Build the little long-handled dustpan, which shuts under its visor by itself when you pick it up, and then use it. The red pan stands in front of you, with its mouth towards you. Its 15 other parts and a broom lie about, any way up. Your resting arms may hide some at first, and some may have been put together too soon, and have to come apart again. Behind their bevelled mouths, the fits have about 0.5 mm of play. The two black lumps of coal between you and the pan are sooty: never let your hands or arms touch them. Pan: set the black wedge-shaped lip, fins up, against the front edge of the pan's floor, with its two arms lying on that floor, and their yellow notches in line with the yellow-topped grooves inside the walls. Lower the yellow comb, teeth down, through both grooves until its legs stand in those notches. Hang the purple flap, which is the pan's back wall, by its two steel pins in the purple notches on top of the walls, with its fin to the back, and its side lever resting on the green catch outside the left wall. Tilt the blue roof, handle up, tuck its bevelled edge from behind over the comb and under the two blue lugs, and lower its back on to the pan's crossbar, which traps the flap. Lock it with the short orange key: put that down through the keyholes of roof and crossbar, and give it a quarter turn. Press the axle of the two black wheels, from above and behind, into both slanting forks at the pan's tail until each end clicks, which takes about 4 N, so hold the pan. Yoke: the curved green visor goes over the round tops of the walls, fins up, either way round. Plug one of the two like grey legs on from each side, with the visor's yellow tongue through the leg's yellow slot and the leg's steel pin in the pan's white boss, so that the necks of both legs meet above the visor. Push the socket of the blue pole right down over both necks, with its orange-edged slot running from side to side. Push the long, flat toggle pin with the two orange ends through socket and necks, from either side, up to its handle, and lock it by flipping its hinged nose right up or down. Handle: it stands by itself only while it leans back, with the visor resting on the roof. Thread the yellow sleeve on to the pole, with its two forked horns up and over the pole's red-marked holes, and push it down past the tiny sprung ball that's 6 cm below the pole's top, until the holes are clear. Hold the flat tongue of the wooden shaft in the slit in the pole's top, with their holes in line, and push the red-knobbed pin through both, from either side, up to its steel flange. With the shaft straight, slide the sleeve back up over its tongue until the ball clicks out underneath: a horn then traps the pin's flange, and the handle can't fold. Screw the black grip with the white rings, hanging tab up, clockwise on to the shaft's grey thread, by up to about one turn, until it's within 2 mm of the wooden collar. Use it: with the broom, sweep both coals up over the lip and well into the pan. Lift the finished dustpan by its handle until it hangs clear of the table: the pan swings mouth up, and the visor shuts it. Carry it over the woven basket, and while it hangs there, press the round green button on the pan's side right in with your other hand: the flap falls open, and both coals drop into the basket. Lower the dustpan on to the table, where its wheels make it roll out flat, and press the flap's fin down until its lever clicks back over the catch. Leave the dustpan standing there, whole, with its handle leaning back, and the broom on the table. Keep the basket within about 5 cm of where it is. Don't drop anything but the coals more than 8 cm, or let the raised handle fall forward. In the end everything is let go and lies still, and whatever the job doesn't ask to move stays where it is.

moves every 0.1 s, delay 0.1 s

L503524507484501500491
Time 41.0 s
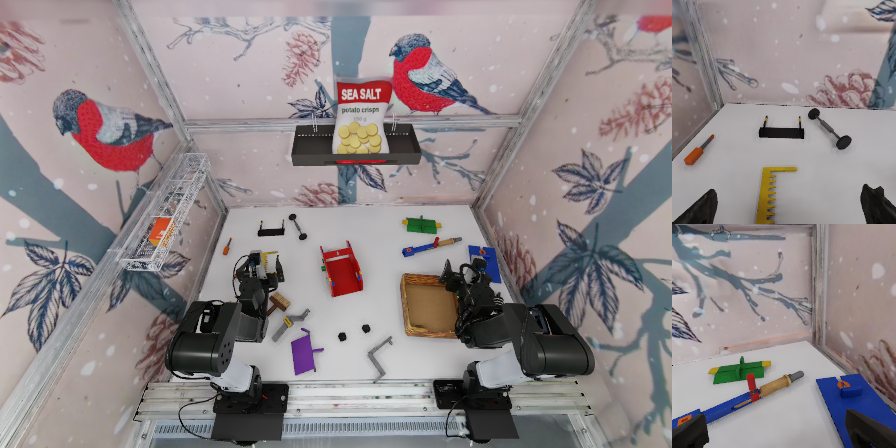C549 R602696372519513597598507480094 L436695377489512599599502511094

L506548514469503499491
L507555531456503497478
L507555542449503496483
L508555548444502495474
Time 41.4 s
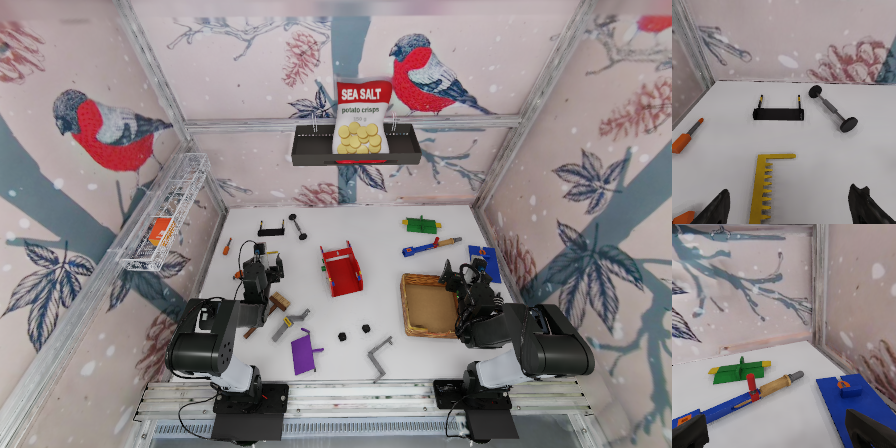C549 R602696372519513597598507480094 L437701386490534594599503509073

L508560544440502494482
L507558540442501494474
L506551537445500494483
L503535536461499495484
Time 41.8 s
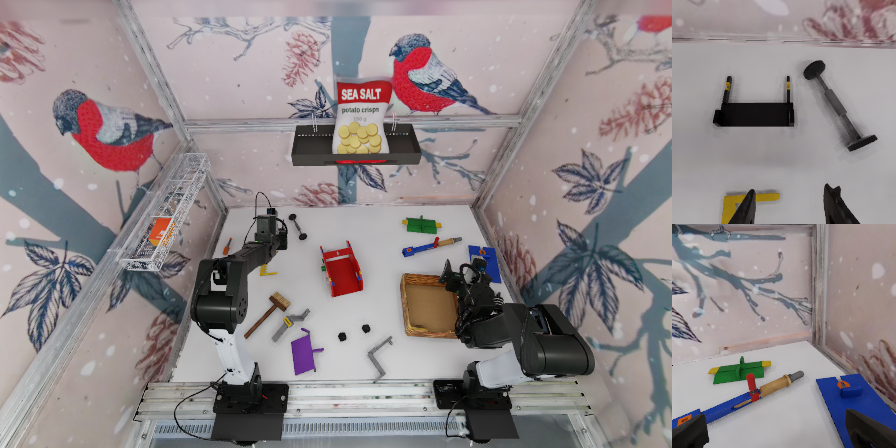C549 R602696372519513597598507480094 L441709416495574567600502505036

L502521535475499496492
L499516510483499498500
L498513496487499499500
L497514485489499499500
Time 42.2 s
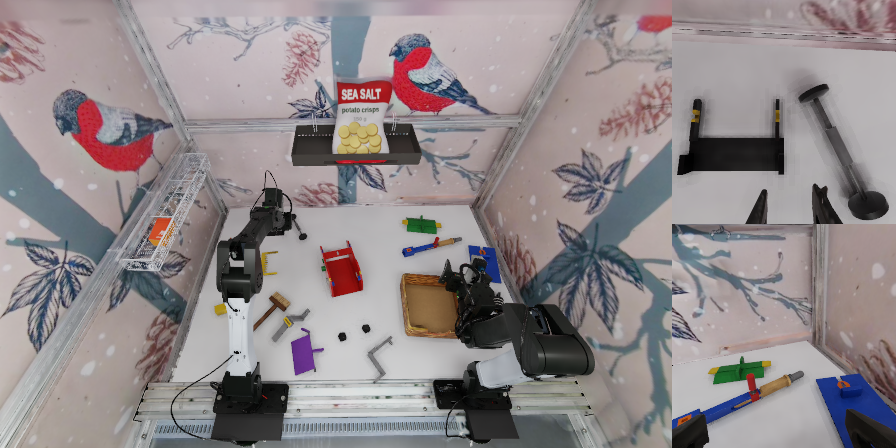C549 R602696372519513597598507480094 L442711428497583556600500505028

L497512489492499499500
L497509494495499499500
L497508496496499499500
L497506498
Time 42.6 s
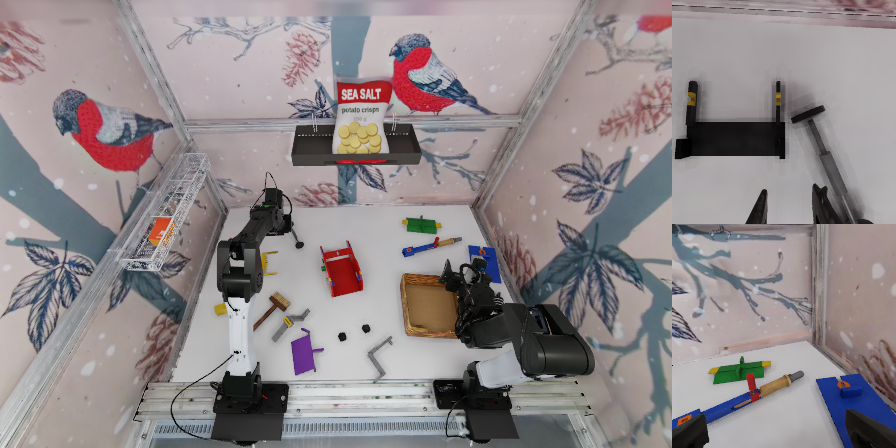C549 R602696372519513597598507480094 L442713426497586551600500505028

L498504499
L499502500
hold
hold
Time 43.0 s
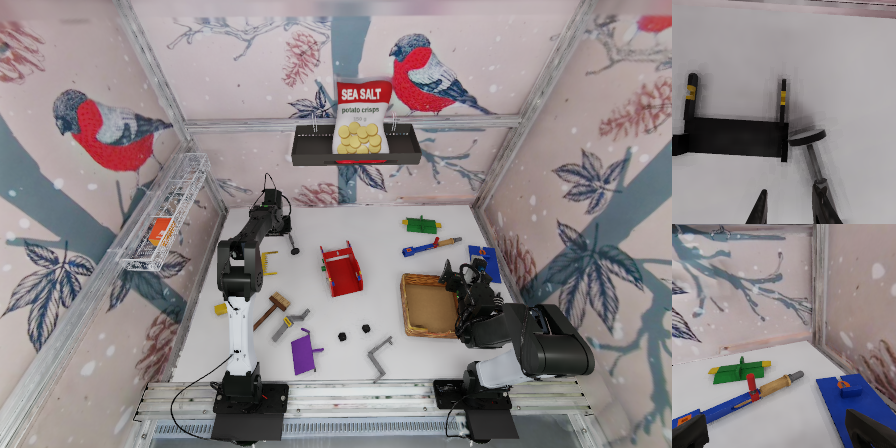C549 R602696372519513597598507480094 L442715425497587549600500506028

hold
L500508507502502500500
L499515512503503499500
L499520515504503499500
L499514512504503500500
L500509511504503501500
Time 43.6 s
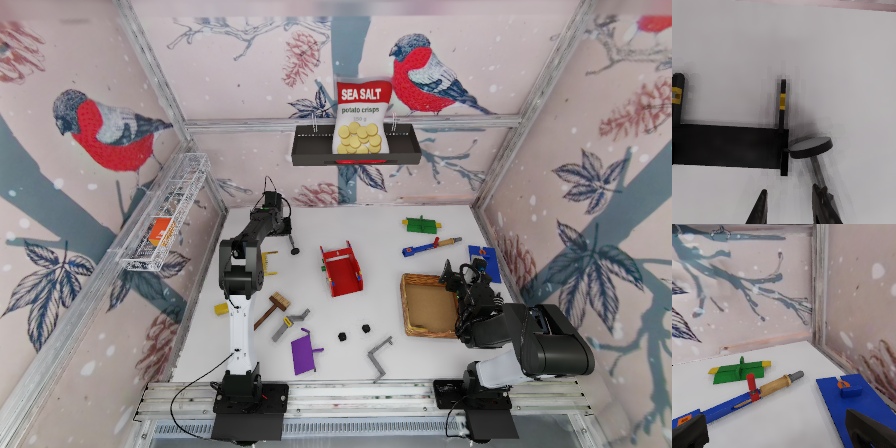C549 R602696372519513597598507480094 L441720427499587549600498506028

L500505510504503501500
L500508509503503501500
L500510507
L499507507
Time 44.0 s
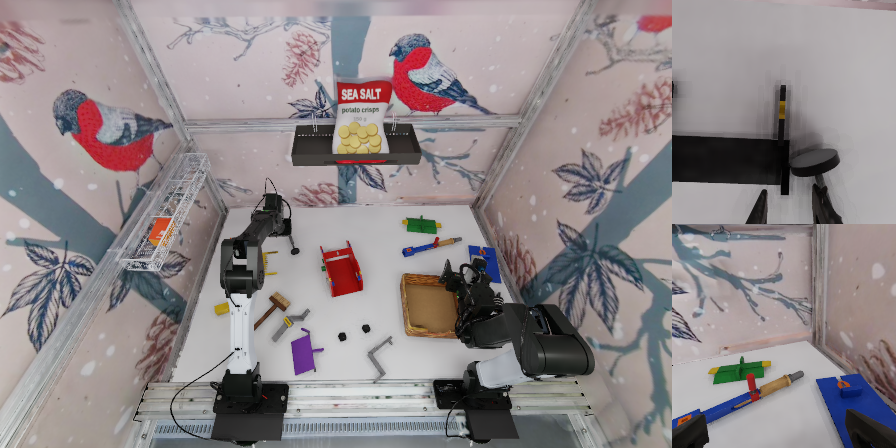C549 R602696372519513597598507480094 L441723429499587550600498505028

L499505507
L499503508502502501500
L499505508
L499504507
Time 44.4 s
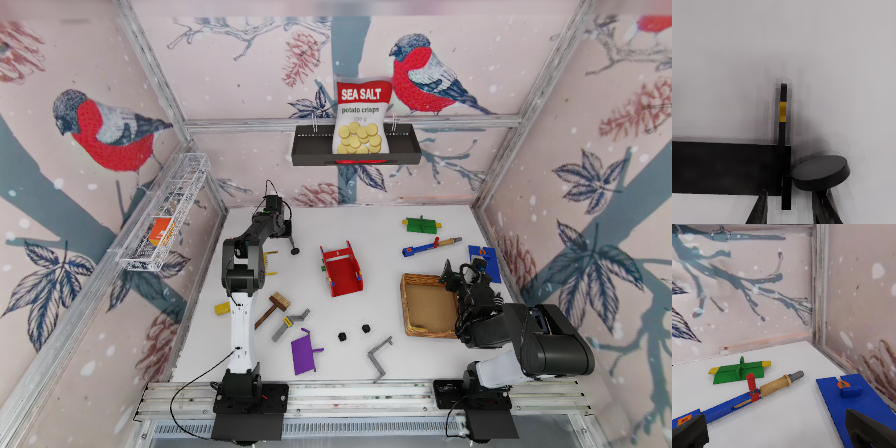C549 R602696372519513597598507480094 L441726430499587550600498504028

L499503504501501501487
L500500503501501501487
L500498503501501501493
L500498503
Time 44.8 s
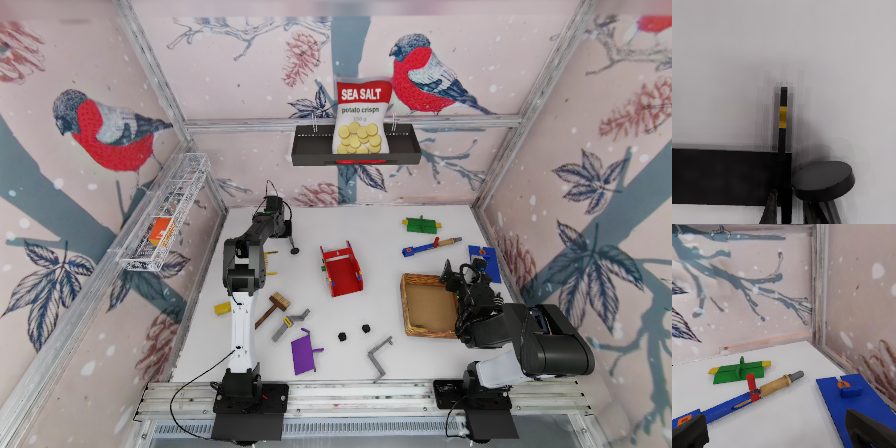C549 R602696372519513597598507480094 L441727430499587550600498504016

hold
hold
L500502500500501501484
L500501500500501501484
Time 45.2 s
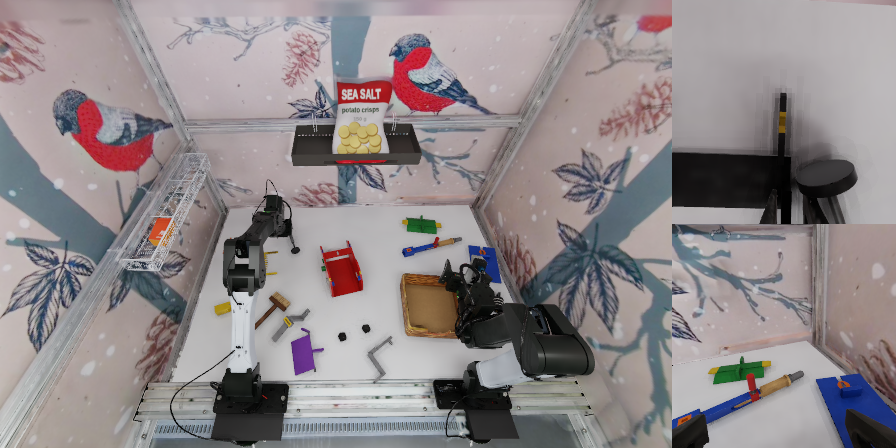C549 R602696372519513597598507480094 L441726431499586550600498504011

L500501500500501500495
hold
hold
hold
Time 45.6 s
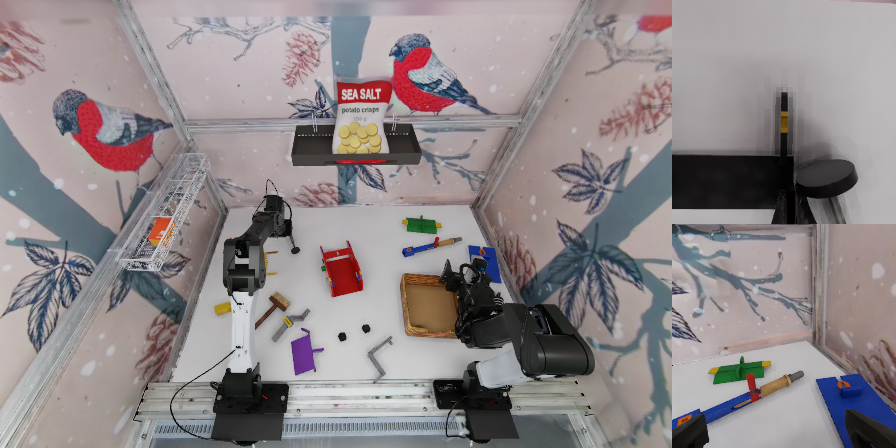C549 R602696372519513597598507480094 L441726431499586550600499503005

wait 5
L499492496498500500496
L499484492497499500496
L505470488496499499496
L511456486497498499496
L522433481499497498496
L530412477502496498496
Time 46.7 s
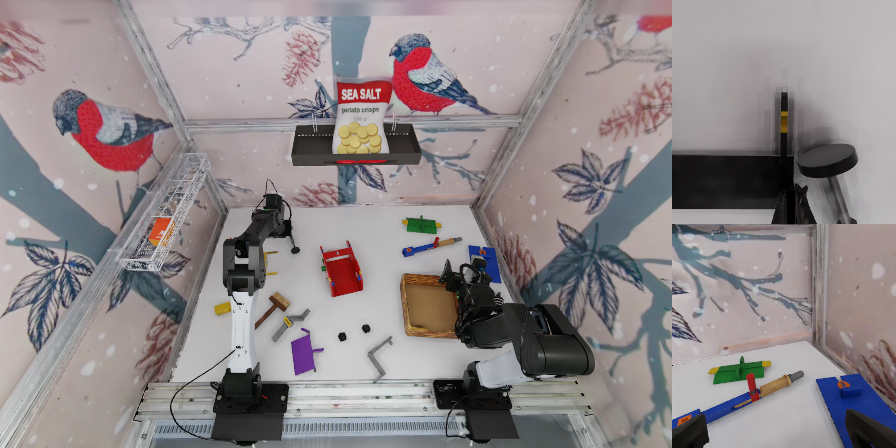C549 R602696372519513597598507480094 L441725428500590545600499504005

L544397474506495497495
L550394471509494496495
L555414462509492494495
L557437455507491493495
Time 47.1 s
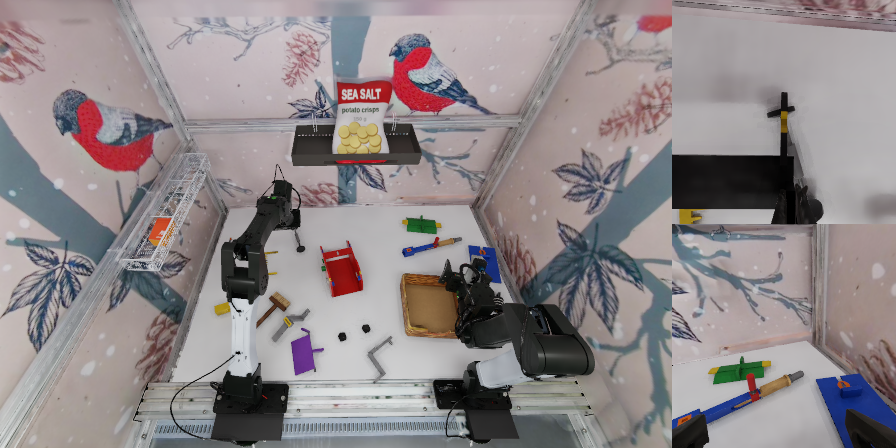C549 R602696372519513597598507480094 L456701421503588548600494505005

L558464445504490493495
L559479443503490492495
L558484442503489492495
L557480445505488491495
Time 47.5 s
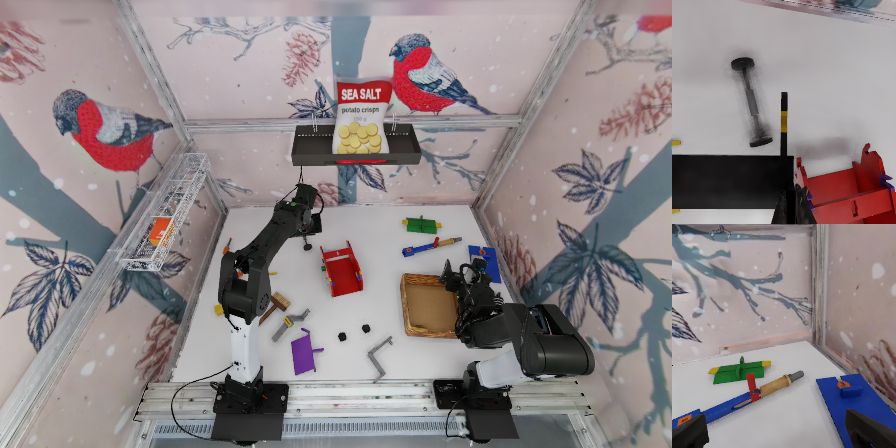C549 R602696372519513597598507480094 L480694401508588547599487508005

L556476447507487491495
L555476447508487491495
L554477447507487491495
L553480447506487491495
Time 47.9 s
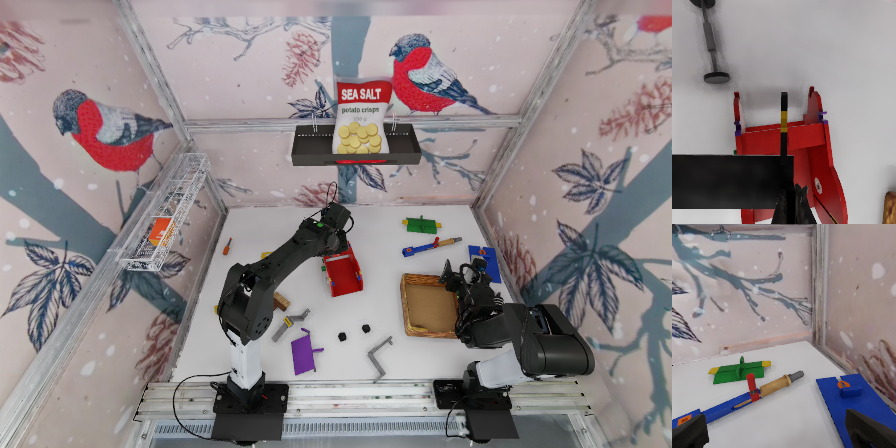C549 R602696372519513597598507480094 L502692382512586549597480512005

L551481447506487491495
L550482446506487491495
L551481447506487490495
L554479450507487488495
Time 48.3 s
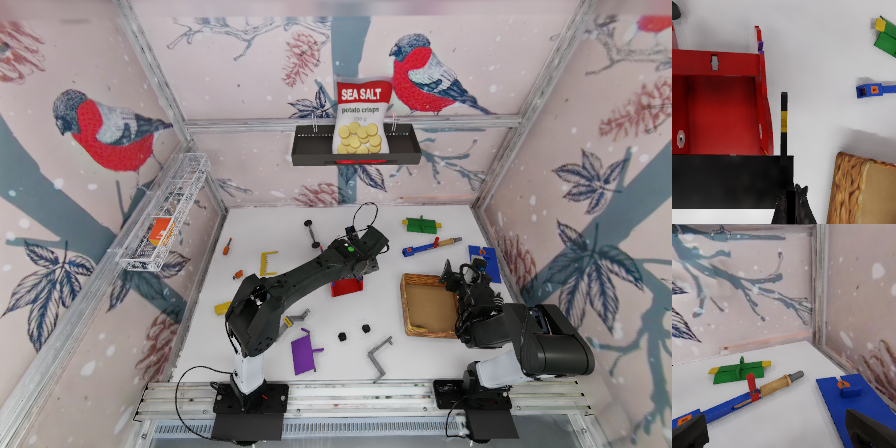C549 R602696372519513597598507480094 L521691365517584551595472515005

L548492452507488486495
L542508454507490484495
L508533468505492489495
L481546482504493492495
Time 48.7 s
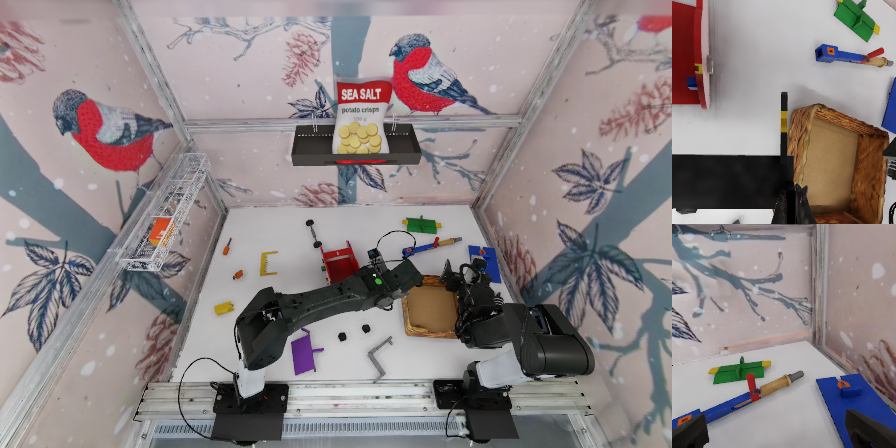C549 R602696372519513597598507480094 L539693346526580554590460517005

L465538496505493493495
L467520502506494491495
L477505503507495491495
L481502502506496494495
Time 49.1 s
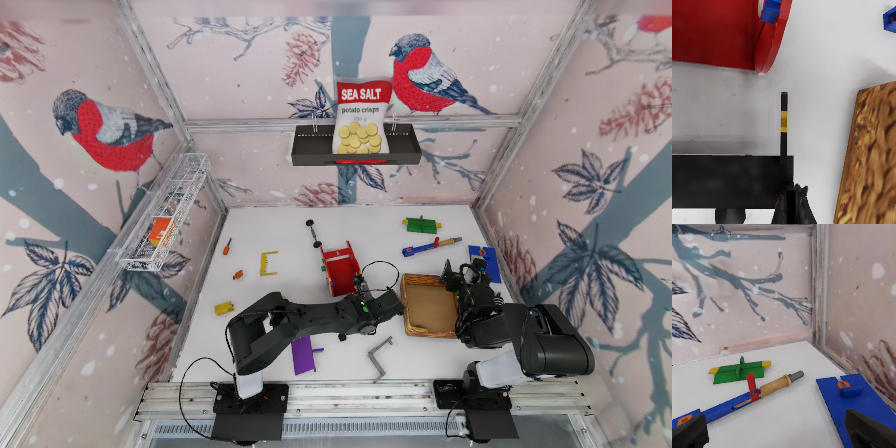C549 R602696372519513597598507480094 L527714341521582552590463521005

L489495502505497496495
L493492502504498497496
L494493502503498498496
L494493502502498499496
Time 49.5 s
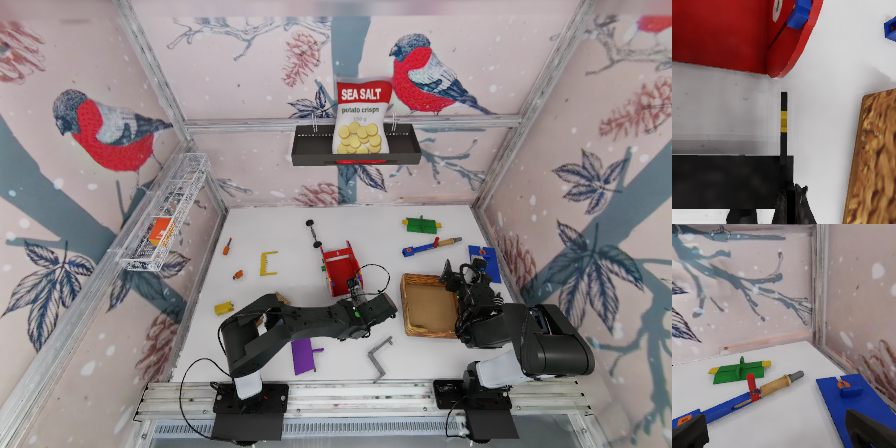C549 R602696372519513597598507480094 L525715341524580555589459521005

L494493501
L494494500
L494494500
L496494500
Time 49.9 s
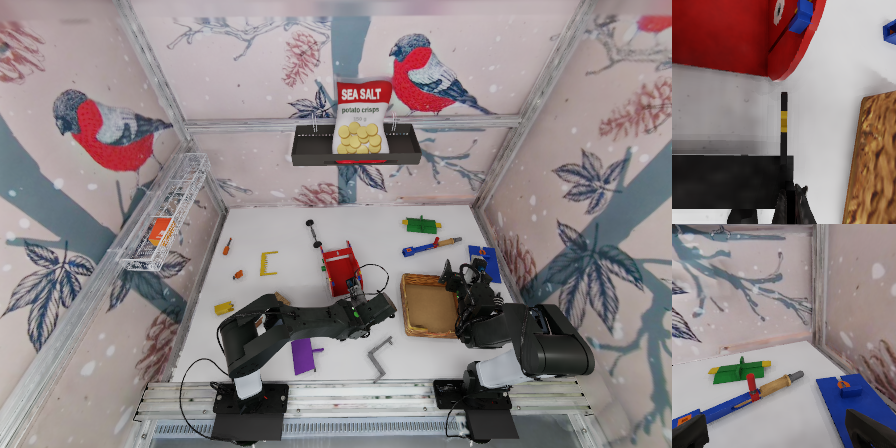C549 R602696372519513597598507480094 L524715341524580556589459521005

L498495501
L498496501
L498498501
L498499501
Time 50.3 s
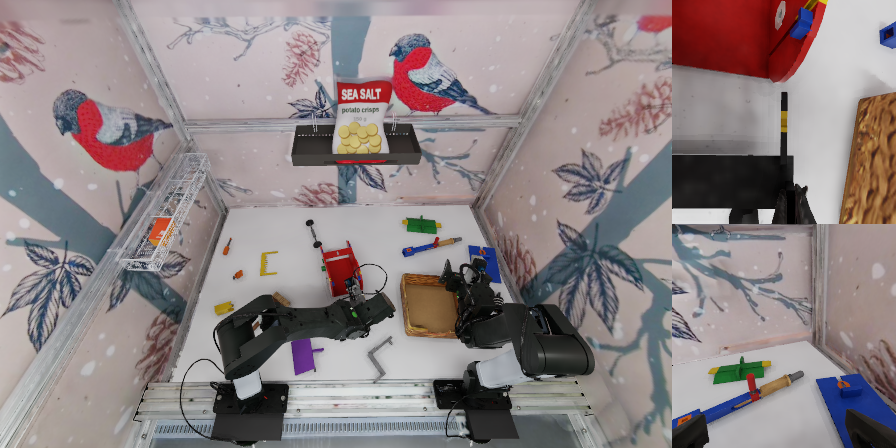C549 R602696372519513597598507480094 L524714341524579556588458522005

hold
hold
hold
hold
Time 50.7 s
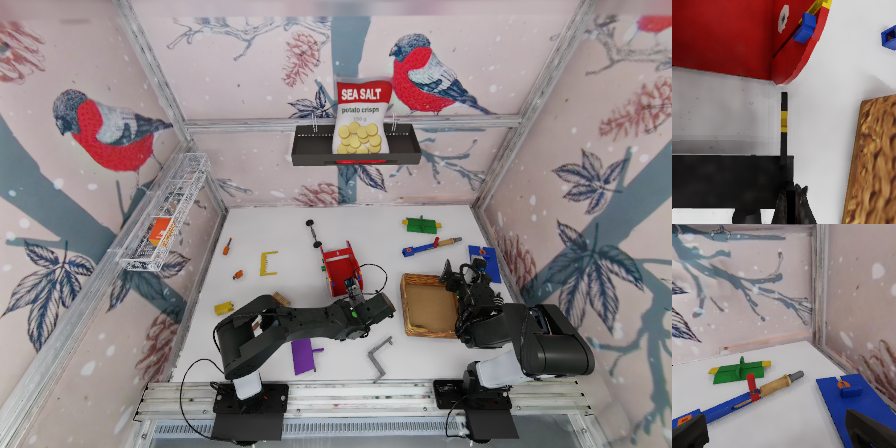C549 R602696372519514597598507480094 L523714341523579557588459522005

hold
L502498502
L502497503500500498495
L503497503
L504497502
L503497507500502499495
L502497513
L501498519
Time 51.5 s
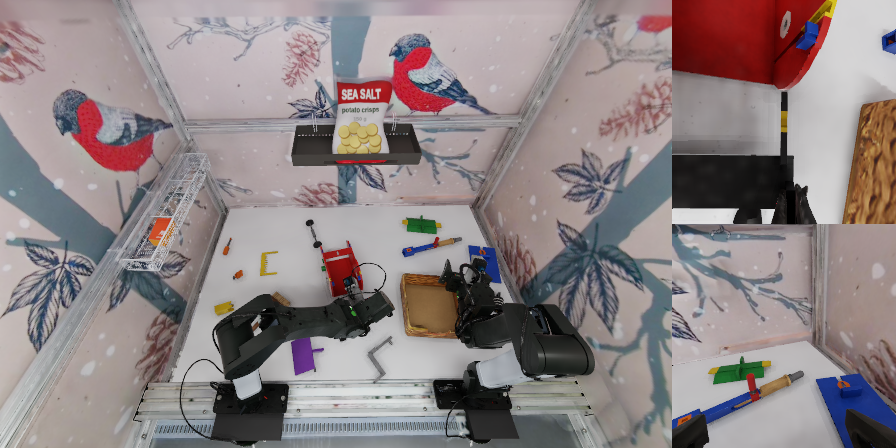C549 R602696372519514597598507480094 L522714343522579557588459523005

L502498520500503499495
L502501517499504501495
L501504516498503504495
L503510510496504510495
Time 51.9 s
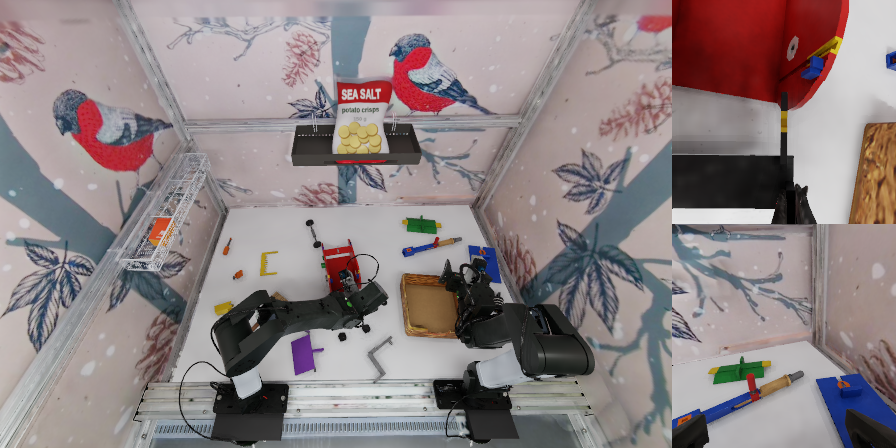C549 R602696372519514597598507480094 L519713348521579557588459525005

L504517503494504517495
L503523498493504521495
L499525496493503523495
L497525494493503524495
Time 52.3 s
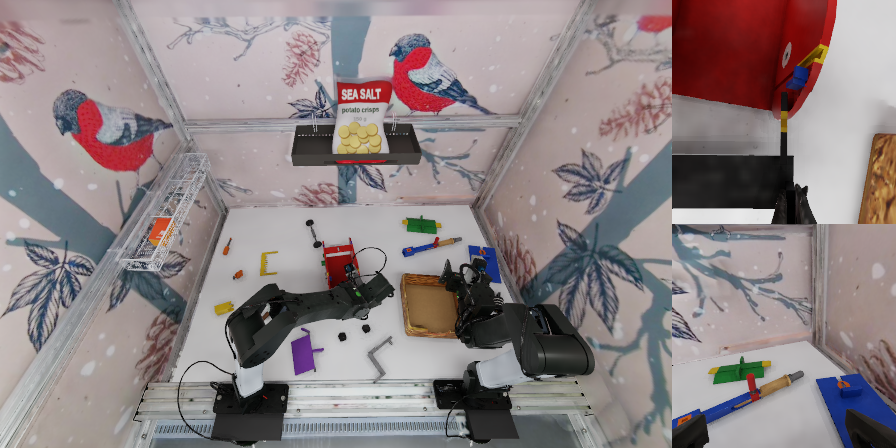C549 R602696372519514597598507480094 L521714352512583555592470526005

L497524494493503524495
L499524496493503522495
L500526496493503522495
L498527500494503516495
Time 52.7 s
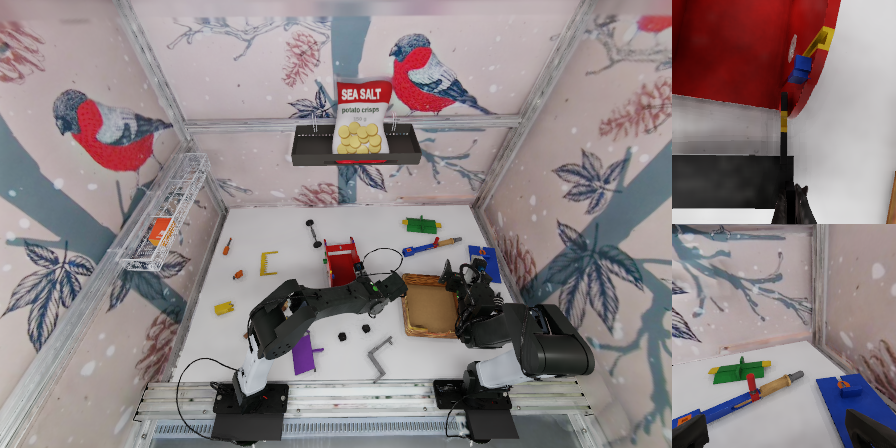C549 R602696372519514597598507480094 L524716354497585553596488526005

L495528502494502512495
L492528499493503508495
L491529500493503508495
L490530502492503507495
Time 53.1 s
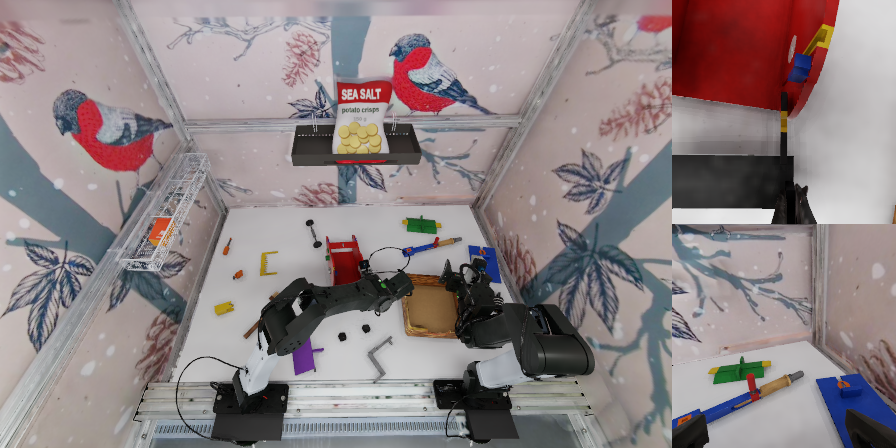C549 R602696372519514597598507480094 L525717356494584554596491525005

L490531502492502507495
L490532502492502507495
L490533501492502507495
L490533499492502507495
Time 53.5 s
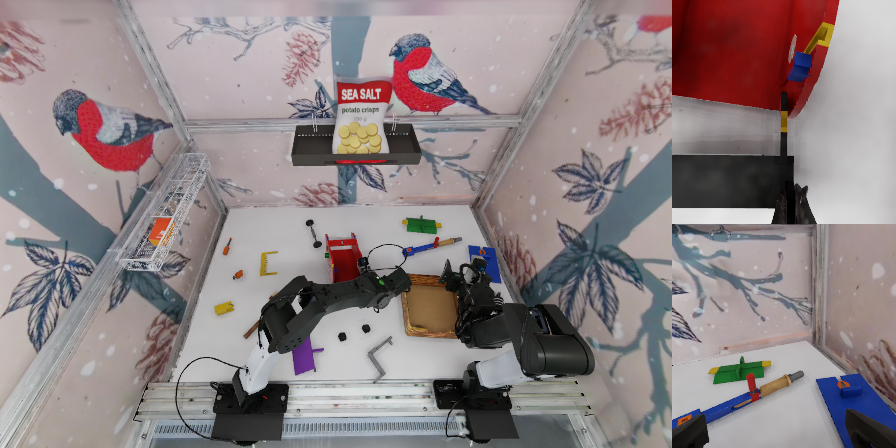C549 R602696372519514597598507480094 L524717359494584554596491526005

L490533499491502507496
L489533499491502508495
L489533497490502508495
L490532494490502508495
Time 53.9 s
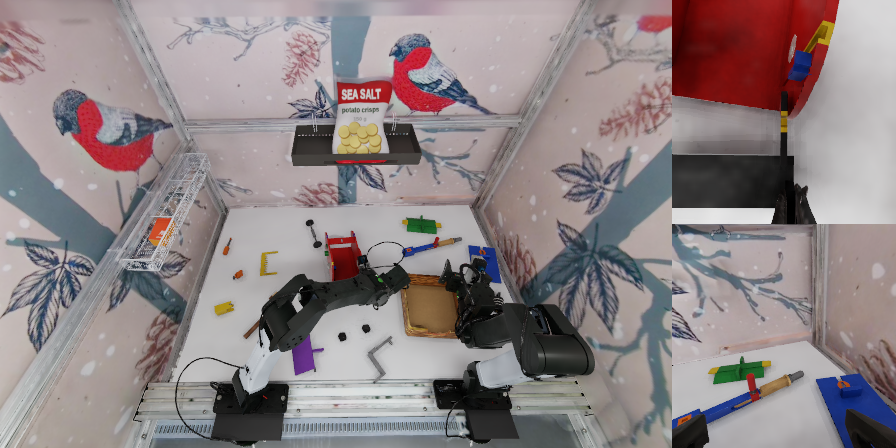C549 R602696372519514597598507480094 L524718361493583555596490526005

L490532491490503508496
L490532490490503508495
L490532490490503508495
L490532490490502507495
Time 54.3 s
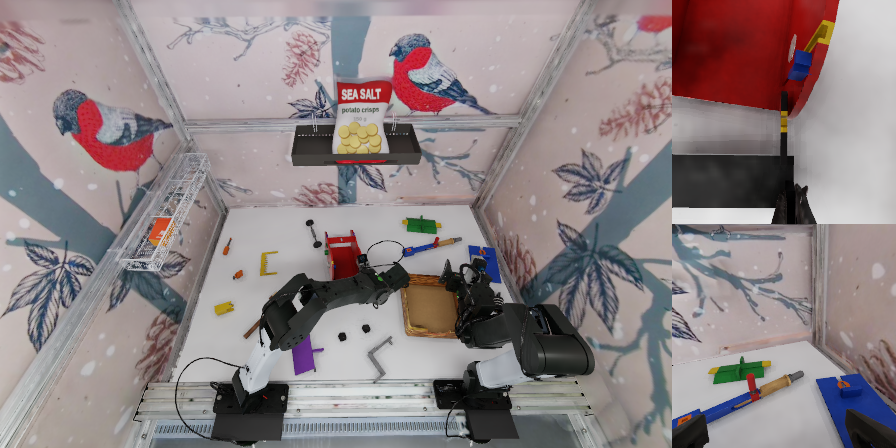C549 R602696372519514597598507480094 L524718362493583555596491526005

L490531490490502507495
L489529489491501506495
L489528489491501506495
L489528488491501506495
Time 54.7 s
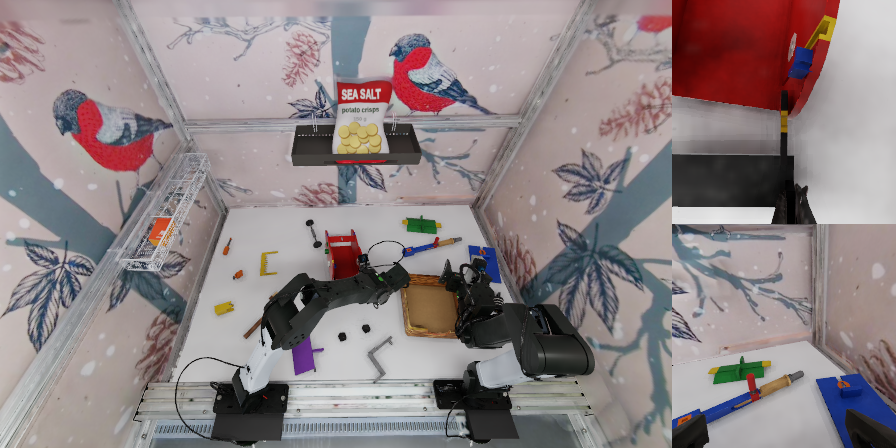C549 R602696372519514597598507480094 L524718363492583556597492525005

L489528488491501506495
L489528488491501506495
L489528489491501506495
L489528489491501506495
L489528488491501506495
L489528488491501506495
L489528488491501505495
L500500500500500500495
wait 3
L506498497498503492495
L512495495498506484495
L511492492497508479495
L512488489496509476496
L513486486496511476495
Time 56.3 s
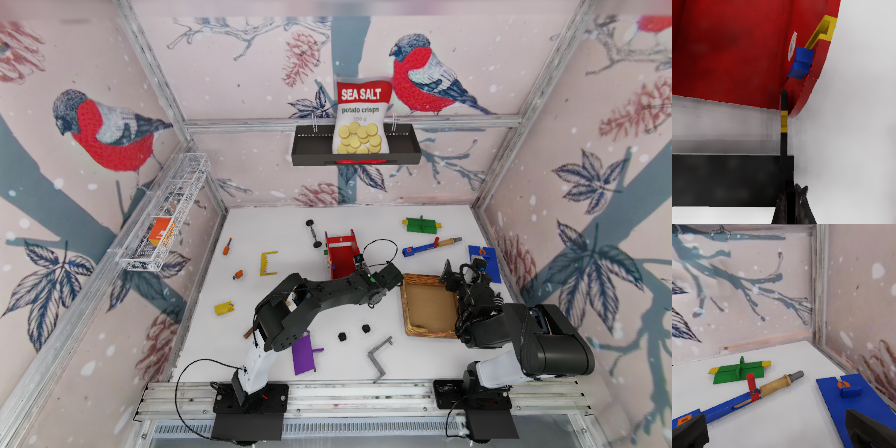C549 R602696372519514597598507480094 L522718362502583555596482523005

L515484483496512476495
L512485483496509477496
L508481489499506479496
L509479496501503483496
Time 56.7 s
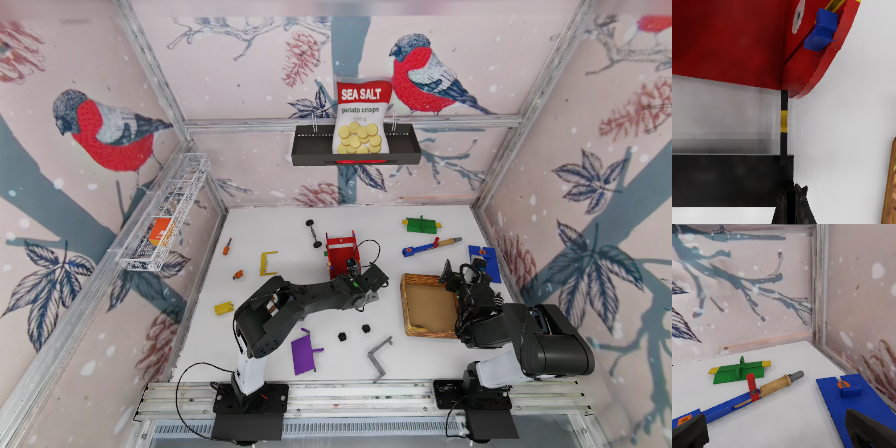C549 R602696372519514597598507480094 L520718357519586548594470517005

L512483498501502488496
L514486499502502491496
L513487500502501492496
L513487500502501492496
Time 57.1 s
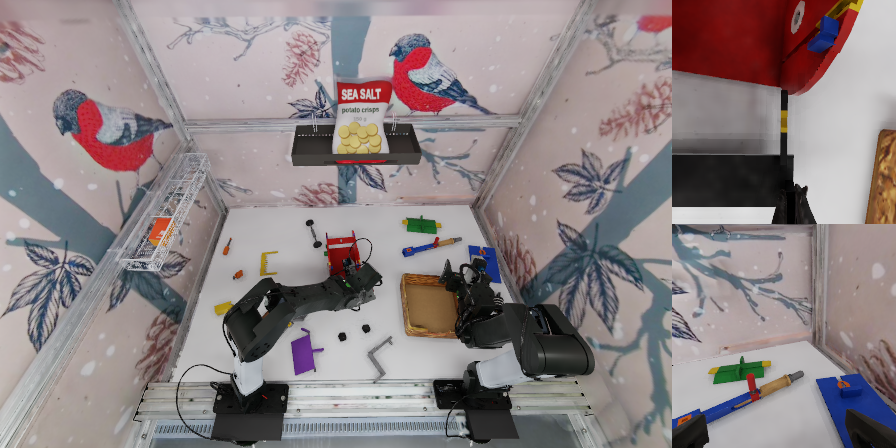C549 R602696372519514597598507480094 L520717356524585547592465517005

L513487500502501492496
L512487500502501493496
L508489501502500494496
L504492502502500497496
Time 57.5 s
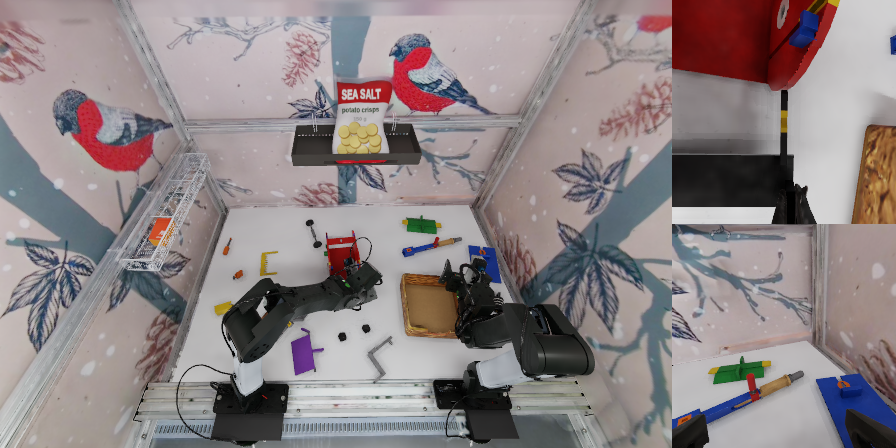C549 R602696372519514597598507480094 L522715356529584546590460515005

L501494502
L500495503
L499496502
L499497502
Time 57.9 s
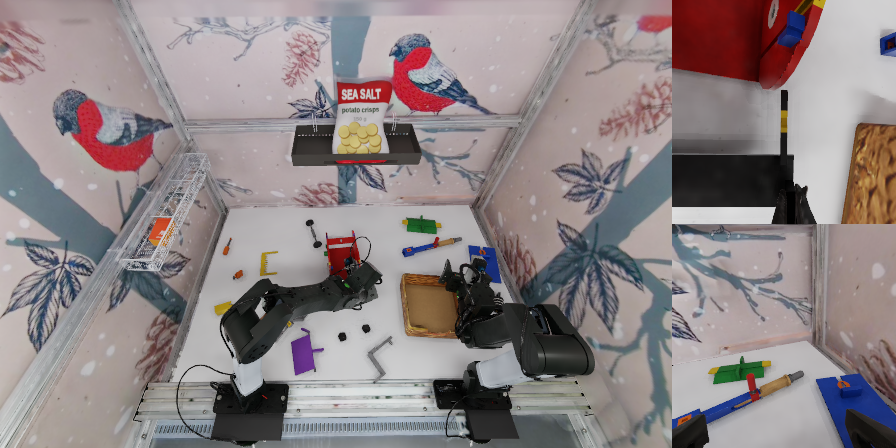C549 R602696372519514597598507480094 L523714356532583546589457515005

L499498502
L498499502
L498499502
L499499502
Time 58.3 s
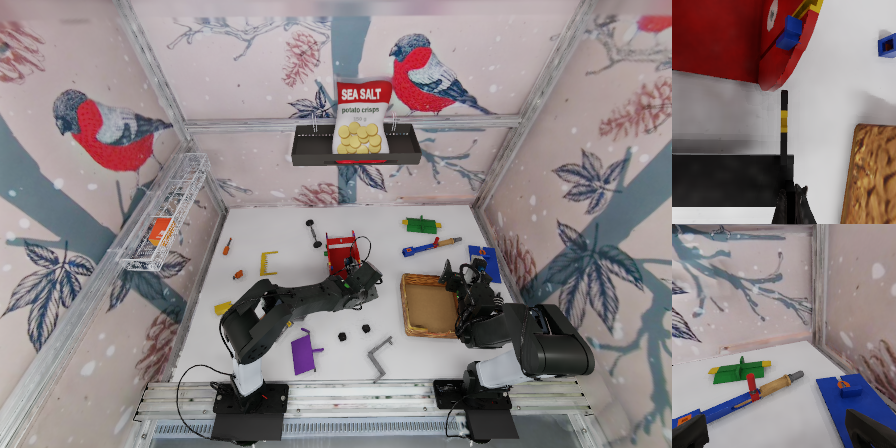C549 R602696372519514597598507480094 L523714356531582547589458515005

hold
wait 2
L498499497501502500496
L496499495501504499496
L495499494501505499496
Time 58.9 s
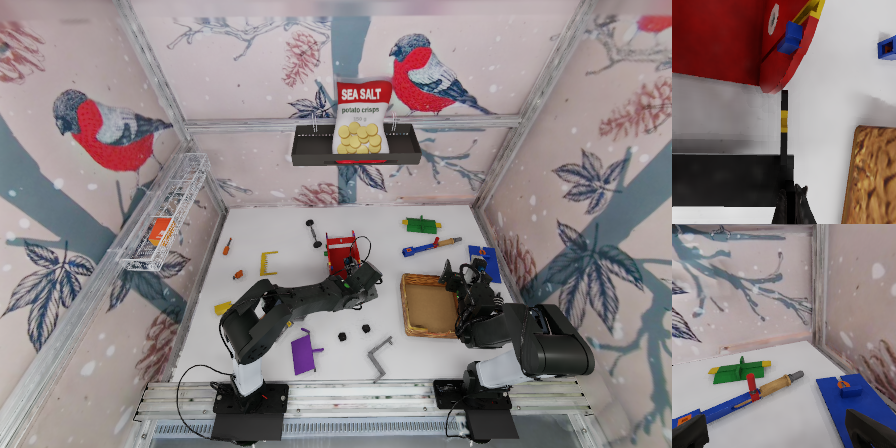C549 R602696372519514597598507480094 L522713356531582548589458515005

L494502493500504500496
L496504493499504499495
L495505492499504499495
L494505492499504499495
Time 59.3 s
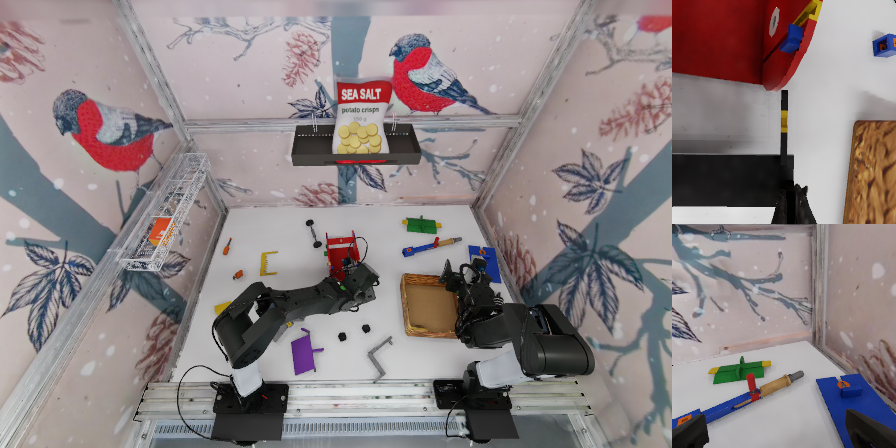C549 R602696372519514597598507480094 L521713355532581548590458512005

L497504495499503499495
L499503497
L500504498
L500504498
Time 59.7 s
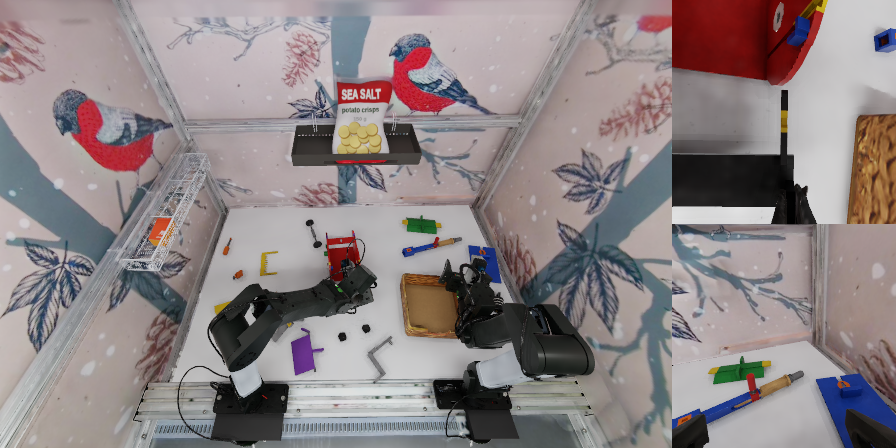C549 R602696372519514597598507480094 L520713353533581548590457510005

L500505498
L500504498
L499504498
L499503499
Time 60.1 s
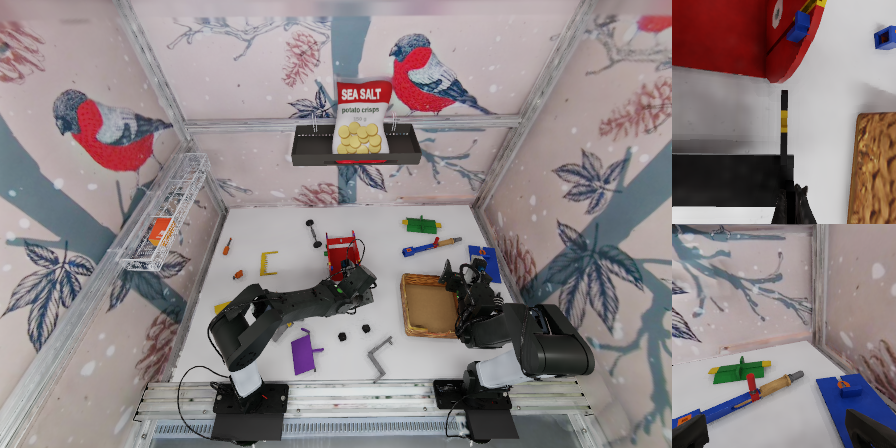C549 R602696372519514597598507480094 L520713353534581547590457510005

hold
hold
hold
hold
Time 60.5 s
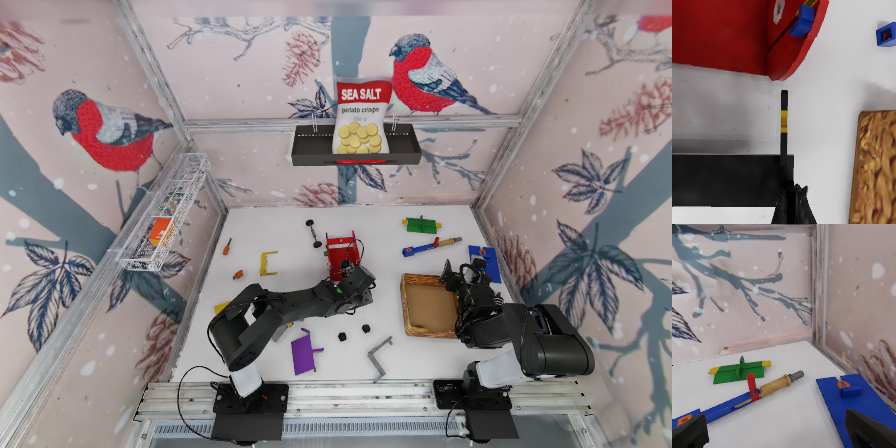C549 R602696372519514597598507480094 L520714353535581547590457509005

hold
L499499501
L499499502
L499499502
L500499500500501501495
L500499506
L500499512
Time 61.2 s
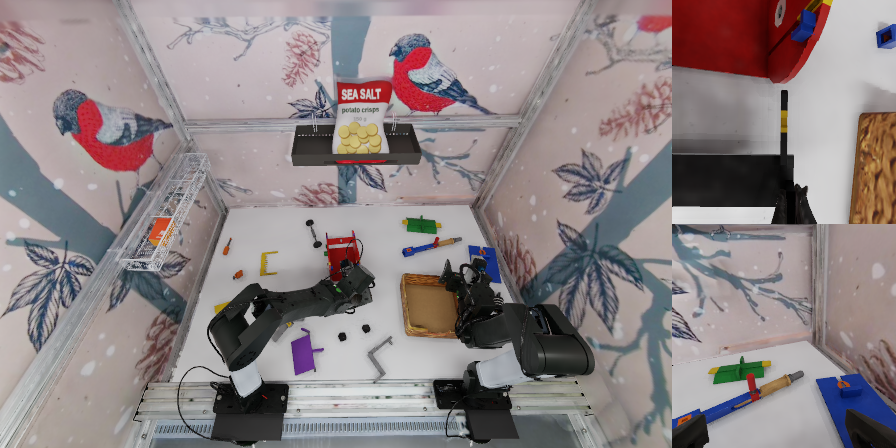C549 R602696372519514597598507480094 L519714353534581547590457509005

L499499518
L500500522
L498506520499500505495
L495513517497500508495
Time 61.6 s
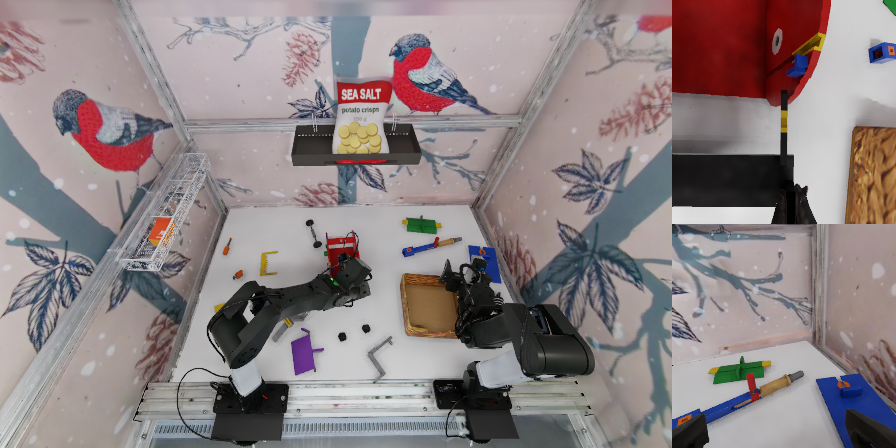C549 R602696372519514597598507480094 L518711359535580548589456509005

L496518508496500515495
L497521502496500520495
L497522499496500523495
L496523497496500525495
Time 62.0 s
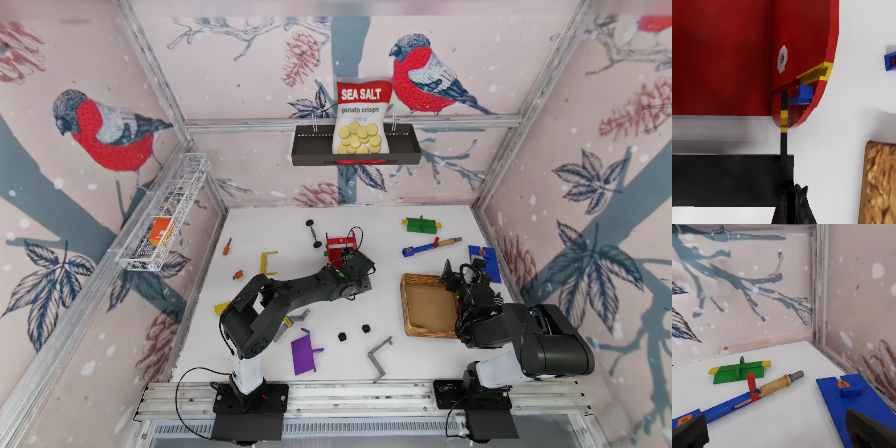C549 R602696372519514597598507480094 L519714363525585547594467510005

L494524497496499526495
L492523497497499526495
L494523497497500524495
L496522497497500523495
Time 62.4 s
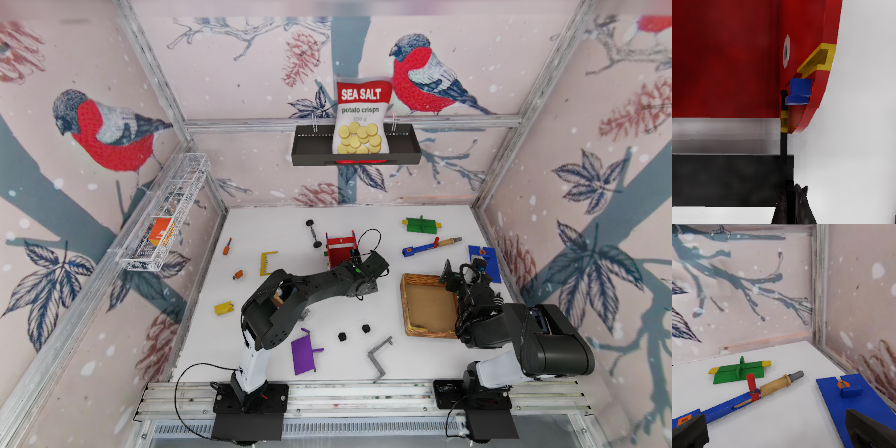C549 R602696372519514597598507480094 L520718364510589545598484510005

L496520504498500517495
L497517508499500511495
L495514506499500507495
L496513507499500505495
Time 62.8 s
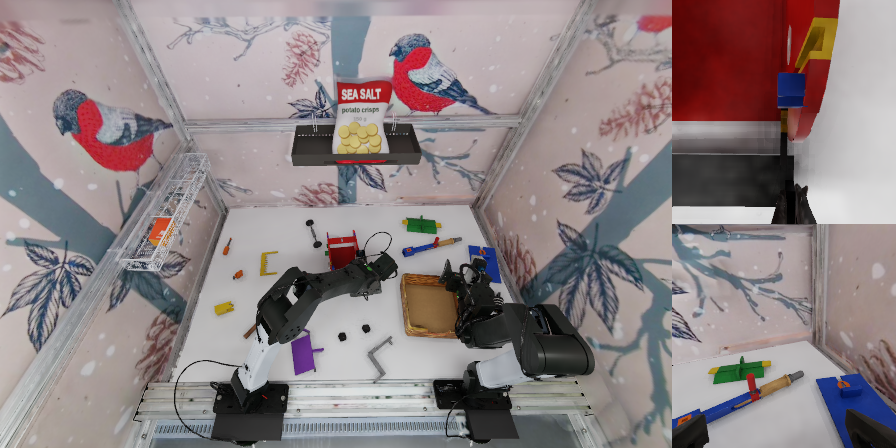C549 R602696372519514597598507480094 L521721365500590544599495510005

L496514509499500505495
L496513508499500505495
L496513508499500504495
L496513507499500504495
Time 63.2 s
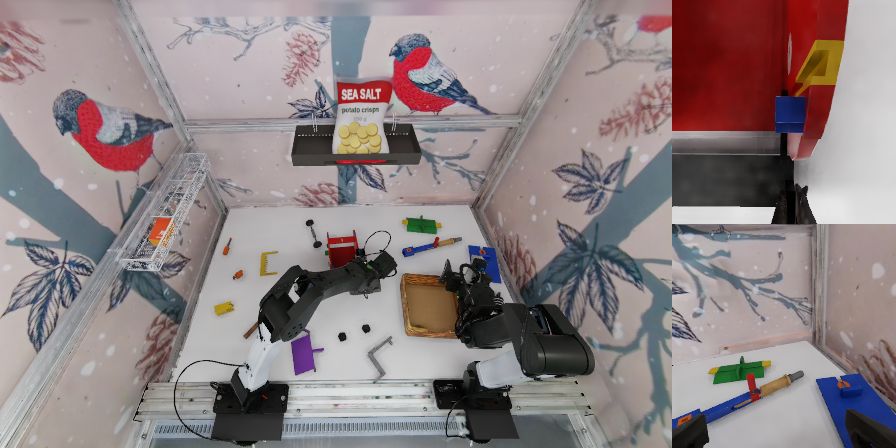C549 R602696372519514597598507480094 L520722367499590544599496509005

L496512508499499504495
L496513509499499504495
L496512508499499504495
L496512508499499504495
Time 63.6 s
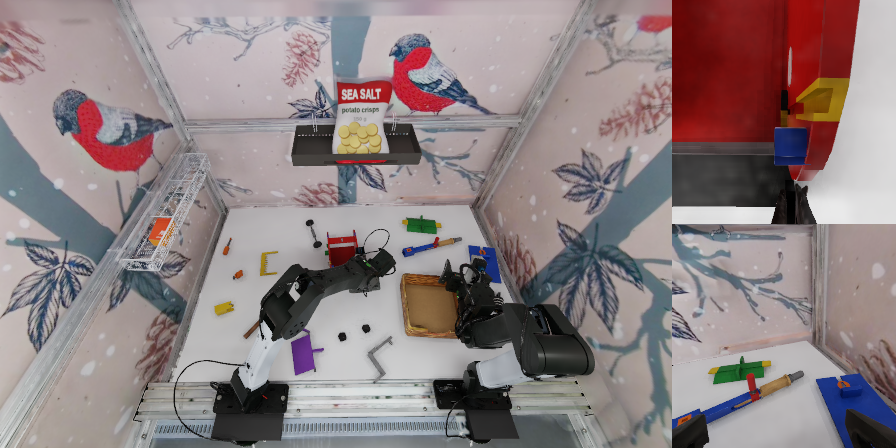C549 R602696372519514597598507480094 L520723369499590544600497509005

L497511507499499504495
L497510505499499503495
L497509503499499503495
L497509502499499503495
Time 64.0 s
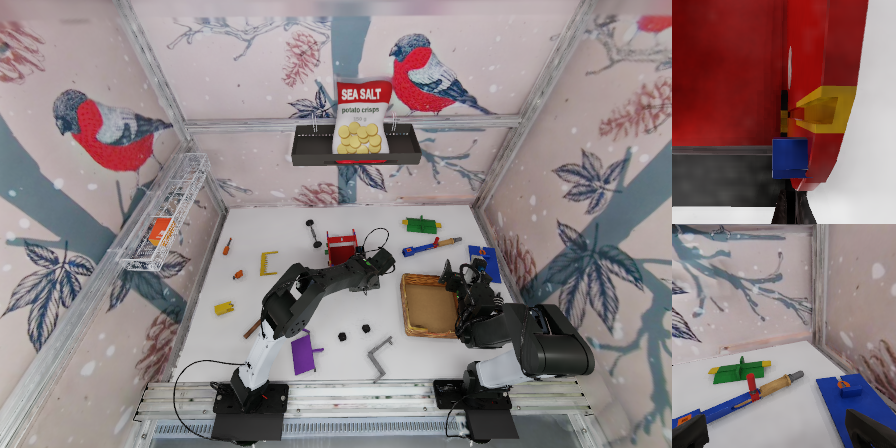C549 R602696372519514597598507480094 L520724371499590544599497509005

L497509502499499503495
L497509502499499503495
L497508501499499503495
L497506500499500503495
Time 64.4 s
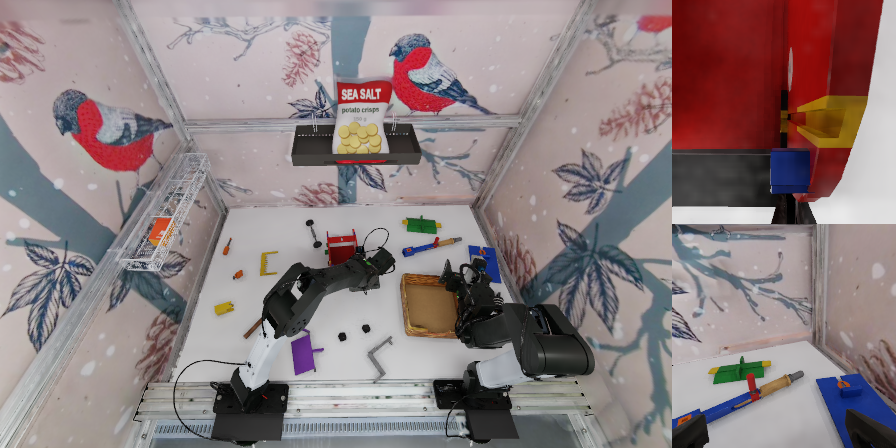C549 R602696372519514597598507480094 L520725371498590544599497510005

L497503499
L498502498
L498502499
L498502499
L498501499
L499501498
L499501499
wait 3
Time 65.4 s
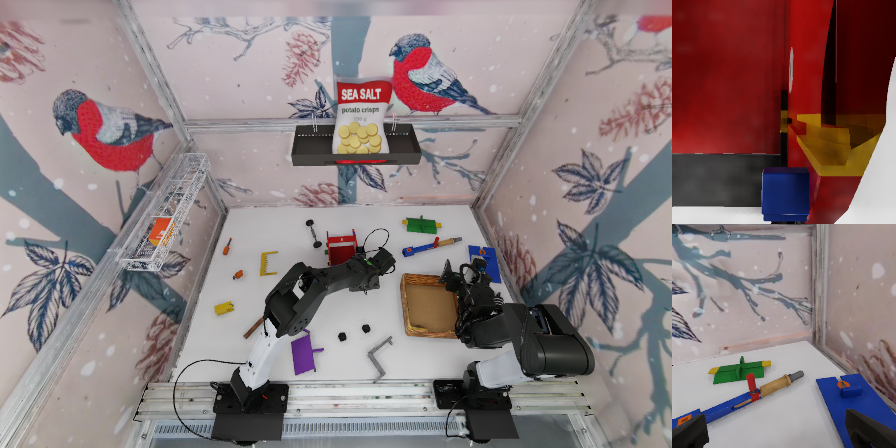C549 R602696372519514597598507480094 L519726371497590543600499510005

hold
L500500500
L501500500500500500516
L500500500500500500516
L501499501500500500512
L502498502
L503498502
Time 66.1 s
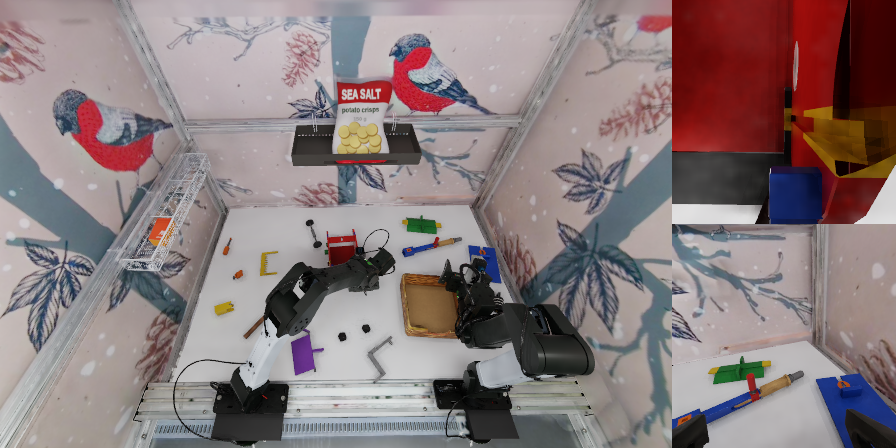C549 R602696372519514597598507480094 L519726371495590542600501510020

L502498502
L502498502
L502498502
L501498501
L501498501
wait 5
L501494496
L501489491499500501500
L500482487
L499475485
L494466480499495498500
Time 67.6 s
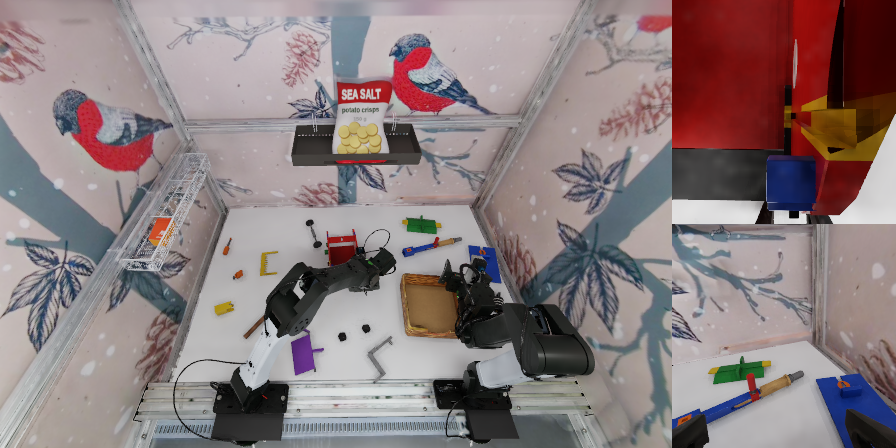C549 R602696372519514597598507480094 L519725370494591542600502509020

L487456477499491496500
L462455472496482494500
L438461466493474493500
L420469459489469494505
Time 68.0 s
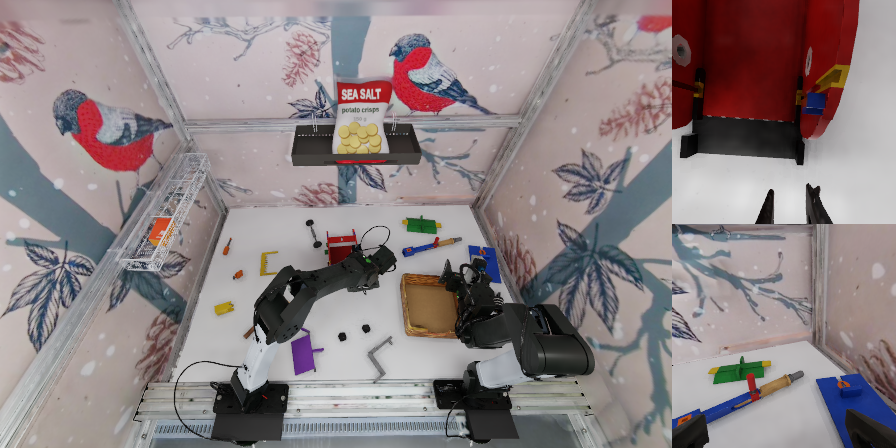C549 R602696372519514597598507480094 L515714365495591542598497518020

L414473458488466493505
L417474456487466493505
L421475453487467492500
L423479462487465490500
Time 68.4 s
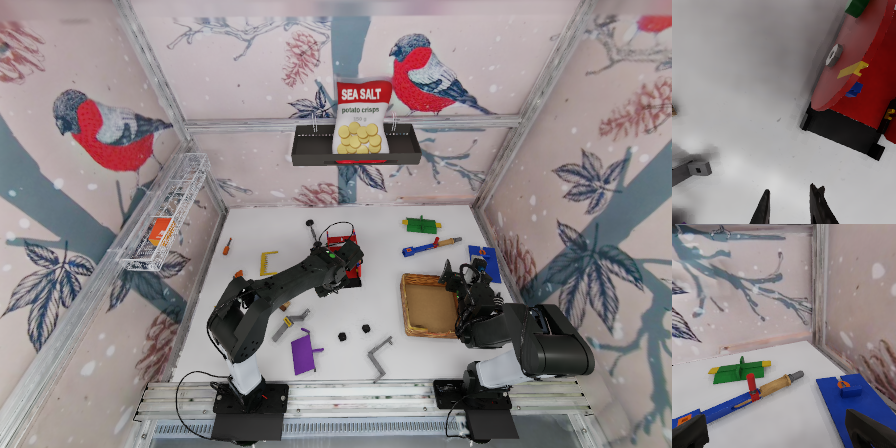C549 R602696372519514597598507480094 L488703356489594532586493550025

L422485470487462489500
L427501497487457487500
L435516517487455486500
L449529536487455486500
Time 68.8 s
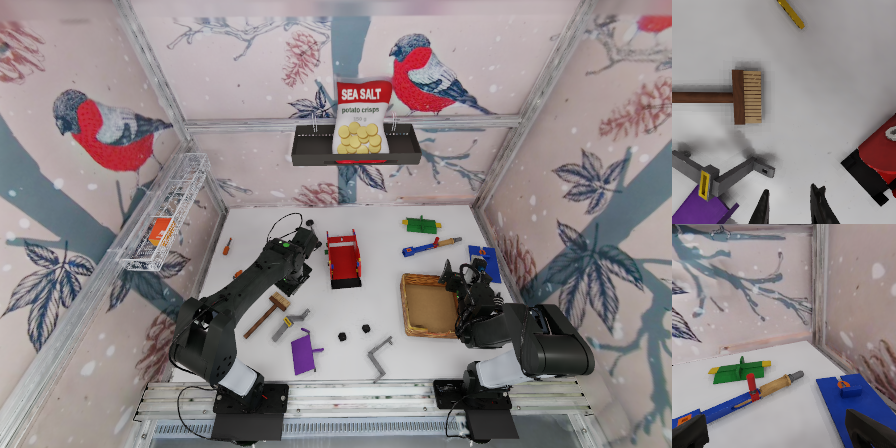C549 R602696372519514597598507480094 L462697355488597520556489583026

L461534548488457486500
L469534551490460487500
L470531550492462487500
L477523539494470490500
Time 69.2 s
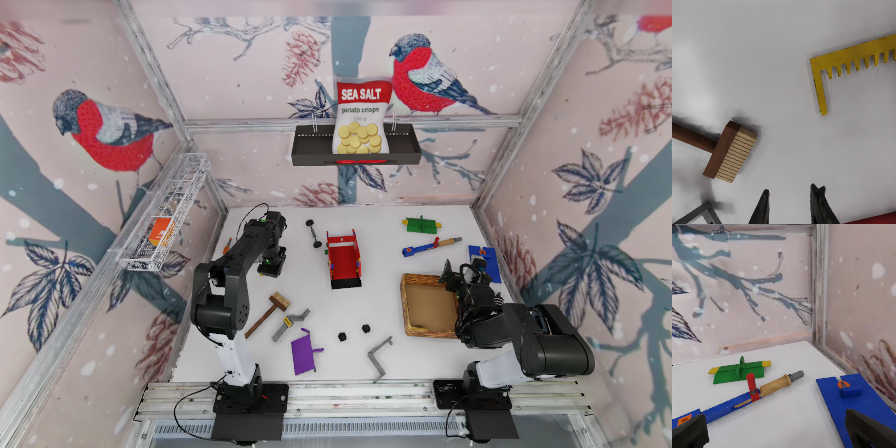C549 R602696372519514597598507480094 L443710376493600505507496600026

L483517528495478492500
L495509508495487494500
L503505496494493494500
L507502489494497495500
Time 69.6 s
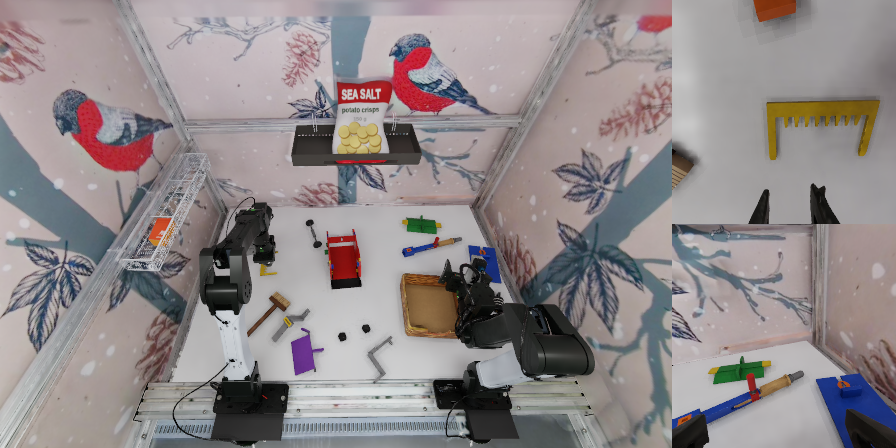C549 R602696372519514597598507480094 L437714386496600504489495599026

L507502489494498496500
L507503489495498496500
L506504489495499496500
L505504491495499497500
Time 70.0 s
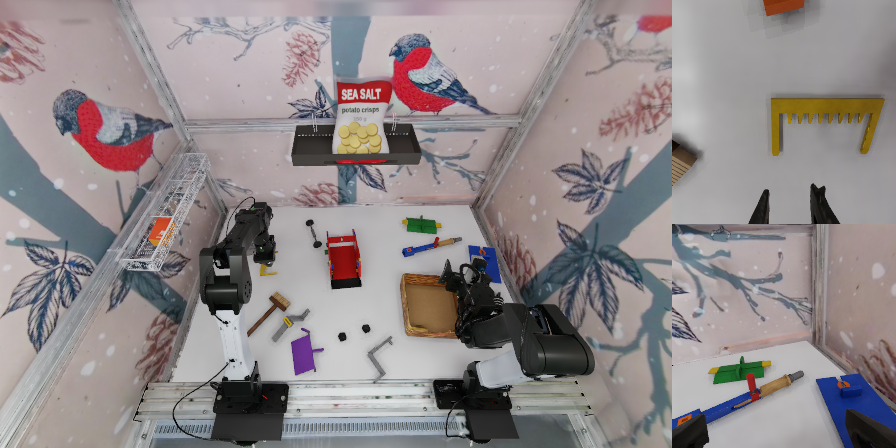C549 R602696372519514597598507480094 L438713385498600503488497599026

L504504492496500498500
L502503495
L501501498
hold
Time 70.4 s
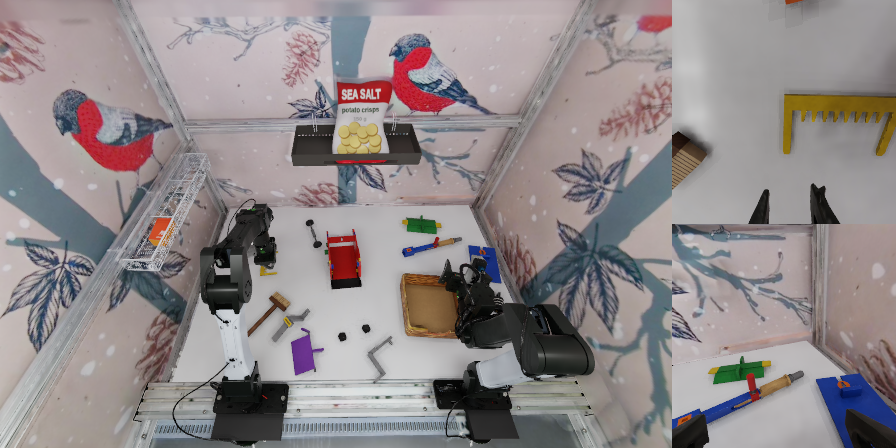C549 R602696372519514597598507480094 L439714383500600499487501599026

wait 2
L499511503502500501500
L498520506504500501500
L498525508505499501500
L498524508504499501500
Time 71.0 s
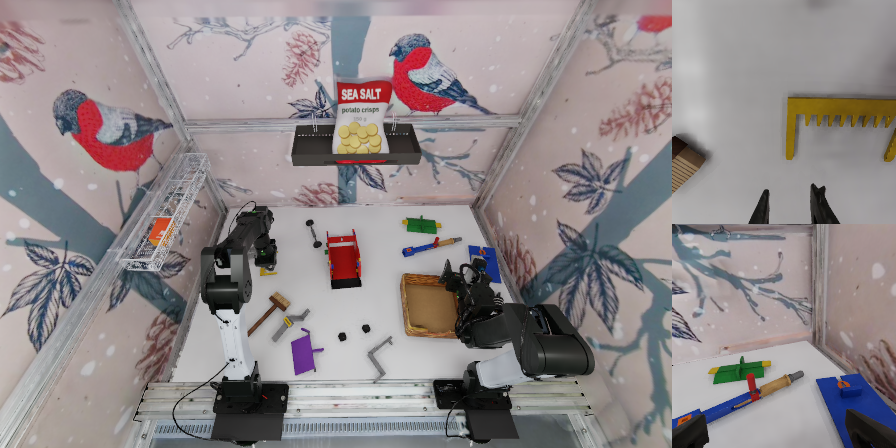C549 R602696372519514597598507480094 L439717383500600499487501599026

L498520509504500501500
L498517506503500501500
L498514504
L498510504
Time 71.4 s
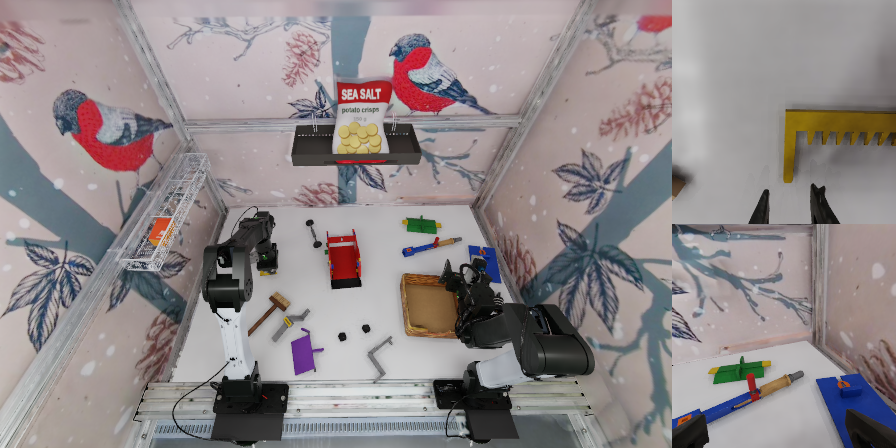C549 R602696372519514597598507480094 L439724383500600500487500599026

L498510503
L498510502501500501500
L498512500
L498510501
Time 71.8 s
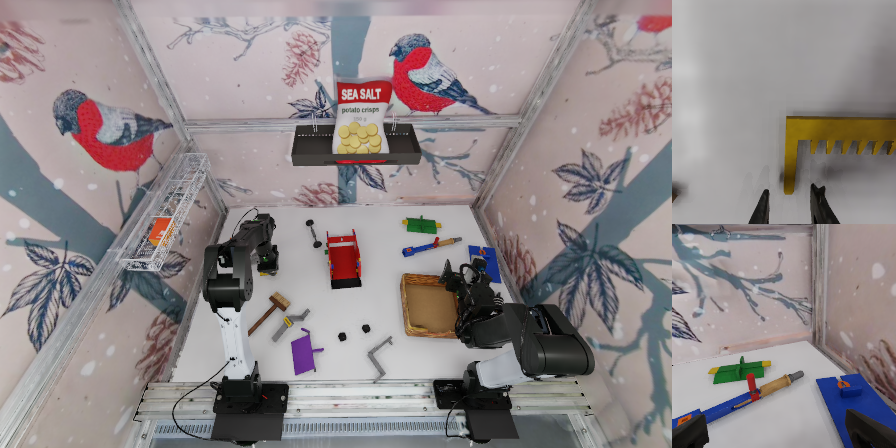C549 R602696372519514597598507480094 L439726383500600500487500599026

L498508500500500501491
L498505500500500501491
L498504500500500501477
L498503501500500501482
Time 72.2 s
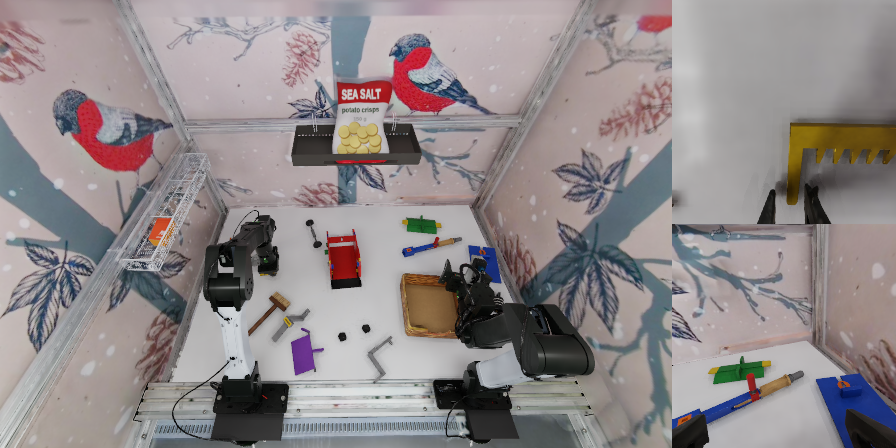C549 R602696372519514597598507480094 L439727383500600500487500599011

L498503501
L498503501
L498502501
L498501501
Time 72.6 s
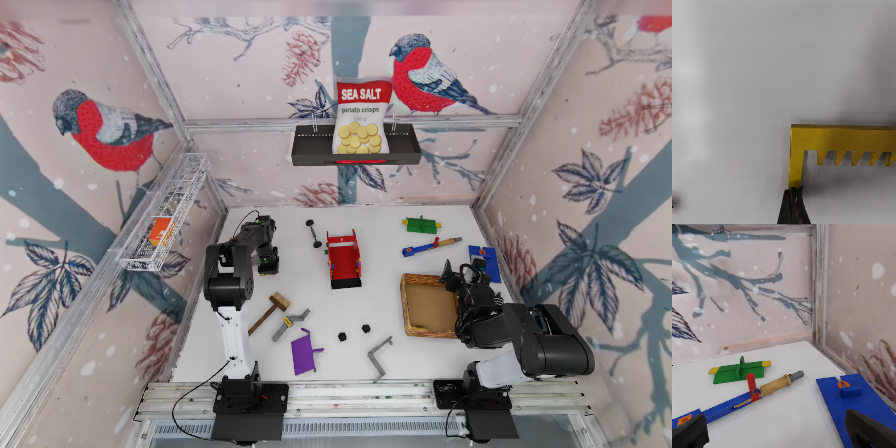C549 R602696372519514597598507480094 L439727383500600500487500599000

L498501501
L498501501
L498501501
L498501501
L499501501
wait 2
L500497497499500500500
L501492495498500500500
L501483494497500500514
L501474493497500500510
L501465495498500500516
L501459497499500499508
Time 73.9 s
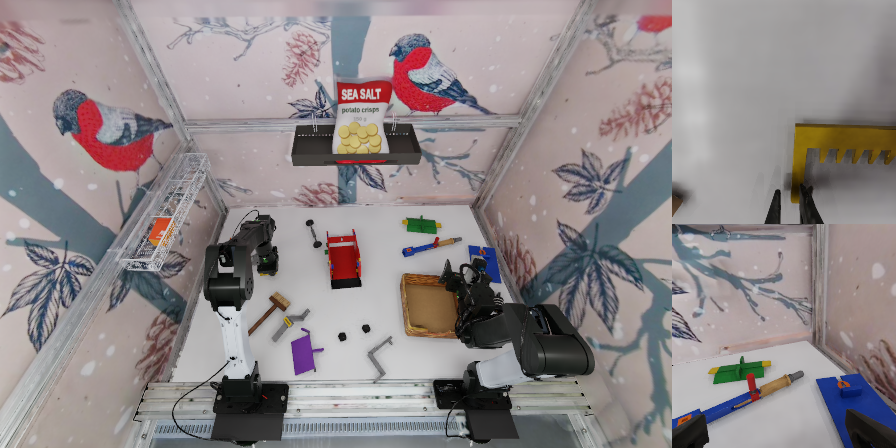C549 R602696372519514597598507480094 L438725382499600497487503599014

L501455500502500499514
L501453503504500499509
L501461501504500499505
L501468500504500499500
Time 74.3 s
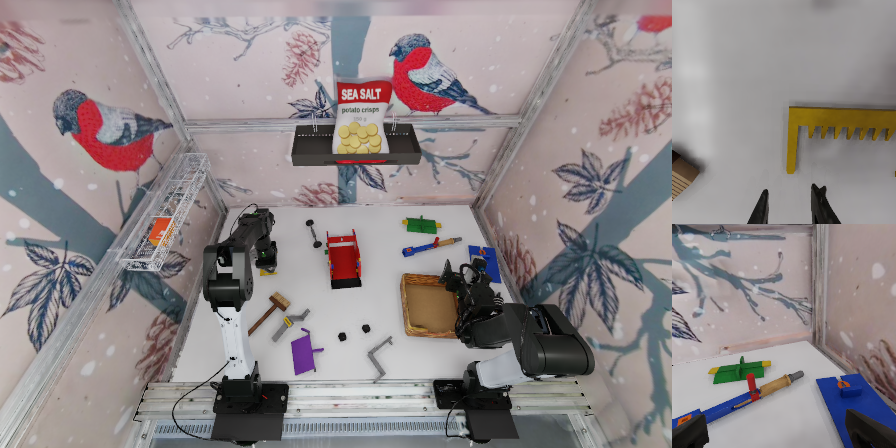C549 R602696372519514597598507480094 L438719383499600497487503599027

L501476498
L501479498
L501479499
L501479499
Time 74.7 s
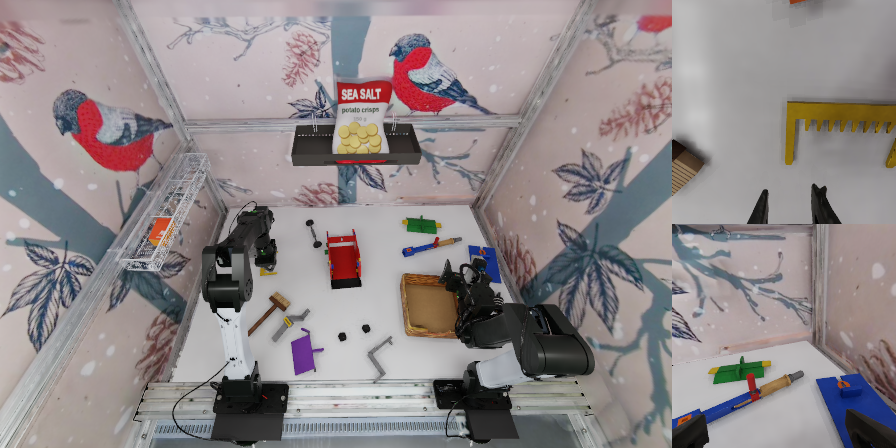C549 R602696372519514597598507480094 L438717383499600497487502599027

L501481500
L501486501
L501494501
hold
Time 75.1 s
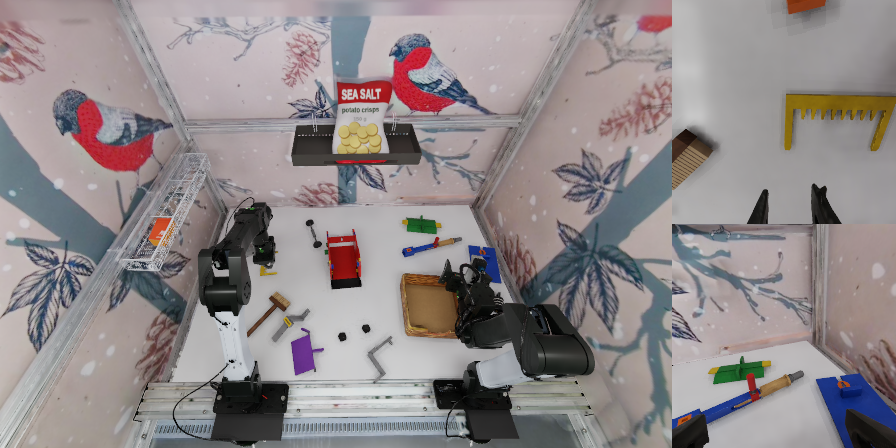C549 R602696372519514597598507480094 L438711383499600501487499599027

L501503500
L501502501
L501502501
L501502501
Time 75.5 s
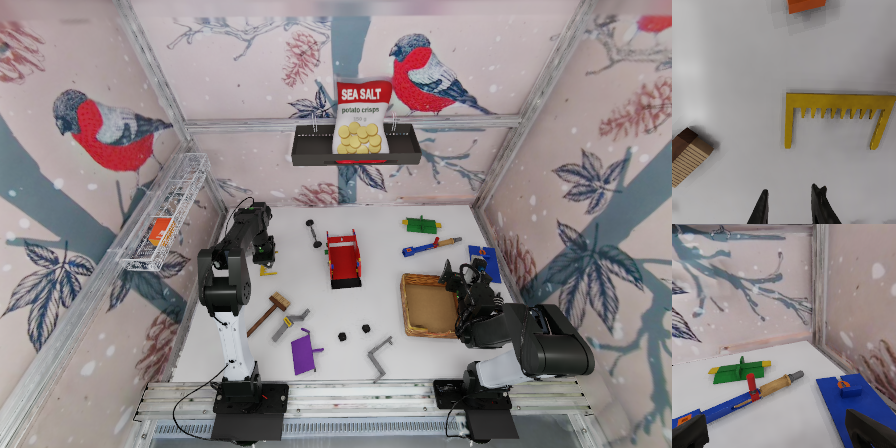C549 R602696372519514597598507480094 L438711383499600500487499599027

L500502501
L500502501
L500503500
L500503500
L500503500
L497506499
L494508499
L492509499
L492511498
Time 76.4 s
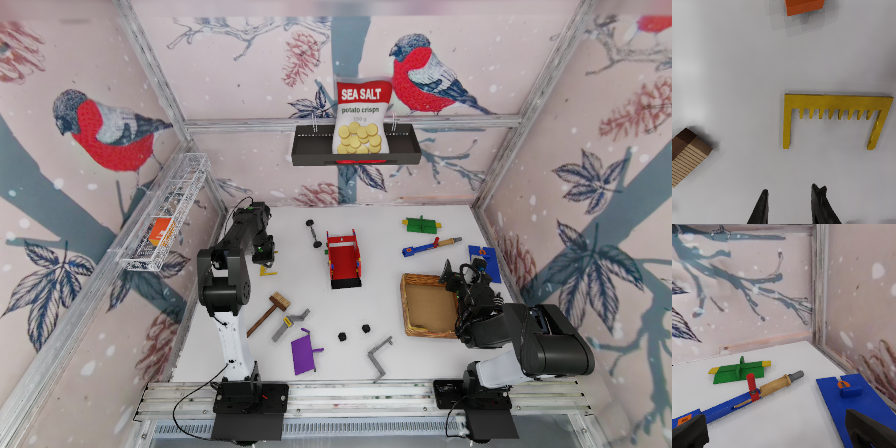C549 R602696372519514597598507480094 L437711383500600501486499599027

L493513497
L494514496
L495512497
L498510498
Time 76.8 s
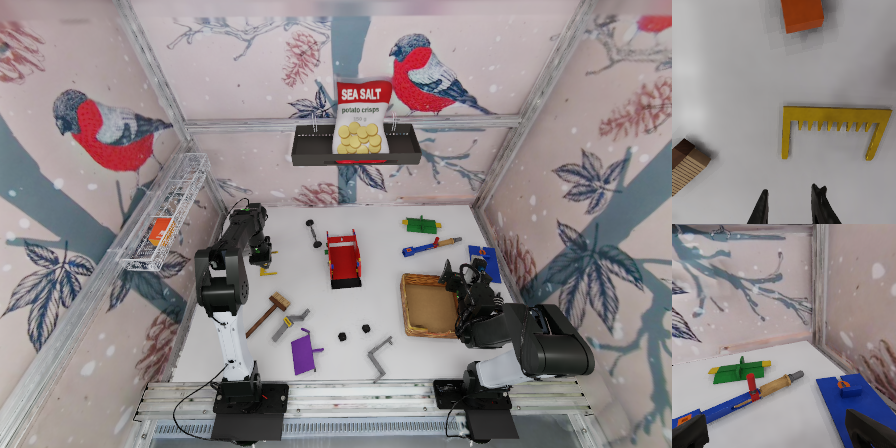C549 R602696372519514597598507480094 L435712383500600501486499599027

L500509498
L501509498
L501509497
L501509497
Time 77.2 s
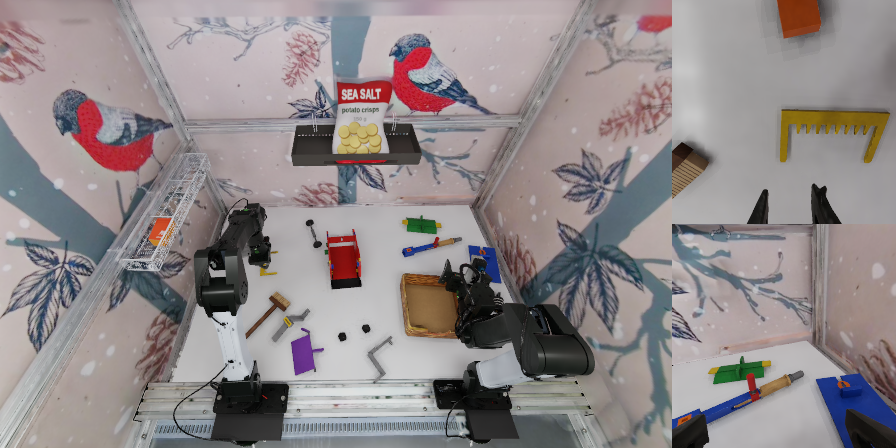C549 R602696372519514597598507480094 L434713383500600502486498599027

L501507497
L500505499
L500503500
hold
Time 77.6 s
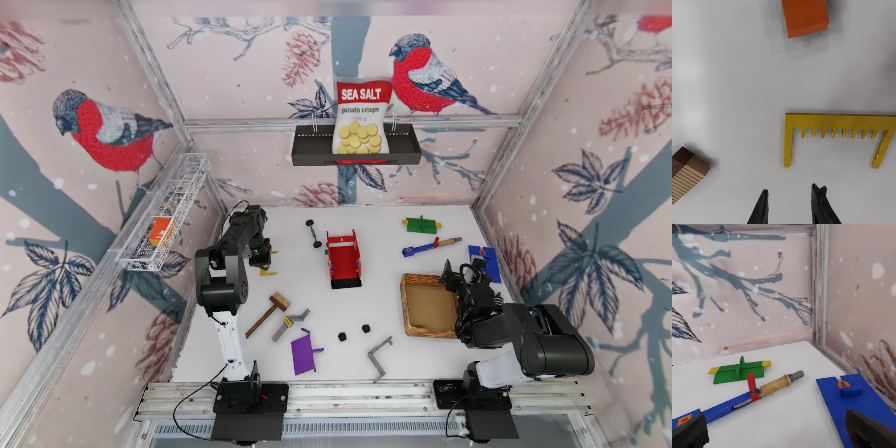C549 R602696372519514597598507480094 L434714383500600501487499599027

hold
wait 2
L500511503
L500519506502500500500
L500524507
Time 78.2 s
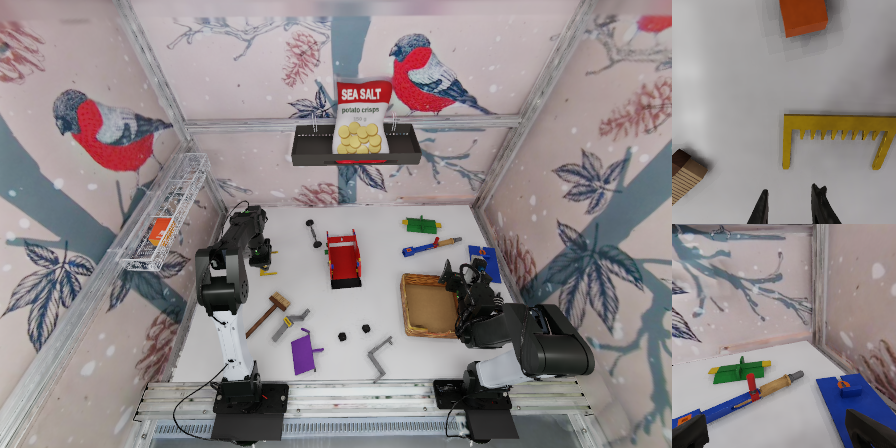C549 R602696372519514597598507480094 L434717383500600500487500599027

L500522505
L500516506
L500512504
L500510503
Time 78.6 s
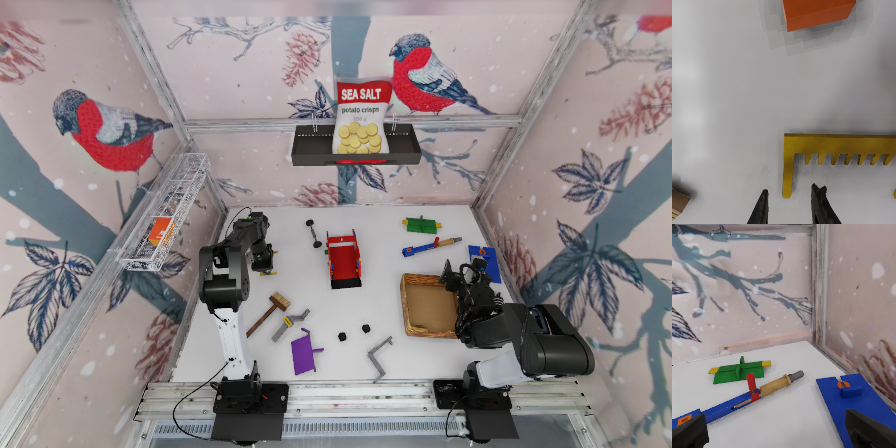C549 R602696372519514597598507480094 L434723383500600500487500599027

L500507503
L500507502500500500500
L500507501
L500508499
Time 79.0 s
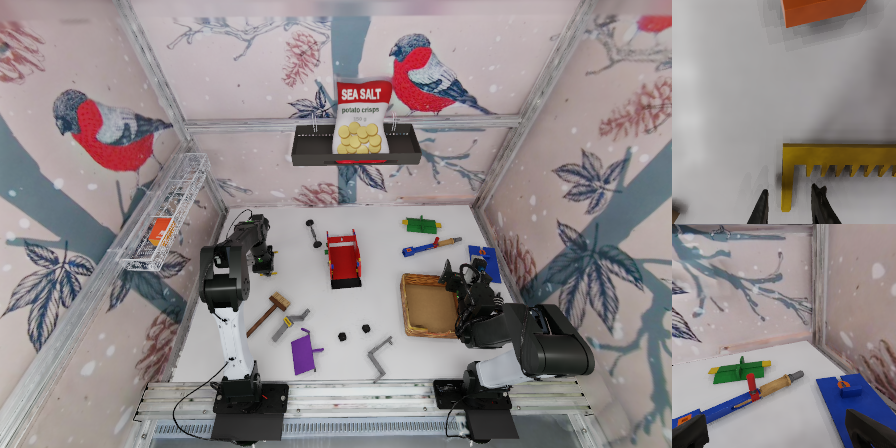C549 R602696372519514597598507480094 L434726383500600501487499599027

L500506499
L500503499500500500490
L500501500499500500490
L500500500499500500477
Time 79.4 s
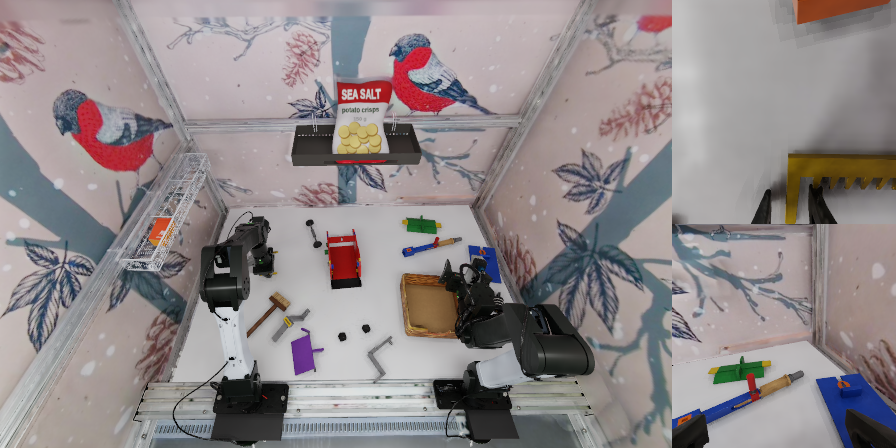C549 R602696372519514597598507480094 L434728382500600500487500599021

L500500500500500500482
L500499501500500500494
L500499500500500500494
L500499501500500500494
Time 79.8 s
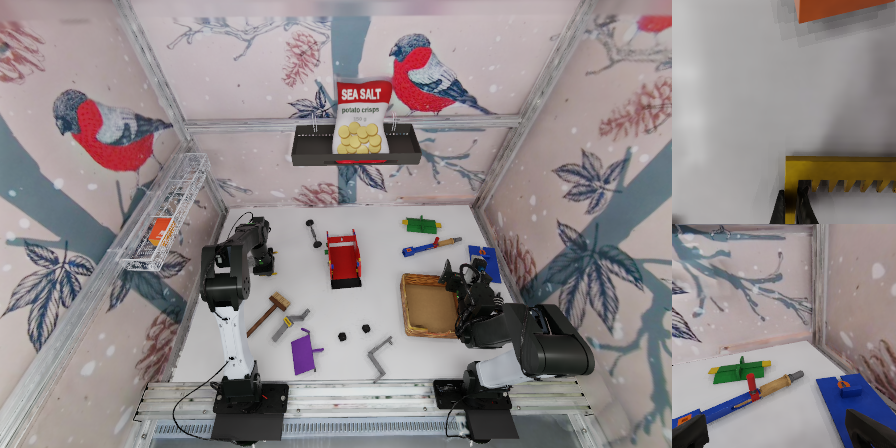C549 R602696372519514597598507480094 L434728382500600500487500599007

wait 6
R480525487480490502500 L500488496498501500494
R461550473461479503500 L501477491496502500494
R439538462452467506486 L497464499498508499494
R426528456447460508486 L493454507500514497494
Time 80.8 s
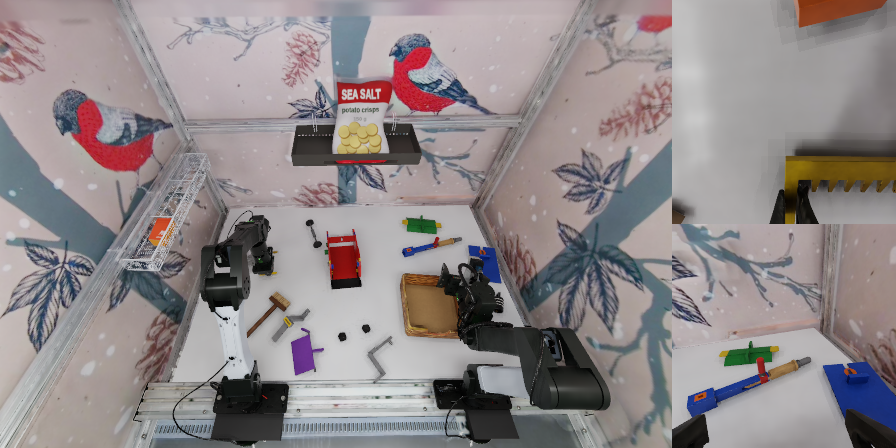C549 R595698369507529596599507491087 L434725382500600497489503599007

R417515452444456510482 L487441519510527496494
R410501447443453511489 L483435524517538495494
R406493442441453513484 L502449490519544495494
R407489438440454514489 L524456462522546496494
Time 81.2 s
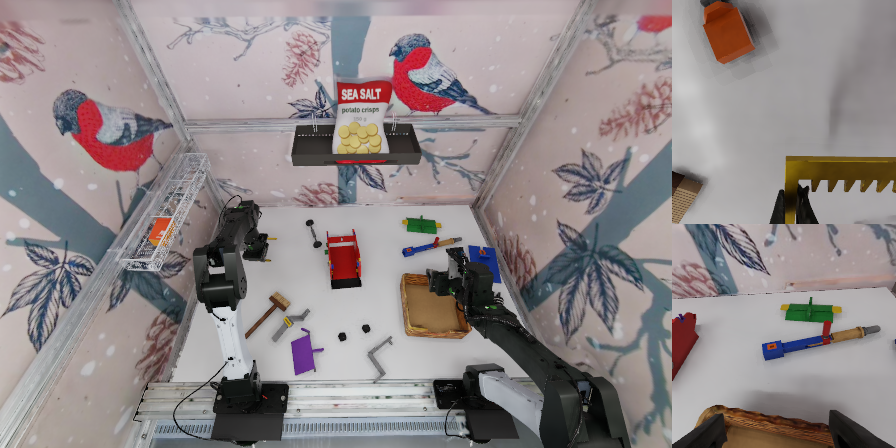C549 R577694365475557579597515520067 L430712388504600506512494599007

R414494436438459513484 L541465433521547495494
R424498434438464512490 L548469431523547494494
R429495436439470511485 L547476433523547494494
R431485440441474511489 L545482431522546494494
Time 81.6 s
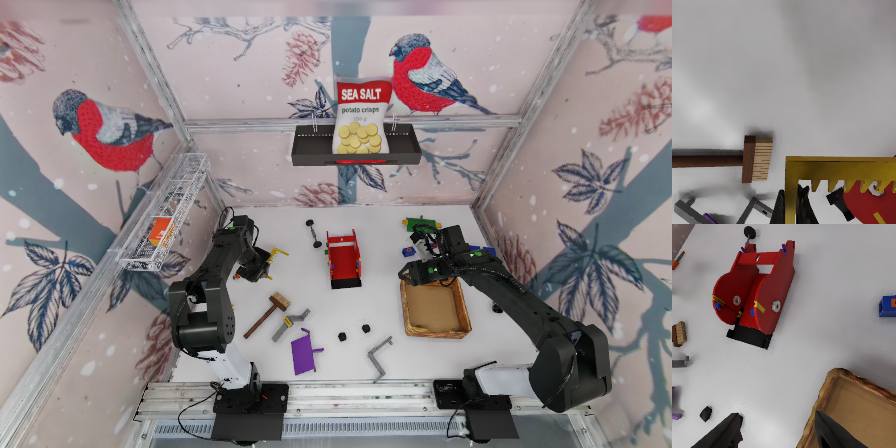C549 R548688356445580524580543542047 L440703363515598515552479583007

R433479448445478510485 L544483429521545493494
R435476455447482509490 L544484427521544492494
R444484462457487506490 L543484427521542492494
R451491467466491505495 L543487425519540492494
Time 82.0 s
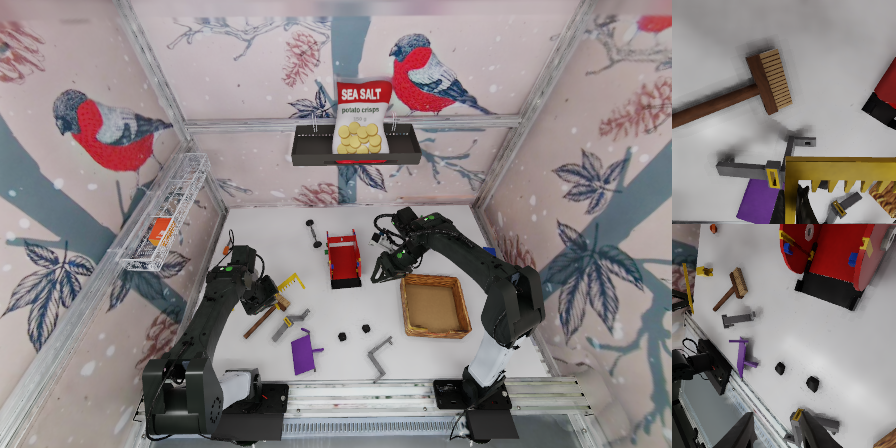C549 R525685350438574474566567535029 L453698337529593523580463548007

R467499469476495502500 L547485434523539492494
R477503474485498501500 L551483443526538491494
R489501481489500500500 L566485476527537489494
R496500486491500500500 L579488506527534487494
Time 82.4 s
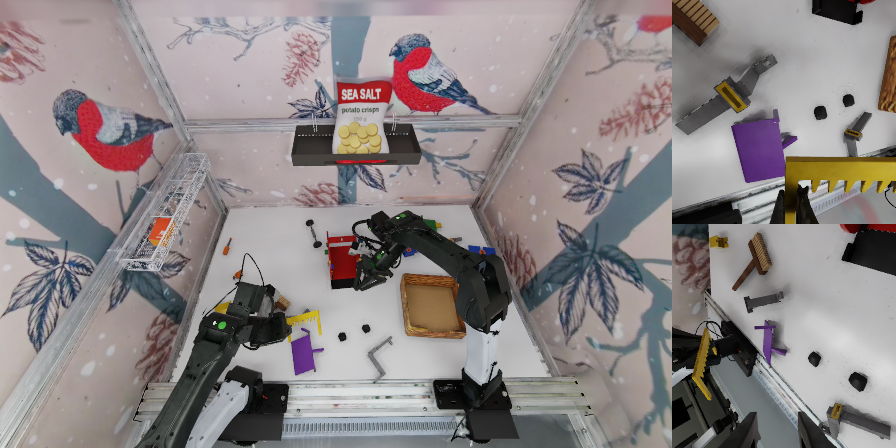C549 R513686343439567457562574527026 L468693314547584527587452498007

R499498489492500500500 L575499540520523489494
R500498489493500500500 L568502559517515490494
R500498489493500500500 L555499563515508491494
R500499489493500500500 L550494556515508491494
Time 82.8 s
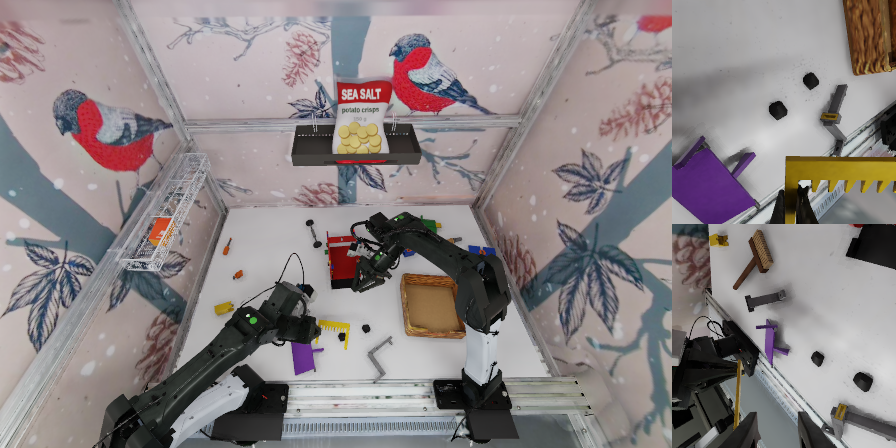C549 R512686343439566456562574525026 L488702321554583515582452470007

R500499490494500500500 L541484545514507489494
R501499492495499500500 L535481536513506490494
R501499494497499499500 L524482523510504491494
R501500497 L517484514509503492494
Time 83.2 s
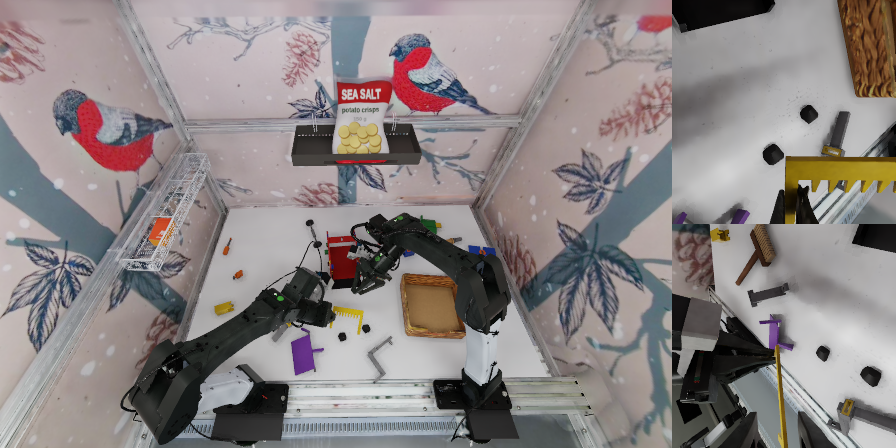C549 R513685340439563453562576521026 L496703331556581517580452465007

L513483510508503492494
L512483508508502493494
R499501502 L511484508507502493494
R499501502 L511484508507502493494
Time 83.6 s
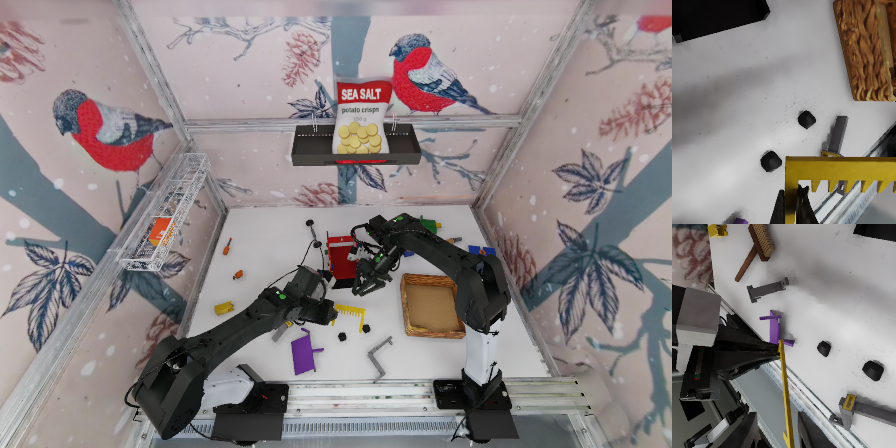C549 R513685340439563452562575521026 L497703331557580517579451464007

R499501502 L509485507506502494494
R499500502 L507487506505501495494
R500499502 L504490504504501496494
R500499502 L502495502
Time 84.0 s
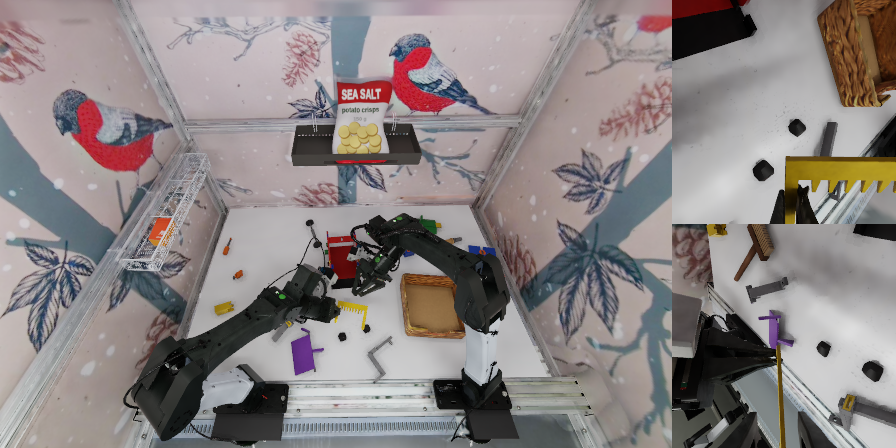C549 R513686340439563452562575521026 L499700333561577520577449461007

hold
L499502499
L498503499
L499503499
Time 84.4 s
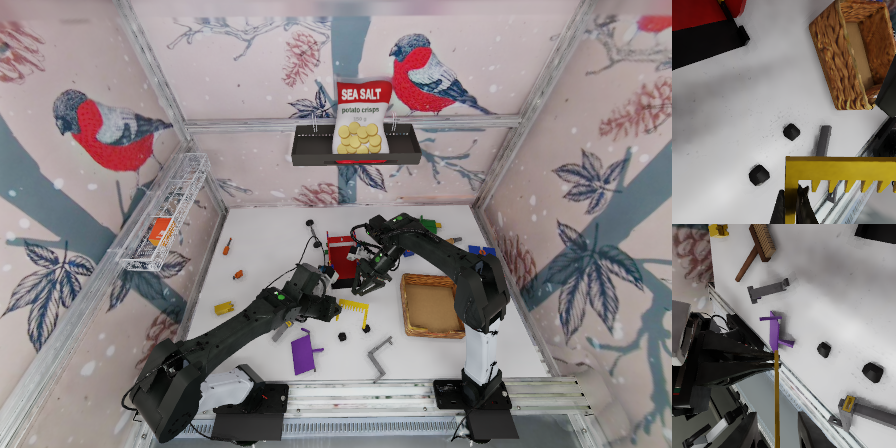C549 R512686340439563452562576522026 L499698333563575521575448459007

L499503499
L499503499
L498503499
L499503499
L499503498
L499503498
R493506498 L499503499
R487510496 L499503499
R484514494501501500500 L499503499
R487514495 L499503499
R491514495 L499502499
R493510496
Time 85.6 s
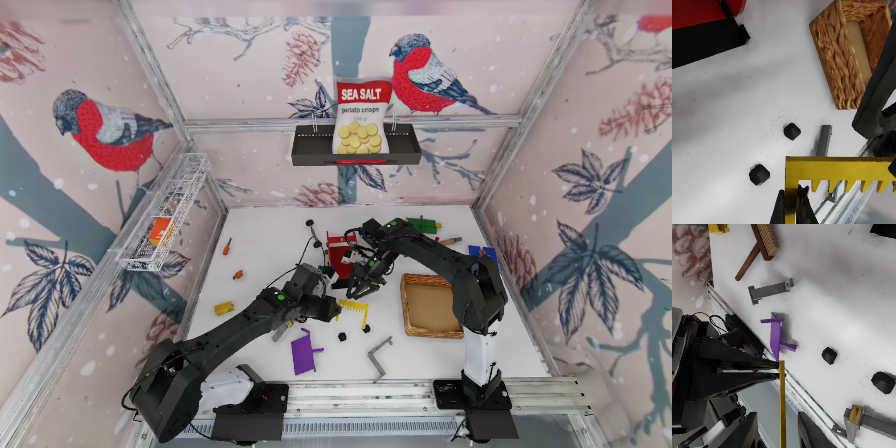C549 R508688338439564452561576523026 L499699333563575521575448459007

R494510494499501499500
R495507493
R495506494
R496508493
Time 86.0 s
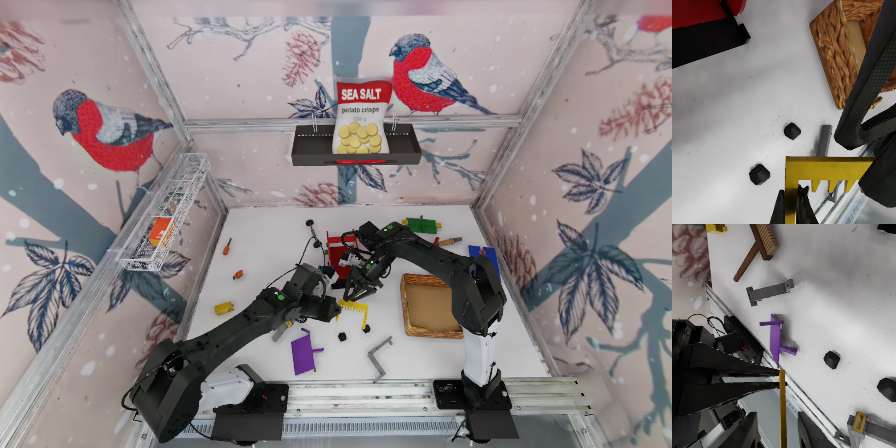C549 R506690337440564452561575523026 L499699333563575521575448459007

R497508492499501499500
R498505493499500499488
R500502495500500499488
R501500497500501499481
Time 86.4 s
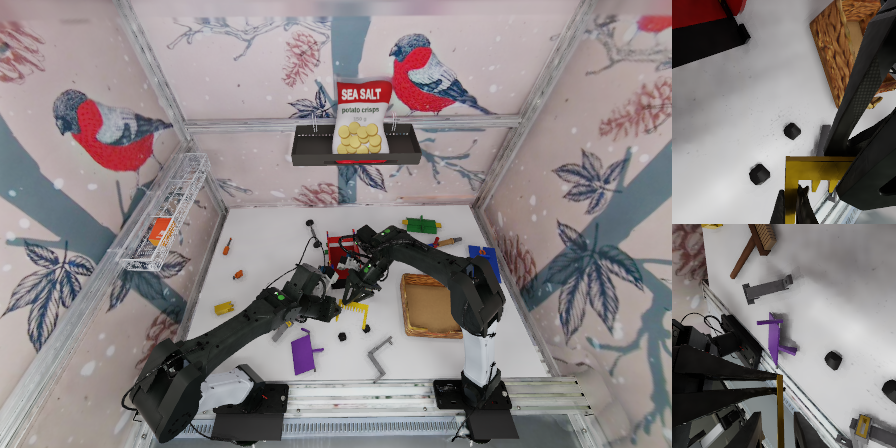C549 R505692335440564451562575523017 L499699333563575521575448459007

R501500498500501499486
R501500497
R501499497
R501500497
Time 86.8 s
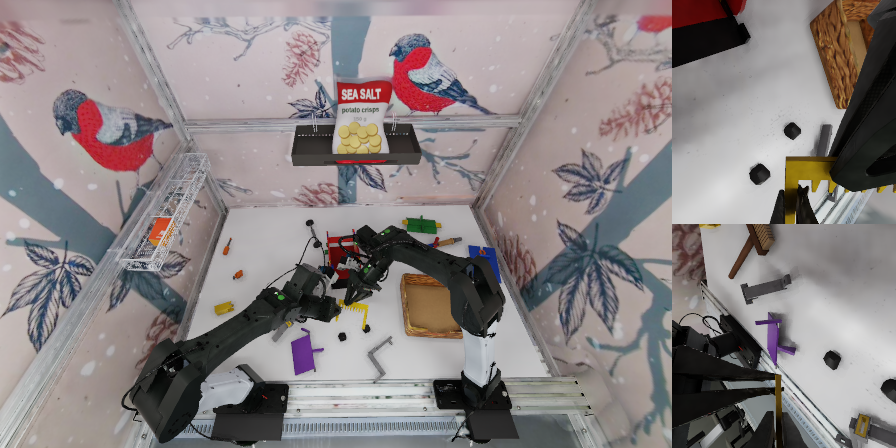C549 R505693335441564451563575522003 L499699333563575520575449459007

R501499498
R501498498
R501498498
R501498499
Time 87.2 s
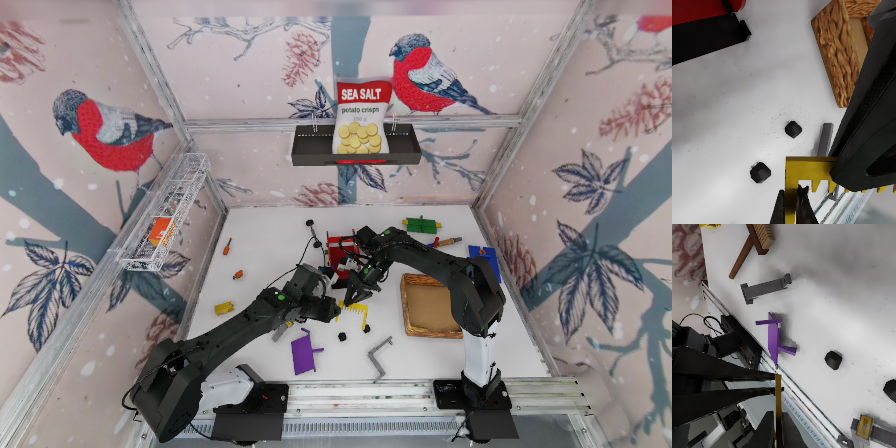C549 R505693335440564451563575521003 L499699333562576520575449459007

R501498499
hold
hold
hold
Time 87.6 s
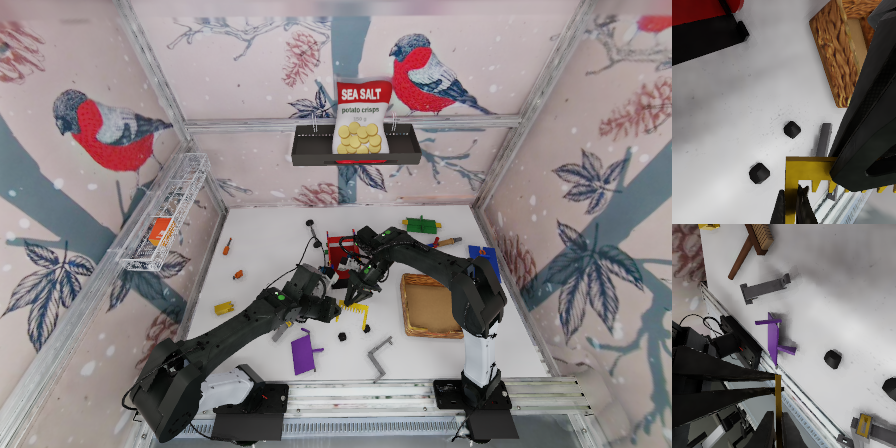C549 R506693335440564452563575521003 L499699333563575520575448459007

hold
hold
L499501500500499501514
L499501500500499501510
L498502498499500501513
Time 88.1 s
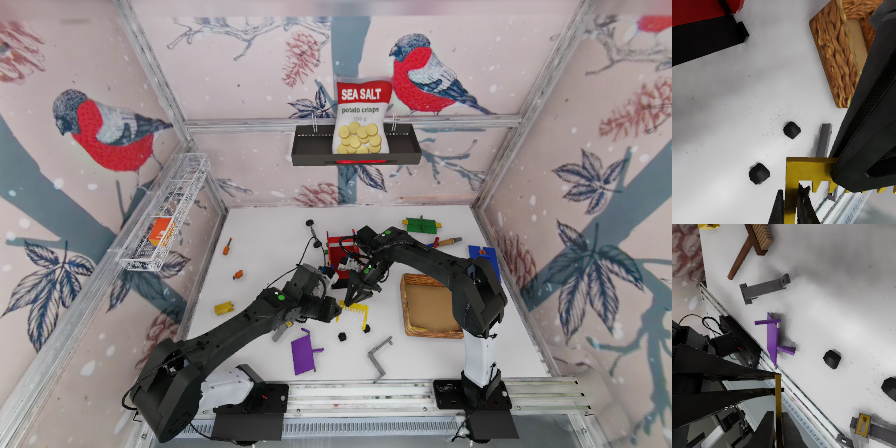C549 R506693335441565452563574522003 L499699333562575520576449459013

R500499502 L497503495498501501505
R501499504 L489495491497502502500
R500499504 L481487487497502502500
R500499503 L479475491500501500500
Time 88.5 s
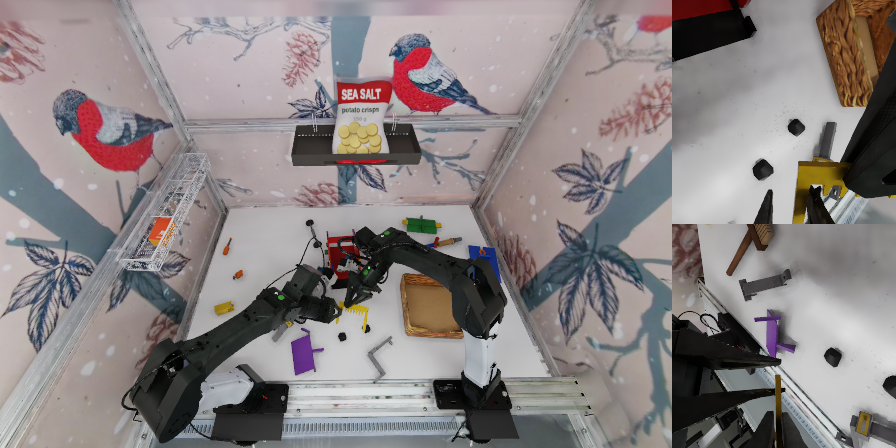C549 R505693334442565451563574523003 L498699332561577519577449461021

L479467496503500498500
L489474498503502498500
L496484497501504498500
L501493495500505499500
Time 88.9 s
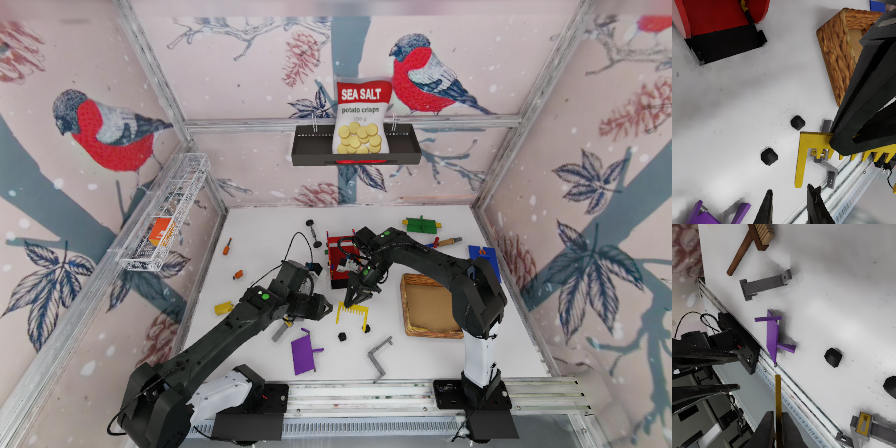C549 R505693334442565451563574523003 L491692332560576523578450463022

L502495496500504499500
L503494498501504498500
L503493499501503498500
L503493500501503498500
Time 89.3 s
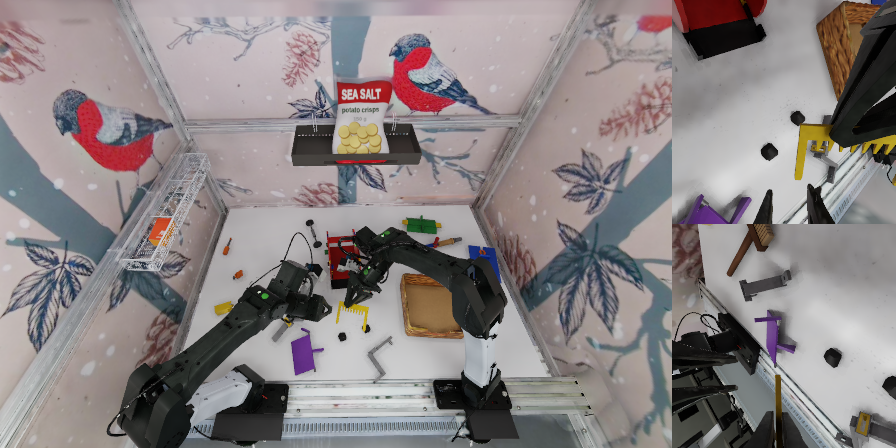C549 R505693334441565452563574523003 L491692331561577521577449461022

L502495500
L501497500
hold
hold
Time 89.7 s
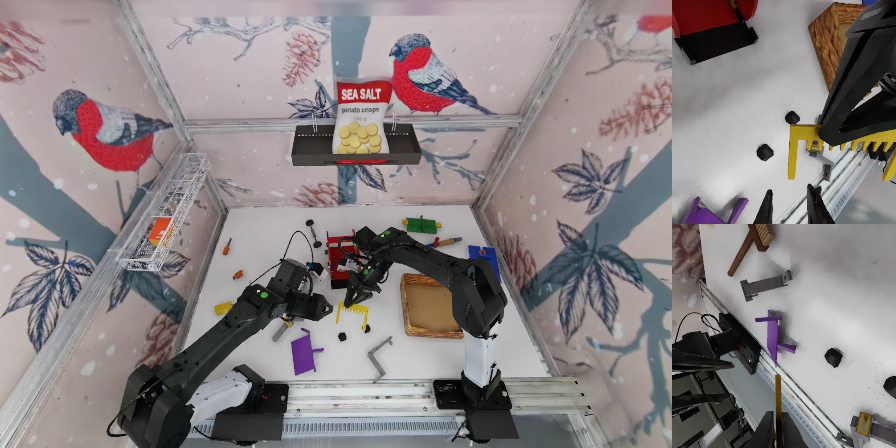C549 R505692334441565451563574523003 L492691331562576520576449460022

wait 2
R509496510503497502498 L494503512497480505500
R518492518507494504498 L487506523494461509500
R525487538515489509498 L488506536497442506500
R529488551522485510498 L490505546501430502500
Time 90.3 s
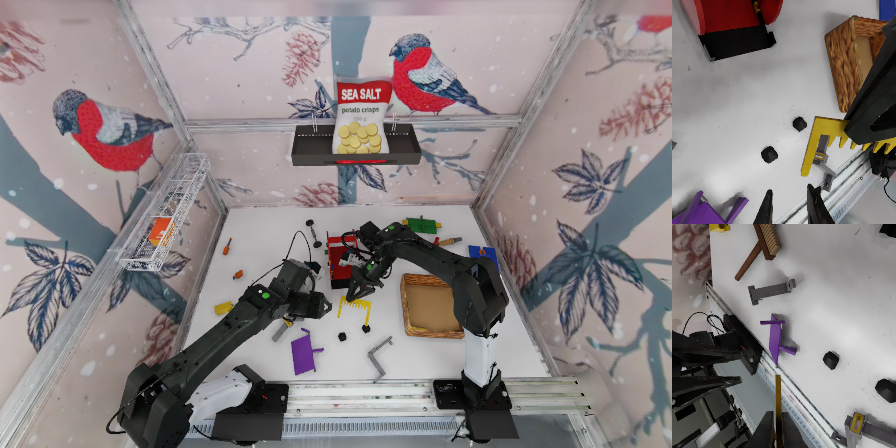C549 R508688339439564454559576528003 L491691333555579528584451475022

R520496560533478511498 L507513558507427495500
R512504563542472510498 L522519568512426490500
R497513555546467507498 L535526570516435487500
R486520548548465504498 L541525568520442484500
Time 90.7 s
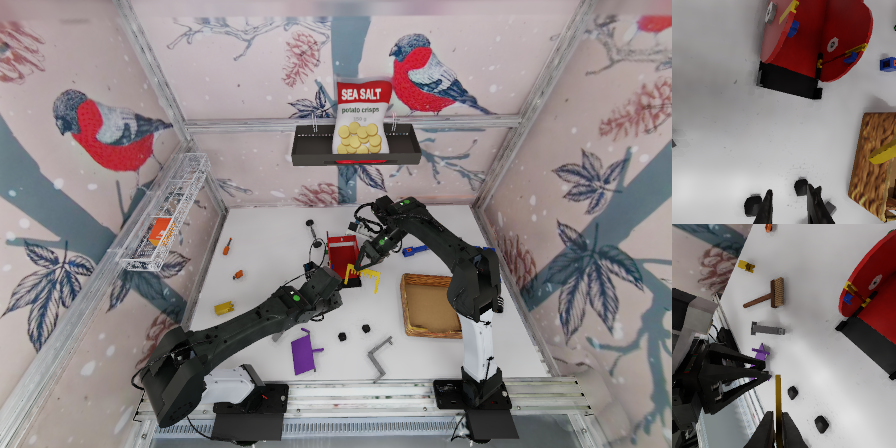C549 R513682361434568468540568562003 L498701345526581552585455527022

R481525542547465501498 L534518555520456485500
R478526540547466500498 L526512542517468488500
R475525537542470499498 L512502524513480493500
R475524536538474499498 L503498513508489497500
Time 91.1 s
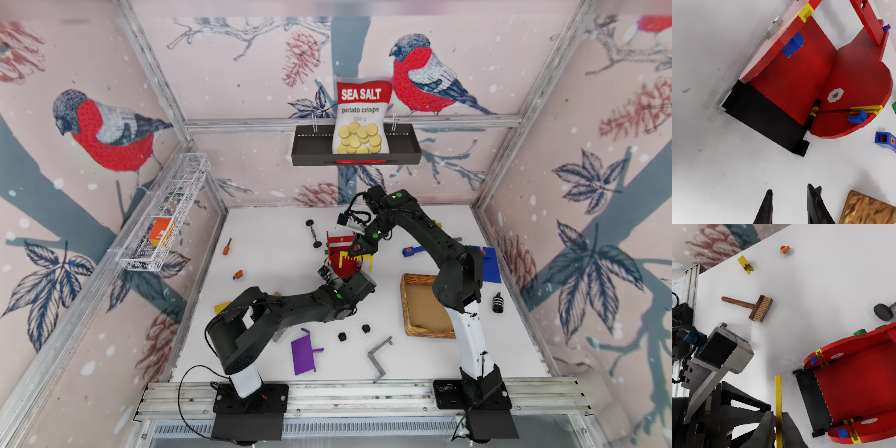C549 R507684374438576481511533594003 L510711359510573568566444550022

R477523527529481498498 L497497505505494500500
R479524519521486497498 L496499503504495501500
R485521511513492497498 L495499502504496502500
R489517508508495497498 L496499502504496502500
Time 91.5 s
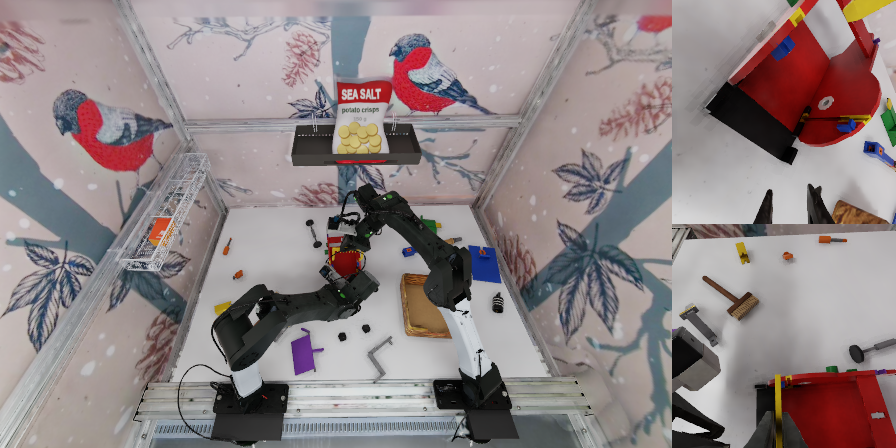C549 R501687380439579491491505599003 L511711361509571570563441551022

R494515506505498497498 L496500502503496502500
R496515505503499497498 L496500501503496502500
R496515504502500496498 L496501501502497501500
R496516503501500496498 L497502500
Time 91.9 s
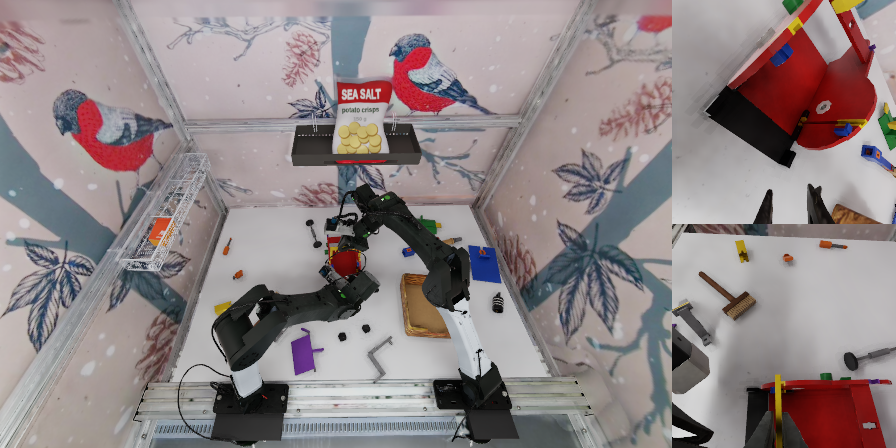C549 R500687381439579493490502599003 L511710362507569572562440551022

R497515502501500497498 L498502500
R497510501 L498503499
R499504501 L499503499
L499502499
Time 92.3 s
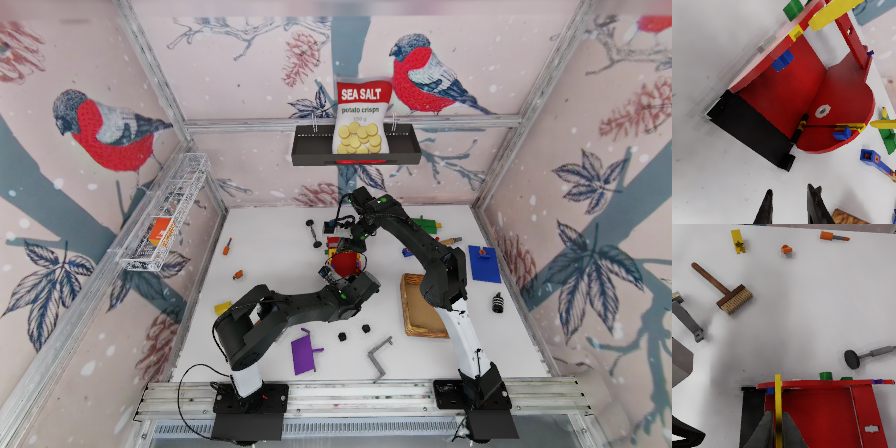C549 R499691382441581494490500599003 L510710362506568573561440551022

R501502499 L499502499
R501502498 L499502499
R501501498 L499502499
R501498499 L499502499
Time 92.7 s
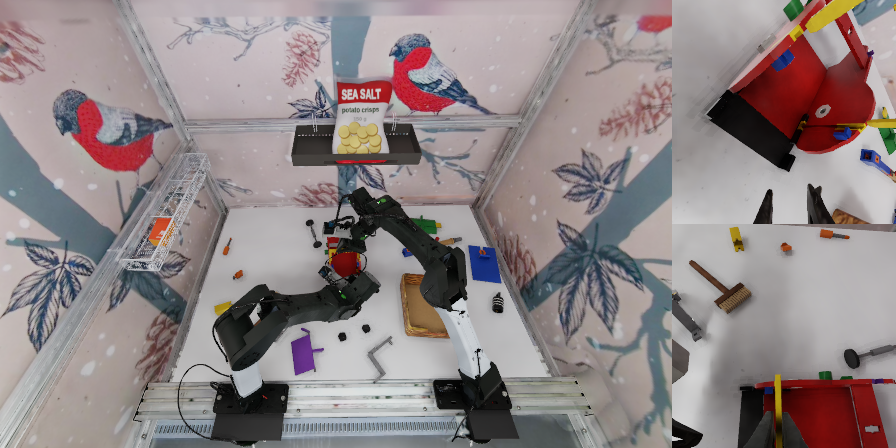C549 R499692382442581493490501599003 L510710362506568573561440551022

R500497500 L499502499
R500497500 L499502499
R500497500 L499502499
R500497500
R500497500
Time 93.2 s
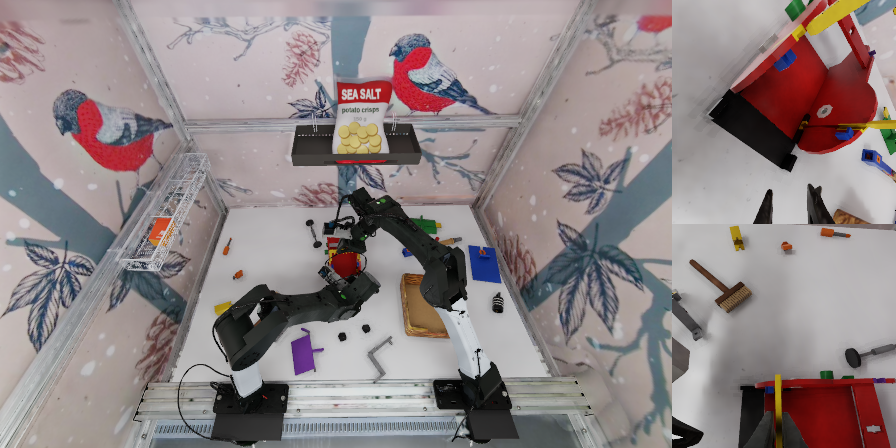C549 R499692382442581493490501599003 L510711362506569573561440552022

R500497500
R500497500
R500499501
R500501501501501500498
R500501500
R500501499500500500498
hold
R500496500
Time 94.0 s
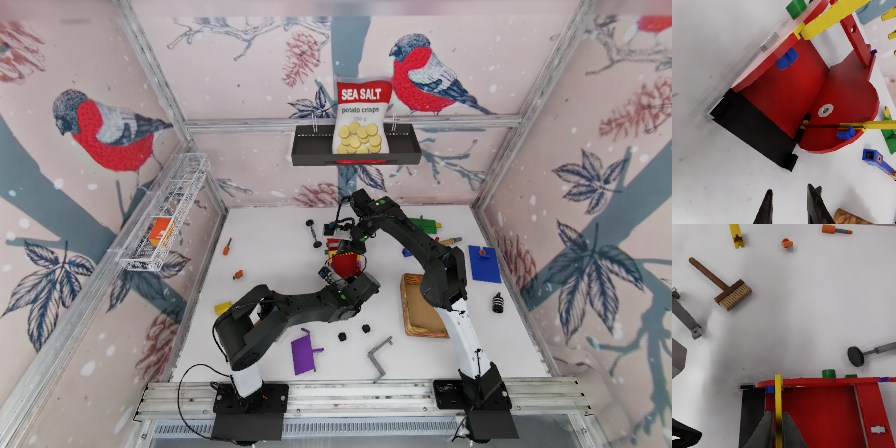C549 R499693382442581493490502599003 L510711362506569572561440552022

R500496500
R500496500
R500496500
R500496500
R500496500
R500496500
R500496500
R500496500
R500496500
R500496500
R500497500
R500497500
R500497500
R500497500
R500498500
hold
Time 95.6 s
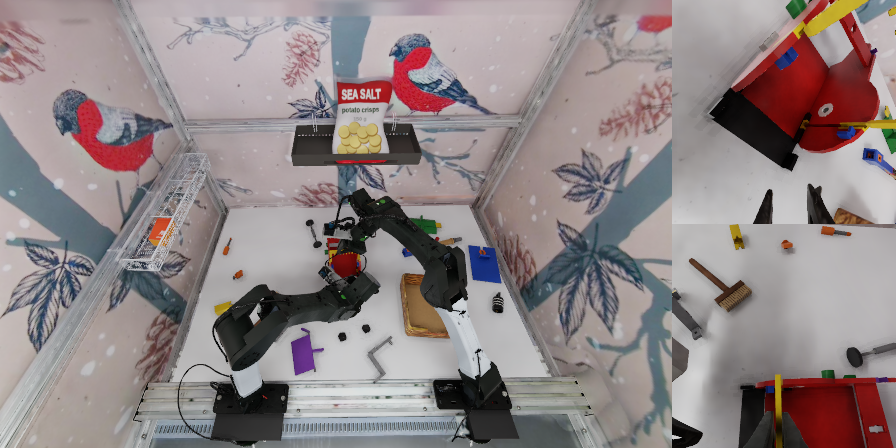C549 R499693382442581493490501599003 L510711362506569572562440551022

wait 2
R499502501
R499503502501501500498
R499505502
R499508502
R499511501
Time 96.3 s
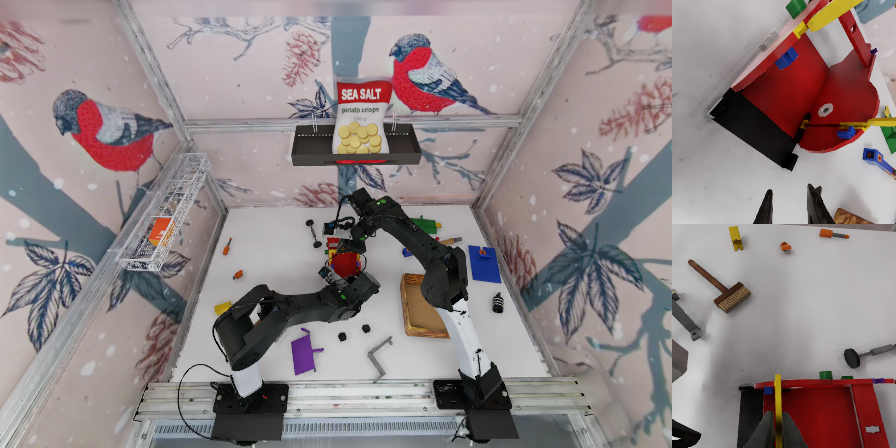C549 R499692382441581494490500599003 L510711362506569572562440551022

R499513501
R499516502501500500498
R499519502
R499523502
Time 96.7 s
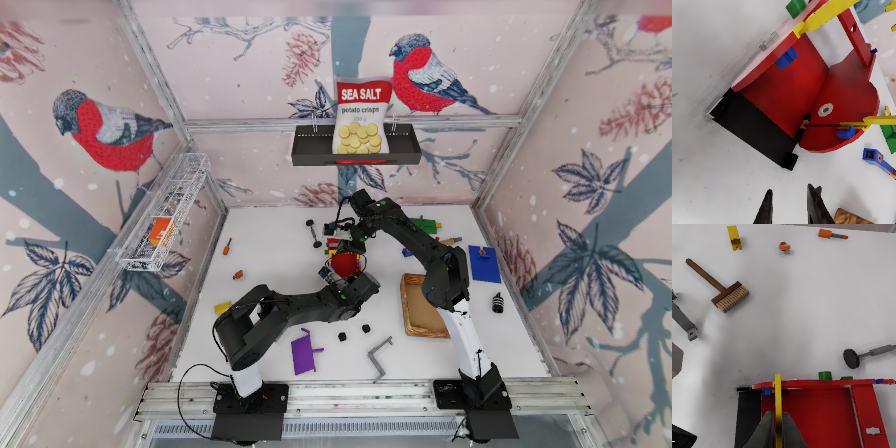C549 R499693382441580495490499600003 L510711362506569572562440551022

R499528502
R499533502
R500536502498501497498
R501538501497501496498
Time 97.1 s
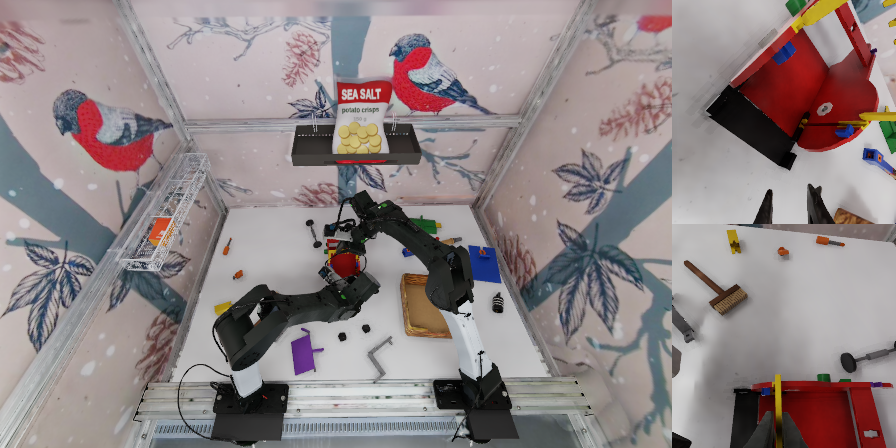C549 R498693383438578497490495599003 L510711362506569572562440551022

R503541500496501495498
R505544498495501494498
R507546497494501492498
R508549496493501491498
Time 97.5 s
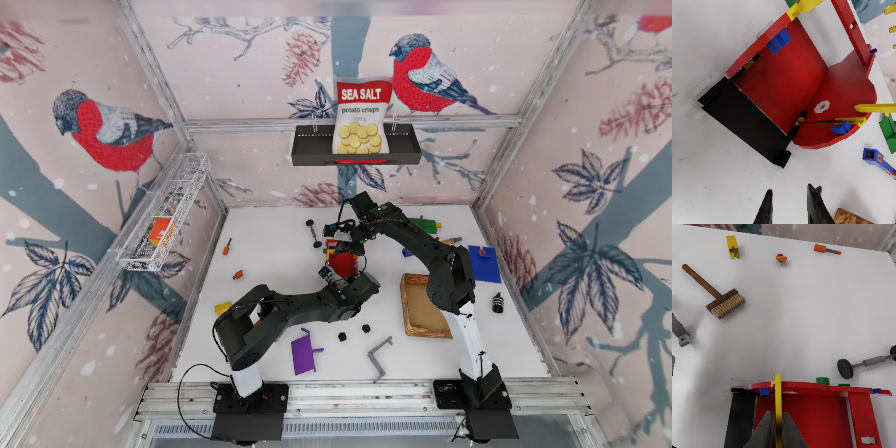C549 R497694383436577498489493599003 L510711362506569572562440551022

R509549495493501491498
R509549495492502491498
R509548495492502490498
R510548495492502490498
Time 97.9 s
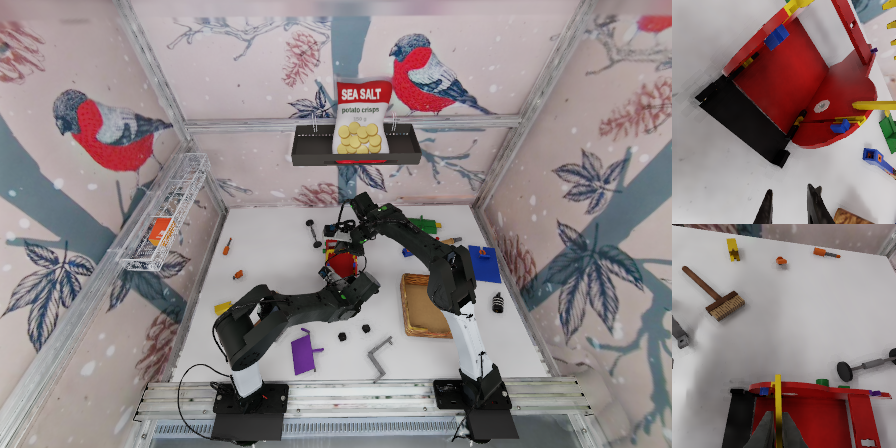C549 R497694383435576498489493599003 L510711362506569572562440551022

R510548495492502490498
R510548494492502490498
R510548494492502489498
R510547495492502489498
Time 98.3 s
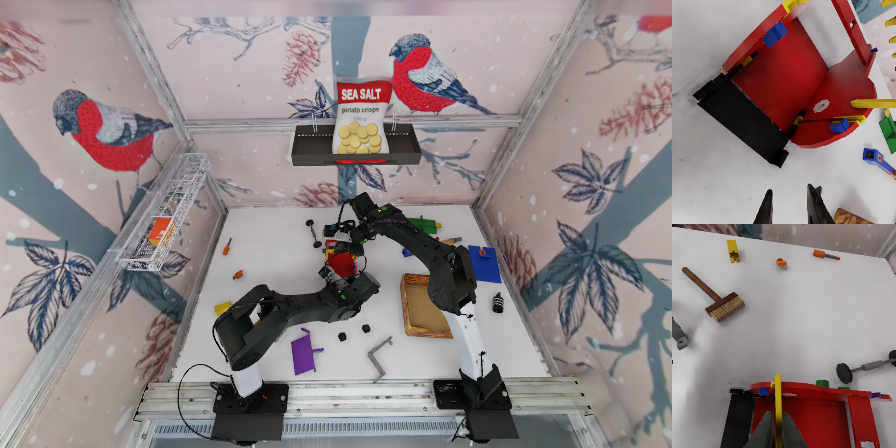C549 R496694383434575499489492599003 L510711362506569572562440551022

R510547496492502489498
R510547496492502489498
R510546496492502489498
R510546496492502489498
R510545496492502489498
R510545496492502489498
R510546496492502489498
R510545496492502489498
R510545496492502489498
R510545496492502489498
R510545496492502489498
R510546496492502489498
R500500500500500500498
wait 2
R501503499
R501503499
R501503499
R504504494494506491498
R506505489490511483498
R500497492492510485498
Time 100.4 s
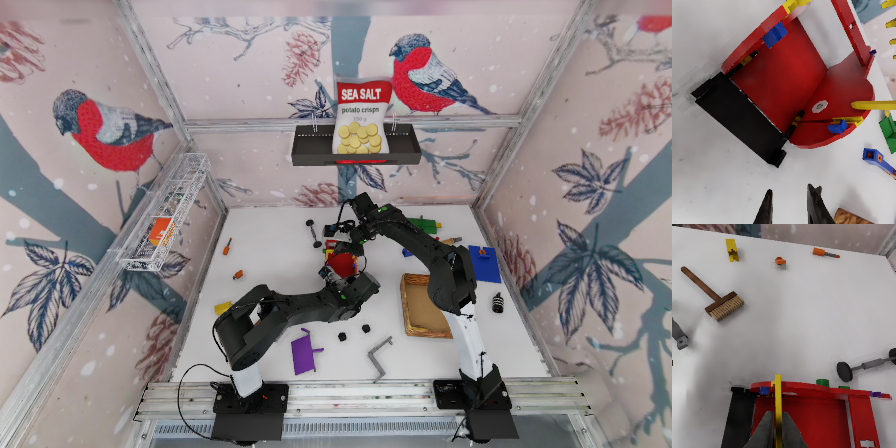C549 R497694383436577499491493599003 L510711362506569572562440551022

R496492497495507491498
R497492500498504496498
R498491503
R498492503
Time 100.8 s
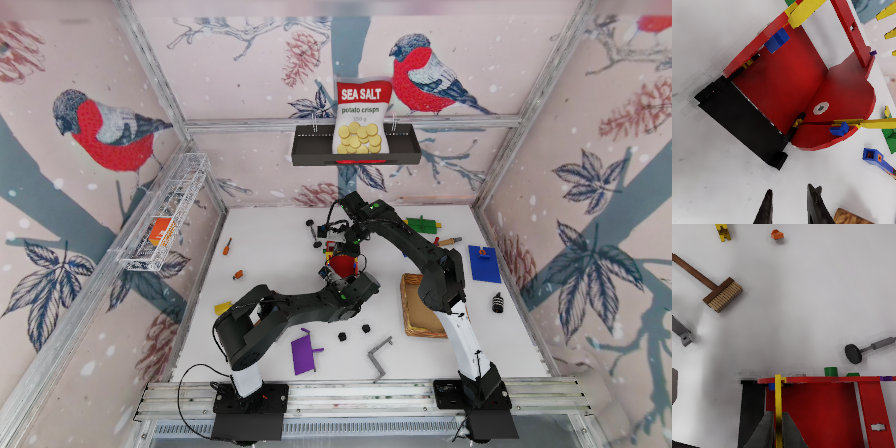C549 R497694381447585499497500600003 L510711362506569572562440551022

R495491503501500504498
R493490504501500505498
R492490504502500505498
R492490504502500505498
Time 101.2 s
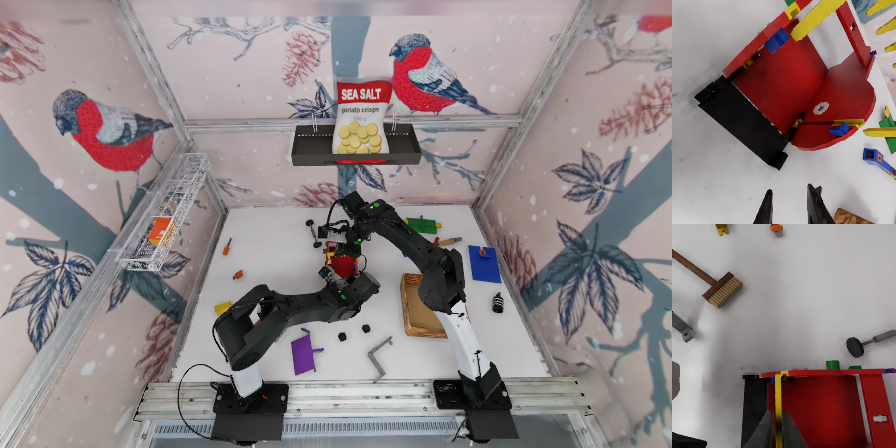C549 R498694380449586499498500600003 L510711362506569572562440551022

R493493503501499504498
R494494502501499504498
R495495501500499503498
R498499499
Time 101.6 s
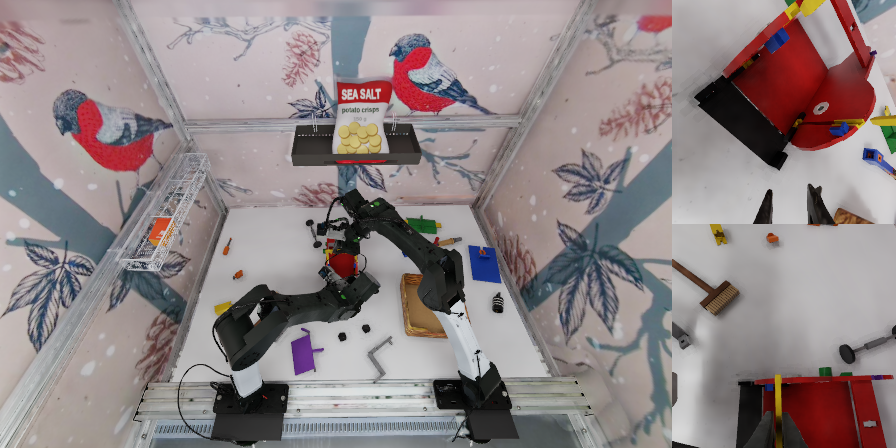C549 R496692382446584500499499600003 L510711362506569572562440551022

hold
hold
R501502499
hold
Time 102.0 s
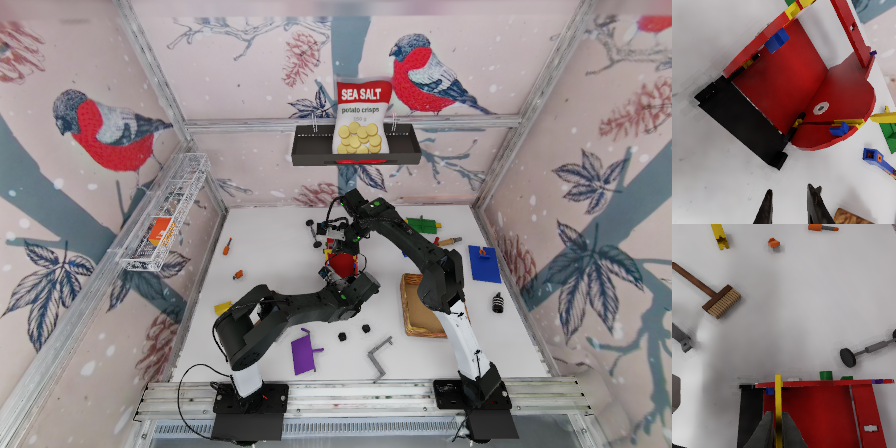C549 R495691381445584500498499600003 L510711362506569572562440551022

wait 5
R504501500499499501498
R506501501499498503498
R506504501
R505504501500499501498
R504498504
R503494504502500502498
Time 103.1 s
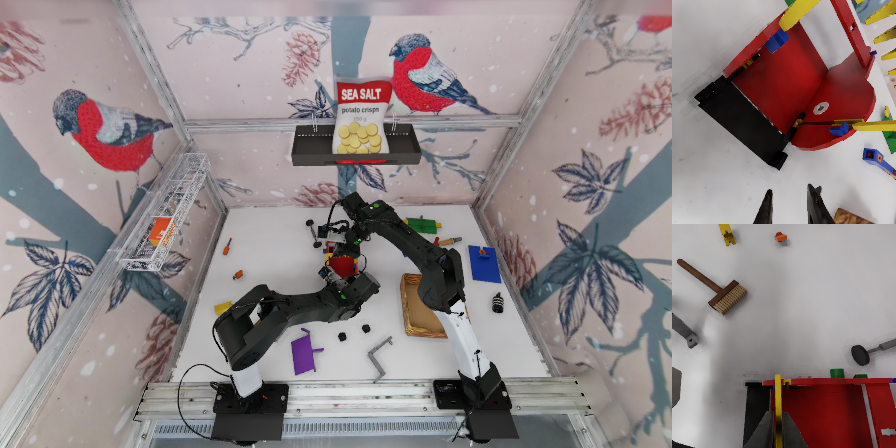C549 R496695380445584496496503600003 L510711362506569572562440551022

R503494504
R503494503
R503494503
R503494503
R503494503
R503494503503500500498
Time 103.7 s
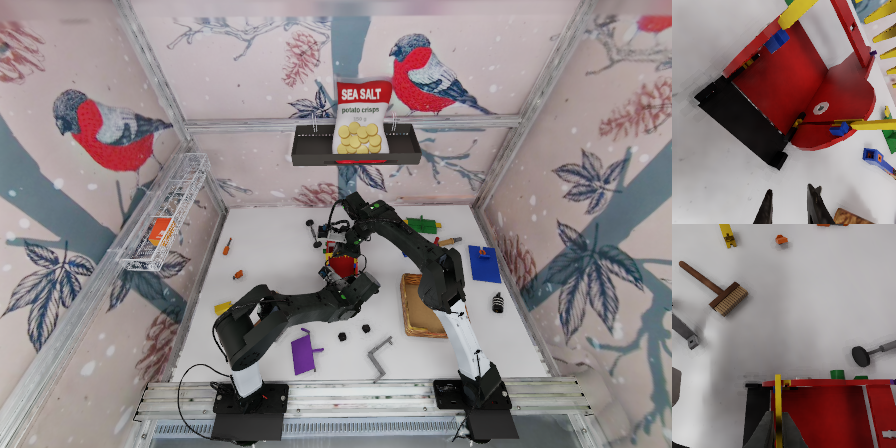C549 R496695380444583495496504600003 L510711362506569572562440551022

R503494503503500500498
R503494503503501499498
R502494503
R502494503
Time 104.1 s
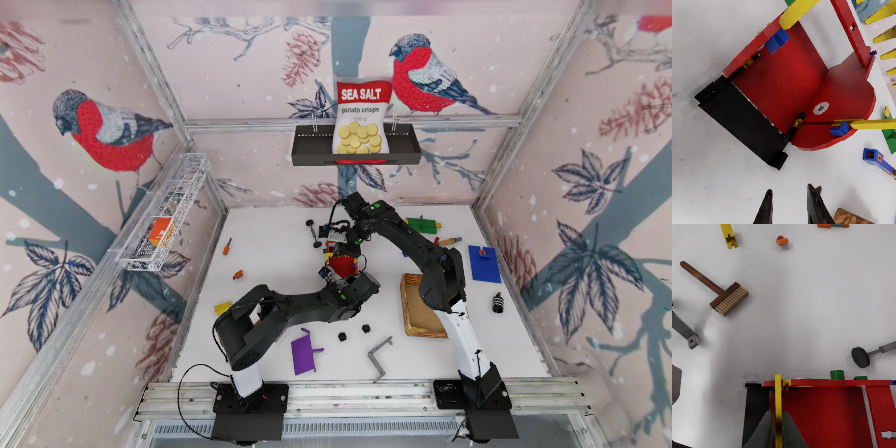C549 R496694380444583495496503600003 L510711362506569572562440551022

R502495502
R501496501
R500497500
R499498499
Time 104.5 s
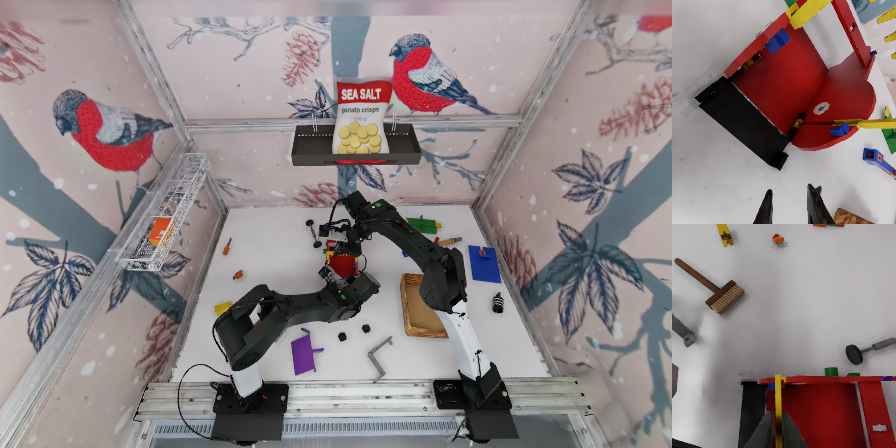C549 R497694381445583497496501600003 L510711362506569572562440551022

R498498498
R498498498
R498498498
R498498498
R498498498
R498498499
R499498499
R499498499
R499499499
hold
R499498501500501501498
R500499502500503501498
hold
R500500501500501501498
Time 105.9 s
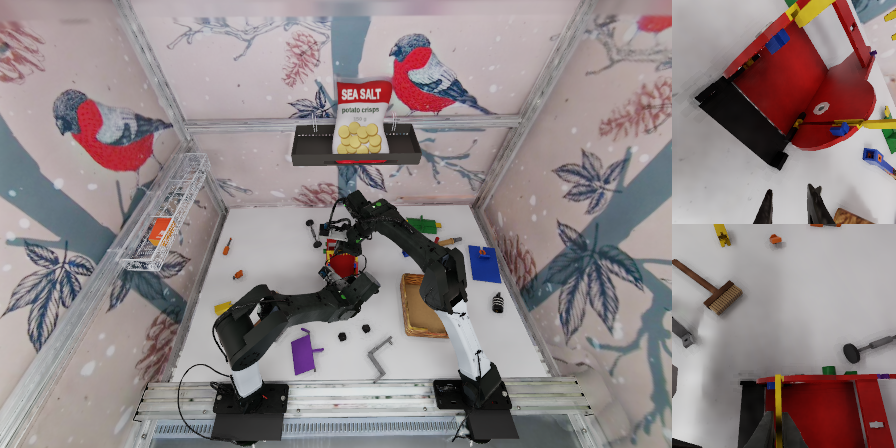C549 R497693382444583498498501600003 L510711362506569572562440551022

R500504500
R500507500
R500508500
R500506500
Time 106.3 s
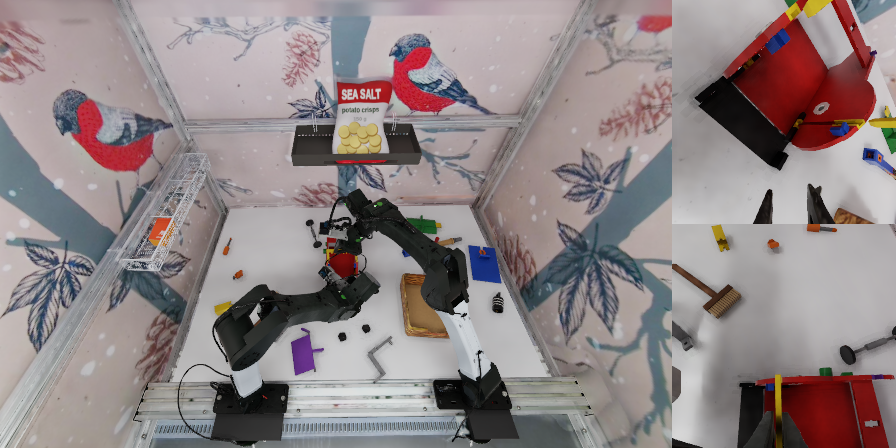C549 R497692382444583499499500600003 L510711362506569572562440551022

R500505500
R500504500
R500504500
R500503500
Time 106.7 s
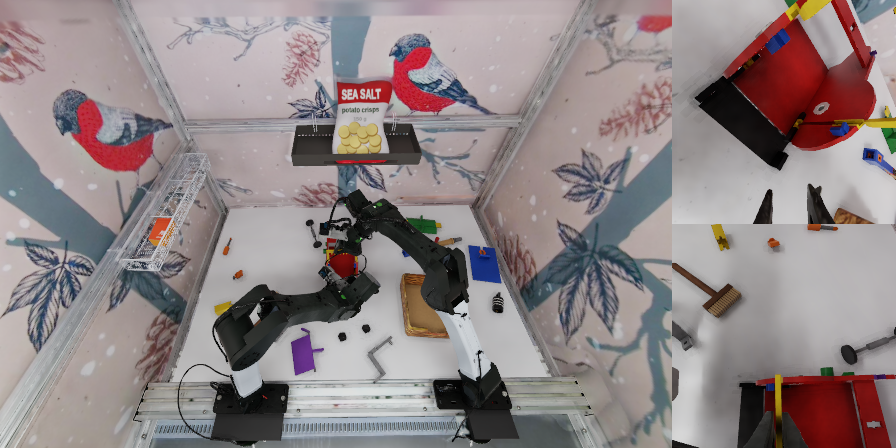C549 R497693382444583499499500600003 L510711362506569572562440551022

R500502500
R500502500
R500502500
R500502500
R500502500
R500502500
R500502500
R500502500
R500502500
R500502500
hold
hold
R500502501
R500502501
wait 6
R500498501
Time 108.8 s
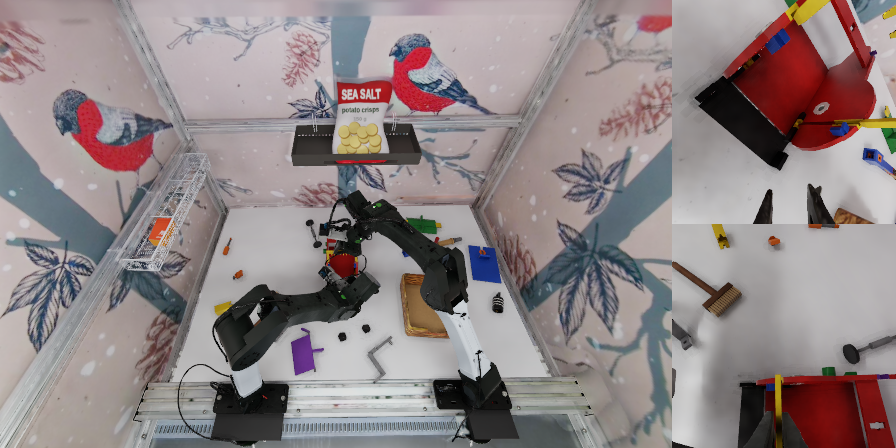C549 R497694382444583498499501600003 L510711362506569572562440551022

R500497500
hold
hold
hold
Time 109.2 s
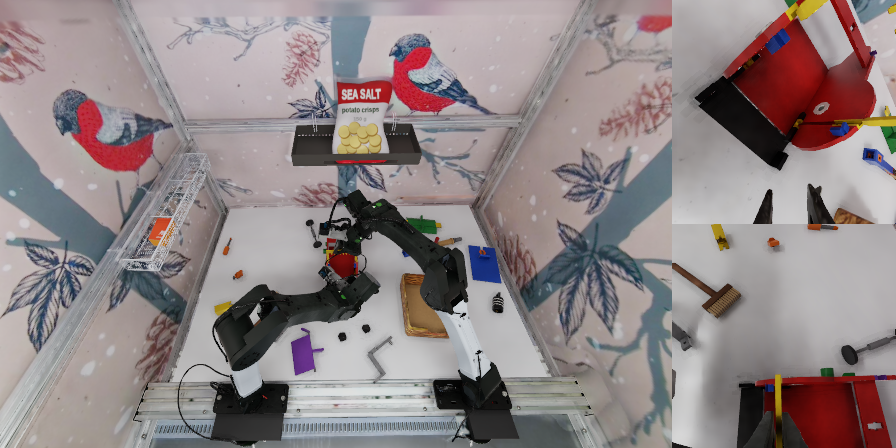C549 R497693382444583499499501600003 L510711362506569572562440551022

R500502501
R499503502
R499505501
R499507501
R499508501501500501498
R498510502
R499512501
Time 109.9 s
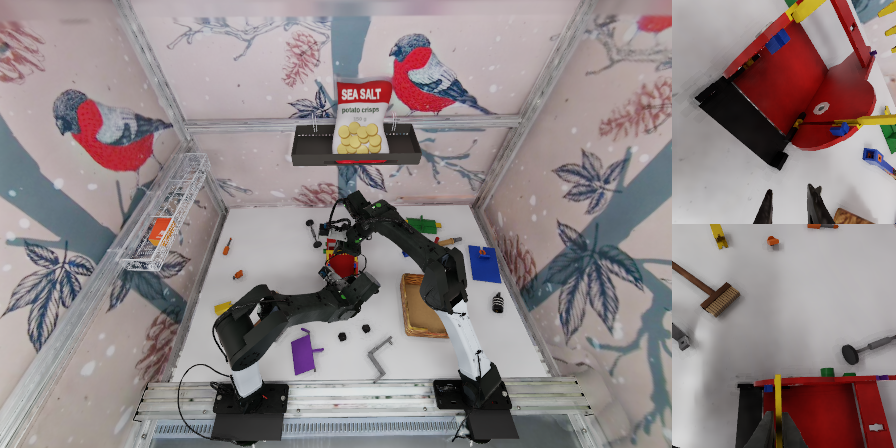C549 R497695382444583498499501600003 L510711362506569572562440551022

R498510502
R498513502
R498514502
R499514502
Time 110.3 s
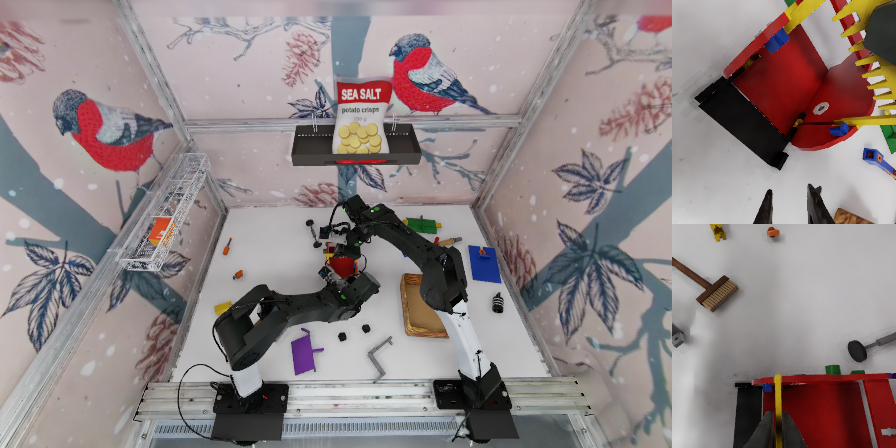C549 R497699382444583498499502600003 L510711362506569572562440551022

R499512502503500502498
R499510501
R501509499
R502507498501500500498
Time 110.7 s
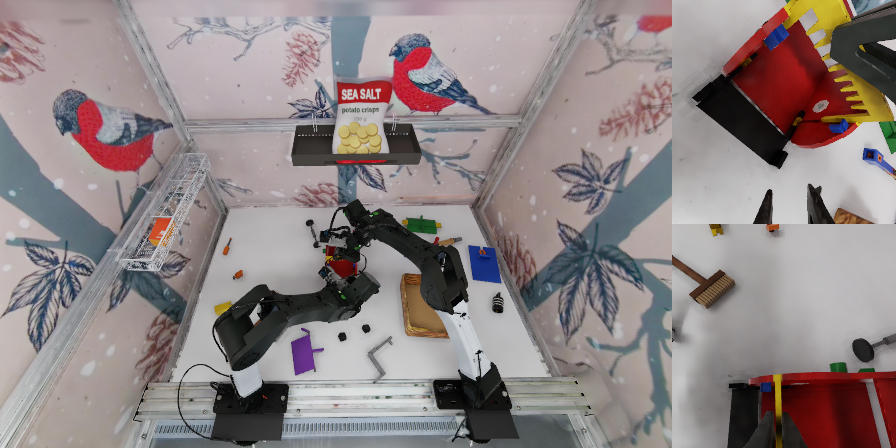C549 R496704382443582498498501600003 L510711362506569572562440551022

R502506498
R503505497500500499498
R503505496
R503504496
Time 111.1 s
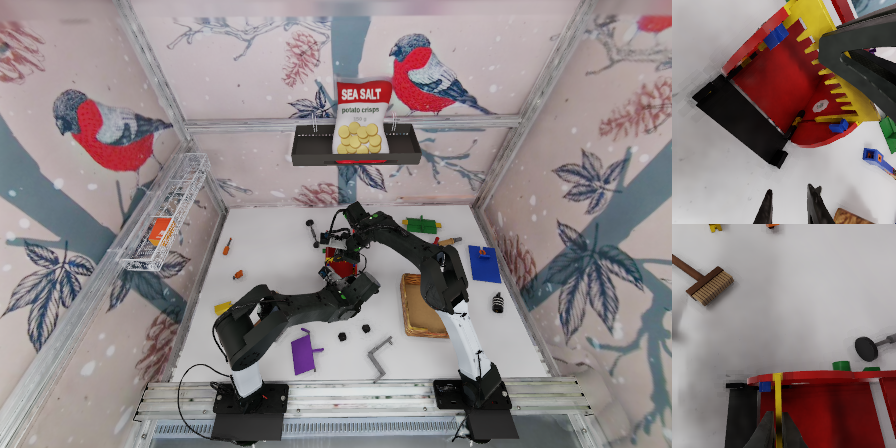C549 R496706382443582498498501600003 L510711362506569572562440551022

R503504497
R503503496
R503503497
R503502497
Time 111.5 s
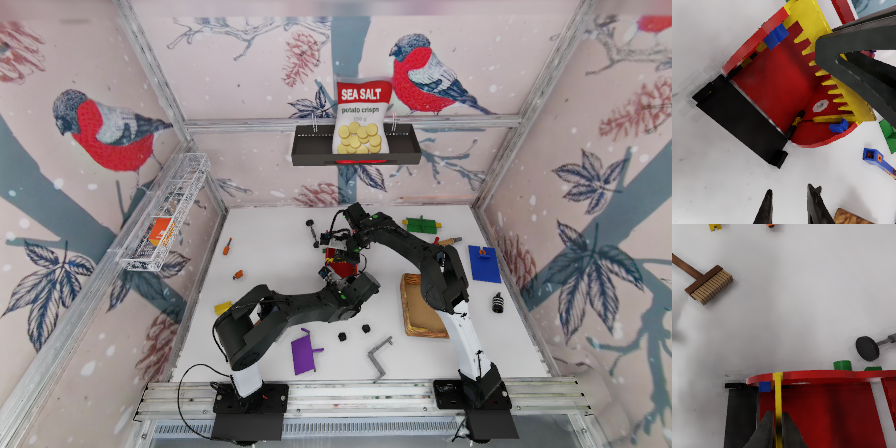C549 R496707382443582498498501600003 L510711362506569572562440551022

R502498497
R502496497
R502496498
R502495498
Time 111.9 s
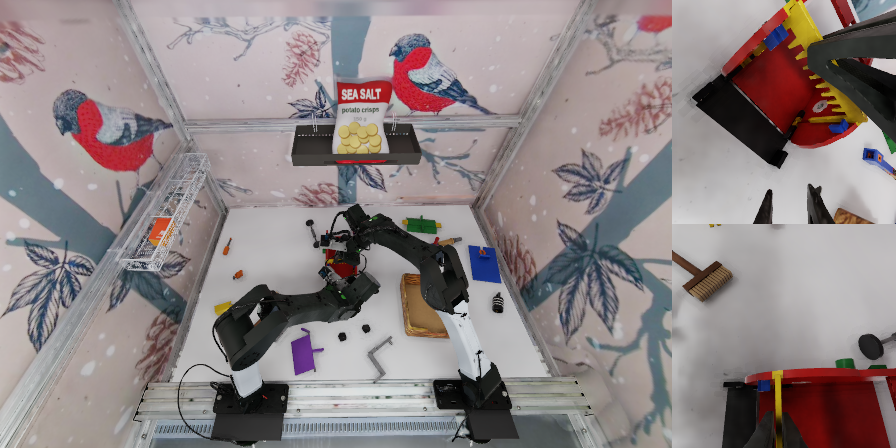C549 R496708382443582498498501600003 L510711362506569572562440551022

R501494499
R501495499
R501495500
R500495500
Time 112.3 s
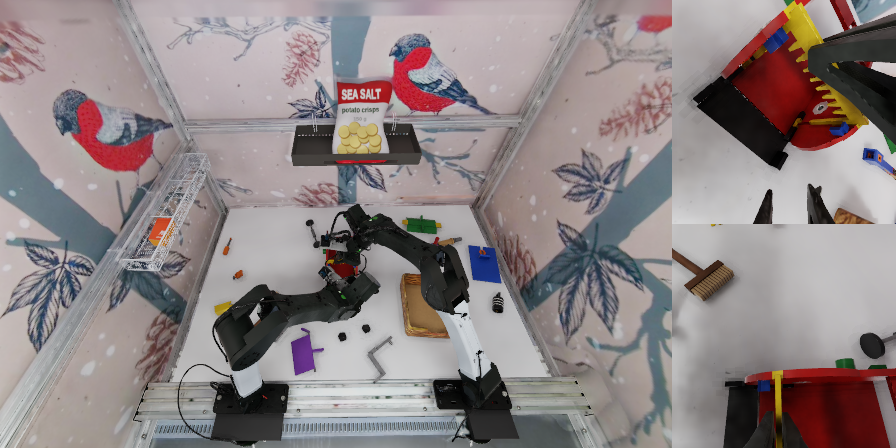C549 R497708382443582498498501600003 L510711362506569572562440551022

R500496501
R499496502
R499497502
R498498502
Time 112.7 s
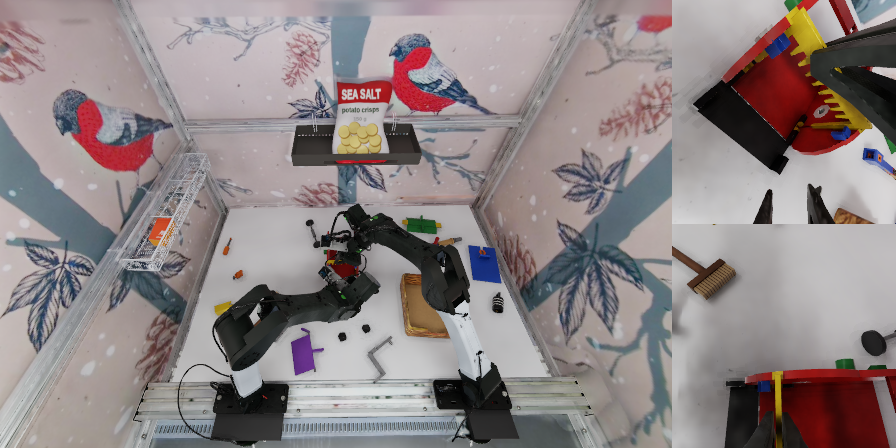C549 R497708381444583497498502600003 L510711362506569572562440551022

R498498502
R499498502
R499498502
R499498502
R498498501
R499498502
R499498502
R499498502
R497500499
R495501497502500501498
R497504495
R500508494
R500512494
R499516495
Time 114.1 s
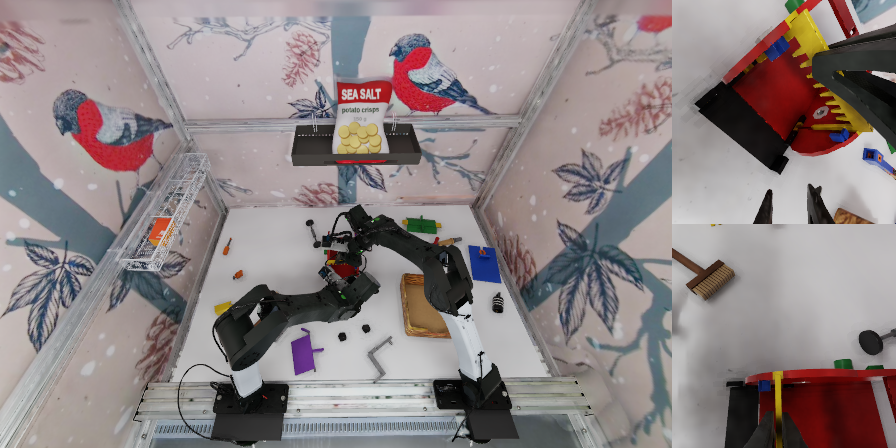C549 R498707381443582500499500600003 L510711362506569572562440551022

R499517495
R500519496
R501519498
R501519498
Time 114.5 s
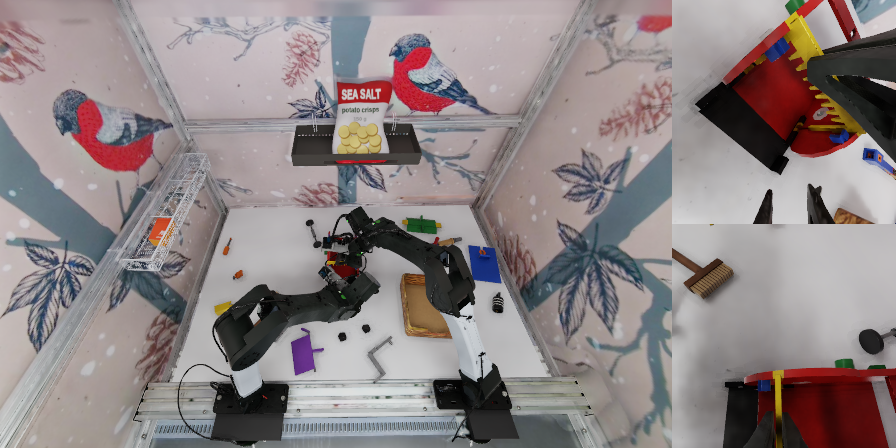C549 R498709381442582501500499600003 L510711362506569572562440551022

R502520498
R502523498
R502523498498499498498
R502522497498499498498
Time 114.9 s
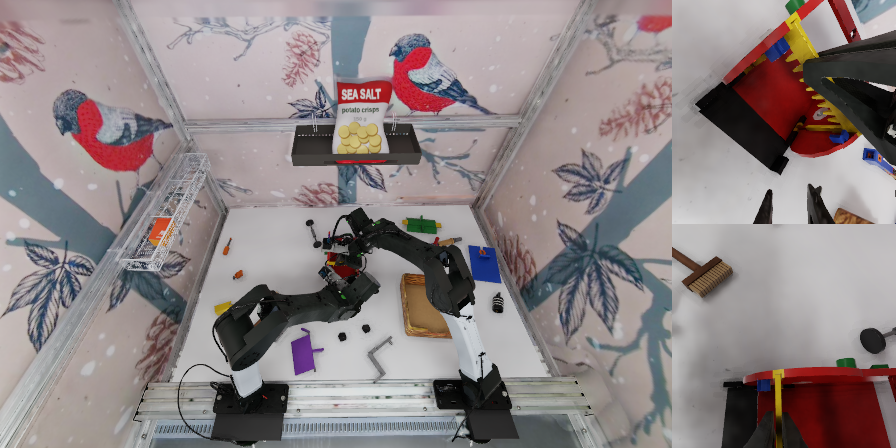C549 R498709381442581501500499600003 L510711362506569572562440551022

R502521497497499498498
R502521497497499498498
R502521497497499498498
R501521496497499498498
R501520496497499498498
R501519497497499498498
R502518497497499498498
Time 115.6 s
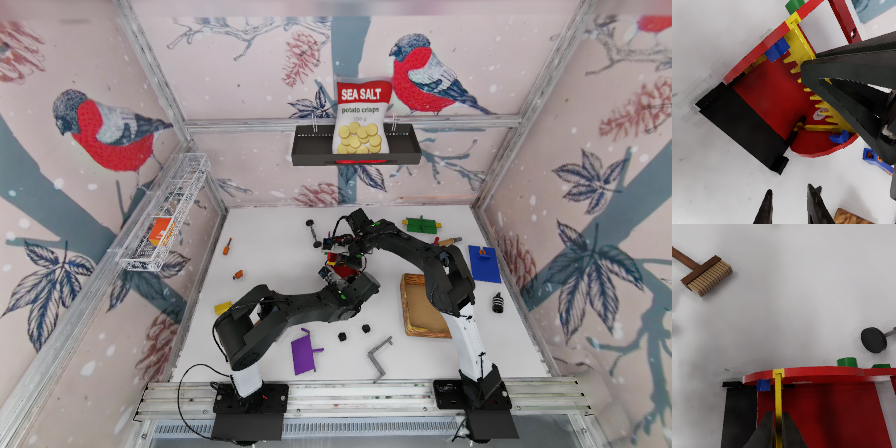C549 R498710381442581501500499600003 L510711362506569572562440551022

R502517497497499498498
R501514497498499498498
R500503497
R502503499
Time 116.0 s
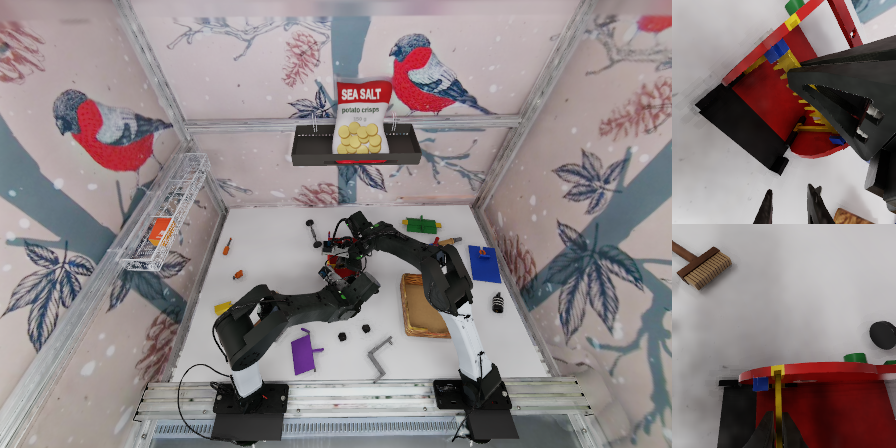C549 R498714381442582499499500600003 L510711362506569572562440551022

R502503499
R502503499
R502503499
R502503499
R502503499
R502503499
R502503499
R502503499
R502502499
R501502499
R501501499500500499516
R501501500500500499515
R500500500500500500511
R498491502
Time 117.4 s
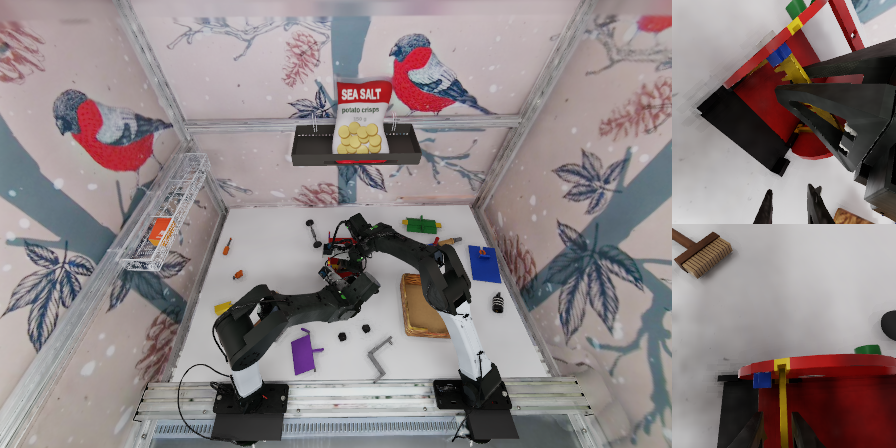C549 R500718379446584497499503600017 L510711362506569572562440551022

R496484503502501504500
R496484503503501504500
R496484503503501504500
R496484503503500504500
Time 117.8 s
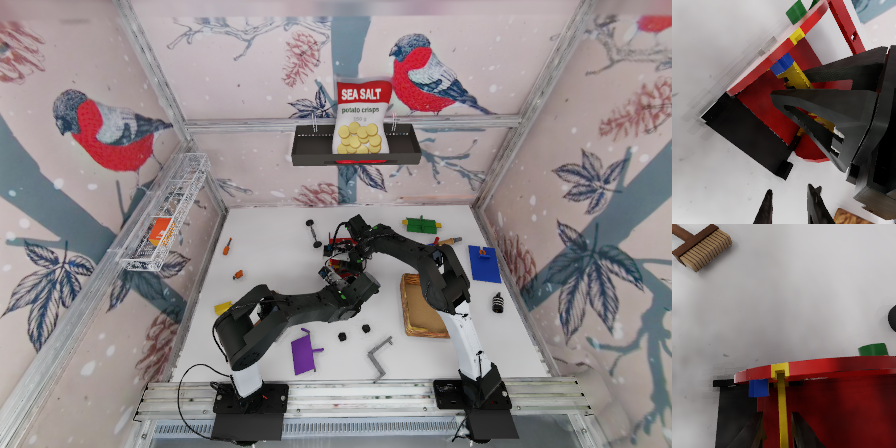C549 R500719379446584497499503600017 L510711362506569572562440551022

R496483503502500503500
R496484503502500503500
R496487503502500503500
R496490503
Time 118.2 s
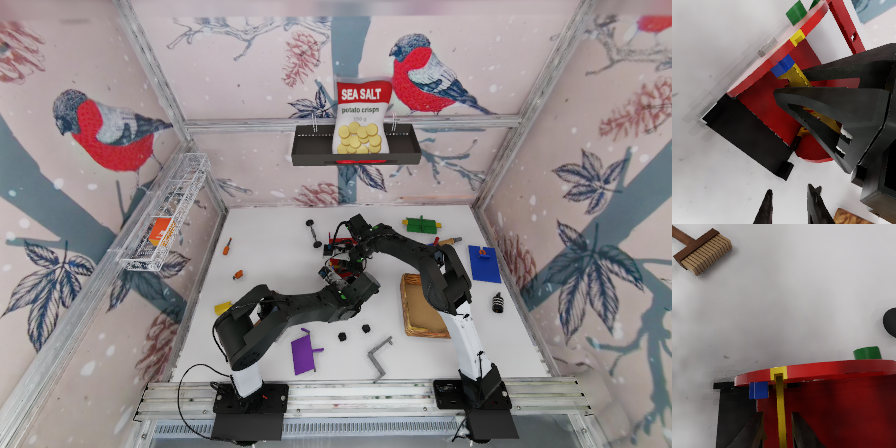C549 R499717379445584498499502600017 L510711362506569572562440551022

R497493502
R497496502
R498498501
R498499501
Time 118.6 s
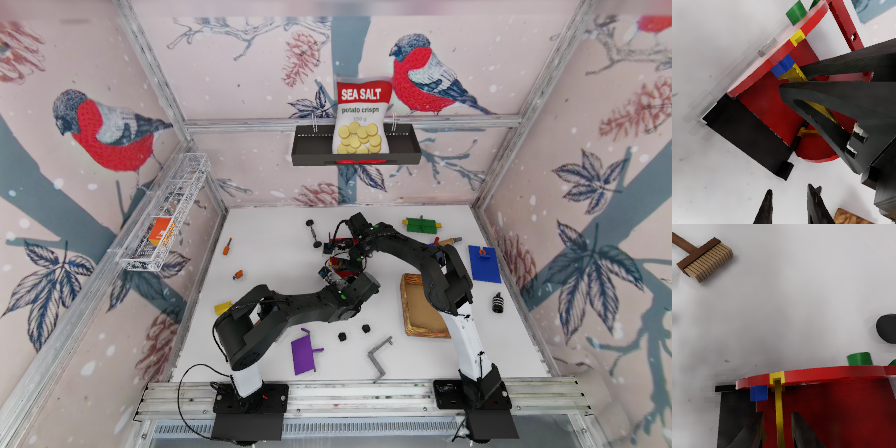C549 R499715380444583498499501600017 L510711362506569572562440551022

hold
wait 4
R505497500 L487499494499502502500
R510492499499500499500 L474499489498503503500
R514487497 L452495482496508505500
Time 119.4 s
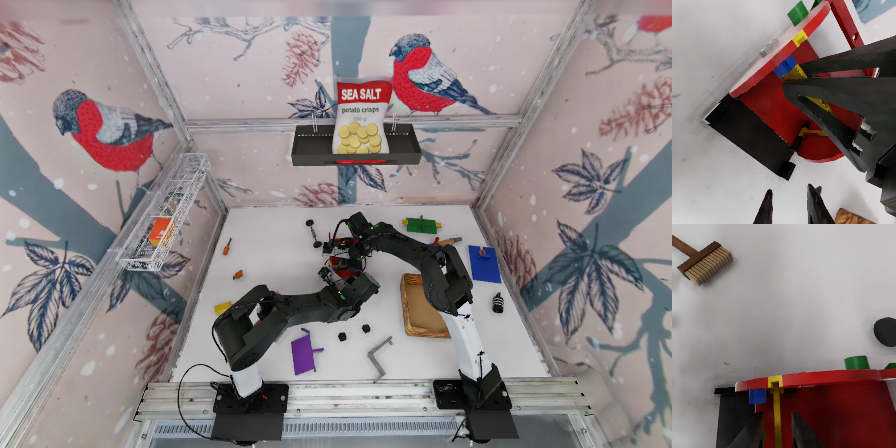C549 R499714380443582499499501600017 L509711361506569572563441551022

R516483495498499498500 L439490481495511506500
R523475494496500497500 L440481506497514506500
R528471491494501496500 L449477530499517507500
R523457494493508493505 L465478555500518507500
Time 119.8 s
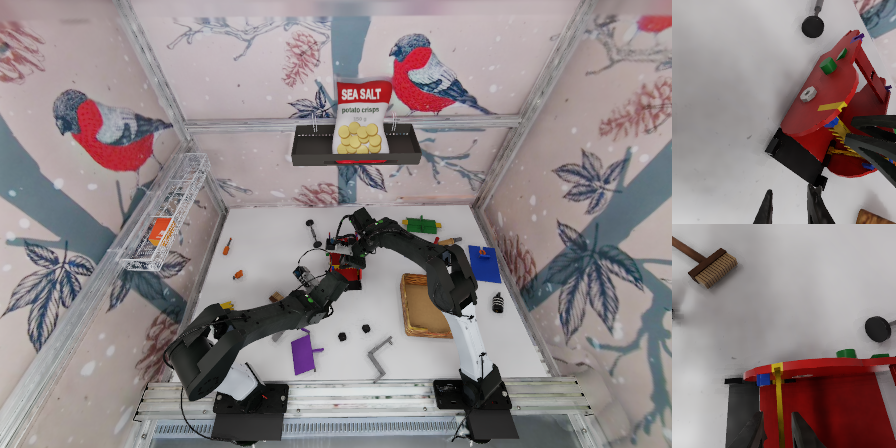C549 R503707380444583498500502600017 L485705361506571570567445550022

R517444496493515491505 L479478566501519506500
R514458504493533487500 L492473574502519504506
R519484508492549483500 L494474576502519504506
R523512503489558481500 L492477574501518504505
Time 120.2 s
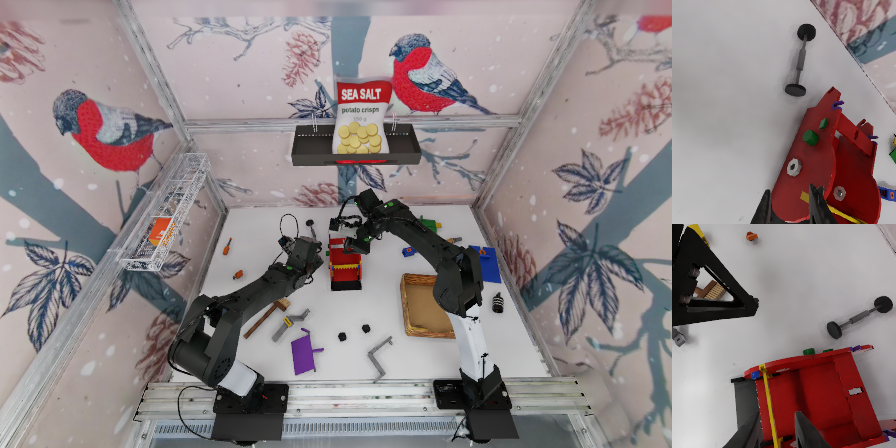C549 R505690383446584507518503598022 L476698382508571570574448543026

R523525505490561482500 L490479572500518504500
R525528506495563486500 L489482570499517504500
R526523509500565489500 L489484568498517504500
R525518510506564494500 L488490569496517504505
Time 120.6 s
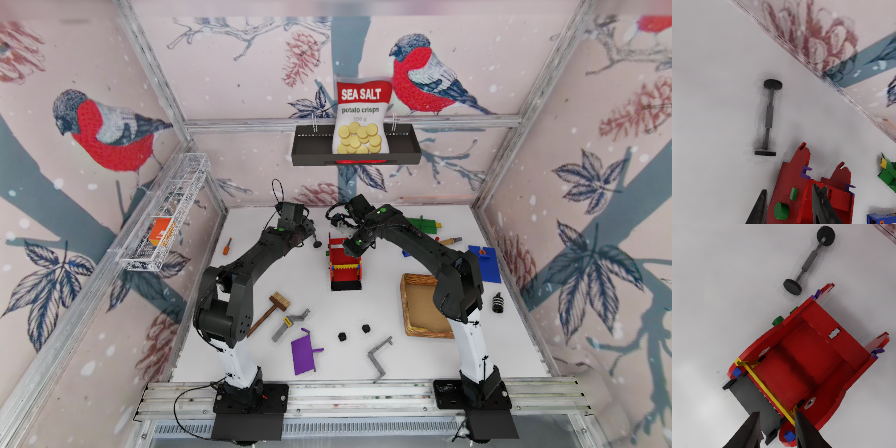C549 R509695383468592521567506574022 L470689408513569571580450534029

R522512512511563497500 L488495569494516504505
R520510510513555499500 L499527542486514504500
R518509510514549500500 L510559511479513504500
R517509507512537500500 L518582480473511503500
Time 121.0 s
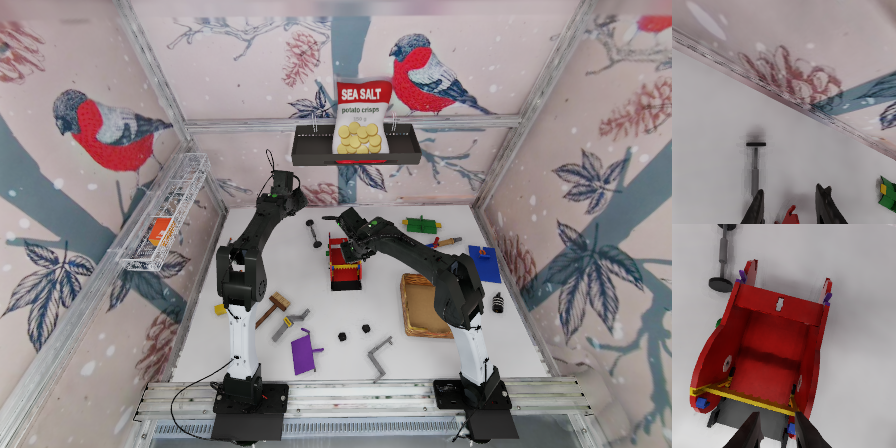C549 R513700383489591539597502523022 L464688432516572567585455527033

R516508505511528499500 L524586469473509502500
R513504503508517497500 L522567472479507501500
R510501502506509496500 L517552478485505500500
R508499502505504495500 L510534487491504499500
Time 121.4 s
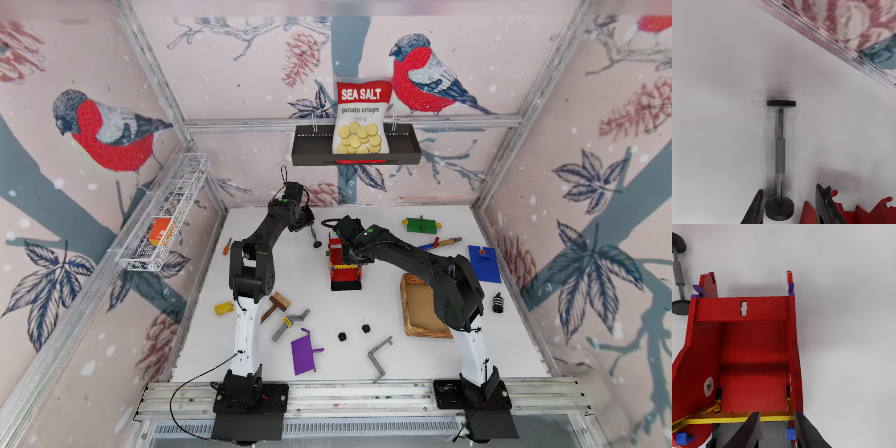C549 R515702383495589545600503504022 L469707425518585549588464531033

R508500502504503495500 L506523492494502499500
R508500501504502495500 L504516496496502499500
R508500501504502495500 L504514497497502499500
R508500501504502495500 L503514497497502499500
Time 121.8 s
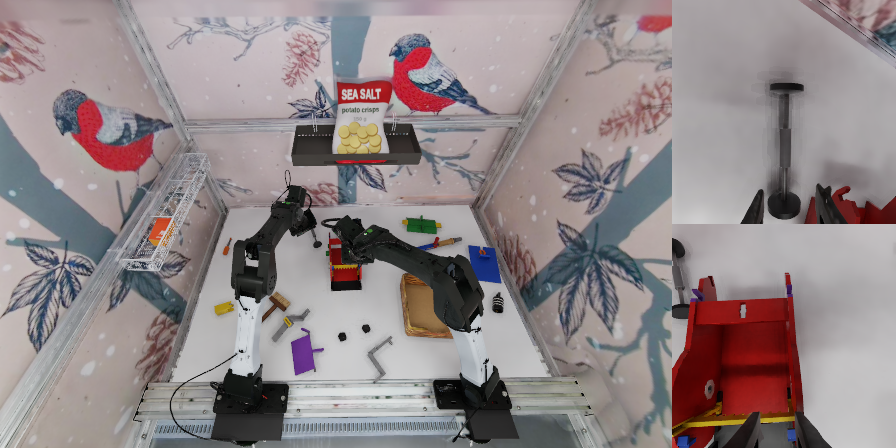C549 R515702383496589545600503503022 L470710423518587546589466531033

R508501501503502495500 L503514497497502499500
R506501501502501496500 L503513497497502499500
R504501501501501497500 L502511498497501499500
R502501500 L502506498
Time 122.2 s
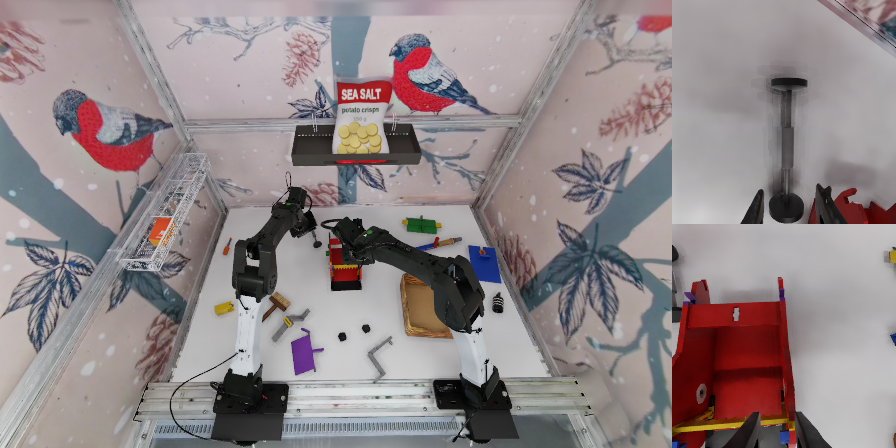C549 R516702384499588548600500502022 L471713422519588543589466531033

hold
L500497500
R500502499 L500497501
R500502499 L500497501
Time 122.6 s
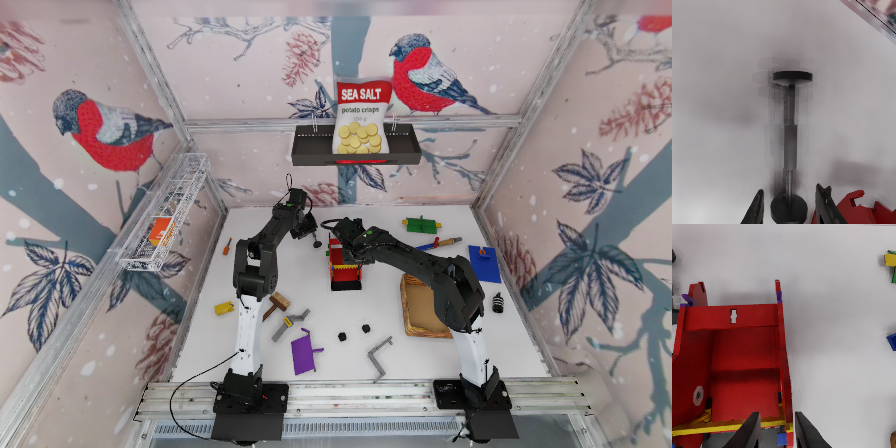C549 R517702384501587549600499501022 L471715422519589542589466531033

R500502499 L500497501
L500496501
L500496501
L500496502
L500496502
L500496502
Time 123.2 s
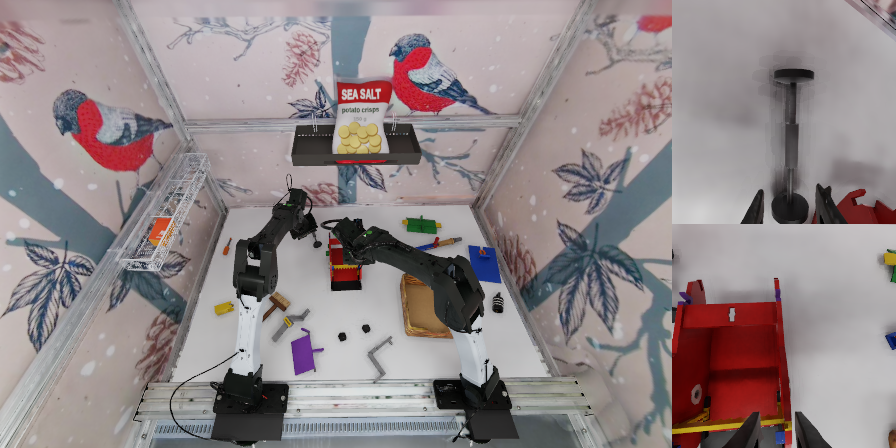C549 R517702384501588548600498501022 L471715422519589541589466531033

L503489512509500488500
L507481521516500477500
L503484518518501467500
L496480516520501462500
L491482510517500468500
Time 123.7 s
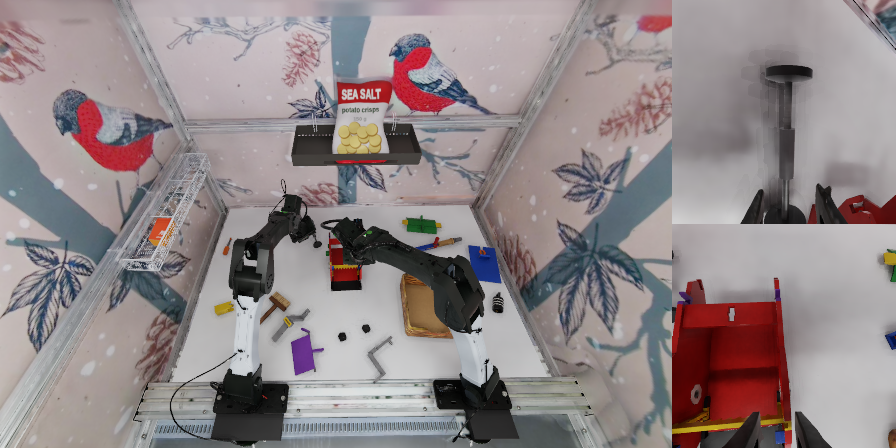C549 R517702384501588548600498501022 L472719422535582546581449529033

L491486506513500476500
L500482506511501485500
L506477506510502490500
L508475506508502494500
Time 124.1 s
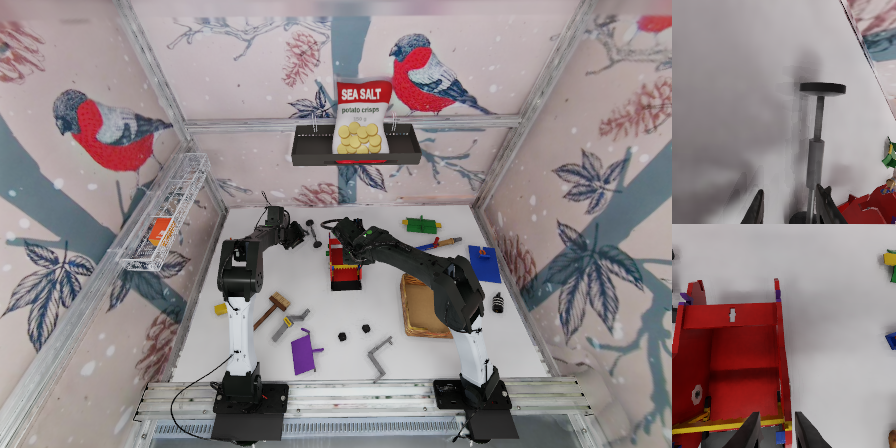C549 R517701384501587549600498501022 L466722423550569552566431528033

L506478504507501496500
L504481502505500497500
L503481502505500497500
L503483502504501498500
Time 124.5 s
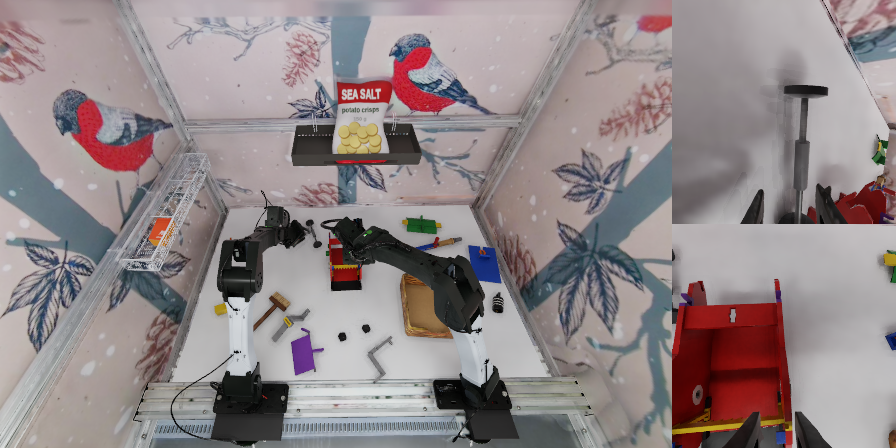C549 R517701384501587549600498501022 L467720424552566554565428525033

L502488502503501499500
L501495500
hold
L500503499
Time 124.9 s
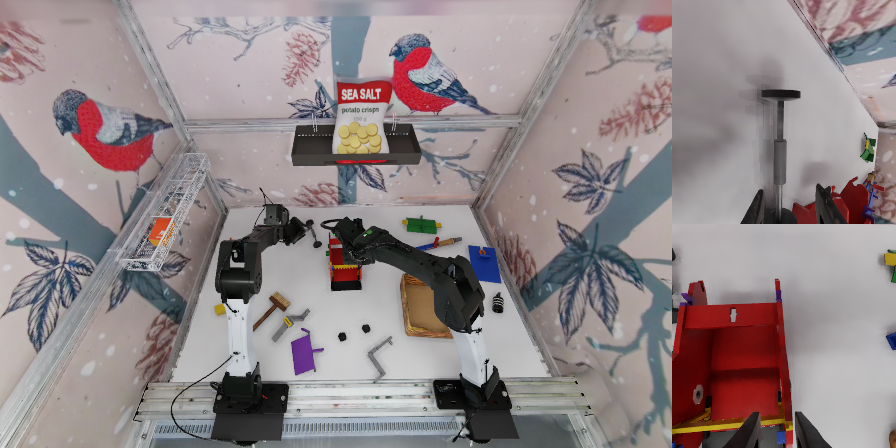C549 R517701384501588548600499501022 L468716424553563556564426522033

L500503499
L500503499
L500503499
L500503499
L500503499
L500503499
L500503499
L500503499
L505507504
L510511507
L512514510
L509515512
L505519512
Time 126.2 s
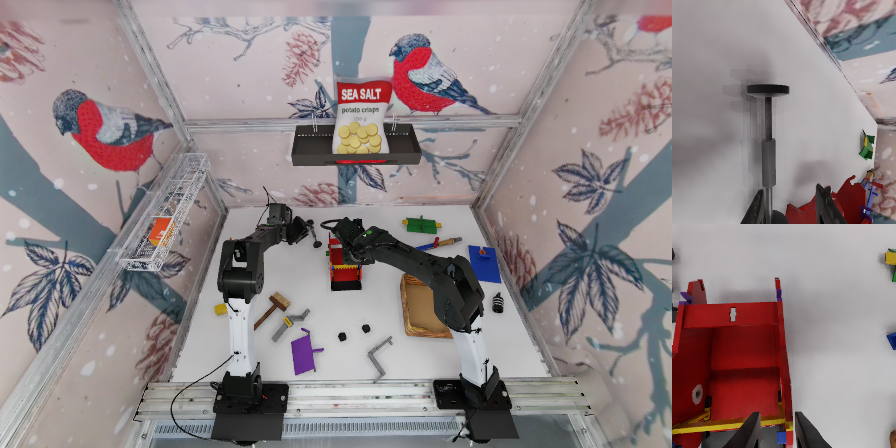C549 R517702384501588548600498501022 L472716425555563555564426520033

L502518511499497500500
L501517511
L502515511
L502514512
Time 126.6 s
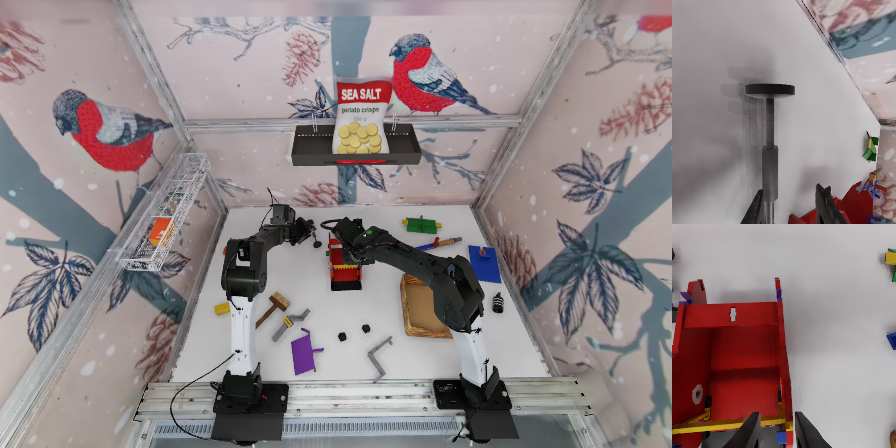C549 R517702384501588548600498501022 L473719426555564554564426522033

L503514513
L502514512
L501513510500498501488
L499512508500498501488
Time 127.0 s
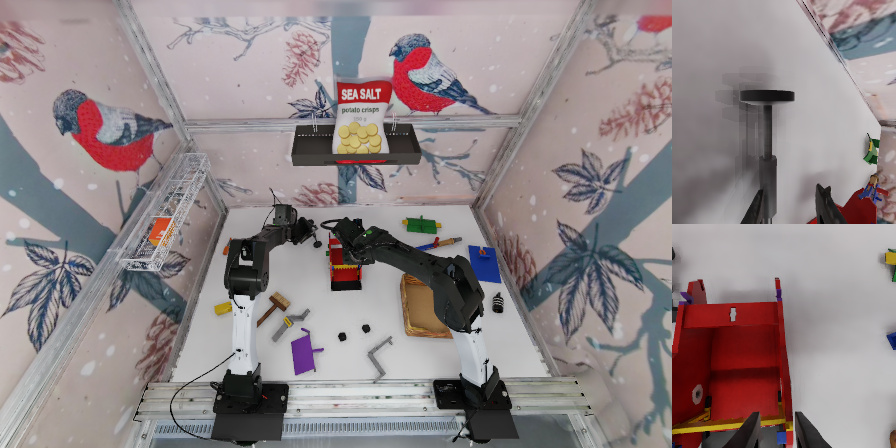C549 R517702384501588548600498501022 L475721428555563554564426521028

L498510507500498501493
L498510507
L498511507
L498510507
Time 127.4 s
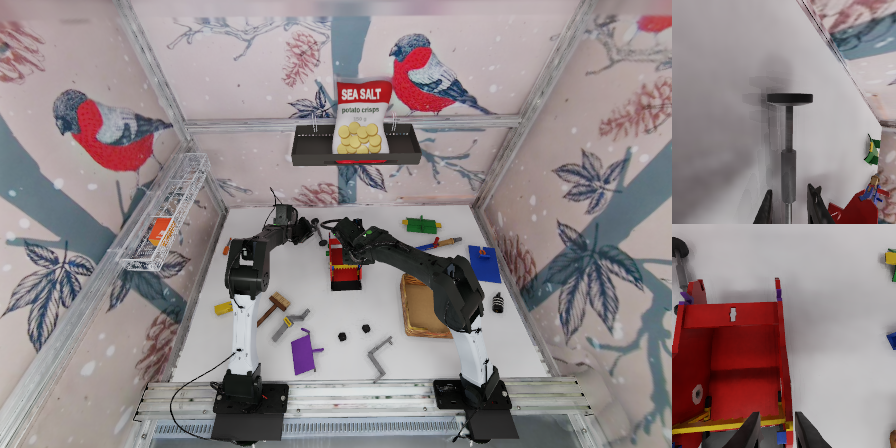C549 R517702384501588548600498501022 L475721428555563555564426521022

L498510504499499500478
L498507502499499500478
L499501502500499500494
L499498502
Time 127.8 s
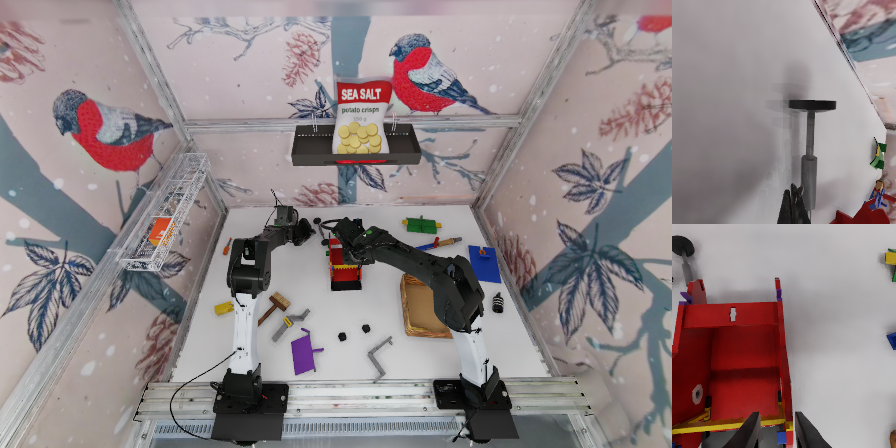C549 R517702384501588548600498501022 L475724429554564554564427523000

L499497502
L499498501
hold
hold
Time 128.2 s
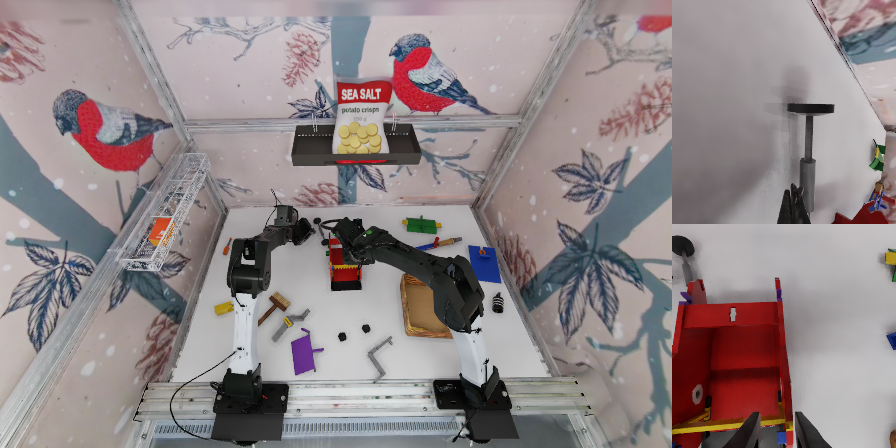C549 R517702384501588548600498501022 L475724429553564555564427523000

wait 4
L500494500
L501489501
L494484496501500500514
L487480490500500500510
L483476482500501500519
L480469478500501500511
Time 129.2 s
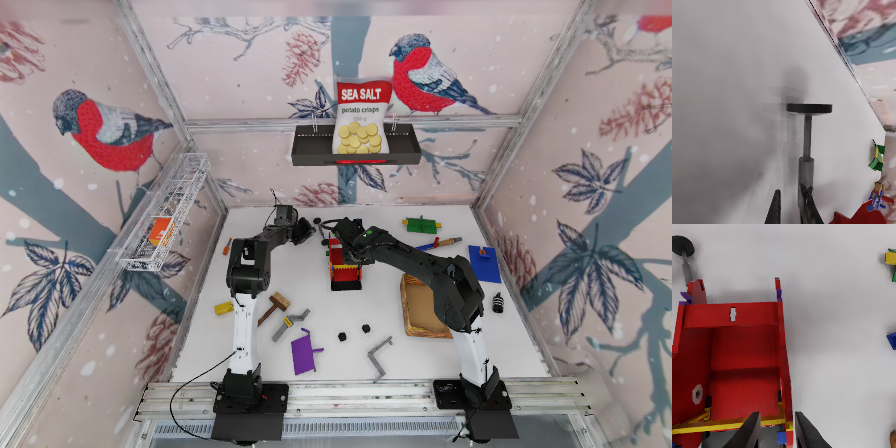C549 R517702384501588548600498501022 L474723429553565555564427524013

L480465479502501500517
L484465481502502499510
L491476485501502499505
L497485488
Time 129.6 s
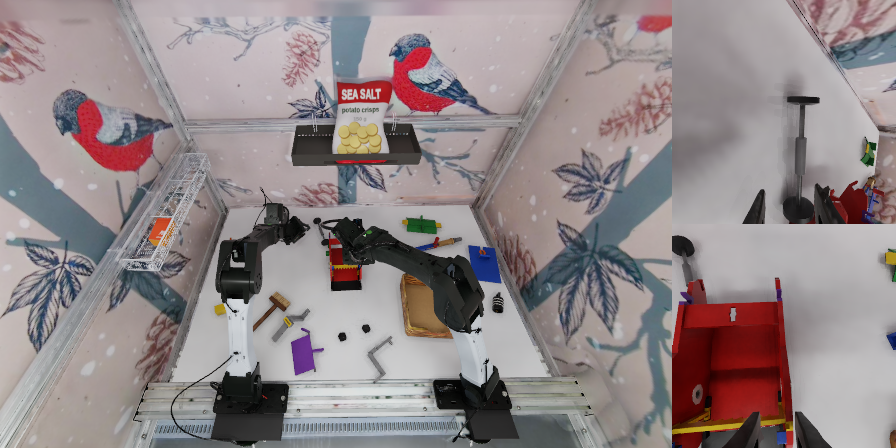C549 R517702384501588548600498501022 L467715425552564557564427524031

L500492489
L501494489499503500500
L501492490
L501491491
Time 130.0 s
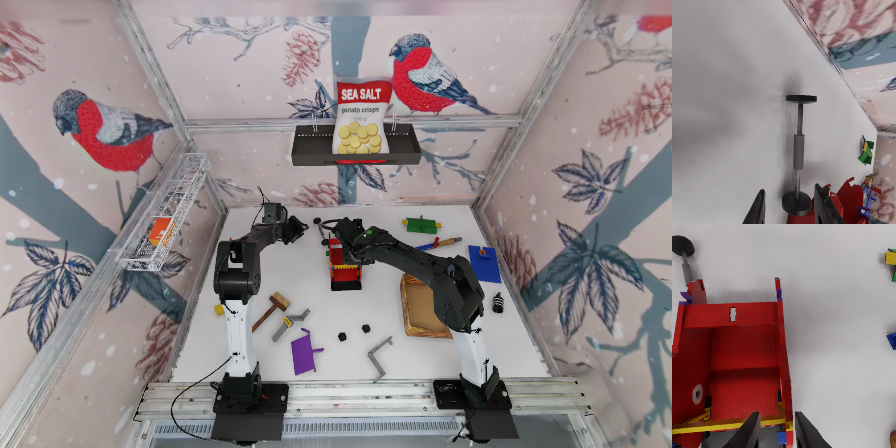C549 R517702384501588548600498501022 L466714424552564556564427524031

L501491493
L500492497
L499496499
hold
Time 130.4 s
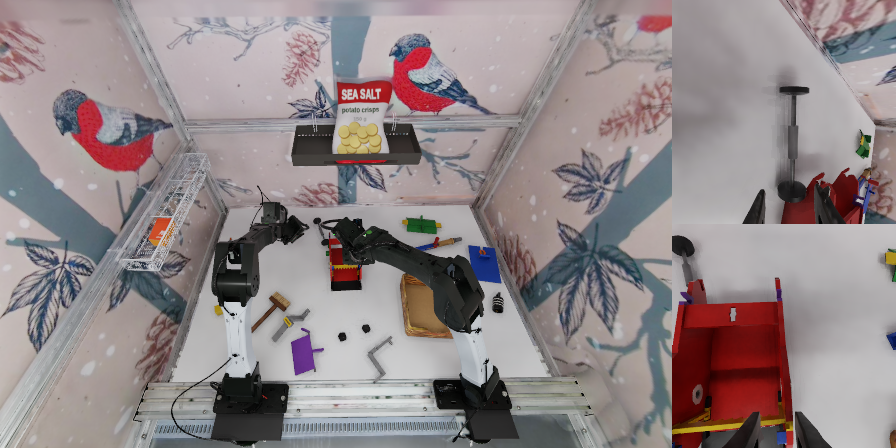C549 R517702384501588548600498501022 L467712422554564555564427522031

L499503499
L499502500
hold
hold
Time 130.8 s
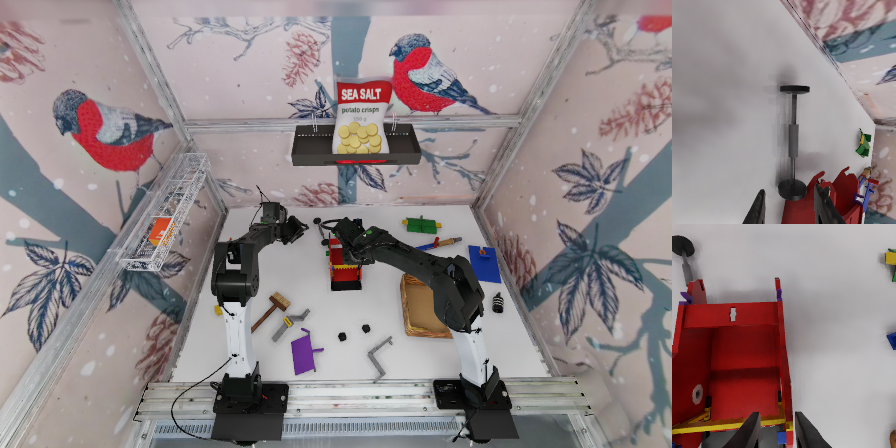C549 R517702384501588548600498501022 L467712422554564555564427522031

hold
L498501489497505513500
L497501477493510526500
L497484470492518539500
L498464469494525546500
L500452471495529547500
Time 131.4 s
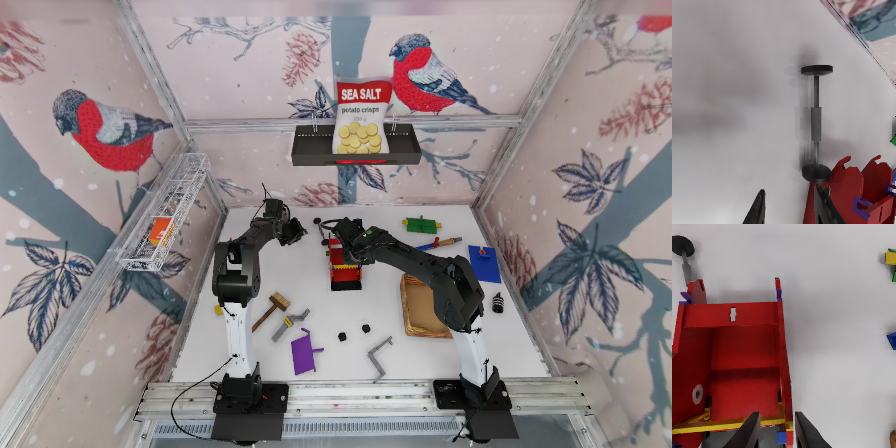C549 R517702384501588548600498501022 L466709417540580545584448516031

L497454470494530546500
L494466471492527541500
L493481474490523536500
L496500484490517528500
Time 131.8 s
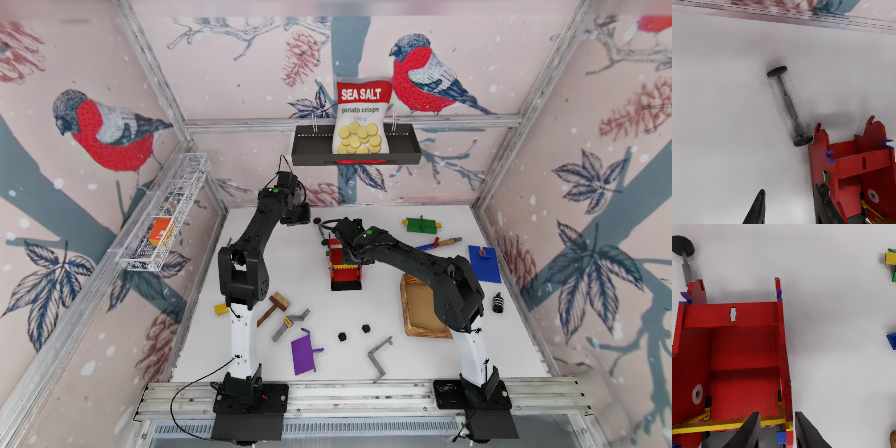C549 R517702384501588548600498501022 L469685414521588543598483488031

L500512493491512521500
L499519494492507514500
L497519494493503510500
L496517494494501507500
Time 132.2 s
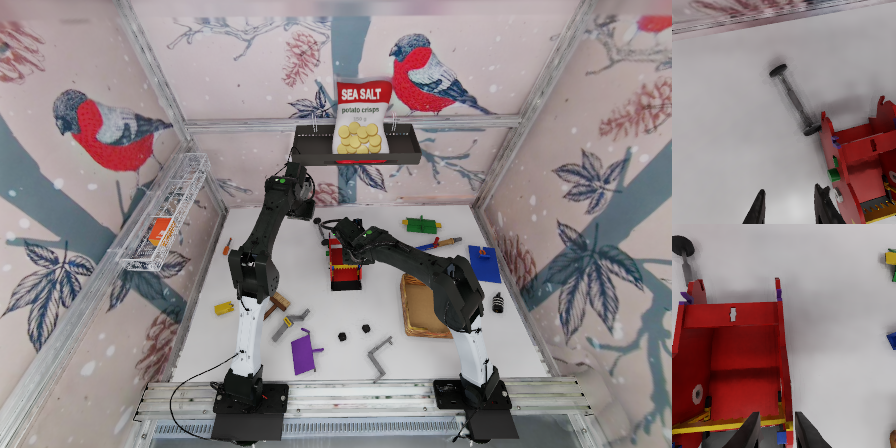C549 R517702384501588548600498501022 L470684413513591539597495478031

L497516497495500505500
L499514500496500504500
L500514501497500504500
L500514501497500503500
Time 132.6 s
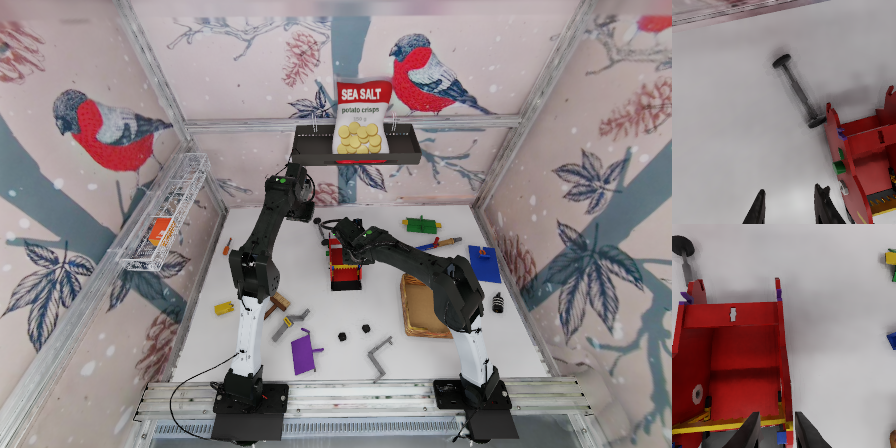C549 R517702384501588548600498501022 L469685412510593536597498478031

L501510499498500502500
L501505499
L500503500
hold
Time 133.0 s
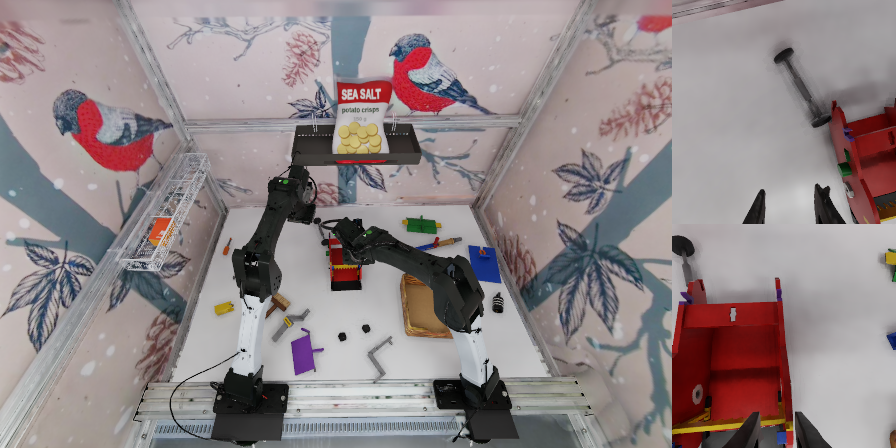C549 R517702384501588548600498501022 L469688412508594534597499478031

hold
hold
L500498501
L500498501
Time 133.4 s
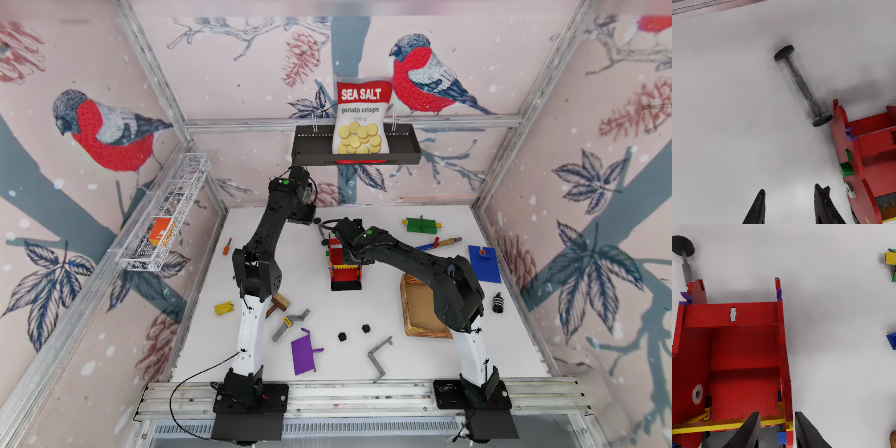C549 R517702384501588548600498501022 L469688412508594534597499478031

L500497501
L500497500
L500496500
L500496500
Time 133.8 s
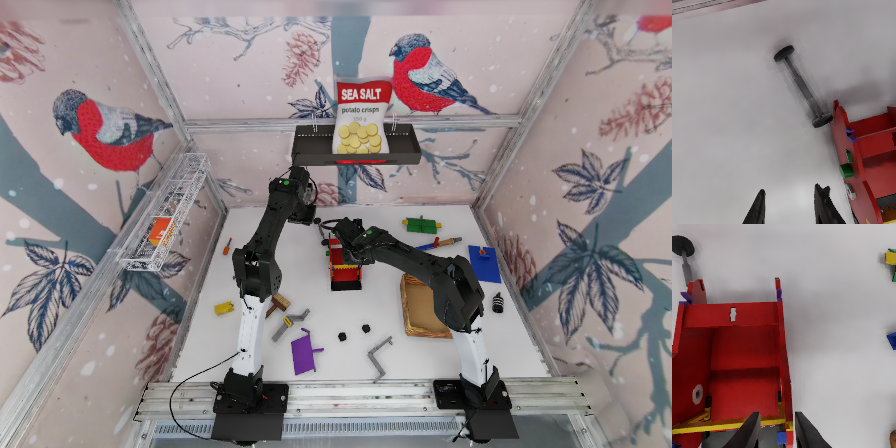C549 R517702384501588548600498501022 L469689412508594534597499478031

L500495500
L500495500
R503499502501499501500 L500496500
R505499503501498501500 L500496500
R508498504501497502500 L500496500
R509497503501496502500 L501496500
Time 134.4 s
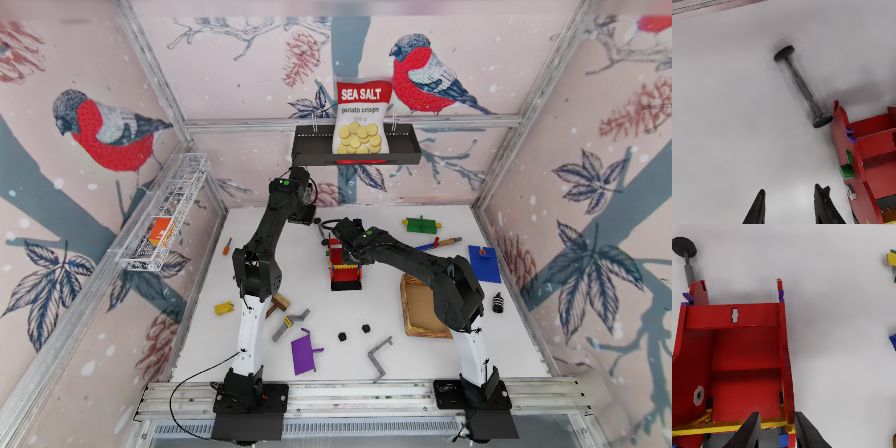C549 R516703384500587549600499502022 L469689412508594534597499478031

R509493503501497502500 L501496499
R507488504502498502500 L500496499
R504484503503499503500 L500497499
R503484501503499503500 L500497499
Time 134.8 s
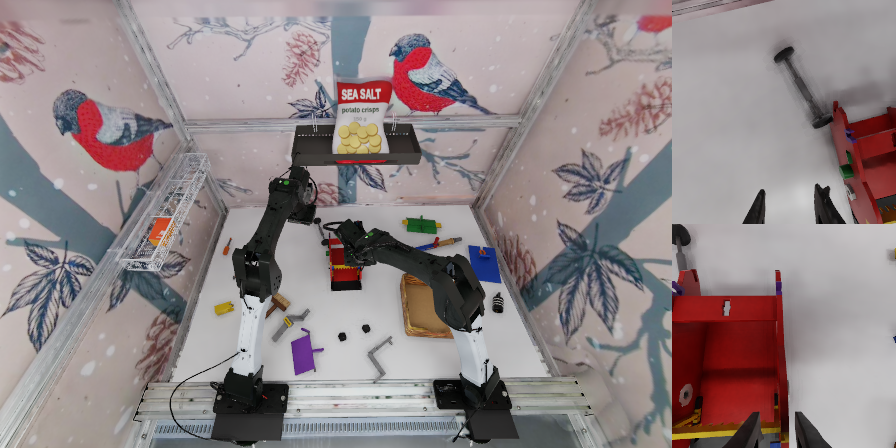C549 R518705384499588547600498505022 L469689412508594534597499478031

R503484501503499503500 L500497499
R504485500502500502500 L500497499
R504487501 L500497499
R503493501 L500498499
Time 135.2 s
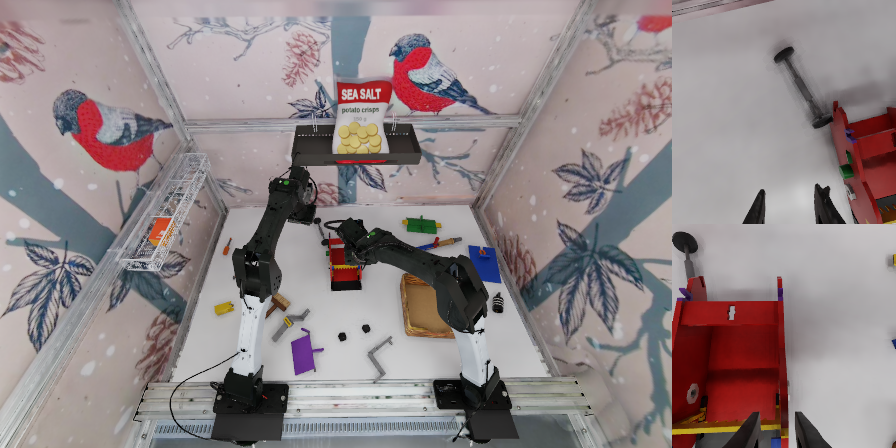C549 R518702385497587549600500505022 L469688412508594534597499478031

R502498500
hold
R500502499 L500502500
L500503500
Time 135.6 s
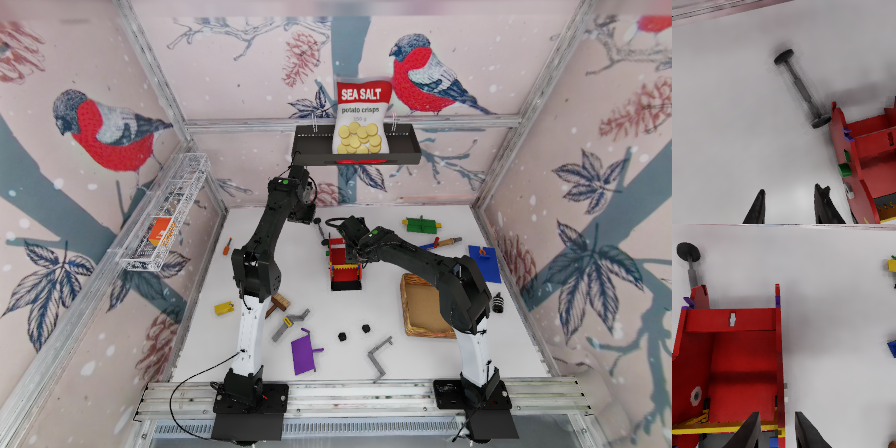C549 R518701385497587550600501505022 L469687412509593535597499478031

L500503500
L500503500
L500503501
L500503501
L500503501
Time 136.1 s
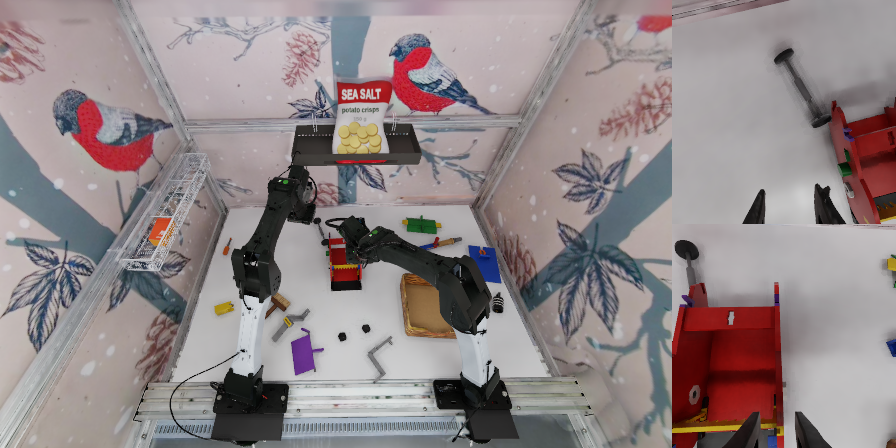C549 R518701385497587549600500505022 L469687412509593535597499478031

L500502501
R498507507501499501500 L500502501
R496513512 L500503501
R496516514502499501500 L500504501
R497521514 L500505500
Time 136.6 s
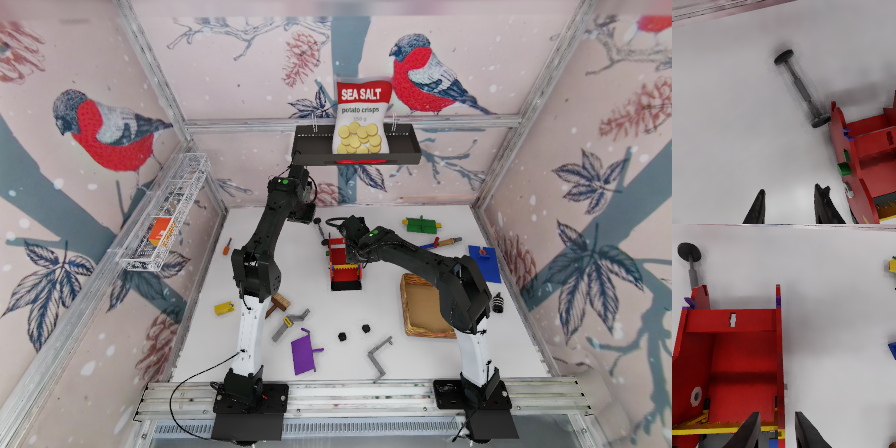C549 R518701386496587550600501506022 L469687412509593535597499478031

R498524512 L500504500
R499524509 L500504500
R500524507 L500504500
R501524506 L500504500
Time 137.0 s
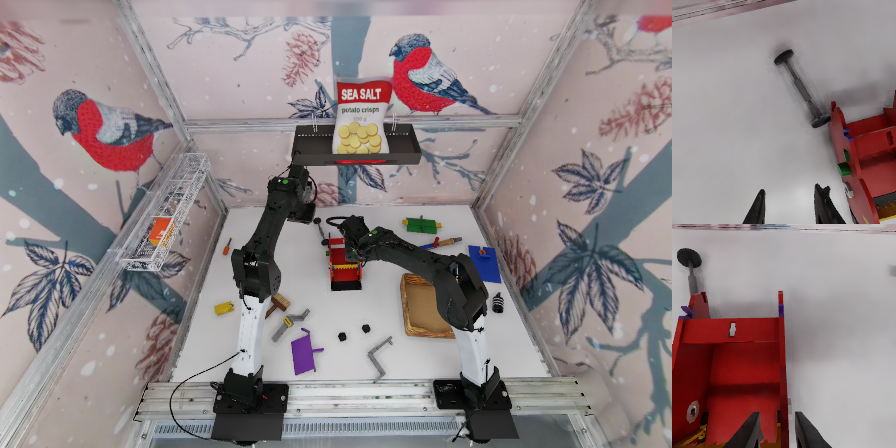C549 R517703389495586551600502506022 L469687412509593535597499478031

R501525505 L500504500
R502526505497500498500 L500504500
R502524503497500498494 L500504500
R502521501497500498494 L500504500
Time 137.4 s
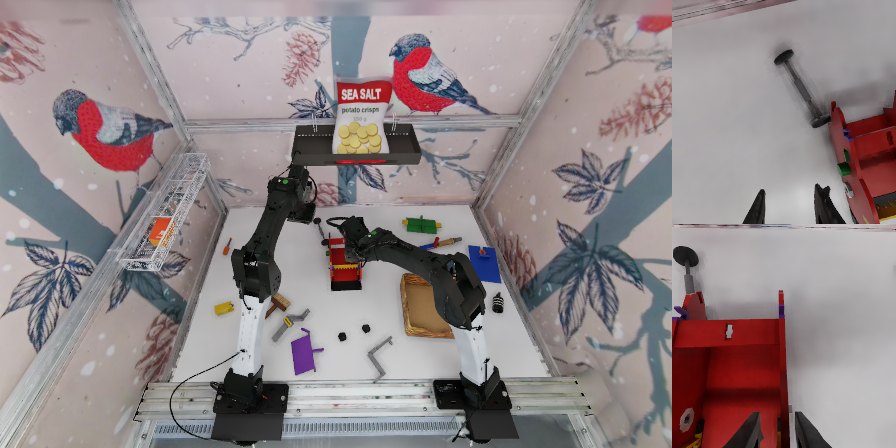C549 R517706390495586551600502506021 L469687412509593535597499478031

R501516501498500498481 L500503501
R501513501499500498484 L500502501
R500513501
R500513501
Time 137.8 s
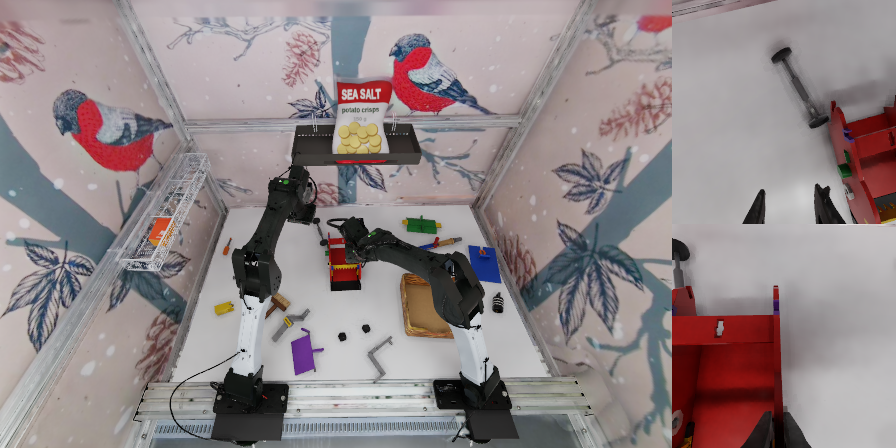C549 R518708390496586550600501506006 L469688412508594534597499478031

R500513501 L500498501
R500513501 L500498501
R500512501 L500498501
R500512501 L500498501
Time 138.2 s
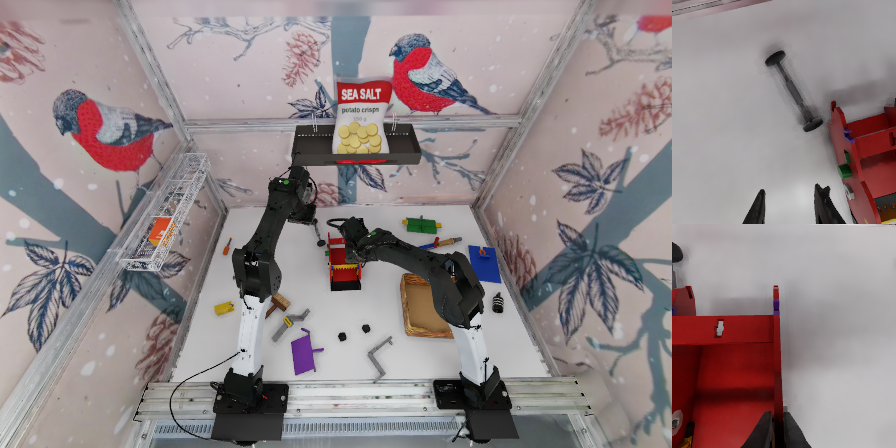C549 R518708390496586550600501506006 L469688412508594534597499478031

R500512501 L500498501
R500512501 L501498500
R500512501 L500498501
R500512501
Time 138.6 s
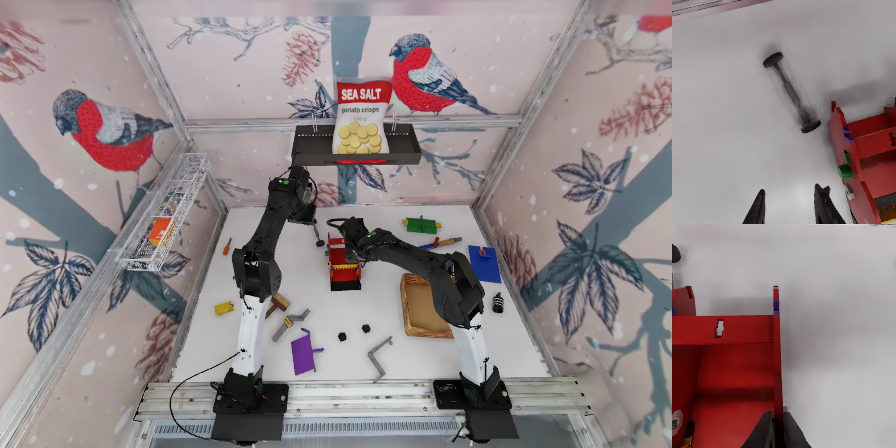C549 R518708390496586551600501506006 L469688412508594534597499478031

R501512500
R500512500
R500512500
R500512501
R500512500
R501512500
R500512500
R500512500
R498510494
R496508487499500500496
R496507482
R498505477
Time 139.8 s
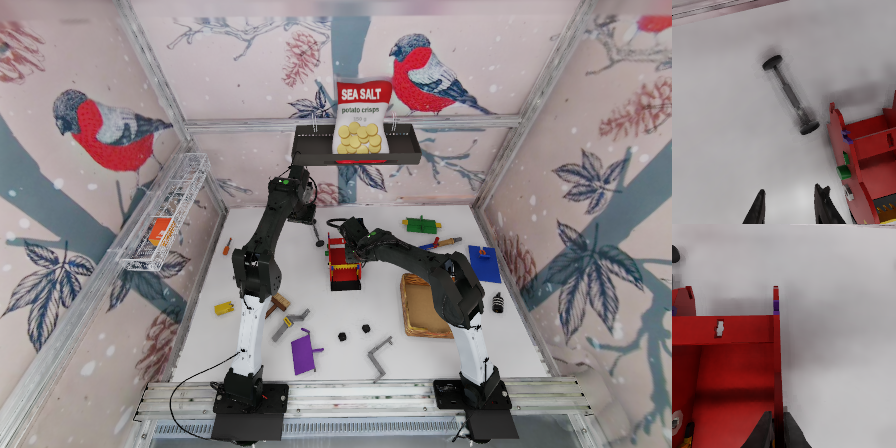C549 R518707390496586551600501506006 L469688412509593535597499478031

R496504472498499500495
R495503467497497500495
R493503464496495500495
R492502462494493500495
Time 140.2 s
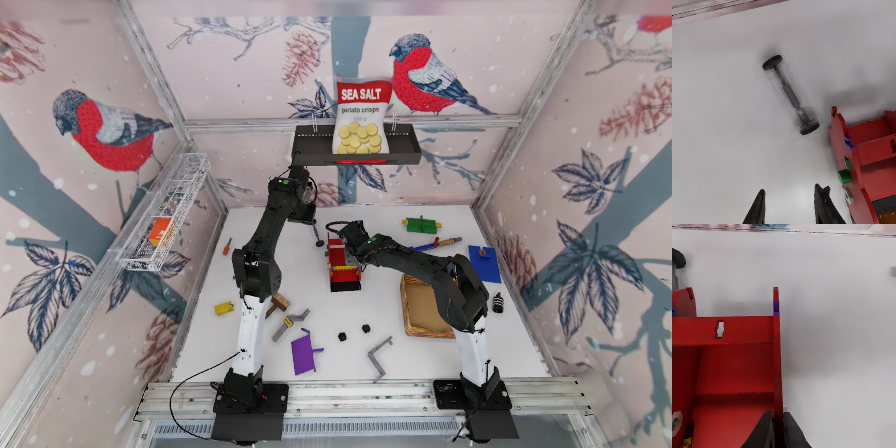C549 R517707388496583555600500507006 L469688412509593535597499478031

R494502468494494500495
R494501470494493500495
R495500472495493500495
R494500471495492500495
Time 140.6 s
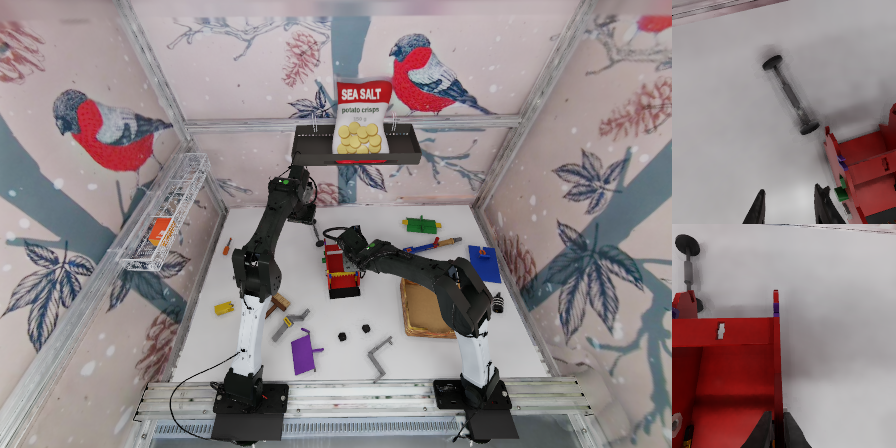C549 R515707383494583555599500511006 L469688412509593535597499478031

R495500473494492500495
R495500474494493500495
R496499474495493500495
R496499473495493500495
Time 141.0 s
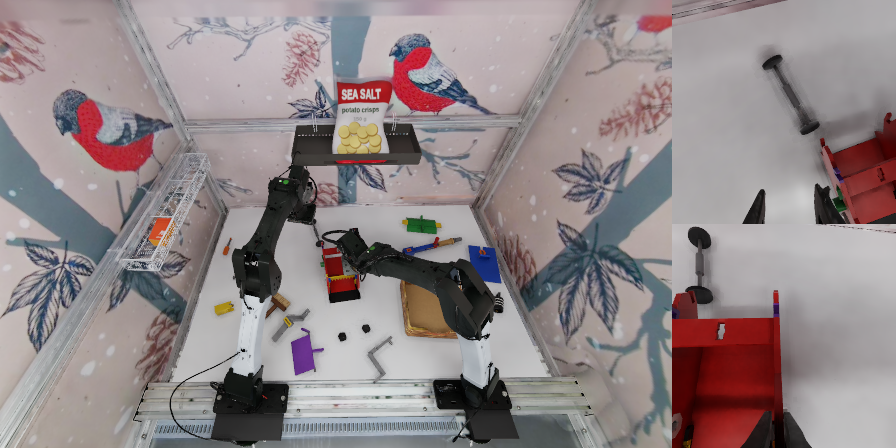C549 R514707380492583554599500516006 L469688412508593535597499478031

R495499471494492500495
R496499475495494500495
R497499478495494500495
R498499479495495500495
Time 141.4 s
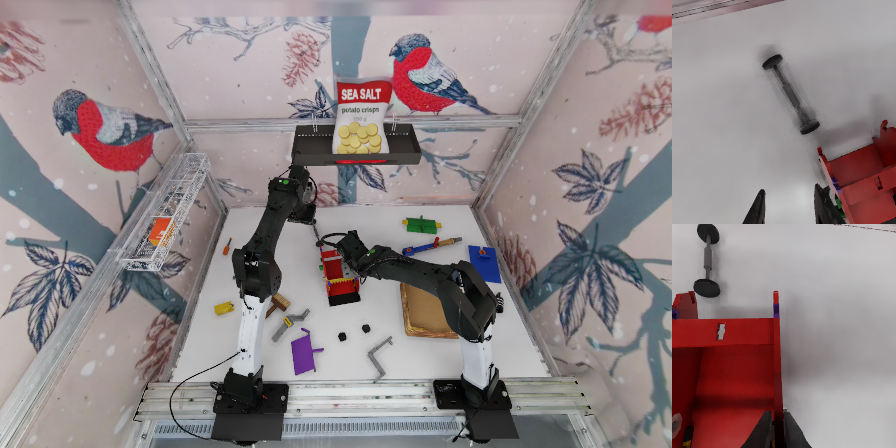C549 R513707378490584554598500518006 L469688412508593535597499478031

R498499480495496500495
R499499480495496500495
R499499480495496500495
R499499482495497500495
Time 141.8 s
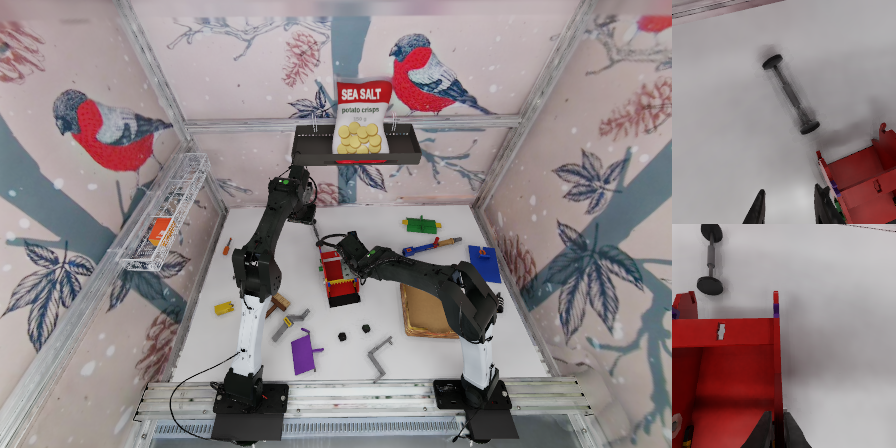C549 R513707376489584554598500520006 L469688412508593535597499478031

R499499488495498500495
R500498493496499501495
R501498496
R500498498
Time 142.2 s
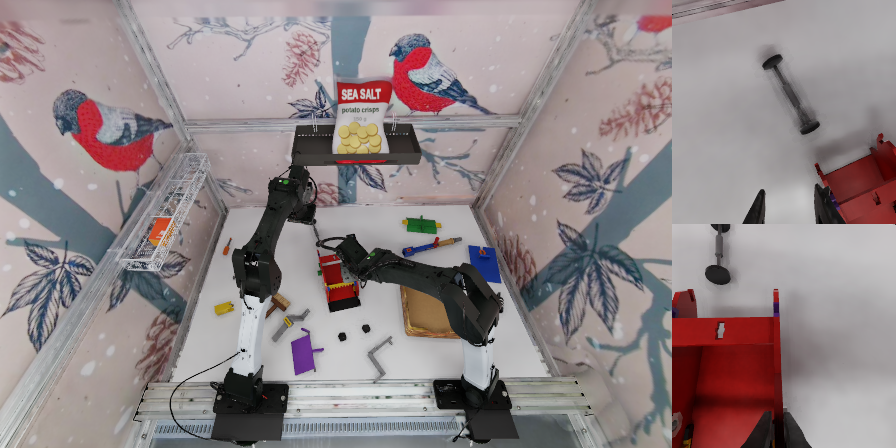C549 R513707373488585551597500523006 L469688412508593535597499478031

hold
R500498502
R500498502
R500498503
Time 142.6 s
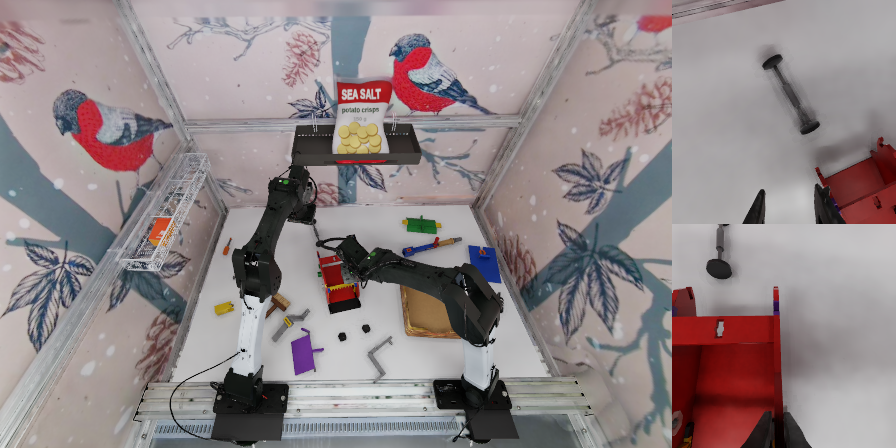C549 R513707372488586549597500523006 L469688412508593535597499478031

R500498503
R499498503
R499498503
R499499503
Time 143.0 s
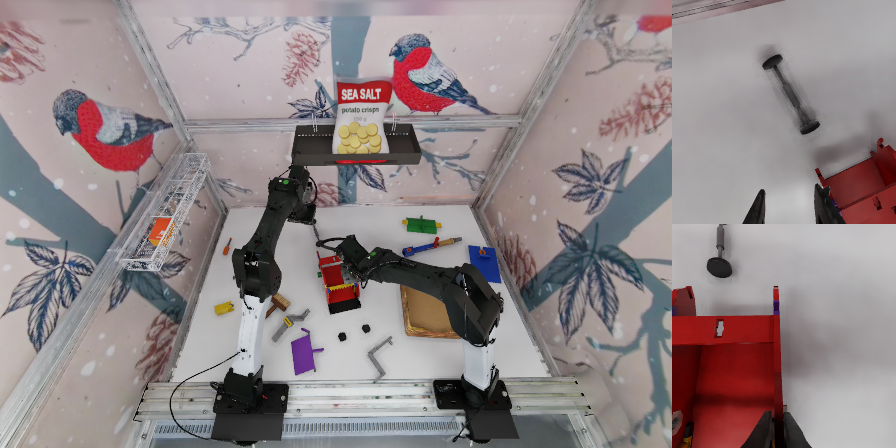C549 R513707372488586549597501523006 L469688412508593535597499478031

R499499503
R499499503
R499499502 L504509517504486490500
L508517535509473480500
L512541542507461471500
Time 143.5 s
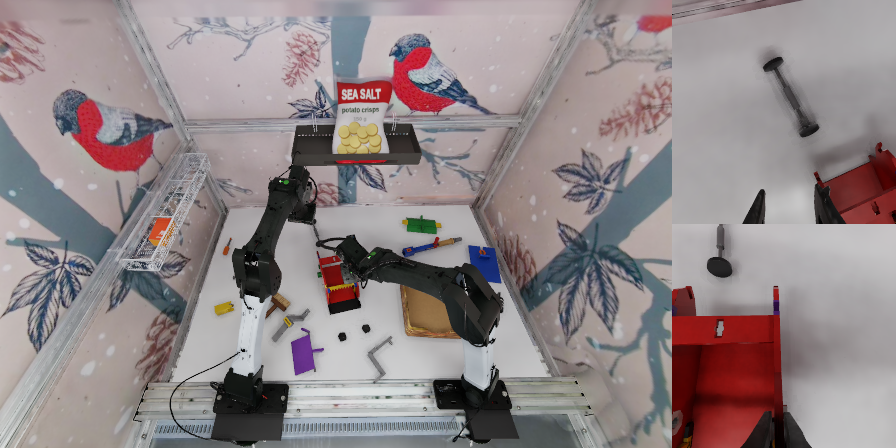C549 R513707372488586549597501523006 L470690414509593536598497483031

L513552544506455466500
L508548534504462472500
L505541525502472479500
L503524517502483487500
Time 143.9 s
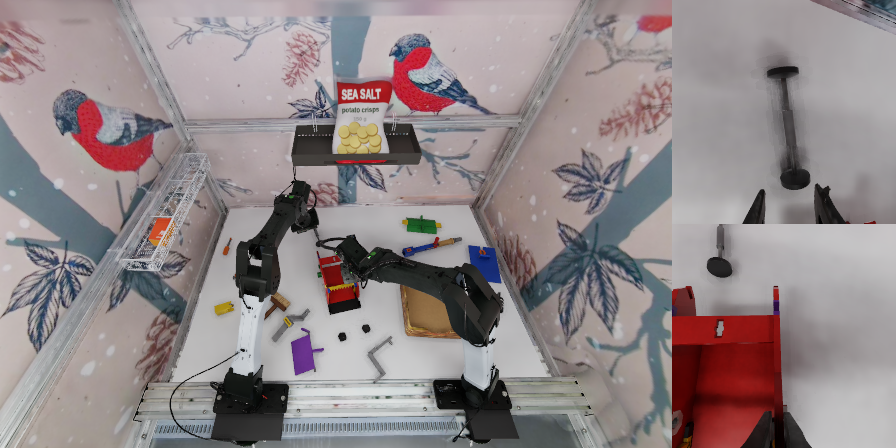C549 R513707372488586549597501523006 L473710422517590540593472523031

L502510511502491492500
L501501508503495495500
L500499505502497497500
L499500503
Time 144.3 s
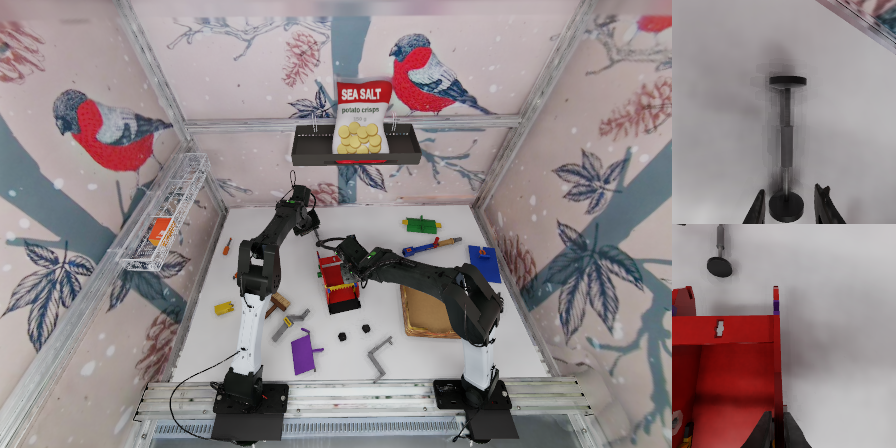C549 R513707372488587549597501523006 L474712424519588543590466529031

L498501501
L498501501
L498501500
hold
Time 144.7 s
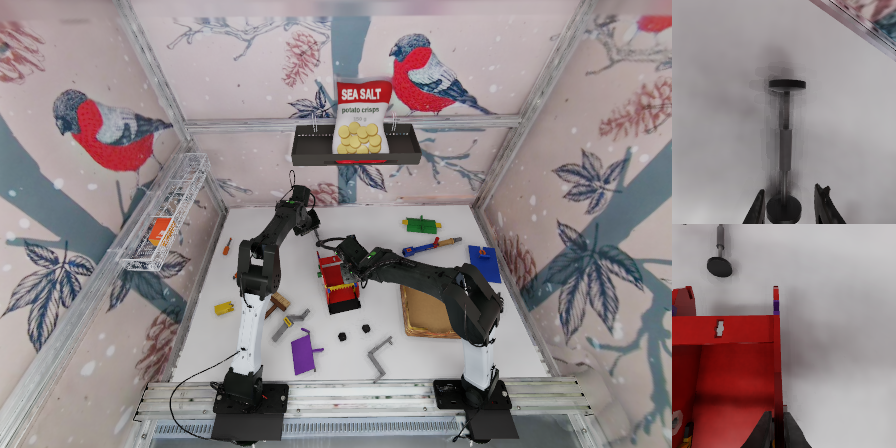C549 R513707372488587549597501523006 L474713424520588543589465530031

hold
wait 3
L504508504
L507516507500501501500
L510522510500502502500
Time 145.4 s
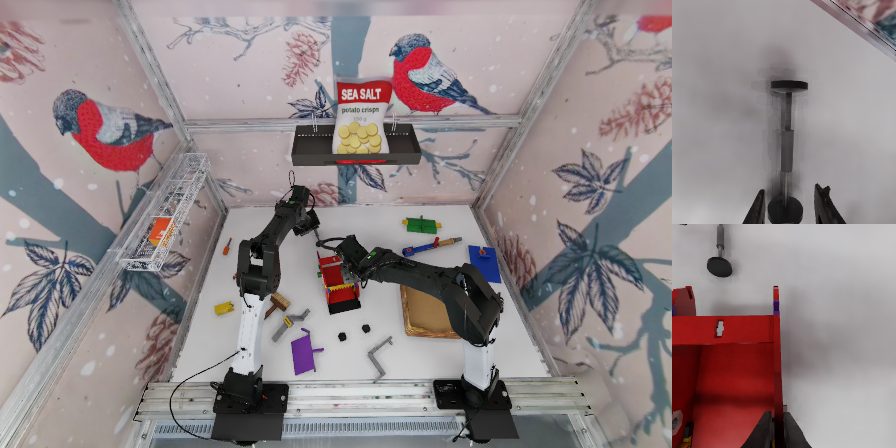C549 R513707372488587549597501523006 L473713425520588543589465530031

L508519509
L508515509
L509508509
L509506510
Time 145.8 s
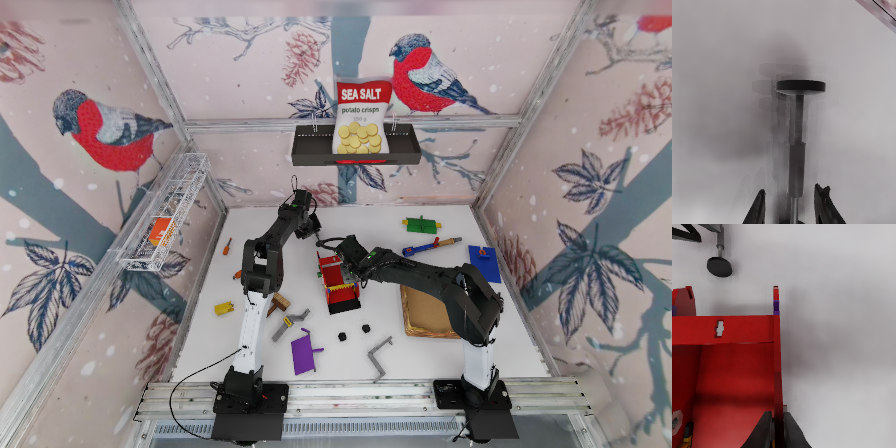C549 R513707372488587549597501523006 L474720426519589541589466531031

L508507509
L507508507
L506508508
L506507508
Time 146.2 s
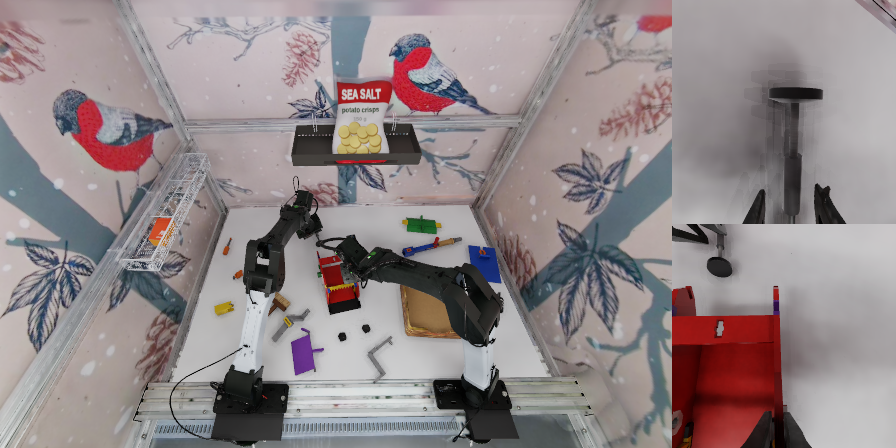C549 R513707372488587549597501523006 L475723428520589542589466530031

L507507508
L506506506
L506504505501501501490
L505501504501501501490
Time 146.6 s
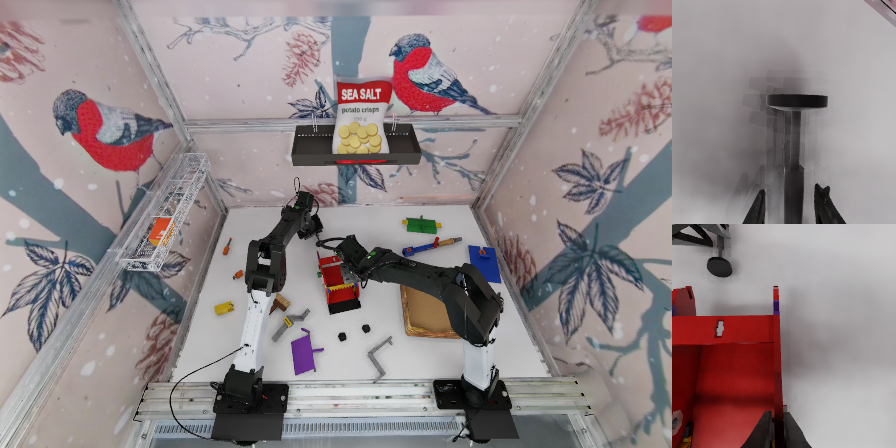C549 R513707372488587549597501523006 L476725429520589542589466530029

L505500504501501501494
L504500502
L504501502
L503503500
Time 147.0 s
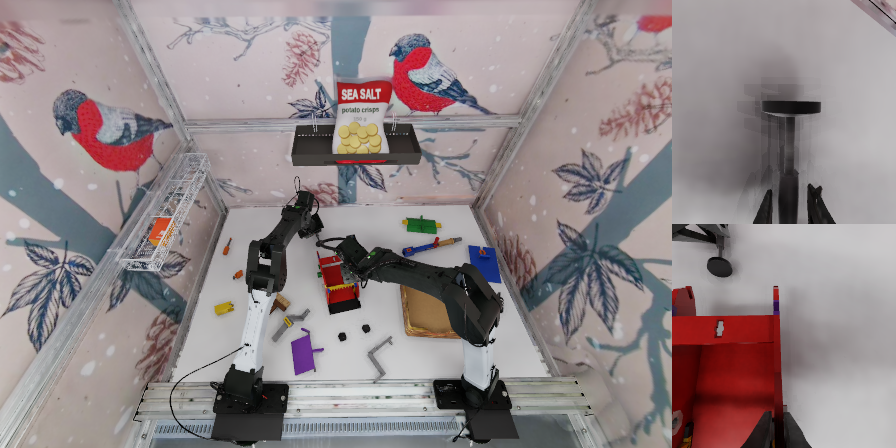C549 R513707372488587549597501523006 L476724430520588543589465529022

L502503499499500502478
L500502498499500502478
L499501499499500501489
L499501499500500501489
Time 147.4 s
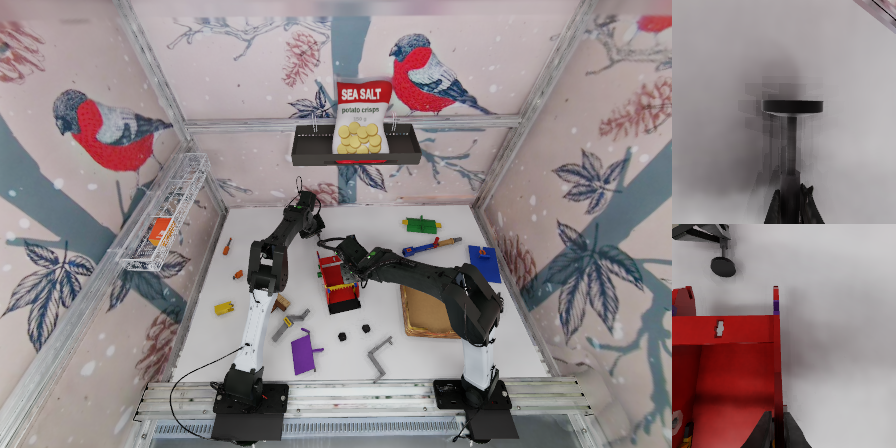C549 R513707372488587549597501523006 L477725430519588543590466529012

L499501500500500500489
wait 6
L499491497499500500490
L499481495498500501490
L500462497501502501490
L501444500506504500490
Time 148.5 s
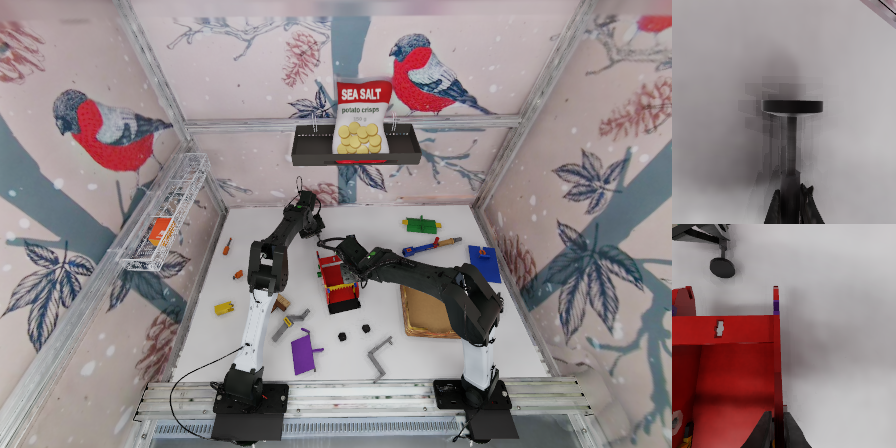C549 R512707372488586549597501523006 L477724429519589541590467530012

L505432494512519504490
L509421485515533509490
L515426476515548513490
L521439472513558516490
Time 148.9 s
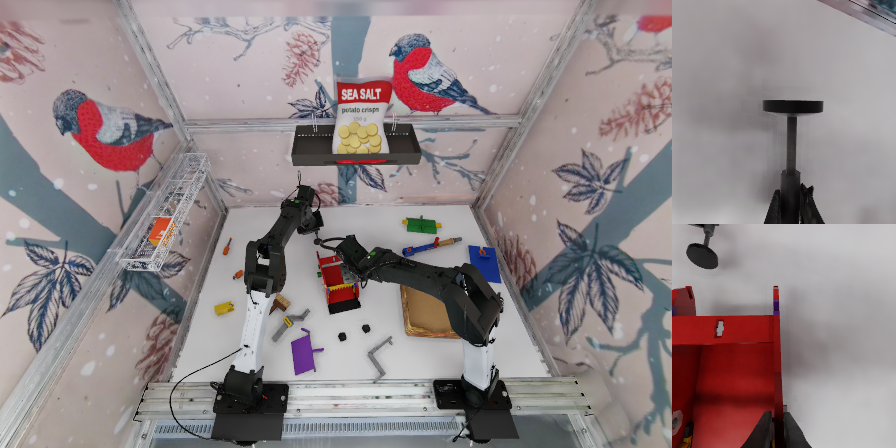C549 R512707372488586549597501523006 L477713426520589542596473512012

L526461466510564517490
L527478461506566518490
L526477462508567516490
L526472466511567513490
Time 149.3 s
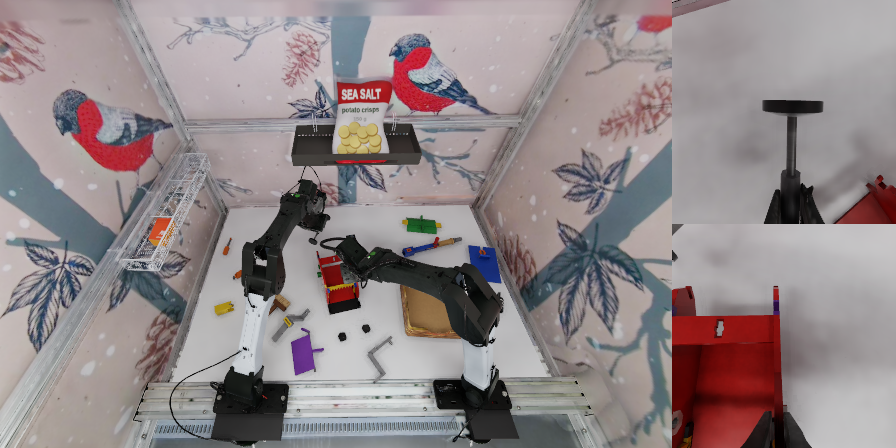C549 R512707372488586549597501523006 L482705418527590533588490454012

L526476470513565510490
L527479473515564507490
L524496480514550503490
L521510487512537500490
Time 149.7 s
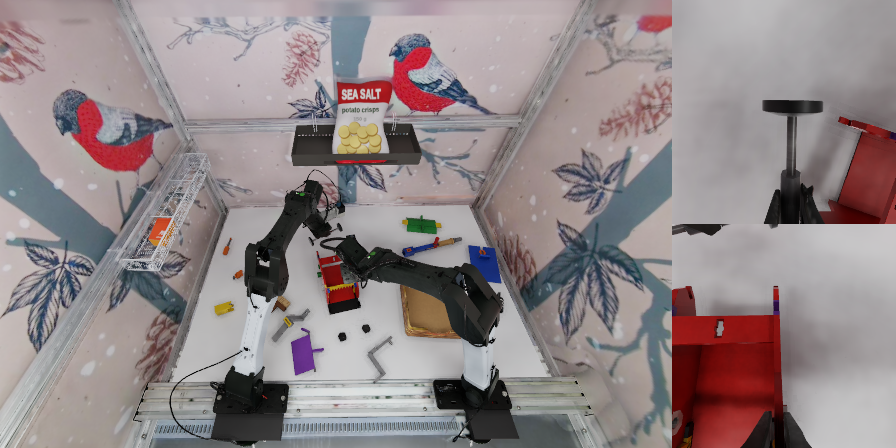C549 R512707372488586549597501523006 L489705410533592521540506409012

L513517488506522499490
L510510493504511497490
L509493500505505495490
L508487497502503495490
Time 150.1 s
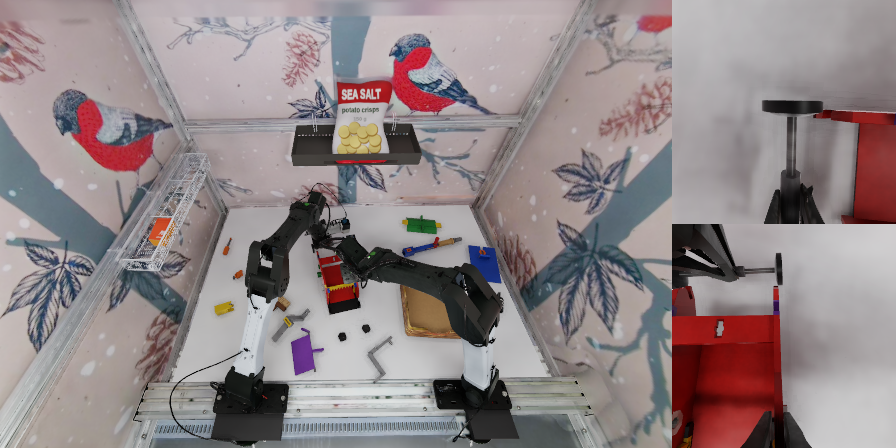C549 R512707372487586549597501523006 L490716407534593517525508404012

L507481497502502495490
L507479497502502495490
L506479497502502495490
L506479497502502496490
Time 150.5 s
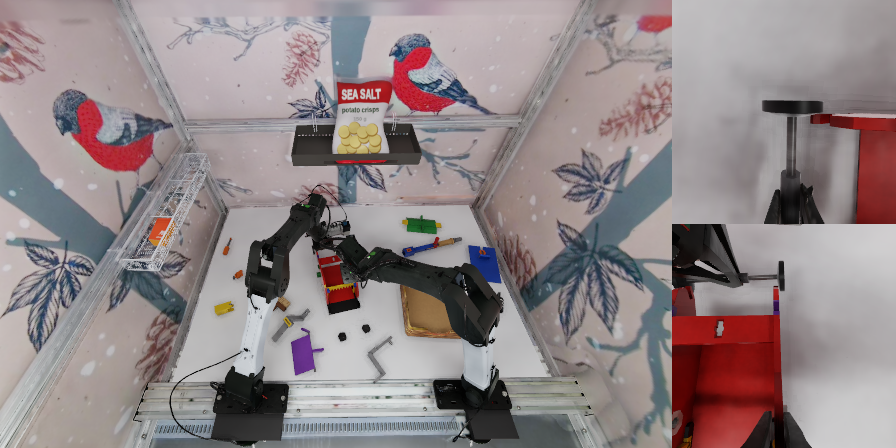C549 R512707372487586548597502523006 L490717406534593516524508403012

L506479498502501496490
L505482499502501497490
L504488500
L503495500
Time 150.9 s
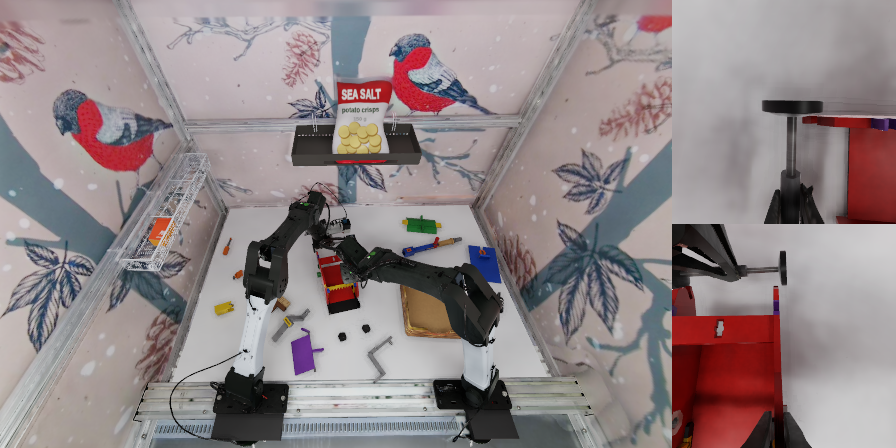C549 R512707372487586549597502523006 L491713406537591517524509403012

hold
hold
hold
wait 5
L500502501
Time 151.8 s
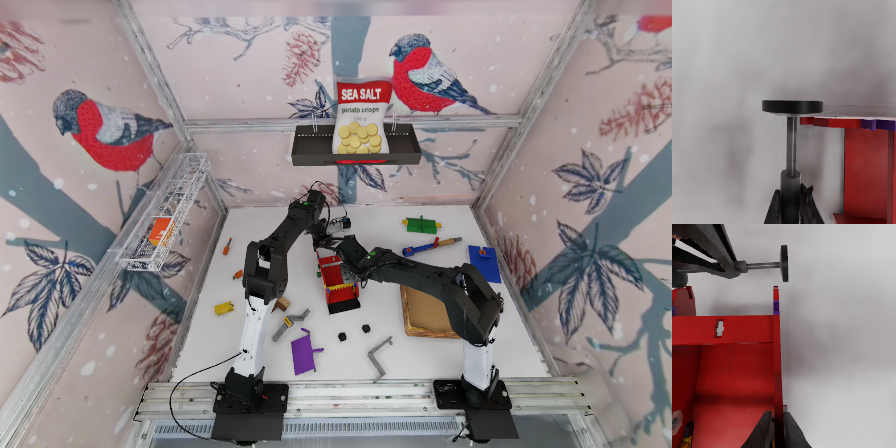C549 R512707372487586549597501523006 L492712406538591517523509403012

L499503501
L498503501
L498503501
L498503501
L496506501499499503490
L494509501498499506490
L493511501497499508490
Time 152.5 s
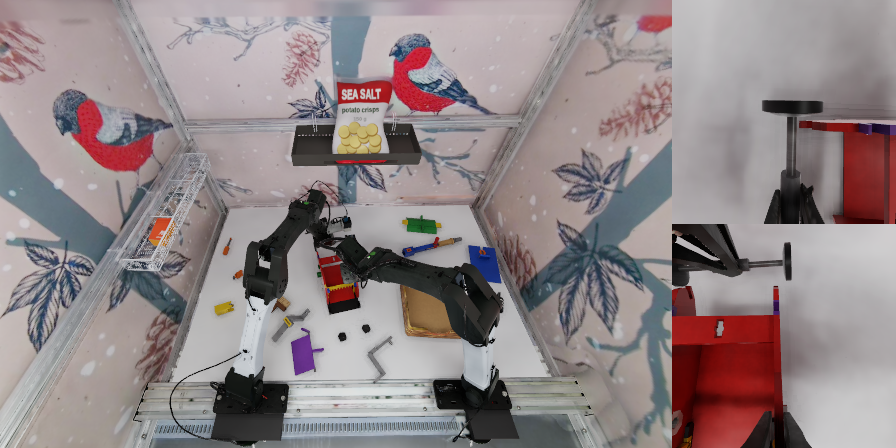C549 R512707372487586549597501523006 L492710406538591518523509403012

L493515499496499508490
L492517496496499507490
L492516495496499505490
L493514497497499504490
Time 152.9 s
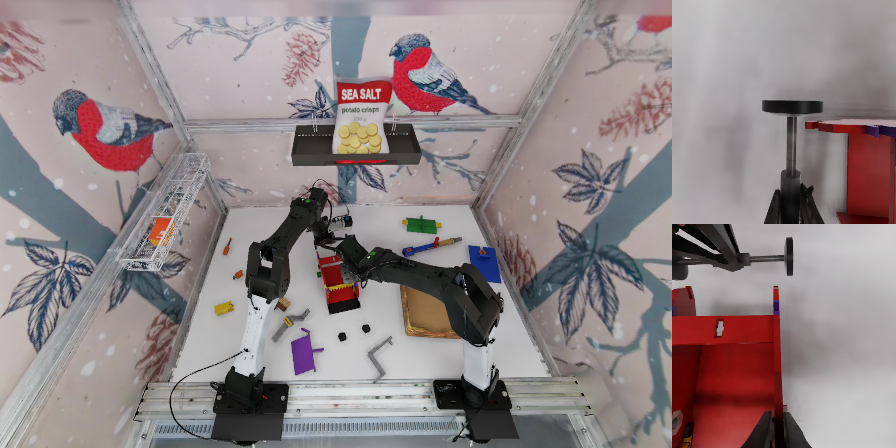C549 R512707372487586549597501523006 L492710407536592518523510403012

L493514497497499504490
L493514497497499504490
L494513497497499504490
L495511497497500503490
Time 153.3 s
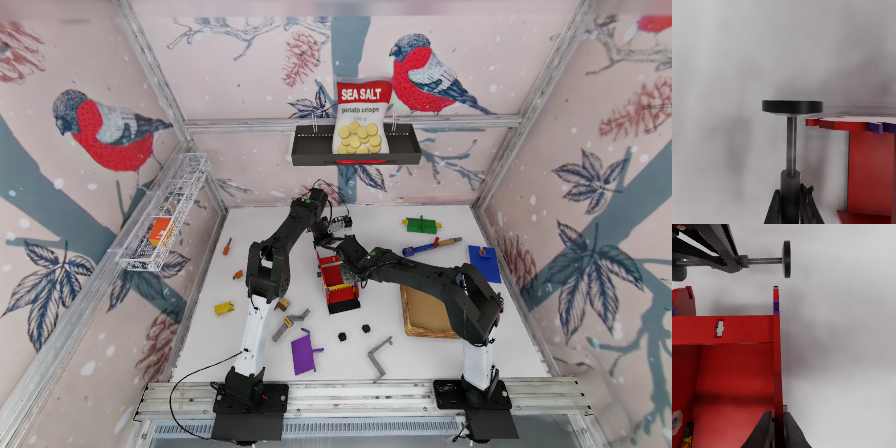C549 R512707372487586549597501523006 L491712407533593517523509403012

L497507498
L498503499
hold
L501497501
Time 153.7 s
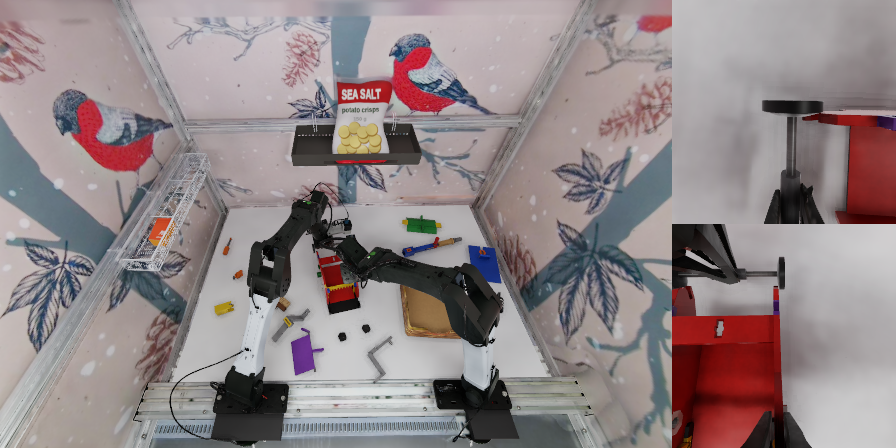C549 R512707372487586549597501523006 L491714406532594514523507403012

L501497501
L501497501
L500497501
L501497501
L501497501
L501497501
L501497501
L501498501502499499490
L502500500
L502502497
L501500495
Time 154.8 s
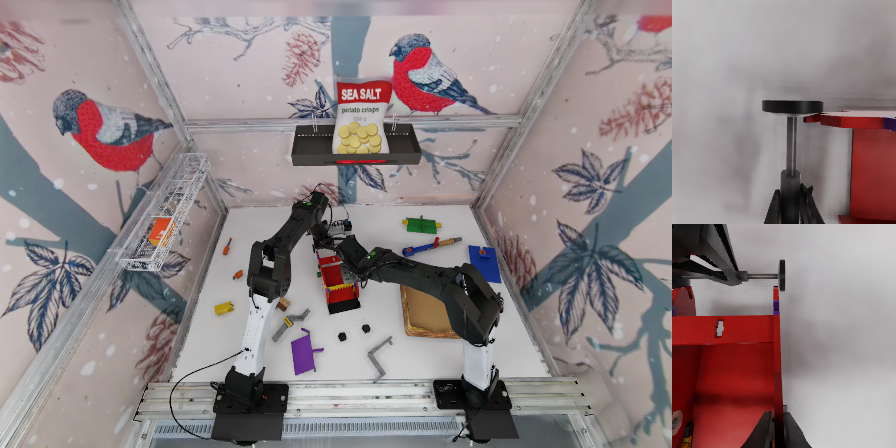C549 R512707372487586549597501523006 L491717406532594515522508403012

L501495495
L501489497502499500490
L500486498
L499486498
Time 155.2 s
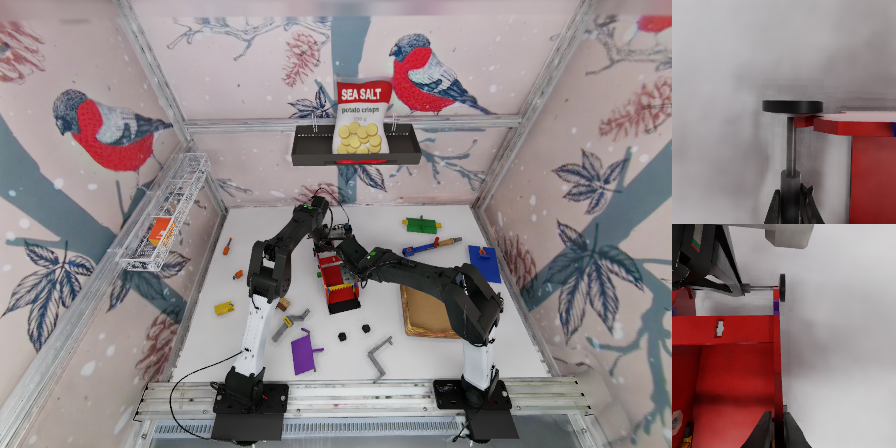C549 R512707372487586549597501524006 L491719405532594513522506403012

L499486498
L499487498
L499487499
L499488499
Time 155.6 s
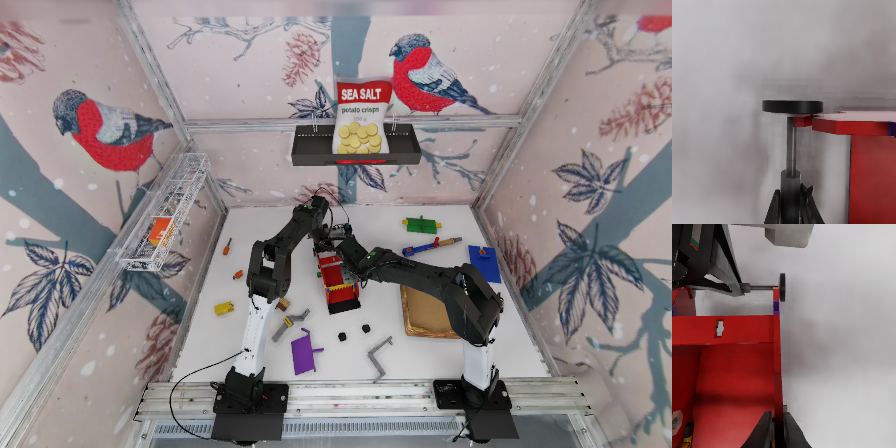C549 R512707372487586549597501524006 L491719404532594514522507403012

L499489499
L500490499
L501491500
R502501500 L503492500
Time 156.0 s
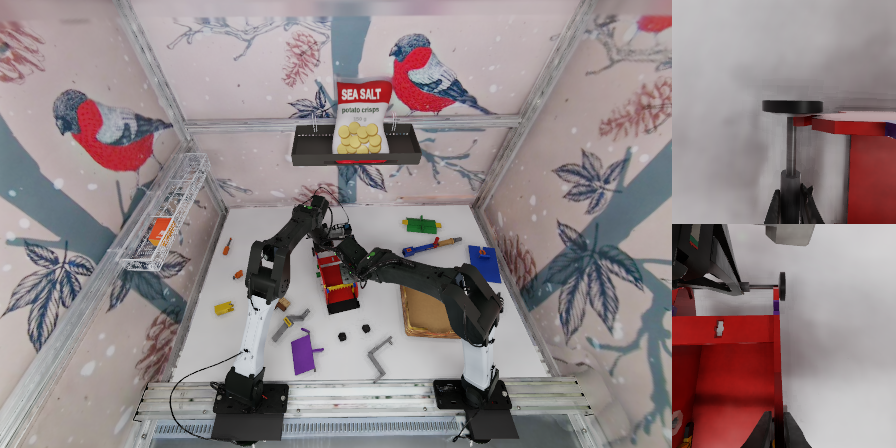C549 R511707372487586549597502524006 L490718404530594515523508403012

R503501499 L504493500
R503502499 L504494500
R503502499 L504494500
R503502499 L504494500
R503502499 L504495500
R503502498 L503495500
R502502499 L503495500
R502502499 L503495500
R502502499 L503495500
R502502498 L503496499
R502502498 L503496499
R502502498 L503497499
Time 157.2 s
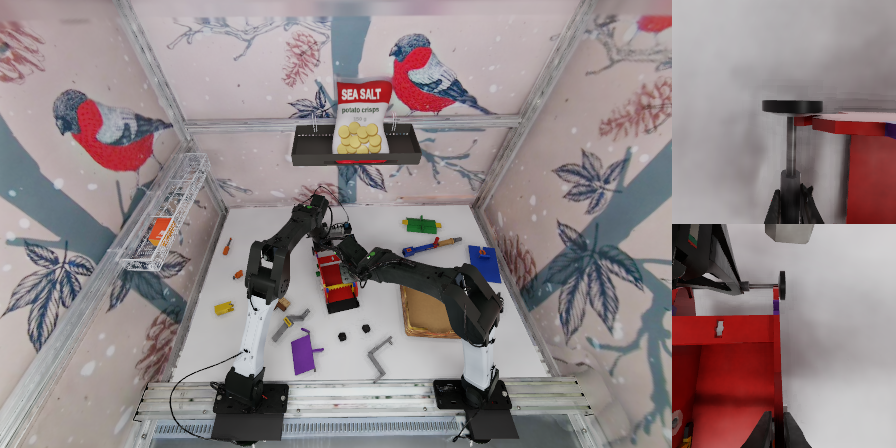C549 R511707372486586550597502524006 L490717405530594516524509403012

R502503498 L503497499
R502503498 L503498499
R502503499 L503499499
R502503499 L502499499
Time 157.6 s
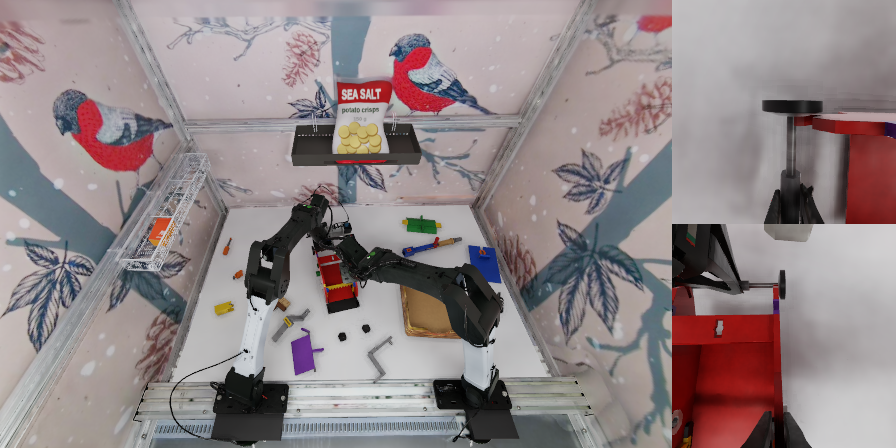C549 R512706372487586549597502523006 L490716405530594516524509403012

R501503499 L502499499
R501503499
R500502499
R500502500
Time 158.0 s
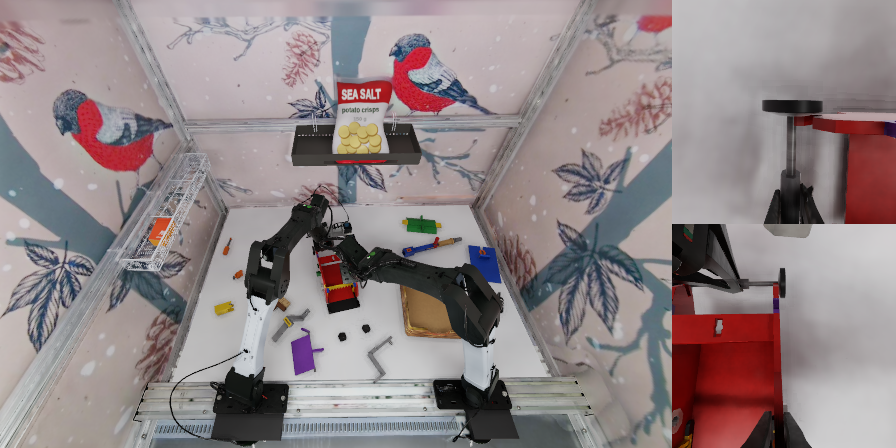C549 R512707372487586549597501523006 L491716405531594516524509403012

R500502500
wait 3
L500500500
L500499499500499501490
hold
hold
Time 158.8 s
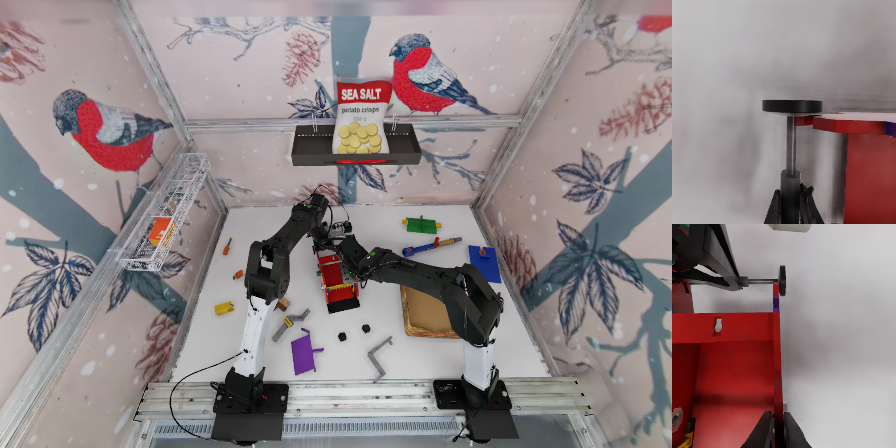C549 R512707372487586549597501523006 L491716405532593516524509403012

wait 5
L500502499
L500502499
L500502499
L500502499
L499502499
L500502499
L500502499
L500502499
L500502499
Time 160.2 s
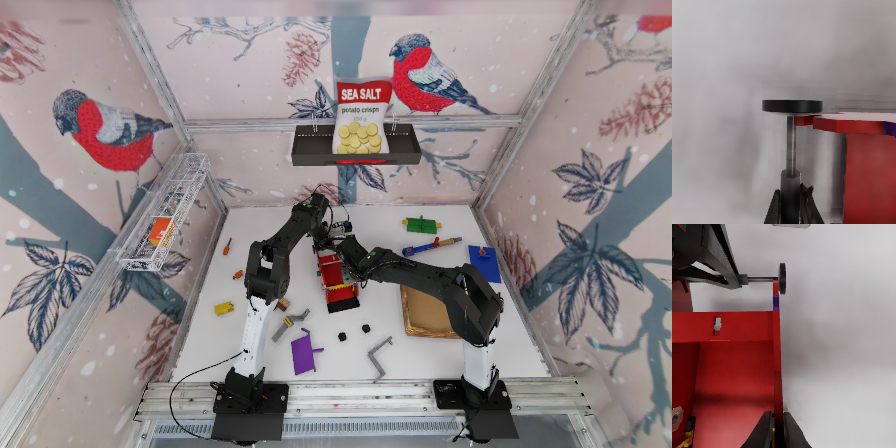C549 R512707372487586549597501523006 L491715405531593517524510403012

L499502499
L499502499
L499502499
L500502499
L499502499
L499501497
L499500496
L499500496
L499500497
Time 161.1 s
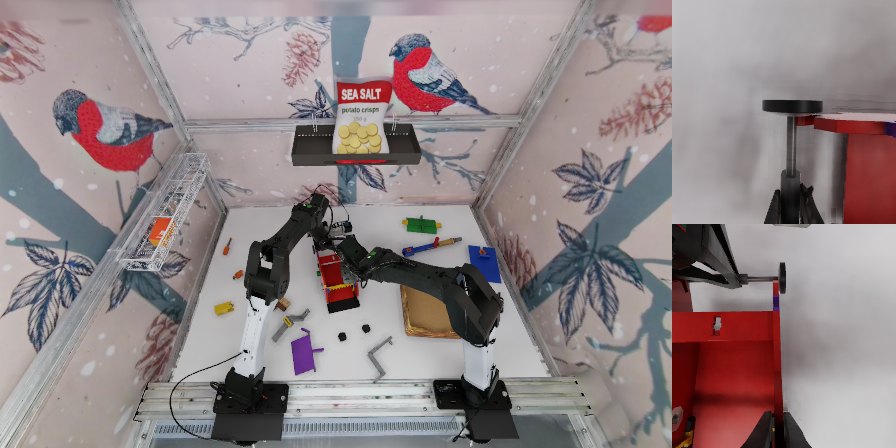C549 R512707372487586548597501524006 L491715405531593518524510404012

L500500497
L500500497
L500500497
L500500497
L500500497
L500500497
L500500497
L500500497
L500500497
L500500498
L501500498
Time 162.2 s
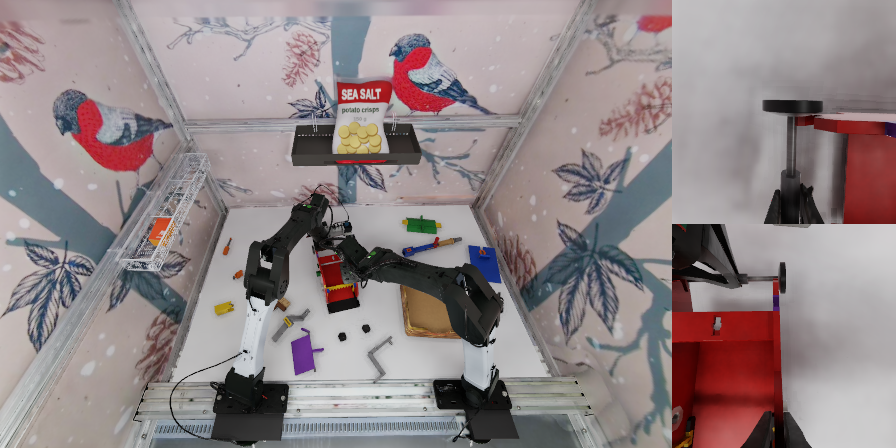C549 R512707372486587548597502524006 L490715404530594518525510404012

L501500498
L501500498
L501500498
L501500498
hold
L501500498
L501500498
L501500498
L500499498
L499499497
L499499497
L499499497
L499499497
L499499497
L499499498
L500499498
L500499498
L500500498
L499500498
L500500498
L500500498
L499500498
L499500498
L500500498
L500500498
L500500498
L499500498
L500500498
L500500498
L500500498
L500500498
L501502497501501499490
L503504496
L504506493
R501501503 L506508492
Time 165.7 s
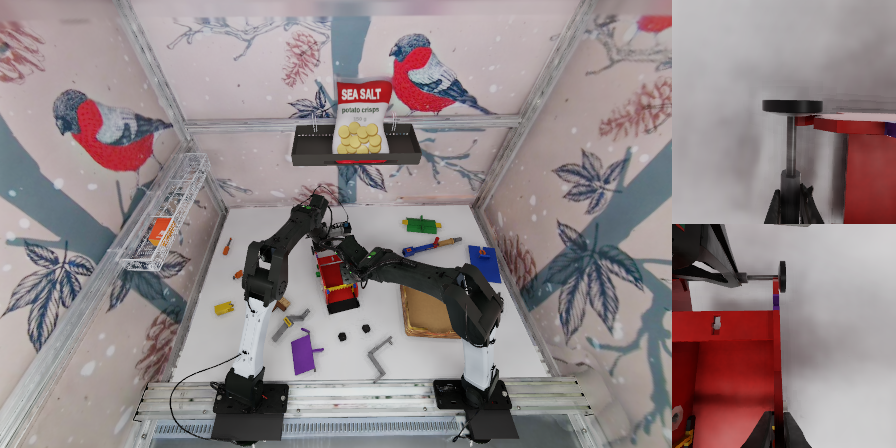C549 R512707371486587547597502525006 L490715404530594519526511404012

R501501503 L507510491
R501501503502502499495 L508512489
R501501504503502499495 L508514488
R501501505503502499495 L509515486498503499490
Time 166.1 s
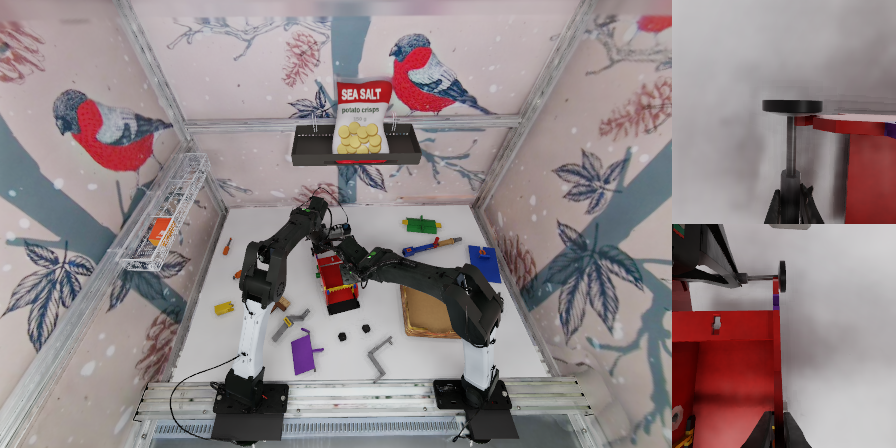C549 R512707371486587546597502526006 L490716403530593522527513405012

R501500505503502499495 L509515487497503500490
R501500506503502500495 L509516486497503500490
R501500506503503500495 L509517485496504500490
R500500507504503500495 L508517484496503500490
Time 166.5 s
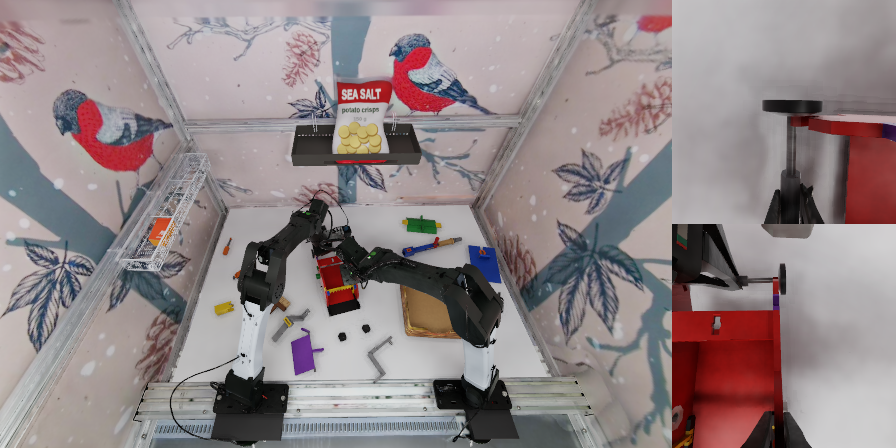C549 R512707370486588546597502526006 L490717401530593523528514405012

R500500508504503500495 L508515486495503500490
R500500508504503500495 L507514487495504500490
R500500508505503500495 L507513488495504500490
R500500508505503500495 L507513488495503500490
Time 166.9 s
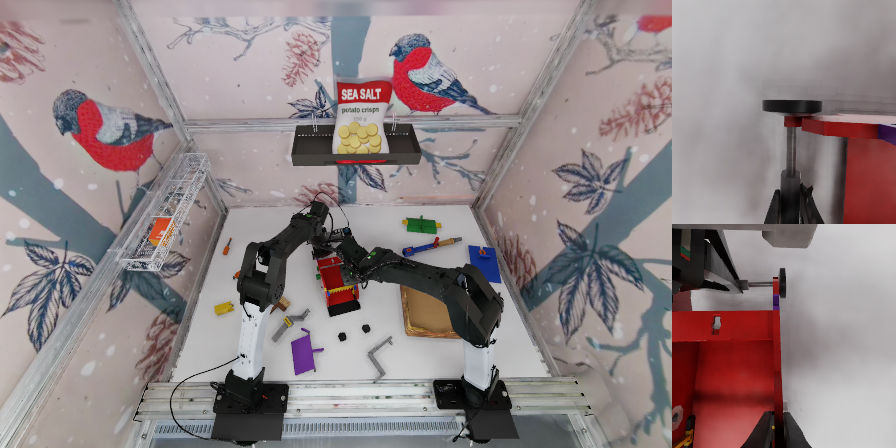C549 R512707370486588545596502526006 L490718400530593523528514405012

R500500508504503500495 L507513488495504500490
R500500509504503500495 L507513488495503500490
R500500509505503500495 L507513488495503500490
R500500509504503500495 L507513488495503500490
R500500509504503500495 L507513488495503500490
R500500509505503500495 L507513488495503500490
R500500509505503500495 L507513488495503500490
R500500509504503500495 L507513488495503500490
R500500509504503500495 L507513488495503500490
R500500509505503500495 L507513488495503500490
R500500509505503500495 L507513488495503500490
R500500509505503500495 L504510492497502500490
R500500509504503500495 L502507496498501500490
R500500509504503500495 L502504495497503497490
R500500509505503500495 L501501494496505493490
R500500509505503500495 L501498492493509488490
R500500509504503500495 L501495489490513482490
R501500509504503500495 L500493494491511486490
R503500510504504500495 L501493500494508490490
R507501510504505498496 L506499500495507493490
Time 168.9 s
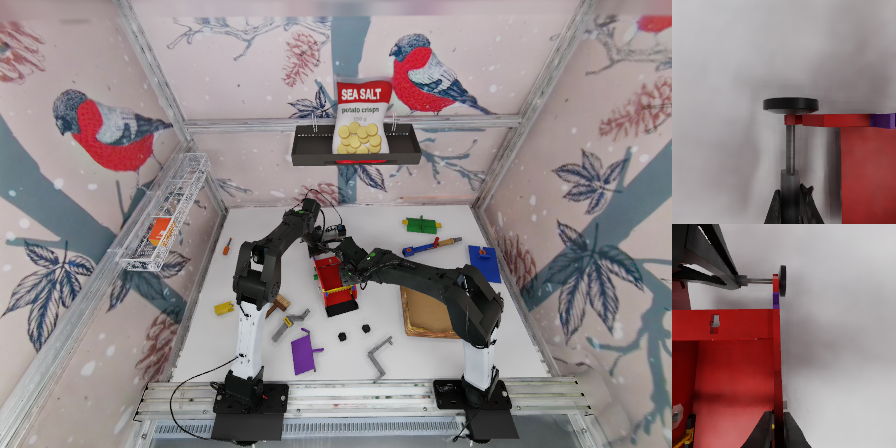C549 R510706369483587546596504528006 L487714400537591518526509404012

R509503509503505497495 L508504500495507493490
R510504508503505497495 L508506501494506493490
R510505508502505497496 L508506506495506493490
R510505508502505496495 L507504510497505493490
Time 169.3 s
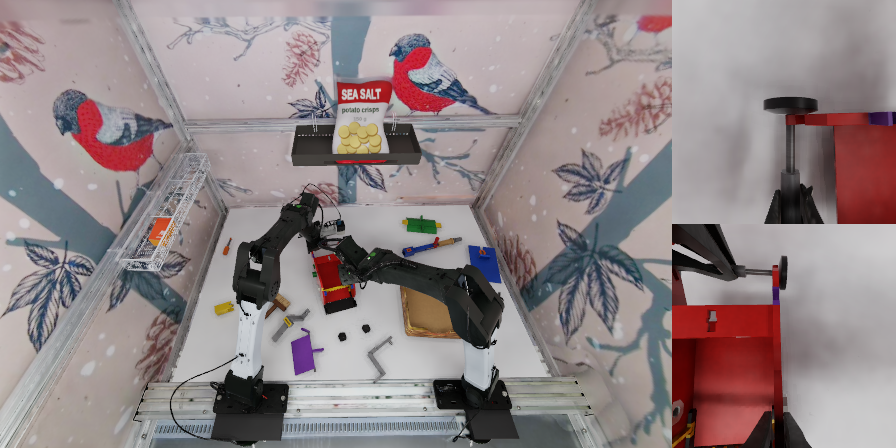C549 R509706370482587547596505528006 L486710402537591517524508403012

R510505507502505496495 L508507509498505493490
R510506506501505496495 L507510507498504493490
R510507506501505496495 L507513506498504493490
R510507506501505496495 L507513506498504493490
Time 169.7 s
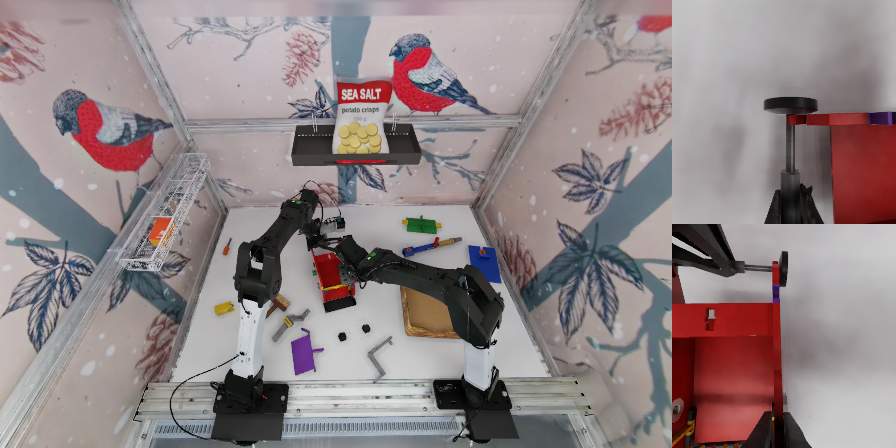C549 R509705370482586548596504528006 L487708403538591516524508403012

R510507505501505496495 L507513506498504493490
R510507506501505496495 L507513506498504493490
R509507505501504496495 L506513505499504494490
R509507505501503496495 L504513504499503497490
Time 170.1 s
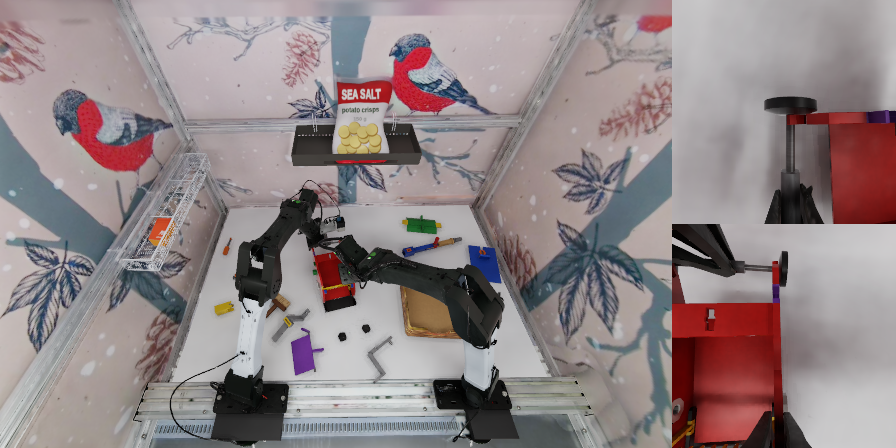C549 R510705371483586548597505526006 L488708403543589514522505403011

R508506505501503496495 L502512503
R508506505501502496495 L501511502
R507506505502501495495 L499510501
R506506504502500495495 L498509501
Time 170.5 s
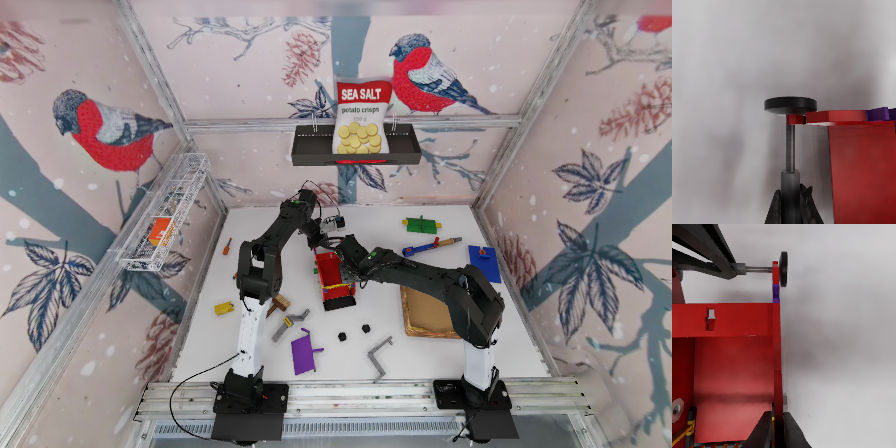C549 R510705371483586548597506523006 L489709404546588513519504402011

R506506504502500495495 L497508501500499503490
R506506504502500495495 L497507501500498503490
R506506504502500495495 L496506501500498503490
R506506504502499495495 L496506501500498503490
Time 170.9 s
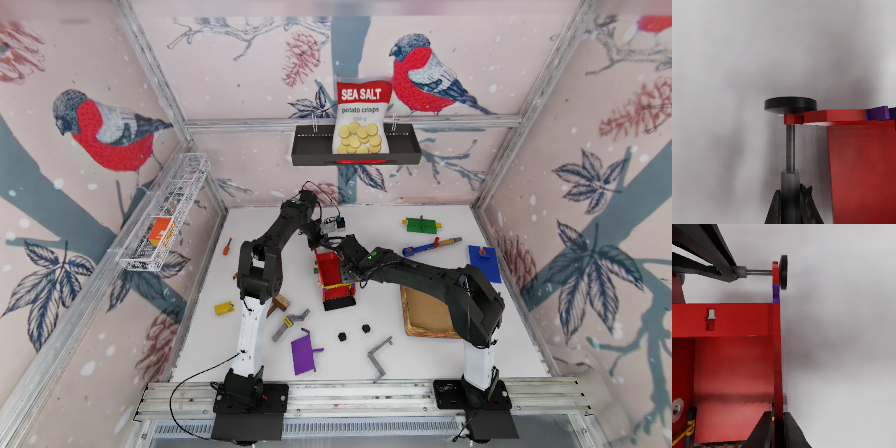C549 R510705371483586548597506523006 L489710404546588512519504402011

R506506504502499495495 L496505502500498503490
R506506504502499495495 L496504502500498503490
R506506504502499494495 L495503502500498502490
R505506503502499494495 L495502503
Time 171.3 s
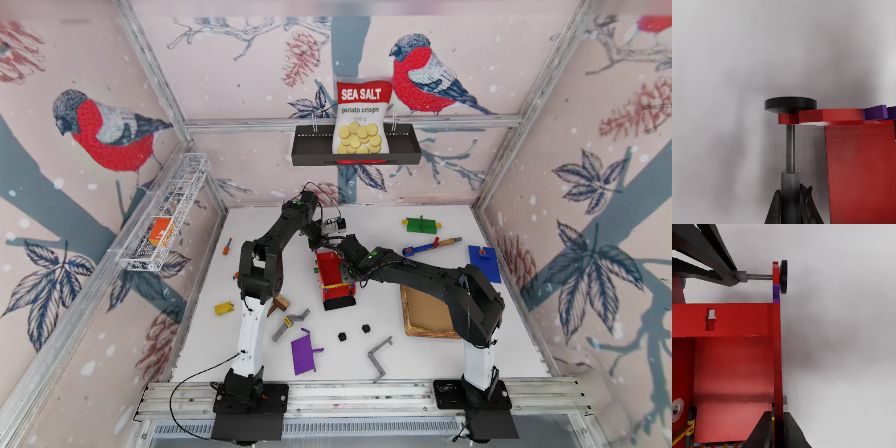C549 R511706371483586548597506522006 L490711403546588511518503402011

R505506503502499494495 L494501504
R505506503502499494495 L494501504
R505506503502499495495 L494500504
R505506502502500495495 L495499504
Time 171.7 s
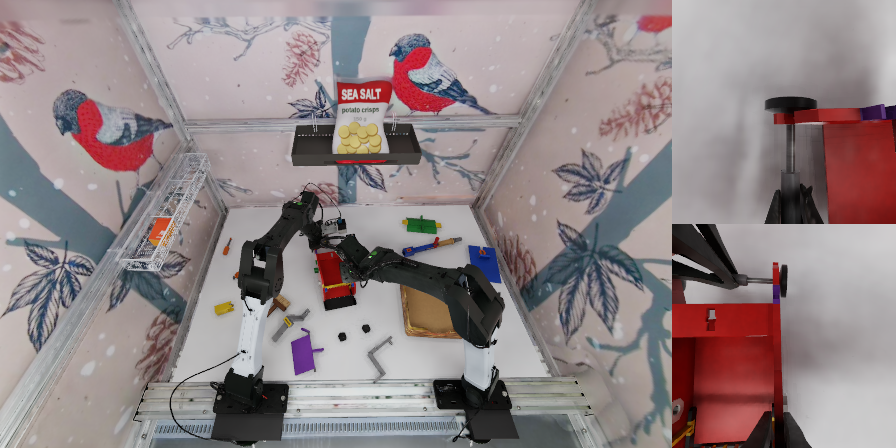C549 R511706371483586548597506523006 L490712403545589511519503402011

R505506502501500495495 L496499504
R505506502501501496495 L497499503
R505506501501501496495 L498499503
R505506501501501496495 L498499503
R505506501501501496495 L498499503
R505506501501501496495 L498499503
R505506501501501496495 L499499502
R505506501501501496495 L499498502
R505506501501501496495 L499499502
R505506501501501496495 L499499502
R505506501501501496495 L499499502
R505506501501501496495 L499499502
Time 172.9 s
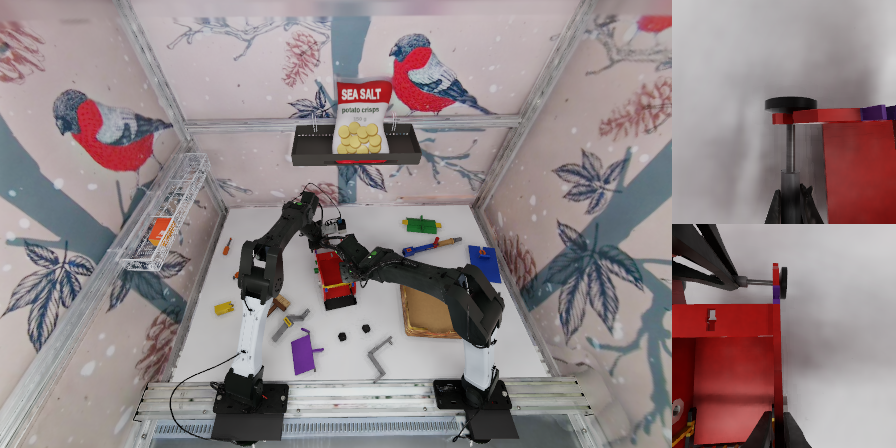C549 R511705372484586549597505524006 L489712403545589512519503402011

R505506500500501496495 L499499501
R505506499500501496495
R505506499500501496495
R505506499500501496495 L498502502
R505506499499501496495 L498505505
R505506499499501496495 L497509507
R505506499499501496495 L497511509
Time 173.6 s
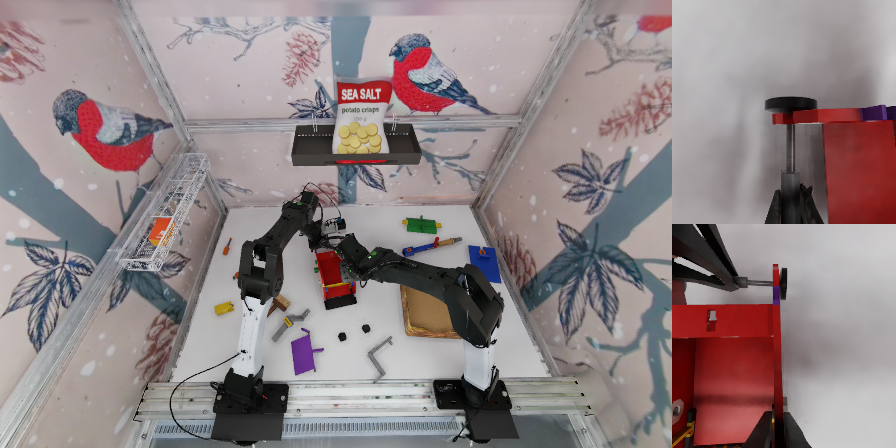C549 R511706372484585550597504524006 L489712403545589512520503402012

R505505498499501496495 L496513510
R505505497499501496495 L496513510
R506505496498501497495 L495513510
R506504495498501497495 L495513511
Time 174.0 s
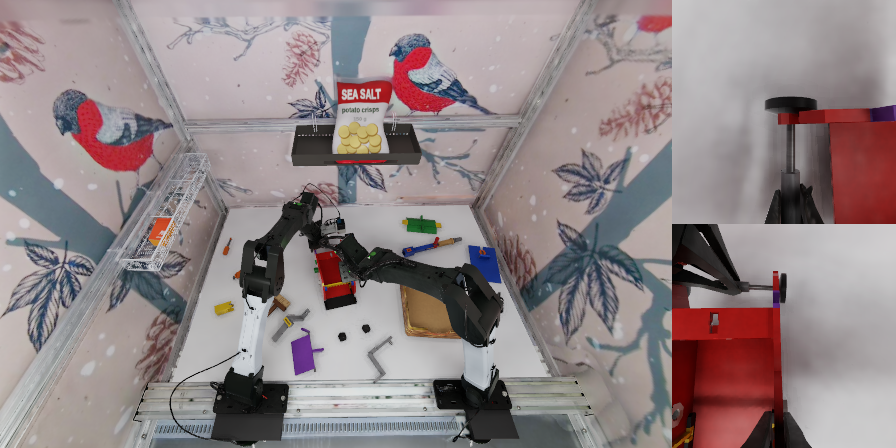C549 R510706373484585551597504524006 L489715405544589512520503402012

R507504494497501497495 L495513512
R506503494497501497495 L494512512500501501490
R505502494498501498495 L494509510
R505502495498501498495 L493507507
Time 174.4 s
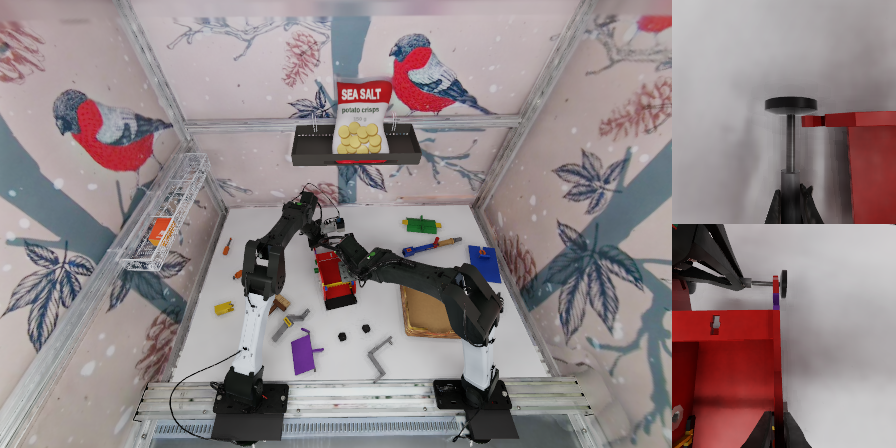C549 R510706374484584551597503524006 L487717410544589514521505402012

R505502495498500498495 L497499503497502501490
R504502494498500498495 L500492501498502500490
R504502494498500498495 L502490498
R504502495498500498495 L502490494498502500490
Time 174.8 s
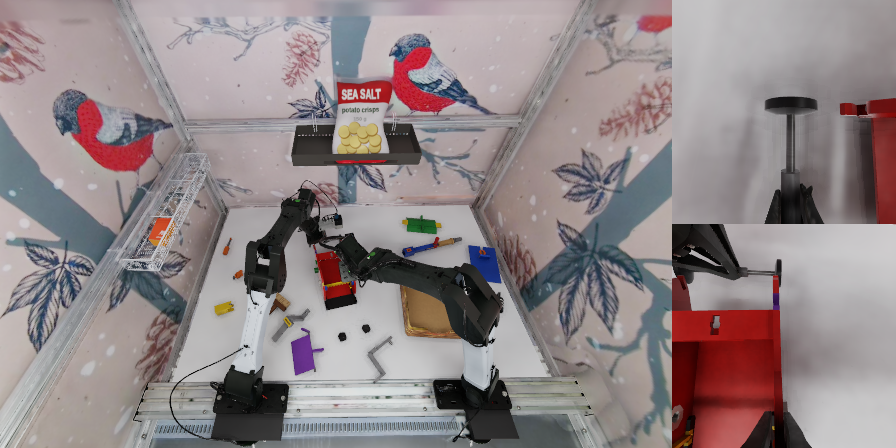C549 R510706374485584551597503523006 L486715413544589515521506402012

R504502495498500498495 L504491493497502500490
R504502495498500498495 L506489493499503499490
R504502495498500498495 L507492494499503499490
R504502495498500498495 L507497493498503499490
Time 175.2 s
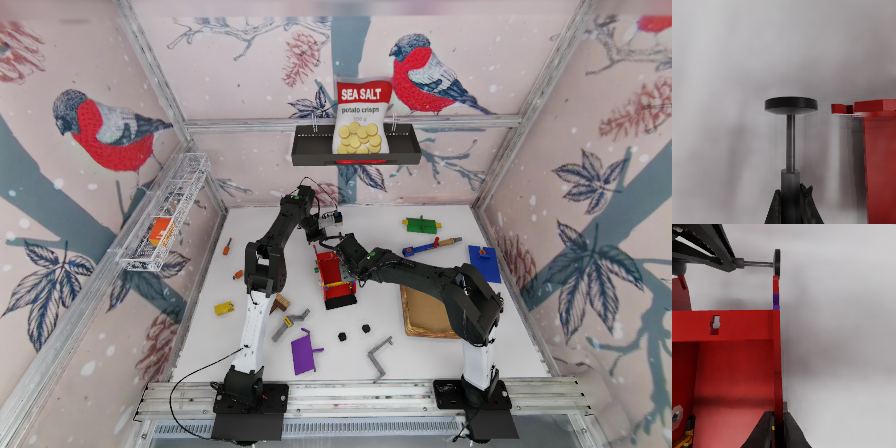C549 R510706374485584552597503523006 L486713412543589514521506402012

R504502494498499498495 L506497494
R504502495498499498495 L506497496
R504502495498499498495 L506498496
R504502495498499498495 L506499496
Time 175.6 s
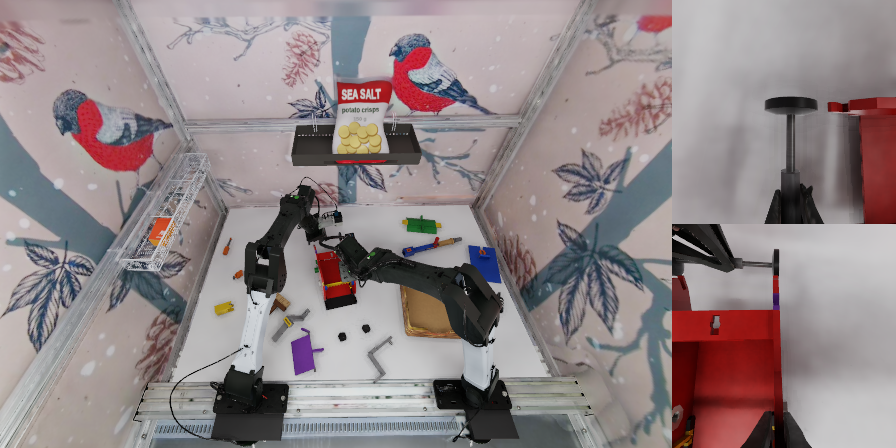C549 R510706374485584552597503523006 L486712412543589514521505402012

R504502495498499498495 L505500496
R504502495498499498495 L505501497
R504502495498499498495 L505501497
R504502495498499498495 L504501498
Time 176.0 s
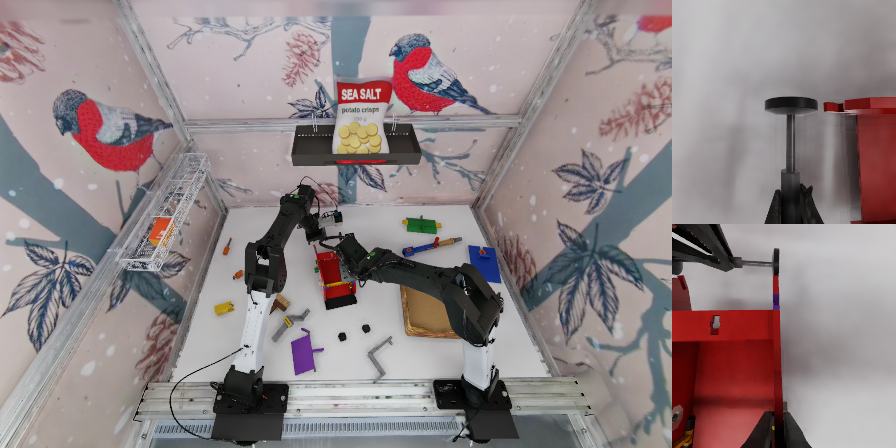C549 R510706374485584552597503523006 L486712412543589513520505402012

R504502495498499498495 L503500499
R504502495498499498495
R504502495498499498495
R504502495498499498495
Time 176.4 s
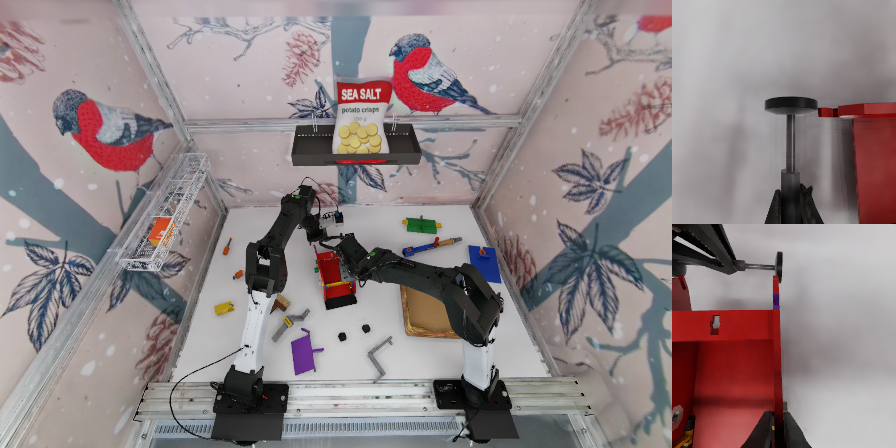C549 R510706374485584552597503523006 L487712411544589512519504402012

R504502495498499498495
R508506493494500495495
R512510491489501493495
R511510493488501493495
R504508496489501496496
R499506496493499498495
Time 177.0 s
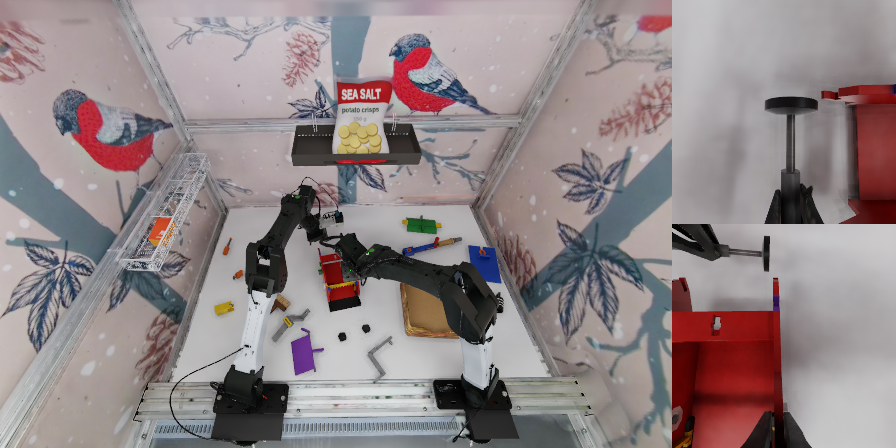C549 R513707373491588547598499521006 L487712411545589512519504402012

R497504497496498499495
R497503496497498500495
R497503497497497500495
R497503497497497500514
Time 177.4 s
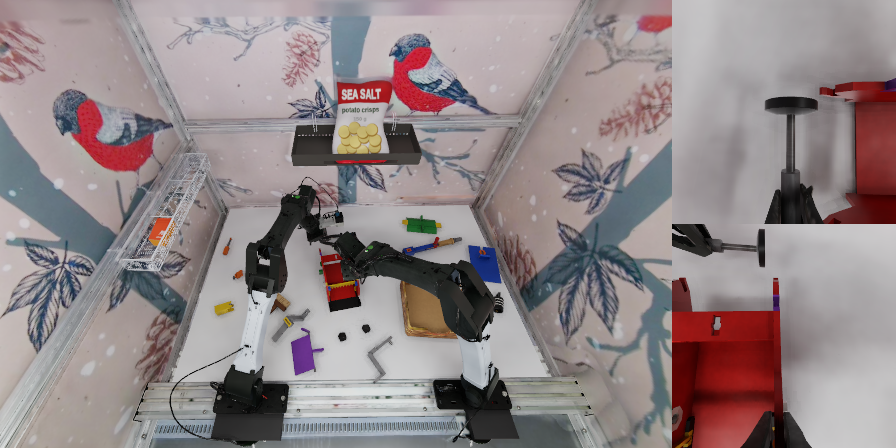C549 R514708374492589545598499519006 L487712411545589512519504402012

R497503497497497500507
R495502497498497500505
R488492503502498505500
R486487506503499507500
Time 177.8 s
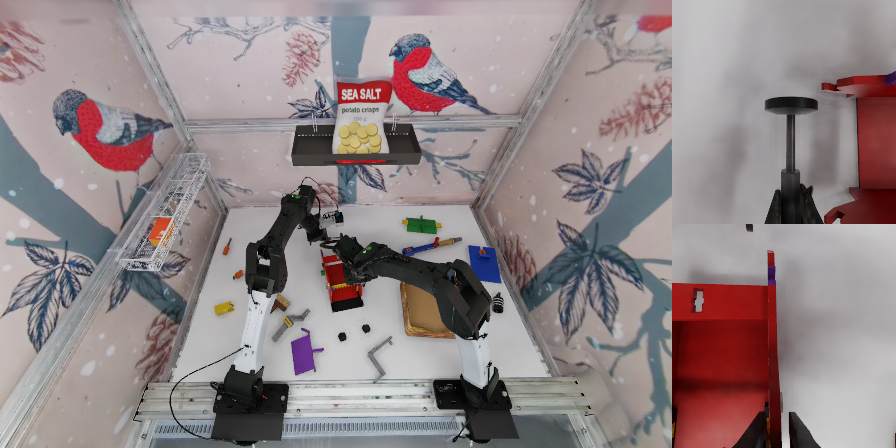C549 R517712371498592539598493521013 L487712411545589512519504402012

R486487506504499507500
R487488506503499507500
R486487508505499507505
R486486509505500507505
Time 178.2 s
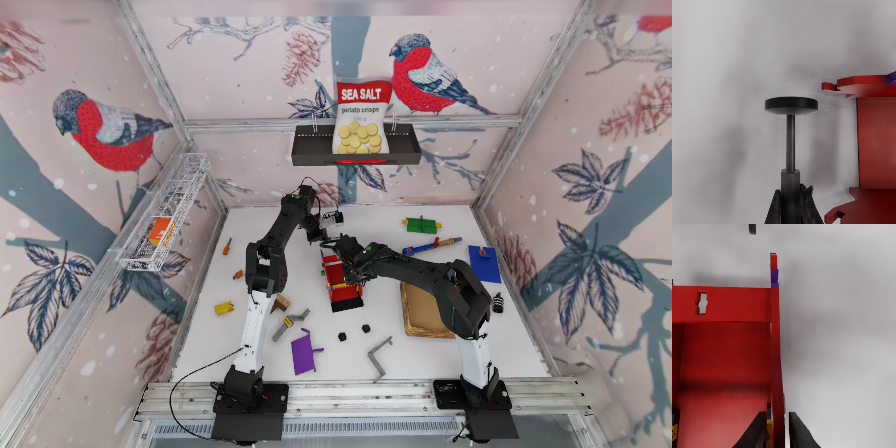C549 R516712371497592539598495521014 L487712411545589512519504402012

R486487509510500508500
R487488508513499508500
R491492505515500508500
R493491504517500507500
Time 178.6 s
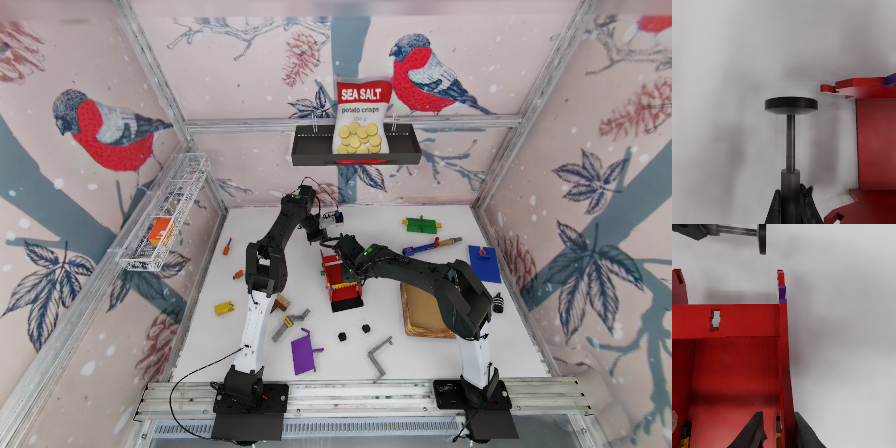C549 R514712373491589545598499521017 L487712411545589512519504402012

R494490503516500506500
R495489503515500505500
R496489503513500505500
R497490500509500503500
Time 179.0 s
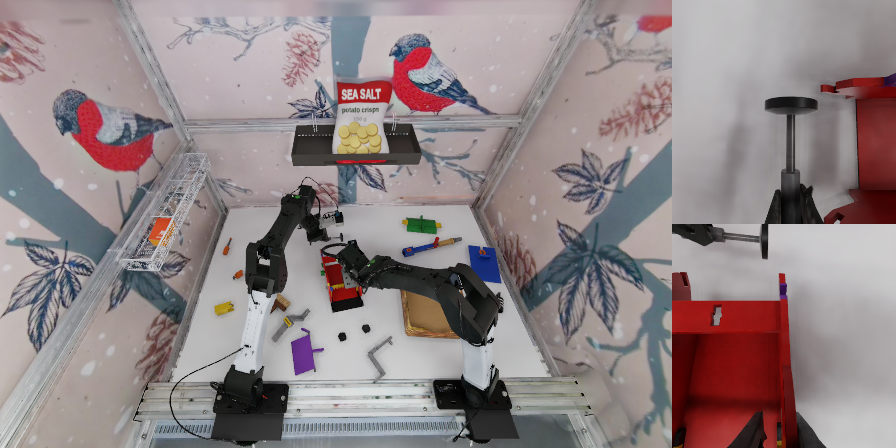C549 R514714373489584553598499522017 L487712411545589512519504402012

R499491499505500502500
R499491499504500501500
R499491499503500501500
R499491499503500501500
R499490499503500501500
R499491499503500501492
R499490499503500501492
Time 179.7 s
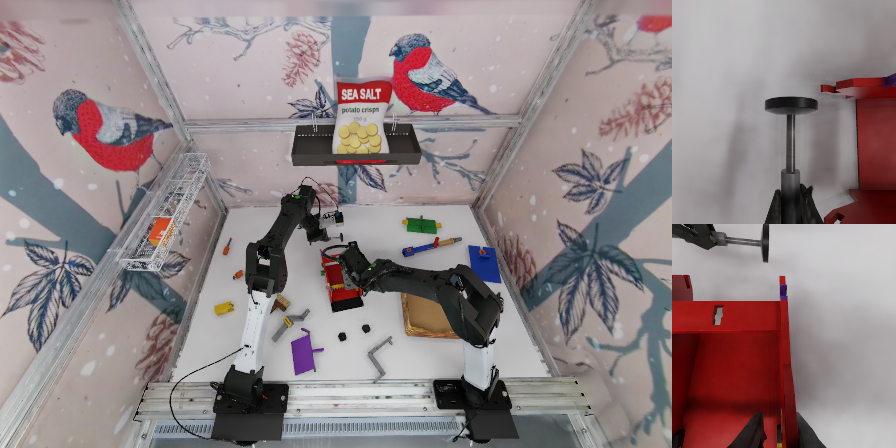C549 R514714373488582556598499522014 L487712411545589512519504402011

R498491499503500501500
R498492499503500501500
R498493501
R499493502
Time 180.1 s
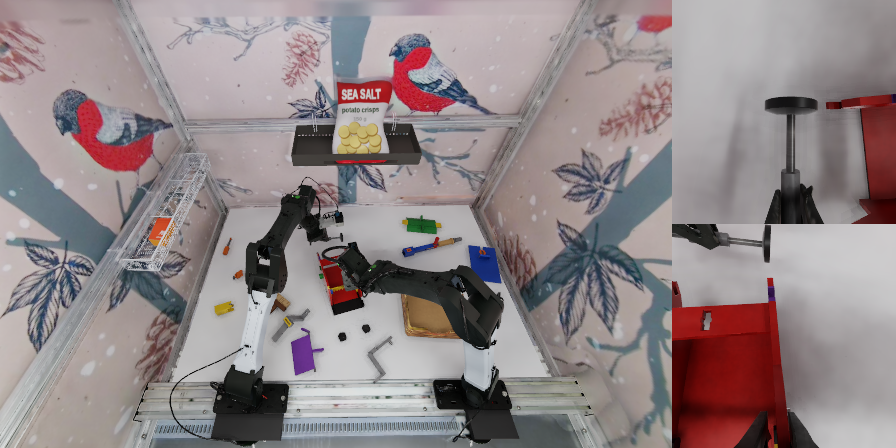C549 R514713371488582556597498522011 L487712411545589512519504402011

R498494503502501502489
R498495503502501502489
R498496503501501502490
R498496503
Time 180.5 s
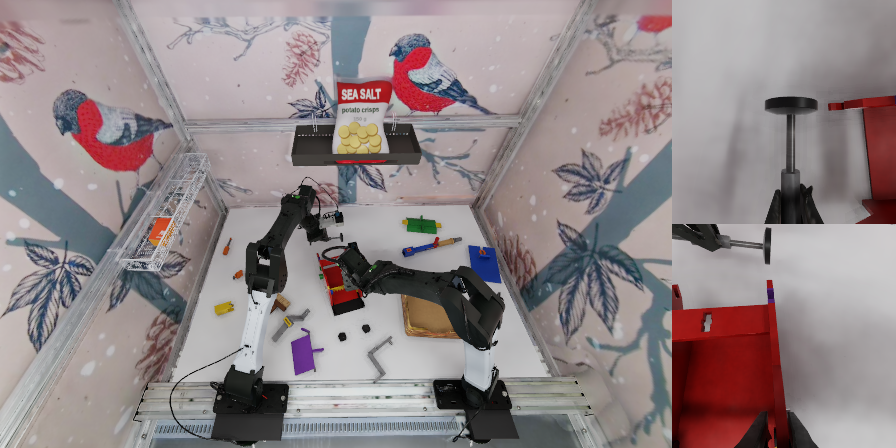C549 R514713371488582557597498522011 L487712411545589512519504402011

R498496503
R498496503
R498496503
R498496503
R498496503
R499496503
R498497503
R498497503
R498498502
R499498502
R499498501
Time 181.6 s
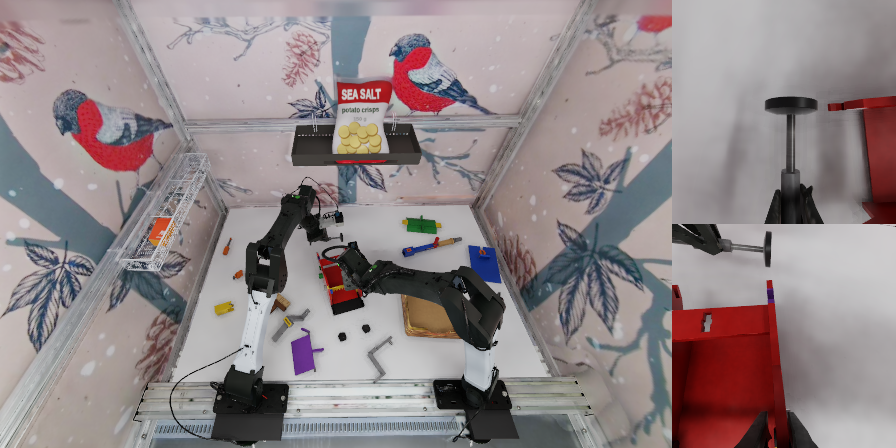C549 R514712372488581557598499522011 L487712411545589512519504402011

R499498501
R498498501
R499499501
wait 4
R501502501
R501503502501500500490
R501505502
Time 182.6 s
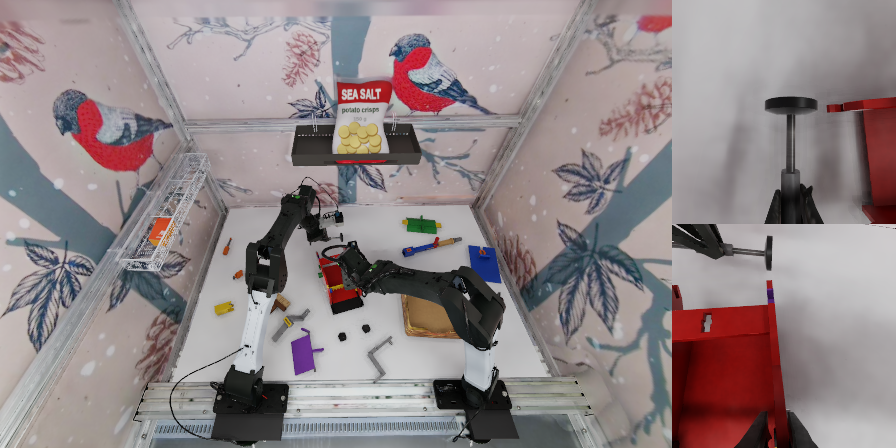C549 R513712372487581558598500522011 L487712411544589512519504402011

R501507501
R503511500
R505514498
R506515497498500497490
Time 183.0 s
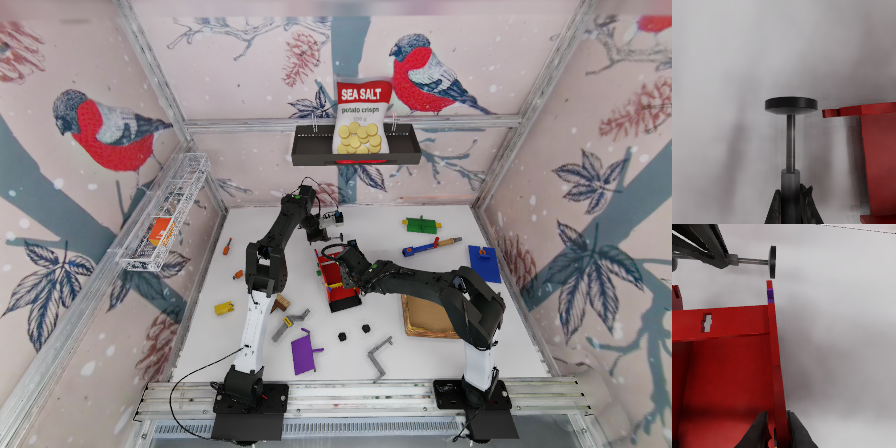C549 R512711373485579559598502522011 L487712411544589512519504402011

R507516496497500496490
R507516496497500496490
R507515495497500496490
R508515496497500496490
R507516495497500496490
R507515496497500496490
R507514496497500496490
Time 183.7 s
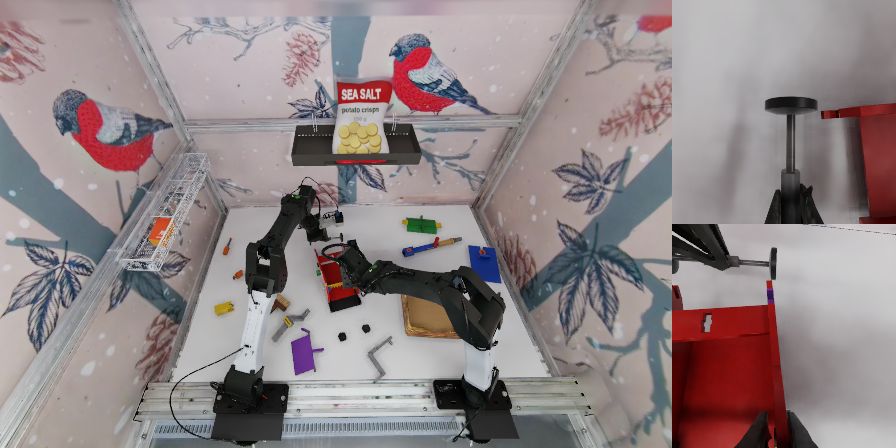C549 R512711373485579559598502522011 L487712411544589512519504402011

R506513497498500497490
R506513497498500497490
R505512497498500497490
R503508499
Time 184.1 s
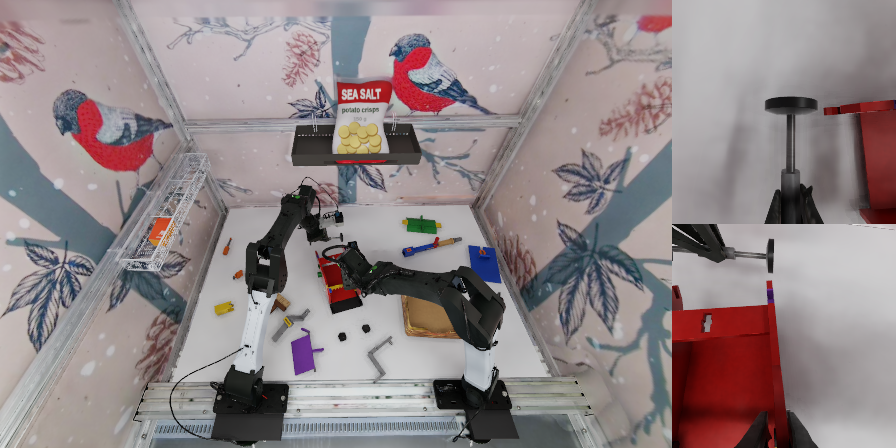C549 R513713372486580558598501522011 L487712411544589512519504402011

R502506500
R501505500
R501503500
R501503500
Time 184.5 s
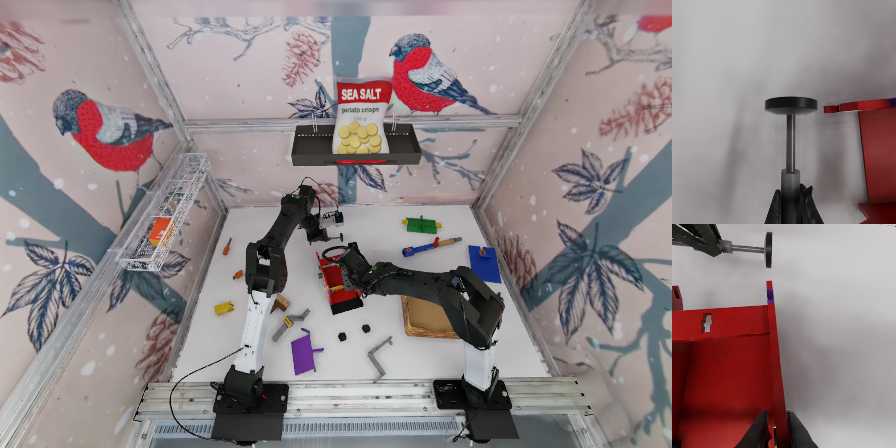C549 R513713372487580558598500522011 L487712411544589512519504402011

R501503500
R501503500
R501503500
R501503500
R501503500
R501503500
R501503499
R501503499
R501503499
R501503499
R501503499 L505498499501497497490
R501503499 L510497499502493493490
R501503499 L511496493501492492490
R501503498 L514483493503492491490
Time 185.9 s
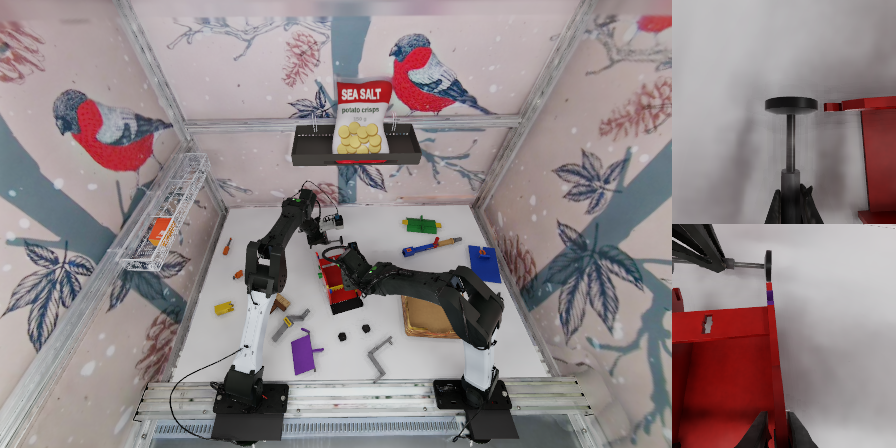C549 R513713373487580559598500522011 L487719408544589509524498403011

R501503498 L514471500506495491490
R501503498 L513470501506497492490
R501503498 L513473498505499492490
R501503498 L512477494504500494490
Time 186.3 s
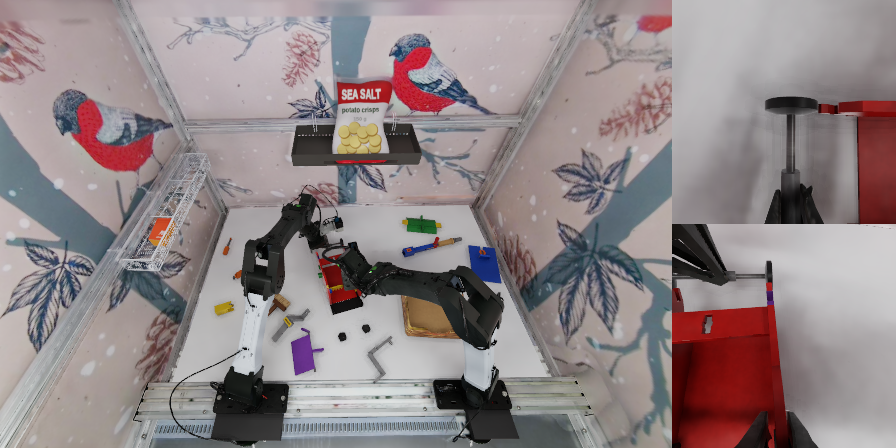C549 R513713373487580559598500522011 L488718408546588513529499404011

R501503498 L510482492502501495490
R501503498 L511484491502502495490
R501503498 L511486488501502496490
R501502498 L511488486500502496490
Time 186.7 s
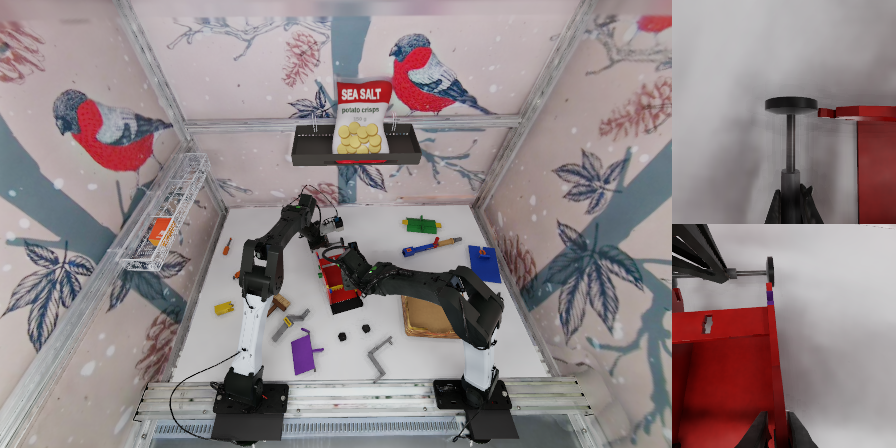C549 R513713373487580559598500522011 L488717408547587516530501405011

R501502498 L510487487500502496490
R501502498 L510486487499503496490
R501502498 L510486487499503497490
R501502498 L510486487499503497490
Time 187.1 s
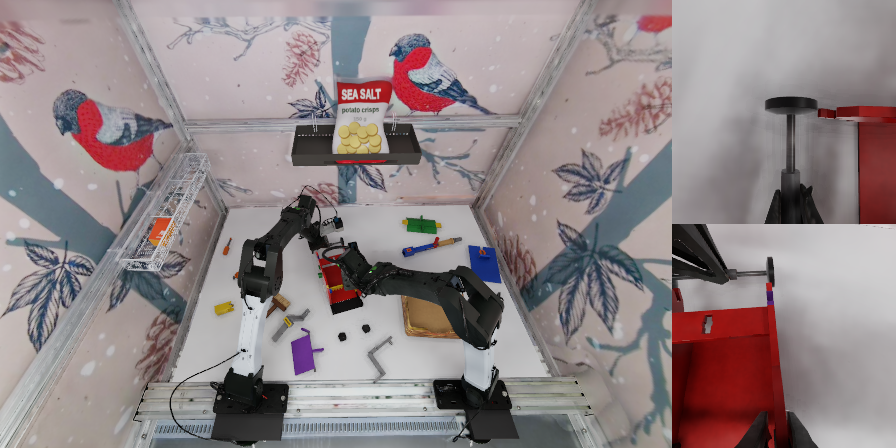C549 R513713373487580559598500522011 L488718408547586517531502405011

R501502498 L510486487499503497490
R501502498 L510486487499503497490
R501502498 L510487487498503497490
R501502498 L510488488498503497490
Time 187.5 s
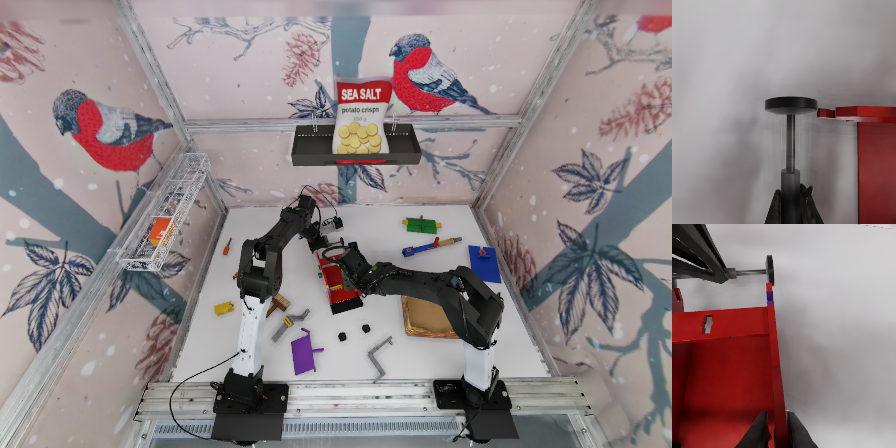C549 R513713373487580559598500522011 L488716408547586518531503405011

R501502498 L509494489497503497490
R501502498 L501502497
R500502498 L496505505
R500502498 L495504509
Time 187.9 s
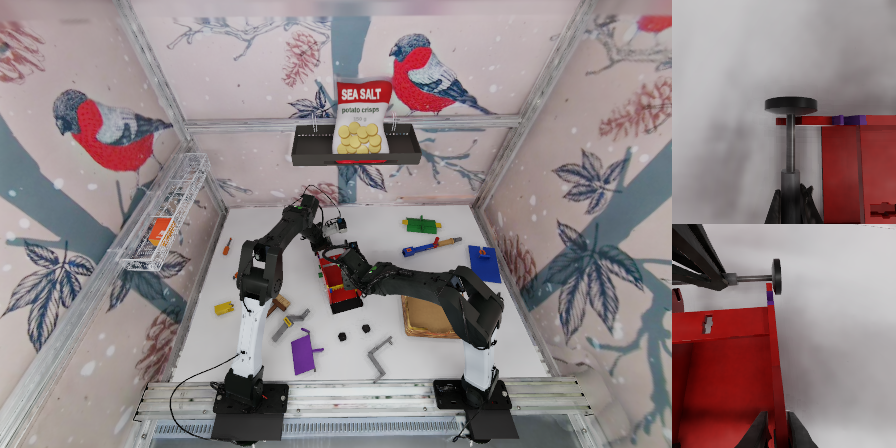C549 R513713373487580559598500521011 L492713402550586512527497404011

R500502498 L495503510503498500490
R500502498 L496503510503498500490
R500502498 L497503509503499500490
R500502498 L498503508
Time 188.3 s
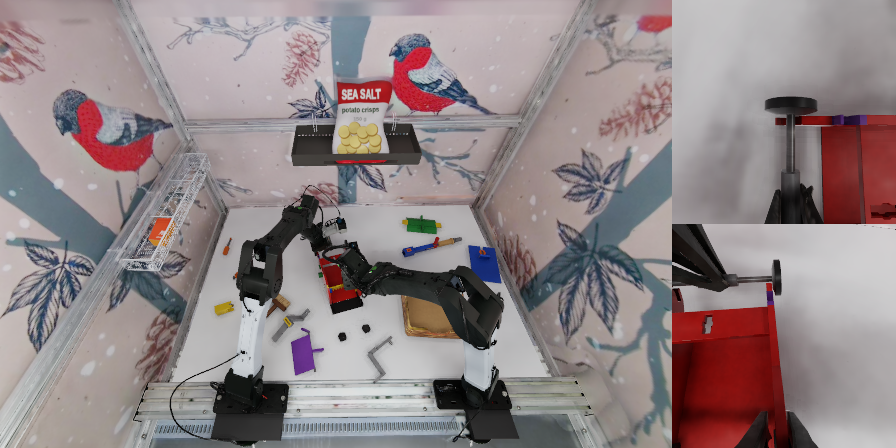C549 R513713373487580559598500521011 L492713402551585512527498404011

R500502498 L498504505
R500502498 L499504503
R500502498 L499504502
R500502498 L499505500
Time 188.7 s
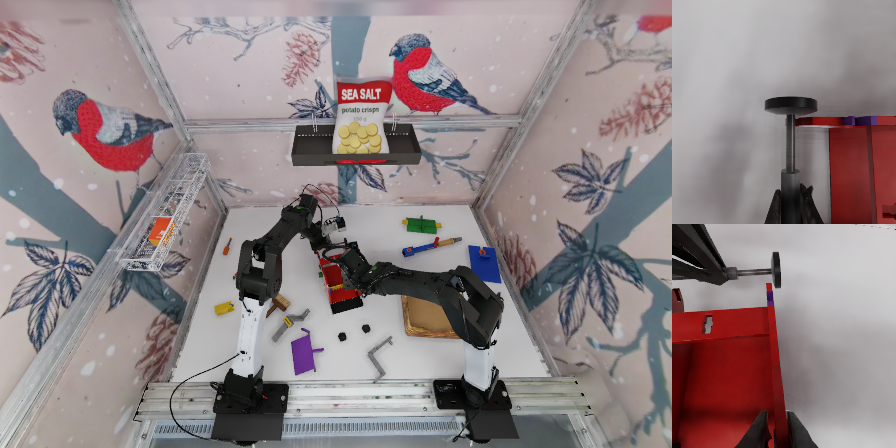C549 R513713373487580559598500521011 L492713404551585515528500404011

R500502498 L500505500
R500502498 L499505499
R501502498 L499504499
R501502498 L499503499
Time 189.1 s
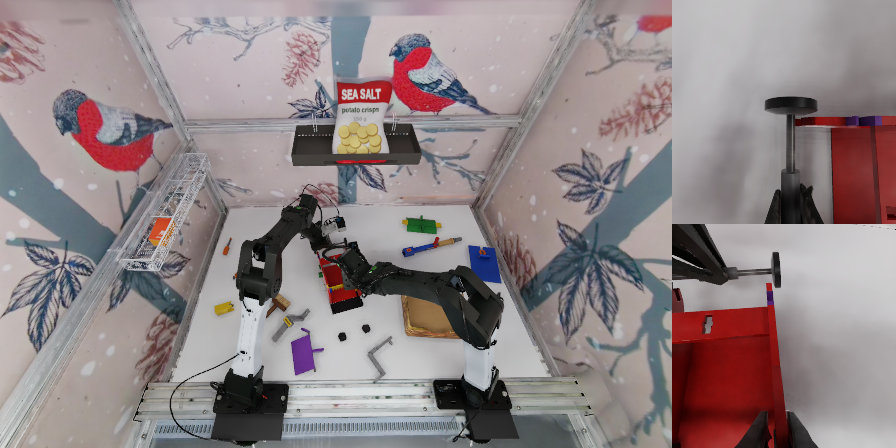C549 R513713373487580559598500521011 L491713404551585515528500404011

R501502499 L500502499
R501502498
R501502498
R501502498 L499498499
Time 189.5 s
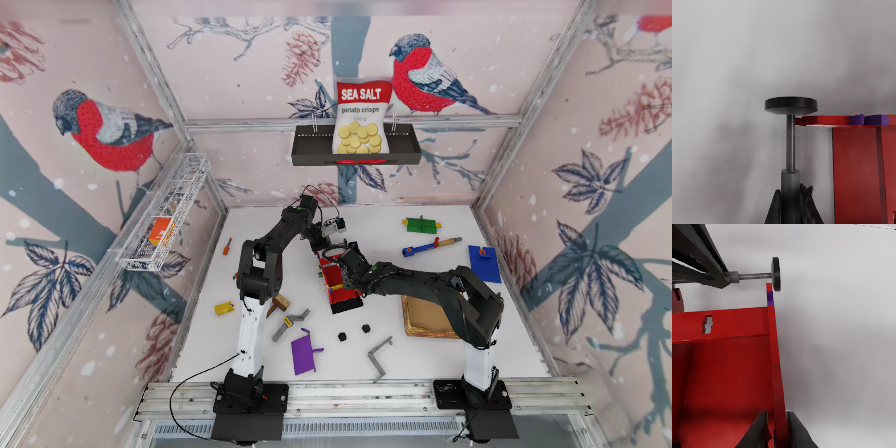C549 R513713373487580559598500521011 L491715404551585514528500404011

R501502498 L499497500
R501502499 L499497500
R501501499 L500497499
L500497499
L500497500
L497496501500499501490
L495495503
L498497502
L501500499
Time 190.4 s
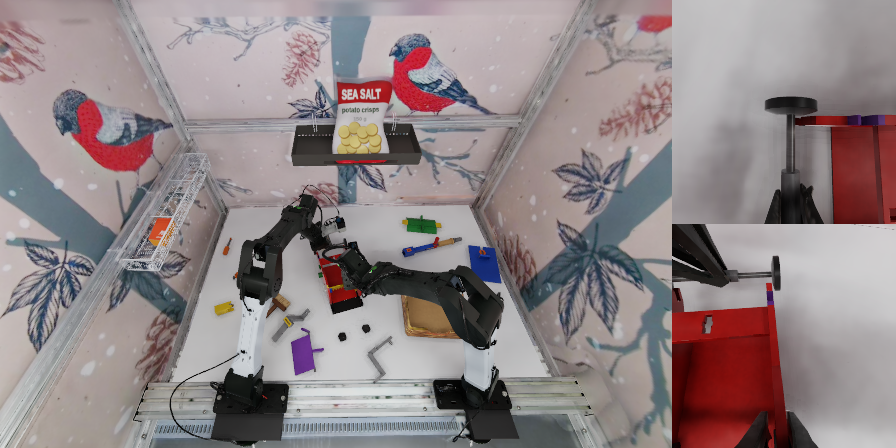C549 R513713373487580559598500521011 L491713404550585514528500404011

L501503498
L500504497
L499504497
L499505496
L500504496
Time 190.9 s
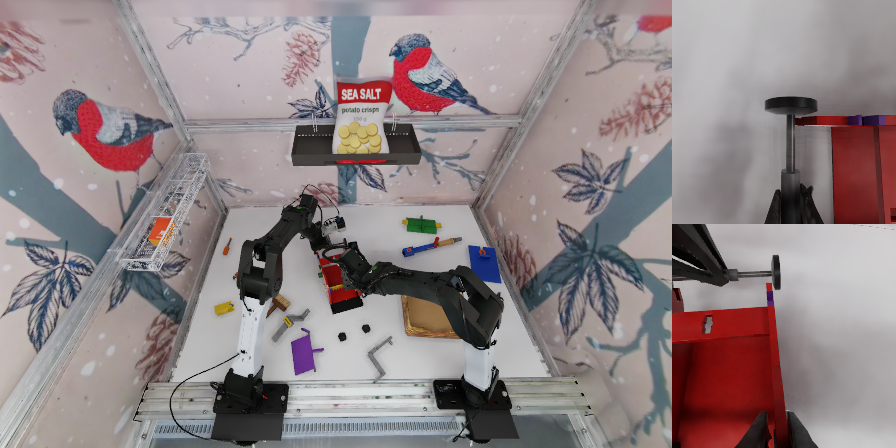C549 R513713373487580559598500521011 L491714404550585514528499404011

L500503496
L500501497
L500498497
L500496498
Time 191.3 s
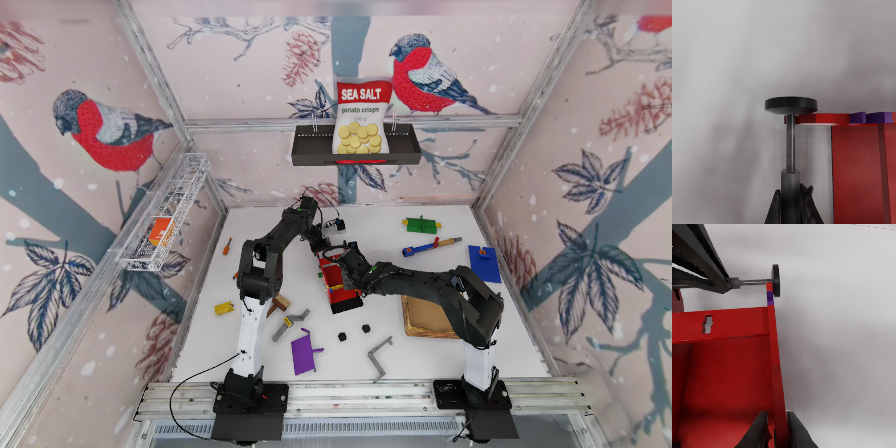C549 R513713373487580559598500522011 L491716403550586513528499404011

L500496498
L500495499
L500494499
L500494500
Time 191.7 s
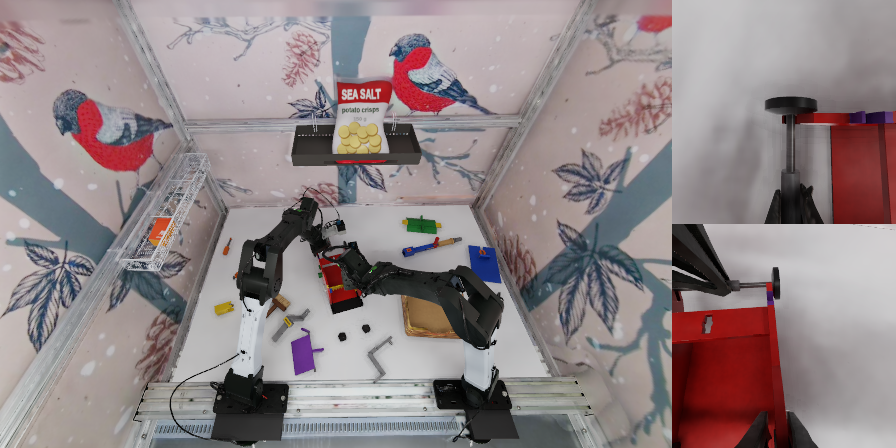C549 R513713373487580559598500522011 L491717403550586514528499404011

L500495500
L499496501
hold
hold
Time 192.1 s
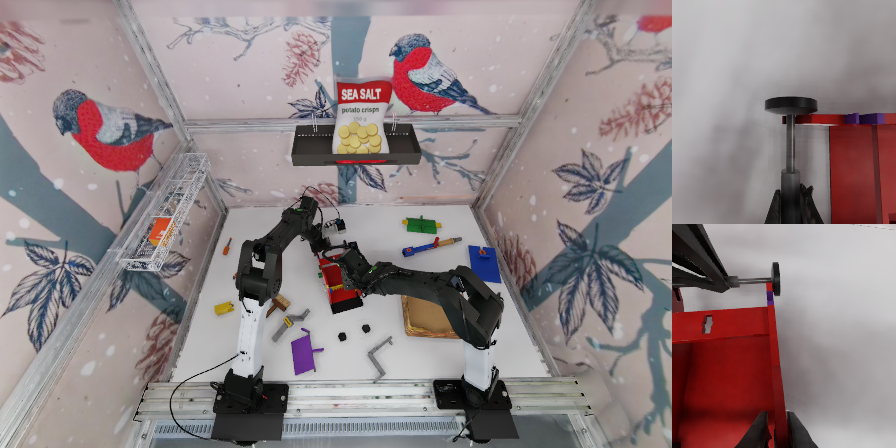C549 R513713373487580559598500522011 L491715403550586515529500404011

hold
L499501501
L497502502
L499503500
L503504498
L503505498
L502505498
L501504498
L501502499
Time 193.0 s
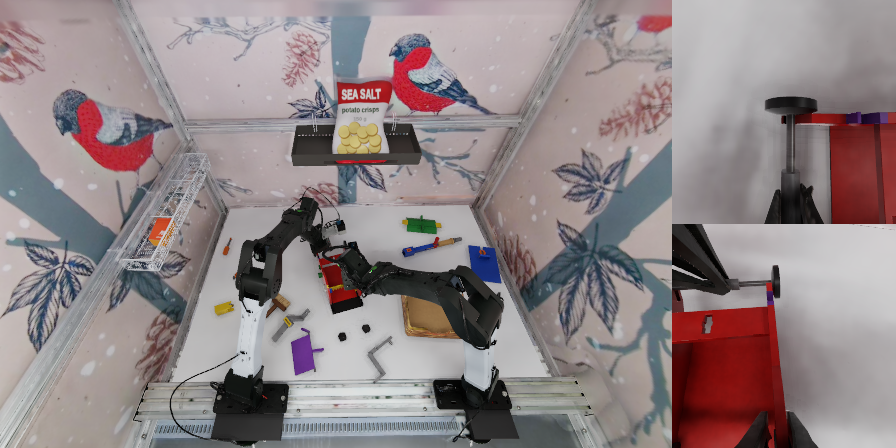C549 R513713373487580559598500522011 L491716403550586515529500404011

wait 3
L499501497497500499490
L498503494493500498490
L498504493491500497490
L501504493490500496490
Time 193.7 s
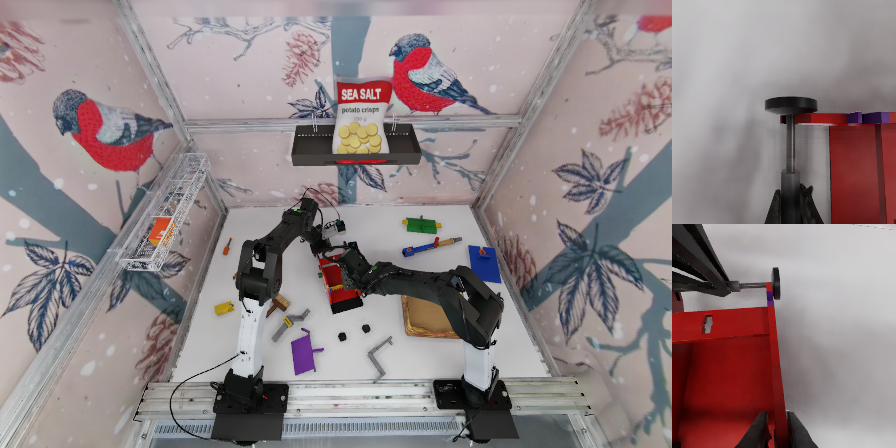C549 R513713373487580559598500522011 L491716403550586514529499404011

L502510490488500496490
L501517490488500497490
L501522490487500498490
L500524490487500498490
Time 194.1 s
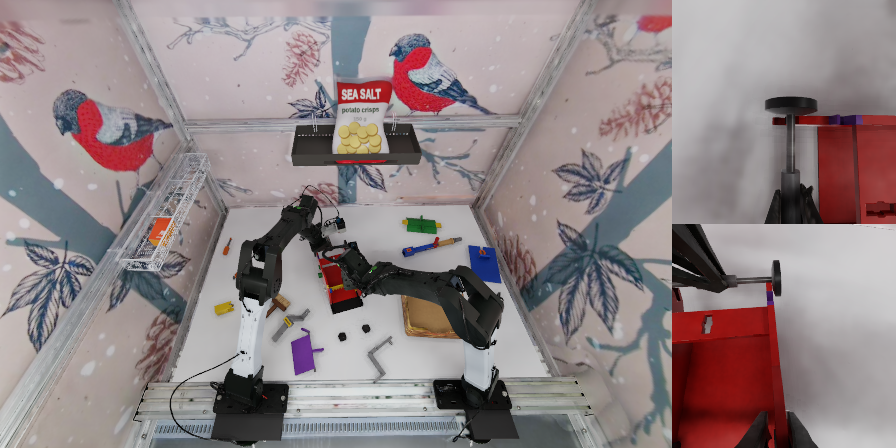C549 R513713373487580559598500522011 L492713401552585511529494404011

L500525488487501499490
L501526487487501499490
L501526487488501499490
L501526488489501499490
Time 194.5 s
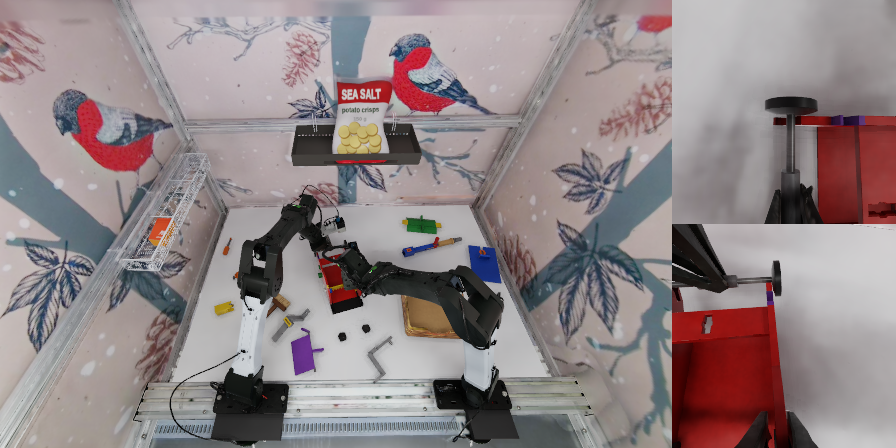C549 R513713373487580559598500522011 L492714402552585508529491405011

L500526488489501499490
L501526488489501499490
L501526488489501499490
L501526488490501499490
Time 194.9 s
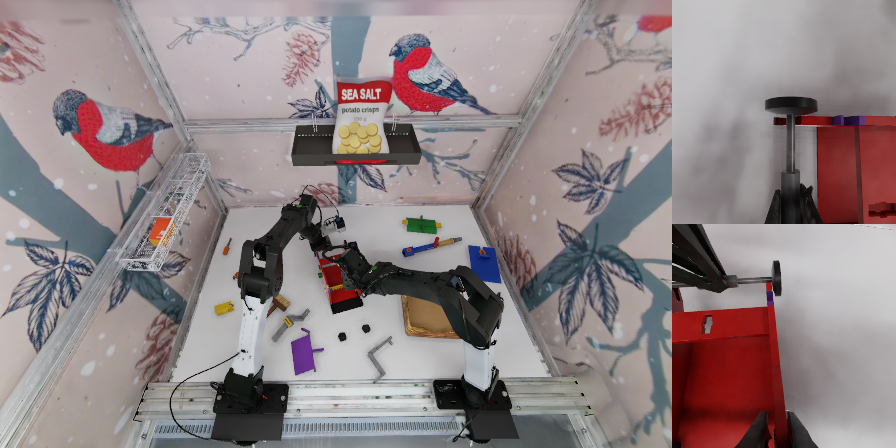C549 R513713373487580559598500522011 L492714402552585508529491405011

L501525488490501500490
L500522486490501500490
L501519485491501501490
L499507492496500502490
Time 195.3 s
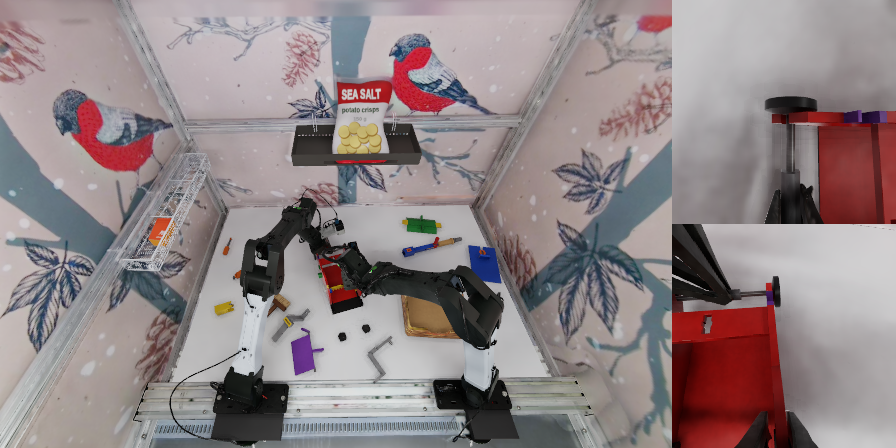C549 R513713373487580559598500522011 L491718401554584503529485405011

L499507492496500502490
L499507492496500502490
L499507492497501502490
L499507492497501502490
L499507492497500502490
L499507492497500502490
L499507492497500502490
L499507492497501502490
L499507492497500502490
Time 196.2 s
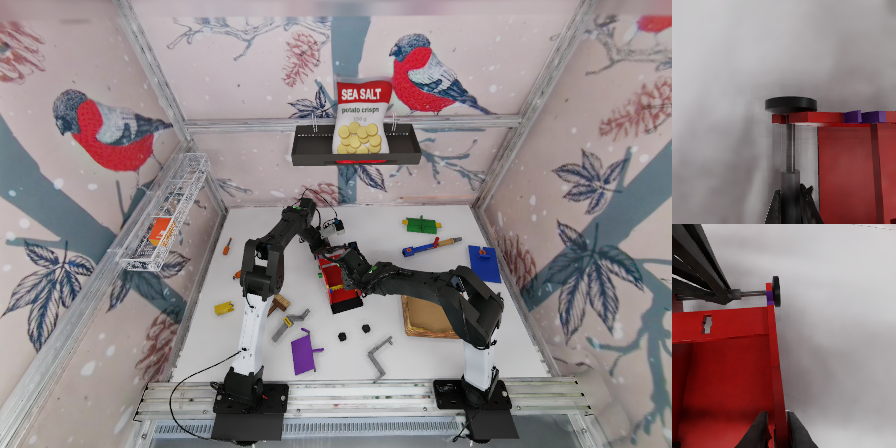C549 R513713373487580559598500522011 L491718401555584503529485405012

L500503497499500501490
L501499502501500500490
L501499502501500500514
L501499501501500500512
L501499501501500500509
L499495507504499500500
L499495507504499500500
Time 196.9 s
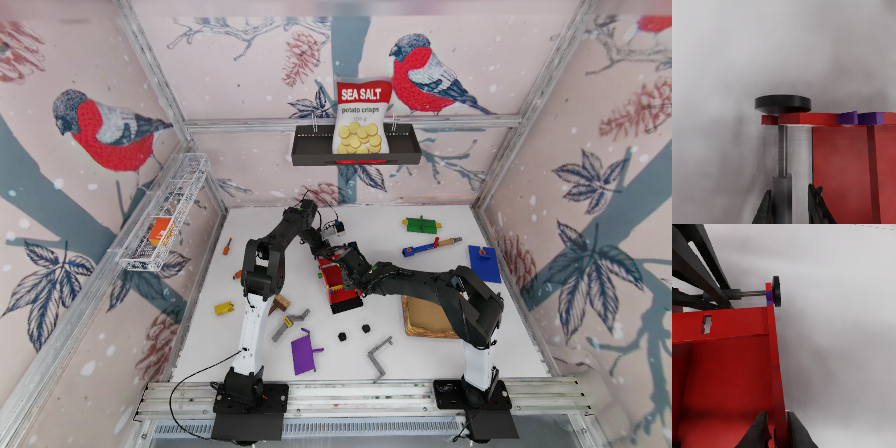C549 R513713373487580559597500522011 L492720399554584501529482406023

L499495507504500500500
L499494507504500500500
L499494507504500500500
L499495507504500500500
L499495507504500500500
L499495507504500500500
L499495506504500500500
L499495506504500500500
L499495506504500500500
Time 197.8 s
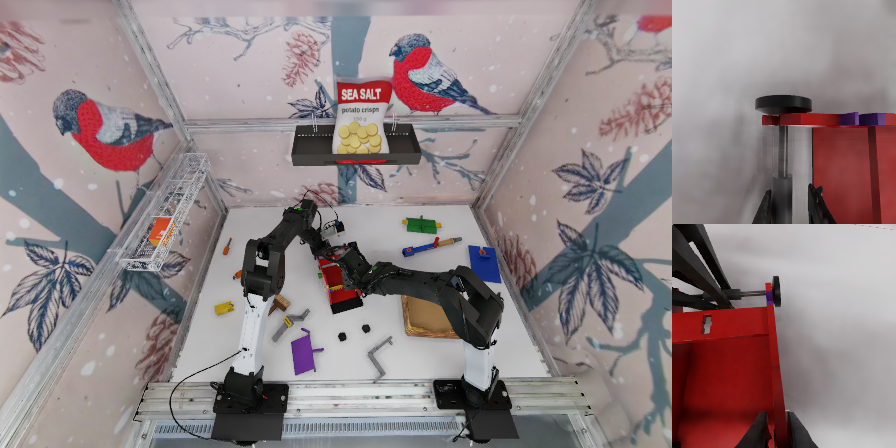C549 R513713373487580559597500522011 L492720400555584501529482406023

L498495506504500500500
L499494505503500500500
L499494504
L499494503
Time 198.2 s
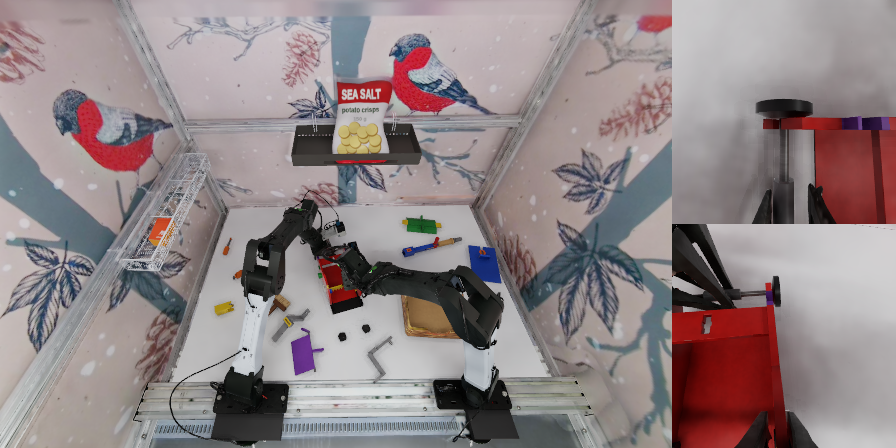C549 R513713373487580559597500522011 L492720400554584502528483406023

L499494503
L499494503
L499494503
L499494503
L500495502
L500495502
L501495502
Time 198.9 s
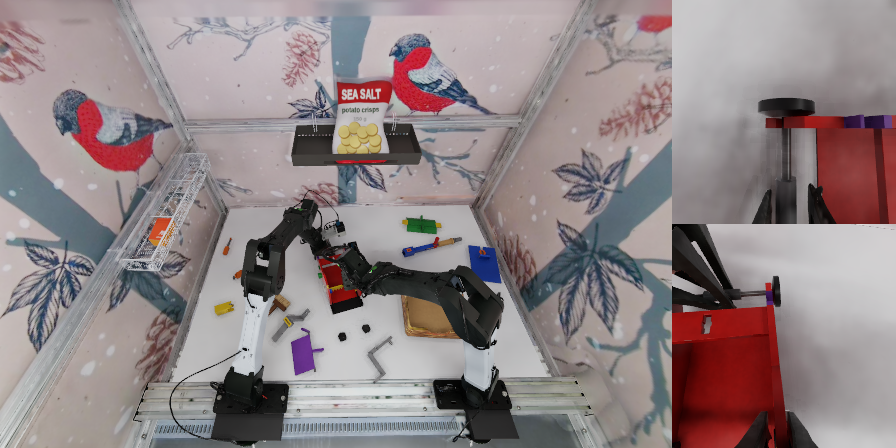C549 R513713373487580559597500522011 L492720400554584502528485405023

L501495501
L501495501
L502496501
L502497501
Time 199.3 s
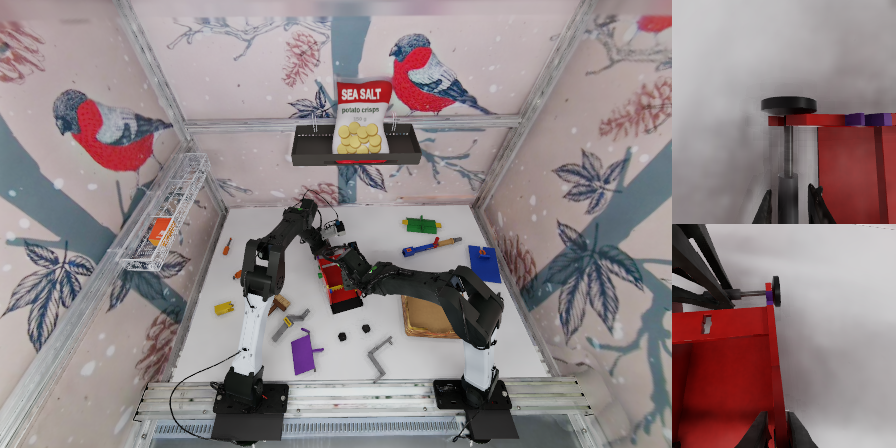C549 R513713373487580559597500522011 L492719401553584503529485405023

L502498500
L502498500
L502498500
L502498500
L502498500
L502498500
L502499500
hold
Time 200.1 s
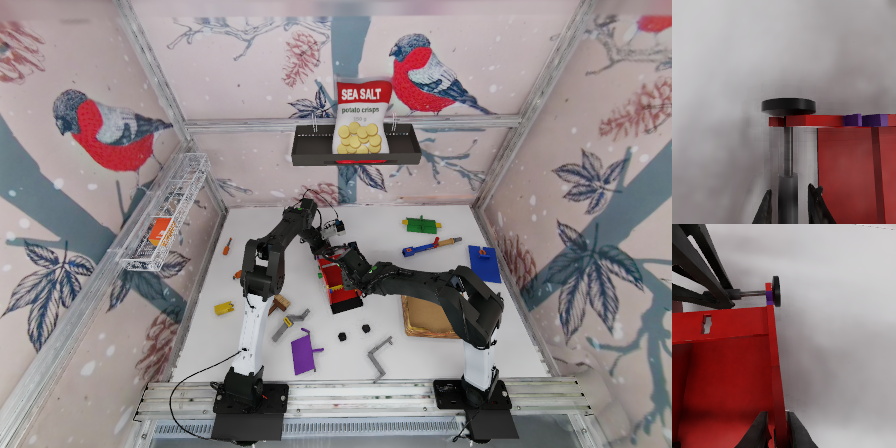C549 R513713373487580559597500522011 L492719401554584503528485405023

hold
hold
L496495498
L491490497498500500500
L486484495
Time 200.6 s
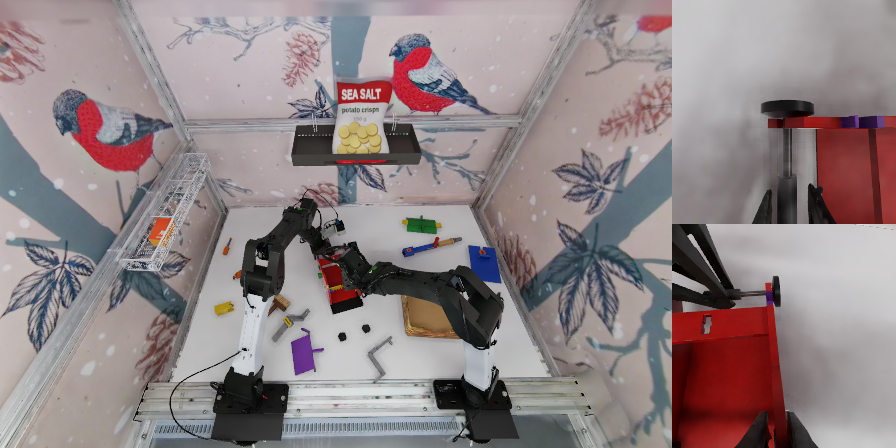C549 R513713373487580559597500522011 L492718400554584503528485405023

L483481495
L481474490498501502500
L482467485
L489455468499502504500
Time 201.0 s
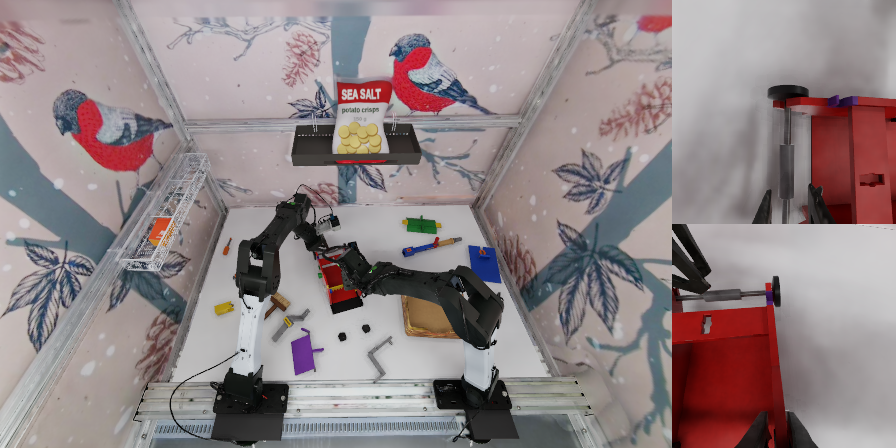C549 R513713373487580559597500522011 L487711400554584503530484406023

L494447451499502505500
L494446435499502507500
L493451427498502508500
L489464422496502509500
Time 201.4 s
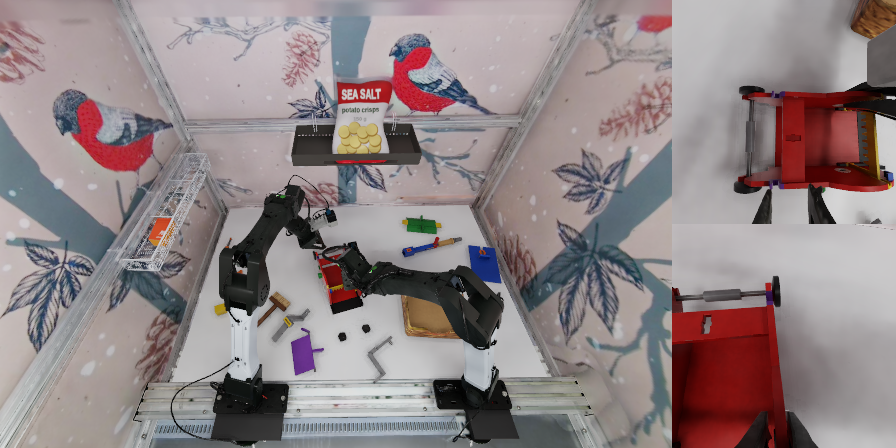C549 R513713373487580559597500522011 L485690387554584506529488405023

L485474421495501510500
L480484419494500510500
L478489417495500510500
L475496415495500510504
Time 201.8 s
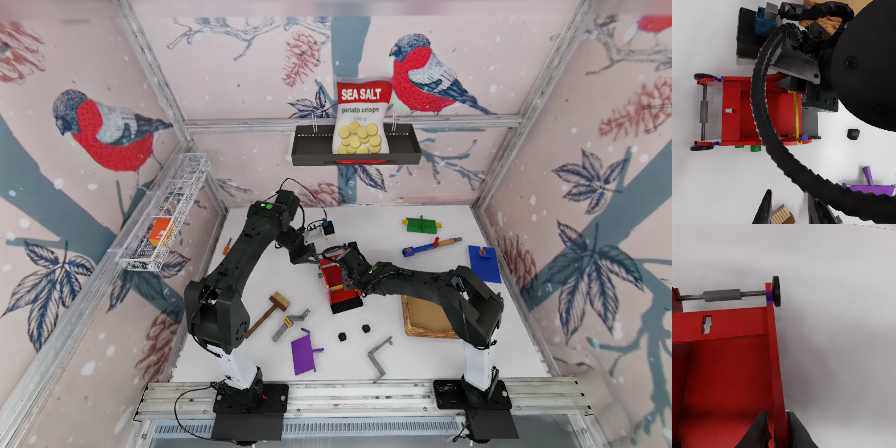C549 R513713373487580559597500522011 L482675361550586506527491404023

L474501415495500511500
L471511418496498512500
L468518422497496512500
L474539437495494517500
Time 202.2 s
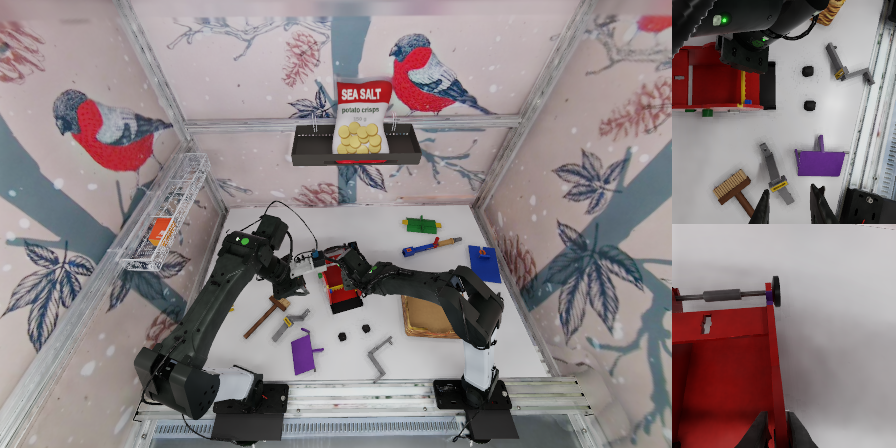C549 R513713373487580559597500522011 L475670333546588508526494404026

L482555452494493522500
L506575481491494529500
L522583507492493533500
L533584517497494534500
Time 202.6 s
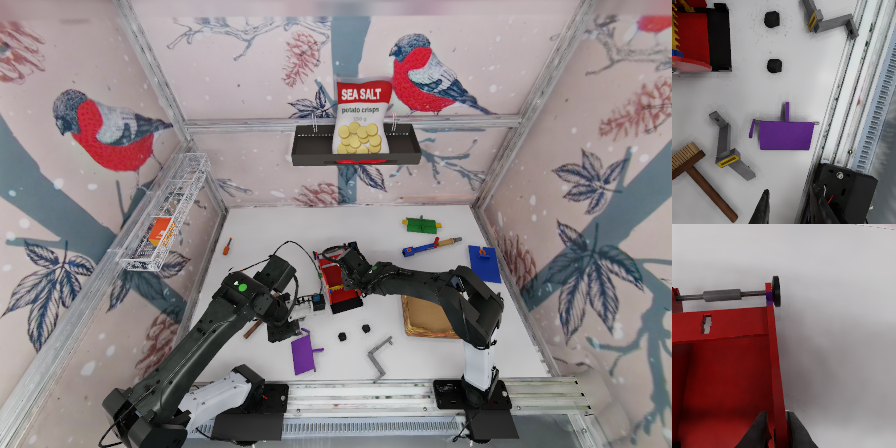C549 R513713373487580559597500522011 L474684314530595501525493403026

L534583513502495533500
L522566502505499526500
L511549496505502521500
L500531499505500514500
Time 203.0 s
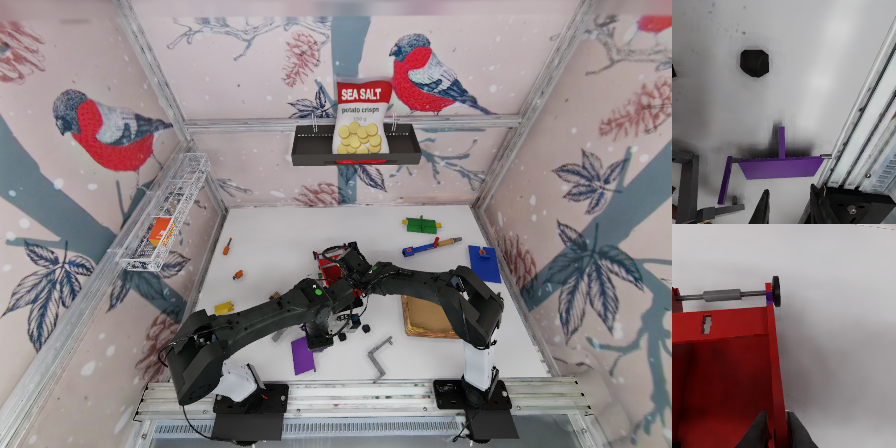C549 R513713373487580559597500522011 L486707313500600494523494403026

L493520502504499511500
L490514503503498508500
L489513503502499508500
L488512502501500508500
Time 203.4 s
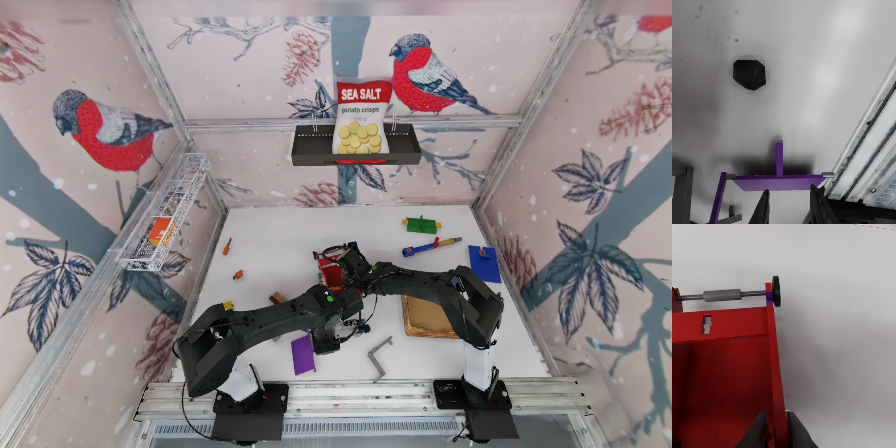C549 R513713373487580559598500522011 L489710313497600497523497403026

L488512501501500508500
L489511500501500507500
L493507500501500505500
L497503500
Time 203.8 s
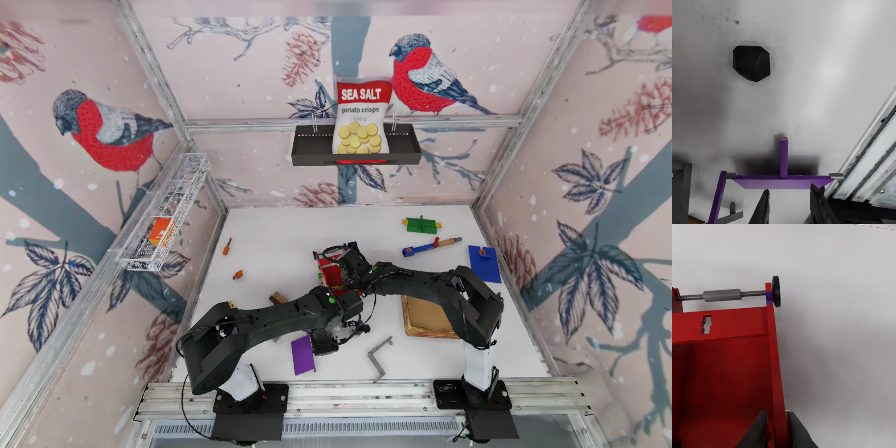C549 R513713373487580559598500522011 L486713313491600497524499403026

hold
hold
hold
hold
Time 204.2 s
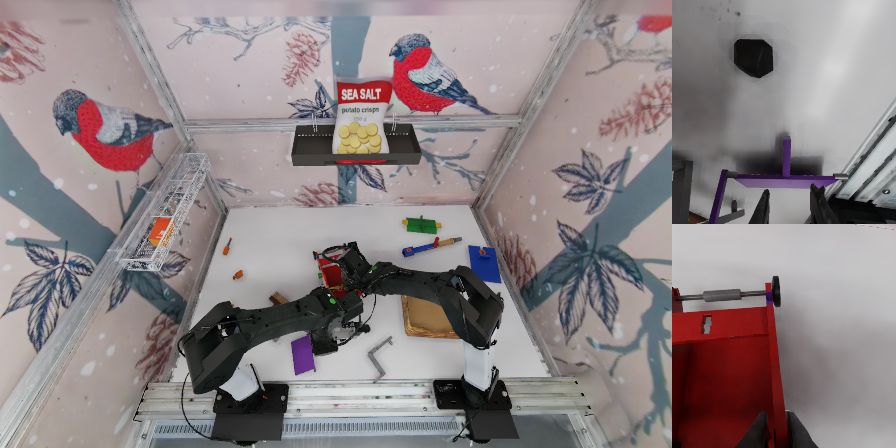C549 R513713373487580559598500522011 L485713314489599498524501403026

L502509503500499498500
L504518506501499496500
L503517505501499496500
L502517505501499496500
L503516505501499496500
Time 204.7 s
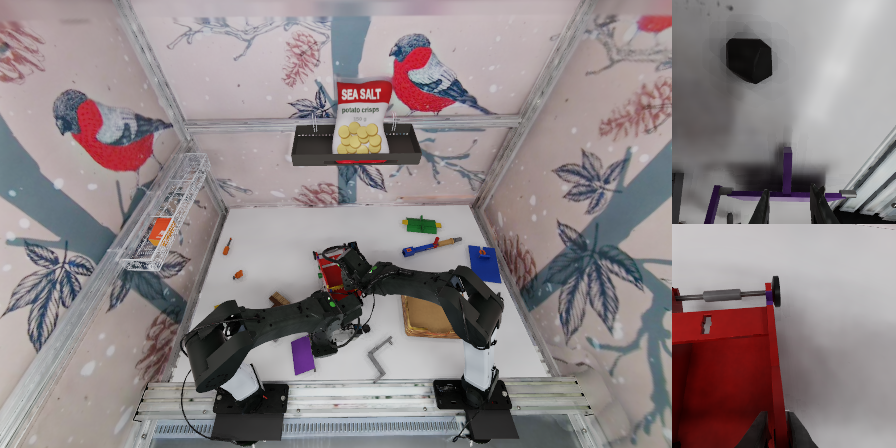C549 R513713373487580559598500522011 L485718314490599499524501403026

L501517504
L502513503
L502510503
L501508502500500498500
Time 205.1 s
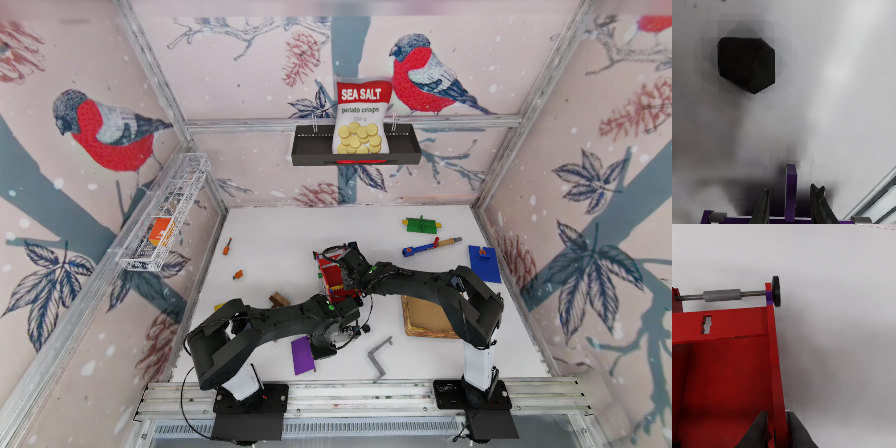C549 R513713373487580559598500522011 L485723314491600499525502403026

L499509501
L498507501
L498506501499500500500
L498506500
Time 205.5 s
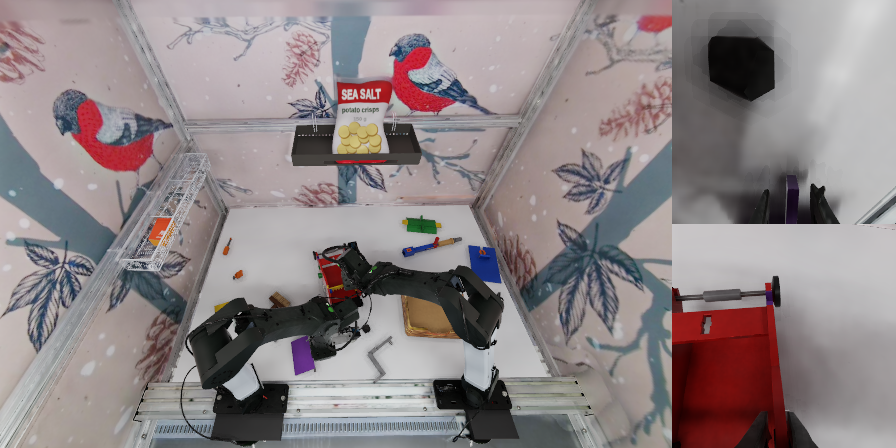C549 R513713373487580559598500522011 L484725314491600499526502403026

L497507499498500501500
L497505499
L498503500
hold
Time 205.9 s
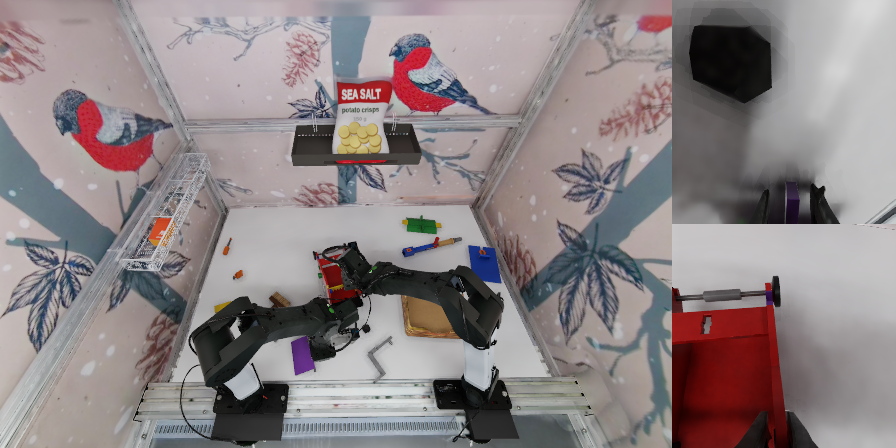C549 R513713373487580559598500522011 L484726314490599498526501403026

hold
hold
L499500501499501499474
L499500500499501499474
L500500499499501499491
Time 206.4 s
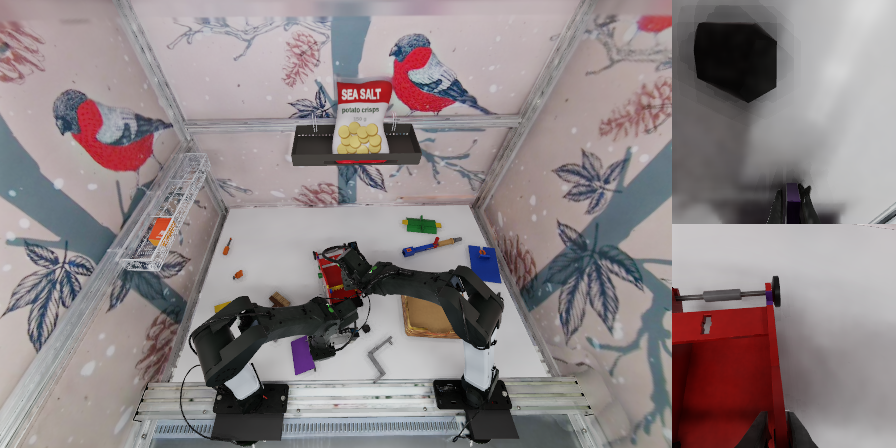C549 R513713373487580559598500522011 L483727314490599498526501403008

L500500499500501500494
L500500499500501500494
L500500500500500500494
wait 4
R498500499500500500514
R497499499500500501511
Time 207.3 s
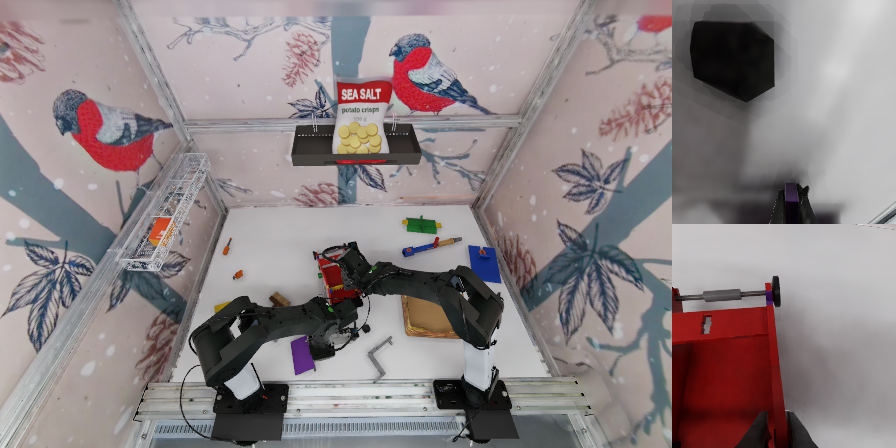C549 R513713373487580559598500522012 L483727314490599498525500403007

R497498499500500501509
R497496500
R497496500
R497496500
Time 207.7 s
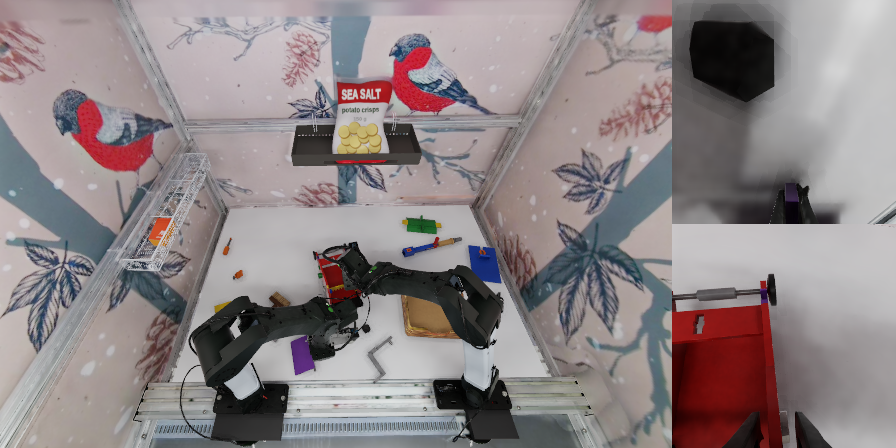C549 R514714373488580559598500521022 L483727314490599498525500403007

R497496500
R497496500
R497496500
R497496500
R497496500
R497496501
R497496500
R497496501
R497496501
R500492496
R502488491500500500500
R504483486499500499500 L498500499499500501494
R505477482 L496499497
R513469478499499499500 L494488496498500503494
R519461477500500500500 L492477494498499504494
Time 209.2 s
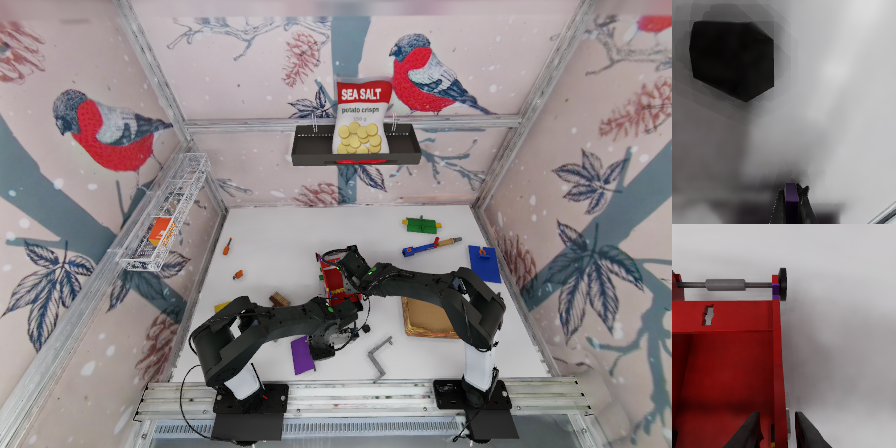C549 R515714368489583554597498523022 L483727314490599498525500403007

R542456476499500501500 L501463497499498503494
R561454476498500501500 L514451501502496500494
R576455475497500500500 L536442510506493497494
R582456477496501499500 L549438513507491496494
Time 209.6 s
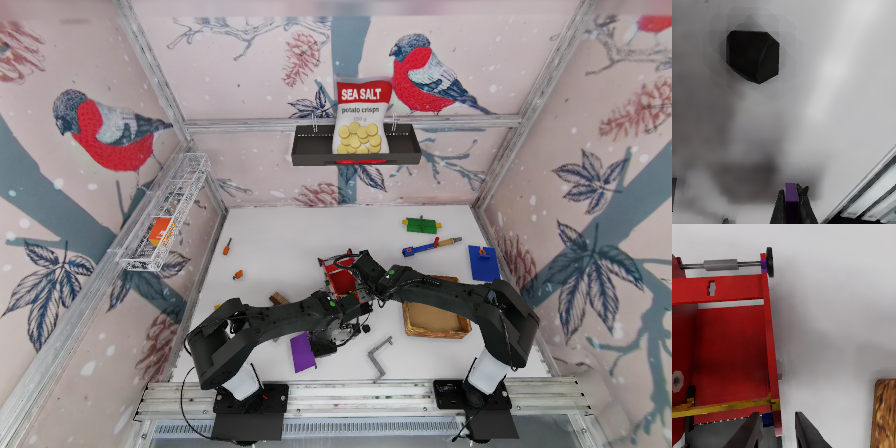C549 R531704355490589545597498526022 L488715315491600499528501404007

R579459475496499499500 L553437530511487492494
R577462471495496498500 L549442544514483490494
R576464470495495498500 L530450563518479486494
R575465469495494499500 L518454578521475483494
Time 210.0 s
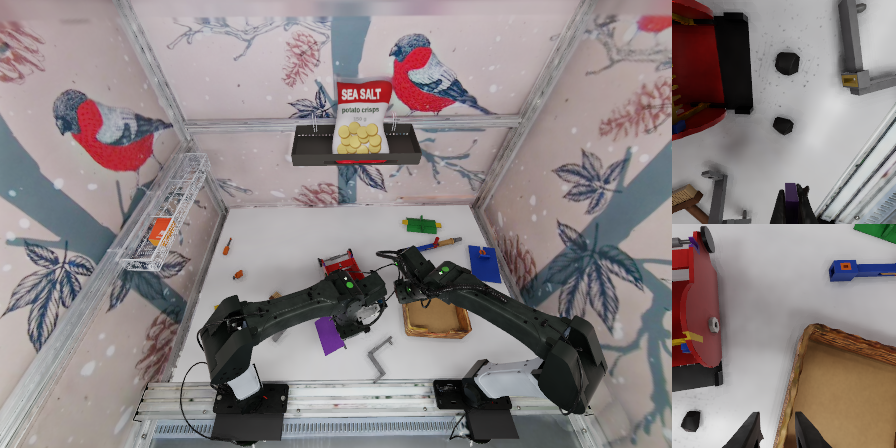C549 R557693346491592537597500524022 L507695327506599512541509409007

R571467472497494499500 L507457588524472481494
R568467474498495499500 L507455593526471478494
R553469484502497499500 L509453595528471476494
R541469495505498499500 L509451597529470475494
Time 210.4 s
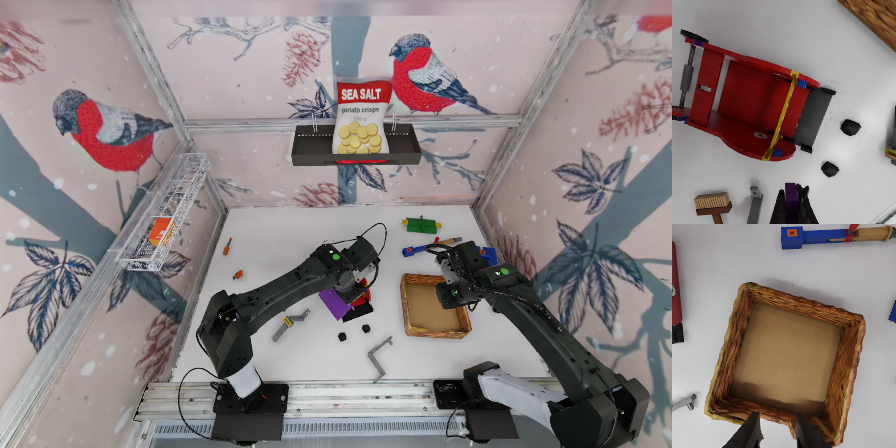C549 R578687337492595530598502521022 L506687349515594532565516425007

R522475504508498499500 L510448599531469474494
R512480509510499499500 L509446600532469474494
R506483511511500499500 L507443602534469471494
R505483512511500499500 L505440604536469469494
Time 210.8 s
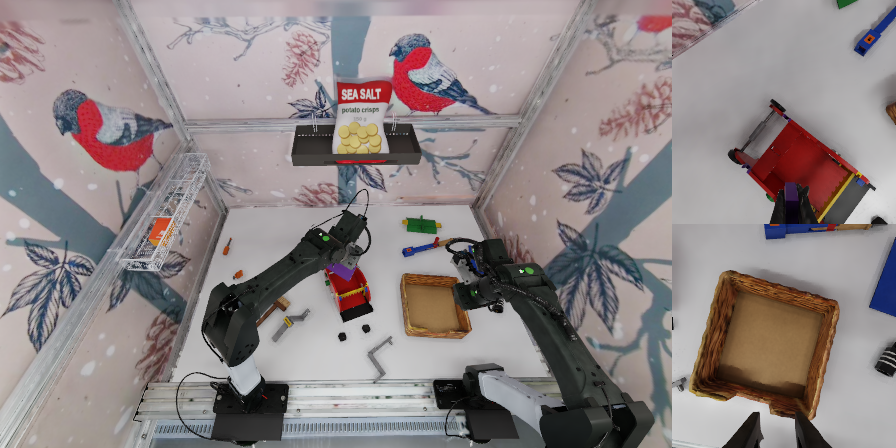C549 R585684335491596527597503522022 L506676380519576562589514456007

R505483512511501499500 L489467588534473472494
R506483512511501498500 L475493571531478475494
R506483513511502498500 L467519545522484483494
R506483513511502498500 L469525529516488488494
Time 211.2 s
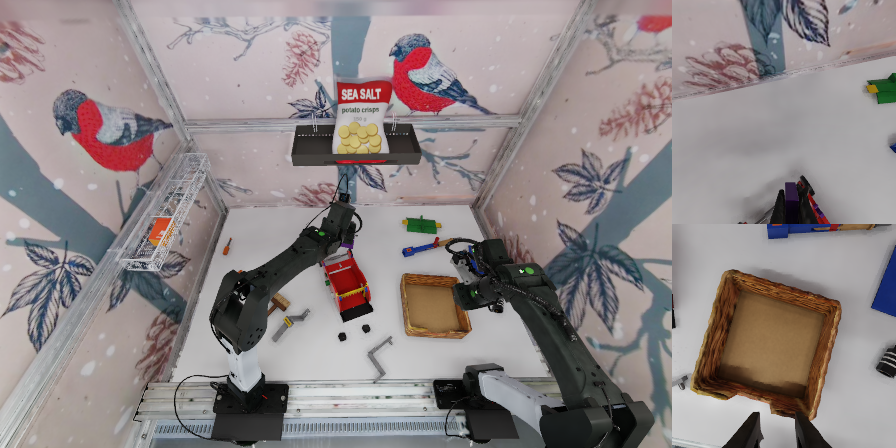C549 R585683335490596527597503523022 L498682400513559580598504482007

R505484513510502498500 L485512519513493491494
R504488511508501499500 L495508513510496494494
R504494507505501499500 L502498512509498495494
R503499504 L503493511508498496494
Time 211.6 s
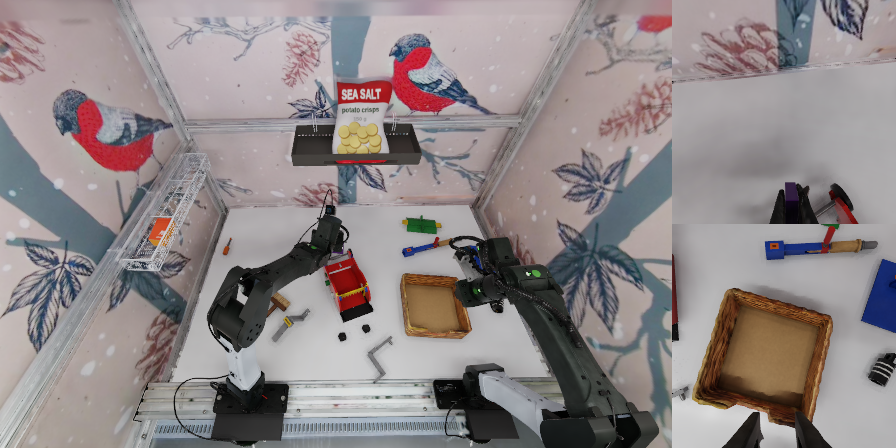C549 R585680337490593535598502522022 L493691401511556582599501486007

R501500502 L503488511507498496494
L502487510507498497494
L502488509506498497494
R500502499 L502489509506498498494
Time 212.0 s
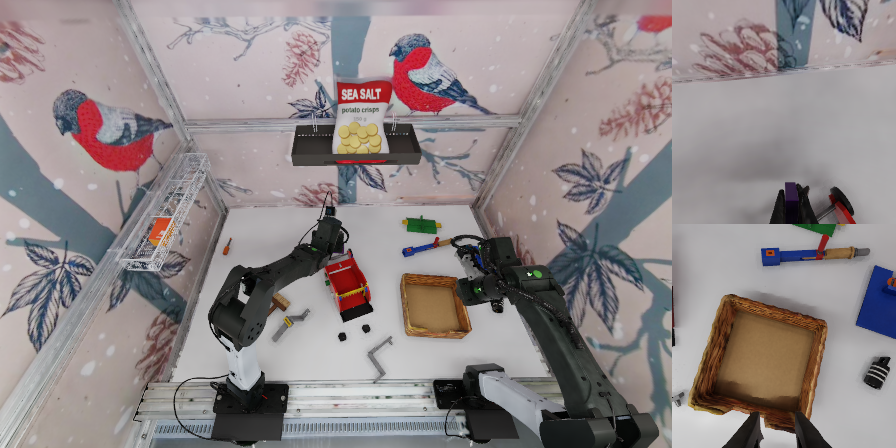C549 R586679338491593537598501521022 L493691402511554583599501487007

R500502499 L501491508505499498494
R499502499 L501493506504499499494
R499502499 L501494504
R500502499 L500496502
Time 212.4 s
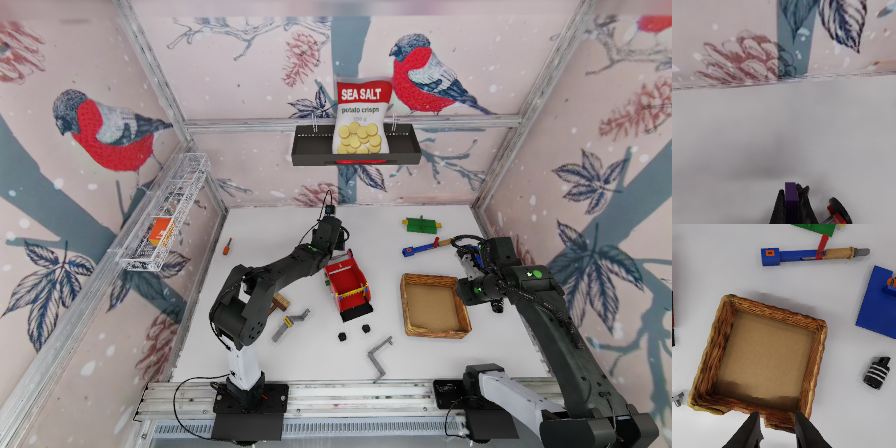C549 R586679338491593537598501521022 L494689403511551586599499488007

R500502499 L500497501
R500502499
R499502499
R499502499
R500502499 L503500494499499500494
L506501489498497500494
L506502489498497500494
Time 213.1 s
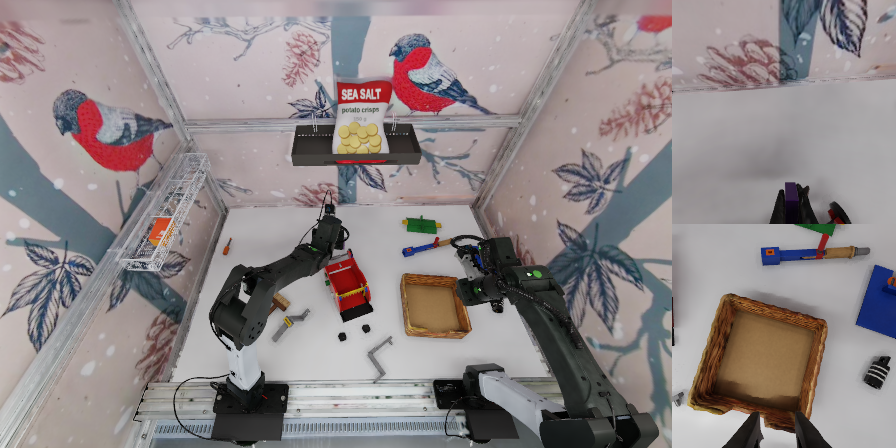C549 R586679338491593537598501521022 L493689404510550586599499489007

L508502486497497500494
L506501486498497499494
L505500486498497499494
L505499487
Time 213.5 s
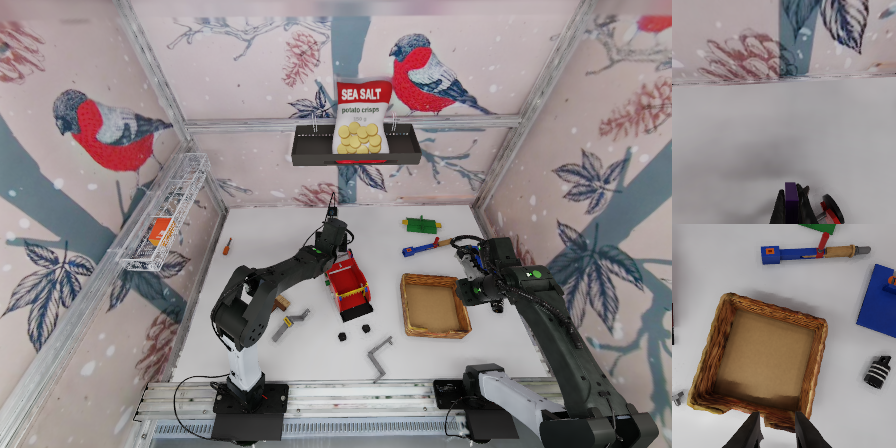C549 R586679338491593536598501521022 L496690401508551586600499492007

L504498487
L504497487
L504497487
L503496488
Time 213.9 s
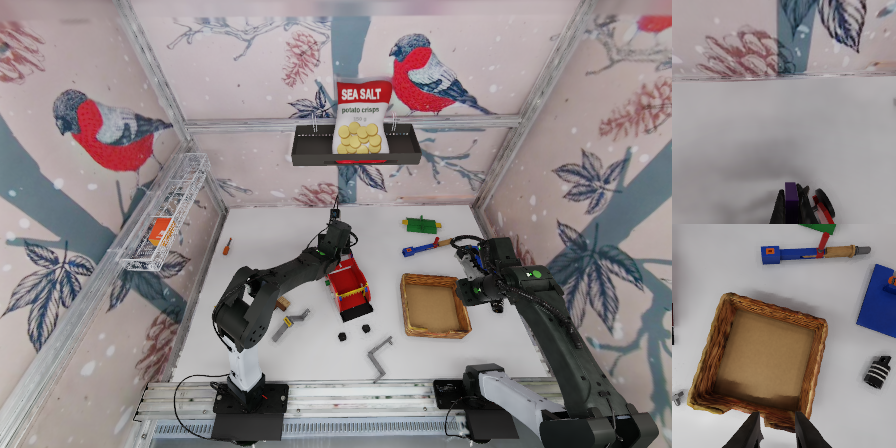C549 R586680338491593536598501521022 L498690399507551586600499493007

L501496490
L499496492
L498496492
L498495492
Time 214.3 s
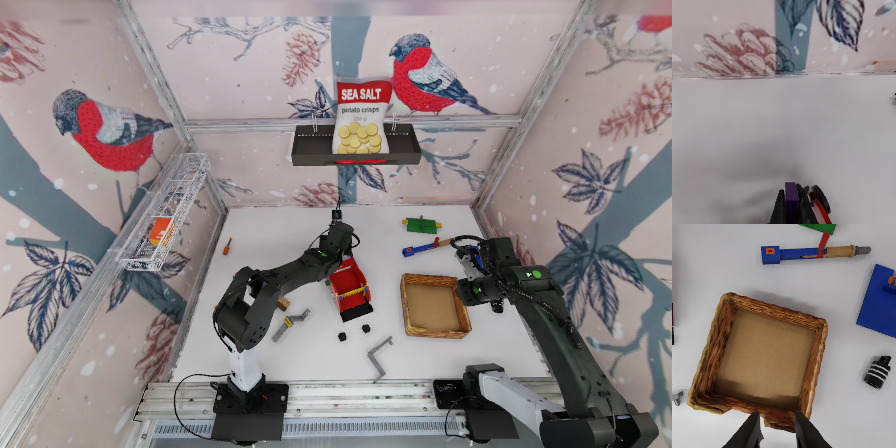C549 R586680338491593536598501522022 L499690398507551586600499493007

L499495493
L499496495
L499500497
L499503498
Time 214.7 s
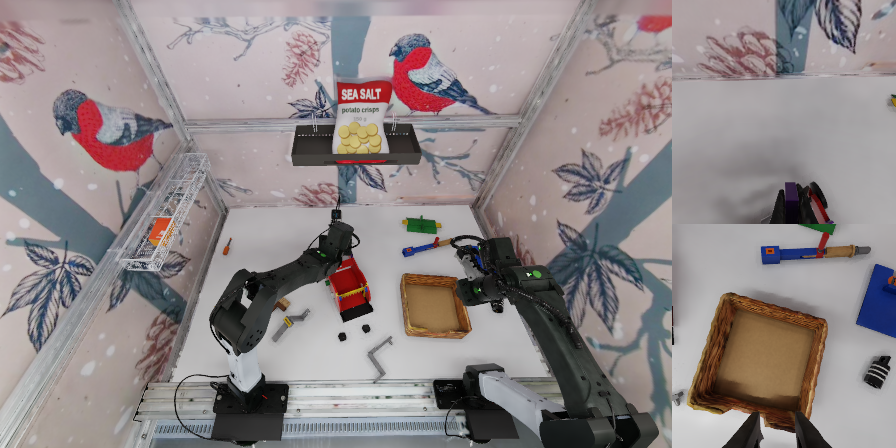C549 R586680338491593536598501521022 L499688397507551586600498493007

L499504499
hold
hold
hold
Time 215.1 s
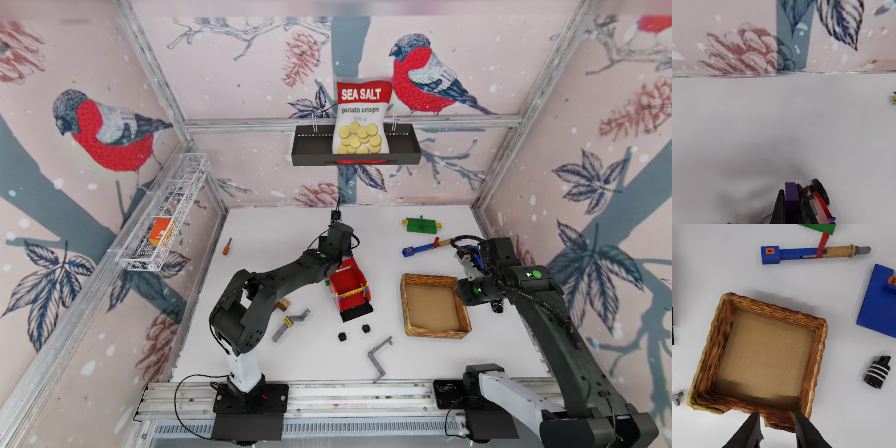C549 R586680338491593536598501521022 L498689396506552585600499493007

L499500502
L497499503
L498503503
L500506503
L500509503
L501511503
L501514504501500499494
L501516504
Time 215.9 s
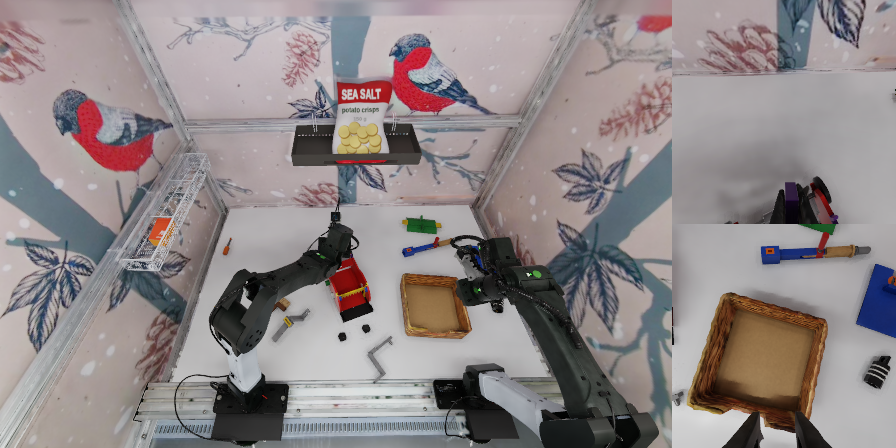C549 R586680338491593536598501521022 L498691396506552585600499493007

L500518503500498499494
L500521502500496500494
L497522500499490501494
L493522498498484501494
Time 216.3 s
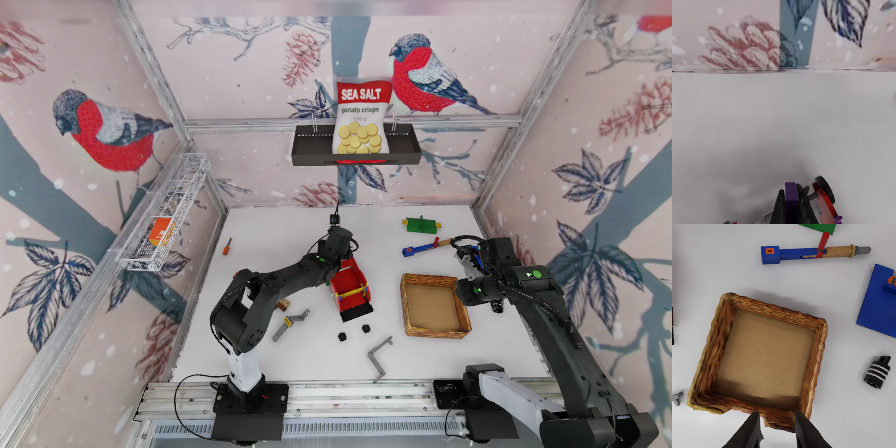C549 R586680338491593536598501521022 L497693396505551586600498496007

L494519496498481501494
L494517496498479501494
L493515496498479502494
L492515495498479502494
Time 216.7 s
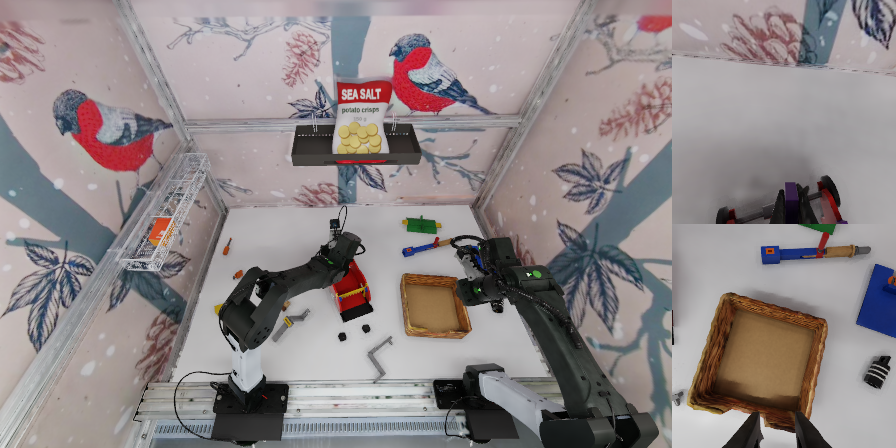C549 R586680338491593536598501521022 L497697394491552585599497512007

L493513496499480502494
L494512497499480502494
L498513498499486502494
L501515500500491501494
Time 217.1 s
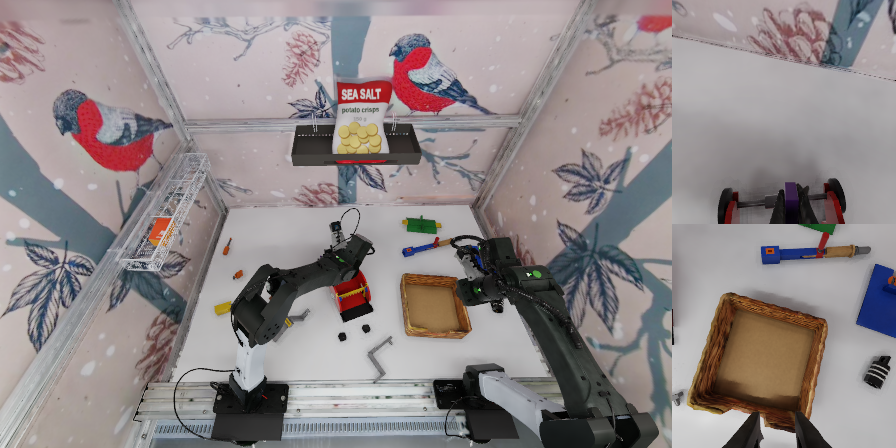C549 R586680338491593536598501521022 L497698392477552582596497529007

L501516500500495501494
L502517501499497501494
L502516501
L502517501
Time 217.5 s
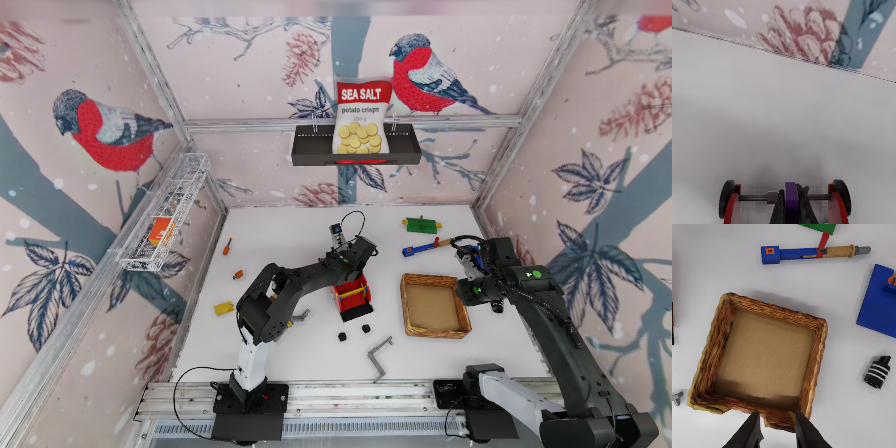C549 R586680338491593536598501521022 L497700392473551582594497533007

L502520500
L502522499498500502494
L502522499498500502494
L502522499497500502494
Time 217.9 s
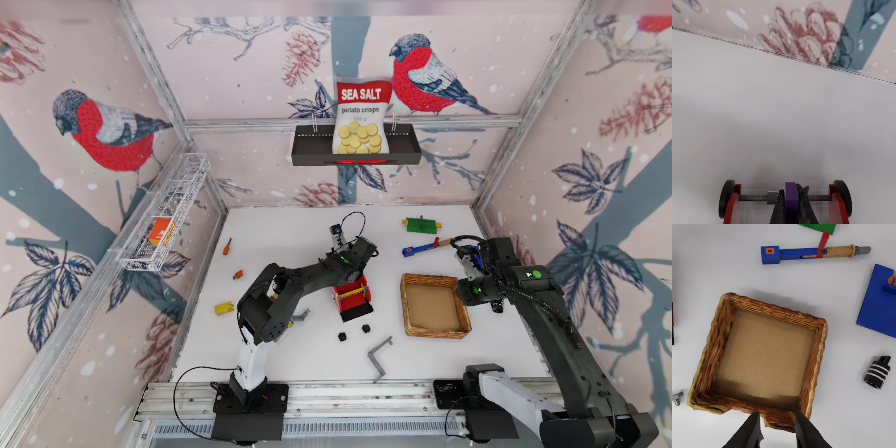C549 R586680338491593536598501521022 L497700392472550582594496534007

L502522499496500502494
L502522499496500502494
L502522500496500502494
L502522500496500502494
L502521500496501501494
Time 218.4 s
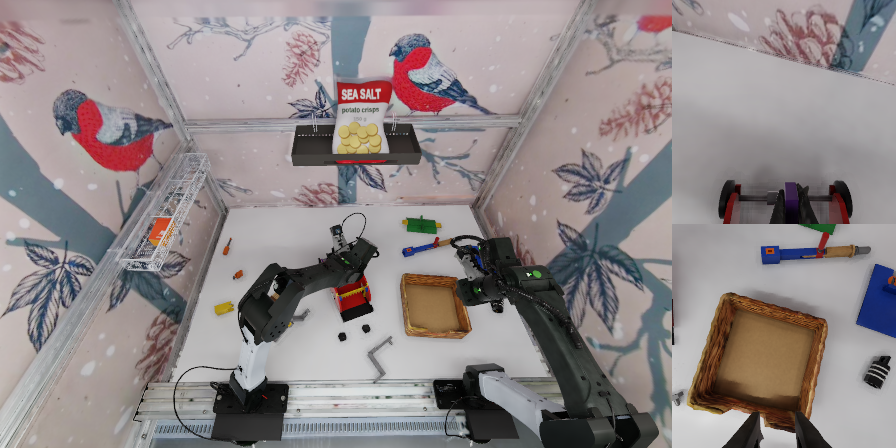C549 R586680338491593536598501521022 L497701392471549582594497535007

L501516499496501500494
L500508498497501500494
hold
L498493500
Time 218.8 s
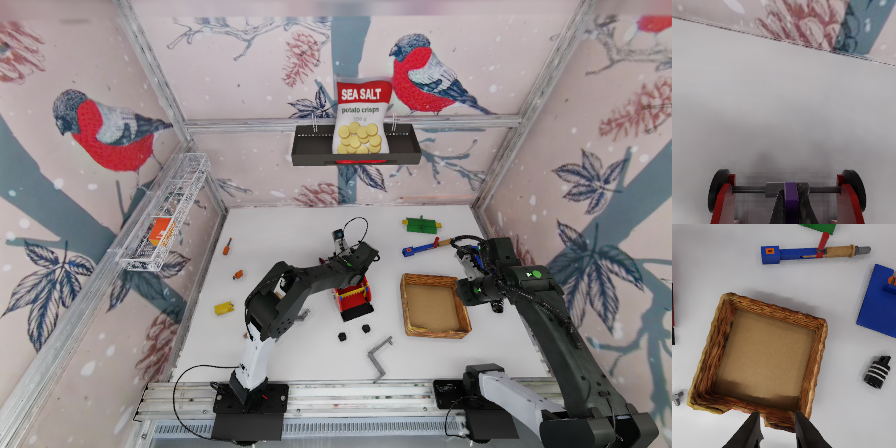C549 R586680338491593536598501521022 L498707391472553580594499534007

L498492500
L499492500
L499492500
L498492500
L498493500
L498493500
L499493500
L499494501
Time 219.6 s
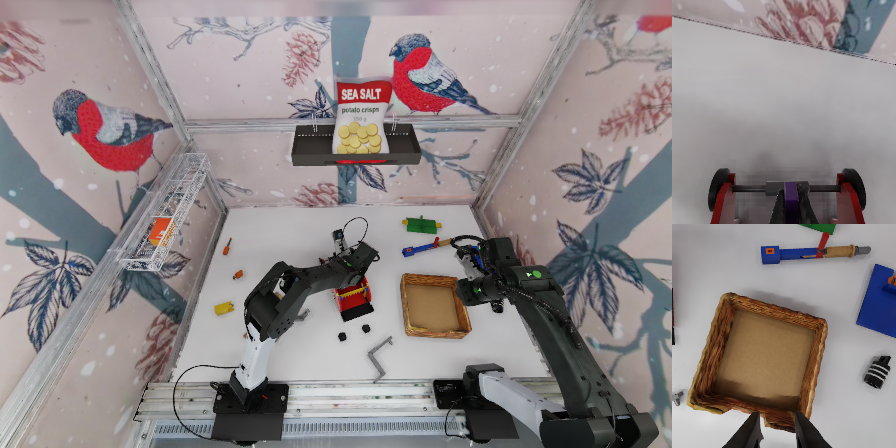C549 R586680338491593536598501521022 L498707391472553580594499534007

L499495501
L499497501
L499497501
L499497501
L500498501
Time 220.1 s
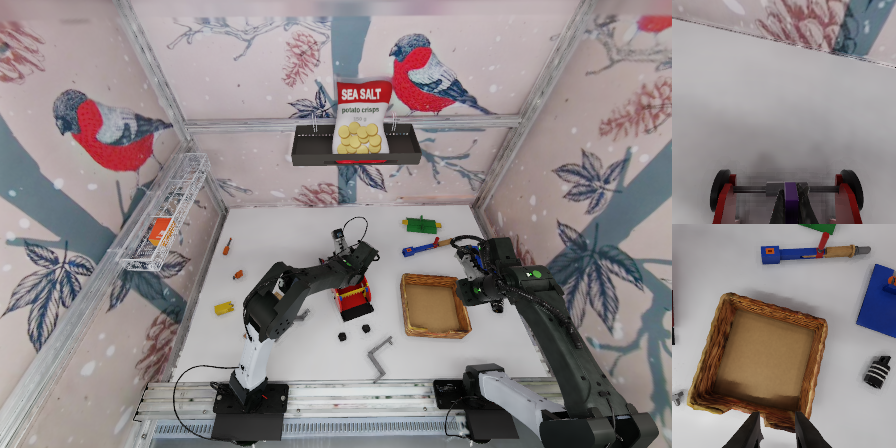C549 R586680338491593536598501521022 L498706391472553580594498534007

hold
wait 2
L498501503
L496501505
L497501504
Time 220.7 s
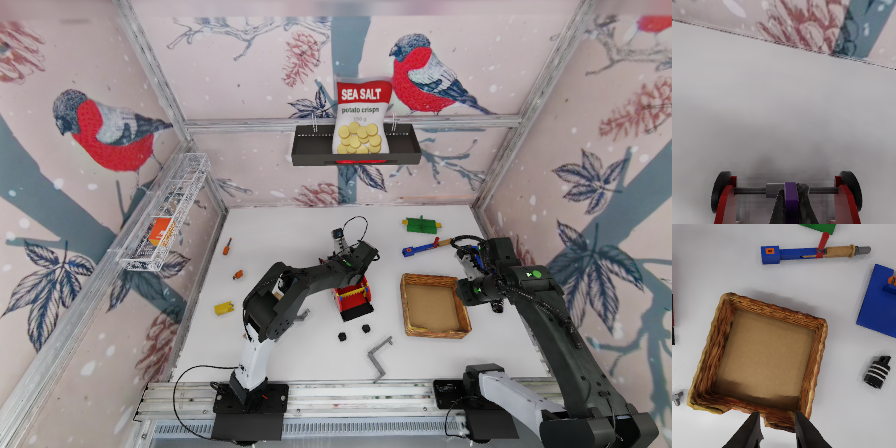C549 R586680338491593536598501521022 L498705391472552580594499534007

L497501504
L498501503
L498501503
L498505503
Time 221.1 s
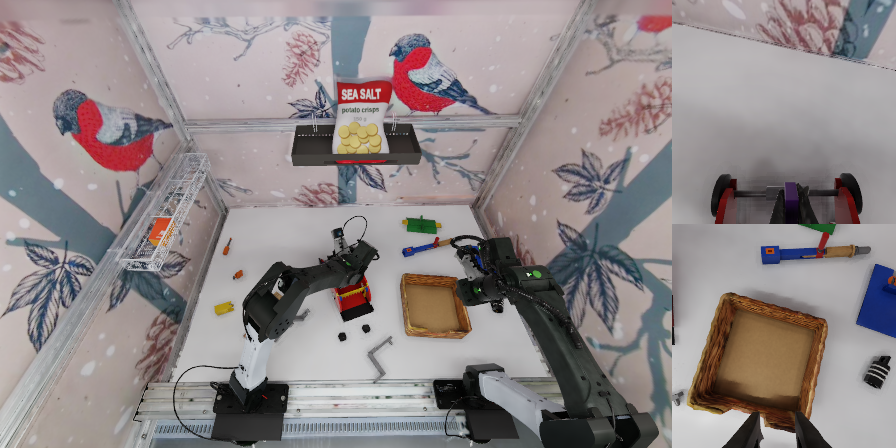C549 R586680338491593536598501521022 L498705392472552581594499534007

L499508504500499498494
L499511503
L500515502
L500516501
L500519500
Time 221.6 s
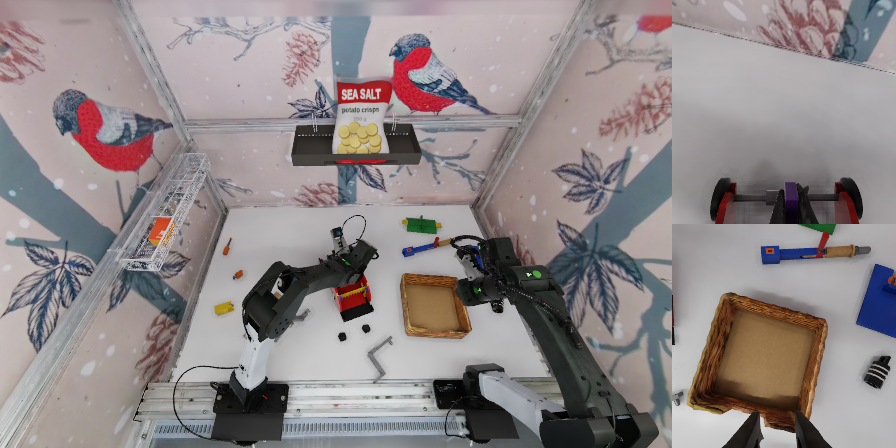C549 R586680338491593536598501521022 L497705392472551581594498534007

L500522500
L500523500
L500524499497500500494
L501524499496500500494
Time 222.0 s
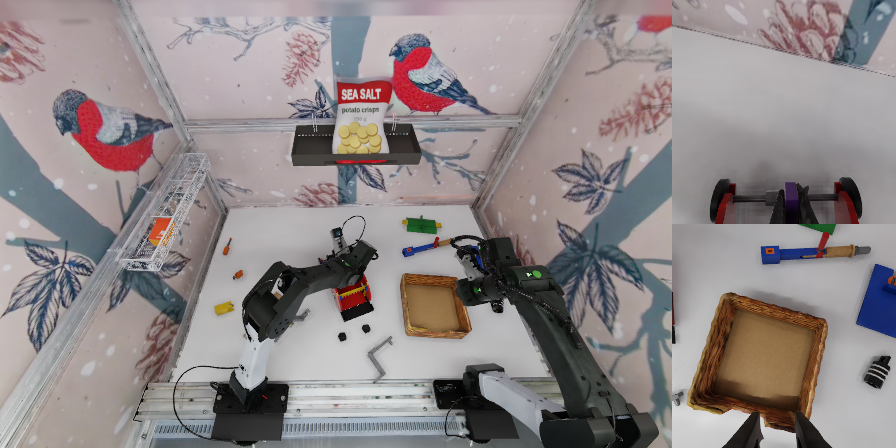C549 R586680338491593536598501521022 L497705393471550582594498534007

L501524499496500500494
L501524499496500500494
L501524499496500500494
L501524499496500500494
L501523498496501499494
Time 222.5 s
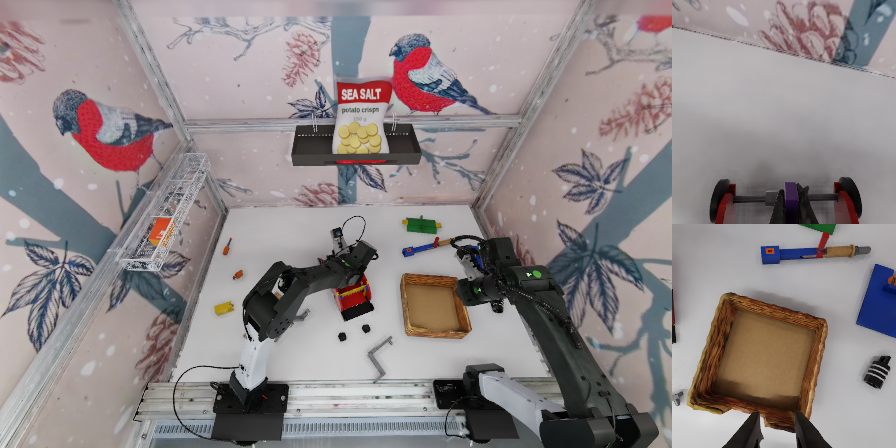C549 R586680338491593536598501521022 L497705393470549582594498535007

L501521497495501499494
L501515497496501499494
L501515496495501499494
L501514497496501499494
L501514497495501499494
L501515496495501499494
L501515496495501499494
L501515496495502499494
L501515496495502499494
L501514496495502499494
L501515496495502499494
L500512497495502499494
L500509497494502499494
L499505497494502499494
L499501498495502499494
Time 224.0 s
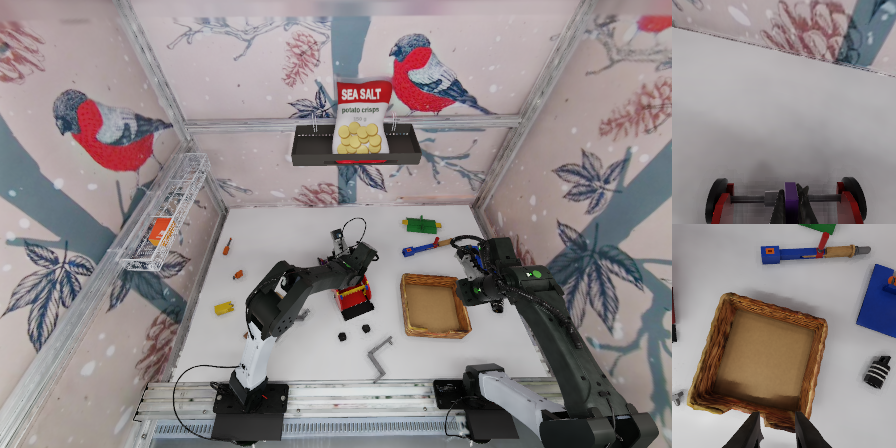C549 R586680338491593536598501521022 L497707393469548582593499536007

L499497499495502499494
L498493500496501499494
L498493500497501498494
L498493500
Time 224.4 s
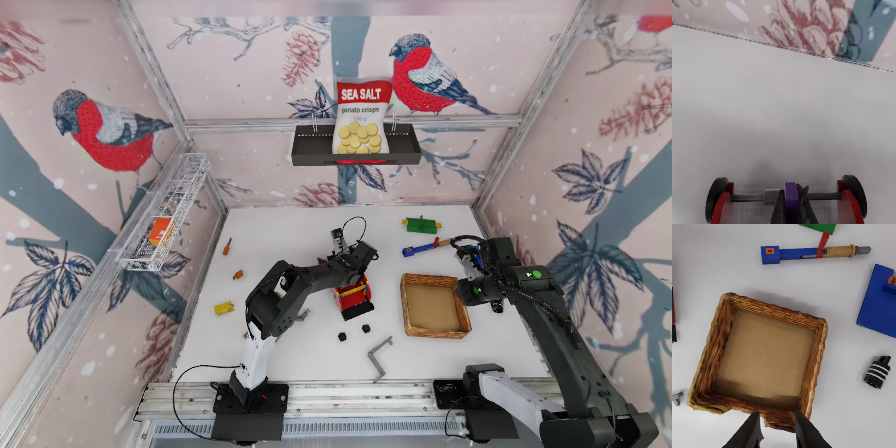C549 R586680338491593536598501521022 L497707393470550581594500535007

L499492500
L498492500
L498492500
L498492500
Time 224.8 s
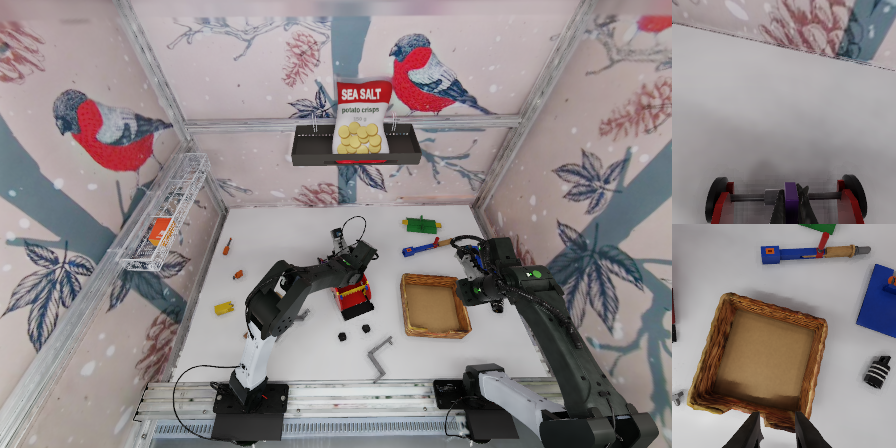C549 R586680338491593536598501521022 L497707393470551581594500535007

L498492500
L499492500
L499493500
L499493500
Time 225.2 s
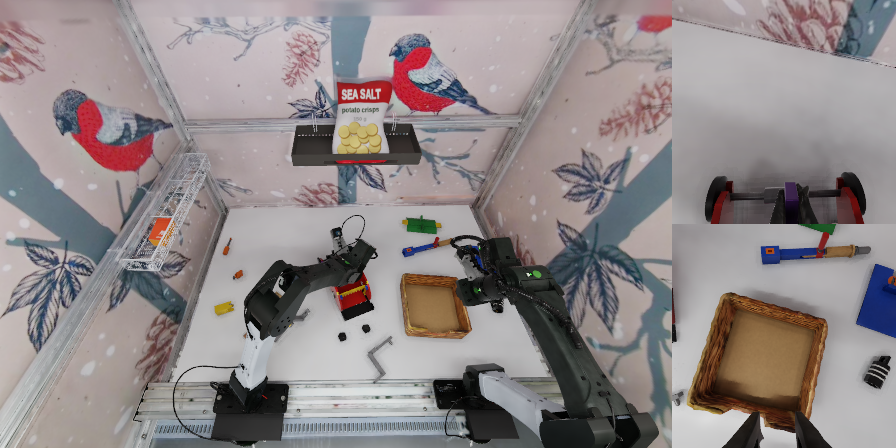C549 R586680338491593536598501521022 L497707393472553580594499534007

L499493500
L499493500
L500493501
L500493501
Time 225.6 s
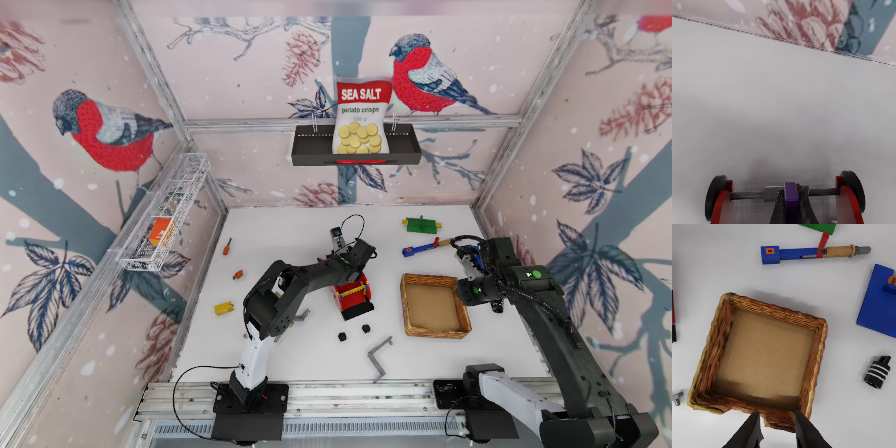C549 R586680338491593536598501521022 L497707393472554579594499534007

L500493501
L500493501
L500493501
L500493502
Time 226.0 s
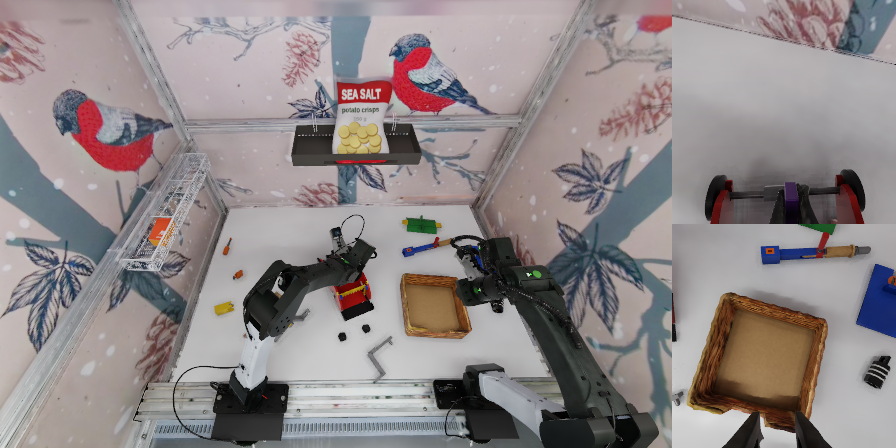C549 R586680338491593536598501521022 L496707393472554579594499534007

L503493500
L505494498
L505495498
L503495500
L504495500
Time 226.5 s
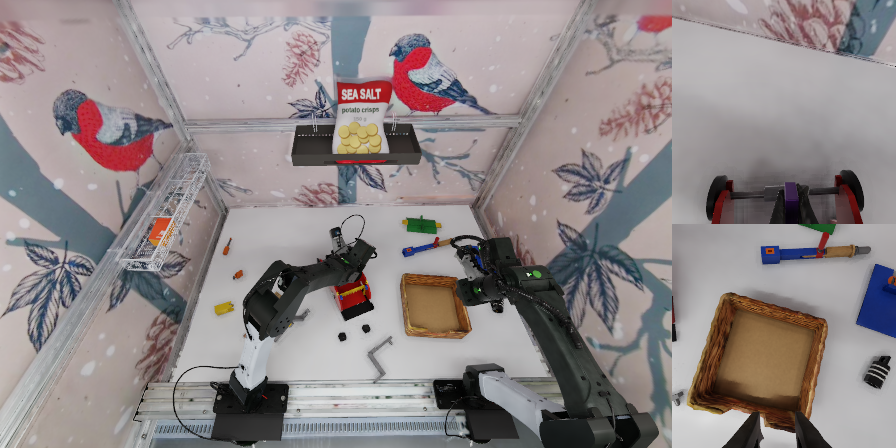C549 R586680338491593536598501521022 L496707393471554579594499535007

L504495501
L504498501502501500494
L504501501
L504504501
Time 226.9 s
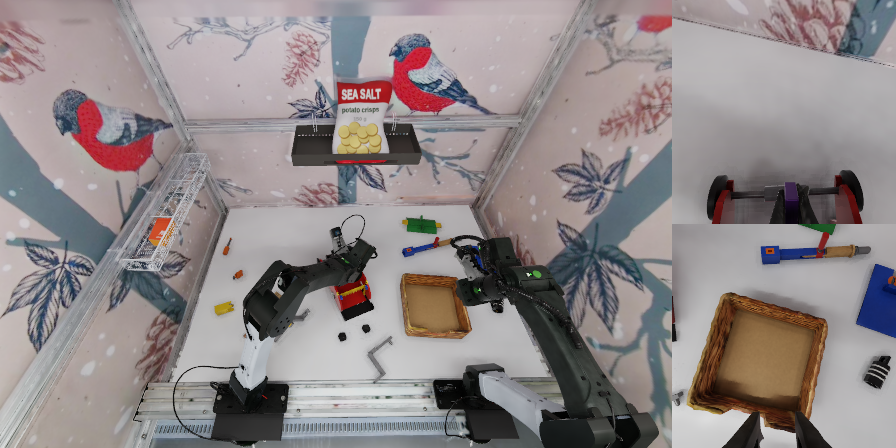C549 R586680338491593536598501521022 L496706393471553579594499535007

L504507501
L504511501
L505514500
L504517500
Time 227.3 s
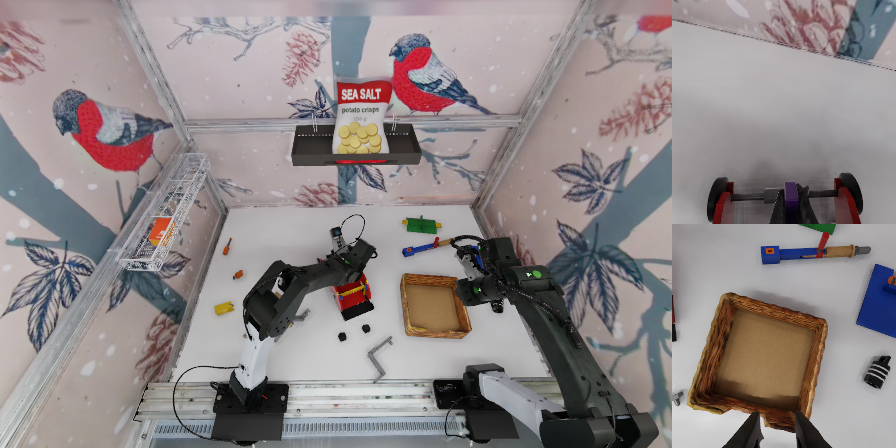C549 R586680338491593536598501521022 L496706393471552580594499535007

L504520499
L504519499
L504519499
L504519499
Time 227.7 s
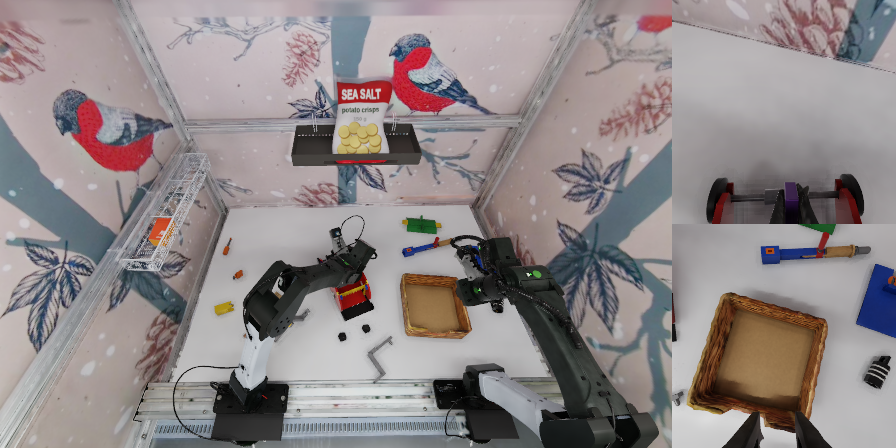C549 R586680338491593536598501521022 L496706393471551581594498535007

L504519499
L504519499
L504519499
L504519499
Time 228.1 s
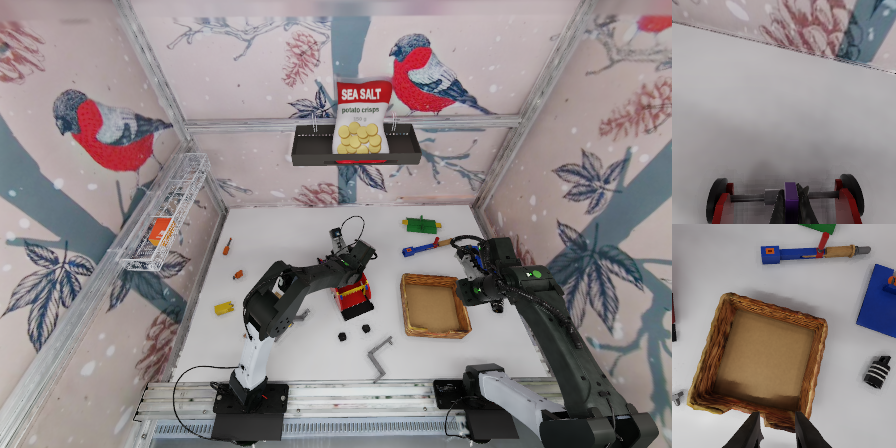C549 R586680338491593536598501521022 L496706393471550581594498535007

L503518499497501500494
L503516498496501499494
L503516497495502499494
L504516496495502498494
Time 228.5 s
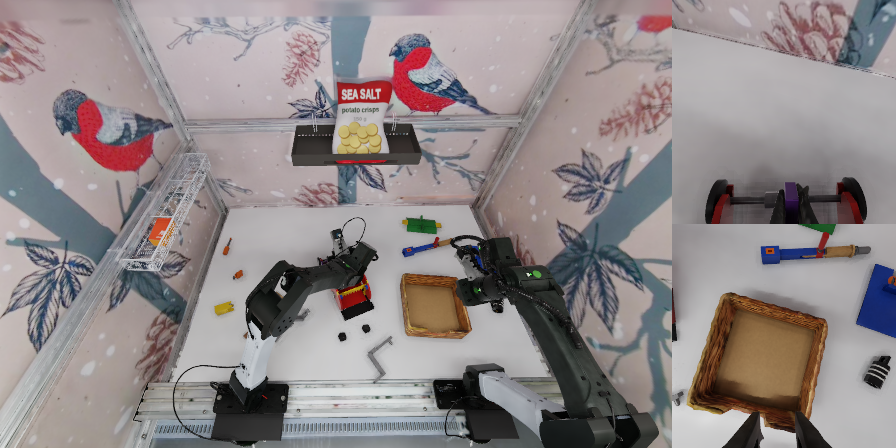C549 R586680338491593536598501521022 L496707394469547582593499536007

L504516496495503498494
L503516496494502498494
L503516496494502498494
L503516496494502498494
L504516496494503498494
L503516496494503498494
L504516496494503498494
L501513497494502499494
L499509498493502499494
L498506498493502499494
L498502499493502499494
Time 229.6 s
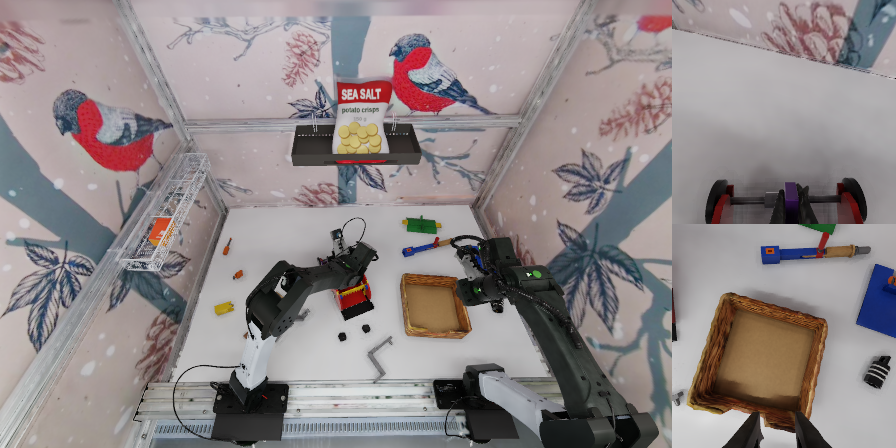C549 R586680338491593536598501521022 L496707394469547582593499536007

L498498500494502499494
L497494501495502498494
L497493501496501498494
L498493501497501498494
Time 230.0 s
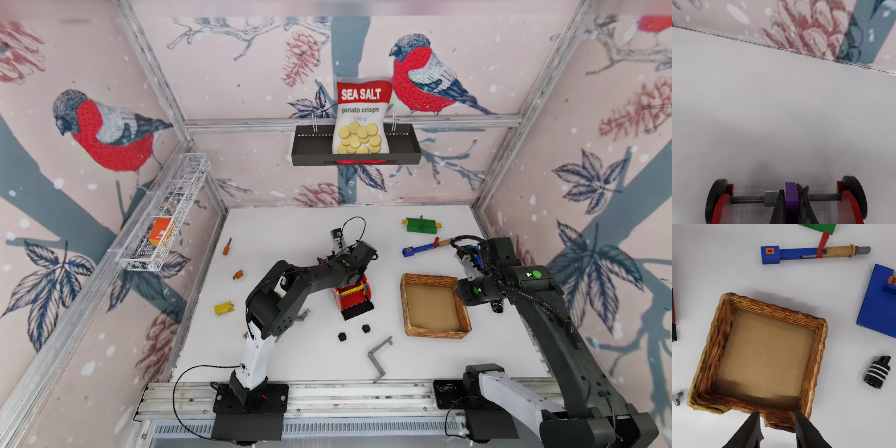C549 R586680338491593536598501521022 L496707394469549581594500535007

L497493501497501498494
L497492501
L497492501
L497492501
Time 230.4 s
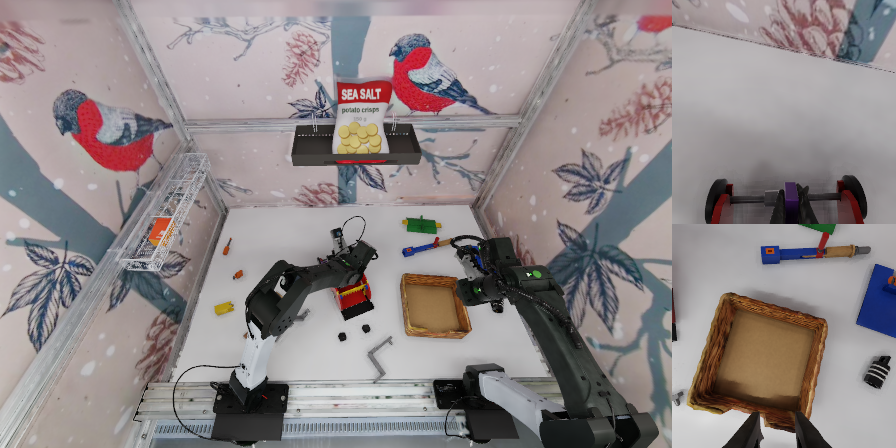C549 R586680338491593536598501521022 L496707394470550581594500535007

L497493500
L497492500
L498493500
L498493500
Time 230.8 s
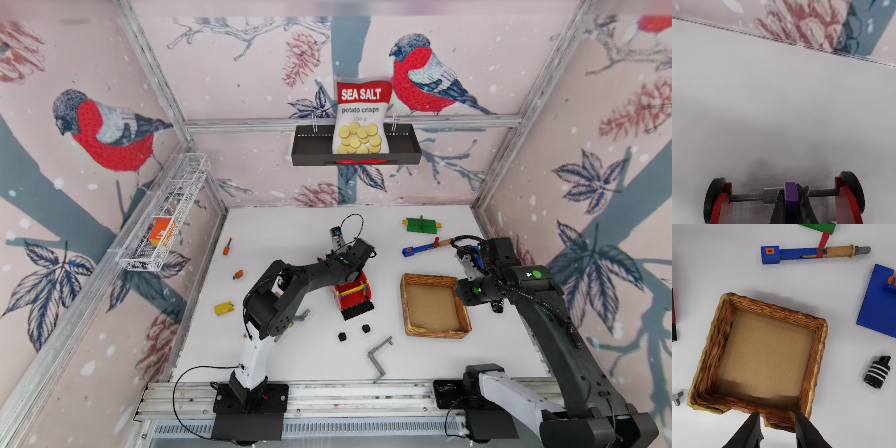C549 R586680338491593536598501521022 L496707394473554580594498533007

L498493501502498501494
L498493501502498501494
L498493501502499501494
L499493501503499501494
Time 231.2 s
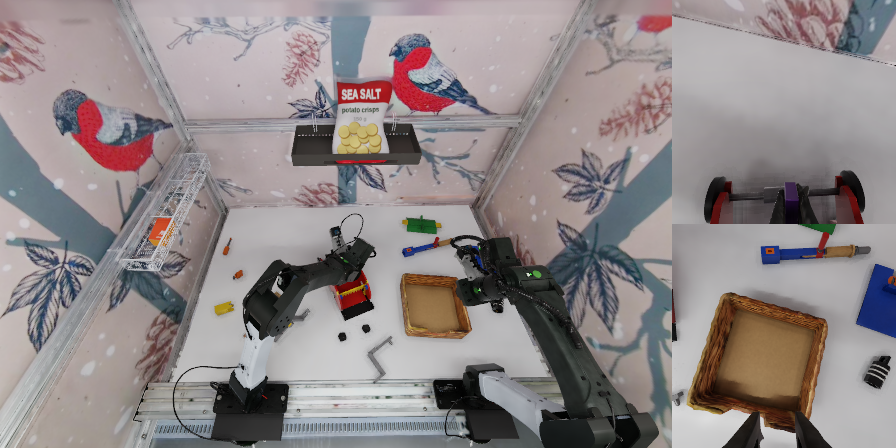C549 R586680338491593536598501521022 L496707394473555579594499534007

L499493501503499501494
L499493501503499501494
L499493501503499501494
L499494501503499501494
L499494501
L500495501
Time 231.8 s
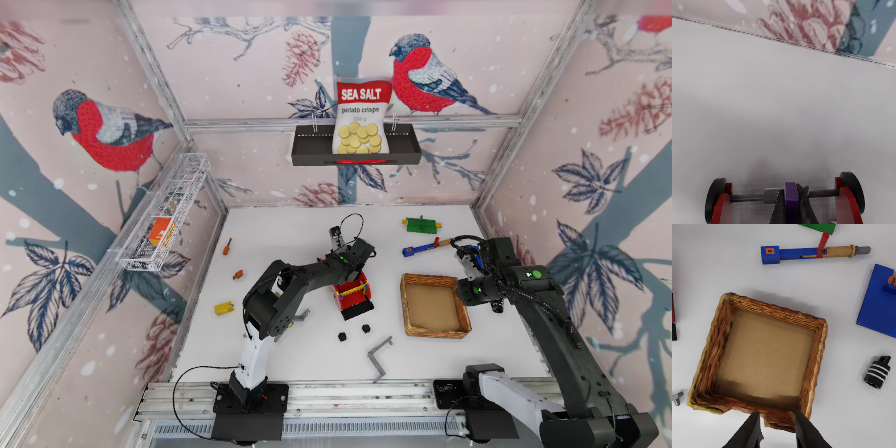C549 R586680338491593536598501521022 L496706394471553579594499535007

L501497501
hold
hold
L501502500
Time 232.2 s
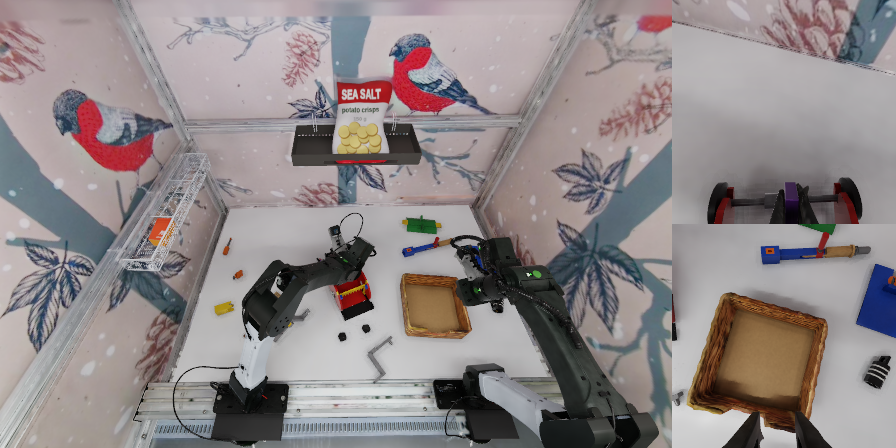C549 R586680338491593536598501521022 L495705394470552580593498536007

L501502500
L501502500
L502502499
L501502499
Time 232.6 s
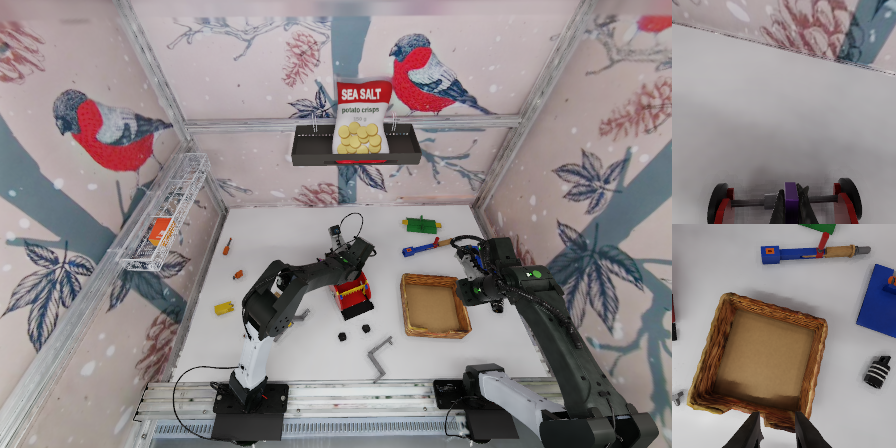C549 R586680338491593536598501521022 L495705394471552580594499535007

L501502500
L501502500
L501502500
L504502497
L507502494
L509502492
L510502491
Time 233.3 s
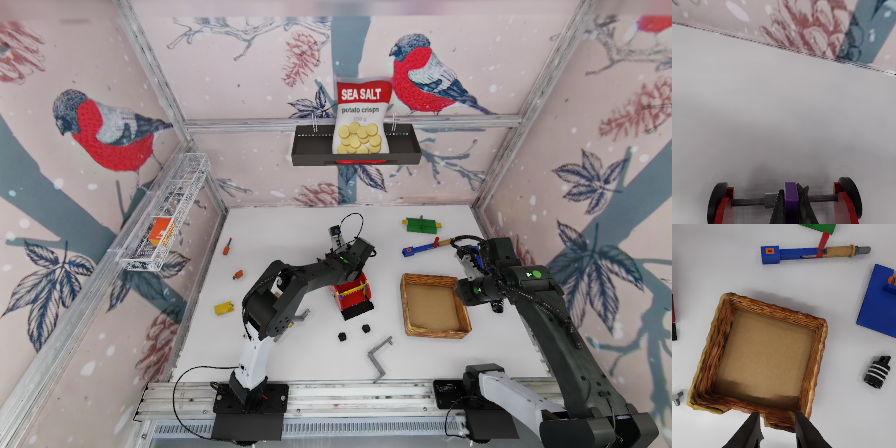C549 R586680338491593536598501521022 L496705393471552580594499535007

L508501494499501500494
L504500497
L502500499
L502500499
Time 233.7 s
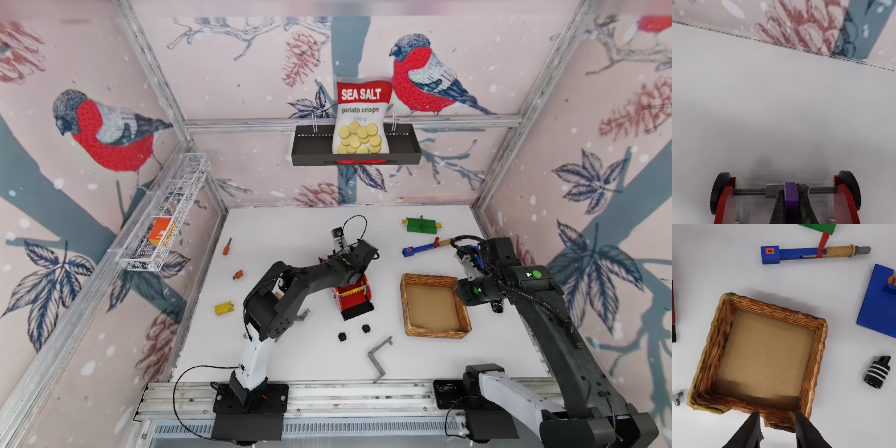C549 R586680338491593536598501521022 L498705392472552581594499534007

L502503500500500499494
L503506500
L503509500
L503512500
L503512500
L502515500
L502517499
L502518499
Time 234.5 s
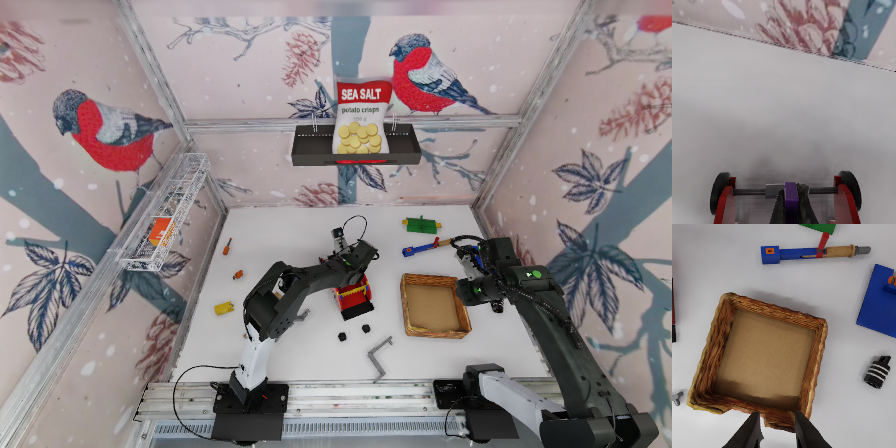C549 R586680338491593536598501521022 L498705392472551581594498534007

L502518499
L502519499498500500494
L502519499
L502518499
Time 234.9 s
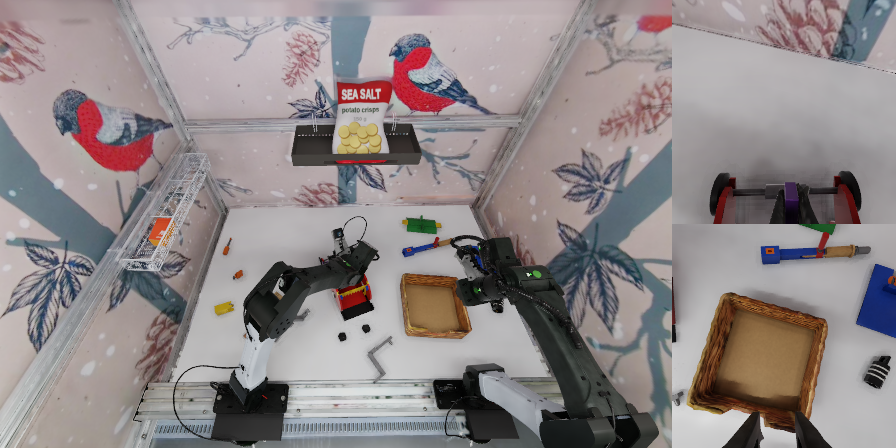C549 R586680338491593536598501521022 L498706392472550582594498534007

L502518499
L502518499
L501518499
L501515499
L500509498
L500506498
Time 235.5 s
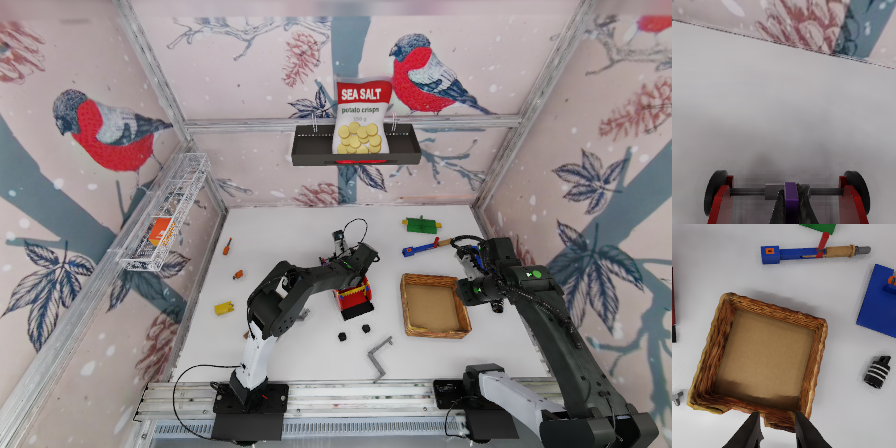C549 R586680338491593536598501521022 L498708393471551581594498534007

L500506498
L500506498
L500506498
L500506498
L499505498
L499505498
L499505498
L499505498
L499505498
L499505498
L499505498
L499505498
L499505498
L499501498
L498497498497500501494
L497493500
L496488502498499500494
L497486503
L498484504
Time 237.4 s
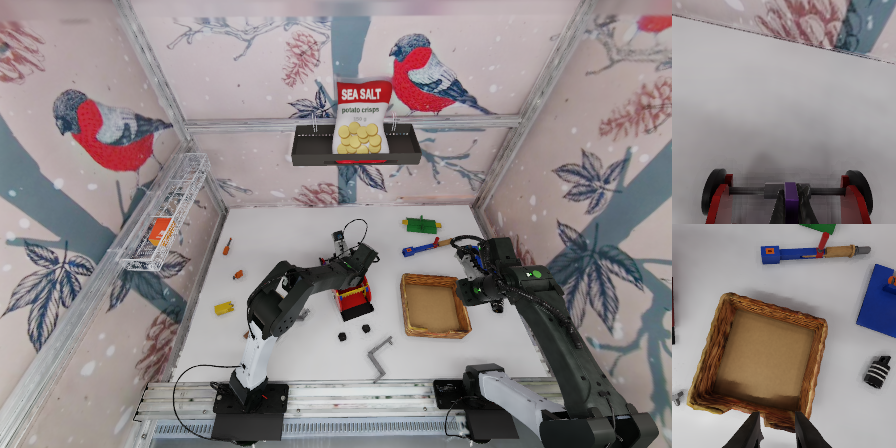C549 R586680338491593536598501521022 L498709392472553580594498534007

L498484504
L498483505
L498484505
L499484504
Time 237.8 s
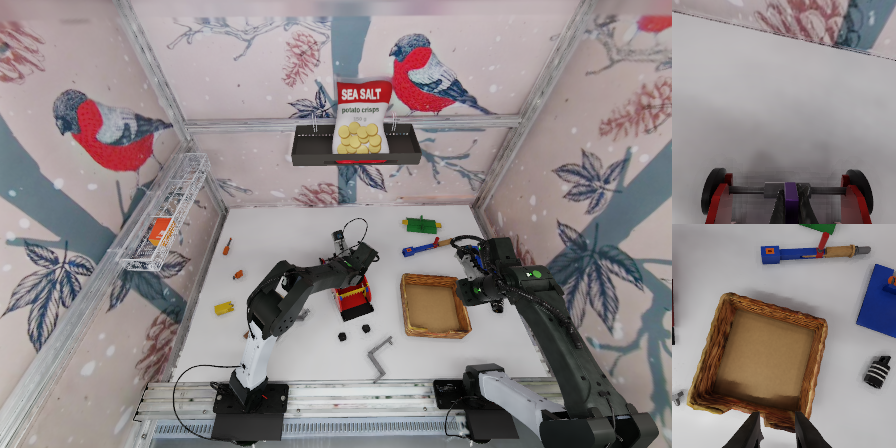C549 R586680338491593536598501521022 L498710392472555579594499534007

L499484504503499501494
L499484504504499501494
L499485505505499500494
L499485505505499500494
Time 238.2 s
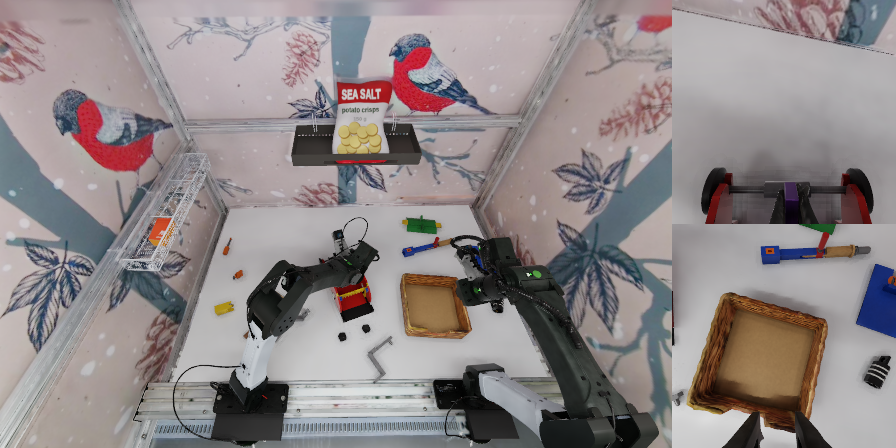C549 R586680338491593536598501521022 L498710391472556578594500534007

L499485505505499500494
L499486504505499500494
L499486504505499500494
L499488504504499499494
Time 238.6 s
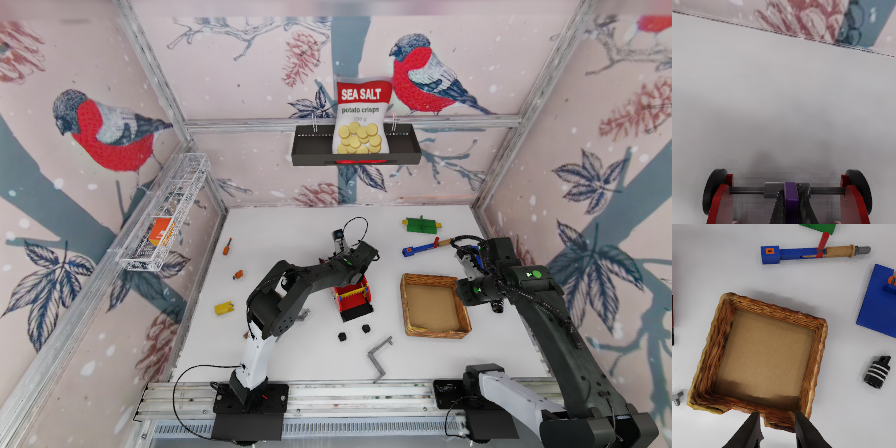C549 R586680338491593536598501521022 L498708392472555579594500534007

L500493502
hold
L501502500
L502503500
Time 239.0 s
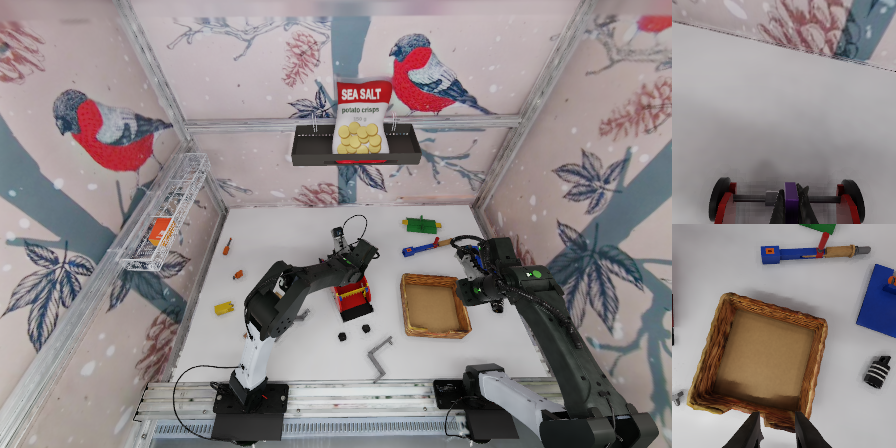C549 R586680338491593536598501521022 L497705393471552580594499535007

L502503500
L502503500
L502503500
L502502500
L502502500
L501502500
L502502500
L504502496
L506502493
L506502493499501500494
L504502494
L504502495
L504501495500501500494
L504504495
L504508496
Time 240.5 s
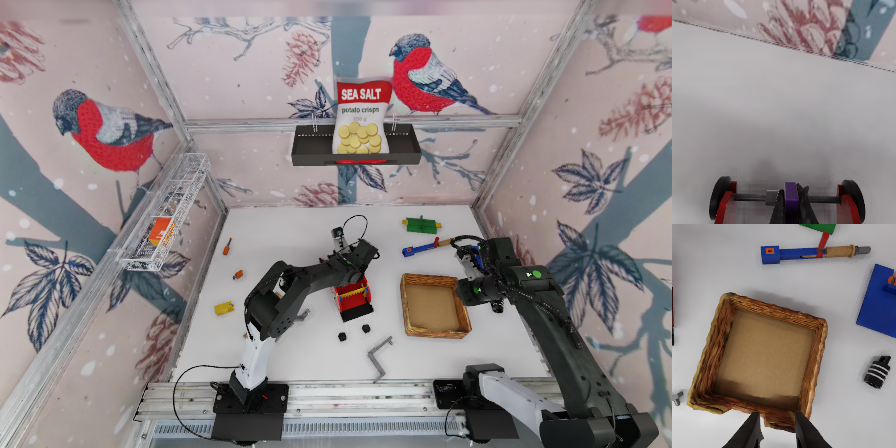C549 R586680338491593536598501521022 L498705392471552580594498535007

L502511497
L500514498
L499514498
L499517498
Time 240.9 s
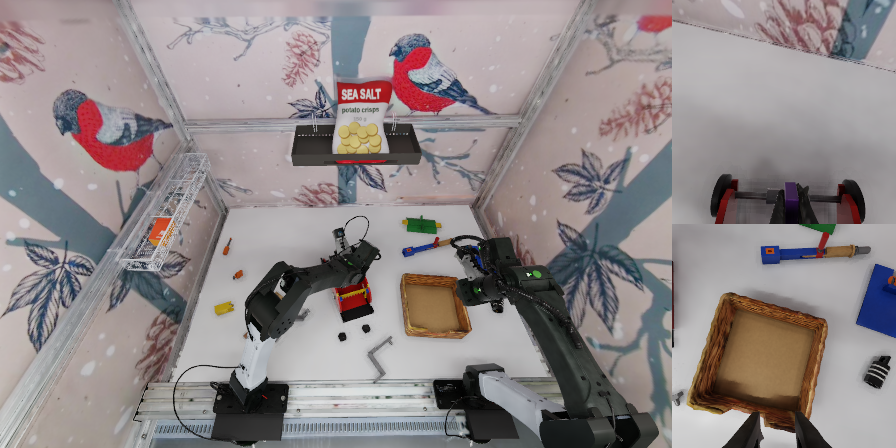C549 R586680338491593536598501521022 L499705392472552581594498534007

L499520498
L499521498
L499522498
L499522497
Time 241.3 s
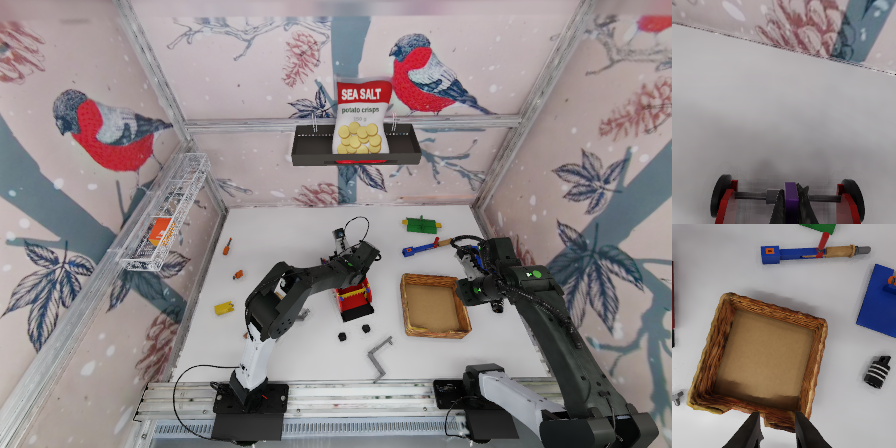C549 R586680338491593536598501521022 L499705392471550581594498534007

L498522497497501500494
L498522498497501500494
L499522498496501500494
L499522497496501500494
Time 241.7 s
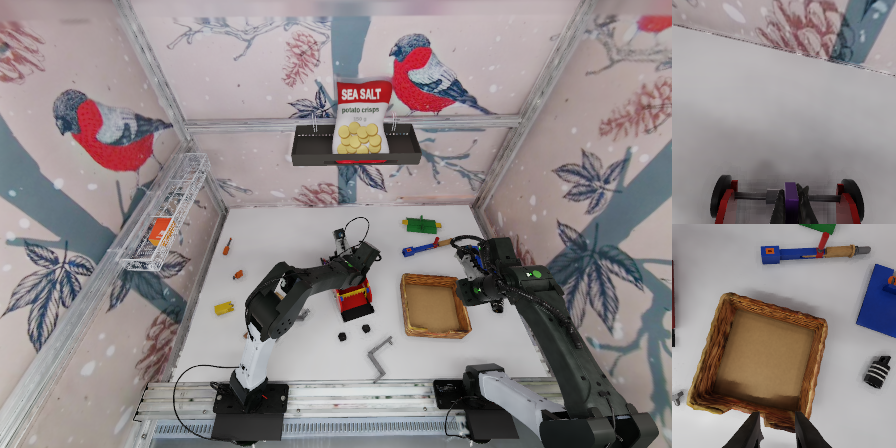C549 R586680338491593536598501521022 L499705392471550582594498534007

L499522497496501500494
L499522497496501500494
L499521497496501500494
L499521497495501500494
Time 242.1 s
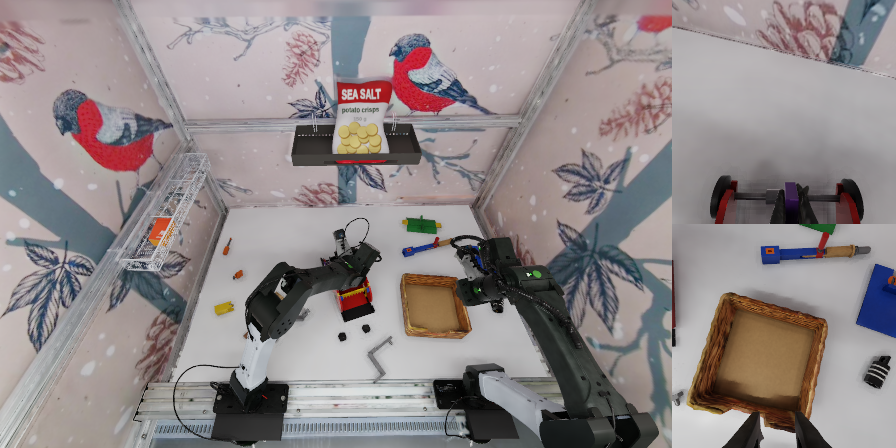C549 R586680338491593536598501521022 L499705392471548583594498535007

L499521497495501500494
L499521497495501500494
L500521497495501500494
L499521496494501500494
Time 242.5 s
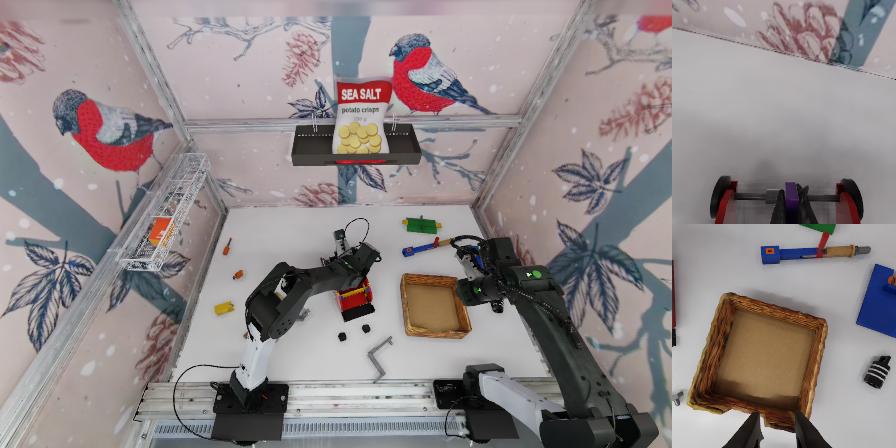C549 R586680338491593536598501521022 L499705392471548583594497535007

L499521497494501500494
L499521496494501500494
L499521496494501500494
L500500500500500500494
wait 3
R492491505496492503500
R485482510492485506500
R472476532491476512500
R461477549490470517500
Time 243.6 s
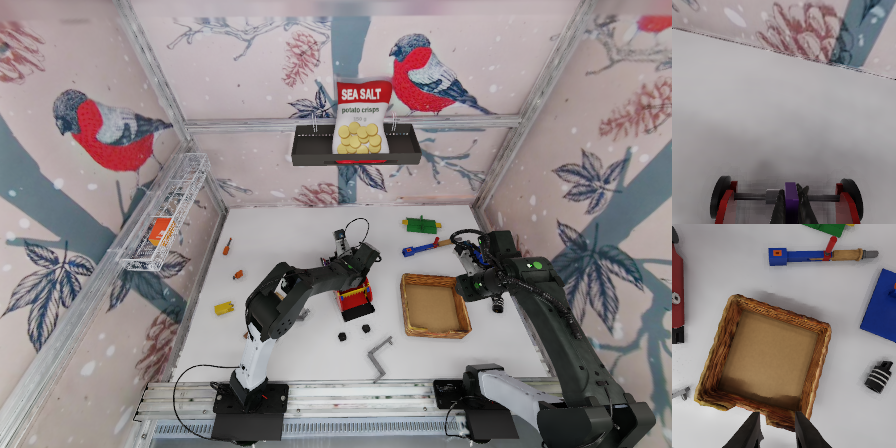C549 R584676341487594532596504528022 L499705392471548583594497535007

R450494557489467520500
R444505559490466523500
R443517553491467524500
R442523551492469526500
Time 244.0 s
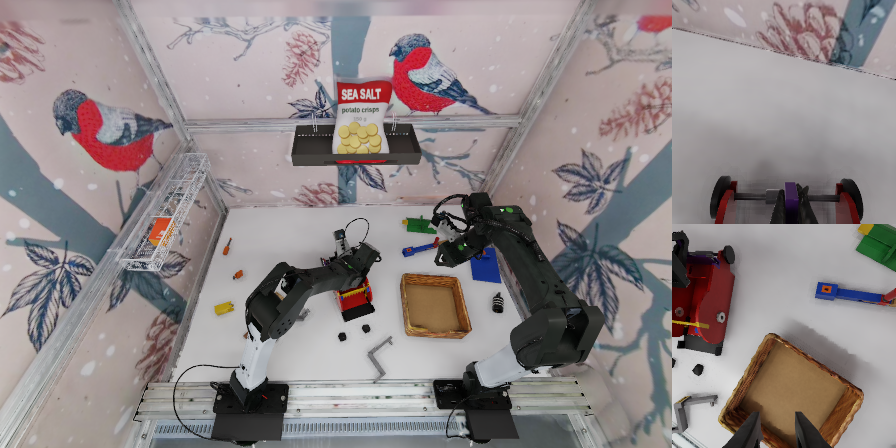C549 R573676363465593514583523551022 L499705392471548583594497535007

R441530547494471527500
R442535545494473528500
R441543534493477529500
R440549525492480529500
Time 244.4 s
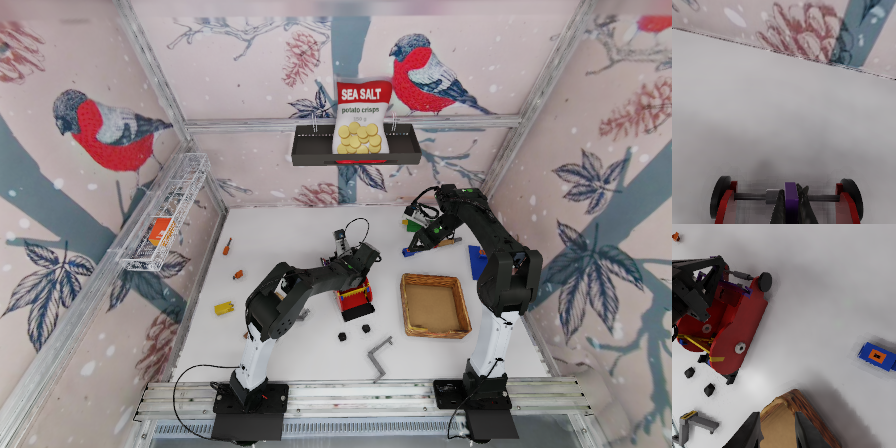C549 R558689383444583496559543568022 L499705392471548583594497535007

R439548500488484524500
R439543485486488521500
R449528473487491514500
R461519469487494510500
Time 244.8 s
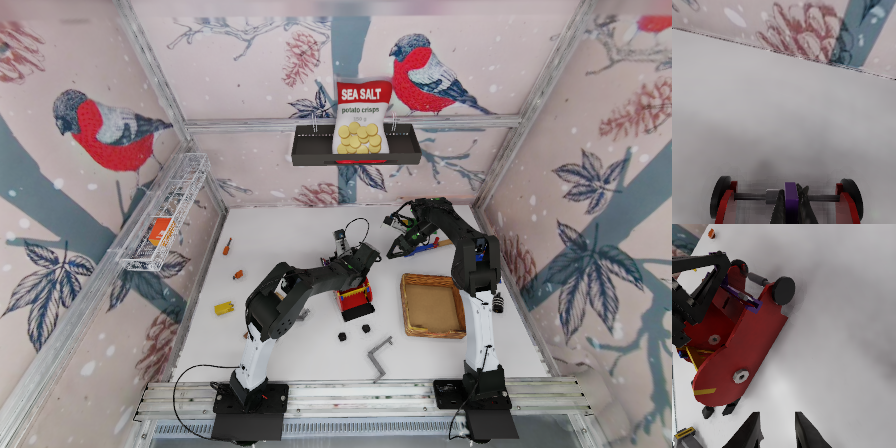C549 R542707385432570477539561569022 L499705392471548583594497535007

R477510477490496507500
R487505486493499505500
R492502492495500504500
R493503493495500504500
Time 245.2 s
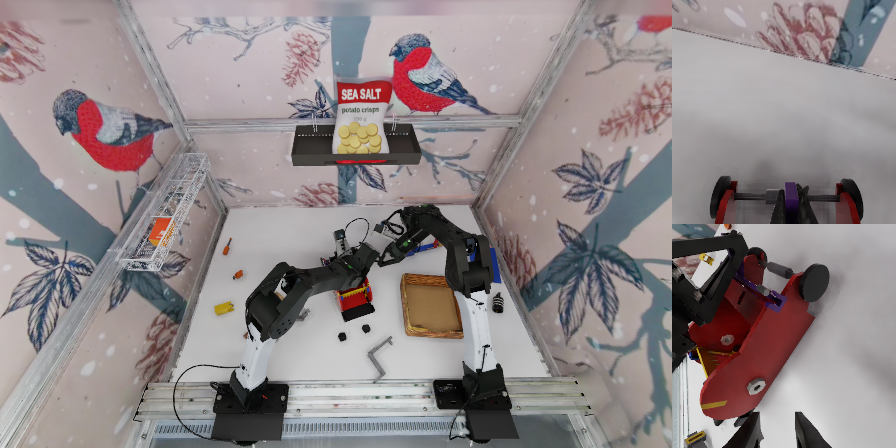C549 R536710380431566471534566568022 L499705392471548583594497535007

R494501493495500504500
R494501492494500504500
R495502492494500503500
R496503493495499501500
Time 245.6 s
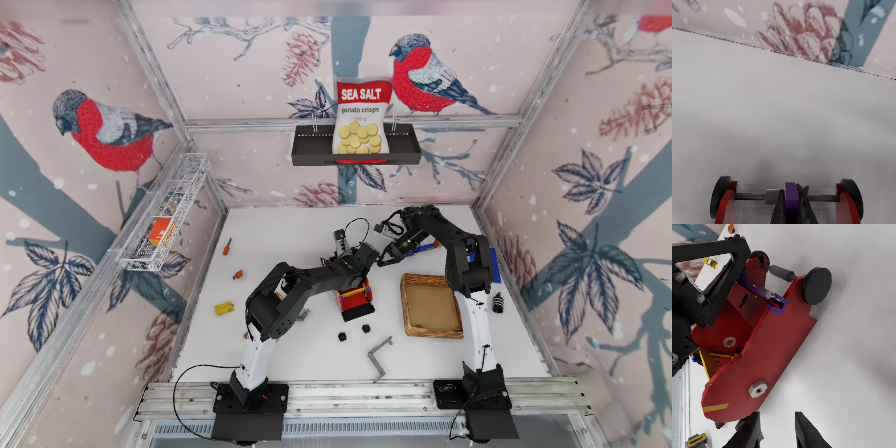C549 R535710380429564471532567567022 L499705392471548583594497535007

R497503494496499500500
R498502495
R500499498
hold
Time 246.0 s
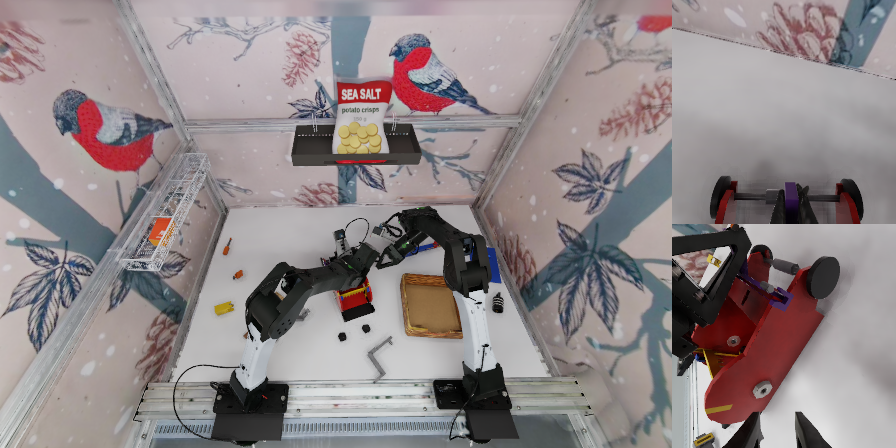C549 R534711378429562467532570564022 L499705392471548583594497535007

hold
hold
R501499502
R501499502
R501499502
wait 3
L501501501
L501501501501501500494
L502502500502502500494
L503503500502503500494
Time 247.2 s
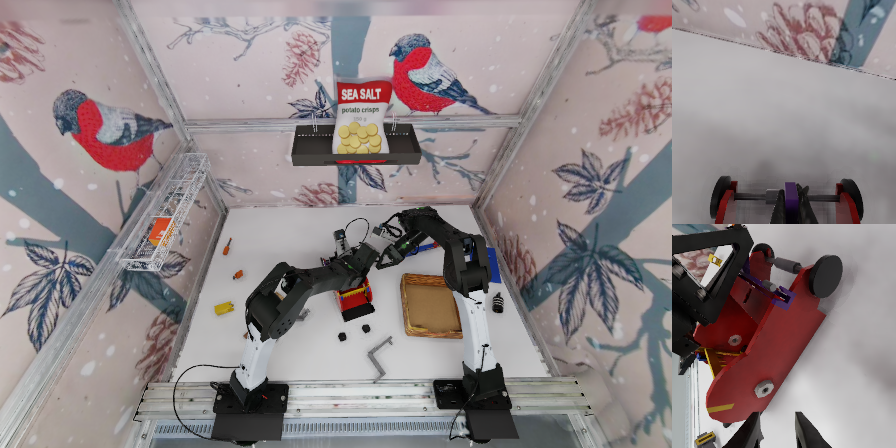C549 R534711378429562467531570564022 L499705392471547583594497534007

L502505499
L502507498500503500494
L502507498
L501507497
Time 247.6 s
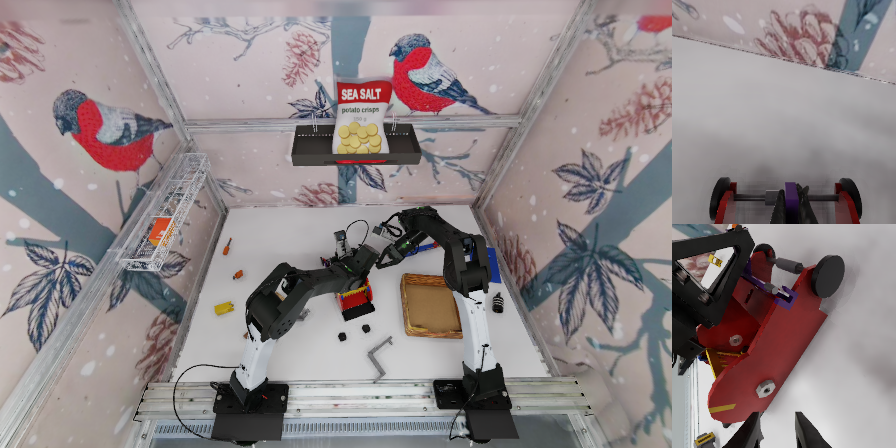C549 R534711378429562467531570564022 L499705392471544585594498533007

L501507498497502499494
L501507497497502499494
L501507497497501499494
L501507497497501499494
L501507497497502499494
L501507497497502499494
L501507497497501499494
L501507497497501499494
L501507497497501499494
L501507497497501499494
L501507497497502499494
L499508499497501499494
L498509500497501499494
L498510500497501499494
L498511500497501499494
L498512500497501499494
L498513500497501499494
L498514500497501499494
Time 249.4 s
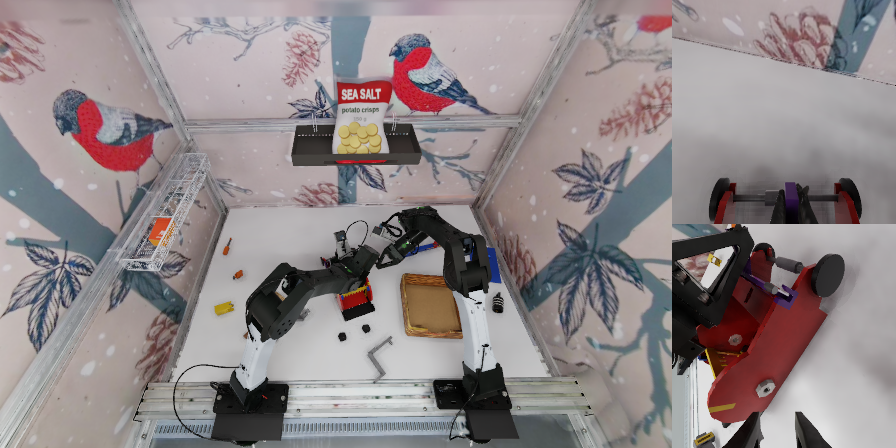C549 R534711378429562467531570564022 L499705392472543586594497533007

L498515500496501500494
L498515500496501500494
L497515500496501500494
L497515500496501500494
L498515500496501500494
L498515500496501500494
L498515500496501500494
L498515499496501500494
L498515500496501500494
L497515500496501500494
L497515500496501500494
L498515499496501500494
L498515499496501500494
L498515500496501500494
L497511500496501501494
L497507500496501502494
L500503500497501502494
L502499500497502502494
L502499500497502502494
L502499500497502502494
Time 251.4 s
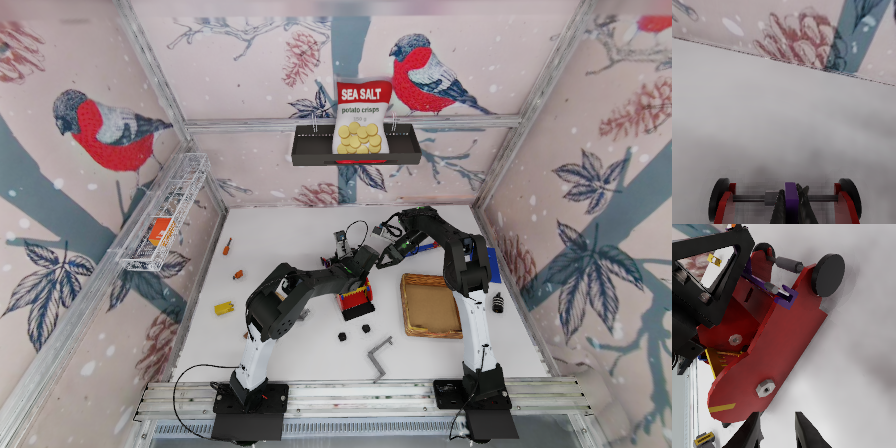C549 R534711378429562467531570564022 L499705392472543586594497533007

L502499500497502503494
L502499500498501504494
L501499501498501502494
L499499502499500501494
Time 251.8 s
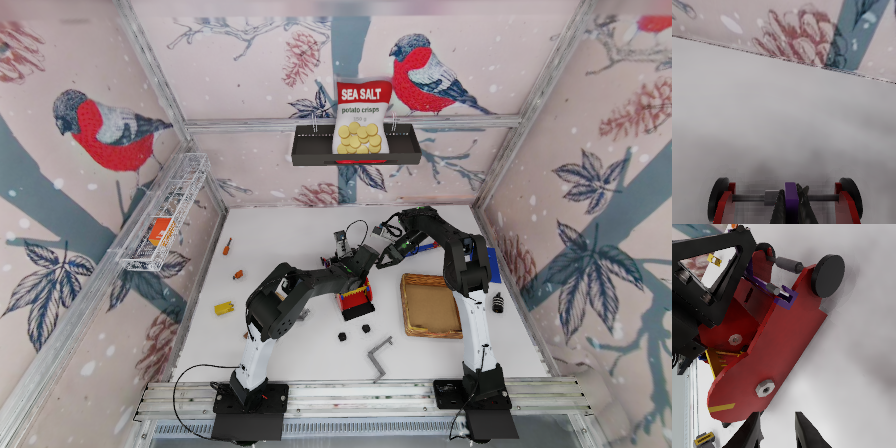C549 R534711378429562467531570564022 L499706392472544585595498532007

L498497502
L498496502502500499494
L497497501501499500494
L497498501501499501494
L499498500500500502494
L500499499500500503494
L501499500
L501499500
L499499502501500501494
L497499503502499500494
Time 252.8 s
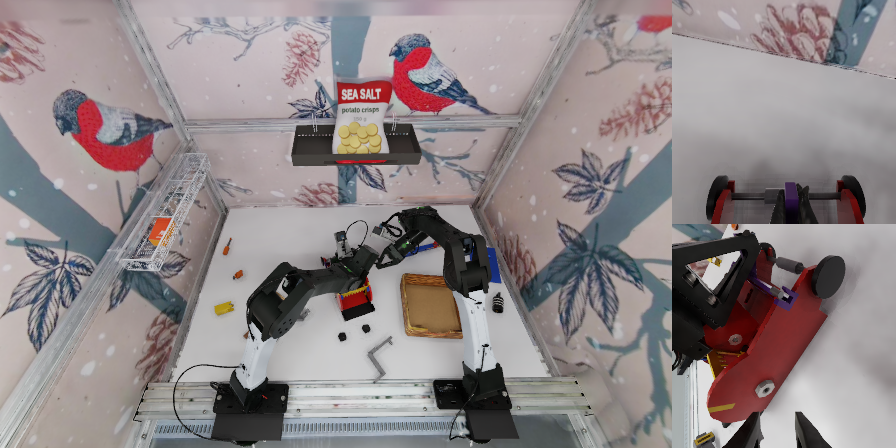C549 R534711378429562467531570564022 L500707392473546585595498531007

L497498502
L497497501
L497497501502499501494
L497498501
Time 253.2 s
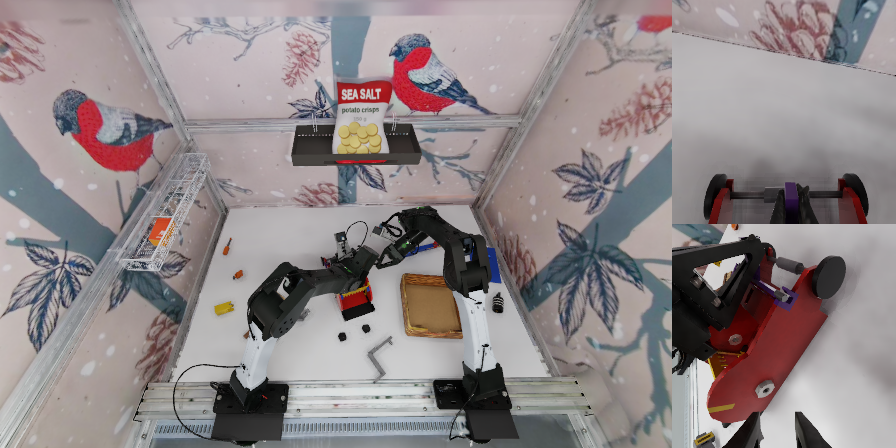C549 R534711378429562467531570564022 L500708393473546585595498531007

L497497501
L497498501
L497498501
L497497501
L497498501
L497497501
L497497501
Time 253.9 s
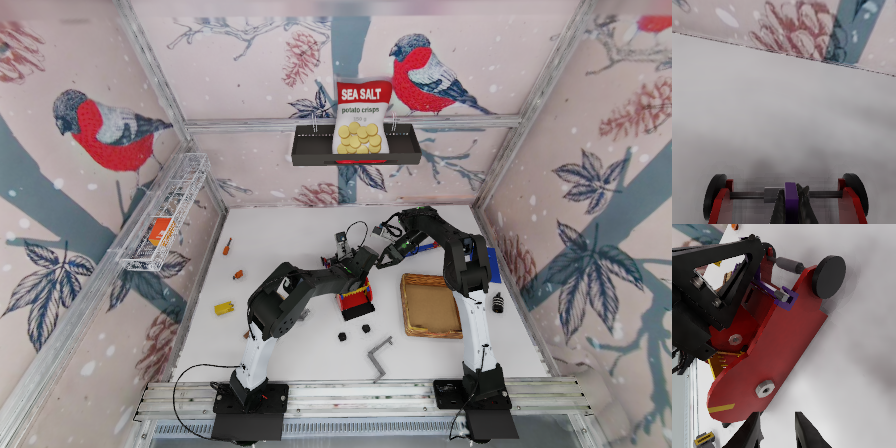C549 R534711378429562467531570564022 L500708393473546585595498531007

L497497501
L497498501
L497498501
L497498501
L498498501
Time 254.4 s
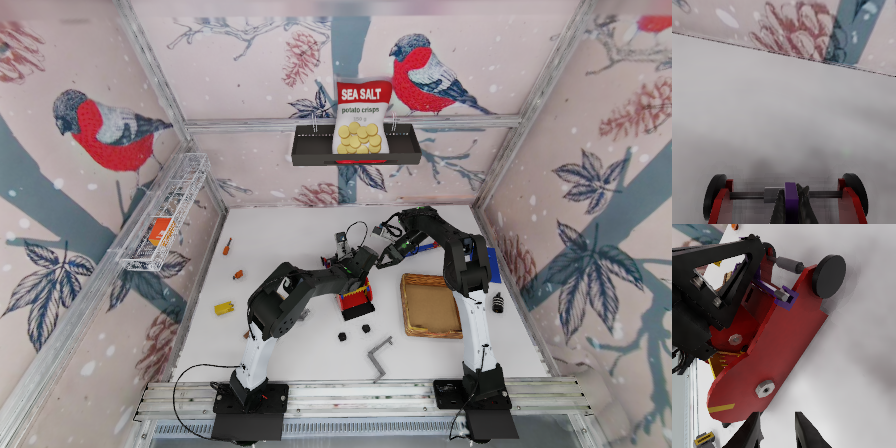C549 R534711378429562467531570564022 L500708393473545585595498531007

L498498501
L498498501
L498498501
L498498501
L498498501
L498498501
L498498501
L499499501
L499498501
L499498501
L499499501
L500499500500500502494
L502500499499500503494
L501500500500500502494
L500500501500499501494
L500501501500500500494
L500501500500500499494
L499500500
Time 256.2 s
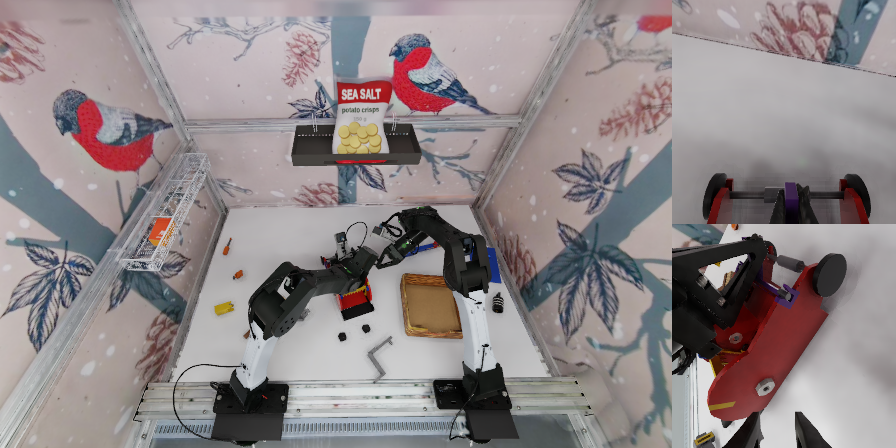C549 R534711378429562467531570564022 L499709393472545585595498532007

L499501499500500500494
L501502498499501501494
L503502497499501502494
L504502497
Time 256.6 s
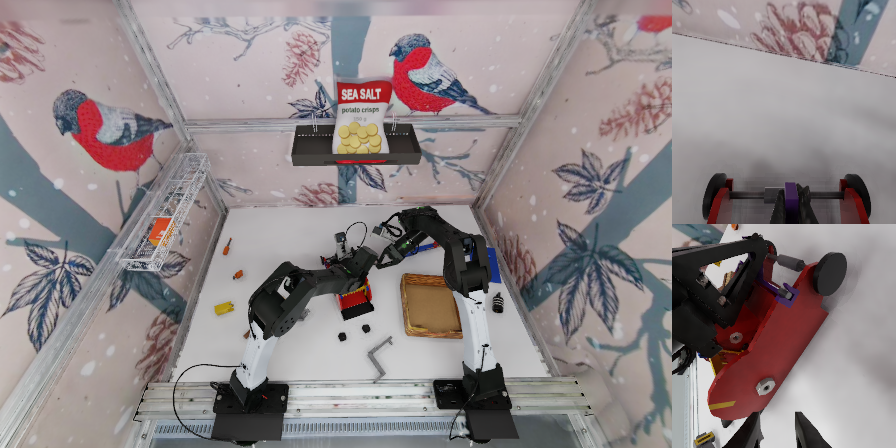C549 R534711378429562467531570564022 L499709393472545585595498532007

L504503498
L502504498
L500504499499500501494
L500503499
L501502498
L501502498
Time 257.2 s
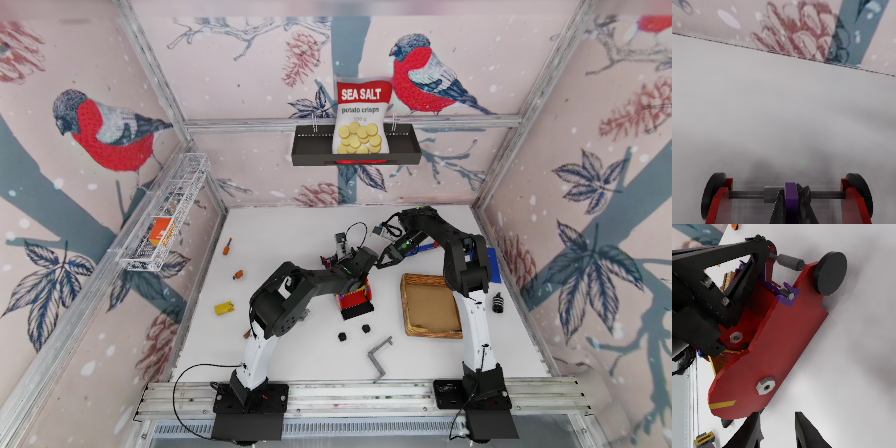C549 R534711378429562467531570564022 L499709393472544585595499532007

L500502498
L500502499
L501502498
L501502498
L500502498
L500502499
L500502499
L500502499
L500502499
L500501499
L500501501500502500494
L500500504500504500494
L498500506500504500494
L497500508500505499494
L494500509500505499494
L494499509500505499494
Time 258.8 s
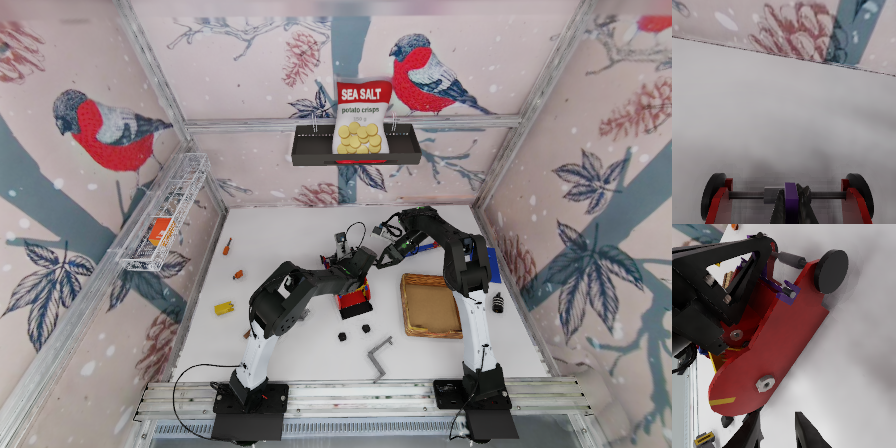C549 R534711378429562467531570564022 L499709394473544586595500530007

L494499508500505499494
L494498507499505499494
L494498507499505499494
L493498507499506499494
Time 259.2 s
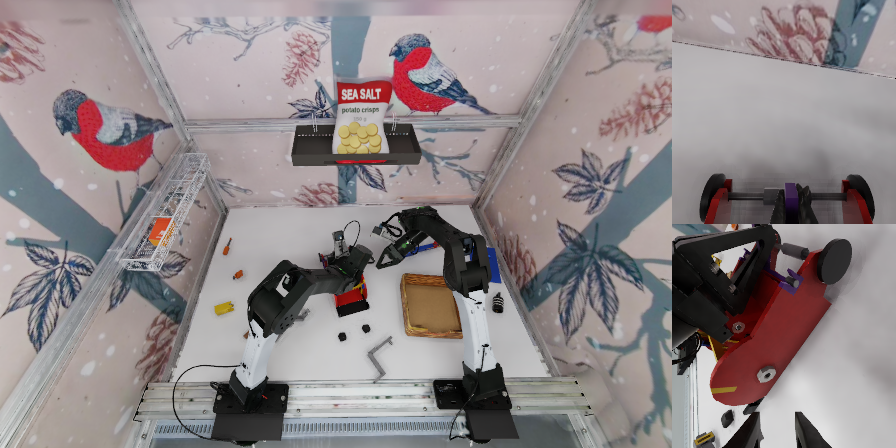C549 R534711378429562467531570564022 L497710397475543587596499528007

L493498507499506499494
L493498507499506499494
L492499506499505499494
L491499505498504499494
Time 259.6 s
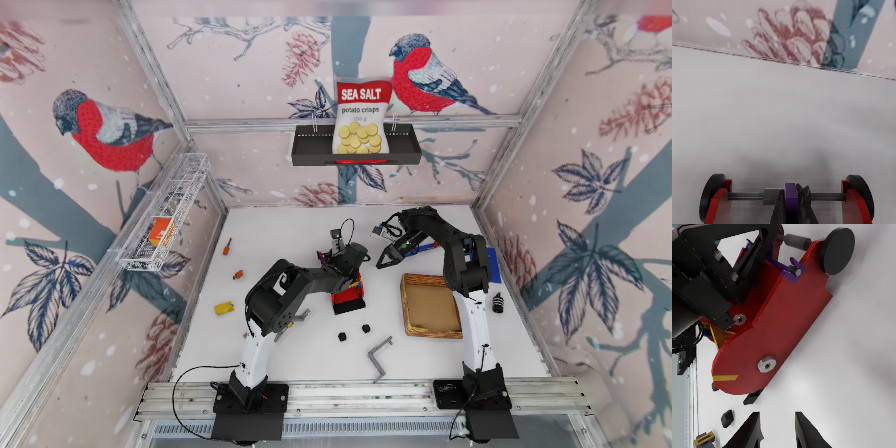C549 R534711378429562467531570564022 L495710399478542588597499525007

L493500503498504500494
L495500501498503500494
L496500500498503500494
L497500499498503500494
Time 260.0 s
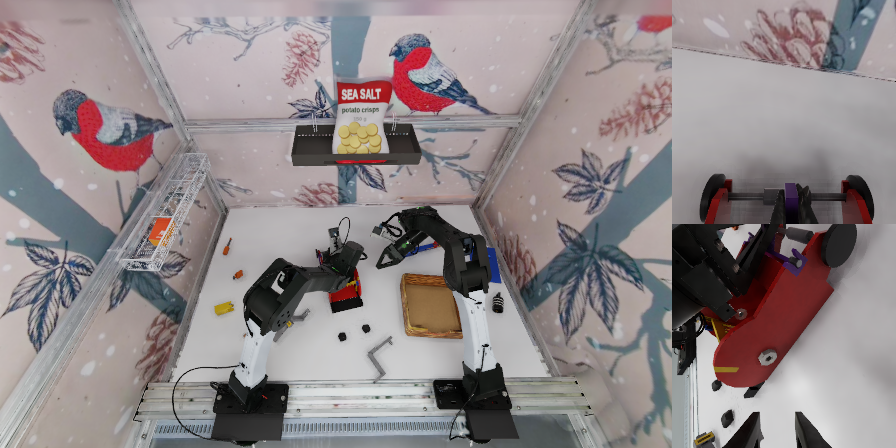C549 R534711378429562467531570564022 L494709400479542588597498524007

L497500499498503500494
L497500499498502500494
L497500499498502500494
L497500499498502500494
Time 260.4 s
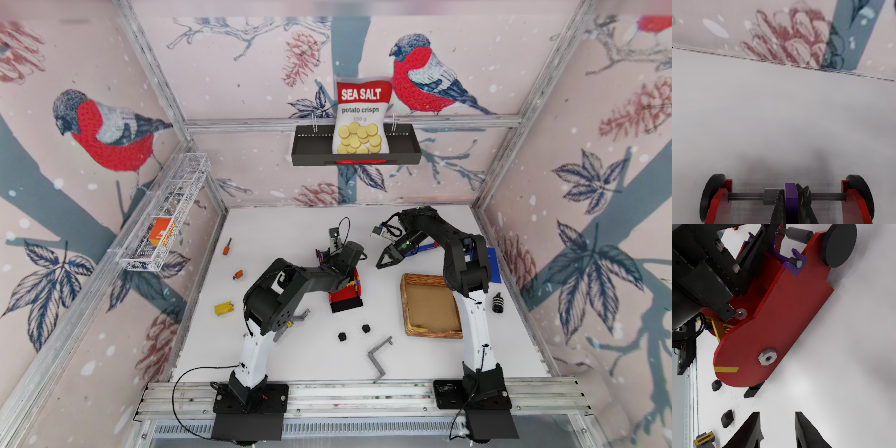C549 R534711378429562467531570564022 L494710400480542588597499523007

L497500499
L497500499
L497500499
L497500499
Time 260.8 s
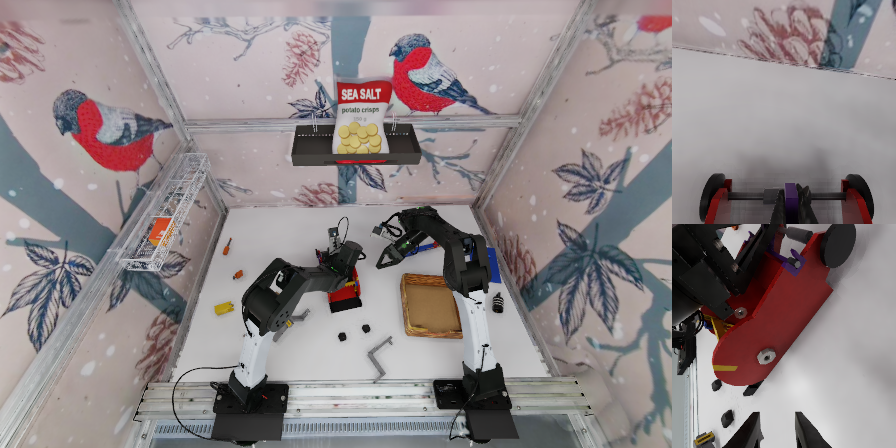C549 R534711378429562467531570564022 L494710400481543588598498521007

L497500499
L498499499
L498500499
hold
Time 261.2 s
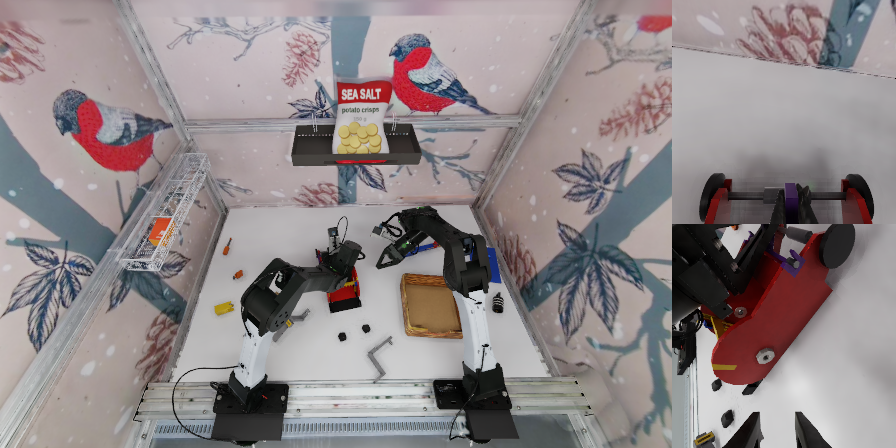C549 R534711378429562467531570564022 L494710400482544588598498521007

L499499500500500500519
L499500499500500500519
L500498500501500500515
L503496500
L504496500
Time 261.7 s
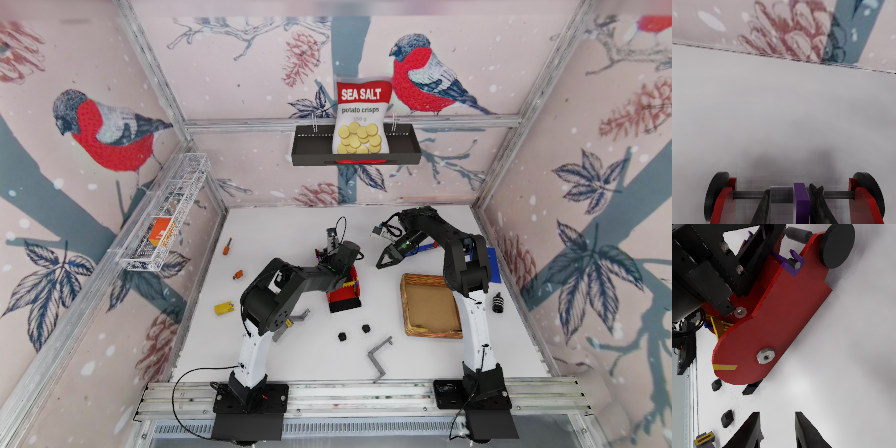C549 R534711378429562467531570564022 L493711400482545587598499521024

L504496500
L504496500
L504496500
L503496500
L502496501
L501496501
L501496501
L501496501
L501496501
L501497501
L501496501
L501496501
L501497501
R512493507507499499500 L502492499500500500500
R524486515514497498500 L503488496499500500500
R540470526525495495500 L503482494498501501500
R554453536534495493500 L502477495
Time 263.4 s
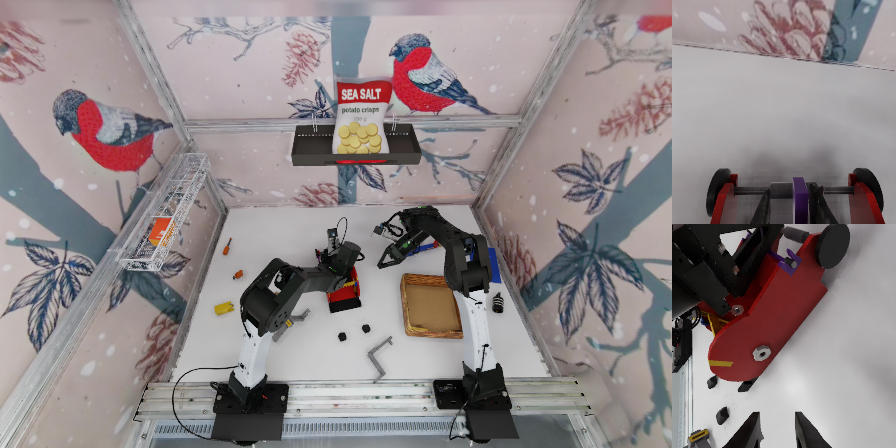C549 R537711380430565469531566568022 L493711398481546587598501520024

R563439536539494491500 L505470494495505503500
R565432532540493489500 L508466493492510505500
R566433524538493485505 L521455491484527508500
R567438518536493483505 L531448489477542511500
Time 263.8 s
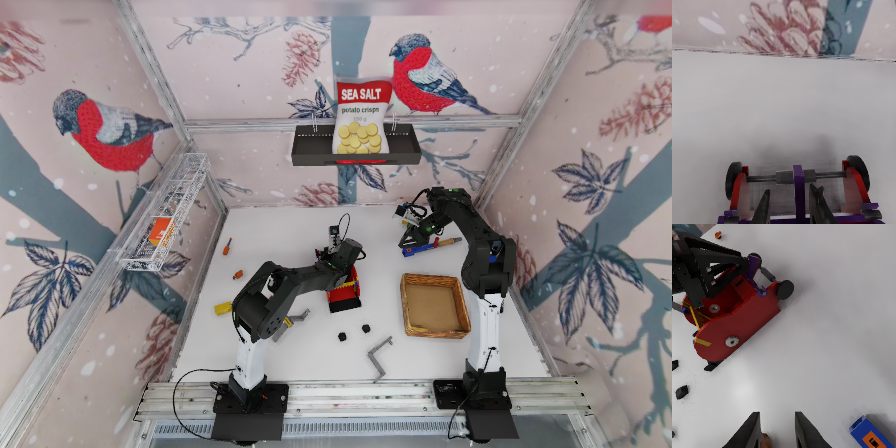C549 R556694393435576495534534588023 L494704395484551584599507514024

R573448513533493478500 L539442487477553510500
R579453512531493475500 L540442485479558509500
R584478513524494472500 L538458477483561508500
R586500514518495470500 L539472470487563506500
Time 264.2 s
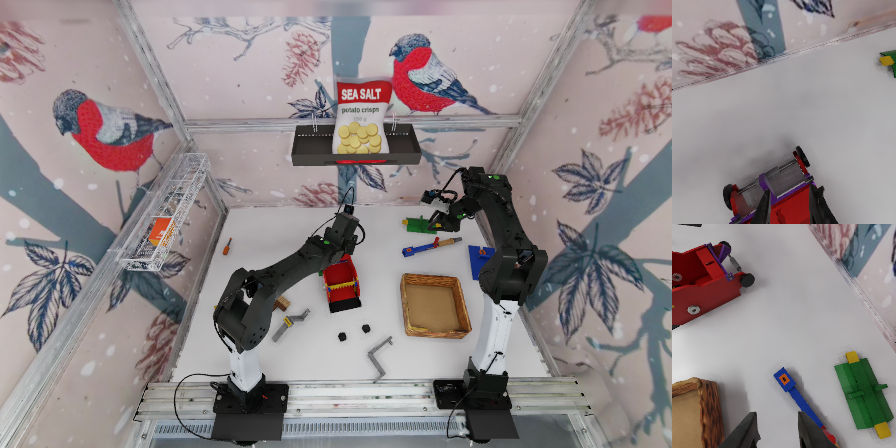C549 R583676400453585523533492594026 L506682395521566572591514461024

R583527511508495471500 L536489464491563502500
R580542510502495472500 L533494462495561498500
R578554506497494474500 L526497470498549494500
R577565502492494475500 L521496477501538492500
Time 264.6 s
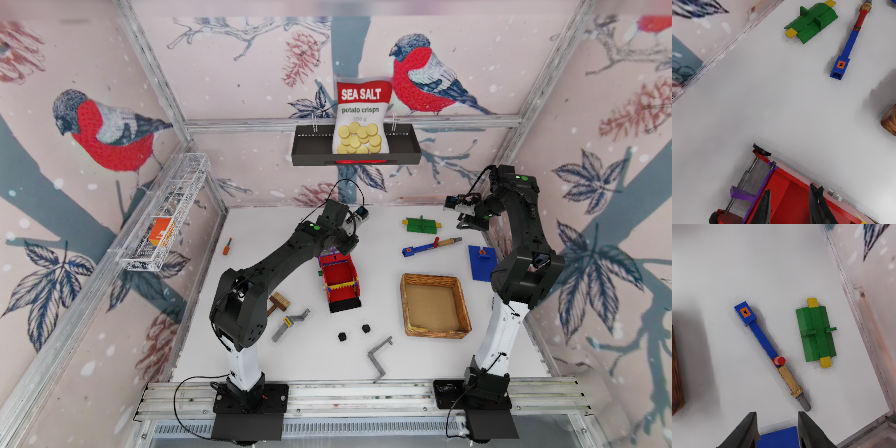C549 R605681401473592528528479594026 L512682387548573549561512422024

R574567496489494478500 L514495488501523493500
R571562492489494479500 L507497495500511495500
R560551489490494483500 L504497499499505496500
R551544487491495485500 L502498501499503497500
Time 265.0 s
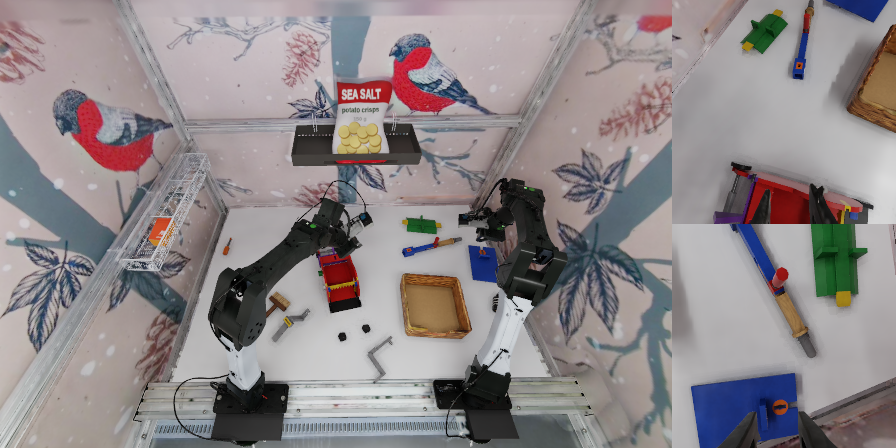C549 R627699400491598519521483596026 L515681383559571538544511411024

R537536488492496490500 L502498501499502497500
R527531489493497493500 L502498501499502497500
R516524494495498496500 L502498501499502497500
R509519496496498497500 L502498501499502497500
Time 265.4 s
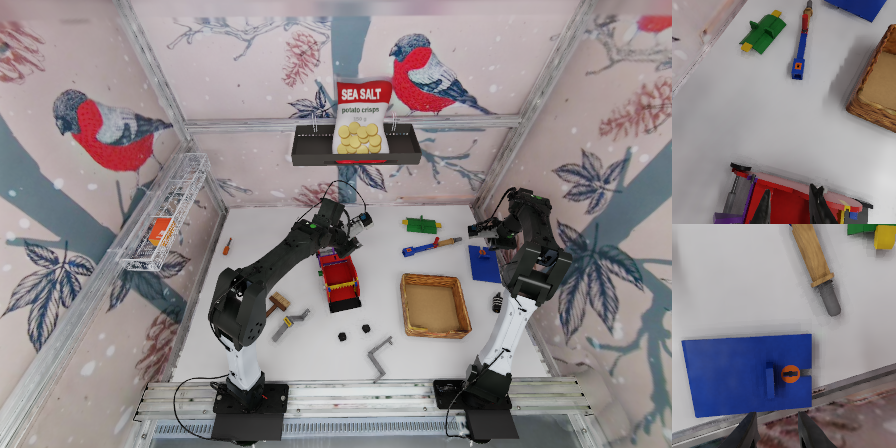C549 R639707396500599513517488598026 L515681383560571537543511410024

R505515498496499498500 L501498501499502497500
R503514498497499499500 L502499502
R503514498497500499500 L502499501
R503512498497500499500 L502499501
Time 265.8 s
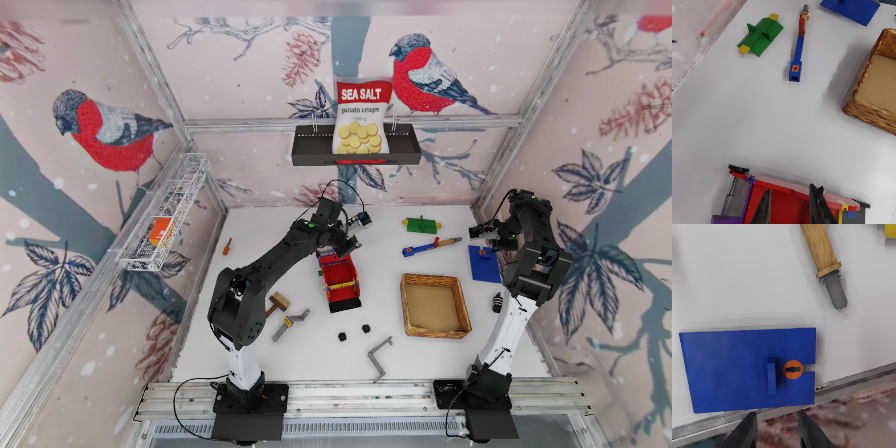C549 R640708396501599512517488598026 L515681383562570535542509410024

R502512497497500499500 L502500502
R501510497 L501500502
R500505498 L501499503
L501497502
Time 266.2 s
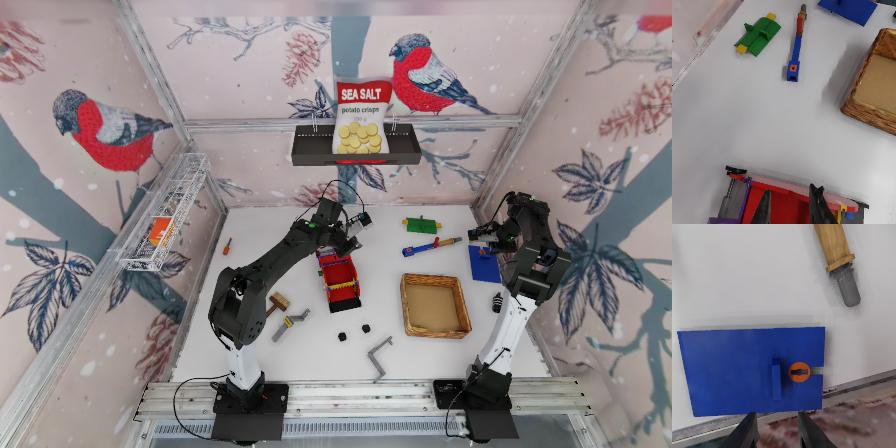C549 R640711395501600509517491598026 L515682383562570534541508409024

L501496502
L501497502
L500498501
L500498501
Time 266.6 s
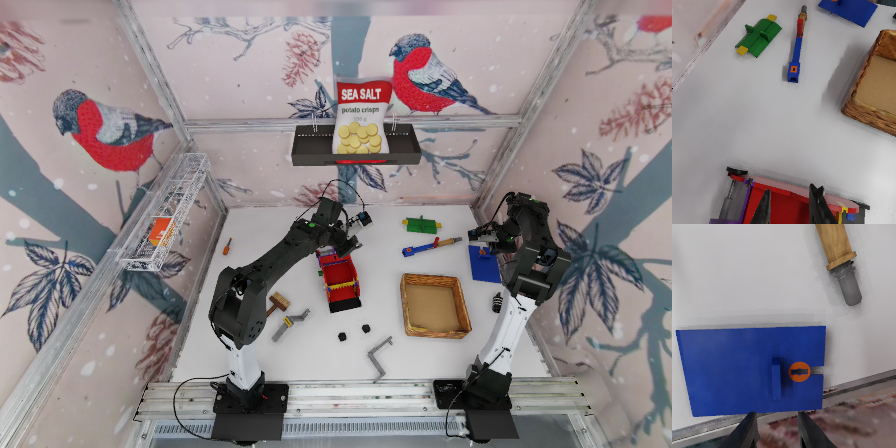C549 R641711395502600509517490598026 L515681383563570535541508409024

hold
hold
R498507505501499500500
R497514509502499499500
R496521509
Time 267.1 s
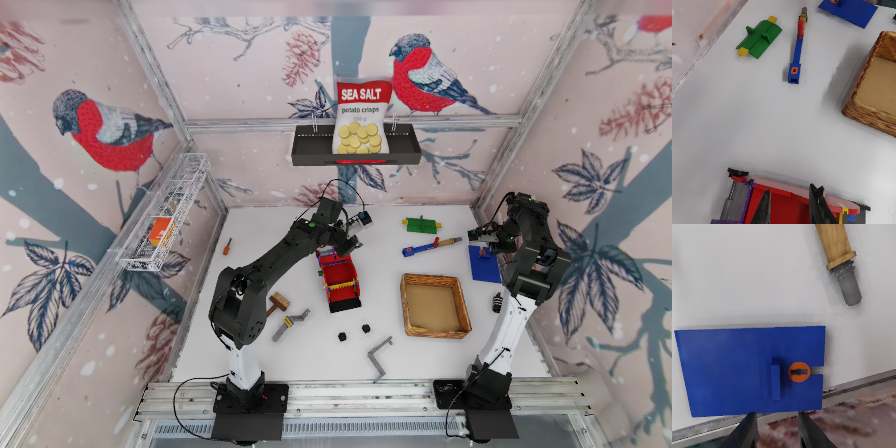C549 R641712396502599510517490598026 L515681383563570535541509409024

R495523507
R495521507501499500500
R496515507
R497512507
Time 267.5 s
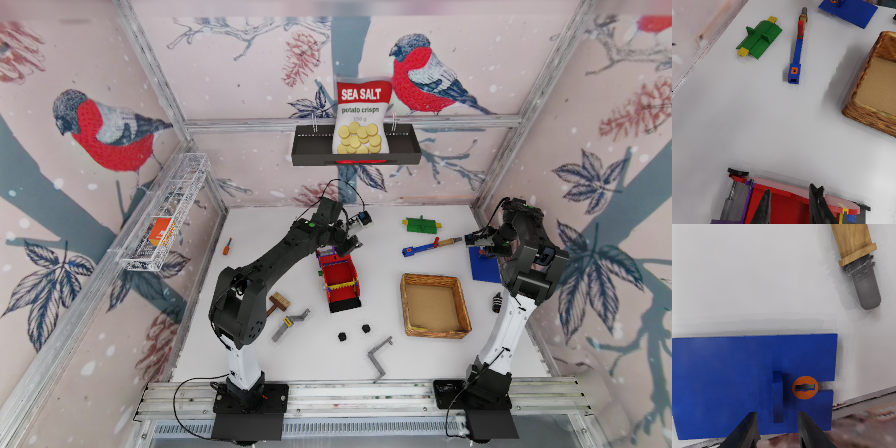C549 R640718396502599510516490598026 L515681383563569535541509409024

R495511505500499500500
R495512503
R495510503
R495510502499500501500
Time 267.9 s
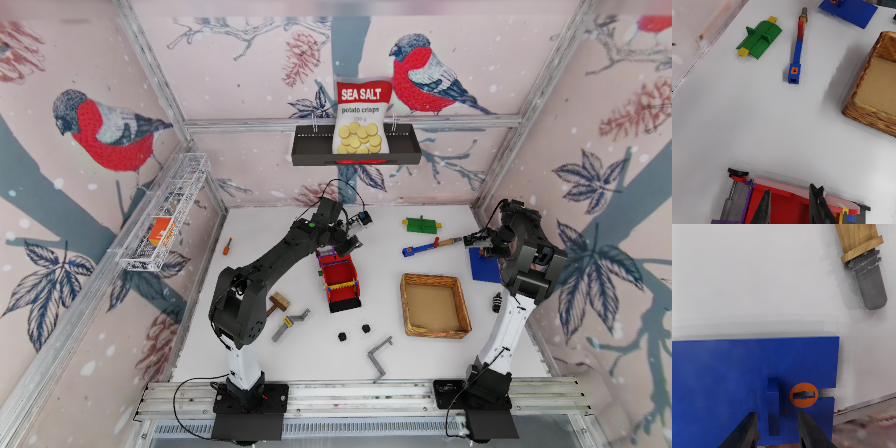C549 R640721397502599510516490598026 L515681383563569535541509409024

R495511501
R494511501498499501500
R494509501
R495505502
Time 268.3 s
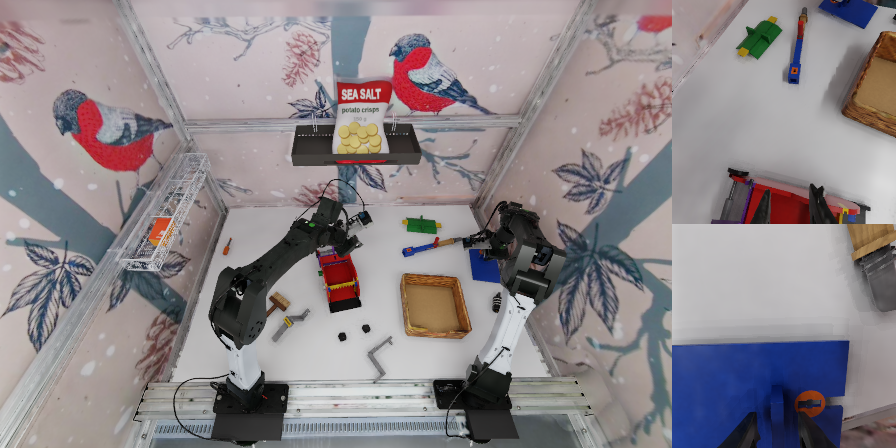C549 R640723396502600509516491598026 L515681383563569535541509409024

R496502502
R496501503
R496500503
R497500502
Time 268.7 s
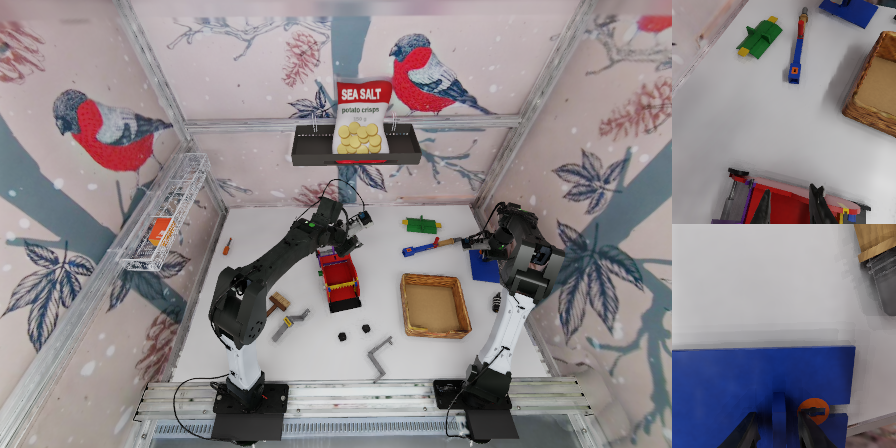C549 R639724396501600508515491598026 L515681383563570535541509409024

hold
R501498501
R501498500
hold
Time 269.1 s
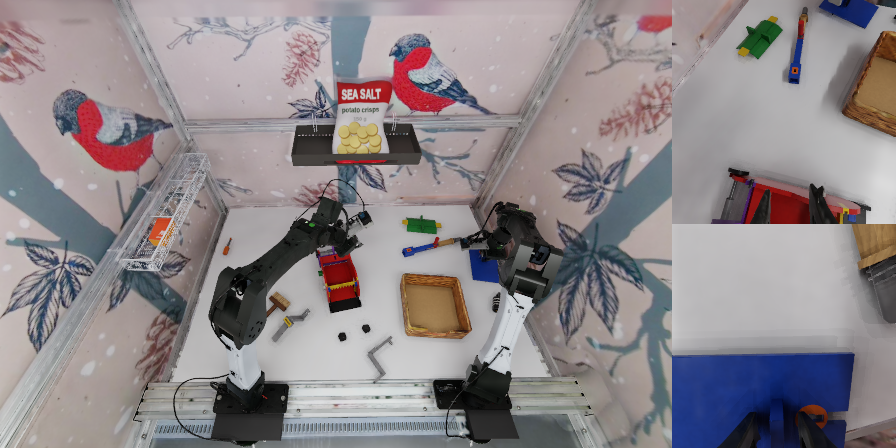C549 R639724397501600509515491599026 L515681383563570535542509409024

hold
hold
R502500499500501500474
R504500498500502500474
R504500498500502500492
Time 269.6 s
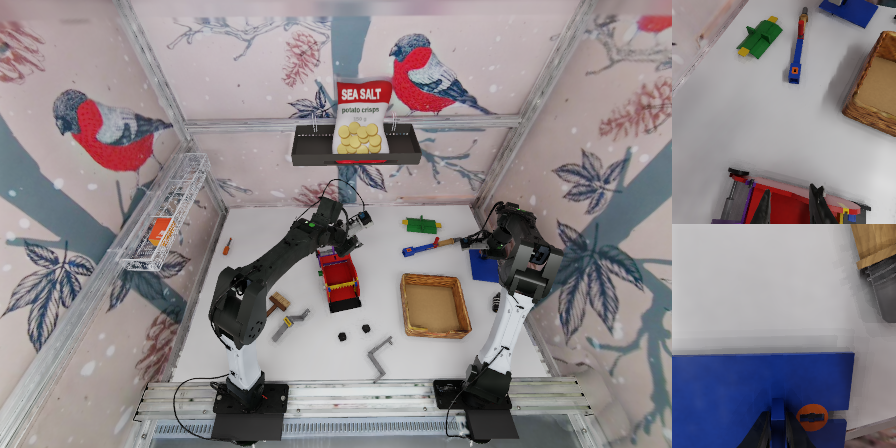C549 R639724397501600509515491599008 L515681383563570535542509409024

R504500498500501500494
R503500498500501500494
R503500499500501500494
R503500499
R503500498
R503500499
hold
R500490497499501501494
R498479494498501501494
R495464496501500500494
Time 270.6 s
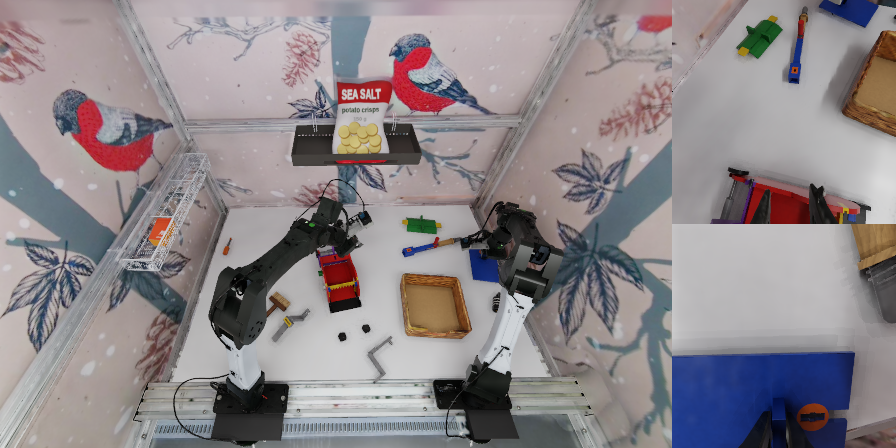C549 R638723396501600508515492599008 L515681383562570535541509409024

R492454498504499499494
R485438494508498497494
R482417492514498495494
R476403490517497494494
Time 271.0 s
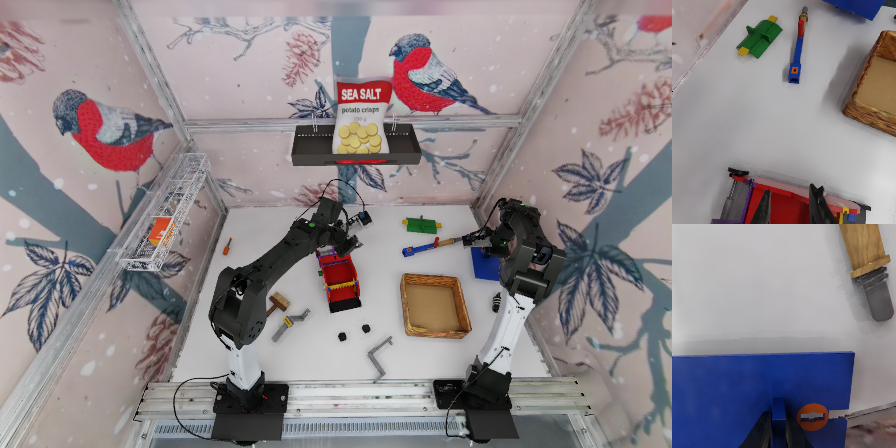C549 R637716394501600508515492599008 L515681383562570535541509409024

R471403489518496494494
R461417497518493495494
R453433503517491495494
R441455517516487496494
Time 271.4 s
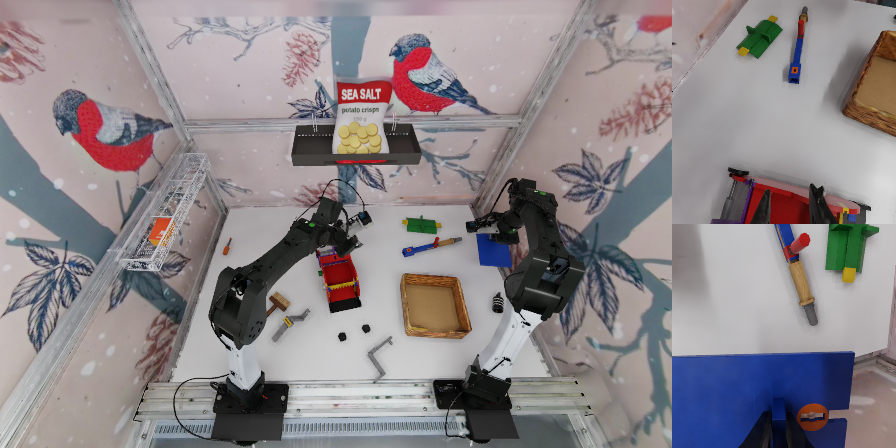C549 R627685393507596528507471596008 L515681383562570535541509409024

R433468527516485497494
R431481534516484498494
R432486539517484498494
R434487541517484499494
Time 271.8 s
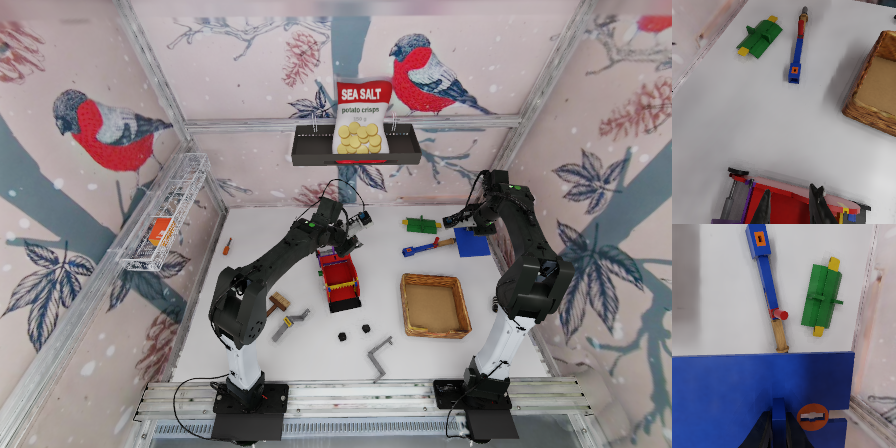C549 R607682399503593536491465593008 L515681383562570535542509409024

R434488543517484500494
R433496540514485501494
R431504538511485502494
R432515526504487502494
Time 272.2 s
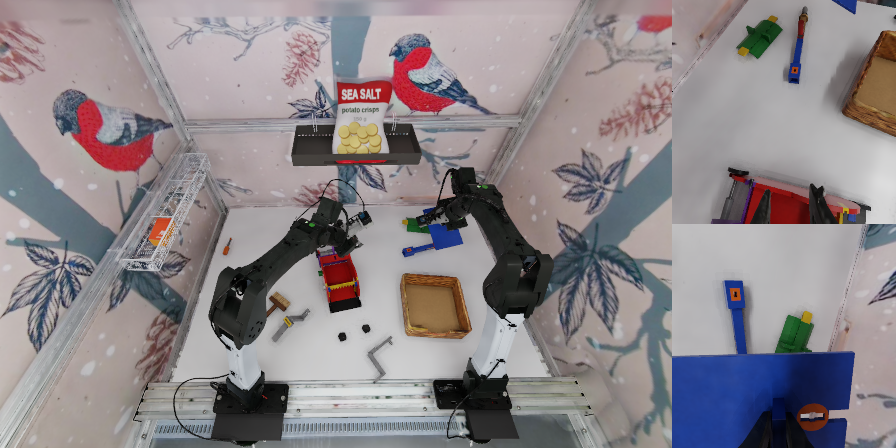C549 R586683408497590544475457587008 L515681383562570535542509409024

R434522514499489503494
R441532498492492502494
R448540485486495501494
R454544477482497499494
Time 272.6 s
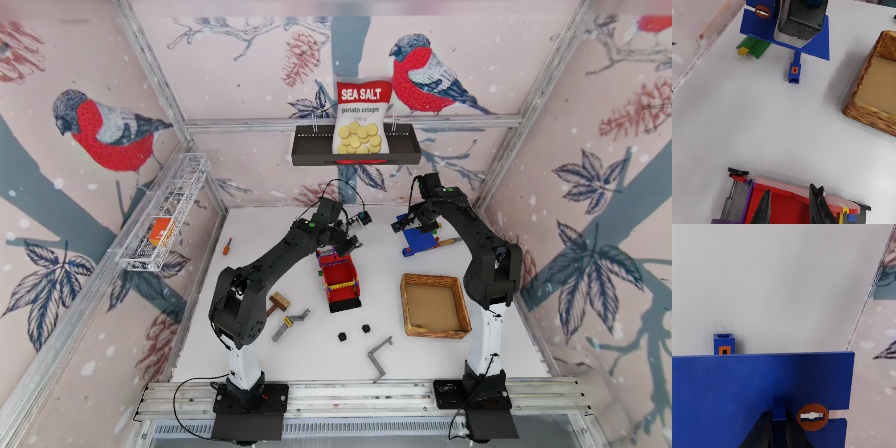C549 R564696409491594534464465586008 L515681383562570535541509409024

R456547473481498498494
R459544475483498497494
R461541478485498497494
R470534487491499498494
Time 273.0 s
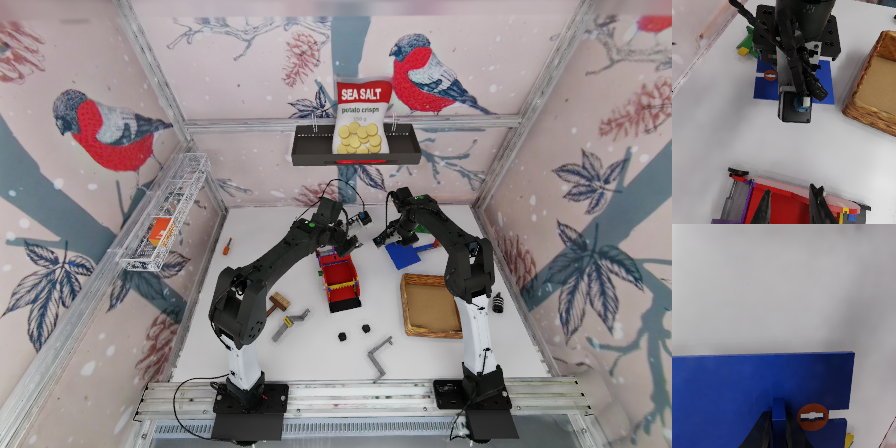C549 R552711402493598516460483590008 L515681383562570535541509409024

R478528495496500499494
R488521499
R493518502
R495516500501500500494
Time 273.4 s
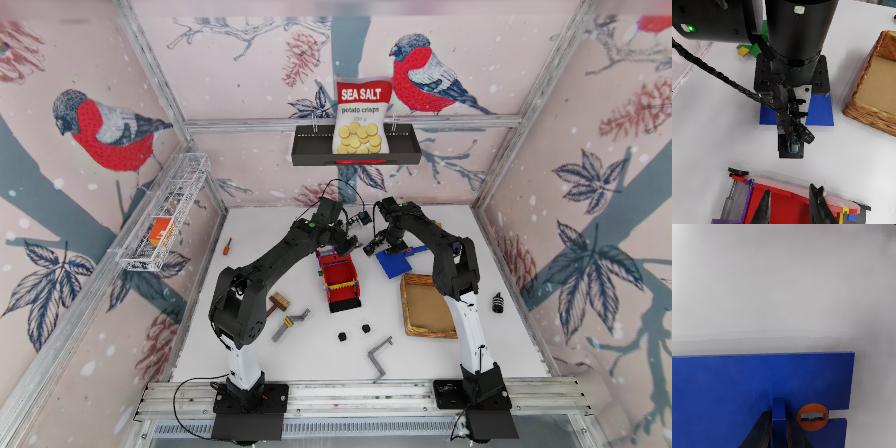C549 R547720400495599509459490591008 L515681383562570535541509409024

R496515498500499500494
R496509499
R496506499
R496505500
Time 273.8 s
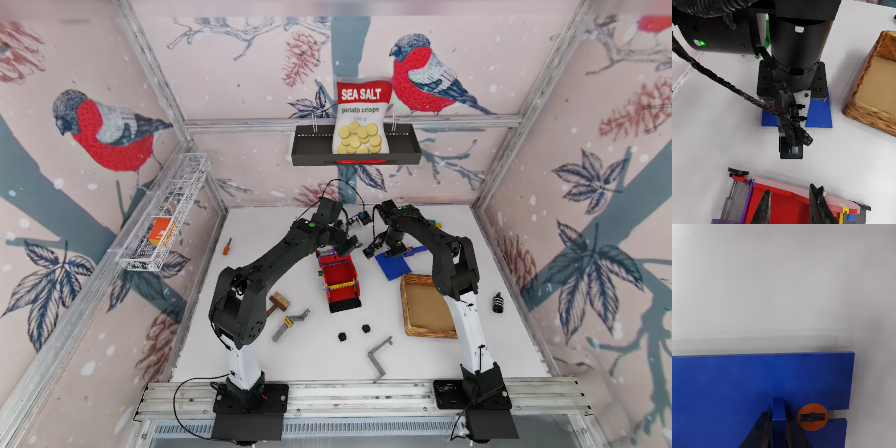C549 R547723400495600509459490591008 L515681383562570535541509409024

R496505499
R496505499
R496505498
R497504498
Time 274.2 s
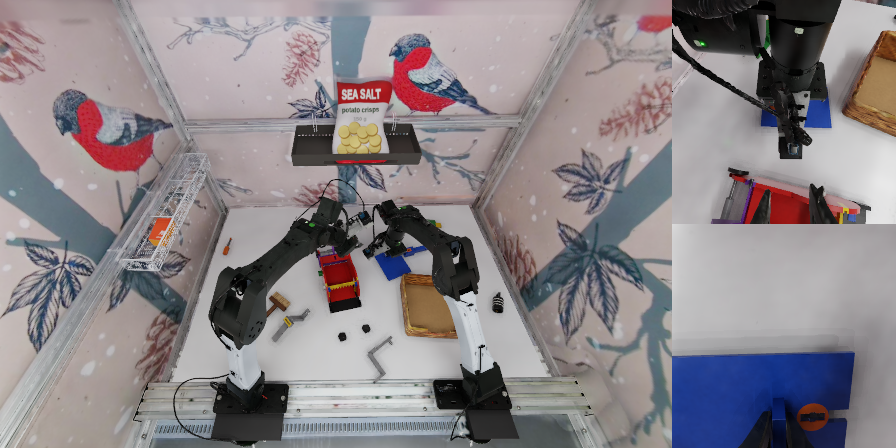C549 R546724400495599509459490591008 L515681383562570535541509409024

R497502499
R497501500
R497501500
R498501500
R498501500
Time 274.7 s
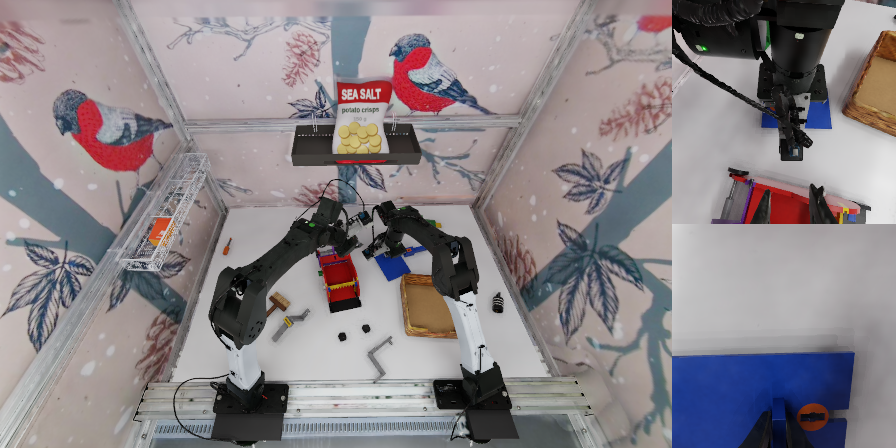C549 R546724399496599509459490590008 L515681383562570535541509409024

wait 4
R500501499499500500518
R499501499499500500518
R499501499499500500514
hold
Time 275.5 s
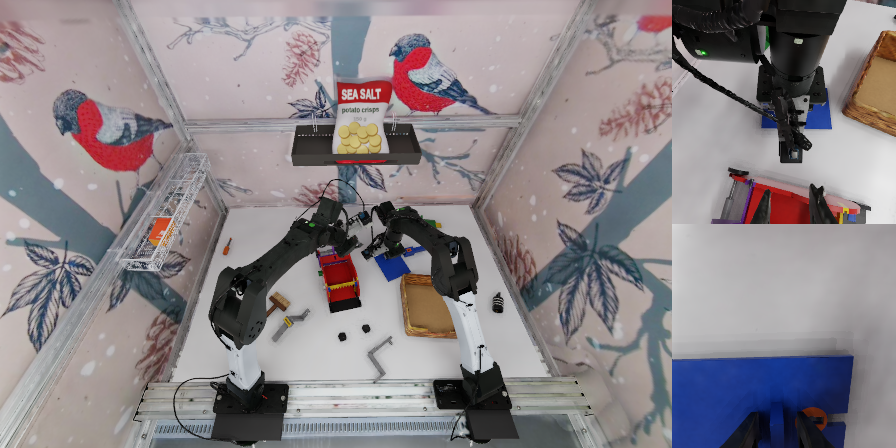C549 R545725399496599509458490590024 L515681383562570535541509409024

R502497500
R502497500
R502497500
R502497500
R502497500
R502497501
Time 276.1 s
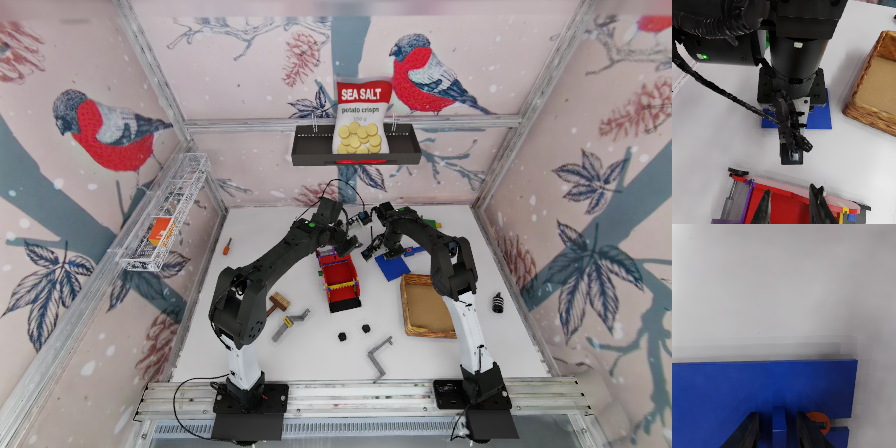C549 R545725399496600508458491590024 L515681383562570535541509409024

R501497502
R500497503
R500498502
hold
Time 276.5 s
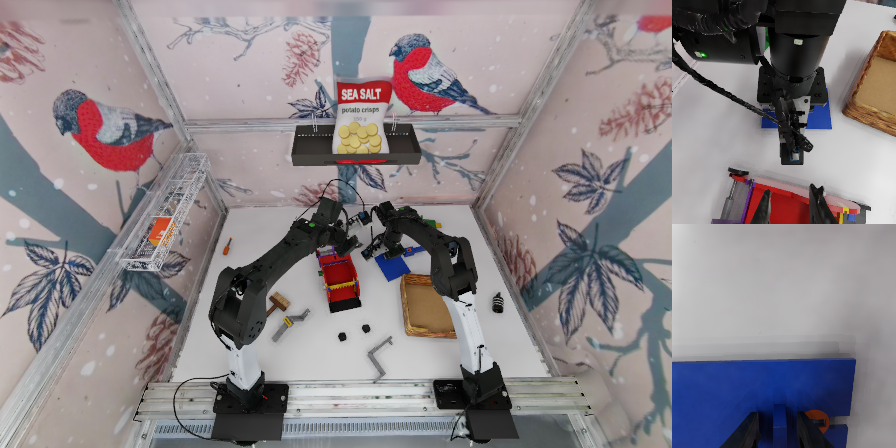C549 R545724399495600508458491590024 L515681383562570535541509409024

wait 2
R501495497 L502500498
R502488494498500499500 L503500497
R503480494 L503500497
R503472494499501500500 L501500499
R510462495501507502500 L502500499
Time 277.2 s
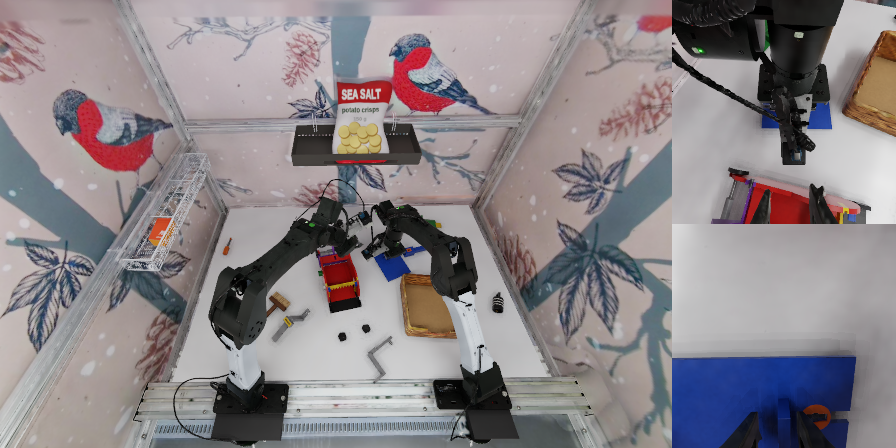C549 R545722398496600507458492590024 L515681383562570535542509409024

R517454493502512503500 L502500498
R535440485504523505500 L501500499
R552429477506533507500 L501500500
R564427466505539507500 L508504508500499500500
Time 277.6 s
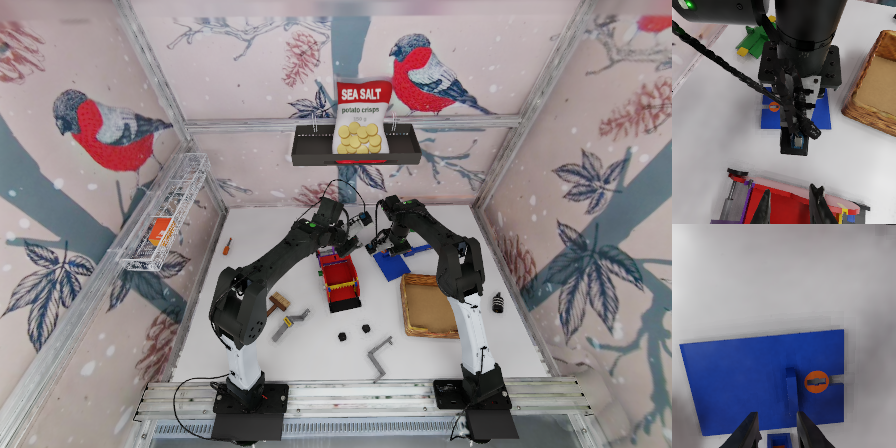C549 R551713395495600506470492595024 L516681383562570535541509409024

R567429465505540508500 L517509515501498500500
R564436464504541508500 L533520526
R562442462503542509500 L545534534501498499500
R555449455504550511500 L550550536
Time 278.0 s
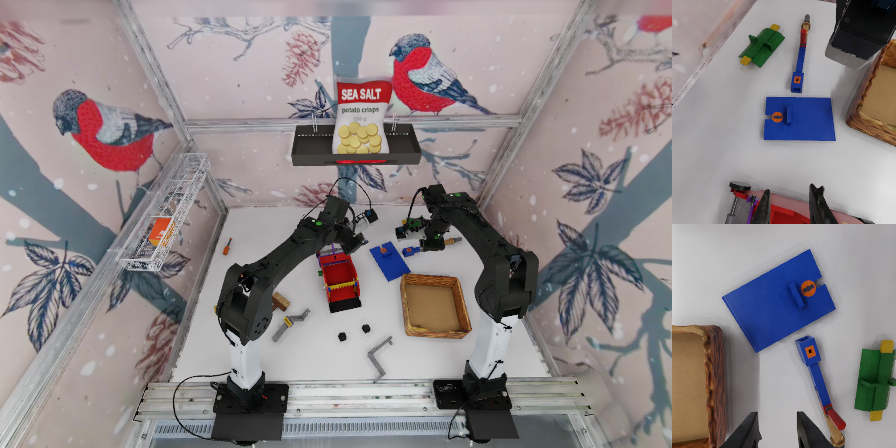C549 R576689384492598516517485598024 L524683389563568537542511410024

R549453447505557513500 L549557533501498499500
R528468432506563515500 L538560526501499499500
R510479424507567517500 L528559520
R495494419506564518500 L514550513501499499500
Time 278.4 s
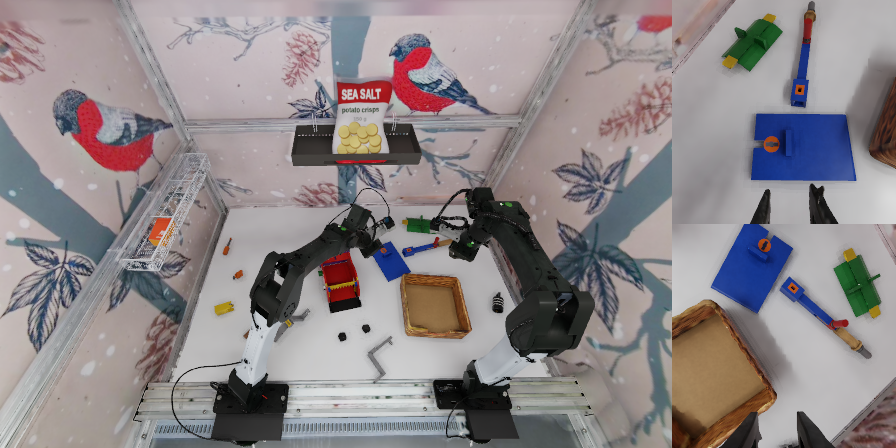C549 R590679363492597524570488570024 L537702395562570536541510409024

R489500423507560519500 L506543507501499499500
R489503442507544514500 L500532503499499500500
R492503458507531510500 L498526501
R497501482505519505500 L498521501
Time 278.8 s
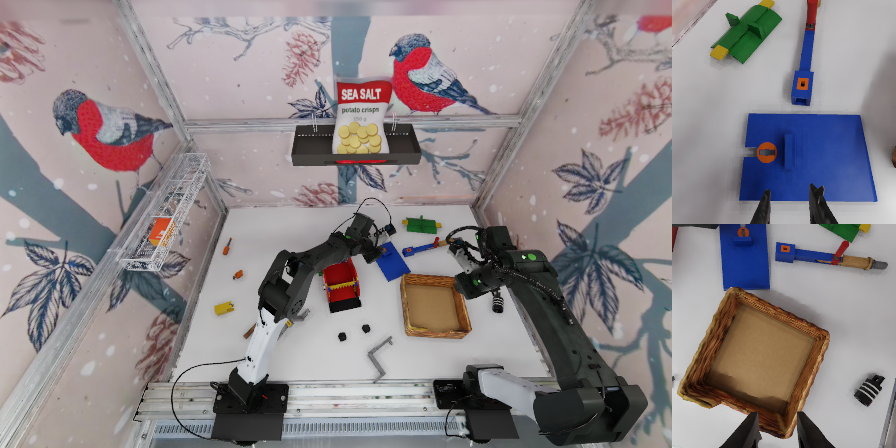C549 R586679341490595531594498535024 L539709396563569537542510410024

R501502494503512502500 L498520500
R503501502503507500500 L498521499497500502500
R503501503503504499500 L497520499497500502500
R503501503503503498500 L497521499497500502500
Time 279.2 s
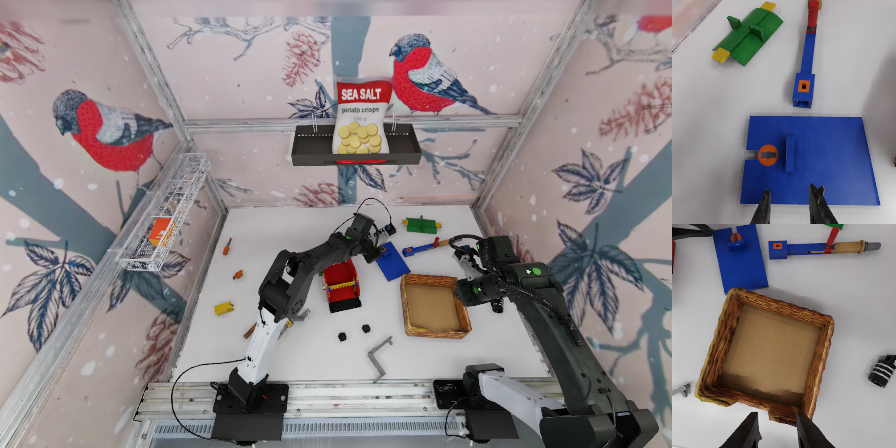C549 R585679337489594533597503524024 L539709397563568537542511410024

R503501503504502498500 L498519499497500502500
R503500503504501498500 L499514498
R502498503504501499500 L499506499
R501497503503500499500
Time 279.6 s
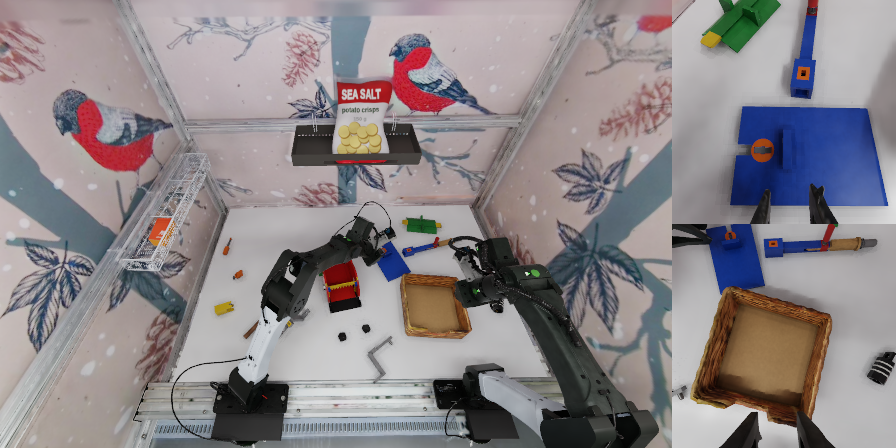C549 R585680337491594534598501522024 L539714396562570536542509410024

R500498502 L500498499
L500498499
L500498499
L500497500
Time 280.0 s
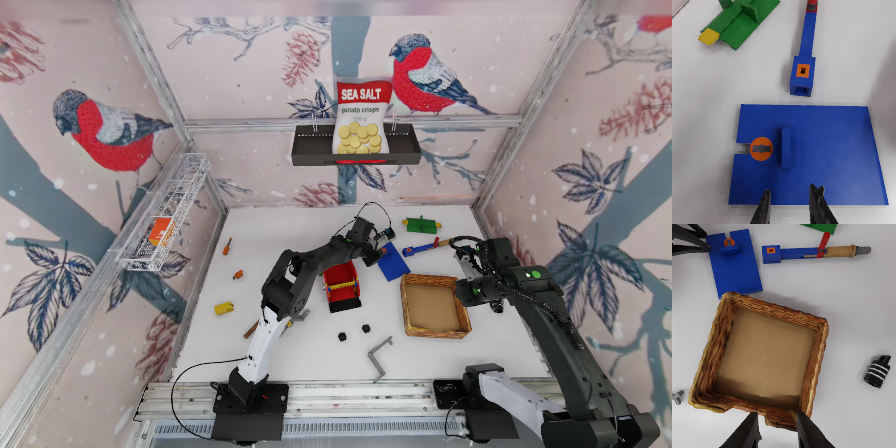C549 R585679337492593536598500522024 L539714396562570535542509410024

L501497500
L501497500
L500497500
L500497500
L501497500
L506503504
L512509508
L515514511
L515519511
L513520507
L511513505
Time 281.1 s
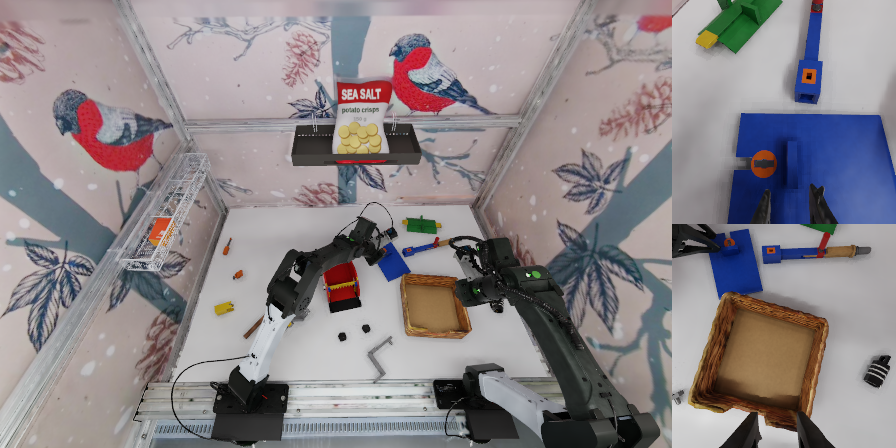C549 R585679337492593536598500522024 L542718399562570535541509409024

L509508506
L509505507
L509507507
L506508505
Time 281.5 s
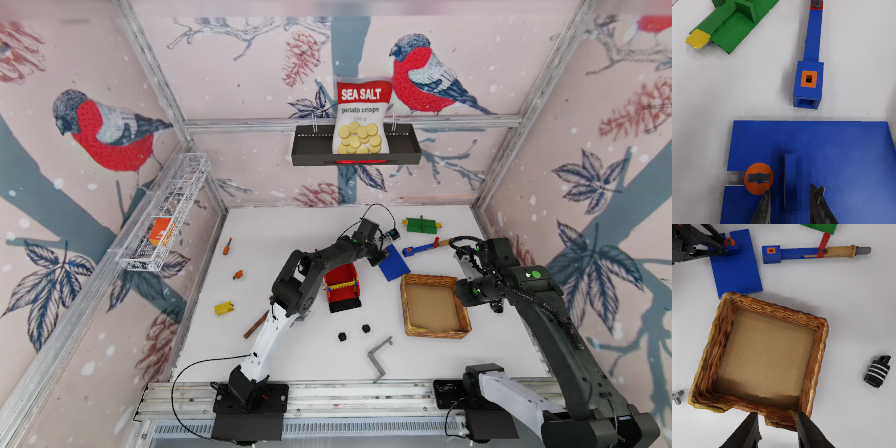C549 R585679337492593536598500522024 L545720400563569535541509409024

L506511504
L506511505
L506510506
L504508504
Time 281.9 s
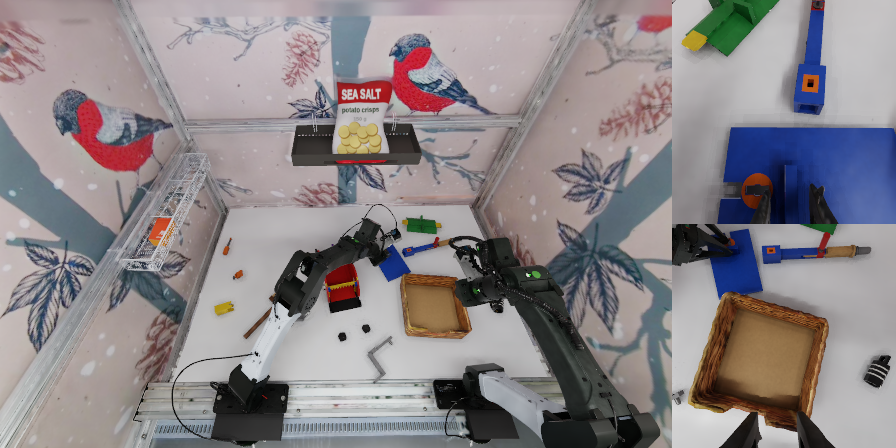C549 R585679337492593536598500522024 L546721401563569535541509409024

L502507503
L502505503
L502505503
L502505502
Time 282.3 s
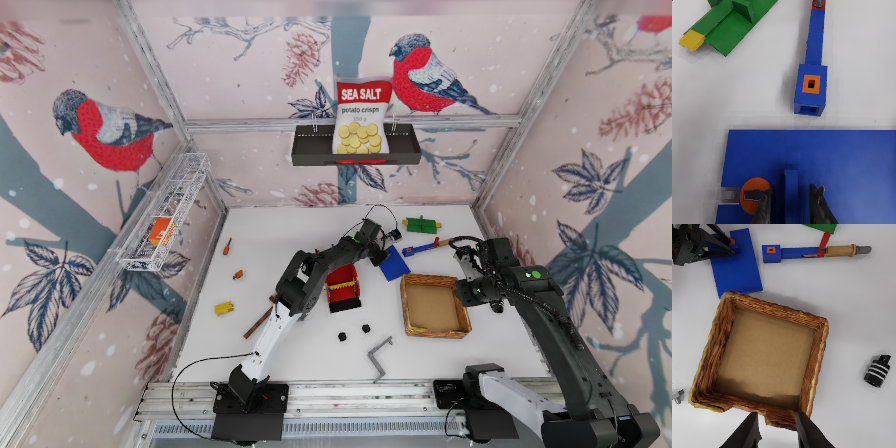C549 R585679337492593536598500522024 L546722401563569535541509409024

L500506501
L499505500
L499502501
hold
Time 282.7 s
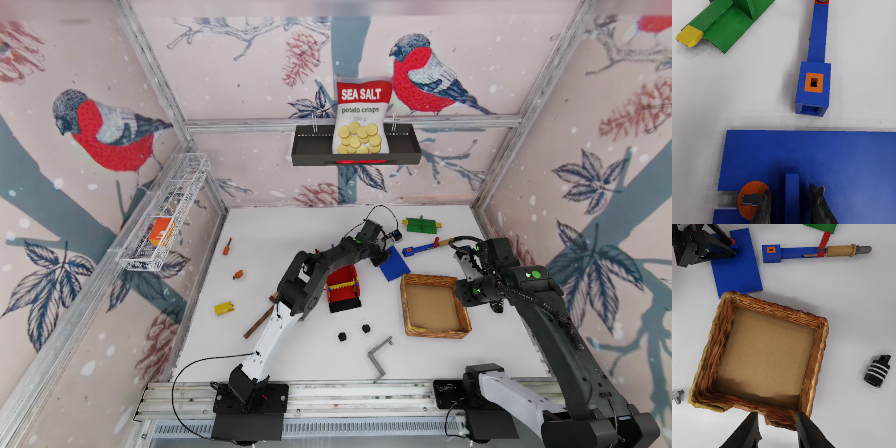C549 R585679337492593536598500522024 L547724401562570535542509410025

hold
hold
hold
hold
L498500502500500499475
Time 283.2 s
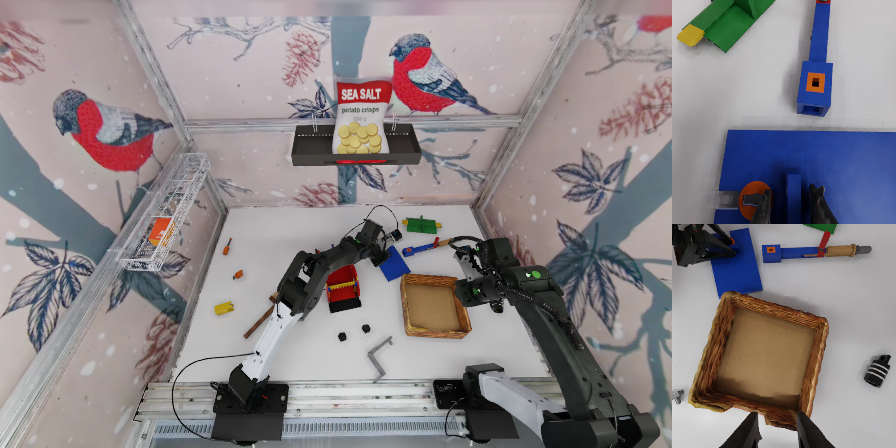C549 R585679337492593536598500522024 L547723401562570536542509410025

L497500503500499499475
L497500502500499499492
L499500501500500499493
L499500501500500499493
L499500501500500499493
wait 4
R493504506502502494500 L498492499499500500493
R486508510504503488500 L497484496498501502493
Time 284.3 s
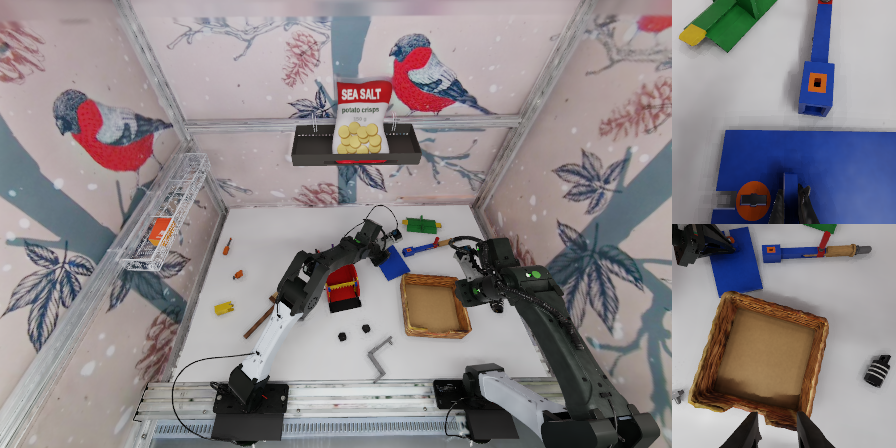C549 R585679337492593536597500522024 L546723402562570536542509410008

R465518514508498480500 L489470497499502502493
R452527517511496476500 L481457498500503503493
R439534516514492473500 L459441505503503505493
R436534519519491474500 L443426511507503507493
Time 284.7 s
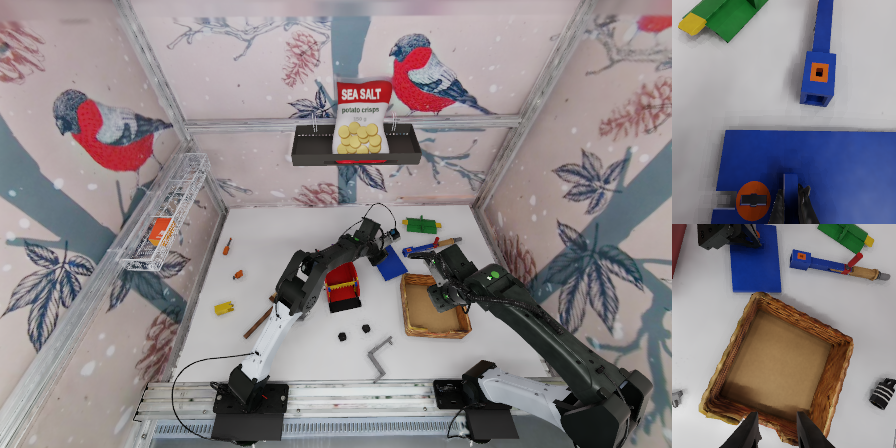C549 R568685338503592539591481538024 L543722401560573533542507409008

R433532520525489476500 L436411510513503512493
R432530520529486479500 L435407502517503518493
R434527518531485483500 L449406486521505527493
R437525516531485486500 L461406474525506533493
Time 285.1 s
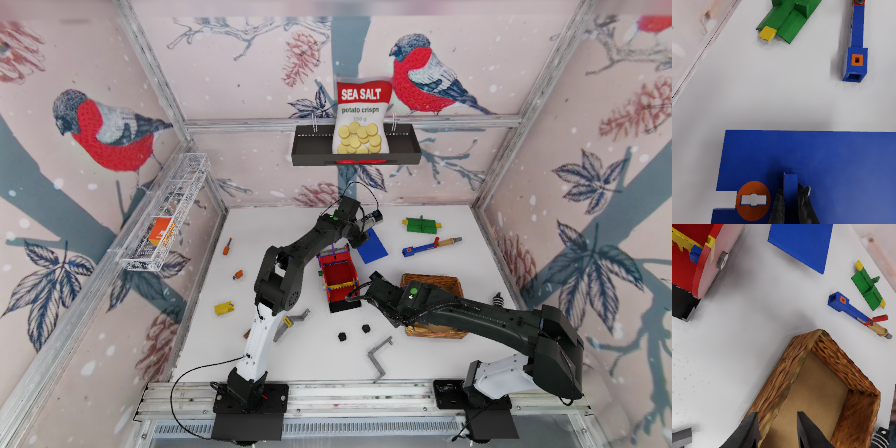C549 R543698340515582556571452551024 L523700408551575542542521412008

R448520514529487490500 L466411466527506534493
R456516513526488492500 L464413463529506532493
R468510511521490495500 L455447465523504523493
R478509509517492495500 L448482469517501515493
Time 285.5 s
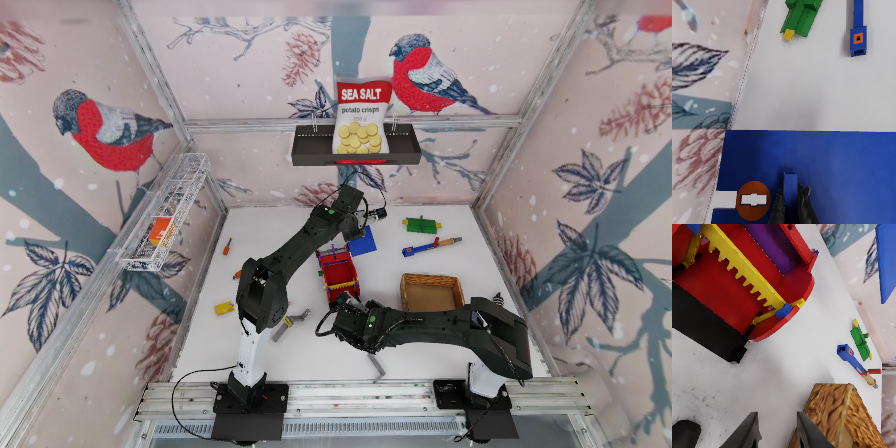C549 R524708341512566574555433551024 L515675398535574558526552418008

R492506506511496496500 L451512477509499511493
R502505504507499495500 L461520486507499507493
R508503503505501496500 L478513494506500504493
R509502503504501496500 L488505495506500502493
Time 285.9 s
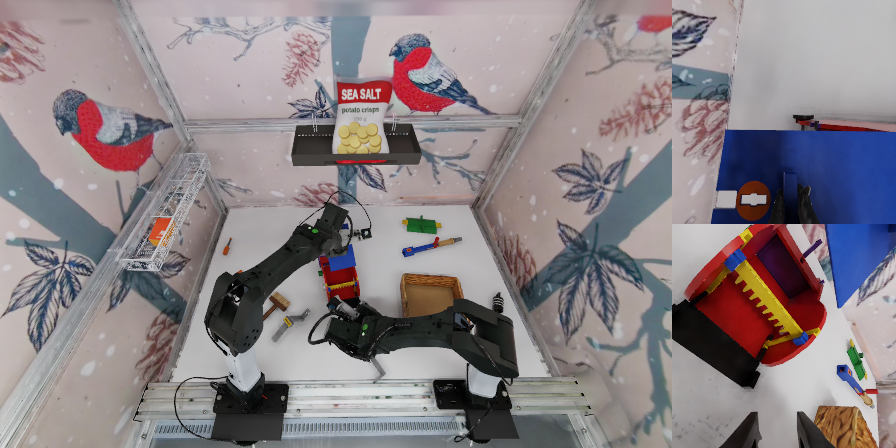C549 R519710342507560580552429548024 L500685388525577559518556419008

R509503503504501496500 L496489500507500500493
R510503502504501495500 L498481502508500499493
R510503502504502495500 L498477502508500499493
R508503502503501496500 L498477501507500499493
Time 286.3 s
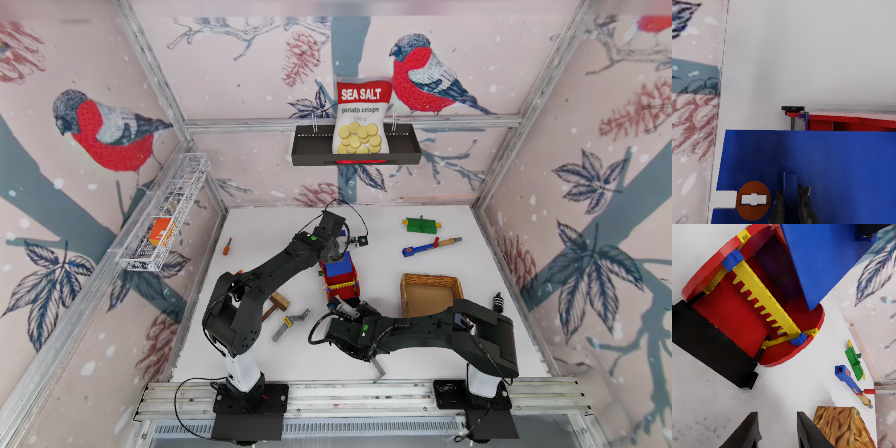C549 R519710342508559581551428547024 L498689387524577559518557419008

R506502501502501497500 L497479499506500500493
R504501500 L497480499505500500493
L498483499505501500493
L499490499
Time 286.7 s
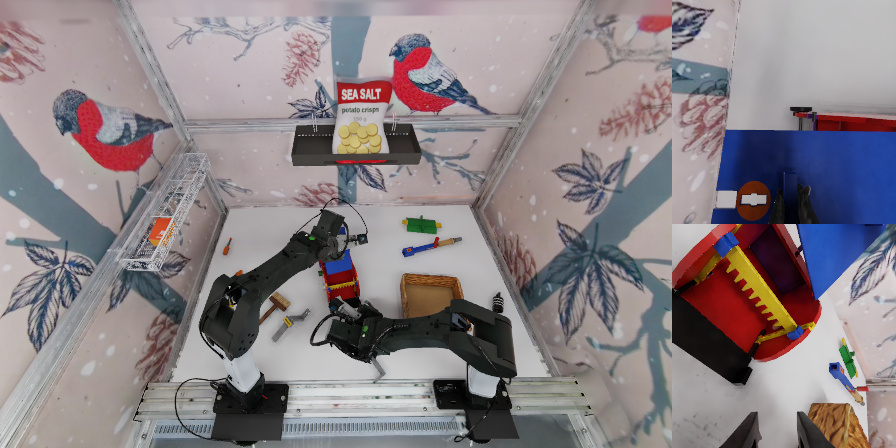C549 R521710343510556582549425545024 L498685387525574562518560422008

L500498500
L500503499
L500504499
L500504500
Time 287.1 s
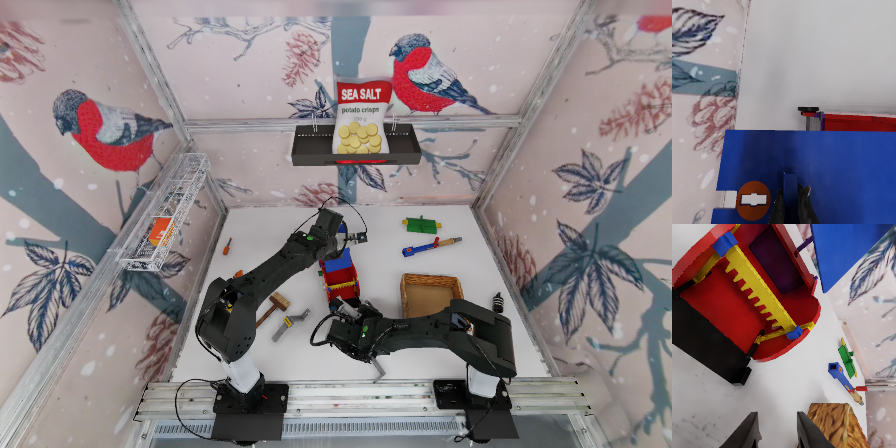C549 R521710343511556582549425545024 L498683387525573564518562423008

L501502500
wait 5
L502501500
L504502499
L504501499
L503501500
L503504501
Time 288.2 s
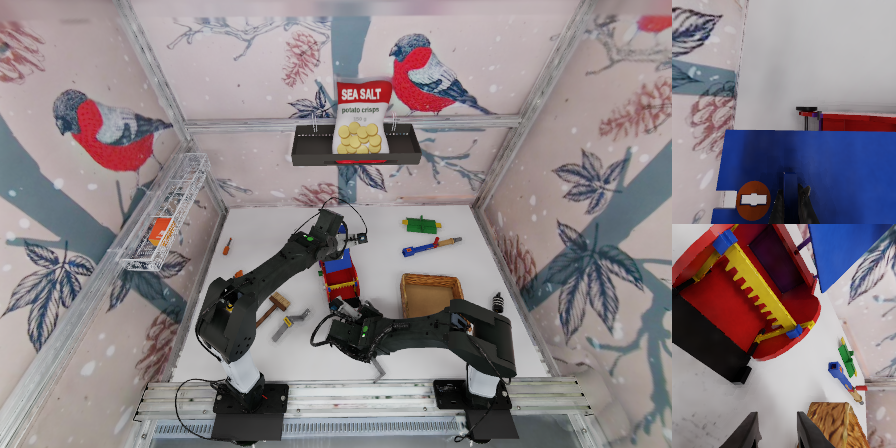C549 R521710343511556582549425545024 L498683387525573564517562423008

L502508502500500499493
L502512502
L502517502
L502520501
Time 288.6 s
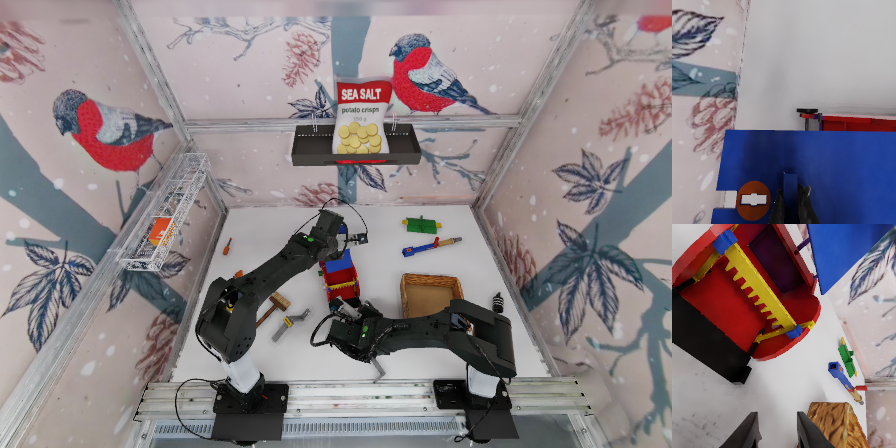C549 R521710343511556582549425545024 L498685387525572564517562423008

L502520502
L501519502
L501518502
L502518501
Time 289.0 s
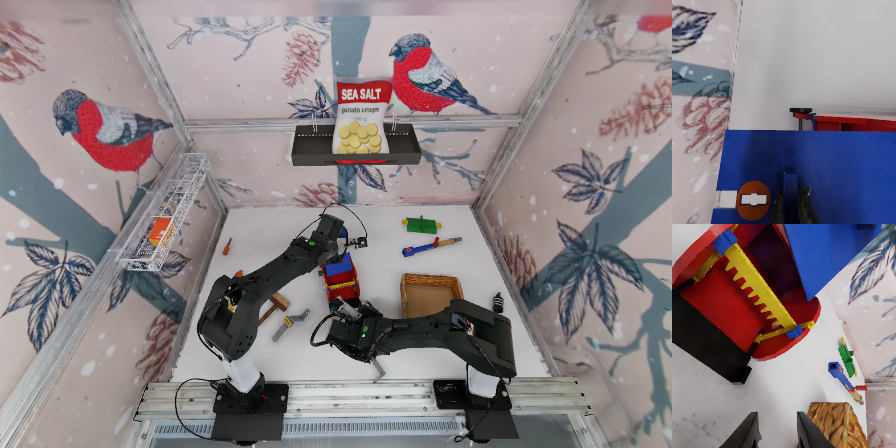C549 R521710343511556582549425545024 L498689387525573564517562423008

L502518501
L503519501500500499493
L505518501500501498493
L505514502500505494493
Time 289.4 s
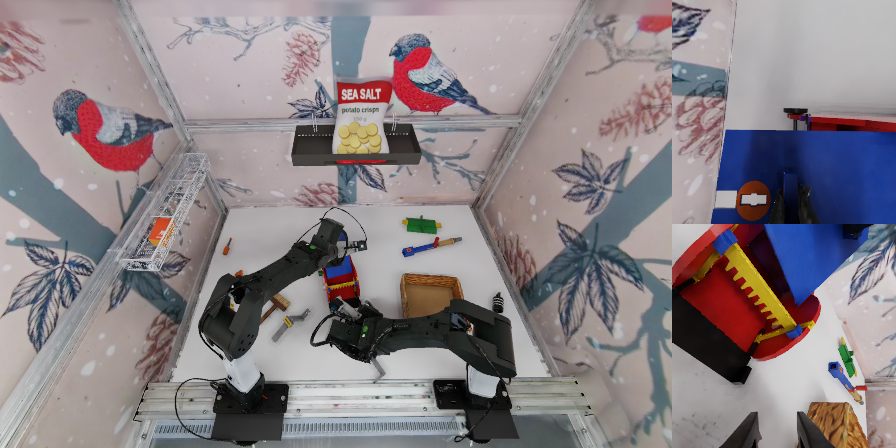C549 R521710343511556582549425545024 L498693387525572564517562423008

L505509502500508490493
L505505500500512486493
L504501500501513484493
L505497498500514482493
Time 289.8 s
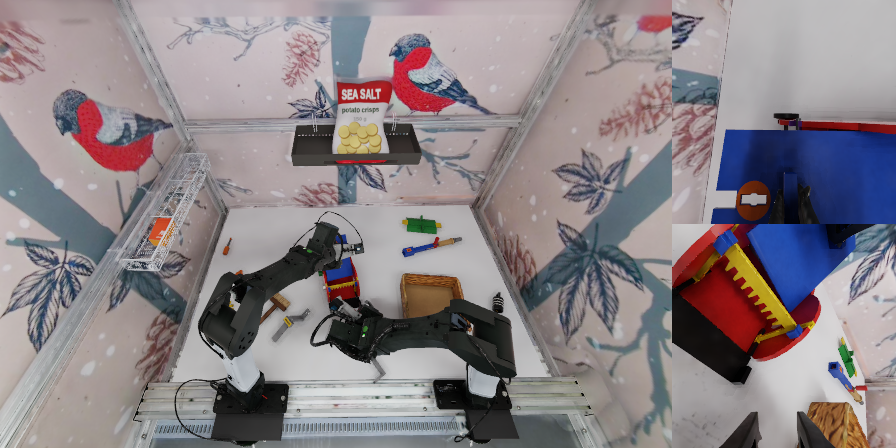C549 R521710343511556582549425545024 L498699388536571561518559421008

L507492497500514481493
L506490497498514481493
L505491496496513481493
L503495495492511484493
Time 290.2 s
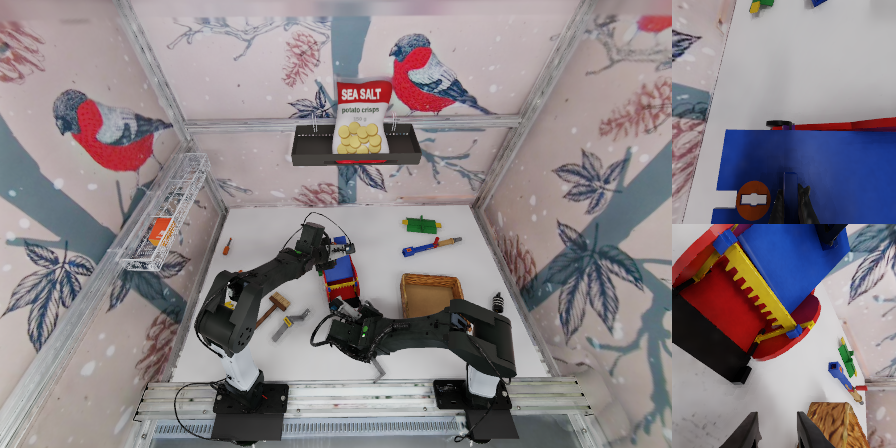C549 R521710343511556582549425545024 L497699388550567555519554418008

L502502493488509486493
L501507494483506490493
L500509495478503493493
L500507497477502494493
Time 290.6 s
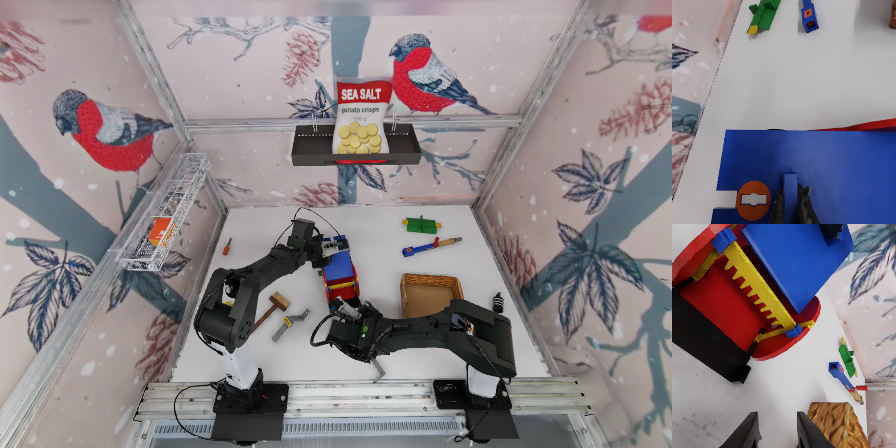C549 R521711343511556582549425545024 L496699389561565545520542412008

L501506497477501494493
L502505494481501494493
L503506492484501494493
L505506487488502495493
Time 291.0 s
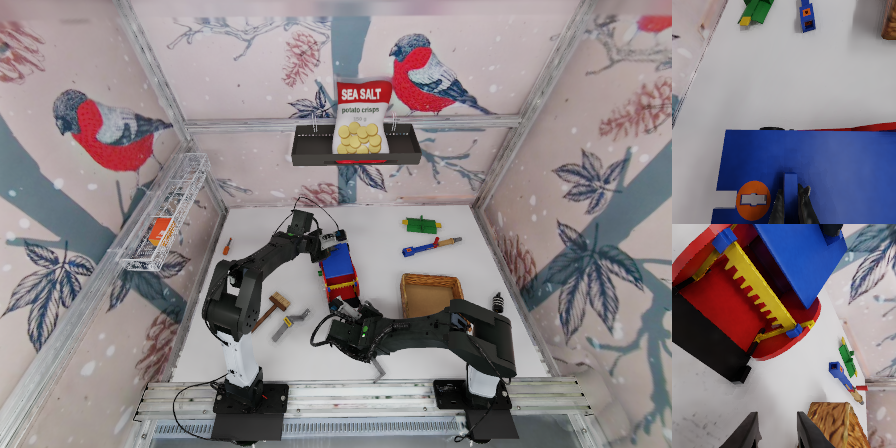C549 R521711343511556582549425545024 L496699391563569537522530407008

L507505488490502495493
L506503490492502496493
L506504489493502496493
L507505487492502496493
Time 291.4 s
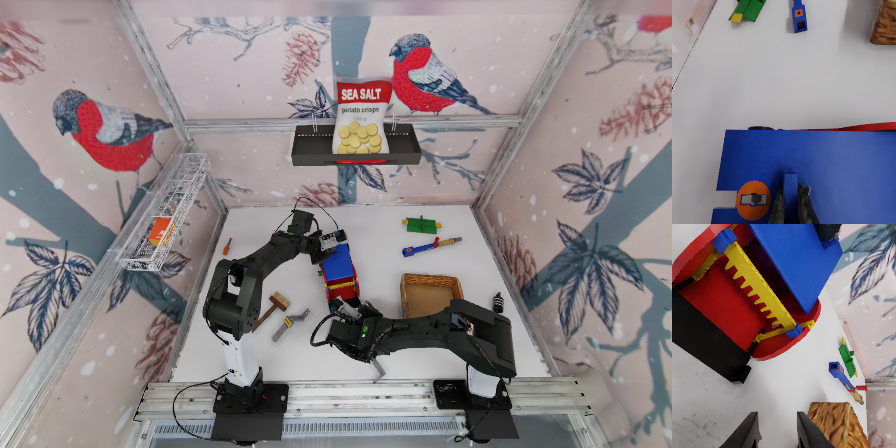C549 R521711343511556582549425545024 L496700389564569533522525406008

L507505486492502496493
L506507484492502496493
L506506485492502497493
L506506486493502497493
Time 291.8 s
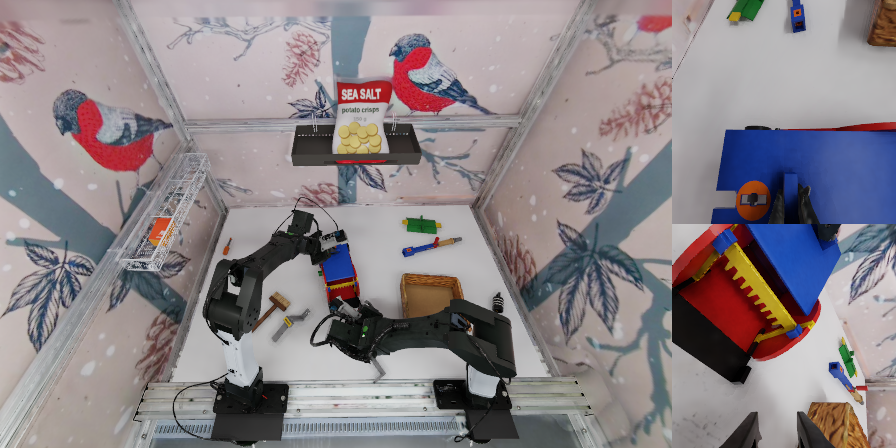C549 R521710343511556582549425545024 L496700388564570532523523405008

L505504488494502497493
L505504488494502497493
L505504489494502497493
L505504489494502497493
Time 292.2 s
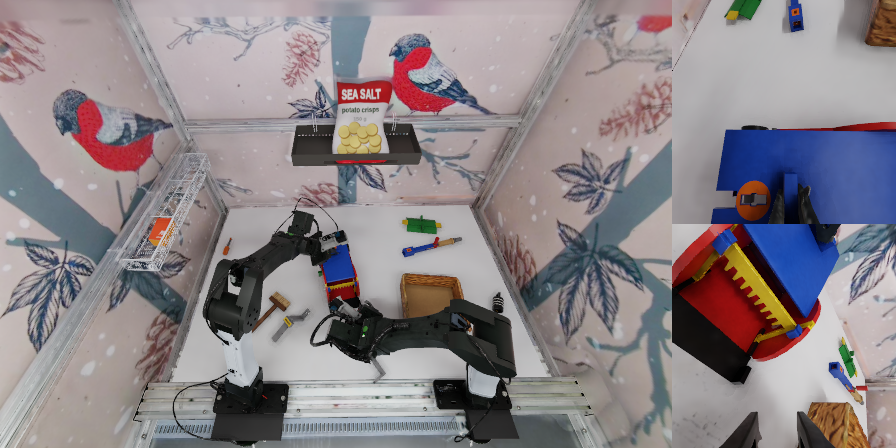C549 R521710343511556582549425545024 L497701388564570531523522405008

L505503490495502497493
L504503492496502498493
L502502495
L501500498
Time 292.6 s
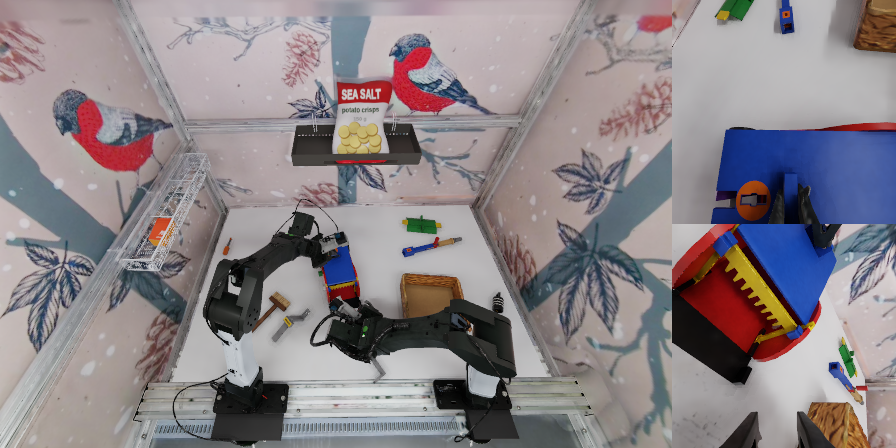C549 R521710343511556582549425545024 L498702385566570528522517404008

hold
hold
hold
hold
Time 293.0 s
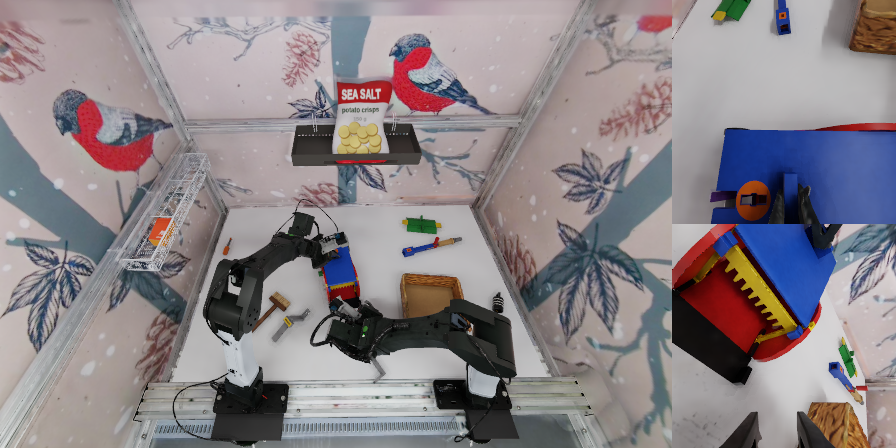C549 R521710343511556582549425545024 L498702384567570526521516404008

hold
L498501503501499500493
L497502504
L497503504
L497504503
L498505503501498500493
L498506503
L499507502
L500507501
L500506501
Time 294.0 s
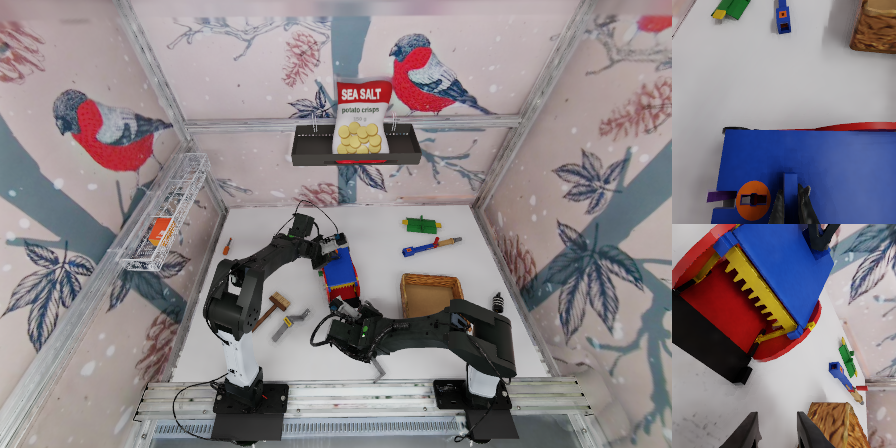C549 R521710343511556582549425545024 L498703384567569527522516404008

L500504501
L499502503
L499502503
L499501503
L499501503
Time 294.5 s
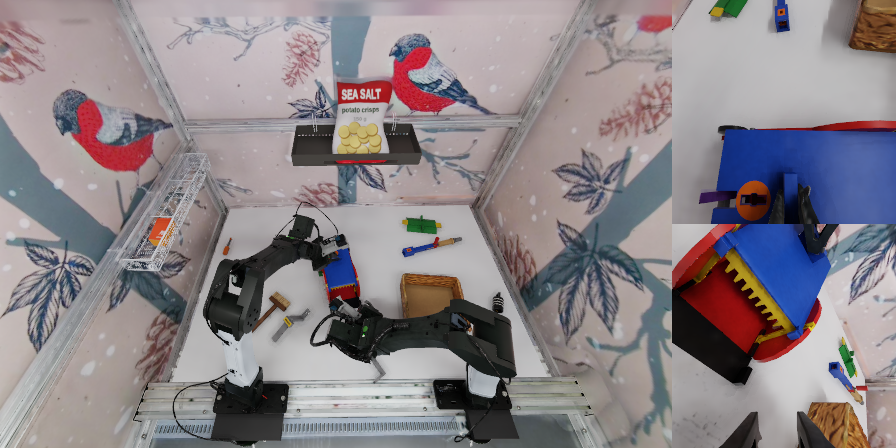C549 R521710343511556582549425545024 L498704384567569527522515404008

L499501503
L499501503
L499501503
L499500502
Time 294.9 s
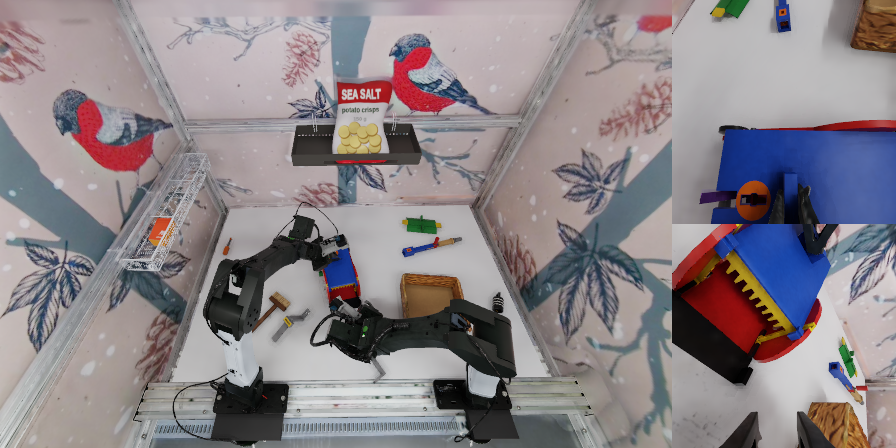C549 R521710343511556582549425545024 L498704384567569527523516404008

L499500502
L499500501
L499500501
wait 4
L498501501500500500493
L497502500499500500493
L499502498498500500493
L501503496497500500493
L502503495496500499493
L501503494496500499493
L502504493495500499493
L502505492495500499493
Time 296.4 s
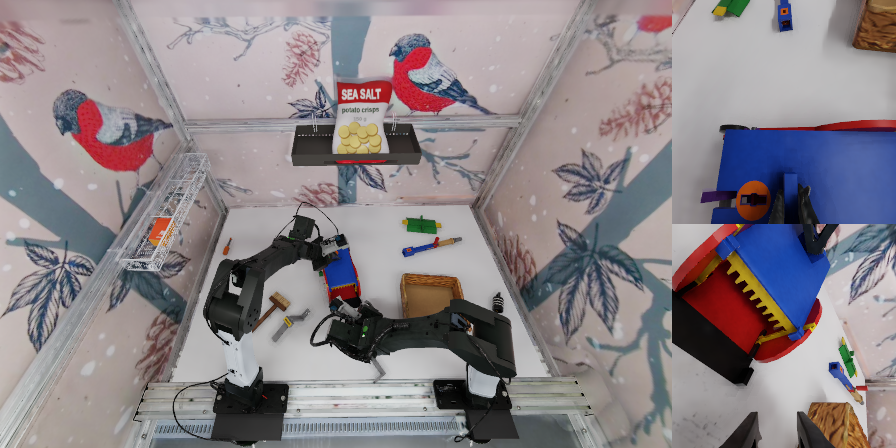C549 R521710343511556582549425545024 L498704384567569528524516404008

L502504492495500499493
L502504493495501499493
L502504493496501499493
L502504493496501499493
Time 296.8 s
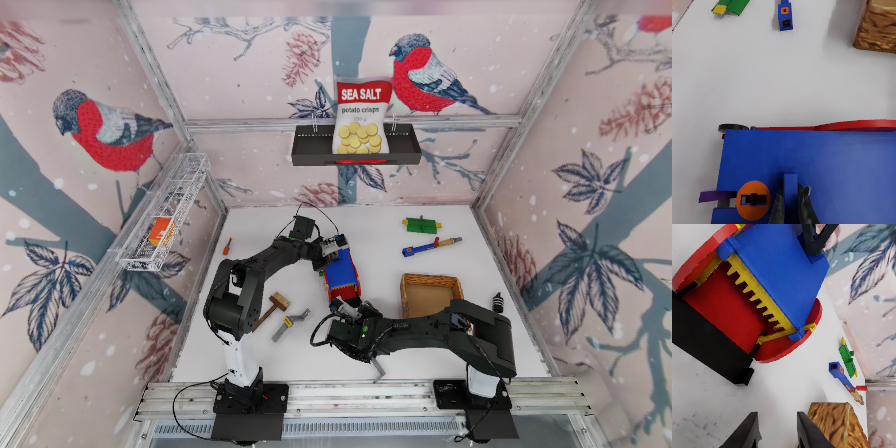C549 R521710343511556582549425545024 L498704384566569528524515404008

L502504493496501499493
L502503493496501499493
L502503493496501499493
L501503495497501499493
L500502497
hold
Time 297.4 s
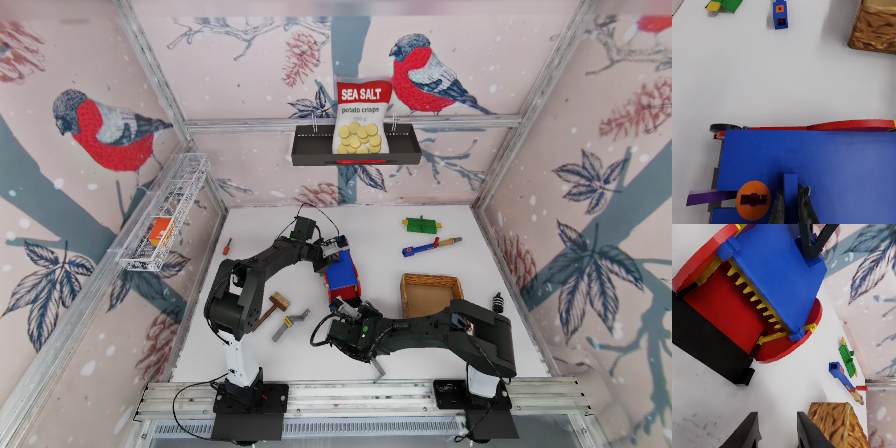C549 R521710343511556582549425545024 L499705383567570526524513404008

hold
hold
L499502499497500499493
L498503499495500499493
L498504499494500499493
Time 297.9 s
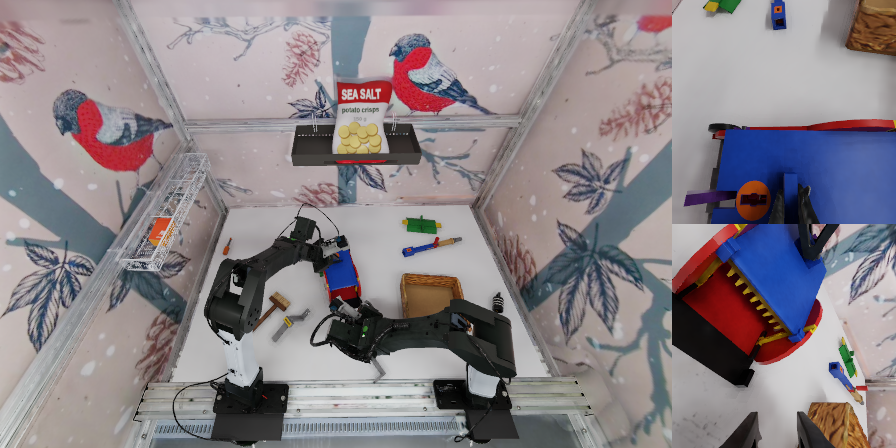C549 R521710343511556582549425545024 L499705382568570524523510403008

L498504500494500499493
L498504500494500500493
L498505500494499500493
L498505500494499500493
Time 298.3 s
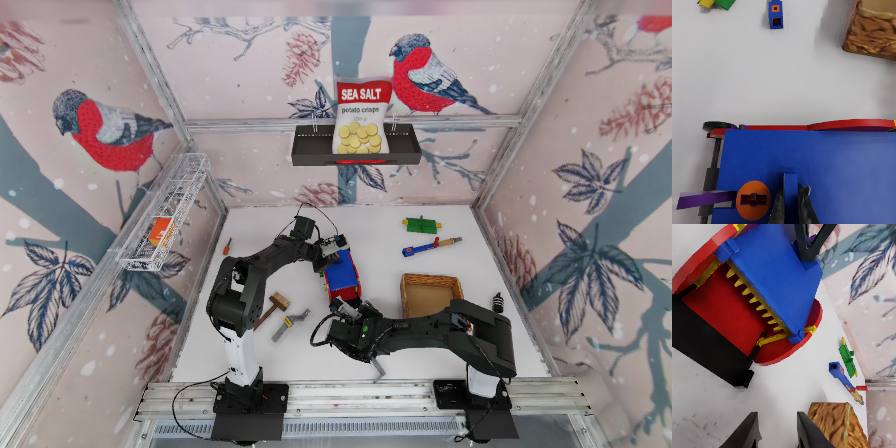C549 R521710343511556582549425545024 L499706382569569521524506403008

L498505500494499500493
L498505502495500500493
L499505503495500500493
L499504503497500501493
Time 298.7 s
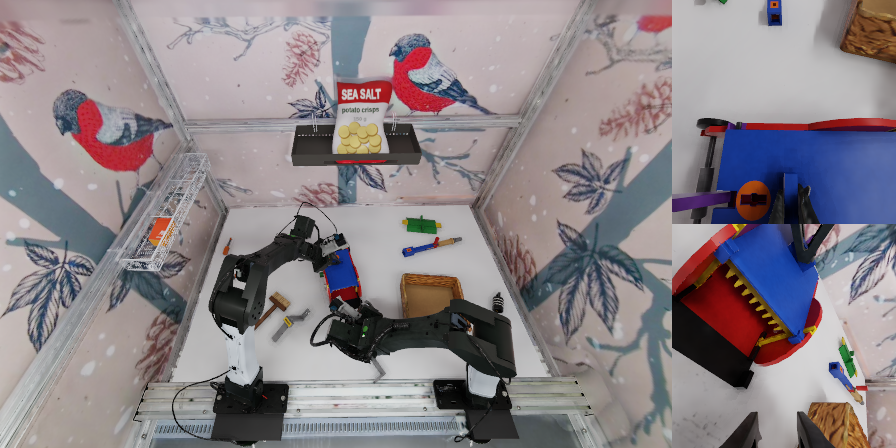C549 R521710343511556582549425545024 L499708382570570517524500403008

L498503503
L498502502
L498502502
L498502502
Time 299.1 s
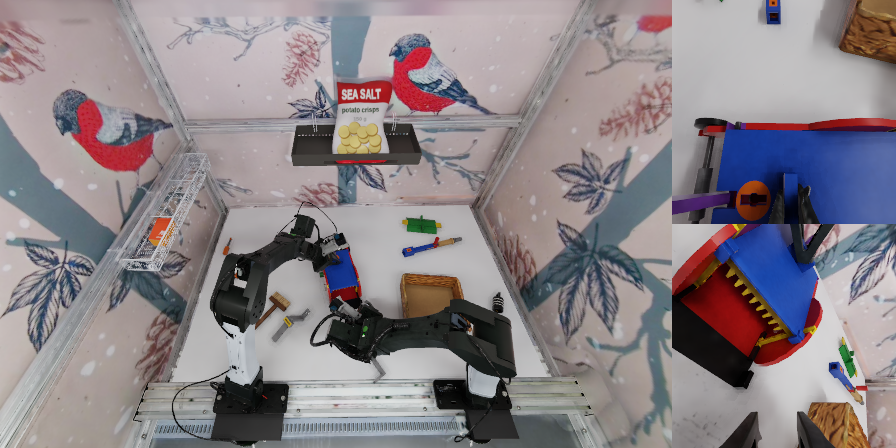C549 R521710343511556582549425545024 L499708382570570516524499403008

L498502502
L498502502
L498502502
L498502502
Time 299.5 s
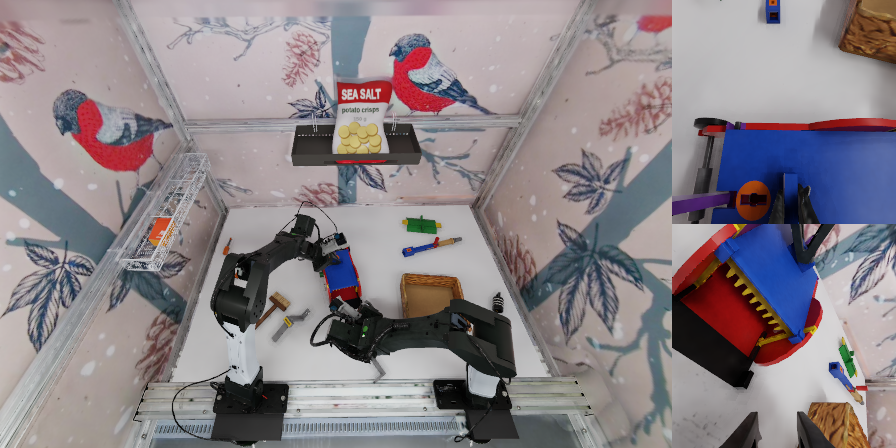C549 R521710343511556582549425545024 L499708383569570516524499403008

L499502502
L499502502
L498502501
L498502501
L498502501
L499501500
L500500500
L500500500500500500516
L500500499500500500516
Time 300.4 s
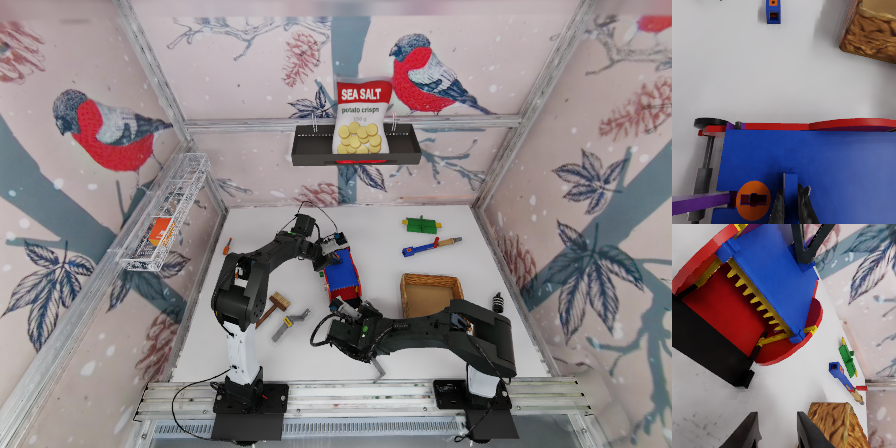C549 R521710343511556582549425545024 L499708383569570516523499403009

L500499500500500500513
L501494500
L502494500
L502494499
L502494500
L502495500
L501495500
L501495500
L500495500
L500495500
L500495501
L500495500
L500495501
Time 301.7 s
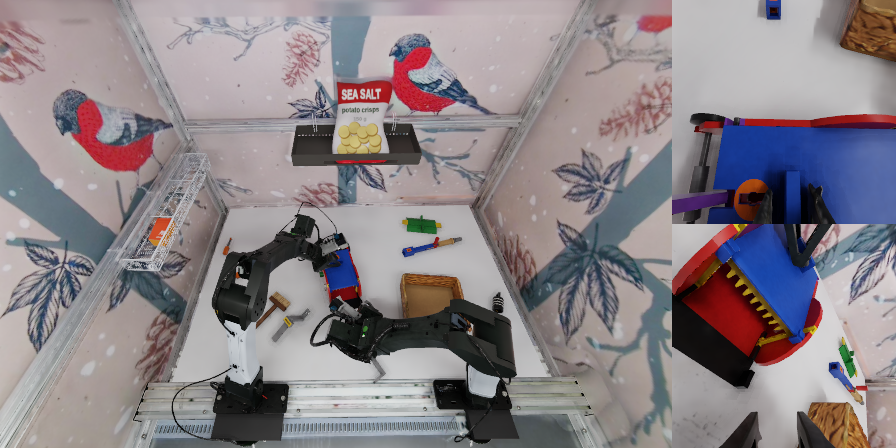C549 R521710343511556582549425545024 L498709383569571515524497403022

L500495501
L501495501
L502496502
L502497502
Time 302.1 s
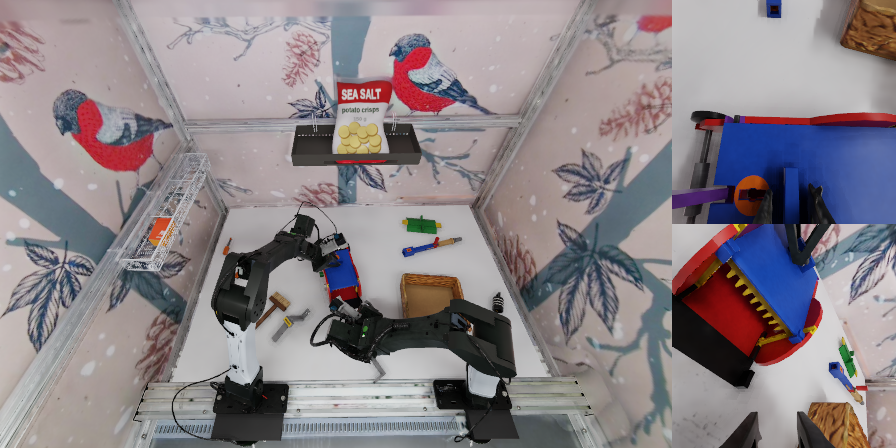C549 R521710343511556582549425545024 L498708383569571515524497403022

L501498501
L501498502
L501498501
L501499501
L501499501
hold
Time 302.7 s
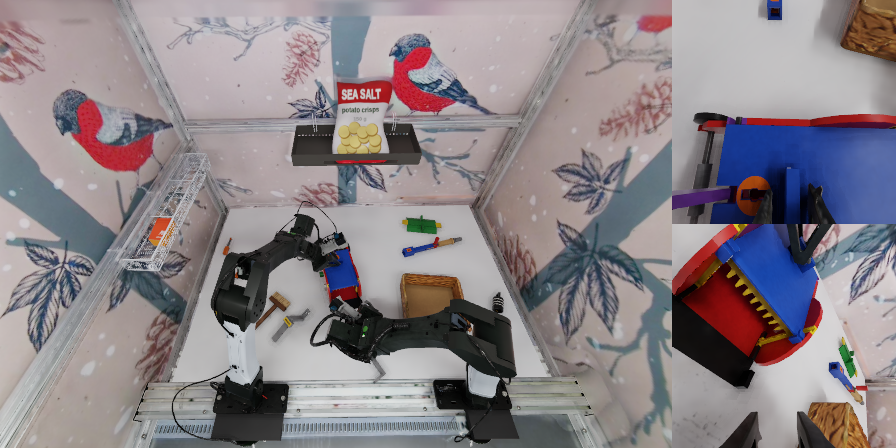C549 R521710343511556582549425545024 L498708383569571516524498403022

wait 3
L499495497
L496490495498501500500
L494485494
L494483493497501501500
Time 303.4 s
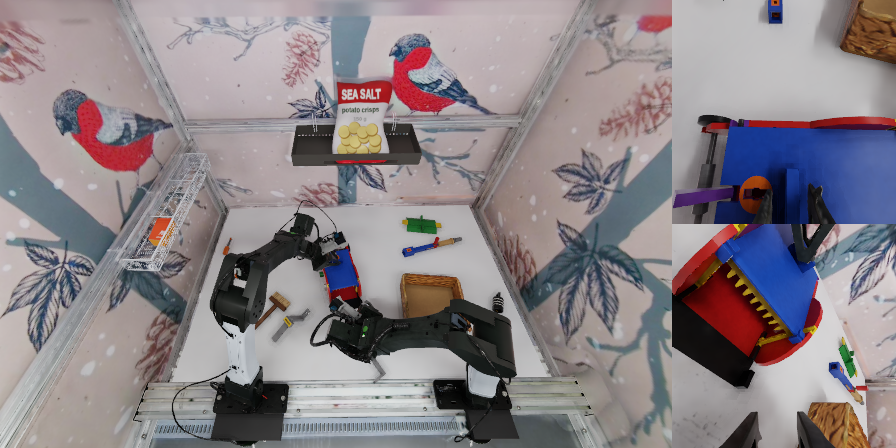C549 R521710343511556582549425545024 L498706383569571516524499403022

L491478492
L487476492497500502500
L470481494497496506500
L456488496497493510500
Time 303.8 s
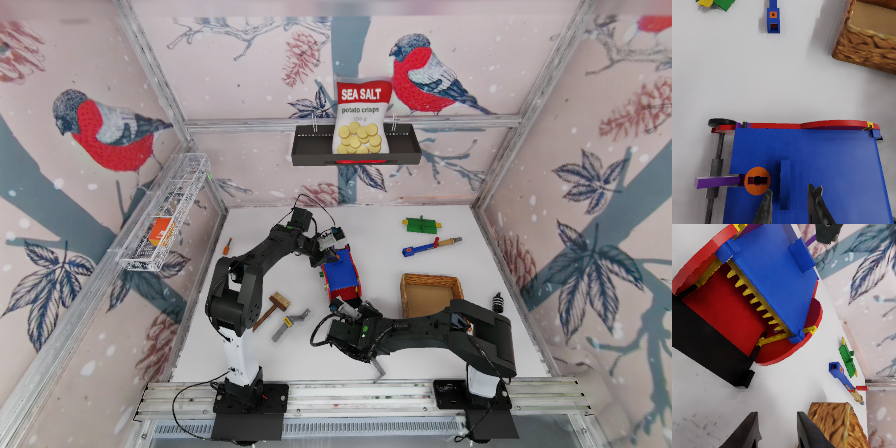C549 R521710343511556582549425545024 L496698382569571516524499403022

L433506497494487517500
L417519497492484523500
L408528495489482526500
L405532491487483526500
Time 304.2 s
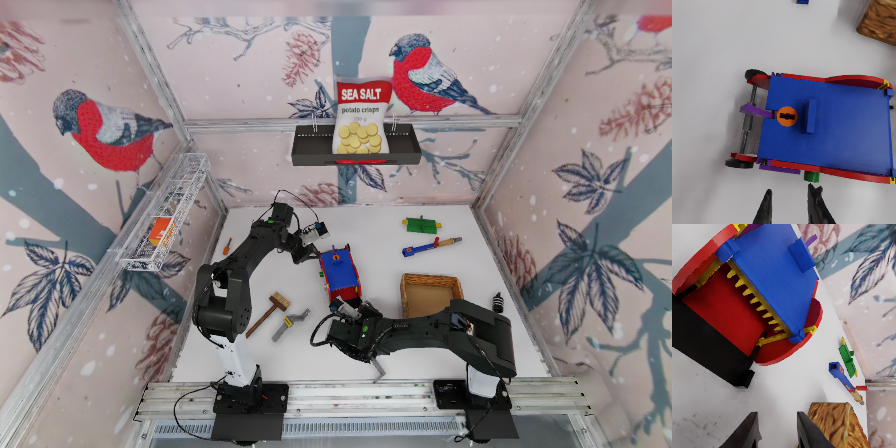C549 R521710343511556582549425545024 L477696383557579523538501407022

L406532488485484526505
L407532487484485525505
L408531487482486525500
L409534488480487524500
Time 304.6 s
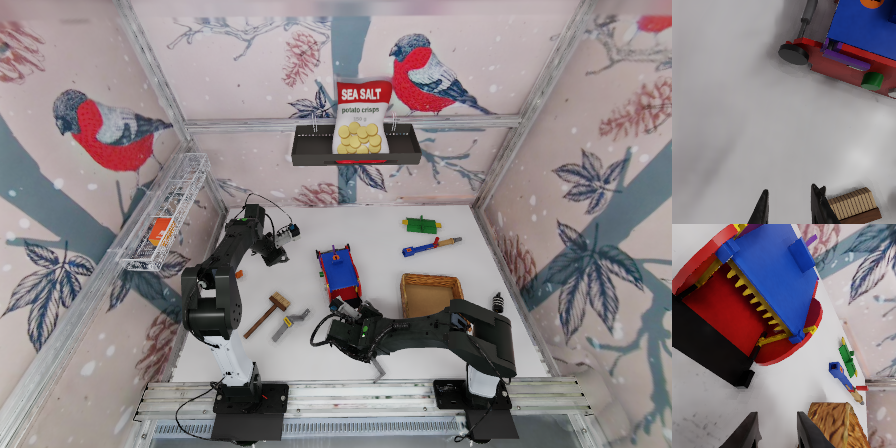C549 R521710343511556582549425545024 L449701383533591525555503417027

L414537487478488521500
L418536485477490519500
L430532485478492515500
L440528486480493512500
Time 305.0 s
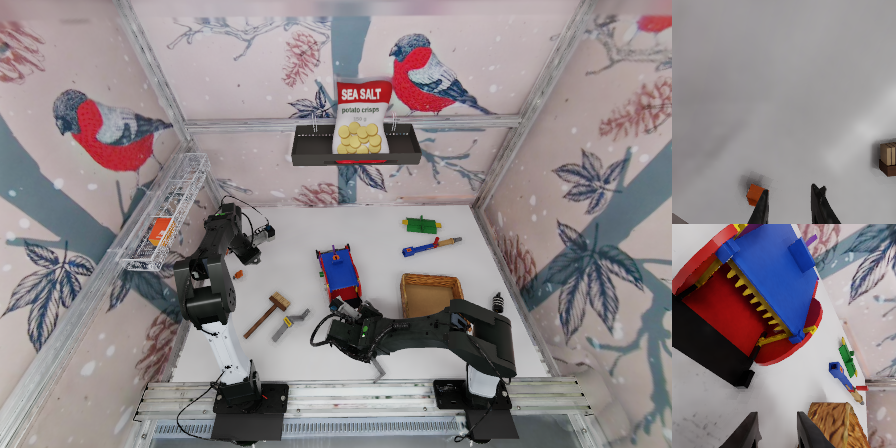C549 R521710343511556582549425545024 L422707384512598516567504426027

L456524486483495509500
L467522488486496506500
L481519487488499504500
L489517487489500502500
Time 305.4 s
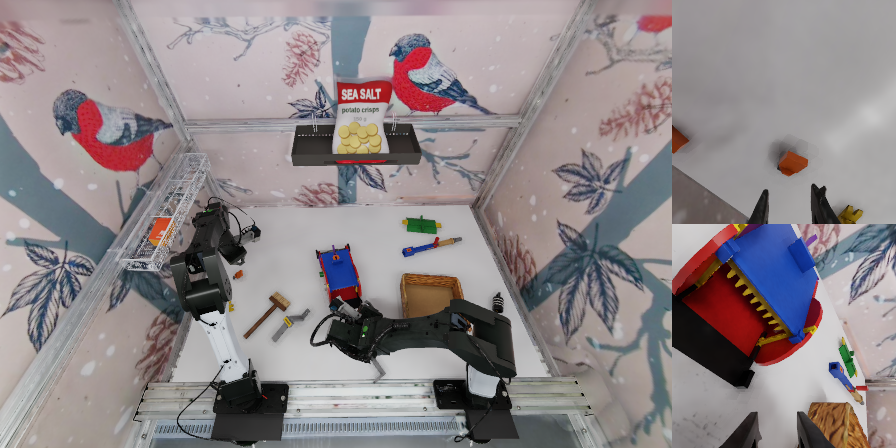C549 R521710343511556582549425545024 L408710385502600509572505431027

L494516486490500501500
L496516487491500500500
L496517487491500500500
L496517487491500500500
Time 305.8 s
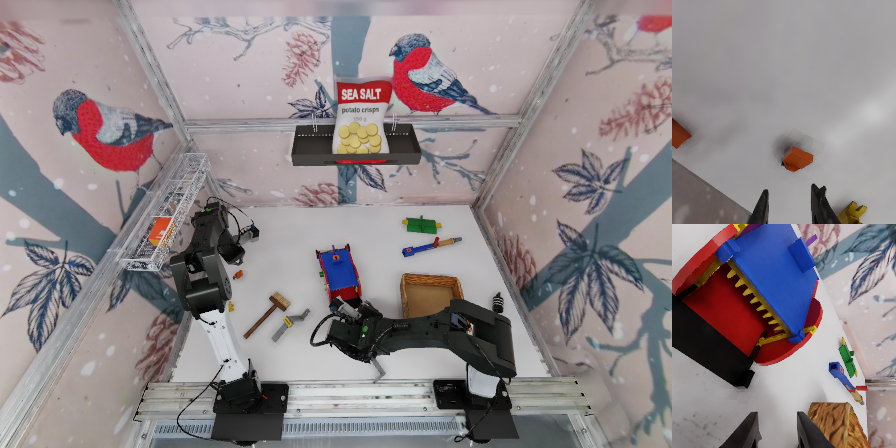C549 R521710343511556582549425545024 L407710385501600508572505430027

L497515489492500500500
L498509492495500500500
L499502496
hold
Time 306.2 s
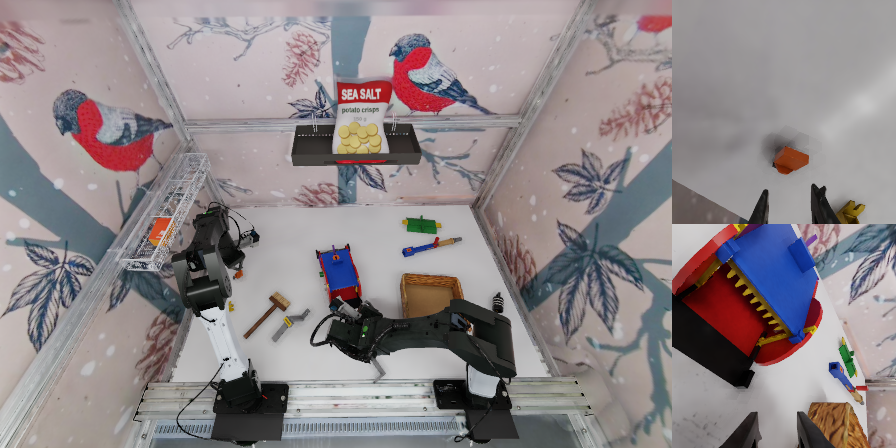C549 R521710343511556582549425545024 L407715382501600501572500430027

hold
hold
hold
L500496496492509510508
L501494492484518520508
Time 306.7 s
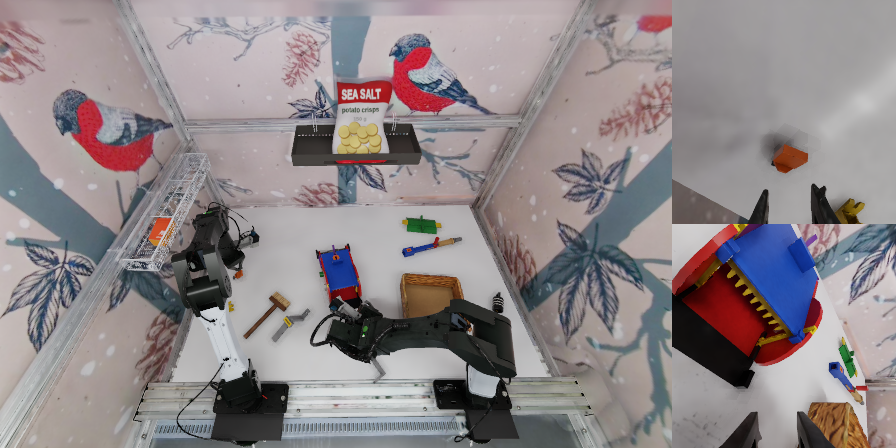C549 R521710343511556582549425545024 L406714381499600499571500430030

L507492496478527529511
L517494499475534533508
L519499500479529528508
L516501499484523521500
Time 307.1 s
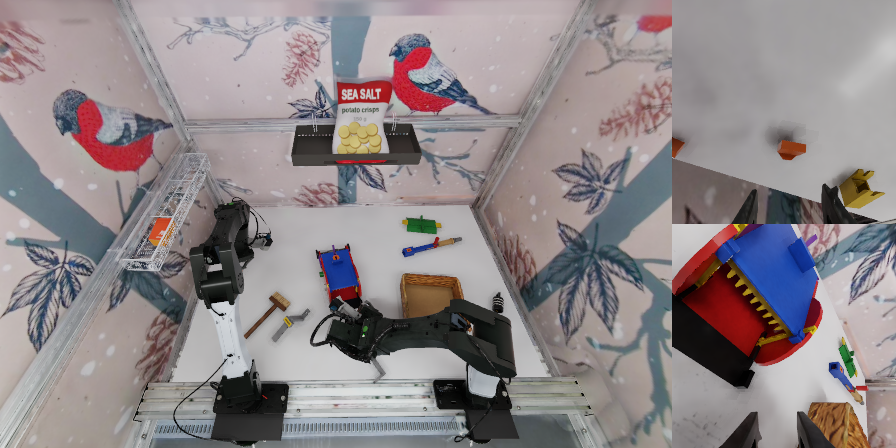C549 R521710343511556582549425545024 L411712384474596488550503413042

L505500497490512513500
L495498497495505509500
L494499497497502505500
L496500498497501503500
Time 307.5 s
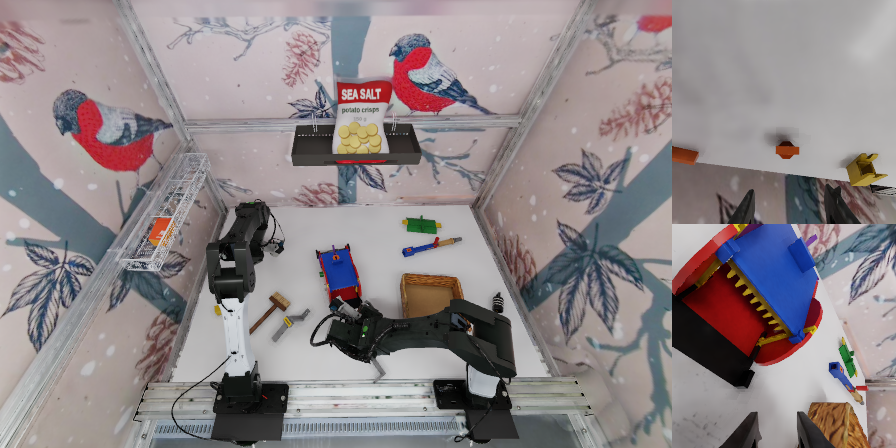C549 R521710343511556582549425545024 L415712384460590484537500407045

L498500498498501502500
L498501498498501502500
L499502497
L500503497
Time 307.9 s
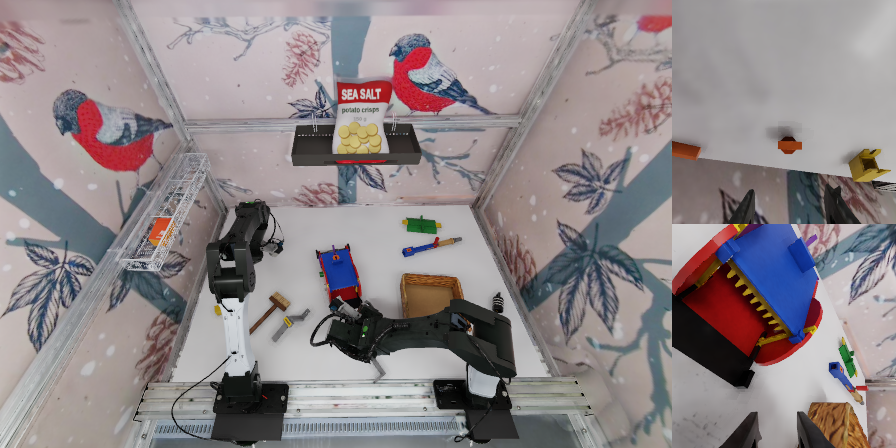C549 R521710343511556582549425545024 L414711384458589484536501407045

L501503497
L501503498
L501503498
L501502498
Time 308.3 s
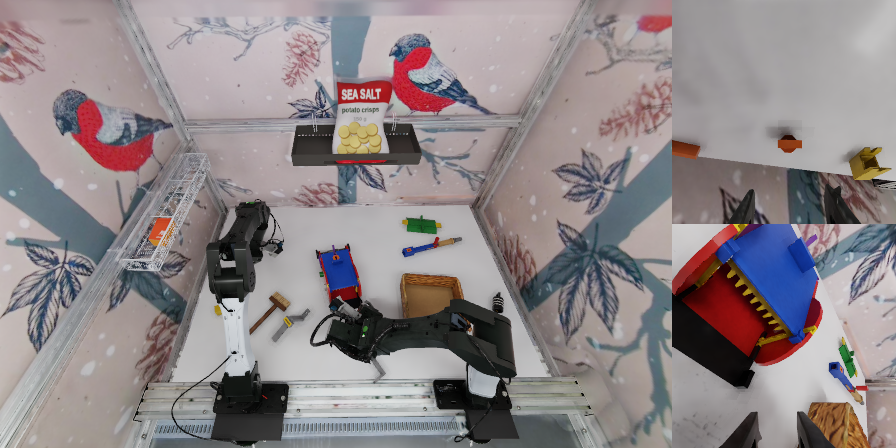C549 R521710343511556582549425545024 L414711384457589484536500407045

L501502498
hold
hold
hold
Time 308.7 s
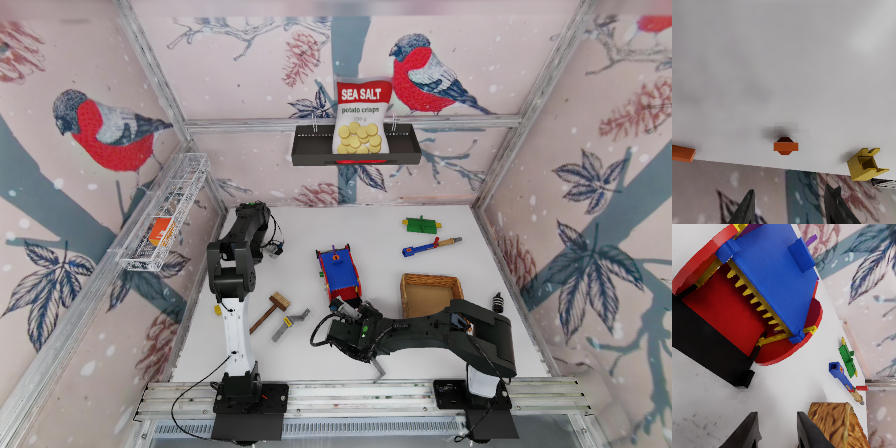C549 R521710343511556582549425545024 L414712383457589483536499407045

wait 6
L494507503502500500500
L488515505503500501500
L489514505504500501500
L487514504504499501500
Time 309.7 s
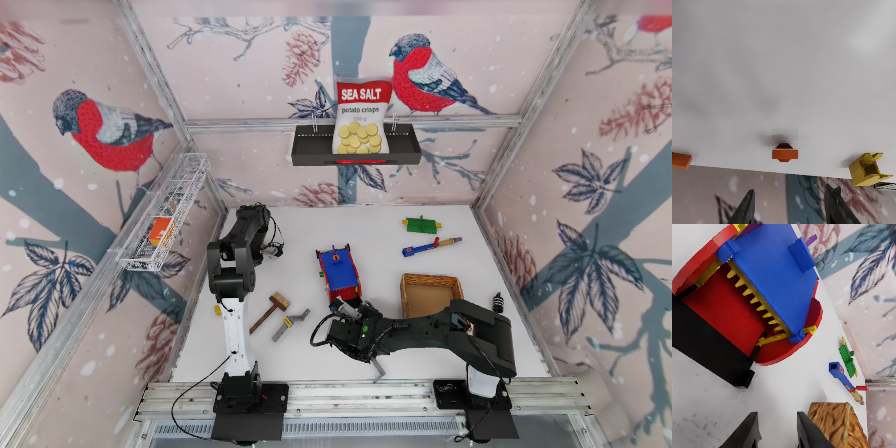C549 R521710343511556582549425545024 L413715383457589482535498406045

L488514504503499501500
L489513503
L491509503
L493509502
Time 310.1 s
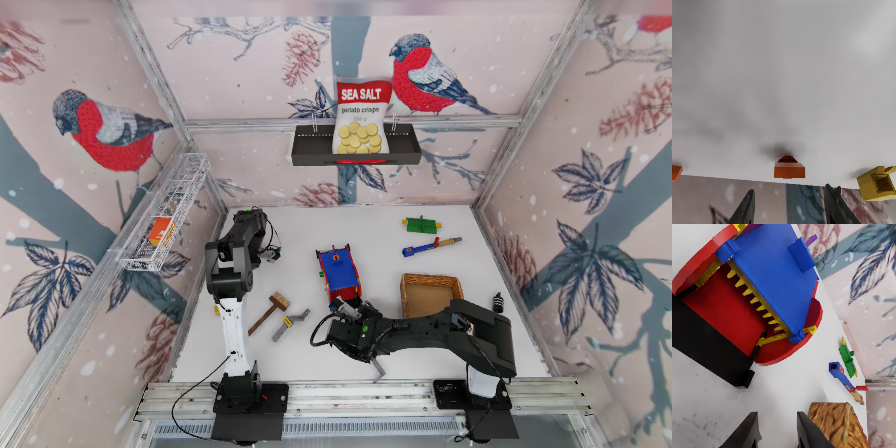C549 R521710343511556582549425545024 L410719382457589483536499407045

L493508501
L493508501501500501500
L494505501
L494504501
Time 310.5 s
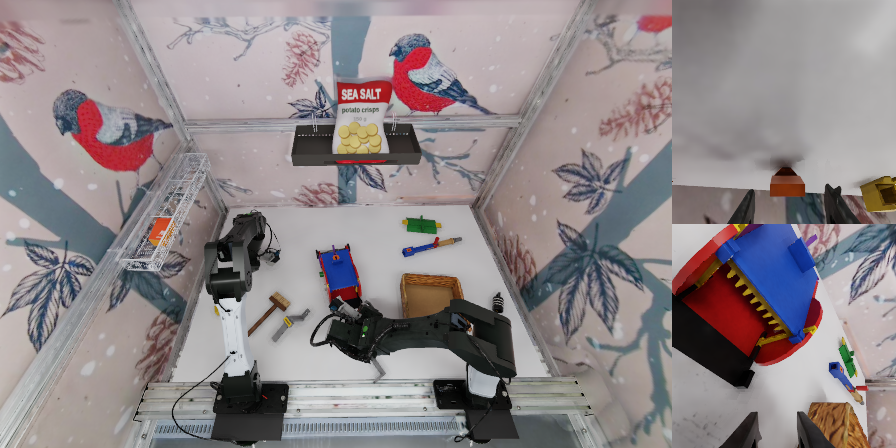C549 R521710343511556582549425545024 L409722382457589483536499407045

L494506499500500501500
L493507498
L494503500
L495502501
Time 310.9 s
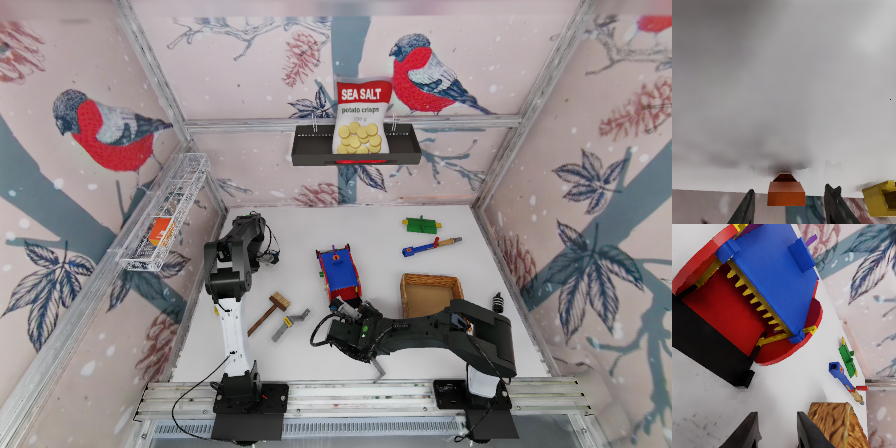C549 R521710343511556582549425545024 L409724381457589482536499407045

L496501502
L497501502
L497501501
L497501501
L497500501
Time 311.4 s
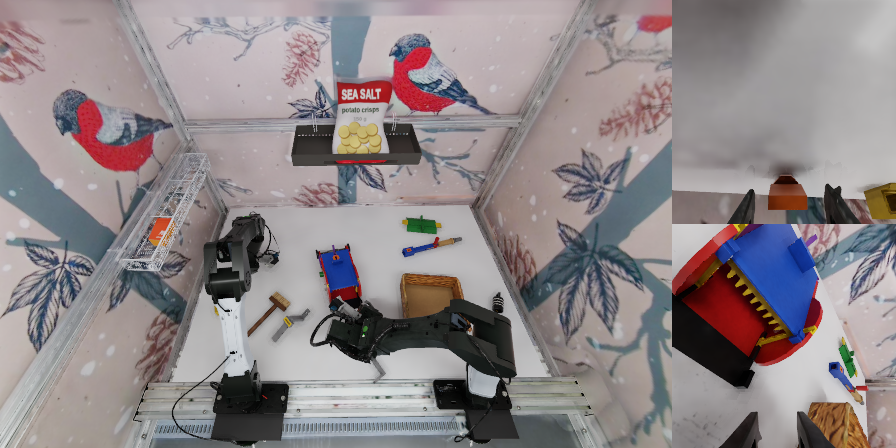C549 R521710343511556582549425545024 L408724381457589483536499407045

L497500501
hold
hold
hold
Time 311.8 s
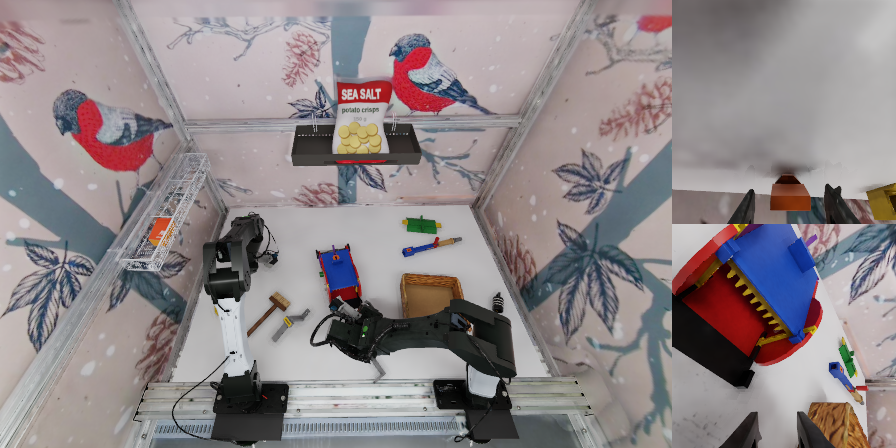C549 R521710343511556582549425545024 L407724381456588483536500407045

hold
L502500501500500500460
L504500501500500500460
L503500501500500500477
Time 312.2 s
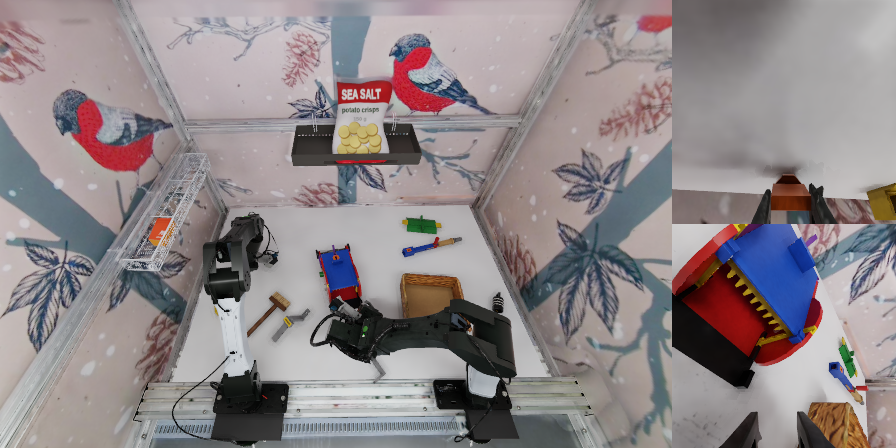C549 R521710343511556582549425545024 L407724381456588483536500407023

L503500501500500500478
L502500501500500500478
L503500501500500500478
L503500501
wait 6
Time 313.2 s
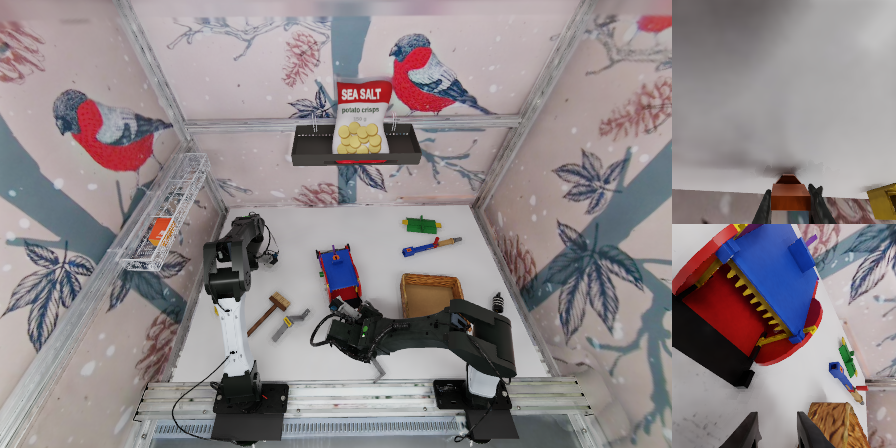C549 R521710343511556582549425545024 L407724381456588483536500407023

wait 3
R508499502486502503500 L500489497498499498490
R515499503471505506500 L500478494497499497490
R520482512459508518500 L517469497502498492490
R522464520454511530500 L534466499506498486490
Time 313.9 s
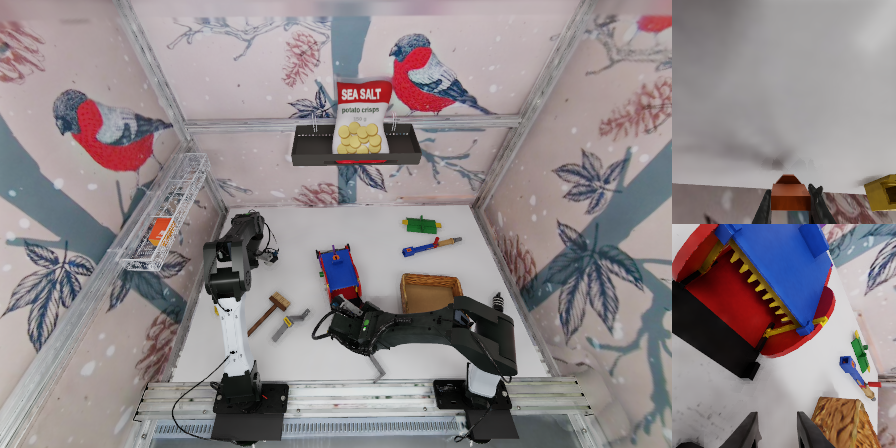C549 R523712344512568572552434554024 L408721382458589482537499407023

R520450526457509540500 L560459502513498478490
R516447526460506546500 L580448508520498471490
R513448531469501551500 L590443509522499466490
R511445536478499555500 L593446506520500464490
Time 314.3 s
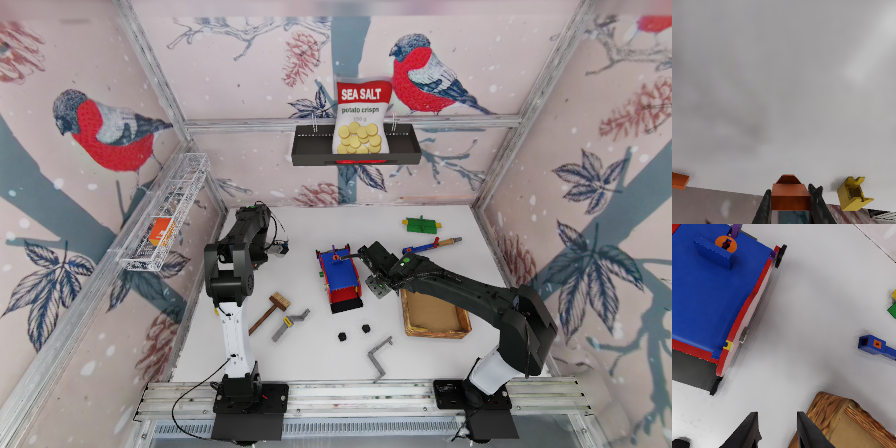C549 R535693362485591540583490555024 L429710384479598495536503407023

R501460547489499553500 L592453503515501462490
R491472557498500551500 L592456502513502461490
R468506551502499535500 L592454503512504460490
R451534542503498521500 L593447506512505459490
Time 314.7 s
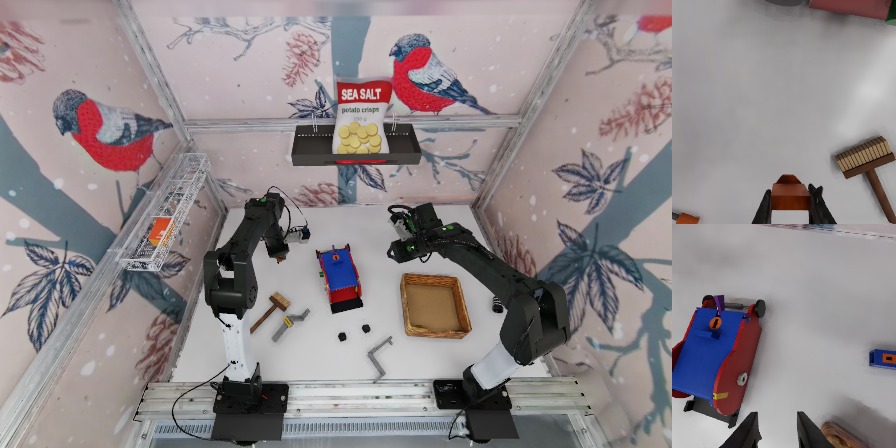C549 R542687378454581536585528545024 L452700384509599505535502406023

R444547529502496511500 L592442511514507460490
R446549522501497507500 L591438516515508460490
R459537518501498506500 L582458518514507467490
R470526516502499505500 L573478520513505474490
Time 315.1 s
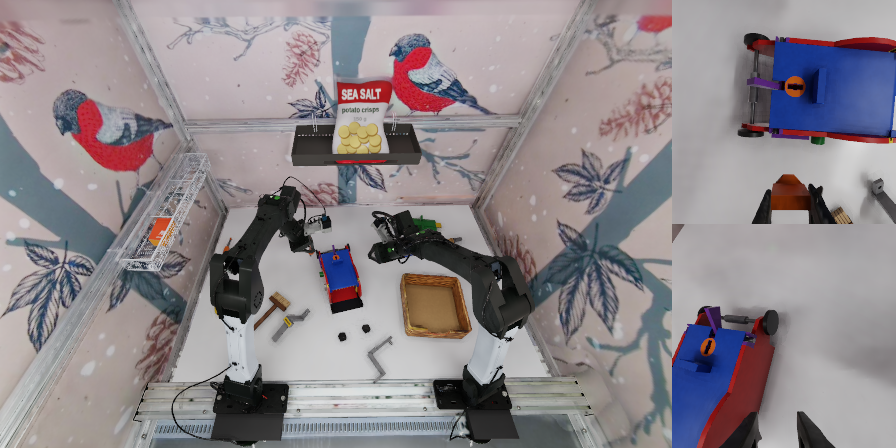C549 R528705385446579531581537546024 L479690386542590510528497404023

R482507513503499504500 L553503517509503484490
R488495511504499504500 L538522514506502490490
R491489510505499504500 L520530509502501495490
R493490508504499504500 L510529505501500496490
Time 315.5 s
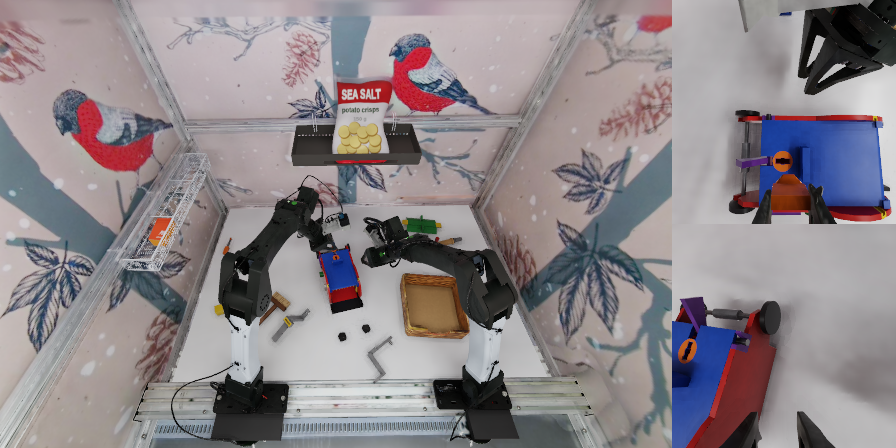C549 R523712387446579529580538546024 L495692387554583512523498403023

R494492506503499503500 L506514506503500496490
R494492506503499503500 L505502506505501496490
R494492506503499503500 L505495508505501496490
R494492506503499503500 L504494507505501496490
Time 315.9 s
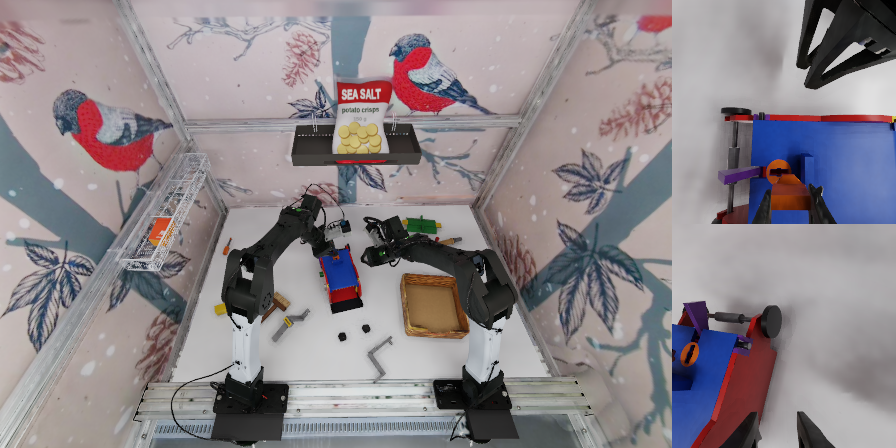C549 R523712387445578530580538546024 L496699387554584510524496403023

R494493505503499503500 L503495506504501496490
R495495503502499502500 L503495506504501496490
R497498500 L503496504503501496490
R497499499 L503497502502501497490
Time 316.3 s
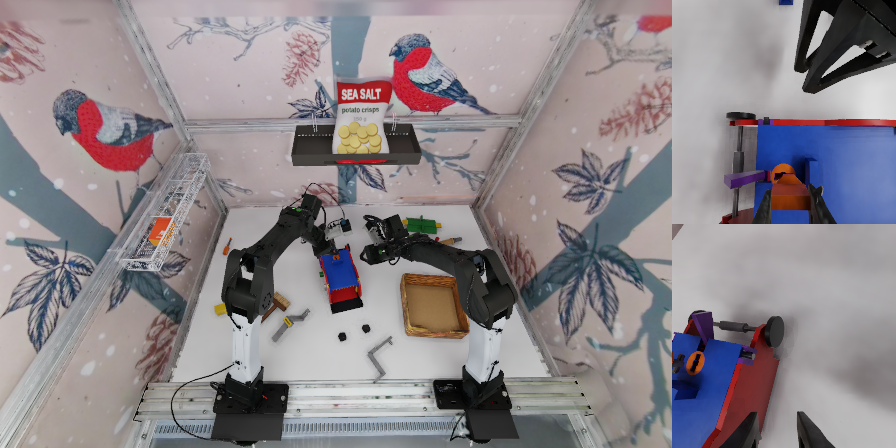C549 R522710389444577532579538547024 L497699388556582512524498403023

R498500499 L501497501
L500496500
L499497500
L499497500
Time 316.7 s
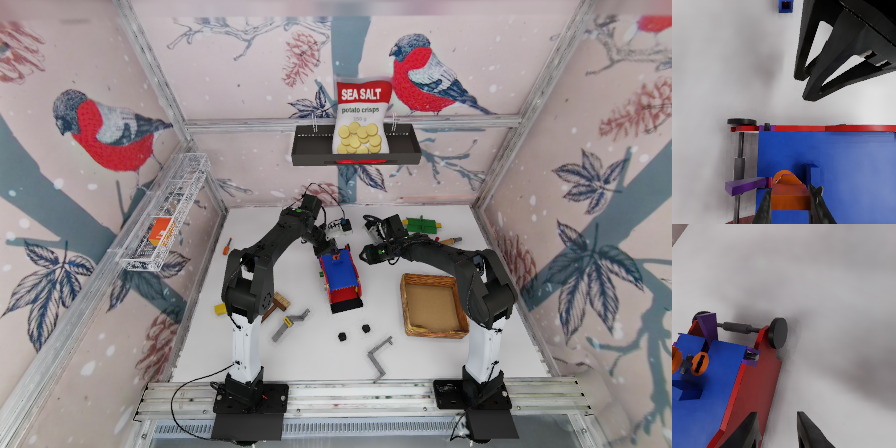C549 R522710389443576532579539548024 L498698388557581512523498403023

L499497500
L498497500
L498497500
L499497500
L499497500
L500497499
L500497499
L500497499
L500497499
L498499500
L496502502500499501490
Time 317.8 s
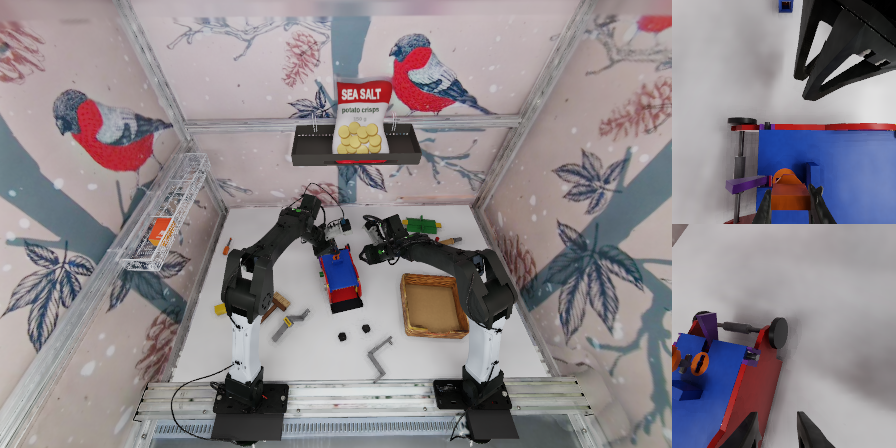C549 R522710389443576532579539548025 L497698388557581512523498403023

L496505502
L497507501
L497508501
L498509501499500501490
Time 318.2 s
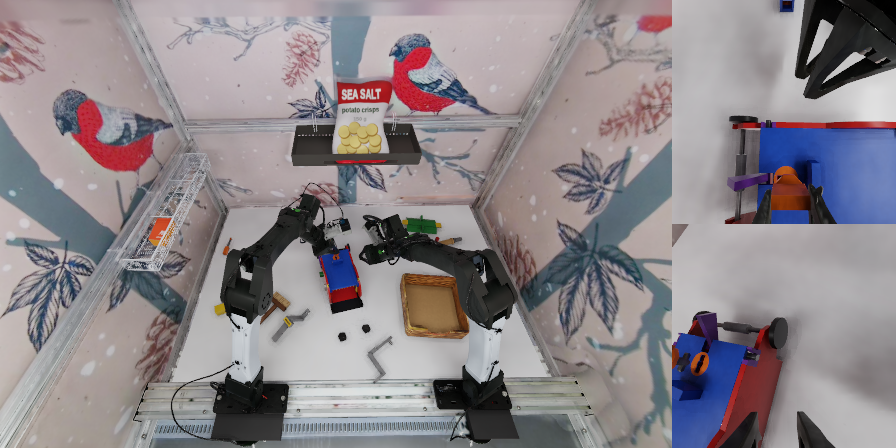C549 R522710389443576532579539548025 L497698388557581512523498403023

L498507503
L499506503
L499506503
L499506503
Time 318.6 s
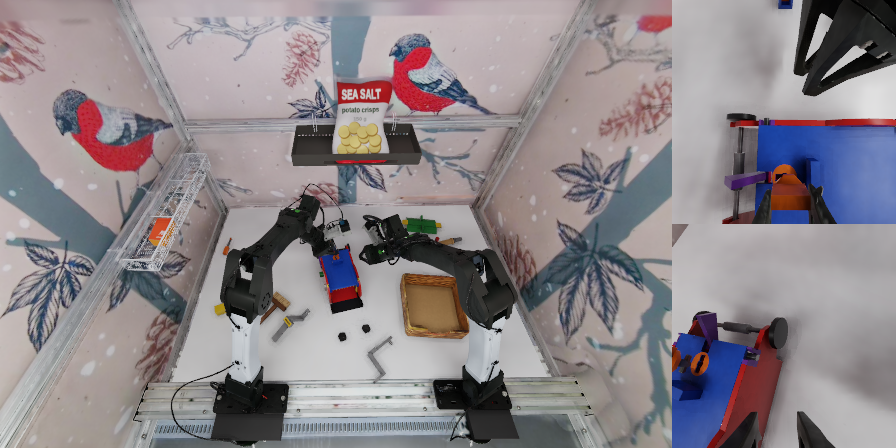C549 R522710389443576532579539548025 L496699388557581512523498403023

L499506503
L499506503
L500506503
L500506502
L500506502
L500506501
L500506501
L500506500
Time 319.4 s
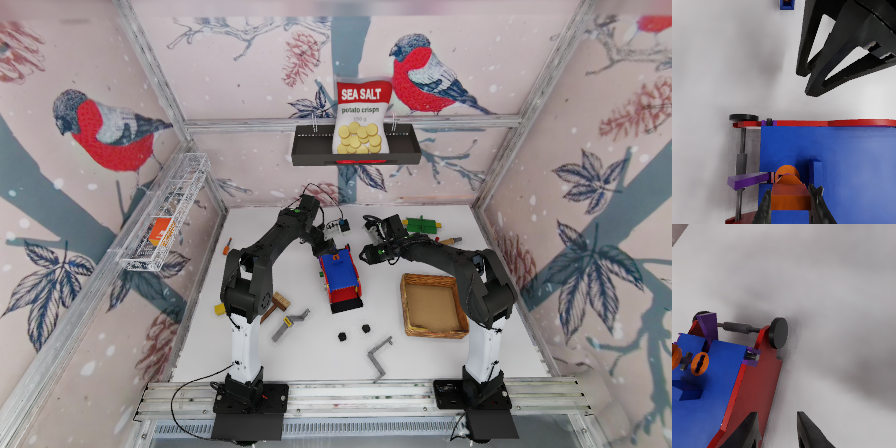C549 R522710389443576532579539548025 L496699389557581513523499403023

L500505500
L499502500
hold
hold
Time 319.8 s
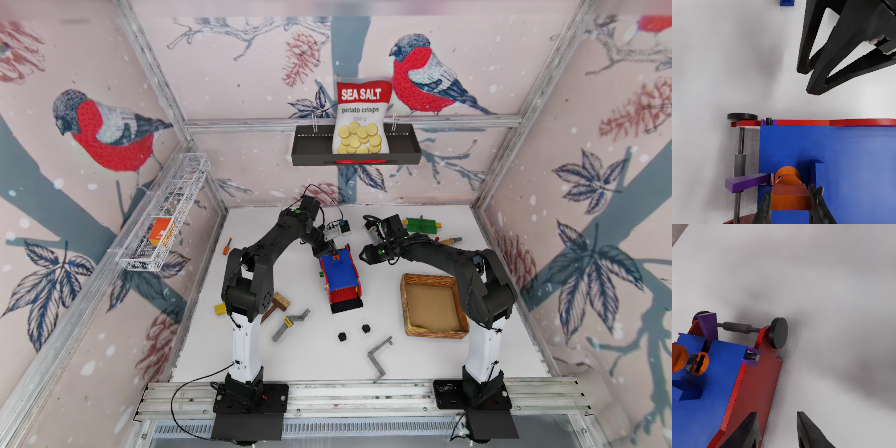C549 R522710389443576531579539548025 L496700389557582512523498403023

hold
L501501499
L503503499
L503505499
L503506499
L502508498
L502508498
L502508497
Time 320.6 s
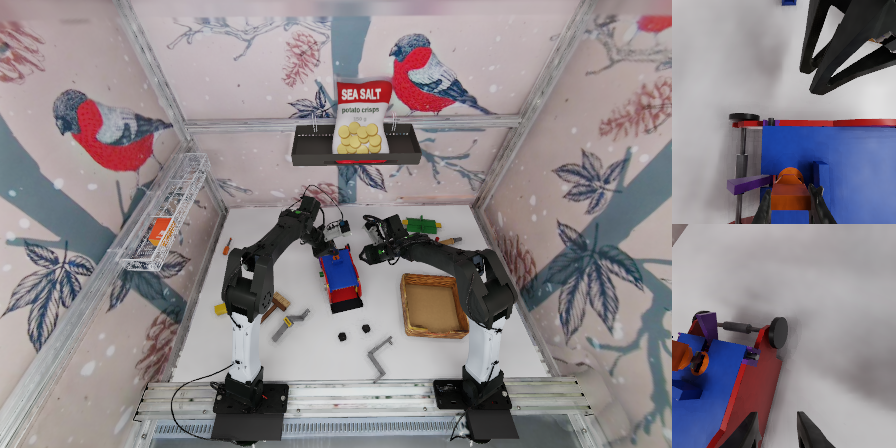C549 R522710389443576531579539548025 L497701389557581513523499403023

L502508498
L502509498
L502510498
L502511498
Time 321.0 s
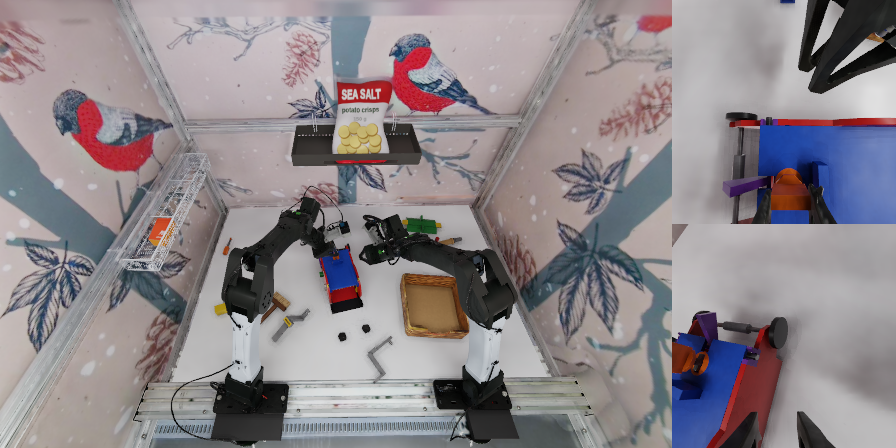C549 R522710389443576531579539548025 L497702389557581512523498403023

L502511499
L502507499
L502505499
L502504499
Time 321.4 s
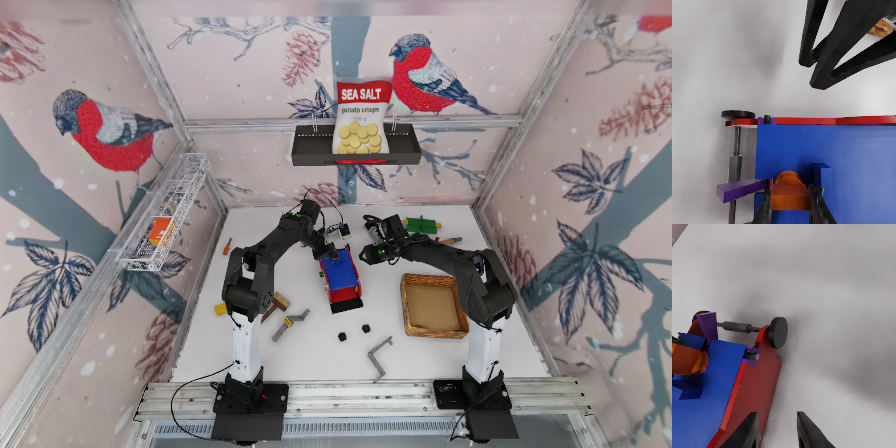C549 R522710389443576531579539548025 L497704389557581512523498403023

L501503499
L501503499
L501503499
L501502499
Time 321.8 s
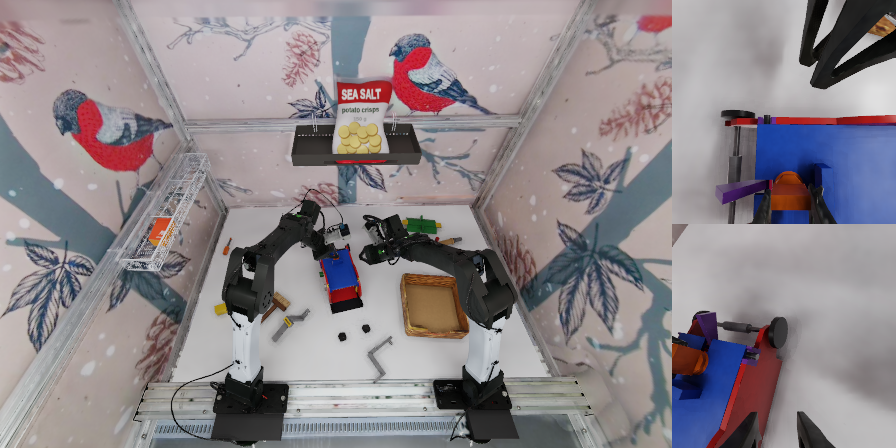C549 R522710389443576531579539548025 L497705389557581512523498403023

hold
hold
hold
L501499505500489500490
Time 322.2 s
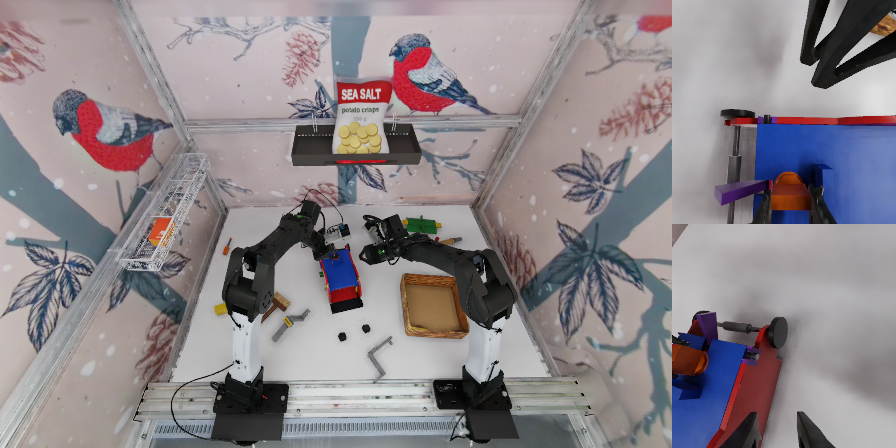C549 R522710389443576531579539548025 L497705389556582512524498403023

L500498511500477499490
L499498510500470500490
L498498508500468501490
L497498507501468501490
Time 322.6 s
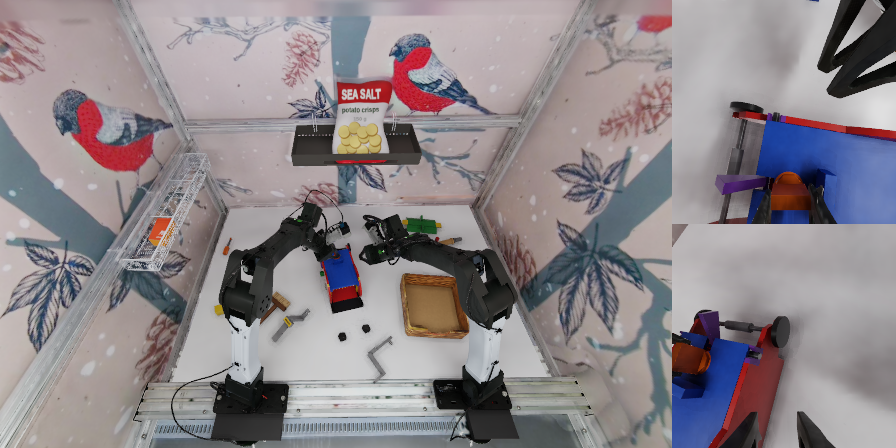C549 R522710389443576531579539548025 L497705389554581521541497409023

L496498506501468501490
L495499505500467500490
L494499504500467500490
L493499504500467500490
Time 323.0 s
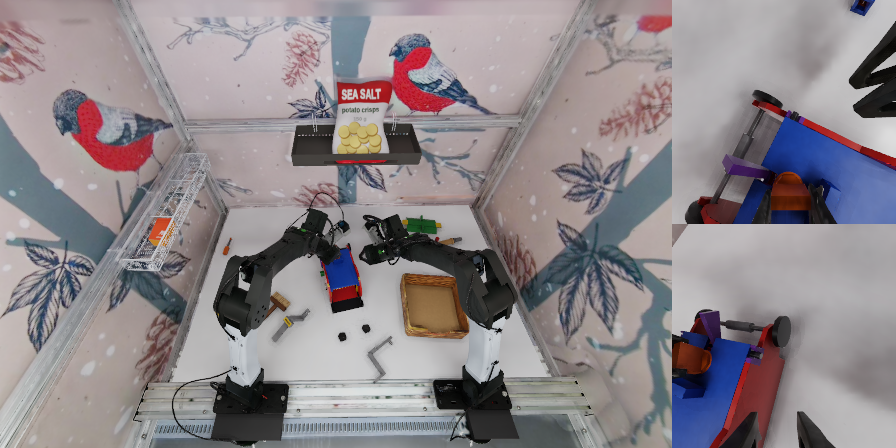C549 R522710389443576531579539548025 L497705389545582536565497424023

L493500503499467500490
L492500502499467500490
L491501500499467500490
L490501499499467501490
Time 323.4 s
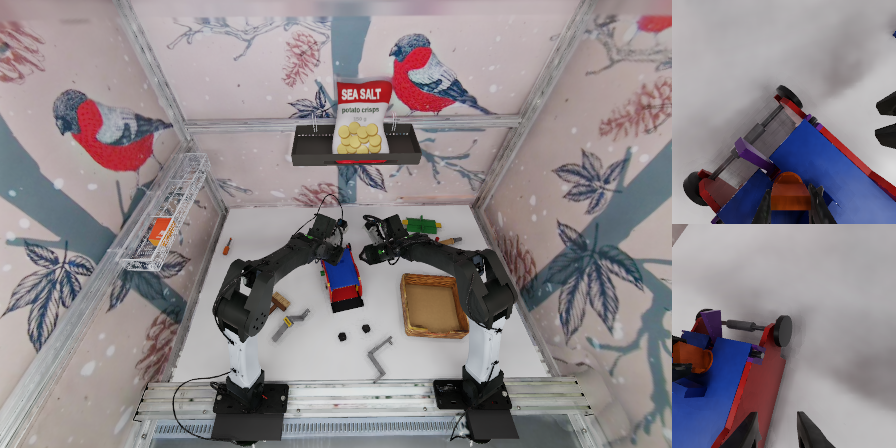C549 R522710389443576531579539548025 L498705389531582548586497450023

L490501498499467501490
L489502497498467501490
L489502496498468501490
L490502496497468501490
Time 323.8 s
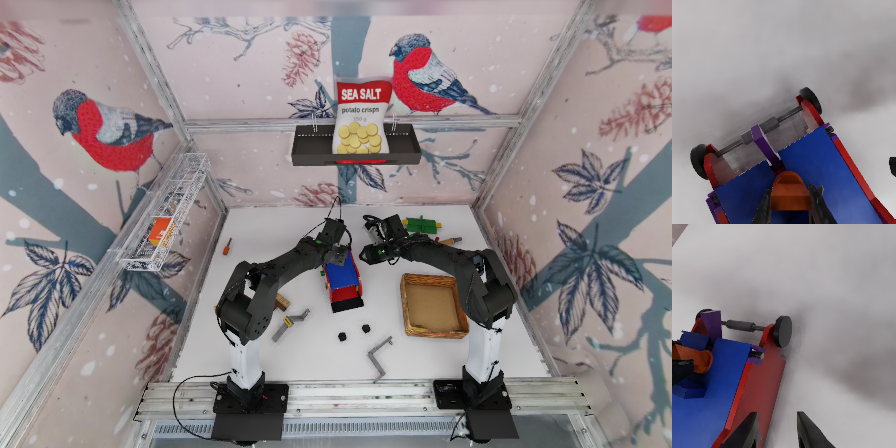C549 R522710389443576531579539548025 L498705389518582555596497473023

L490502495497468502490
L490503495497468502490
L489503494497469502490
L494502496497474501490
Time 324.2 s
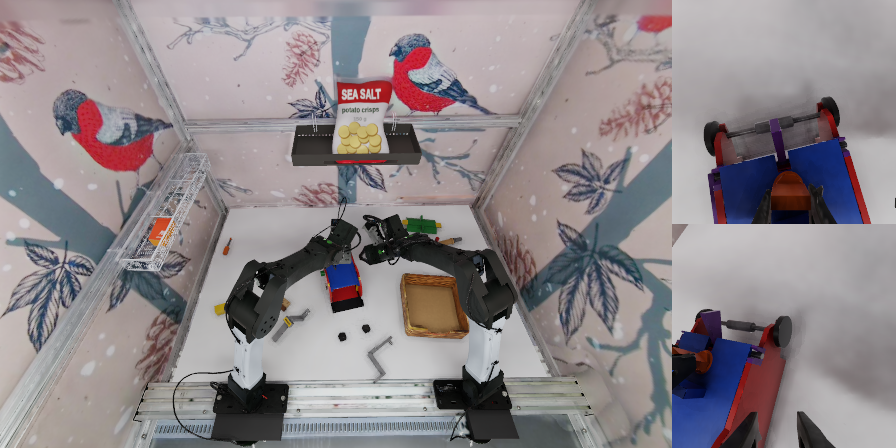C549 R522710389443576531579539548025 L498705389500582558600496506023

L498501497497478501490
L498501497498485501490
L498501497498491501490
L498501497498495501490
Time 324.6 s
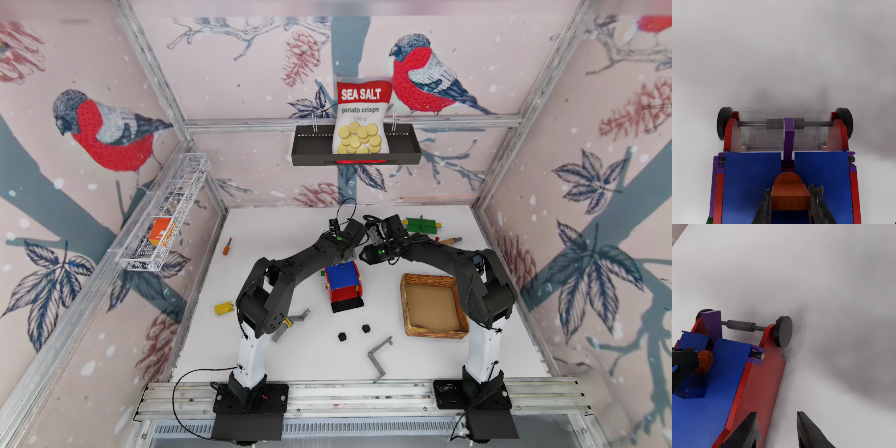C549 R522710389443576531579539548025 L498705389490582556597497522023

L498501497498498501490
L498501497
L498501497
L498501497
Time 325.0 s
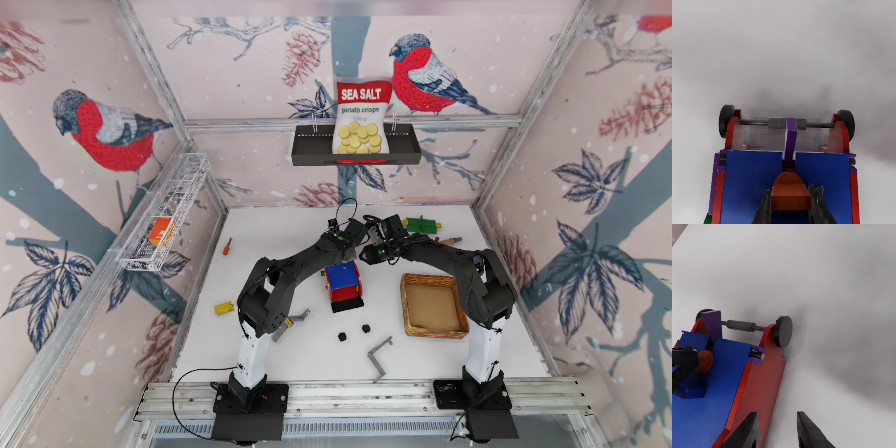C549 R522710389443576531579539548025 L498705389489582556597496525023

L499501498
hold
hold
hold
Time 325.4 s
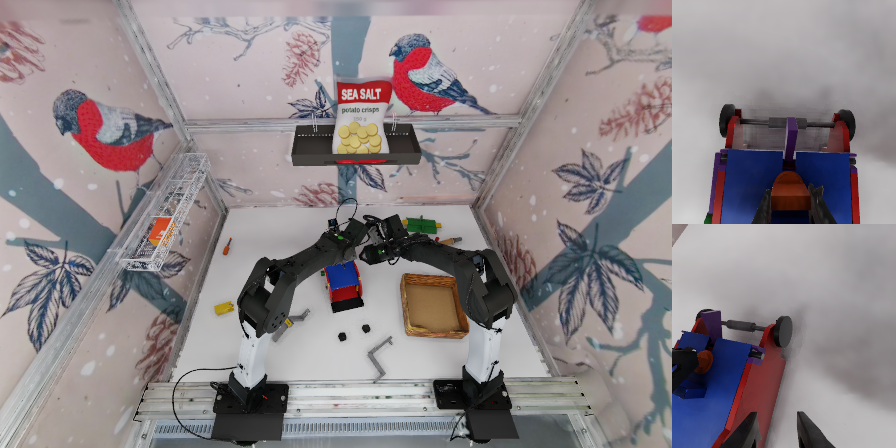C549 R522710389443576531579539548025 L498705389489582556597496525023

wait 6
L500500500
L502499501500500499490
L502499501501500499514
L501499501501500499514
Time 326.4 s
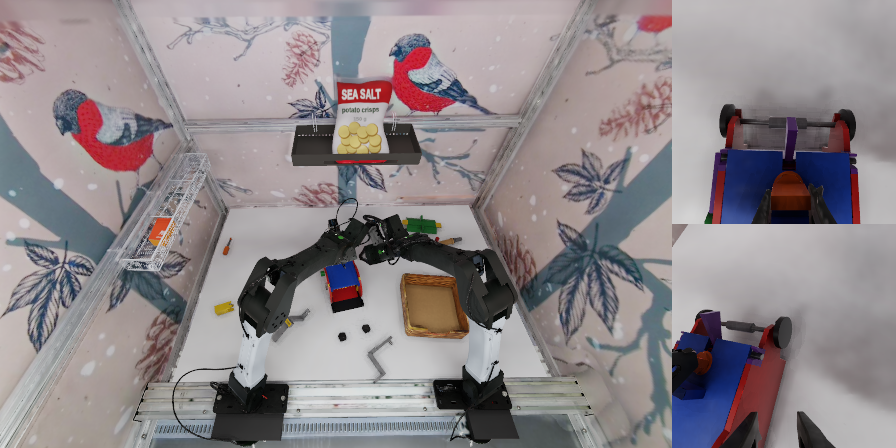C549 R522710389443576531579539548025 L498705388488583555597497525023

L501499501501500499512
L502497504502500498500
L502496506503499497500
L502496506503499497500
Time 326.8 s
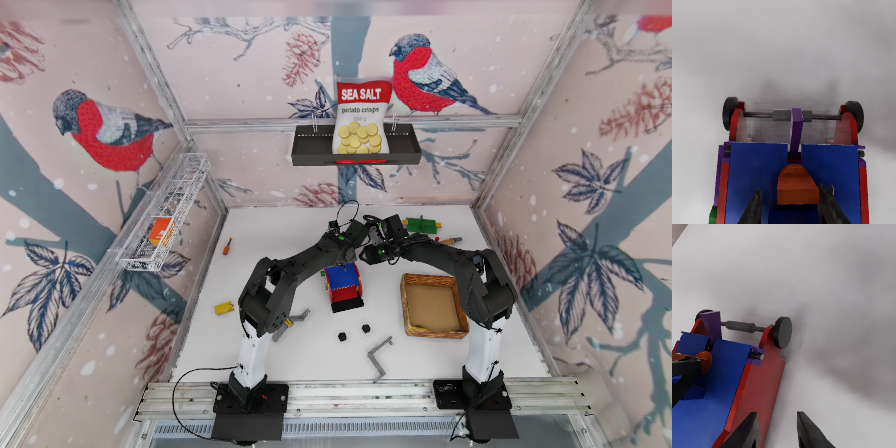C549 R522710389443576531579539548025 L498706387487584553597500524036

L502496506503499498500
L502496505503500498500
L501497503
L500498502
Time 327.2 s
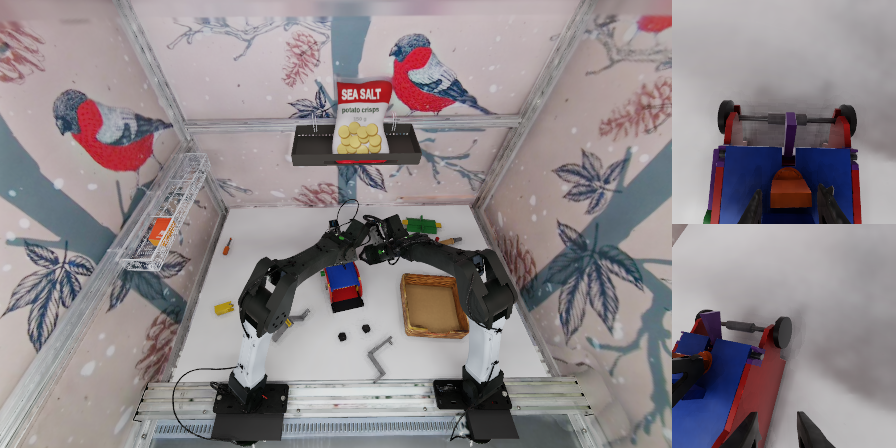C549 R522710389443576531579539548025 L499706388489583554597497524036

hold
L500497500
L499497499
L499497499
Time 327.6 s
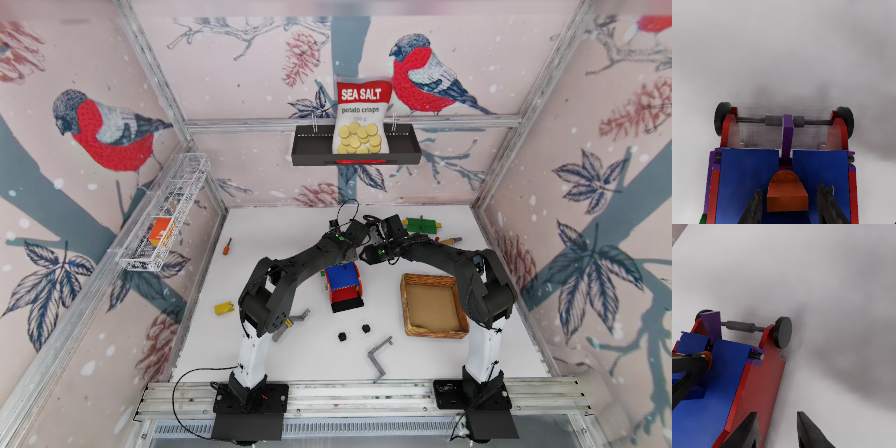C549 R522710389443576531579539548025 L499706388489583555597497524036

L499497499
L500497500
L500497500
L500497500
R516501507500505497500 L499491497500500500500
R531502515500510493500 L498486493499499501500
R553501527500516489500 L498481491
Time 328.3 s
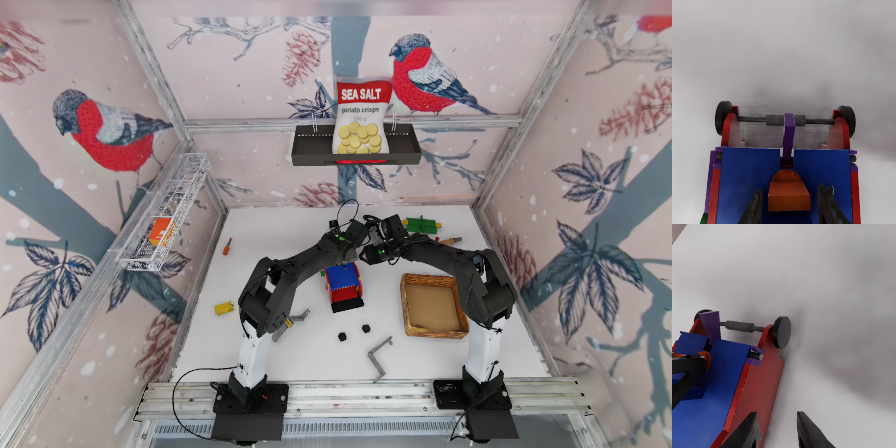C549 R522710389444577532579538547025 L499706388489583555597497524036

R569499537500521486500 L498476491499499501500
R580496545501524485500 L502467491499502501500
R582498544500524483500 L504461490499504501500
R582502540498524483500 L486464483495512504500
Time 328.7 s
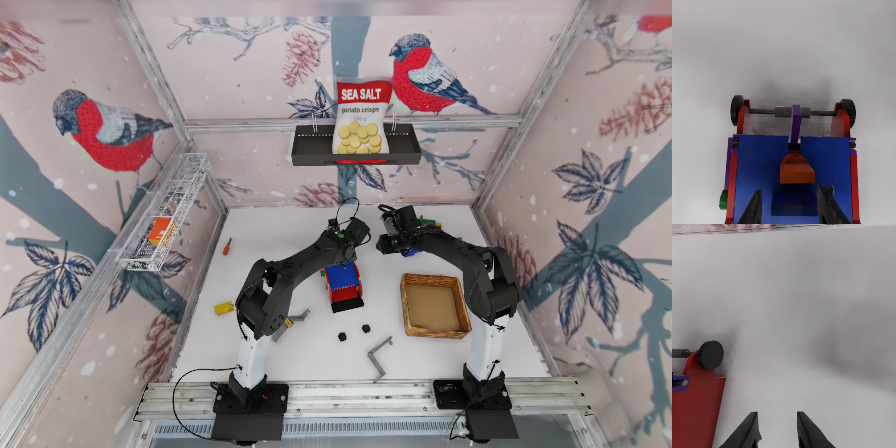C549 R541708401461581543591528530025 L498701385488584553597499524036

R581503537496523482500 L466472477490520506500
R582502536495523482500 L445485464485529509500
R582501535495524482500 L432497457482533511500
R578501535497523484505 L434507447482537510500
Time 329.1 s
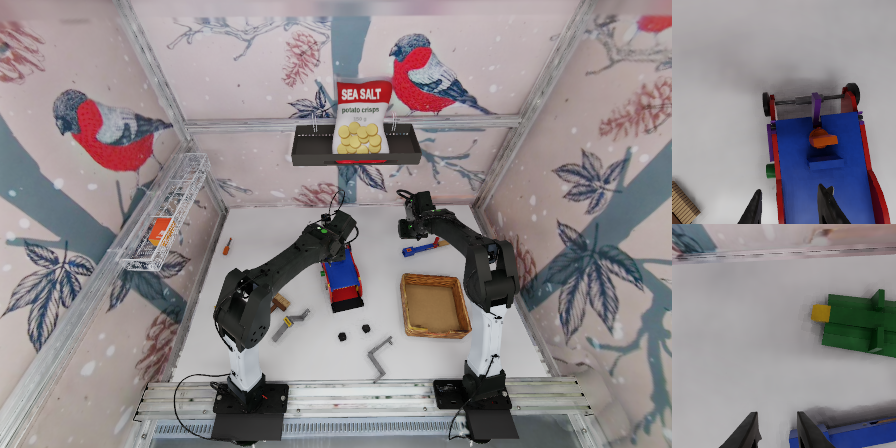C549 R568707418487586549599512505025 L483691376492588546600506505036

R573502535498521486505 L443512441482540507500
R551513524498515491500 L452516435484543503500
R532523513499510495500 L458518433486544501500
R516523499497506497500 L467523428489544498500
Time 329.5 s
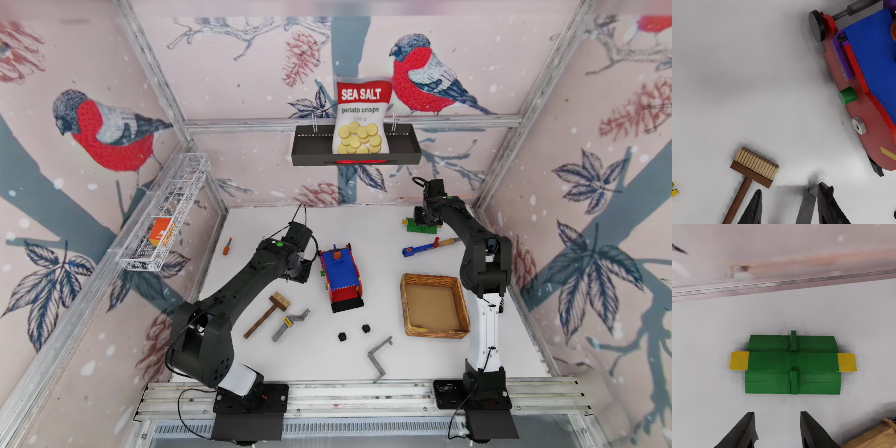C549 R584708429503586551600502490029 L463694359499594534596510475036

R507516497497504498500 L474526426491545496500
R505510498498503499500 L483530428494542493500
R504507498499503499500 L490531431496540492500
R504505498 L497528446498530492500
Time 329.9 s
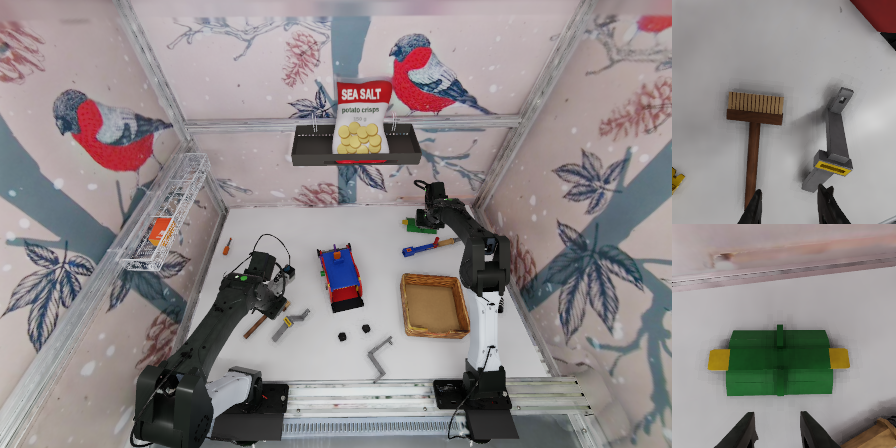C549 R586711429505587549599500488029 L450703336511596525581505442036

R504505498 L500523459499521493500
R504505498 L504512478499513494500
R503505498 L506505490499508496500
R503505498 L507501497498506496500
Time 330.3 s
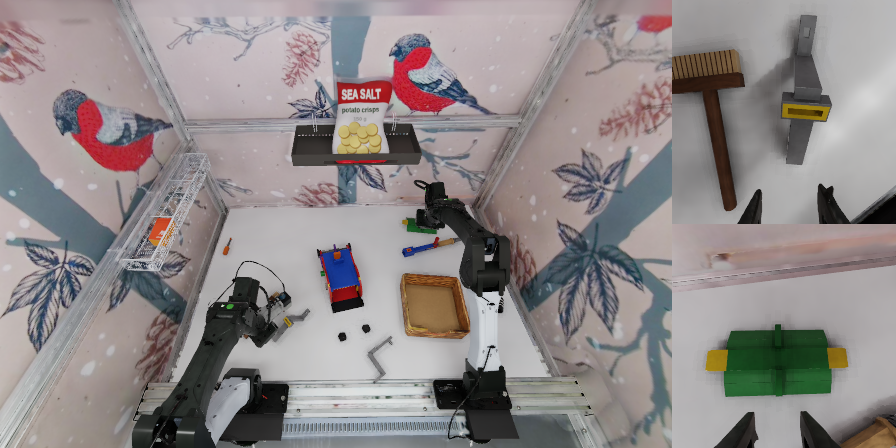C549 R587711429506587549599500487029 L448710323519596522570503429036

R502504499 L506501498498504496500
L506501498498503496500
L506500498498502497500
L505500498498501497500
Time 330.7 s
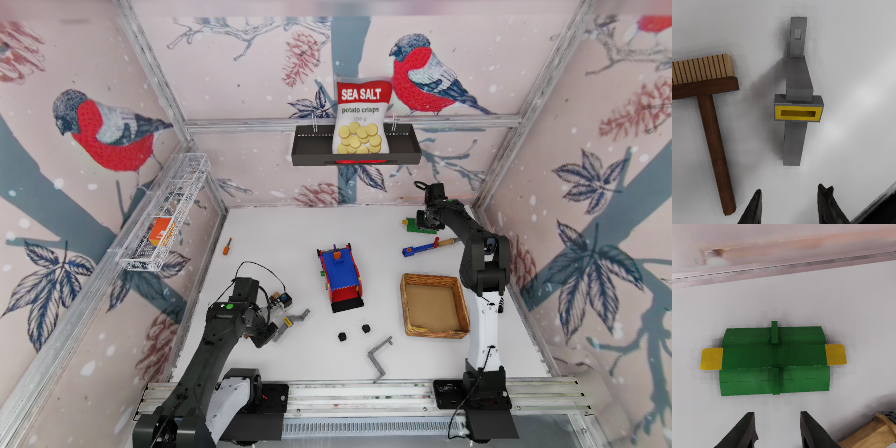C549 R587712428507587548599499486029 L448710323521596521568502426036

L503500498
L502500499
hold
hold
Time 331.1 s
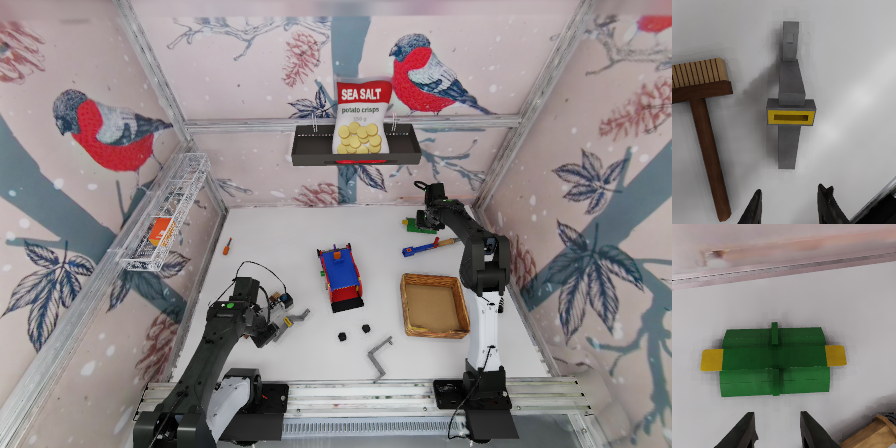C549 R587712428507587549599500486029 L449710323523595520567499426036

hold
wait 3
R500507505
R500514510501500501500
R500519513
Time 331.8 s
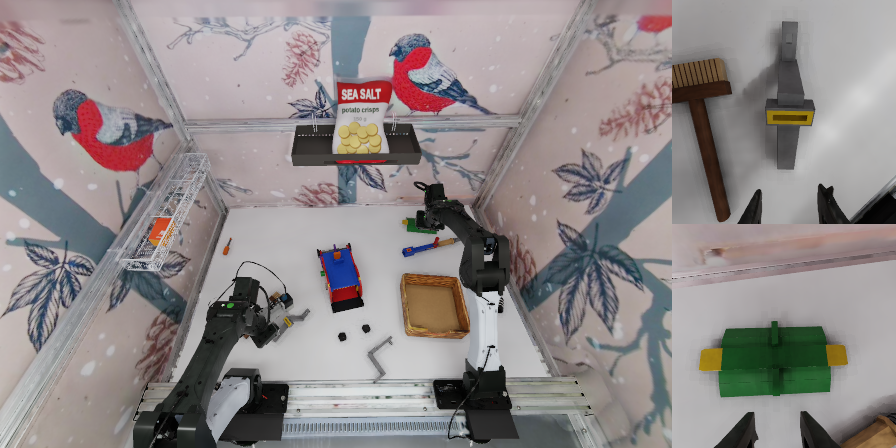C549 R587714429507587548599499486029 L450710323523595520567499426036

R500515515
R499505516503499501500
R499495517505499501500
R499491516505499501500
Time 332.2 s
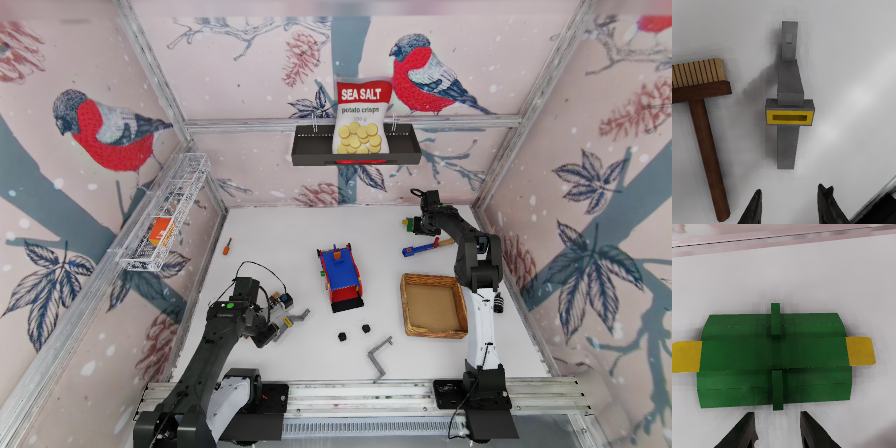C549 R587724430508589545599499486029 L450710323523595520567499426036

R500493513504499501500
R500496512503499501500
R500496510
R500497510
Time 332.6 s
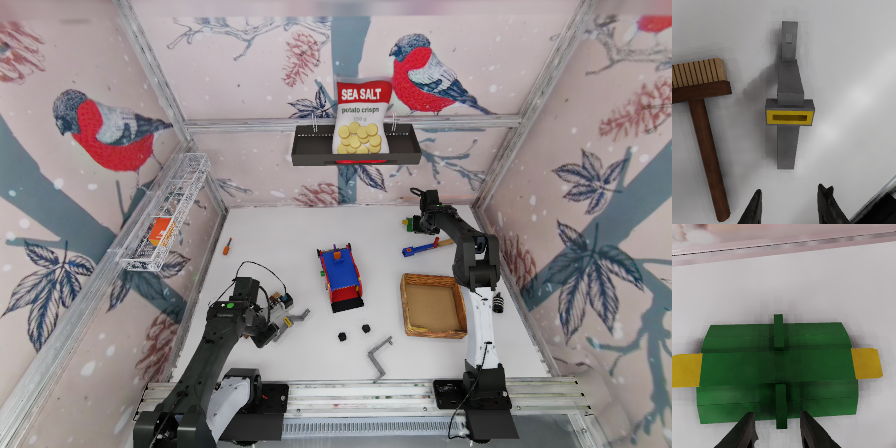C549 R587725432508588546599499486029 L450710323523595520567499426036

R500496510503499501500
R500495510503499501500
R500493509503499501500
R500491509503499501500
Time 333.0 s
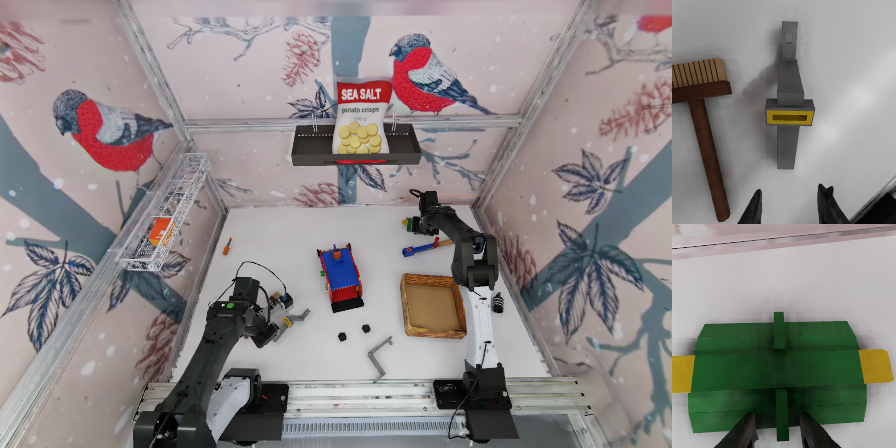C549 R587727433508589546599499486029 L450710323523595520567499426036

R500490508503499501500
R500491507503499501500
R500492505
R499495503
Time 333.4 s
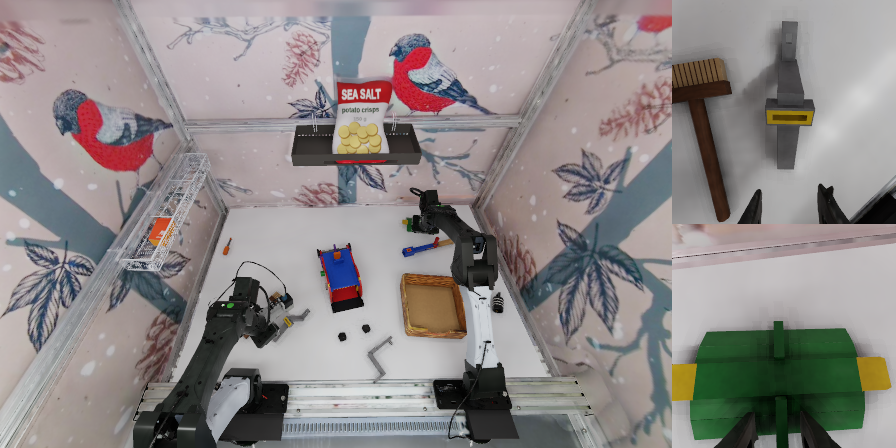C549 R587726434508588547599499486029 L450710323523595520567499426036

R499495503
R499497501
hold
hold
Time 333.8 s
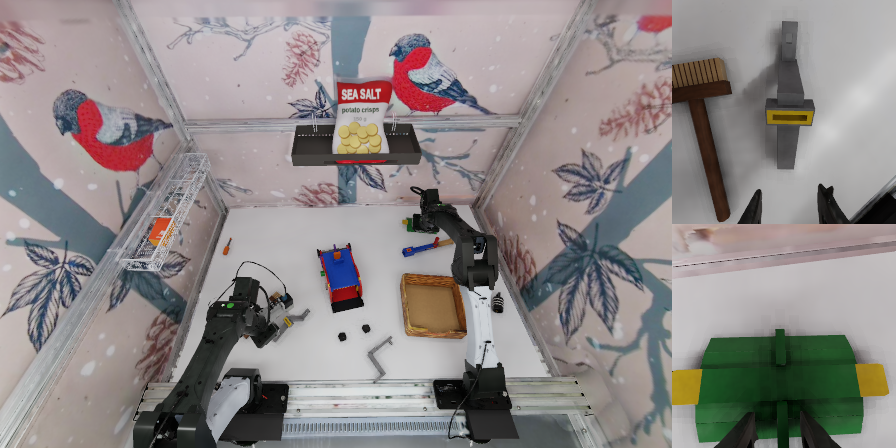C549 R587724435507587548599500487029 L450710323523595520567499426036

hold
R498500499500500500471
R496500499500500500471
R496500499500500500490
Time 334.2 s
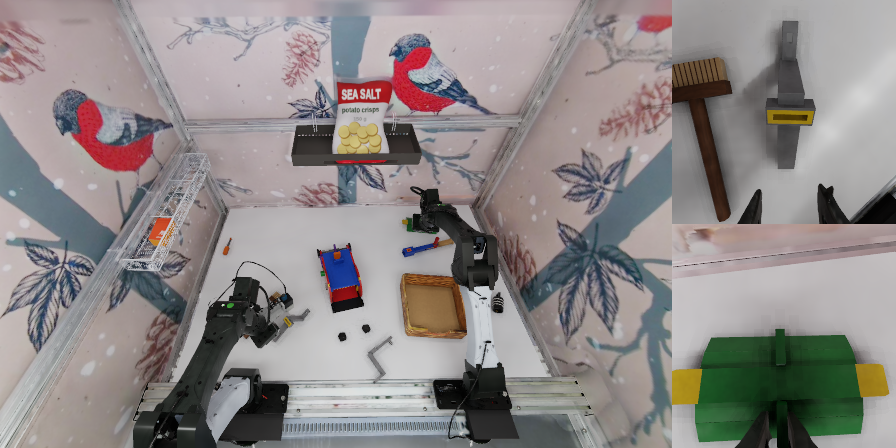C549 R587724435506587549599500487009 L449710323523595520567499426036

R497501498499500500495
R498501498499500500495
R499501498499500500495
R499501498
R499501498
R499501498
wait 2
L502507507502500501500
L504514513504500501500
L504513512504500501500
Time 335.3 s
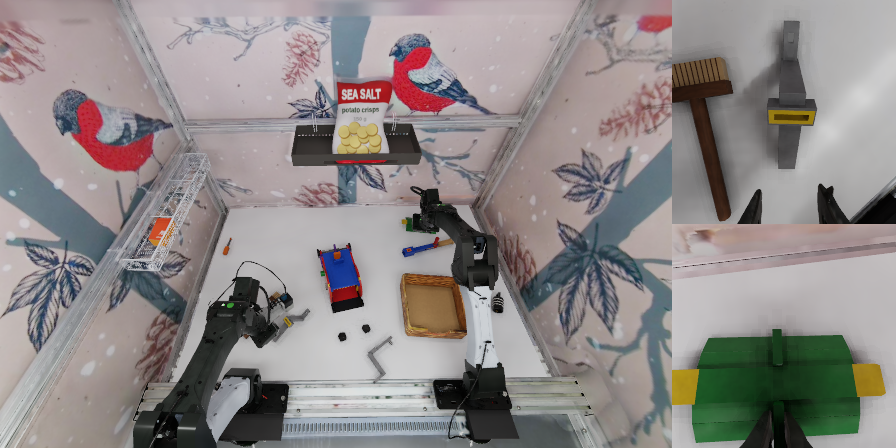C549 R587724435506587549599500487007 L450710324522595521567501426036

L505519508
L505520504
L505521502500500500500
L504516502
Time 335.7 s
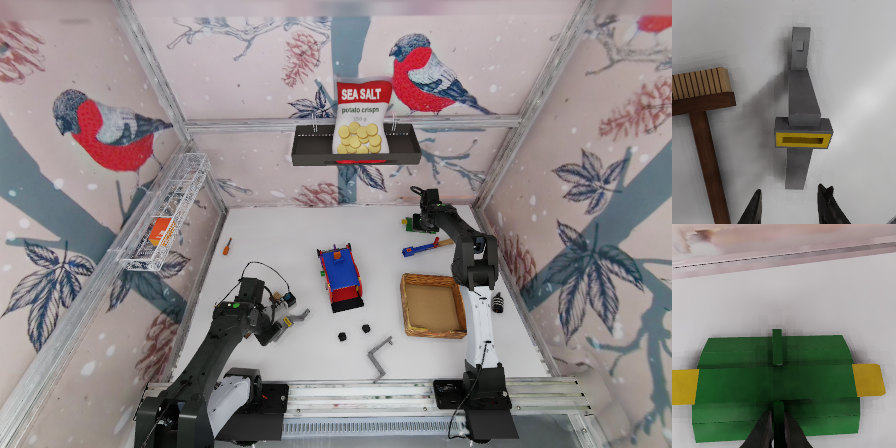C549 R587724435506587549599500487007 L451715326522595522567502426036

L503514502
L503513500
L503515497499501500500
L503513497
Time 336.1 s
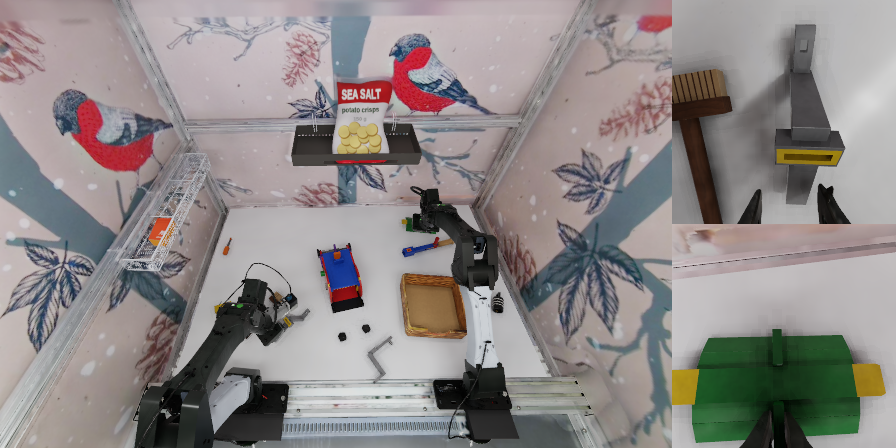C549 R587724435506587549599500487007 L451718327522595522567501426036

L503512496
L503513495498501500500
L503514493
L502512494
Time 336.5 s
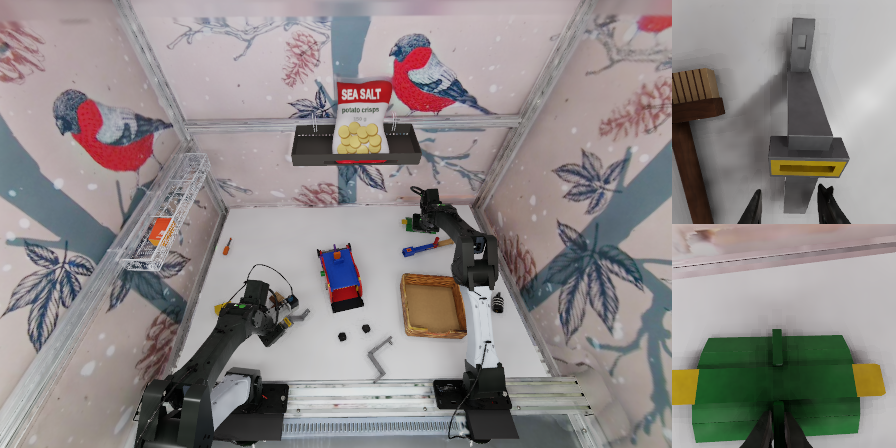C549 R587724435506587549599500487007 L452720327522595521567501426036

L502509495
L501507496
L501506496
L501507495
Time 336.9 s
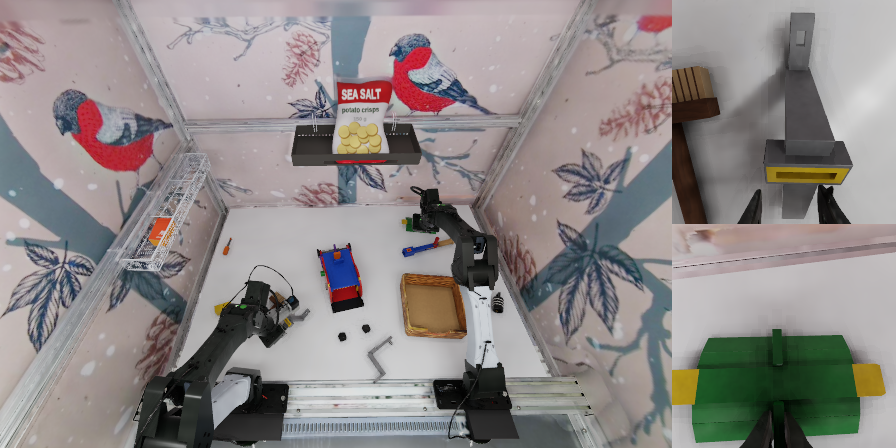C549 R587724435506587549599500487007 L452721327522595520567500426036

L501507495
L501505496
L501503498
hold
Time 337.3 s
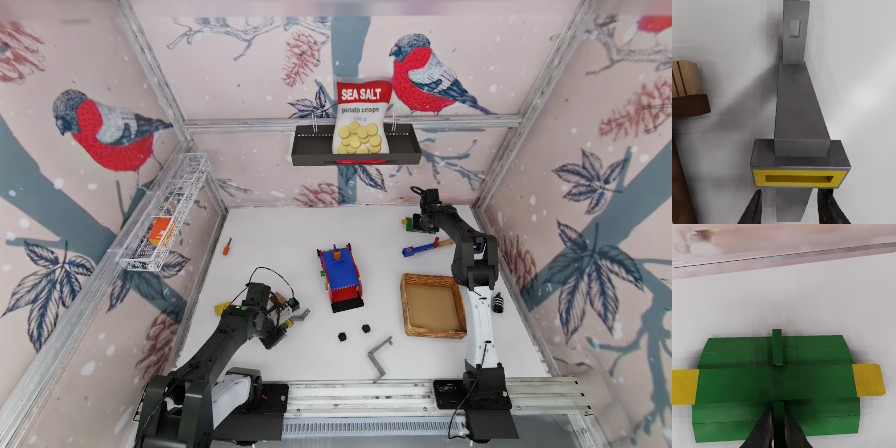C549 R587724435506587549599500487007 L452722325522596519567500426036

hold
hold
hold
L500500499499500500464
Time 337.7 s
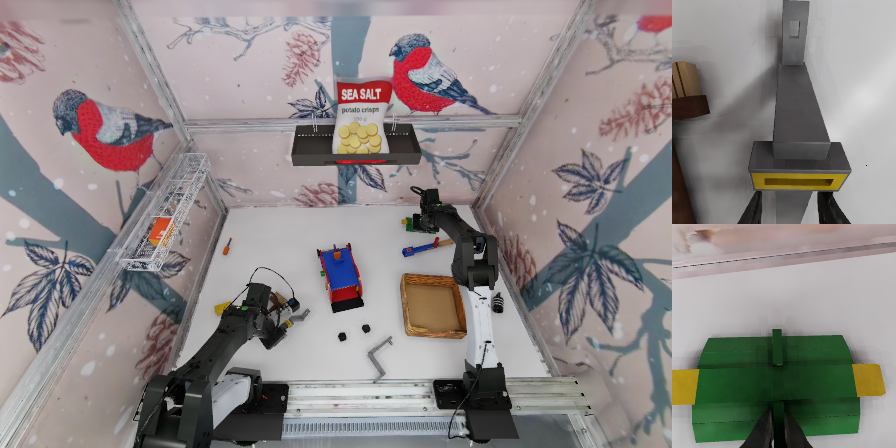C549 R587724435506587549599500487007 L452723325522596519567500426036

L500500499500500500464
L500500500500500500484
L500500500500500500483
L500500499500500500483
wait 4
R500491497 L501491492497503500490
R500482495498500500495 L501482485494507500490
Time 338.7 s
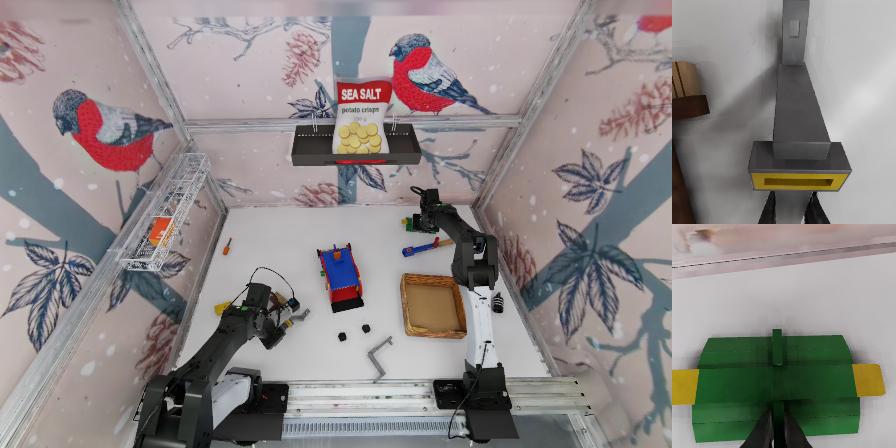C549 R587724435506587549599500487007 L452723325522596519567500425017

R500464498501500500495 L498471480490518494490
R500446503506501500495 L496462479488528487490
R490426498511500502495 L490456489495531471490
R481406497518499503495 L489453495502532457490
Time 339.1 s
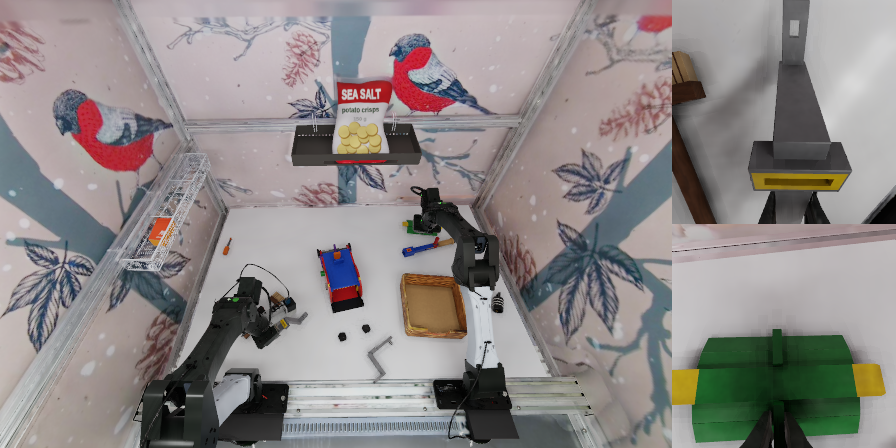C549 R587722430507590543599499487007 L448714322530595506556487418017

R460410483515496504495 L488459524517521450490
R442423471511494504495 L492463551530512448490
R431445461505492504495 L510476573533504454490
R429464454499492503495 L526486583532500462490
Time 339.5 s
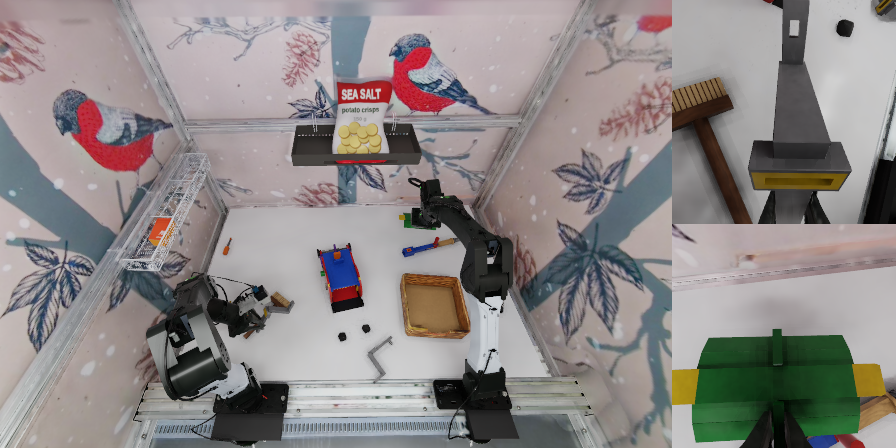C549 R576702421502588548600502491007 L440709330565575508541474412017

R434470453498494502495 L542490577527500466490
R439467454498495502495 L544491572523499467490
R441462453499496501495 L540491559517499468490
R441458453500496501495 L537491548513500470490
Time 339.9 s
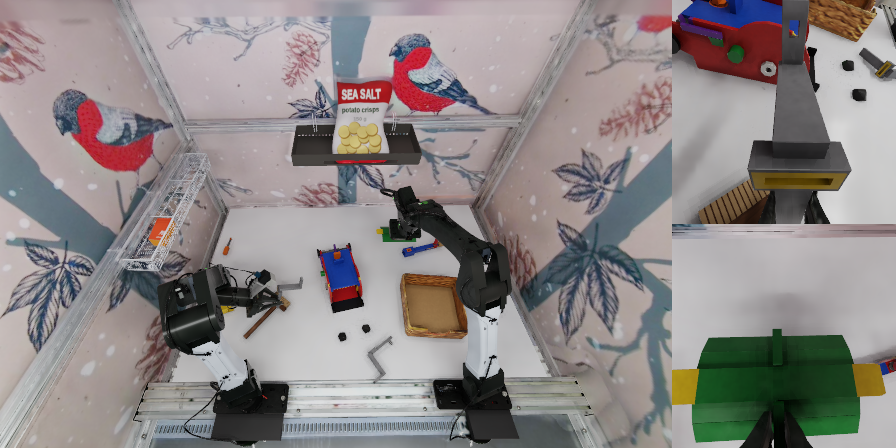C549 R553699403497592538600502502007 L452712350585549517529482406017

R441459452501496500495 L529491535509500475490
R440458453501496500495 L524491526507500479490
R441456455502496499495 L514490517504499485490
R441455456502496499495 L506490511502499490490
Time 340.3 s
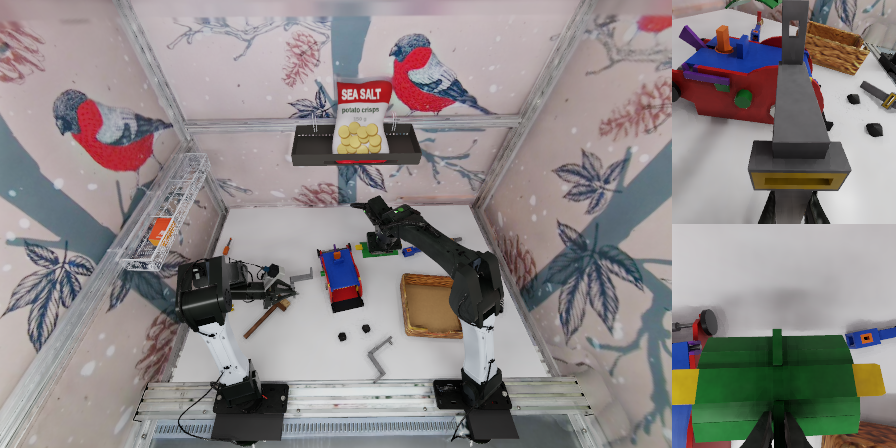C549 R533693383496595531599500512007 L462714358593531516523483404017

R437459460503496500495 L501490509501498493490
R433469463503496501495 L500491507501498494490
R443499476504497502495 L500492506500498494490
R454523487505498503495 L500492505500498494490
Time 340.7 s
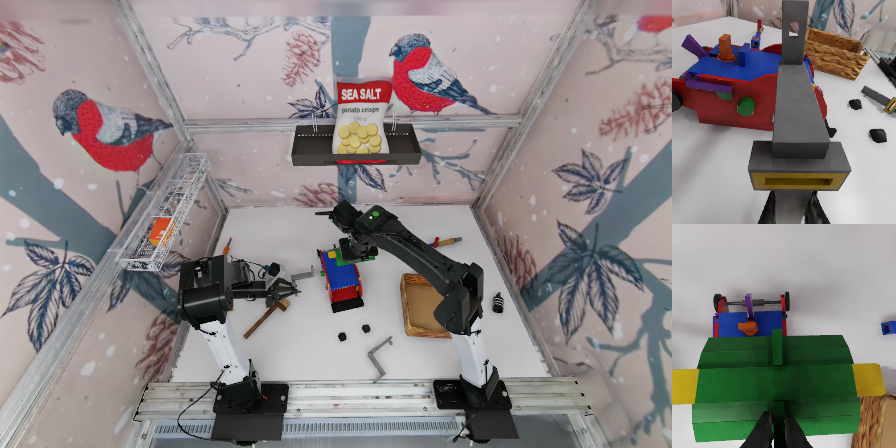C549 R507681367491594531597502523007 L463714359594529517522484404017

R476537499504500502495 L500492505500498494490
R485535511506502503495 L500492505501499494490
R491524514507502504495 L500493504501499494490
R492514513507501504495 L501495503500499496490
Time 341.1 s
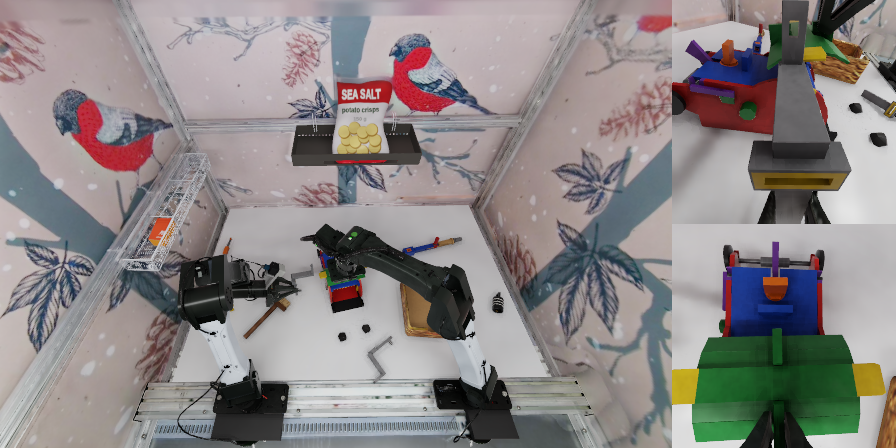C549 R505696361496596526597497525007 L463713360595527518523483404018

R491500514508501505495 L501497500
R493492511507501505495 L500498499
R495489508505500504495
R495488507505500503495
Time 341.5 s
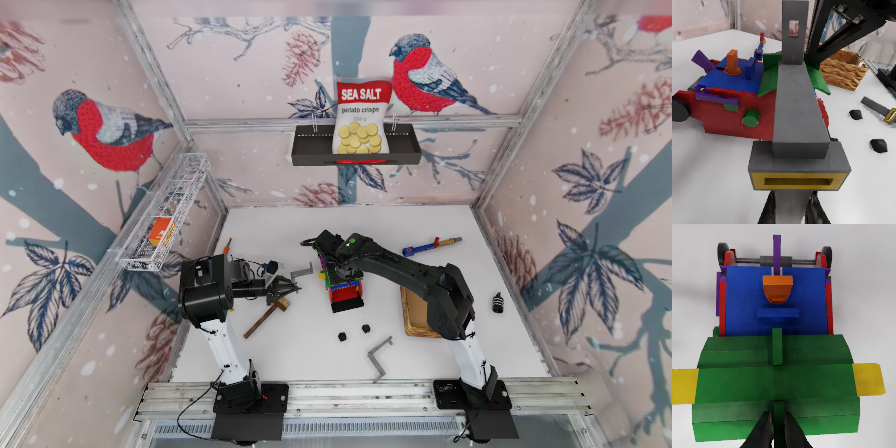C549 R504701363495595530597498524007 L464712361595524518523483404018

R496487506504500503495
R496487506504500503495
R496487506504500503495
R497487505504500503495
R497488504503500502495
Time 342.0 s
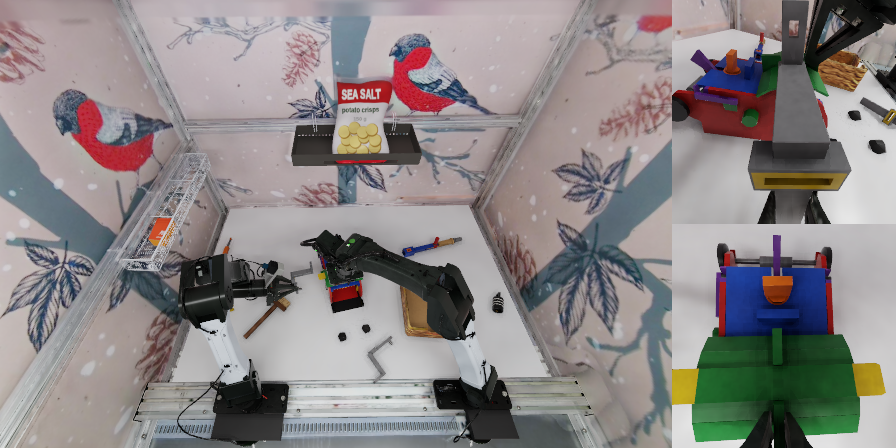C549 R504701363495595530597498523007 L464712361595524518523482404018

R497489505503500502495
R497492504503500502495
R498496503
R498498502
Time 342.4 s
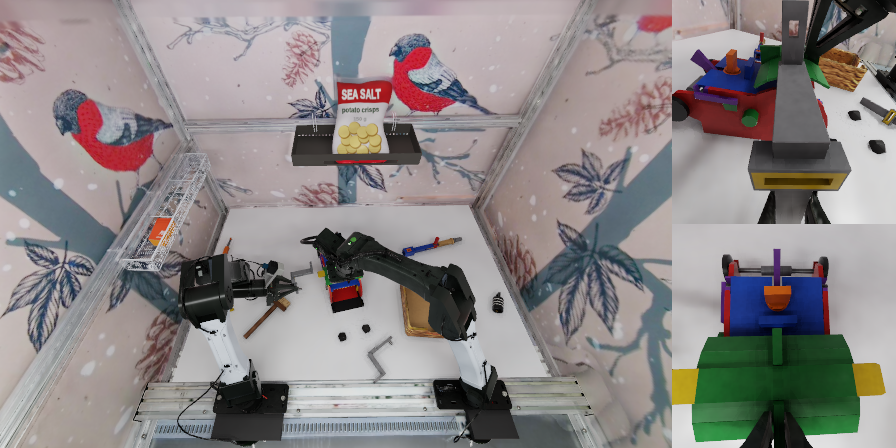C549 R503699364493595532597499523007 L464712361595524518523482404018

R498500502
R498502501
R499503500
R499503500
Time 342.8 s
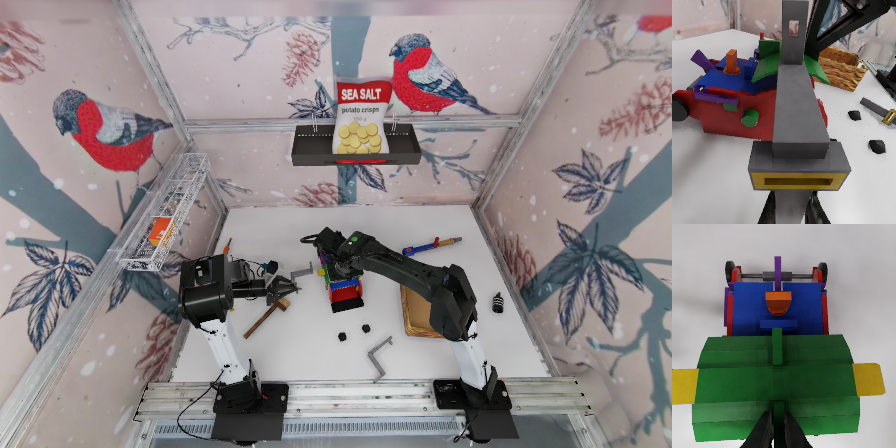C549 R503698364492594533597500523007 L464712361595524518523482404018

R500503500
R501503499
R501503499
R501503499
R501503499
R502506501
R502508503
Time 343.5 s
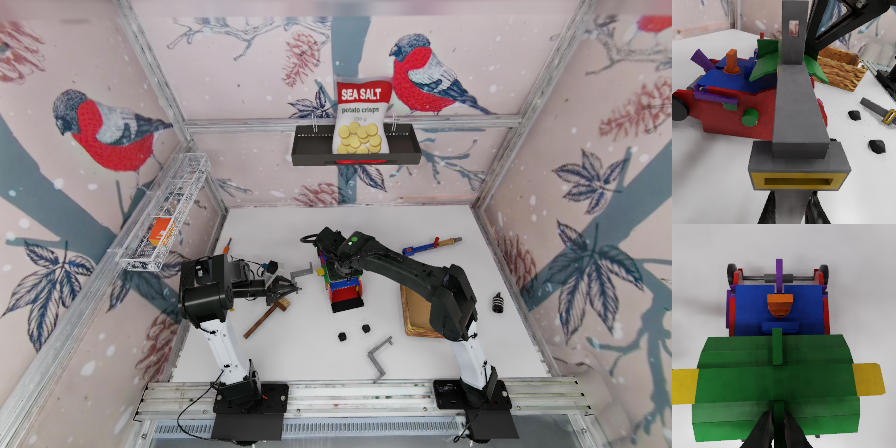C549 R503698364492594533597500523007 L464712360595524518523482404018

R502507503
R501507503
R501509503499501500495
R502511502
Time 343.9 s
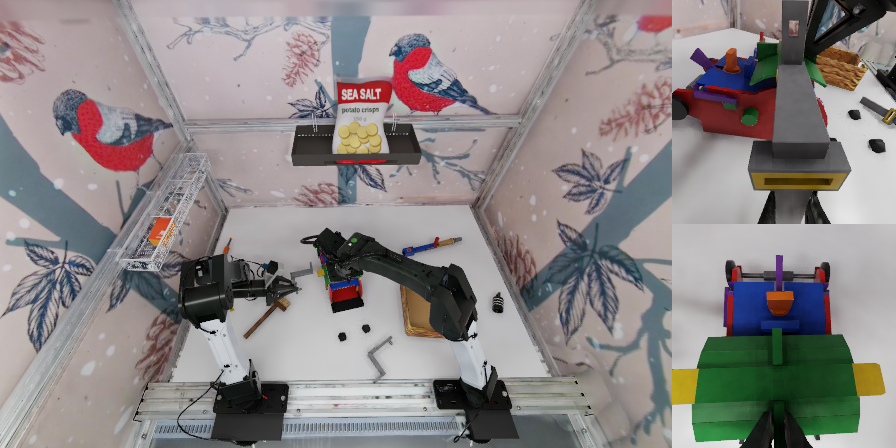C549 R503699365492594533597500524007 L464712360595524518523482404018

R502512501498501499495
R502510501
R501507502
R501507502
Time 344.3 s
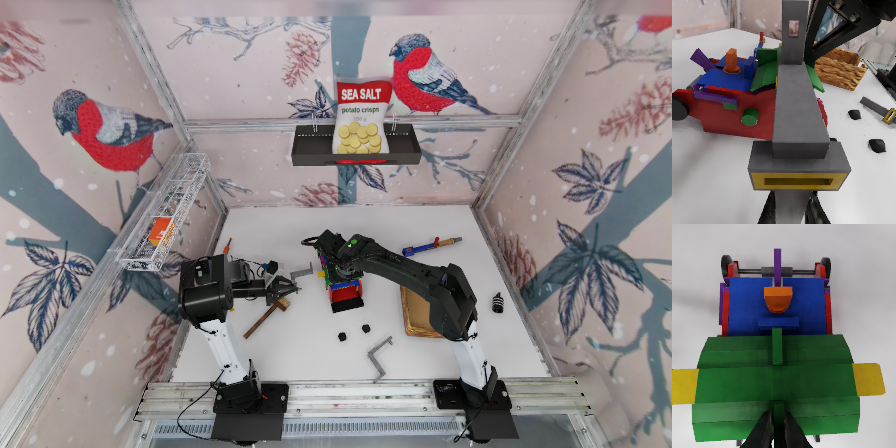C549 R503701364493594533597499524007 L464712360595524518523482404018

R501507502
R501507502
R500507501
R499506500
R499506499
R498505499
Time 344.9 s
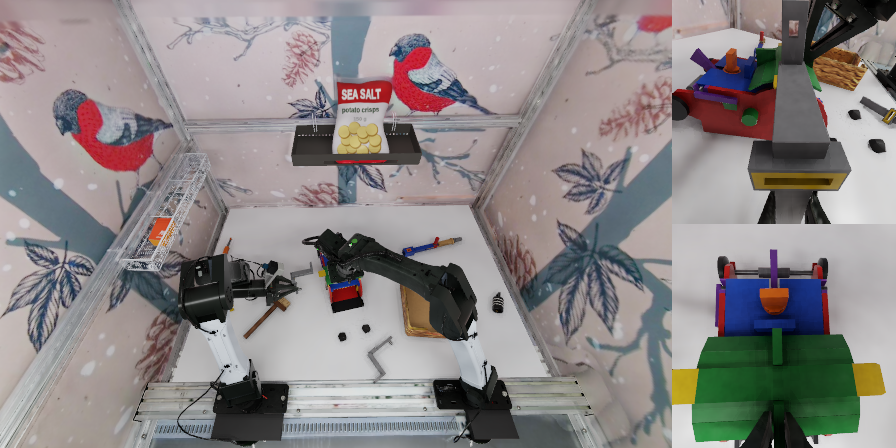C549 R504701365493594533597499523007 L464712360595524518523482404018

R498503499
hold
hold
R499498500
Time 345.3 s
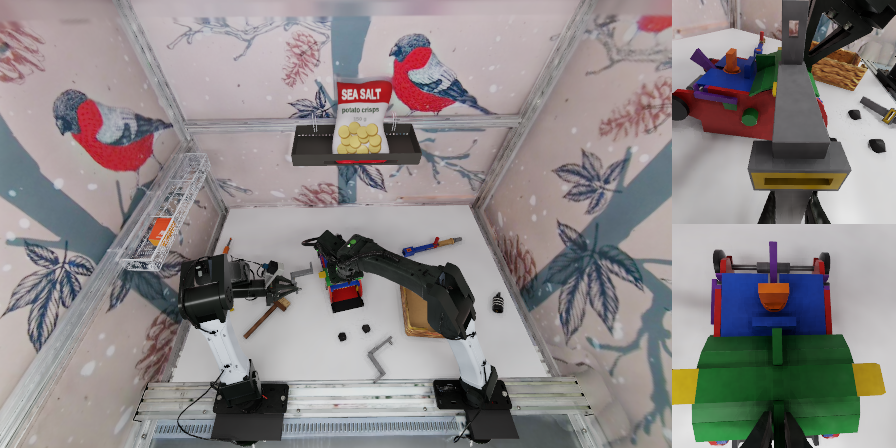C549 R504703365494595532597498523007 L464712360595524518523482404018

R498498500
R498498500
hold
hold
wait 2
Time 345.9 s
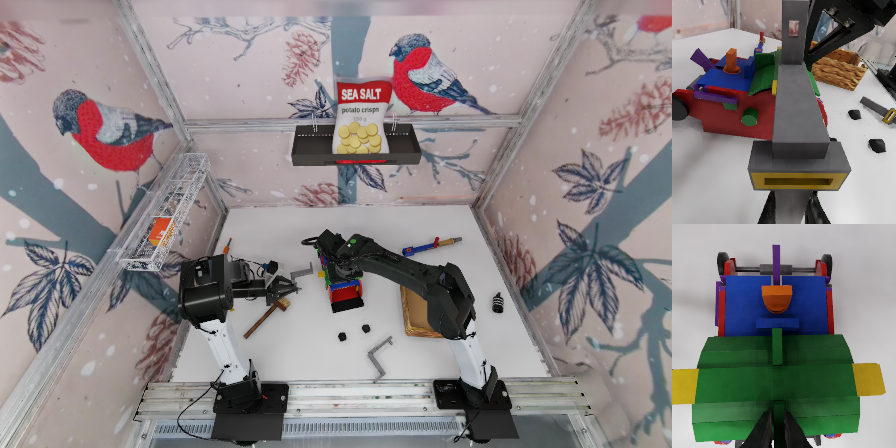C549 R503702365493595532597499523007 L464712360595524518523482404018

hold
R500501498 L509503510501499500490
R498502496 L517506519502498501490
R498502496 L526507520503498501490
R500502497 L529505519503499500490
R501502498 L522503518503499500490
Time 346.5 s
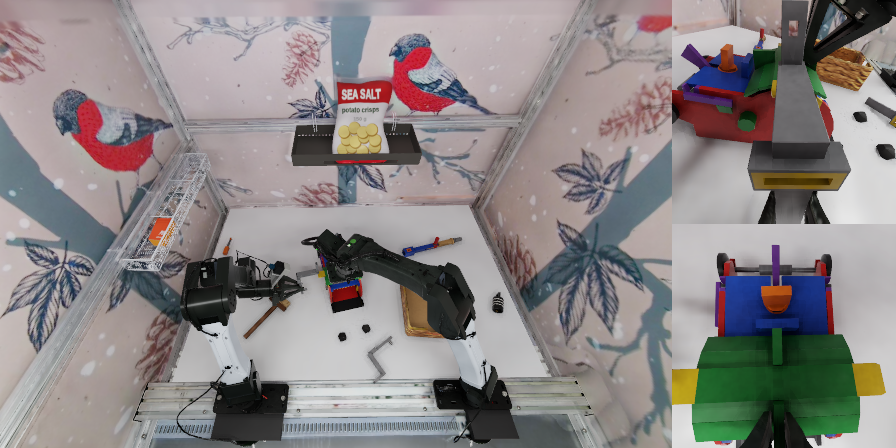C549 R503702365493595532597500523007 L469714361595525518523482404017

R501502499 L517501517503499500490
R501502499 L515501514503499500490
R501502499 L512502509
R501502499 L512502508
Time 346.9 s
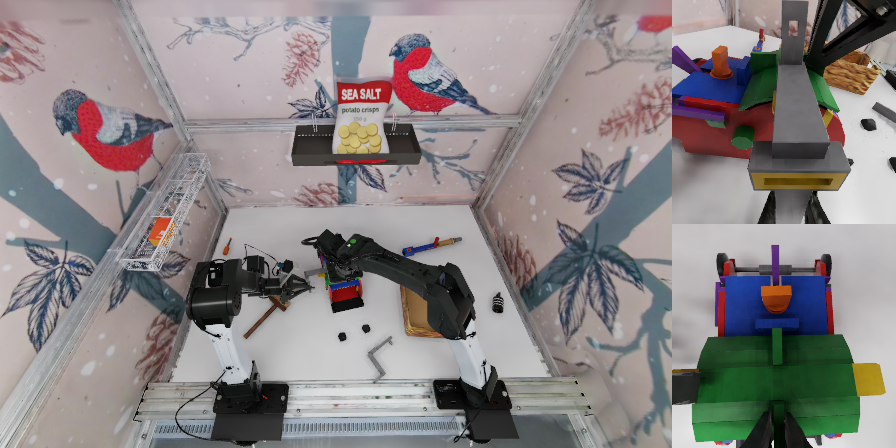C549 R503702365493595532597500522007 L476716363595525518523481404018

R501502499 L510501509
R500502498 L510501508
R501502499 L510502506502501501490
R501502499 L510503505
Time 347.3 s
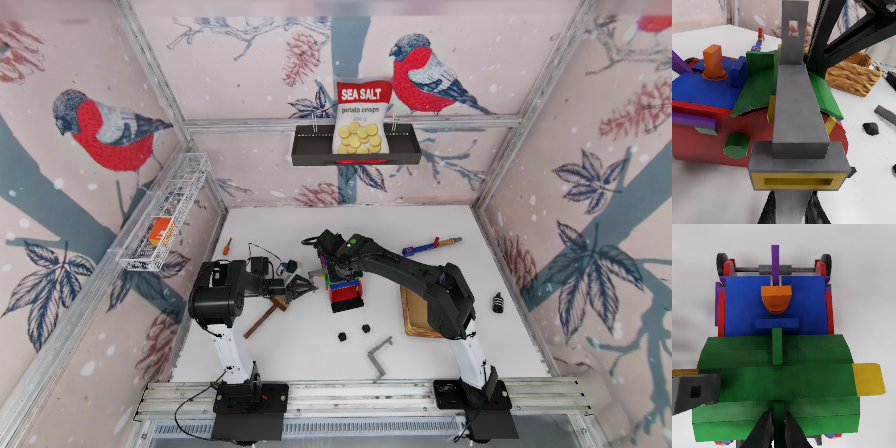C549 R503702365493595532597500522007 L478716363595525518523481404018

R501502499 L510504504
R500502499 L508504504
L505504504
L503503505
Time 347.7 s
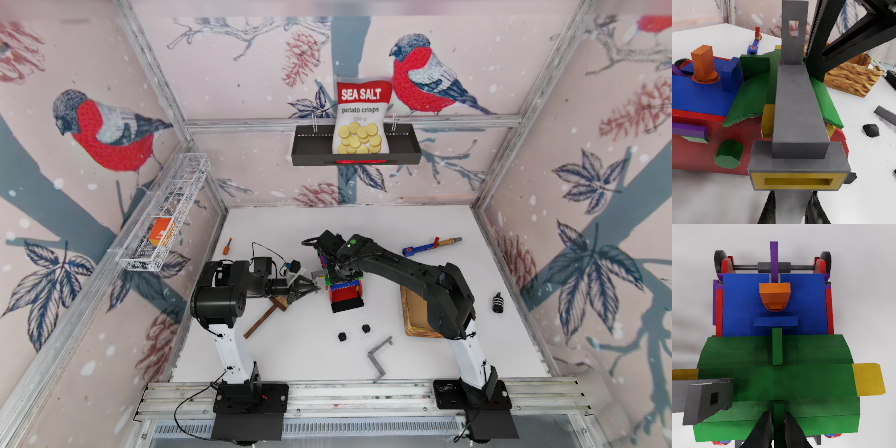C549 R504703365494595531597499522007 L480716363595525517522481404018

L503503505
L503503504
L503503504
L502504503
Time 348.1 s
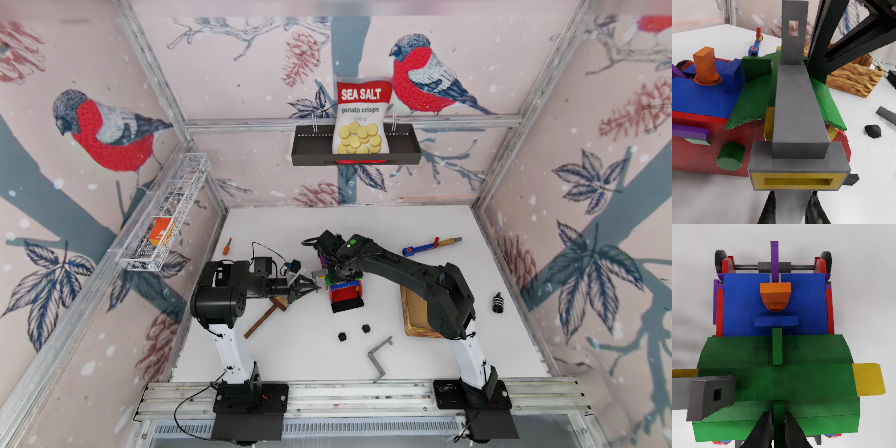C549 R503703365493595531597499522007 L480716364595525518522482404018

L501504502
L501503501
hold
hold
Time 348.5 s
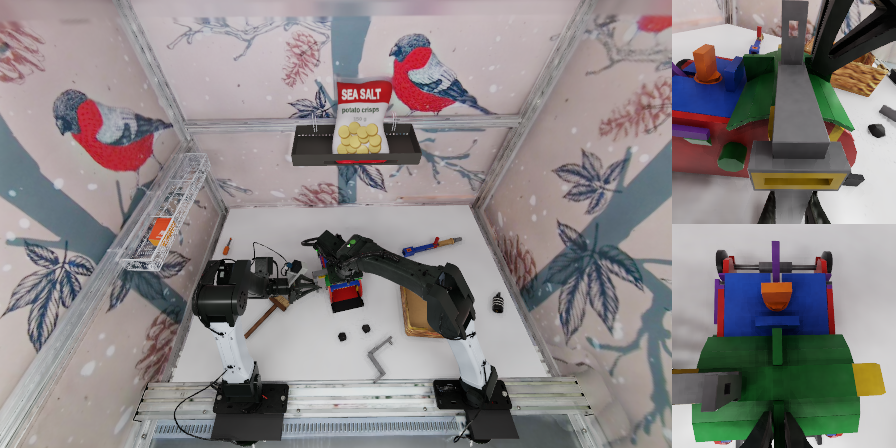C549 R503703365493595532597499523007 L481717364595525518522483404018

hold
hold
L501500501
L502500502
L503500502
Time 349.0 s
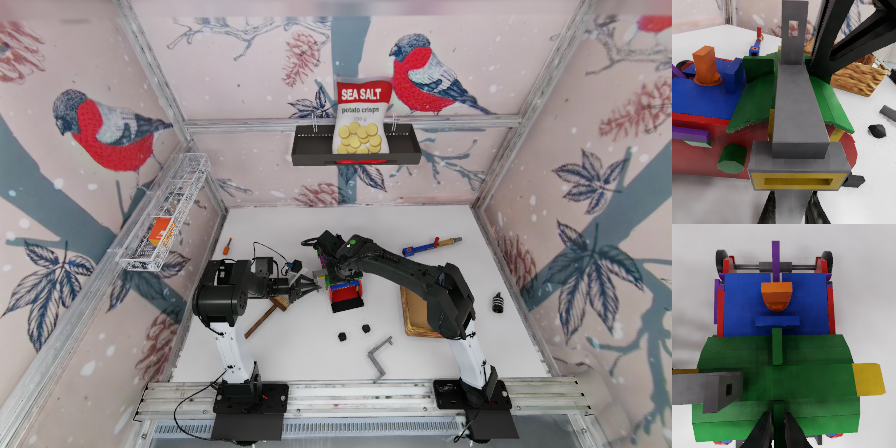C549 R503703365493595532597499523007 L481717364595525518522483404018

L504500502
L504500503
L504500502
L504500501500500499490
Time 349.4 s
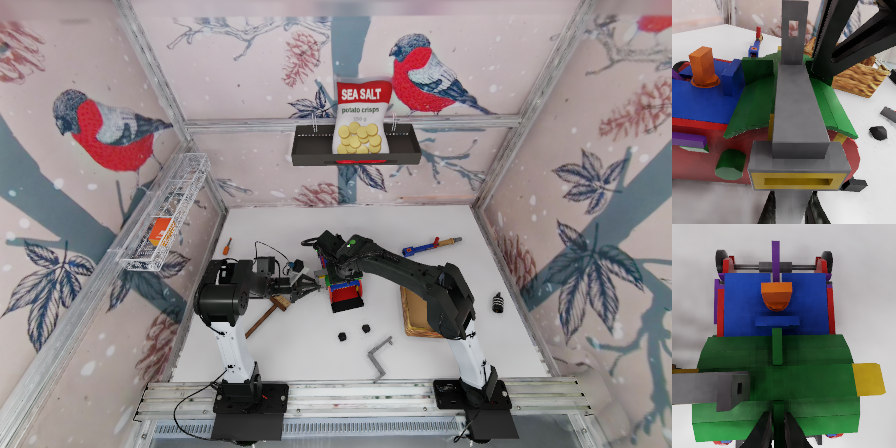C549 R503703365493595532597499523007 L482717365595525517522483404018

L504501500
L503501499
hold
hold
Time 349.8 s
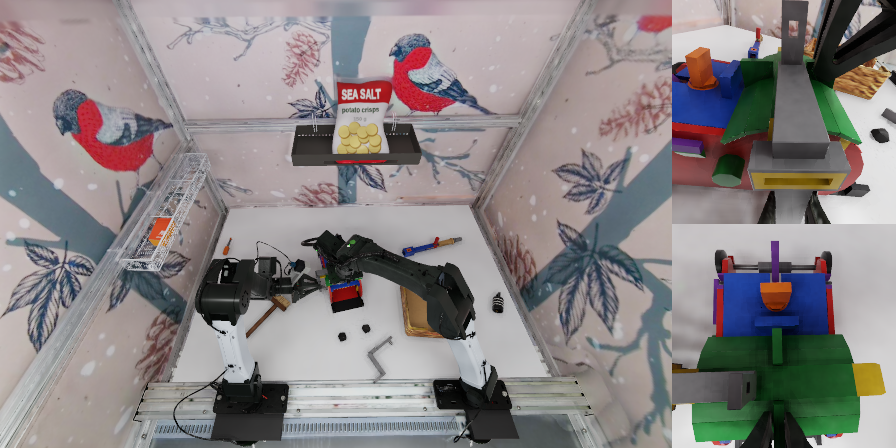C549 R503703365494595532597499522007 L483717365595525517522483404018

hold
L501500500
L502500501
L503500501
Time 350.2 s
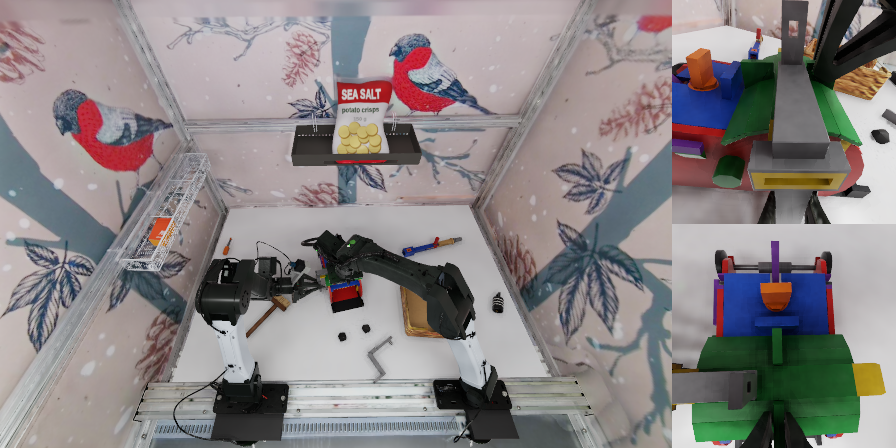C549 R503703365494595532597499522007 L484717365595524518522483404018

L503500501
L503500501
L503500501
L503500500
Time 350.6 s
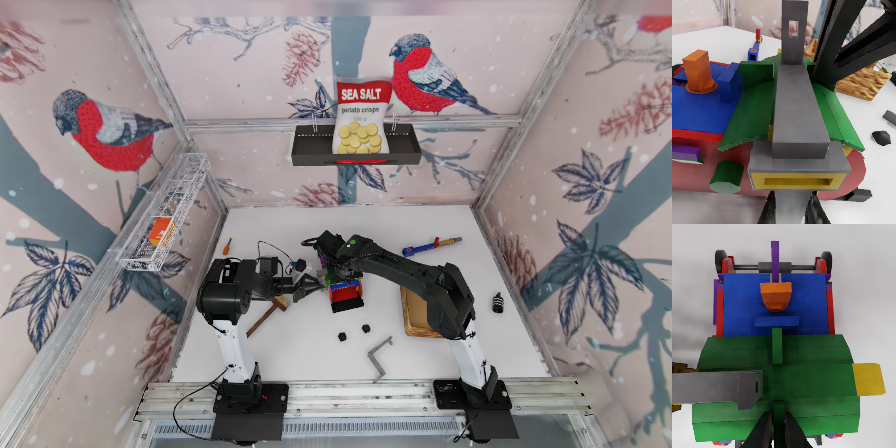C549 R503703365494595532597499522007 L485717365595524517522483404018

L503500500
L502500499
hold
hold
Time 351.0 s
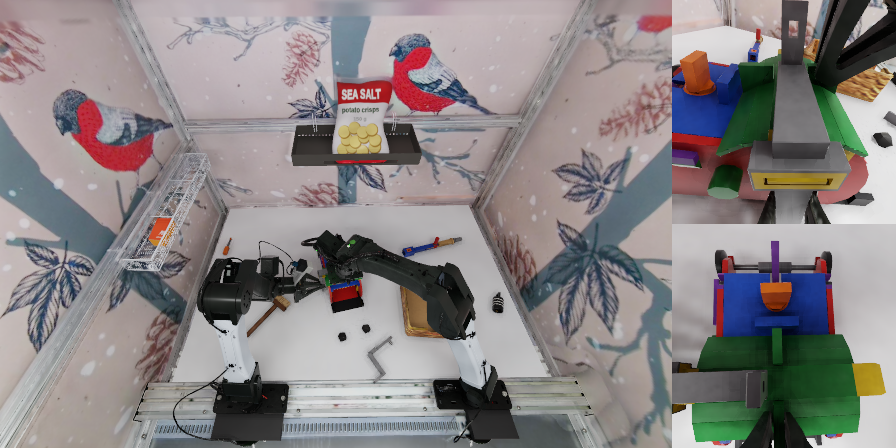C549 R503703365494595532597499522007 L485717365595524518522483404017

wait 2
L502500500
L503500501
L504500501
L504500501
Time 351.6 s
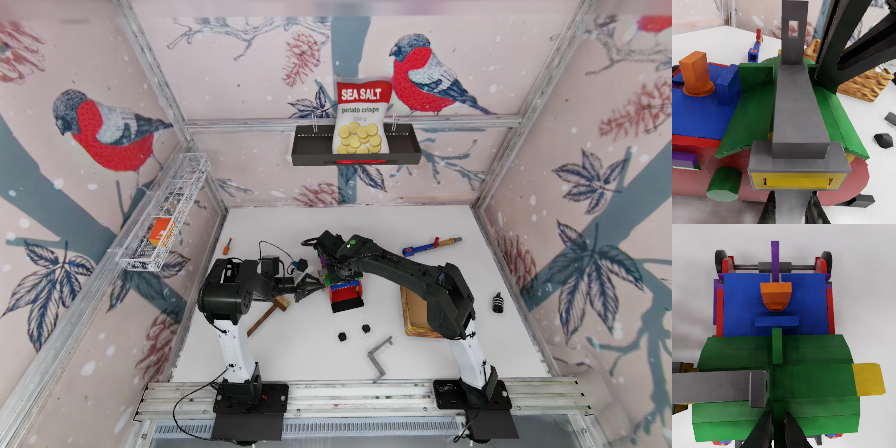C549 R503703365494595532597499522007 L486717366595524518522483404018

L504500501
L504500501
L504501500
L504501500
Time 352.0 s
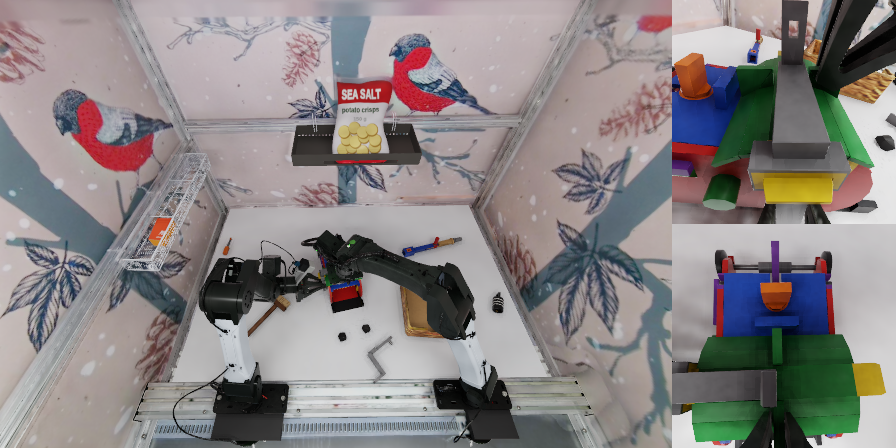C549 R503703365494595532597499522007 L487717366595524518522483404018

L503501500
L502501500
L502501500
L502501499
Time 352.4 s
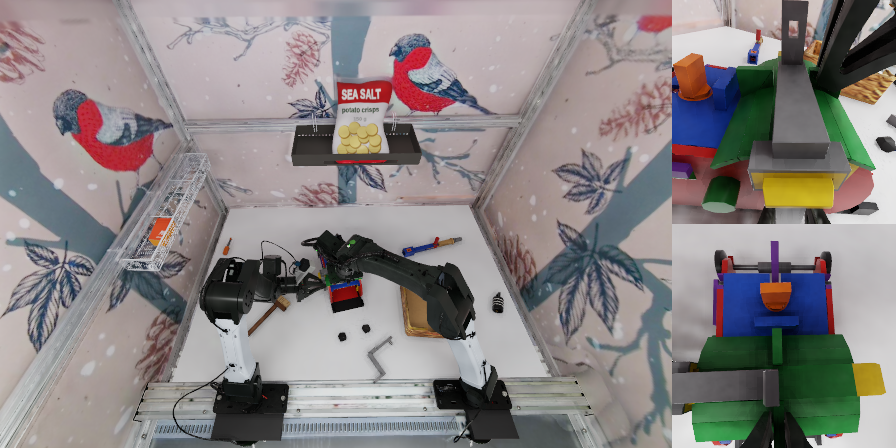C549 R503703365494595532597499522007 L487717366595524518522482404018

L502501499
L502501499
L502501499
hold
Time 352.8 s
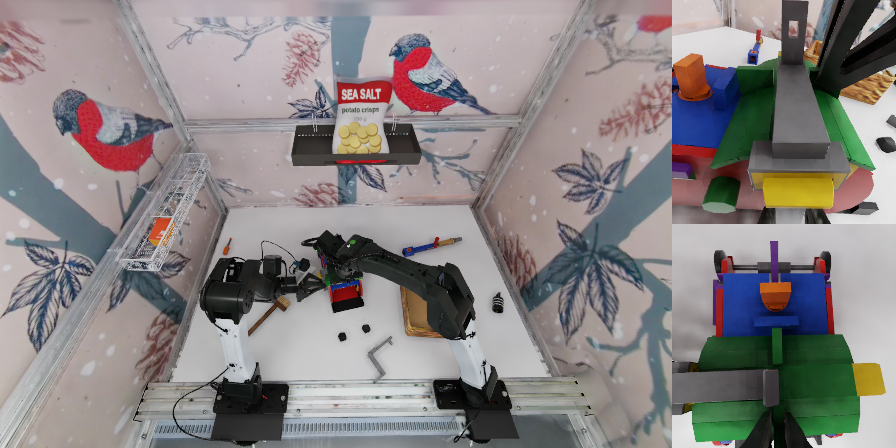C549 R504703365494595532597499522007 L487717366595524518522482404018

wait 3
R499499499 L501500500
L500499502
R499499499500499501516 L500499501500500500517
R499499499500499501516 L500500501500500500517
R499499499500499501512 L499500501500500500515
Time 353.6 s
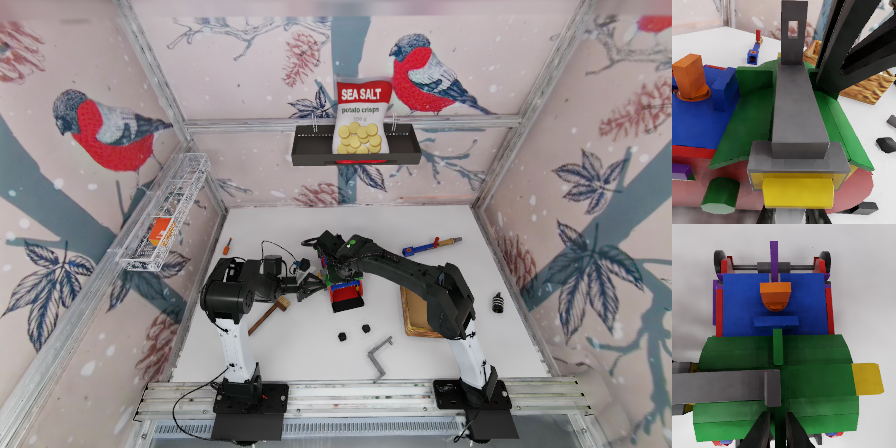C549 R503703365494595532597499522015 L488717366596524517521482404026

L494499504
R502499499 L492498506
R502499499 L494498505
R501498499 L494498504
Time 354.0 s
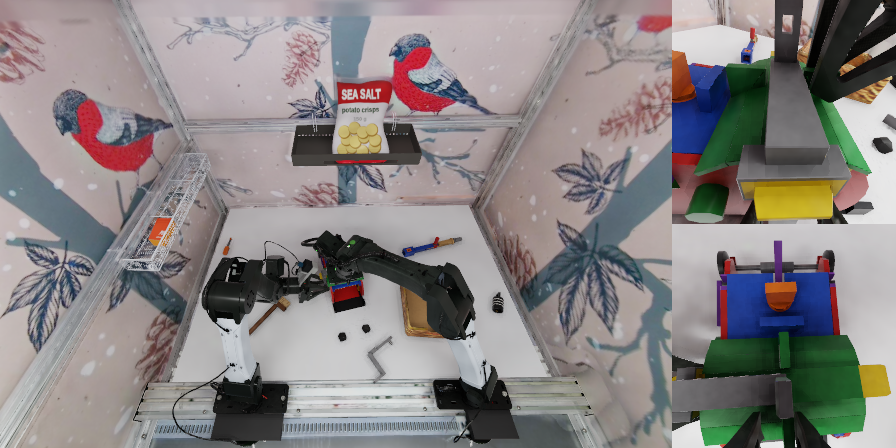C549 R503703365493595532597499523021 L489718365596524516521482404033

R501497500 L495498504
R500496500 L498498503
R500496500 L499498502
R500496500 L500497501
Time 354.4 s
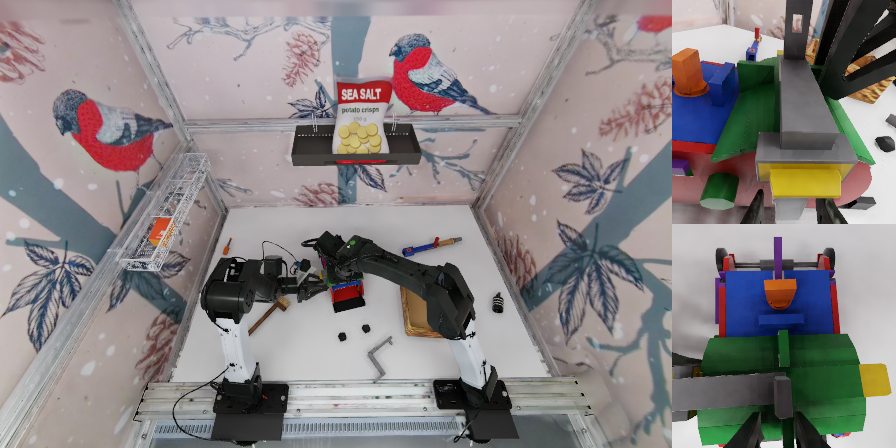C549 R503703365494595531597499523021 L488718366595524517522482404033

R500496500 L500497501
R501496500 L500498501
R500496500 L500498501
R500497500 L500498501
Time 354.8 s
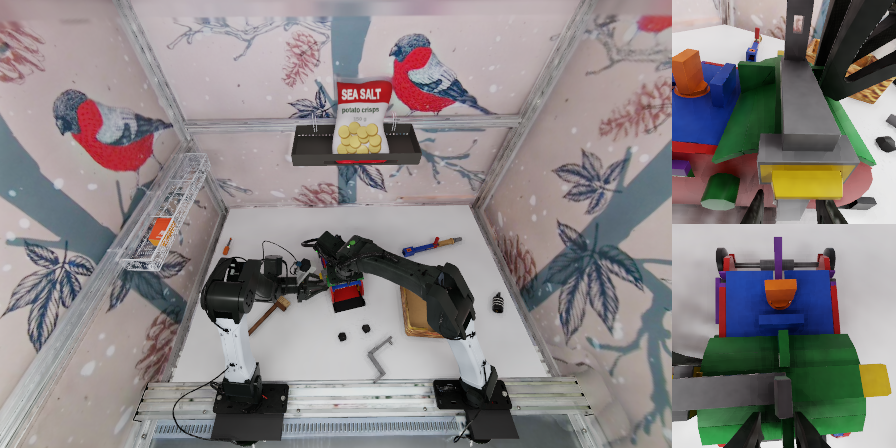C549 R503703365494595531597499523021 L488717366595524517522482404033

R500497500
R501497501
R501498500
R501499500
hold
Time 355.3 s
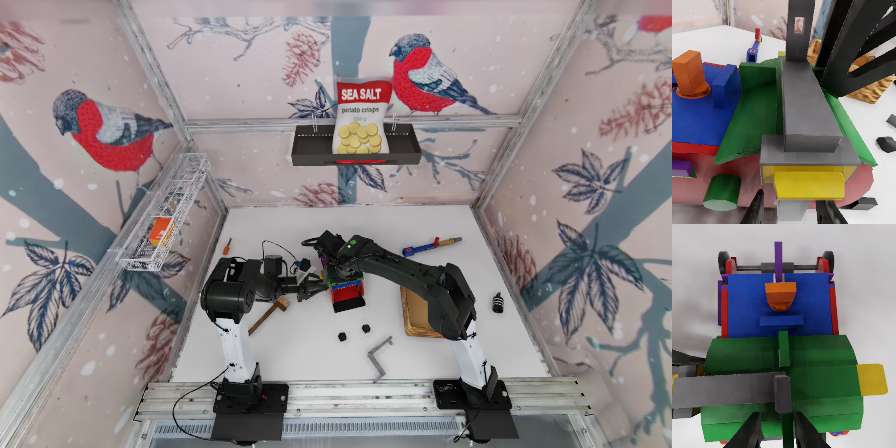C549 R503702365493594532597500523021 L488717366595524517522482404033

hold
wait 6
R502495498499501499500 L494498495499500500500
R504489495498501498500 L487498491498501500500
R505483493 L480497487495501501500
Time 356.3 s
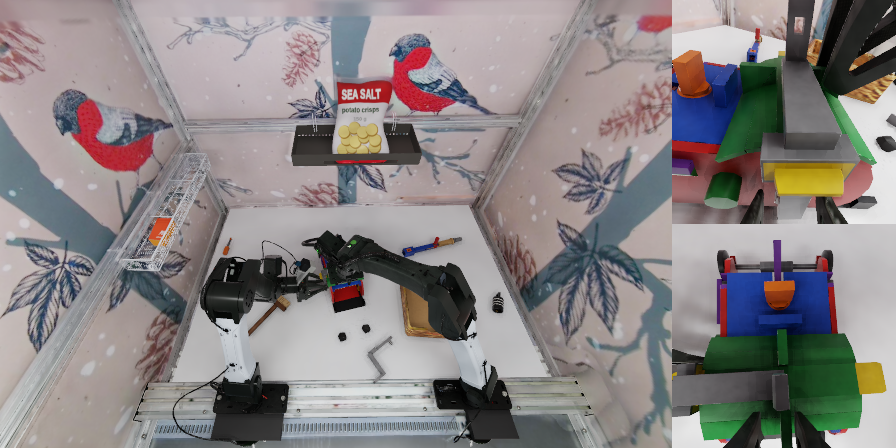C549 R504702364494595531597498523021 L486717366595525518523482404033

R503476493499500499500 L478498483493501501500
R503467492 L482497470485502507500
R504458492500498501500 L487498457477503513500
R525454499501498502500 L503497439469503525500
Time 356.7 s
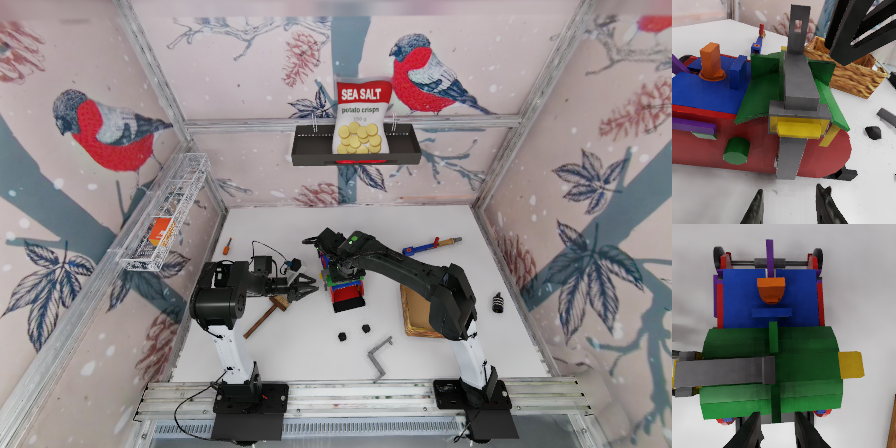C549 R506697363496595529597497523021 L480715363594528517524478405033

R547455507501497502500 L515501425464501535500
R569460508500497502500 L524504416465496542500
R584467510 L522510413467490545500
R586476500 L523515425477480547500
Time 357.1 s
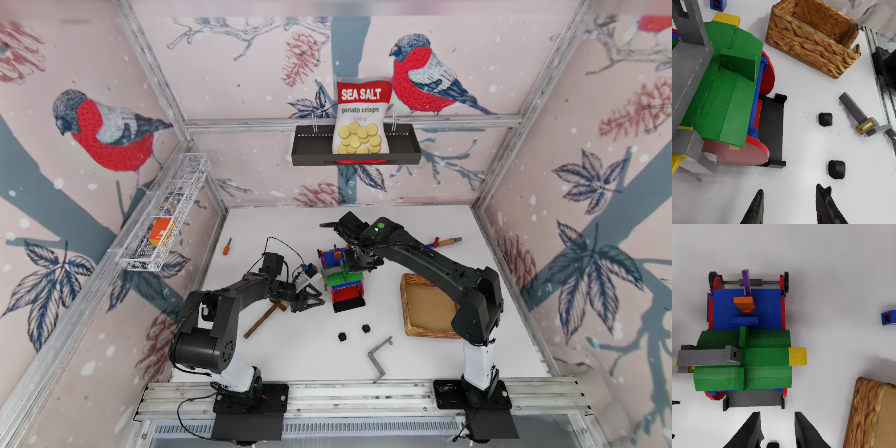C549 R520683364492595531597500524021 L488707344583556504526468409033

R581482491498496499500 L526516439487474548500
R578487481499494500500 L540519458499471546496
R576490475499494500500 L550520478510470544500
R574496467501494501500 L561519499521471535500
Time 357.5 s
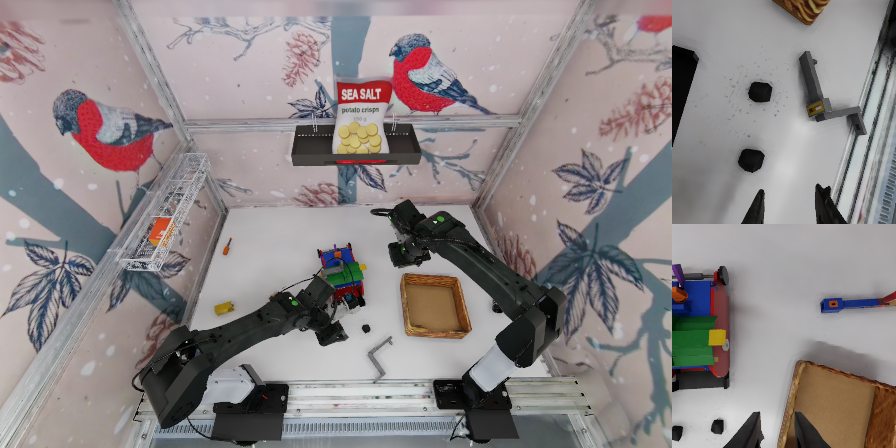C549 R550676361493595531597500522021 L505707318553585501541475412031

R570499462502494501500 L564518508529474526500
R563507456502495500500 L548517509527479516500
R556511455503496500500 L534513509524485510500
R540514461502497500500 L513508510516489506500
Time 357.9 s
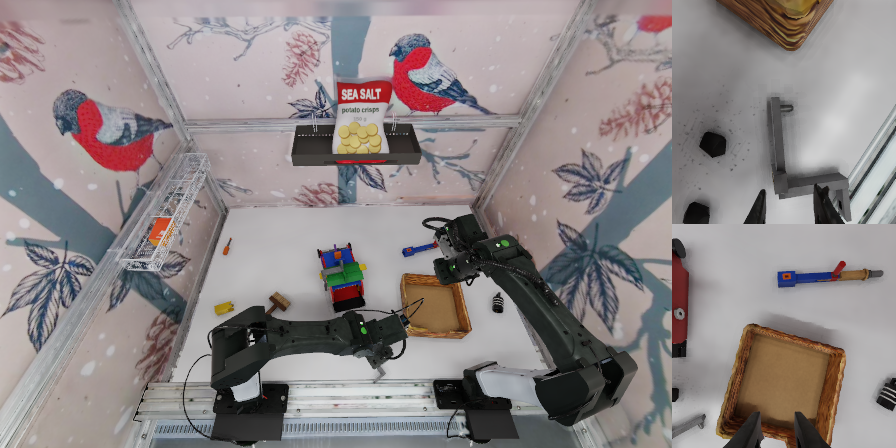C549 R576675347493593535598500521021 L529712312530593522553503415030

R528515469501499500500 L503505509510493504500
R512510485 L496503508507494503500
R503507496498498501500 L496503508505495503500
R498503503498498502500 L496504507505496503500
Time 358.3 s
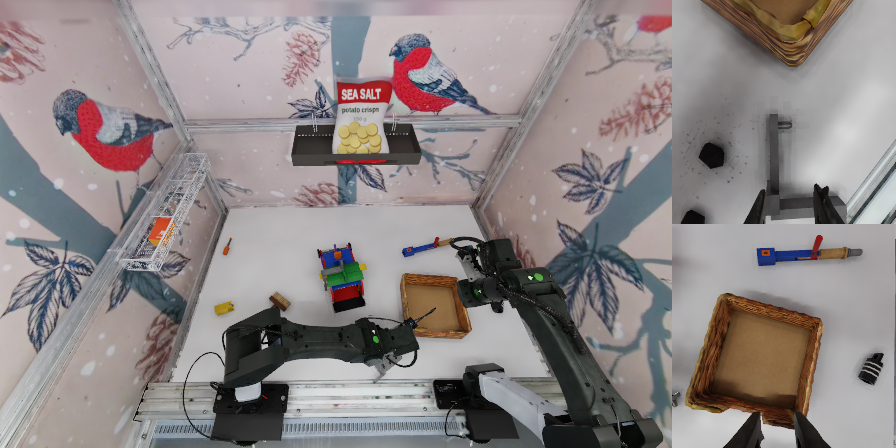C549 R586678337494592538598498520021 L533713312528591530556510418030

R497503504 L496504506505496503500
R498503504 L496504506505496503500
R498503504 L496504506505496503500
R498502503 L496504506504497503500
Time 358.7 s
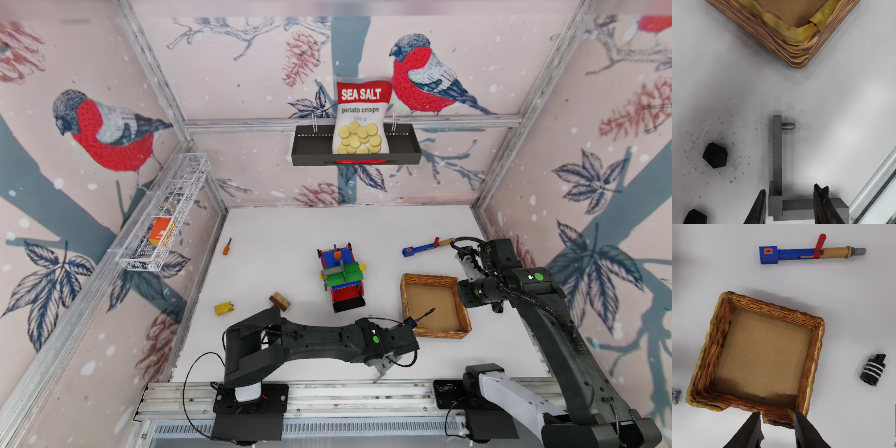C549 R586679337493593537598499521021 L532713313527591532558511419030

R498500503 L497503503502498502500
R499498502 L498501501
R500498502
R500498502
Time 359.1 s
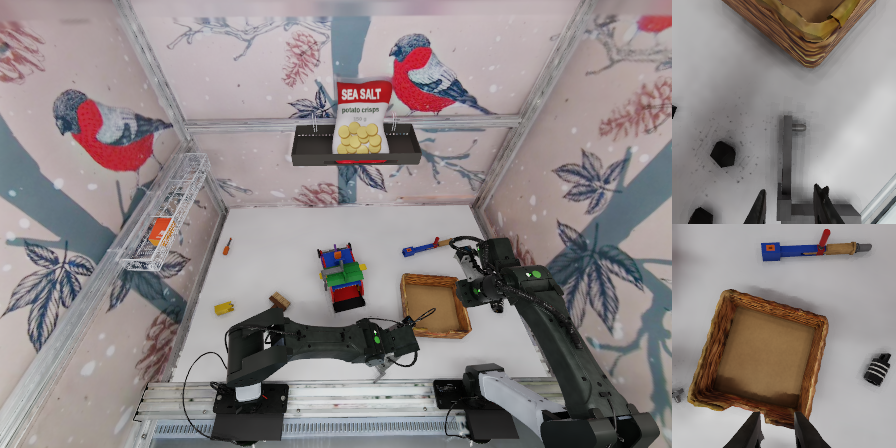C549 R586680337492593535598500522021 L531714314524591535560514421030

R500498502
R500498502
hold
hold
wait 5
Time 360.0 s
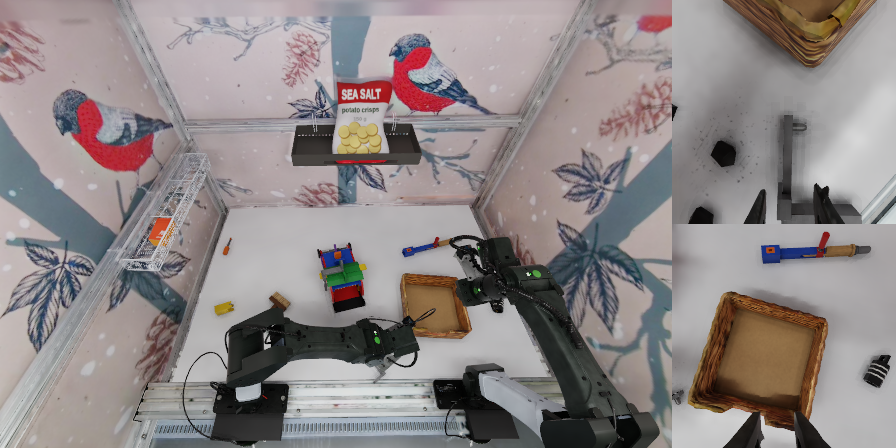C549 R586679338492593536598500522021 L531714314524591535560515421030

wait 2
L506507505500501498500
L511513510501501496500
L511513509501501496500
L507519510
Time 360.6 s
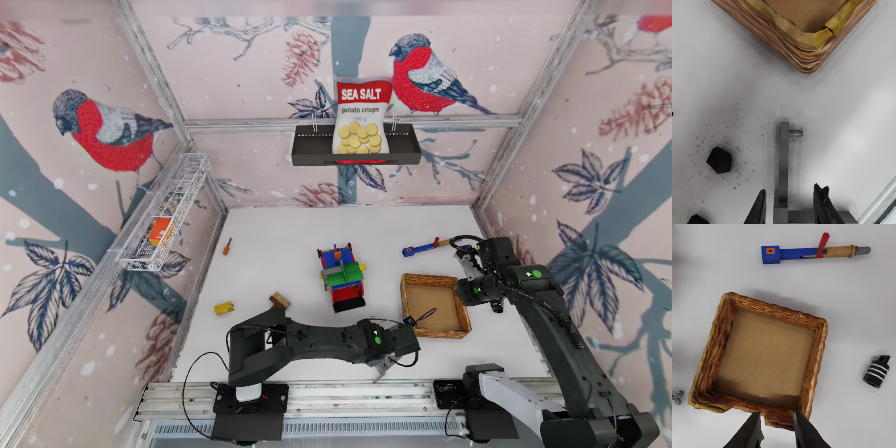C549 R586679338492593536598500522021 L534715315527590535560513421030

L502521509
L500523509
L499520507
L499517506
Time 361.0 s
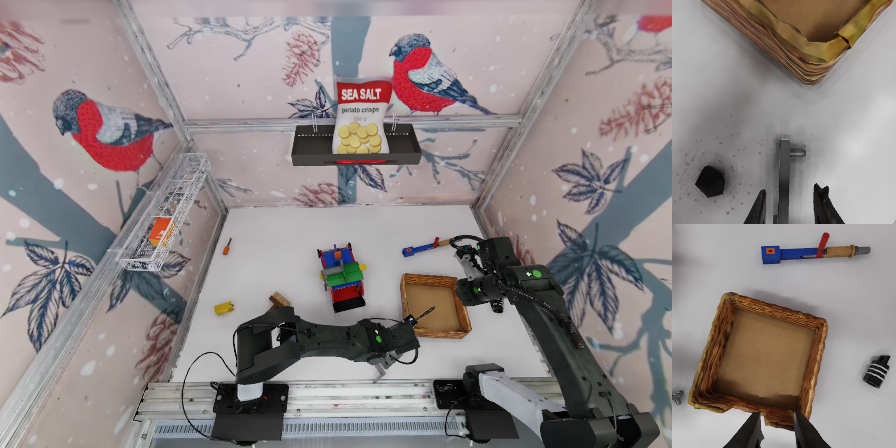C549 R586679338492593536598500522021 L535719317528589536560513421030

L499515505
L497516505500501502500
L496515504
L495515504
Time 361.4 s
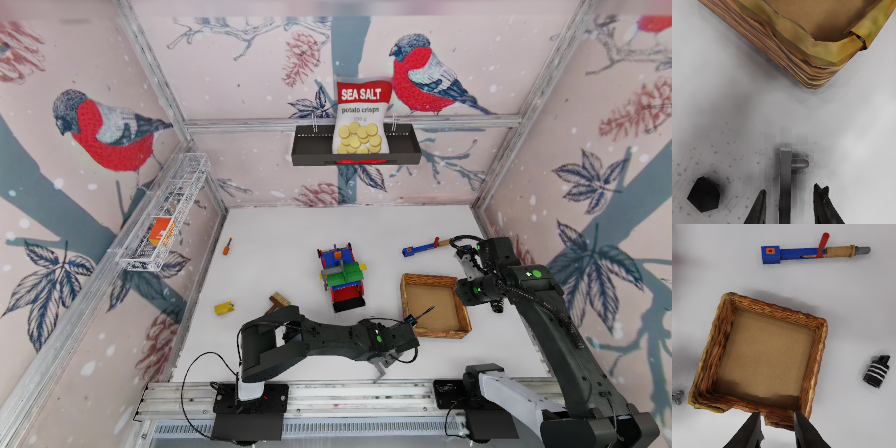C549 R586679338492593536598500522021 L536722318528589536560513421030

L496515504
L495515504499500502500
L494514503
L494512502
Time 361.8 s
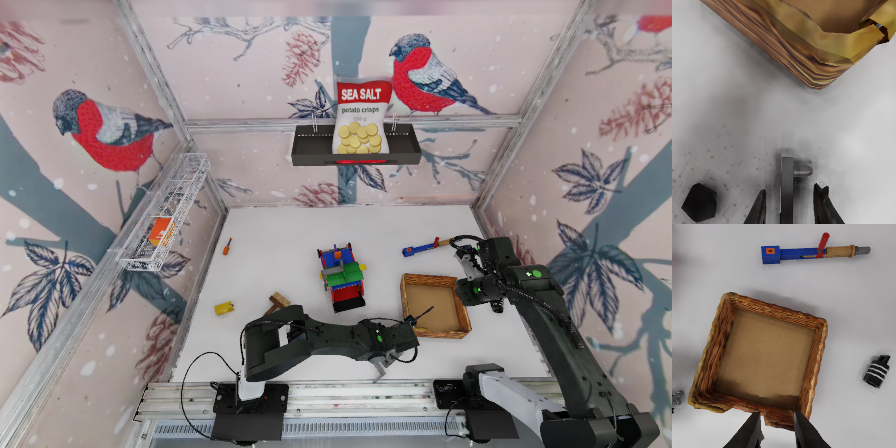C549 R586679338492593536598500522021 L536724319527589535560513421030

L495509502
L495509502
L495509502
L495509502
L495508501
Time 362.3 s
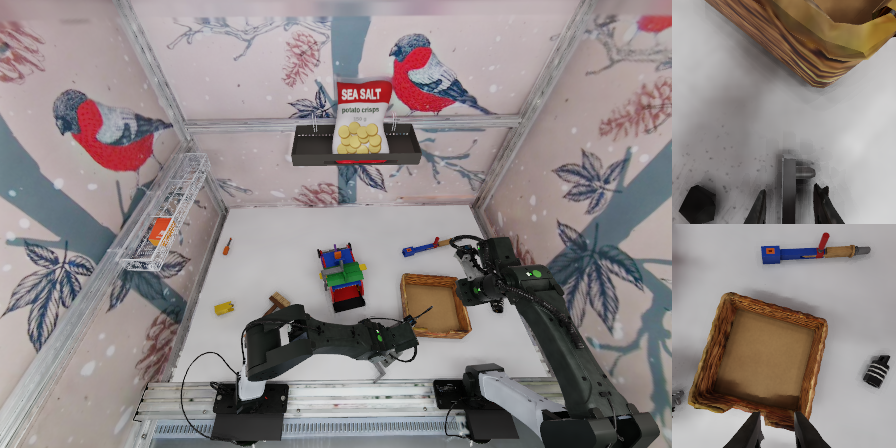C549 R586679338492593536598500522021 L536725319527590535559513421030

L497505500
hold
hold
hold
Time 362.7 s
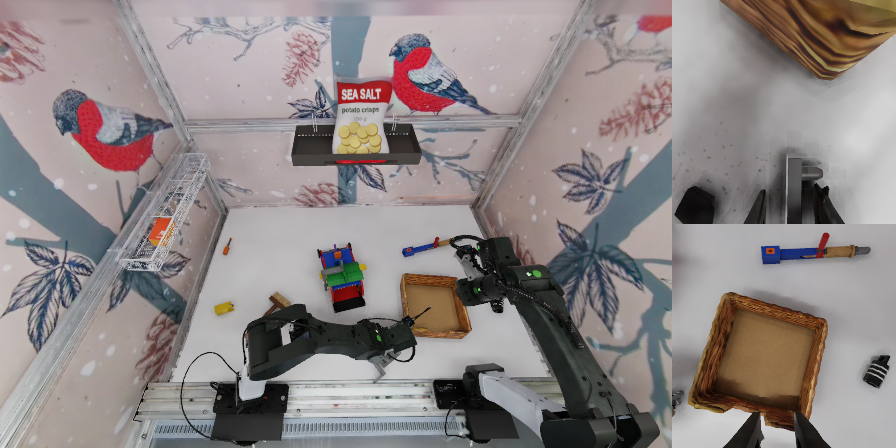C549 R586679338492593536598500522021 L535726319526590535559514420030

hold
hold
L500500498500500500470
L501500497500501500470
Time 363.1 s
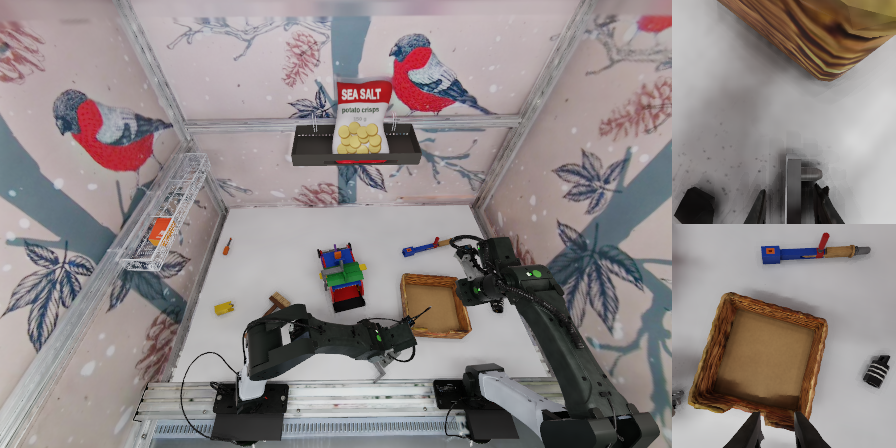C549 R586679338492593536598500522021 L535726319526590535559514420020

L501500497500501500490
L501500497500501500493
L501500497500501500493
L501500497500500500493
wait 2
R499500499 L495492497499499502493
L489484494497499505493
L478473492490490506493
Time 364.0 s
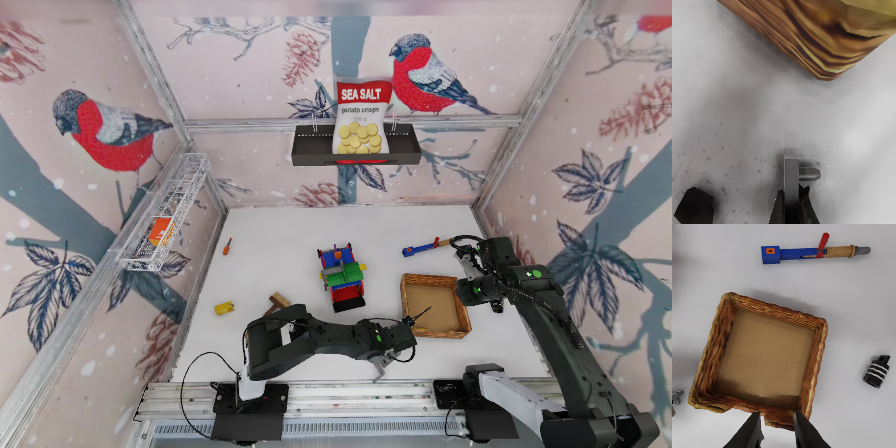C549 R586679338492593536598500522021 L534726319525590534559514420008

L469462491483482506493
R500500499500499499500 L458453491474467504493
R500500500 L450448492468456503493
R486502498501486496500 L444450492465450504493
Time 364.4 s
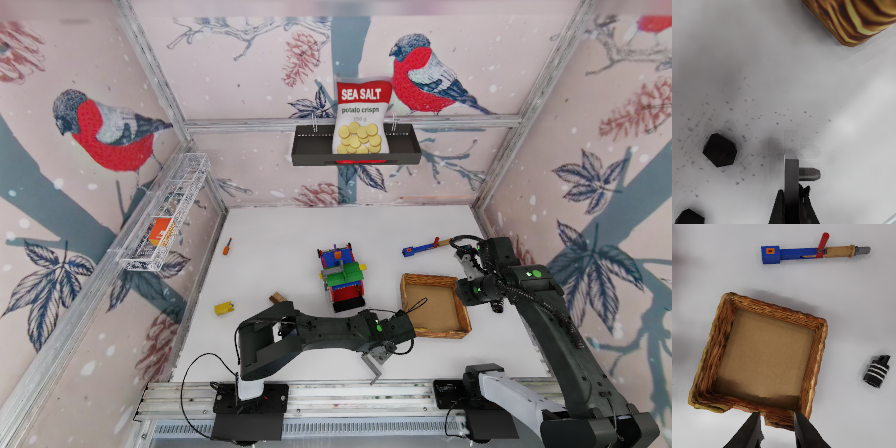C549 R586679338492593536598500521021 L527719317515596522571505430008

R471503497501474493500 L442454487464449506493
R451505495502458490500 L445456485464449507493
R441508495503449488500 L449456484464449507493
R435510494504444487506 L454458485465448507493
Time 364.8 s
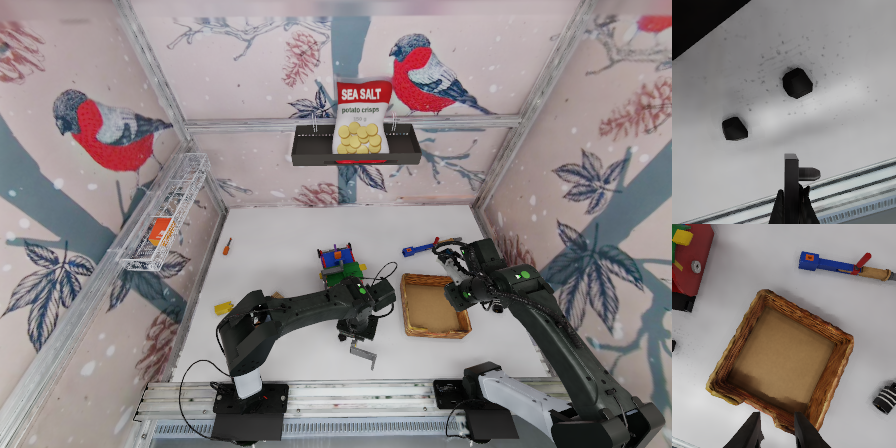C549 R574679336486593534587495549021 L512707318507600495596492474008

R433511495505442487506 L459461485466448507493
R433509495507441488505 L466468484466448507493
R432507496508440490500 L471474485465449506493
R431506495509439491500 L477482485465449506493
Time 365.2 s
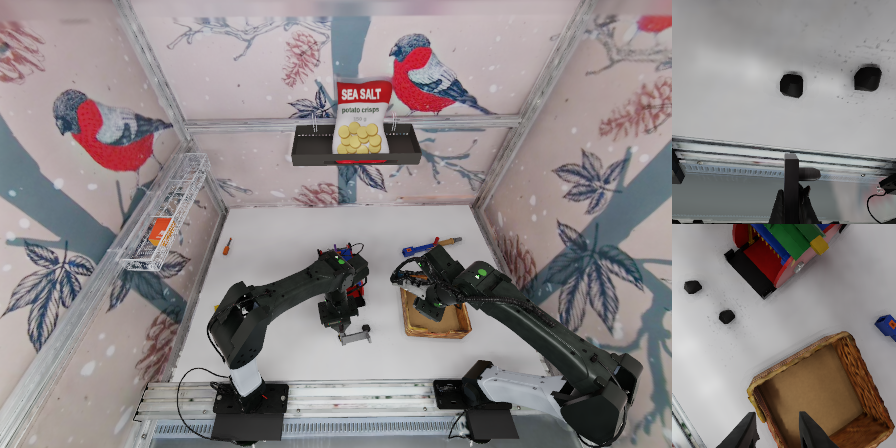C549 R552683332479595524541486590028 L501700319511594469596498528008

R430506494509438492500 L481490484464449507493
R430507492509437492505 L484498481462450508493
R430508490508436493505 L487501481460450508493
R431509487507435494505 L488503484459450508493
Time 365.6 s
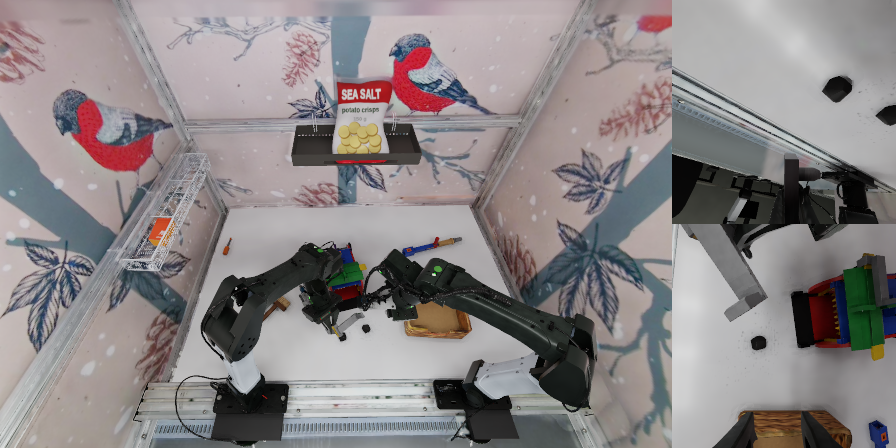C549 R530685330476595518480477595031 L494701318527583451570518569008

R432510485506435494500 L490505487458451507493
R434510484505437495500 L491505489459453507493
R436511484505438495500 L491505490459454506493
R447511485503451495500 L492502490465463505493
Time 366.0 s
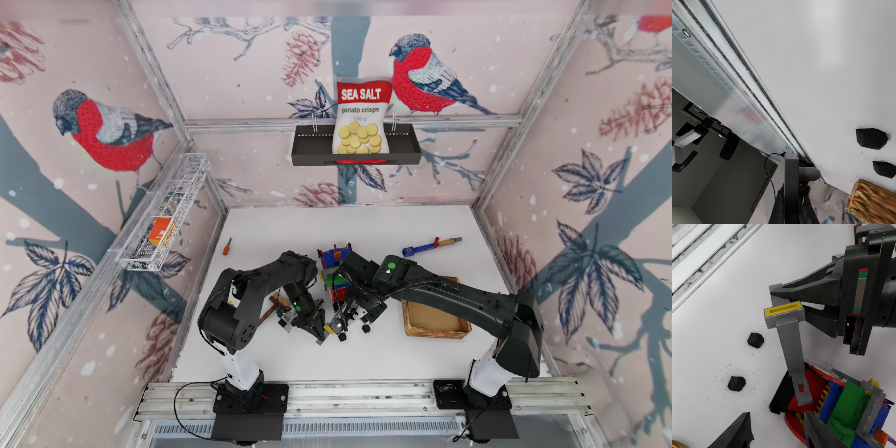C549 R507687328473596509428473564035 L488706316547565441530551580008

R458511487501463496500 L493500491470471504493
R479509488499477496500 L498495494480482502493
R495508489498486496500 L501491495486489501493
R504508489497492496500 L503489496490493500493
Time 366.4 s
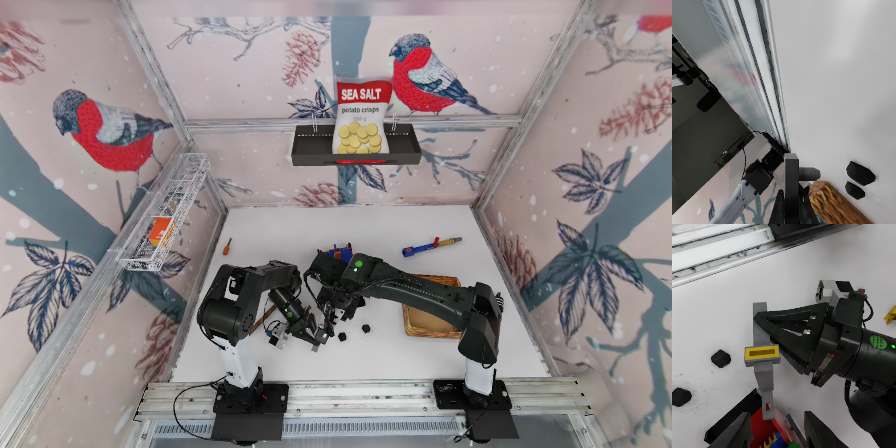C549 R492688328471595505410471533035 L485710315561554442508569572008

R504508490496495496500 L502489495491494500493
R504508490496496496500 L501489495491495500493
R503507491496496497500 L501489494492495500493
R502507492497497497500 L500490494492496500493
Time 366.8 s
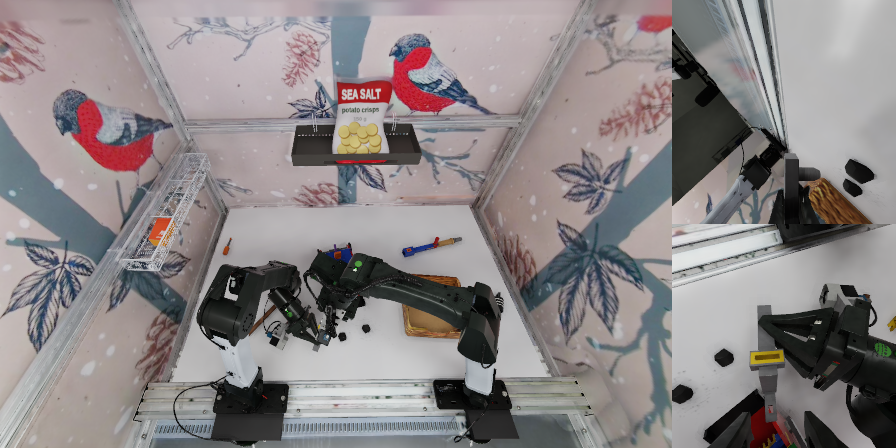C549 R492688327472596504409472531035 L486710315562553442506570571008

R501506495497498498500 L500491494493498501493
R501504497 L499493495495499501493
R500502499 L499495497
L500497499
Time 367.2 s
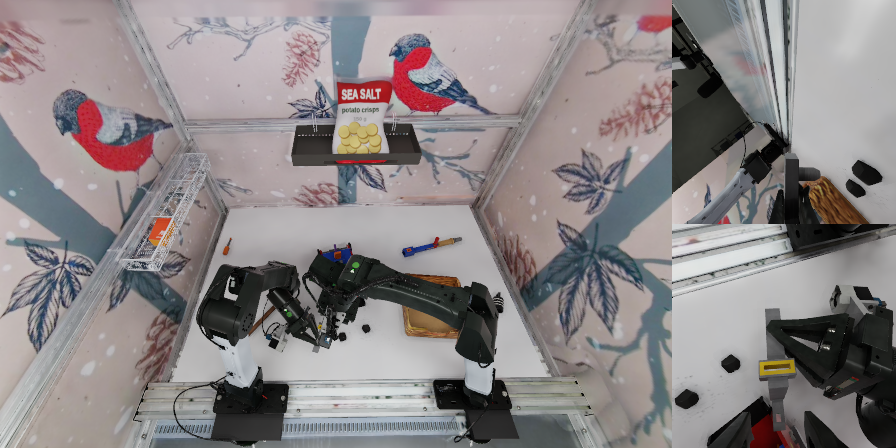C549 R493690325474597500408475529035 L486708314564550441504574567008

hold
hold
hold
hold
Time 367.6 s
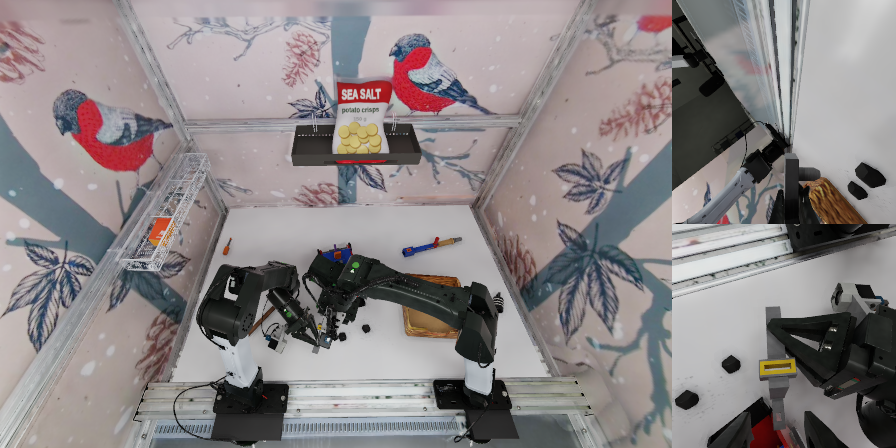C549 R493690325474597500408475529035 L486707313564549440504575566008

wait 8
R497508501500499498500
R495514502500498497500
R494519502499498496500
R495518501500498496500
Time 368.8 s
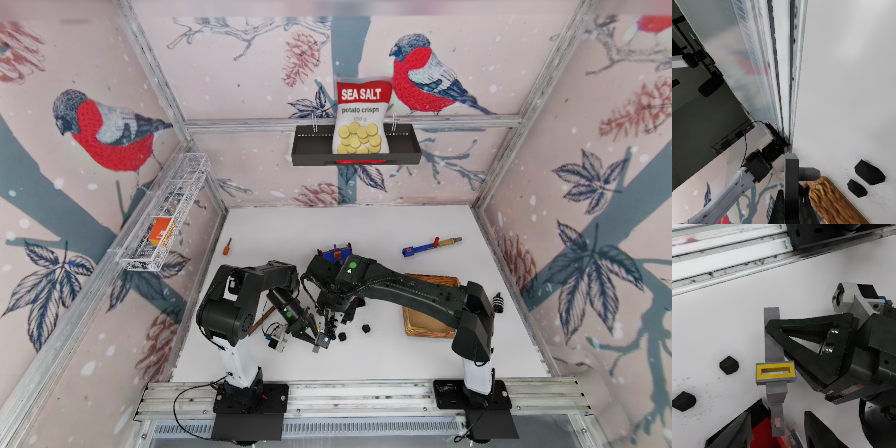C549 R492692325476597499407477529035 L486707313564549441504575566008

R495513500
R495508500
R495506500
R497509499
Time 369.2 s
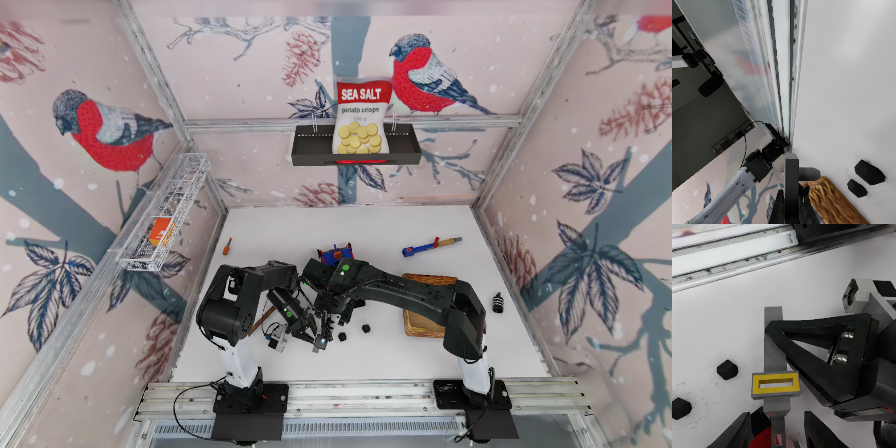C549 R490697326478597498407479529035 L486707313564549441504575566008

R499511499500499498500
R501514498500499497500
R503513497500499497500
R503510497
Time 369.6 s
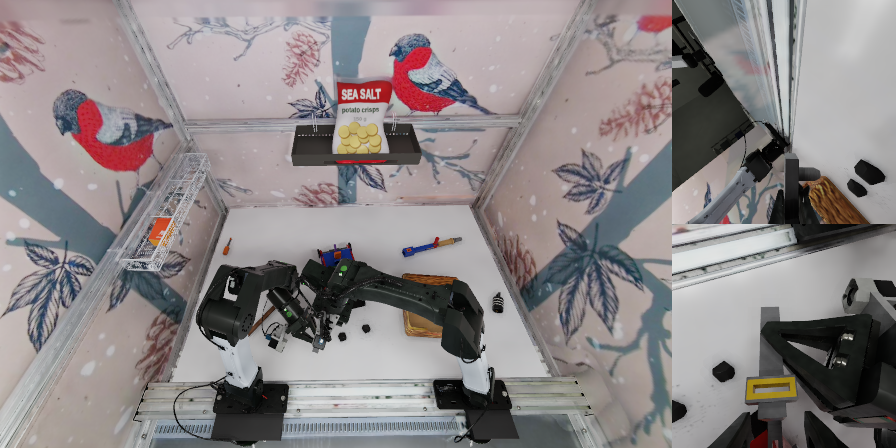C549 R490698326478598498406480529035 L486707314564549441504575566008

R504507497
R504506497
R504506497
R504506497
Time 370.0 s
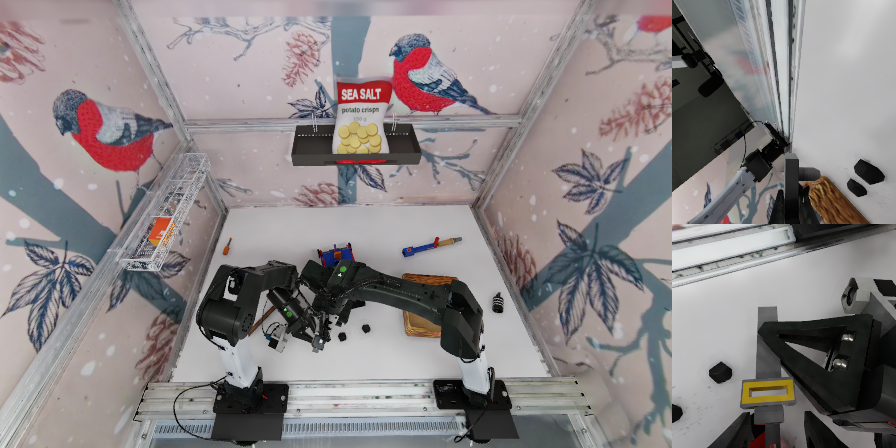C549 R489699326477597498407479529035 L486707314564549441504575567008

R503504497
R502501499
hold
hold
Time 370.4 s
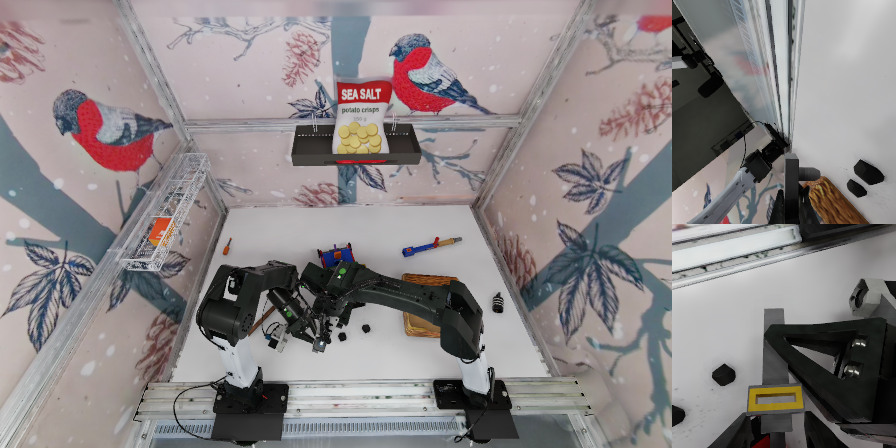C549 R490700325479598498406480528035 L486707314563550441504574567008

hold
hold
R501499501500500500466
R500499500500500500466
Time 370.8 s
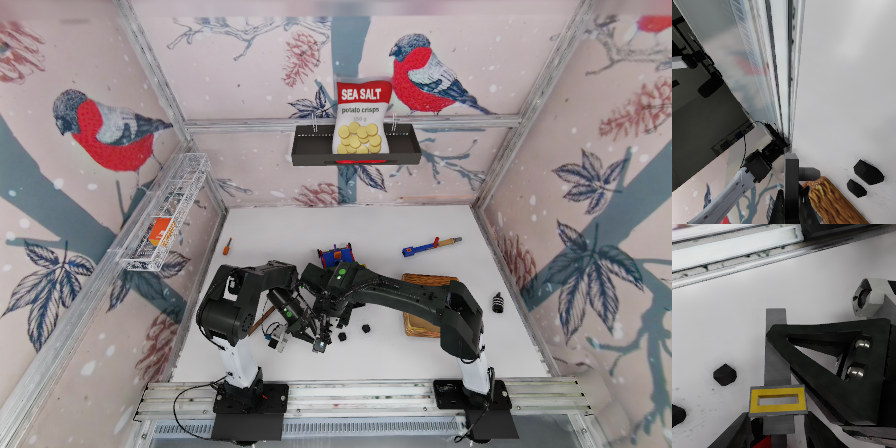C549 R490701325479598498406480528026 L486707314563550441504574567008

R501499499499500500484
R500499500500500500484
R500499500500500500484
hold
L500500500500500499514
L500500500500500499510
L499499498499501500514
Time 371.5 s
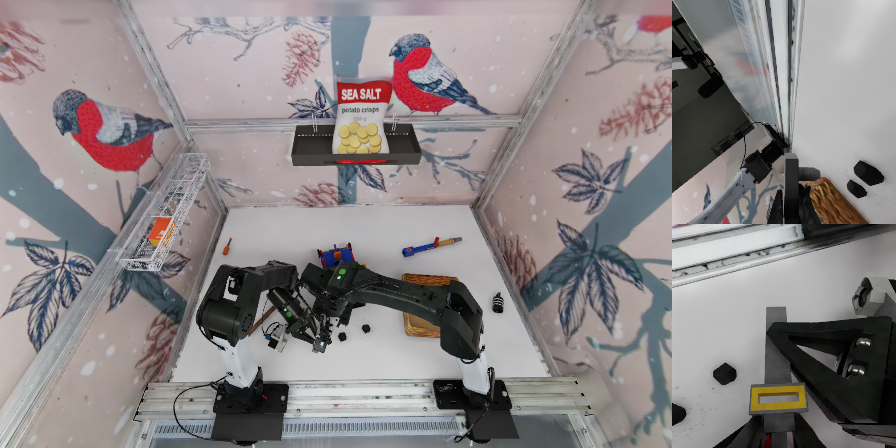C549 R490701325479598498406481528017 L486707314563550441504574567014

L498498496499501500505
L490491501498502500500
L481485507497503500500
L480485510497502501500
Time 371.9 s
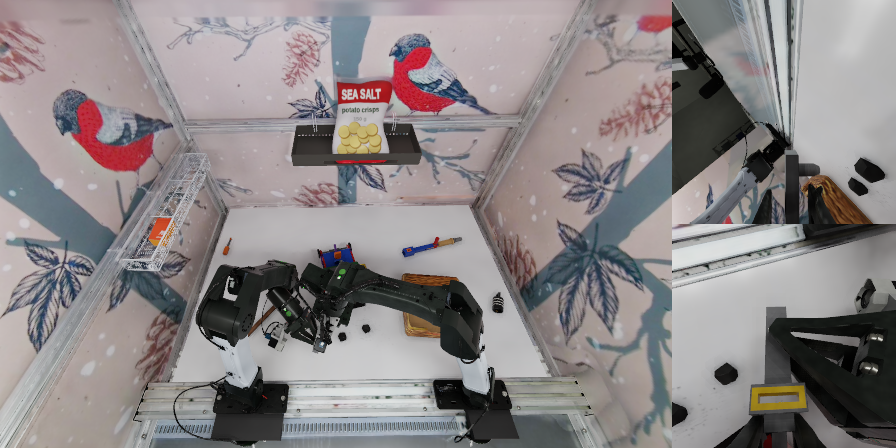C549 R490701325480598498406481528017 L485706315564550441505573568023

L483490505496502502500
L487496497494503503500
L489499497494502503500
L490499499495501502500
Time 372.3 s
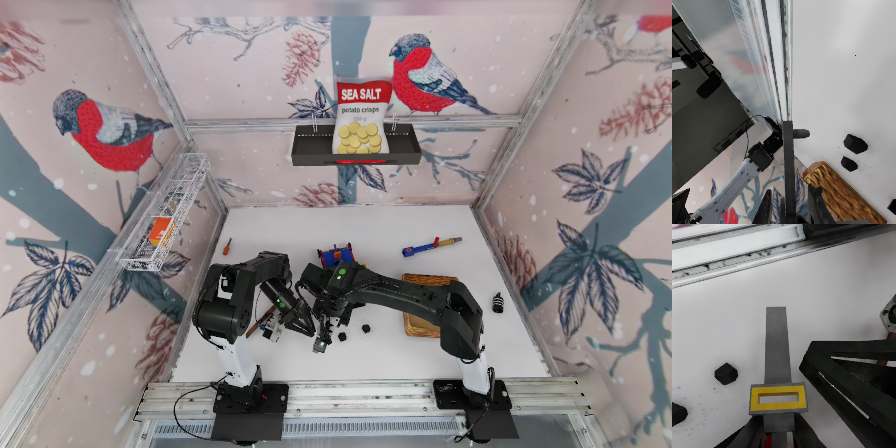C549 R490701325480598498406481528018 L481702319565551443506571570023

L491500501495501502500
L491500501495501502500
L493501499495501503500
L494501496495501503500
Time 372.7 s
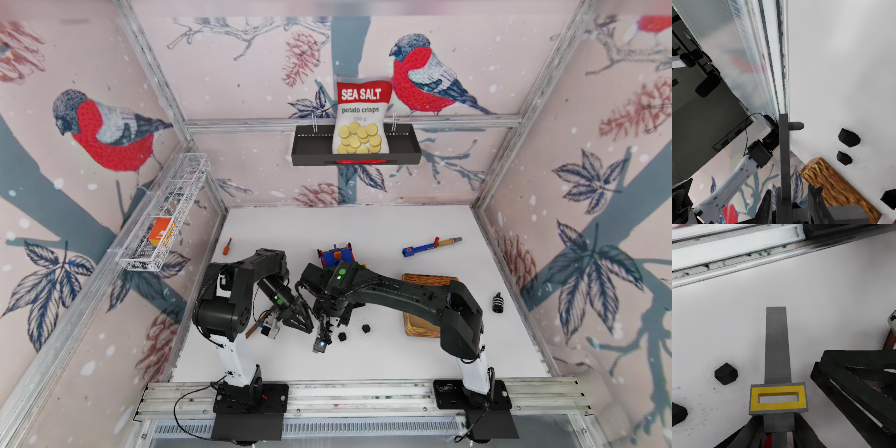C549 R490701325480598498406481528018 L480701321565551444505571570023

L495502494494502503500
L495502494494502502500
L495502495495502502500
L495502495495501502500
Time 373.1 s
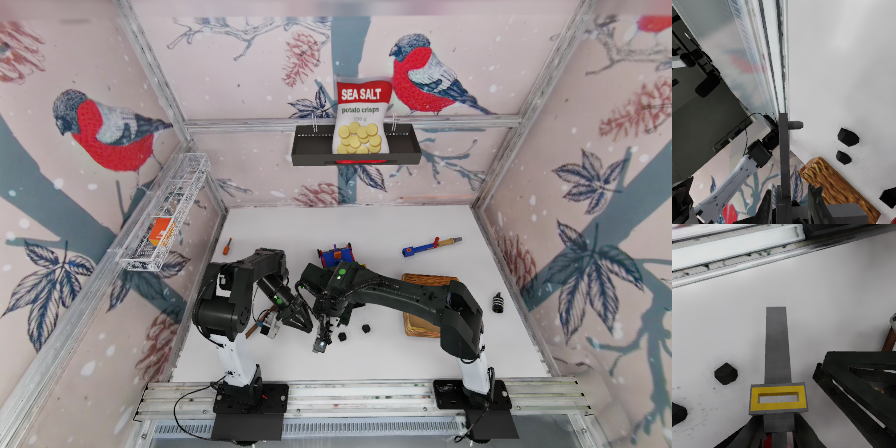C549 R490701325480598498406481528018 L480701321565551444505571570023

L496502496496501502500
L497501497497501502500
L499501497
hold
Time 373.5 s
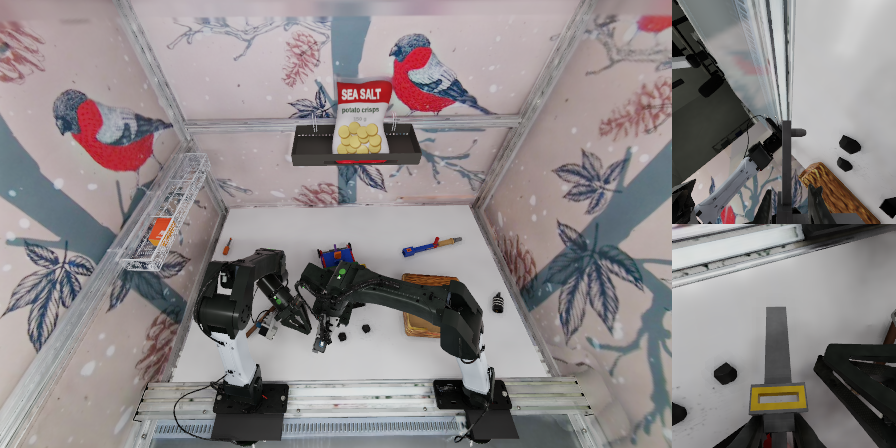C549 R490700325479598498406481528018 L479702320564550441504574567023

hold
hold
R510489504496507501490 L500493508512501490500
R519478507493514501490 L499485517524503480500
R530458514489526503490 L497475529539504471500
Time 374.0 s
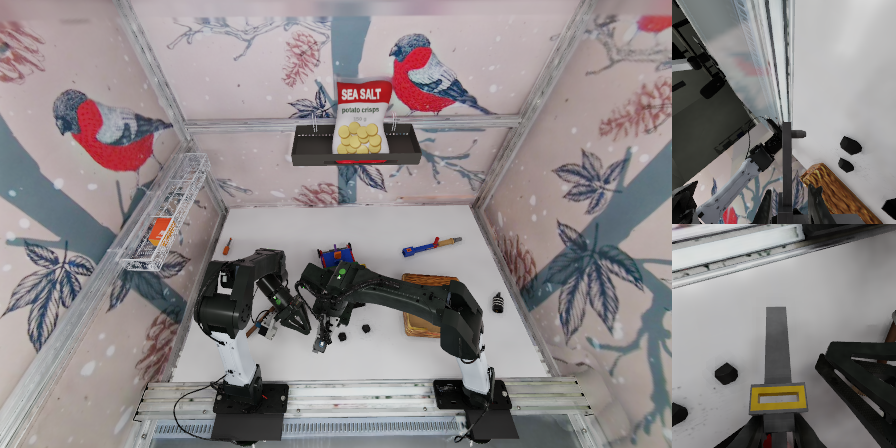C549 R491700325480598498406482529018 L478702321564550442508572569023

R538438523487536507490 L498466537550504466500
R541432531484547509490 L497462540558505466500
R541437533480555510490 L497462539561506468500
R537460530475558508490 L495467538563509472500
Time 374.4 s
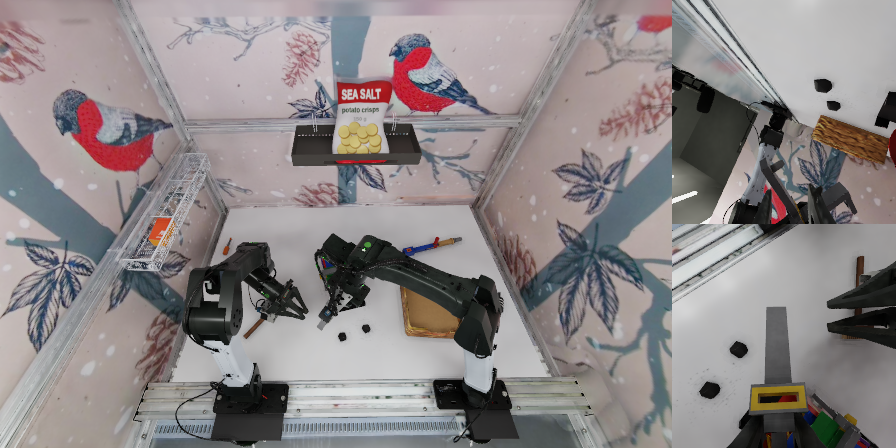C549 R501683336472596497425479562018 L475694331577551462525531592023

R532479528472559506490 L493471538565511474500
R527492524469557505490 L491478538567514477500
R523494525469557506490 L488483537569516479500
R521496526468556506490 L487489536570518483500
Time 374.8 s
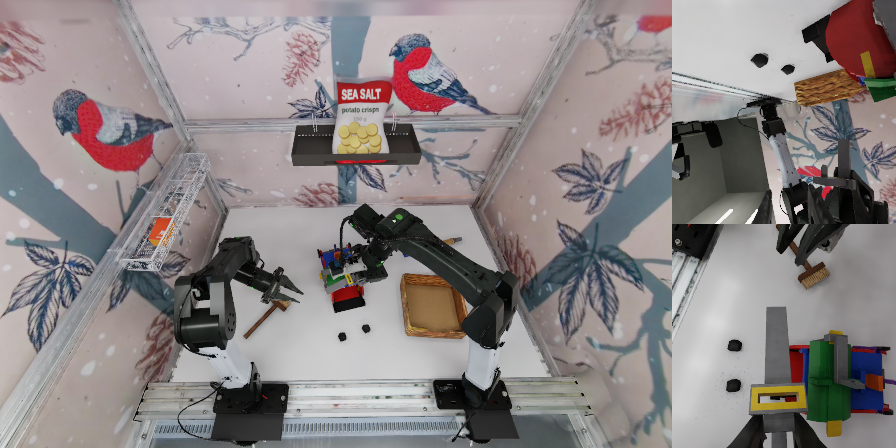C549 R513675348464593495474495596018 L471687340586547481535471589023

R521499527467556506490 L485495536570519485500
R520501528466556506490 L484499535569519488506
R519504528465555506490 L483500536570519489506
R519503529464555506490 L483499536571518491505
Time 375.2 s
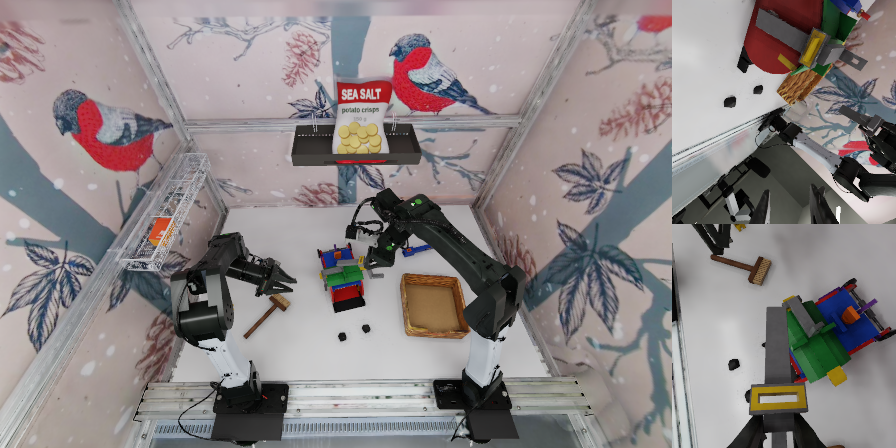C549 R521673358455589493529522593018 L465687348590543492541423550027

R519502530463554507490 L483498536572517492500
R519501531462554507490 L482497536572516494500
R520501531462554508490 L482497537573515496500
R520502530461553509490 L482500541575514499505
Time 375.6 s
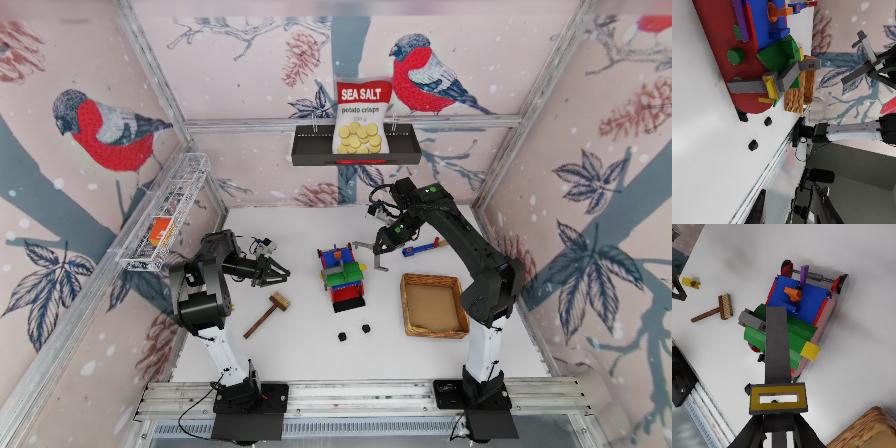C549 R530673369447584493570548553018 L459689357592538501538408490030

R520502530460552509490 L483503544577513501505
R520501532460551510490 L497514545579511503500
R520501533459551511490 L511523545581510504500
R517505529456551511490 L532529532569508503500
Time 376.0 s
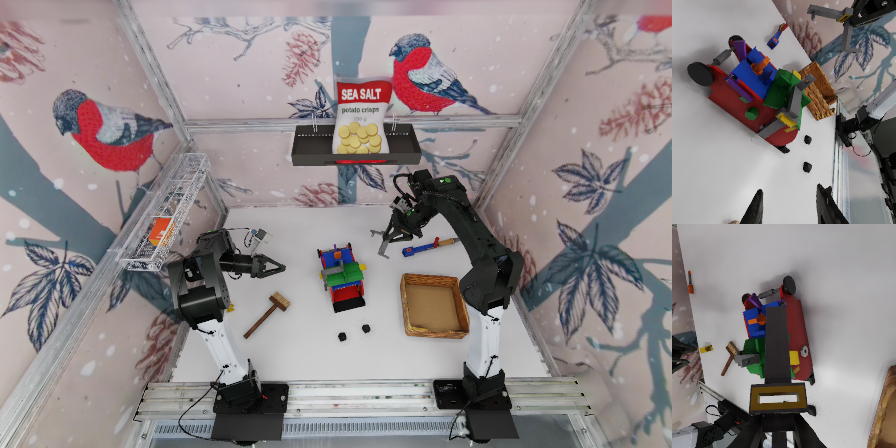C549 R538672381438578497578562493018 L455693367593535512534433434034

R514508527454550511490 L548527522558507501500
R499520516450547508490 L550517514548505500500
R487531506446544505490 L549511509541504498500
R473544491444538500490 L543509503533503496500
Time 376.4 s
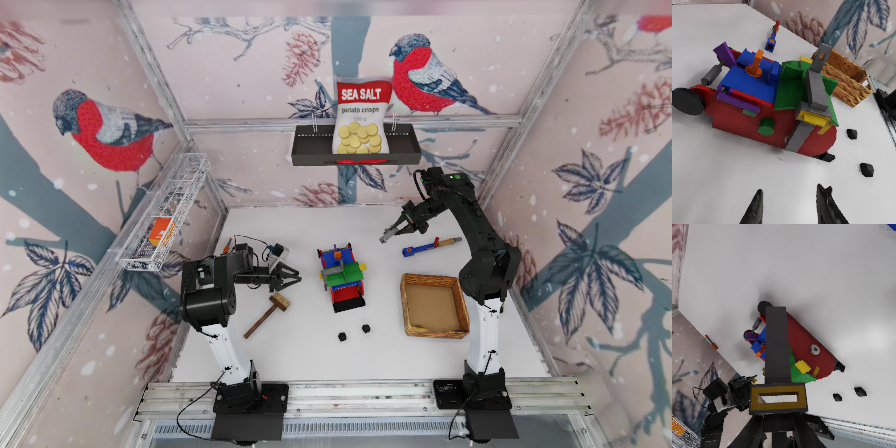C549 R543675389431573499555551434018 L467708367593533517529462412034

R461555478444531496490 L539507499526504496500
R457556473450523494490 L526498501521503496500
R460552473457518493490 L514488507518502496500
R472541481468513494490 L503481515517501496500
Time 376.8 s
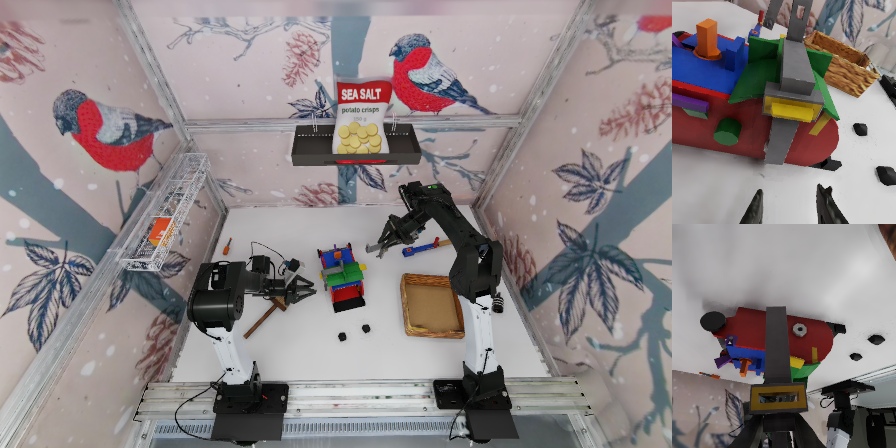C549 R533689383433572482534509406017 L478716361594530515525470408034

R481533485476510495490 L501482512515501497500
R489522491484507497490 L501483509513501497500
R494516493489504499490 L501484508512501497500
R497512495492503500490 L501484508512501497500
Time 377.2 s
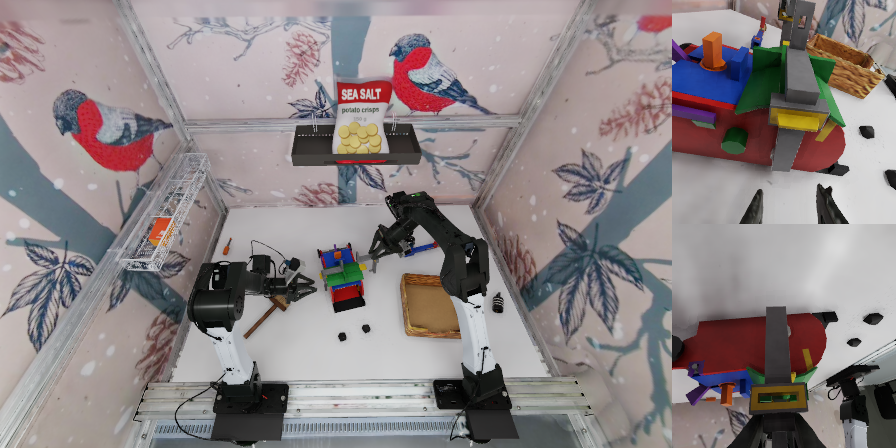C549 R527696379434571474526489404017 L479716363594529517525473407034

R498512496493502500490 L501484507512502497500
R498512495493501500490 L501485506511502497500
R498512495494501500490 L501487505509501498500
R499511495494501500490 L500491504507501498500
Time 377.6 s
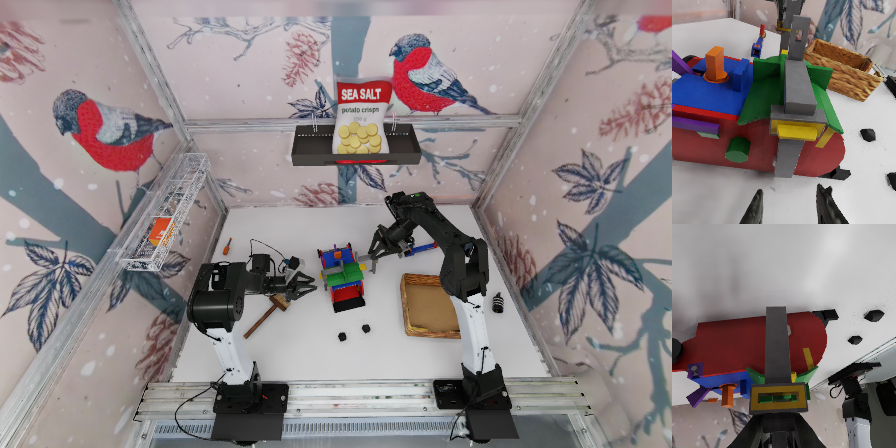C549 R527696379434571474525487404017 L479713364595527518524478406034

R499507496496500500490 L500495502504500499500
R499503499
hold
R499498500
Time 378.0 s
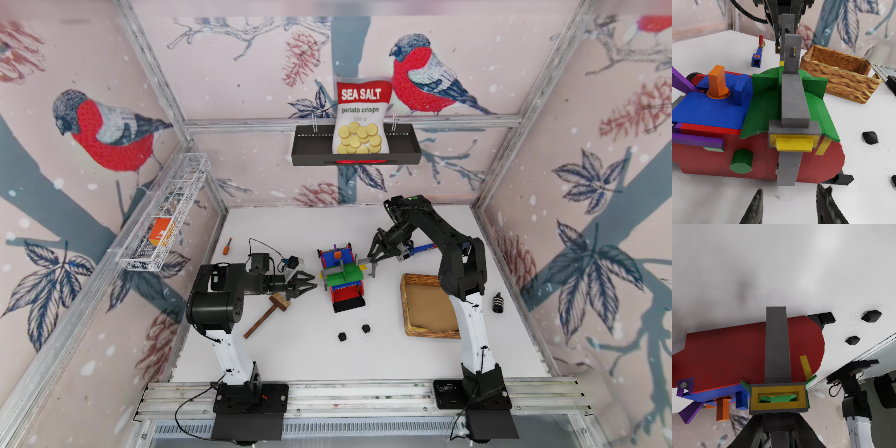C549 R527699378434569471524483404017 L479711365595524519523483404034

R499497500
R500497500
R500497500
R500498500
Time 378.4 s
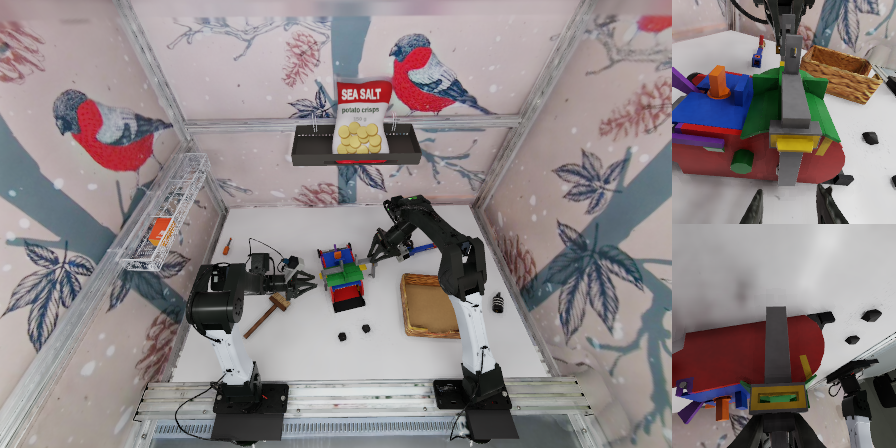C549 R526699378434569471524483404018 L479711365595524519523482404034

hold
hold
hold
R497502501502500500490 L507501505502499501500
R495503501 L512501508504498502500
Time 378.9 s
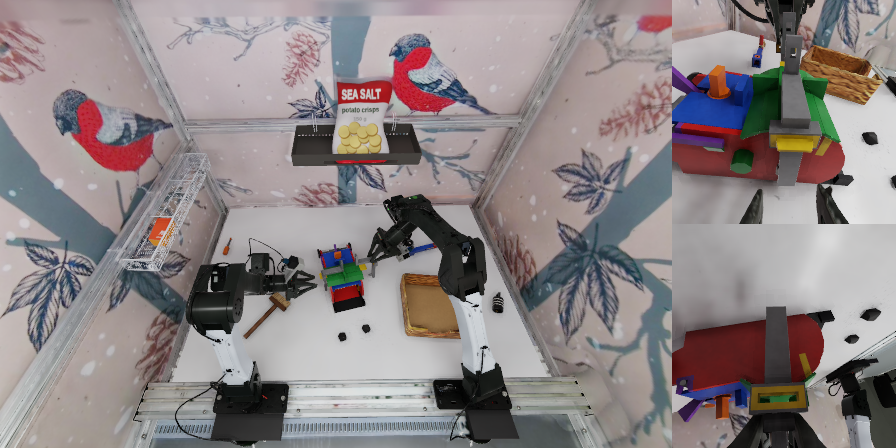C549 R526699378434569471524483404018 L479711365595524519524482405034

R495504501503500500490 L513500510505497503500
R495505500 L514501509504498503500
R496506499 L512502508503498503500
R497503500503501500490 L511503506503499502500
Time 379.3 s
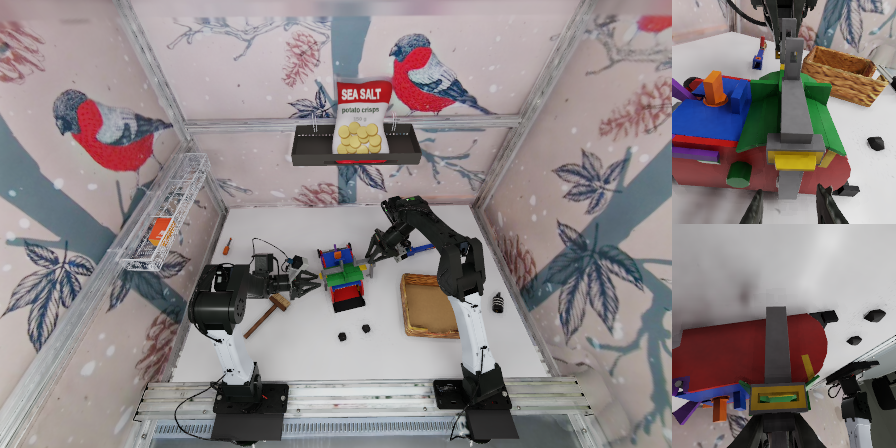C549 R525700378434569471525484405018 L482711366595525520524484404034

R496502500503501501490 L510505504
R496500500504501501490 L510506504
R496497501504501501490 L508507504
R496495499504501501490 L508509503499499502500
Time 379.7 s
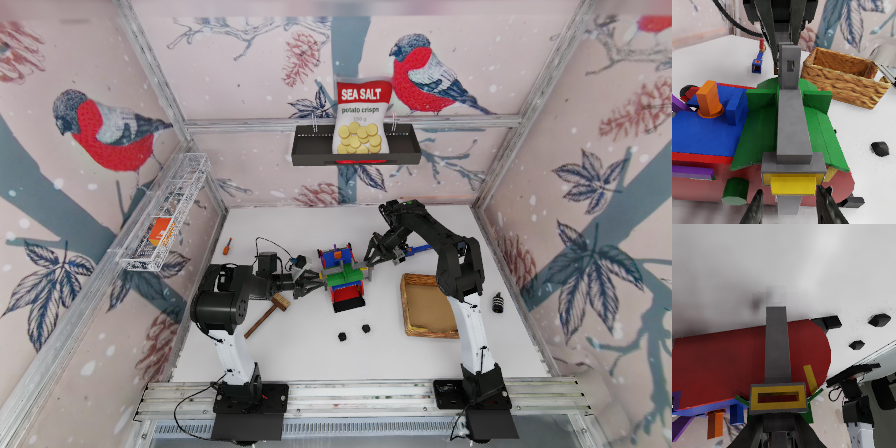C549 R523704377434569470526483405018 L485711366595524520524486404034

R496495498504501500490 L508511502
R498495497504501500490 L507512501
R499495498504500499490 L506512501
R500495498503500499490 L504511502
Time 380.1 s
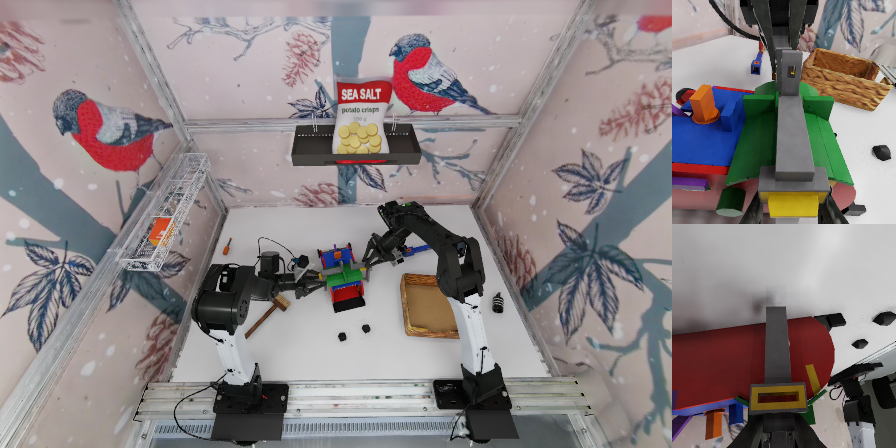C549 R522704376433568471526484405018 L487711366595524521524486404034

R501495498503500499490 L503511502
R501495499503500499490 L503511501
R501495499503500499490 L502511501
R501495499 L502509501
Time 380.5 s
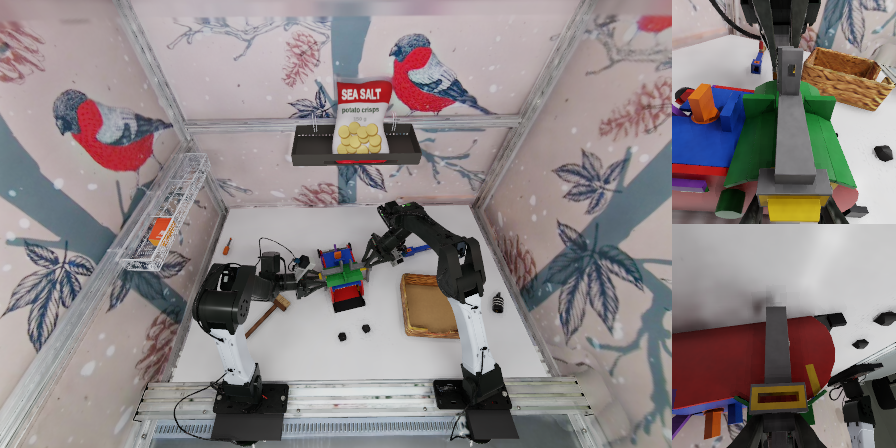C549 R522704376433568471526485405018 L487712366595525521525486404034

R501495500 L501505501
R502495501 L500502501
R502496502
R501498502
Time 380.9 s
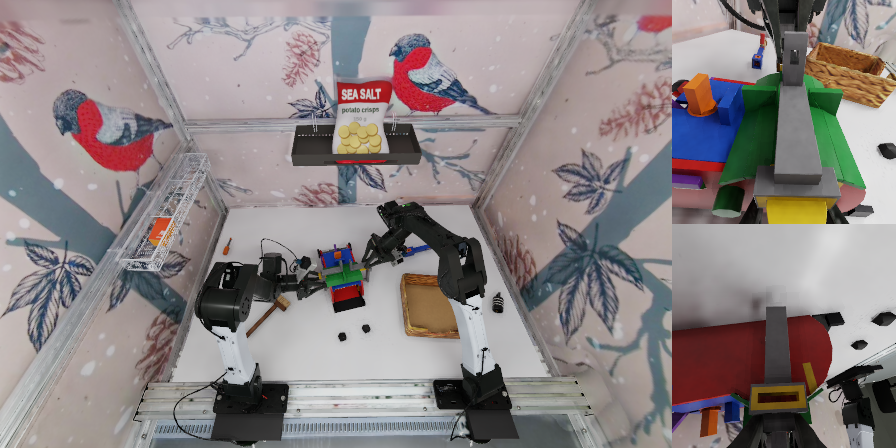C549 R522703375434570472526486404018 L488713366594526521525486404034

R501499502
hold
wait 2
L499500501500500500466
L497500501500500500466
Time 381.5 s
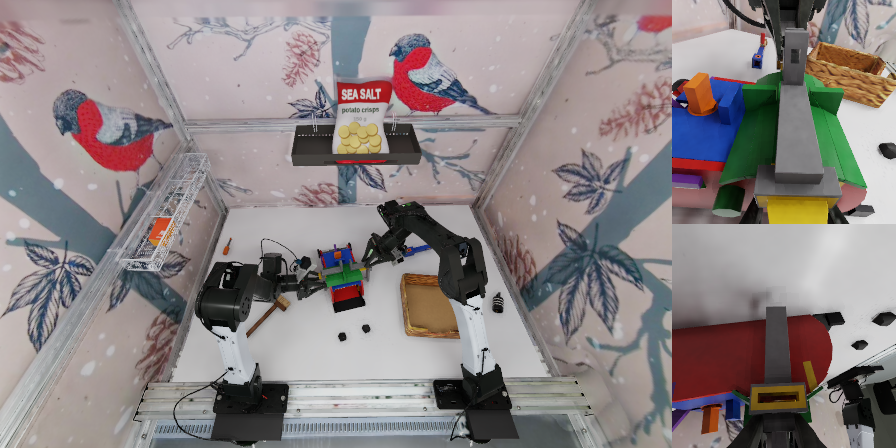C549 R522703376434570472526487404018 L488713366594526521525486404026

L498500502500500500483
L499500501500500500483
L499500501500500500483
hold
R499500500 L500500501
R498500500500501500490 L501499502
R497499499 L503500501
R498499498 L505500500500501500490
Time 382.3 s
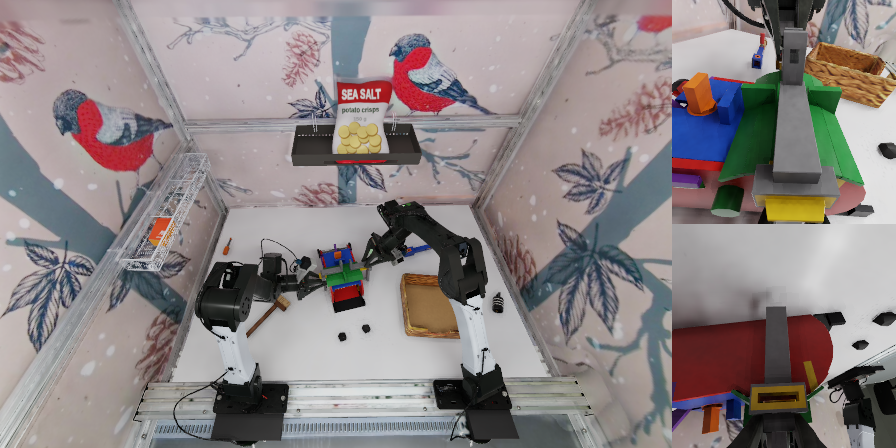C549 R522703376434570473526487404018 L488713366594526521525486404017

R498499498 L504500501
R499499498 L503500501
R498499498 L502500501
R499499498 L502500501
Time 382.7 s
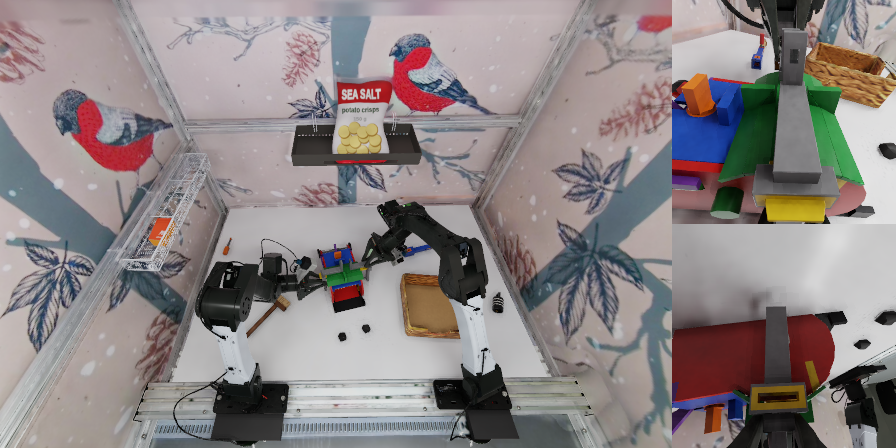C549 R522703376434570473525487404018 L488713366594526521525486404017

R499499498 L502500501
R499499497 L502500501
R499499498 L502500501
R499500498
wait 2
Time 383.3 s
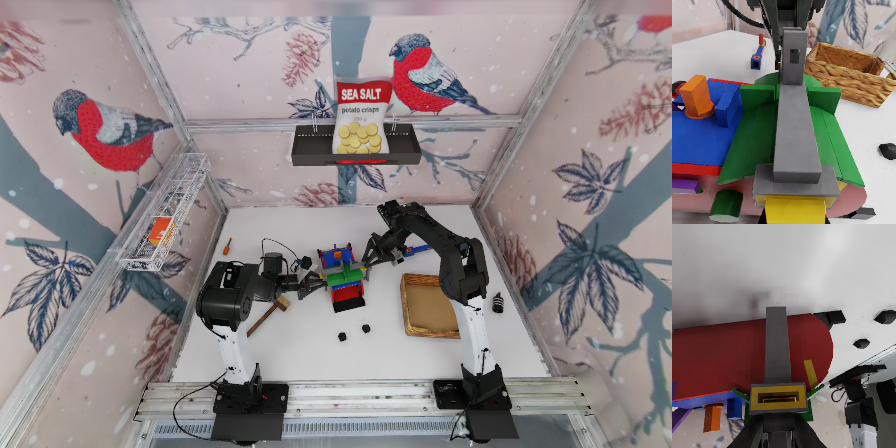C549 R521702376434570473525487404018 L488713367594526520525486404017

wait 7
R498499500
R497499500
R496499500
R496499500
R496499500
R495499500
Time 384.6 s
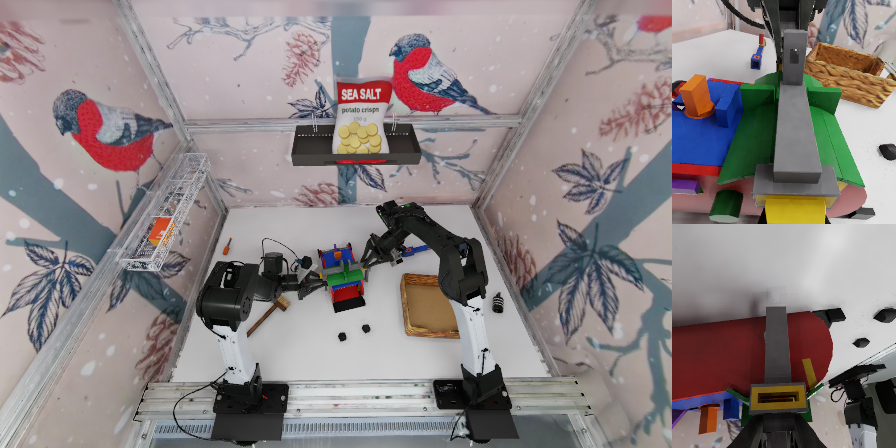C549 R520702375434570473525486404018 L488713367594526520525486404017

R495499500
R495499500
R497500500
R497500500
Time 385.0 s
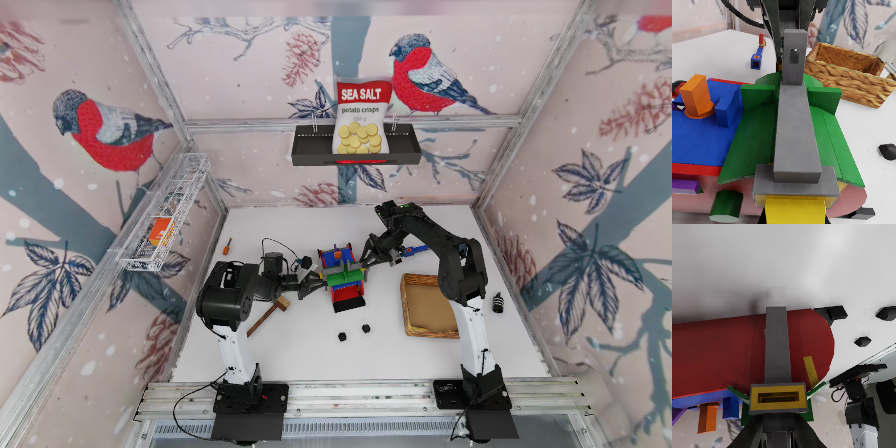C549 R520702375434570473524486404018 L488713367594526520525486404017

R497500500
R497500500
R497500500
R497500500
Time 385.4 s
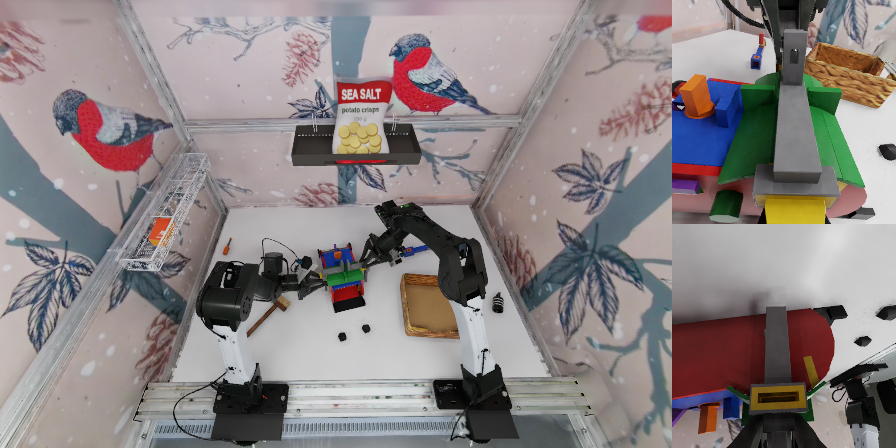C549 R520702375434570473524486404018 L489713367594526520525486404018

R498500500
R498500500
R498500500
R498499500
R498500500
R498499500
hold
R497499500
R497499500
R497499500
R497498500
R497498500
R497497501
R497497501
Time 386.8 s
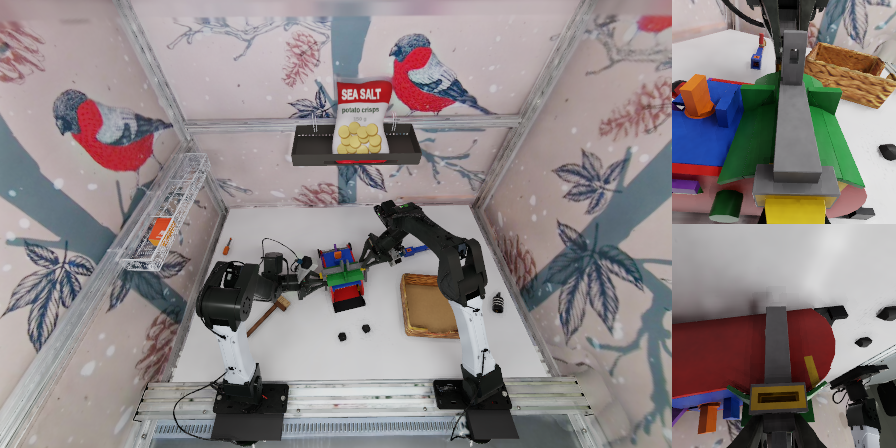C549 R519702375434571474524487404018 L489713367594526520525486404018

R498499501
R504501502
R507501504498502500490
R507501504498502500490
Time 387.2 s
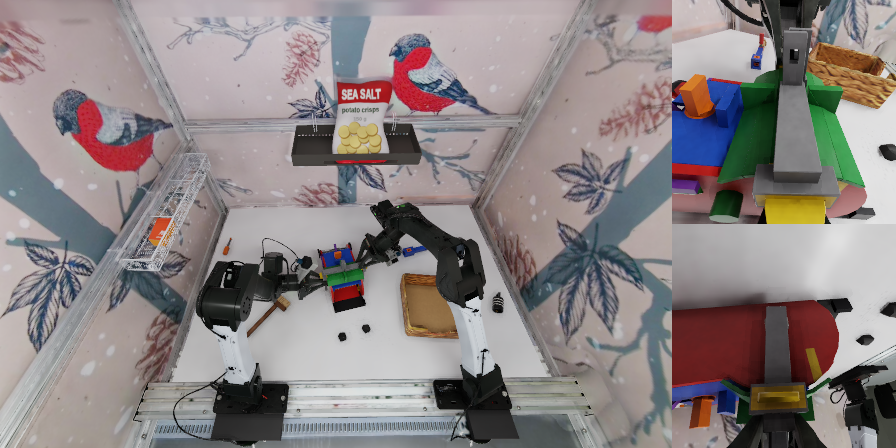C549 R517701374434571473527489404018 L489713367594526521525486404018

R507501504498502500490
R507501503498502500490
R505501502
R504501501
R504501501
R504501501
R503502500
R502502500
R501502499
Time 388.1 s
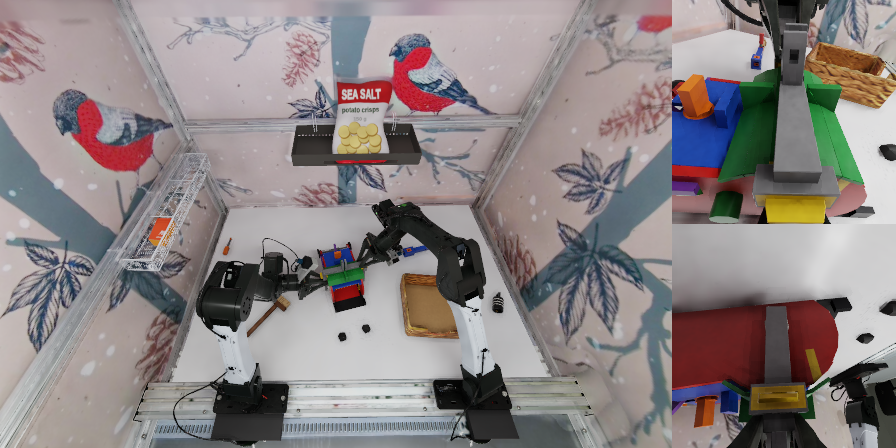C549 R517701375434570473526488404018 L489713367594526521525486404018

R501501499
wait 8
R500501499
R500502500
R499502499
R497502498
R496501498
R495501498
R494501498
R494502499
R494501499
R493501499
R492502498
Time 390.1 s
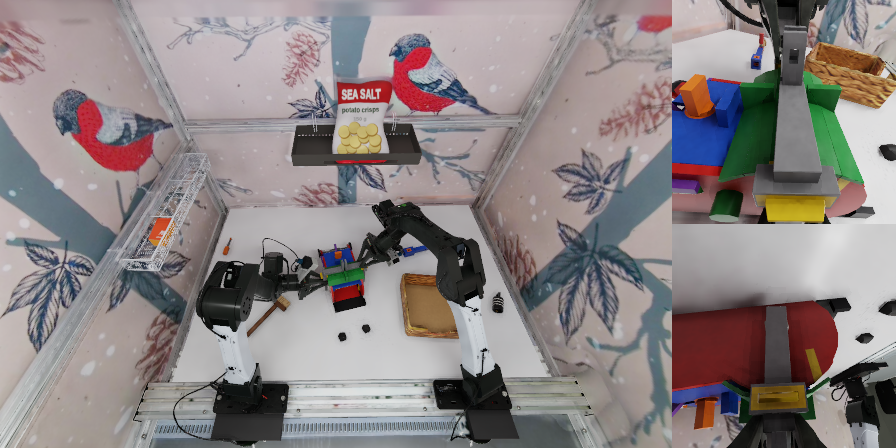C549 R518702375434570473525487404018 L489713367594526520525486404018

R491501498
R491502498
R491502498
R491501498
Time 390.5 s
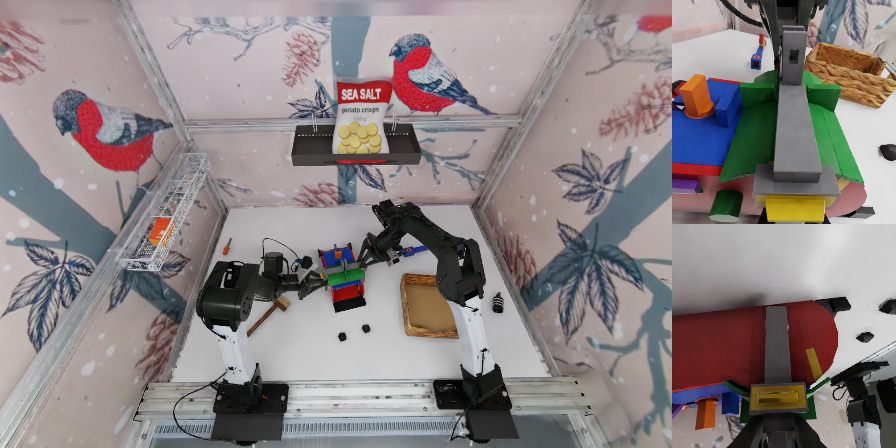C549 R518702375434570473524486404018 L489713367594526520525486404018

R491501498
R491501497
R492501498
R495501499
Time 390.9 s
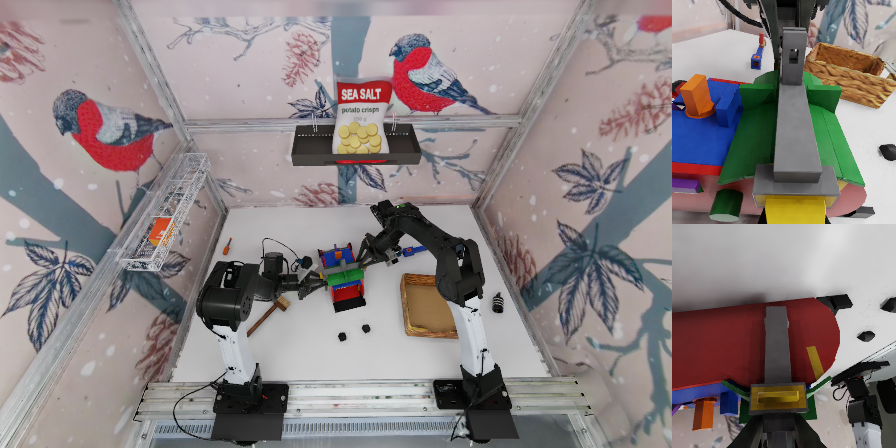C549 R516702375434570473524486404018 L489713367594526520525486404018

R496501499
R496501499
R497501499
R497501499
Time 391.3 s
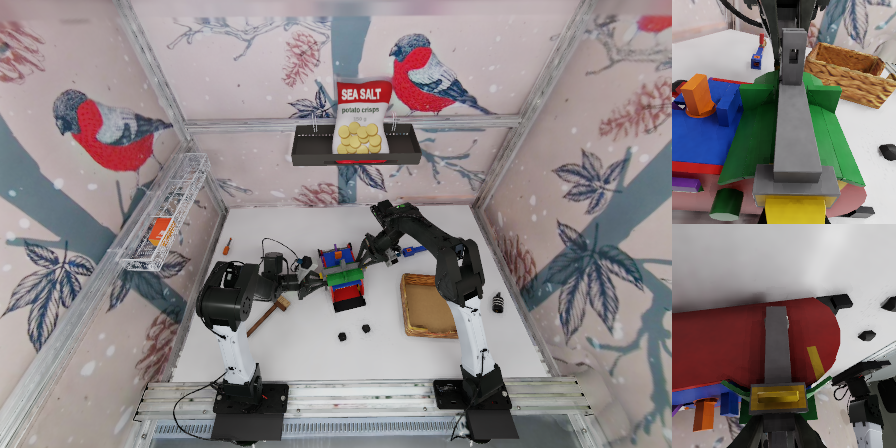C549 R516702375434570473524486404018 L488713367594526521525486404018

R497501499
R497501498
R498501498
R498501498
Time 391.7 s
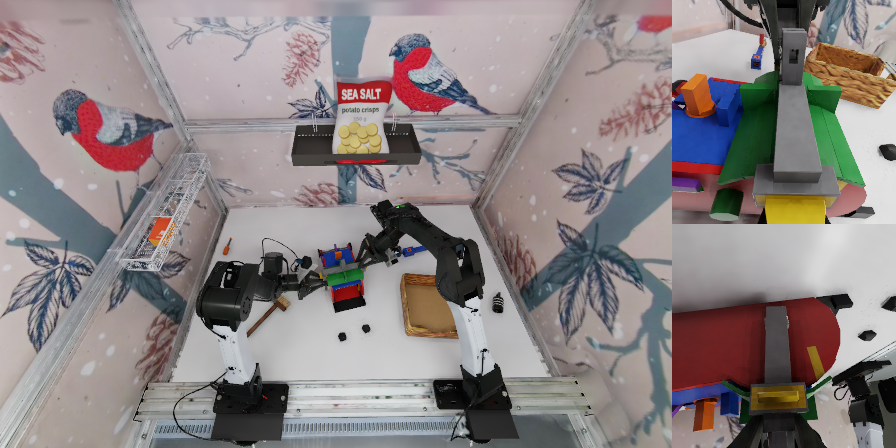C549 R516702375434570474523486404018 L488713367594526521525486404018

R498501498
R498501498
R498501498
R498501498
R497501499
R497501499500500501490 L501500500
R497501499500500500490
R497502498500501499490 L502500500
R497501497500499498490
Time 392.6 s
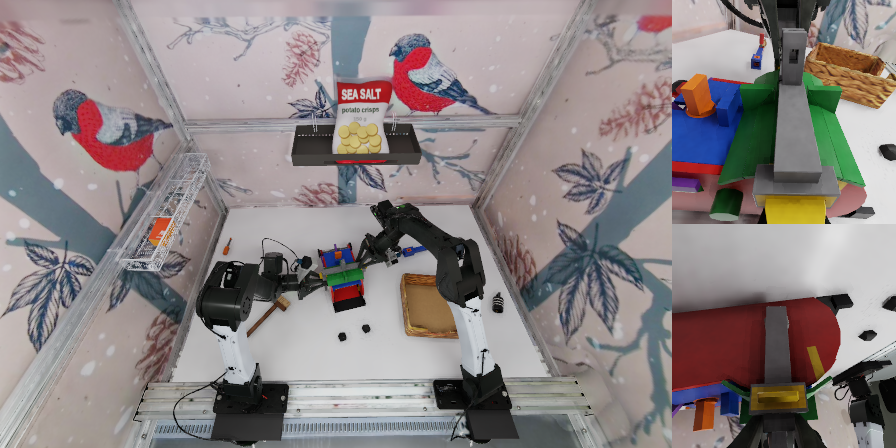C549 R516702375434570474523486404018 L488713367594526521525486404018

R497501496500498497490
R497501498500497499490
R498500501501497500490
R498500502500498501490 L502500501
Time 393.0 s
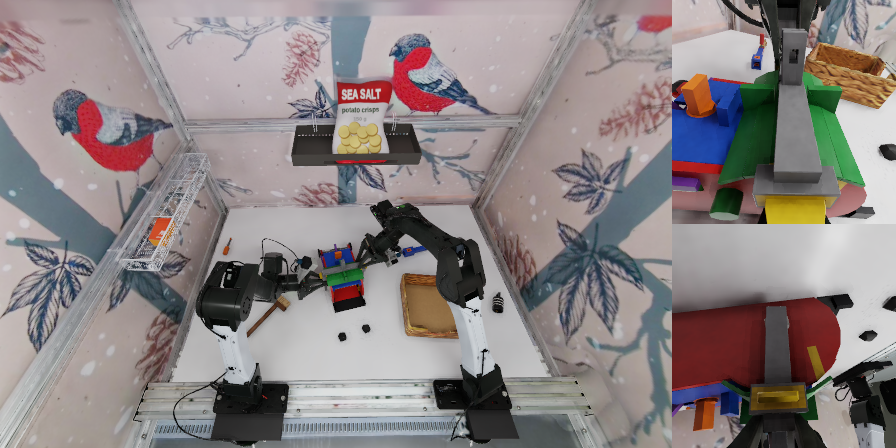C549 R516702374434571474523486404018 L488713367594526521525486404018

R498500503500499503490 L502500501
R498500503500500502490 L502500501
R499501502 L502500501
R497501500
R496501498500499501490
R497501498
R497501498
R497501498
R497501498
R497501498
R497501498
R497501498
R497501498
R497501498
R497501498
R497501498
R497501498
R497501498
R497501498500499499490
R497502498
R496502498500499497490
R496502498500499497490
R496502498501499496490
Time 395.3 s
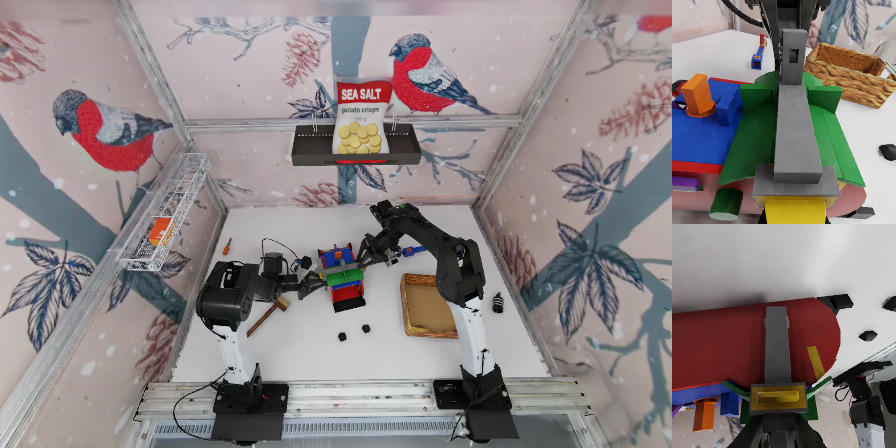C549 R516702375434571474523486404018 L488713367594526521525486404017

R495501499502499496490
R494501499502498496490
R495501499502498497490
R494501499502498497490
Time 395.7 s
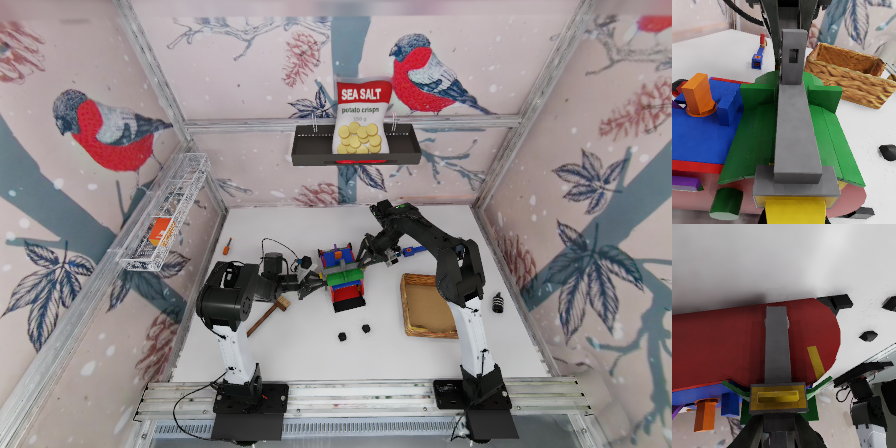C549 R516702375435572474522486404018 L488713367594526521525485404017

R494501499
R494501499
R494501499
R494501499
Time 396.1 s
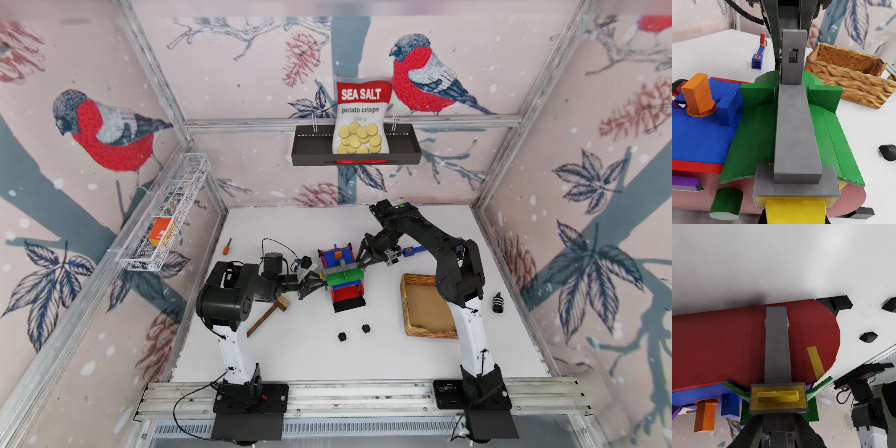C549 R516702375436572475522486404018 L488713367594526521525485404017

R494501499
R494501499
R494501499
R494501499
R494501499
R494501499
R494501499
R494501499
R497501500501499500490
R499500502500500502490
R501499503500500503490
R502499502499501503490
R503500502
R503500502
R503500502
R503500502
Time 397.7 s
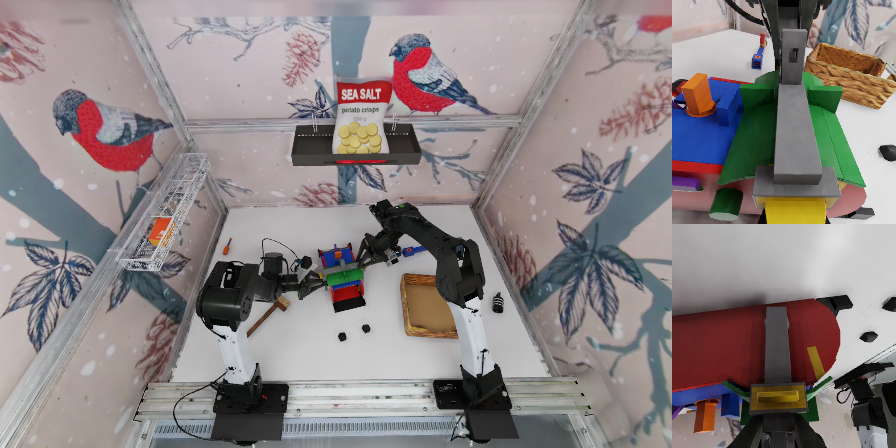C549 R516702375435572475522486403018 L488713367594526521525485404017

R503500502
R503500502
R503500502
R503500502
R503500502
R503500502
R503500502
R503500501
R503500502
R503500502
R503500502
R502500501500500501490
R500500501501500500490
R500500501501499500515
R500500500500499500515
R500500500500500500513
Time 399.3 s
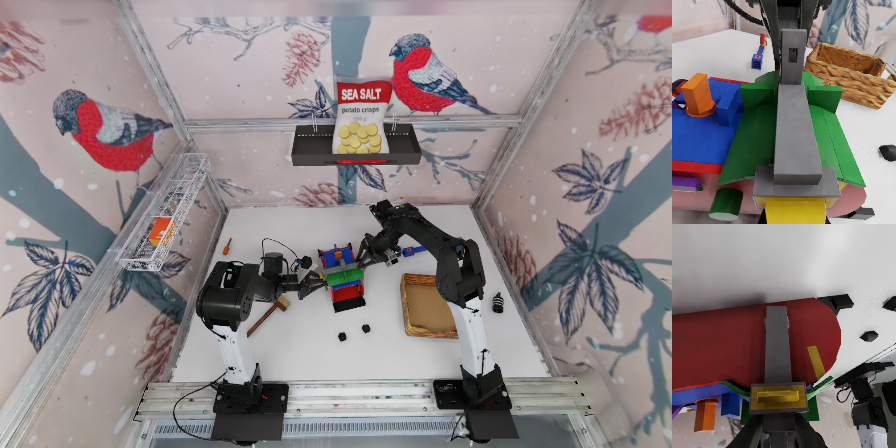C549 R514701374434571475524488404031 L490713367594526520525486404017

R505502502 L497500501
R510503505500502497500 L496500501
R511502506500502496500 L496500501
R510502505500502496500 L497500500
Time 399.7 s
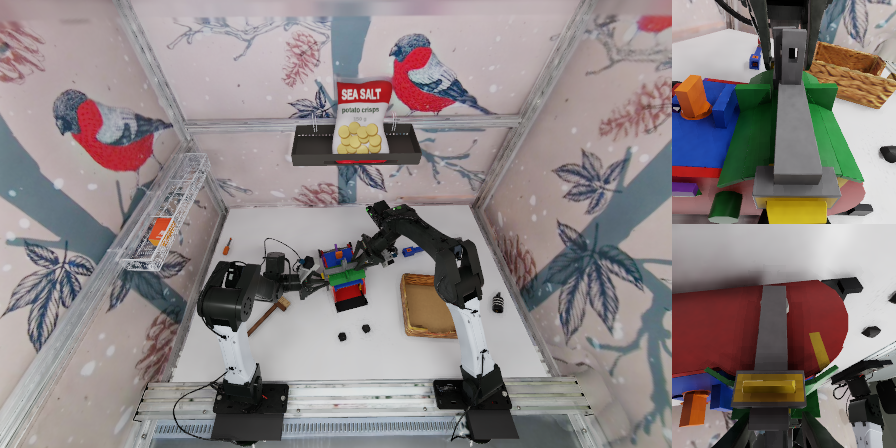C549 R513701373433569474525488404031 L490713367594527520525486404017

R508502504500502497500 L497500500
R508502504501501497500 L497500500
R506501504 L498500500
R503500502
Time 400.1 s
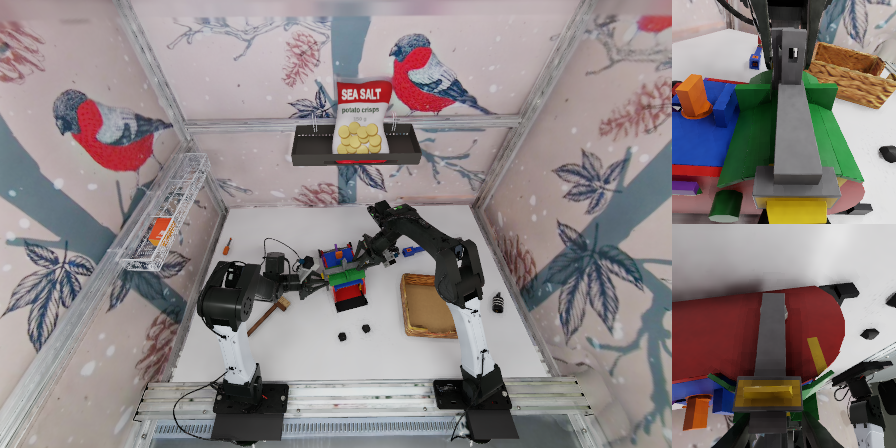C549 R515702374434571474524487404031 L490713366594526520524485404017

hold
hold
hold
hold
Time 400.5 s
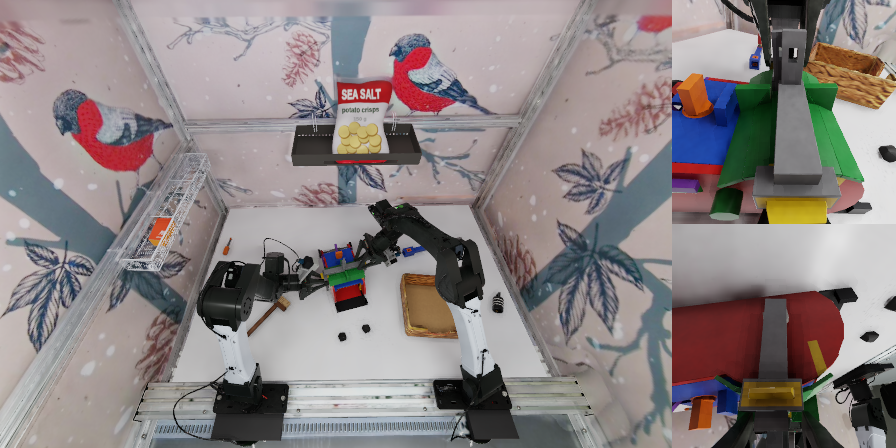C549 R515702374435572475523487404031 L489713366594526520524485404017

R503495498499500500500
R507491497498500500500
R512485497498499499500
R515482499
R517477501506494497500
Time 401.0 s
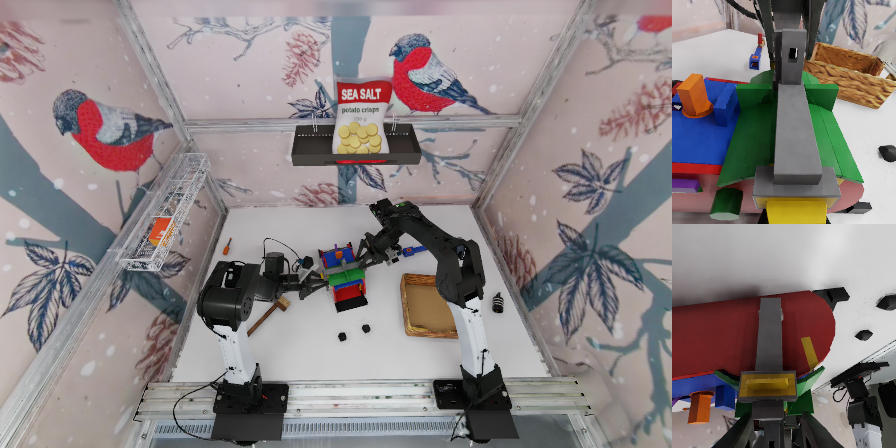C549 R517699374436572474524487404031 L489713366594526520524485404017

R518475501512489495500
R507477498525477491506
R498481495536468488506
R492485492541463485507
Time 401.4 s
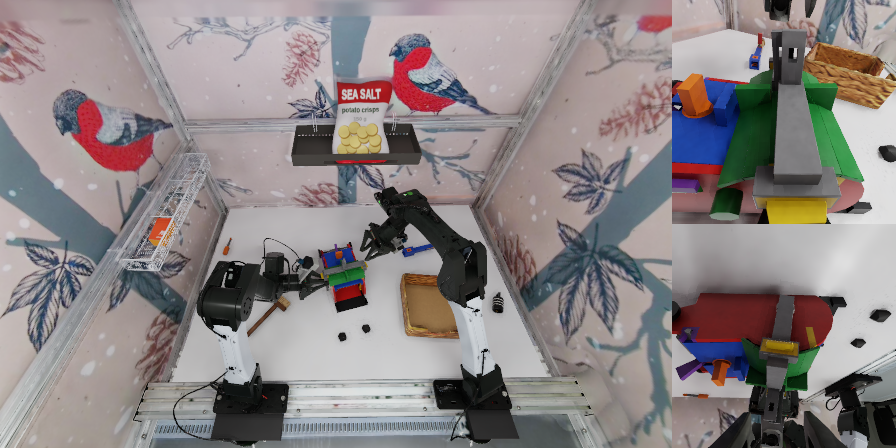C549 R521690377441578480535502406035 L489713366594526520524485404017

R486482489543459484500
R486474494545458485505
R489468500547458485500
R491472503545458483500
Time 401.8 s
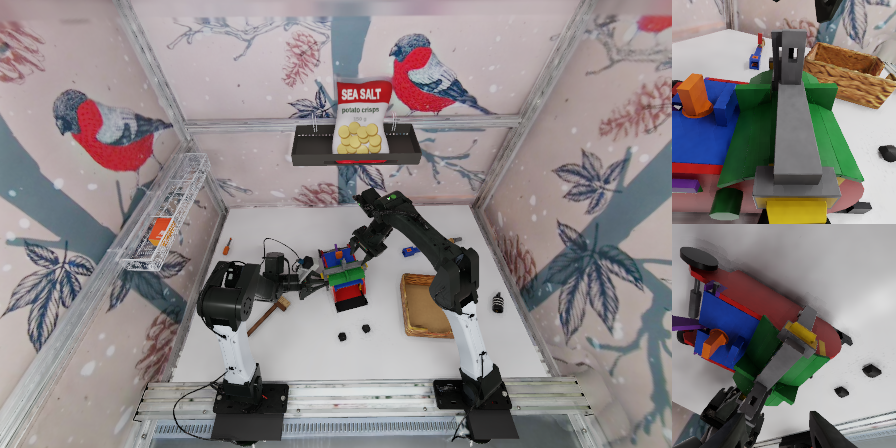C549 R514688372463593493575526439043 L489713366594526520524485404018

R489478505544458480500
R487486506541458478500
R485491506539458476500
R487494505534463477500
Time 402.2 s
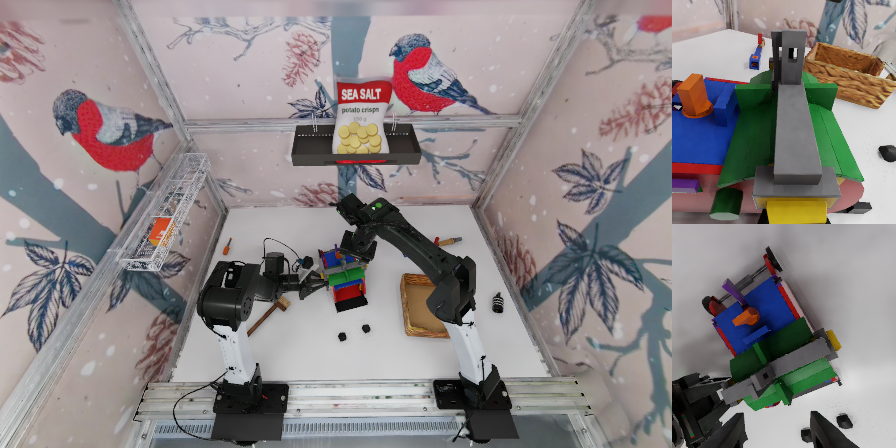C549 R509686369479597512596523481043 L489713366594526520524485404018

R488494505530467479500
R490492504523476486500
R492490503518483491500
R495487504513490496500
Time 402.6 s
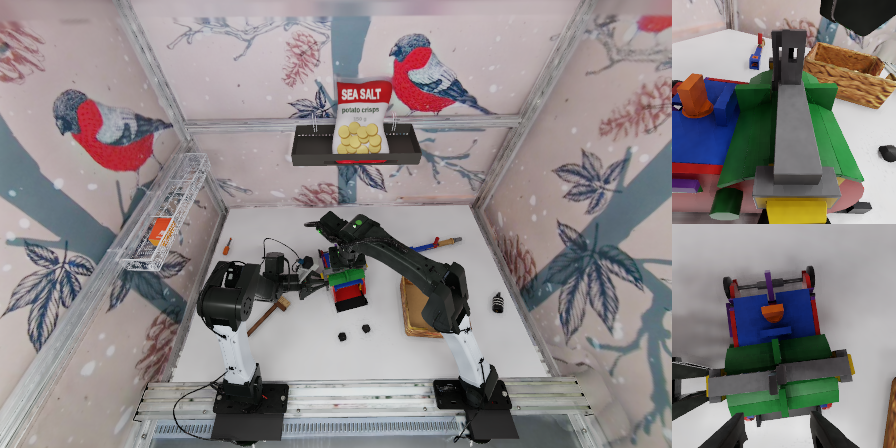C549 R505690367493596527598502518043 L489713366594526520524485404018

R497484505510495500500
R498483506509498502500
R498483505507499503500
R498483504507500503500
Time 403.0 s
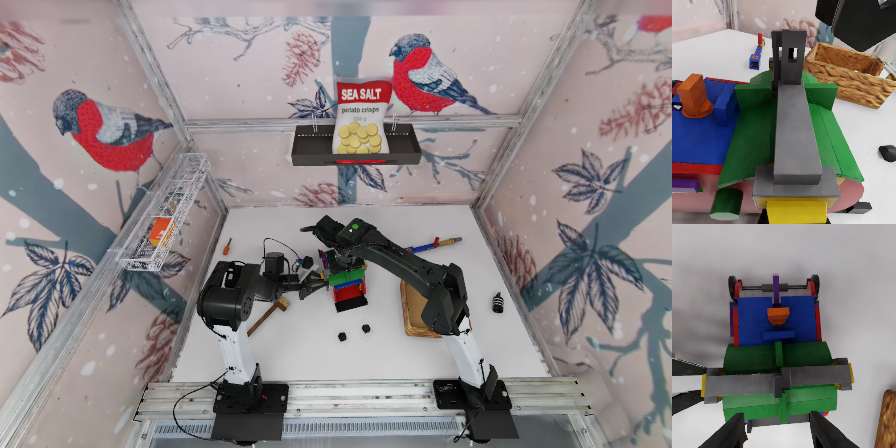C549 R504691367495595531597497524043 L489713366594526520524485404018

R498484503506500504500
R498486503506500503500
R497490501504500502500
R497497501
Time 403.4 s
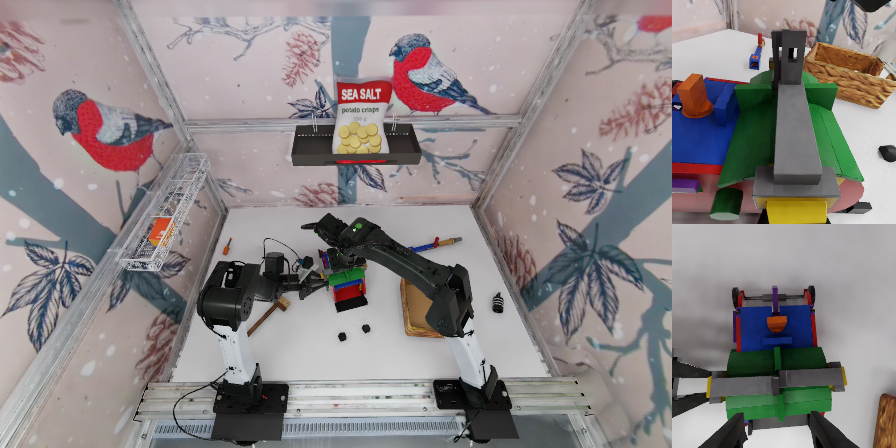C549 R504686368492593536597498524043 L489713366594526520524485404018

R498502500
R499503501
R500503501
R500503500
R500503500
R500503500
R500503501
R500503500
R500503500
R500503500
R500503500 L500500500500500500516
R500503500 L499500500500500500516
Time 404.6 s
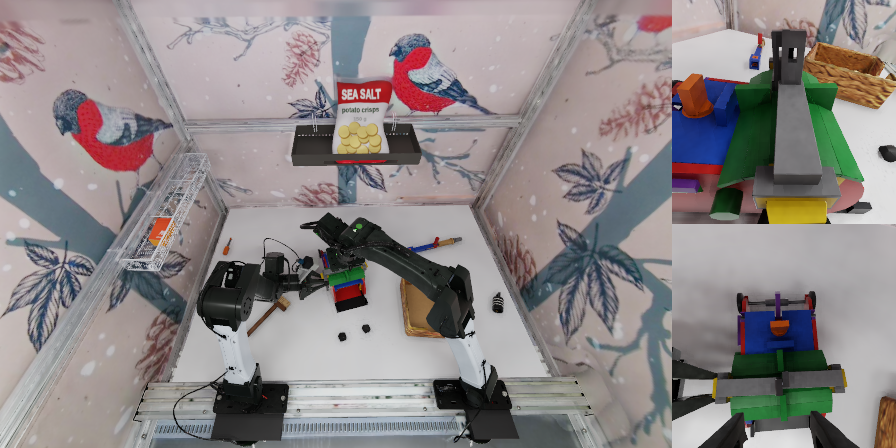C549 R504686368492593537597498525043 L489713366594526520524486404019

R500503500 L500500500500500500514
R500503500
R500503500 L502499498
R500503500 L502499498
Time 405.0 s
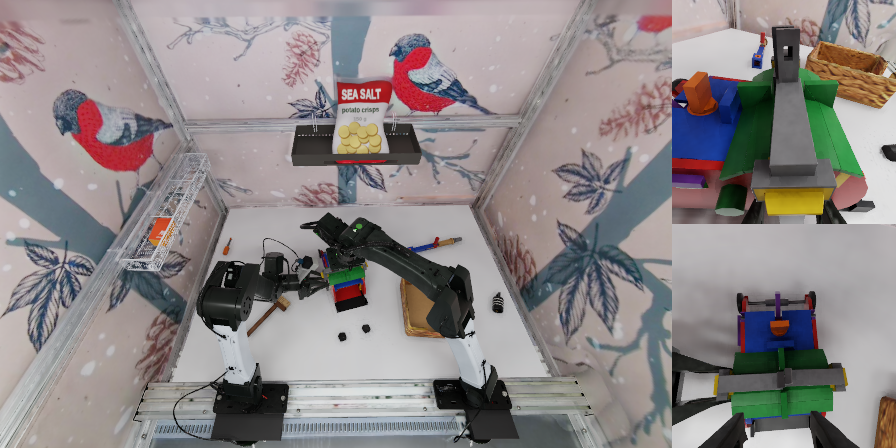C549 R504686368492593537597498525043 L489714367594527521525486404032

R500502500 L502499498
L502499498
L501499499
hold
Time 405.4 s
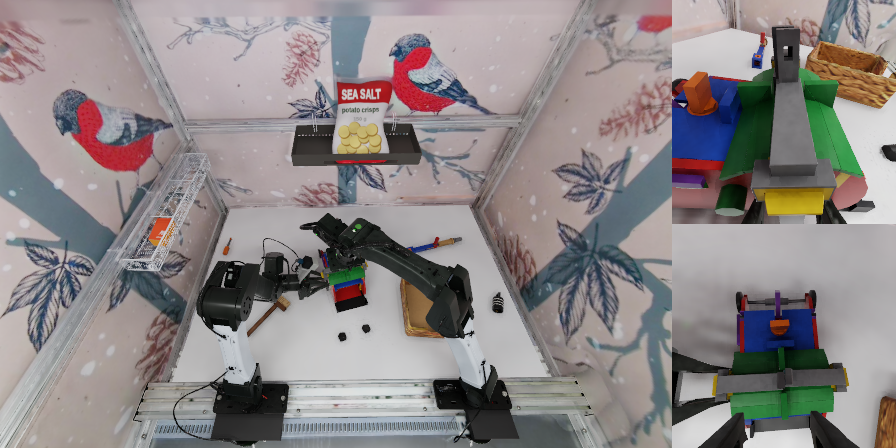C549 R504686368493593536597498525043 L489714367594527521525485404032

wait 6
L495498497
L489497495499501500500
L486495493
L484491493
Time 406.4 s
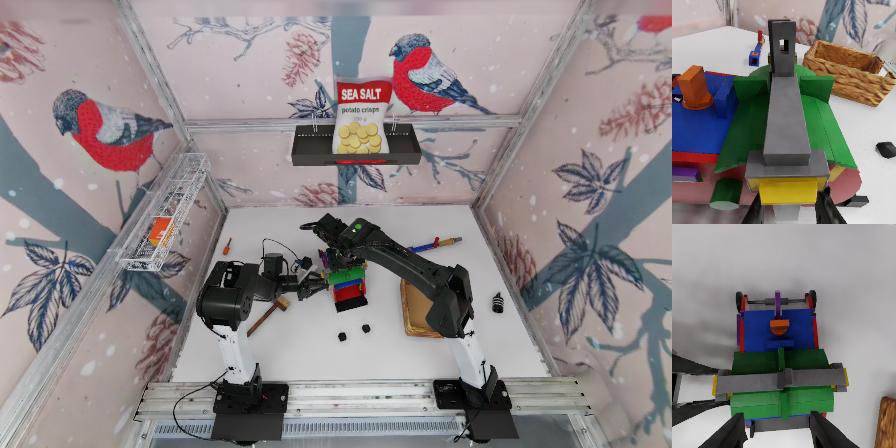C549 R504686368493593536597498525043 L488715366594527519525483405032

L484485493501501500500
L484483493
L485485494
L483483498503501499500
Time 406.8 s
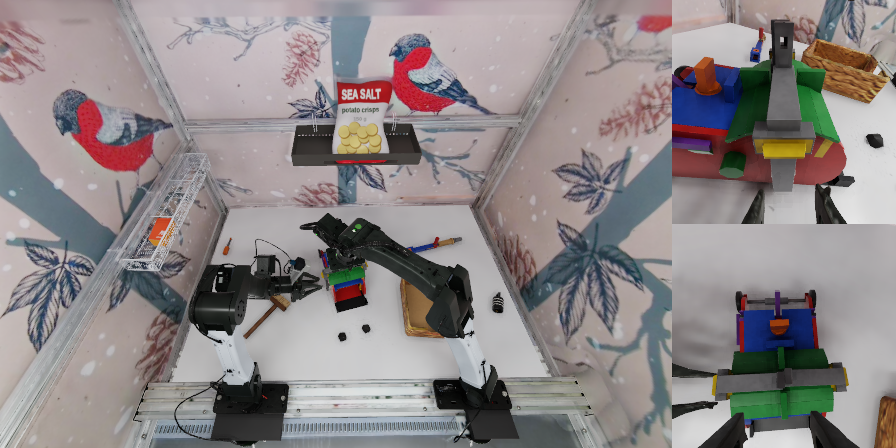C549 R504686368493593536597498525043 L482713364594528519525482405032

L481481501504500499500
L485482502505500499500
L492485499504500500500
L499490497
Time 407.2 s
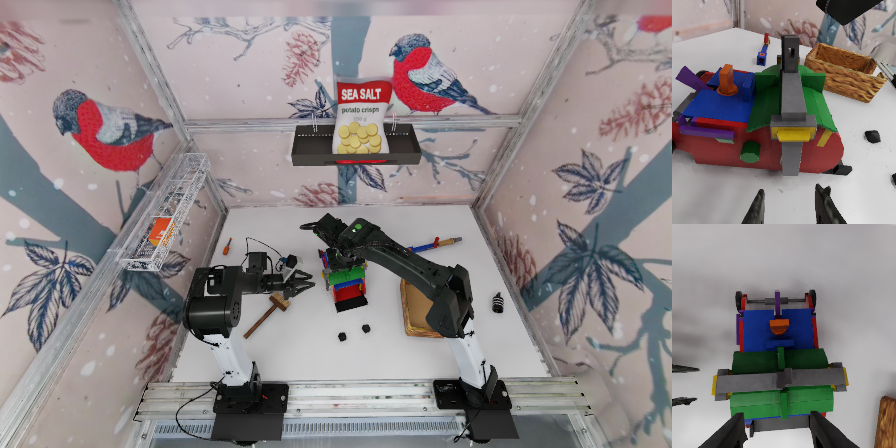C549 R504686368493593536597498524043 L477710365594527521526483405032

L500491498
L500492499
L500492499
L500493500
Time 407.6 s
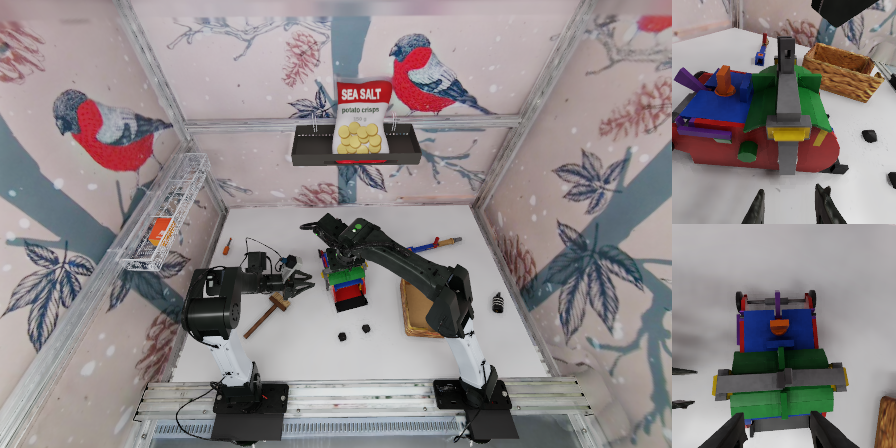C549 R504686368493593536597498524043 L477709364594527521526484405032

L500495500
hold
hold
hold
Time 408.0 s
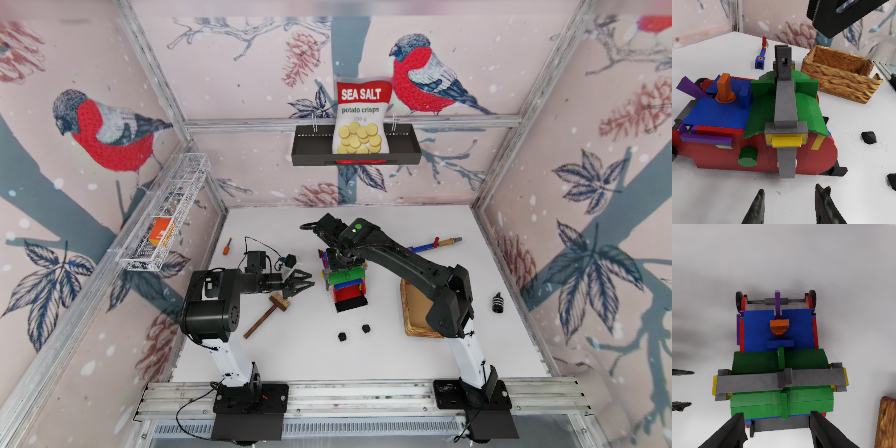C549 R504686368493593536597498524043 L477708364594527521525485404032

R500484506504501504500 L485505509498494505500
R500468512509502508500 L470511518495487510500
R518457523518506511500 L445514536494476515500
R536448533526511514500 L428516549493468519500
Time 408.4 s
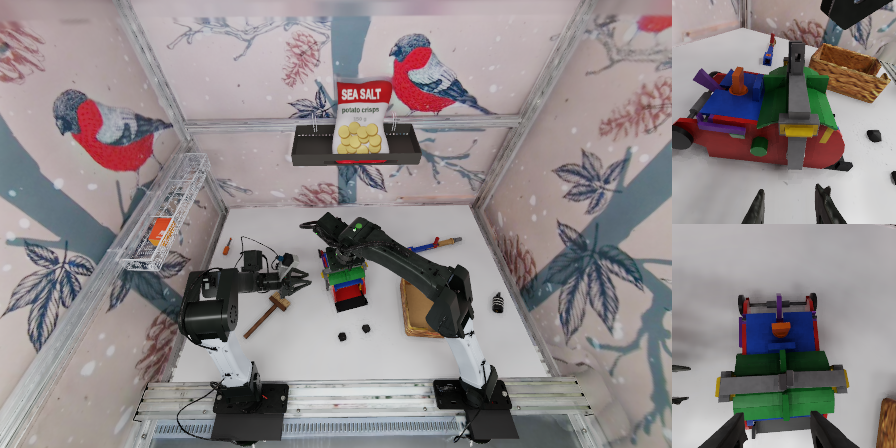C549 R503685369490591539597500524043 L470709368590532529535485408032

R563459540529516512500 L417515556493461520500
R574472547530519509500 L412515559493457519500
R576491547528520505500 L410515558494454516500
R574504546526520501500 L407514560496451514500
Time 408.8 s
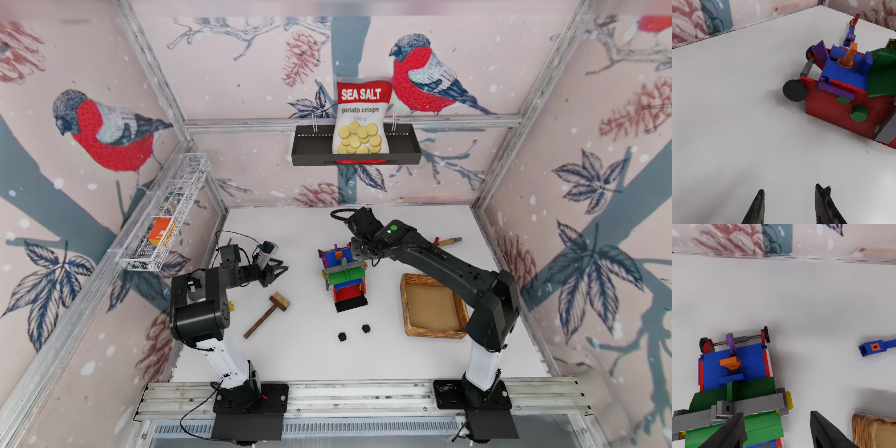C549 R524679377493582557600503508043 L448710382570546554565489425032

R573506544525520500496 L404516559497449511500
R574501543526520499500 L403517558499447509500
R576495543527521499500 L406516553501450506500
R577492542527522498500 L410513549504452505500
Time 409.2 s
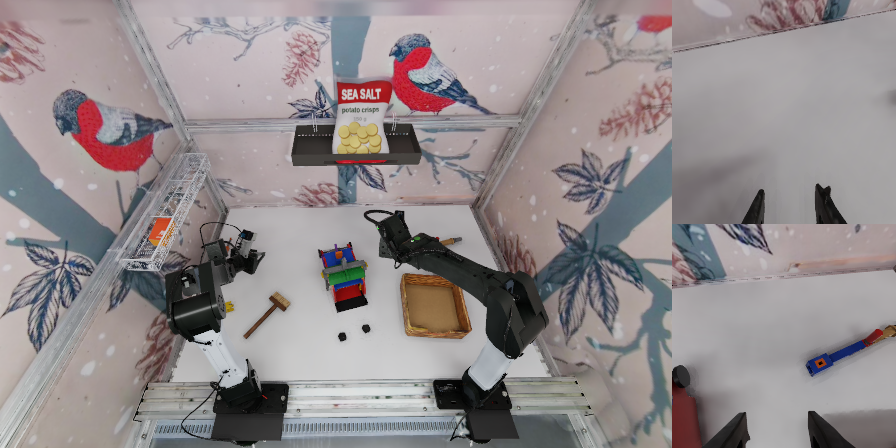C549 R553691389512571569599499483040 L420715399530554578594496466032

R577493541527522497500 L422512531504463504500
R578495540526522495500 L433513515503472503500
R571507535523521495495 L441513501502479502500
R564520531519519494495 L446514495502483502500
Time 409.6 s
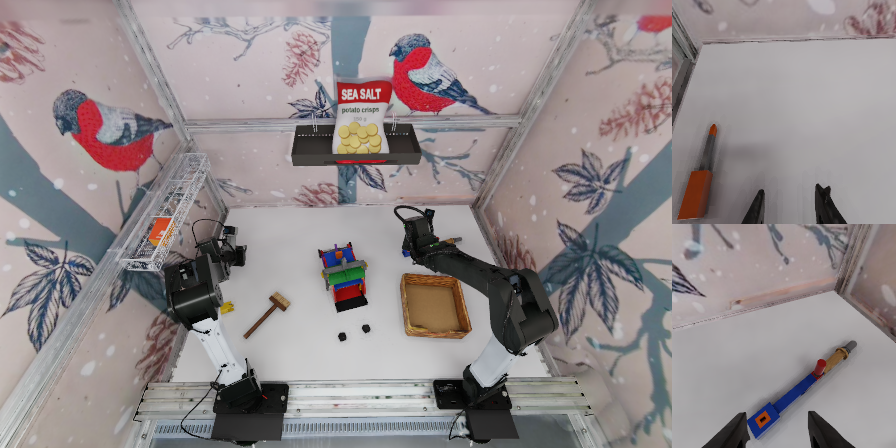C549 R575694399530558576593501463039 L403718405508554584600498492032

R544534520512513495500 L456512494501486502500
R529538512509509496500 L463511495501488502500
R515532505506504497500 L470509496501490502500
R508527500503502498500 L473509496501491502500
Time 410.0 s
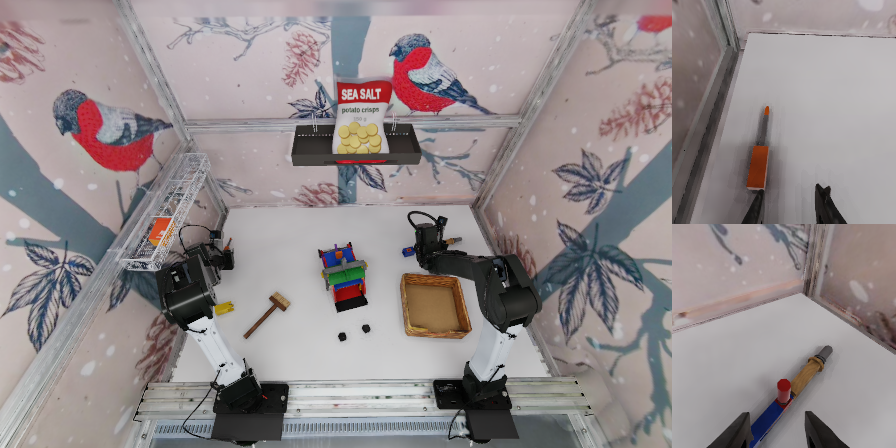C549 R590708405543552574587499450035 L391720402499554584600498502032

R505513499503501498500 L478508498501492502500
R503502500504501499500 L484508500500493502500
R503497500504501499500 L489508502500495502500
R504497499503501498500 L490508502500495501500
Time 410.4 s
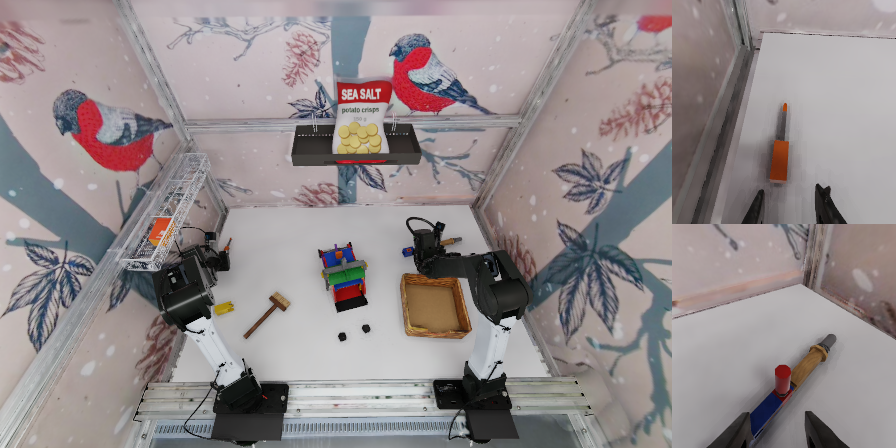C549 R590714405543552574586499450035 L388720401496553585600499505032

R504498498502501498500 L490508502500495501500
R504499497 L490508502500495501500
R503499497 L491507502500496501500
R502499498 L493502502501497501500
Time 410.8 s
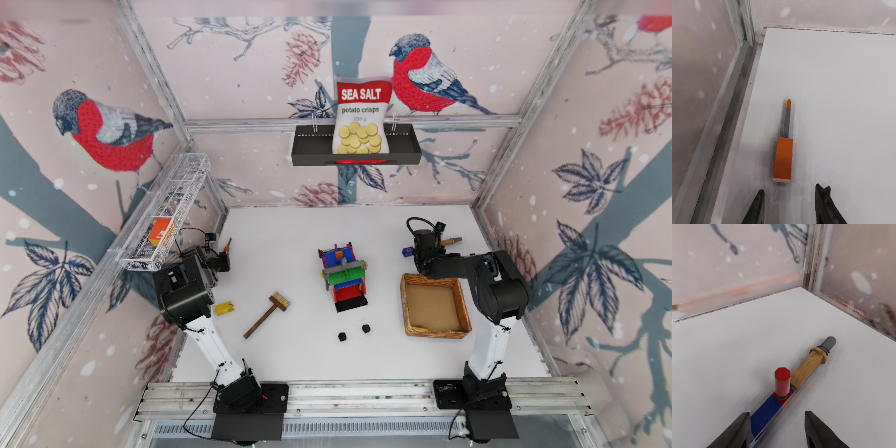C549 R590714405544550574586499449035 L387723401495554584600499507032

R501498500 L495498502502498501500
R501498500 L497496502
L498498501
hold
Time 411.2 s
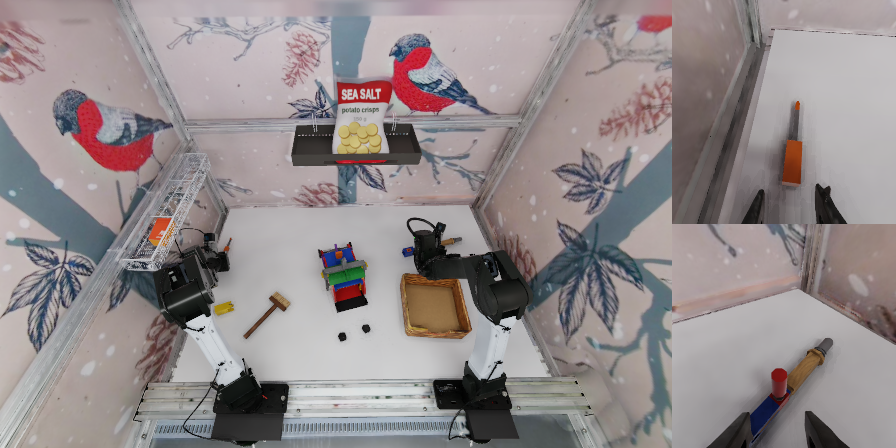C549 R591714405545549575586499449035 L385722401492553585600500510032

hold
L501502499
L502502499
L502502499
L502501499
L502501499
L502501499
L502501499
R503504507 L503505506501499500500
R506507513500499500500 L504509512502498500500
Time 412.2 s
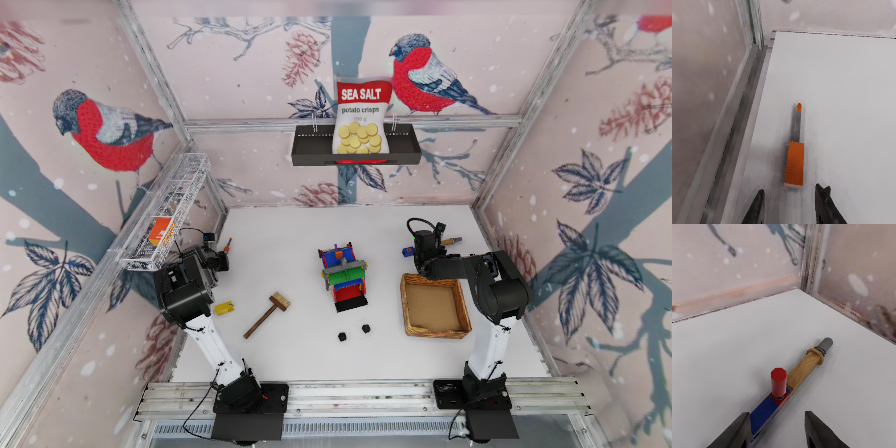C549 R591714405545549574586499449035 L385722402492552585600500510032

R507509517 L503510515502497500500
R507509519 L503507516
R503507519501498502500 L500500515
R501504518502497502500 L498498513503499501500
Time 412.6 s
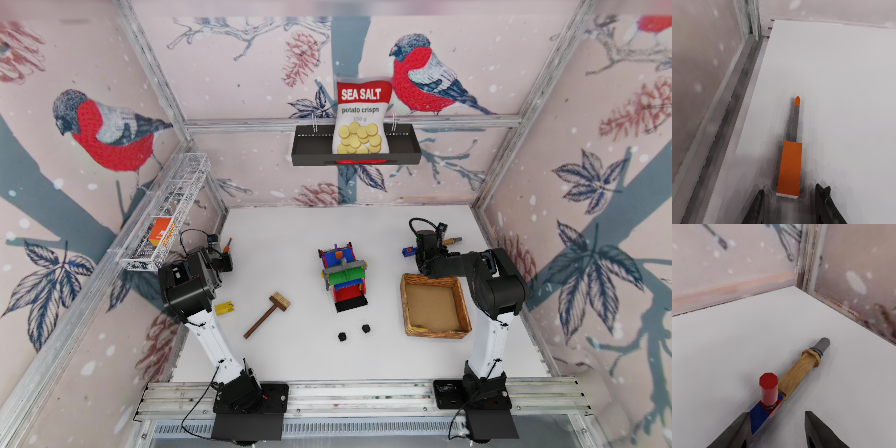C549 R594717407547550573585497448035 L386727404491553584599498511032

R500503518502497502500 L498499510
R499503514502497502500 L500500507
R499503514501498502500 L501501508
R499504514 L501500510
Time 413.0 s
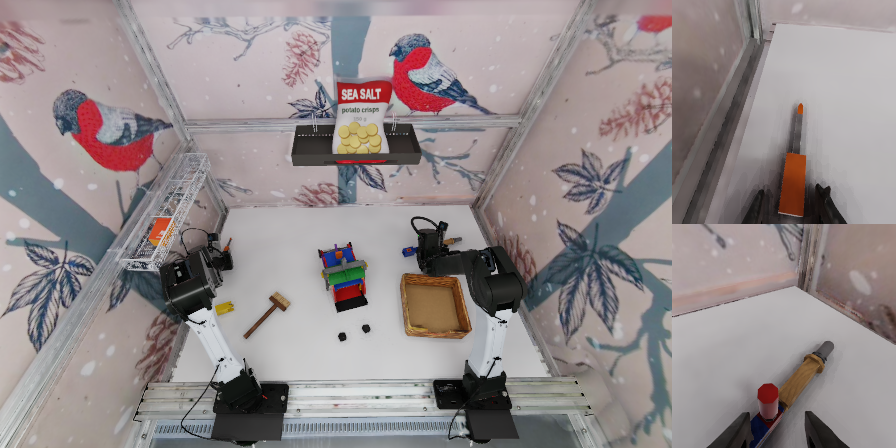C549 R596718409546550573585497448035 L386728406491552585599498512032

R500505515 L501501511
R500506512 L502501508
R499504510 L502501505
R497502509 L502501503
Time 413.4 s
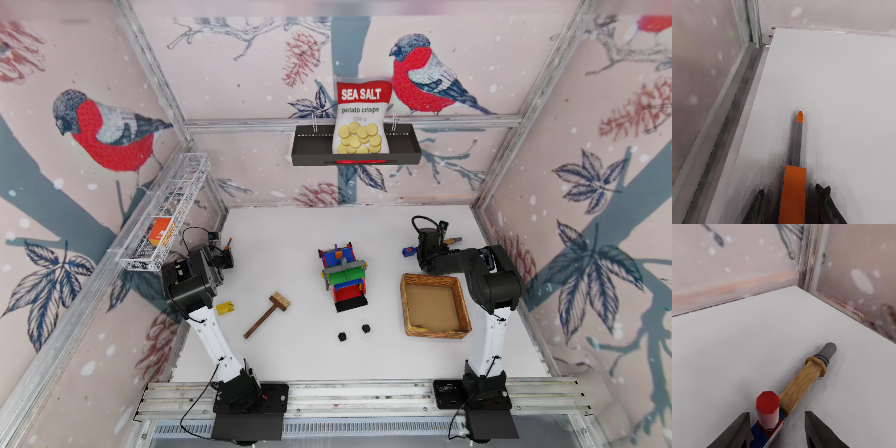C549 R597719410547550573585497448035 L385728408491551586599499512032

R497501510 L501501503
R497500510 L501501502
R497501509
R497501507
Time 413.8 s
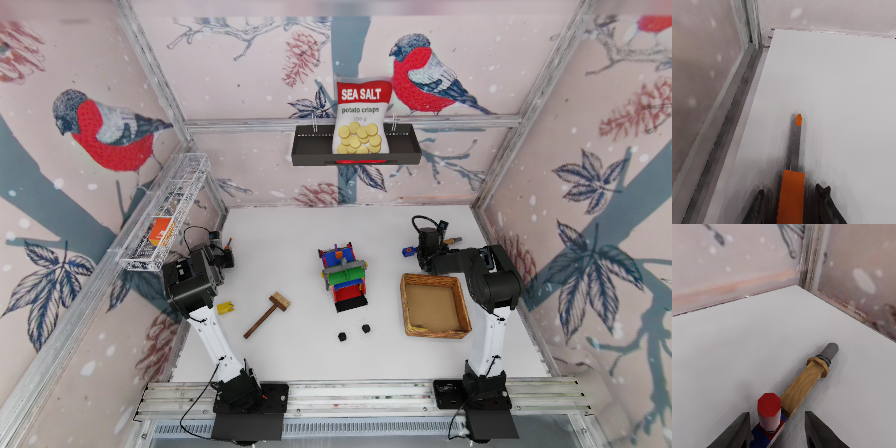C549 R596719412545550574586498449035 L386728409490551586599499512032

R498501504
R499501502
hold
hold
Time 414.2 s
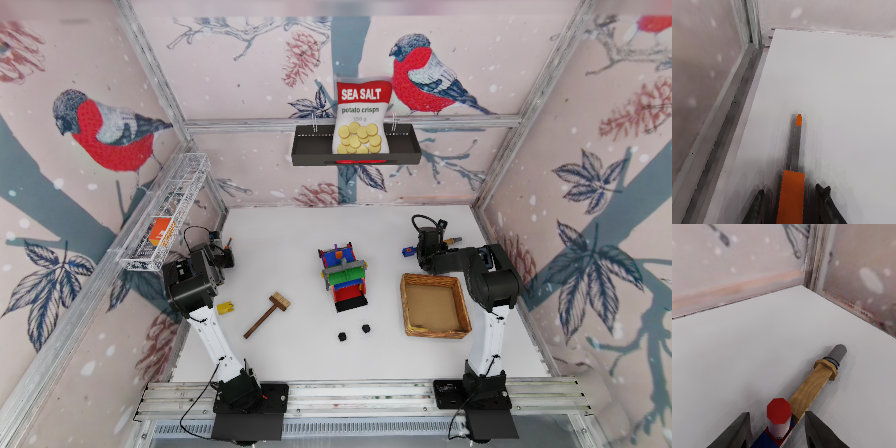C549 R596719413544550574586499450035 L386728409490551586599499512032

hold
hold
R498500500500500500465 L500501500499500500468
R496500500500500500465 L500501500499500500468
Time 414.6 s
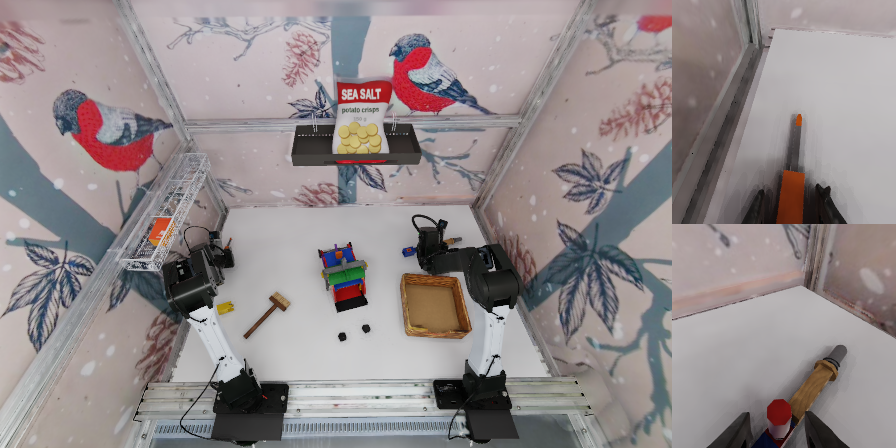C549 R596719413544550574586499450024 L386728409490551586599499512023

R497499500500500500487 L501501500499501500487
R498500500500500500489 L501501499499501500487
R499500499500500500488 L501501499499501500487
R498500499500500500489
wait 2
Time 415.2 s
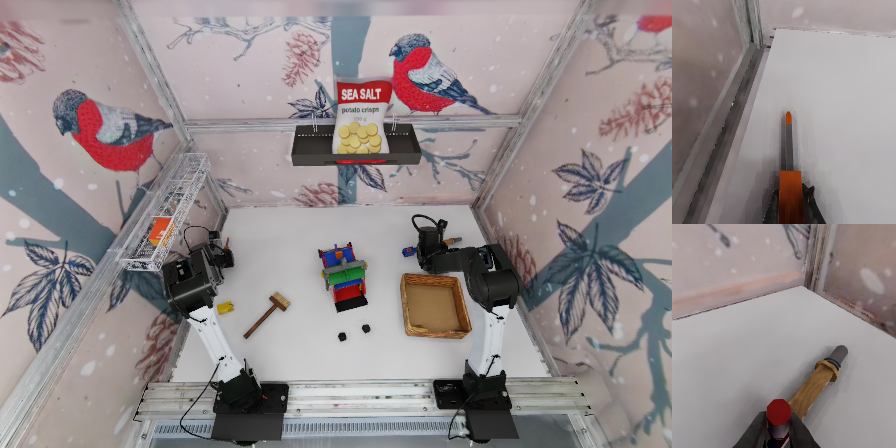C549 R596719413544550574586499450013 L385728409490551585599499513013

hold
hold
hold
R500498499 L503496499499501499490
R500497499 L505491498
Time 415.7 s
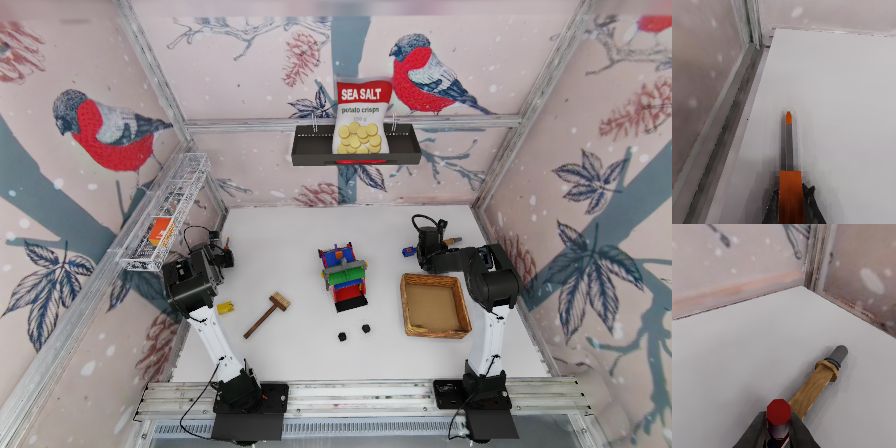C549 R596719413544550574586499450013 L385728409490551585599500512014

R500495499 L511485501498502498490
R500493499 L517479503499503499490
R500492499 L529475508500506499490
R500489499 L537471514502508500490
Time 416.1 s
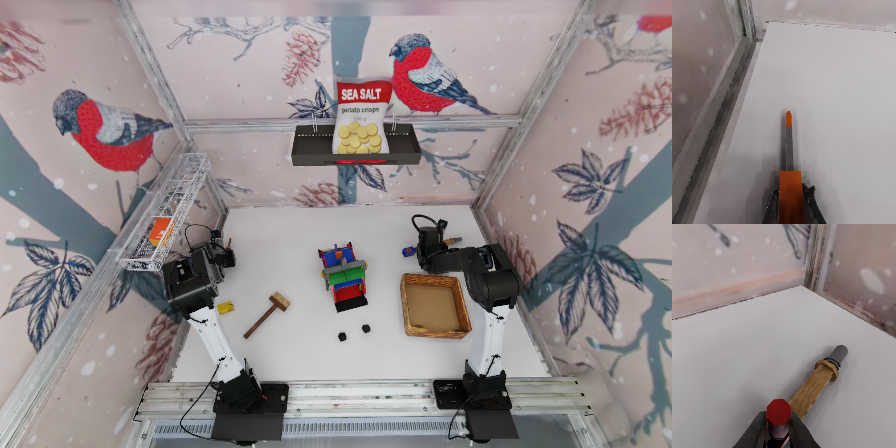C549 R596719413544550574586499450013 L390728409494555583600498509014

R500488499499500499490 L539469516504509501490
R501487498 L535467516506508502490
R500486498 L524466515507506502490
R500483498 L517466514507504502490
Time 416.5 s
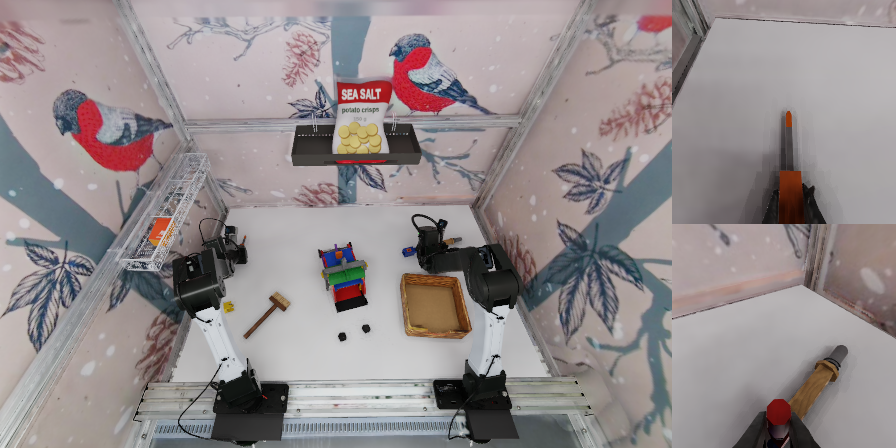C549 R596719413544551574586498450013 L402727412502558582600496500014

R500481498 L513466513508503502490
R500480499 L511465514508503503490
R500478500 L510464515509503503490
R500478501 L506464514509502503490
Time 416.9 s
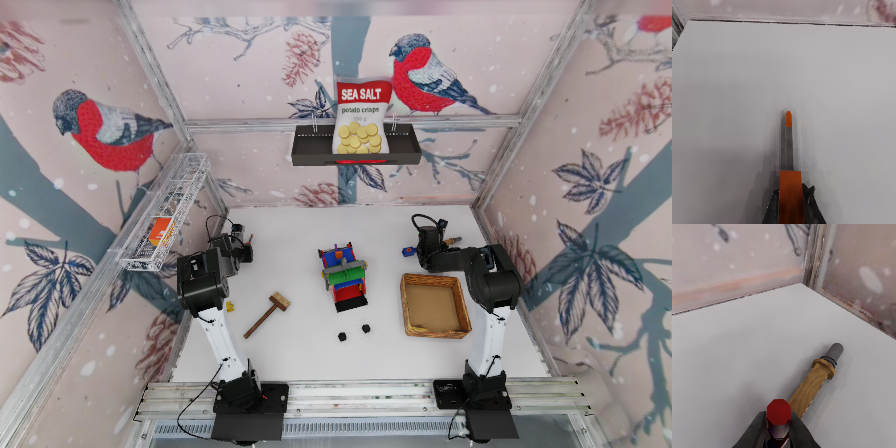C549 R596719412544552573586497450013 L408726413506559581600496495014

R500476501 L501465512509501503490
R500474502503501500490 L498466511509500503490
R500472503503501500490 L497467511510500503490
R499471503504501500490 L497467511510500503490
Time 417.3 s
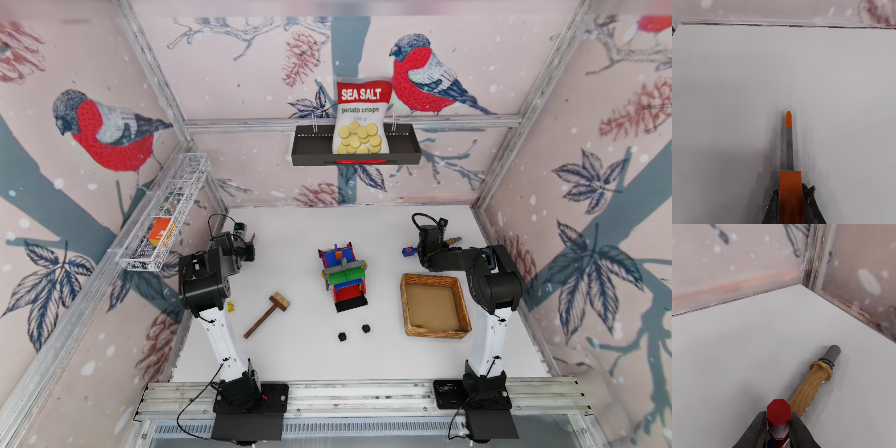C549 R596717412544553573586497450013 L410726413507559581600496495014

R500474502504501500490 L497467511510500503490
R500478501504501500490 L497467511510500503490
R500481501503500500490 L497469511509500503490
R500482501 L498478509507500502490
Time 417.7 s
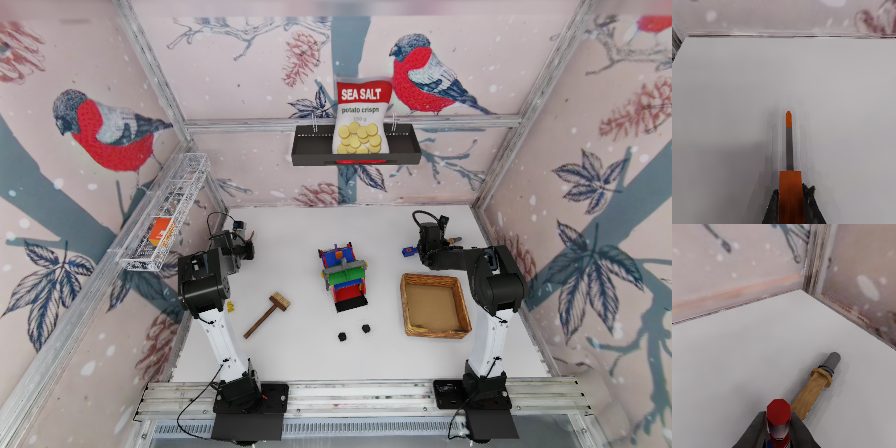C549 R596715413544552573586497450013 L409721414506556583600497494014

R500482501 L499489505504500501490
R500482501503501500490
R500483501503501500490 L500503499
R500488501 L501504499
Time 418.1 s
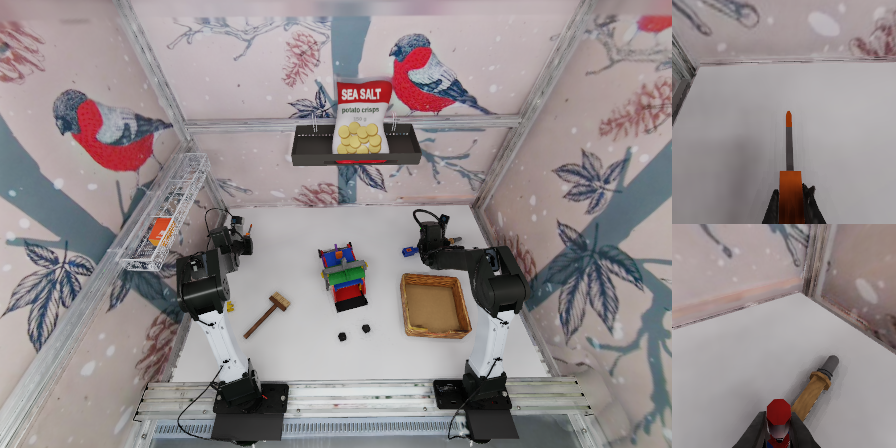C549 R596712413544551574586498450013 L408716417505551586600499494014

R500496500 L501504499
L501504499
R499503498 L500504498
R499502499 L500504499
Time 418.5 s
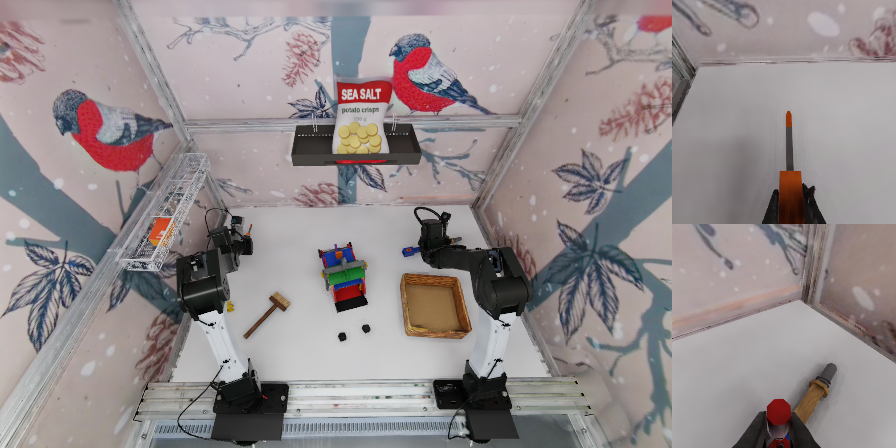C549 R596710413545550574586499449013 L409716417505551586600500494014

R499502499 L500504498
R500502499 L500504499
R501502500 L500504499
R500502500 L500504499
R500502500 L500504499
L500504499
L500504499
R503508488491504517490 L517505483493511500490
R506513477482508533490 L534507468486522501490
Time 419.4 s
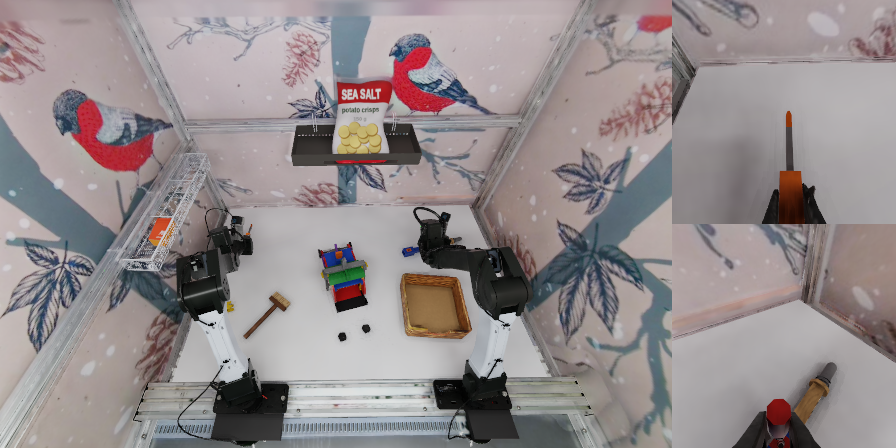C549 R596710413545551574586499449013 L409716417506551586600499493014

R511499473479517548490 L554495447483535501490
R516482472479525557490 L567478435484544501490
R514479474481530559490 L575464430489549499490
R507486471480532559490 L578461427491551496490
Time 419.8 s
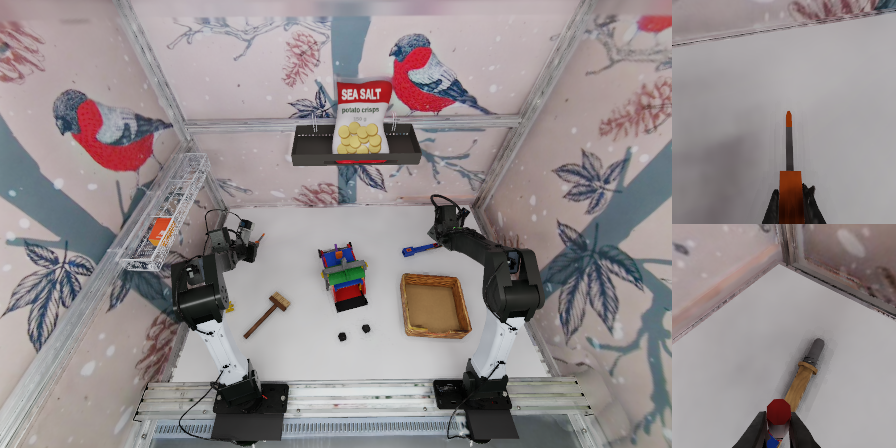C549 R602705411530574560570525433013 L422713404529562573594498465014

R500505467477532558490 L578465426492549492490
R497519468476533558490 L576464427494547489490
R496541466473534557490 L574459429498544486490
R495552464472535556490 L573454431501541484490
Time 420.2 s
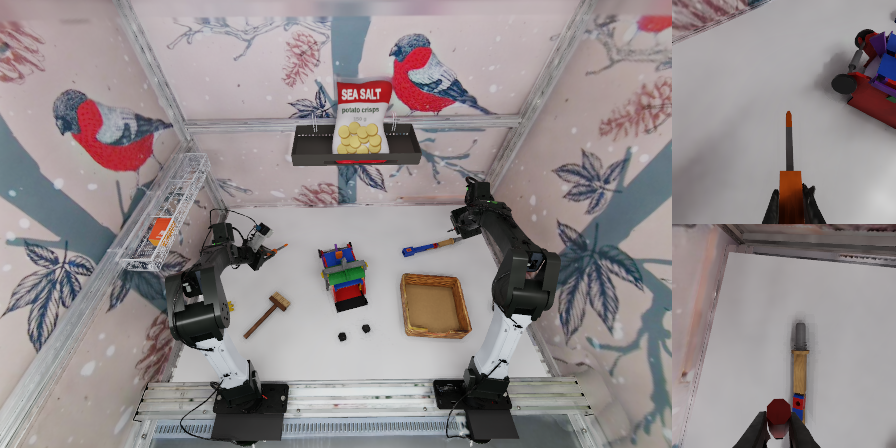C549 R609696409504588547524545414013 L443702387560563548567492427014

R495552465472536553490 L569455436504536482490
R495546469474537551490 L565457442506532481490
R497539476479532543490 L546479457504522485490
R499535480482528537490 L530502468501514489490
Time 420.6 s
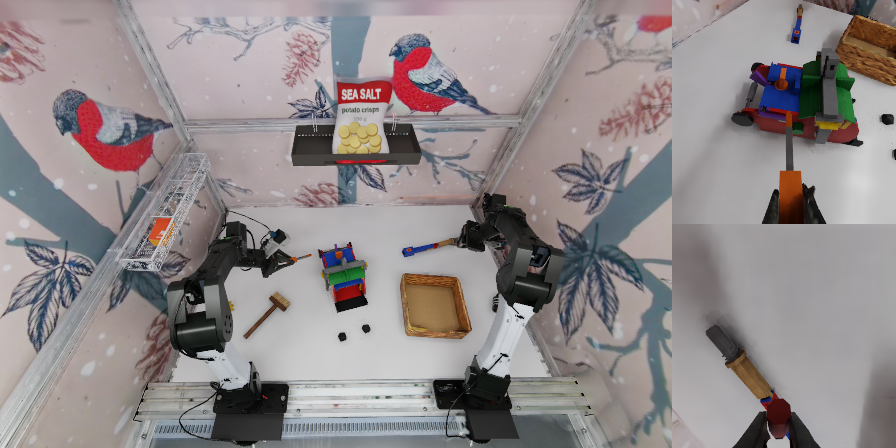C549 R613711400476592530473523407013 L463691372581552526536491407014

R497533485487518525490 L515511477497507493490
R494534488491510517490 L507507484496504495490
R492531489493504511490 L504500491497502496490
R490529489494501509490 L504499492497502496490
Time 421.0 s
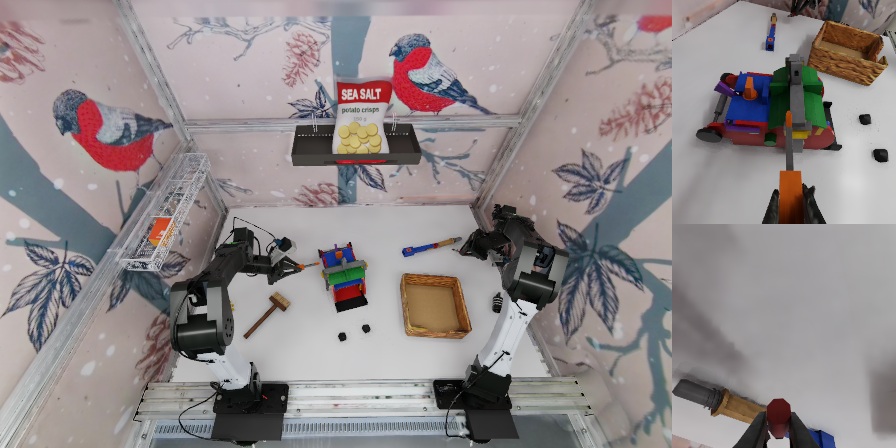C549 R616719398465589528452508413013 L468693367585549520528490405014

R491525490495500508490 L503499491496501496490
R491523489495500508490 L503499491496501496490
R491521489494500508490 L503499491496501496490
R492521488494500508490 L503500492496501497490
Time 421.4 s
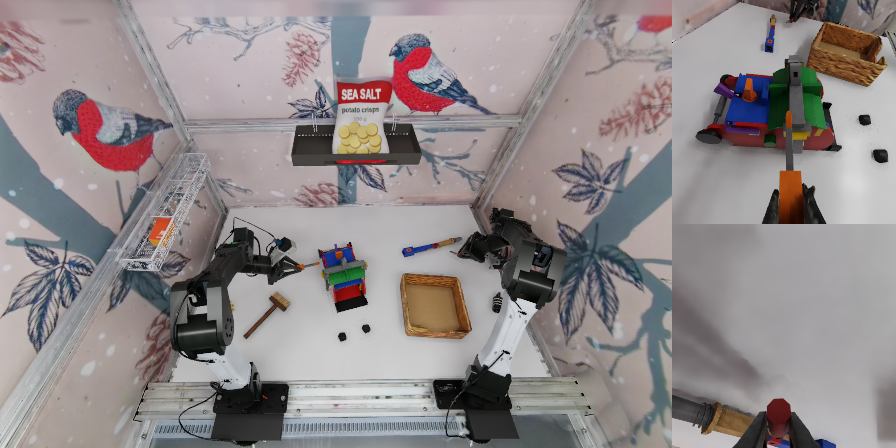C549 R616722398464589528451508413013 L468693367586548520528490404014

R492519488494500507490 L503501493497501497490
R492517488494500507490 L502501495
R492516488494500507490 L501501497
R492516488494500507490
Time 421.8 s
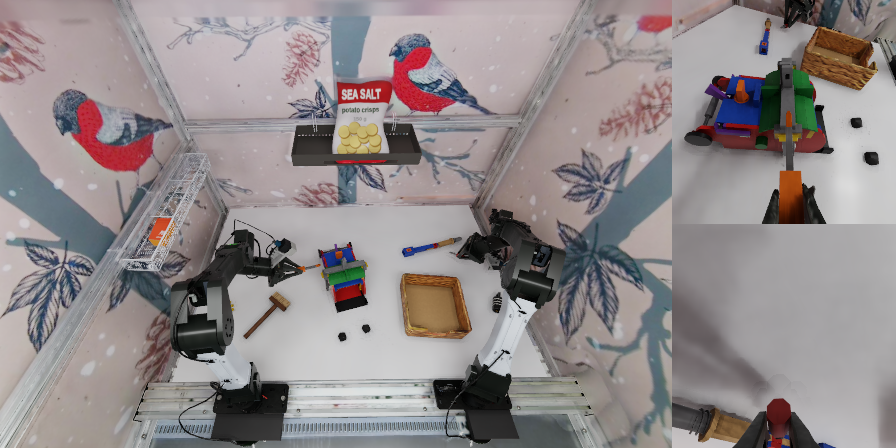C549 R616723398463589528451507413013 L469693365587546518526486405014

R492516488494500507490
R492515488494500507490
R493514488495500506490
R494508490496500505490
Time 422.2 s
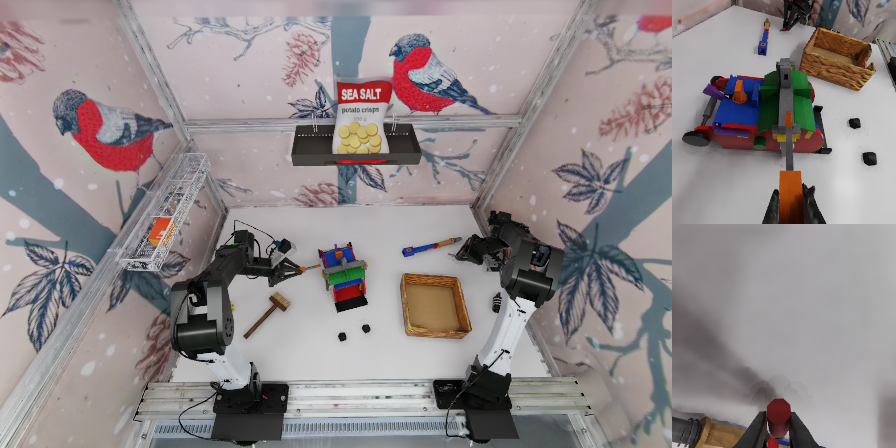C549 R614727397460588525451503413013 L469693365587546517526486405014

R496502494498500503490
R498499498
R500500499
hold
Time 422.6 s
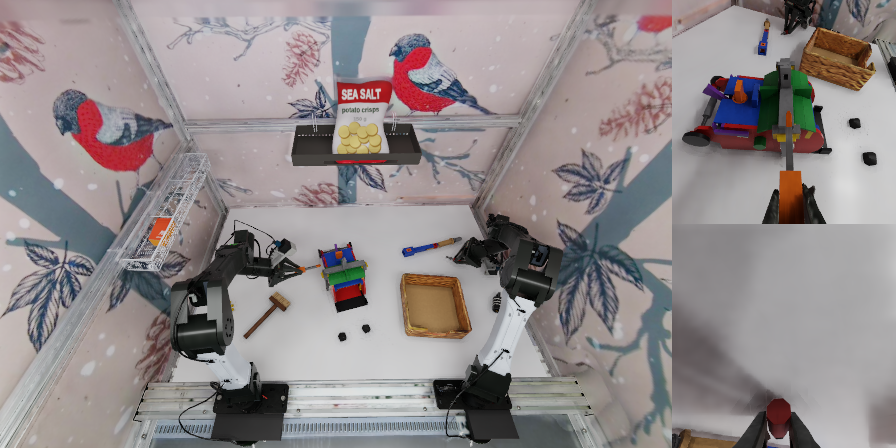C549 R613727395458587524451500413013 L469693365587546517526486405014

hold
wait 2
R501500500500500500518
R501500500500500500518
R501499500500500500514
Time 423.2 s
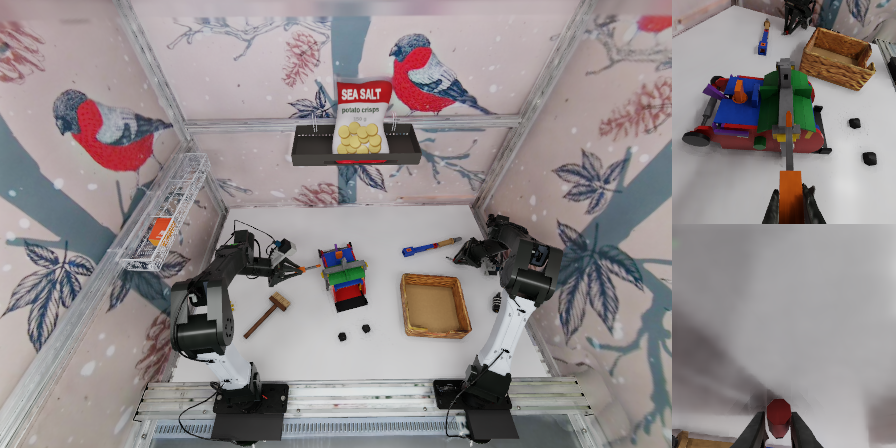C549 R613727395457587523451499413022 L469693365587546517526486405014

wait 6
R500499502
hold
hold
hold
hold
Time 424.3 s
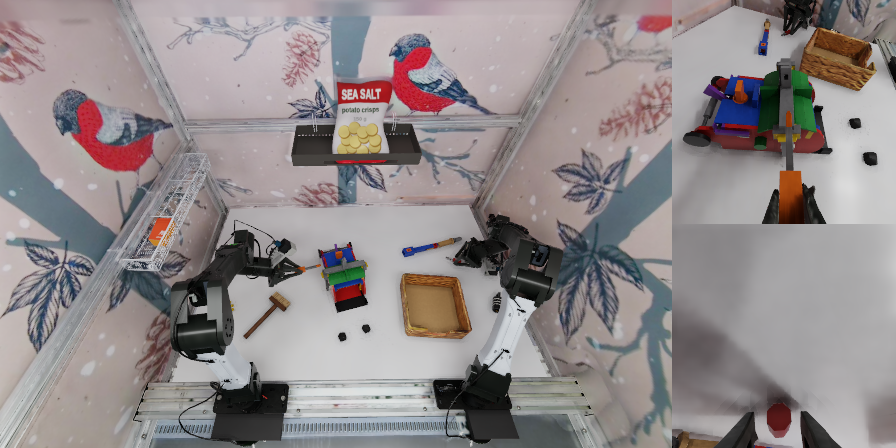C549 R613727395457587523451499413029 L469693365587546518526486404014

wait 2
R501494497
R502488494498499500500
R503480492
R506474491
R497469492500492496500
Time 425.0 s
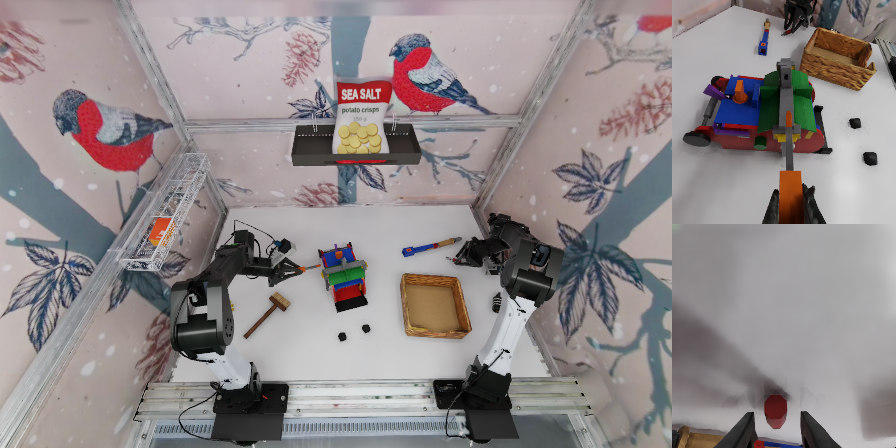C549 R613725394457588521452497413029 L469693365587546518526486405014

R488462495501485493500
R462463506504470487509
R437470513506457482509
R419479515506451481511
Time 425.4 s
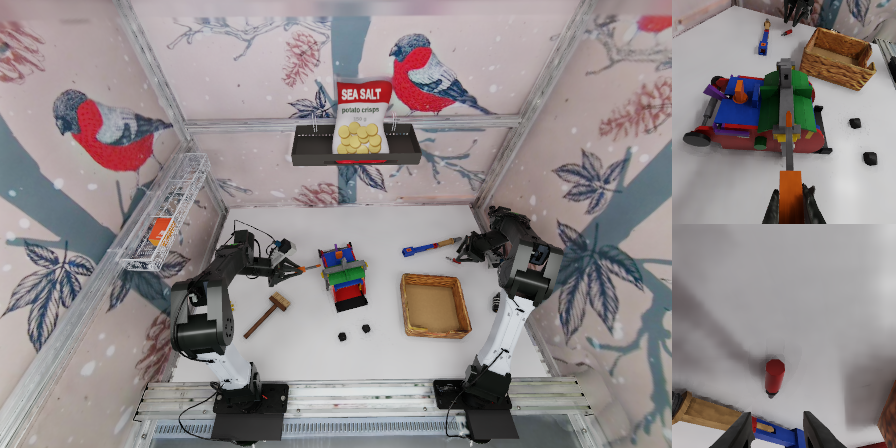C549 R606716397460590515472504404038 L469693365587546518526486405014

R417489513504450482507
R434503512503460484507
R451512512503468486500
R472519505501481490500
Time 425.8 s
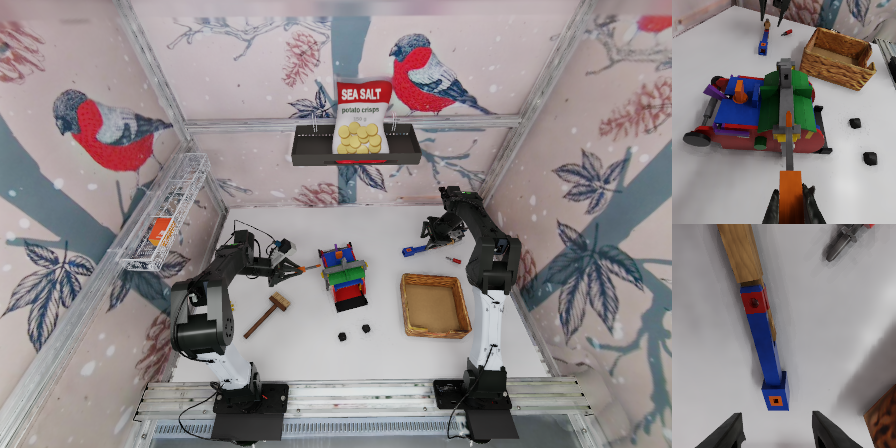C549 R578712405466594507516513402047 L469693365587546518526486405014

R485522502500490493500
R498516499499496494500
R503511500500498495500
R506508500501499496500
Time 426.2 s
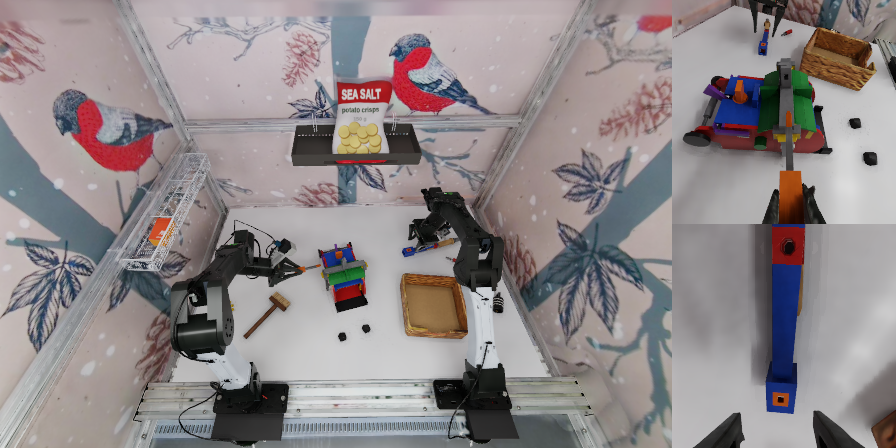C549 R572716405469595503528512405047 L469693365587546518526486405014

R505505501501499496500
R505505500501500496500
R504503501501500497500
R503503500
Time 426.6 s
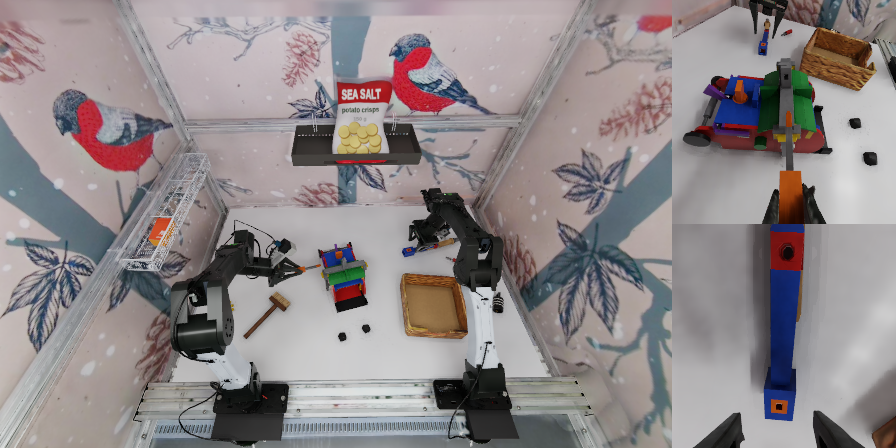C549 R572718405471596503529511405047 L469693365587546518526486405014

R502500501
hold
R500497501
R500497500
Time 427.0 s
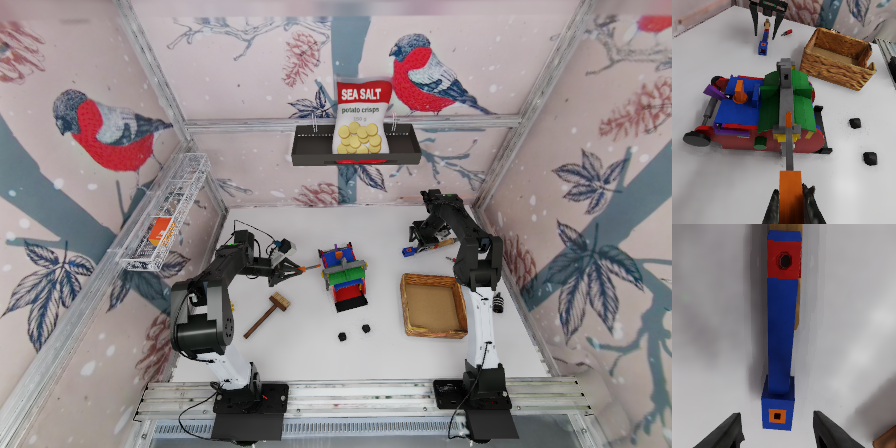C549 R573719405472596503529511405047 L469693365587546518526486405014

R500497500
R499497500
R499497500
R500497500
R500497500
R500497500
R498505497494502498500
R497511494489503497500
R496517493486504497500
R495523488486504497500
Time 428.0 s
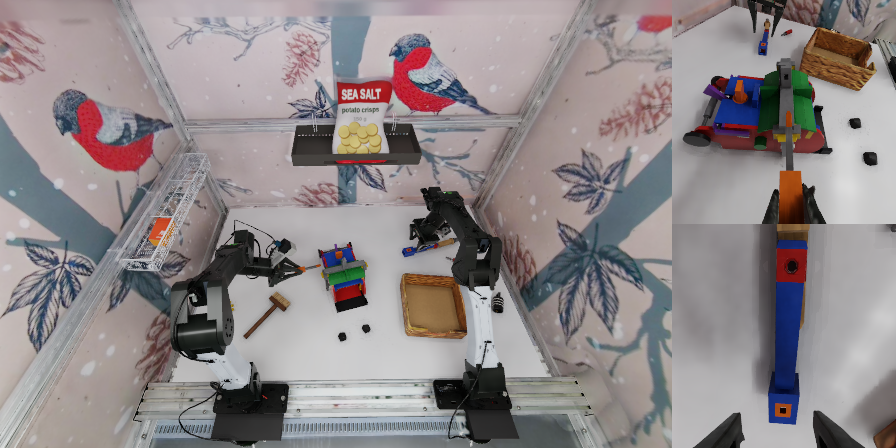C549 R573717407473596503528511405047 L469693365587546518526486405014

R495526486487503498500
R495521491491502498500
R495517498495501499500
R495517501497501499500
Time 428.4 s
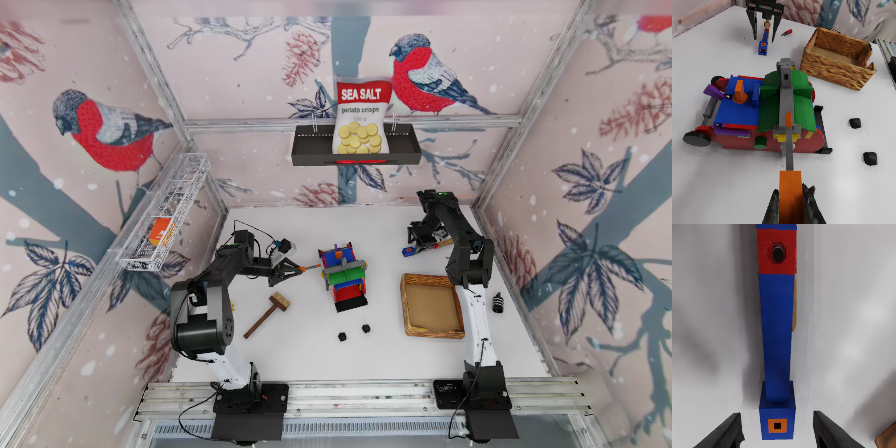C549 R572721406474597496527503404047 L469693365587546518526486405014

R495519498496501499500
R495520497496501499500
R495521497496500499500
R496520496496500499500
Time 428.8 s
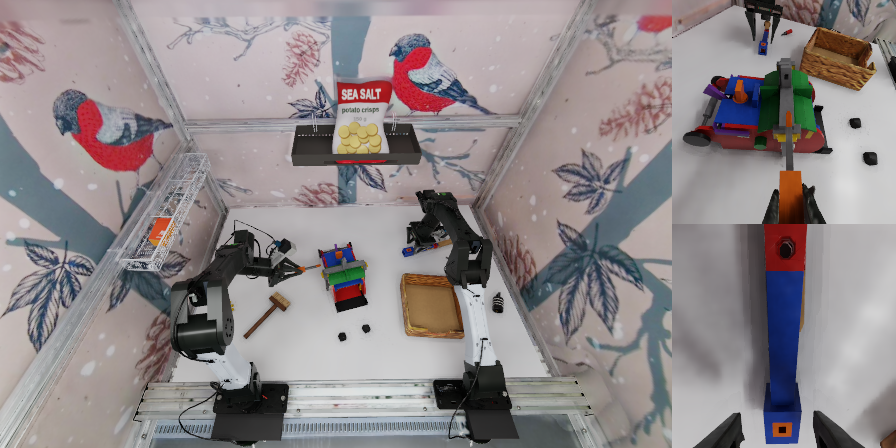C549 R571722407475597496527503404047 L469693365587546518526486405014

R497520495496501499500
R497519495496501499500
R497516496496501499500
R497511499
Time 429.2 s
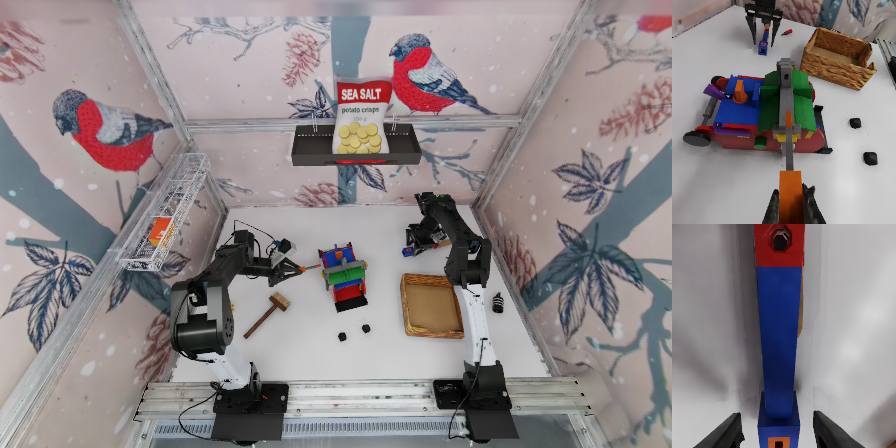C549 R571725406475597495527502404047 L469693365587546518526486405014

R497510499
R497509499
R498508498
R500504498
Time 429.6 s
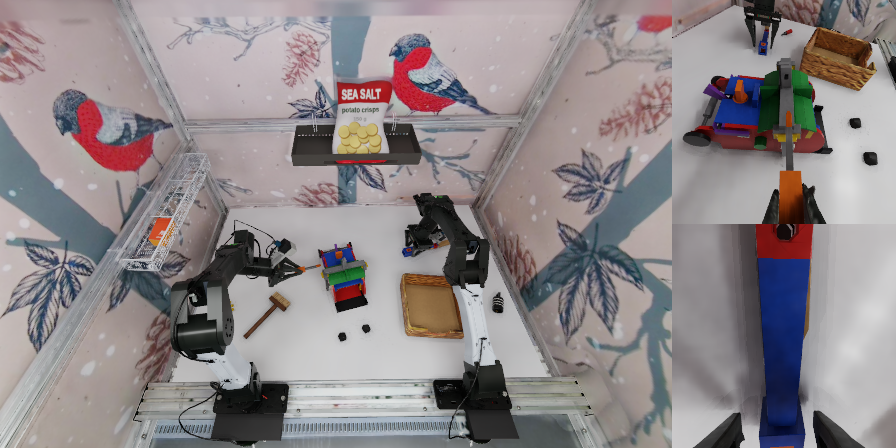C549 R570727406475597494526501403047 L469693365587546518526486405014

hold
hold
hold
hold
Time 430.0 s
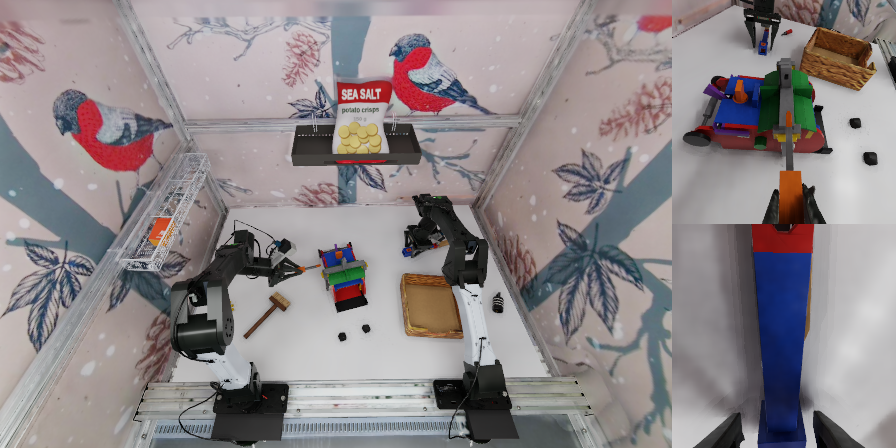C549 R570727406475597493526500403047 L469693365587546518526486405014

hold
hold
hold
R502501500500500500460
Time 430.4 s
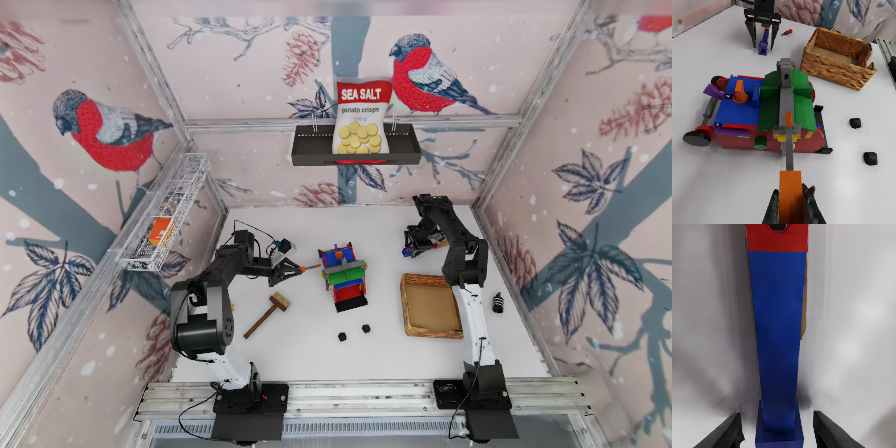C549 R570727405475597493526499403047 L469693365587546518526486405014

R504501501500501500460
R504501501500501500474
R504500501500500500476
R503500501500500500476
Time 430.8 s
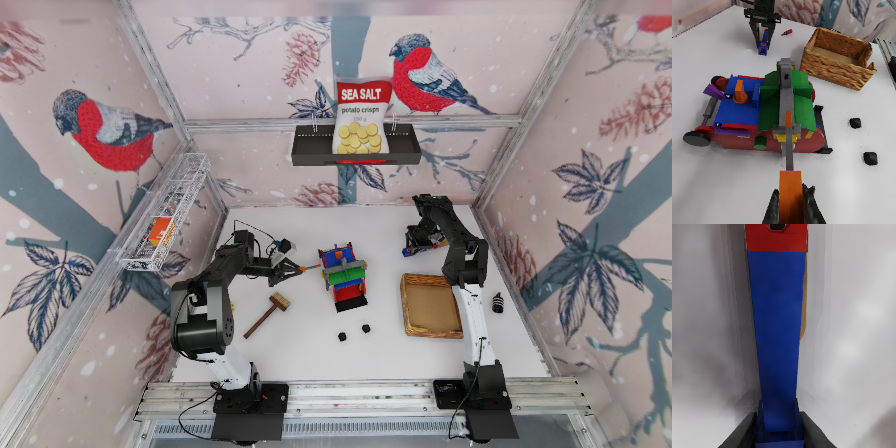C549 R570727405475597493526499403026 L469693365587546518526486405014

R503500501500500500476
R502501500
R502500500
R502501500
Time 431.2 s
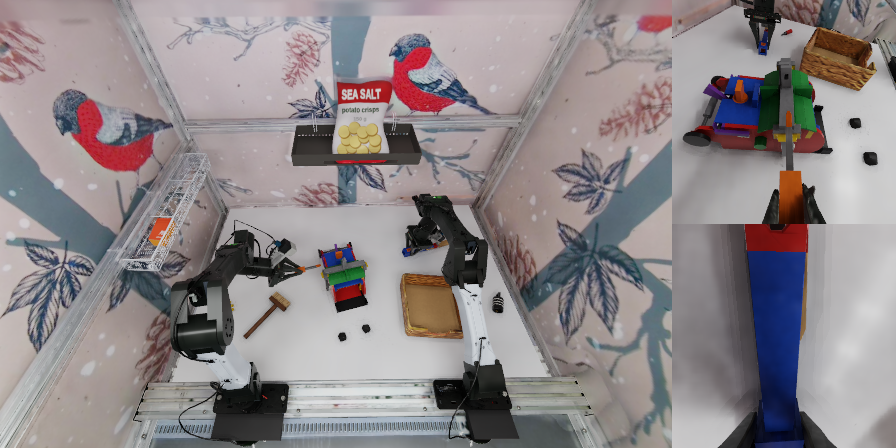C549 R570727405476597492526499403026 L469693365587546518526486405014

hold
R496500500
R491500499
R488500498
R486500498501501500490
R480500496
R475500495
R471500494
R470500493
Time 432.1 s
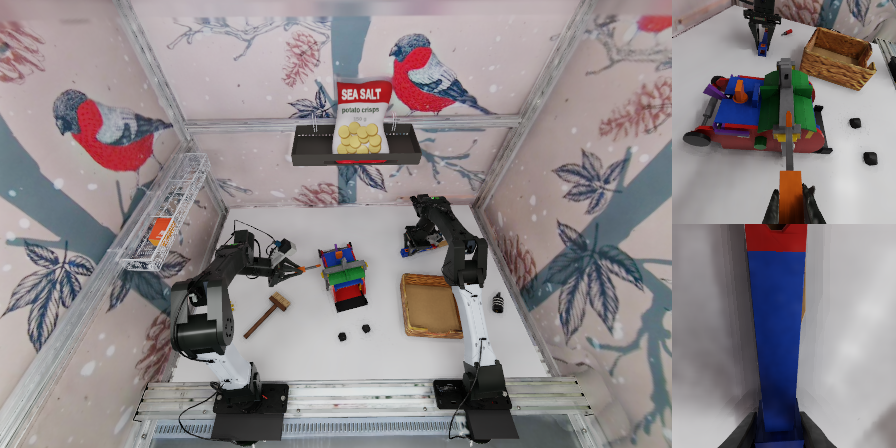C549 R568727405476597493524499403026 L469693365587546518526486405014

R477500495
R480500495
R481500495
R482500495
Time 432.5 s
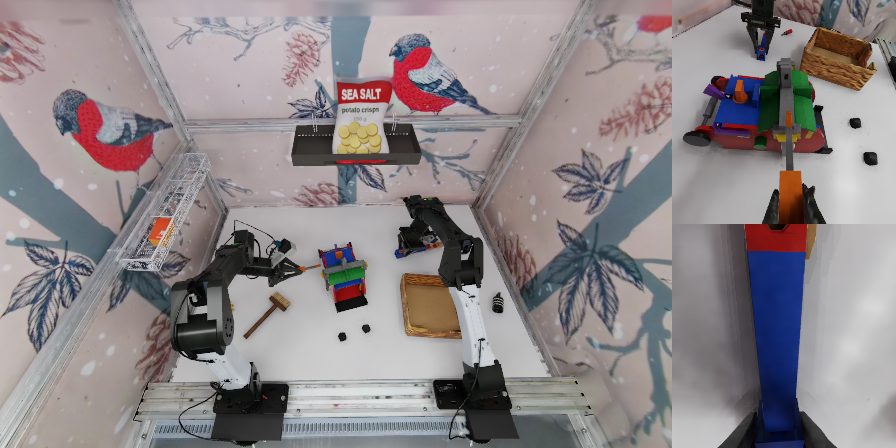C549 R563727404476597493525499403026 L469693365587546518526486405014

R483500495
R482500495
R482500494
R482500494500498501490
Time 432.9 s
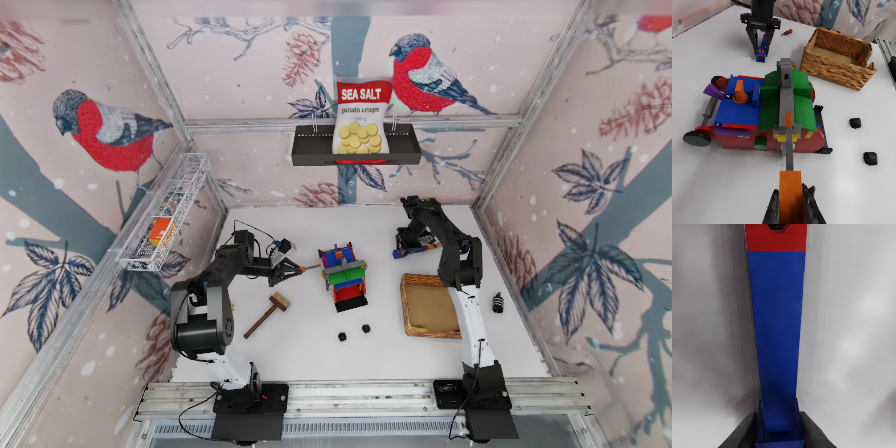C549 R560727403476597494524500403026 L469693365587546518526486405014

R481500493
R484499494
R487500495
R489500496
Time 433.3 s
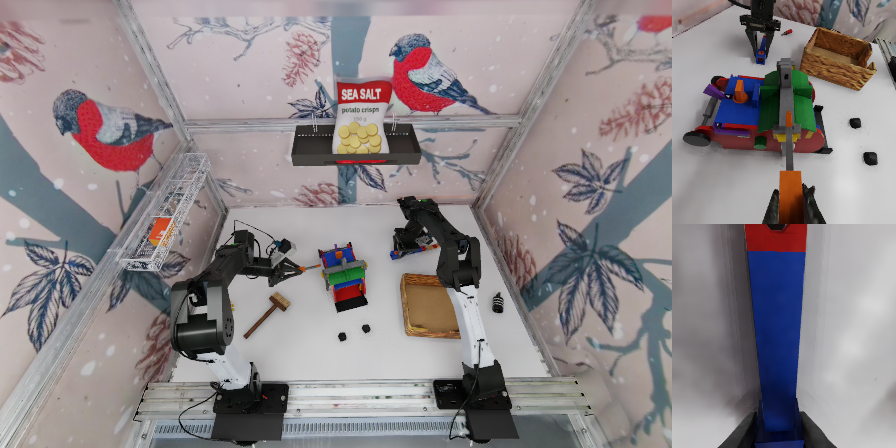C549 R558727402476597493525500403026 L469693365587546518526486405014

R490500496
R490500496
R490500496
R491500497
R493500498
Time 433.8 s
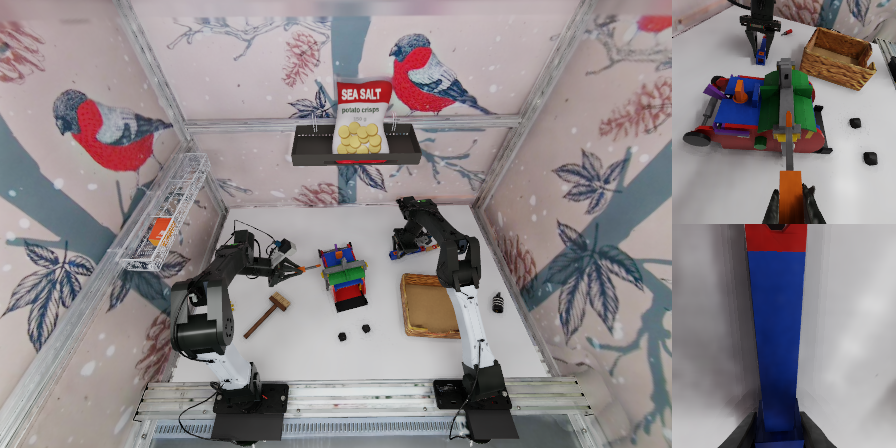C549 R557727402476597493526500403026 L469693365587546518526486405014

R496499499
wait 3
R497491497500499501490
R494483494500498502490
R484469494505488507490
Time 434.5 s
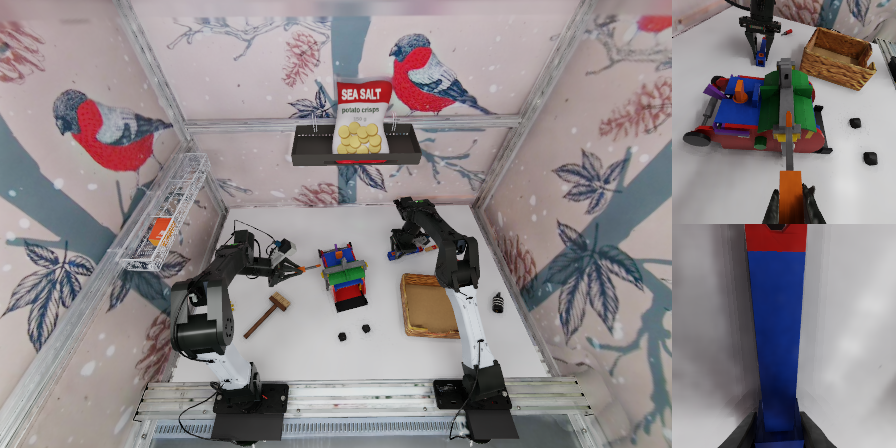C549 R555727401476597493526500404026 L469693365587546518526486405014

R475455495511478513490
R466436496521465520490
R461419499530455526490
R459410501538451529490
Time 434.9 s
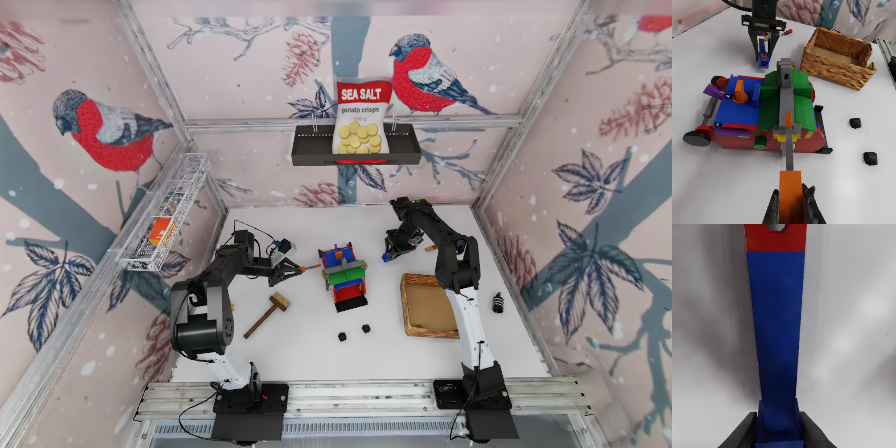C549 R546719396464593492550512414026 L469693365587546518526486405014

R458409503542450529490
R458415500544450528490
R458418500546451527490
R458422498548451526490
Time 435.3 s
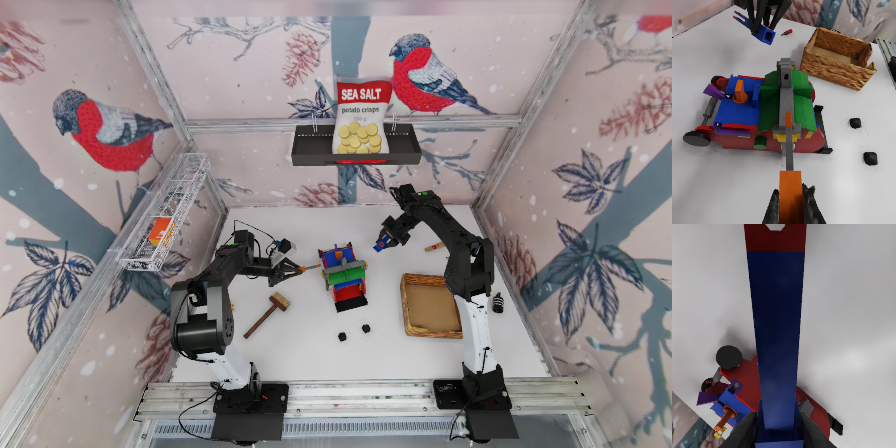C549 R535699395445583500571547449026 L469693365587546518526486405014

R459422497551452526490
R461428494553452526490
R463434491554452527490
R465445487555452527490
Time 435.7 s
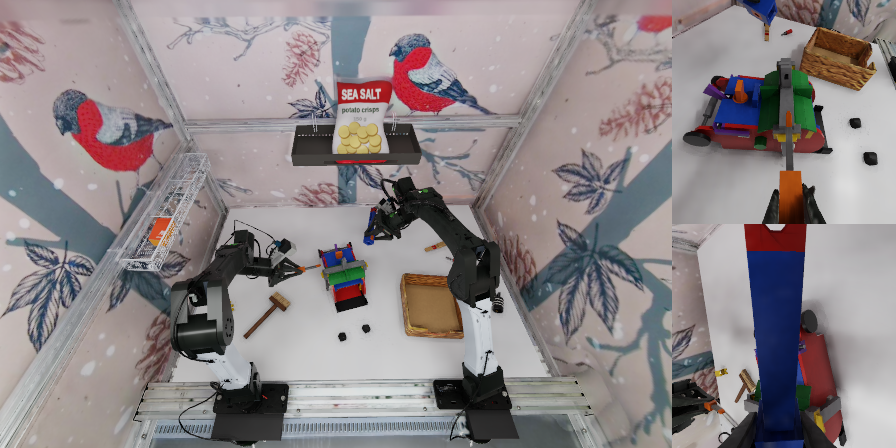C549 R524685392427568501568573506026 L469693365587546518526486405014

R466453484555453528490
R468463481556454529490
R468466479558455532490
R469469478558458534490
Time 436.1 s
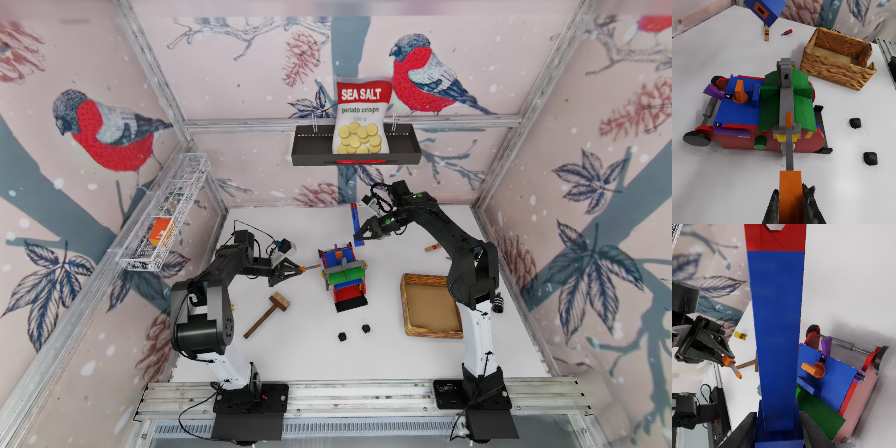C549 R513681385415551488531568566026 L469693365587546518526486405014

R470470478558460537490
R473474480553466536490
R475479482548471535490
R484492487532481525490
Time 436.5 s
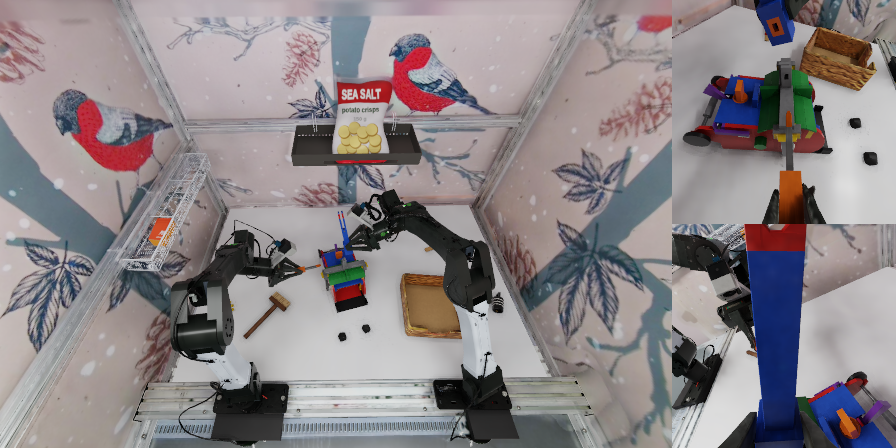C549 R505681378410536476492540591026 L469693365587546518526486405014

R492500492518489516490
R497497498511494511490
R500491502507497509490
R499487504506498508490
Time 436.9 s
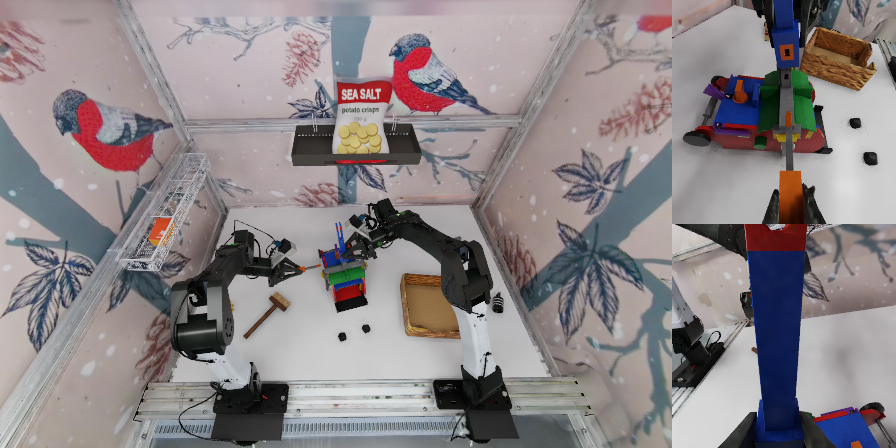C549 R502685374409531471478524595026 L469693365587546518526486405014

R499486504505498508490
R500485504504498507490
R500485503504498507490
R500487503503499506490
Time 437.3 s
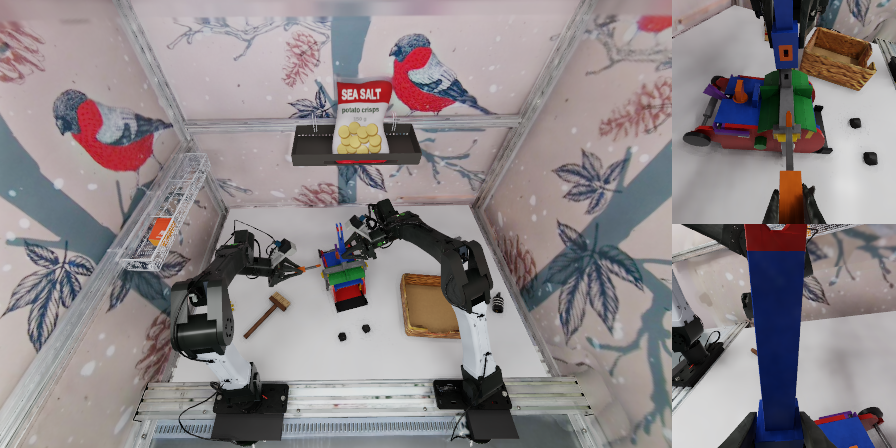C549 R502684374409529471476521595026 L469693365587546518526486405014

R501489504503499504490
R501491504502500503490
R501494502
R500498501
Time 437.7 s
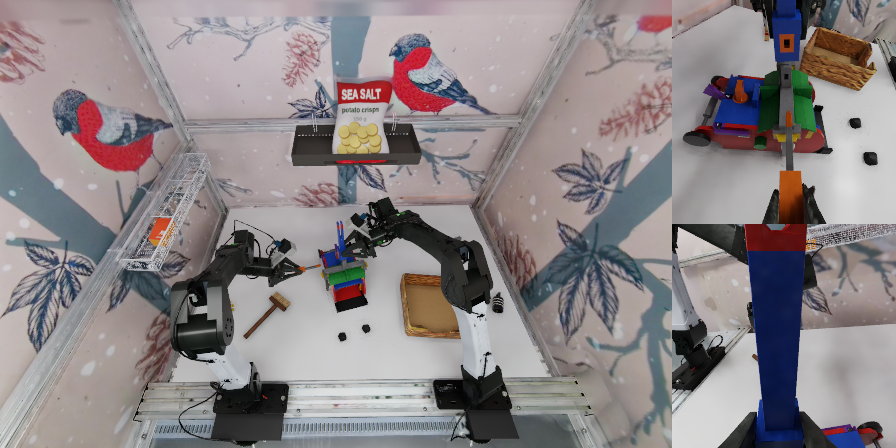C549 R501681375408525470474517595026 L469693365587546518526486405014

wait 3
R502502502
R504504503500501499490
R504506502
R504508502
R503510500
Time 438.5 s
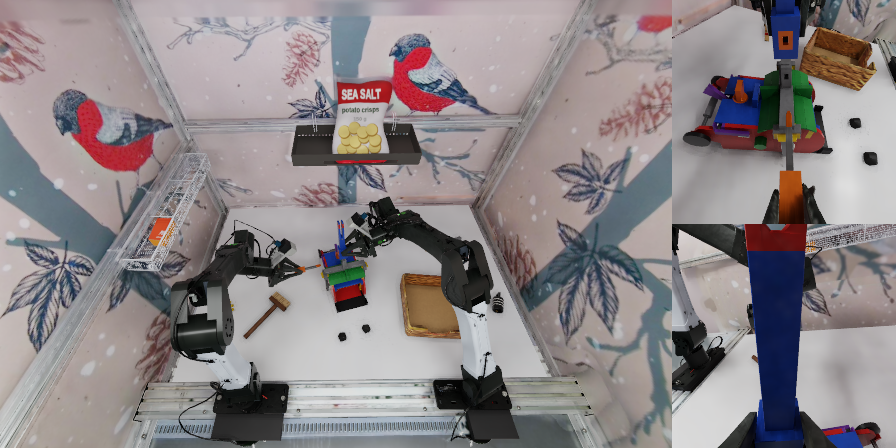C549 R502681375408525470474517595026 L469693365587546518526486405014

R502512499
R502512498
R502510499
R502508499
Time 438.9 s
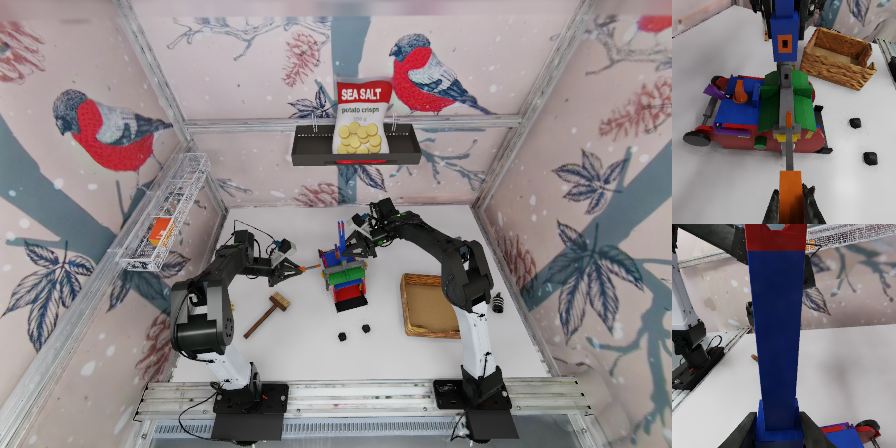C549 R502682375408525470474517595026 L469693365587546518526486405014

R502507499
R502507499
R502507499
R502506500
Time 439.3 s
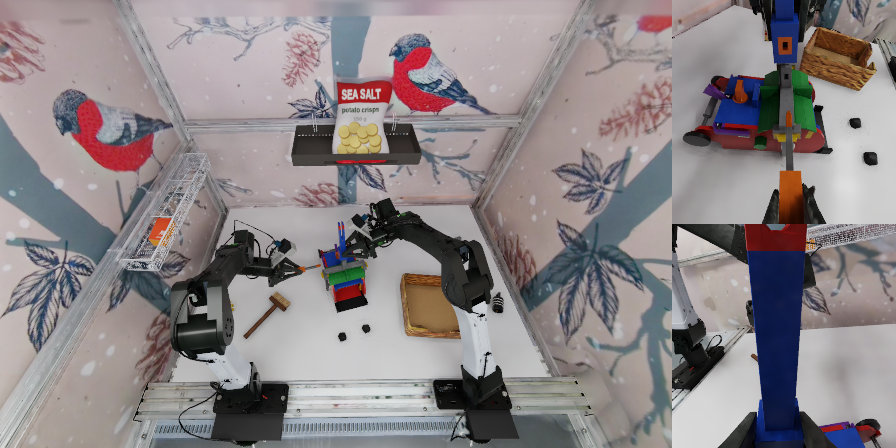C549 R502683375408525470474517595026 L469693365587546518526486405014

R501504500
R501503500
R501503500
hold
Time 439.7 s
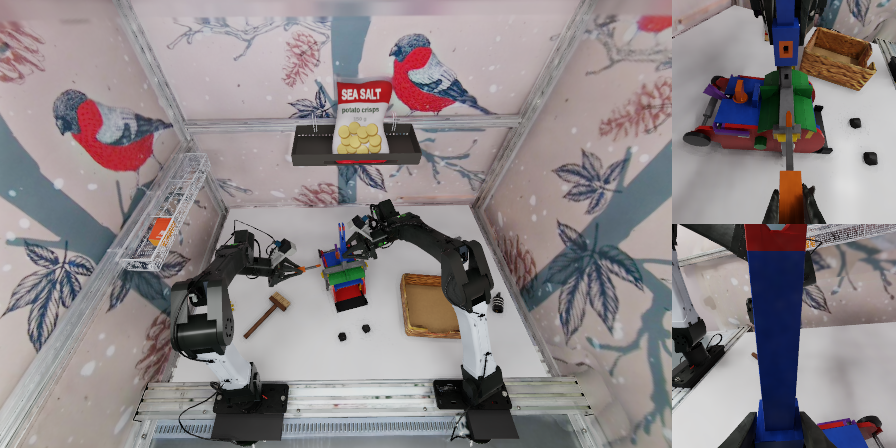C549 R502684375408525470474518595026 L469693365587546518526486405014

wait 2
R498502500
R497504499
R497505499
R497505498
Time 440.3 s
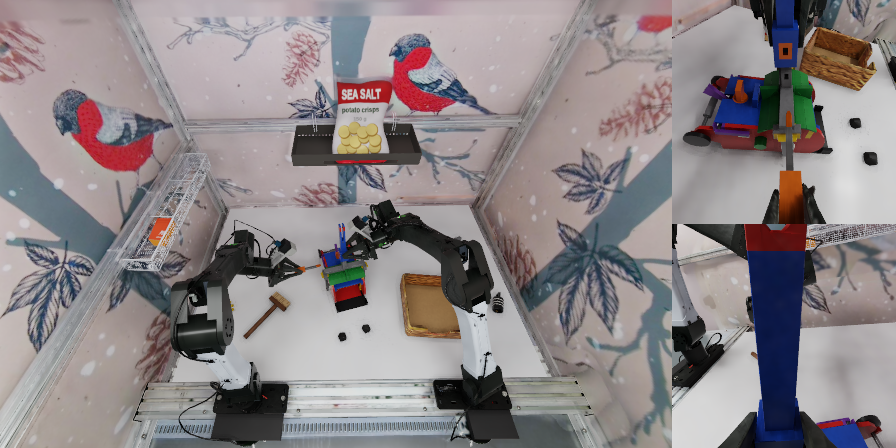C549 R502685375408525471474517595026 L469693365587546518526486405014

R498504499
R498504499
R498504499
R498505499
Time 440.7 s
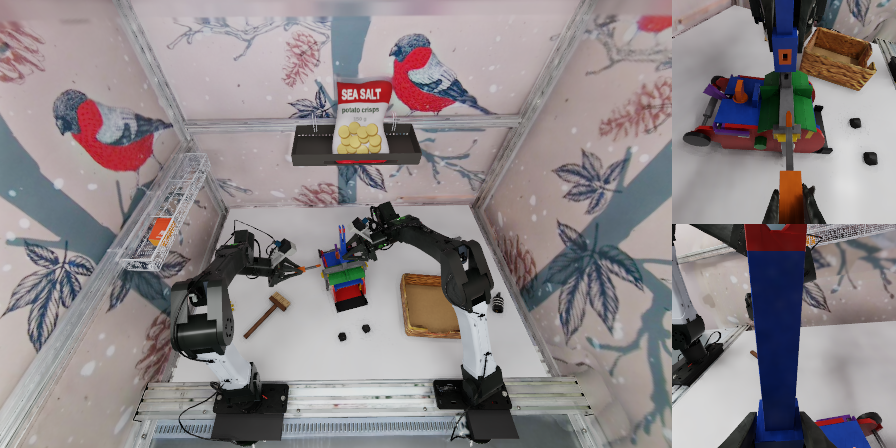C549 R502686375408525471474517595026 L469693365587546518526486405014

R499505499
R499505499
R499505498
R498506498
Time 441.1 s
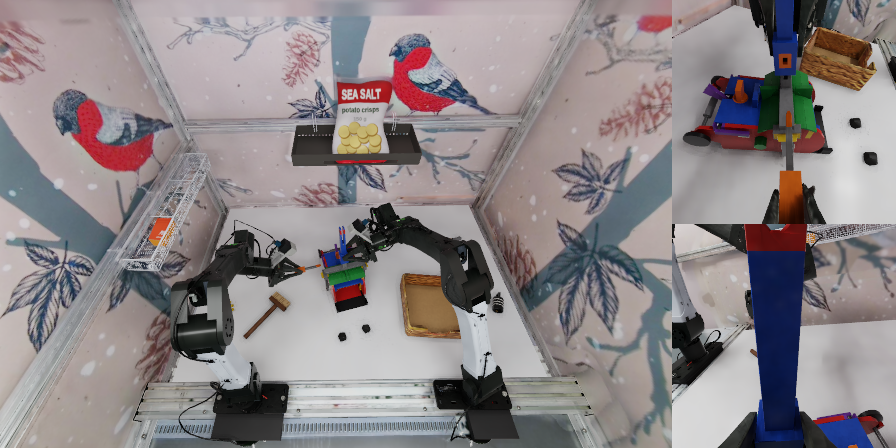C549 R502687374408525471474517595026 L469693365587546518526486405014

R498504498
R498502499
R498501500
hold
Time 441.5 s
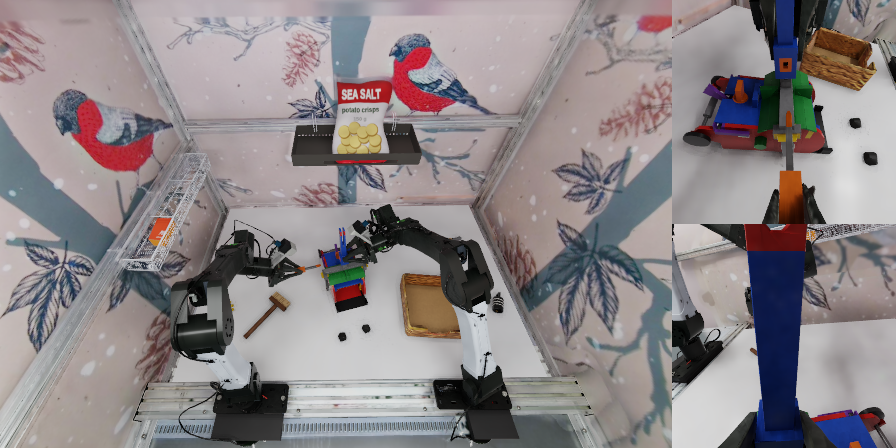C549 R503689374408525471474517595026 L469693365587546518526486405014

R498501499
R498501499
hold
hold
hold
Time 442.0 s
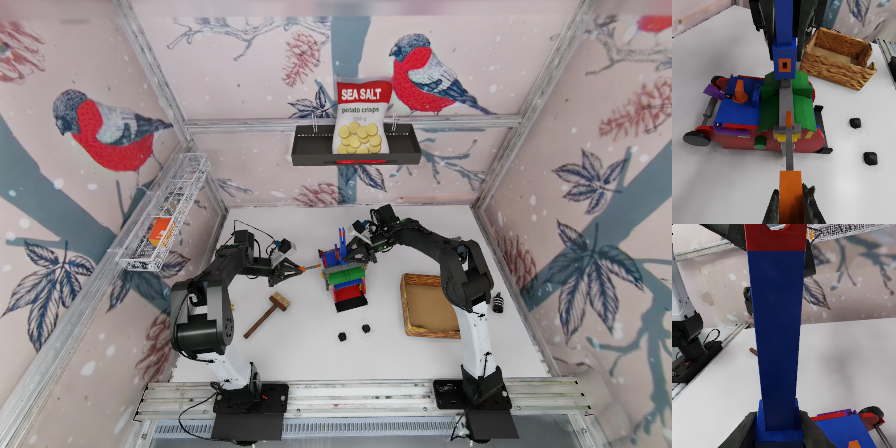C549 R502689374408525471475517595026 L469693365587546518526486405014

hold
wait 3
R500501499
R500502499
R500504499
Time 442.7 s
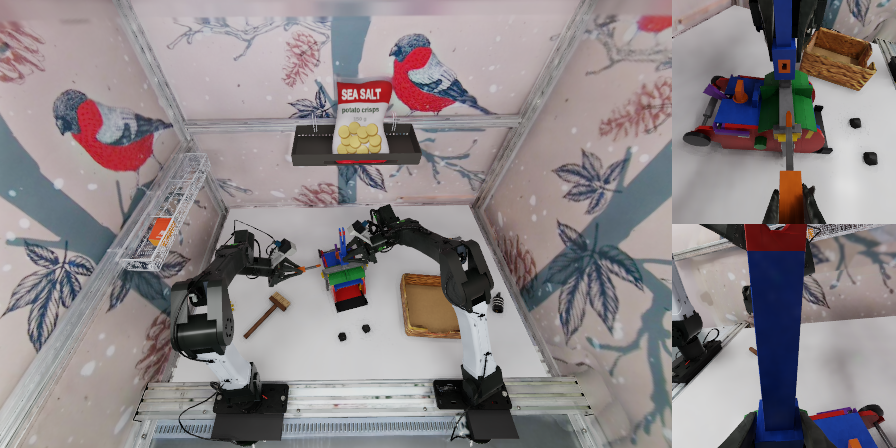C549 R503689374408525471475518595026 L469693365587546518526486405014

R500504499
R500505499
R500506498
R500507498
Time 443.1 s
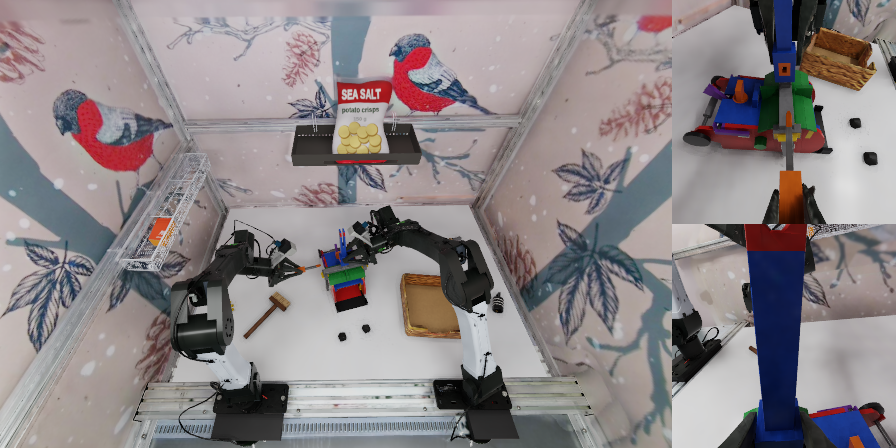C549 R503690374408525471475517595026 L469693365587546518526486405014

R500507498
R500507499
R499507499
R500508499
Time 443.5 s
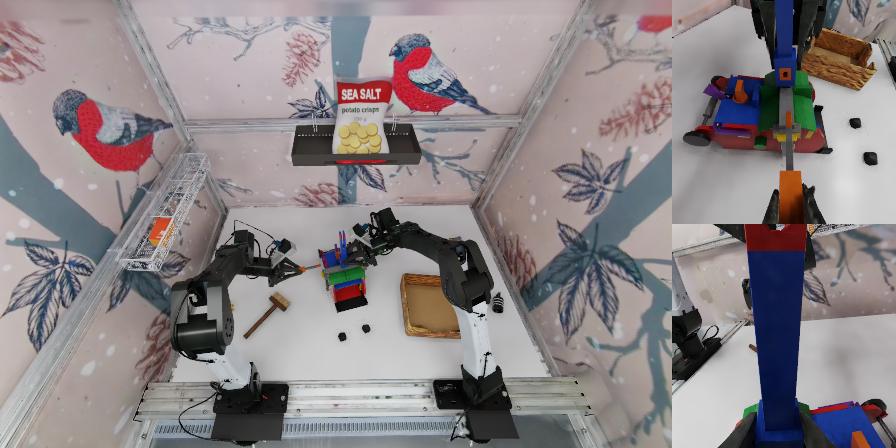C549 R503692374408525471475517595026 L469693365587546518526486405014

R500509498
R500509498
R500508498
R500507499
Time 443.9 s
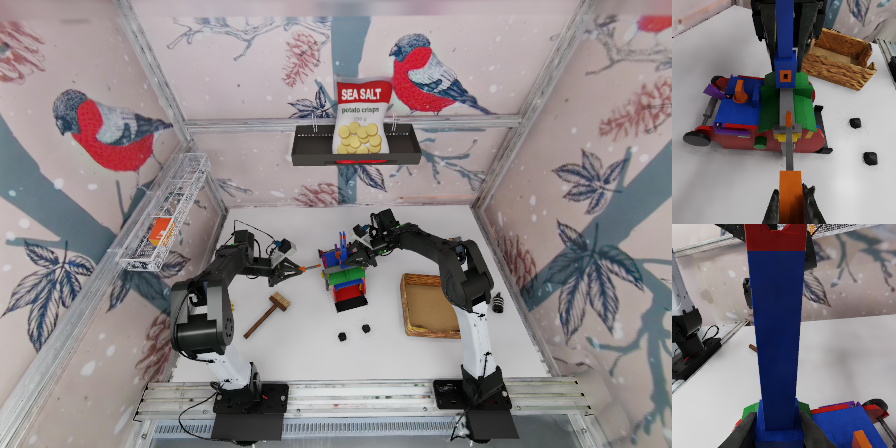C549 R503693373407525471475517595026 L469693365587546518526486405014

R500506499
R500504499
R499504499
R499504499
R499504500
R499503500
R499503500
R500503500
R500503500
R500503500
R500503500
R500503500
R500502500
R500502500
R500502500
hold
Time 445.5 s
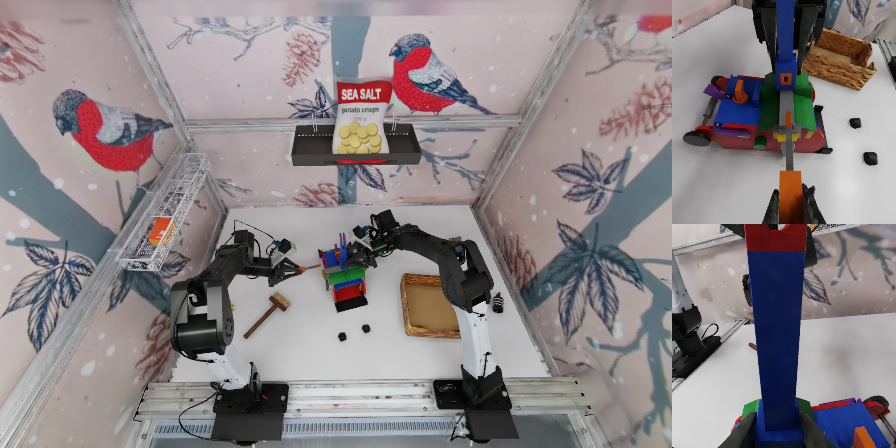C549 R503694373408525471475517595026 L469693365587546518526486405014

hold
R500500501
R500498501500500501490
R500498501500500501524
R500499500500500501524
R500498500500500500520
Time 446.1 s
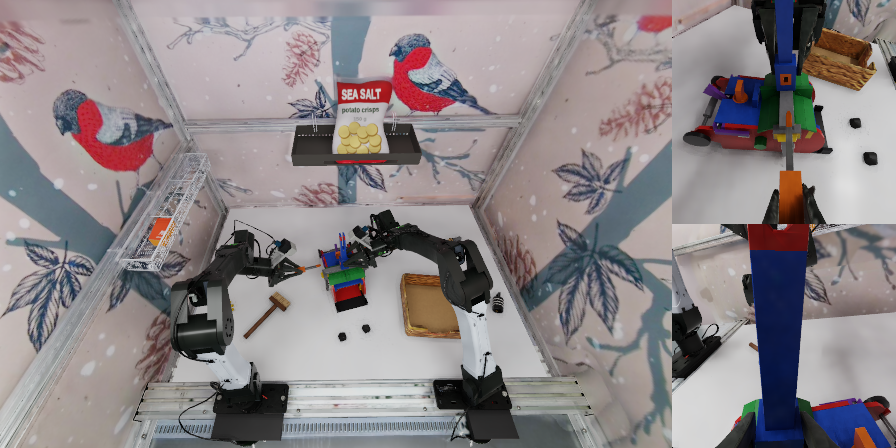C549 R503694373408525471475517595038 L469693365587546518526486405014

R501495499
R500491499
R500490500
R500490500
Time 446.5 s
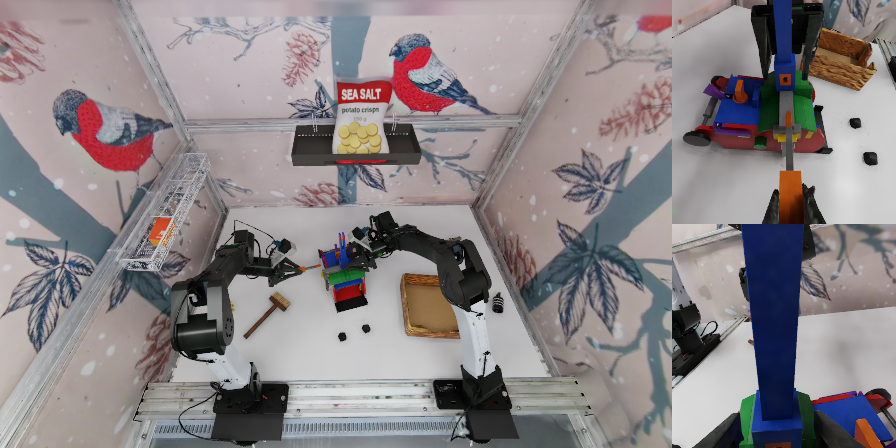C549 R503696373408526471475519595048 L469693365587546518526486405014

R500490500
R500491500
R500491500
R500491500
R500491500
R500491500
R500492500
R500494500
R500496500
hold
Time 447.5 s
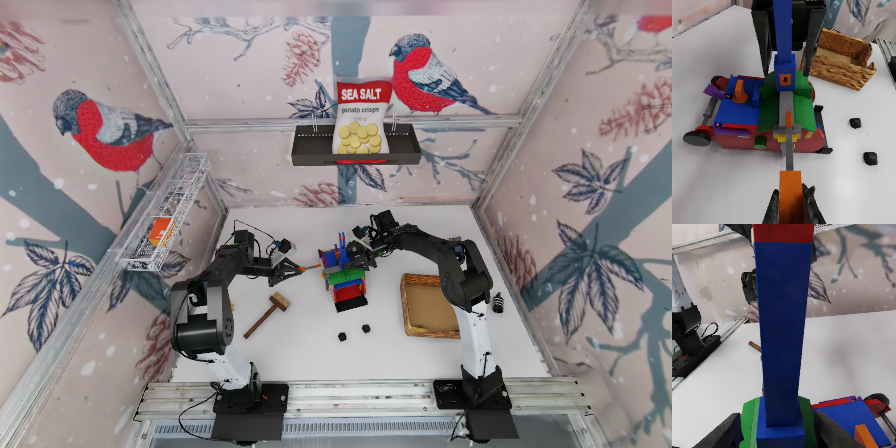C549 R503694373408526471475517595048 L469693365587546518526486405014

hold
hold
R508498500499500500500 L504490503499499501490
R515496500498500500500 L508480506498498501490
R521494501497500499500 L518478512500498501490
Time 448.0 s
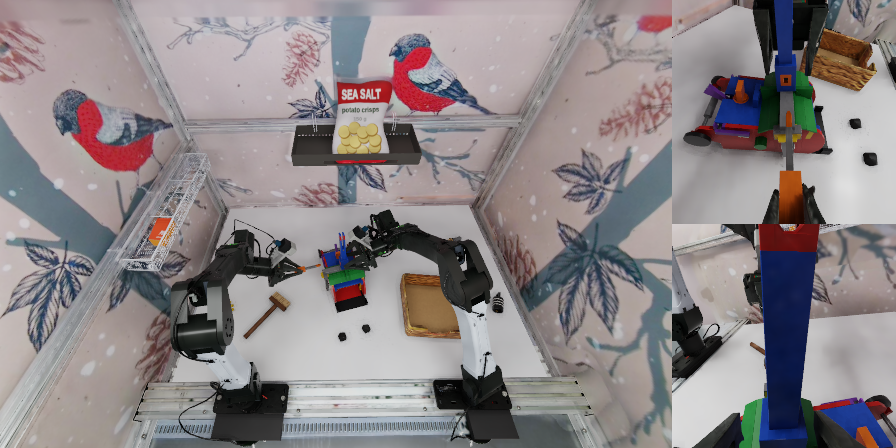C549 R503693373408525470474518595048 L469692365587546518527486405014

R525493501495500498500 L527479515503498500490
R529491504488503494500 L528494512504499500490
R531493504480505489500 L524507512506499500490
R522501501463510480488 L514520506504498501490
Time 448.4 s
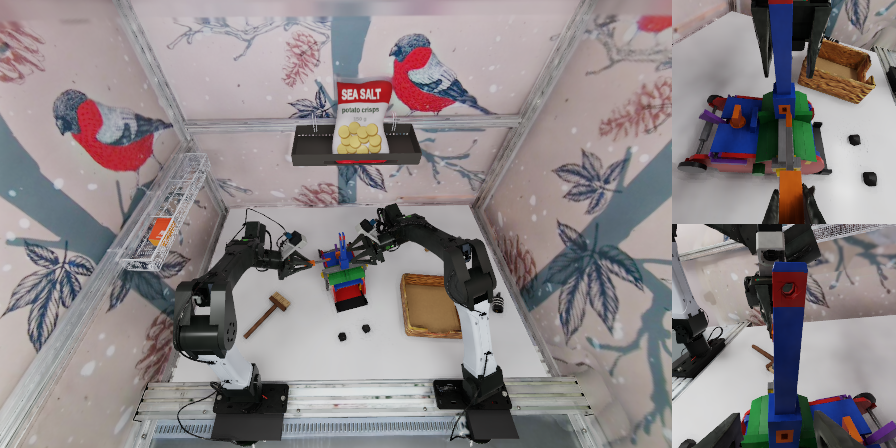C549 R510685376408526472477521595048 L479689368588545516525486404014

R512511499450514472488 L508527502501499501490
R507523496441517466484 L504520501
R505528497438520462490 L502513501500499501490
R505530496437522461486 L501508500
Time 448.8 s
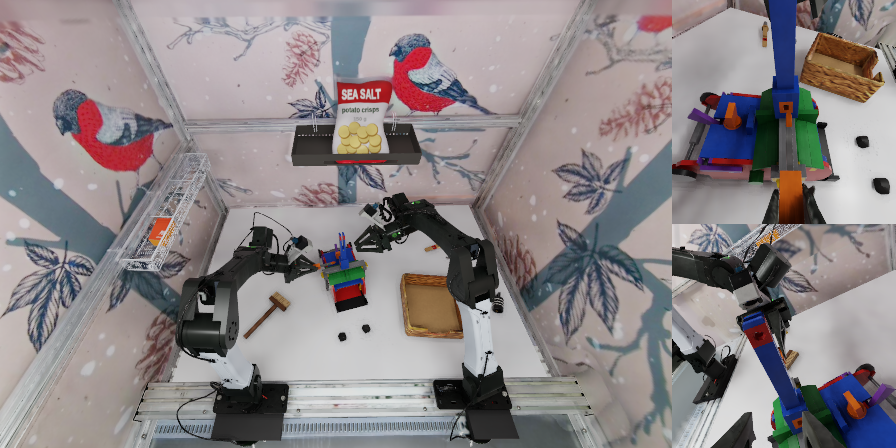C549 R514679378409532473494554584030 L481694368588545517526486404014

R505530495438523460490 L500506500
R505529496440525461486 L500505499
R505528498443526462491 L500506499
R501530499451524466493 L500506499
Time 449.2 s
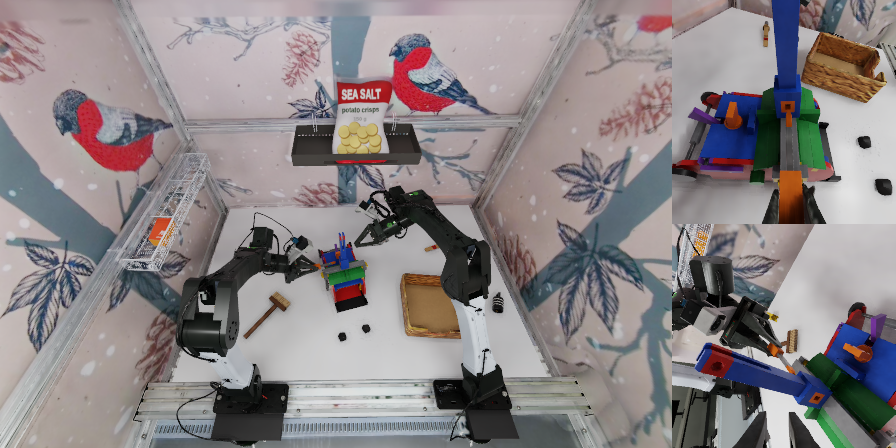C549 R513678378414544473529585545010 L481695368587545517526486405014

R496531501459522470500 L500505499
R490537495471514478496 L500503499
R486540491481507485500
R490539493488503489500
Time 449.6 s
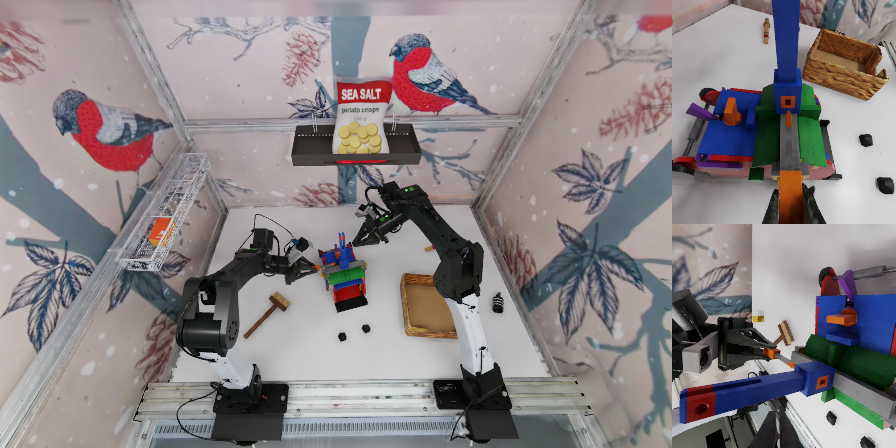C549 R511679378419551471551585509000 L481696368587546517527486405014

R495532498493502492500
R500524504497502493500
R503524504497502494500
R503524503497501494500
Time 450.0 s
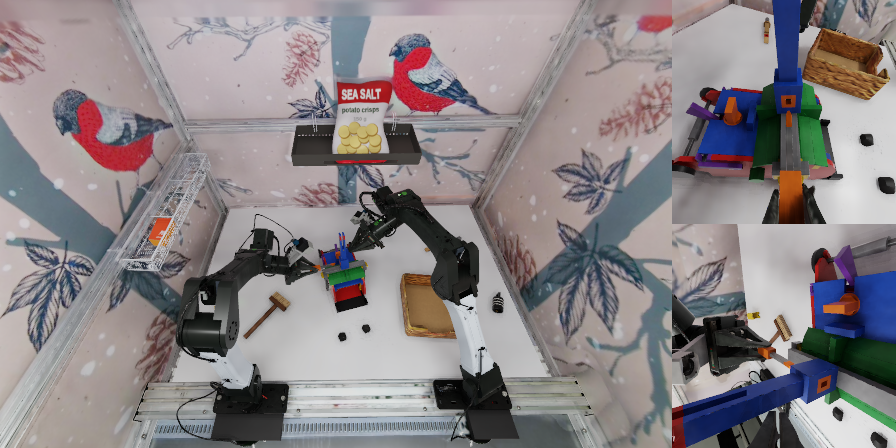C549 R508682376421552469554584503000 L481696368587546518527486405014

R503524503497501494500
R503521502498501495500
R502519502497500496500
R502515501498500497500
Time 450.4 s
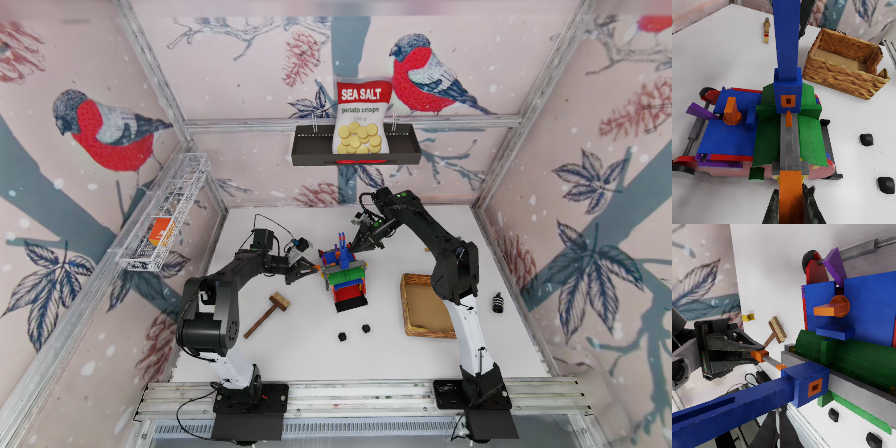C549 R509685376422555469557582502000 L481696368587546518527486405014

R501507502
R500499501
R500496501
R500495500
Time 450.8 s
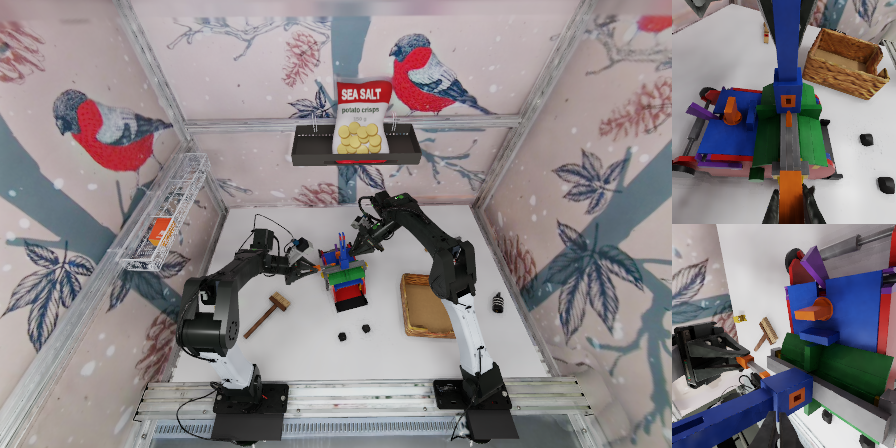C549 R509689377423556469559581501000 L481696368587546517527486405014

R500495500
R500496500
R500496500
R500496500
R500496500
R499496500
R499496500
R498496499500500500500 L502499501
R498496499499501500500 L503499501499500499490
R497496499 L503499502
R496497499498501499500 L503499503
R495497499 L504500503
R494498498 L504500504499500499490
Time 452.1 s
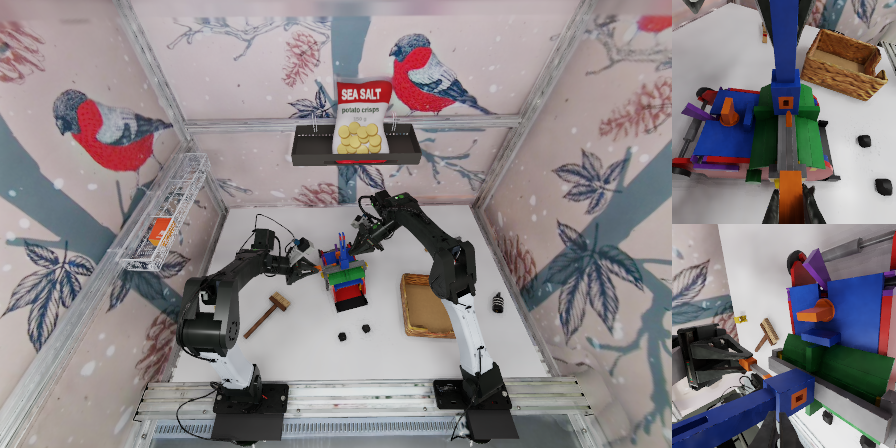C549 R509688377423556469558581502000 L482696368587546517526485405014

R495502497497500498500 L504500504
R495504496496500498500 L503501505
R496504497496500498500 L504501505
R497508496496500498500 L504502505499500499490
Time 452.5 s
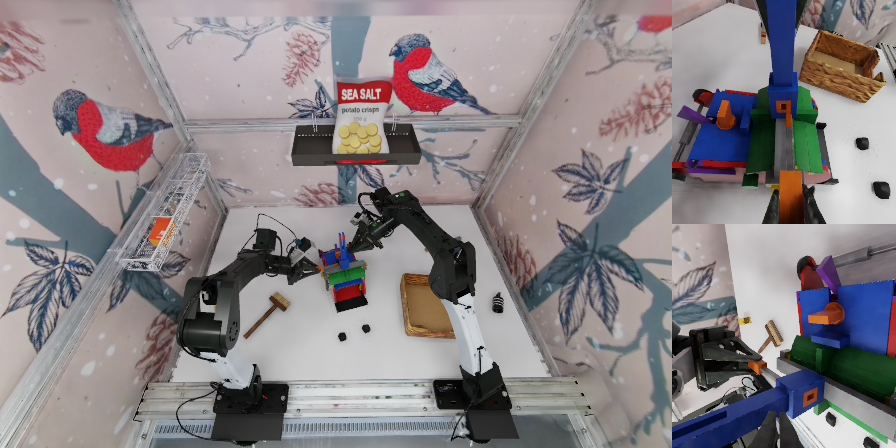C549 R508685378422556470558582503000 L483696367587546516526484405014

R497510496495500498500 L503502505
R497511496495500498500 L501502505
R497511496495500498500 L500501506
R498509497496500498500 L500501506
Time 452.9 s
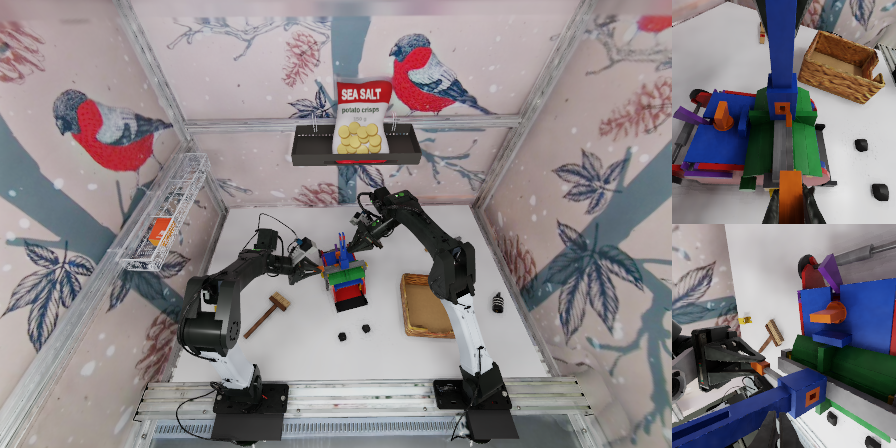C549 R507686377423556469558581501000 L483696367587546515526482405014

R499505498 L500501506
L500499506
L500497505
L500496504
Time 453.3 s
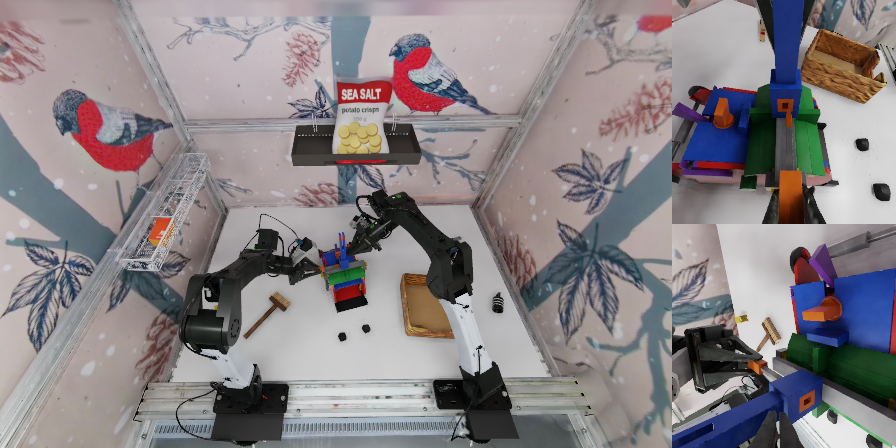C549 R507688376424556468559580499000 L484697368587546515526482405014

L500498502
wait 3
L502499500
L502499500
L503499501
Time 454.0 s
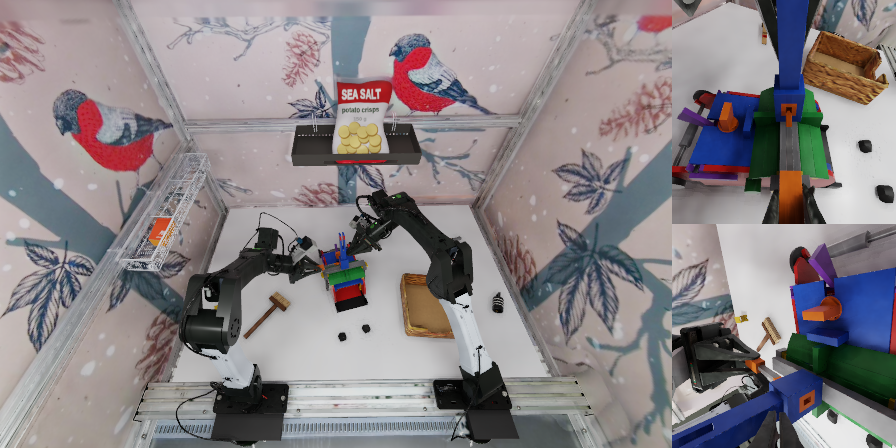C549 R507688376424556468559580499000 L484697369588546516526483405014

L504499501
L505499500
L504499500
L504500501
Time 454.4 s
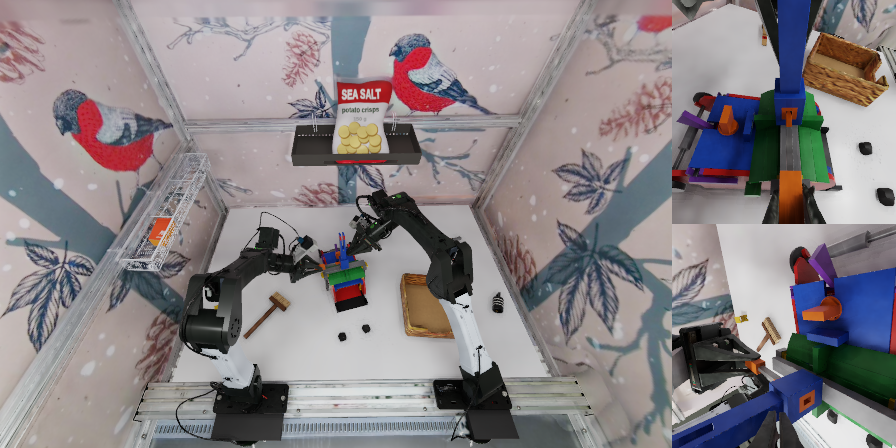C549 R507688376424556468559580499000 L484696369588545516526482405014

L504500501
L505500501
L505500501
L505500501
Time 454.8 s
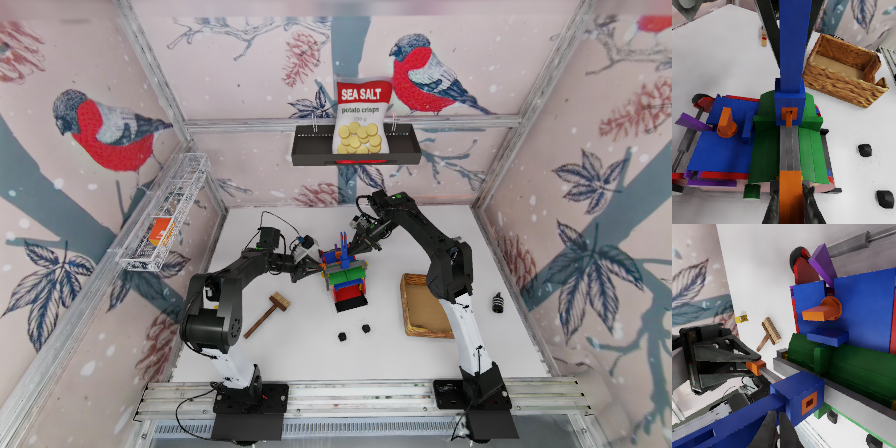C549 R507688376424556468559580499000 L485696369588545516526482405014

L505501501
L505501501
L504500501
L504500501
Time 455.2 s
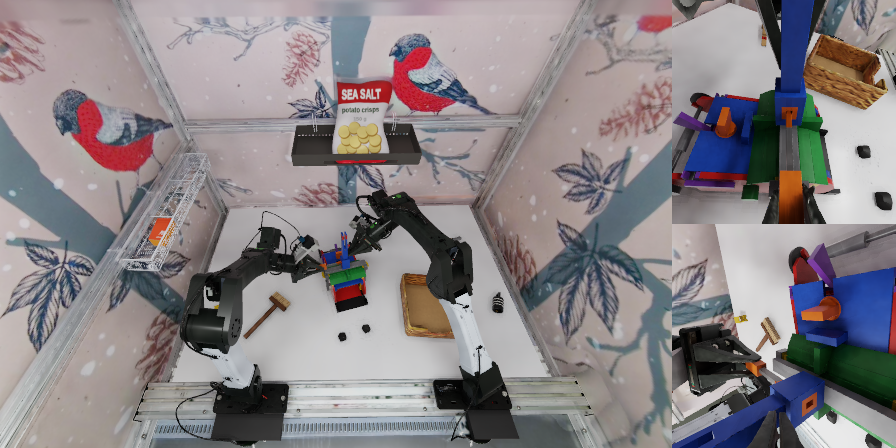C549 R507688376424556468560580499000 L485697369588545515527480406014

L504500501
L504500501
L503500501
L503499501
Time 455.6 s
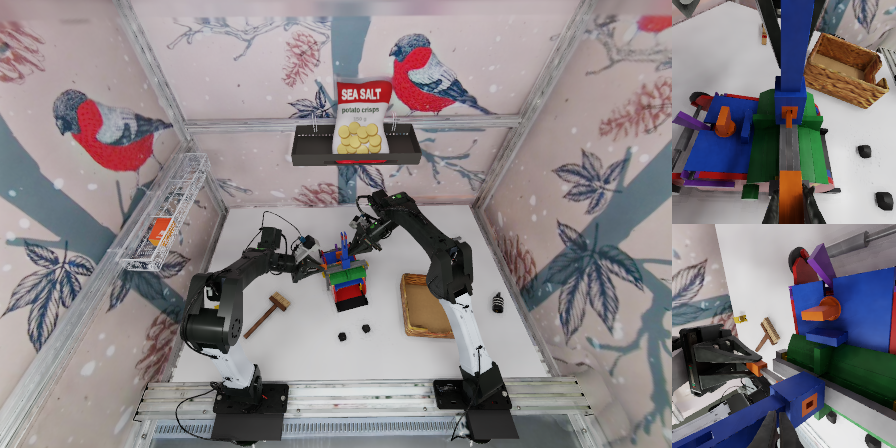C549 R507688376424557468560580499000 L486697369587546516527481406014

L502498501
L502498501
L501498500
L501498500
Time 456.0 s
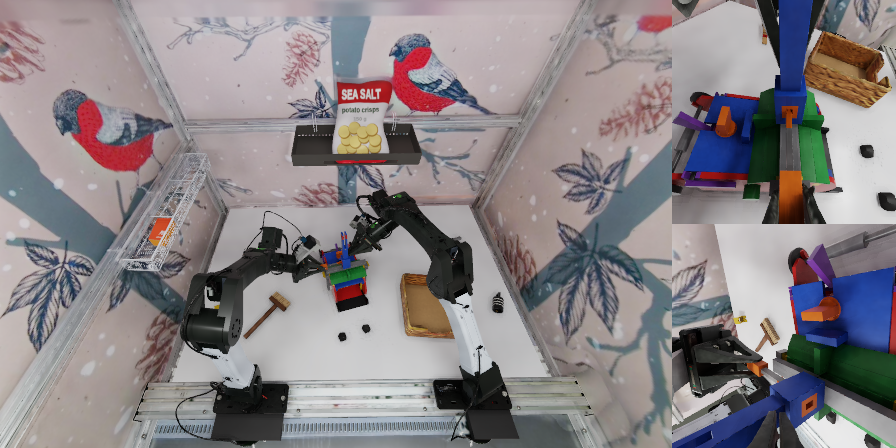C549 R508688377424557468560580499000 L486697370587546516527482405014

L501498500
L501498500
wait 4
L498499499
L495499499
L494499498
L492499497
L491499497
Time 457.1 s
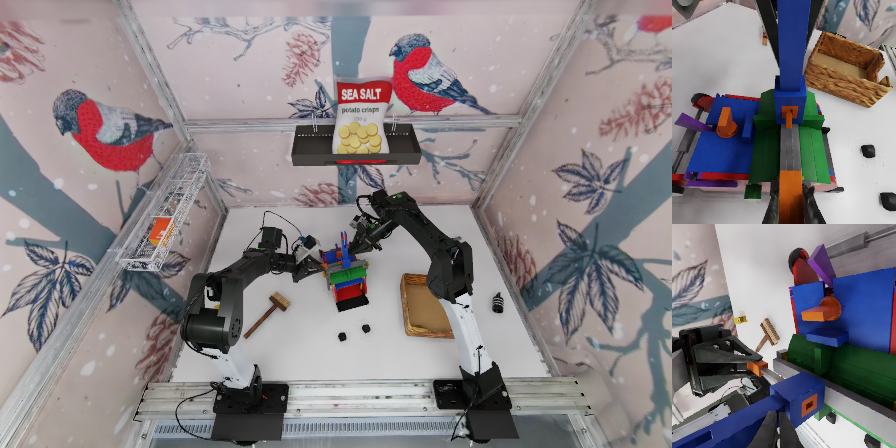C549 R508688377424557468560580499000 L486697370587546516526483405014

L491499496499499499490
L492500496
L493501496
L493502496
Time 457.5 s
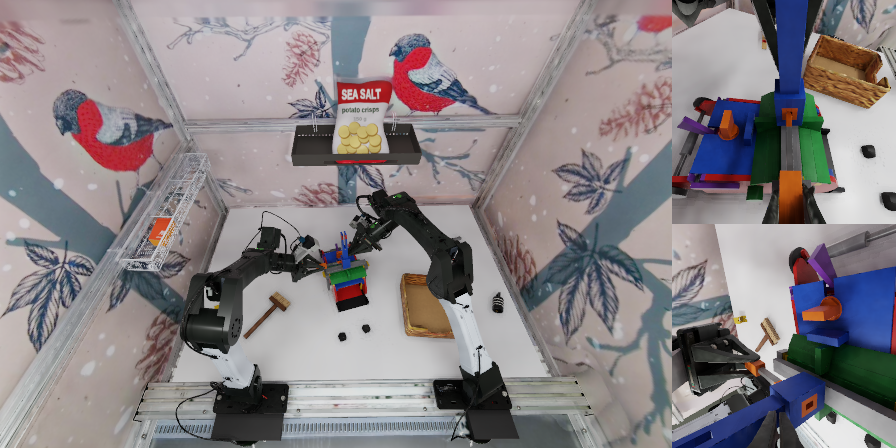C549 R508688377424557468560580499000 L486696370588544516525484405014

L493502495497499501490
L493502495497499501490
L493503495497499502490
L495503495497499502490
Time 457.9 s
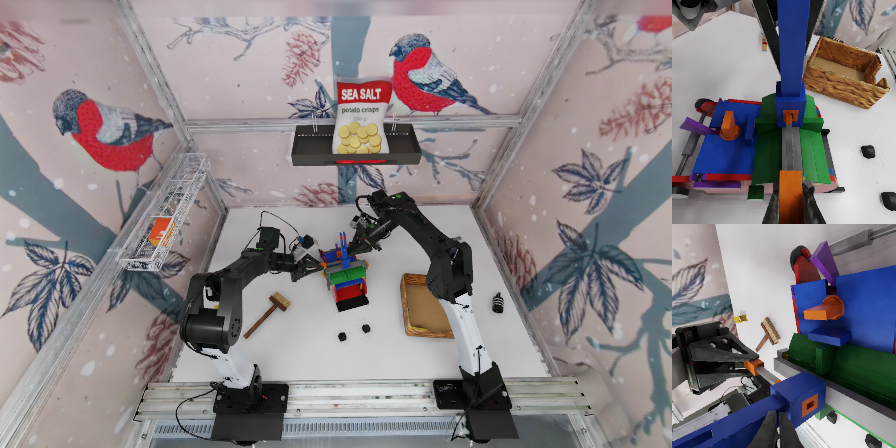C549 R507688376424556468560580499000 L485696370589543516525484405014

R502500502 L496503496497499502490
R503500502 L497502497
R503500502 L497502498
R503501502 L498502500
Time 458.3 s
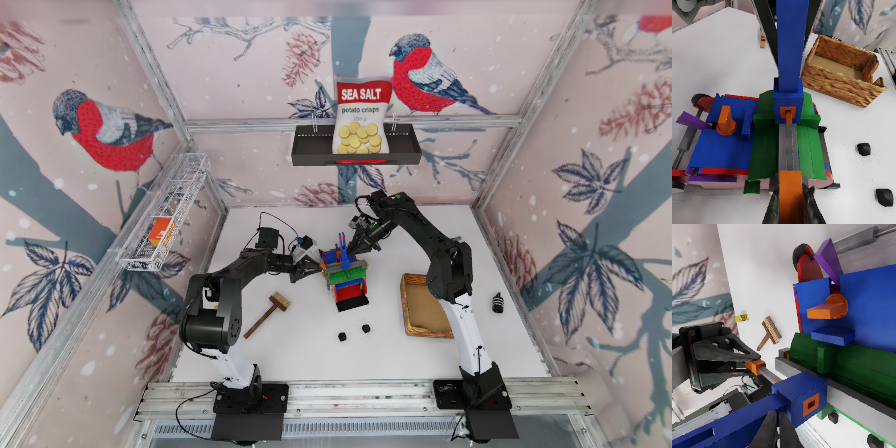C549 R507688376424556468559581500000 L484696369588544515525482405014

R503501502 L499502501
R503500502 L499502501
R503501502 L499502501
R502500501 L499502501
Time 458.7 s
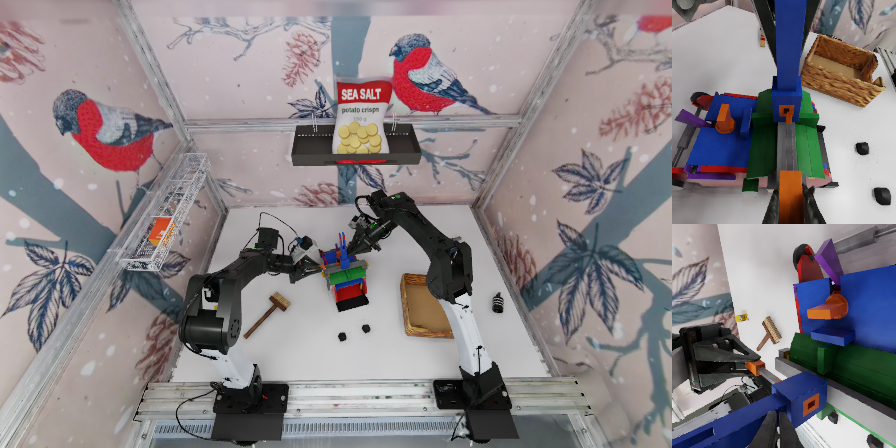C549 R507688376424556468559581500000 L484696369588545515526482405014

hold
hold
hold
hold
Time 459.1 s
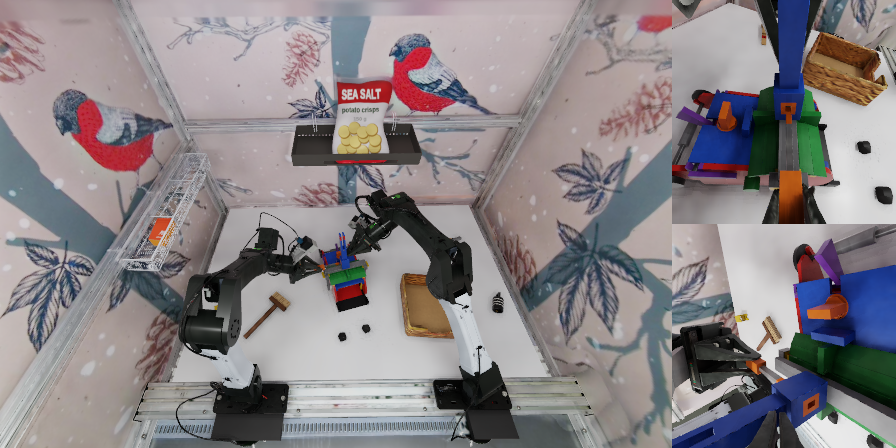C549 R507688376424556468559581500000 L484697369588545516526482405014

hold
L501499501
L502498502501500499490
L503499502
L505499501501501498490
L506499500
L505499500501501497490
L505499500
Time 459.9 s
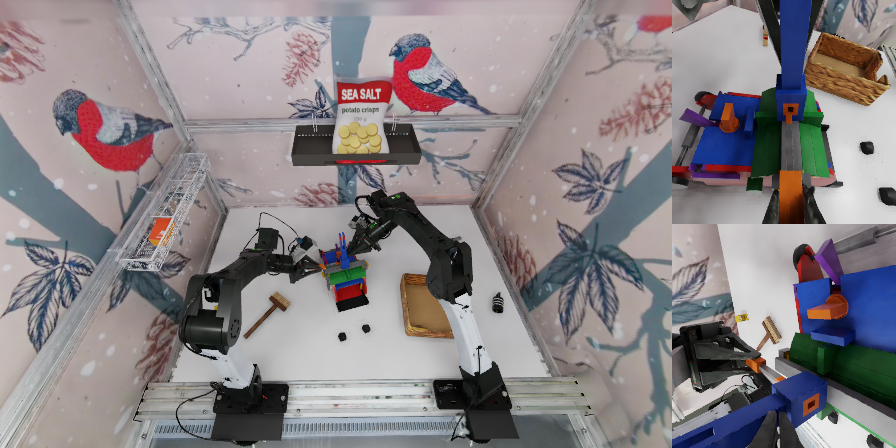C549 R507688376424556468559581500000 L484697369588545517527484405014

L505499499
L505498500
L505498499
L505498499499501497490
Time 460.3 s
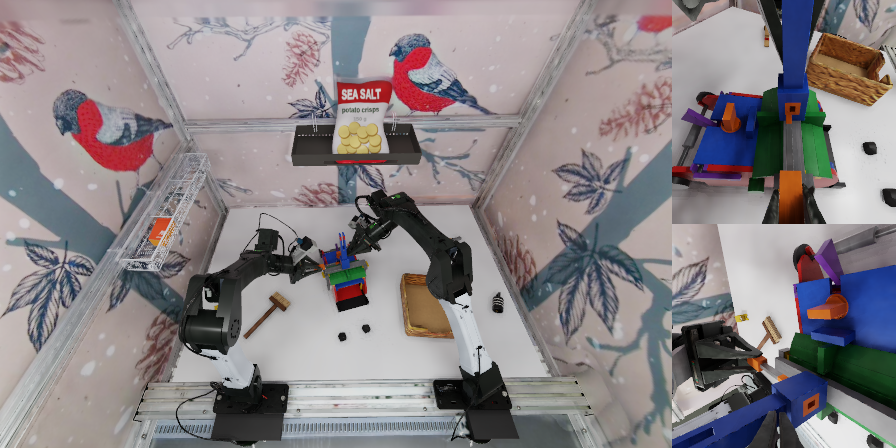C549 R507688376424556468559581500000 L484697370588545518527485405014

L505498498499501498490
L504498498
L502499499
hold
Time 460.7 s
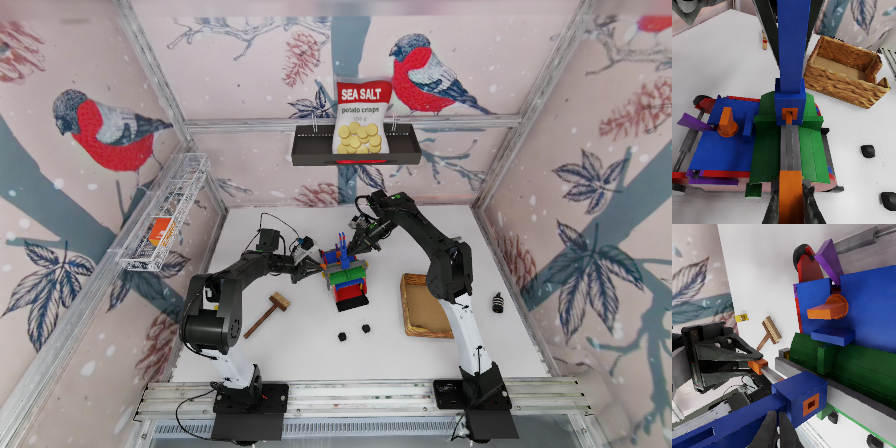C549 R507688376424556468559581500000 L485697369588543517526484405014

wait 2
L499500501
L499501502
L501501501
L504501500
L504501500
L504501501
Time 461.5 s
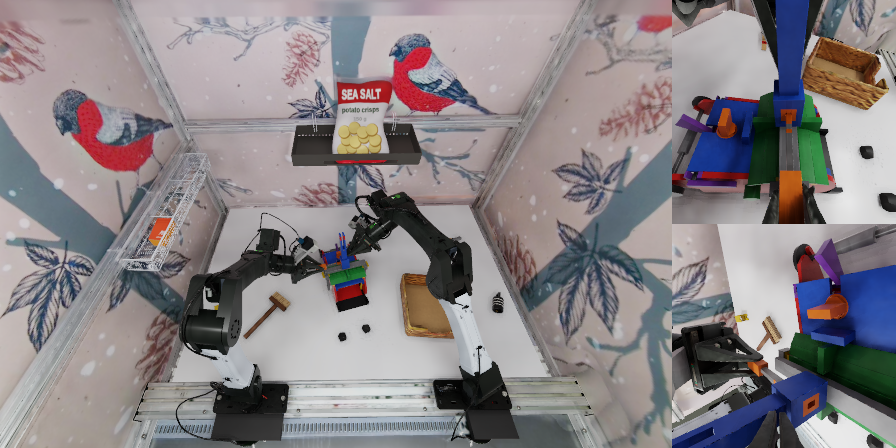C549 R507688376424556468559581500000 L486696369589543517526483405014

L503501501
L503501501
L504501502
L504502502
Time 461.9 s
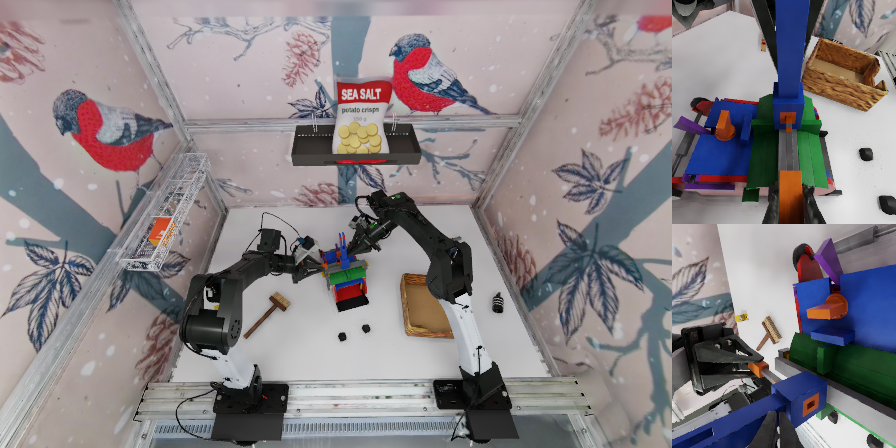C549 R507688376424556467559581500000 L486696369589543517526483405014

L504502501
L503502501
L502502501
L502502501
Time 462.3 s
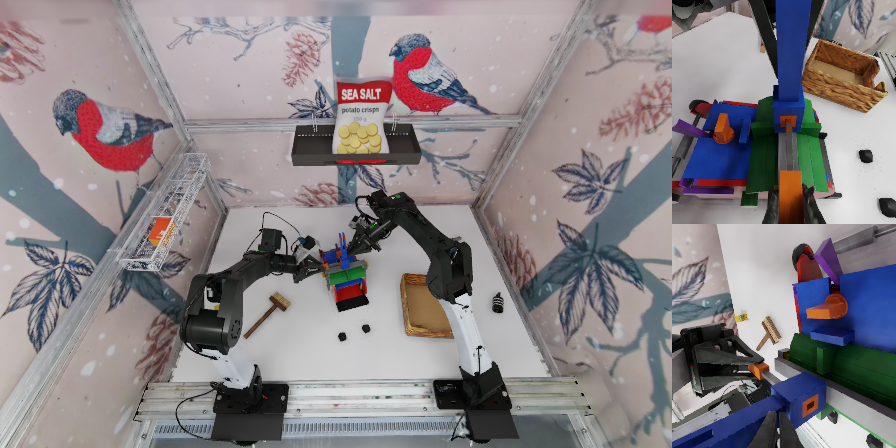C549 R507688376424556468559580500000 L487696369589542516526483405014

L502502501
L502502501
L502502501
L502502501
L501502501
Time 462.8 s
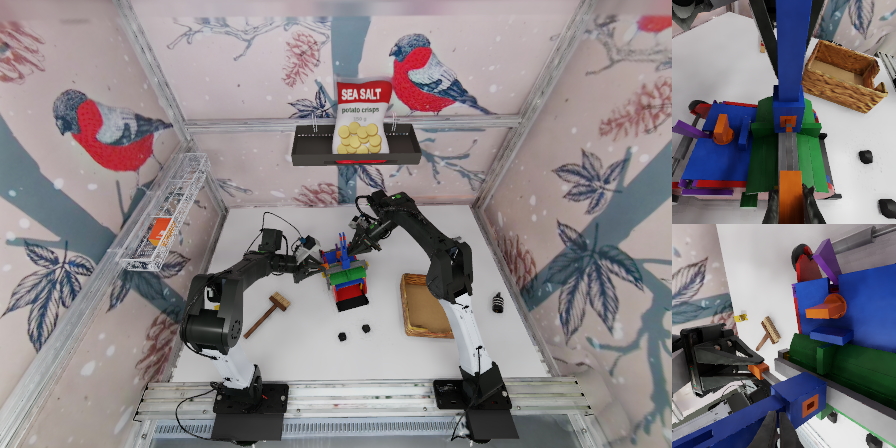C549 R507688376424556468560580500000 L487696369589542516526483405014

L501502501
L500502501
L500502501
L500502501
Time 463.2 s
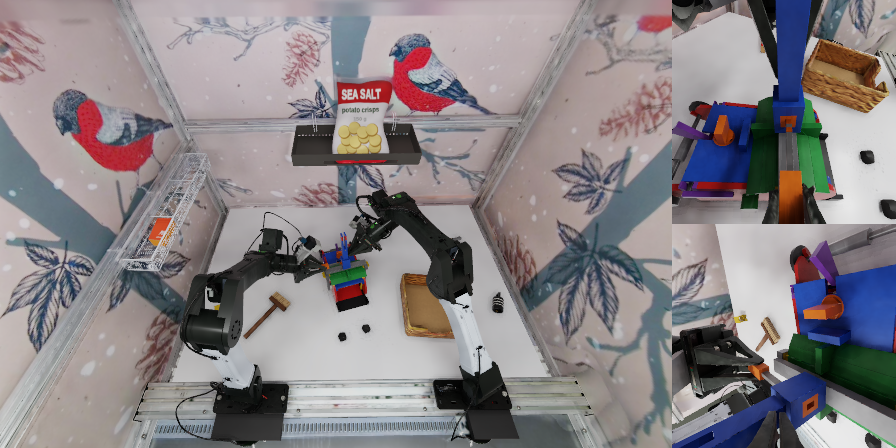C549 R507688376424556468560580499000 L488696370589543517526484405014

L500502501
L500502501
L500502501
L500502500
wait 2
L498502501
L497502502
L499502501
L500501500
hold
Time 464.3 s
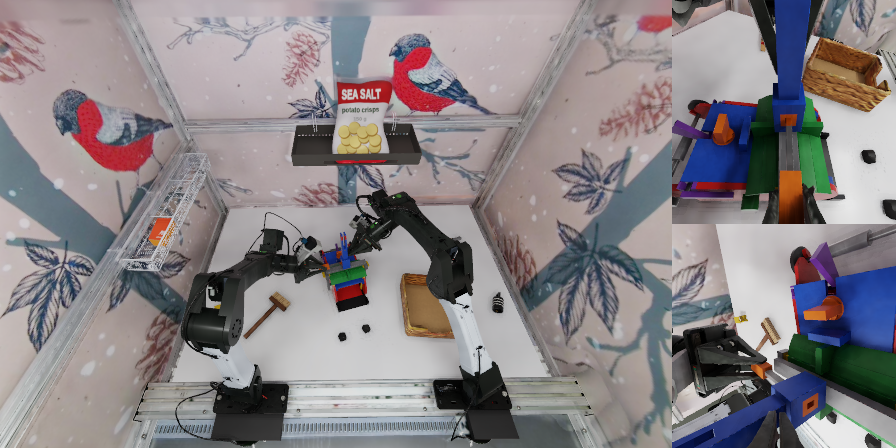C549 R507688376424556468560580500000 L488697370589543516525484405014

hold
L497500500
L497500499
L497500499
L498500499
L498500499
L498500499
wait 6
L499499499499499499490
L498499500500498499490
L500499499
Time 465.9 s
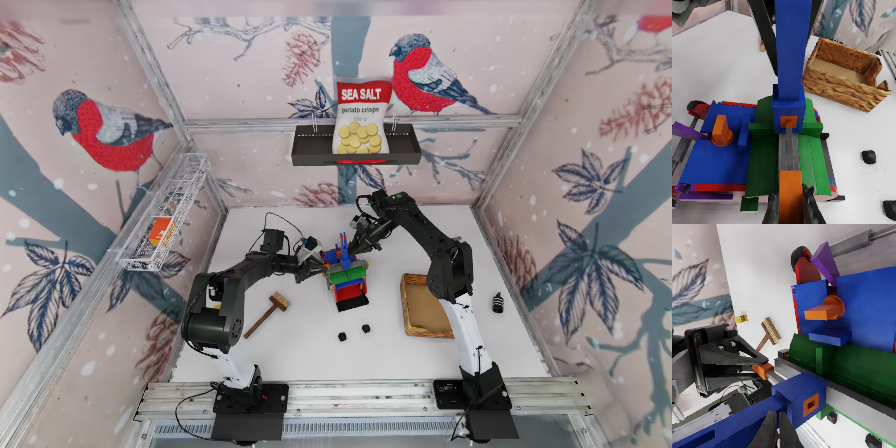C549 R507688376424556468559580499000 L488697369589542516525483405014

L501499500500499500490
L502499501500500501490
L503498502500500502490
L504497503
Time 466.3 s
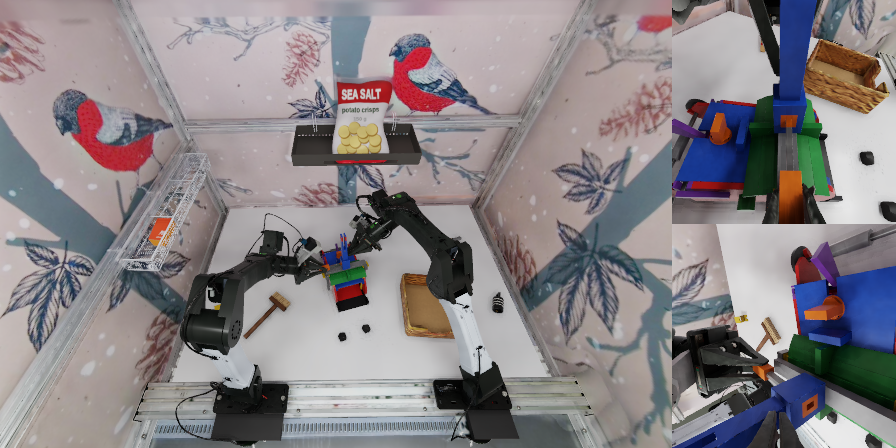C549 R507688376424556468559580499000 L488697369589542517526482405014

L505496504501498502490
L505496505502498502490
L505497504502498501490
L506498503
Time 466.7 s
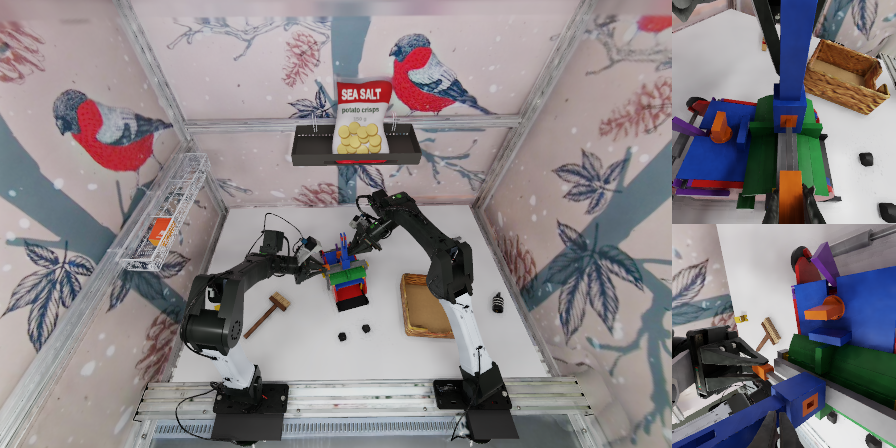C549 R507688376424556468559580499000 L488697369589543517528481406014

L506498503503501500490
L507498503503501501490
L508498503503502501490
L507498503503501501490
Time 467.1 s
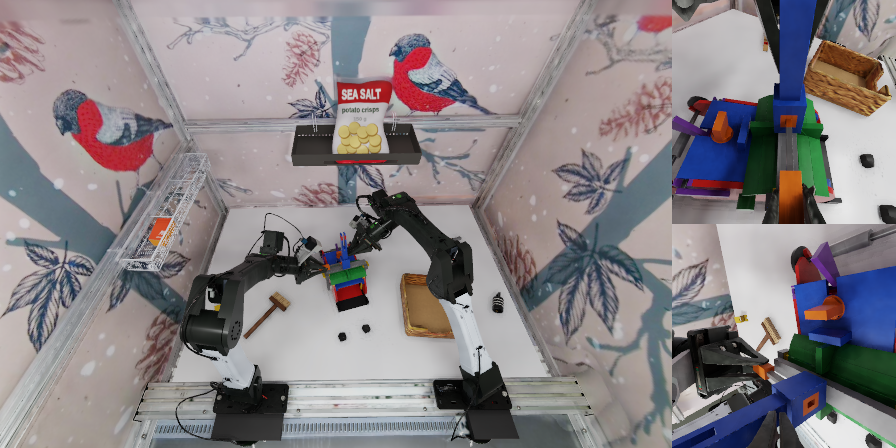C549 R507688376424556468559580499000 L488697369589543518528480406014

L507498503503501501490
L507498503503501501490
L507497503503501501490
L506498503503501501490
L505498503
L504498502
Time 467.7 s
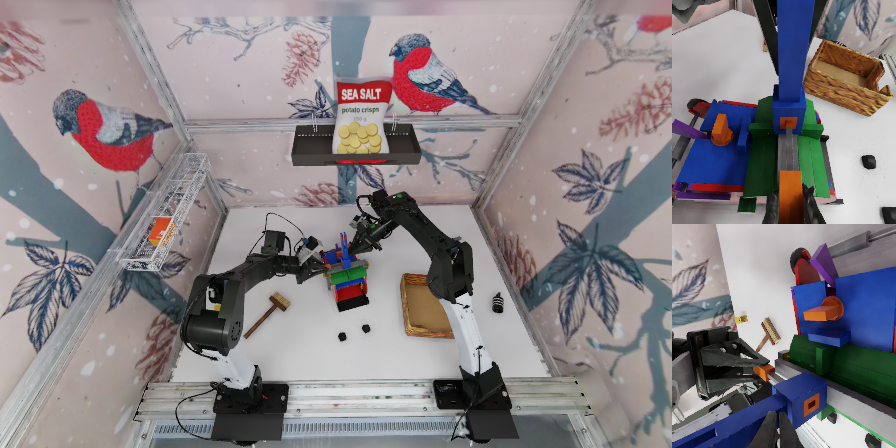C549 R508688377424556468560580499000 L490697370588543518528482406014

L502499501
L501499501
hold
hold
hold
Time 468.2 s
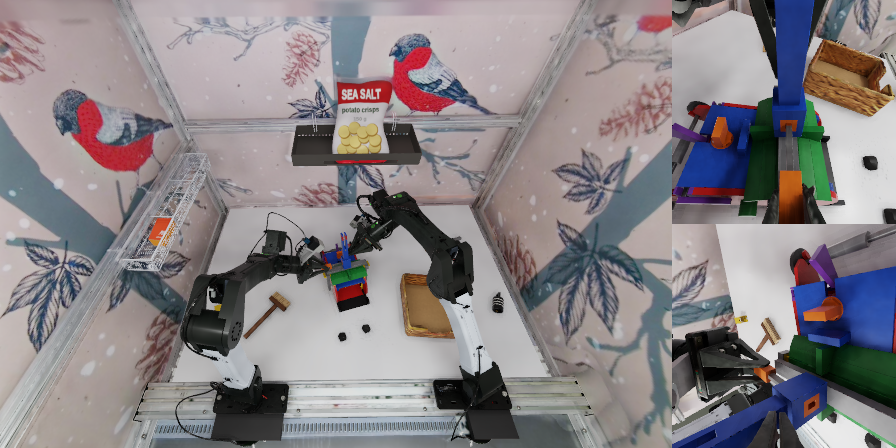C549 R508688377424556468560580499000 L490697370588543518528483405014

hold
L496500502
L495500502
L496500501
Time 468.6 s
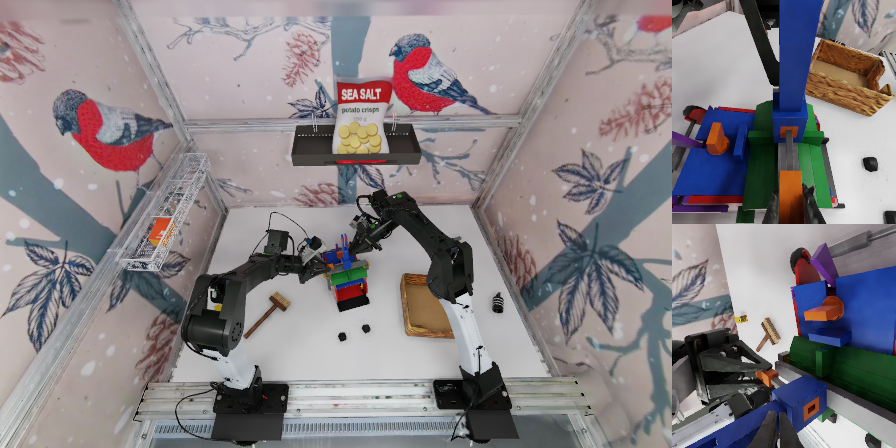C549 R508688377424556468560580499000 L491697370588543518527484405014

L497500501
L497500501
hold
hold
hold
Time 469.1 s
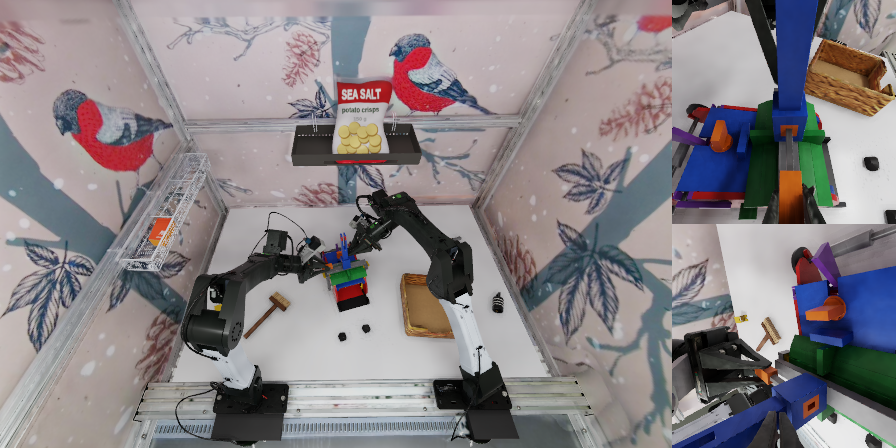C549 R507688376424556468560580499000 L490697370588543518528484405014

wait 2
L501499500
L501499501500500499490
L503500501
L505500500500502499490
L506500501500501500490
L506499502
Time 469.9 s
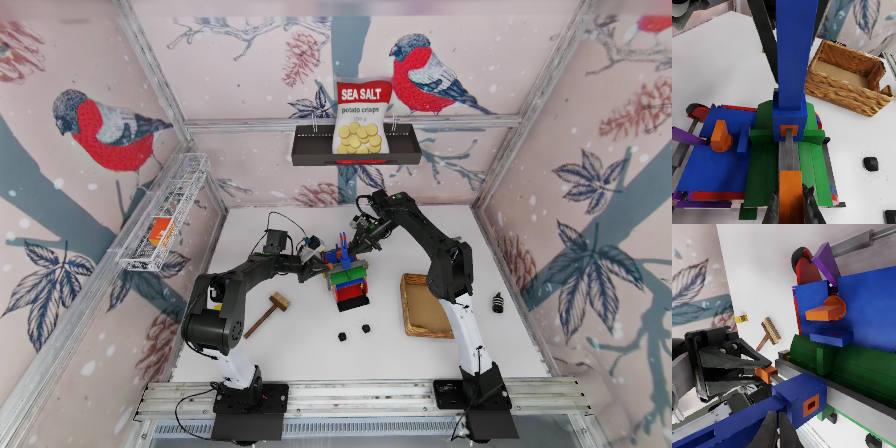C549 R507688376424556468560580500000 L490697370589543518527483405014

L506498502500499501490
L507497503
L508497503
L508498503502498500490
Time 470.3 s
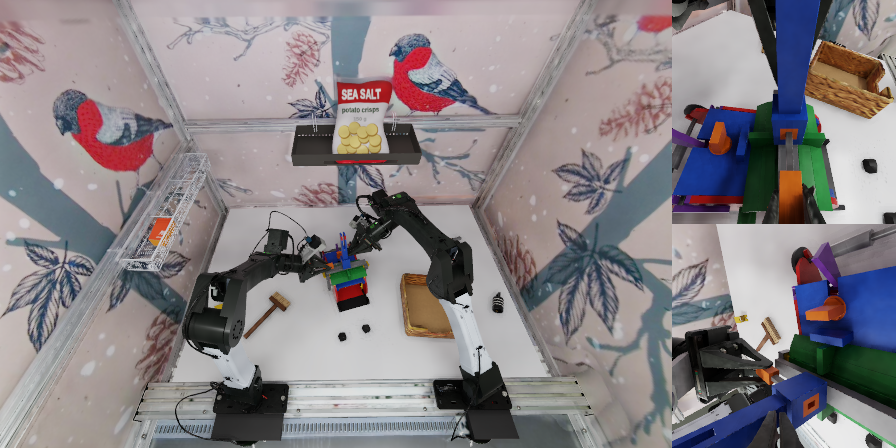C549 R507688376424556468559580500000 L491697370589543517527481406014

L507499502502499500490
L507500502
L506500502
L507499502503501500490
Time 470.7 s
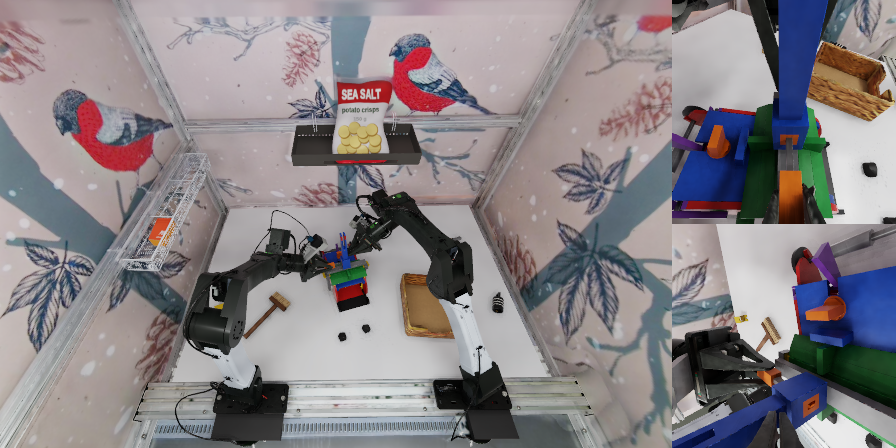C549 R507688376424556468559580500000 L492697371588543517528481406014

L506499502503501500490
L506499502503501500490
L505499502
L504499501
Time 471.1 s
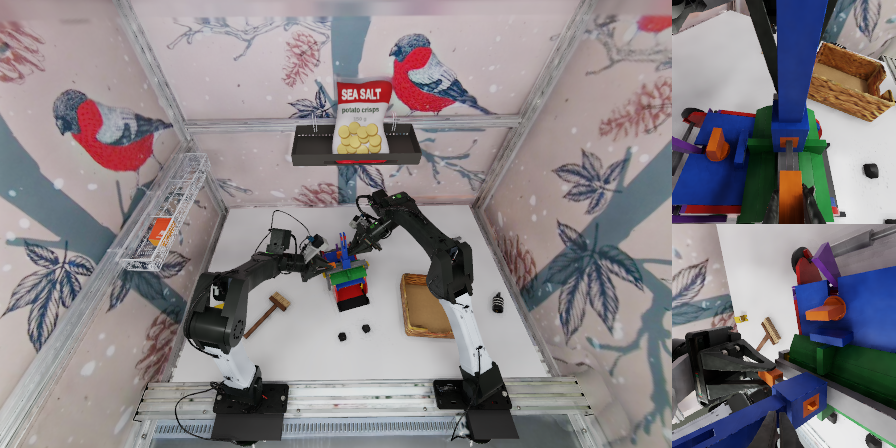C549 R507688376424556468559580499000 L493697371589543517528481406014

L504499501
L504499501
L504499501
L503499501
L502499501
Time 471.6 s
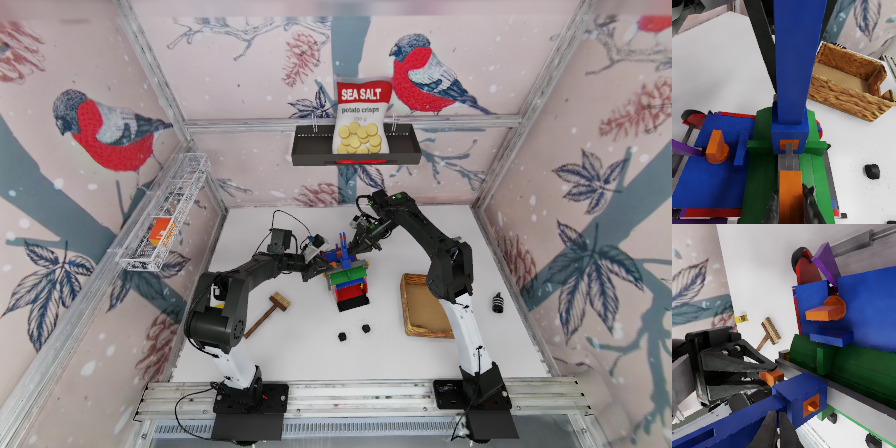C549 R507688376424556468560580499000 L493697371589543517527482406014

L502499501
hold
hold
hold
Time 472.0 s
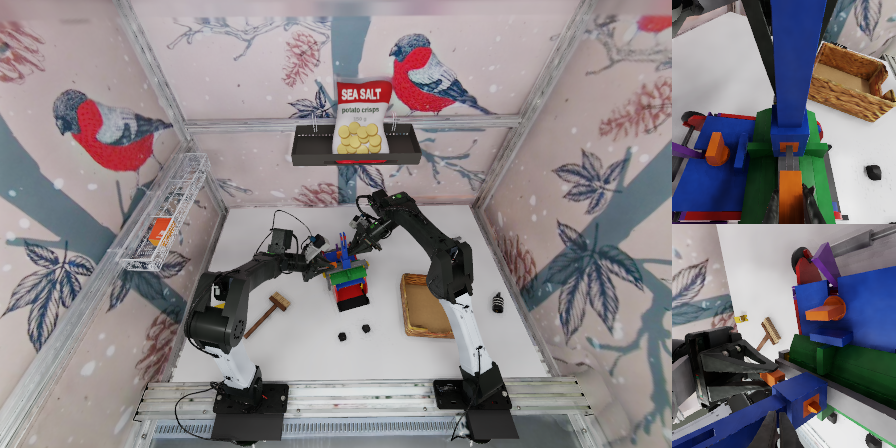C549 R507688376424556468560580499000 L494697371589543518527483405014

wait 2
L501499501
L503499501
L504499502
L505500502
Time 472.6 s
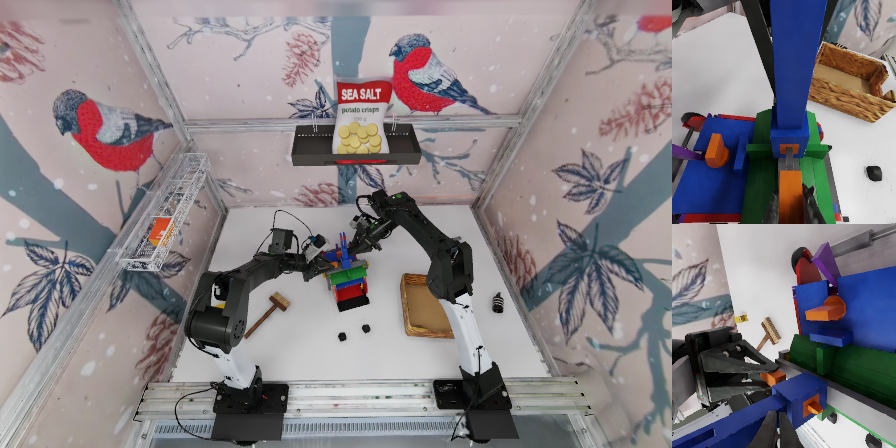C549 R507688376424556468560580499000 L494697371589543518527483405014

L506499502
L506499503500500501490
L506498503
L506498504500499501490
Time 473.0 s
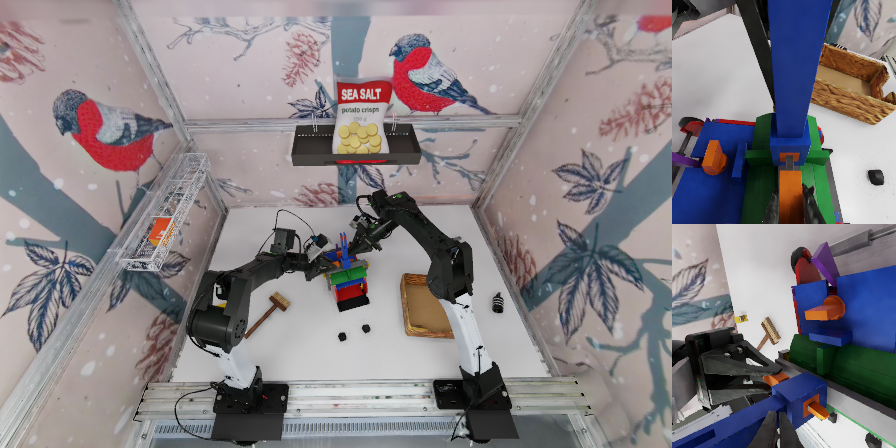C549 R507688376424556468560580499000 L496697372589543517527483405014

L504499504
L503499504
L503499504
L502500503
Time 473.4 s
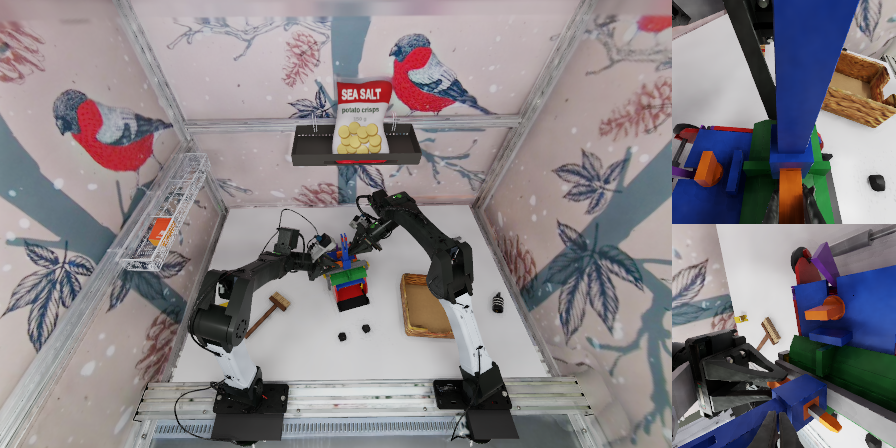C549 R507688376424556468560580499000 L499697372589543517527483405014

L501500503
L501500503
L501500503
L501500503
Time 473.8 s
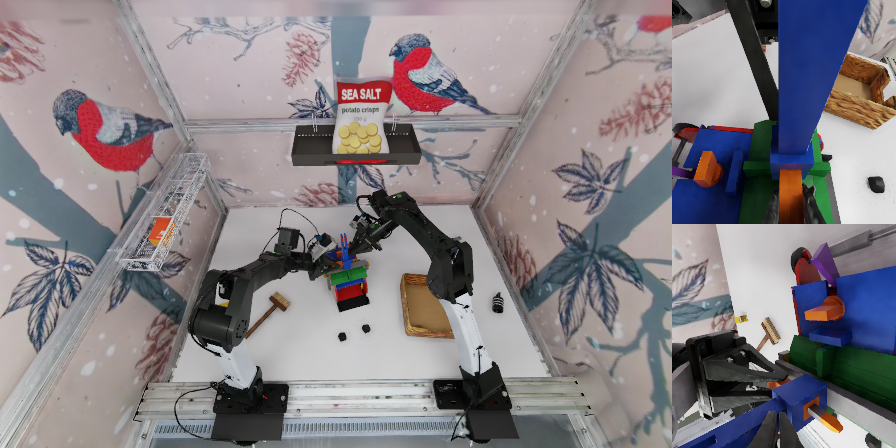C549 R507688376424556468560580499000 L499697372589543517527482405014

L501500503
L501500503
L501499502
L501499502
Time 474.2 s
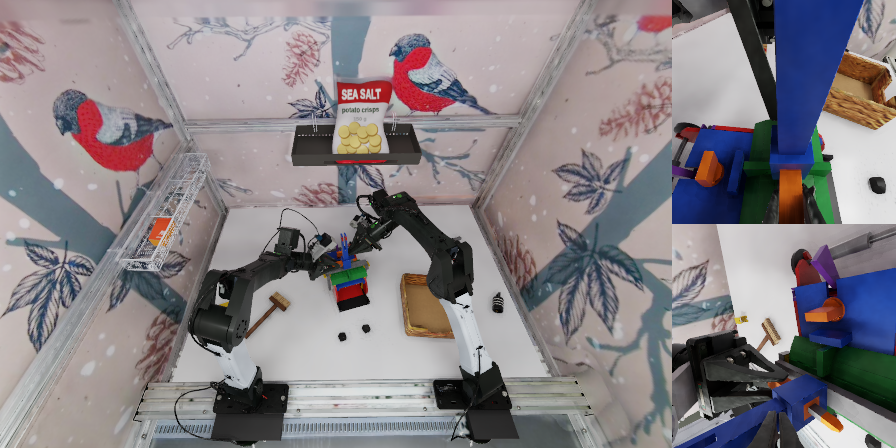C549 R508688377424556468559580499000 L499697372588543518528483406014

hold
hold
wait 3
R507501499500498499500 L498499501
R514501499501497498500 L496499502
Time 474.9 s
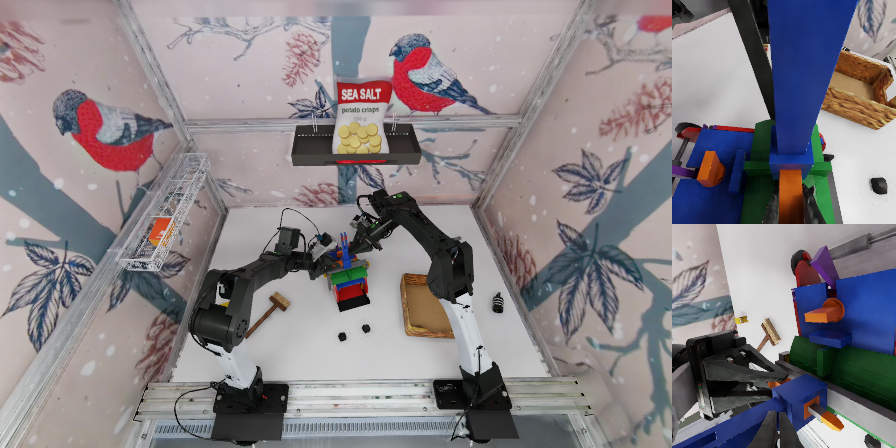C549 R508688377424556469559580500000 L499697373588544518528483406014

R514501500500497498500 L496499502
R516506504501498498500 L496499500
R518510509 L496499499
R517519510500500497500 L496499499
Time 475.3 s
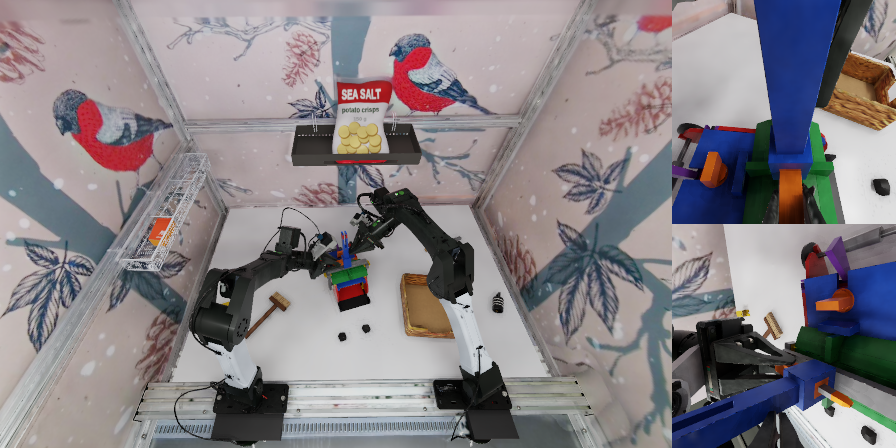C549 R509684375425557467559581504000 L499697373588544519528483406014

R516522511 L496499499
R514523511500502497500 L496499498
R512526509499502497500 L496499498
R511525508499502497500 L497499498
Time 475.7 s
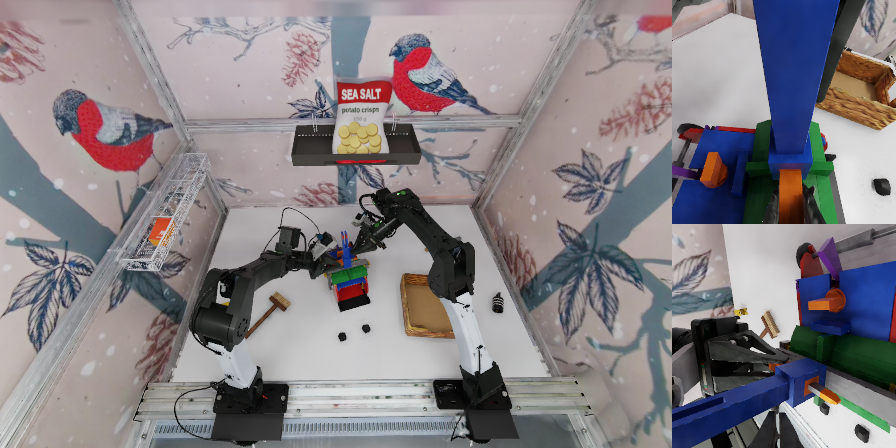C549 R511687375425557466559581504000 L499697373588544519528484405014

R511520508500502498500 L497500498
R511516507501502498500 L497500498
R511512508501502498500 L498499497
R511506509502502499500 L498499498
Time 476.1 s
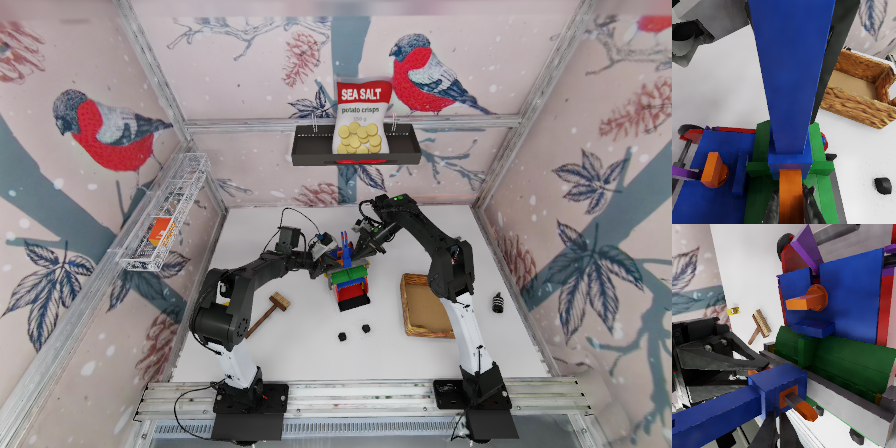C549 R511692374426557464560580502000 L499697373588544518528484405014

R510502509503502499500 L498500498
R510502509503502499500 L499500498
R510502509503502499500 L499499498
R510502508502502499500
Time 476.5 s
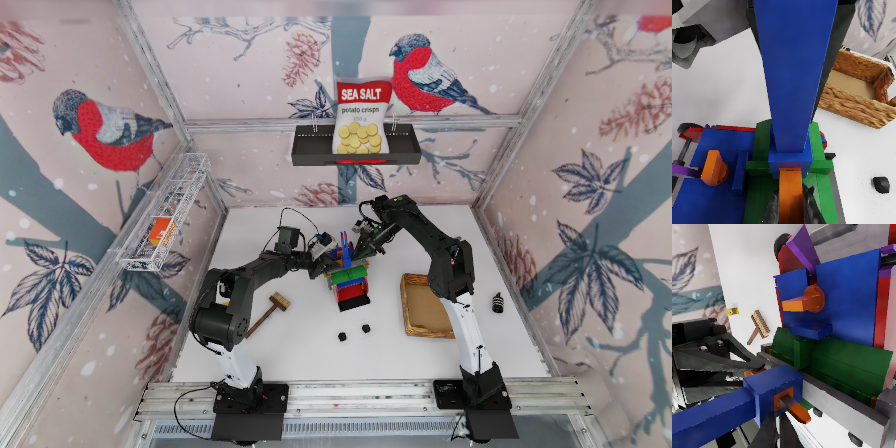C549 R511692375426557465560580502000 L499697373588544518528484405014

R509502507502502498500
R507502504
R503501501
hold
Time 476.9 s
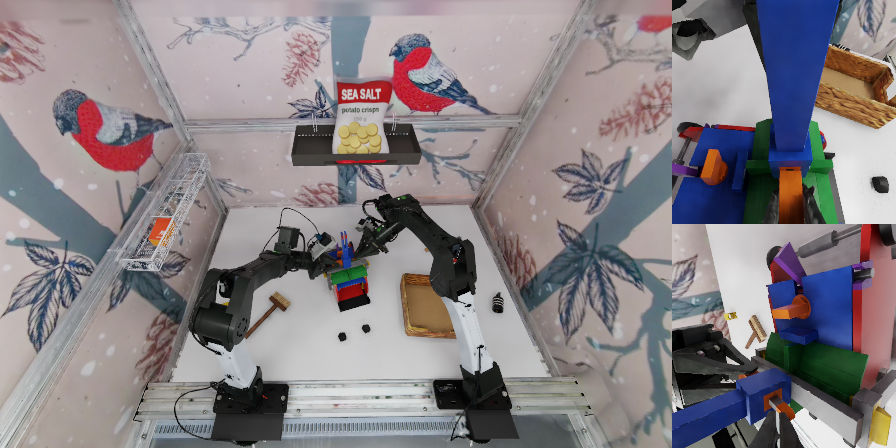C549 R514693377425558467561579502000 L498697373588544518528483405014

hold
hold
hold
hold
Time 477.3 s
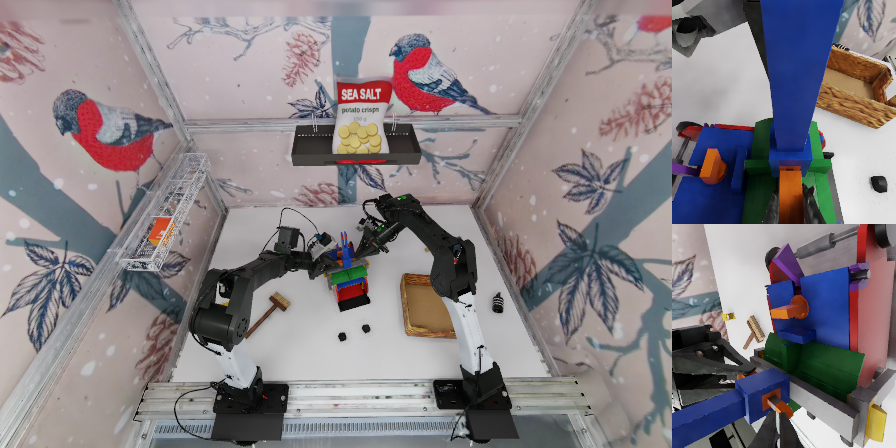C549 R514693377426559467561579502000 L498697373588544518528483405014

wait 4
R498502499
R497504499500499501500
R499506500
R502507502500500501500
R502509501
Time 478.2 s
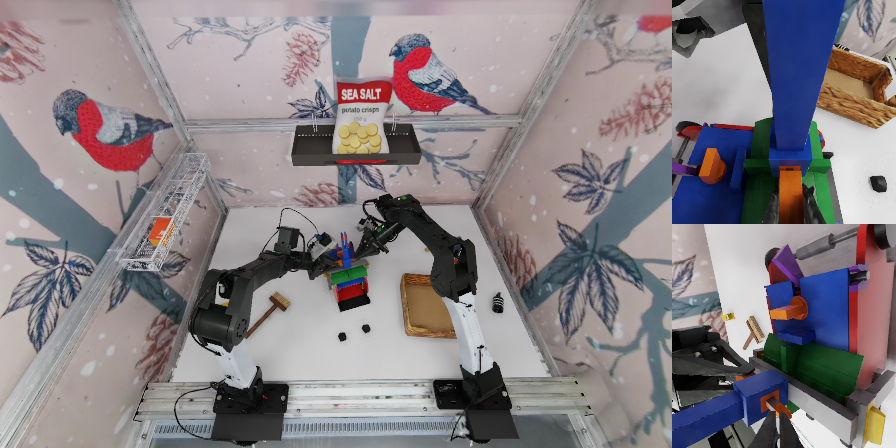C549 R514694377426559467561579503000 L498697373588544518528483405014

R501509500
R500508500
R499506501500501501500
R497505499499500501500
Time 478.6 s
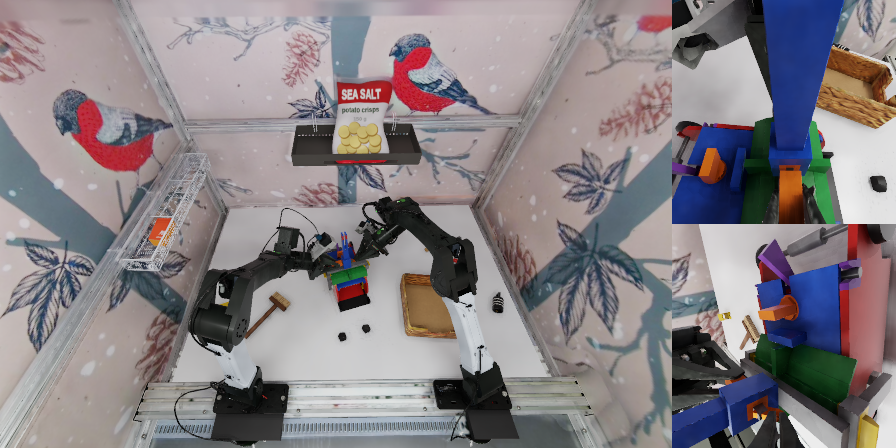C549 R514697376426559467561579503000 L498697373588544518528483405014

R496504498
R495503498
R495503498
R495502498
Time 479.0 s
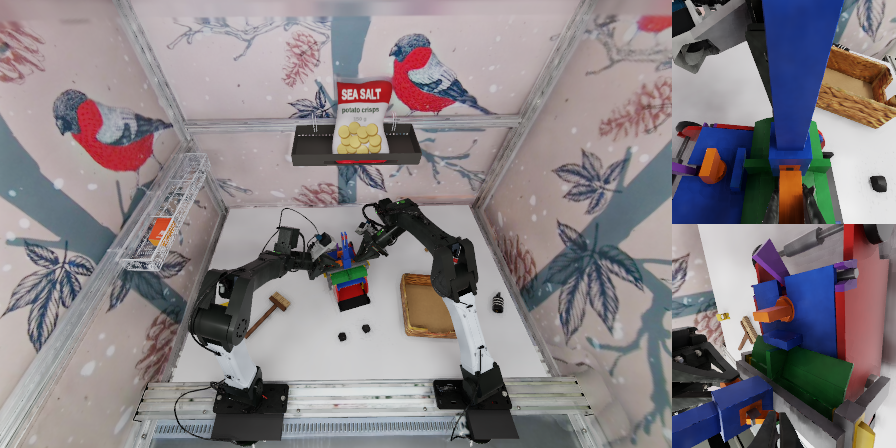C549 R514698376426559467561579503000 L498697373588544518528483405014

R494501498
R494500497
R495499497
R495499497
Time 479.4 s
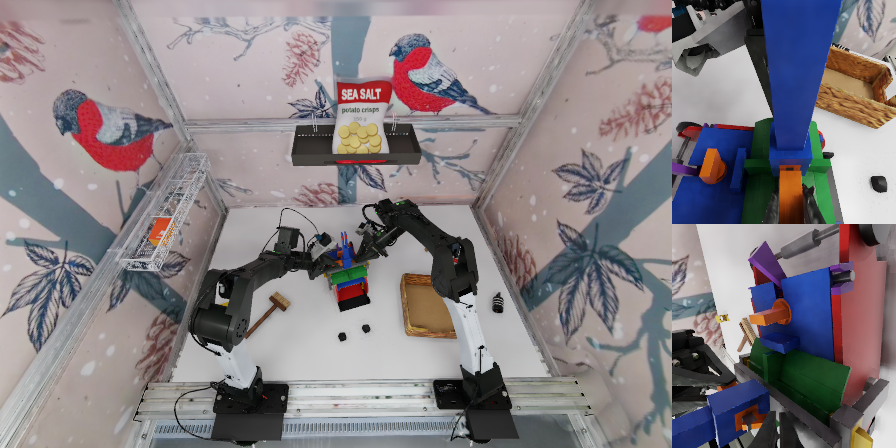C549 R514699377426559467561579502000 L498697373588544518528483405014

R495499497
R495499497
R495499497
R496499497
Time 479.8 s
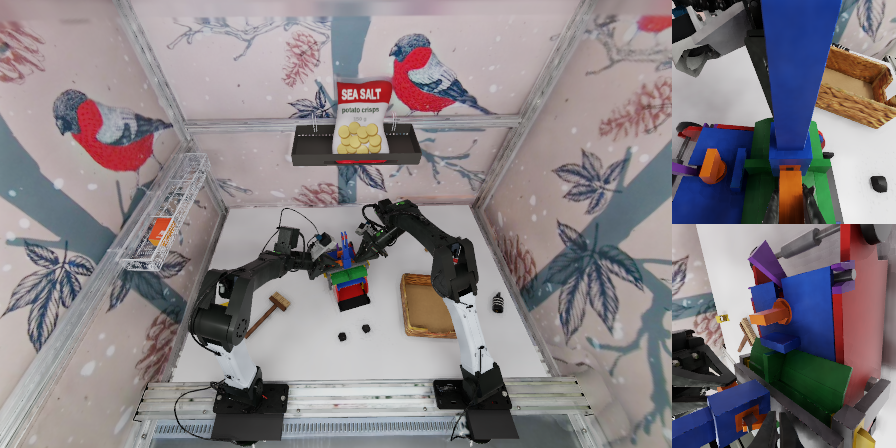C549 R514699377426559467561579502000 L498697373588544518528483405014

R497499498
R499499499
hold
hold
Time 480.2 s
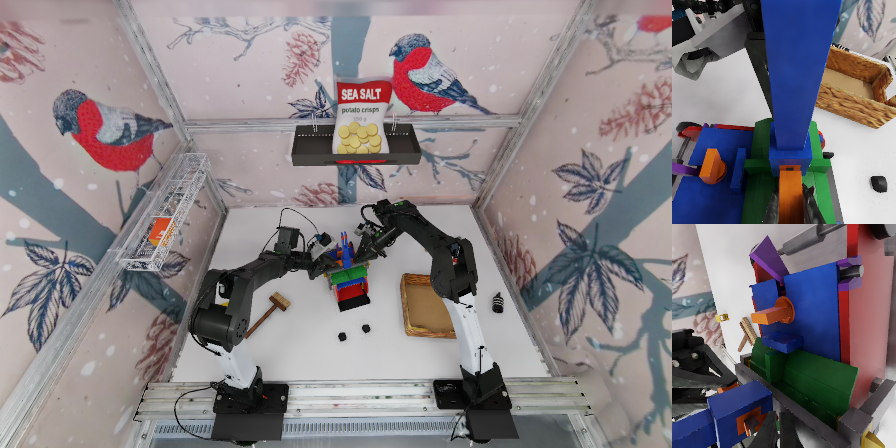C549 R513699376426558467561579502000 L498697373588544518528483405014

R505497500
R511495500498500500500
R515491501
R517488502498499500500
R518484510500500500500
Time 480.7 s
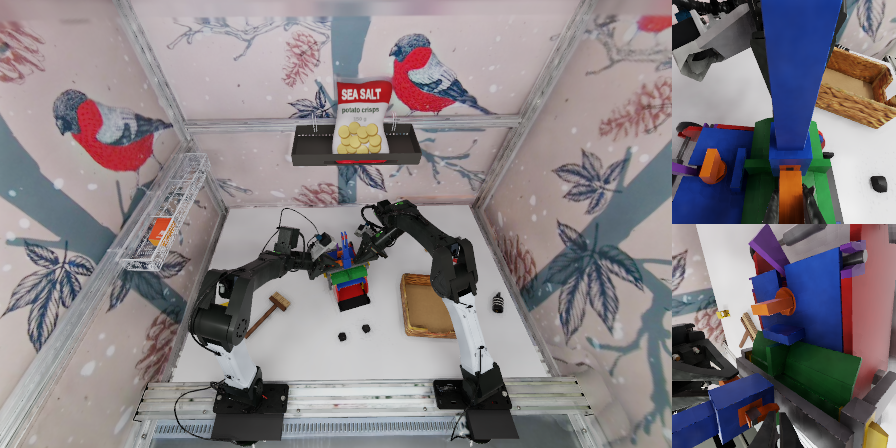C549 R514696375426557465561579501000 L498697373588544518528483405014

R518484515501501501500
R515496511
R511511505496500498500
R507521501494500497500
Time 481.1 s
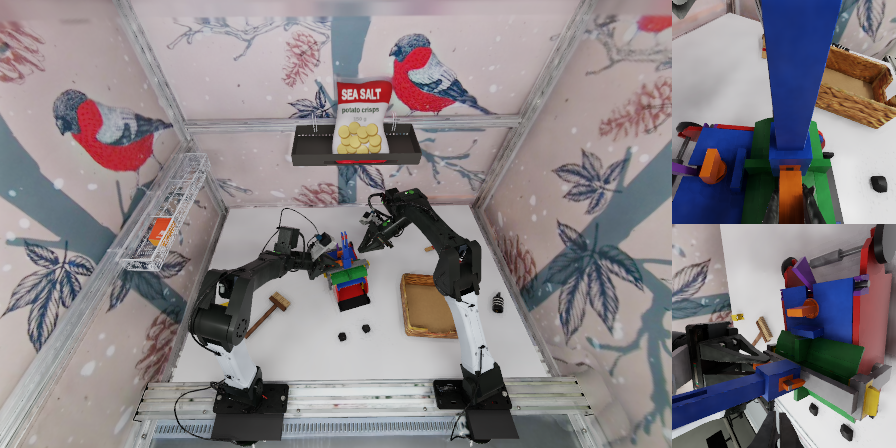C549 R517687378424557469558581505000 L498697373588544518528483405014

R506522502495500497500
R505520503496500497500
R505519503496500497500
R504518502496500498500
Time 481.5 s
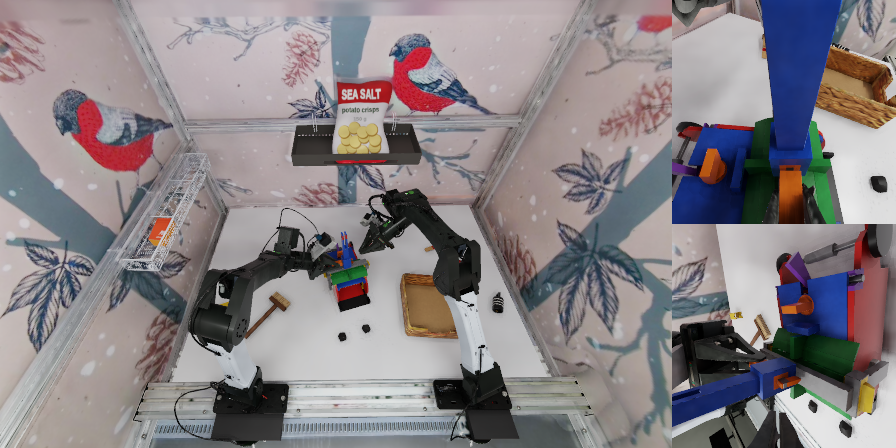C549 R517689378424557468559581503000 L498697373588544518528483405014

R504511503
R503503503
R502498502
R501498501
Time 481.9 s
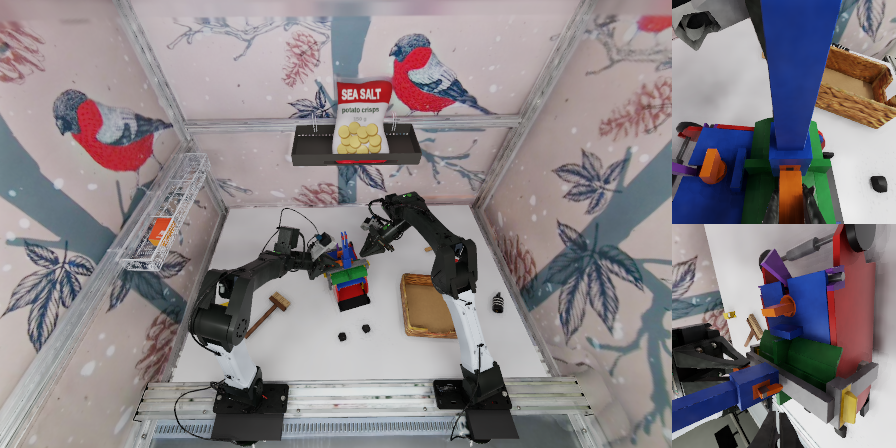C549 R518693378425557466560580500000 L498697373588544518528483405014

hold
hold
hold
L502500499500500499515
L503500499500501499515
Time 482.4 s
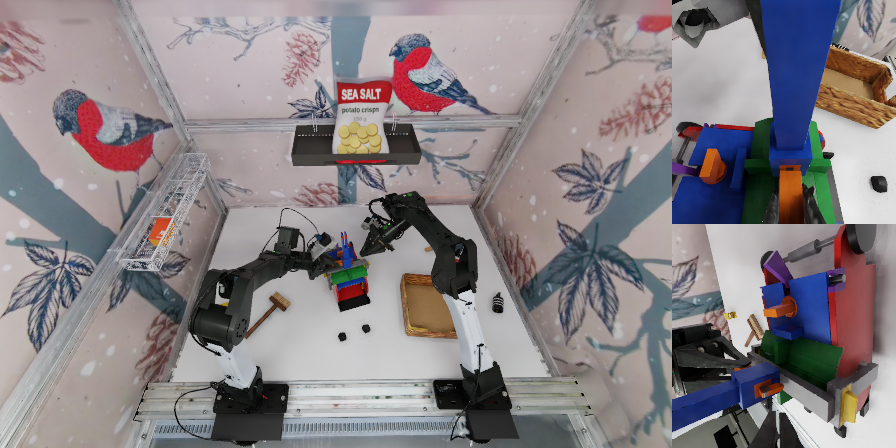C549 R518693379425557466560580501000 L498696373588544518528483405014

L502501499500501500513
L501504496
L500505495496500501500
L500505495496500501500
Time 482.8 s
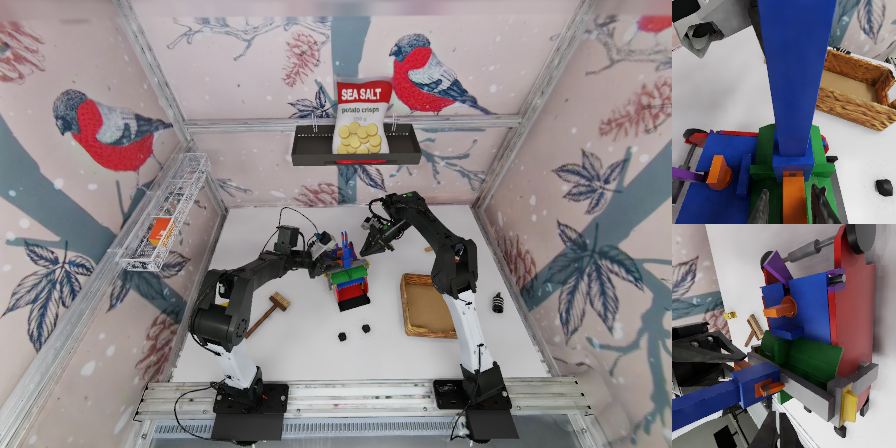C549 R519693379425557466560580501000 L499695374589542519528486405027

L500505495496500501500
L500505495496500501500
L500505495496500501500
L500505496497500501500
L499503498
L499503499
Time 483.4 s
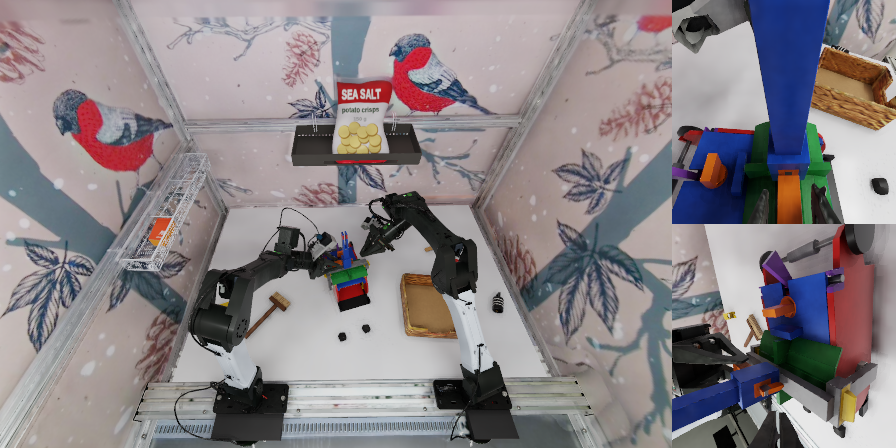C549 R519693379425557466560580501000 L499696373588543518527484405027

L499502500
hold
hold
R506492504506502499514 L493499498
R512484509511505498506 L487496496499500500500
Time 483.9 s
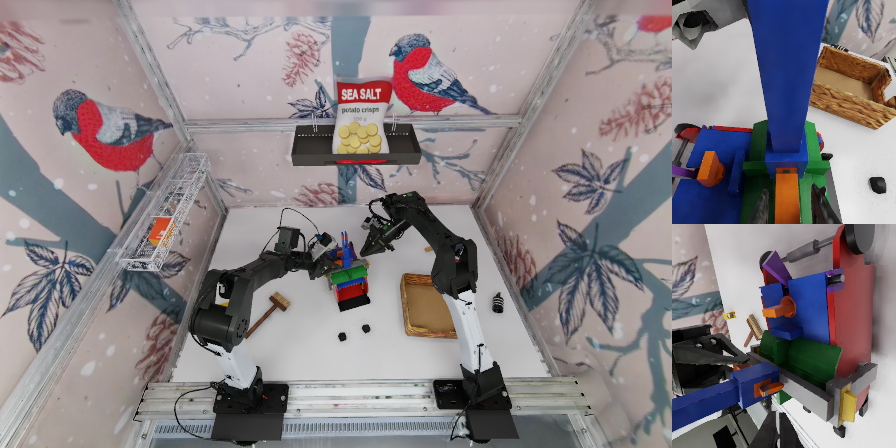C549 R519693379425557466560580501002 L499696372588543518527483405027

R538492518509514484505 L483493493498501500500
R561498528506523472500 L479491492
R577506536503531465507 L472490490500501504500
R584516539500536462506 L464490490501499508500
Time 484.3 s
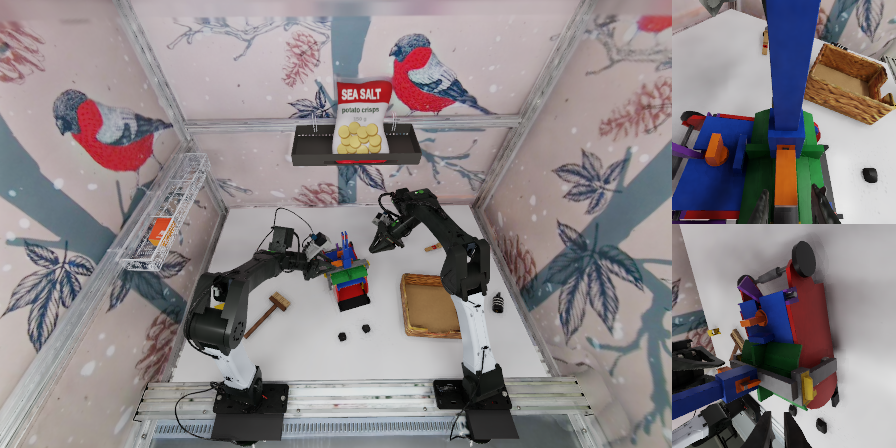C549 R533692385434573482575566494009 L492695370587545517529480406027

R584521537499540462509 L445499486504495520500
R583520536501541462506 L428511483506490532500
R583516536504544463508 L416521476504489541507
R583511538507545464506 L411530470499490546507
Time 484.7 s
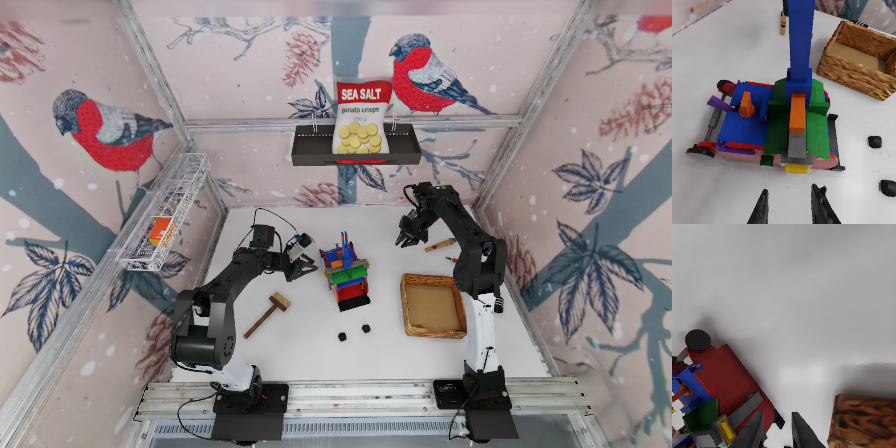C549 R559701396462592500585535461019 L473692368573561530541495409030

R586509539510548466509 L408535467493493548506
R587508540512549466506 L406536465489495548500
R587509537513550467508 L405533465485499548505
R587511535514550467506 L405526466483502547500
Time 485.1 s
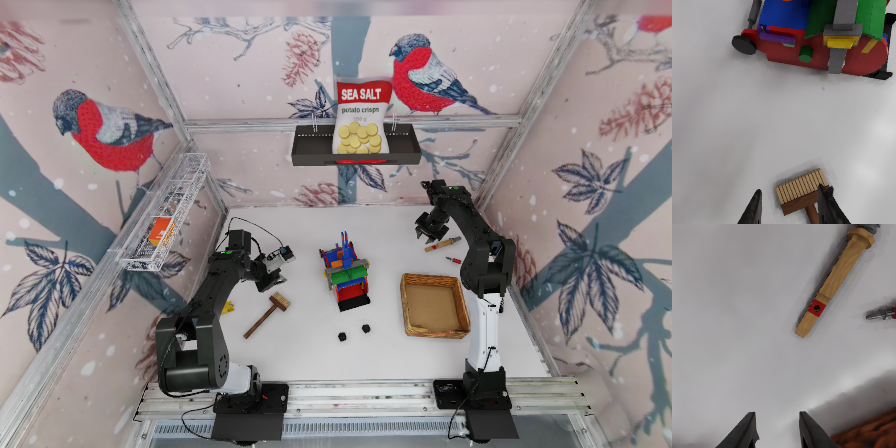C549 R584705405496599515567513427030 L446700360537587532549511414037

R579520529510545470508 L406520468480505546505
R572529523505541473505 L405518470477507544500
R549535515497527481500 L411520472473508539500
R529535507491516488500 L416519473471508534500
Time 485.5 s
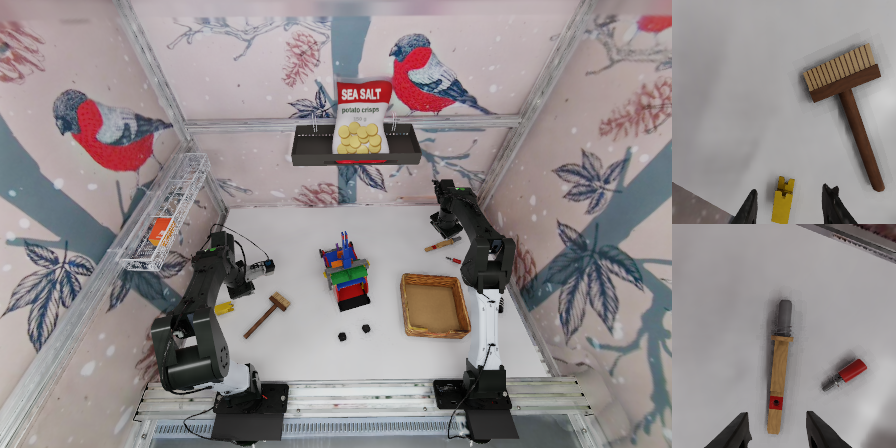C549 R602710413524596517540506409037 L422703354502598519543516411042

R514522503493508493500 L431520479475507526500
R507511501497504495500 L442521483480506520500
R504503496498503496500 L462523485485504512500
R504499499500502496500 L476524489490502506500
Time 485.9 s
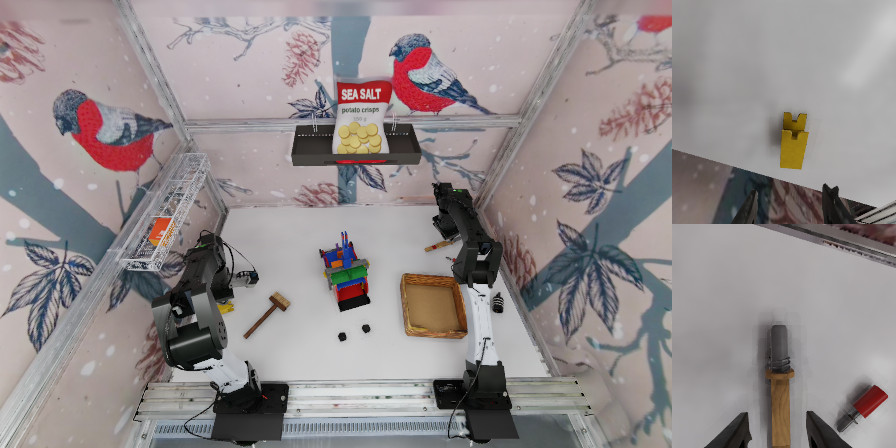C549 R608718416529595511533501405038 L402710349478597497537506407042

R504499500500502496500 L488519492493502503500
R504499501500502496500 L493514491494501501500
R504500501501502496500 L496510492494501501500
R504504500500502496500 L496509492494501501500
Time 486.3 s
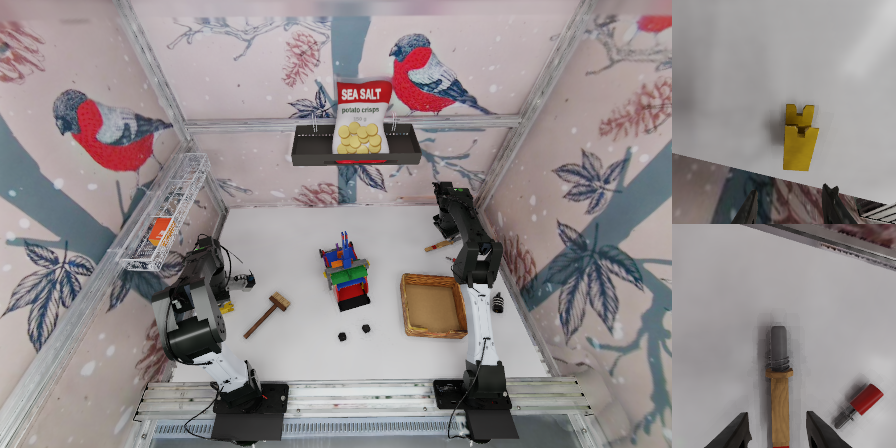C549 R608715416530595512532502405038 L400713349477597497536505407042

R503507498499502497500 L497508492494501501500
R502501502 L497508491494501501500
R500501502 L498507492495500500500
R499501502 L498505494496500500500
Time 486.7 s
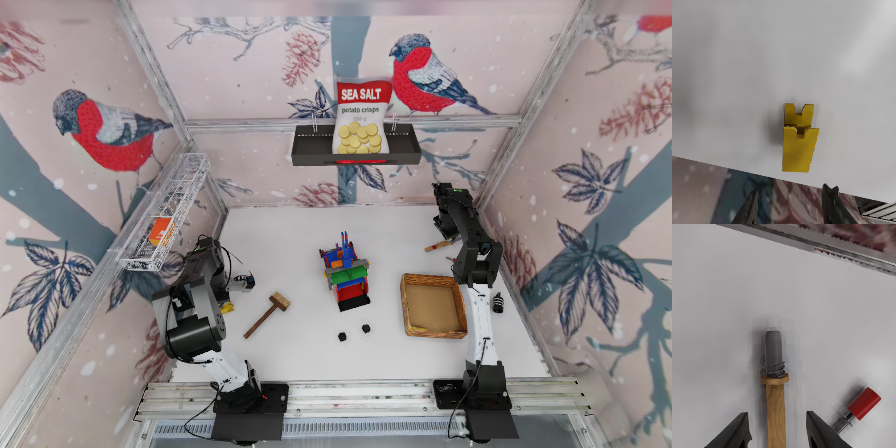C549 R609717415532594510530499405038 L399714348476597494535503406042

R499501502 L499502496
R498502501 L500501497
R498502500 L501500498
R498502500 L501500498
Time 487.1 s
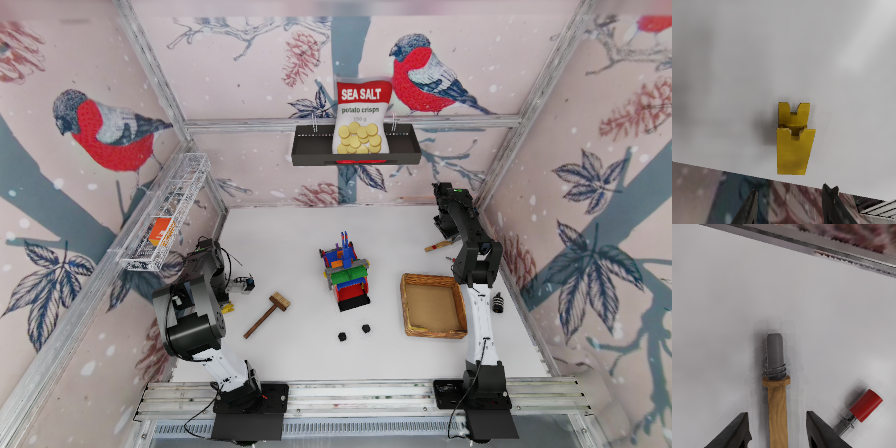C549 R609717416533594511530500405038 L399715347476597492535501406042

R498502499
R498502499
R499502499
hold
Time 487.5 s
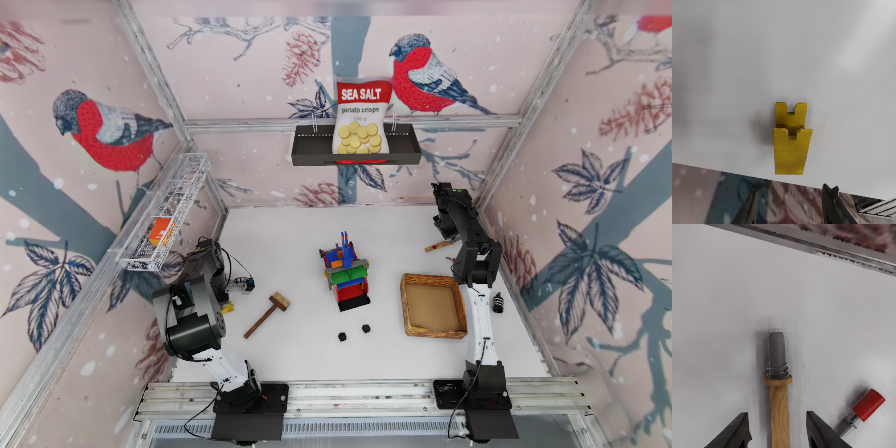C549 R609717416533594511530500405038 L399715347476597491535501406042

hold
hold
hold
hold
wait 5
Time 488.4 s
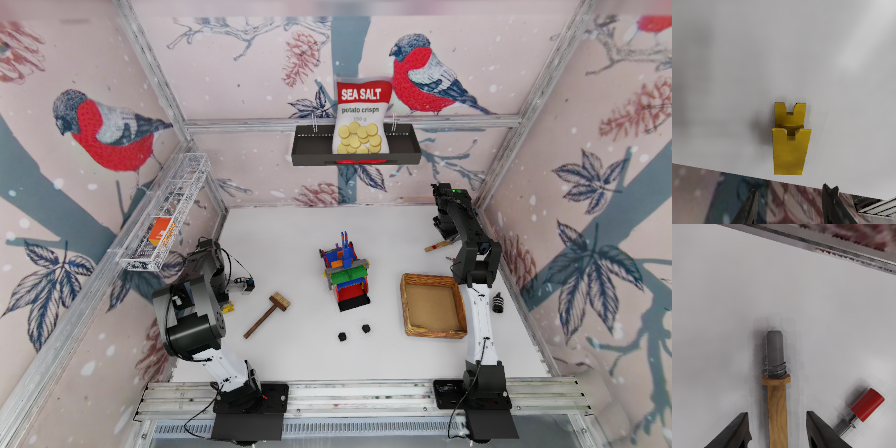C549 R609718416533594510530499405038 L399715347476597491535500406042

hold
hold
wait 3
R501508504501499501500 L496509503502500501500
R502515507503498503500 L493516505503501501500
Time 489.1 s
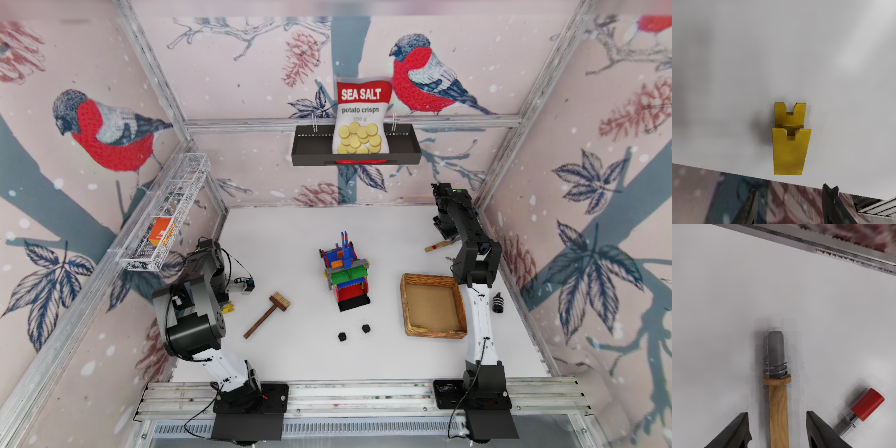C549 R609717416533594510530500405038 L399715347476597491535500406042

R502519509503498503500 L491520507504501501500
R503517506502498503500 L491519508503501501500
R504505509505499502500 L493517508503501501500
R505506506503499502500 L494514506
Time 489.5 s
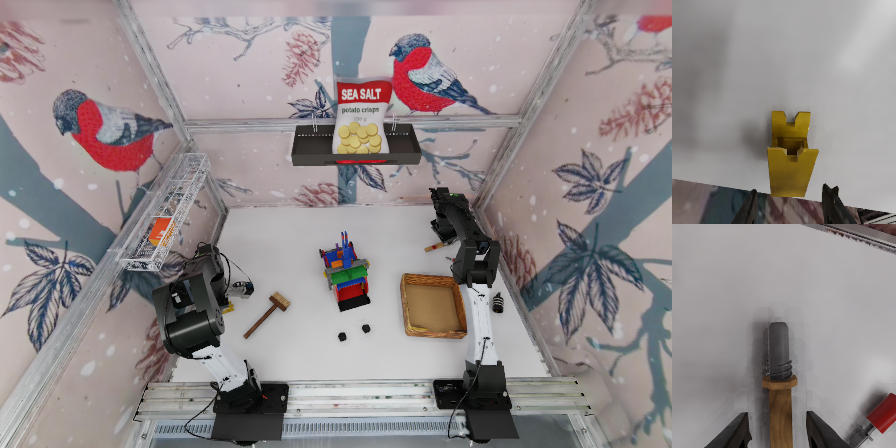C549 R608724417531594510532500405038 L397721346476597492536501407042

R505505502 L495513504
R505499503 L496509505
R506501501 L497508504501501500500
R505502500501500501500 L498508503500501500500
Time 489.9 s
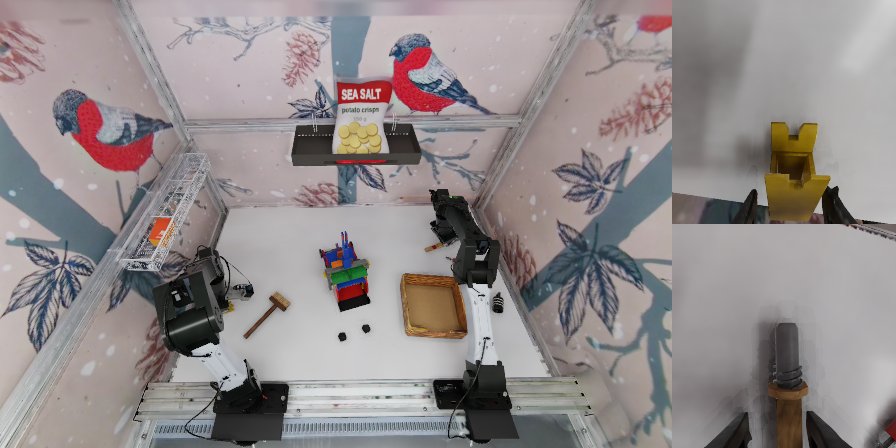C549 R608726417531595511533501405038 L396724346475597492535502407042

R506502499 L498510500
R506501500500500501500 L499510499499500500500
R506499500 L499508500
R506498500 L499505503
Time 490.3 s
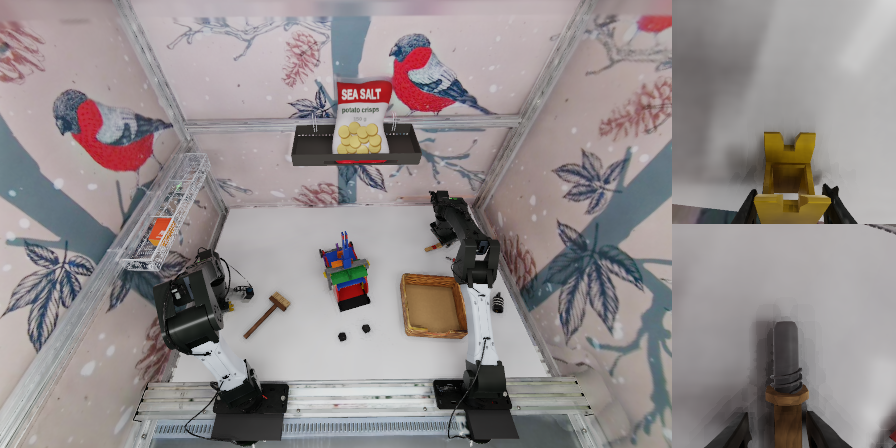C549 R608728417531595511533500406038 L396726345476597491535500406042

R505499499 L499503503
R504499499 L499503503
R504499499 L499503503
R504499499 L499503503
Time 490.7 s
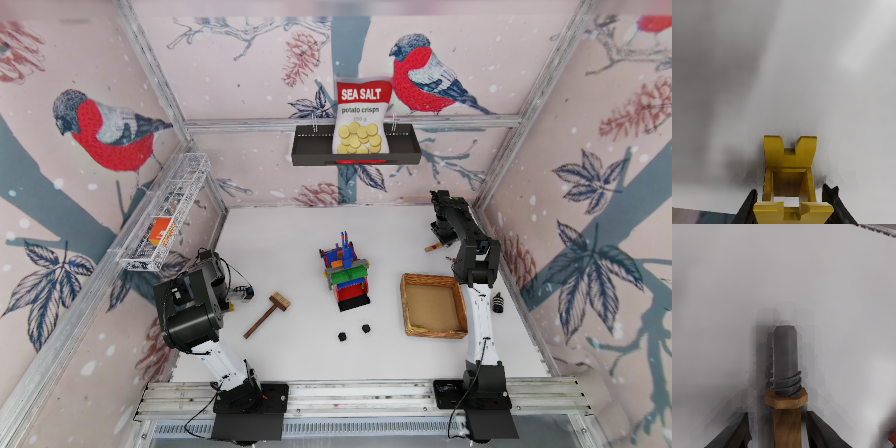C549 R609728417531595511533501405038 L396726345476597491535500406042

R503499499 L499502502
R502499499 L500501502
hold
hold
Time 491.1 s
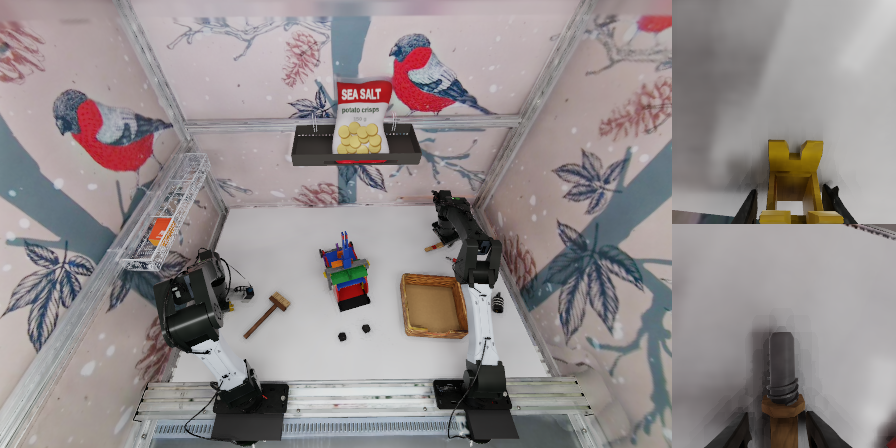C549 R610728417530595511532501405038 L396727346476597492535501406042

hold
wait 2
R498498501501500500463 L500500500500500500460
R496499501501500500463 L500500500500500500460
R496499501501500500485 L500500500500500500477
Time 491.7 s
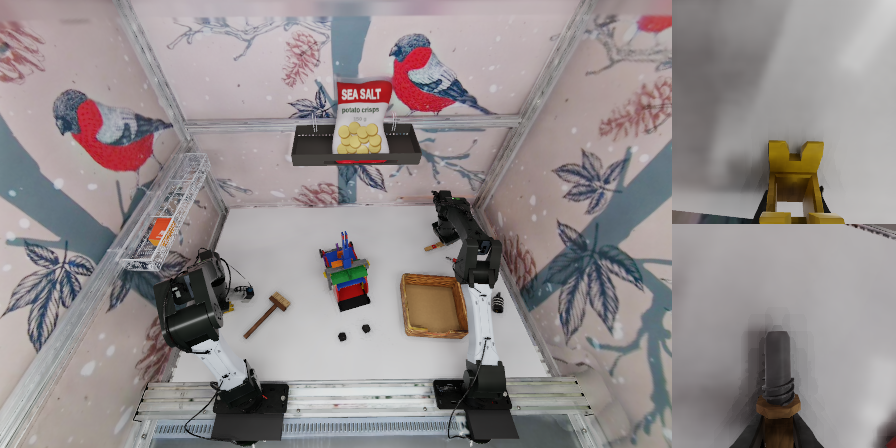C549 R610728417530595511533500405015 L396727346476597492535501406023

R498499500500500500486 L500500500500500500477
R499499500500500500486 L500500500500500500477
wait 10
R500487501501500500490 L503489498499499498490
R500476502 L506479495498499496490
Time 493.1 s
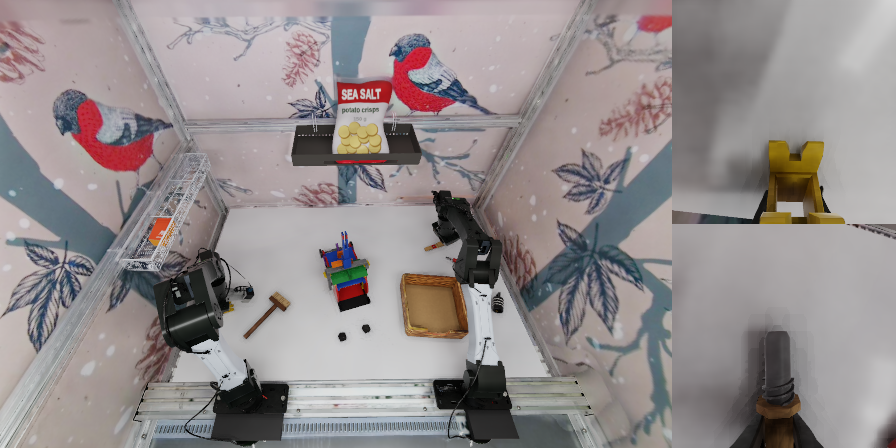C549 R610728417530595510533500405015 L396727345476597491535501406023

R488463502508498499490 L520466504506495492490
R475457501514496498490 L533455514516492489490
R453457482515491497490 L553444525527487482490
R438443483523488497490 L568439531533485476490
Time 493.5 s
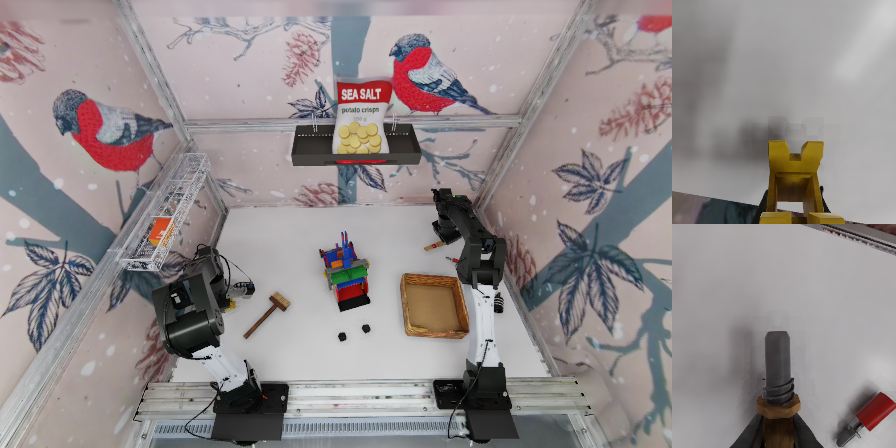C549 R606722412529595511535500406015 L401720346482598497539504408023

R432435481527487497490 L577439532533486469490
R434435480528488498490 L580440530532487465490
R439441479527490500490 L581441529528490461490
R441448475524491501490 L581439529525493458490
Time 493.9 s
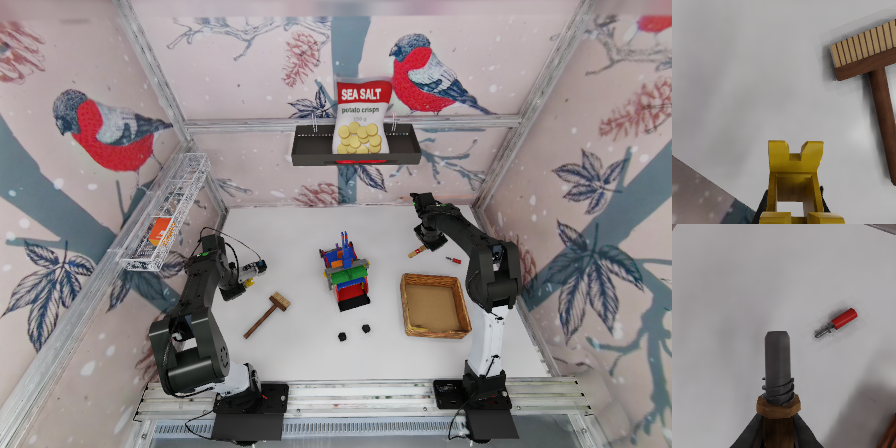C549 R579703397525591534553517417015 L424700357508594532554523419023

R440450474524491502490 L581437529522497456490
R437449474524491504490 L580431531521500455490
R433452474526490507490 L580424533519504454490
R430454474528490510490 L579418533518507454490
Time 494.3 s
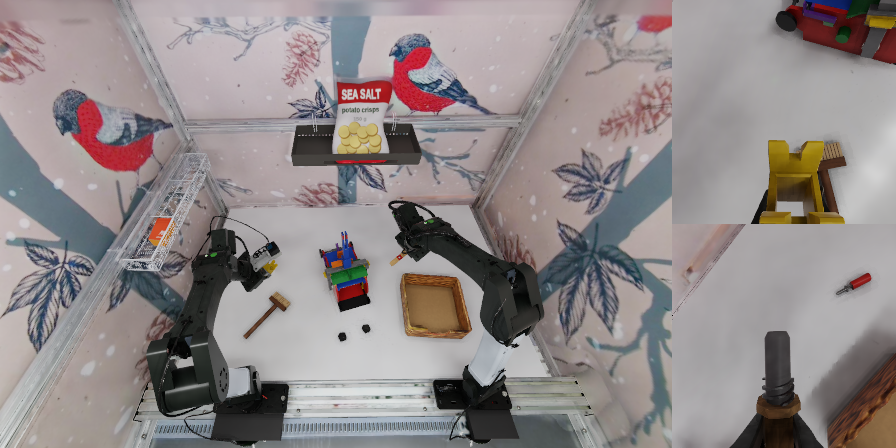C549 R560692386516585551563531429015 L445689362538581544562513423023

R427464472529488514490 L578416530514511454490
R424469472529487517490 L578418527510516455490
R423474471528487520490 L576422527506520457490
R420475471527487523490 L574423526504522459490
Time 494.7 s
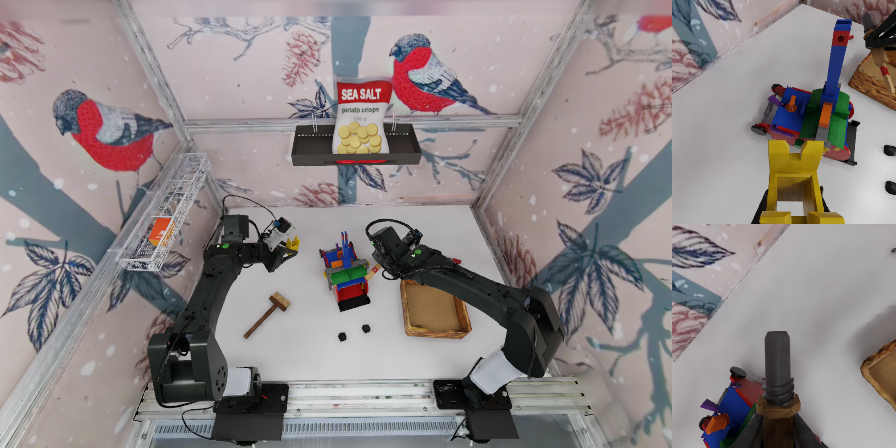C549 R535685371495573568571551451015 L468671371571554545556495418023

R423477470524487524490 L574432527504521466490
R427477469521487525490 L575439526504519472490
R443478477517490521490 L568461521506513482490
R457480483513493518490 L558478517508507489490
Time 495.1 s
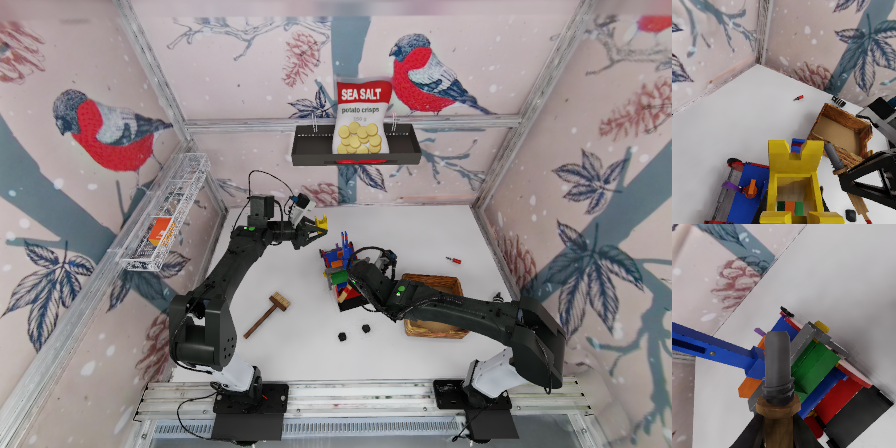C549 R511686356469559574569567475015 L492659380591531529536478409023

R476483495509498513490 L537493507507504494490
R490489502507501508490 L520502503506502497490
R496492505505503505490 L508500502505500498490
R498493506504503504490 L502497503505499498490
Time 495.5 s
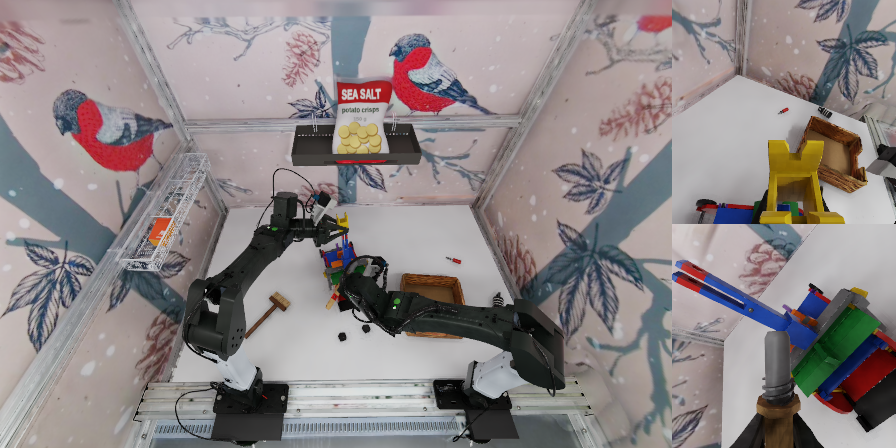C549 R504684352460552575564575483015 L505661381594526522529476407023

R498493505504503504490 L501492504506499498490
R498493505504503504490 L501490504506500498490
R498493505504503504490 L501491503505500498490
R497493505504502504490 L501491503505500498490
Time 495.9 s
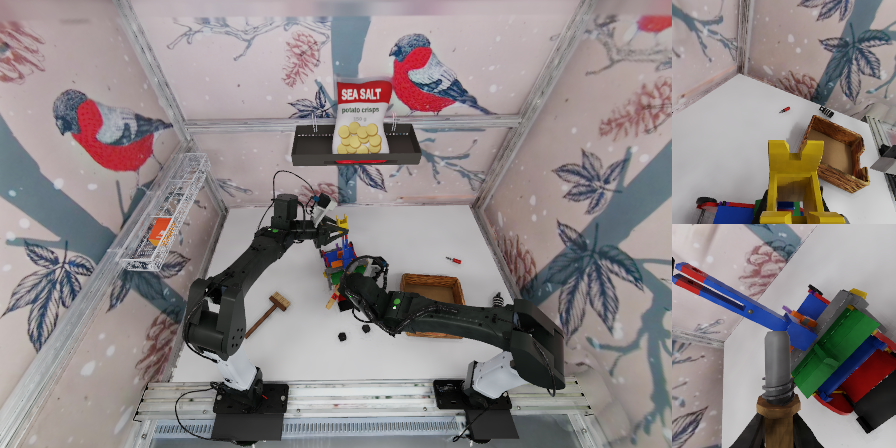C549 R504684352460552576564575483016 L505661381594526523529476407023

R497494504504502503490 L501491502505500498490
R498497502503501502490 L500494501503500499490
L500496500
R500502501 L500498499
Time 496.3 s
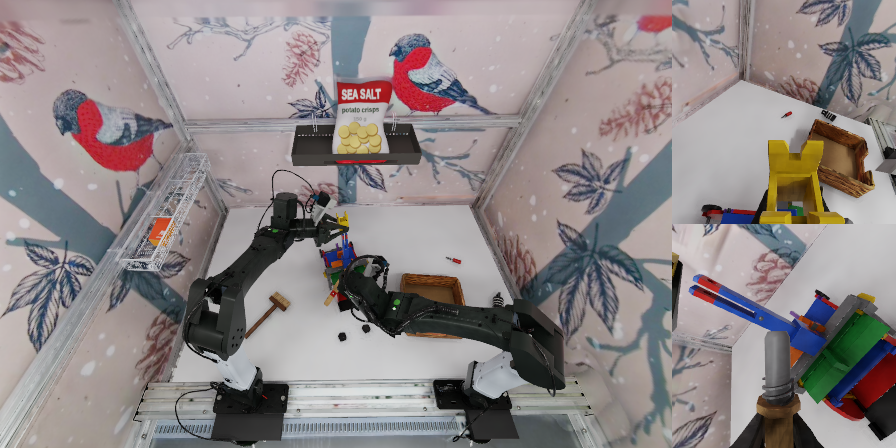C549 R503682353460548578561578484016 L505660382594523524529479407023

hold
hold
hold
hold
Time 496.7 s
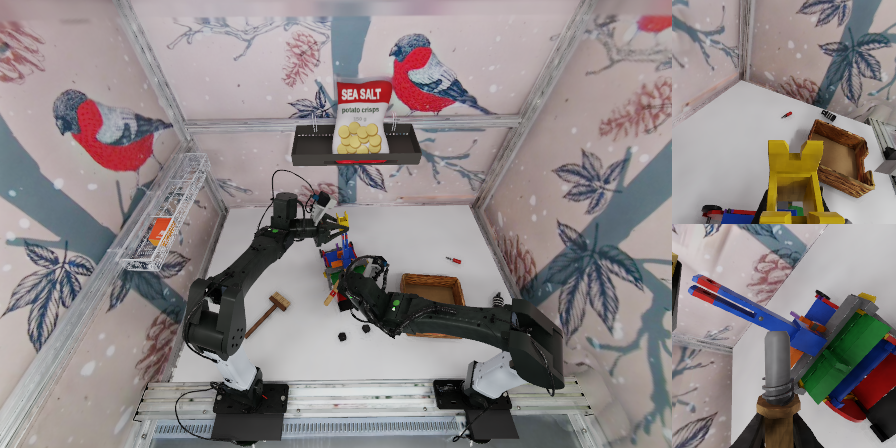C549 R503682353460547578561578484015 L505660382594523524529479407023

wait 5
L500501499
L500502500
L501504500500500501490
L501507500
L501508500
L502510500500500502490
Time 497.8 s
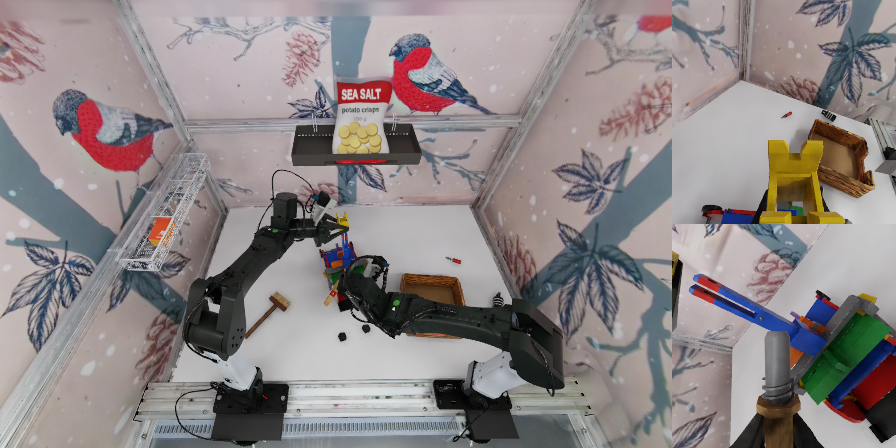C549 R503682353460547578561577485016 L505660382594524524529479407023

L502510500
L503510500
L502510500
L502509500
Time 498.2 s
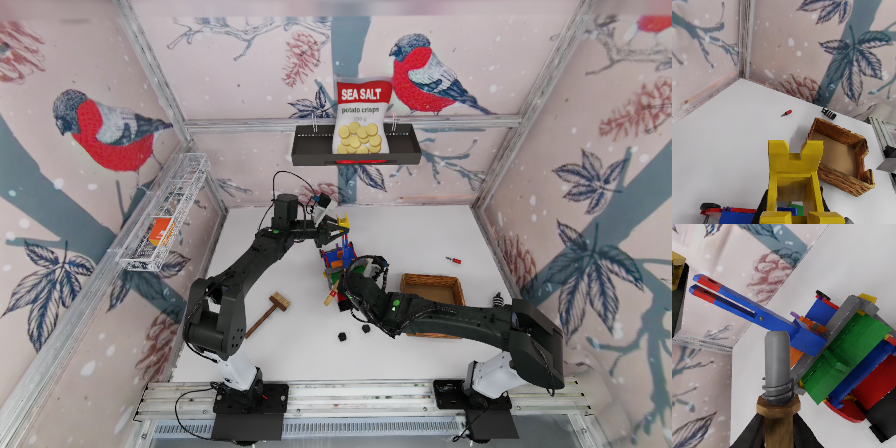C549 R503682353460547578561577485016 L505661382594524524530479407024

L502506501
L502505501
L502505501
L501505501
L501504501
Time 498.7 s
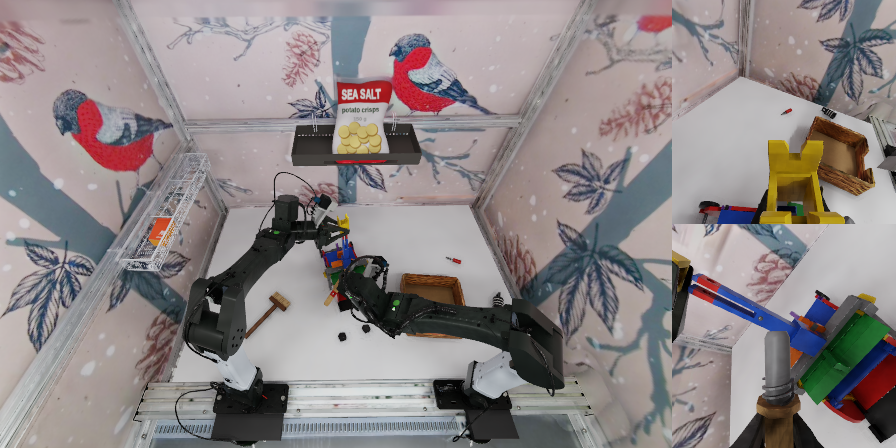C549 R503682353460548578562577484016 L506662382594525524530479407024

L501504502
L501503502
L501503501
L500503501
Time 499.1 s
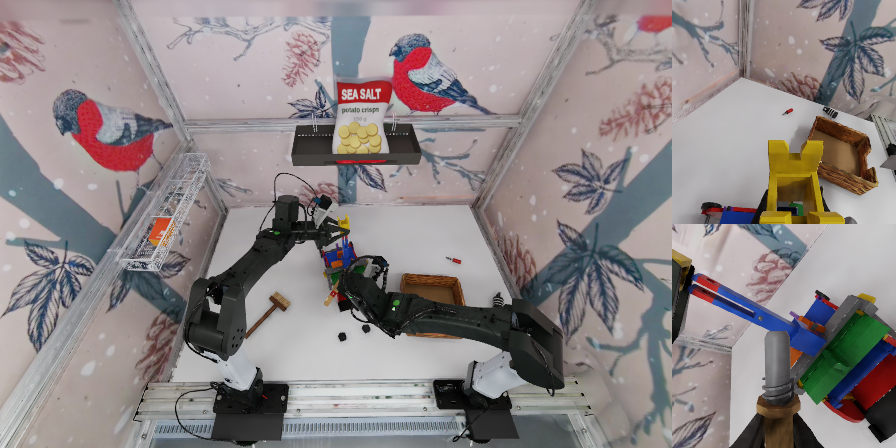C549 R503682353460548578562577484016 L506662382594525525530481406024

L500503501
L500503501
L500502500
hold
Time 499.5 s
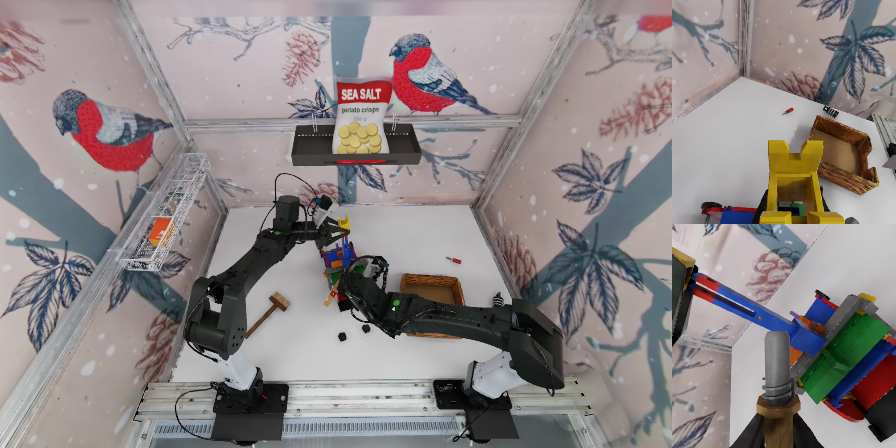C549 R503682353460548578562577485016 L506663382594525524530480407024

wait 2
L500501500
L500502500
L500504500
L500505500
L500505500
L501505500
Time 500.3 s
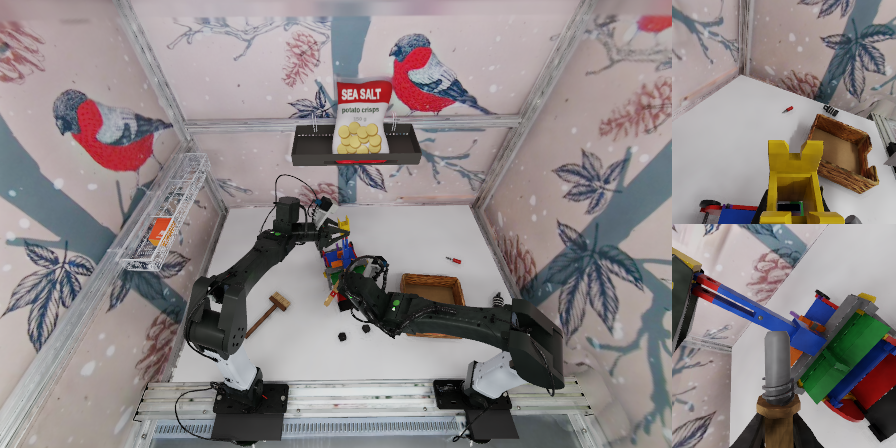C549 R503682353460548578562577485016 L506664382594525524530480407024

L501505500
L501505500
L501505500
L501505500
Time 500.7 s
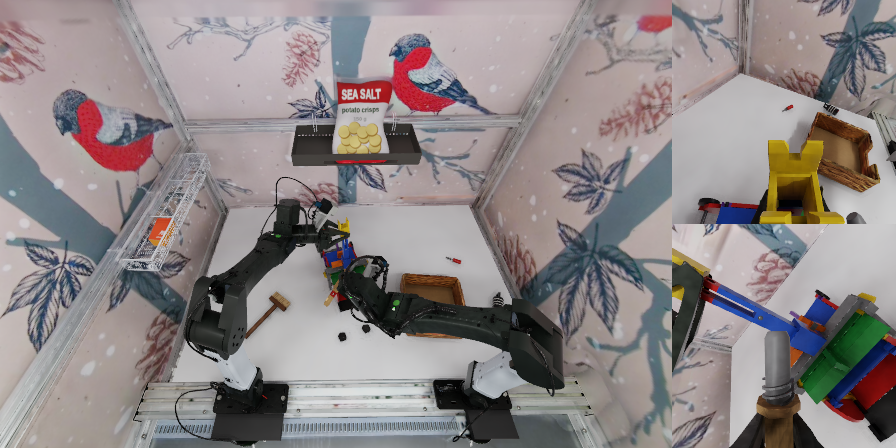C549 R503682353460548578562577485016 L506666381594525524530480407024

L501505500
L501505500
L501505500
L501505500
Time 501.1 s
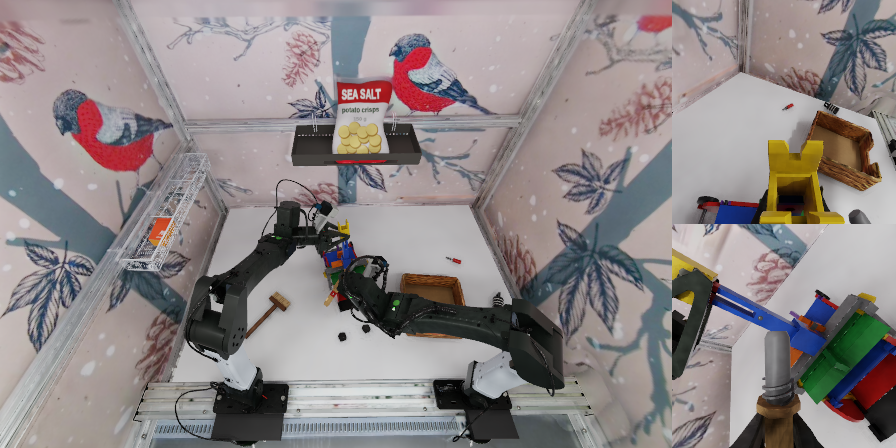C549 R503682353460548578562577485016 L506668381594525524530480407024

L501504500
L501502501
hold
hold
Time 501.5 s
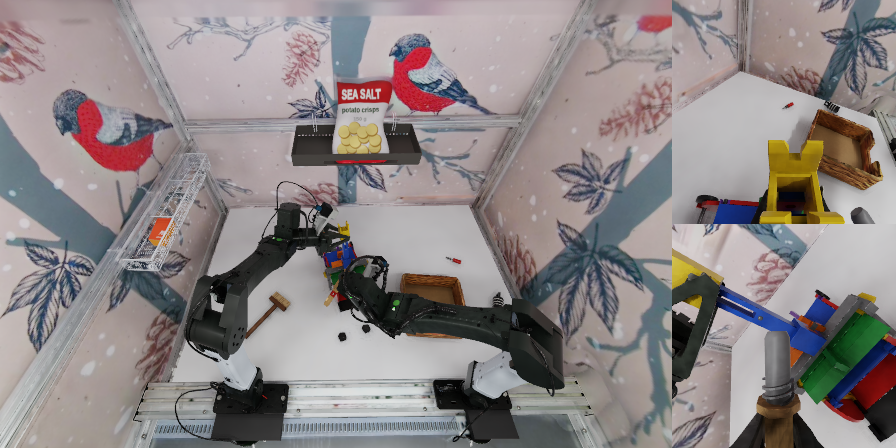C549 R503682353460548578562577485016 L506669381594525524530480407024

hold
L501503501500500500508
L501505500
L501509499
L501511499
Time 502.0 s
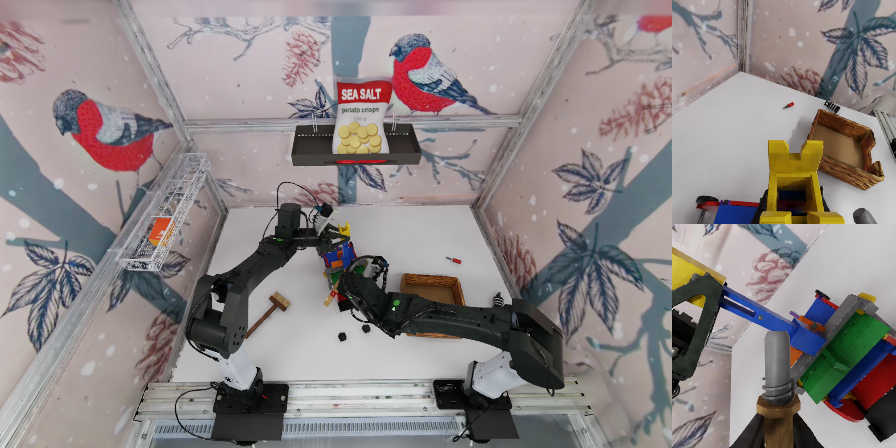C549 R503682353460548578562577485016 L506670381594525524530480407024

L501511499
L501511499
L501510499
L501510499
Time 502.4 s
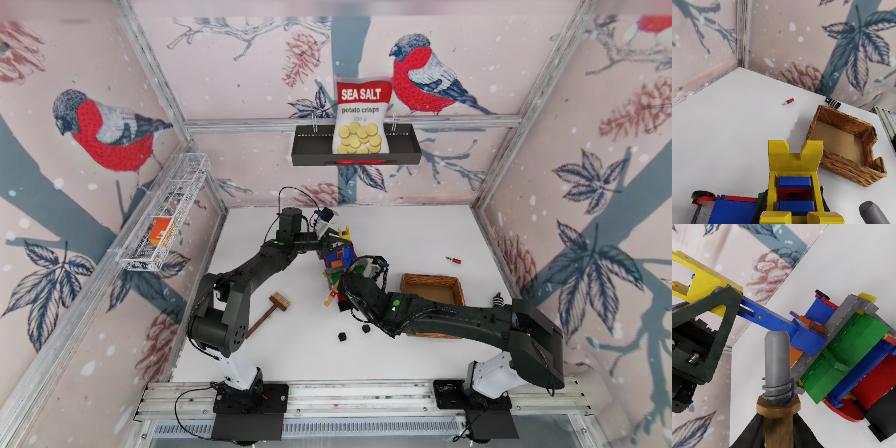C549 R503682353460548578562577485016 L506674380594526524529480407024

L501510499
L501510499502500500500
L501507500
L501505500502499499500
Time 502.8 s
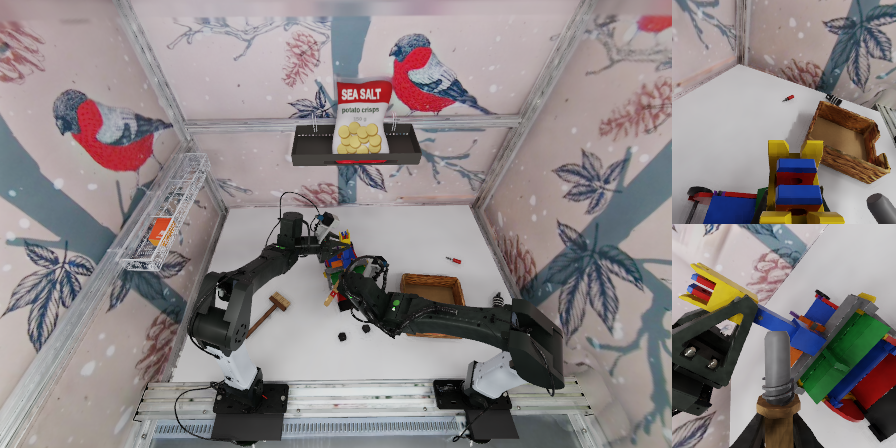C549 R503682353460548578562577485016 L507678379594526524529480407024

L501504500501499498500
L501505499
L501505499498500499500
L500507499497500500500
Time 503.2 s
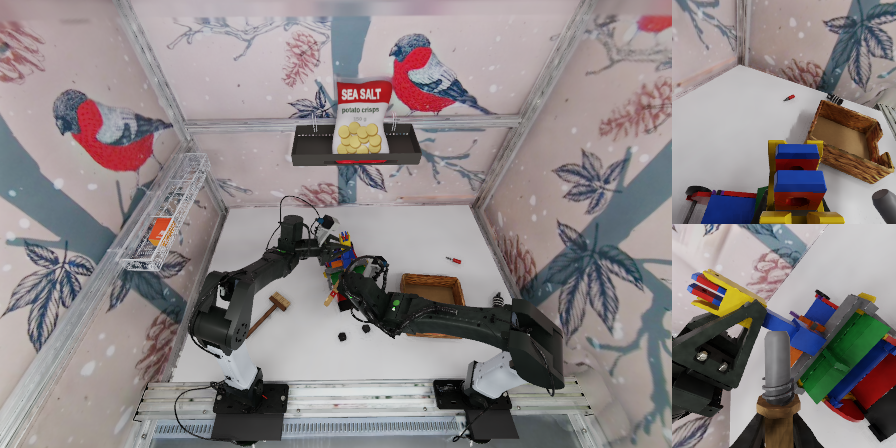C549 R503682353460548578562577485016 L507679379594525525530481406024

L500508499497500501500
L500510499497500502500
L500510499499500502500
L501510499
L501512499500500501500
L501514498
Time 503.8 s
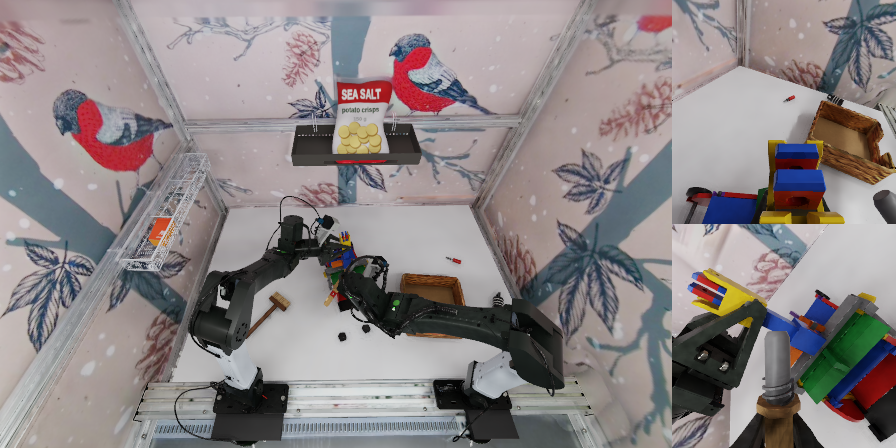C549 R503682353460548578562577485016 L507679379594524525530482406024

L501516497498500501500
L500519497496500502500
L500519497495500502500
L500519497494500502500
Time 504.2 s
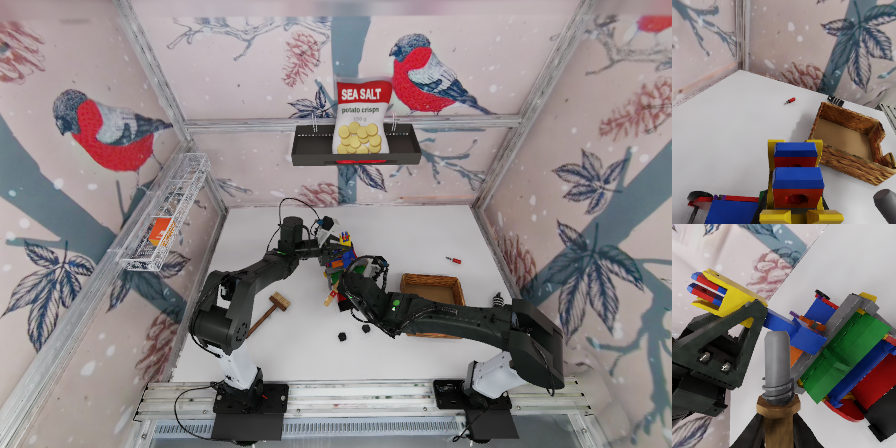C549 R503682353460548578562577485016 L507679379594522525529484406024

L500519497494500502500
L500519497494500503500
L500519497494499503500
L500519497494499503500
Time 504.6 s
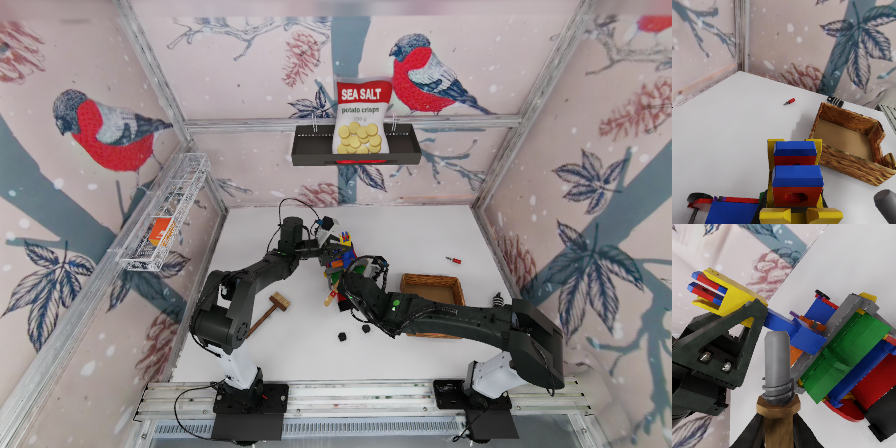C549 R503682353460548578562577485016 L507679379594522525529484406024

L500518497494499503500
L500518497494500503500
L500518496493500503500
L500517496493500503500
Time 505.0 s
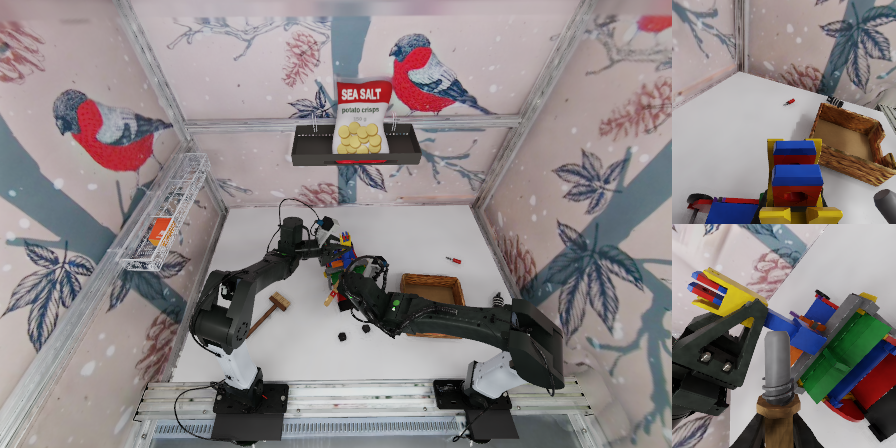C549 R503682353460548578562577485016 L507679379595521525528485405024

L500517497494500503500
L500517497494500503500
L500517497494500503500
L500517497494499503500
L500517497494499503500
L499517497494499503500
L499517497493499503500
L500518496491500504500
L500518495489500505500
L500517496491499504500
L500510498495499501500
L499500498498499499500
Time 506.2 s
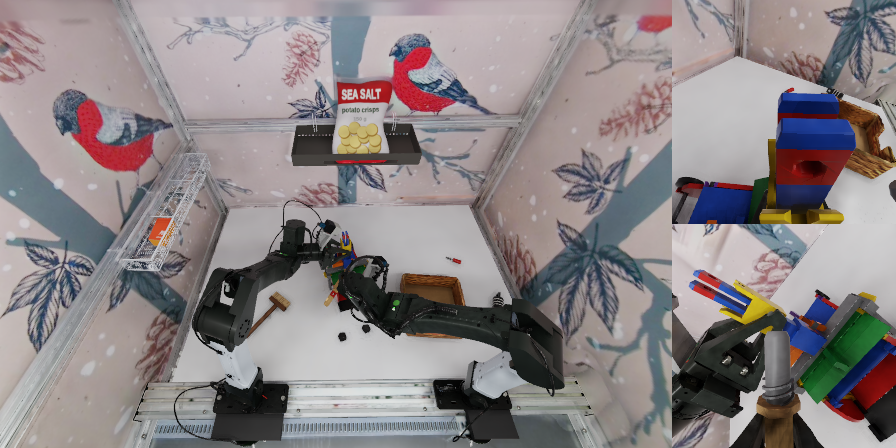C549 R503682353460548578562577484016 L507685378594527523529478407024

L500501497496499498500
L499503497493499499500
L498505496491500501500
L498503496492500502500
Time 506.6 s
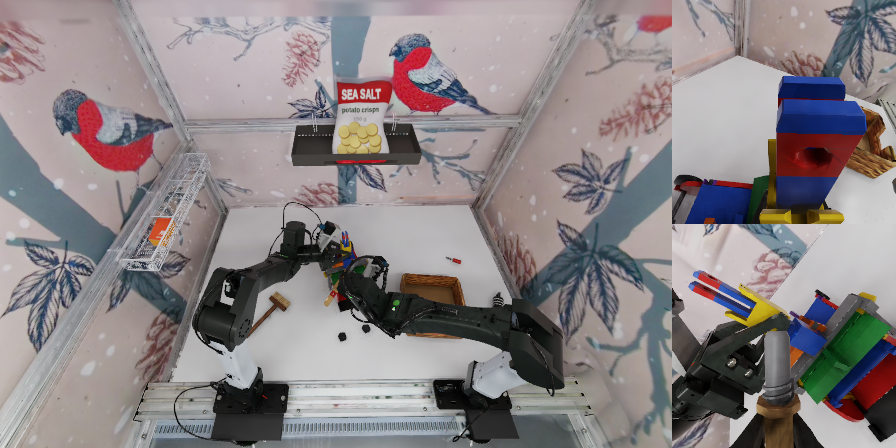C549 R503682353460548578562577484016 L507686378594526524530478407024

L498501497494500503500
L499496500498500502500
L499491502502500501500
L500488503505500498500
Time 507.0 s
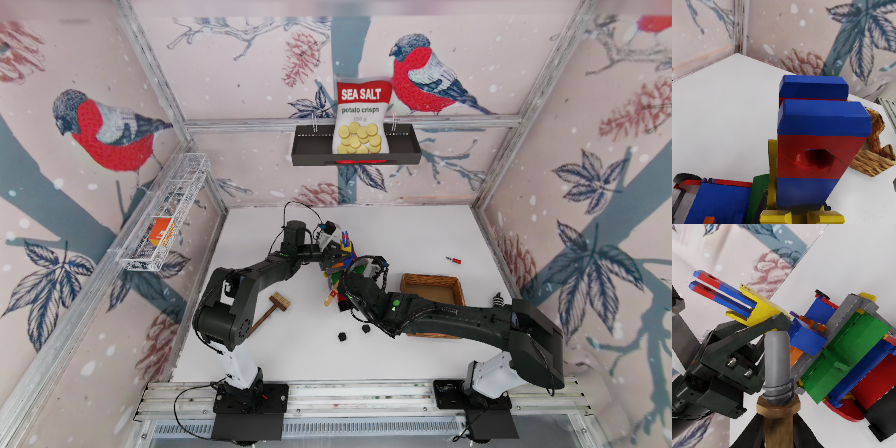C549 R503682353460548578562577484016 L507686378593528523530478407024

L501485503507500495500
L501488502506500496500
L501489502504500497500
L501486503503500497500
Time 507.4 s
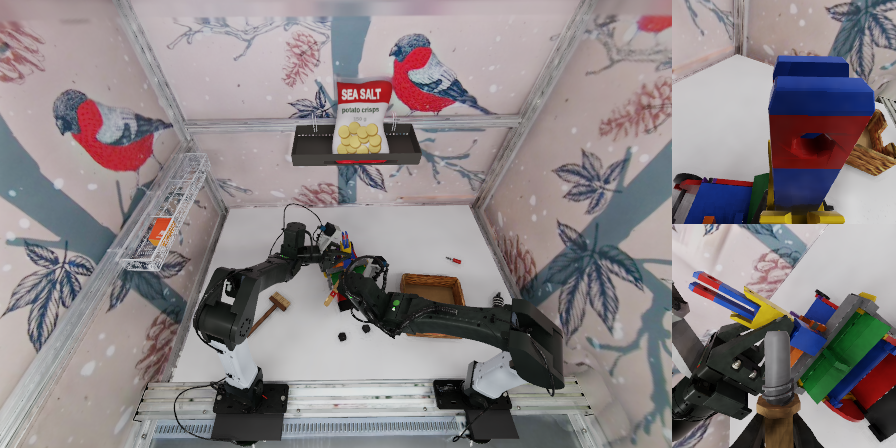C549 R503682353460548578562577484016 L507688377593527523529479407024

L501484503504500497500
L500484503504500497500
L500484503504500497500
L501484503504500497500
L501484503504500497500
L500484503504500497500
L500484502504500497500
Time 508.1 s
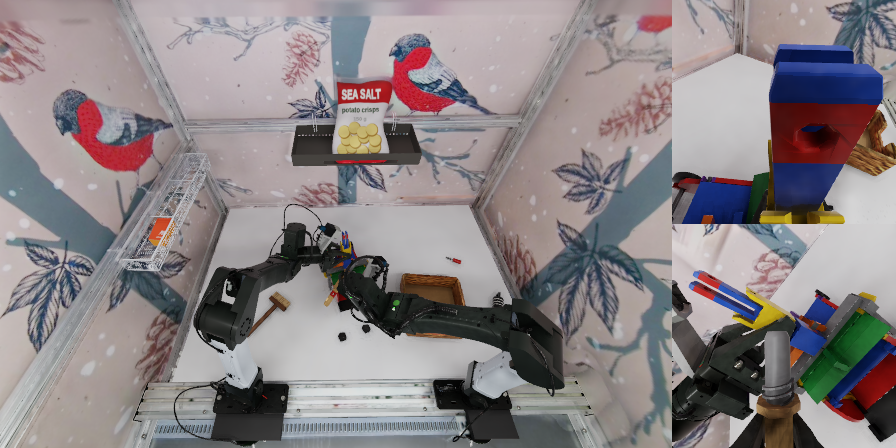C549 R503682353460548578562577484016 L508688378593527524530479407024

L500485502504500497500
L500487501504500498500
L500488501504501498500
L500489500504501499500
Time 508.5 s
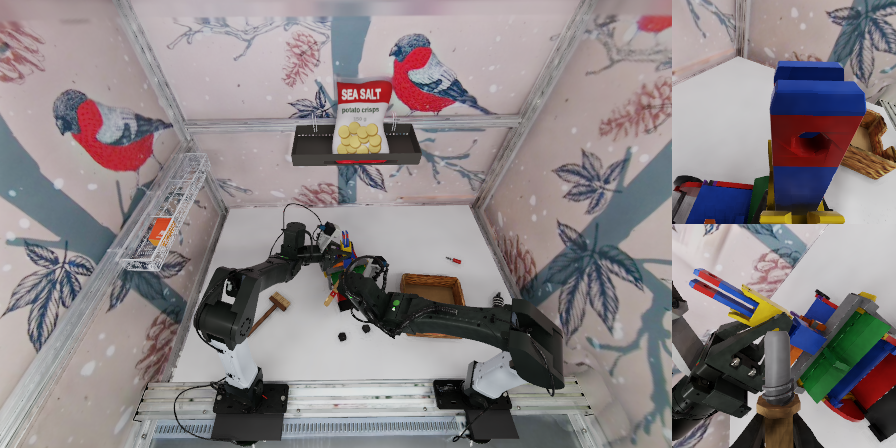C549 R503682353460548578562577484016 L508687378594525524530479407024

L501490500503501499500
L501490499503501499500
L501492500
L500494500
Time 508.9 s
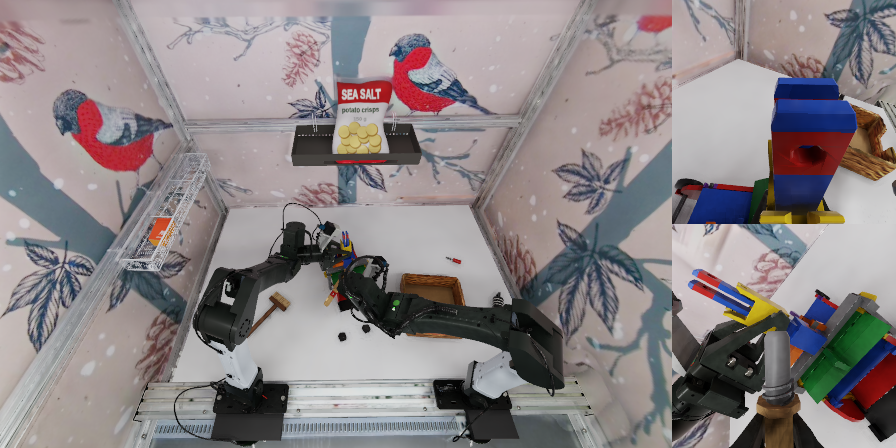C549 R503682353460548578562577484016 L508685378594525524530480407024

L501495500
L501496500
L501497501
L500497501
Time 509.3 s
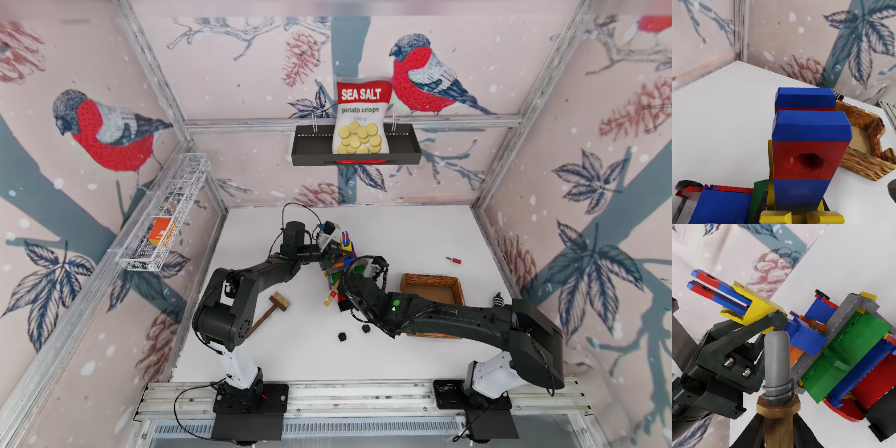C549 R503682353460548578562577484016 L508685378594524524529480406024

L500497501
L501497501
L501498501
L500498501
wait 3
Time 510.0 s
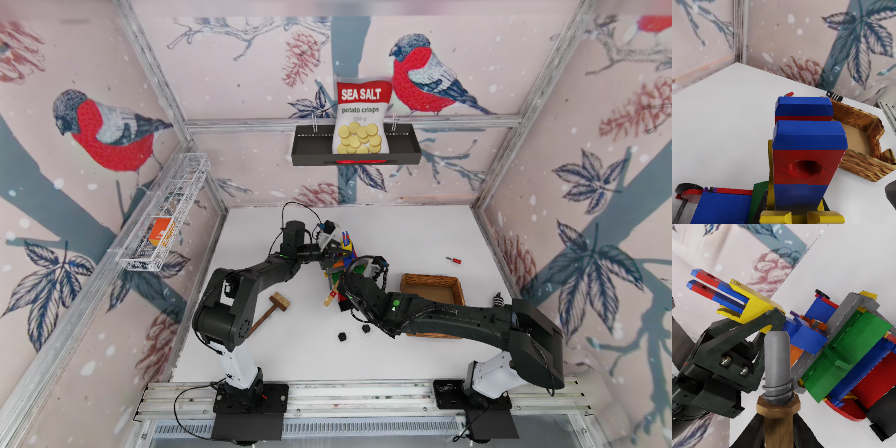C549 R503682353460548578562577484016 L508684378594524524529480406024

L500500500500500500540
L499500501500499500540
L499504500499499501524
L498512499496499502500
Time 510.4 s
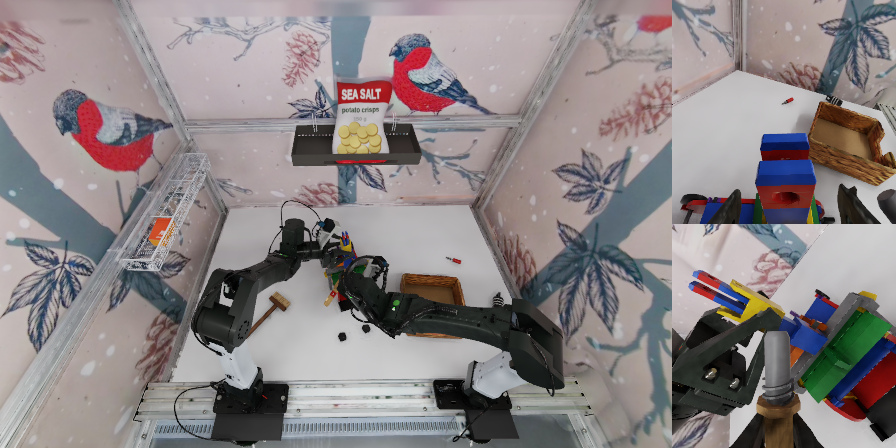C549 R503682353460548578562577484016 L508680378595521524528485405064

L498515498495499502500
L498515498494499502500
L499515498495499502500
L499514499495499502500
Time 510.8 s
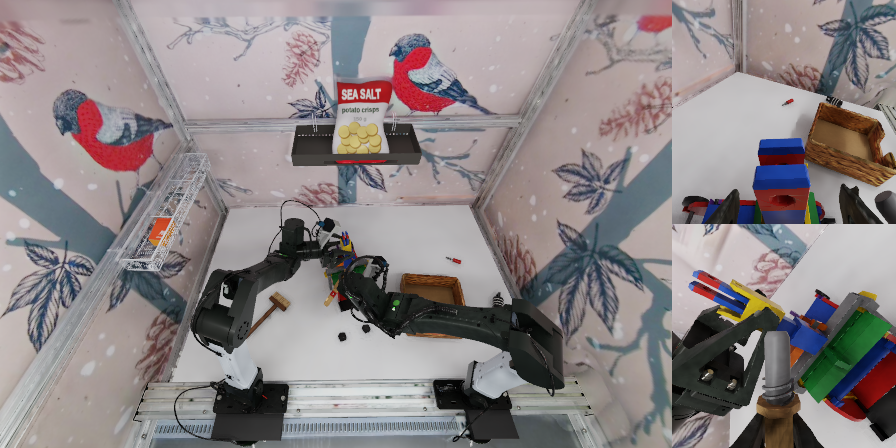C549 R503682353460548578562577484016 L508680378595521524528485405065

L499513499496499502500
L499511500496499501500
L499509500
L499506501
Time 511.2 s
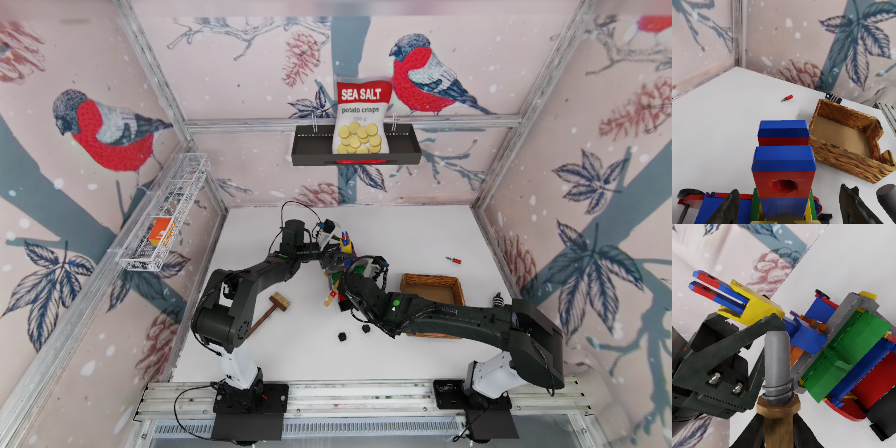C549 R503682353460548578562577484016 L508683378594523524528482406065

L500502501
hold
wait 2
R496487488499493507490 L494498499
R493474476498486514490 L487497497
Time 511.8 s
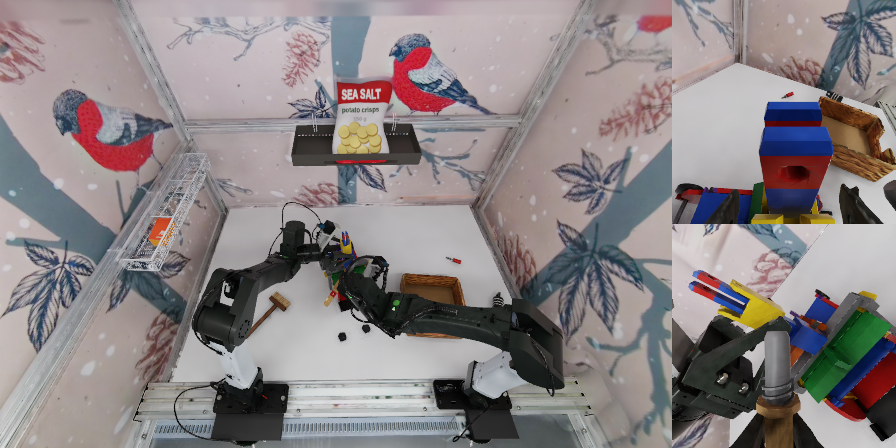C549 R503683353459548578562577485016 L508684378594524524529481406065

R493449478505471528490 L482496494500501500500
R491422484512459543490 L480492491
R496417492524454545490 L477487483499504500500
R498417492535453542490 L473485477498506500500
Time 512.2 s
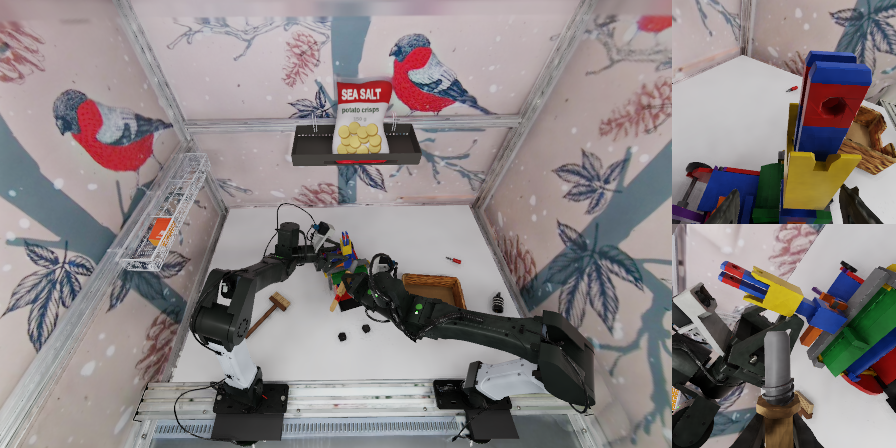C549 R505675349433535566544590496016 L502687378593526525531477408065

R497430484544453532490 L465479462489508500500
R499436480551454526490 L460477448479510500500
R498447486553460518490 L473453434463515497484
R499457491552466513490 L487428425452518494484
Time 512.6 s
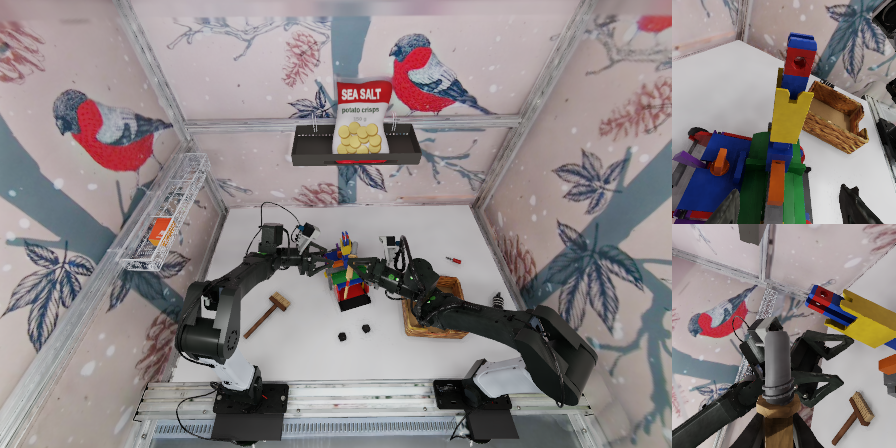C549 R507663354409496541511594533016 L490683371593531519530466411062

R487461493540477509490 L502419430451517491479
R477459496530485507490 L508417434450515489488
R482464493520491506490 L517437446460512490492
R489475491513494504490 L526458458472509491500
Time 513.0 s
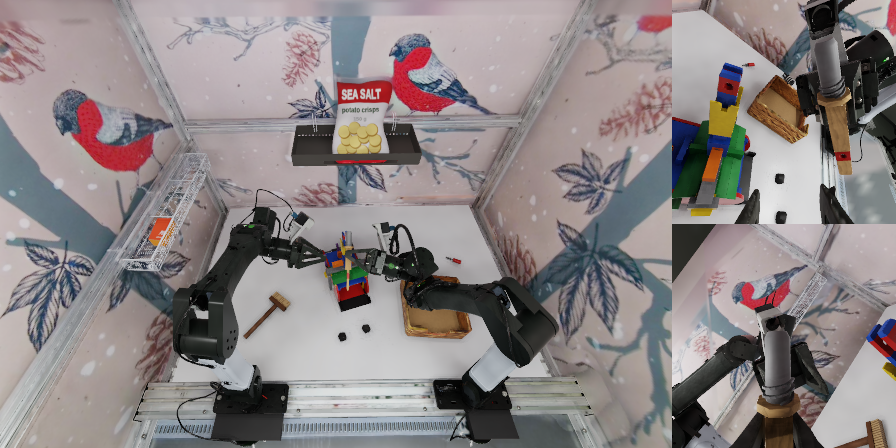C549 R504657357404480518495580559016 L489665360595532499519441421038

R495488493508497502490 L521476468482506493500
R497492495506498502490 L511485481489502495500
R497492496505498502490 L502484490495500495500
R497492496505498502490 L500483492498500495500
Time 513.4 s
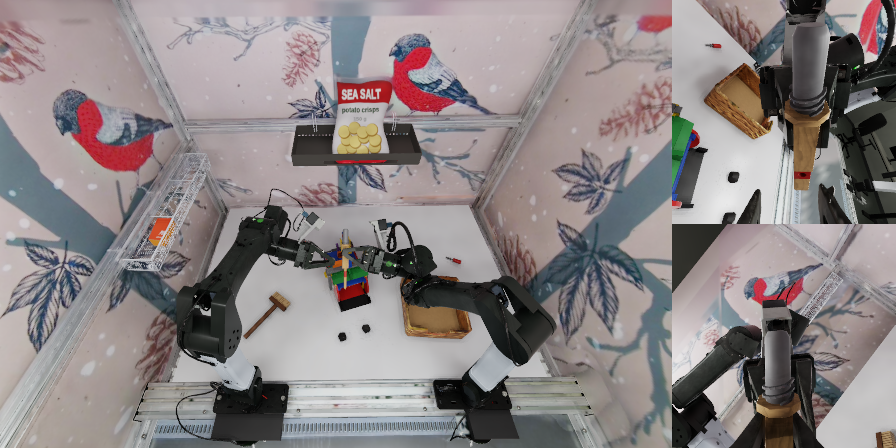C549 R503654356404478515492577564016 L495661352595528488513427433037

R497492497504499501490 L500483492499500495500
R498493498504499501490 L500484492500500495500
R499494499 L500486492500500495500
R500497500 L500491495500501497500
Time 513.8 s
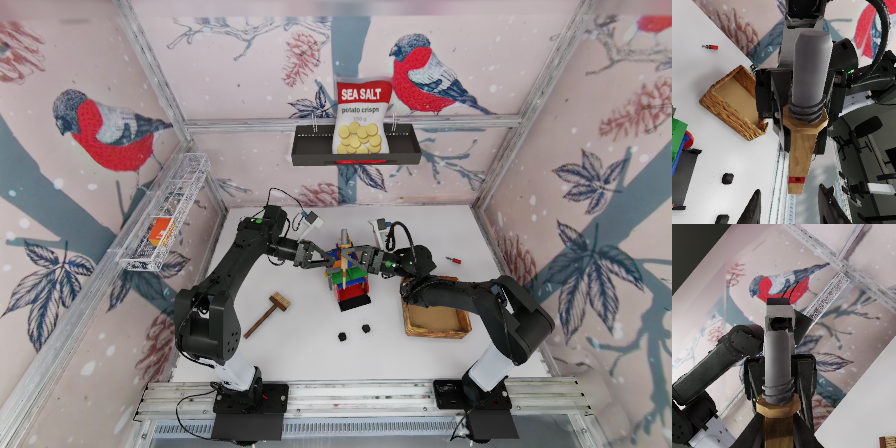C549 R502653355404477512491575566016 L495658351596526488512426434037

L500497499
hold
L500501502
L500501503
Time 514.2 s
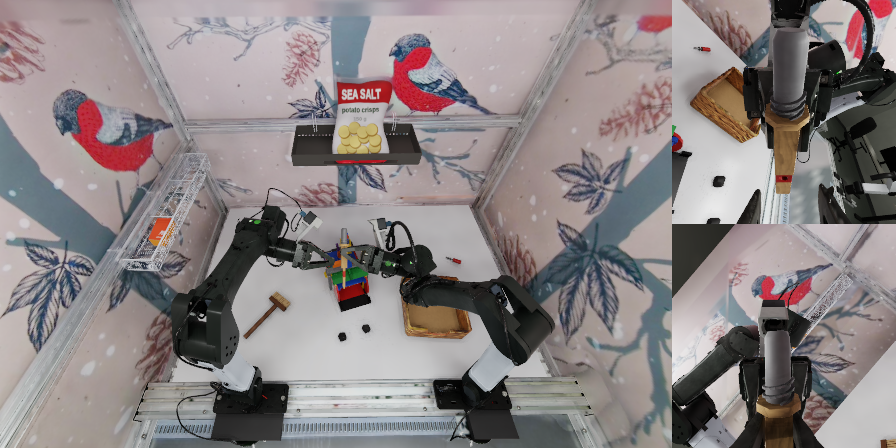C549 R502652355404476512490574567016 L495657349596524487510425434037

L500501504
L500502503
L500502502
hold
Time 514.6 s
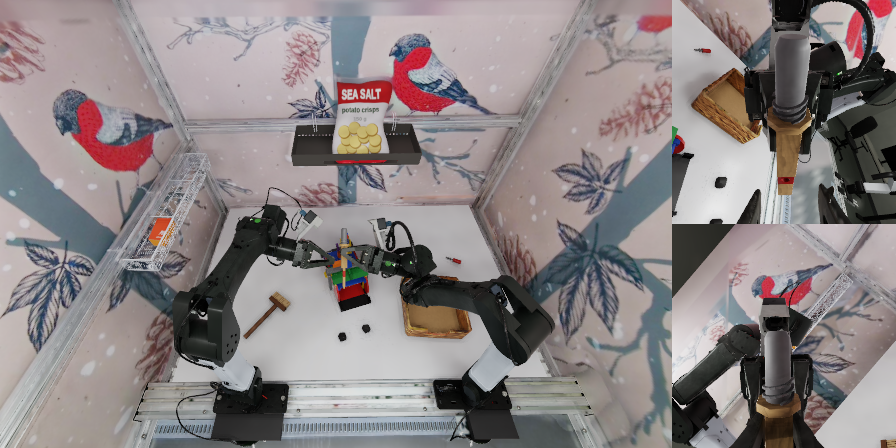C549 R502652355404476512490574567016 L495657350596524487509426434037

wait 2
L509502503500499500500
L516502505501498500500
L520503506
L516499503
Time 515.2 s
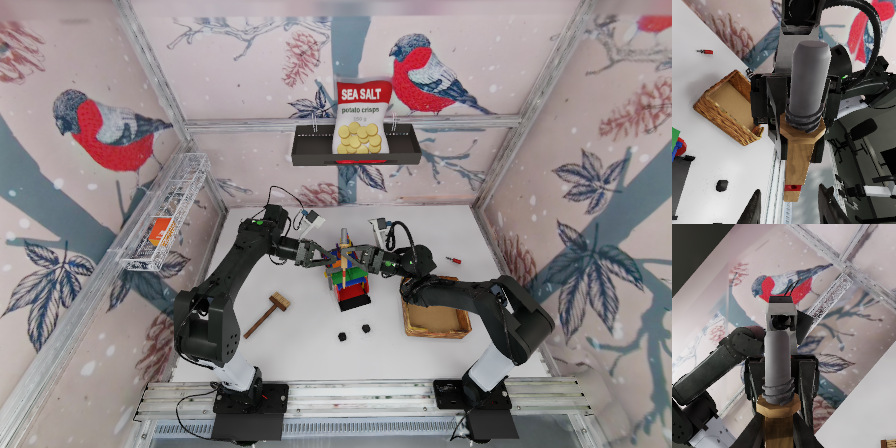C549 R502652355404476512490574567016 L498658351596523487510425435037

L512497501503499501500
L511499498503499502500
L510502495502499502500
L510502494502499502500
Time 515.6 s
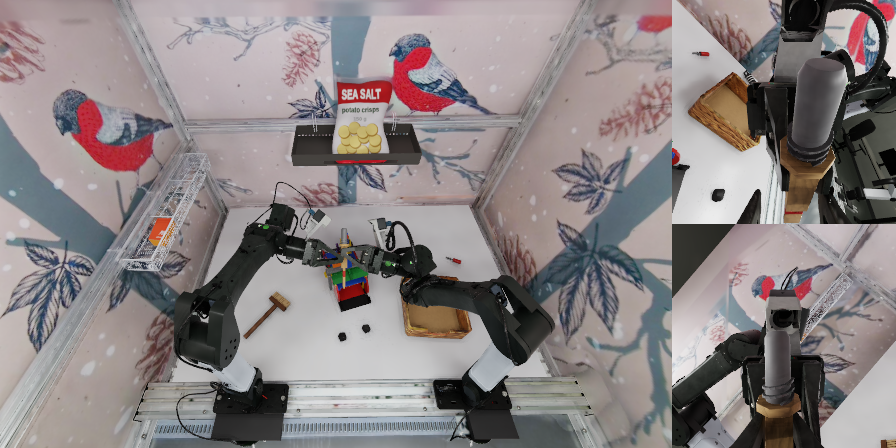C549 R502652355404476512490574567016 L502658352597522487509425435037

L508502495
L507501495502499502500
L507502493
L506502494
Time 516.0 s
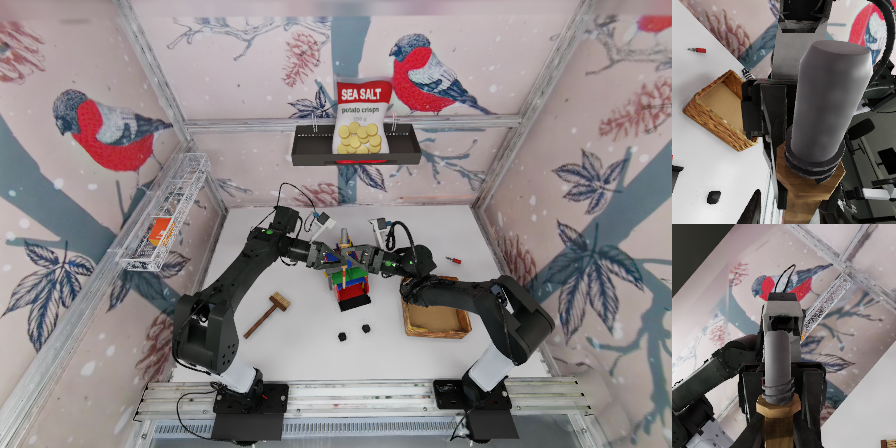C549 R502652355404476512490574567016 L504659351596523486509424435037

L504501495
L502499497503499502500
L501499498503499502500
L501499497503500502500
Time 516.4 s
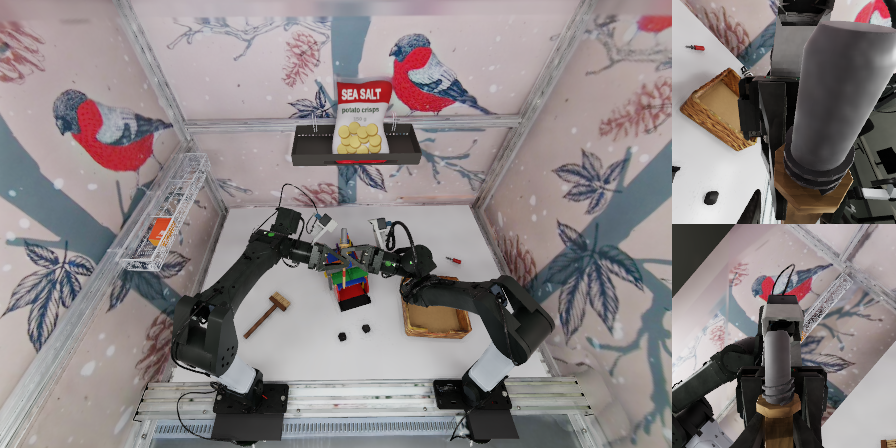C549 R502652355404476512490574567016 L505660350596523486509424436037

L501499497503500501500
L501498497503500501500
L501498498
hold
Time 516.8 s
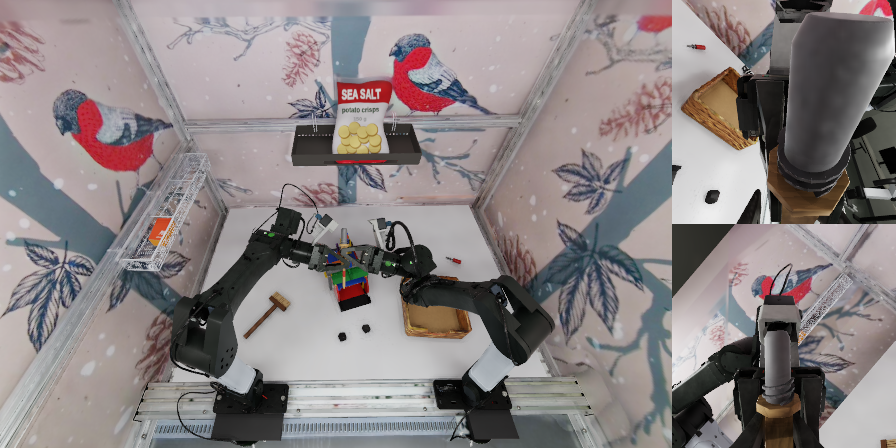C549 R502652355404476512490574567016 L505659349596524486510425435037

hold
hold
hold
hold
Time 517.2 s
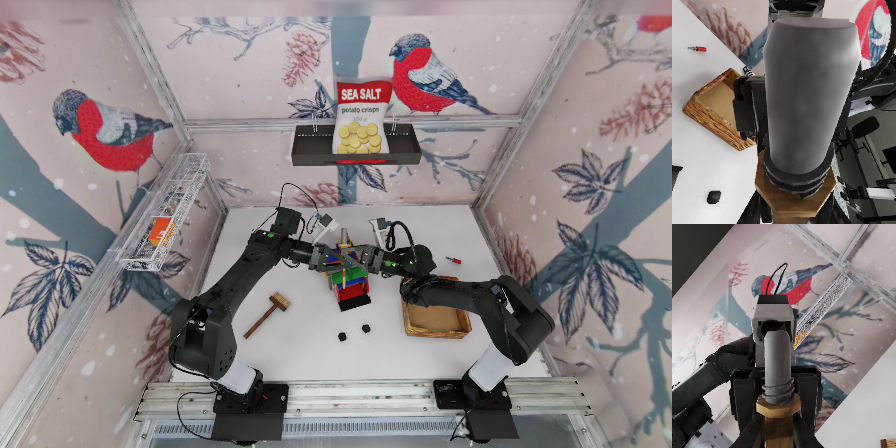C549 R502652355404476512490574567016 L505659349596525487510426434037

hold
hold
hold
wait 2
L499501501499499500463
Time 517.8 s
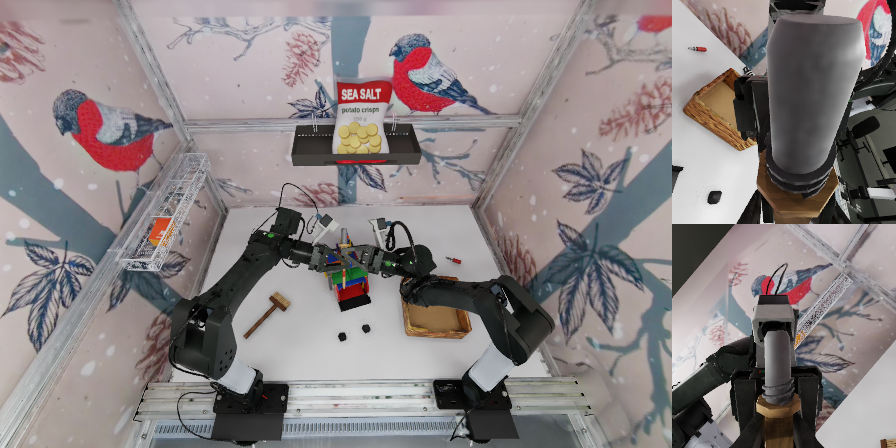C549 R502652355404476512490574567016 L505659349596525487510426434037

L498500502500499500463
L498500502499499500485
L498499502500499500485
L499499501500499500485
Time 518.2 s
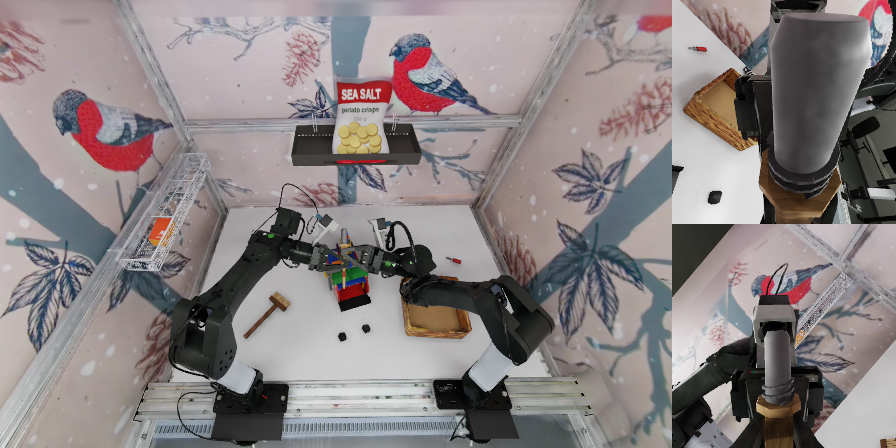C549 R502653355404476512490574567016 L505660349596525487510426434015

hold
hold
hold
hold
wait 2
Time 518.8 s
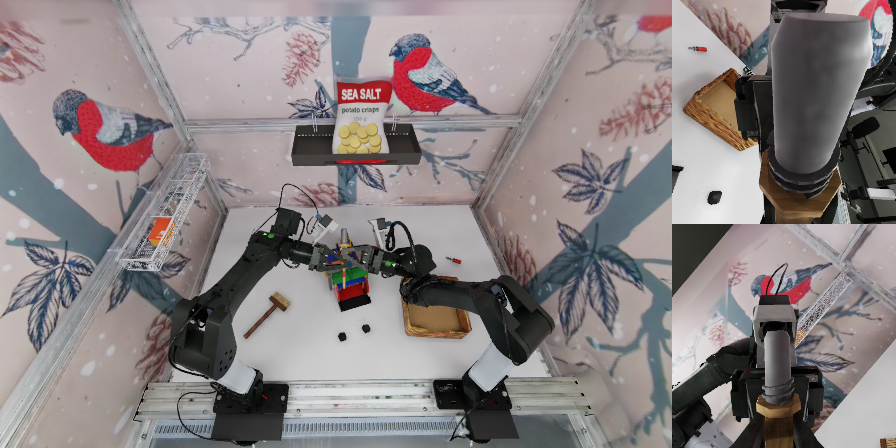C549 R502653355403477512490574567016 L505660349596525487510426434015

R500499500500500501514
R501499500500500501510
R501498498500500501514
R501498497501499501505
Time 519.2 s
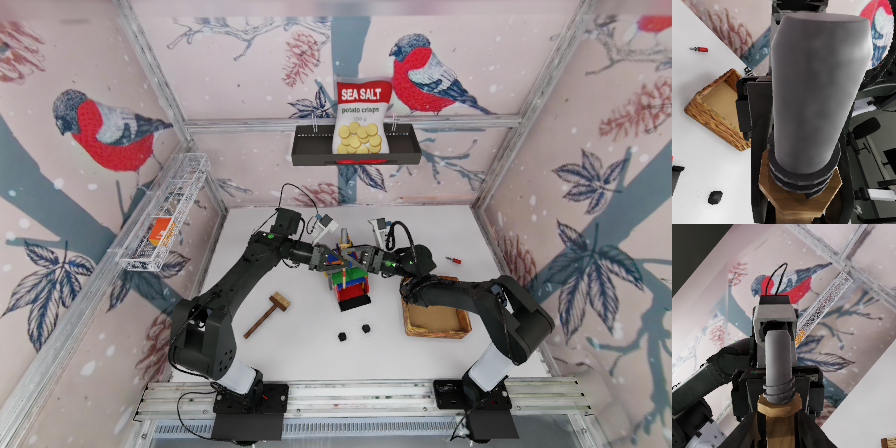C549 R502653355404476512490574566027 L505660349596525488511426434016

R510500496
R517502496
R521504493
R519505492
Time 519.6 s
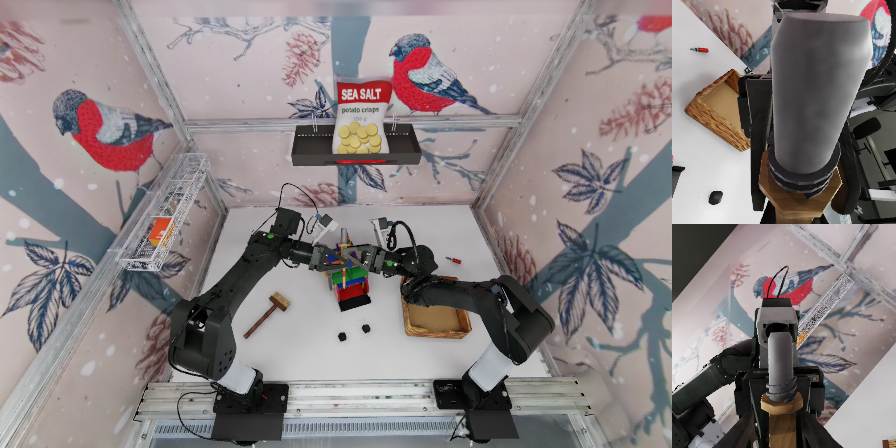C549 R504653355404476512490575566030 L505659349596525488511426434016

R517502491
R514499489503498500500
R514499490
R514500491502499500500
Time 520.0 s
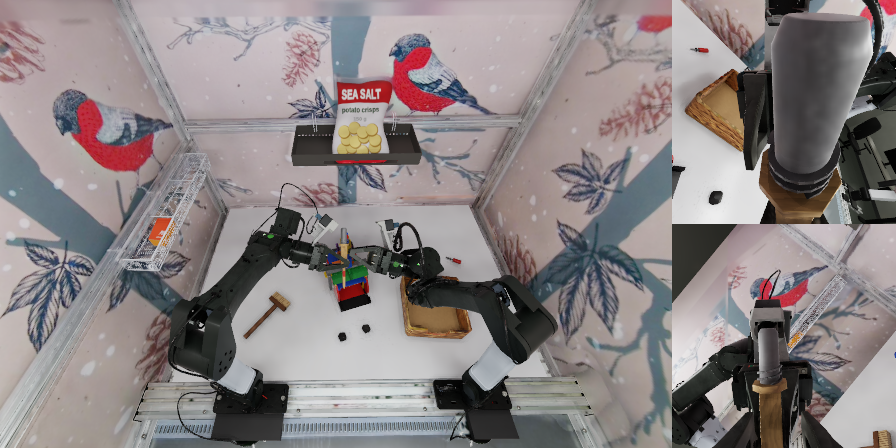C549 R508655356404476513490575566030 L505659349596525488511426434016

R513500491
R513501492501500500500
R512501491
R509499491
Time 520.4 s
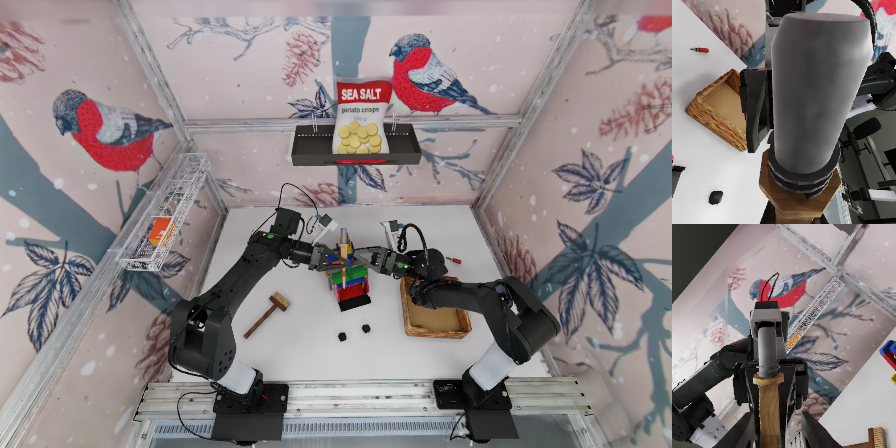C549 R510656356404476514491575565030 L505659349596525488511426434016

R507498491
R505498491
R505498492
R505499492
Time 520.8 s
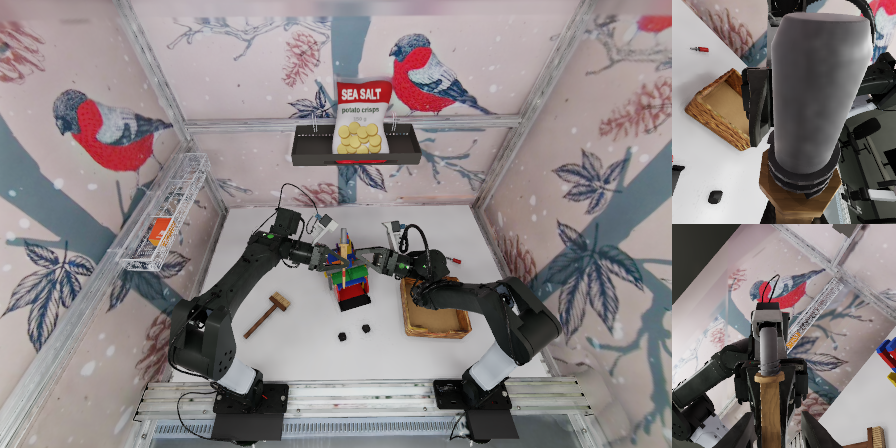C549 R511656356404476514491575566030 L505660349596525488511426434016

R505499492
R504498493
R502499495
R501500498
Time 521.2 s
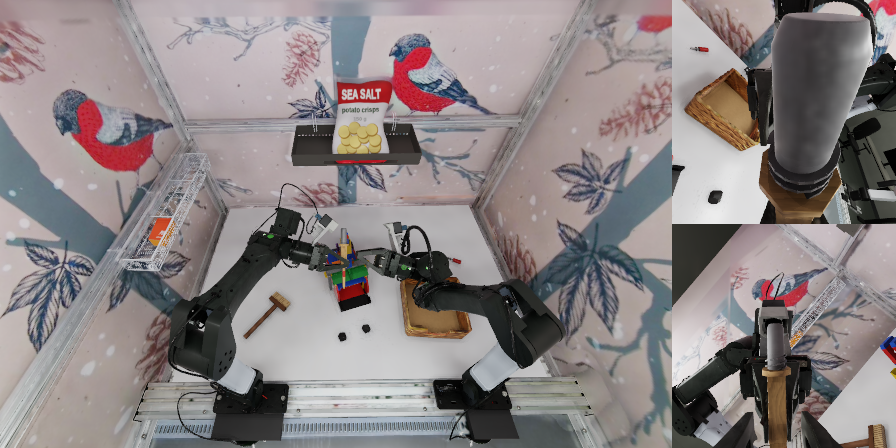C549 R512655354404476513490574567030 L505660349596525488511426434016

hold
hold
hold
R511516509501508492500 L499492512506499501490
R523530517504516485500 L499485523513497503490
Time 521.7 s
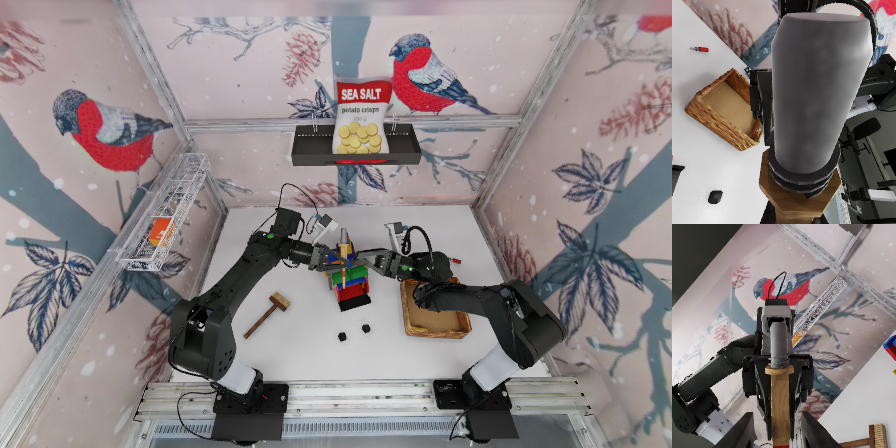C549 R513655353404476513491574567030 L505659349596525488511426434016

R545546524506526475500 L499469544524493504490
R559556529508532468500 L499463560530490506490
R569562529508532460500 L499458573535487506490
R573566528507529454500 L500454579538485506490
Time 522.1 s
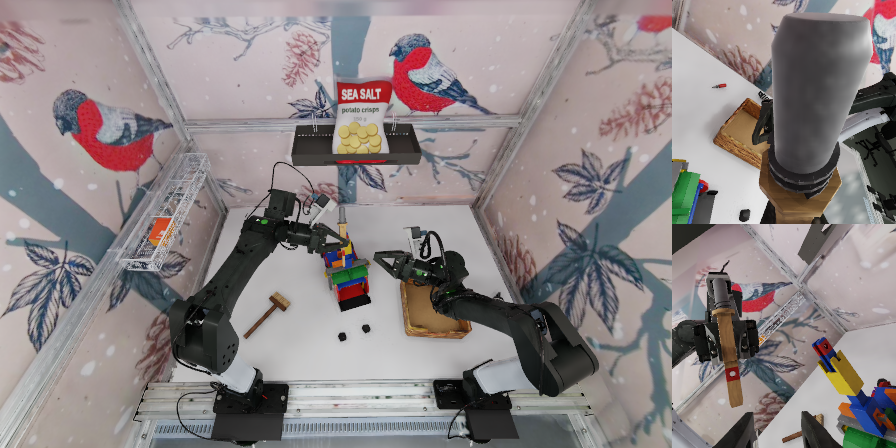C549 R528664359407493536522567571030 L505645361596527500515444418016

R575567525503524449500 L500473577537485505490
R576568522500519447500 L501490574535485504490
R576562521497512445500 L500520552521489503490
R577555518495506445500 L501537534510493503490
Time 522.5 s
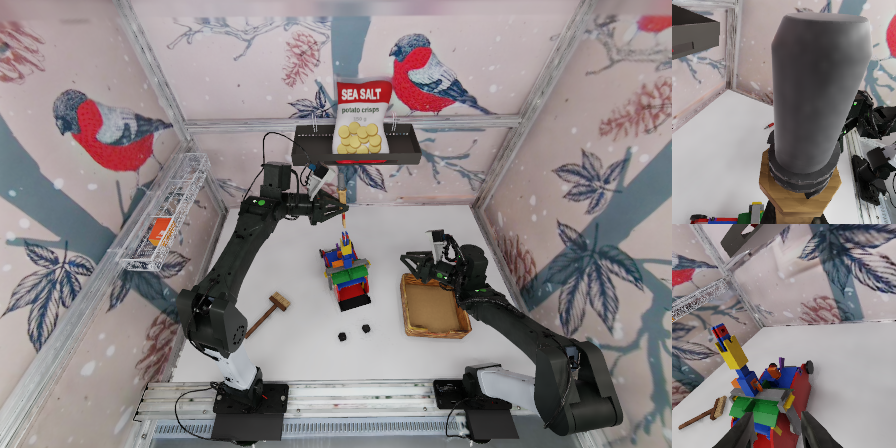C549 R556680370430532564571537560030 L505634381595524522527478406016

R576553516490498445500 L500534520503496503490
R576555513484492446500 L500522514502497502490
R575556509477485450505 L500509513504497501490
R574553504473480454505 L500509512503497501490
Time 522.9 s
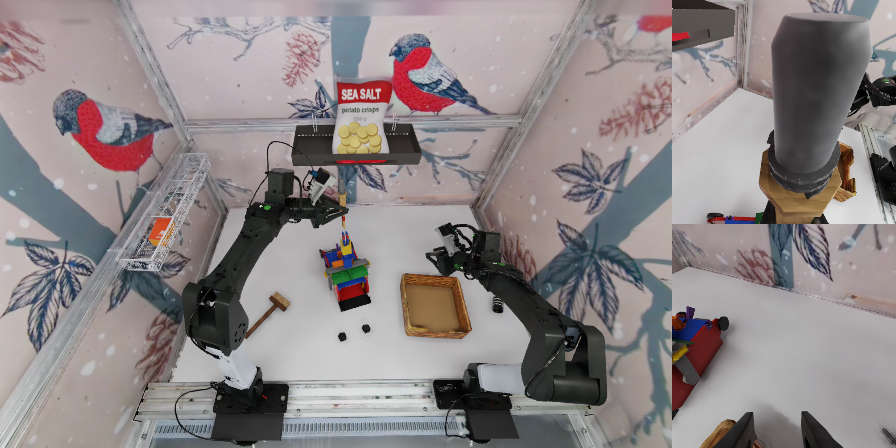C549 R581692380457567561582502557033 L505641383594525523528479406016

R572550501469473461500 L500509511502497502490
R570547498466469467500 L500508510502497502490
R566545504467468475500 L500508510501497502490
R561544507469470482500 L501508509
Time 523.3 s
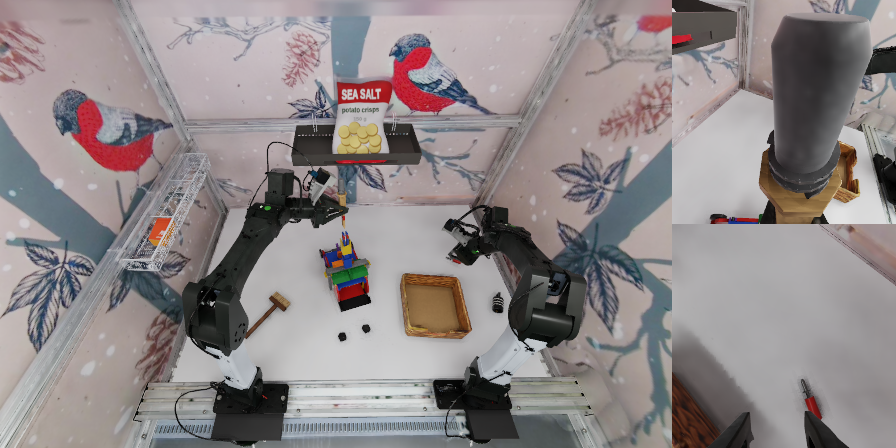C549 R606703390476591534567490573035 L505642384594526524529480406016

R539543502477479490500 L501508507
R519542496484487496500 L501507505
R501530485487493500500 L501505503
R495517489491495501500 L501502500
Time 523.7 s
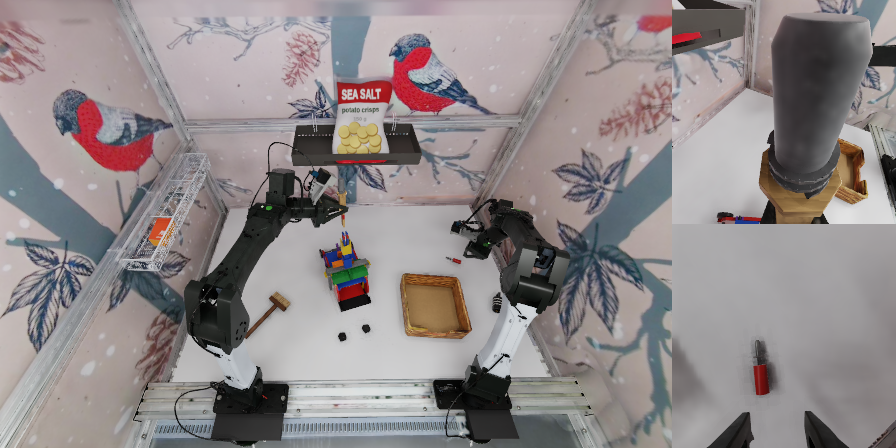C549 R619713395482596520557493582035 L505643386593527526531481407016

R494511491493496501500
R494509492493497501500
R494509492493497501500
R494509492493498501500
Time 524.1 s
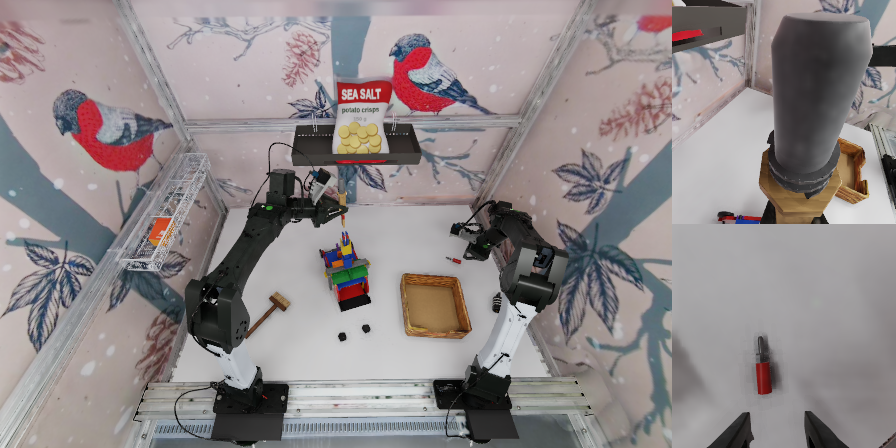C549 R619715394482597518555495583035 L505644386593527526532481407016

R494508492494498501500
R495506493495498501500
R496503496
R498501499
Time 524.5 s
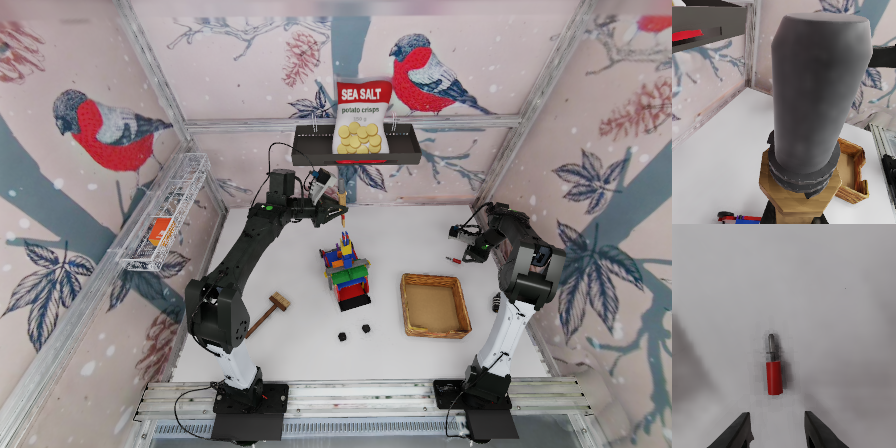C549 R618717392481597512553500585035 L505644386593527526532481407016

hold
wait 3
R498508504501498499500
R496515507502497499500
R495516508502496499500
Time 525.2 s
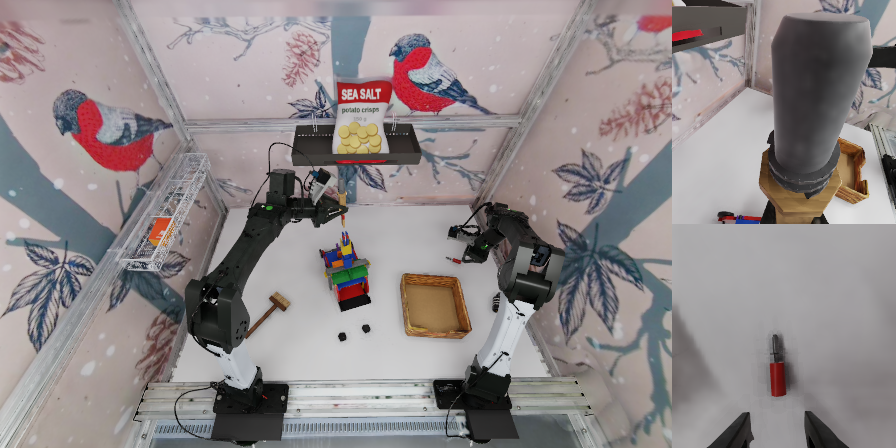C549 R617717392481597512553500585035 L505644386593527526532481407016

R495518506501497499500
R496518502
R497518500499498499500
R498515498
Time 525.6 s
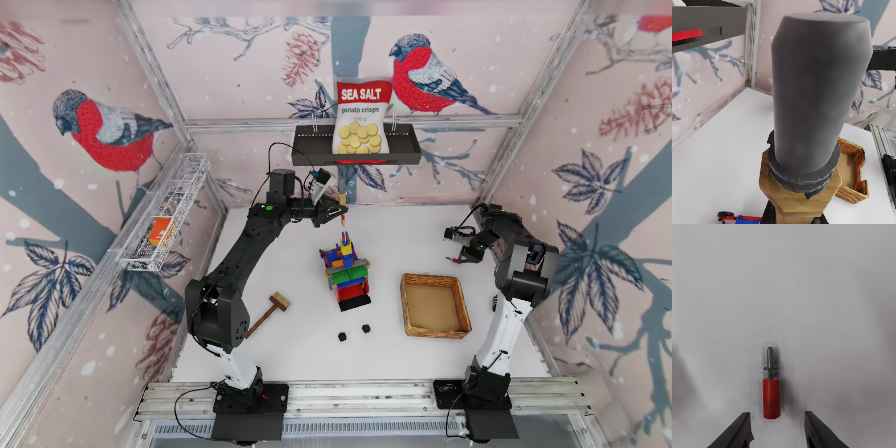C549 R616721394481597513550498587035 L505644386593527526532481407016

R498514498
R498513498
R498512498
R497513497
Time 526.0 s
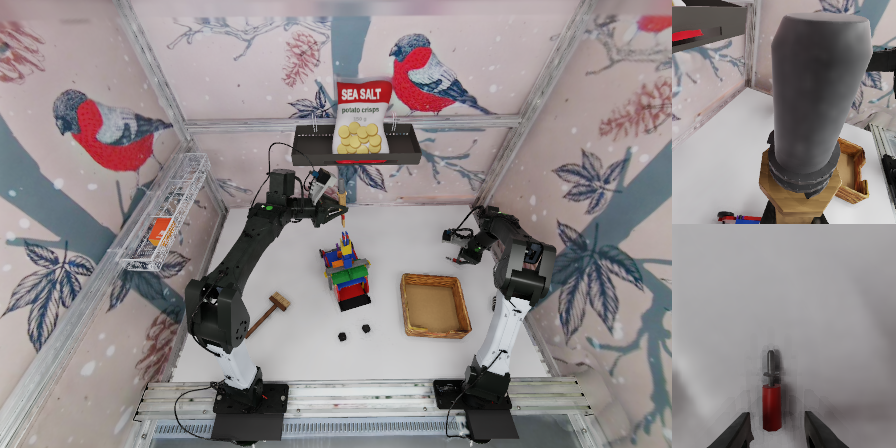C549 R615724395482598512549498587035 L505644386593527526532481407016

R497514496499500501500
R497512496
R498509497
R498507497
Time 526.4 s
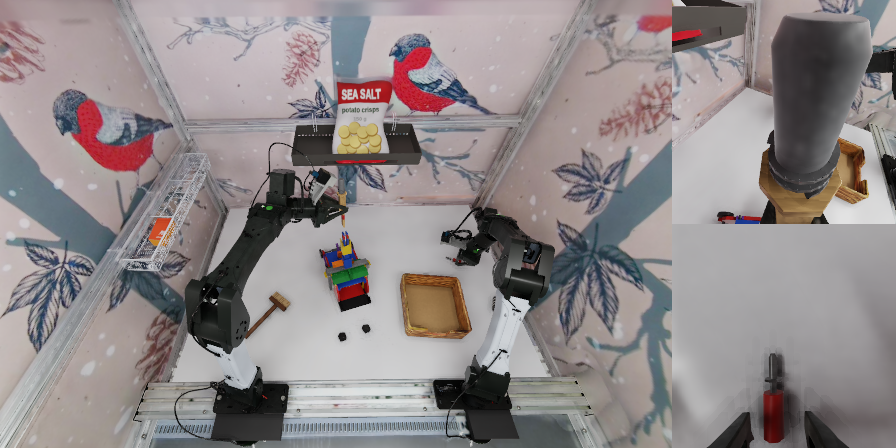C549 R615726395482598512549499587035 L505644386593527526531481407016

R498506497
R498506496
R499505497
R499502499
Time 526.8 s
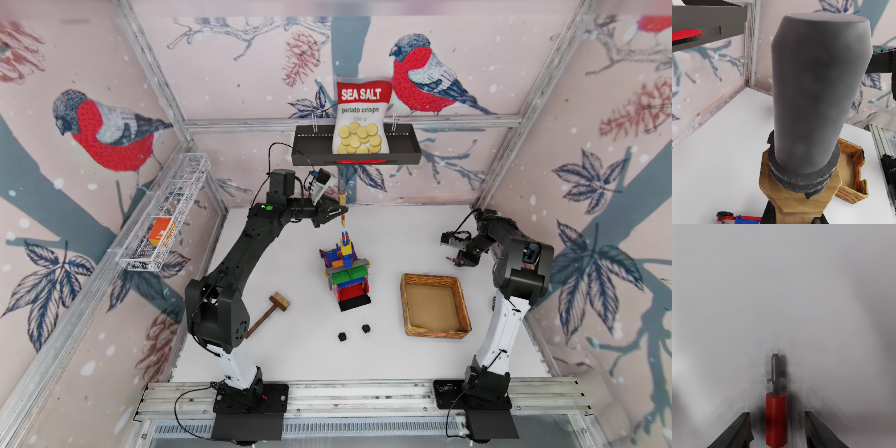C549 R614728394482598511549500587035 L505644386593527526531481407016

hold
hold
hold
hold
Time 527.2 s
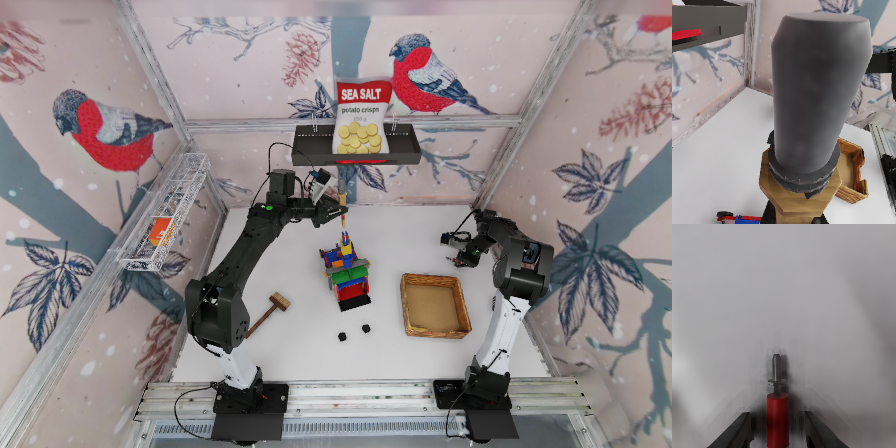C549 R614728394482598511549499587035 L505644386593527526531481407016

R501500499499501501465
R503500499499501501465
R502500499499501501487
R502500499499501501488
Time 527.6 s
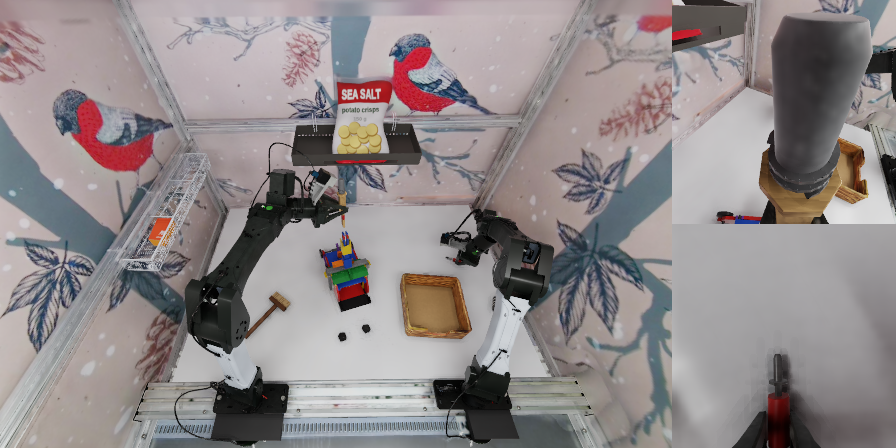C549 R614728394482598511549499587013 L505644386593527526531481407016

R502500499499501501488
R502500499499501501488
R502500499
R502500499
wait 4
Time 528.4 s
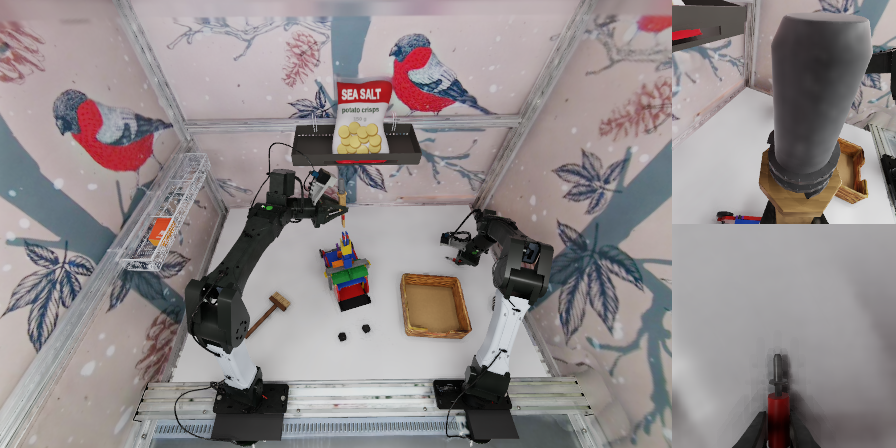C549 R614728394481598511549500587013 L505644386593527526531481407016

R500489500
R500479500501500499490
R488465508510495496490
R477454517519490493490
R456438520531484489490
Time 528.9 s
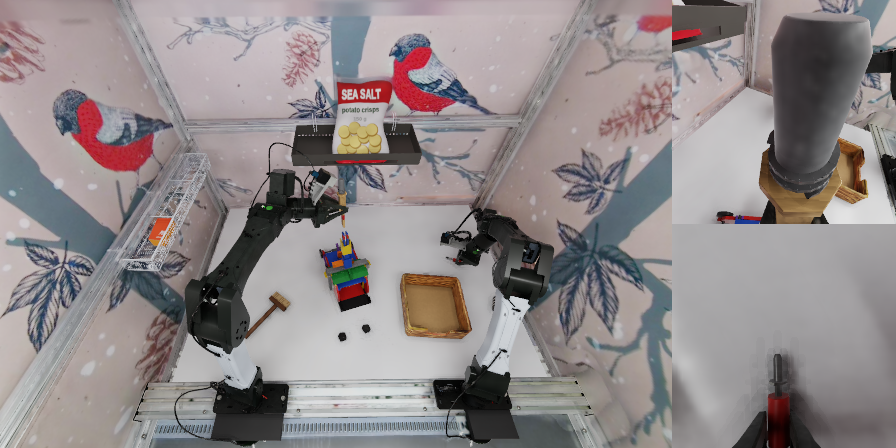C549 R613726393481598510547500588013 L505644386593527526531481407016

R437425525541478487490
R427421524546476487490
R428422525549476488490
R432426522549479490490
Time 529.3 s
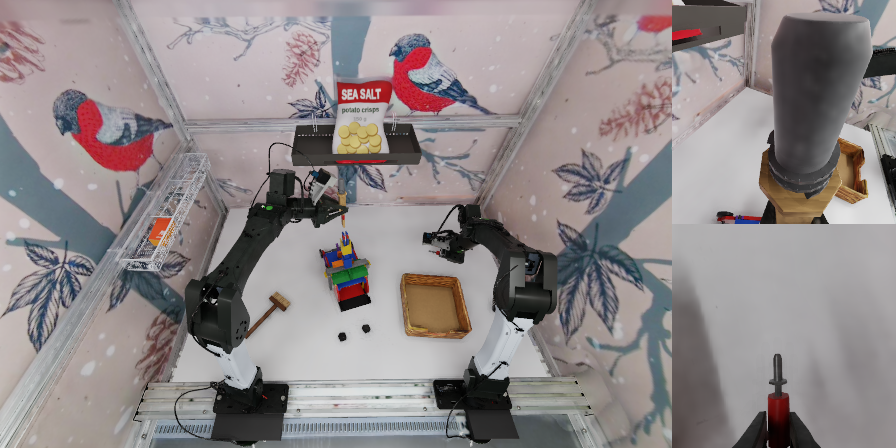C549 R591710393482593533526472593013 L505644386593527526531481407016

R433427519549480492490
R431424516550481495490
R429420513551482498490
R428418507551483501490
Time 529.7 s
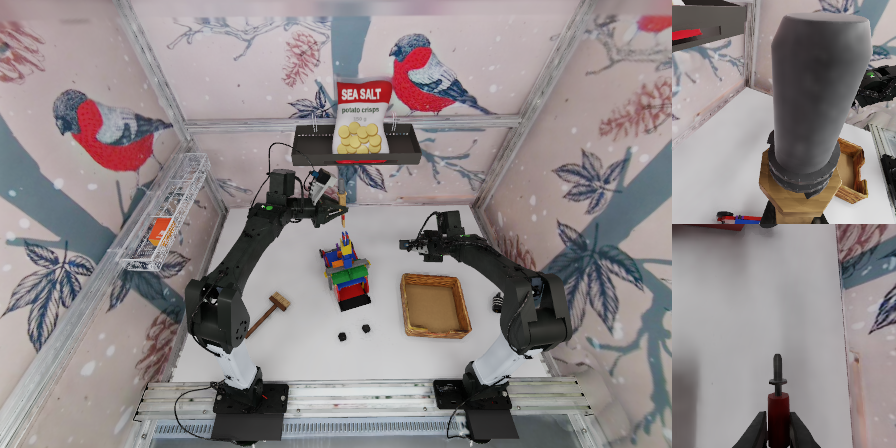C549 R563696392471574561498436577013 L505644386593527526531481407016

R427416503551484504490
R431419499548486507490
R435420496546487510490
R446427496541490511490
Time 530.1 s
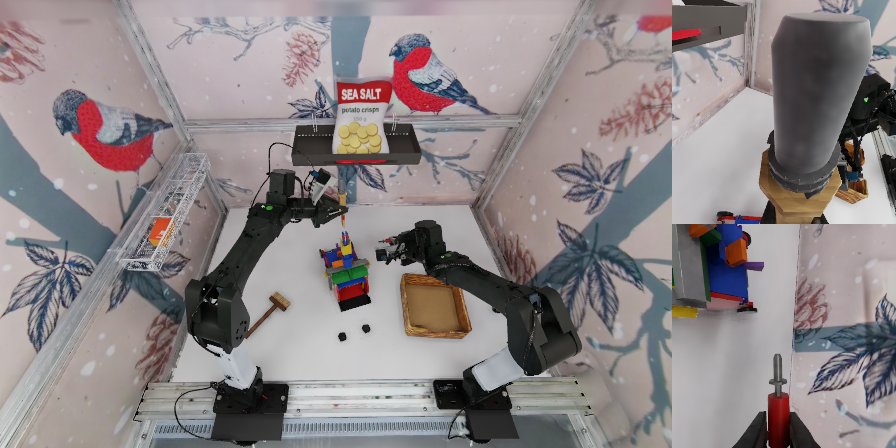C549 R538684388453549574487414549013 L505644386593527526531481407016

R455432495536492512490
R467443497528496510490
R476457497522498508490
R488469500516500506490
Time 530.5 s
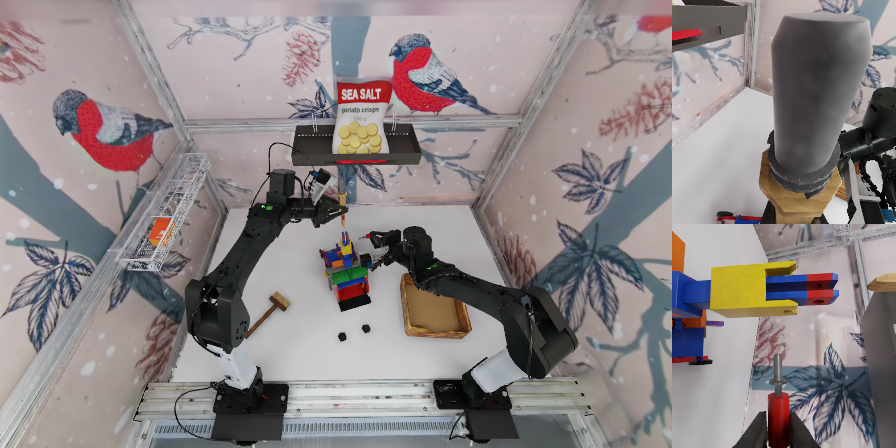C549 R524674386441529576489405528013 L505644386593527526531481407016

R497475502512502505490
R502476502511503505490
R503476502510503505490
R503477502510503504490
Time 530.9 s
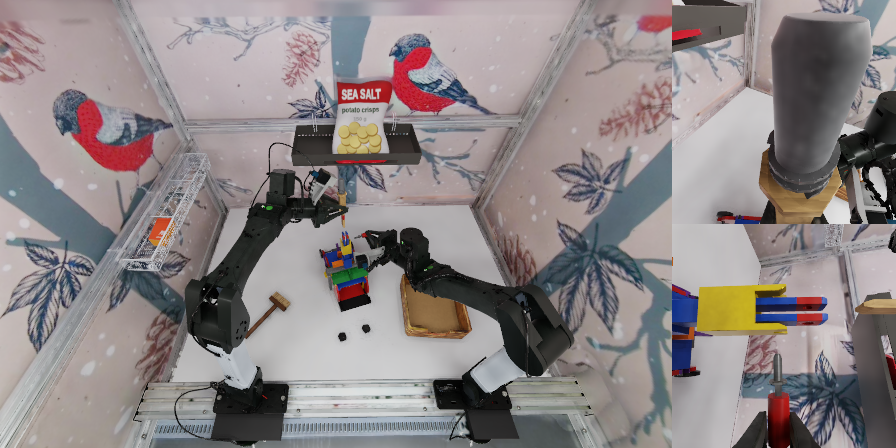C549 R522673386440527576489404525013 L505644386593527526531481407016

R503477502509503504490
R502479501508503504490
R502480501507503504490
R501483500506502503490
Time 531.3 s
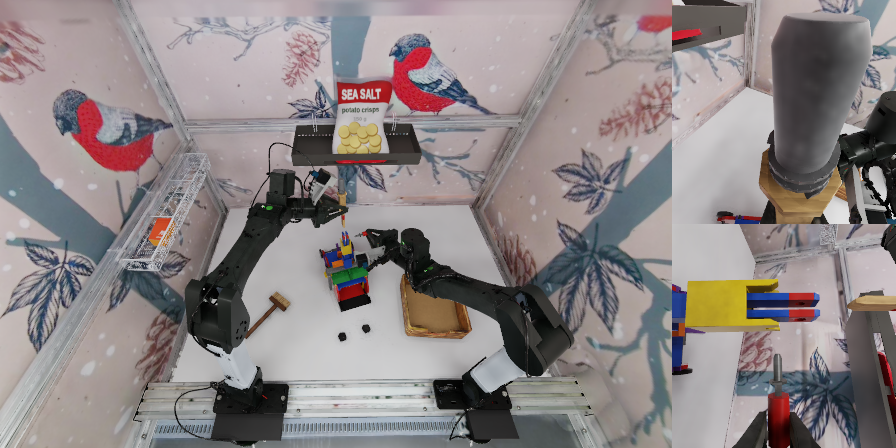C549 R523671387442523578491403521013 L505644386593527526531481407016

R500485499504501503490
R500489498503500502490
R500493498
hold
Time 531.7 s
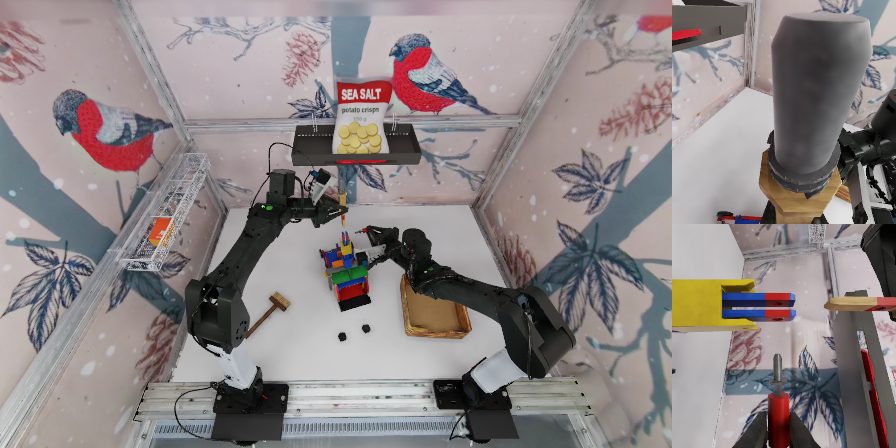C549 R523668387442518580494402517013 L505644386593527526531481407016

R500502500
R500504500
R500503500
R500503500
R500503500
R499503500
R500503500
R500503500
R500503500
R500503500 L502501499501501499490
R500503500 L504503498
R500502500 L504504498
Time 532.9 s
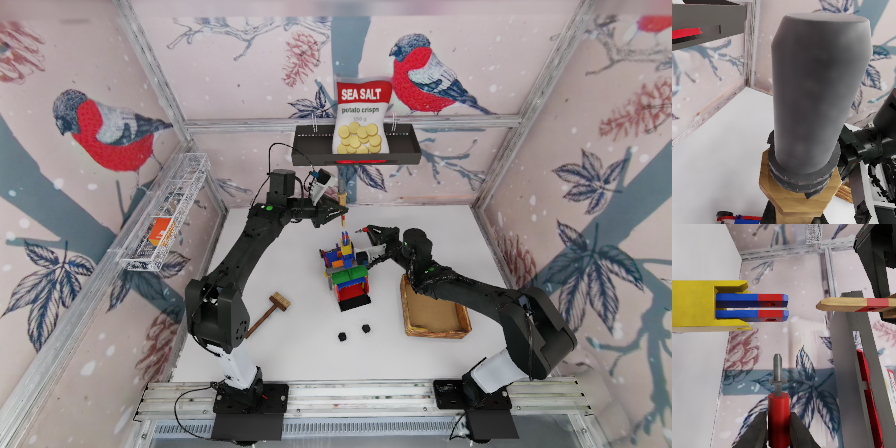C549 R523667386442517580494402517013 L505645386593527525531480407016

R500502500 L503502499503501499490
L503499499504501499490
L502499499504501499490
L502499498504501499490
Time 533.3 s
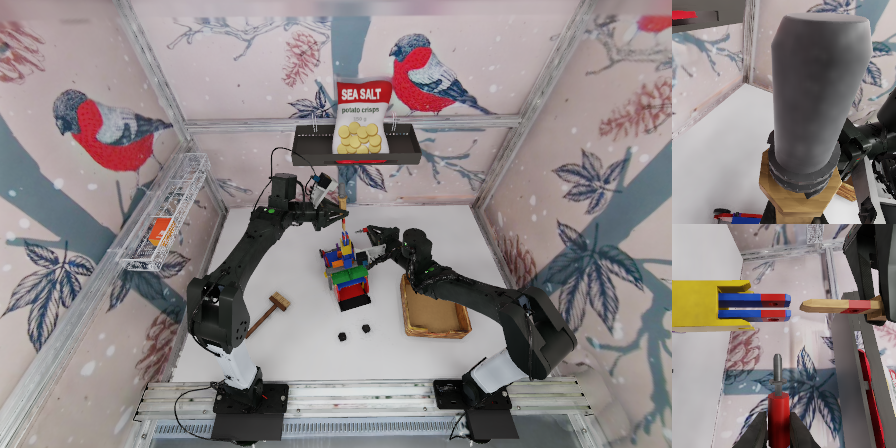C549 R523667386442518580494402517013 L505648386593528525531479407016

L503499498504501499490
L503500497503501499490
L503500497503501499490
L502499498503501499490
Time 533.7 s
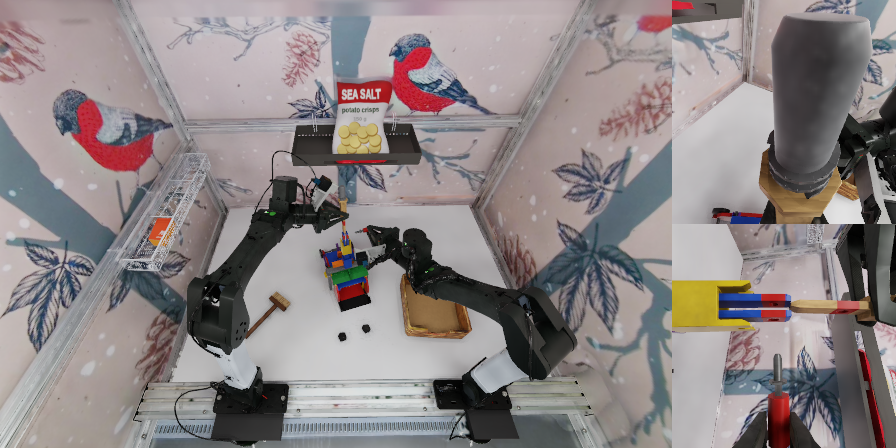C549 R523667386442518580494402517013 L505650385593527525531480407016

L502499498
L502499499
L502499499
L502499499
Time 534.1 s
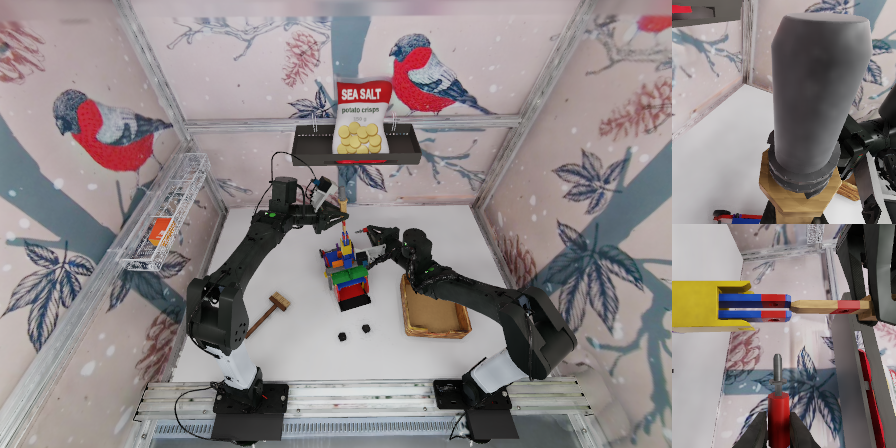C549 R523667386442518580494402517013 L505650385593527525530481407016

L502499499
L502498499
L501497500
L500497500
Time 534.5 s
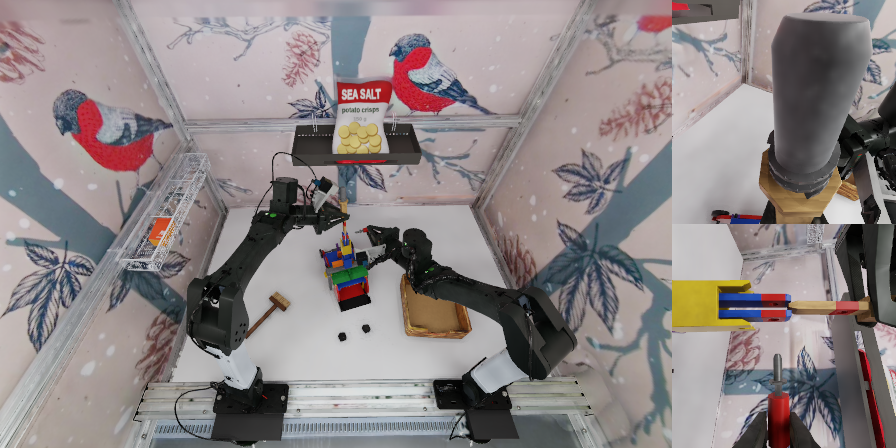C549 R523667386442518580494402517013 L506650385593527524530481407016

L500498500
L500498500
hold
hold
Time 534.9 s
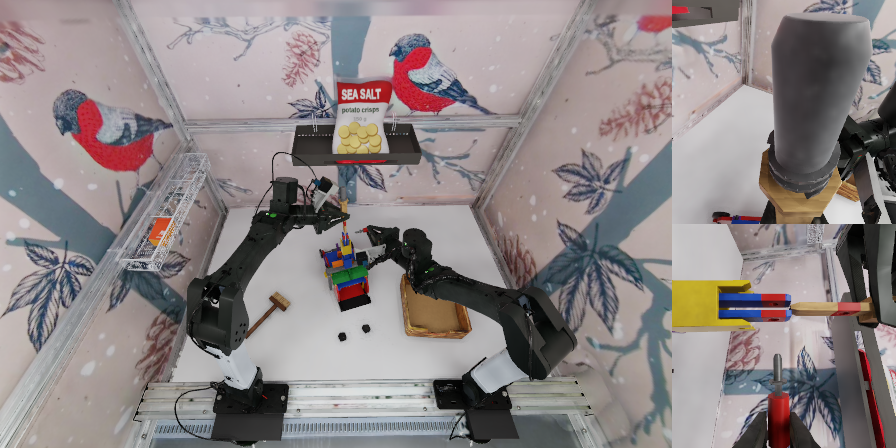C549 R523667386442518580494402517013 L506650385593526525530481406016

hold
L498500501
R498500500 L497501502501499500490
R497501500 L497502501
R496501499500501500490 L498504501
R496501499 L498505501
R496501500 L498505501
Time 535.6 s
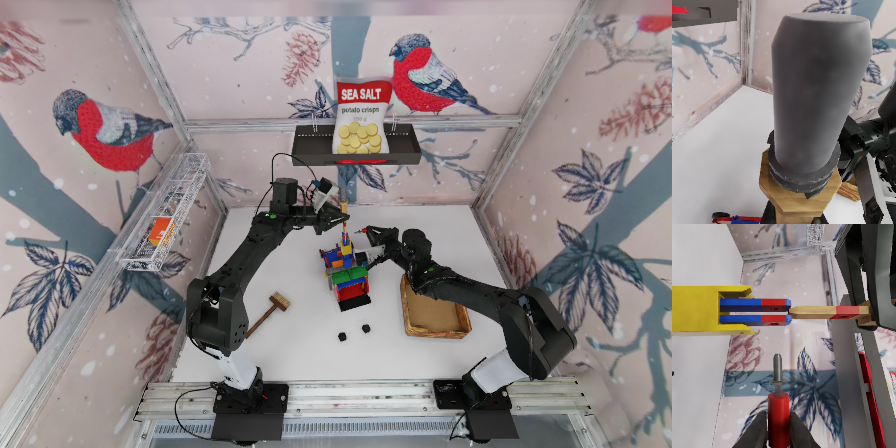C549 R522667386441518579494402517013 L506650385593526525530482406016

R497501501 L500507500
R497501501 L502508498501500500490
R497501501 L502509499
R497501502500502501490 L501509500
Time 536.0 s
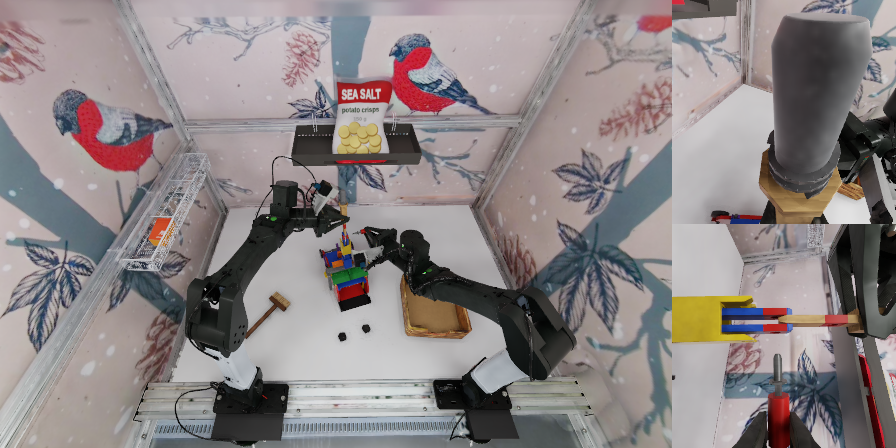C549 R521668385441518579494402518013 L506652384594526524530482406016

R497500502 L501509500
R497500502 L500510500
R497499502 L501510500
R497498502 L501510500
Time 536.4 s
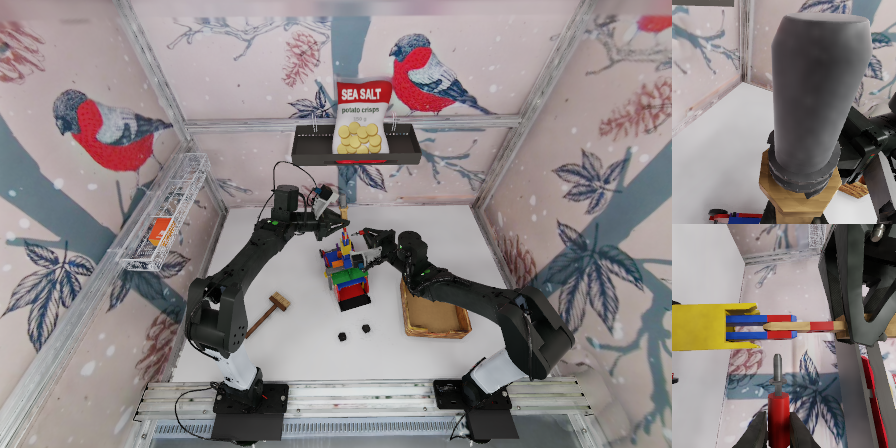C549 R520668385442519579494402518013 L506655384594526524529482406016

R496498502 L501510500
R496497502 L500509500
R497497502 L500506501
R498496503 L500504501
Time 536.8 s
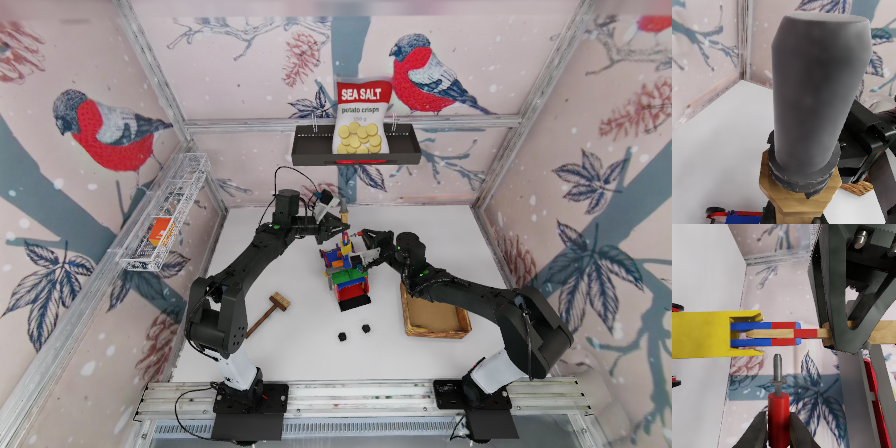C549 R519669384442519579494402519013 L506659383594525524529482406016

R499496503 L500505501499499500490
R499495503 L500506500
R499495503 L500507501
R499495503 L500507500
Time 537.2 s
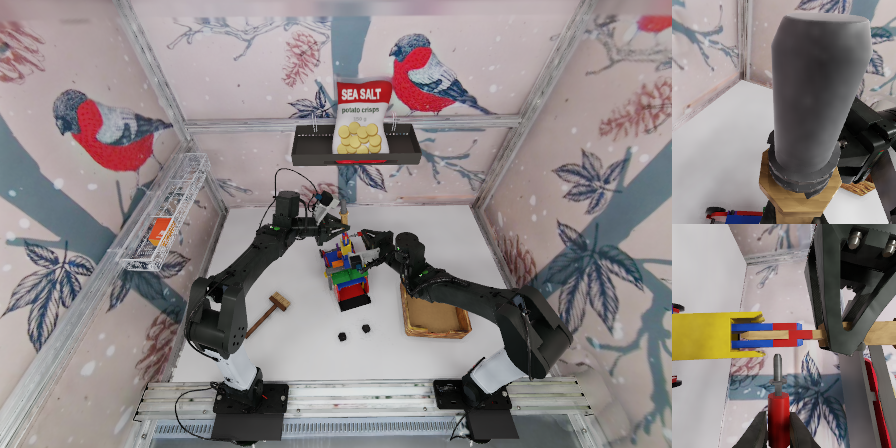C549 R519669384442519579493402519013 L506660383594525524529482406016

R499494503 L500507500
R499494502 L500506500
R499494502 L500504501
R499494501 L500502501
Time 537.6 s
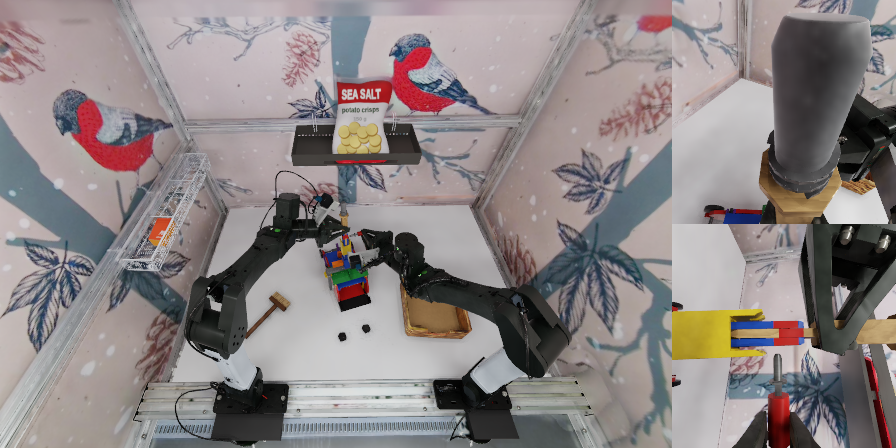C549 R519669385443519580494402519013 L506661382594525524529482406016

R499496501 L500502501
L500502501
L500502501
L500502501
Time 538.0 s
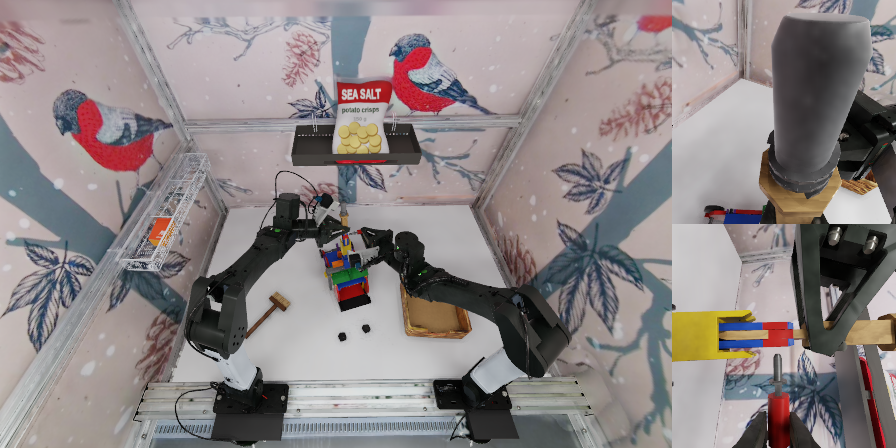C549 R519668385443517580495402517013 L506661382594525524529482406016

L500502501
L500502501
L500502501
hold
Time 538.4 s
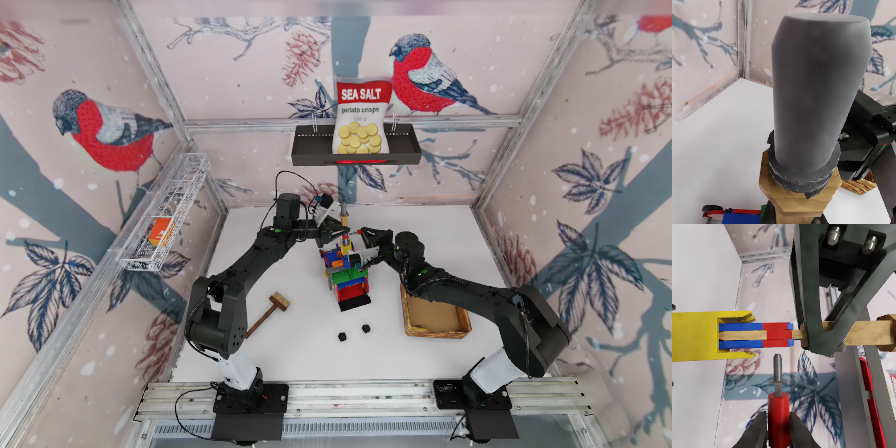C549 R519668385443517580495402517013 L506662382594525524529481406016

hold
hold
hold
hold
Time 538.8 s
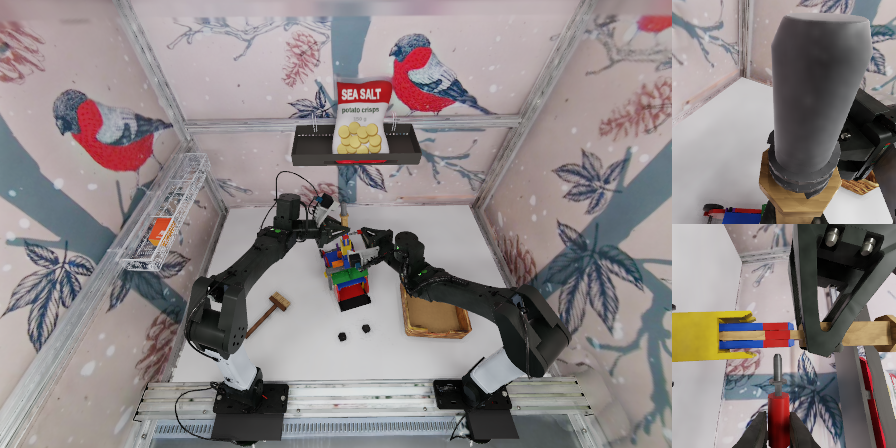C549 R518668385443517580495402517013 L506662383593526525530481406016

R500500499500501500490 L498501501
R499500499 L497501502
R498500499501502500490 L497501502
R499500499 L498501501
R498500499
R498499499
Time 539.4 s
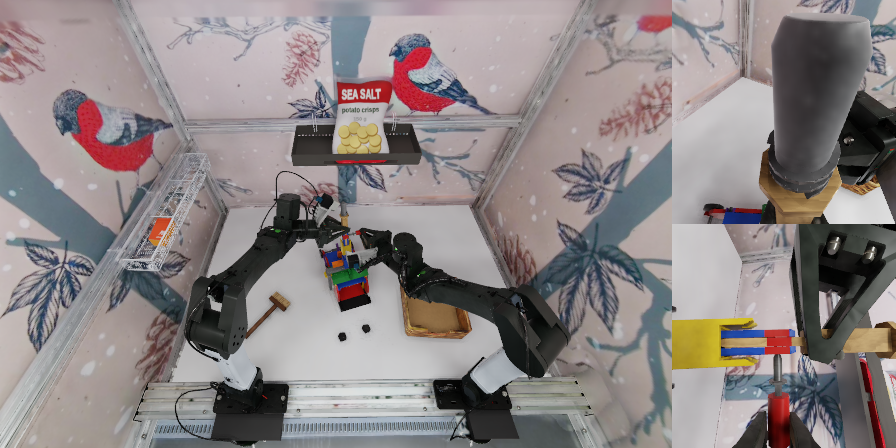C549 R518668384443517581495402517013 L506662383593526525530481406016

hold
hold
hold
hold
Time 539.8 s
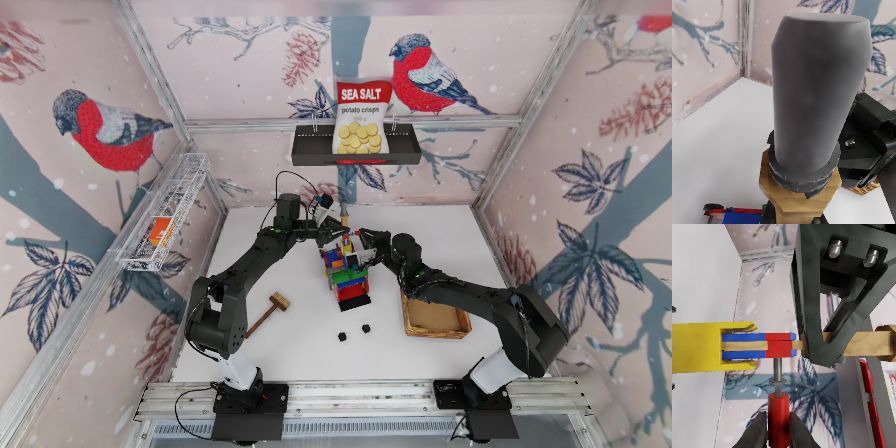C549 R517668384444517581495402517013 L506662383593526525530481406016

hold
hold
hold
hold
hold
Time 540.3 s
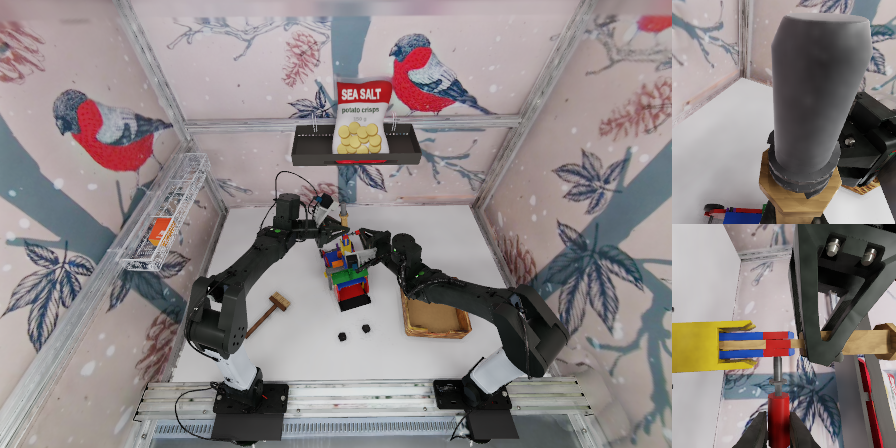C549 R517668384444517581495402517013 L506662382594525524529482406016

R499501499 L500502501
L500503501
R497501499 L500503501
R497501499 L500503501
R497500499 L501503500
L500503501
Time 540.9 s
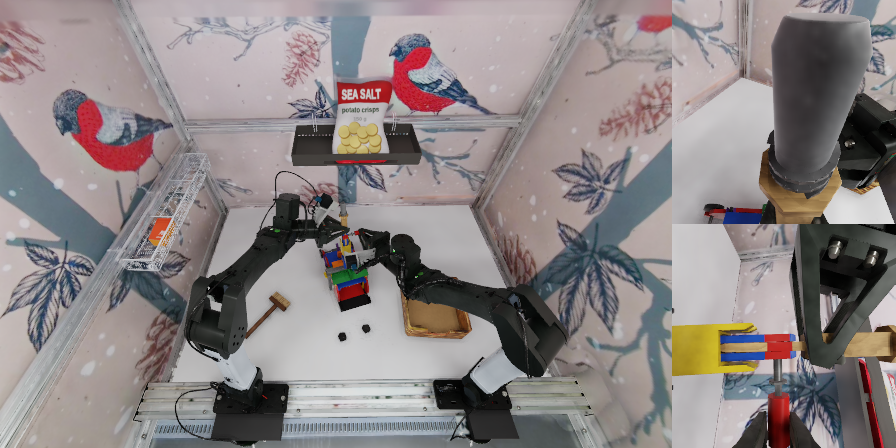C549 R517668384444517582495402517013 L506662382594525524529482406016

L500503501
L500503501
L500503501
L501503501
L500503501
L500502501
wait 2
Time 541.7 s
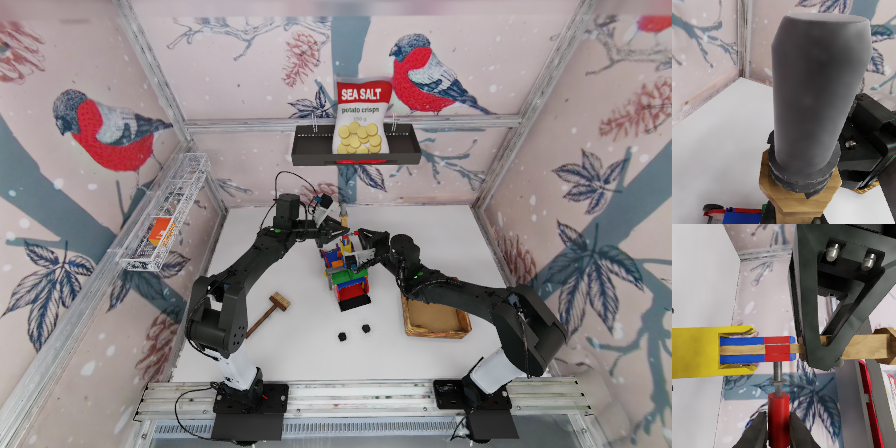C549 R516668384445517582495402517013 L506662382594525524529481406016

hold
R499500499
R497500499
R496500498
R495500498
R495500499
R494500498
R493500497
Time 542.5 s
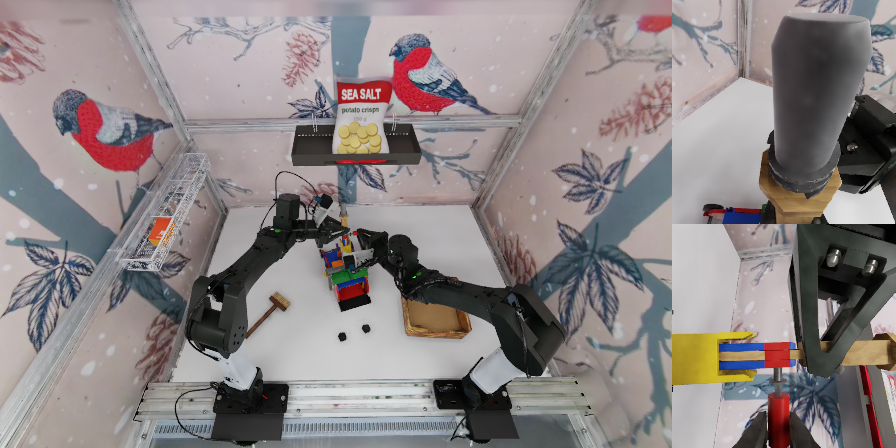C549 R515668384445517582495402517013 L506662382594525524529481406016

R493500497
R494500498
R496500498
R497500498
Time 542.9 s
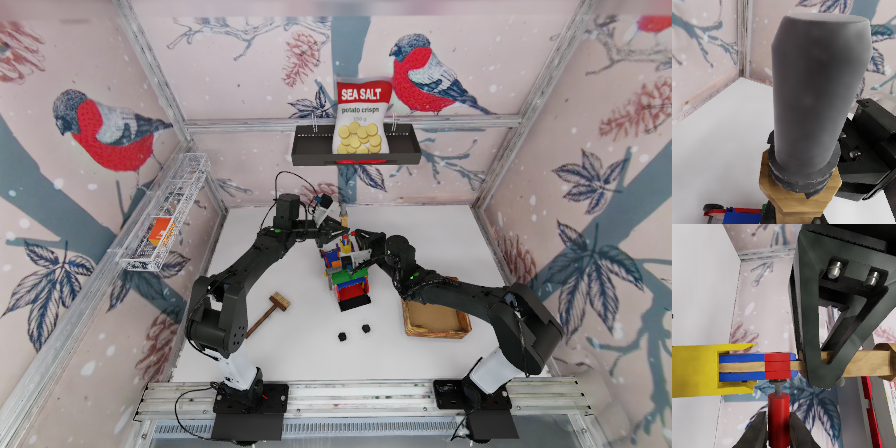C549 R514668383445517582495402517013 L506662383594525524529481406016

R498500498
R498500499
R498500499
R499500499
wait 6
R497500499
R496500499
R496500499
R497500500
R497500500
R497500500
R497500499
R497500499
R498500499
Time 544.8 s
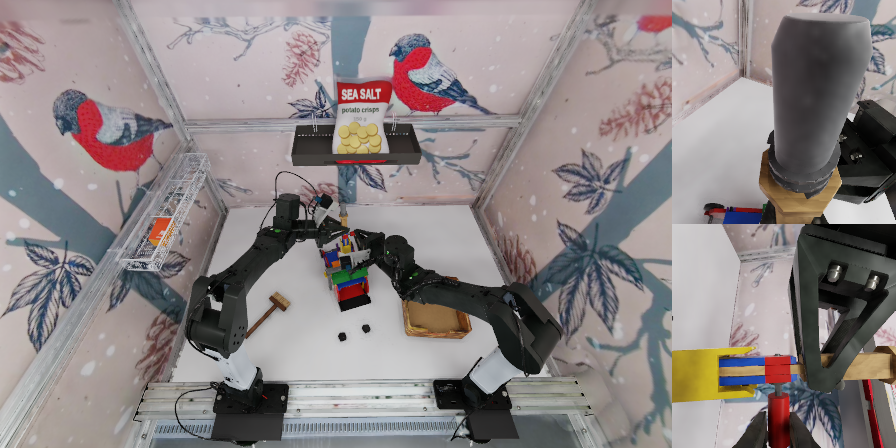C549 R513668383445517582495402517013 L506662383594525524529481406016

R498500499
R498500499
R498500499
R498500499
R498500499
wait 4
R501500501
R503500502500501500490
R502500502500501500516
R502500502500501500516
R502500502500501500513
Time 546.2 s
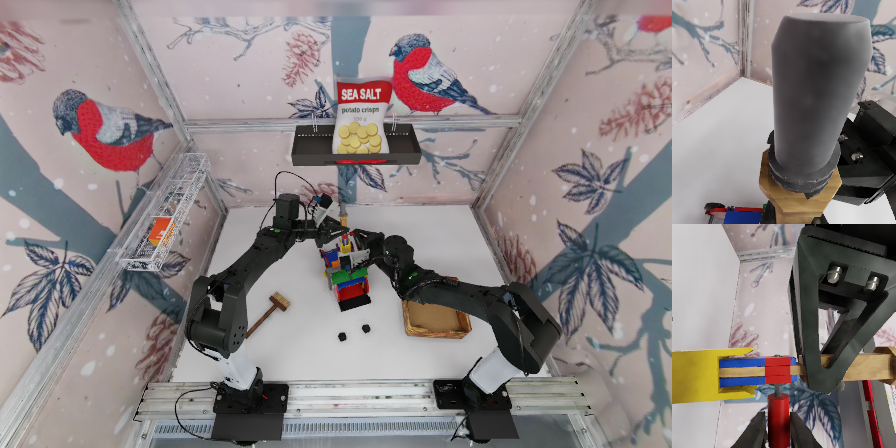C549 R512668383444516581495401517021 L506662383594525524529481406016

R510501507500504499500
R515503510500506499500
R513502509500505499500
R511502507500505499500
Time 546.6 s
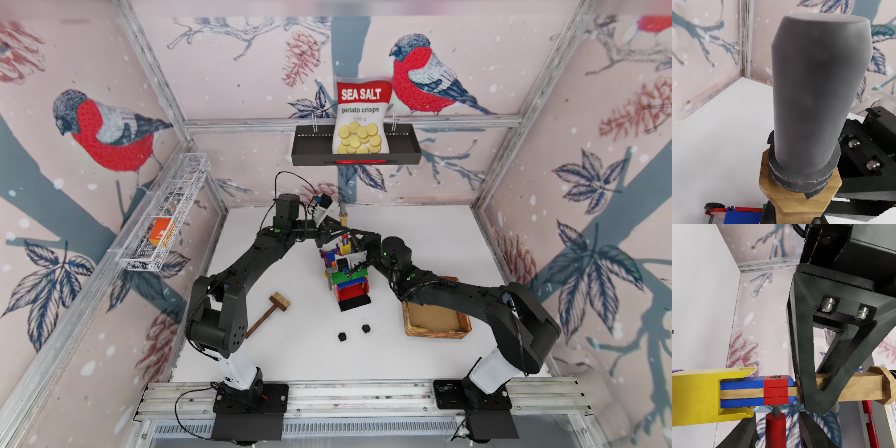C549 R510668382442516580495401516027 L506662383594525524529481406016

R510503506500504499500
R507502504500503499500
R505503502
R503503500
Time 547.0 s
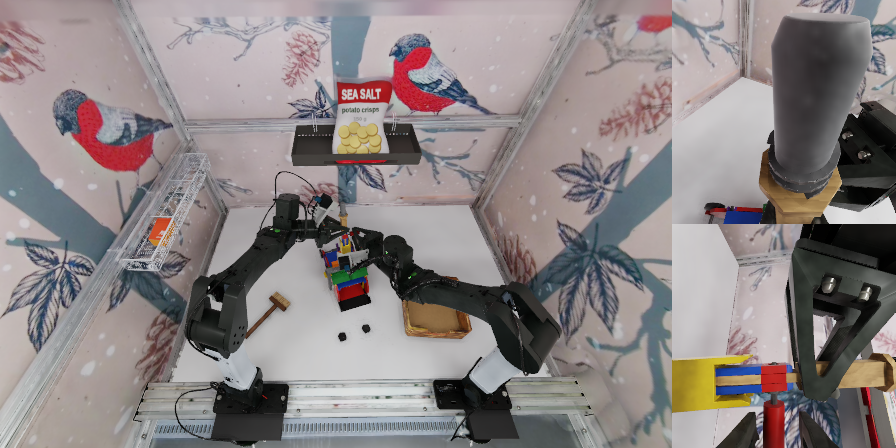C549 R512668383444516581496401516027 L506662383594525524529481406016

R501502499
R501503499
R500503499
R500503499
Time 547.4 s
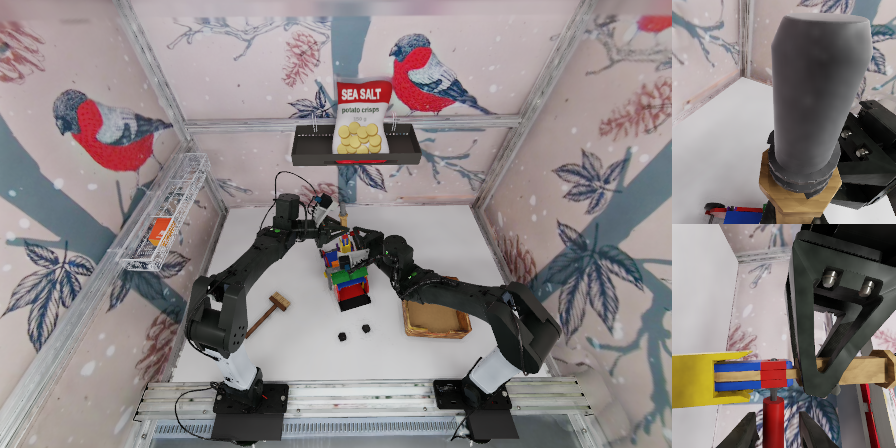C549 R512668383445516582495401516027 L506662383594525524529481406016

R500502499
R500503499
R500502499
hold
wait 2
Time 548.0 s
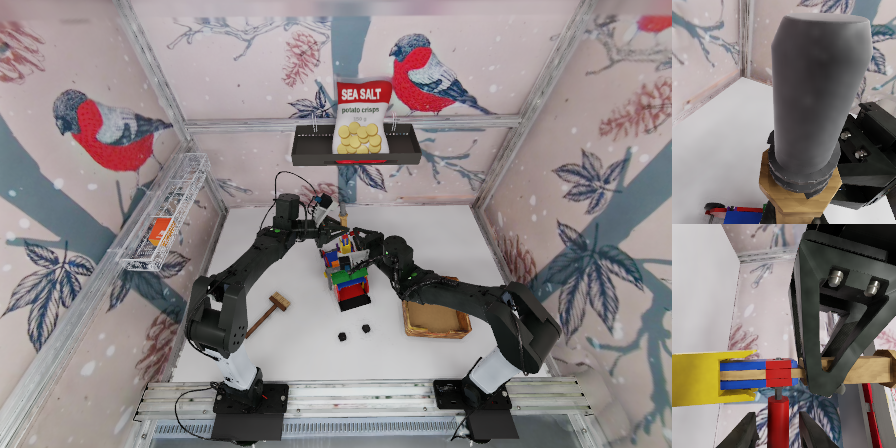C549 R512668383445516582495401516027 L506662383594525524529481406016

hold
R503499494
R507499489
R514497483497502502500
R519491478496503505500
R522491474487510519507
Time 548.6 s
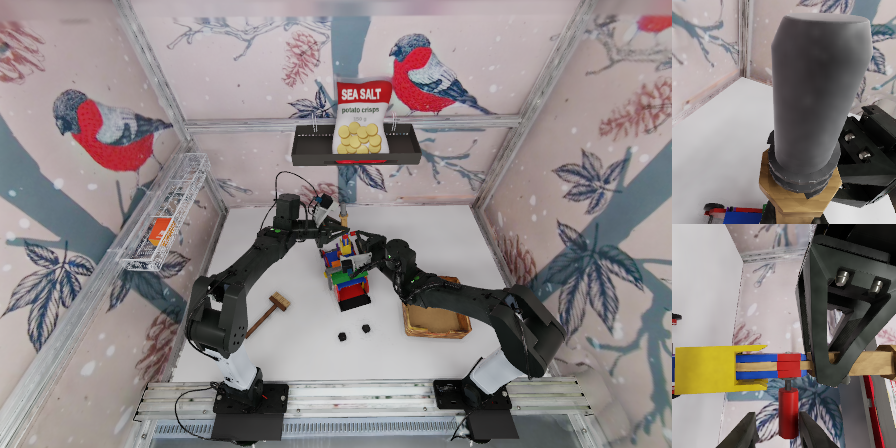C549 R515669381446517582495402517027 L506662383594526524529481406016

R522492472479517533507
R516493471473521546512
R513494472471523554509
R507499480472524558510
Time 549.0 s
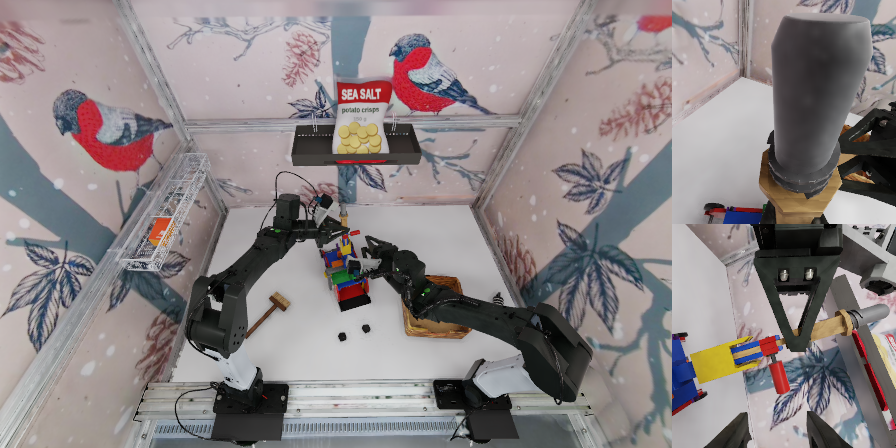C549 R520666372452517586526409532040 L506662383594526524529481406016

R503504487473524560506
R492513497475524560500
R483521505476523560500
R476526511480521554500
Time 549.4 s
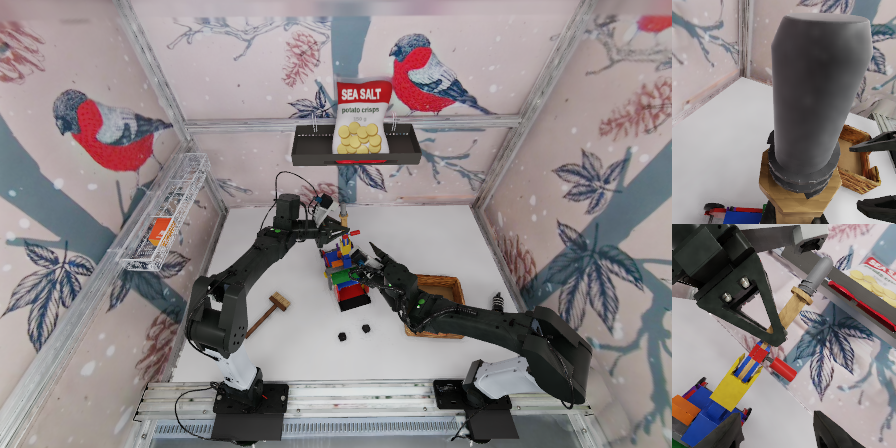C549 R518669367462517591574447541048 L506662383594526524529481406016

R472517513485519550500
R475506511492515539500
R478501509495511529500
R487495505498507519500
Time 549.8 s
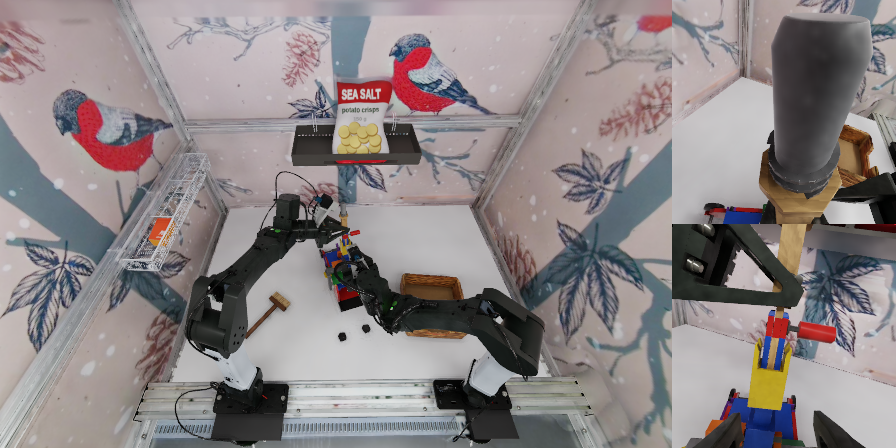C549 R510681370471521593594485532048 L506662383594526524529481406016

R492491503500504513500
R495489501501503509500
R495490501501502506500
R494492500501501504500
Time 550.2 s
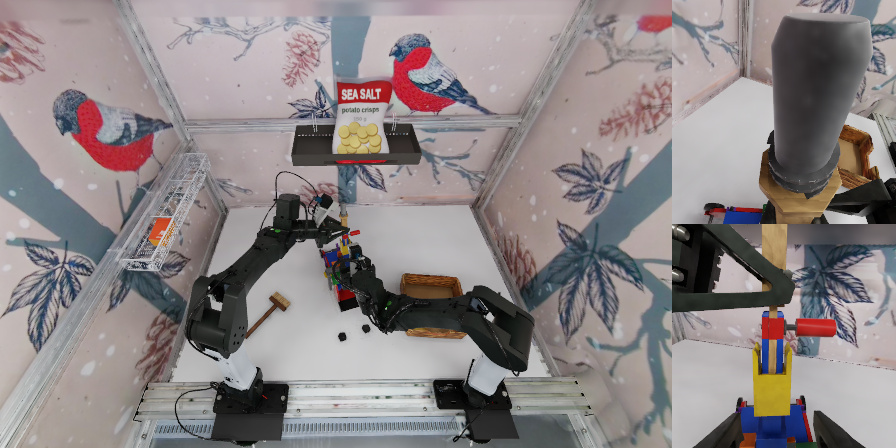C549 R509681371473519594596496528048 L506662383594526524529481406016

R494492500501500503500
R495494500
R497497500
hold
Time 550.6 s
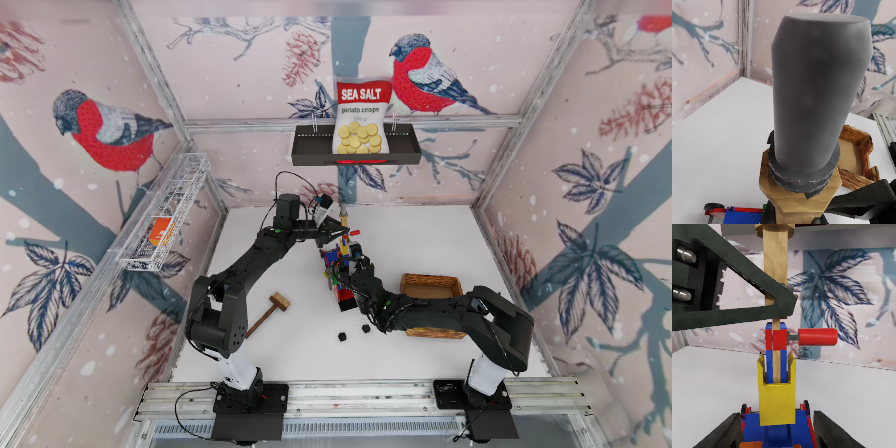C549 R507679371473517595596499528048 L506662383594526524529481406016

hold
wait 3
R499502508
R497504514499500499500
R497504517
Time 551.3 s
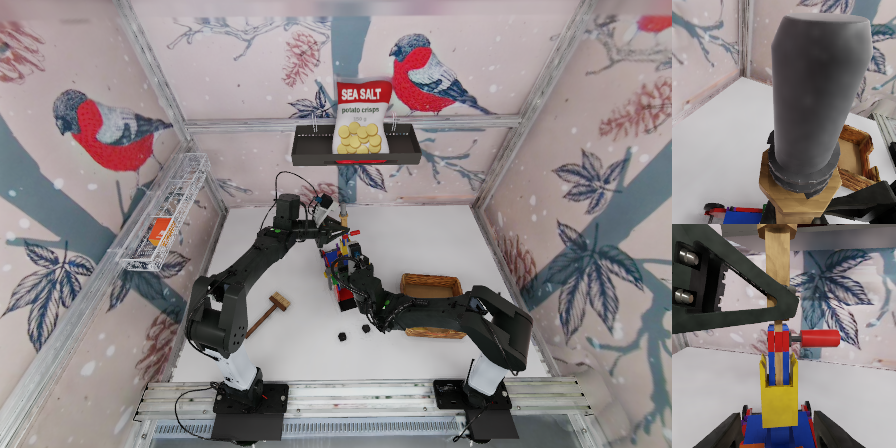C549 R506679372473517595596499528048 L506662383594526524529481406016

R499503513
R501503512
R500503511
R498504512498499499500
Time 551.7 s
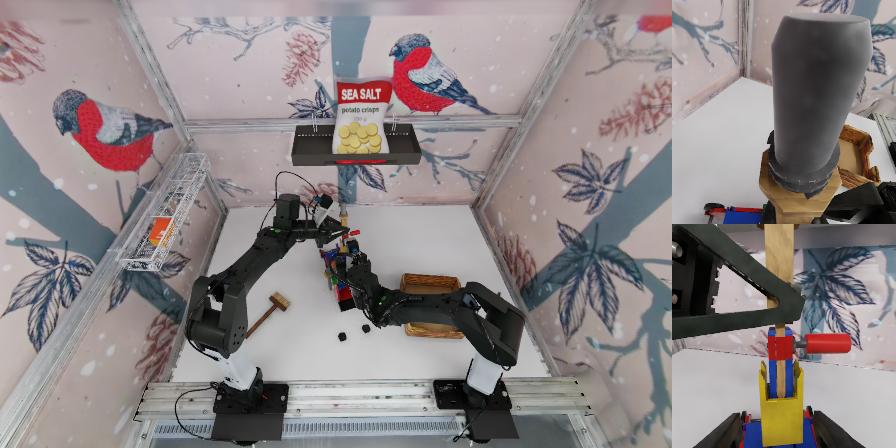C549 R505679375474517595596500527048 L506662383594526524529481406016

R499503510
R499504510
R500505510
R501507511
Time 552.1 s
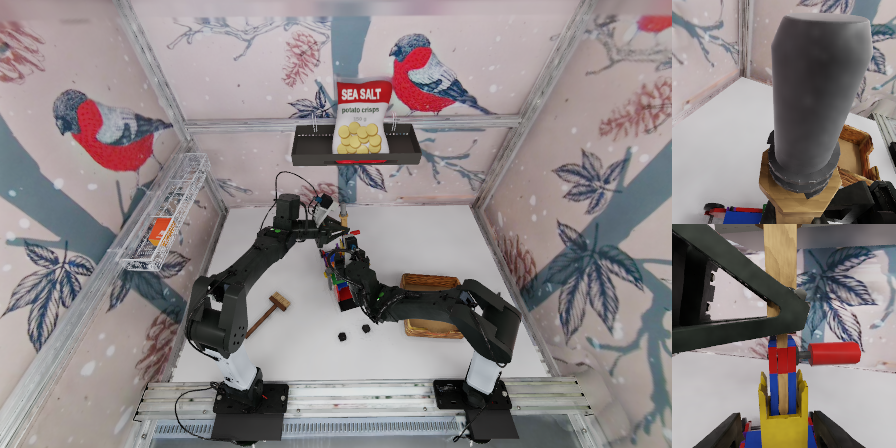C549 R504679377474517595596500527048 L506662383594526524529481406016

R501507508
R501505505
R501504503
R501504503
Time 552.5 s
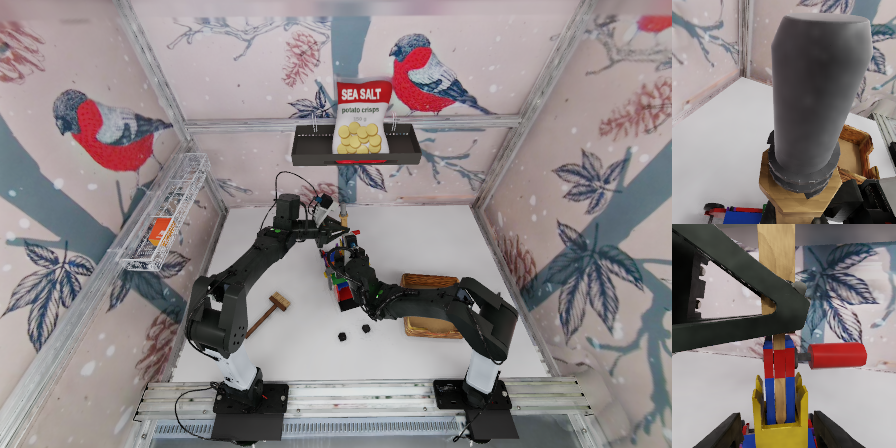C549 R504680379474517595596500526048 L506662383594526524529481406016

R501504503
R501504503
R501503502
R501503501
hold
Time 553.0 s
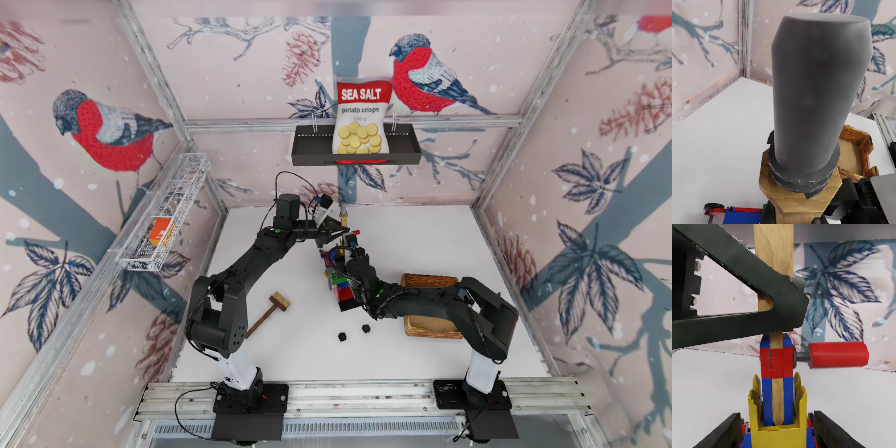C549 R505680380473519595596500527048 L506662383594526524529481406016

hold
hold
hold
R499500499500500500460
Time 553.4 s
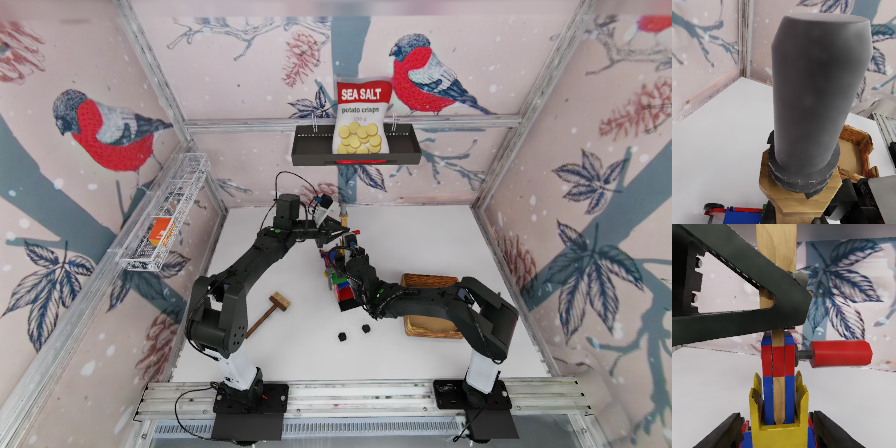C549 R504681380473519594596500528048 L506662383594526524529481406016

R498500498500500500460
R498500498500500500473
R498500498500500500473
R498500498500500500473
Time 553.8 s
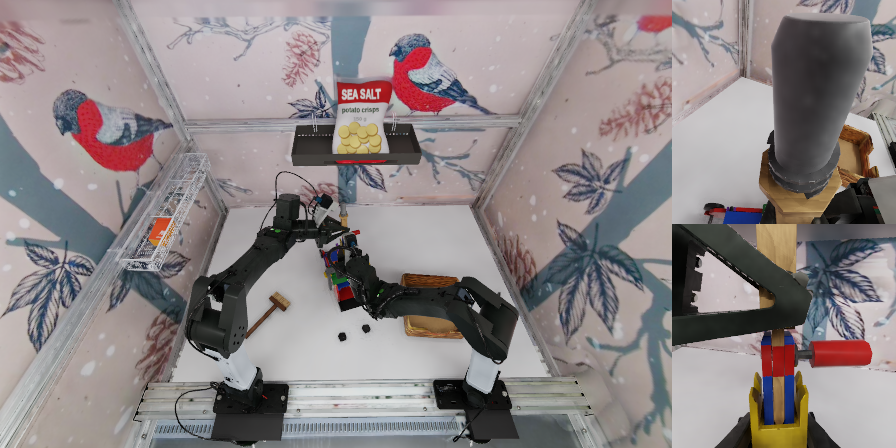C549 R504681380473519594596499528028 L506662383594526524529481406016

R498500498
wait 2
R500498500500500499508
R500496501
R499494501502499500500
R500491501504499501500
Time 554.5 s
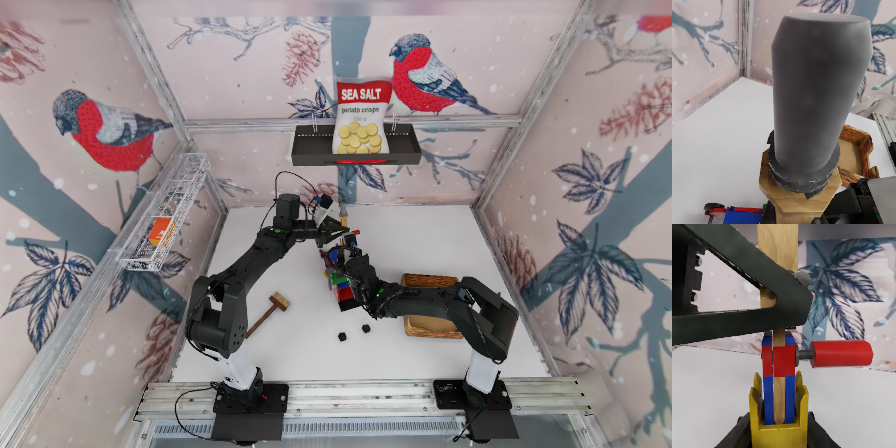C549 R504681380473520594596499528029 L506662383594526524529481406016

R499492500503500503500
R499492500502500505500
R501492501501500505500
R503491503499501505500
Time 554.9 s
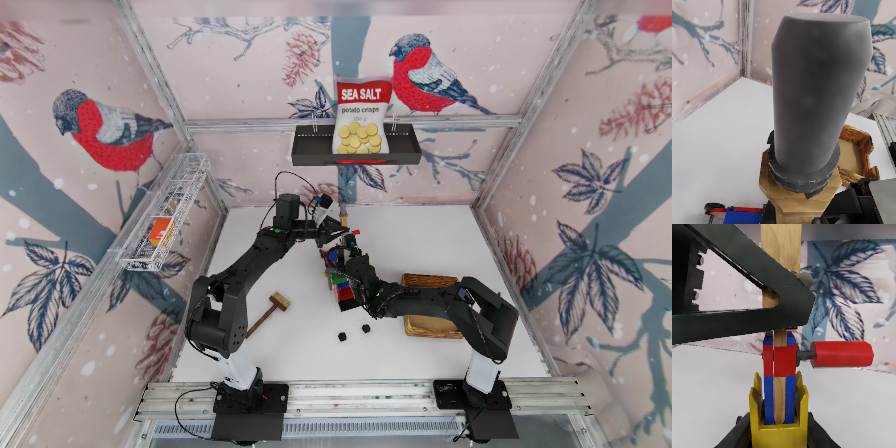C549 R504681380473520594596498528029 L506662383594526524529481406016

R502489503499501503500
R500485502
R500481502502500502500
R500478502504499502500
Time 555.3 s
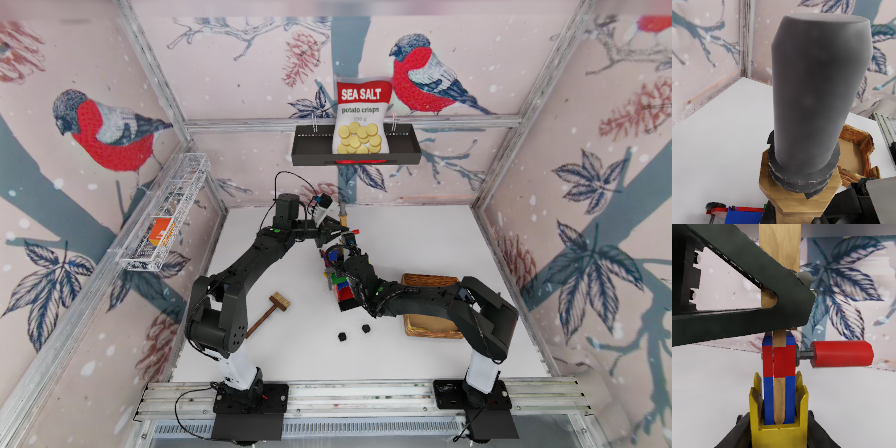C549 R504681380473522594596498528029 L506662383593526525530482406016

R499476501506499504500
R498474499508499506500
R499475501507499507500
R502475502506500508500
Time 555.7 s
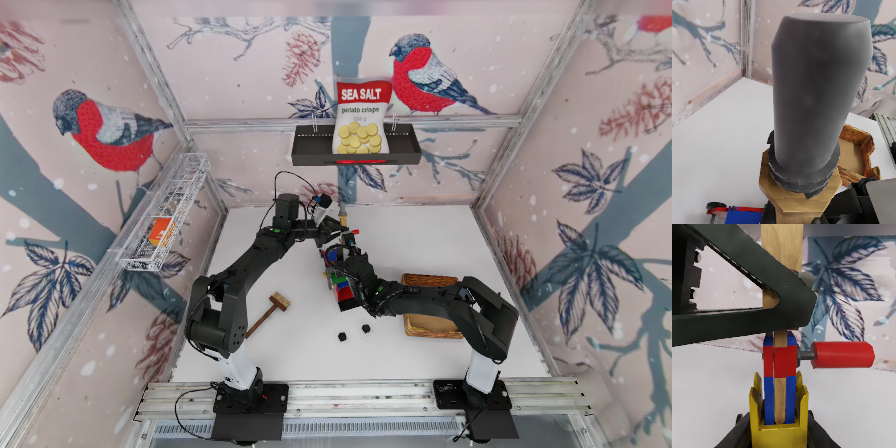C549 R504681380473522594596497528029 L505662383593526525530482406016

R502475503505500508500
R501476502504500507500
R501475502504500507500
R501474502505500507500
R501474502505500507500
R501474502505500507500
R501474502505500507500
R501474502505500507500
R501475502505500506500
R501475502505500506500
R501476502505500506500
R500478502504500506500
R500489501502501503500
L499502502
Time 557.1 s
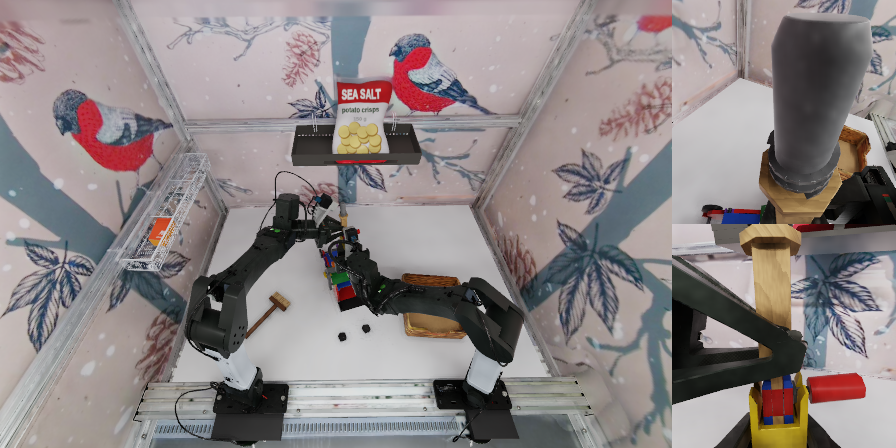C549 R504675381472517594596501528029 L506662382594525523528481406016

L499502502
L499502502
L499502502
R499500499500500500540 L499502502
R497500498500500500540 L499501501
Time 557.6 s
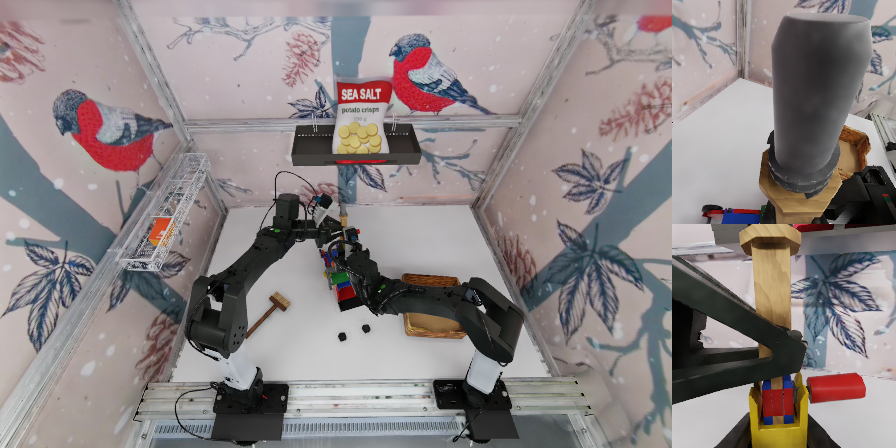C549 R504674381472516595596502528038 L506662383594525524529481406016

R498506497499499498524
R500513496498499496500
R501513497498500496500
R501513497498500496500
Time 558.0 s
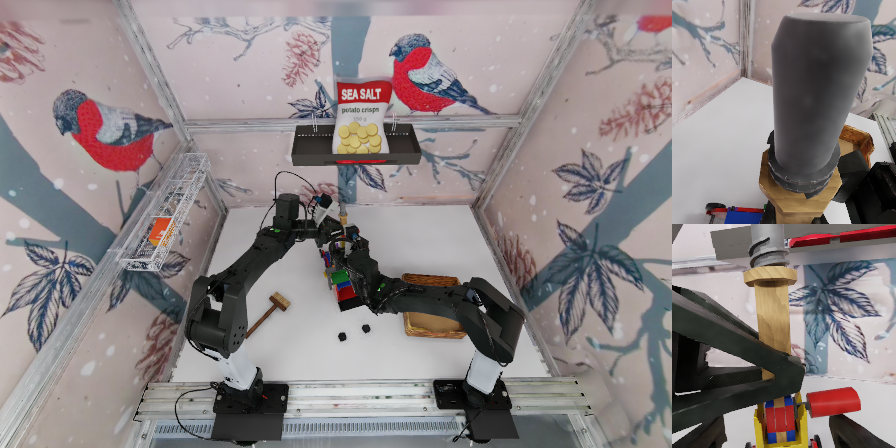C549 R504671381472513595596504528070 L506662383594525525530482406016

R501513497498500496500
R501513498498500496500
R501513498498500496500
R502513498498500496500
R502512498498500496500
R501512498498500497500
R500511498498499497500
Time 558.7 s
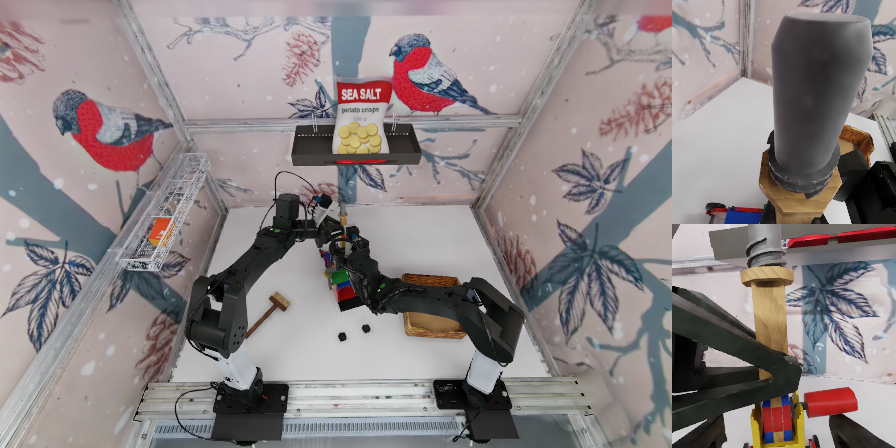C549 R504671381473513595596503527070 L506662383594525525530482406016

R500511498497499497500
R499510499497499497500
R499508499498499498500
R499508499498499498500
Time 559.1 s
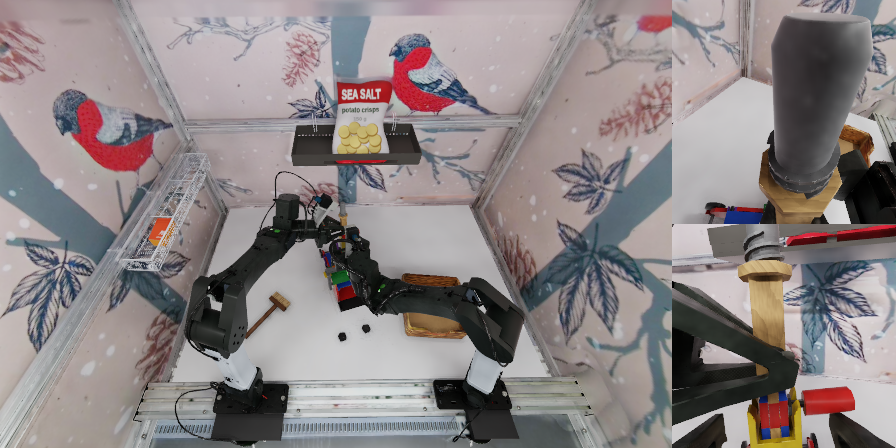C549 R504672381473514595596503527070 L506662383594526525530481406016

R499507499498499498500
R498507499
R498505499
R498504500
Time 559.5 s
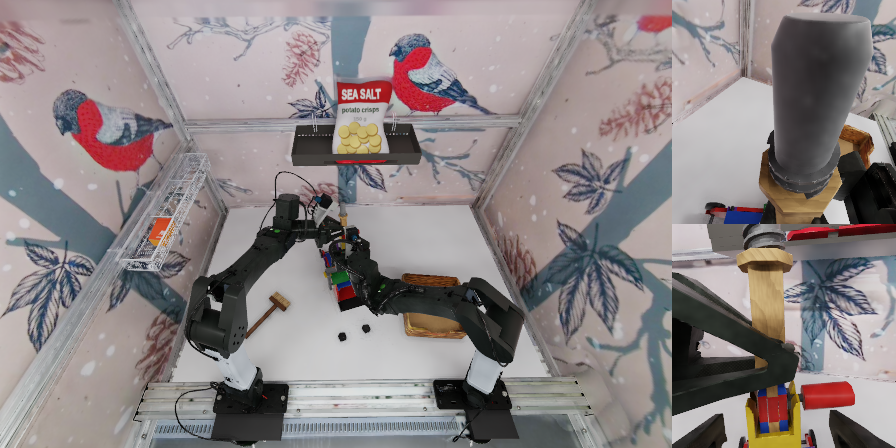C549 R505673381473515595596502527070 L506662383594526525530481406016

R498502500
R498502500
R498502500
hold
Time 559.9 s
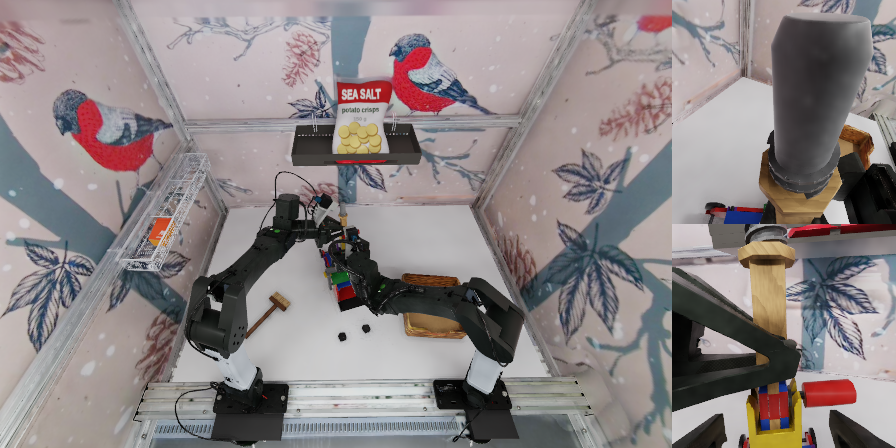C549 R505674381473516595596501527070 L506662383594526525530481406016

hold
R502500495 L502499498
R504499489 L505498496500503499490
R507498483500501500500 L504498497
R508492481 L504498498
R515486475501503501500 L503498498
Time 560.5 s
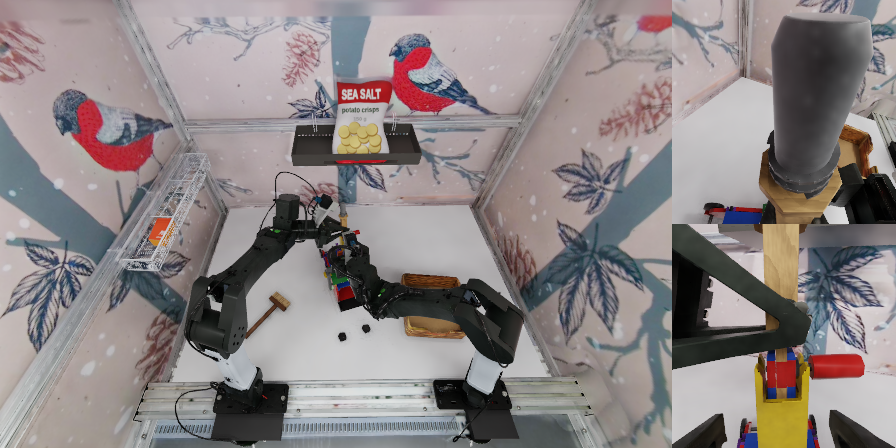C549 R504678377471519594596499529070 L506662382594525524529482406016

R520484471500505500500 L503498499
R544492472495509493500 L503498499
R564501476490513486500 L503498499
R586508480485517481500 L503498499
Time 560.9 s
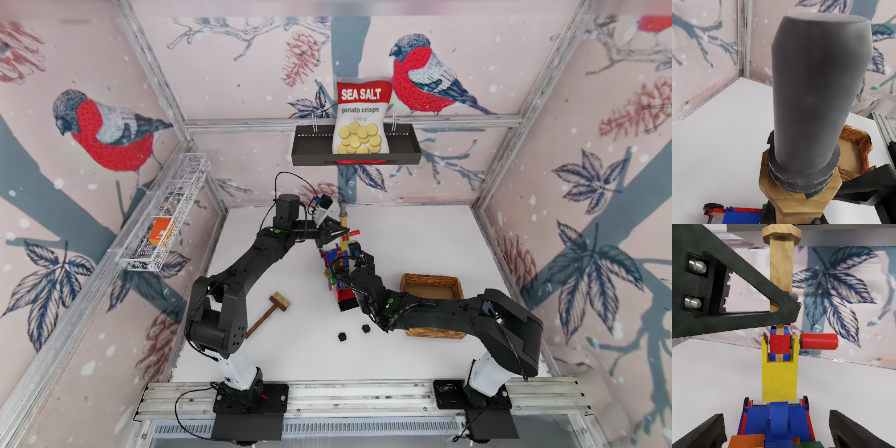C549 R509677368473524593596495529070 L506662382594525524529482406016

R596512481482519479500 L503498500
R602515482478520479495 L502499500
R602518480476519480495 L502499501
R599518478473518484494 L501499502
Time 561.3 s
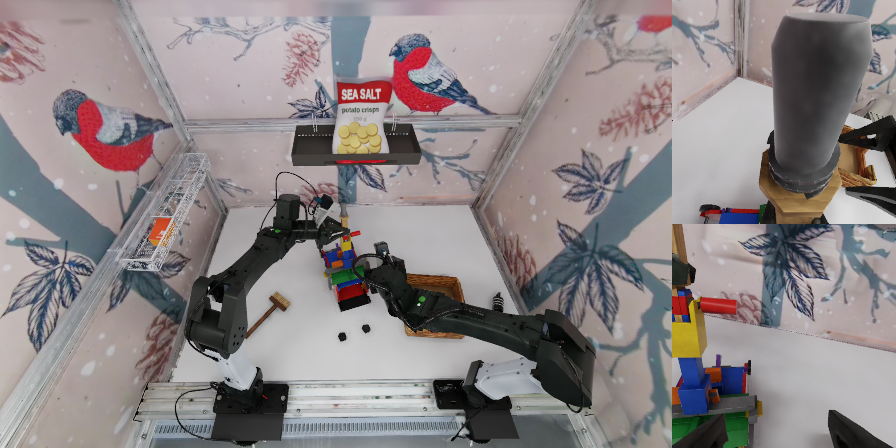C549 R535678363492542591597484516067 L506662382594525522528481406016

R594516476472516487500 L501499502
R589512475471514493500 L501499502
R583507476472512498500 L501499501
R580504477473511502500 L501499501501499500540
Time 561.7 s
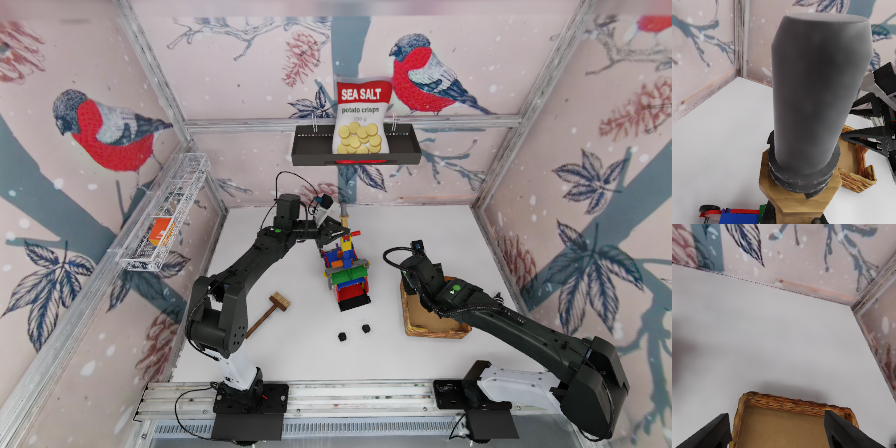C549 R565683359515564575597475502063 L506662382594525522527481406016

R576504477474510505500 L501499501501499500540
R573504478475509508494 L500499501501500500530
R571503479476508511494 L498498501
R571501481480509515495 L491497501
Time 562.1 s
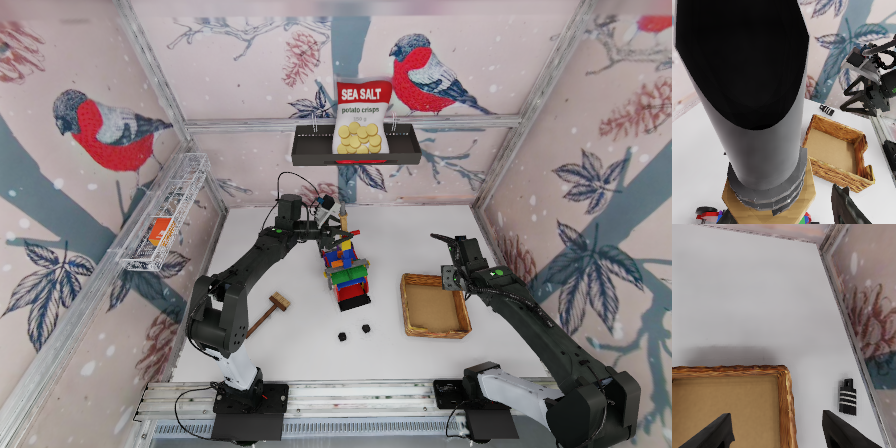C549 R594685354524582553597480487059 L507663381594525521527480406054

R570502485482510517500 L485496499
R570510489486511517500 L481494496
R570517494490511516500 L478493494
R555534497495508512500 L476480494505499497500
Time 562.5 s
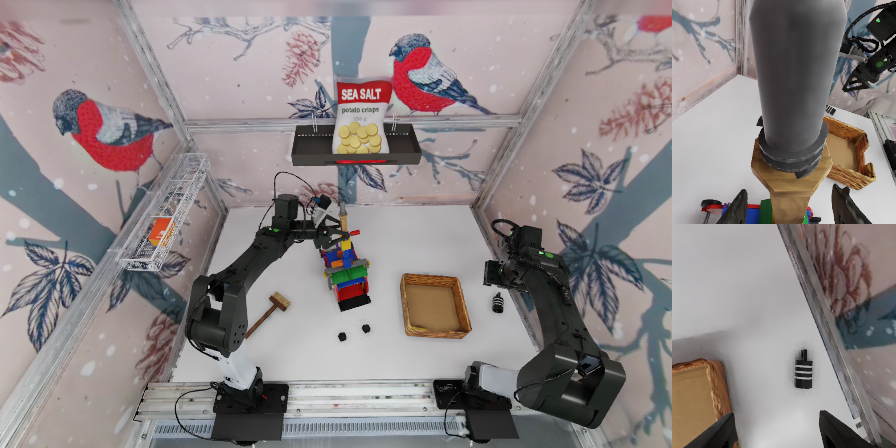C549 R626689350518594529594493465056 L503663382594526522528479406055

R541546501499506508500 L473467496510499495500
R520548502501501503500 L466462487516493485500
R508549503502499501500 L461462477521487475500
R501538500501499501500 L467487471514486476500
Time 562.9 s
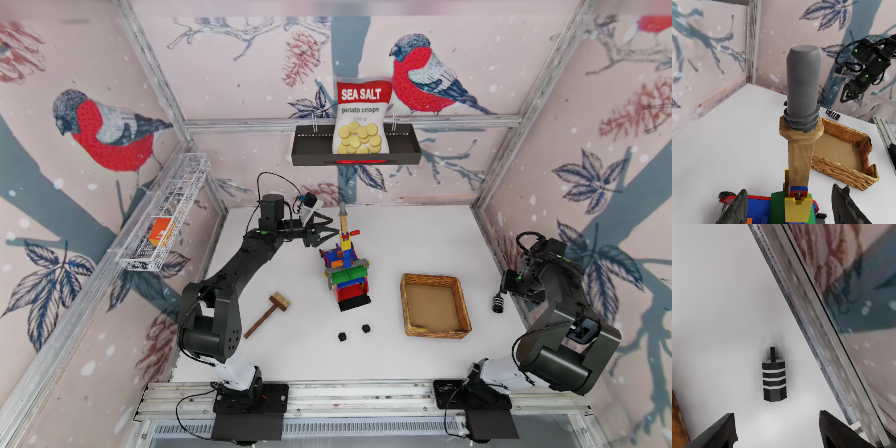C549 R635704348512597523591498459056 L495660381594518529532482407055

R499529498500499501500 L474499477510487480500
R501514500 L483493486509490486500
R502506501 L489482496509493492500
R502500501 L494472502511495495500
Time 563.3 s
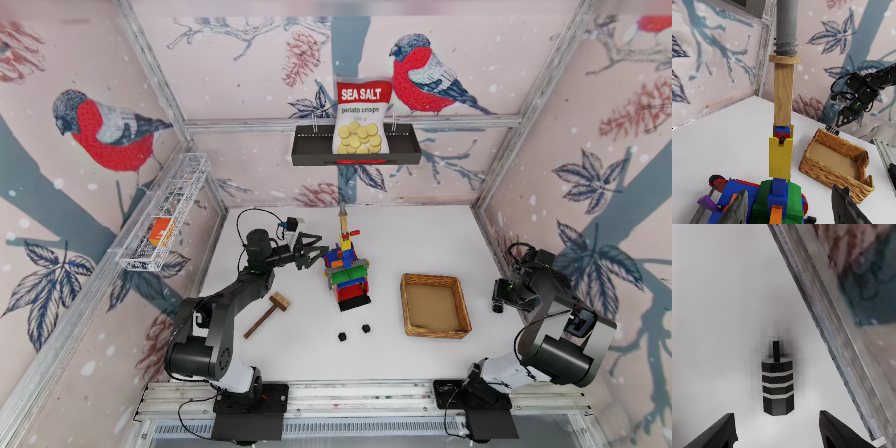C549 R634714347510597521592499460056 L489667373592503538538476411055

L494478502509496497500
L494483501507496498500
R500501498 L494486501505496499500
R500501498 L495489500504497499500
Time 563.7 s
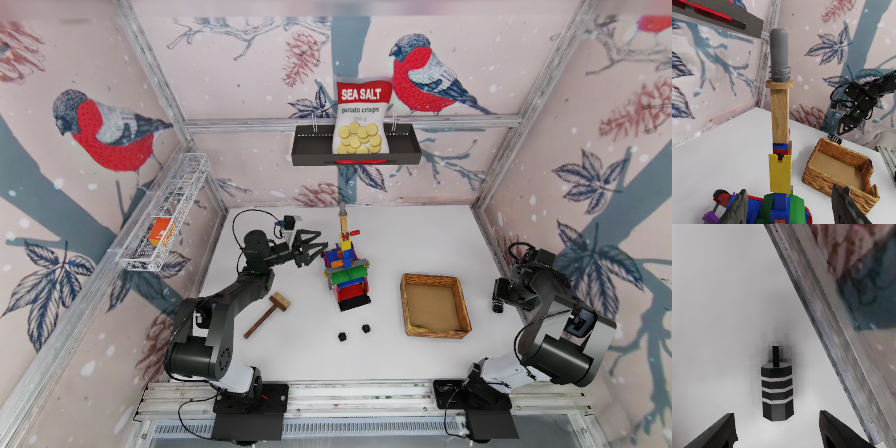C549 R634714348511597523592499460056 L488663374592498540539481410055

R500501498 L497494500502498499500
R500501498
L500504500
L500505500
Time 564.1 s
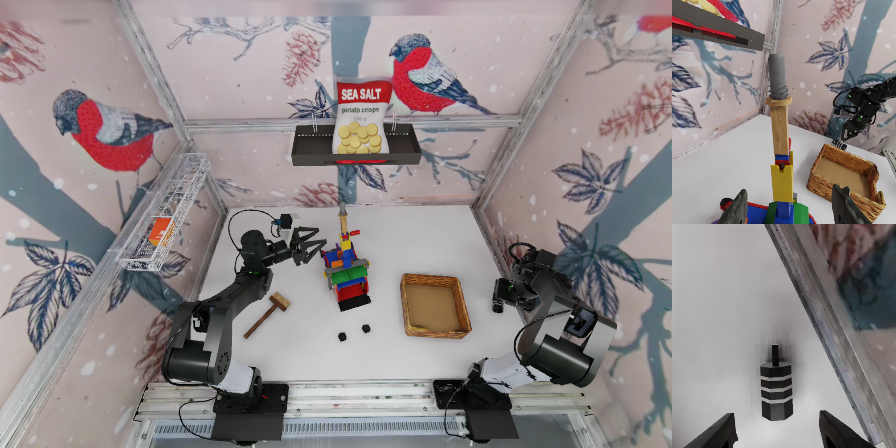C549 R635714348511597523592499460056 L487660374591496542540484410055

L500504500
L500502500
L500502500
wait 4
R501507505502499499500
R503515511503498498500
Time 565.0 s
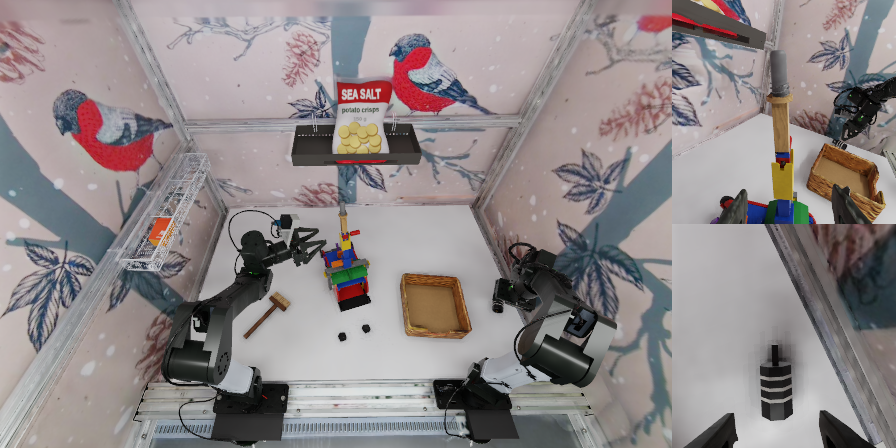C549 R634714348511597523592499460056 L487660374591496542541483410055

R504514512503498498500
R505514513503499498500
R505512512504499498500
R504513511503499498500
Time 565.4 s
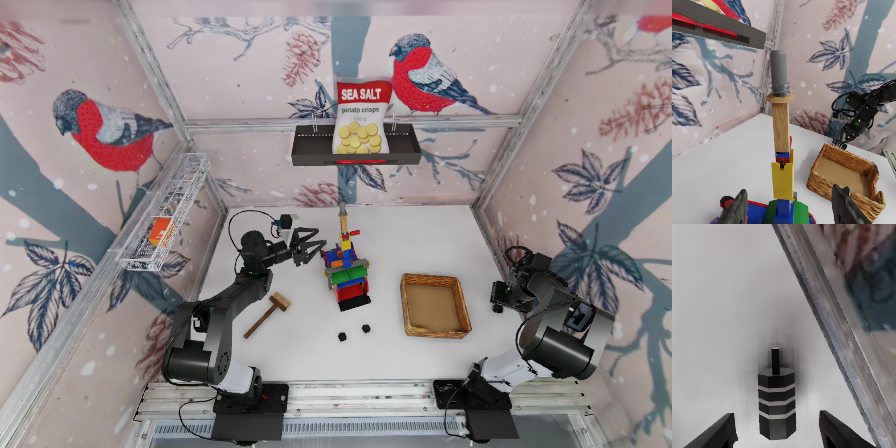C549 R635720349510597523592499461056 L487660374591496542541483410055

R503510509503499498500
R503508508502499498500
R503506508502499498500
R503507507
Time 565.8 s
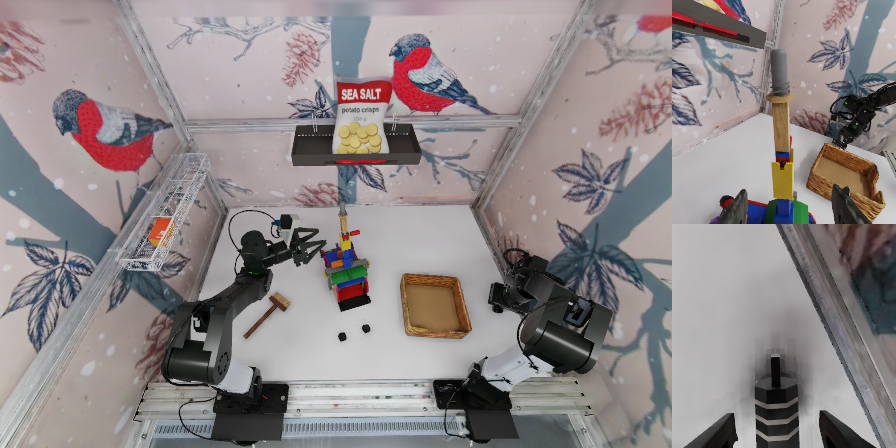C549 R635723349510597523592499461056 L487660374591496542541483410055

R502506506
R501506504
R501506504501499500500
R500507504
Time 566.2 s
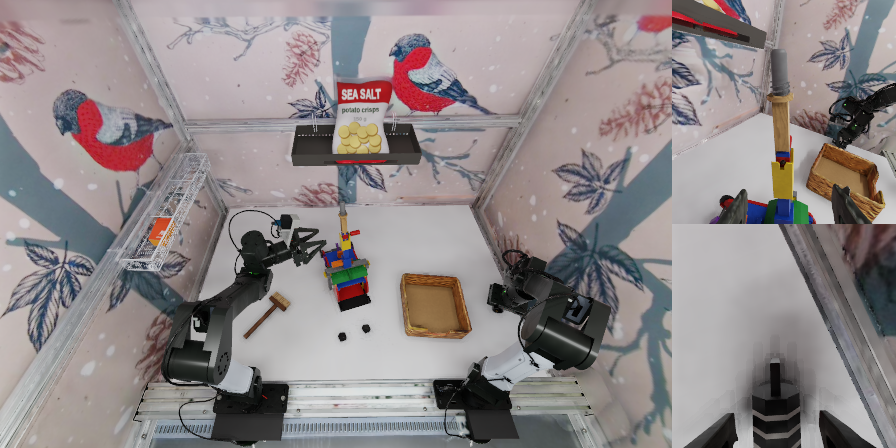C549 R635726350510597523592499461056 L487660374591496542541483410055

R501505504
R500502505
R501500505
R501499505
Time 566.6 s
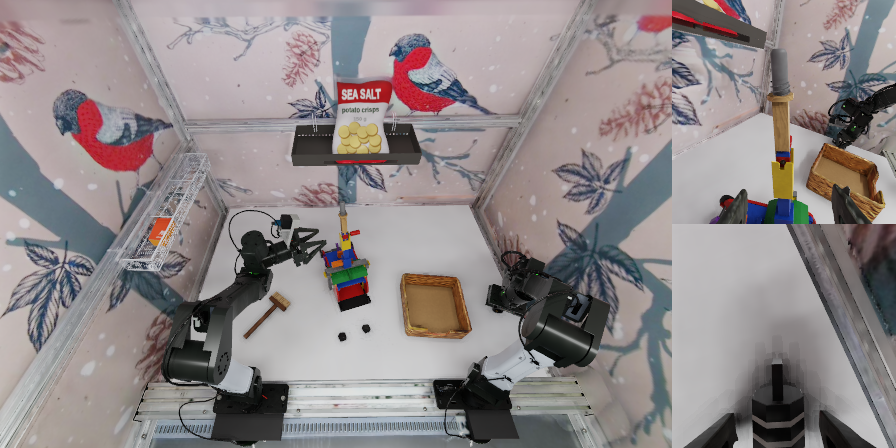C549 R635727350510597523592500462056 L487661374591496542541483410055

R501500504
R501500504
R501500503
R501500502
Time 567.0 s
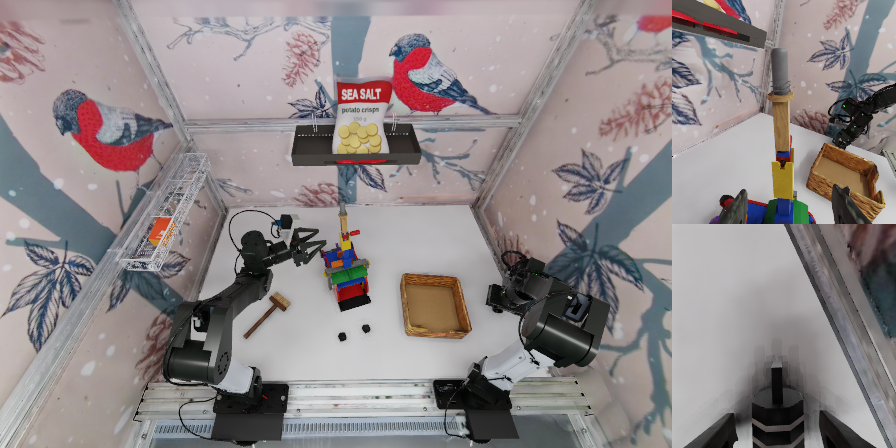C549 R635727350510597523592500462056 L487661374591496542541483410055

hold
hold
hold
hold
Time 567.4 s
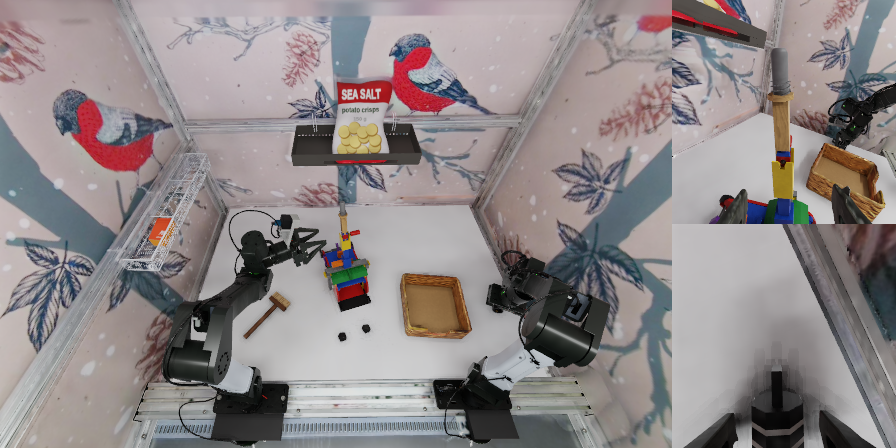C549 R636727351510597524592500462056 L487661374591496542541483410055

R500500500499500500460
R499500500499500500460
R500499500499500500465
R500499500499500500472
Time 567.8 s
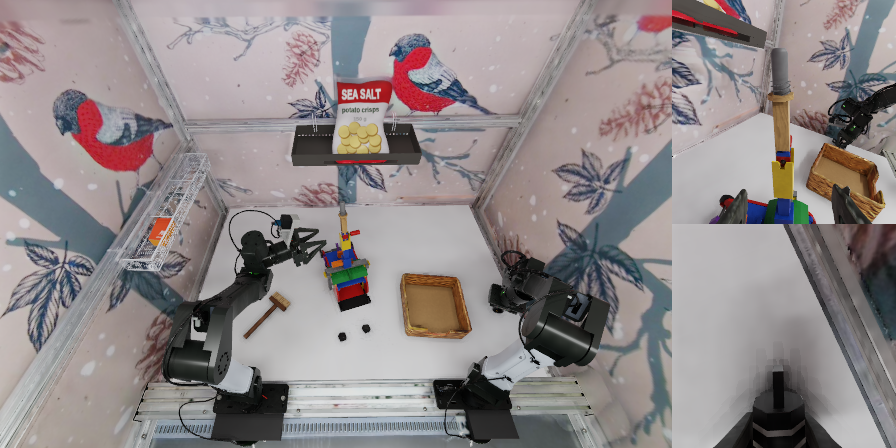C549 R636727351510597524592500462030 L487661374591496542541483410055

R500499500499500500472
R500499500499500500472
hold
hold
hold
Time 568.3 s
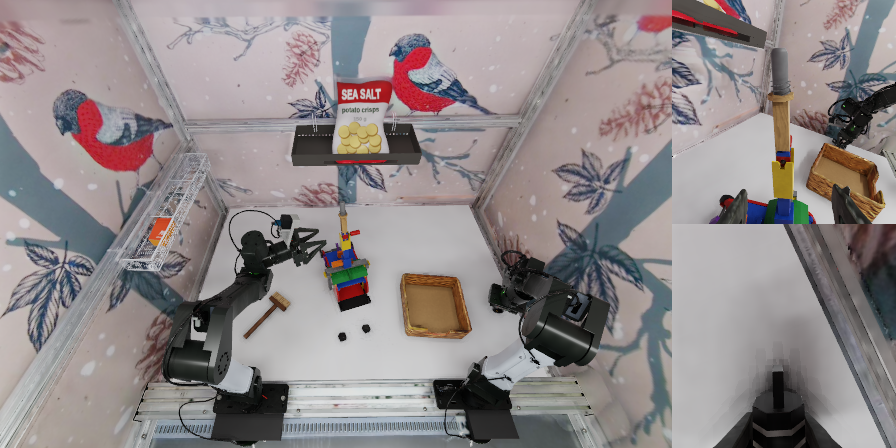C549 R636727351510597523592500462030 L487661374591496542541483410055

hold
hold
hold
hold
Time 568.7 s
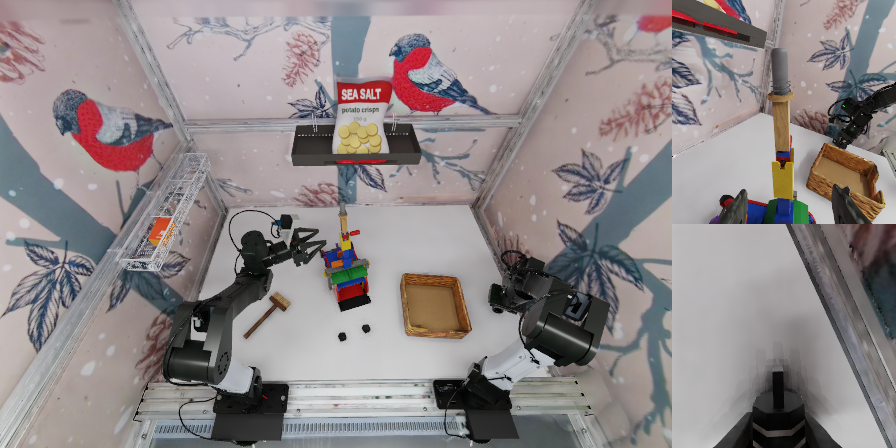C549 R635727351509597523593500462030 L487661374591496542541483410055

hold
R498490498500501501490
R495480495498501502490
R494467503502500502490
R493455513508500501490
R484444533519497502490
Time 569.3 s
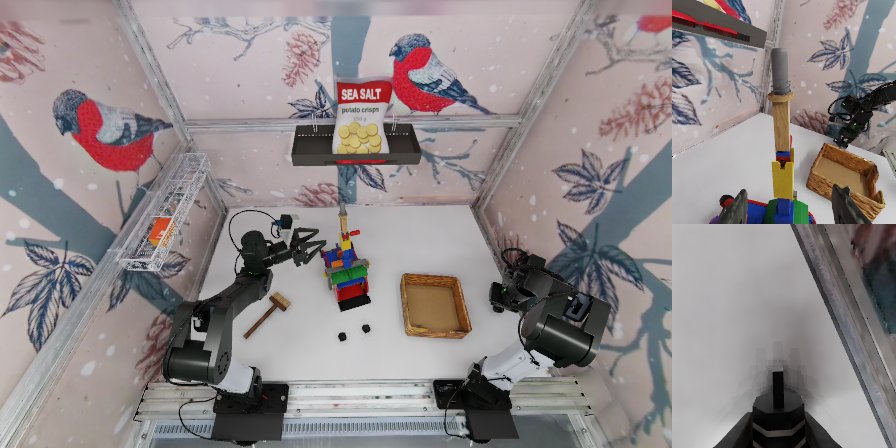C549 R634723350508598521593501462030 L487661374591496542541483410055

R473438548528495505490
R460434553532491508490
R454430553533490509490
R451425548533488510490
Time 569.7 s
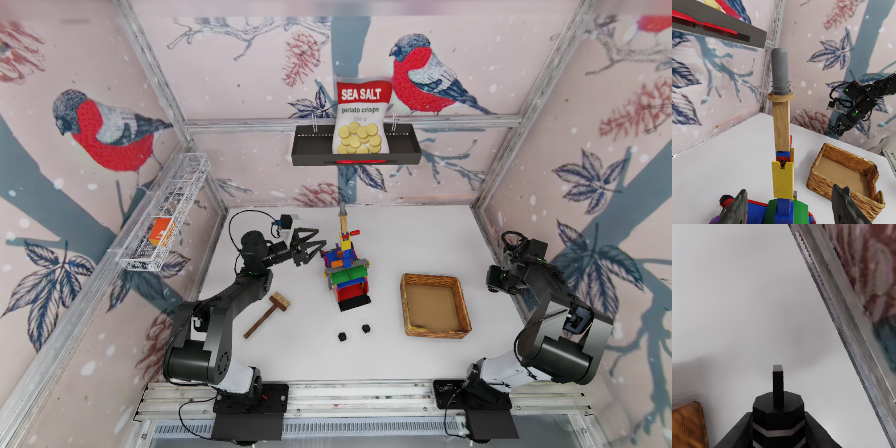C549 R626707362502591542595511470030 L487661374591496542541483410055

R449420544534487511490
R447417535533486512490
R444415528533484512490
R442412519532483513490
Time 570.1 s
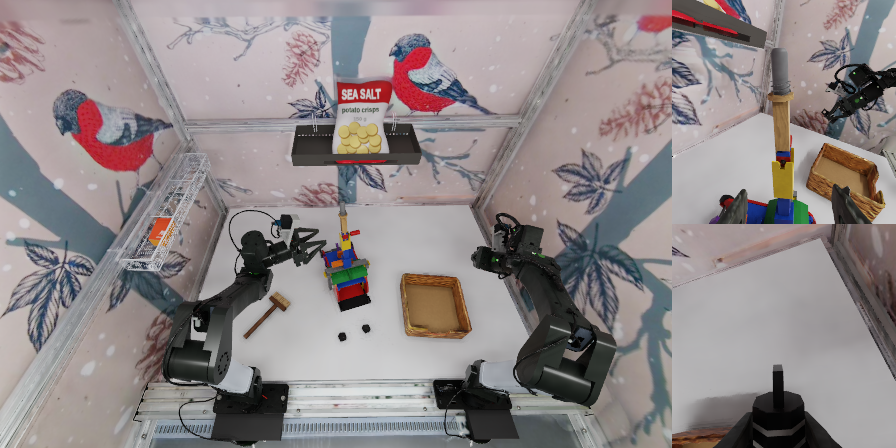C549 R610687374487576564596526489030 L487661374591496542541483410055

R441410513532481513490
R440408511532480513490
R439407510532478513490
R437409518532477513490
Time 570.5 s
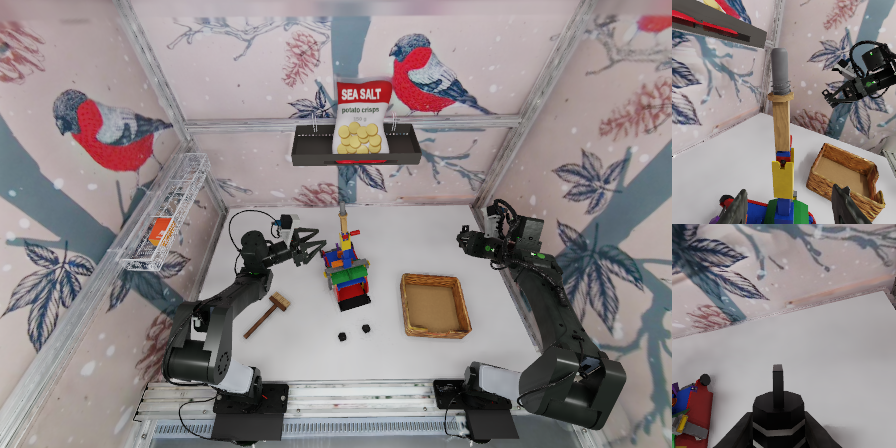C549 R592665377466554577592538514030 L487661374591496542541483410055

R437411524531476513490
R435418531530475513490
R434427537528475513490
R431437533526474513490
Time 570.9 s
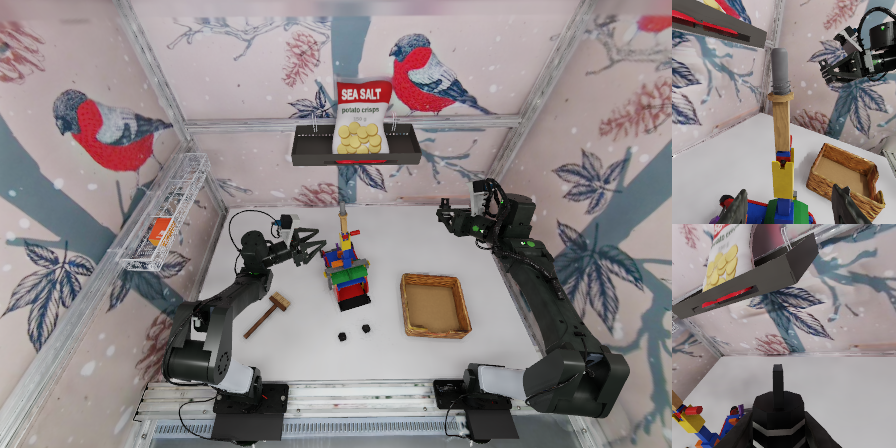C549 R571644386442530575579542545030 L487661374591496542541483410055

R427439527525474513490
R424440517526473514490
R422440509526472514490
R420447499525470514490
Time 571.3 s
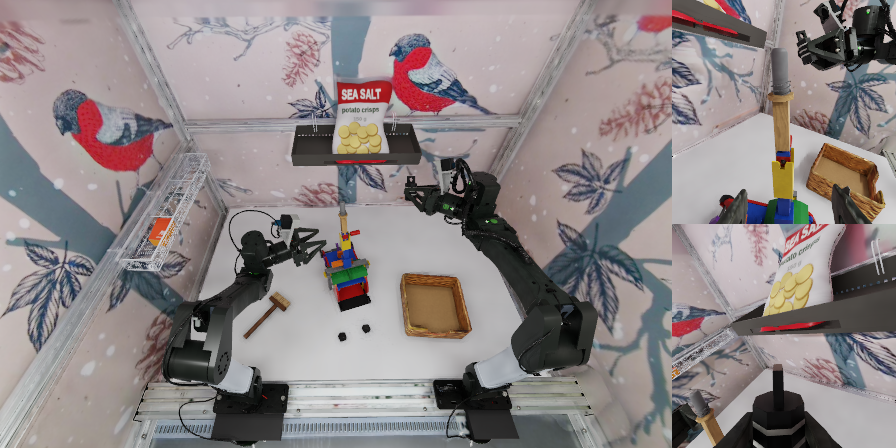C549 R546634396420511560558541570030 L487661374591496542541483410055

R420453493524470514490
R421463483523470513490
R423470476522470513490
R435478473520474511490
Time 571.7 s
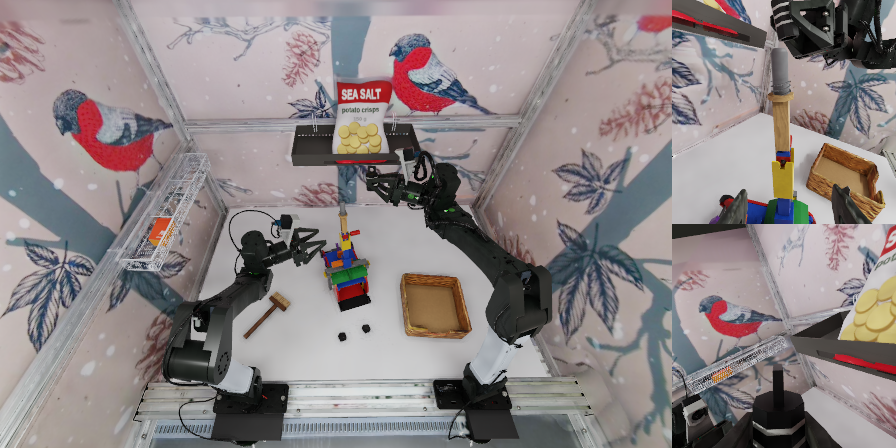C549 R518627397406493532528535589030 L487661374591496542541483410055

R447484473518479510490
R471494479513487507490
R488502486509494505490
R501499492507498504490
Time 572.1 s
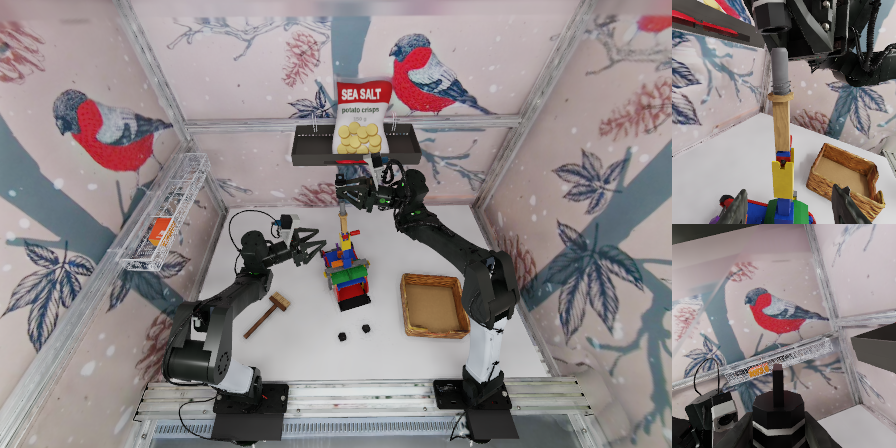C549 R499628390402484509504526596030 L487661374591496542541483410055

R504499496505500503490
R504497497504500502490
R504496498504500502490
R504497498503500502490
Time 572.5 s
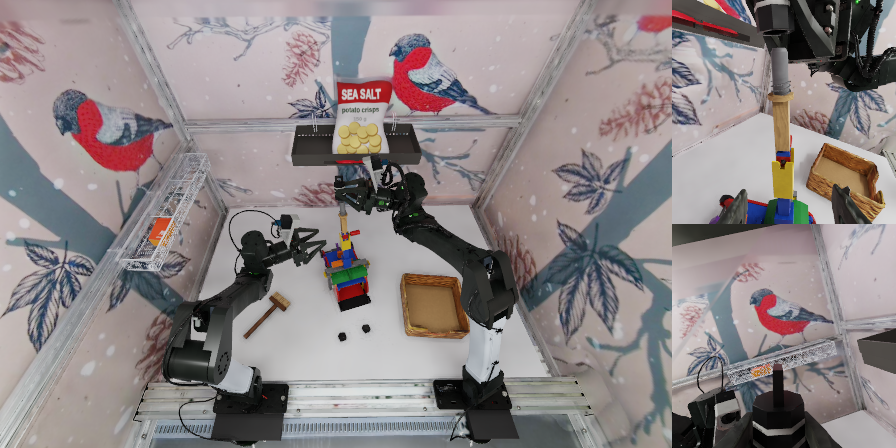C549 R499628389402483508504525597030 L487661374591496542541483410055

R504497498503500502490
R504499499
R503499500
R503498500
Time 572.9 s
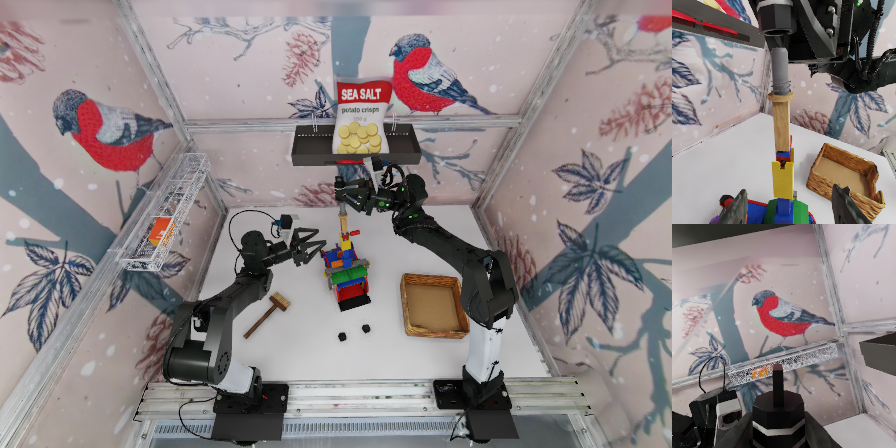C549 R499628389402482507503523597030 L487661374591496542541483410055

R502498500
hold
hold
hold
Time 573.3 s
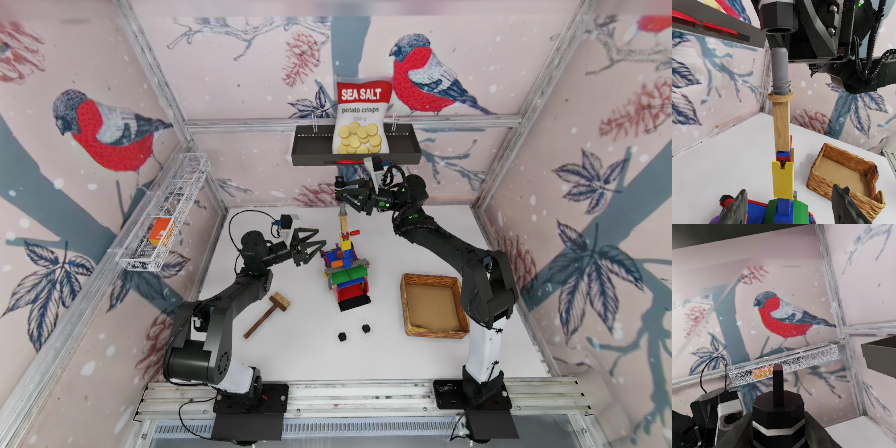C549 R499628388402481507503522598030 L487661374591496542541483410055

R501501498501501503508
R501502497502501506500
R501505497502502505500
R501504499502502504500
R501504502501503503500
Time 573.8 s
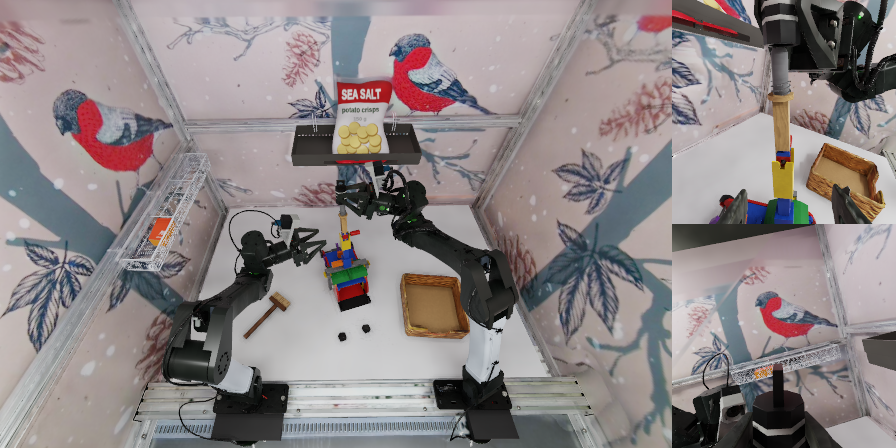C549 R500631387402479506502522598030 L487661374591496542541483410055

R501504502500503502500
R500504502500503502500
R500504502500502502500
R500504502501502503500
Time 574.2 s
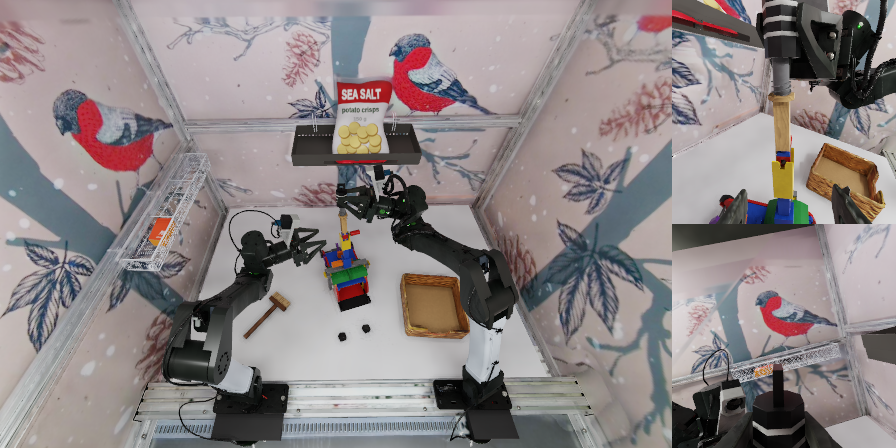C549 R500633387403478507502521598030 L487661374591496542541483410055

R500505501501502503500
R500509502501502501500
R499512502
R499510503
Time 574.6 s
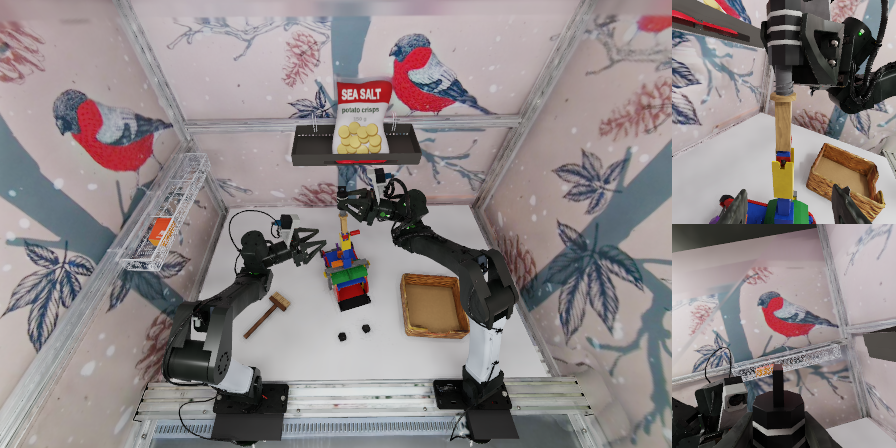C549 R501635386403477506501520598030 L487661374591496542541483410055

R499510503
R499509503500502499500
R498508504
R499509503499502500500
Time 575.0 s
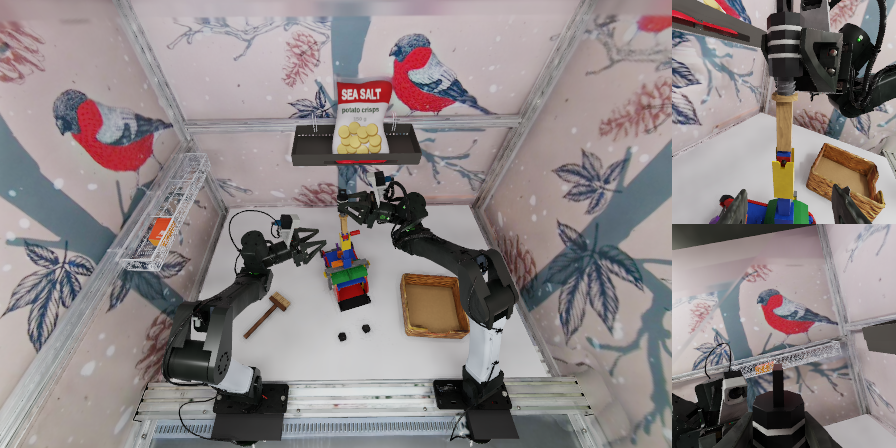C549 R501637385403477506502521598030 L487661374591496542541483410055

R499510503498502501500
R499510503
R498507504
R498507504
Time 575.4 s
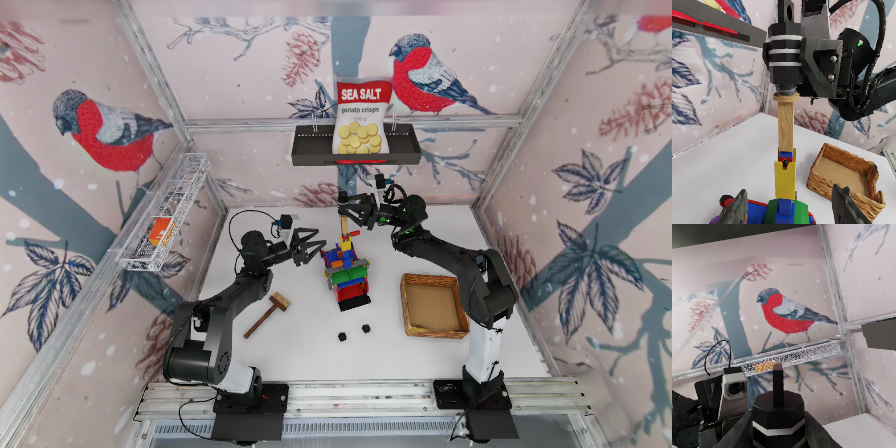C549 R501638385403477507502520598030 L487661374591496542541483410055

R497507505
R497507505498502500500
R497507505498502500500
R497507505497502500500
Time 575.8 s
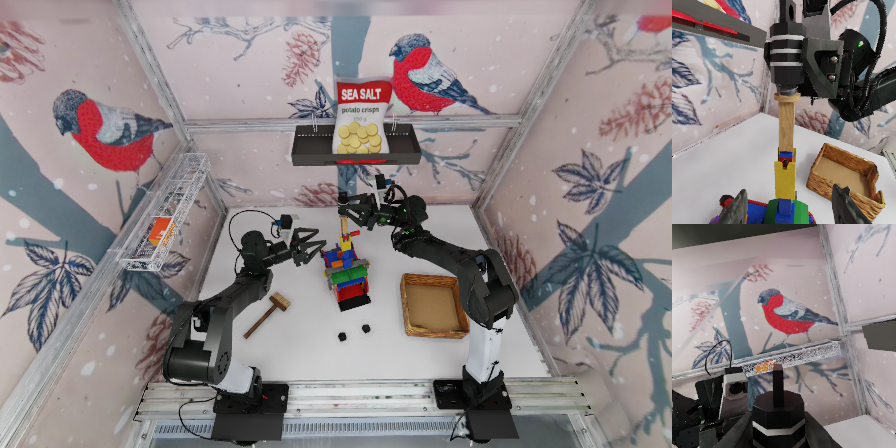C549 R501638385403476507502519598030 L487661374591496542541483410055

R497507505497502500500
R497506504
R497506502
R498505501
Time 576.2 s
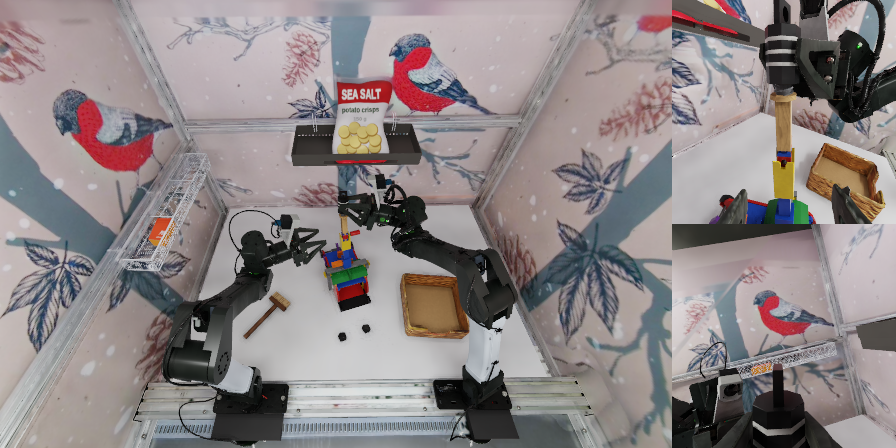C549 R501638386403476509504521598030 L487661374591496542541483410055

R498505500
R498505500
R498505500
R498505500
R499505500
R499505500
R499504500
R499504500
R499504500
R499504500
R499504500
R499504500
R499504500
R499504500
R500508509499513496500
R501512517499526493500
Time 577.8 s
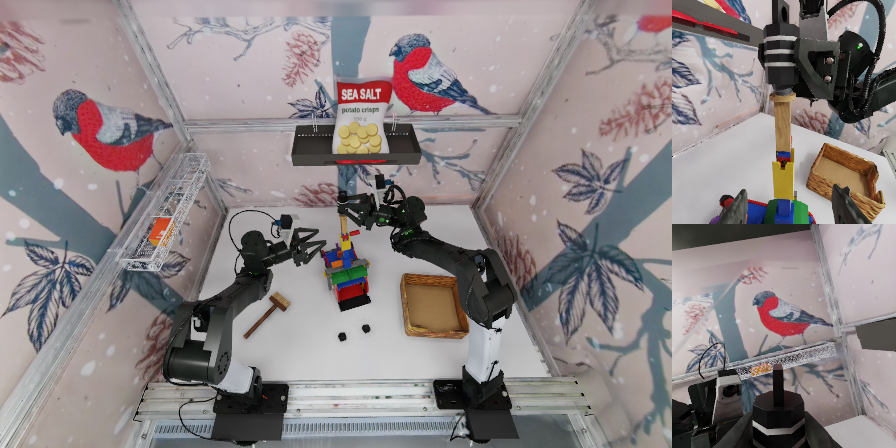C549 R501639386404475510505521598030 L487661374591496542541482410055

R504510516500535491500
R509505514501538490500
R511505514501540490500
R513504514501541490500
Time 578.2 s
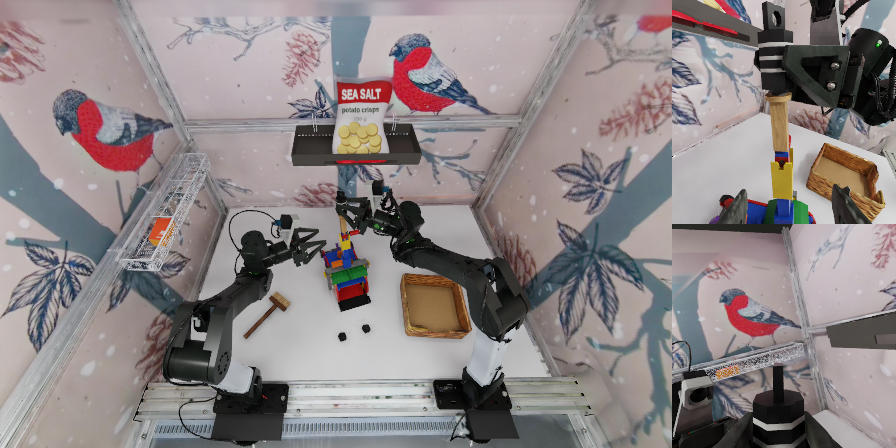C549 R500640387409480536532519593030 L487661374591496542541482410055

R515503514501542490500
R518502513500542490500
R520502512500542490500
R522501510500542490500
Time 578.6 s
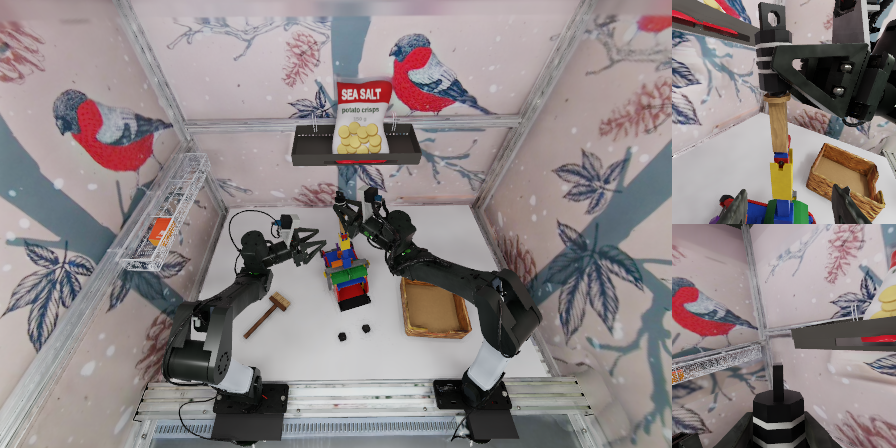C549 R500641388425485565563513576030 L487661374591496542541482410055

R523501508500542490500
R524500506500542490500
R524499506499541490500
R524499506499541490500
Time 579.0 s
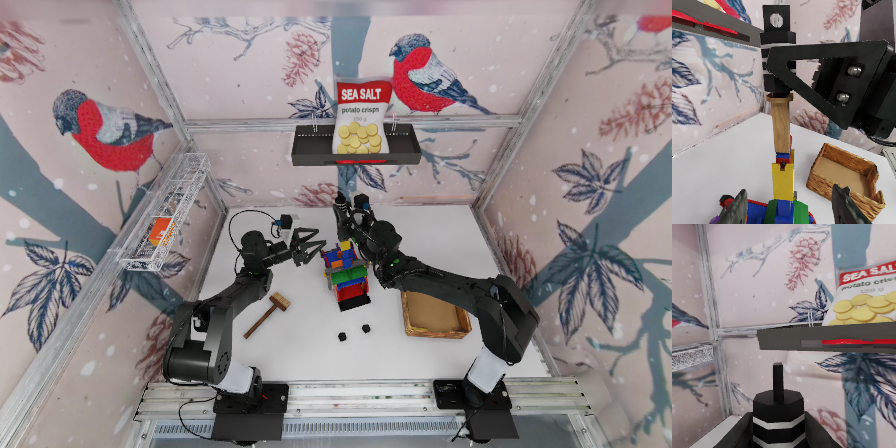C549 R500641388451488586586506550030 L487661374591496542541482410055

R522500506499541490500
R522500504500541491500
R515499502500535492500
R508499501500529494500
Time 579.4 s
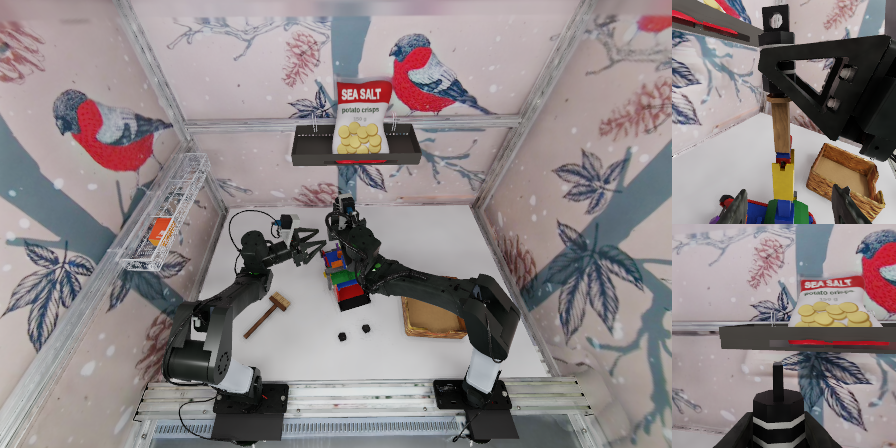C549 R501641388481490598598498519030 L487661374591496542541482410055

R507500501499520495500
R507500500499512497500
R508499499499507499500
R506499499499505499500
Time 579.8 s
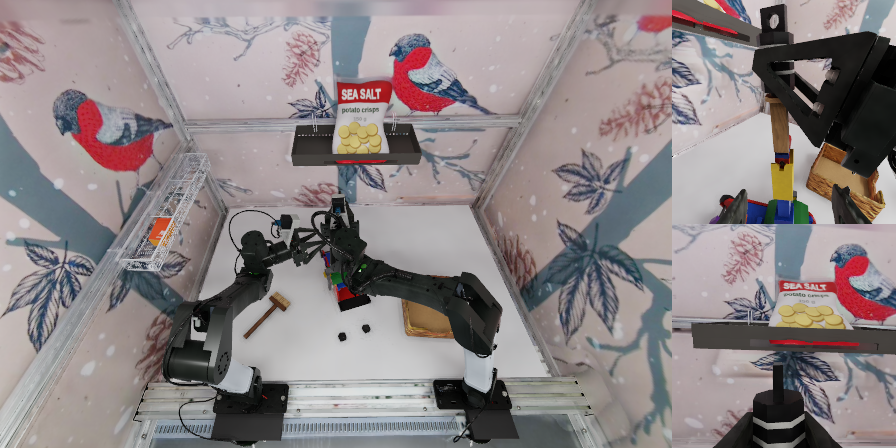C549 R501641389497490599600494502030 L487661374591496542541482410055

R506499500499504499500
R506499500499504499500
R505499500500504500500
R505498500500503500500
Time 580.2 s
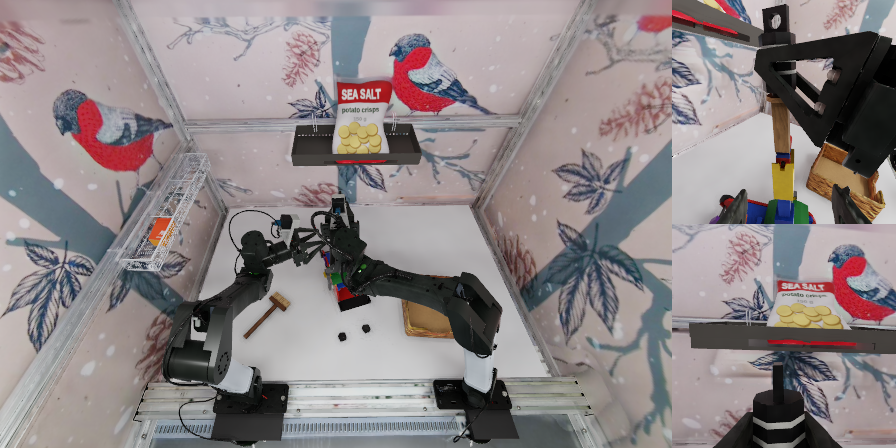C549 R502641388499490600600494500030 L487661374591496542541482410055

R504498501
R503499501
R502499501
R502499501
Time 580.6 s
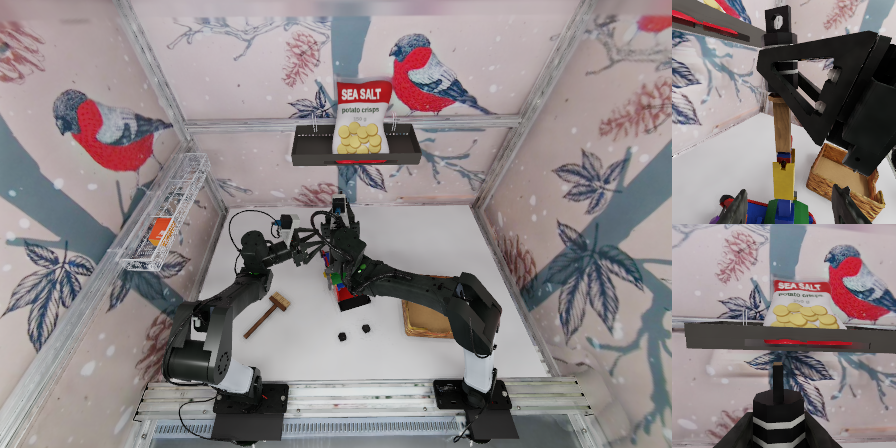C549 R502641388501490600600494498030 L487661374591496542541482410055

hold
hold
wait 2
R501499501500500500514
R501499501500500500511
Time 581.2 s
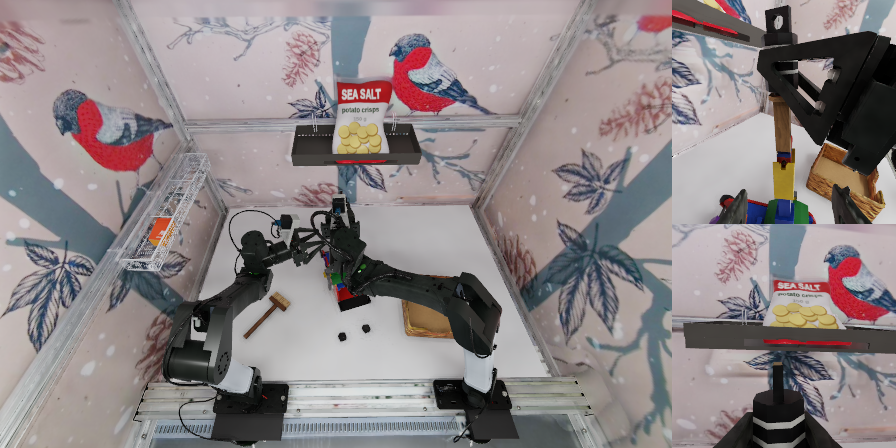C549 R503642388502492600600491498035 L487661374591496542541482410055

R496495501502496503519
R493485499504493507513
R487482496503478511507
R481482494502463515500
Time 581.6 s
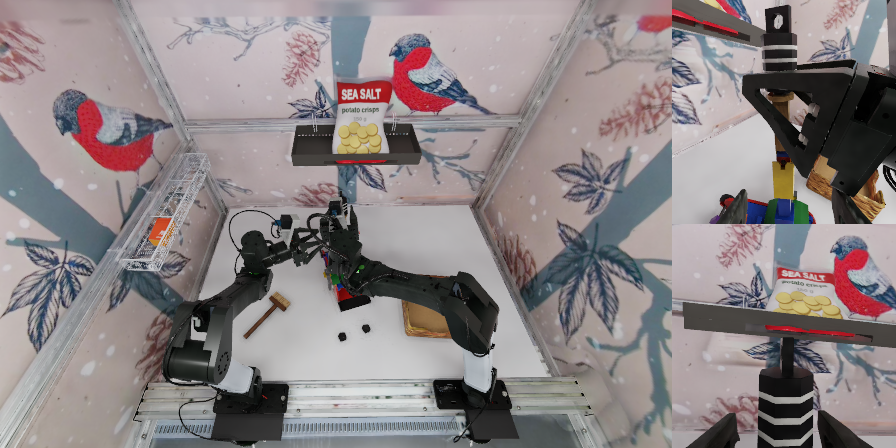C549 R501646389500494600599488499054 L487661374591496542541482411055

R481479487501448518500
R482472481501439520500 L501496499
R485461476502435524500 L501497500
R486451470503433526500 L501497500
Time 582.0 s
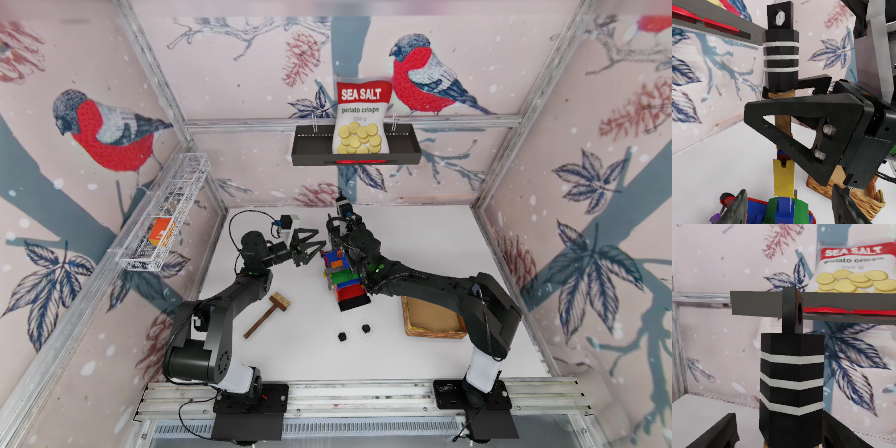C549 R500652390456501590590500544054 L487661374591497542541482411055

R488449466503433526500 L501498500
R490449461504432524500 L500498500
R493452461505434522500
R495458463506436520500
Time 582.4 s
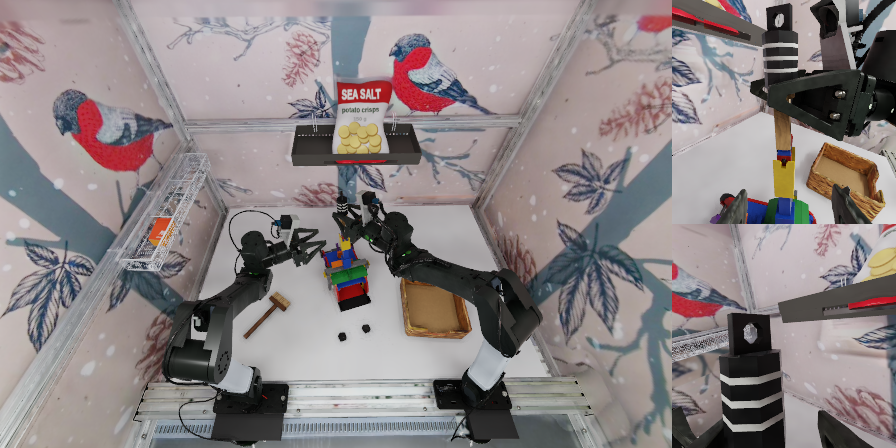C549 R501648389416492554552521583054 L487661374591496542541482410055

R495467473506446516500
R498469478507455514500
R501469482509472510495
R504470487510486507495
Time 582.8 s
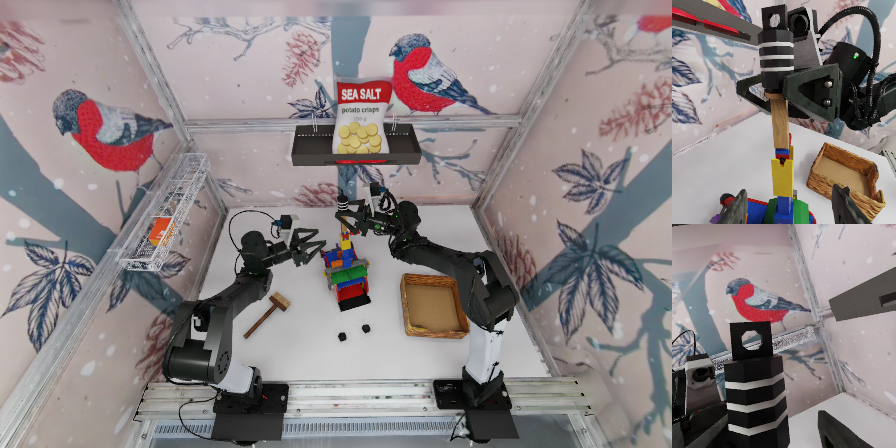C549 R499648389403481515509529595052 L487661374591496542541482410055

R506471488510494505495
R507471491510497505495
R506472492510498504495
R506472492509498504495
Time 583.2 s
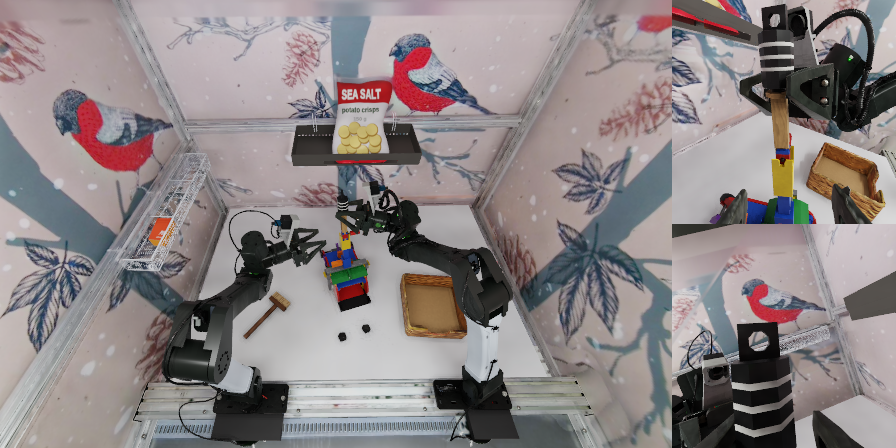C549 R499647388403480512506529595046 L487661374591496542541482410055

R506473493509498504495
R506473493509498504495
R506474494509499504495
R505479494507499503500
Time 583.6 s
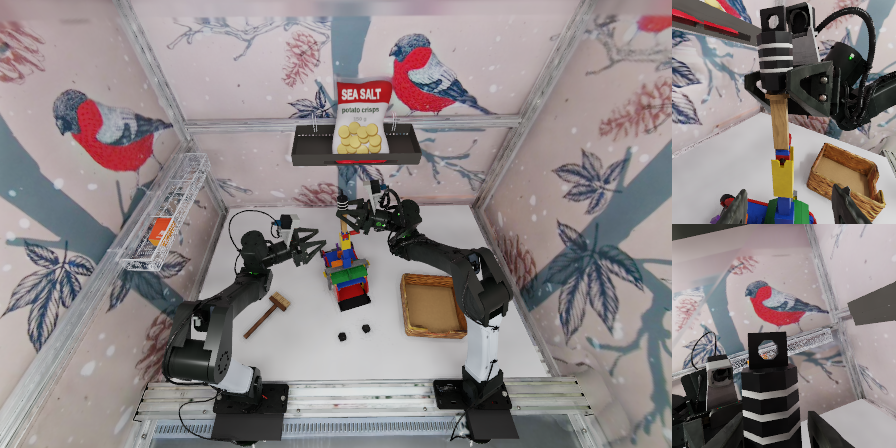C549 R499645387403479511505526596039 L487661374591496542541482410055

R503485494505499502500
R502489494503499502500
R501491495
R501493496
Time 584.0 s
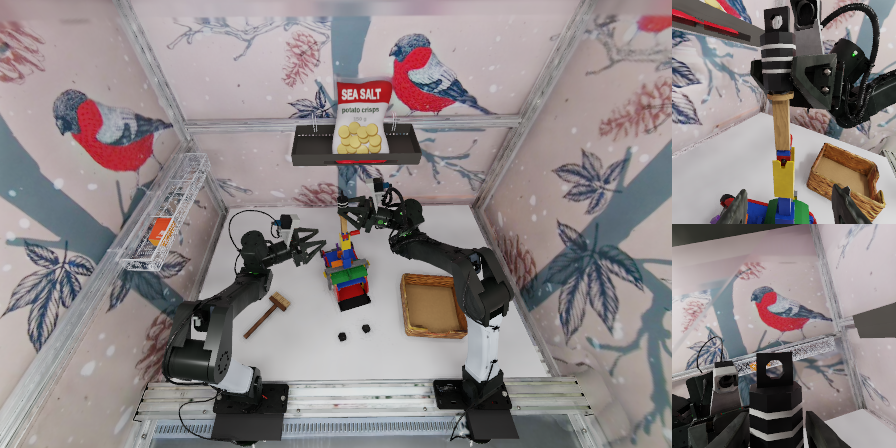C549 R500642387403476509504522597037 L487661374591496542541482410055

R500496498500500500495
R500499499500500500495
R499502500499500499495
R499503501499500499495
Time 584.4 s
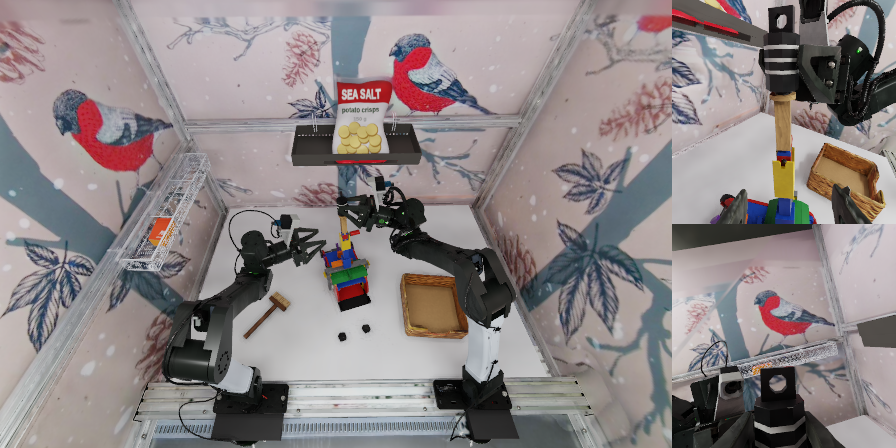C549 R501640386404475508503521598032 L487661374591496542541482410055

R499503501
R499503501
R499503501
R499503501
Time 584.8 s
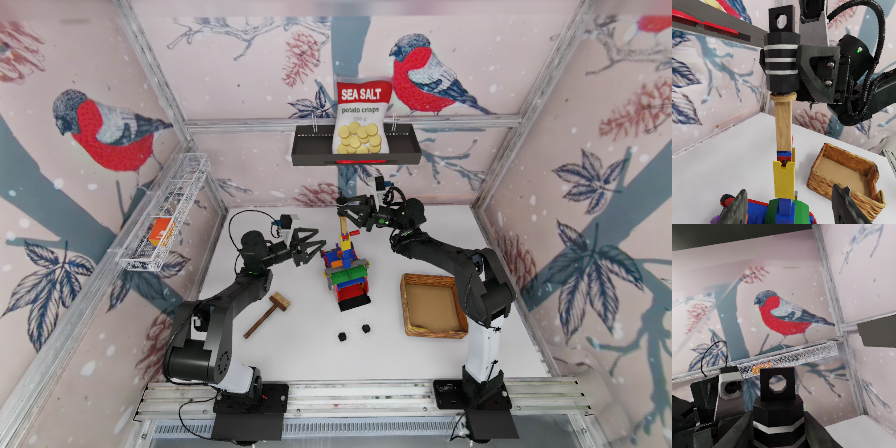C549 R501640386404475508503521598030 L487661374591496542541482410055

R499503501499500499495
R499503501499500500508
R499503500
R499503500
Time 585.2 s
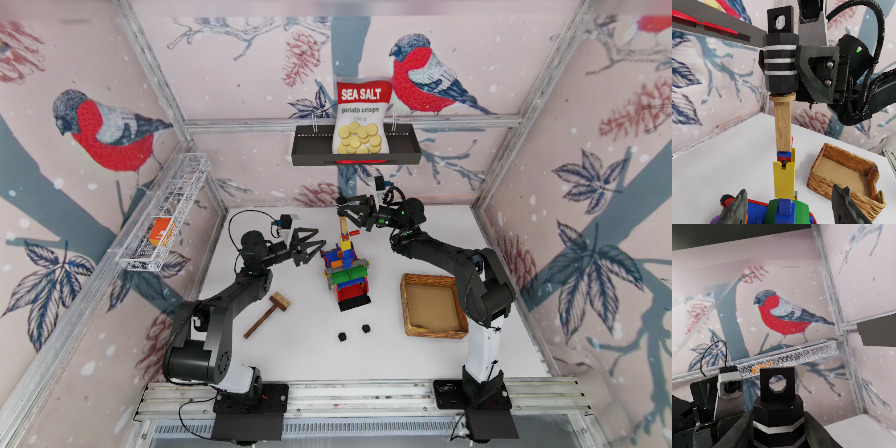C549 R501640386404475509503521598030 L487661374591496542541483410055

R500503501
R500506505499502499500
R499510508498504498500
R499512511498515496500
R499514513498525493500
R503514514499534491500
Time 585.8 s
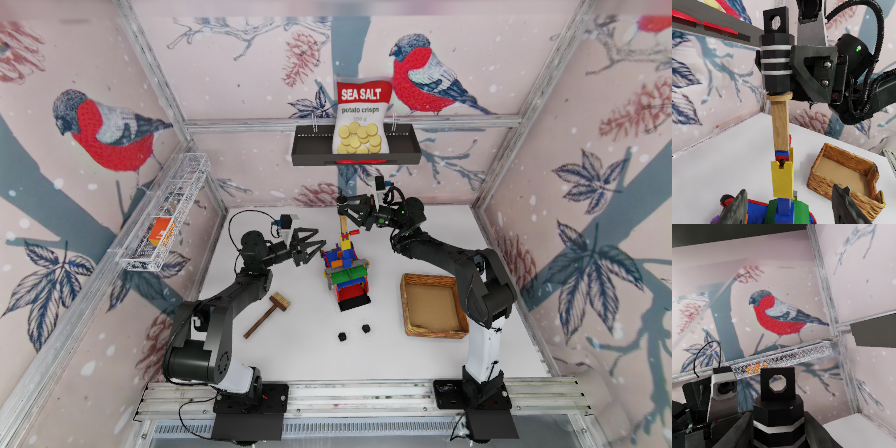C549 R501640387404476514509521597030 L487661374591496542541483410055

R504513514500538490500
R506513515500540490500
R509512514500541490500
R511512513501541491500
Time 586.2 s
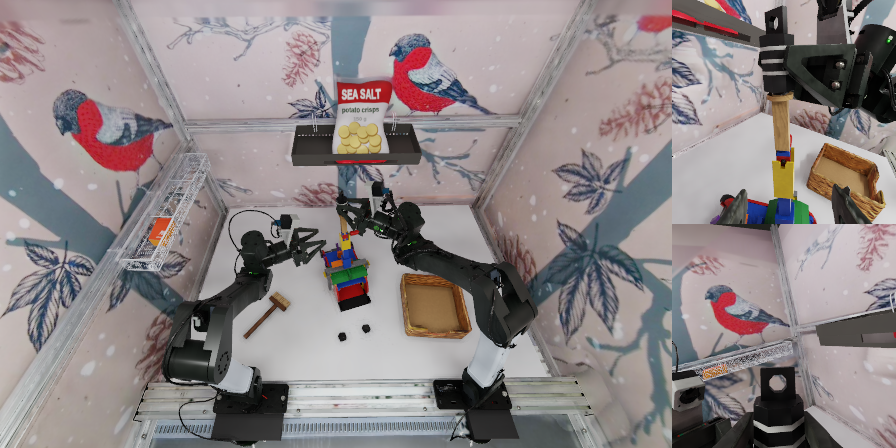C549 R501640387412483544541518589030 L487661374591496542541483410055

R513511512501541490500
R515511511501541490500
R517510510501541490500
R518509508501541491500
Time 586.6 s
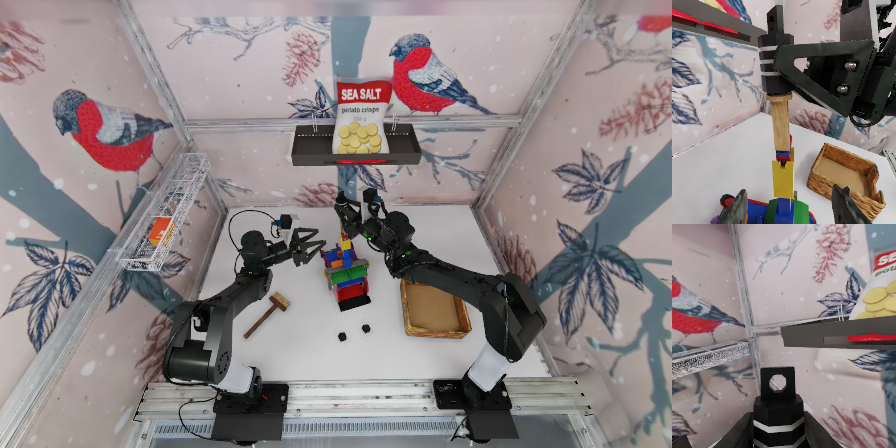C549 R501641388431488572570512570030 L487661374591496542541482410055

R519509507501541491500
R518508506500541491500
R516508505500541490500
R514508506500540490500
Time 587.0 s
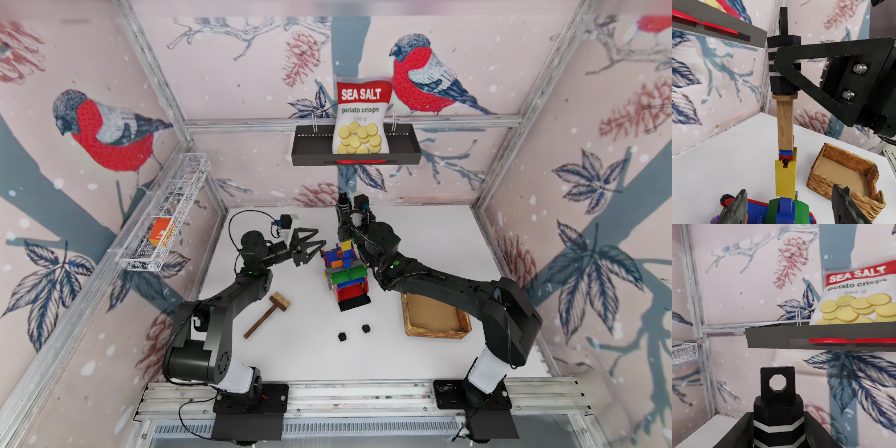C549 R503640387459491591591504542030 L487661374591496542541482410055

R514508505501540491500
R507508504501534492500
R500508502501527494500
R500507501500518496500
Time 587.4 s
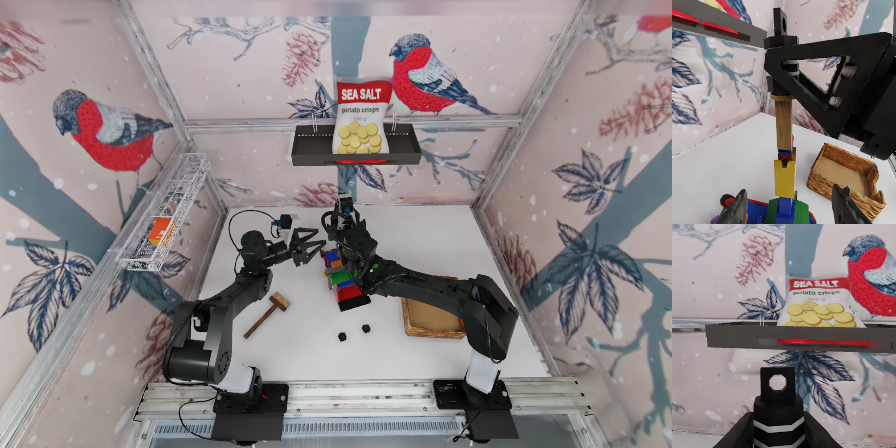C549 R502641388492491599600495508030 L487661374591496542541482410055

R502506501500512498500
R502506500500507499500
R500506501500504500500
R498507501500503500500
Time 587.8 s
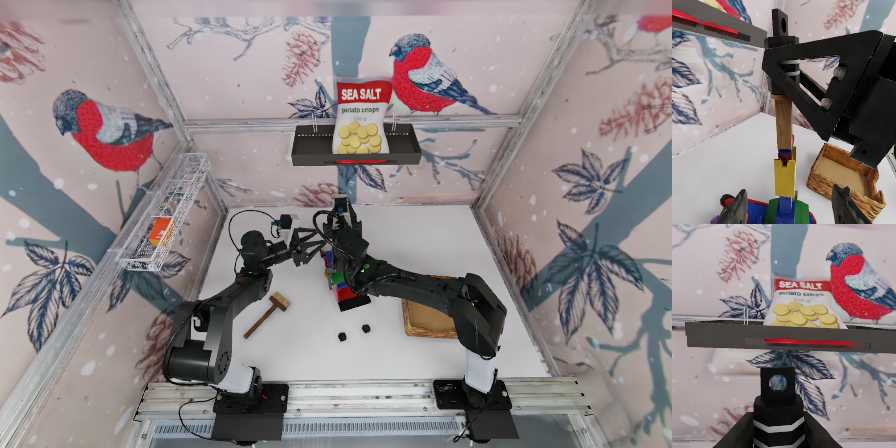C549 R503641388499491600600494500030 L487661374591496542541482410055

R497507501
R497506501
R497506500
R497506500
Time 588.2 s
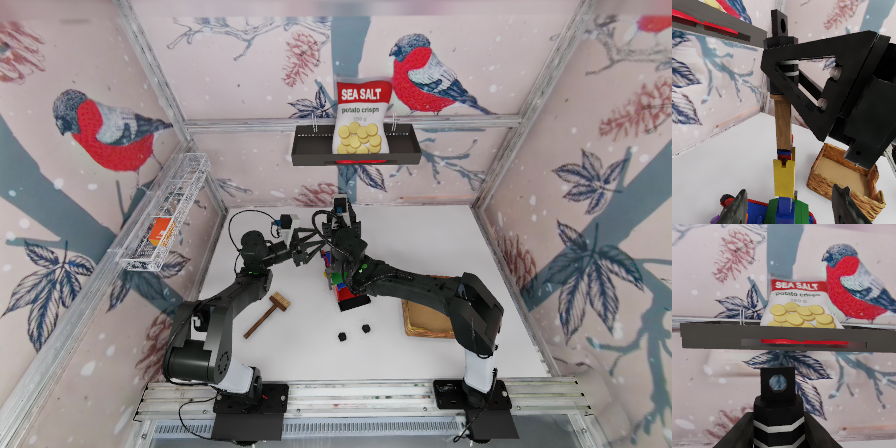C549 R503641388502491600600494498030 L487661374591496542541482410055

R497506500
R497506500
R498505500
R498506501
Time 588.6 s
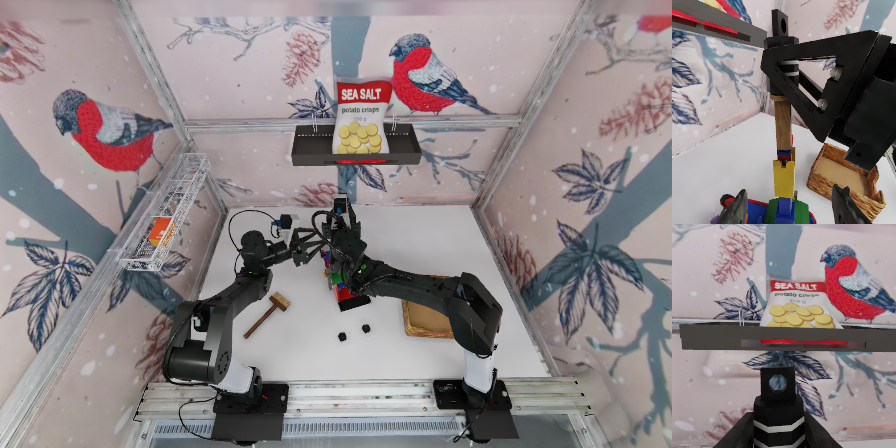C549 R503641388502490599600495497030 L487661374591496542541482410055

R499502500500499499514
R499499500500500500511
R496498500501497501519
R493493499502494503512
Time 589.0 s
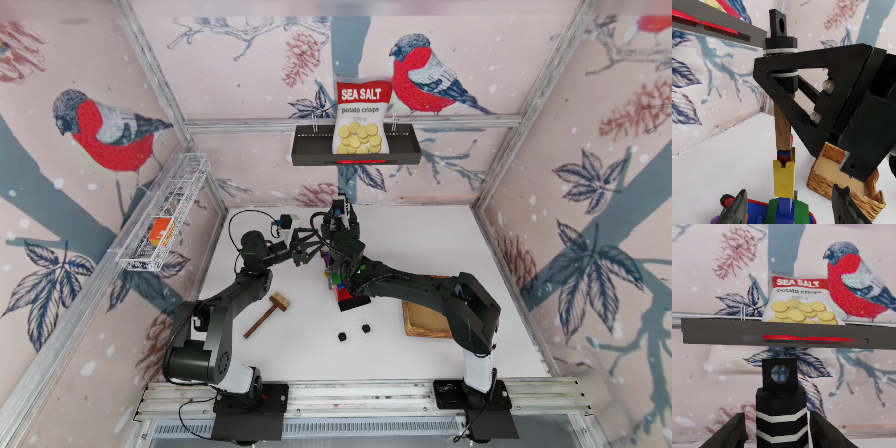C549 R502643388502491600600493497045 L487661374591496542541482410055

R489490497501478507507
R484489496500464511500
R487487490500449514500
R491477485500441517500
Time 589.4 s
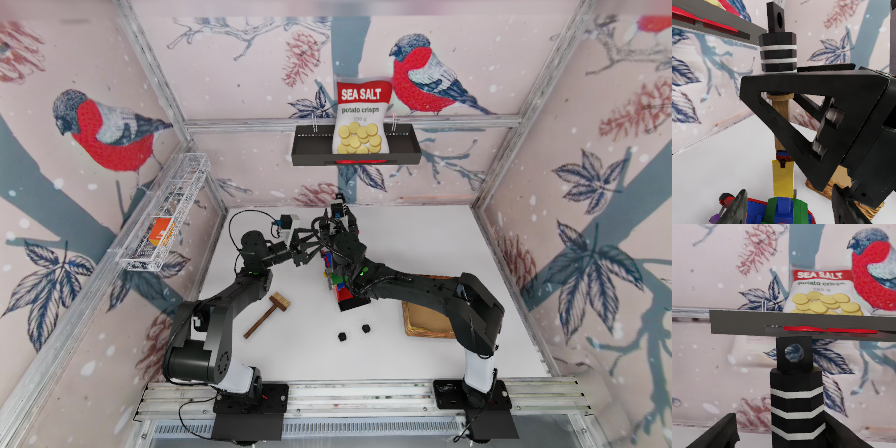C549 R498647388483494598599495516054 L487661374591497542541482410055

R494472480500437519500
R493467475501435520500
R493467469502433519500
R495468465503433518500
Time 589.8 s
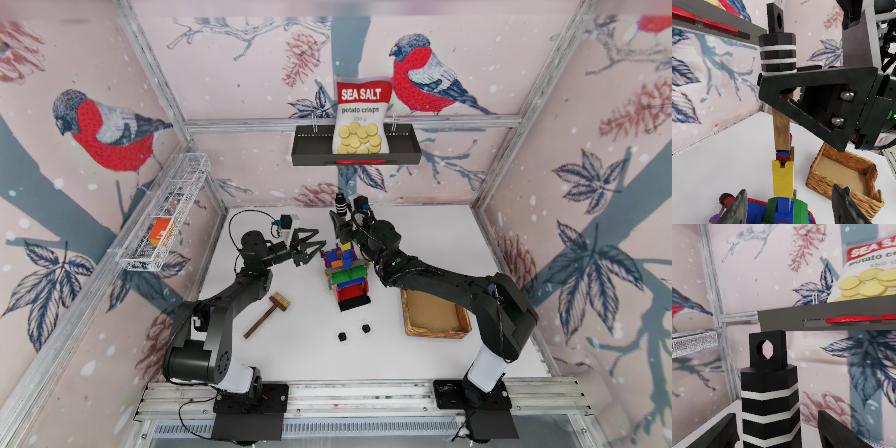C549 R500647389432493573572513568054 L487661374591497542541482410055

R498470464503435517500
R499477467503437515500
R499483477503447512500
R503483483504457510500
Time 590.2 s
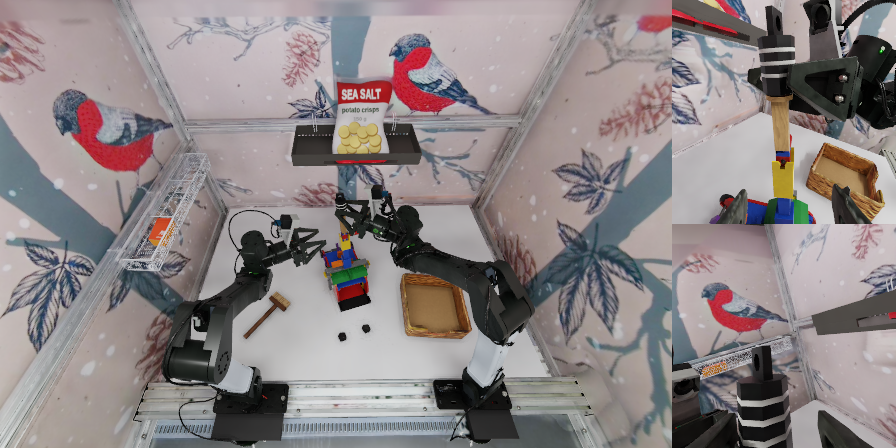C549 R500645388408482535530525592054 L487661374591496542541482410055

R505480485506474507495
R506479489507487504495
R508479490507495503495
R508480493507498503495
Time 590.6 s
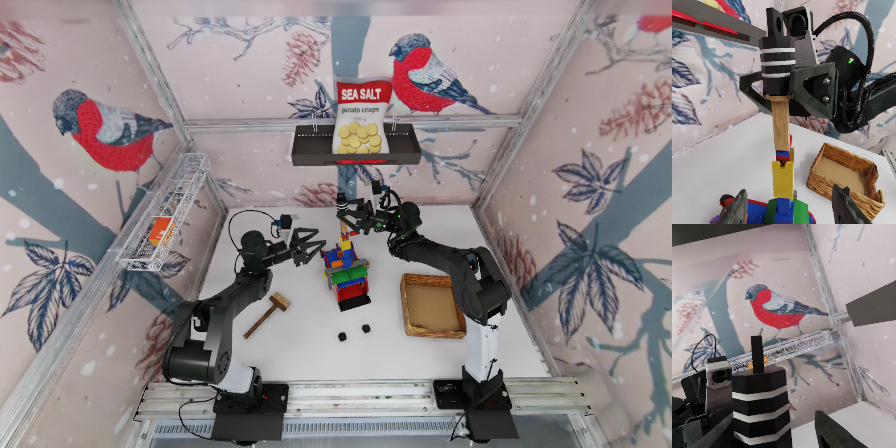C549 R499646387403477511504528596049 L487661374591496542541482410055

R508482495506499502495
R508483496506499502495
R507484496506499502495
R507483496506499502495
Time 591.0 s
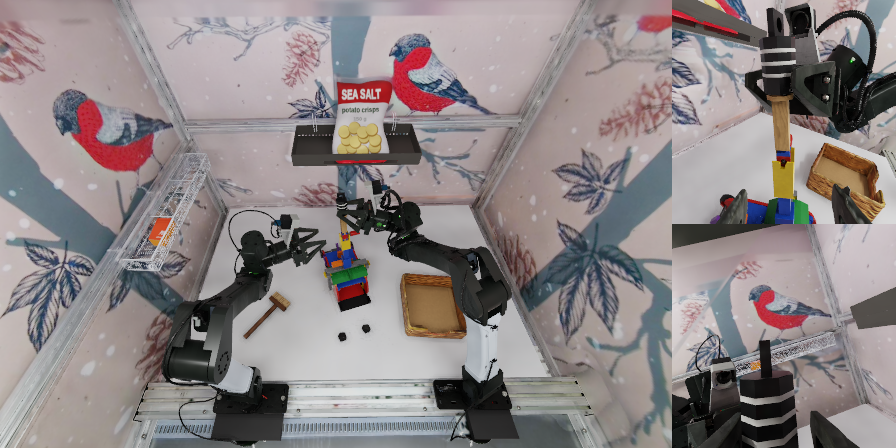C549 R499645387403476510503527596042 L487661374591496542541482410055

R507484497505500502495
R506487497504500501500
R504490497
R502491497
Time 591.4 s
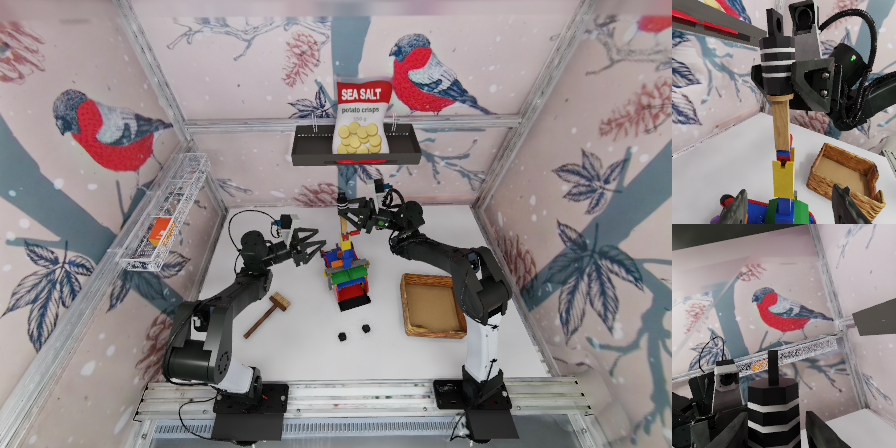C549 R501643387403475508502524597037 L487661374591496542541482410055

R502491497
R501491497
R501493498501500501495
R500497499500500501495
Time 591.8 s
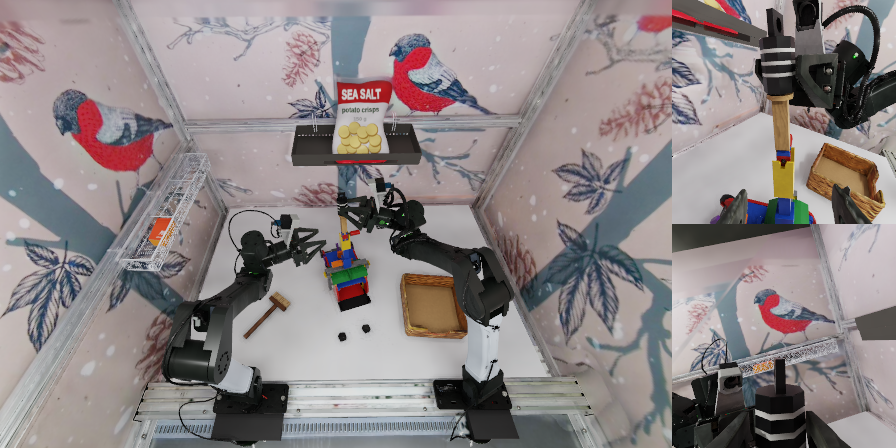C549 R501641386404475508502522597036 L487661374591496542541482410055

R500501500499500500495
R500503501499500500495
R500503501
R499503501
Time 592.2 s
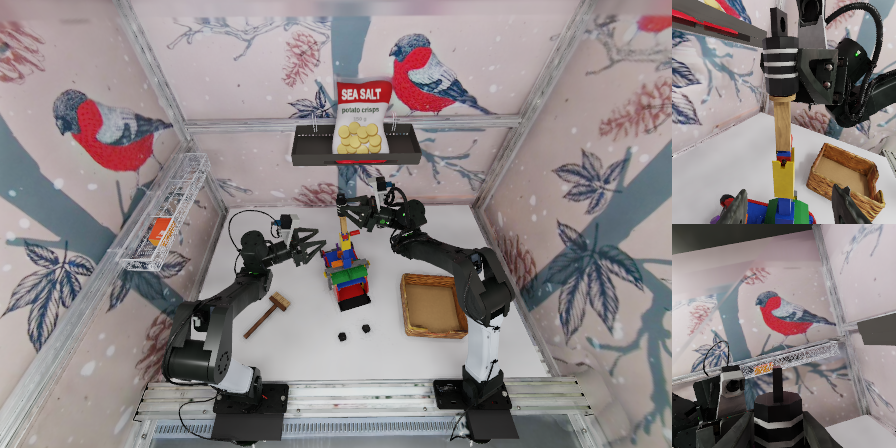C549 R501640386404474507502522598030 L487661374591496542541482410055

R500503501
R500503501
R500503501500500500495
R499503501500500500508
R500503501
R499503501
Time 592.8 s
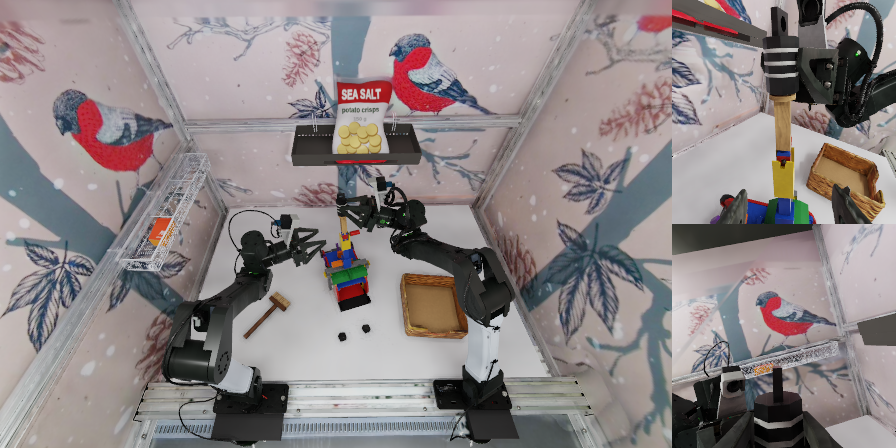C549 R501640386404474507502521598030 L487661374591496542541482410055

R499503501
R499507505498502499500
R499510509498504498500
R499512512498515495500
R499514515498526493500
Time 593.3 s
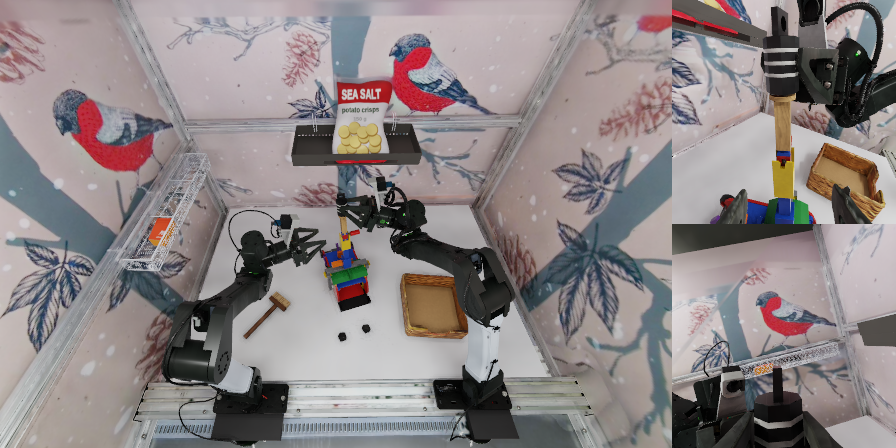C549 R501640386404474509503521598030 L487661374591496542541482410055

R501513513498534491500
R503513513499538490500
R506512514499540489500
R508512513499541489500
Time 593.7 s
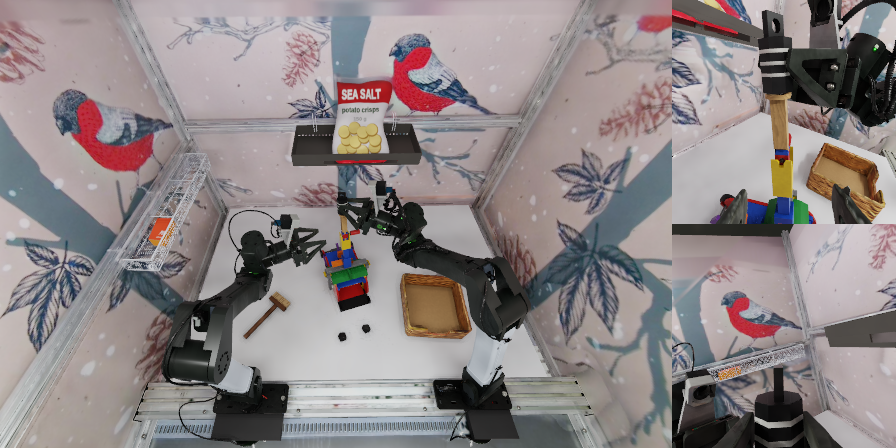C549 R502641388410479539535520592030 L487661374591496542541482410055

R510511512499541489500
R513511510499541489500
R515510509499541488500
R517510508499542488500
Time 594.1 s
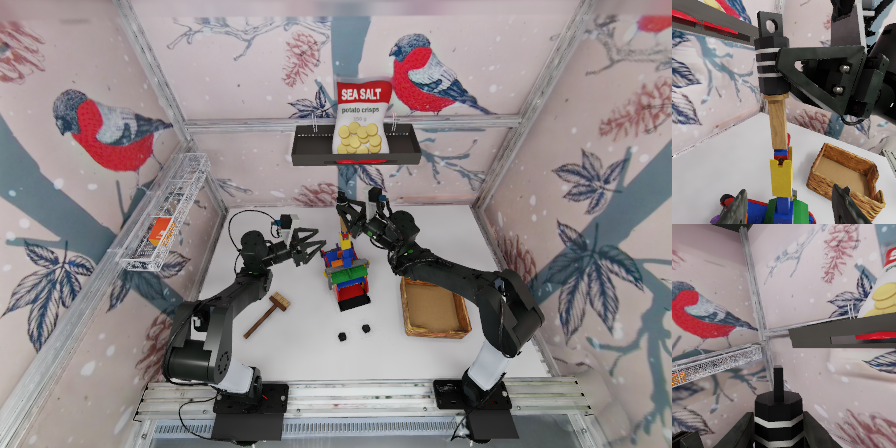C549 R502641388428485568566515574030 L487661374591496542541482410055

R517509507499542488500
R518509505499542489500
R518508504499541489500
R517507504498540489500
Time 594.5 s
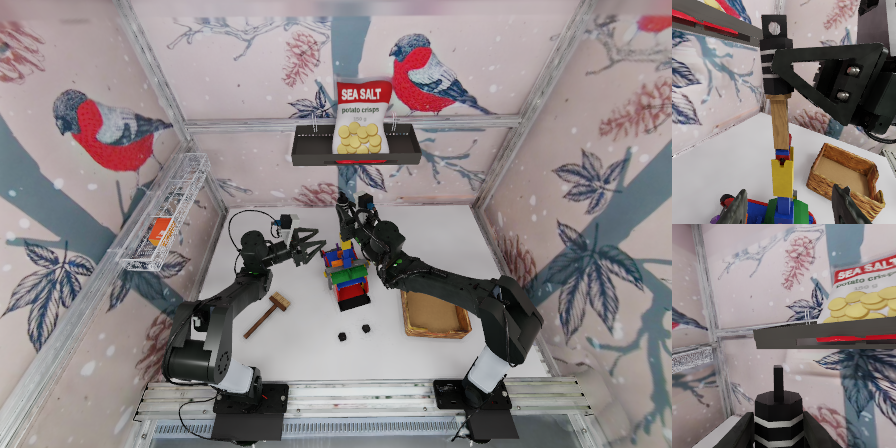C549 R503641388451488587586509550030 L487661374591496542541482410055

R507507504499533490500
R498507501499526491500
R499506501499518493500
R500506500499511495500
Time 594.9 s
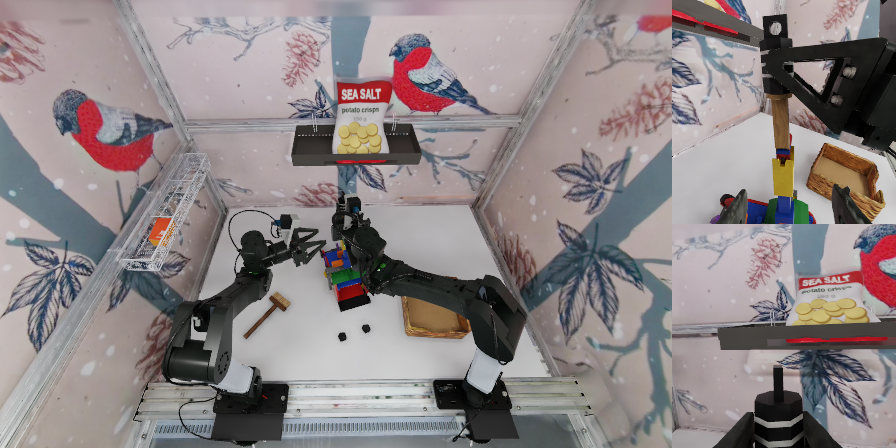C549 R503641388477490597597502523030 L487661374591496542541482410055

R501506500499506496500
R499506500499503497500
R498506500499502497500
R497506500499502497500
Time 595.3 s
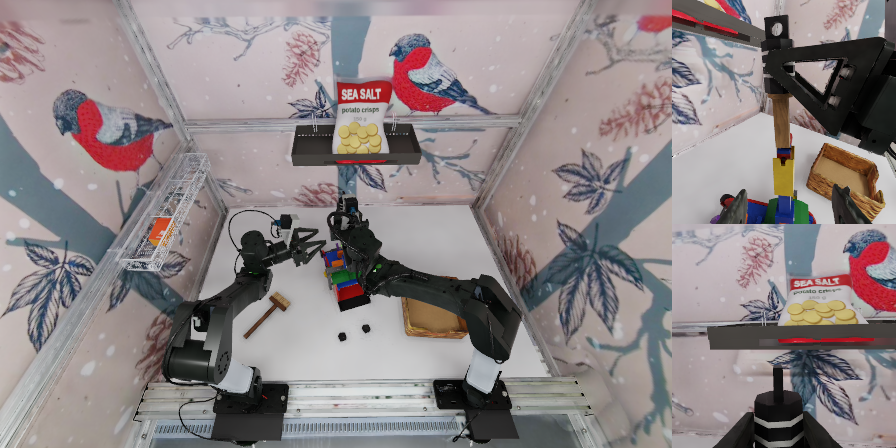C549 R504641388483491598598501518030 L487661374591496542541482410055

R497506500499501497500
R497506500
R498505500
R498505500
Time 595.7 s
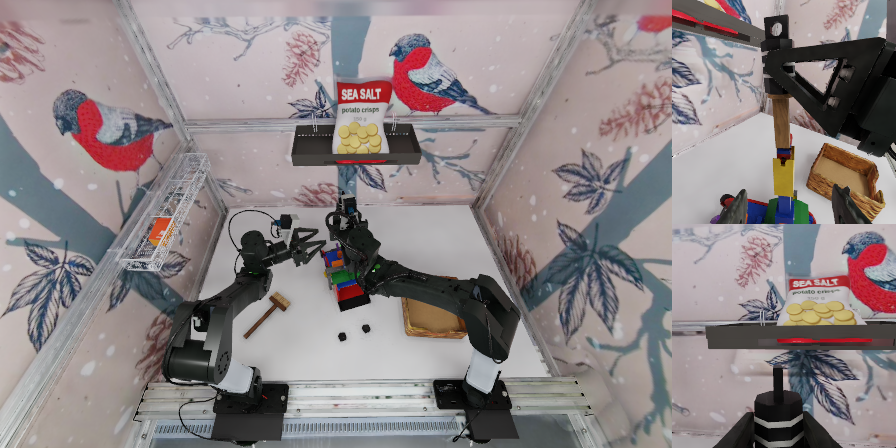C549 R504641388484491598599500516030 L487661374591496542541482410055

R498505500
R498505500
R499505500
R505504500499510497490 L491517496498494508500
R510503501499520495490 L481534491496487515500
R508503501500524494490 L466551477494482523495
R507503500500523494490 L454567466490478528495
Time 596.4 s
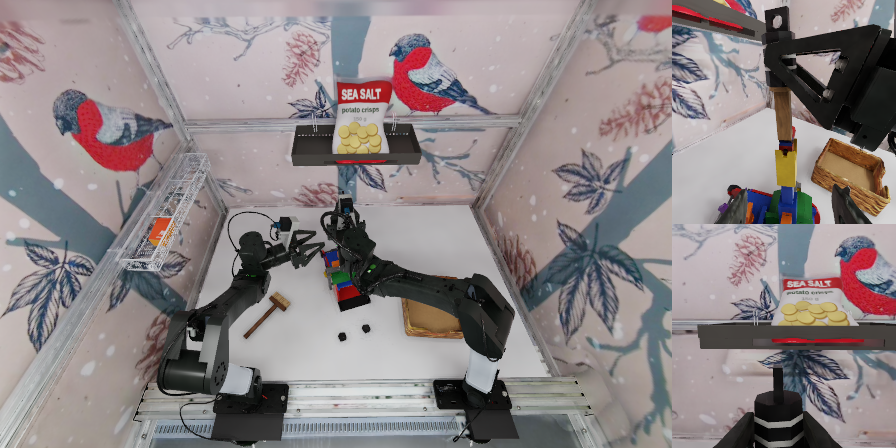C549 R503641388493491599600497507030 L484663372588502548548486413054

R505503499500515497490 L448575459488480530493
R502503499499507499490 L448577454486483530500
R504501501500503500490 L450576452485488527494
R506500502 L453575449483493524500
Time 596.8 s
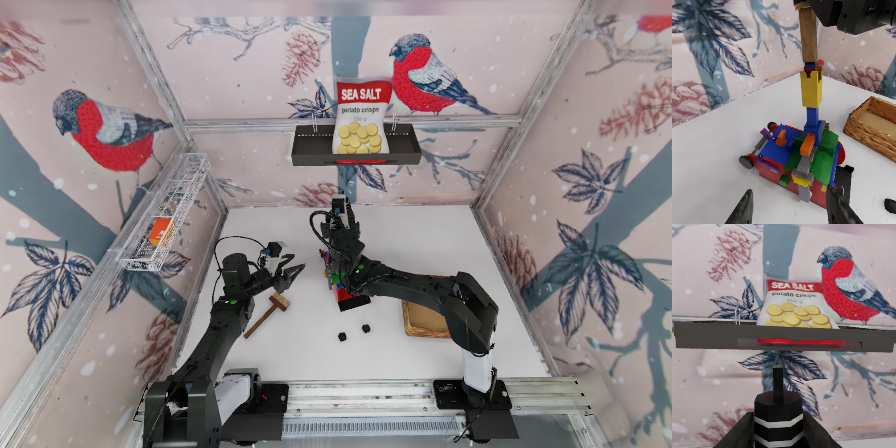C549 R503641388506490599600493494030 L468676360570525566569498428046

R505500502500502501535 L456572448484498520494
R505501502500502501535 L459569447486502516500
R505499502500502501522 L462565446489505512494
R505496501 L465560447492508508500
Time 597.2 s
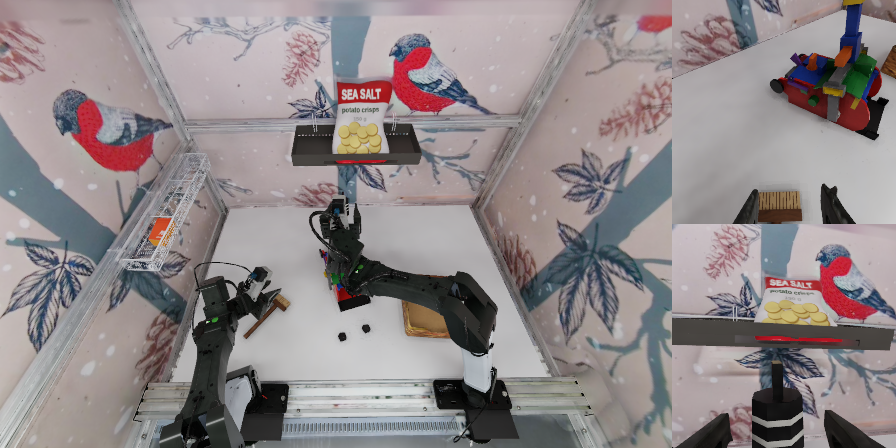C549 R504643389507491599599492492063 L448694348553547571578507438039

R503495493 L469554451495509502494
R501494485502500503500 L473550455496509497500
R501495479502500503500 L483535465500507494500
R501494475502500504500 L488520476503505493500
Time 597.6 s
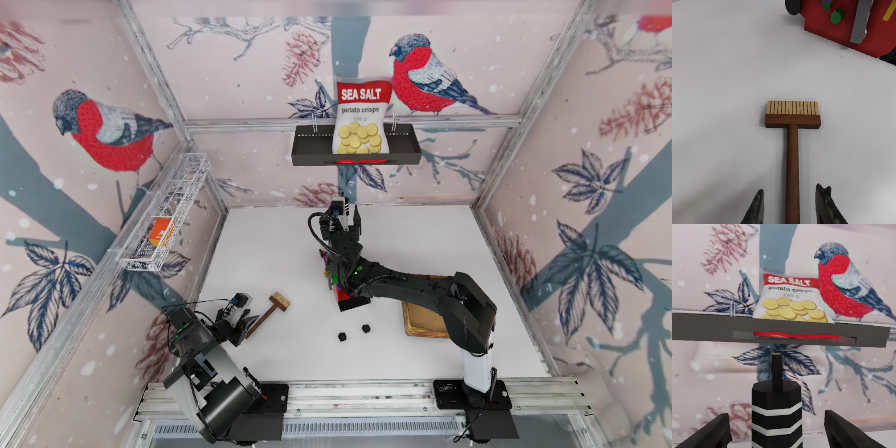C549 R503645386508492599599490491063 L429716333549559564580499441033

R503490469503499504500 L497504489506504495500
R504485463504498504500 L504498496504502493500
R524489461502492498500 L511494498503501493500
R544491462500487494500 L512493498502500492500
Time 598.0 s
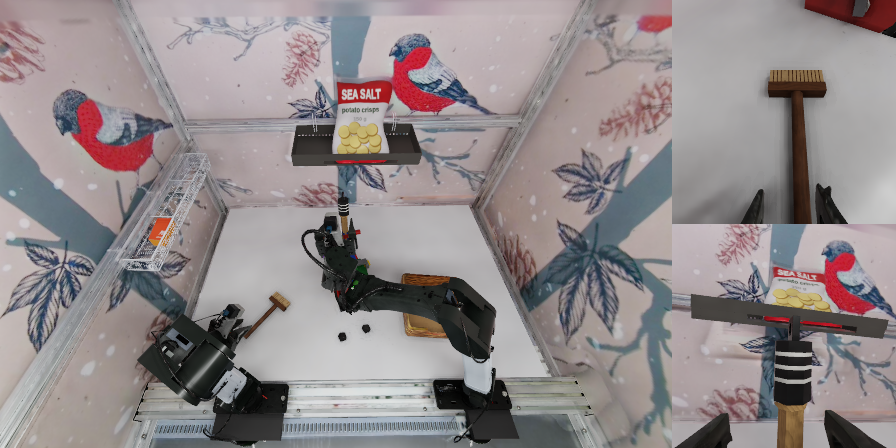C549 R501650378506494600599485493063 L425718331549558565579502438033

R568499464494483490500 L512493498501500491500
R576504466488479489500 L512494498501500491500
R579514464481477491500 L512494498501500491500
R577526461474475493500 L510494499501500492500
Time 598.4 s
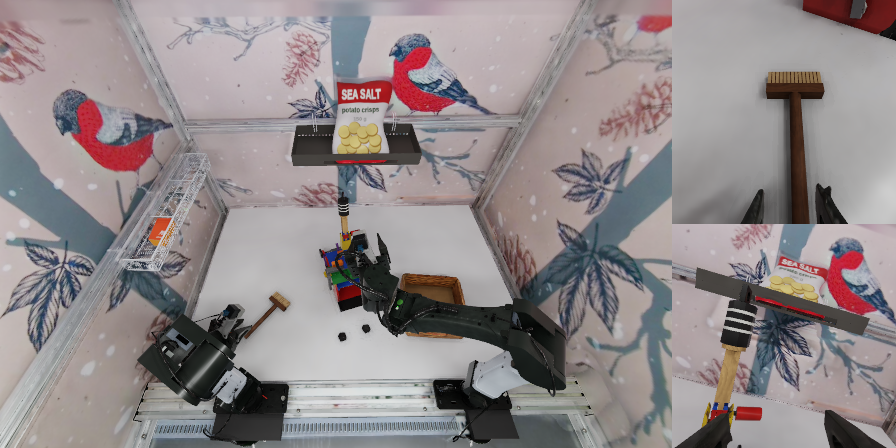C549 R527652364490504599595470511063 L426717330550557565578501438033

R569532455469472499500 L508496499501499494500
R564537450465470503500 L505498499500499496500
R559533451466472510500 L503500499
R555529451468474515500 L502501499
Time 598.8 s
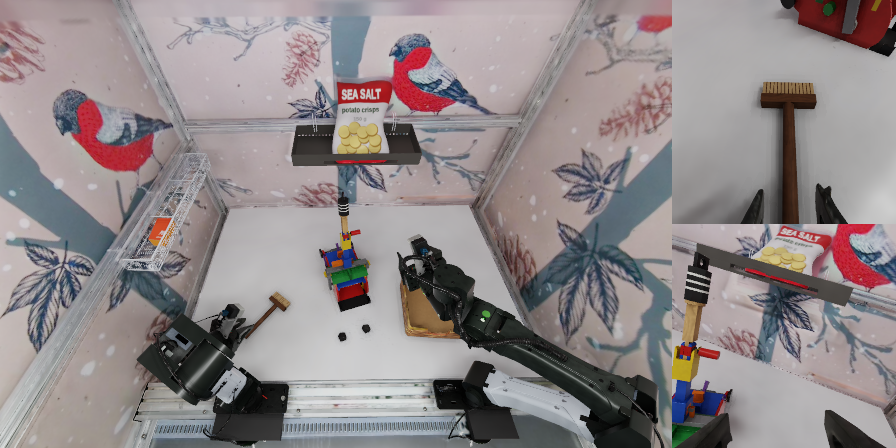C549 R552653355473523594592476532063 L428716330553554566579498438033

R549519466477484515500 L501502499
R542504478486493514500 L501502499
R514495484495491510500 L501502499
R494490487500489507500
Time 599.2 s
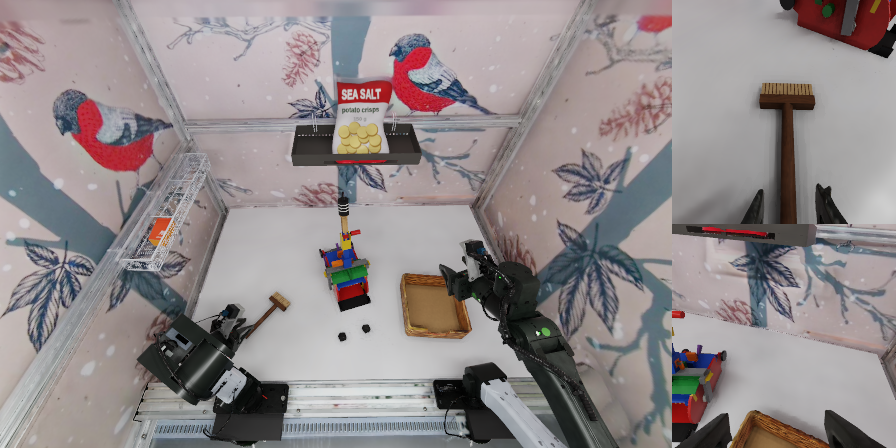C549 R577659349472540587594495532064 L428716330553554566579498438033

R483488489503488505500
R488486492505492504500
R492484494506494503500
R494484495506496503500
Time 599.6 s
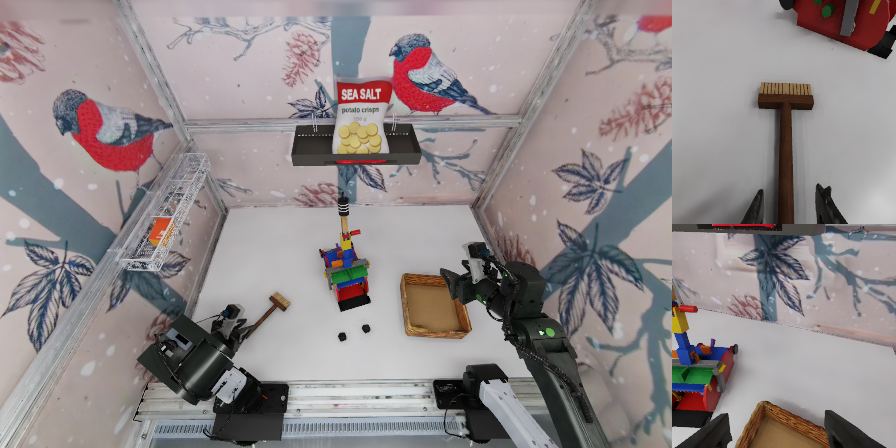C549 R575660347465543583592500539064 L429716330553554566579497439033

R495485496506497502500
R497489498505498501500
R499493500503500501500
R501496502
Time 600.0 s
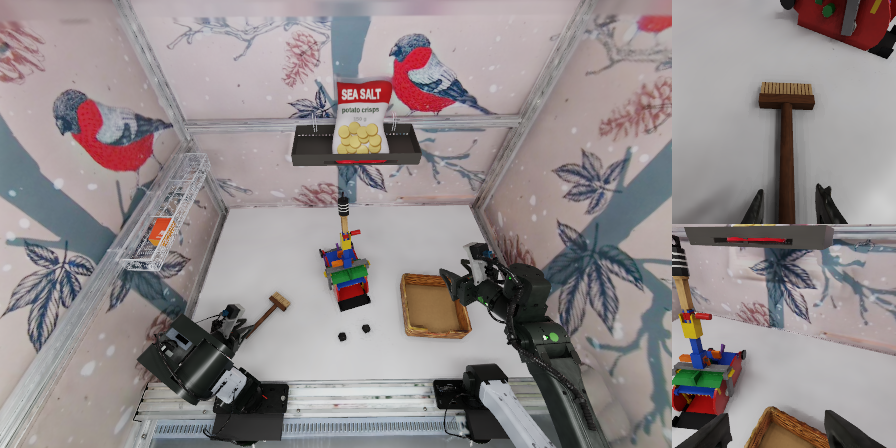C549 R574657346461539583591500543064 L429716330553554566579497439033

R501497502
R501498501
R501499501
hold
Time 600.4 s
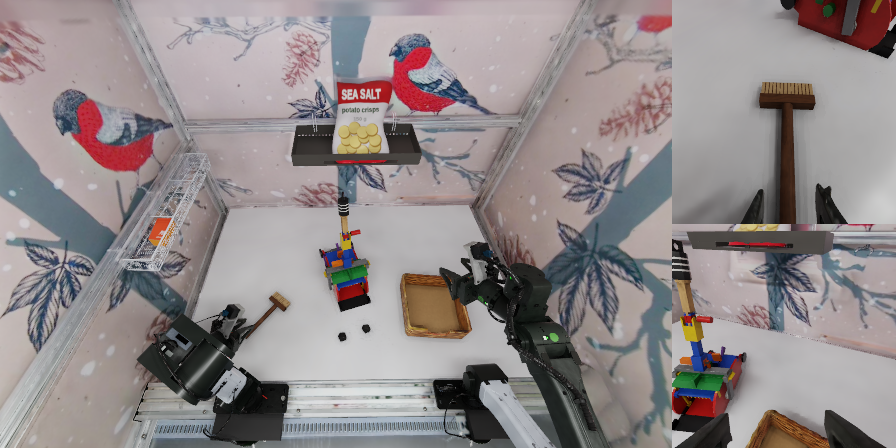C549 R574656346460537584590500543064 L428716330553554566579497439033

hold
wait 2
L496511501502500503500
L493519502504500505500
L491523503505500505500
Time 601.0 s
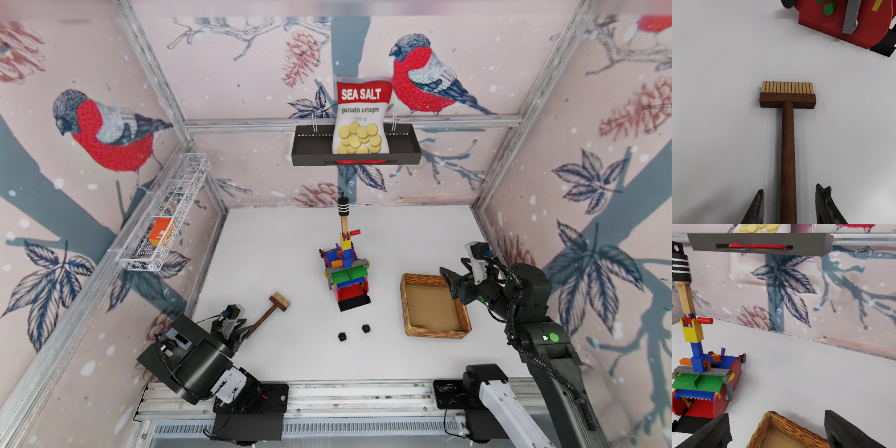C549 R574656346460537584590500543064 L428718330553554566579498439033

L492521504505500505500
L494517506505500505500
L497514506504500503500
L498510506503500502500
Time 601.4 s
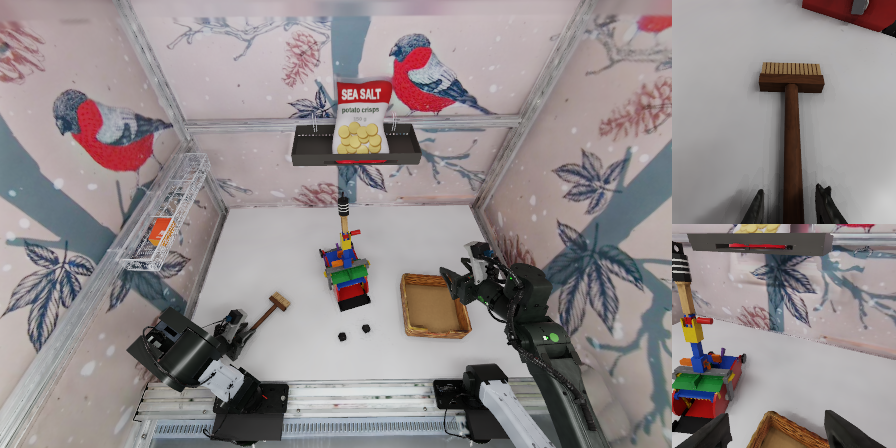C549 R574656346460537584590500543064 L428725330551554567580500439033

L501506506502500500500
L504503505
L507502504501501498500
L508502504501501497500
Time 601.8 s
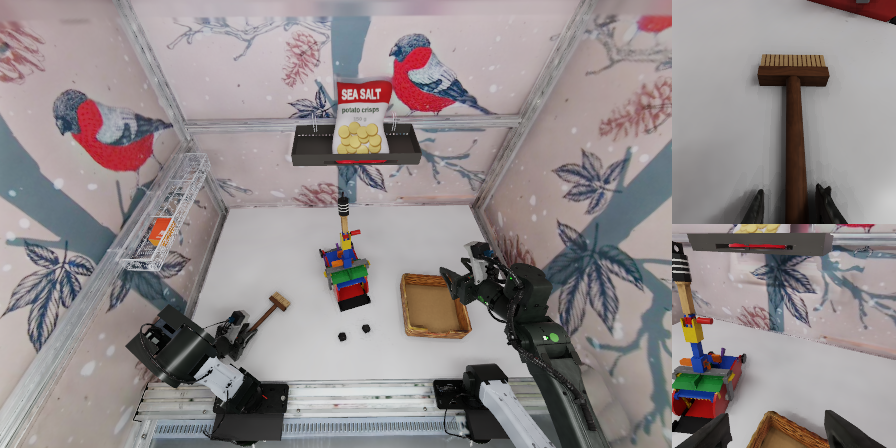C549 R574656346460537584590500543064 L428727331551554567579501439033

L506501504501501497500
L504499504501500497500
L502499503
L502500502
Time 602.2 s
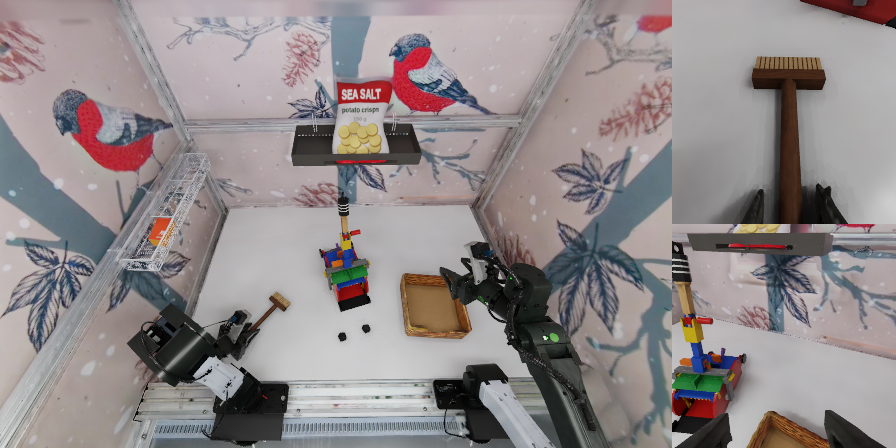C549 R574656346460537584590500543064 L430728331552553567579500439033

L502500501
L502500501
hold
hold
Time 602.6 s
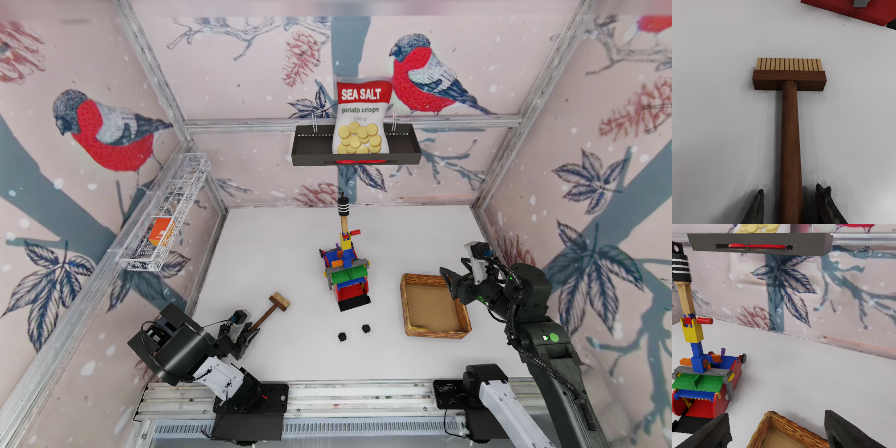C549 R574656346460537584590500543064 L430728332552553567579500439033

hold
hold
L500500500500500500467
L500500500500500500467
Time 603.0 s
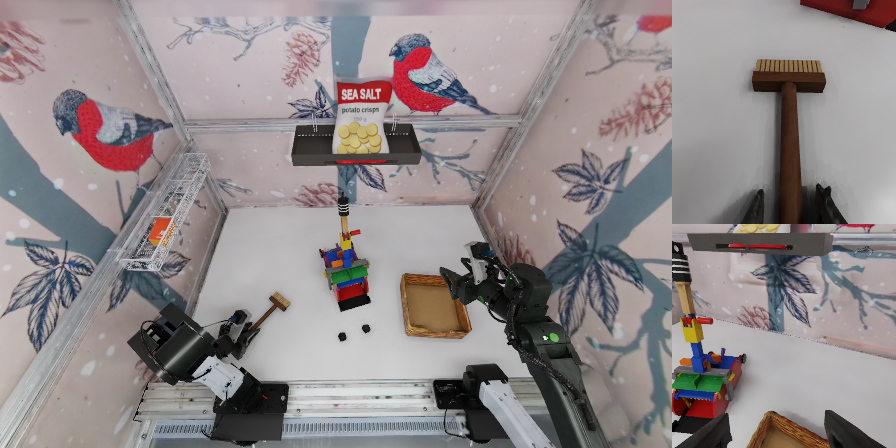C549 R574656346460537584590500543064 L430728332553552567579499439013

L500500500500500500488
L500500500500500500487
L500500500500500500487
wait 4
L504489497498500497490
L509478494496500494490
L510467492494500493490
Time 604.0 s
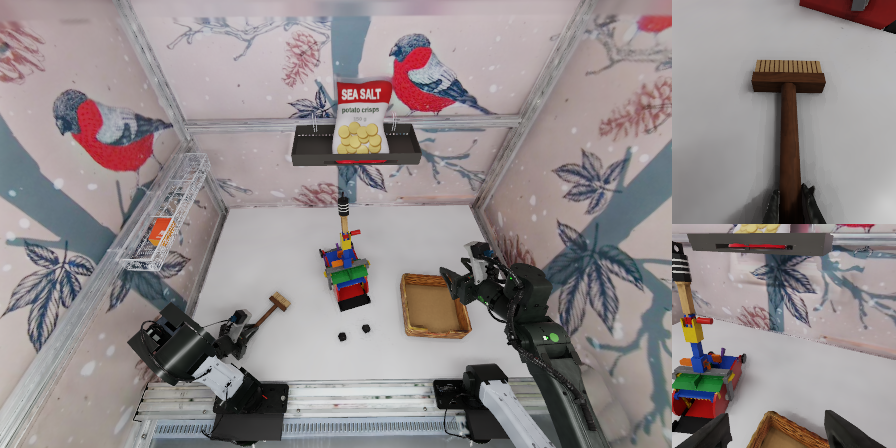C549 R574656346460537584590500543064 L431726331554552566579497439014

L508461492492500493490
L516458486479507494490
L527458479467514494490
L538463474455519501490
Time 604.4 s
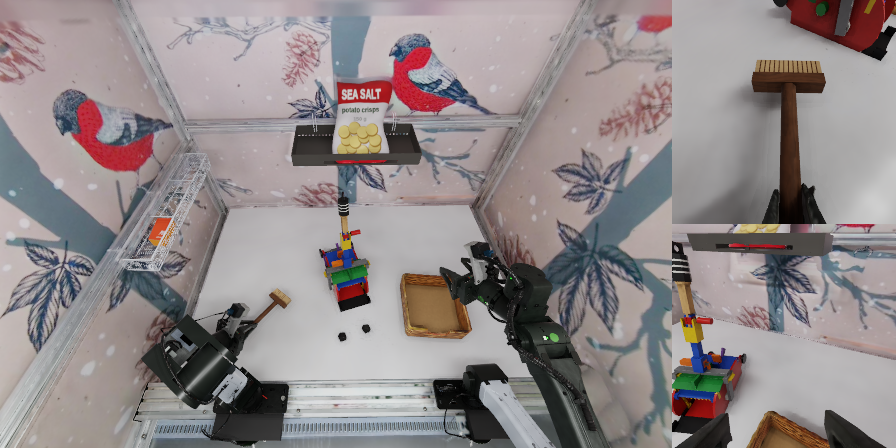C549 R574656346460537584590500543064 L434714331558558556574490433014

L543470469447520507490
L546474467447519520490
L541474469451516531490
L538471474465512542490
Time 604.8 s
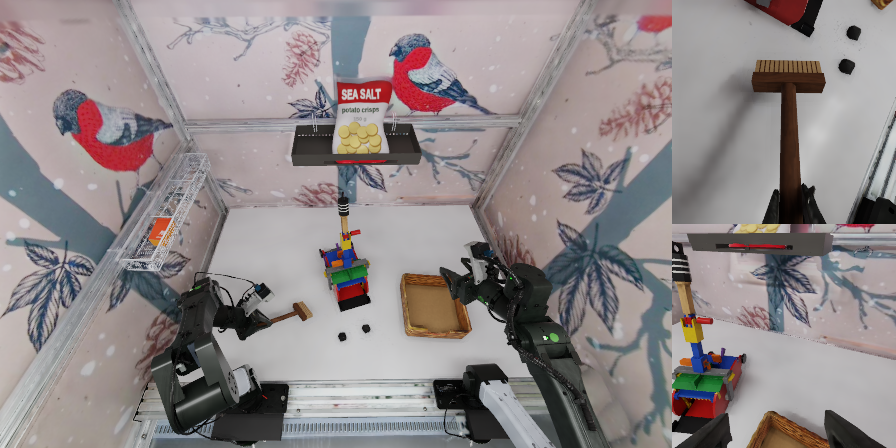C549 R574656346460537584590500543064 L449705326560579511554469422014

L534468480478509549490
L535468485495507549490
L535469492507507547490
L532476495515507538490
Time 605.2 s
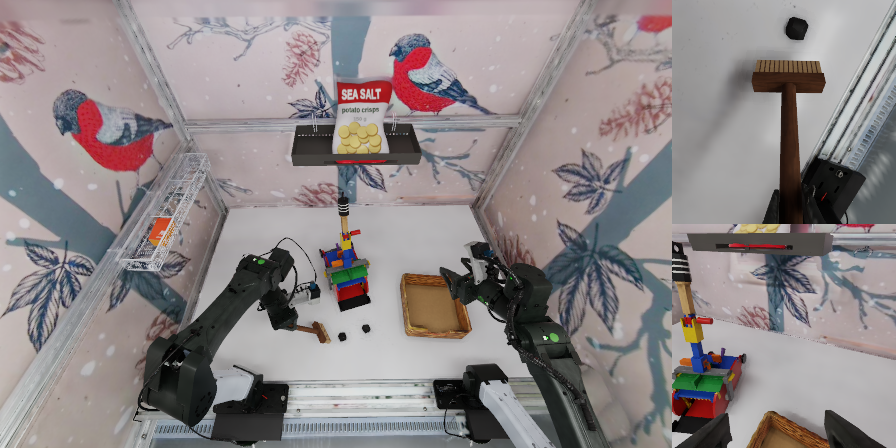C549 R574656346460537584590500543064 L471693319515598483541479411013

L530481499518507531490
L516496502512504523490
L507507505505502517490
L497506508502498511490
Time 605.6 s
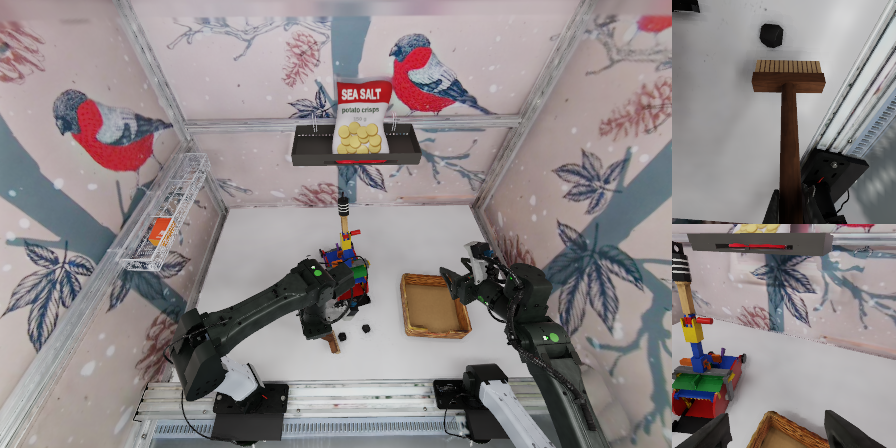C549 R574656346460537584590500543064 L482691315491599491532494405013

L495500508503499506490
L496494508505499502490
L496492507505500501490
L497492507505500501490
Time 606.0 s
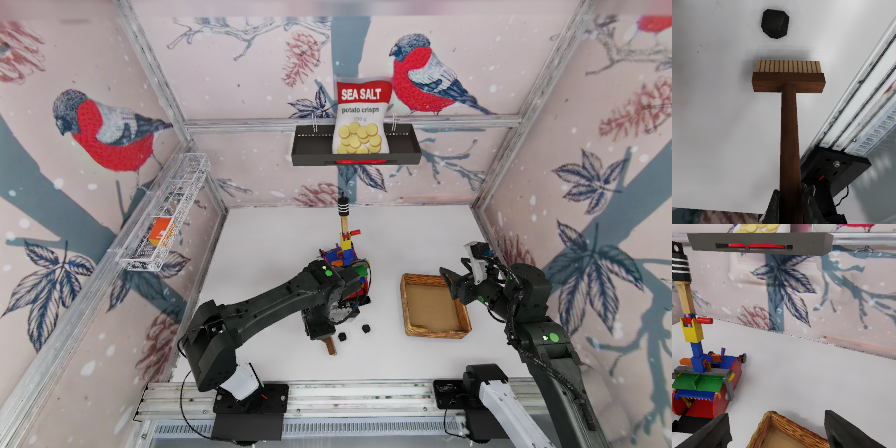C549 R574656346460537584590500543064 L482694316484598489533495406014

L497492507505500501490
L498492506504500500490
L498494504503500500490
L499496502
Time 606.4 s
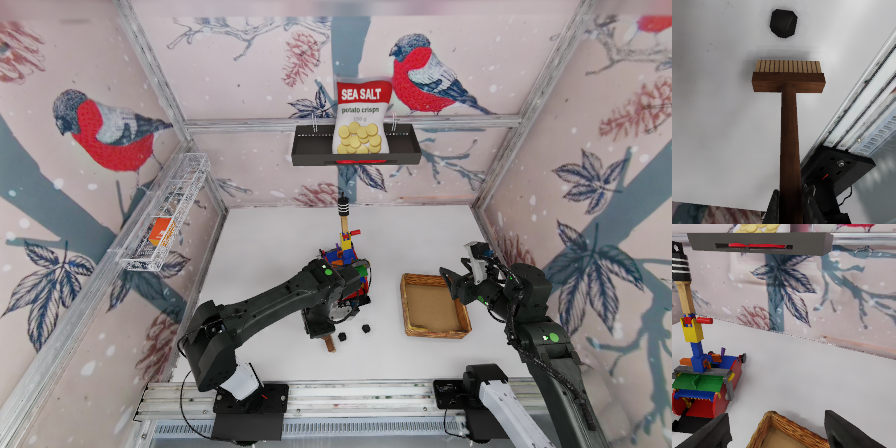C549 R574656346460537584590500543064 L482693317483598492533498406014

L499497501
hold
hold
hold
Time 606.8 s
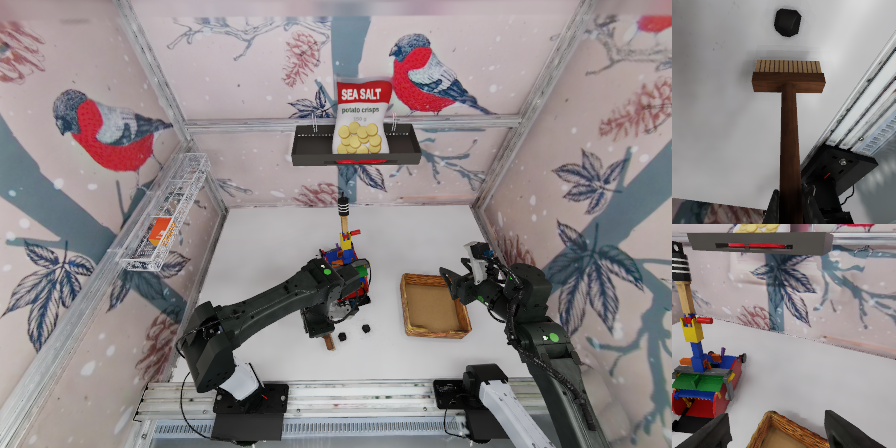C549 R574656346460537584590500543064 L481692317483598493533499406014

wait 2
L504507502501500498490
L508514503501500497490
L513517504
L516519504500499499490
L521515506
L525514507498500502490
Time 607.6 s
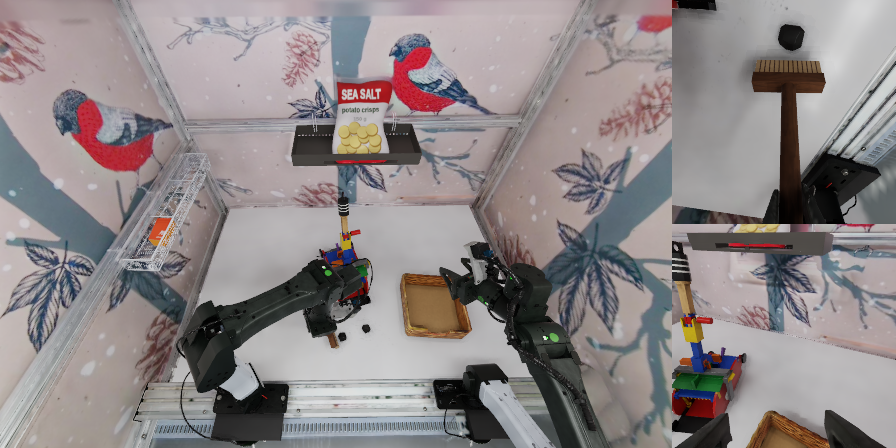C549 R574656346460537584590500543064 L484694319485599495534500406014

L529509509
L530506510
L527506508
L523507506
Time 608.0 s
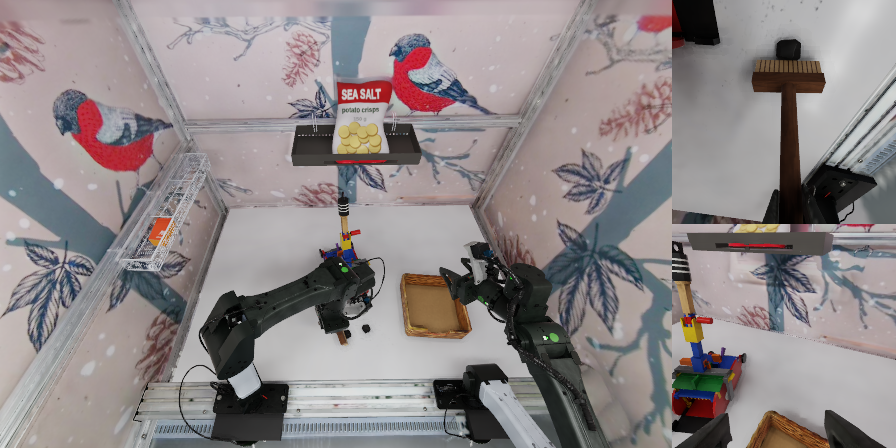C549 R574656346460537584590500543064 L492695322484599495533501406014

L519508504
L516508503498498502490
L507502494497492502490
L499496486497487502490
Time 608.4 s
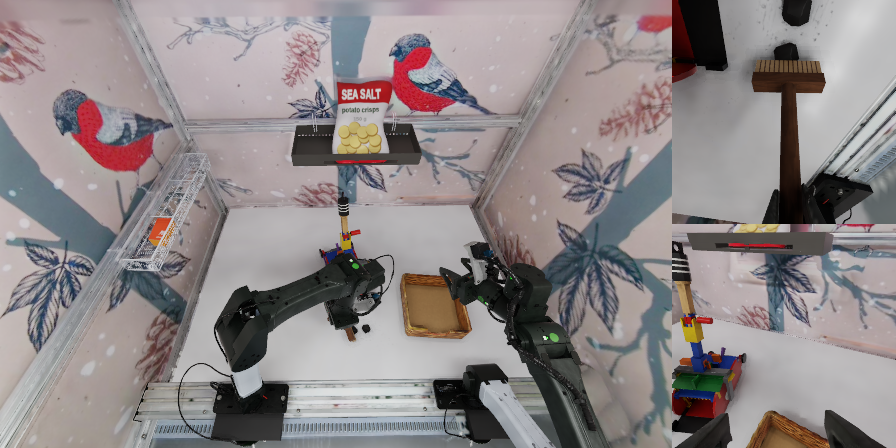C549 R574656346460537584590500543064 L498695324485599496535501406014

L503494476497473501490
L511491470498462500490
L519489468498455499490
L523489468498453499490
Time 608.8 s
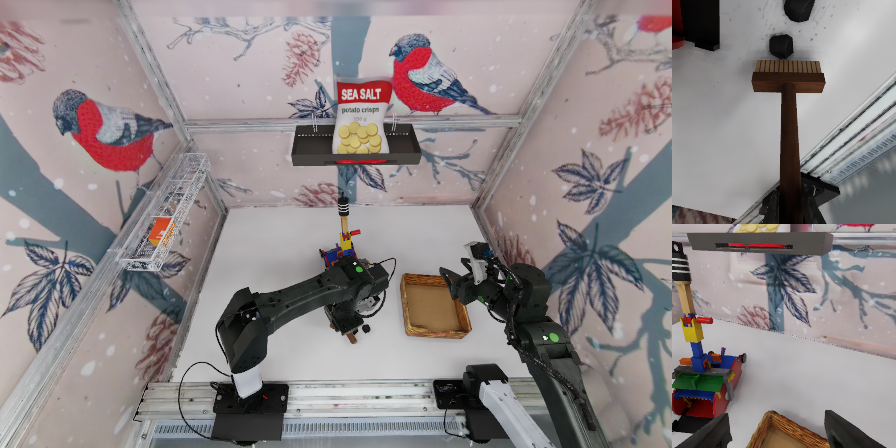C549 R574656346460537584590500543064 L499693318485599492555501417014

L525492474498452500490
L527496479498452500490
L529500485497451501490
L531505489496451501490
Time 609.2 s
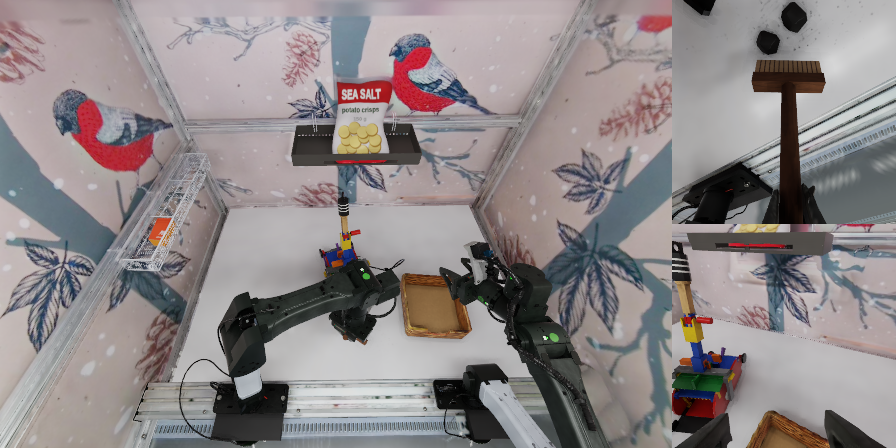C549 R574656346460537584590500543064 L507688311494599488585499448014

L533509491495452502490
L535510492495452502490
L536511494495455501490
L537511496495456501490
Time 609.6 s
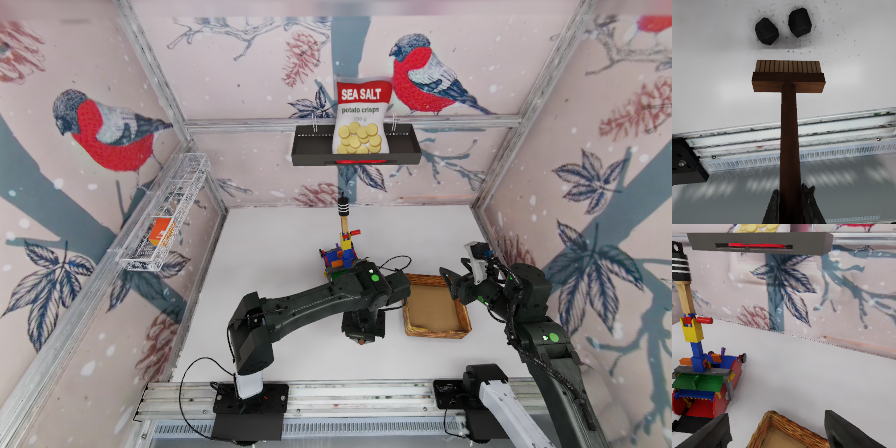C549 R574656346460537584590500543064 L516688308500599484600498491014

L530515501496465501490
L524518504497472501490
L515517504498483501490
L510514502498490501490
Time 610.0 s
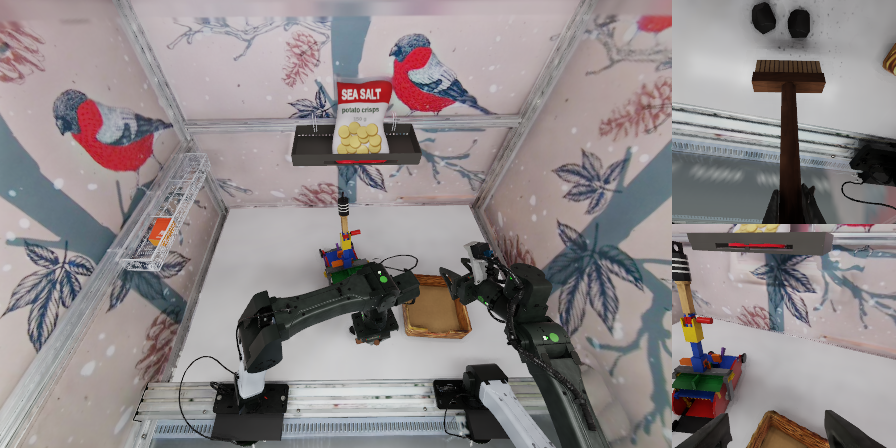C549 R574656346460537584590500543064 L523690308506598483597498524014

L506513500498495502490
L505513499498497502490
L504513499498498502490
L504513499498499502490
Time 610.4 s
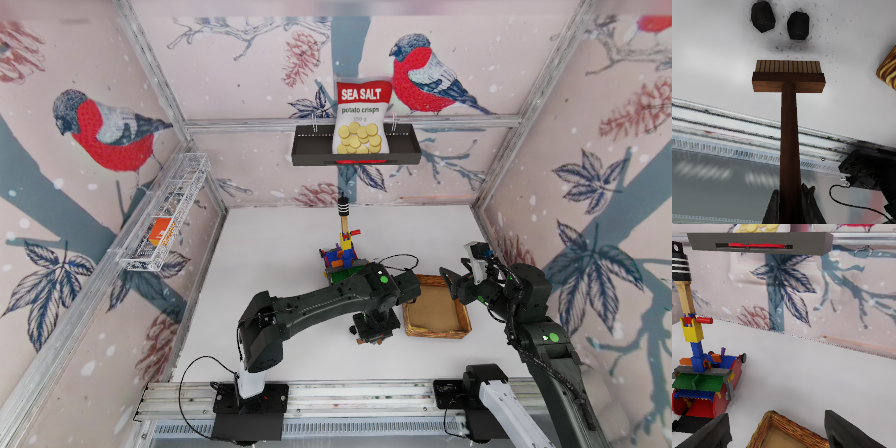C549 R574656346460537584590500543064 L525690309508598484595498530014

L503511499
L501508499
L499504499
L498502499
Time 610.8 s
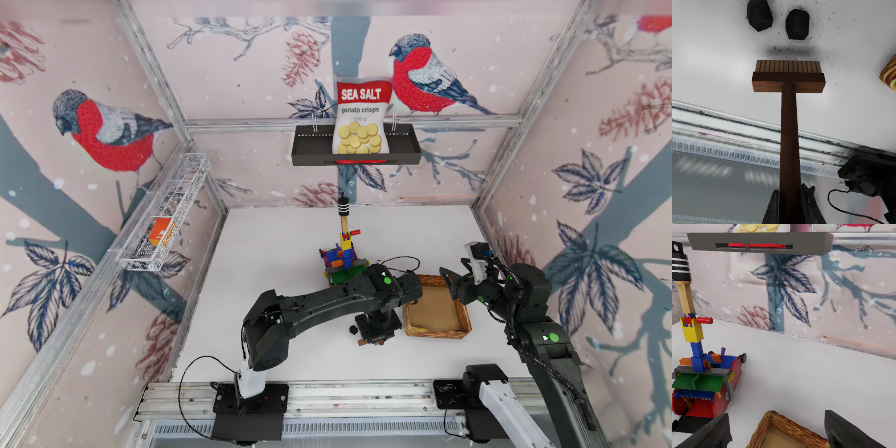C549 R574656346460537584590500543064 L526693309507598482595499531014

L498501499
L499500499
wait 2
L496503502500504499490
L492508505500508499490
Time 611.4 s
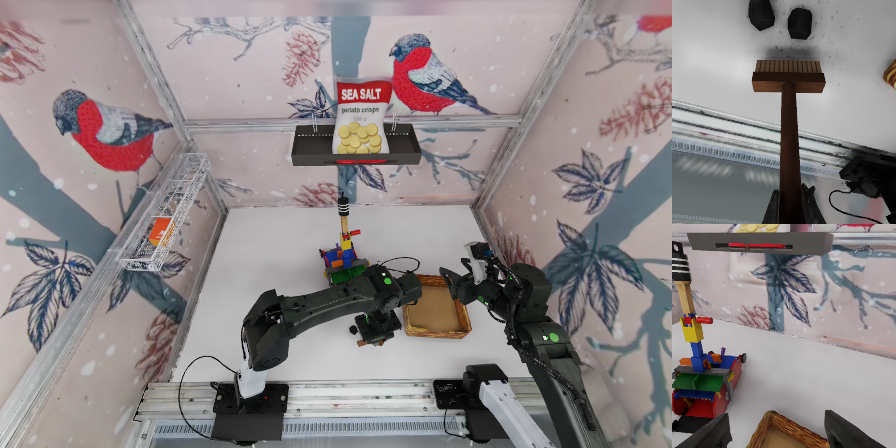C549 R574656346460537584591500543064 L526693309506598482595500531014

L489509507500510499490
L488506512501511498490
L490500516501510497490
L491498517501509498490
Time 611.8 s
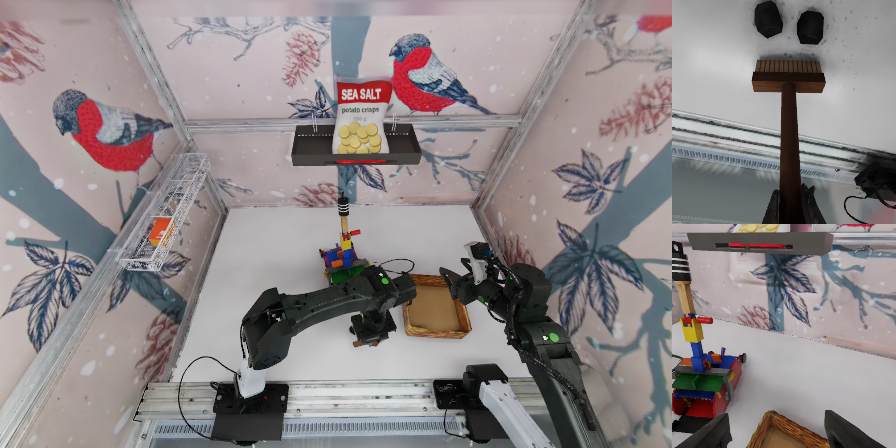C549 R574656346460537584591500543064 L522697310504598479597502524014

L491498522502507499490
L491498523502505500490
L492498526502504500490
L493498528502503501490
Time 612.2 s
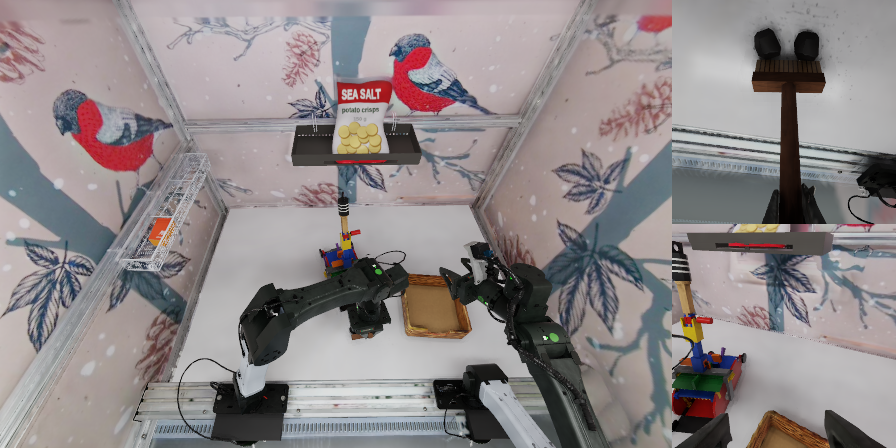C549 R574656346461537584591500543064 L520697316505598479598500520014

L494498530503502501490
L494499531503501501490
L495499531504499501490
L495499533505497502490
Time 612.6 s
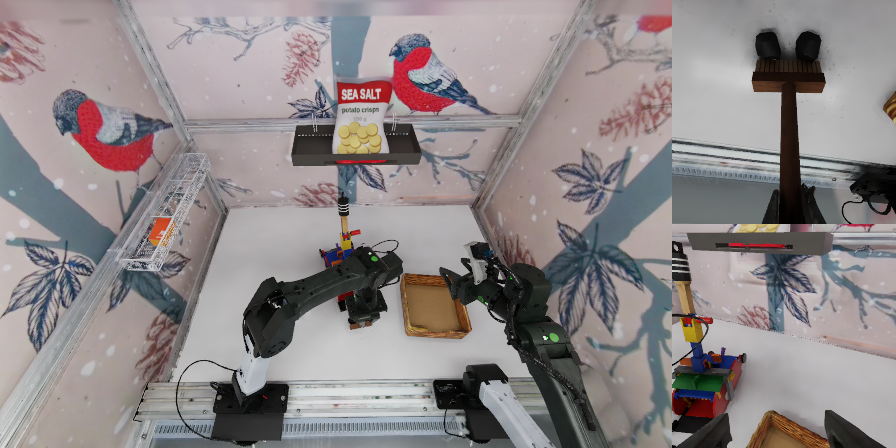C549 R574656346461537584591500543064 L519697323505598479598499521014

L497500534509495503490
L497501535512493503490
L498503533519493505490
L501505532524494505490
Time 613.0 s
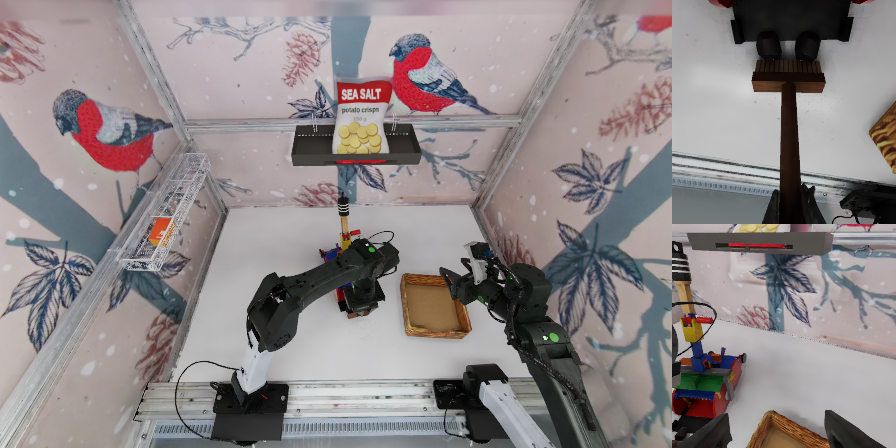C549 R574656346461537584591500543064 L518698331505599485596499526014

L500507528526496506490
L498507522526498507490
L494506528523499506490
L491504536518498504490
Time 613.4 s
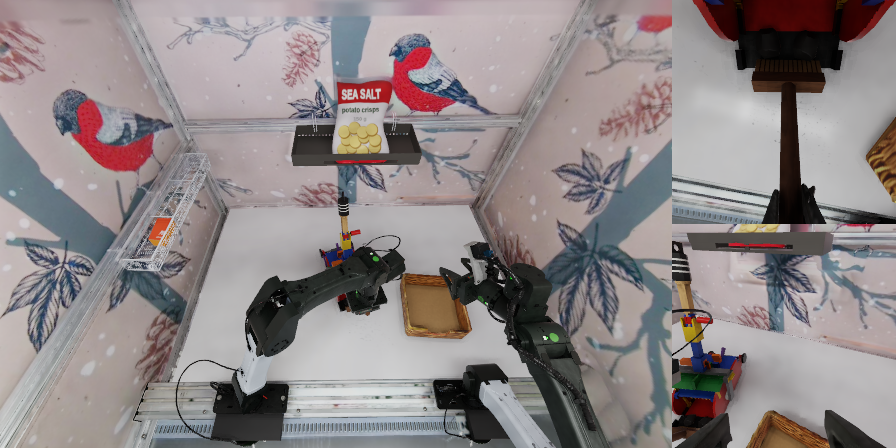C549 R574656346461537584591500543064 L519701334499600504596500527014

L489503539515497503490
L489503537513498503490
L490503531511500503490
L491504527509501504490
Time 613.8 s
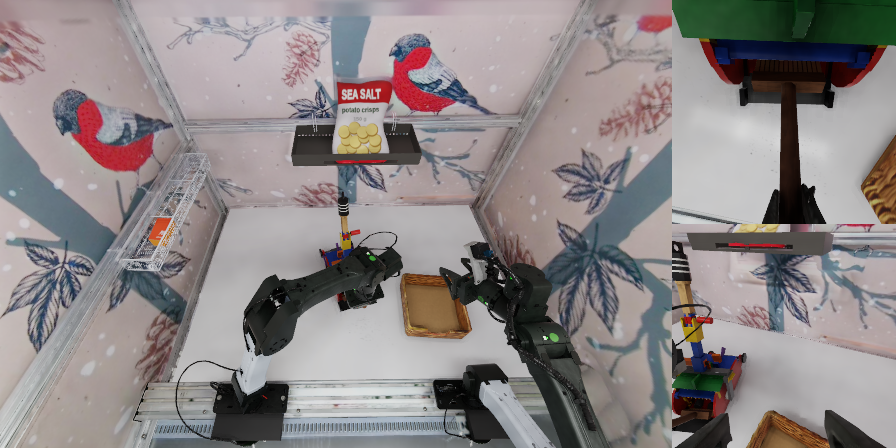C549 R574656346461537584591500543064 L517702342497599513595499531014

L493503520507500503490
L495502515505499503490
L500501499504499503490
L504500486503499503490
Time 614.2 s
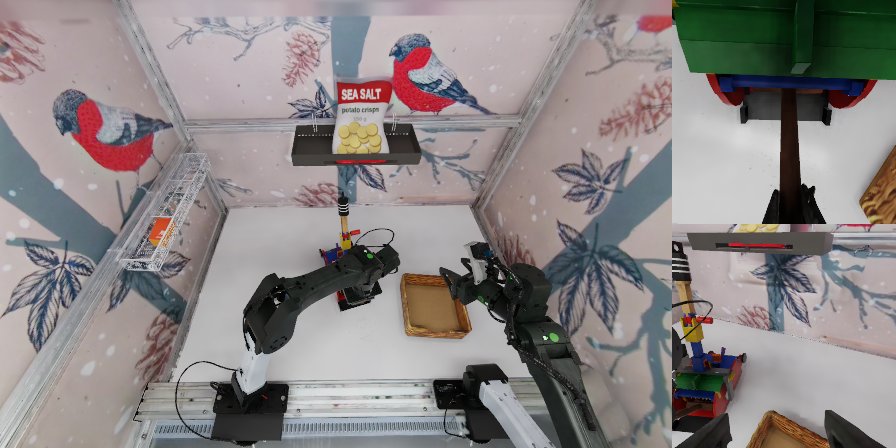C549 R574656346461537584591500543064 L515702345497599516595498532014

L505499475503499503490
L507495467503499503490
L506491466
L505488468
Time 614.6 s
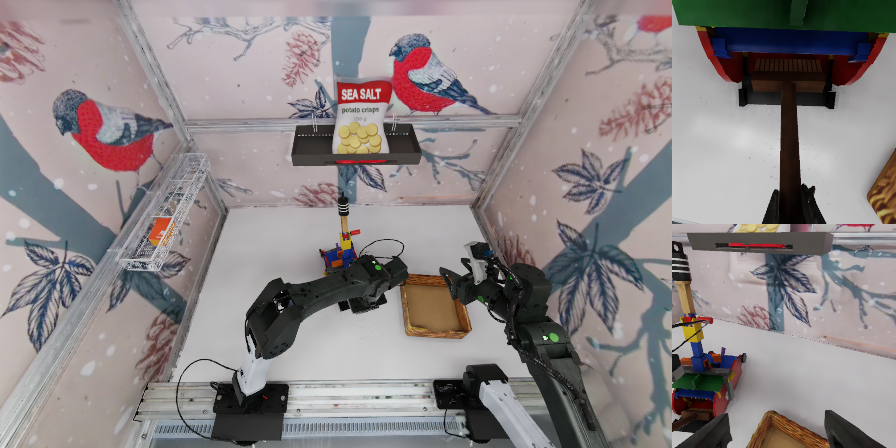C549 R574656346461537584591500543064 L519703336493598519595501531014

L502486473
L500485480
L499485485501498499490
L499485488
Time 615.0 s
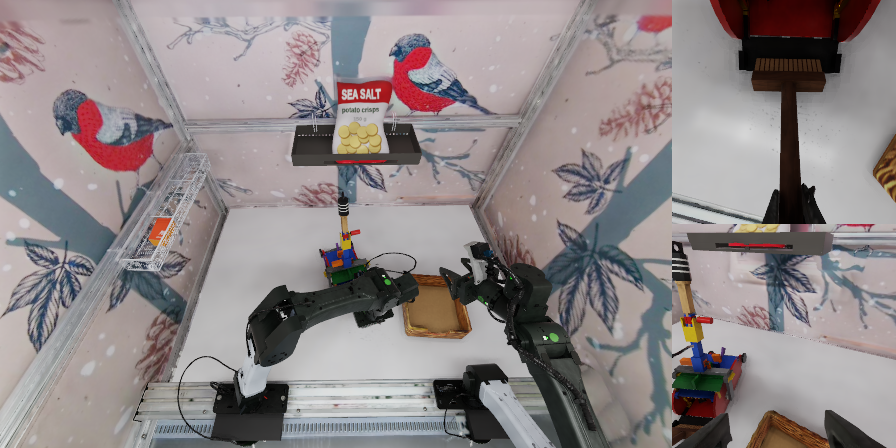C549 R574656346461537584591500543064 L521703329492598518595502531014

L500486490502500498490
L501485492502501498490
L501485492502501498490
L501485492502501498490
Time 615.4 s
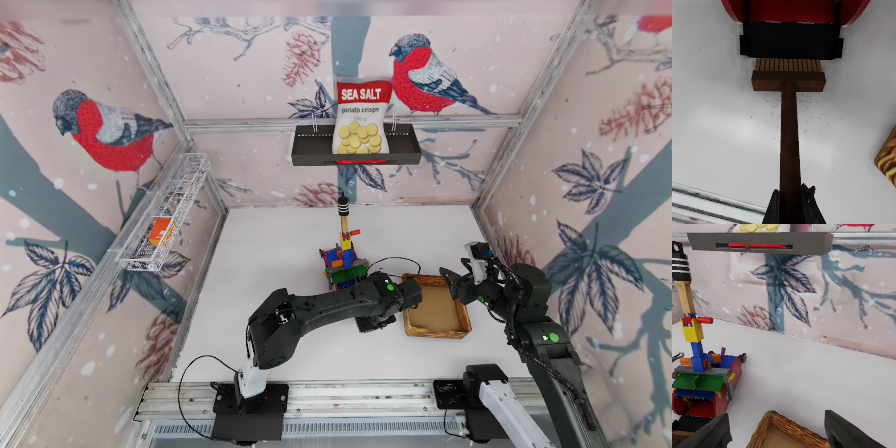C549 R574656346461537584591500543064 L522702325492598517595502531014

L501485493502501498490
L500485495502501498490
L499485498503500498490
L499485500503500497490
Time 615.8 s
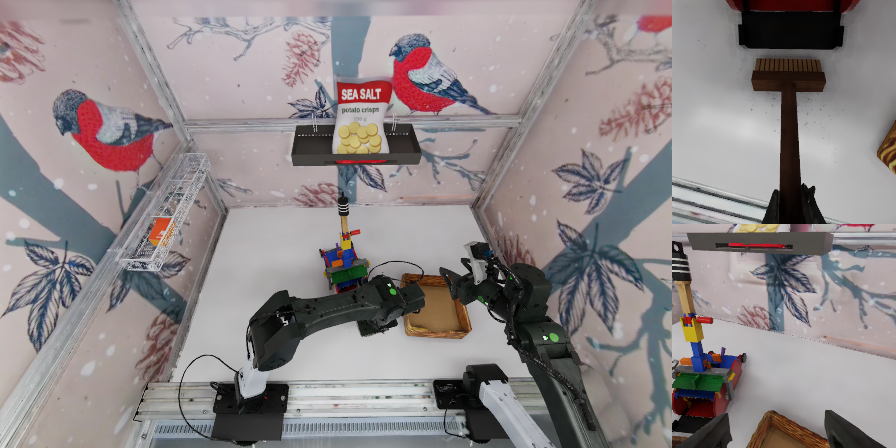C549 R574656346461537584591500543064 L522702323492598517595503530014

L499485501503500497490
L498486501503500498490
L498487501502500498490
L498489502
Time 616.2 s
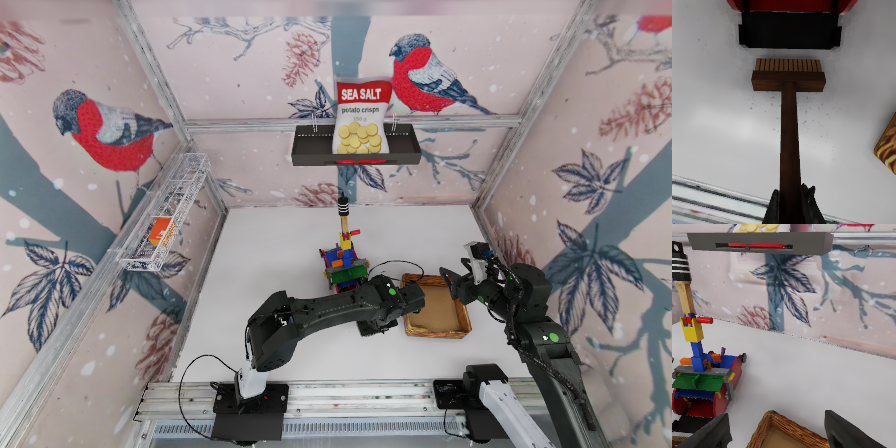C549 R574656346461537584591500543064 L523701323493598517595501530014

L499492502
L500496502
L501498502
L501498503
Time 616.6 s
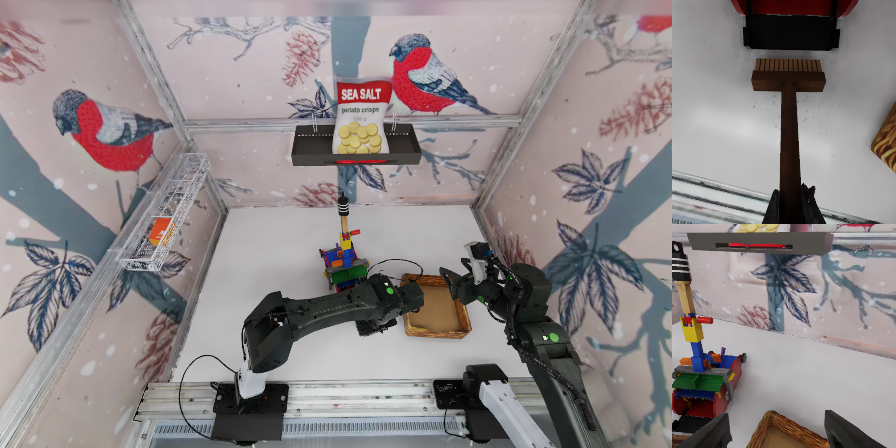C549 R574656346461537584591500543064 L522699322494598518595500530014

L502498503
L501499502
hold
hold
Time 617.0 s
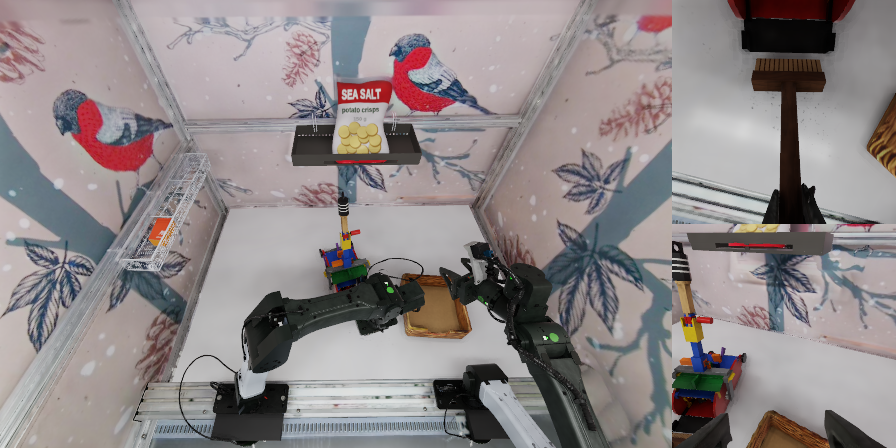C549 R574656346461537584591500543064 L522698323495598519595499530014

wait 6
R494494511503507501500 L498491498503498501490
R489488521507514503500 L496481496507495502490
R465486530509514506495 L477476502520491503490
R452485538510516508495 L457476508533487504490
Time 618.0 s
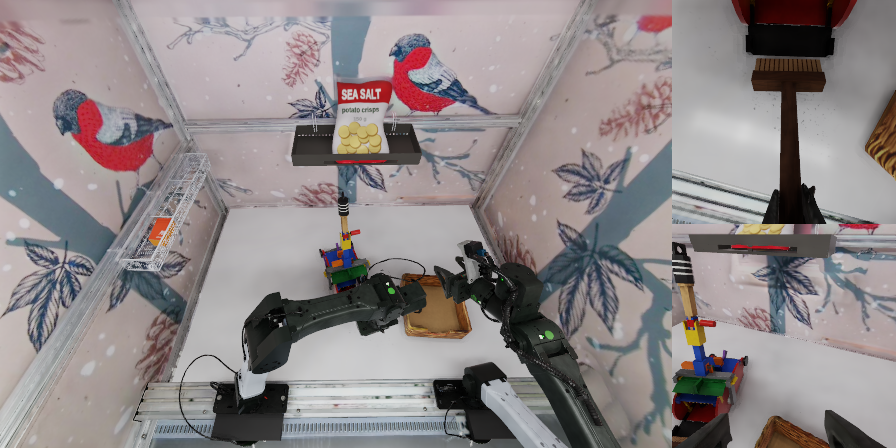C549 R566656349461535585591499542062 L522695322493597525595499532014

R440487541509516509493 L435488517537486505490
R435487541509516510500 L429497526537487504490
R435483540510515510494 L435514536530490502490
R433473539512514511500 L441525542525492501490
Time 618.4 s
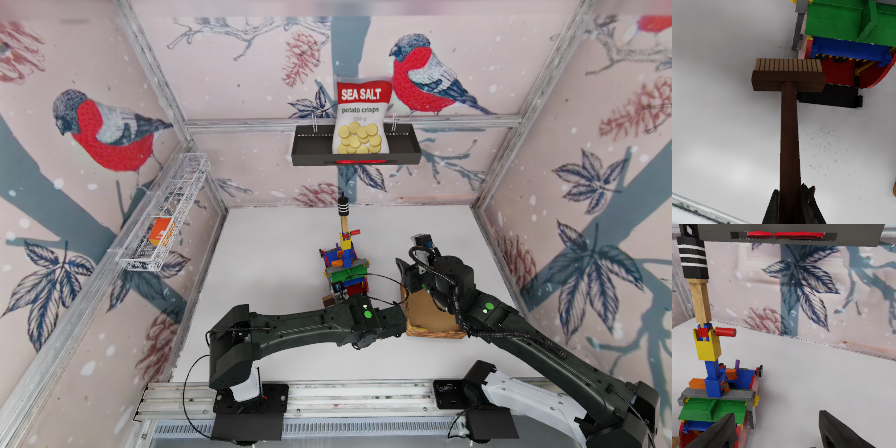C549 R544663358465538585592498539055 L502694324483585550592495539014

R435466537513512512494 L444529547522493502490
R435469534512511512500 L446530548520494503490
R445476529510509510500 L447528548520495505490
R452482524508507508500 L446527548520494507490
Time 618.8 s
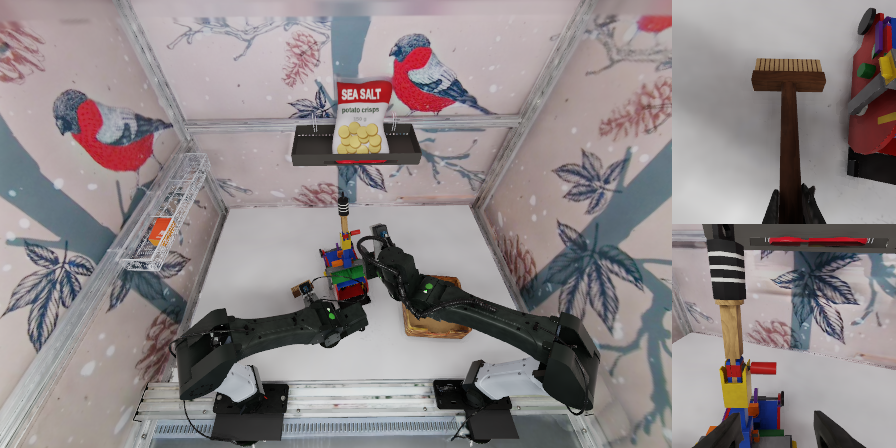C549 R517662369470531590595499532048 L476707337470573562587493549014

R464483519506506507500 L447526544518493509490
R470483515505505506500 L448525541516492510490
R482484509504504505500 L456522530511493510490
R490487505504502504500 L462521518505494510490
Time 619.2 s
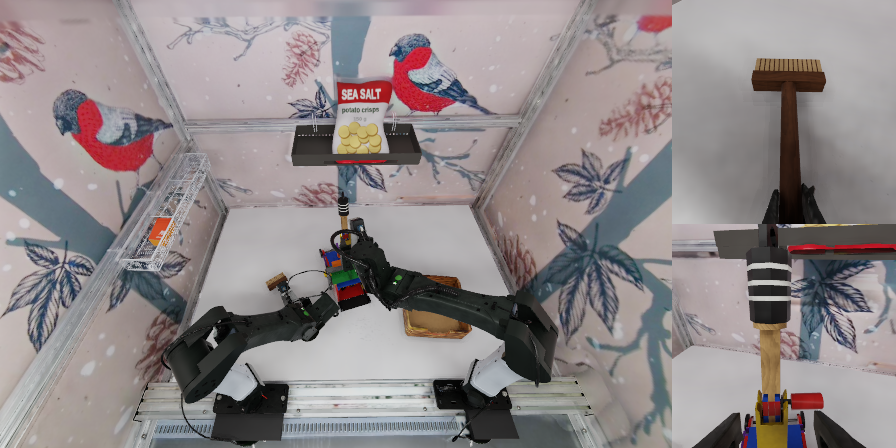C549 R508661374472528592596500529048 L458717346457563565582496558014

R496489502503502503500 L480511511504497507490
R497490502503502503500 L491504508504499504490
R497491502502502503500 L497500505503501502490
R497491501502501503500 L497501502502501502490
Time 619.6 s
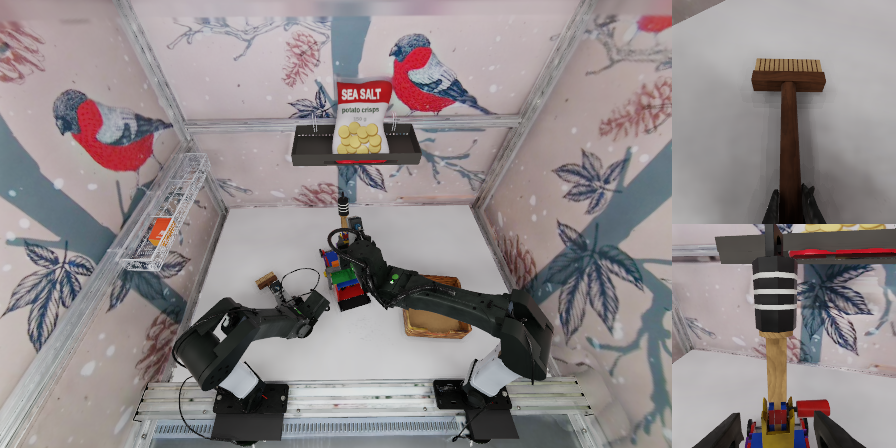C549 R507660374472527592596501528048 L452720349451559564579499561014

R496492501502501503500 L495502500
R497495501 L495502500
R498498501 L496501500
L498500500
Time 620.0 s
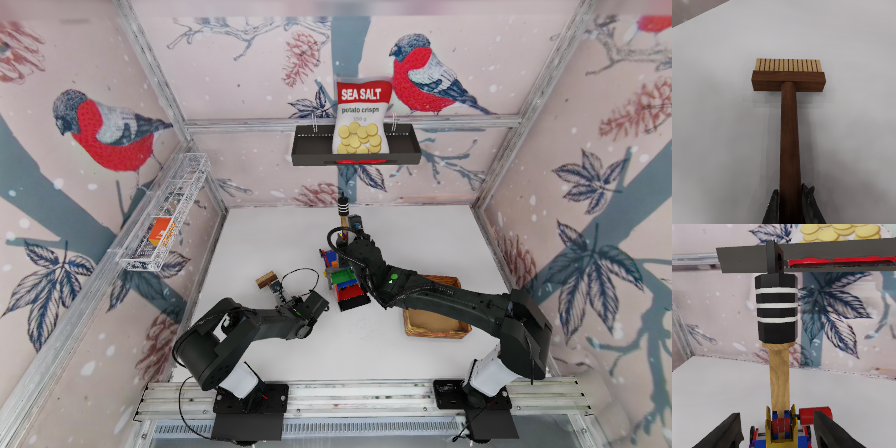C549 R506658375473525593596503527048 L451721350451558565580499560014

hold
L499501499
L499502499
hold
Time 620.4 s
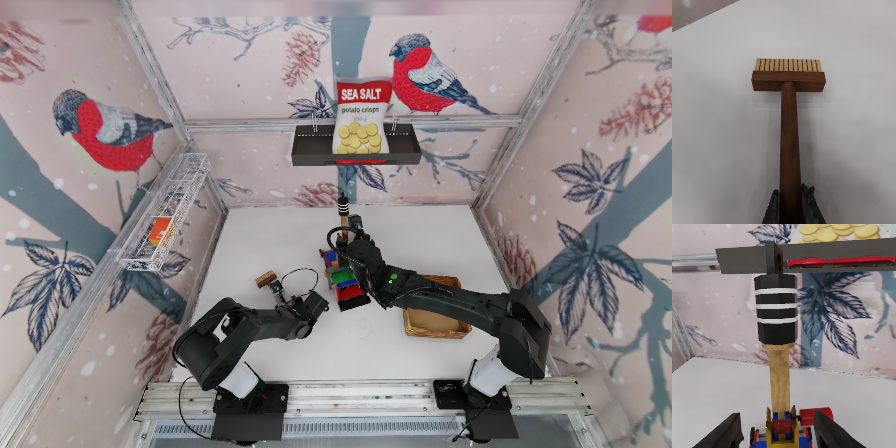C549 R506658375473524593596503527048 L451720350451557566580500560014

hold
hold
hold
R498500509501499500500 L501505502501500499490
R497501517502499500500 L502509503502500498490
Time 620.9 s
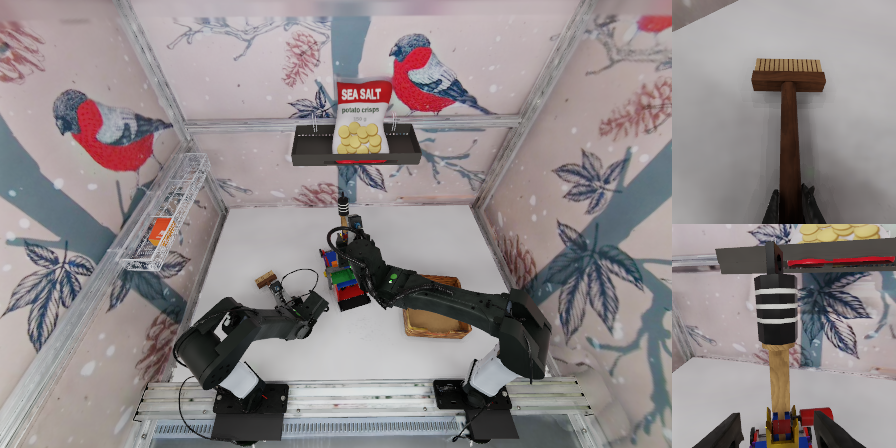C549 R506658375473524593596503527048 L451721350451557566580500560014

R496501521503498500500 L503511504502500498490
R497503520502498499500 L503509503
R498502518 L503506503
R497500514 L502504502
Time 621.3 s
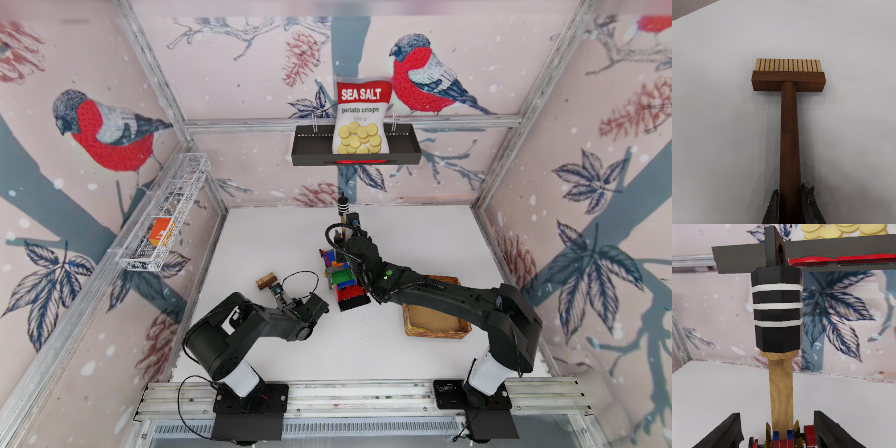C549 R504660380473523594596503527048 L451724350451557566580500560014

R497500512 L501504501501500499490
R498502511 L501504501
R498503511 L500504500500500500490
R499504511 L500504500
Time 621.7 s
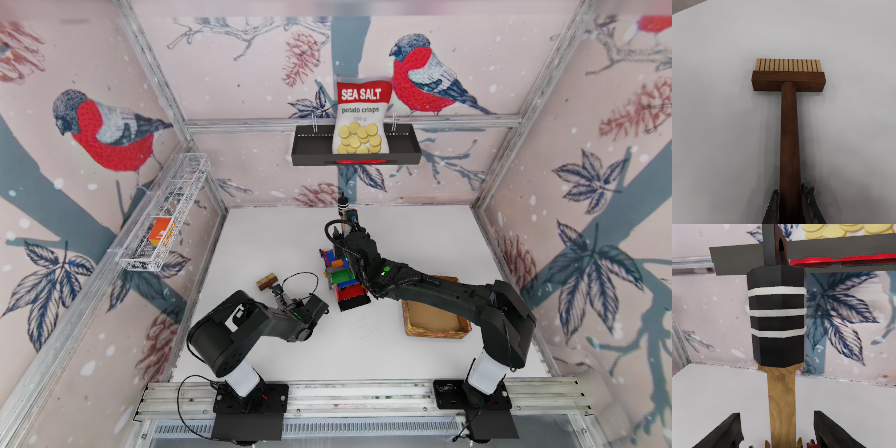C549 R503660383473522594596503527048 L451726350451557566580499560014

R499503509500499498500 L500503500
R500502507
R501501505 L500501500499500500490
R502501503
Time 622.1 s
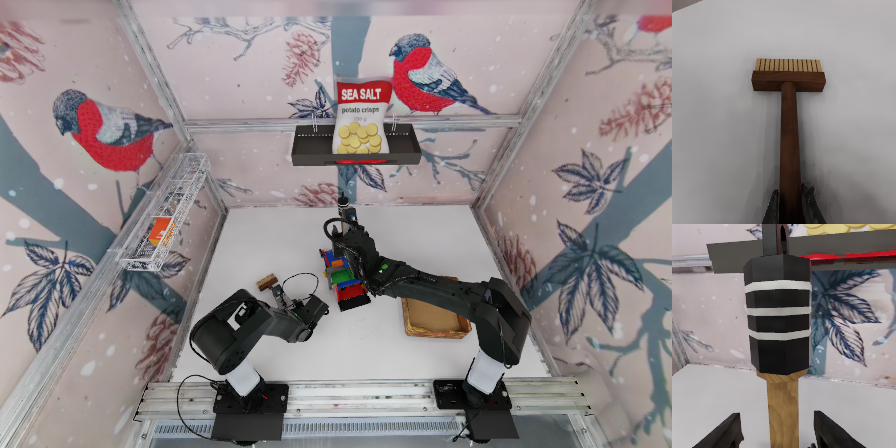C549 R503660384473522594596503527048 L451727350451557566580499560014

R502502503
R502502503
R502502503
R501502502
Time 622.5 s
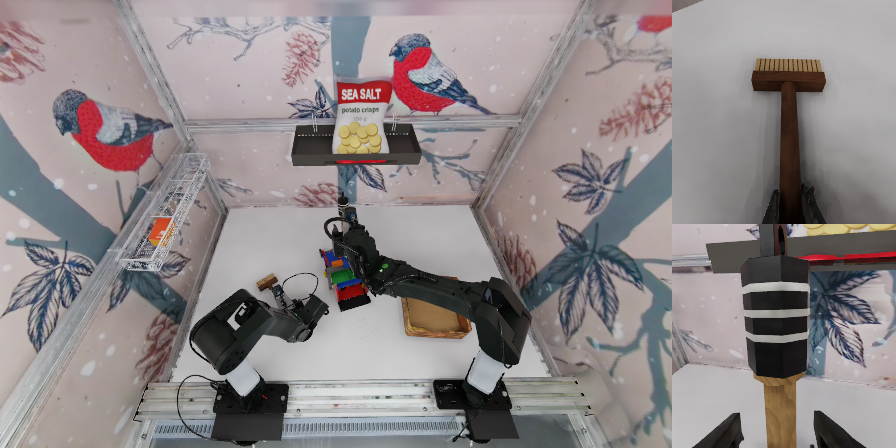C549 R503660385473522594596502527048 L451727350451557566580499560014

hold
hold
hold
hold
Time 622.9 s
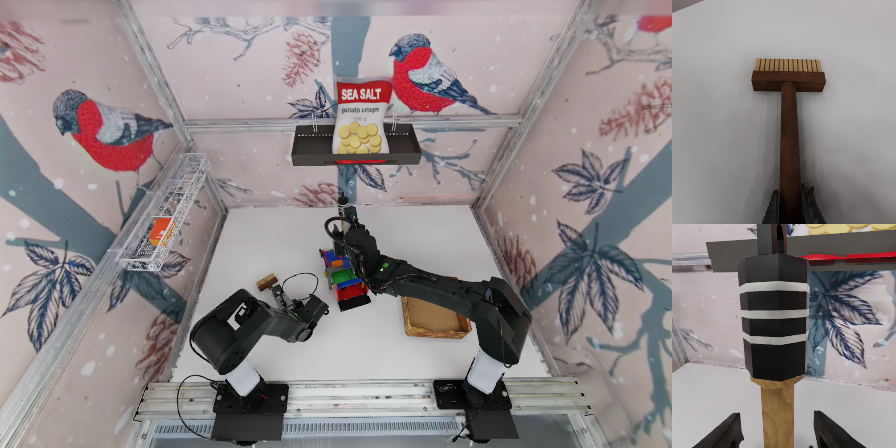C549 R503660385472522593596502528048 L451727350451557566580499560014

hold
R499501498500500500460 L502500500500501500519
R497501497500499500460 L503500500500501500519
R498501497500499500474 L503500500500501500516
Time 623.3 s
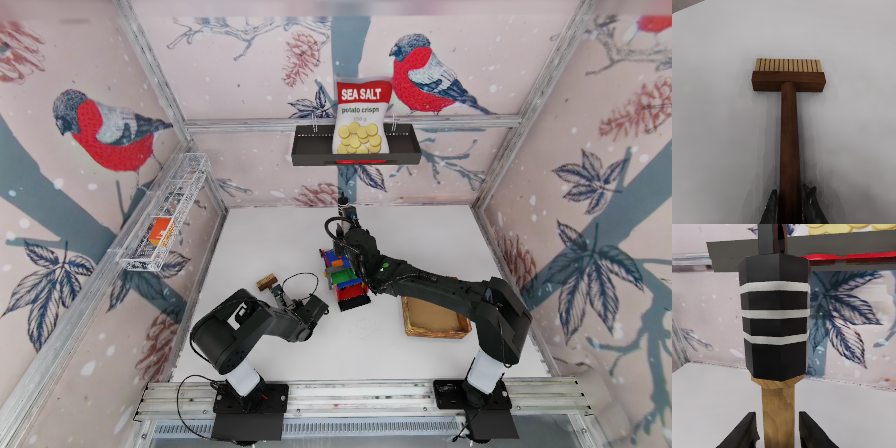C549 R503660385472522593596501528021 L451727350450557566580500560023

R498501497499499500486 L503500500
R498501498499500500486 L502500499
R498501497499500500486 L502500499
R498501498
R499501498
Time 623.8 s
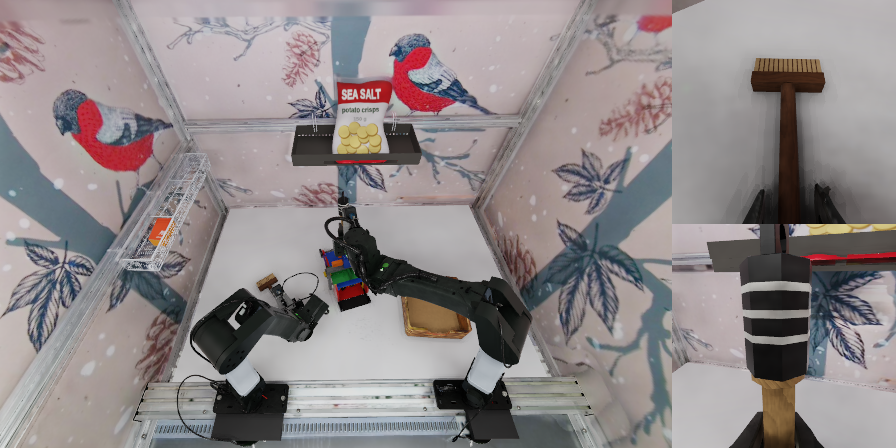C549 R503660385472522593596501529016 L451727350450557566580500560031

hold
hold
hold
hold
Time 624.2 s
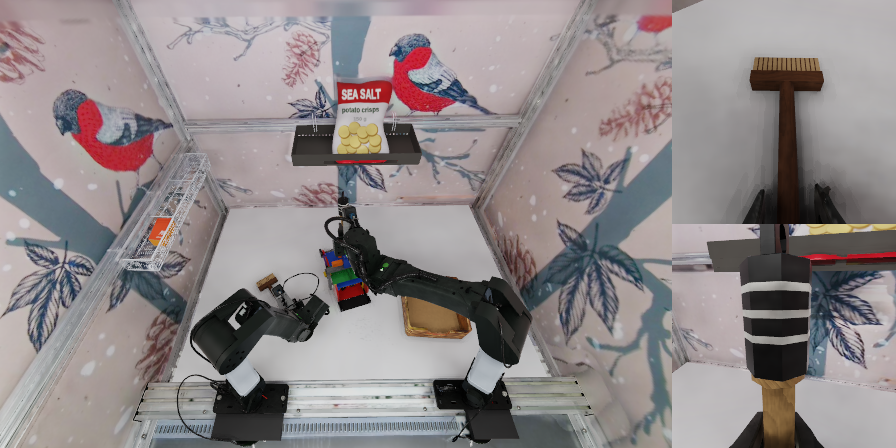C549 R503661385472523593596501529016 L451727350451557566580500560031

R501495497503500501490 L498493495498499501500
R502489494506500503490 L495486490496499503500
R504486491508500503490 L496475489496499503500
R505483488510500503490 L497467490497499502500
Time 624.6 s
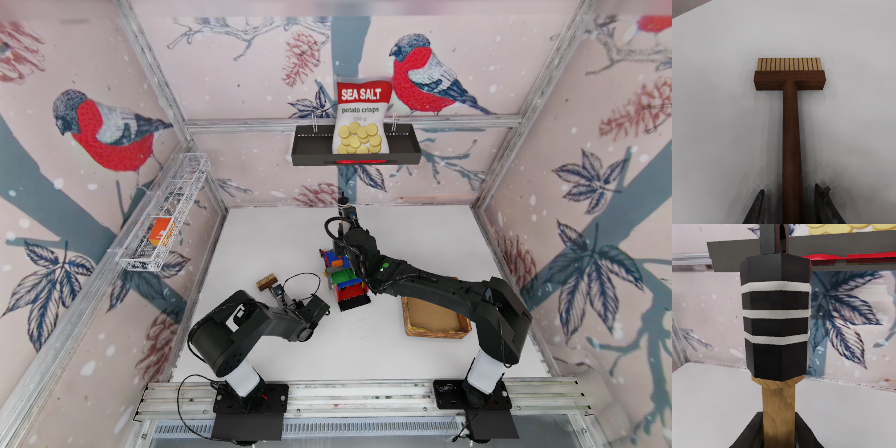C549 R503660385472522594596501528016 L451725349450558564580503560031

R505478486510500503490 L501463490496502501500
R506474486511500503490 L504462488494505500500
R505469488511500504490 L521466478489520493490
R506464490512500505490 L538471469485534486490
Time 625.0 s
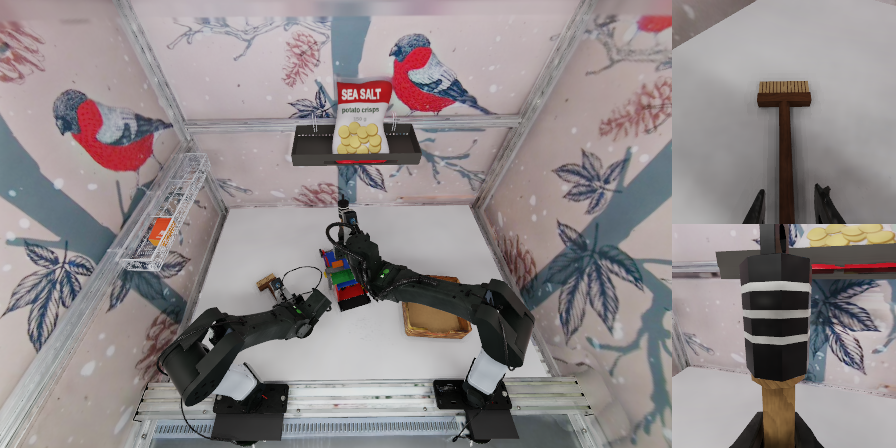C549 R503660383471516594596499529016 L454710347456560567583500555027

R507459496511501505490 L551473462487547483483
R508453500512501506490 L556476460491555483489
R507448503512501507490 L561478463497559486490
R506442505512501508490 L567475467503561486495
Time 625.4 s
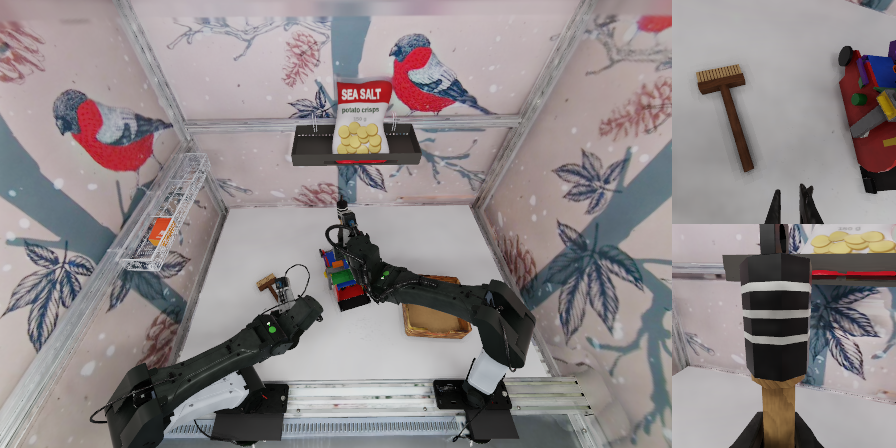C549 R503659382471515594595496530016 L470698336505567574598481511008

R504435505512501508490 L574470478511560486492
R503430507512501509490 L578463487518558485500
R504425509513501510490 L579459495525554485500
R505426510513501510490 L579452502531550483500
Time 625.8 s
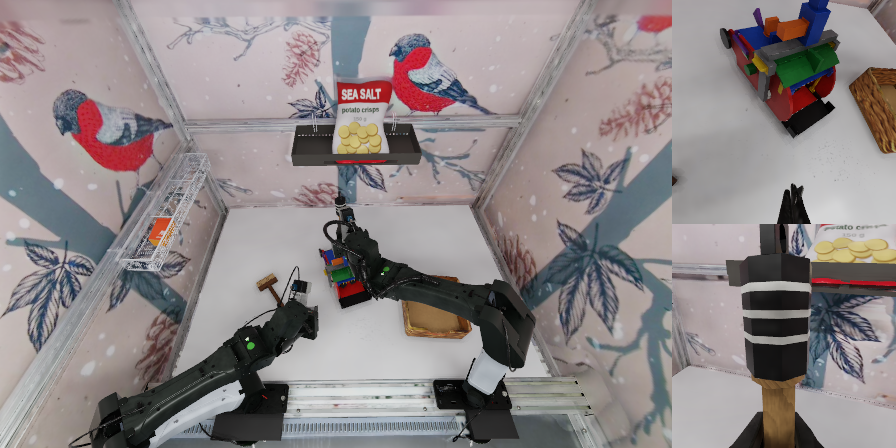C549 R502655383471516594595495531016 L486691331546559566589471464000

R504429510512501509490 L578450504537547483500
R503433509511501508490 L575448503541545482500
R503436508511501508490 L567451502542541482500
R503438508510500508490 L559453501541536483500
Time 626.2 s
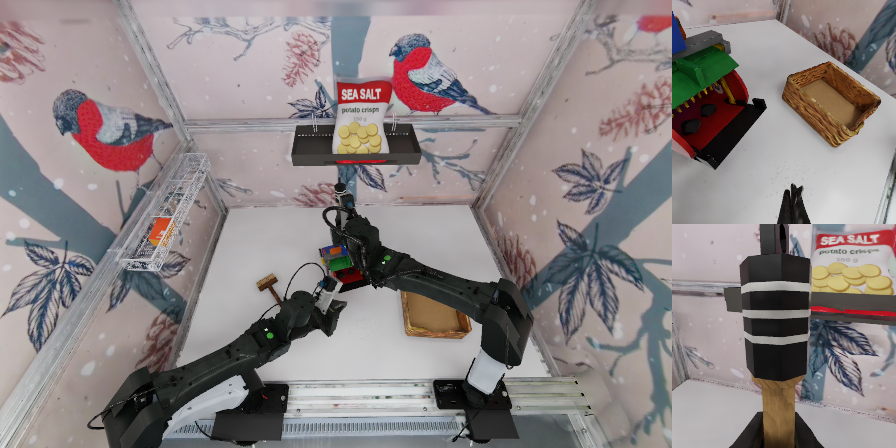C549 R501645387471514595596496529016 L509688334578539549559479422000

R503439508510500508490 L546458500535528485500
R503439507510500508490 L536465500529522487500
R504437505511500508490 L522468500520514489500
R506433503511500509490 L513470501514508490500
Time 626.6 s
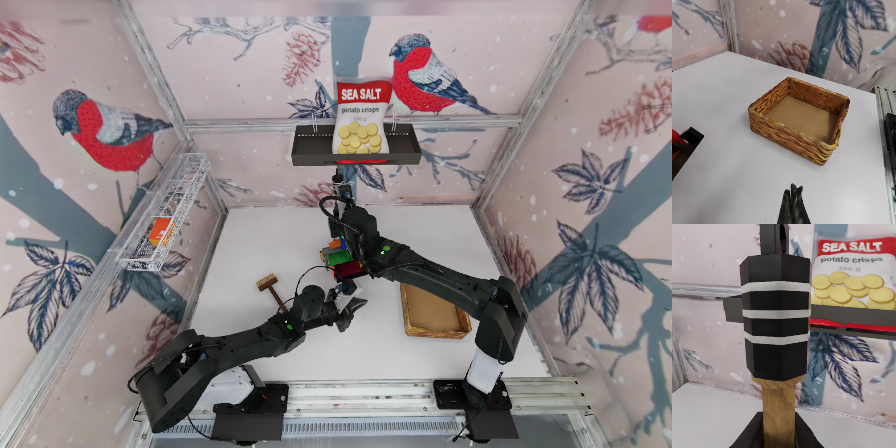C549 R500641389471516595595495530016 L519688335588528538541492409000

R508429501512501509490 L506470501511505491500
R509427500512501510490 L505473501509504492500
R509427500512501510490 L504476501508504493500
R509429500512501509490 L504477501507503493500
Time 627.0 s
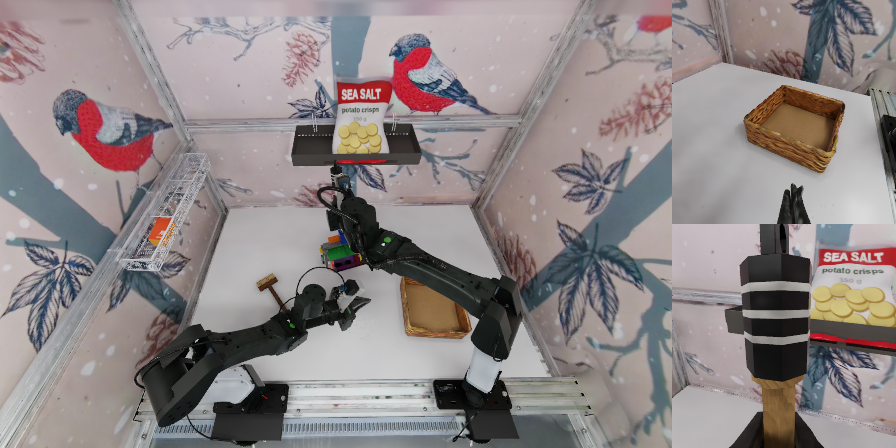C549 R500634390471516594595495530015 L521686336590525536538495408000

R510429499511501509490 L504477501507503493500
R511428497511500508490 L504477501507503493500
R513425495511500508490 L503480501507503494500
R515421494511500508490 L502485500505502496500
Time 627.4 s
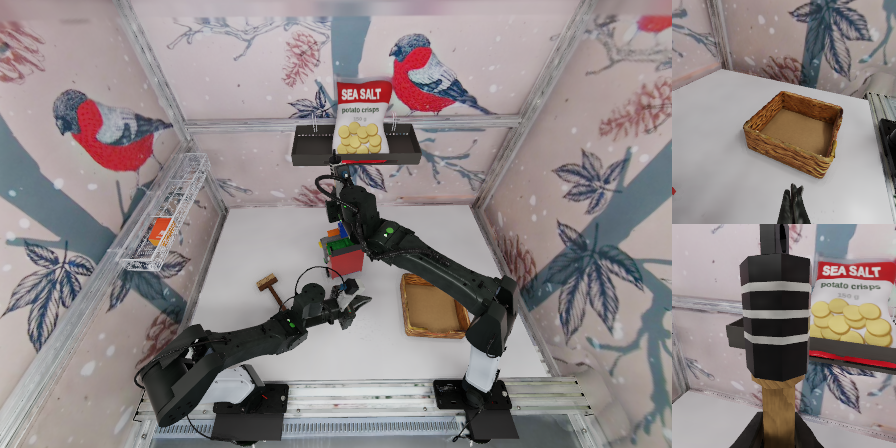C549 R499628391471519594595493530015 L522682336591520535536497407000

R517414494512501510490 L501491499503501497500
R517407494514501512490 L500495499
R520402491515501514490 L500498499
R521402489516500515490
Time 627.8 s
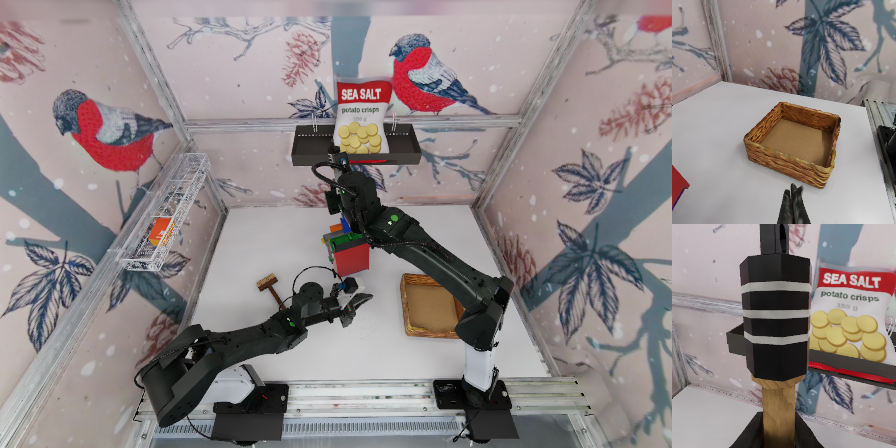C549 R500618391472520594595492530016 L522680336592516535535499406000

R530408484516500515490
R537413481517500515490
R546426476516500514490 L499502499
R556426468516499515490 L499502500
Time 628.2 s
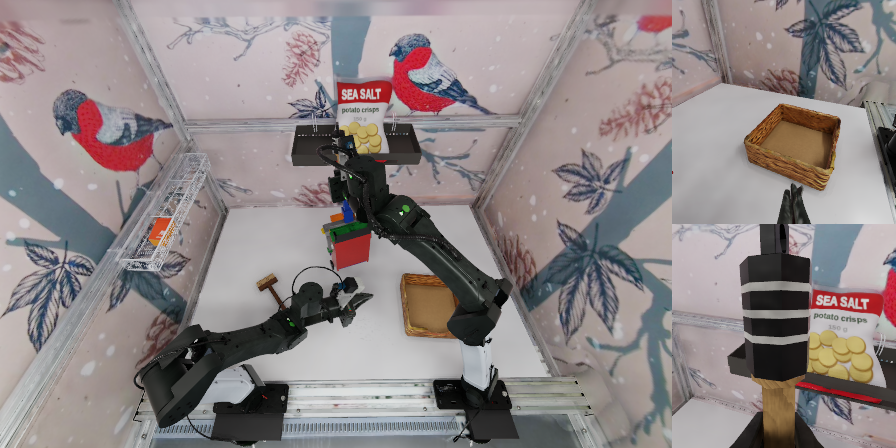C549 R502611390471519594595493531015 L522680336592516535535499406000

R565422460518499516490 L499503500
R568413457520499518490 L499504500
R566410457522499519490 L499504500
R562414460522499519490 L499504500
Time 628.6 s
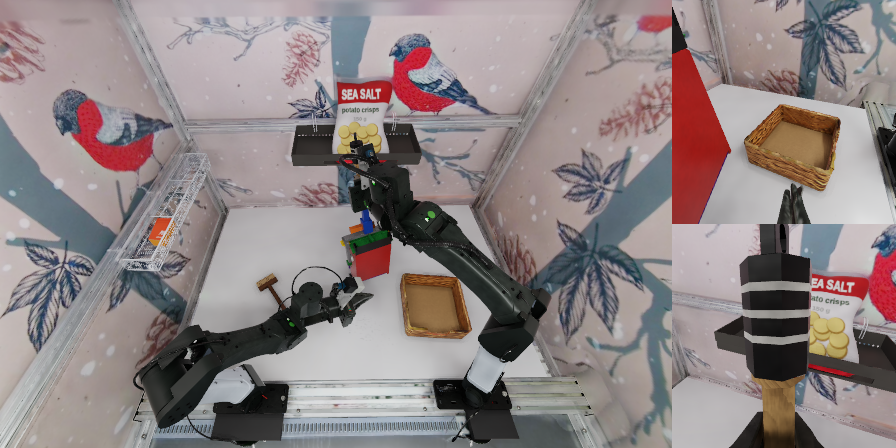C549 R515613384471525592594491532016 L522679336592516535535499406000

R557422462521498518490 L499503500
R554430465520498516490 L499503500
R552434465519497515490 L500503500
R551436464519497514490 L499503500
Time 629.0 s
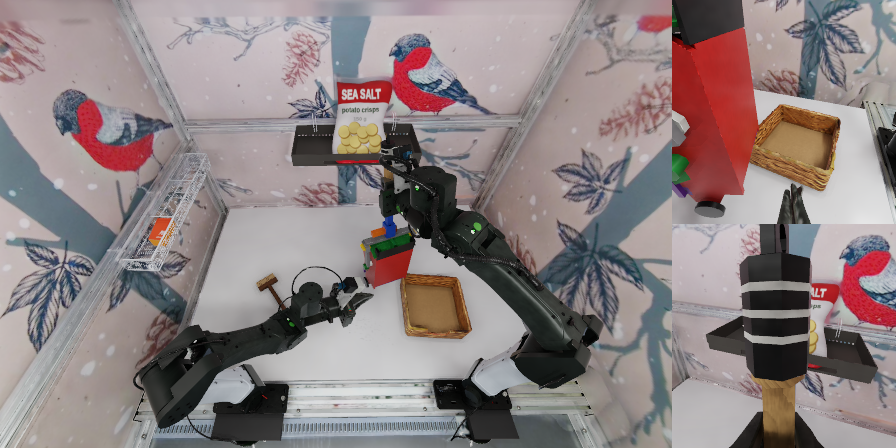C549 R530609376469523592594494533015 L522679336592516535535499406000

R550437463519497514490 L500503500
R549439462519496513490 L500503500
R548441462519496513490 L500503499
R546443462519495512490 L500502500
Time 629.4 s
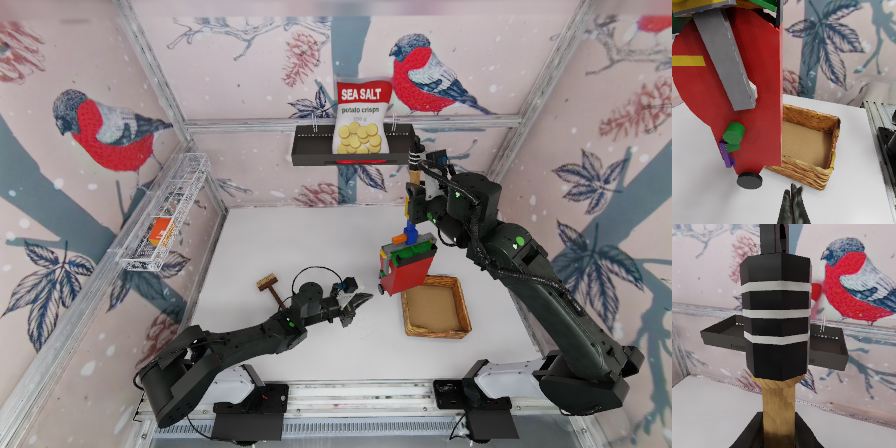C549 R546607368468522592594498533016 L522680336592516535535499406000

R544444461519495511490 L500502500
R541445461519494510490
R539445462521494510490
R538446463522494510490
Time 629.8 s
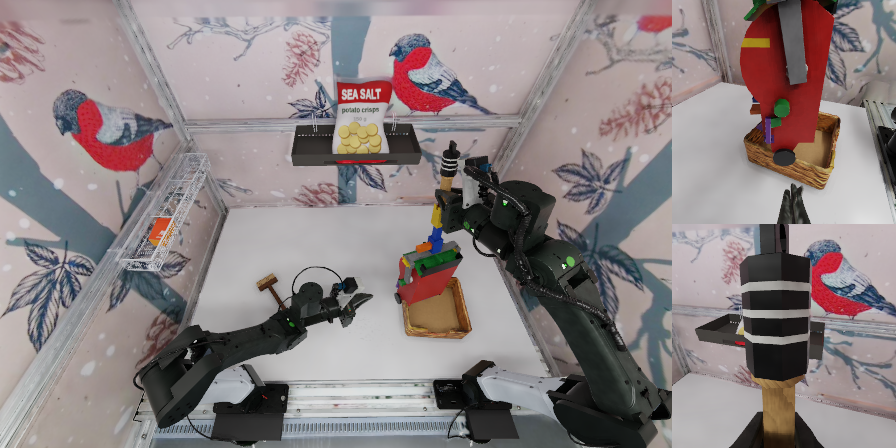C549 R559606361468523592594500533016 L522680336592516535535499406000

R531452469523496509490
R523456473524496507490
R511462479524496506490
R504463485524496505490
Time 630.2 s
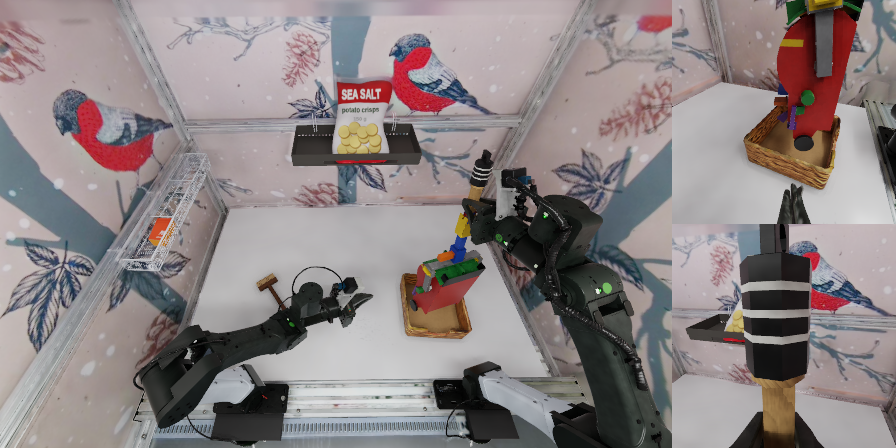C549 R571608356469522593595504531016 L522680336592516535535499406000

R500461488525497505490
R500458490527497506490
R501448490528498506490
R501440489529499506490
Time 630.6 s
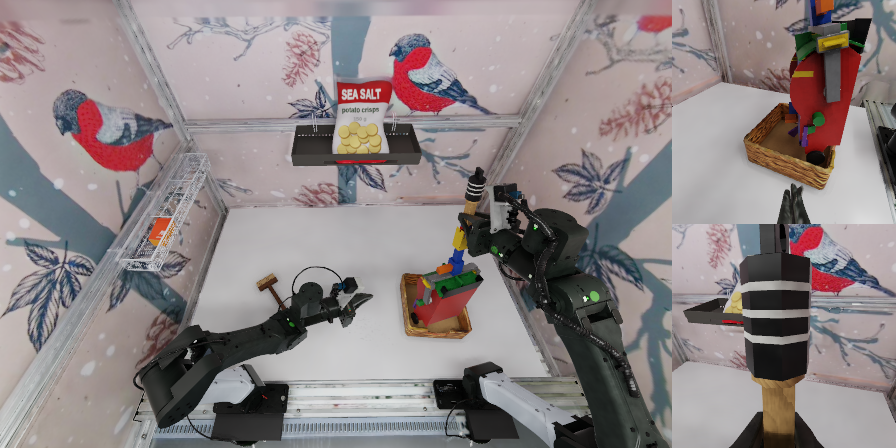C549 R571618355468527591595505532016 L522680336592516535535499406000

R501434489529499506490
R501433490529499506490
R502435490528499506490
R503437490527499506490
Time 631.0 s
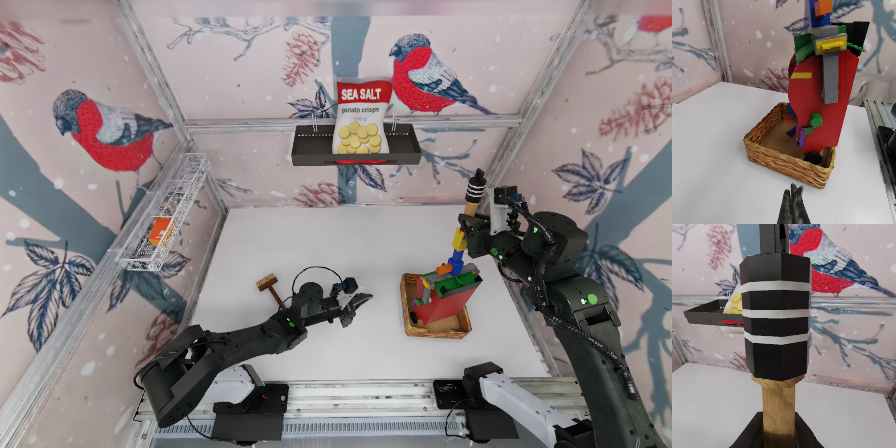C549 R571618355468525591595505532016 L522680336592517535535499406000

R502438490527499505490
R500440491526499505490
R500445495524499505490
R500453501520499504490
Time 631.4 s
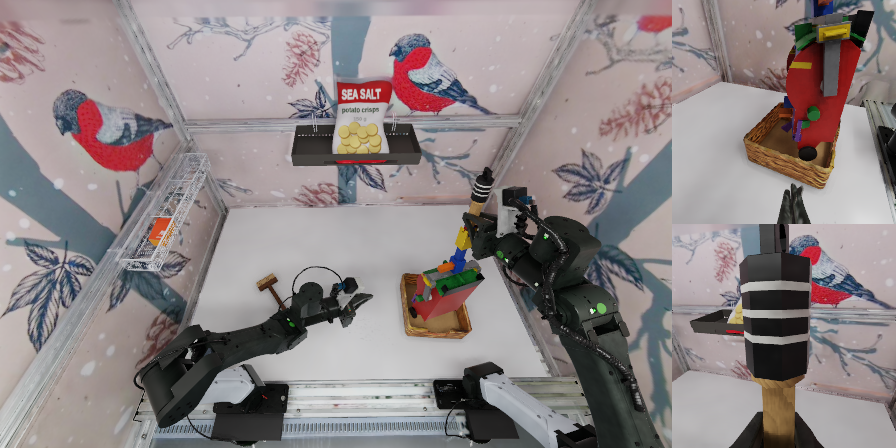C549 R572613352467518593594504533016 L522680336592517535535499406000

R500461504517500504490
R499466504515500503490
R500470503513500503490
R500474503511500502490
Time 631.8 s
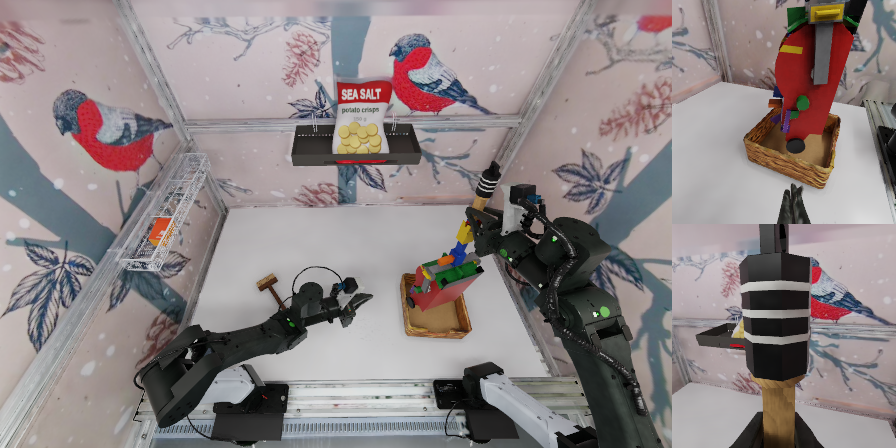C549 R572608352466510593594503534016 L522680336592517535535499406000

R500478502509500502490
R501482501508501502490
R501485499506501501490
R501488498505501501490
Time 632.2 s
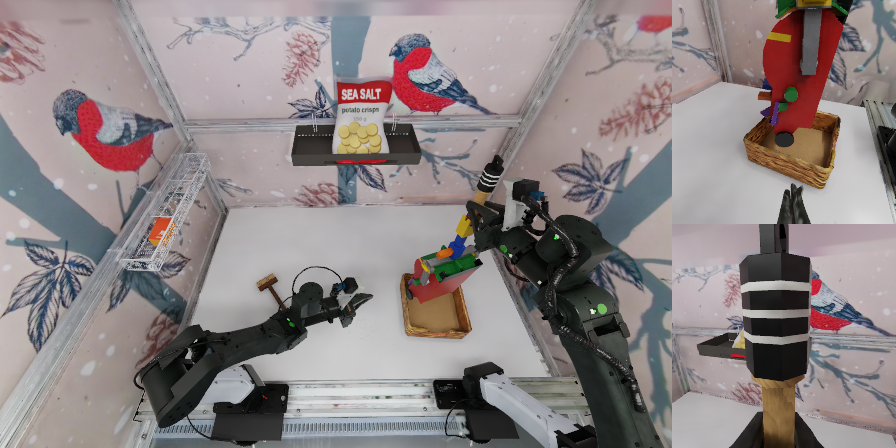C549 R571605353465505594594502535016 L522680336592517535535499406000

R502492498
R502494498
R501495498
R501495498
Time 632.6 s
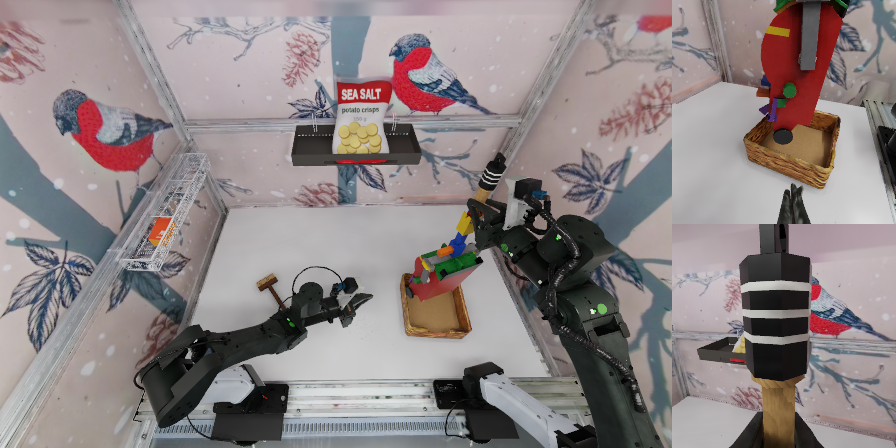C549 R571604353465504594594502535016 L522680336592517535535499406000

R501495498
R502496498
R501496498
R502496499
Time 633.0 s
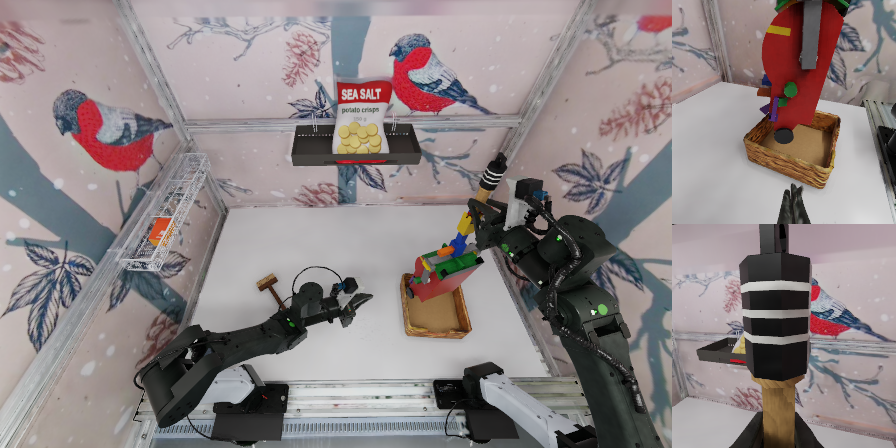C549 R572604353466503594594502534016 L522680336592517535535499406000

R501497500
R500498501
R499498500
R500498501
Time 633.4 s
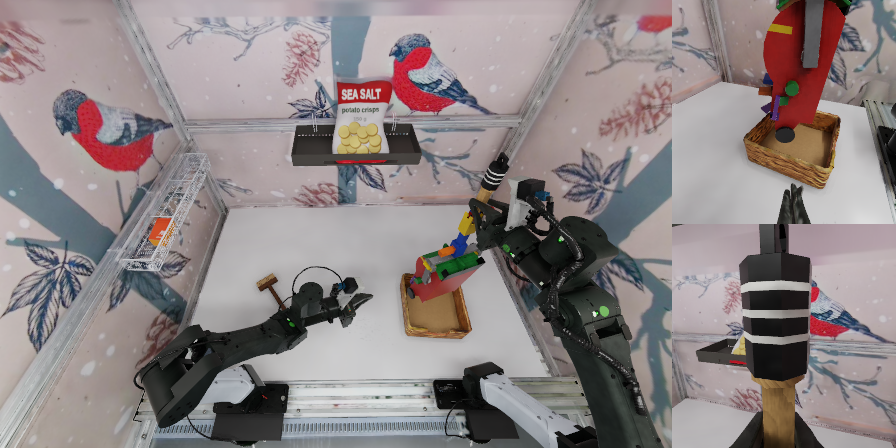C549 R572603352466503594594502534016 L522680336592517535535499406000

R500498501
R500498501
R499498500
R499498501
R500498501
R500498501
R498498502 L509499503
R496498503501499500490 L518497507
R497499505 L527495512
R496500506 L532488515502499498500
R496501507 L532485516503499497500
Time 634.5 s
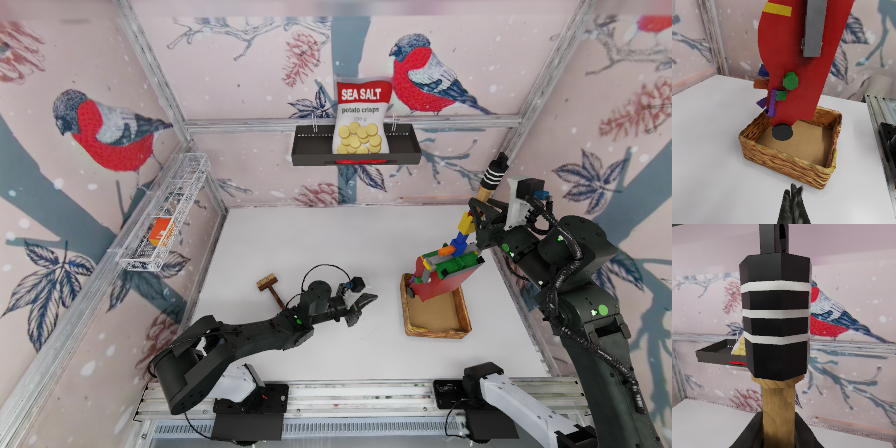C549 R572603353466502594594501534016 L528683338592520533535498406000

R496503507 L531486516503499497500
R497503506 L522487512503499497500
R497506506 L520487511502499497500
R497508507 L518488510502499497500
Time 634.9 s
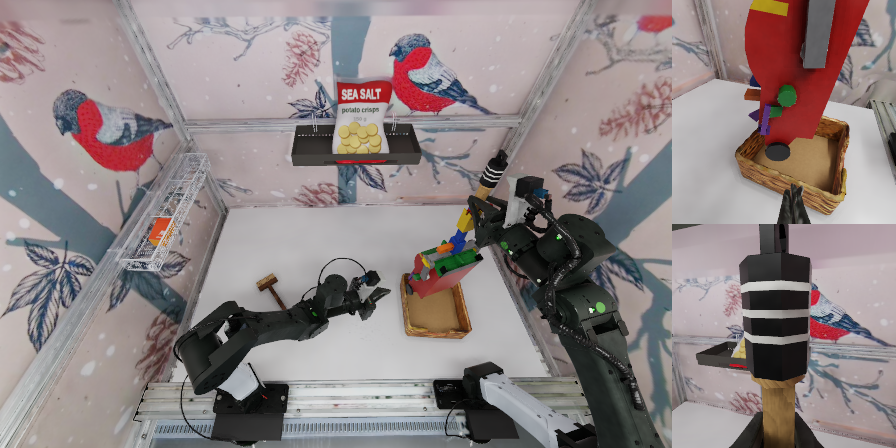C549 R571602354466501594594501534016 L535683341592520534535498406000

R496509508 L520487510502500497500
R496511508 L516489508502500497500
R496512508 L514489506502500498500
R497512507 L512489506502500498500
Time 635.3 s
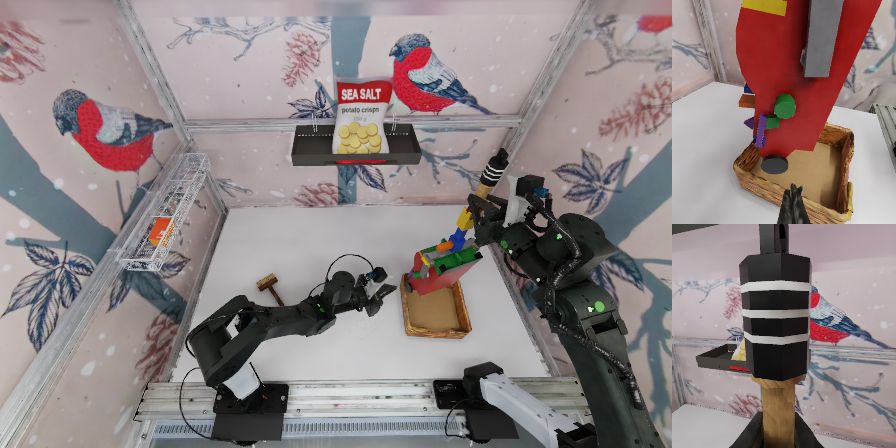C549 R571601354466500594594501534016 L540682344592520534535498406000

R497512507 L513489506502500498500
R497512507 L512491506
R497512506 L512493505
R498511505 L511493504
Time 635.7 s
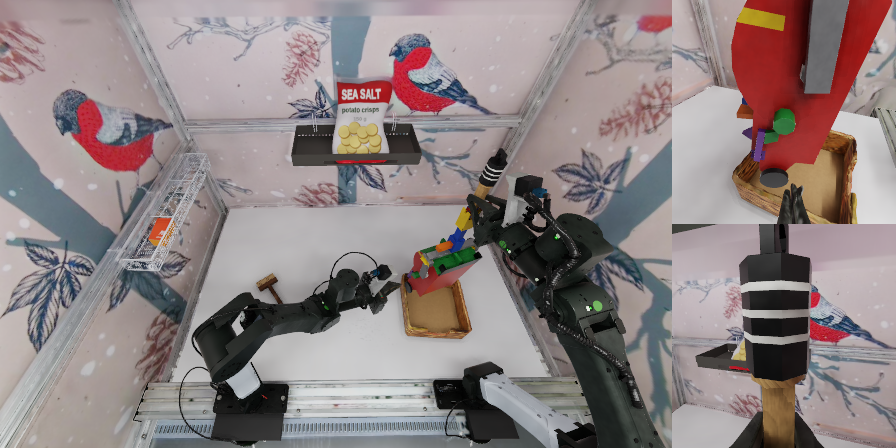C549 R571602354466500594594501534016 L543681345592518534535499406000

R498506503 L509494503
L506494503
R500498500 L504495502
R501497500 L504495502
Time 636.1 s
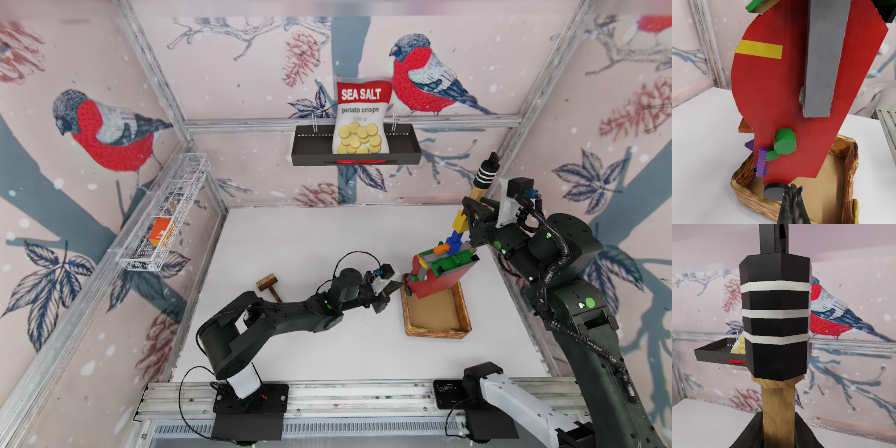C549 R570605356466503594594501534016 L545681345592518534535499406000

R501497499 L504495502
R500497499 L504495502
R500497500 L503495501
R501497500 L502498500
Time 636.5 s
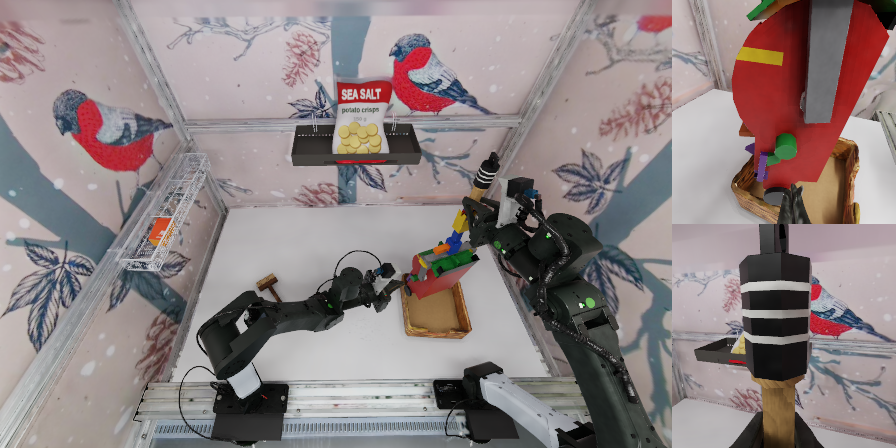C549 R570605356466503594594501534016 L545680346592517534535499406000

R501497500
R500497500
R500497499
R500497499
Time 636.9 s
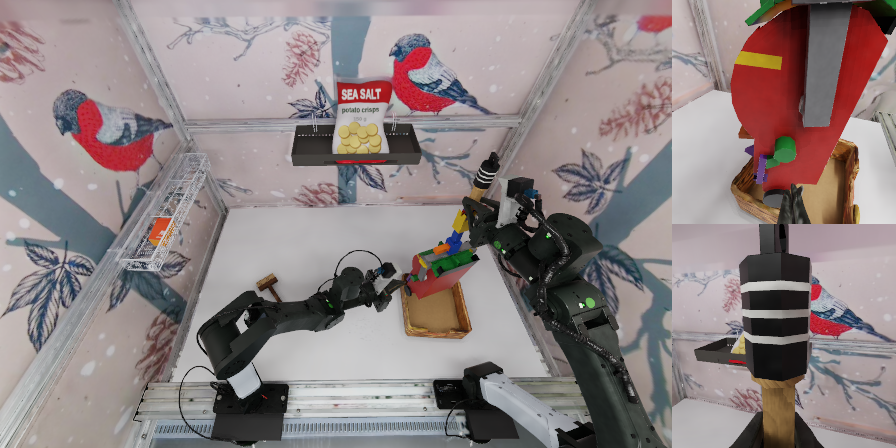C549 R570605356466503594594501534016 L546679346592517534535499406000

R500497500
R501498500 L506500503
R502497500 L512500507
R501498500 L516501508
R501497500 L515501507
R500498500 L510501505
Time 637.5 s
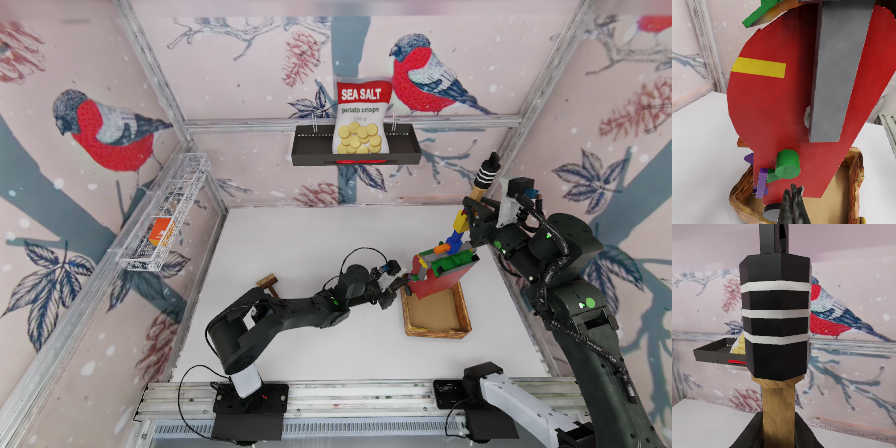C549 R570605356466503594594501534016 L550679348592517534535499406000

R499498499500499501490 L507500503
R496498498500498501490 L505500502
R496498498 L504501502
R496498498500498502490 L504501502
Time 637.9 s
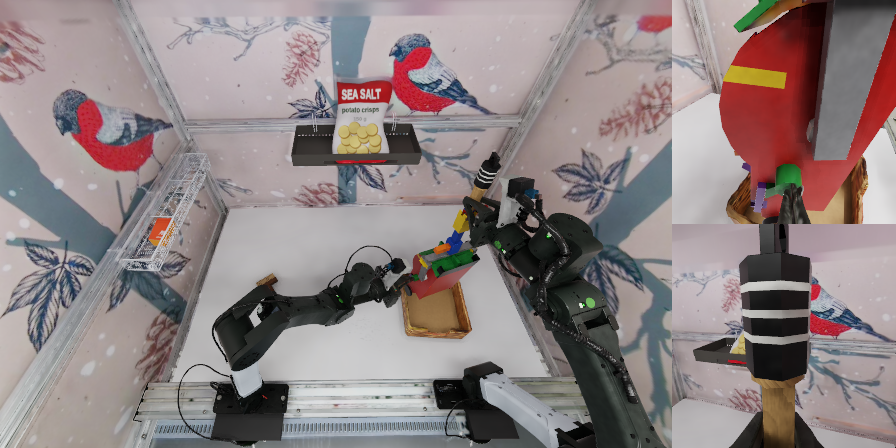C549 R570605356466503594594501534016 L552679349592517534535499406000

R497498498500498502490 L504501502
R497498498499498503490 L504501502
R496498498499497503490 L505501501
R496498498499497503490 L505500501
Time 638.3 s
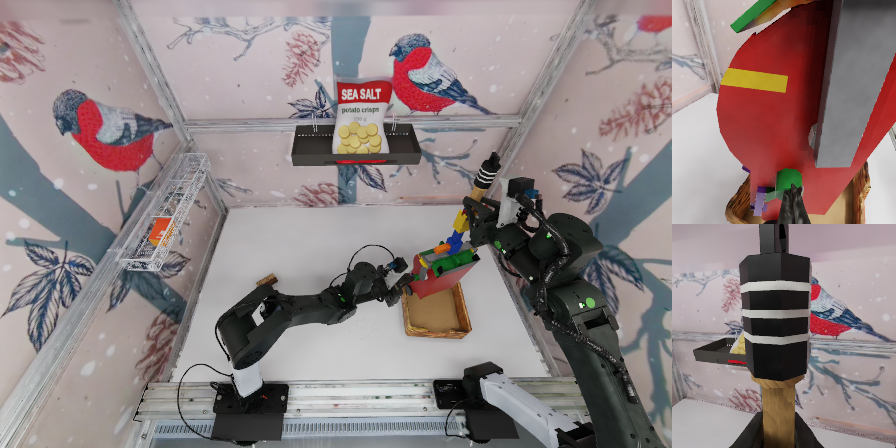C549 R570605356466503594594501534016 L554679350592517534535499406000

R496498498499497503490 L505500502
R495499498499497503490 L505500502
R496499498499498503490 L504500501
R497498498499498503490 L503500501
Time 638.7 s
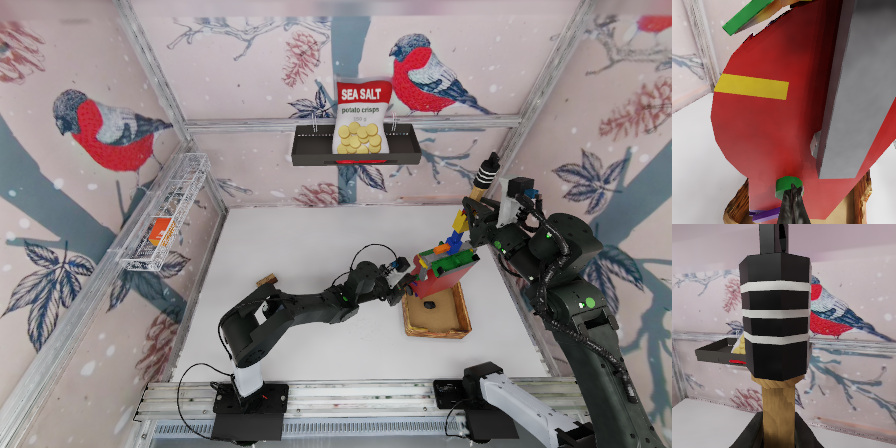C549 R570605356466503594594501534016 L555680350592518534535499406000

R497499498499498503490
R497498498499498503490
R497498498499498503490
R497498498499498503490
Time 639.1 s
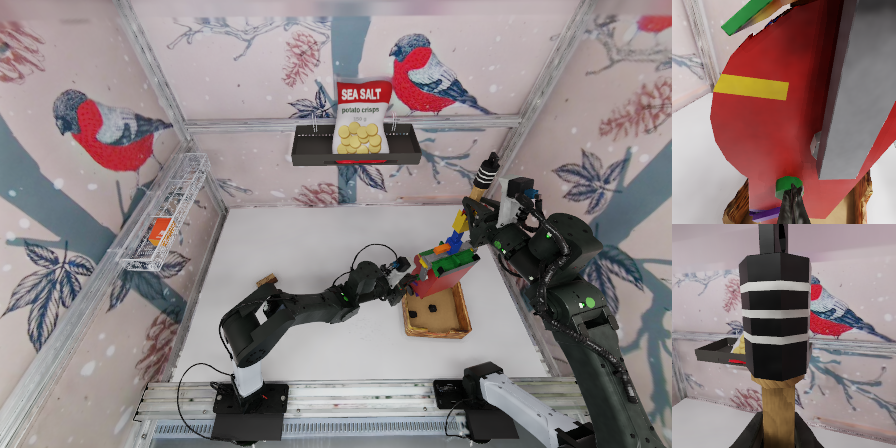C549 R570605356466503594594501534015 L555680350592518534535499406000

R497498498499498503490
R497498498499498503490
R497498498499498503490
R497499498499498503490
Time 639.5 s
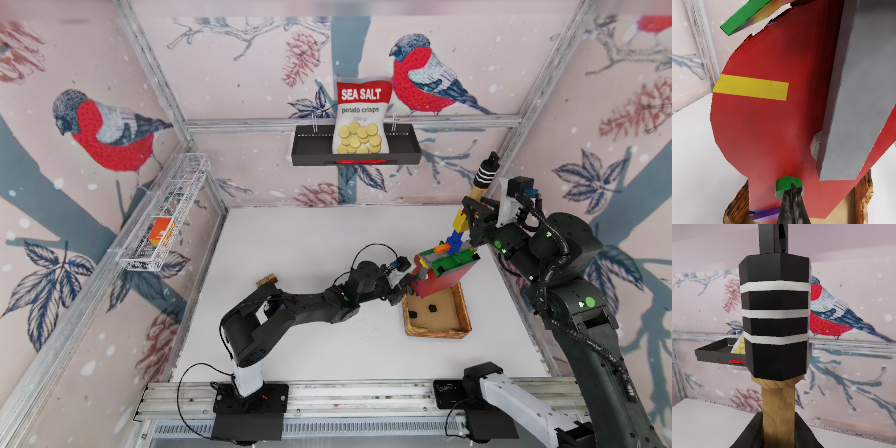C549 R570605356466503594594501534015 L556679350592518534535499406000

R497500498499498503490
R497500498499498503490
R497500498499498503490
R497500498499498502490
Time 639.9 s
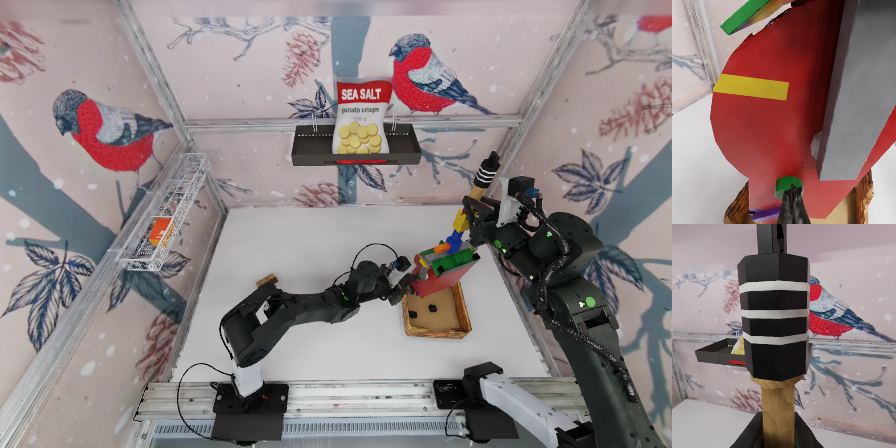C549 R570605356466503594594502534015 L556679351592517535535499406000

R498500498
R498500498
R498500498
R497500498
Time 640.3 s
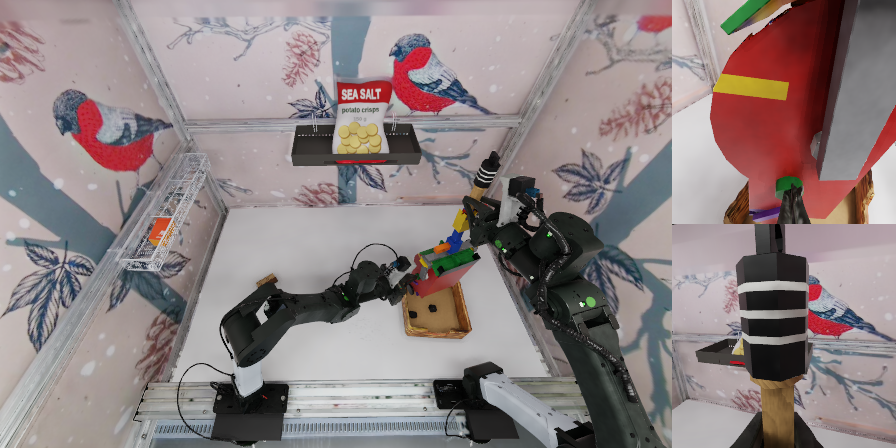C549 R570605356465503594594503535015 L556679350592517535535499406000

R498500498
R498501498
R498501499
R499500499500500500490 L495501500
R501500500 L491500500
R503500500501502499490 L488501500
R504500501501502498490 L486501499
R505499501502503498490 L486499497
R506498501502503497490 L486494497501500499500
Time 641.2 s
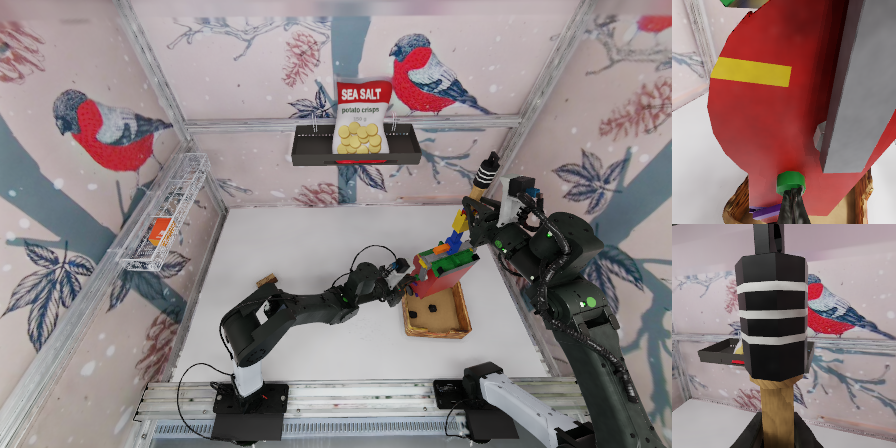C549 R570605356464503593593504536015 L555681350592518534535499406000

R507498502502504497490 L477492493
R507498502503504496490 L468491489
R508499502503505495490 L457496485499500501500
R511501503503507493490 L452497484498501502500
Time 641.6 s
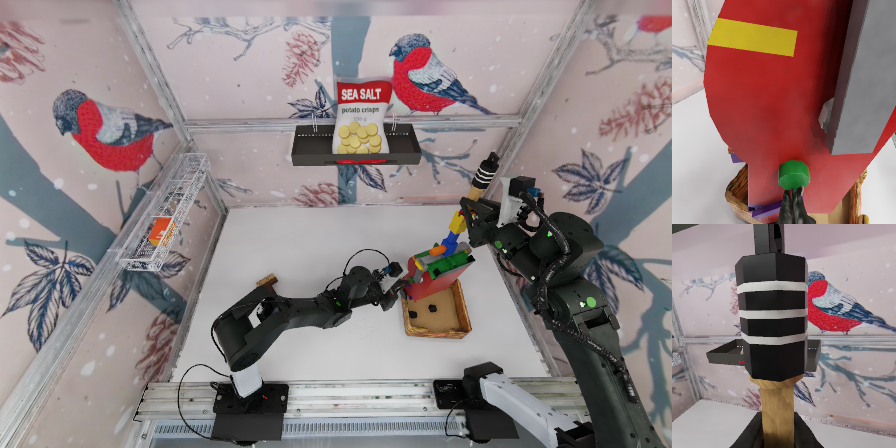C549 R568605355460503592591510539015 L549683347592520534535498406000

R514493506504510489490 L441498483495500507500
R516486509505512487490 L432501481492499512500
R510481513506514486490 L424502478490498516500
R503483519506515487490 L420506475488498518500
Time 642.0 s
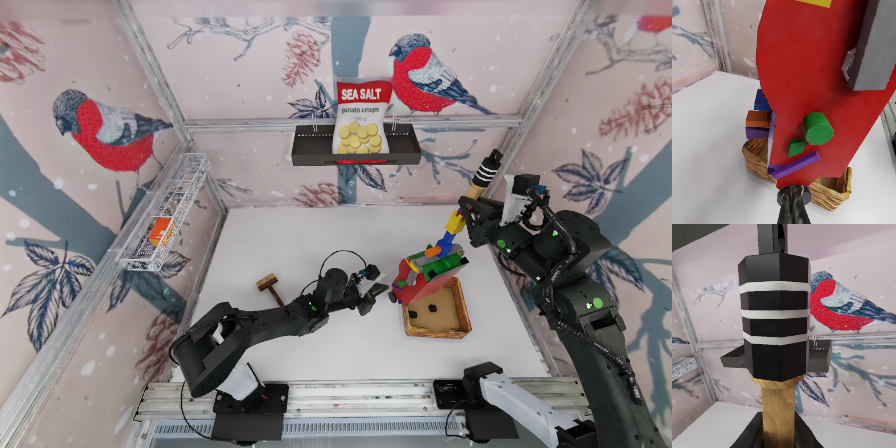C549 R565599353456500590589514543015 L528680343589527536539496408000

R492493525505514487490 L417512475486497521500
R487502529504515487490 L416518474484495524500
R485506531504515486490 L416522476482493528500
R484503531506515487490 L418517478482491530500
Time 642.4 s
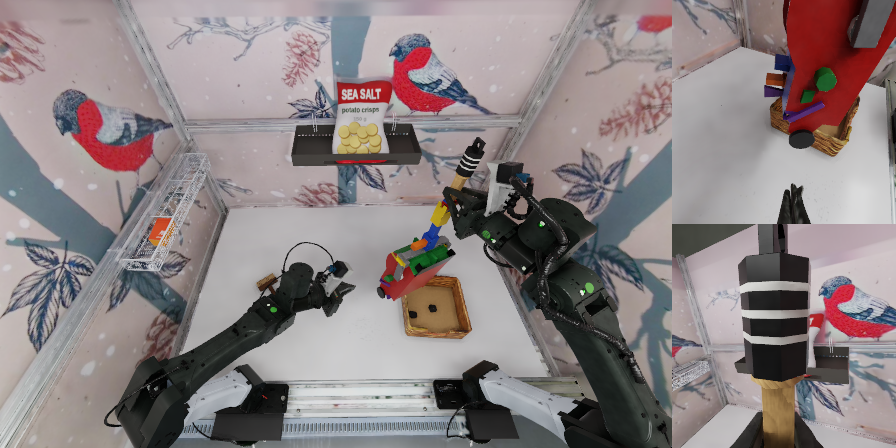C549 R553599355451503587587514548015 L503677340579545541548495413000

R485496529508516488490 L421511482482489532500
R485490528510515489490 L421510481482489534500
R485487527511515490490 L422511481479490534500
R485488527511514491490 L421511481477491533500
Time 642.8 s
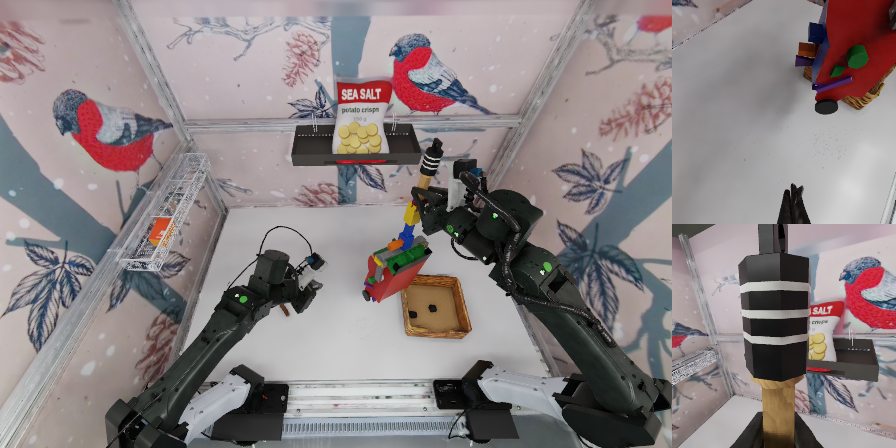C549 R539601360449506586585513550015 L481673341557569545562500421000

R484490527511514490490 L424510482474493531500
R483492527510514490490 L426506481473495528500
R482493527510514490490 L438503484476497521500
R482493527510513490490 L449501485479497515500
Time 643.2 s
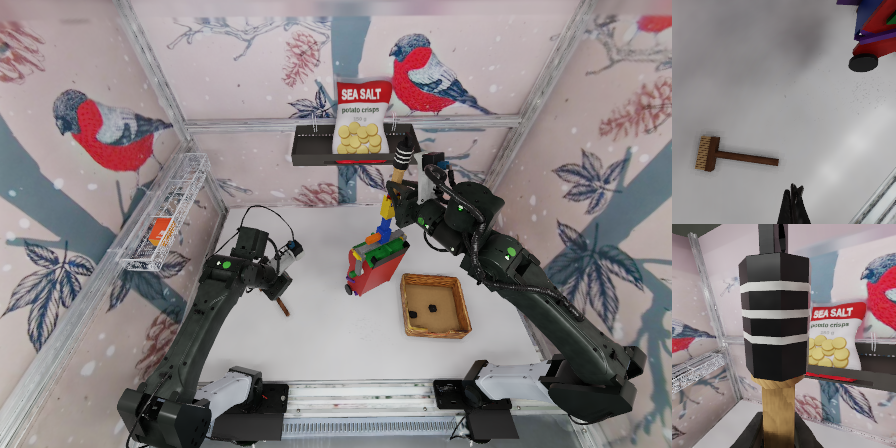C549 R527600364447505585584513552015 L462672344534587536570502429000

R482492527510513490490 L470501484486499509500
R482491527510513490490 L486500485492500504500
R482490527511513491490 L495500483496501502500
R482491526511513491490 L496499485497501501500
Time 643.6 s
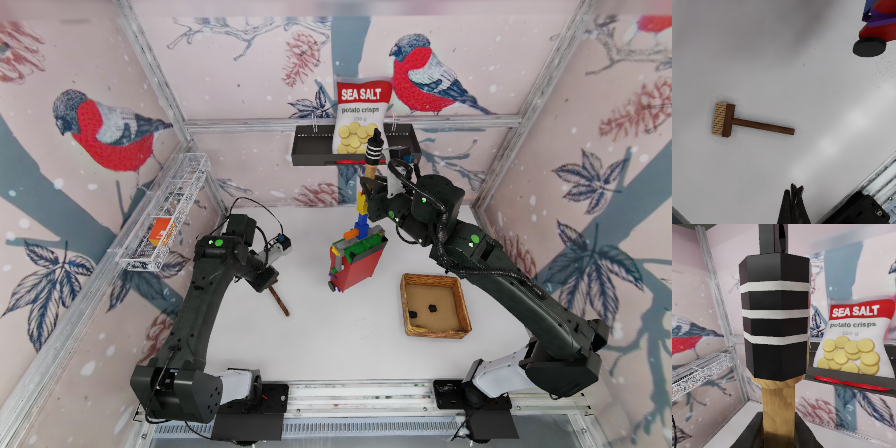C549 R513601368444505583583513555015 L453672345525593527573500431000

R485495525511513492490 L497499486
R488499524511513492490 L497499486
R496507522511514492490 L497499486
R502512521511514492490 L497498486
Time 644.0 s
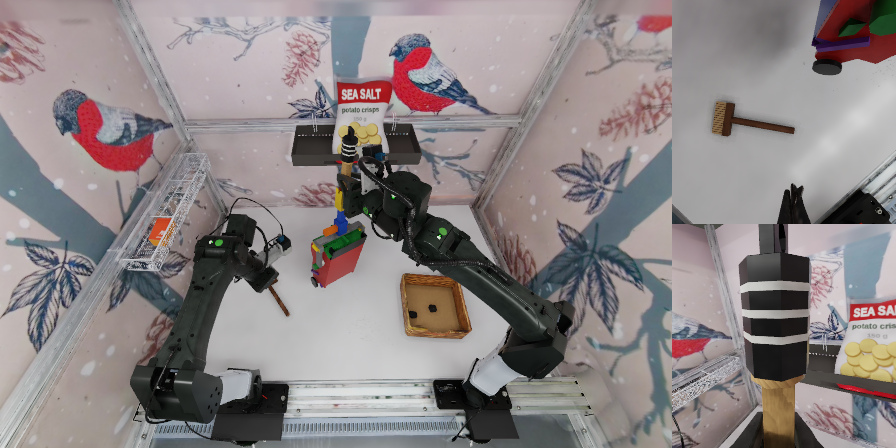C549 R501602371442504581581514557015 L453672345524593526572500431000

R510518519511515492490 L497498488
R515525519511515491490 L498498491
R518531517510516489490 L498499495
R522528513510515489490 L499500498
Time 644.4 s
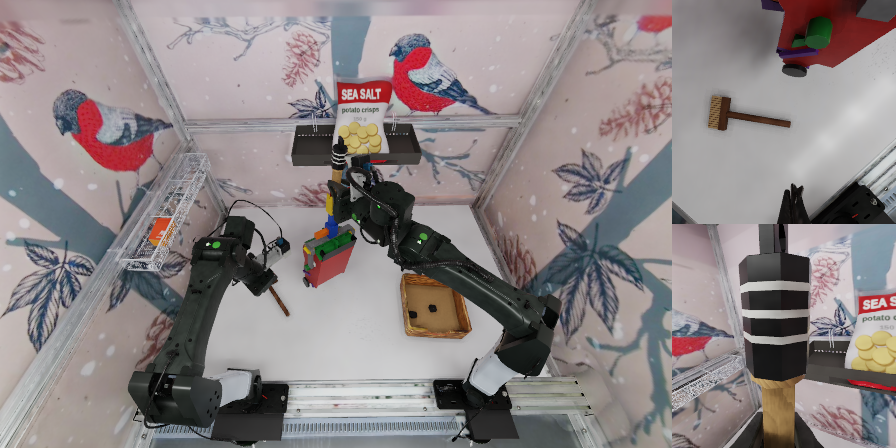C549 R496610374442503581581515557015 L452672342524594524572500430000

R526519510510515489490
R529511507511514490490
R531495506513514492490
R532484505514514493490
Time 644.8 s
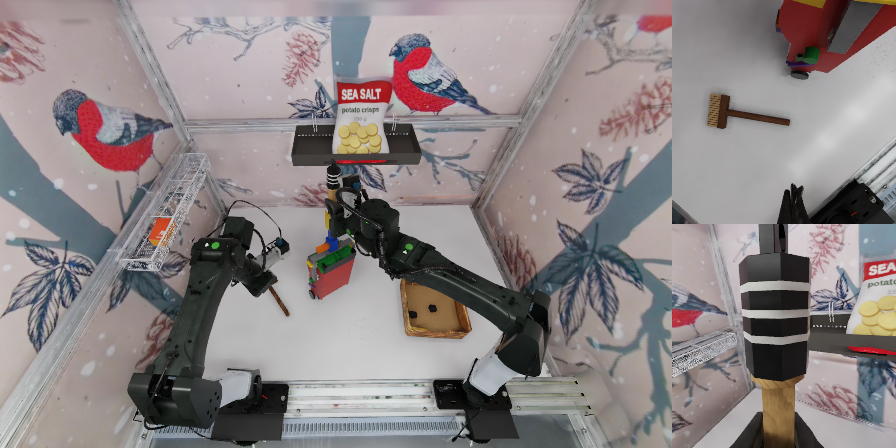C549 R494625375442510581581512557015 L452672341524594524572499431000

R531477505514514493490
R531476505514514493490
R531479506513514492490
R531483506512514491490
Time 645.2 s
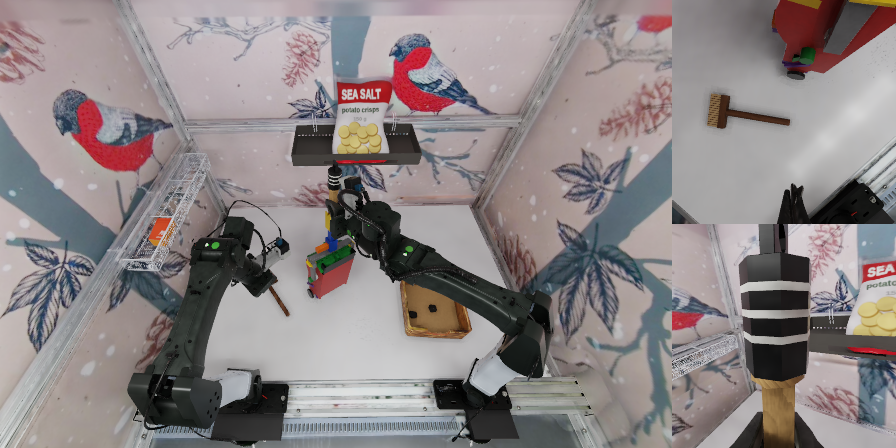C549 R495624375442507581581513557015 L452672341524594524572499431000

R528487507511514491490
R523492508509513490490
R517498510507511490490
R511504509505508490490
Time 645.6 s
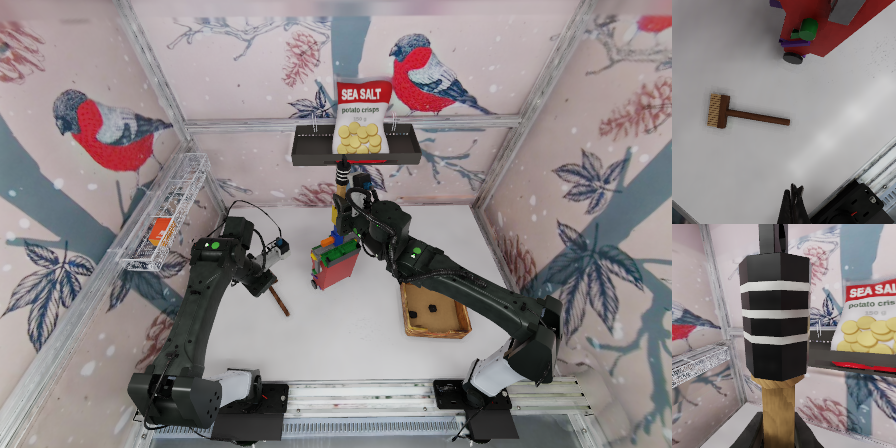C549 R500619374447502585585510552015 L452672341524594524572499431000

R506506507503505492490
R502505504502503493490
R500504502502501495490
R498503501501500497490
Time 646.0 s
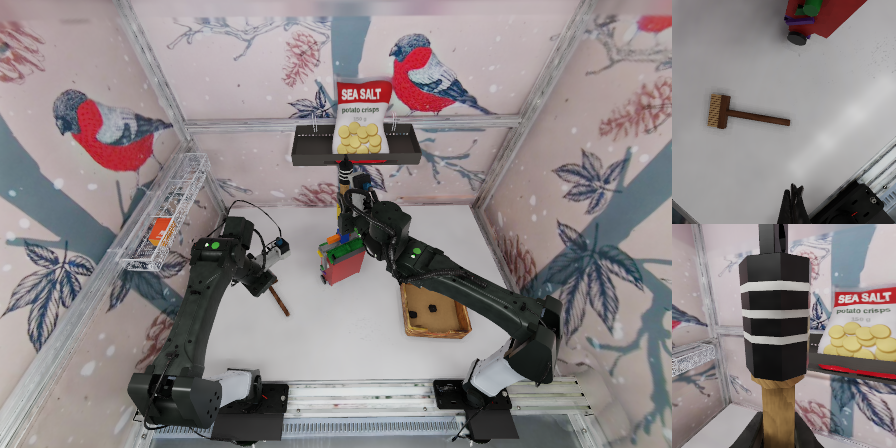C549 R502619375452502588588503548016 L452672342524594524572500431000

R497503501
R497503501
R497503501
R497503500
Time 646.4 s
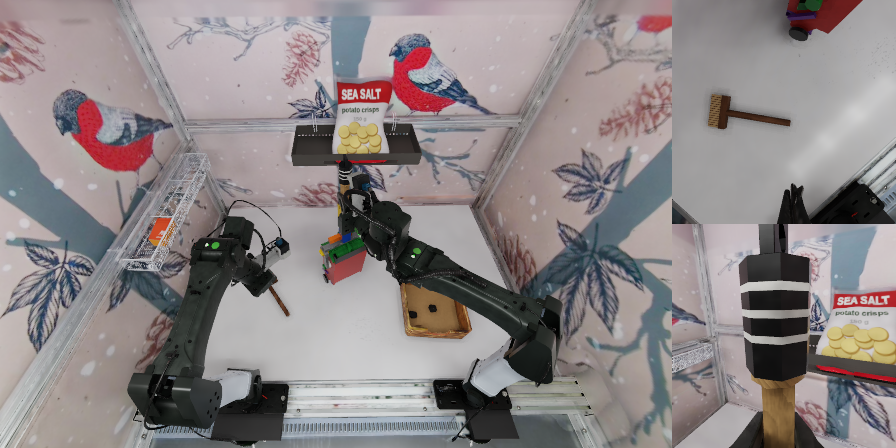C549 R502619376453502588588501547016 L452672342524594524572500431000

R497503500
R498503501
R498503501
R497503500
R498507500500500501490
R499511500501500502490
R500517500
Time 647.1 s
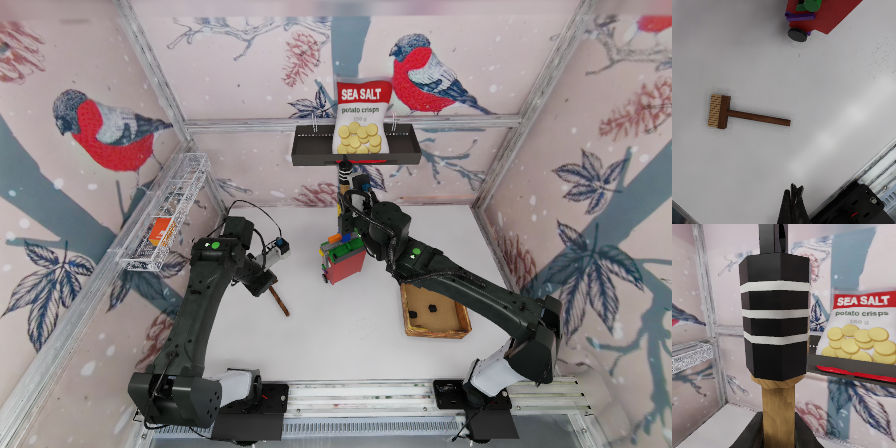C549 R502620376453501588588501547016 L452672342524594524572500431000

R501518499
R503513496
R505508494501500502490
R507506492
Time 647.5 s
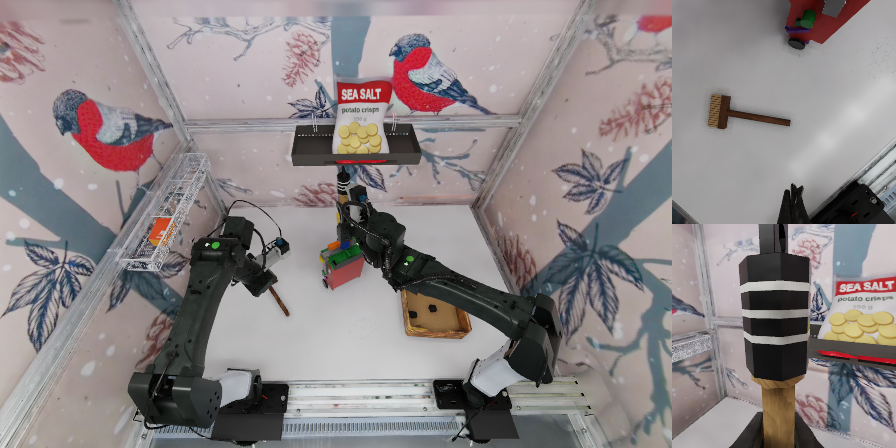C549 R502628376453500588588502547016 L452672342524594524572500431000

R508511491
R508515490
R507519490498500498490
R505523491497500497490
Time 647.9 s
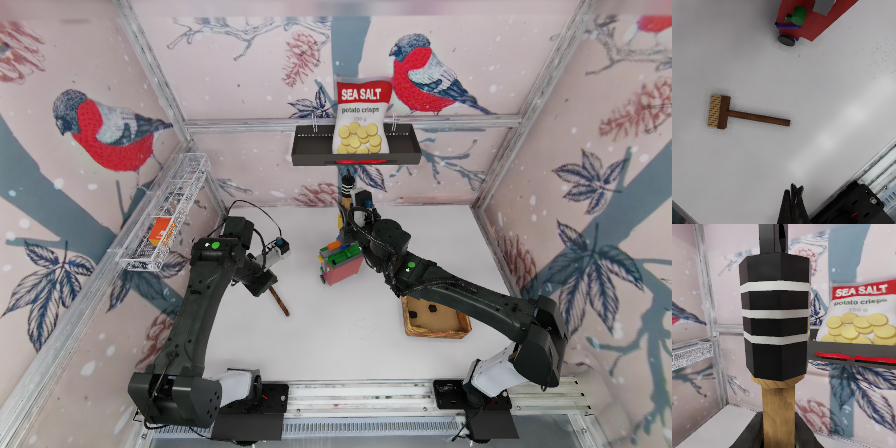C549 R503628374453496588588503548016 L452672342524594524572500431000

R504527492496501496490
R503531493495501495490
R503534493495501495490
R504533493495501495490
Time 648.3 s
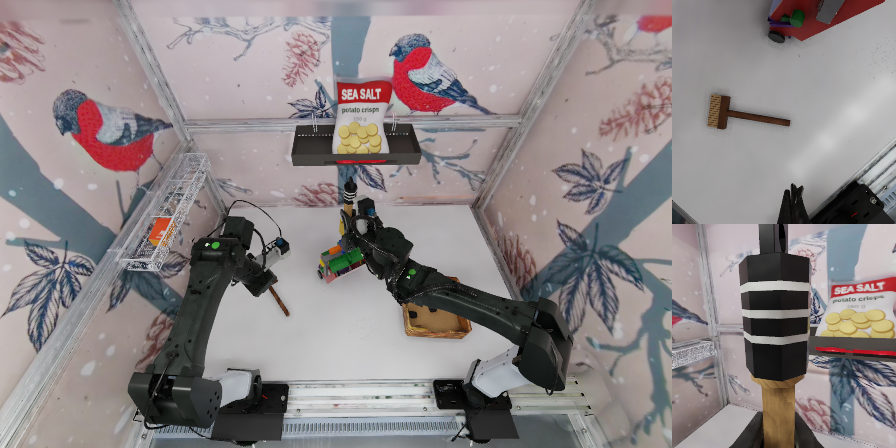C549 R504633372452495588588503548016 L452672342524594524572499431000

R505528492496501496490
R506522492497501497490
R507519492497501498490
R507519492496501498490
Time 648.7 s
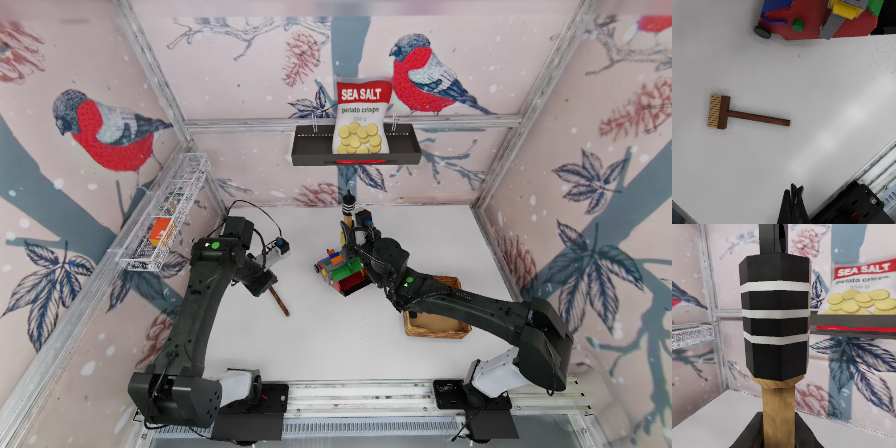C549 R505642371452499588588501548016 L452672342524594524572499431000

R507519491495501497490
R507524491494502496490
R506528491493502495490
R505533493492501494490
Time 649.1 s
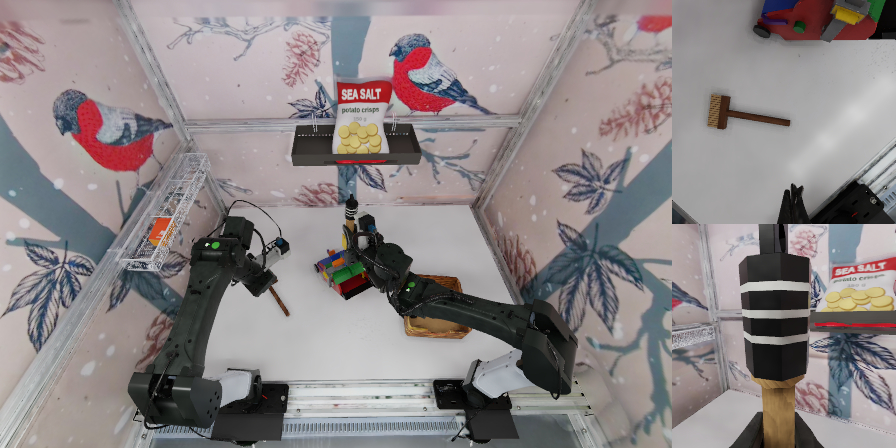C549 R506643369452498588588502548016 L452672342524594524572499431000

R504535494491501493490
R504535497490501493490
R504534499490501493490
R504534500489501492490
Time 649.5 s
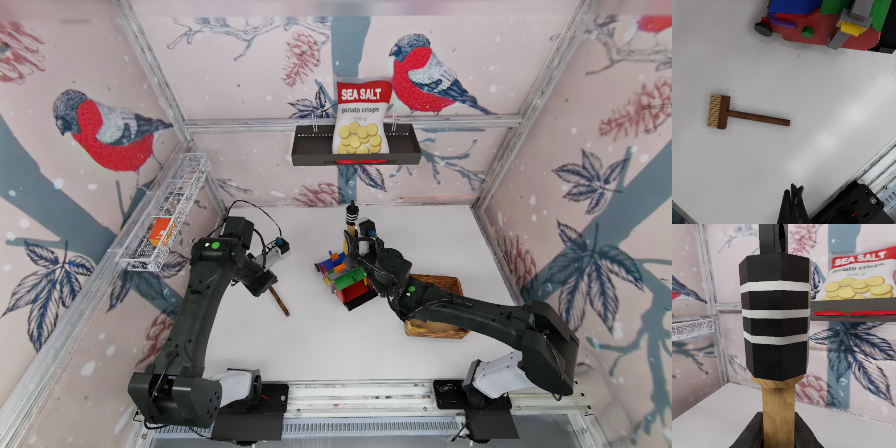C549 R506647368452501588588503548016 L452672342524594524572499431000

R503537501489501491490
R502539501488501491490
R501540501488501491490
R501539501488501491490
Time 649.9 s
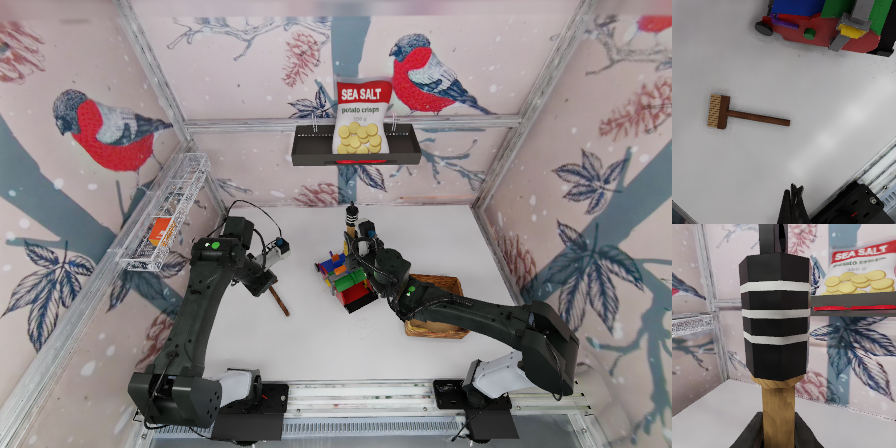C549 R507649368452503588588503548015 L452672342524594524572499431000

R500540502488501491490
R500541503488501491490
R499539502489500491490
R499540503488500491490
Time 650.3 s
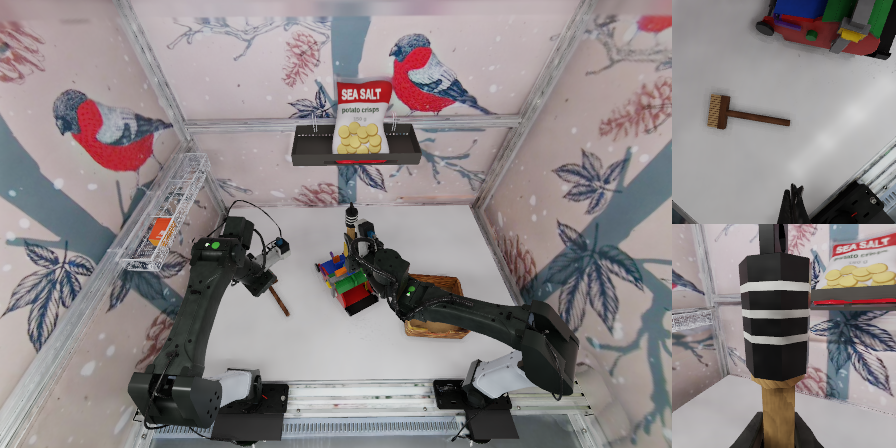C549 R506651368452506588588503548015 L452672342524594524572499431000

R499540504488500491490
R499538504489501491490
R499536504490501491490
R500532503491501492490
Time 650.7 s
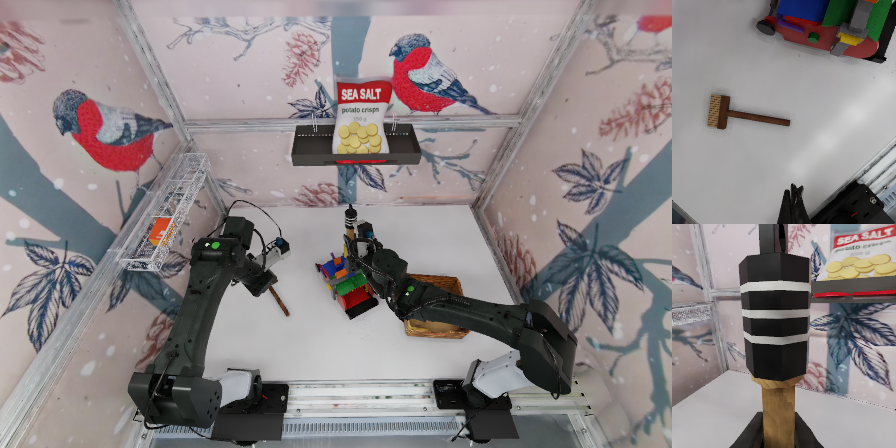C549 R506653369452508588588503548015 L452672342524594524572499431000

R500529502491501493490
R500528502492501493490
R500528502492500493490
R501526502492500493490
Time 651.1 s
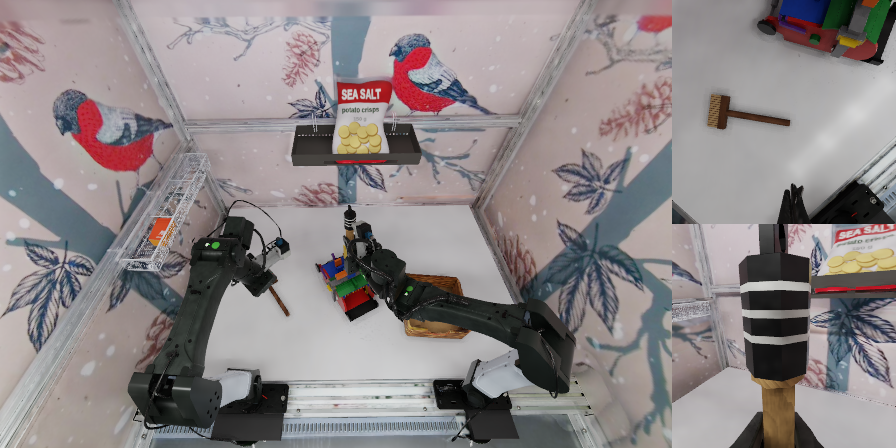C549 R506655369453511587588503547015 L452672342524594524572499431000

R501521501494500494490
R502514500496501495490
R502507501498501497490
R502506500498501497490
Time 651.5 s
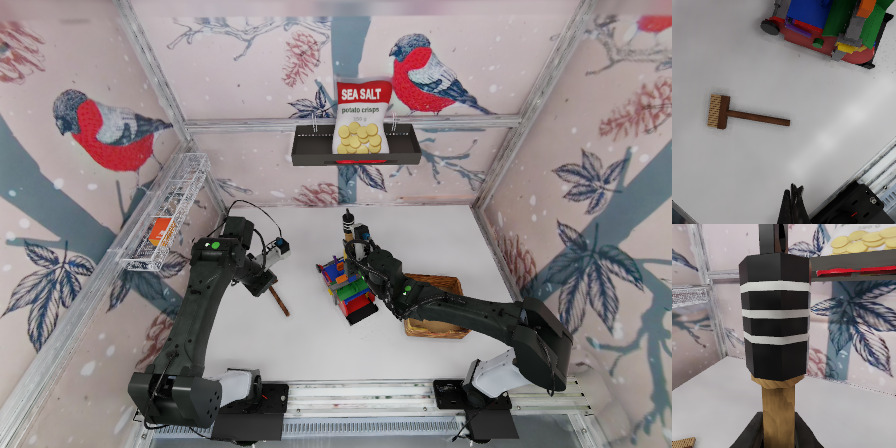C549 R506659369453515587588503548015 L452672342524594524572499431000

R502506500498501497490
R501507500498500497490
R501506500499500497490
R501506500499500497490
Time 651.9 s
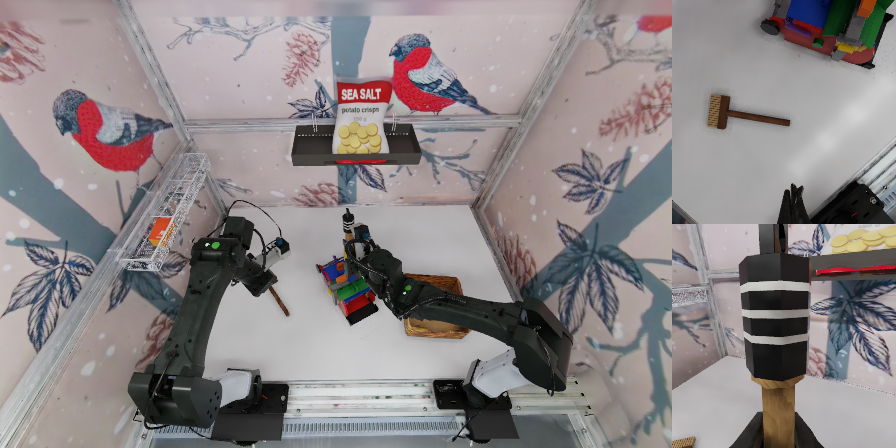C549 R506659369453516587588503547016 L452672342524594524572499431000

R501506500
R501506500
R501506500
R501505500
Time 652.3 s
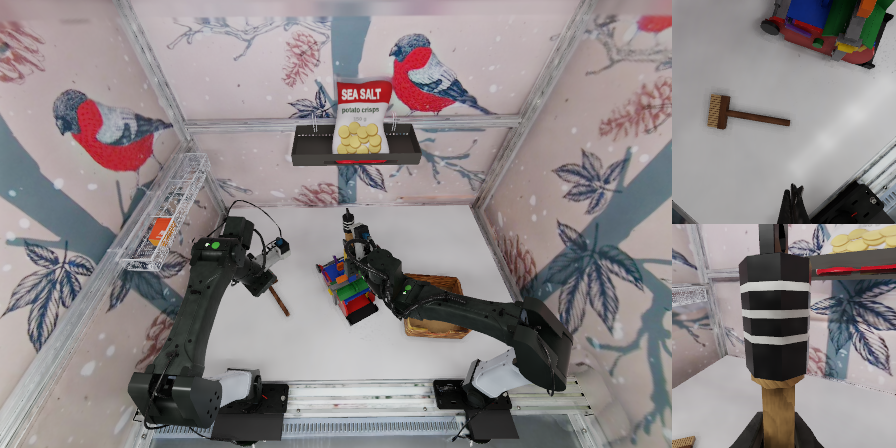C549 R506659369453517587588502547016 L452672342524594524572499431000

R501505500
R501505500
R501505500
R501505500
R501504500
R501504500
R501504500
R501504500
R501504500
R501504500
R501504499
R500504499
R500504499
R500504499
R500503499
R500503499
R500503499 L507488497503499497500
R500503500 L514475493506498494500
R500503500 L524449492515498491500
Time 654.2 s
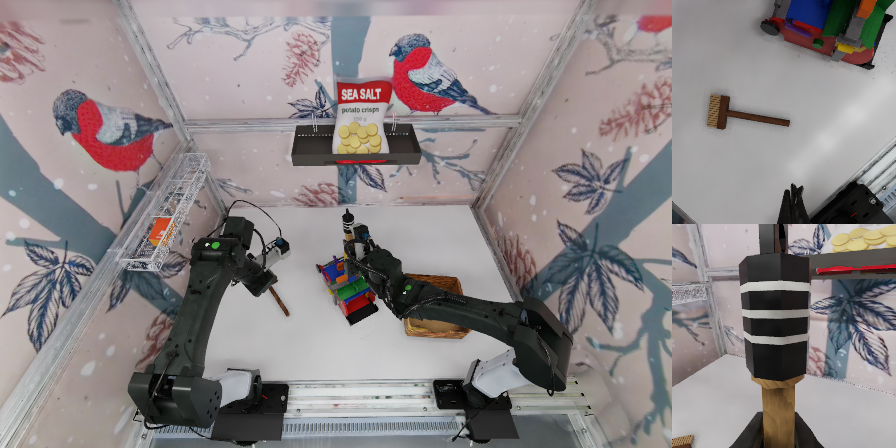C549 R506659369453517587588502547016 L452672341525594524572499431000

R500503500 L531426491523498489500
R500503500 L535422510526500490500
R500503499 L535431529523501493500
R501503500 L523470557511500500500
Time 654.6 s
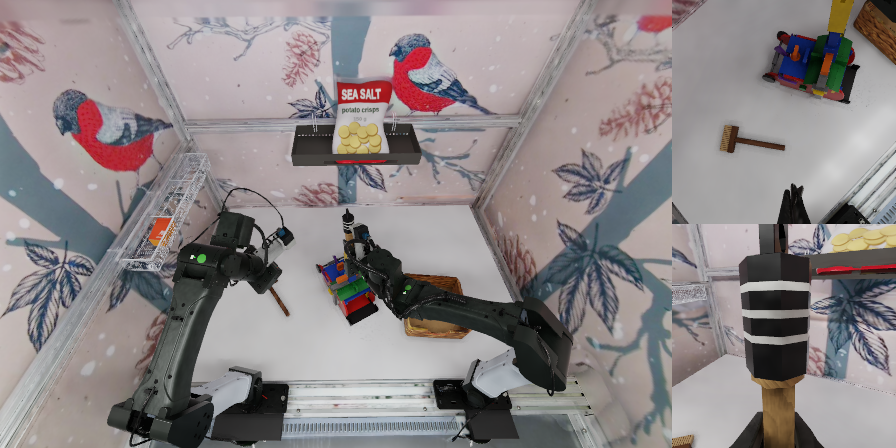C549 R506659369453517587588502547016 L462651341534583544571508430000

R500503500 L512501577503499506500
R500503500 L502524586496498510500
R500503500 L498527585496499512500
R500503500 L497524579499501513500
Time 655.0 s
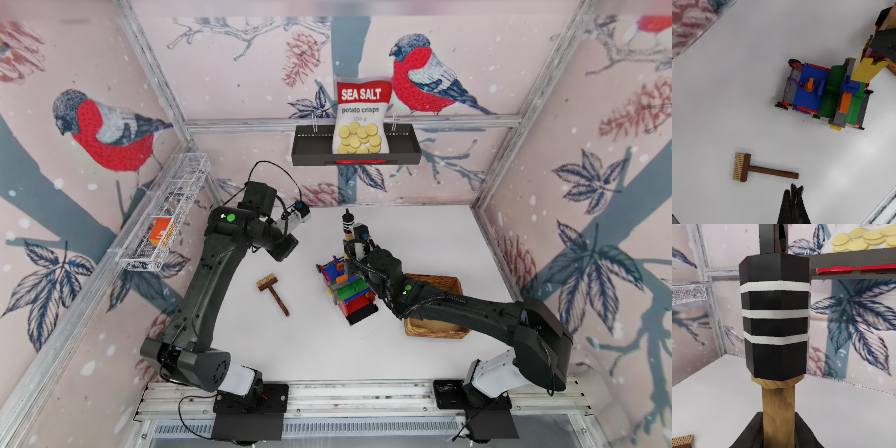C549 R506659369453517587588502547016 L468655363531587539570507429000

R501503500 L497525575499502513500
R500503499 L498545556494503515500
R501503500 L497564539490503517500
R500503500 L504575513485502517500
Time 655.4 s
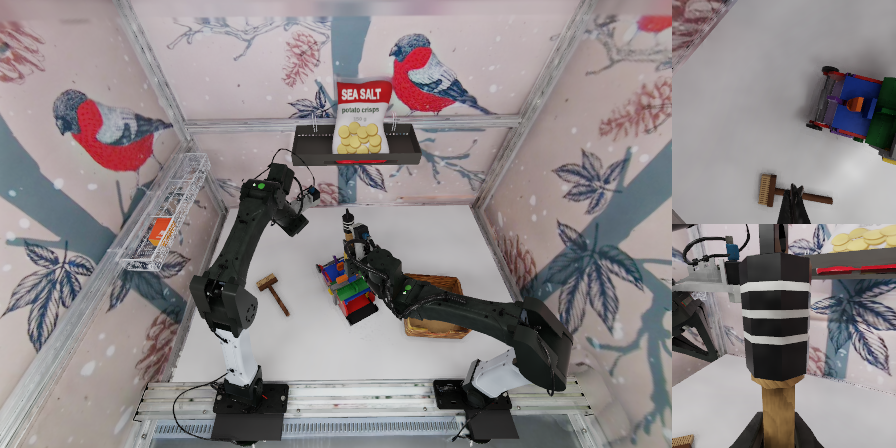C549 R506659369453517587588502547016 L469668386521592532568510427000

R500503500 L512576501485502516500
R500503500 L535561492487501513500
R500502500 L551546490490500510500
R501502500 L556523493496499506500
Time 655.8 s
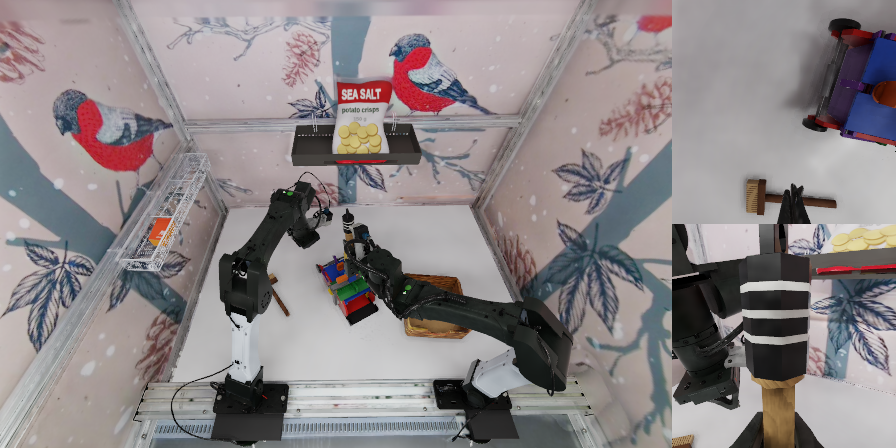C549 R506659369453517587588502547016 L475691386509599513564505423000

R500502500 L554506497500499503500
R500502500 L540496501503498502500
R500502500 L529494503503498502500
R500502500 L513499501501498503500
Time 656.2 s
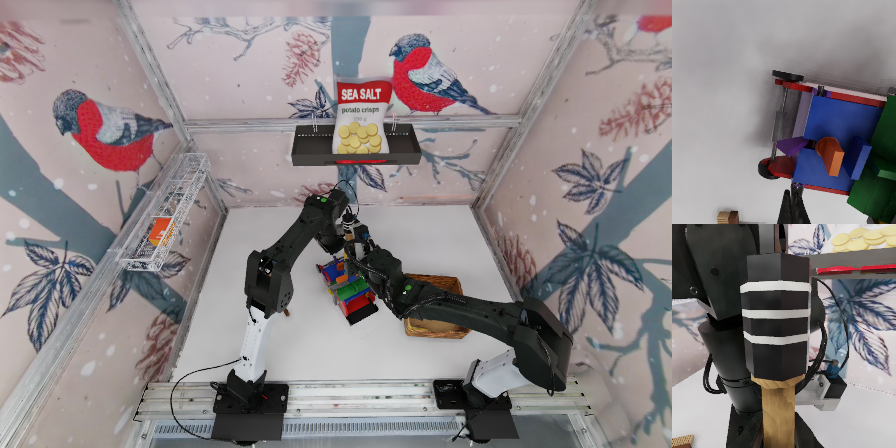C549 R506659369453517587588502547016 L495695385509599513561504421000

R500502500 L503502500500498503500
R500502500 L498503499499498504500
R500502500 L497502499500499504500
R500502500 L497501500500499503500
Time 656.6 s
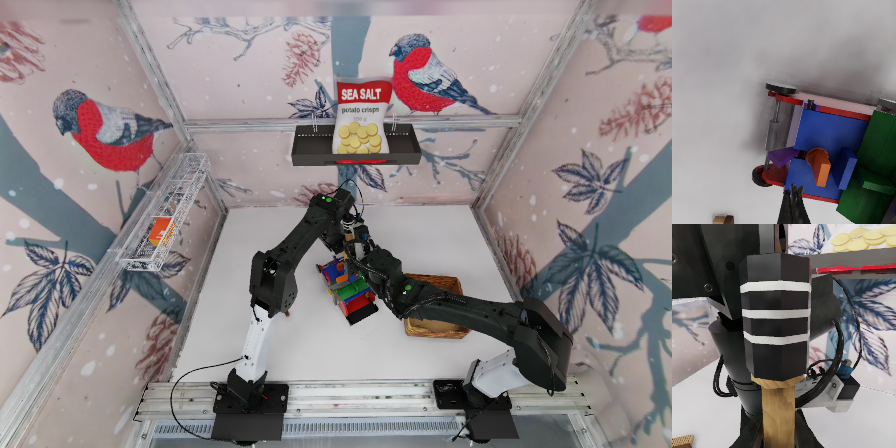C549 R506659369453517587588502547016 L498695385509599513562504422000

R500502499 L498501500500499503500
R500502500 L498501500
R501502500
hold
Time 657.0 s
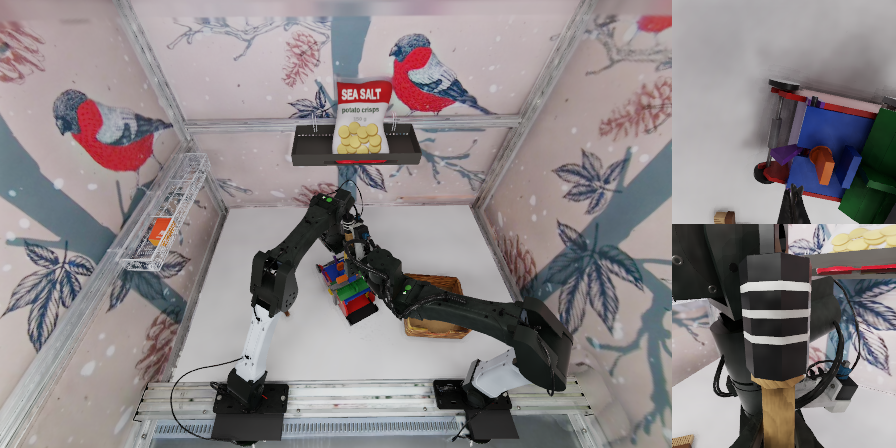C549 R506659369453517587588502547016 L496695385507599513563506422000

hold
hold
hold
hold
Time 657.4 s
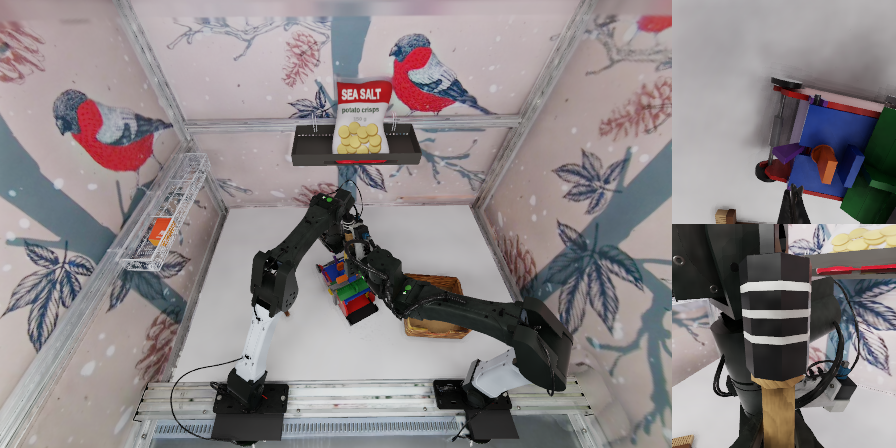C549 R506660369453517587588502547016 L496695385506599513563506423000

hold
L500506505501500499500
L499513510503500499500
L497520510
L497524507501500500500
L495517507
L495511507501500499500
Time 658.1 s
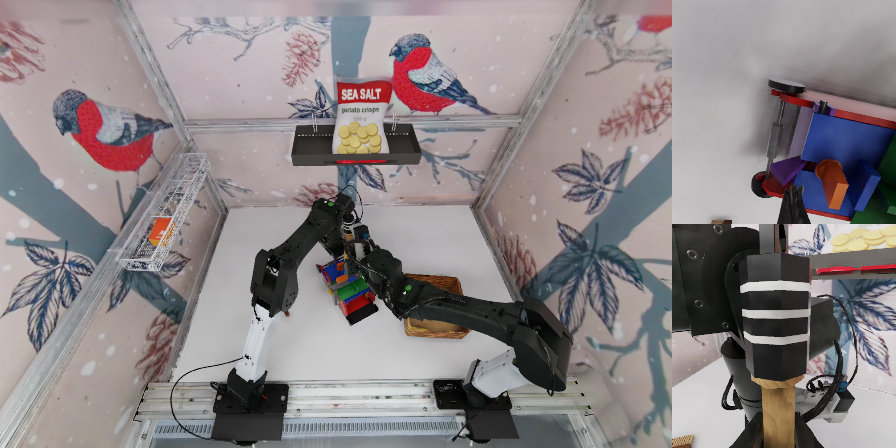C549 R506660369453517587588502547016 L496701385506599512563506423000

L494509507
L493508506
L493510503499501501500
L493512501
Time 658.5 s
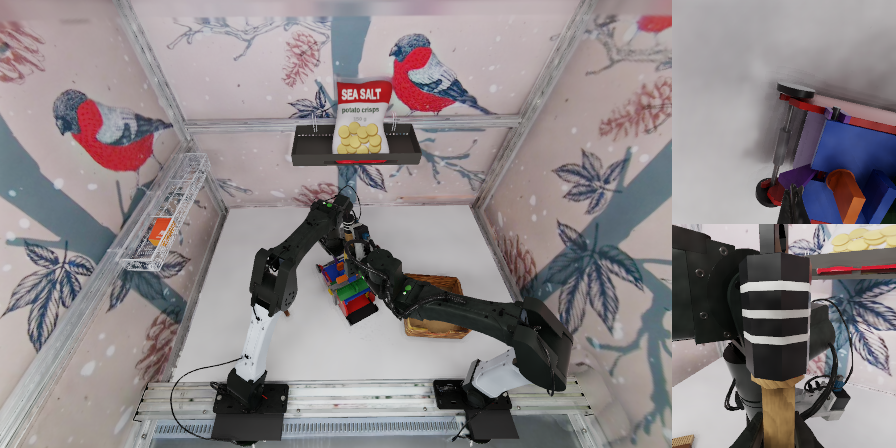C549 R506660369453517587588502548016 L495703387506599513564506423000

L494512500498501502500
L494512500498501502500
L493514500497501502500
L493514499497501502500
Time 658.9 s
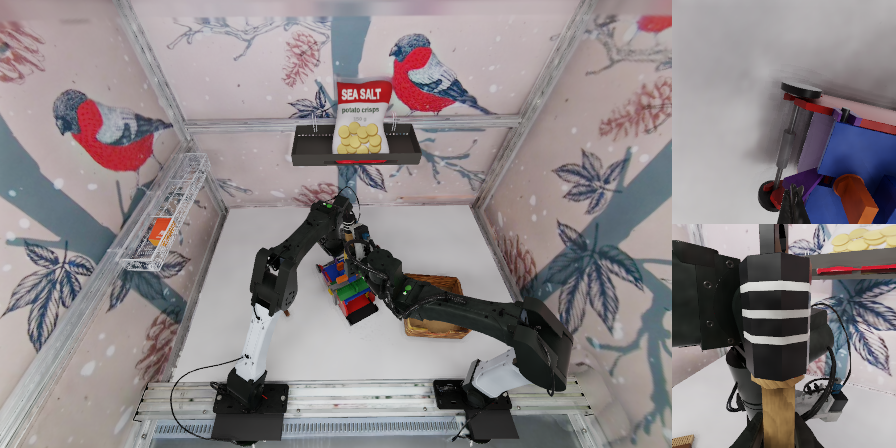C549 R506660369453517587588502548016 L494705388504599513564507424000

L494513498497501502500
L496510497497501501500
L496509496497501501500
L497509495497501501500
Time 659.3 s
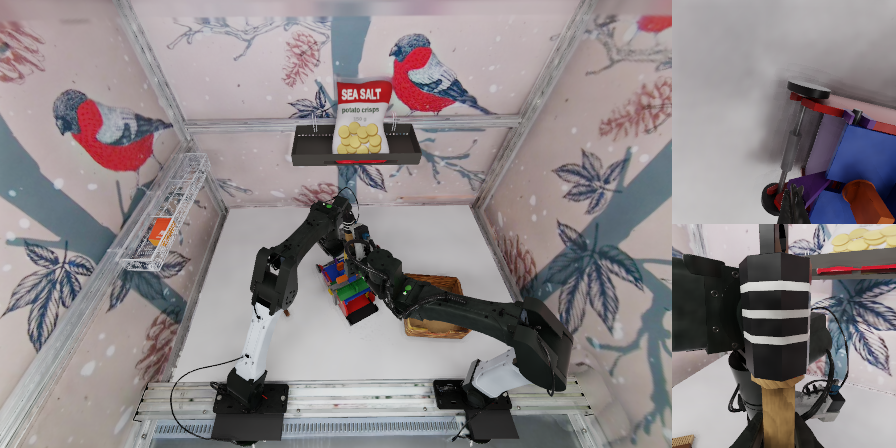C549 R506660369453517587588502548016 L494706388503599513564508424000

L500503494497502500500
L503498493498503499500
L503492491498503499500
L503486490498502499500
L504477493499502498500
L506469497501502497500
L506474499502502497500
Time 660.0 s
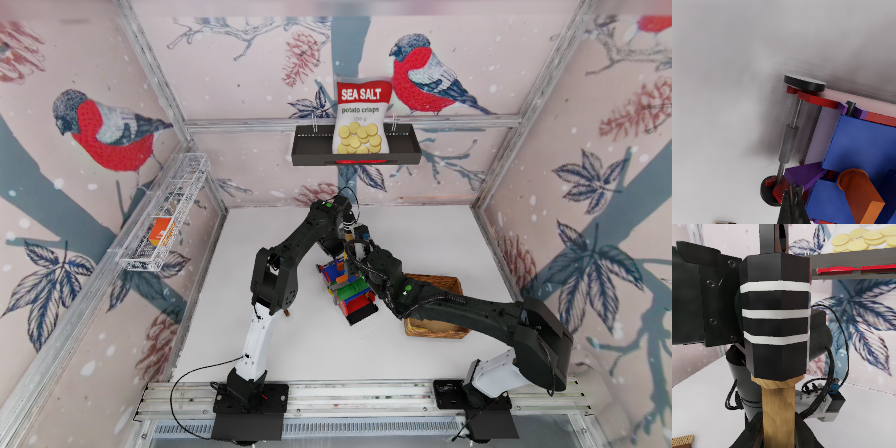C549 R506660369453517587588502548016 L494703388503599512564507423000

L503486497
L501496494
L502497495
L503497497
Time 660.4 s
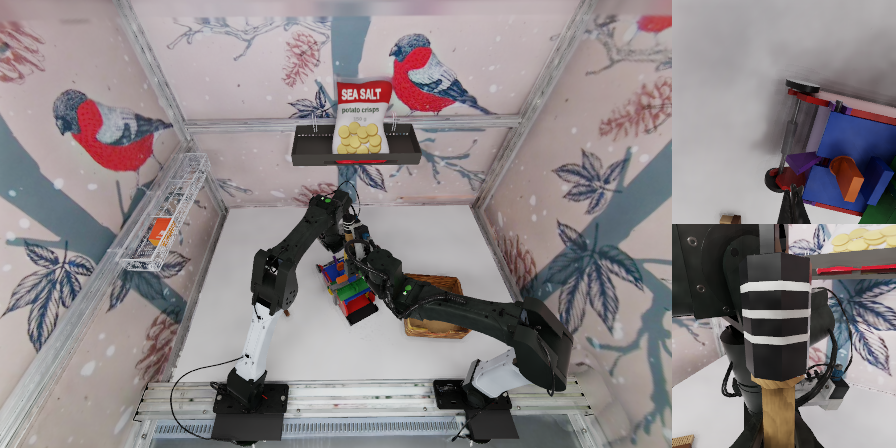C549 R506660369453517587588502548016 L494698388504599514564508423000

L503497498
L503496499
L502497499
L501497500
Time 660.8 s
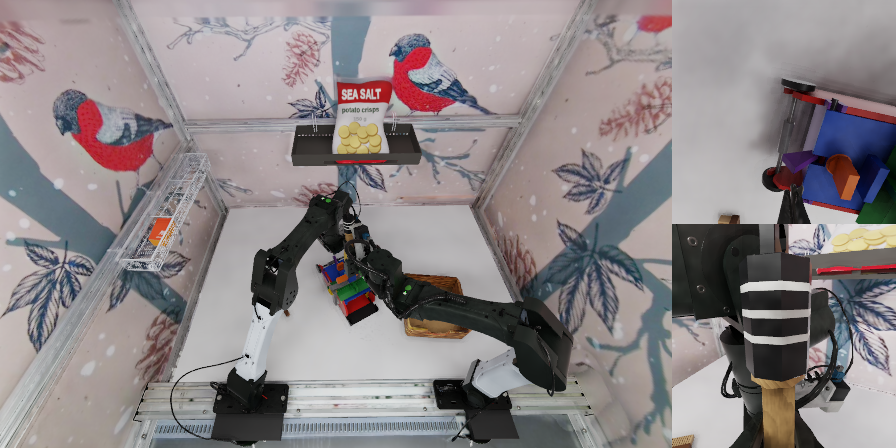C549 R506660369453517587588502548016 L495698387505599513563507423000

L501497500
L500497501
L500497501
L500497501
L500497501
L500497501
L500497501
L500497501
L491492501
L481487501
L470483496502501499500
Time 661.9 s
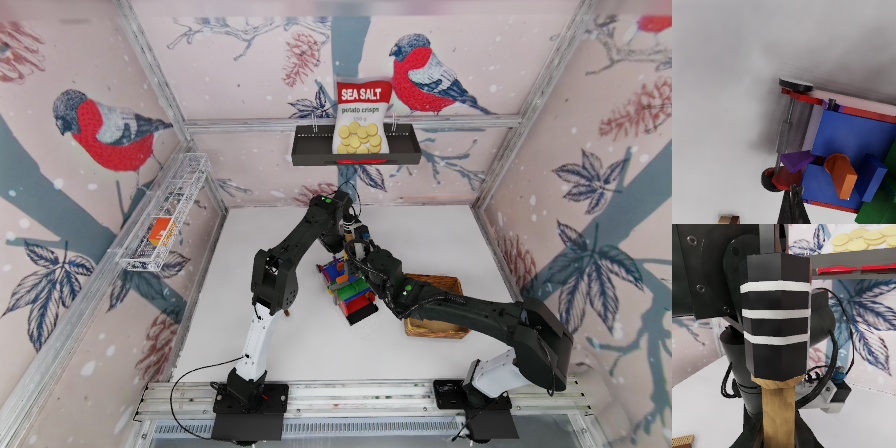C549 R506660369453517587588502548016 L495698387506599513562506422000

L460480492
L458482490504502495500
L464485493507504491500
L473503489510509479500
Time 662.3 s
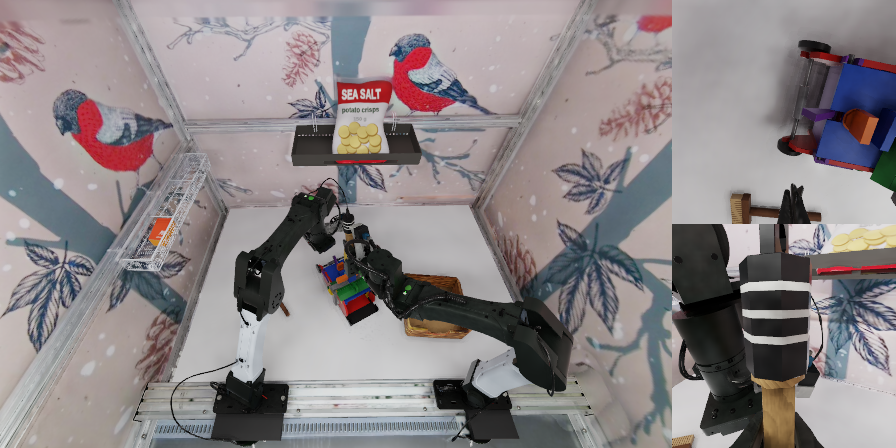C549 R506660369453517587588502548016 L483693384507599514562506422000

L481516488514513468500
L483527484520515462500
L486527487526516460500
L486526486532516462500
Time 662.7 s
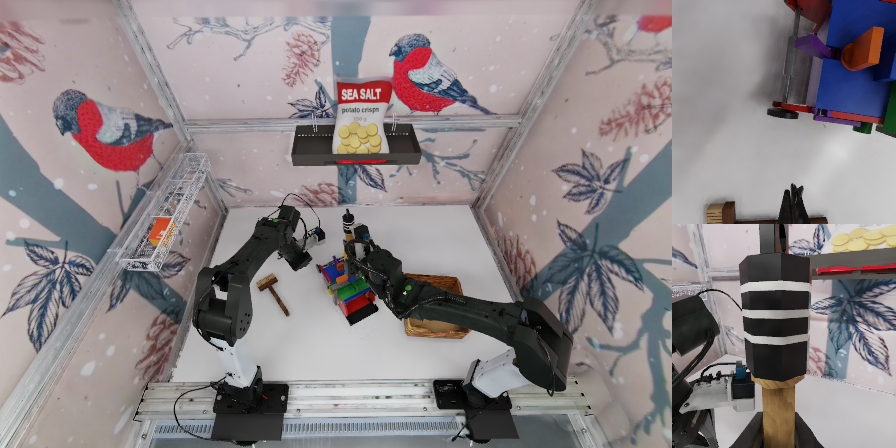C549 R506660369453517587588502548016 L470702373533593517558494419000

L485525485536516465500
L485527480529511473500
L485528478521506480500
L495512490515505488500
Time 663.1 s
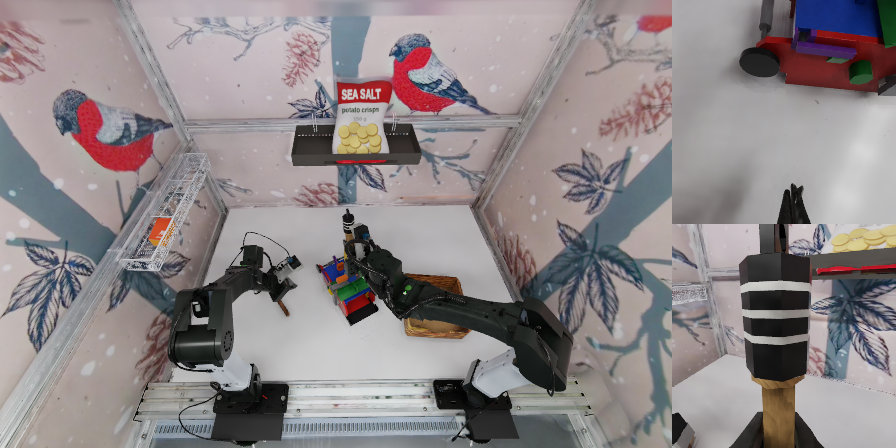C549 R506660369453517587588502548016 L460719360562572532552493415000

L501500499512504492500
L505493505509504495500
L505496501505503496500
L504499498502502497500
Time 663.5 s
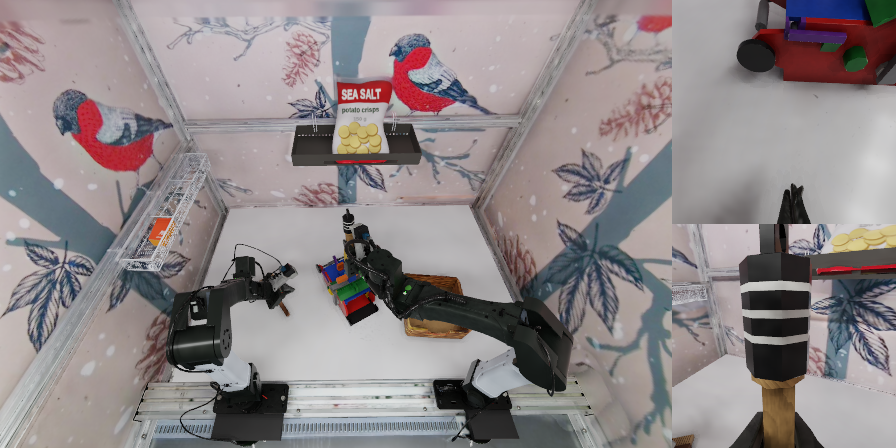C549 R506660369453517587588502548016 L459719361565566536550499413000

L504500497501502497500
L503502496
L502502496
L500502497
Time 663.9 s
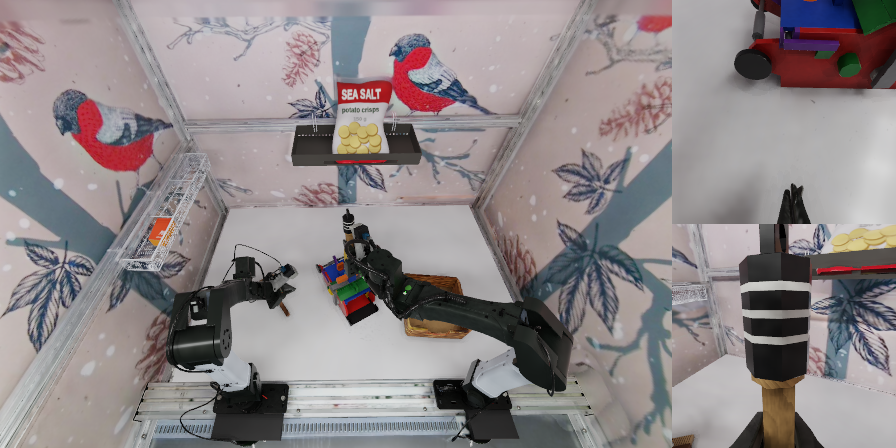C549 R506660369453517587588502548016 L460718360568564536548499412000

L499502499
L499502499
L499502499
L499502499
L499502499
L500502500
L500502499
hold
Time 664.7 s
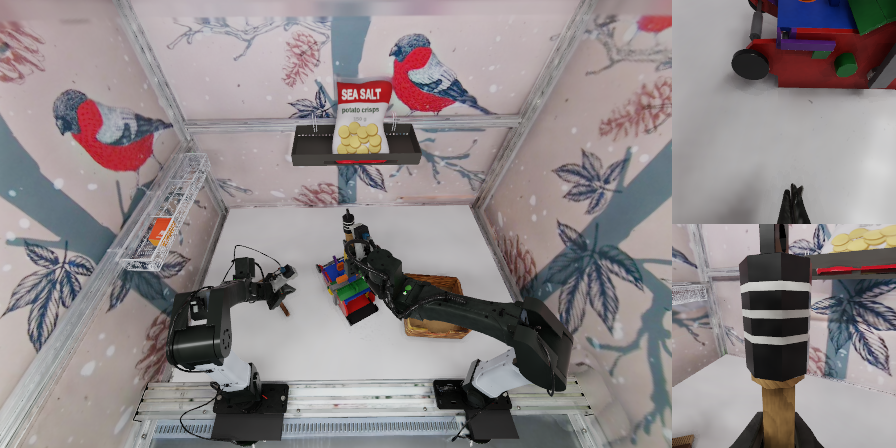C549 R506660369453517587588502548016 L460718360568564536548499412000

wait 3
R498502501498500499490 L496495488492495502514
R497504503497500498490 L492489476485490505509
R496505505496500498490 L487469464481483509520
R495506506495499497490 L483453458480479512512
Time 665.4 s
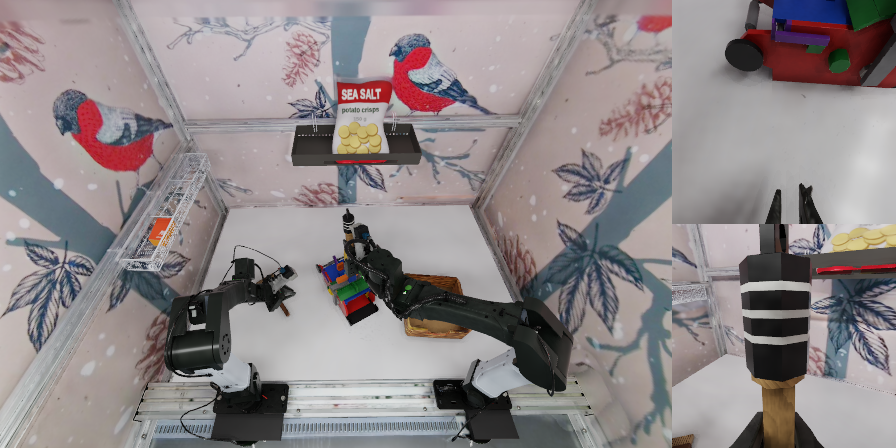C549 R506660369453518587588502547016 L459715355564569534553493416015

R494505507496499497490 L480441457482476513525
R493505508496499497490 L478437459483474514517
R494504506497499498490 L479438462487474512523
R495503505 L480442464489475511515
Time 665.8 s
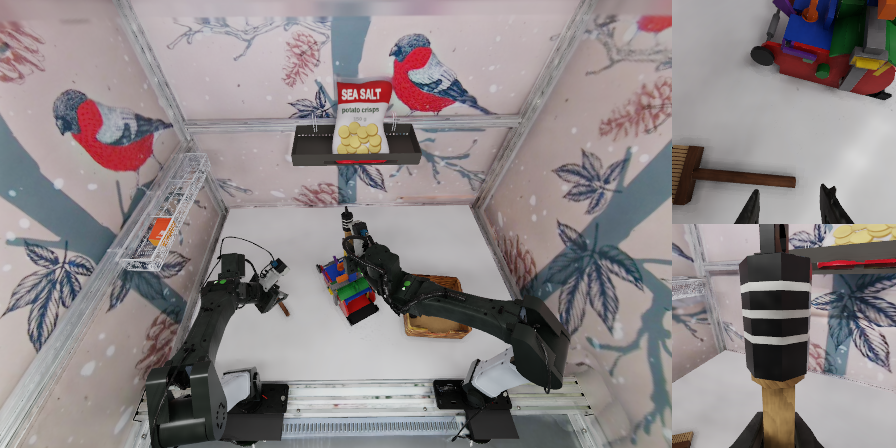C549 R506660371453521586588502547016 L455695347549577541569494428042

R496502503 L483454472493480509514
R496502503 L487463481496484507507
R496502503499500499540 L491478489498490505500
R496502503499500499540 L494487496500494504500
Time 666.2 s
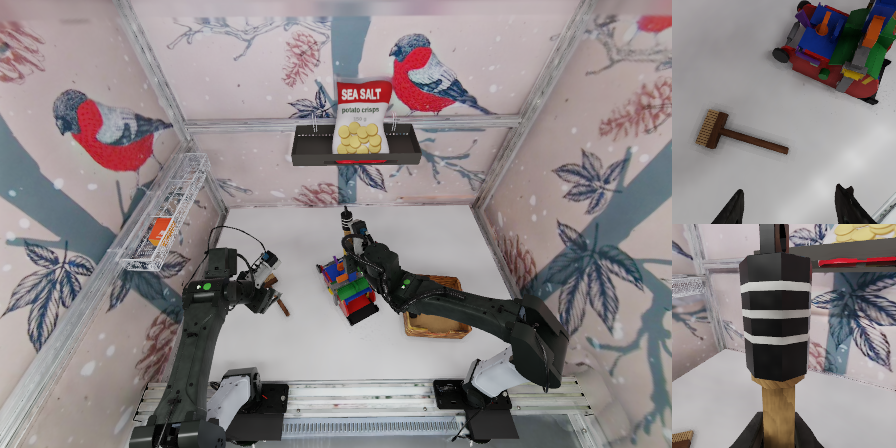C549 R506661371454522586588501547021 L451680340537581545580496441059

R495499503500500500534 L495491499501497503500
R494489501502499504507 L496491501502498503500
R496488495502499504500 L497491502503498502500
R498487488502499504500 L497491503504498502500
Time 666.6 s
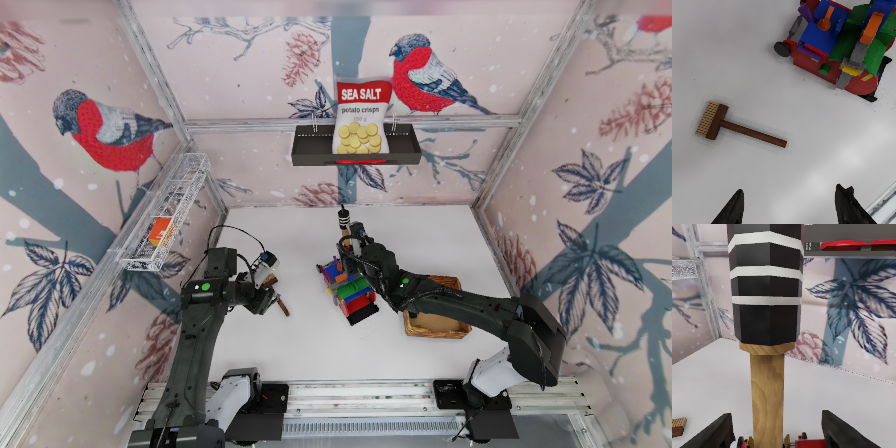C549 R506664372455527585588499547059 L451679339535583544582496442059

R502486482502499504500 L497491503504498502500
R508486479502500503500 L496491503504498503500
R513485471501500503500 L497491503504498502500
R515484466501499504500 L498492503503499502500
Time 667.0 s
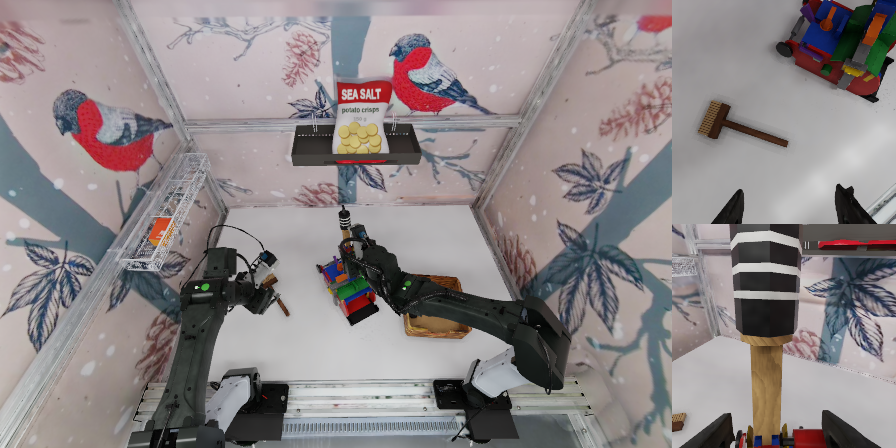C549 R509665368457529585589497546060 L450678339534582546582498443059

R524483462500499503500 L499496502
R533479462500499503500 L499498501
R553477465498501503500 L500500501
R569480467496502502500
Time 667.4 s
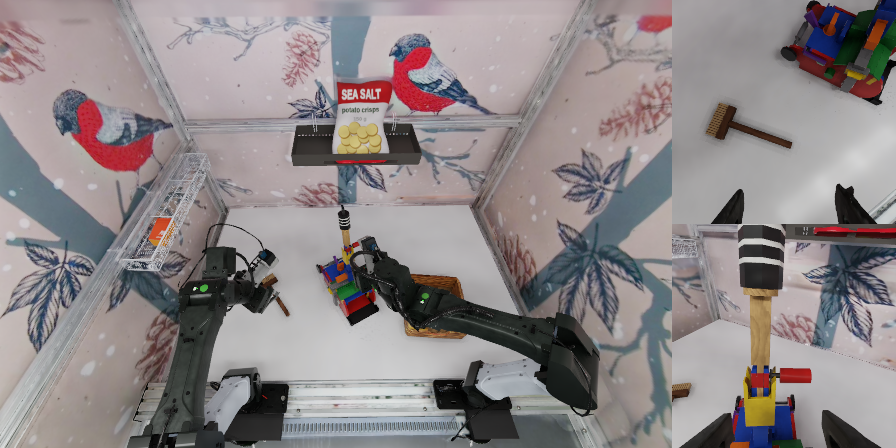C549 R517666358458535584588495547060 L450677339533582547583499444059

R577484467494502501500
R578488467493501500500
R572491464492497500500
R566494462492493500500
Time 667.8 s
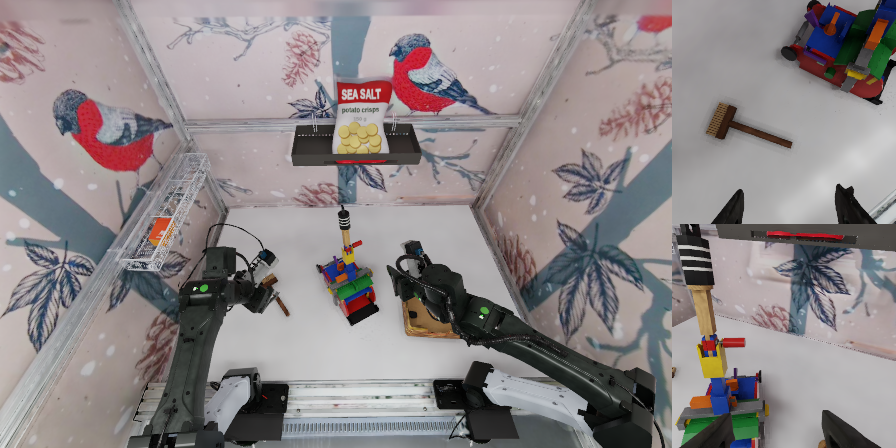C549 R544660349464540584591496541060 L450677339533582547583499444059

R561492464494492500500
R554487465496491501500
R545478476501496503500
R537470487506500503500
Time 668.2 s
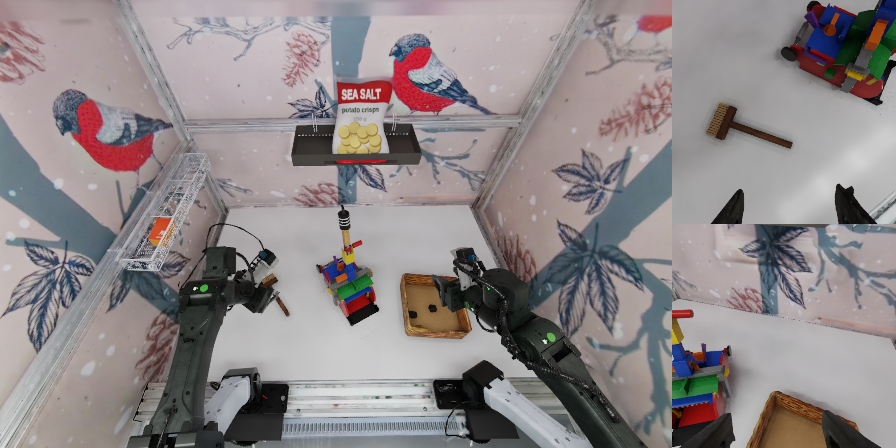C549 R572660341472548583595499532060 L450677339533582547583499444059

R512472492509495503500
R495475494510491502500
R484475495511489502500
R486474497512491502500
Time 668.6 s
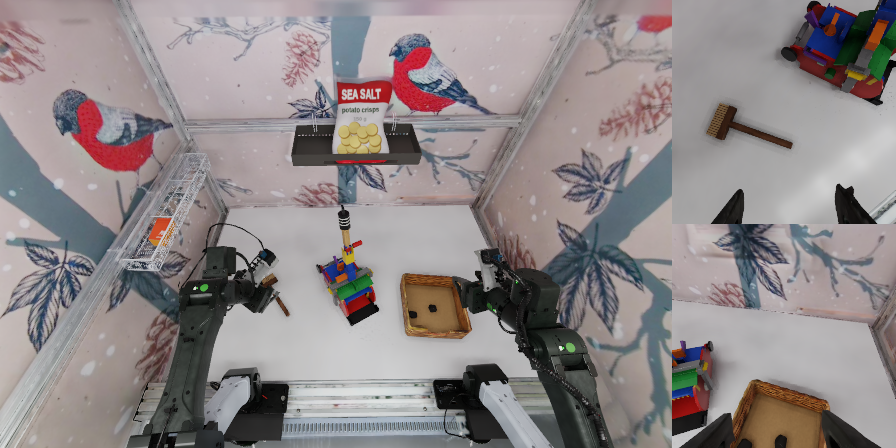C549 R581659339476551583596501527060 L450677339533582547583499444059

R489473499512493502500
R490472499513494502500
R492474501512495501500
R495479502510497501500
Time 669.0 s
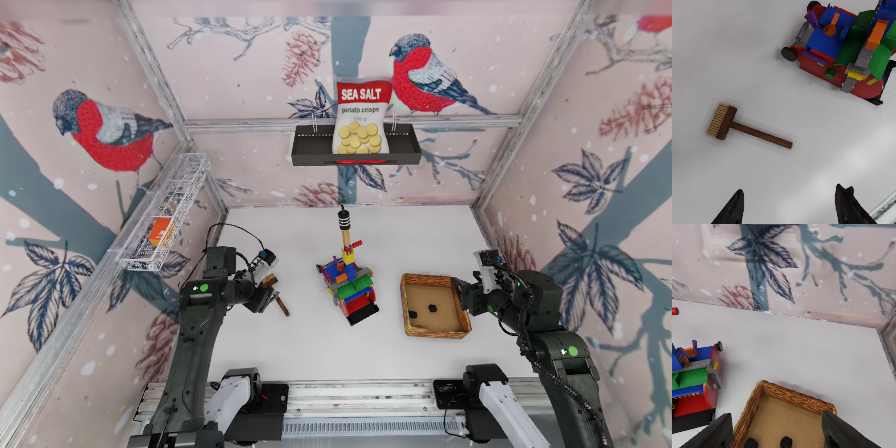C549 R579657338471548583595501532060 L450677339533582547583499444059

R498486504506499501500
R500493503503500500500
R501497502
hold
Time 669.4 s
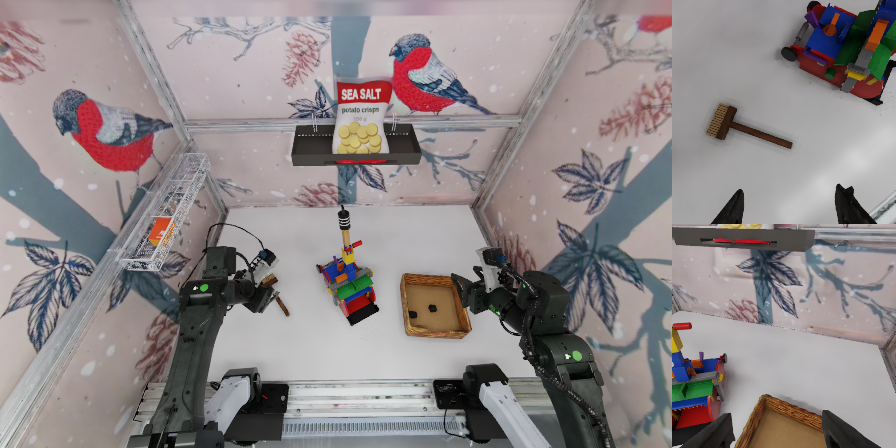C549 R578652338469542585594500534060 L450677340533582547583499444059

hold
R501502500
R501502500
R501502500
R501502500
R501502500
R501502500
R500502500
R500502500
R500502500
R501502500
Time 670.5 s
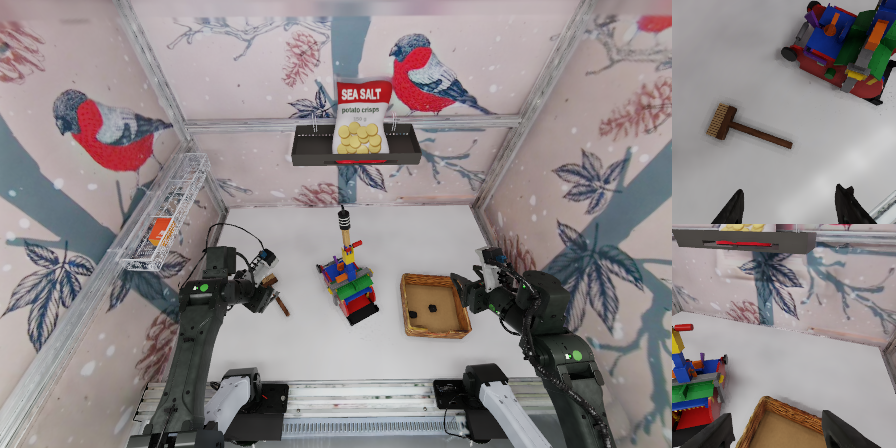C549 R577652339469541585594499535060 L450677340533582547583499444059

R501502500
hold
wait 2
R494498509504505503500
R488494519509510505500
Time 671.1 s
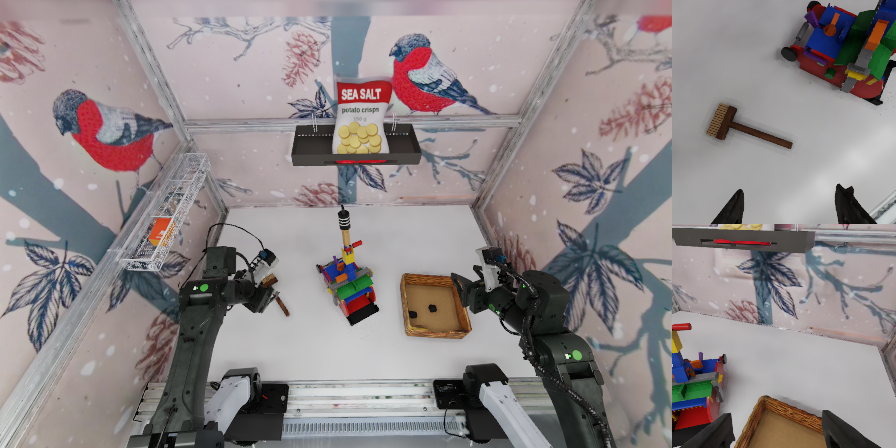C549 R578652339469542586594499534060 L450677340533582547583499444059

R463498526512507509500
R449502531514507511500
R436506533514504512496
R432505533514504513500
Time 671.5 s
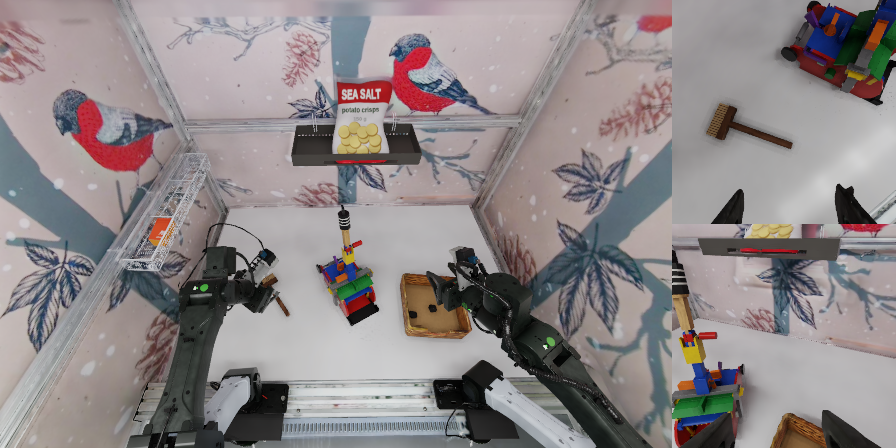C549 R560656343461535585591500541059 L450677340533582547583499444059

R431504532514503514495
R429502530515502515500
R432503526514500514500
R437504524513500513500
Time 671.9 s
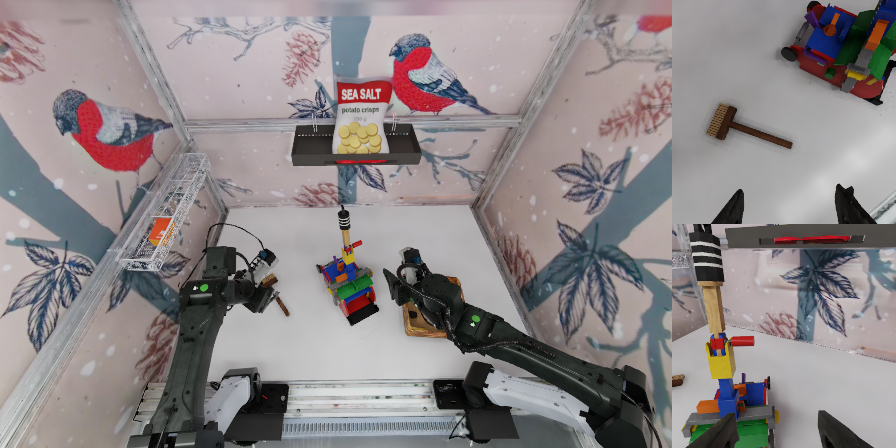C549 R534667351457531585589500545054 L450677340533582547583499444059

R448501520511500511500
R455500517510499510500
R466495513508500508500
R472492511507500507500
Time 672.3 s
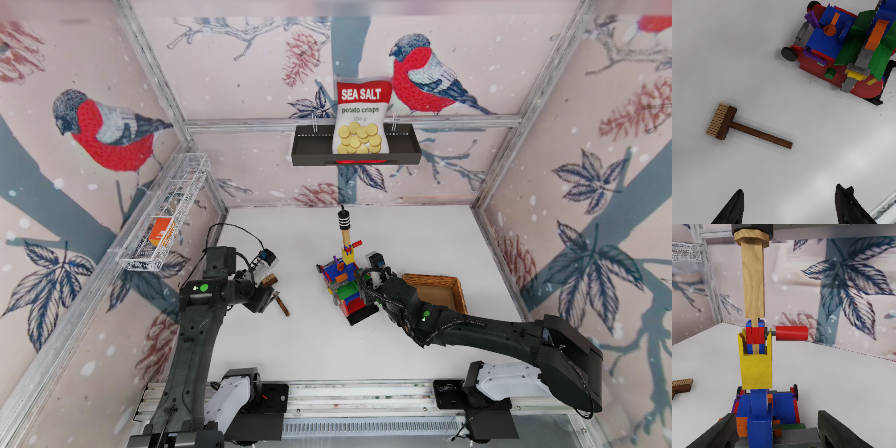C549 R517677357454527585588499548054 L450677340533582547583499444059

R484487507506500506500
R492487505505501505500
R498487503504501504500
R499489503503501503500
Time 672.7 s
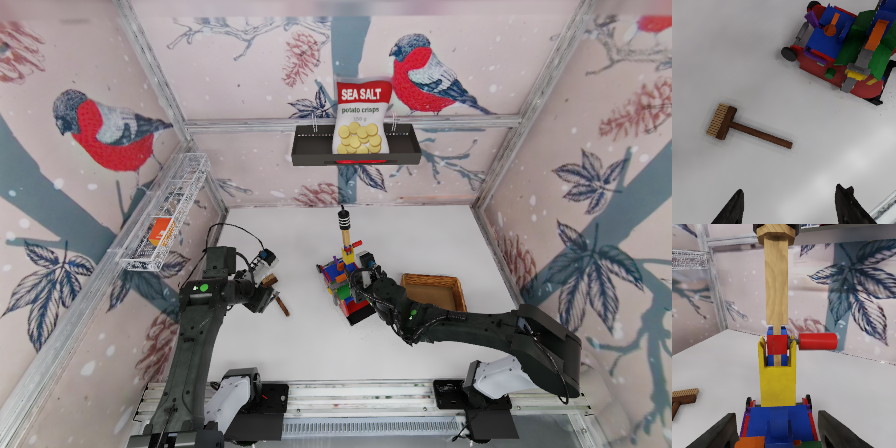C549 R511677358453523585588501548054 L450677340533582547583499444059

R499491502503501502500
R499492502502501502500
R499493502
R500496501
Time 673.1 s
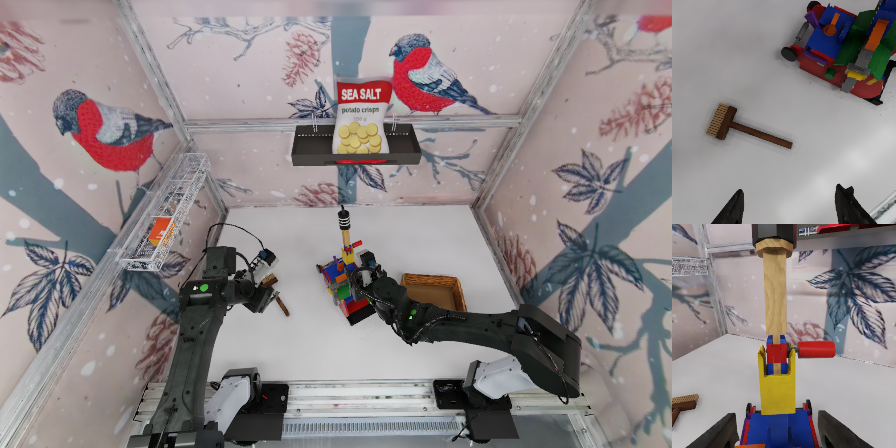C549 R511675359453521586588502548054 L450677340533582547583499444059

hold
hold
hold
hold
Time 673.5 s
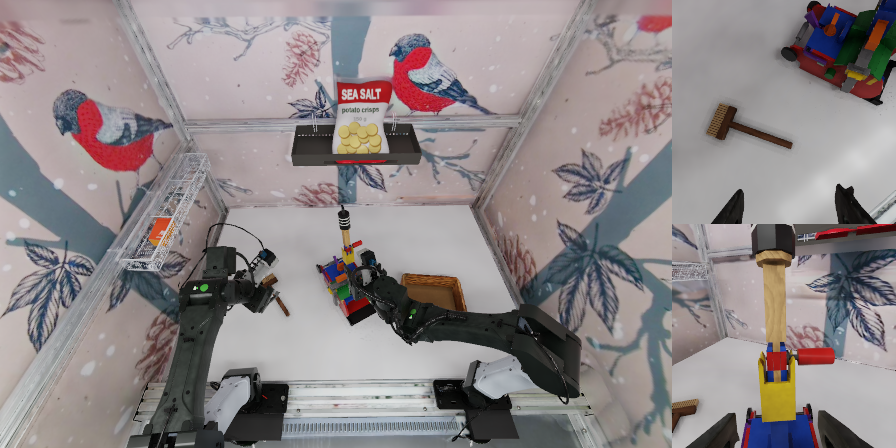C549 R511674359453520586588502547054 L450677340533582547583499444059

R496502508
R494503514
R492503517500499499500
R493502516
R494501514
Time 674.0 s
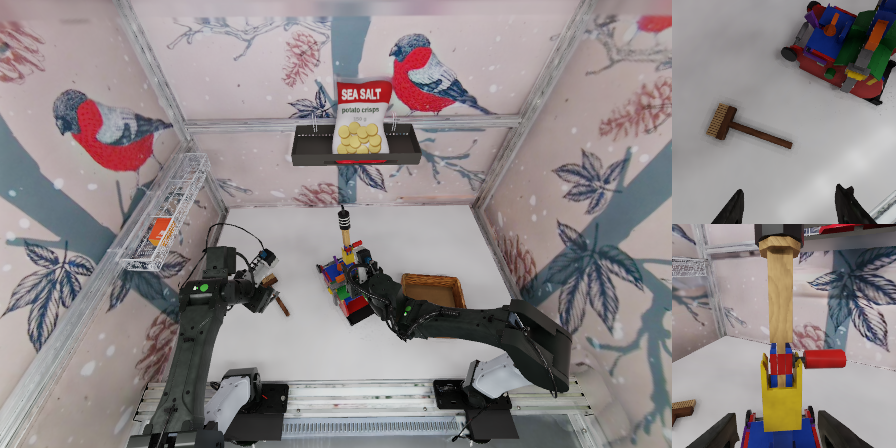C549 R509676363454521586588501547054 L450677340533582547583499444059

R493500512
R494500510
R495500509
R496500510
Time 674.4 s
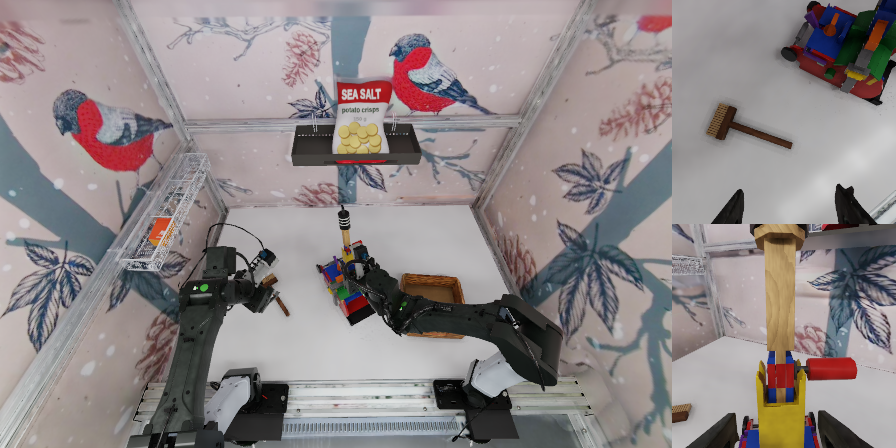C549 R507676365454520586588500547054 L450677340533582547583499444059

R496501510500499501500
R497502508
R498501505
R499500503
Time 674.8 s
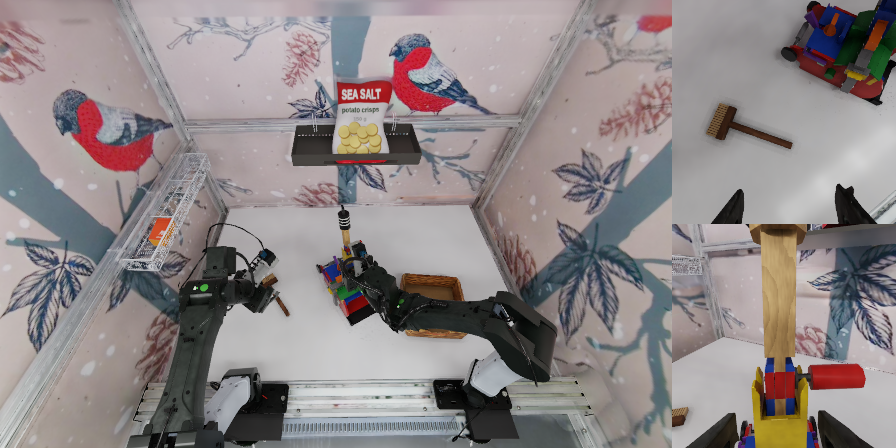C549 R506677367454520586588500547054 L450677340533582547583499444059

R499499503
R499499503
R499500503
R499500503
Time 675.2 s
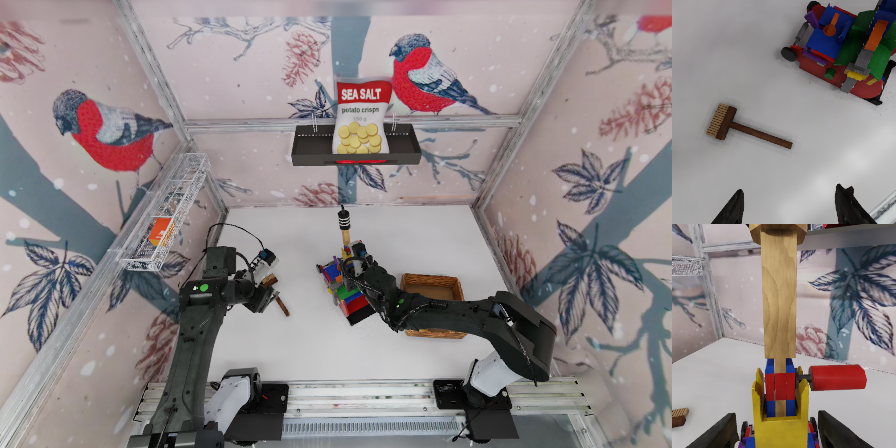C549 R506676367453520586588501547054 L450677340533582547583499444059

hold
hold
hold
hold
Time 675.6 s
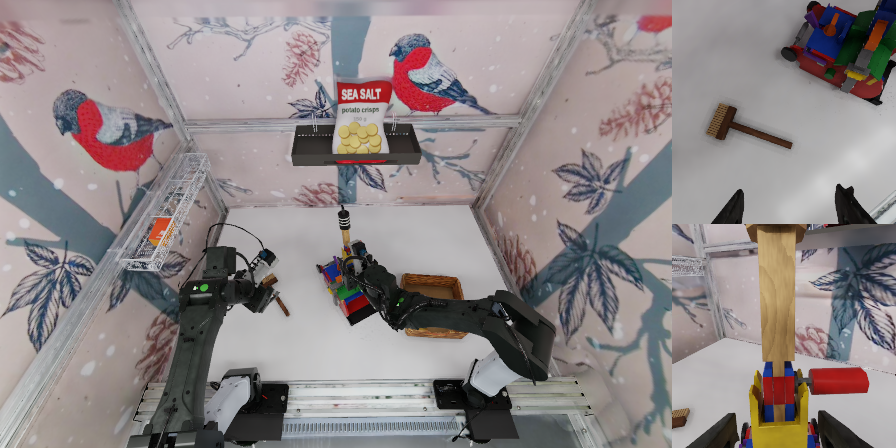C549 R506677368453520586588501548054 L450677340533582547583499444059

hold
hold
R500500499500500499460
R498500498499500499460
R499500498499500499466
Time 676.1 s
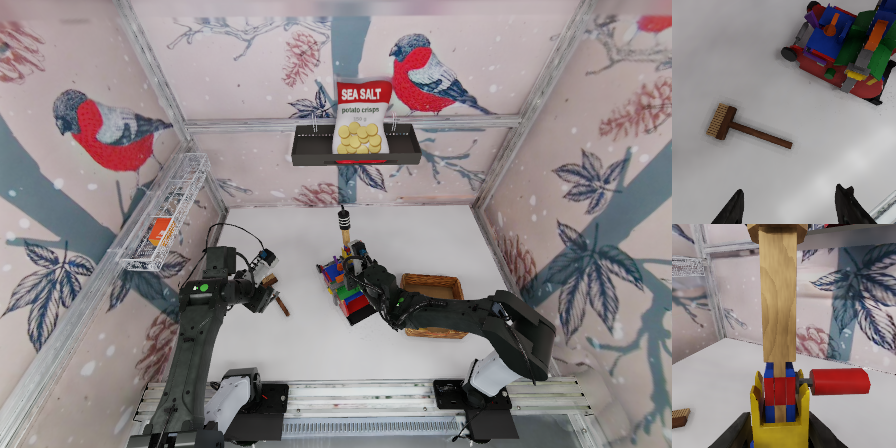C549 R506676368452520586588501548031 L450677340533582547583499444059

R498500498499500500473
R499500498500500500473
R499500498500500500473
R499500498
R499500498
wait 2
R500499500500500500508
R499497500
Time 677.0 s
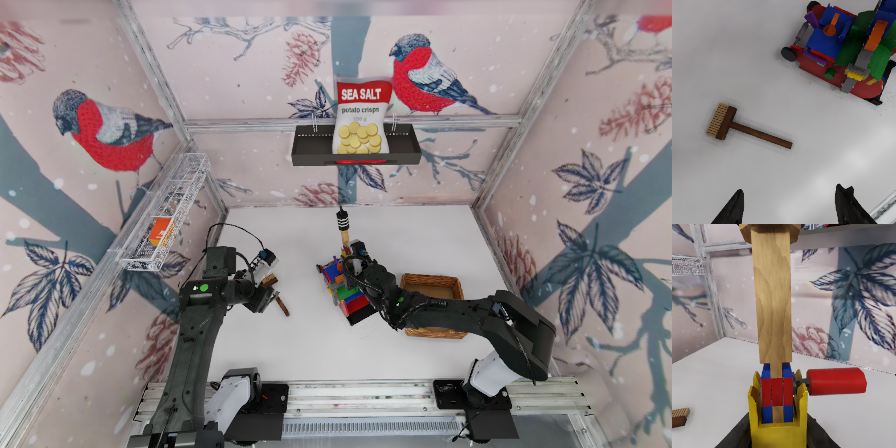C549 R506676368453520586588501548028 L450677340533582547583499444059

R499495501501500501500
R499494501502500501500
R500493501
R500493501502500503500
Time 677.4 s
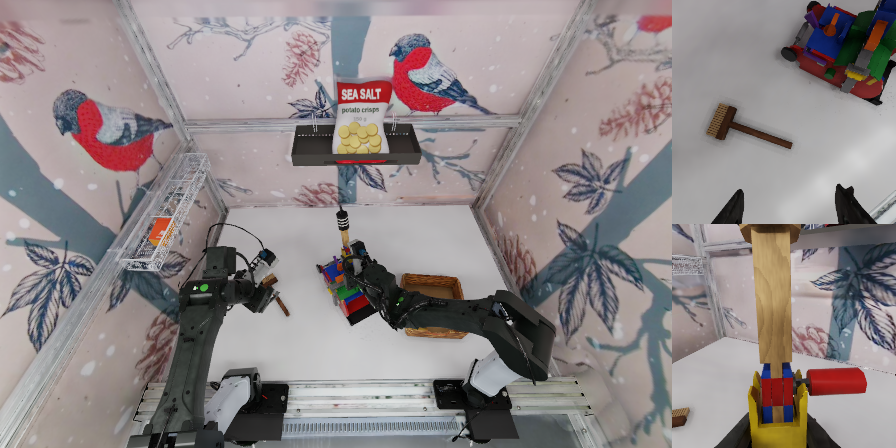C549 R506676368453520586588501548029 L450677340533582547583499444059

R501493502501501503500
R502492503501501503500
R501492503
R500491502
R499491501
R500491501
R500491501
R500491501
R500491501
R500492501
R501495500
R501496500
R501496500
R501496500
R501496500
R501497500
R501497500
R501496500
R501497500
R500497500
R500498500
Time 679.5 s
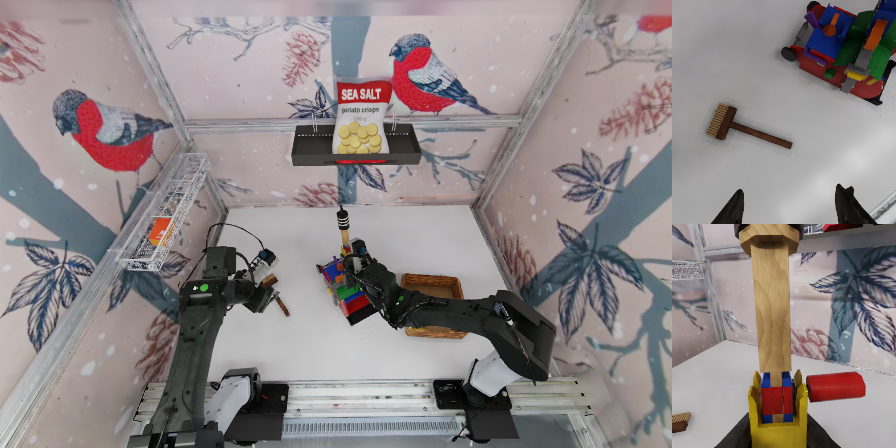C549 R506675369453519586588502548029 L450677340533582547583499444059

R500498500
R500498500
R500498500
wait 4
R498499498
R497500497500499500500
R498500497500499500534
R498500498500499500534
R498504498499499499519
R497514498497499496500
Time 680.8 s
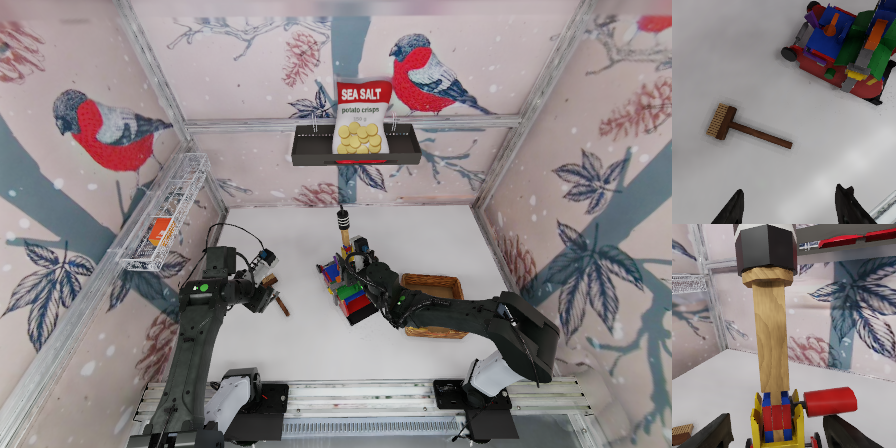C549 R506671368452515586588504548062 L450677340533582547583499444059

R497515498497499495500
R498515499497499496500
R499514500497500496500
R499514500498500496500
R499514500498500496500
R500513500498500496500
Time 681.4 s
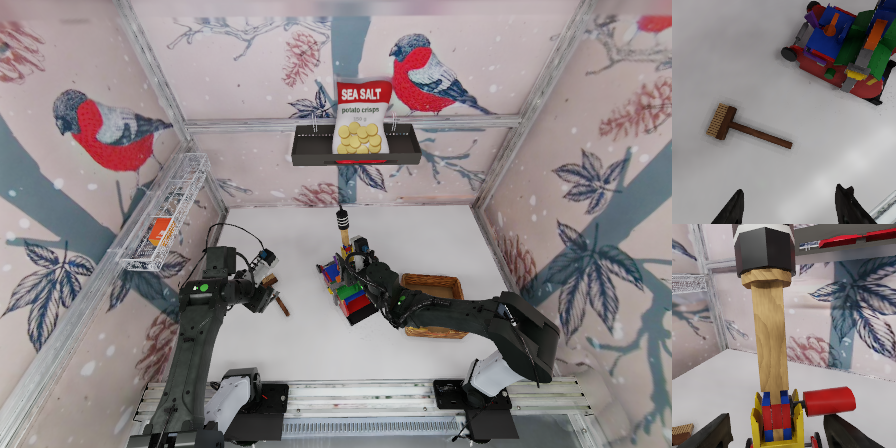C549 R506672369452516586588504548062 L450677340533582547583499444059

R500510500498500497500
R500506499
R500504500
R500503500
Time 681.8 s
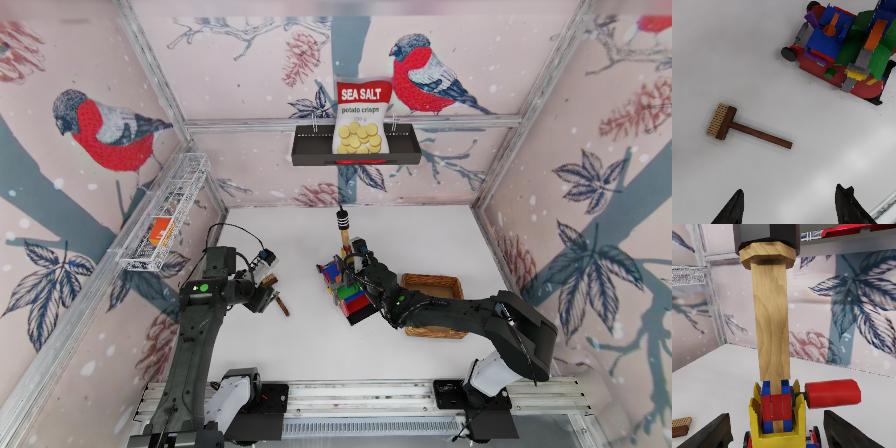C549 R505674369452518586588503548062 L450677340533582547583499444059

hold
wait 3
R504499494
R508499489
R512499483500501499500
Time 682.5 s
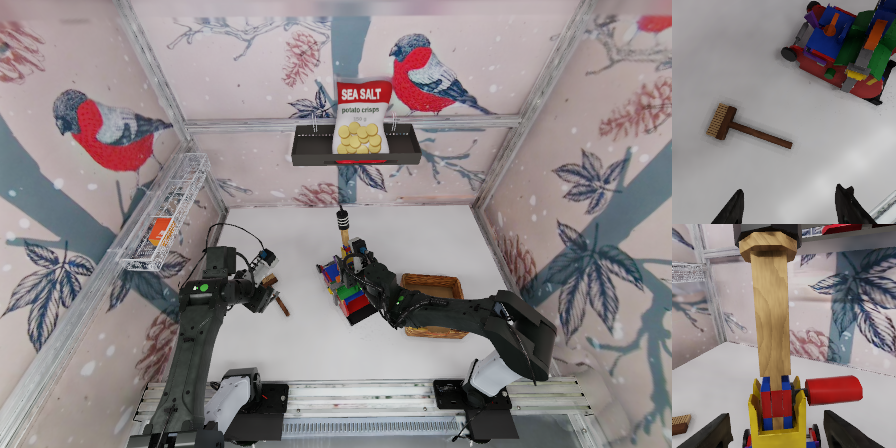C549 R506675368452519586588502548062 L450677340533582547583499444059

R514494479
R517487473501501501500
R521486469501502501500
R535491467500501499500
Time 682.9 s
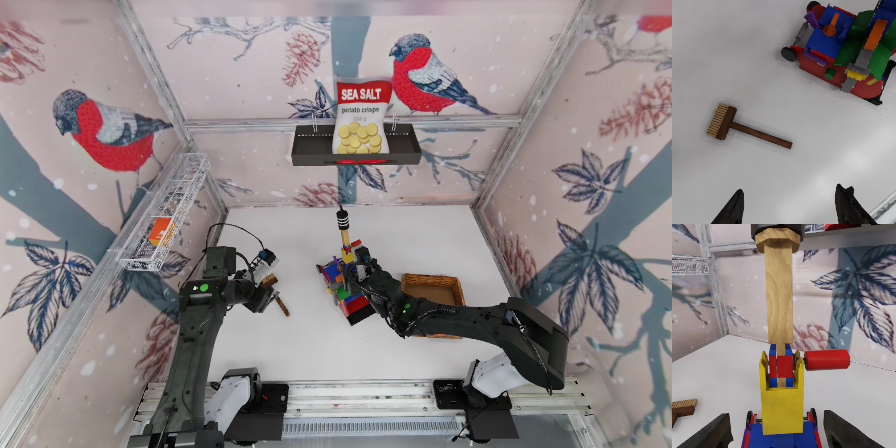C549 R508675361451521585587501550062 L450677340533582547583499444059

R547497468499500498500
R567505469497498496500
R576511469496495495500
R580514467495492495500
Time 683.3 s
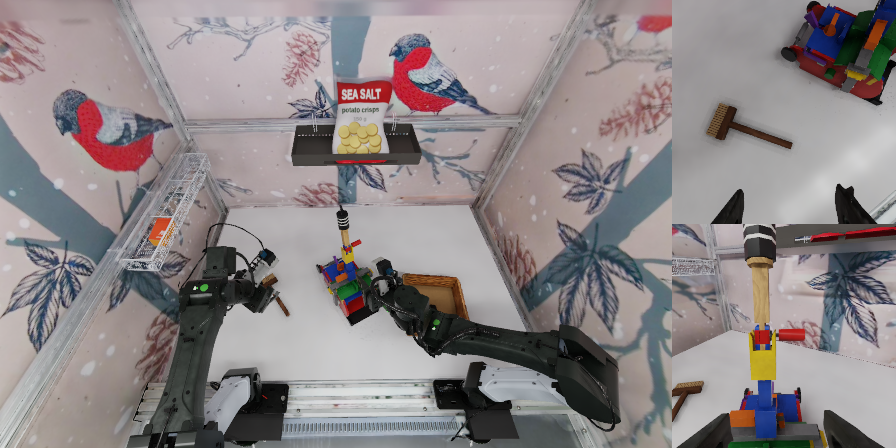C549 R524674350450522584586500551062 L450677340533582547583499444059

R575518463494488495500
R568515462495487497500
R562514462496486498500
R555509474498494498500
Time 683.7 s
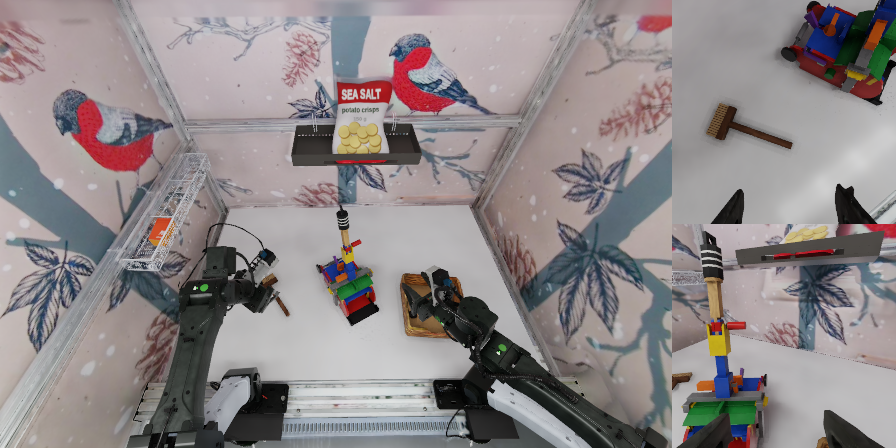C549 R554669343450516585586501551062 L450677340533582547583499444059

R547509486498500497500
R518510489497496498500
R498504489498491500500
R486498489501489500500
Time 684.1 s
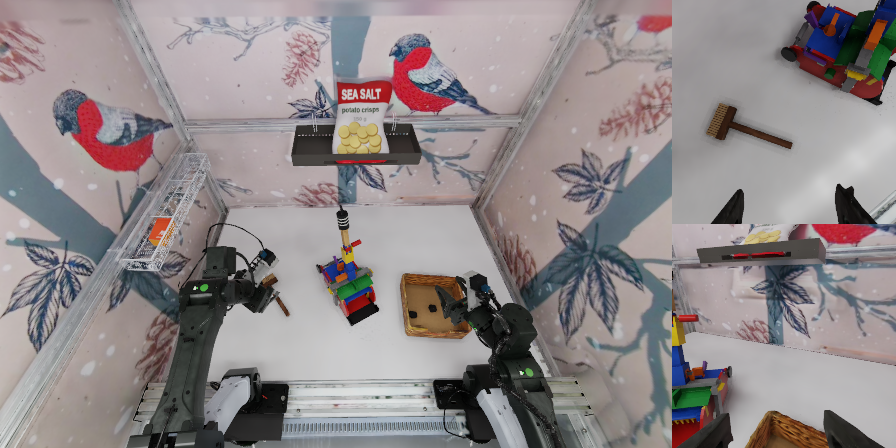C549 R573672341458518589591500542062 L450677340533582547583499444059

R490495492502493500500
R494494494503496500500
R497493496503497501500
R497494497502498501500
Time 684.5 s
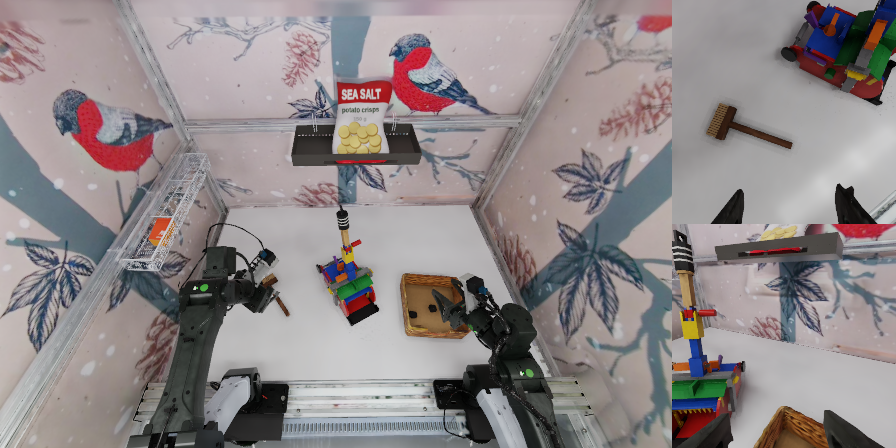C549 R571672339452519586587500549062 L450677340533582547583499444059

R498496498
R500496499
R501496500
R501497500
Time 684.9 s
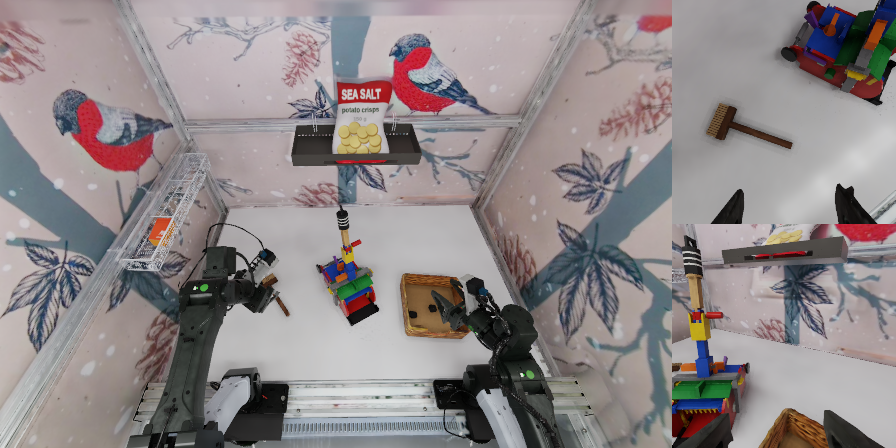C549 R570671339451517585586500550062 L450677340533582547583499444059

hold
hold
hold
hold
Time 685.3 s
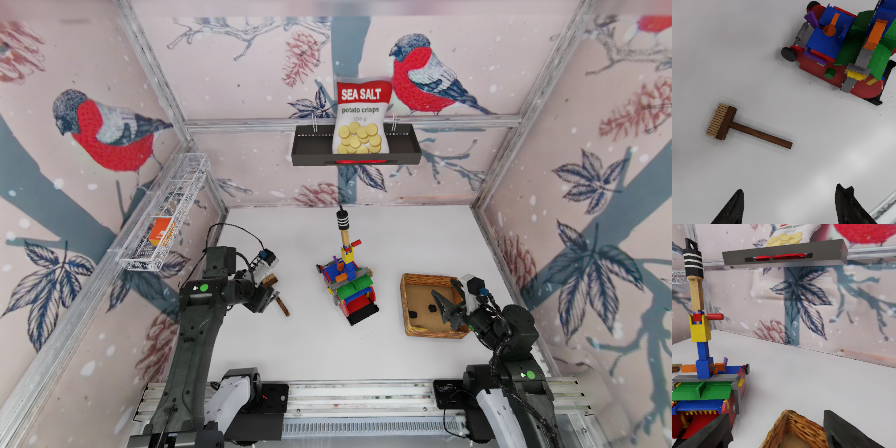C549 R570671339451517585586500550062 L450677340533582547583499444059

hold
hold
hold
hold
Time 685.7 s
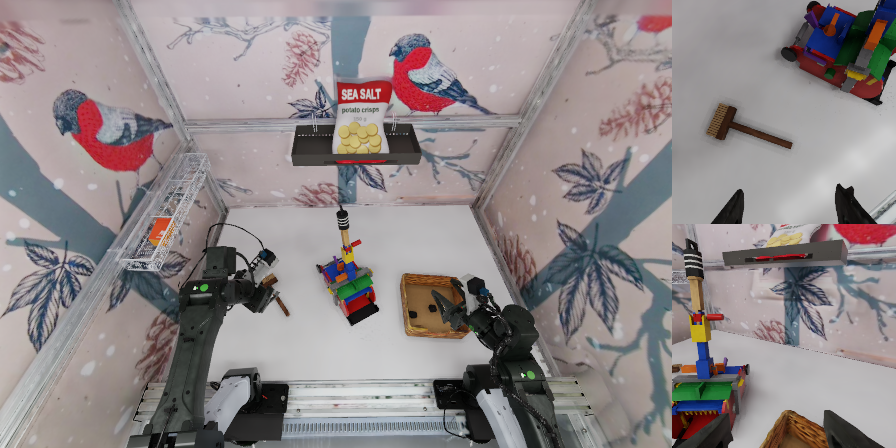C549 R570671338451517585586500550062 L450677340533582547583499444059

hold
hold
hold
hold
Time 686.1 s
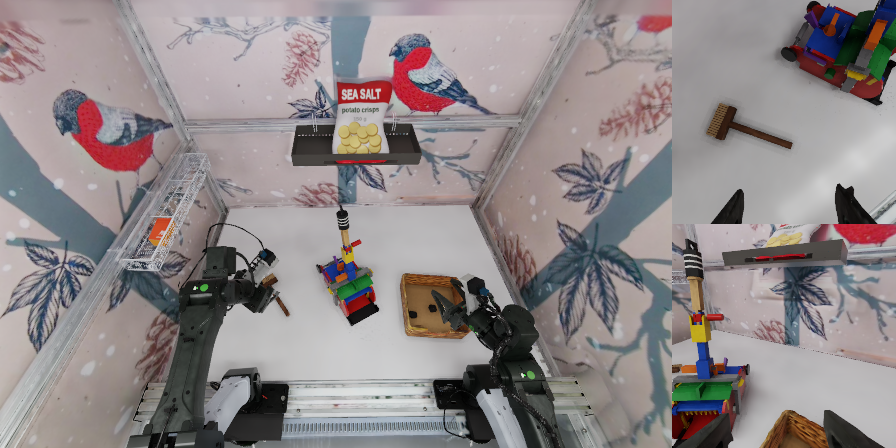C549 R570671338451517585586500550062 L450677340533582547583499444059

done
